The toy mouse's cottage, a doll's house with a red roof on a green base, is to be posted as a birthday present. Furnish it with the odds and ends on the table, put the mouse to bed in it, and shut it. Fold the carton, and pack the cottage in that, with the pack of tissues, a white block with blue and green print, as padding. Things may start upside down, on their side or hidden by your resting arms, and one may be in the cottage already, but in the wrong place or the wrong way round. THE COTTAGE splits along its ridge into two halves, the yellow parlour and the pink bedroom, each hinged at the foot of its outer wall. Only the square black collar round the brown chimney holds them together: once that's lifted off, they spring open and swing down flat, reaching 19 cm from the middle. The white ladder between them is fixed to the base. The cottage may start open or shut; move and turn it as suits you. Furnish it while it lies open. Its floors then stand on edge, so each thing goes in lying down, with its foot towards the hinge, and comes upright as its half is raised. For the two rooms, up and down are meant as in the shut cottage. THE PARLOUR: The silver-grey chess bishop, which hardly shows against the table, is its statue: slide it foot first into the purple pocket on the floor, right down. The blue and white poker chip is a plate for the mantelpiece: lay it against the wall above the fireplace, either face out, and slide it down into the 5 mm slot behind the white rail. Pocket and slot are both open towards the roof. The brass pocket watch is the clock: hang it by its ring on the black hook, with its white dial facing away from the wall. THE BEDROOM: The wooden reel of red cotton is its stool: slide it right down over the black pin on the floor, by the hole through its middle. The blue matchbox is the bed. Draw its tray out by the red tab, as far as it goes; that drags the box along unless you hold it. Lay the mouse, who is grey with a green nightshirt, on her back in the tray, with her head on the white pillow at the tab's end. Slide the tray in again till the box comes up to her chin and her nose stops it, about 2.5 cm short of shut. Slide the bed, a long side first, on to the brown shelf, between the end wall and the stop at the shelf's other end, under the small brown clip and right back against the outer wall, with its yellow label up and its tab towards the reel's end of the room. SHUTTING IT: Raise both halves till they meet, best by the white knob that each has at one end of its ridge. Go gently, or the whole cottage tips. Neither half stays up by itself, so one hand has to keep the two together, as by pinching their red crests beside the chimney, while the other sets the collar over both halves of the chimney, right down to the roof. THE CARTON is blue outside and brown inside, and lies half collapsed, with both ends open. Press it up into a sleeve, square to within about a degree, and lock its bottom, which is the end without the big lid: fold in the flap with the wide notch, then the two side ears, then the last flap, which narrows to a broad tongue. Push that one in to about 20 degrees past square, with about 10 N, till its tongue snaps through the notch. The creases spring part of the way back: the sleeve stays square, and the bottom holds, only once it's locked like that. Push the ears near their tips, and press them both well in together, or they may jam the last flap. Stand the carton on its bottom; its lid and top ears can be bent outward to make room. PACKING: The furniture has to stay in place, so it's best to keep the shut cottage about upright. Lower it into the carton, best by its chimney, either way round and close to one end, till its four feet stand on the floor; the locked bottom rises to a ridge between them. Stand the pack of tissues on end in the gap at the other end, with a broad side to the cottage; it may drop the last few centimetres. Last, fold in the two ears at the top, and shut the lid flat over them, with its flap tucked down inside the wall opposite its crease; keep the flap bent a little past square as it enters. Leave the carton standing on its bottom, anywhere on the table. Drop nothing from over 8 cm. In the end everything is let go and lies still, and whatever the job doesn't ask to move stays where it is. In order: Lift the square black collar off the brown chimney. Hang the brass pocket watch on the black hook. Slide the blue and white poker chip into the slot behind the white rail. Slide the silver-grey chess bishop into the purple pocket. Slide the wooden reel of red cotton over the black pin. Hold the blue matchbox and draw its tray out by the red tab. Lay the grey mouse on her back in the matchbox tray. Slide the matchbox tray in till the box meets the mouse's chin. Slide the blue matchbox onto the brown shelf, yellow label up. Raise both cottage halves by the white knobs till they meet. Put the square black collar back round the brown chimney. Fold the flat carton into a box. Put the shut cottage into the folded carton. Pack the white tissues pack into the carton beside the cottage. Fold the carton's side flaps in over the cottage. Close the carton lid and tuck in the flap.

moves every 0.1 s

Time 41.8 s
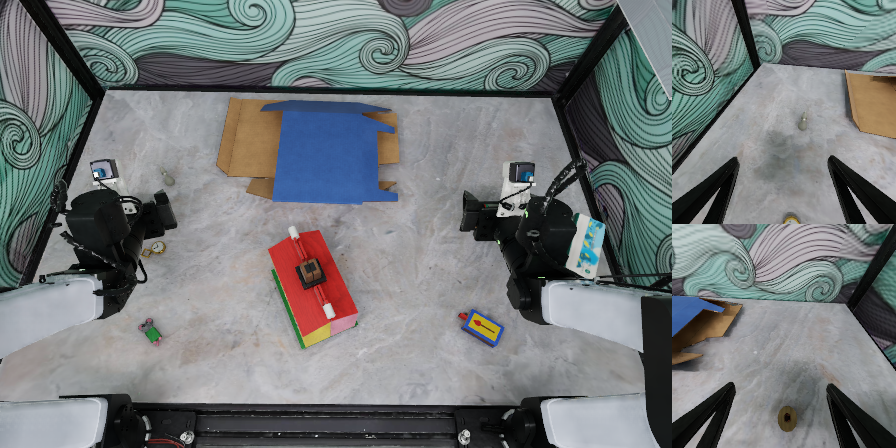C561 R575654352500540592600497501094 L410656350475547585596504526094

L507480497498500499500
L513459493496499498500
L519439492496499498500
L520432490495497498500
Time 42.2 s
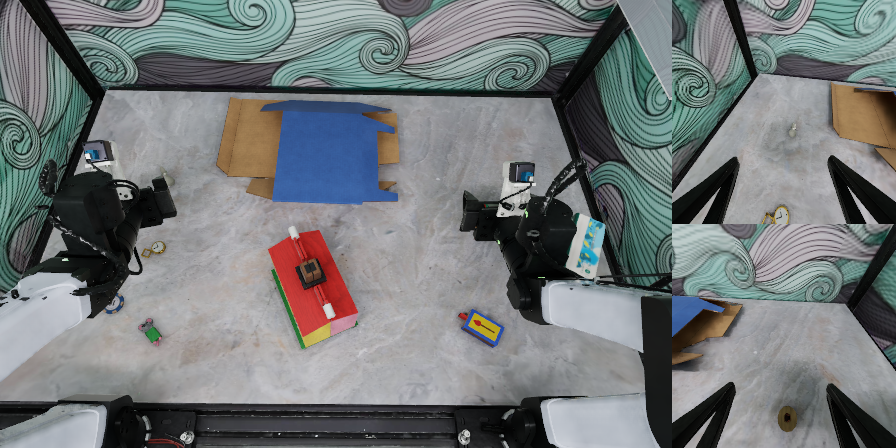C561 R575654352500540592600497501094 L415644349478546586597502524094

L523450481488496497500
L526468473481495497500
L529488468478494497500
L530500466479492497500
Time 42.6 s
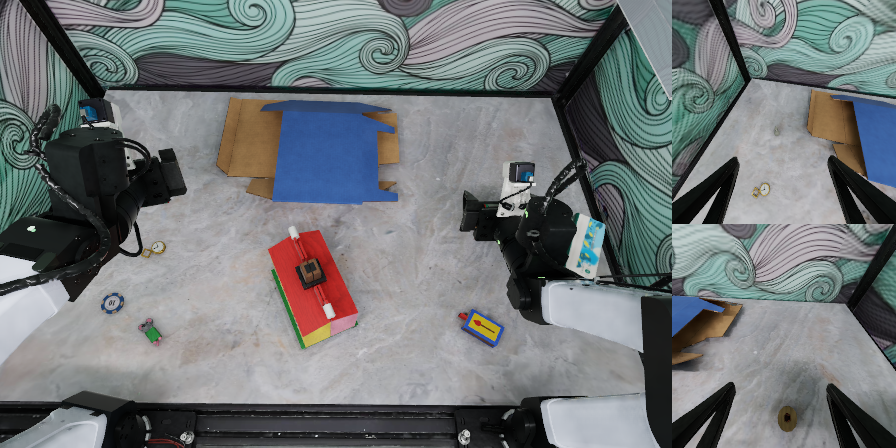C561 R575654352500540592600497501094 L428624346482554582597499522094

L527508465480491497500
L526512467481491498469
L525510470483490498469
L526507471485491498483
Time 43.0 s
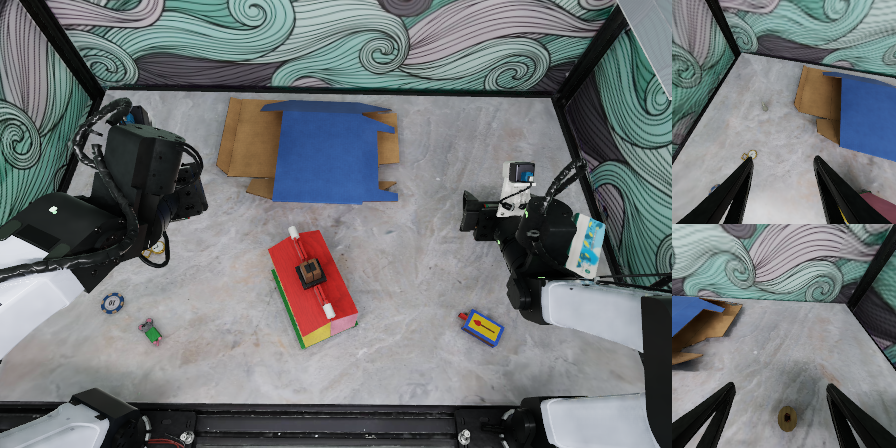C561 R575654352500540592600497501094 L441626338483568571597499524064

L527505472485491498487
L526503472486490498488
L526503473486490499493
L526503473486491499500
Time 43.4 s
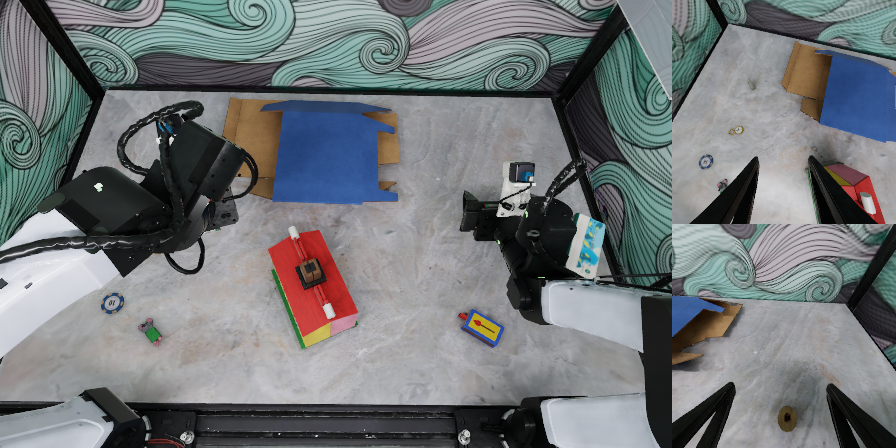C561 R575654352500540592600497501094 L453626332485577562596498526052

L526503472486491499500
L526502473487492499500
L528503472486492499500
L530504471485493498500
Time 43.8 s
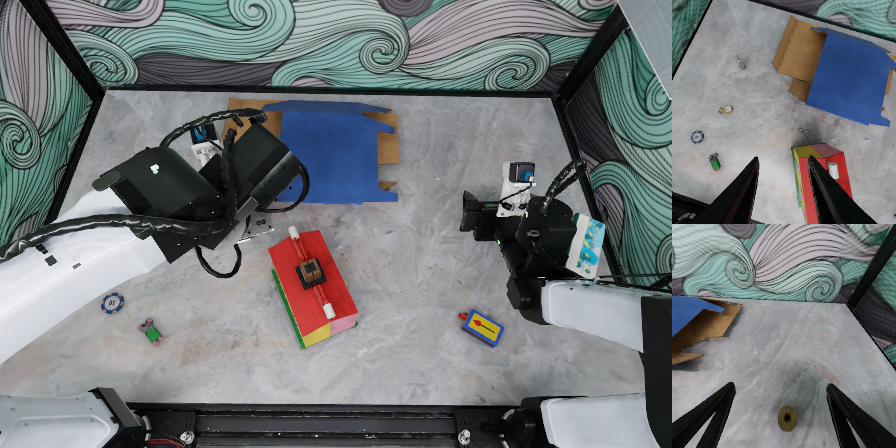C561 R575654352500540592600497501094 L465626326485584552595498531052

L530504471485493498500
L530506470485494498500
L529506470485494499500
L527507472485494499500
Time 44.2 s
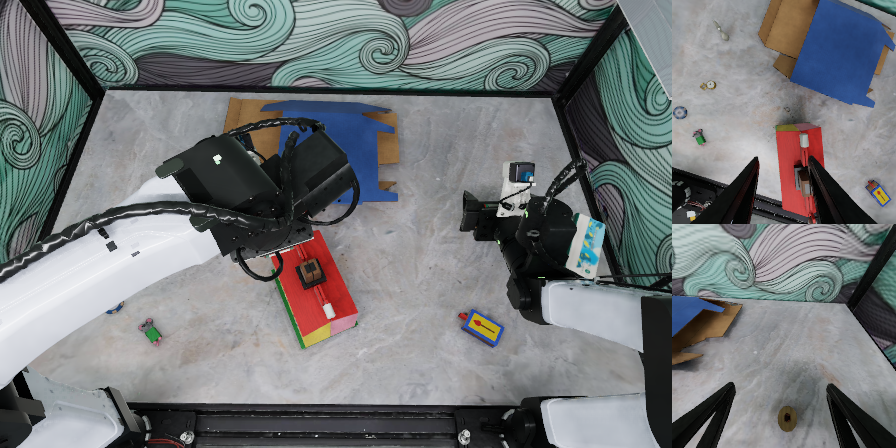C561 R575654352500540592600497501094 L478626319489590542594496534052

L516506477488495501500
L511508480489495501500
L508509482491496502500
L509510484492497502500
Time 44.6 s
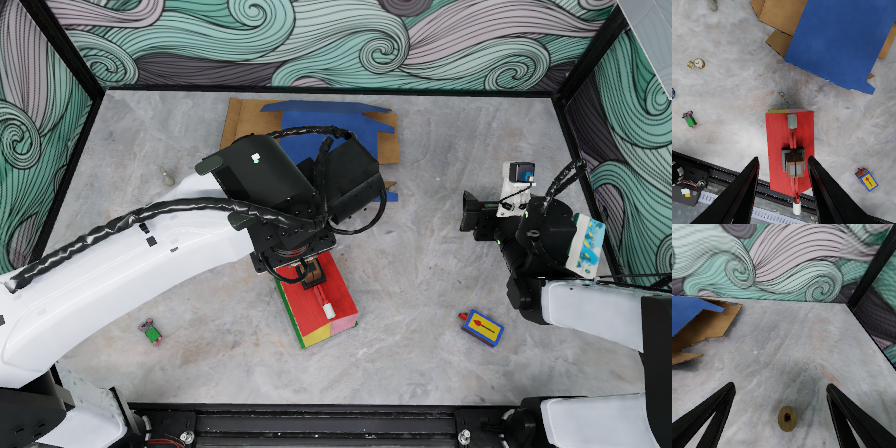C561 R575654352500540592600497501094 L485628315491594533593496537052

L509510486493498502500
L506508488493498503500
L504506490494498503500
L503505490495498503500
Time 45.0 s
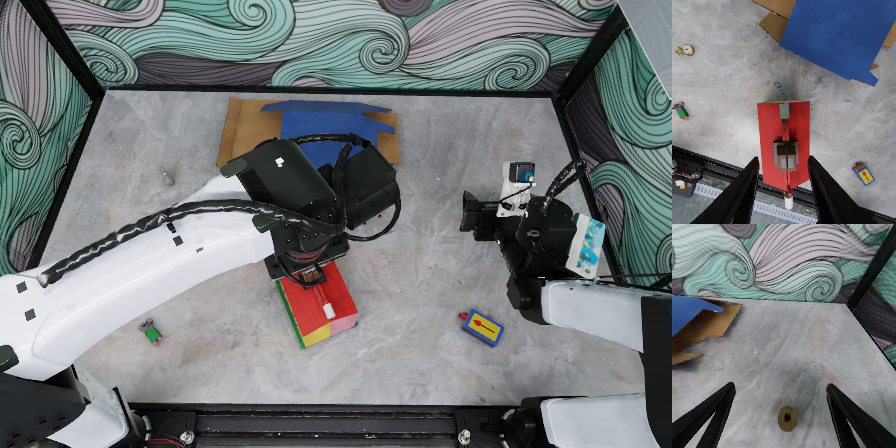C561 R575654352500540592600497501094 L490631312492596528592497538052

L502506489495499503500
L502506490495499503500
L502505491496499503500
L500504492496499504500
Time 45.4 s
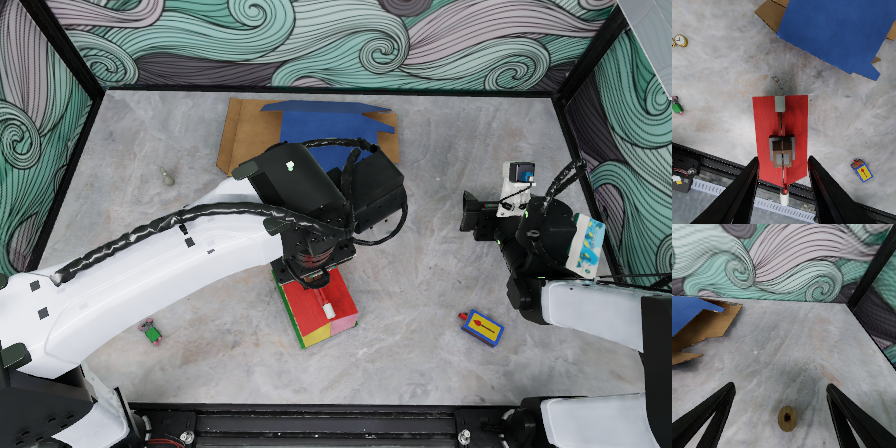C561 R575654352500540592600497501094 L492632311493596525592497539052

L497503493497499504500
L496502494497499504500
L494502495498499504500
L494502495498500504500
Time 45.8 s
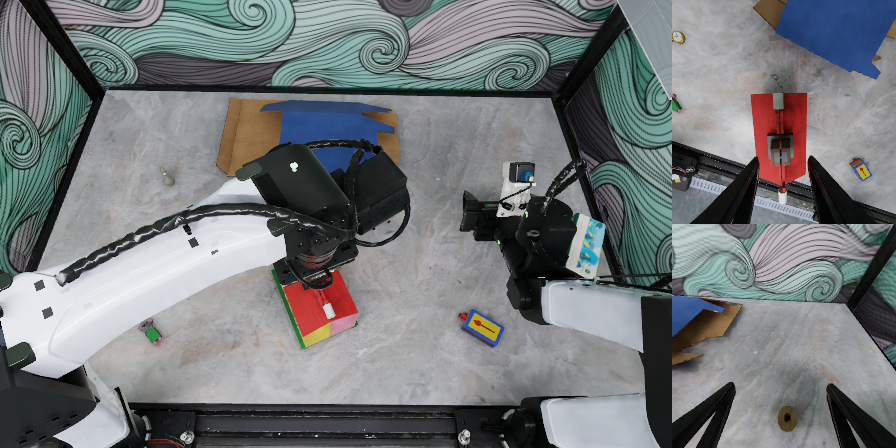C561 R575654352500540592600497501094 L492632310493597525592497539052

L494502495498500504500
L495502496498500504500
L496502497499500503500
L498501499
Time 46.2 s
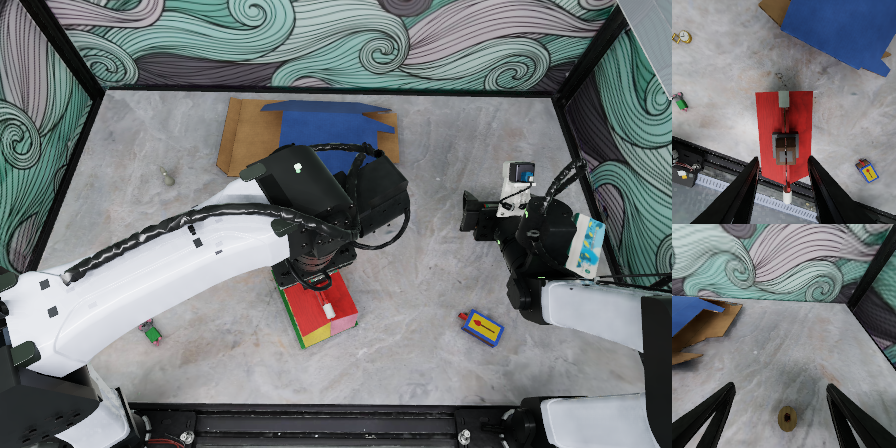C561 R575654352500540592600497501094 L491632309490597523592500539052

hold
hold
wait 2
L503502500500499501500
L505504500
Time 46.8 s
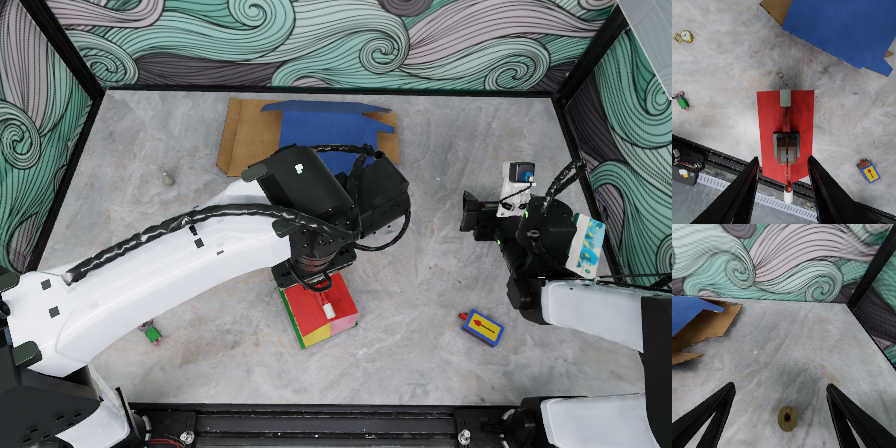C561 R575654352500540592600497501094 L492633309490597522592501540052

L505512500
L502517500
L500517501
L500516501
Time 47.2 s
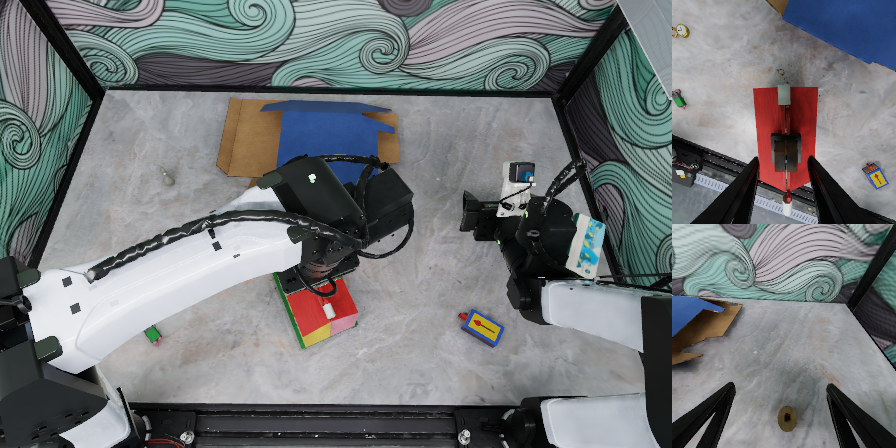C561 R575654352500540592600497501094 L492637308488597521592503540052

L502513502
L502512502
L501509502
L501508502
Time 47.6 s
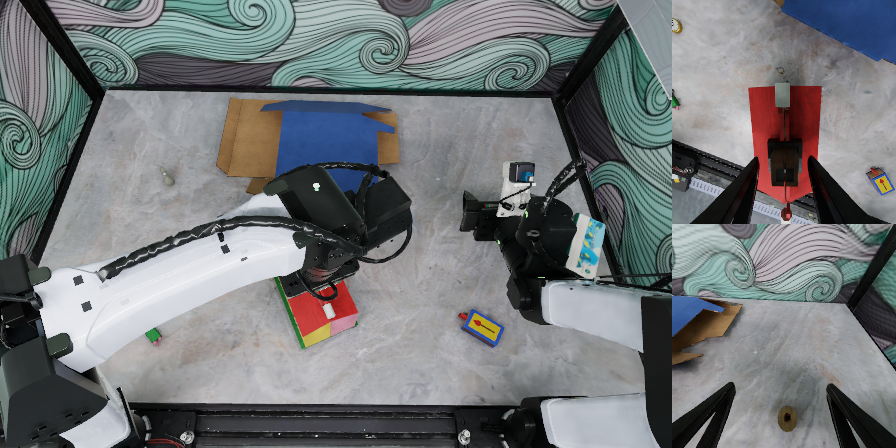C561 R575654352500540592600497501094 L492641308488597521592503540052

L501508502
L500509502
L500507502
L500504501
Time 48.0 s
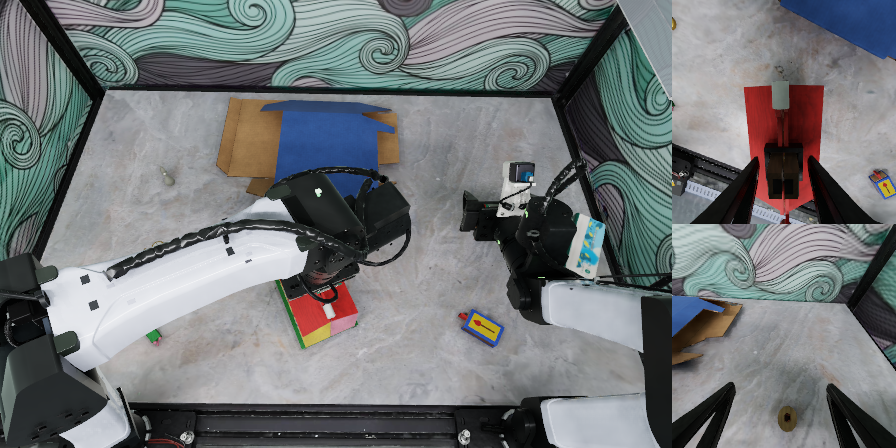C561 R575654352500540592600497501094 L493643308488597521592503540052

L500502501
hold
hold
hold
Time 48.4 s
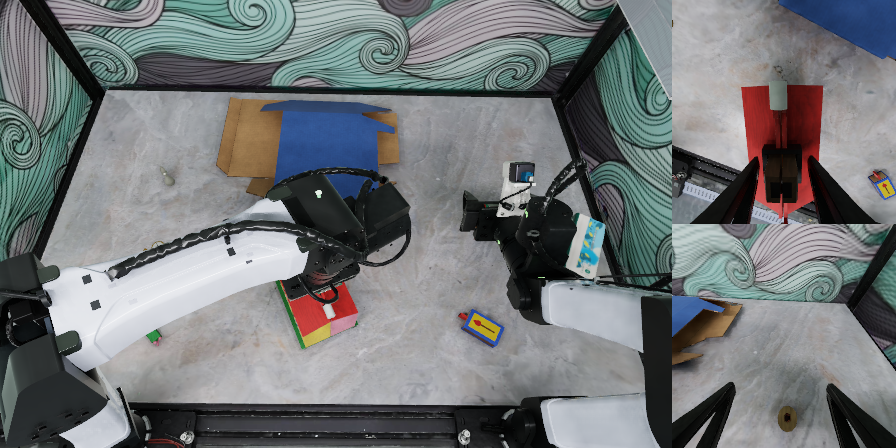C561 R575654352500540592600497501094 L493644308488597521592502540052

hold
L499497501
L499496501
L499496501
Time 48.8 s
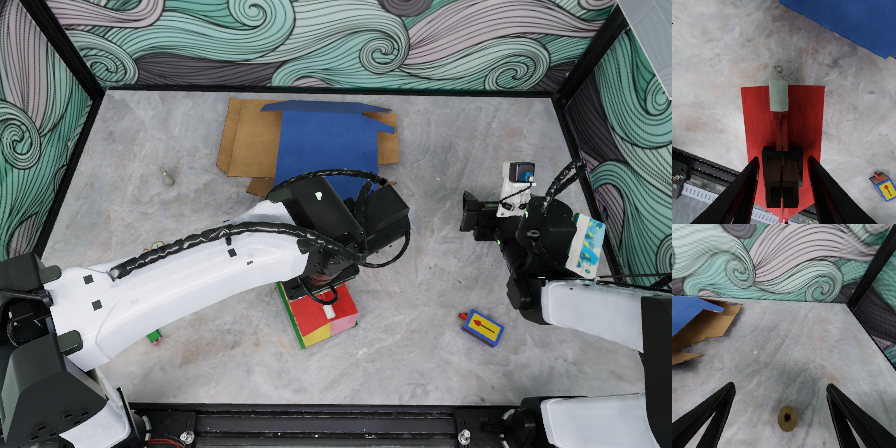C561 R575654352500540592600497501094 L493644308488597522592502540052

L499496501
L499498500
hold
L500500500500499500494
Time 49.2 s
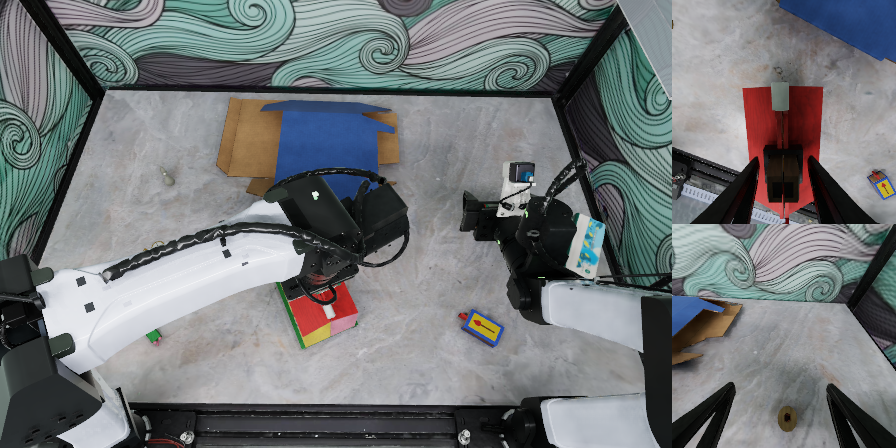C561 R575654352500540592600497501094 L492643309489597523592501540051

L500500500500500500494
L500500500500500500488
L500500500500500500488
L500500500500500500488
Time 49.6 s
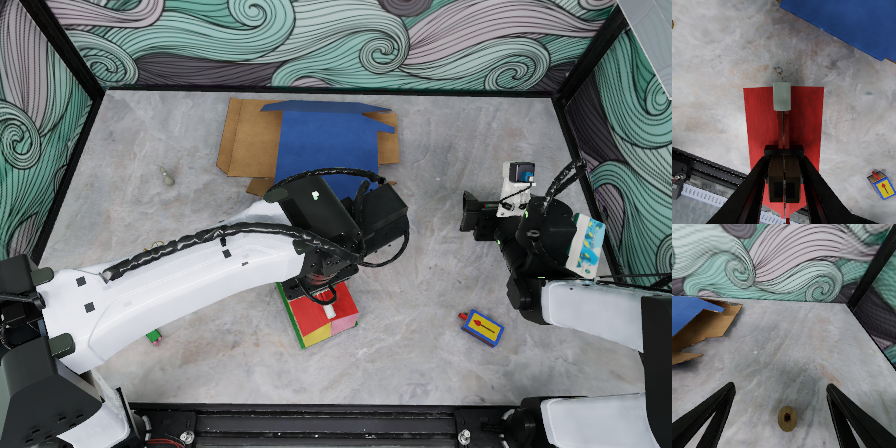C561 R575654352500540592600497501094 L492643309489597523591501540038

L500500500500500500488
L500500500500500500488
L500500500500500500494
L500500500500500500494
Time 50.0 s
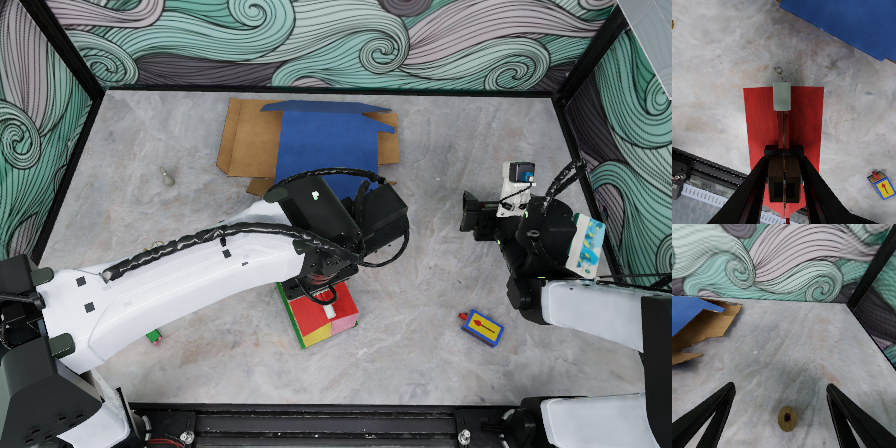C561 R575654352500540592600497501094 L492643309489597523591501540037

L500500500500500500494
L500500500500500500504
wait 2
L500494500
L500488500
L500482500
L501478501
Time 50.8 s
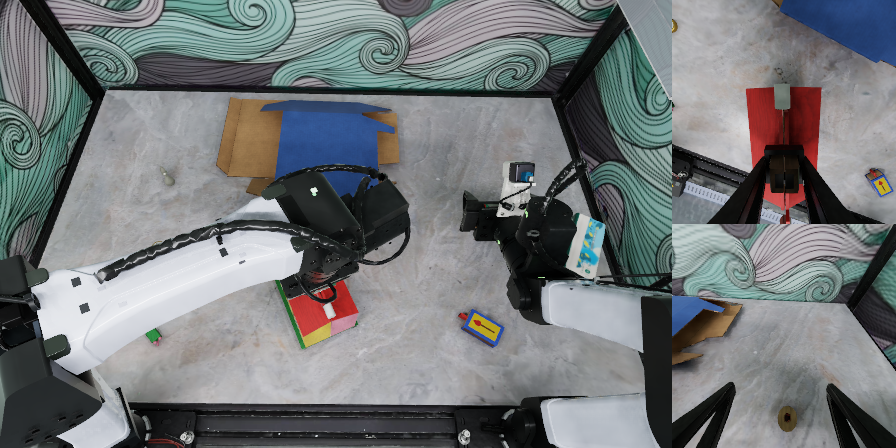C561 R575654352500540592600497501094 L492641309489597523591501540037

L500477500
L500478500
L500474500
L500469500
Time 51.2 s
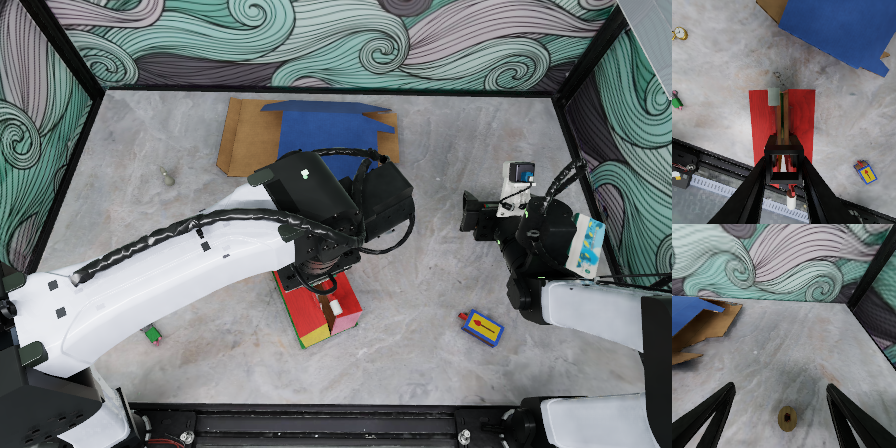C561 R575654352500540592600497501094 L493632309492597524591498540037

L499479499
L497494497498500504500
L495508496496500506500
L497510498496500505500
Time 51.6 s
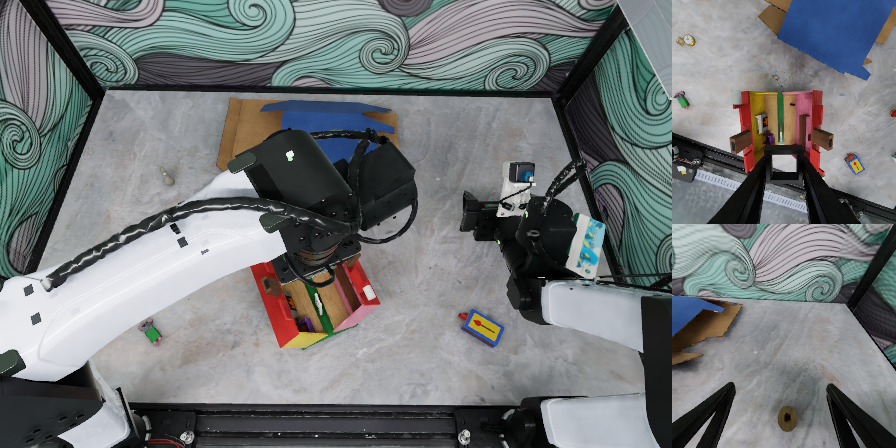C561 R575654352500540592600497501094 L493626309493596525591496540037

L499510499497500505500
L500510499497500504500
L501508500498500503500
L501503500
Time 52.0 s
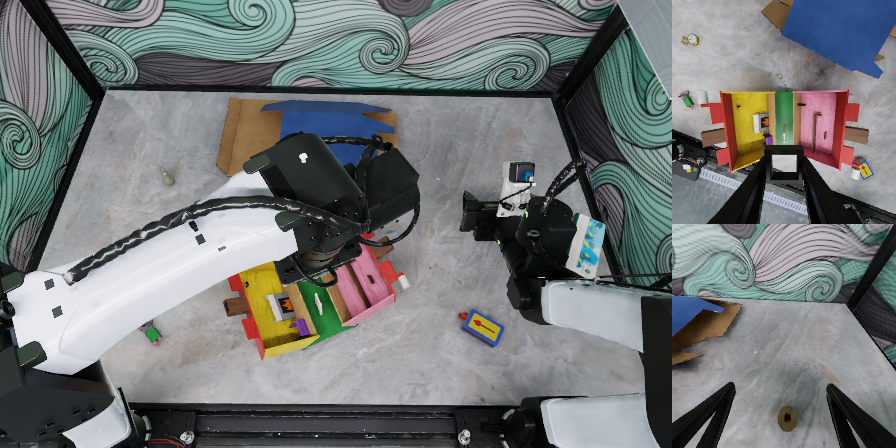C561 R575654352500540592600497501094 L492628309489597523591501540037

hold
hold
hold
hold
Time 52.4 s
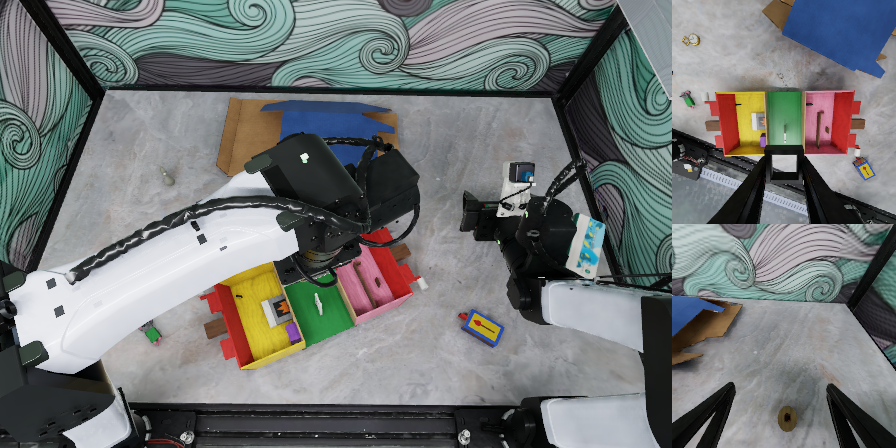C561 R575654352500540592600497501094 L492628309488597523591501540037

hold
hold
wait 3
L492510507500496500500
L483520515500493500500
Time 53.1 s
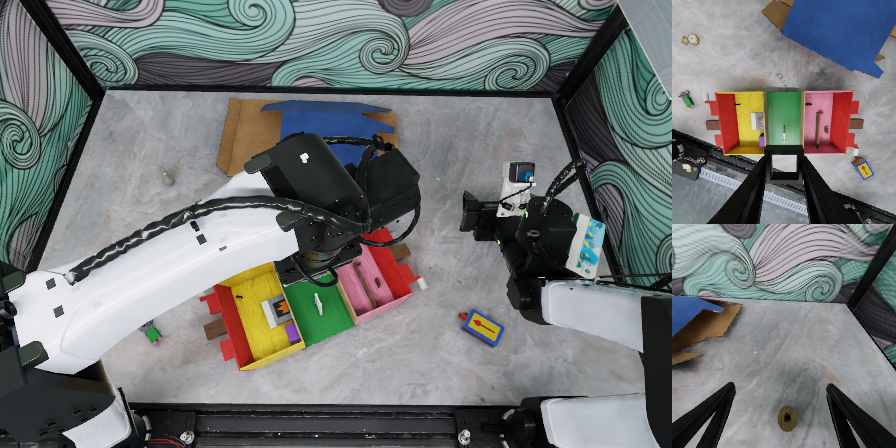C561 R575654352500540592600497501094 L492630309488597522591502541037

L475529521500490500500
L480519519501491498500
L482513521504491495500
L483513521505491494500
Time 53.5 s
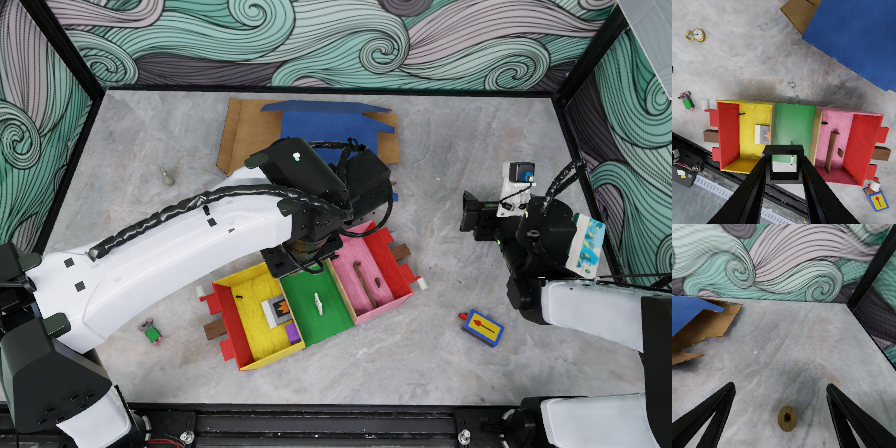C561 R575654352500540592600497501094 L485639314483597519587505549037

L476520523504489496500
L481514520504491497500
L481513523504490497500
L479513524504490497500
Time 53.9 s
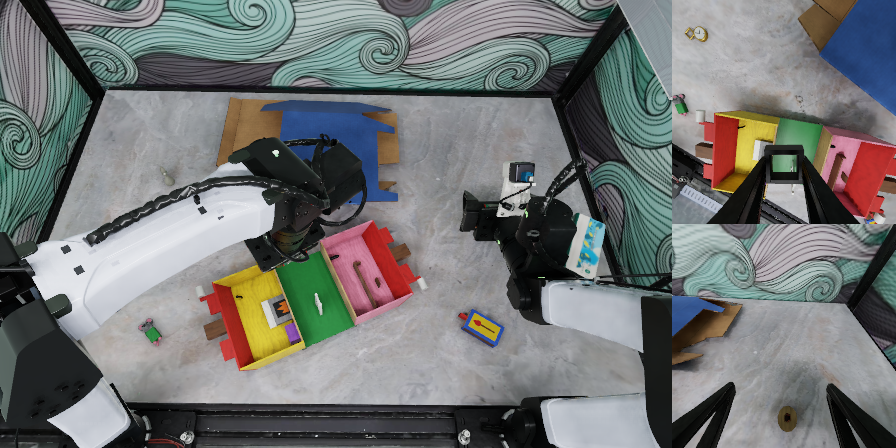C561 R575654352500540592600497501094 L479645320482597518582504558037

L472518527504488497500
L476514521503490498500
L476507523503490498500
L475501526504489498500
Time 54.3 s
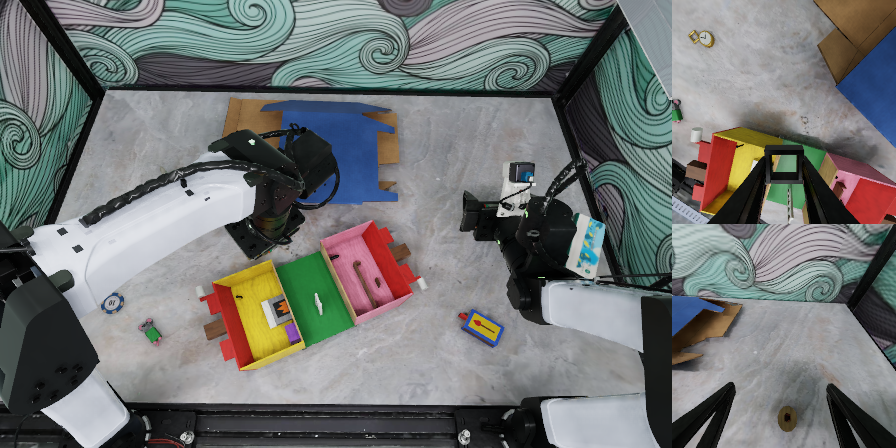C561 R575654352500540592600497501094 L472649326481597517575503566037

L468502530503487499500
L473502524502489500500
L479514521502491500500
L483526518502493500500
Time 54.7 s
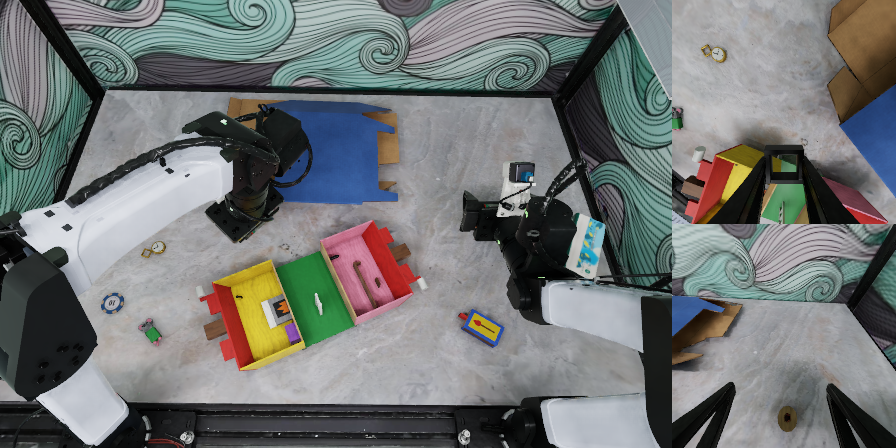C561 R575654352500540592600497501094 L463651334480597516566501575037

L482535518502492500500
L481543516501493501500
L485542515501494500500
L490538512502496500500
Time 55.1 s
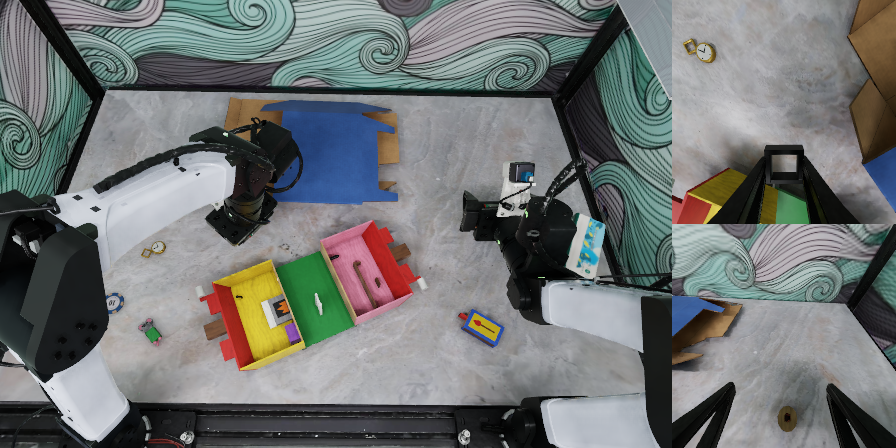C561 R575654352500540592600497501094 L459662337478597514561503579037

L492531511503496499500
L493521509503497499500
L494518507502498499500
L494517505
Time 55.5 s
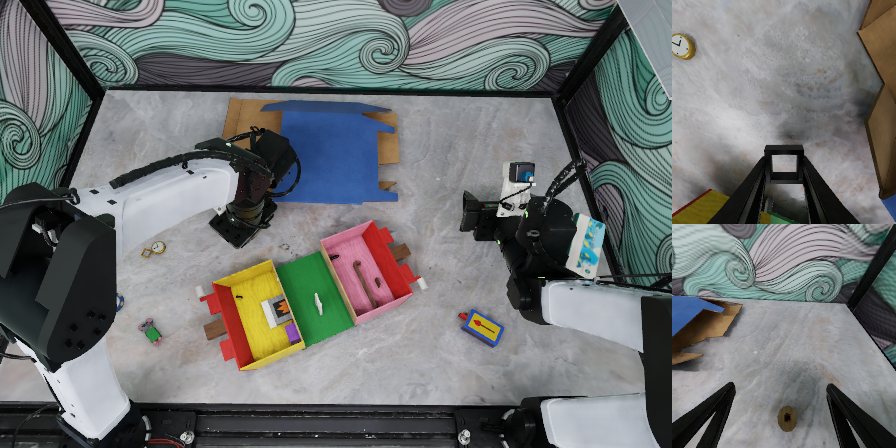C561 R575654352500540592600497501094 L459668339479596516560500580037

L494518503
L493518501
L493514501
L494513500
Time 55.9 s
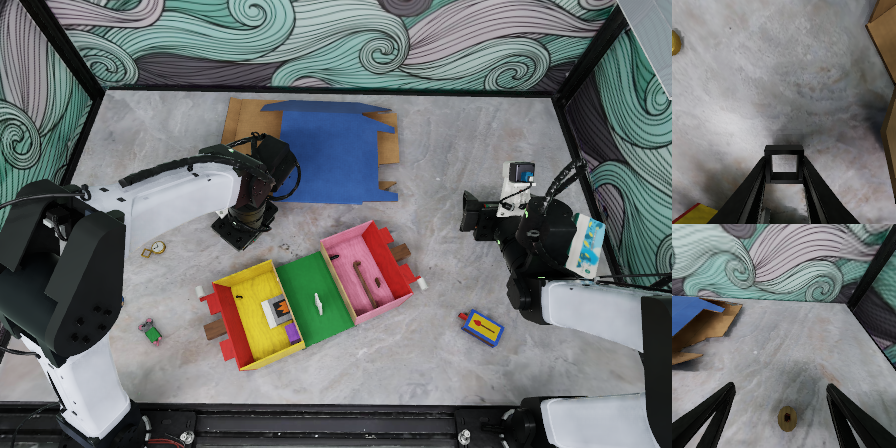C561 R575654352500540592600497501094 L458672339479596516560500580037

L494513500
L493515499
L493516499
L493512499
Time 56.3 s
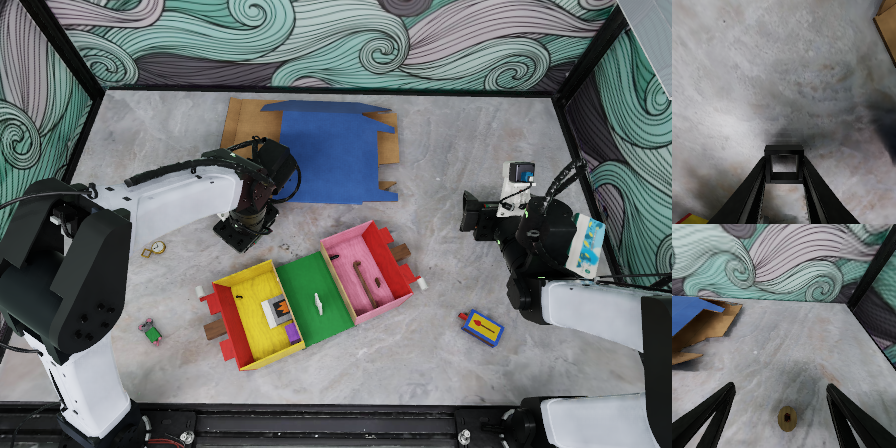C561 R575654352500540592600497501094 L459674340479596516560500580037

L493509500
L493507499
L493507499
L493507498
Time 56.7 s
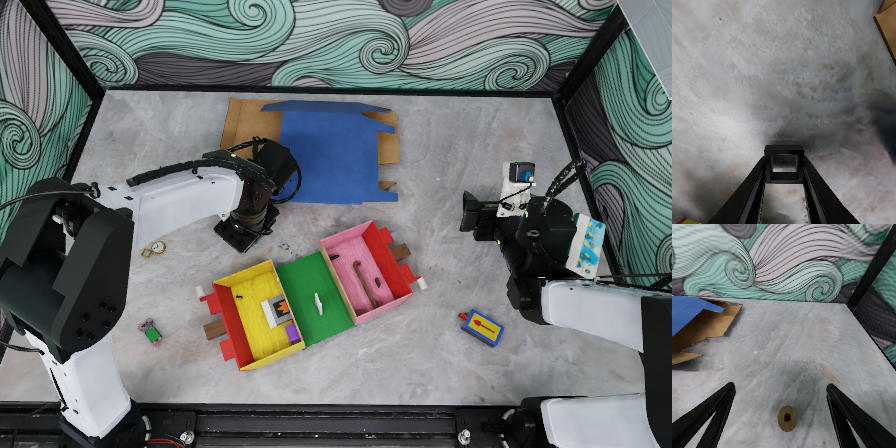C561 R575654352500540592600497501094 L459675340479596516559499580037

L493506498
L494505498
L496503499
L498502500
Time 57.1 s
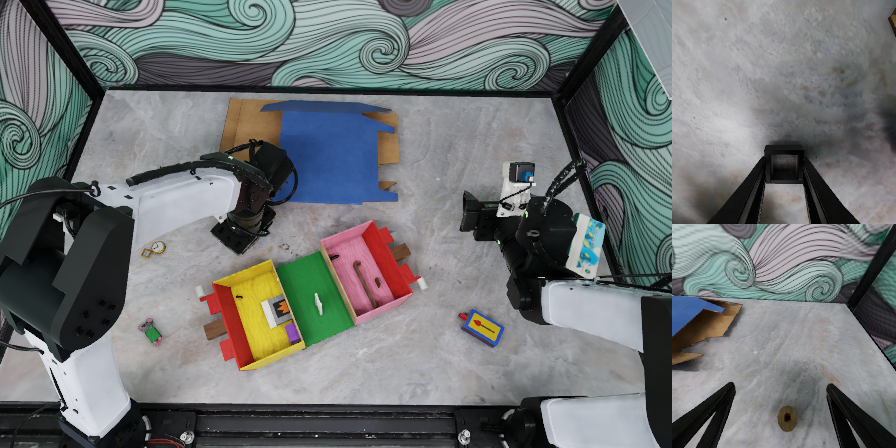C561 R575654352500540592600497501094 L457676339479597515559500581037

hold
hold
hold
hold
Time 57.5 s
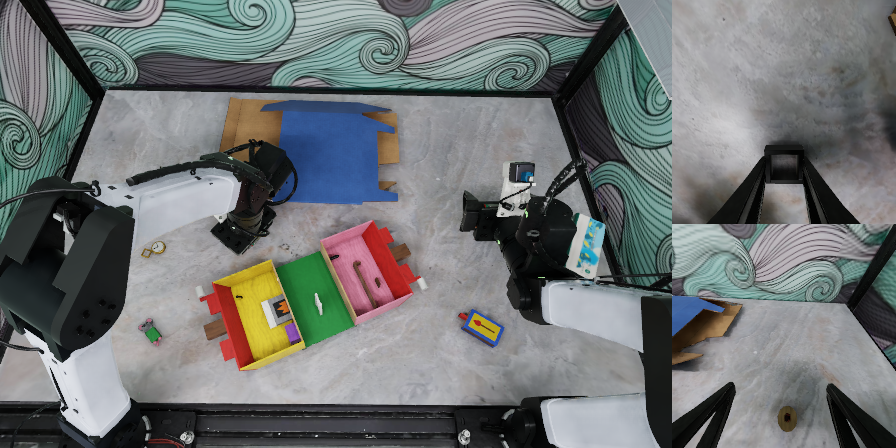C561 R575654352500540592600497501094 L457676340479597515559500581037

L500500500500499501514
L500500500500499501510
L500500500500499501506
hold
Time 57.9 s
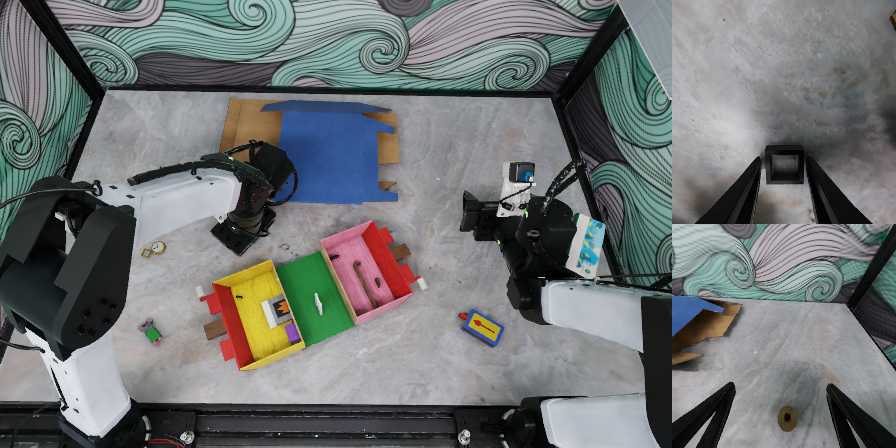C561 R575654352500540592600497501094 L457676340478596515559501581048

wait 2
L501485500
L501470500
L498461500500505499500
L494457499500510499500
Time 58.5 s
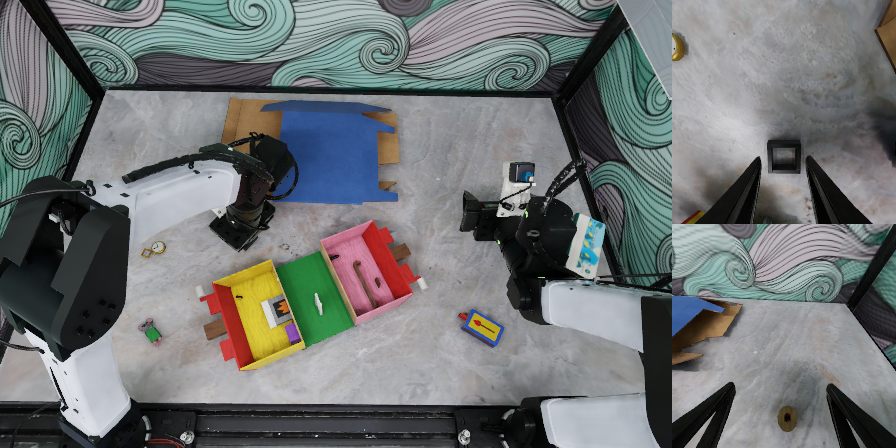C561 R575654352500540592600497501094 L456672340477596514560503580048

L489465496499517499500
L486474498498522498500
L485485499497526498500
L486493496496529498500
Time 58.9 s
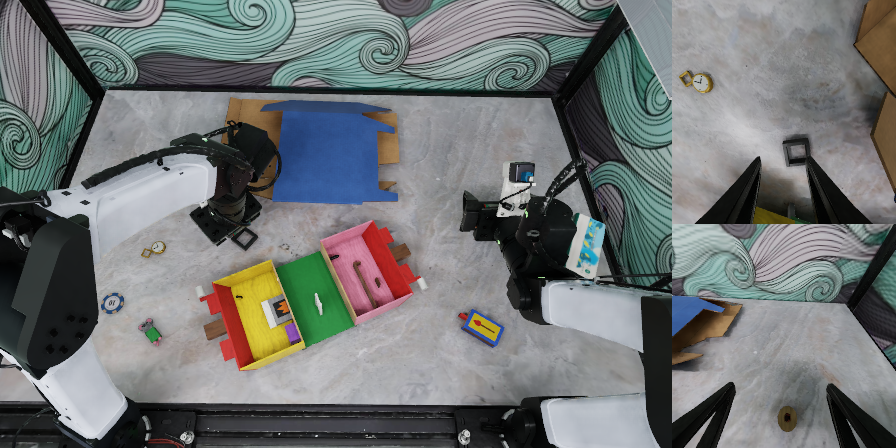C561 R575654352500540592600497501094 L450666339477596514573507568048

L489495496496530497500
L492493499497531495500
L493491501498531494500
L493491502499531494500
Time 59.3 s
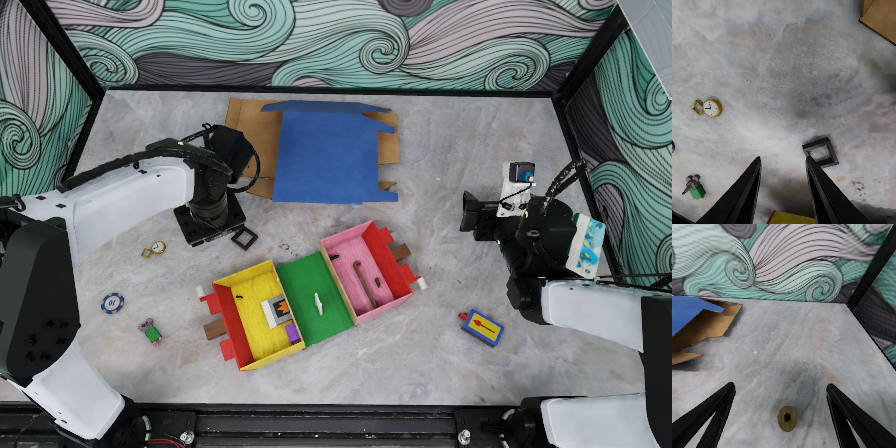C561 R575654352500540592600497501094 L445667337480597513586511550048

L493492501499532494500
L493492501499532494500
L493492502499532494494
L493492502499532494494
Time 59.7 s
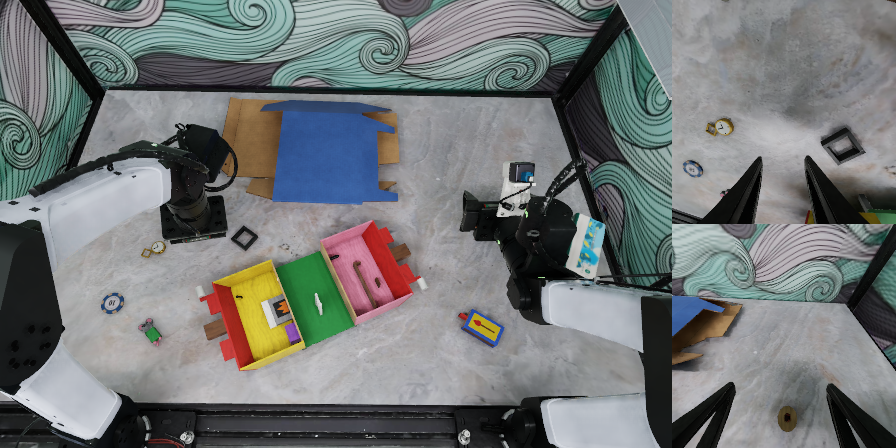C561 R575654352500540592600497501094 L439667336485598510597513521044

L493492501499532495492
L493492501499532495495
L493492501500532494500
L493492501500532494500
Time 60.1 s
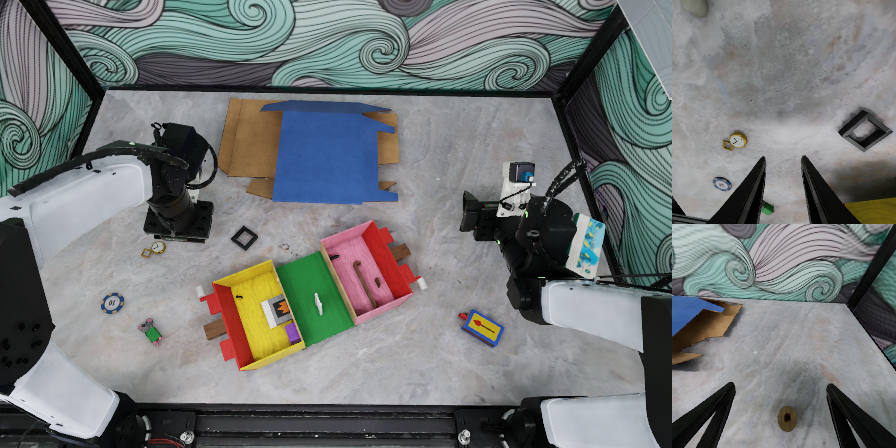C561 R575654352500540592600497501094 L434668335489599508599512494038

L493492500500532494500
L494492501500532494500
L494492501500532494500
L493492500500532494500
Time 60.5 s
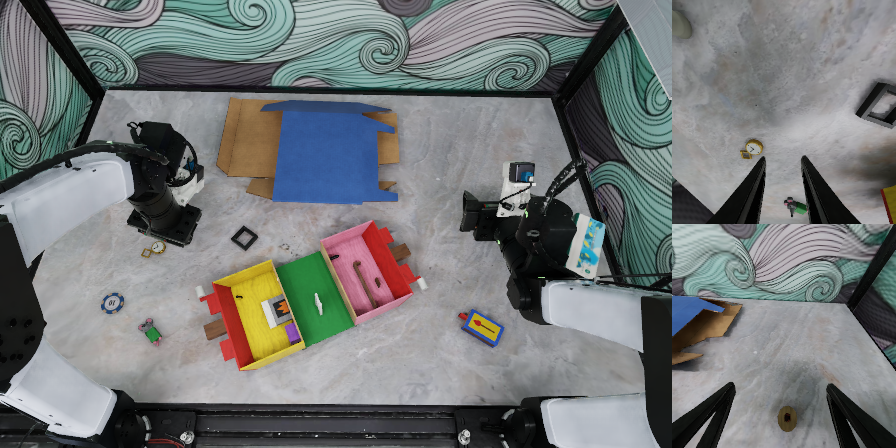C561 R575654352500540592600497501094 L429668334492599506594510467038

L493493500499532494500
L493493499499532494500
L493493500499532494500
L493493501499532494500
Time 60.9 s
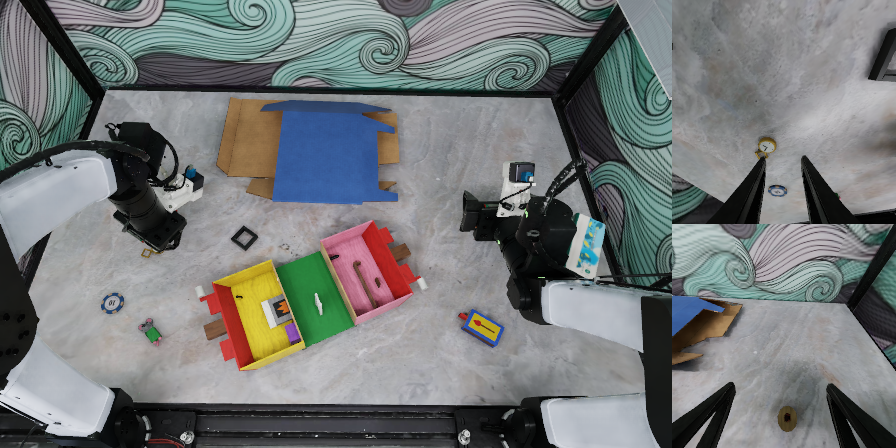C561 R575654352500540592600497501094 L423668333494600502582506443038

L494493503499530494500
L496494504500528494500
L498496504500524494500
L502497503500518494500
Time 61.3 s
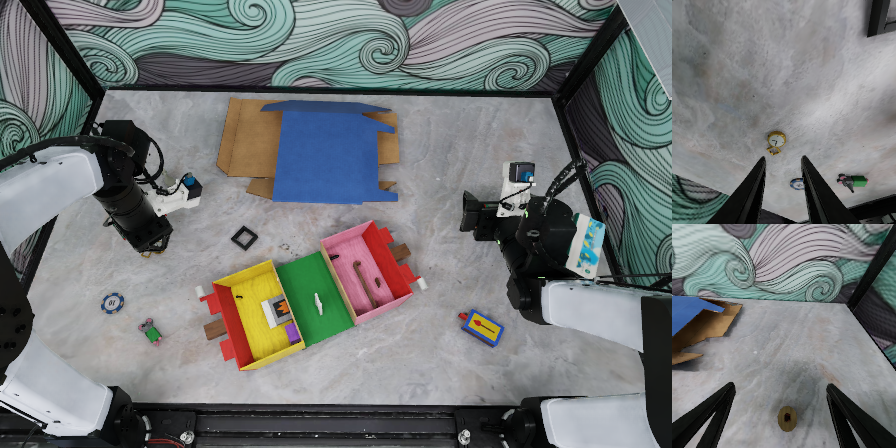C561 R575654352500540592600497501094 L419668332494600500567504425038

L503496504501516494500
L502496505501515494500
L500496504501516494500
L500496504501515494500
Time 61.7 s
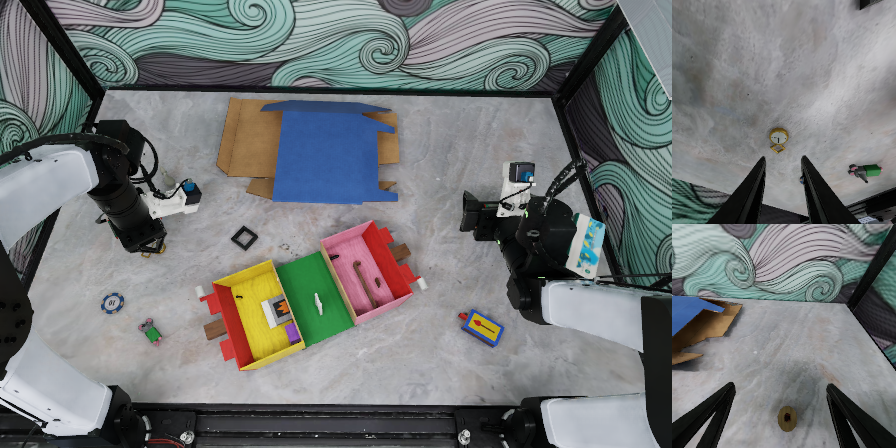C561 R575654352500540592600497501094 L417668332495600498556501417038

L503496504501511494500
L506496505502508494500
L507495506502505494500
L507496506502503494500
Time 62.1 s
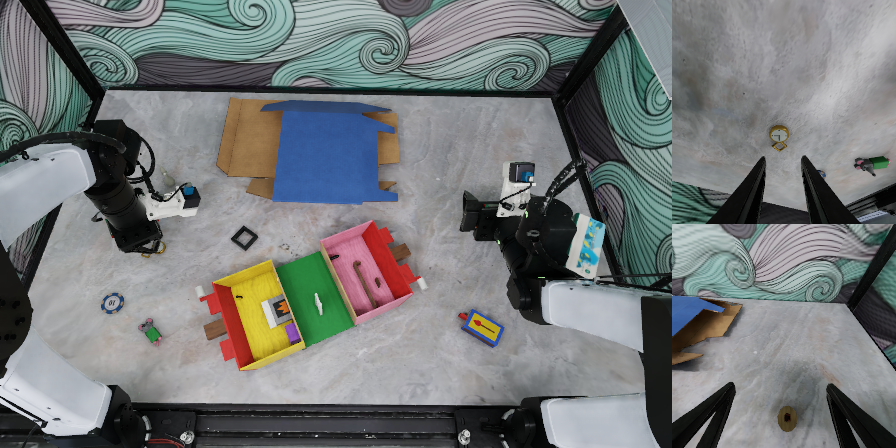C561 R575654352500540592600497501094 L416668331495600497550500414038

L507496506503502494500
L508496505503502494500
L507496505503501495500
L505496505503501497500
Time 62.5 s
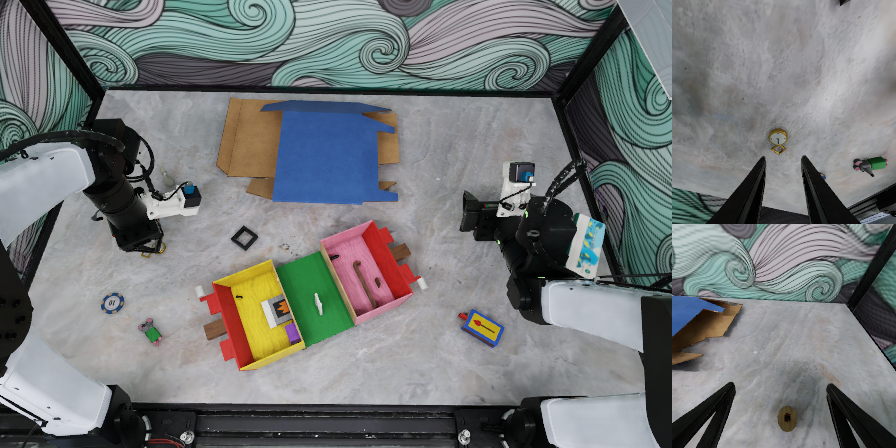C561 R575654352500540592600497501094 L417668332498600497549498413038

L503496504502500498500
L501497503
L500497503
L499498501
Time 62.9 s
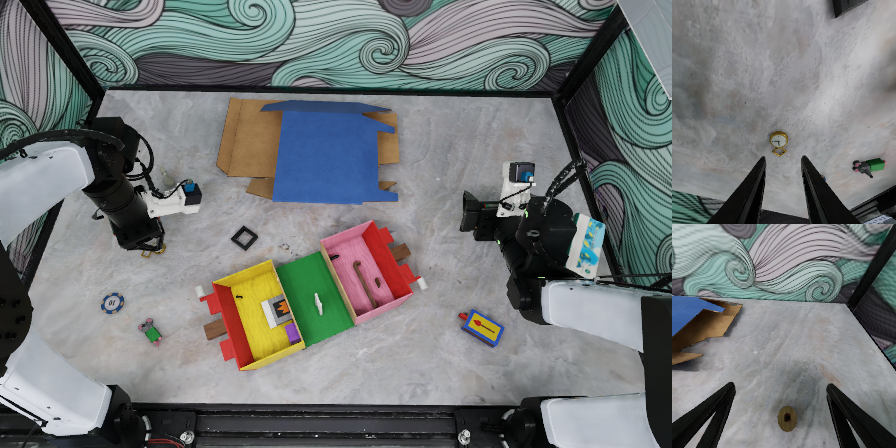C561 R575654352500540592600497501094 L418667332500600498549498413038

L499498501
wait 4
L496501501
L492504502502500500500
L492511502
L496516500
L500520497
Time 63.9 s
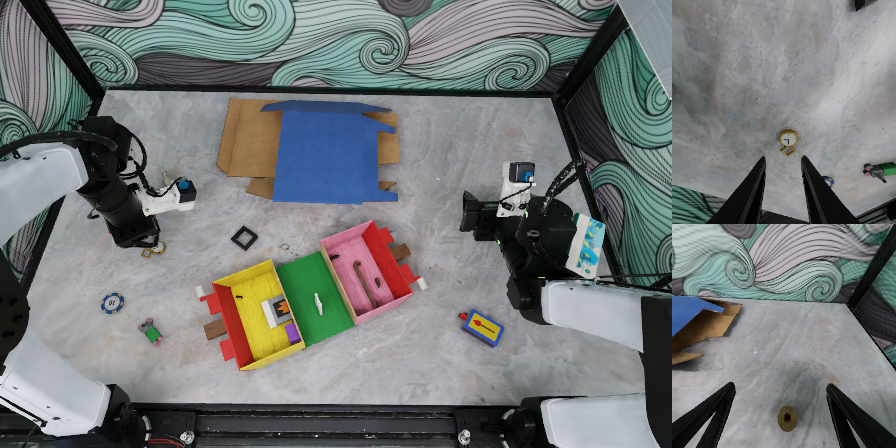C561 R575654352500540592600497501094 L415668334500600502550502414038

L502521495
L502518495
L502518494497501499500
L502520493496501499500
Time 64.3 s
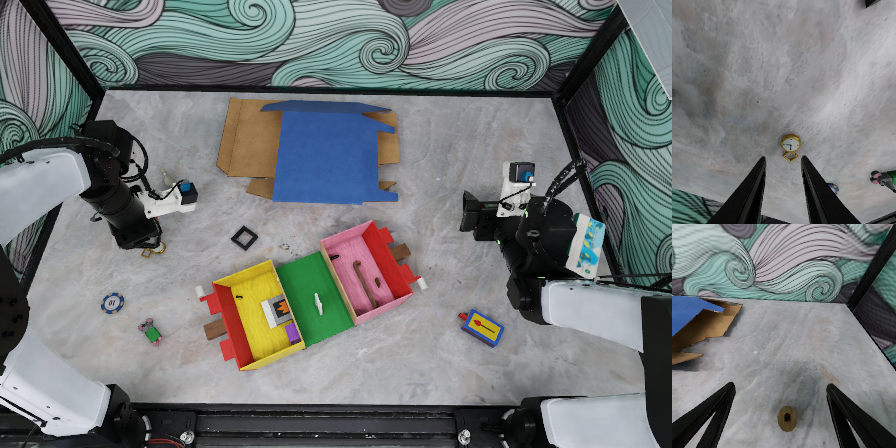C561 R575654352500540592600497501094 L415670335500600504550504413038

L502522492495501499500
L502524492495501499500
L502523491495501499500
L502520491495501499500
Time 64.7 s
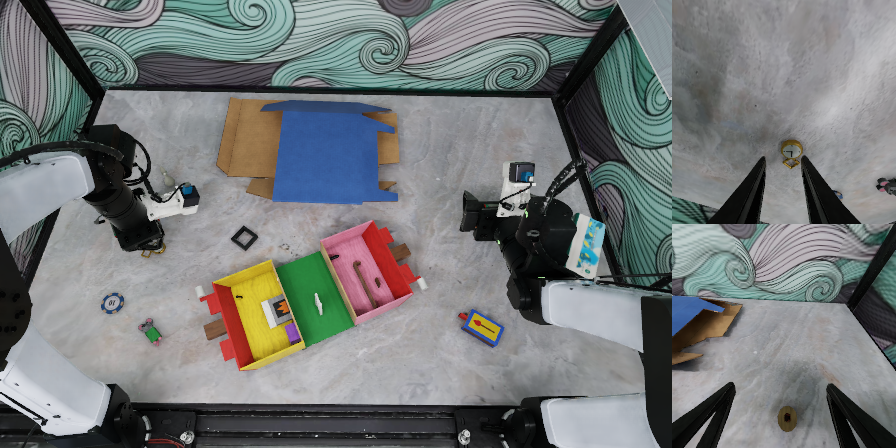C561 R575654352500540592600497501094 L415672335500600504550504413038

L502516491495500499500
L502515491495500499500
L502514491495500499500
L502515490495500499500
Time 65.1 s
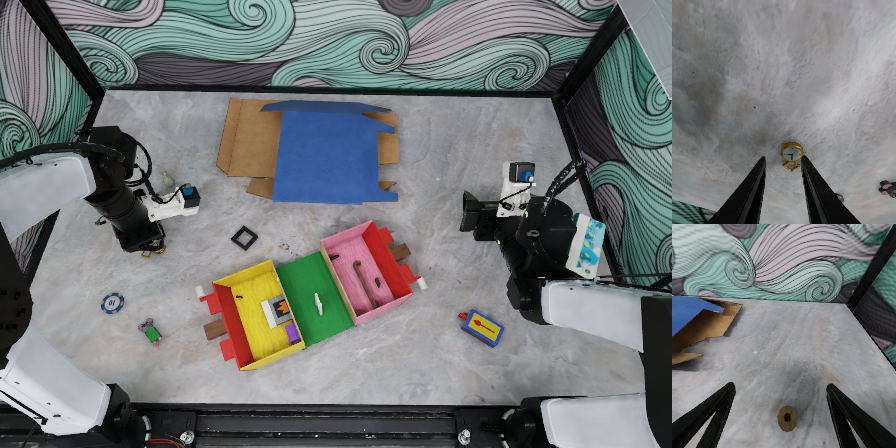C561 R575654352500540592600497501094 L415674335500600504549503413038

L502513491495500499500
L502507494497500500500
L501502498
hold
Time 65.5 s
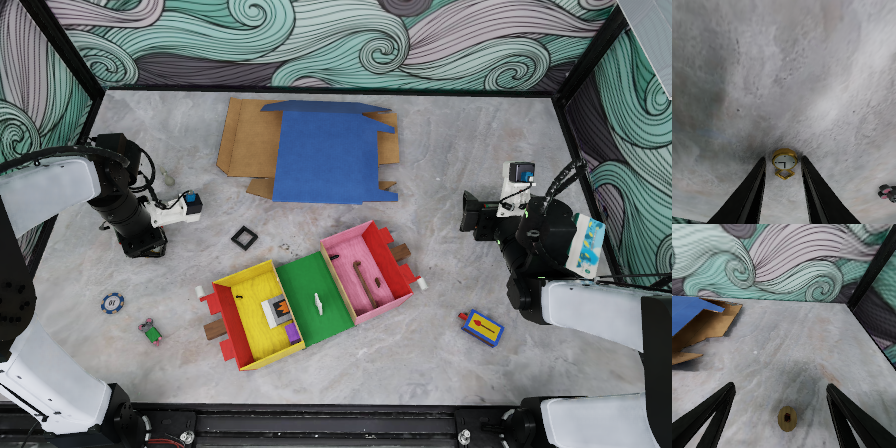C561 R575654352500540592600497501094 L416677333500600500549500413038

hold
L501499500500500500495
L501499501500500500495
L500499501500500500492
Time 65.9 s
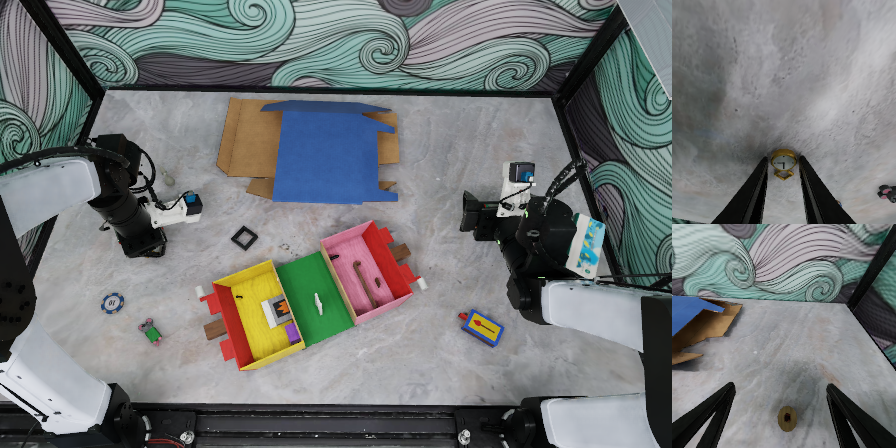C561 R575654352500540592600497501094 L416677333500600500549500413034

L500499501500500500492
L500499501500500500492
L500499501500500500492
L500499501500500500492
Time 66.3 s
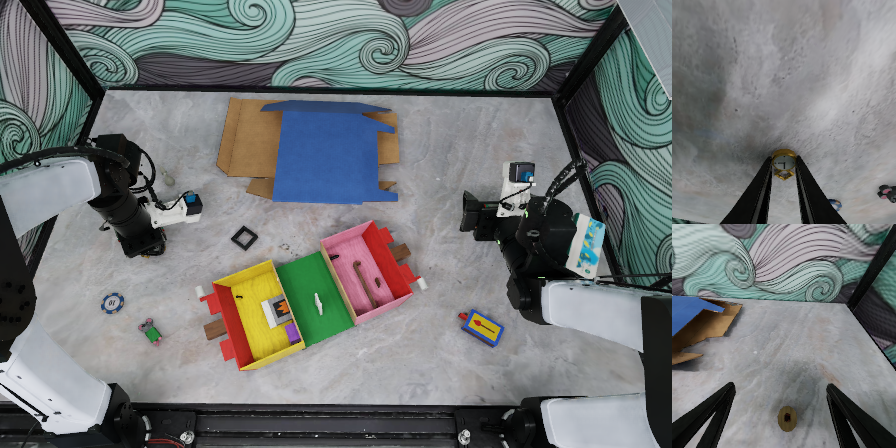C561 R575654352500540592600497501094 L416677333500600500549500413025

L500499501500500500495
L500499501500500500495
L500499501500500500506
hold
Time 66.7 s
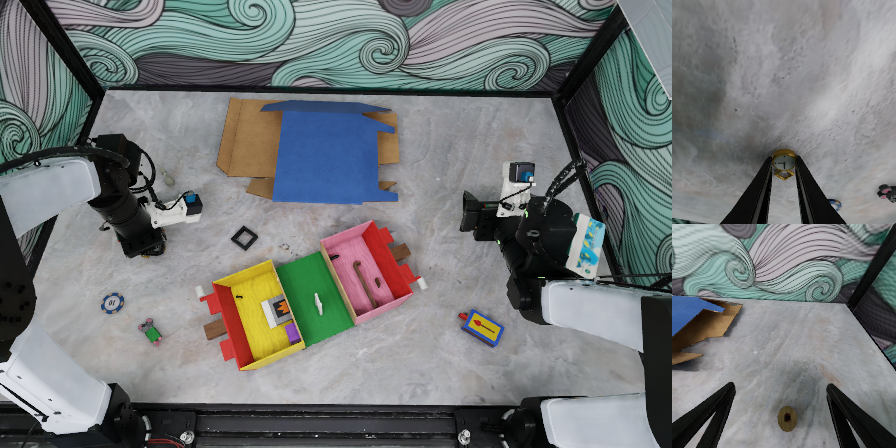C561 R575654352500540592600497501094 L416677333500600500549500413025

hold
hold
hold
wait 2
L500487500
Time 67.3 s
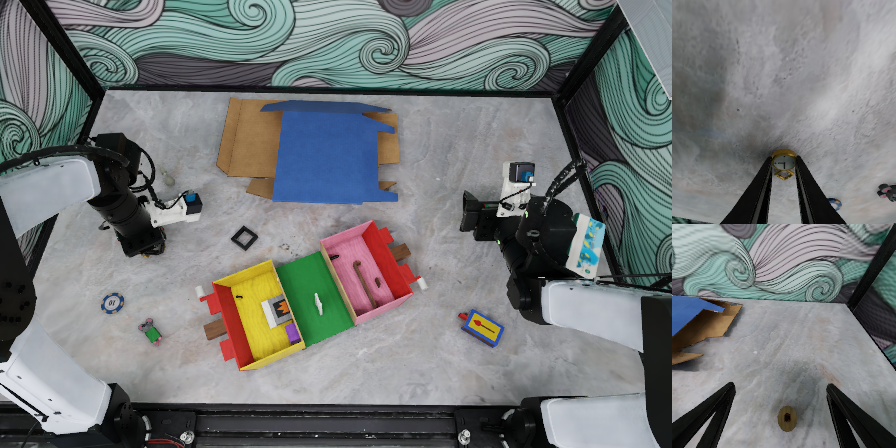C561 R575654352500540592600497501094 L416676333500600500549500413025

L500473500
L501459499
L502450497
L510440490
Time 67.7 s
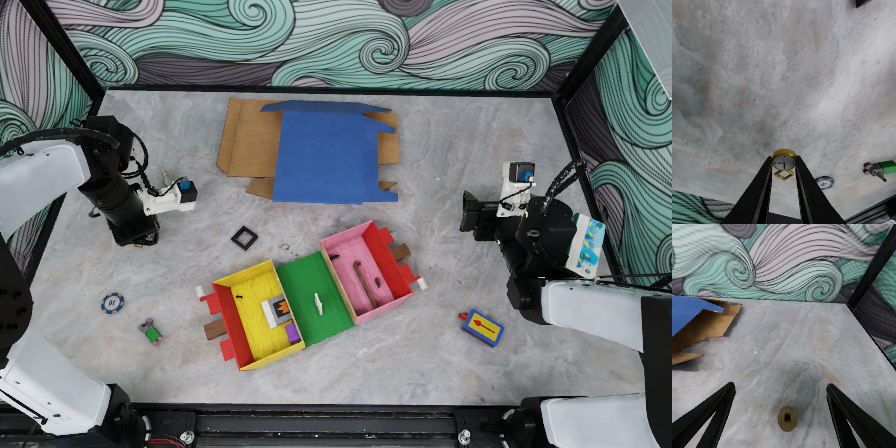C561 R575654352500540592600497501094 L415666335500600500550500413025

L518434485501501500500
L530446478
L537461473498502500500
L537475470497501500500
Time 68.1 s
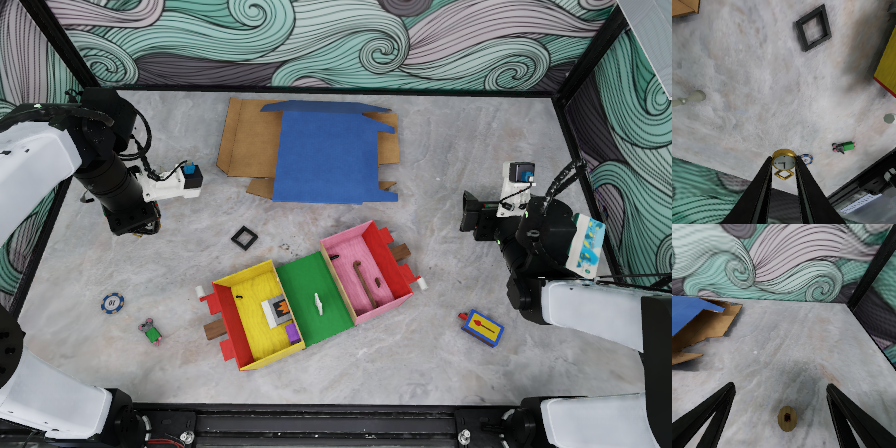C561 R575654352500540592600497501094 L425651331500600502546501411025

L537486471
L537491473499499500500
L538495473500499500500
L526498479
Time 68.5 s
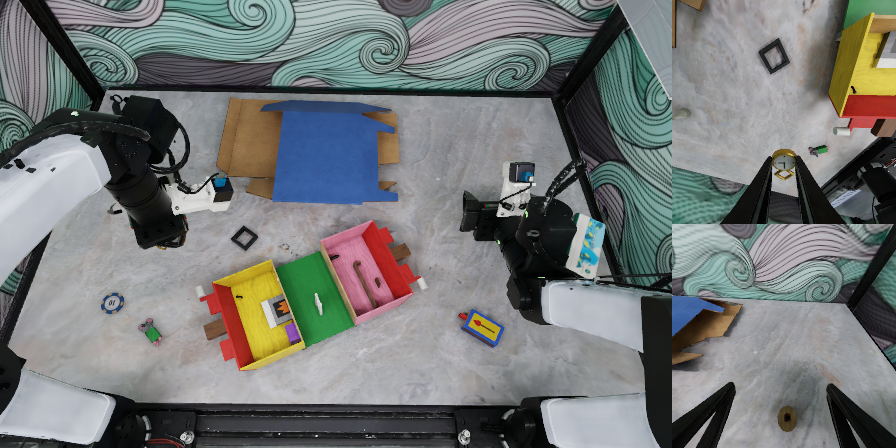C561 R575654352500540592600497501094 L437648324500600500543500410025

L526498481500498500500
L528498480
L535498477501499500500
L527498480
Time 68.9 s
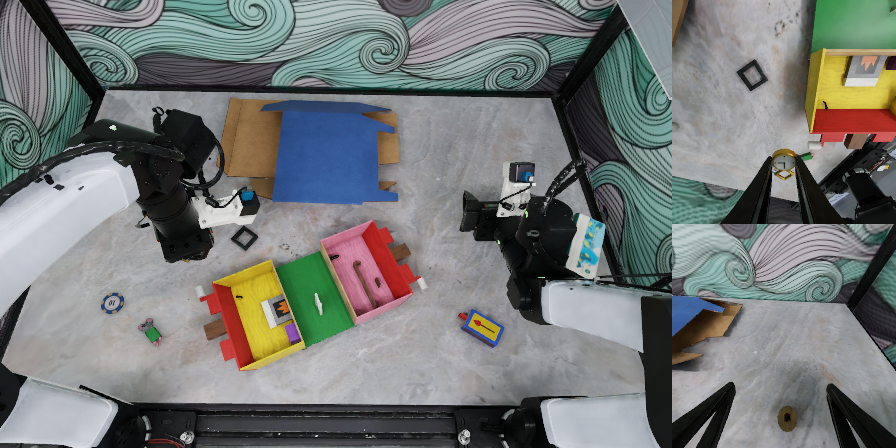C561 R575654352500540592600497501094 L448648318500600499541499409025

L525500481501498500500
L527503481501498500500
L530505479
L525503484
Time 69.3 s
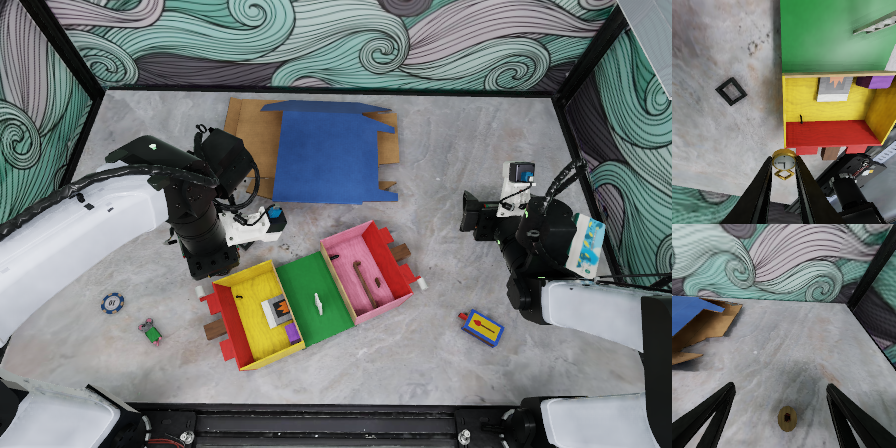C561 R575654352500540592600497501094 L457650312499600498539498408025

L516508491503498500500
L511513495503497499500
L509517495502498500500
L510516496
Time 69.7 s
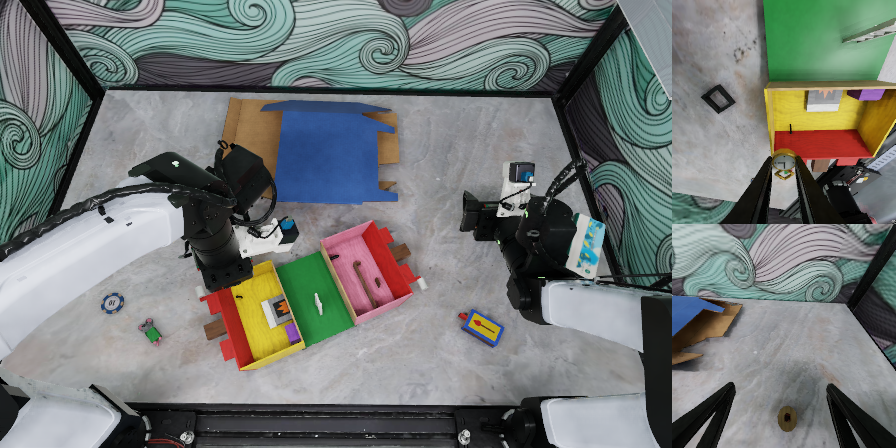C561 R575654352500540592600497501094 L461653309499600498540498409025

L509513498503499499500
L507513499
L505513498
L506512499
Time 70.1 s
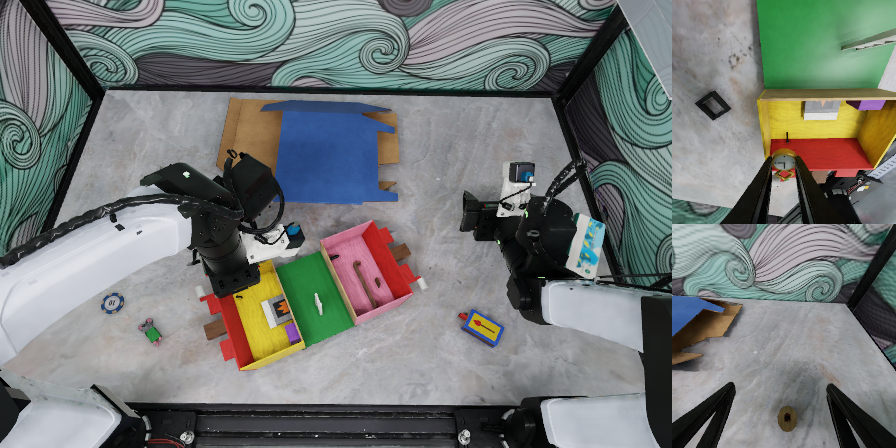C561 R575654352500540592600497501094 L463656309500600499541499409025

L506512498
L505512498
L503510498
L501507499
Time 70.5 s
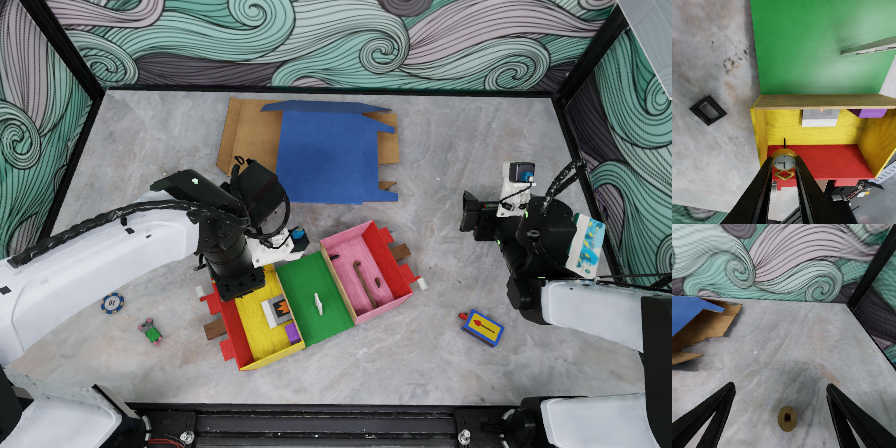C561 R575654352500540592600497501094 L464658308500600499541499409025

L501505499
L500505499
L500505498
L500505498
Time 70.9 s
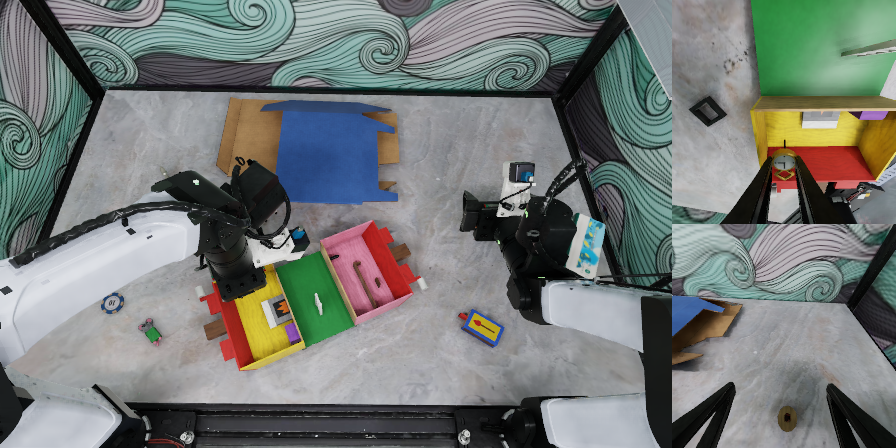C561 R575654352500540592600497501094 L465658308500600500541500409025

L499504499
hold
hold
hold
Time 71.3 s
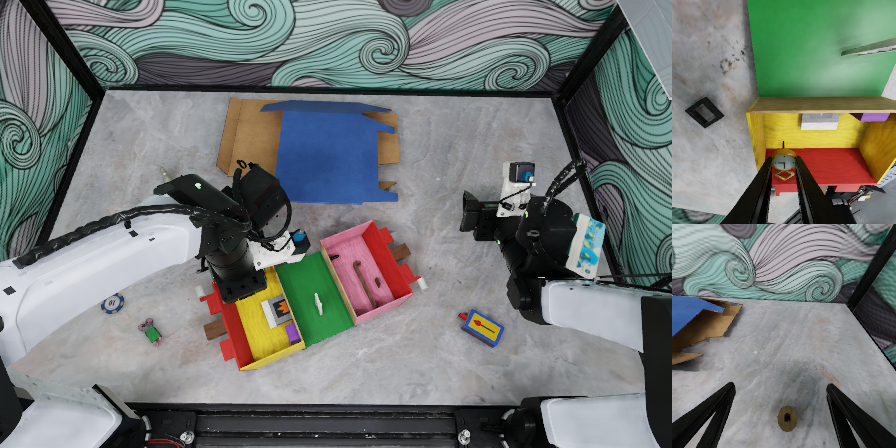C561 R575654352500540592600497501094 L465659308500600500541500409025

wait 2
L498502500500501500500
L497504500
L497507500
L498508501
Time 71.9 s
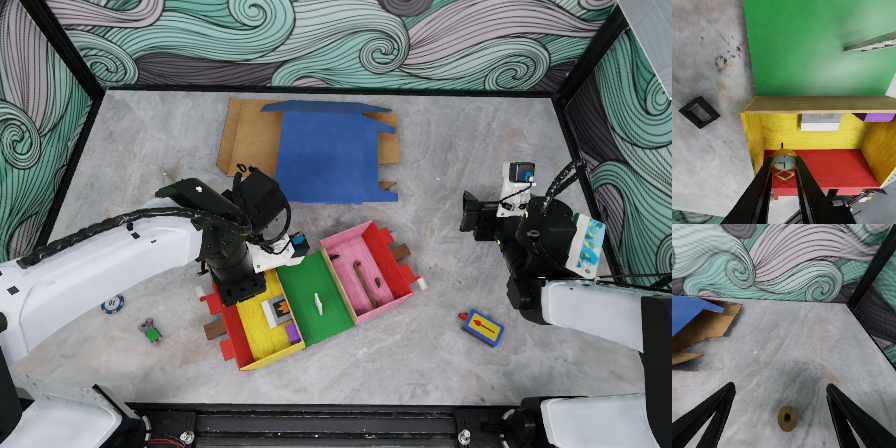C561 R575654352500540592600497501094 L464661307500600499541499409025

L499509501
L500509502
L500509502
L501509503
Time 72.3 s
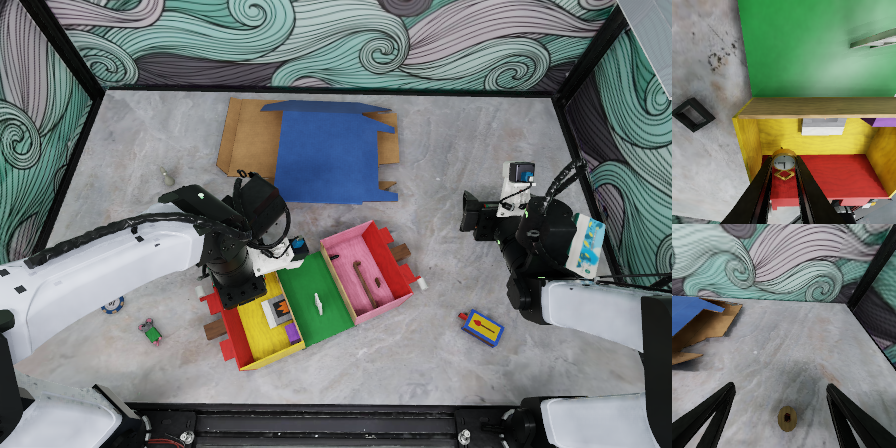C561 R575654352500540592600497501094 L464663307500600499541499409025

L501509503
L500506503
L500503502
L500501502
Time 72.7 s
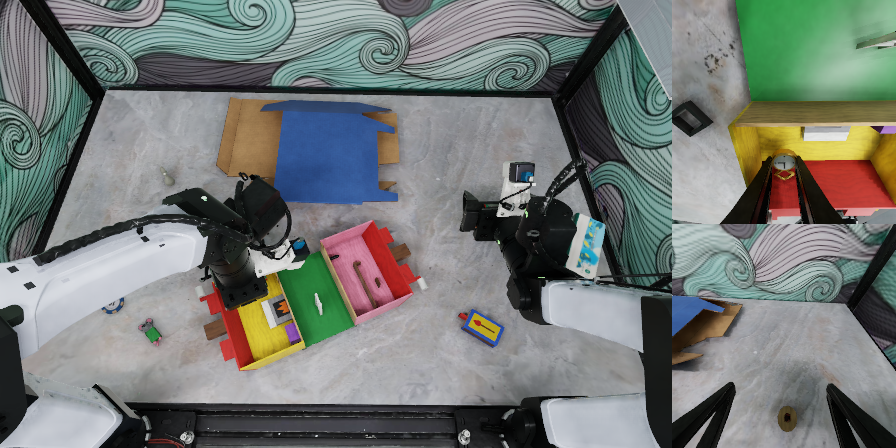C561 R575654352500540592600497501094 L464665307500600500541500409025

hold
hold
hold
L499503501
L498505501
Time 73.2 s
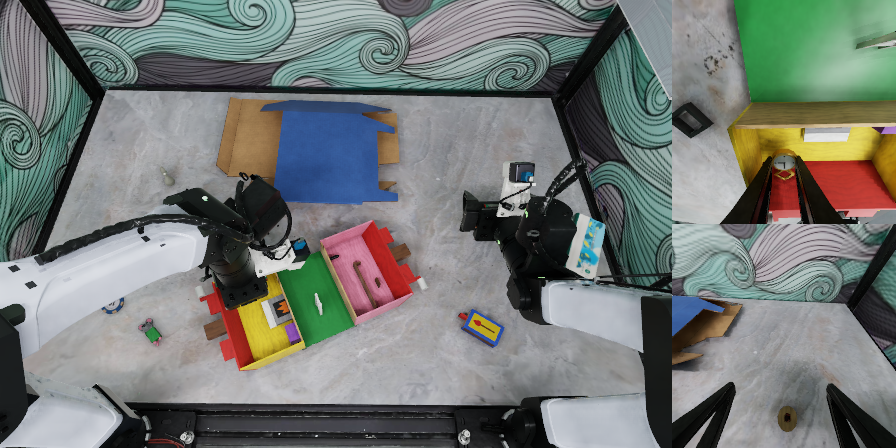C561 R575654352500540592600497501094 L465665307500600500540500408025

L498506501
L498506501
L498506502
L498506503
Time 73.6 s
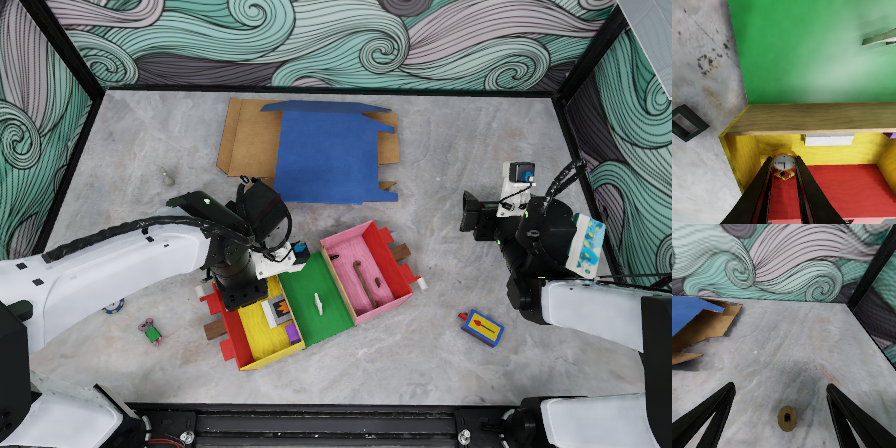C561 R575654352500540592600497501094 L464667307500600500540500408025

L499507503
L501507503
L502507503
L502506502
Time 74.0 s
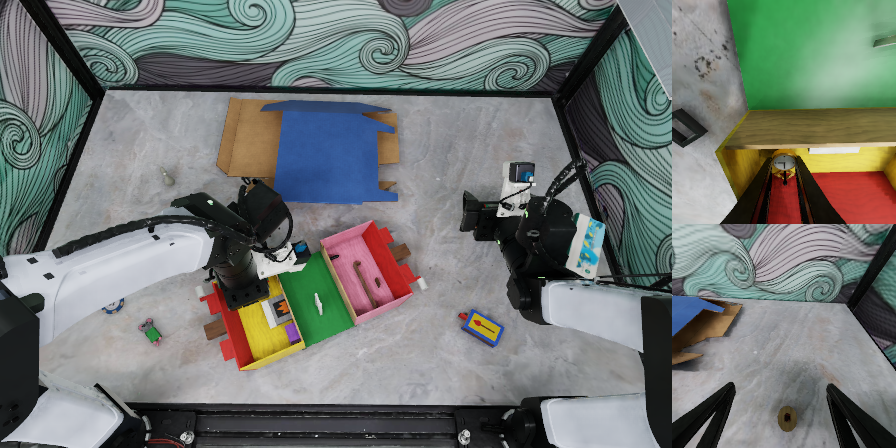C561 R575654352500540592600497501094 L465669308500600500540500408025

L502504501
L501502501
hold
hold
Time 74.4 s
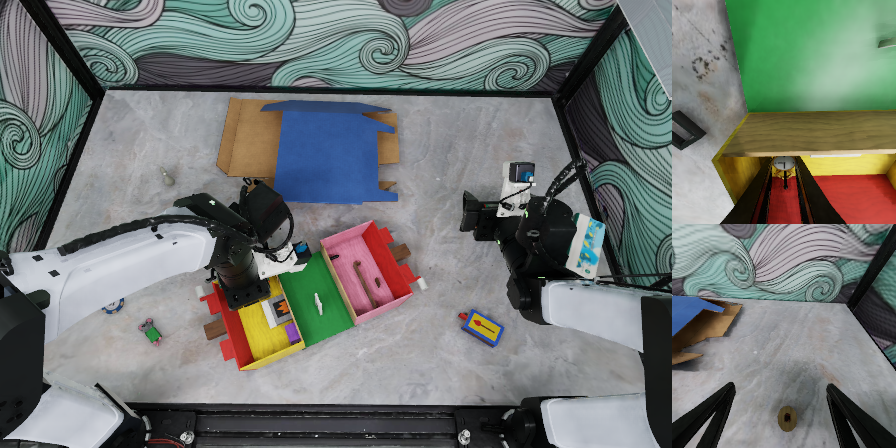C561 R575654352500540592600497501094 L465670308500600499540499408025

L501501500500499500514
L501501500500499500506
hold
hold
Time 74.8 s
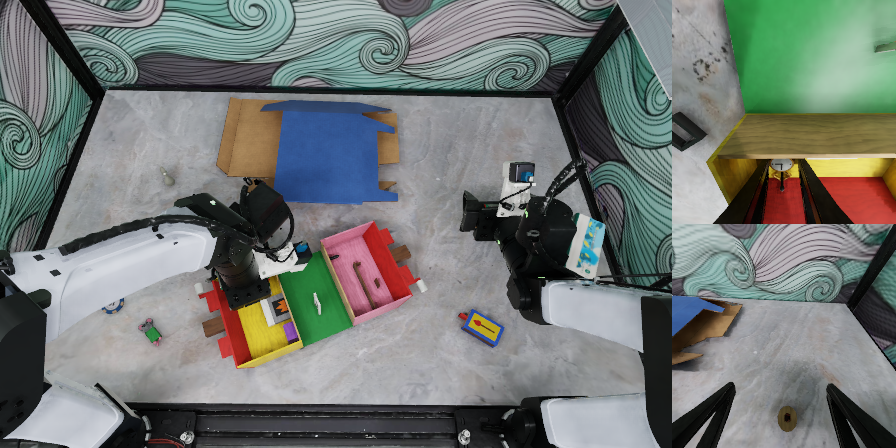C561 R575654352500540592600497501094 L465670308500600500539500408032

hold
hold
hold
L499486500
L499473500
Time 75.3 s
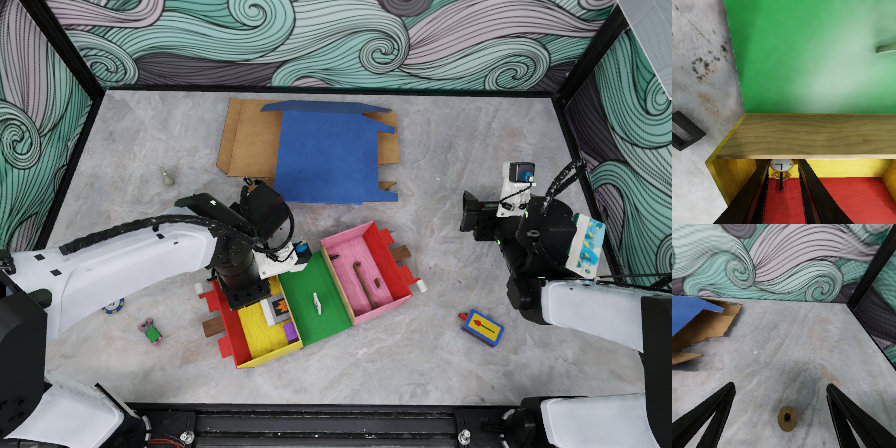C561 R575654352500540592600497501094 L465669308500600499540499408032

L500459500
L501449502
L500459500
L497473496
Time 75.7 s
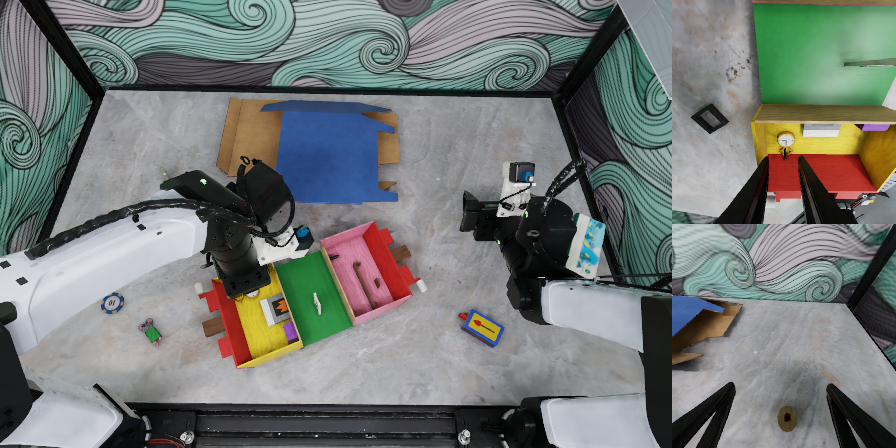C561 R575654352500540592600497501094 L466660310501600500541500409032

L496487494
L497490495
L498490498
L499490500
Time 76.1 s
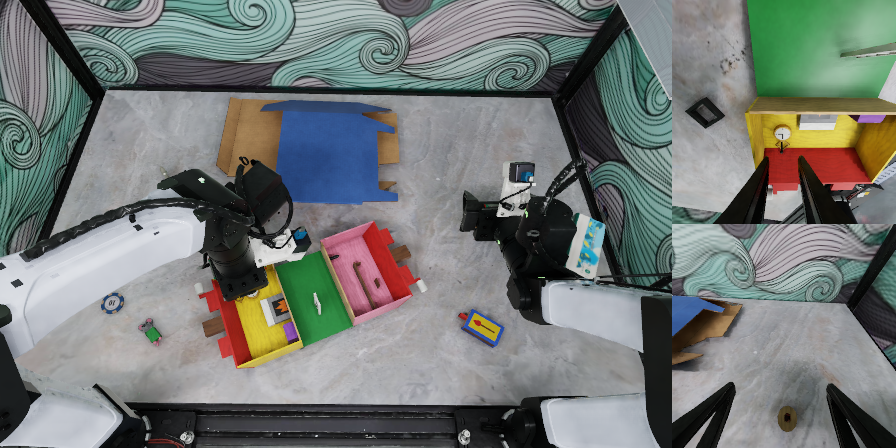C561 R575654352500540592600497501094 L465659308499600498541498409032

L500491501
L502492502
L502495502
L501498501
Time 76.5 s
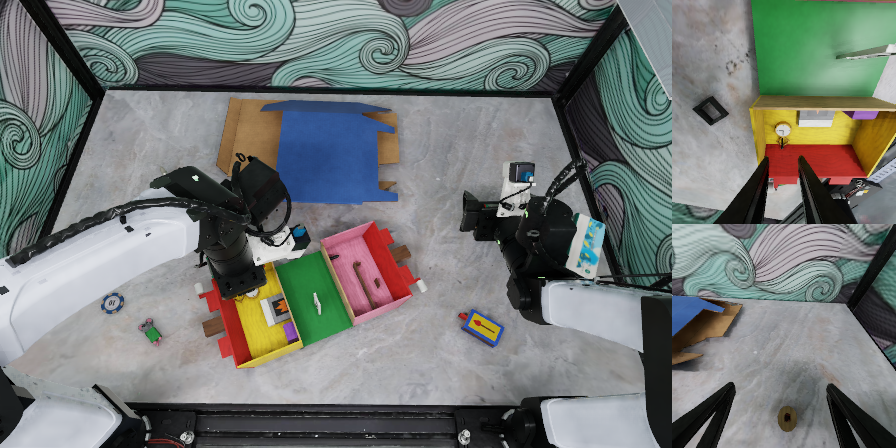C561 R575654352500540592600497501094 L465656308500600499541499409032

hold
hold
L491495500502493500500
L483490500503486499500
L475488499504479499500
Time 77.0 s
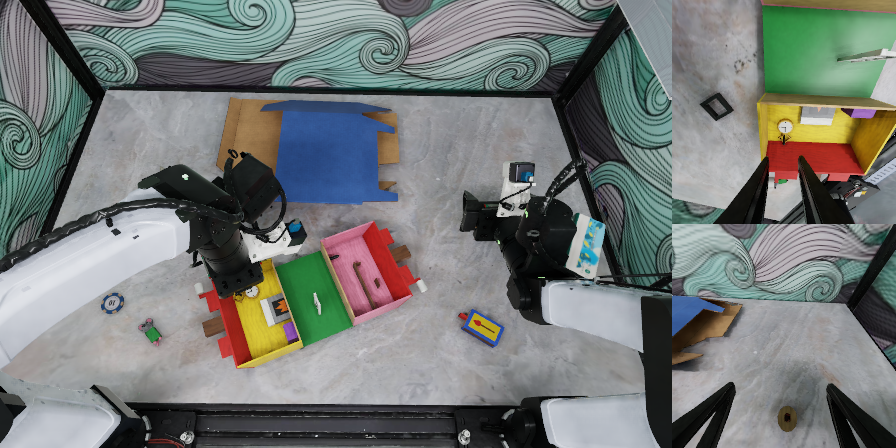C561 R575654352500540592600497501094 L463653309502600503546501411032

L469491497504475500500
L468499494502473502500
L469503494502473502500
L470506496502472501500
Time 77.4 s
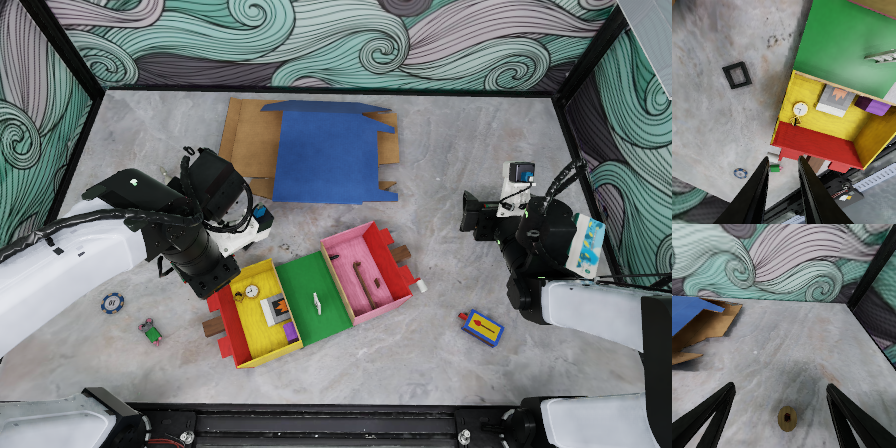C561 R575654352500540592600497501094 L454650309502600508567505426032

L469506497503472501500
L470506498503472501500
L471506499504473501500
L471506500504473500514
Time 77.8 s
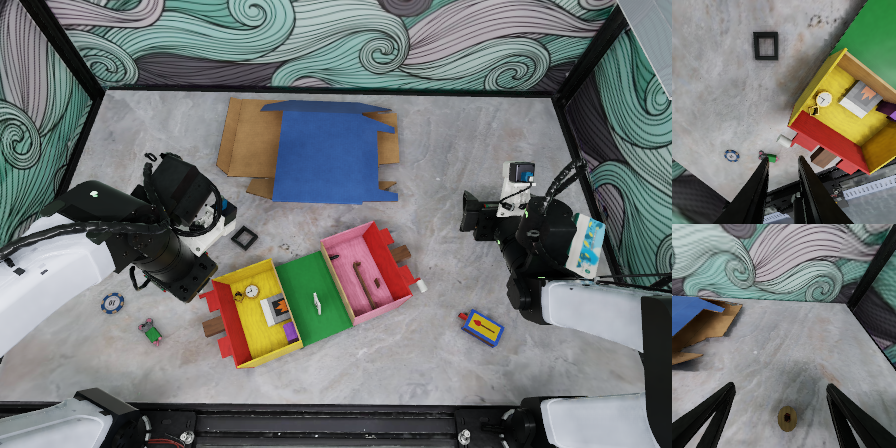C561 R575654352500540592600497501094 L445650308499599511584507446034

L471507500505472500514
L471506501505472500514
L472506501505473500507
L472506501505473500500
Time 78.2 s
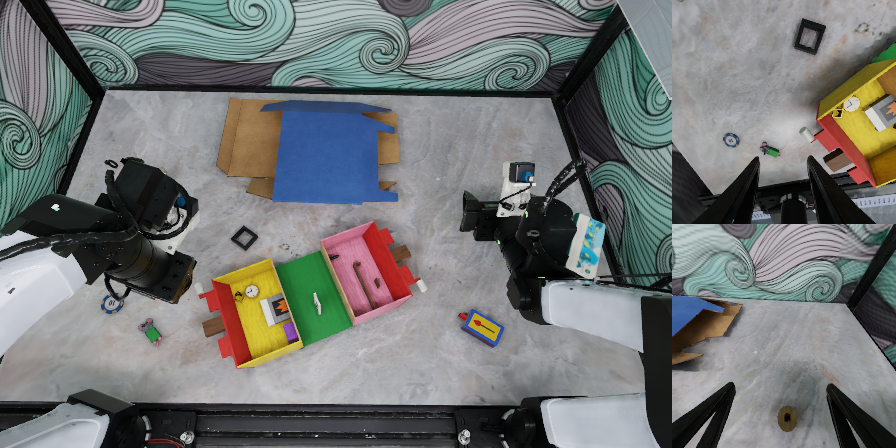C561 R575654352500540592600497501094 L438650307497599515594508467051

L471507501505473501500
L471507501505473501500
L471506501505472501500
L471506501505472500500
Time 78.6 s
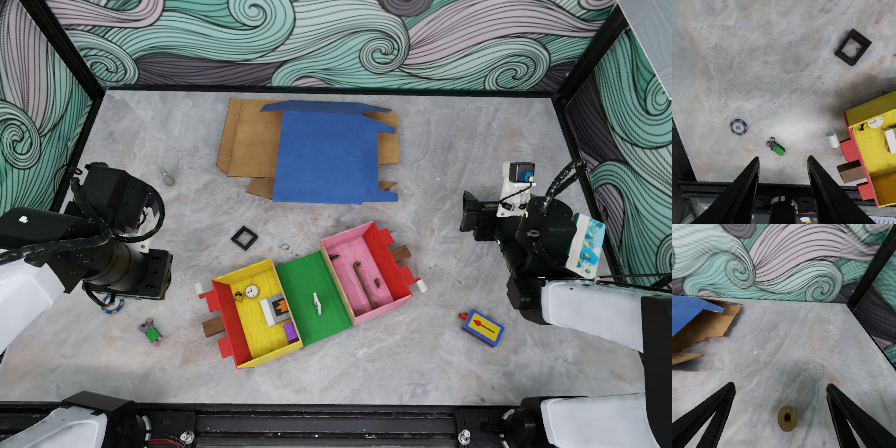C561 R575654352500540592600497501094 L428650307492598519600508497051

L471506501505473500500
L470506501505473501500
L470506501505473501500
L470506501506473501500
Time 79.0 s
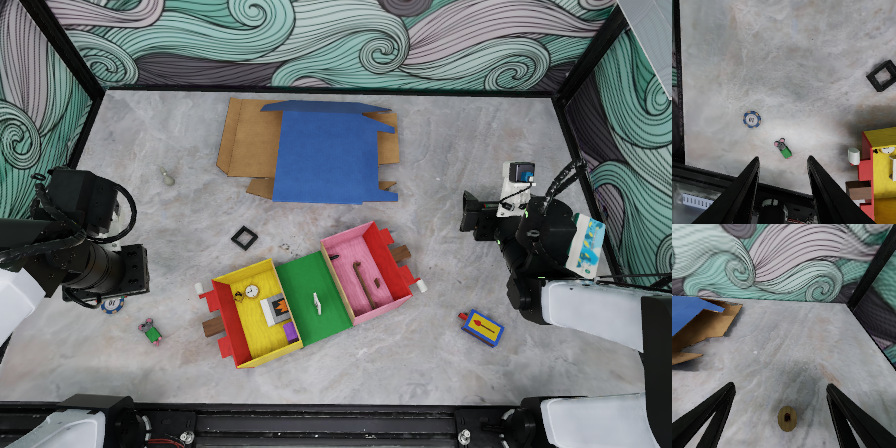C561 R575654352500540592600497501094 L419650307488597521597507524051

L470506501506473501500
L470509501506473501500
L470512501506473501500
L470521501505473501500
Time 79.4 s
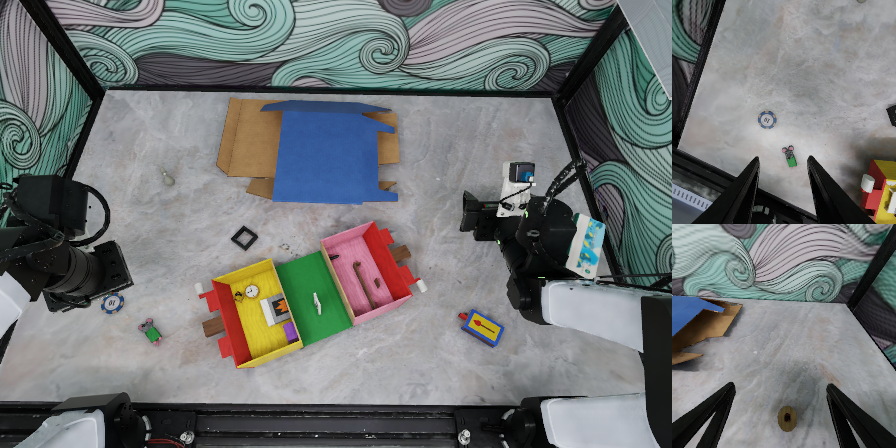C561 R575654352500540592600497501094 L411652307482596522587505549051

L472526502505475501500
L478524503505481501500
L482523505504485501500
L485522505504488501500
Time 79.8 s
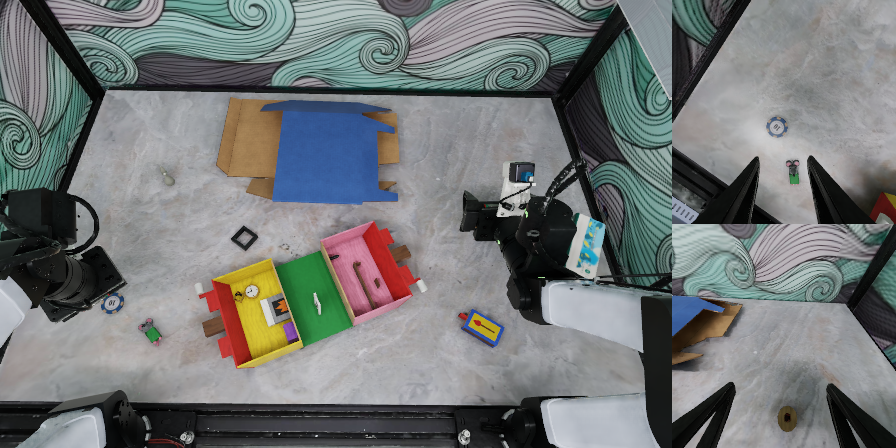C561 R575654352500540592600497501094 L406657306479595521578503563051

L487521504503489502500
L488520503502490502500
L489517503502492502500
L489516503502492502500
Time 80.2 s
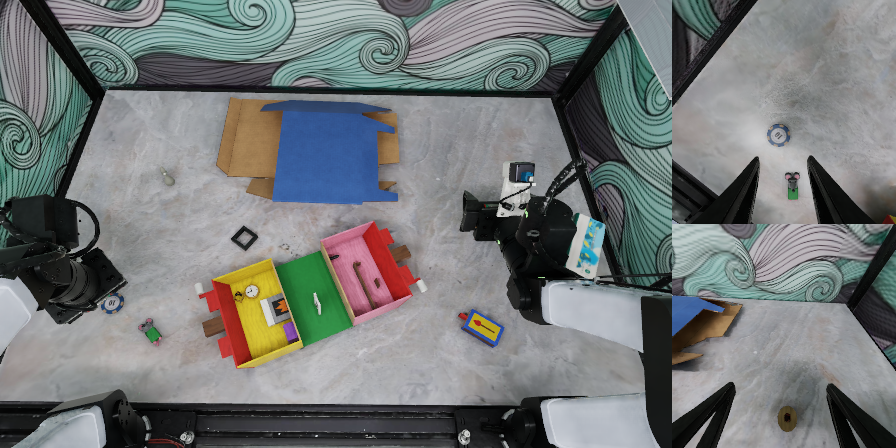C561 R575654352500540592600497501094 L403661307478595522572501569051

L490515501501493502500
L491515500500493501500
L491515500500493501500
L492514499500494501500
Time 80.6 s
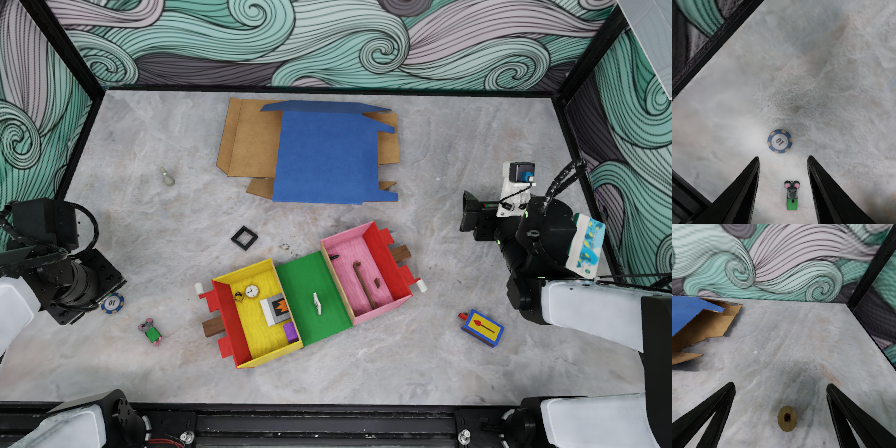C561 R575654352500540592600497501094 L402664308477595522569500573051

L494511499500496502500
L495509499500497502500
L495508498499497502500
L496508498499498501500
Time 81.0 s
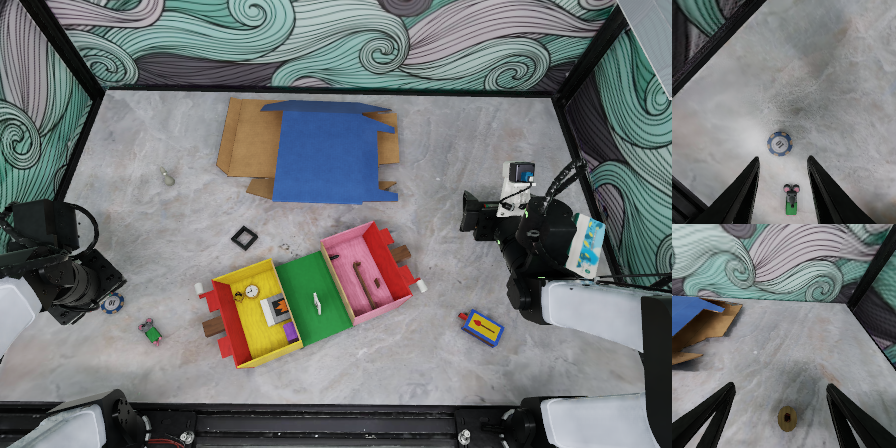C561 R575654352500540592600497501094 L401665308476594523567499574051

L496508497499498501500
L496507498
L497504499
L498502500
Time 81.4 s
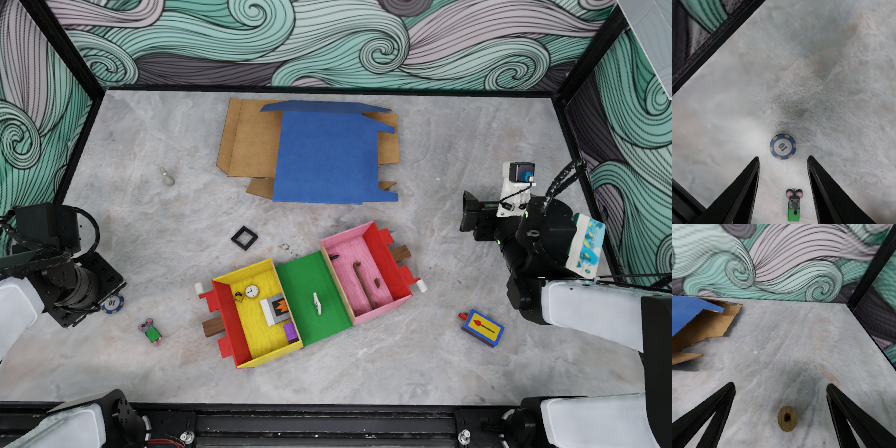C561 R575654352500540592600497501094 L400666308475594522566500575051

hold
hold
hold
hold
L501508499500500501500
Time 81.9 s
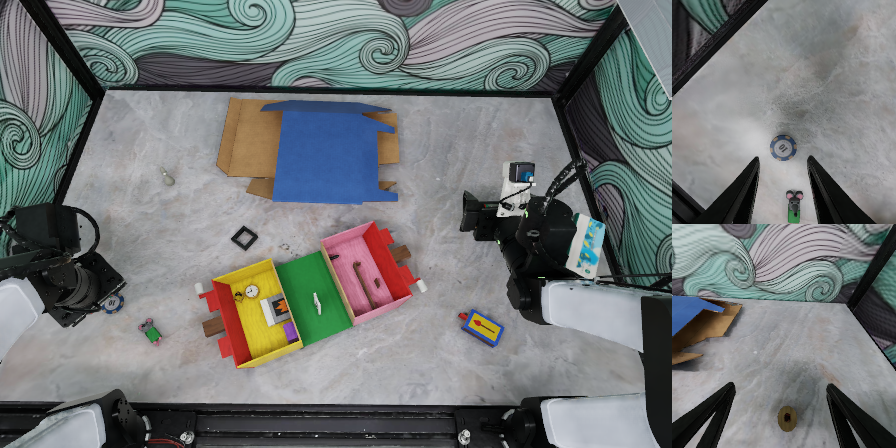C561 R575654352500540592600497501094 L400667308475594522566500575051

L502515498501500501500
L502516498
L501513501502500501500
L500509505504500501500
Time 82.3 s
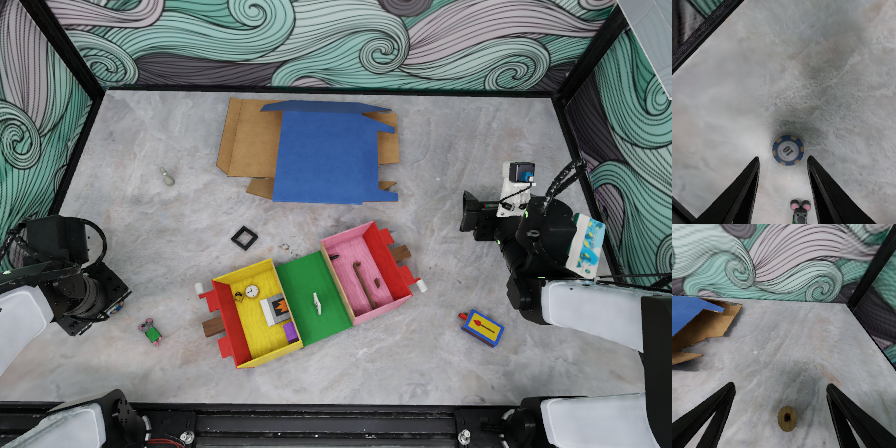C561 R575654352500540592600497501094 L400672305474594521565501576051

L500509505504500501500
L500507504
L500506505
L500506505
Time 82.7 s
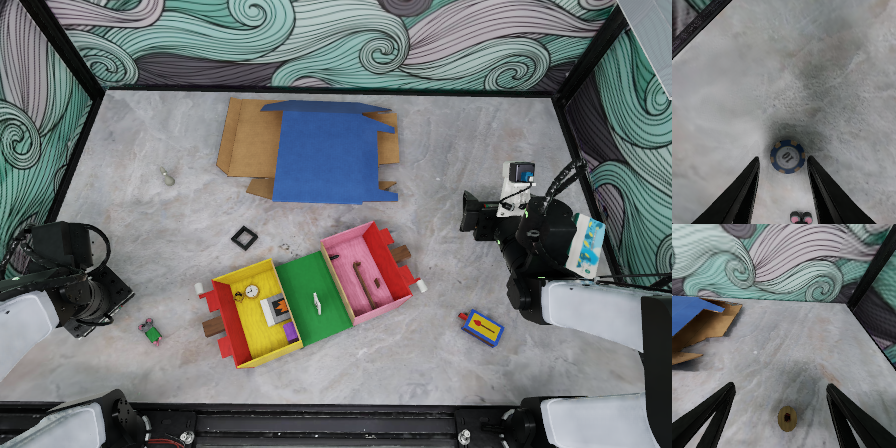C561 R575654352500540592600497501094 L400675306474594523565500576051

L501508504
L501507503
L501504504
L501502503
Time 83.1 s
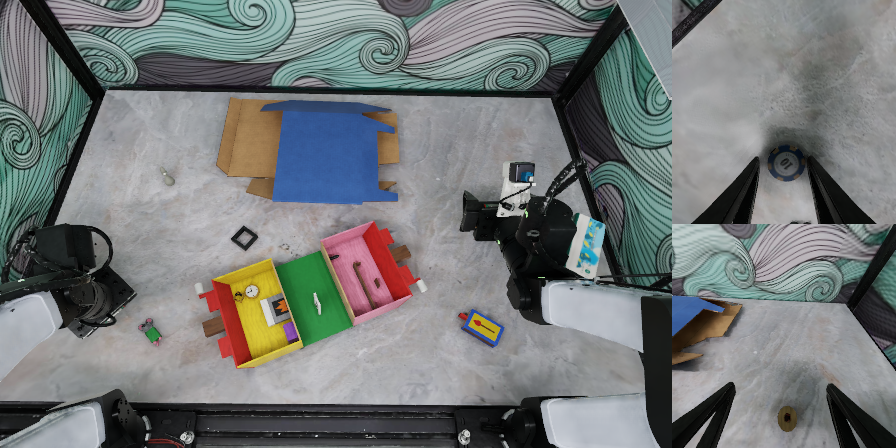C561 R575654352500540592600497501094 L400676307473593524565499576051

L502502501
L502502500
L502502500
L501502499
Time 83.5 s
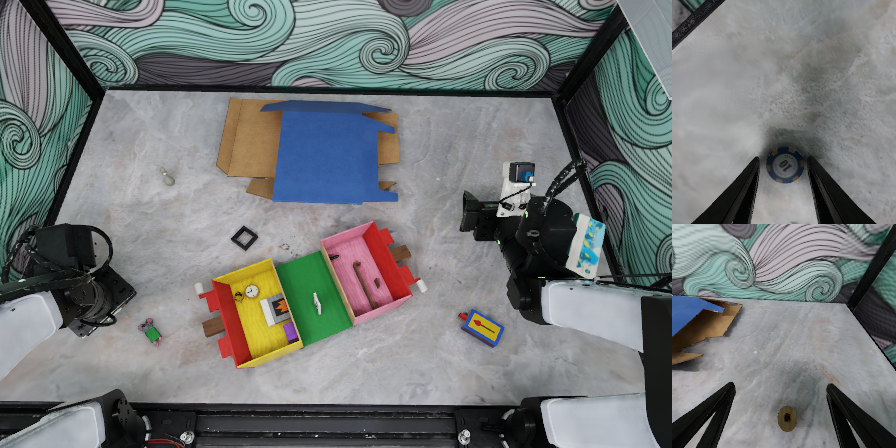C561 R575654352500540592600497501094 L400676307473593524565499576051

L501502499
L501502499
L502502498
L502502498
L501502498
L501502498
L502501498
L501501498499501500495
L501501498499501500495
L501501498499501500492
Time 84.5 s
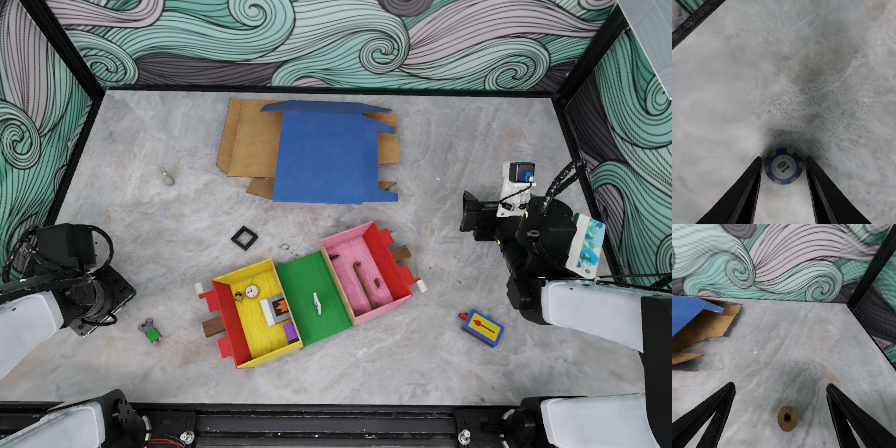C561 R575654352500540592600497501094 L400676307473593525565498576047

L501501497498500500492
L501501497498500500492
L500501496498500500492
L499501497498500500492
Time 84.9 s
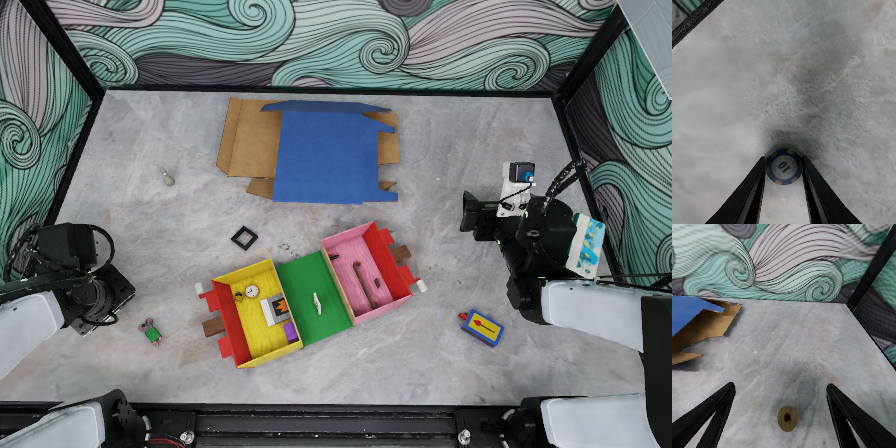C561 R575654352500540592600497501094 L400676308473593526566498575038

L499501497499500500492
L500501497499500500495
L500501497499500500506
L501501497
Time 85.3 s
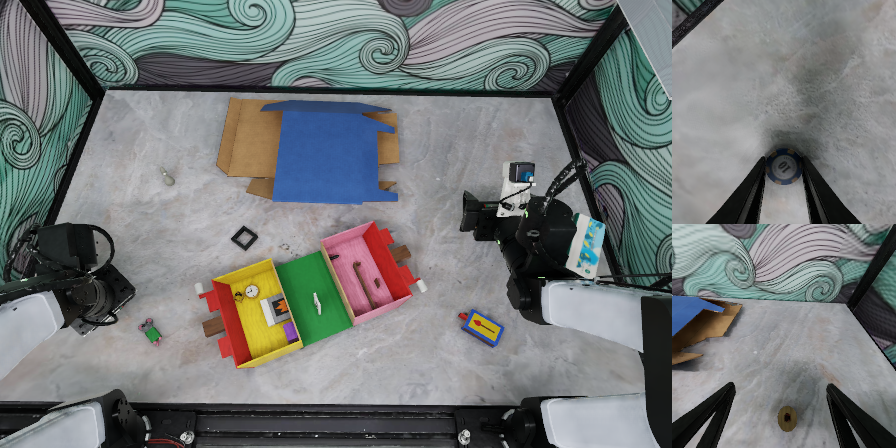C561 R575654352500540592600497501094 L400676308473593526566498575038

L500501497
L500501497
L500501497
L501501497
L501501497
L501501497
L500501498
L500501498
L500501498
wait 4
L501487499
L501473499
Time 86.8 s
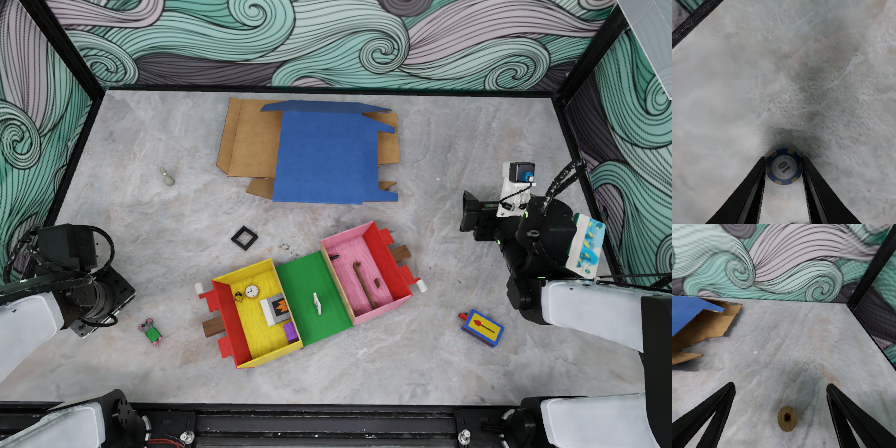C561 R575654352500540592600497501094 L400676305473594522566501575038

L503457500499502500500
L502442511504504500500
L508432520508511501500
L517431518507518501500
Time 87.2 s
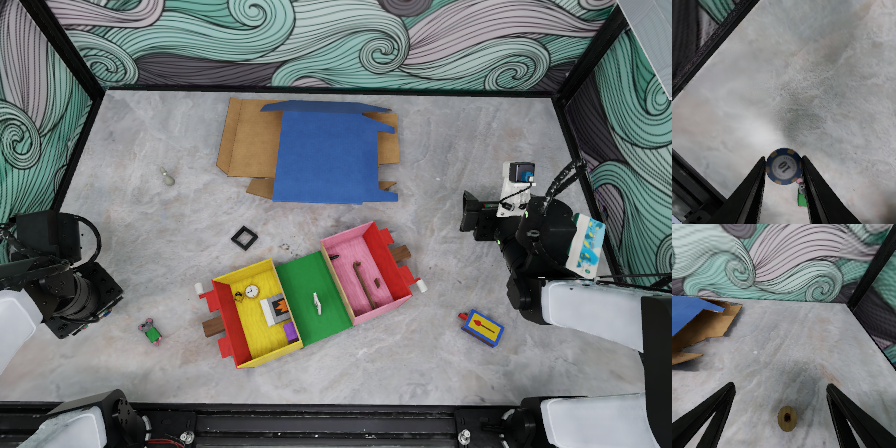C561 R575654352500540592600497501094 L402663302475595518570505572038

L526443514505524500500
L529452512504526499500
L531466511504527498500
L532473513505528498500
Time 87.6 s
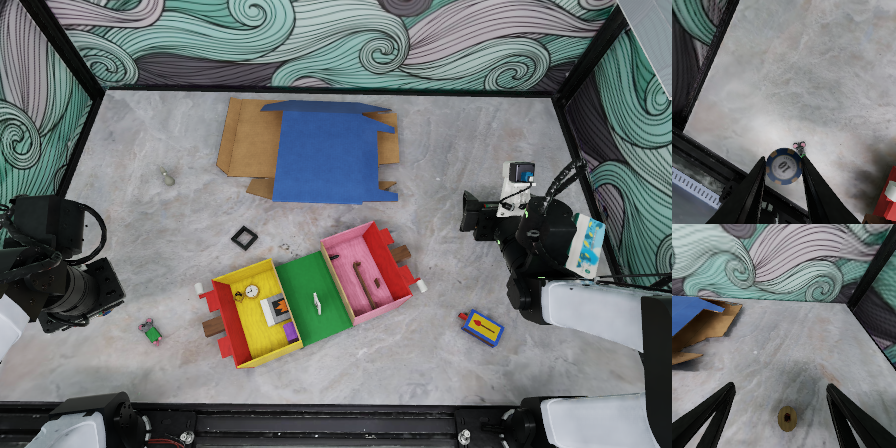C561 R575654352500540592600497501094 L409654300478596518584509554038

L533478516507528497500
L534480519509528496500
L534480522510528496500
L535480523511528495500
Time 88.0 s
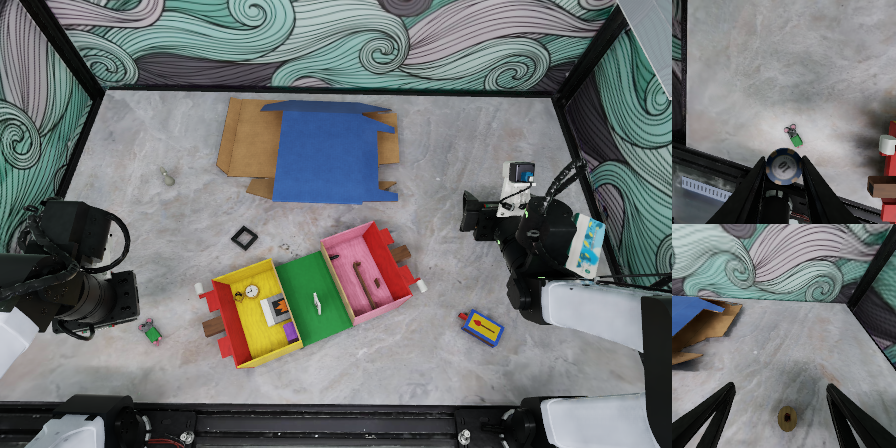C561 R575654352500540592600497501094 L418653297485597517597511524038

L536480522510527495500
L538480522510527494500
L539480522510527493500
L540480523510527493500
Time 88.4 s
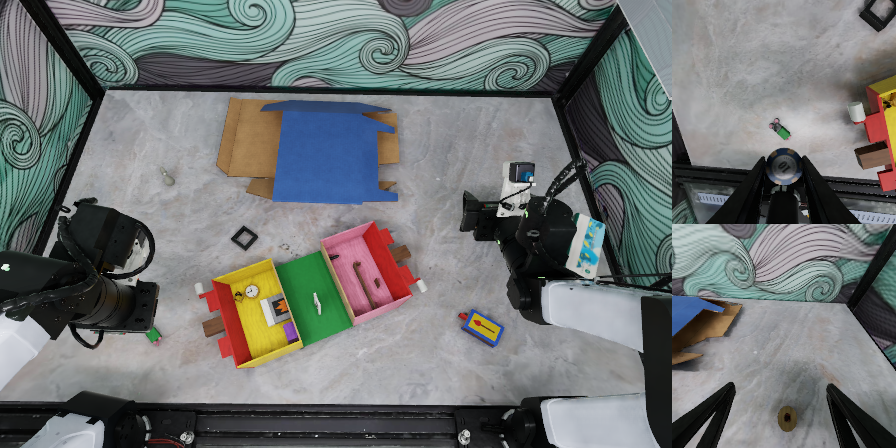C561 R575654352500540592600497501094 L427653296490598517599511495038

L541480523509527492500
L542481522509527492500
L543481521508527491500
L544481520508528491500
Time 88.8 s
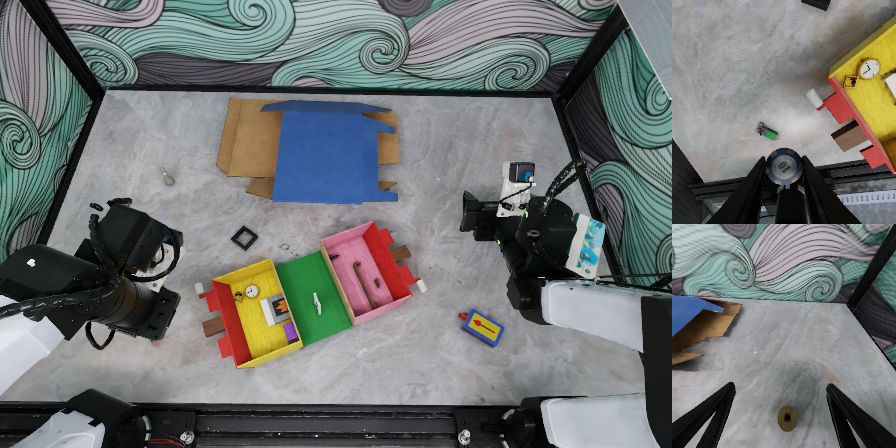C561 R575654352500540592600497501094 L434653295495599515594510468038

L545481520508528490500
L547481520507528490500
L547482519507527489500
L549481519507527489500
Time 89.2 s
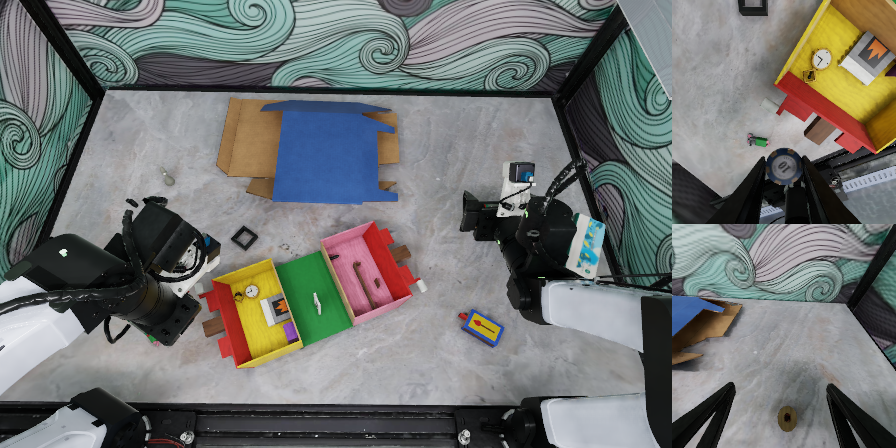C561 R575654352500540592600497501094 L442653294499599511583507445038

L549484518506527489500
L551485518506528488500
L551491517506527488500
L549495517506525487500
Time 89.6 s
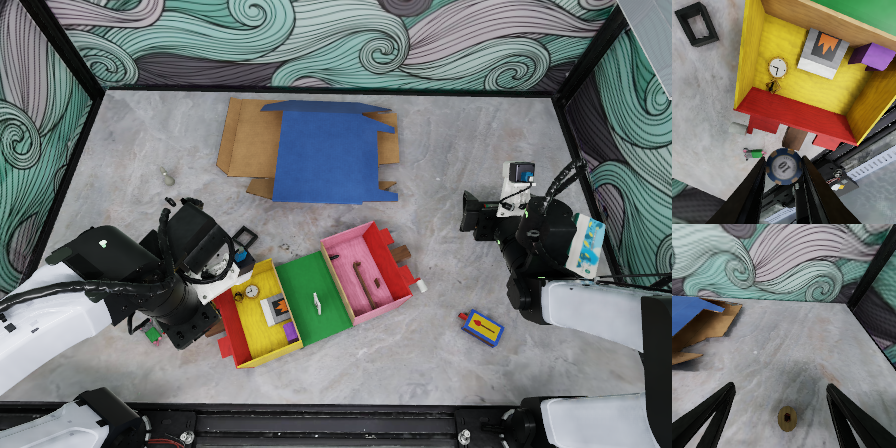C561 R575654352500540592600497501094 L450654292501600505563503422038

L545495518507520486500
L541495520507515486500
L539495519507513486500
L537497518507511487500
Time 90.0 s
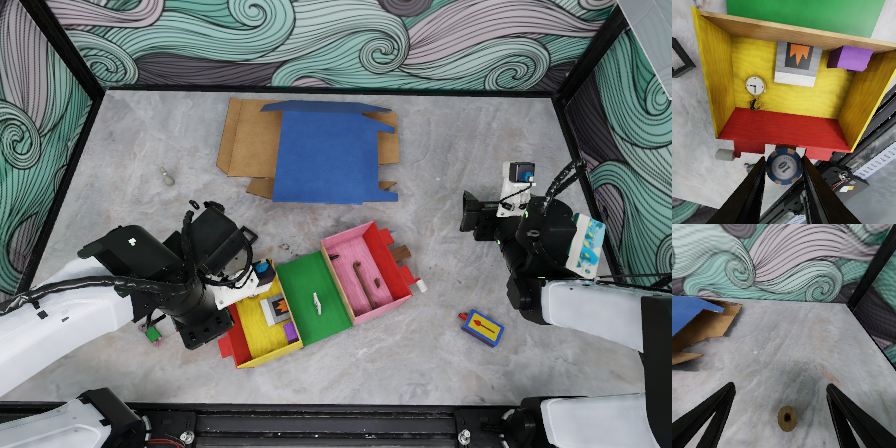C561 R575654352500540592600497501094 L455657292503600503551501414038

L535496517507509487500
L533496516507508487500
L532496515506507487500
L532497515505507487500
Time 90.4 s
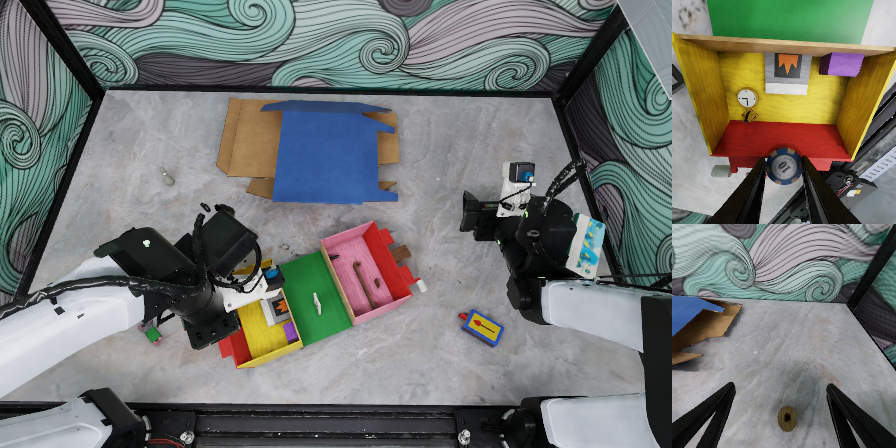C561 R575654352500540592600497501094 L458659293504600502543500410038

L532497515505506487500
L530496515505505488500
L528495514505503488500
L528493514506502488500
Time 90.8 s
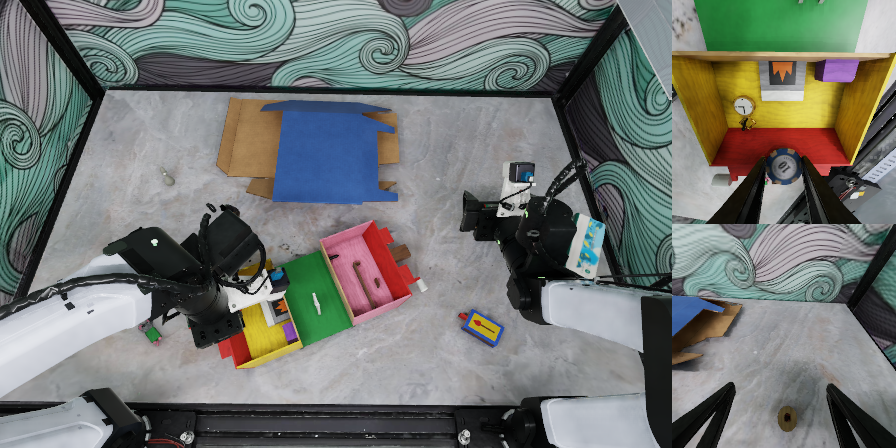C561 R575654352500540592600497501094 L459660293505600502540499408038

L526493514506502488500
L525493513505501489500
L525493513505501489500
L523493513505501490500
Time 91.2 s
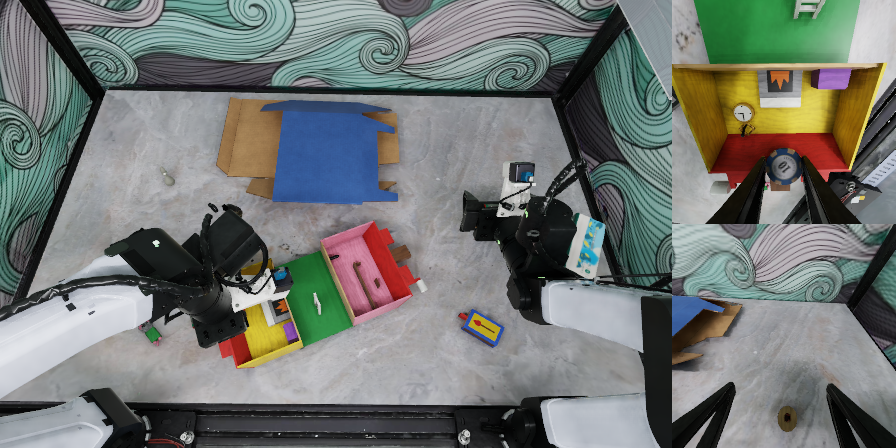C561 R575654352500540592600497501094 L461660294509600502539499408038

L518493512505500492500
L513493511504500494500
L508493509503499496500
L505494506502499497500
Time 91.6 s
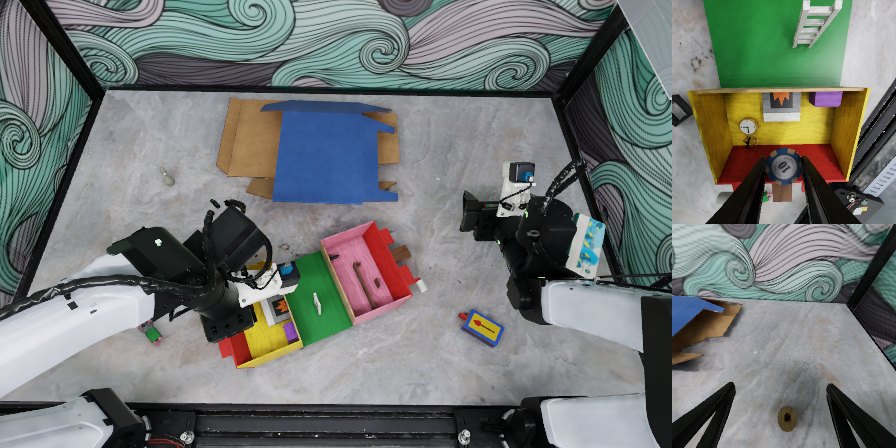C561 R575654352500540592600497501094 L465659296515599505538499408038

L501496503
L499499501
L498499500
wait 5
L501501501501500499500
L504503503
L504509503
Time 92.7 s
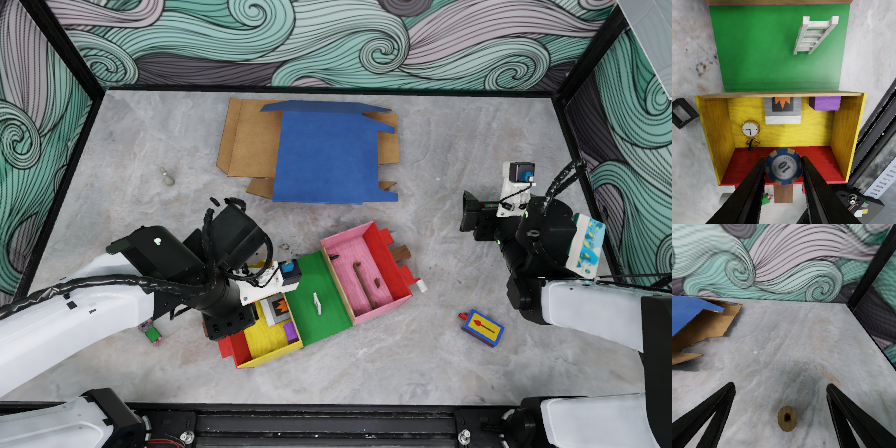C561 R575654352500540592600497501094 L466658296516599506538499408038

L503513502
L501517501
L499517499
L499517498
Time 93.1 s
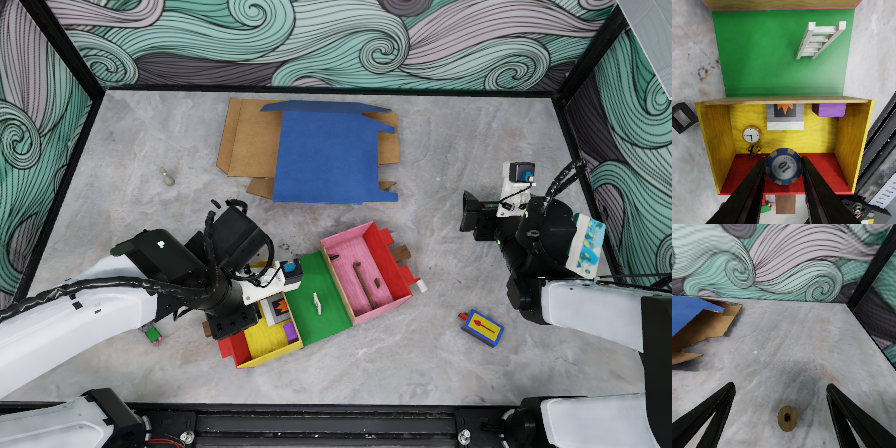C561 R575654352500540592600497501094 L467660297517598508538500408038

L499517498
L498518498
L498519498
L498518498
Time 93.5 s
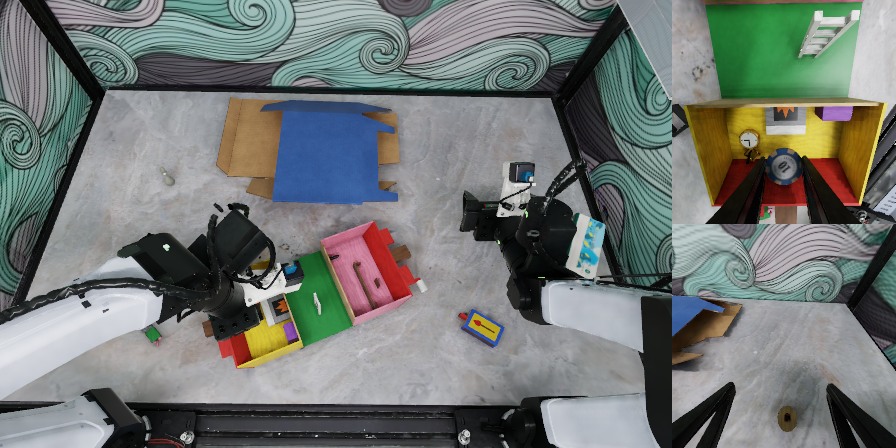C561 R575654352500540592600497501094 L467663298517598508538500408038

L498515497
L498512497
L498510497
L497510497
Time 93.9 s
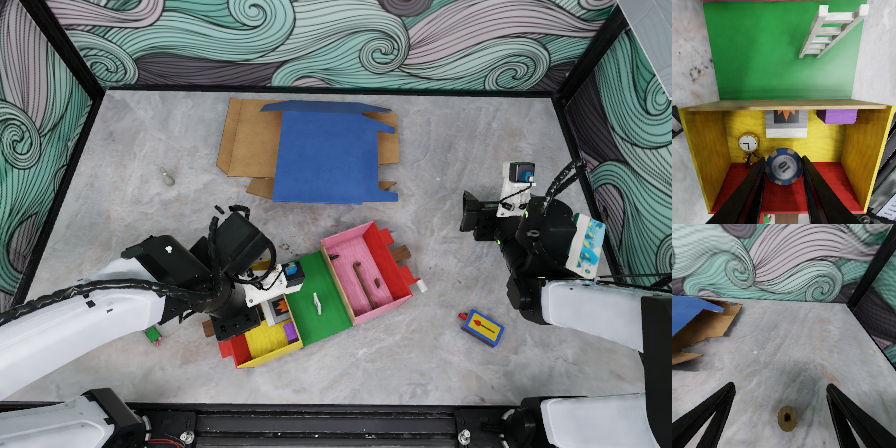C561 R575654352500540592600497501094 L467664298518598508538501408038

L497510497
L497510496
L497508497
L498504499
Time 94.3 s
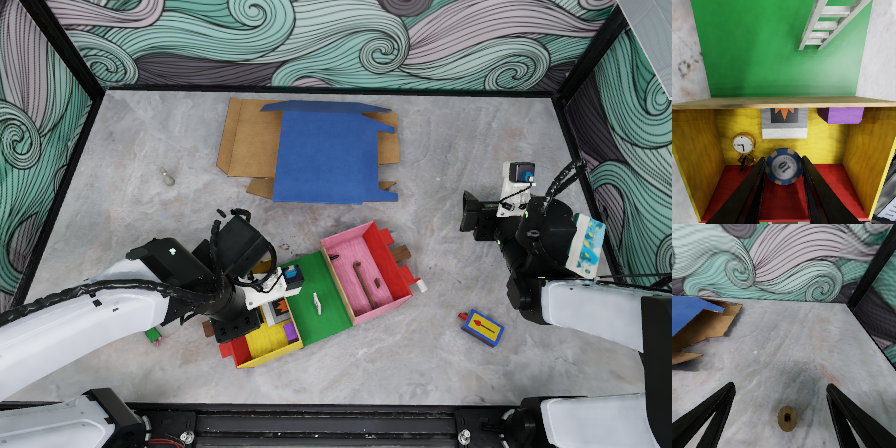C561 R575654352500540592600497501094 L467666297517598507538500408038

hold
hold
hold
hold
L500503499500500499509
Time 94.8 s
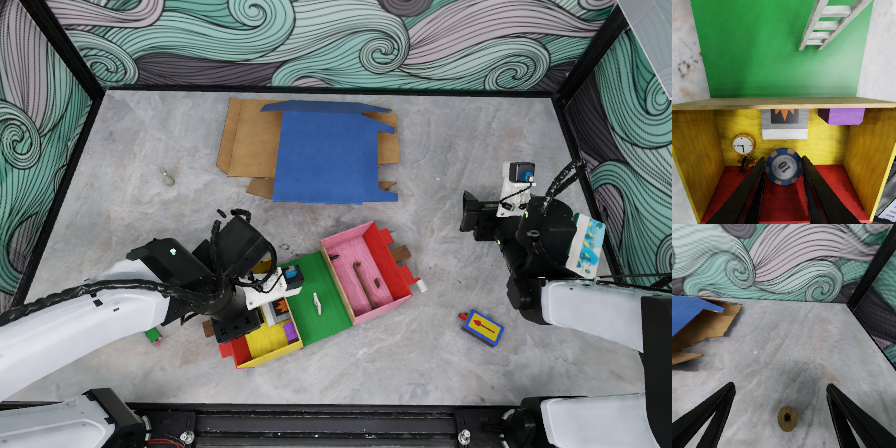C561 R575654352500540592600497501094 L467666297517598507538500408038

L500506499
L501508499
L503507500
L502505500
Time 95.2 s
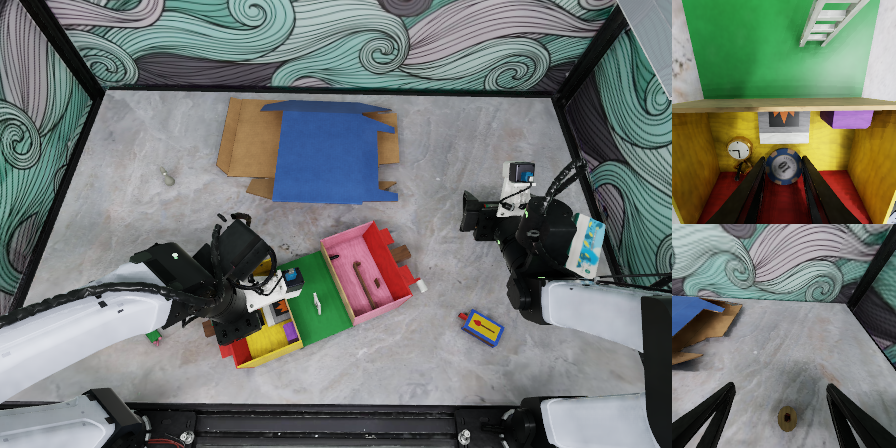C561 R575654352500540592600497501094 L467669297517598507538500408039

L501503500
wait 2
L502501500
L505502501
L506502502
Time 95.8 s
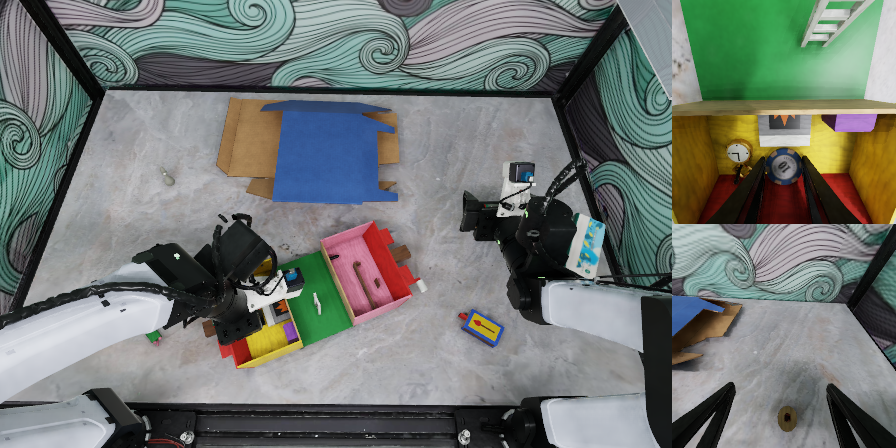C561 R575654352500540592600497501094 L467669297518598507539500408039

L508502503
L508501503
L507500503
L506499502
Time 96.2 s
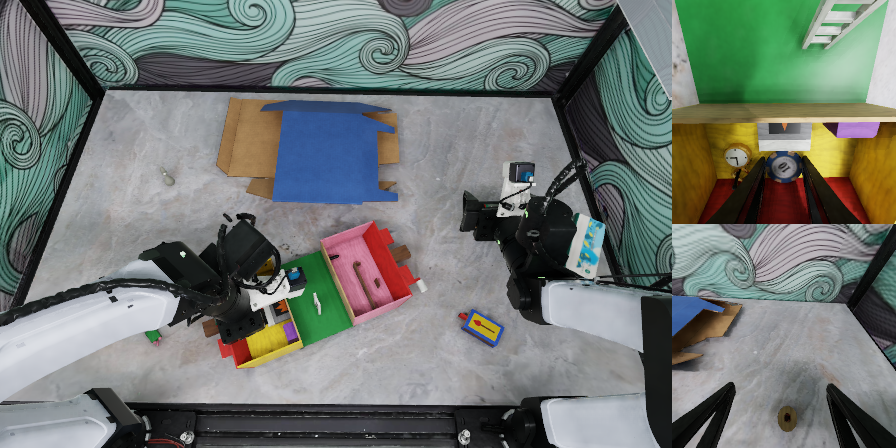C561 R575654352500540592600497501094 L468670297517598506539499408039

L505499502
L505499502
L505499502
L504499503
L504499502
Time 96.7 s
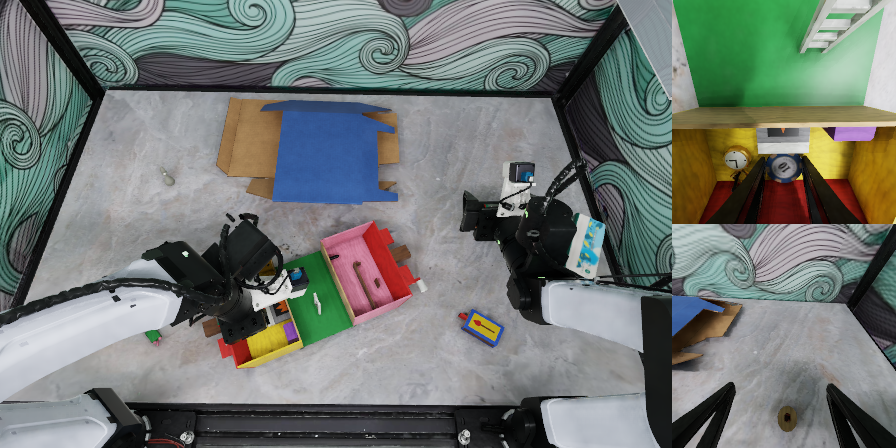C561 R575654352500540592600497501094 L468670297517598506539499408039

L502499502
L502499502
L501499502
L501499502
L501499502
L501499502
L501499502
hold
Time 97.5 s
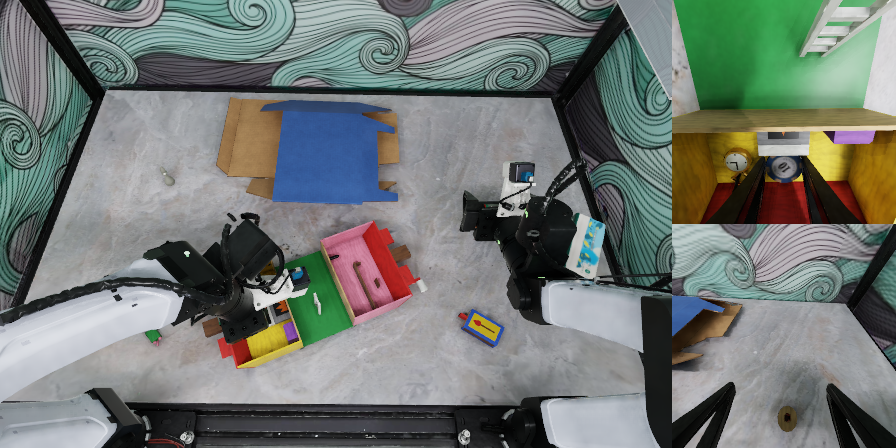C561 R575654352500540592600497501094 L469670298517598506539499408039

L500499501500500500514
L499499500500500500506
L499499500
hold
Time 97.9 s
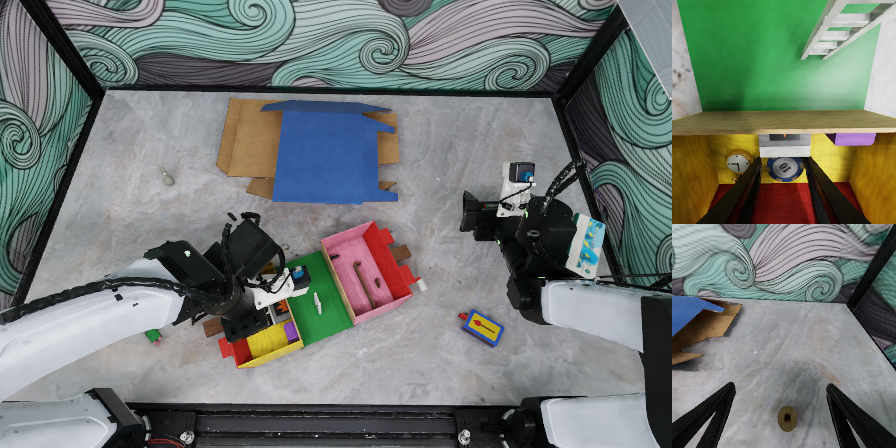C561 R575654352500540592600497501094 L469670298518598507539500408046

L498500499
L498500498
L498500498
L498500498
L499486498
L499472498
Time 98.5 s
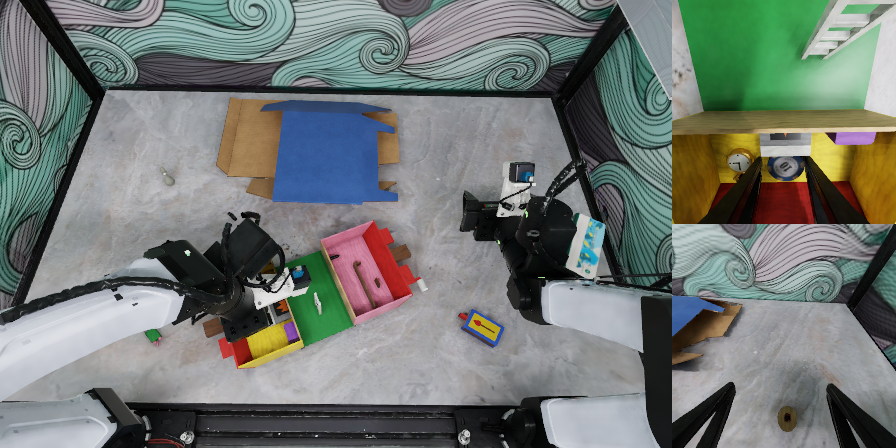C561 R575654352500540592600497501094 L469670298518598507539500408045

L499459499
L498453498
L496469494
L493486491497500503500
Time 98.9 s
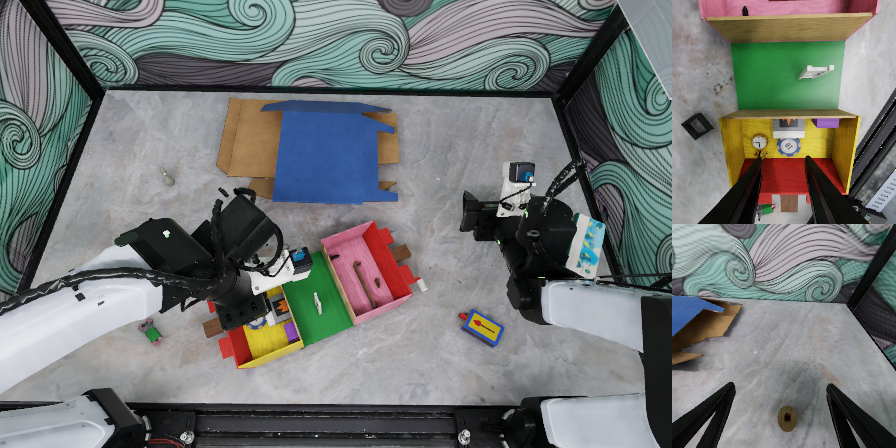C561 R575654352500540592600497501094 L471656300520598510539501408045

L492499491496500503500
L494500493497500502500
L497500496
L499499497
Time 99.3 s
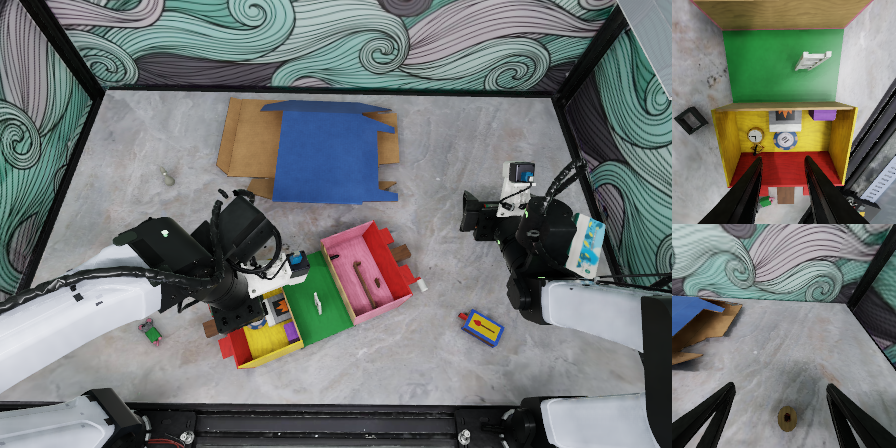C561 R575654352500540592600497501094 L469656298517598507539500408045

L499499498
hold
hold
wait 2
L492496512500503502500
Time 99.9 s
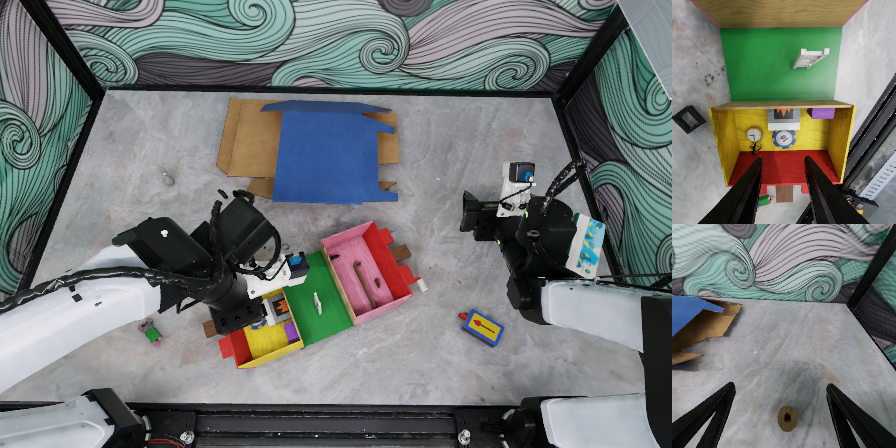C561 R575654352500540592600497501094 L469656298517598506538499408045

L482493523500506505500
L475491533500509508500
L479496525499509508500
L477502523498511510500
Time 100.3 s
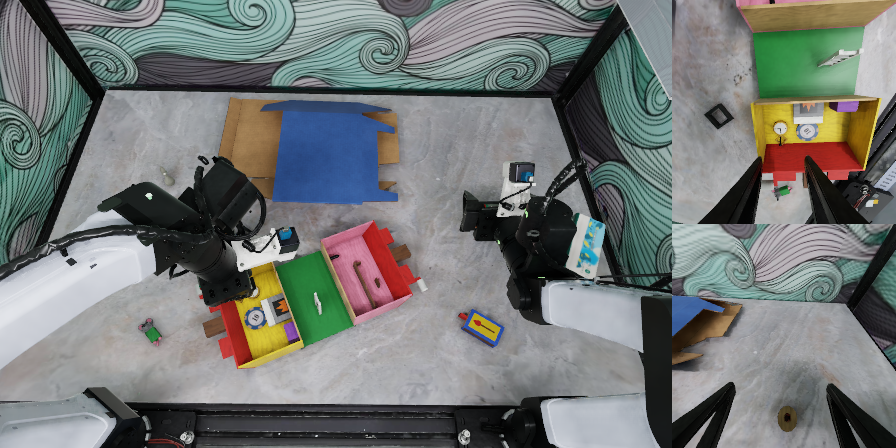C561 R575654352500540592600497501094 L464652307515599507535501406045

L472504524498513511500
L467504533499513512500
L473504526499511510500
L474504525499512511500
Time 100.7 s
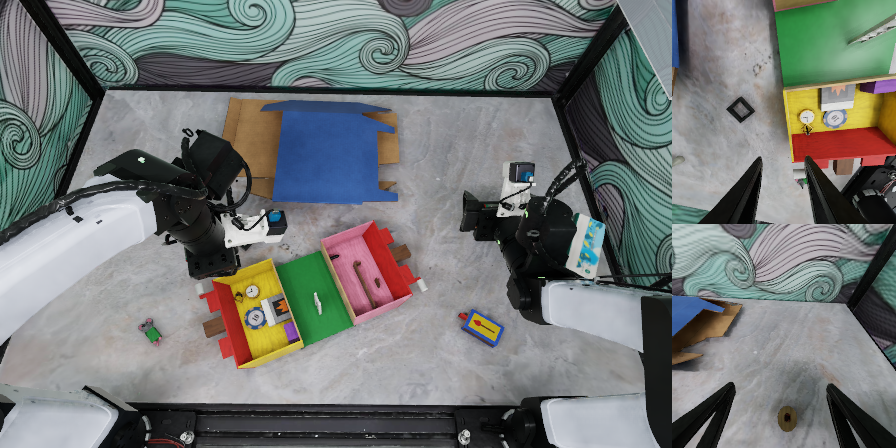C561 R575654352500540592600497501094 L457652316508599506527503404045

L472504526498513512500
L467505533498513513500
L473505525498510511500
L472506523498511511495
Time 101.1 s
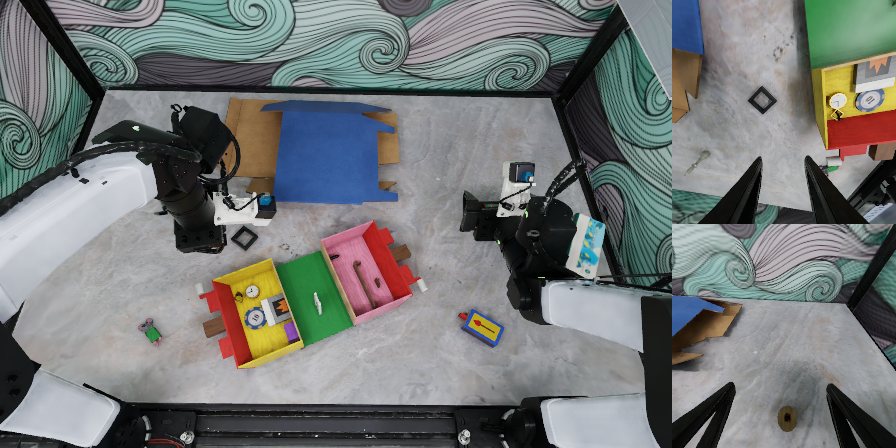C561 R575654352500540592600497501094 L451651326502600506519505402045

L471505524497512511495
L466505532497512512495
L472506525497510511495
L472507523497511511495
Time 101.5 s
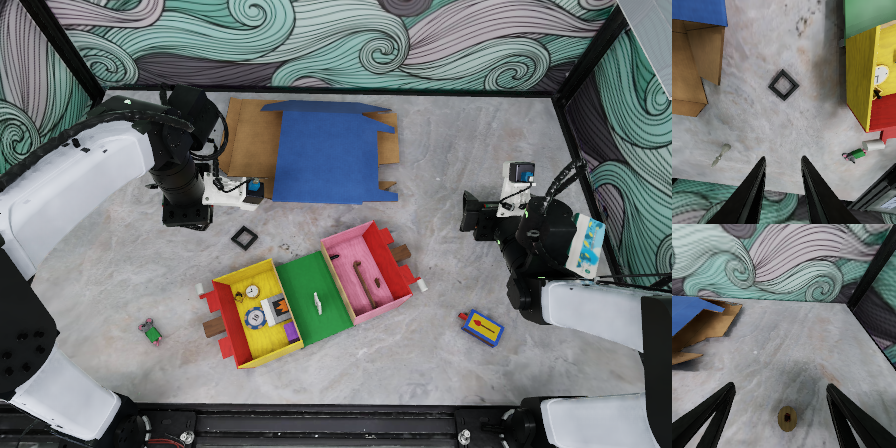C561 R575654352500540592600497501094 L444651335495600507510507401038

L471506524496512512495
L466506531496512512495
L471507524496509511495
L470507522495510511495
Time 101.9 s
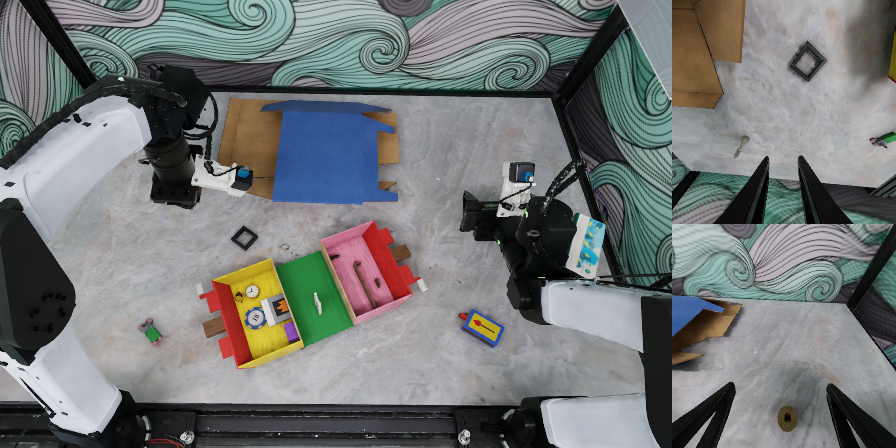C561 R575654352500540592600497501094 L436651345487599508500508400030

L470507522495511512495
L466506530495512513495
L471508521495509511495
L470510521494509511500
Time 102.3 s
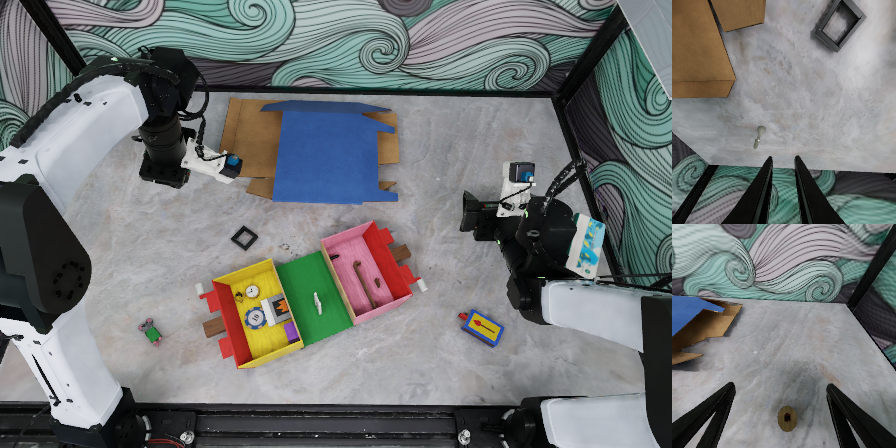C561 R575654352500540592600497501094 L430650355481598510492508401024

L470511522494510512500
L467511528495511512500
L471512521495509511500
L474514515494508510500
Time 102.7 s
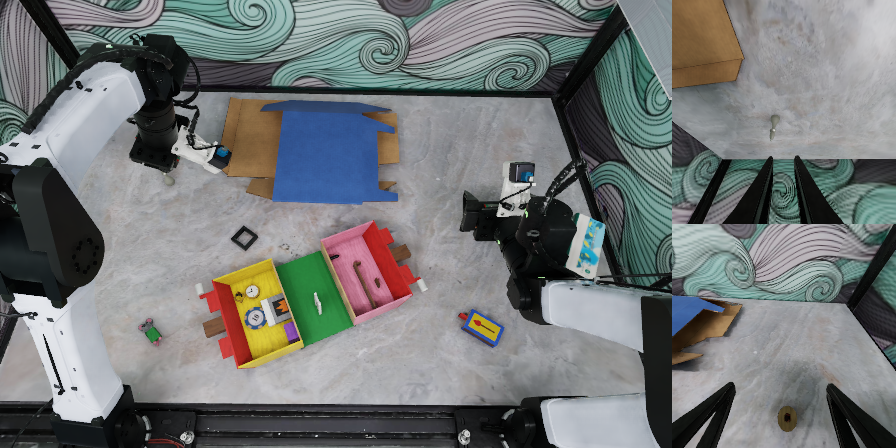C561 R575654352500540592600497501094 L423651364474596512483507402023

L478515512494507509500
L480516512494507509500
L480517510494506508500
L482516508495505507500
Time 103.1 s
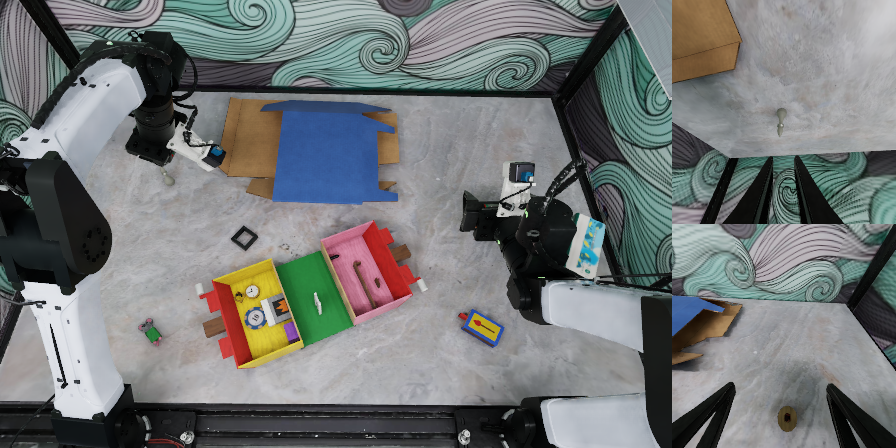C561 R575654352500540592600497501094 L419653369470595512477505403023

L484515507495504506500
L486514506496503506500
L486514507496503506500
L487514506496502506500
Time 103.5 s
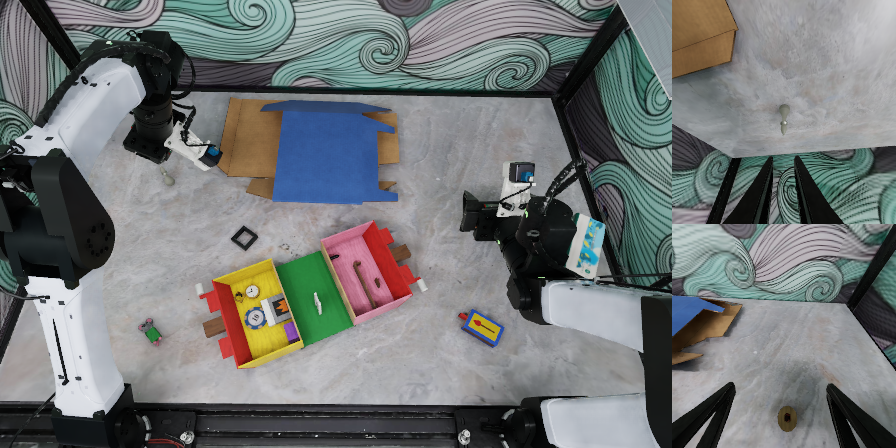C561 R575654352500540592600497501094 L417654371469594512474504404023

L486514507496502506500
L487514504496502505500
L489513501496501504500
L491512499496501504500
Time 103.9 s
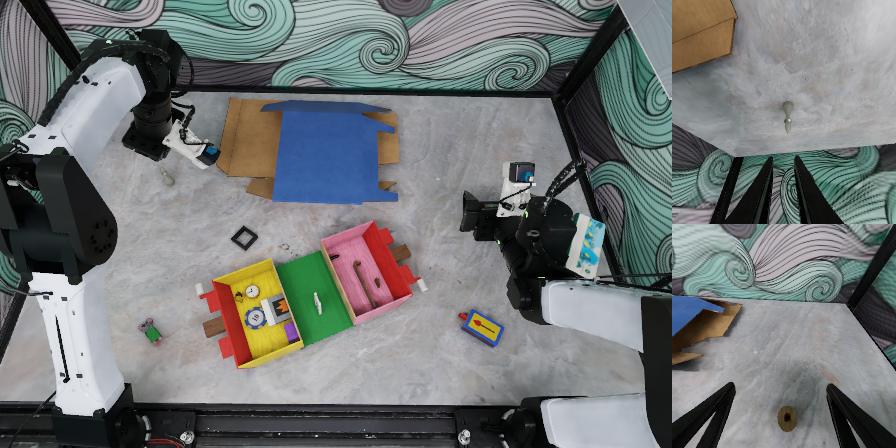C561 R575654352500540592600497501094 L416654372467594513472504404023

L492512499496500504500
L492512499496500504500
L492512499496500504500
L493511498497500503500
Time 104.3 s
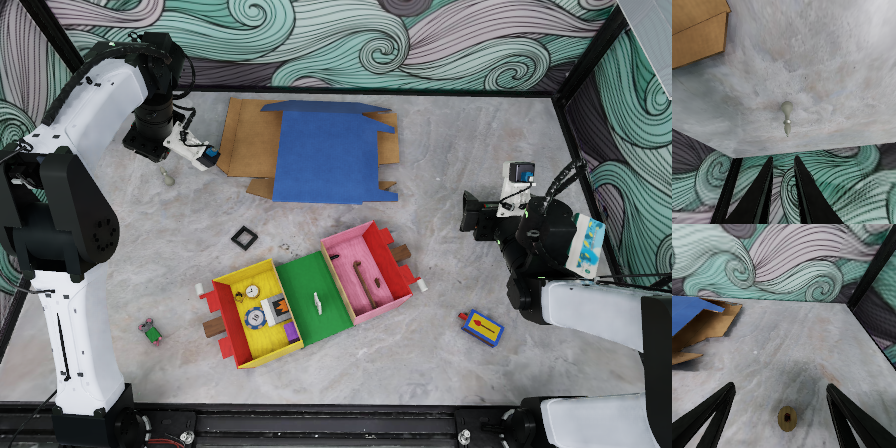C561 R575654352500540592600497501094 L415656373466593511472501404023

L495507498498500502500
L497502499
L499502499
L500502499
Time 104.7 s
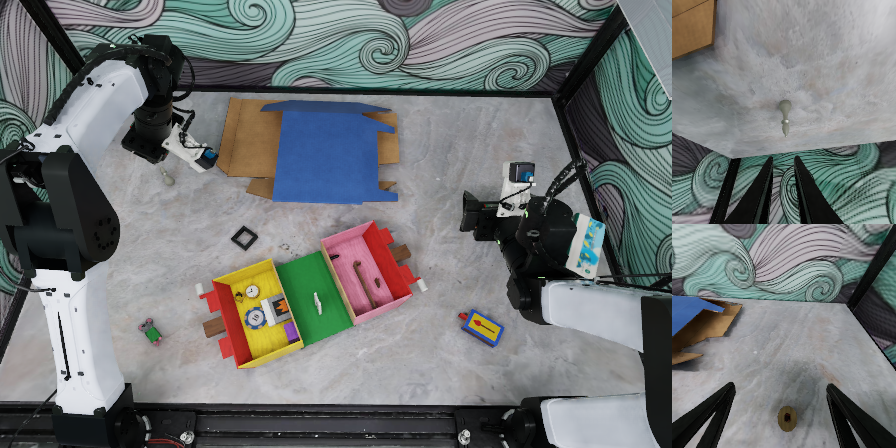C561 R575654352500540592600497501094 L413657373464593511472500404023

L501502499
L501502499
L501502499
L501502499
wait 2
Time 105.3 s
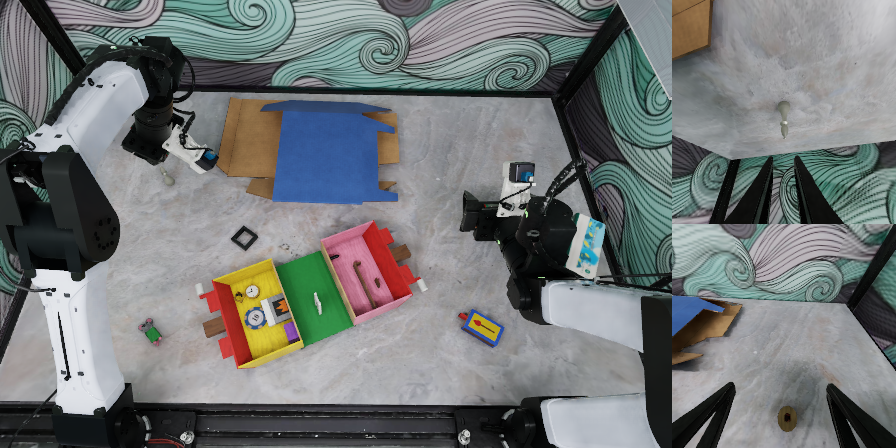C561 R575654352500540592600497501094 L413657372464593510472500404023

hold
hold
L500508500
L499514500
L498515500
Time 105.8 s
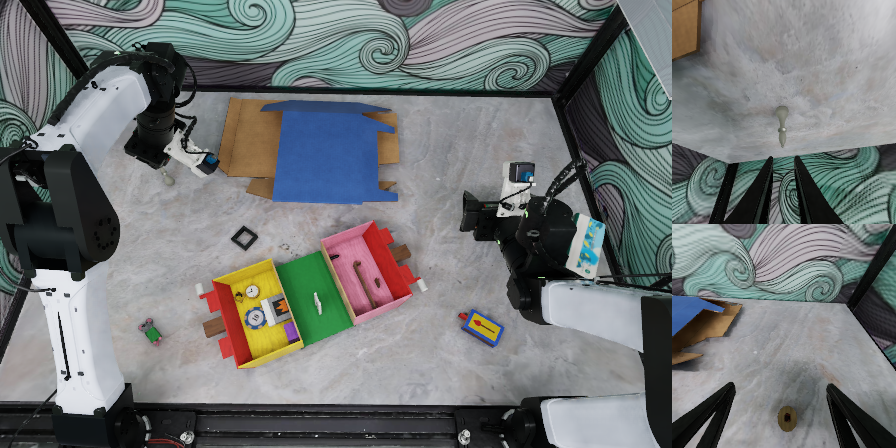C561 R575654352500540592600497501094 L413660372464593509472498404023

L498512502
L498509504
L498509503
L498506503
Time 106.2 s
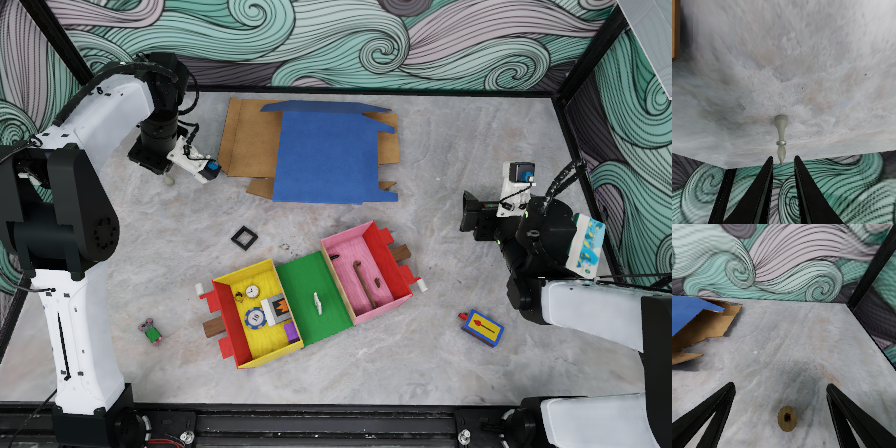C561 R575654352500540592600497501094 L413664371464593509472498404023

L498506503
L498506503
L499507503
L499506502
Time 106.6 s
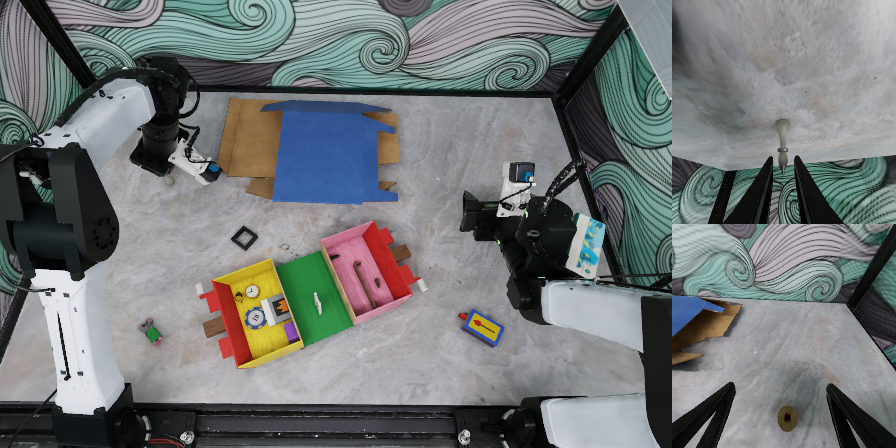C561 R575654352500540592600497501094 L413666372464593510472499404023

L499504501
L499502501
hold
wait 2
L499501501500500500495
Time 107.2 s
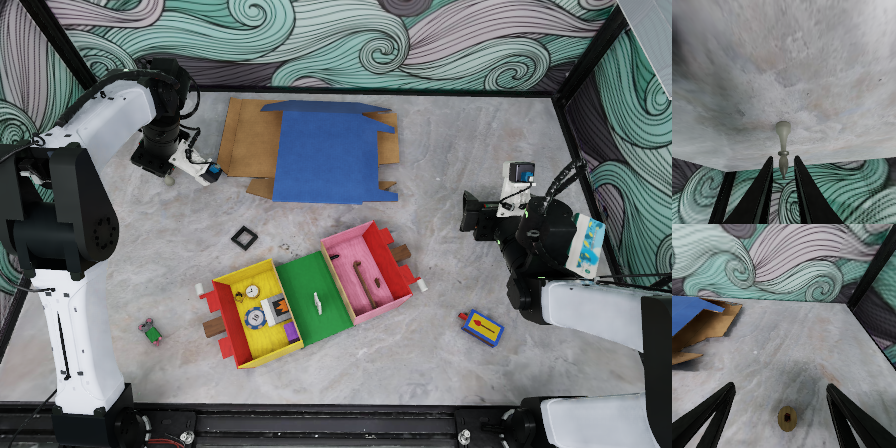C561 R575654352500540592600497501094 L413667372464593510472500404022

L499500501500500500495
L500500501500500500492
L500499501500500500492
L500498501500500500492
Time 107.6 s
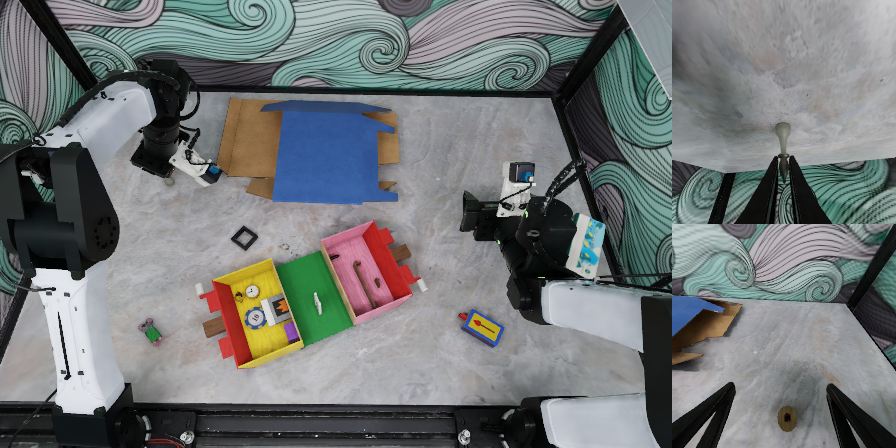C561 R575654352500540592600497501094 L413668372464593510472499404012

L500498501500500500494
L500498501500500500495
L500498500500500500495
L500498499500500500495
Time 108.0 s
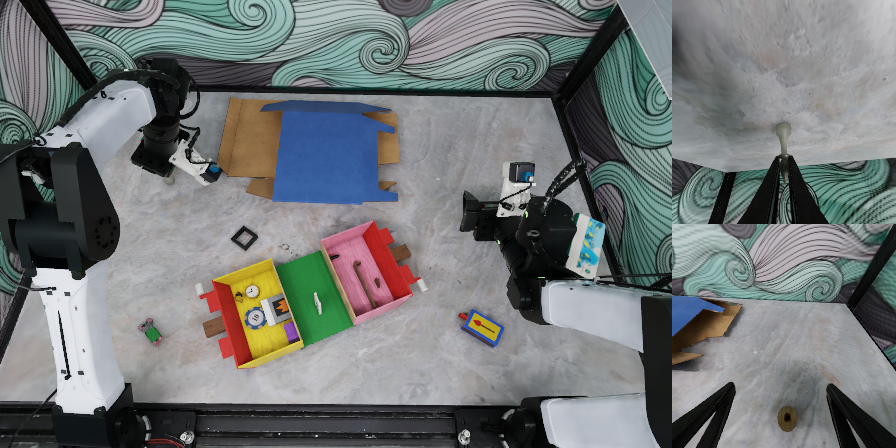C561 R575654352500540592600497501094 L413667372464593510472500404010

L500499499500500500506
hold
hold
hold
L500489498500499498500
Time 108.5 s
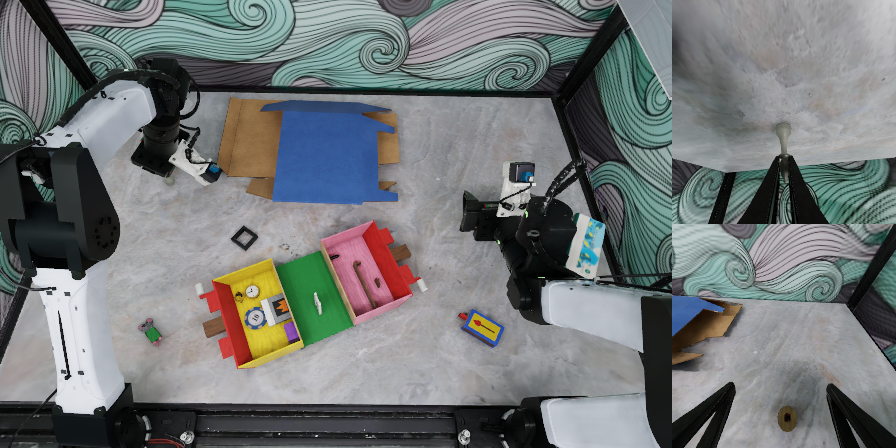C561 R575654352500540592600497501094 L413667372464593510472499404011

L500478497501498496500
L501478496503494489500
L503481494506490483500
L505486491507487478500
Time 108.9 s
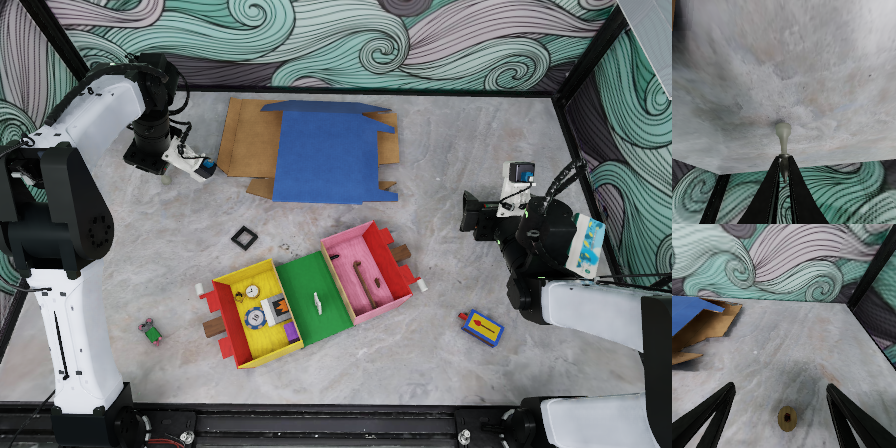C561 R575654352500540592600497501094 L411666370471596507477500403011

L508486490509486476500
L511488493511486474500
L513490496512486474500
L513491499512486473500
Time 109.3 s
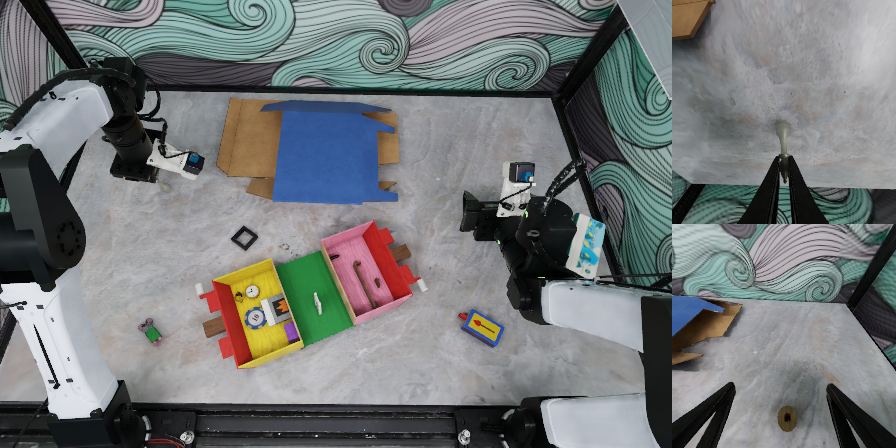C561 R575654352500540592600497501094 L410666366489599508490507401011

L513490501513485473500
L514490501513485473500
L514489501513485473500
L515487503514486473500
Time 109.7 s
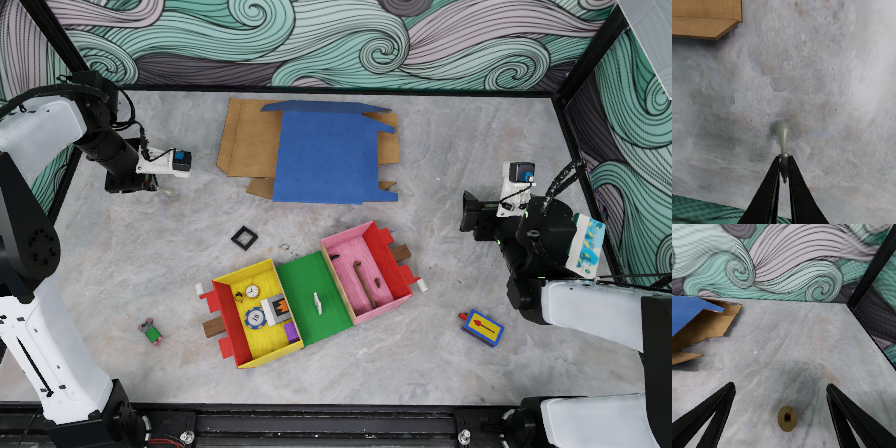C561 R575654352500540592600497501094 L411668362512598514510513401011

L514487504514486473500
L514487504514486473500
L513486505514486473500
L513486505514486473500
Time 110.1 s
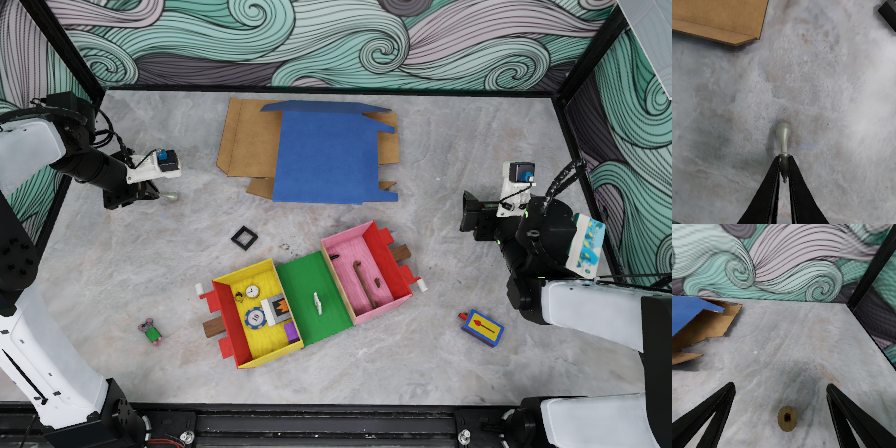C561 R575654352500540592600497501094 L412670358532592522528513405011

L513485505515486473500
L513485505515486473500
L512485505515486473500
L511485505514486473500
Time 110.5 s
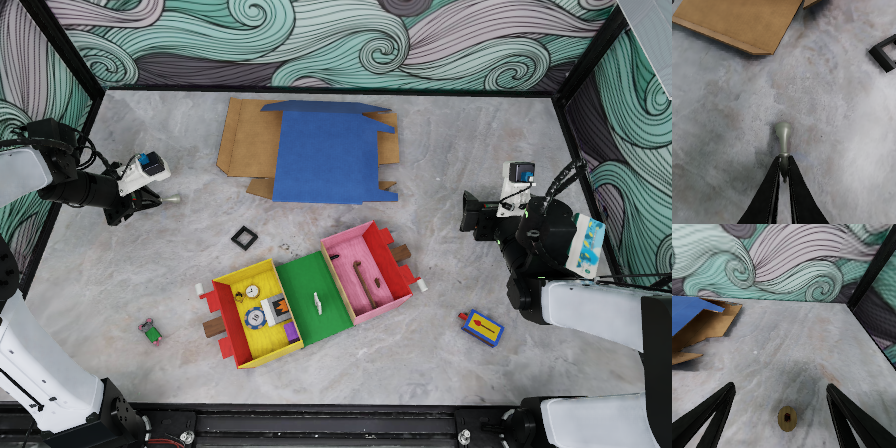C561 R575654352500540592600497501094 L413671356547581535546511412011

L510485505514487474500
L509485504514487474500
L508484504515487474500
L508487503515487474500
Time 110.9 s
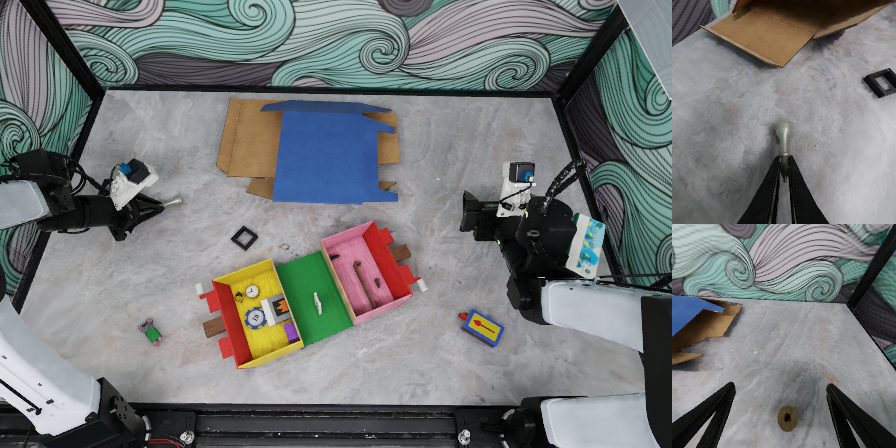C561 R575654352500540592600497501094 L415673353558566548561504421011

L506488504514487475500
L505486506512492482500
L504488508510495488500
L503491510509498492500
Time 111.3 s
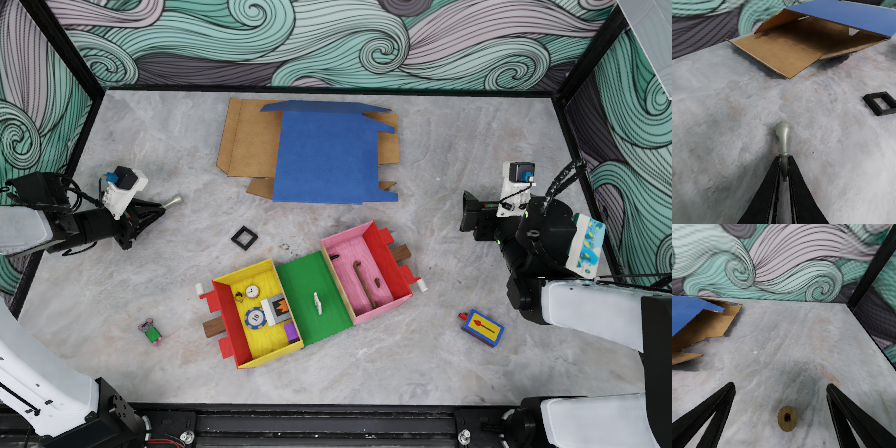C561 R575654352500540592600497501094 L415673353561553558569499428011

L504496506508499493500
L505498503506500494500
L505500501505501495500
L504500502505502496500
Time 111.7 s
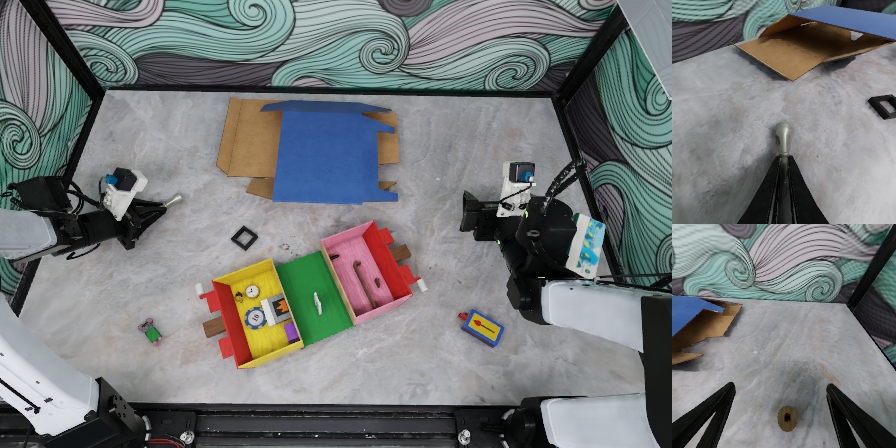C561 R575654352500540592600497501094 L415674354562550561571499429011

L504502501504502496500
L504501500504502496500
L504500500503501497500
L504500500502501498500
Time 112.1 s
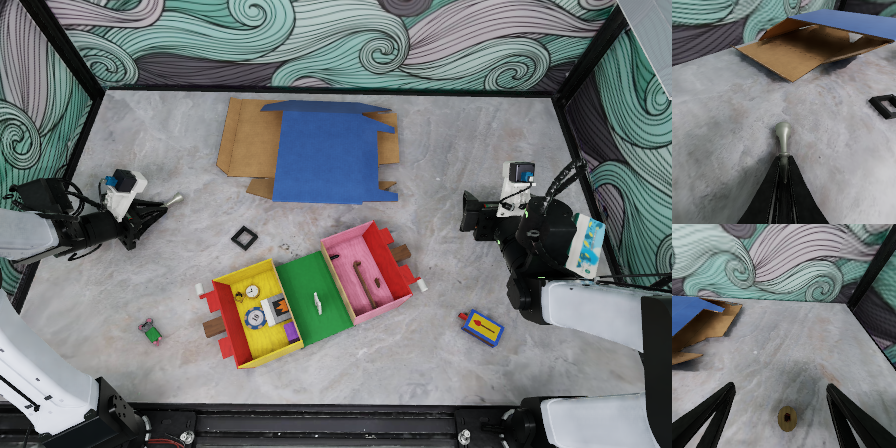C561 R575654352500540592600497501094 L415675355563548561570499429011

L504500499
L504500499
L504500499
L504500499
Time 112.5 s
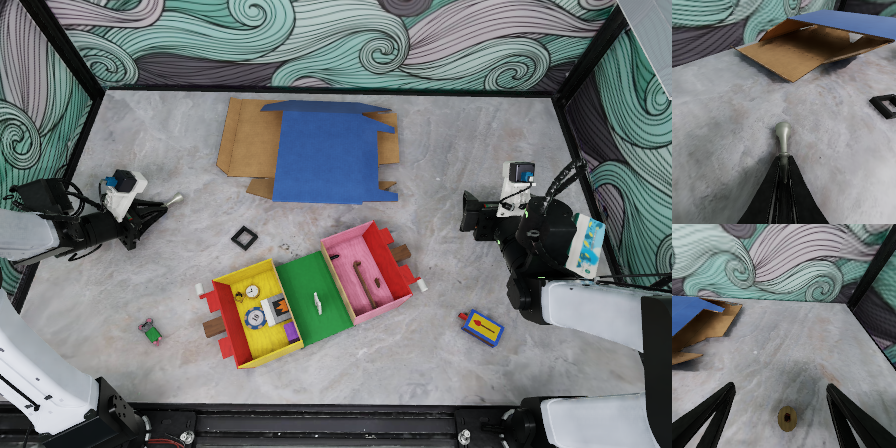C561 R575654352500540592600497501094 L415675355563548561570500428011

L504500499
L503499499
L503499499
hold
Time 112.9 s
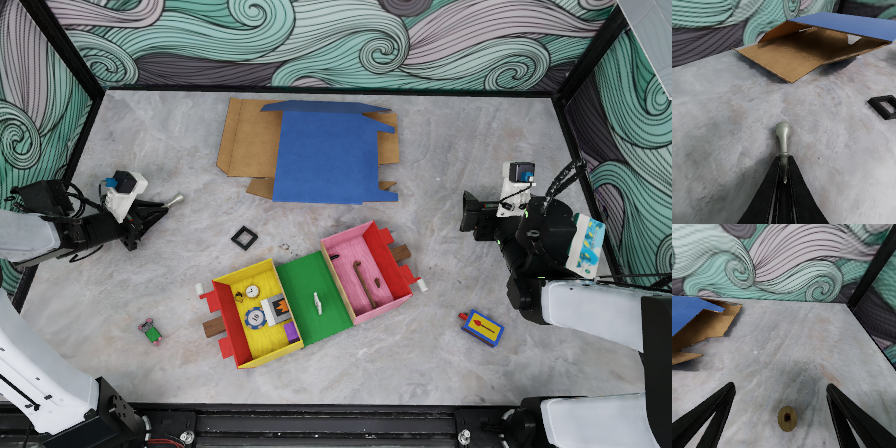C561 R575654352500540592600497501094 L416675354564547562570499428011

hold
hold
hold
L500499500500500500514
L500499500500500500514
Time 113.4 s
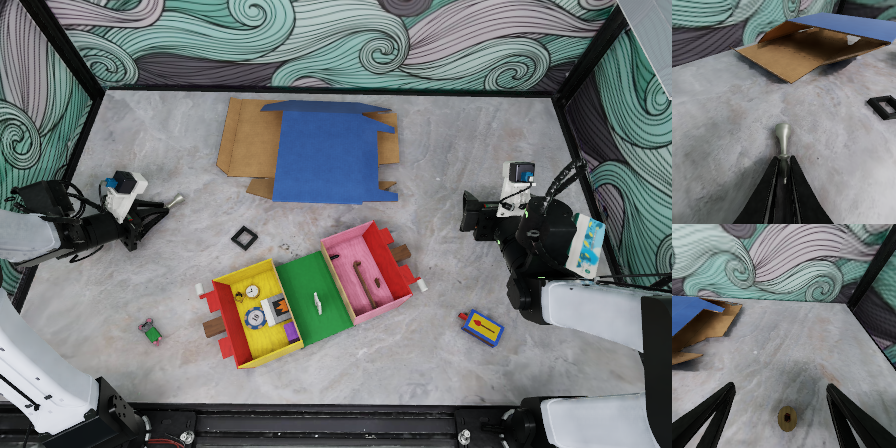C561 R575654352500540592600497501094 L416675354564547561570499428019

L500499500500500500509
hold
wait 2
L500485500
L500471500
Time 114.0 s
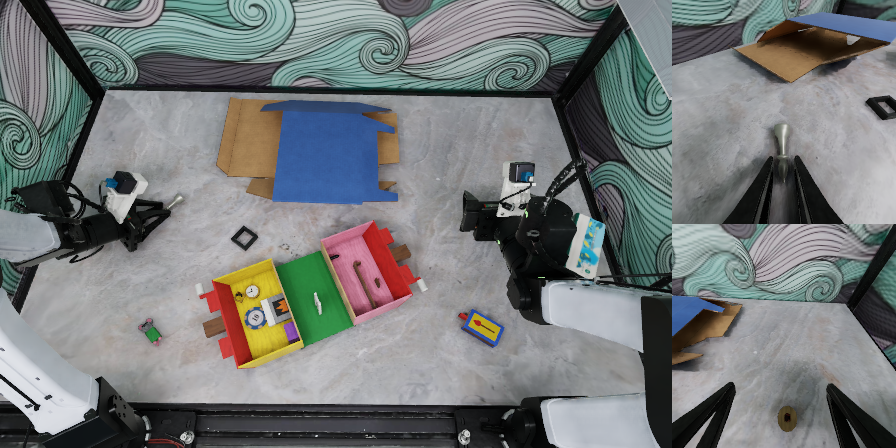C561 R575654352500540592600497501094 L416675354564547561570497428023

L499465501496500505500
L498463504493500511500
L497475506489500516500
L499491503484500520500
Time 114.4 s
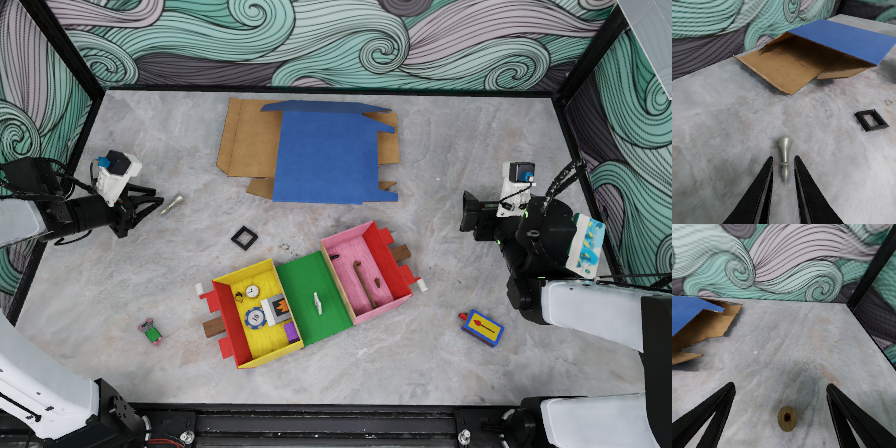C561 R575654352500540592600497501094 L416665356561554558570498428023

L499503498480500522500
L496505495479499523500
L494502496480499524500
L492500496480499525500
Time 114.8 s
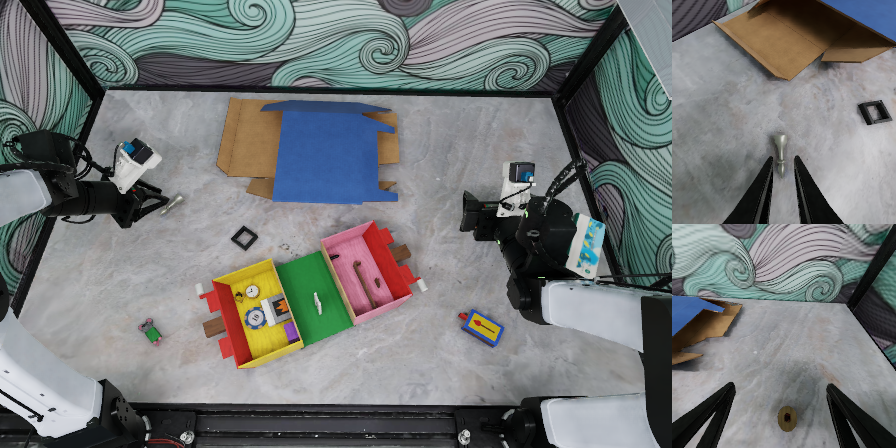C561 R575654352500540592600497501094 L418666356552572546569496428023

L492500496480499525500
L491501495479499525500
L491505493478499524500
L490509492477498524500
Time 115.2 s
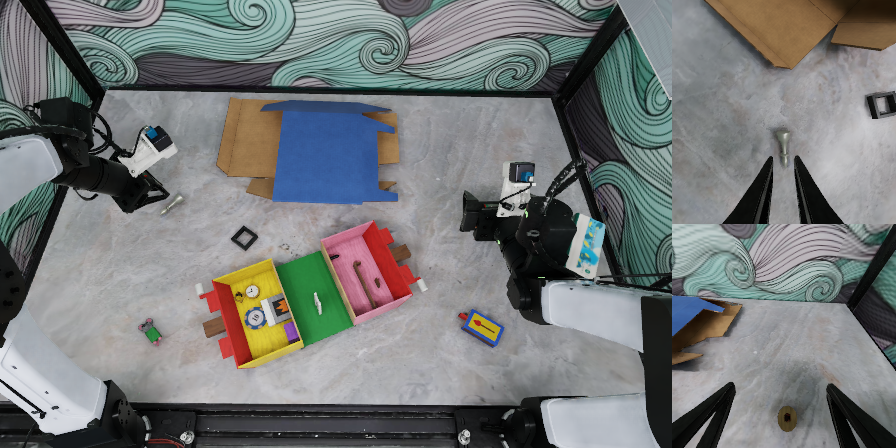C561 R575654352500540592600497501094 L419664357534589531568499427023

L490509490482498518500
L490506490488498513500
L489504491493497508500
L490501496496498506500
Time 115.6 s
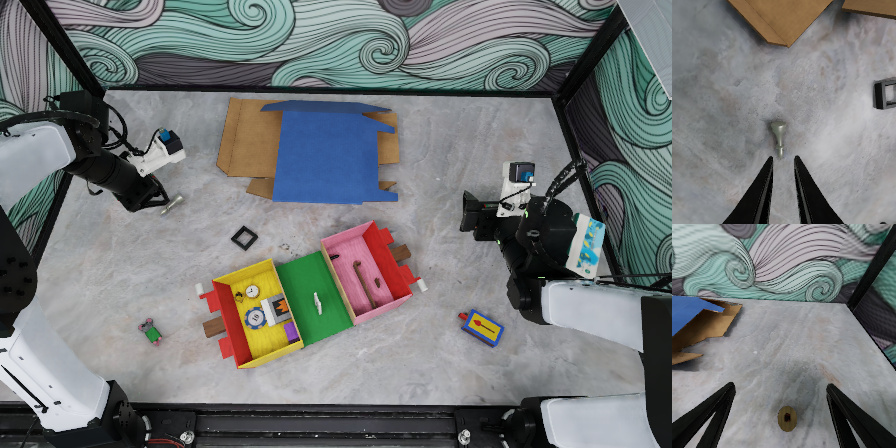C561 R575654352500540592600497501094 L418666355525595520569497427023

L492500499498498505500
L493500501498499505500
L494499502499499504500
L496499502
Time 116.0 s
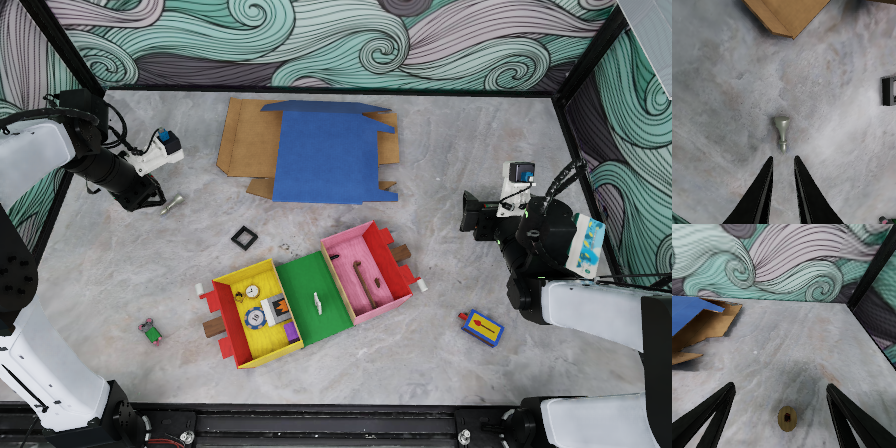C561 R575654352500540592600497501094 L416666355521596519570499428023

hold
hold
hold
hold
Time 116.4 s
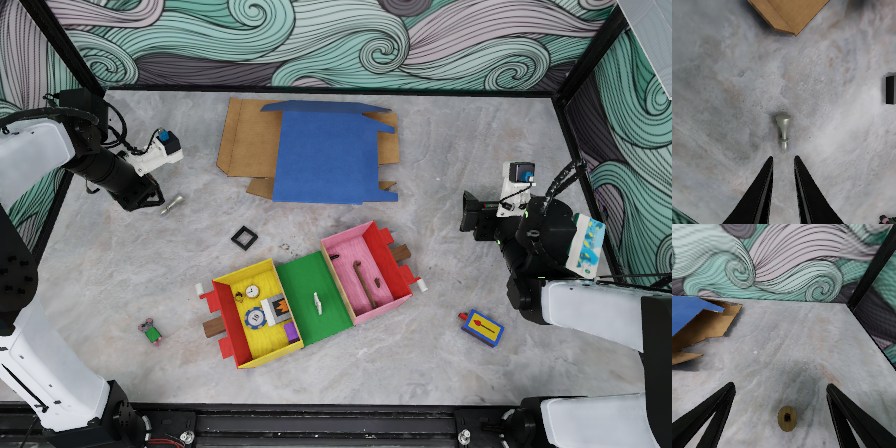C561 R575654352500540592600497501094 L416666355520596519570499429023

hold
L502508501501499499500
L502514501
L502516501
L503519499500499498500
L503517499
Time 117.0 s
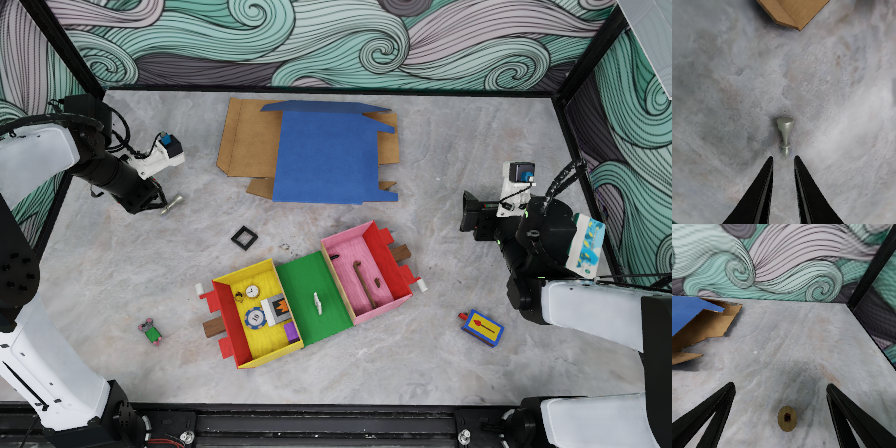C561 R575654352500540592600497501094 L416669355520596519571499429023

L503516499
L503513500501499498500
L503512500
L503512500
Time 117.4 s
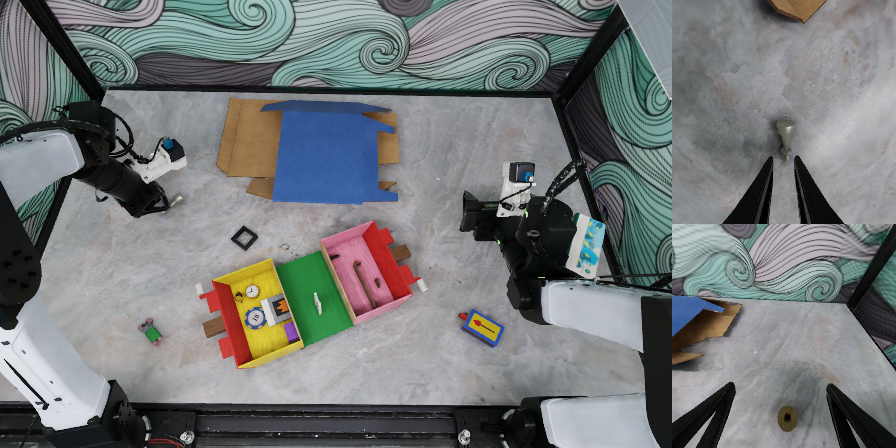C561 R575654352500540592600497501094 L416672355520596520572500430023

L503513499
L503512498
L503509498
L503506498
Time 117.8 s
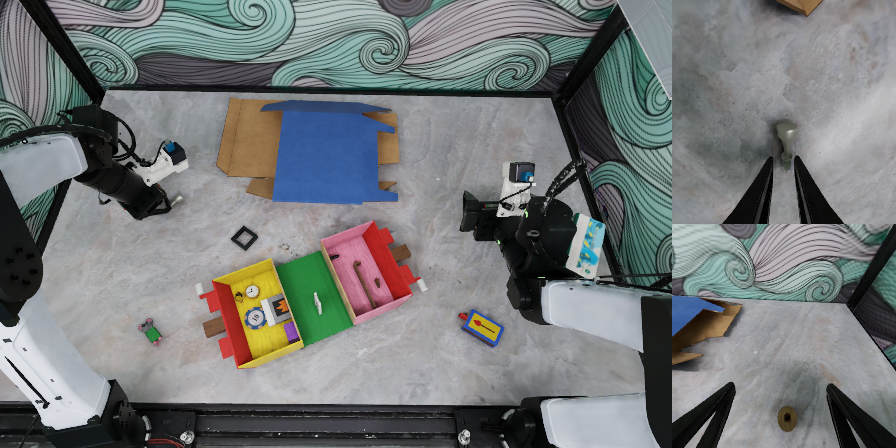C561 R575654352500540592600497501094 L416674355520596520572500430023

L503505498
L503505497
L503505497
L503504497
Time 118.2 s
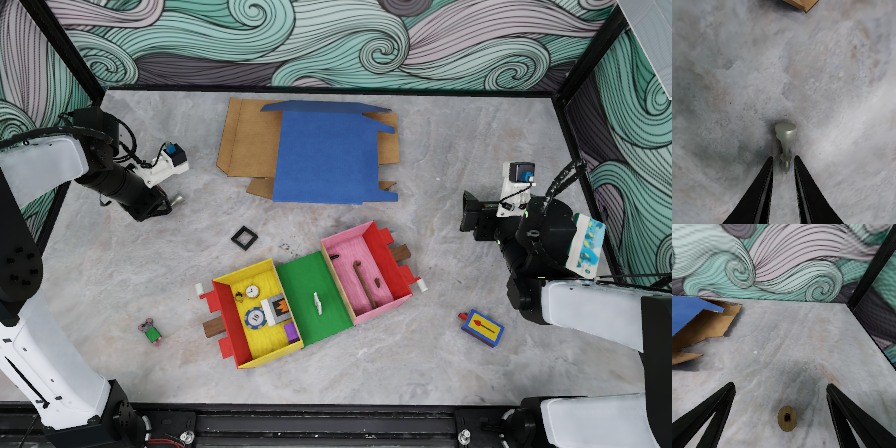C561 R575654352500540592600497501094 L416675355520596520572500430023

L503502499
L502501500
hold
L501500500500500500495
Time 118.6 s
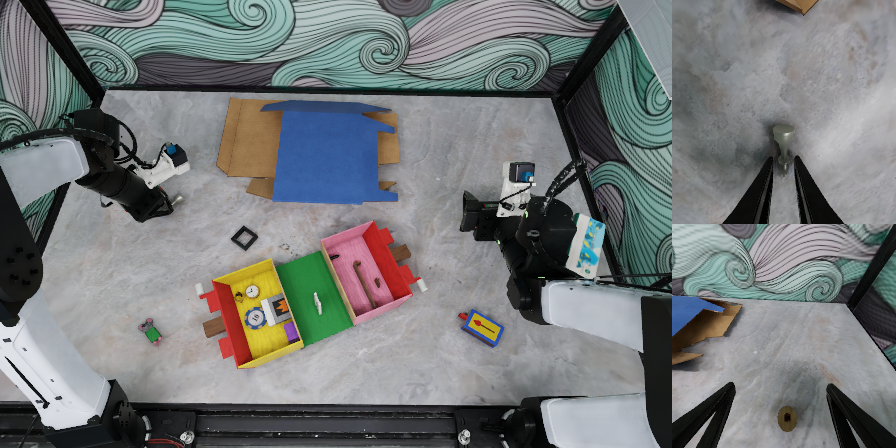C561 R575654352500540592600497501094 L416676355521595521572499430023

L500500500500500500495
L500500499500500500492
L500500499500500500492
L500500500500500500492
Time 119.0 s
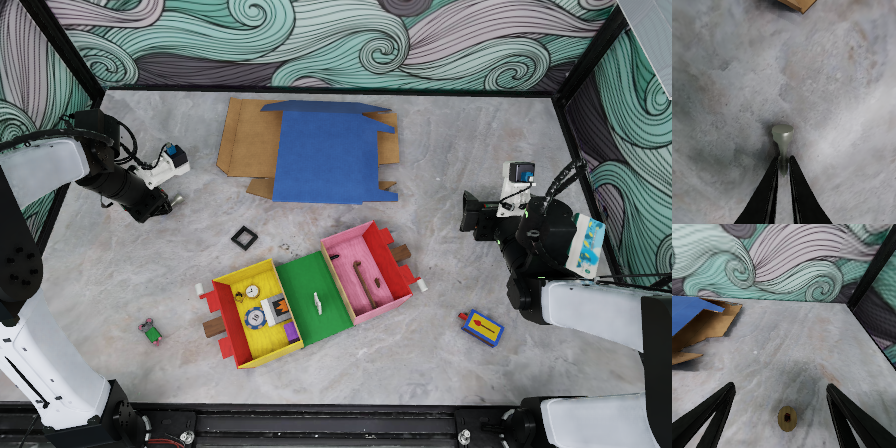C561 R575654352500540592600497501094 L417676355522595520572499430013

L500499500500500500494
L500499501500500500495
L500499501500500500495
L499499501500500500495
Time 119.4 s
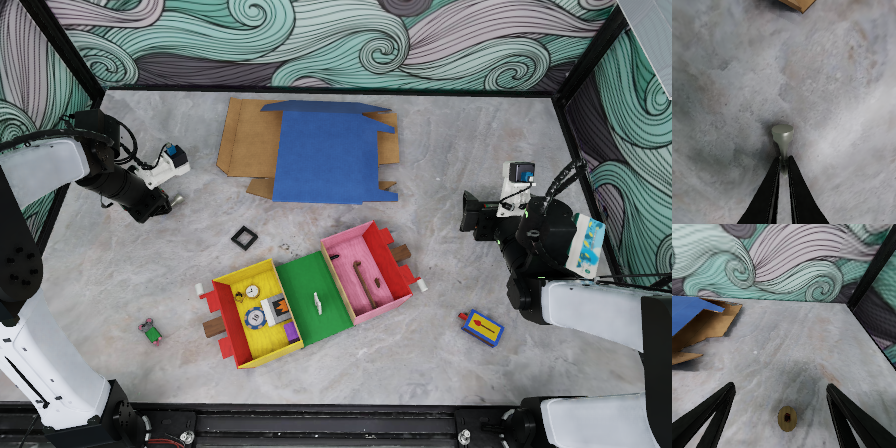C561 R575654352500540592600497501094 L417676355522595520572499430011

L499499501500500500506
hold
hold
hold
L500485501
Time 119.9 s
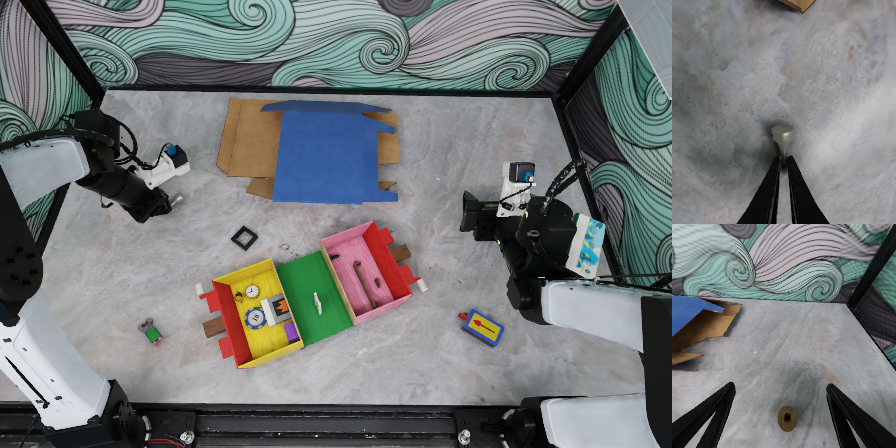C561 R575654352500540592600497501094 L417676355522595520572499430011

L499471501
L501456499
L503445496
L513435483501502501500
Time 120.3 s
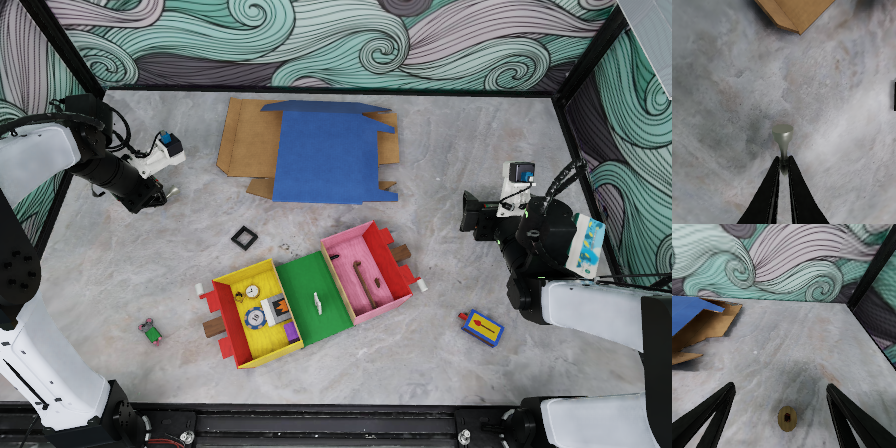C561 R575654352500540592600497501094 L416667355522596519572498430011

L522429473501504502500
L529442464500506502500
L530458460499506502500
L527473458498505503500
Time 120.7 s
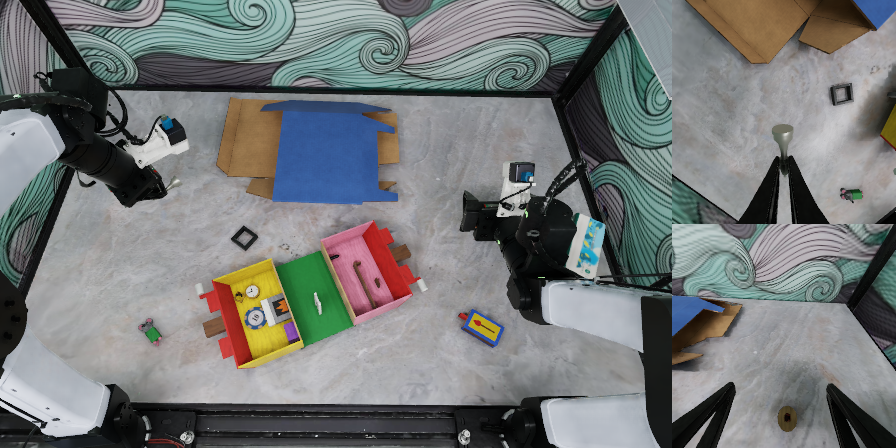C561 R575654352500540592600497501094 L426650347523595520567499425011

L517487466497503503500
L517493467498503503500
L517496467499503504500
L522497462500504505500
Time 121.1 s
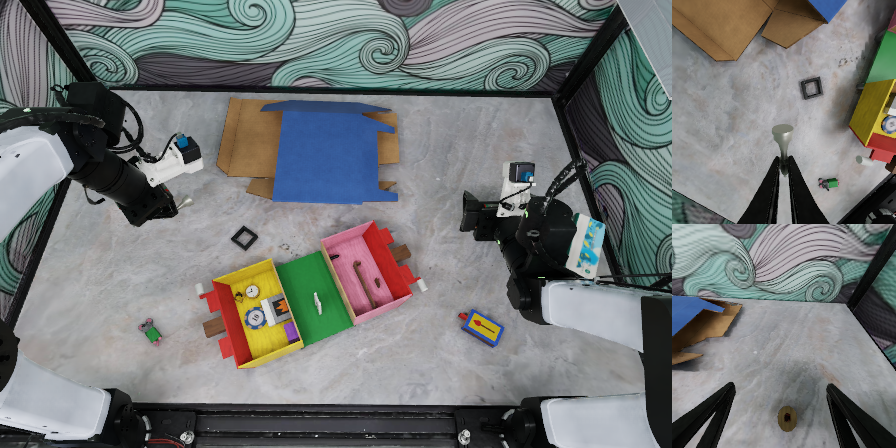C561 R575654352500540592600497501094 L432649338524596515564496423011

L517494471501503504500
L516493473502503504500
L517495471501503504500
L522498464501504505500
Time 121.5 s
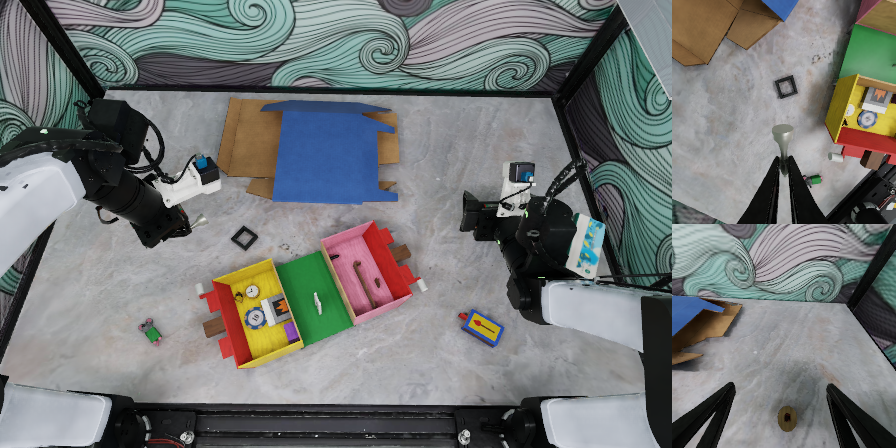C561 R575654352500540592600497501094 L441648327523597512558496419011

L517497471501503504500
L515496472502502504500
L516497472502502504500
L520499465501503505500
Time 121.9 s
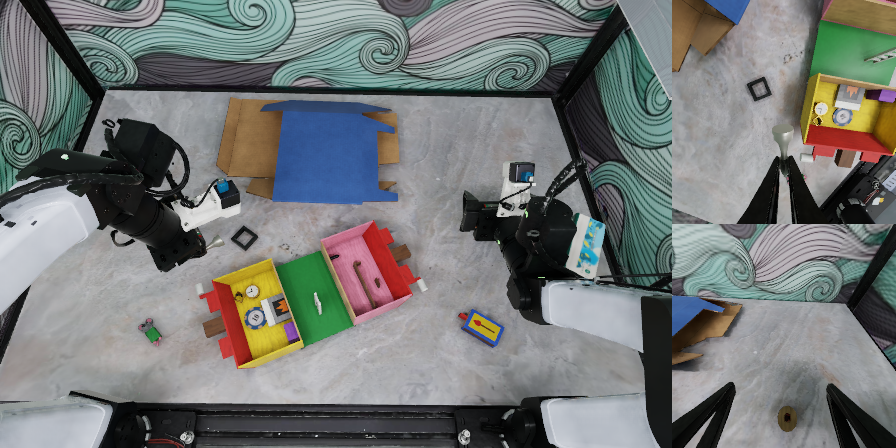C561 R575654352500540592600497501094 L449648317522597510553496415011

L516498472502502504500
L513498473501501504500
L514499472501501504500
L519500466501502505500
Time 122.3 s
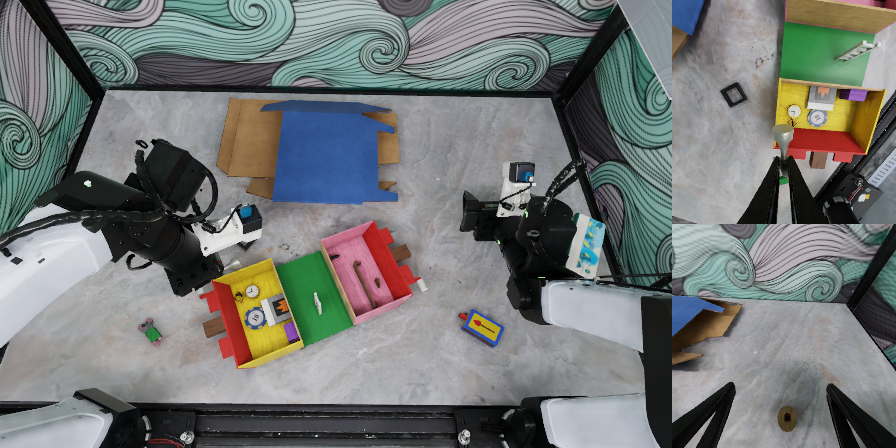C561 R575654352500540592600497501094 L455648309521597508549497413011

L514499472502501504500
L512500474502500504500
L513503473502500504500
L517505470502501504500
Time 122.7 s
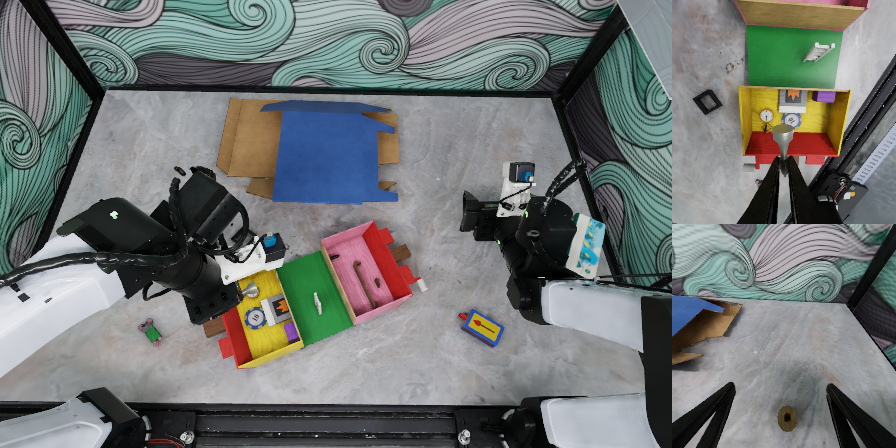C561 R575654352500540592600497501094 L464648298519598505542496409011

L513503475502501503500
L509506483503499503500
L506508488504498502500
L506510489504498502500
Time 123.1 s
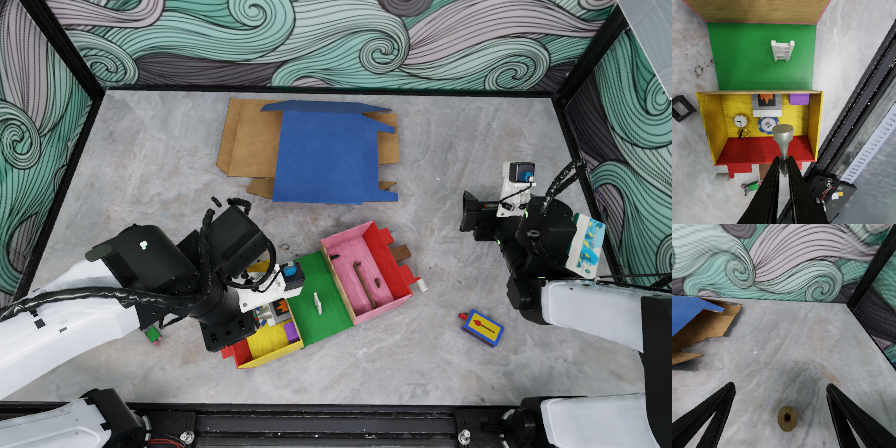C561 R575654352500540592600497501094 L468650291517598503539496408011

L505509492504499501500
L505506497505498500500
L504505499505499500500
L503504499505499500500
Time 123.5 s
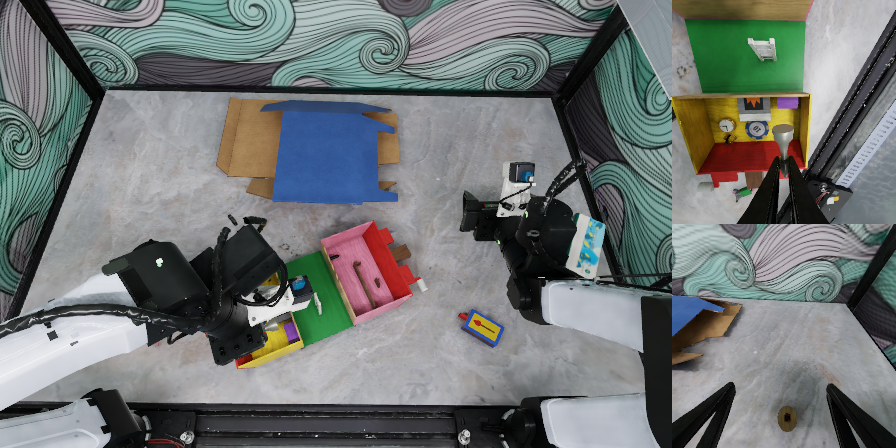C561 R575654352500540592600497501094 L471653287517599502539495408011

L502505499505499501500
L502505498505499501500
L502506498504500501500
L500504501504499501500
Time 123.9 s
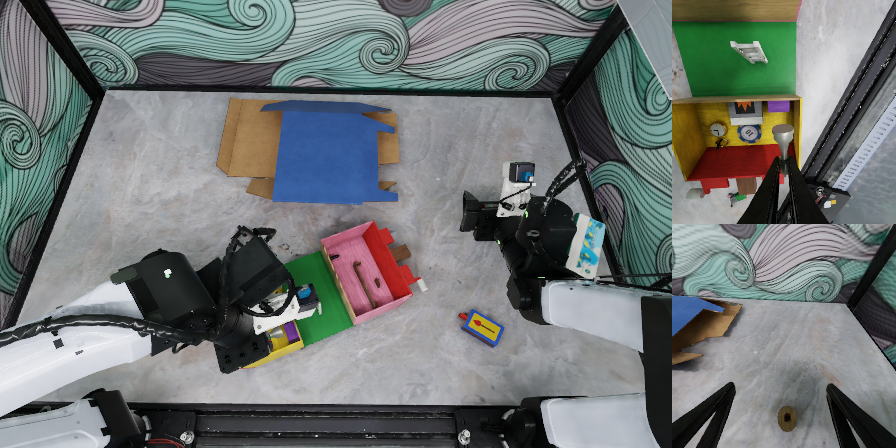C561 R575654352500540592600497501094 L473654285517599502538495408011

L499503503504499501500
L498503504504499501500
L497503504504499501500
L497503504504499501500
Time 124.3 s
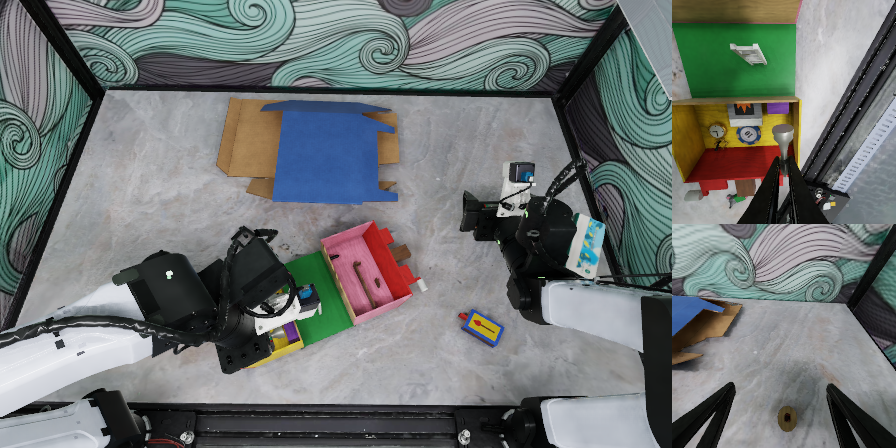C561 R575654352500540592600497501094 L473655284517598502538495408011

L496502503504500501500
L497501503504500501500
L499499503503500500500
L500498502
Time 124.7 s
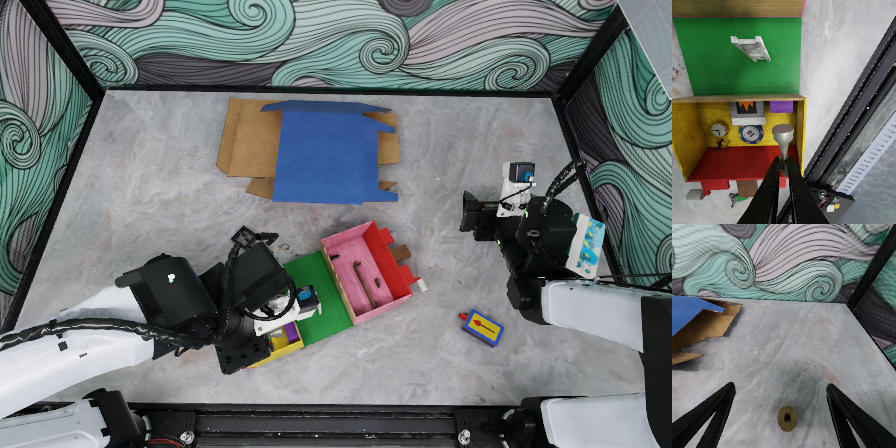C561 R575654352500540592600497501094 L472656285516599505539498408011

L500498501
hold
hold
hold
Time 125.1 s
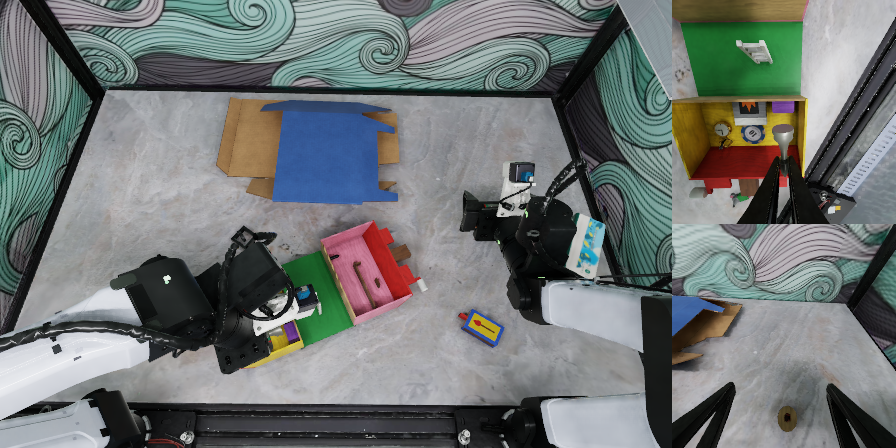C561 R575654352500540592600497501094 L472655285517598506539499408011

hold
L499502500498501504500
L499504500497502508500
L499512500497502507500
L500517501498502505500
L500519501
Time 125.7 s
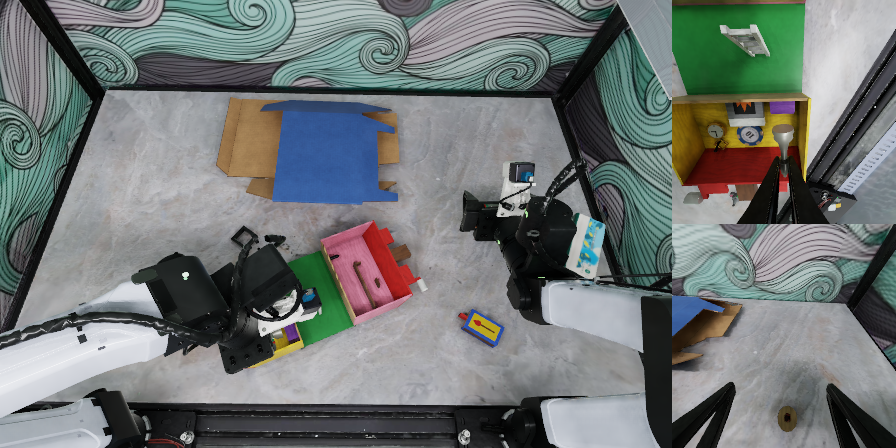C561 R575654352500540592600497501094 L472659285511599503538499408011

L500521501
L501519501
L502512502
L503510503
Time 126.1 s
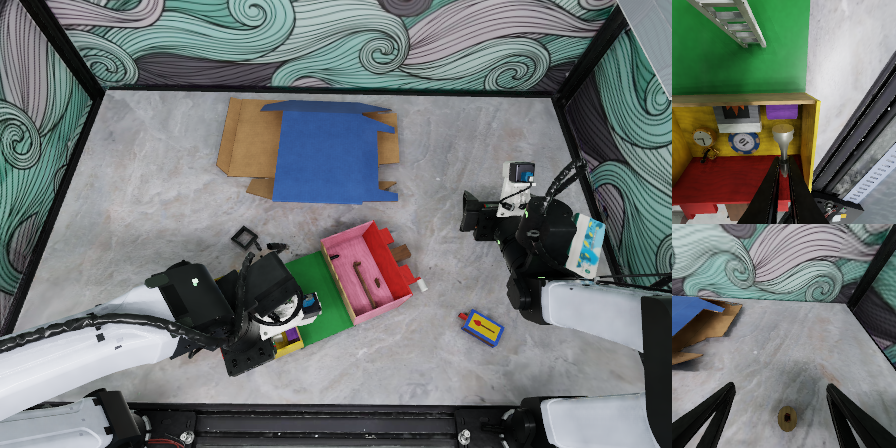C561 R575654352500540592600497501094 L472663285511599503538499408011

L502510502
L501512501
L500513500
L500513501
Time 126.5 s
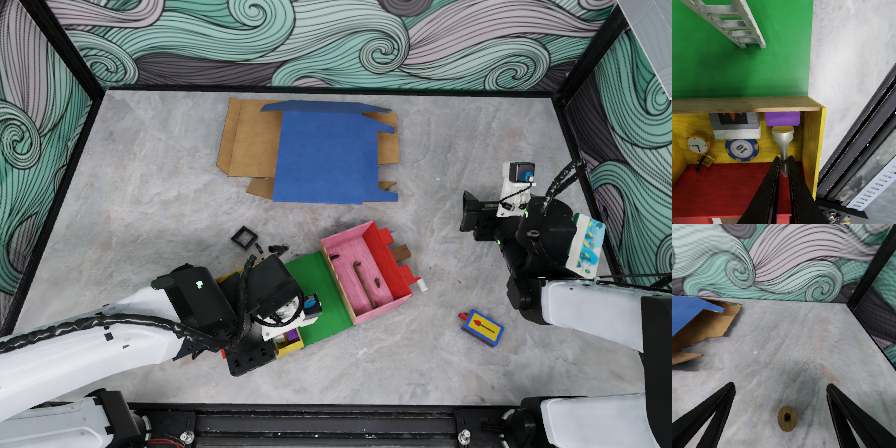C561 R575654352500540592600497501094 L472666285511599503538499408011

L500511501
L500508501
L500505501
L500504500
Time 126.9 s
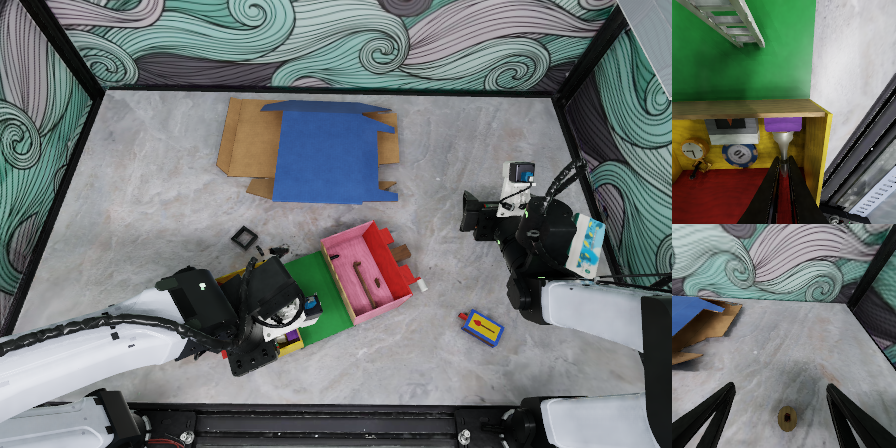C561 R575654352500540592600497501094 L472667285512599504538499408011

L499504500
L498503499
L498503499
L499503499
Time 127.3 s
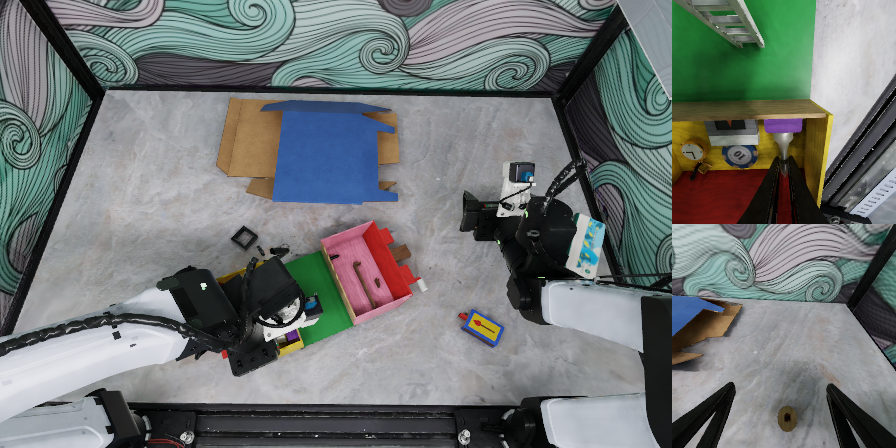C561 R575654352500540592600497501094 L472668285511599504538499407011

L499503499
L499502499
hold
hold
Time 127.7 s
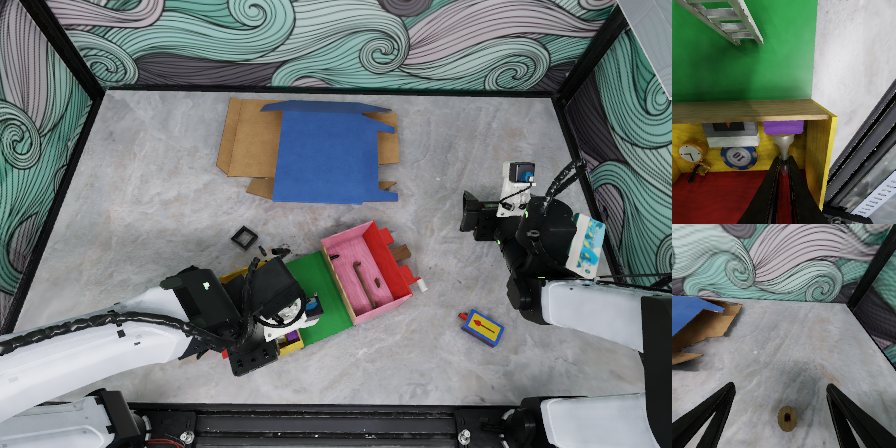C561 R575654352500540592600497501094 L472668285510599503537499407011

hold
L502500500
L504500501
L507499503
L509499504
L512498505
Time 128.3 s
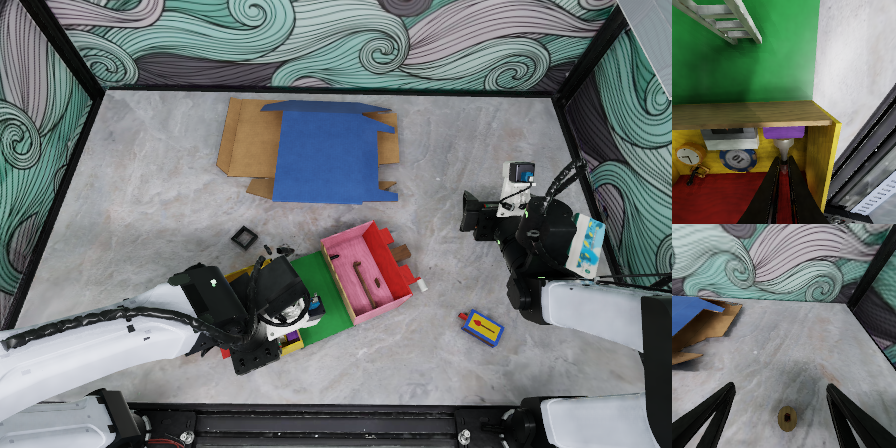C561 R575654352500540592600497501094 L472669286508600502537499407011

L513498505
L514498506502500497500
L514497506502500497500
L513497506502499497500
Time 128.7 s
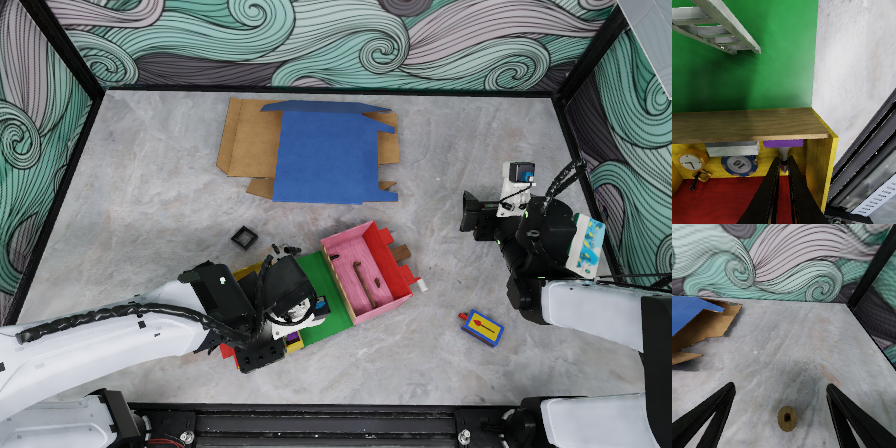C561 R575654352500540592600497501094 L474669286507600502536500407011

L512497505502499497500
L510497505502499497500
L509497505501499497500
L509497504501498496500
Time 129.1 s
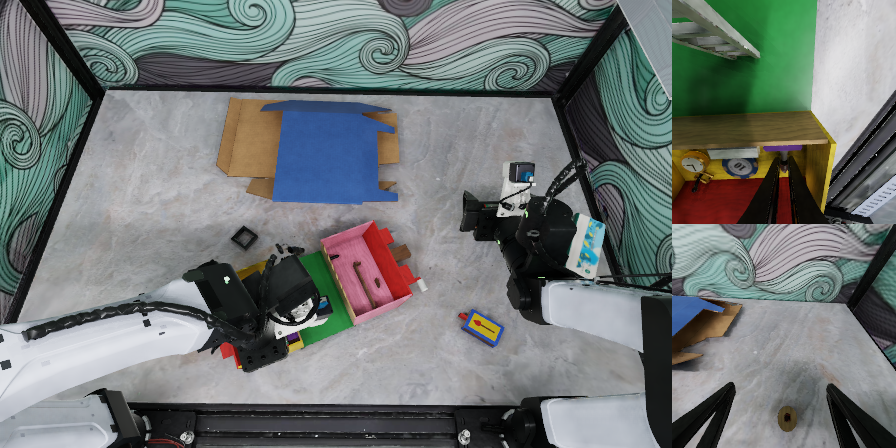C561 R575654352500540592600497501094 L475669287506600503535500406011

L509497504501498496500
L508497504501499496500
L507497503501499497500
L507497503501499497500
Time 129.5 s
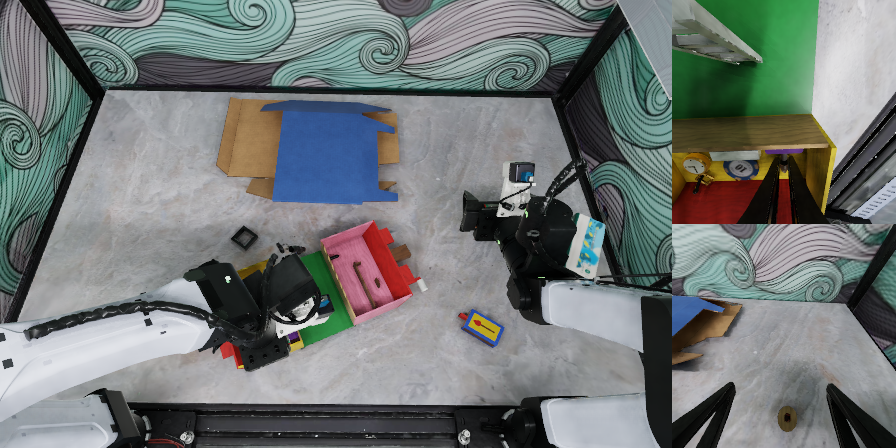C561 R575654352500540592600497501094 L476669287508600503536500407011

L506498503501499497500
L503498501
L500498500
L499498499
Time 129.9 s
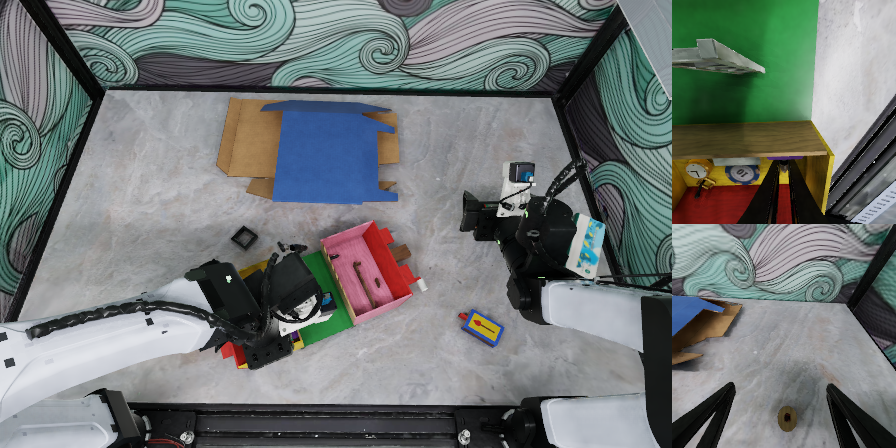C561 R575654352500540592600497501094 L477669288510599504537500407011

L499498499
L499498499
L499498500
L499498499
L499498499
L499498500
L499498500
L499498499
L499499500500500500514
L499499499500500500506
hold
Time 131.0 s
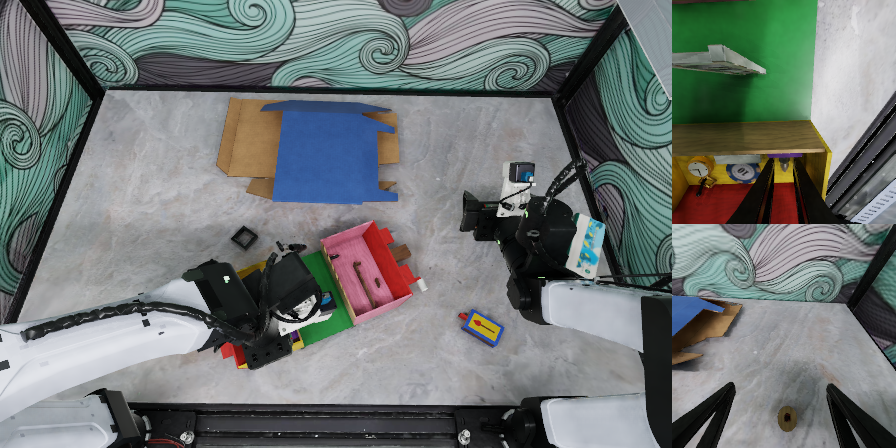C561 R575654352500540592600497501094 L477668288511599504537500407019

hold
L498502499
L498502499
L499502499
L499488499
L499474500
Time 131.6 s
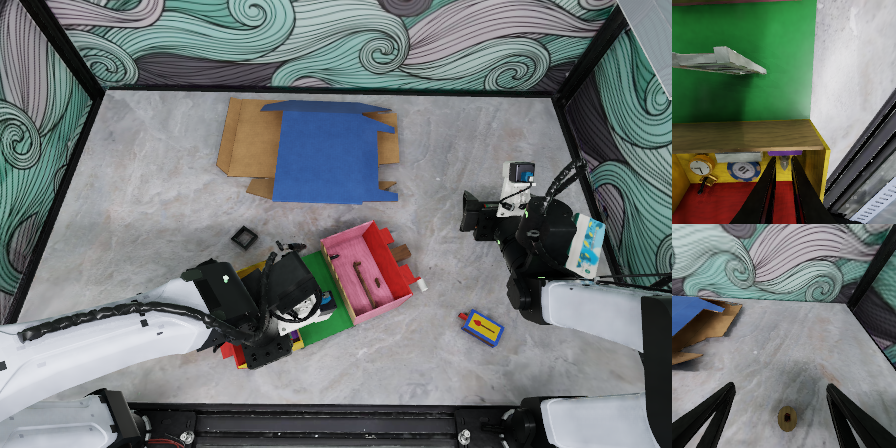C561 R575654352500540592600497501094 L477667288510599504537500407017

L500461500
L499456499
L495471497
L492488495498500503500
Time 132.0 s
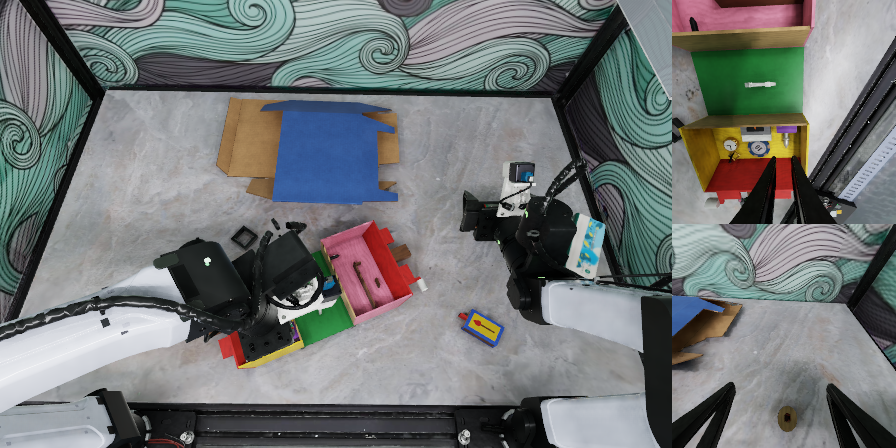C561 R575654352500540592600497501094 L479654289513599506537501407017

L491501494497500504500
L494503495498500503500
L497502497
L498502499
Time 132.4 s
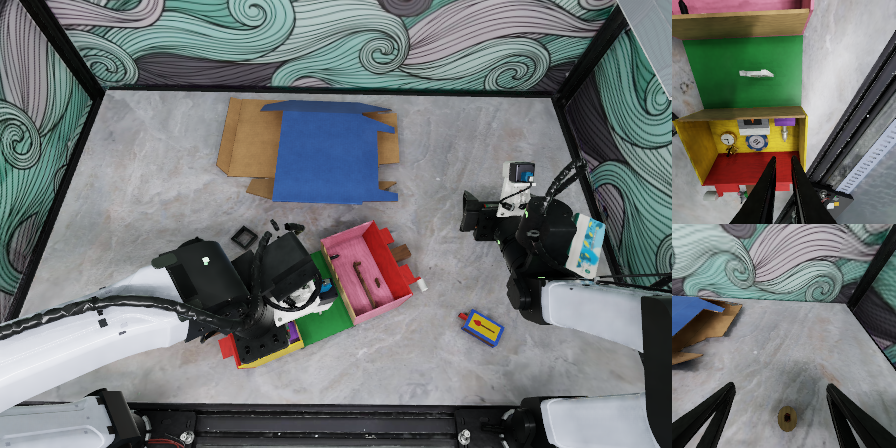C561 R575654352500540592600497501094 L477654288510599504537500407017

L499502499
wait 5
L499502499
hold
L499502499
hold
hold
hold
hold
R502506497499501501460
R504510494498501501460
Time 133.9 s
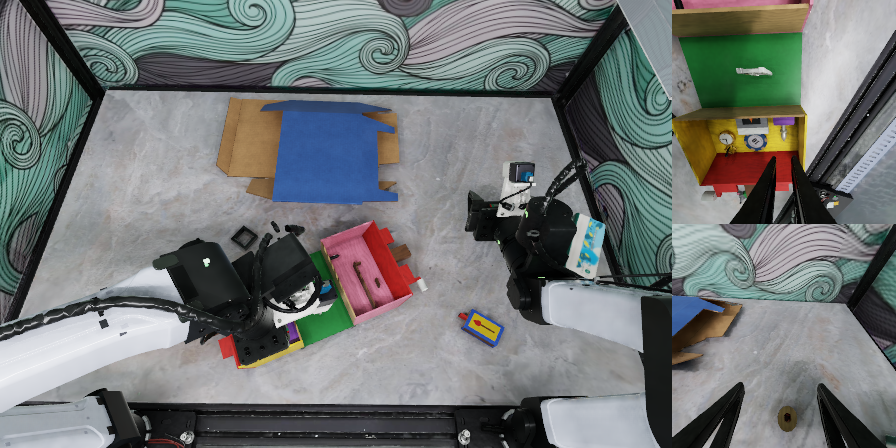C561 R575655352500540592600497501065 L477655287510599504537500407017

R505514492497501502462
R505515491497501502483
R504514493498501502491
R502512494
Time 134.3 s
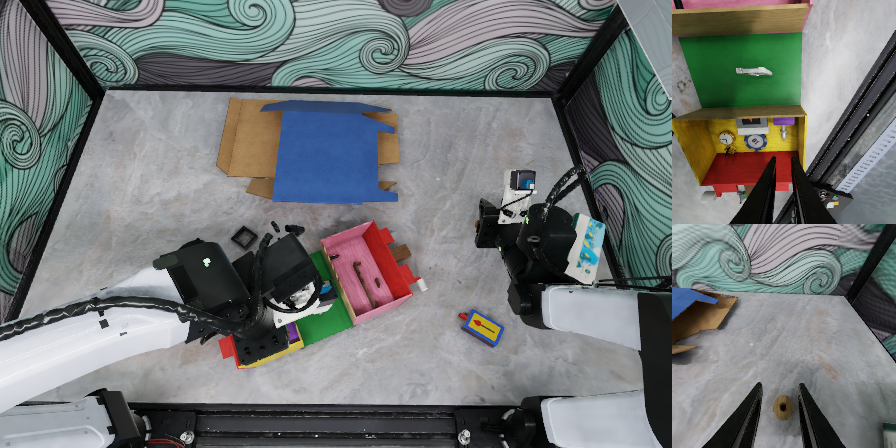C561 R576658350502543590600497500038 L477655287510599504537500407017

R502510494499501502500
R503509495
R503507495499501503500
R502506497
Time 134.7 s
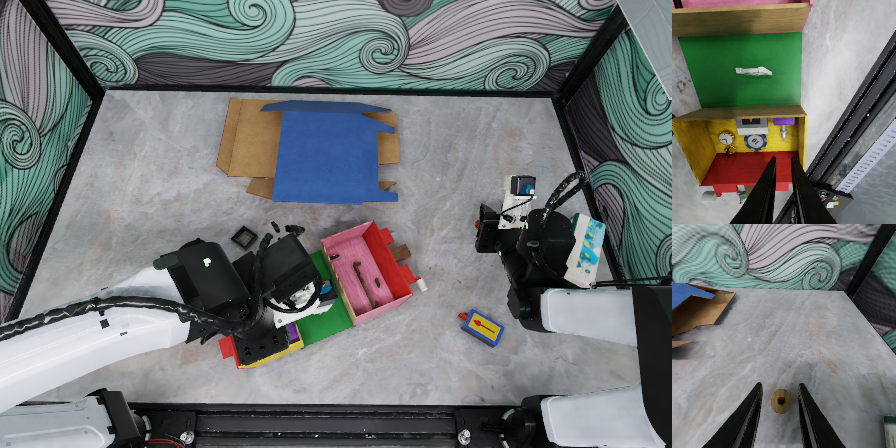C561 R577660349502544590600498498038 L477655287510599504537500407017

R501504497
R499504498
R499504498
R499504498
R499504498
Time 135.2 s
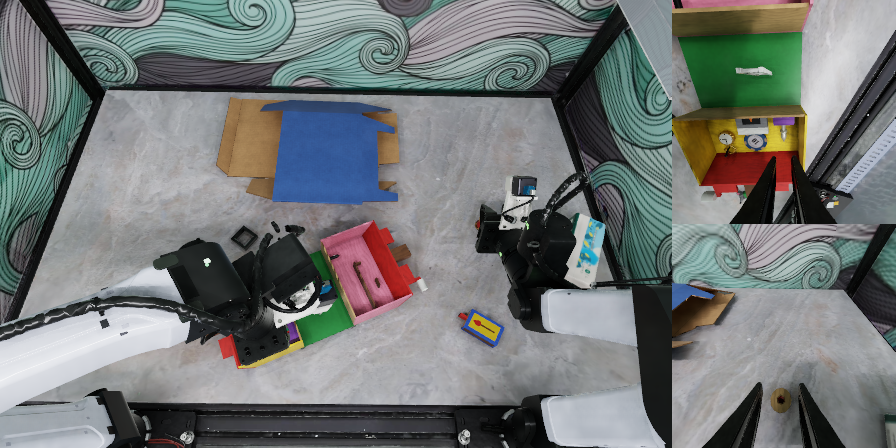C561 R577661348502544590600499498038 L477655287510599504537500407017

R500503498
hold
hold
hold
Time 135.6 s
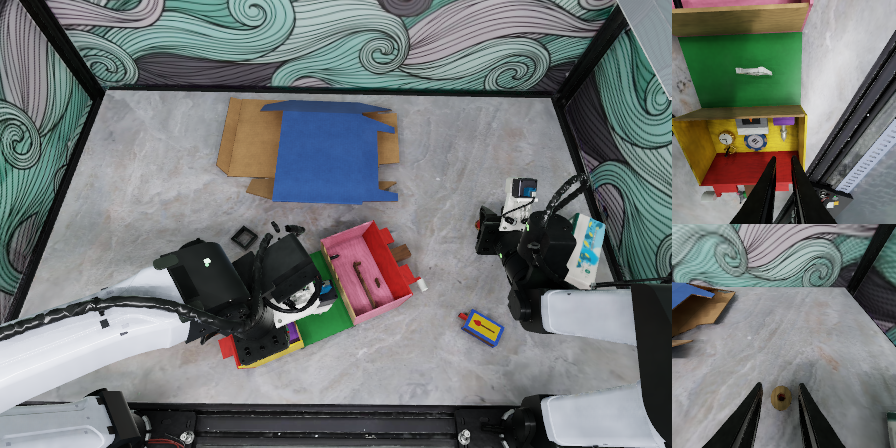C561 R577661348501544590600500498038 L477655287510599504537500407017

hold
R500508500
R500514500
R500515499
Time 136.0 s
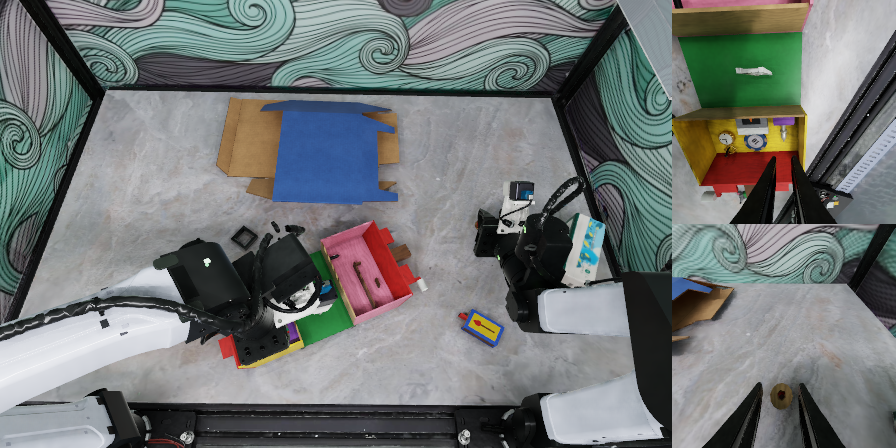C561 R577665347501546589600500499038 L477655287510599504537500407017

R500511500
R500504503504500499500
R500503504504500499500
R500502503503500499500
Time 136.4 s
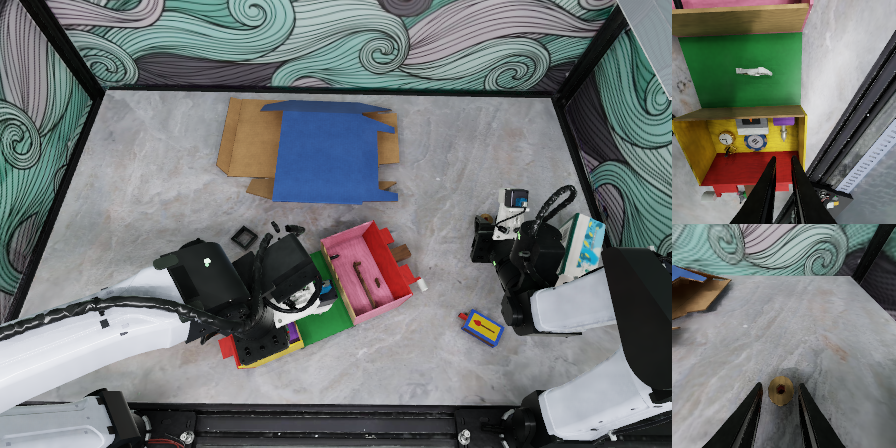C561 R577669347501546589600500499038 L477655287510599504537500407017

R500501503
R500501503
R500505502
R500504501
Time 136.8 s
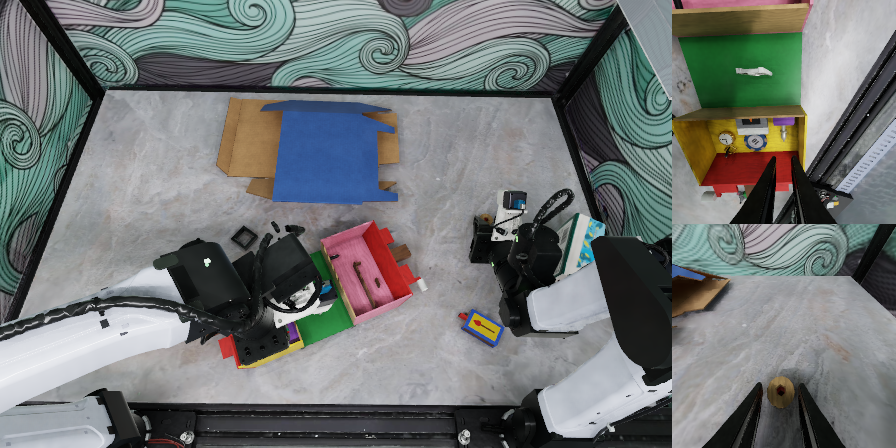C561 R577671348501545589600500499038 L477655287510599504537500407017

hold
R500498501
R500497502
R500499501
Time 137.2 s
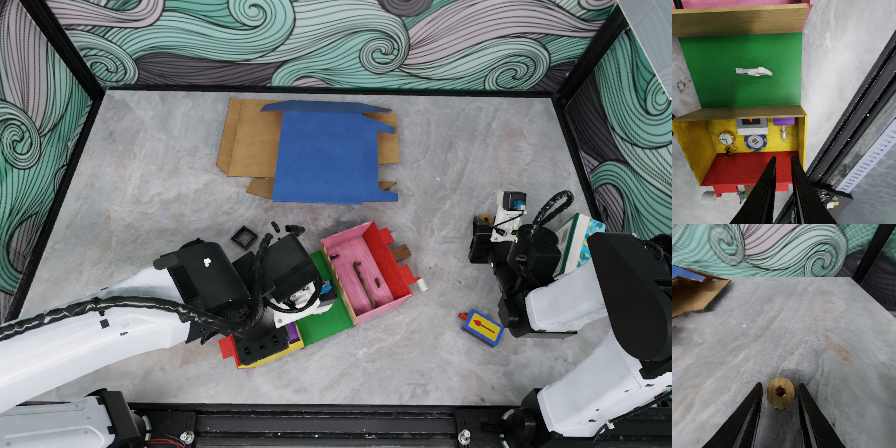C561 R577671348501544590600500499038 L477655287510599504537500407017

hold
R501500500500500500495
R501500500500500500495
R500500500500500500492
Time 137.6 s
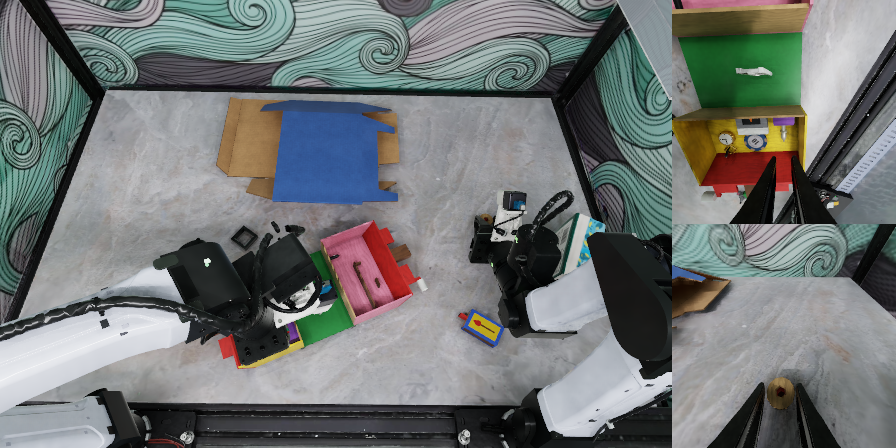C561 R577671348501544590600500499033 L477655287510599504537500407017

R500500500500500500492
R500500500500500500492
R500500500500500500492
R500501500500500500492
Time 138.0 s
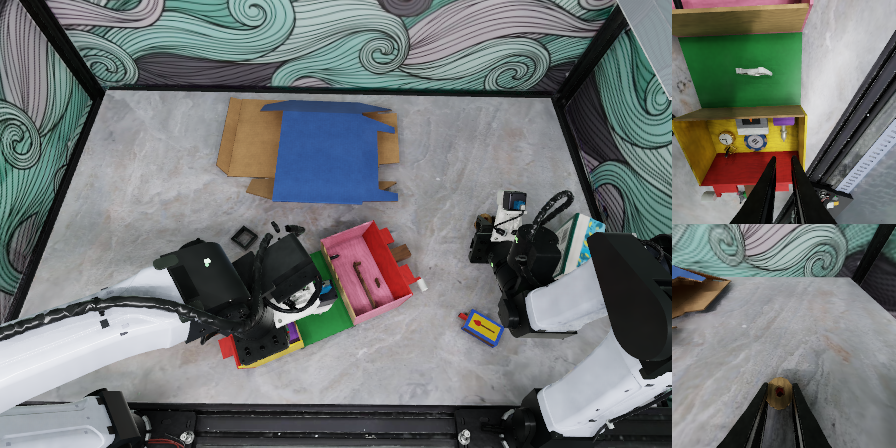C561 R577671348501544590600500499026 L477655287510599504537500407017

R500500500500500500495
R500500500500500500495
R500501500500500500506
hold
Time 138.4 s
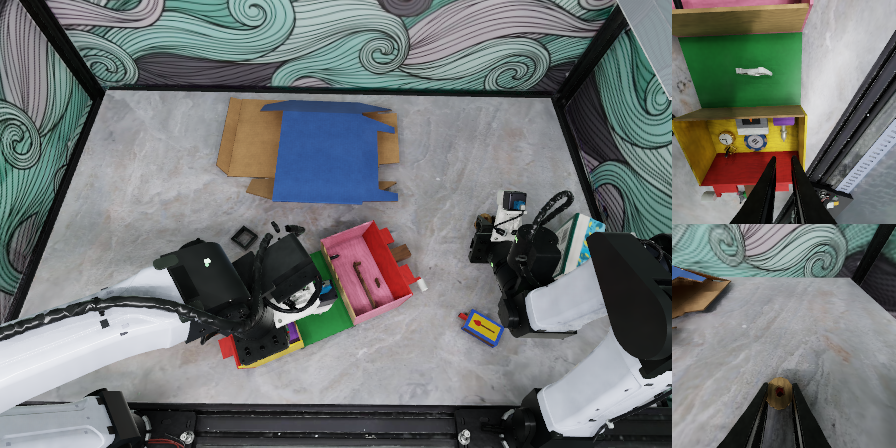C561 R577671348501544590600500499026 L477655287510599504537500407017

hold
hold
hold
R500490499498499498500
R500480499497497497500
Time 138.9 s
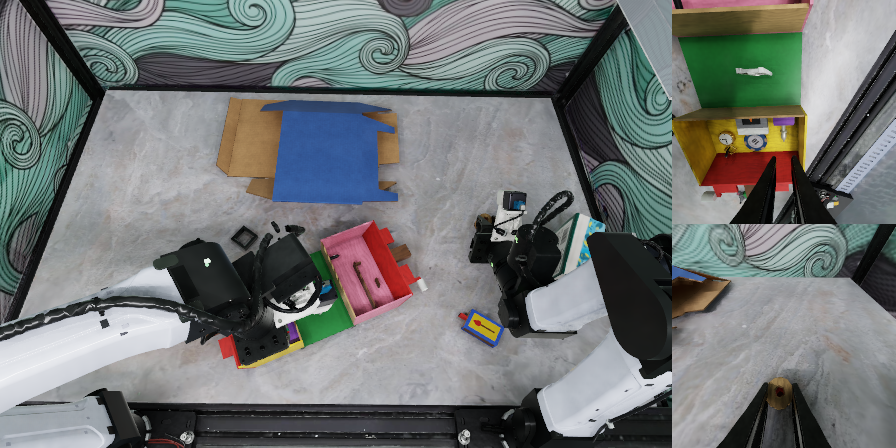C561 R577670348501544590600500499026 L477655287510599504537500407017

R500479499492492493500
R500484500489488489500
R499498497483485486500
R496510492479482484500
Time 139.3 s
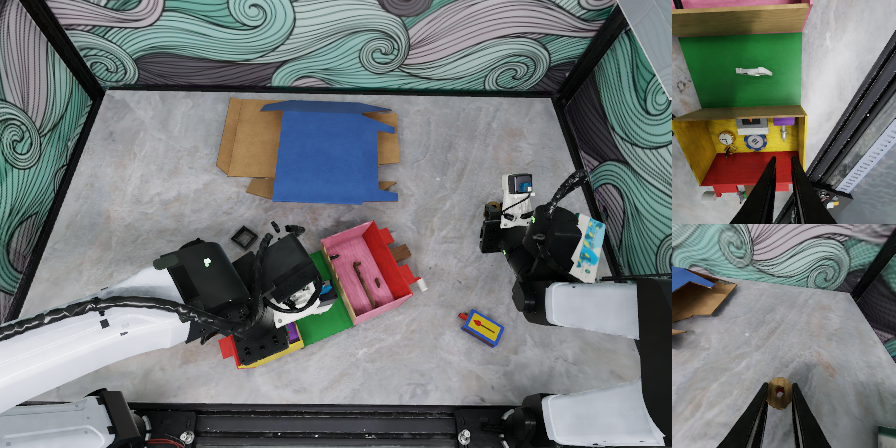C561 R578662349498549587599490508026 L477655287510599504537500407017

R495513489477481484500
R495510489478480484500
R496506489480480484500
R496505488480480484500
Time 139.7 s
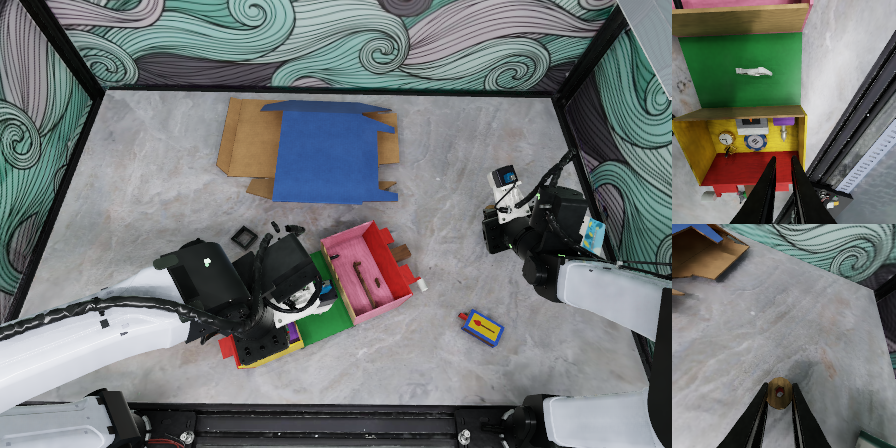C561 R578665349494565576594478527026 L477655287510599504537500407017

R496504487481480484500
R497503488481481484500
R497503487481481484500
R498505487480481484500
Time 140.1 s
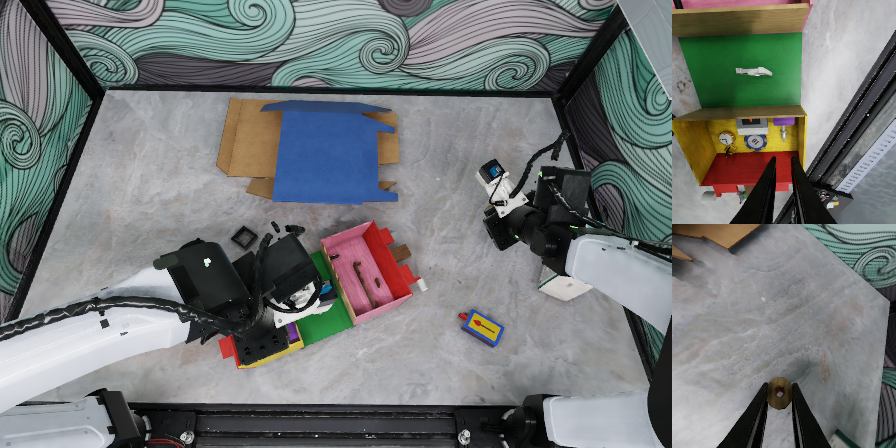C561 R578664349493575566585470543026 L477655287510599504537500407017

R499508485479481484500
R499510484478481483500
R498509483478481483500
R499507483478481483500
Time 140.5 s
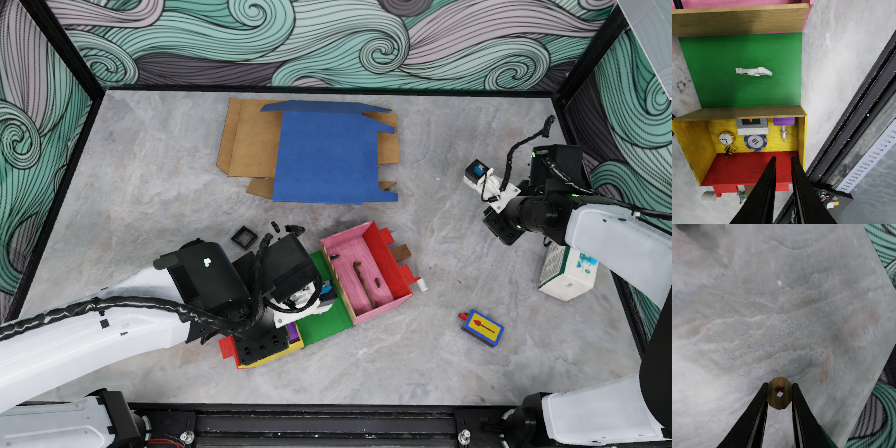C561 R578665348496587550569467564026 L477655287510599504537500407017

R500506483478482483500
R501506482479482483500
R501506481479482483500
R502505481478482482500
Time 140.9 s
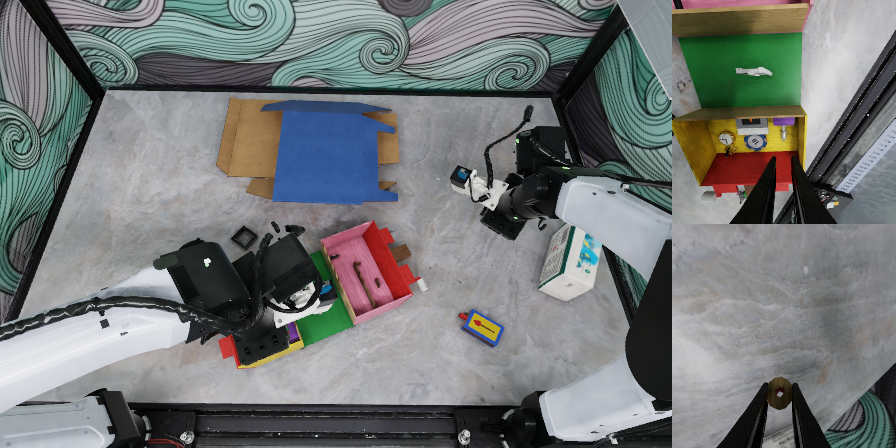C561 R578666347503594535552469579026 L477655287510599504537500407017

R502504482478482482500
R503503482478482482500
R504503480478482482500
R505502480478482482500
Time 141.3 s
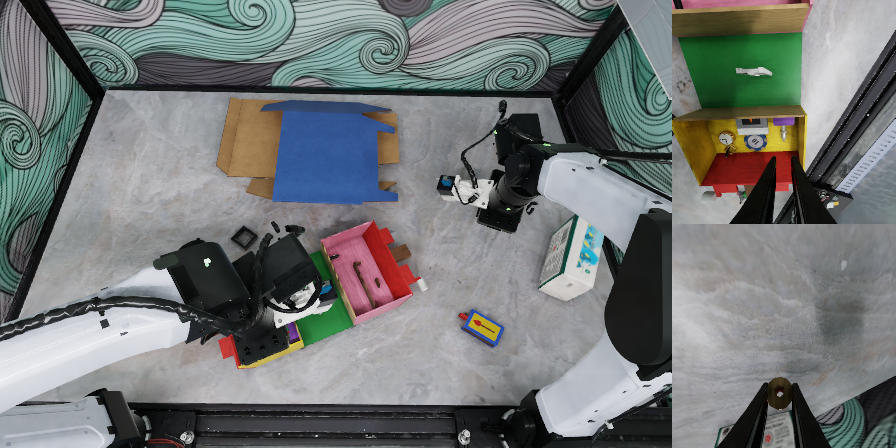C561 R578668347513597522533475591026 L477655287510599504537500407017

R505502480478482482500
R505501480478482482500
R506503480477482482500
R506504480477482482500
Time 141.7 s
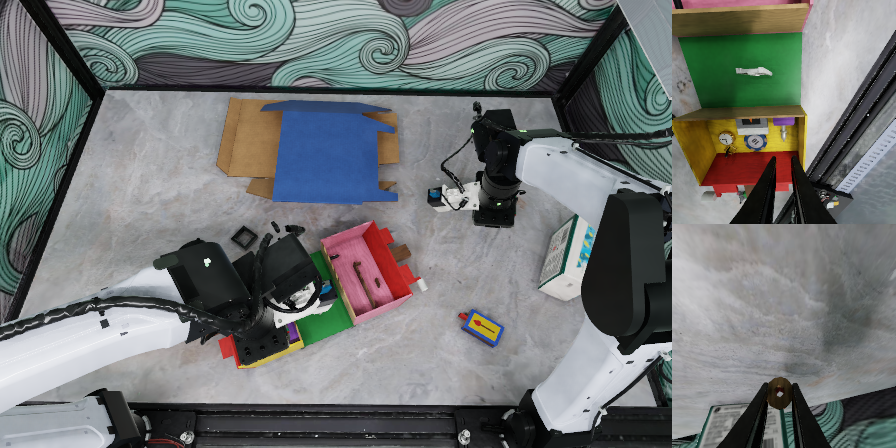C561 R578670347526596510514486598026 L477655287510599504537500407017

R507505481481486485500
R506505481485490489500
R506504483488493492500
R505501485490495494500
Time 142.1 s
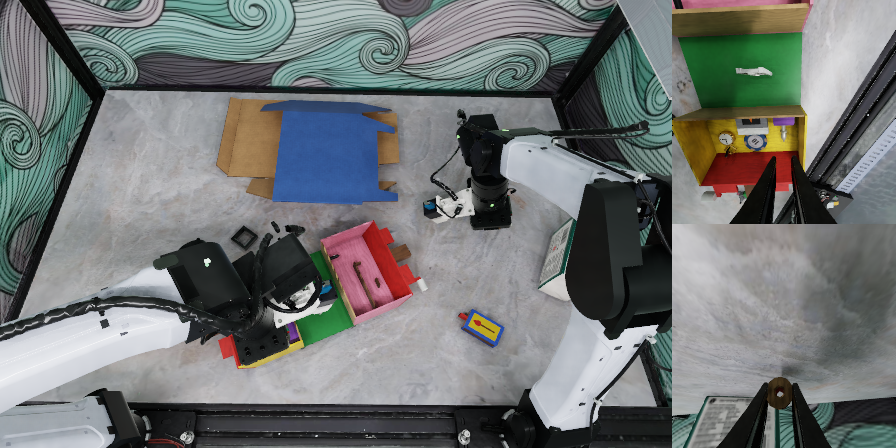C561 R578672345533594505505493600026 L477655287510599504537500407017

R504503486491496496500
R503504486492497497500
R502506487493498497500
R502506487493498497500
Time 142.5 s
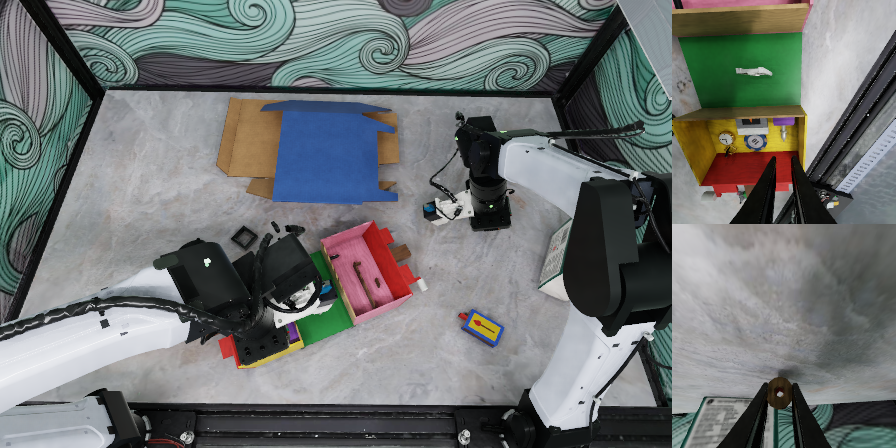C561 R579673345534594504503494600026 L477655287510599504537500407017

R502505486493498497500
R502503486493498497500
R502502486493498497500
R502501486493498497500
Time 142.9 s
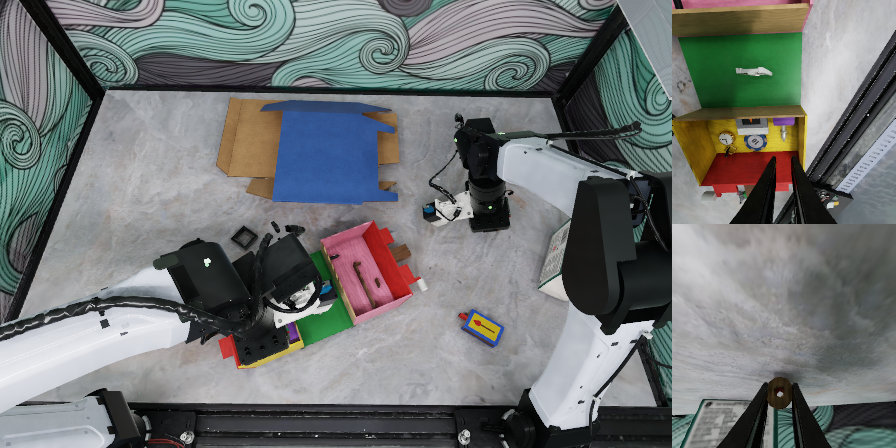C561 R579674346534594504503494600026 L477655287510599504537500407017

R502501486493498497500
R502501486493499498500
R502501487494499498500
R502500490495500499500
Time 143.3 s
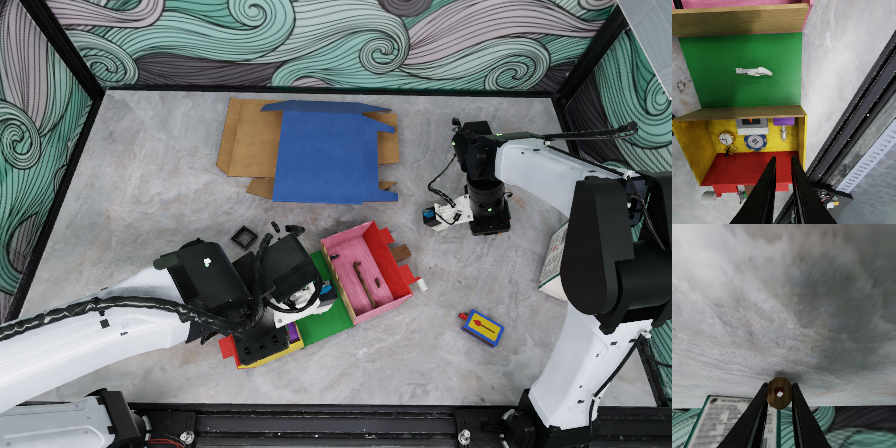C561 R579675343536593501502499600026 L477655287510599504537500407017

R501500494
hold
hold
R499499502
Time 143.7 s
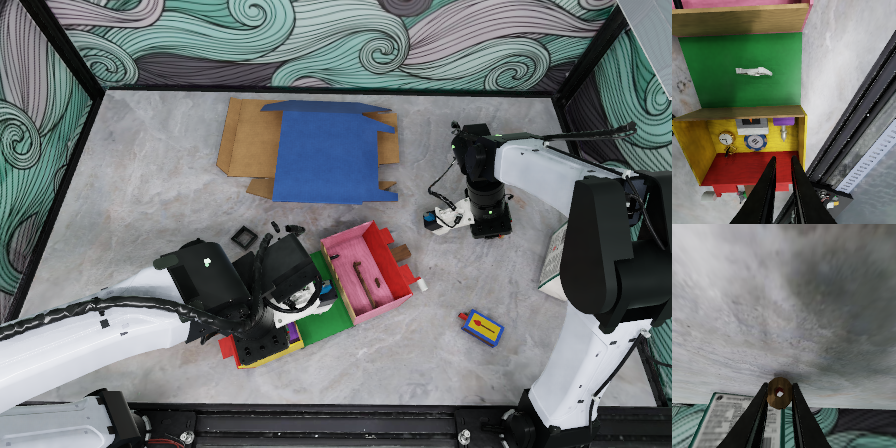C561 R579675341537593498502502600026 L477655287510599504537500407017

R499499503
R499499503
R499499503
R499499503
R499499503
R499499503
R500499502
hold
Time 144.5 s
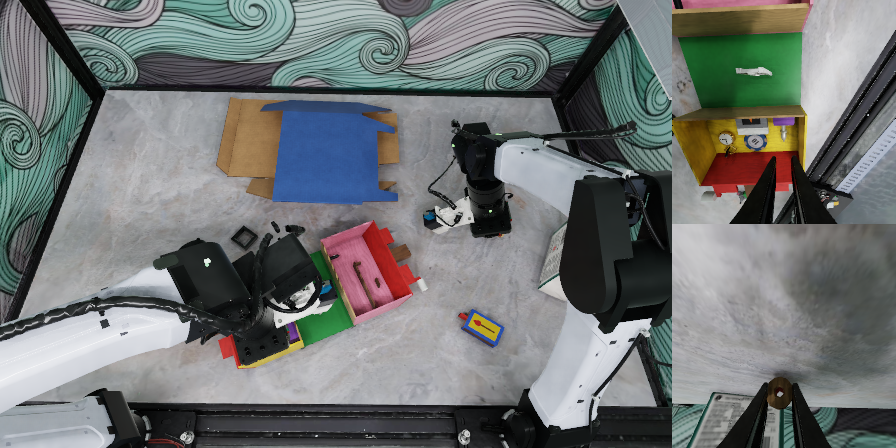C561 R579675342537593498502501600026 L477655287510599504537500407017

hold
hold
R500500500501500500514
R500500500501500500514
R500500500501500500509
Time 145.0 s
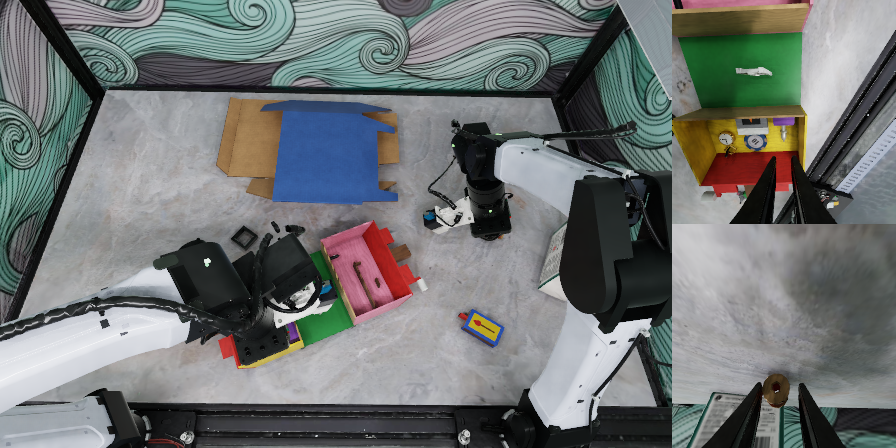C561 R579675342537593498502501600039 L477655287510599504537500407017

hold
hold
hold
R500485499
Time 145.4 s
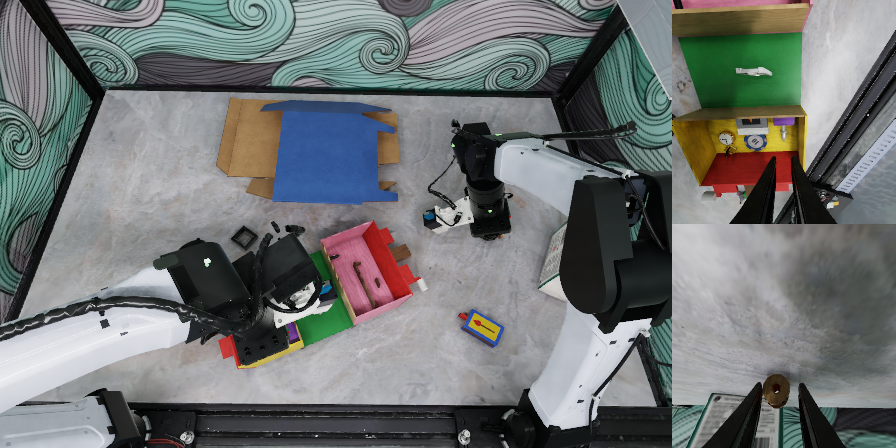C561 R579675342537593499502501600039 L477655287510599504537500407017

R500470499
R501465500500500507500
R502464501501500514500
R502474499501500521500
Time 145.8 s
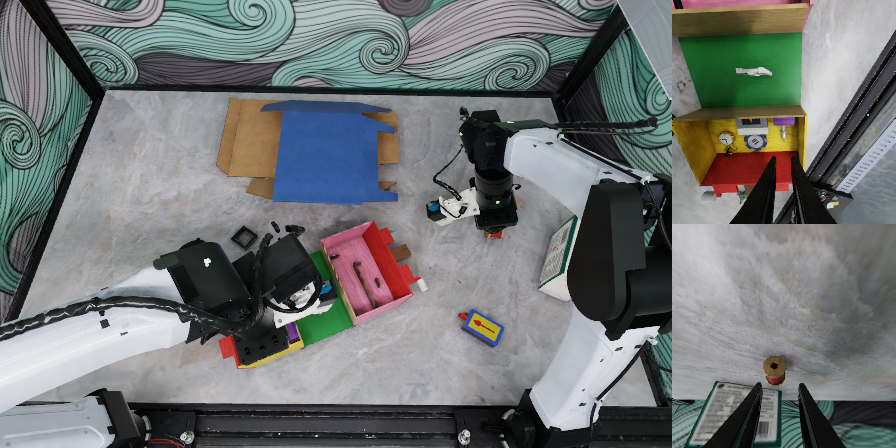C561 R580668343531595500502499600039 L477655287510599504537500407017

R504485496499499526500
R500492497499498528500
R496493498500497530500
R493492500501496531500
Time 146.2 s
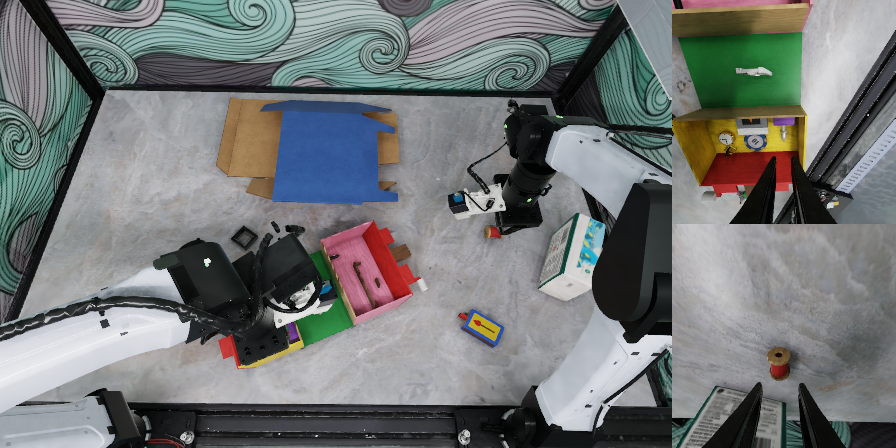C561 R583668342508600498505502600039 L477655287510599504537500407017

R492490501502496532500
R491489502502496524500
R489491502502497516500
R489494501500497510500
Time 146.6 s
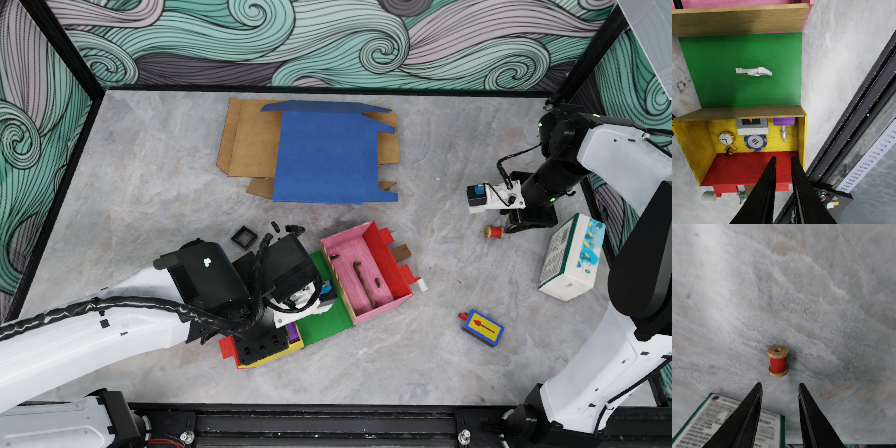C561 R584666342489599500504500600039 L477655287510599504537500407017

R489495500500497507500
R492496500500498505500
R493496500500498504500
R495497500499499503500
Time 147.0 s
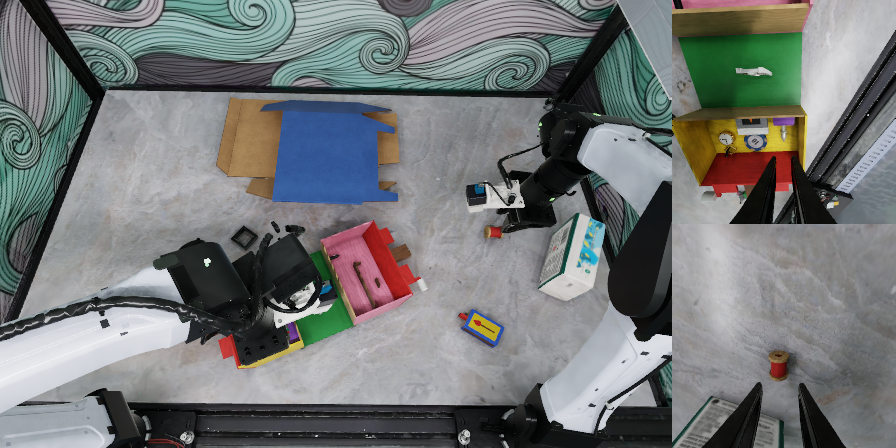C561 R582665342485599500502500600039 L477655287510599504537500407017

R497498500
hold
R499502498
R500502498
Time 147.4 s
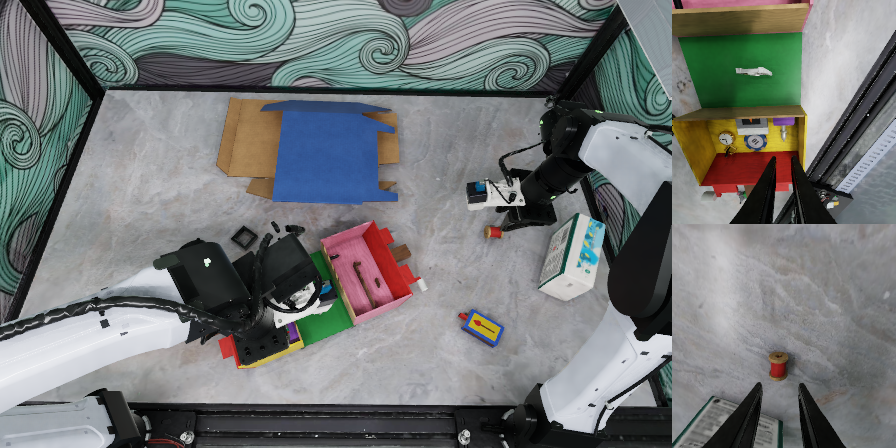C561 R582665342484599500502501600039 L477655287510599504537500407017

R500502499
hold
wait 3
R501509499
R501515498500500501500
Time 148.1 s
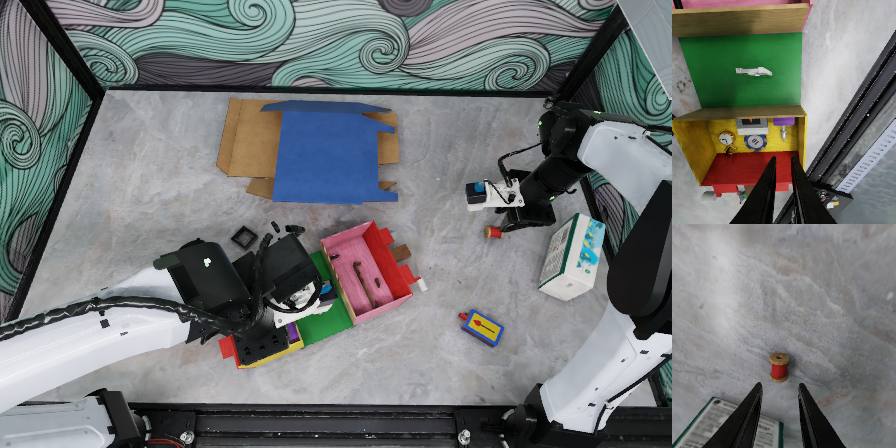C561 R582665342483599499502501600039 L477655287510599504537500407017

R501517498
R501518499
R501516501
R501514502
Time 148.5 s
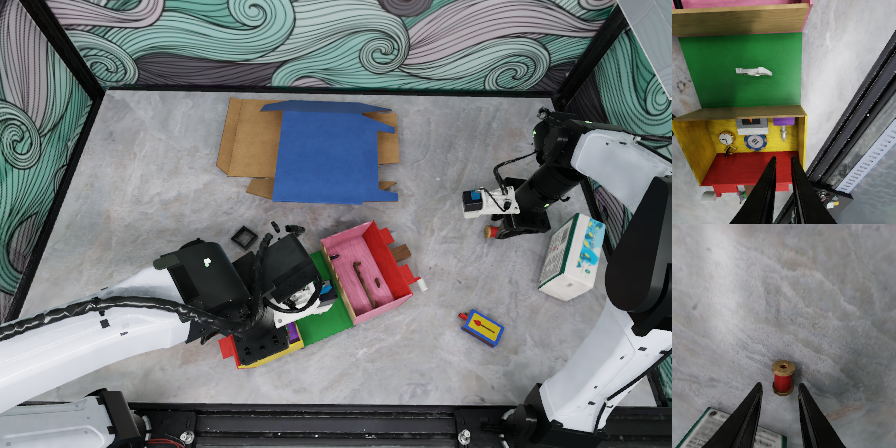C561 R581670340483599497501503600039 L477655287510599504537500407017

R502512502
R502511502
R502512502
R501513502
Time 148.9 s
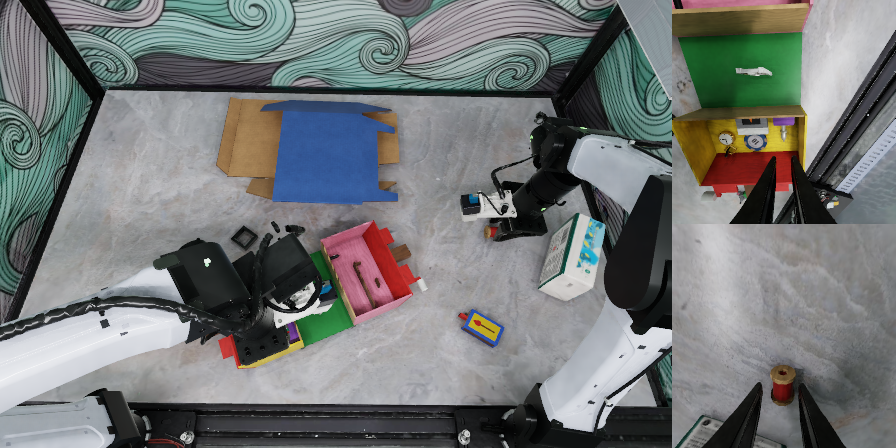C561 R581672341483599498501502600039 L477655287510599504537500407017

R501511502
R502508502
R502505501
R501503501
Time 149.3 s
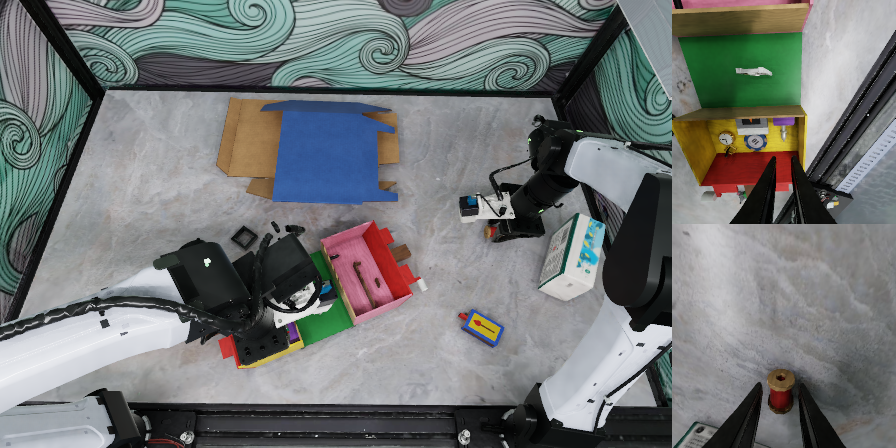C561 R581674341483599498501502600039 L477655287510599504537500407017

R501503500
R501503500
R501503500
hold
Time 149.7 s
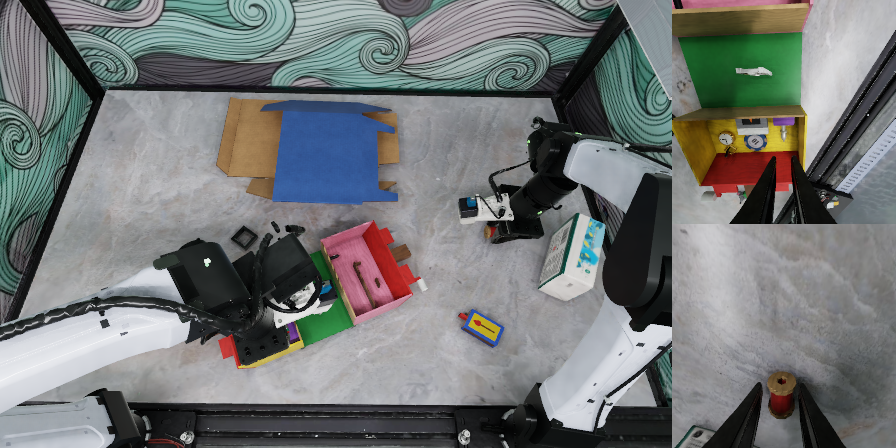C561 R581675341483598498501502600039 L477655287510599504537500407017

hold
R501500501501501500495
R501499500501501500495
R501499499500501500492
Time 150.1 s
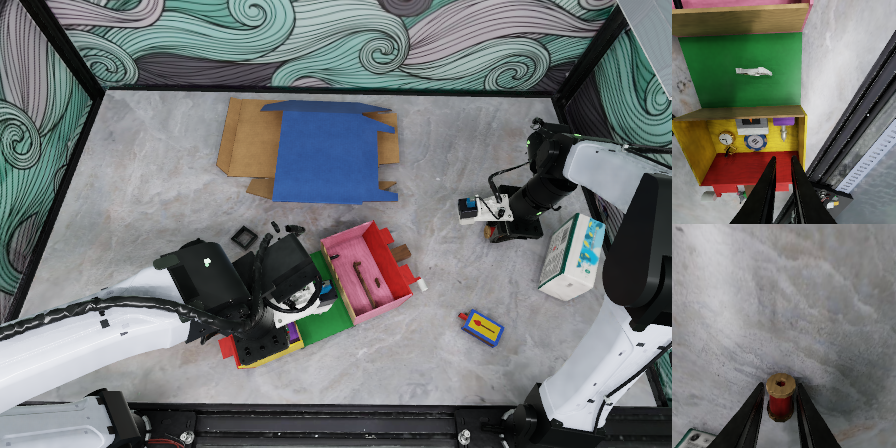C561 R581676341483598499501501600033 L477655287510599504537500407017

R501498500500501500492
R501498501501501500492
R500498501501500500492
R500498501500500500492
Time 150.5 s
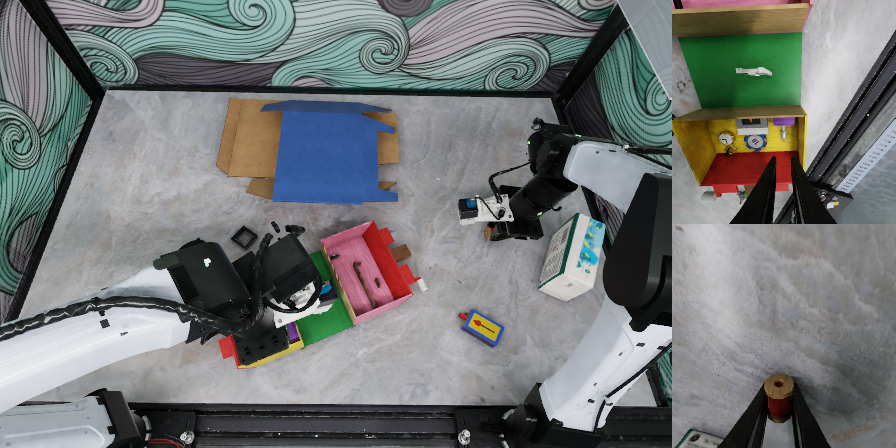C561 R581676341482598499501501600025 L477655287510599504537500407017

R500498500500500500492
R500498501500500500495
R500498500500500500495
R500498500500500500506
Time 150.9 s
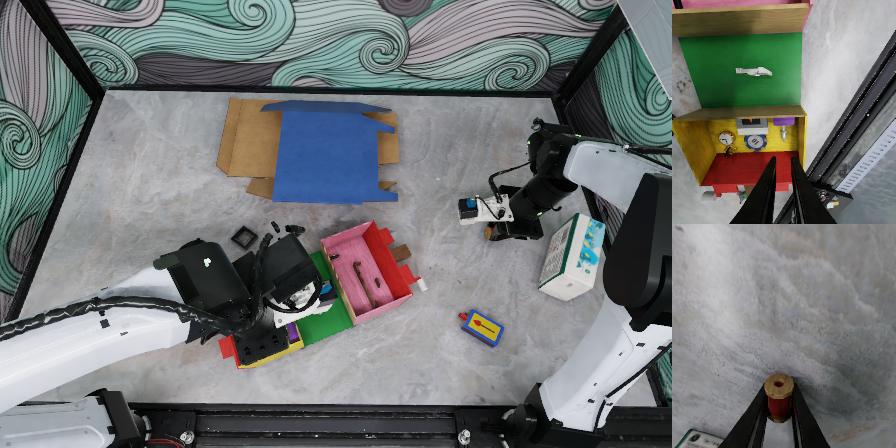C561 R581676341482598499501501600025 L477655287510599504537500407017

R500498500
R500498500
R500498500
R500498500
R500498500
R500498501
R500498501
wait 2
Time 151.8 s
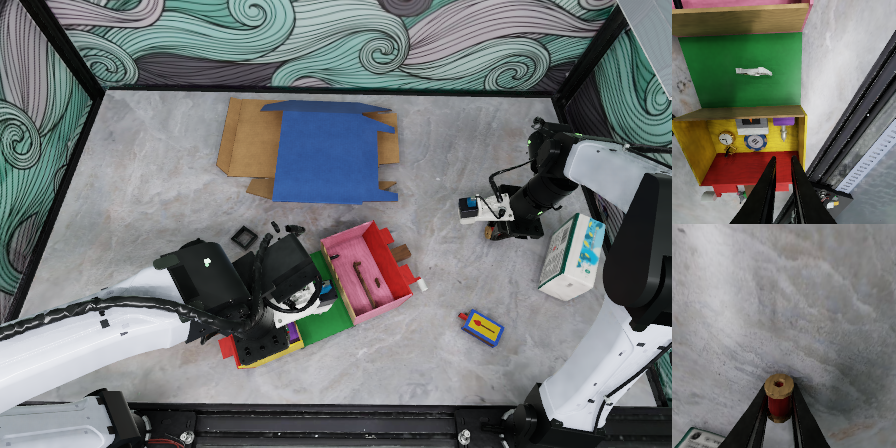C561 R581675341482598499501501600025 L477655287510599504537500407017

hold
R500486500 L496498504497493500500
R500472500 L492497507495485499500
R498459500 L489495509492480499500
R496452498 L489493510491477498500
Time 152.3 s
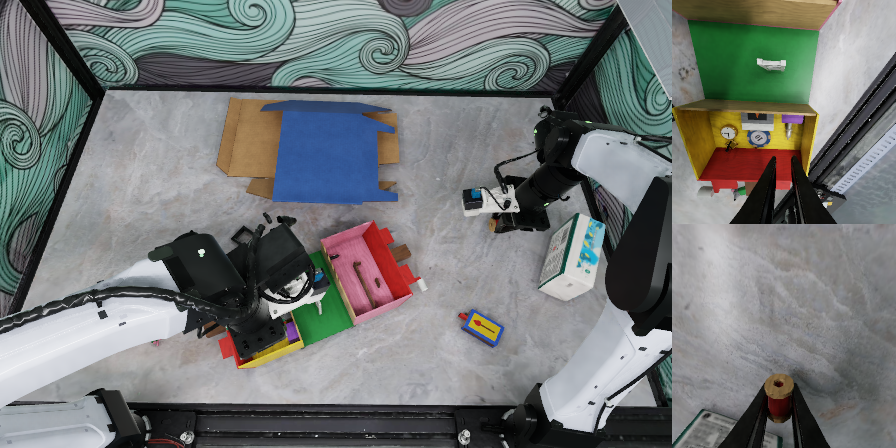C561 R581667342483598501501500600025 L475655290510600502548497412017

R495463495 L494493507492482498500
R488468490498498500500 L496493505493484497500
R481470487496497500500 L496493504493484497500
R475464488497496500500 L495493505493483497500
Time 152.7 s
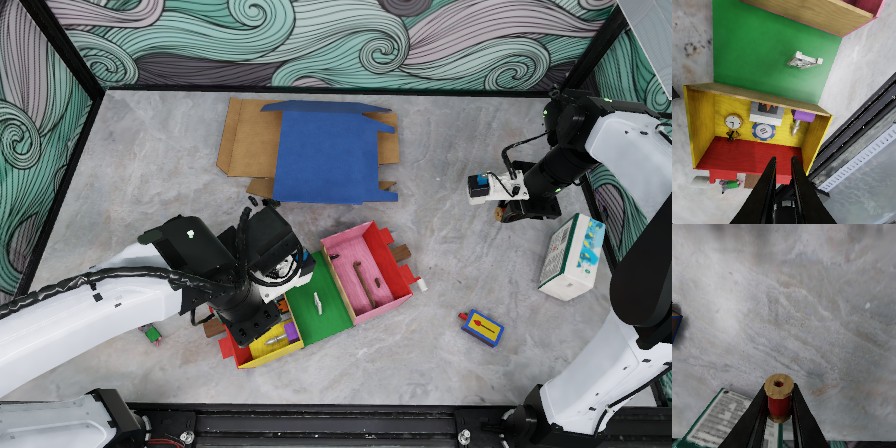C561 R579657342483598500499500600025 L472654292511599498562492422017

R480470492498497500500 L497493504494487498500
R475477490498497500500 L497493504494487498500
R468485486497496500500 L497493504494486498500
R459487486497495499500 L495493506493483497500
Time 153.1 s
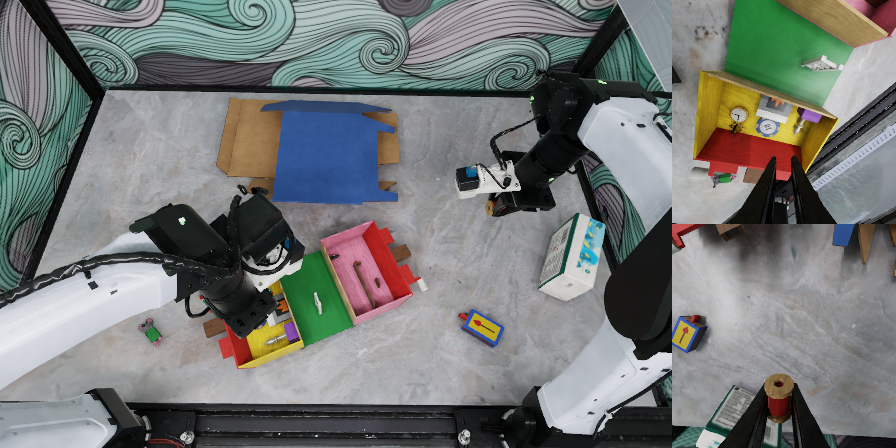C561 R570649340483598498494501600025 L471653294512599495571488431017

R468488490499496499500 L497494504495487498500
R469491492500497499500 L497494504494487498500
R467495492500497499500 L496493504494486498500
R460498491500495499500 L495492507493484497500
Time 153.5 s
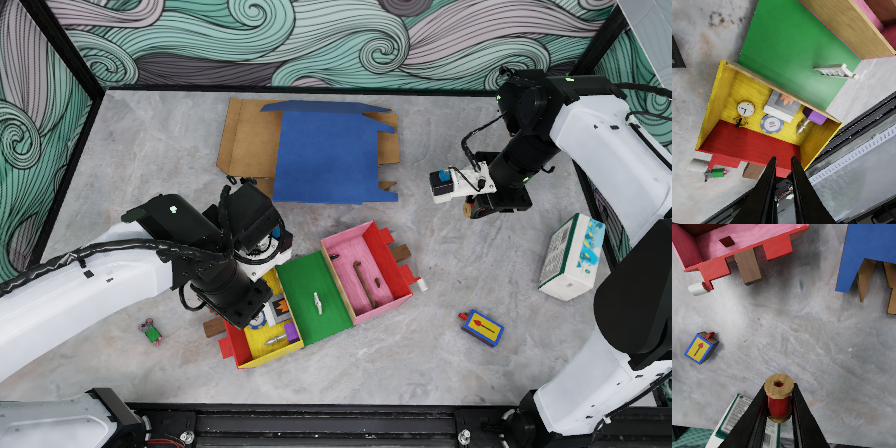C561 R559647337483599497487501599025 L469652296514599493580485442017

R466499492500496499500 L496493505495487497500
R467499493501496499500 L497493504494487498500
R466499493501497499500 L496494504494486498500
R461500492501496499500 L495493506493484498500
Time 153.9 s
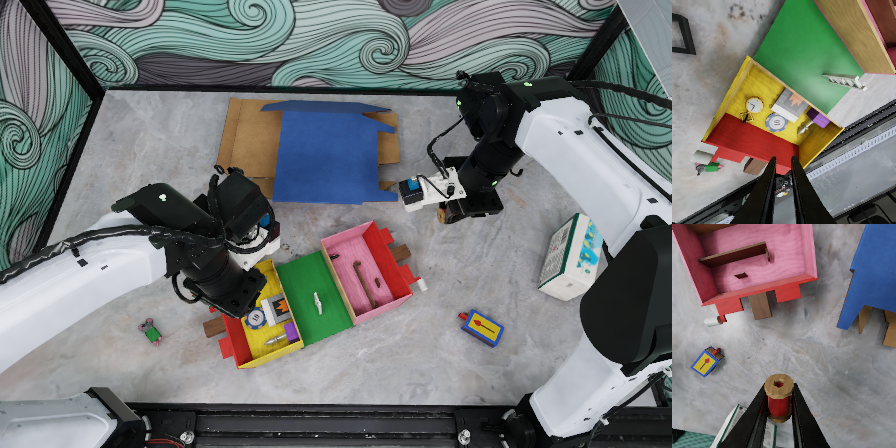C561 R547647334484599494481502598025 L467651297516598490586482453017

R467500494501496499500 L496493504494487498500
R467499496502496500500 L496493504494487497500
R465499498502496500500 L496493504494486497500
R459501497502495499500 L494493505493484497500
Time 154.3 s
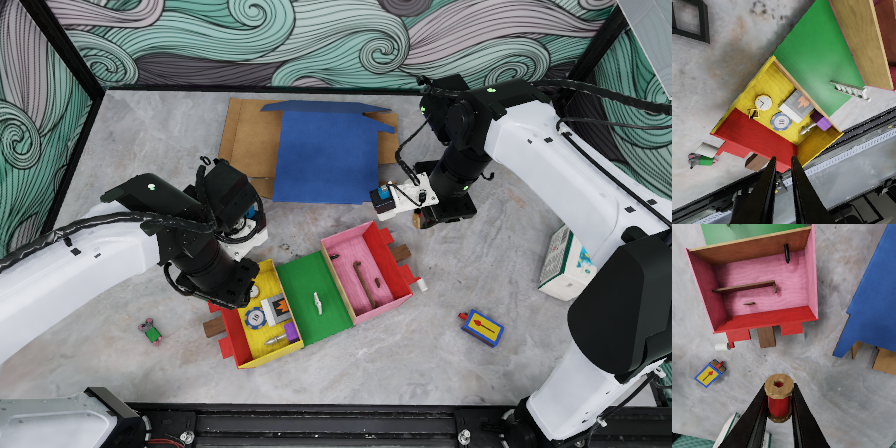C561 R536645332484599495474501597025 L465651299518598488592479466017

R465503498501496499500 L497493504494487498500
R466510497499497498500 L497493504494487498500
R465514496498497498500 L496493504494486498500
R460515495498496498500 L494492506493484497500
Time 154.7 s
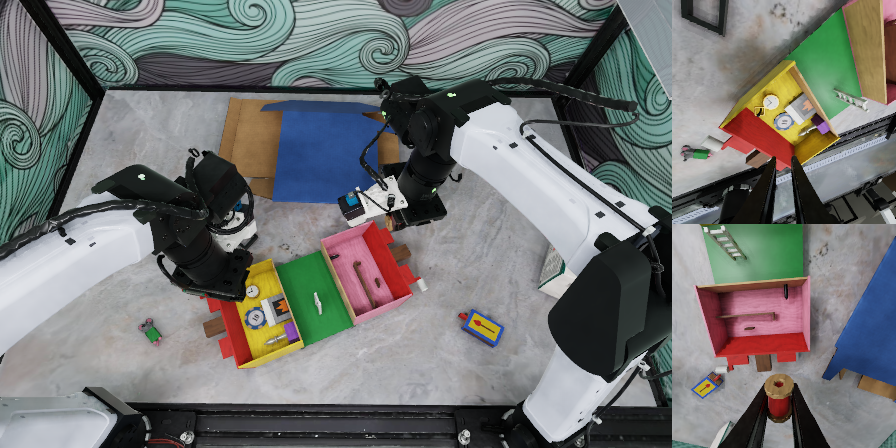C561 R524645330484599495468500595025 L463650301521597487595477479017

R467513496499496498500 L496493504494487498500
R470521497499497498500 L497493504494487497500
R472530498499497498500 L497493504493486497500
R468537499500497498500 L494492506493483497500
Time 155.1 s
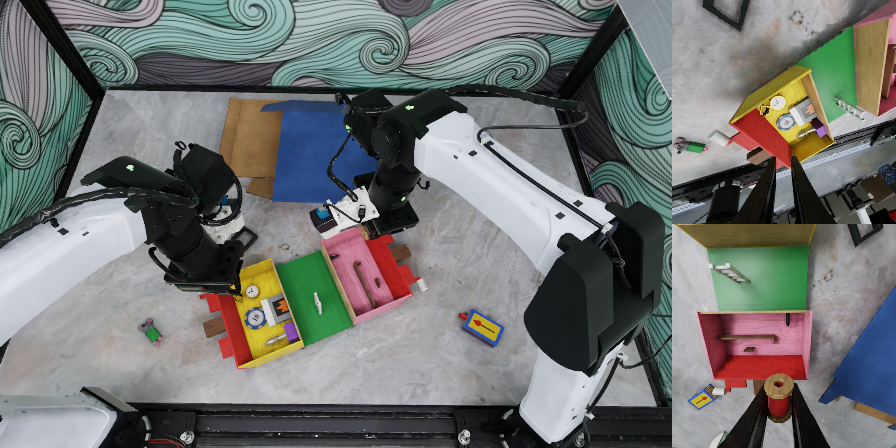C561 R516648327485599493464501593025 L462649303523596485596475490017

R473533500501497499500 L496493505494487498500
R483524502 L495492505493484498500
R493517504 L494492506491481497500
R498514506 L490491509490476497500
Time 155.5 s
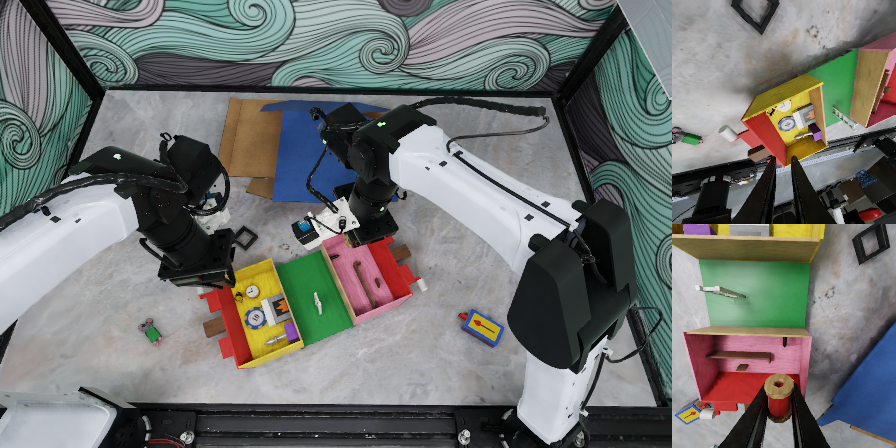C561 R509652326485599493460501592025 L460648305526595485596474506017

R499514504 L490491509489474497500
R499514503 L491490508489474497500
R500514503 L491490508489474496500
R500513503 L491490508489473496500
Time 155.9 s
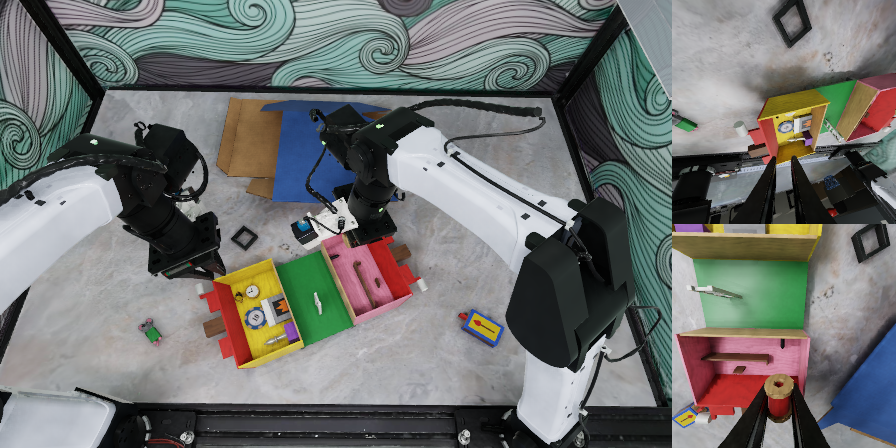C561 R509654327485599493460501592025 L455647310533593485590474535017

R500509502 L490490508489473496500
R500504502 L491490509488473496500
L491490509488473496500
L491490509488473496500
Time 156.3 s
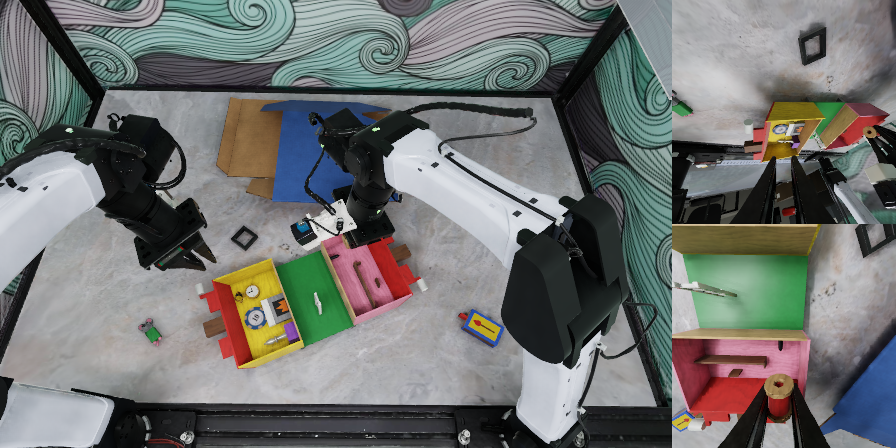C561 R509656327486599493461501592025 L452645314539591486577477559017

L491490508488473496500
L491490508488473496500
L491490509488473496500
L491490509488473496500
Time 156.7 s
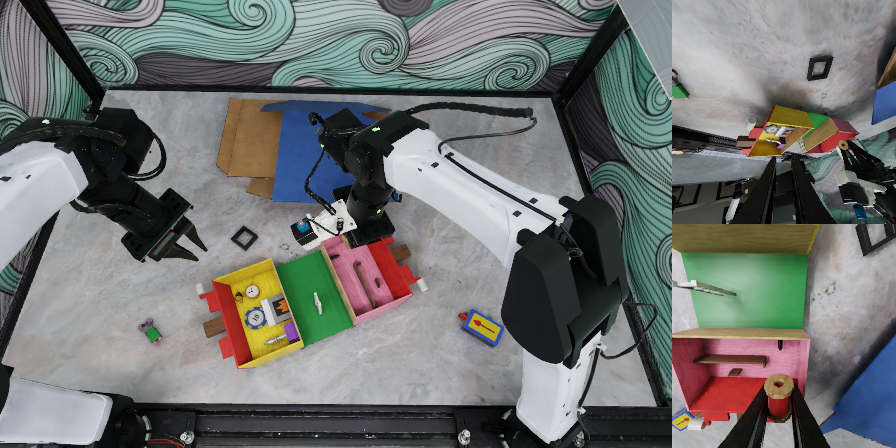C561 R509656327486599493461501592025 L448644317544589489559481579017

L491490509488473496500
L491490508488473496500
L490490508488472496500
L491490508488474496500
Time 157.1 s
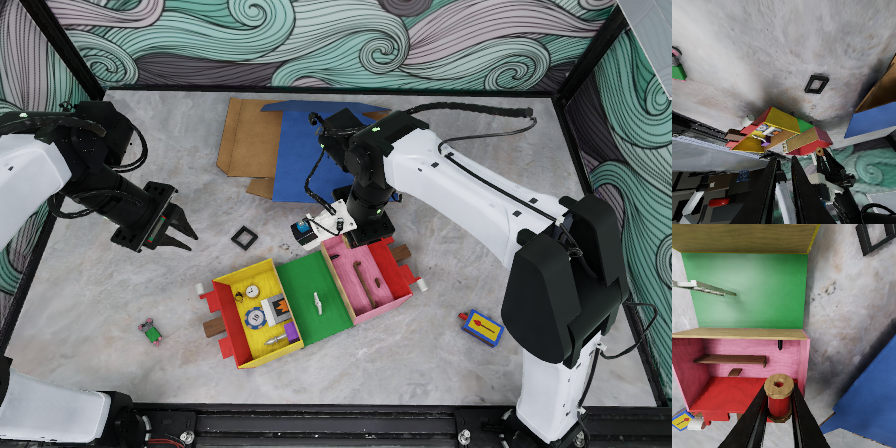C561 R509656327486599493461501592025 L444642321547588493536488592017

L492491507489476496500
L494492506490480496500
L497493502492486496500
L497493503493487496500
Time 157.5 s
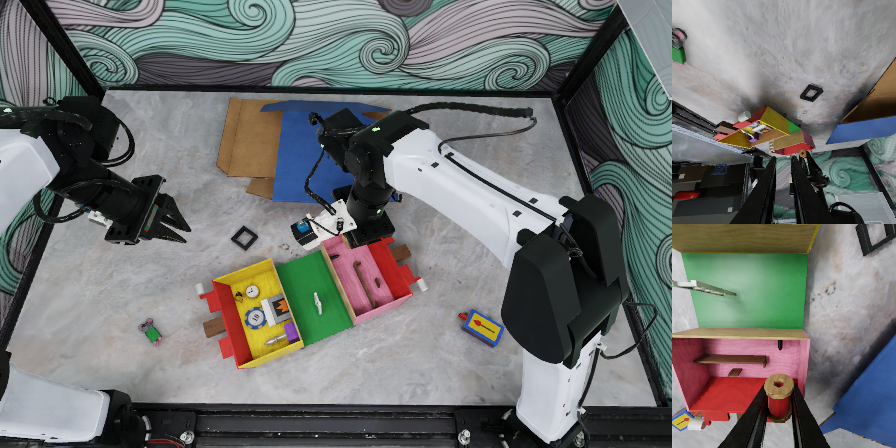C561 R509656327486599493461501592025 L442641323549587496519493598017

L497493503493486496500
L495493504493485497500
L495493504493485497500
L497494503495489497500
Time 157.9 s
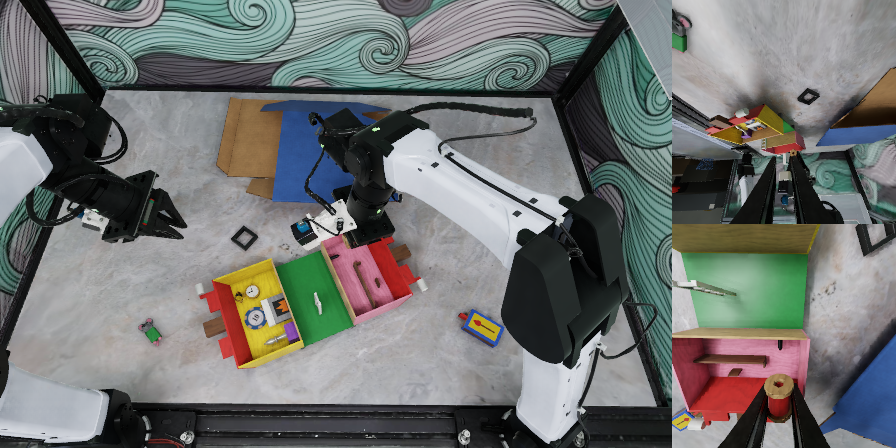C561 R509656327486599493461501592025 L440640325550586498507498600017

L499495502496493497500
L500495501497496497500
L500495500498497497500
L500495500498497497500
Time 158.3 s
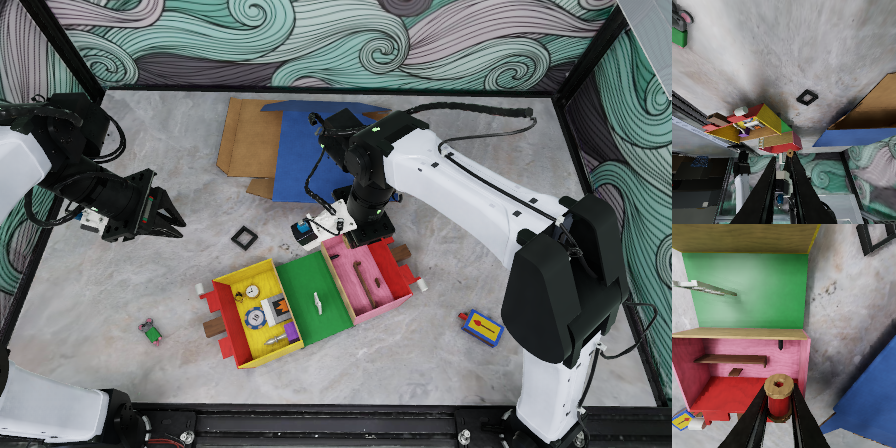C561 R509656327486599493461501592025 L440640325551586499504499600017

L500495500498497497500
L500496499498498498500
L501498498
L501499498
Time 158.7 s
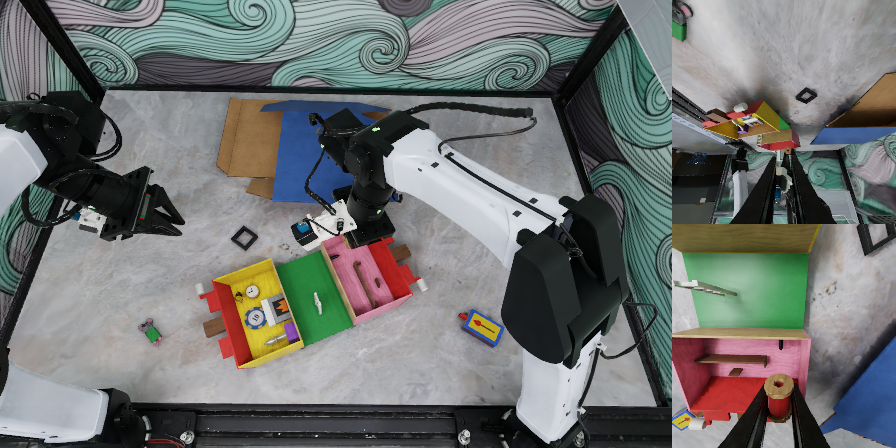C561 R509656327487599493461501592025 L440639325553585499502500600017

hold
hold
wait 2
R497501498501501501500
R495503497501503502500
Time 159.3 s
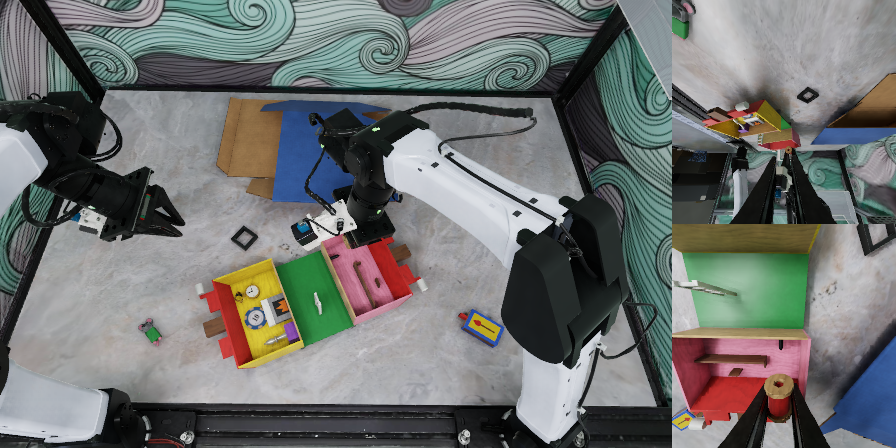C561 R509656327487599493461501592025 L440639325553585498502501600017

R496511497501503502500
R495516499502502502500
R494516501503501503500
R493513503503500503500
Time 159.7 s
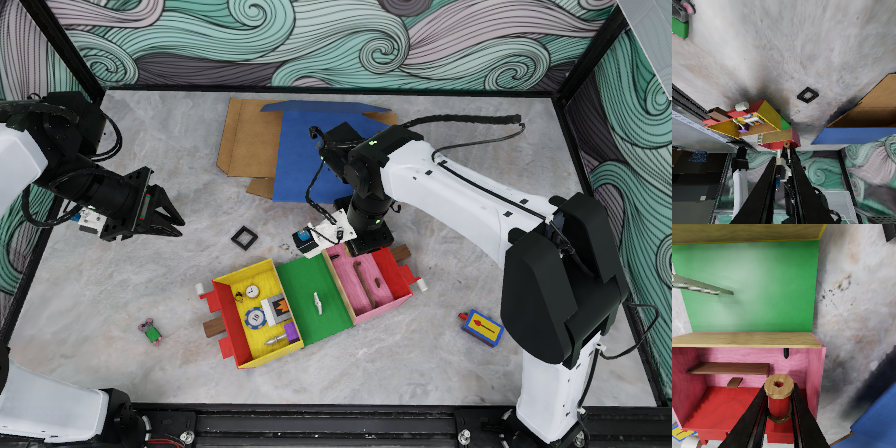C561 R510662326487599492463503593025 L440639325553585498502501600017

R493511504503500503500
R494507504503500503500
R495508502502500502500
R496509501
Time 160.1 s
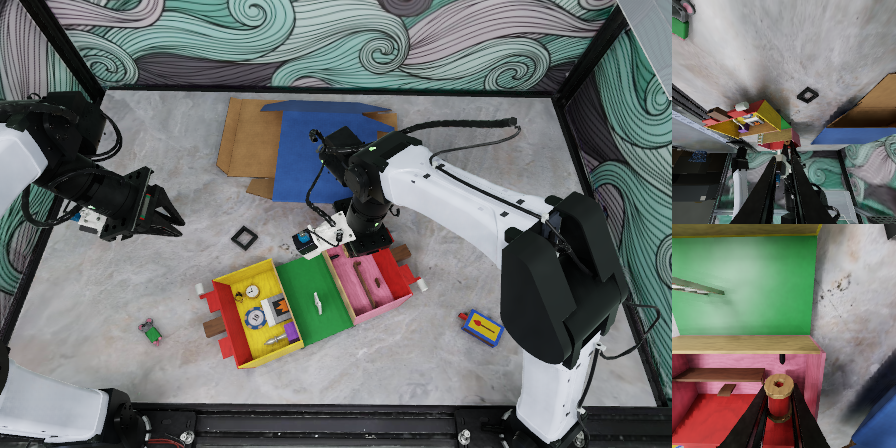C561 R509664326486599493463501593025 L440639325553585498502501600017

R496511501
R496512501
R496513500
R496511500
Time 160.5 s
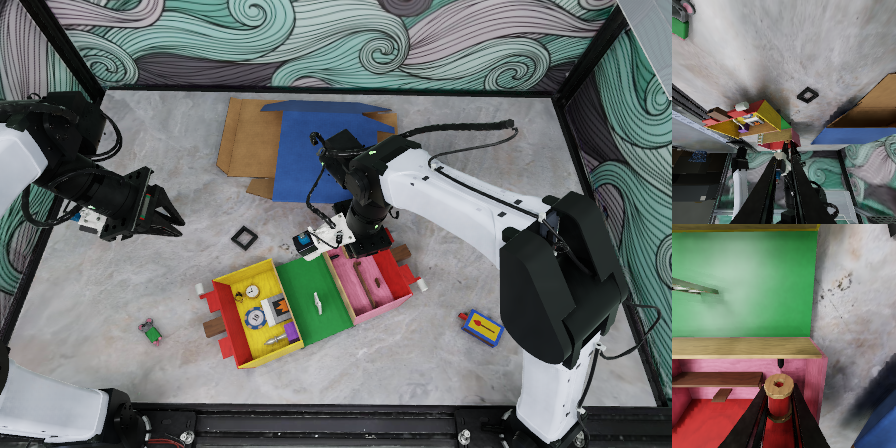C561 R509666327486599494463500593025 L440639325553585498502501600017

R497509500
R497507500
R497507500
R497507500
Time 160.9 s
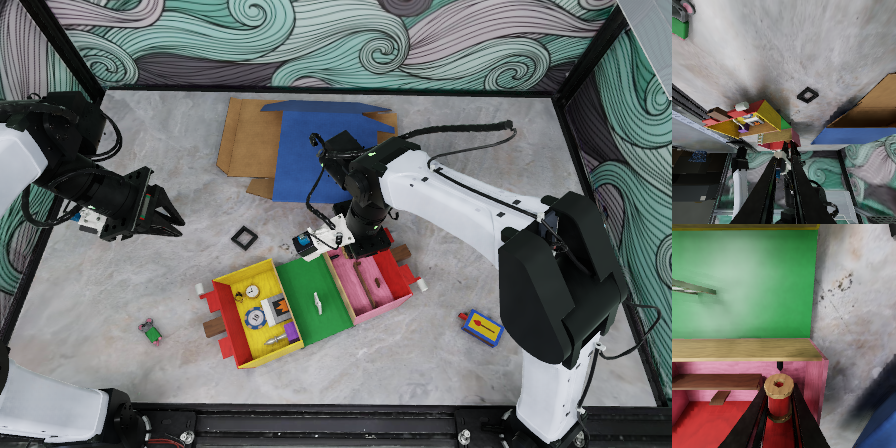C561 R509666327485599495463499593025 L440639325553585498502501600017

R497507499
R498506499
R499504499
hold
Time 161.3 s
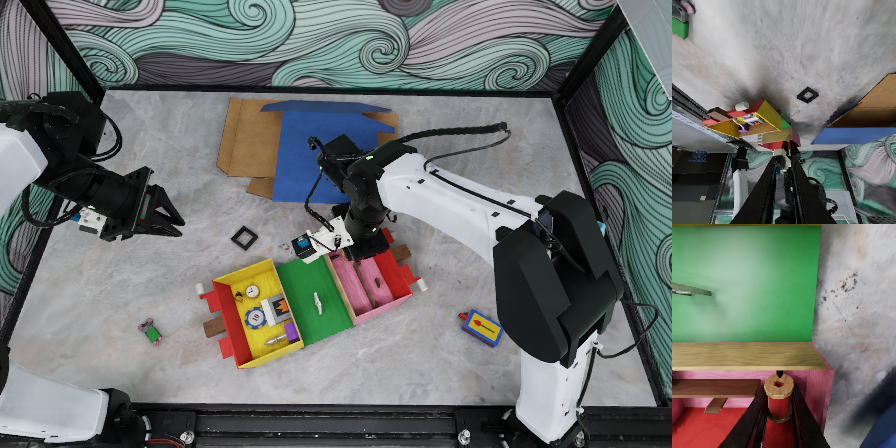C561 R508668327485599494463500593025 L440639325553585498502501600017

hold
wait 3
R498500498
R497499498
R495499497
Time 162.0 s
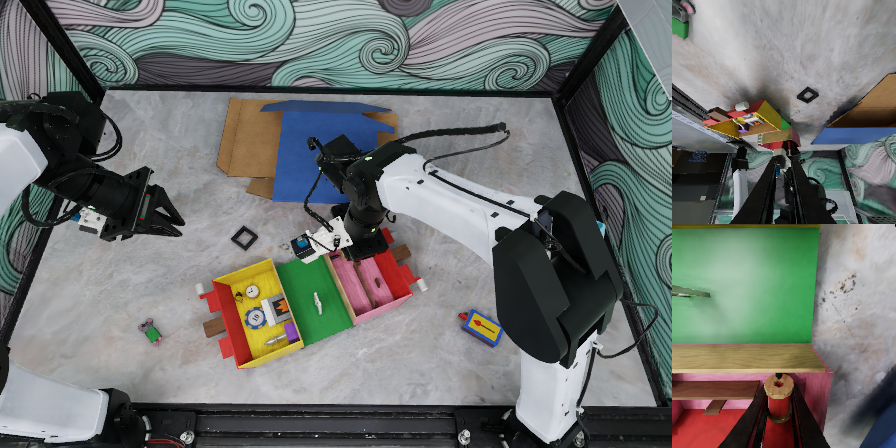C561 R508668327485599495463499593025 L440639325553585498502501600017

R494499497
R494499497
R494499498
R495498499
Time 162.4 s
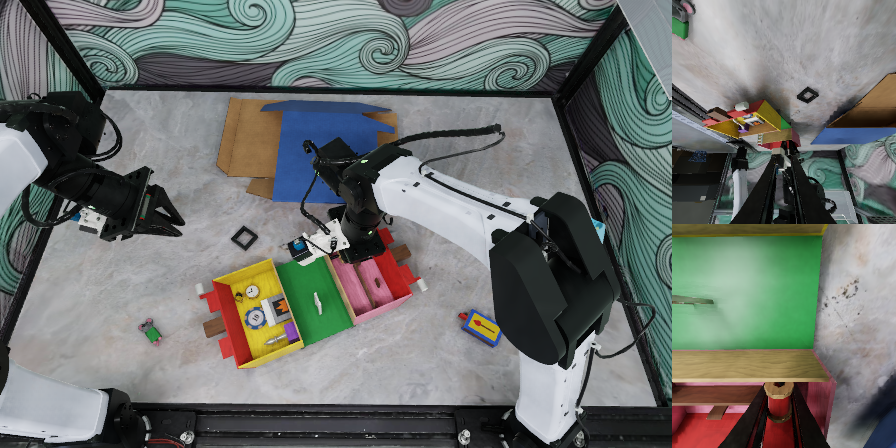C561 R507668325486599494463500593025 L440639325553585498502501600017

R495498500
R496498500
R496498500
R496498500
R496498500
R496498500
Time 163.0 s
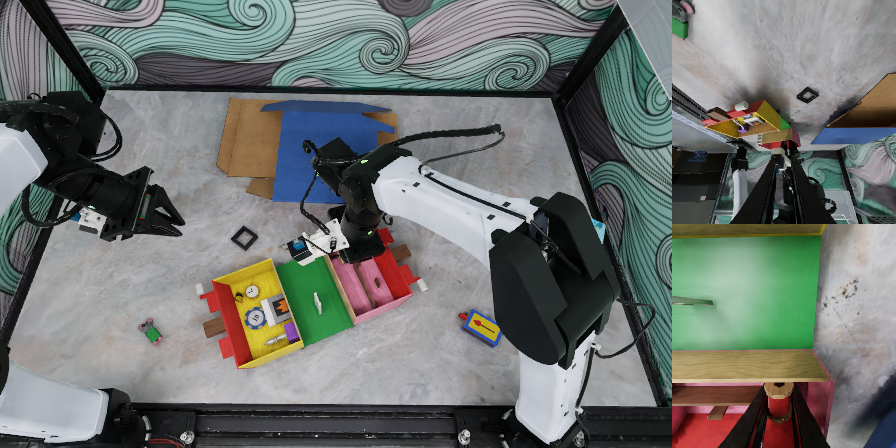C561 R507668326486599494464500593025 L440639325553585498502501600017

R496498500
R497498500
hold
hold
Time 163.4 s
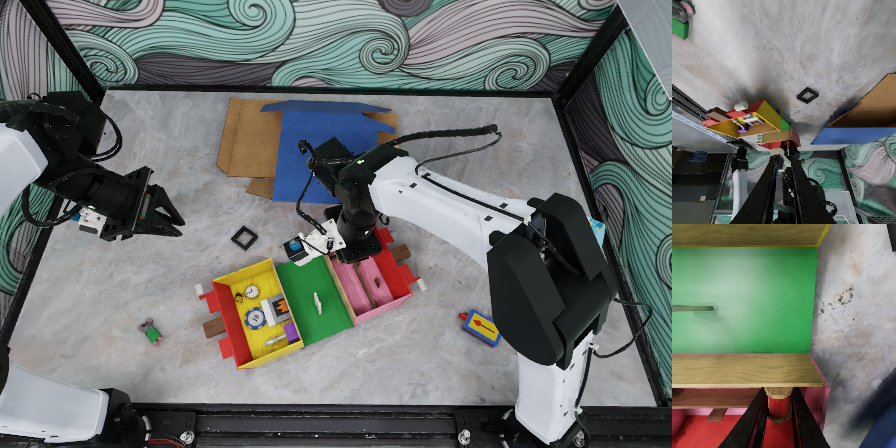C561 R505668325485599495463499593025 L440639325553585498502501600017

hold
hold
R502500500
R502500500
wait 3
R499500498
R496500497
R494500497
R493500497
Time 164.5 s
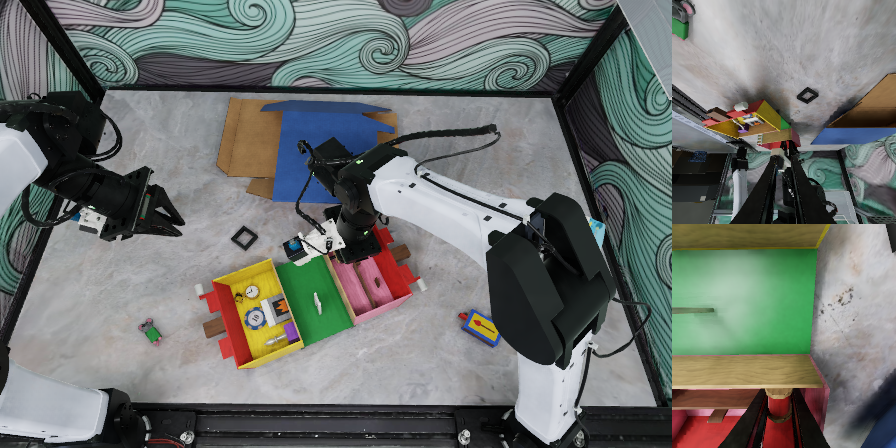C561 R505668325485599495463500593025 L440639325553585498502501600017

R491500496
R491500496
R493500497
R496500498
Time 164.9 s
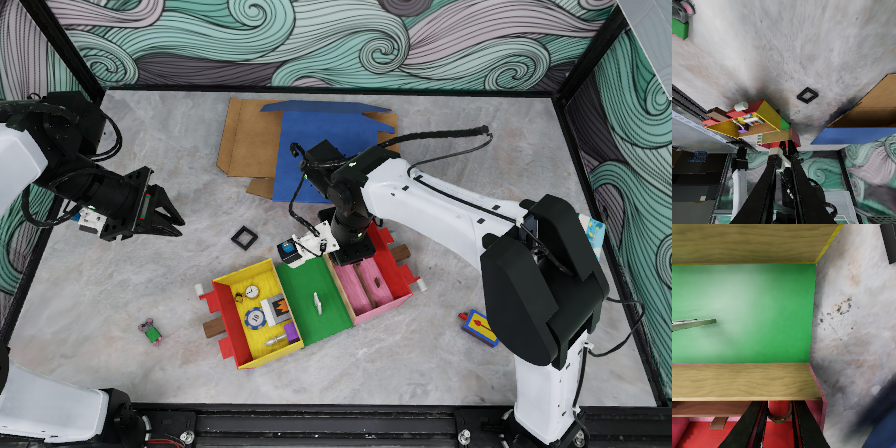C561 R502668324485599494463500593025 L440639325553585498502501600017

R498500499
hold
hold
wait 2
R499500499500500500514
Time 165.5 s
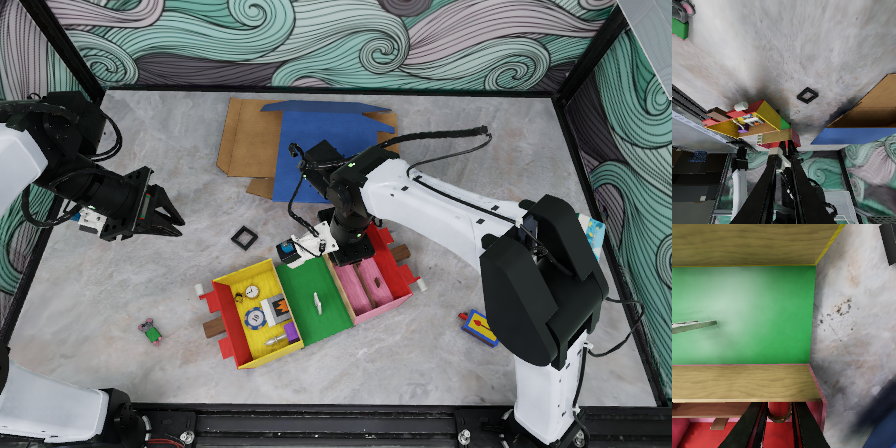C561 R502668324485599494463500593027 L440639325553585498502501600017

R499501500500500500506
R500501500
hold
hold
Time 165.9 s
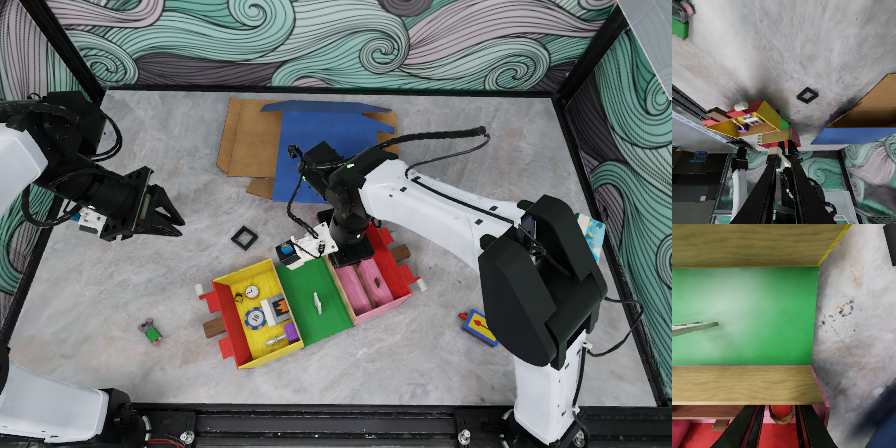C561 R502668324485599494463500593031 L440639325553585498502501600017

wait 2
R500486501
R500472501
R500459501
R501452500
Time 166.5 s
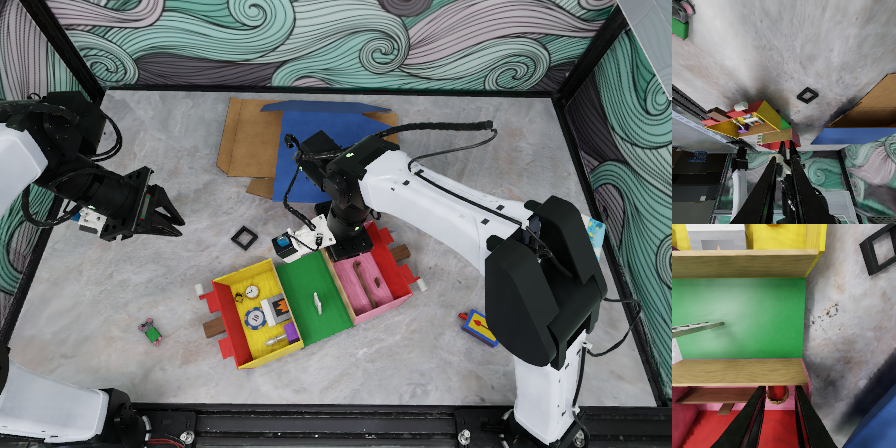C561 R501663325485599495463499593031 L440639325553585498502501600017

R504464497
R506477495
R507487494
R506489495
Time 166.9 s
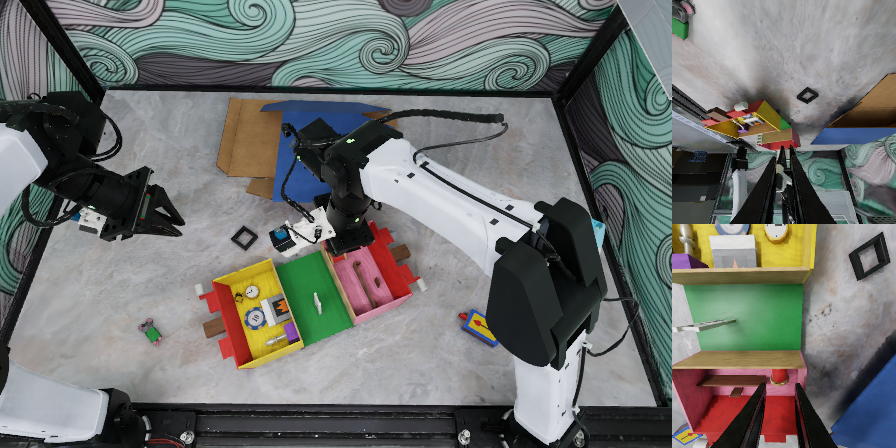C561 R501657324486599493463501593031 L440639325553585498502501600017

R503488498
R503488499
R502489499
R501490500
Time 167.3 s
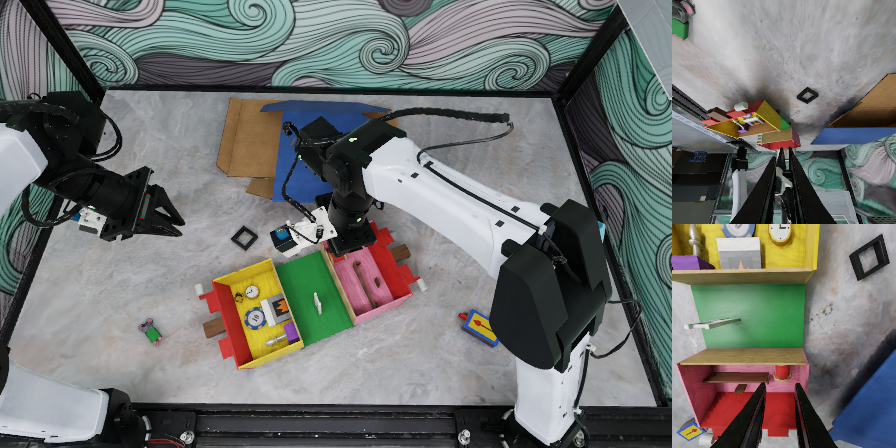C561 R502655324486599494463501593031 L440639325553585498502501600017

R500495500
hold
R500502500
R500502500
R500502500
R500502500
R500502500
R500502500
R500502501
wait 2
R513498494500505503500
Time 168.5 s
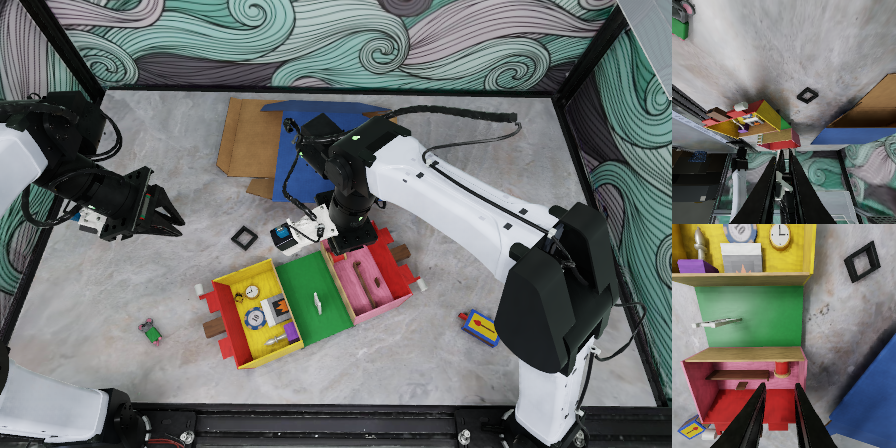C561 R502654324485599494463500593031 L440639325553585498502501600017

R525494488501510507500
R530491487501512509500
R529484492504514513500
R526487494505515515500
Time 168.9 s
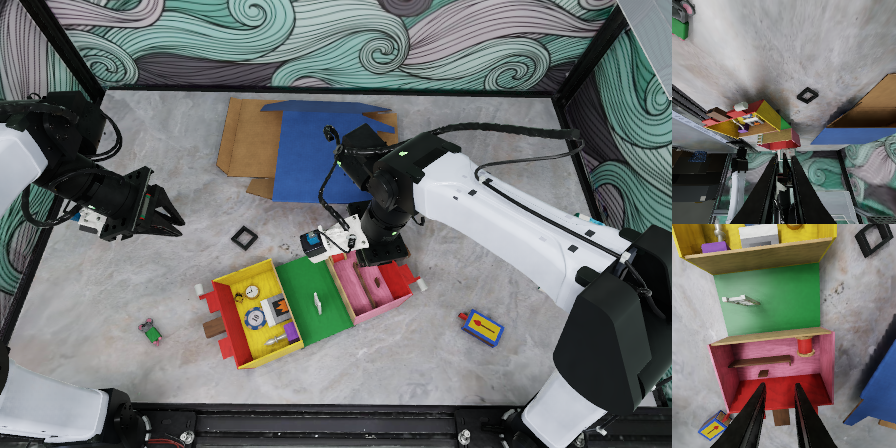C561 R513652317479598496474499597031 L440639325553585498502501600017

R523494493503513513500
R524496492503514513500
R524496493504515514500
R522497493504514512500
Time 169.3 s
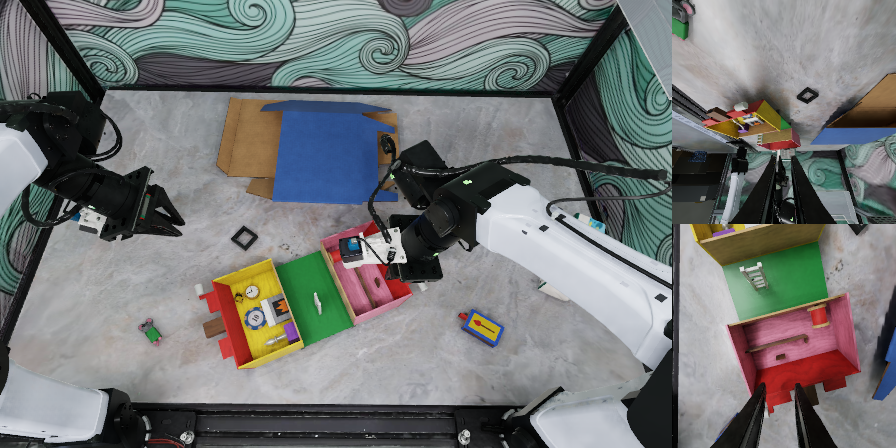C561 R523652313470595500487496599031 L440639325553585498502501600017

R524496493504514513520
R525496493504515514520
R524498493503513512512
R525496492503513513500
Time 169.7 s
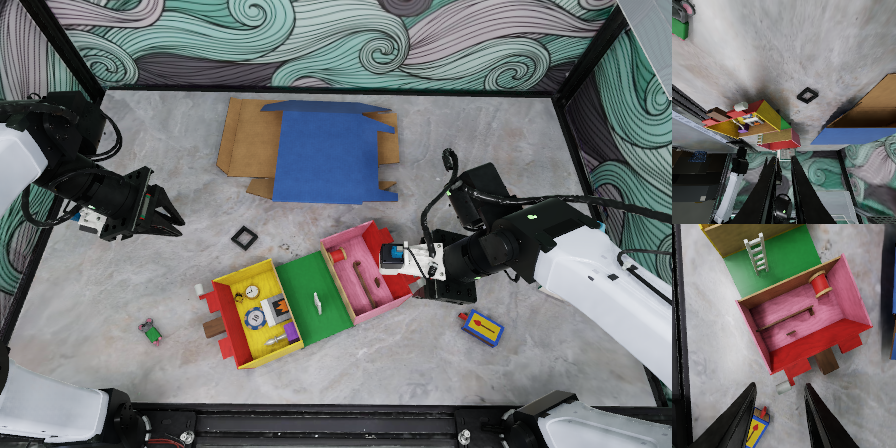C561 R535652307460591508505494600051 L440639325553585498502501600017

R526496491503513514500
R524498491502512512500
R526498489503512512500
R527497487503511513500
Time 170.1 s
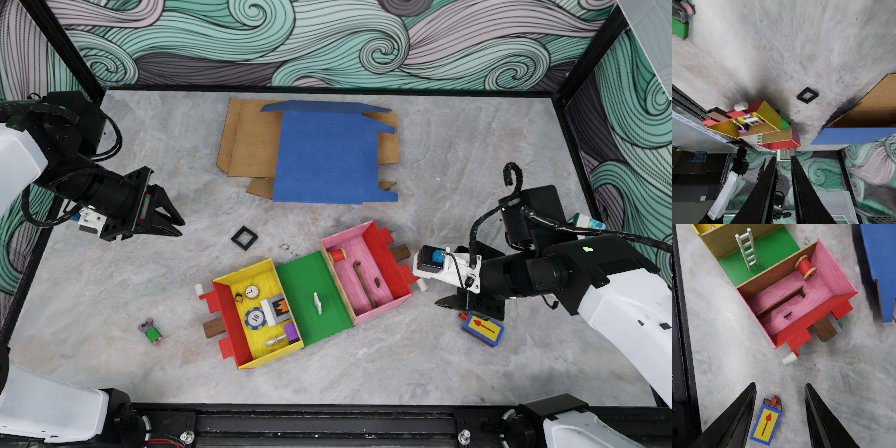C561 R545651304452586518523493597051 L440639325553585498502501600017

R525499487502510512500
R526499485502509512500
R527500482501508512500
R524501482501507511500
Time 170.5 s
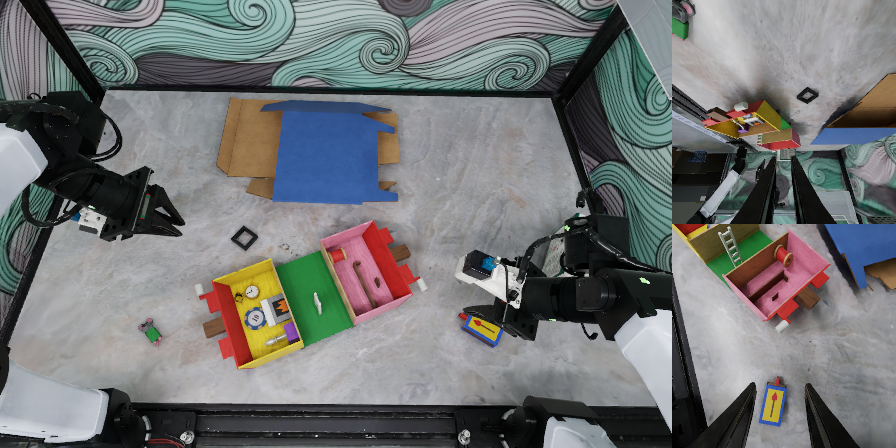C561 R557651301448580529541493591051 L440639325553585498502501600017

R522508481501506511500
R519515480502504512500
R520519481501505512500
R509512486502501508500
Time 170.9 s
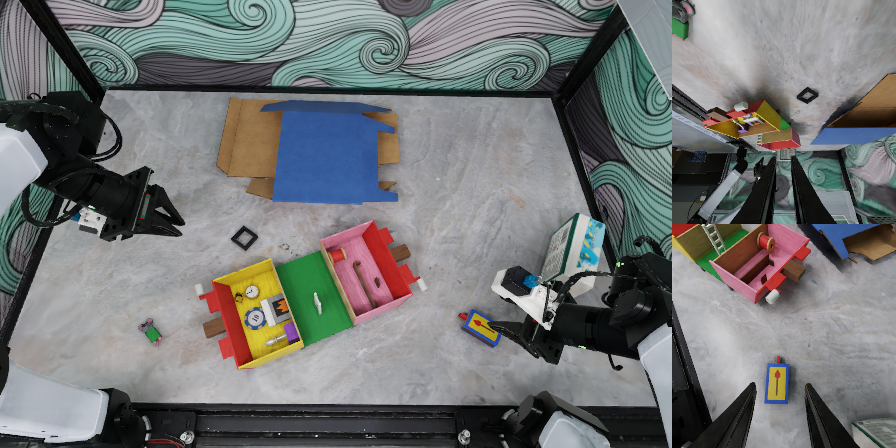C561 R567656296445576536553498585051 L440639325553585498502501600017

R503512490503498507500
R501513492504498506500
R504515493502501506500
R502514494502500505500
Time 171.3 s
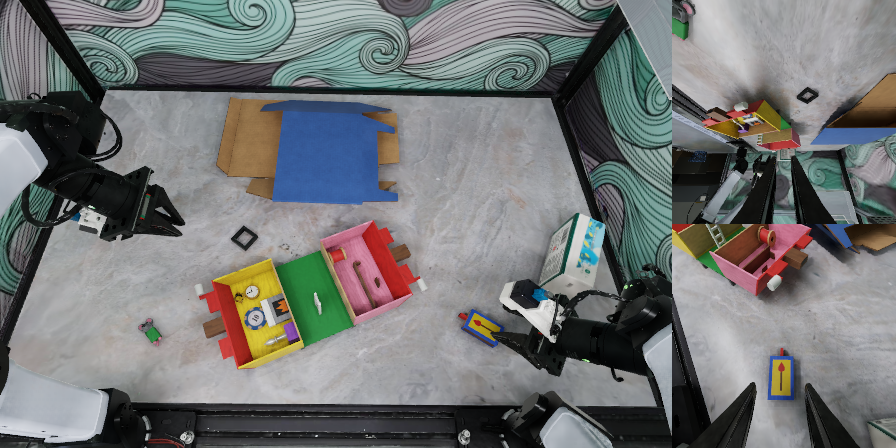C561 R569660293442573537554501584051 L440639325553585498502501600017

R502511497503499503500
R502509499504500502500
R502508499503500502500
R502508499502500503500
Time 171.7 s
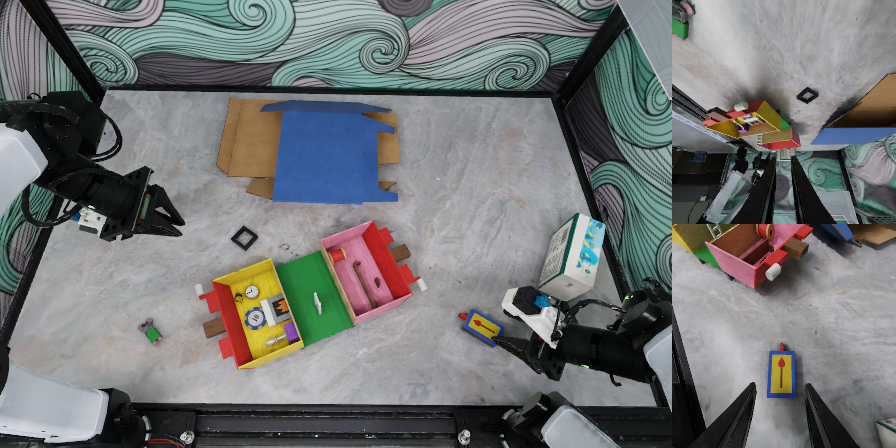C561 R570663292442572538555500584051 L440639325553585498502501600017

R502508498502501503500
R501508498502501503500
R499505498502500502500
R498503499
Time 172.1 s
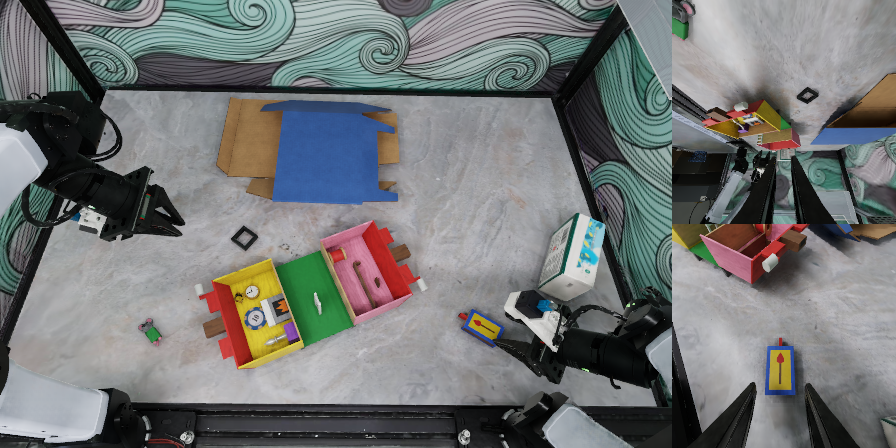C561 R572666291441571539556500583051 L440639325553585498502501600017

R497501500
R497501500
R497500499501500503500
R496500499500500503500
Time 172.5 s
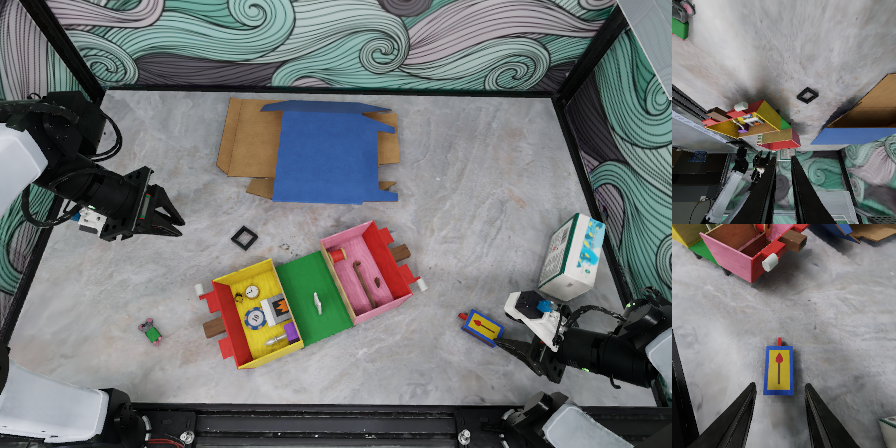C561 R572666292441571540555499583051 L440639325553585498502501600017

R497500499
R497500499
R498500499
hold
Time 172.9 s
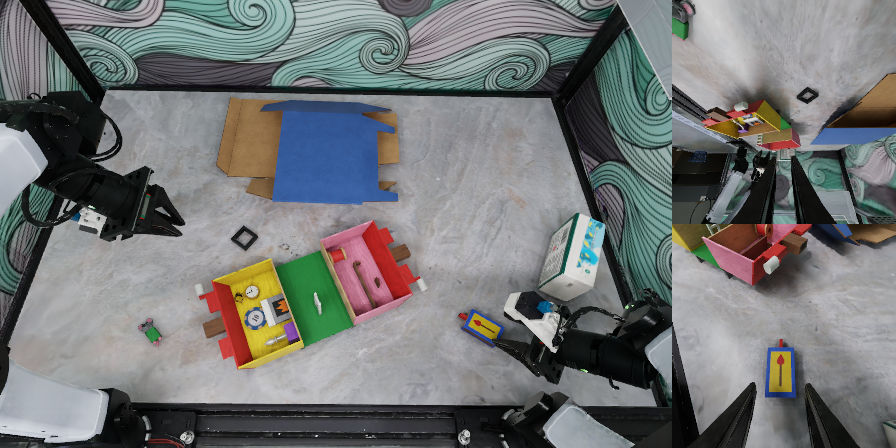C561 R571666291440570540555500583051 L440639325553585498502501600017

hold
hold
R500508499
R500514499501499500500
R501515499
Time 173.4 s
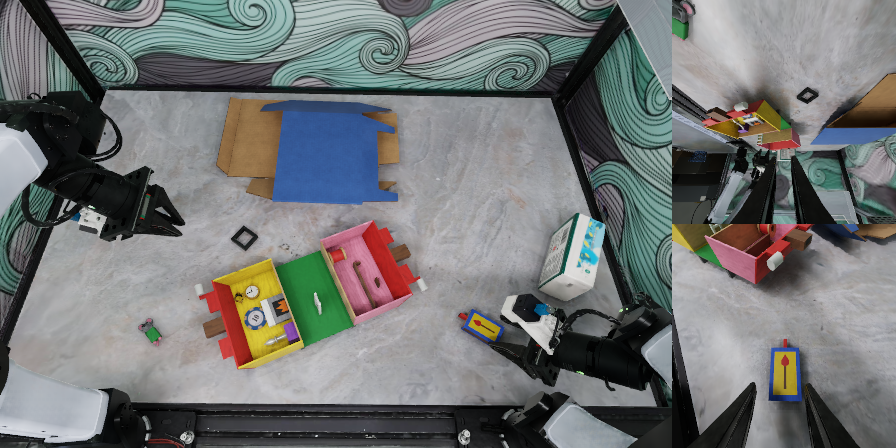C561 R570668291439569538555502583051 L440639325553585498502501600017

R504513502503499498500
R506511504503499497500
R505511504503500497500
R504509503503500497500
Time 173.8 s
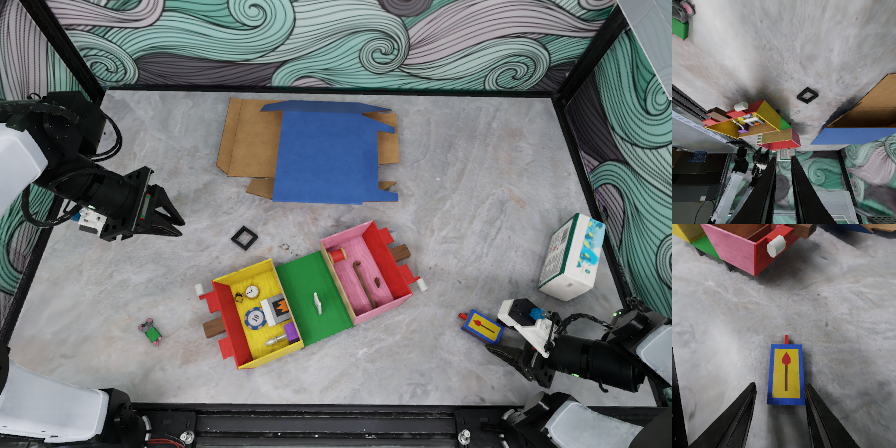C561 R570672290438568538554502584051 L440639325553585498502501600017

R504509503502500498500
R505509504
R504510503
R504508503502500498500
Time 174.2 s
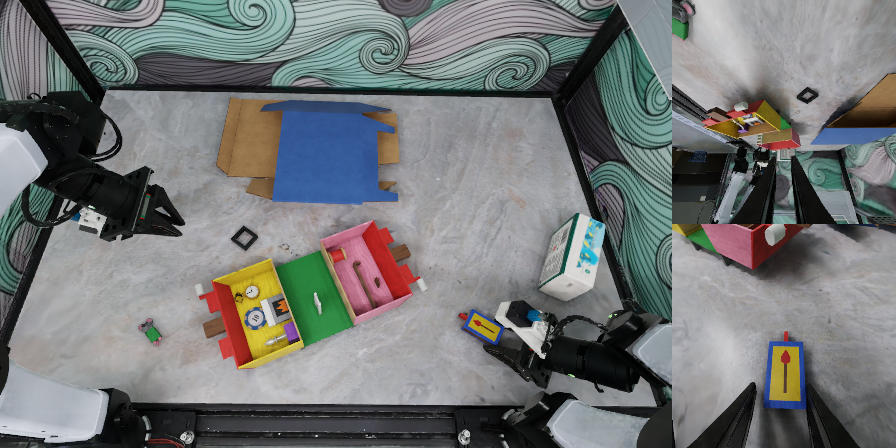C561 R570674290438568538554502584051 L440639325553585498502501600017

R504505503502500497500
R504502503502501497500
R504501503
R503501502
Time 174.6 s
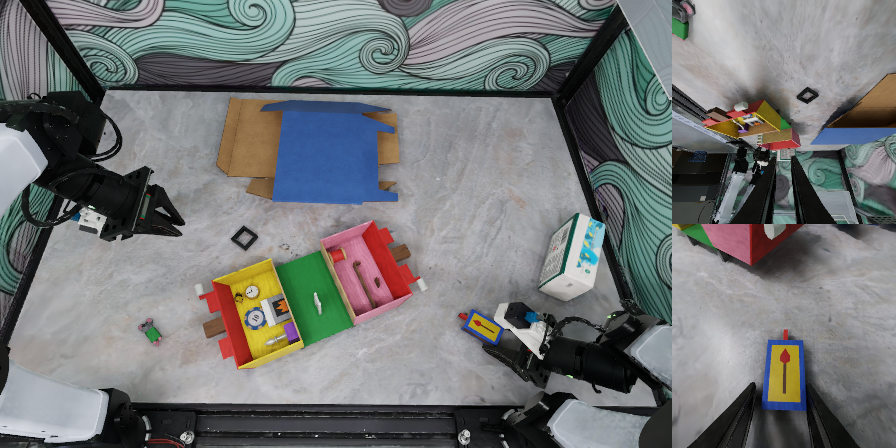C561 R570675291438569539554501584051 L440639325553585498502501600017

R503500502
R503500502
hold
hold
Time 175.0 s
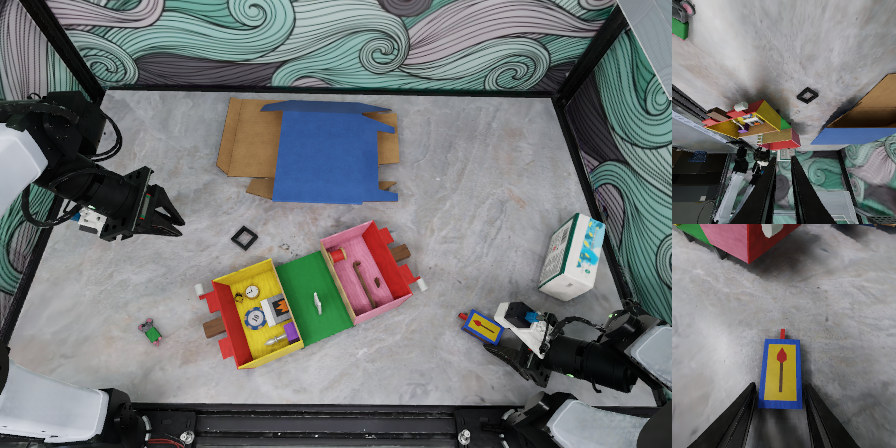C561 R571675291439569540554499584051 L440639325553585498502501600017

R500500500499500500460
R500500499499500501460
R500500499500500500463
R500500499500500500463
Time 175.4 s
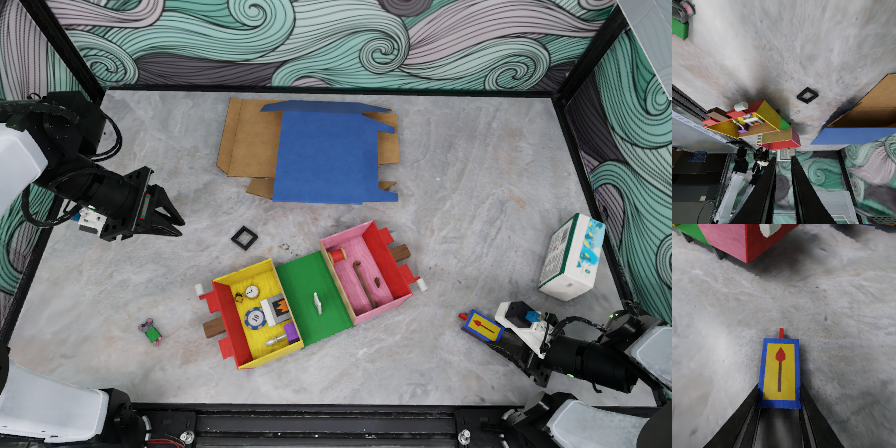C561 R571675291440569540554499584037 L440639325553585498502501600017

R499500499500499500463
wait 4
R500487499
R500475499
R499462501
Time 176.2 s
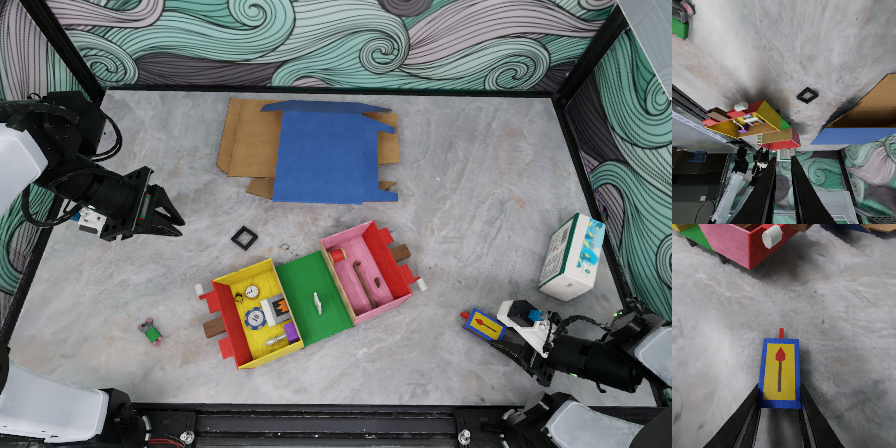C561 R572671292441569541554497584037 L440639325553585498502501600017

R496455500
R485455499497499503490
R475457499495498505490
R472461500494499506490
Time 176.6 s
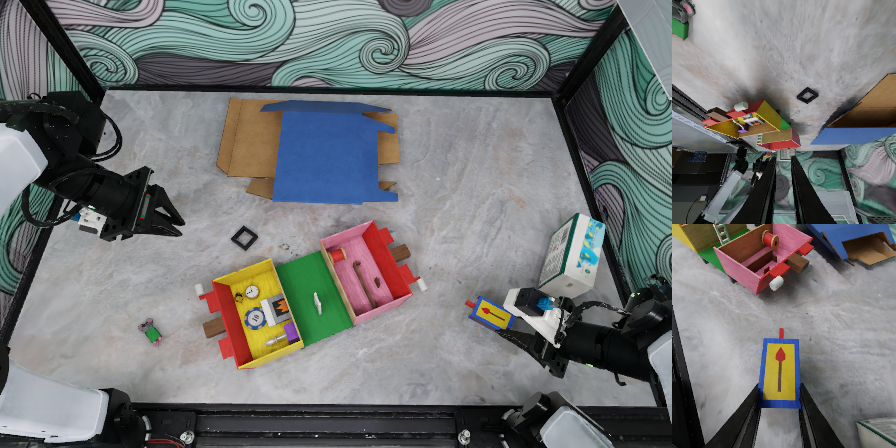C561 R569658293441570540550492586037 L440639325553585498502501600017

R469464504494500506490
R466468509495501506490
R465470512496501505490
R464478516497503505490
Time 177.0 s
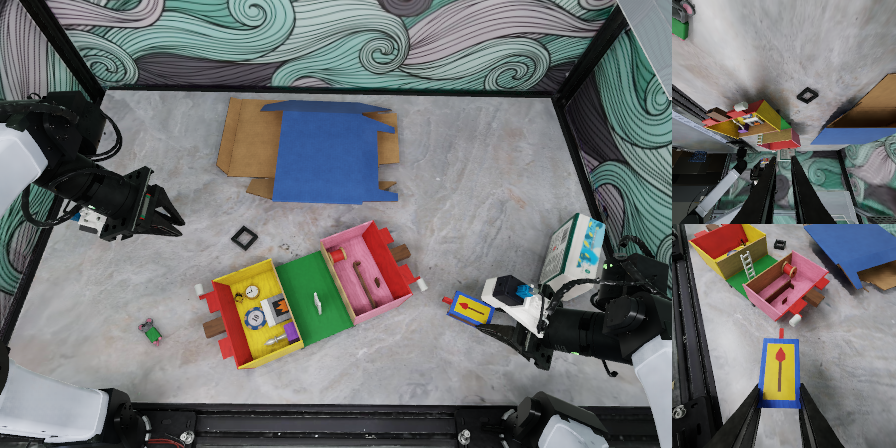C561 R558651293437570533544497590037 L440639325553585498502501600017

R464484522498503504490
R464489526500503502490
R465493529500504501490
R465494533502505500490
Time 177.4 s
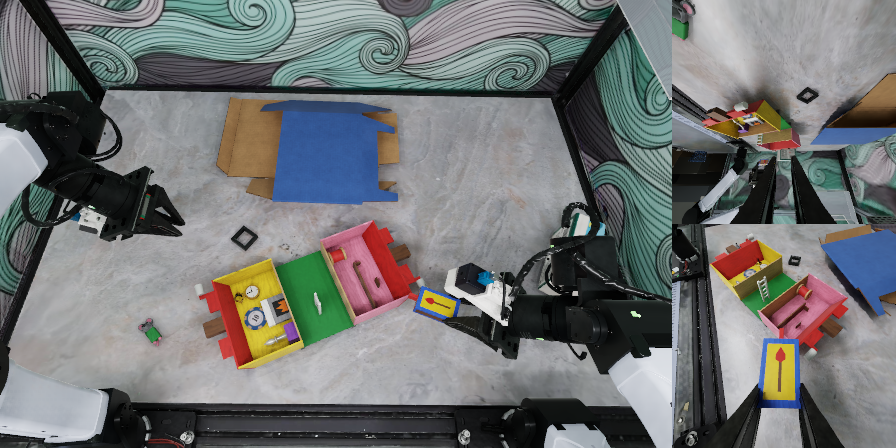C561 R543647295433570524536502593037 L440639325553585498502501600017

R465495534503505500490
R463494536504505500490
R462491537506504500490
R460487539508504501490
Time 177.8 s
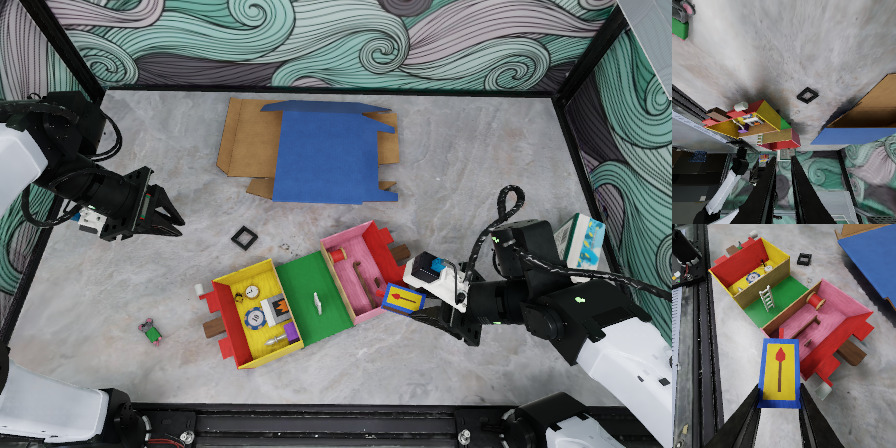C561 R531651298434573517533508594037 L440639325553585498502501600017

R457483541510503502490
R455481541511502504490
R454481539511501504490
R453481538510501504490
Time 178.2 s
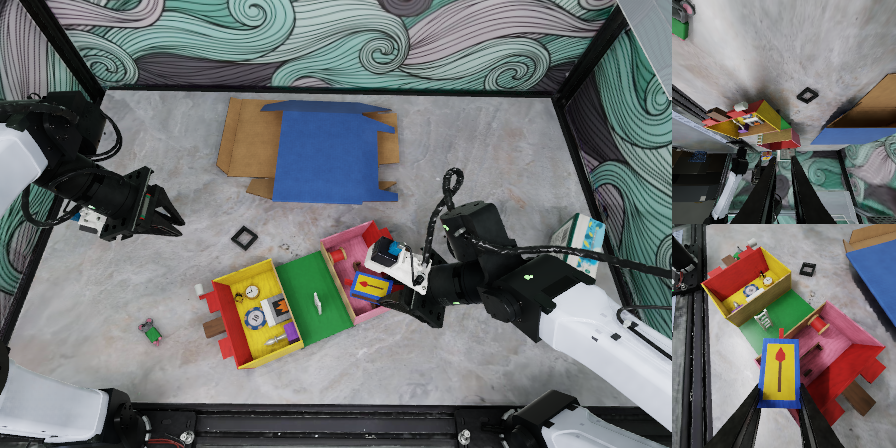C561 R519651303434574514529508595037 L440639325553585498502501600017

R451481537510500505490
R450481536510500505490
R450482535510499505490
R449482534509499505490
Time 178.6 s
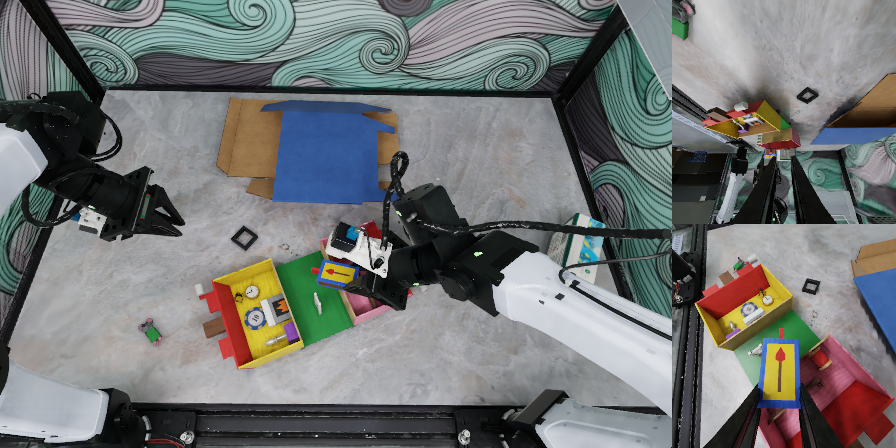C561 R505651309433574511524507597037 L440639325553585498502501600017

R449482533509499505490
R448483532509499505490 L511500499500502500500
R448484530508498505490 L522500499500505500500
R449485530508498505490 L530500500500506500500
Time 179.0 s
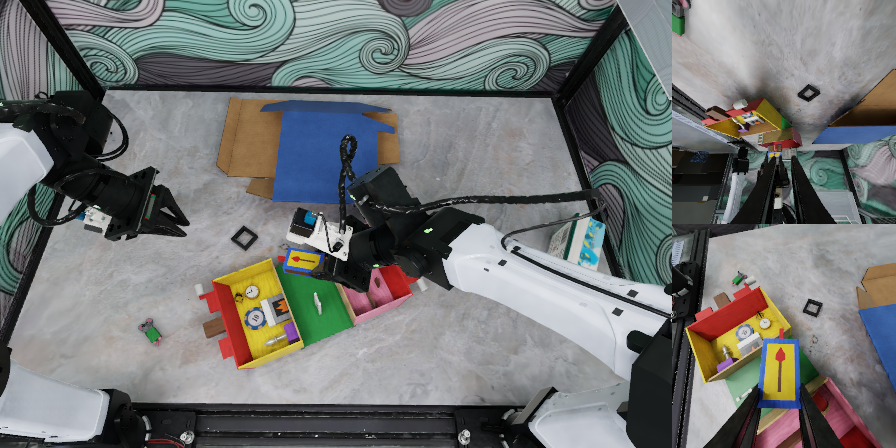C561 R491650315433573509519506598037 L444639325553585497505501600017

R463486525507499505490 L537500500500507500500
R477487519507501505490 L536500502500506500500
R487488514507502505490 L532500504500504500500
R489488513507502505490 L521500505
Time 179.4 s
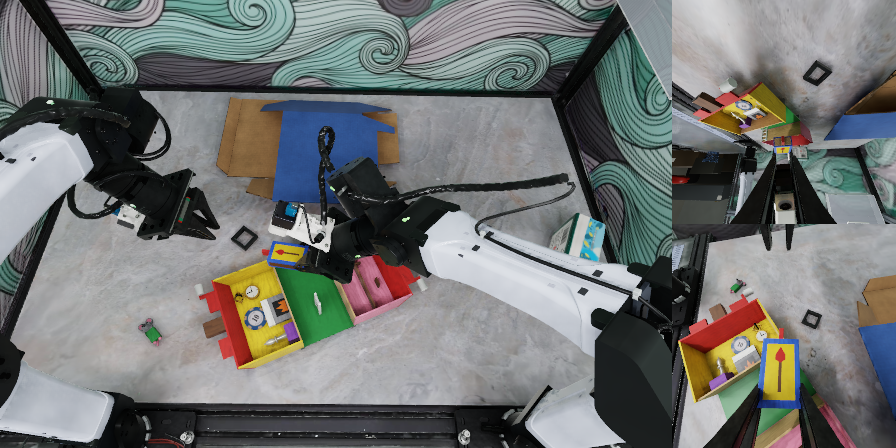C561 R487650317432573508518506598037 L455639324552585492514501599017

R489488513507502505490 L516500505500501500500
R489488513507502505490 L515499504
R490489512506502504490 L517499503501502500500
R492491510505502503490 L516500503
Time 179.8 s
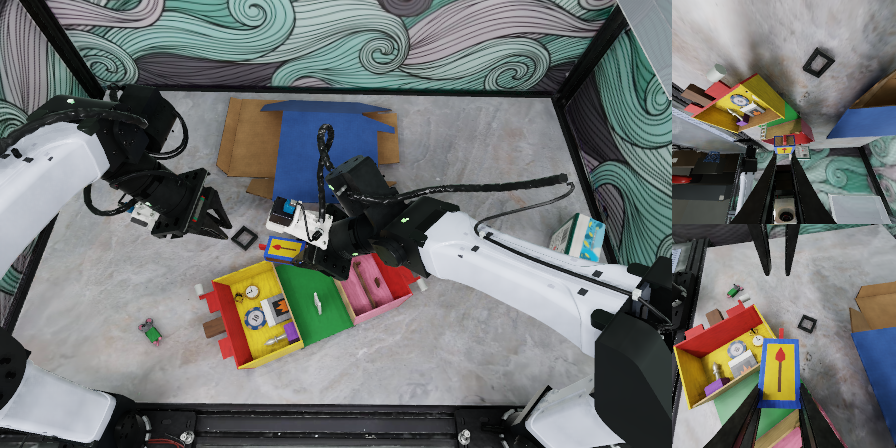C561 R485648319431571511519502598037 L459639324552585491516501599017

R494493507503501502490 L513500503501501500500
R497496504 L511500504500501500500
L511500504
L511500503500501500500
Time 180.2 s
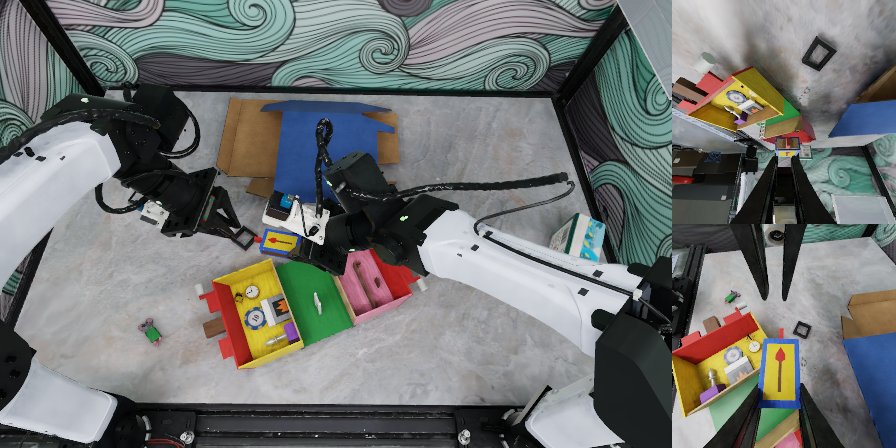C561 R484646320430570514519500598037 L462639324552585490518501598017

R501502499 L510500502
L507499502
L504499503
L503500503
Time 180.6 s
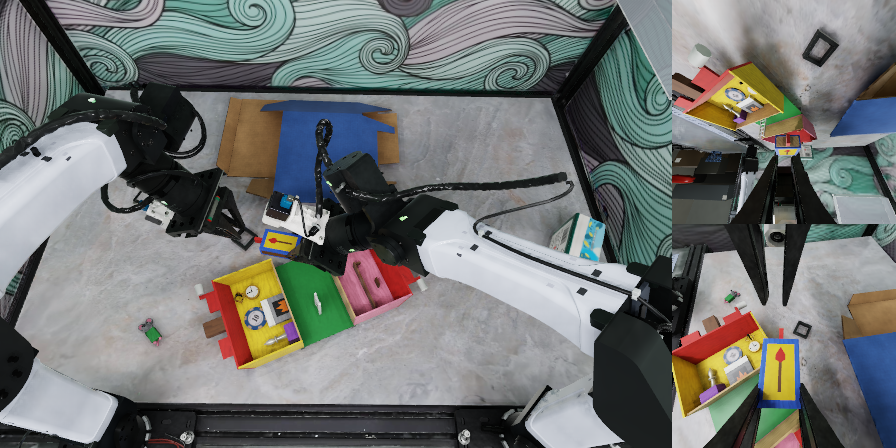C561 R484646320430570514519500598037 L464639324551585489519501598017

L503500503
L503500503
L502500502
hold
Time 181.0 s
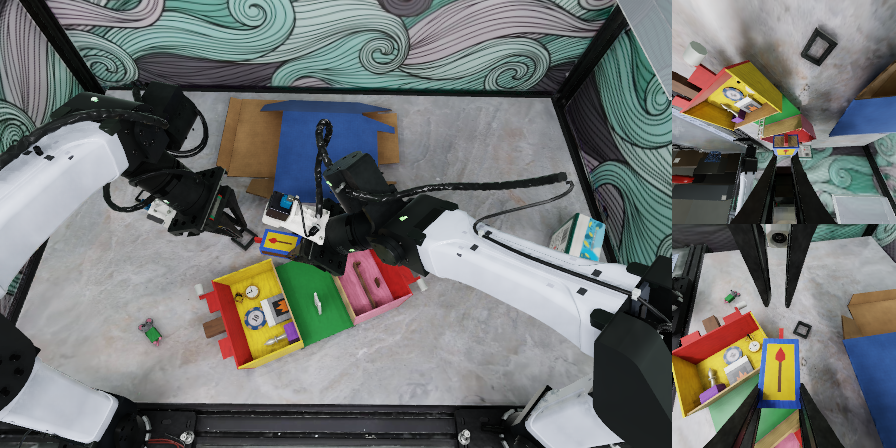C561 R484646320430570514519500598037 L464639324552585490518501598017

hold
hold
L505506500500501500500
L510512500
L513517500500501499500
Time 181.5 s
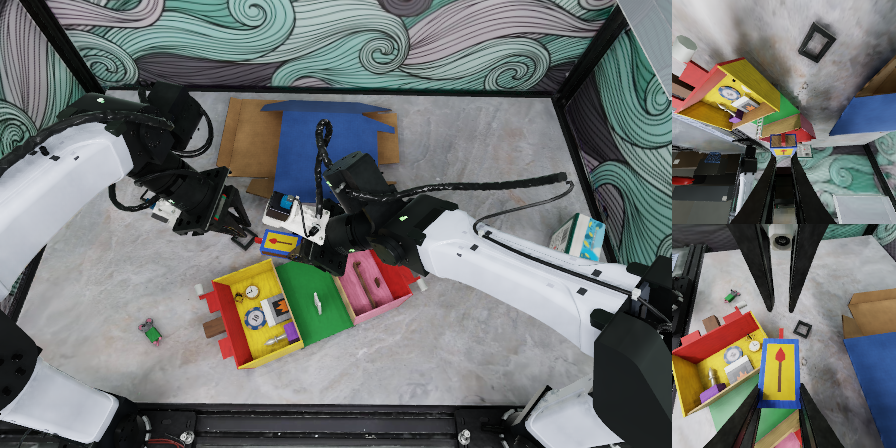C561 R484647320430570514519501598037 L467640325552585490519500598017

L513520498
L510520497
L509518498
L505513499
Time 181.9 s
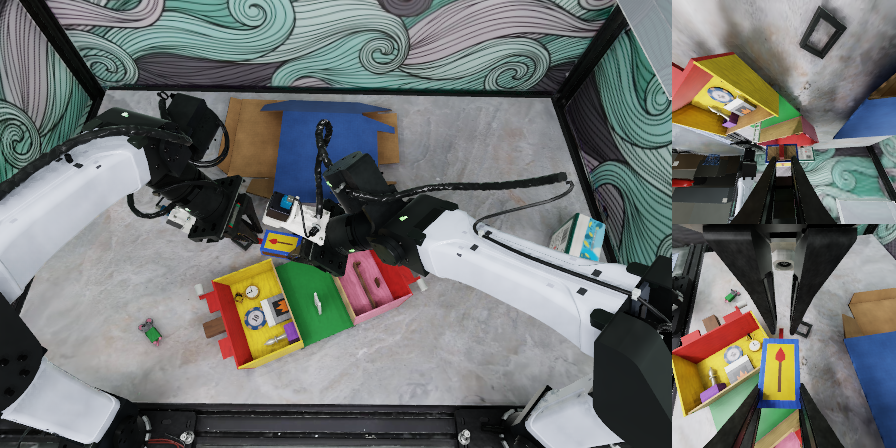C561 R484647320430570513519501598037 L470644324552585490520500598017

L502509499
L500506498
L499505496
L499505496498500500495
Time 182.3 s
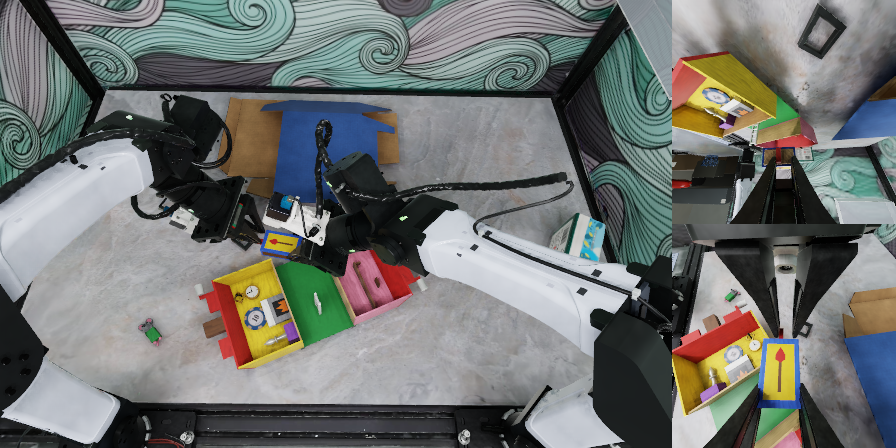C561 R484647320430570513519501598037 L471646325552585490519499598016

L499504496498501500495
L500502497499501500493
L500502498499501500494
L500501499499500500495
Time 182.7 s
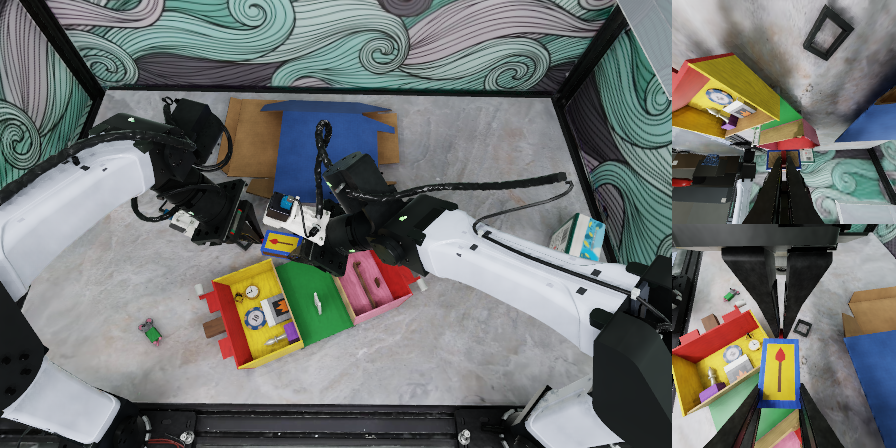C561 R484647320430570514520501598037 L470646324552585489519501598006

L500500500500500500495
L500500501500500500495
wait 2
R499498500
R499498500 L495500502500500500506
R499498500 L490500503
R499498500 L486499503
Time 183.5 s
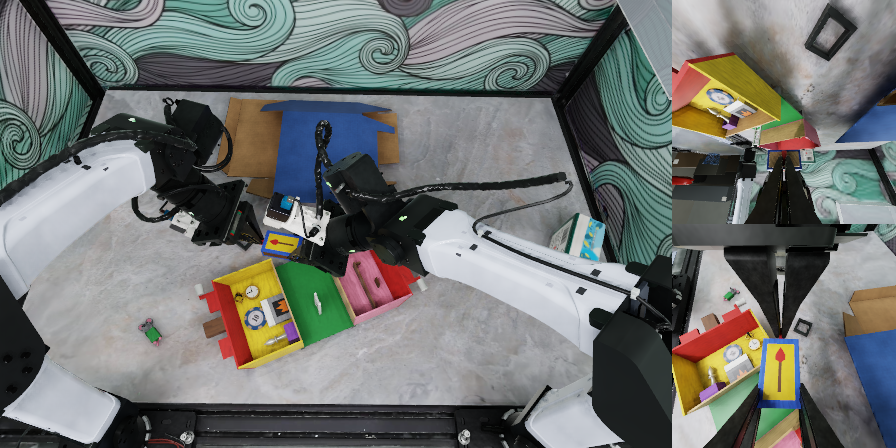C561 R484647320431571513520501598037 L470647324552585488520502598004

R498498500 L482499503
R498498500 L481499504
R499498500 L481499504
R499498500 L481498504
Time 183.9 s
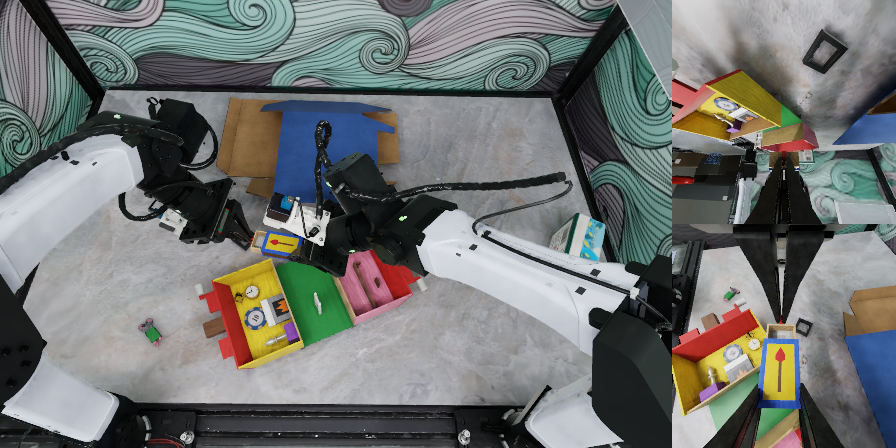C561 R484647320431571513520501598037 L465647325552584488520502598004

R499498500 L481498504
R498498500 L482498504
R499498500 L484497503
R499498500 L486497503
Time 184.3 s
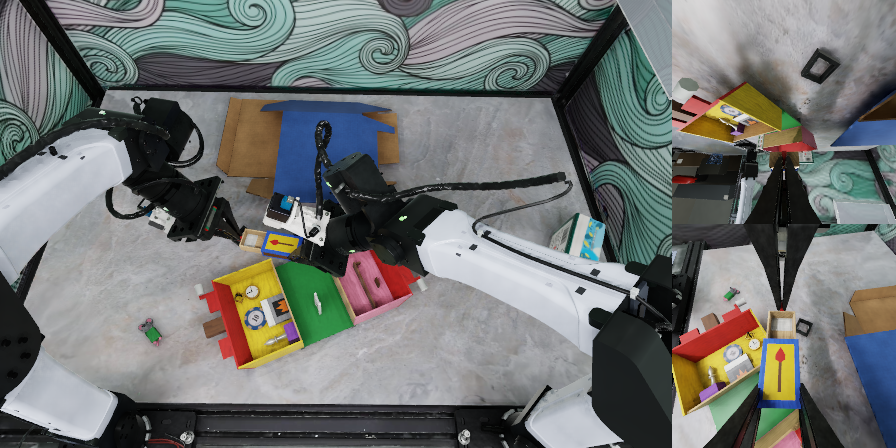C561 R484647320431571513520501598037 L461647326552584488520502598004

R499498501 L487497503502501501500
R499498501 L487497503
R499498501 L486497503
R499498501 L488497503
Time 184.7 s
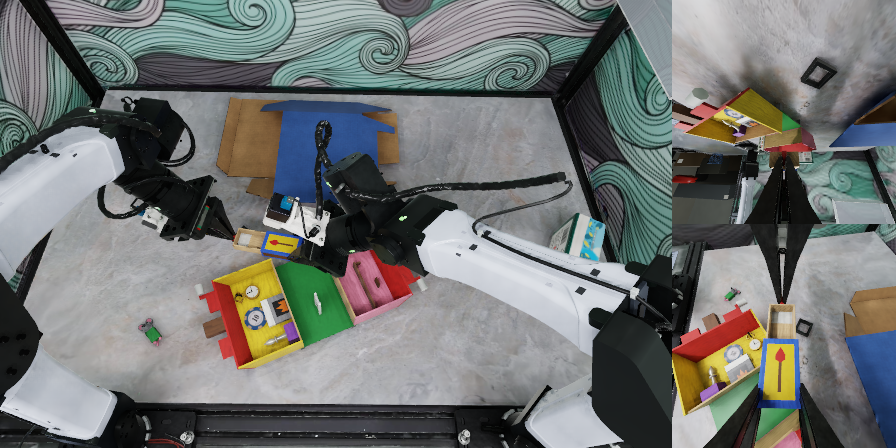C561 R484647320430571513519501598037 L459647326553584488519502598004

R499498501 L491497503
R499498501 L494497503
L495497503
L495497503
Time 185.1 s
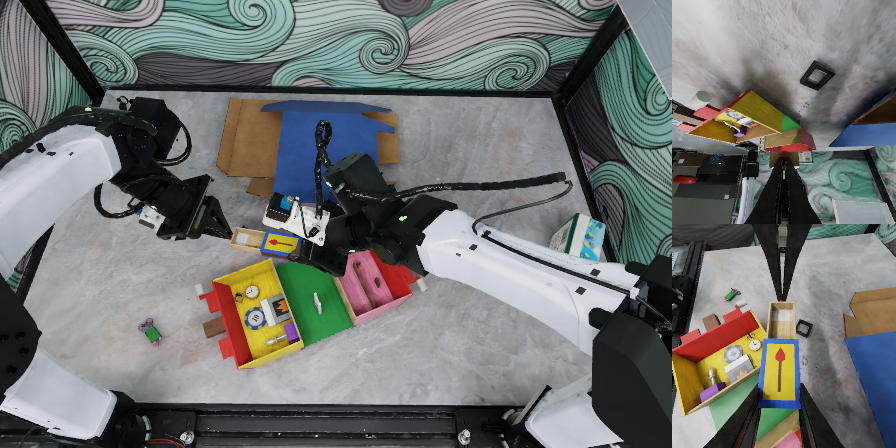C561 R484647320430570513519501598037 L457647326553584488520502598004

L495498502
L496499502
L498500501
hold
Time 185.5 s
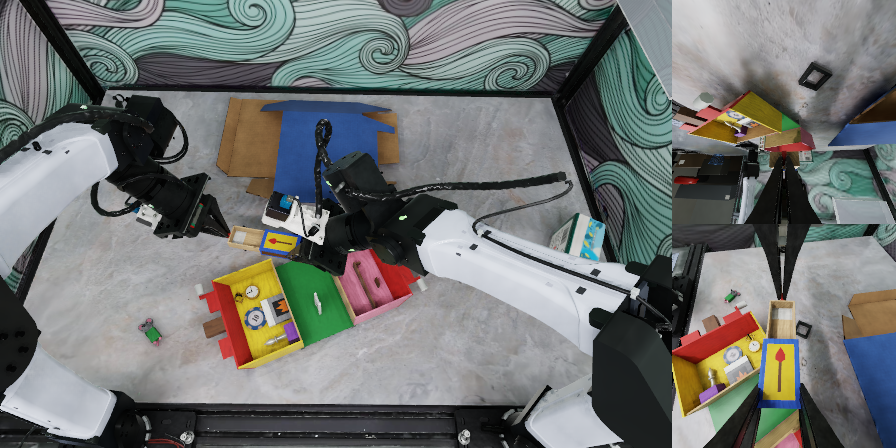C561 R484647320430570513519500598037 L457646327553584488520501598004

hold
hold
L500500501500500501514
L500500501500500501514
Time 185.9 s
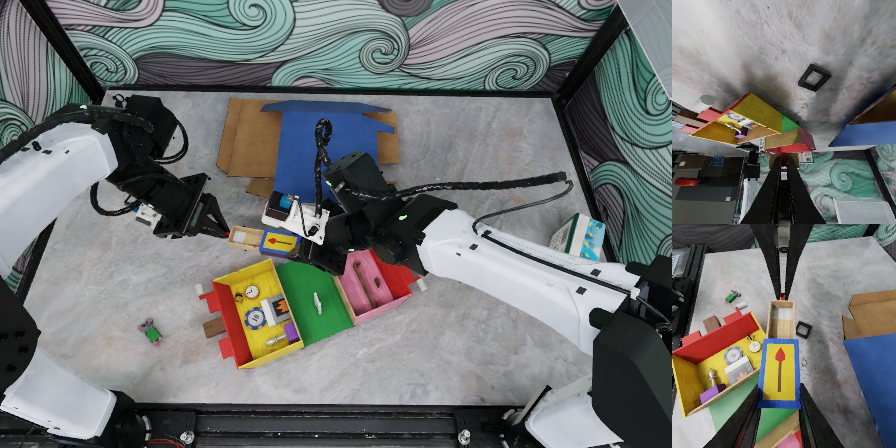C561 R483646320429569513519501598037 L456646327551585489521500598012

R501501499 L500500500500499500509
R503504500
R503504500 L502499499
R503504500 L502499498
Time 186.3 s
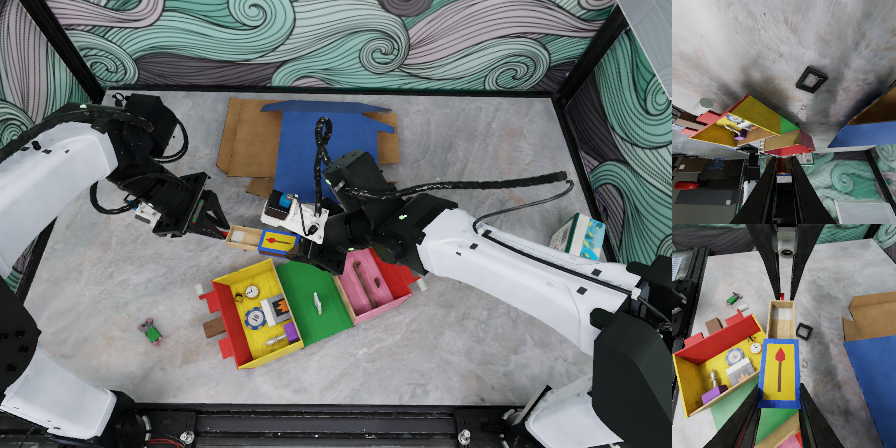C561 R483646320429569513519501598037 L456647327551586489521499598017

R503504500 L489493494499502499500
R503504500 L475488491499504500500
R503504500 L476487491499504500500
R503504500 L477496481500510501500
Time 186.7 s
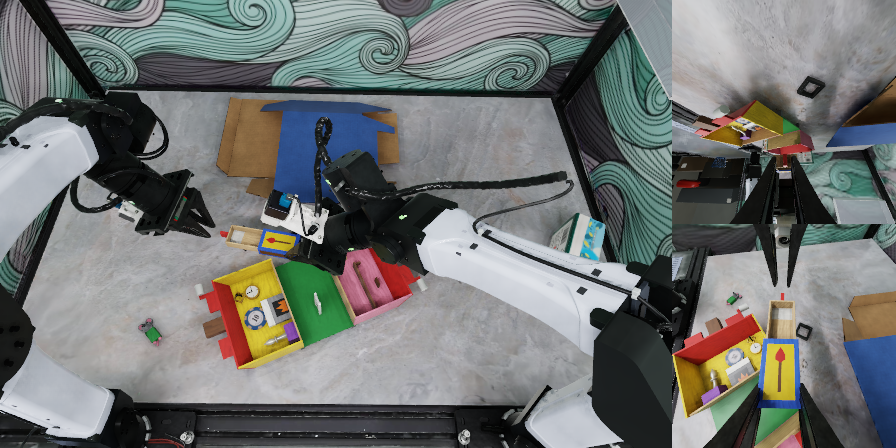C561 R483646320429569513519501598037 L449645327551585489522499598017

R503504500 L479508470500515502500
R503504500 L480513466500517503500
R502503499 L477515463501518503512
R502503499 L475515464503519504512
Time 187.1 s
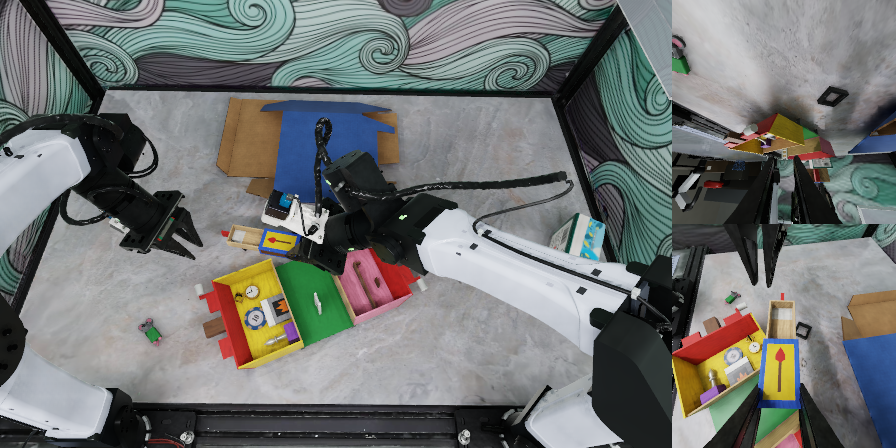C561 R483646321429570513519501598037 L444650319547586481535501594025

R501502498 L477513467504518503507
R501502499 L476514466504519504500
L475516467504520504500
L477515469504518504500
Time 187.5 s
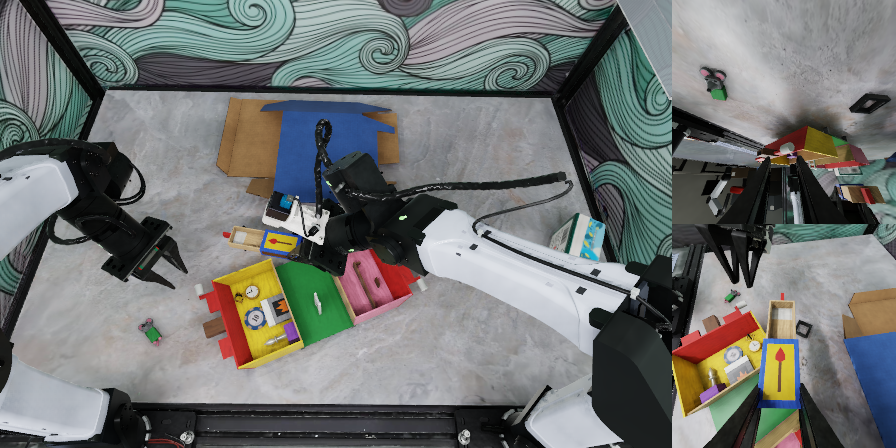C561 R484647320430570513519501598037 L437656309541588475550501587028

L476517470504519504500
L476516471505519504500
L477516472504518503500
L483510481504514503500
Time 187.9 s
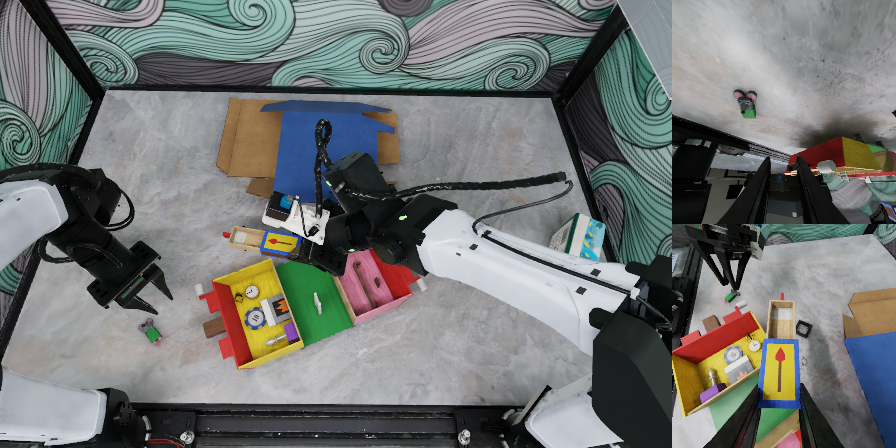C561 R484647320430570513519501598037 L431660301537589472560501580028

L485508485504513503500
L487507486503512502500
L487507484502510502500
L489506485502509502500
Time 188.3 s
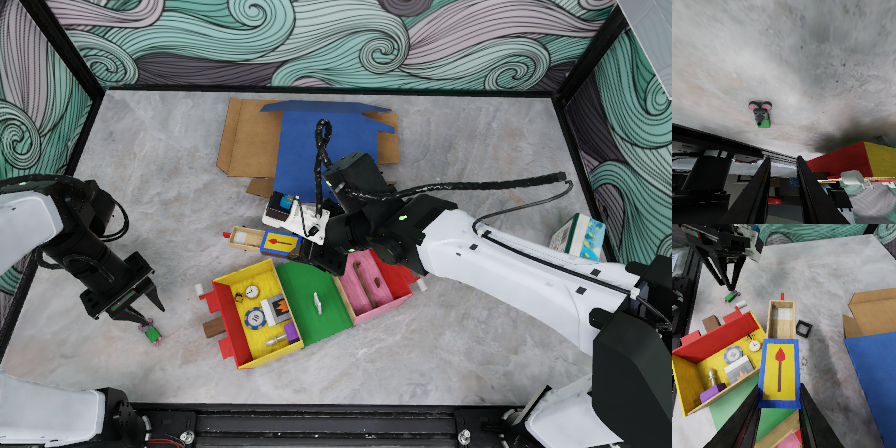C561 R484647320430570513519501598037 L427664297532590470569500573028

L490505487502508502500
L492504489502507502500
L492503490502506502500
L493503490501506502500
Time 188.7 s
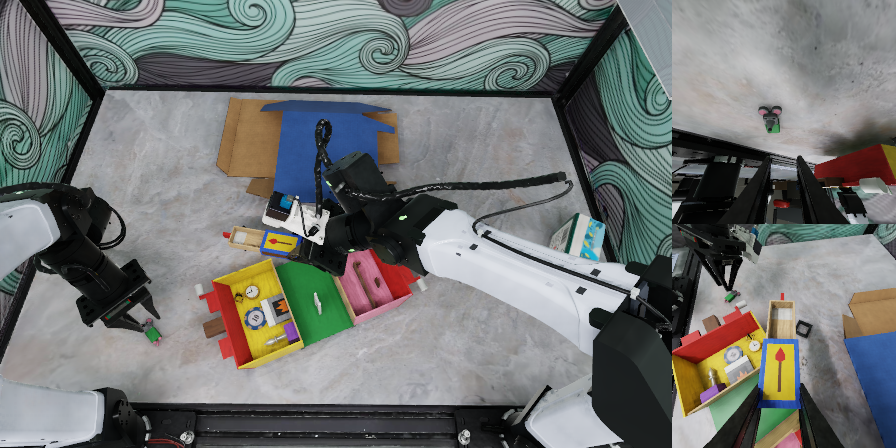C561 R484647320430570513519501598037 L425665295530590469572499569028

L492503489501505502500
L494502491501504502500
L495501493501503501500
L497500495
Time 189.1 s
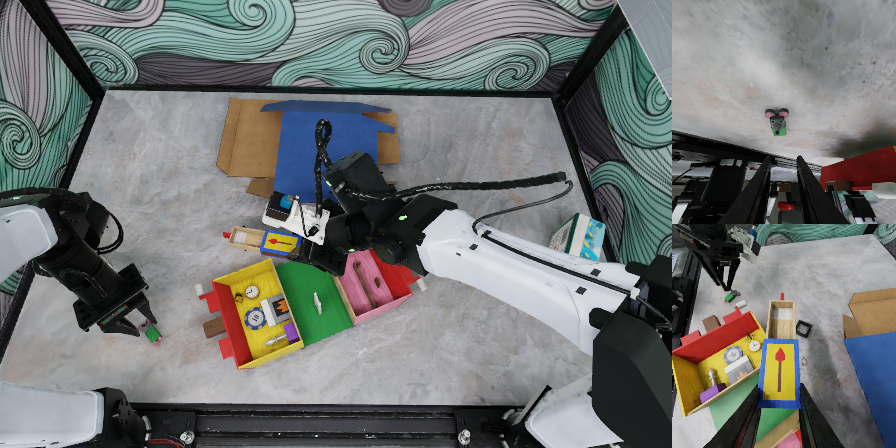C561 R484647320430570513519501598037 L423666293528591469574499567028

L498499495
L499499495
L499499495
L499499496
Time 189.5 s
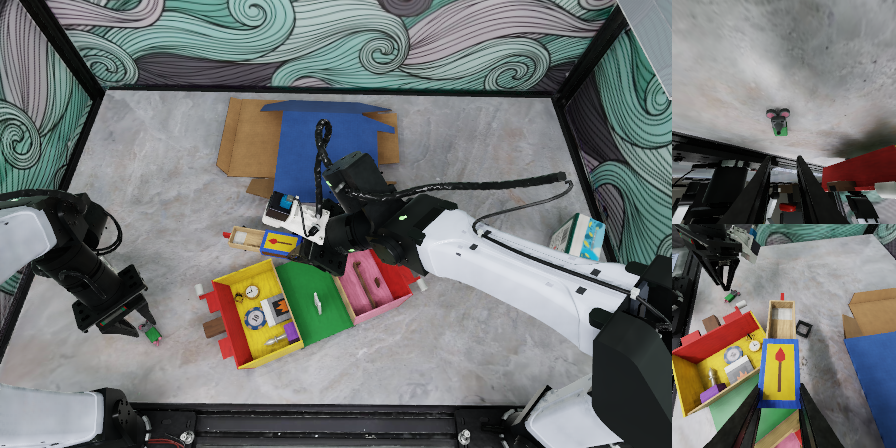C561 R484647320430570513519501598037 L423666293528591470575499566028

L499499497
L500499497
L500500497
L500500498
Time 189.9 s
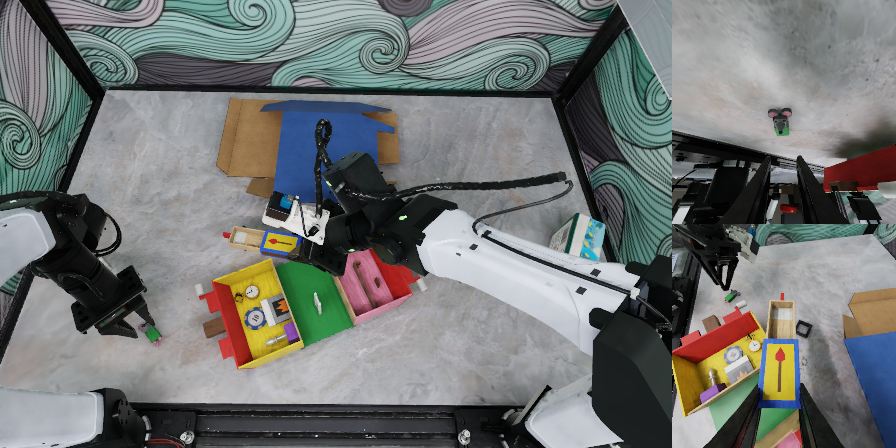C561 R484647320430570513519501598037 L423666292527591470575499566028

hold
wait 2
L502507498499497500500
L502513498499495500500
L502515499499494500500
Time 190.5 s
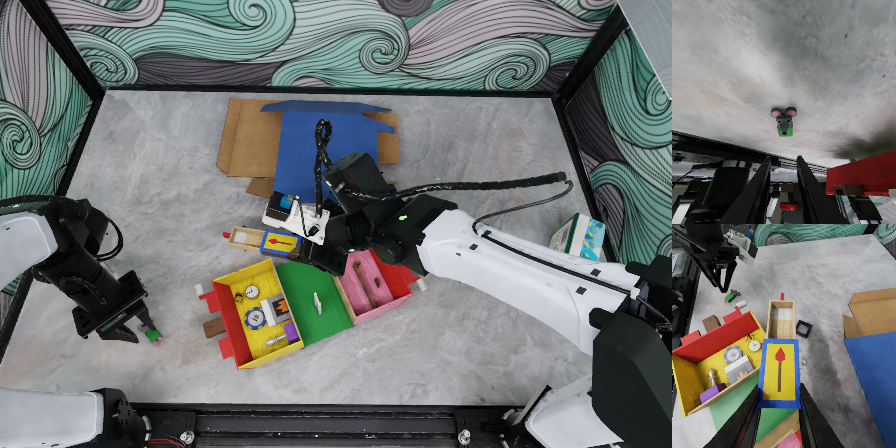C561 R484647320430570513519501598037 L423668290528591468575500566028

L501515503501494500500
L501515506501494500500
L501515505501495500500
L501513506501496500500
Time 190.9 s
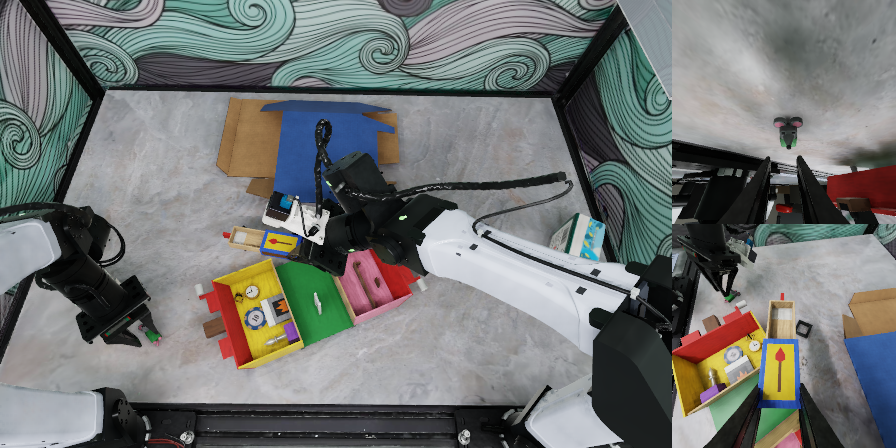C561 R484647320430570513519501598037 L423671290528591469573501568028

L501513506501496500500
L501513506501497500500
L502514505501497500500
L502511505501497500500
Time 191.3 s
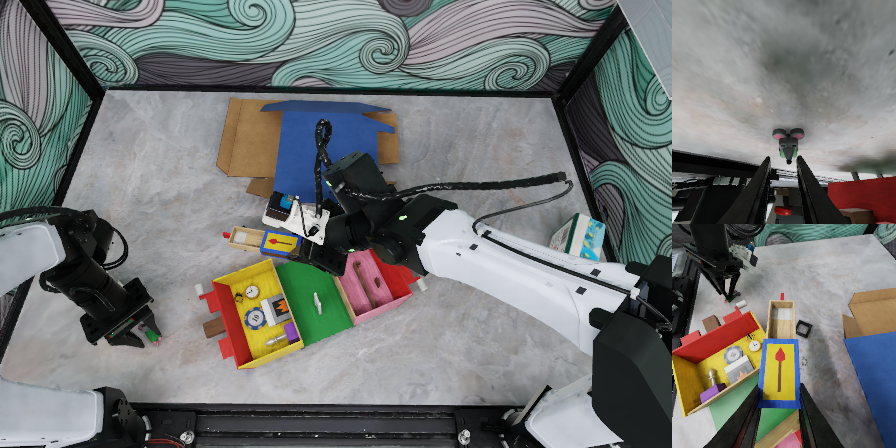C561 R484647320430570513519501598037 L423674290528591470572501569028

L501508505
L501506505
L502505504
L502504503
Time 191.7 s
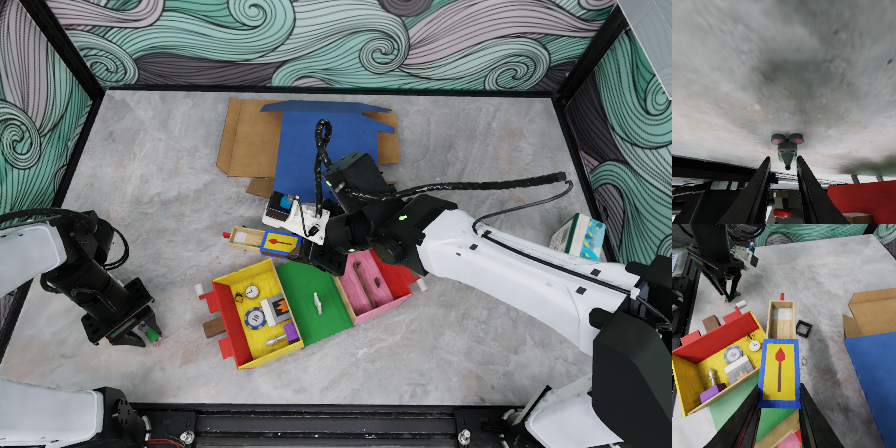C561 R484647320430570513519501598037 L423675290527592471572501569028

L502504503
L502503503
L502502502
L502501502
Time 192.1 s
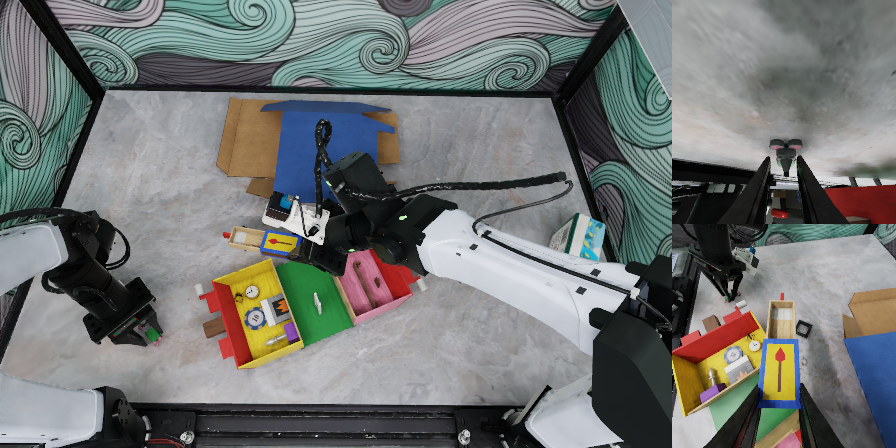C561 R484647320430570513519501598037 L423676291528592471571501571028

hold
hold
hold
L500500499500500499495
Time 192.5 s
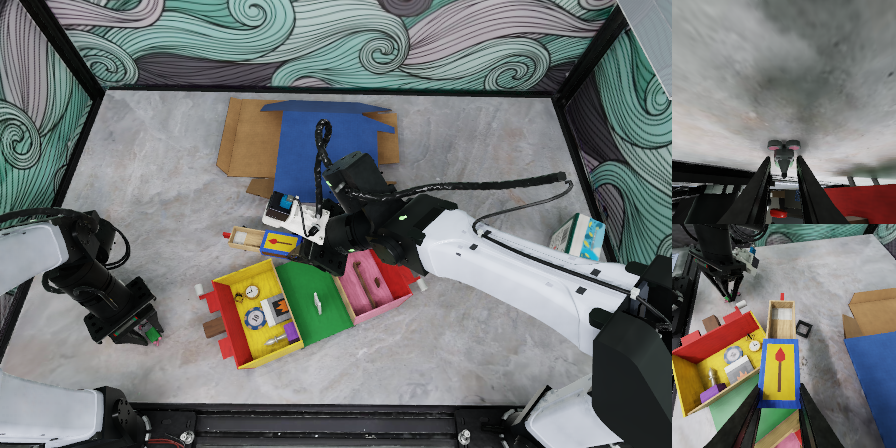C561 R484647320430570513519501598037 L423676291529591471570500571028

L500500499500500500495
L500500499500501500494
L500500500500501500494
L499499500500501500494
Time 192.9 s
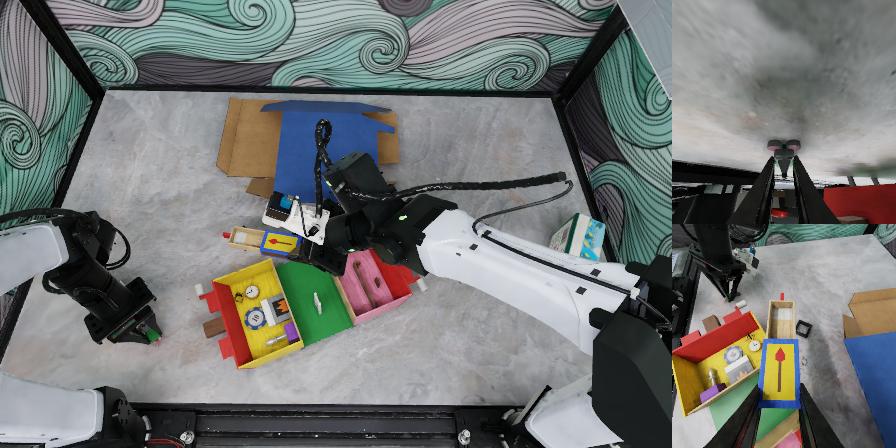C561 R484647320430570513519501598037 L423676291529591471570500571021

L499499500500500500494
L500499500500500500494
L500499500500501500494
L500499500500501500495
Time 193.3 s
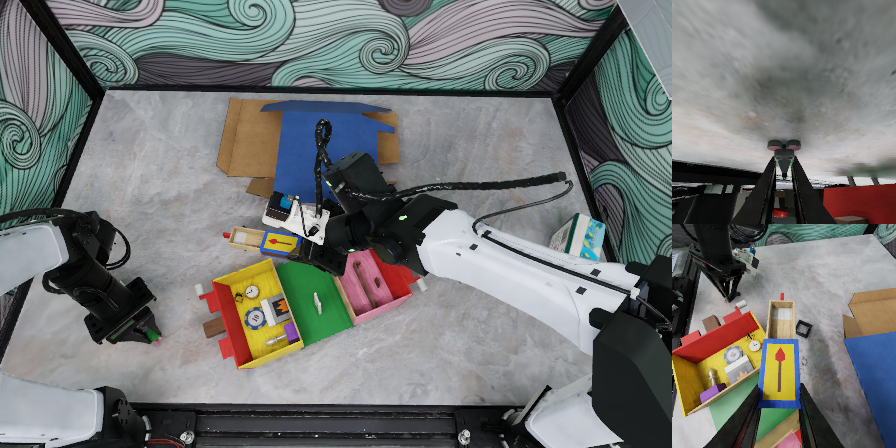C561 R484647320430570513519501598037 L423676291529591471570500571017

L500499500500500500507
hold
hold
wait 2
L500487500
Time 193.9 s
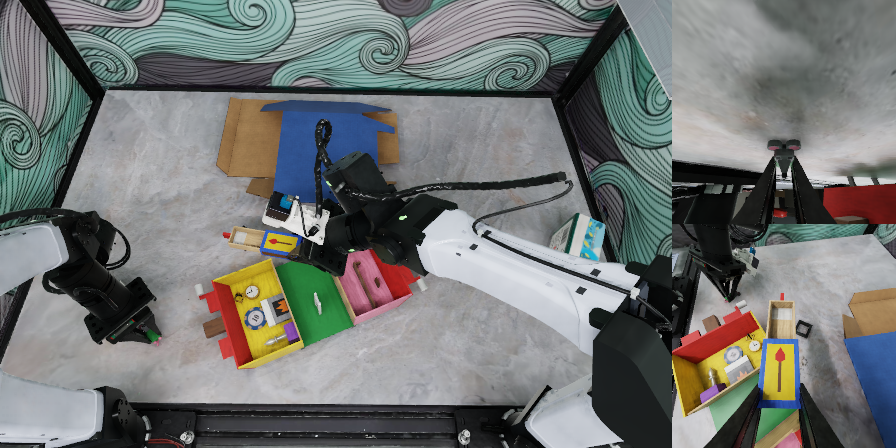C561 R484647320430570513519501598037 L423676291529591471570501571017

L500475500
L501462502
L502455504
L515455512499493500500
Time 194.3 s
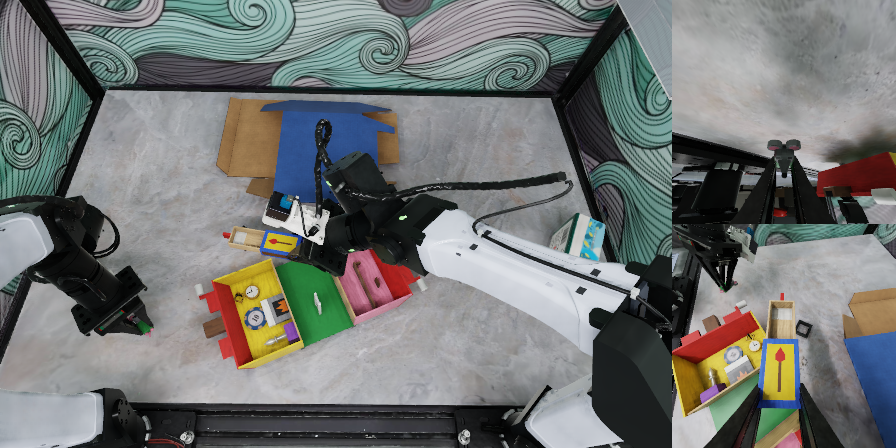C561 R484647320430570513519501598037 L423666293528592473570499571017

L528457520498487500500
L535464524497484500500
L534469525497481500500
L531474523497480500500
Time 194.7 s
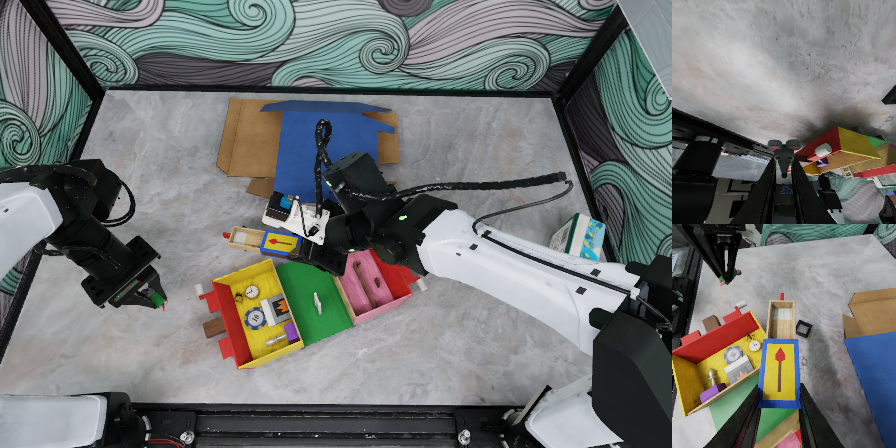C561 R484647320430570513519501598037 L432654302530593477563499578017

L534473528497477500500
L538471534497476500500
L542467540498474500500
L543467541498473500500
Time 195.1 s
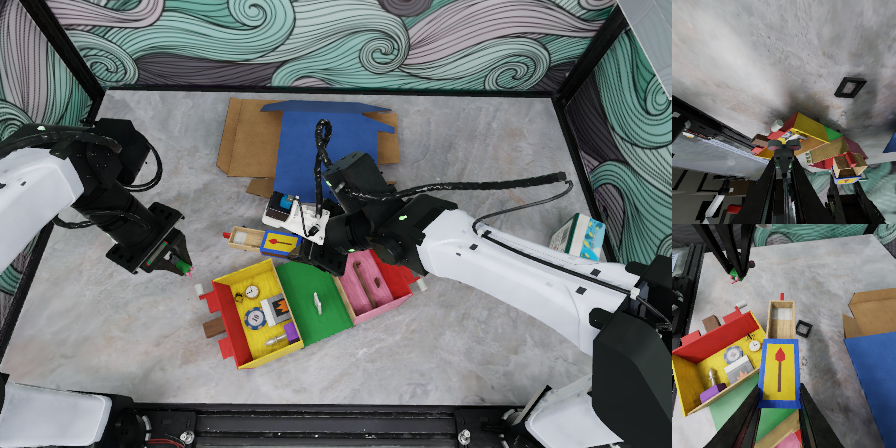C561 R484647320430570513519501598037 L444645313533593484548498588017

L542467540497472501500
L542468539496472501500
L538478528496477501500
L532489516496482500500
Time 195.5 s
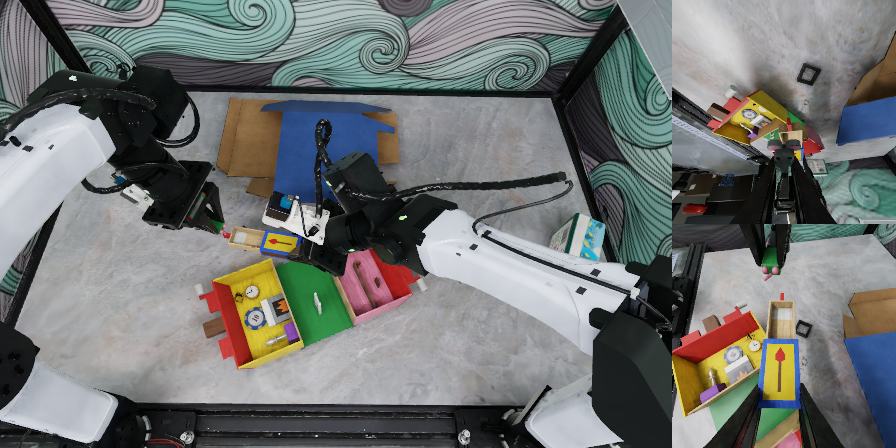C561 R484647320430570513519501598037 L457635324535593491530498595017

L525498505496487500500
L519499505498490500500
L517500507500493499500
L516500507501495499500
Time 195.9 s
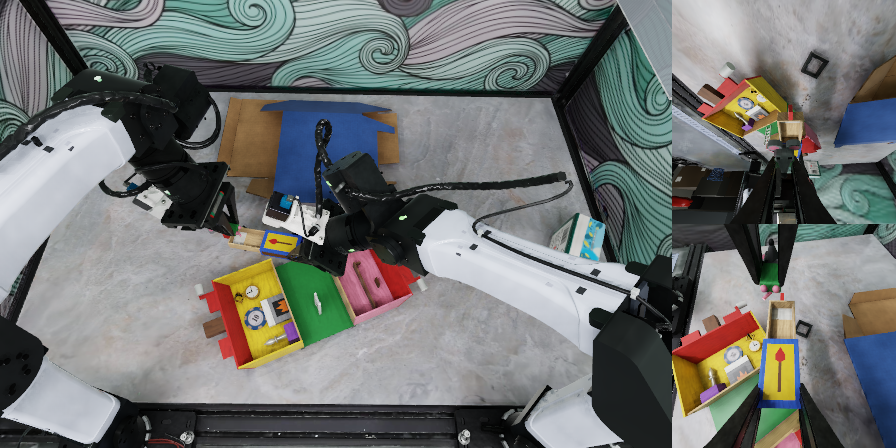C561 R484647320430570513519501598037 L462635323534593489522503597017

L515501507502496499500
L515501507502497499500
L514502507502498499500
L513502507502498499500
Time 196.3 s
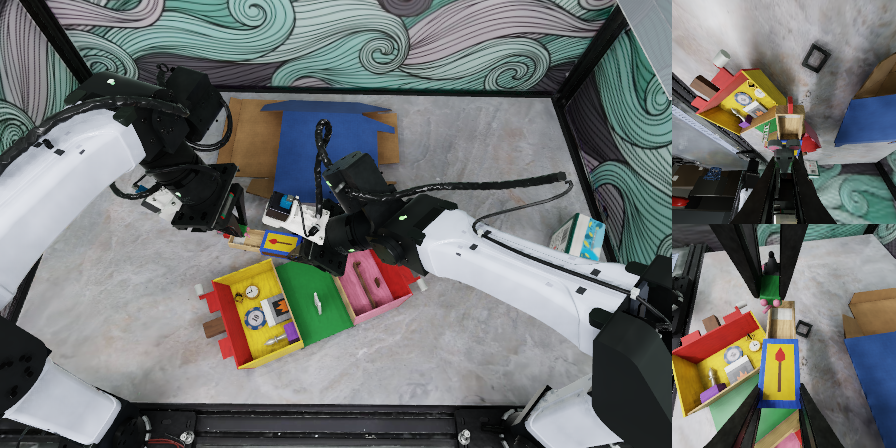C561 R484647320430570513519501598037 L465636323534593489521503598017

L512502507502498499500
L509501507502498499500
L507501507502498499500
L505501507502498499500
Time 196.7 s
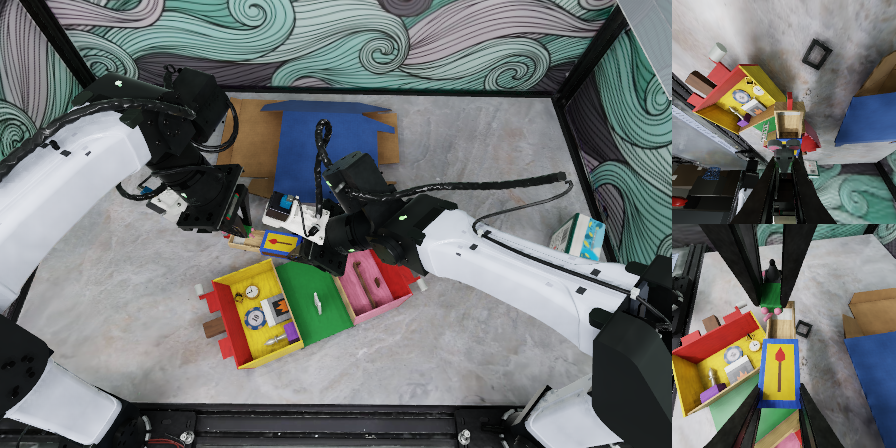C561 R484647320430570513519501598037 L467636323535593490521503598017

L505501507
L505501507
L505501507
L504501506
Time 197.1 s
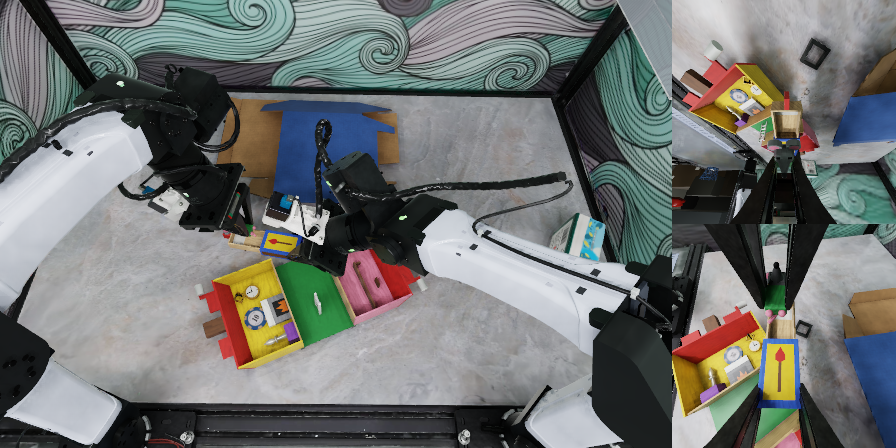C561 R484647320430570513519501598037 L468636324535593491520502598017

L503500504
L502499503
L501499501
hold
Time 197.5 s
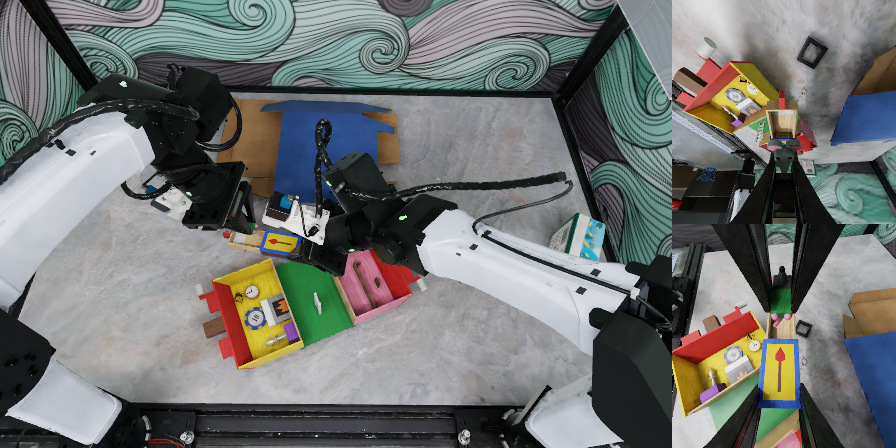C561 R484647320430570513519501598037 L468636325535593492519501598017

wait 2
L500504500
L501508499501500501500
L500508499
L500512497500499502500
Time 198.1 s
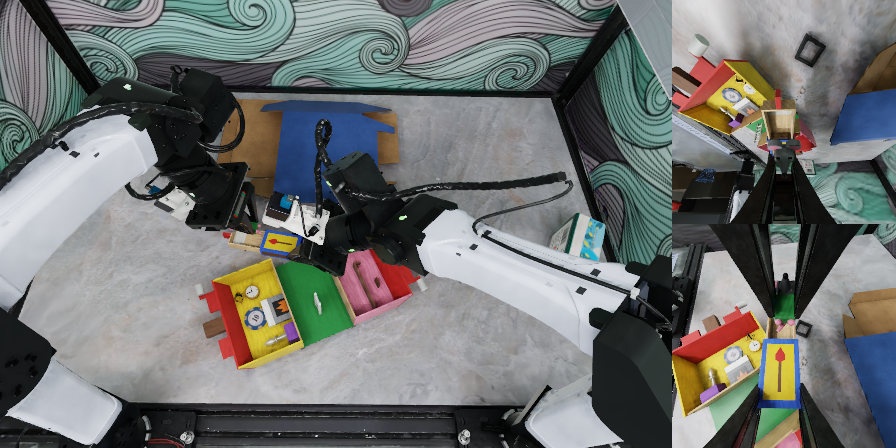C561 R484647320430570513519501598037 L469637325536593493520500598017

L498512497500499503500
L497513497501499503500
L497512497501499503500
L496512498501498503500
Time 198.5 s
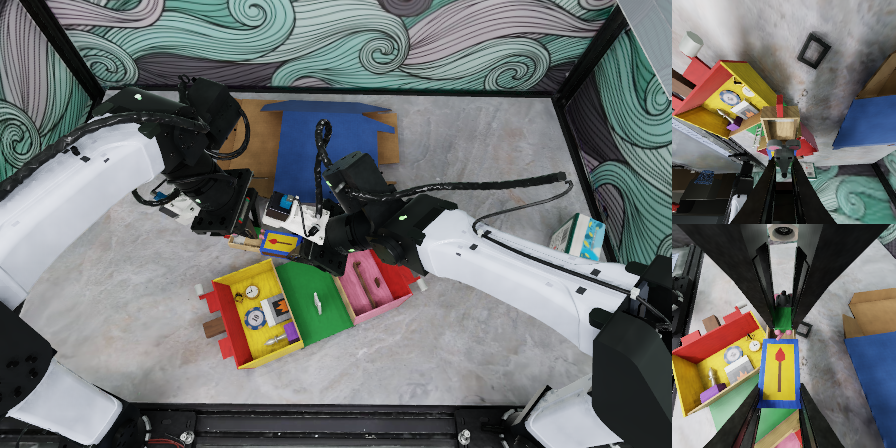C561 R484647320430570513519501598037 L470641325535593492519501598017

L497510498502498503500
L496507498502499503500
L496504498
L495501498
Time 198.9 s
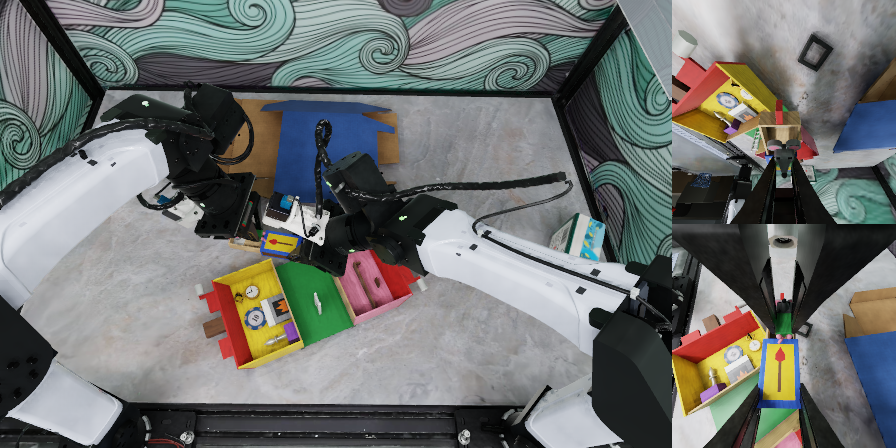C561 R484647320430570513519501598037 L470643325534594493518501598017

L495501498
L495501497
L495501497
L495501497
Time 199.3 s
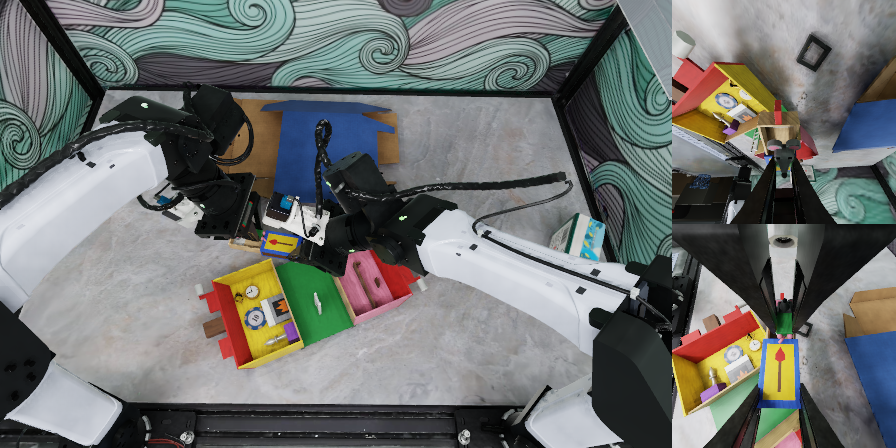C561 R484647320430570513519501598037 L470643325534594494518500598017

L495501498
L496501498
L498501498
L498501498
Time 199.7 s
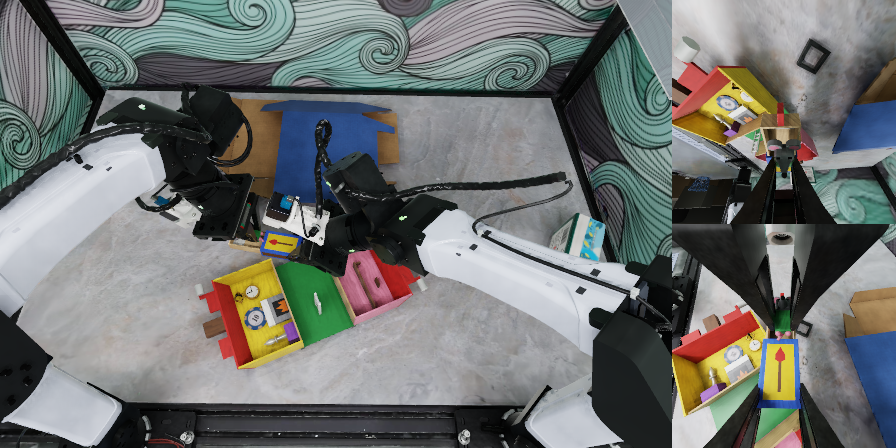C561 R484647320430570513519501598037 L469643324533594495518499598017

L499501499
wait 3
L498501499
L497501499
L496501499
L495502499
L496504498
L497507498
L498508498
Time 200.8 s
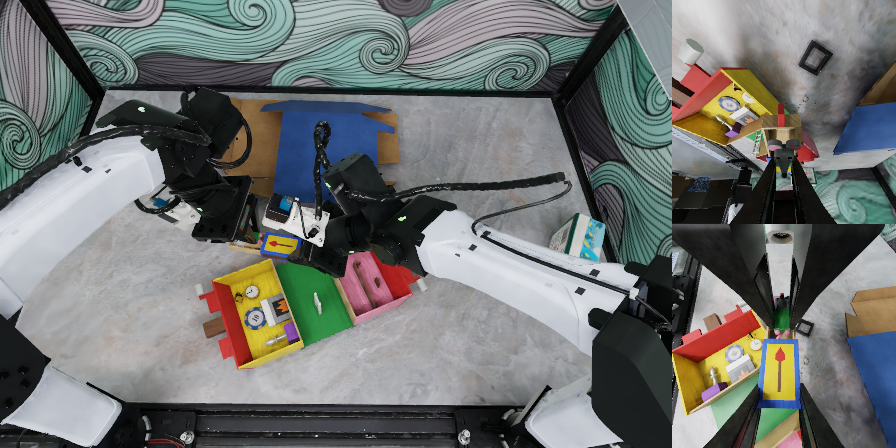C561 R484647320430571512519502598037 L469643324533594495518499598017

R499498501 L499509500
R499496501 L499509500
R498496502 L499510501
R498495502 L499509501
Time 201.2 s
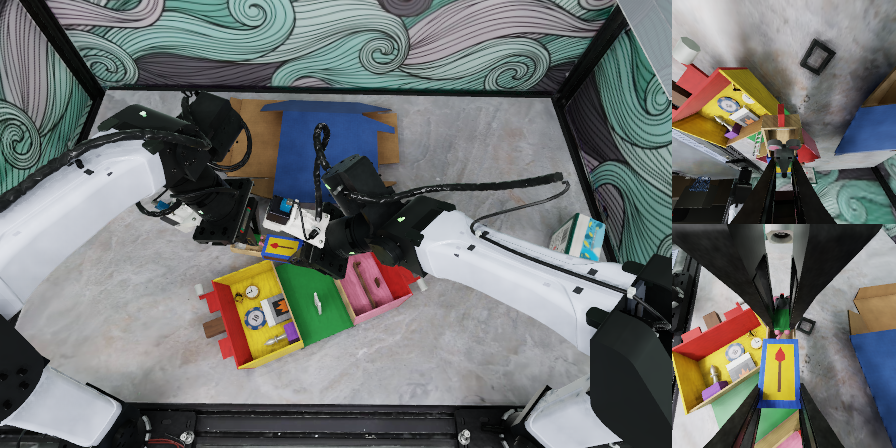C561 R484648319431572512519502598037 L469644323534594495518499598017

R498494502 L498508501
R497494502502500502490 L497507501
R497494502502500503490 L497507502
R497494502502500503490 L497507501
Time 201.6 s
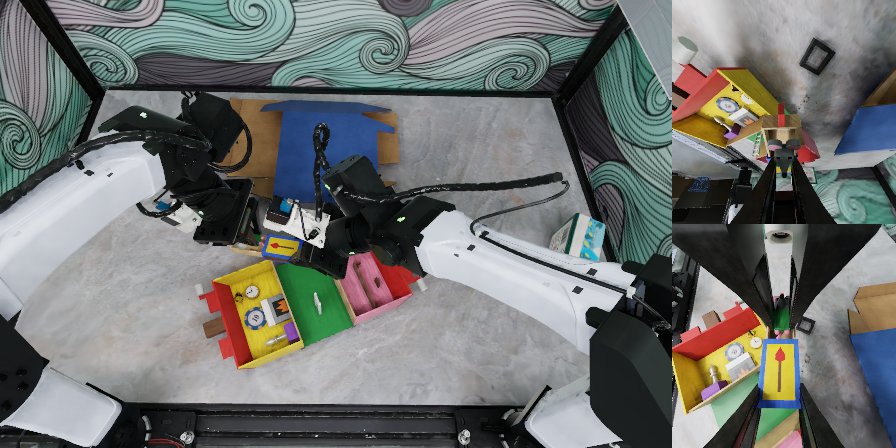C561 R484648319431572512519502598037 L469645324534594495518499598017

R497494502502500502490 L497507501
R497494502 L497506501
R497493502 L498505501
R498493502 L498505500
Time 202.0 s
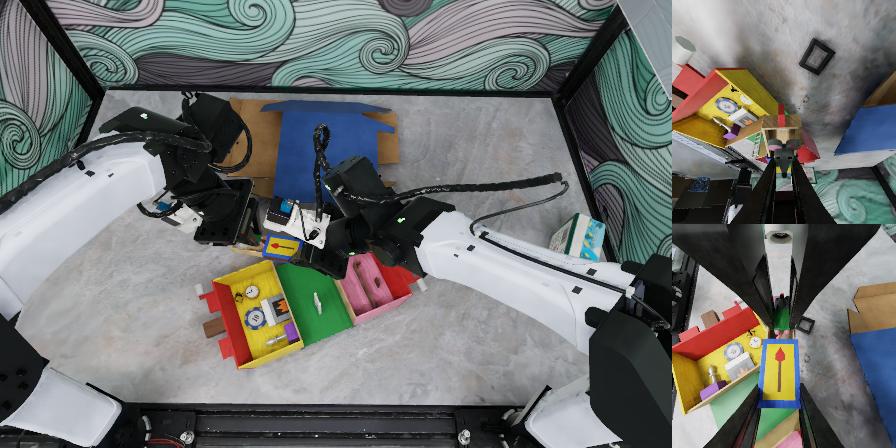C561 R484649319431572512520502598037 L469645324534594495518499598017

R498493502 L498505500
R497493502 L498505500
R497493501 L498504500
R497493501 L498504500
R498493502 L498504500
R498494502 L498504500
R497494501 L498503500
R497494501 L498503500
R497494501 L498503499
R498494502 L498503499
R497494502 L498503500
R497494501 L498502499
R497494501 L498502499
R498494501 L498502499
R498494502 L498502500
R498495501 L498502499
R498494501 L498502499
R498495501 L499501499
R498495501 L499501499
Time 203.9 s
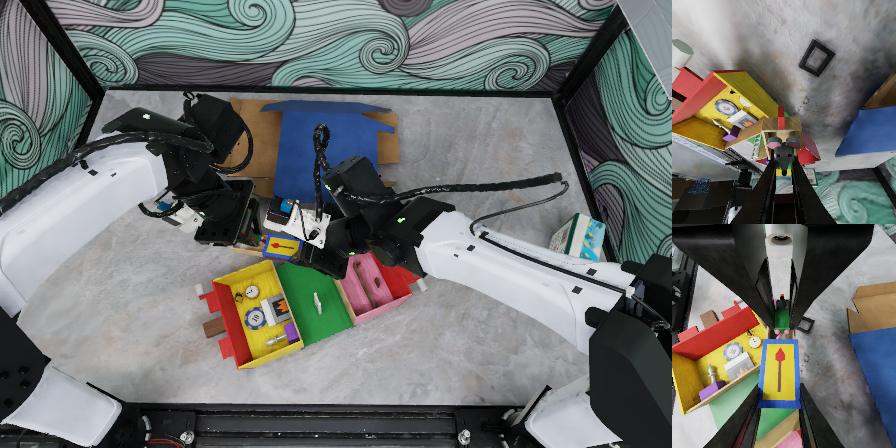C561 R485649320432572513520502598037 L469646324533594495518499598017

R498495501
R498495501
R498496501
R498496501
R498496501
R498497501
R498497500
R498497500
R499498500
R499498501
R499498501
R499498500
R499498500 L500497498
L500494498
L499492498
L498491497
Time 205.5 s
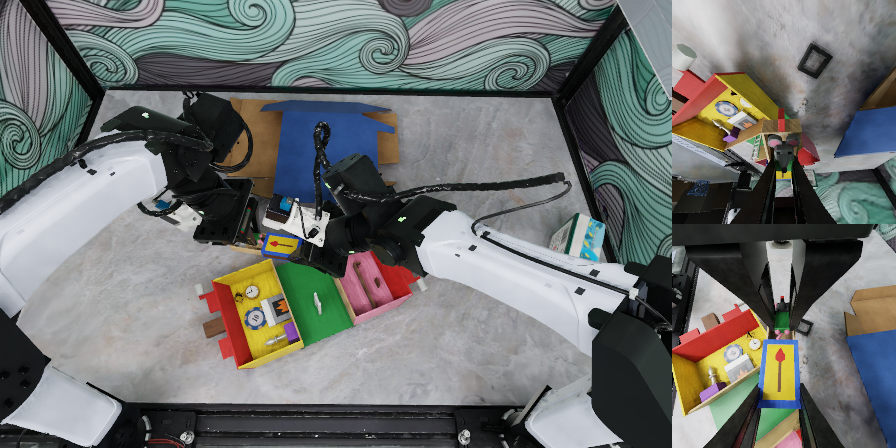C561 R484648320431571513520501598037 L469645324532595495518499598017

L498492497
R501503500 L499494497
R501504500 L500494497
R502504500 L500494498
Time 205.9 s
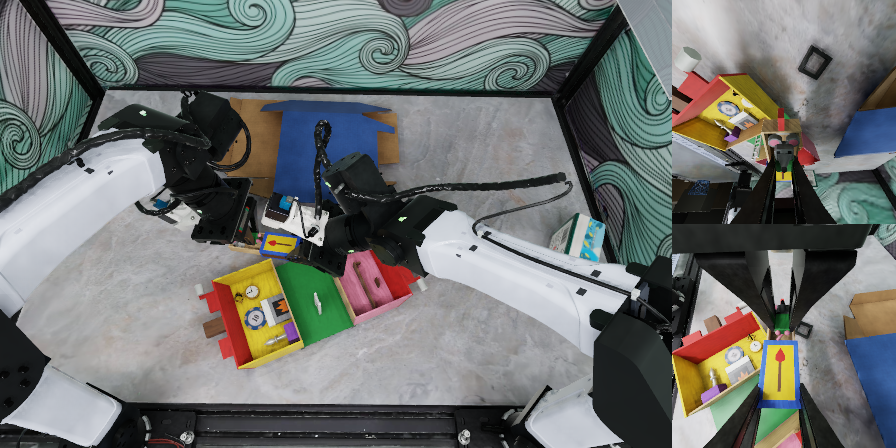C561 R483646320430570513519501598037 L468645324532595495518499598017

R502504499 L501494498
R502504500 L501494498
R502505499 L501495498
R503506500 L501496498
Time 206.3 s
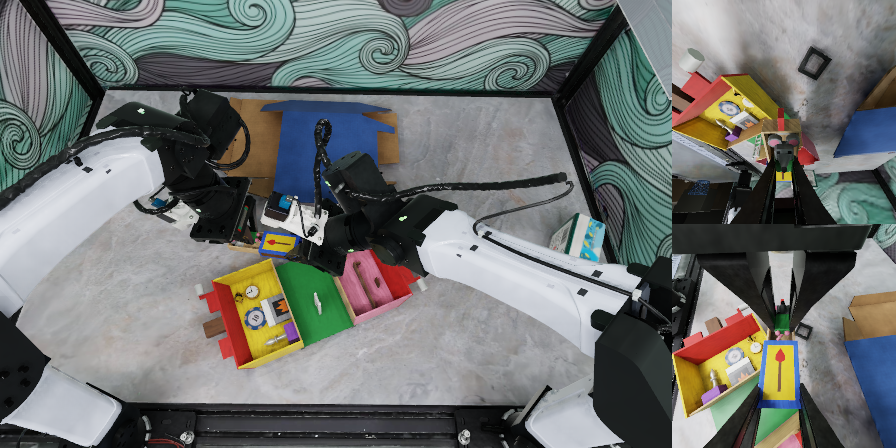C561 R483646320429569513519500598037 L468644324531595495518499598017

R503506499 L502497498
R504507500 L502497498
R504507500 L503498499
R504507500 L503498499
R504507500 L503498499
R504506500 L503498499
R504506500 L503498499
R503506500 L502498499
R503506500 L502498500
R503506500 L502498500
R503506500 L502498499
R503506500 L501498500
R503506500 L501498500
R503506500 L501498500
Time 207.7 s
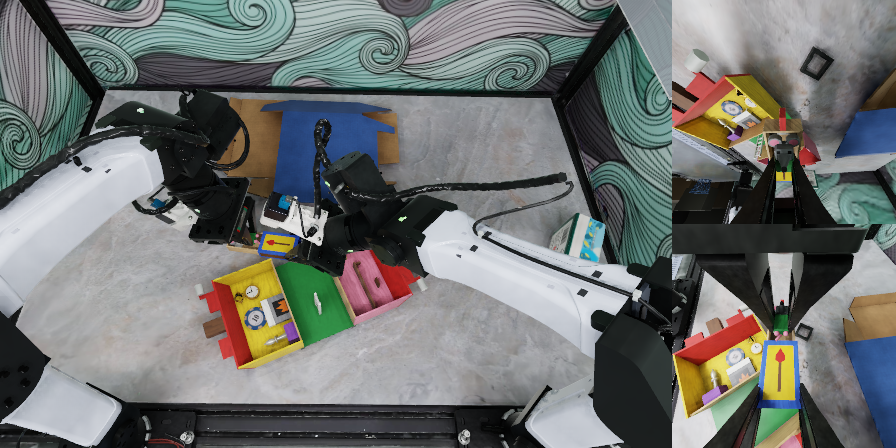C561 R483646320429569513518500598037 L467644324531595494518500598017

R503506499 L501498501
R503506499 L501498501
R503506499 L501499501
R503506499 L501499501
R503505499 L501499501
R503505499 L500498502502500502500
R503505499 L500497502502500506500
R503505499 L499497503503500509500
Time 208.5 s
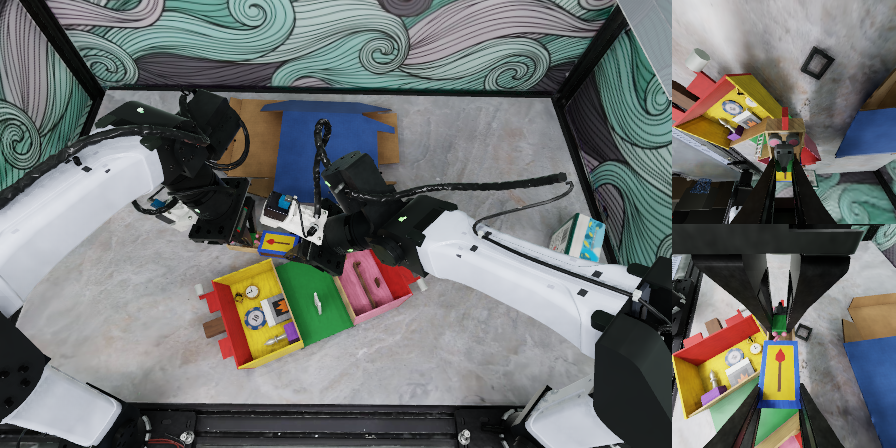C561 R483645320429569514519499598037 L468644323531595494518500598017

R503505498 L498496503503499511500
R504507497497500498490 L498498504503499509500
R503508495497499498490 L497500506503498507500
R503508494497499498490 L497500507503498505500
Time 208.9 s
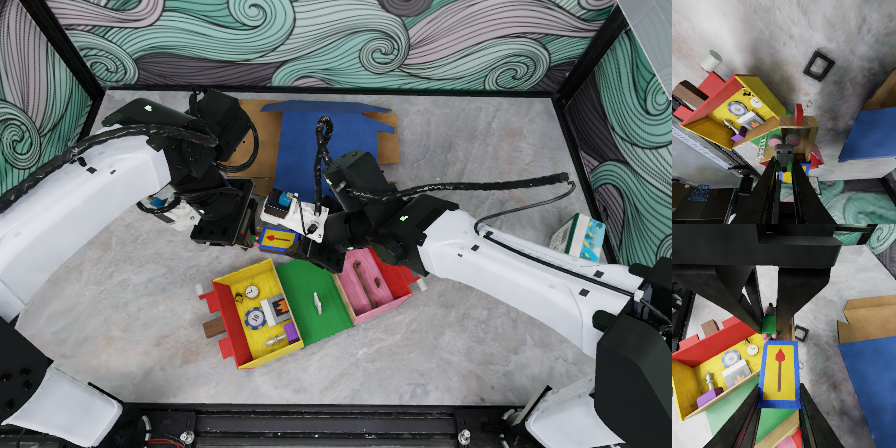C561 R483645321428568516520498598037 L468643322525597494518502598017

R503508494497499498490 L498500508503499504500
R503508494497499498490 L498500508503499503500
R503507494497499498490 L499500508503500503500
R502507495497499498490 L500500507503500502500
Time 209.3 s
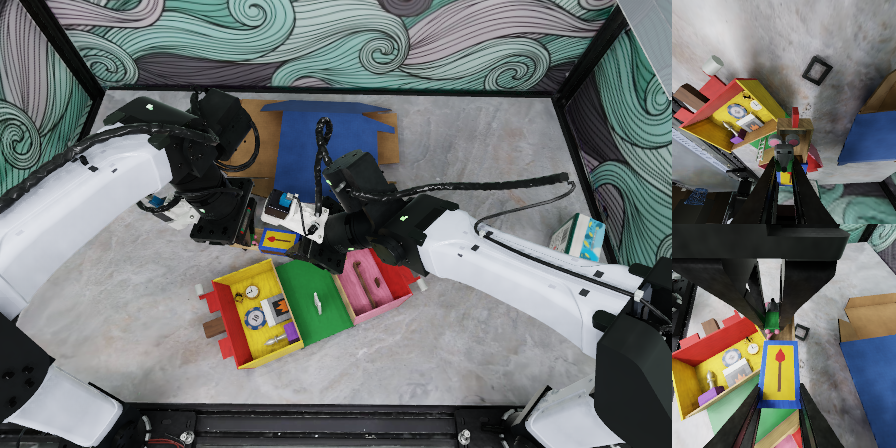C561 R483645321429569515520499598037 L467643323522597495518501598017

R502506495497499499490 L501499506
R501505496 L501500504
R500504497 L501500503
R500503498 L501500502
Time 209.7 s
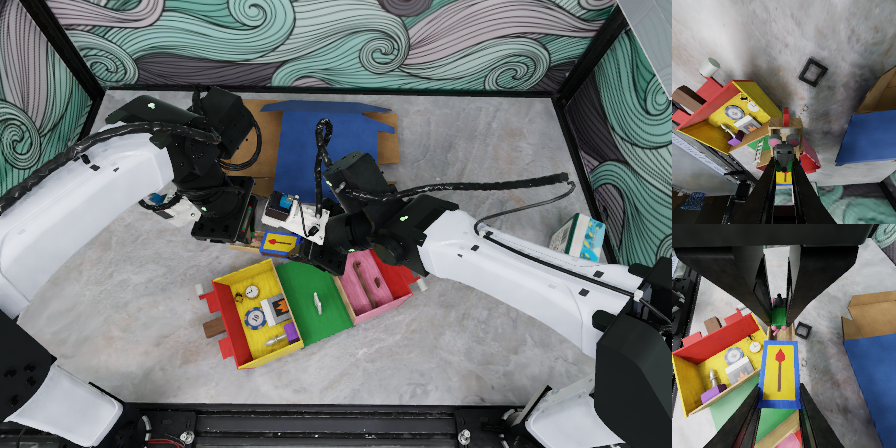C561 R483646320429569514519500598037 L467643324521598496518500598017

R500503499
R500503499
R500503500
R500503500
R500502501
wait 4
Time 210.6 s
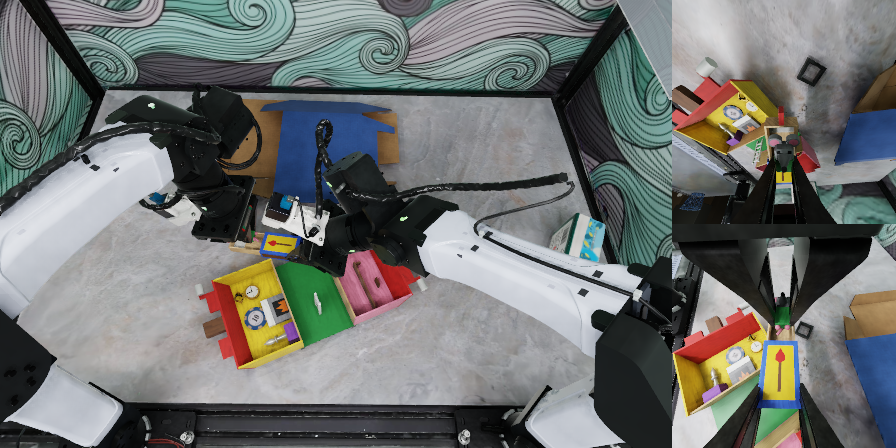C561 R484646320429569513519501598037 L467643324522598497518499598017

hold
hold
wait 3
L500502499
L500504499
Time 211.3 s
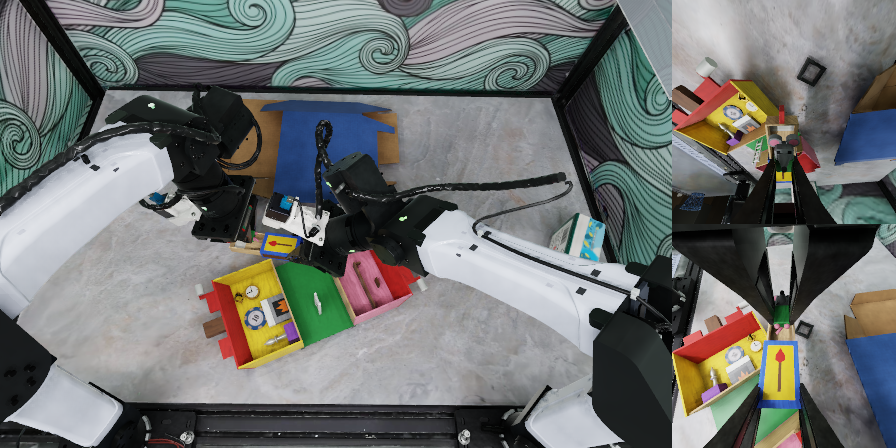C561 R484647320429570513519501598037 L467643324522598497518499598017

L500507499
L500509498
L500510497
L500509498
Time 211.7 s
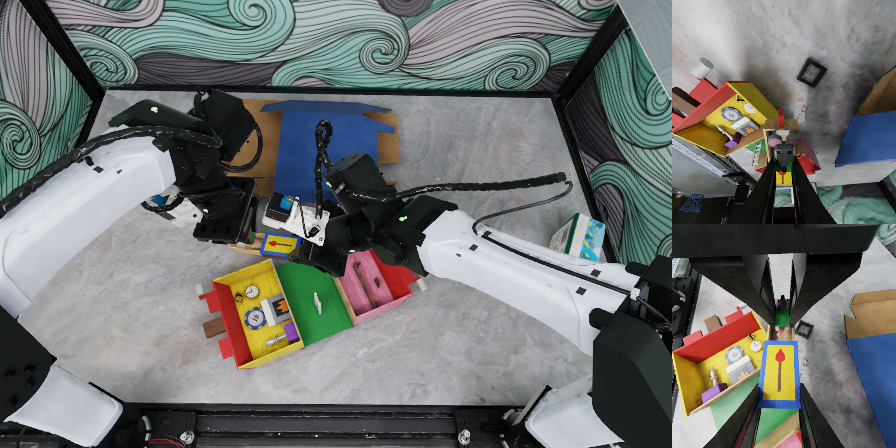C561 R484647320429570513519501598037 L467644324522598497518499598017

L500507498
L500505498
L501504497
L503504497
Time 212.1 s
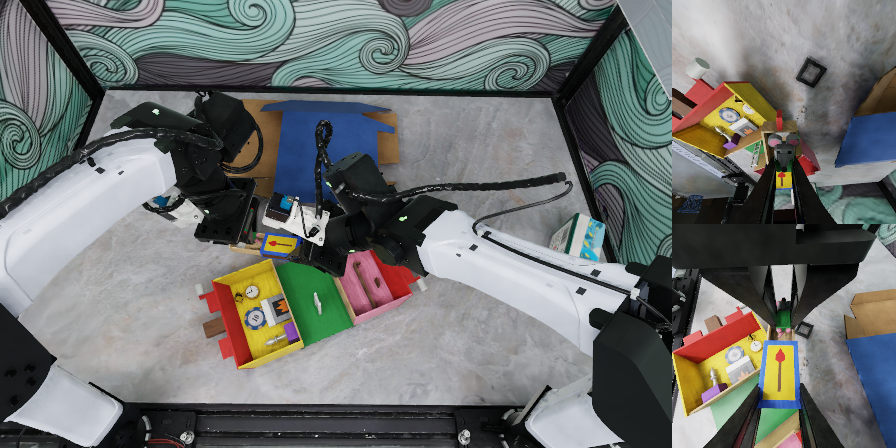C561 R484647320429570513519501598037 L467645325522598497518499598017

L504504496
L505504496
L503507497
L503509497
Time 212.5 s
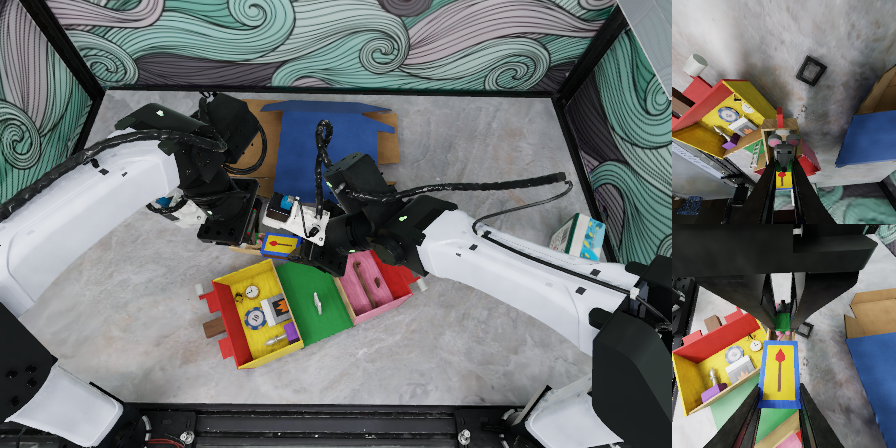C561 R484647320430570513519501598037 L468645324521598498518498598017

L502509497
L502507497
L502505497
R499498500 L501504497
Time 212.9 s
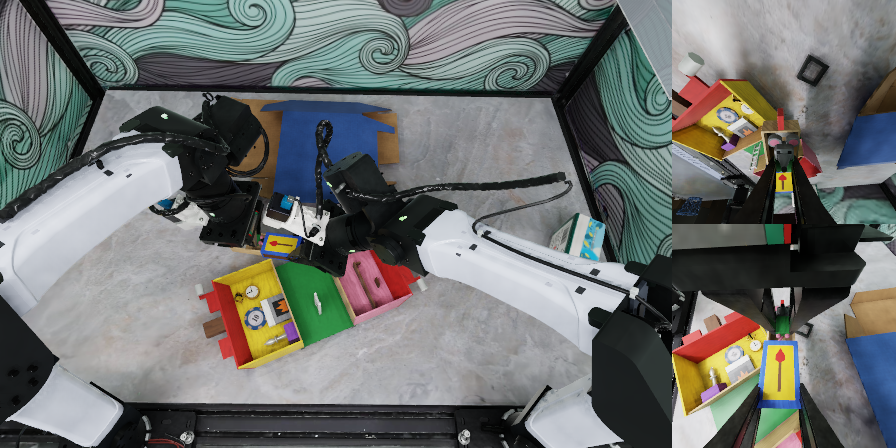C561 R484647320430570512519502598037 L469647324521598498518499598017

L500504497
L501504498
R499498500 L500503498
R499497500 L500502498
R499497500 L500502498
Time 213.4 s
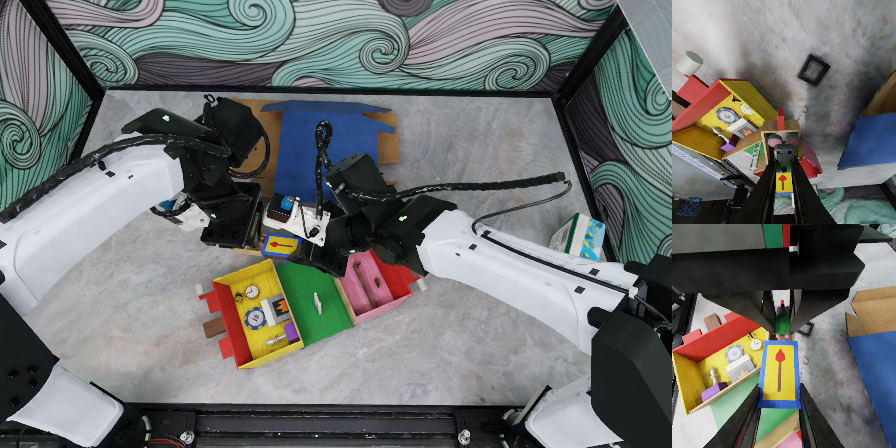C561 R484647320430570512519502598037 L469647324521598497518499598017

R499497501 L500502498
R498497501
R498496502
R498496502
R498496502
R498496502
R498497502 L498498499
R498497502 L498496498
R498497501 L498496498499500497500
R498497502 L498496498498500493500
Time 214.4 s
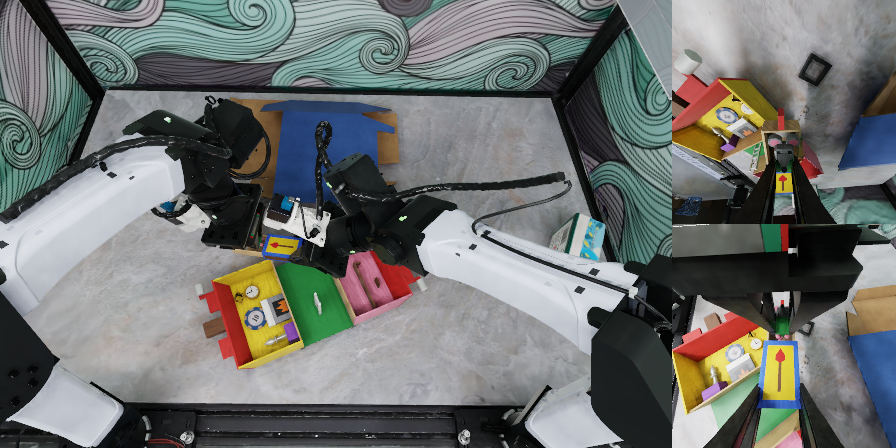C561 R484648320430571512519502598037 L469648324522598497518499598017

R499497502 L499496498498500490500
R499497502 L500495498498500487500
R502501500 L501492500500501489500
R502501500 L501491500501502493500
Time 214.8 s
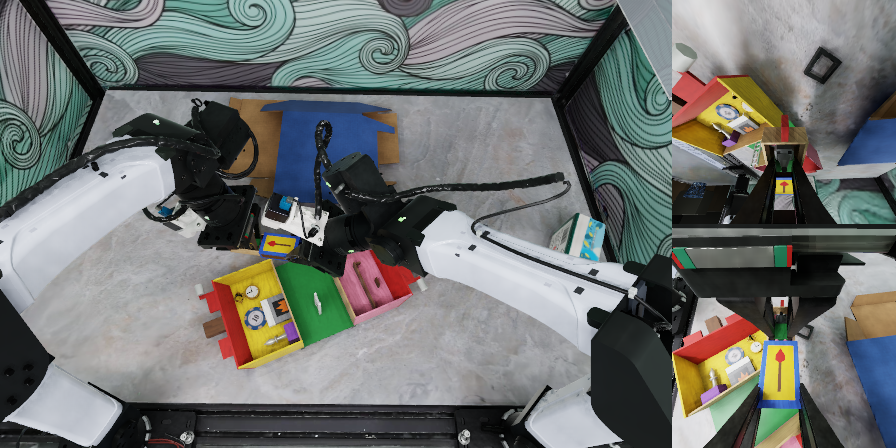C561 R483647320429569512518501598037 L469649323530595494516501599017

R502501500 L501492500501502496500
L501492500501502497500
L501492500501501497500
L501493500501501497500
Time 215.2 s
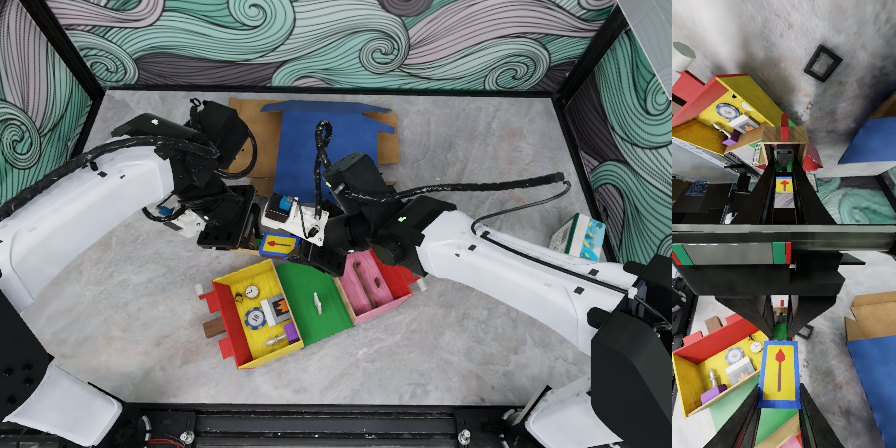C561 R483647320429569512518501598037 L469648323531595493517501599017

L501493500501501498500
L500493500
L501493500
L501494500
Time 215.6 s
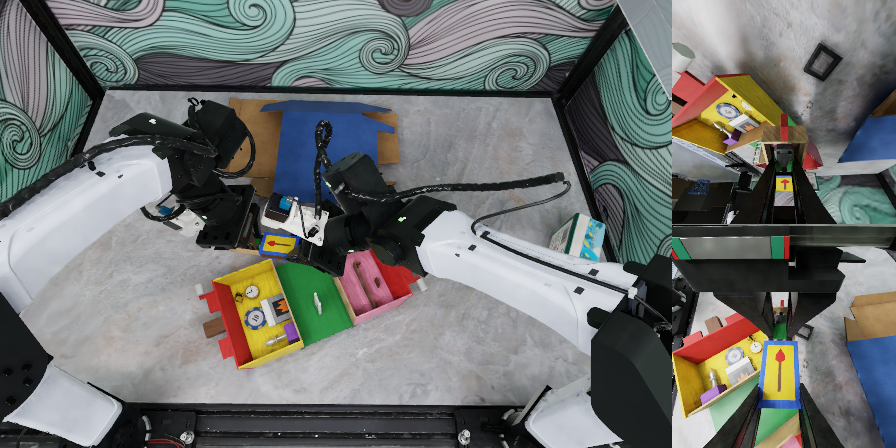C561 R483647320429569512518501598037 L469648323532595493518501598017

R502501499 L501494500
R502501500 L501496500
R502502500 L501497501
R502502500 L501498501
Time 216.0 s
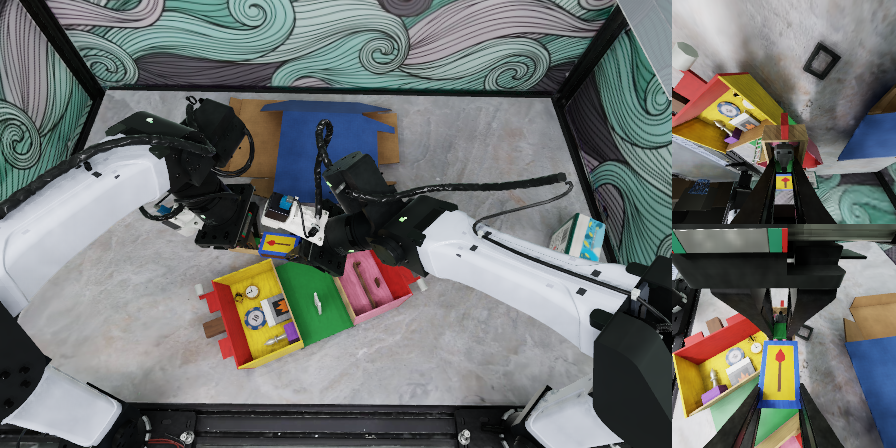C561 R483646320428569513518500598037 L469647323532594494518501598017

R502503500
R502503500
R502504500
R502503500
R502503499 L501500500501500499514
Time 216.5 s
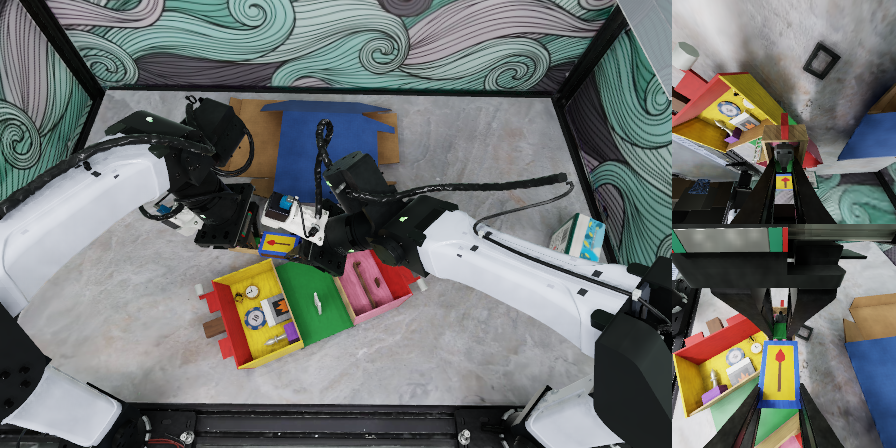C561 R483646320428569513518501598037 L469647323532594494518501598018

R501503499
R501503499
R501503499
R501503500
R501503499
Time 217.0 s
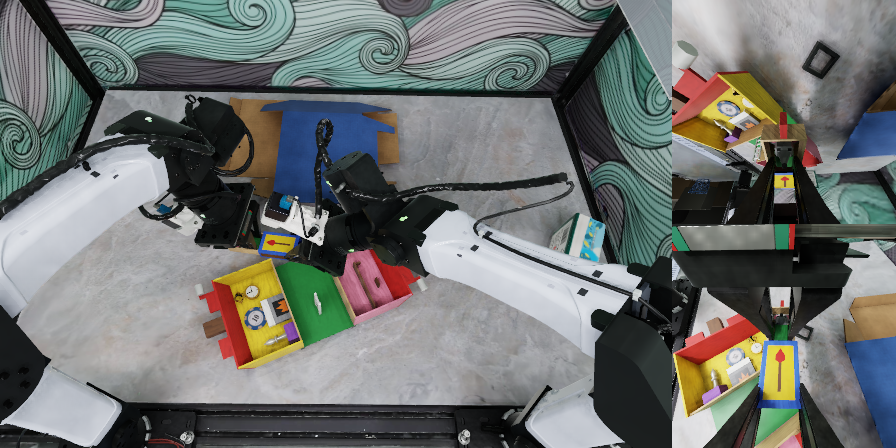C561 R483646320428569513518500598037 L469647323533594494518500598020

R501503499
R501503499 L499498500
R501503499 L498495500
R501503499 L498492501
R501503499 L497489501
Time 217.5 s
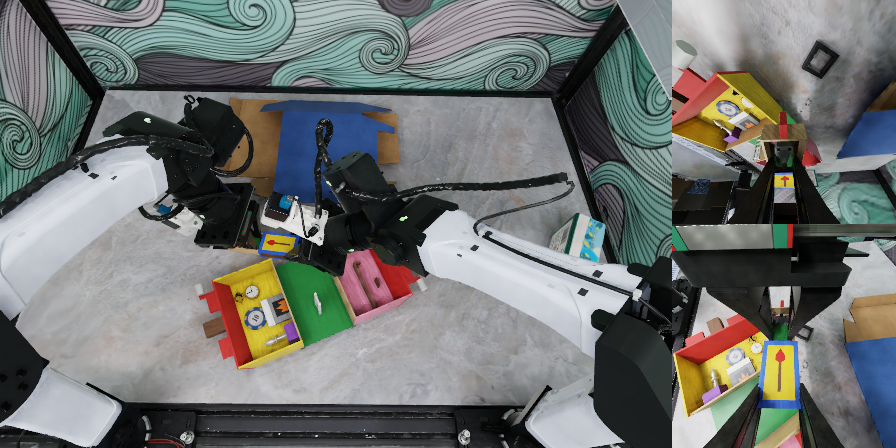C561 R483645320428569513518500598037 L469646323533594495518499598020

R501503499 L494483501
R502504499 L492477501
R503506499 L483479502498500494500
R505509497499501497490 L475483503497500488500
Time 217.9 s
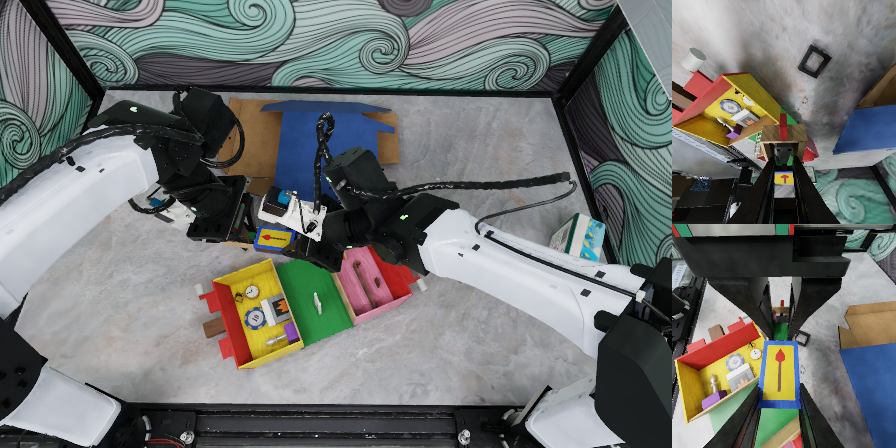C561 R481643321426565514518499598037 L467643324537593494518499598020

R506512496498501496490 L470490502496500484500
R508514495497501494490 L469495501497500486496
R512518494495501493490 L467502501497500491500
R514520495495501492490 L470506502
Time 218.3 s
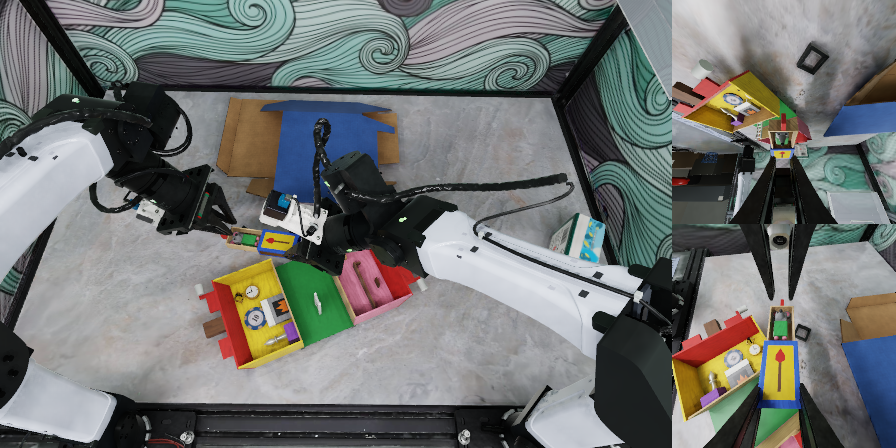C561 R483645320429569515520500598037 L460639326553585493516499599018

R503505498 L481509499498502498500
R492490501503497504490 L489510496497504496500
R489485503504497507490 L489511496496503495500
R489485503504497507490 L487511498495502496500
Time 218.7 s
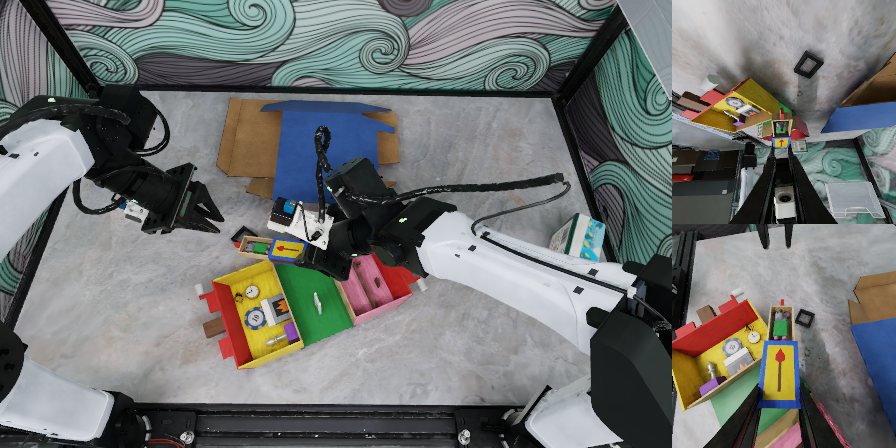C561 R486650319434574513522503598037 L455639327558581494516496599018

R489486503504497506490 L488513498495502496500
R491487501503497505490 L490514498494502497500
R493490501502498504490 L490516498493502497500
R495491501502499503490 L492516497493502498500
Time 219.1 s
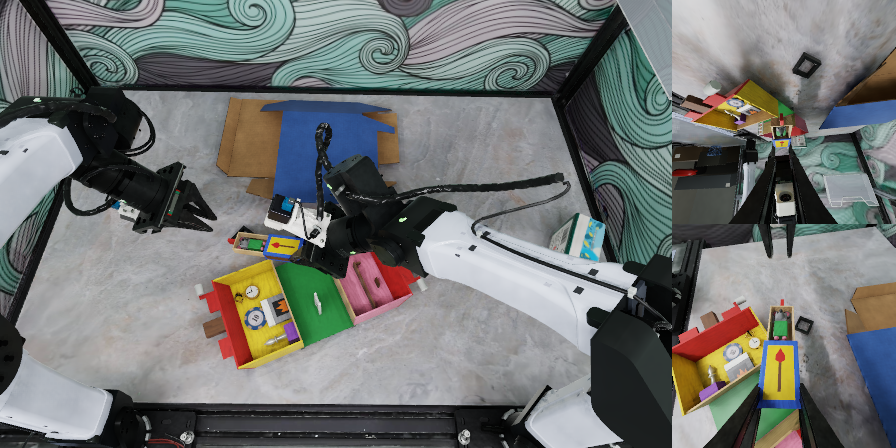C561 R484648320431571513520502598037 L452639327562578494516495599018

R497494501 L494515497493502500500
R499496501 L496513497494502501500
R500497500 L497513497494501501500
R500497500 L497513498494501502500
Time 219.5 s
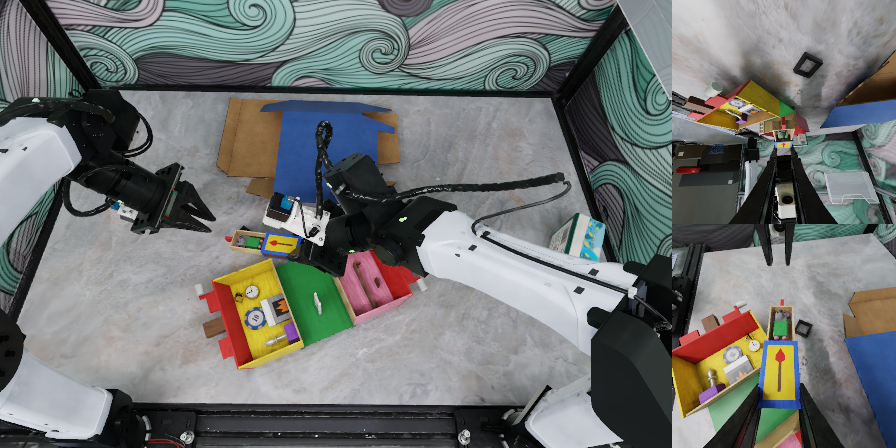C561 R484647320430570513520501598037 L452639327563577493518495598018

R500498500 L497514498494500502500
L497512498495500502500
L497508499497500502500
L497504498
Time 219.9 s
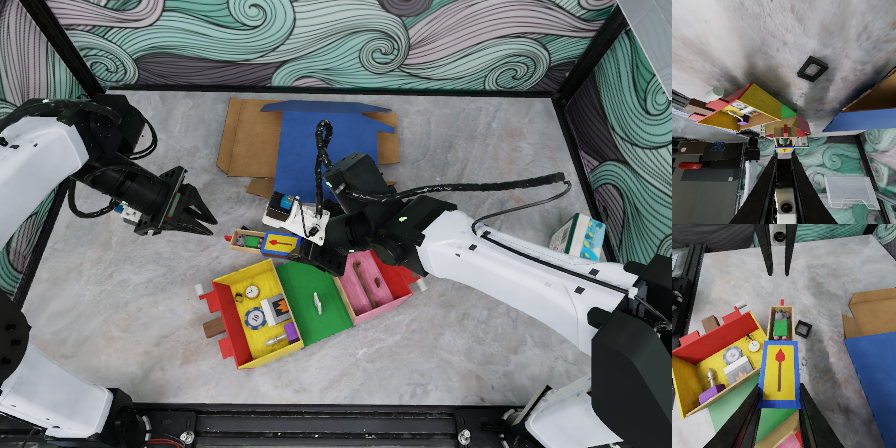C561 R484647320430570514520501598037 L452641327563577489518499598018

L497503498
L497503499
L498502499
L499502500
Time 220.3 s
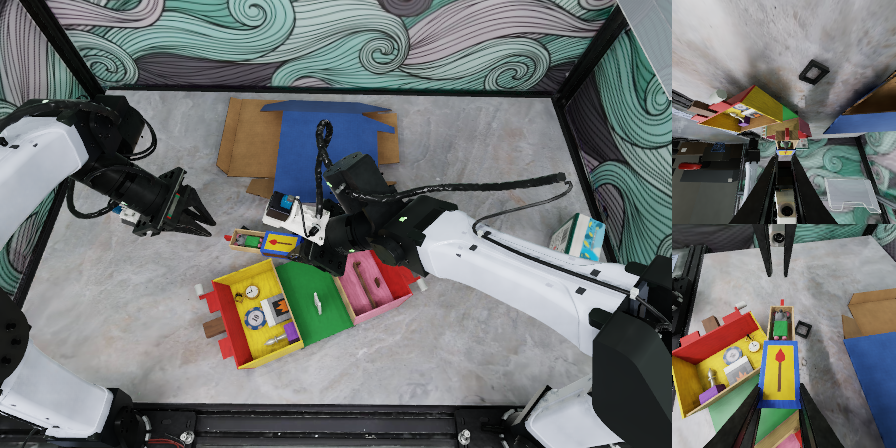C561 R484647320429570514520501598037 L451642326562578489518500598018

L500501500
hold
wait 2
L503509501
L506518502500501499500
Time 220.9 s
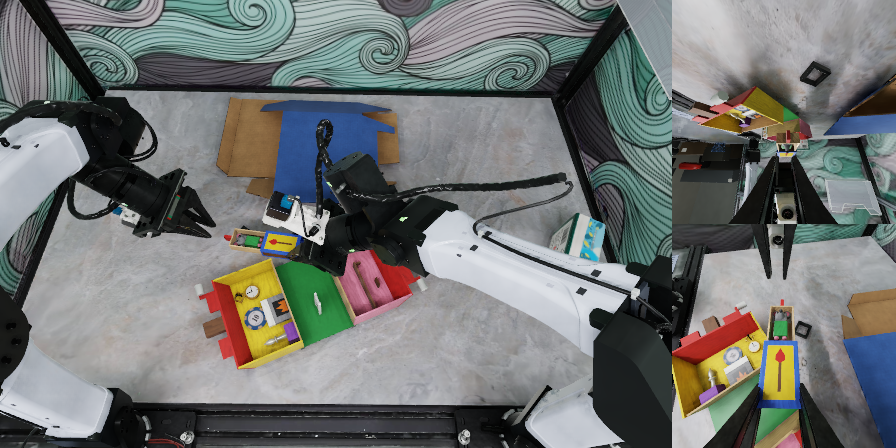C561 R484647320429569514520501598037 L451643326561578488518501598018

L509524504
L511524508502502499500
L513513508503501499500
L515505507504501499500
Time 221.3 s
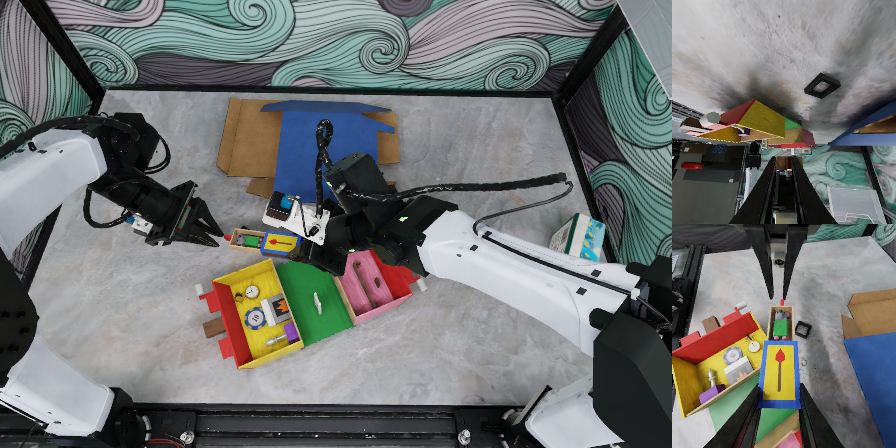C561 R484647320429569514520501598037 L452650326561578486519503598018

L516498505503500499500
L517496503
L518495502
L519494501
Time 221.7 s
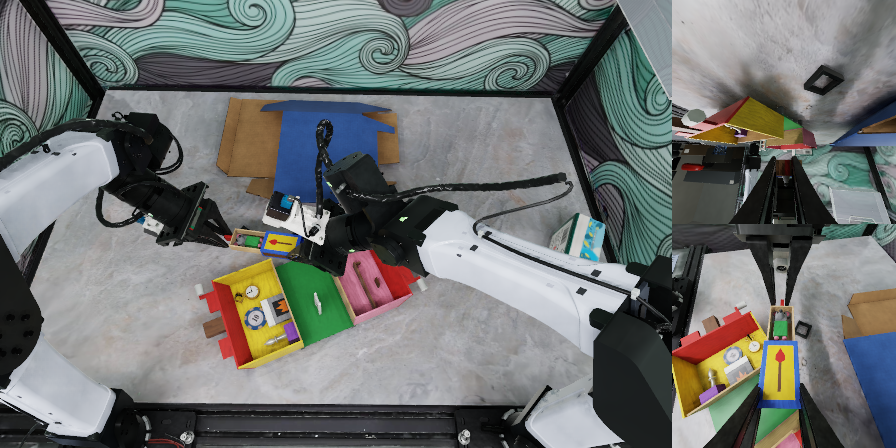C561 R484647320429570514520501598037 L456651326561578485520503598018

L519493501503499499500
L519491501503498498500
L519489501504499498500
L518488502504499498500
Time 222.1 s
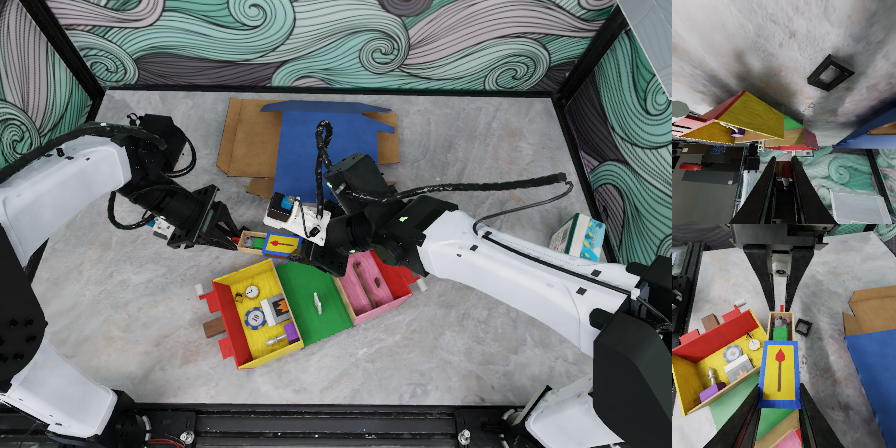C561 R484647320430571514520501598037 L461652325560578484520504598018

R499498500 L516487502504499498500
R499498500 L516487502504499498500
R499498500 L515487502504499498500
R499498500 L516487502505499497500
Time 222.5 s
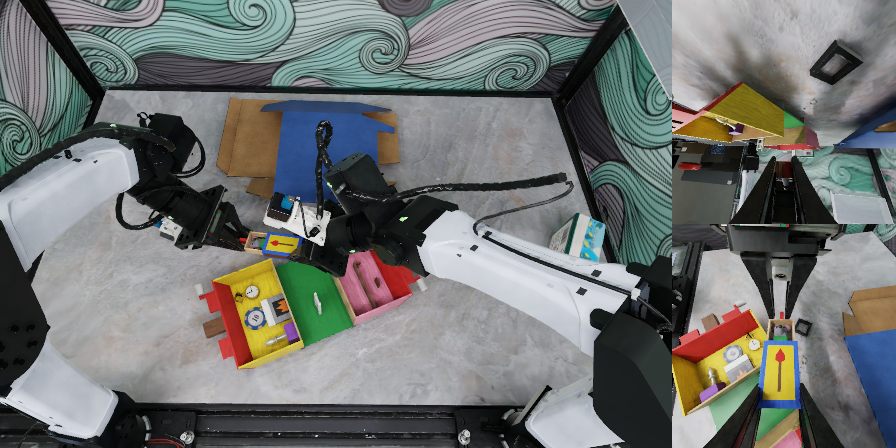C561 R484647320430570514520501598037 L464652324560578484520505598018

L513488503505499497500
L510488503505499497500
L508489503504499497500
L508489503504500497500
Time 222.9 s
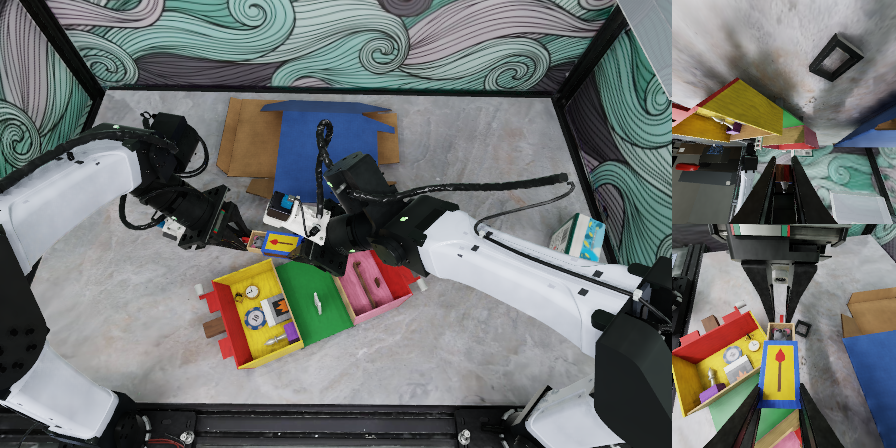C561 R484646320430570514520500598037 L465652325560579485519504598018

L508489502504500497500
L508489502504500497500
L507489502504500498500
R500503499 L505492502503500498500
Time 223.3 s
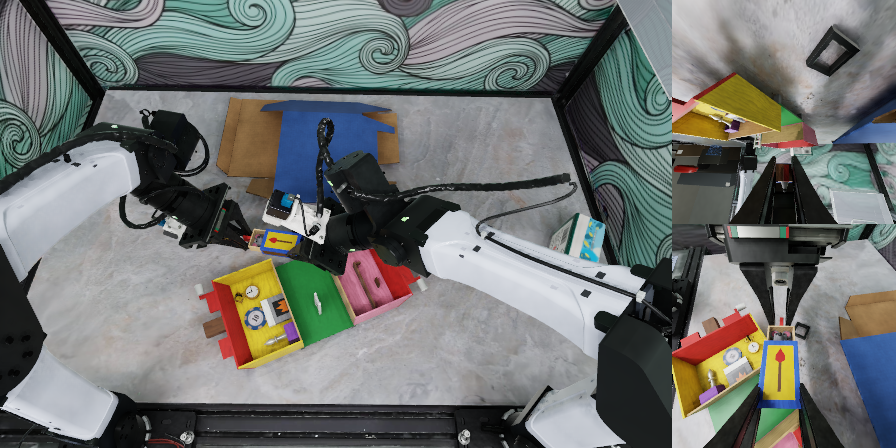C561 R484645321429569515520499598037 L465650325560579487518502598018

R501505499 L505495501
R501506499 L504497501
R501506499 L504497501
R500505498 L504497500
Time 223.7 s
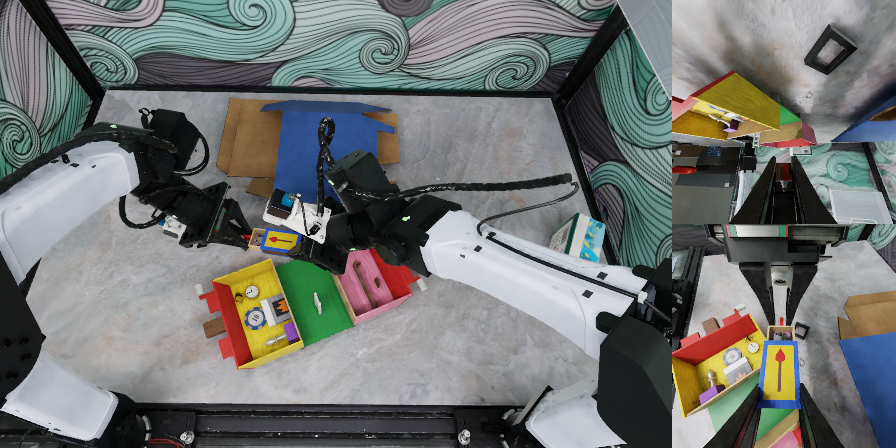C561 R484645321429569515520499598037 L466650325560579488518501598018

R500506498 L503497500
R500506498 L503497500
R500505498 L503497500
R500505498 L503497500
R500505498 L503497500
R500505498 L503497500
R500505498 L503497500
R500505498 L503497500
R500505498 L503497500
R500505498 L503497500
R500504498 L503497500
R500503498 L503497500
R500502499 L503498500
L502498500
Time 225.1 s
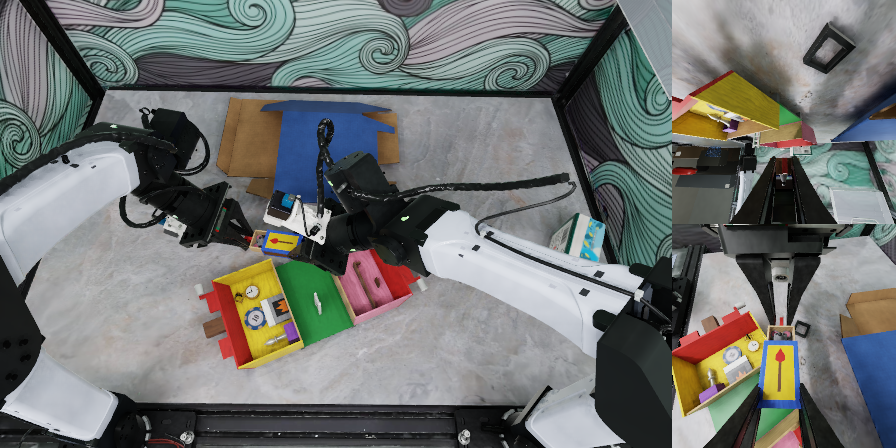C561 R484646321430570514520500598037 L466649325560579488518501598018

L502498500
L502498500
L502498500
L502498500
L502498500
L502498500
L502498500
L501499500
L501498500
L489496502
L477494504
L465491506
L455495507
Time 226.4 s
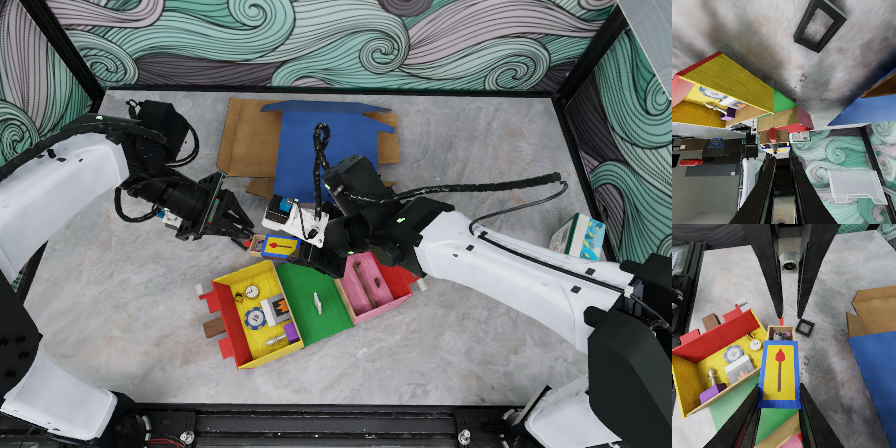C561 R484648320430571512519502598037 L467644326568573489520496598018

R506490510496504505490 L454510502497499509500
R512482521491509509490 L460521496494499514500
R515479526486512511490 L469528492493500515500
R517477530483514512490 L471529493493500516500
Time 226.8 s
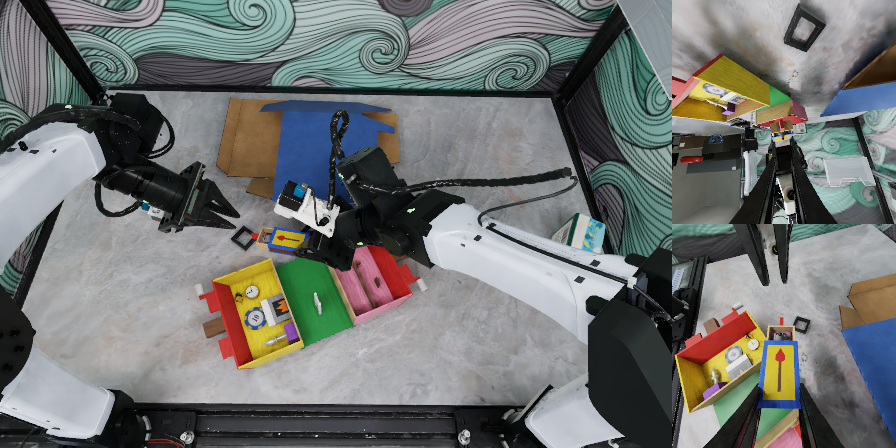C561 R487647324427568511525513596037 L462639328572569492519492598018

R514475528482513514490 L471529495493499516500
R512475526481512514490 L471530495493499517500
R513476526480512514490 L483522501500500520500
R513475526480513514490 L494513508508501523500
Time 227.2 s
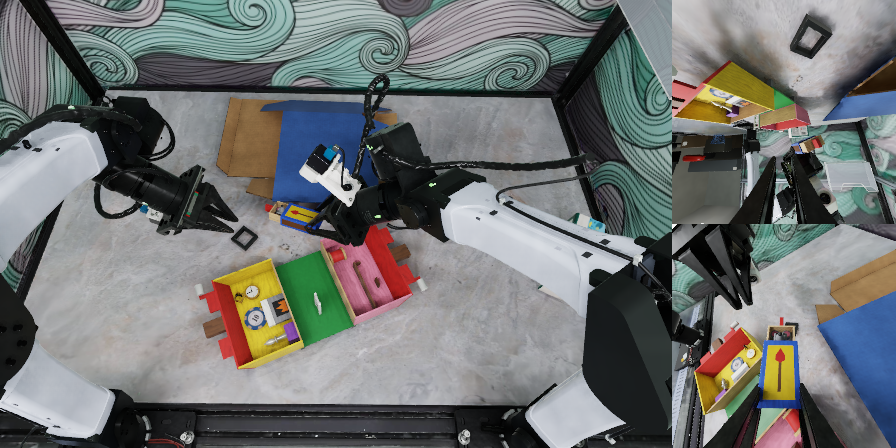C561 R492643332420560509535534587037 L461641328570571489520495598018

R514475526480513514490 L505501514516502525500
R514475525480513514490 L512491520522502525500
R513474527480513514490 L512483527527500524500
R513474529481513514490 L510481531529498524500
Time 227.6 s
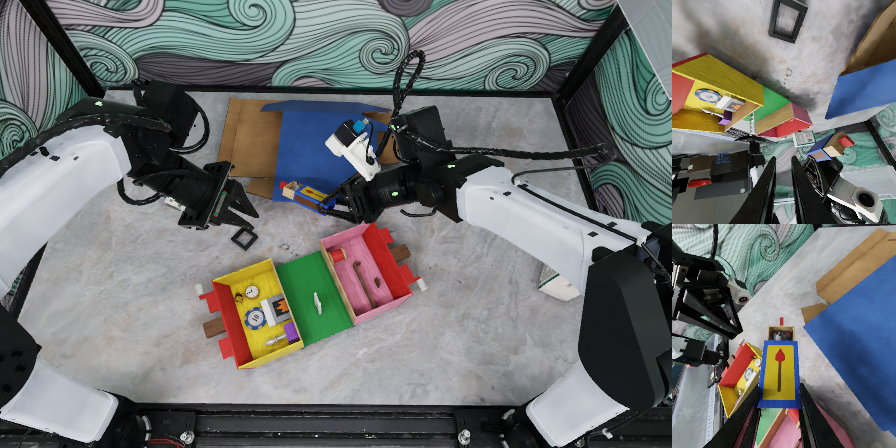C561 R497640339415552508541556572037 L470638329560580496529483594018

R514473530482513515490 L509482533529497524528
R514472530482513515490 L509482535529496524528
R515472530482513515490 L509480537530495523515
R514471531483513514490 L508477539532494522500
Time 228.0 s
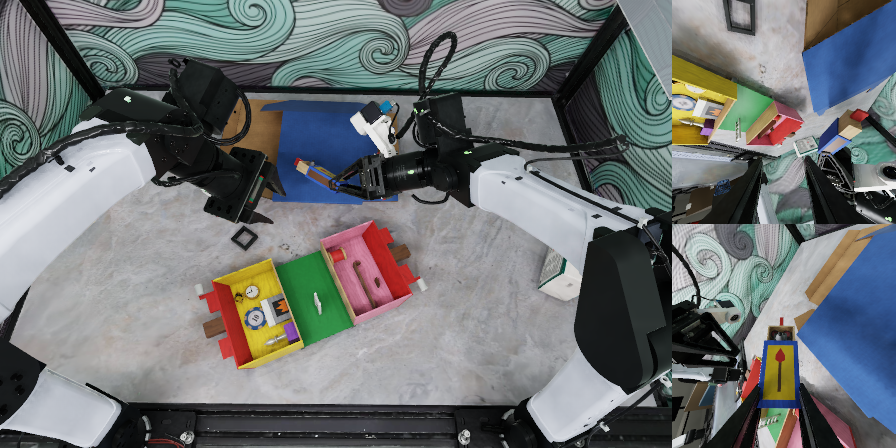C561 R501637345411544510542572555037 L478633332551586507537470588045

R510475523489509511490 L509476540532494521500
R505479516495505507490 L509475541533494521500
R502483509499502505490 L508475542532493520500
R501485508502502503490 L505480541529492518500
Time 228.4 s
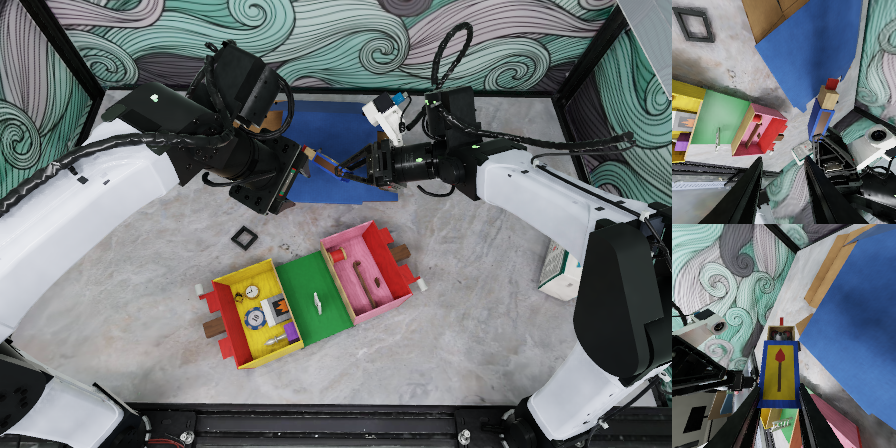C561 R504634349408538511539581543037 L489624336542586527546454575045

R501486508503502502490 L501485540526491517500
R502487508504502502490 L494489535521491514500
R502488507504501501490 L493488533520491513500
R502490506503501501490 L493486531519492512500
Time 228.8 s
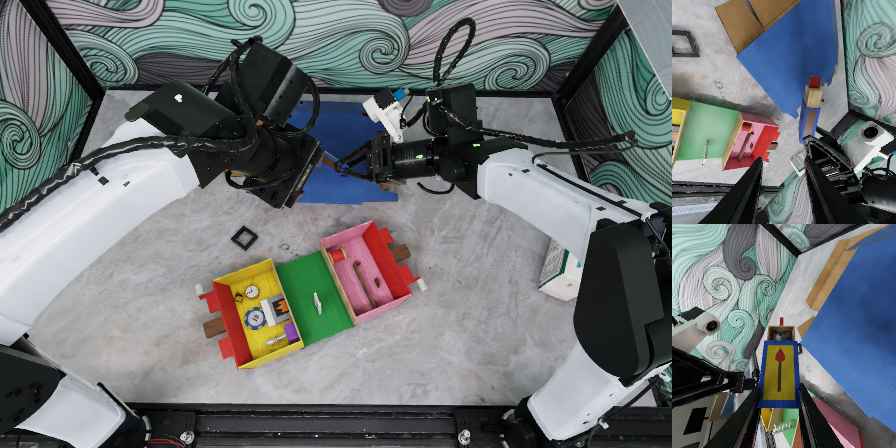C561 R504632350408537513539581543037 L492623340536586536550449570045

R502493504 L496485530519493511500
R501497501 L496486529519493510500
L495487528518493510500
L494487527518493510500
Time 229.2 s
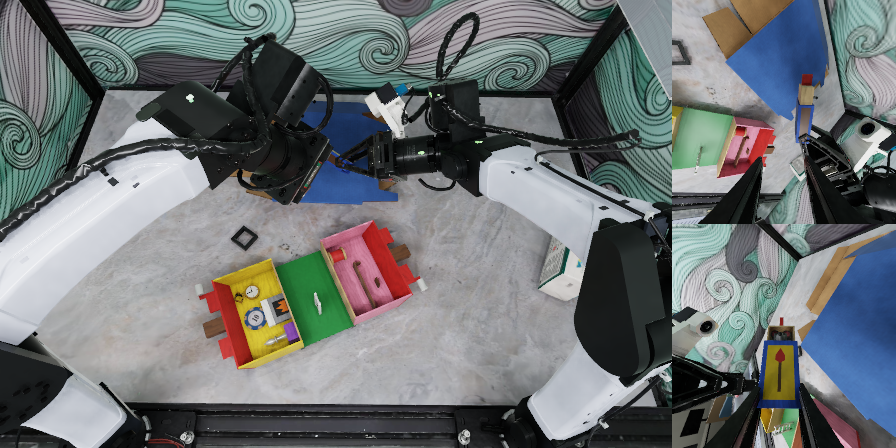C561 R504631351408536513539581544037 L494621341534585541552447566045

L495486528518493510500
L494486527517493509500
L492487526516492508500
L490489524514492507500
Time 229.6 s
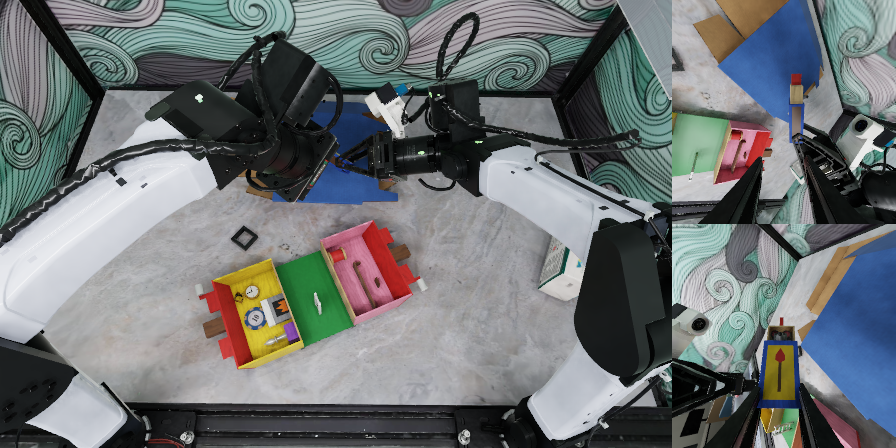C561 R504631351408536513539581544037 L496620342532583545554445563045

L490490523513491507500
L490490522513492506500
L490490522513492506500
L489491520512492506500
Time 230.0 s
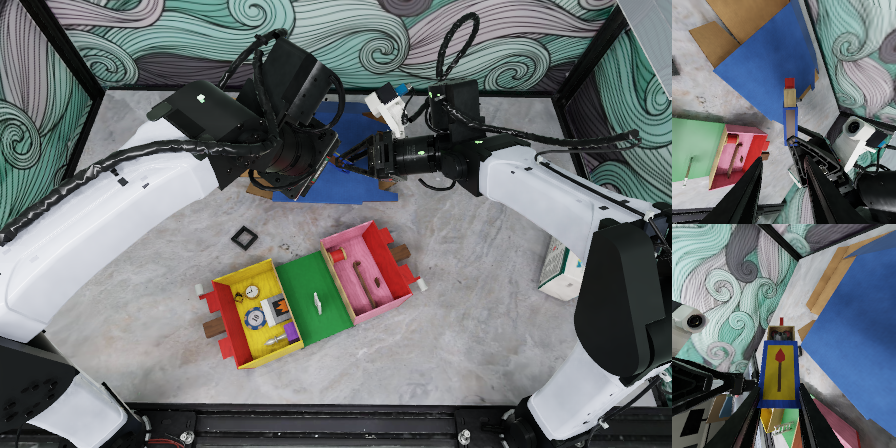C561 R504631351408536513539581544037 L496619345532582549554443562045

L489493516509493506500
L489496512507494506500
L490497509505495505500
L491499506504496504500
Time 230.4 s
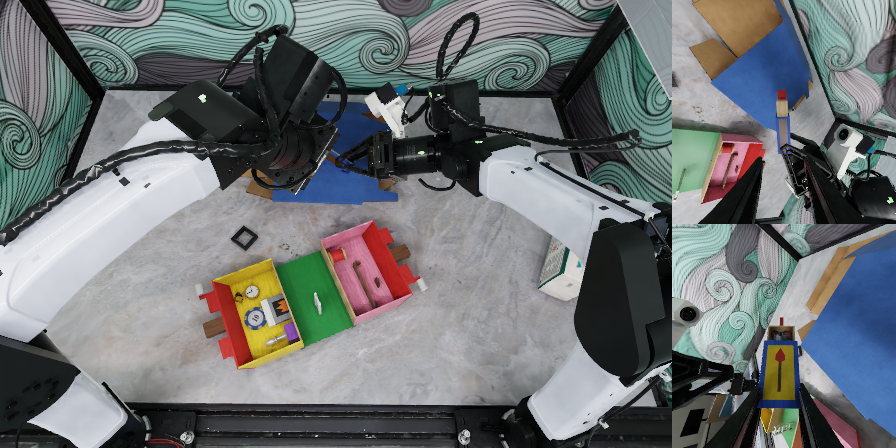C561 R504631351408536513538581544037 L495618347527579554553441560045

L494500504502497503500
L496500502
L498501500
hold
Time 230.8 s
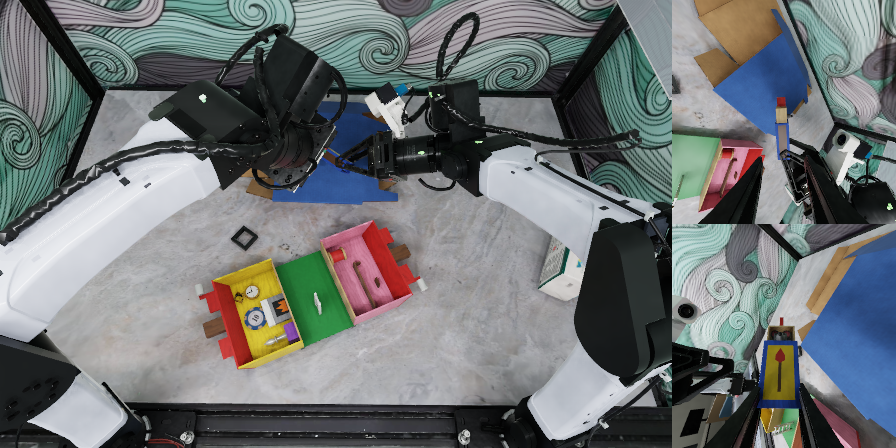C561 R504631351408536513538581544037 L493617349524579557553440560045

L500501498
L500501498
L500501498
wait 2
L502507504499500499500
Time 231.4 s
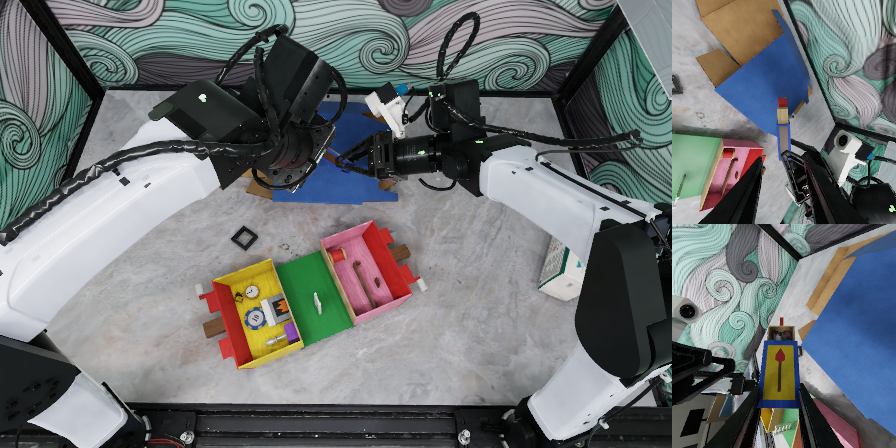C561 R504630351408536513538581544037 L493618348524579556553441560045

L504512509498499498500
L506517513498499497500
L507517515498499496500
L506510512500499496500
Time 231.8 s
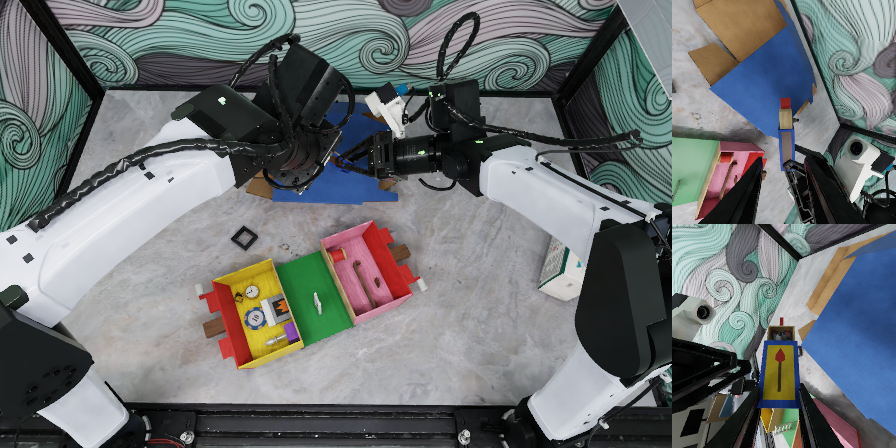C561 R504630351408536513538581544037 L495623350523581554554443561045

L503507511500498496500
L502506511500498496500
L502508511500498496500
L501507509500499496500
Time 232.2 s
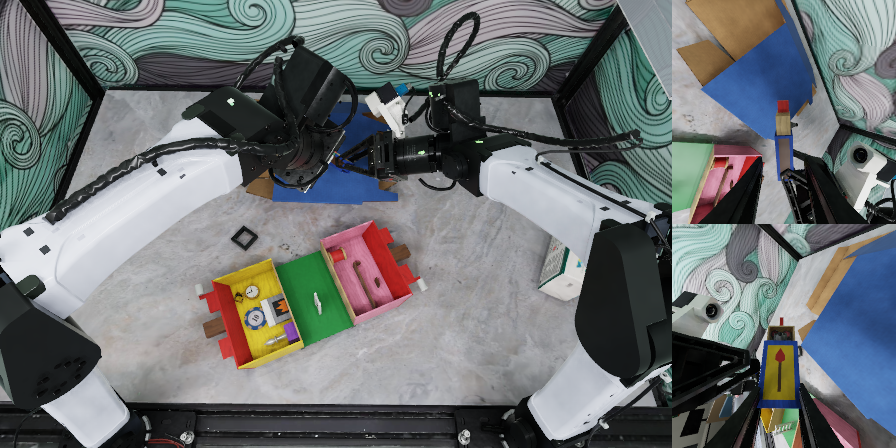C561 R504630351408536513538581544037 L497625352524580555553442561045

L501507509500499496500
L500508508500499497500
L500511508
L500514508
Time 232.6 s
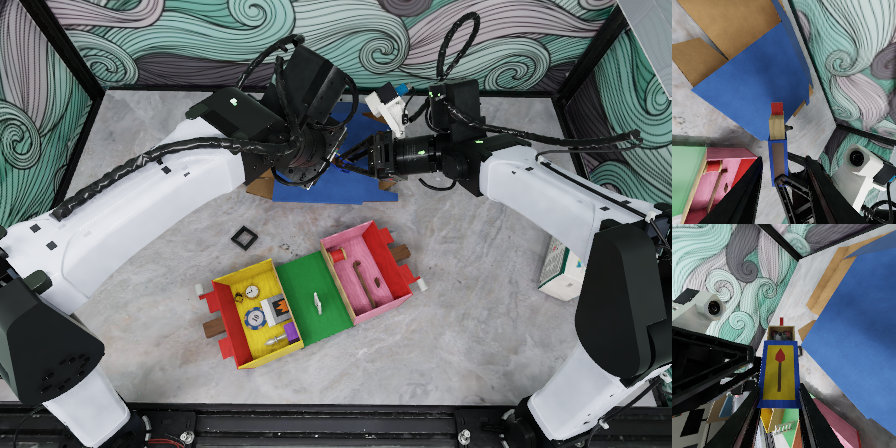C561 R504630351408536513538581544037 L497625354525579556552440561045

L499513506
L498510505
L497507503
L497507503
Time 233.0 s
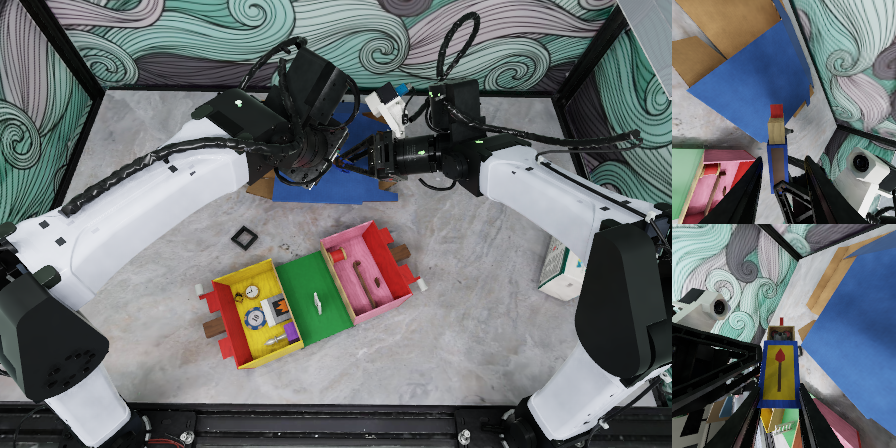C561 R504630351408536513538581544037 L498626355525579556552440561045

L497507503498499499495
L497507503498499499495
L497507502498499499492
L499504500499500499492
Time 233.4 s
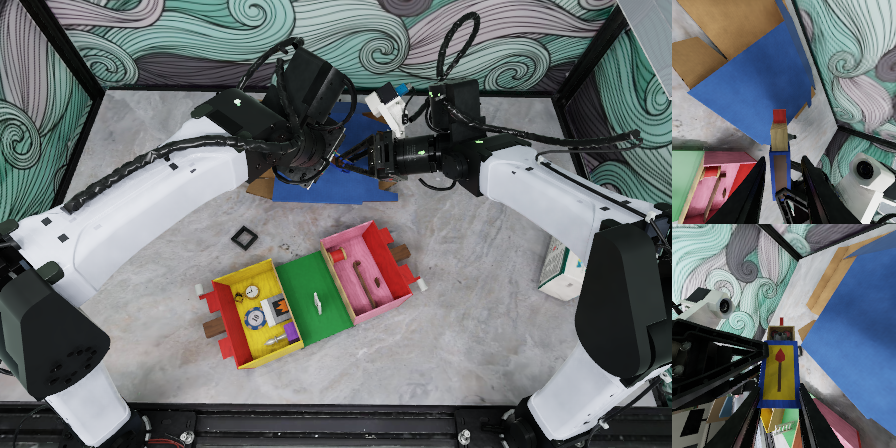C561 R504630351408536513538581544037 L497627356525580555552441562039

L500502499499500499492
L501499500500500499492
L500498500500500499492
L500498500501499499492
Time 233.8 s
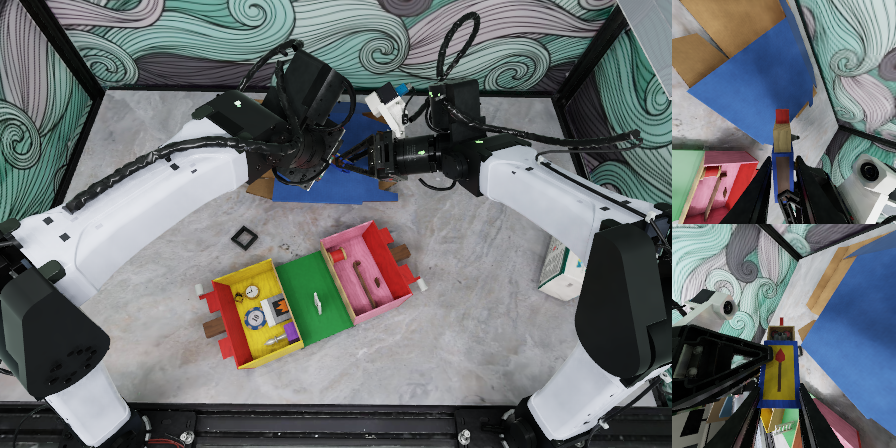C561 R504630351408536513538581544037 L497628356526580554552441562027

L499498500501499500492
L499498500500499500492
L499497500501500500492
L499497500501500500492
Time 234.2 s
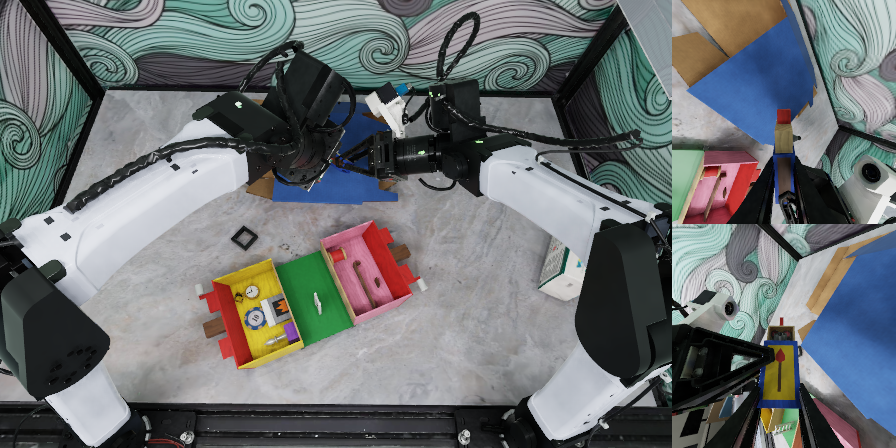C561 R504630351408537513539581544037 L497629356526580554551441563020

L499497500501500500495
L499497500501500500506
L499497500
L499497500
L499497500
L499497500
L499497500
L500497500
L499497500
L499497500
L499498500
L500498500
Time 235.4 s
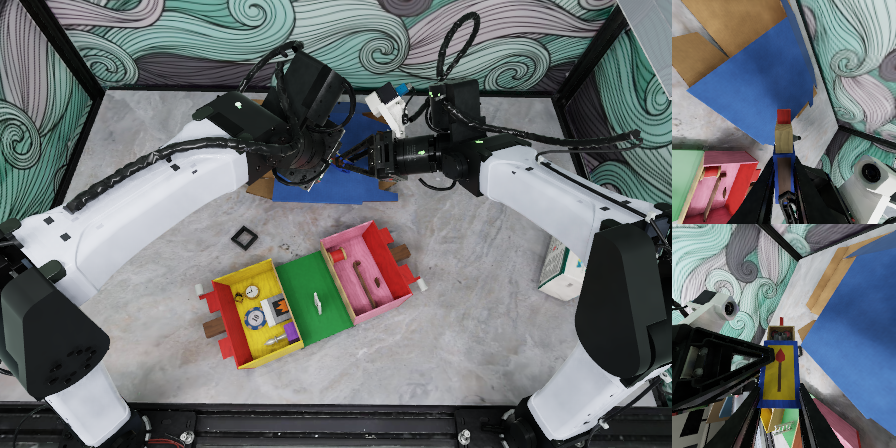C561 R504630351408537514539581544037 L497629356526580554551441563020

L500497500
L500498500
L500498500
R500500500500500500514 L500498500
R500500500500500500513 L500498500
R500500500500500500512 L500498500
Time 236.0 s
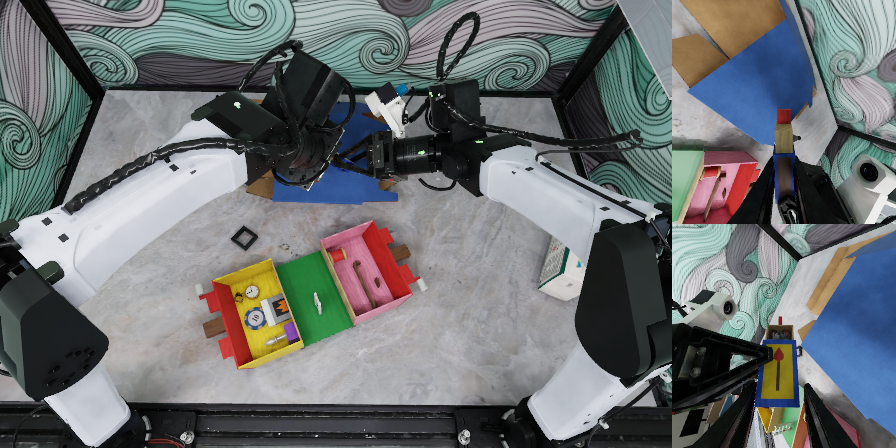C561 R504630351408537514539581544049 L497628356526579555551441562020

hold
hold
L501502500
R510497499 L501503500
R519494497 L501502500
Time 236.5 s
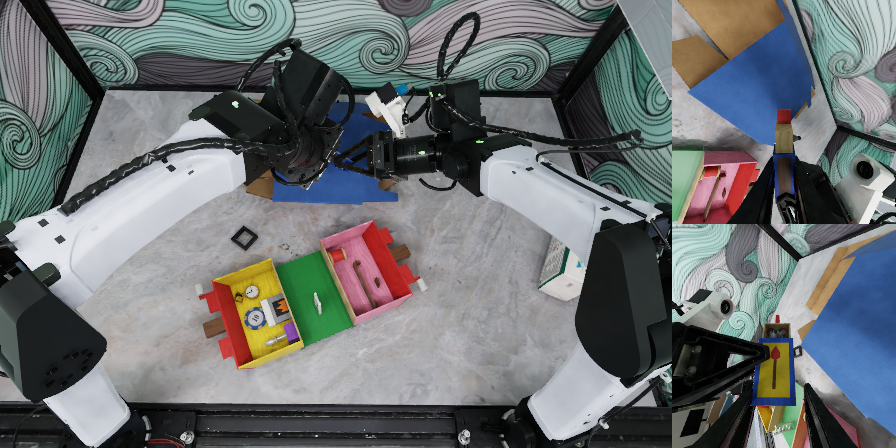C561 R505630351408537514539581544049 L497628356526579555551440562020

R525491496 L501502500
R525491495 L501502500
R520494494 L501502500
R511498494 L501503500
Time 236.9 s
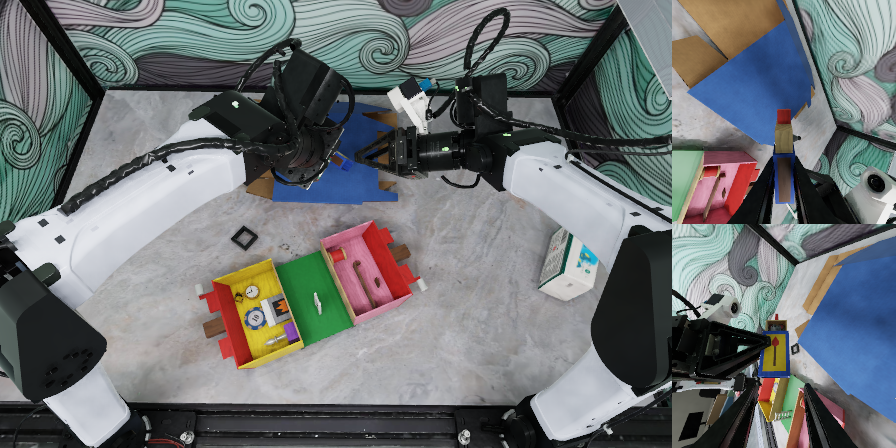C561 R512628351408537515540581543049 L497628356526579555551440562020

R509497494 L501502500
R508495495 L501502500
R510493496 L501502500
R510491497 L501502500
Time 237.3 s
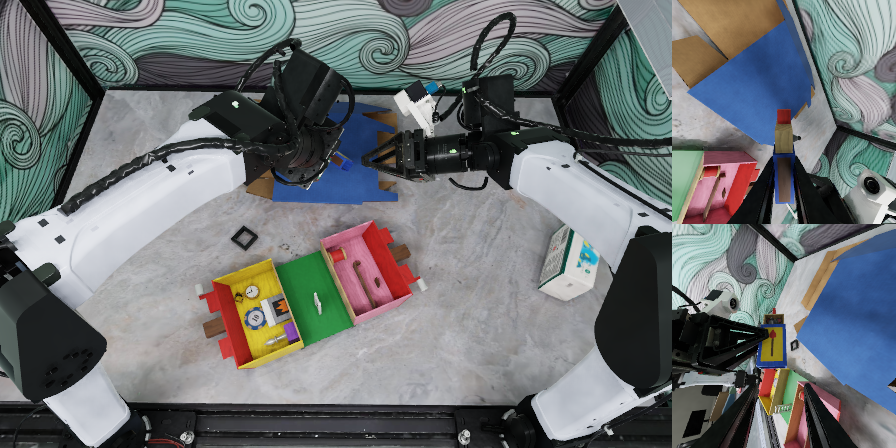C561 R515628350408538514540581542049 L497628356526579555551440562020

R509491497 L501502500
R508490498502498501500 L501502500
R506491498502498501500 L501502500
R504492499502498501500 L501502500
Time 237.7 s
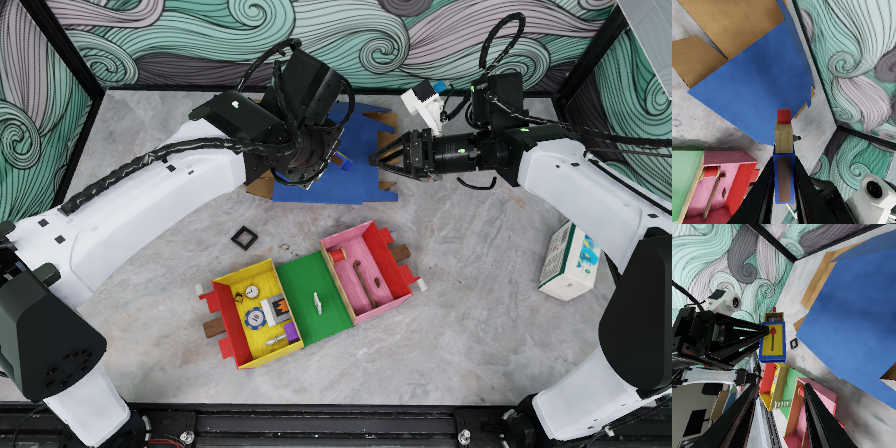C561 R517627349408538514540581542049 L497628356526579555551440562020

R502493499 L501502500
R501493499
R500493500
R500493500
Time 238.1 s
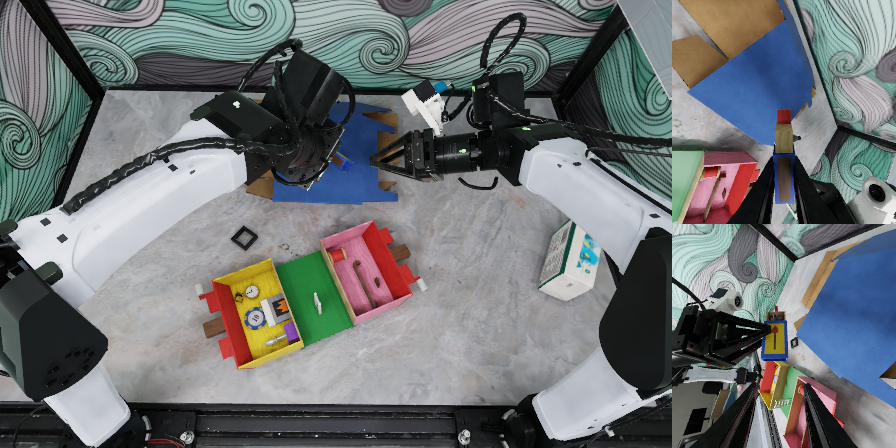C561 R518627349408537514540581543049 L497628356526579555551441562020

R500494500
R501496500
hold
hold
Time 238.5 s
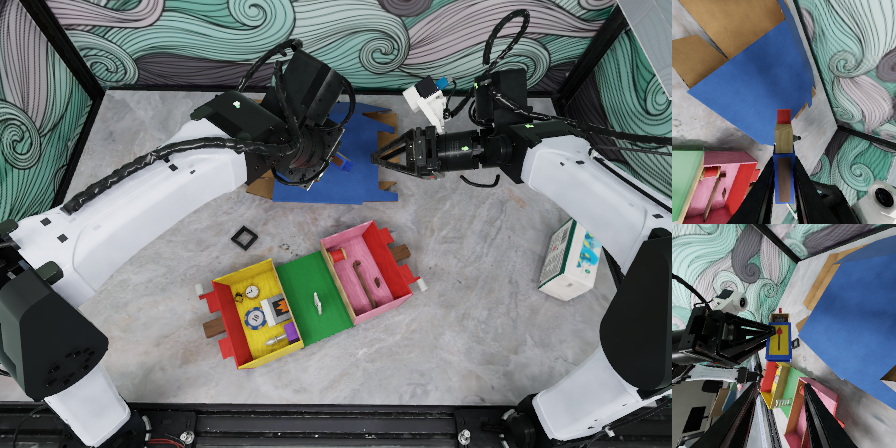C561 R518625349408536513538581544049 L497628356526579555551441562020

hold
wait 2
R511505496503503495500 L506506488497503504500
R523508492505505490500 L513513476494507509500
R526511491505506488500 L512515474493508510500
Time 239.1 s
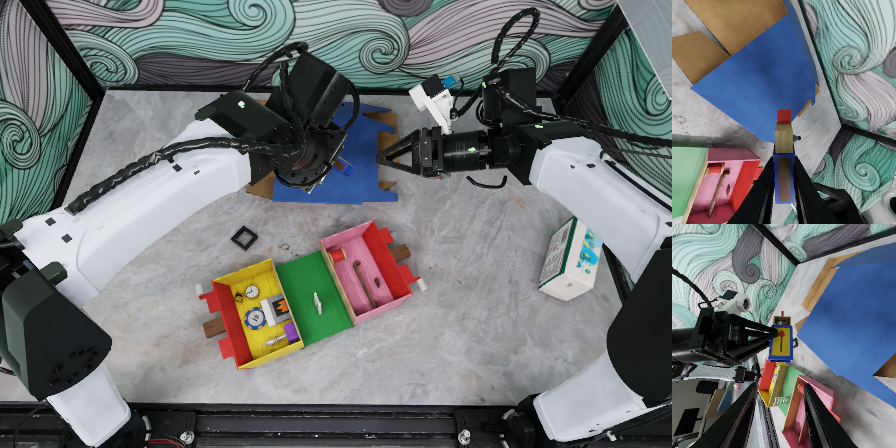C561 R521623348409538517541578547049 L499629353525582552555444562020

R531519490505508485500 L515519467492510513500
R533527488504509482500 L512521465491510515500
R530530489502508483500 L509518470493508514500
R532528490504509482500 L509519468492508515500
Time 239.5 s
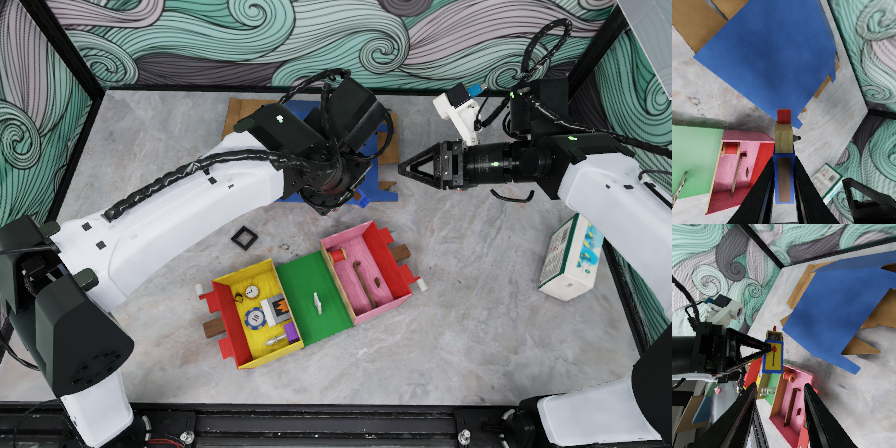C561 R529625345415546525552570549049 L505634344522588543566454560020

R534527490505509481500 L508520466492509516500
R531527490503508483500 L505518471493508515500
R534525491504509482474 L505520468493509516500
R536527490504509481474 L505520466492509517500
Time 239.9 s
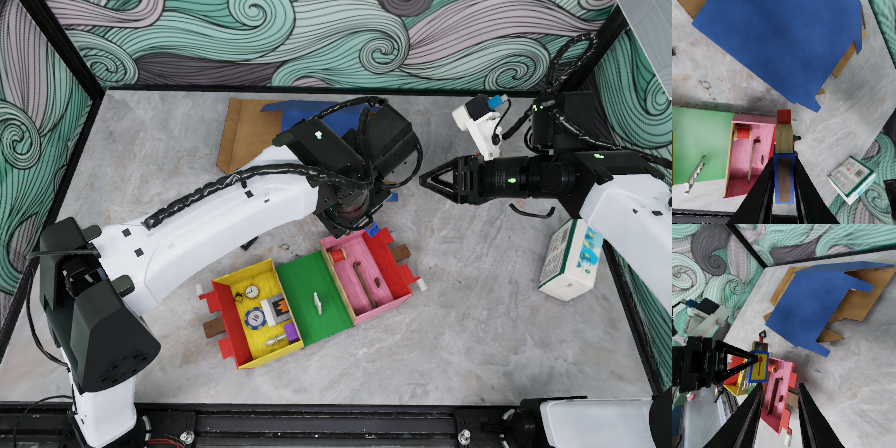C561 R539628341426556536566556550031 L511640333515593533577468555020

R532527490503509483486 L504517471494508516500
R534526490503509483500 L505518468493509516500
R536526490504509482500 L503520465492509518500
R533525491503508483500 L501517470493508516500
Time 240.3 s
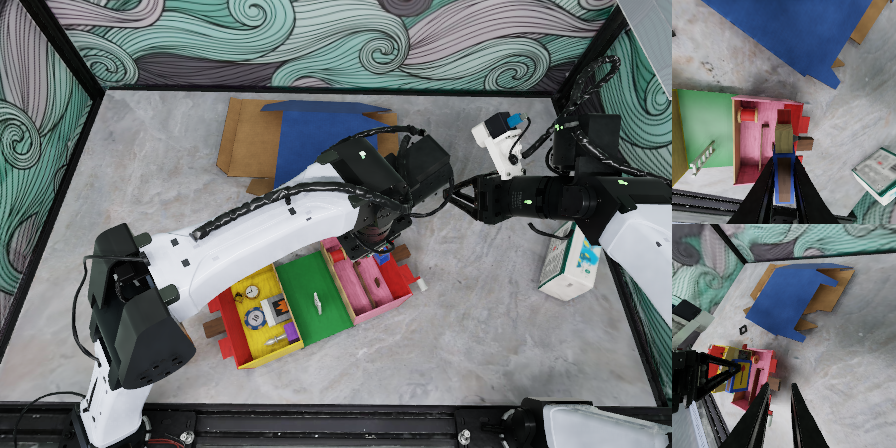C561 R548632337437563545577543547024 L517645324508597525585481549020

R535525491504509482500 L502519467493509517500
R537525490505509481500 L502520465492510519500
R534524491504509483500 L500517470493508517500
R535522493505509483500 L495512479495506514500
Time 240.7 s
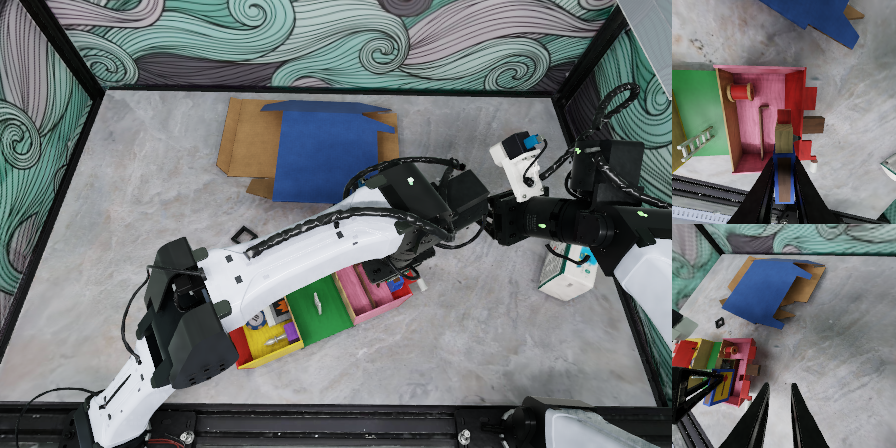C561 R557635333450569553585529543024 L523650315499598518591493540020

R534520496505509483500 L486507487497502511500
R534520495505509484500 L485501494499501508500
R525517498503507488500 L487500498499500506500
R522515499503506489500 L488500499500500505500
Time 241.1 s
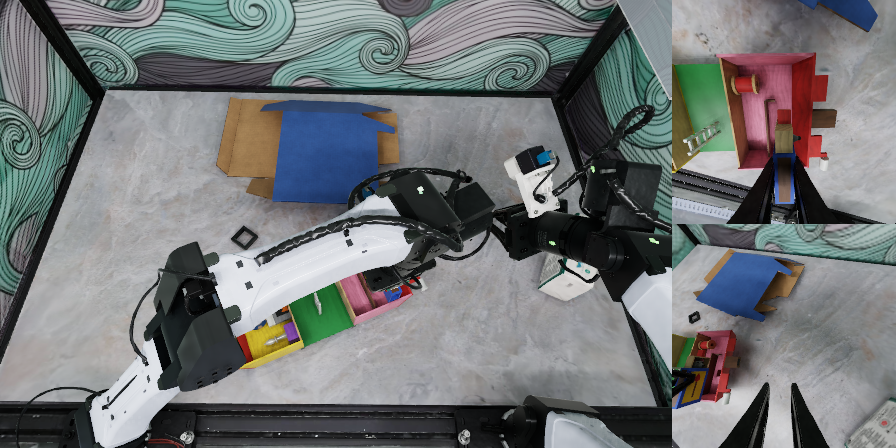C561 R564638330462571560591516539024 L522651312495599516592498539020

R520515500502505490500 L489500499500500505500
R521515498502505490500 L491500499500500504500
R519514499502505491500 L493500500500500503500
R517513499501505492500 L495500500
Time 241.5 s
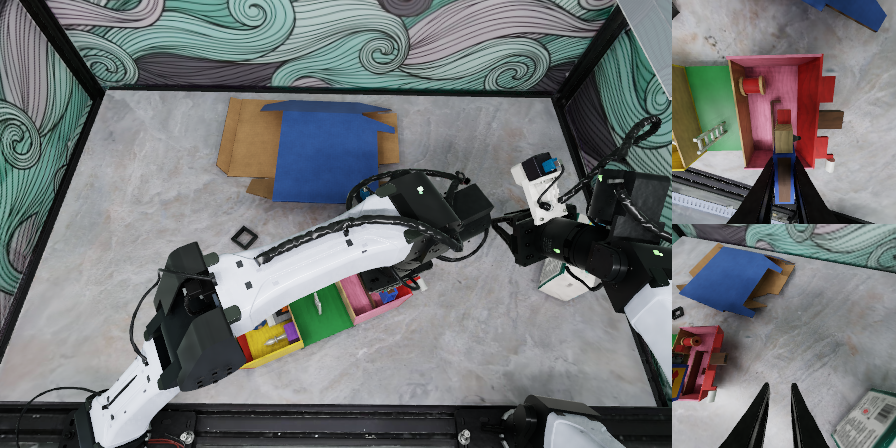C561 R568639329468571563592509537024 L520651312492598516592501539020

R515513499501505493500 L497500501
R515513499501505493500 L498500501
R515513499501505493500
R513512500500505494500
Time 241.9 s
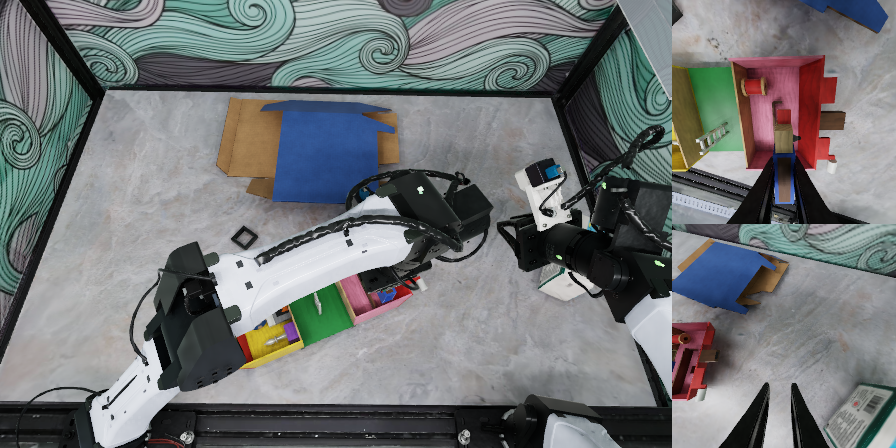C561 R571640328472571565593504536024 L520651312492598516592502538020

R511511501500504496500
R508511502499503497500
R507511502499503497500
R506511501499503497500
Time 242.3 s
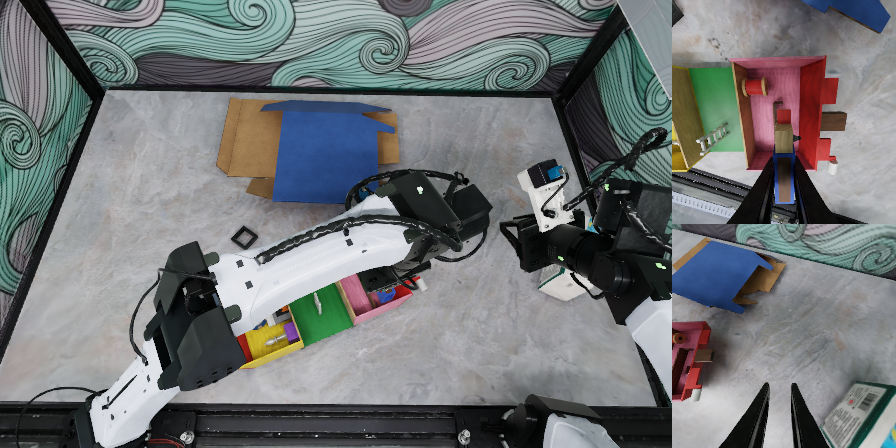C561 R572640328474571566594502535024 L519651312491598516592502539020

R506511501499503498500
R505509501498503498500
R503505502
R502503502
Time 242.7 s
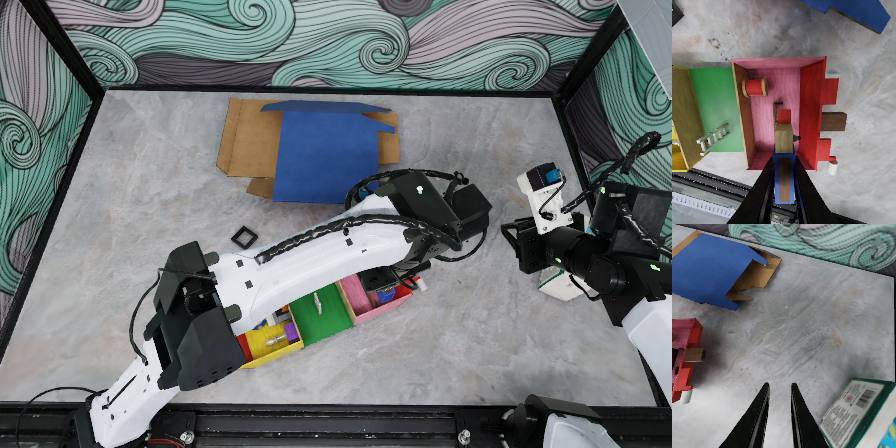C561 R573642328477572566594500533024 L519651312491598516592502539020

R501502501
hold
hold
hold
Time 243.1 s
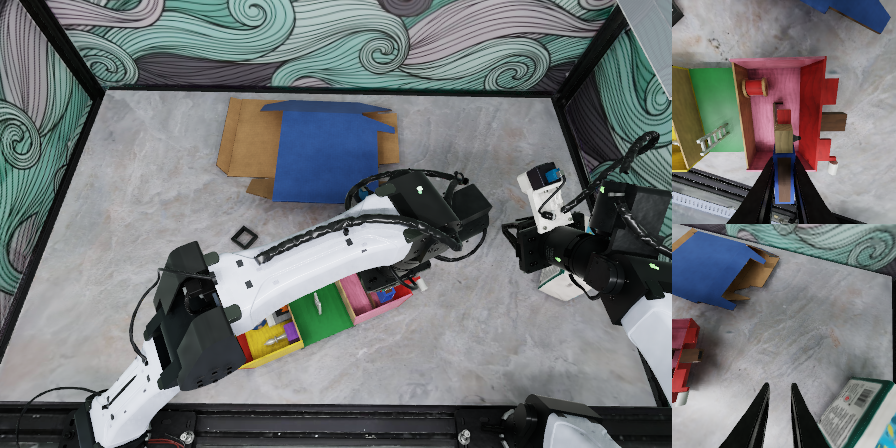C561 R574642329478572566595500532024 L519651312491598516592502539020

hold
hold
hold
L499501500501500498500
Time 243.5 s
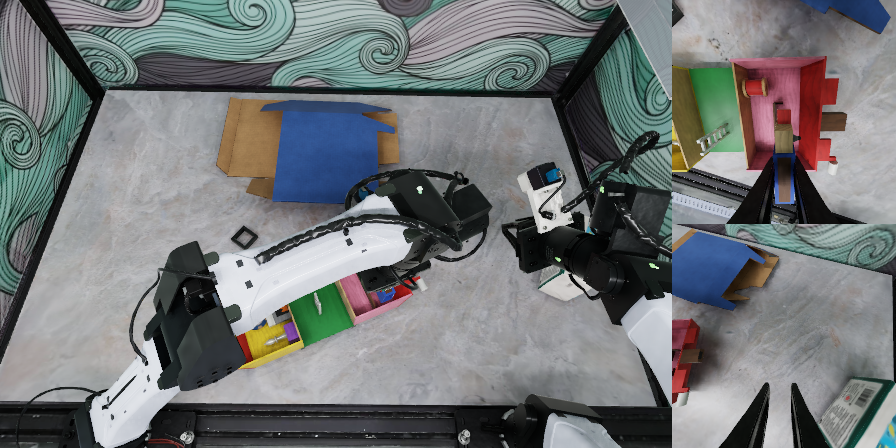C561 R574643329478572566595500532024 L519652312491598516592502539020

L498503501501499497500
L499505502501499497500
L504503504502499495500
L506503504502500495500
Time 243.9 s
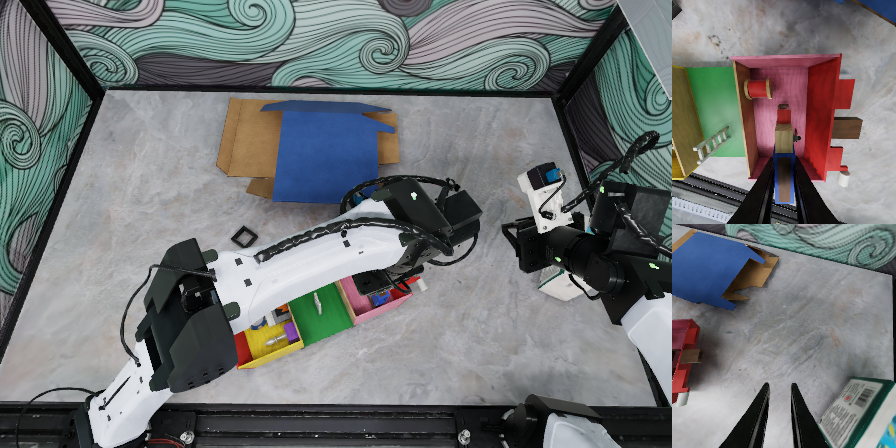C561 R574643329478572566595500532024 L517655312490598515592503539020

L506503503501500496500
L506502503501500496500
L506503502501500496500
L504504501501500497500
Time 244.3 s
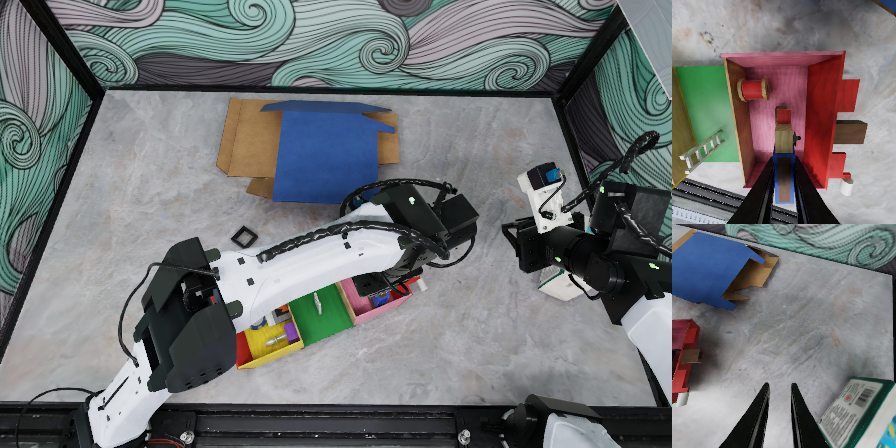C561 R574643329478572566595500532024 L518658312491598516592502539020

L504500501501500497500
L505496501501500497500
L505496501501500497500
L505496501501500497500
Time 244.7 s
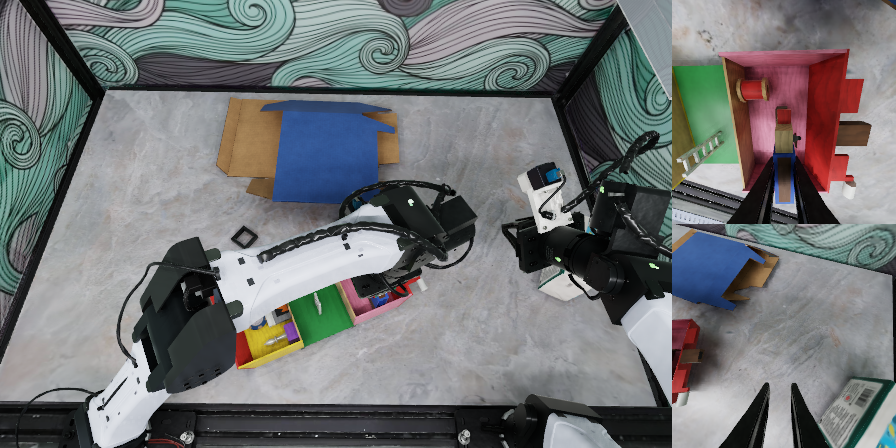C561 R574643329478572566595500532024 L518658312491598516592502539020

L505496501501500497500
L504496501
L502497500
L501497499
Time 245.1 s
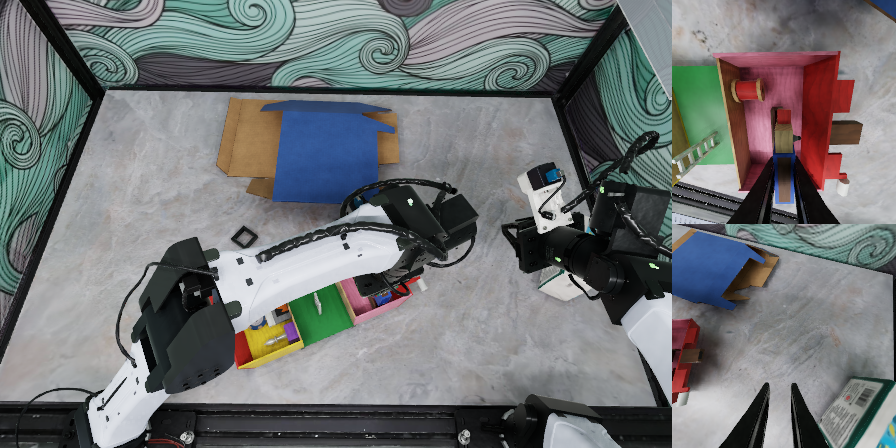C561 R574643329478572566595500532024 L519658313493598517592499539020

L500498499
hold
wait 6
L499504499
L499506499
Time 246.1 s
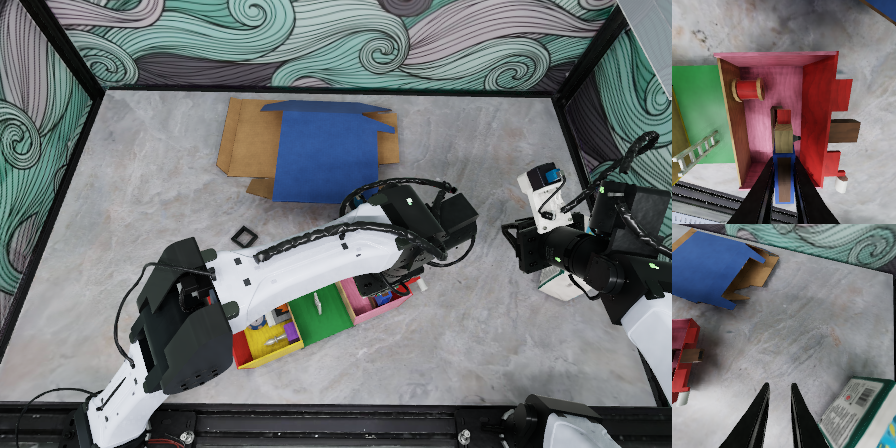C561 R574643329478572565595500532024 L519658312494598517592499539020

L499508499
L501507500
L501508500
L501507500
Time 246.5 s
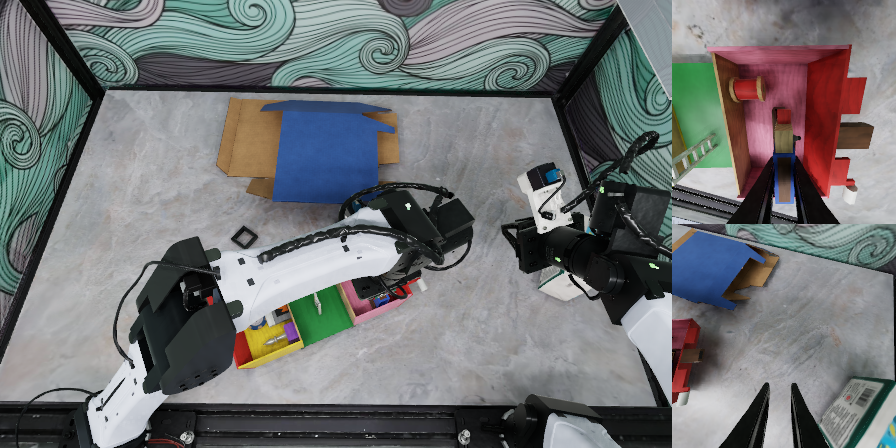C561 R574643329478572565595500532024 L518661312493598516592500539020

L501506500
L501506500
L501506500
L501507500
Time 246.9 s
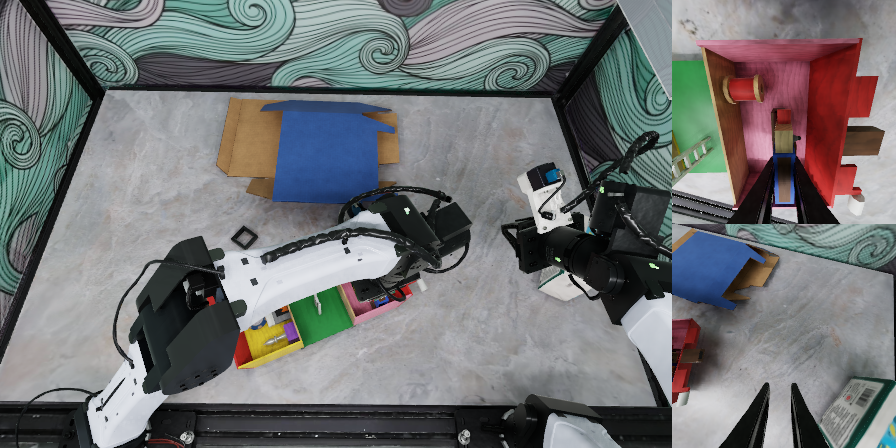C561 R574643329478572565595500532024 L518663312493598516592500539020

L501504500
L501502500
hold
hold
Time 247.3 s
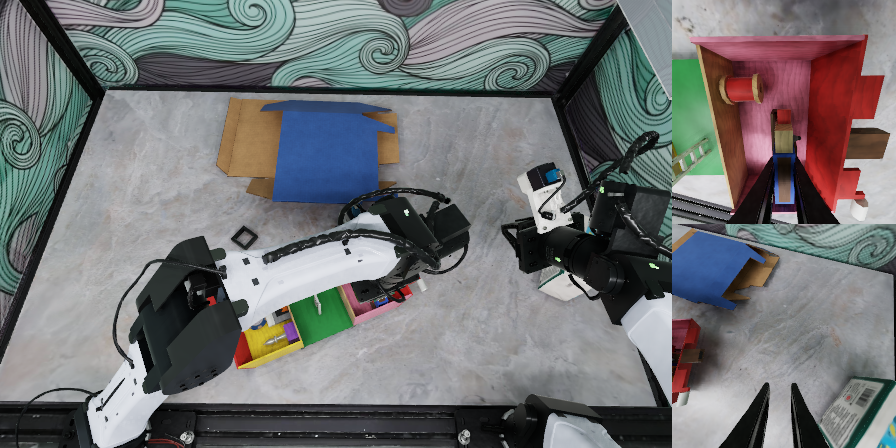C561 R574643329478572565595500532024 L518664312494598516592500539020

L501500500500500500514
L501500500500500500506
hold
hold
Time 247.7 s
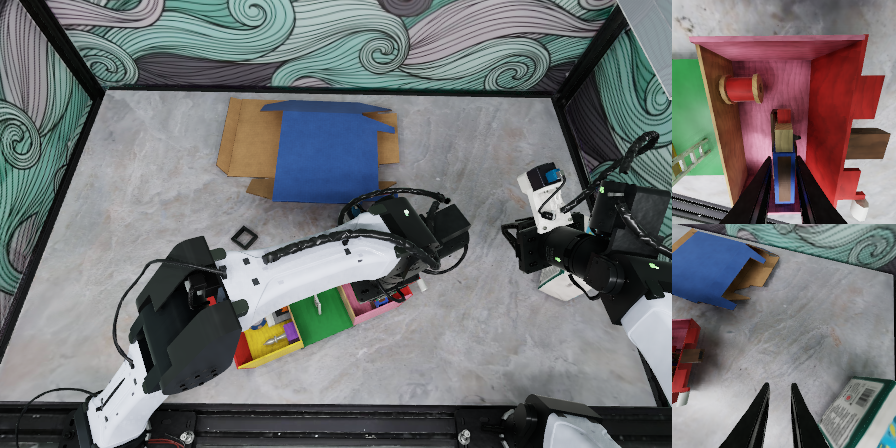C561 R574643329478572565595500532024 L518664312494598516592500539026

hold
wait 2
L501486501
L501472501
L500461501
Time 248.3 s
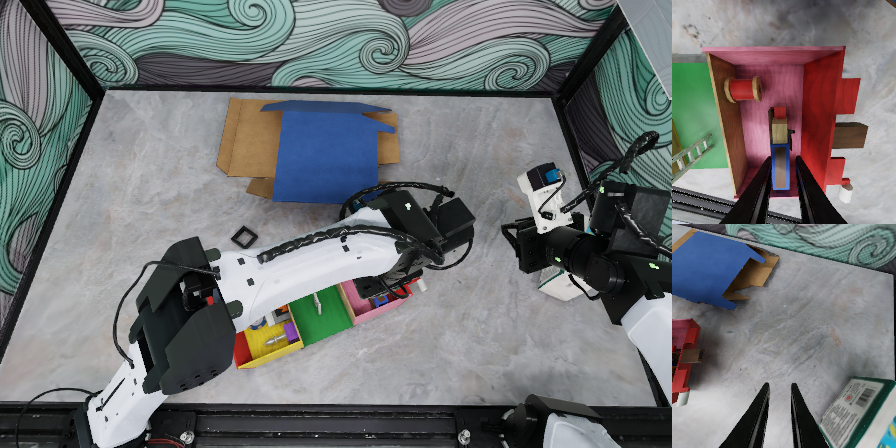C561 R574643329478572565595500532024 L520658313496598518592497539026

L497459499
L493475496498500503500
L491491495497500504500
L491505494497500505500
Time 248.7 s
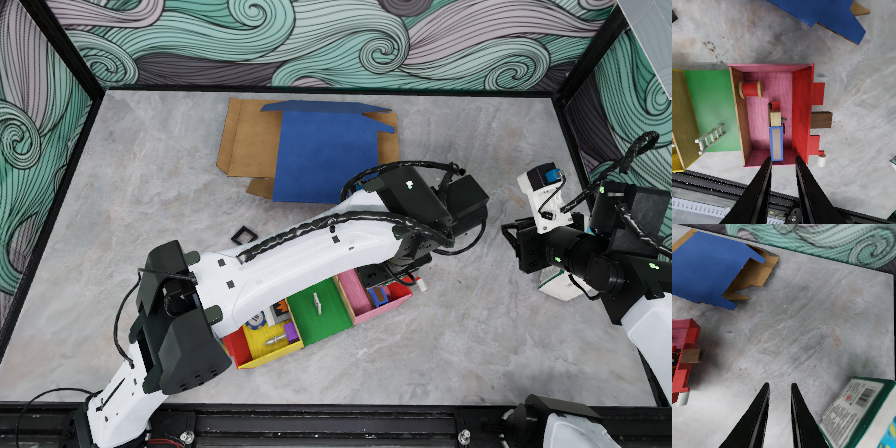C561 R574643329478572565595500532024 L520648313497598518592495539026

L494507496497500504500
L496507497498500503500
L496506498498500503500
L498506498
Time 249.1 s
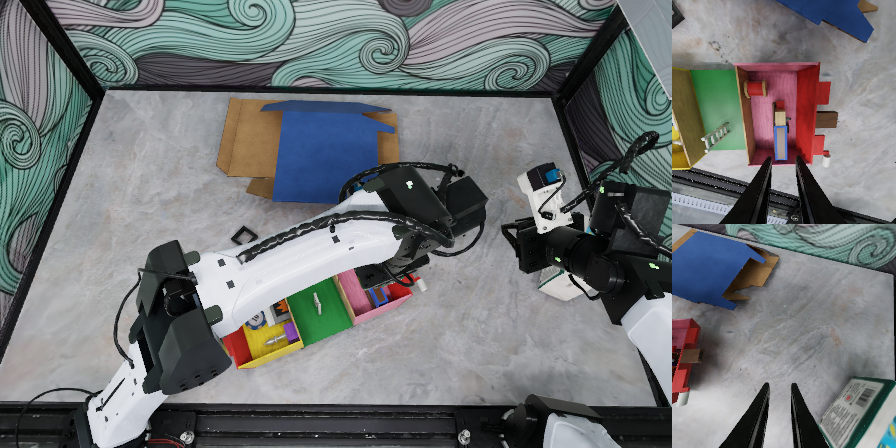C561 R574643329478572565595500532024 L519648312495598517592497539026

L498506499
L500506500
L500506500
L501505500
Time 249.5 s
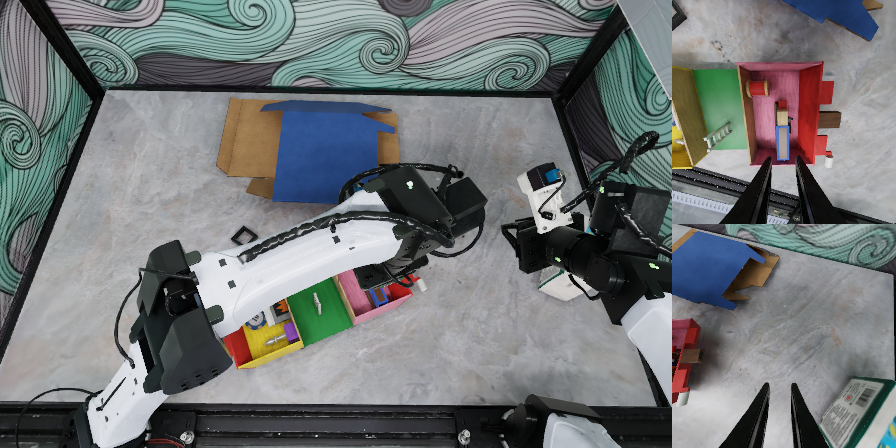C561 R574643329478572565595500532024 L518649312494598517592499539026

L501504500
L501502500
hold
L501498501
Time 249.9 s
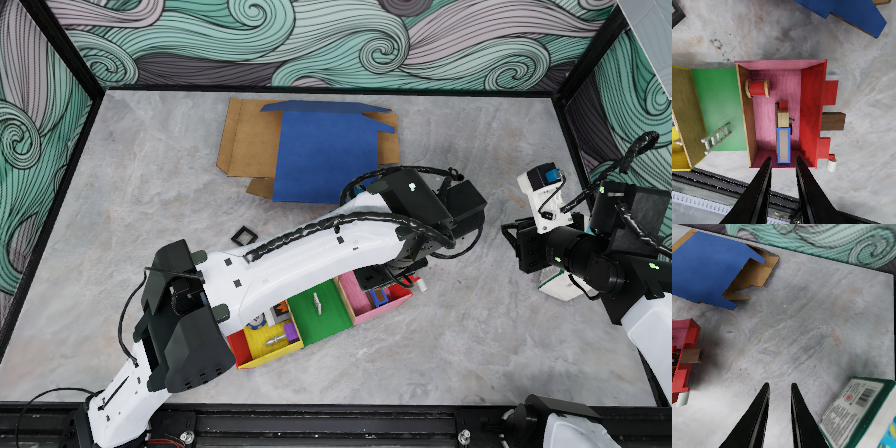C561 R574643329478572565595500532024 L518650312493598516592500539026

L501498501
L501498501
hold
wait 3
R488504492503499498500 L486500498
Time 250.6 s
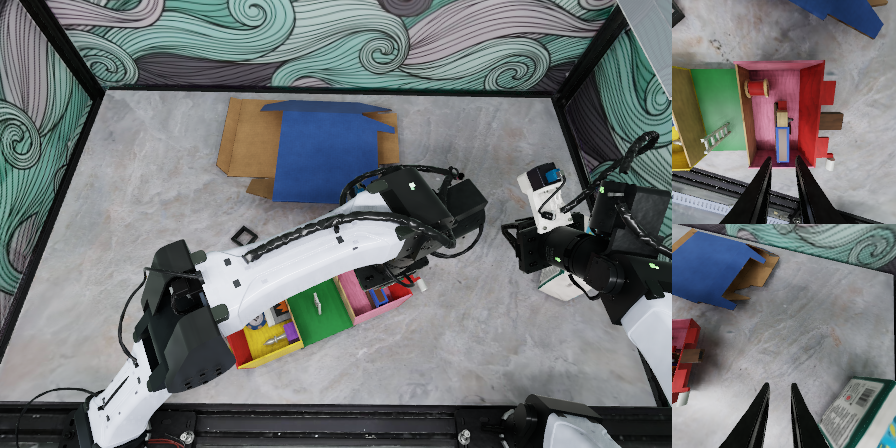C561 R573643329478572565595500532024 L519650312494598516592500539026

R477508484505498496500 L471501497499500499500
R470512477507498495500 L460500496
R473512476508501494500 L459488501500500494500
R477511480509503494500 L464483504502500492500
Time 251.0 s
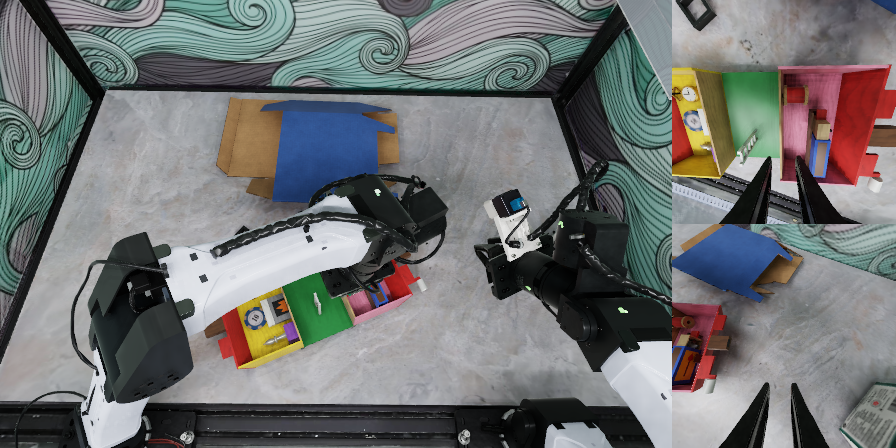C561 R560646320474570567591495542024 L505653310489599511591506540026

R479510482510505493500 L466487503502501492500
R480508483510506493500 L465492500501501494500
R480505483511507493500 L463495499500502495500
R483502485511509494500 L463495499500502495500
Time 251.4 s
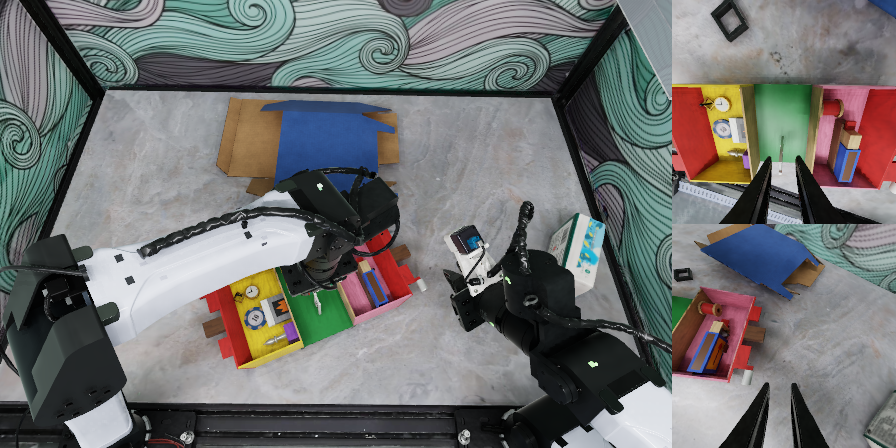C561 R549649312472566569587486548024 L493652310491599510591504541026

R486507486511510495500 L462494499501502495500
R488512488511512495500 L461494499501502495500
R491517490511512495500 L462495498501502495500
R500509499510513498500 L461496498500503495500
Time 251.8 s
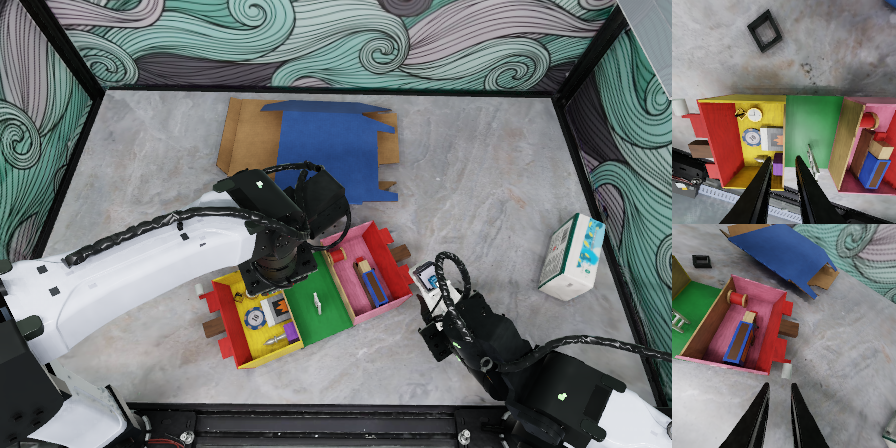C561 R537655303474564572583476551024 L478652309493599508591503542026

R509500508509514501500 L460497498500503496500
R513492513508513503500 L462497497500503496500
R511493510507510502500 L461498497500503496500
R509496508505508501500 L461498496500504496500
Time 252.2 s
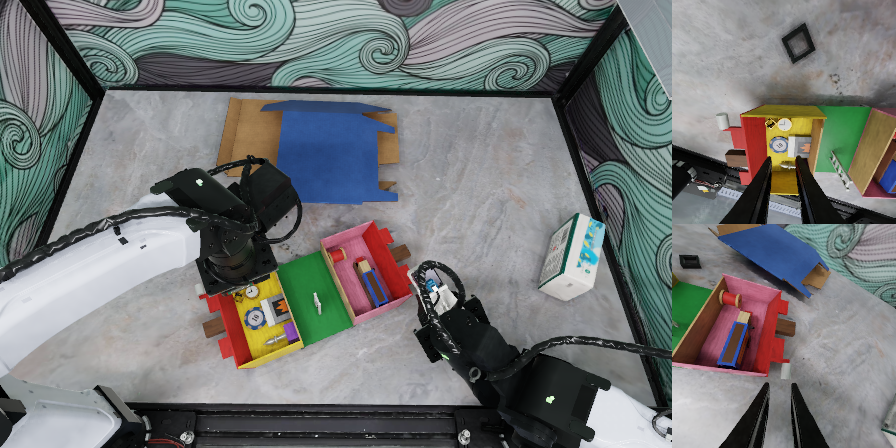C561 R538655304479561576586475544024 L464652308495600505591503542026

R509497507505507501500 L463499496500504497500
R507498505503505501500 L475498497501504497500
R505499503502503500500 L480499497501504498500
R503499502 L482500496501504498500
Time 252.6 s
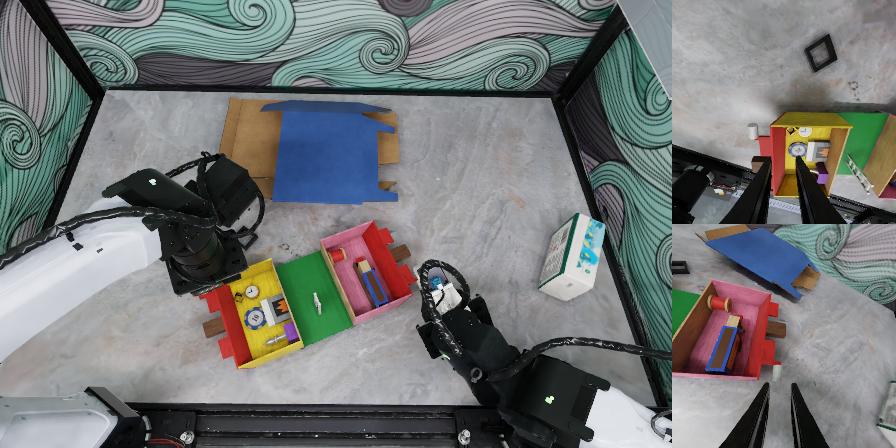C561 R540654305482558579588474539024 L455651308496600504591502541026

L481500496500503498500
L483499497501502498500
L486499497501502498500
L488500496
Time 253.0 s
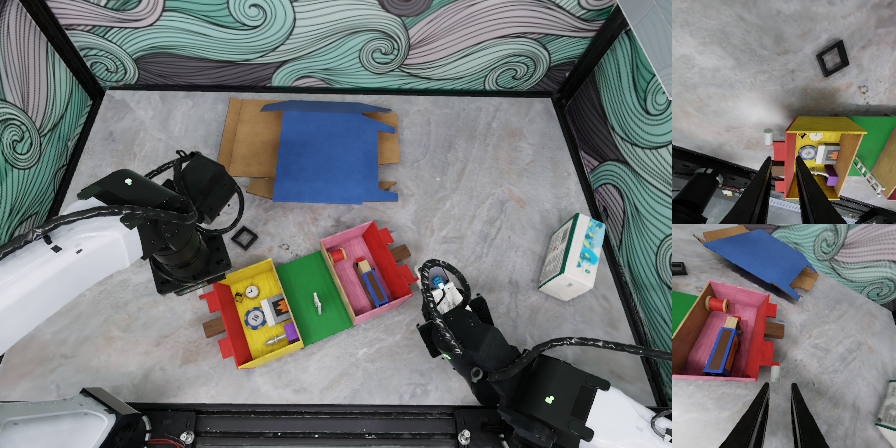C561 R540654305482558580588474539024 L450651308497600504591502541026

L489500496
L489499496
L489499496
L490499496
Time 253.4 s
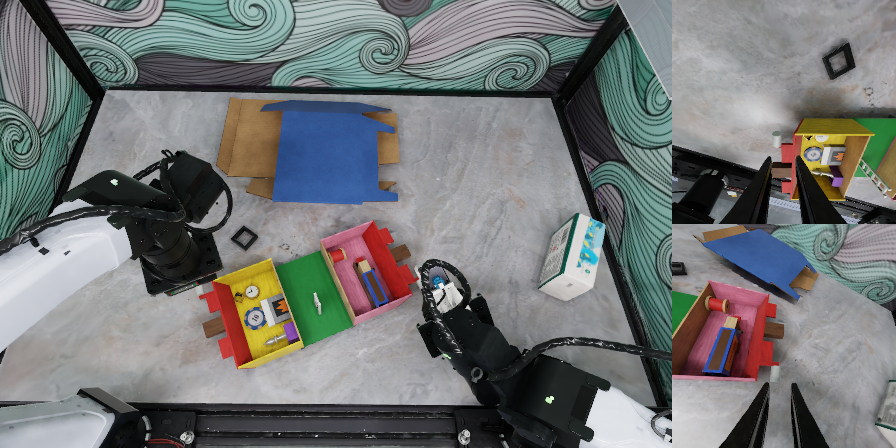C561 R540654305482558580589474538024 L447651308497600504591501540026

L493500496
L496500496
L498500496
L498500496
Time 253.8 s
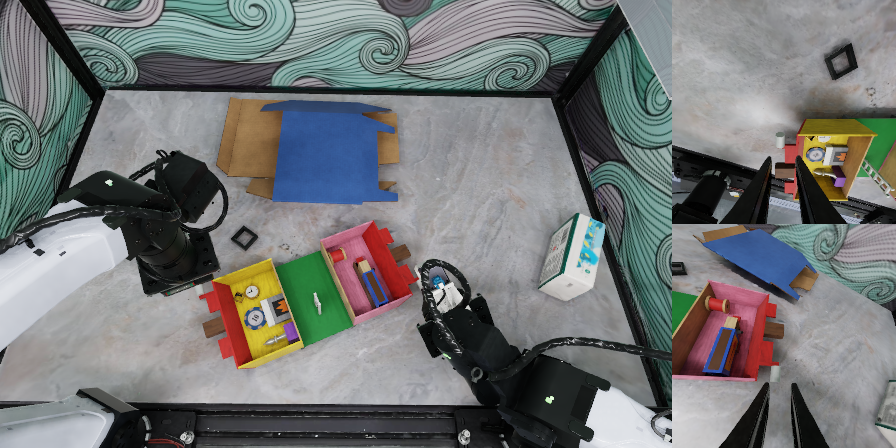C561 R540654305482558580589474538024 L446651308497600504592501540026

L498500496
L498500496
L498499498
hold
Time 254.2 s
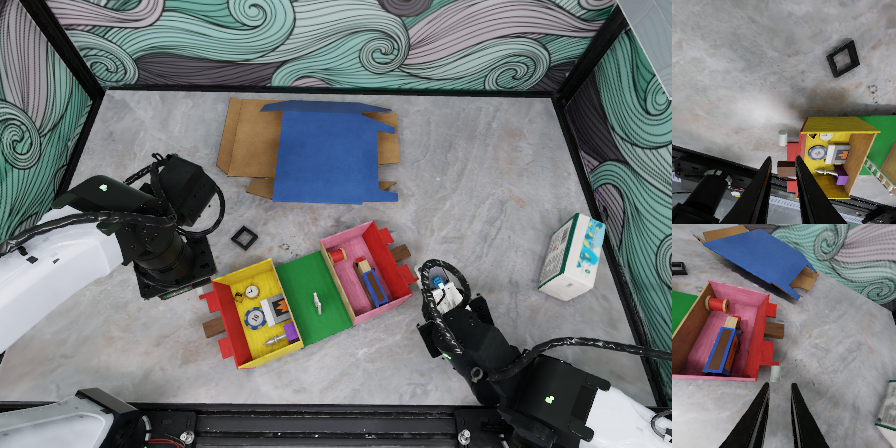C561 R540654305482558580588474539024 L446651306498600504592501539026

hold
hold
hold
hold
hold
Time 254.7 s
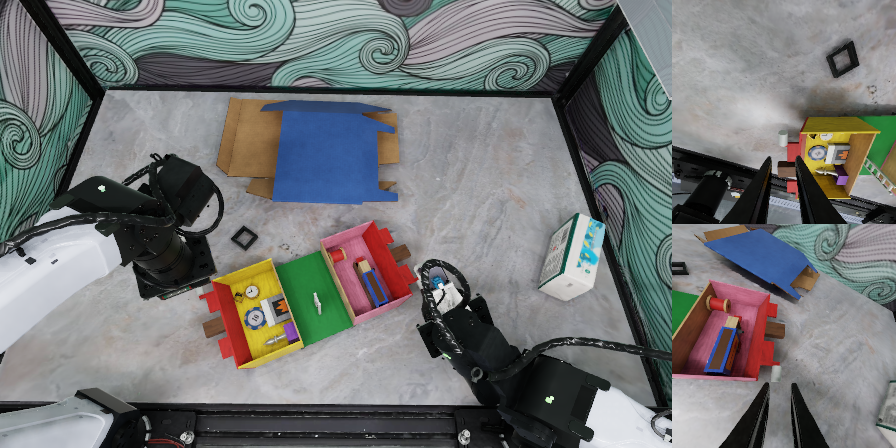C561 R540654305482558579588474539024 L446651307498600505592500539026

hold
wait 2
R499507502 L500508500
R497512504501501500500 L499515501
R496511505 L499515501
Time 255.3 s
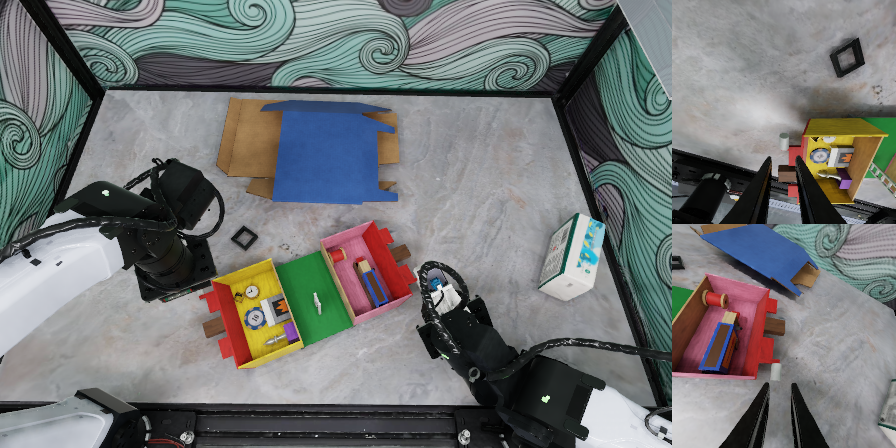C561 R541656305483559579588473539024 L445653306498600504592500539026

R494507507 L500514503
R493501509504501503500 L501512505
R493500509504501504500 L501513504
R493500508503501503500 L501513503
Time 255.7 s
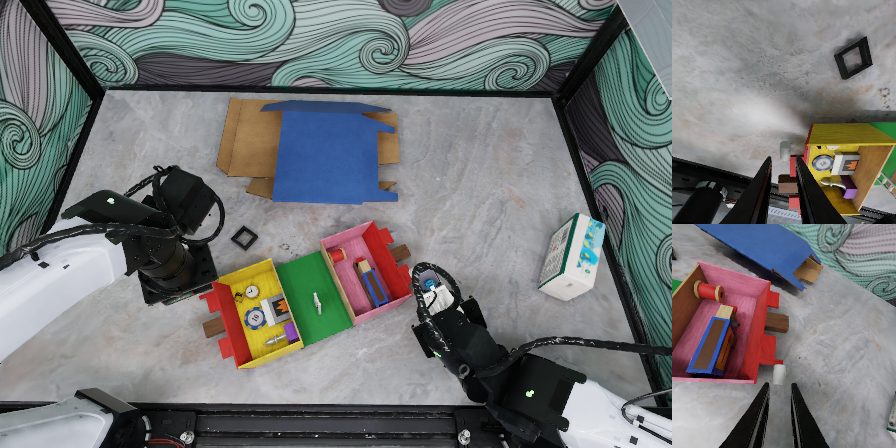C561 R540660306484559579588472539024 L445657306498600505592499540026

R494499507503501503500 L501511503499501499500
R494498508503501503500 L501511502
R495498509503501503500 L501511502
R496499509503500502500 L501512501
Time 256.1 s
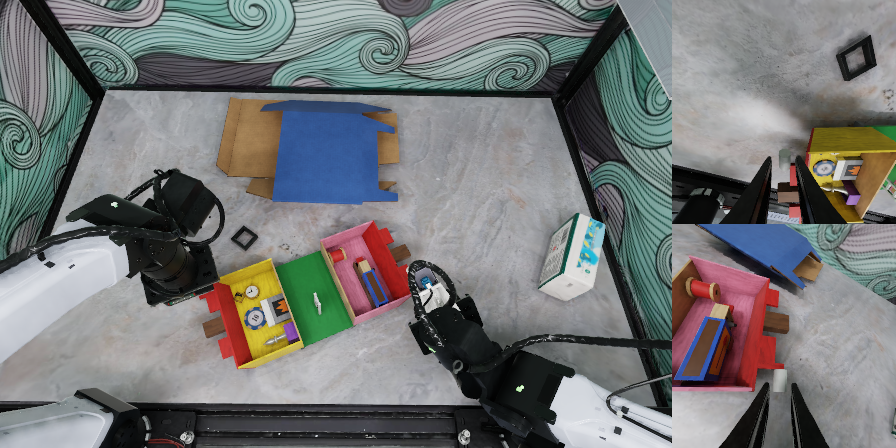C561 R540662308485559579588472537024 L445660307499600505592499539026

R495497507503500503500 L501509501
R494496505502499503500 L501506502
R494495503502499502500 L501504501
R495496503 L500504500
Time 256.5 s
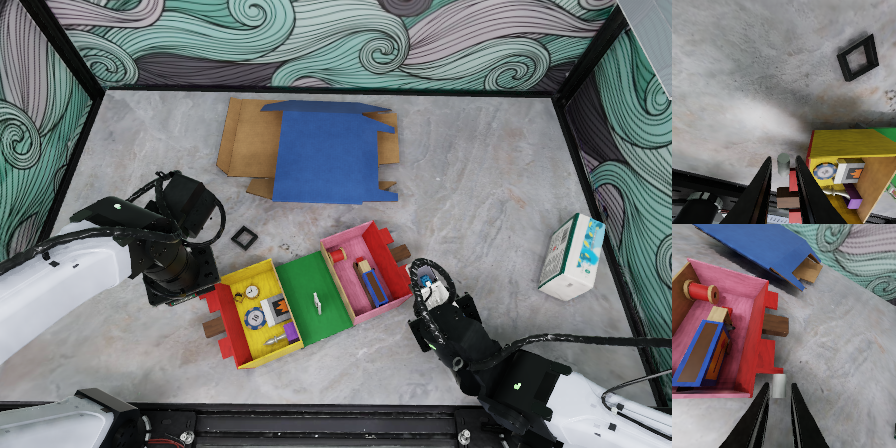C561 R540662309485559580588472537024 L445661307500600506592498539026

R496496502501500502495 L500504500498500501495
R496496502501500502495 L500504500498500501495
R496496502501500502494 L500503500499500501494
R496496502501500502494 L500501500499500501494
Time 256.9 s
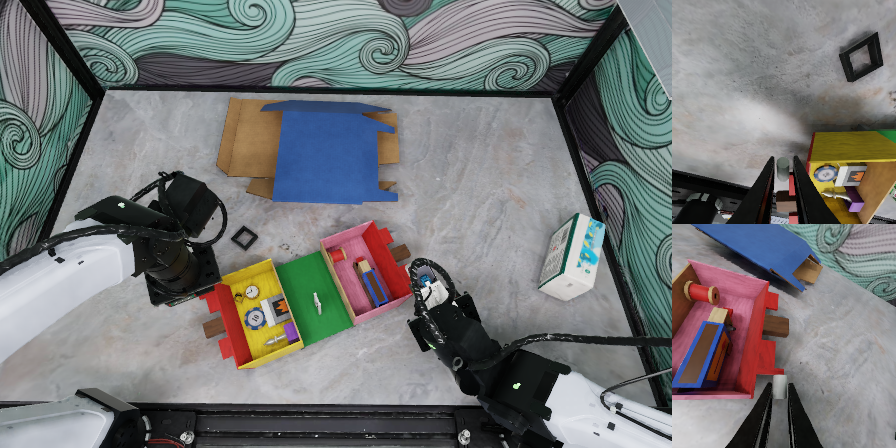C561 R539662309484558580588472537017 L445662307499600505592499539019

R497497502501500501494 L500500499500500500494
R498497501501500501494 L500500499500500500494
R498497501501500501495 L500500499500500500494
R498497501501500501495 L500500499500500500495
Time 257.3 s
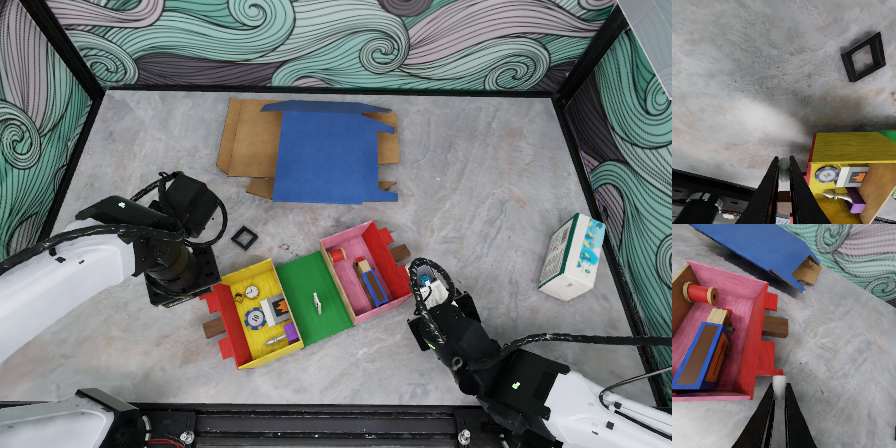C561 R539662309485558580589472537013 L445662307498600504592500539012

R498497501501500501495 L501500500500500500495
R498497501501500501507 L501500500500500500495
R498497501 L501500500500500500495
R498498501 L501500500500499500507
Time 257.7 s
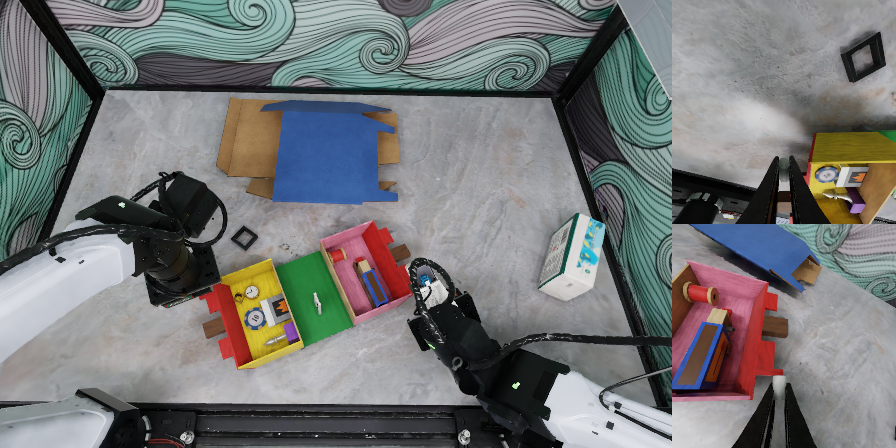C561 R539662309485558580589472537013 L445662307498600504592500539012

R498497501
R498498501
R498498501
R498498501
R499498501
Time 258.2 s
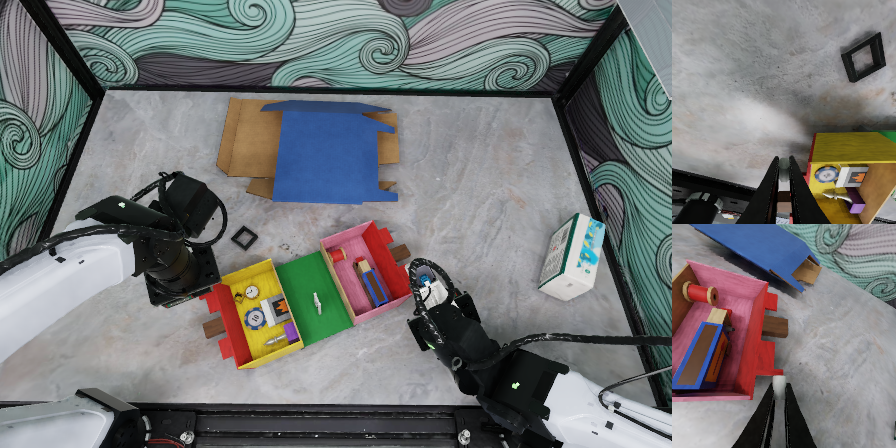C561 R539662309485558580588472537013 L445662307498600504592500539012

R499498501
R499498501
R499498501
R499498501
R499498501
R499498501
R499498501
R496491499500500502500 L502493502
R493485498499500503500 L505486503
R490479497499500504500 L508480504
R490479495498500503500 L512476506
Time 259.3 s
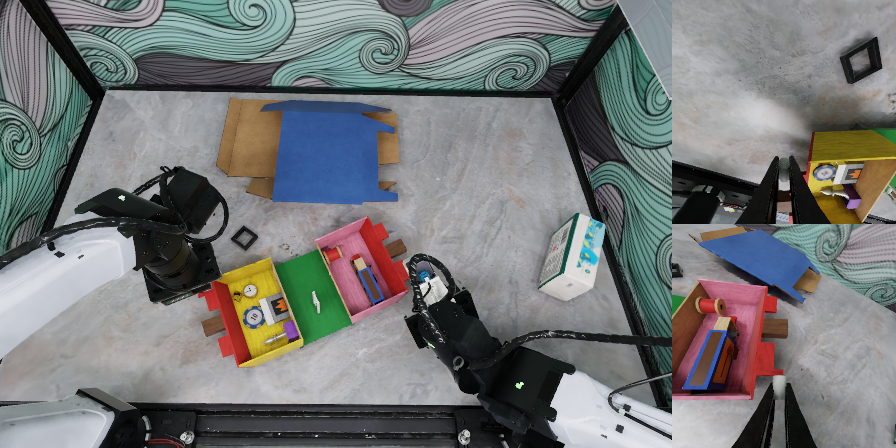C561 R536656310482556581589475538013 L445659308497600503591502541012

R492483493497501502500 L514475506
R494486491496502501500 L515476506
R494489490496502501500 L516477506501502498500
R495490490496502500500 L517478507501503498500
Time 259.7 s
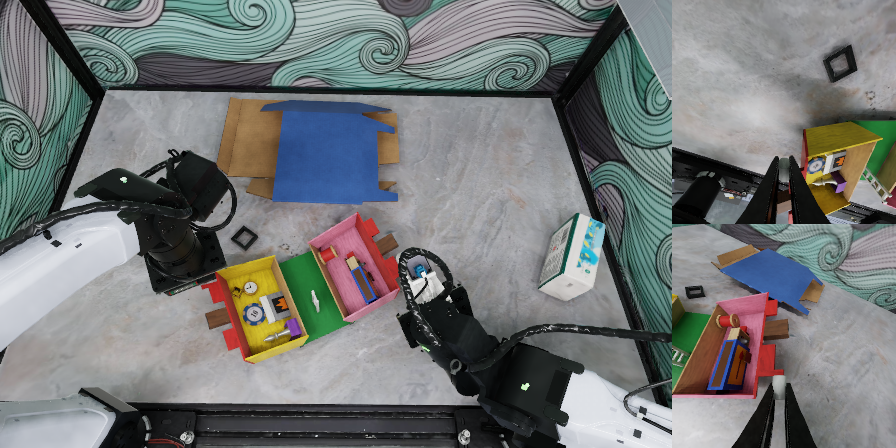C561 R531649308477555580590480539013 L448652309496600503591502542012

R495491490496502499500 L518479507501503498500
R495492491496503498500 L519480507501503498500
R496494491496503497500 L520481508501502498500
R497496491496504496500 L521482508501502498500
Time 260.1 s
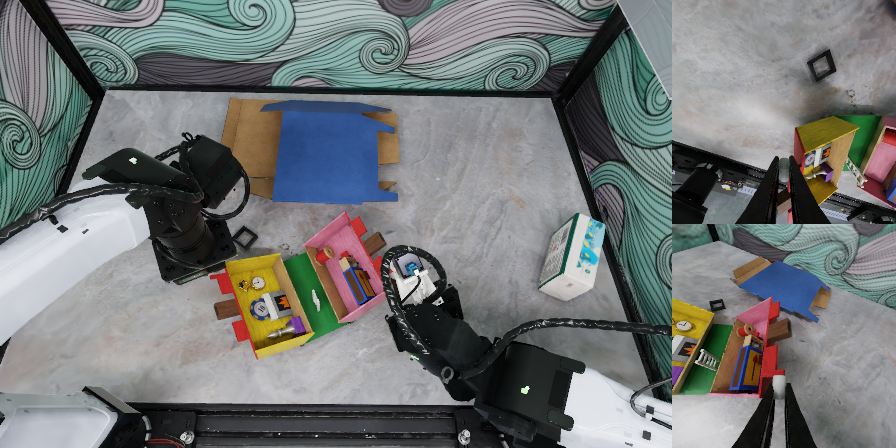C561 R524644306473555579590487541013 L453647312496600503591502542012

R498497491496504496500 L522483508501503499500
R498498491497504495500 L522484508501503499500
R499499492497504495500 L522485508501503499500
R498499492498504494500 L522486508501503498500
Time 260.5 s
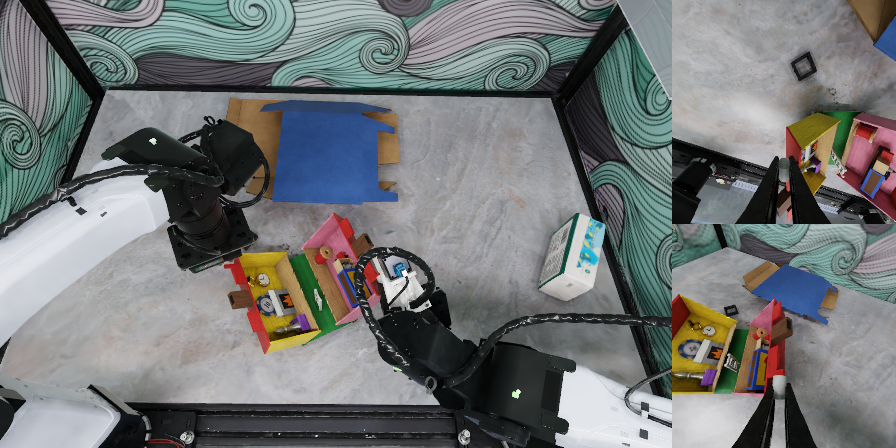C561 R519640303470557577591492541013 L459643314497600503591501542012

R497499492498504494500 L523488508501503498500
R496499492499504495500 L523489509501503498500
R496499492499504495500 L524490509501503499500
R495499492499504496500 L524491509501503499500
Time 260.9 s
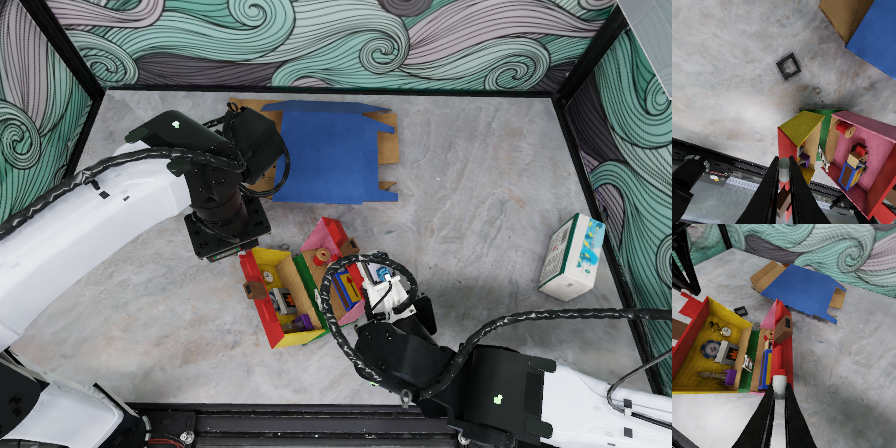C561 R513639300469558576591494541013 L465641317497600503591501541012

R494499493499504496500 L524493509
R493499493500504496500 L524494508
R492499493501504497500 L524496508
R491499493501503497500 L524497508
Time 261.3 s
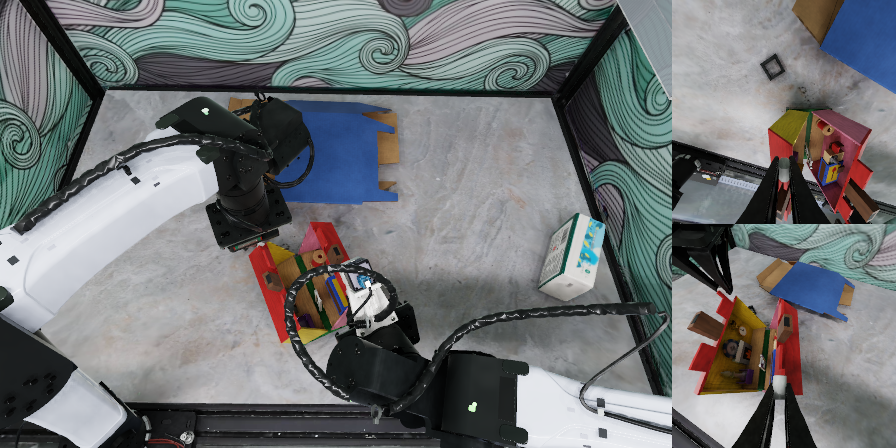C561 R507639297469559574591497541013 L473639320498600504591500541012

R491500494501503498500 L522499508
R492500494501503498500 L521500507
R497499497502503497500 L515500504
R498499497502503497500 L513500503
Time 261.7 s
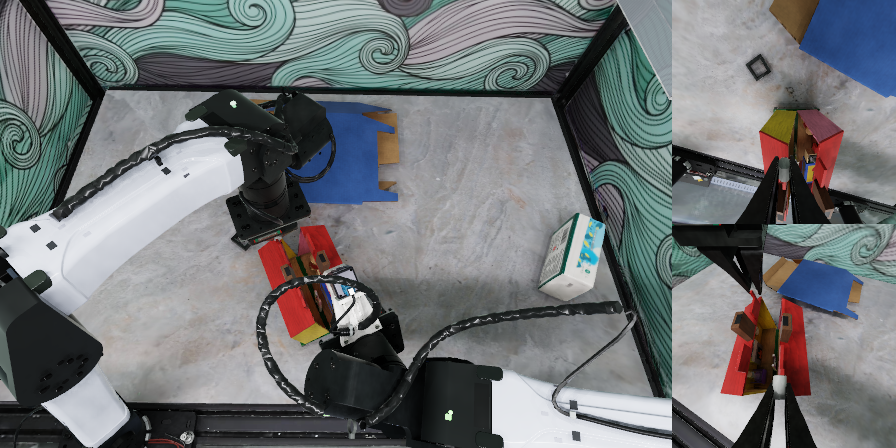C561 R502640295468560573592500540013 L479639323498600504592500540012

R498499498502502497500 L511501503
R500499499502502496500 L509500502
R500499499502502496500 L509501502
R500499499503502497500 L508501501
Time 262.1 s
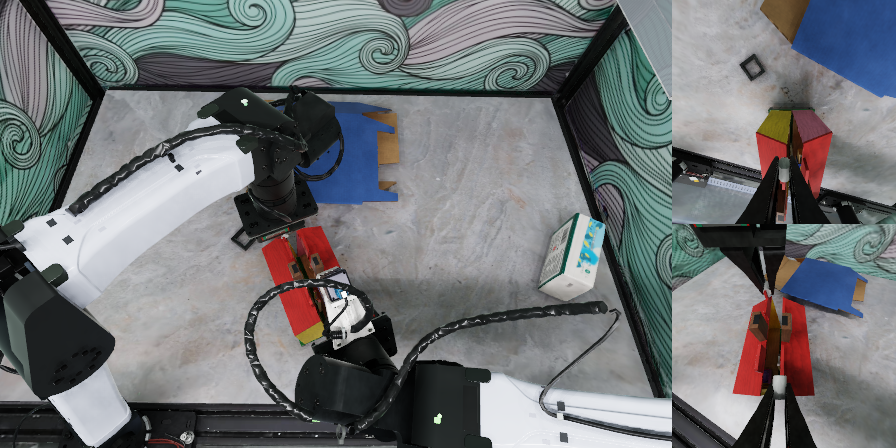C561 R500640294468560573592501540013 L481640324499600504592500540012

R500499499503502497500 L508501501
R500500499503502497500 L509501502
R498499499503502497500 L509501502
R497499499503502497500 L509501502
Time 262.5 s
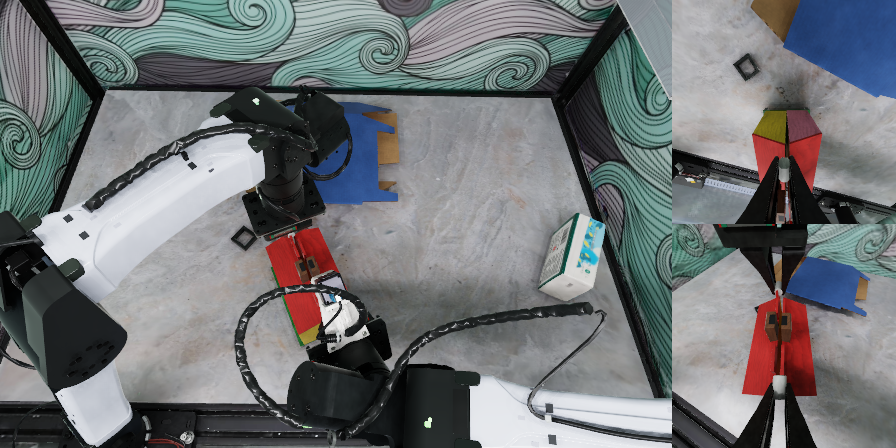C561 R498641293468560573592501540013 L484640325498600504592500540012

R500498500503502497500 L505500501
R502498501503501497500 L503498500
R504498501503501497500 L503498499
R504498501503501497500 L503498499
R504498501503501497500 L503498500
R504498501503501497500 L503498500
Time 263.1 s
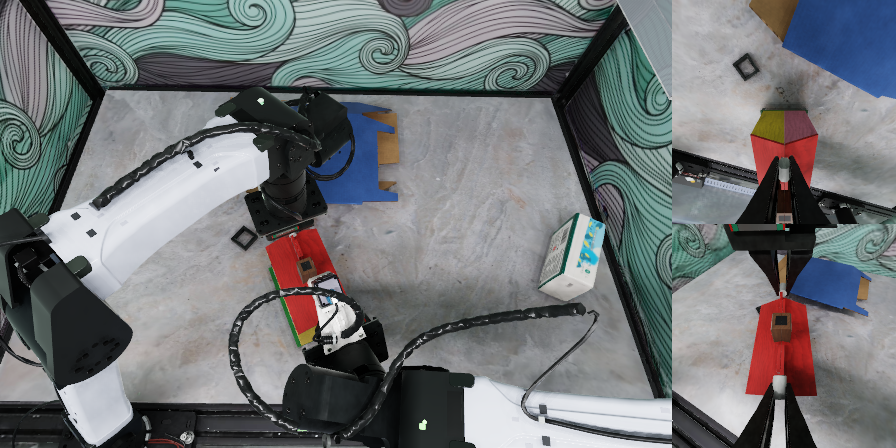C561 R497641292468560573592501539013 L484641325498600503592501540012

R504498501502501497500 L503498500
R504498502502501497500 L503498500
R503498502502501498500 L503498501
R503499502 L503498501
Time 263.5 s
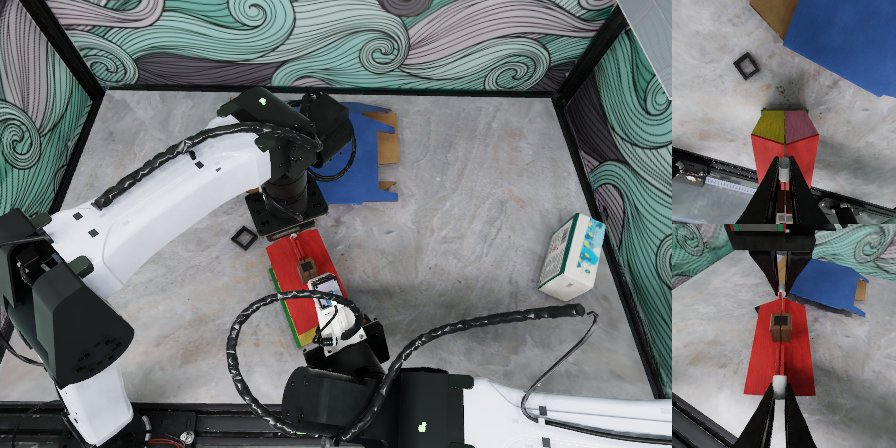C561 R498641292469560574592499539013 L484641325497600503592501540012

R502499502 L503498501
R501499502 L502498501
R501499502 L502498501
R501499502 L502498501
R501499502 L502498501
L501498500
L501498500
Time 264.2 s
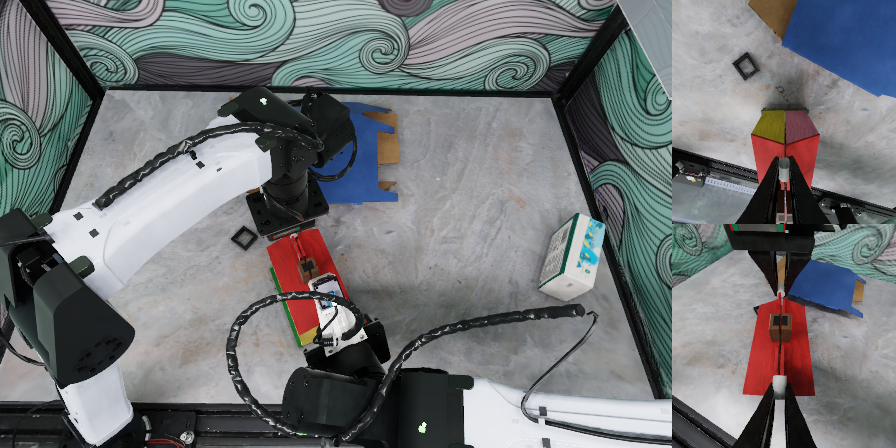C561 R498641292470560574592498539013 L484641325497600503592501539012

hold
hold
R499499500500500500514
R499500500500500500505
hold
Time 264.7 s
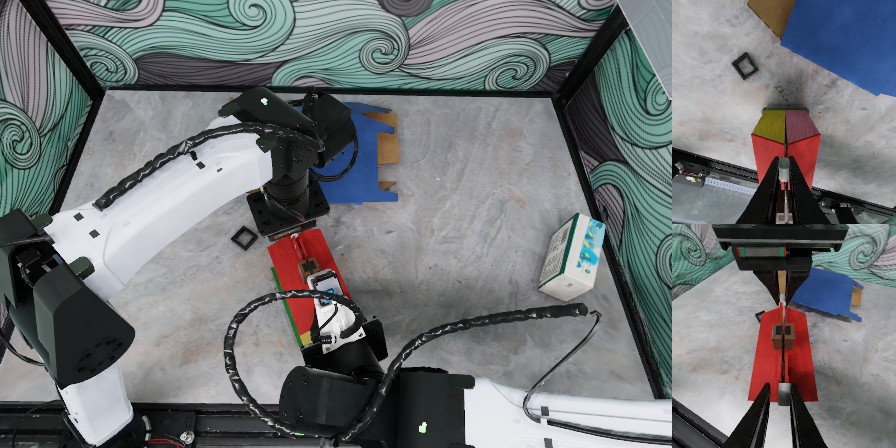C561 R497638293469557576593500538020 L485641325497600504592501539012

R504509497498499497495
R504511496497499496500
R504511496497499496500
R504511497497499496500
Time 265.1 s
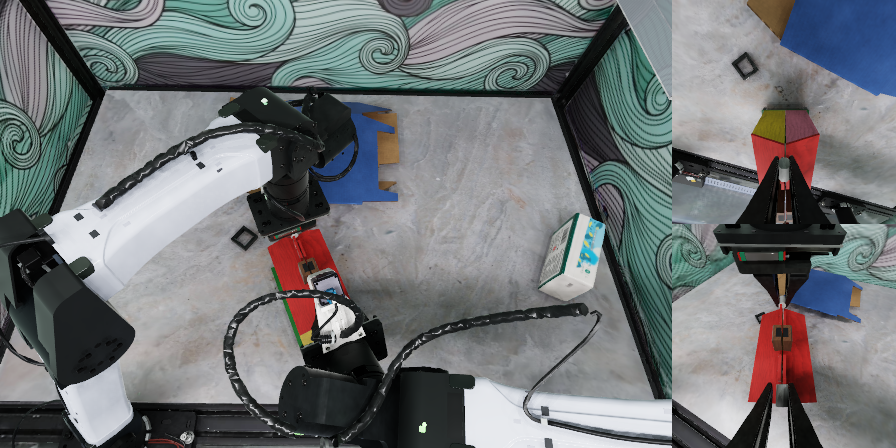C561 R497638293469556577593500537018 L485641325497600504592501539012

R503510498504499499500
R501509499512499503500
R498506502518499506500
R494496506521500510500
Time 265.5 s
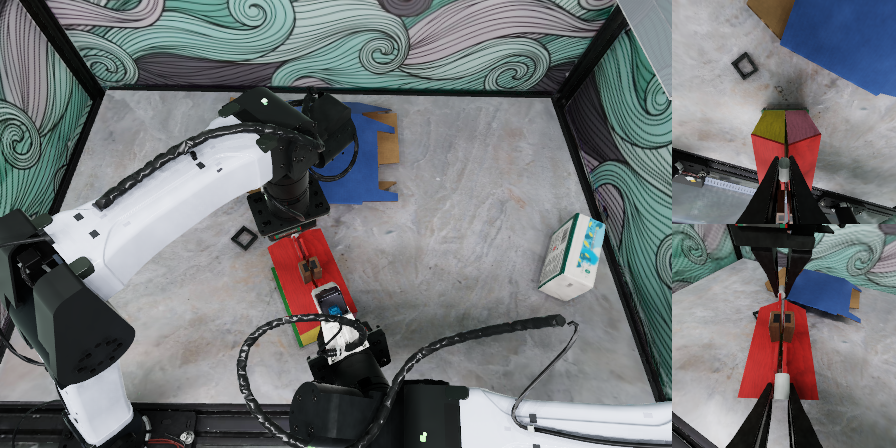C561 R498643293467550580592497539018 L485641325498600504592501539012

R489489512518501510500
R489490514513502508500
R490492514509501506500
R492493513506501506500
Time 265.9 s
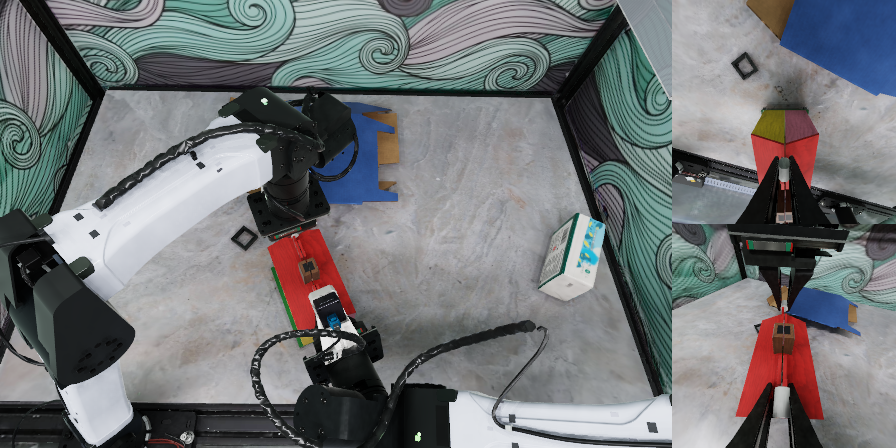C561 R496643296465539585592496539018 L485641325498600504592501539012

R492494511505500505500
R493497510504500504500
R494500509503500503500
R494500509503500503500
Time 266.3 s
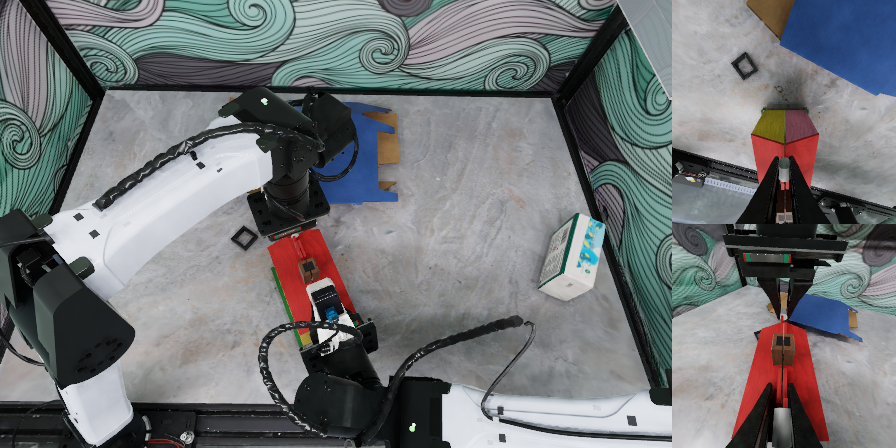C561 R494642299465535587592497538018 L485640325498600504592501539012

R495500507502500502500
R496500504
R497500502
R498501501500499501495
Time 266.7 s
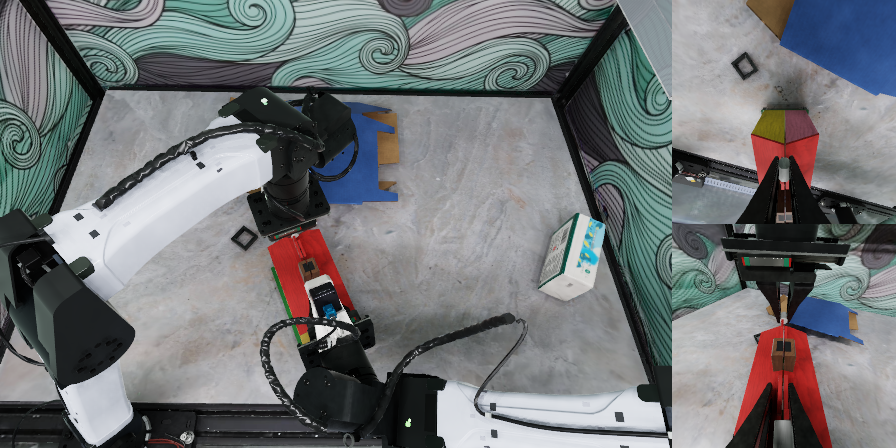C561 R494642300465533588593498538017 L485640325498600504592501539012

R498501501500499501495
R499502500500499501492
R498502499500499501493
R497502499499498501494
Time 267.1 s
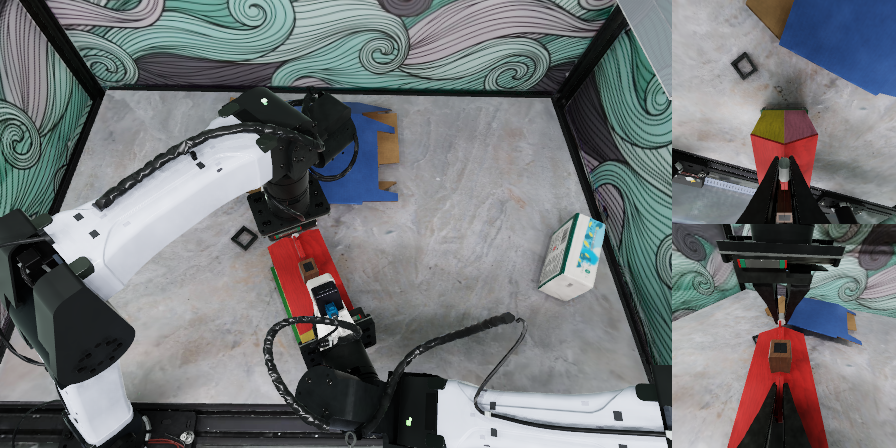C561 R494642300465532588593498537008 L485640325498600504592501539012

R497502498499498501495
R497501498499498500495
R498501499499499500495
R498501499499499500505
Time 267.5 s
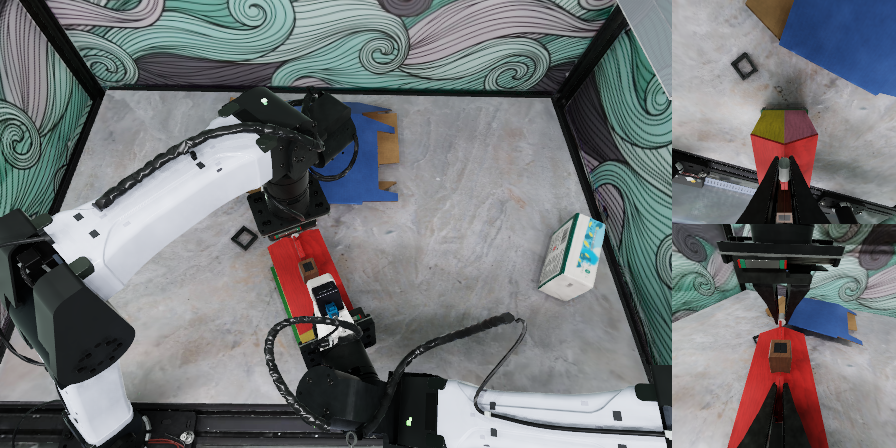C561 R494642300465532588593498537008 L485640325498600504592501539012

R498501499
R498501499
R498501499
R498501499
R498501499
R499501499
hold
L500500500500499500514
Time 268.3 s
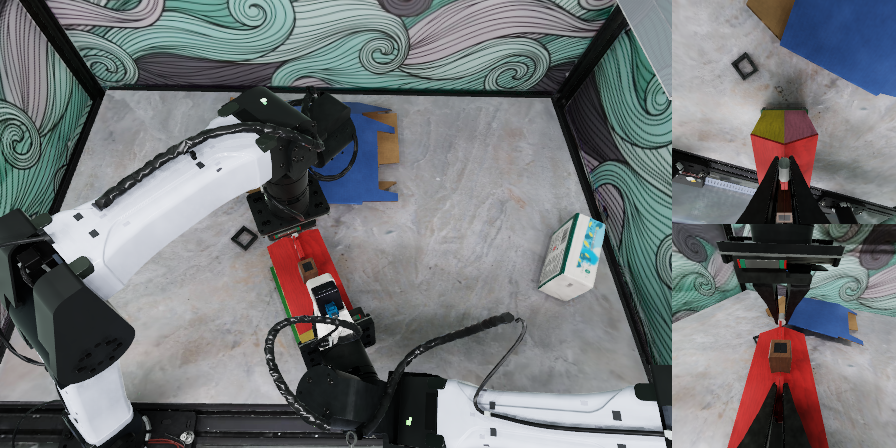C561 R494642301465532588593499537008 L485640325498600504592500539014

L500500500500499500514
L499500500500500500509
L498502499
L498504499
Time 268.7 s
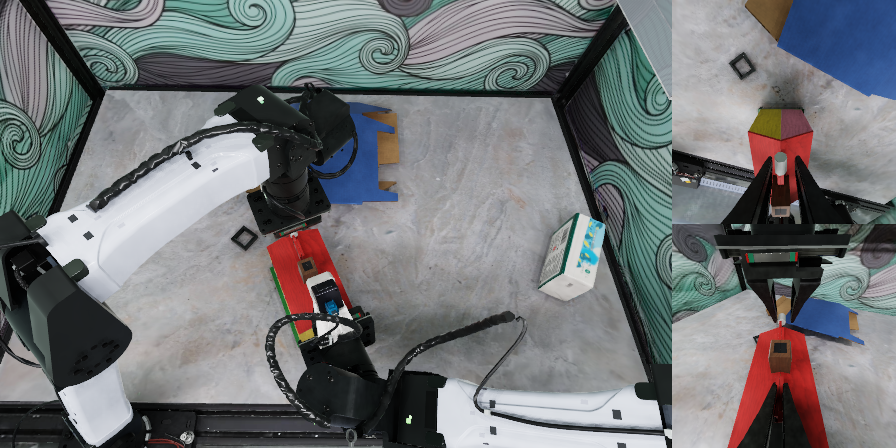C561 R494642301465532588593499538008 L486639325500600505591498540025

L498504499
L496491501501503502500
L493479504503504502500
L488476507508510501500
L482479508513514502500
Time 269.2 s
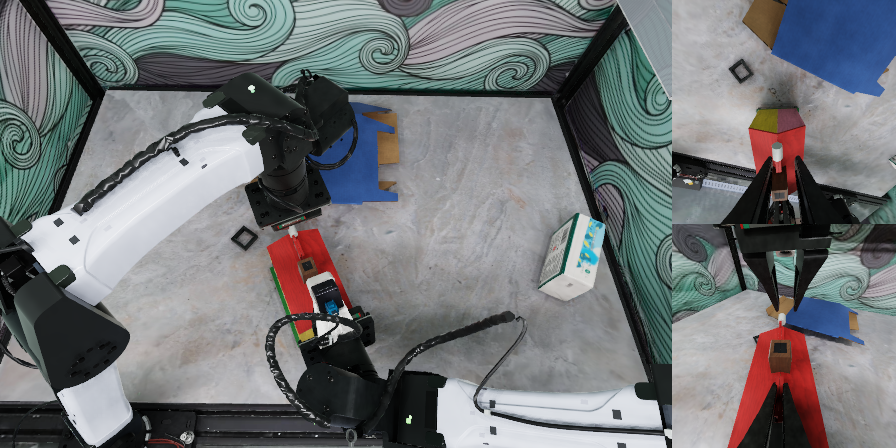C561 R494642301465532588593499538008 L486634326502600509593494536025

L476489508516518502500
L476494512519519502500
R503500500501495499500 L479499517521520502500
R505500501501490499500 L483501522523520501500
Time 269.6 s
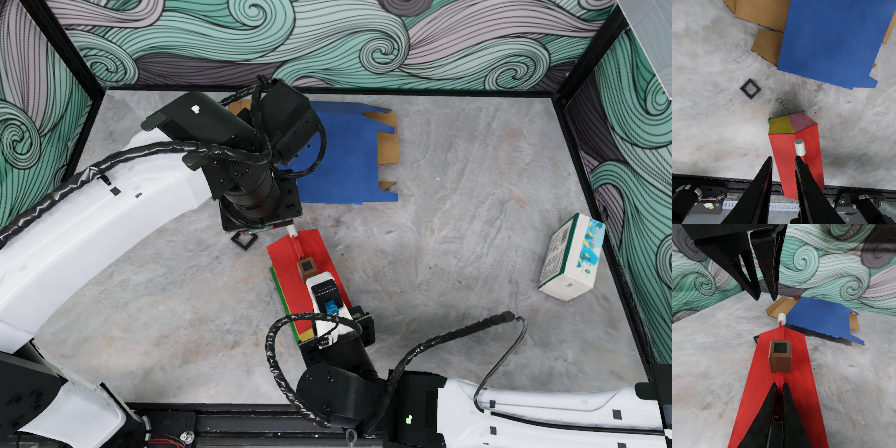C561 R494642301463532587592499539008 L478631325506597523598490518025

R507500502500486499500 L485501524524520500526
R510500504501484499500 L486499525524520500526
R511500506501484499500 L487497525525521499514
R511500506502484500500 L488496525526521499500
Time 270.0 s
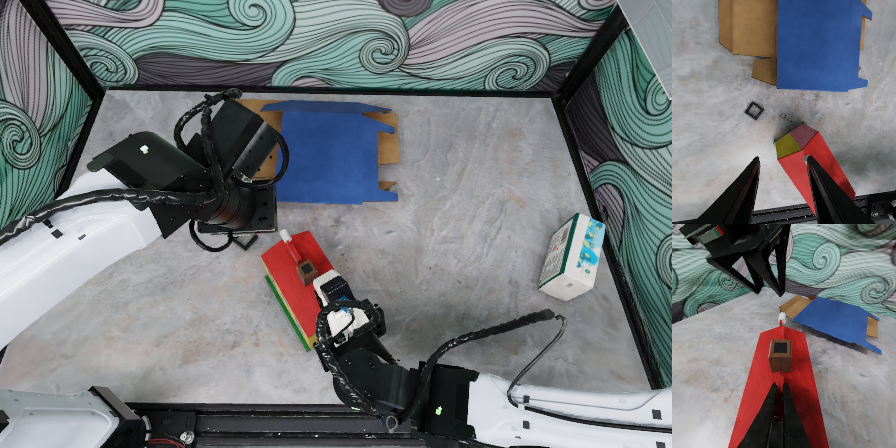C561 R495642300449534579584500554008 L471632328513591539599486498050

R510501506502484500500 L488496524526521499500
R510501506502484500500 L491494524525522499500
R510501507502484500500 L493493524525523498500
R510501506502484499500 L494493523525523498500
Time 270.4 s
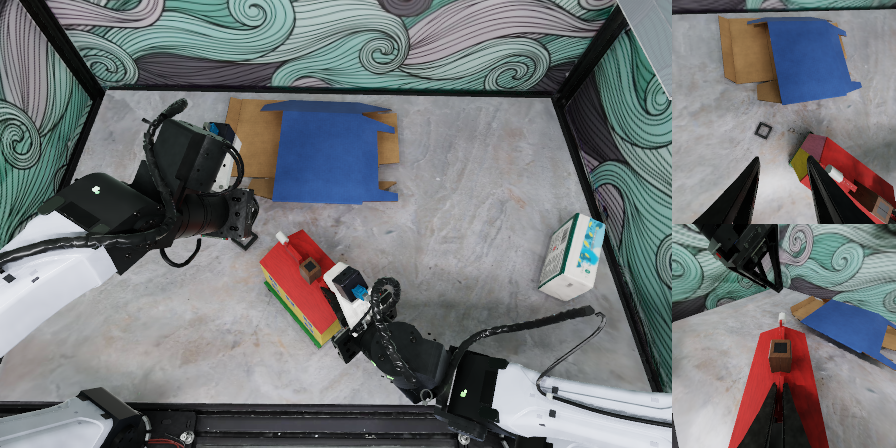C561 R497642302436534569574500568008 L465633332522581554597488478050

R510501505502484499500 L495496521525523498500
R510501504502484500500 L496497520526524498500
R509501503502485500500 L499510519524522497500
R508501501502486500500 L501521517521520497500
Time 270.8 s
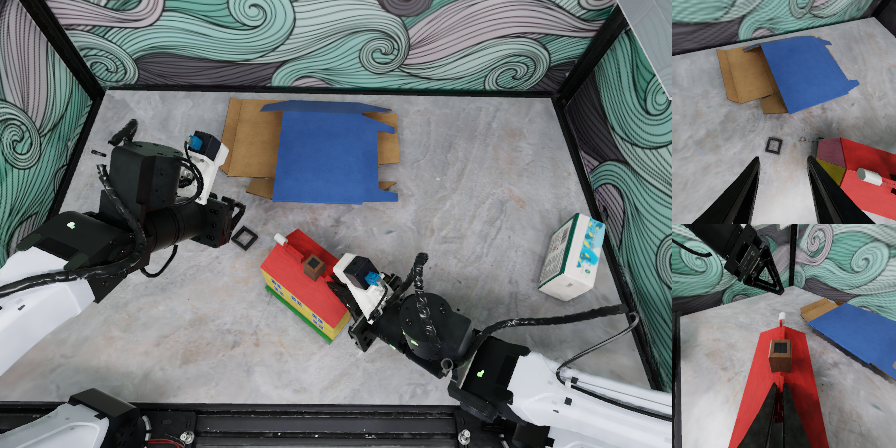C561 R499642304428534560564500577008 L459636334532572562592491462050

R507501500502487500500 L504527516519518498500
R507502500501488500500 L506527515518515498500
R507502500501488500500 L506528516517512497500
R508502500501489501500 L506529515515510497500
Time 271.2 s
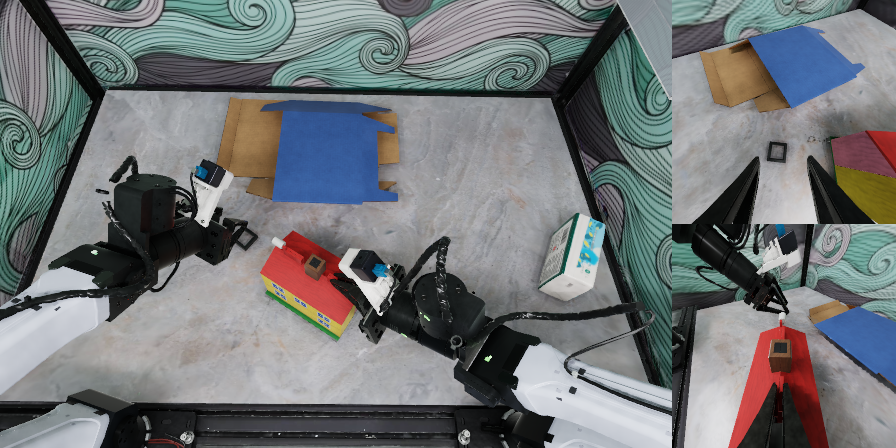C561 R501642305420534549553500585008 L458652335541565564586494450050

R507502499501492500500 L505519514513508497500
R506502500501493500500 L505512513513507497500
R506502501501494500500 L504508513513506497500
R506502502501495501500 L503511510511506498500
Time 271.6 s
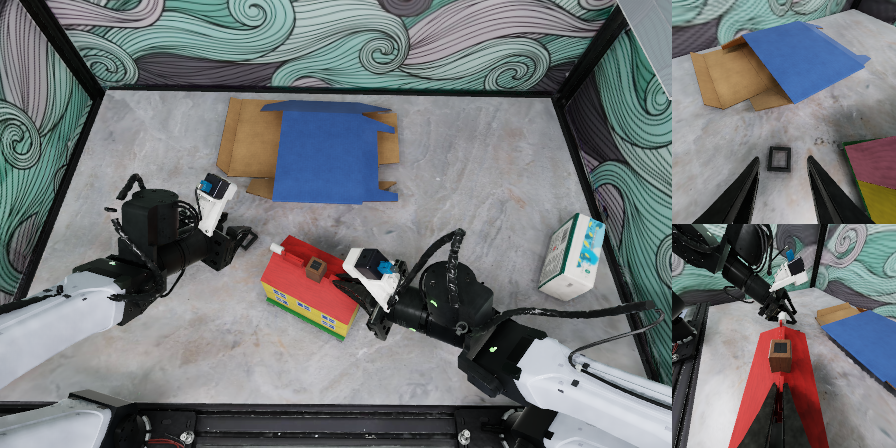C561 R501642305416534542545500589008 L458659337545561565584496446050

R506502503501497500500 L502513507509505499500
R505502504501498500500 L503509507508505499500
R505502504 L503506506508504498500
R506502505501500500500 L502505505507504498500
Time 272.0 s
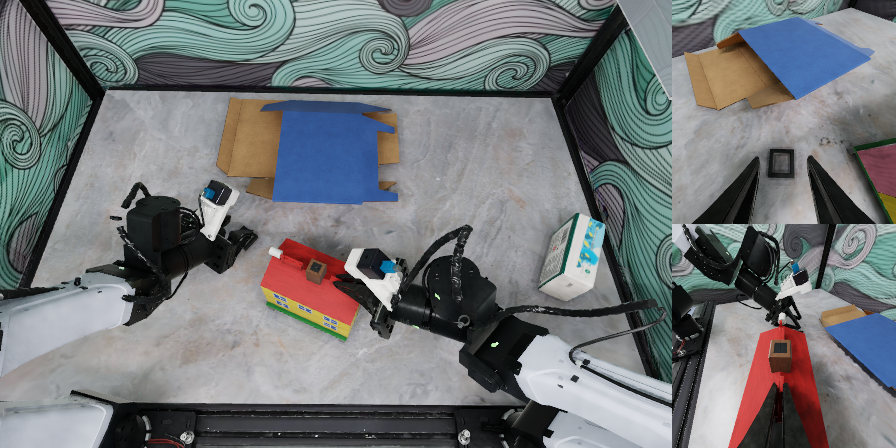C561 R502642304414533538541500591008 L458663338547558566583498444050

R506502505501500500500 L501507503506503499500
R506502506 L501507503505503499500
R505502506500501500500 L501508503505503499500
R505502506 L501506502504503499500
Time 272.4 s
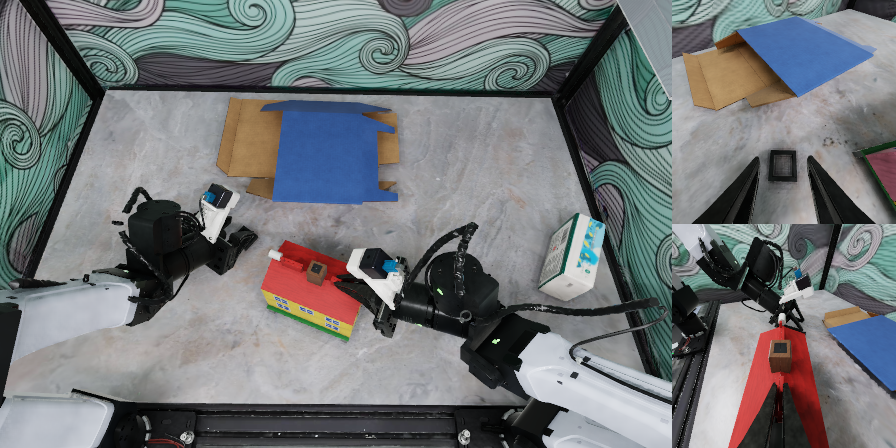C561 R502642304412533535537500593008 L458665339548557567582498443050

R505502506 L501504501504503499500
R504502506500503499500 L501501501504502499500
R504502506500503499500 L501501500503502500500
R504502505500503499500 L501503499502502500500
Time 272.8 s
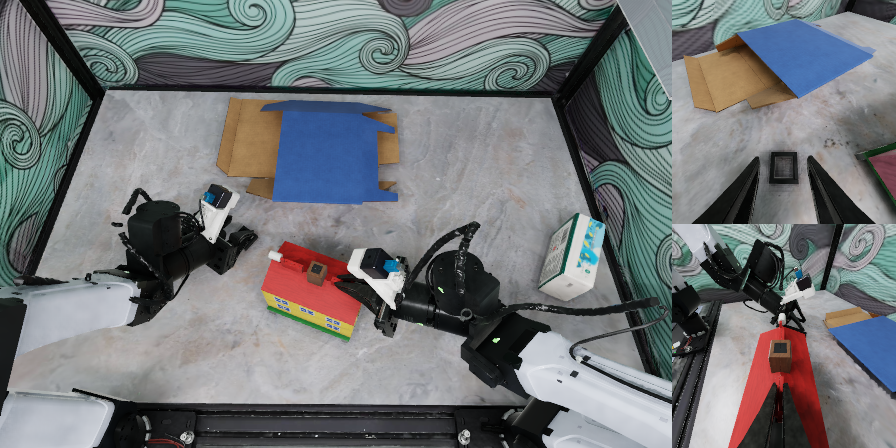C561 R502642304412532534537500593008 L458665339548555568582499443050

R503502505500503499500 L501503499
R503502505500503499500 L501503499
R503502504500503499500
R503502504
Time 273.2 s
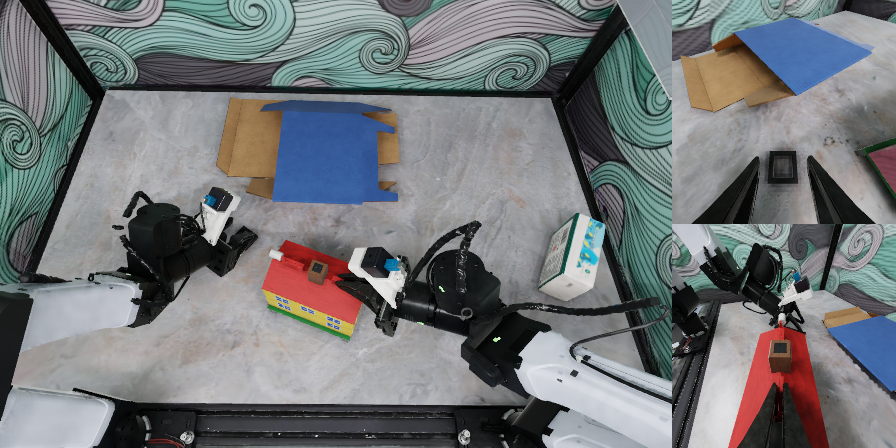C561 R502642304412532535537500593008 L458666339549555568581500441050

R502502503
R502502503
R502502503
R502502502
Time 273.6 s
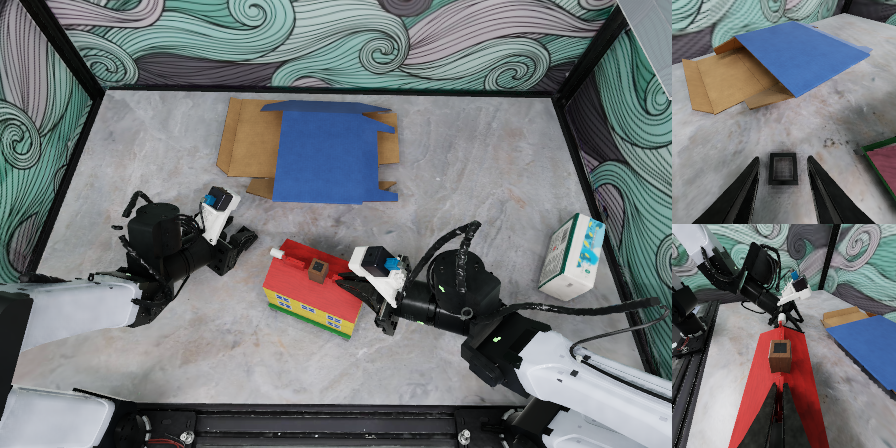C561 R503642305413533536538500593008 L459666339550554568581500441050

R501502501
R501502501
R501502501
hold
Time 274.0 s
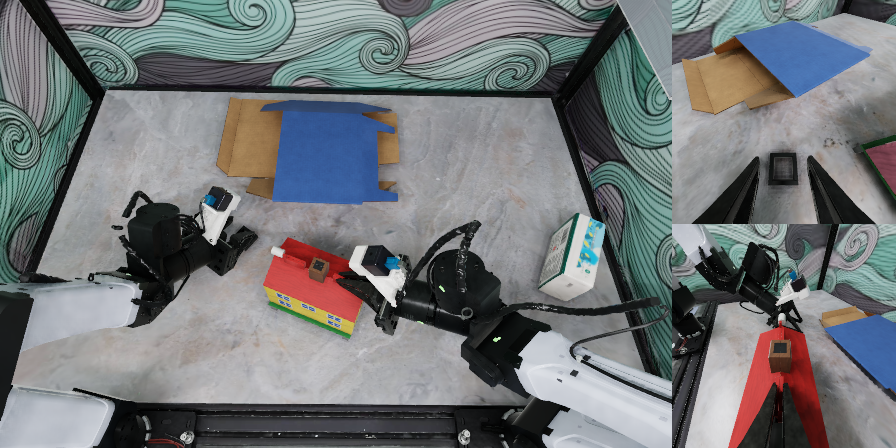C561 R503642305413533537539500592008 L459666339550554568581500441050

hold
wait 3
L500509500
L500516501
L500516501
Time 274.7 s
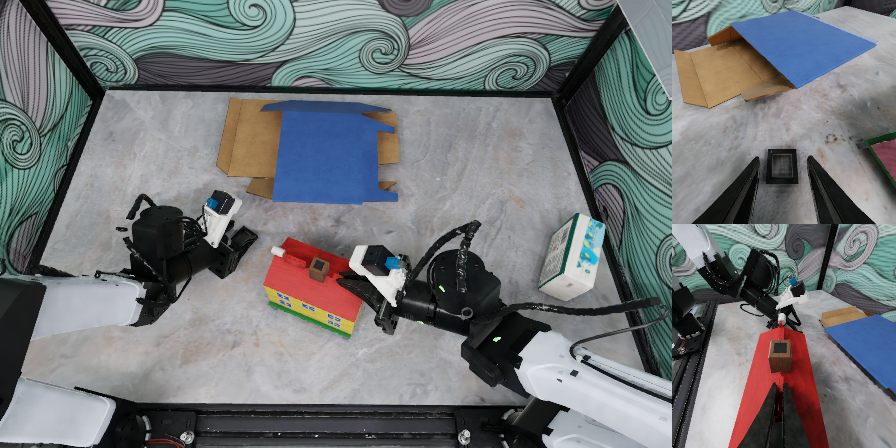C561 R503642305413533537539500592008 L458669339549556567581499441050

L500510503
L500502506505501499500
L501500507505501499500
L501500505505501499500
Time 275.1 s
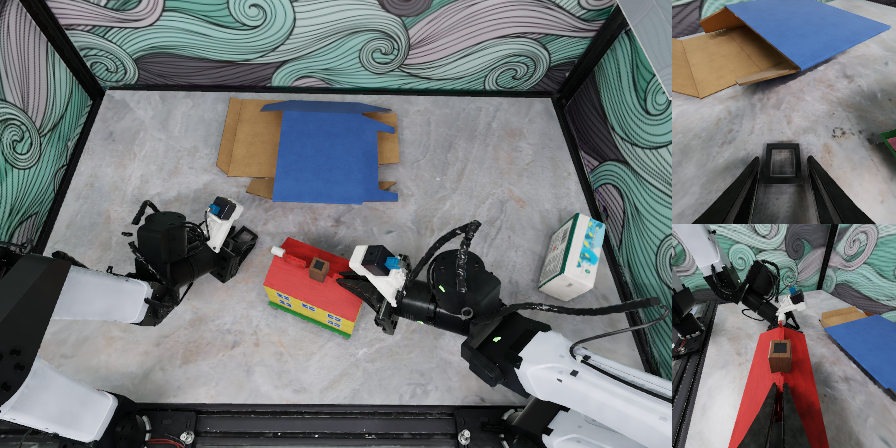C561 R503642305413533537539500592008 L458674338549557566581498441050

L502500504504501499500
L502501504504501499500
L502502504504501499500
L502501504504501499500
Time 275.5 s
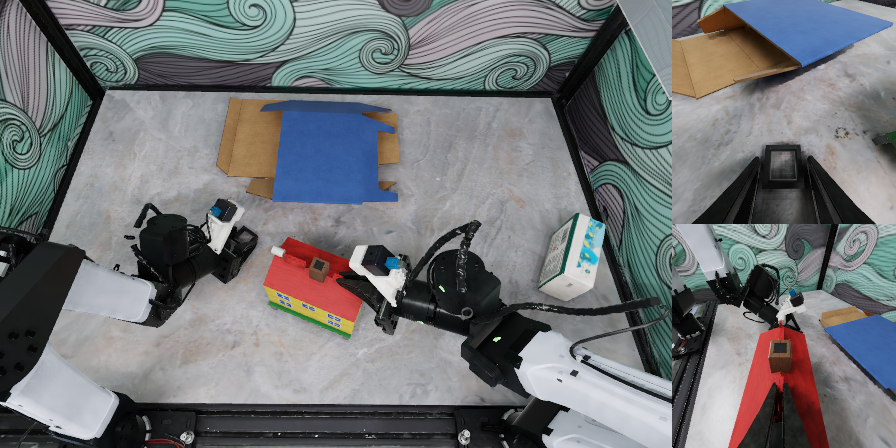C561 R503642305413533537539500592008 L458676339550555567581499441050

L501500502
hold
hold
hold
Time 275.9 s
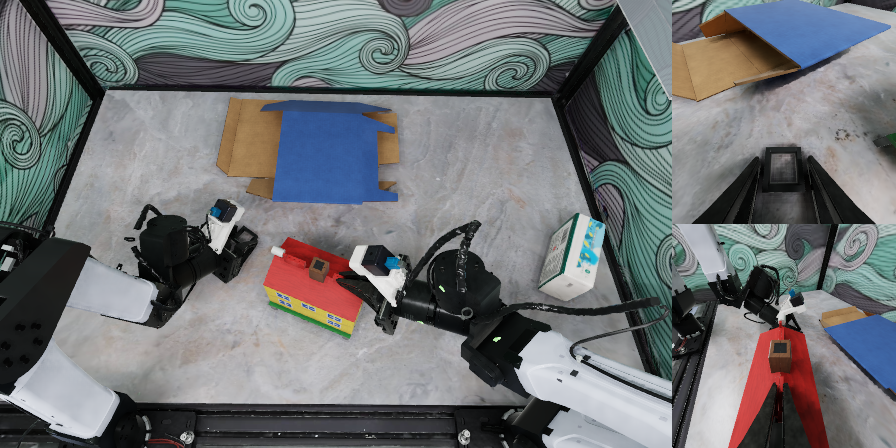C561 R503642305413533537539500592008 L458676339550554567580499441050

L500501500500500501495
L500501500500500501495
L500501500500500501492
L500501500500500501492
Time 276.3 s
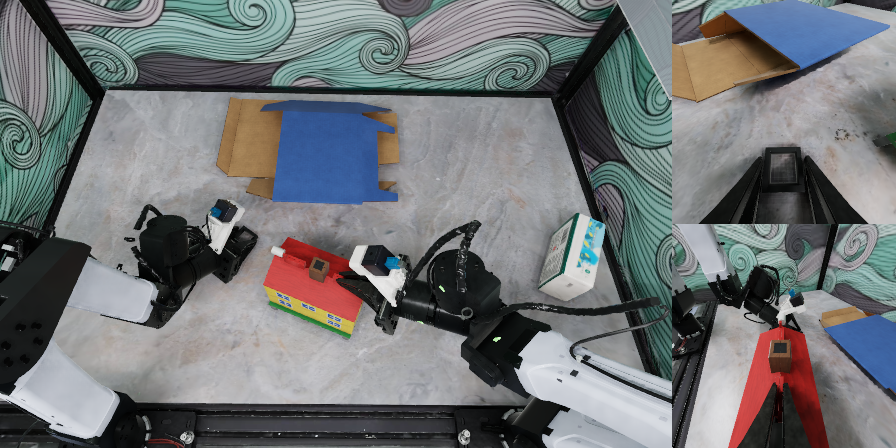C561 R503642305413533537539500592008 L459676339551554567580499440042

L500501500500500500492
L499501500500499500492
L499501500500499500492
L499501500499499500495
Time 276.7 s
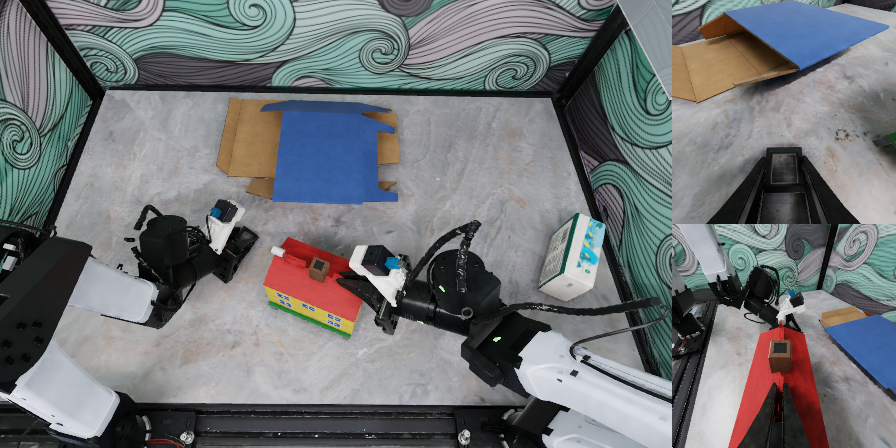C561 R503642305413533537539500592008 L459676339551554567580500440037

L499501500499499500495
L499501500499499500506
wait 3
L500487499
L500473499
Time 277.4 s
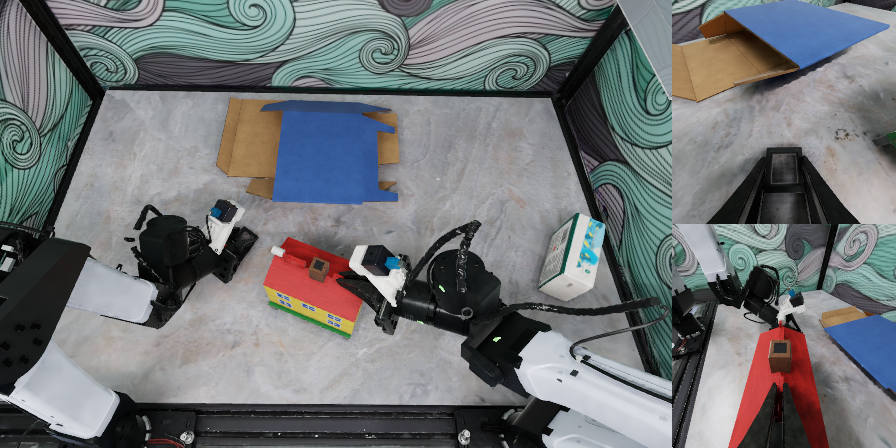C561 R503642305413533537539500592008 L458675339550555567580499441037

L501458500
L503446502501502500500
L505437502501504499500
L506434497499506500500
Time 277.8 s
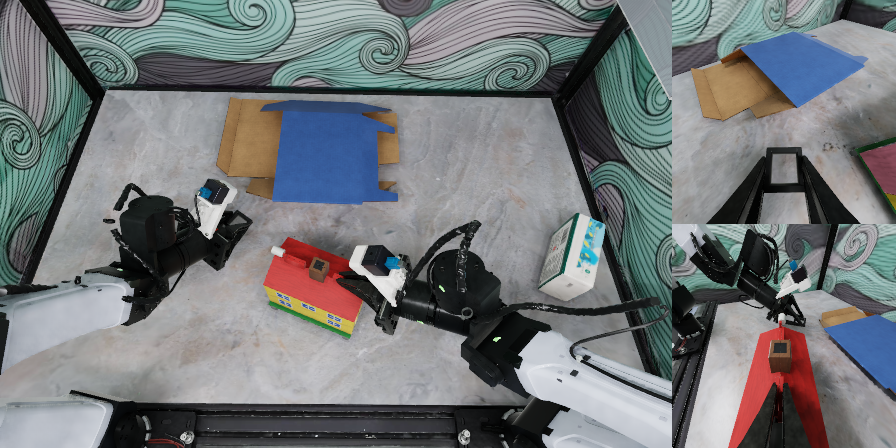C561 R503642305413533537539500592008 L458658340550553569581501441037

L508432492497509500500
L509431489496511500500
L511433485496514500500
L512434482495516500500
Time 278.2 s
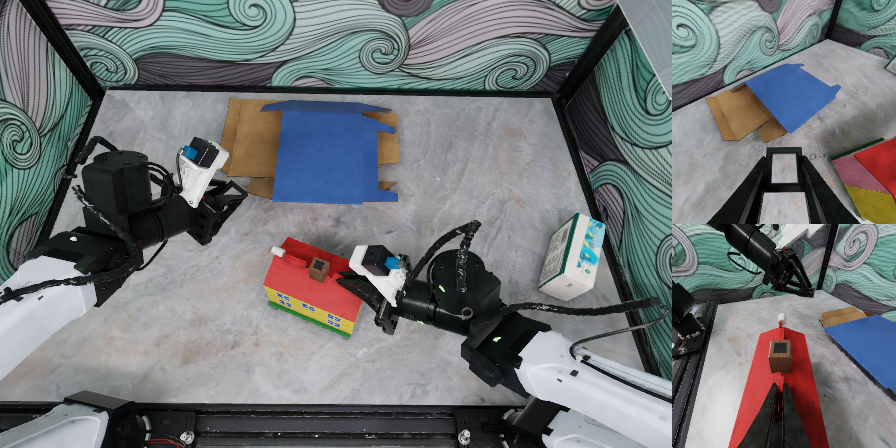C561 R503642305413533537539500592008 L460637341554552566577502436037

L516448477496522500500
L520460474497526500500
L522480471497530500500
L524491471498532499500
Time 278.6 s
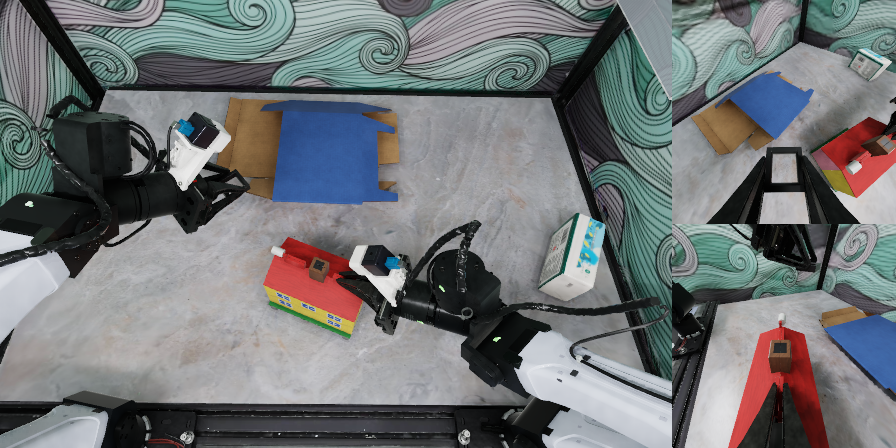C561 R503642305413533537539500592008 L465624336566556551561500421037

L525494473499533498500
L525492474501533497500
L525486475503533496500
L526484475504533495500
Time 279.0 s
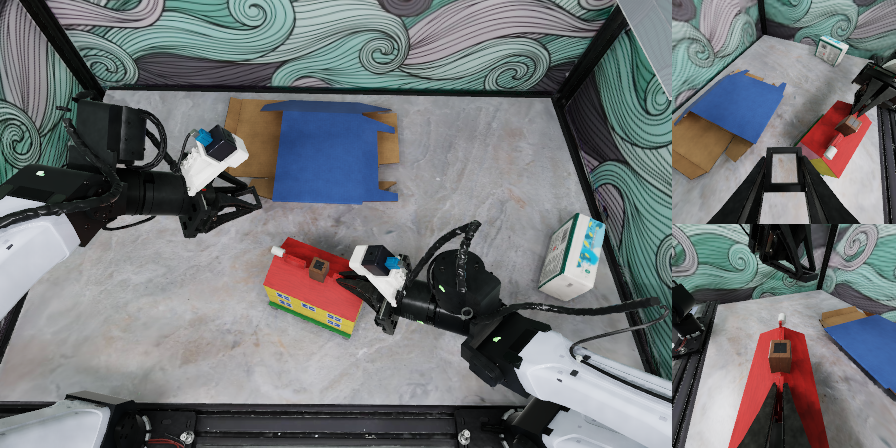C561 R503642305413533537539500592008 L469626331575558531540497408037

L526485474504533495500
L526486472504533495500
L527486471503534495500
L526486470502534494500
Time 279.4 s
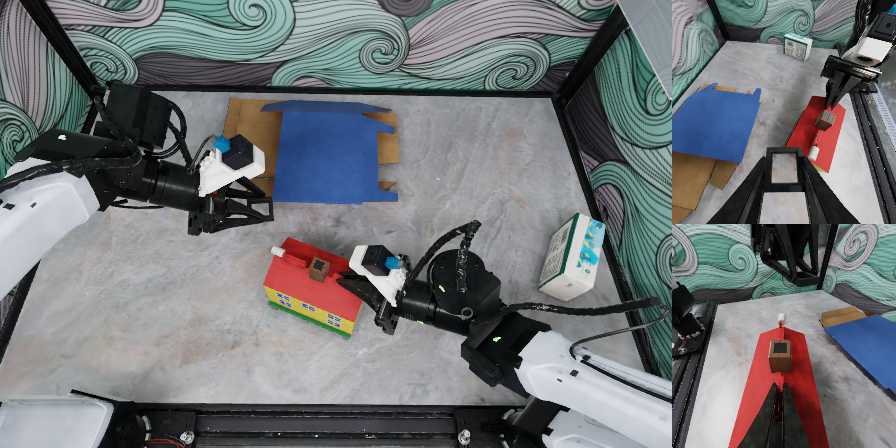C561 R503642305413533537539500592008 L476626326581559506509498400037

L524487470501533494500
L523489469501532493500
L524496468500532493500
L526502467499531493500
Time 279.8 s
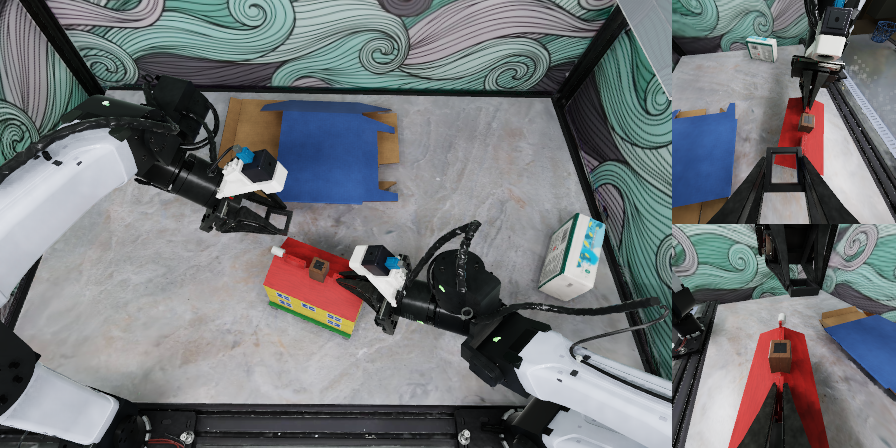C561 R503642305413533537539500592008 L482627321579559482479499402037

L528503469499524493500
L527500473499516493500
L525493479500510493500
L520492485499506493500
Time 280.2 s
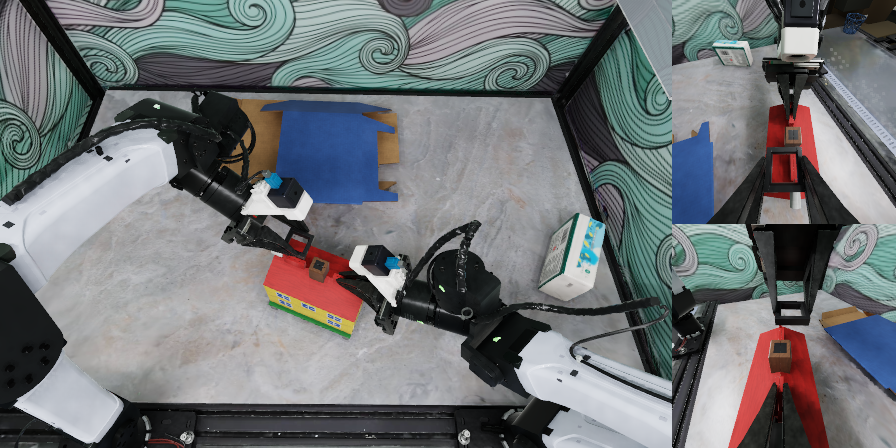C561 R503642305413533537539500592008 L489631314575559469462499407037

L518492488498503493500
L516492490497501494500
L515492490497500494500
L515489490497500494500
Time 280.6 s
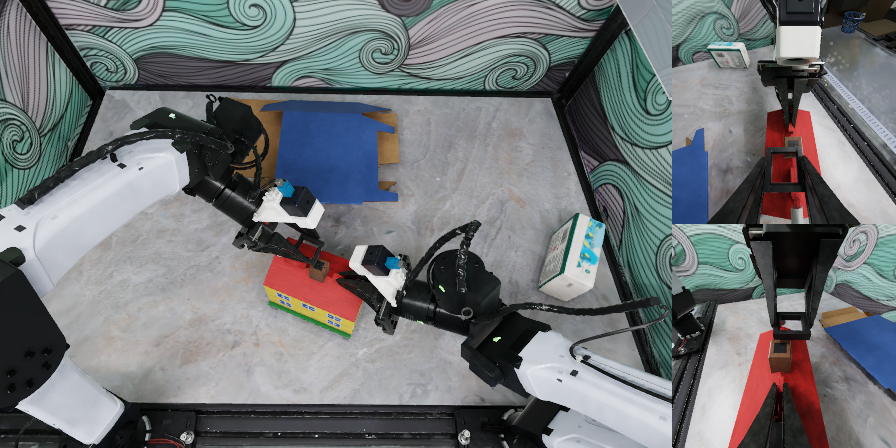C561 R503642305413533537539500592008 L492633313575558468461499408037

L514488490498500494500
L514486491498501494500
L514485490498501494500
L511485491499501494500
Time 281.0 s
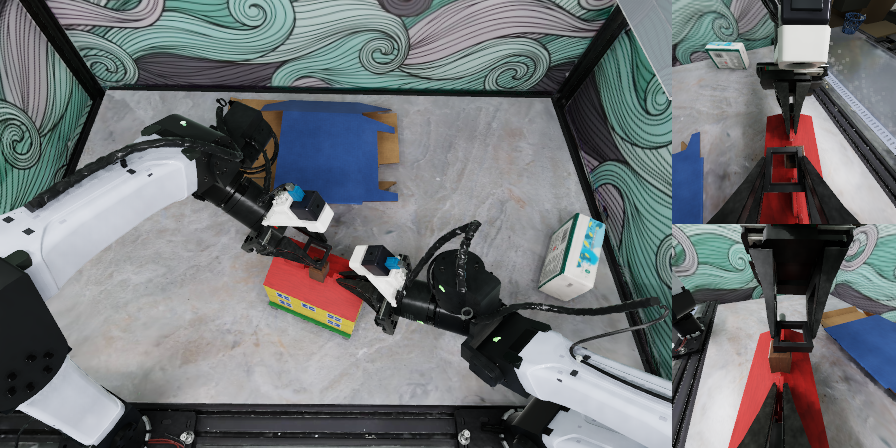C561 R503642305413533537539500592008 L495634312575558467461499408037

L508485492499500494500
L505485492498500494500
L504484492499501494500
L504482492499501494500
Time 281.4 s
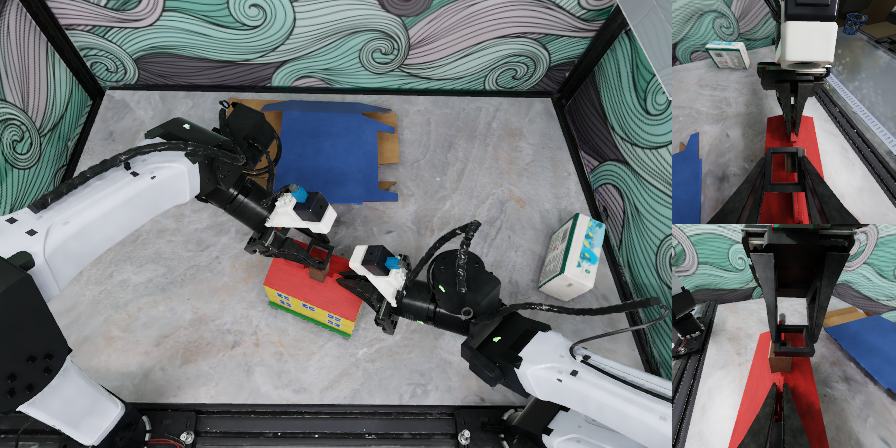C561 R503642305413533537539500592008 L496634312575558468462498408037

L504482492499501494500
L504484493499501495500
L503489494499501496500
L502495497
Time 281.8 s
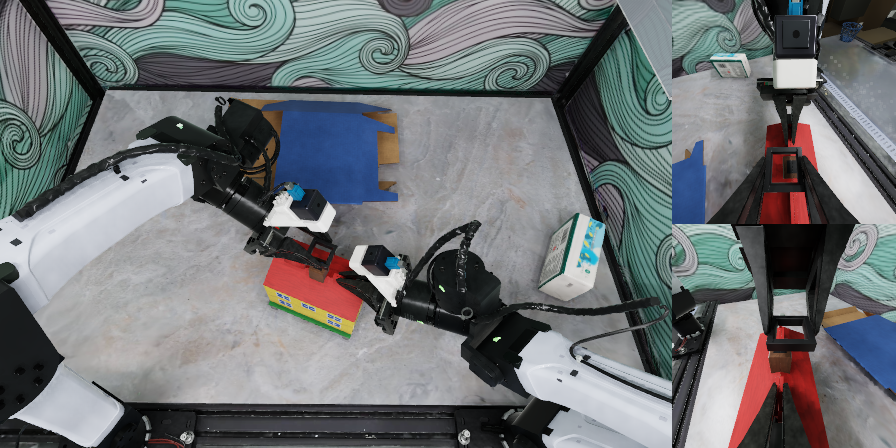C561 R503642305413533537539500592008 L497630310577554467461501408037

hold
hold
hold
hold
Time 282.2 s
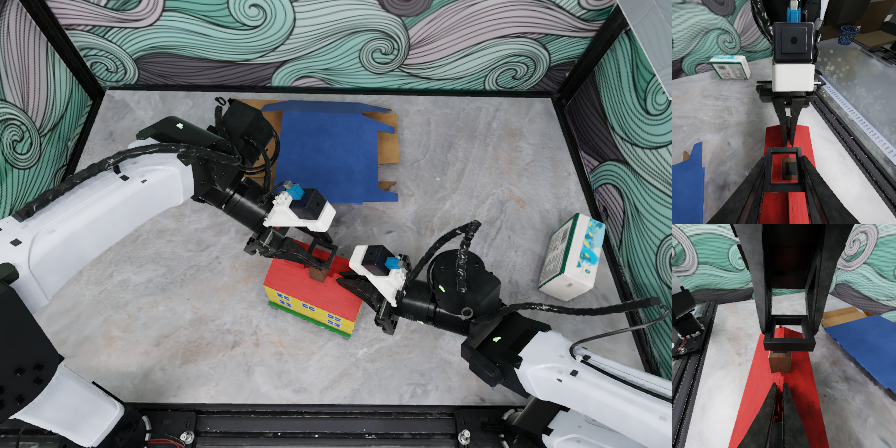C561 R503642305413533537539500592008 L497630310578553467461500408037

hold
L499504499
L499506498
L498509497499499501500
L498510497
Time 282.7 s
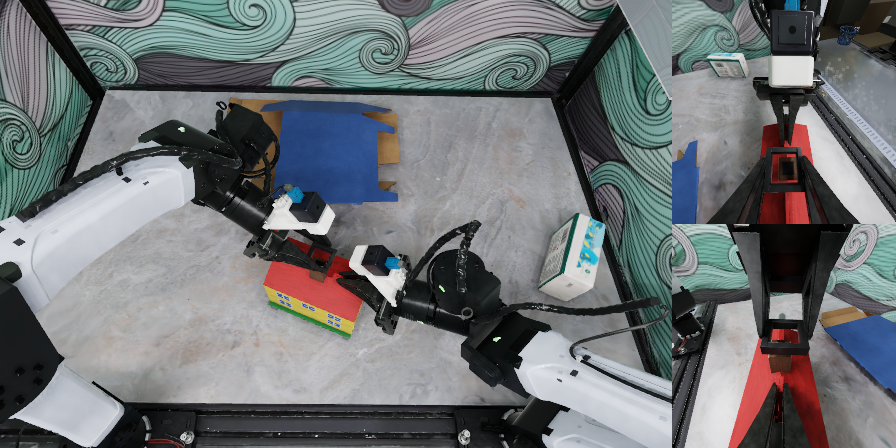C561 R503642305413533537539500592008 L497631309577554466461497408037

L498508497
L499507497
L499504499
L500502500
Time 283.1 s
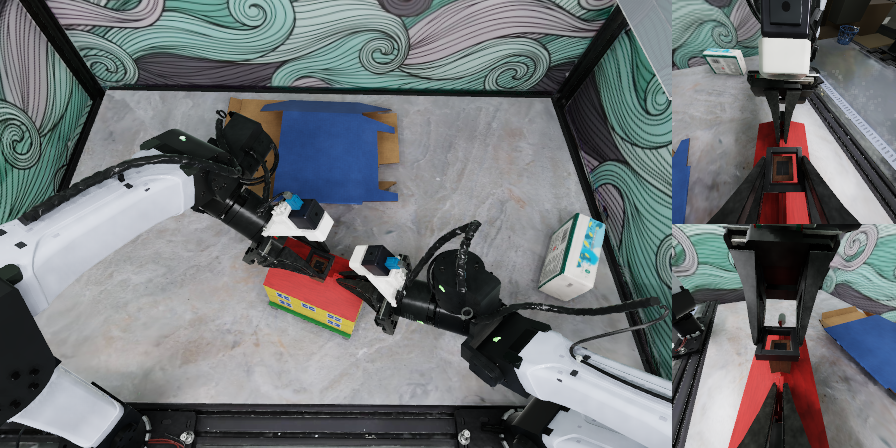C561 R503642305413533537539500592008 L496633307577554465461496408037

hold
hold
hold
hold
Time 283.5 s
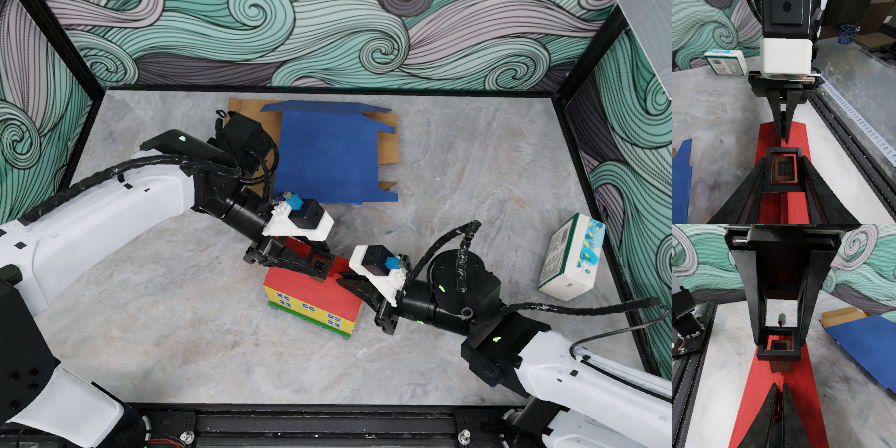C561 R503642305413533537539500592008 L496633308577553466461497408037

hold
hold
hold
hold
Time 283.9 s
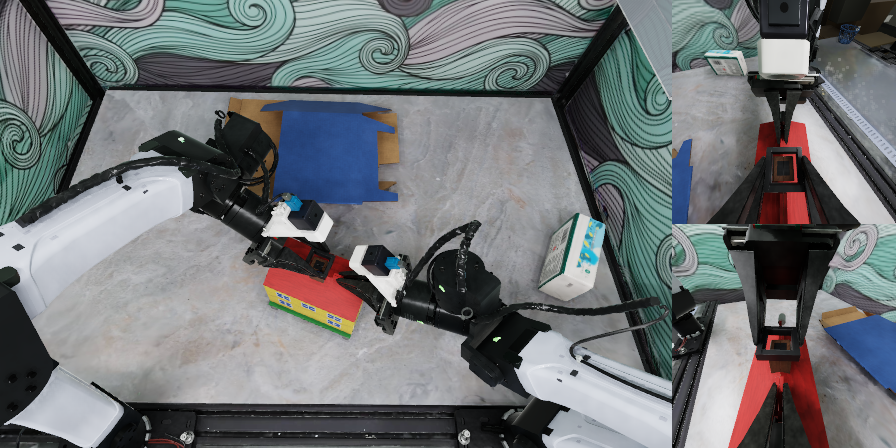C561 R503642305413533537539500592008 L496633308578553466461498408037

hold
L500504500
L500507500
L500509500
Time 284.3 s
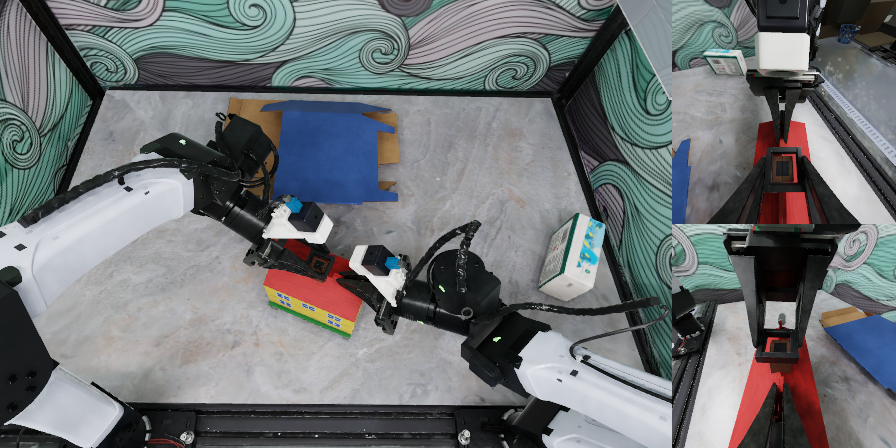C561 R503642305413533537539500592008 L496634307577553466461498408037

L500509501500499500500
L500511502
L500515501
L500518501
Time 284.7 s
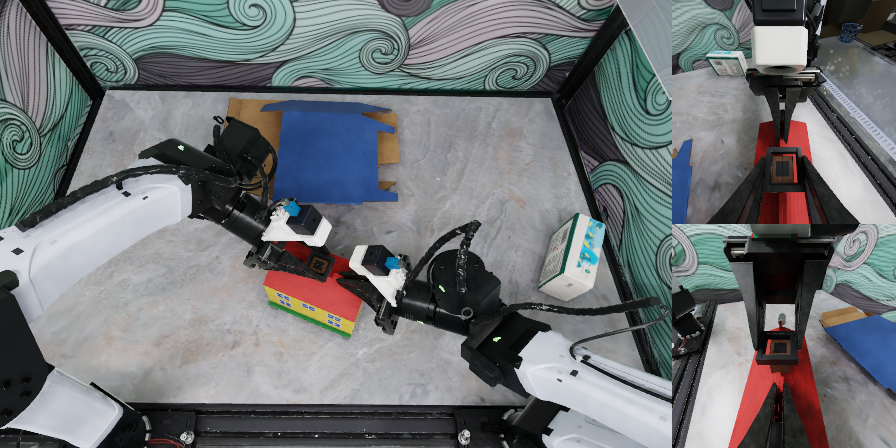C561 R503642305413533537539500592008 L496635307579552468462500408037

L500521501
L500523501498500502500
L500526501499501503500
L500529501499501505500
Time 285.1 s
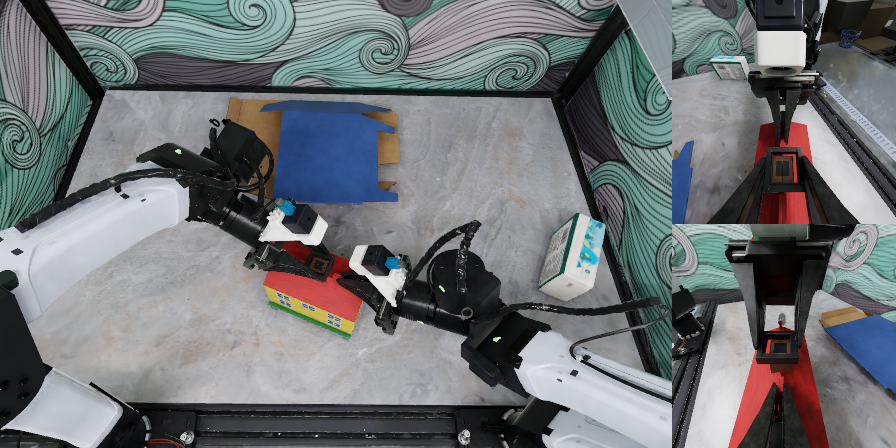C561 R503642305413533537539500592008 L496635307581549468463500407037

L500532501499501506500
L500532501499501506500
L500532501499501507500
L500532501500501508500
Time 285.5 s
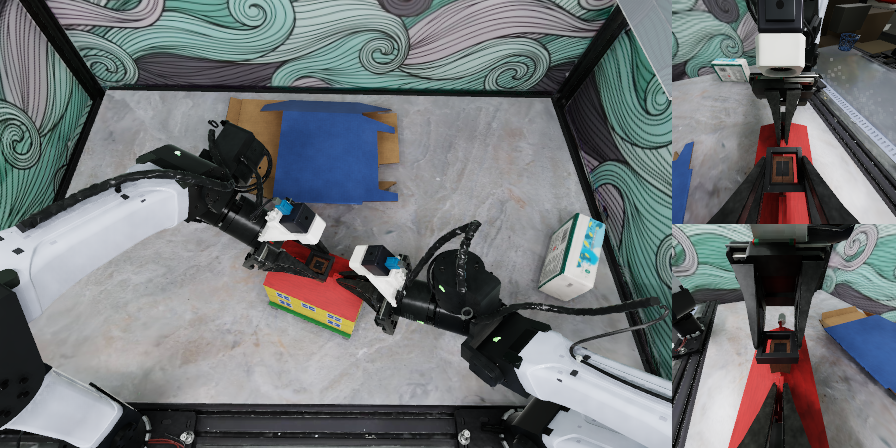C561 R503642305413533537539500592008 L496635307582547467463500407037

L500532501500501508500
L500532501500501508500
L500532501500501508500
L500532501500501509500
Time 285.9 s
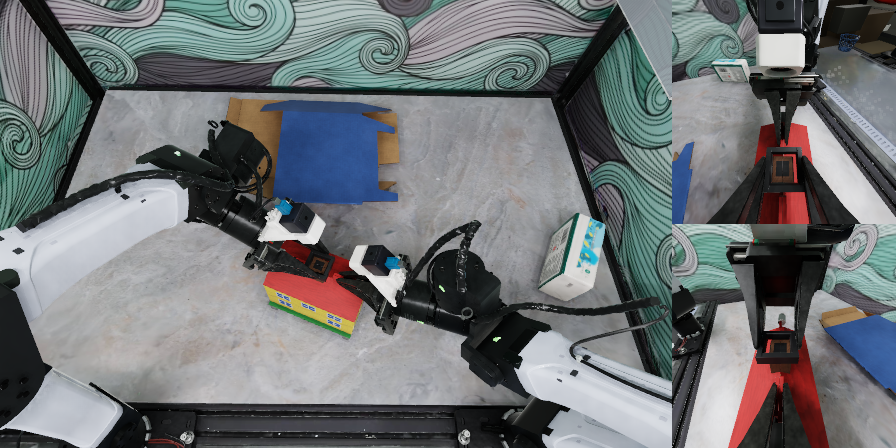C561 R503642305413533537539500592008 L496635307582547467463500407037

L500532501500501509500
L500532501500501509500
L500532501500501509500
L500532501500501509500
L500532501500501509500
L500532501500501509500
L500500500500500500500
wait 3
L501500501500501505500
L501499502499501510500
L501499503500501509500
L500502504499500507500
L497509503498500506500
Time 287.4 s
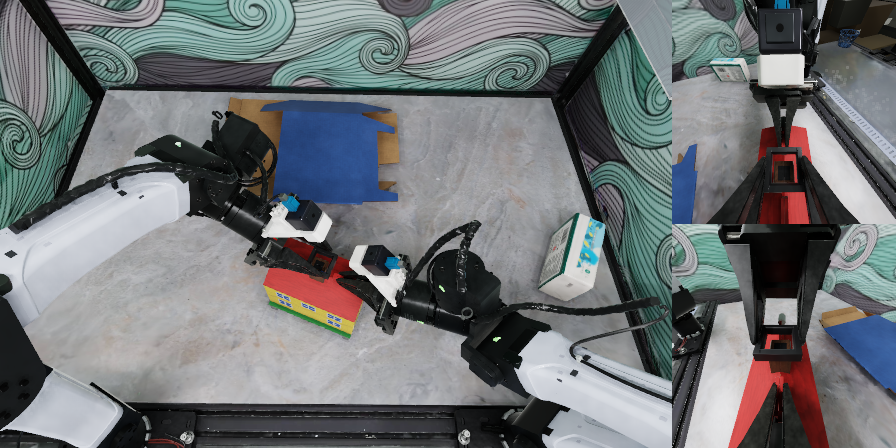C561 R503642305413533537539500592008 L497632307580551467462501408037

L497509504498500505500
L498508505498500504500
L499507505499500503500
L499505505
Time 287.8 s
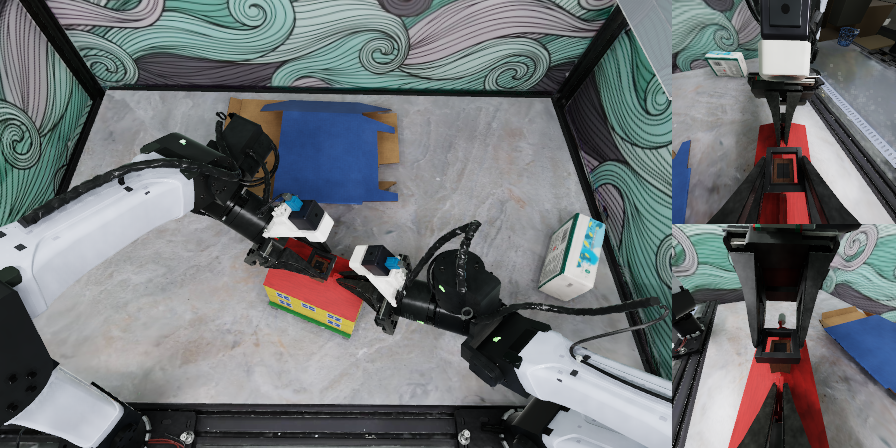C561 R503642305413533537539500592008 L497634307578552466462497408037

L499503503
L500500502
hold
hold
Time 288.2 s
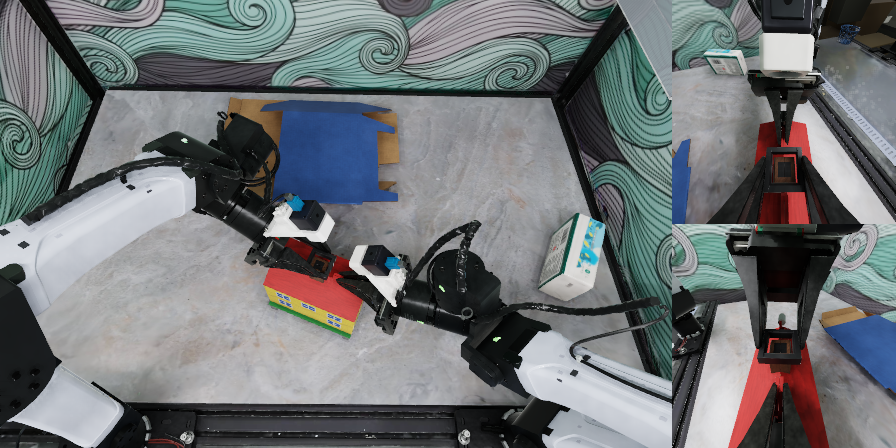C561 R503642305413533537539500592008 L497634308577553466461497408037

hold
hold
L500500501
L499501501
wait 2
L499502500
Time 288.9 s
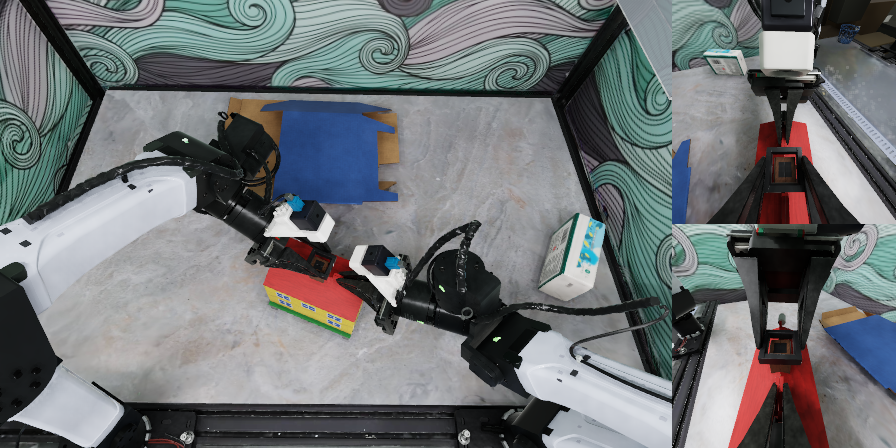C561 R503642305413533537539500592008 L497634308577553466461497408037

L499504500
L499506500
L499508499
L499507499
L499507499
L499507499
L499507499
L499507498
L499507498
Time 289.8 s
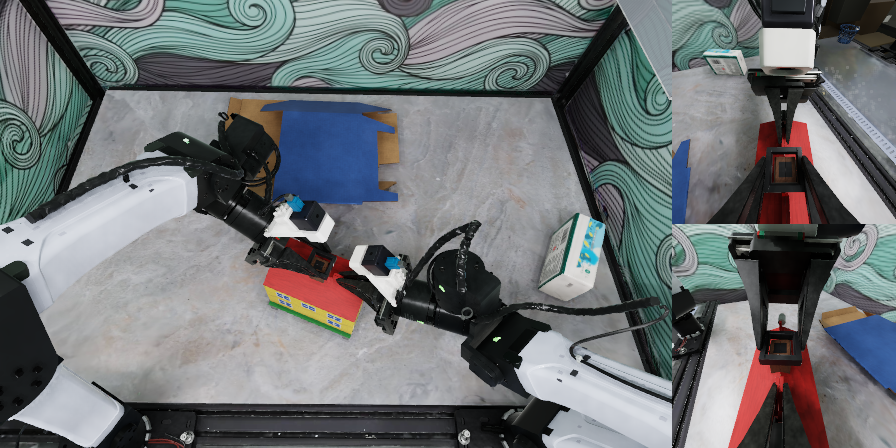C561 R503642305413533537539500592008 L497635308578553466461498408037

L499507498
L499506499
L499502500
hold
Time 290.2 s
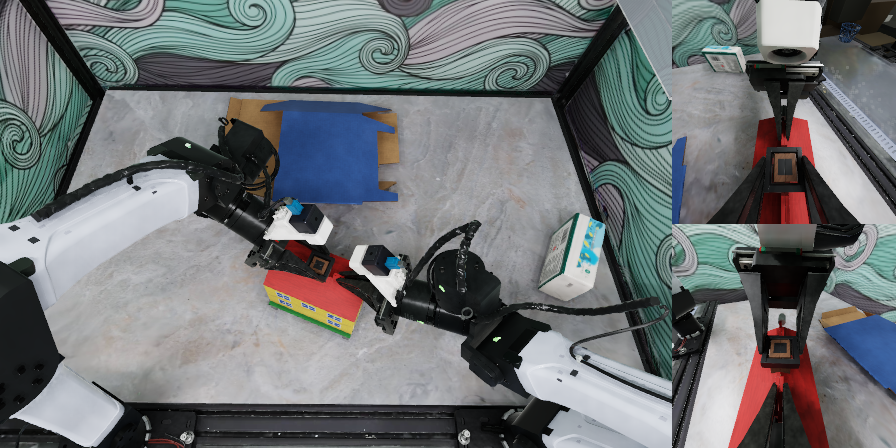C561 R503642305413533537539500592008 L496637308578553466461497408037

L500497500
L500497500
L500497500
L500497500
L500497500
L500497500
L500497500
L500497500
L500502500
L500506500
L500509500
L500512500
L500513499
L500514499
L500515499
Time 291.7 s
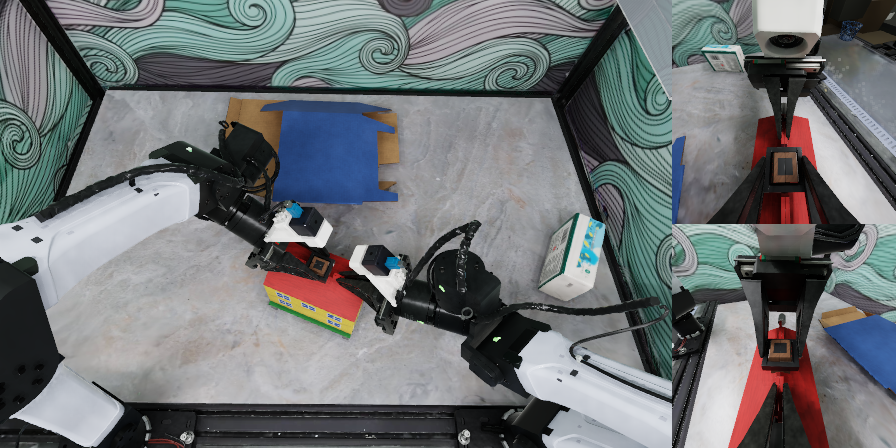C561 R503642305413533537539500592008 L496639308578553466461498408037

L500516499
L500514499
L500512499
L499512499
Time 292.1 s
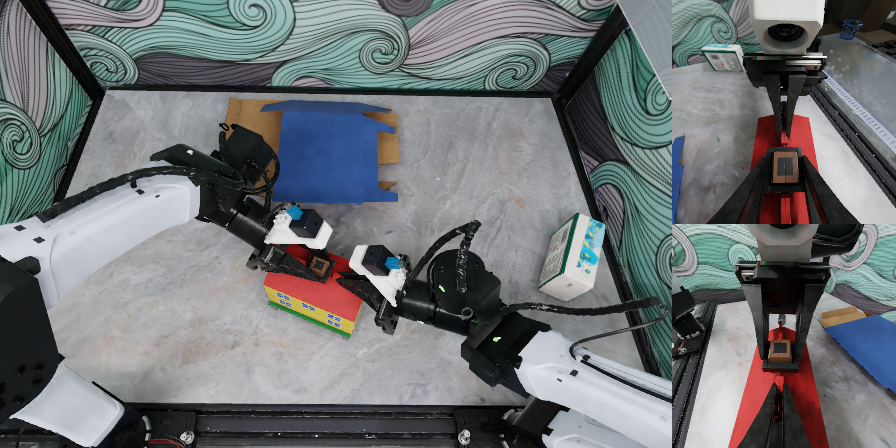C561 R503642305413533537539500592008 L496640308578553466461498408037

L499512499
L499511499
L499511499
L499511499
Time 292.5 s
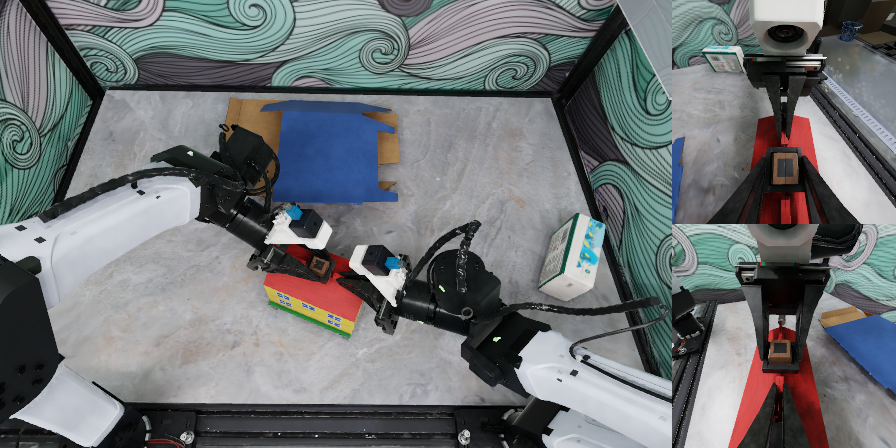C561 R503642305413533537539500592008 L496640308579552466462498408037

L498511499
L498511499
L498511499
L498511499
L499511499
L499511499
L499507499
L500503500500500501500
L500504500500500501514
L500504500500500501512
L500504500500500501508
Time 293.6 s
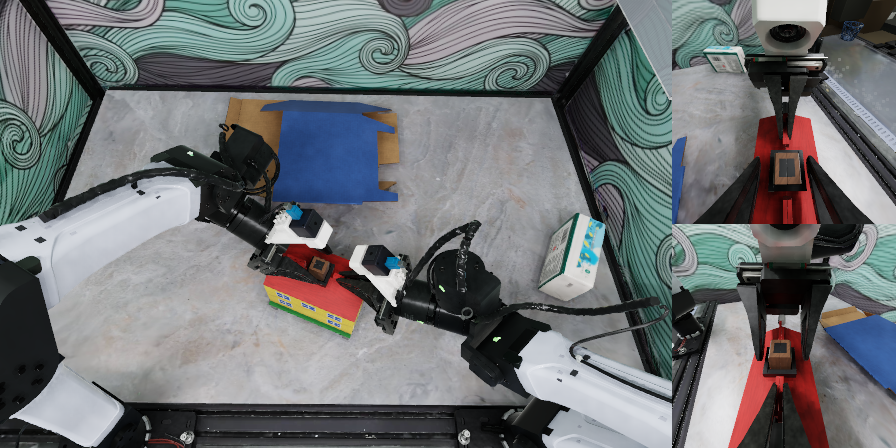C561 R503642305413533537539500592008 L497640309579552467462500408049

L499504499
L499504498
L499504497
L493496499
L488488502
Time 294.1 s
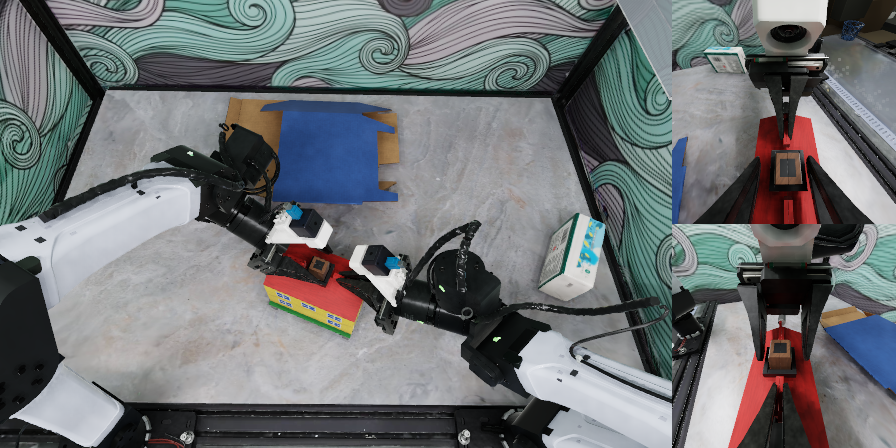C561 R503642305413533537539500592008 L497640309579552467462500408049

L484481505
L483473509
L483468510
L483468507
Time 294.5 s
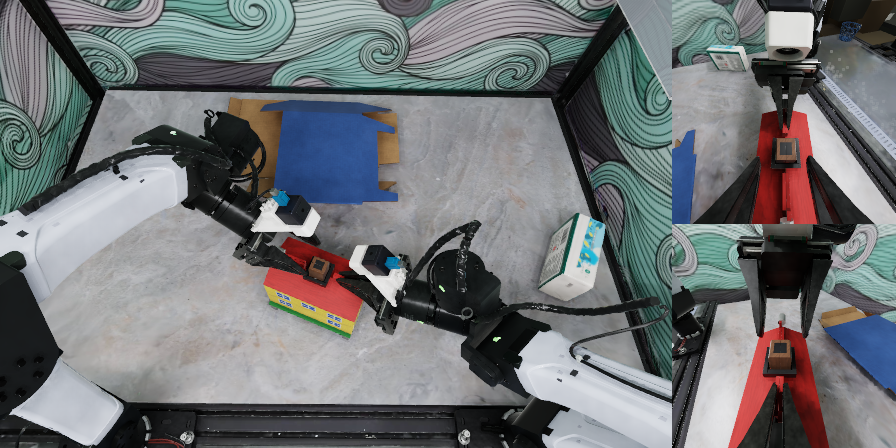C561 R503642305413533537539500592008 L492635310578554467462498408049

L488476503
L492484500
L497490499
L499490501
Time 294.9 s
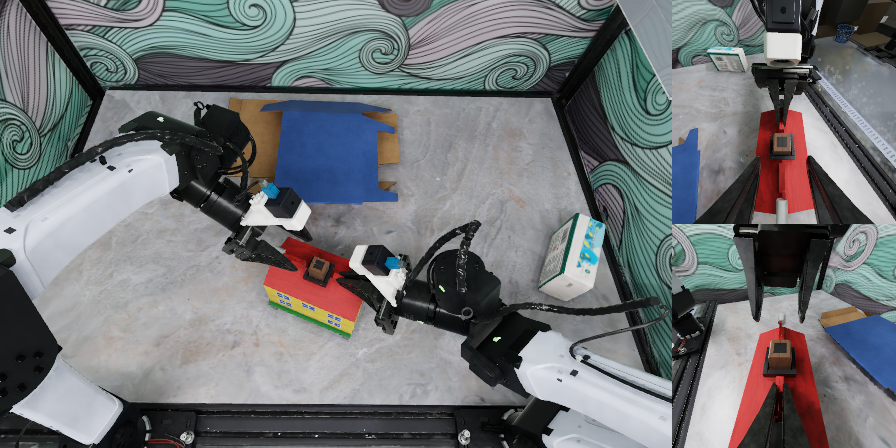C561 R503642305413533537539500592008 L489632310577554465461496408049

L500490503
L500490504502500497500
L500491504502500497500
L500493503
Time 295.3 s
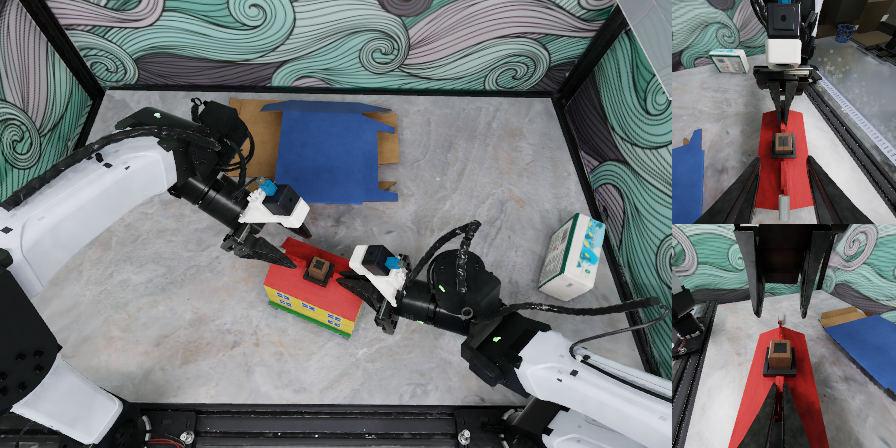C561 R503642305413533537539500592008 L489630311577554466461498408049

L501495501
L502497500
L502498499
L501498500
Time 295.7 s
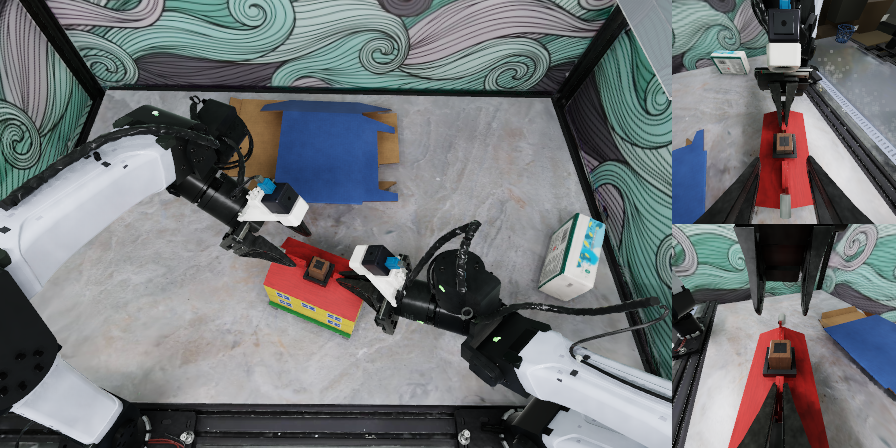C561 R503642305413533537539500592008 L489630311577554466461499408049

L501498500
hold
hold
hold
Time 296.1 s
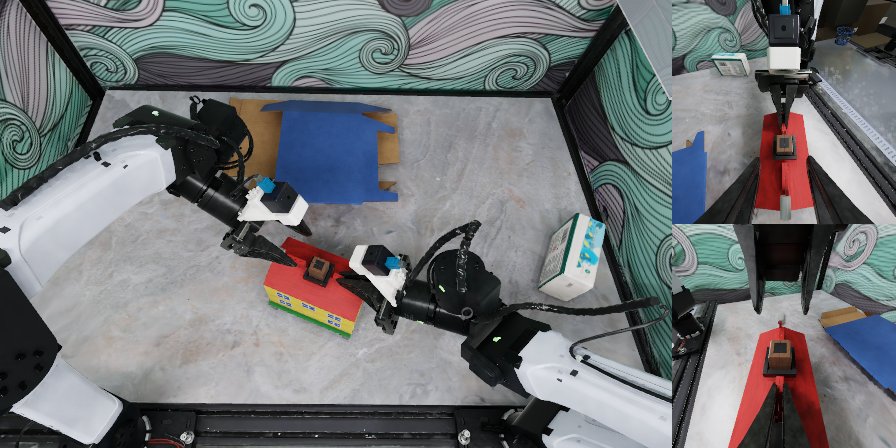C561 R503642305413533537539500592008 L489629311578552466461499408049

hold
R501491500500500500490 L497501510494495499500
R502483500 L494501520488489497500
R516481502500501500492 L492501528483485496500
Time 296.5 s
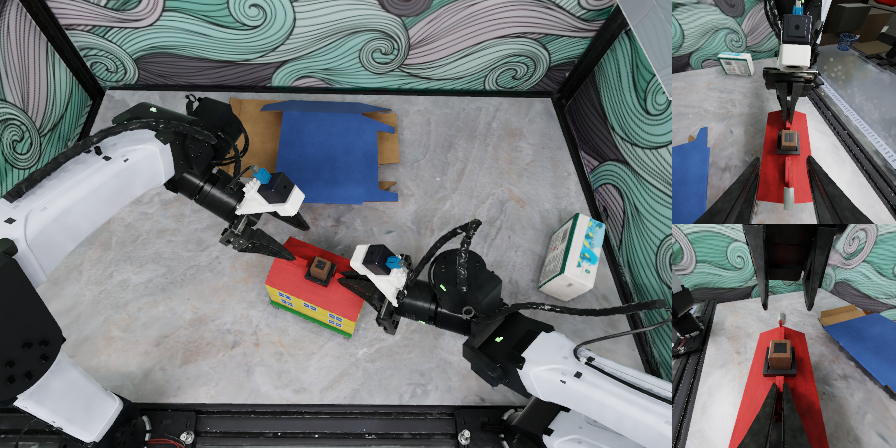C561 R504642305414535538540500592008 L488630315581549468466494406049

R529480504501502501492 L492500529480483496500
R524482503501501503492 L497497520486488497500
R524482500503498504493 L498495520486488496500
R524481496503495505493 L497495522485487496500
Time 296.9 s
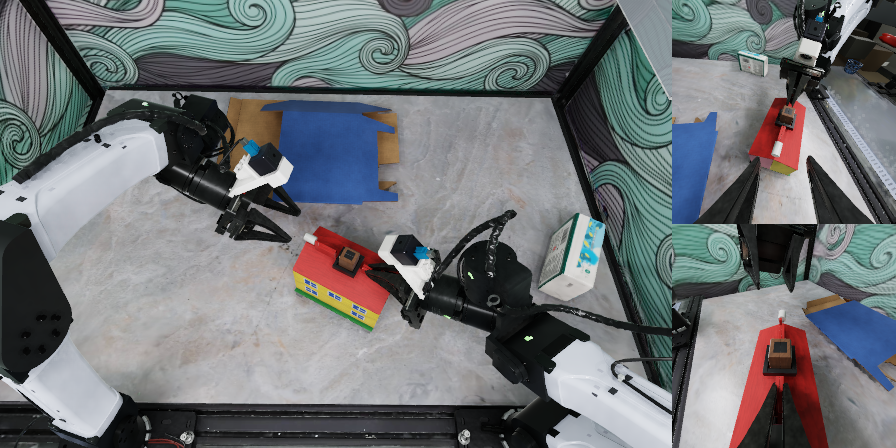C561 R516642309419538544548501588008 L486630322586542472479479404049

R519481495503495506493 L497497520488489496500
R522481495504495506493 L495498523486488496500
R523481495504494506492 L496497524485487496500
R519480494504494506492 L497497521487489497500
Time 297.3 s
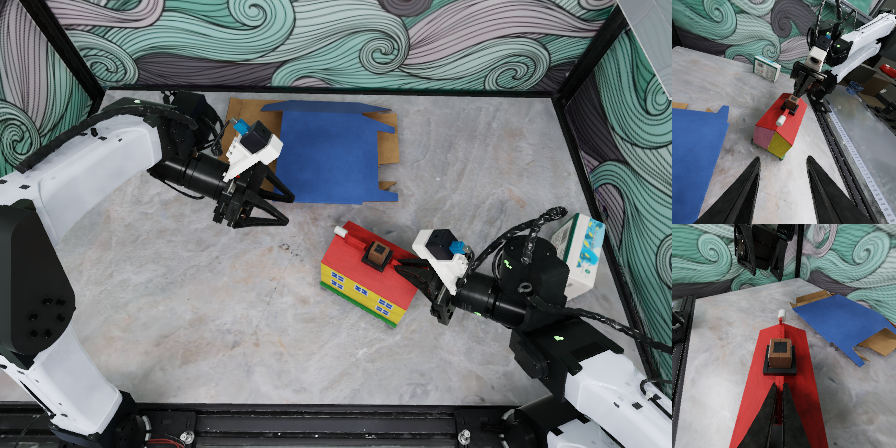C561 R527642311421539548552502585008 L484629328591535478490466406049

R521481496505495505492 L496498523486487496500
R522481496505495505492 L496498525485486496500
R517480497505495505492 L496499522487488496500
R520480500505497505492 L495501522485488496484
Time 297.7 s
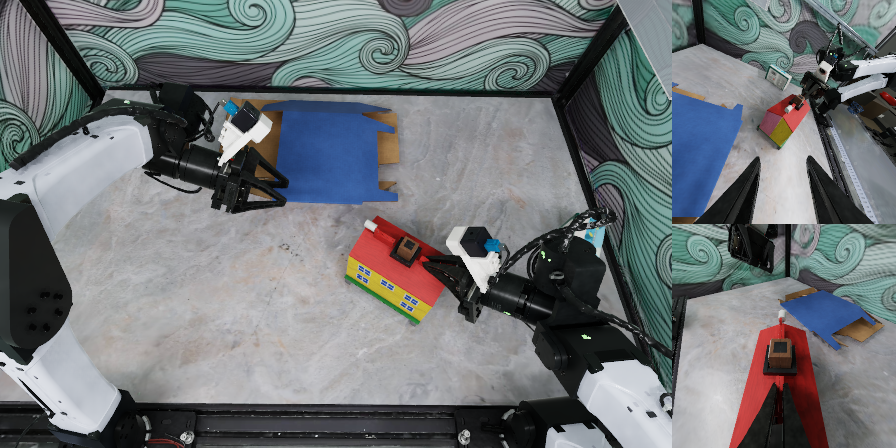C561 R537642312423538551556502583008 L482628335594530486501454411046

R523478503506498505492 L495501524484487496484
R519478503506498505492 L496503520486489497491
R521479506507499503493 L495503523485488497500
R523479508508500503492 L494502526484486496500
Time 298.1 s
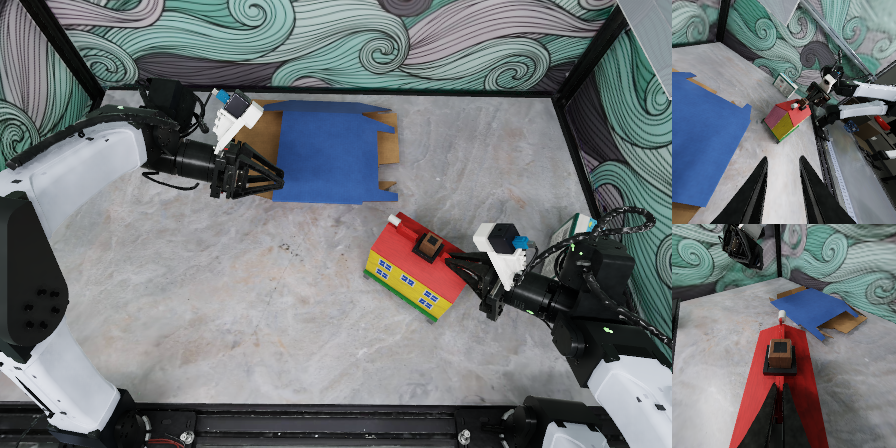C561 R547642314425537555561504579008 L480628342596525493509441420034

R520479508507500503493 L495502522487488497500
R524479512508502502492 L494500524487487497500
R526480515508502501492 L494495527487486496500
R522480515509502500492 L495495523490488496500
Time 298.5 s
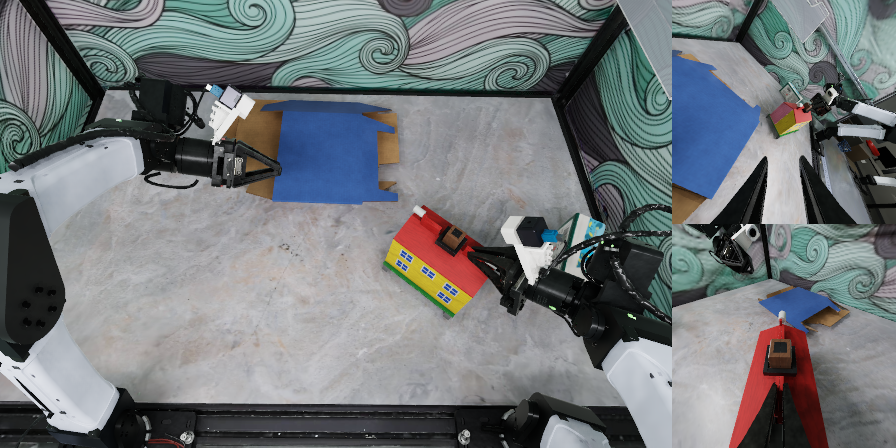C561 R555641316428536559565506575008 L479630347597523500516430431034

R525480521509503499492 L494494525489487496500
R526481525509504498492 L493492528489486496500
R523481525509503498492 L495492524492488497500
R525481532510505497493 L493494527490486498500
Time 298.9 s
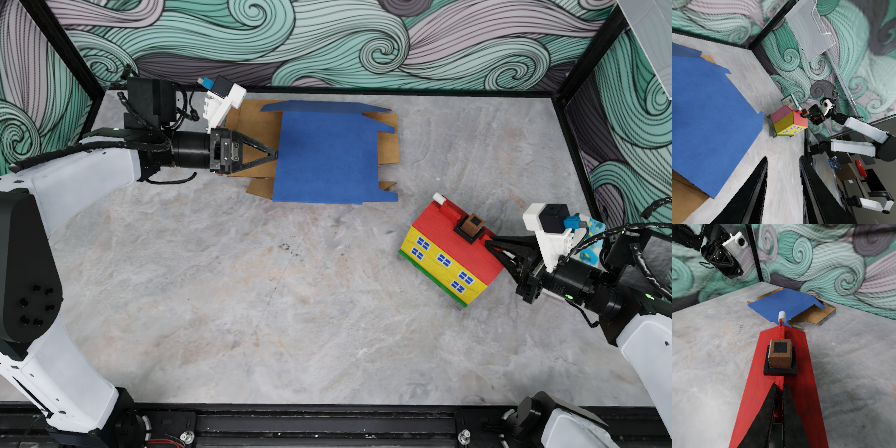C561 R563641321431535563570510571008 L477628354598518508520419445034

R526482537511506496492 L492497530488484498500
R524483534511505495492 L493500527490485499500
R526481542511507493492 L491504531488483499500
R527482547511508493492 L490505534486481499500
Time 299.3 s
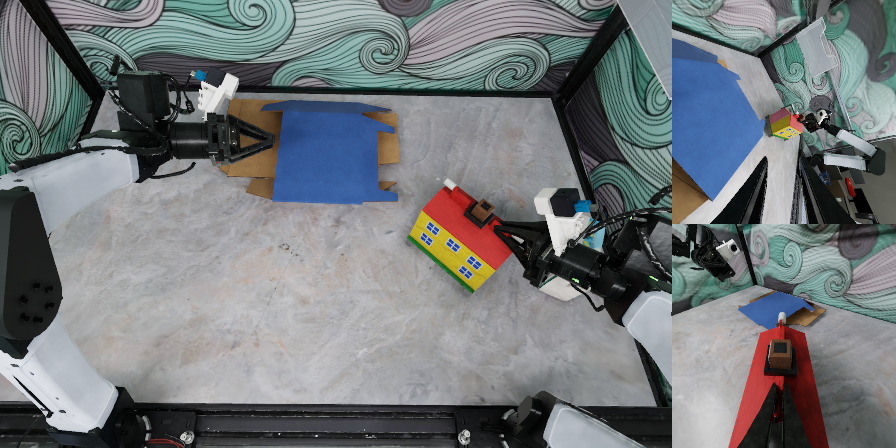C561 R568641328432534565572511569008 L475627360597517516523412459034

R523483541510507493492 L492505529489484500500
R522483546510508493492 L490510532488482499500
R520483550509508493492 L489515536487480499500
R516482542509507494492 L491513531491483499500
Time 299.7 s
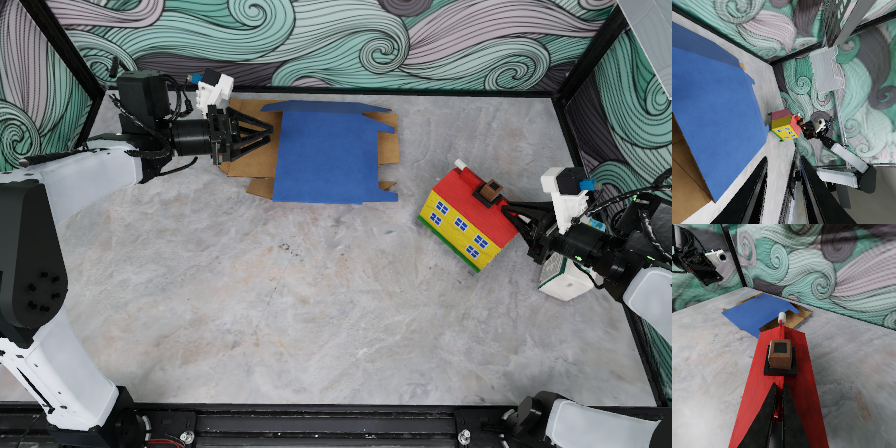C561 R573641338436534569576509565008 L474631367595520525526406477034

R514483541508507494492 L490522530492484499500
R511483539508506495492 L491527528494484499500
R509482542507506496492 L490535529493484499500
R508482542507506496492 L490540527493484500500
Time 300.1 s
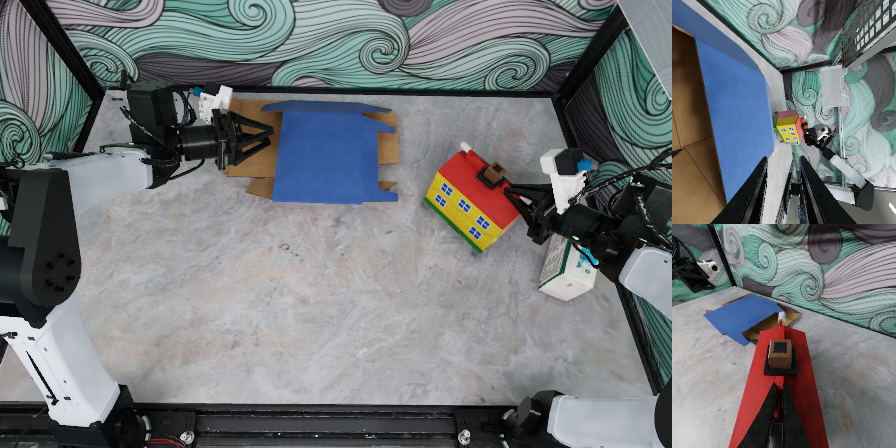C561 R576641347441535572579506562008 L472640373592522532526404491034

R506483537507505497492 L490536524495486500500
R505483533507504497492 L491529521498487500500
R503483529506503498492 L492522519500488500500
R502483525506502499492 L493517517501489501500
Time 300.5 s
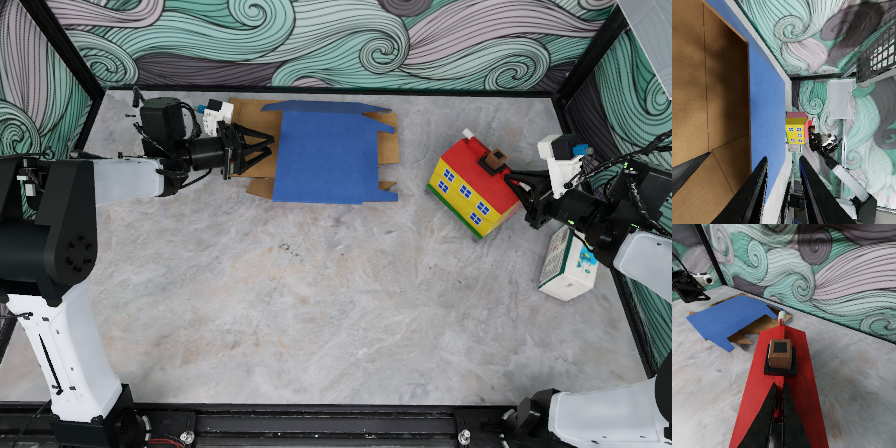C561 R578642354444536575581504559008 L471651377590524537525403501034

R501483521506502499492 L493512515502491501500
R500486517506501499492 L494507512503492501500
R499489515506501499492 L495503510503493501500
R499492514506500500492 L495500509504494501500
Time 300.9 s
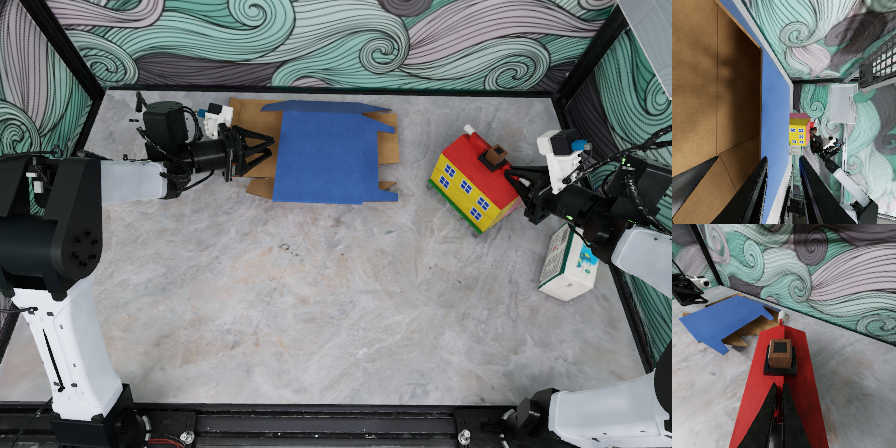C561 R578642356445536576582503558008 L471653378589524538525403503034

R498494514505500500492 L495500508504494502500
R498497512505500500492 L495501508504494502500
R496499509504499501492 L495501508504494502500
R496500507503499501493 L496501506503495501500
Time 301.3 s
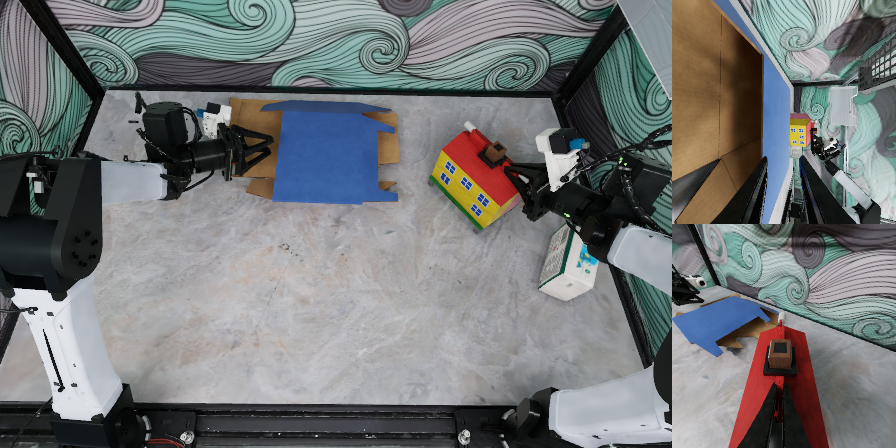C561 R579642358446534577582500557008 L470653379588524541525403502034

R495499505 L497500505502497501500
R495499505 L498499503
R494499504 L499499502
R494499504
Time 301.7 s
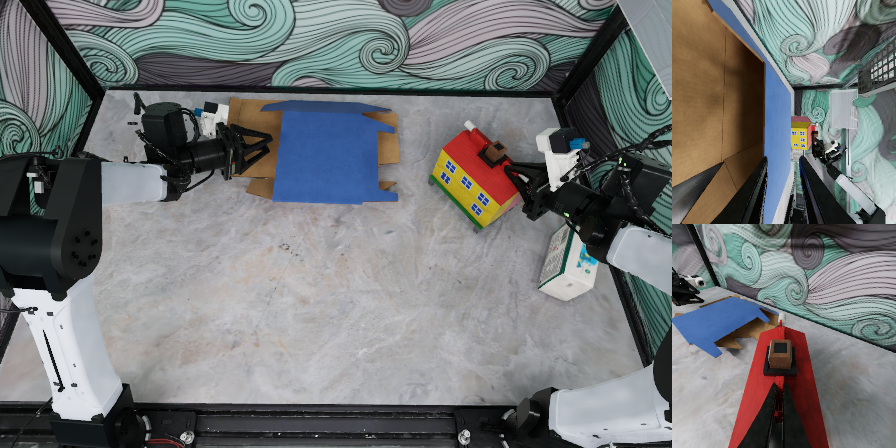C561 R579642358447534577582500557008 L469653380587524544526403502034

R494499504
R494499504
R494499504
R494499504
R494499504
R494499504
R494500504
R494499504
R494499504
R496500502501499501493 L502505501
R498500501500499500493 L503511502
R498500501500499500521 L504517502
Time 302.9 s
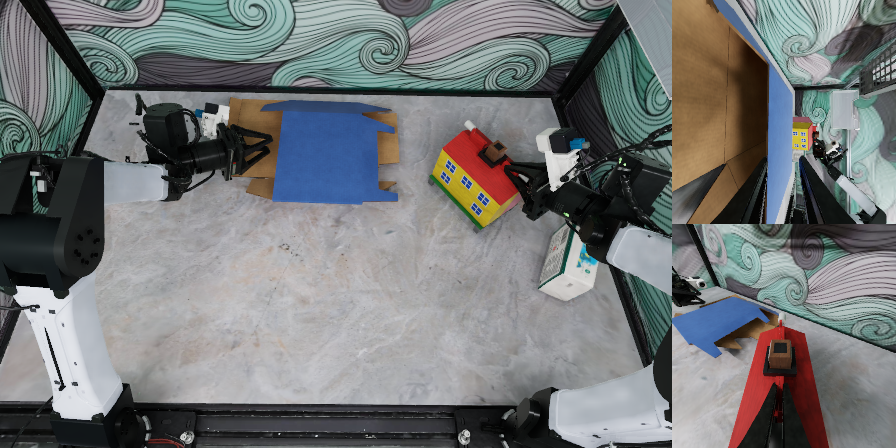C561 R579642358447534578583501556009 L469655381587525543526404503034

R497500501500499500521 L505517503
R501490495501499500516 L507514503
R503479489503497501500 L507511505504501500500
R507471483503497500500 L506505504504501500500
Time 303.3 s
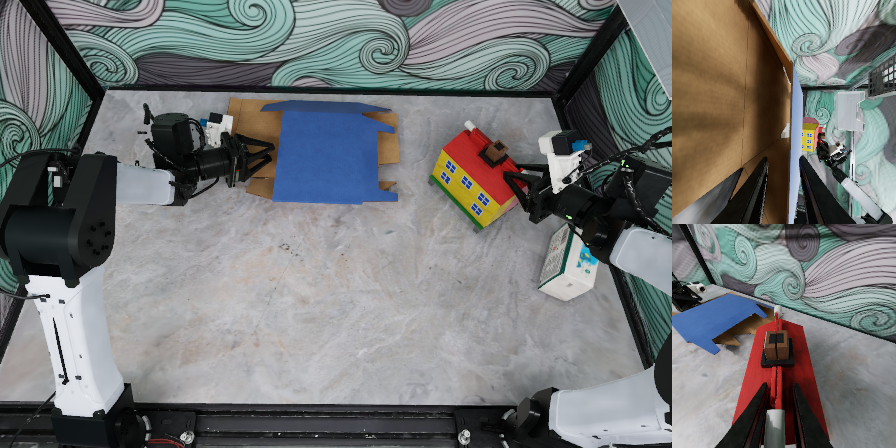C561 R582644356449538577584504553027 L469662381587525543526404504034

R509464480505496500500 L504500503504500500500
R506458480507494499500 L510496504504500500500
R503451482510492499500 L515495507504500500500
R496452491513490499500 L520496509
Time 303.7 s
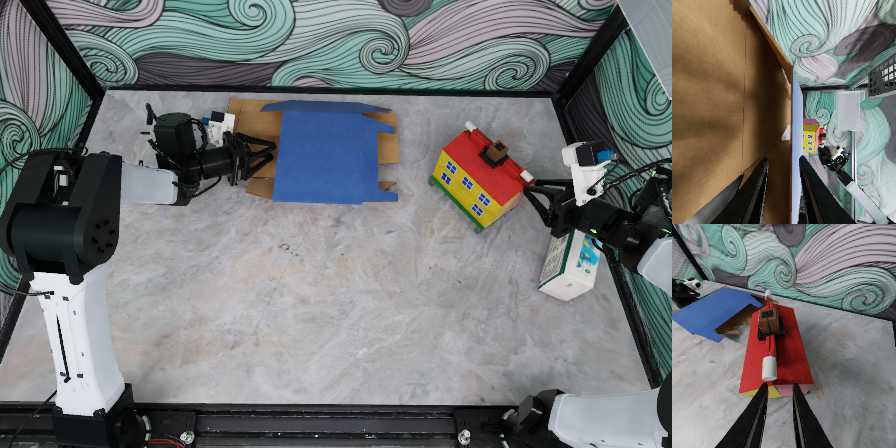C561 R589643348454544577588509547027 L471662383587524544526404502034

R490452499515489499500 L523497509
R485454505517488499500 L523498508
R485454507518489499500 L521499509
R486452509519489498500 L520499510
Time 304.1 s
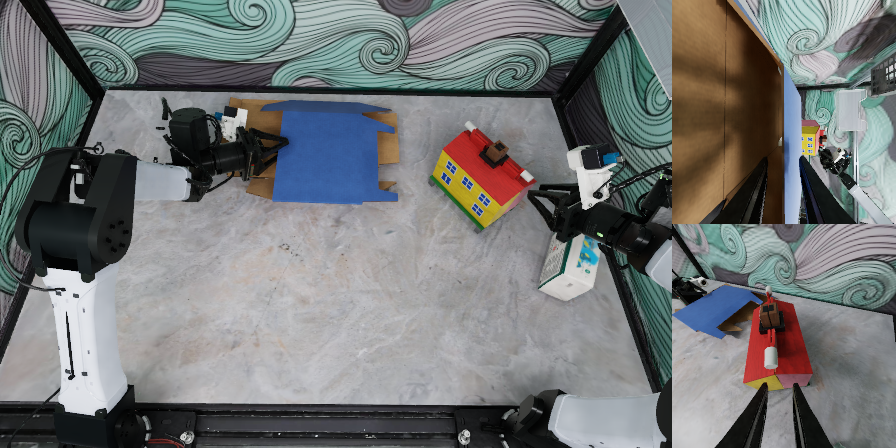C561 R589643347453546576587511547027 L477661385587524543526404500034

R487452509519489498500 L520500510
R488456509518490498500 L515500506
R488467506514491500500 L510497503498499495489
R490482503509493501500 L506493501498499490489
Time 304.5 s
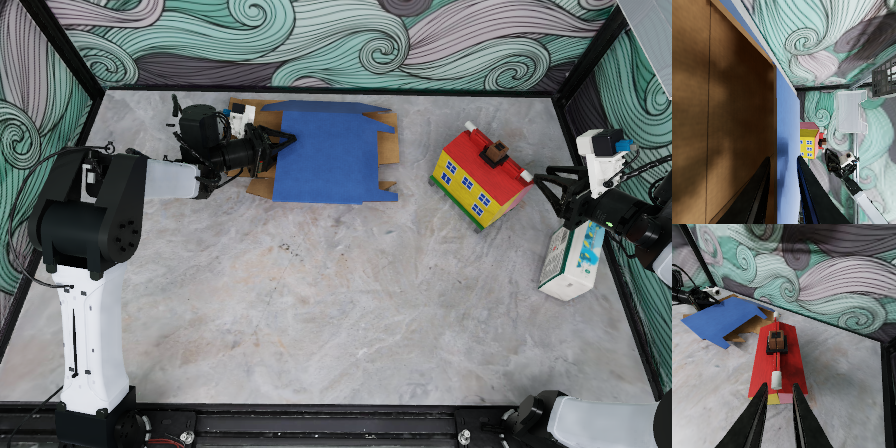C561 R587633349450537578585502553027 L480661387587523543525403501027

R493491501505495502500 L505490501499499486483
R496496501502497501500 L505487499500500485488
L505487497500501486494
L504485495501501486500
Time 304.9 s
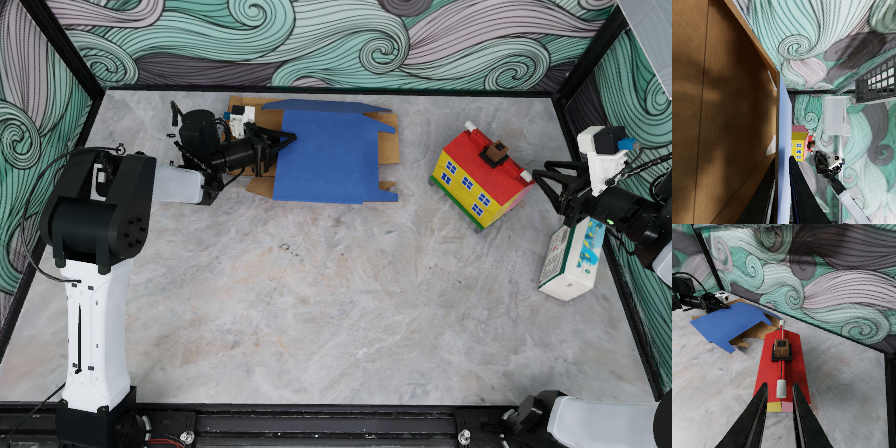C561 R586630349447534578582500557027 L481659389588513545513401503013

R501503500 L504484494501502485500
R501504500 L504485494501502487500
R501504500 L505488493501502491500
R501504500 L504489494502502494500
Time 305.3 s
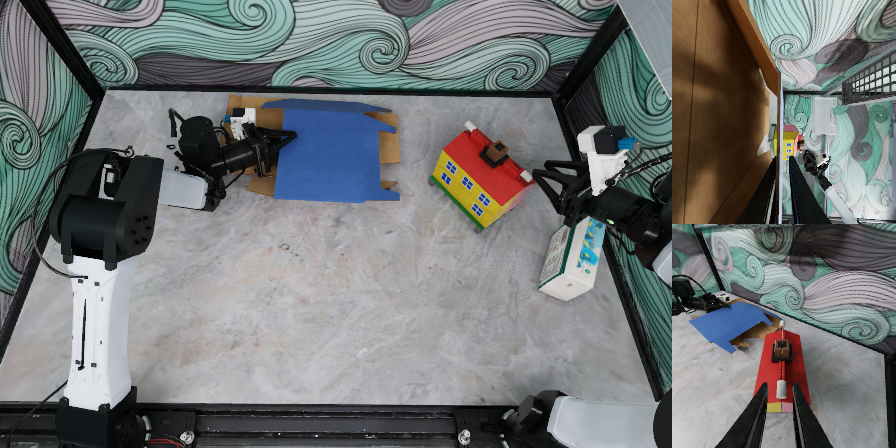C561 R586630349446533578582500557027 L481658389589504545503400504013

R501504500 L504489494502501496487
R501503500 L504492494502501497487
R501503500 L504494494502501498500
R501503500 L502495496
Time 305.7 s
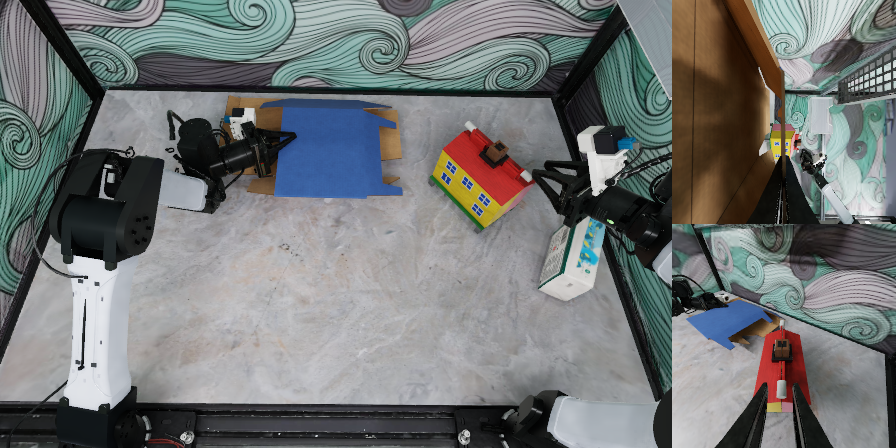C561 R586631349446534577582500557027 L481657388590502545501400504003

R501503500 L501495498
R501502500 L501496499
L501497499
L501498500
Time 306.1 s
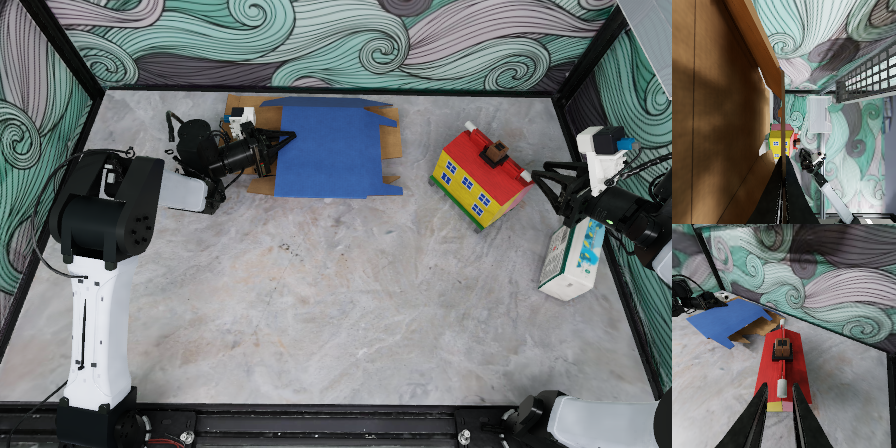C561 R586631349446534577582501557027 L481656388590501544500400502003

hold
L501498500
hold
hold
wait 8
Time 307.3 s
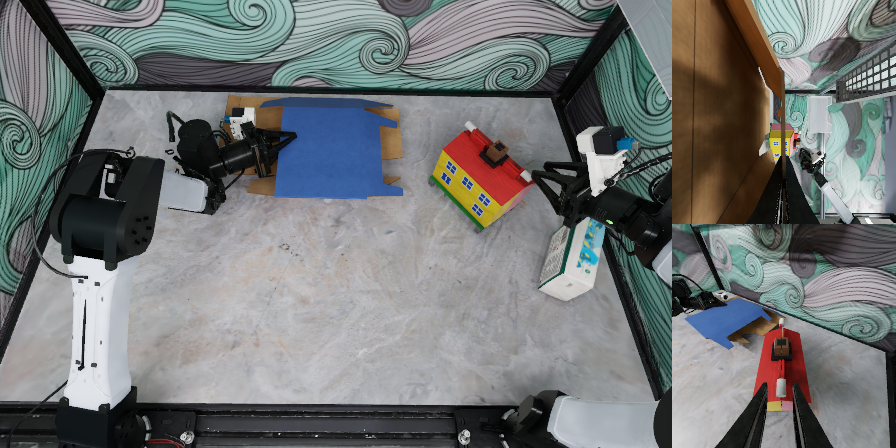C561 R586631349447534577583501556027 L481656388590501544500400502003

hold
L500498500
L500498500
L500498500
L496488490495500500498
L492478480489500500498
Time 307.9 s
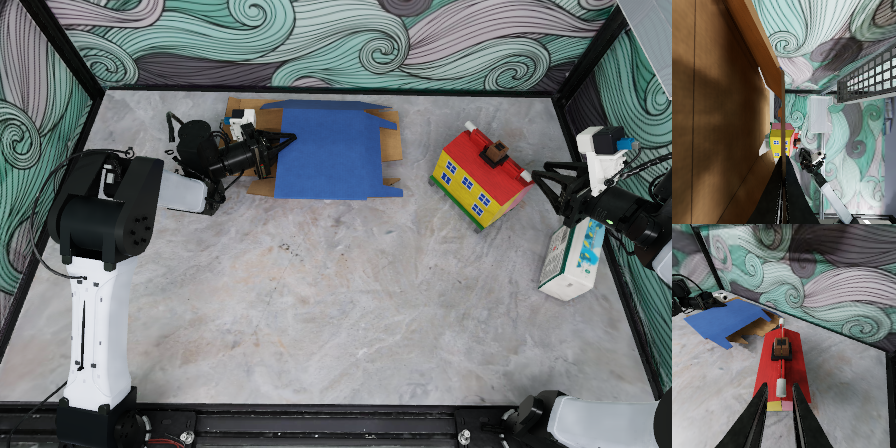C561 R586631349447534577583501556027 L481656387590502544500400504003

L492475480489500500498
L490468479487500500498
L488472476484500500498
L489486477482500500498
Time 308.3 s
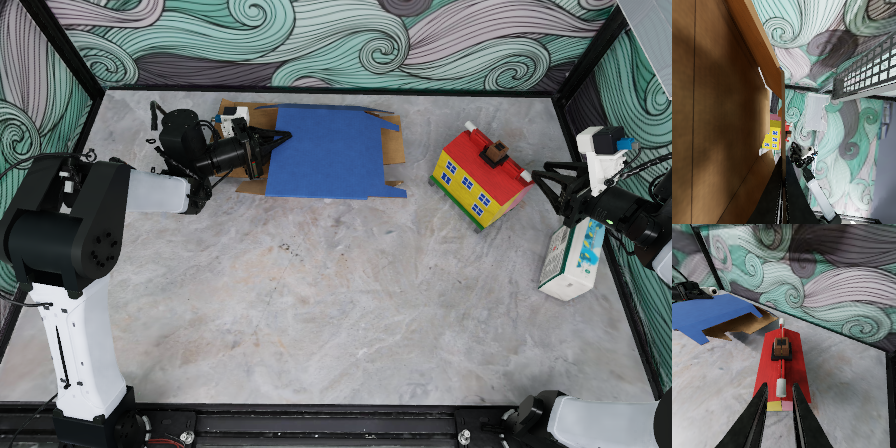C561 R586631349447534577583501556027 L480644377590508543502401515003

L488487475479499500498
L485489473476499500498
L485493475478498500498
L485489474477499499498
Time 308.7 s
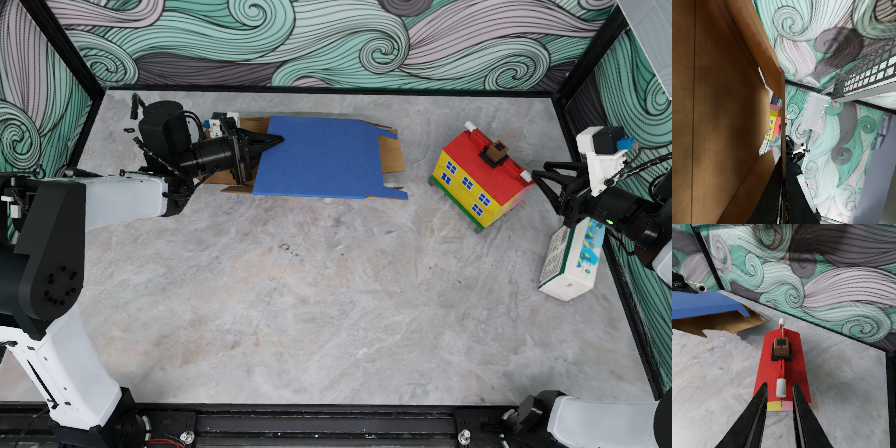C561 R586631349447534577583501556027 L477637369590515541502405531003

L485489471475499499498
L487496473476499499498
L486495469475499499498
L486495465472499499498
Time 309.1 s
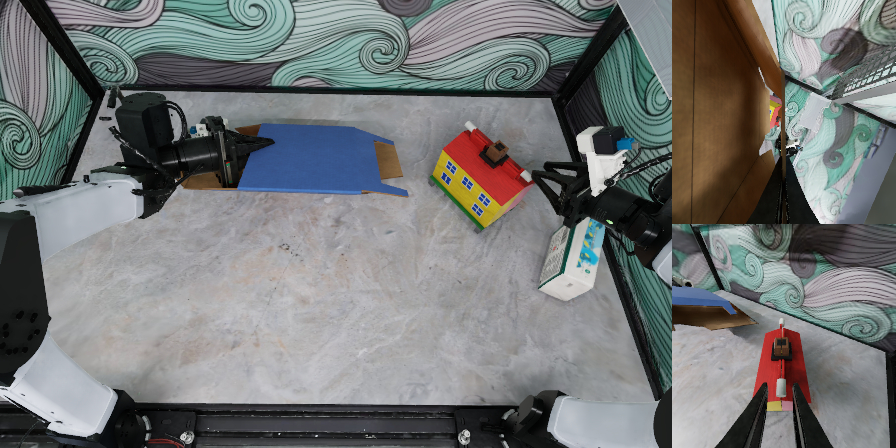C561 R586631349447534577583501556027 L475631362589521539502410543003

L487500470475500499498
L486498467473500499498
L486499463471500499498
L488501470475500499498
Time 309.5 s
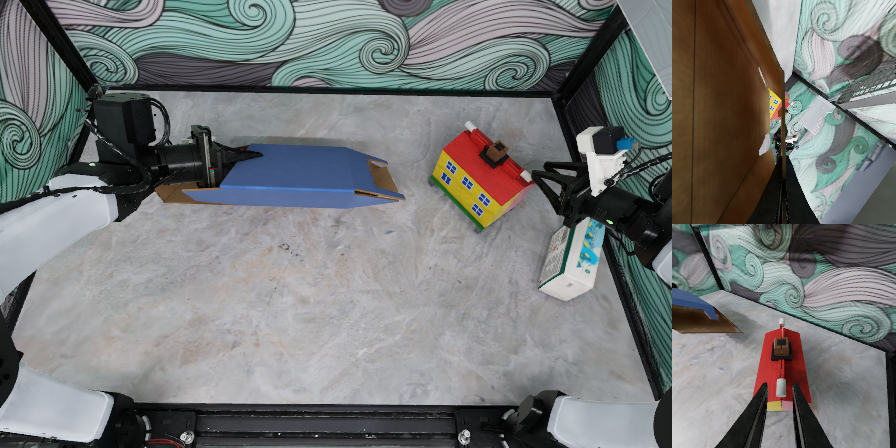C561 R586631349447534577583501556027 L471628352589531534503422563003

L488496466474500499498
L487494463473500498498
L490495471478500498498
L489493467477500498498
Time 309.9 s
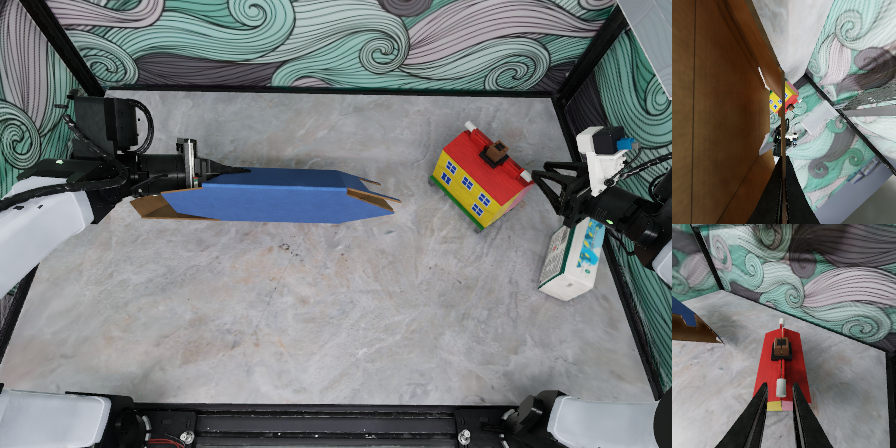C561 R586631349447534577583501556027 L467626343588538529503436577003

L489493463474501498498
L486494456470501497498
L485494451468500497498
L486499447467500496498
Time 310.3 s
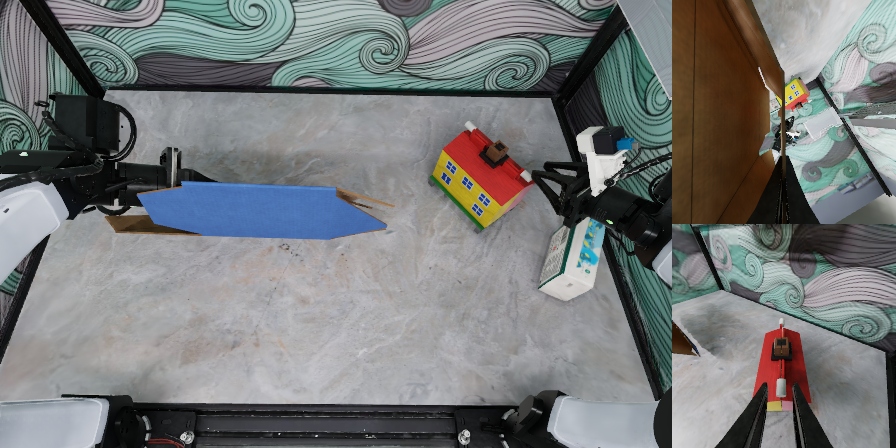C561 R586631349447534577583501556027 L463624332587545521503454589003

L488503446466501496498
R494497486497499502500 L490505453469501496498
R488495472494498504500 L492505460473500496498
R483492461492497505500 L494503466477500495498
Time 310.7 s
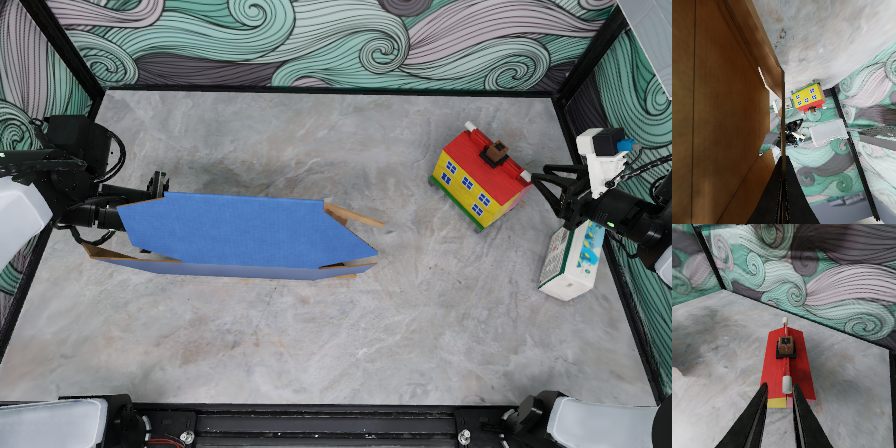C561 R585631347446536576582503557027 L460627322586549510503474596003

R474494457488496508500 L495505470479499495498
R466502456483494512500 L495508471479499495498
R466509462482494513500 L497508474481499495498
R460513468479493515500 L497512479481499495498
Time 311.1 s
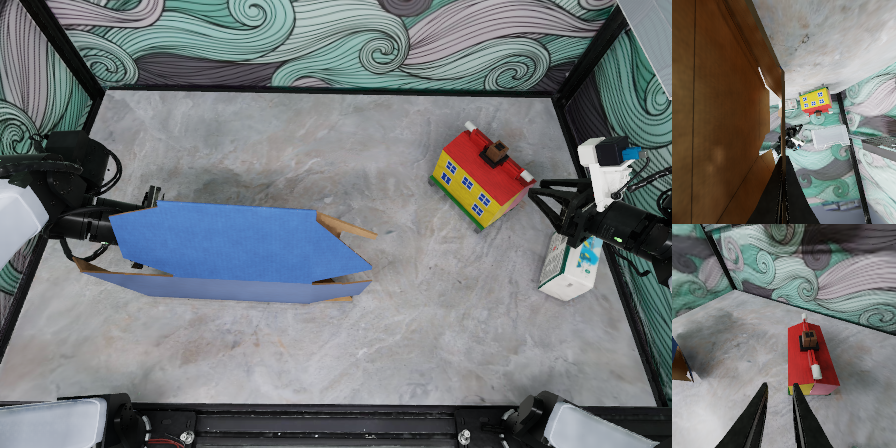C561 R578627336442540571580513558027 L457629316586550505504484599003

R454513474477492516500 L496516485481498496498
R449513480475492518481 L497518495482498496498
R450512485474493518481 L498522503483498496498
R453512489473495518481 L499526508485499498498
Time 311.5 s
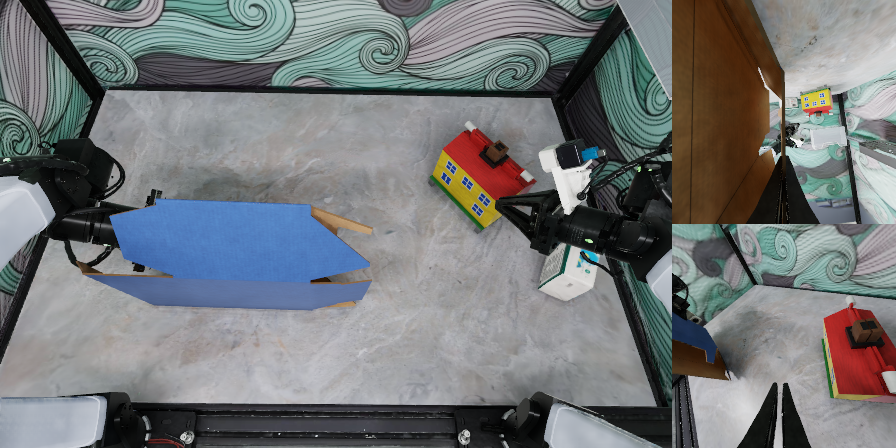C561 R563630332430545555571536561004 L457632316589546502502490600003

R455513492472496517492 L498529511488499500498
R456513494472496517500 L497531512489499502498
R457512495473496516500 L496534511489499502498
R457513496474496516500 L496536508488499502498
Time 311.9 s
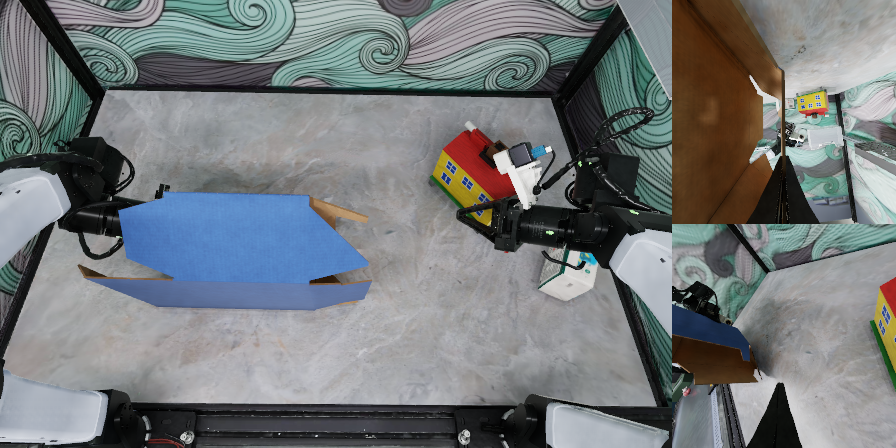C561 R549636330420547538560561551000 L457637322589545503502489599003

R457513498476496517500 L496538505487499503498
R470507499483497513500 L496532500487499503498
R470511499483497513500 L497533497486499503498
R468515497482497514500 L497535496486499503498
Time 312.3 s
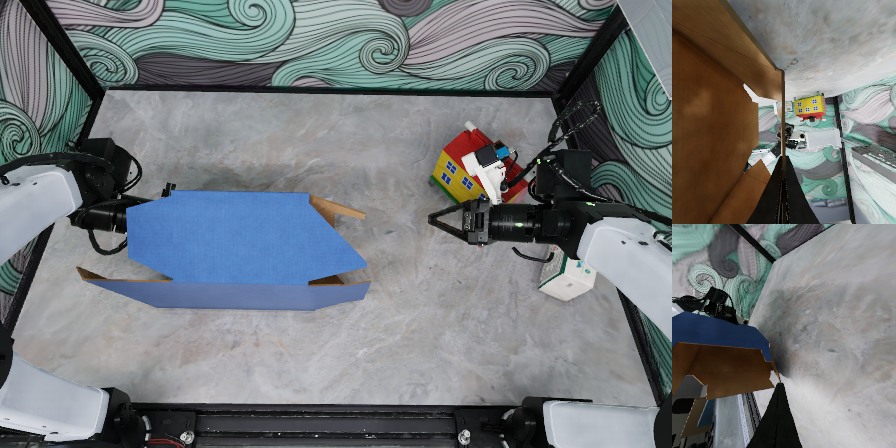C561 R539640331414544527551576540000 L457642326589545504502488599003

R470514497485496512500 L497534495486499503498
R469517495484496513500 L497529492486499503498
R472514497485496512500 L498523489486499503498
R472515496485496512500 L498520488486500503498
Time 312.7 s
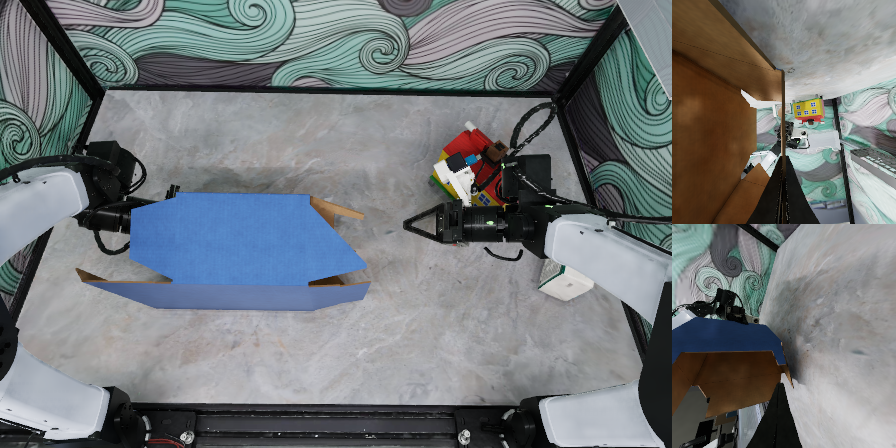C561 R530646331409539517542586530000 L457645328589545504501488599003

R480510495489497510500 L498519487486500502498
R483507495491497509500 L498519487486500502498
R484505496492497508500 L498519487486500502498
R484507496492497508500 L498516487487500502498
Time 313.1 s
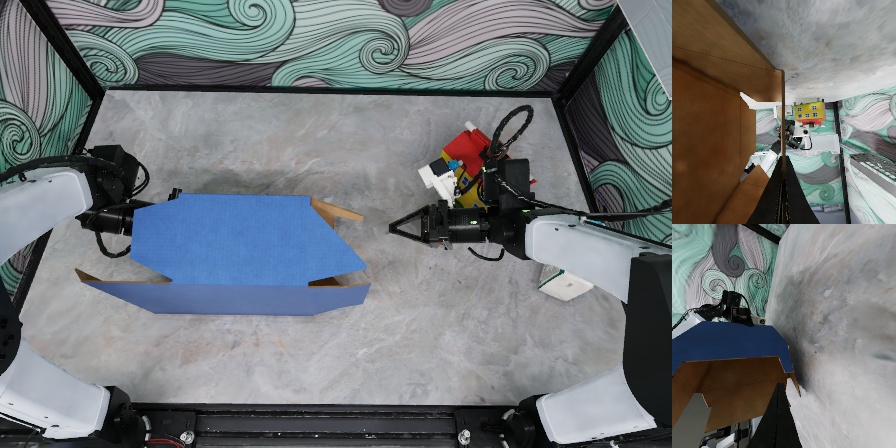C561 R525649331407534513536590523000 L457648326589546502501494600003

R485508494492497507500 L498510490490500502498
R488506494493497506500 L498504494495500502498
R489505494493497506500 L499500498
R490505494494497505500
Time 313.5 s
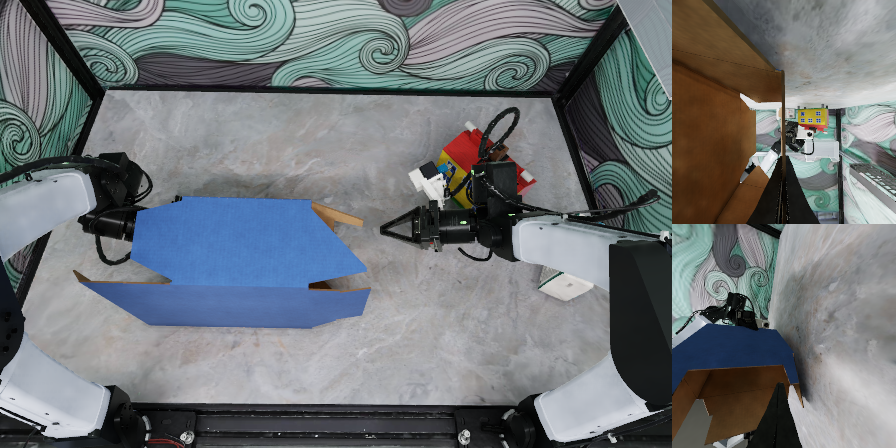C561 R522651331405531510532593519000 L457650324588547498502501600003

R490506494494497505500
R491506493494497505500 L500499501
R493505493495498504500 L500498502
R495503493496498503500 L500498502
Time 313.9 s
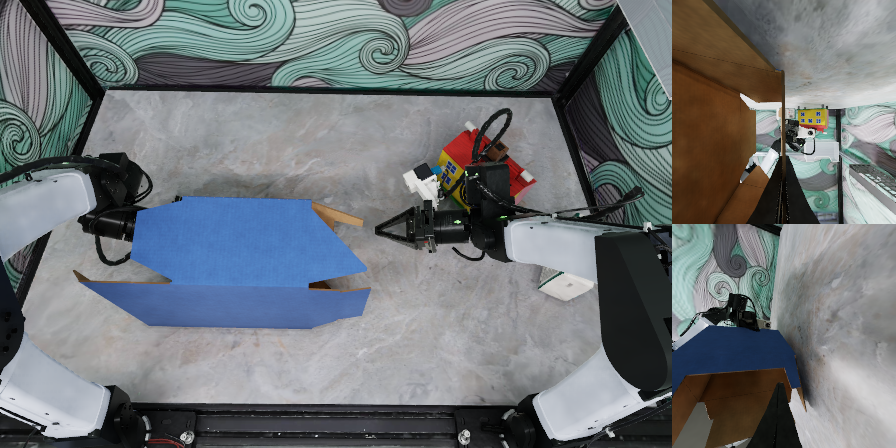C561 R520652331405529508530594515000 L457650324588547498502501600003

R497502493497498502500 L500498502
R497502493498498502500 L500498502
R498502492498498502500 L500498502
R498503492498498502500 L500499501
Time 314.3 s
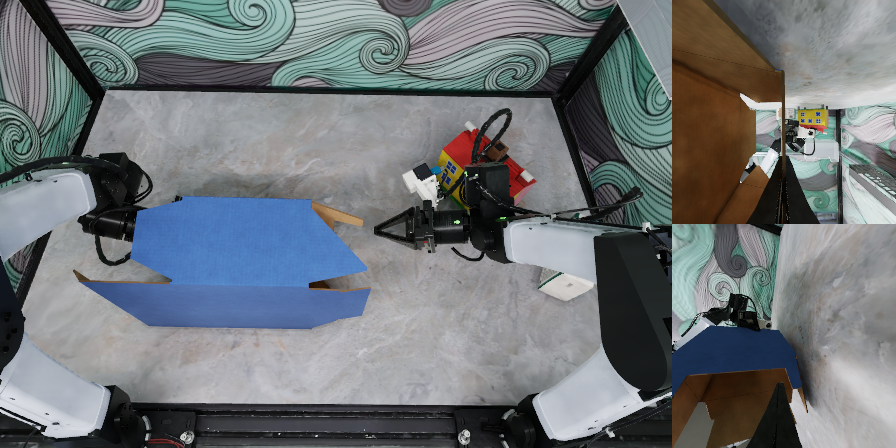C561 R519652331404528508529594515000 L457650324588547498501502600003

R498503493498498502500 L500499502
R499502496 L500499501
R499501498 L500499501
hold
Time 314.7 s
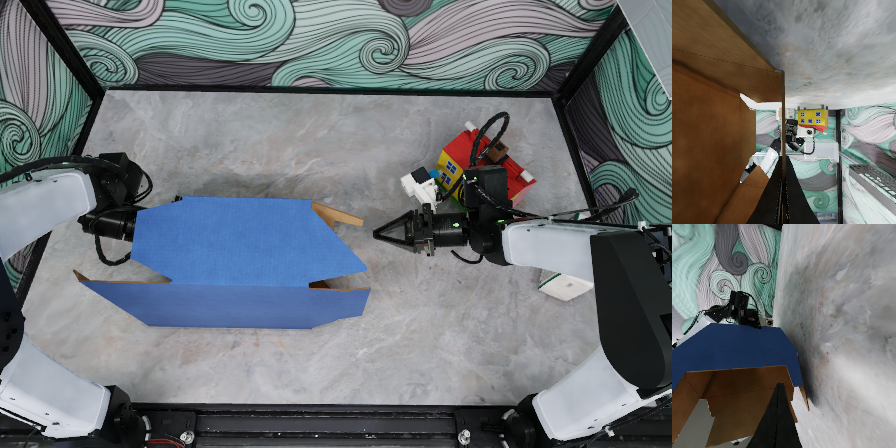C561 R519652330404526506527595514000 L456650324588547498501502600003

hold
hold
hold
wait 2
L500504501
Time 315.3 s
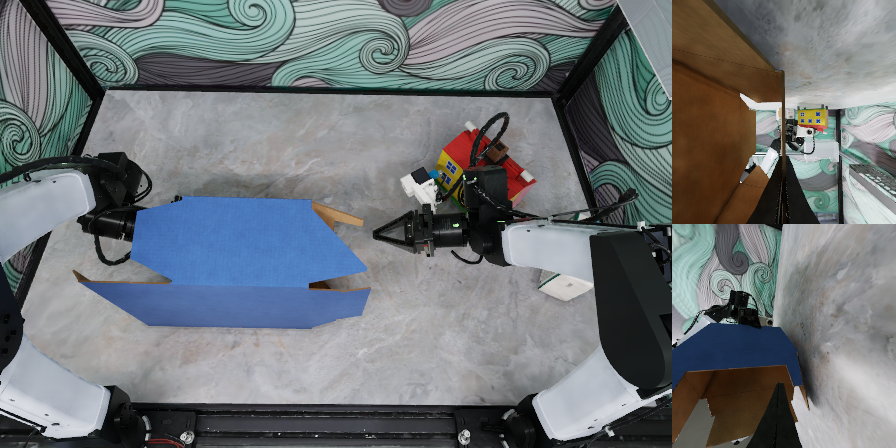C561 R519652330404526506527595514000 L456650324588547498501501600003

L500508501
L500511501
L500513501
L500515501
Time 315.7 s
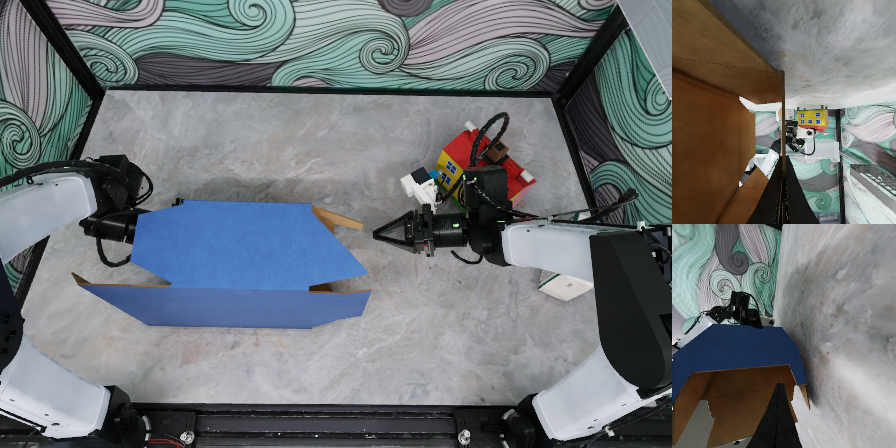C561 R519652330404526506527595514000 L456652324588547499501499600003

L500516502
L500515502
L500516501
L500516501
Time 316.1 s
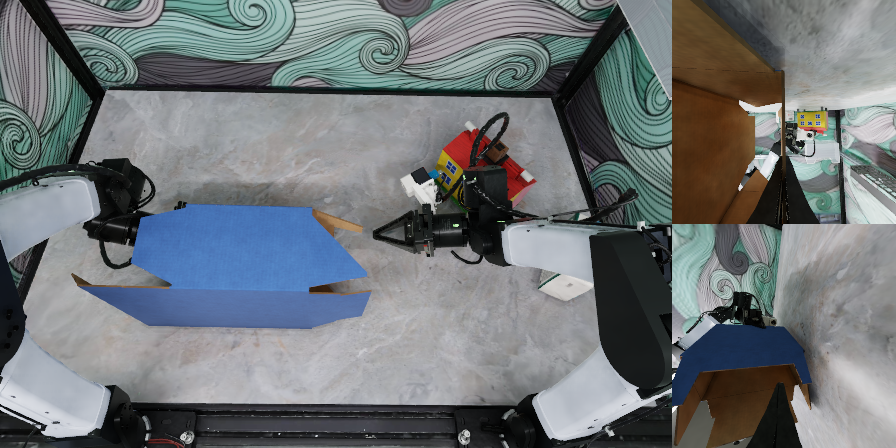C561 R519652330404526506527595514000 L456654324588548500501498600003

L500516501
L500513501
L500510500
L500508500
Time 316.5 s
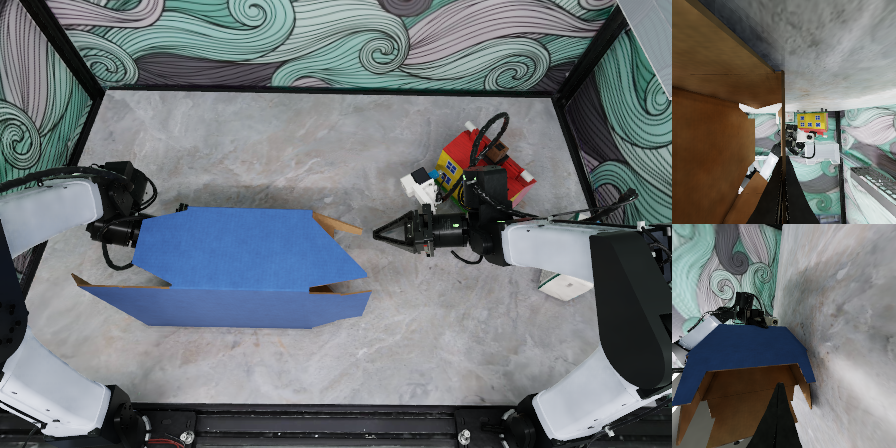C561 R519652330404526506527595514000 L456656324588548500501498600003

L500508500
L500508500
L500508500
L500506500
L500504499
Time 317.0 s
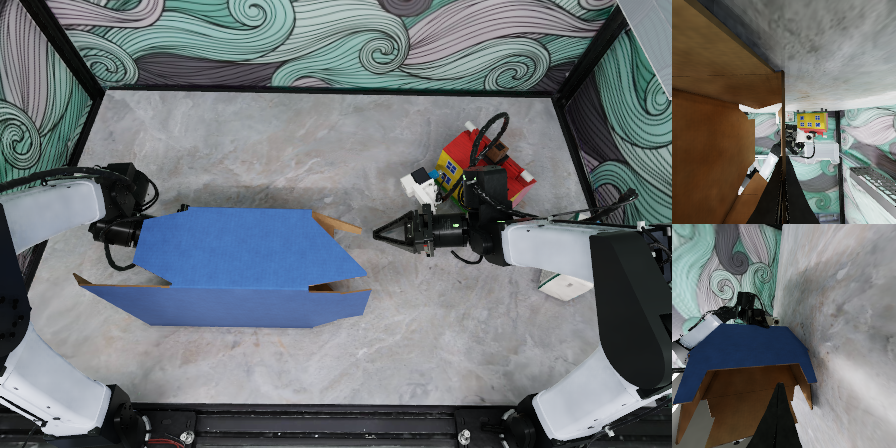C561 R519652330404526506527595514000 L457657325589547499501499600003

L499503499
L499502499
L499502498
L499502498
L499502498
L499502498
L500502498
L500502498
L500502498
L499502499
R490500499500497500500 L499502498
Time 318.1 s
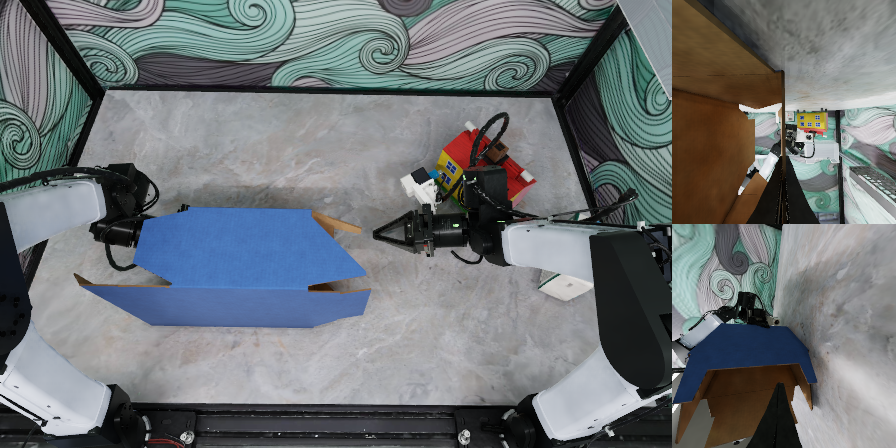C561 R519652329404526506527595514000 L457657325589546499501499600003

R480500498500495500500 L499501498
R472499498500493500500 L500501498
R469495503502493500500 L500501498
R470492507504493500500
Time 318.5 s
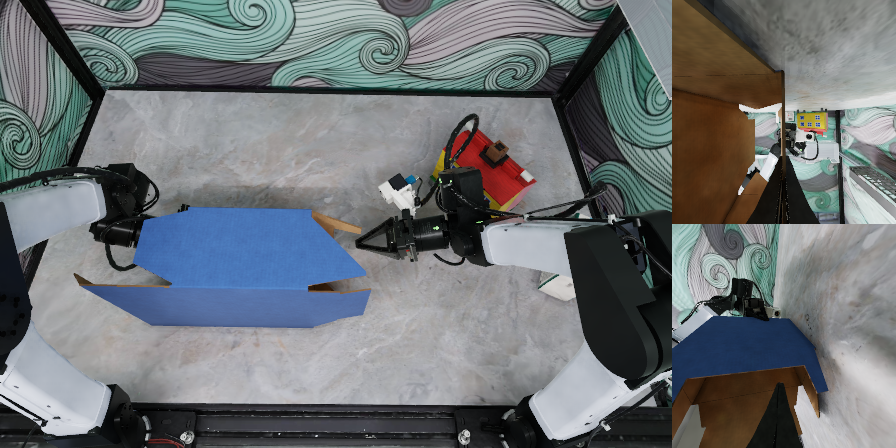C561 R510654326404527496526596513000 L457657325589546499501499600003

R470492508504494500500
R470494507503494500500
R470496505502494500500
R480496506502496500500
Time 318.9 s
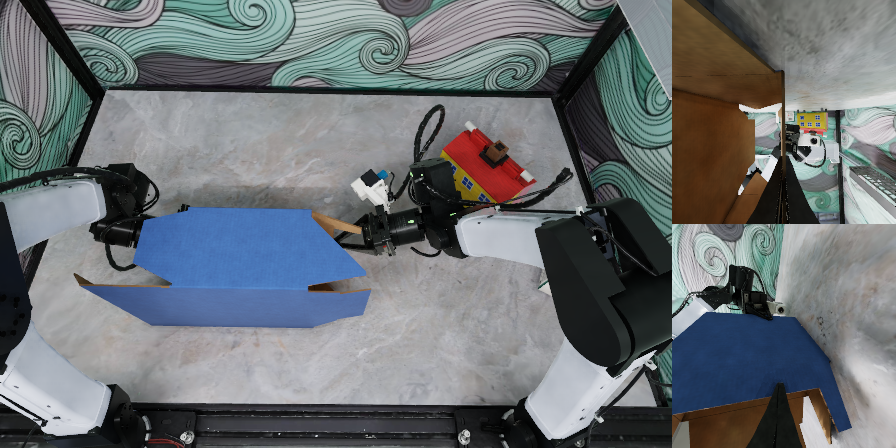C561 R500654326404527488524595517000 L457657325589546499501499600003

R490495507
R498495502
R499496495
R498496490
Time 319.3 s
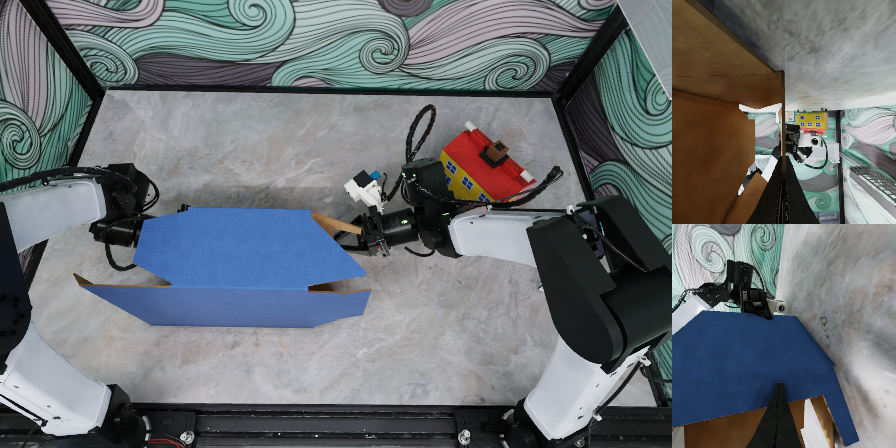C561 R499655325405527486525595516000 L457657325589546499502499600003

R497494486
R493488486504501501500
R489486484504500502500
R483487485503499502500 L499501502
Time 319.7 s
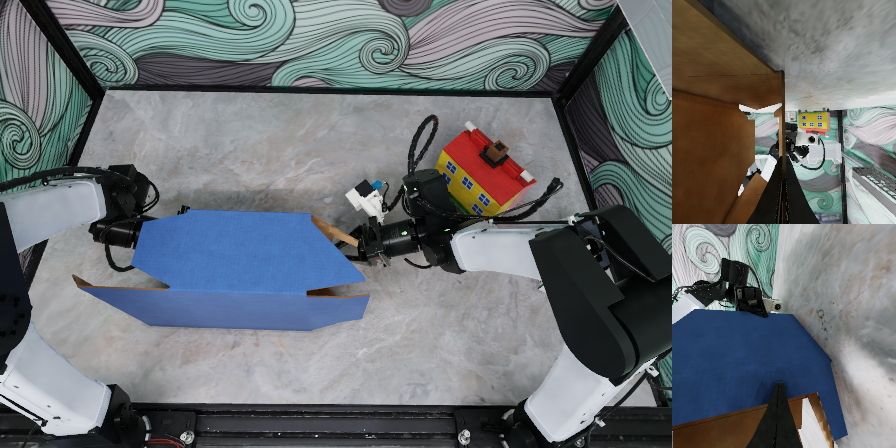C561 R498656321405529490527595516000 L457657324589546498503498600003

R479487486502498503500 L500501502
R477486491502498503500 L500501503
R475486494502498503500 L500501503
R479486496503497503500 L500501503
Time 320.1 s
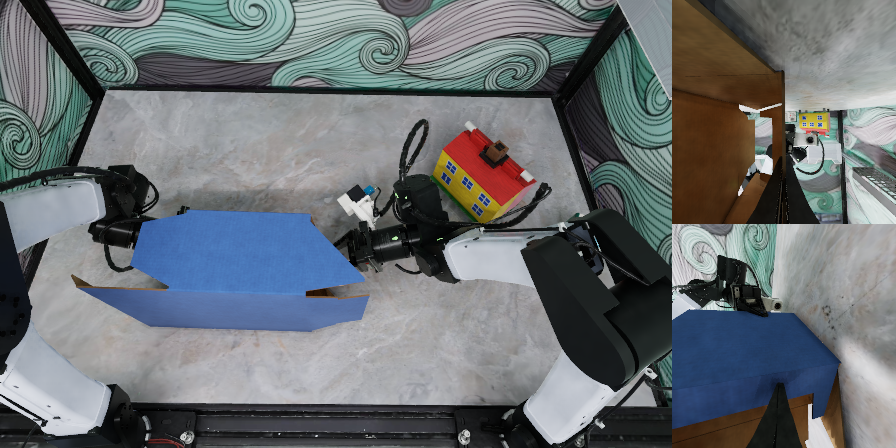C561 R495656320405530490528595514000 L457657324589546498503499600003

R483486497504497504500 L500501503
R486486498505497504500 L500501503
R487486498505496504500 L500501504
R487486498506496504500 L501501503
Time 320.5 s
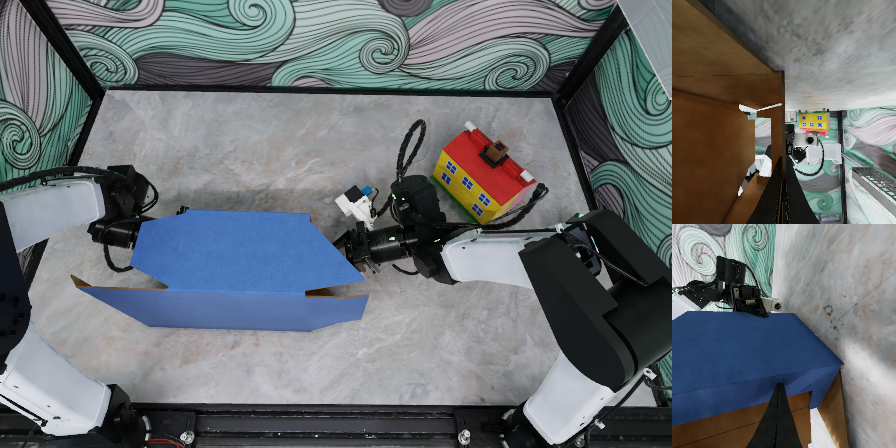C561 R494656319405530490529595513000 L456657324589546498503499600003

R487486498506496504500 L501501503
R500492498506496502500 L501501503
R511497498506496500500 L501501504
R522503497506496498500 L501501504
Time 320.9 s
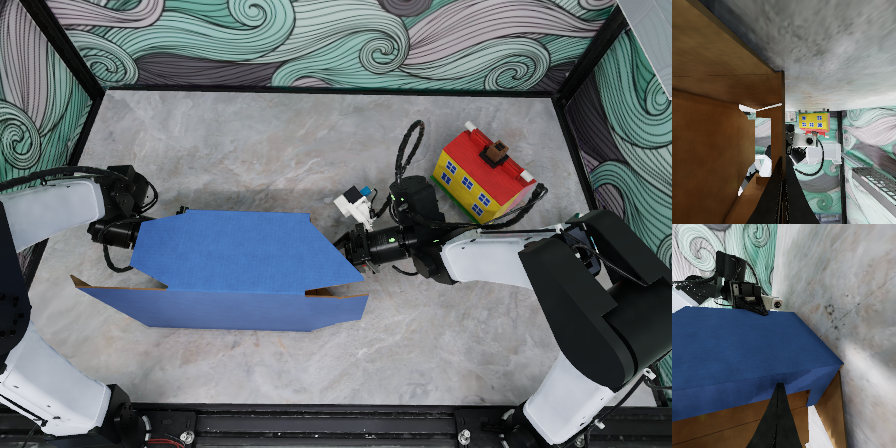C561 R494657318406531489529594516000 L456657324589546498503499600003

R532508498504497496500 L501501504
R533510495504499494500 L501493498506498499498
R530510490504499493500 L501485493513499499498
R521511484504499493500 L501478486520499499498
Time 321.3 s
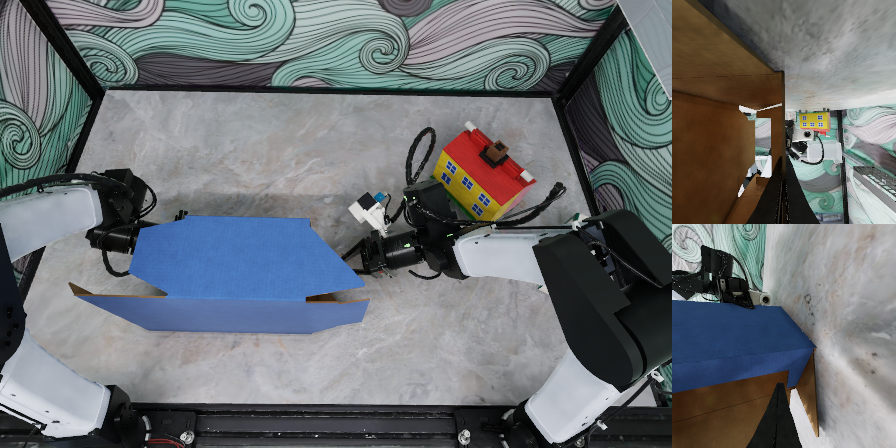C561 R502661316408536488534592519000 L456657320588547500502497600003

R516515484503500492500 L500472486526499498498
R512513490502501493500 L501472496524499497498
R510512496503501493500 L501471500526500496498
R508510499503501493500 L501473501526500495498
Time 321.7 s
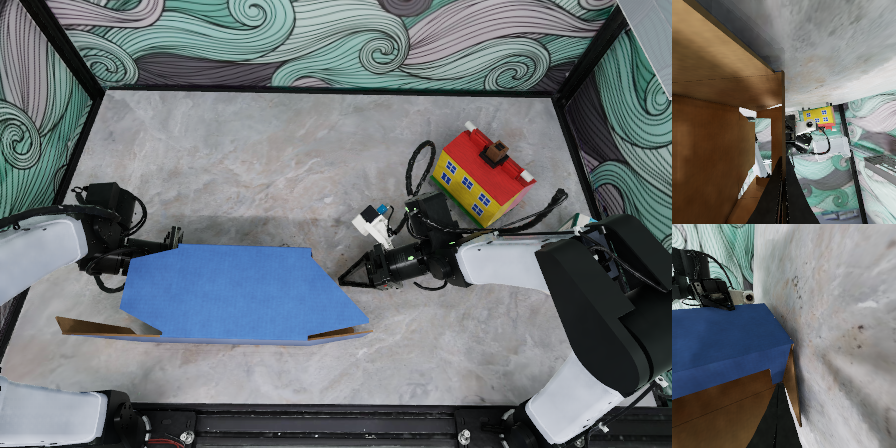C561 R504665313410542487539590520000 L456654314587549506502484599003

R509511499503501493500 L501473499527501495498
R508509499502501494500 L502474502524501495498
R508509500501501495500 L502476504522502495498
R508510501501502495500 L502478504521501495498
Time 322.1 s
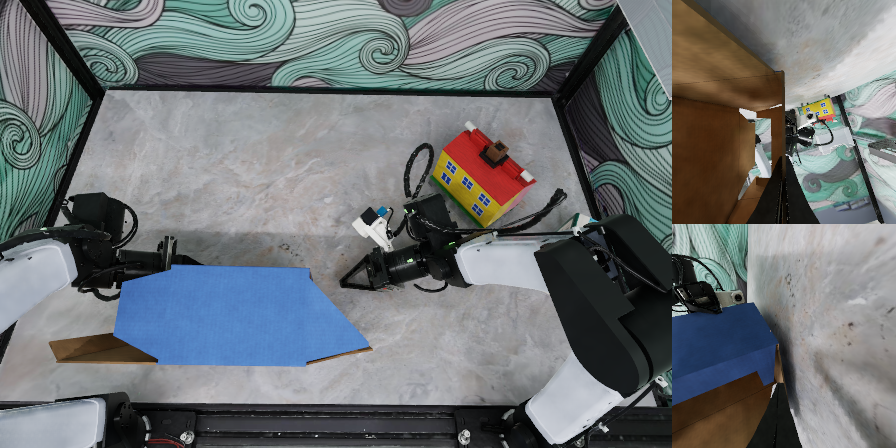C561 R505667312412545488542588522000 L456651311587547512502472596003

R508511501500502495500 L501478503521501495498
R508512501500502494500 L502476502521502495498
R508513501500501494500 L502476502521502495498
R508513501499501494500 L502477502521502495498
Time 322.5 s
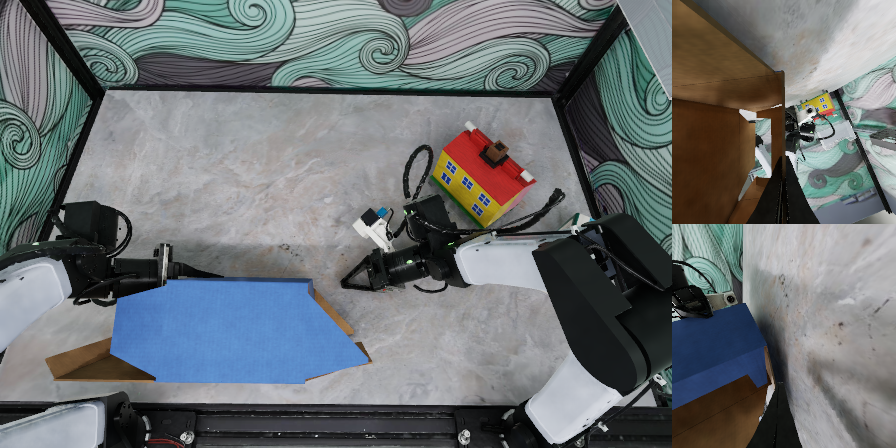C561 R505669313413548488545587522000 L456650308587546516502463593003

R507511501499501495500 L502479503518502495498
R506507502500501497500 L502480506516502495498
R505503503 L502482507513502496498
R505502503 L502482507513502496498
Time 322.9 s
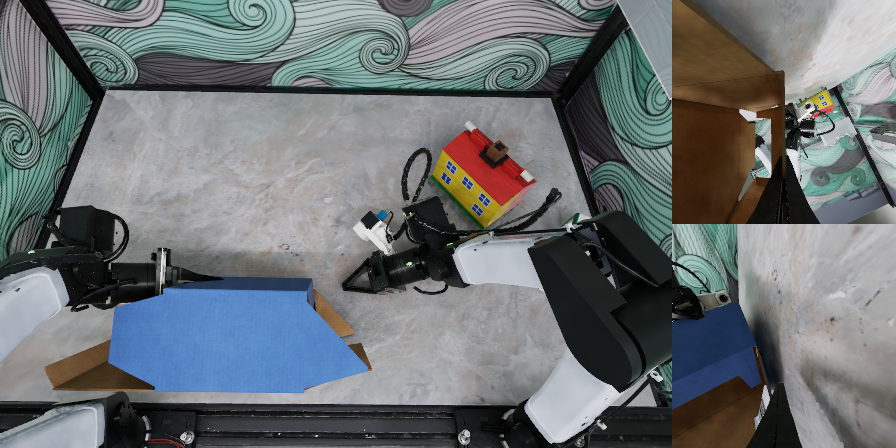C561 R506671312414549488546586522000 L456649308588545518502460592003

R505503503 L502482507512502496498
R505503503 L502482507512502495498
R504502502 L501483507511501496498
R503502502 L501485507509501496498
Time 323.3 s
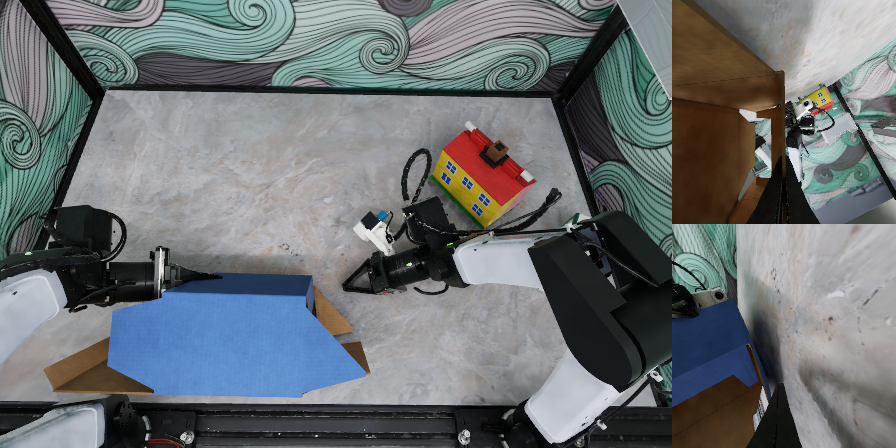C561 R506671312414550488547585523000 L456648308588544520503454589003

R503501502 L502488506507500496498
R502500502 L502491504503500496498
R501500502 L502493502501500496498
L502496500499500497498
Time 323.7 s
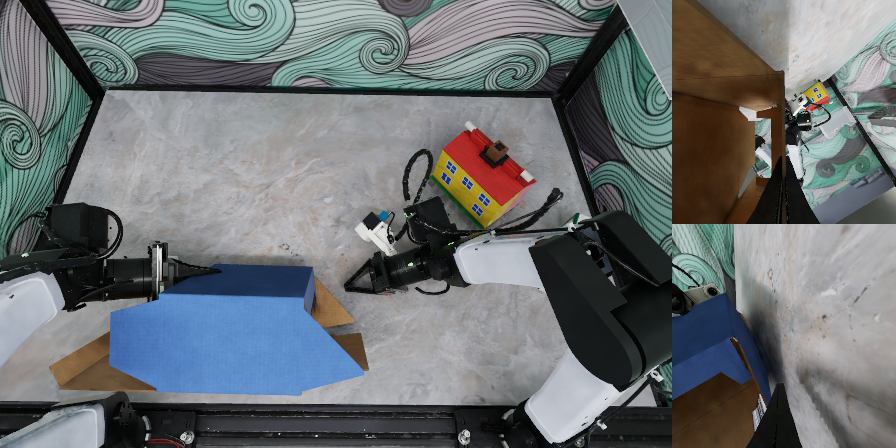C561 R507672312415551488548585522000 L456646310589541522503449586003

L502497499498500498498
L501498499
L501498499
L501498499
L501498499
L501498499
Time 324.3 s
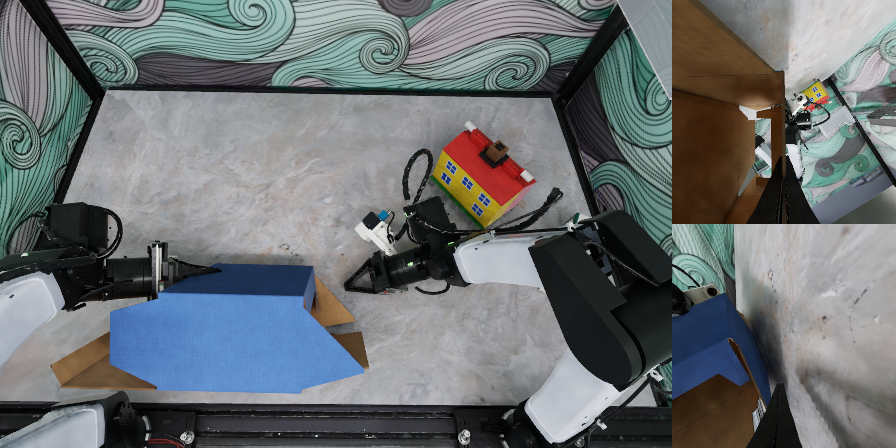C561 R507672312415551488548585522000 L456645310589540522502449586003

hold
hold
hold
hold
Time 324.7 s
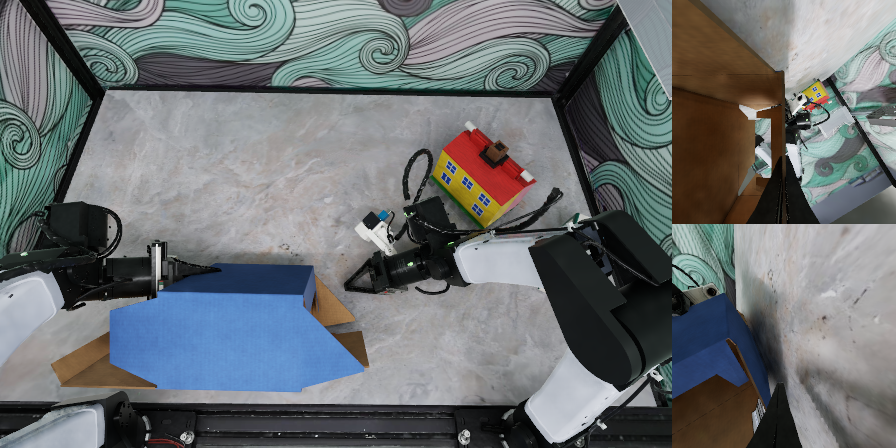C561 R507672312415551488548585522000 L456645310589540522502450586003

R497499497
R494500493500501500500
R490500491
R488501489499502500500
R486500491
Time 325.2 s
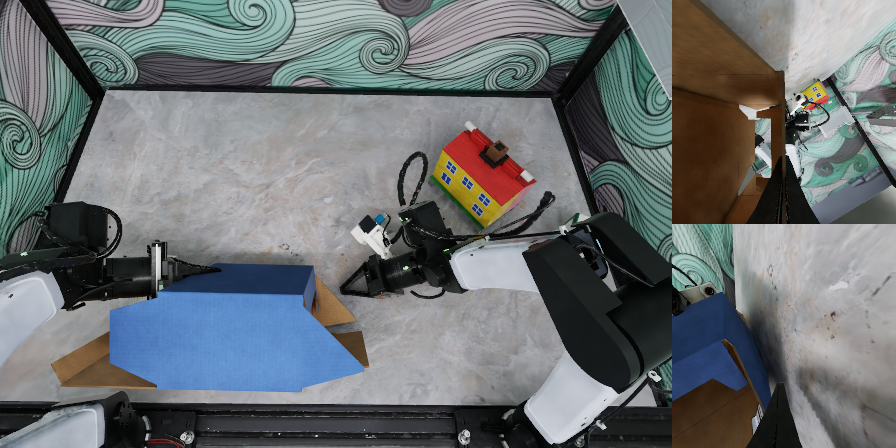C561 R504673311415551489548585521000 L456645310589540522502450586003

R485498494
R485498497
R485499497
R490500497
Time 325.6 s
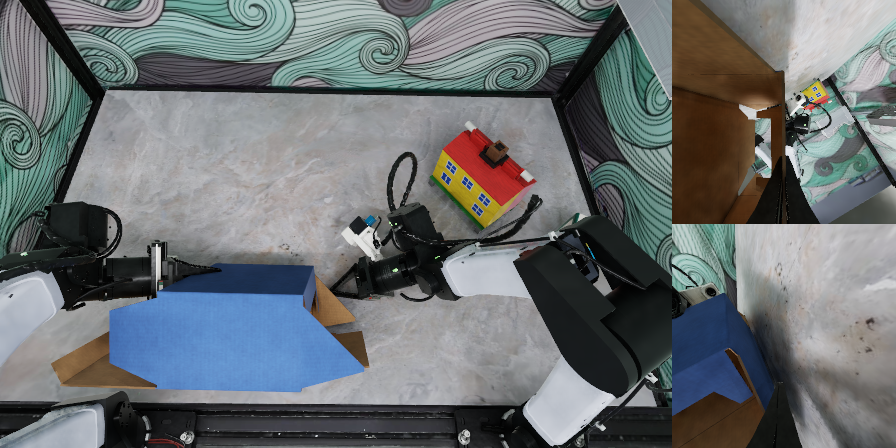C561 R500672310414550489548585521000 L456645310589540522502450586003

R494501498
R498498496
R499494493500501501500
R499491489500500502500
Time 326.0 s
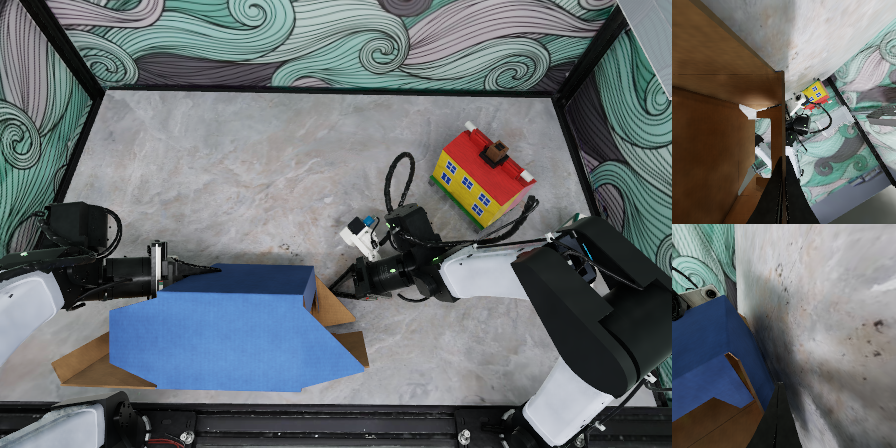C561 R499672310414550490548585520000 L456645310589540522502450586003

R500488485500500504500
R500486484501500506500 L500501501
R500485482501499507500 L500502501
R499487481501499508500 L500504507495500501498
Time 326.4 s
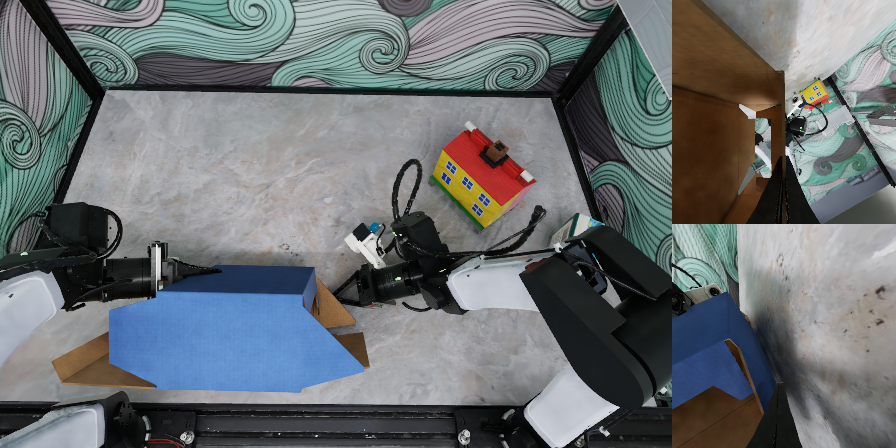C561 R501671307413549492547587518000 L456645309589540521501451587003

R498486480501498509500 L499506512491500501498
R497484480500497510500 L499509517487499501498
R496480481501497511500 L500511518485500502498
R493476485501497512500 L500514517484500503498
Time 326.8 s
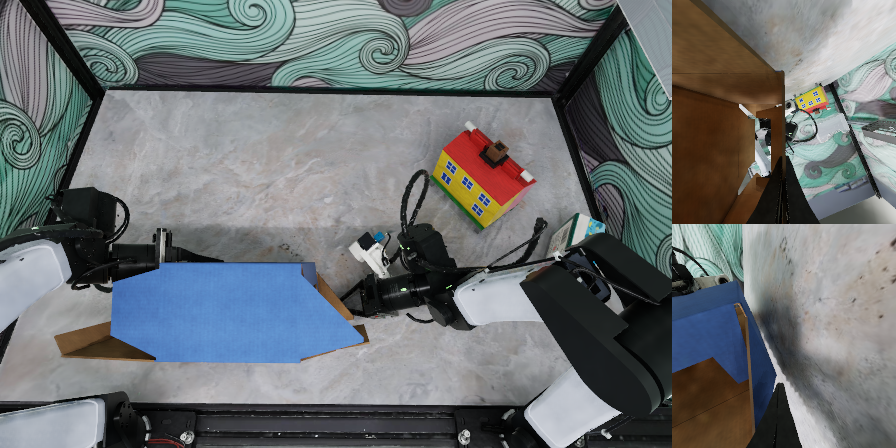C561 R502671302411544492543589517000 L456647315590540516500464593003

R490474487501497513500 L500516517482500504498
R485473491501497513500 L499518513483500504498
R482474492501497513500 L499518511484501505498
R478477493501496512500 L499516507487501505498
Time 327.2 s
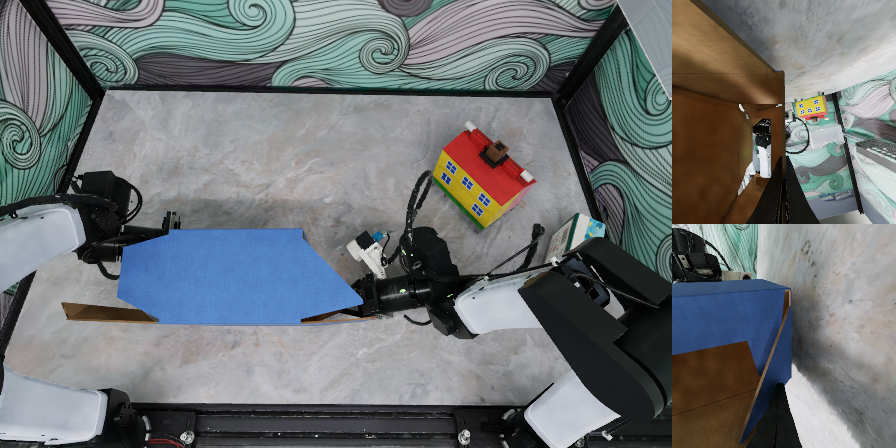C561 R499666302407537493536592516000 L457650321591542508500480598003

R476480493501496511500 L499515505490501505498
R473482493501495510500 L499513501493501505498
R468479493503495511500 L500510500496501504498
R473478495505495510500 L500508500498501504498
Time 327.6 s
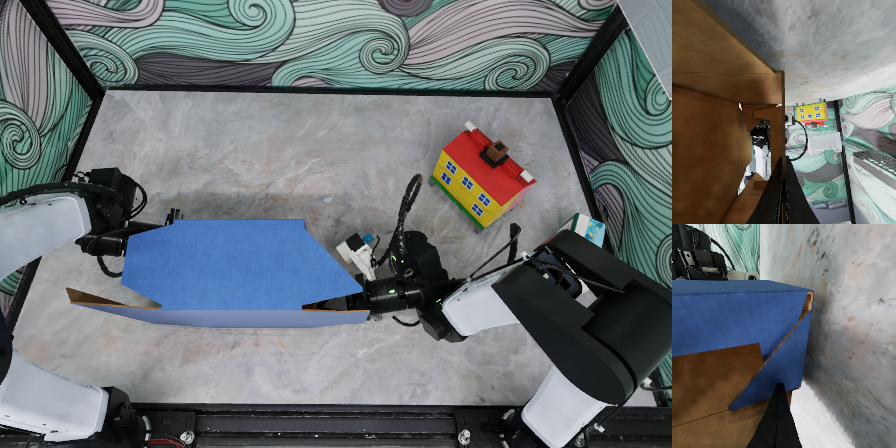C561 R494667301406534492533594512000 L456652322590544506500487599003

R480479496506496509500 L501506500499501503498
R500475503506496508500 L501512505494501503498
R516474509505497507500 L501519509489501503498
R529471510505496506500 L501519508489501502498
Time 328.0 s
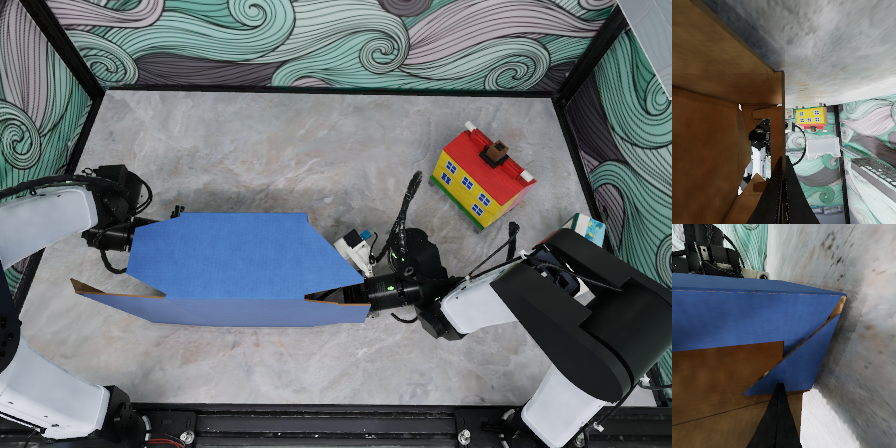C561 R495663303405530492529595514000 L456655324589545502500494600003

R536470508505496505500 L500515504491501502498
R536470501503496503500 L500508498496501502498
R534470496501495502500 L500505496497502502498
R524477492500495501500 L500504495498502502498
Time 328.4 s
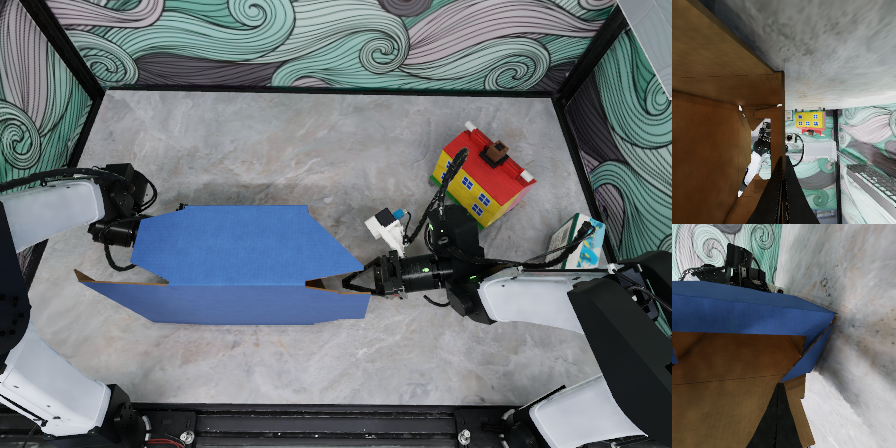C561 R505655308404528495526595517000 L456657325589545501500499600003

R518473491499496501500 L500504496498502502498
R516469491498498500500 L500504495499502502498
R515465493498500501500 L500504495499502502498
R515458497499502501500 L500504495
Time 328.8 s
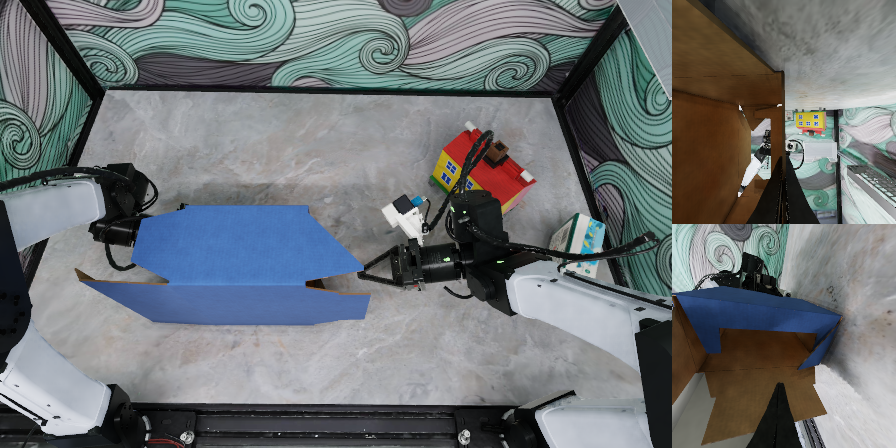C561 R511645310404528497527595518000 L457657325589545500500499600003

R515459496498502501500 L499504496
R514462496497501501500 L499504497
R511460495497500501500 L499503497
R508458494497499501500 L499503498
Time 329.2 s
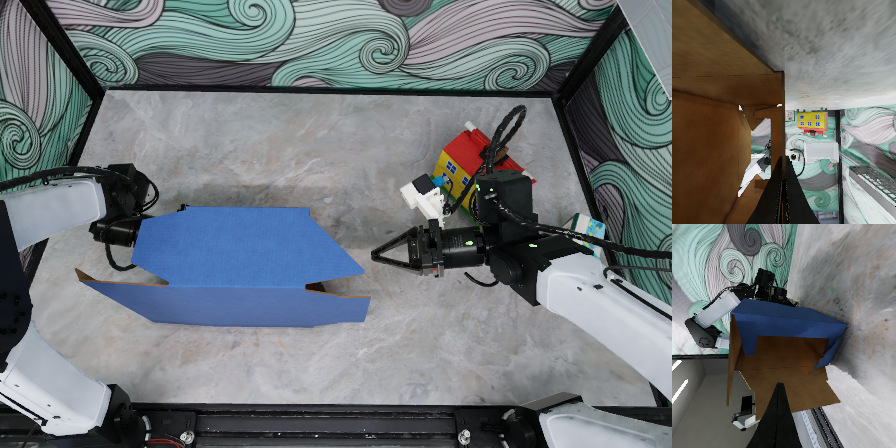C561 R516632312404528502527595517000 L457657325589545499501499600003

R505461492497499501500 L499503498
R500459491498497501500 L499503498
R495458489498495501500 L499503498
R494462489498495501500 L499503498
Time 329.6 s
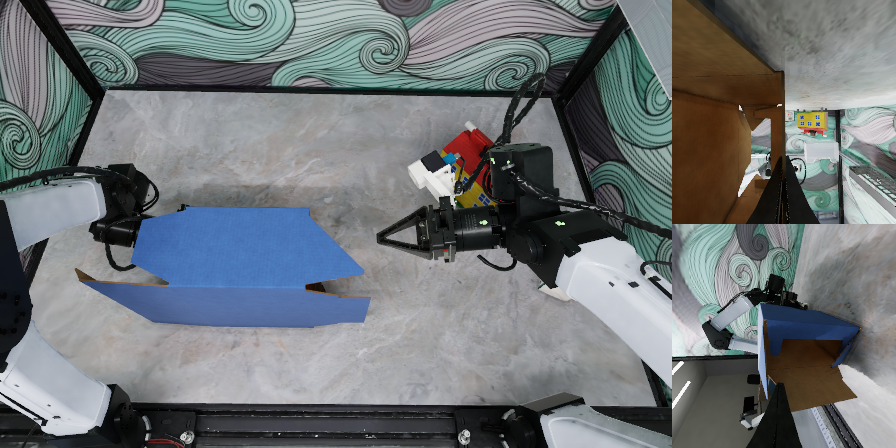C561 R516620313404528502528595517000 L457657325589545499501499600003

R486468483498493501500 L499503498
R477476476497491501500 L499503498
R470486471498490501500 L499503499
R469494472499492501500 L499502499
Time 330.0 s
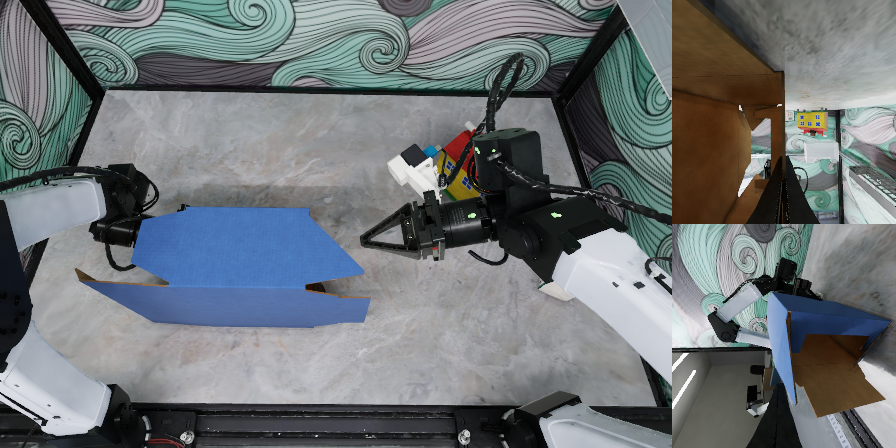C561 R510615309404527493526595517000 L457657325589545499501499600003

R480496483500496501500 L499502499
R491497492 L499502499
R498505497 L499502499
R500514495 L499502499
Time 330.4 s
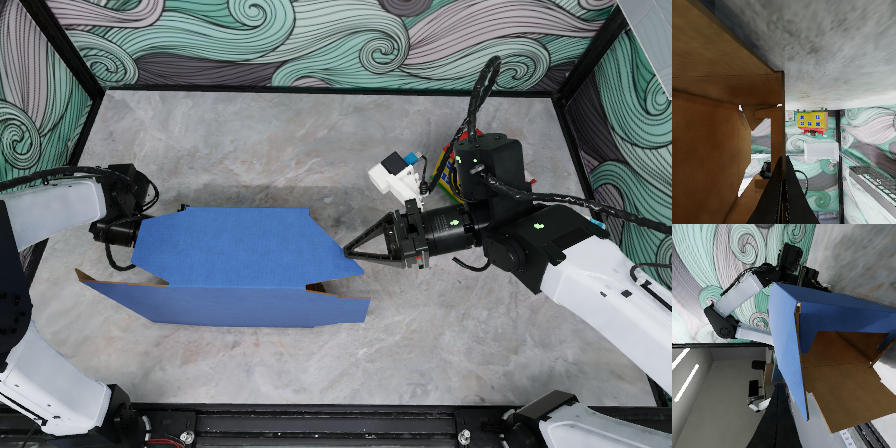C561 R504616305404527488525595517000 L457657325589545499501499600003

R500522493 L499502499
R499522494 L499502499
R496519495504500502500 L499502499
R493520495504500501500 L499502499
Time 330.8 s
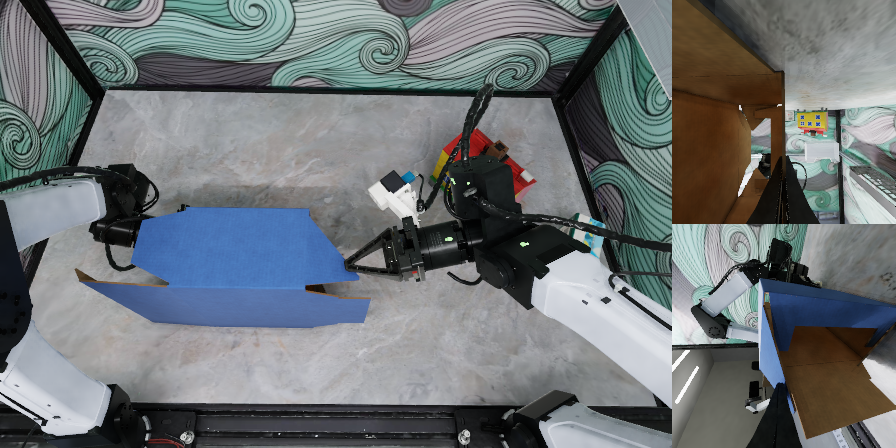C561 R505624303404527489525596516000 L457657325589545499502499600003

R489520496504500501500 L499502499
R486522497 L500502499
R482521499
R479518499
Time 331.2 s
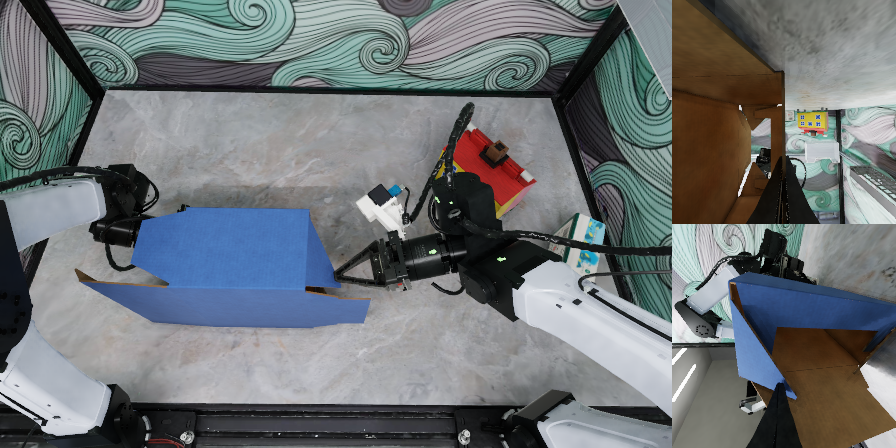C561 R500631302405527488525595517000 L457657325589545499502499600003

R476512500
R475508501
R474504501
R473501502
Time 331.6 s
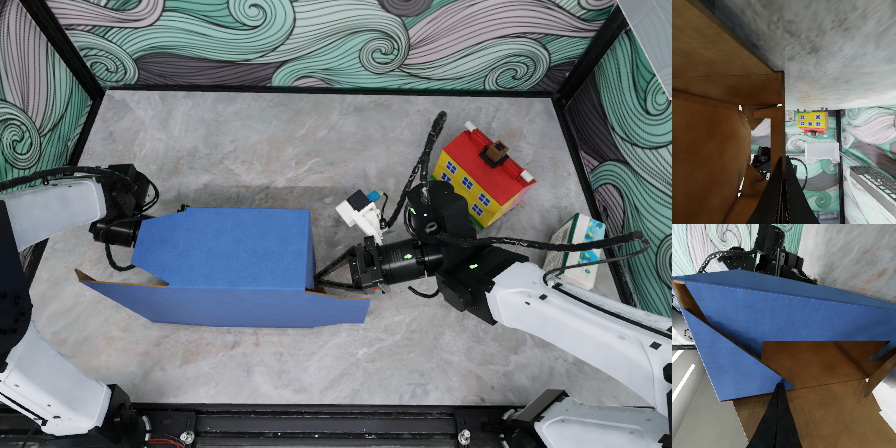C561 R493634302405528488525595517000 L457657325589545499502499600003

R480499502
R487495503502502501500
R506497505503502502500
R520502506504502503500
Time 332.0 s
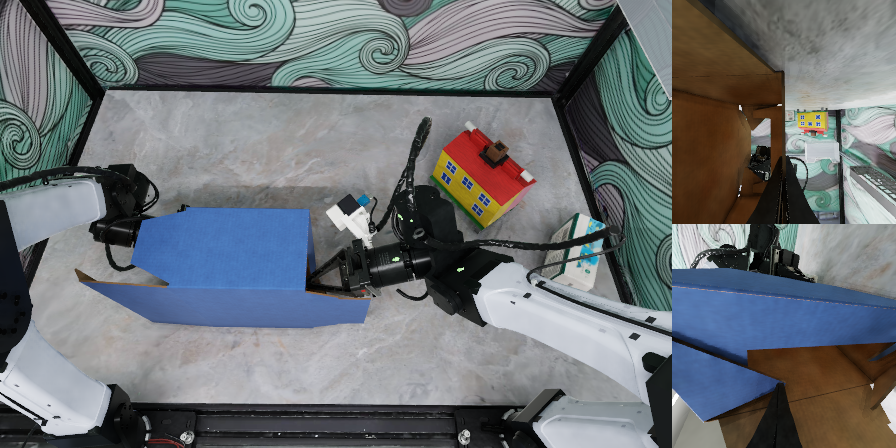C561 R491636302405529488527595515000 L457657325589545499502499600003

R532508505504501503500
R540513501503499502500
R540511495504497502500
R540512490504496501500
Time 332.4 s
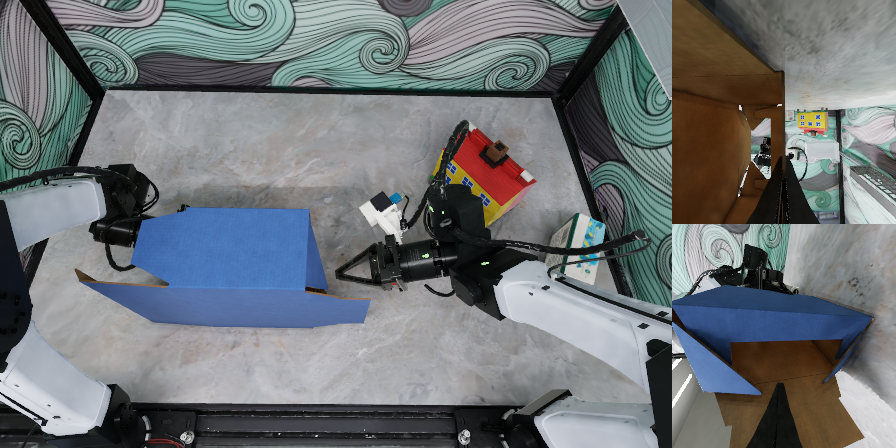C561 R504641307405529494528595515000 L457657325589545499502499600003

R528509486503496501500
R528512482502498499500
R530515480502500497500
R529514481502500497500
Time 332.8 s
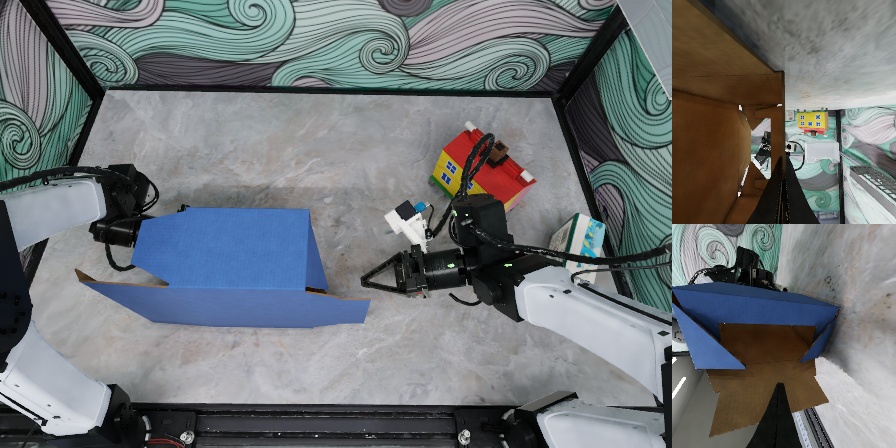C561 R514646306405532497531594515000 L457657325589545499502499600003

R529516476501502495500
R527519468501503493500
R521516469500503494500
R511515469500503494500
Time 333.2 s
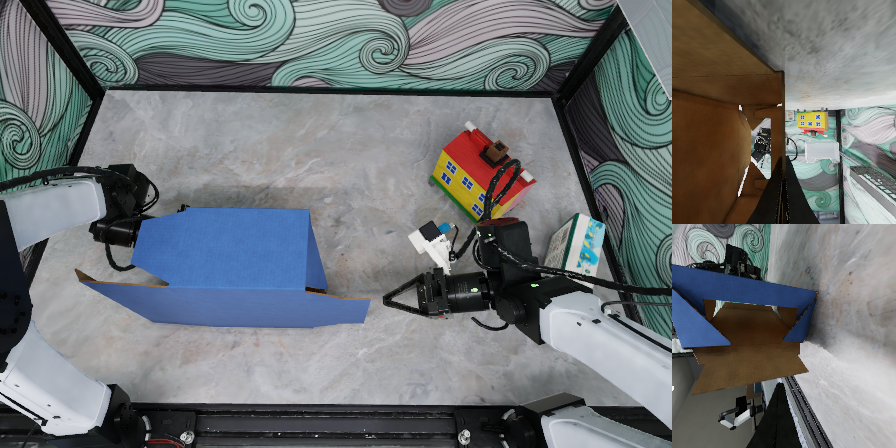C561 R521650299407537502537592515000 L457657325589545499502499600003

R503513470500503494500
R500513469500504494500
R499507479500504496500
R498506487500504496500
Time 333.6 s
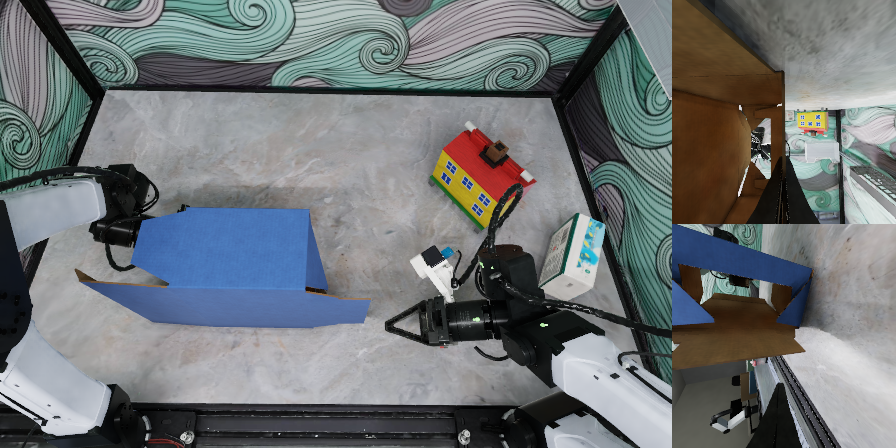C561 R521653290409542503542590515000 L457657325589545499502499600003

R498506490499504496500
R497507487499503497500
R498506488499503498500
R499505490500504498500
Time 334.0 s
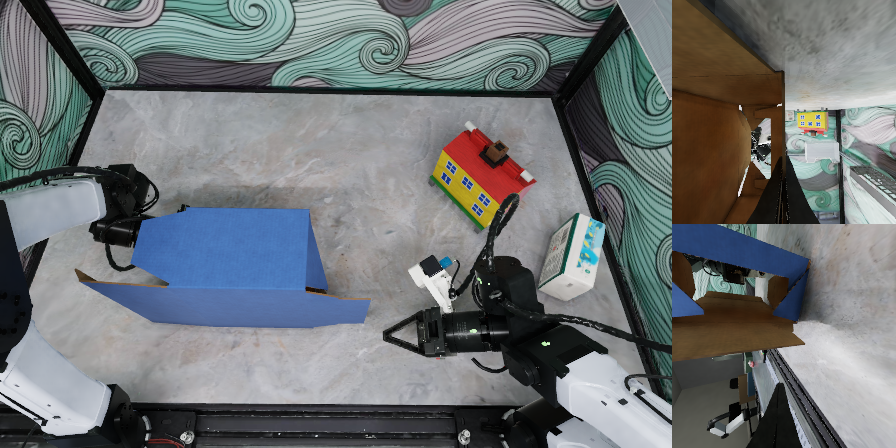C561 R520654286410544505544589513000 L457657325589545499502499600003

R499504492500503498500
R498504492500503498500
R498505492500503498500
R499506493
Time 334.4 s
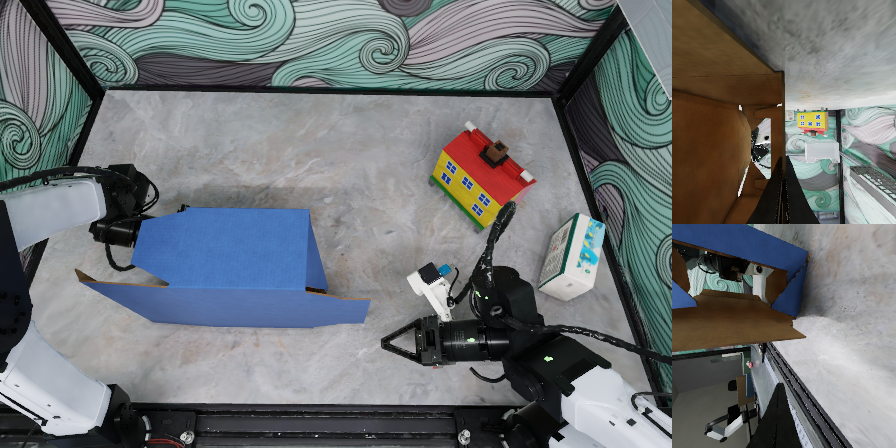C561 R520655284411546506546588513000 L457657325589545499502499600003

R500504497
R501503500
hold
hold
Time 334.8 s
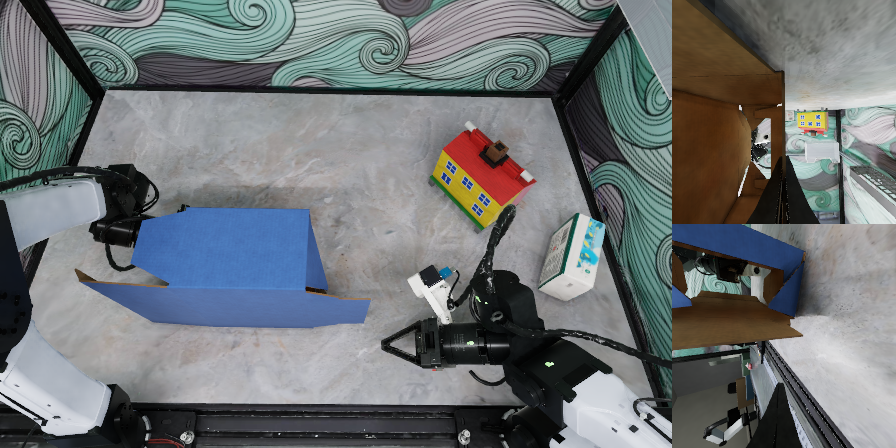C561 R520656284412547507547587511000 L457657325589545499502499600003

hold
hold
hold
hold
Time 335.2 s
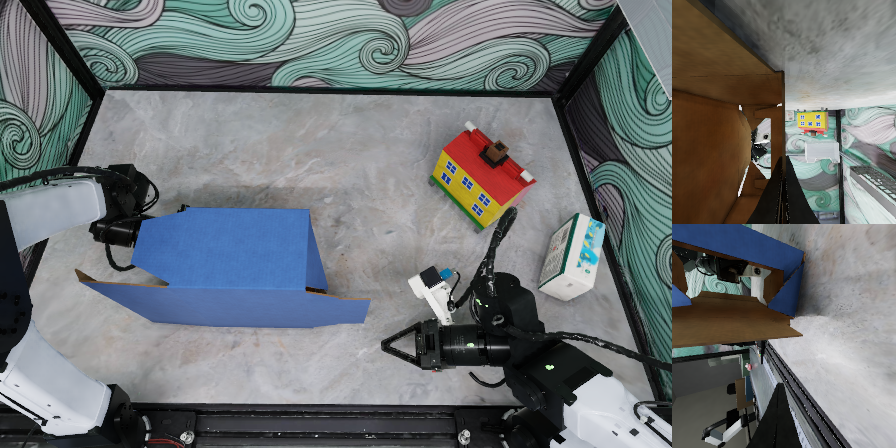C561 R520656283412546508547587512000 L457657325589545499502499600003

hold
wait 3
R492499503500501501500
R485498506500502503500
R479496510500503504500
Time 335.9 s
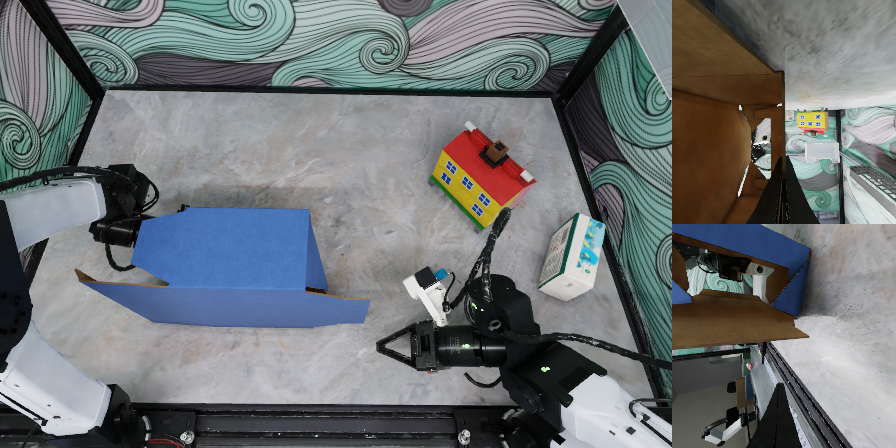C561 R517656283411545507546588513000 L457657325589545499502499600003

R478495515500505505500
R476492518502506506500
R476489519503507507500
R483489516504506506500
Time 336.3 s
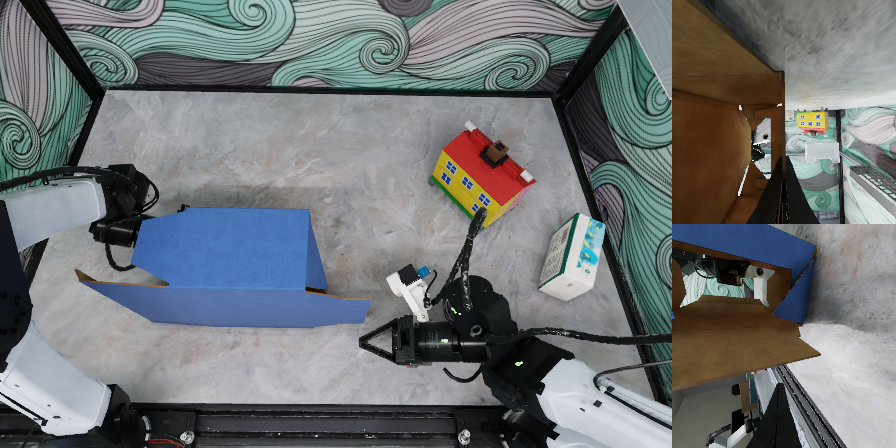C561 R511657285410544508544589509000 L457657325589545499502499600003

R490489514504505505500
R496491521503504506500
R499495526502502507500
R499496532502501508500
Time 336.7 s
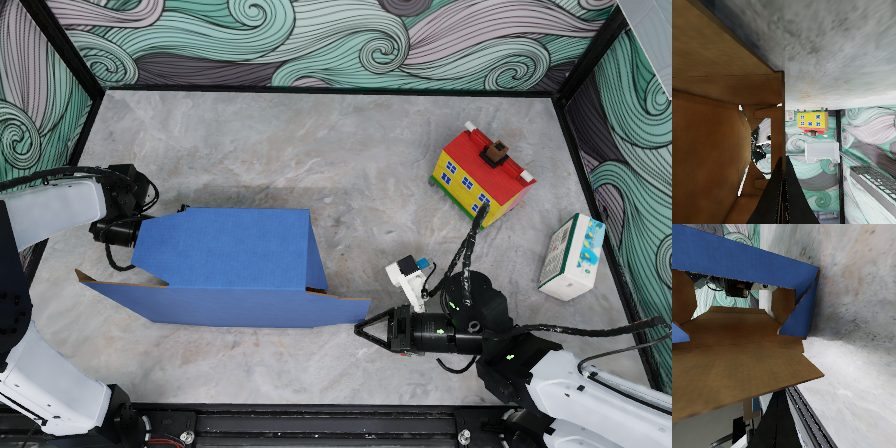C561 R510657291410541513542591507000 L457657325589545499502499600003

R497491533503499510500
R490482533507497510500
R485479535509497509500
R481480534509497507500
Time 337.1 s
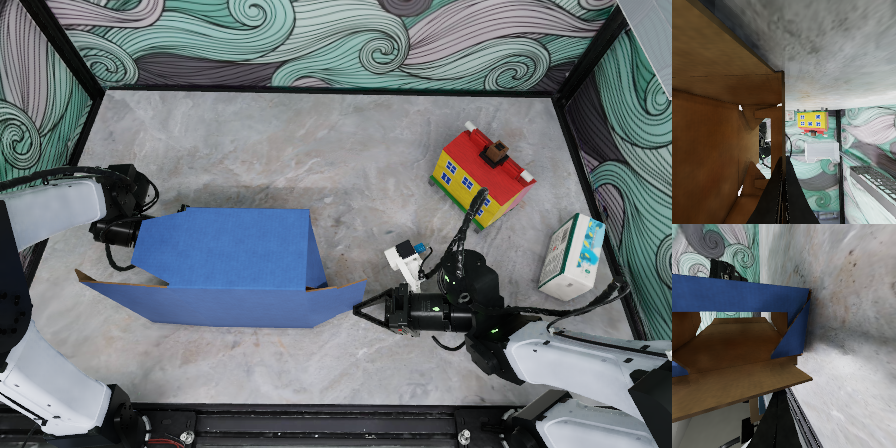C561 R509658299408537512537593504000 L457657325589545499502499600003

R480483533508497505500
R486485525507498504500
R485487522507499504500
R484486522507500504500 L500501499
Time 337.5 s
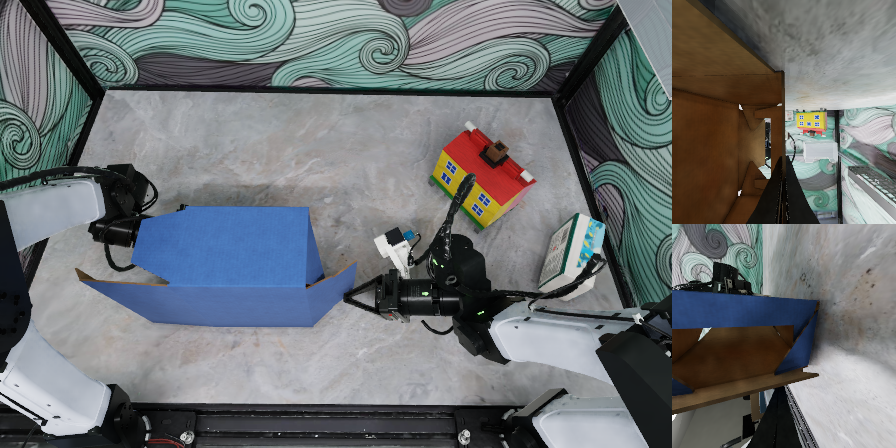C561 R506658303407536510536593505000 L456657325589545499501500600003

R481486525507500503500 L501502498
R485485523507501503500 L501502498
R485485520507501503500 L501501498
R486486519507502503500 L501501498
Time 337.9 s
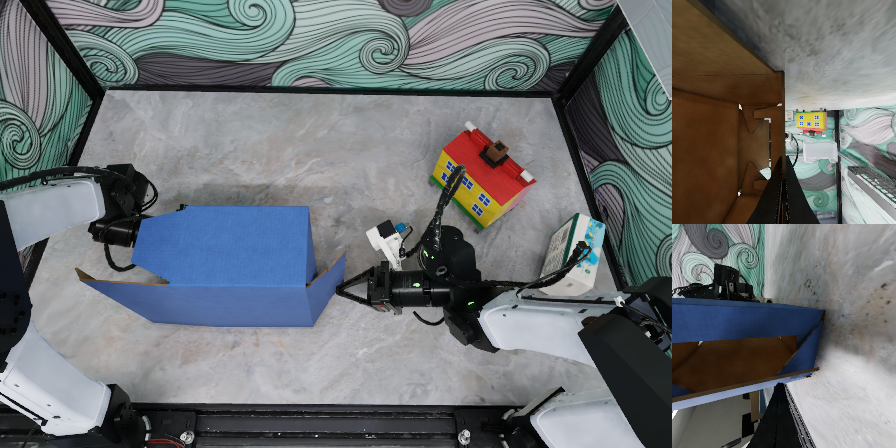C561 R503657306407535509536593506000 L456657325589545500501500600003

R485487519506502503500 L501502498
R485487518506502503500 L501502498
R485487518506501503500 L501501498
R484487518507501503500 L501501498
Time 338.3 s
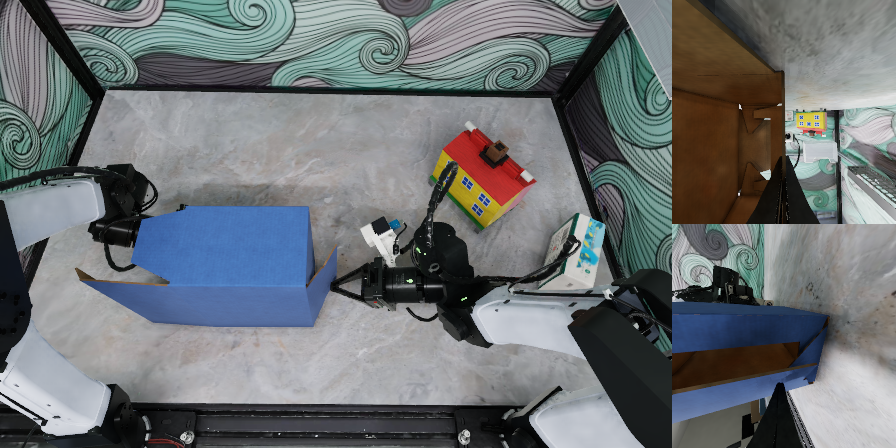C561 R500657308407535510536593506000 L456657325589545500501500600003

R486487517507501503500 L501502498
R489487515507502503500 L501502498
R492487514506502504500 L501502498
R492487514506502504500 L501501498
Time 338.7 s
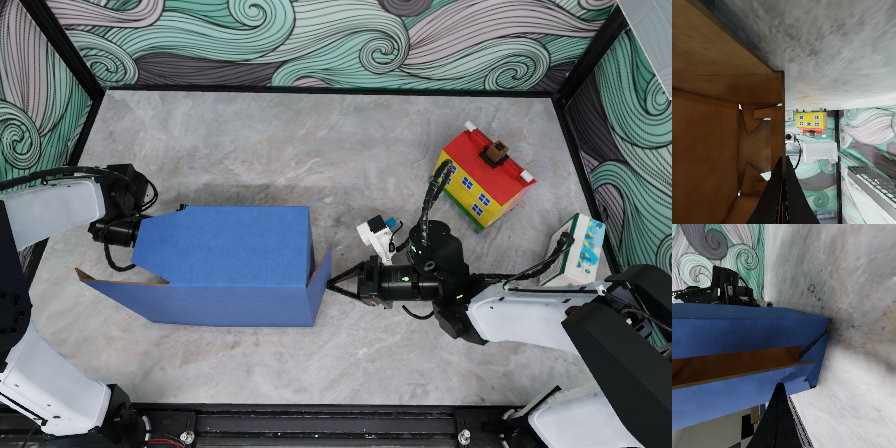C561 R499657309407535510536593506000 L456657325589545500501500600003

R492487514506501504500 L501502498
R493487514507501503500 L501502498
R494487513506501503500 L501502498
R496490510505501503500 L501501498
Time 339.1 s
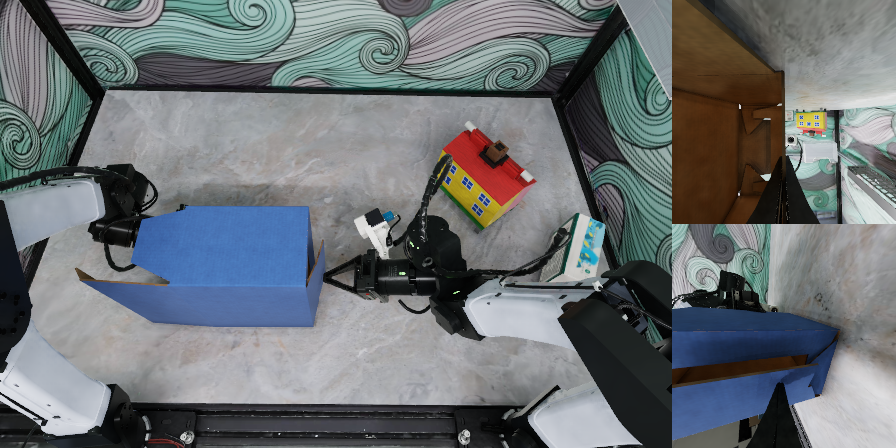C561 R497655312406533512534594510000 L456657325589545500501500600003

R498495504503501501500 L501502498
L501502498
R501503498 L501502498
R501502498 L501501498
R501502498 L501501498
R501502498 L501502498
R501502498 L501502498
R501502498 L501501498
R501502498 L501502498
R501502498 L501502498
R501502498 L501501498
R496504501499499500500 L501502498
R491505503499498500500 L501502498
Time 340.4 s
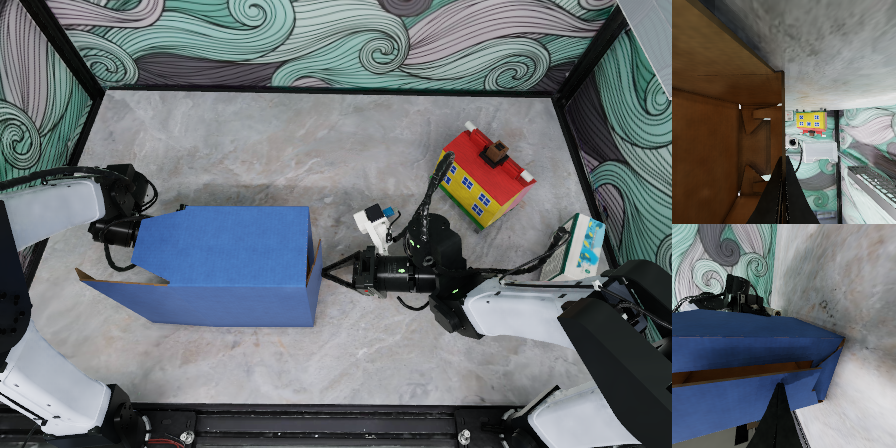C561 R496654313406532513533594512000 L456657325589545500501500600003

R487506504499497500500 L501501498
R483507505499497500500 L501502498
R483505503 L502502498
R483504501 L503503498
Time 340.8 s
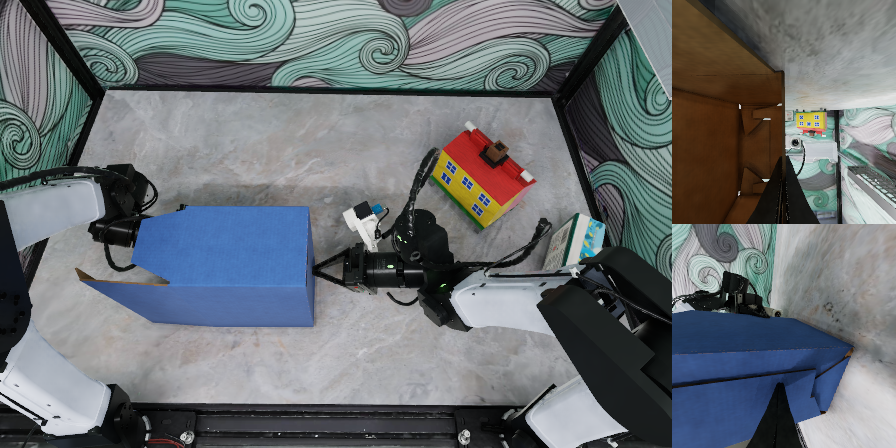C561 R493655314406532511533594512000 L456657325589545500501500600003

R484503500 L504503498
R480502500 L506504498
R478501499 L507505498
R477501498 L508505498
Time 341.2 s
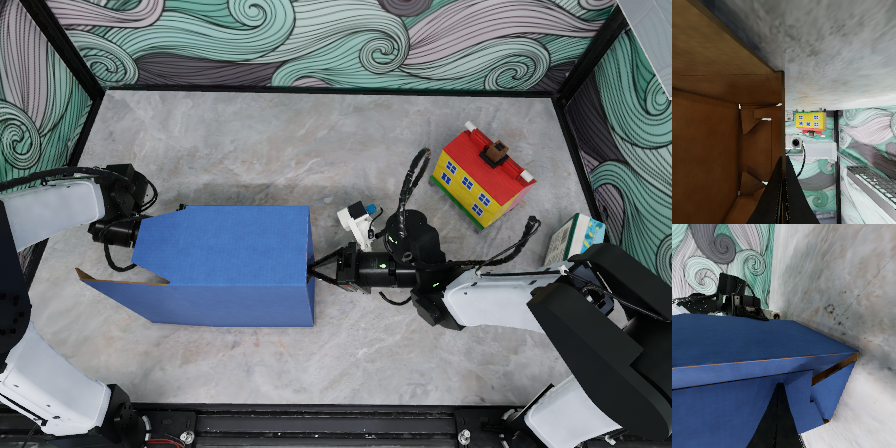C561 R489655315406533512534593512000 L456657325589545500500500600003

R481500497 L508505498
R487499498 L507505498
R491499499 L507505498
R492499498 L508505498
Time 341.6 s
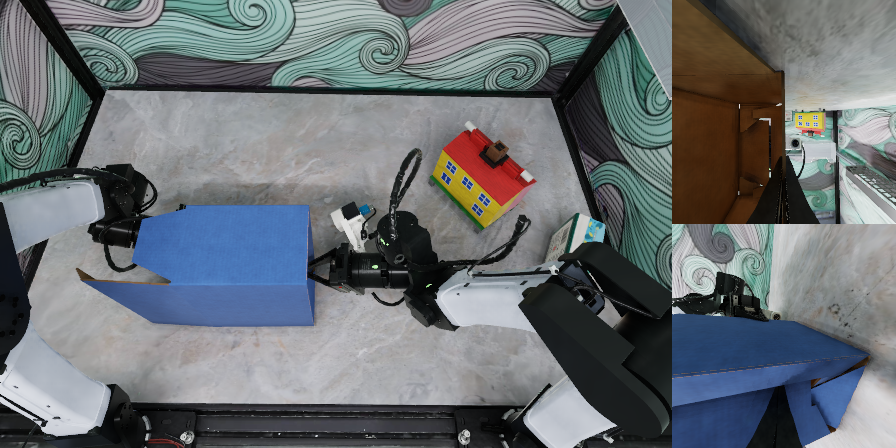C561 R487656314407533513535593511000 L456657325589545500499500600003

R492499498500497502500 L508505498
R491499498500497502500 L507505498
R502499498 L506504497
R513498498 L504503497
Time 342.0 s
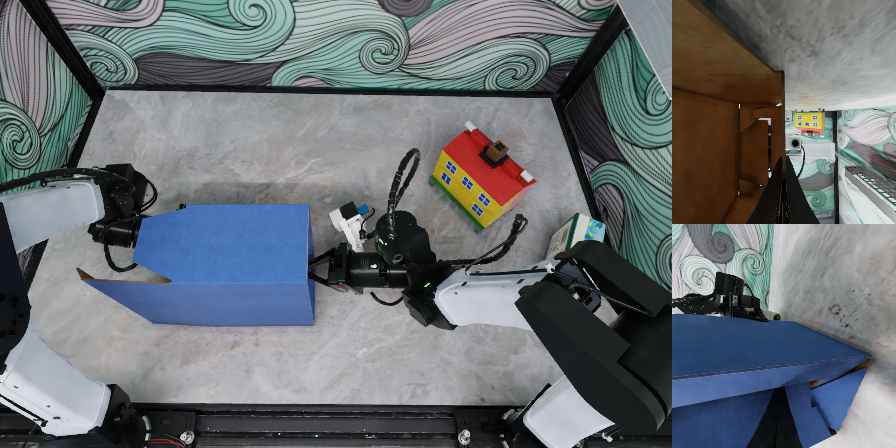C561 R487656315407533512535593511000 L456657325589545501499501600003

R522499497 L502502497
R530499495500497501500 L501501497
R535499495 L501501497
R536499495 L501501498
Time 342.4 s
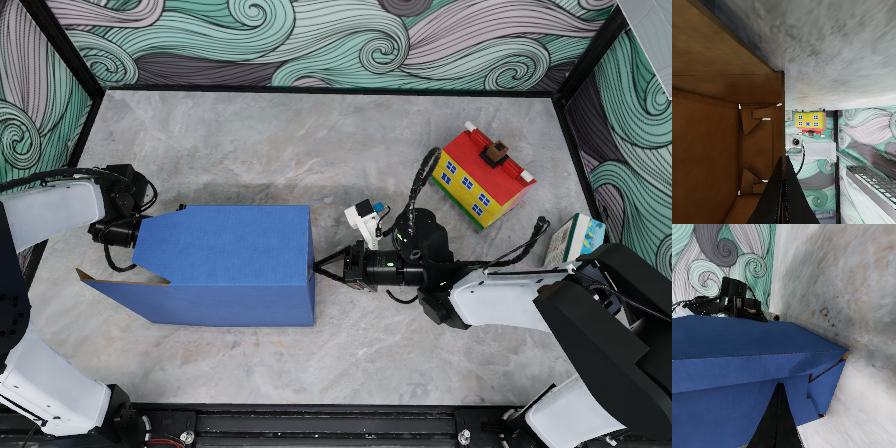C561 R494655316406532514533593513000 L456657325589545500500500600003

R537502493499496500500 L501501498
R537506491497496499500 L501501498
R534508490496496499500 L501501498
R524508487496495499500 L501501498
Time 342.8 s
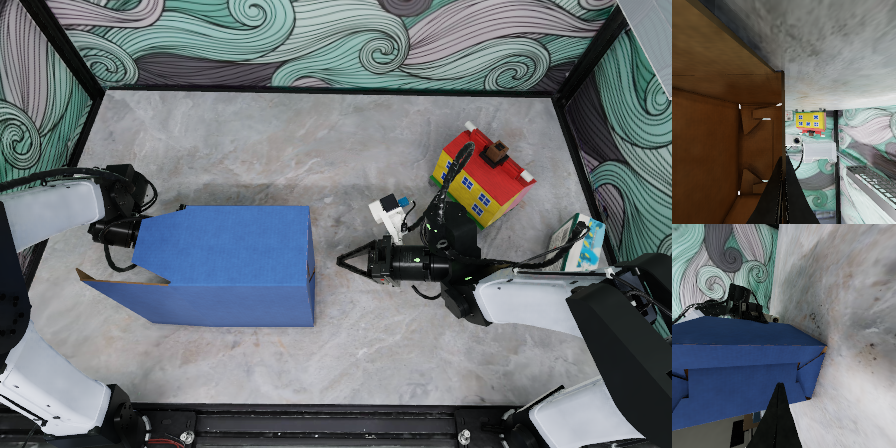C561 R504654318406531515533593514000 L456657325589545500500500600003

R520508486496495499500 L501501498
R518507486495496499500 L501501498
R520506488495497500500 L501501498
R519506489495497500500 L501501498
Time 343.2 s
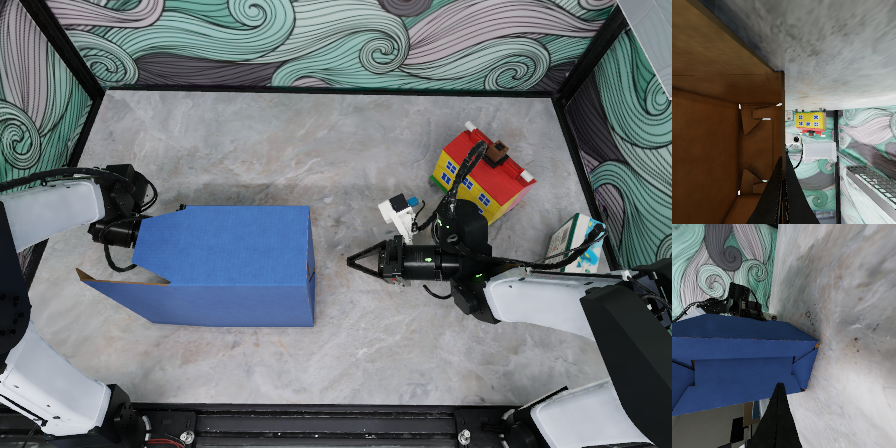C561 R508654318406531514533593515000 L456657325589545500500500600003

R517507488495497500500 L501502498
R515507487495497500500 L501502498
R515505487496497500500 L501501498
R515505488496497500500 L501502498
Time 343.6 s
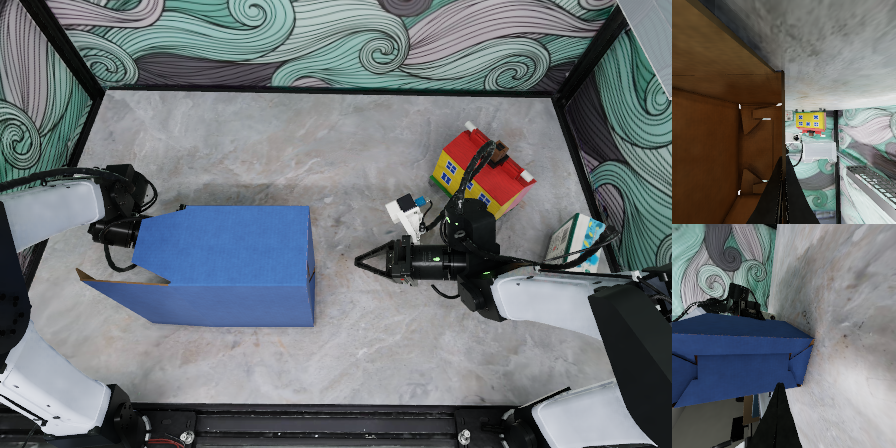C561 R511654318406532514534593515000 L456657325589545500500500600003

R512505488495497500500 L501502498
R509506487495497500500 L501501498
R506505487495497500500 L501501498
R506504489496498501500 L501502498
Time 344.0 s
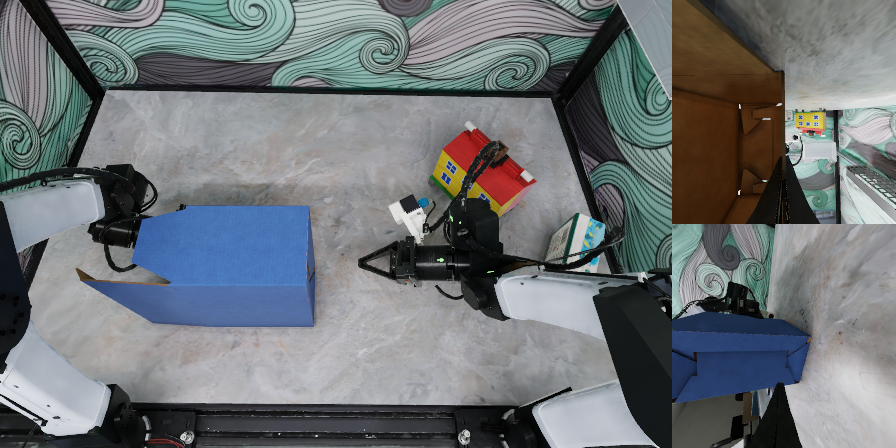C561 R512655317406532513534593515000 L456657325589545500500500600003

R506503489496498501500 L501501498
R505503490496498501500 L501502498
R504502491496498501500 L501501498
R503502494497499500500 L501501498
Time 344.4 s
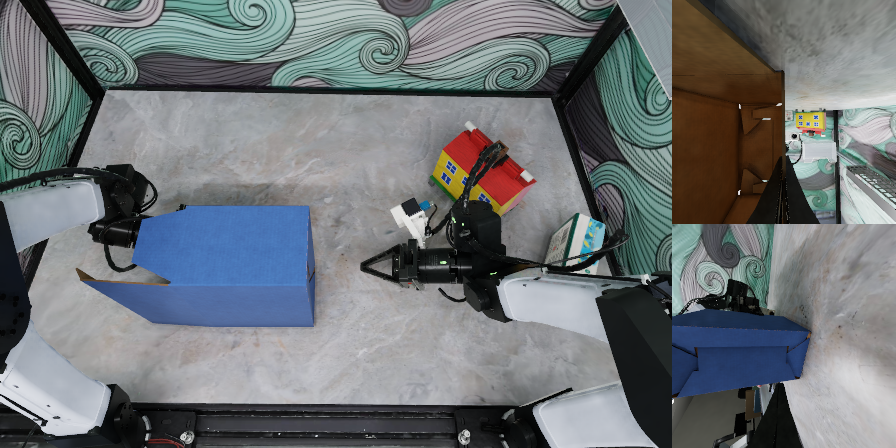C561 R513655316406532511533593513000 L456657325589545500500500600003

R502502496 L501501498
R501501498 L501501498
L501501498
L501501498
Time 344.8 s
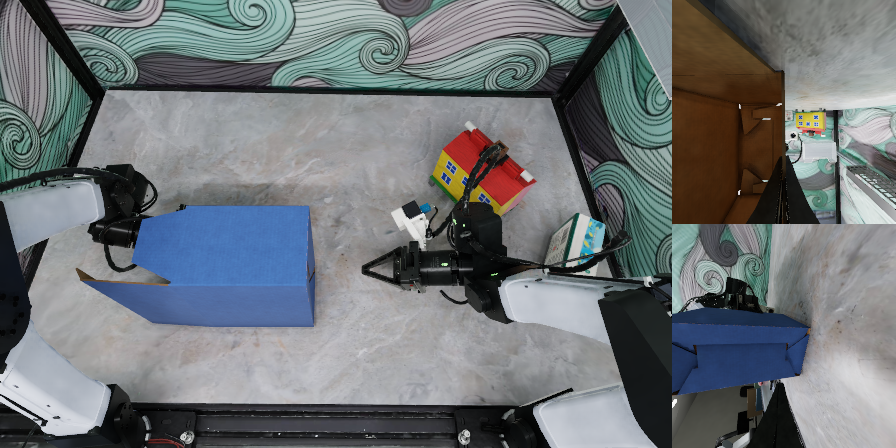C561 R513655315406532510533594512000 L456657325589545500500500600003

L501501498
L501501498
R513488499 L501492498501501502498
R525476498 L502482498
R535465497 L503472498502501502498
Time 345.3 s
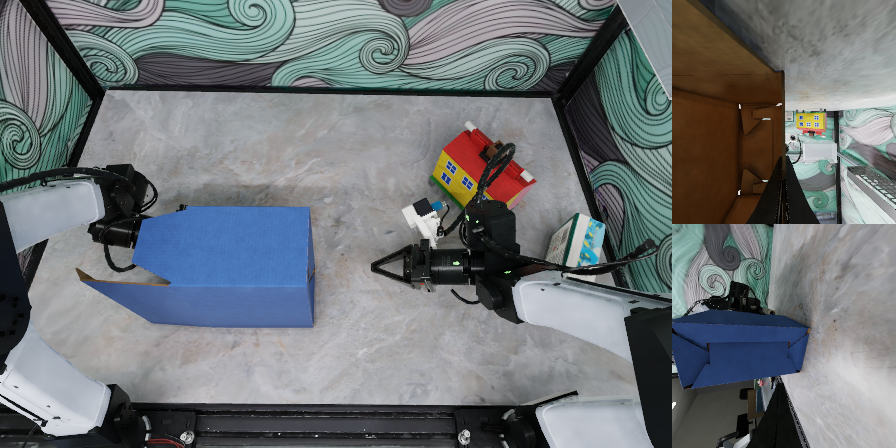C561 R519651315406532513534593513000 L456657324589546499500500600003

R535462495 L504461498504501503498
R535465490497496500500 L508453501509505502498
R535469484494495500500 L513448503513508502498
R522481482493495501500 L517447504516511499498
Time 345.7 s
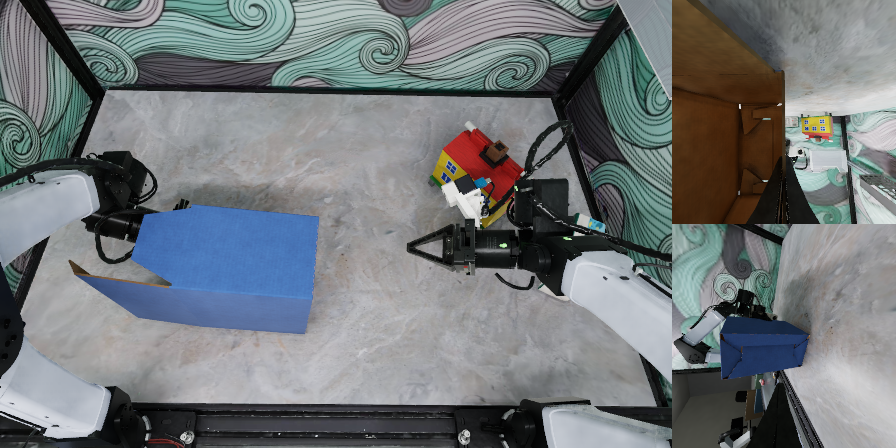C561 R532638318407532516535592516000 L457652323583555496507497600003

R509491481493495501500 L520447503518512498498
R499500482493495501500 L520448502519513497498
R497499489495496501500 L520448502520513496498
R497497494498497502500 L520448502521514495498
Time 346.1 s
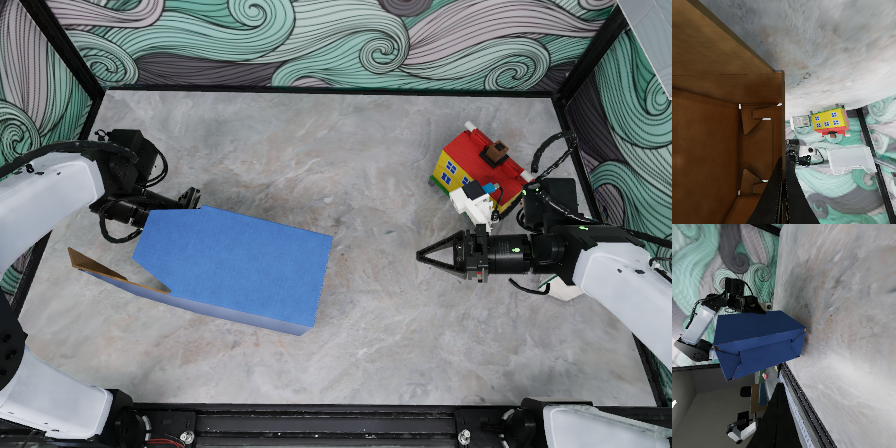C561 R533638313406533512535593512000 L461645323579560491522486597003

R497496498499498502500 L521448501521514495498
R498496500 L521449501521514495498
R498497501 L521449500521515495498
L521450500521515495498
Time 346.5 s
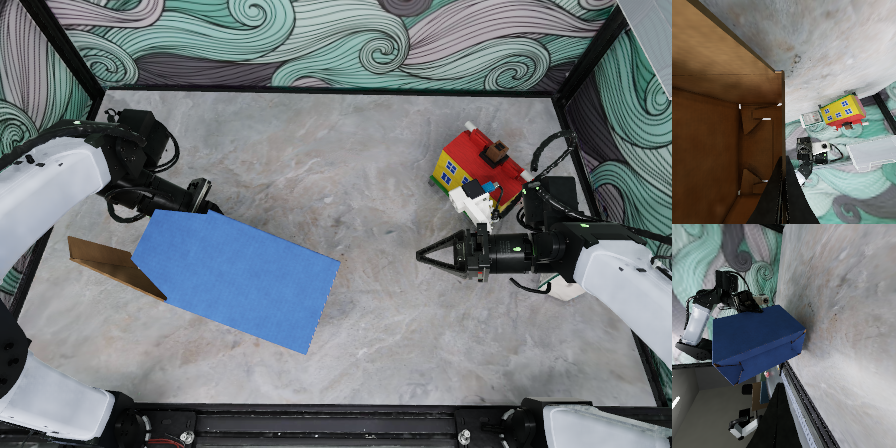C561 R533637313406532511533593513000 L465639323575565488537474589003

L521451499521515494498
L522452499521515494498
L522453498521515494498
L522454499521516494498
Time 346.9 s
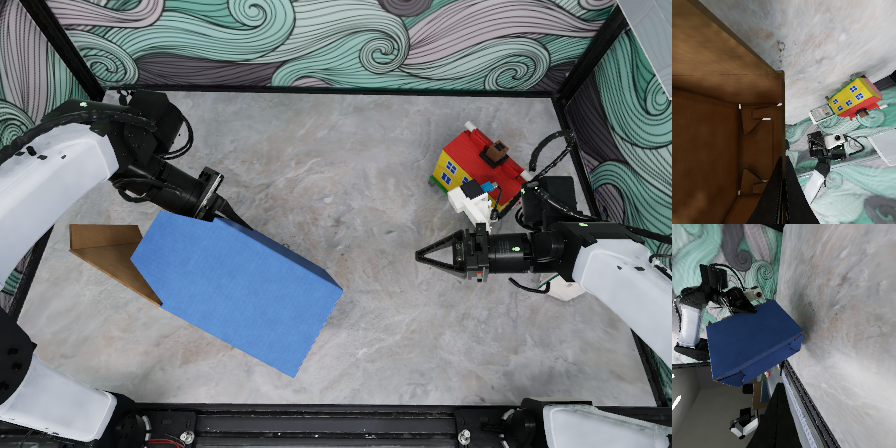C561 R533637313406532510533594513000 L469635323571569485549465580003

L521455498521516493498
L521456498520516493498
L521459498519516493498
L522460498519517493498
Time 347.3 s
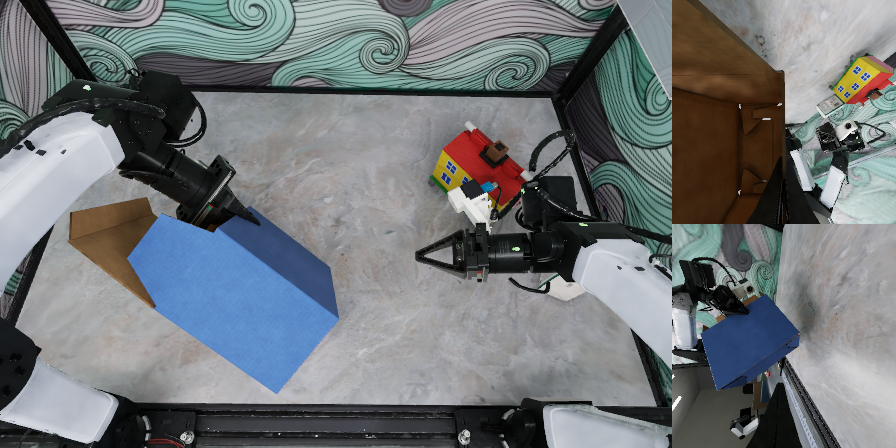C561 R533637313406532510533594512000 L473628322567573485563455563003

L523463498519517493498
L522466498518517493498
L522467498518517493498
L522467499518517493498
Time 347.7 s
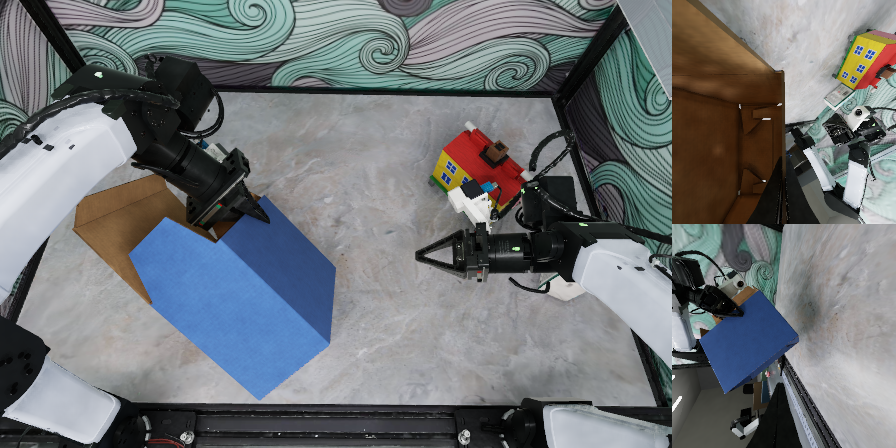C561 R533637313406532510533594512000 L477625322562576484574449545003

L523467499518518493498
L523467499518518492498
L523468499518518492498
L522469498518518492498
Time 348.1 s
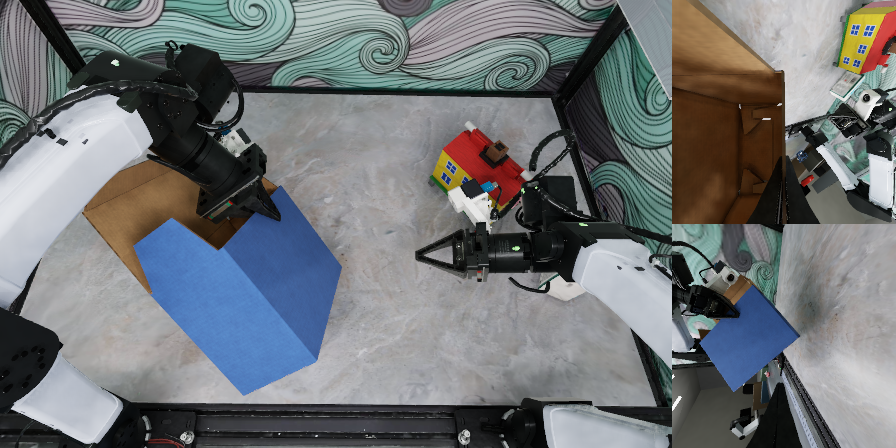C561 R533637313406532510533594512000 L481623321558580483581446525003

L523470498518518492498
L523471498518518492498
L523471498518518491498
R501486501502499499500 L521472498517517491498
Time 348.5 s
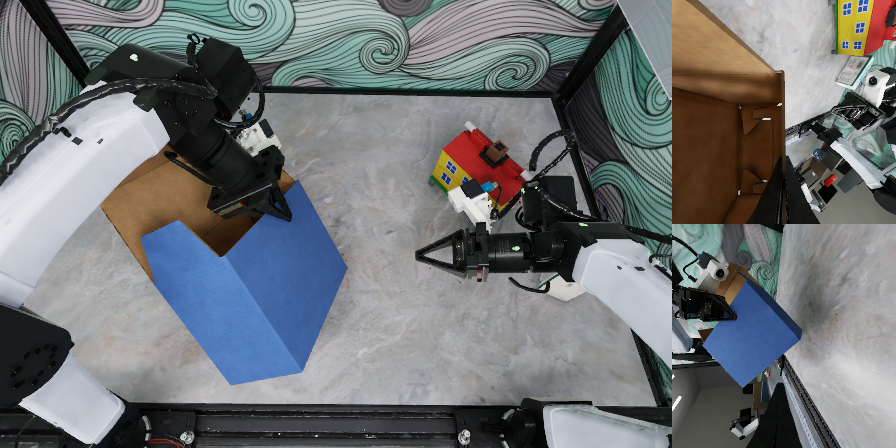C561 R533637313406532510533594512000 L485622321554583484584446505003

R502471502504499498500 L520472499515515491498
R504458504506498498500 L520473499514514491498
R504465501505498498500 L518473499512511490498
R505466497505498497500 L518474498512511490498
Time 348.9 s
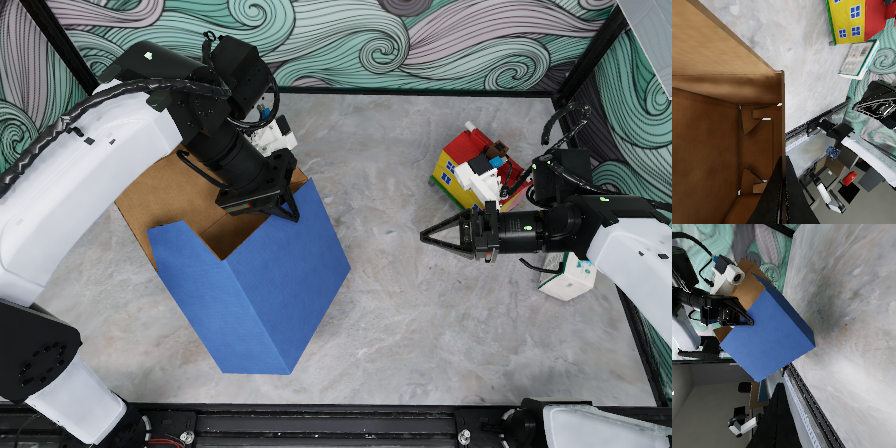C561 R532626316406532510533592519000 L488622320551585484585447491003

R505465495504498497500 L518474499512511490498
R507458497506498496500 L520473499513512490498
R507466498506498496500 L519473500511511489498
R509472499508497495500 L521473499513513489498
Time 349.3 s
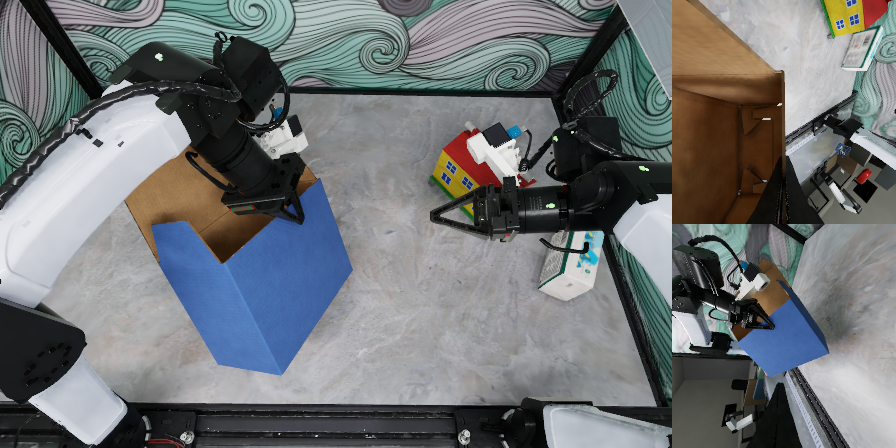C561 R533612317406532510534590529000 L489622320549586485584449480003

R511476500509496493500 L523474499515515489498
R513484504513495492500 L525475498517518490498
R513493505516494491500 L527475499518519490498
R513503504516494491500 L527475502518519489498
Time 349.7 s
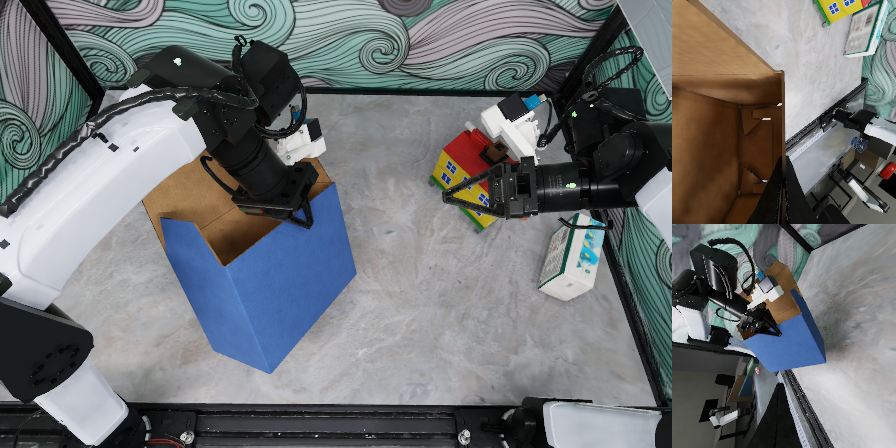C561 R536606320407535511536583543000 L493623318545588486580453463003

R514507505516493490500 L527476503519519489498
R514505506518493490500 L527477503519520489498
R514503507519493490500 L528477502519520489498
R514504506519493491500 L529477503519521488498
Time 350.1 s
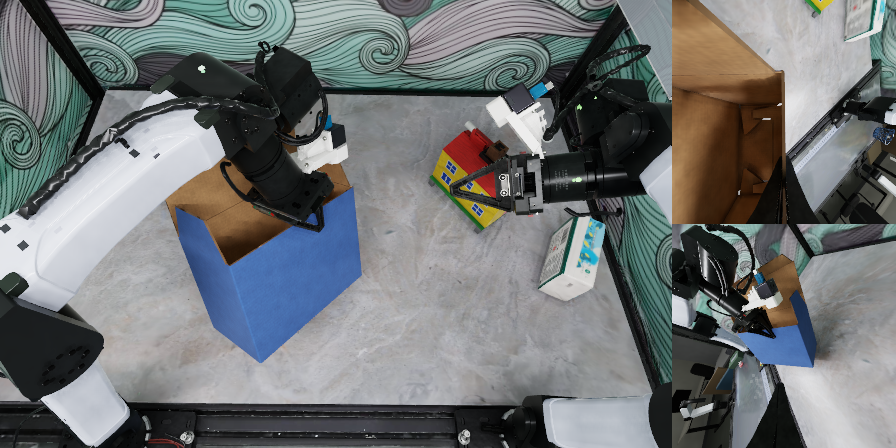C561 R539606323409540512538571559000 L496625318542590488573459445003

R514504507519493491500 L529478503519521488498
R514504507519493491500 L529478503519520488498
R514504508519493491500 L530479503519520488498
R514503508519493491500 L530480503519521488498
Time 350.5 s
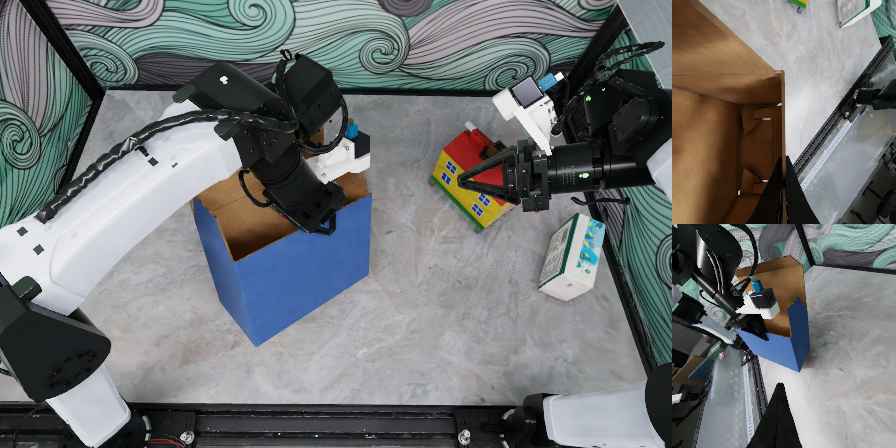C561 R542606326410542514538557573000 L500626318540591491563466430003

R515503508519493491500 L530482503518521488498
R514501507518493491500 L530485503517521489498
R514500507518493490500 L530487502517521489498
R514497507518493490500 L530488501517521489498
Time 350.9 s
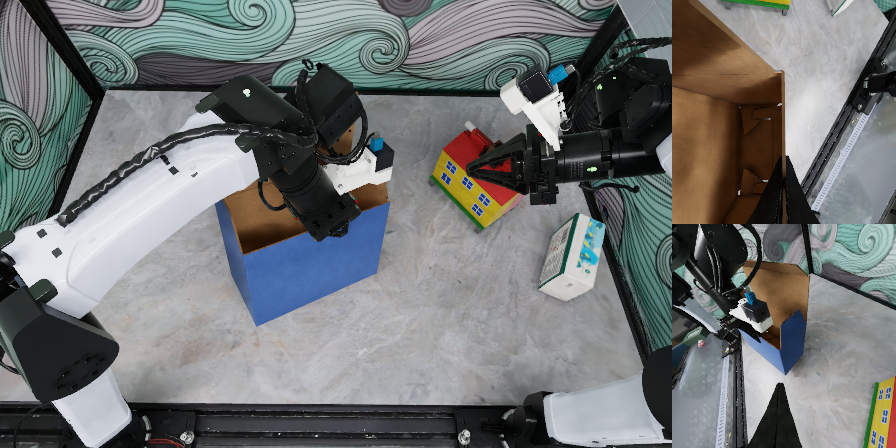C561 R545605331413546517536535586000 L505629318538592495547476415003

R514496507518493491500 L530489501517521489498
R514495507517493491500 L530487502517520488498
R513495505514494492500 L530486503516519488498
R511496503511495493500 L528484503514516488498
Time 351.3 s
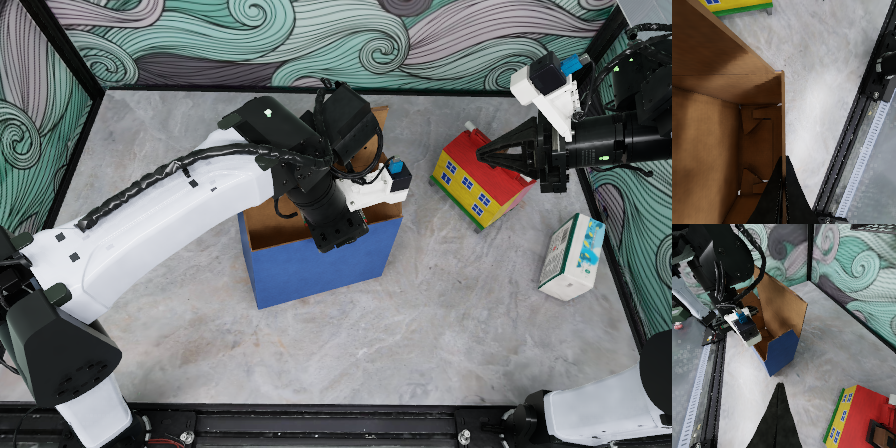C561 R548602334415548521532515594000 L508633317536593499532486406003

R510497501508496494500 L527481503512514488498
R509498500506497495500 L525480502510512488498
R509498500505498495500 L524480502509512488498
R509497500504498495500 L524481501509511488498
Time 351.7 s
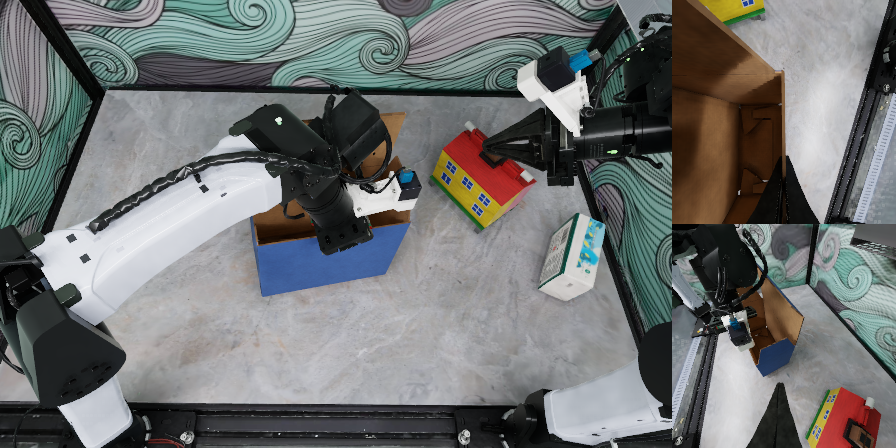C561 R550600336416549523528504596000 L510635318536593501524492403003

R508497500504498495500 L524481500509511488498
R507499499502499496500 L523480500508510487498
R506502497499499497500 L522476500506508487498
R506504496497500498500 L521474501505506487498
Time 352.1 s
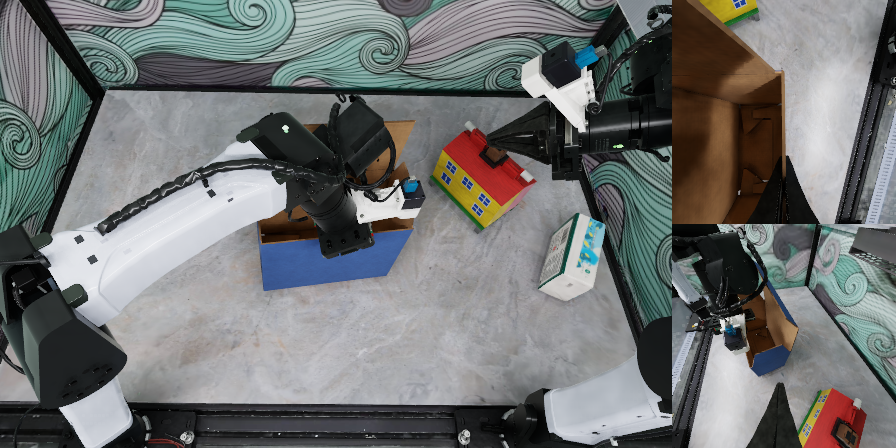C561 R550599337416549524526499596000 L511637317536593502518495402003

R506504496497501498500 L520473501505505487498
R505504496497501498500 L520473501504504487498
R504504495497501498500 L520473501504504487498
R504504496497501498500 L519474500503504487498
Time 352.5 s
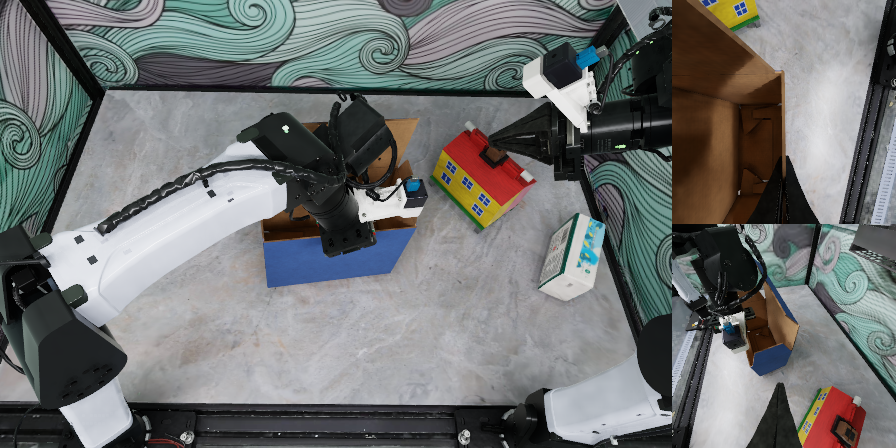C561 R551599336417550523527499596000 L512636318538592503517497401003

R502502497 L516475499503503489498
R501501498 L511480498502502491498
L505485498501501495498
L501489498501500497498
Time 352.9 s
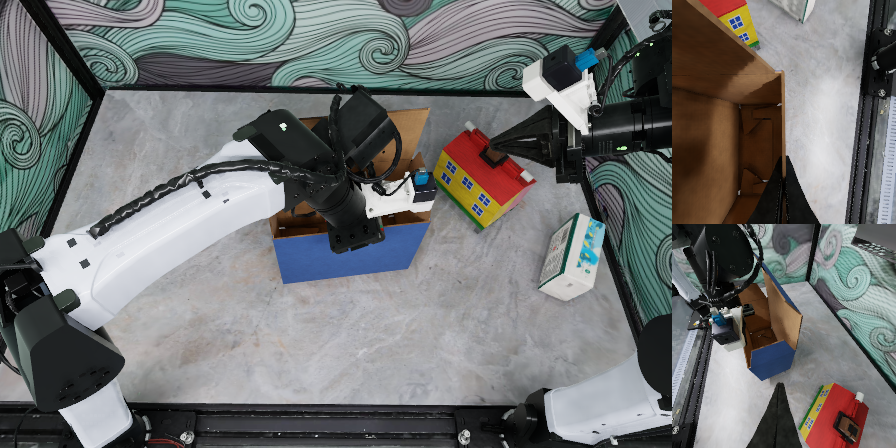C561 R552600336417552523527501596000 L516631318546589504514497401003

L499493499
L498497499
L498500500
L498503500
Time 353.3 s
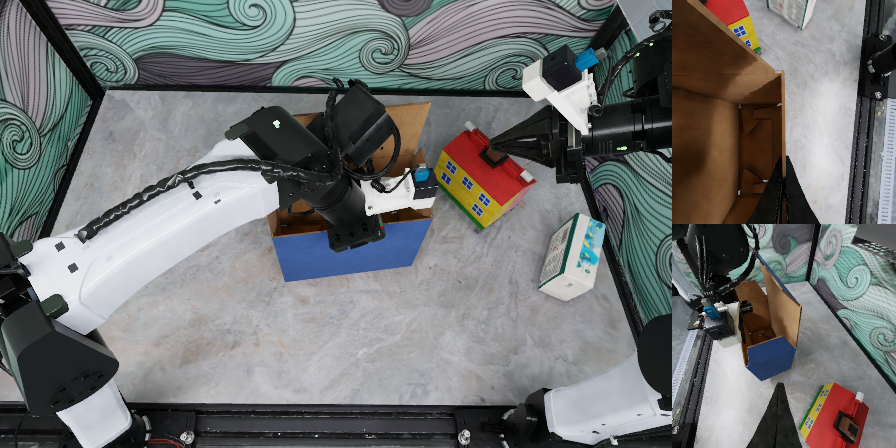C561 R552600336417552523527501596000 L516629318547588504514498401003

L498503500
L498503500
L498503500
L498503500
L498503500
L498503500
L499503500
L498509500
L498516500
L499521501
L500519502
L503513505
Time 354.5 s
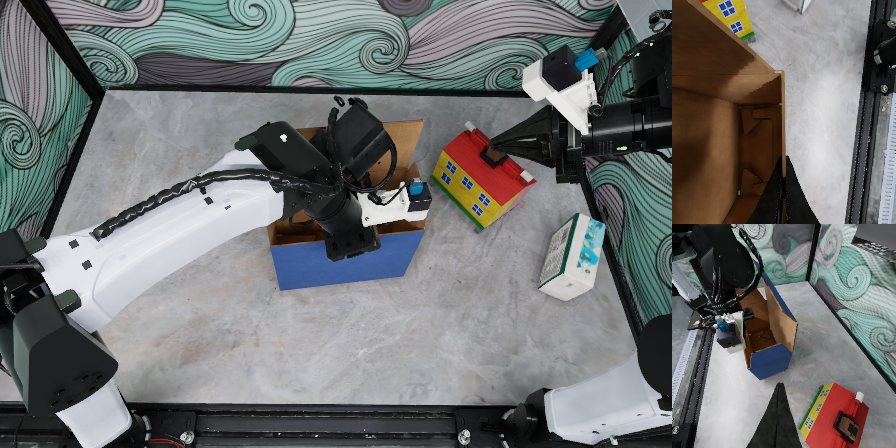C561 R552600336417552523527501596000 L515637316544590502514495401003

L503506505503500497498
L504503505503500497498
L503502505503499498498
L502504504
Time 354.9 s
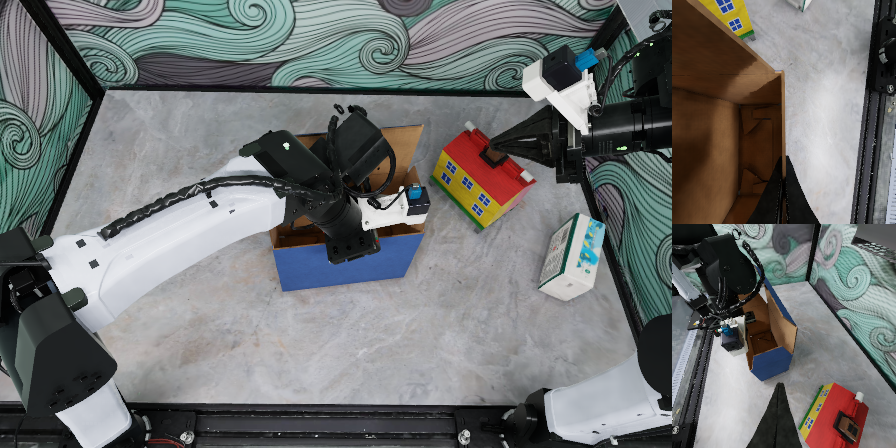C561 R552600336418552523527501596000 L515639317545589503514496401003

L501503504
L501505503
L501505504
L501505503
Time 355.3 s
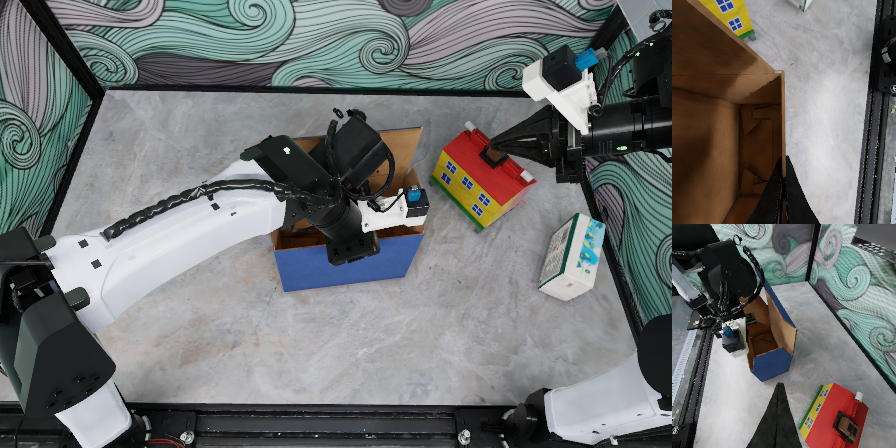C561 R552600336418552523527501596000 L516640317546589503514496401003

L500504503
L500503502
L499503502
L499503502
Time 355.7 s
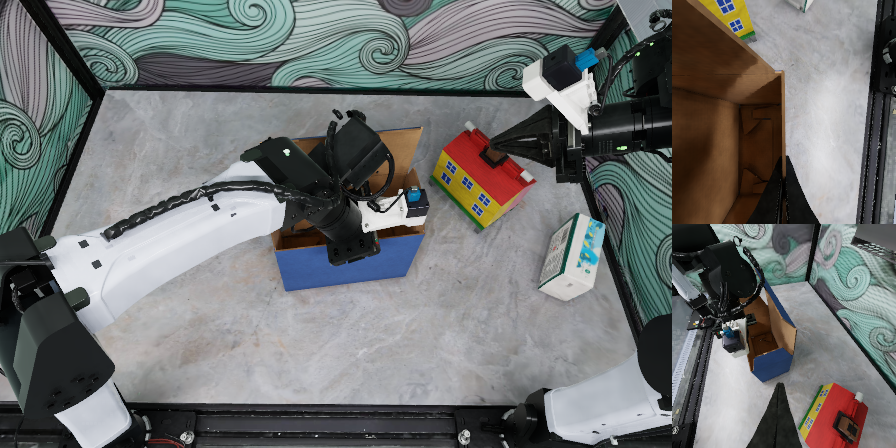C561 R552600336418552523527501596000 L516641317546589504514497401003

L499503502
L499503502
L499502501
L499502501
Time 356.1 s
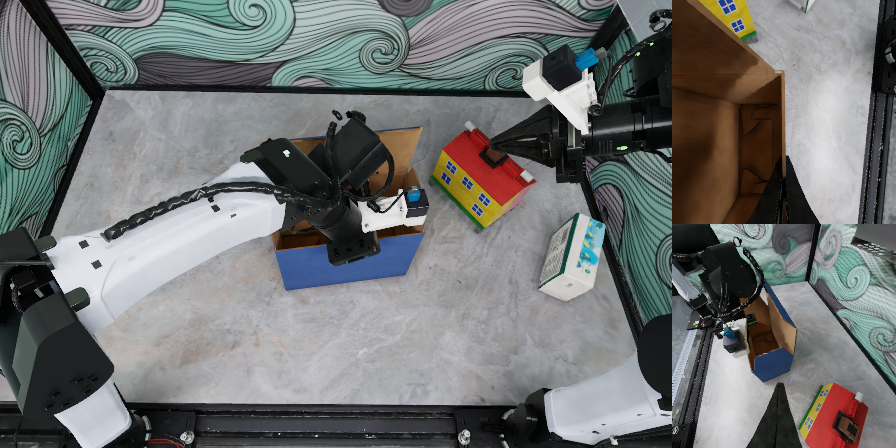C561 R552600336418552523527501596000 L516641318546589505514498401003

hold
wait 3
R487507501
R474514503500501501500
R467520504499502501500
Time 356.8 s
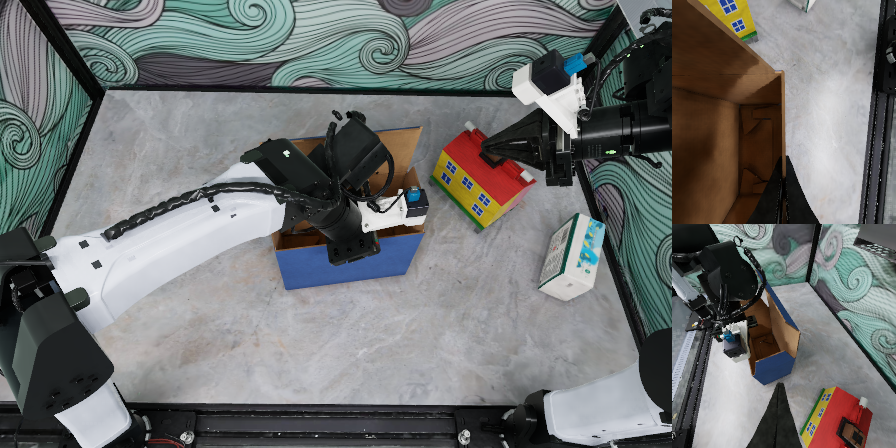C561 R547601335417551523527501596000 L516641318546589505514498401003

R464523510
R467524518500504499500
R478520519501505499500
R479520520501505498500
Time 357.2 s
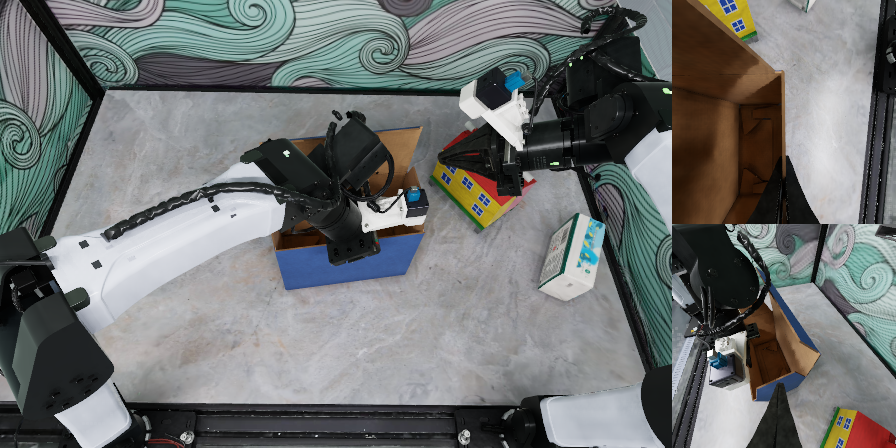C561 R536607336416550521527503596000 L516641318546589505514498401003

R478520520502505498500
R477520522502504498500
R478519524501503498500
R487513531502503498500
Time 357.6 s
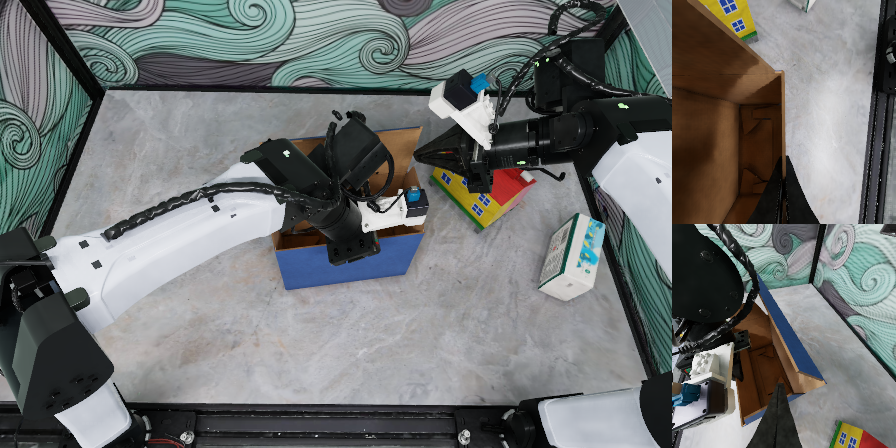C561 R529610339417550523528502596000 L516641318546589505514498401003

R493514536500503498500
R496514538500503498500
R496512536
R496512533
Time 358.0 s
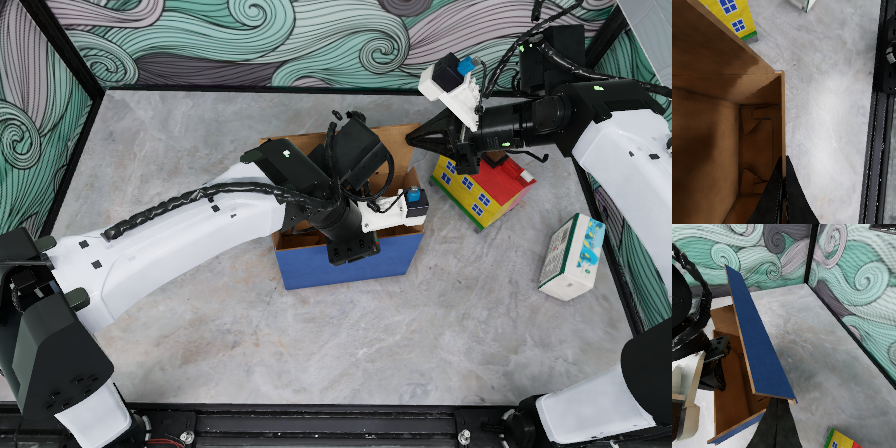C561 R527612348417550524529502596000 L516641318546589505515498401003

R496514533
R497513526
R498512518
R507507505
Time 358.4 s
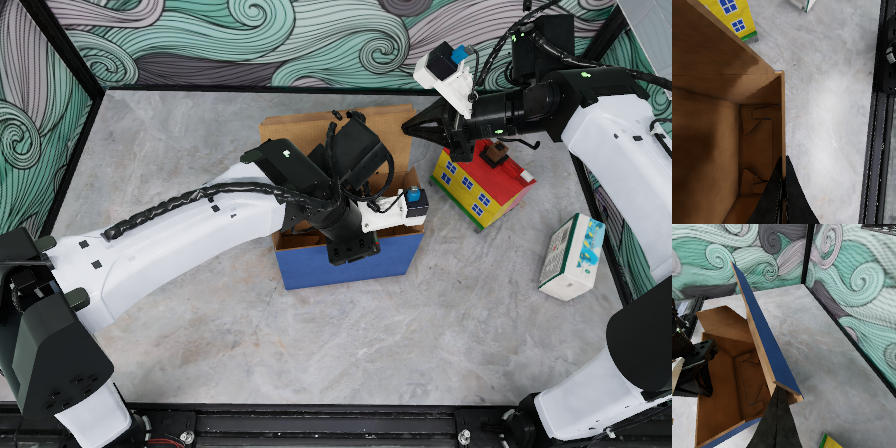C561 R527612353417550525530502596000 L516641318546589505515498401003

R514503496
R519500490
R521497486
R518497484
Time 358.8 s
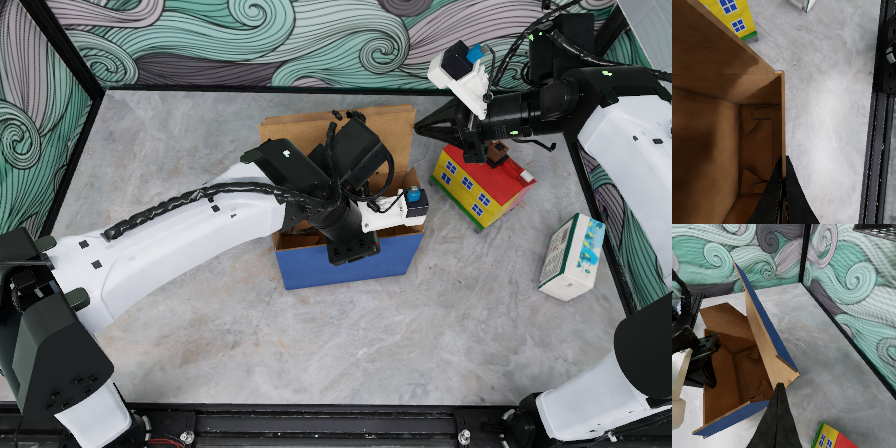C561 R531611352418551526531501595000 L516641318546589505515498401003

R511502487
R507505488498498500500
R507506489498498500500
R507505489
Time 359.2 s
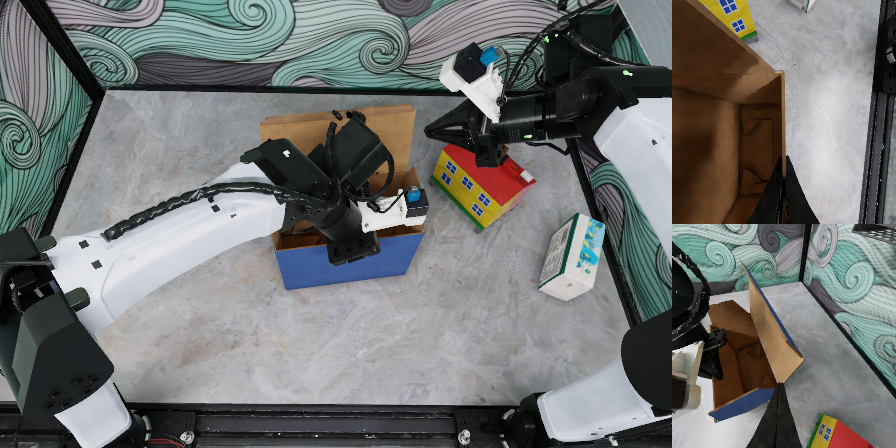C561 R534609349419551527532501595000 L516641318546589505515498401003

R507502489
R506502489
R506503489
R506503490
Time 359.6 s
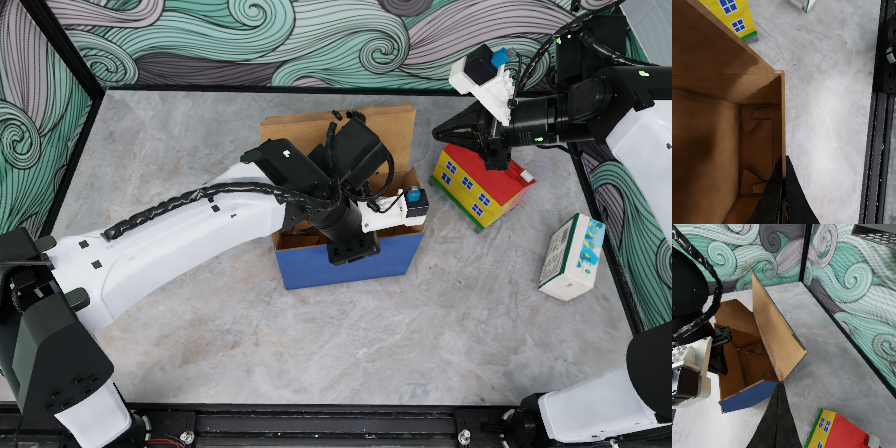C561 R537608347419551527532500595000 L516641318546589505515498401003

R504505492
R502505494
R500506496
R500506496
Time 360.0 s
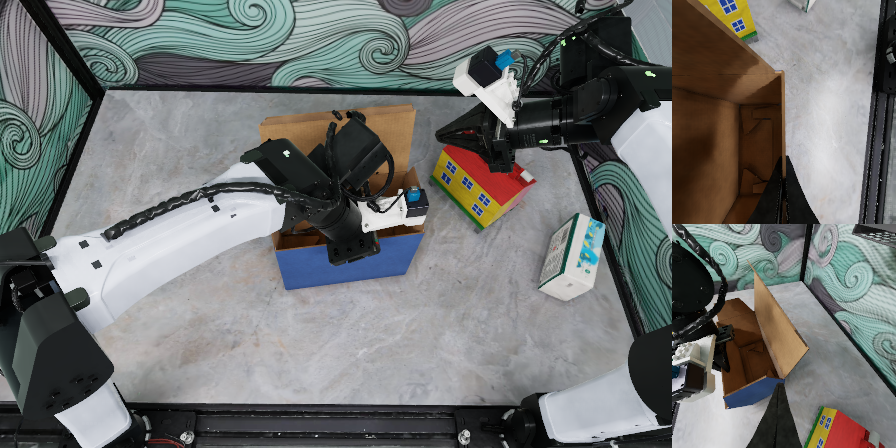C561 R537608346419552527531500595000 L516641318546589505515498401003

R500506497
R500505497
R500504498
R500502499
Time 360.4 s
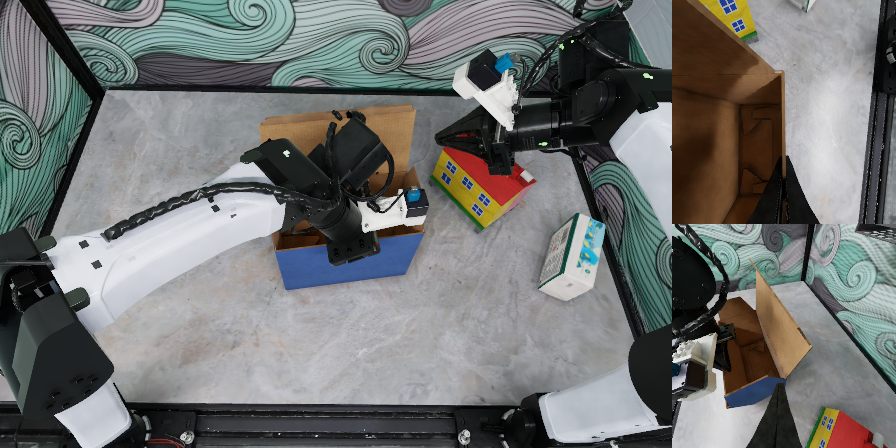C561 R537609345418551526530501595000 L516641318546589505515498401003

R500502499
hold
hold
L500501500499501500525
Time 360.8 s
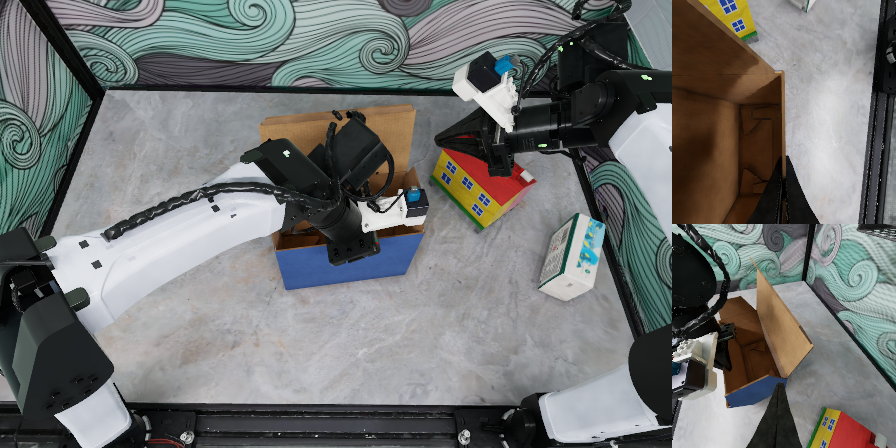C561 R537609345418551525530501595000 L516641318546589505515498401006

L500501499499501500525
L501500500500501499518
L504499501
L504498502
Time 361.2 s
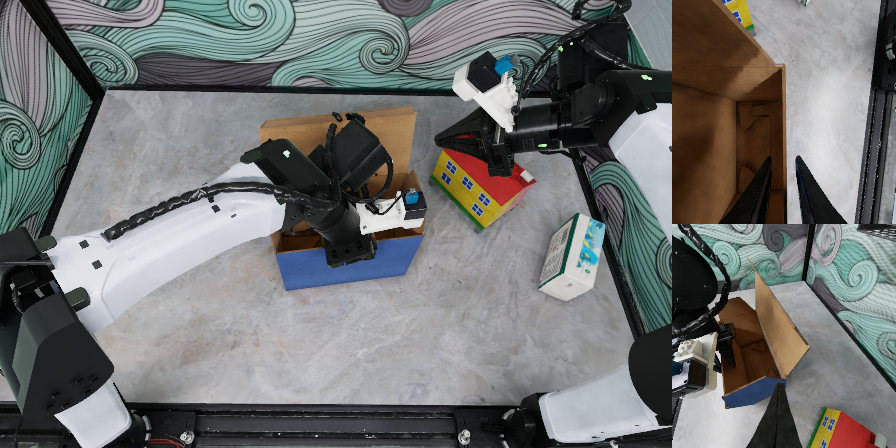C561 R537609345418551525530501595000 L515642317544589504515497401026

L504498502
L501492502
L497486501
L494481499
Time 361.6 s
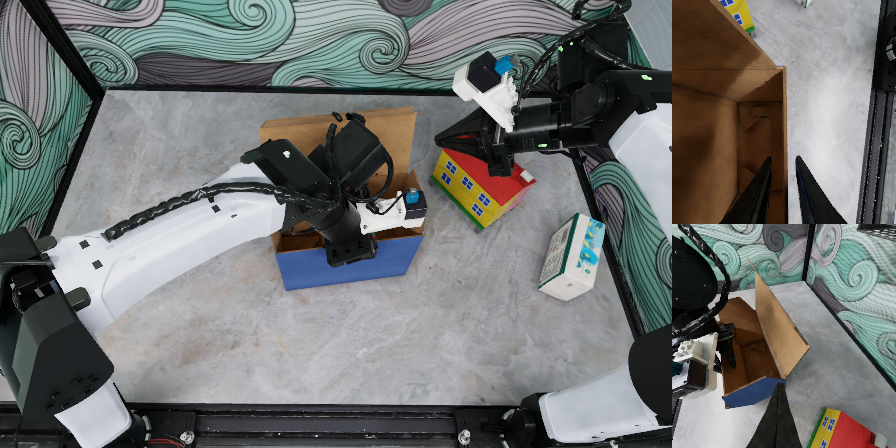C561 R537609345418551525530501595000 L515642317545589504514497401026

L491476498
L490469499
L489464499502500497500
L492466499502501496500
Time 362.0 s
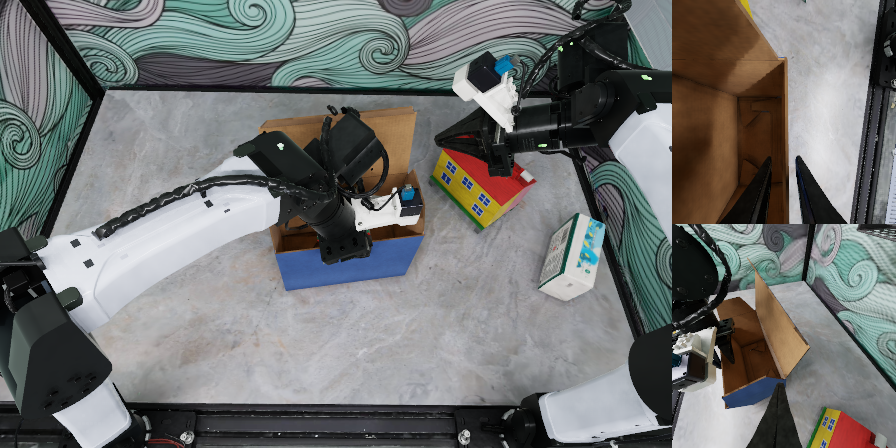C561 R537609345418551525530501595000 L512639317543590503515496401026

L495471498502501496500
L497477498502501496500
L498481498502501497500
L498481499502501497500
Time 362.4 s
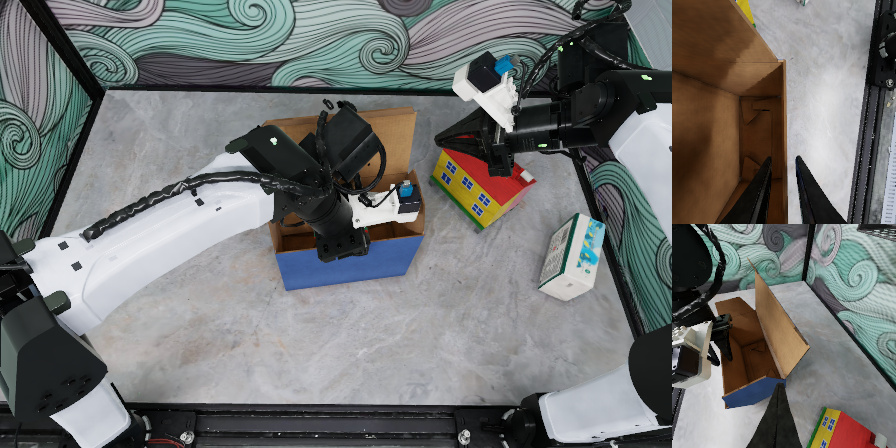C561 R537609345418551525530501595000 L512637317543590503514496401026

L499480499502501496500
L499482500502500496500
L500486500502500497500
L500494500
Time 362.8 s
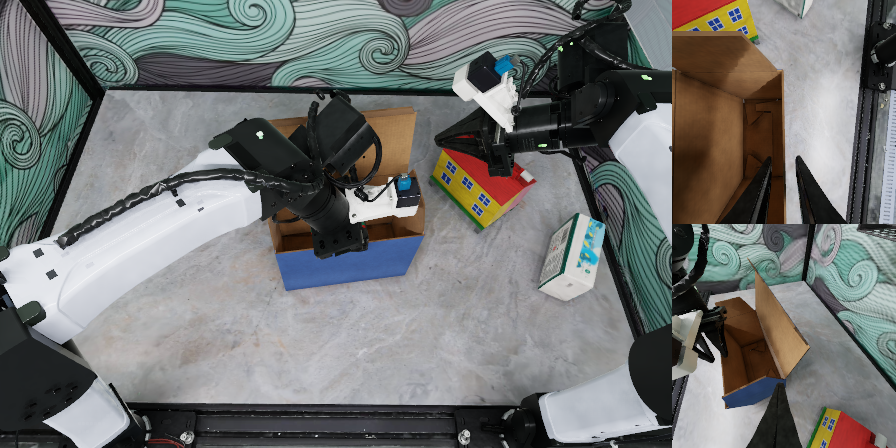C561 R537609345418551525530501595000 L511632316546588504514498401026

hold
L500504500
L500504500
L500503500
L500503500
L500503500
L500503500
L500503500
L500503500
L500503500
R504502502499505500500 L496489500500499498500
R507504505498510500500 L491474501501499496500
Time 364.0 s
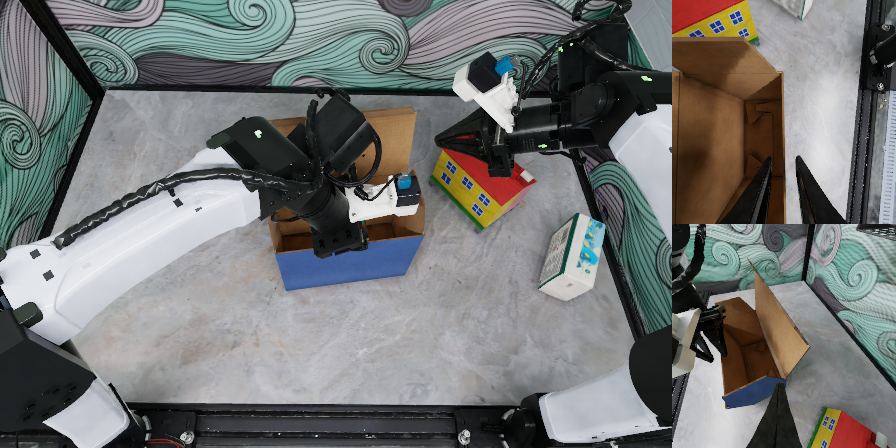C561 R537609345418551525530502595000 L511632316547588504514498401026

R509505507497515499500 L488461501501498494500
R511504511498518498500 L483449501504497490500
R512505515498520498500 L479444498505497487500
R513505516498520498500 L477449496505498487500
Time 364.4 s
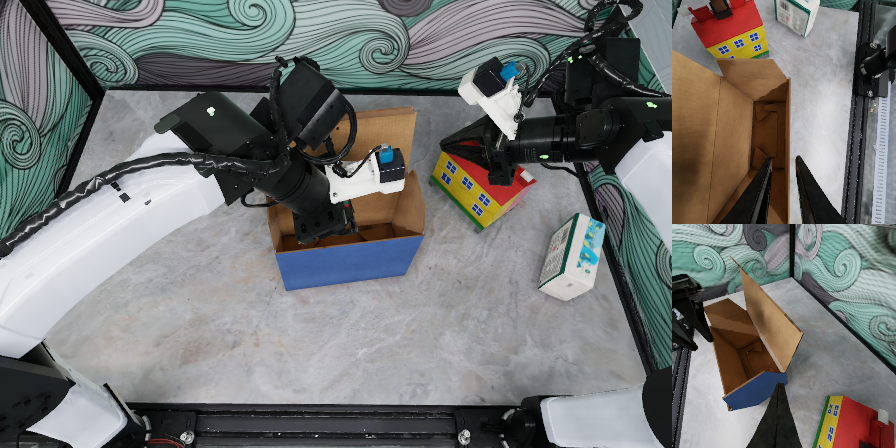C561 R540611344422552535545506589000 L506619318554584509518499402026

R515507518497524497500 L471466496505497484500
R516507520497526497500 L465483496505497481500
R518508520497529497500 L460495497506496478500
R519506522498530497500 L464490502510496475500
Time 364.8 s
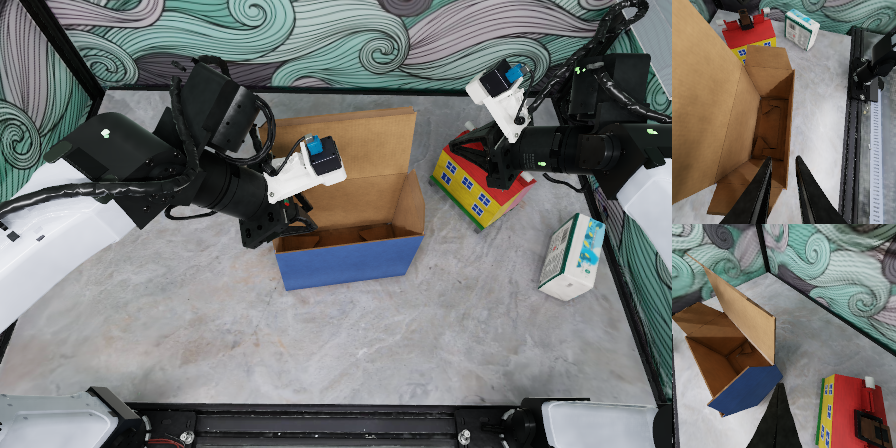C561 R544614347433556549564510576000 L491616317565575515525497403026

R518506522498531497500 L469484505513497472500
R519505523498531497500 L472481505514497471500
R520505522498532498500 L471482505514498471500
R522505522498532498500 L470482504514498472500
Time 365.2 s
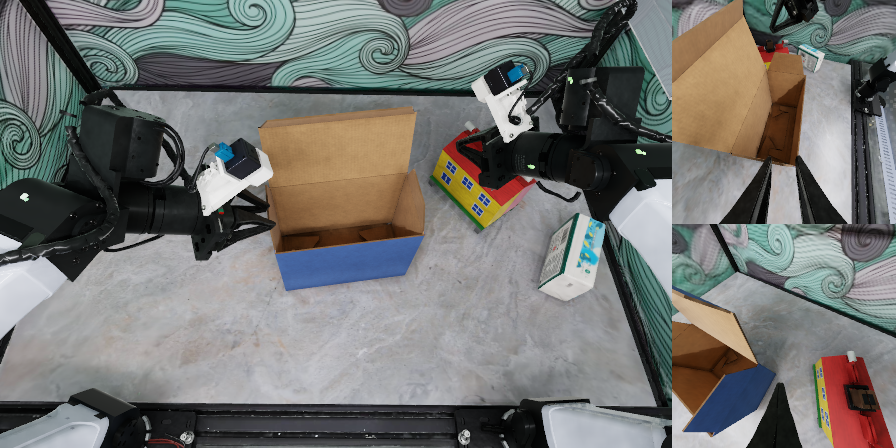C561 R548617350449561561582512557000 L477616318579555527534497406026

R522505521499532497538 L469482503515499472500
R523504521499532497538 L468484501515499472500
R522503519500531497524 L472494499514500474500
R521502518500529498500 L475503498513501477500
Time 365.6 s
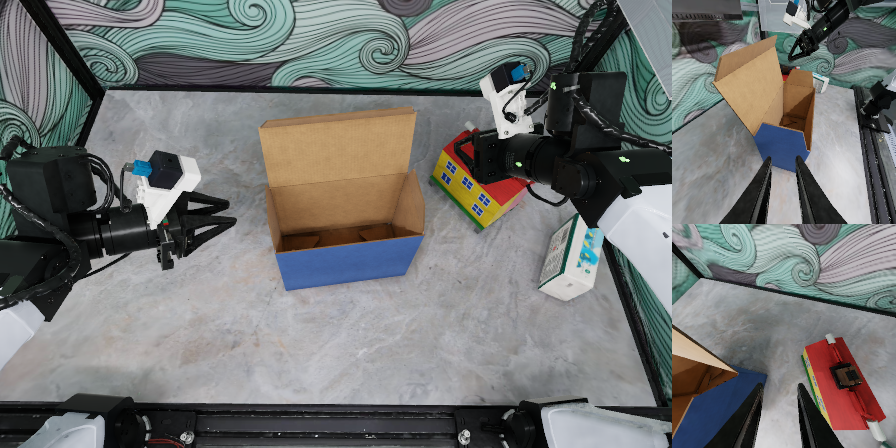C561 R552620352465565568592513536037 L466617319586534537541497409026

R519501516501525498500 L480506498512502480500
R520502517500526498500 L489498499511503487500
R521503518500528497500 L498487498510504492500
R521505519499531497500 L503483499509504496500
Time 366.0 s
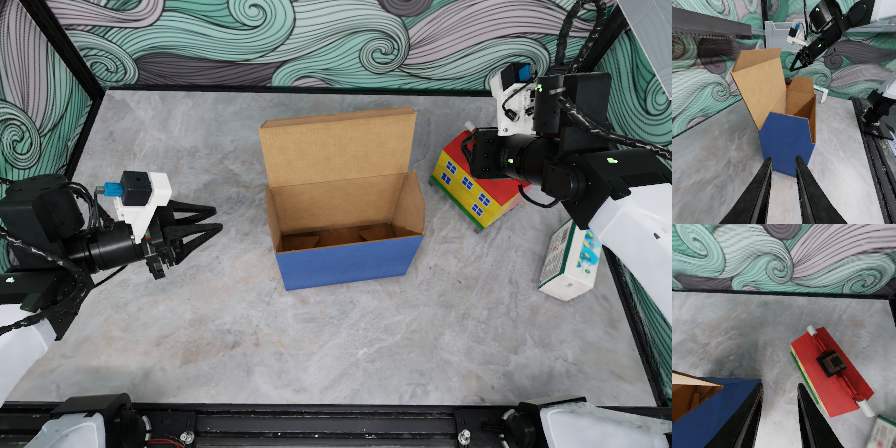C561 R556622354483568571598512512037 L460621319590518540541496409026

R522505520499532497500 L503490498505503497500
R524503519499533497500 L502494499503502498500
R525503517498533496500 L501496499
R525503516498533496500 L501499499
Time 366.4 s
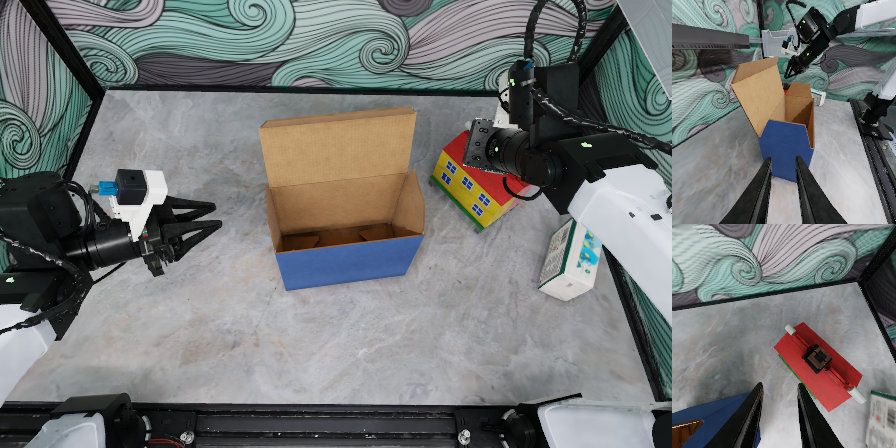C561 R560624358500571570599511489037 L461619319591515539539499408026

R525505515498533496500
R525506513497533496500
R525507511497534495500
R525506510497533495500
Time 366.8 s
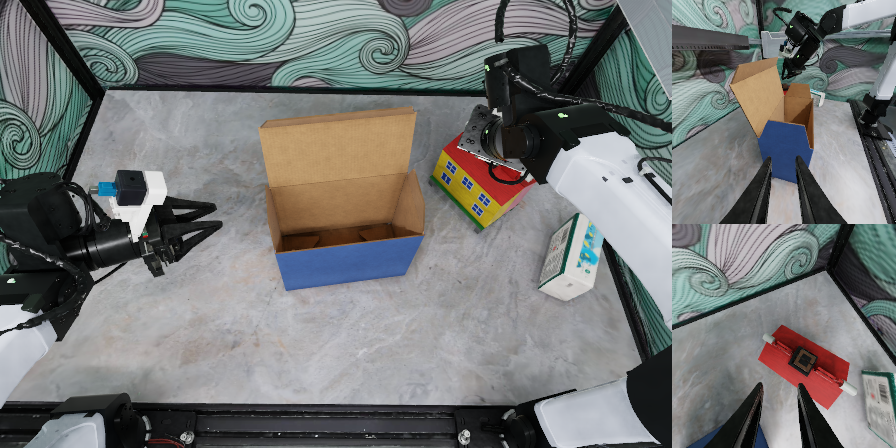C561 R566626362521575563591509458037 L461619319591515538539499408026

R525507508497533494500
R524507506497531494500
R522507505497528494500
R519506503497524494500
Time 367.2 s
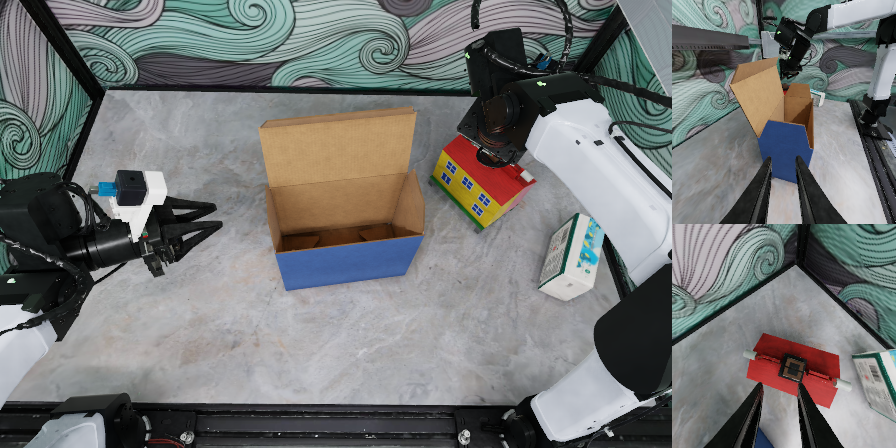C561 R570628365536578551577506436037 L461619319591515538539499408026

R515504501499518493500
R515504500499516493500
R515504501498516493500
R515503505498517493500
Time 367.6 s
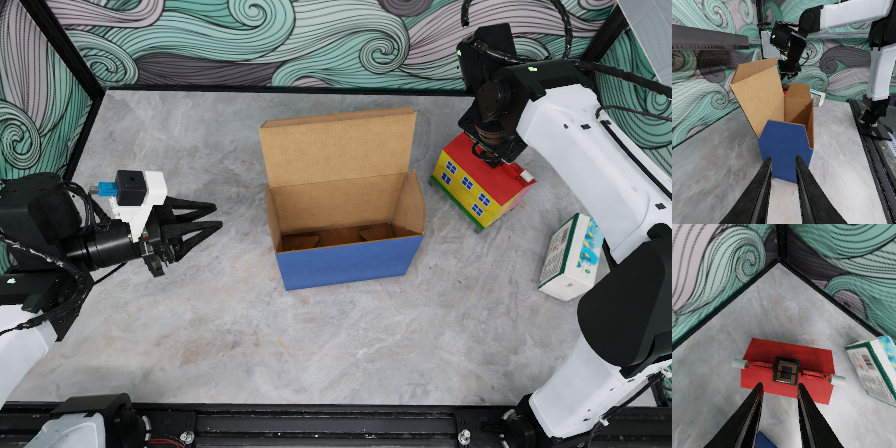C561 R572629365543579544568504427037 L461619319591515538539499408026

R515504505498517493500
R514505501498513492500
R512503499499509492500
R510501499500506492500
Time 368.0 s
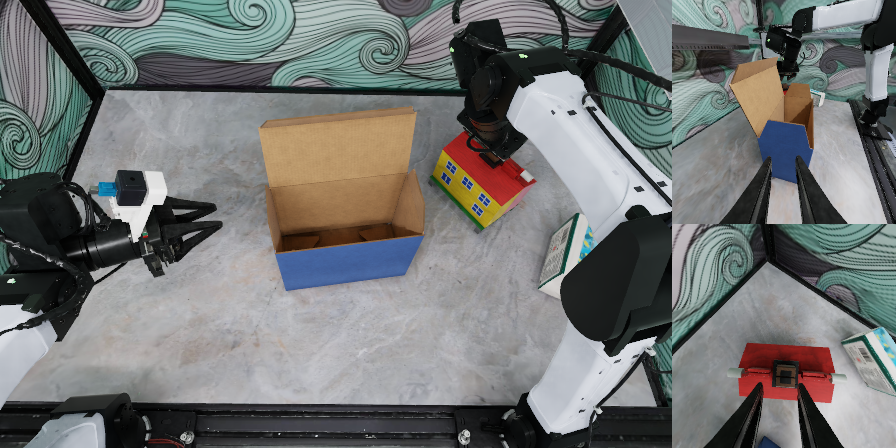C561 R573631366547580538561502421037 L461619319591515538539499408026

R509500502500505492500
R509500503501504493500
R509500503501504493500
R508500503501503493500
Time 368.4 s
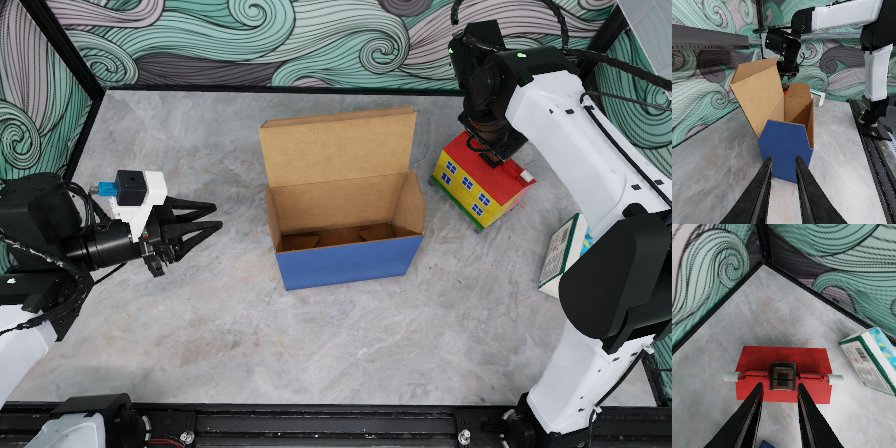C561 R575631366550578537559501419037 L461619319591515538539499408026

R506500503500502495500
R504499502500501496500
R502497501
R501497499
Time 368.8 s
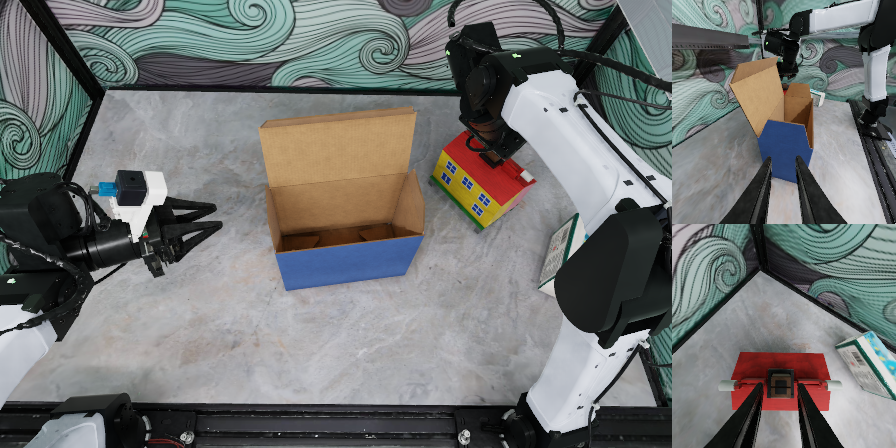C561 R576631366554576536557498418037 L461619319591515538539498408026

R500499499
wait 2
R499507500
R499513500
R499517500
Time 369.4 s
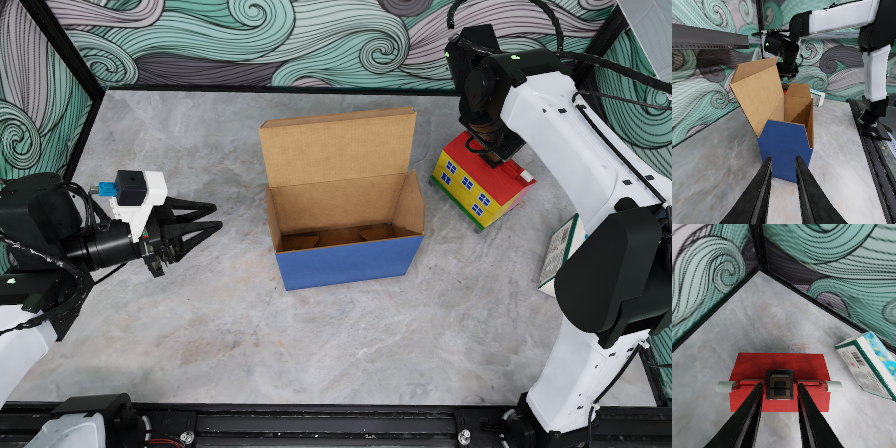C561 R576631366554576536557498418037 L461619319591515538539498408026

R499518500
R498511502
R498509503
R498508503
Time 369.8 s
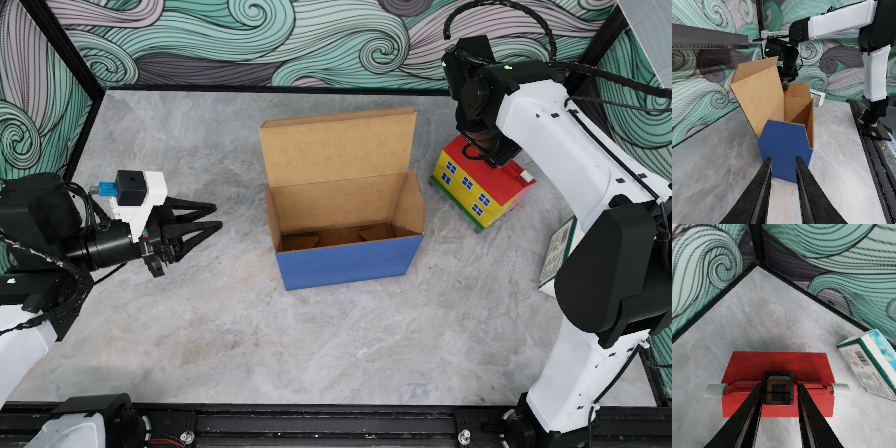C561 R576636366554576535557497418037 L461619319591515538539498408026

R498511501
R499512501
R498512501
R498508501
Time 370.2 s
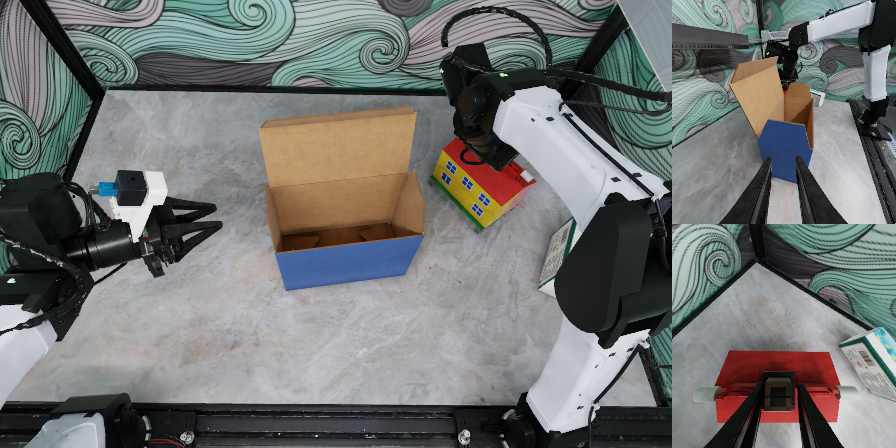C561 R576639366554576535557497418037 L461619319591515538539498408026

R498505501
R498503501
R498503501
R499503500
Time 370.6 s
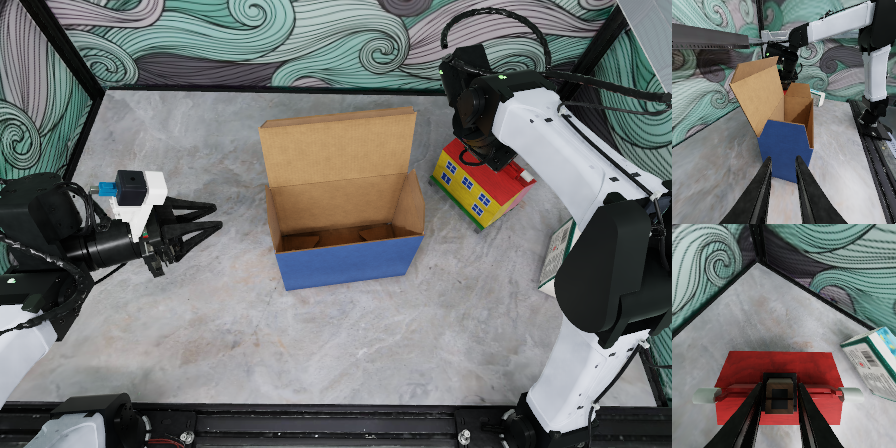C561 R576639366554576536557498418037 L461619319591515538539498408026

R499502500
hold
R499499500
R499499500
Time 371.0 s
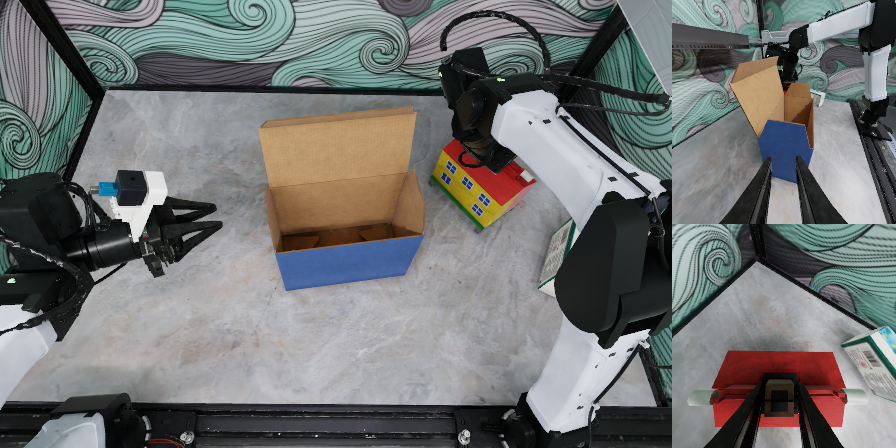C561 R576640366554576536557498418037 L461619319591515538539498408026

R499498500
R499498500
R499498500
R499498500
R499498500
R499498500
R499498500501500501463
R499498500501500501463
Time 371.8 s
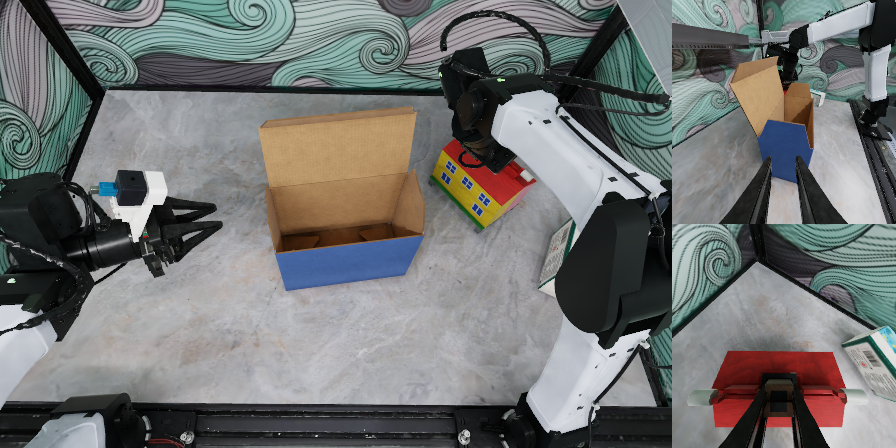C561 R576640366554576536557498418024 L461619319591515538539498408026

R499499500501500501476
R499498500500499501476
R499499500500499501476
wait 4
R500490500
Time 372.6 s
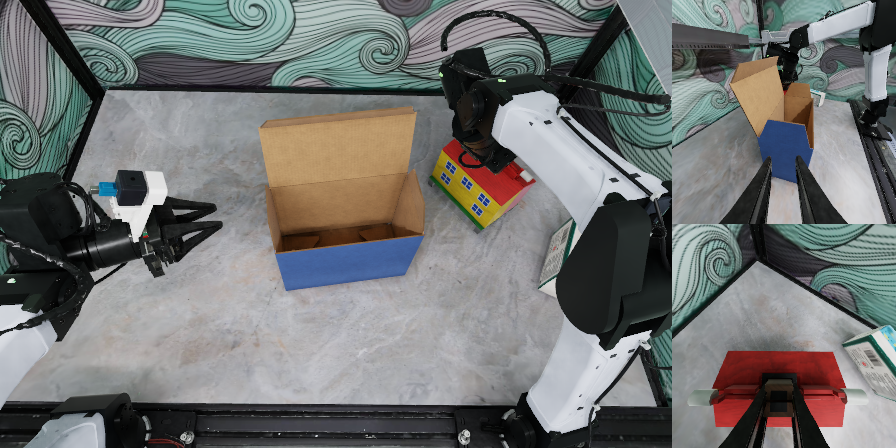C561 R576640366553576536557499418024 L461619319591515538539498408026

R500482500
R499470497500498500490
R499458494501497499490
R501444489503493497490
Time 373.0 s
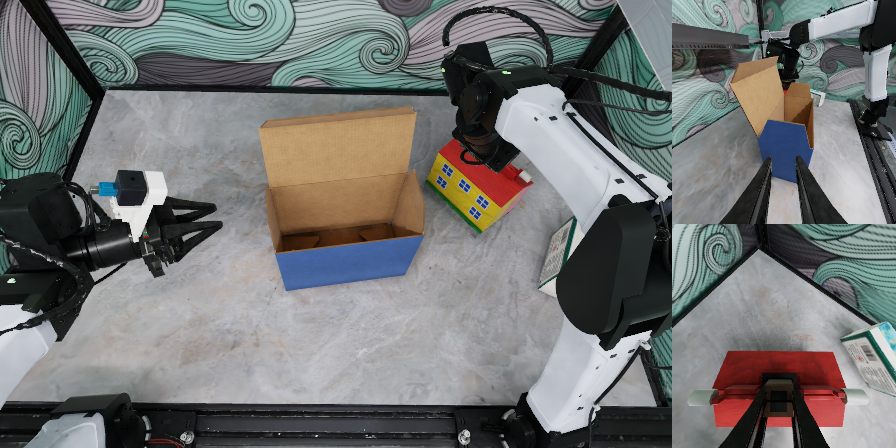C561 R574639365549580534560497420024 L461619319591515538539498408026

R501431485506490496490
R501420481509488496490
R501416480510486496490
R500419479510485495490
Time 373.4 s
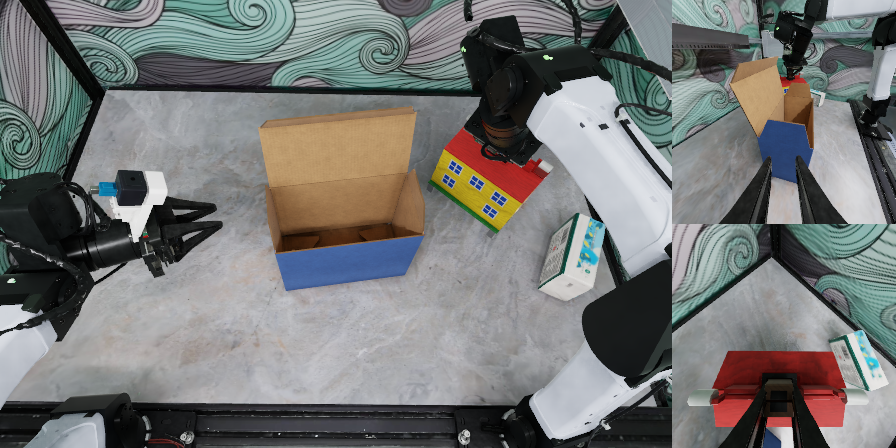C561 R572622357542581541572498430024 L461619319591515538539498408026

R499424477509485495490
R498429474509484494490
R497431472509483495490
R496431470511483495490
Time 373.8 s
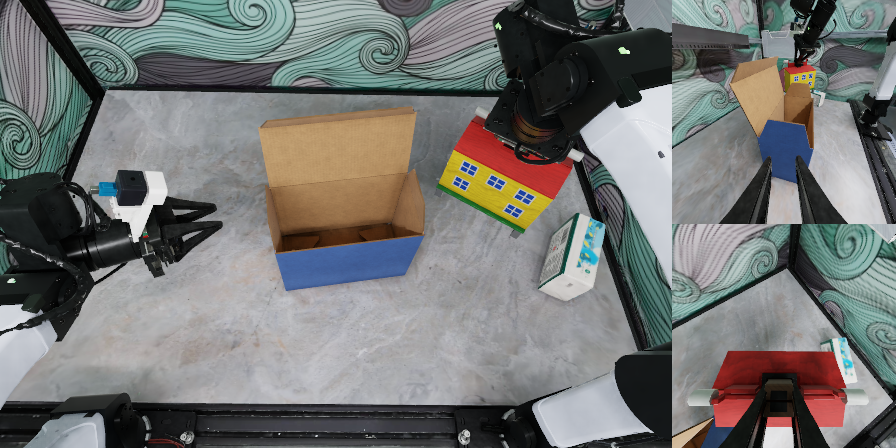C561 R570606347535580549583498445024 L461619319591515538539498408026

R496430469513482495490
R495431469514482495490
R494432469515482495490
R494432469515482496490
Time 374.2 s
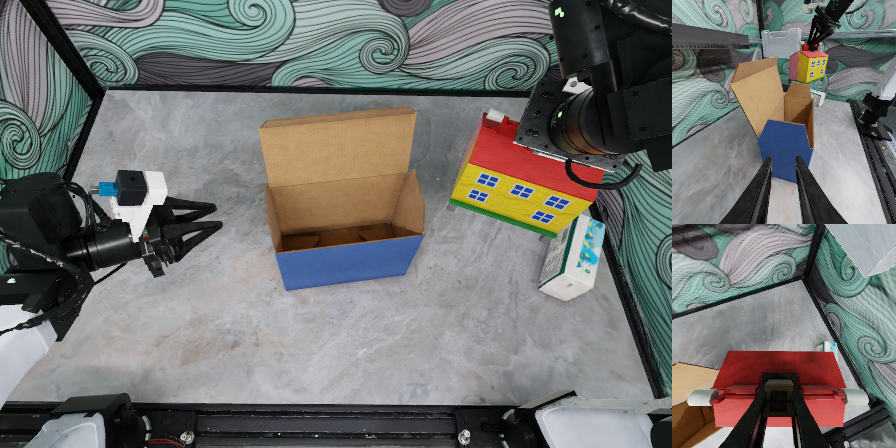C561 R566590334524576560593498464024 L461619319591515538539498408026

R494433470515482496490
R497448483513489497490
R500464496512495498490
R501479507510500499490
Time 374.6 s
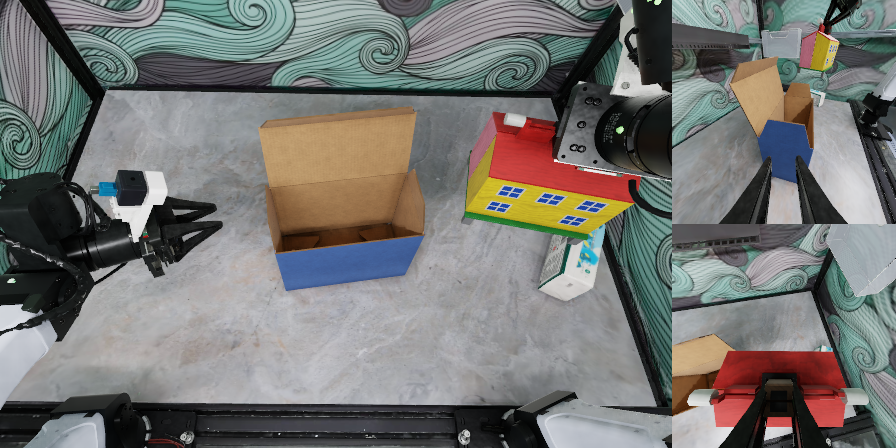C561 R565579324516573567598498478024 L461619319591515538539498408026

R501484513509502500490
R500483515510503501490
R500482516510503501490
R500482516510503501490
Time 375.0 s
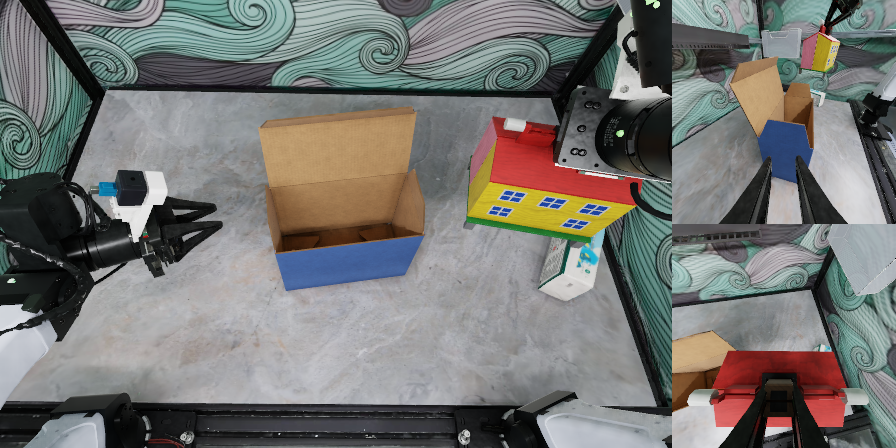C561 R565579324516573566598497479024 L461619319591515538539498408026

R500482516510503501490
R500484515510503501490
R500487512508503501490
R500491508506502501490
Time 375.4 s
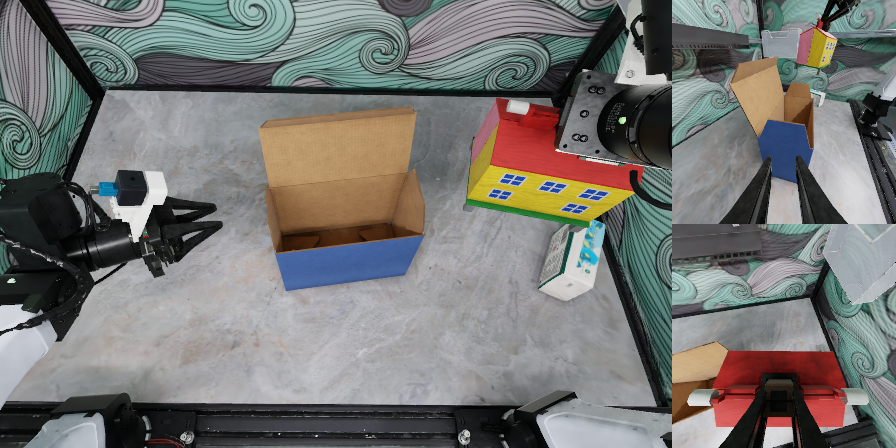C561 R565576327518569570597498477024 L461619319591515538539498408026

R500495505503501500490
R499497502
hold
hold
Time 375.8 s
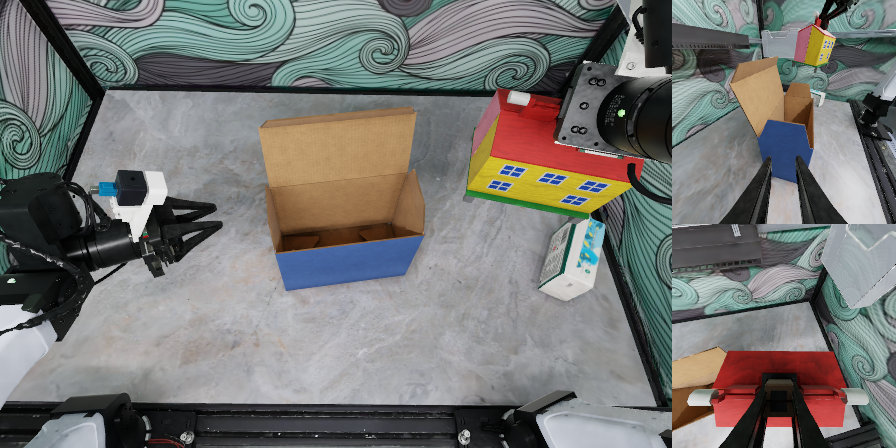C561 R565575328518567572597499476024 L461619319591515538539498408026

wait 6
R501501499
R500501499
R485501497501497500490
R470501495502494500490
R465501494502494501490
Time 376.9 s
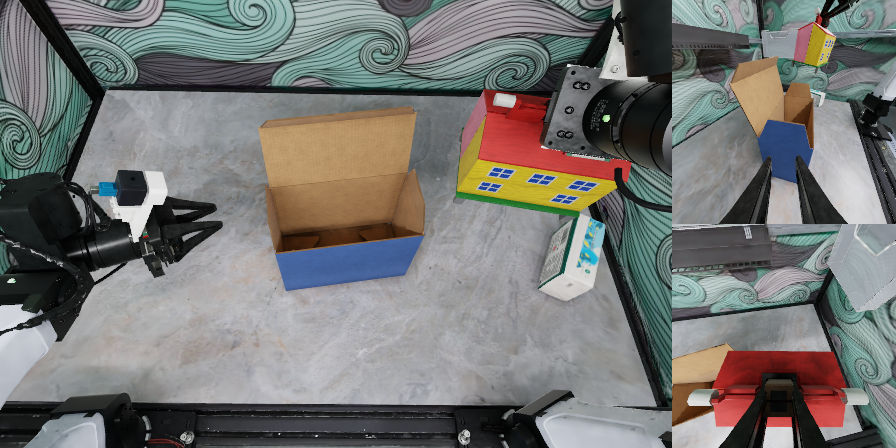C561 R559574327514566574598499482024 L461619319591515538539498408026

R463502495502494501490
R465502497502496500490
R470502499502498498490
R467502500502497499490
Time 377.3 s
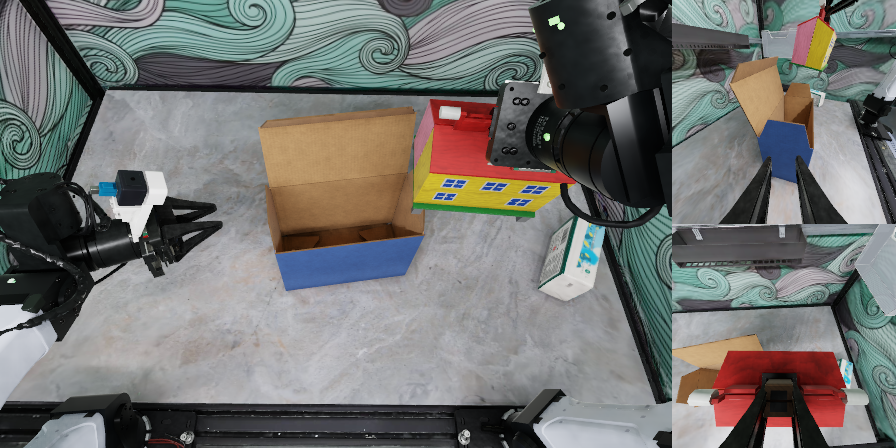C561 R546575325506565576600500492024 L461619319591515538539498408026

R467501499503497499490
R471500499503498499490
R469499501503497499490
R467499504503497499490
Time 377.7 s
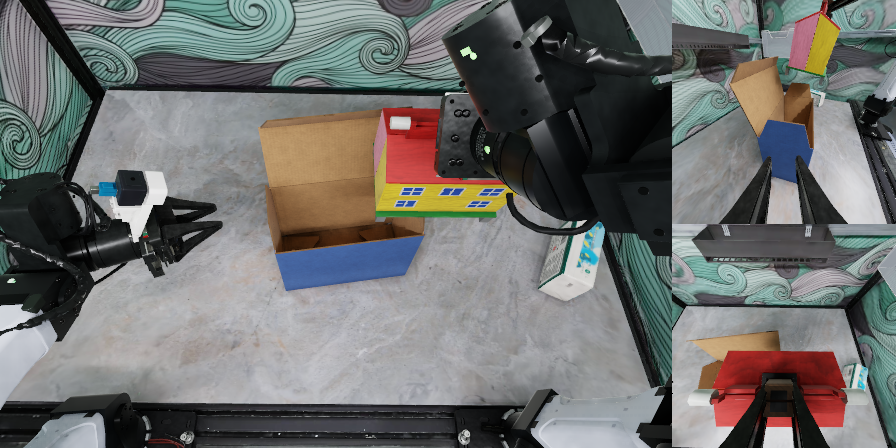C561 R532575324500564576600500501024 L461619319591515538539498408026

R470500505503498499490
R468502506502497499490
R466503507501497499490
R469502507501497499490
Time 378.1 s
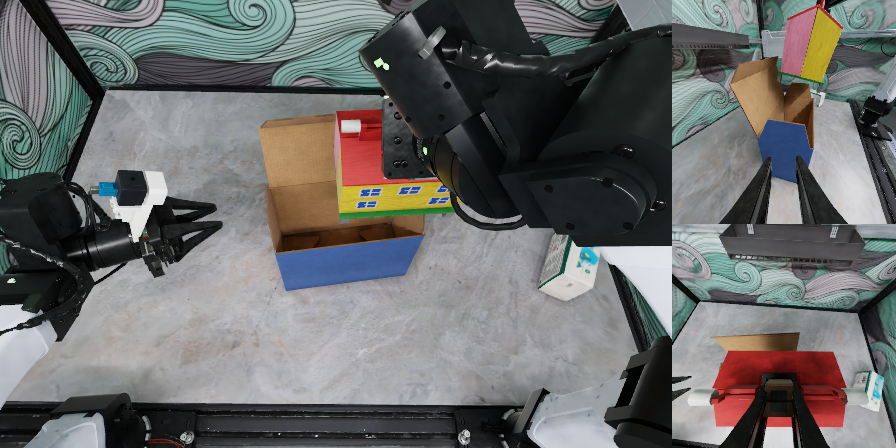C561 R521577325495564576600500507024 L461619319591515538539498408027

R467504507500496499490
R467507506499495498490
R473506505499496498490
R480514506496496497490
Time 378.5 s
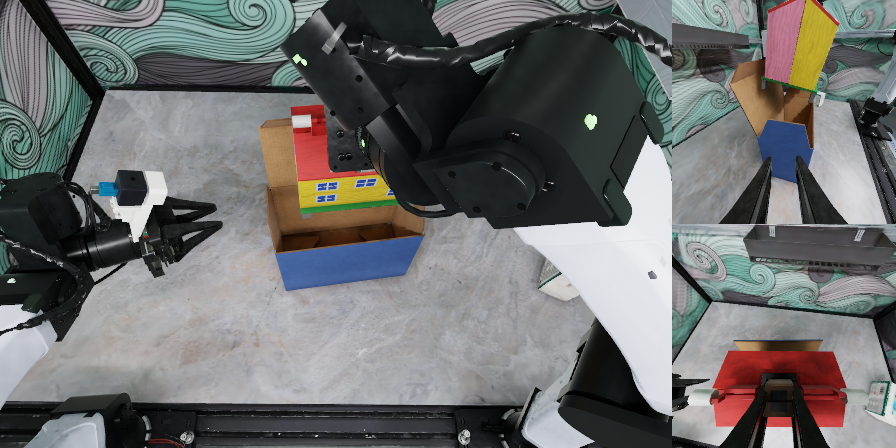C561 R507578328490564576599501513024 L461619319591515538539498408027

R488522506493497497490
R495525507491498497490
R498527508490498497490
R500522507492499497490
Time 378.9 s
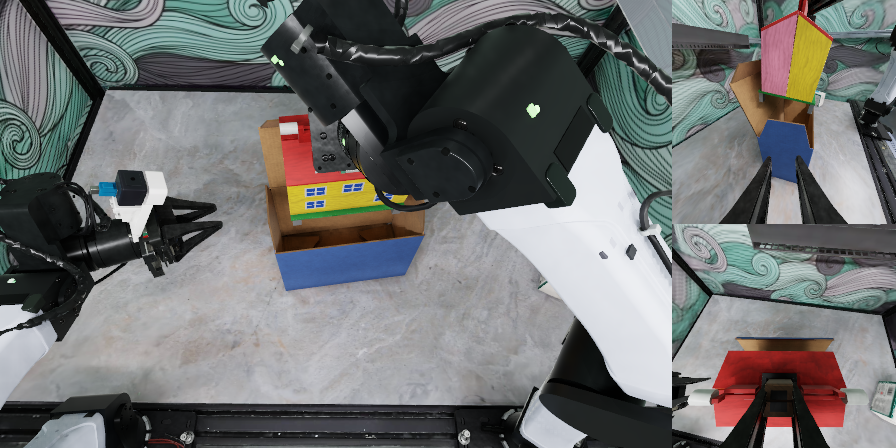C561 R505582330489568572599501514024 L461619319591515538539498408027

R500524507492499496490
R499523505493499496490
R500524505492498497490
R500521504493498497490
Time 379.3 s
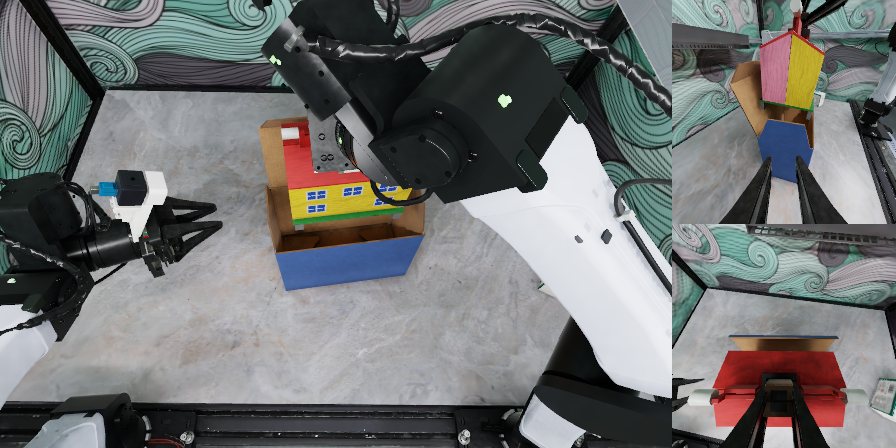C561 R505587332490572569599500514024 L461619319591515538539498408027

R500518504494498497490
R499516504495499498490
R499517504494499498490
R500519505494499498490
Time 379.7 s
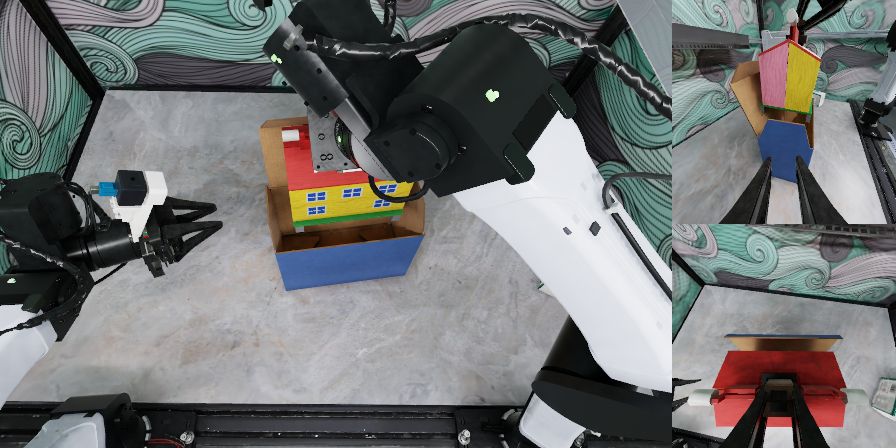C561 R504589333490573568599501514024 L461619319591515538539498408027

R500520505493499497490
R500517503494499497490
R500514501495498498490
R501510499496498498490
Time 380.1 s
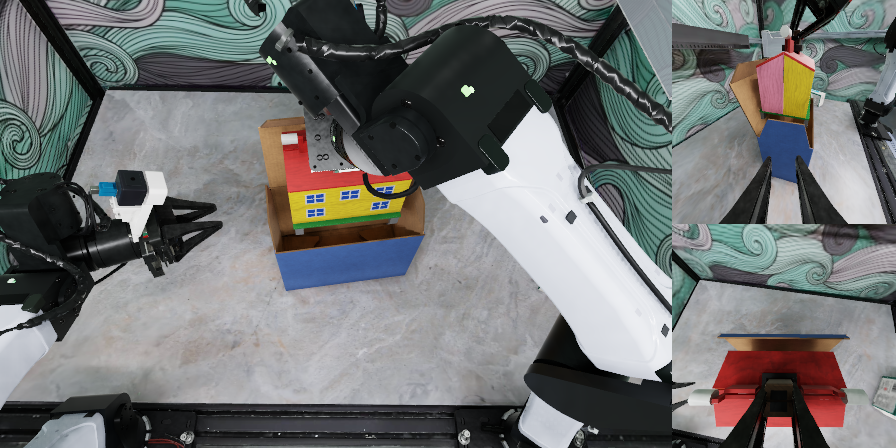C561 R504592334491575566599500514024 L461619319591515538539498408027

R503507498497498499490
R503507498497499499490
R503506498497499499490
R504502498
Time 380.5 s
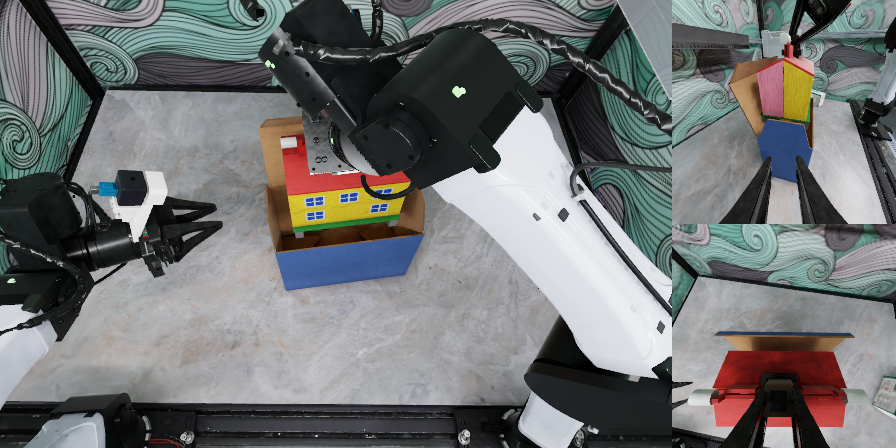C561 R504593334491576564599500514024 L461619319591515538539498408027

R504500498
R504500497
R503500497
R503499497
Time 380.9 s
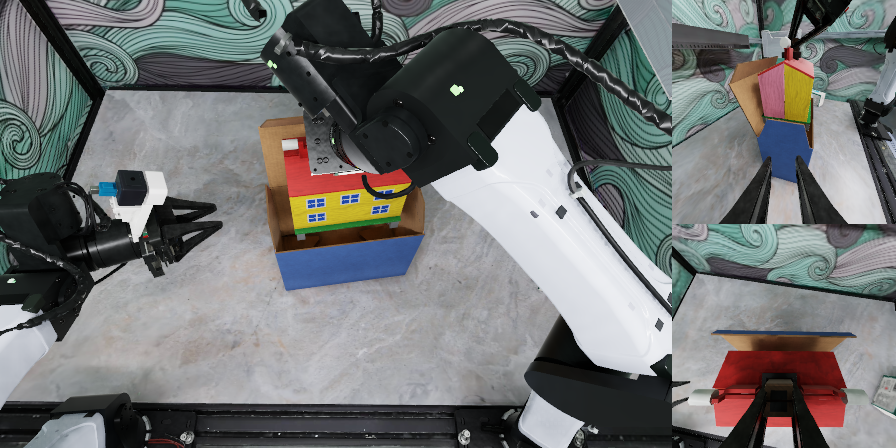C561 R504594334491577563599499515024 L461619319591515538539498408027

R503497497
R503496497
R503496498
R502498498
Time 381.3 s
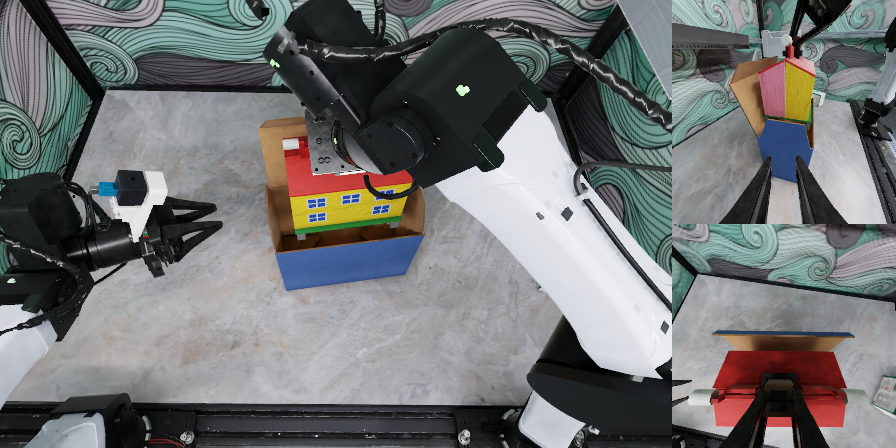C561 R504594334491577563599500515024 L461619319591515538539498408027

R502499499
hold
hold
hold
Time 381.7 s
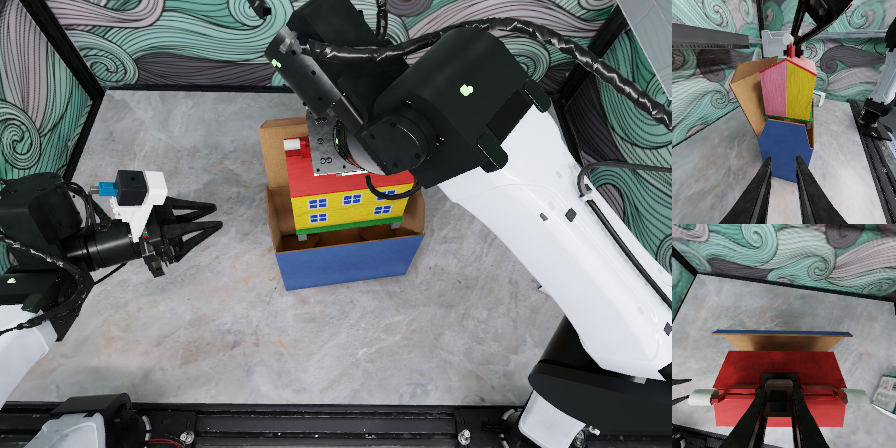C561 R504594334491577563599499515024 L461619319591515538539498408027

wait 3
R501501500
R502502501
R502503501
R501503502501499501490
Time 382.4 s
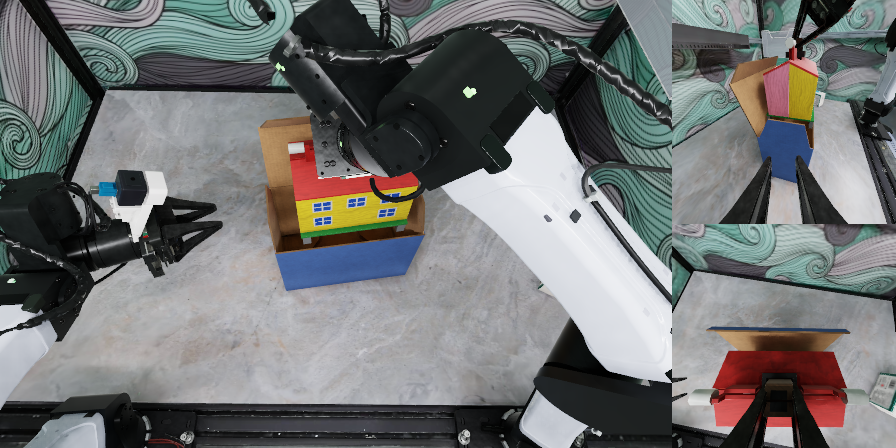C561 R506594333492578562599498514024 L461619319591515538539498408027

R499504503
R497506503
R494506504502499502490
R492506505502499503490
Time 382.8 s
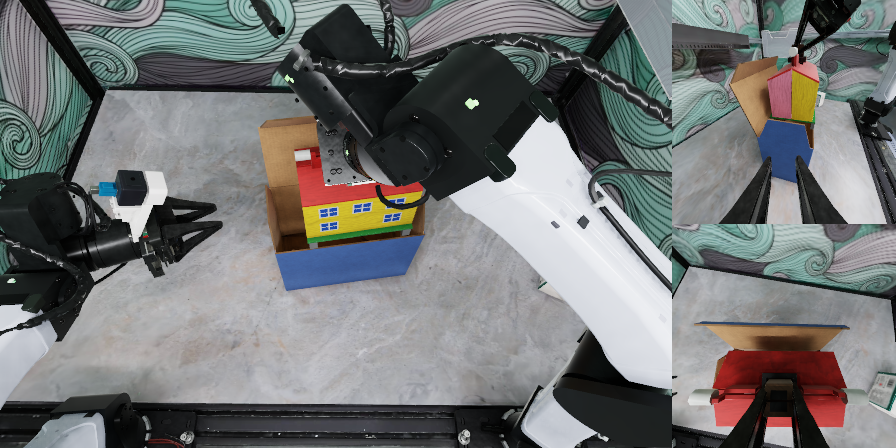C561 R507597332493578562599497515024 L461619319591515538539498408027

R492506505502499503490
R492508505502499502490
R492511505
R491515505
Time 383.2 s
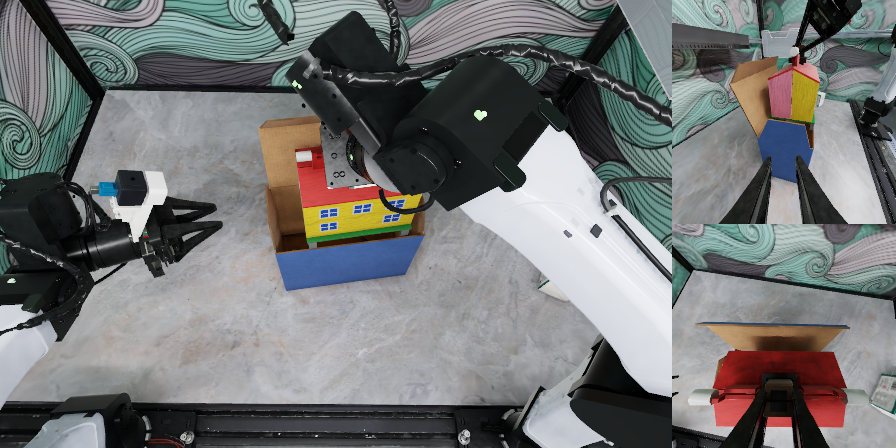C561 R508597332491577564599499515024 L461619319591515538539498408027

R491517506
R490520507
R490516506
R491511505
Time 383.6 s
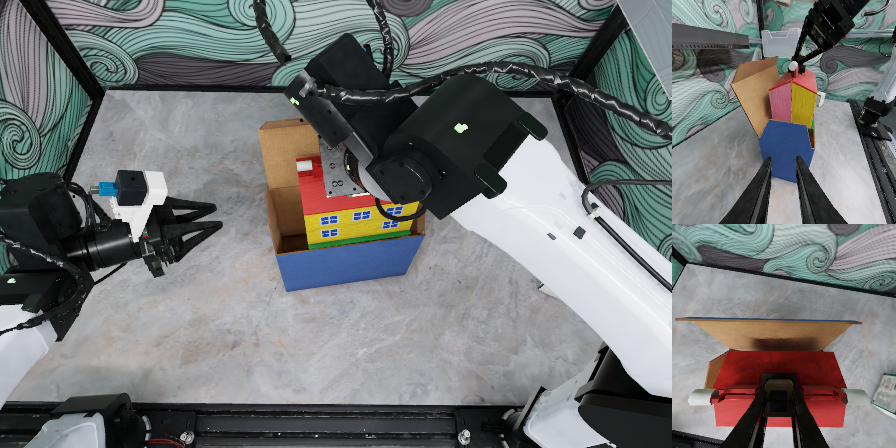C561 R508602332492578562599498515024 L461619319591515538539498408027

R491508505
R492506504502500502490
R493502503502500503490
R494498503502500503490
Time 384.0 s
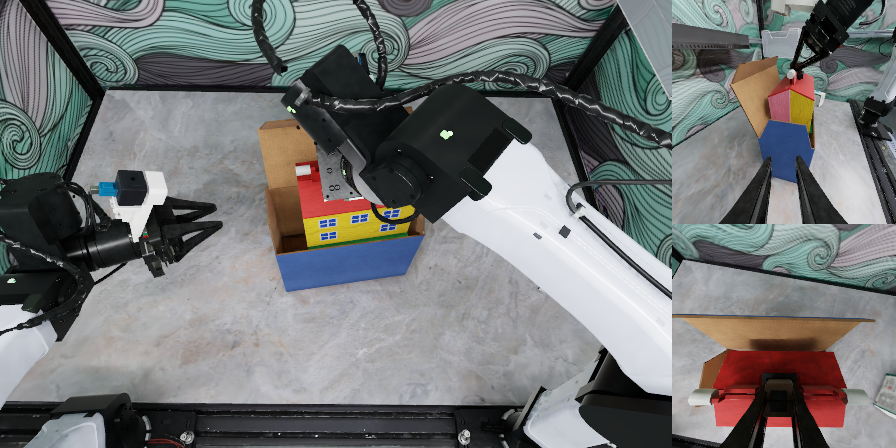C561 R507605333493578562599497515024 L461619319591515538539498408027

R494497503502500503490
R494497502502500503490
R494497502502500503490
R495498502502500502490
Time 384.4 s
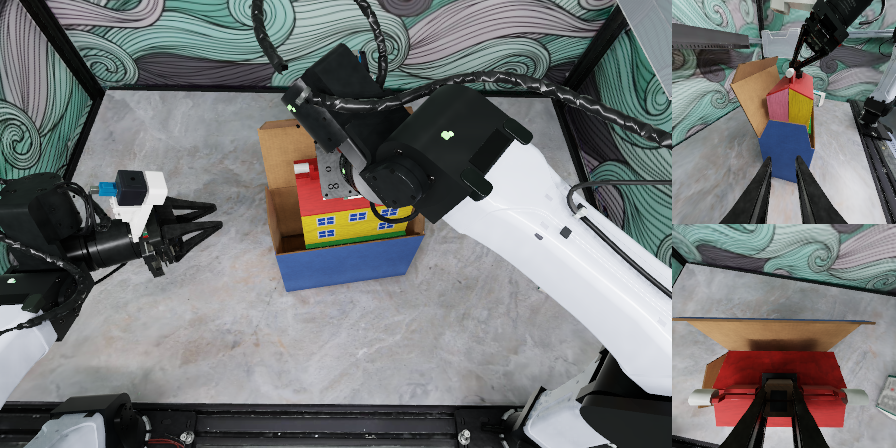C561 R506604333492577563599498515024 L461619319591515538539498408027

R497499502
hold
hold
hold
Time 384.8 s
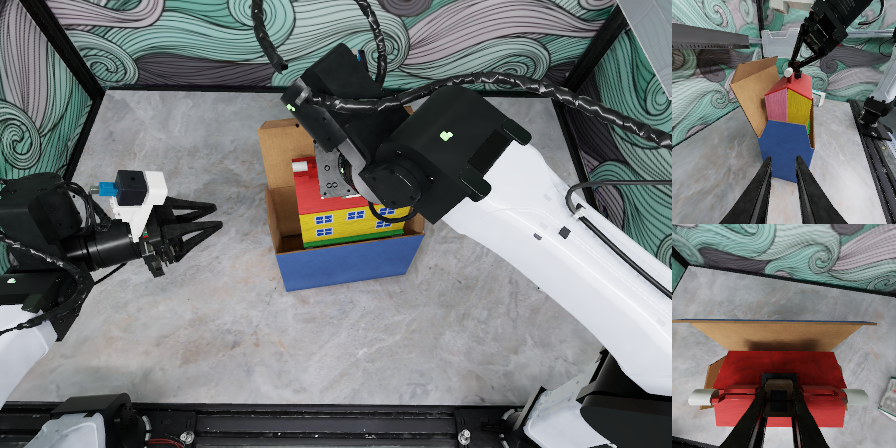C561 R506604334491577563599499515024 L461619319591515538539498408027

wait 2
R498508499
R496516498500500501490
R494524497
R492526498
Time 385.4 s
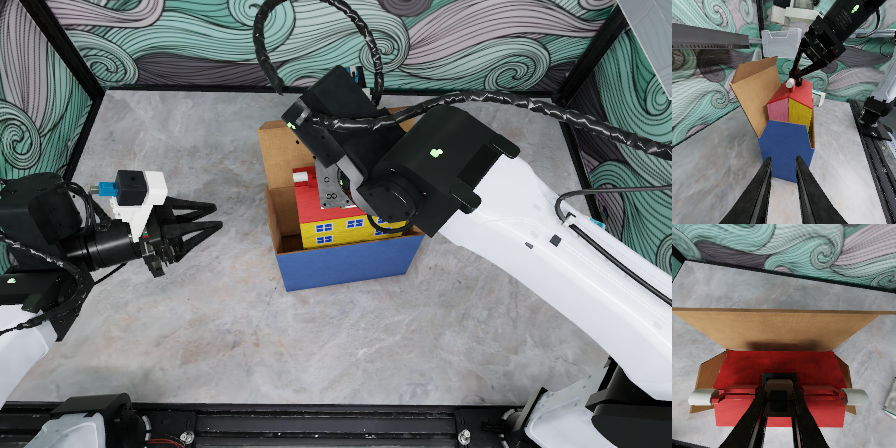C561 R506610333491577563599498516024 L461619319591515538539498408027

R491525499501500502490
R490522500502500503490
R491520500503500503490
R491519500503500503490
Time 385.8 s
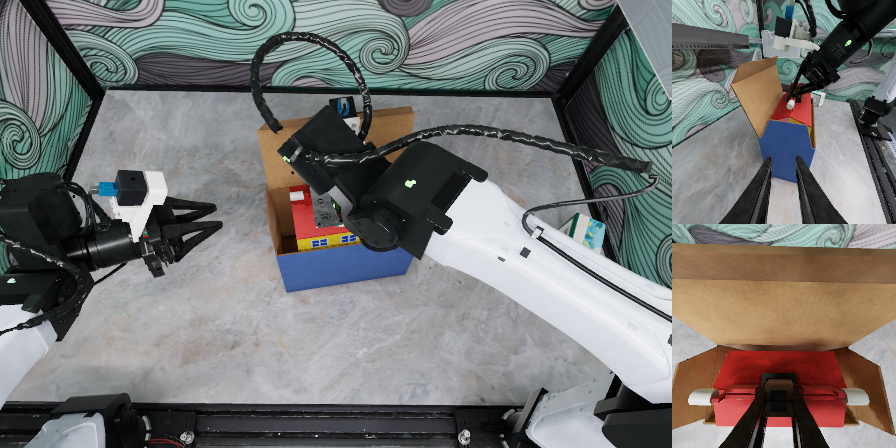C561 R504620332491578562599499516024 L461619319591515538539498408027

R490520501502501502490
R491520501
R491522502
R492525502
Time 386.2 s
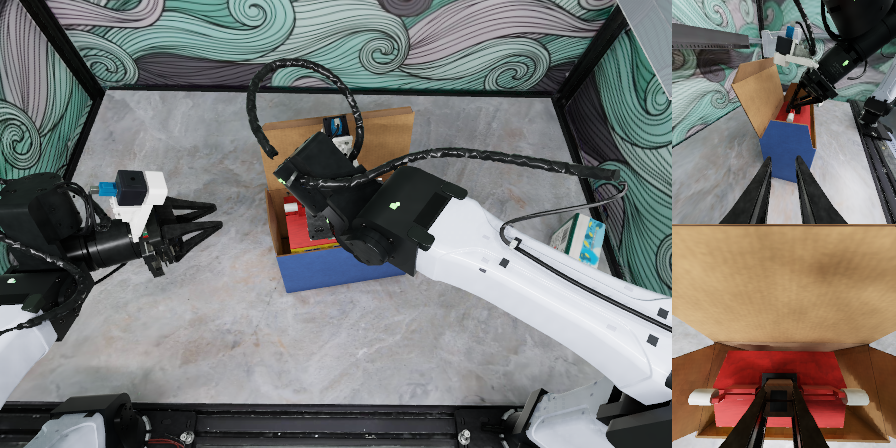C561 R501627331489577563599501517024 L461619319591515538539498408027

R492525502
R493523503
R493520503
R494520504
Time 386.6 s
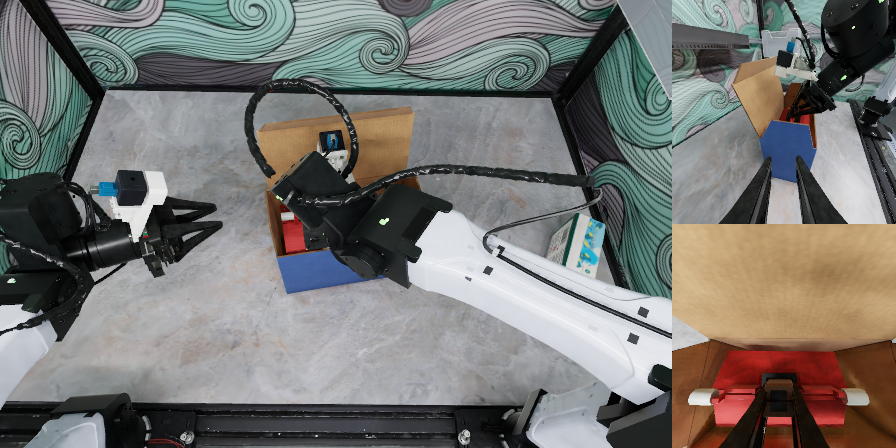C561 R500631330487576563598502517024 L461619319591515538539498408027

R495519504
R497520504501502497490
R498519504500502497490
R499521504500502496490
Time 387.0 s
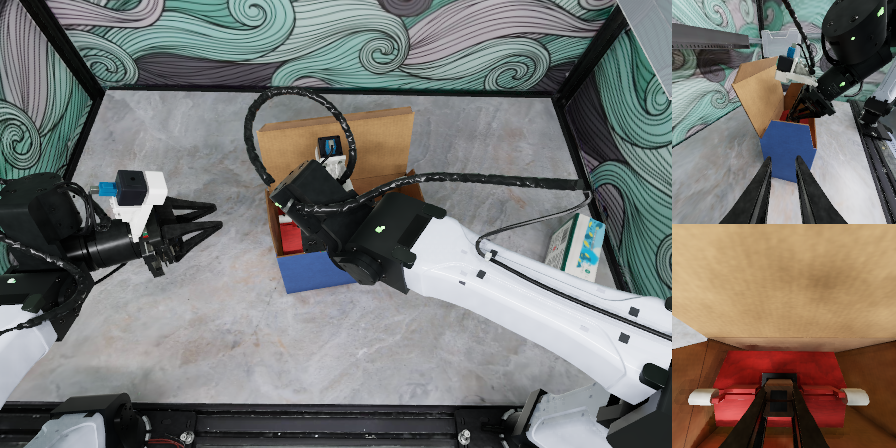C561 R499633330486576564598503517024 L461619319591515538539498408027

R499521504500501496490
R499521504500501496490
R499519503499501496490
R499516503499501496490
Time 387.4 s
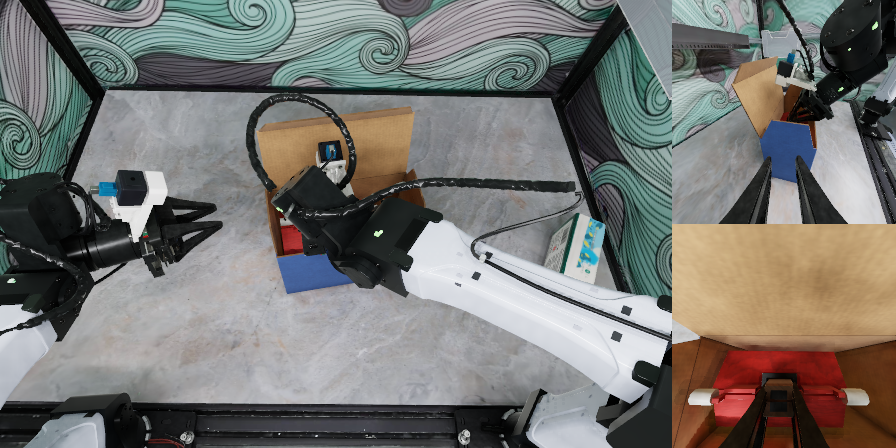C561 R499636330486575564598503517024 L461619319591515538539498408027

R498514503500501496490
R499514503499501496490
R499514503499501496490
R500514503499501496490
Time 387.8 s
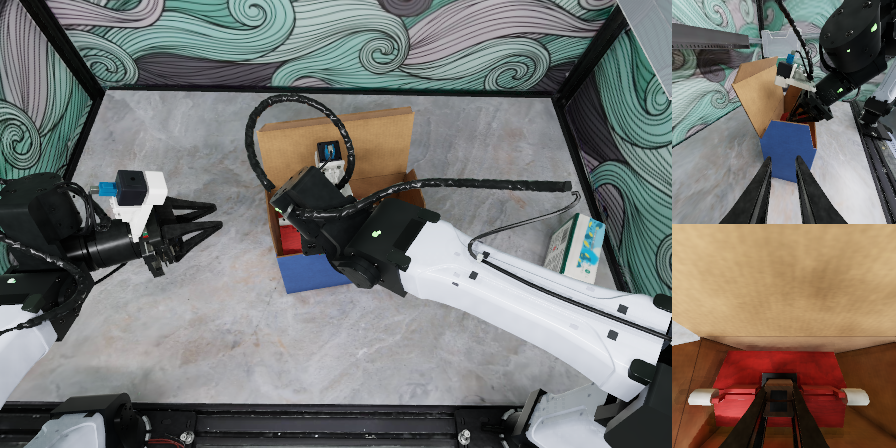C561 R498637331487576564599503517024 L461619319591515538539498408027

R500512502499501496490
R501507501
R501502501
R502502501
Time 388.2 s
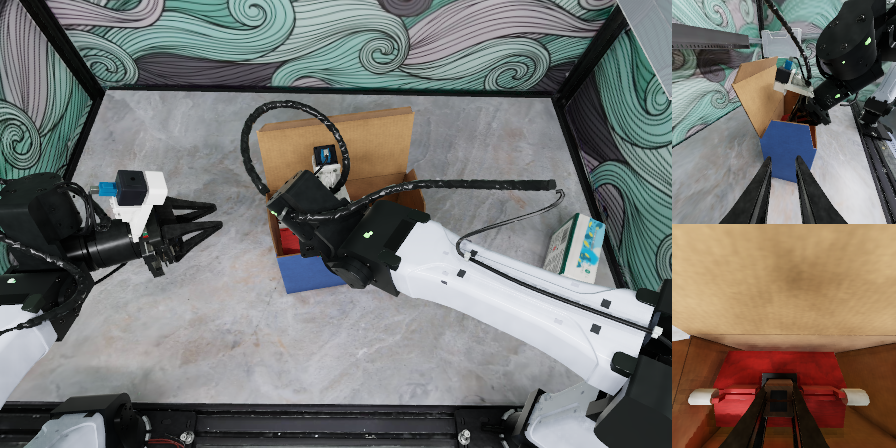C561 R498638331488576564599501517024 L461619319591515538539498408027

R502502501
R502502501
R501502501
hold
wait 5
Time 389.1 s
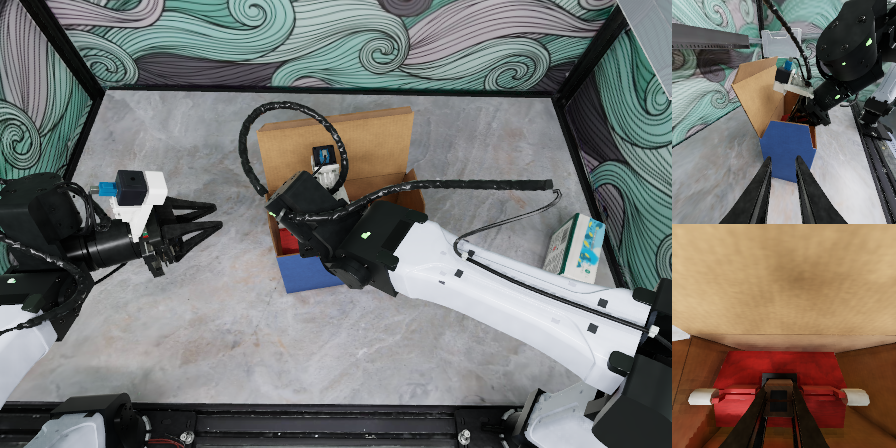C561 R498639331489576564599501517024 L461619319591515538539498408027

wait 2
R501501499499500500514
R501501499499500500510
R501501499500500500509
R503507495497499498500
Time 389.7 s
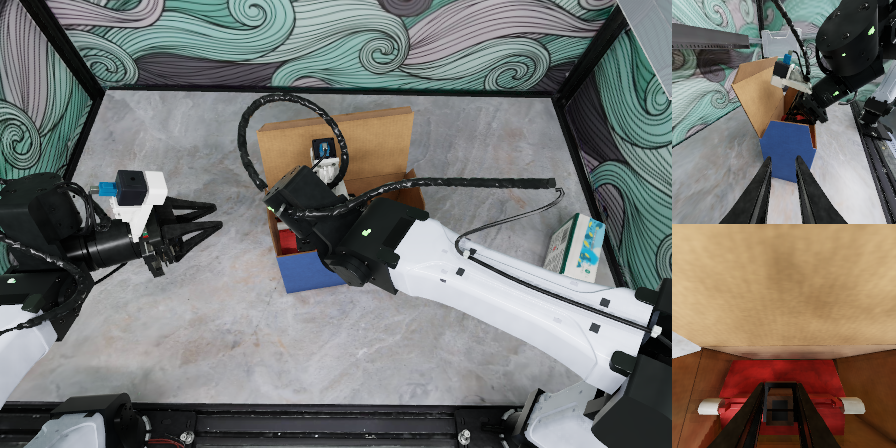C561 R497636333488573568599502515034 L461619319591515538539498408027

R504512492495499497500
R504512491495499497500
R505501486495499497500
R506490481496498497500
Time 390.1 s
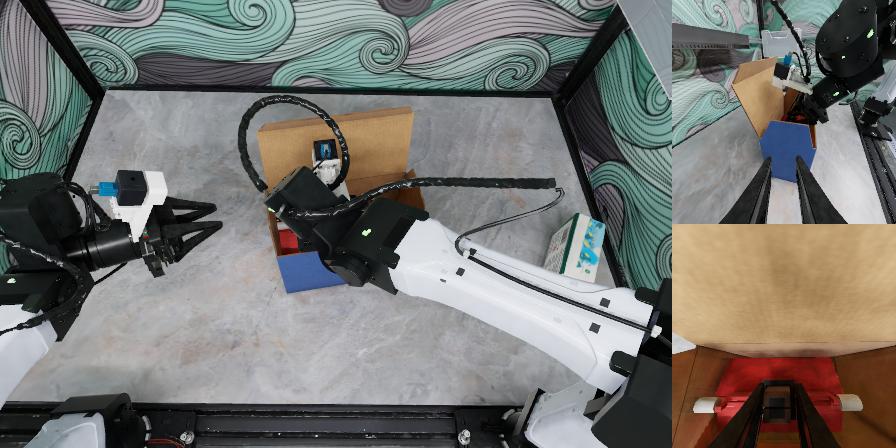C561 R498637332490574566599501514034 L461619319591515538539498408027

R505478478497498498500
R503464476
R505453471
R508448468
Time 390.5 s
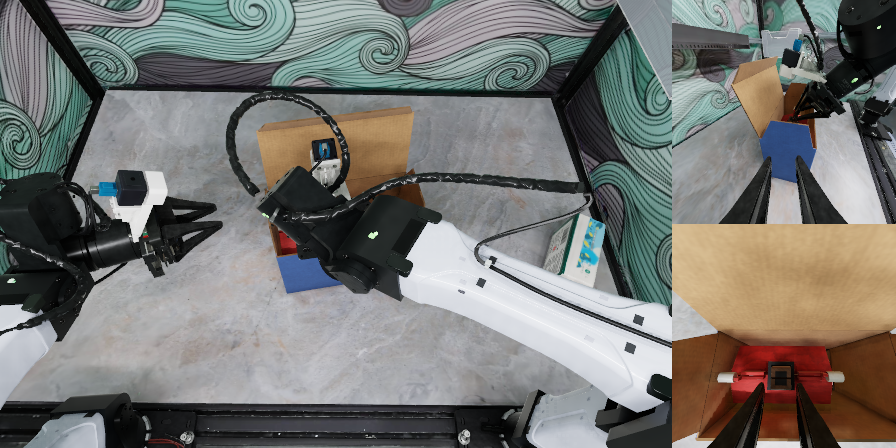C561 R498628326489575565599501516034 L461619319591515538539498408027

R512448462
R515450460
R530466467497504498500
R545482476495507498500
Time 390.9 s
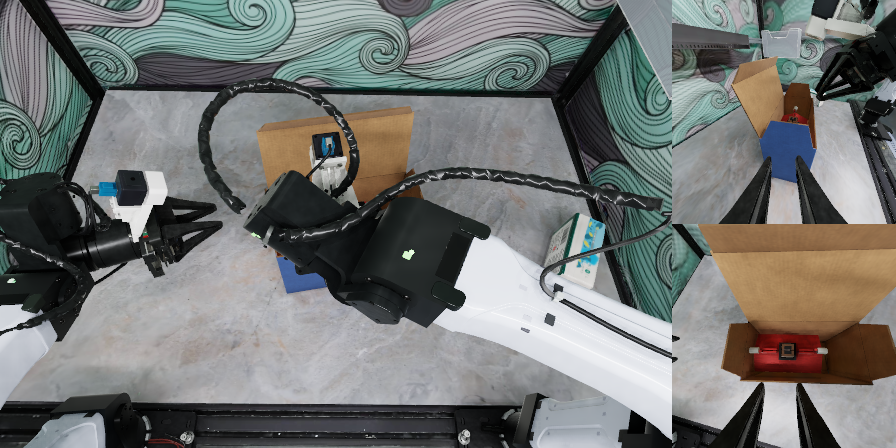C561 R498615316486575565598503518034 L461619319591515538539498408027

R548495484495508497500
R549506491494508497500
R547514495493507497500
R548520498492507498500
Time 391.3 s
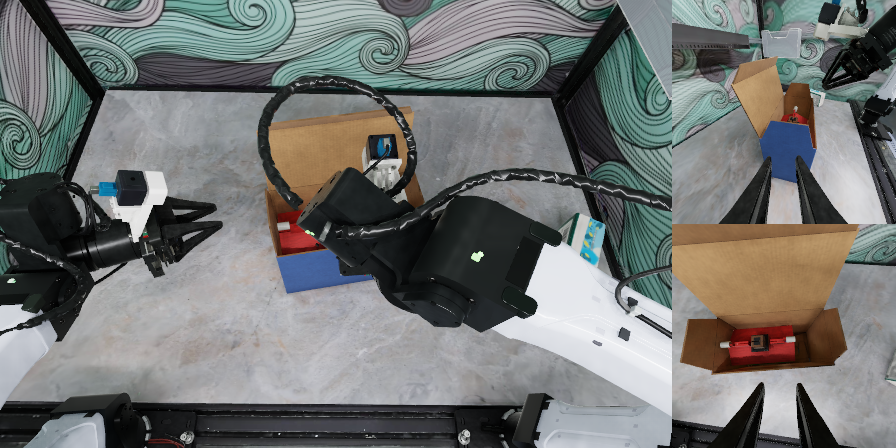C561 R515615314494578562600502507034 L461619319591515538539498408027

R535514497494504500500
R532512496494503501500
R532513496494502502500
R538516497493503501500
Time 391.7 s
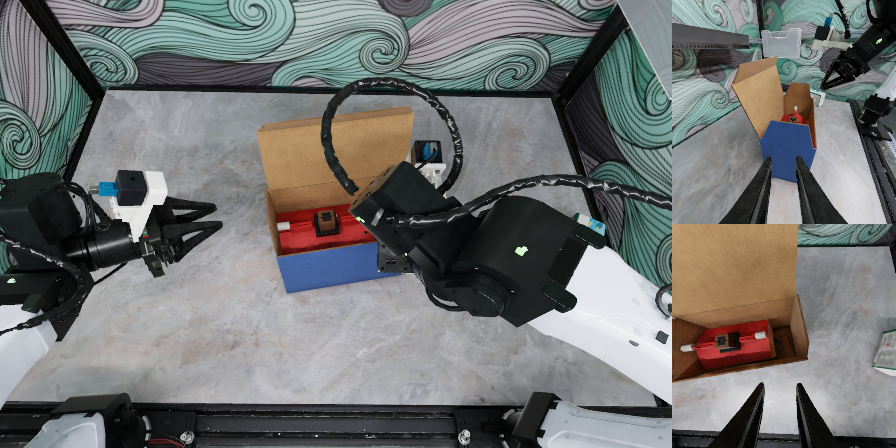C561 R527620315500581558600502498034 L461619319591515538539498408027

R528512497495501501500
R525511498495501502500
R527513499494501502500
R535517499493502502500
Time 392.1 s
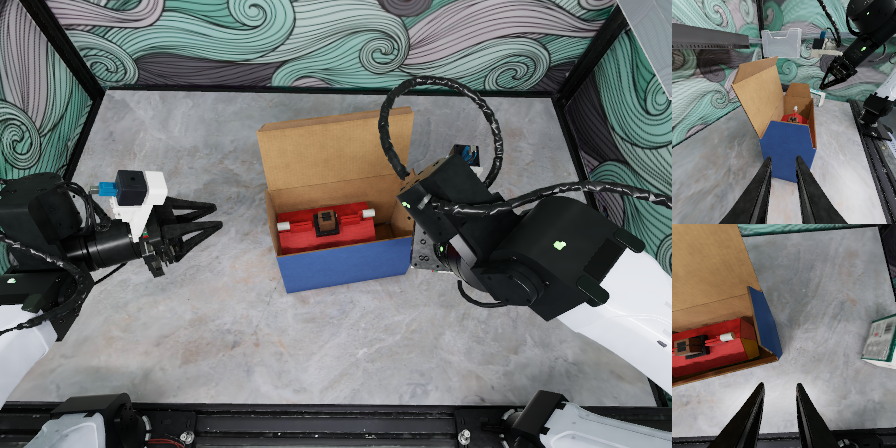C561 R537623315503584554600502492034 L461619319591515538539498408027

R526512498495500502500
R524512497496499503540
R525512499496500503540
R533516500494501503521
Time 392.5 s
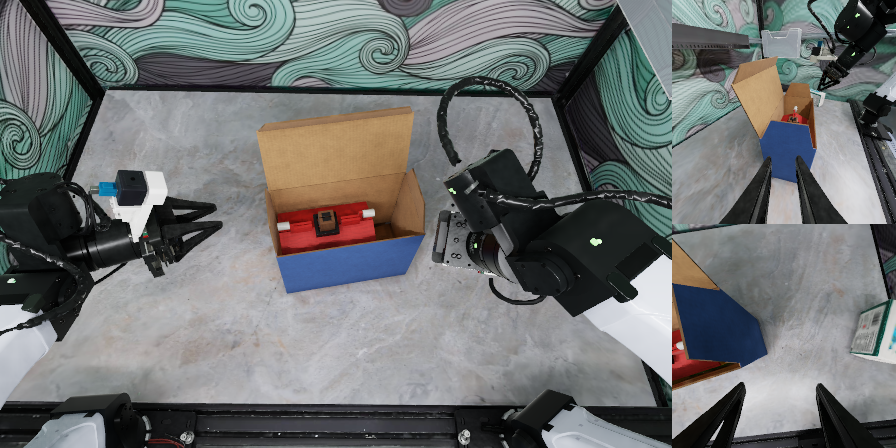C561 R551628316506587549599503483073 L461619319591515538539498408027

R523511500495500502500
R522512499496498502500
R523513499496498502500
R533516500495500503500
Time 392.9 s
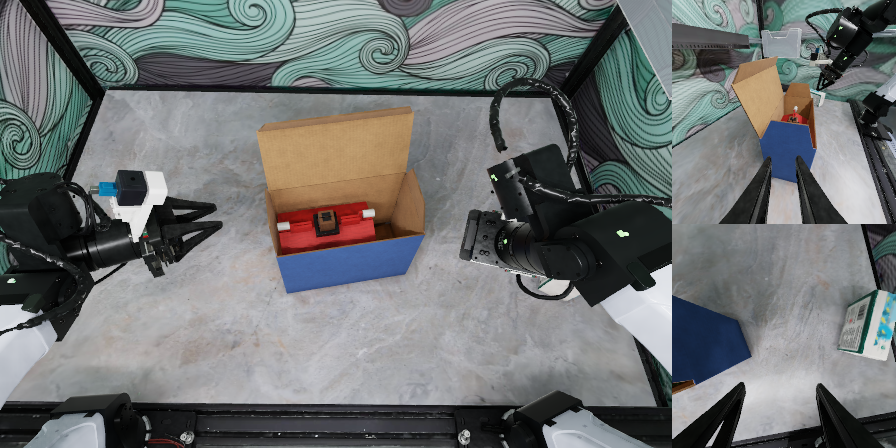C561 R562632316509589544597502476073 L461619319591515538539498408027

R523511500496499503500
R520511501496498503500
R522513502496498503500
R531516502495500503500
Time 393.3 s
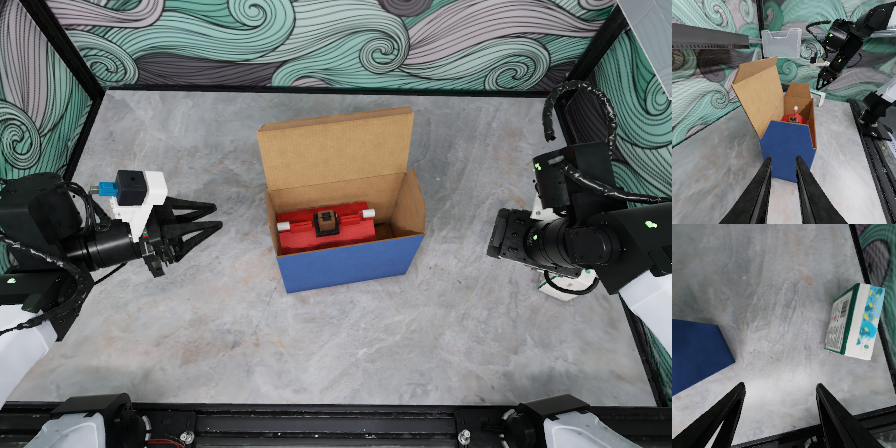C561 R571635317510591540596502471073 L461619319591515538539498408027

R522514501496498502500
R520515502496497502500
R522516504496497503500
R531519504495500503500
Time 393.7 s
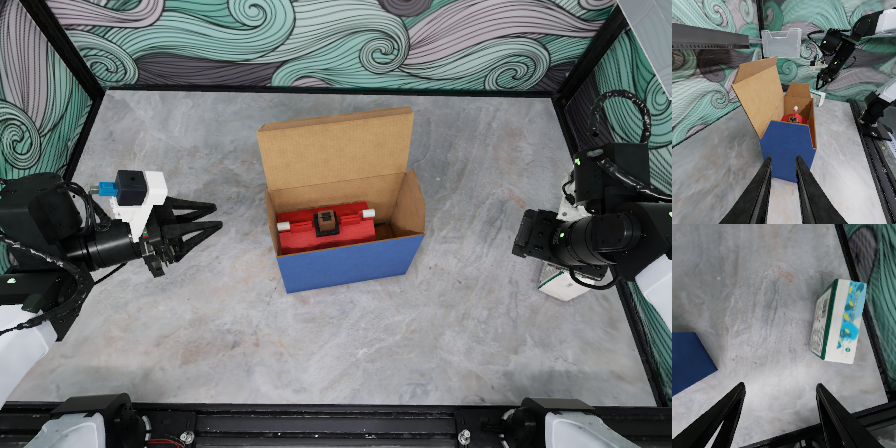C561 R584640317512593534593501464073 L461619319591515538539498408027

R522515504496499503500
R520514504496498503500
R523514505496498503500
R529516505496500503500
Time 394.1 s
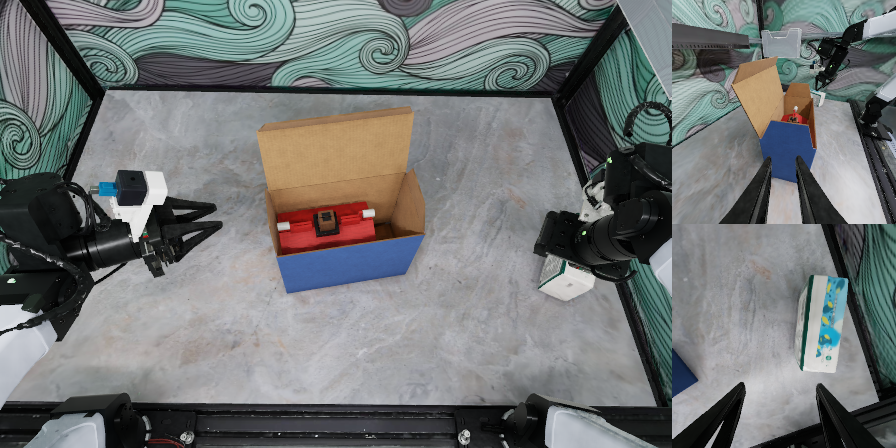C561 R594645317513595527591500458073 L461619319591515538539498408027

R523511506498499503500
R518506508499498502500
R515503509500497502500
R515503509501498502500
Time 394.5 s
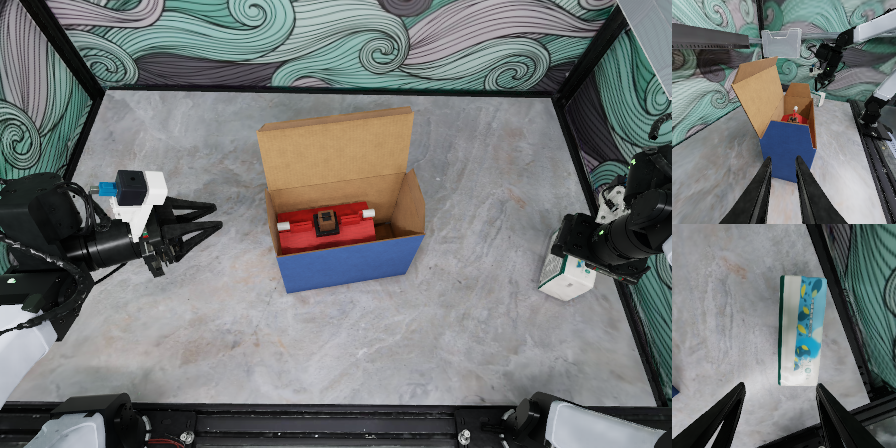C561 R602648317513597523589498455073 L461619319591515538539498408027

R513503508501498502500
R509502507501498502500
R506500508501497502500
R505499508501498502500
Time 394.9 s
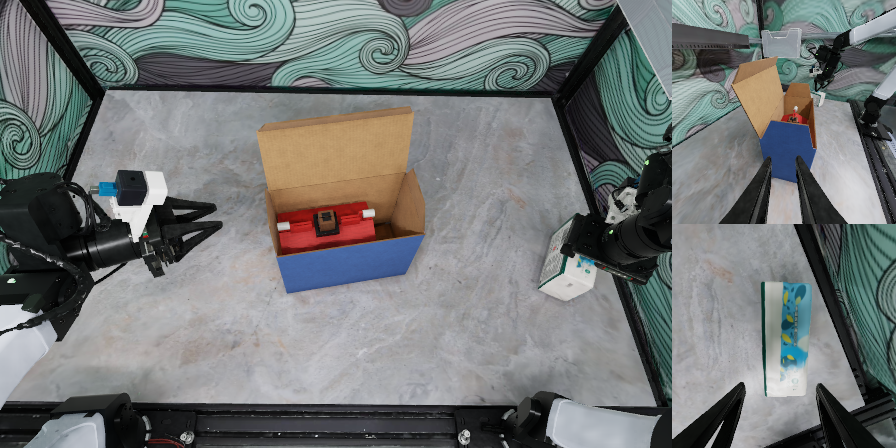C561 R607650318514597520588497453073 L461619319591515538539498408027

R505500507501498502500
R505500506501498503500
R505501506501498503500
R502499506502497502500
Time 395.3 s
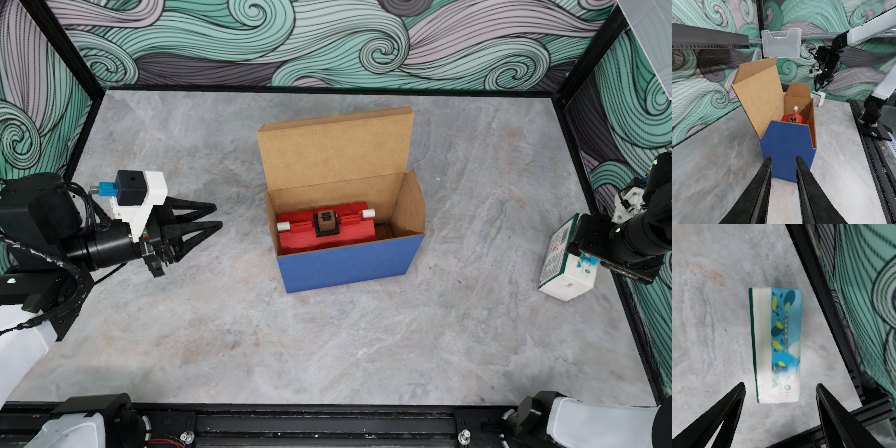C561 R610651318514597519587497452073 L461619319591515538539498408027

R498498506502497502500
R496498505502497502500
R496498505502497502500
R496498505502497502500
R496498505502497502500
R496498504502497502500
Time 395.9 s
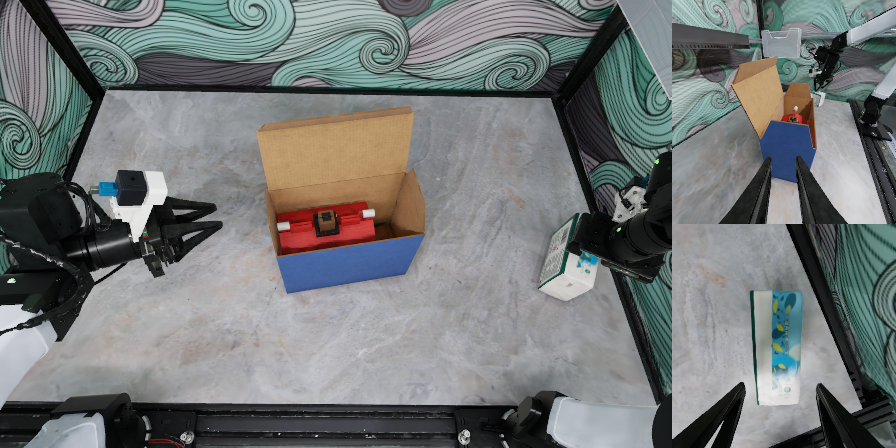C561 R610651319513597520588498452073 L461619319591515538539498408027

R497498504501498502500
R498499502
hold
hold
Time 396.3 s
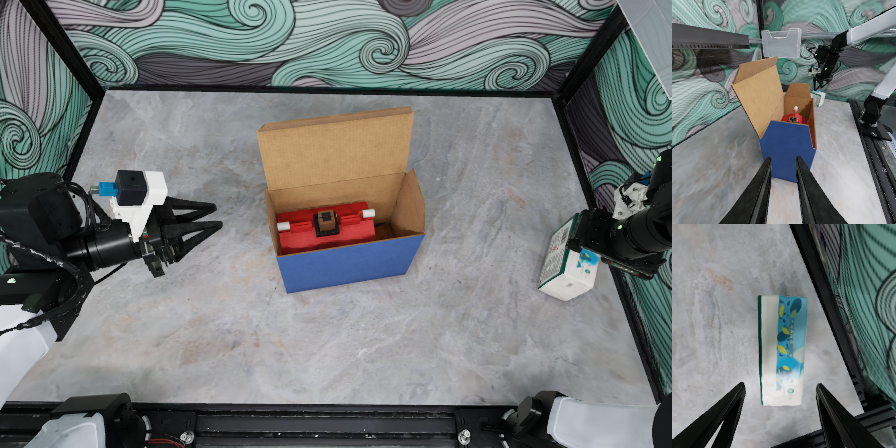C561 R610650320512597522589500454073 L461619319591515538539498408027

R499502498
R500501498
R500501498
R500501498
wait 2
R500510498
R500517498
R500520498
R501522498
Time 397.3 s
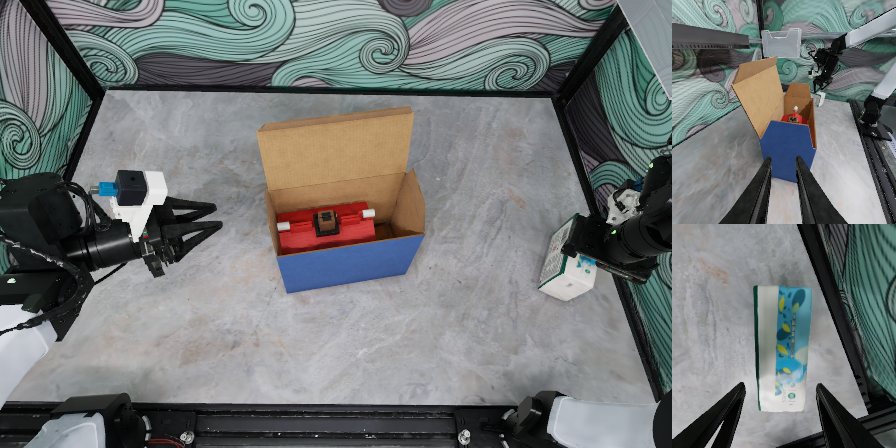C561 R609654319510597520589500454073 L461619319591515538539498408027

R502518501
R502516502
R502512502
R502511502
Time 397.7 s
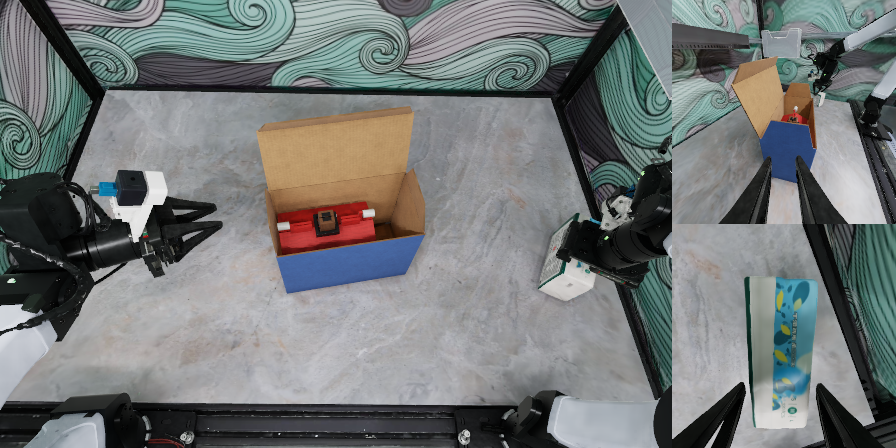C561 R609658319511597520589500454073 L461619319591515538539498408027

R502511502
R501513501
R500514500
R500512500
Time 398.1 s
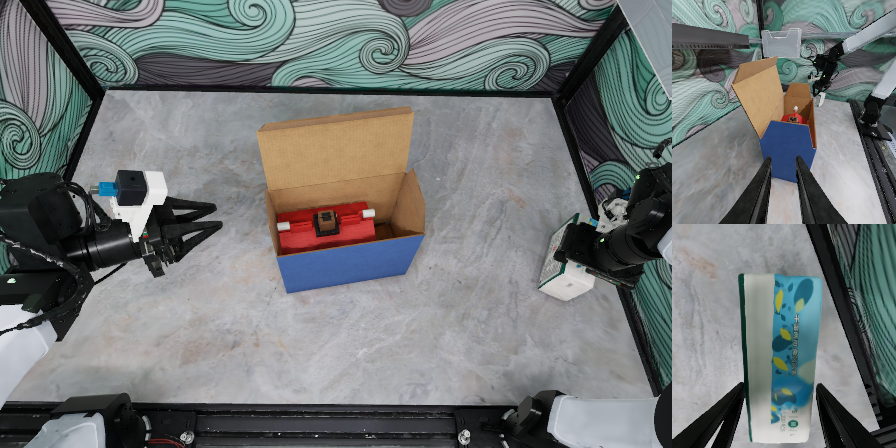C561 R609661319511597520589500454073 L461619319591515538539498408027

R501508500
R501506500
R500505500
R500505499
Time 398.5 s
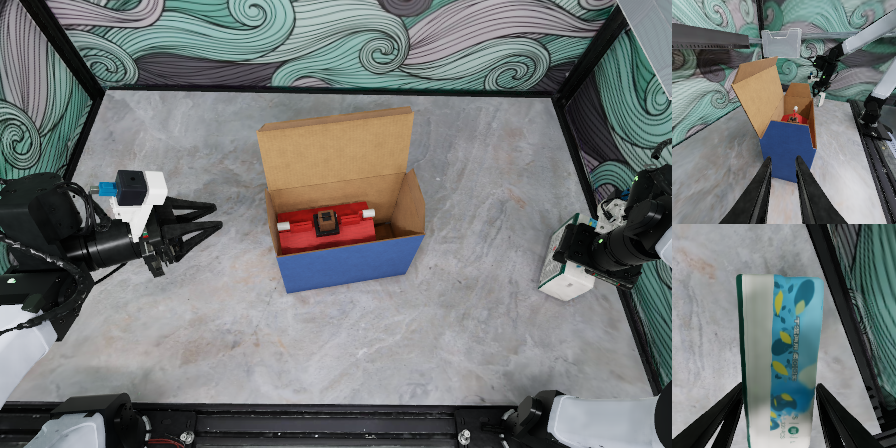C561 R609661320511597521589500454073 L461619319591515538539498408027

R500505498
R500505498
R500504499
hold
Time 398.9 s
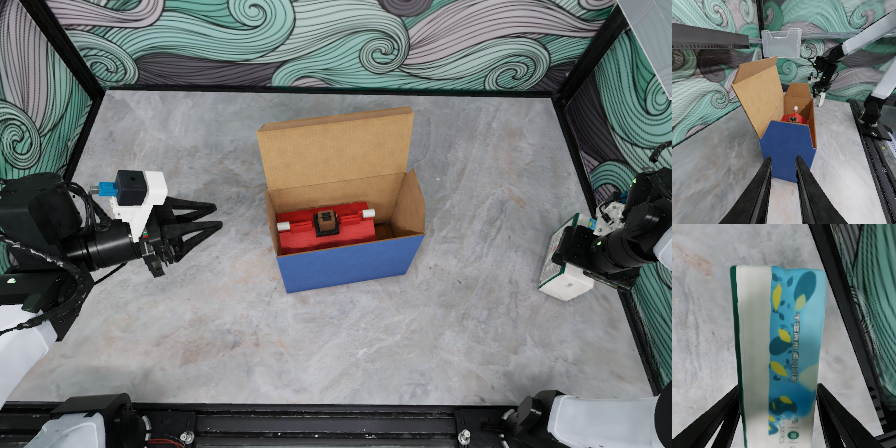C561 R609662319511597521589500454073 L461619319591515538539498408027

hold
hold
hold
R499500499500500500493
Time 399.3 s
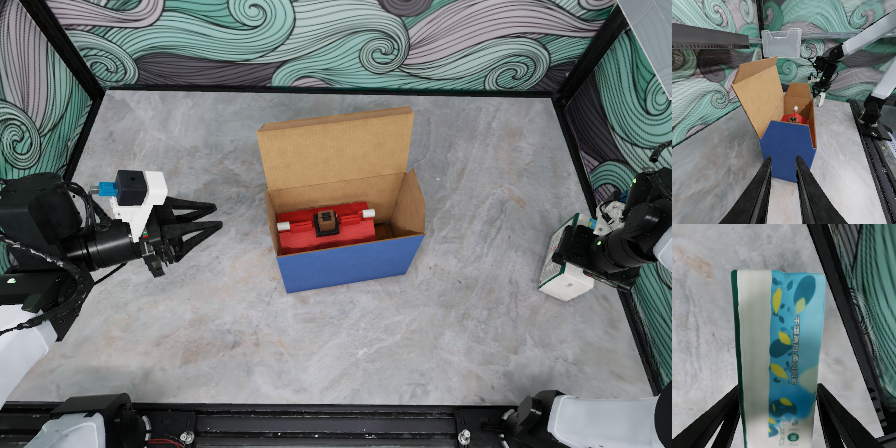C561 R610663319511597521589500454072 L461619319591515538539498408027

R499500499500500500493
R499500499500500500486
R500499500500500500486
R500499500500500500486
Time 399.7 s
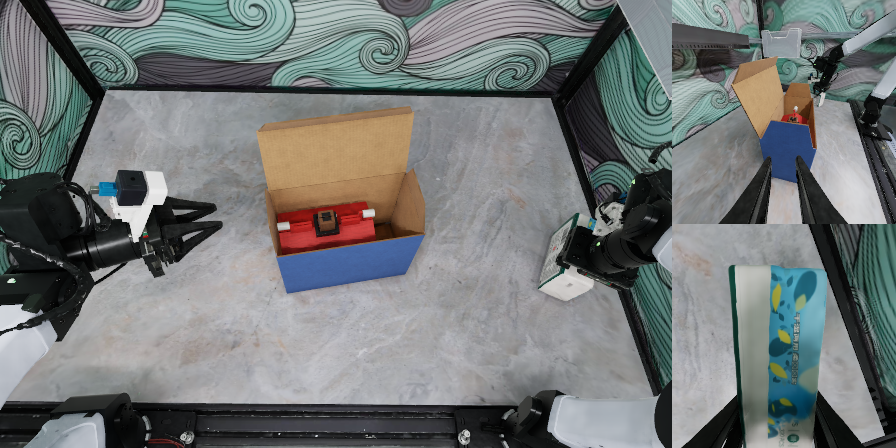C561 R609663319511597521589500454055 L461619319591515538539498408027

R500499500500500500486
R500499500500500500486
R500499500500500500486
R500499500500500500486
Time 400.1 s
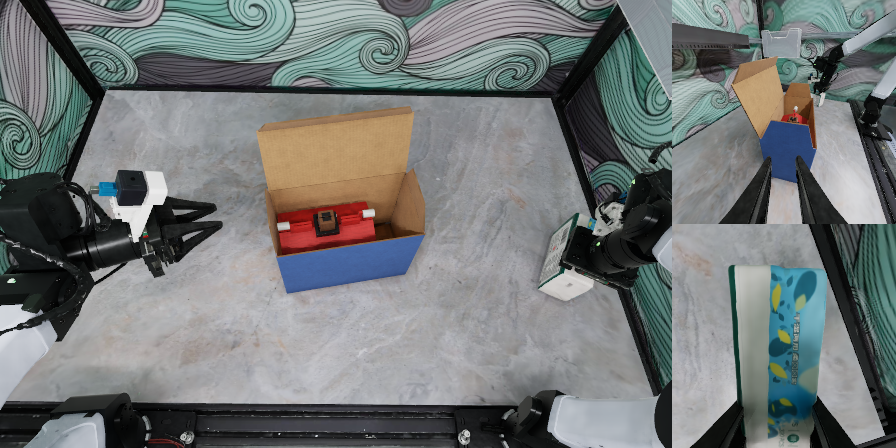C561 R609663319511597521589500454049 L461619319591515538539498408027

R500499500500500500493
R500499500500500500493
R500499500500500500493
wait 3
R495489499500502500490
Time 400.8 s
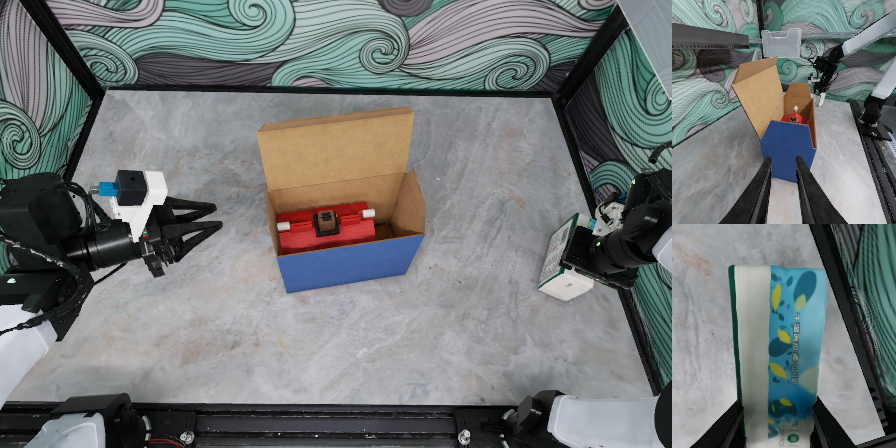C561 R609663319511597521589500454049 L461619319591515538539498408027

R489479497500503500490
R476479493500506499490
R465482490501509499490
R463489489502512498490
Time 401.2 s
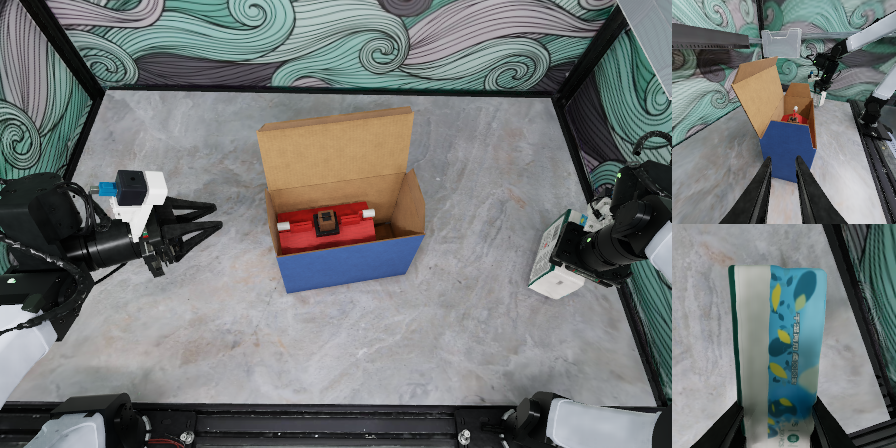C561 R603658318510597521588501453049 L461619319591515538539498408027

R463497484500515499490
R465501482499517499490
R468500484499517498490
R468498484500518498490
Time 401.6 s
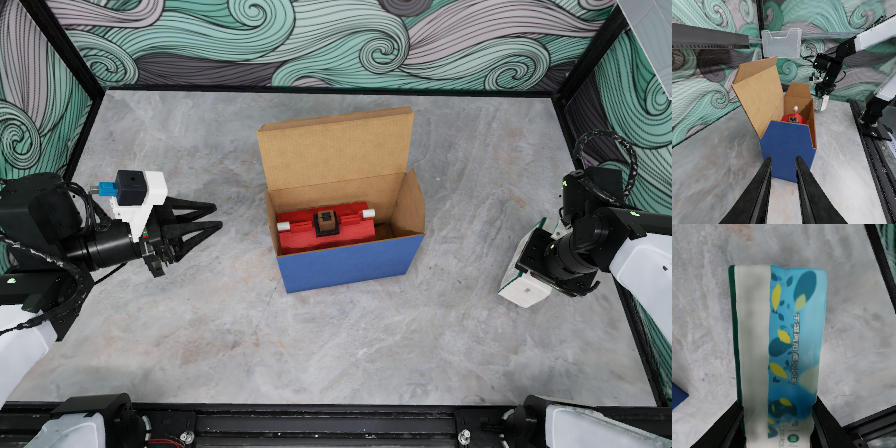C561 R587658314511597519584501445049 L461619319591515538539498408027

R468498484501519497490
R471499484501518497490
R471499483501518497490
R472499482501519497490
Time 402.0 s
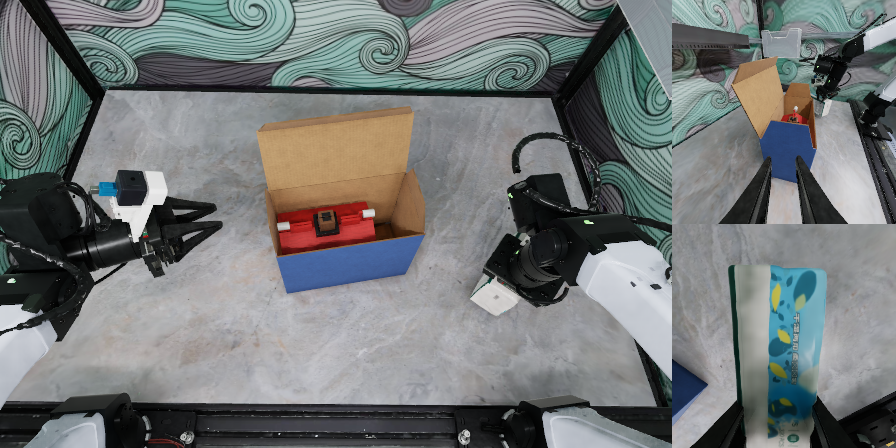C561 R574658310513598518578501437049 L461619319591515538539498408027

R476499484501518497490
R475500483501519496490
R474500483501519496490
R476499485501517496490
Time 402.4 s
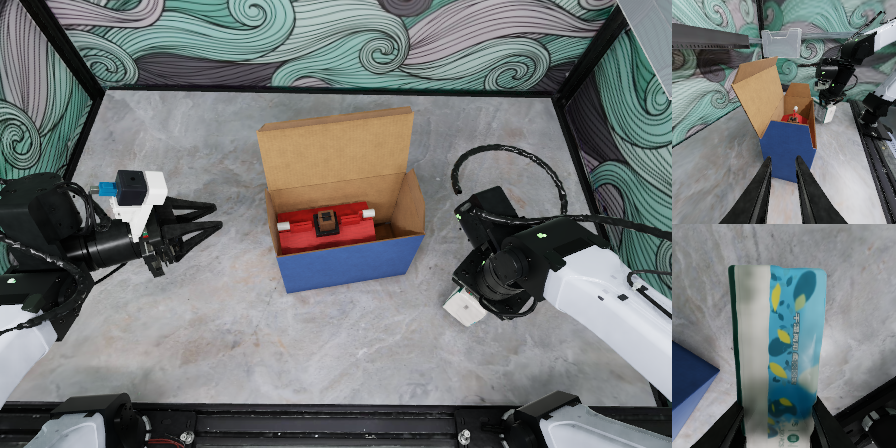C561 R561658305514598516571501430049 L461619319591515538539498408027

R477499488502518496490
R479496491503517496490
R480496492503515495490
R486496494503514495490
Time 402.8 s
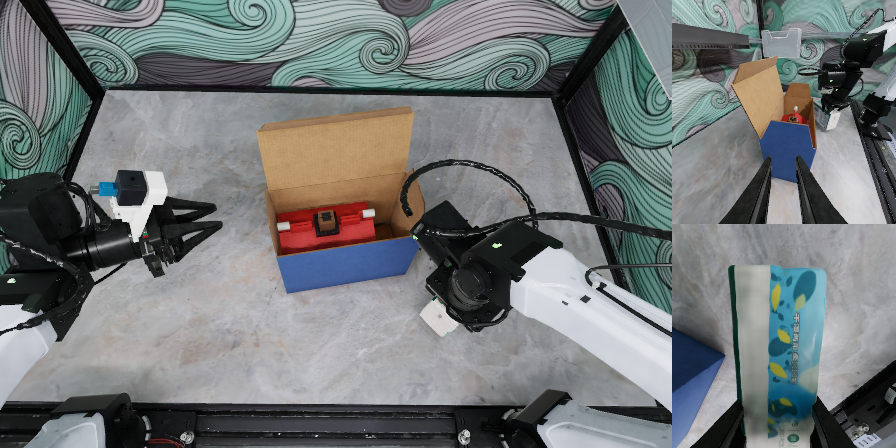C561 R552659301515598514563501423049 L461619319591515538539498408027

R492499496503512495490
R496501497503510495490
R497502498502508495490
R498502499502507495490
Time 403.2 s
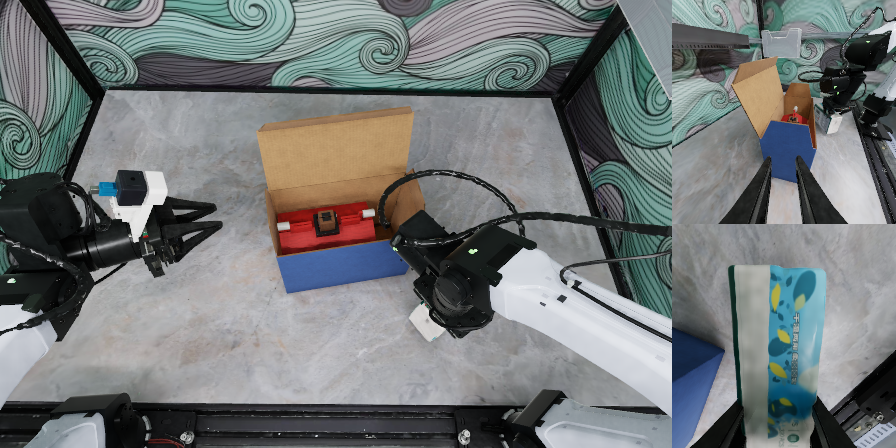C561 R548660299517598512557500418049 L461619319591515538539498408027

R499502500503506495490
R501500502503504496490
R503501503503503496490
R504504504503502496490
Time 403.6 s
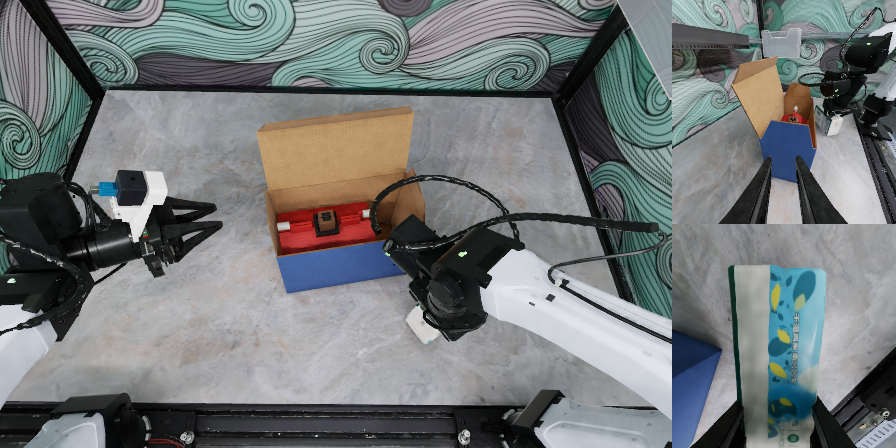C561 R546661299518598511555500416049 L461619319591515538539498408027

R504506504503502496490
R505505503503501496490
R506504502502501496490
R506503502502501495490
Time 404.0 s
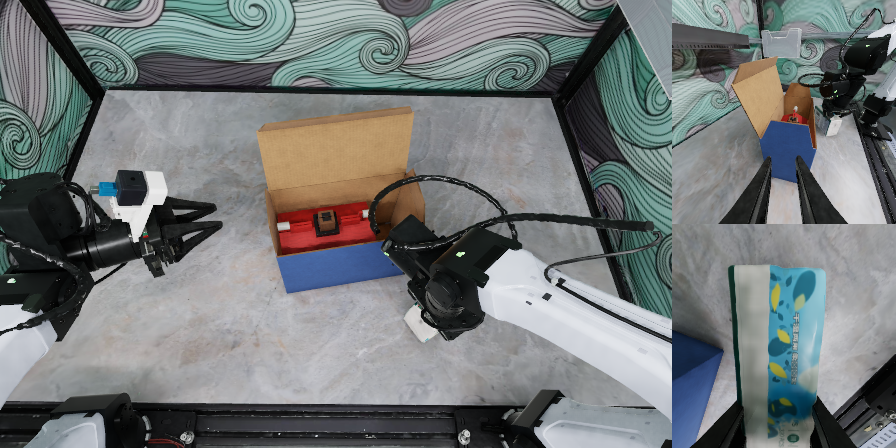C561 R546662299517598512554501416049 L461619319591515538539498408027

R507502501502501495490
R507502501502501495490
R507502501502500495490
R506502501502500496490
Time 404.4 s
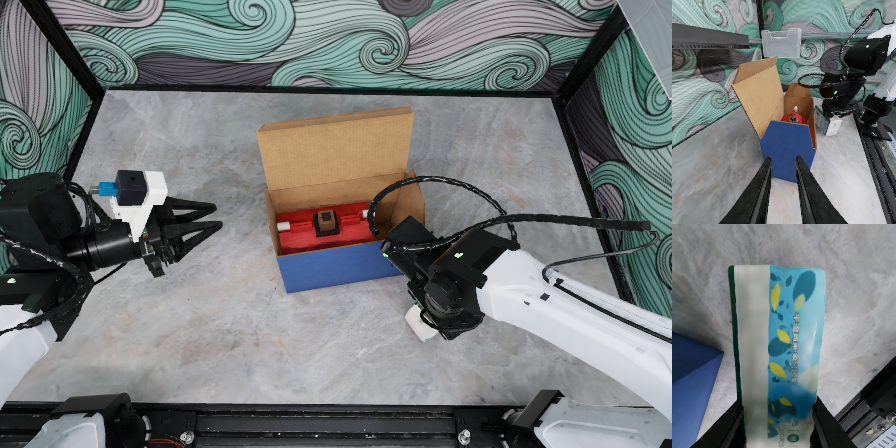C561 R546662300519597513554501416049 L461619319591515538539498408027

R505501500501500497490
R504501500
R503501500
R502501499
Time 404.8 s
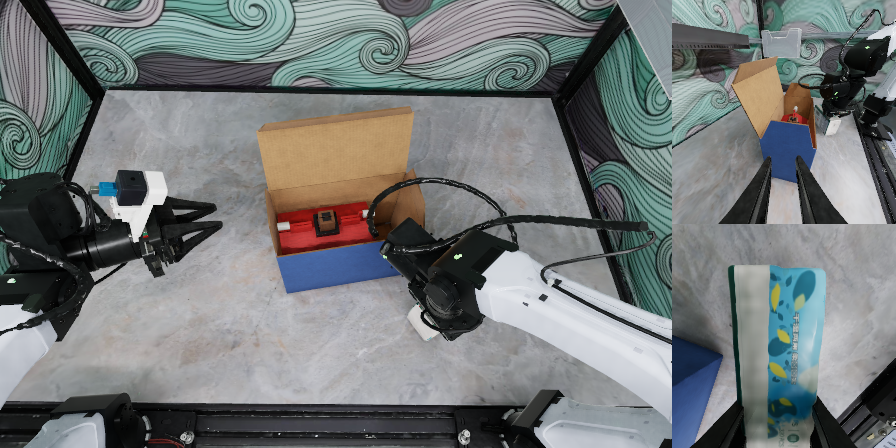C561 R547663300521597514554501416049 L461619319591515538539498408027

hold
hold
R500500499499500500526
R500500499499500500526
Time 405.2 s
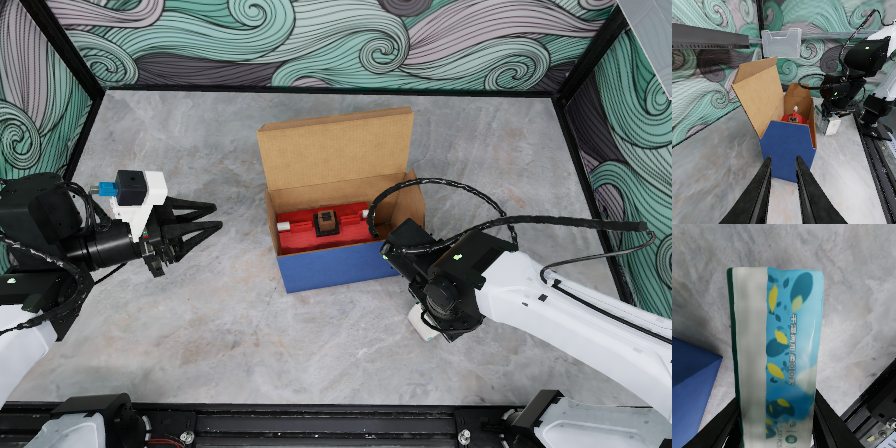C561 R548663300521597514554500416064 L461619319591515538539498408027

R500500499499500500518
hold
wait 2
R505489503495500507500
R510479506491500513500
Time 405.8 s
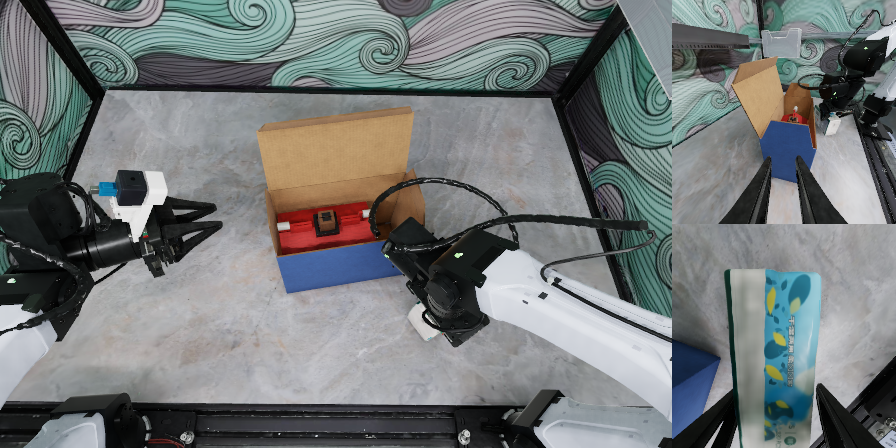C561 R549662300521597511553499415073 L461619319591515538539498408027

R512474509488500520500
R508473510487496524500
R506481506486493525500
R504488505485492526500
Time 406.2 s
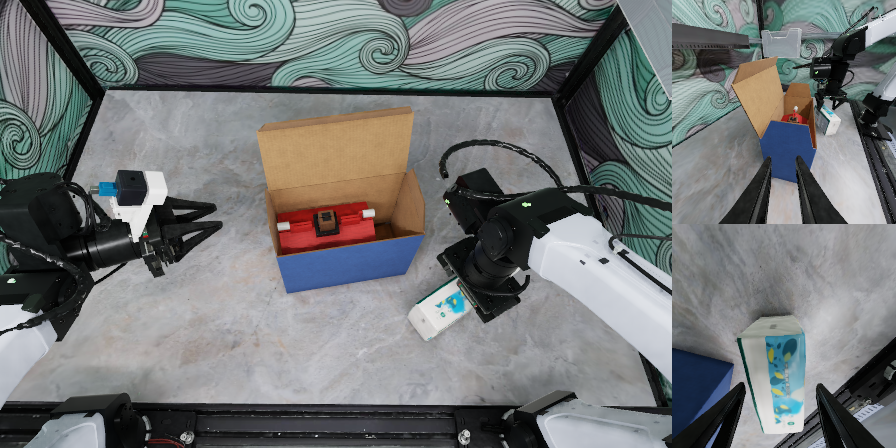C561 R557656305502600499548498412073 L461619319591515538539498408027

R503493504485491527500
R502495506485492528500
R500494507488492527500
R498493507490493525500
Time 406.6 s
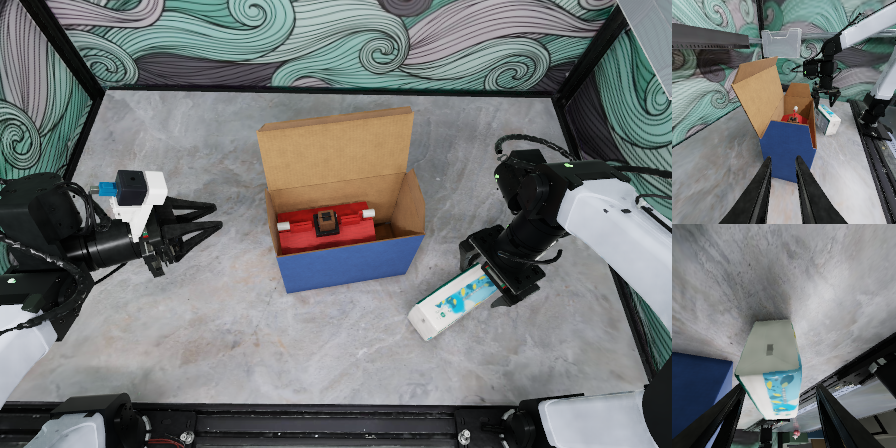C561 R562657308481597483549494413073 L461619319591515538539498408027

R497492505493493522500
R494492502496494517500
R494491502497495515500
R495491503497497514500
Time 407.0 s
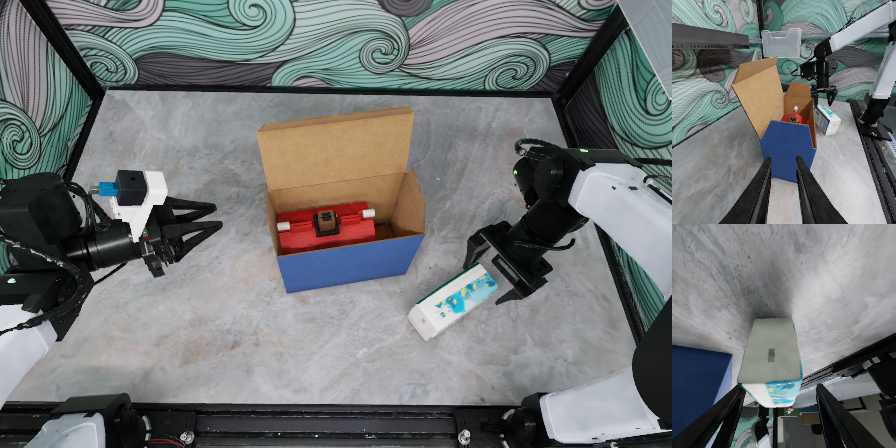C561 R563657308469592476553495415073 L461619319591515538539498408027

R498492506496498515500
R500493506495499514500
R499493505496498514500
R495492502498498511500
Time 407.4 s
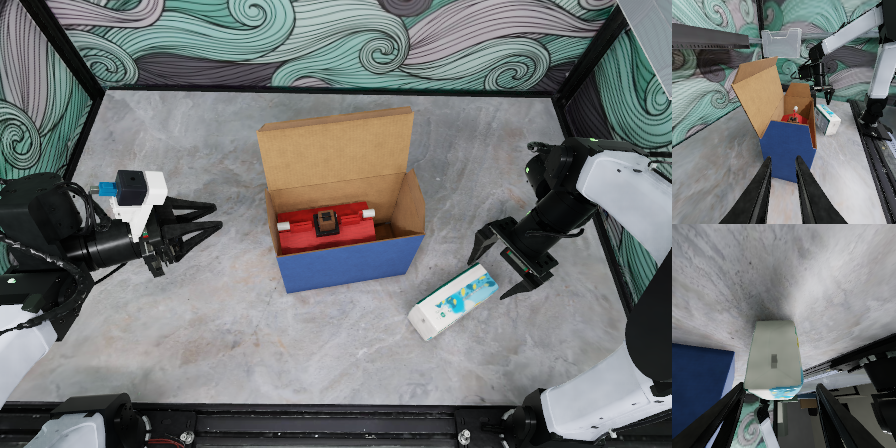C561 R566657310462588471554495416073 L461619319591515538539498408027

R493492501499499509500
R492492500500499507500
R493493501501500506500
R494493502501500505500
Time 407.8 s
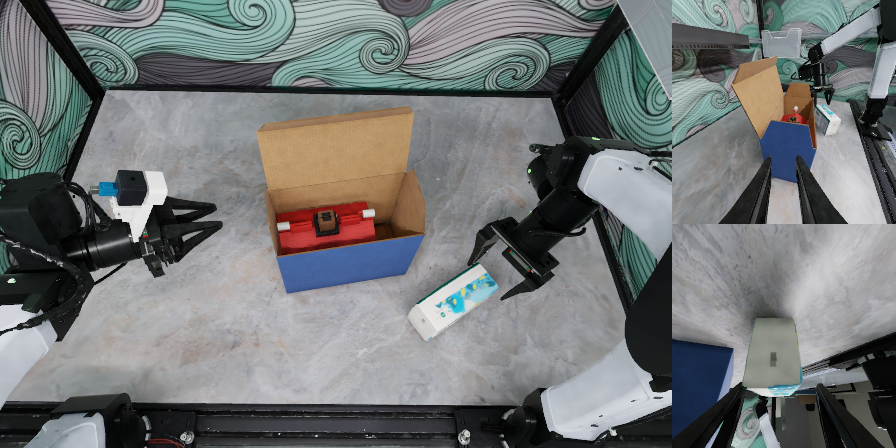C561 R565656310460586470555496416073 L461619319591515538539498408027

R494494502501500505500
R495494502501501504500
R496496502500501503500
R498498501
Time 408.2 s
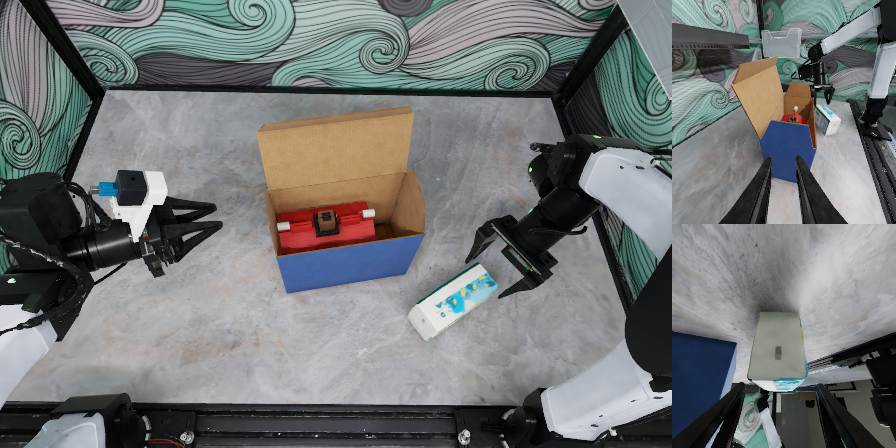C561 R564655310457585470555499416073 L461619319591515538539498408027

hold
hold
hold
hold
R502508501
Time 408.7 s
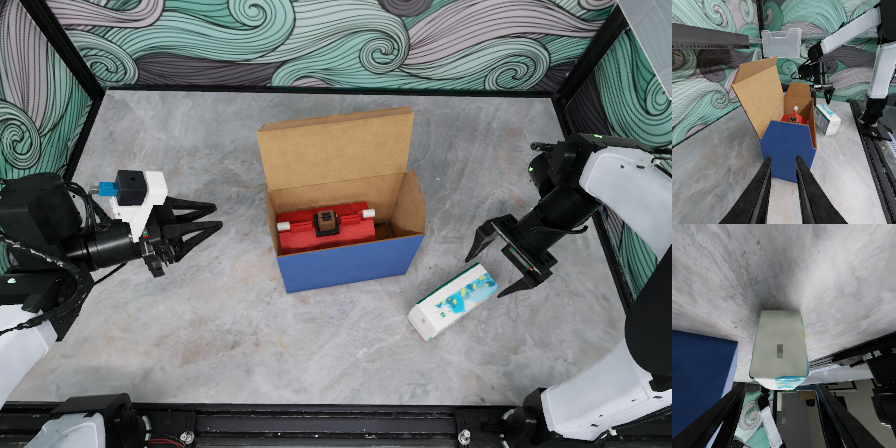C561 R564655310456585470554499416073 L461619319591515538539498408027

R502513502500501500500
R502513502
R501515502
R501515502
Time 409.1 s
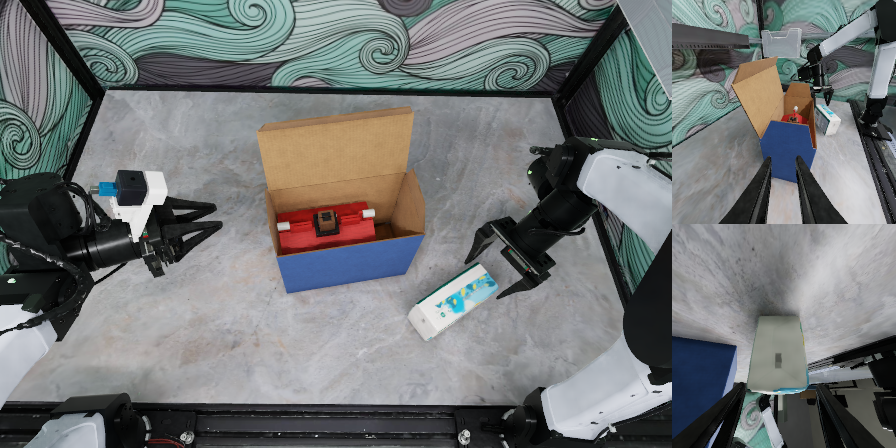C561 R564657310455584470554498416073 L461619319591515538539498408027

R500515502
R500515502
R500515502
R500515502
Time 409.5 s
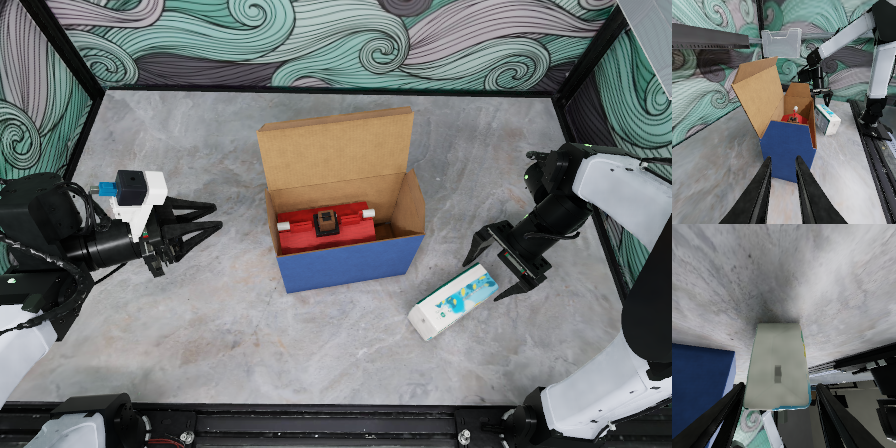C561 R564660310455584469554498416073 L461619319591515538539498408027

R500514502
R500510502
R500507502
R500506501
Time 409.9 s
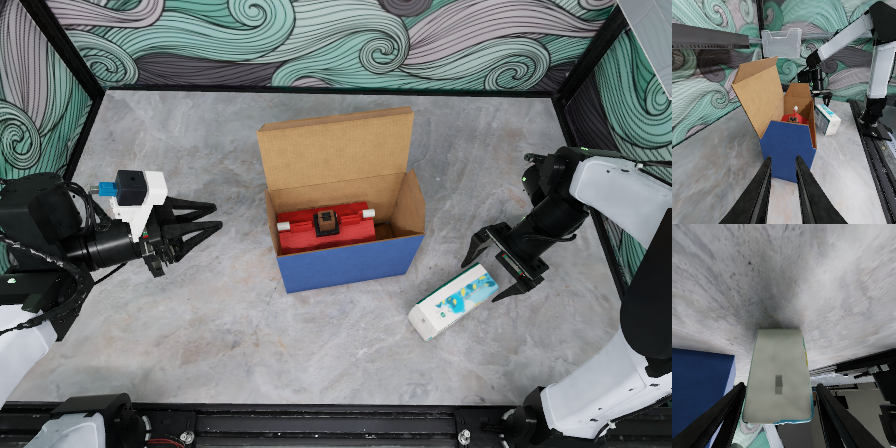C561 R564662311455584470554498416073 L461619319591515538539498408027

R500505500
R500505500
R500504500
R500502501
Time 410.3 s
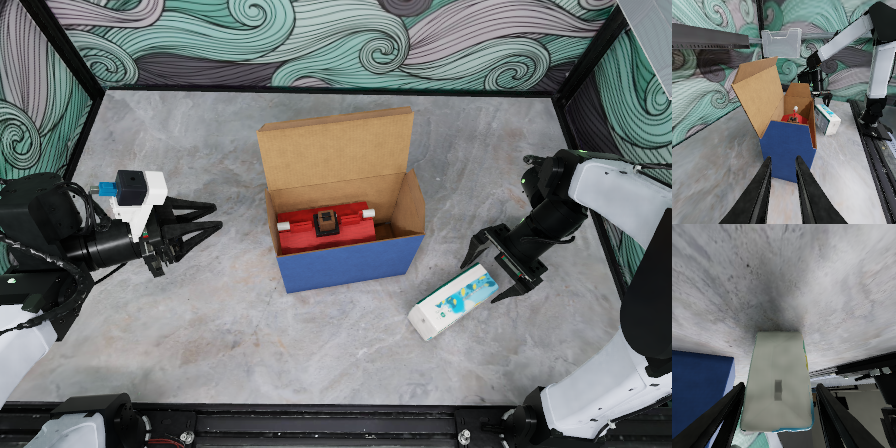C561 R564663311455584470554499416073 L461619319591515538539498408027

hold
hold
hold
R500500499500500500491
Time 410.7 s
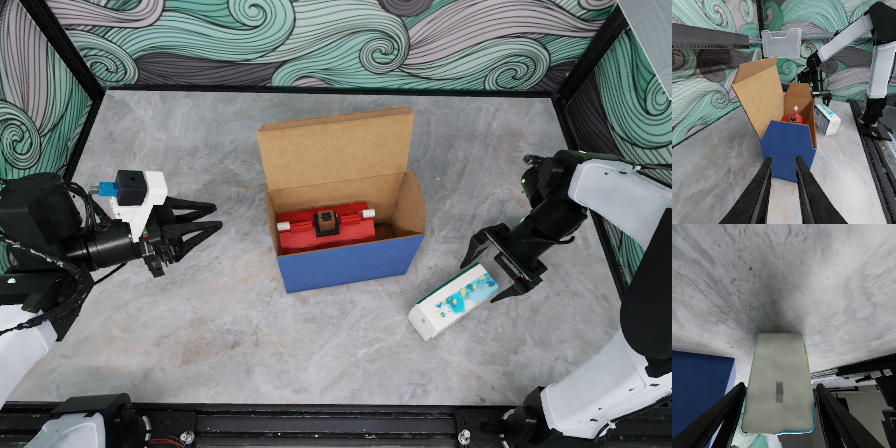C561 R564664311455585471554499416072 L461619319591515538539498408027

R500500499500500500491
R500499500500500500482
R500499500500500500482
R500499501500500500482
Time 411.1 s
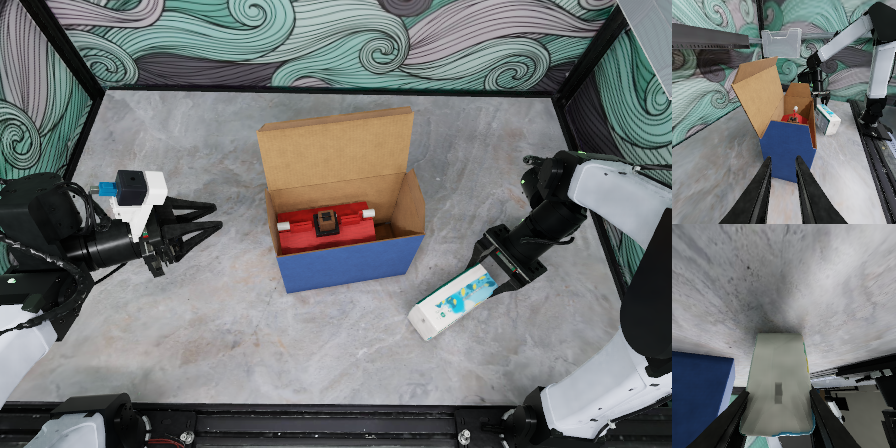C561 R564664311455584471554499416051 L461619319591515538539498408027

R500499501500500500482
R500499500500500500482
R500499500500500500491
R500499501500500500491
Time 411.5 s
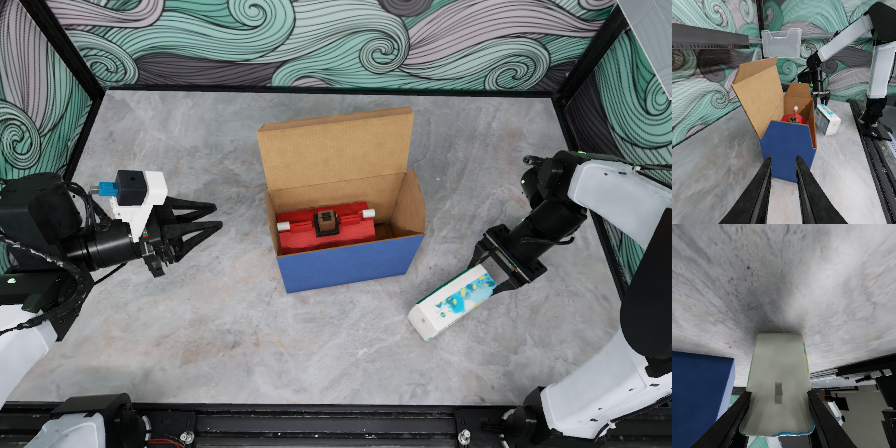C561 R564664311455584471554499416049 L461619319591515538539498408027

R500499500500500500491
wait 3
R501486501501500499490
R501472501503499498490
R503463503509495495490
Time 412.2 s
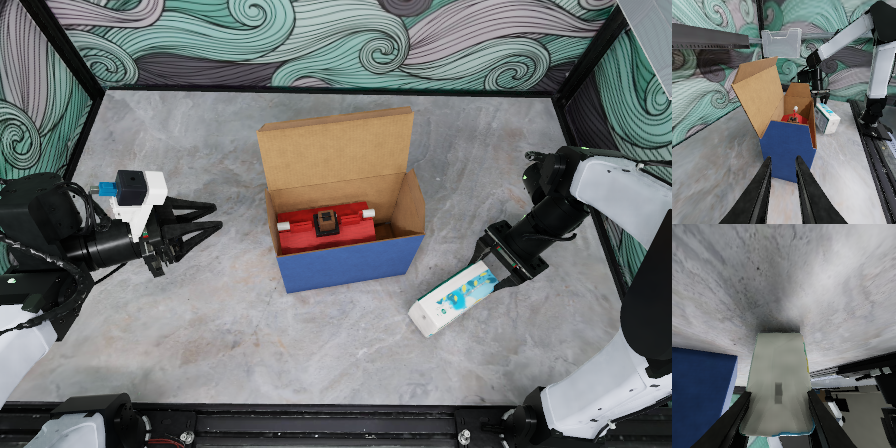C561 R565661312456585473554501416049 L461619319591515538539498408027

R505458502515491493490
R507460500518488491490
R508464500518485489490
R508467501519485488490
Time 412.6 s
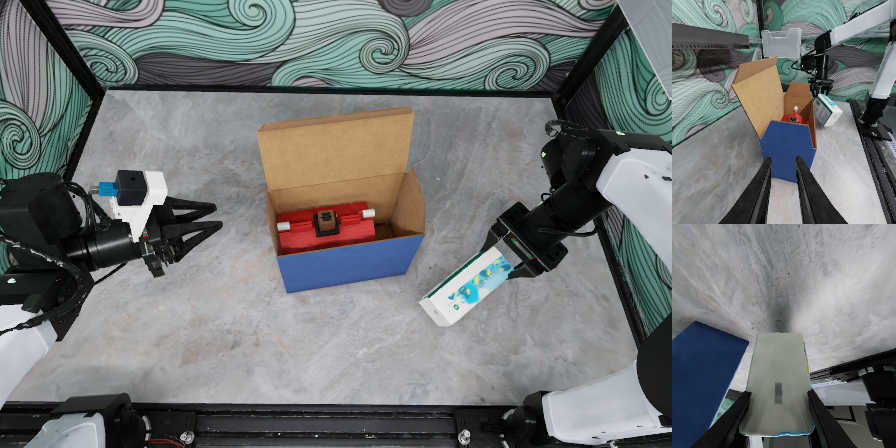C561 R566649314465592486562512423049 L461619319591515538539498408027

R508468504520485488490
R508466505521485488490
R507465508522485488490
R505464510523485487490
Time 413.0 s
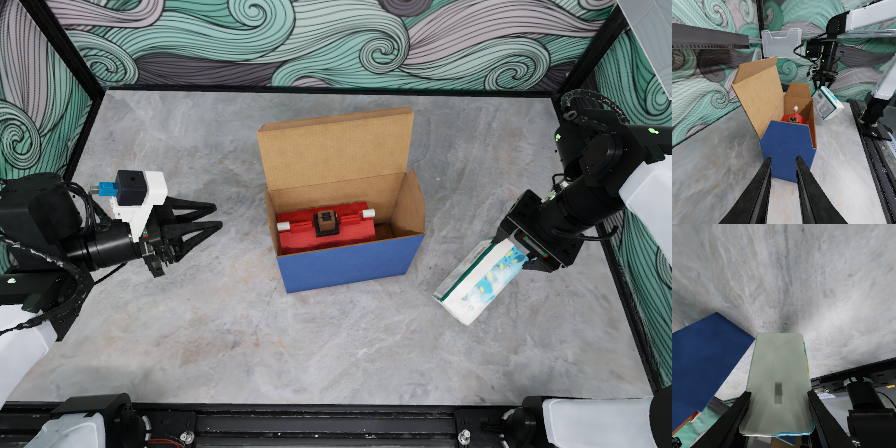C561 R567639315475597501574519436049 L461619319591515538539498408027

R504464511523485487490
R503462512524485487490
R503461515525486487490
R502459517526486487490
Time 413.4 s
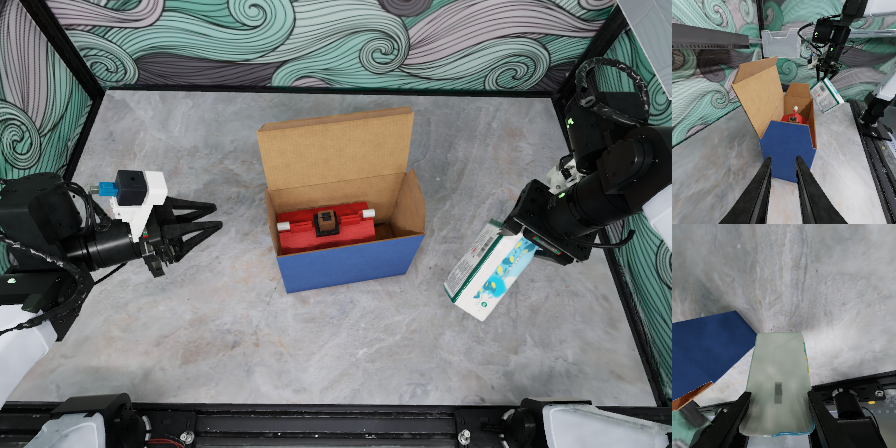C561 R567629316484597516585522452048 L461619319591515538539498408027

R500458518527486487490
R499456521527486488490
R498454523529486488490
R497451526530487488490
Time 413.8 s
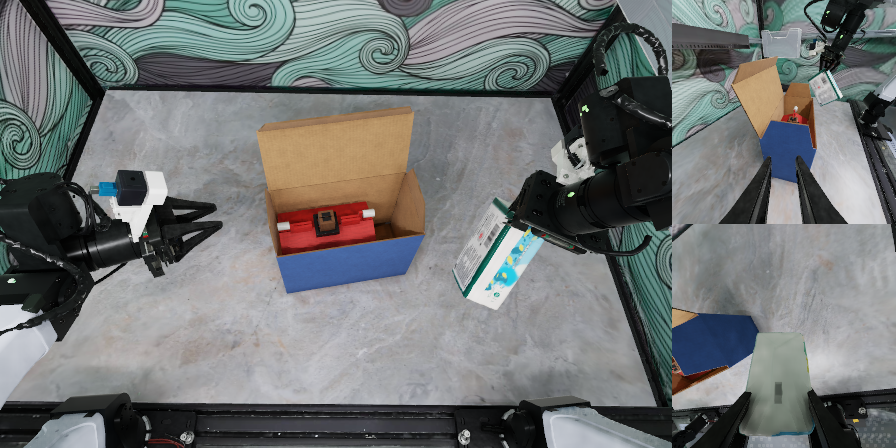C561 R565618318489594533593521470048 L461619319591515538539498408027

R495449527531487488490
R493446528531487488490
R493444530532487488490
R492442530533487489490
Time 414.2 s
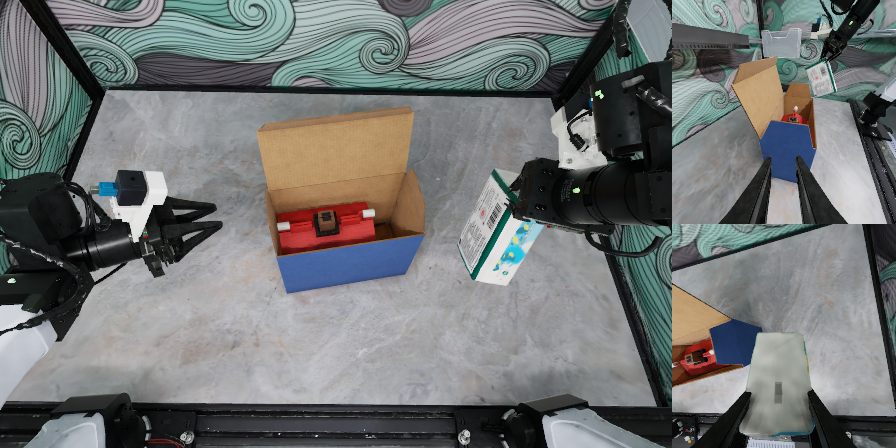C561 R562608321492586550598516489048 L461619319591515538539498408027

R491440530534488489490
R484437529534488490490
R478434528535488490490
R467435526534489492490
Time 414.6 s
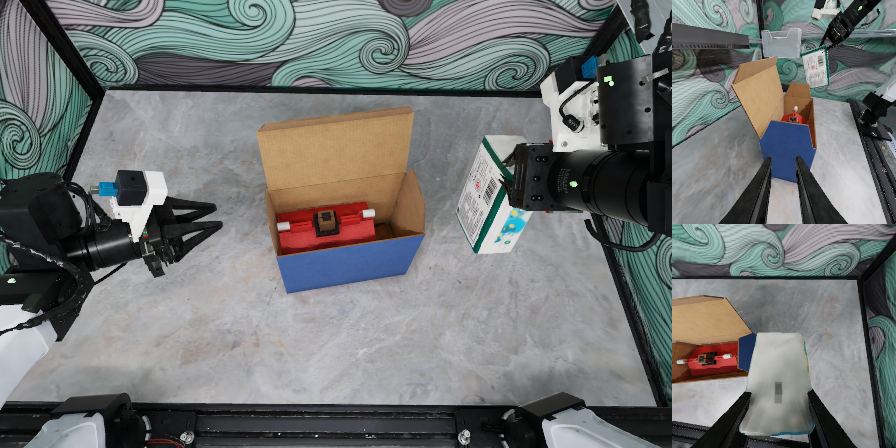C561 R556597325490575565599506508048 L461619319591515538539498408027

R460437524533491493490
R456445520528495496490
R457455519523500499490
R468465519518504501490
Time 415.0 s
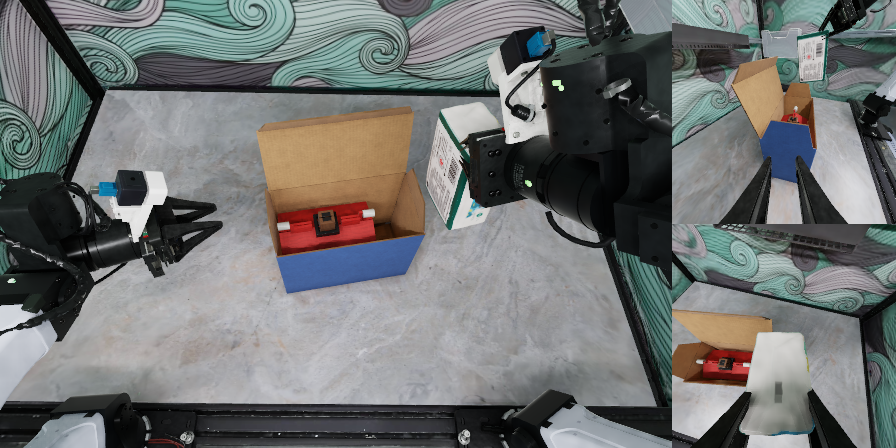C561 R540589327486565574597495523048 L461619319591515538539498408027

R469472517515506503490
R467473514514508505490
R467472512514507508490
R464479511512507509490
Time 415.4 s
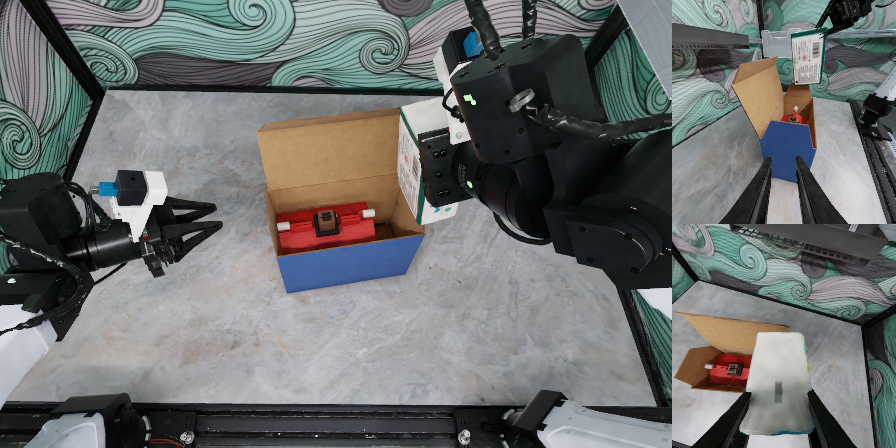C561 R529588327487564576597491524048 L461619319591515538539498408027

R466485511511508509490
R474493512512508509490
R482500511511507509490
R492497511510507509490
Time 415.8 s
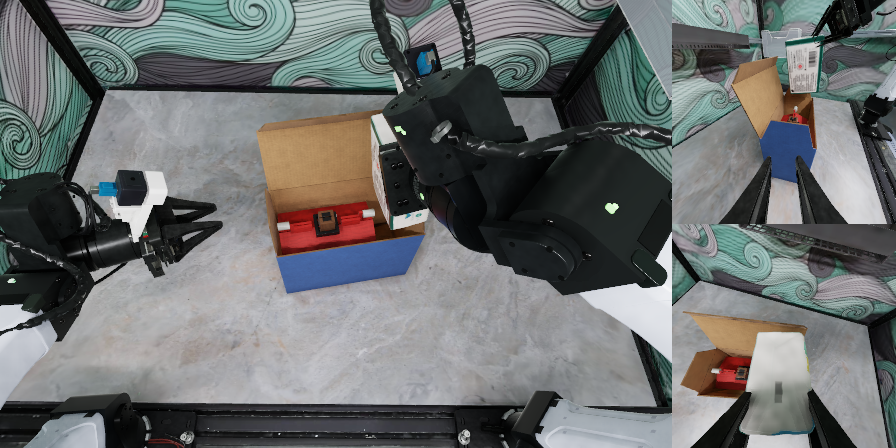C561 R522594328489564576597490523048 L461619319591515538539498408027

R498496511510506509490
R499489511512506510490
R499490510512505510490
R499488510512505509490
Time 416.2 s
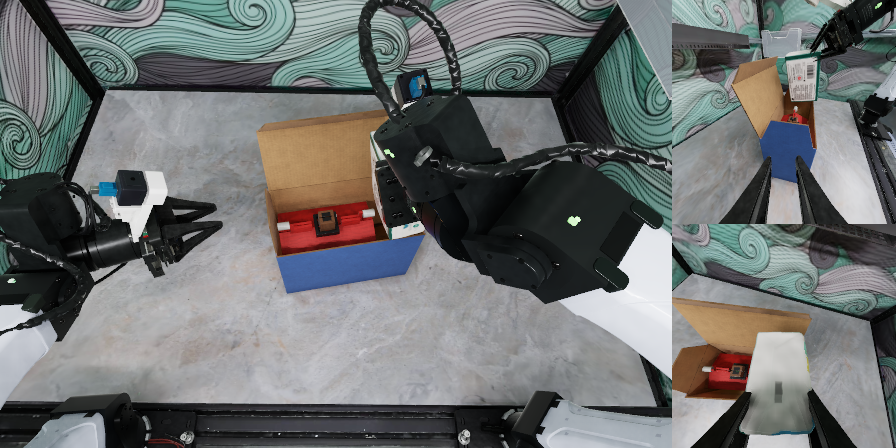C561 R522600328490564576597489522048 L461619319591515538539498408027

R500485511513505509490
R501483511513505509490
R501481510512505509490
R501480510512504508490
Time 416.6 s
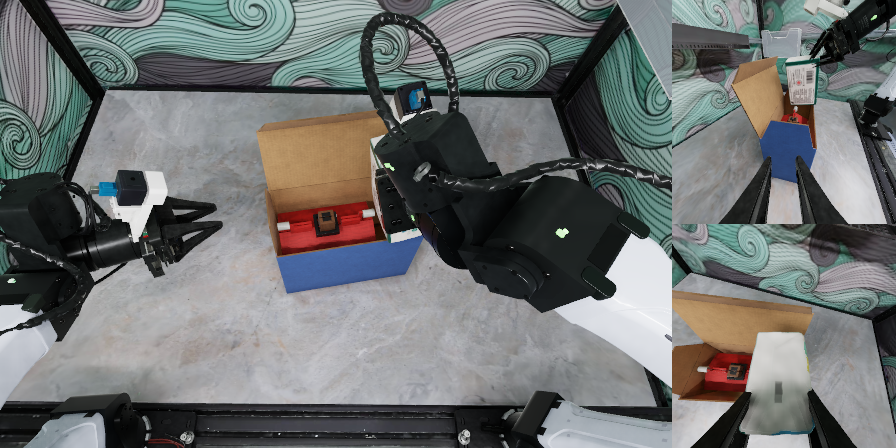C561 R522603328490563577597490522048 L461619319591515538539498408027

R502481510512504508490
R503483510511504507490
R503482511511504507490
R501480511511504507490
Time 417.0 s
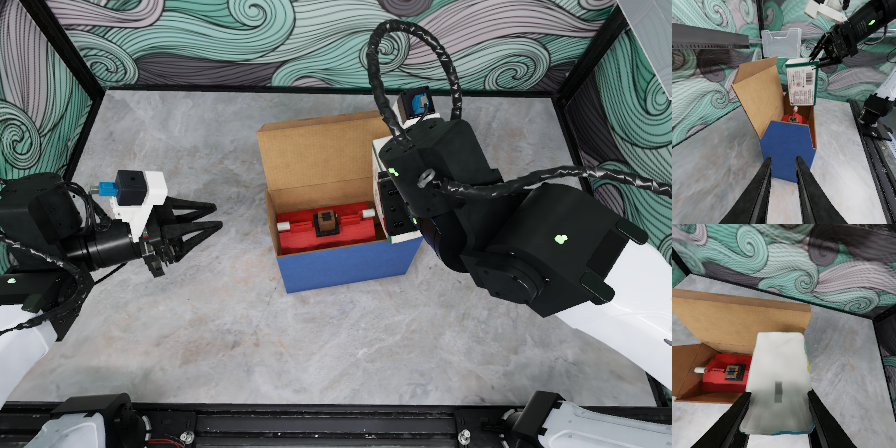C561 R523605328490563577597490521048 L461619319591515538539498408027

R500479510511504507490
R500478509511504507490
R500478509510504507490
R500478509510504506490
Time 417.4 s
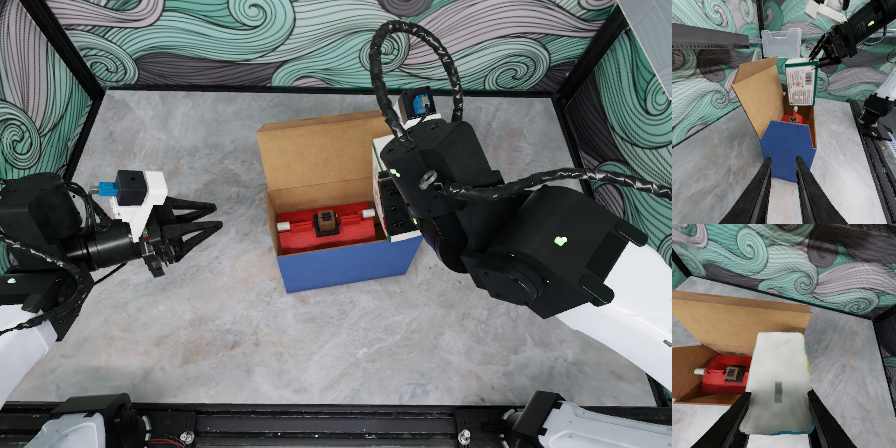C561 R523604328489561578597491521048 L461619319591515538539498408027

R500479509510504506490
R500483508508503505490
R499487506506502504490
R499492504504501503490
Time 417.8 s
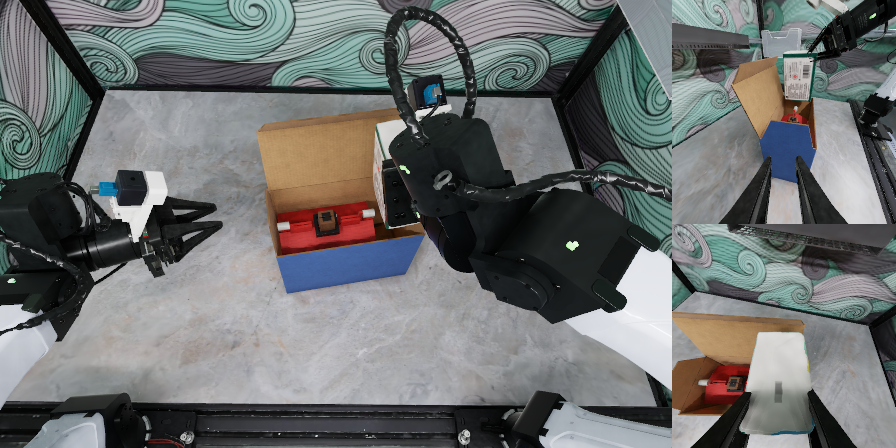C561 R523600330489555583598493517048 L461619319591515538539498408027

R499497502
hold
hold
R499502499
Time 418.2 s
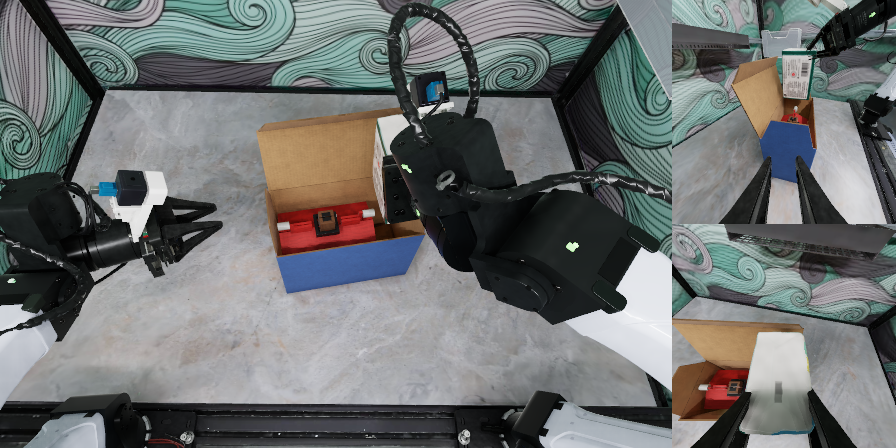C561 R523599331489554584598494517048 L461619319591515538539498408027

R499502499
R499502499
R499501499
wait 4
R499503500
R500505500
R500510500
R500513501
R500514501
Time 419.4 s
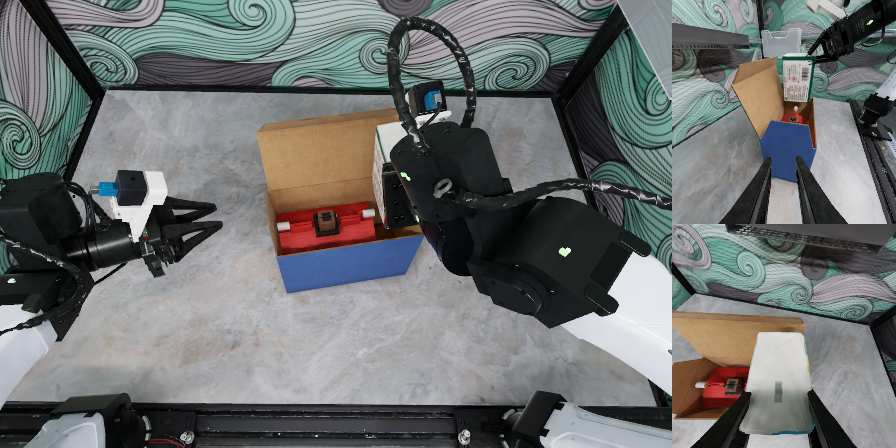C561 R524603330489555583598494517048 L461619319591515538539498408027

R500513502
R500511502
R499509502
R499507502
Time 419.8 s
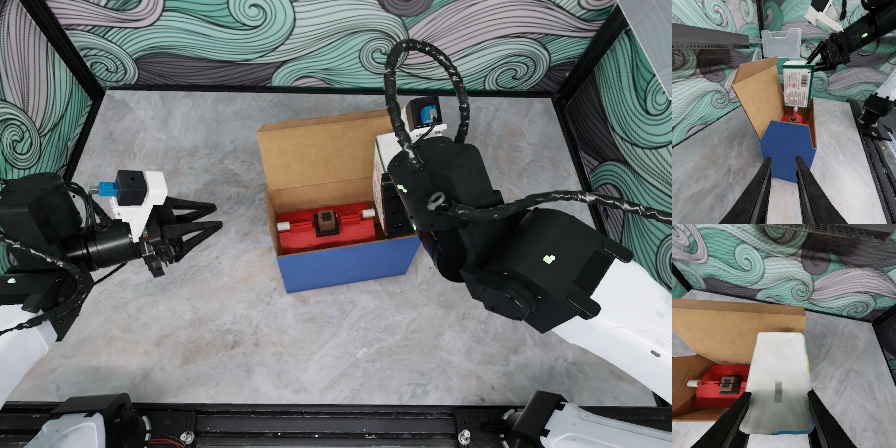C561 R524607330489555583598494517048 L461619319591515538539498408027

R499507502
R499507502
R499507501
R499504501
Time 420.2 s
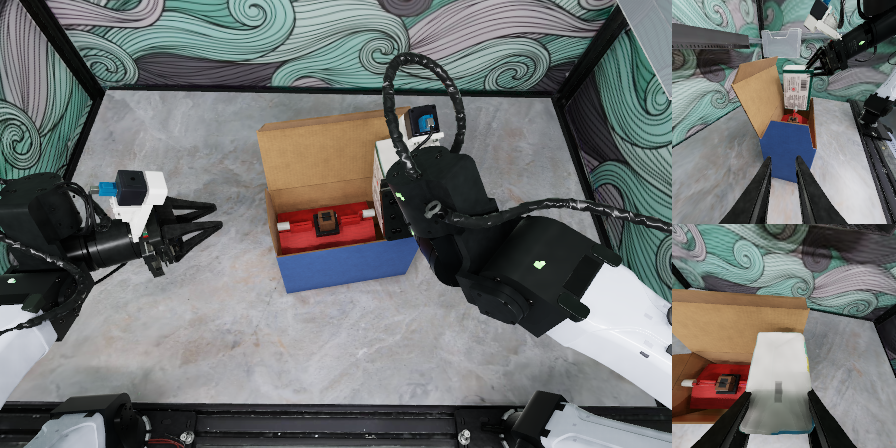C561 R524610330489555583598494517048 L461619319591515538539498408027

R499501501
R499499502
R499498502
R499499501
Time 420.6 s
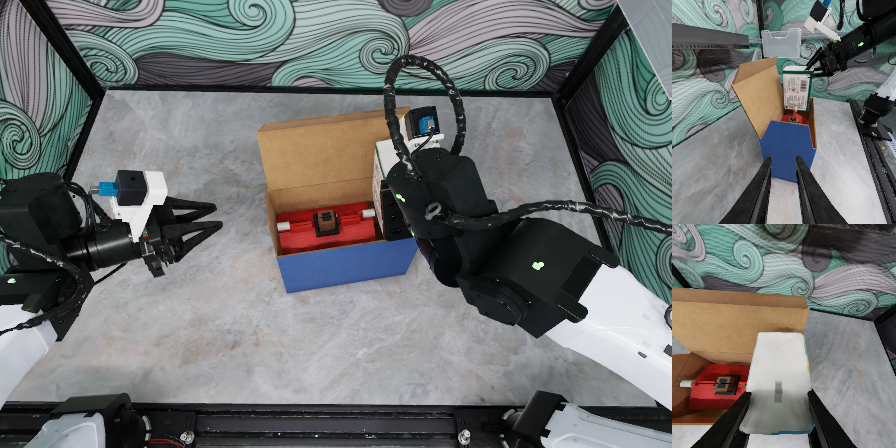C561 R524610330489555583598494517048 L461619319591515538539498408027

hold
hold
hold
R498507500500500499490
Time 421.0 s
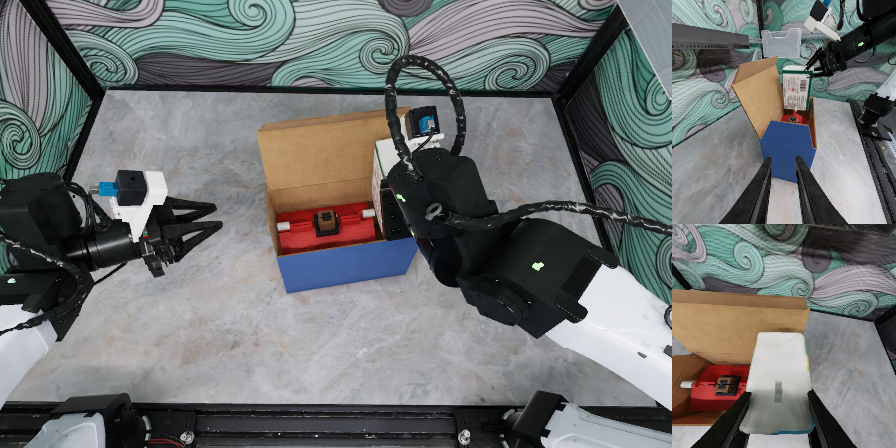C561 R524610331489554583598494517048 L461619319591515538539498408027

R497516500
R497523500500500498490
R498524500500500497490
R497522501
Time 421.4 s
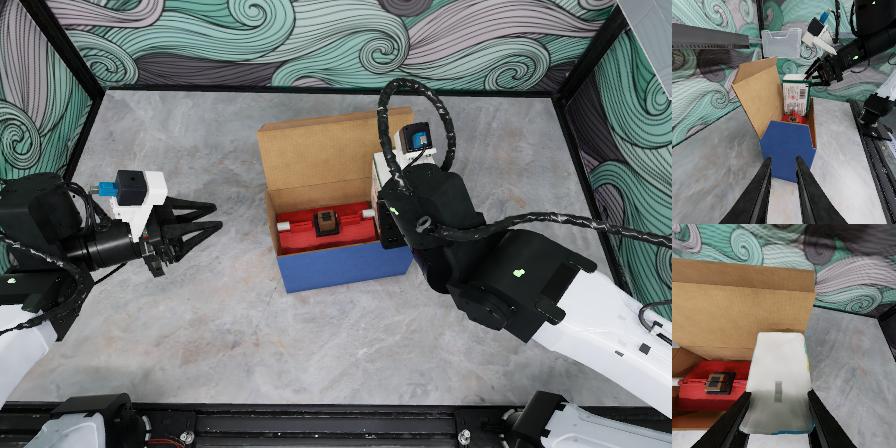C561 R524617330490555583598493517048 L461619319591515538539498408027

R497521501
R499523501501501500490
R499523501
R500521502501501502490
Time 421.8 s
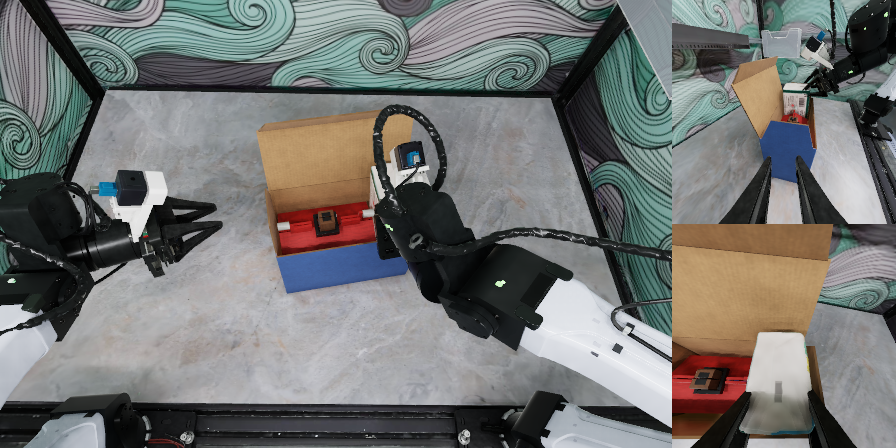C561 R524625330489555583598493518048 L461619319591515538539498408027

R500518502
R500515502500501502490
R499510501
R499508501500500502490
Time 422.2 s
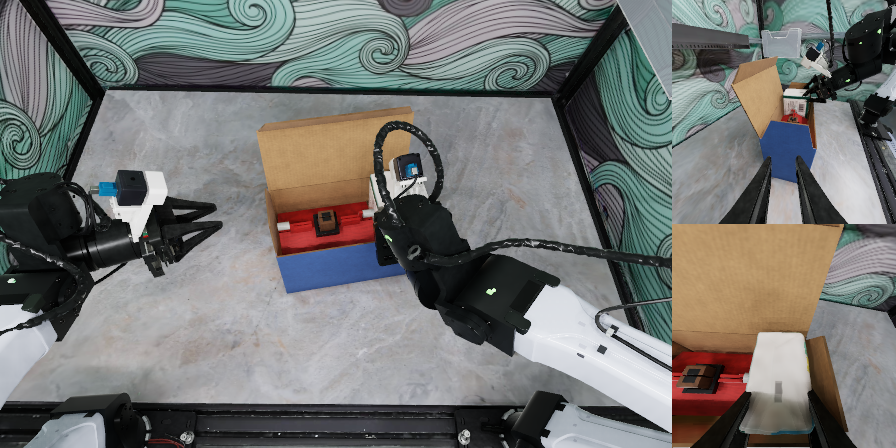C561 R524629330489555583598493518048 L461619319591515538539498408027

R499509501
R499511501500500502490
R499510501
R499510501499500503490
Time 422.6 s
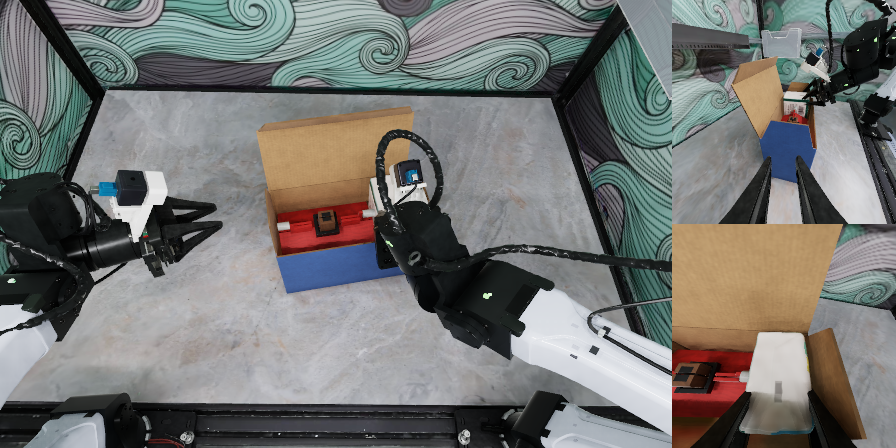C561 R525632330488554583598494518048 L461619319591515538539498408027

R499507501
R498505501
R499504501
R499504500
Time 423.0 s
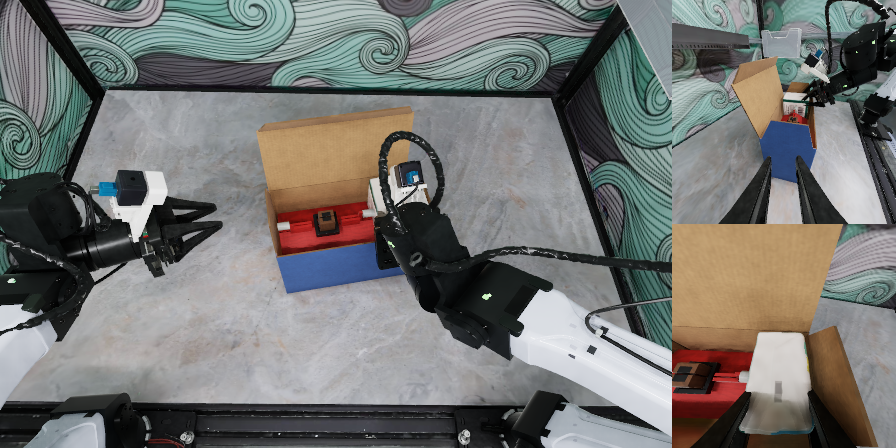C561 R524633330487554583598495518048 L461619319591515538539498408027

R499504500
R499504500
R499503500
R499503500
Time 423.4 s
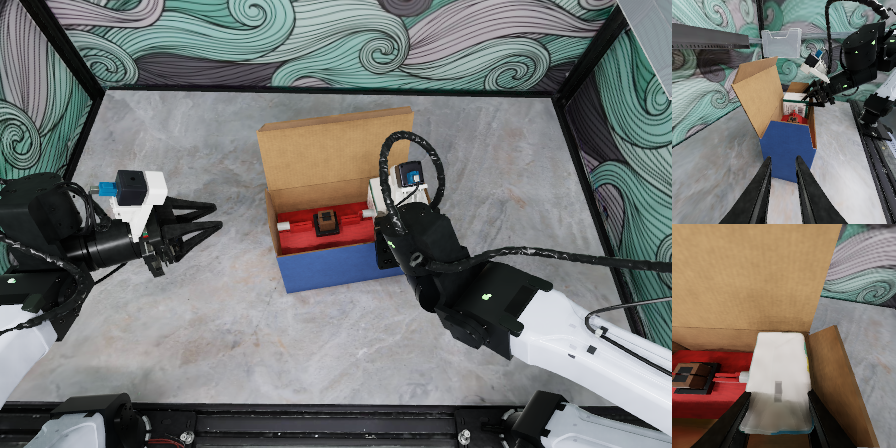C561 R524633330487554583598496518048 L461619319591515538539498408027

R500503500
R500503500
R500503500
R500502500
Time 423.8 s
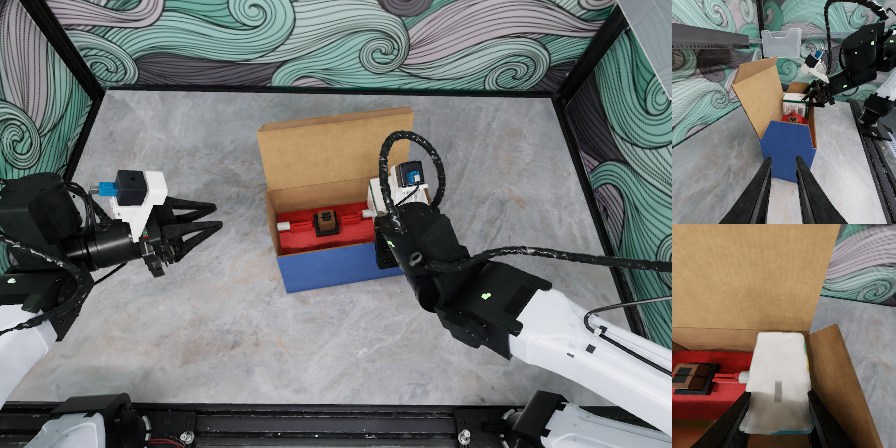C561 R524634330487555583598497518048 L461619319591515538539498408027

hold
hold
R500501500500500499514
R500501500500500499509
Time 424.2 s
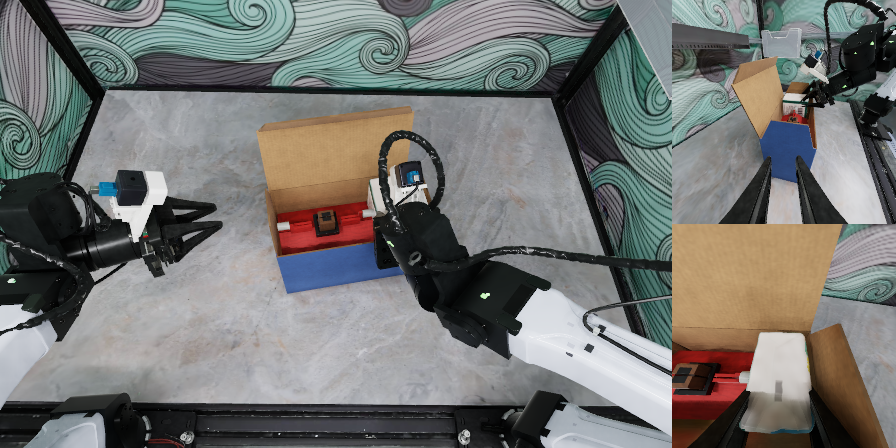C561 R524634331486555583598498518055 L461619319591515538539498408027

R500501500500500499506
R503502500
R502501499
R502501499
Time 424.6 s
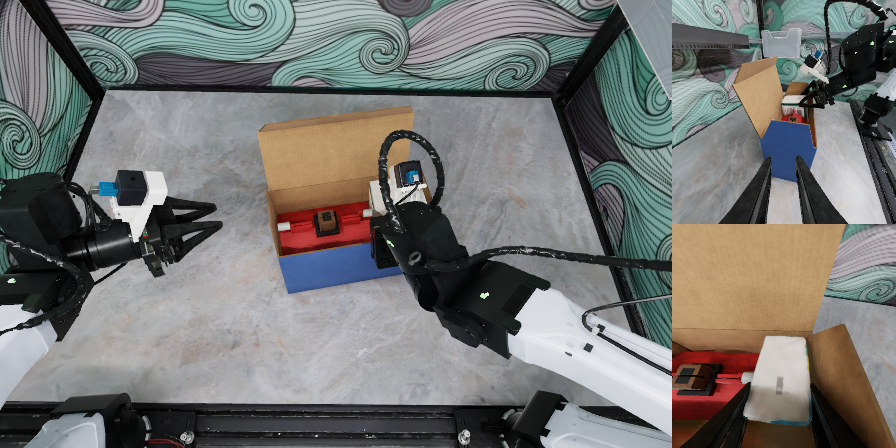C561 R524634331486554583598498518058 L461619319591515538539498408027

R502501499
R503489494
R505478489
R506466484
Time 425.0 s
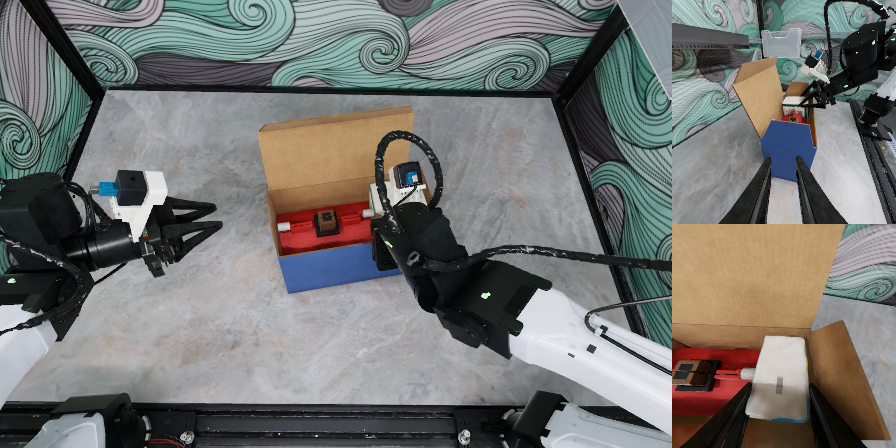C561 R524634330487556582598496518058 L461619319591515538539498408027

R506455482
R504450481502501502500
R506456480
R507475484
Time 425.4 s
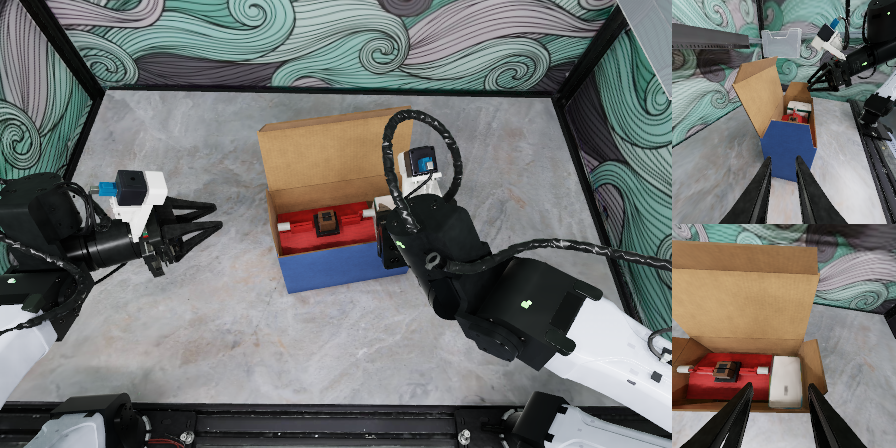C561 R524618325486553584598497518058 L461619319591515538539498408027

R507489489
R507497494
R504497496
R502494497
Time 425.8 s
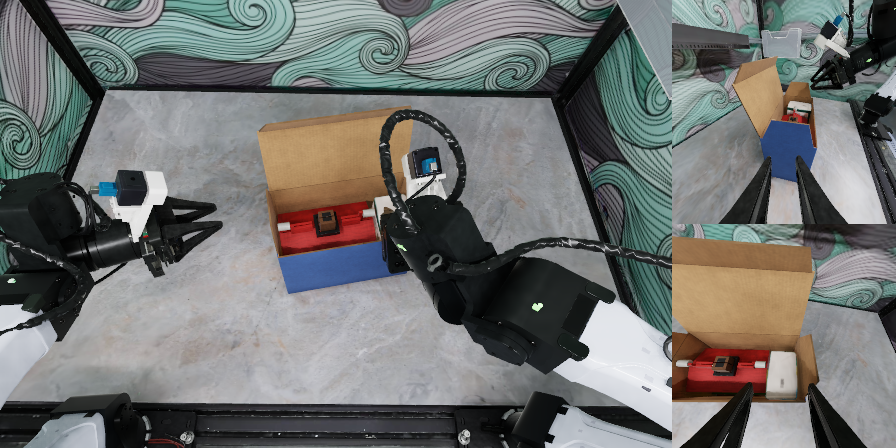C561 R526618323489556582598495517058 L461619319591515538539498408027

R501493498
R499492499
R499494499
R499497500
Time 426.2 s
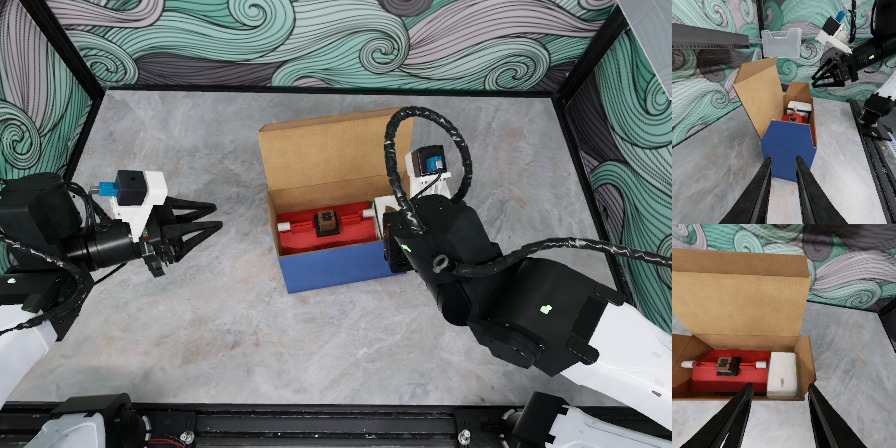C561 R526616323488555583598496517058 L461619319591515538539498408027

hold
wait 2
R508492504499493500500 L503501499497493503500
R516483508499485500500 L505502498494486507500
R521484510498478500491 L506503497491480509500
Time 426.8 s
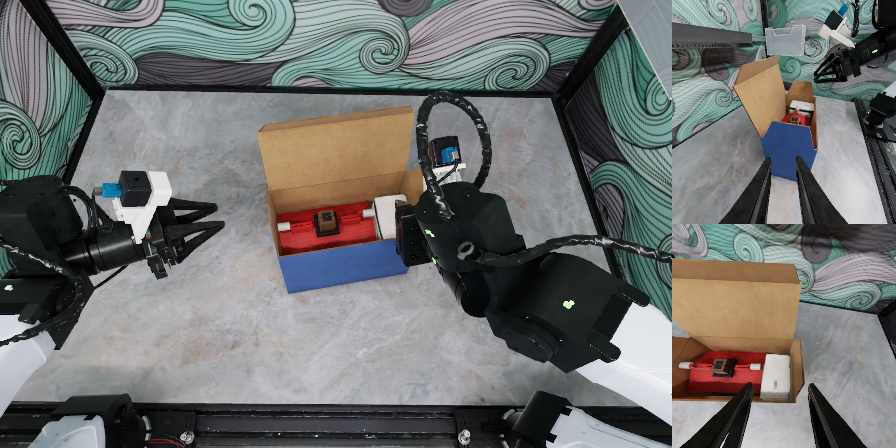C561 R531613325485555582598497520056 L462618318588518543544500410027

R517490508498472500491 L505507498488476510500
R509500505497466499482 L502513503484472511473
R504506504496463498482 L499516506483470512473
R502509503496461499482 L496513507484468512489
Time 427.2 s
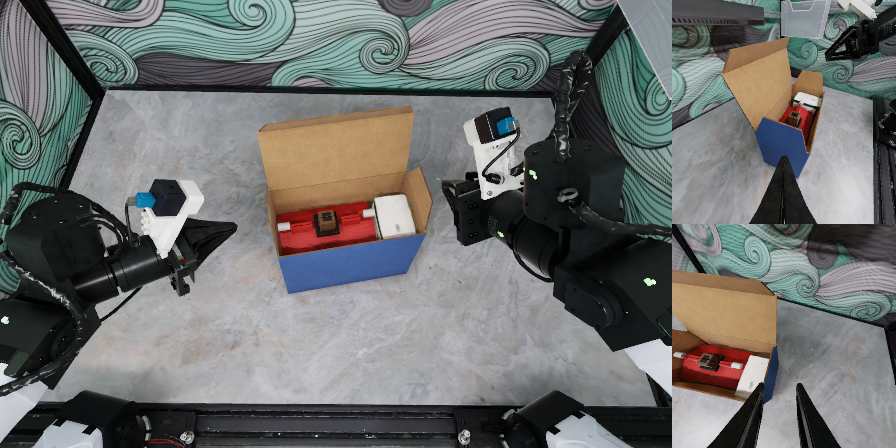C561 R543611330471557577593498537032 L468620315577533555559496420000

R501508501497460499482 L493508508486467512500
R495515499497465500482 L490506508489470510500
R490519495499470501485 L486504510492474509500
R486522492499476502489 L485504510494478507500
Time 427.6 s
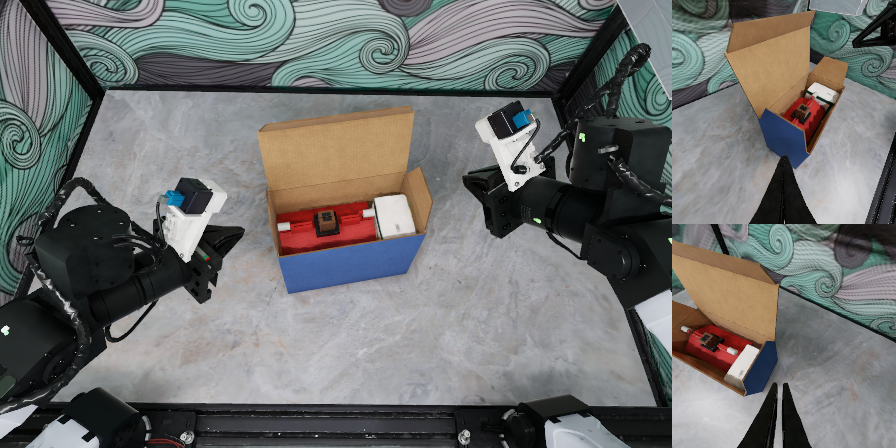C561 R547614332455559567582498558004 L469621315560546565575496434000

R489523493499481502492 L488502508496482505500
R493522496499485502500 L492499506497486504500
R494518499499488503500 L493498505498489503500
R494515499500489503500 L494495505499490502500
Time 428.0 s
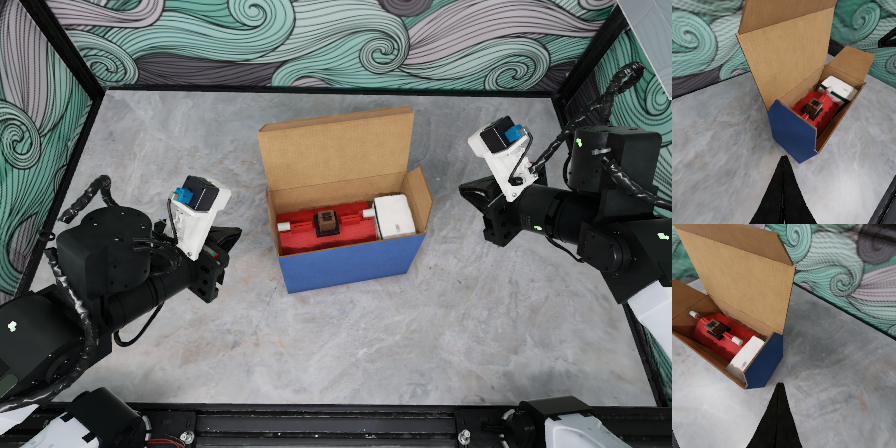C561 R546619331448560561576499565000 L468623315551552569582497442000

R494514500500490503500 L495494504500492501500
R494512499500492503500 L499495502498487504500
R494510499500493503500 L501496501495483506500
R494508498500494503500 L501495502496483506500
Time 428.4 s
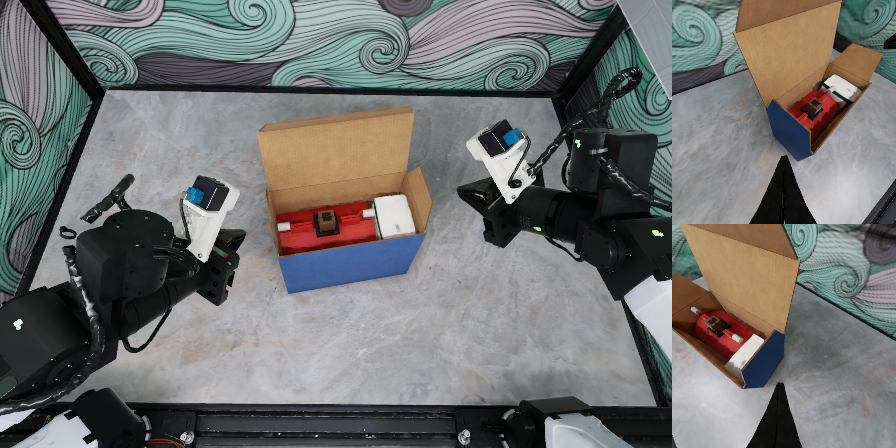C561 R546620331446560559573499568000 L470623314544557570585498447000

R494507498499495503500 L493496505498485504500
R495508498499495503500 L487500506499488503500
R495507498499495502500 L489496504501492501500
R495507498499496502500 L493494504502494500500
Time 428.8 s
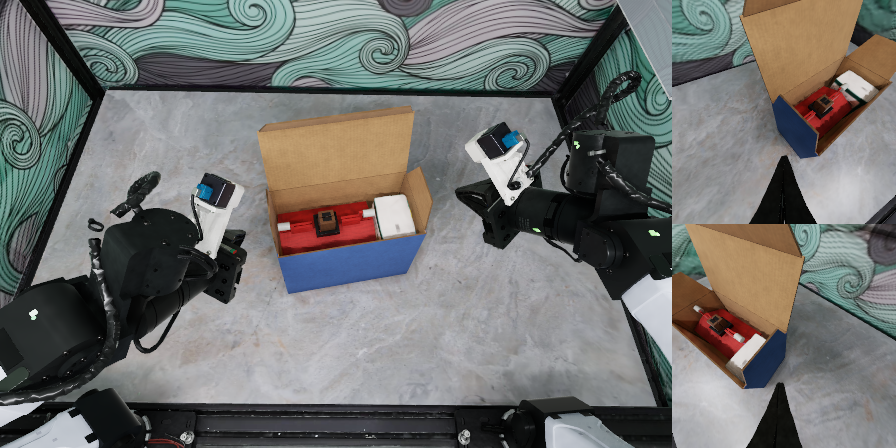C561 R546621331444559558572500570000 L469624315536560571589500455000

R496504499499497501500 L495492503502495499500
R498501499 L497493503502497499500
L499494501
L500497500
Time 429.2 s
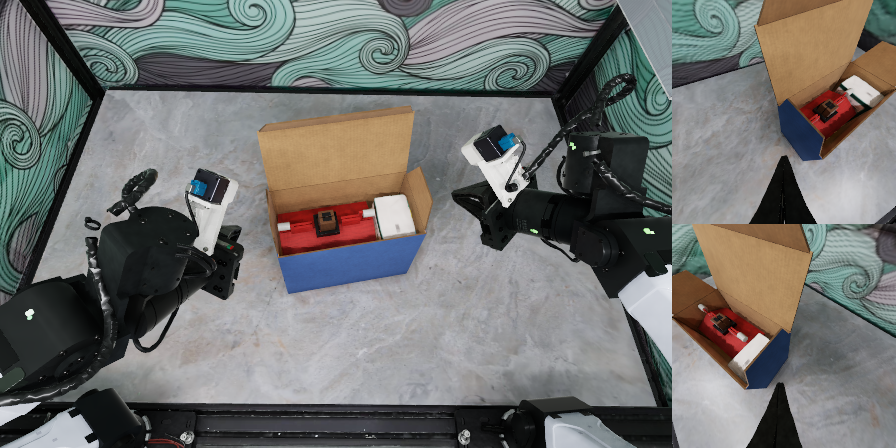C561 R545622330442559556570501571000 L468623316533559573591500458000

hold
hold
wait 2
R497499487497507497500
R494499473493513494500
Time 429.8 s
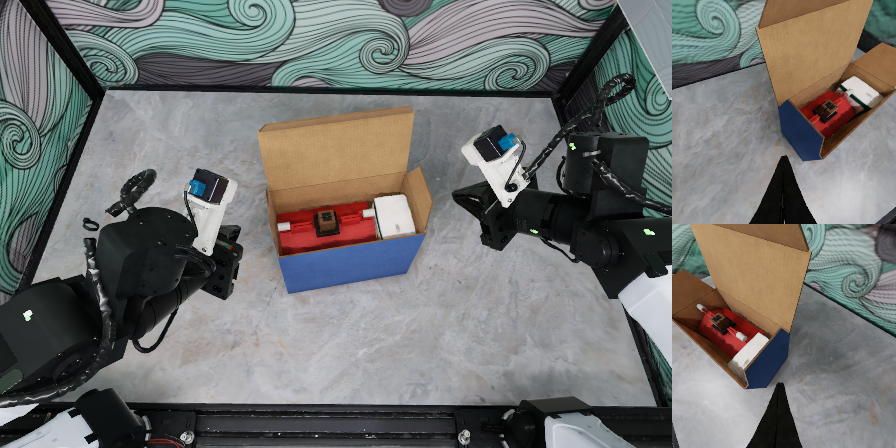C561 R544622329444560557571500570000 L468623316533559574591500459000

R491499463490519491500
R494503459487524489500
R496509469484528488514
R495511479484531487510
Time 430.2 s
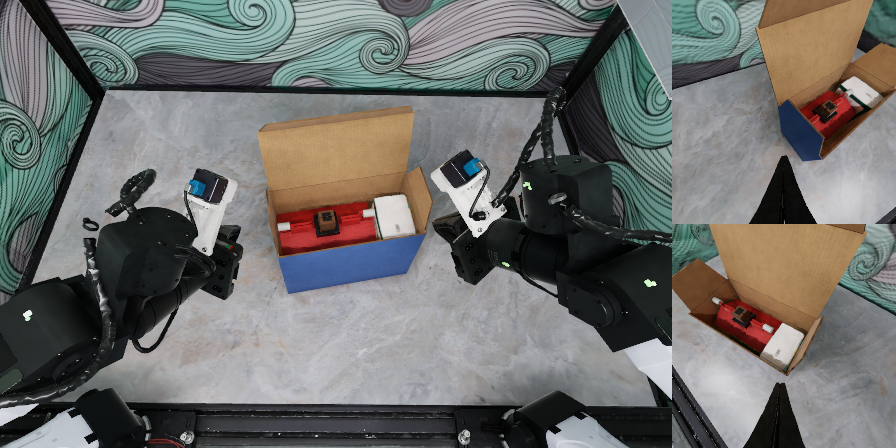C561 R536621317453569556577500564002 L468622316533559574591500459000

R493509488486533486522
R491509492487534486513
R494509502488534485508
R496508510489533485500
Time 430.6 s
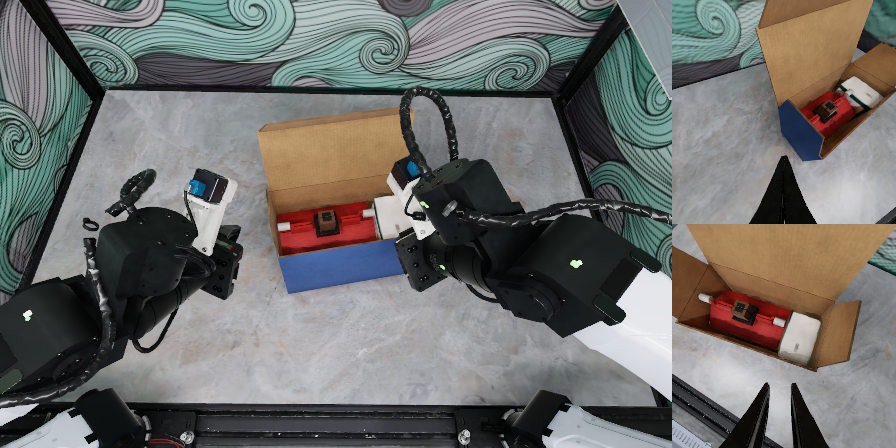C561 R525624314477583550589498545024 L468622316533559574591500459000

R502508520491529485528
R506509525492524485528
R510508526492519486519
R510507525492516486505
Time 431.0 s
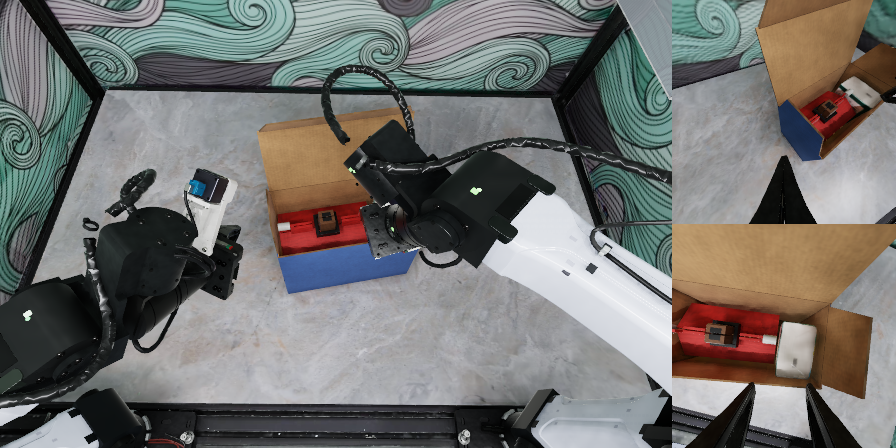C561 R521627323496590543596491527054 L468623316533559574591500458000

R518504520495512489500
R524503513497508491500
R529501506498505493500
R527500506499503494500
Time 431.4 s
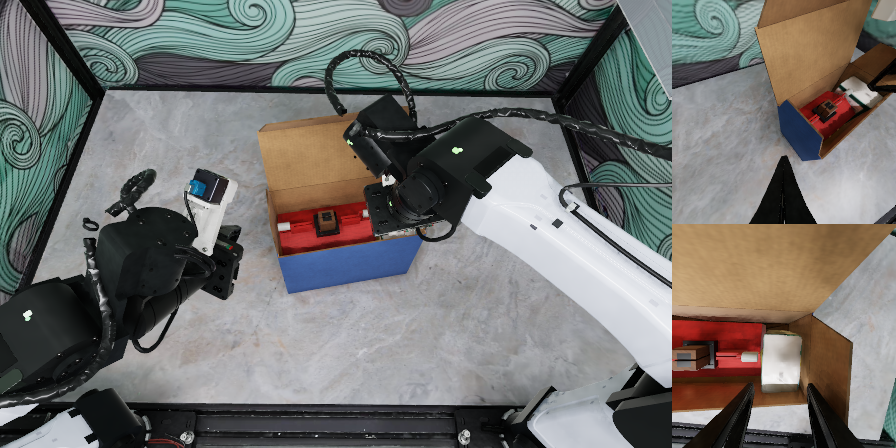C561 R526629329504592539597488519055 L468623316534559573591500458000

R524500505500501494500
R523501504500500495500
R519501502500500495500
R517500500500501495500
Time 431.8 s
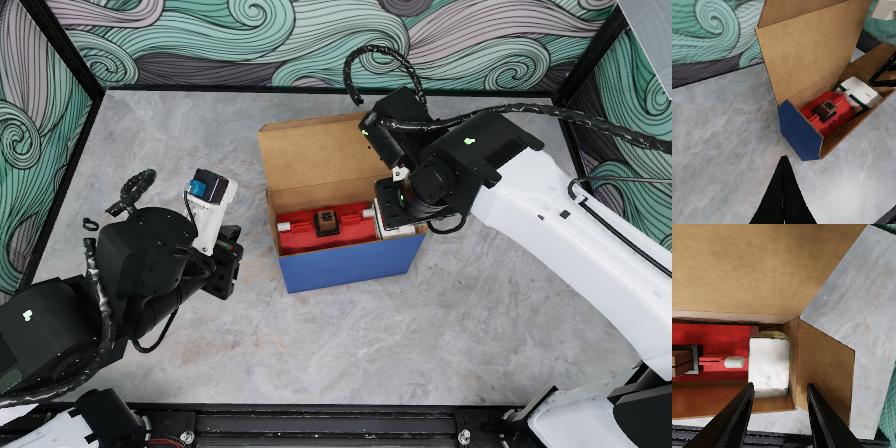C561 R529630330504593537597488519055 L468623316534559573591500458000

R507499498500501495500
R500500496500501495500
R494501495499502495500
R490502495498502495500
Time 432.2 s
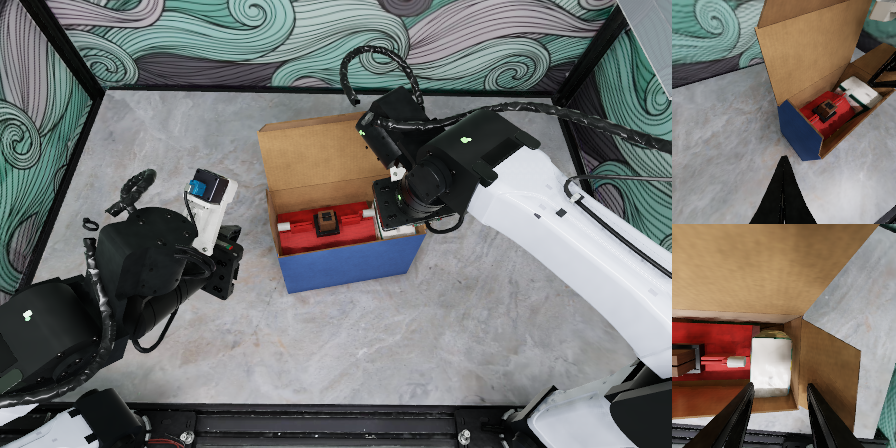C561 R528630330504593537597488520055 L468623316534559573591500458000

R493502496499502495500
R499505496497503494500
R502507496496504494500
R503509497495504494500
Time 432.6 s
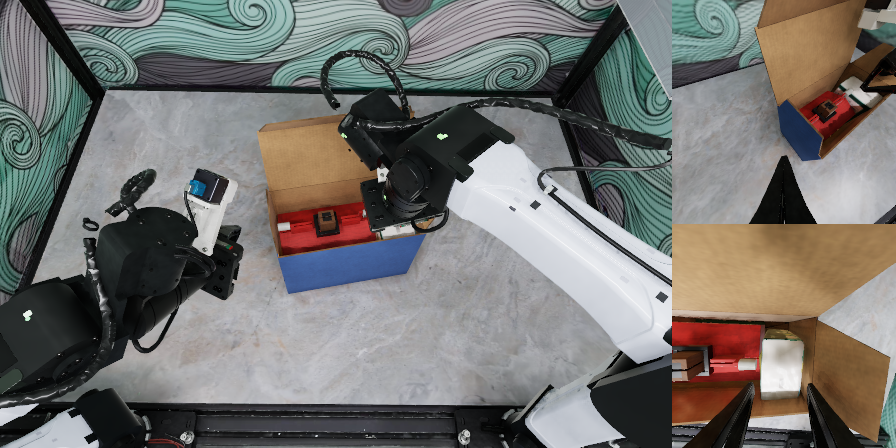C561 R524632330506594533597487520055 L468623316534559573591500458000

R504510496494503494500
R505508495494502495500
R505507495494502496500
R506508495494503496500
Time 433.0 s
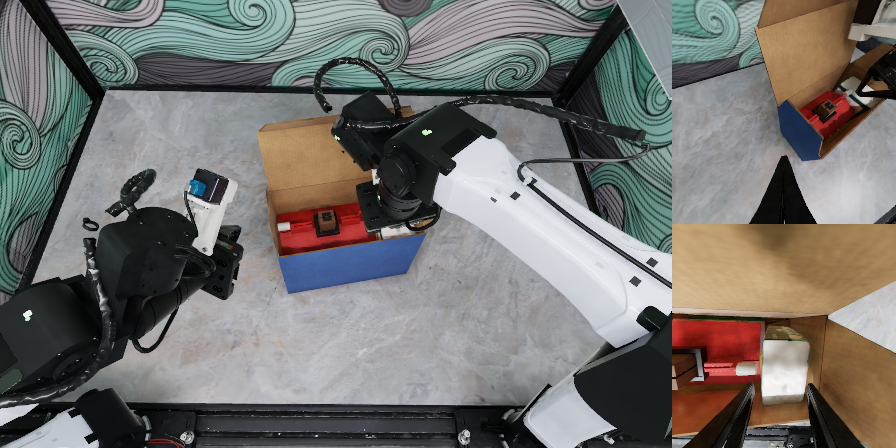C561 R524634330508595529597486520055 L468623316534559573591500458000

R506508495494503496500
R506506496495503496500
R506503497497502496500
R506500497498502496500
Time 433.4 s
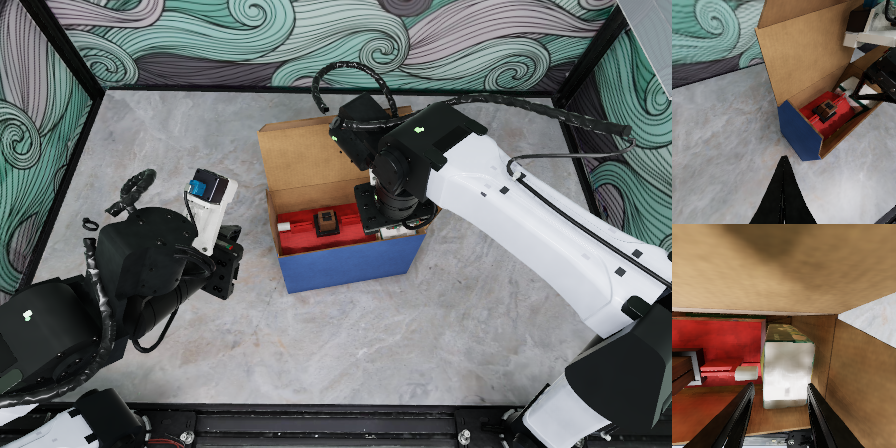C561 R523636329508596525597487520055 L468622316534559573591500458000

R507500497499502496500
R507500497499502496500
R507500497499502496500
R506500498499502497500
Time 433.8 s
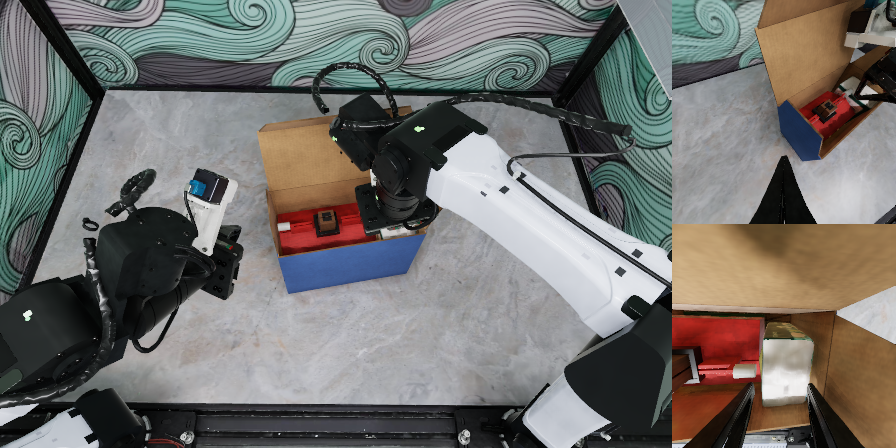C561 R524636329509597524597486520055 L468622316534559573591500458000

R505500499500501497500
R504500500
R503500501
hold
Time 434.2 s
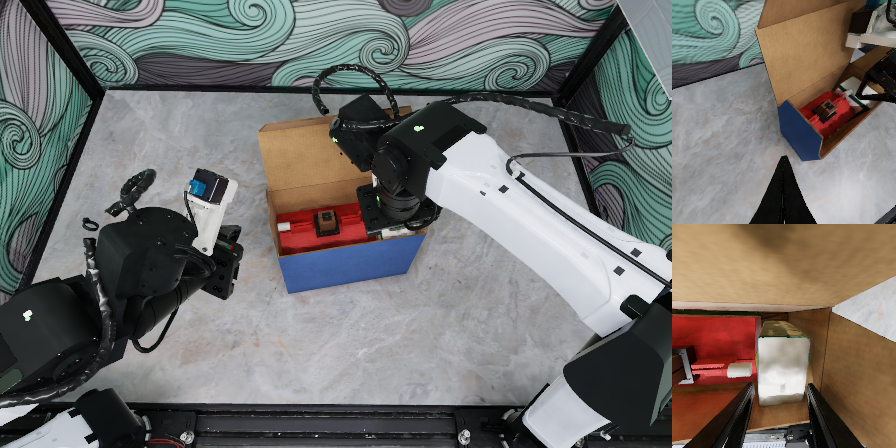C561 R525636329511596524597484519055 L468622316534559573591500458000

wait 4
R500502500
R501504499499500499500
R502505499
R503507499498501498500
R503508499
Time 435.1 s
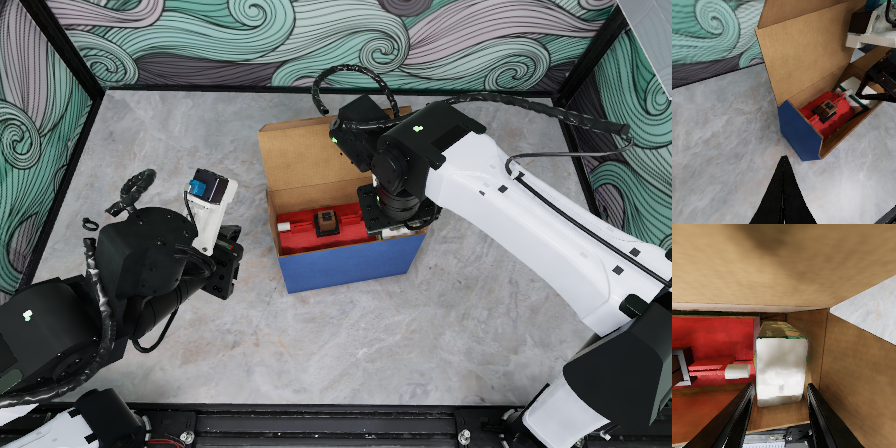C561 R525637329512596524597483518055 L468622316534559573591500458000

R502510499
R502510499
R502510499
R501510499
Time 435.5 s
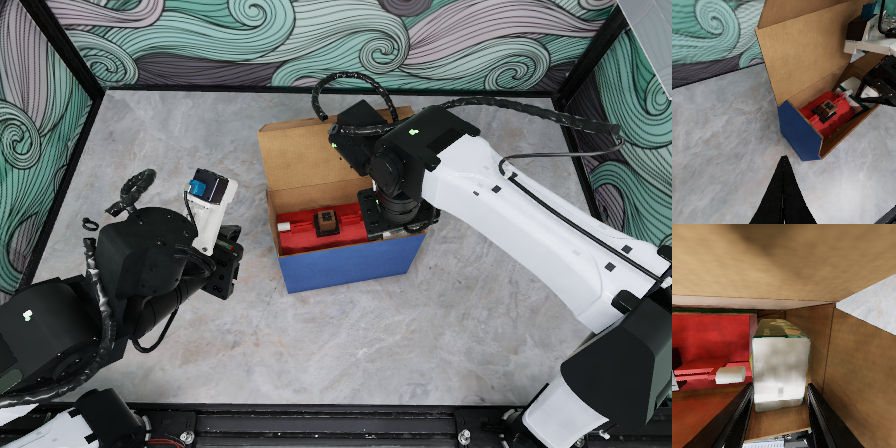C561 R526639328514597522597482518055 L468622316534559573591500458000

R500510500
R500510501
R500509501
R500509501
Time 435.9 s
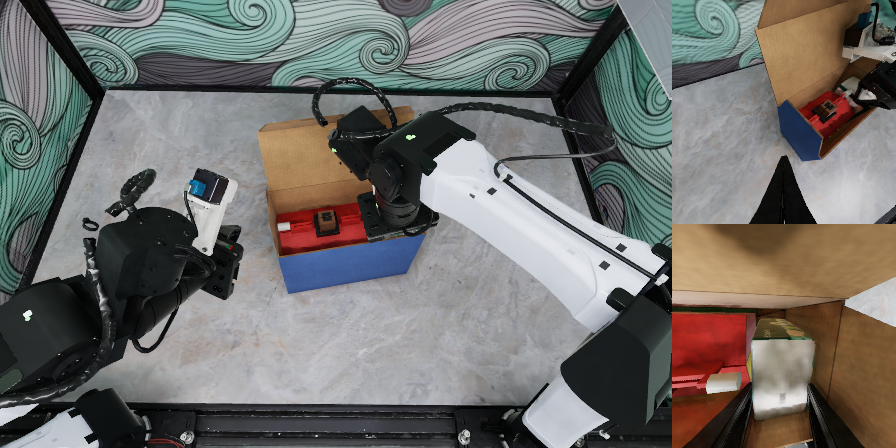C561 R526641328514597522597482518055 L468622316534559573591500458000

R499509501
R499508500
R499506500
R499506500
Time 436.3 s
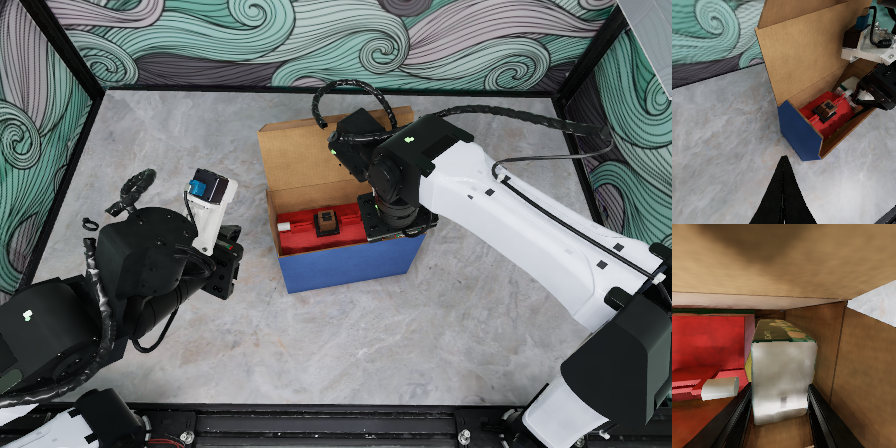C561 R526642328515596522597481518055 L468622316534559573591500458000

R499506499
R499505499
R499506499
R499504499
R500502498
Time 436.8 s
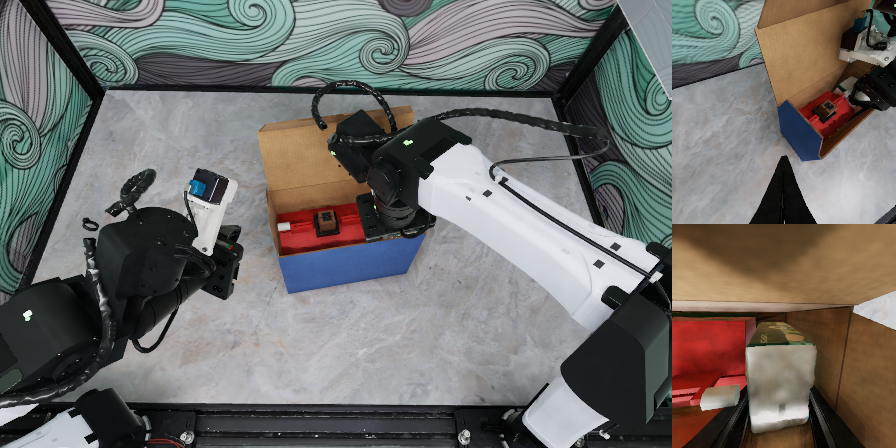C561 R526643329514596524597482517056 L468622316534559573591500458000

R500501497
R500501497
R500500497
R500500497
R500500497
R500500497
R501500498
R501500498
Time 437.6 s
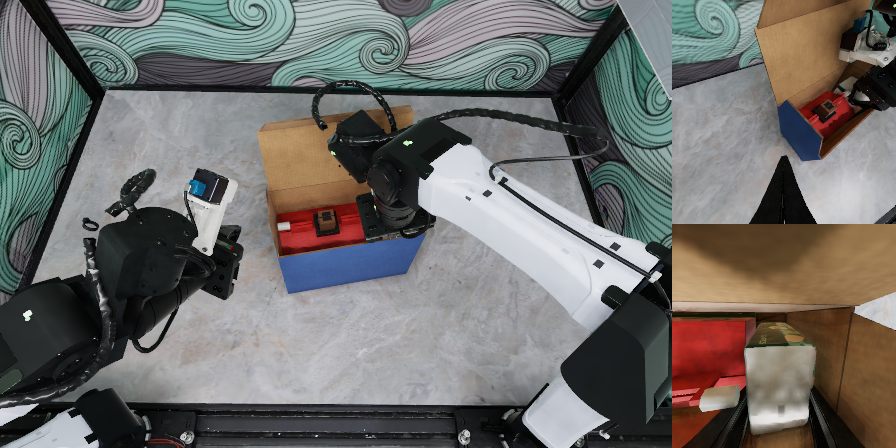C561 R526643329514596524597482517056 L468622316534559573591500458000

R501500498
R501500498
R501500498
R501499498499499503500
R501498498498499506500
R500497499497499509494
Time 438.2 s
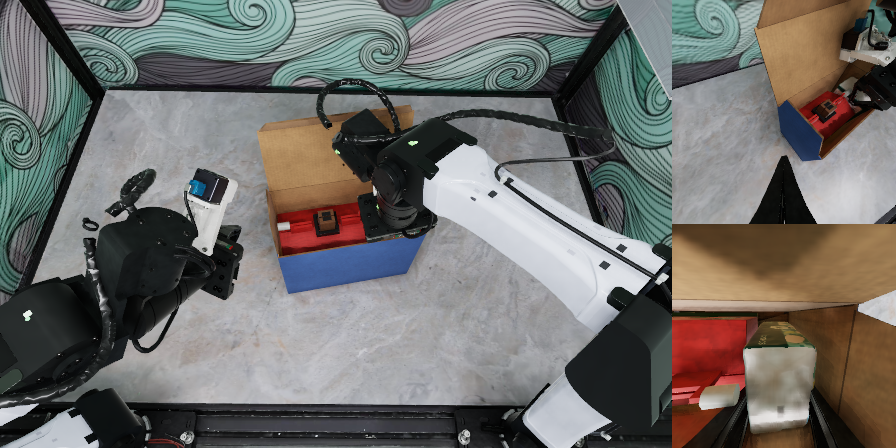C561 R526643329510597522598486517055 L468622316534559573591500458000

R500496500498499510494
R500496501499500508488
R500496501500500505488
R500496502501500502488
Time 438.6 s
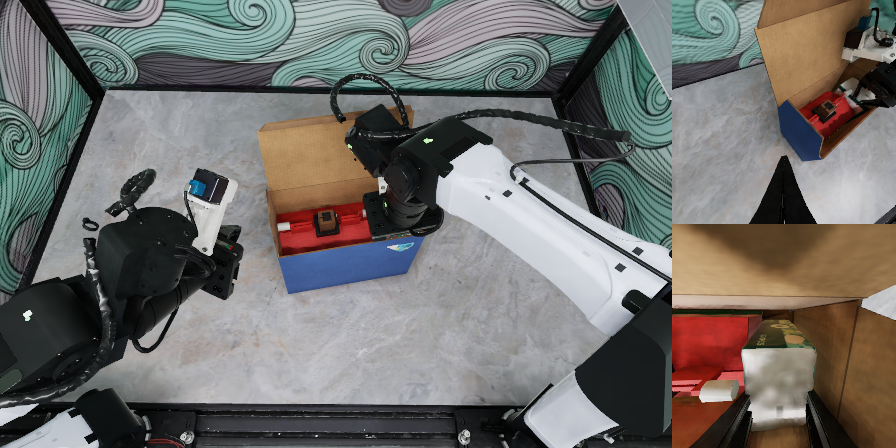C561 R526643328504598520598493518050 L468622316534559573591500458000

R500496502501500502494
R501496502501500502494
R501496502501500501494
R501496502501500501504
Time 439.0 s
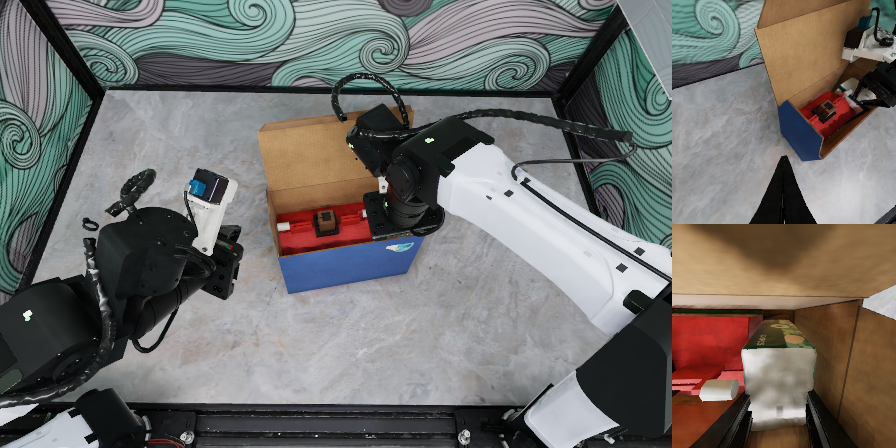C561 R526643328503598520598494518049 L468622316534559573591500458000

R501496502
R501496502
R501497502
R501497502
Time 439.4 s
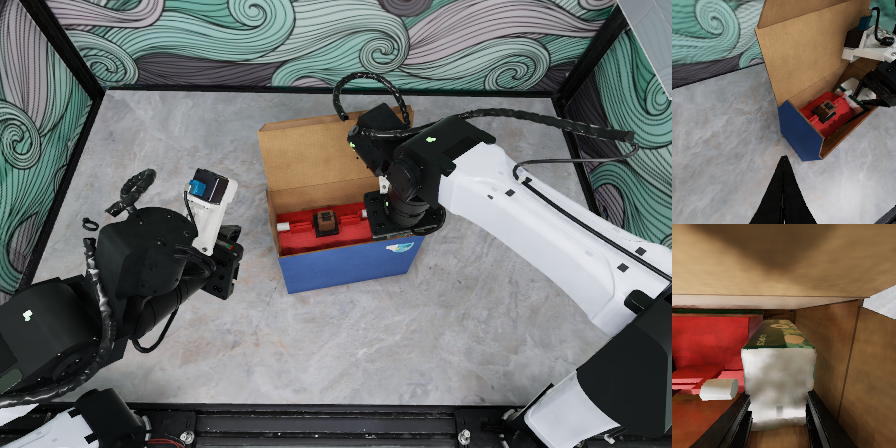C561 R526643328502598519598494518049 L468622316534559573591500458000

R500497502
R500497502
R500497502
R500497502
R500497502
R500497502
R500497502
R500497502
R500497502
R500498502
R500498501
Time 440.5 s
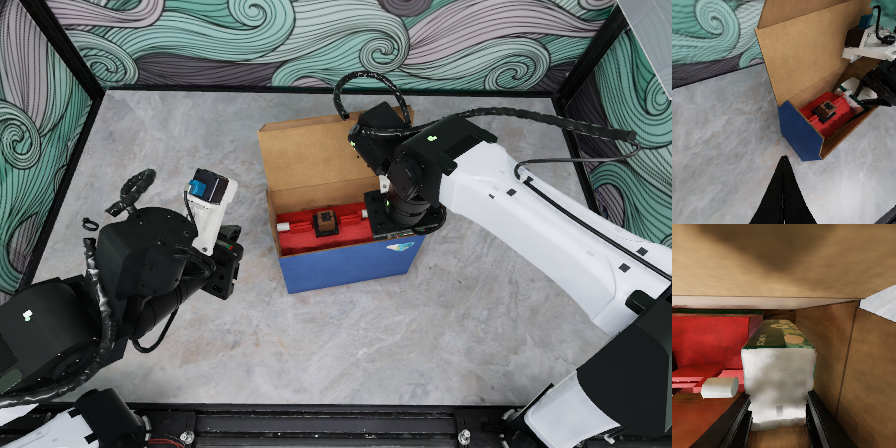C561 R526642328502598519598495518049 L468622316534559573591500458000

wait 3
R500498502
R499496502
R499495502
R499495501
R498498501502500501500
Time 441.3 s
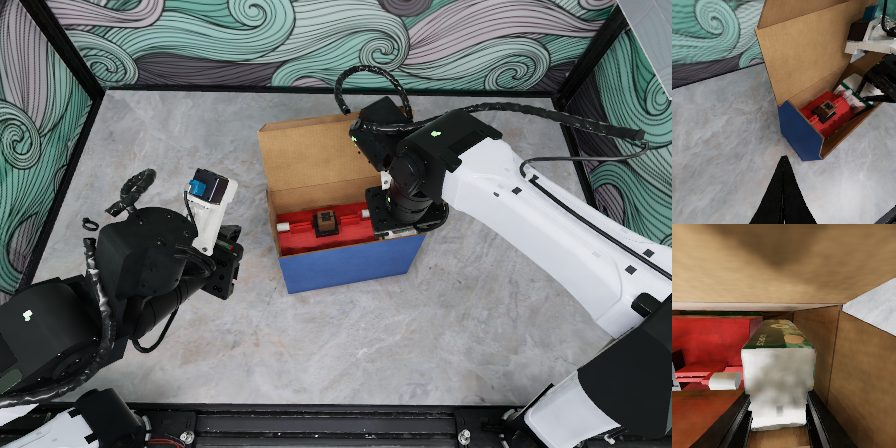C561 R526640329502598521598494518049 L468622316534559573591500458000

R498501501504500501500
R498502501505500502500
R498506500506500502500
R497508501506500501500
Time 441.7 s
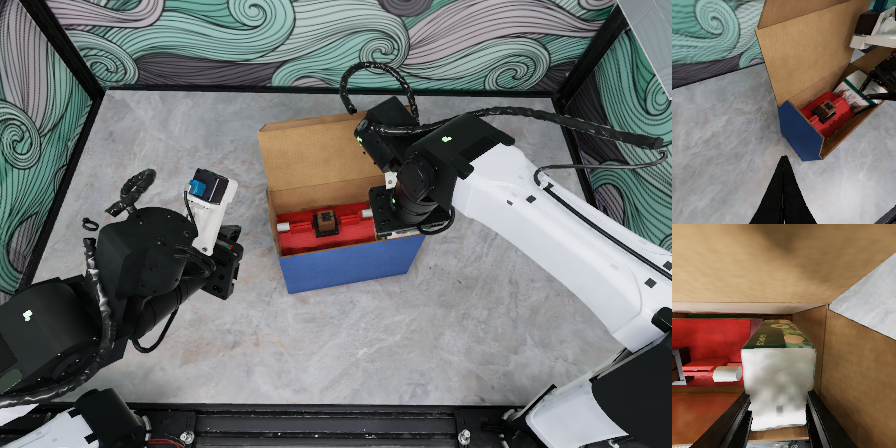C561 R527639329500597526598495517049 L468622316534559573591500458000

R497509502506500501500
R498509502504500499500
R498509502
R498511502
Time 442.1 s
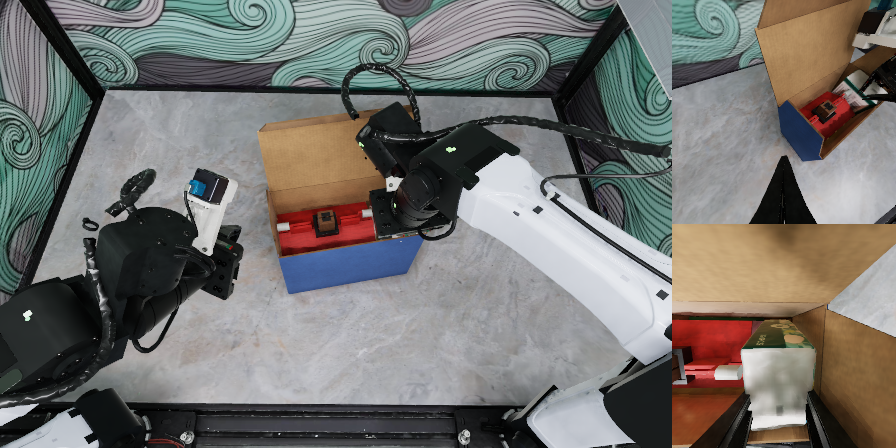C561 R526639329500596529598495518049 L468622316534559573591500458000

R498513502
R498515502
R499516501
R499514501
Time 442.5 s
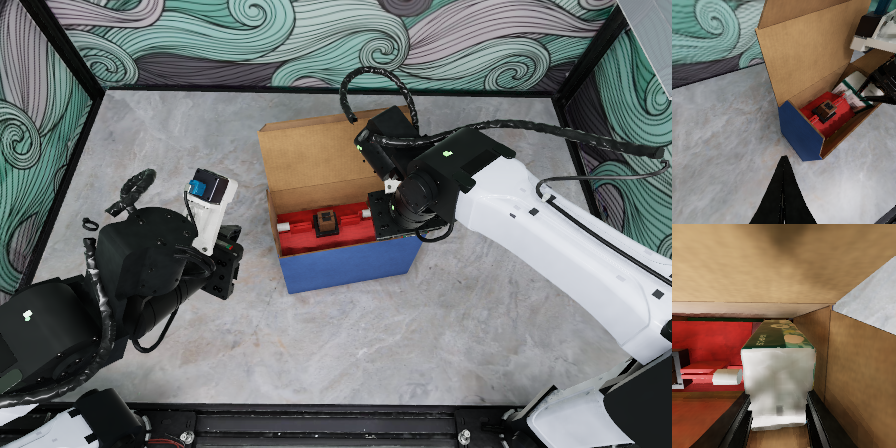C561 R526640329500595530598495518049 L468622316534559573591500458000

R499512500
R499510500
R499510500
R499510500
R499510500
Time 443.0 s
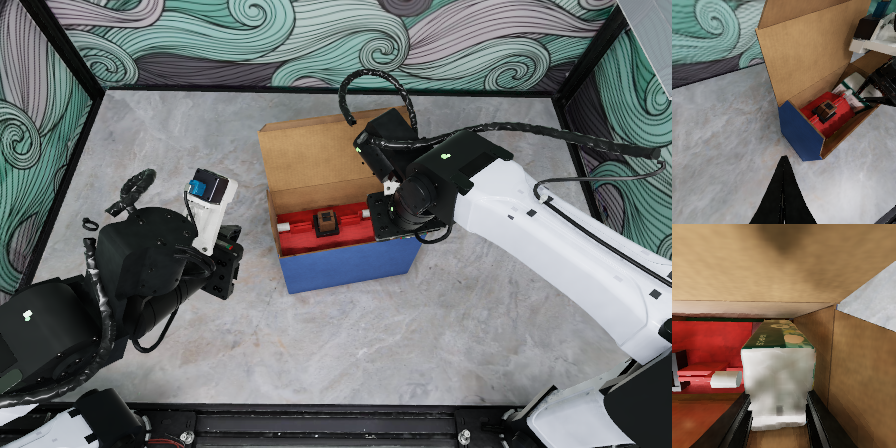C561 R526641329500595530598495518049 L468622316534559573591500458000

R499509500
R500506500
R500505500
R500504500
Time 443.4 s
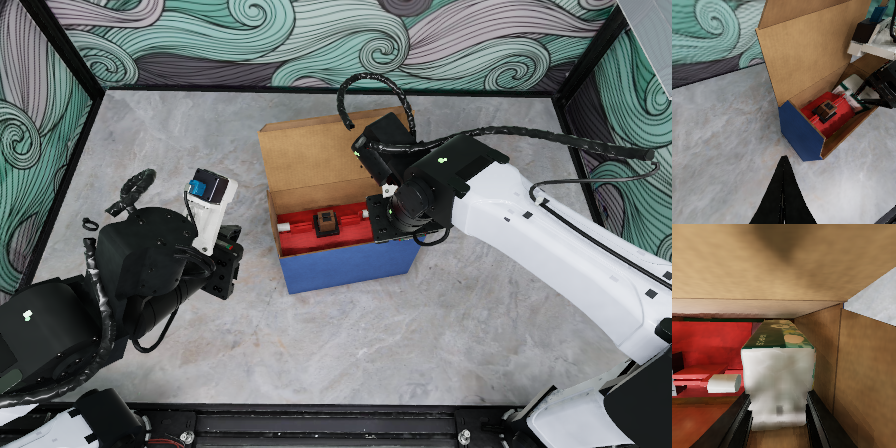C561 R526642329500595531598494518049 L468622316534559573591500458000

R500503500
R500503500
R500503500
R500503500
R500503500
R500502500
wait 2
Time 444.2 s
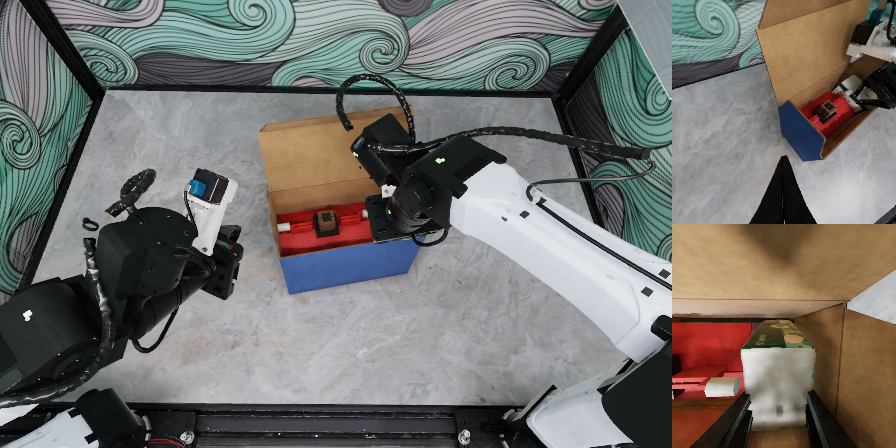C561 R526643329500595530598494517049 L468622316534559573591500458000

hold
R500501499500500500514
R500501499500500500508
R501501499
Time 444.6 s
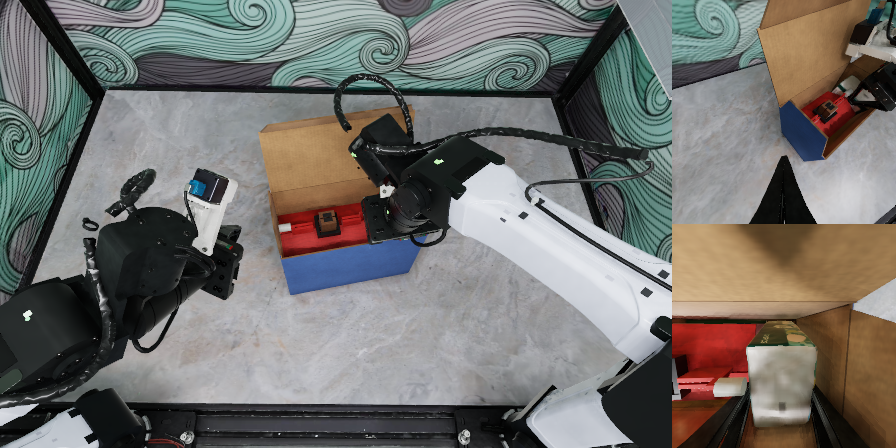C561 R525642329500595531598494518059 L468622316534559573591500458000

R503501499
R502501499
R502501499
R502501499
R502497499499500498500
R501493499500500497500
R501487500501500495500
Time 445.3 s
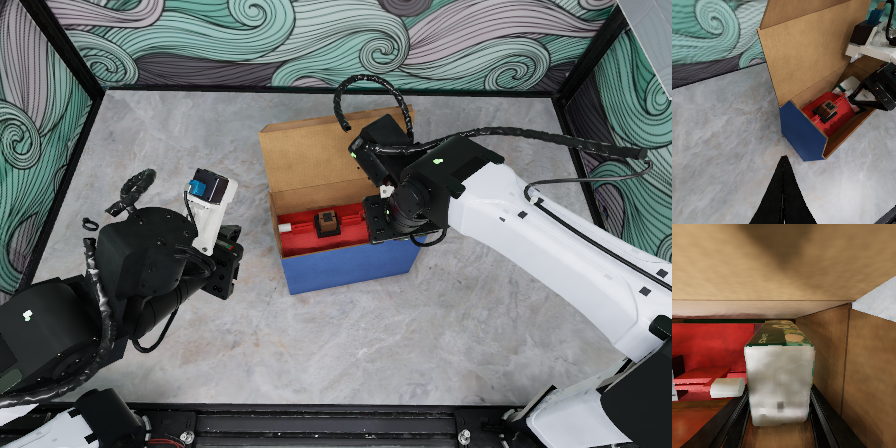C561 R525642329501595530598493518057 L468622316534559573591500458000

R500482500501500493500
R499472498502500494500
R497464496503500496500
R494459493503500499500
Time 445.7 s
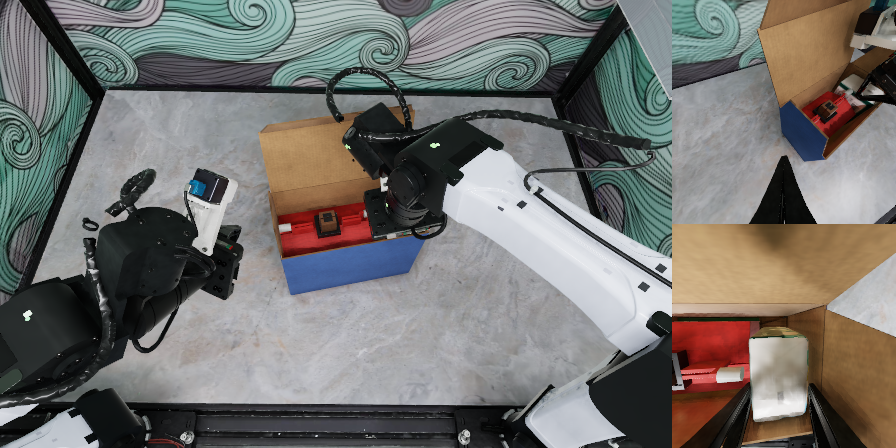C561 R527638329507595529598487517057 L468622316534559573591500458000

R492458491
R493471492
R495484493
R496494495
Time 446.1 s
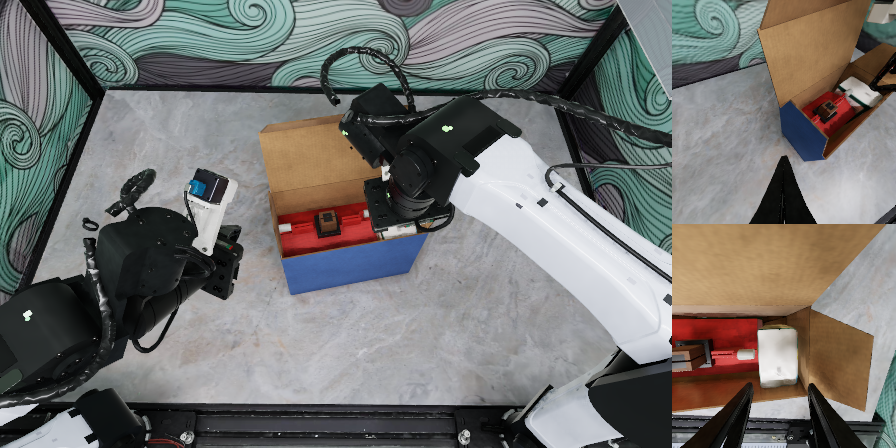C561 R526629327508595530598486516057 L468622316534559573591500458000

R494495497
R492494500
R492494500502499502500
R492494501502499502500
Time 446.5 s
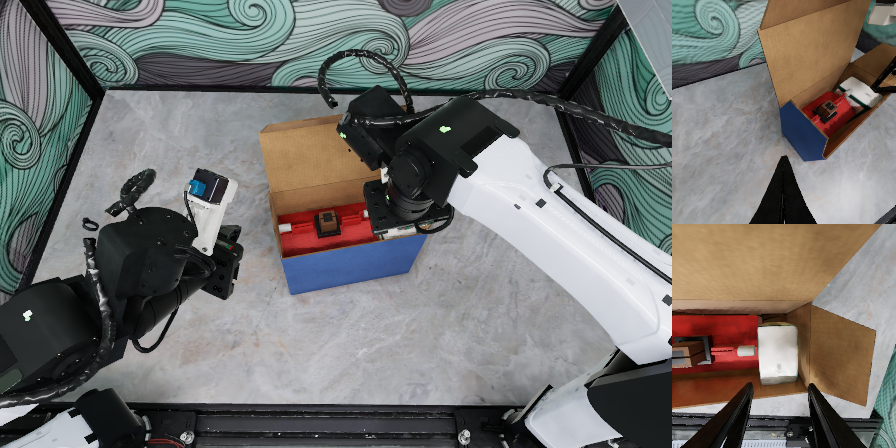C561 R526628326508595530598486517057 L468622316534559573591500458000

R495495501
R497496502
R499498501
hold
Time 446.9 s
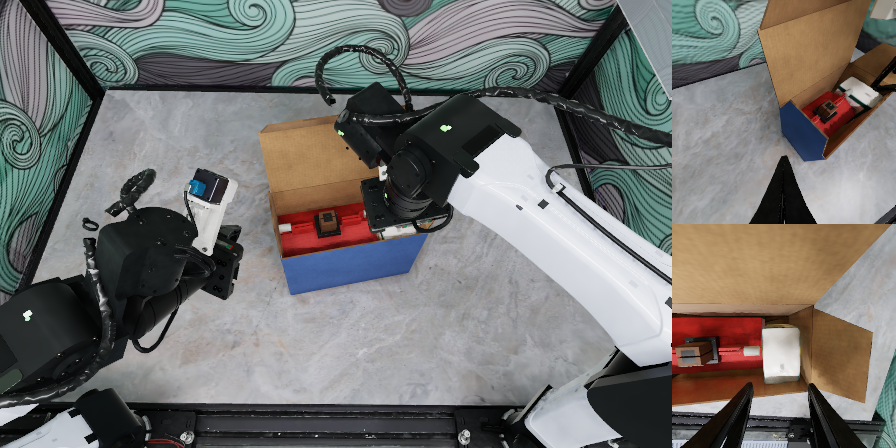C561 R525627327507595531598487517057 L468622316534559573591500458000

hold
hold
R507496491504494504494
R513491482508489507494
R520486476512484511488
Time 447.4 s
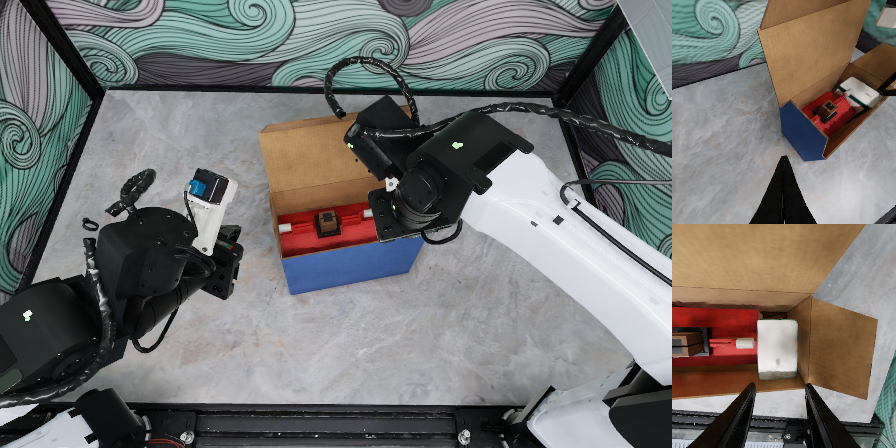C561 R528628323505594533597487521050 L468622316534559573591500458000

R519477477516481514488
R517479488517479516488
R518486497516479515488
R518492505516478514488
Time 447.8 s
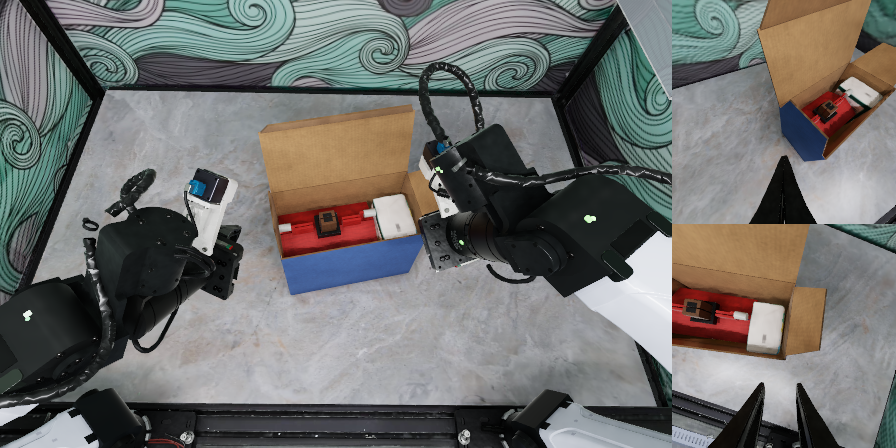C561 R538623316488588546594496533031 L468622316534559573591500458000

R517494508516476514488
R513493511517473514488
R509492514519472514488
R500495520519471514489
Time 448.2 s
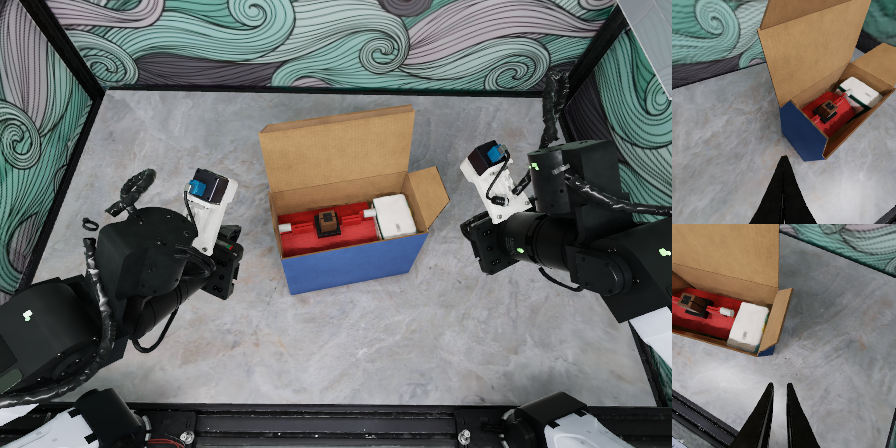C561 R549624319472580553589501546014 L468622316534559573591500458000

R493496523519472513491
R488495522518474512493
R486494520516477510495
R487493517514481509500
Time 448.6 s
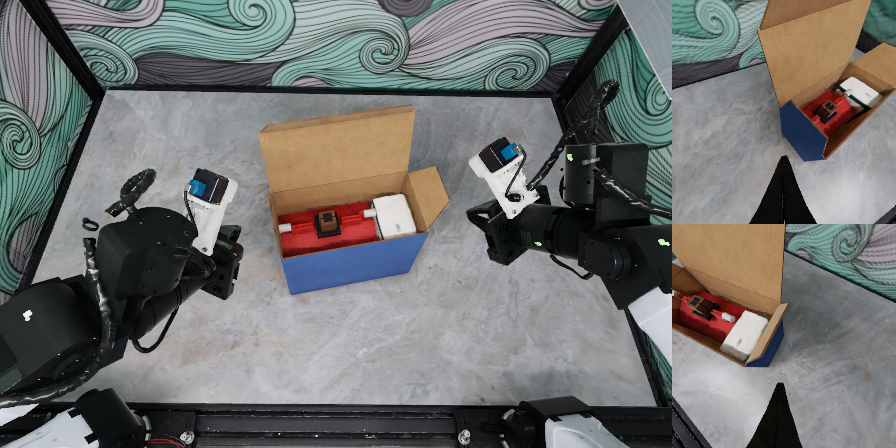C561 R551626326456571555580503560000 L468622316534559573591500458000

R489494514513484508500
R491495511511486507500
R492496509510488507500
R492496509509489506500
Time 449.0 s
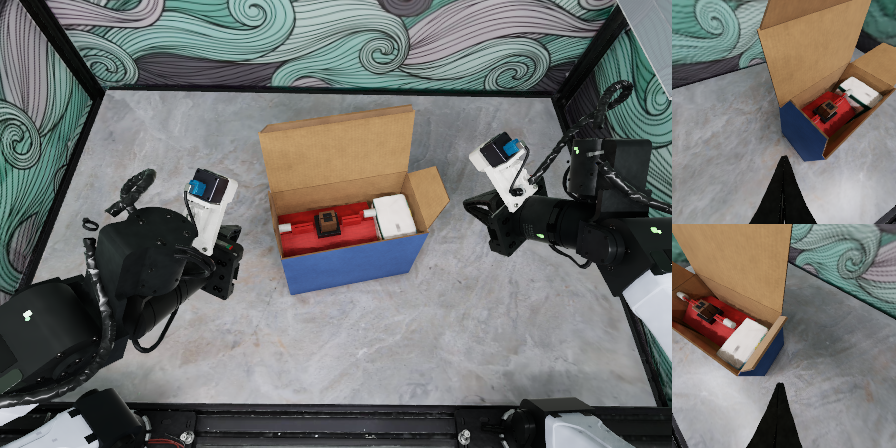C561 R550627329449566555575502566000 L468622316534559573591500458000

R493497508509490506500
R494497507508491506500
R494496504507492505500
R493495502506493504500
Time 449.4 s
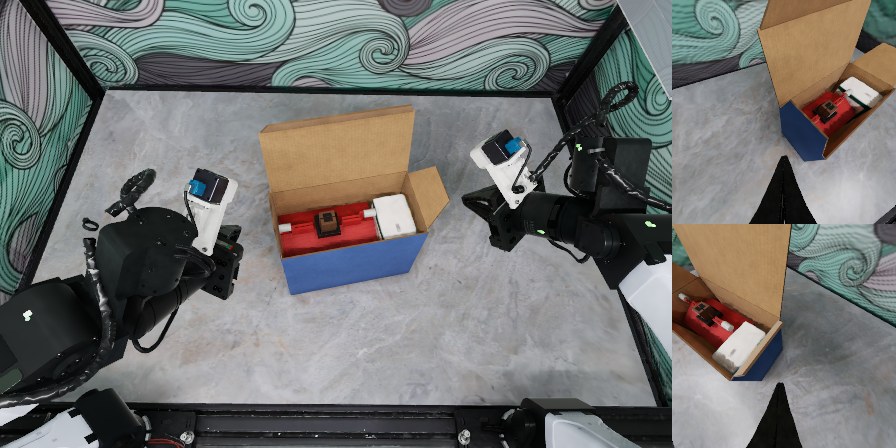C561 R550627332445563555572501569000 L468622316534559573591500458000

R493495500505494504500
R494496499504495504500
R494497499504495503500
R495497499503495503500
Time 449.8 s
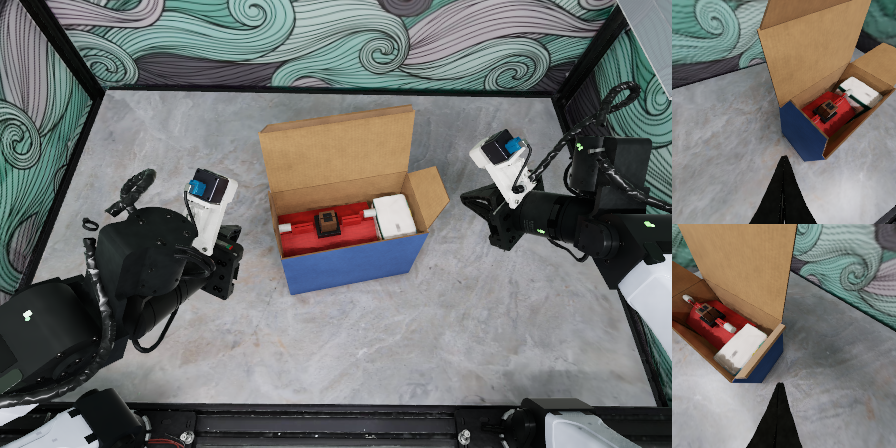C561 R549626332444561555570501571000 L468622316534559573591500458000

R496497499503496503500
R497498499502497502500
R498499499
hold
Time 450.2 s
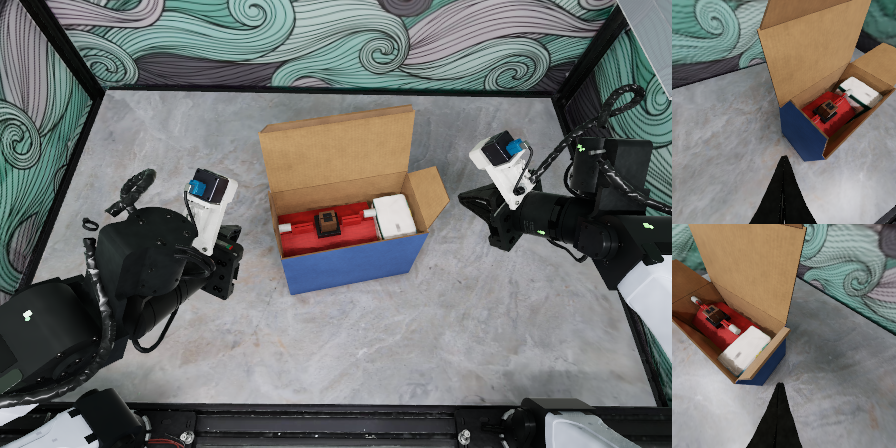C561 R549626332440559555568501573000 L468622316534559573591500458000

hold
hold
hold
R497505504 L504504505
R493510508 L509508510500499500500
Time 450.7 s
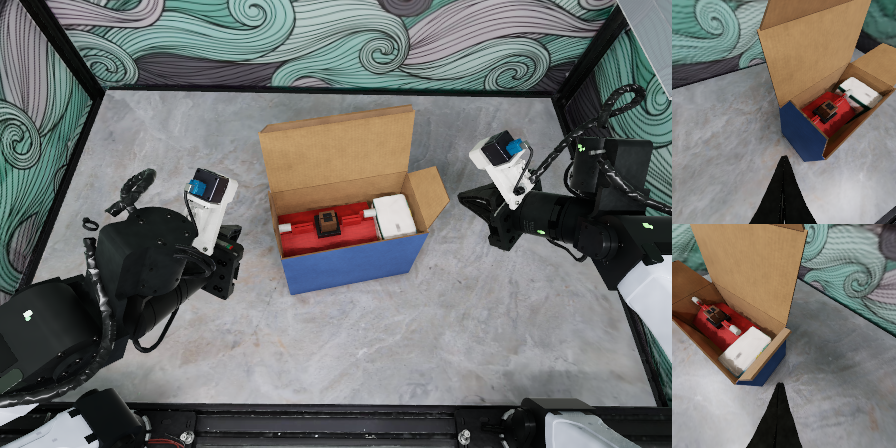C561 R548626332440558555568500574000 L468623316534559573591500458000

R490514512499502500500 L513512515
R488517515 L514514517500498500500
R493511512500503499500 L509509513
R498506510500504499500 L504505508
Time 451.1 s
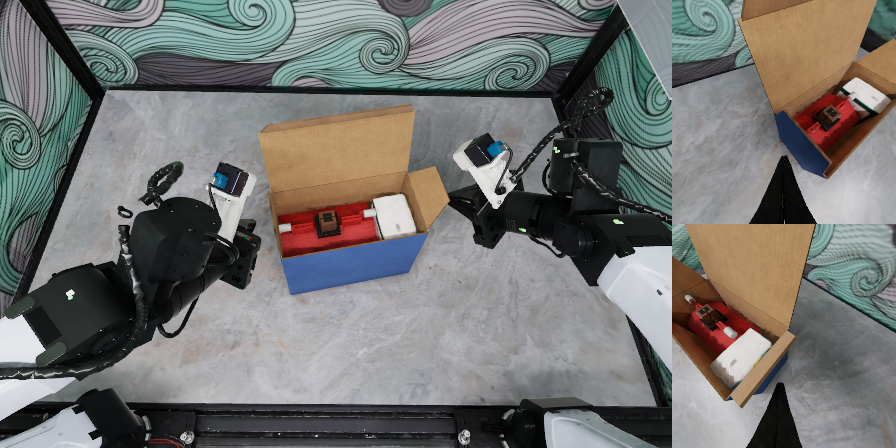C561 R545630334439558554567501574000 L472626320534560573591500458000

R496495505501504499500 L509499505
R490489502500504499500 L515497506
R484485500500503499500 L521496507
R482479500501504499500 L523491509501497499500
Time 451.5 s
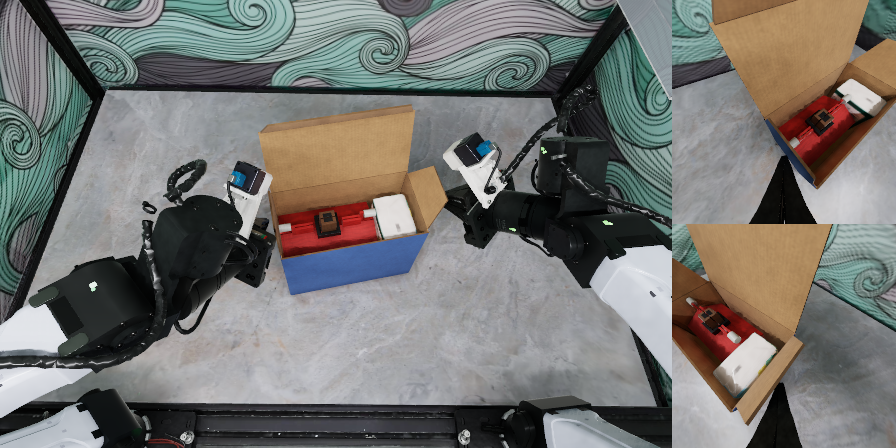C561 R542630334439559553567502575000 L477626321534560572590501457000

R481478500501504499500 L523493509502496499500
R479480498501504499500 L523497509502496498500
R479488497500505500500 L523504509501497498500
R478492497500505500500 L523507509501497497500
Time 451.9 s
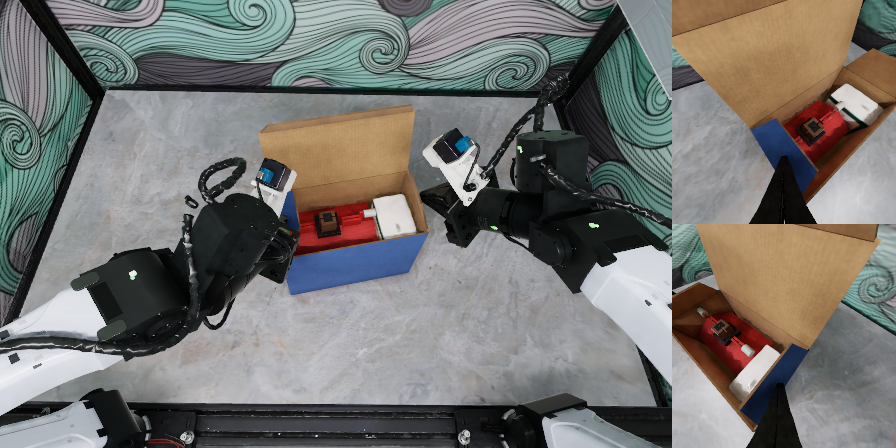C561 R533627333440560553567501574000 L484627322532561573591503458000

R478497498501504501500 L521511509501498497500
R479502499502504501500 L519514508501498497500
R481510499501503501500 L515519506501499497500
R484517498500504501500 L511526503
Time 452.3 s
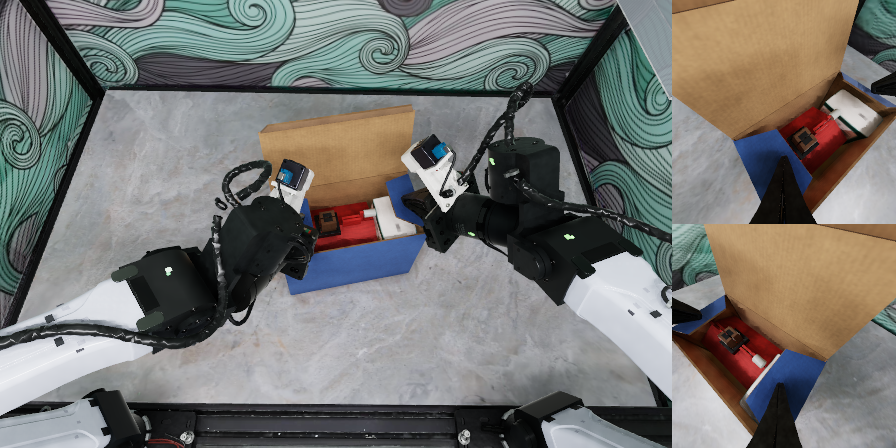C561 R527628332440559554567500574000 L489629324533559574591501459000

R489522500500504500500 L505524501
R492526501499504500500 L502519500
R497520502499504500500 L498503495
R499513503499503499500 L495493491
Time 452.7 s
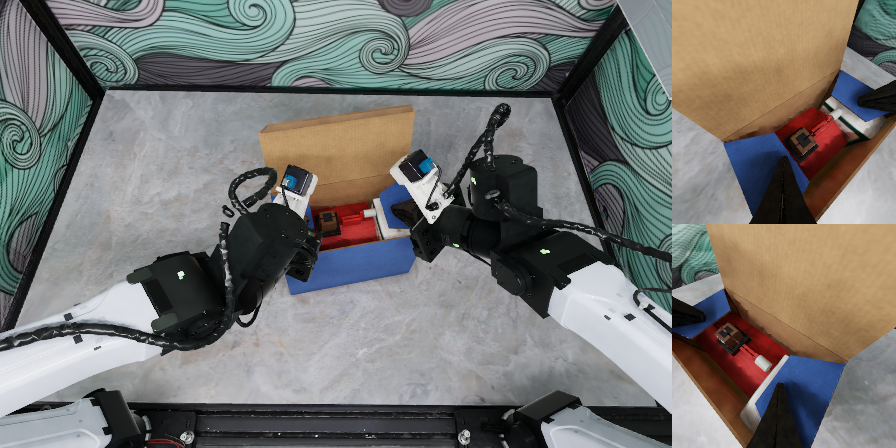C561 R524634331439558555567500574000 L491632325534557575591500459000

R504498500499503499500 L493484487
R508487497498503499500 L490476486
R511478494498503499500 L489470486
R512469491499503499500 L487471487499497501500
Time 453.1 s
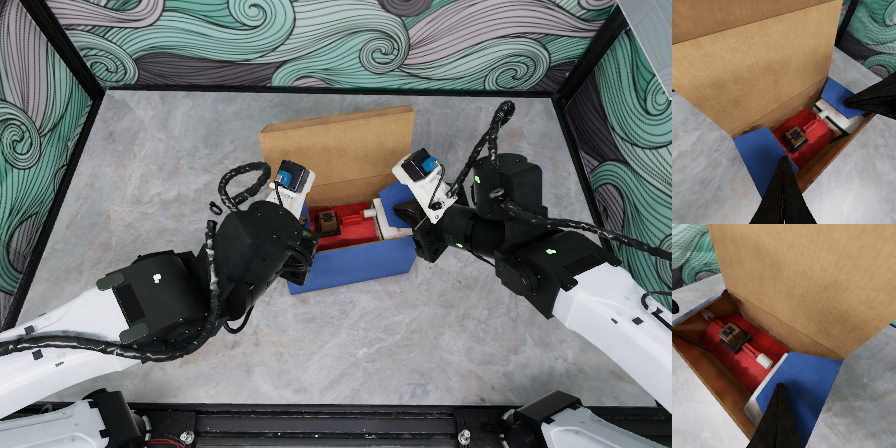C561 R525631330440558555568501574000 L490624321535557574590499457000

R511470492 L488483490498497502500
R508478493 L490495494498497503500
R507487495 L491504497498497503500
R506489496 L493505498498497503500
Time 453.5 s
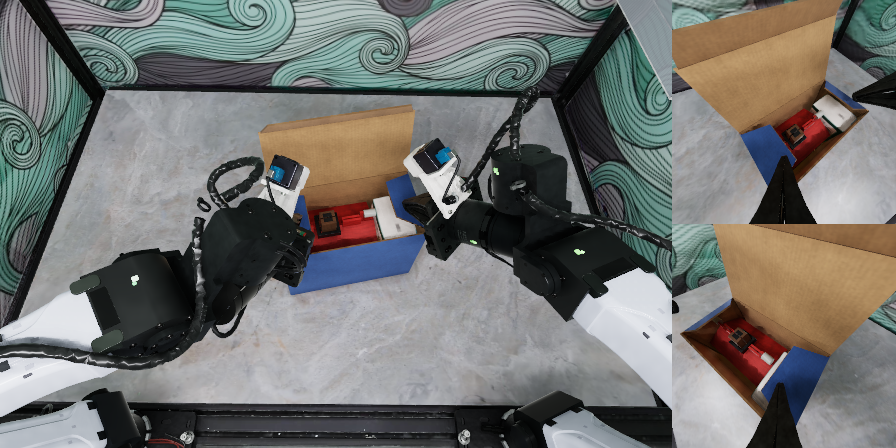C561 R527626328441559555569501573000 L489620319535558574591499458000

R505486497 L495503499499497502500
R504482497 L495502500499498502500
R504482498 L497501500
R503486499 L498500501
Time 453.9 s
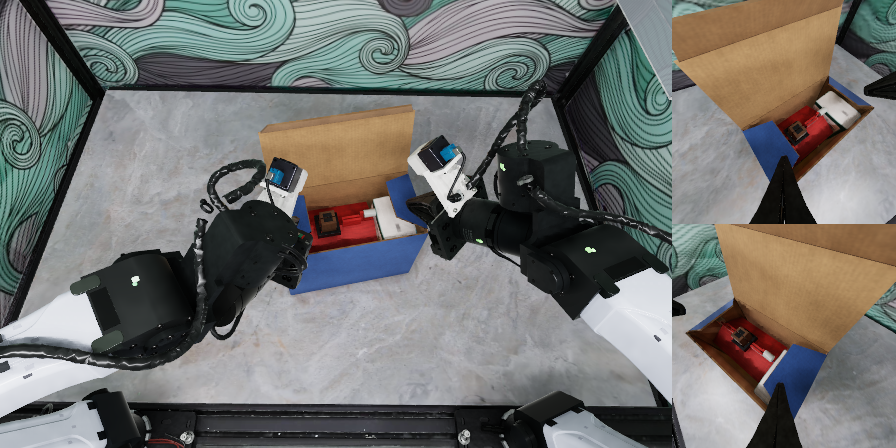C561 R528624328441559555569501573000 L488621319533559574591501459000

R503489499 L499498501
R502491500 L500498501
R502490500
R501489500
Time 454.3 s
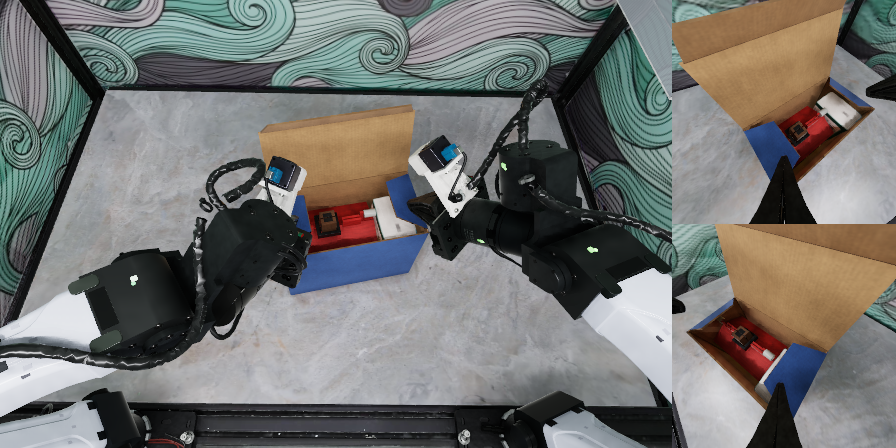C561 R528624327441560554569502573000 L488621319532559574591501460000

R501489501
R501490501
R501494501
hold
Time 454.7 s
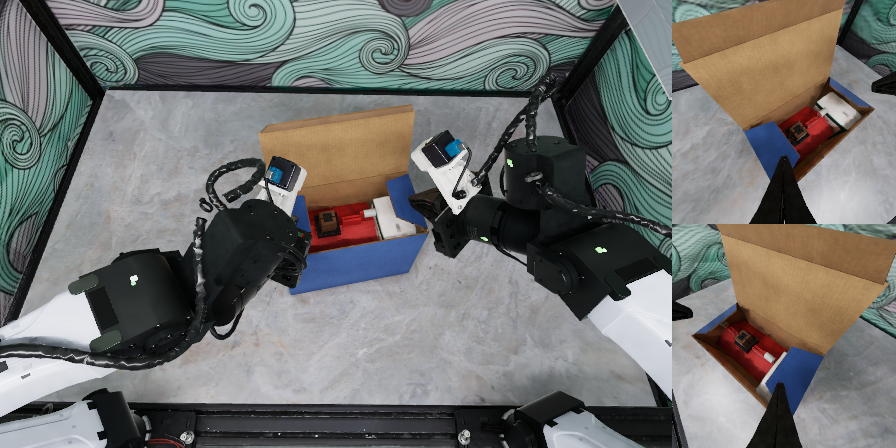C561 R528621327441558556569501573000 L488621319532559574591501460000

R501501501
R501501501
hold
hold
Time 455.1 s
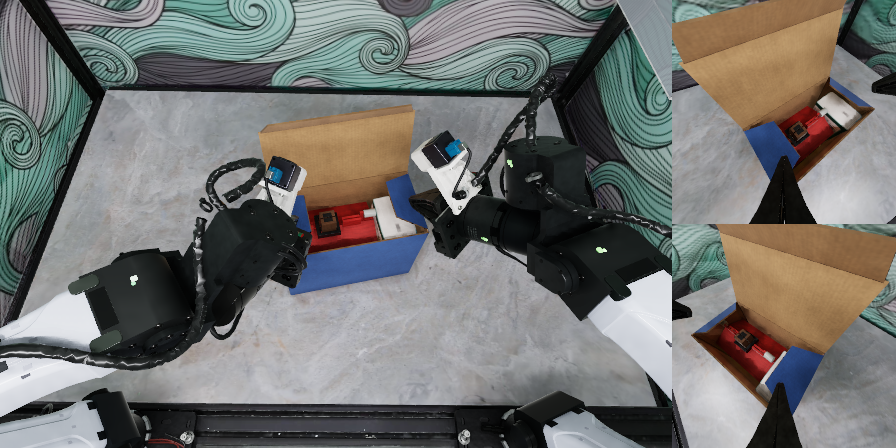C561 R528621327441559556569501572000 L488621319532559574591501460000

hold
R495499493497502497500 L499486503500502499500
R489498486494505495500 L497471505500504498500
R484497480492507494500 L497458505500507497500
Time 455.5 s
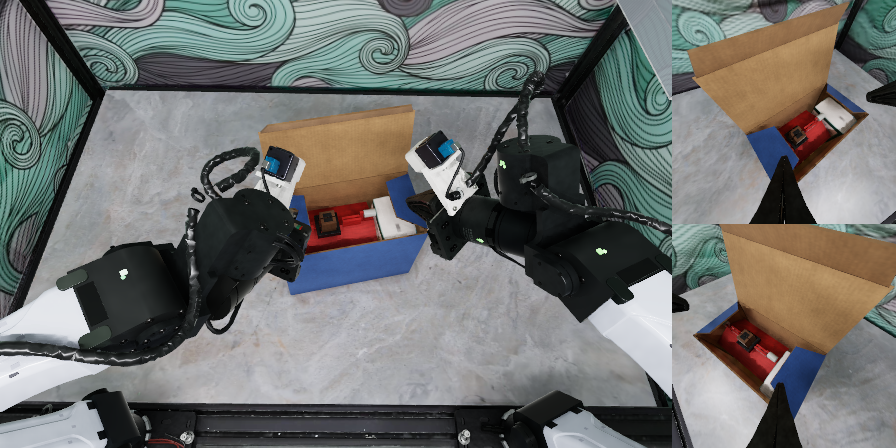C561 R526619325443561555569499572000 L488615320534557574591499459000

R490501484493507496500 L497470502500507498500
R494504484491510494500 L495475501498512499500
R493504480490512493500 L493477502497516499500
R490501480490512493500 L493472504498516498500
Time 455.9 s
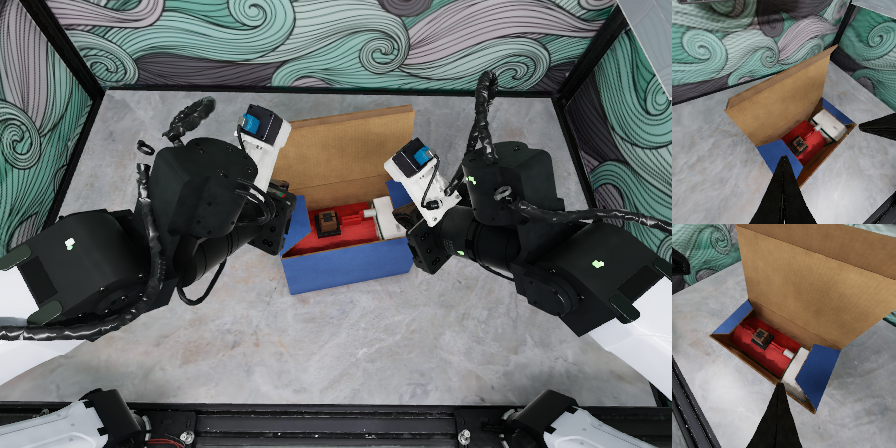C561 R520617318449567554572500569000 L485605324540556572589496454000

R487503476488514492500 L495478505499521495500
R488507475486517489500 L496491505498526494500
R485508470484518487500 L493500508498530492528
R486507468484519487500 L496500507499533490528
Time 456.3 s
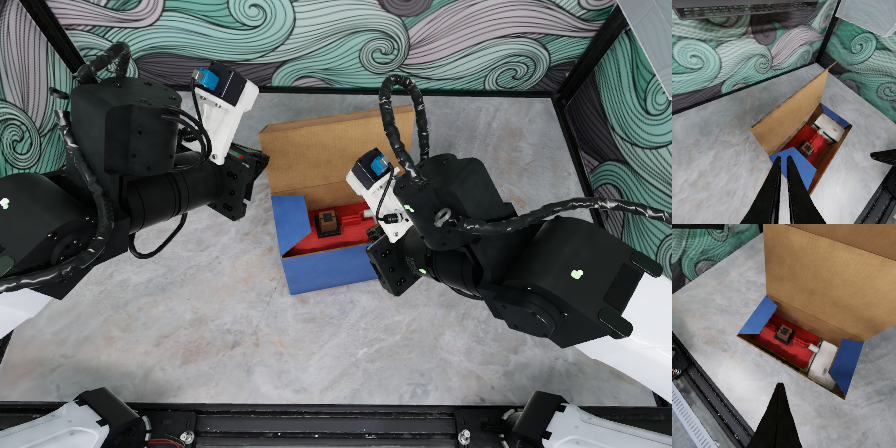C561 R512615311456574550576501565000 L478601330550555566583491445008

R498509480488517489500 L502500505500536489519
R509512491492514491500 L506501505501537489500
R515513498495511493500 L506498506501537488500
R512510501498508495500 L504491506503537486500
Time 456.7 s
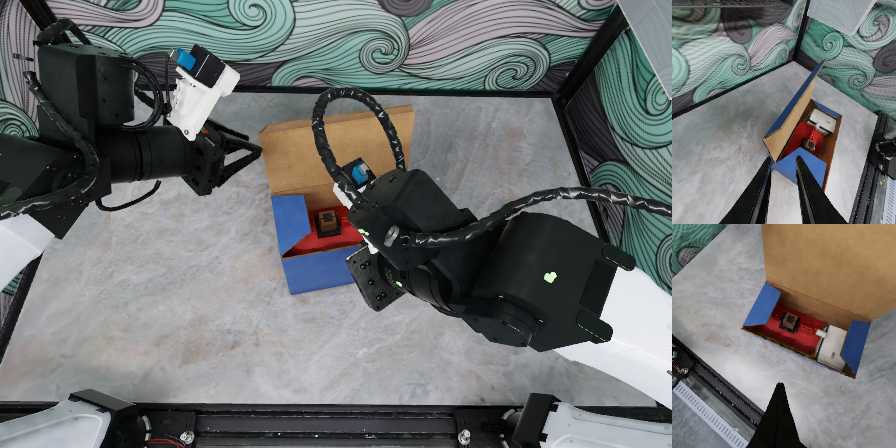C561 R510615305467582547583501556000 L474603338571552547564481425027

R507508502499505497500 L501490504504536485500
R504507502499503498500 L499495501503536485500
R503506501499502498500 L501505496502531487500
R502506500 L503510491501525489500
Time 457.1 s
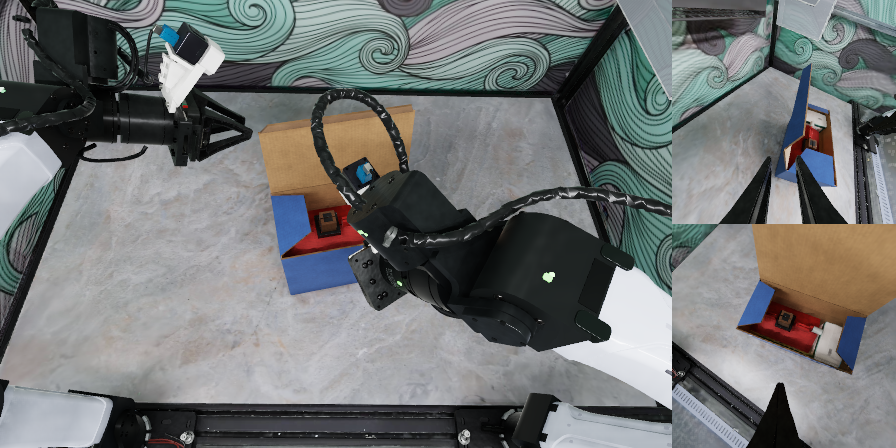C561 R511616305470582548585500553000 L471604345586544528541477412027

R501505500 L504511486500519490500
R500504500 L503507488501515491500
R500503500 L501505492501512492500
R500503499 L501505494500510493500
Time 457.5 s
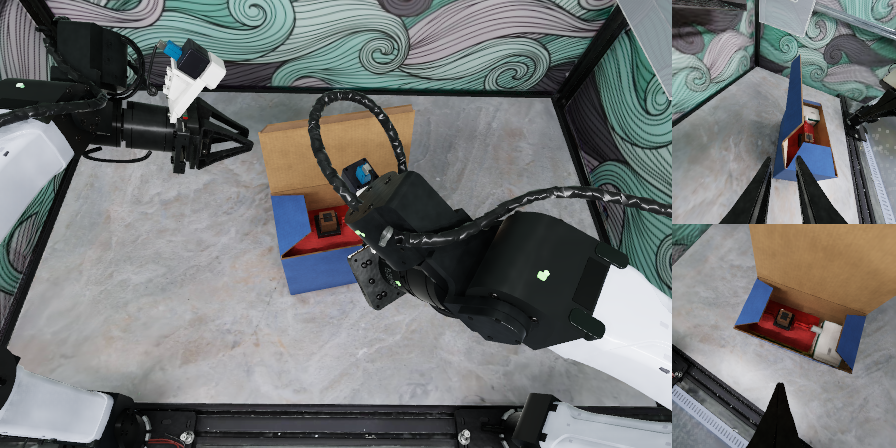C561 R511616306471583548585500552000 L471608344590540518530476408027

R500502500 L501504494499509493500
L500503494499508493500
L500503495499508493500
L500502495499507493500
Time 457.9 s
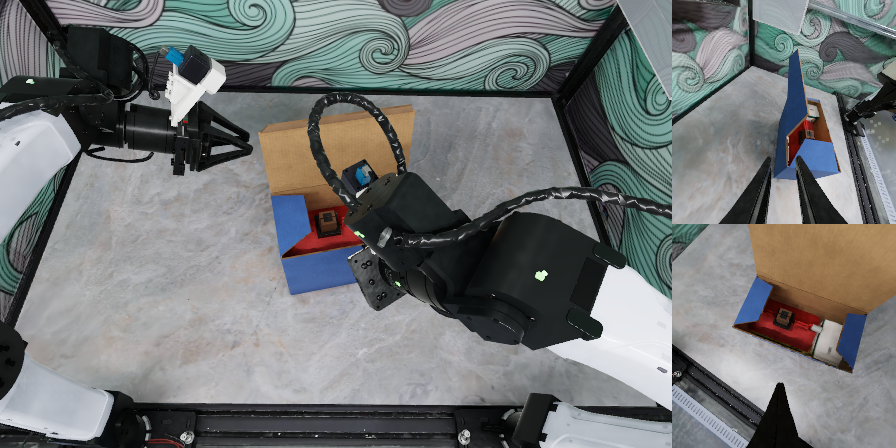C561 R511617305471583548585499552000 L470611344591539514525476406027

L501499494499506494500
L502497493499505494500
L502495493499504494500
L502495494498503494500
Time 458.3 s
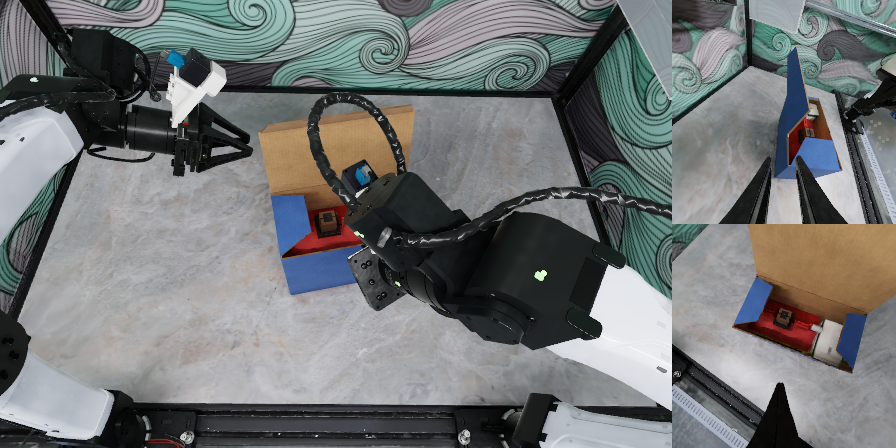C561 R511617305471583548585499552000 L470612344591539513523477406027

L502495494498503494500
L501496495498503495500
L501498496498502496500
L501500497498501497500
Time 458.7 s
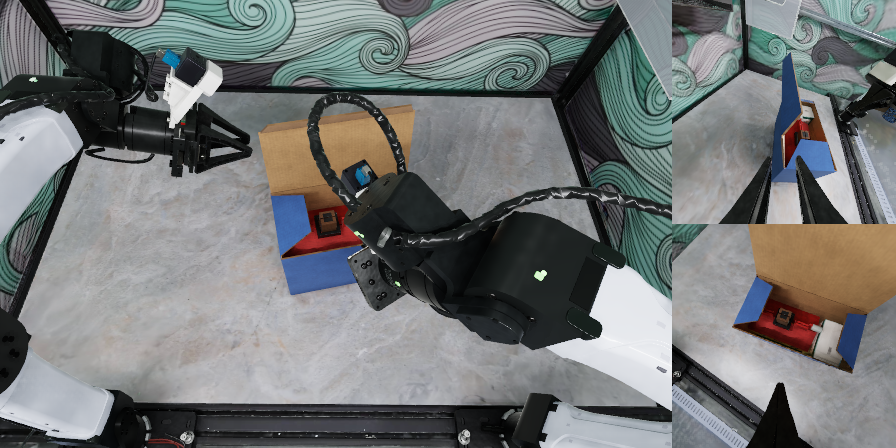C561 R511617305471583548585499552000 L471610343593535510520474405027

hold
hold
L500502500
L499503500
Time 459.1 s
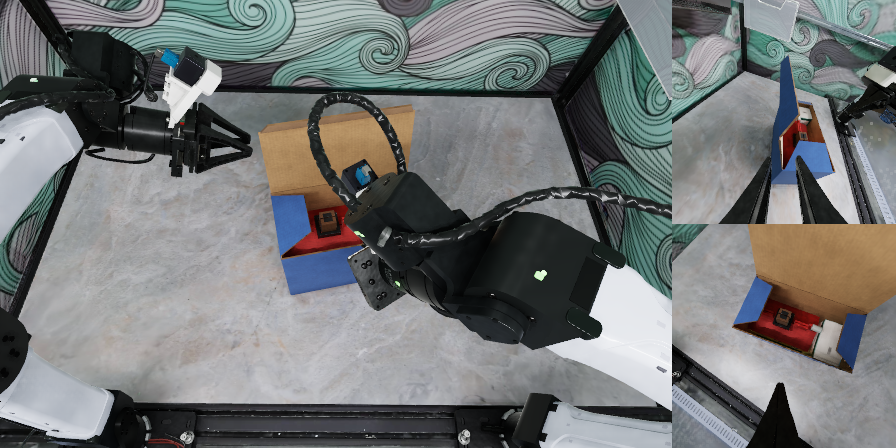C561 R511617305471583548585499552000 L471610343594533509519474405027

L499502500
hold
hold
hold
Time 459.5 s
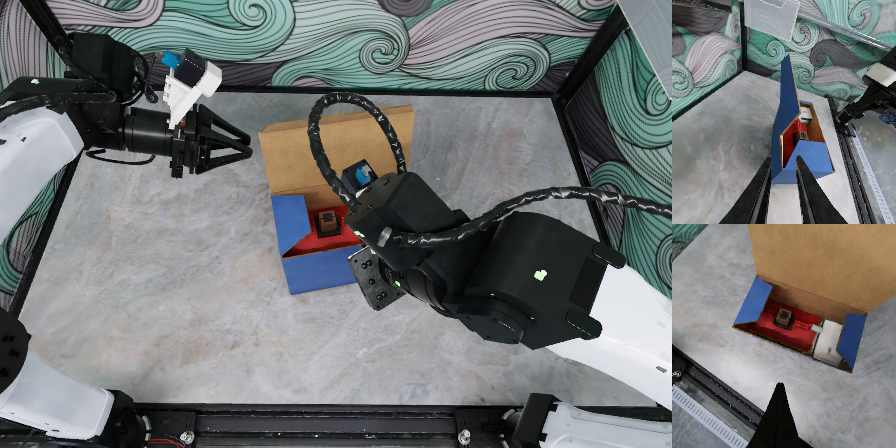C561 R511617306471583548585499552000 L471610343594533509519473406027

hold
L505504501
L509509502
L514510502
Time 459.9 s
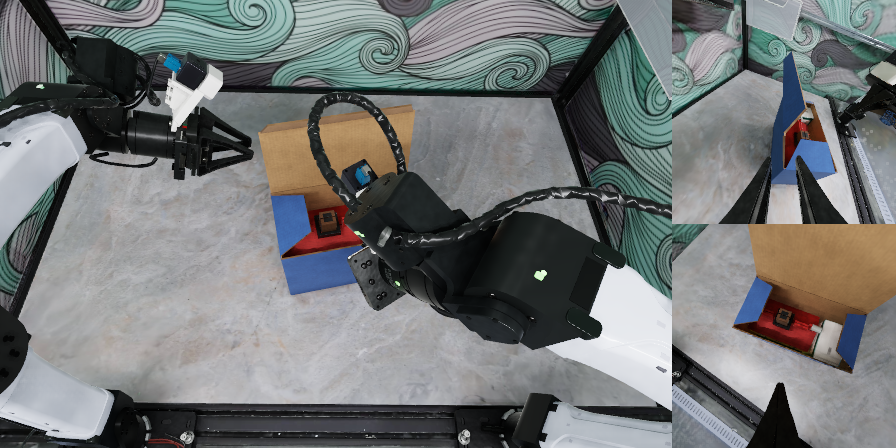C561 R511617306471583548585499552000 L471613343594533510520471406027

L515506503501500501500
L517502503
L512500503
L510501503502499502500
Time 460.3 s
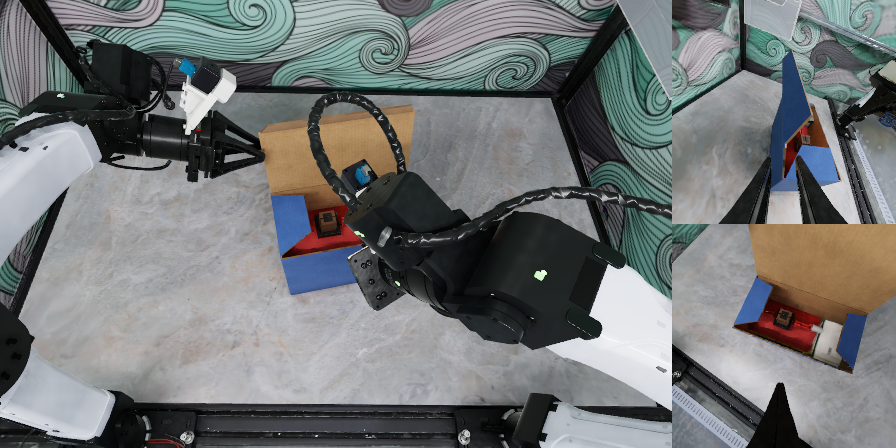C561 R511617306471583548585499553000 L475614344594532509519471406027

L509502503502499502500
L511502502502499503500
L512502502502499503500
L511502502502499503500
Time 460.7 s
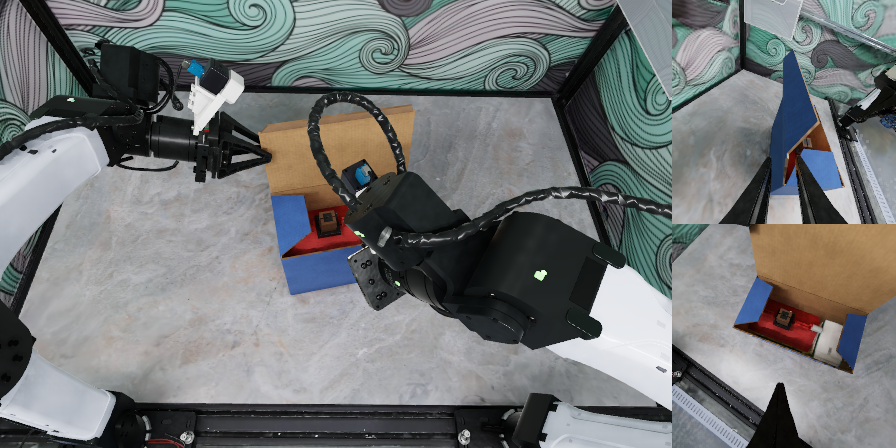C561 R511617306471583548585499553000 L477615344594532509519470406027

L507501502502499502500
L504500502502499502500
L503499501503499502492
L503499501503500503492
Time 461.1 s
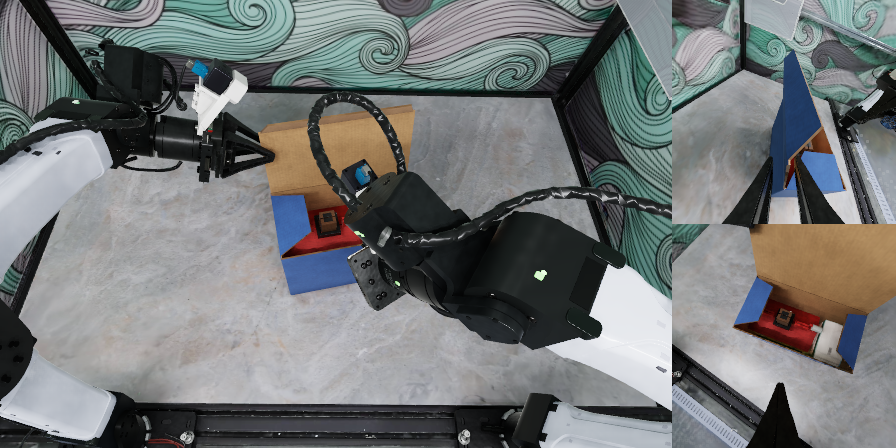C561 R511617306471583548585499553000 L478615344594532509519470407022

L503500500502500503485
L503499500502500502487
L502498500502500501490
L501497500502500501493
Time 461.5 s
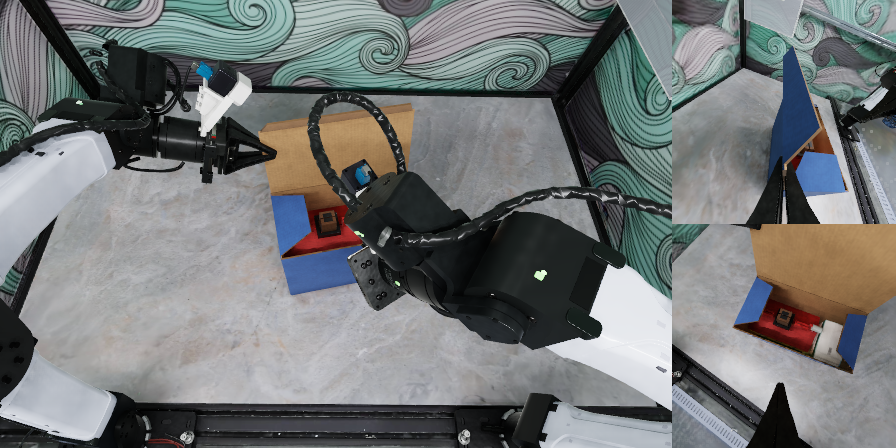C561 R511617306471583548585499553000 L479616344594533509520471406003

L500497501
L500497500
L500497500
L500497500
L500497500
L500497500
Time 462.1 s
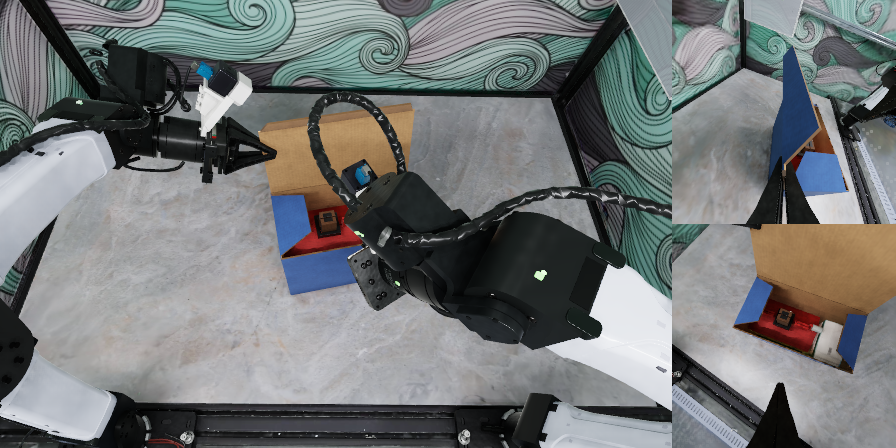C561 R511617306471583548585499553000 L479616344594534509520471406003

L500497500
L500497500
L500497500
L499498500
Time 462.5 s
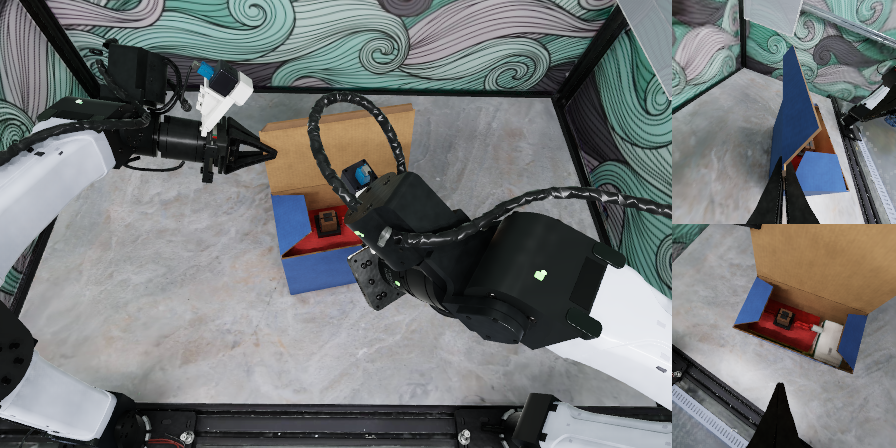C561 R511617306471583548585499553000 L479616344593534510520472406003

L499498501
L499498501
L499498501
L499498500
L499498500
L499498500
L500498500
hold
L501497495508500501498
L502497490515500503498
L503497486522500504498
L504498485526501504498
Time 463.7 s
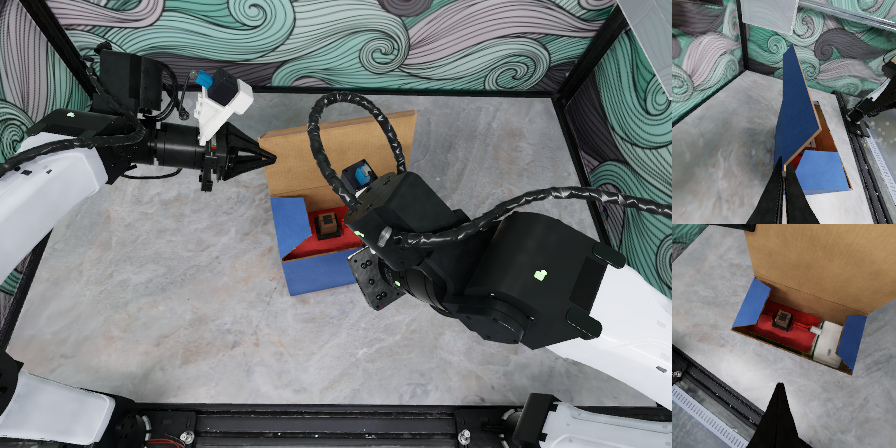C561 R511617306471583548585499553000 L479615340592536514522484404003

L505501487528501504498
L505503489529501505498
L505505490529501505498
L506505489529502505498
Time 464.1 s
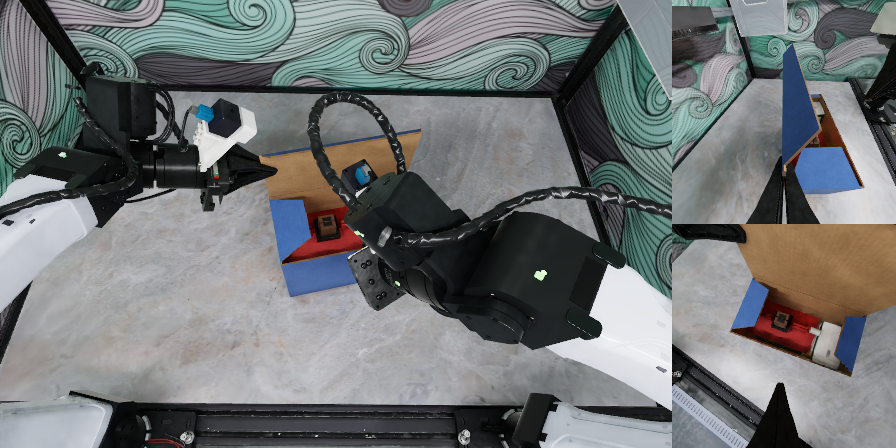C561 R511617306471583548585499553000 L480614335590537523522506403003

L506507490529502505498
L506508489529502505498
L506510489529502505498
L506511489529502505498
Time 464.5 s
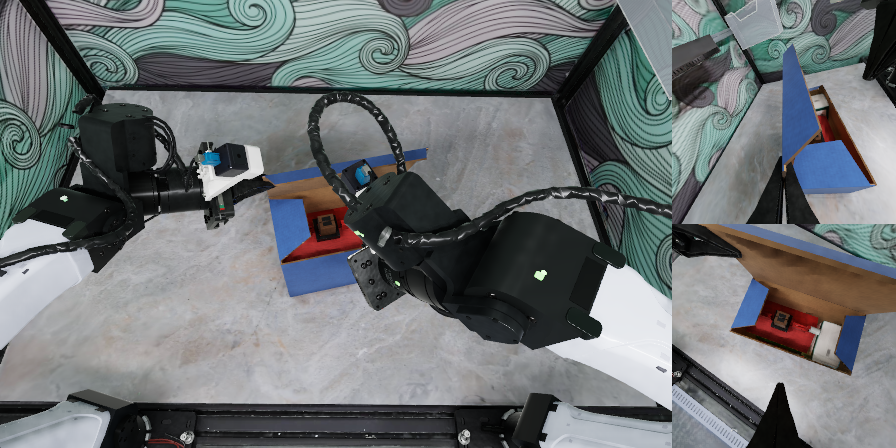C561 R511617306471583548585499553000 L480616331588534533521533408003

L506512489529503505498
L506513489529503506498
L507514489528503506498
L507514489528503506498
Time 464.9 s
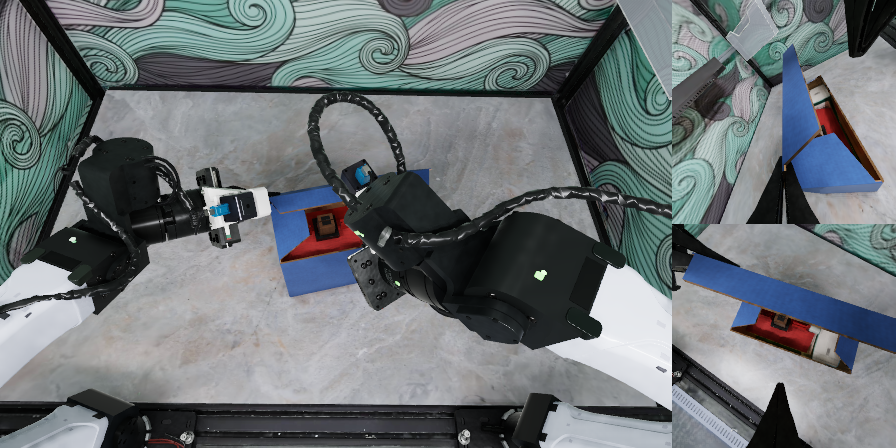C561 R511617306471583548585499553000 L481619327586529542518559421003

L506516490529503506498
L506517490529503506498
L506518490529503506498
L506518489529504506498
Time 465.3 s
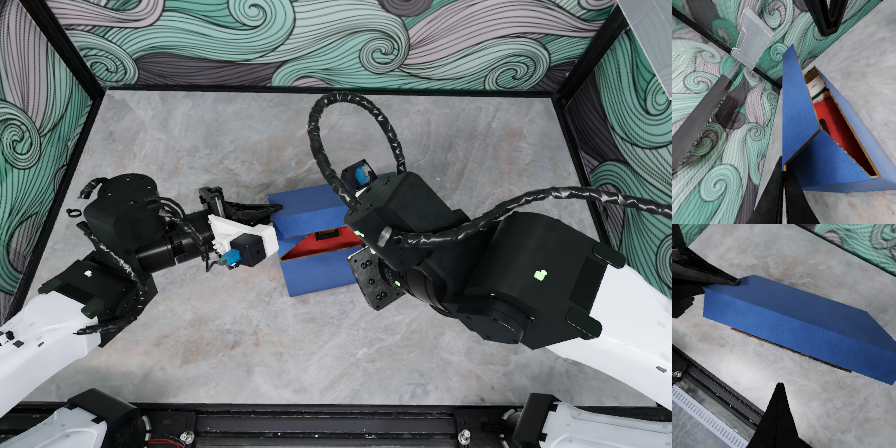C561 R511617306471583548585499553000 L482623324585522548514578439003

L506519490529504507498
L506520490529503507498
R495503502498500499500 L506515492522503505498
R489507505496500497500 L505511495515503504498
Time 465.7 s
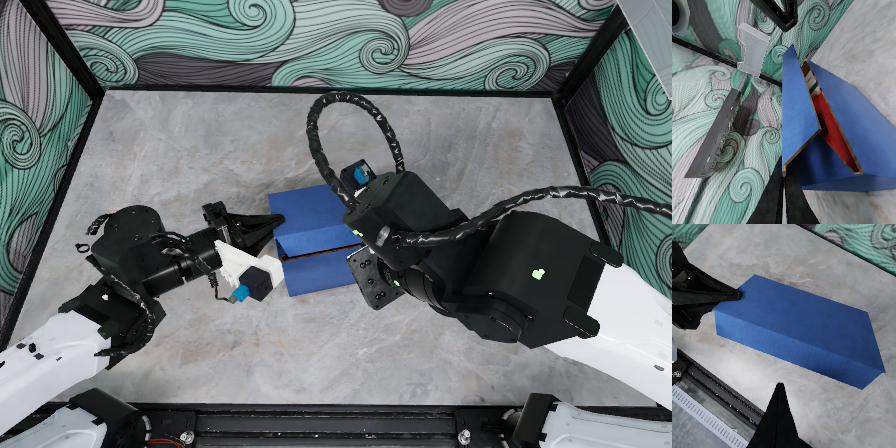C561 R510617306471583547585499553000 L482626322584515552510590458003

R490506505496500498500 L504508497508503503498
R491507504496500497500 L504507497507503502498
R494505502496500497500 L504507497506503502498
R492504503496500498500 L504507497506503502498
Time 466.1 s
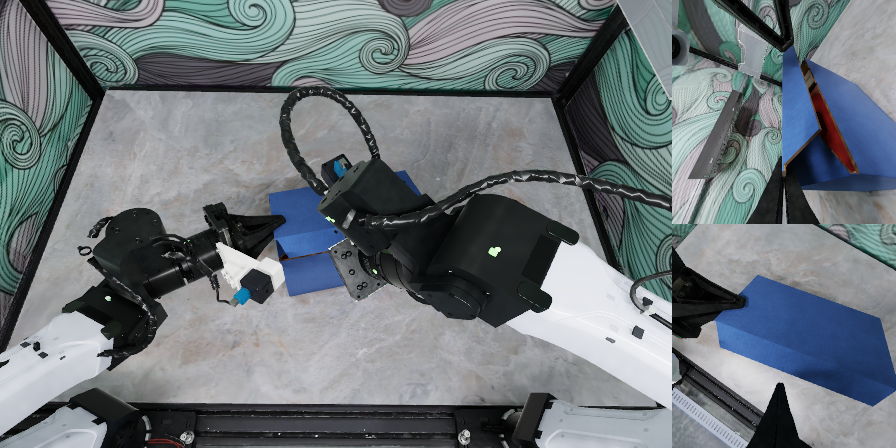C561 R506619308473585545585499553000 L482627322584514552509592461003

R495504501496500498500 L504506497505503502498
R498505499496500497500 L504505497503502501498
R498504499496501497500 L503504496
R497504500496501497500 L502503496
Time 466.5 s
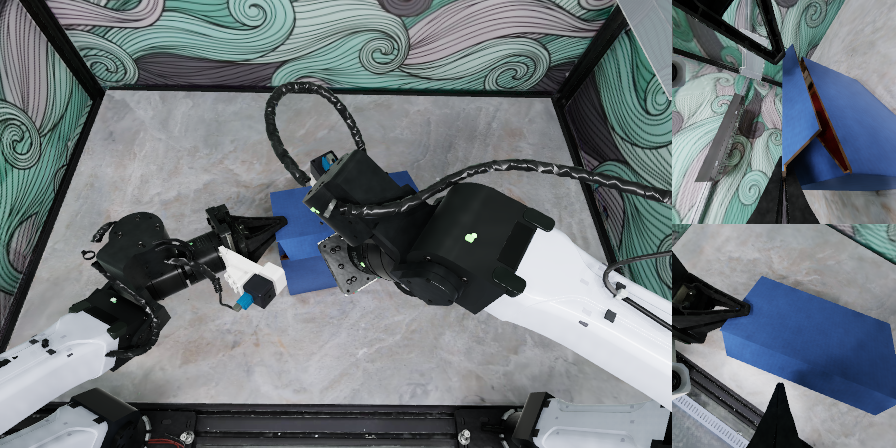C561 R504620310474587543585499553000 L483627322584513552507594465003

R496506500495501497500 L502502497
R497507500495500497500 L502502498
R500505499496501498500 L501502498
R503503498497501498500 L501502498
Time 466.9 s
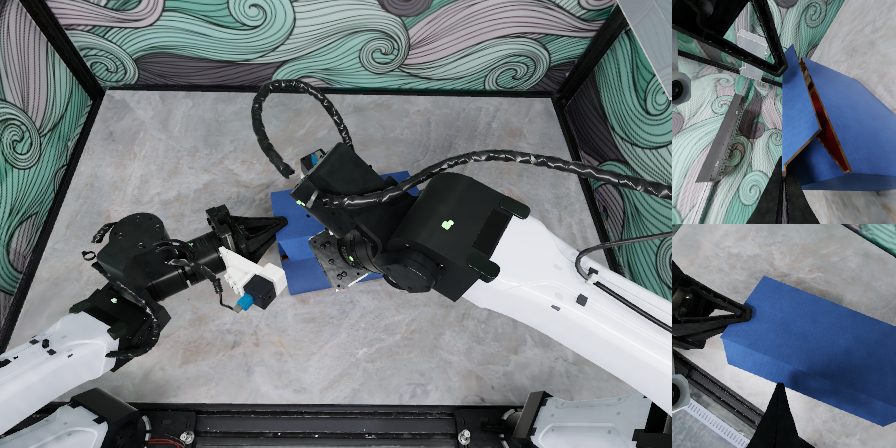C561 R502621311475588540584499554000 L483627322584513552507594466003

R504501497 L501502498
R503501497 L501502498
R503502497 L501502498
R503502497 L501502498
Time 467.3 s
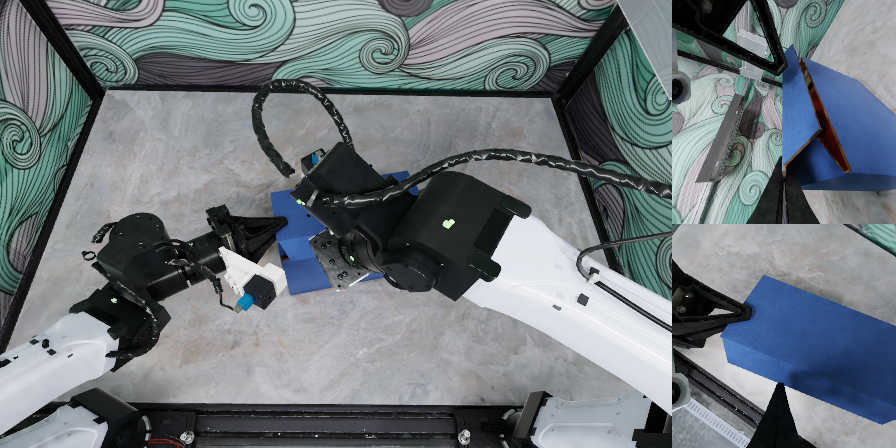C561 R502621310476588540584499554000 L483627322584513552507594466003

R503502497 L501502498
R502501498 L501502498
L501502498
L501502498
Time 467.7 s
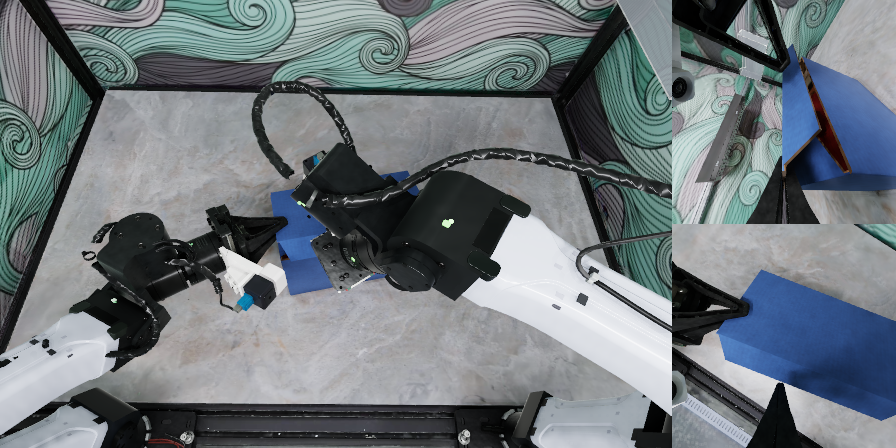C561 R503621310477589539585499553000 L483627322584513552507594466003

L501502498
L501502498
L501502498
R499504501502500501500 L501502499
R498508502503500502500 L500502499
R498511503505500503500 L500502499
R498511503506500504500 L500502499
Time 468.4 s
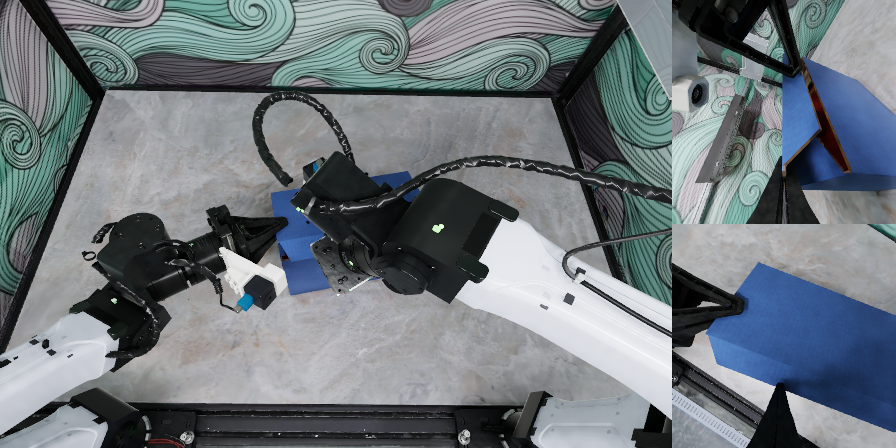C561 R503625310477589539585499553000 L483627322584513552507594466003

R498503504510501507500 L500502499
R498502504513501508500 L500502499
R498504505515501509500 L500502499
R498505506516501509500
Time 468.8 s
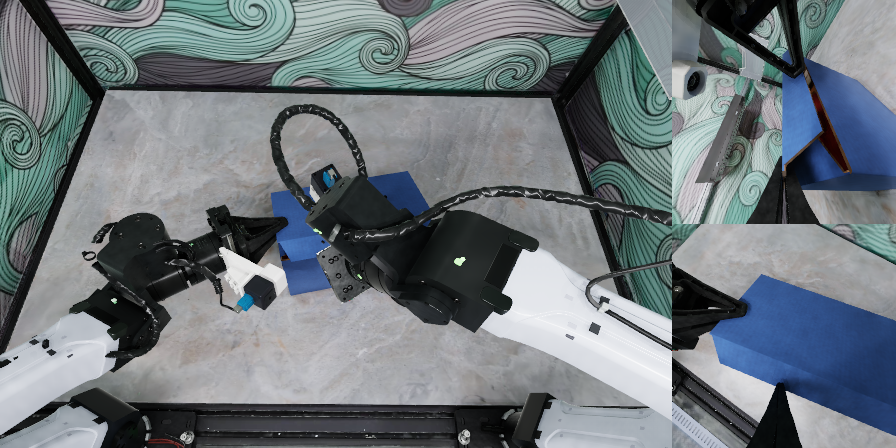C561 R503625310470582548585501553000 L483627322584513552507594466003

R498506507515501508500 L500502499
R497506509515501508500 L500502499
R497506509515501507500
R497506510516500508500
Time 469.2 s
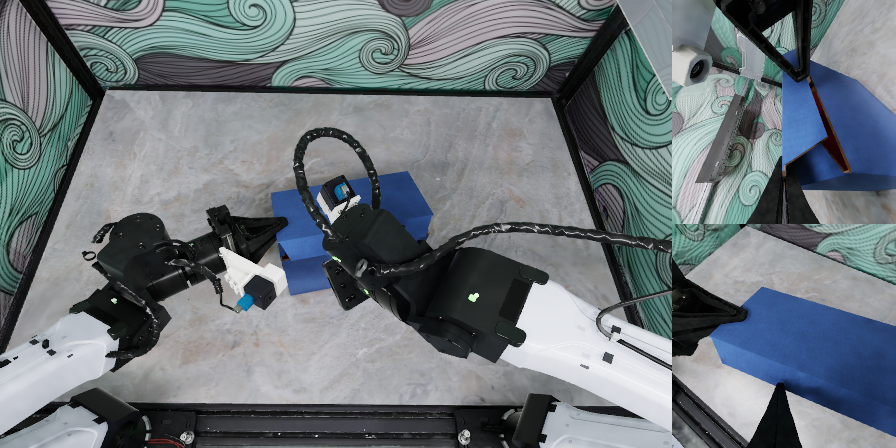C561 R502627311463573558585502552000 L483628322584513552507594466003

R497504510517500508500
R497503510517500508500
R497503511517501508500
R497503512517501508500
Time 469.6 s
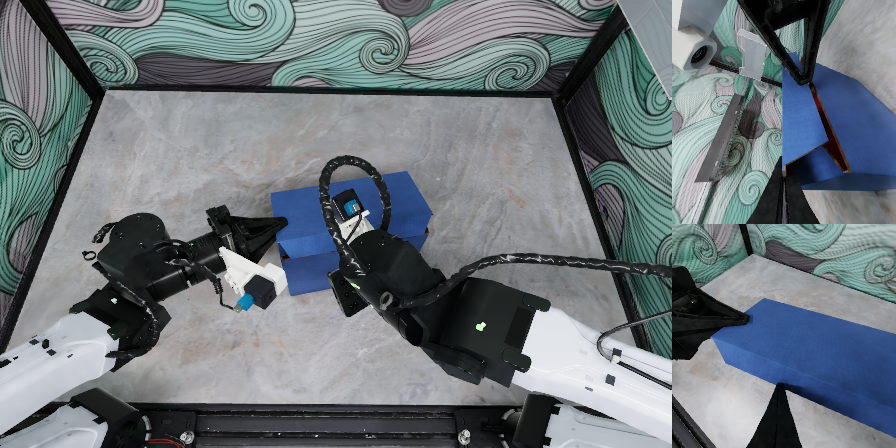C561 R502628312457561567585502553000 L483628322584513552507594465003

R496503512515501507500 L501501498
R497502511512501505500 L501502498500501500498
R498501511511501504500 L501502498501501500498
R499500511510501504500 L501502498
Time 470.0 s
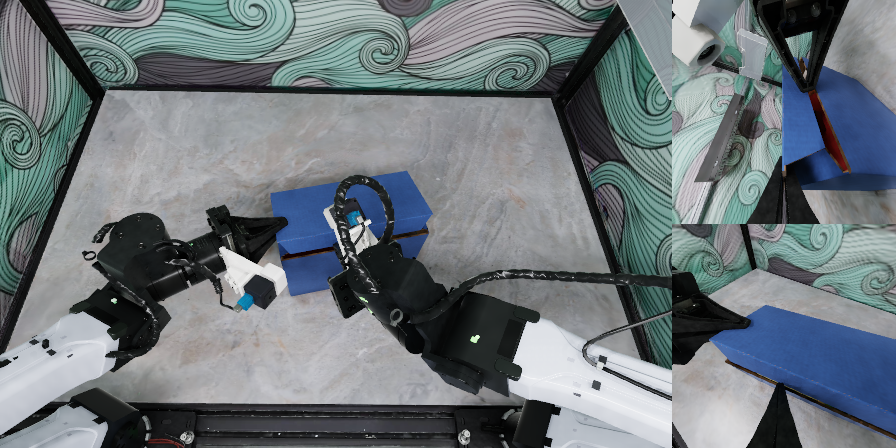C561 R501630313454553571584501554000 L483628322584513552507593465003

R500499511511502505500 L501503498502501501498
R500498512510502505500 L501503498503501501498
R501497511509503504500 L501503498503501501498
R502495510507503503500 L501503498503501501498
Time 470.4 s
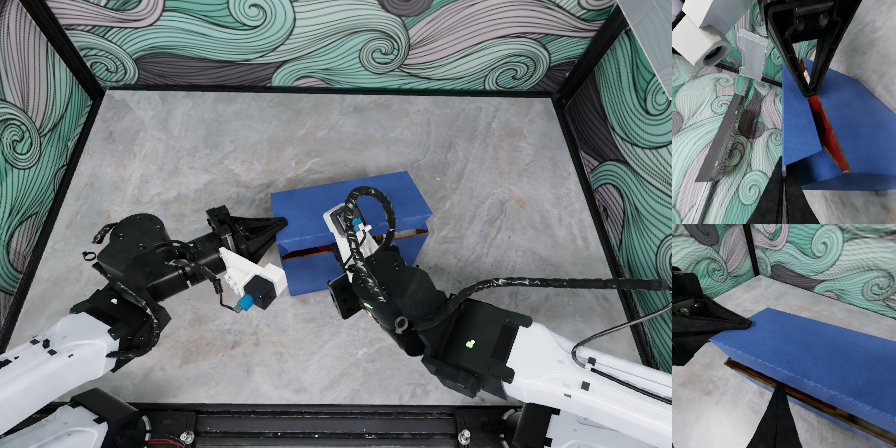C561 R500631314451549572583501555000 L483628322584513552507594466003

R503495510507504502500 L501503498
R503495510506504502500 L501503498
R503494510506504502500 L501502498
R503493510506504502500 L501502499
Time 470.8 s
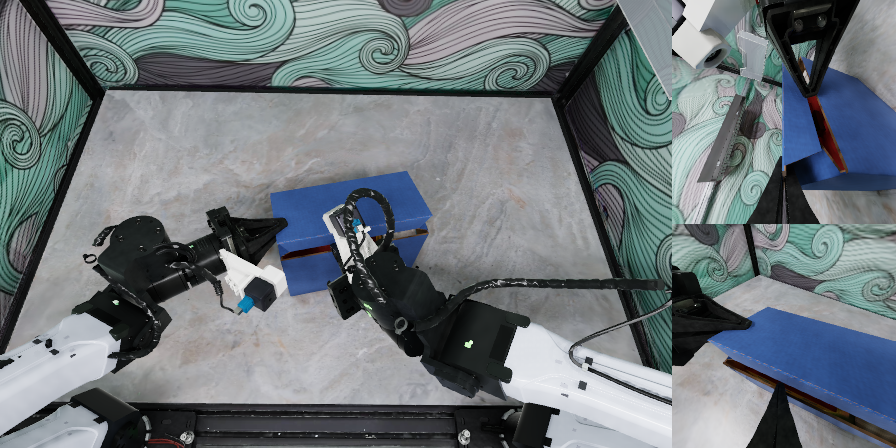C561 R500632314451549573583501555000 L483628322584512552507594467003

R503493509506504502500 L501501499
R503493508505504502500
R503493507504504502500
R503493506503503502500
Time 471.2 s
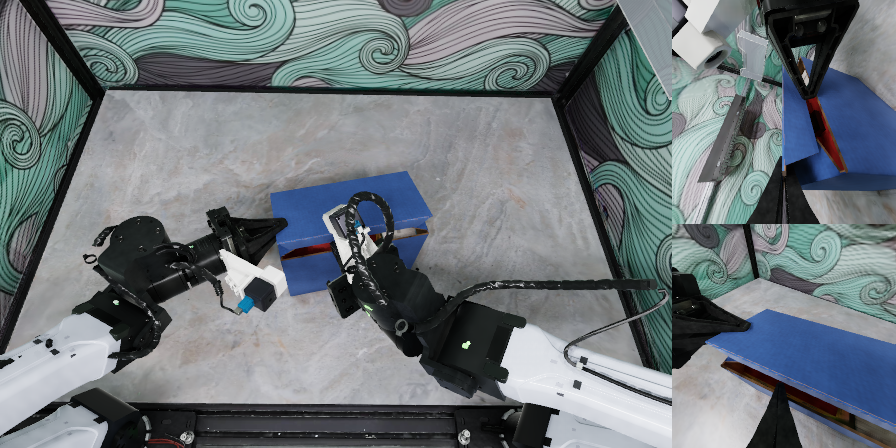C561 R500632315451547574583500555000 L483628322584512552507594468003

R503493505502503502500
R503493505502503502500
R503493505502503502500
R503493505502503502500
R503493504502503502500
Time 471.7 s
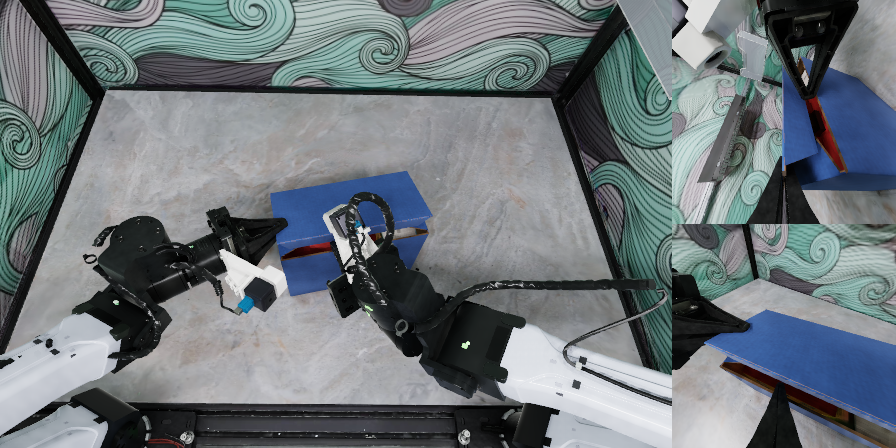C561 R500632315452546574584499555000 L483628322584512552507594468003

R503494504502502502500
R502494503
R502494503
R502494503
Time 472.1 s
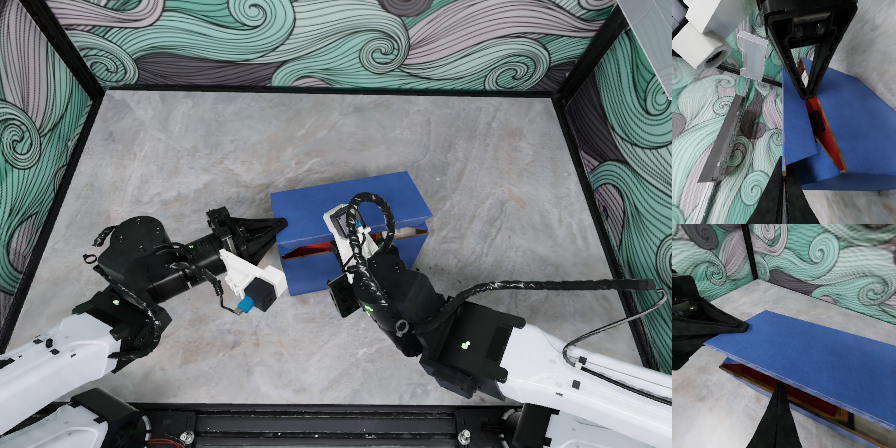C561 R500632315452546575584499555000 L483628322584512552507594468003

R502494503
R502494503
R502494503
R502494503
R502494503
R502494503
R502494502
R503494501
R503494500
R503494499
R503494499 L501503499502501501498
R503494499 L501504498505501501498
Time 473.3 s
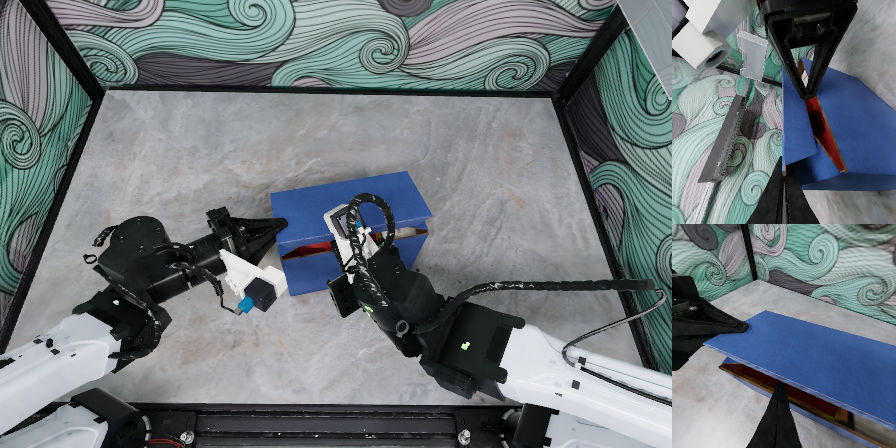C561 R500632315452546575584499554000 L483628322584512552507595468003

R503494499 L501506498507501502498
R502493499 L501507497508500502498
R502493498 L501507497508500503498
R501494497 L501508497509500503498
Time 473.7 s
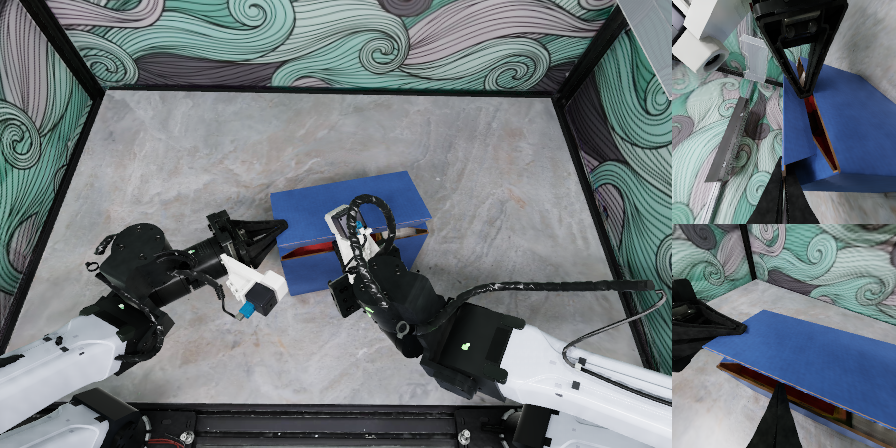C561 R501632315453545576584499554000 L483629321584508553507596474003

R502494497 L501509497510500504498
R501494497 L501510497511500505498
R501494496 L501509497509500505497
R500494495 L501508498507500505497
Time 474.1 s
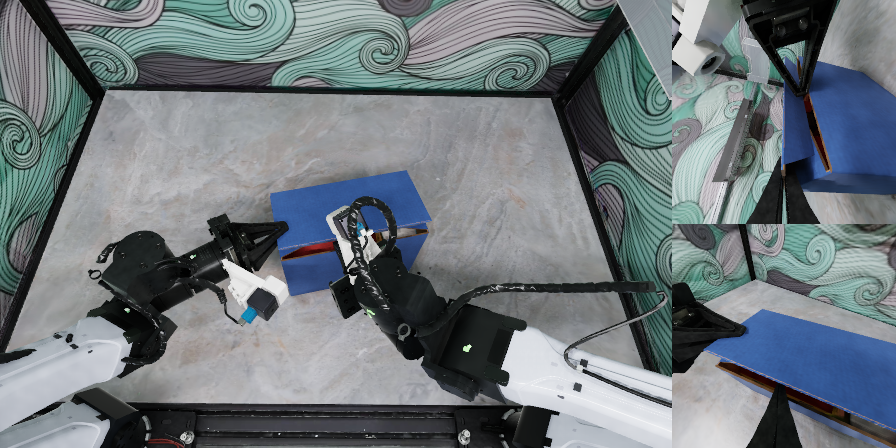C561 R501632315453545576585498553000 L483630321584505553507597479003

R500494495 L501508498506500505497
R500494494 L501508499505500505497
R501494494 L500508499505500505497
R500494493 L500508499505500505497
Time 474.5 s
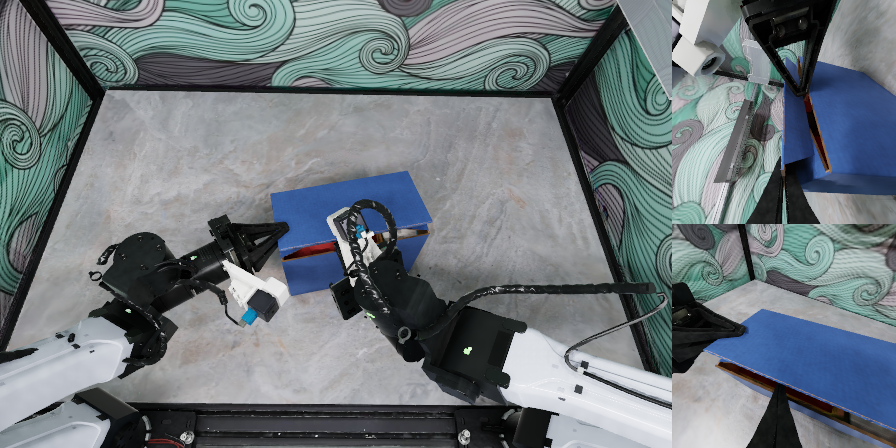C561 R501632314454545577585498553000 L483630321585504553507598480003

R501494490 L500508499504500505497
R501493488 L500508500504500505497
R501492486 L499508500503500505497
R500493484499498502500 L499508501503499505497
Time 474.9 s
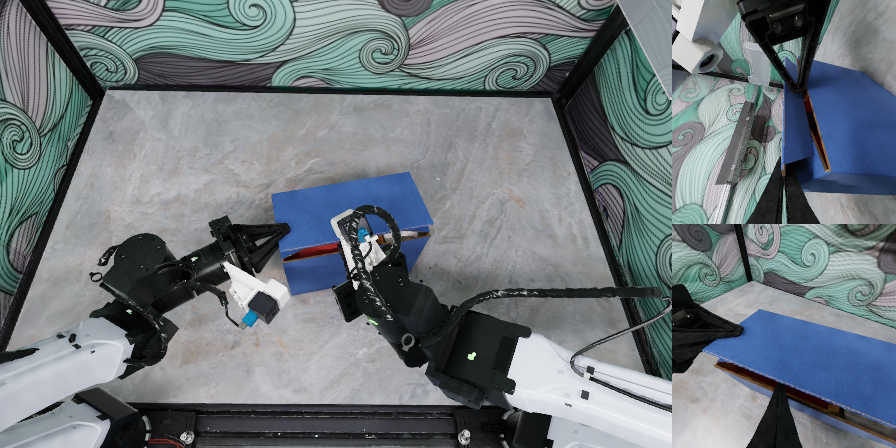C561 R503631314456543579586497550000 L484630320585504552507598482003

R498494482498497502500 L498508501503499505497
R497495481497496502500 L498508501502499505497
R495497482497495502500 L498509502502499504497
R494500484496494501500 L498509502502498504497
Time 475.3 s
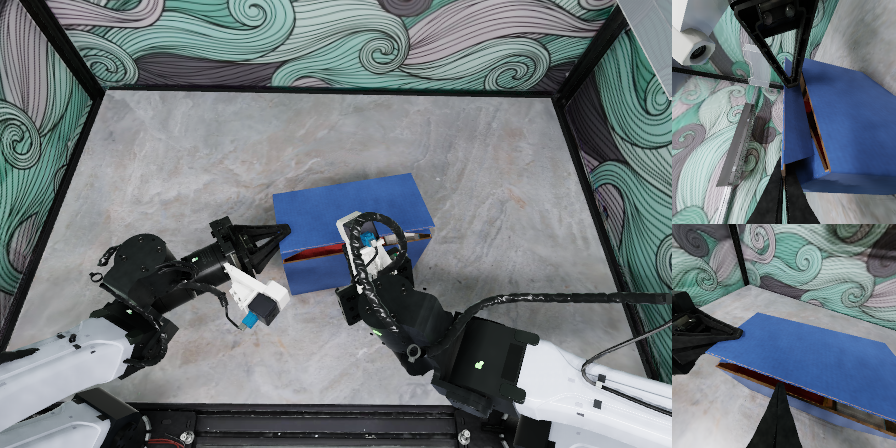C561 R504629312458542581588497548000 L484630320586504552506598482003

R493501485496493501500 L497509503501498504497
R492501485496493501500 L497509503501498504497
R492502485496493501500 L497509503501497504497
R492501486496493501500 L497509503501497504497
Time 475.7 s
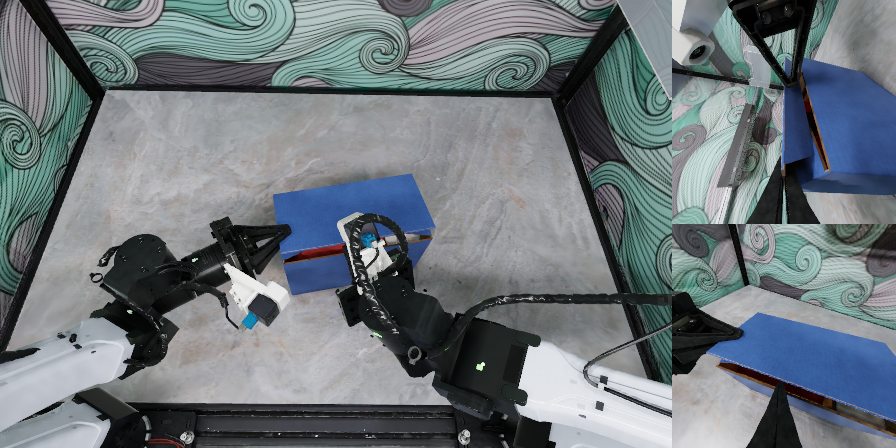C561 R504629312458542581588497547000 L484630320586504551506598483003

R493502487496493501500 L497509504501497504497
R493505489496494500500 L496509505500497504497
R493509491496494498500 L495509506500496504497
R493511492496494497500 L494509507499495504497
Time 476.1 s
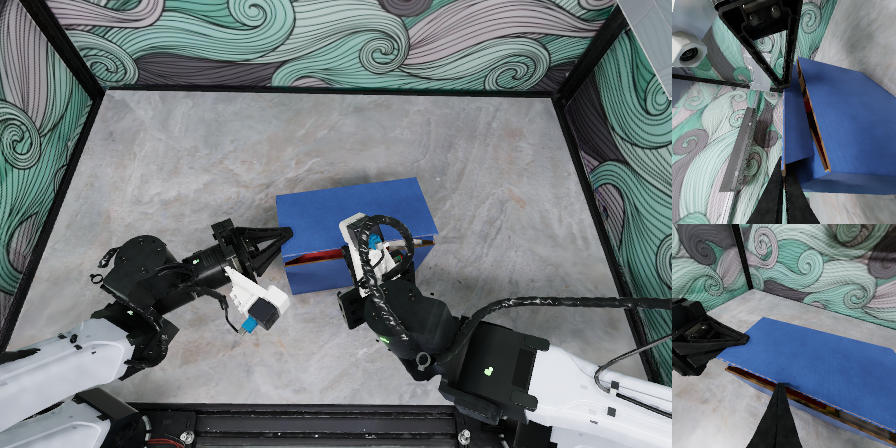C561 R504627310455540580587500549000 L485629318587503549505599485003

R496510494496496497500 L494510508498495503497
R498509496497497497500 L493510509498494503497
R499507498498498497500 L493510509498494503497
R499504499 L493509509498494503497
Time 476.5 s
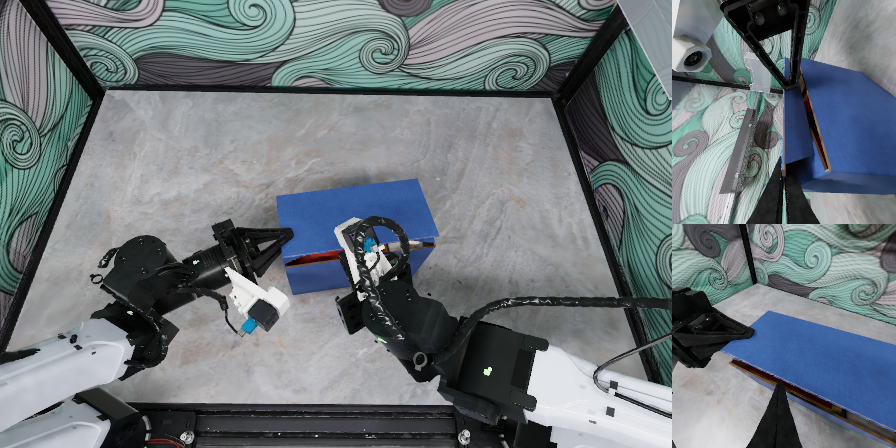C561 R503629309453544577585500552000 L485629318588503548505599486003

R500502500 L493510509498494503497
L493510510498494503497
R500498501 L493510510498493503497
R500498501 L493509510498494503497
R500498501 L493509510498493503497
R500498501 L493508510498493502497
R500498501 L493508510498493502497
R500498501 L493508510498493502497
R500498501 L493509510498493503497
R500498501 L493509510498493503497
R500498501 L494506512494495502497
R500498501 L495504514490496501497
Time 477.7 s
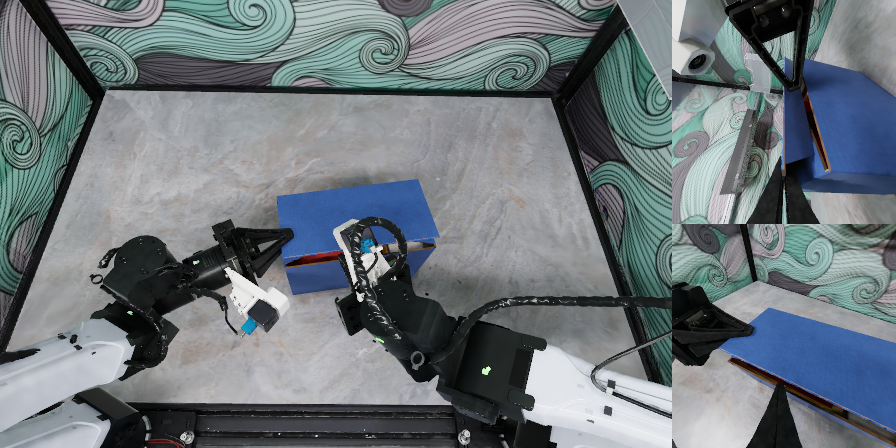C561 R503630309453544576585499553000 L485629318588503548504599485003

R500498501 L495501515487497501497
L496498515485498500498
L496495512483498499498
L497493510482498498498
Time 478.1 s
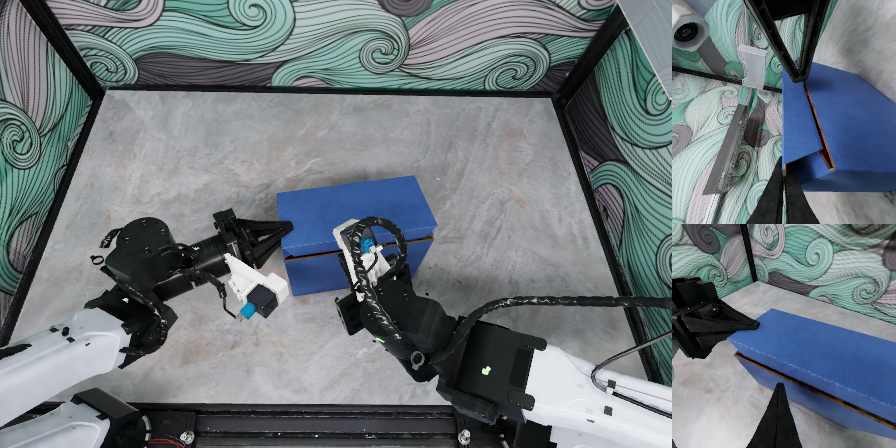C561 R503630309453544576585499553000 L485629321587509548504597475003

L497493506487498498497
L497495505491498498498
L497497505495498499497
L497497505496498499497
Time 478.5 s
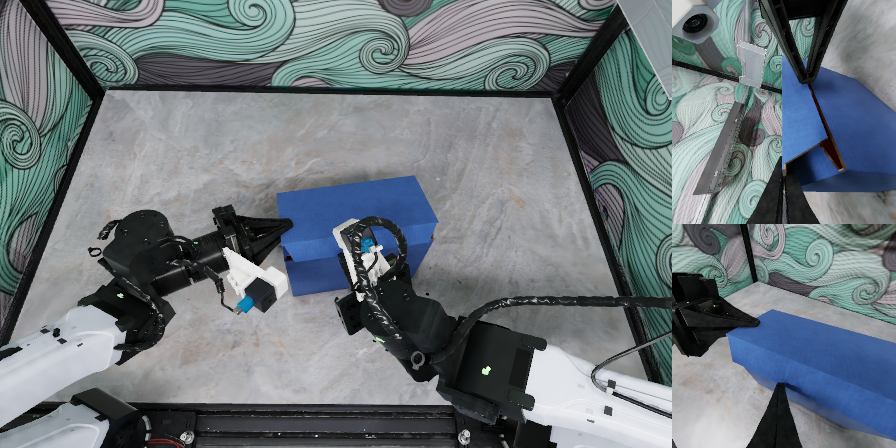C561 R503629309453544576585500553000 L485628321588512547505595468003

L497497505496498499497
L497497505496498499498
L498498505497498499498
L498498504
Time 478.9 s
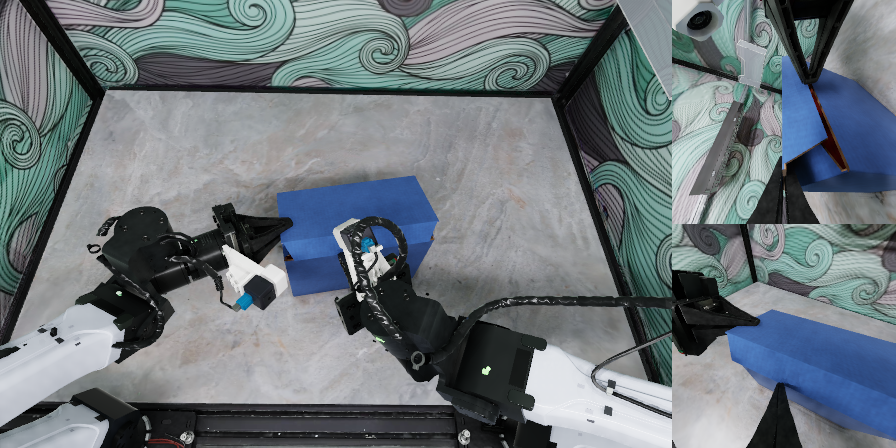C561 R503629309453544577585499553000 L485628322588512546505594466003

L498499504
L498499504
L498499504
L498500503
L498500503
L498500503
L498499503
L498500503
L499500503
L499500502
L499501502
L498501502
R500500502500502500500 L498501503
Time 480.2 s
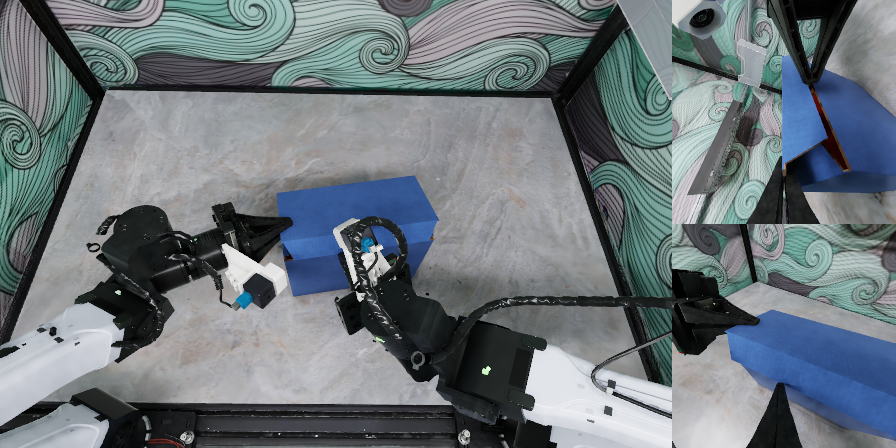C561 R503629309453544577585499552000 L485628322588513546505593464003

R500499504 L499501502
R500500506500504500500 L499501502
R500501508500505500500 L499501502
R500503508499504499500 L499502501501499501498
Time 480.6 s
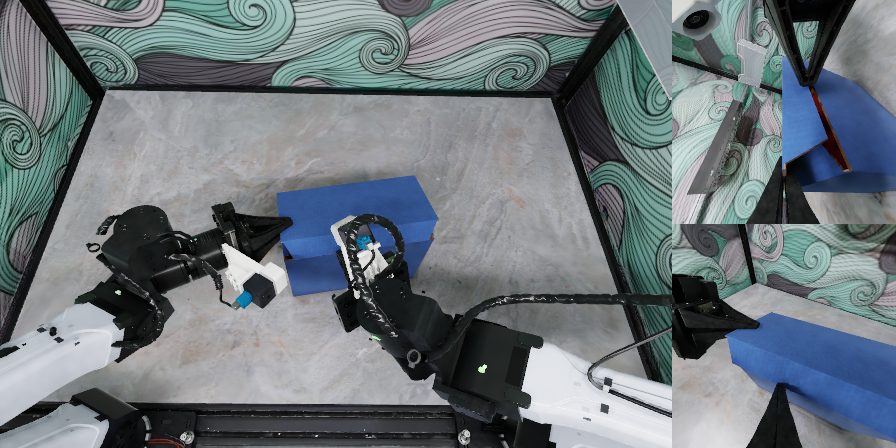C561 R502628310454543578586499551000 L485628322588513546506593464003

R501504508499504500500 L500502500502500501498
R502504509499503500500 L501503499503500501498
R503505510499503500500 L501503498505501501498
R503506511 L501504497506501501498
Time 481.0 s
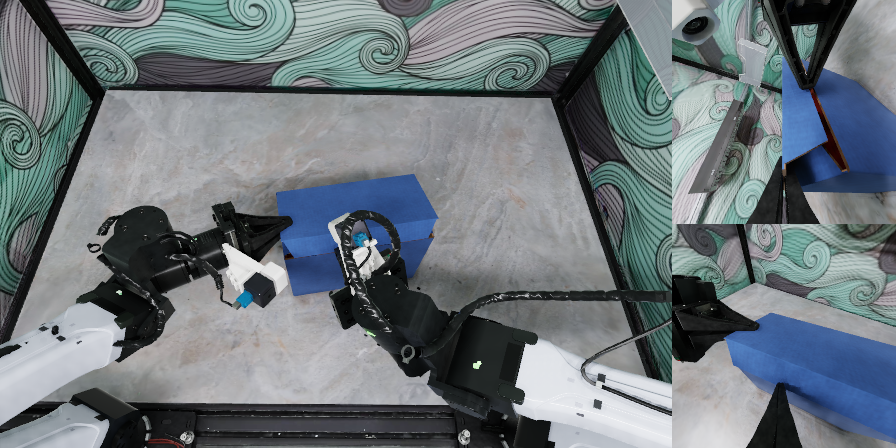C561 R501629311455544578586499551000 L485628322587512547506594465003

R502506511 L501504495506501502498
R503505510 L501503495505501502498
R503503509 L501503496504501501498
R503501508 L501503496503501501498
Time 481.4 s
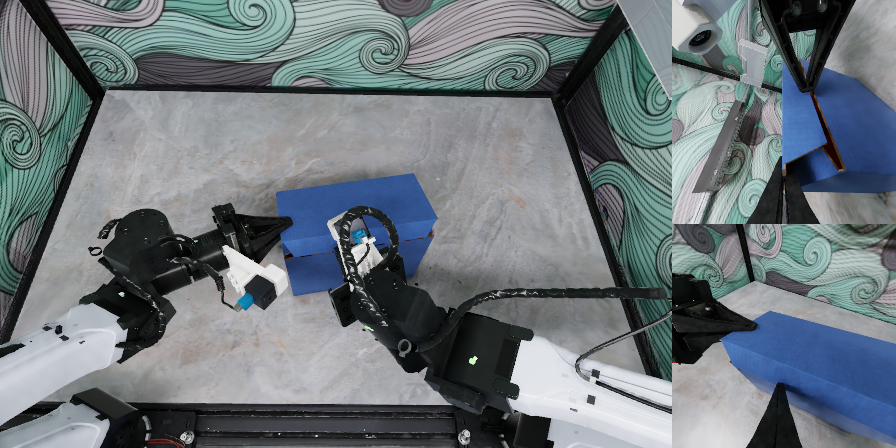C561 R501630312455545577586499551000 L485628322587511548506594467003

R503501507 L501502496503501501498
R503501507501503501500 L501502496503501501498
R503501507501503501500 L501502496
R503500507501503501500 L501502497
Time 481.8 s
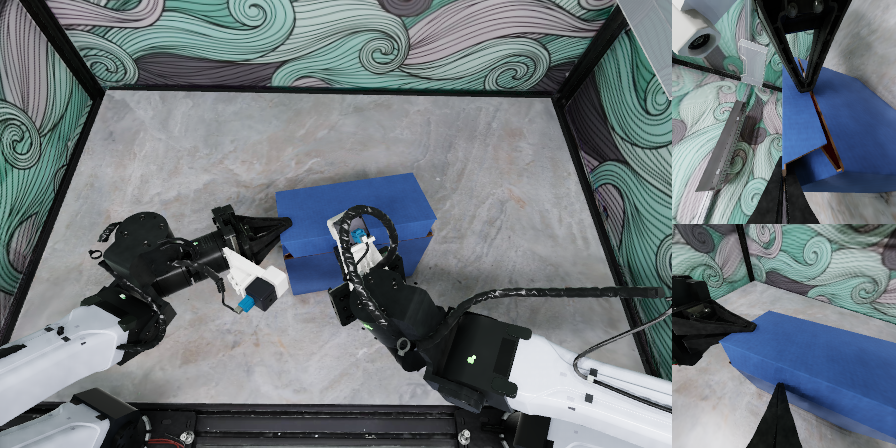C561 R501630312455545577586499551000 L485629322587510549506595469003

R503500506 L501501497
R504500505 L502501496
R504500504 L502501496
R504500504 L502501496
R504500504 L502501496
R504500503 L502501496
R504500503 L502501496
R504500504 L502501496
R504500504 L502501496
R504500503 L502501496
R504500503 L502500496
R504500505 L502501496
R503500506 L502501496
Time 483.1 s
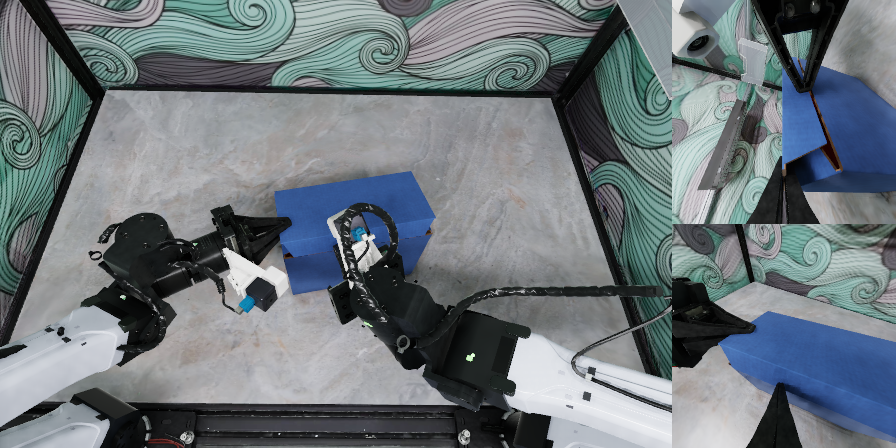C561 R501630313455545577586500551000 L484629322586510549506595470003

R503500508 L502500496
R503500509 L502500497
R503500509 L502500497
R503499509 L502500497
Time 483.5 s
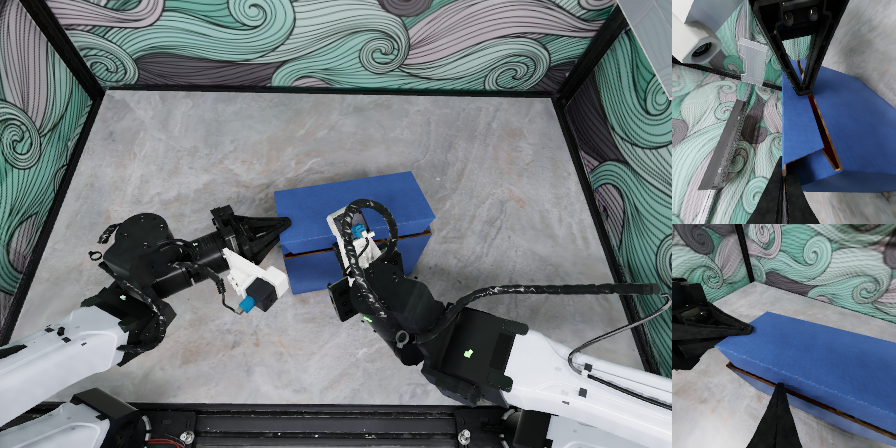C561 R501630313454545577586500551000 L484629322586510549506595470003

R503499508 L502500497
R503498507 L502500497
R503498506 L502500497
R503498506 L502500496
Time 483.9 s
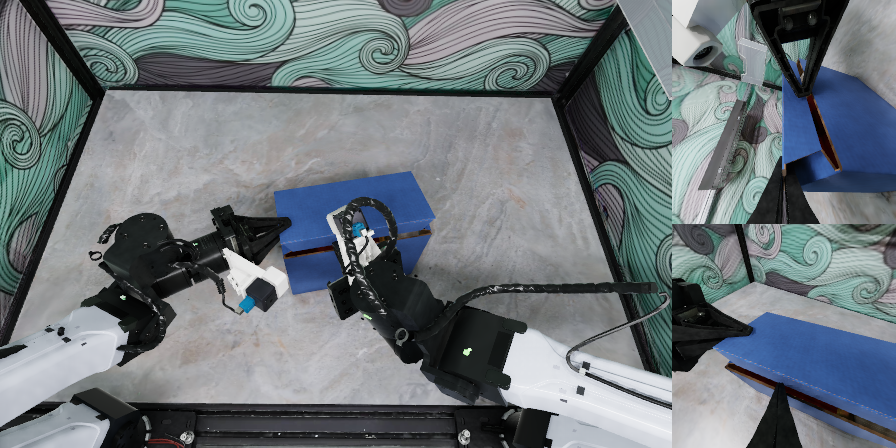C561 R501631314454545577586500551000 L484629322586510549505595471003

R503498506 L502500497
R503498506 L502500497
R503498506 L502499497
R503498506 L502500497
R503498506 L502500497
R503498506 L502499497
R504498506 L502500497
R504498506 L502500496
R504498506 L502499497
R504498504 L502500497
R504499503 L502500497
R504499503 L502499496
R504500502 L502500496
R504500502 L502501496500502500498
R504500502 L503501496502502500498
R505501502 L503502496503502501498
R505501502 L503503496503503501498
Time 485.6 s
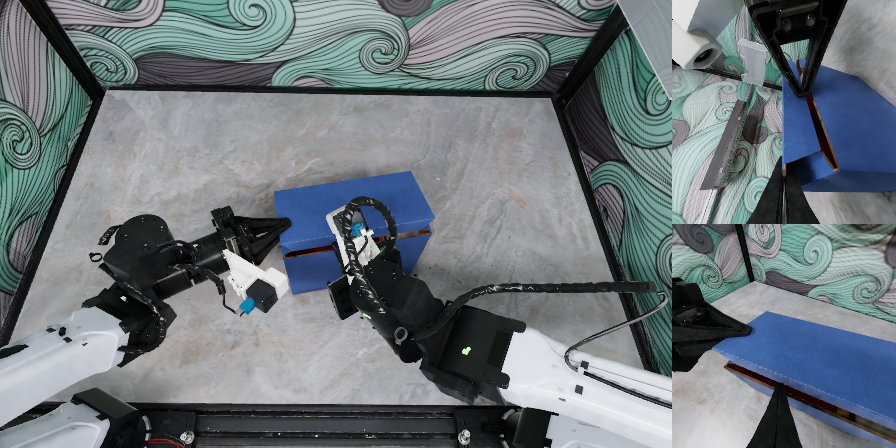C561 R501631314454545577586500551000 L484629322586510550505596472003

R505500502501503500500 L503502496502503501498
R505499502502503500500 L503502496502503501498
R504499501502503500500 L503501496
R505499502502503500500 L503501496
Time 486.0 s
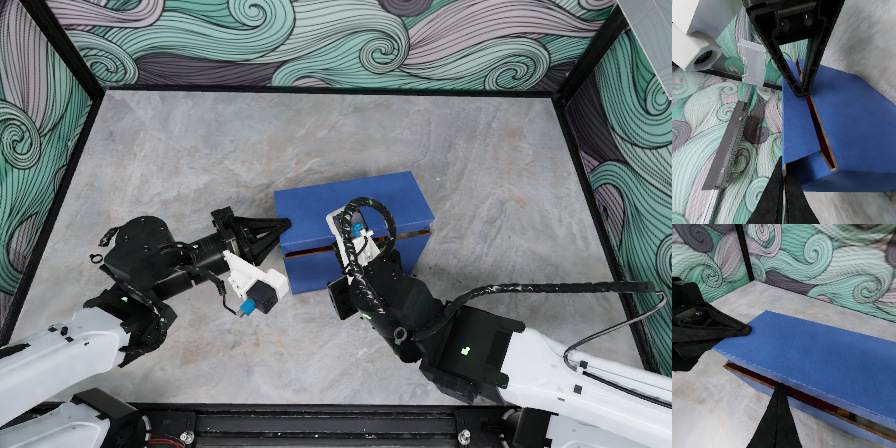C561 R501631314454545577586500551000 L484629322586509550505596473003

R504498502 L503501496
R504499502 L503501496
R504498502 L503500496
R504498502 L502500497
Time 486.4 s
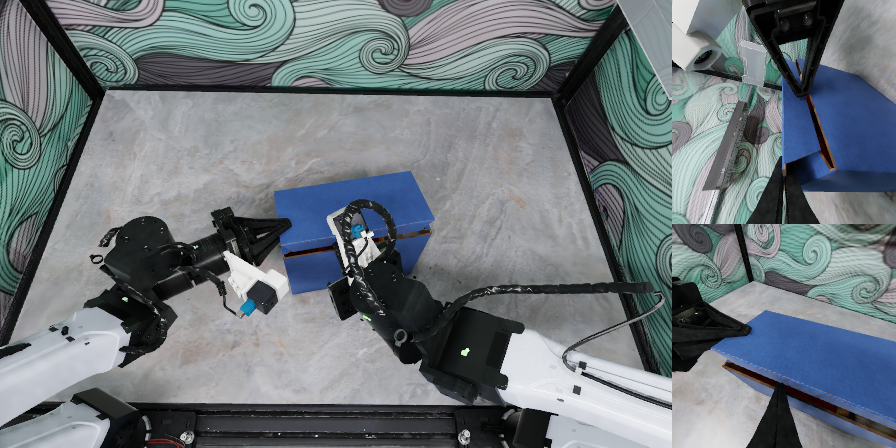C561 R501632314455545577586500551000 L484629322586509550505596474003

R503498501 L502500497
R503498501 L502499497
R502498501 L502499497
R502498501 L502499497
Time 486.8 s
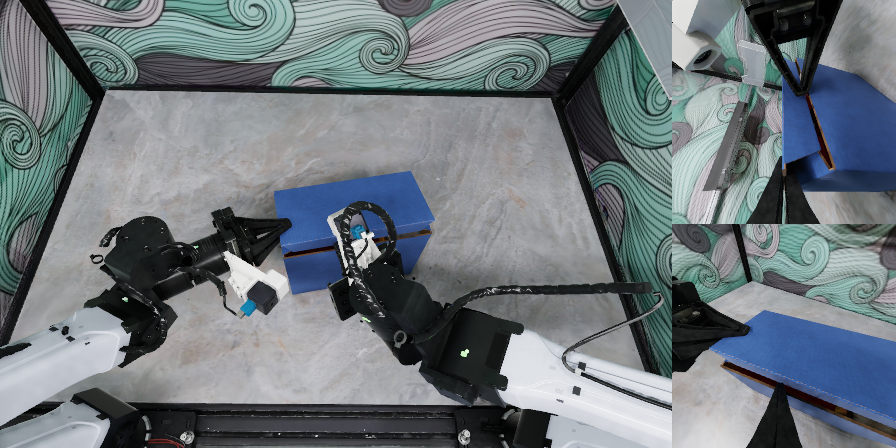C561 R501632314456544578587499550000 L484630322586509550504597475003

R502498501 L502499497
R502498501 L502499497
R501498501 L502499497
R501498501 L502499497
R501498501 L502499497
R501498501 L502499497
R501498501 L502499497
R501498501 L502500497501502500497
R501498500 L502501497503502500498
R501498500 L502502496504502500497
R501498500 L502504496504502500497
R500497499 L502503496504501500497
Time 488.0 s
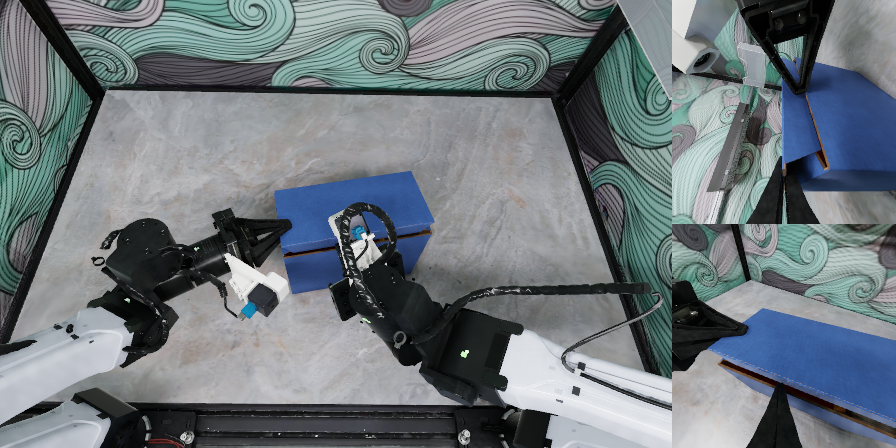C561 R502632314457545578587498549000 L484630322586508550503598478003

R500496499 L502503496505501500497
R500495498 L502503496504501501497
R500495496 L502504496504501501497
R499495495 L502504496504501501497
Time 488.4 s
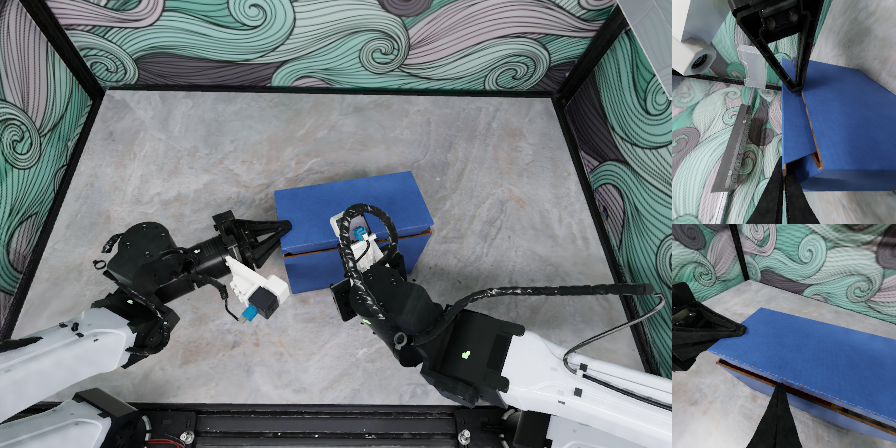C561 R503632314458545579588498548000 L484631322587507550502598482003

R499495494 L502505496505501501497
R497494491500498502500 L502503496503501500497
R496494488499497502500 L502502496
R495494486499496502500 L502500496
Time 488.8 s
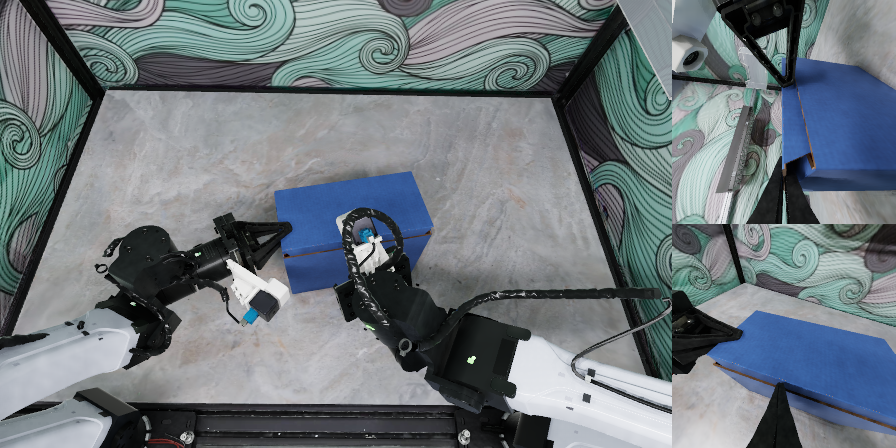C561 R504631314460543581589497545000 L484632322587506550502599486003

R494498484498495501500 L502502496
R490504480496492500500 L502501498
R488509476494490499500
R485512476493488498500 L498501503497498499497
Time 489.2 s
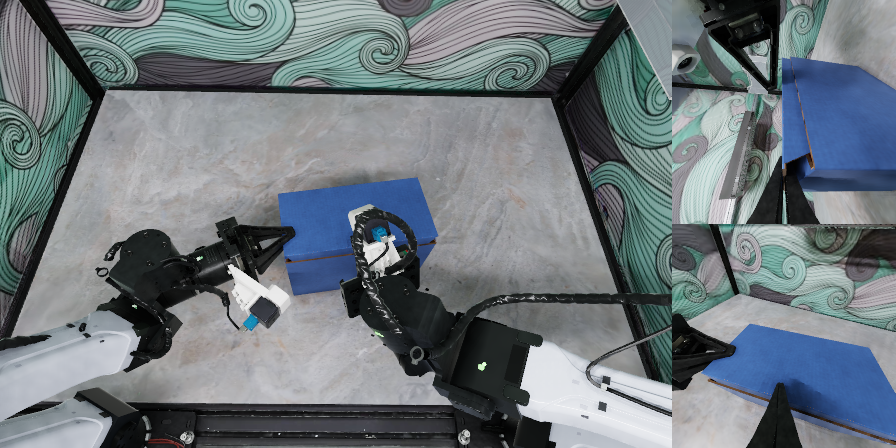C561 R507625314464537586592499539000 L486631320588504547501599489003

R485515478492488497500 L497501505497497499497
R486518480492488496500 L497501505497497499497
R485519480492487495500 L497501505497497499497
R485519480492487495500 L497501505497497499498
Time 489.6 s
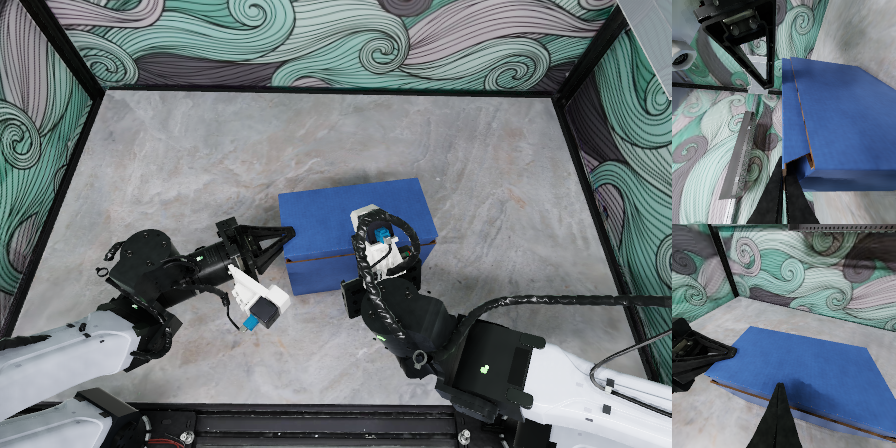C561 R507625314465536586592499538000 L486631320588504547501599488003

R484519480491487495500 L497501504498497499498
R485518481492487496500 L497501504498497500498
R487515485493489497500 L497501504
R489510489494491499500 L498501504
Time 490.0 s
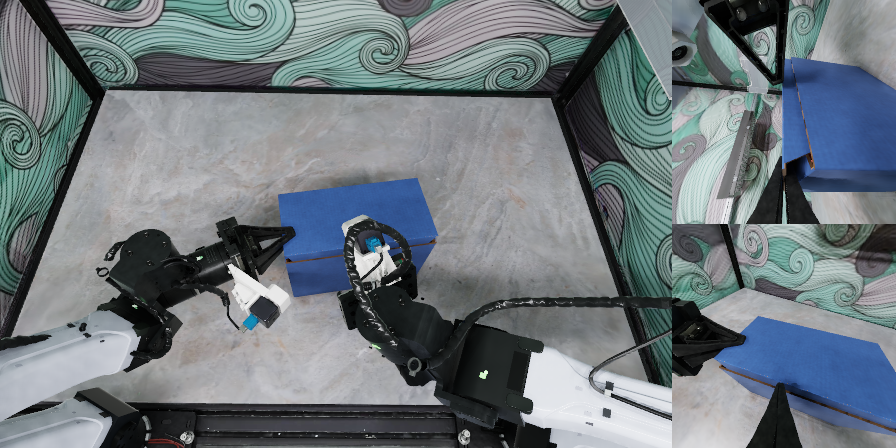C561 R505628310461541583590497544000 L486631320588505547502599487003

R491507492495493500500 L498501504
R493505495497495501500 L498501504
R495502497498497501500 L498500503
R497500499 L498500503
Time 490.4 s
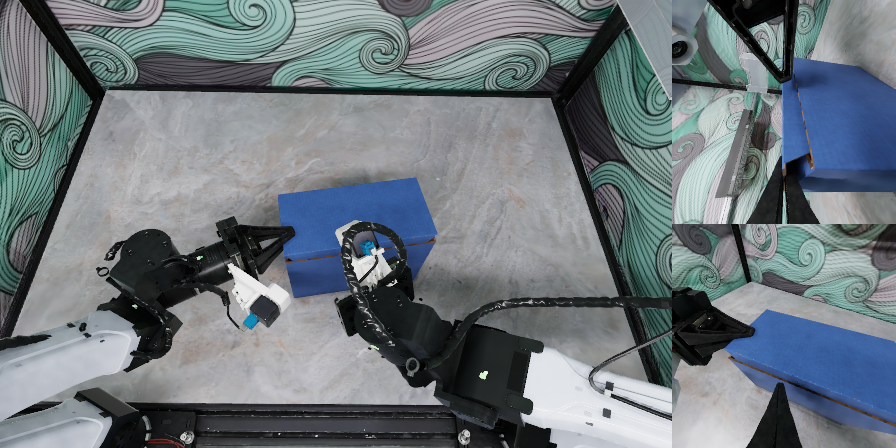C561 R504630309457544579588499548000 L486632320588505547502599486003

L498500503
L498500503
R500499502 L498500503
R500499501 L498500503
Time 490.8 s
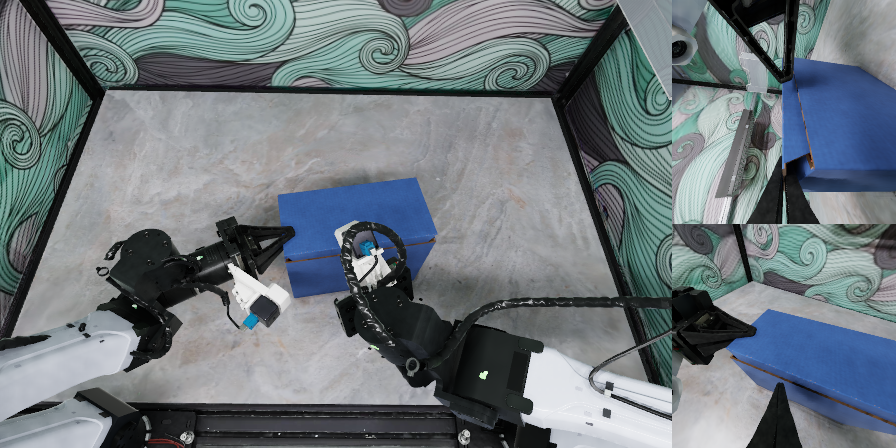C561 R503630308456544578587499549000 L486632320588505547502599486003

L498500503
R500498502 L499500503
R500498501 L499500502
R500498501 L499500502
R500498501 L499500502
R501498501 L499500502
R509492501496501498500 L499500502
R517487501492501495500 L499500502
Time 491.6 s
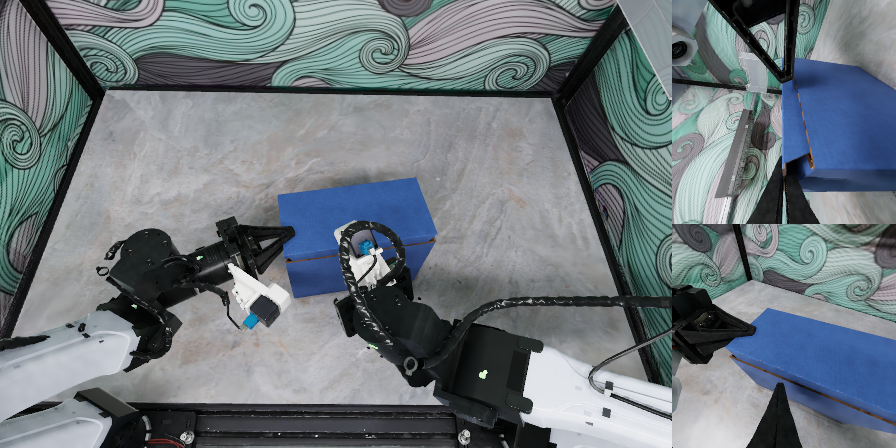C561 R504630308457545578587499549000 L486632320588505547502599486003

R521483501487500493500
R525485500483499491500
R519498502479498487500
R513510504476497485500
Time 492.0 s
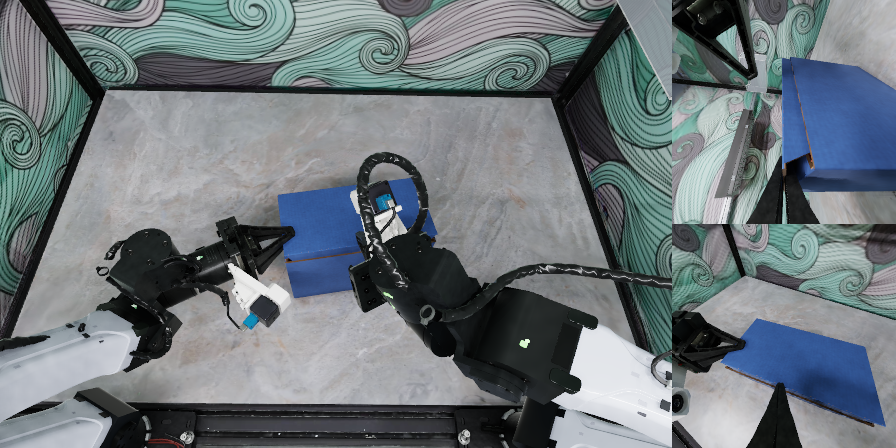C561 R509619313462556573589501546000 L486632320588505547502599486003

R506518506475496483500 L499500501501500500514
R504522506474496483500 L499500501501499500506
R503521503474495484500
R504519502475495486500
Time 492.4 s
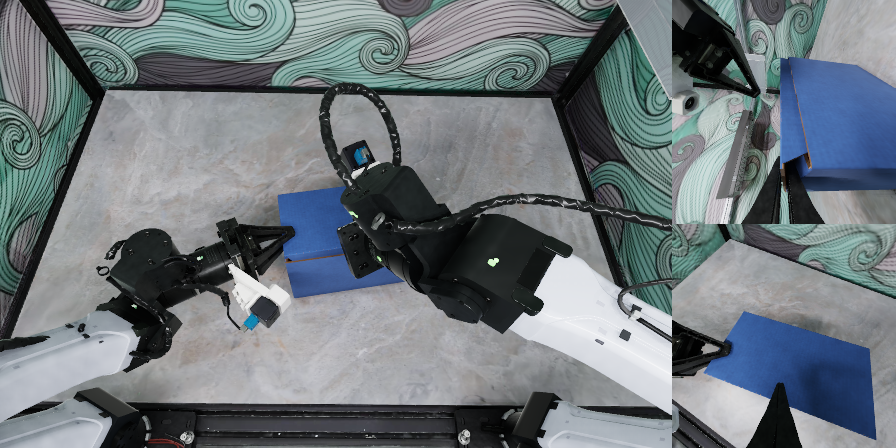C561 R508621320470575559589500545000 L485632320588506547500599487007

R506521495478495487500 L493498498
R507524489481496489500 L487498494
R508520485486496492500 L479497489
R507514487491496494500 L474494485
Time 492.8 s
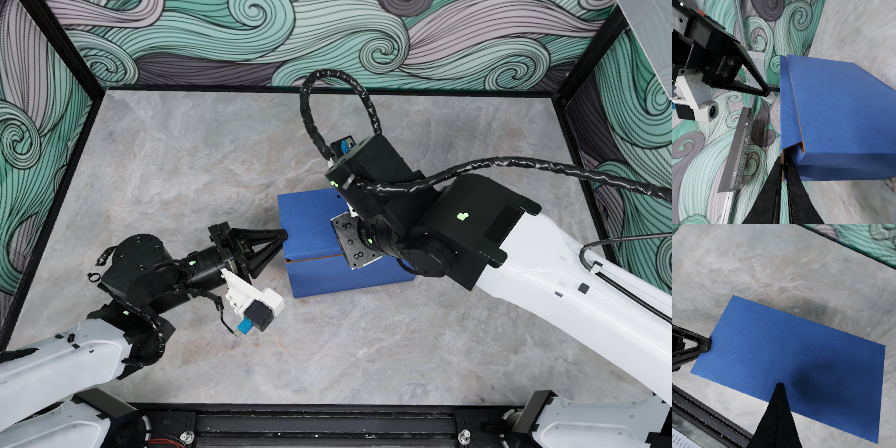C561 R508626320476585547589500546000 L482633318587507550500599486007

R506507491494497496500 L471488482
R504505494496498497500 L473481481501503498500
R504504495497498498500 L479467482506505496500
R503504496497498498500 L484465483508506496500
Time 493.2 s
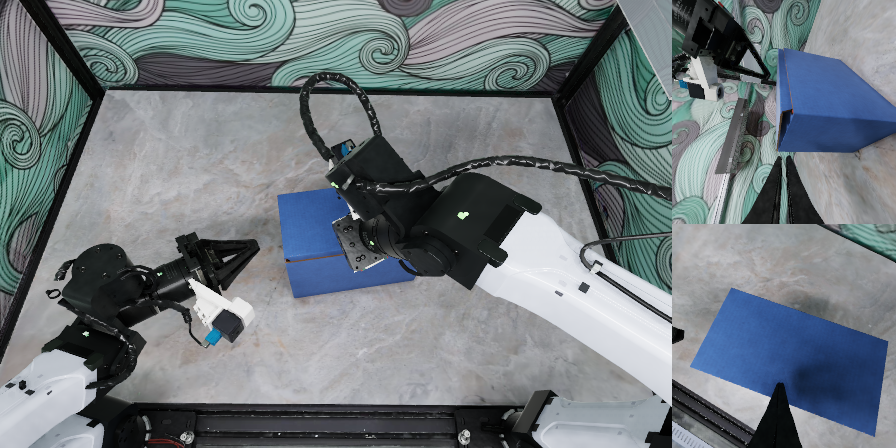C561 R509626319476586545588500547000 L471633314585511552500598479007

R503504496497498498500 L493473487507507497500
R502507497 L499477491508507497500
R501509498 L503477494509506497500
R500511499 L503473497512505497500
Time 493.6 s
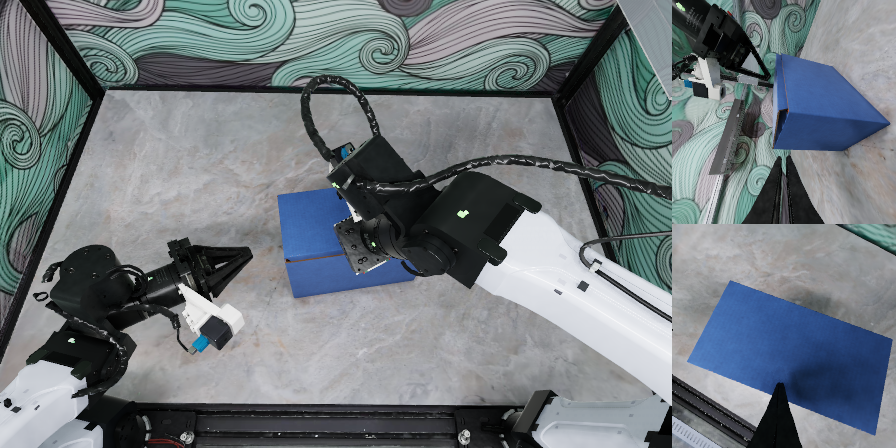C561 R509627318477587543588500548000 L470634312586514549499597474007

R501514500 L502471498513504497500
R500515500 L502469499514504496500
R499513501 L502470500514503496500
R499510502 L502472501513502497500
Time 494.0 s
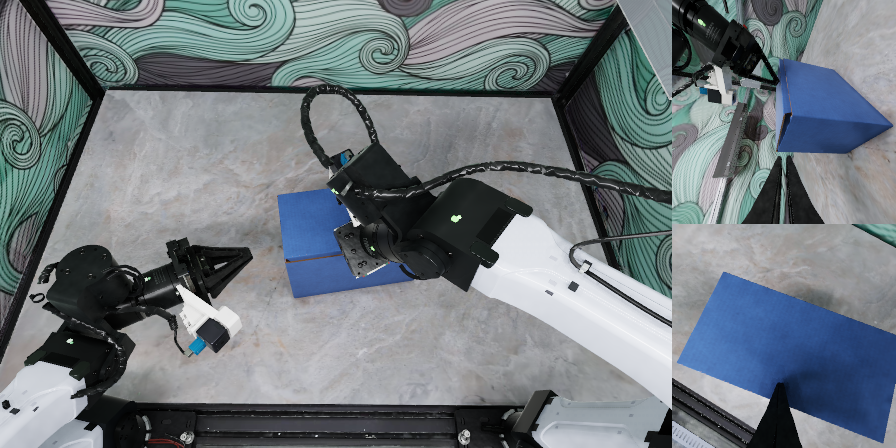C561 R509630318477588542587499548000 L470632311587512547499597477007

R500512500 L501477502510501497500
R501512500 L500484502507500498500
R501512499 L500492502504499499500
R501510499 L499498502
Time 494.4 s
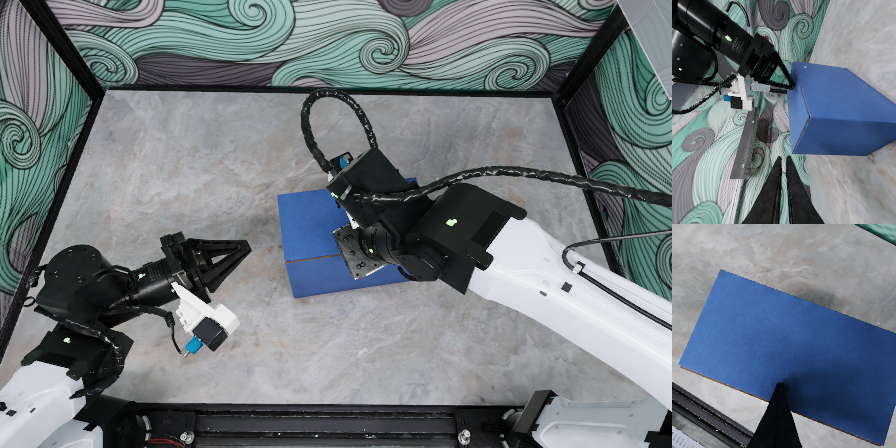C561 R509632318477587543587500548000 L470626311588505547501599486007

R502508499
R502508498 L499502501
R503508498 L499502501
R503508498 L499502501
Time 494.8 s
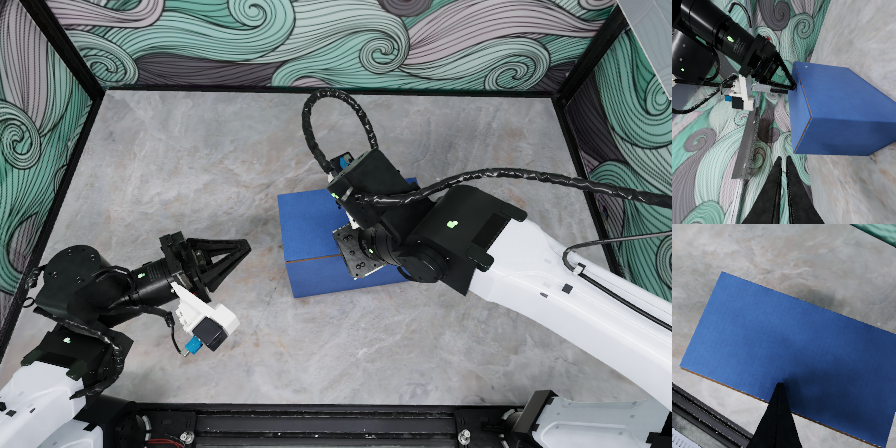C561 R509632318476587543587500548000 L470626311588505547501599487007

R503508498 L499502501
R503508498 L500503501
R503507498 L500503500
R503507498 L500503500
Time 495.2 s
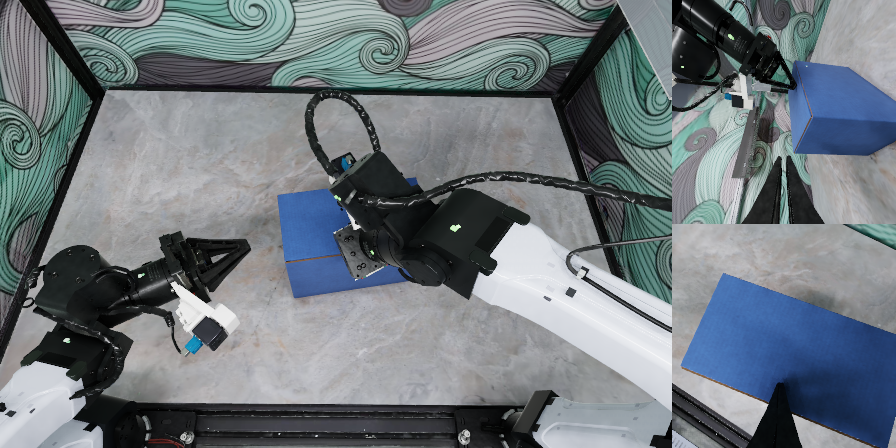C561 R509632318475586544587501549000 L470626312588505547502599487007

R502507498 L500503500
R502507498 L500503500
R502507498 L500502500
R503507498 L500502499
R503507498 L501502499
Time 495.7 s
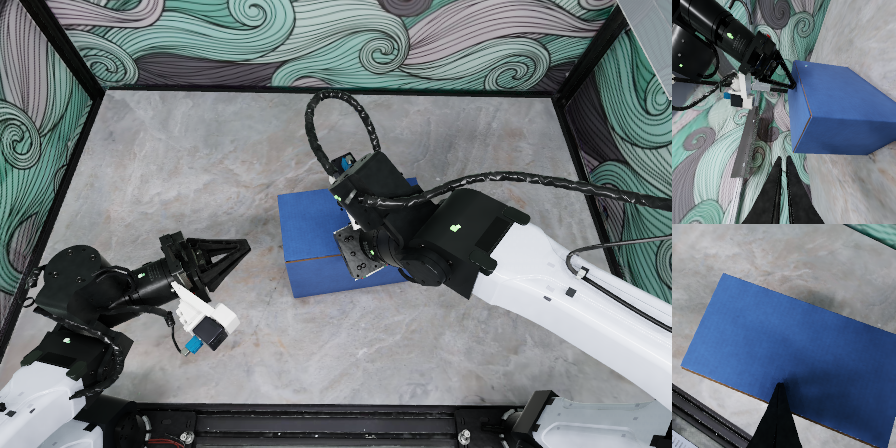C561 R509632318475586544587501549000 L470626312588505547502599486007

R502507498
R502507498
R502507498
R503495496500500499500 L495496498500500500533
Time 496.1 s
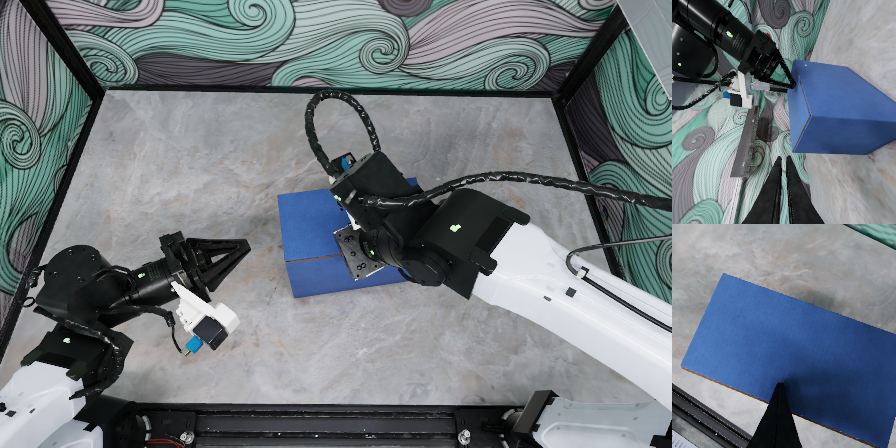C561 R509632318475586544587501549000 L470626312588506548502599486007

R503484494502500500500 L491491495500500500533
R505476485509500504519 L492490495500501500518
R507469478515501508519 L497493496
R506470480515501508513 L501497497499503500500
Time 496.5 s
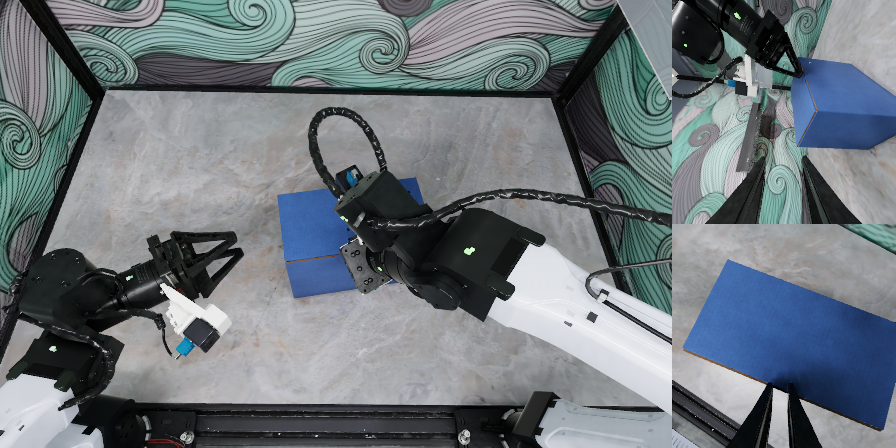C561 R511632312475585547586498551018 L468624311587505550502599487039

R501465486517502512519 L502499498
R497463495519504514518 L502497498
R498464494520504514510 L502496498
R495464498517504513500 L501496499
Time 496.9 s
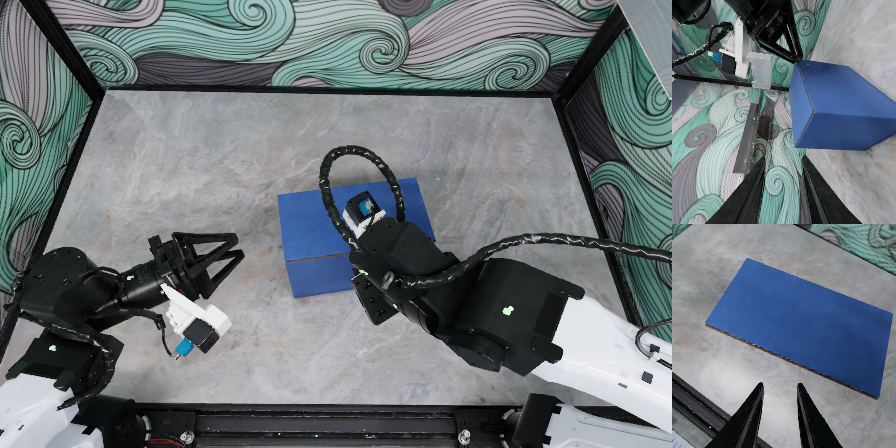C561 R513630306471579554586496552036 L468624311587506549502599485039

R495462502516504514500 L501496499
R496465503514504513500 L501498500
R497467500513504513500
R496466499513503513500
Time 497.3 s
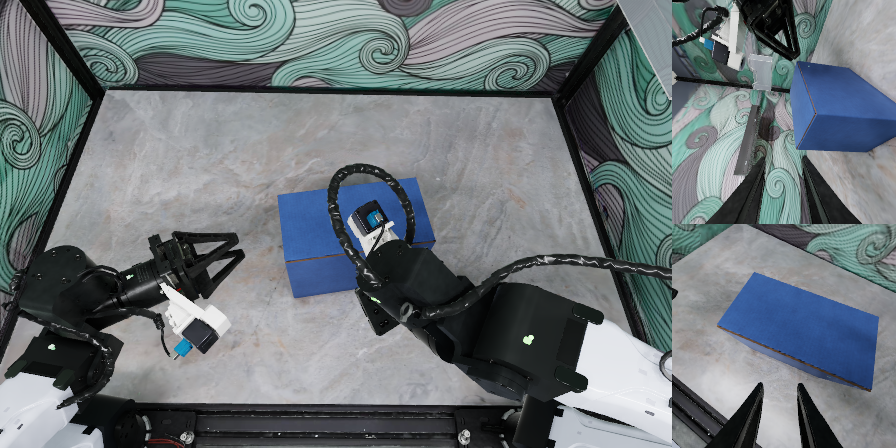C561 R513627304468572561586495551036 L468624310588505548502599485039

R496466500513503513500
R496467500513503513500
R497467500512504513500
R496468502510504512500
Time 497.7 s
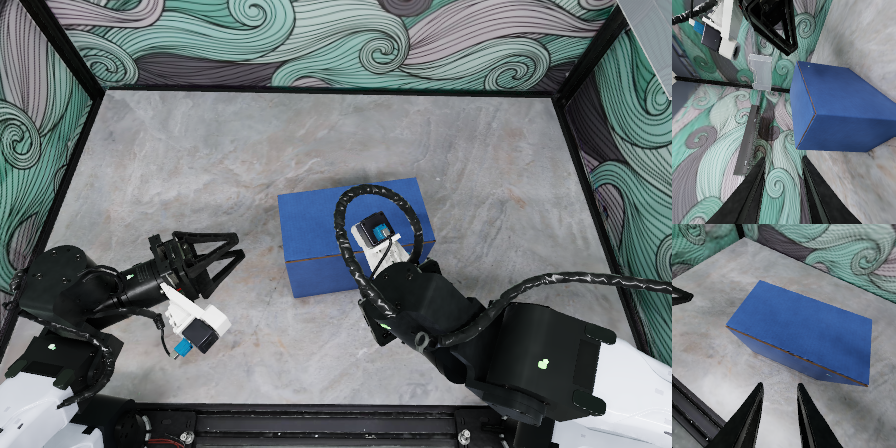C561 R513625302465567566586494551036 L468624310588505548502599485039

R496469504508504511500
R496471505507504511500
R496473504507503510500
R496473504506503510500
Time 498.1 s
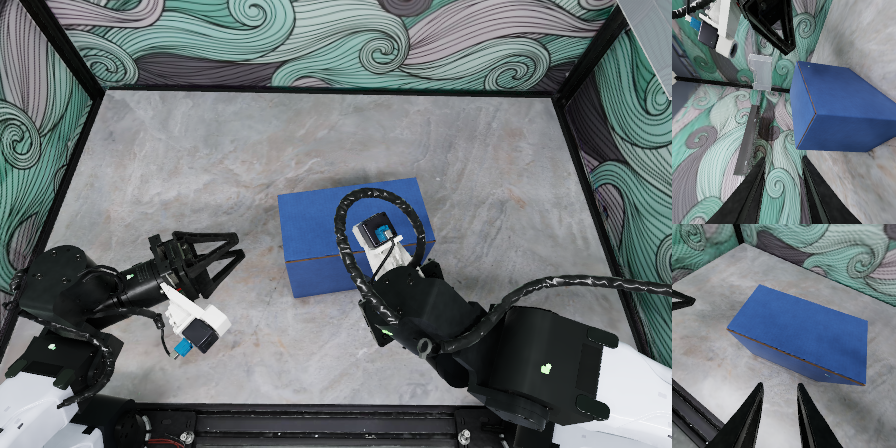C561 R513624302465565567586494550036 L468624310588505548502599486039

R496473504506502510500
R497476504505502509500
R497481503504501507500
R497487502502501504500
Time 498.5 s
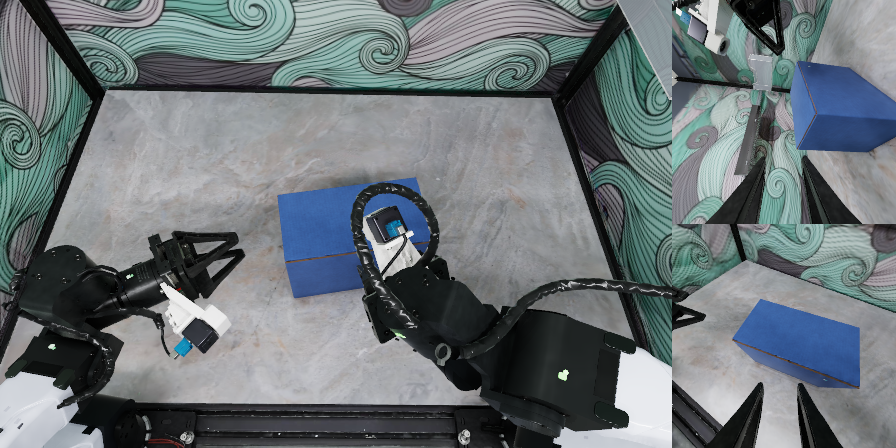C561 R513619303462560571588498548036 L468623310588505548502599486039

R497492501
R498496500
hold
R500504500
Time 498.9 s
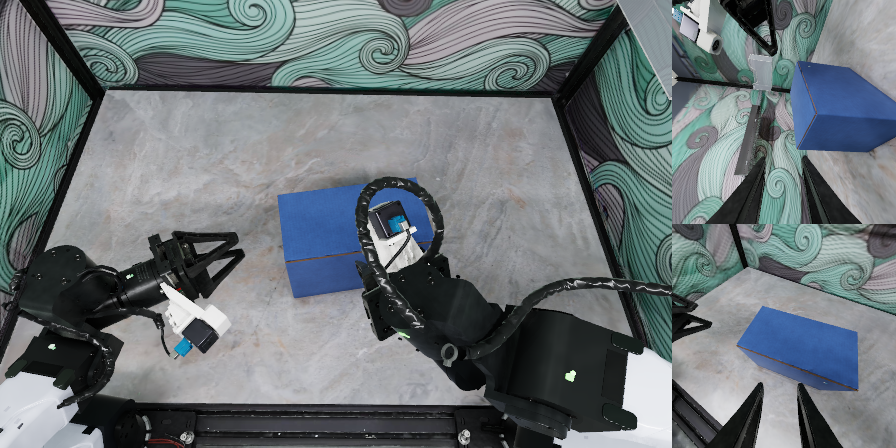C561 R512617303461558572588500548036 L468623310588505548502599486039

R500504500
R500504499
R500503499
R500503499
R501502499
R501502500
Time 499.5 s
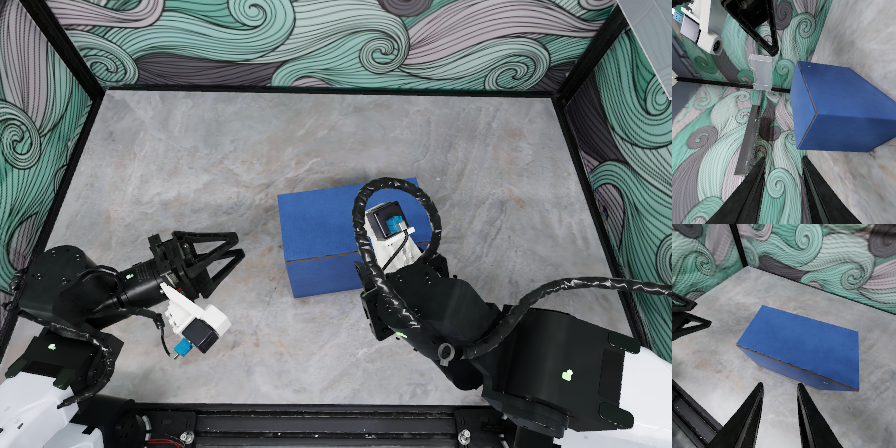C561 R512617303462558572588499548036 L468623310588505548502599486039

hold
hold
hold
hold
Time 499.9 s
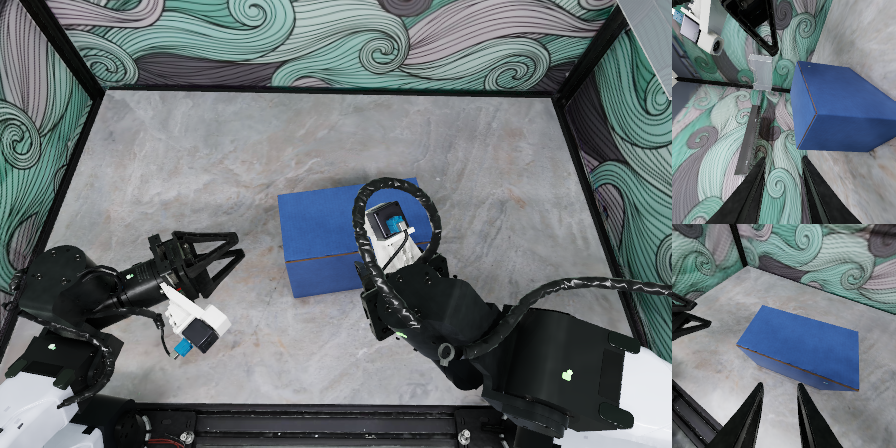C561 R512617303462558572588499548036 L468623310588505548502599486039

hold
hold
hold
hold
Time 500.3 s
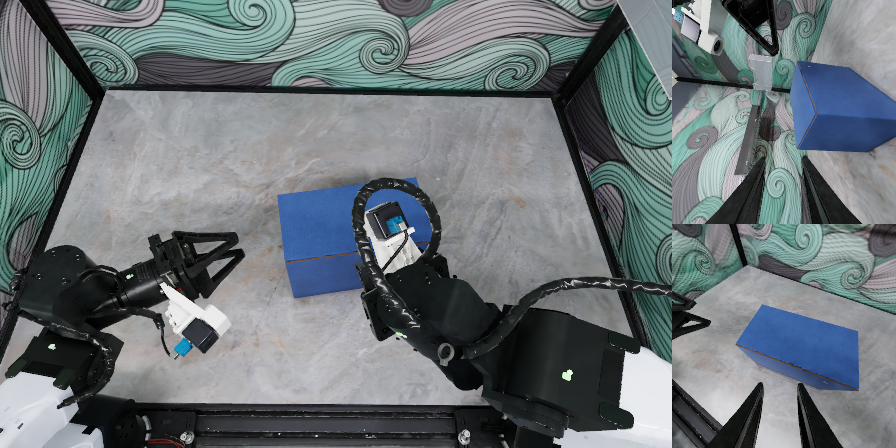C561 R512618303462559571588499548036 L468623310588505548502599486039

done
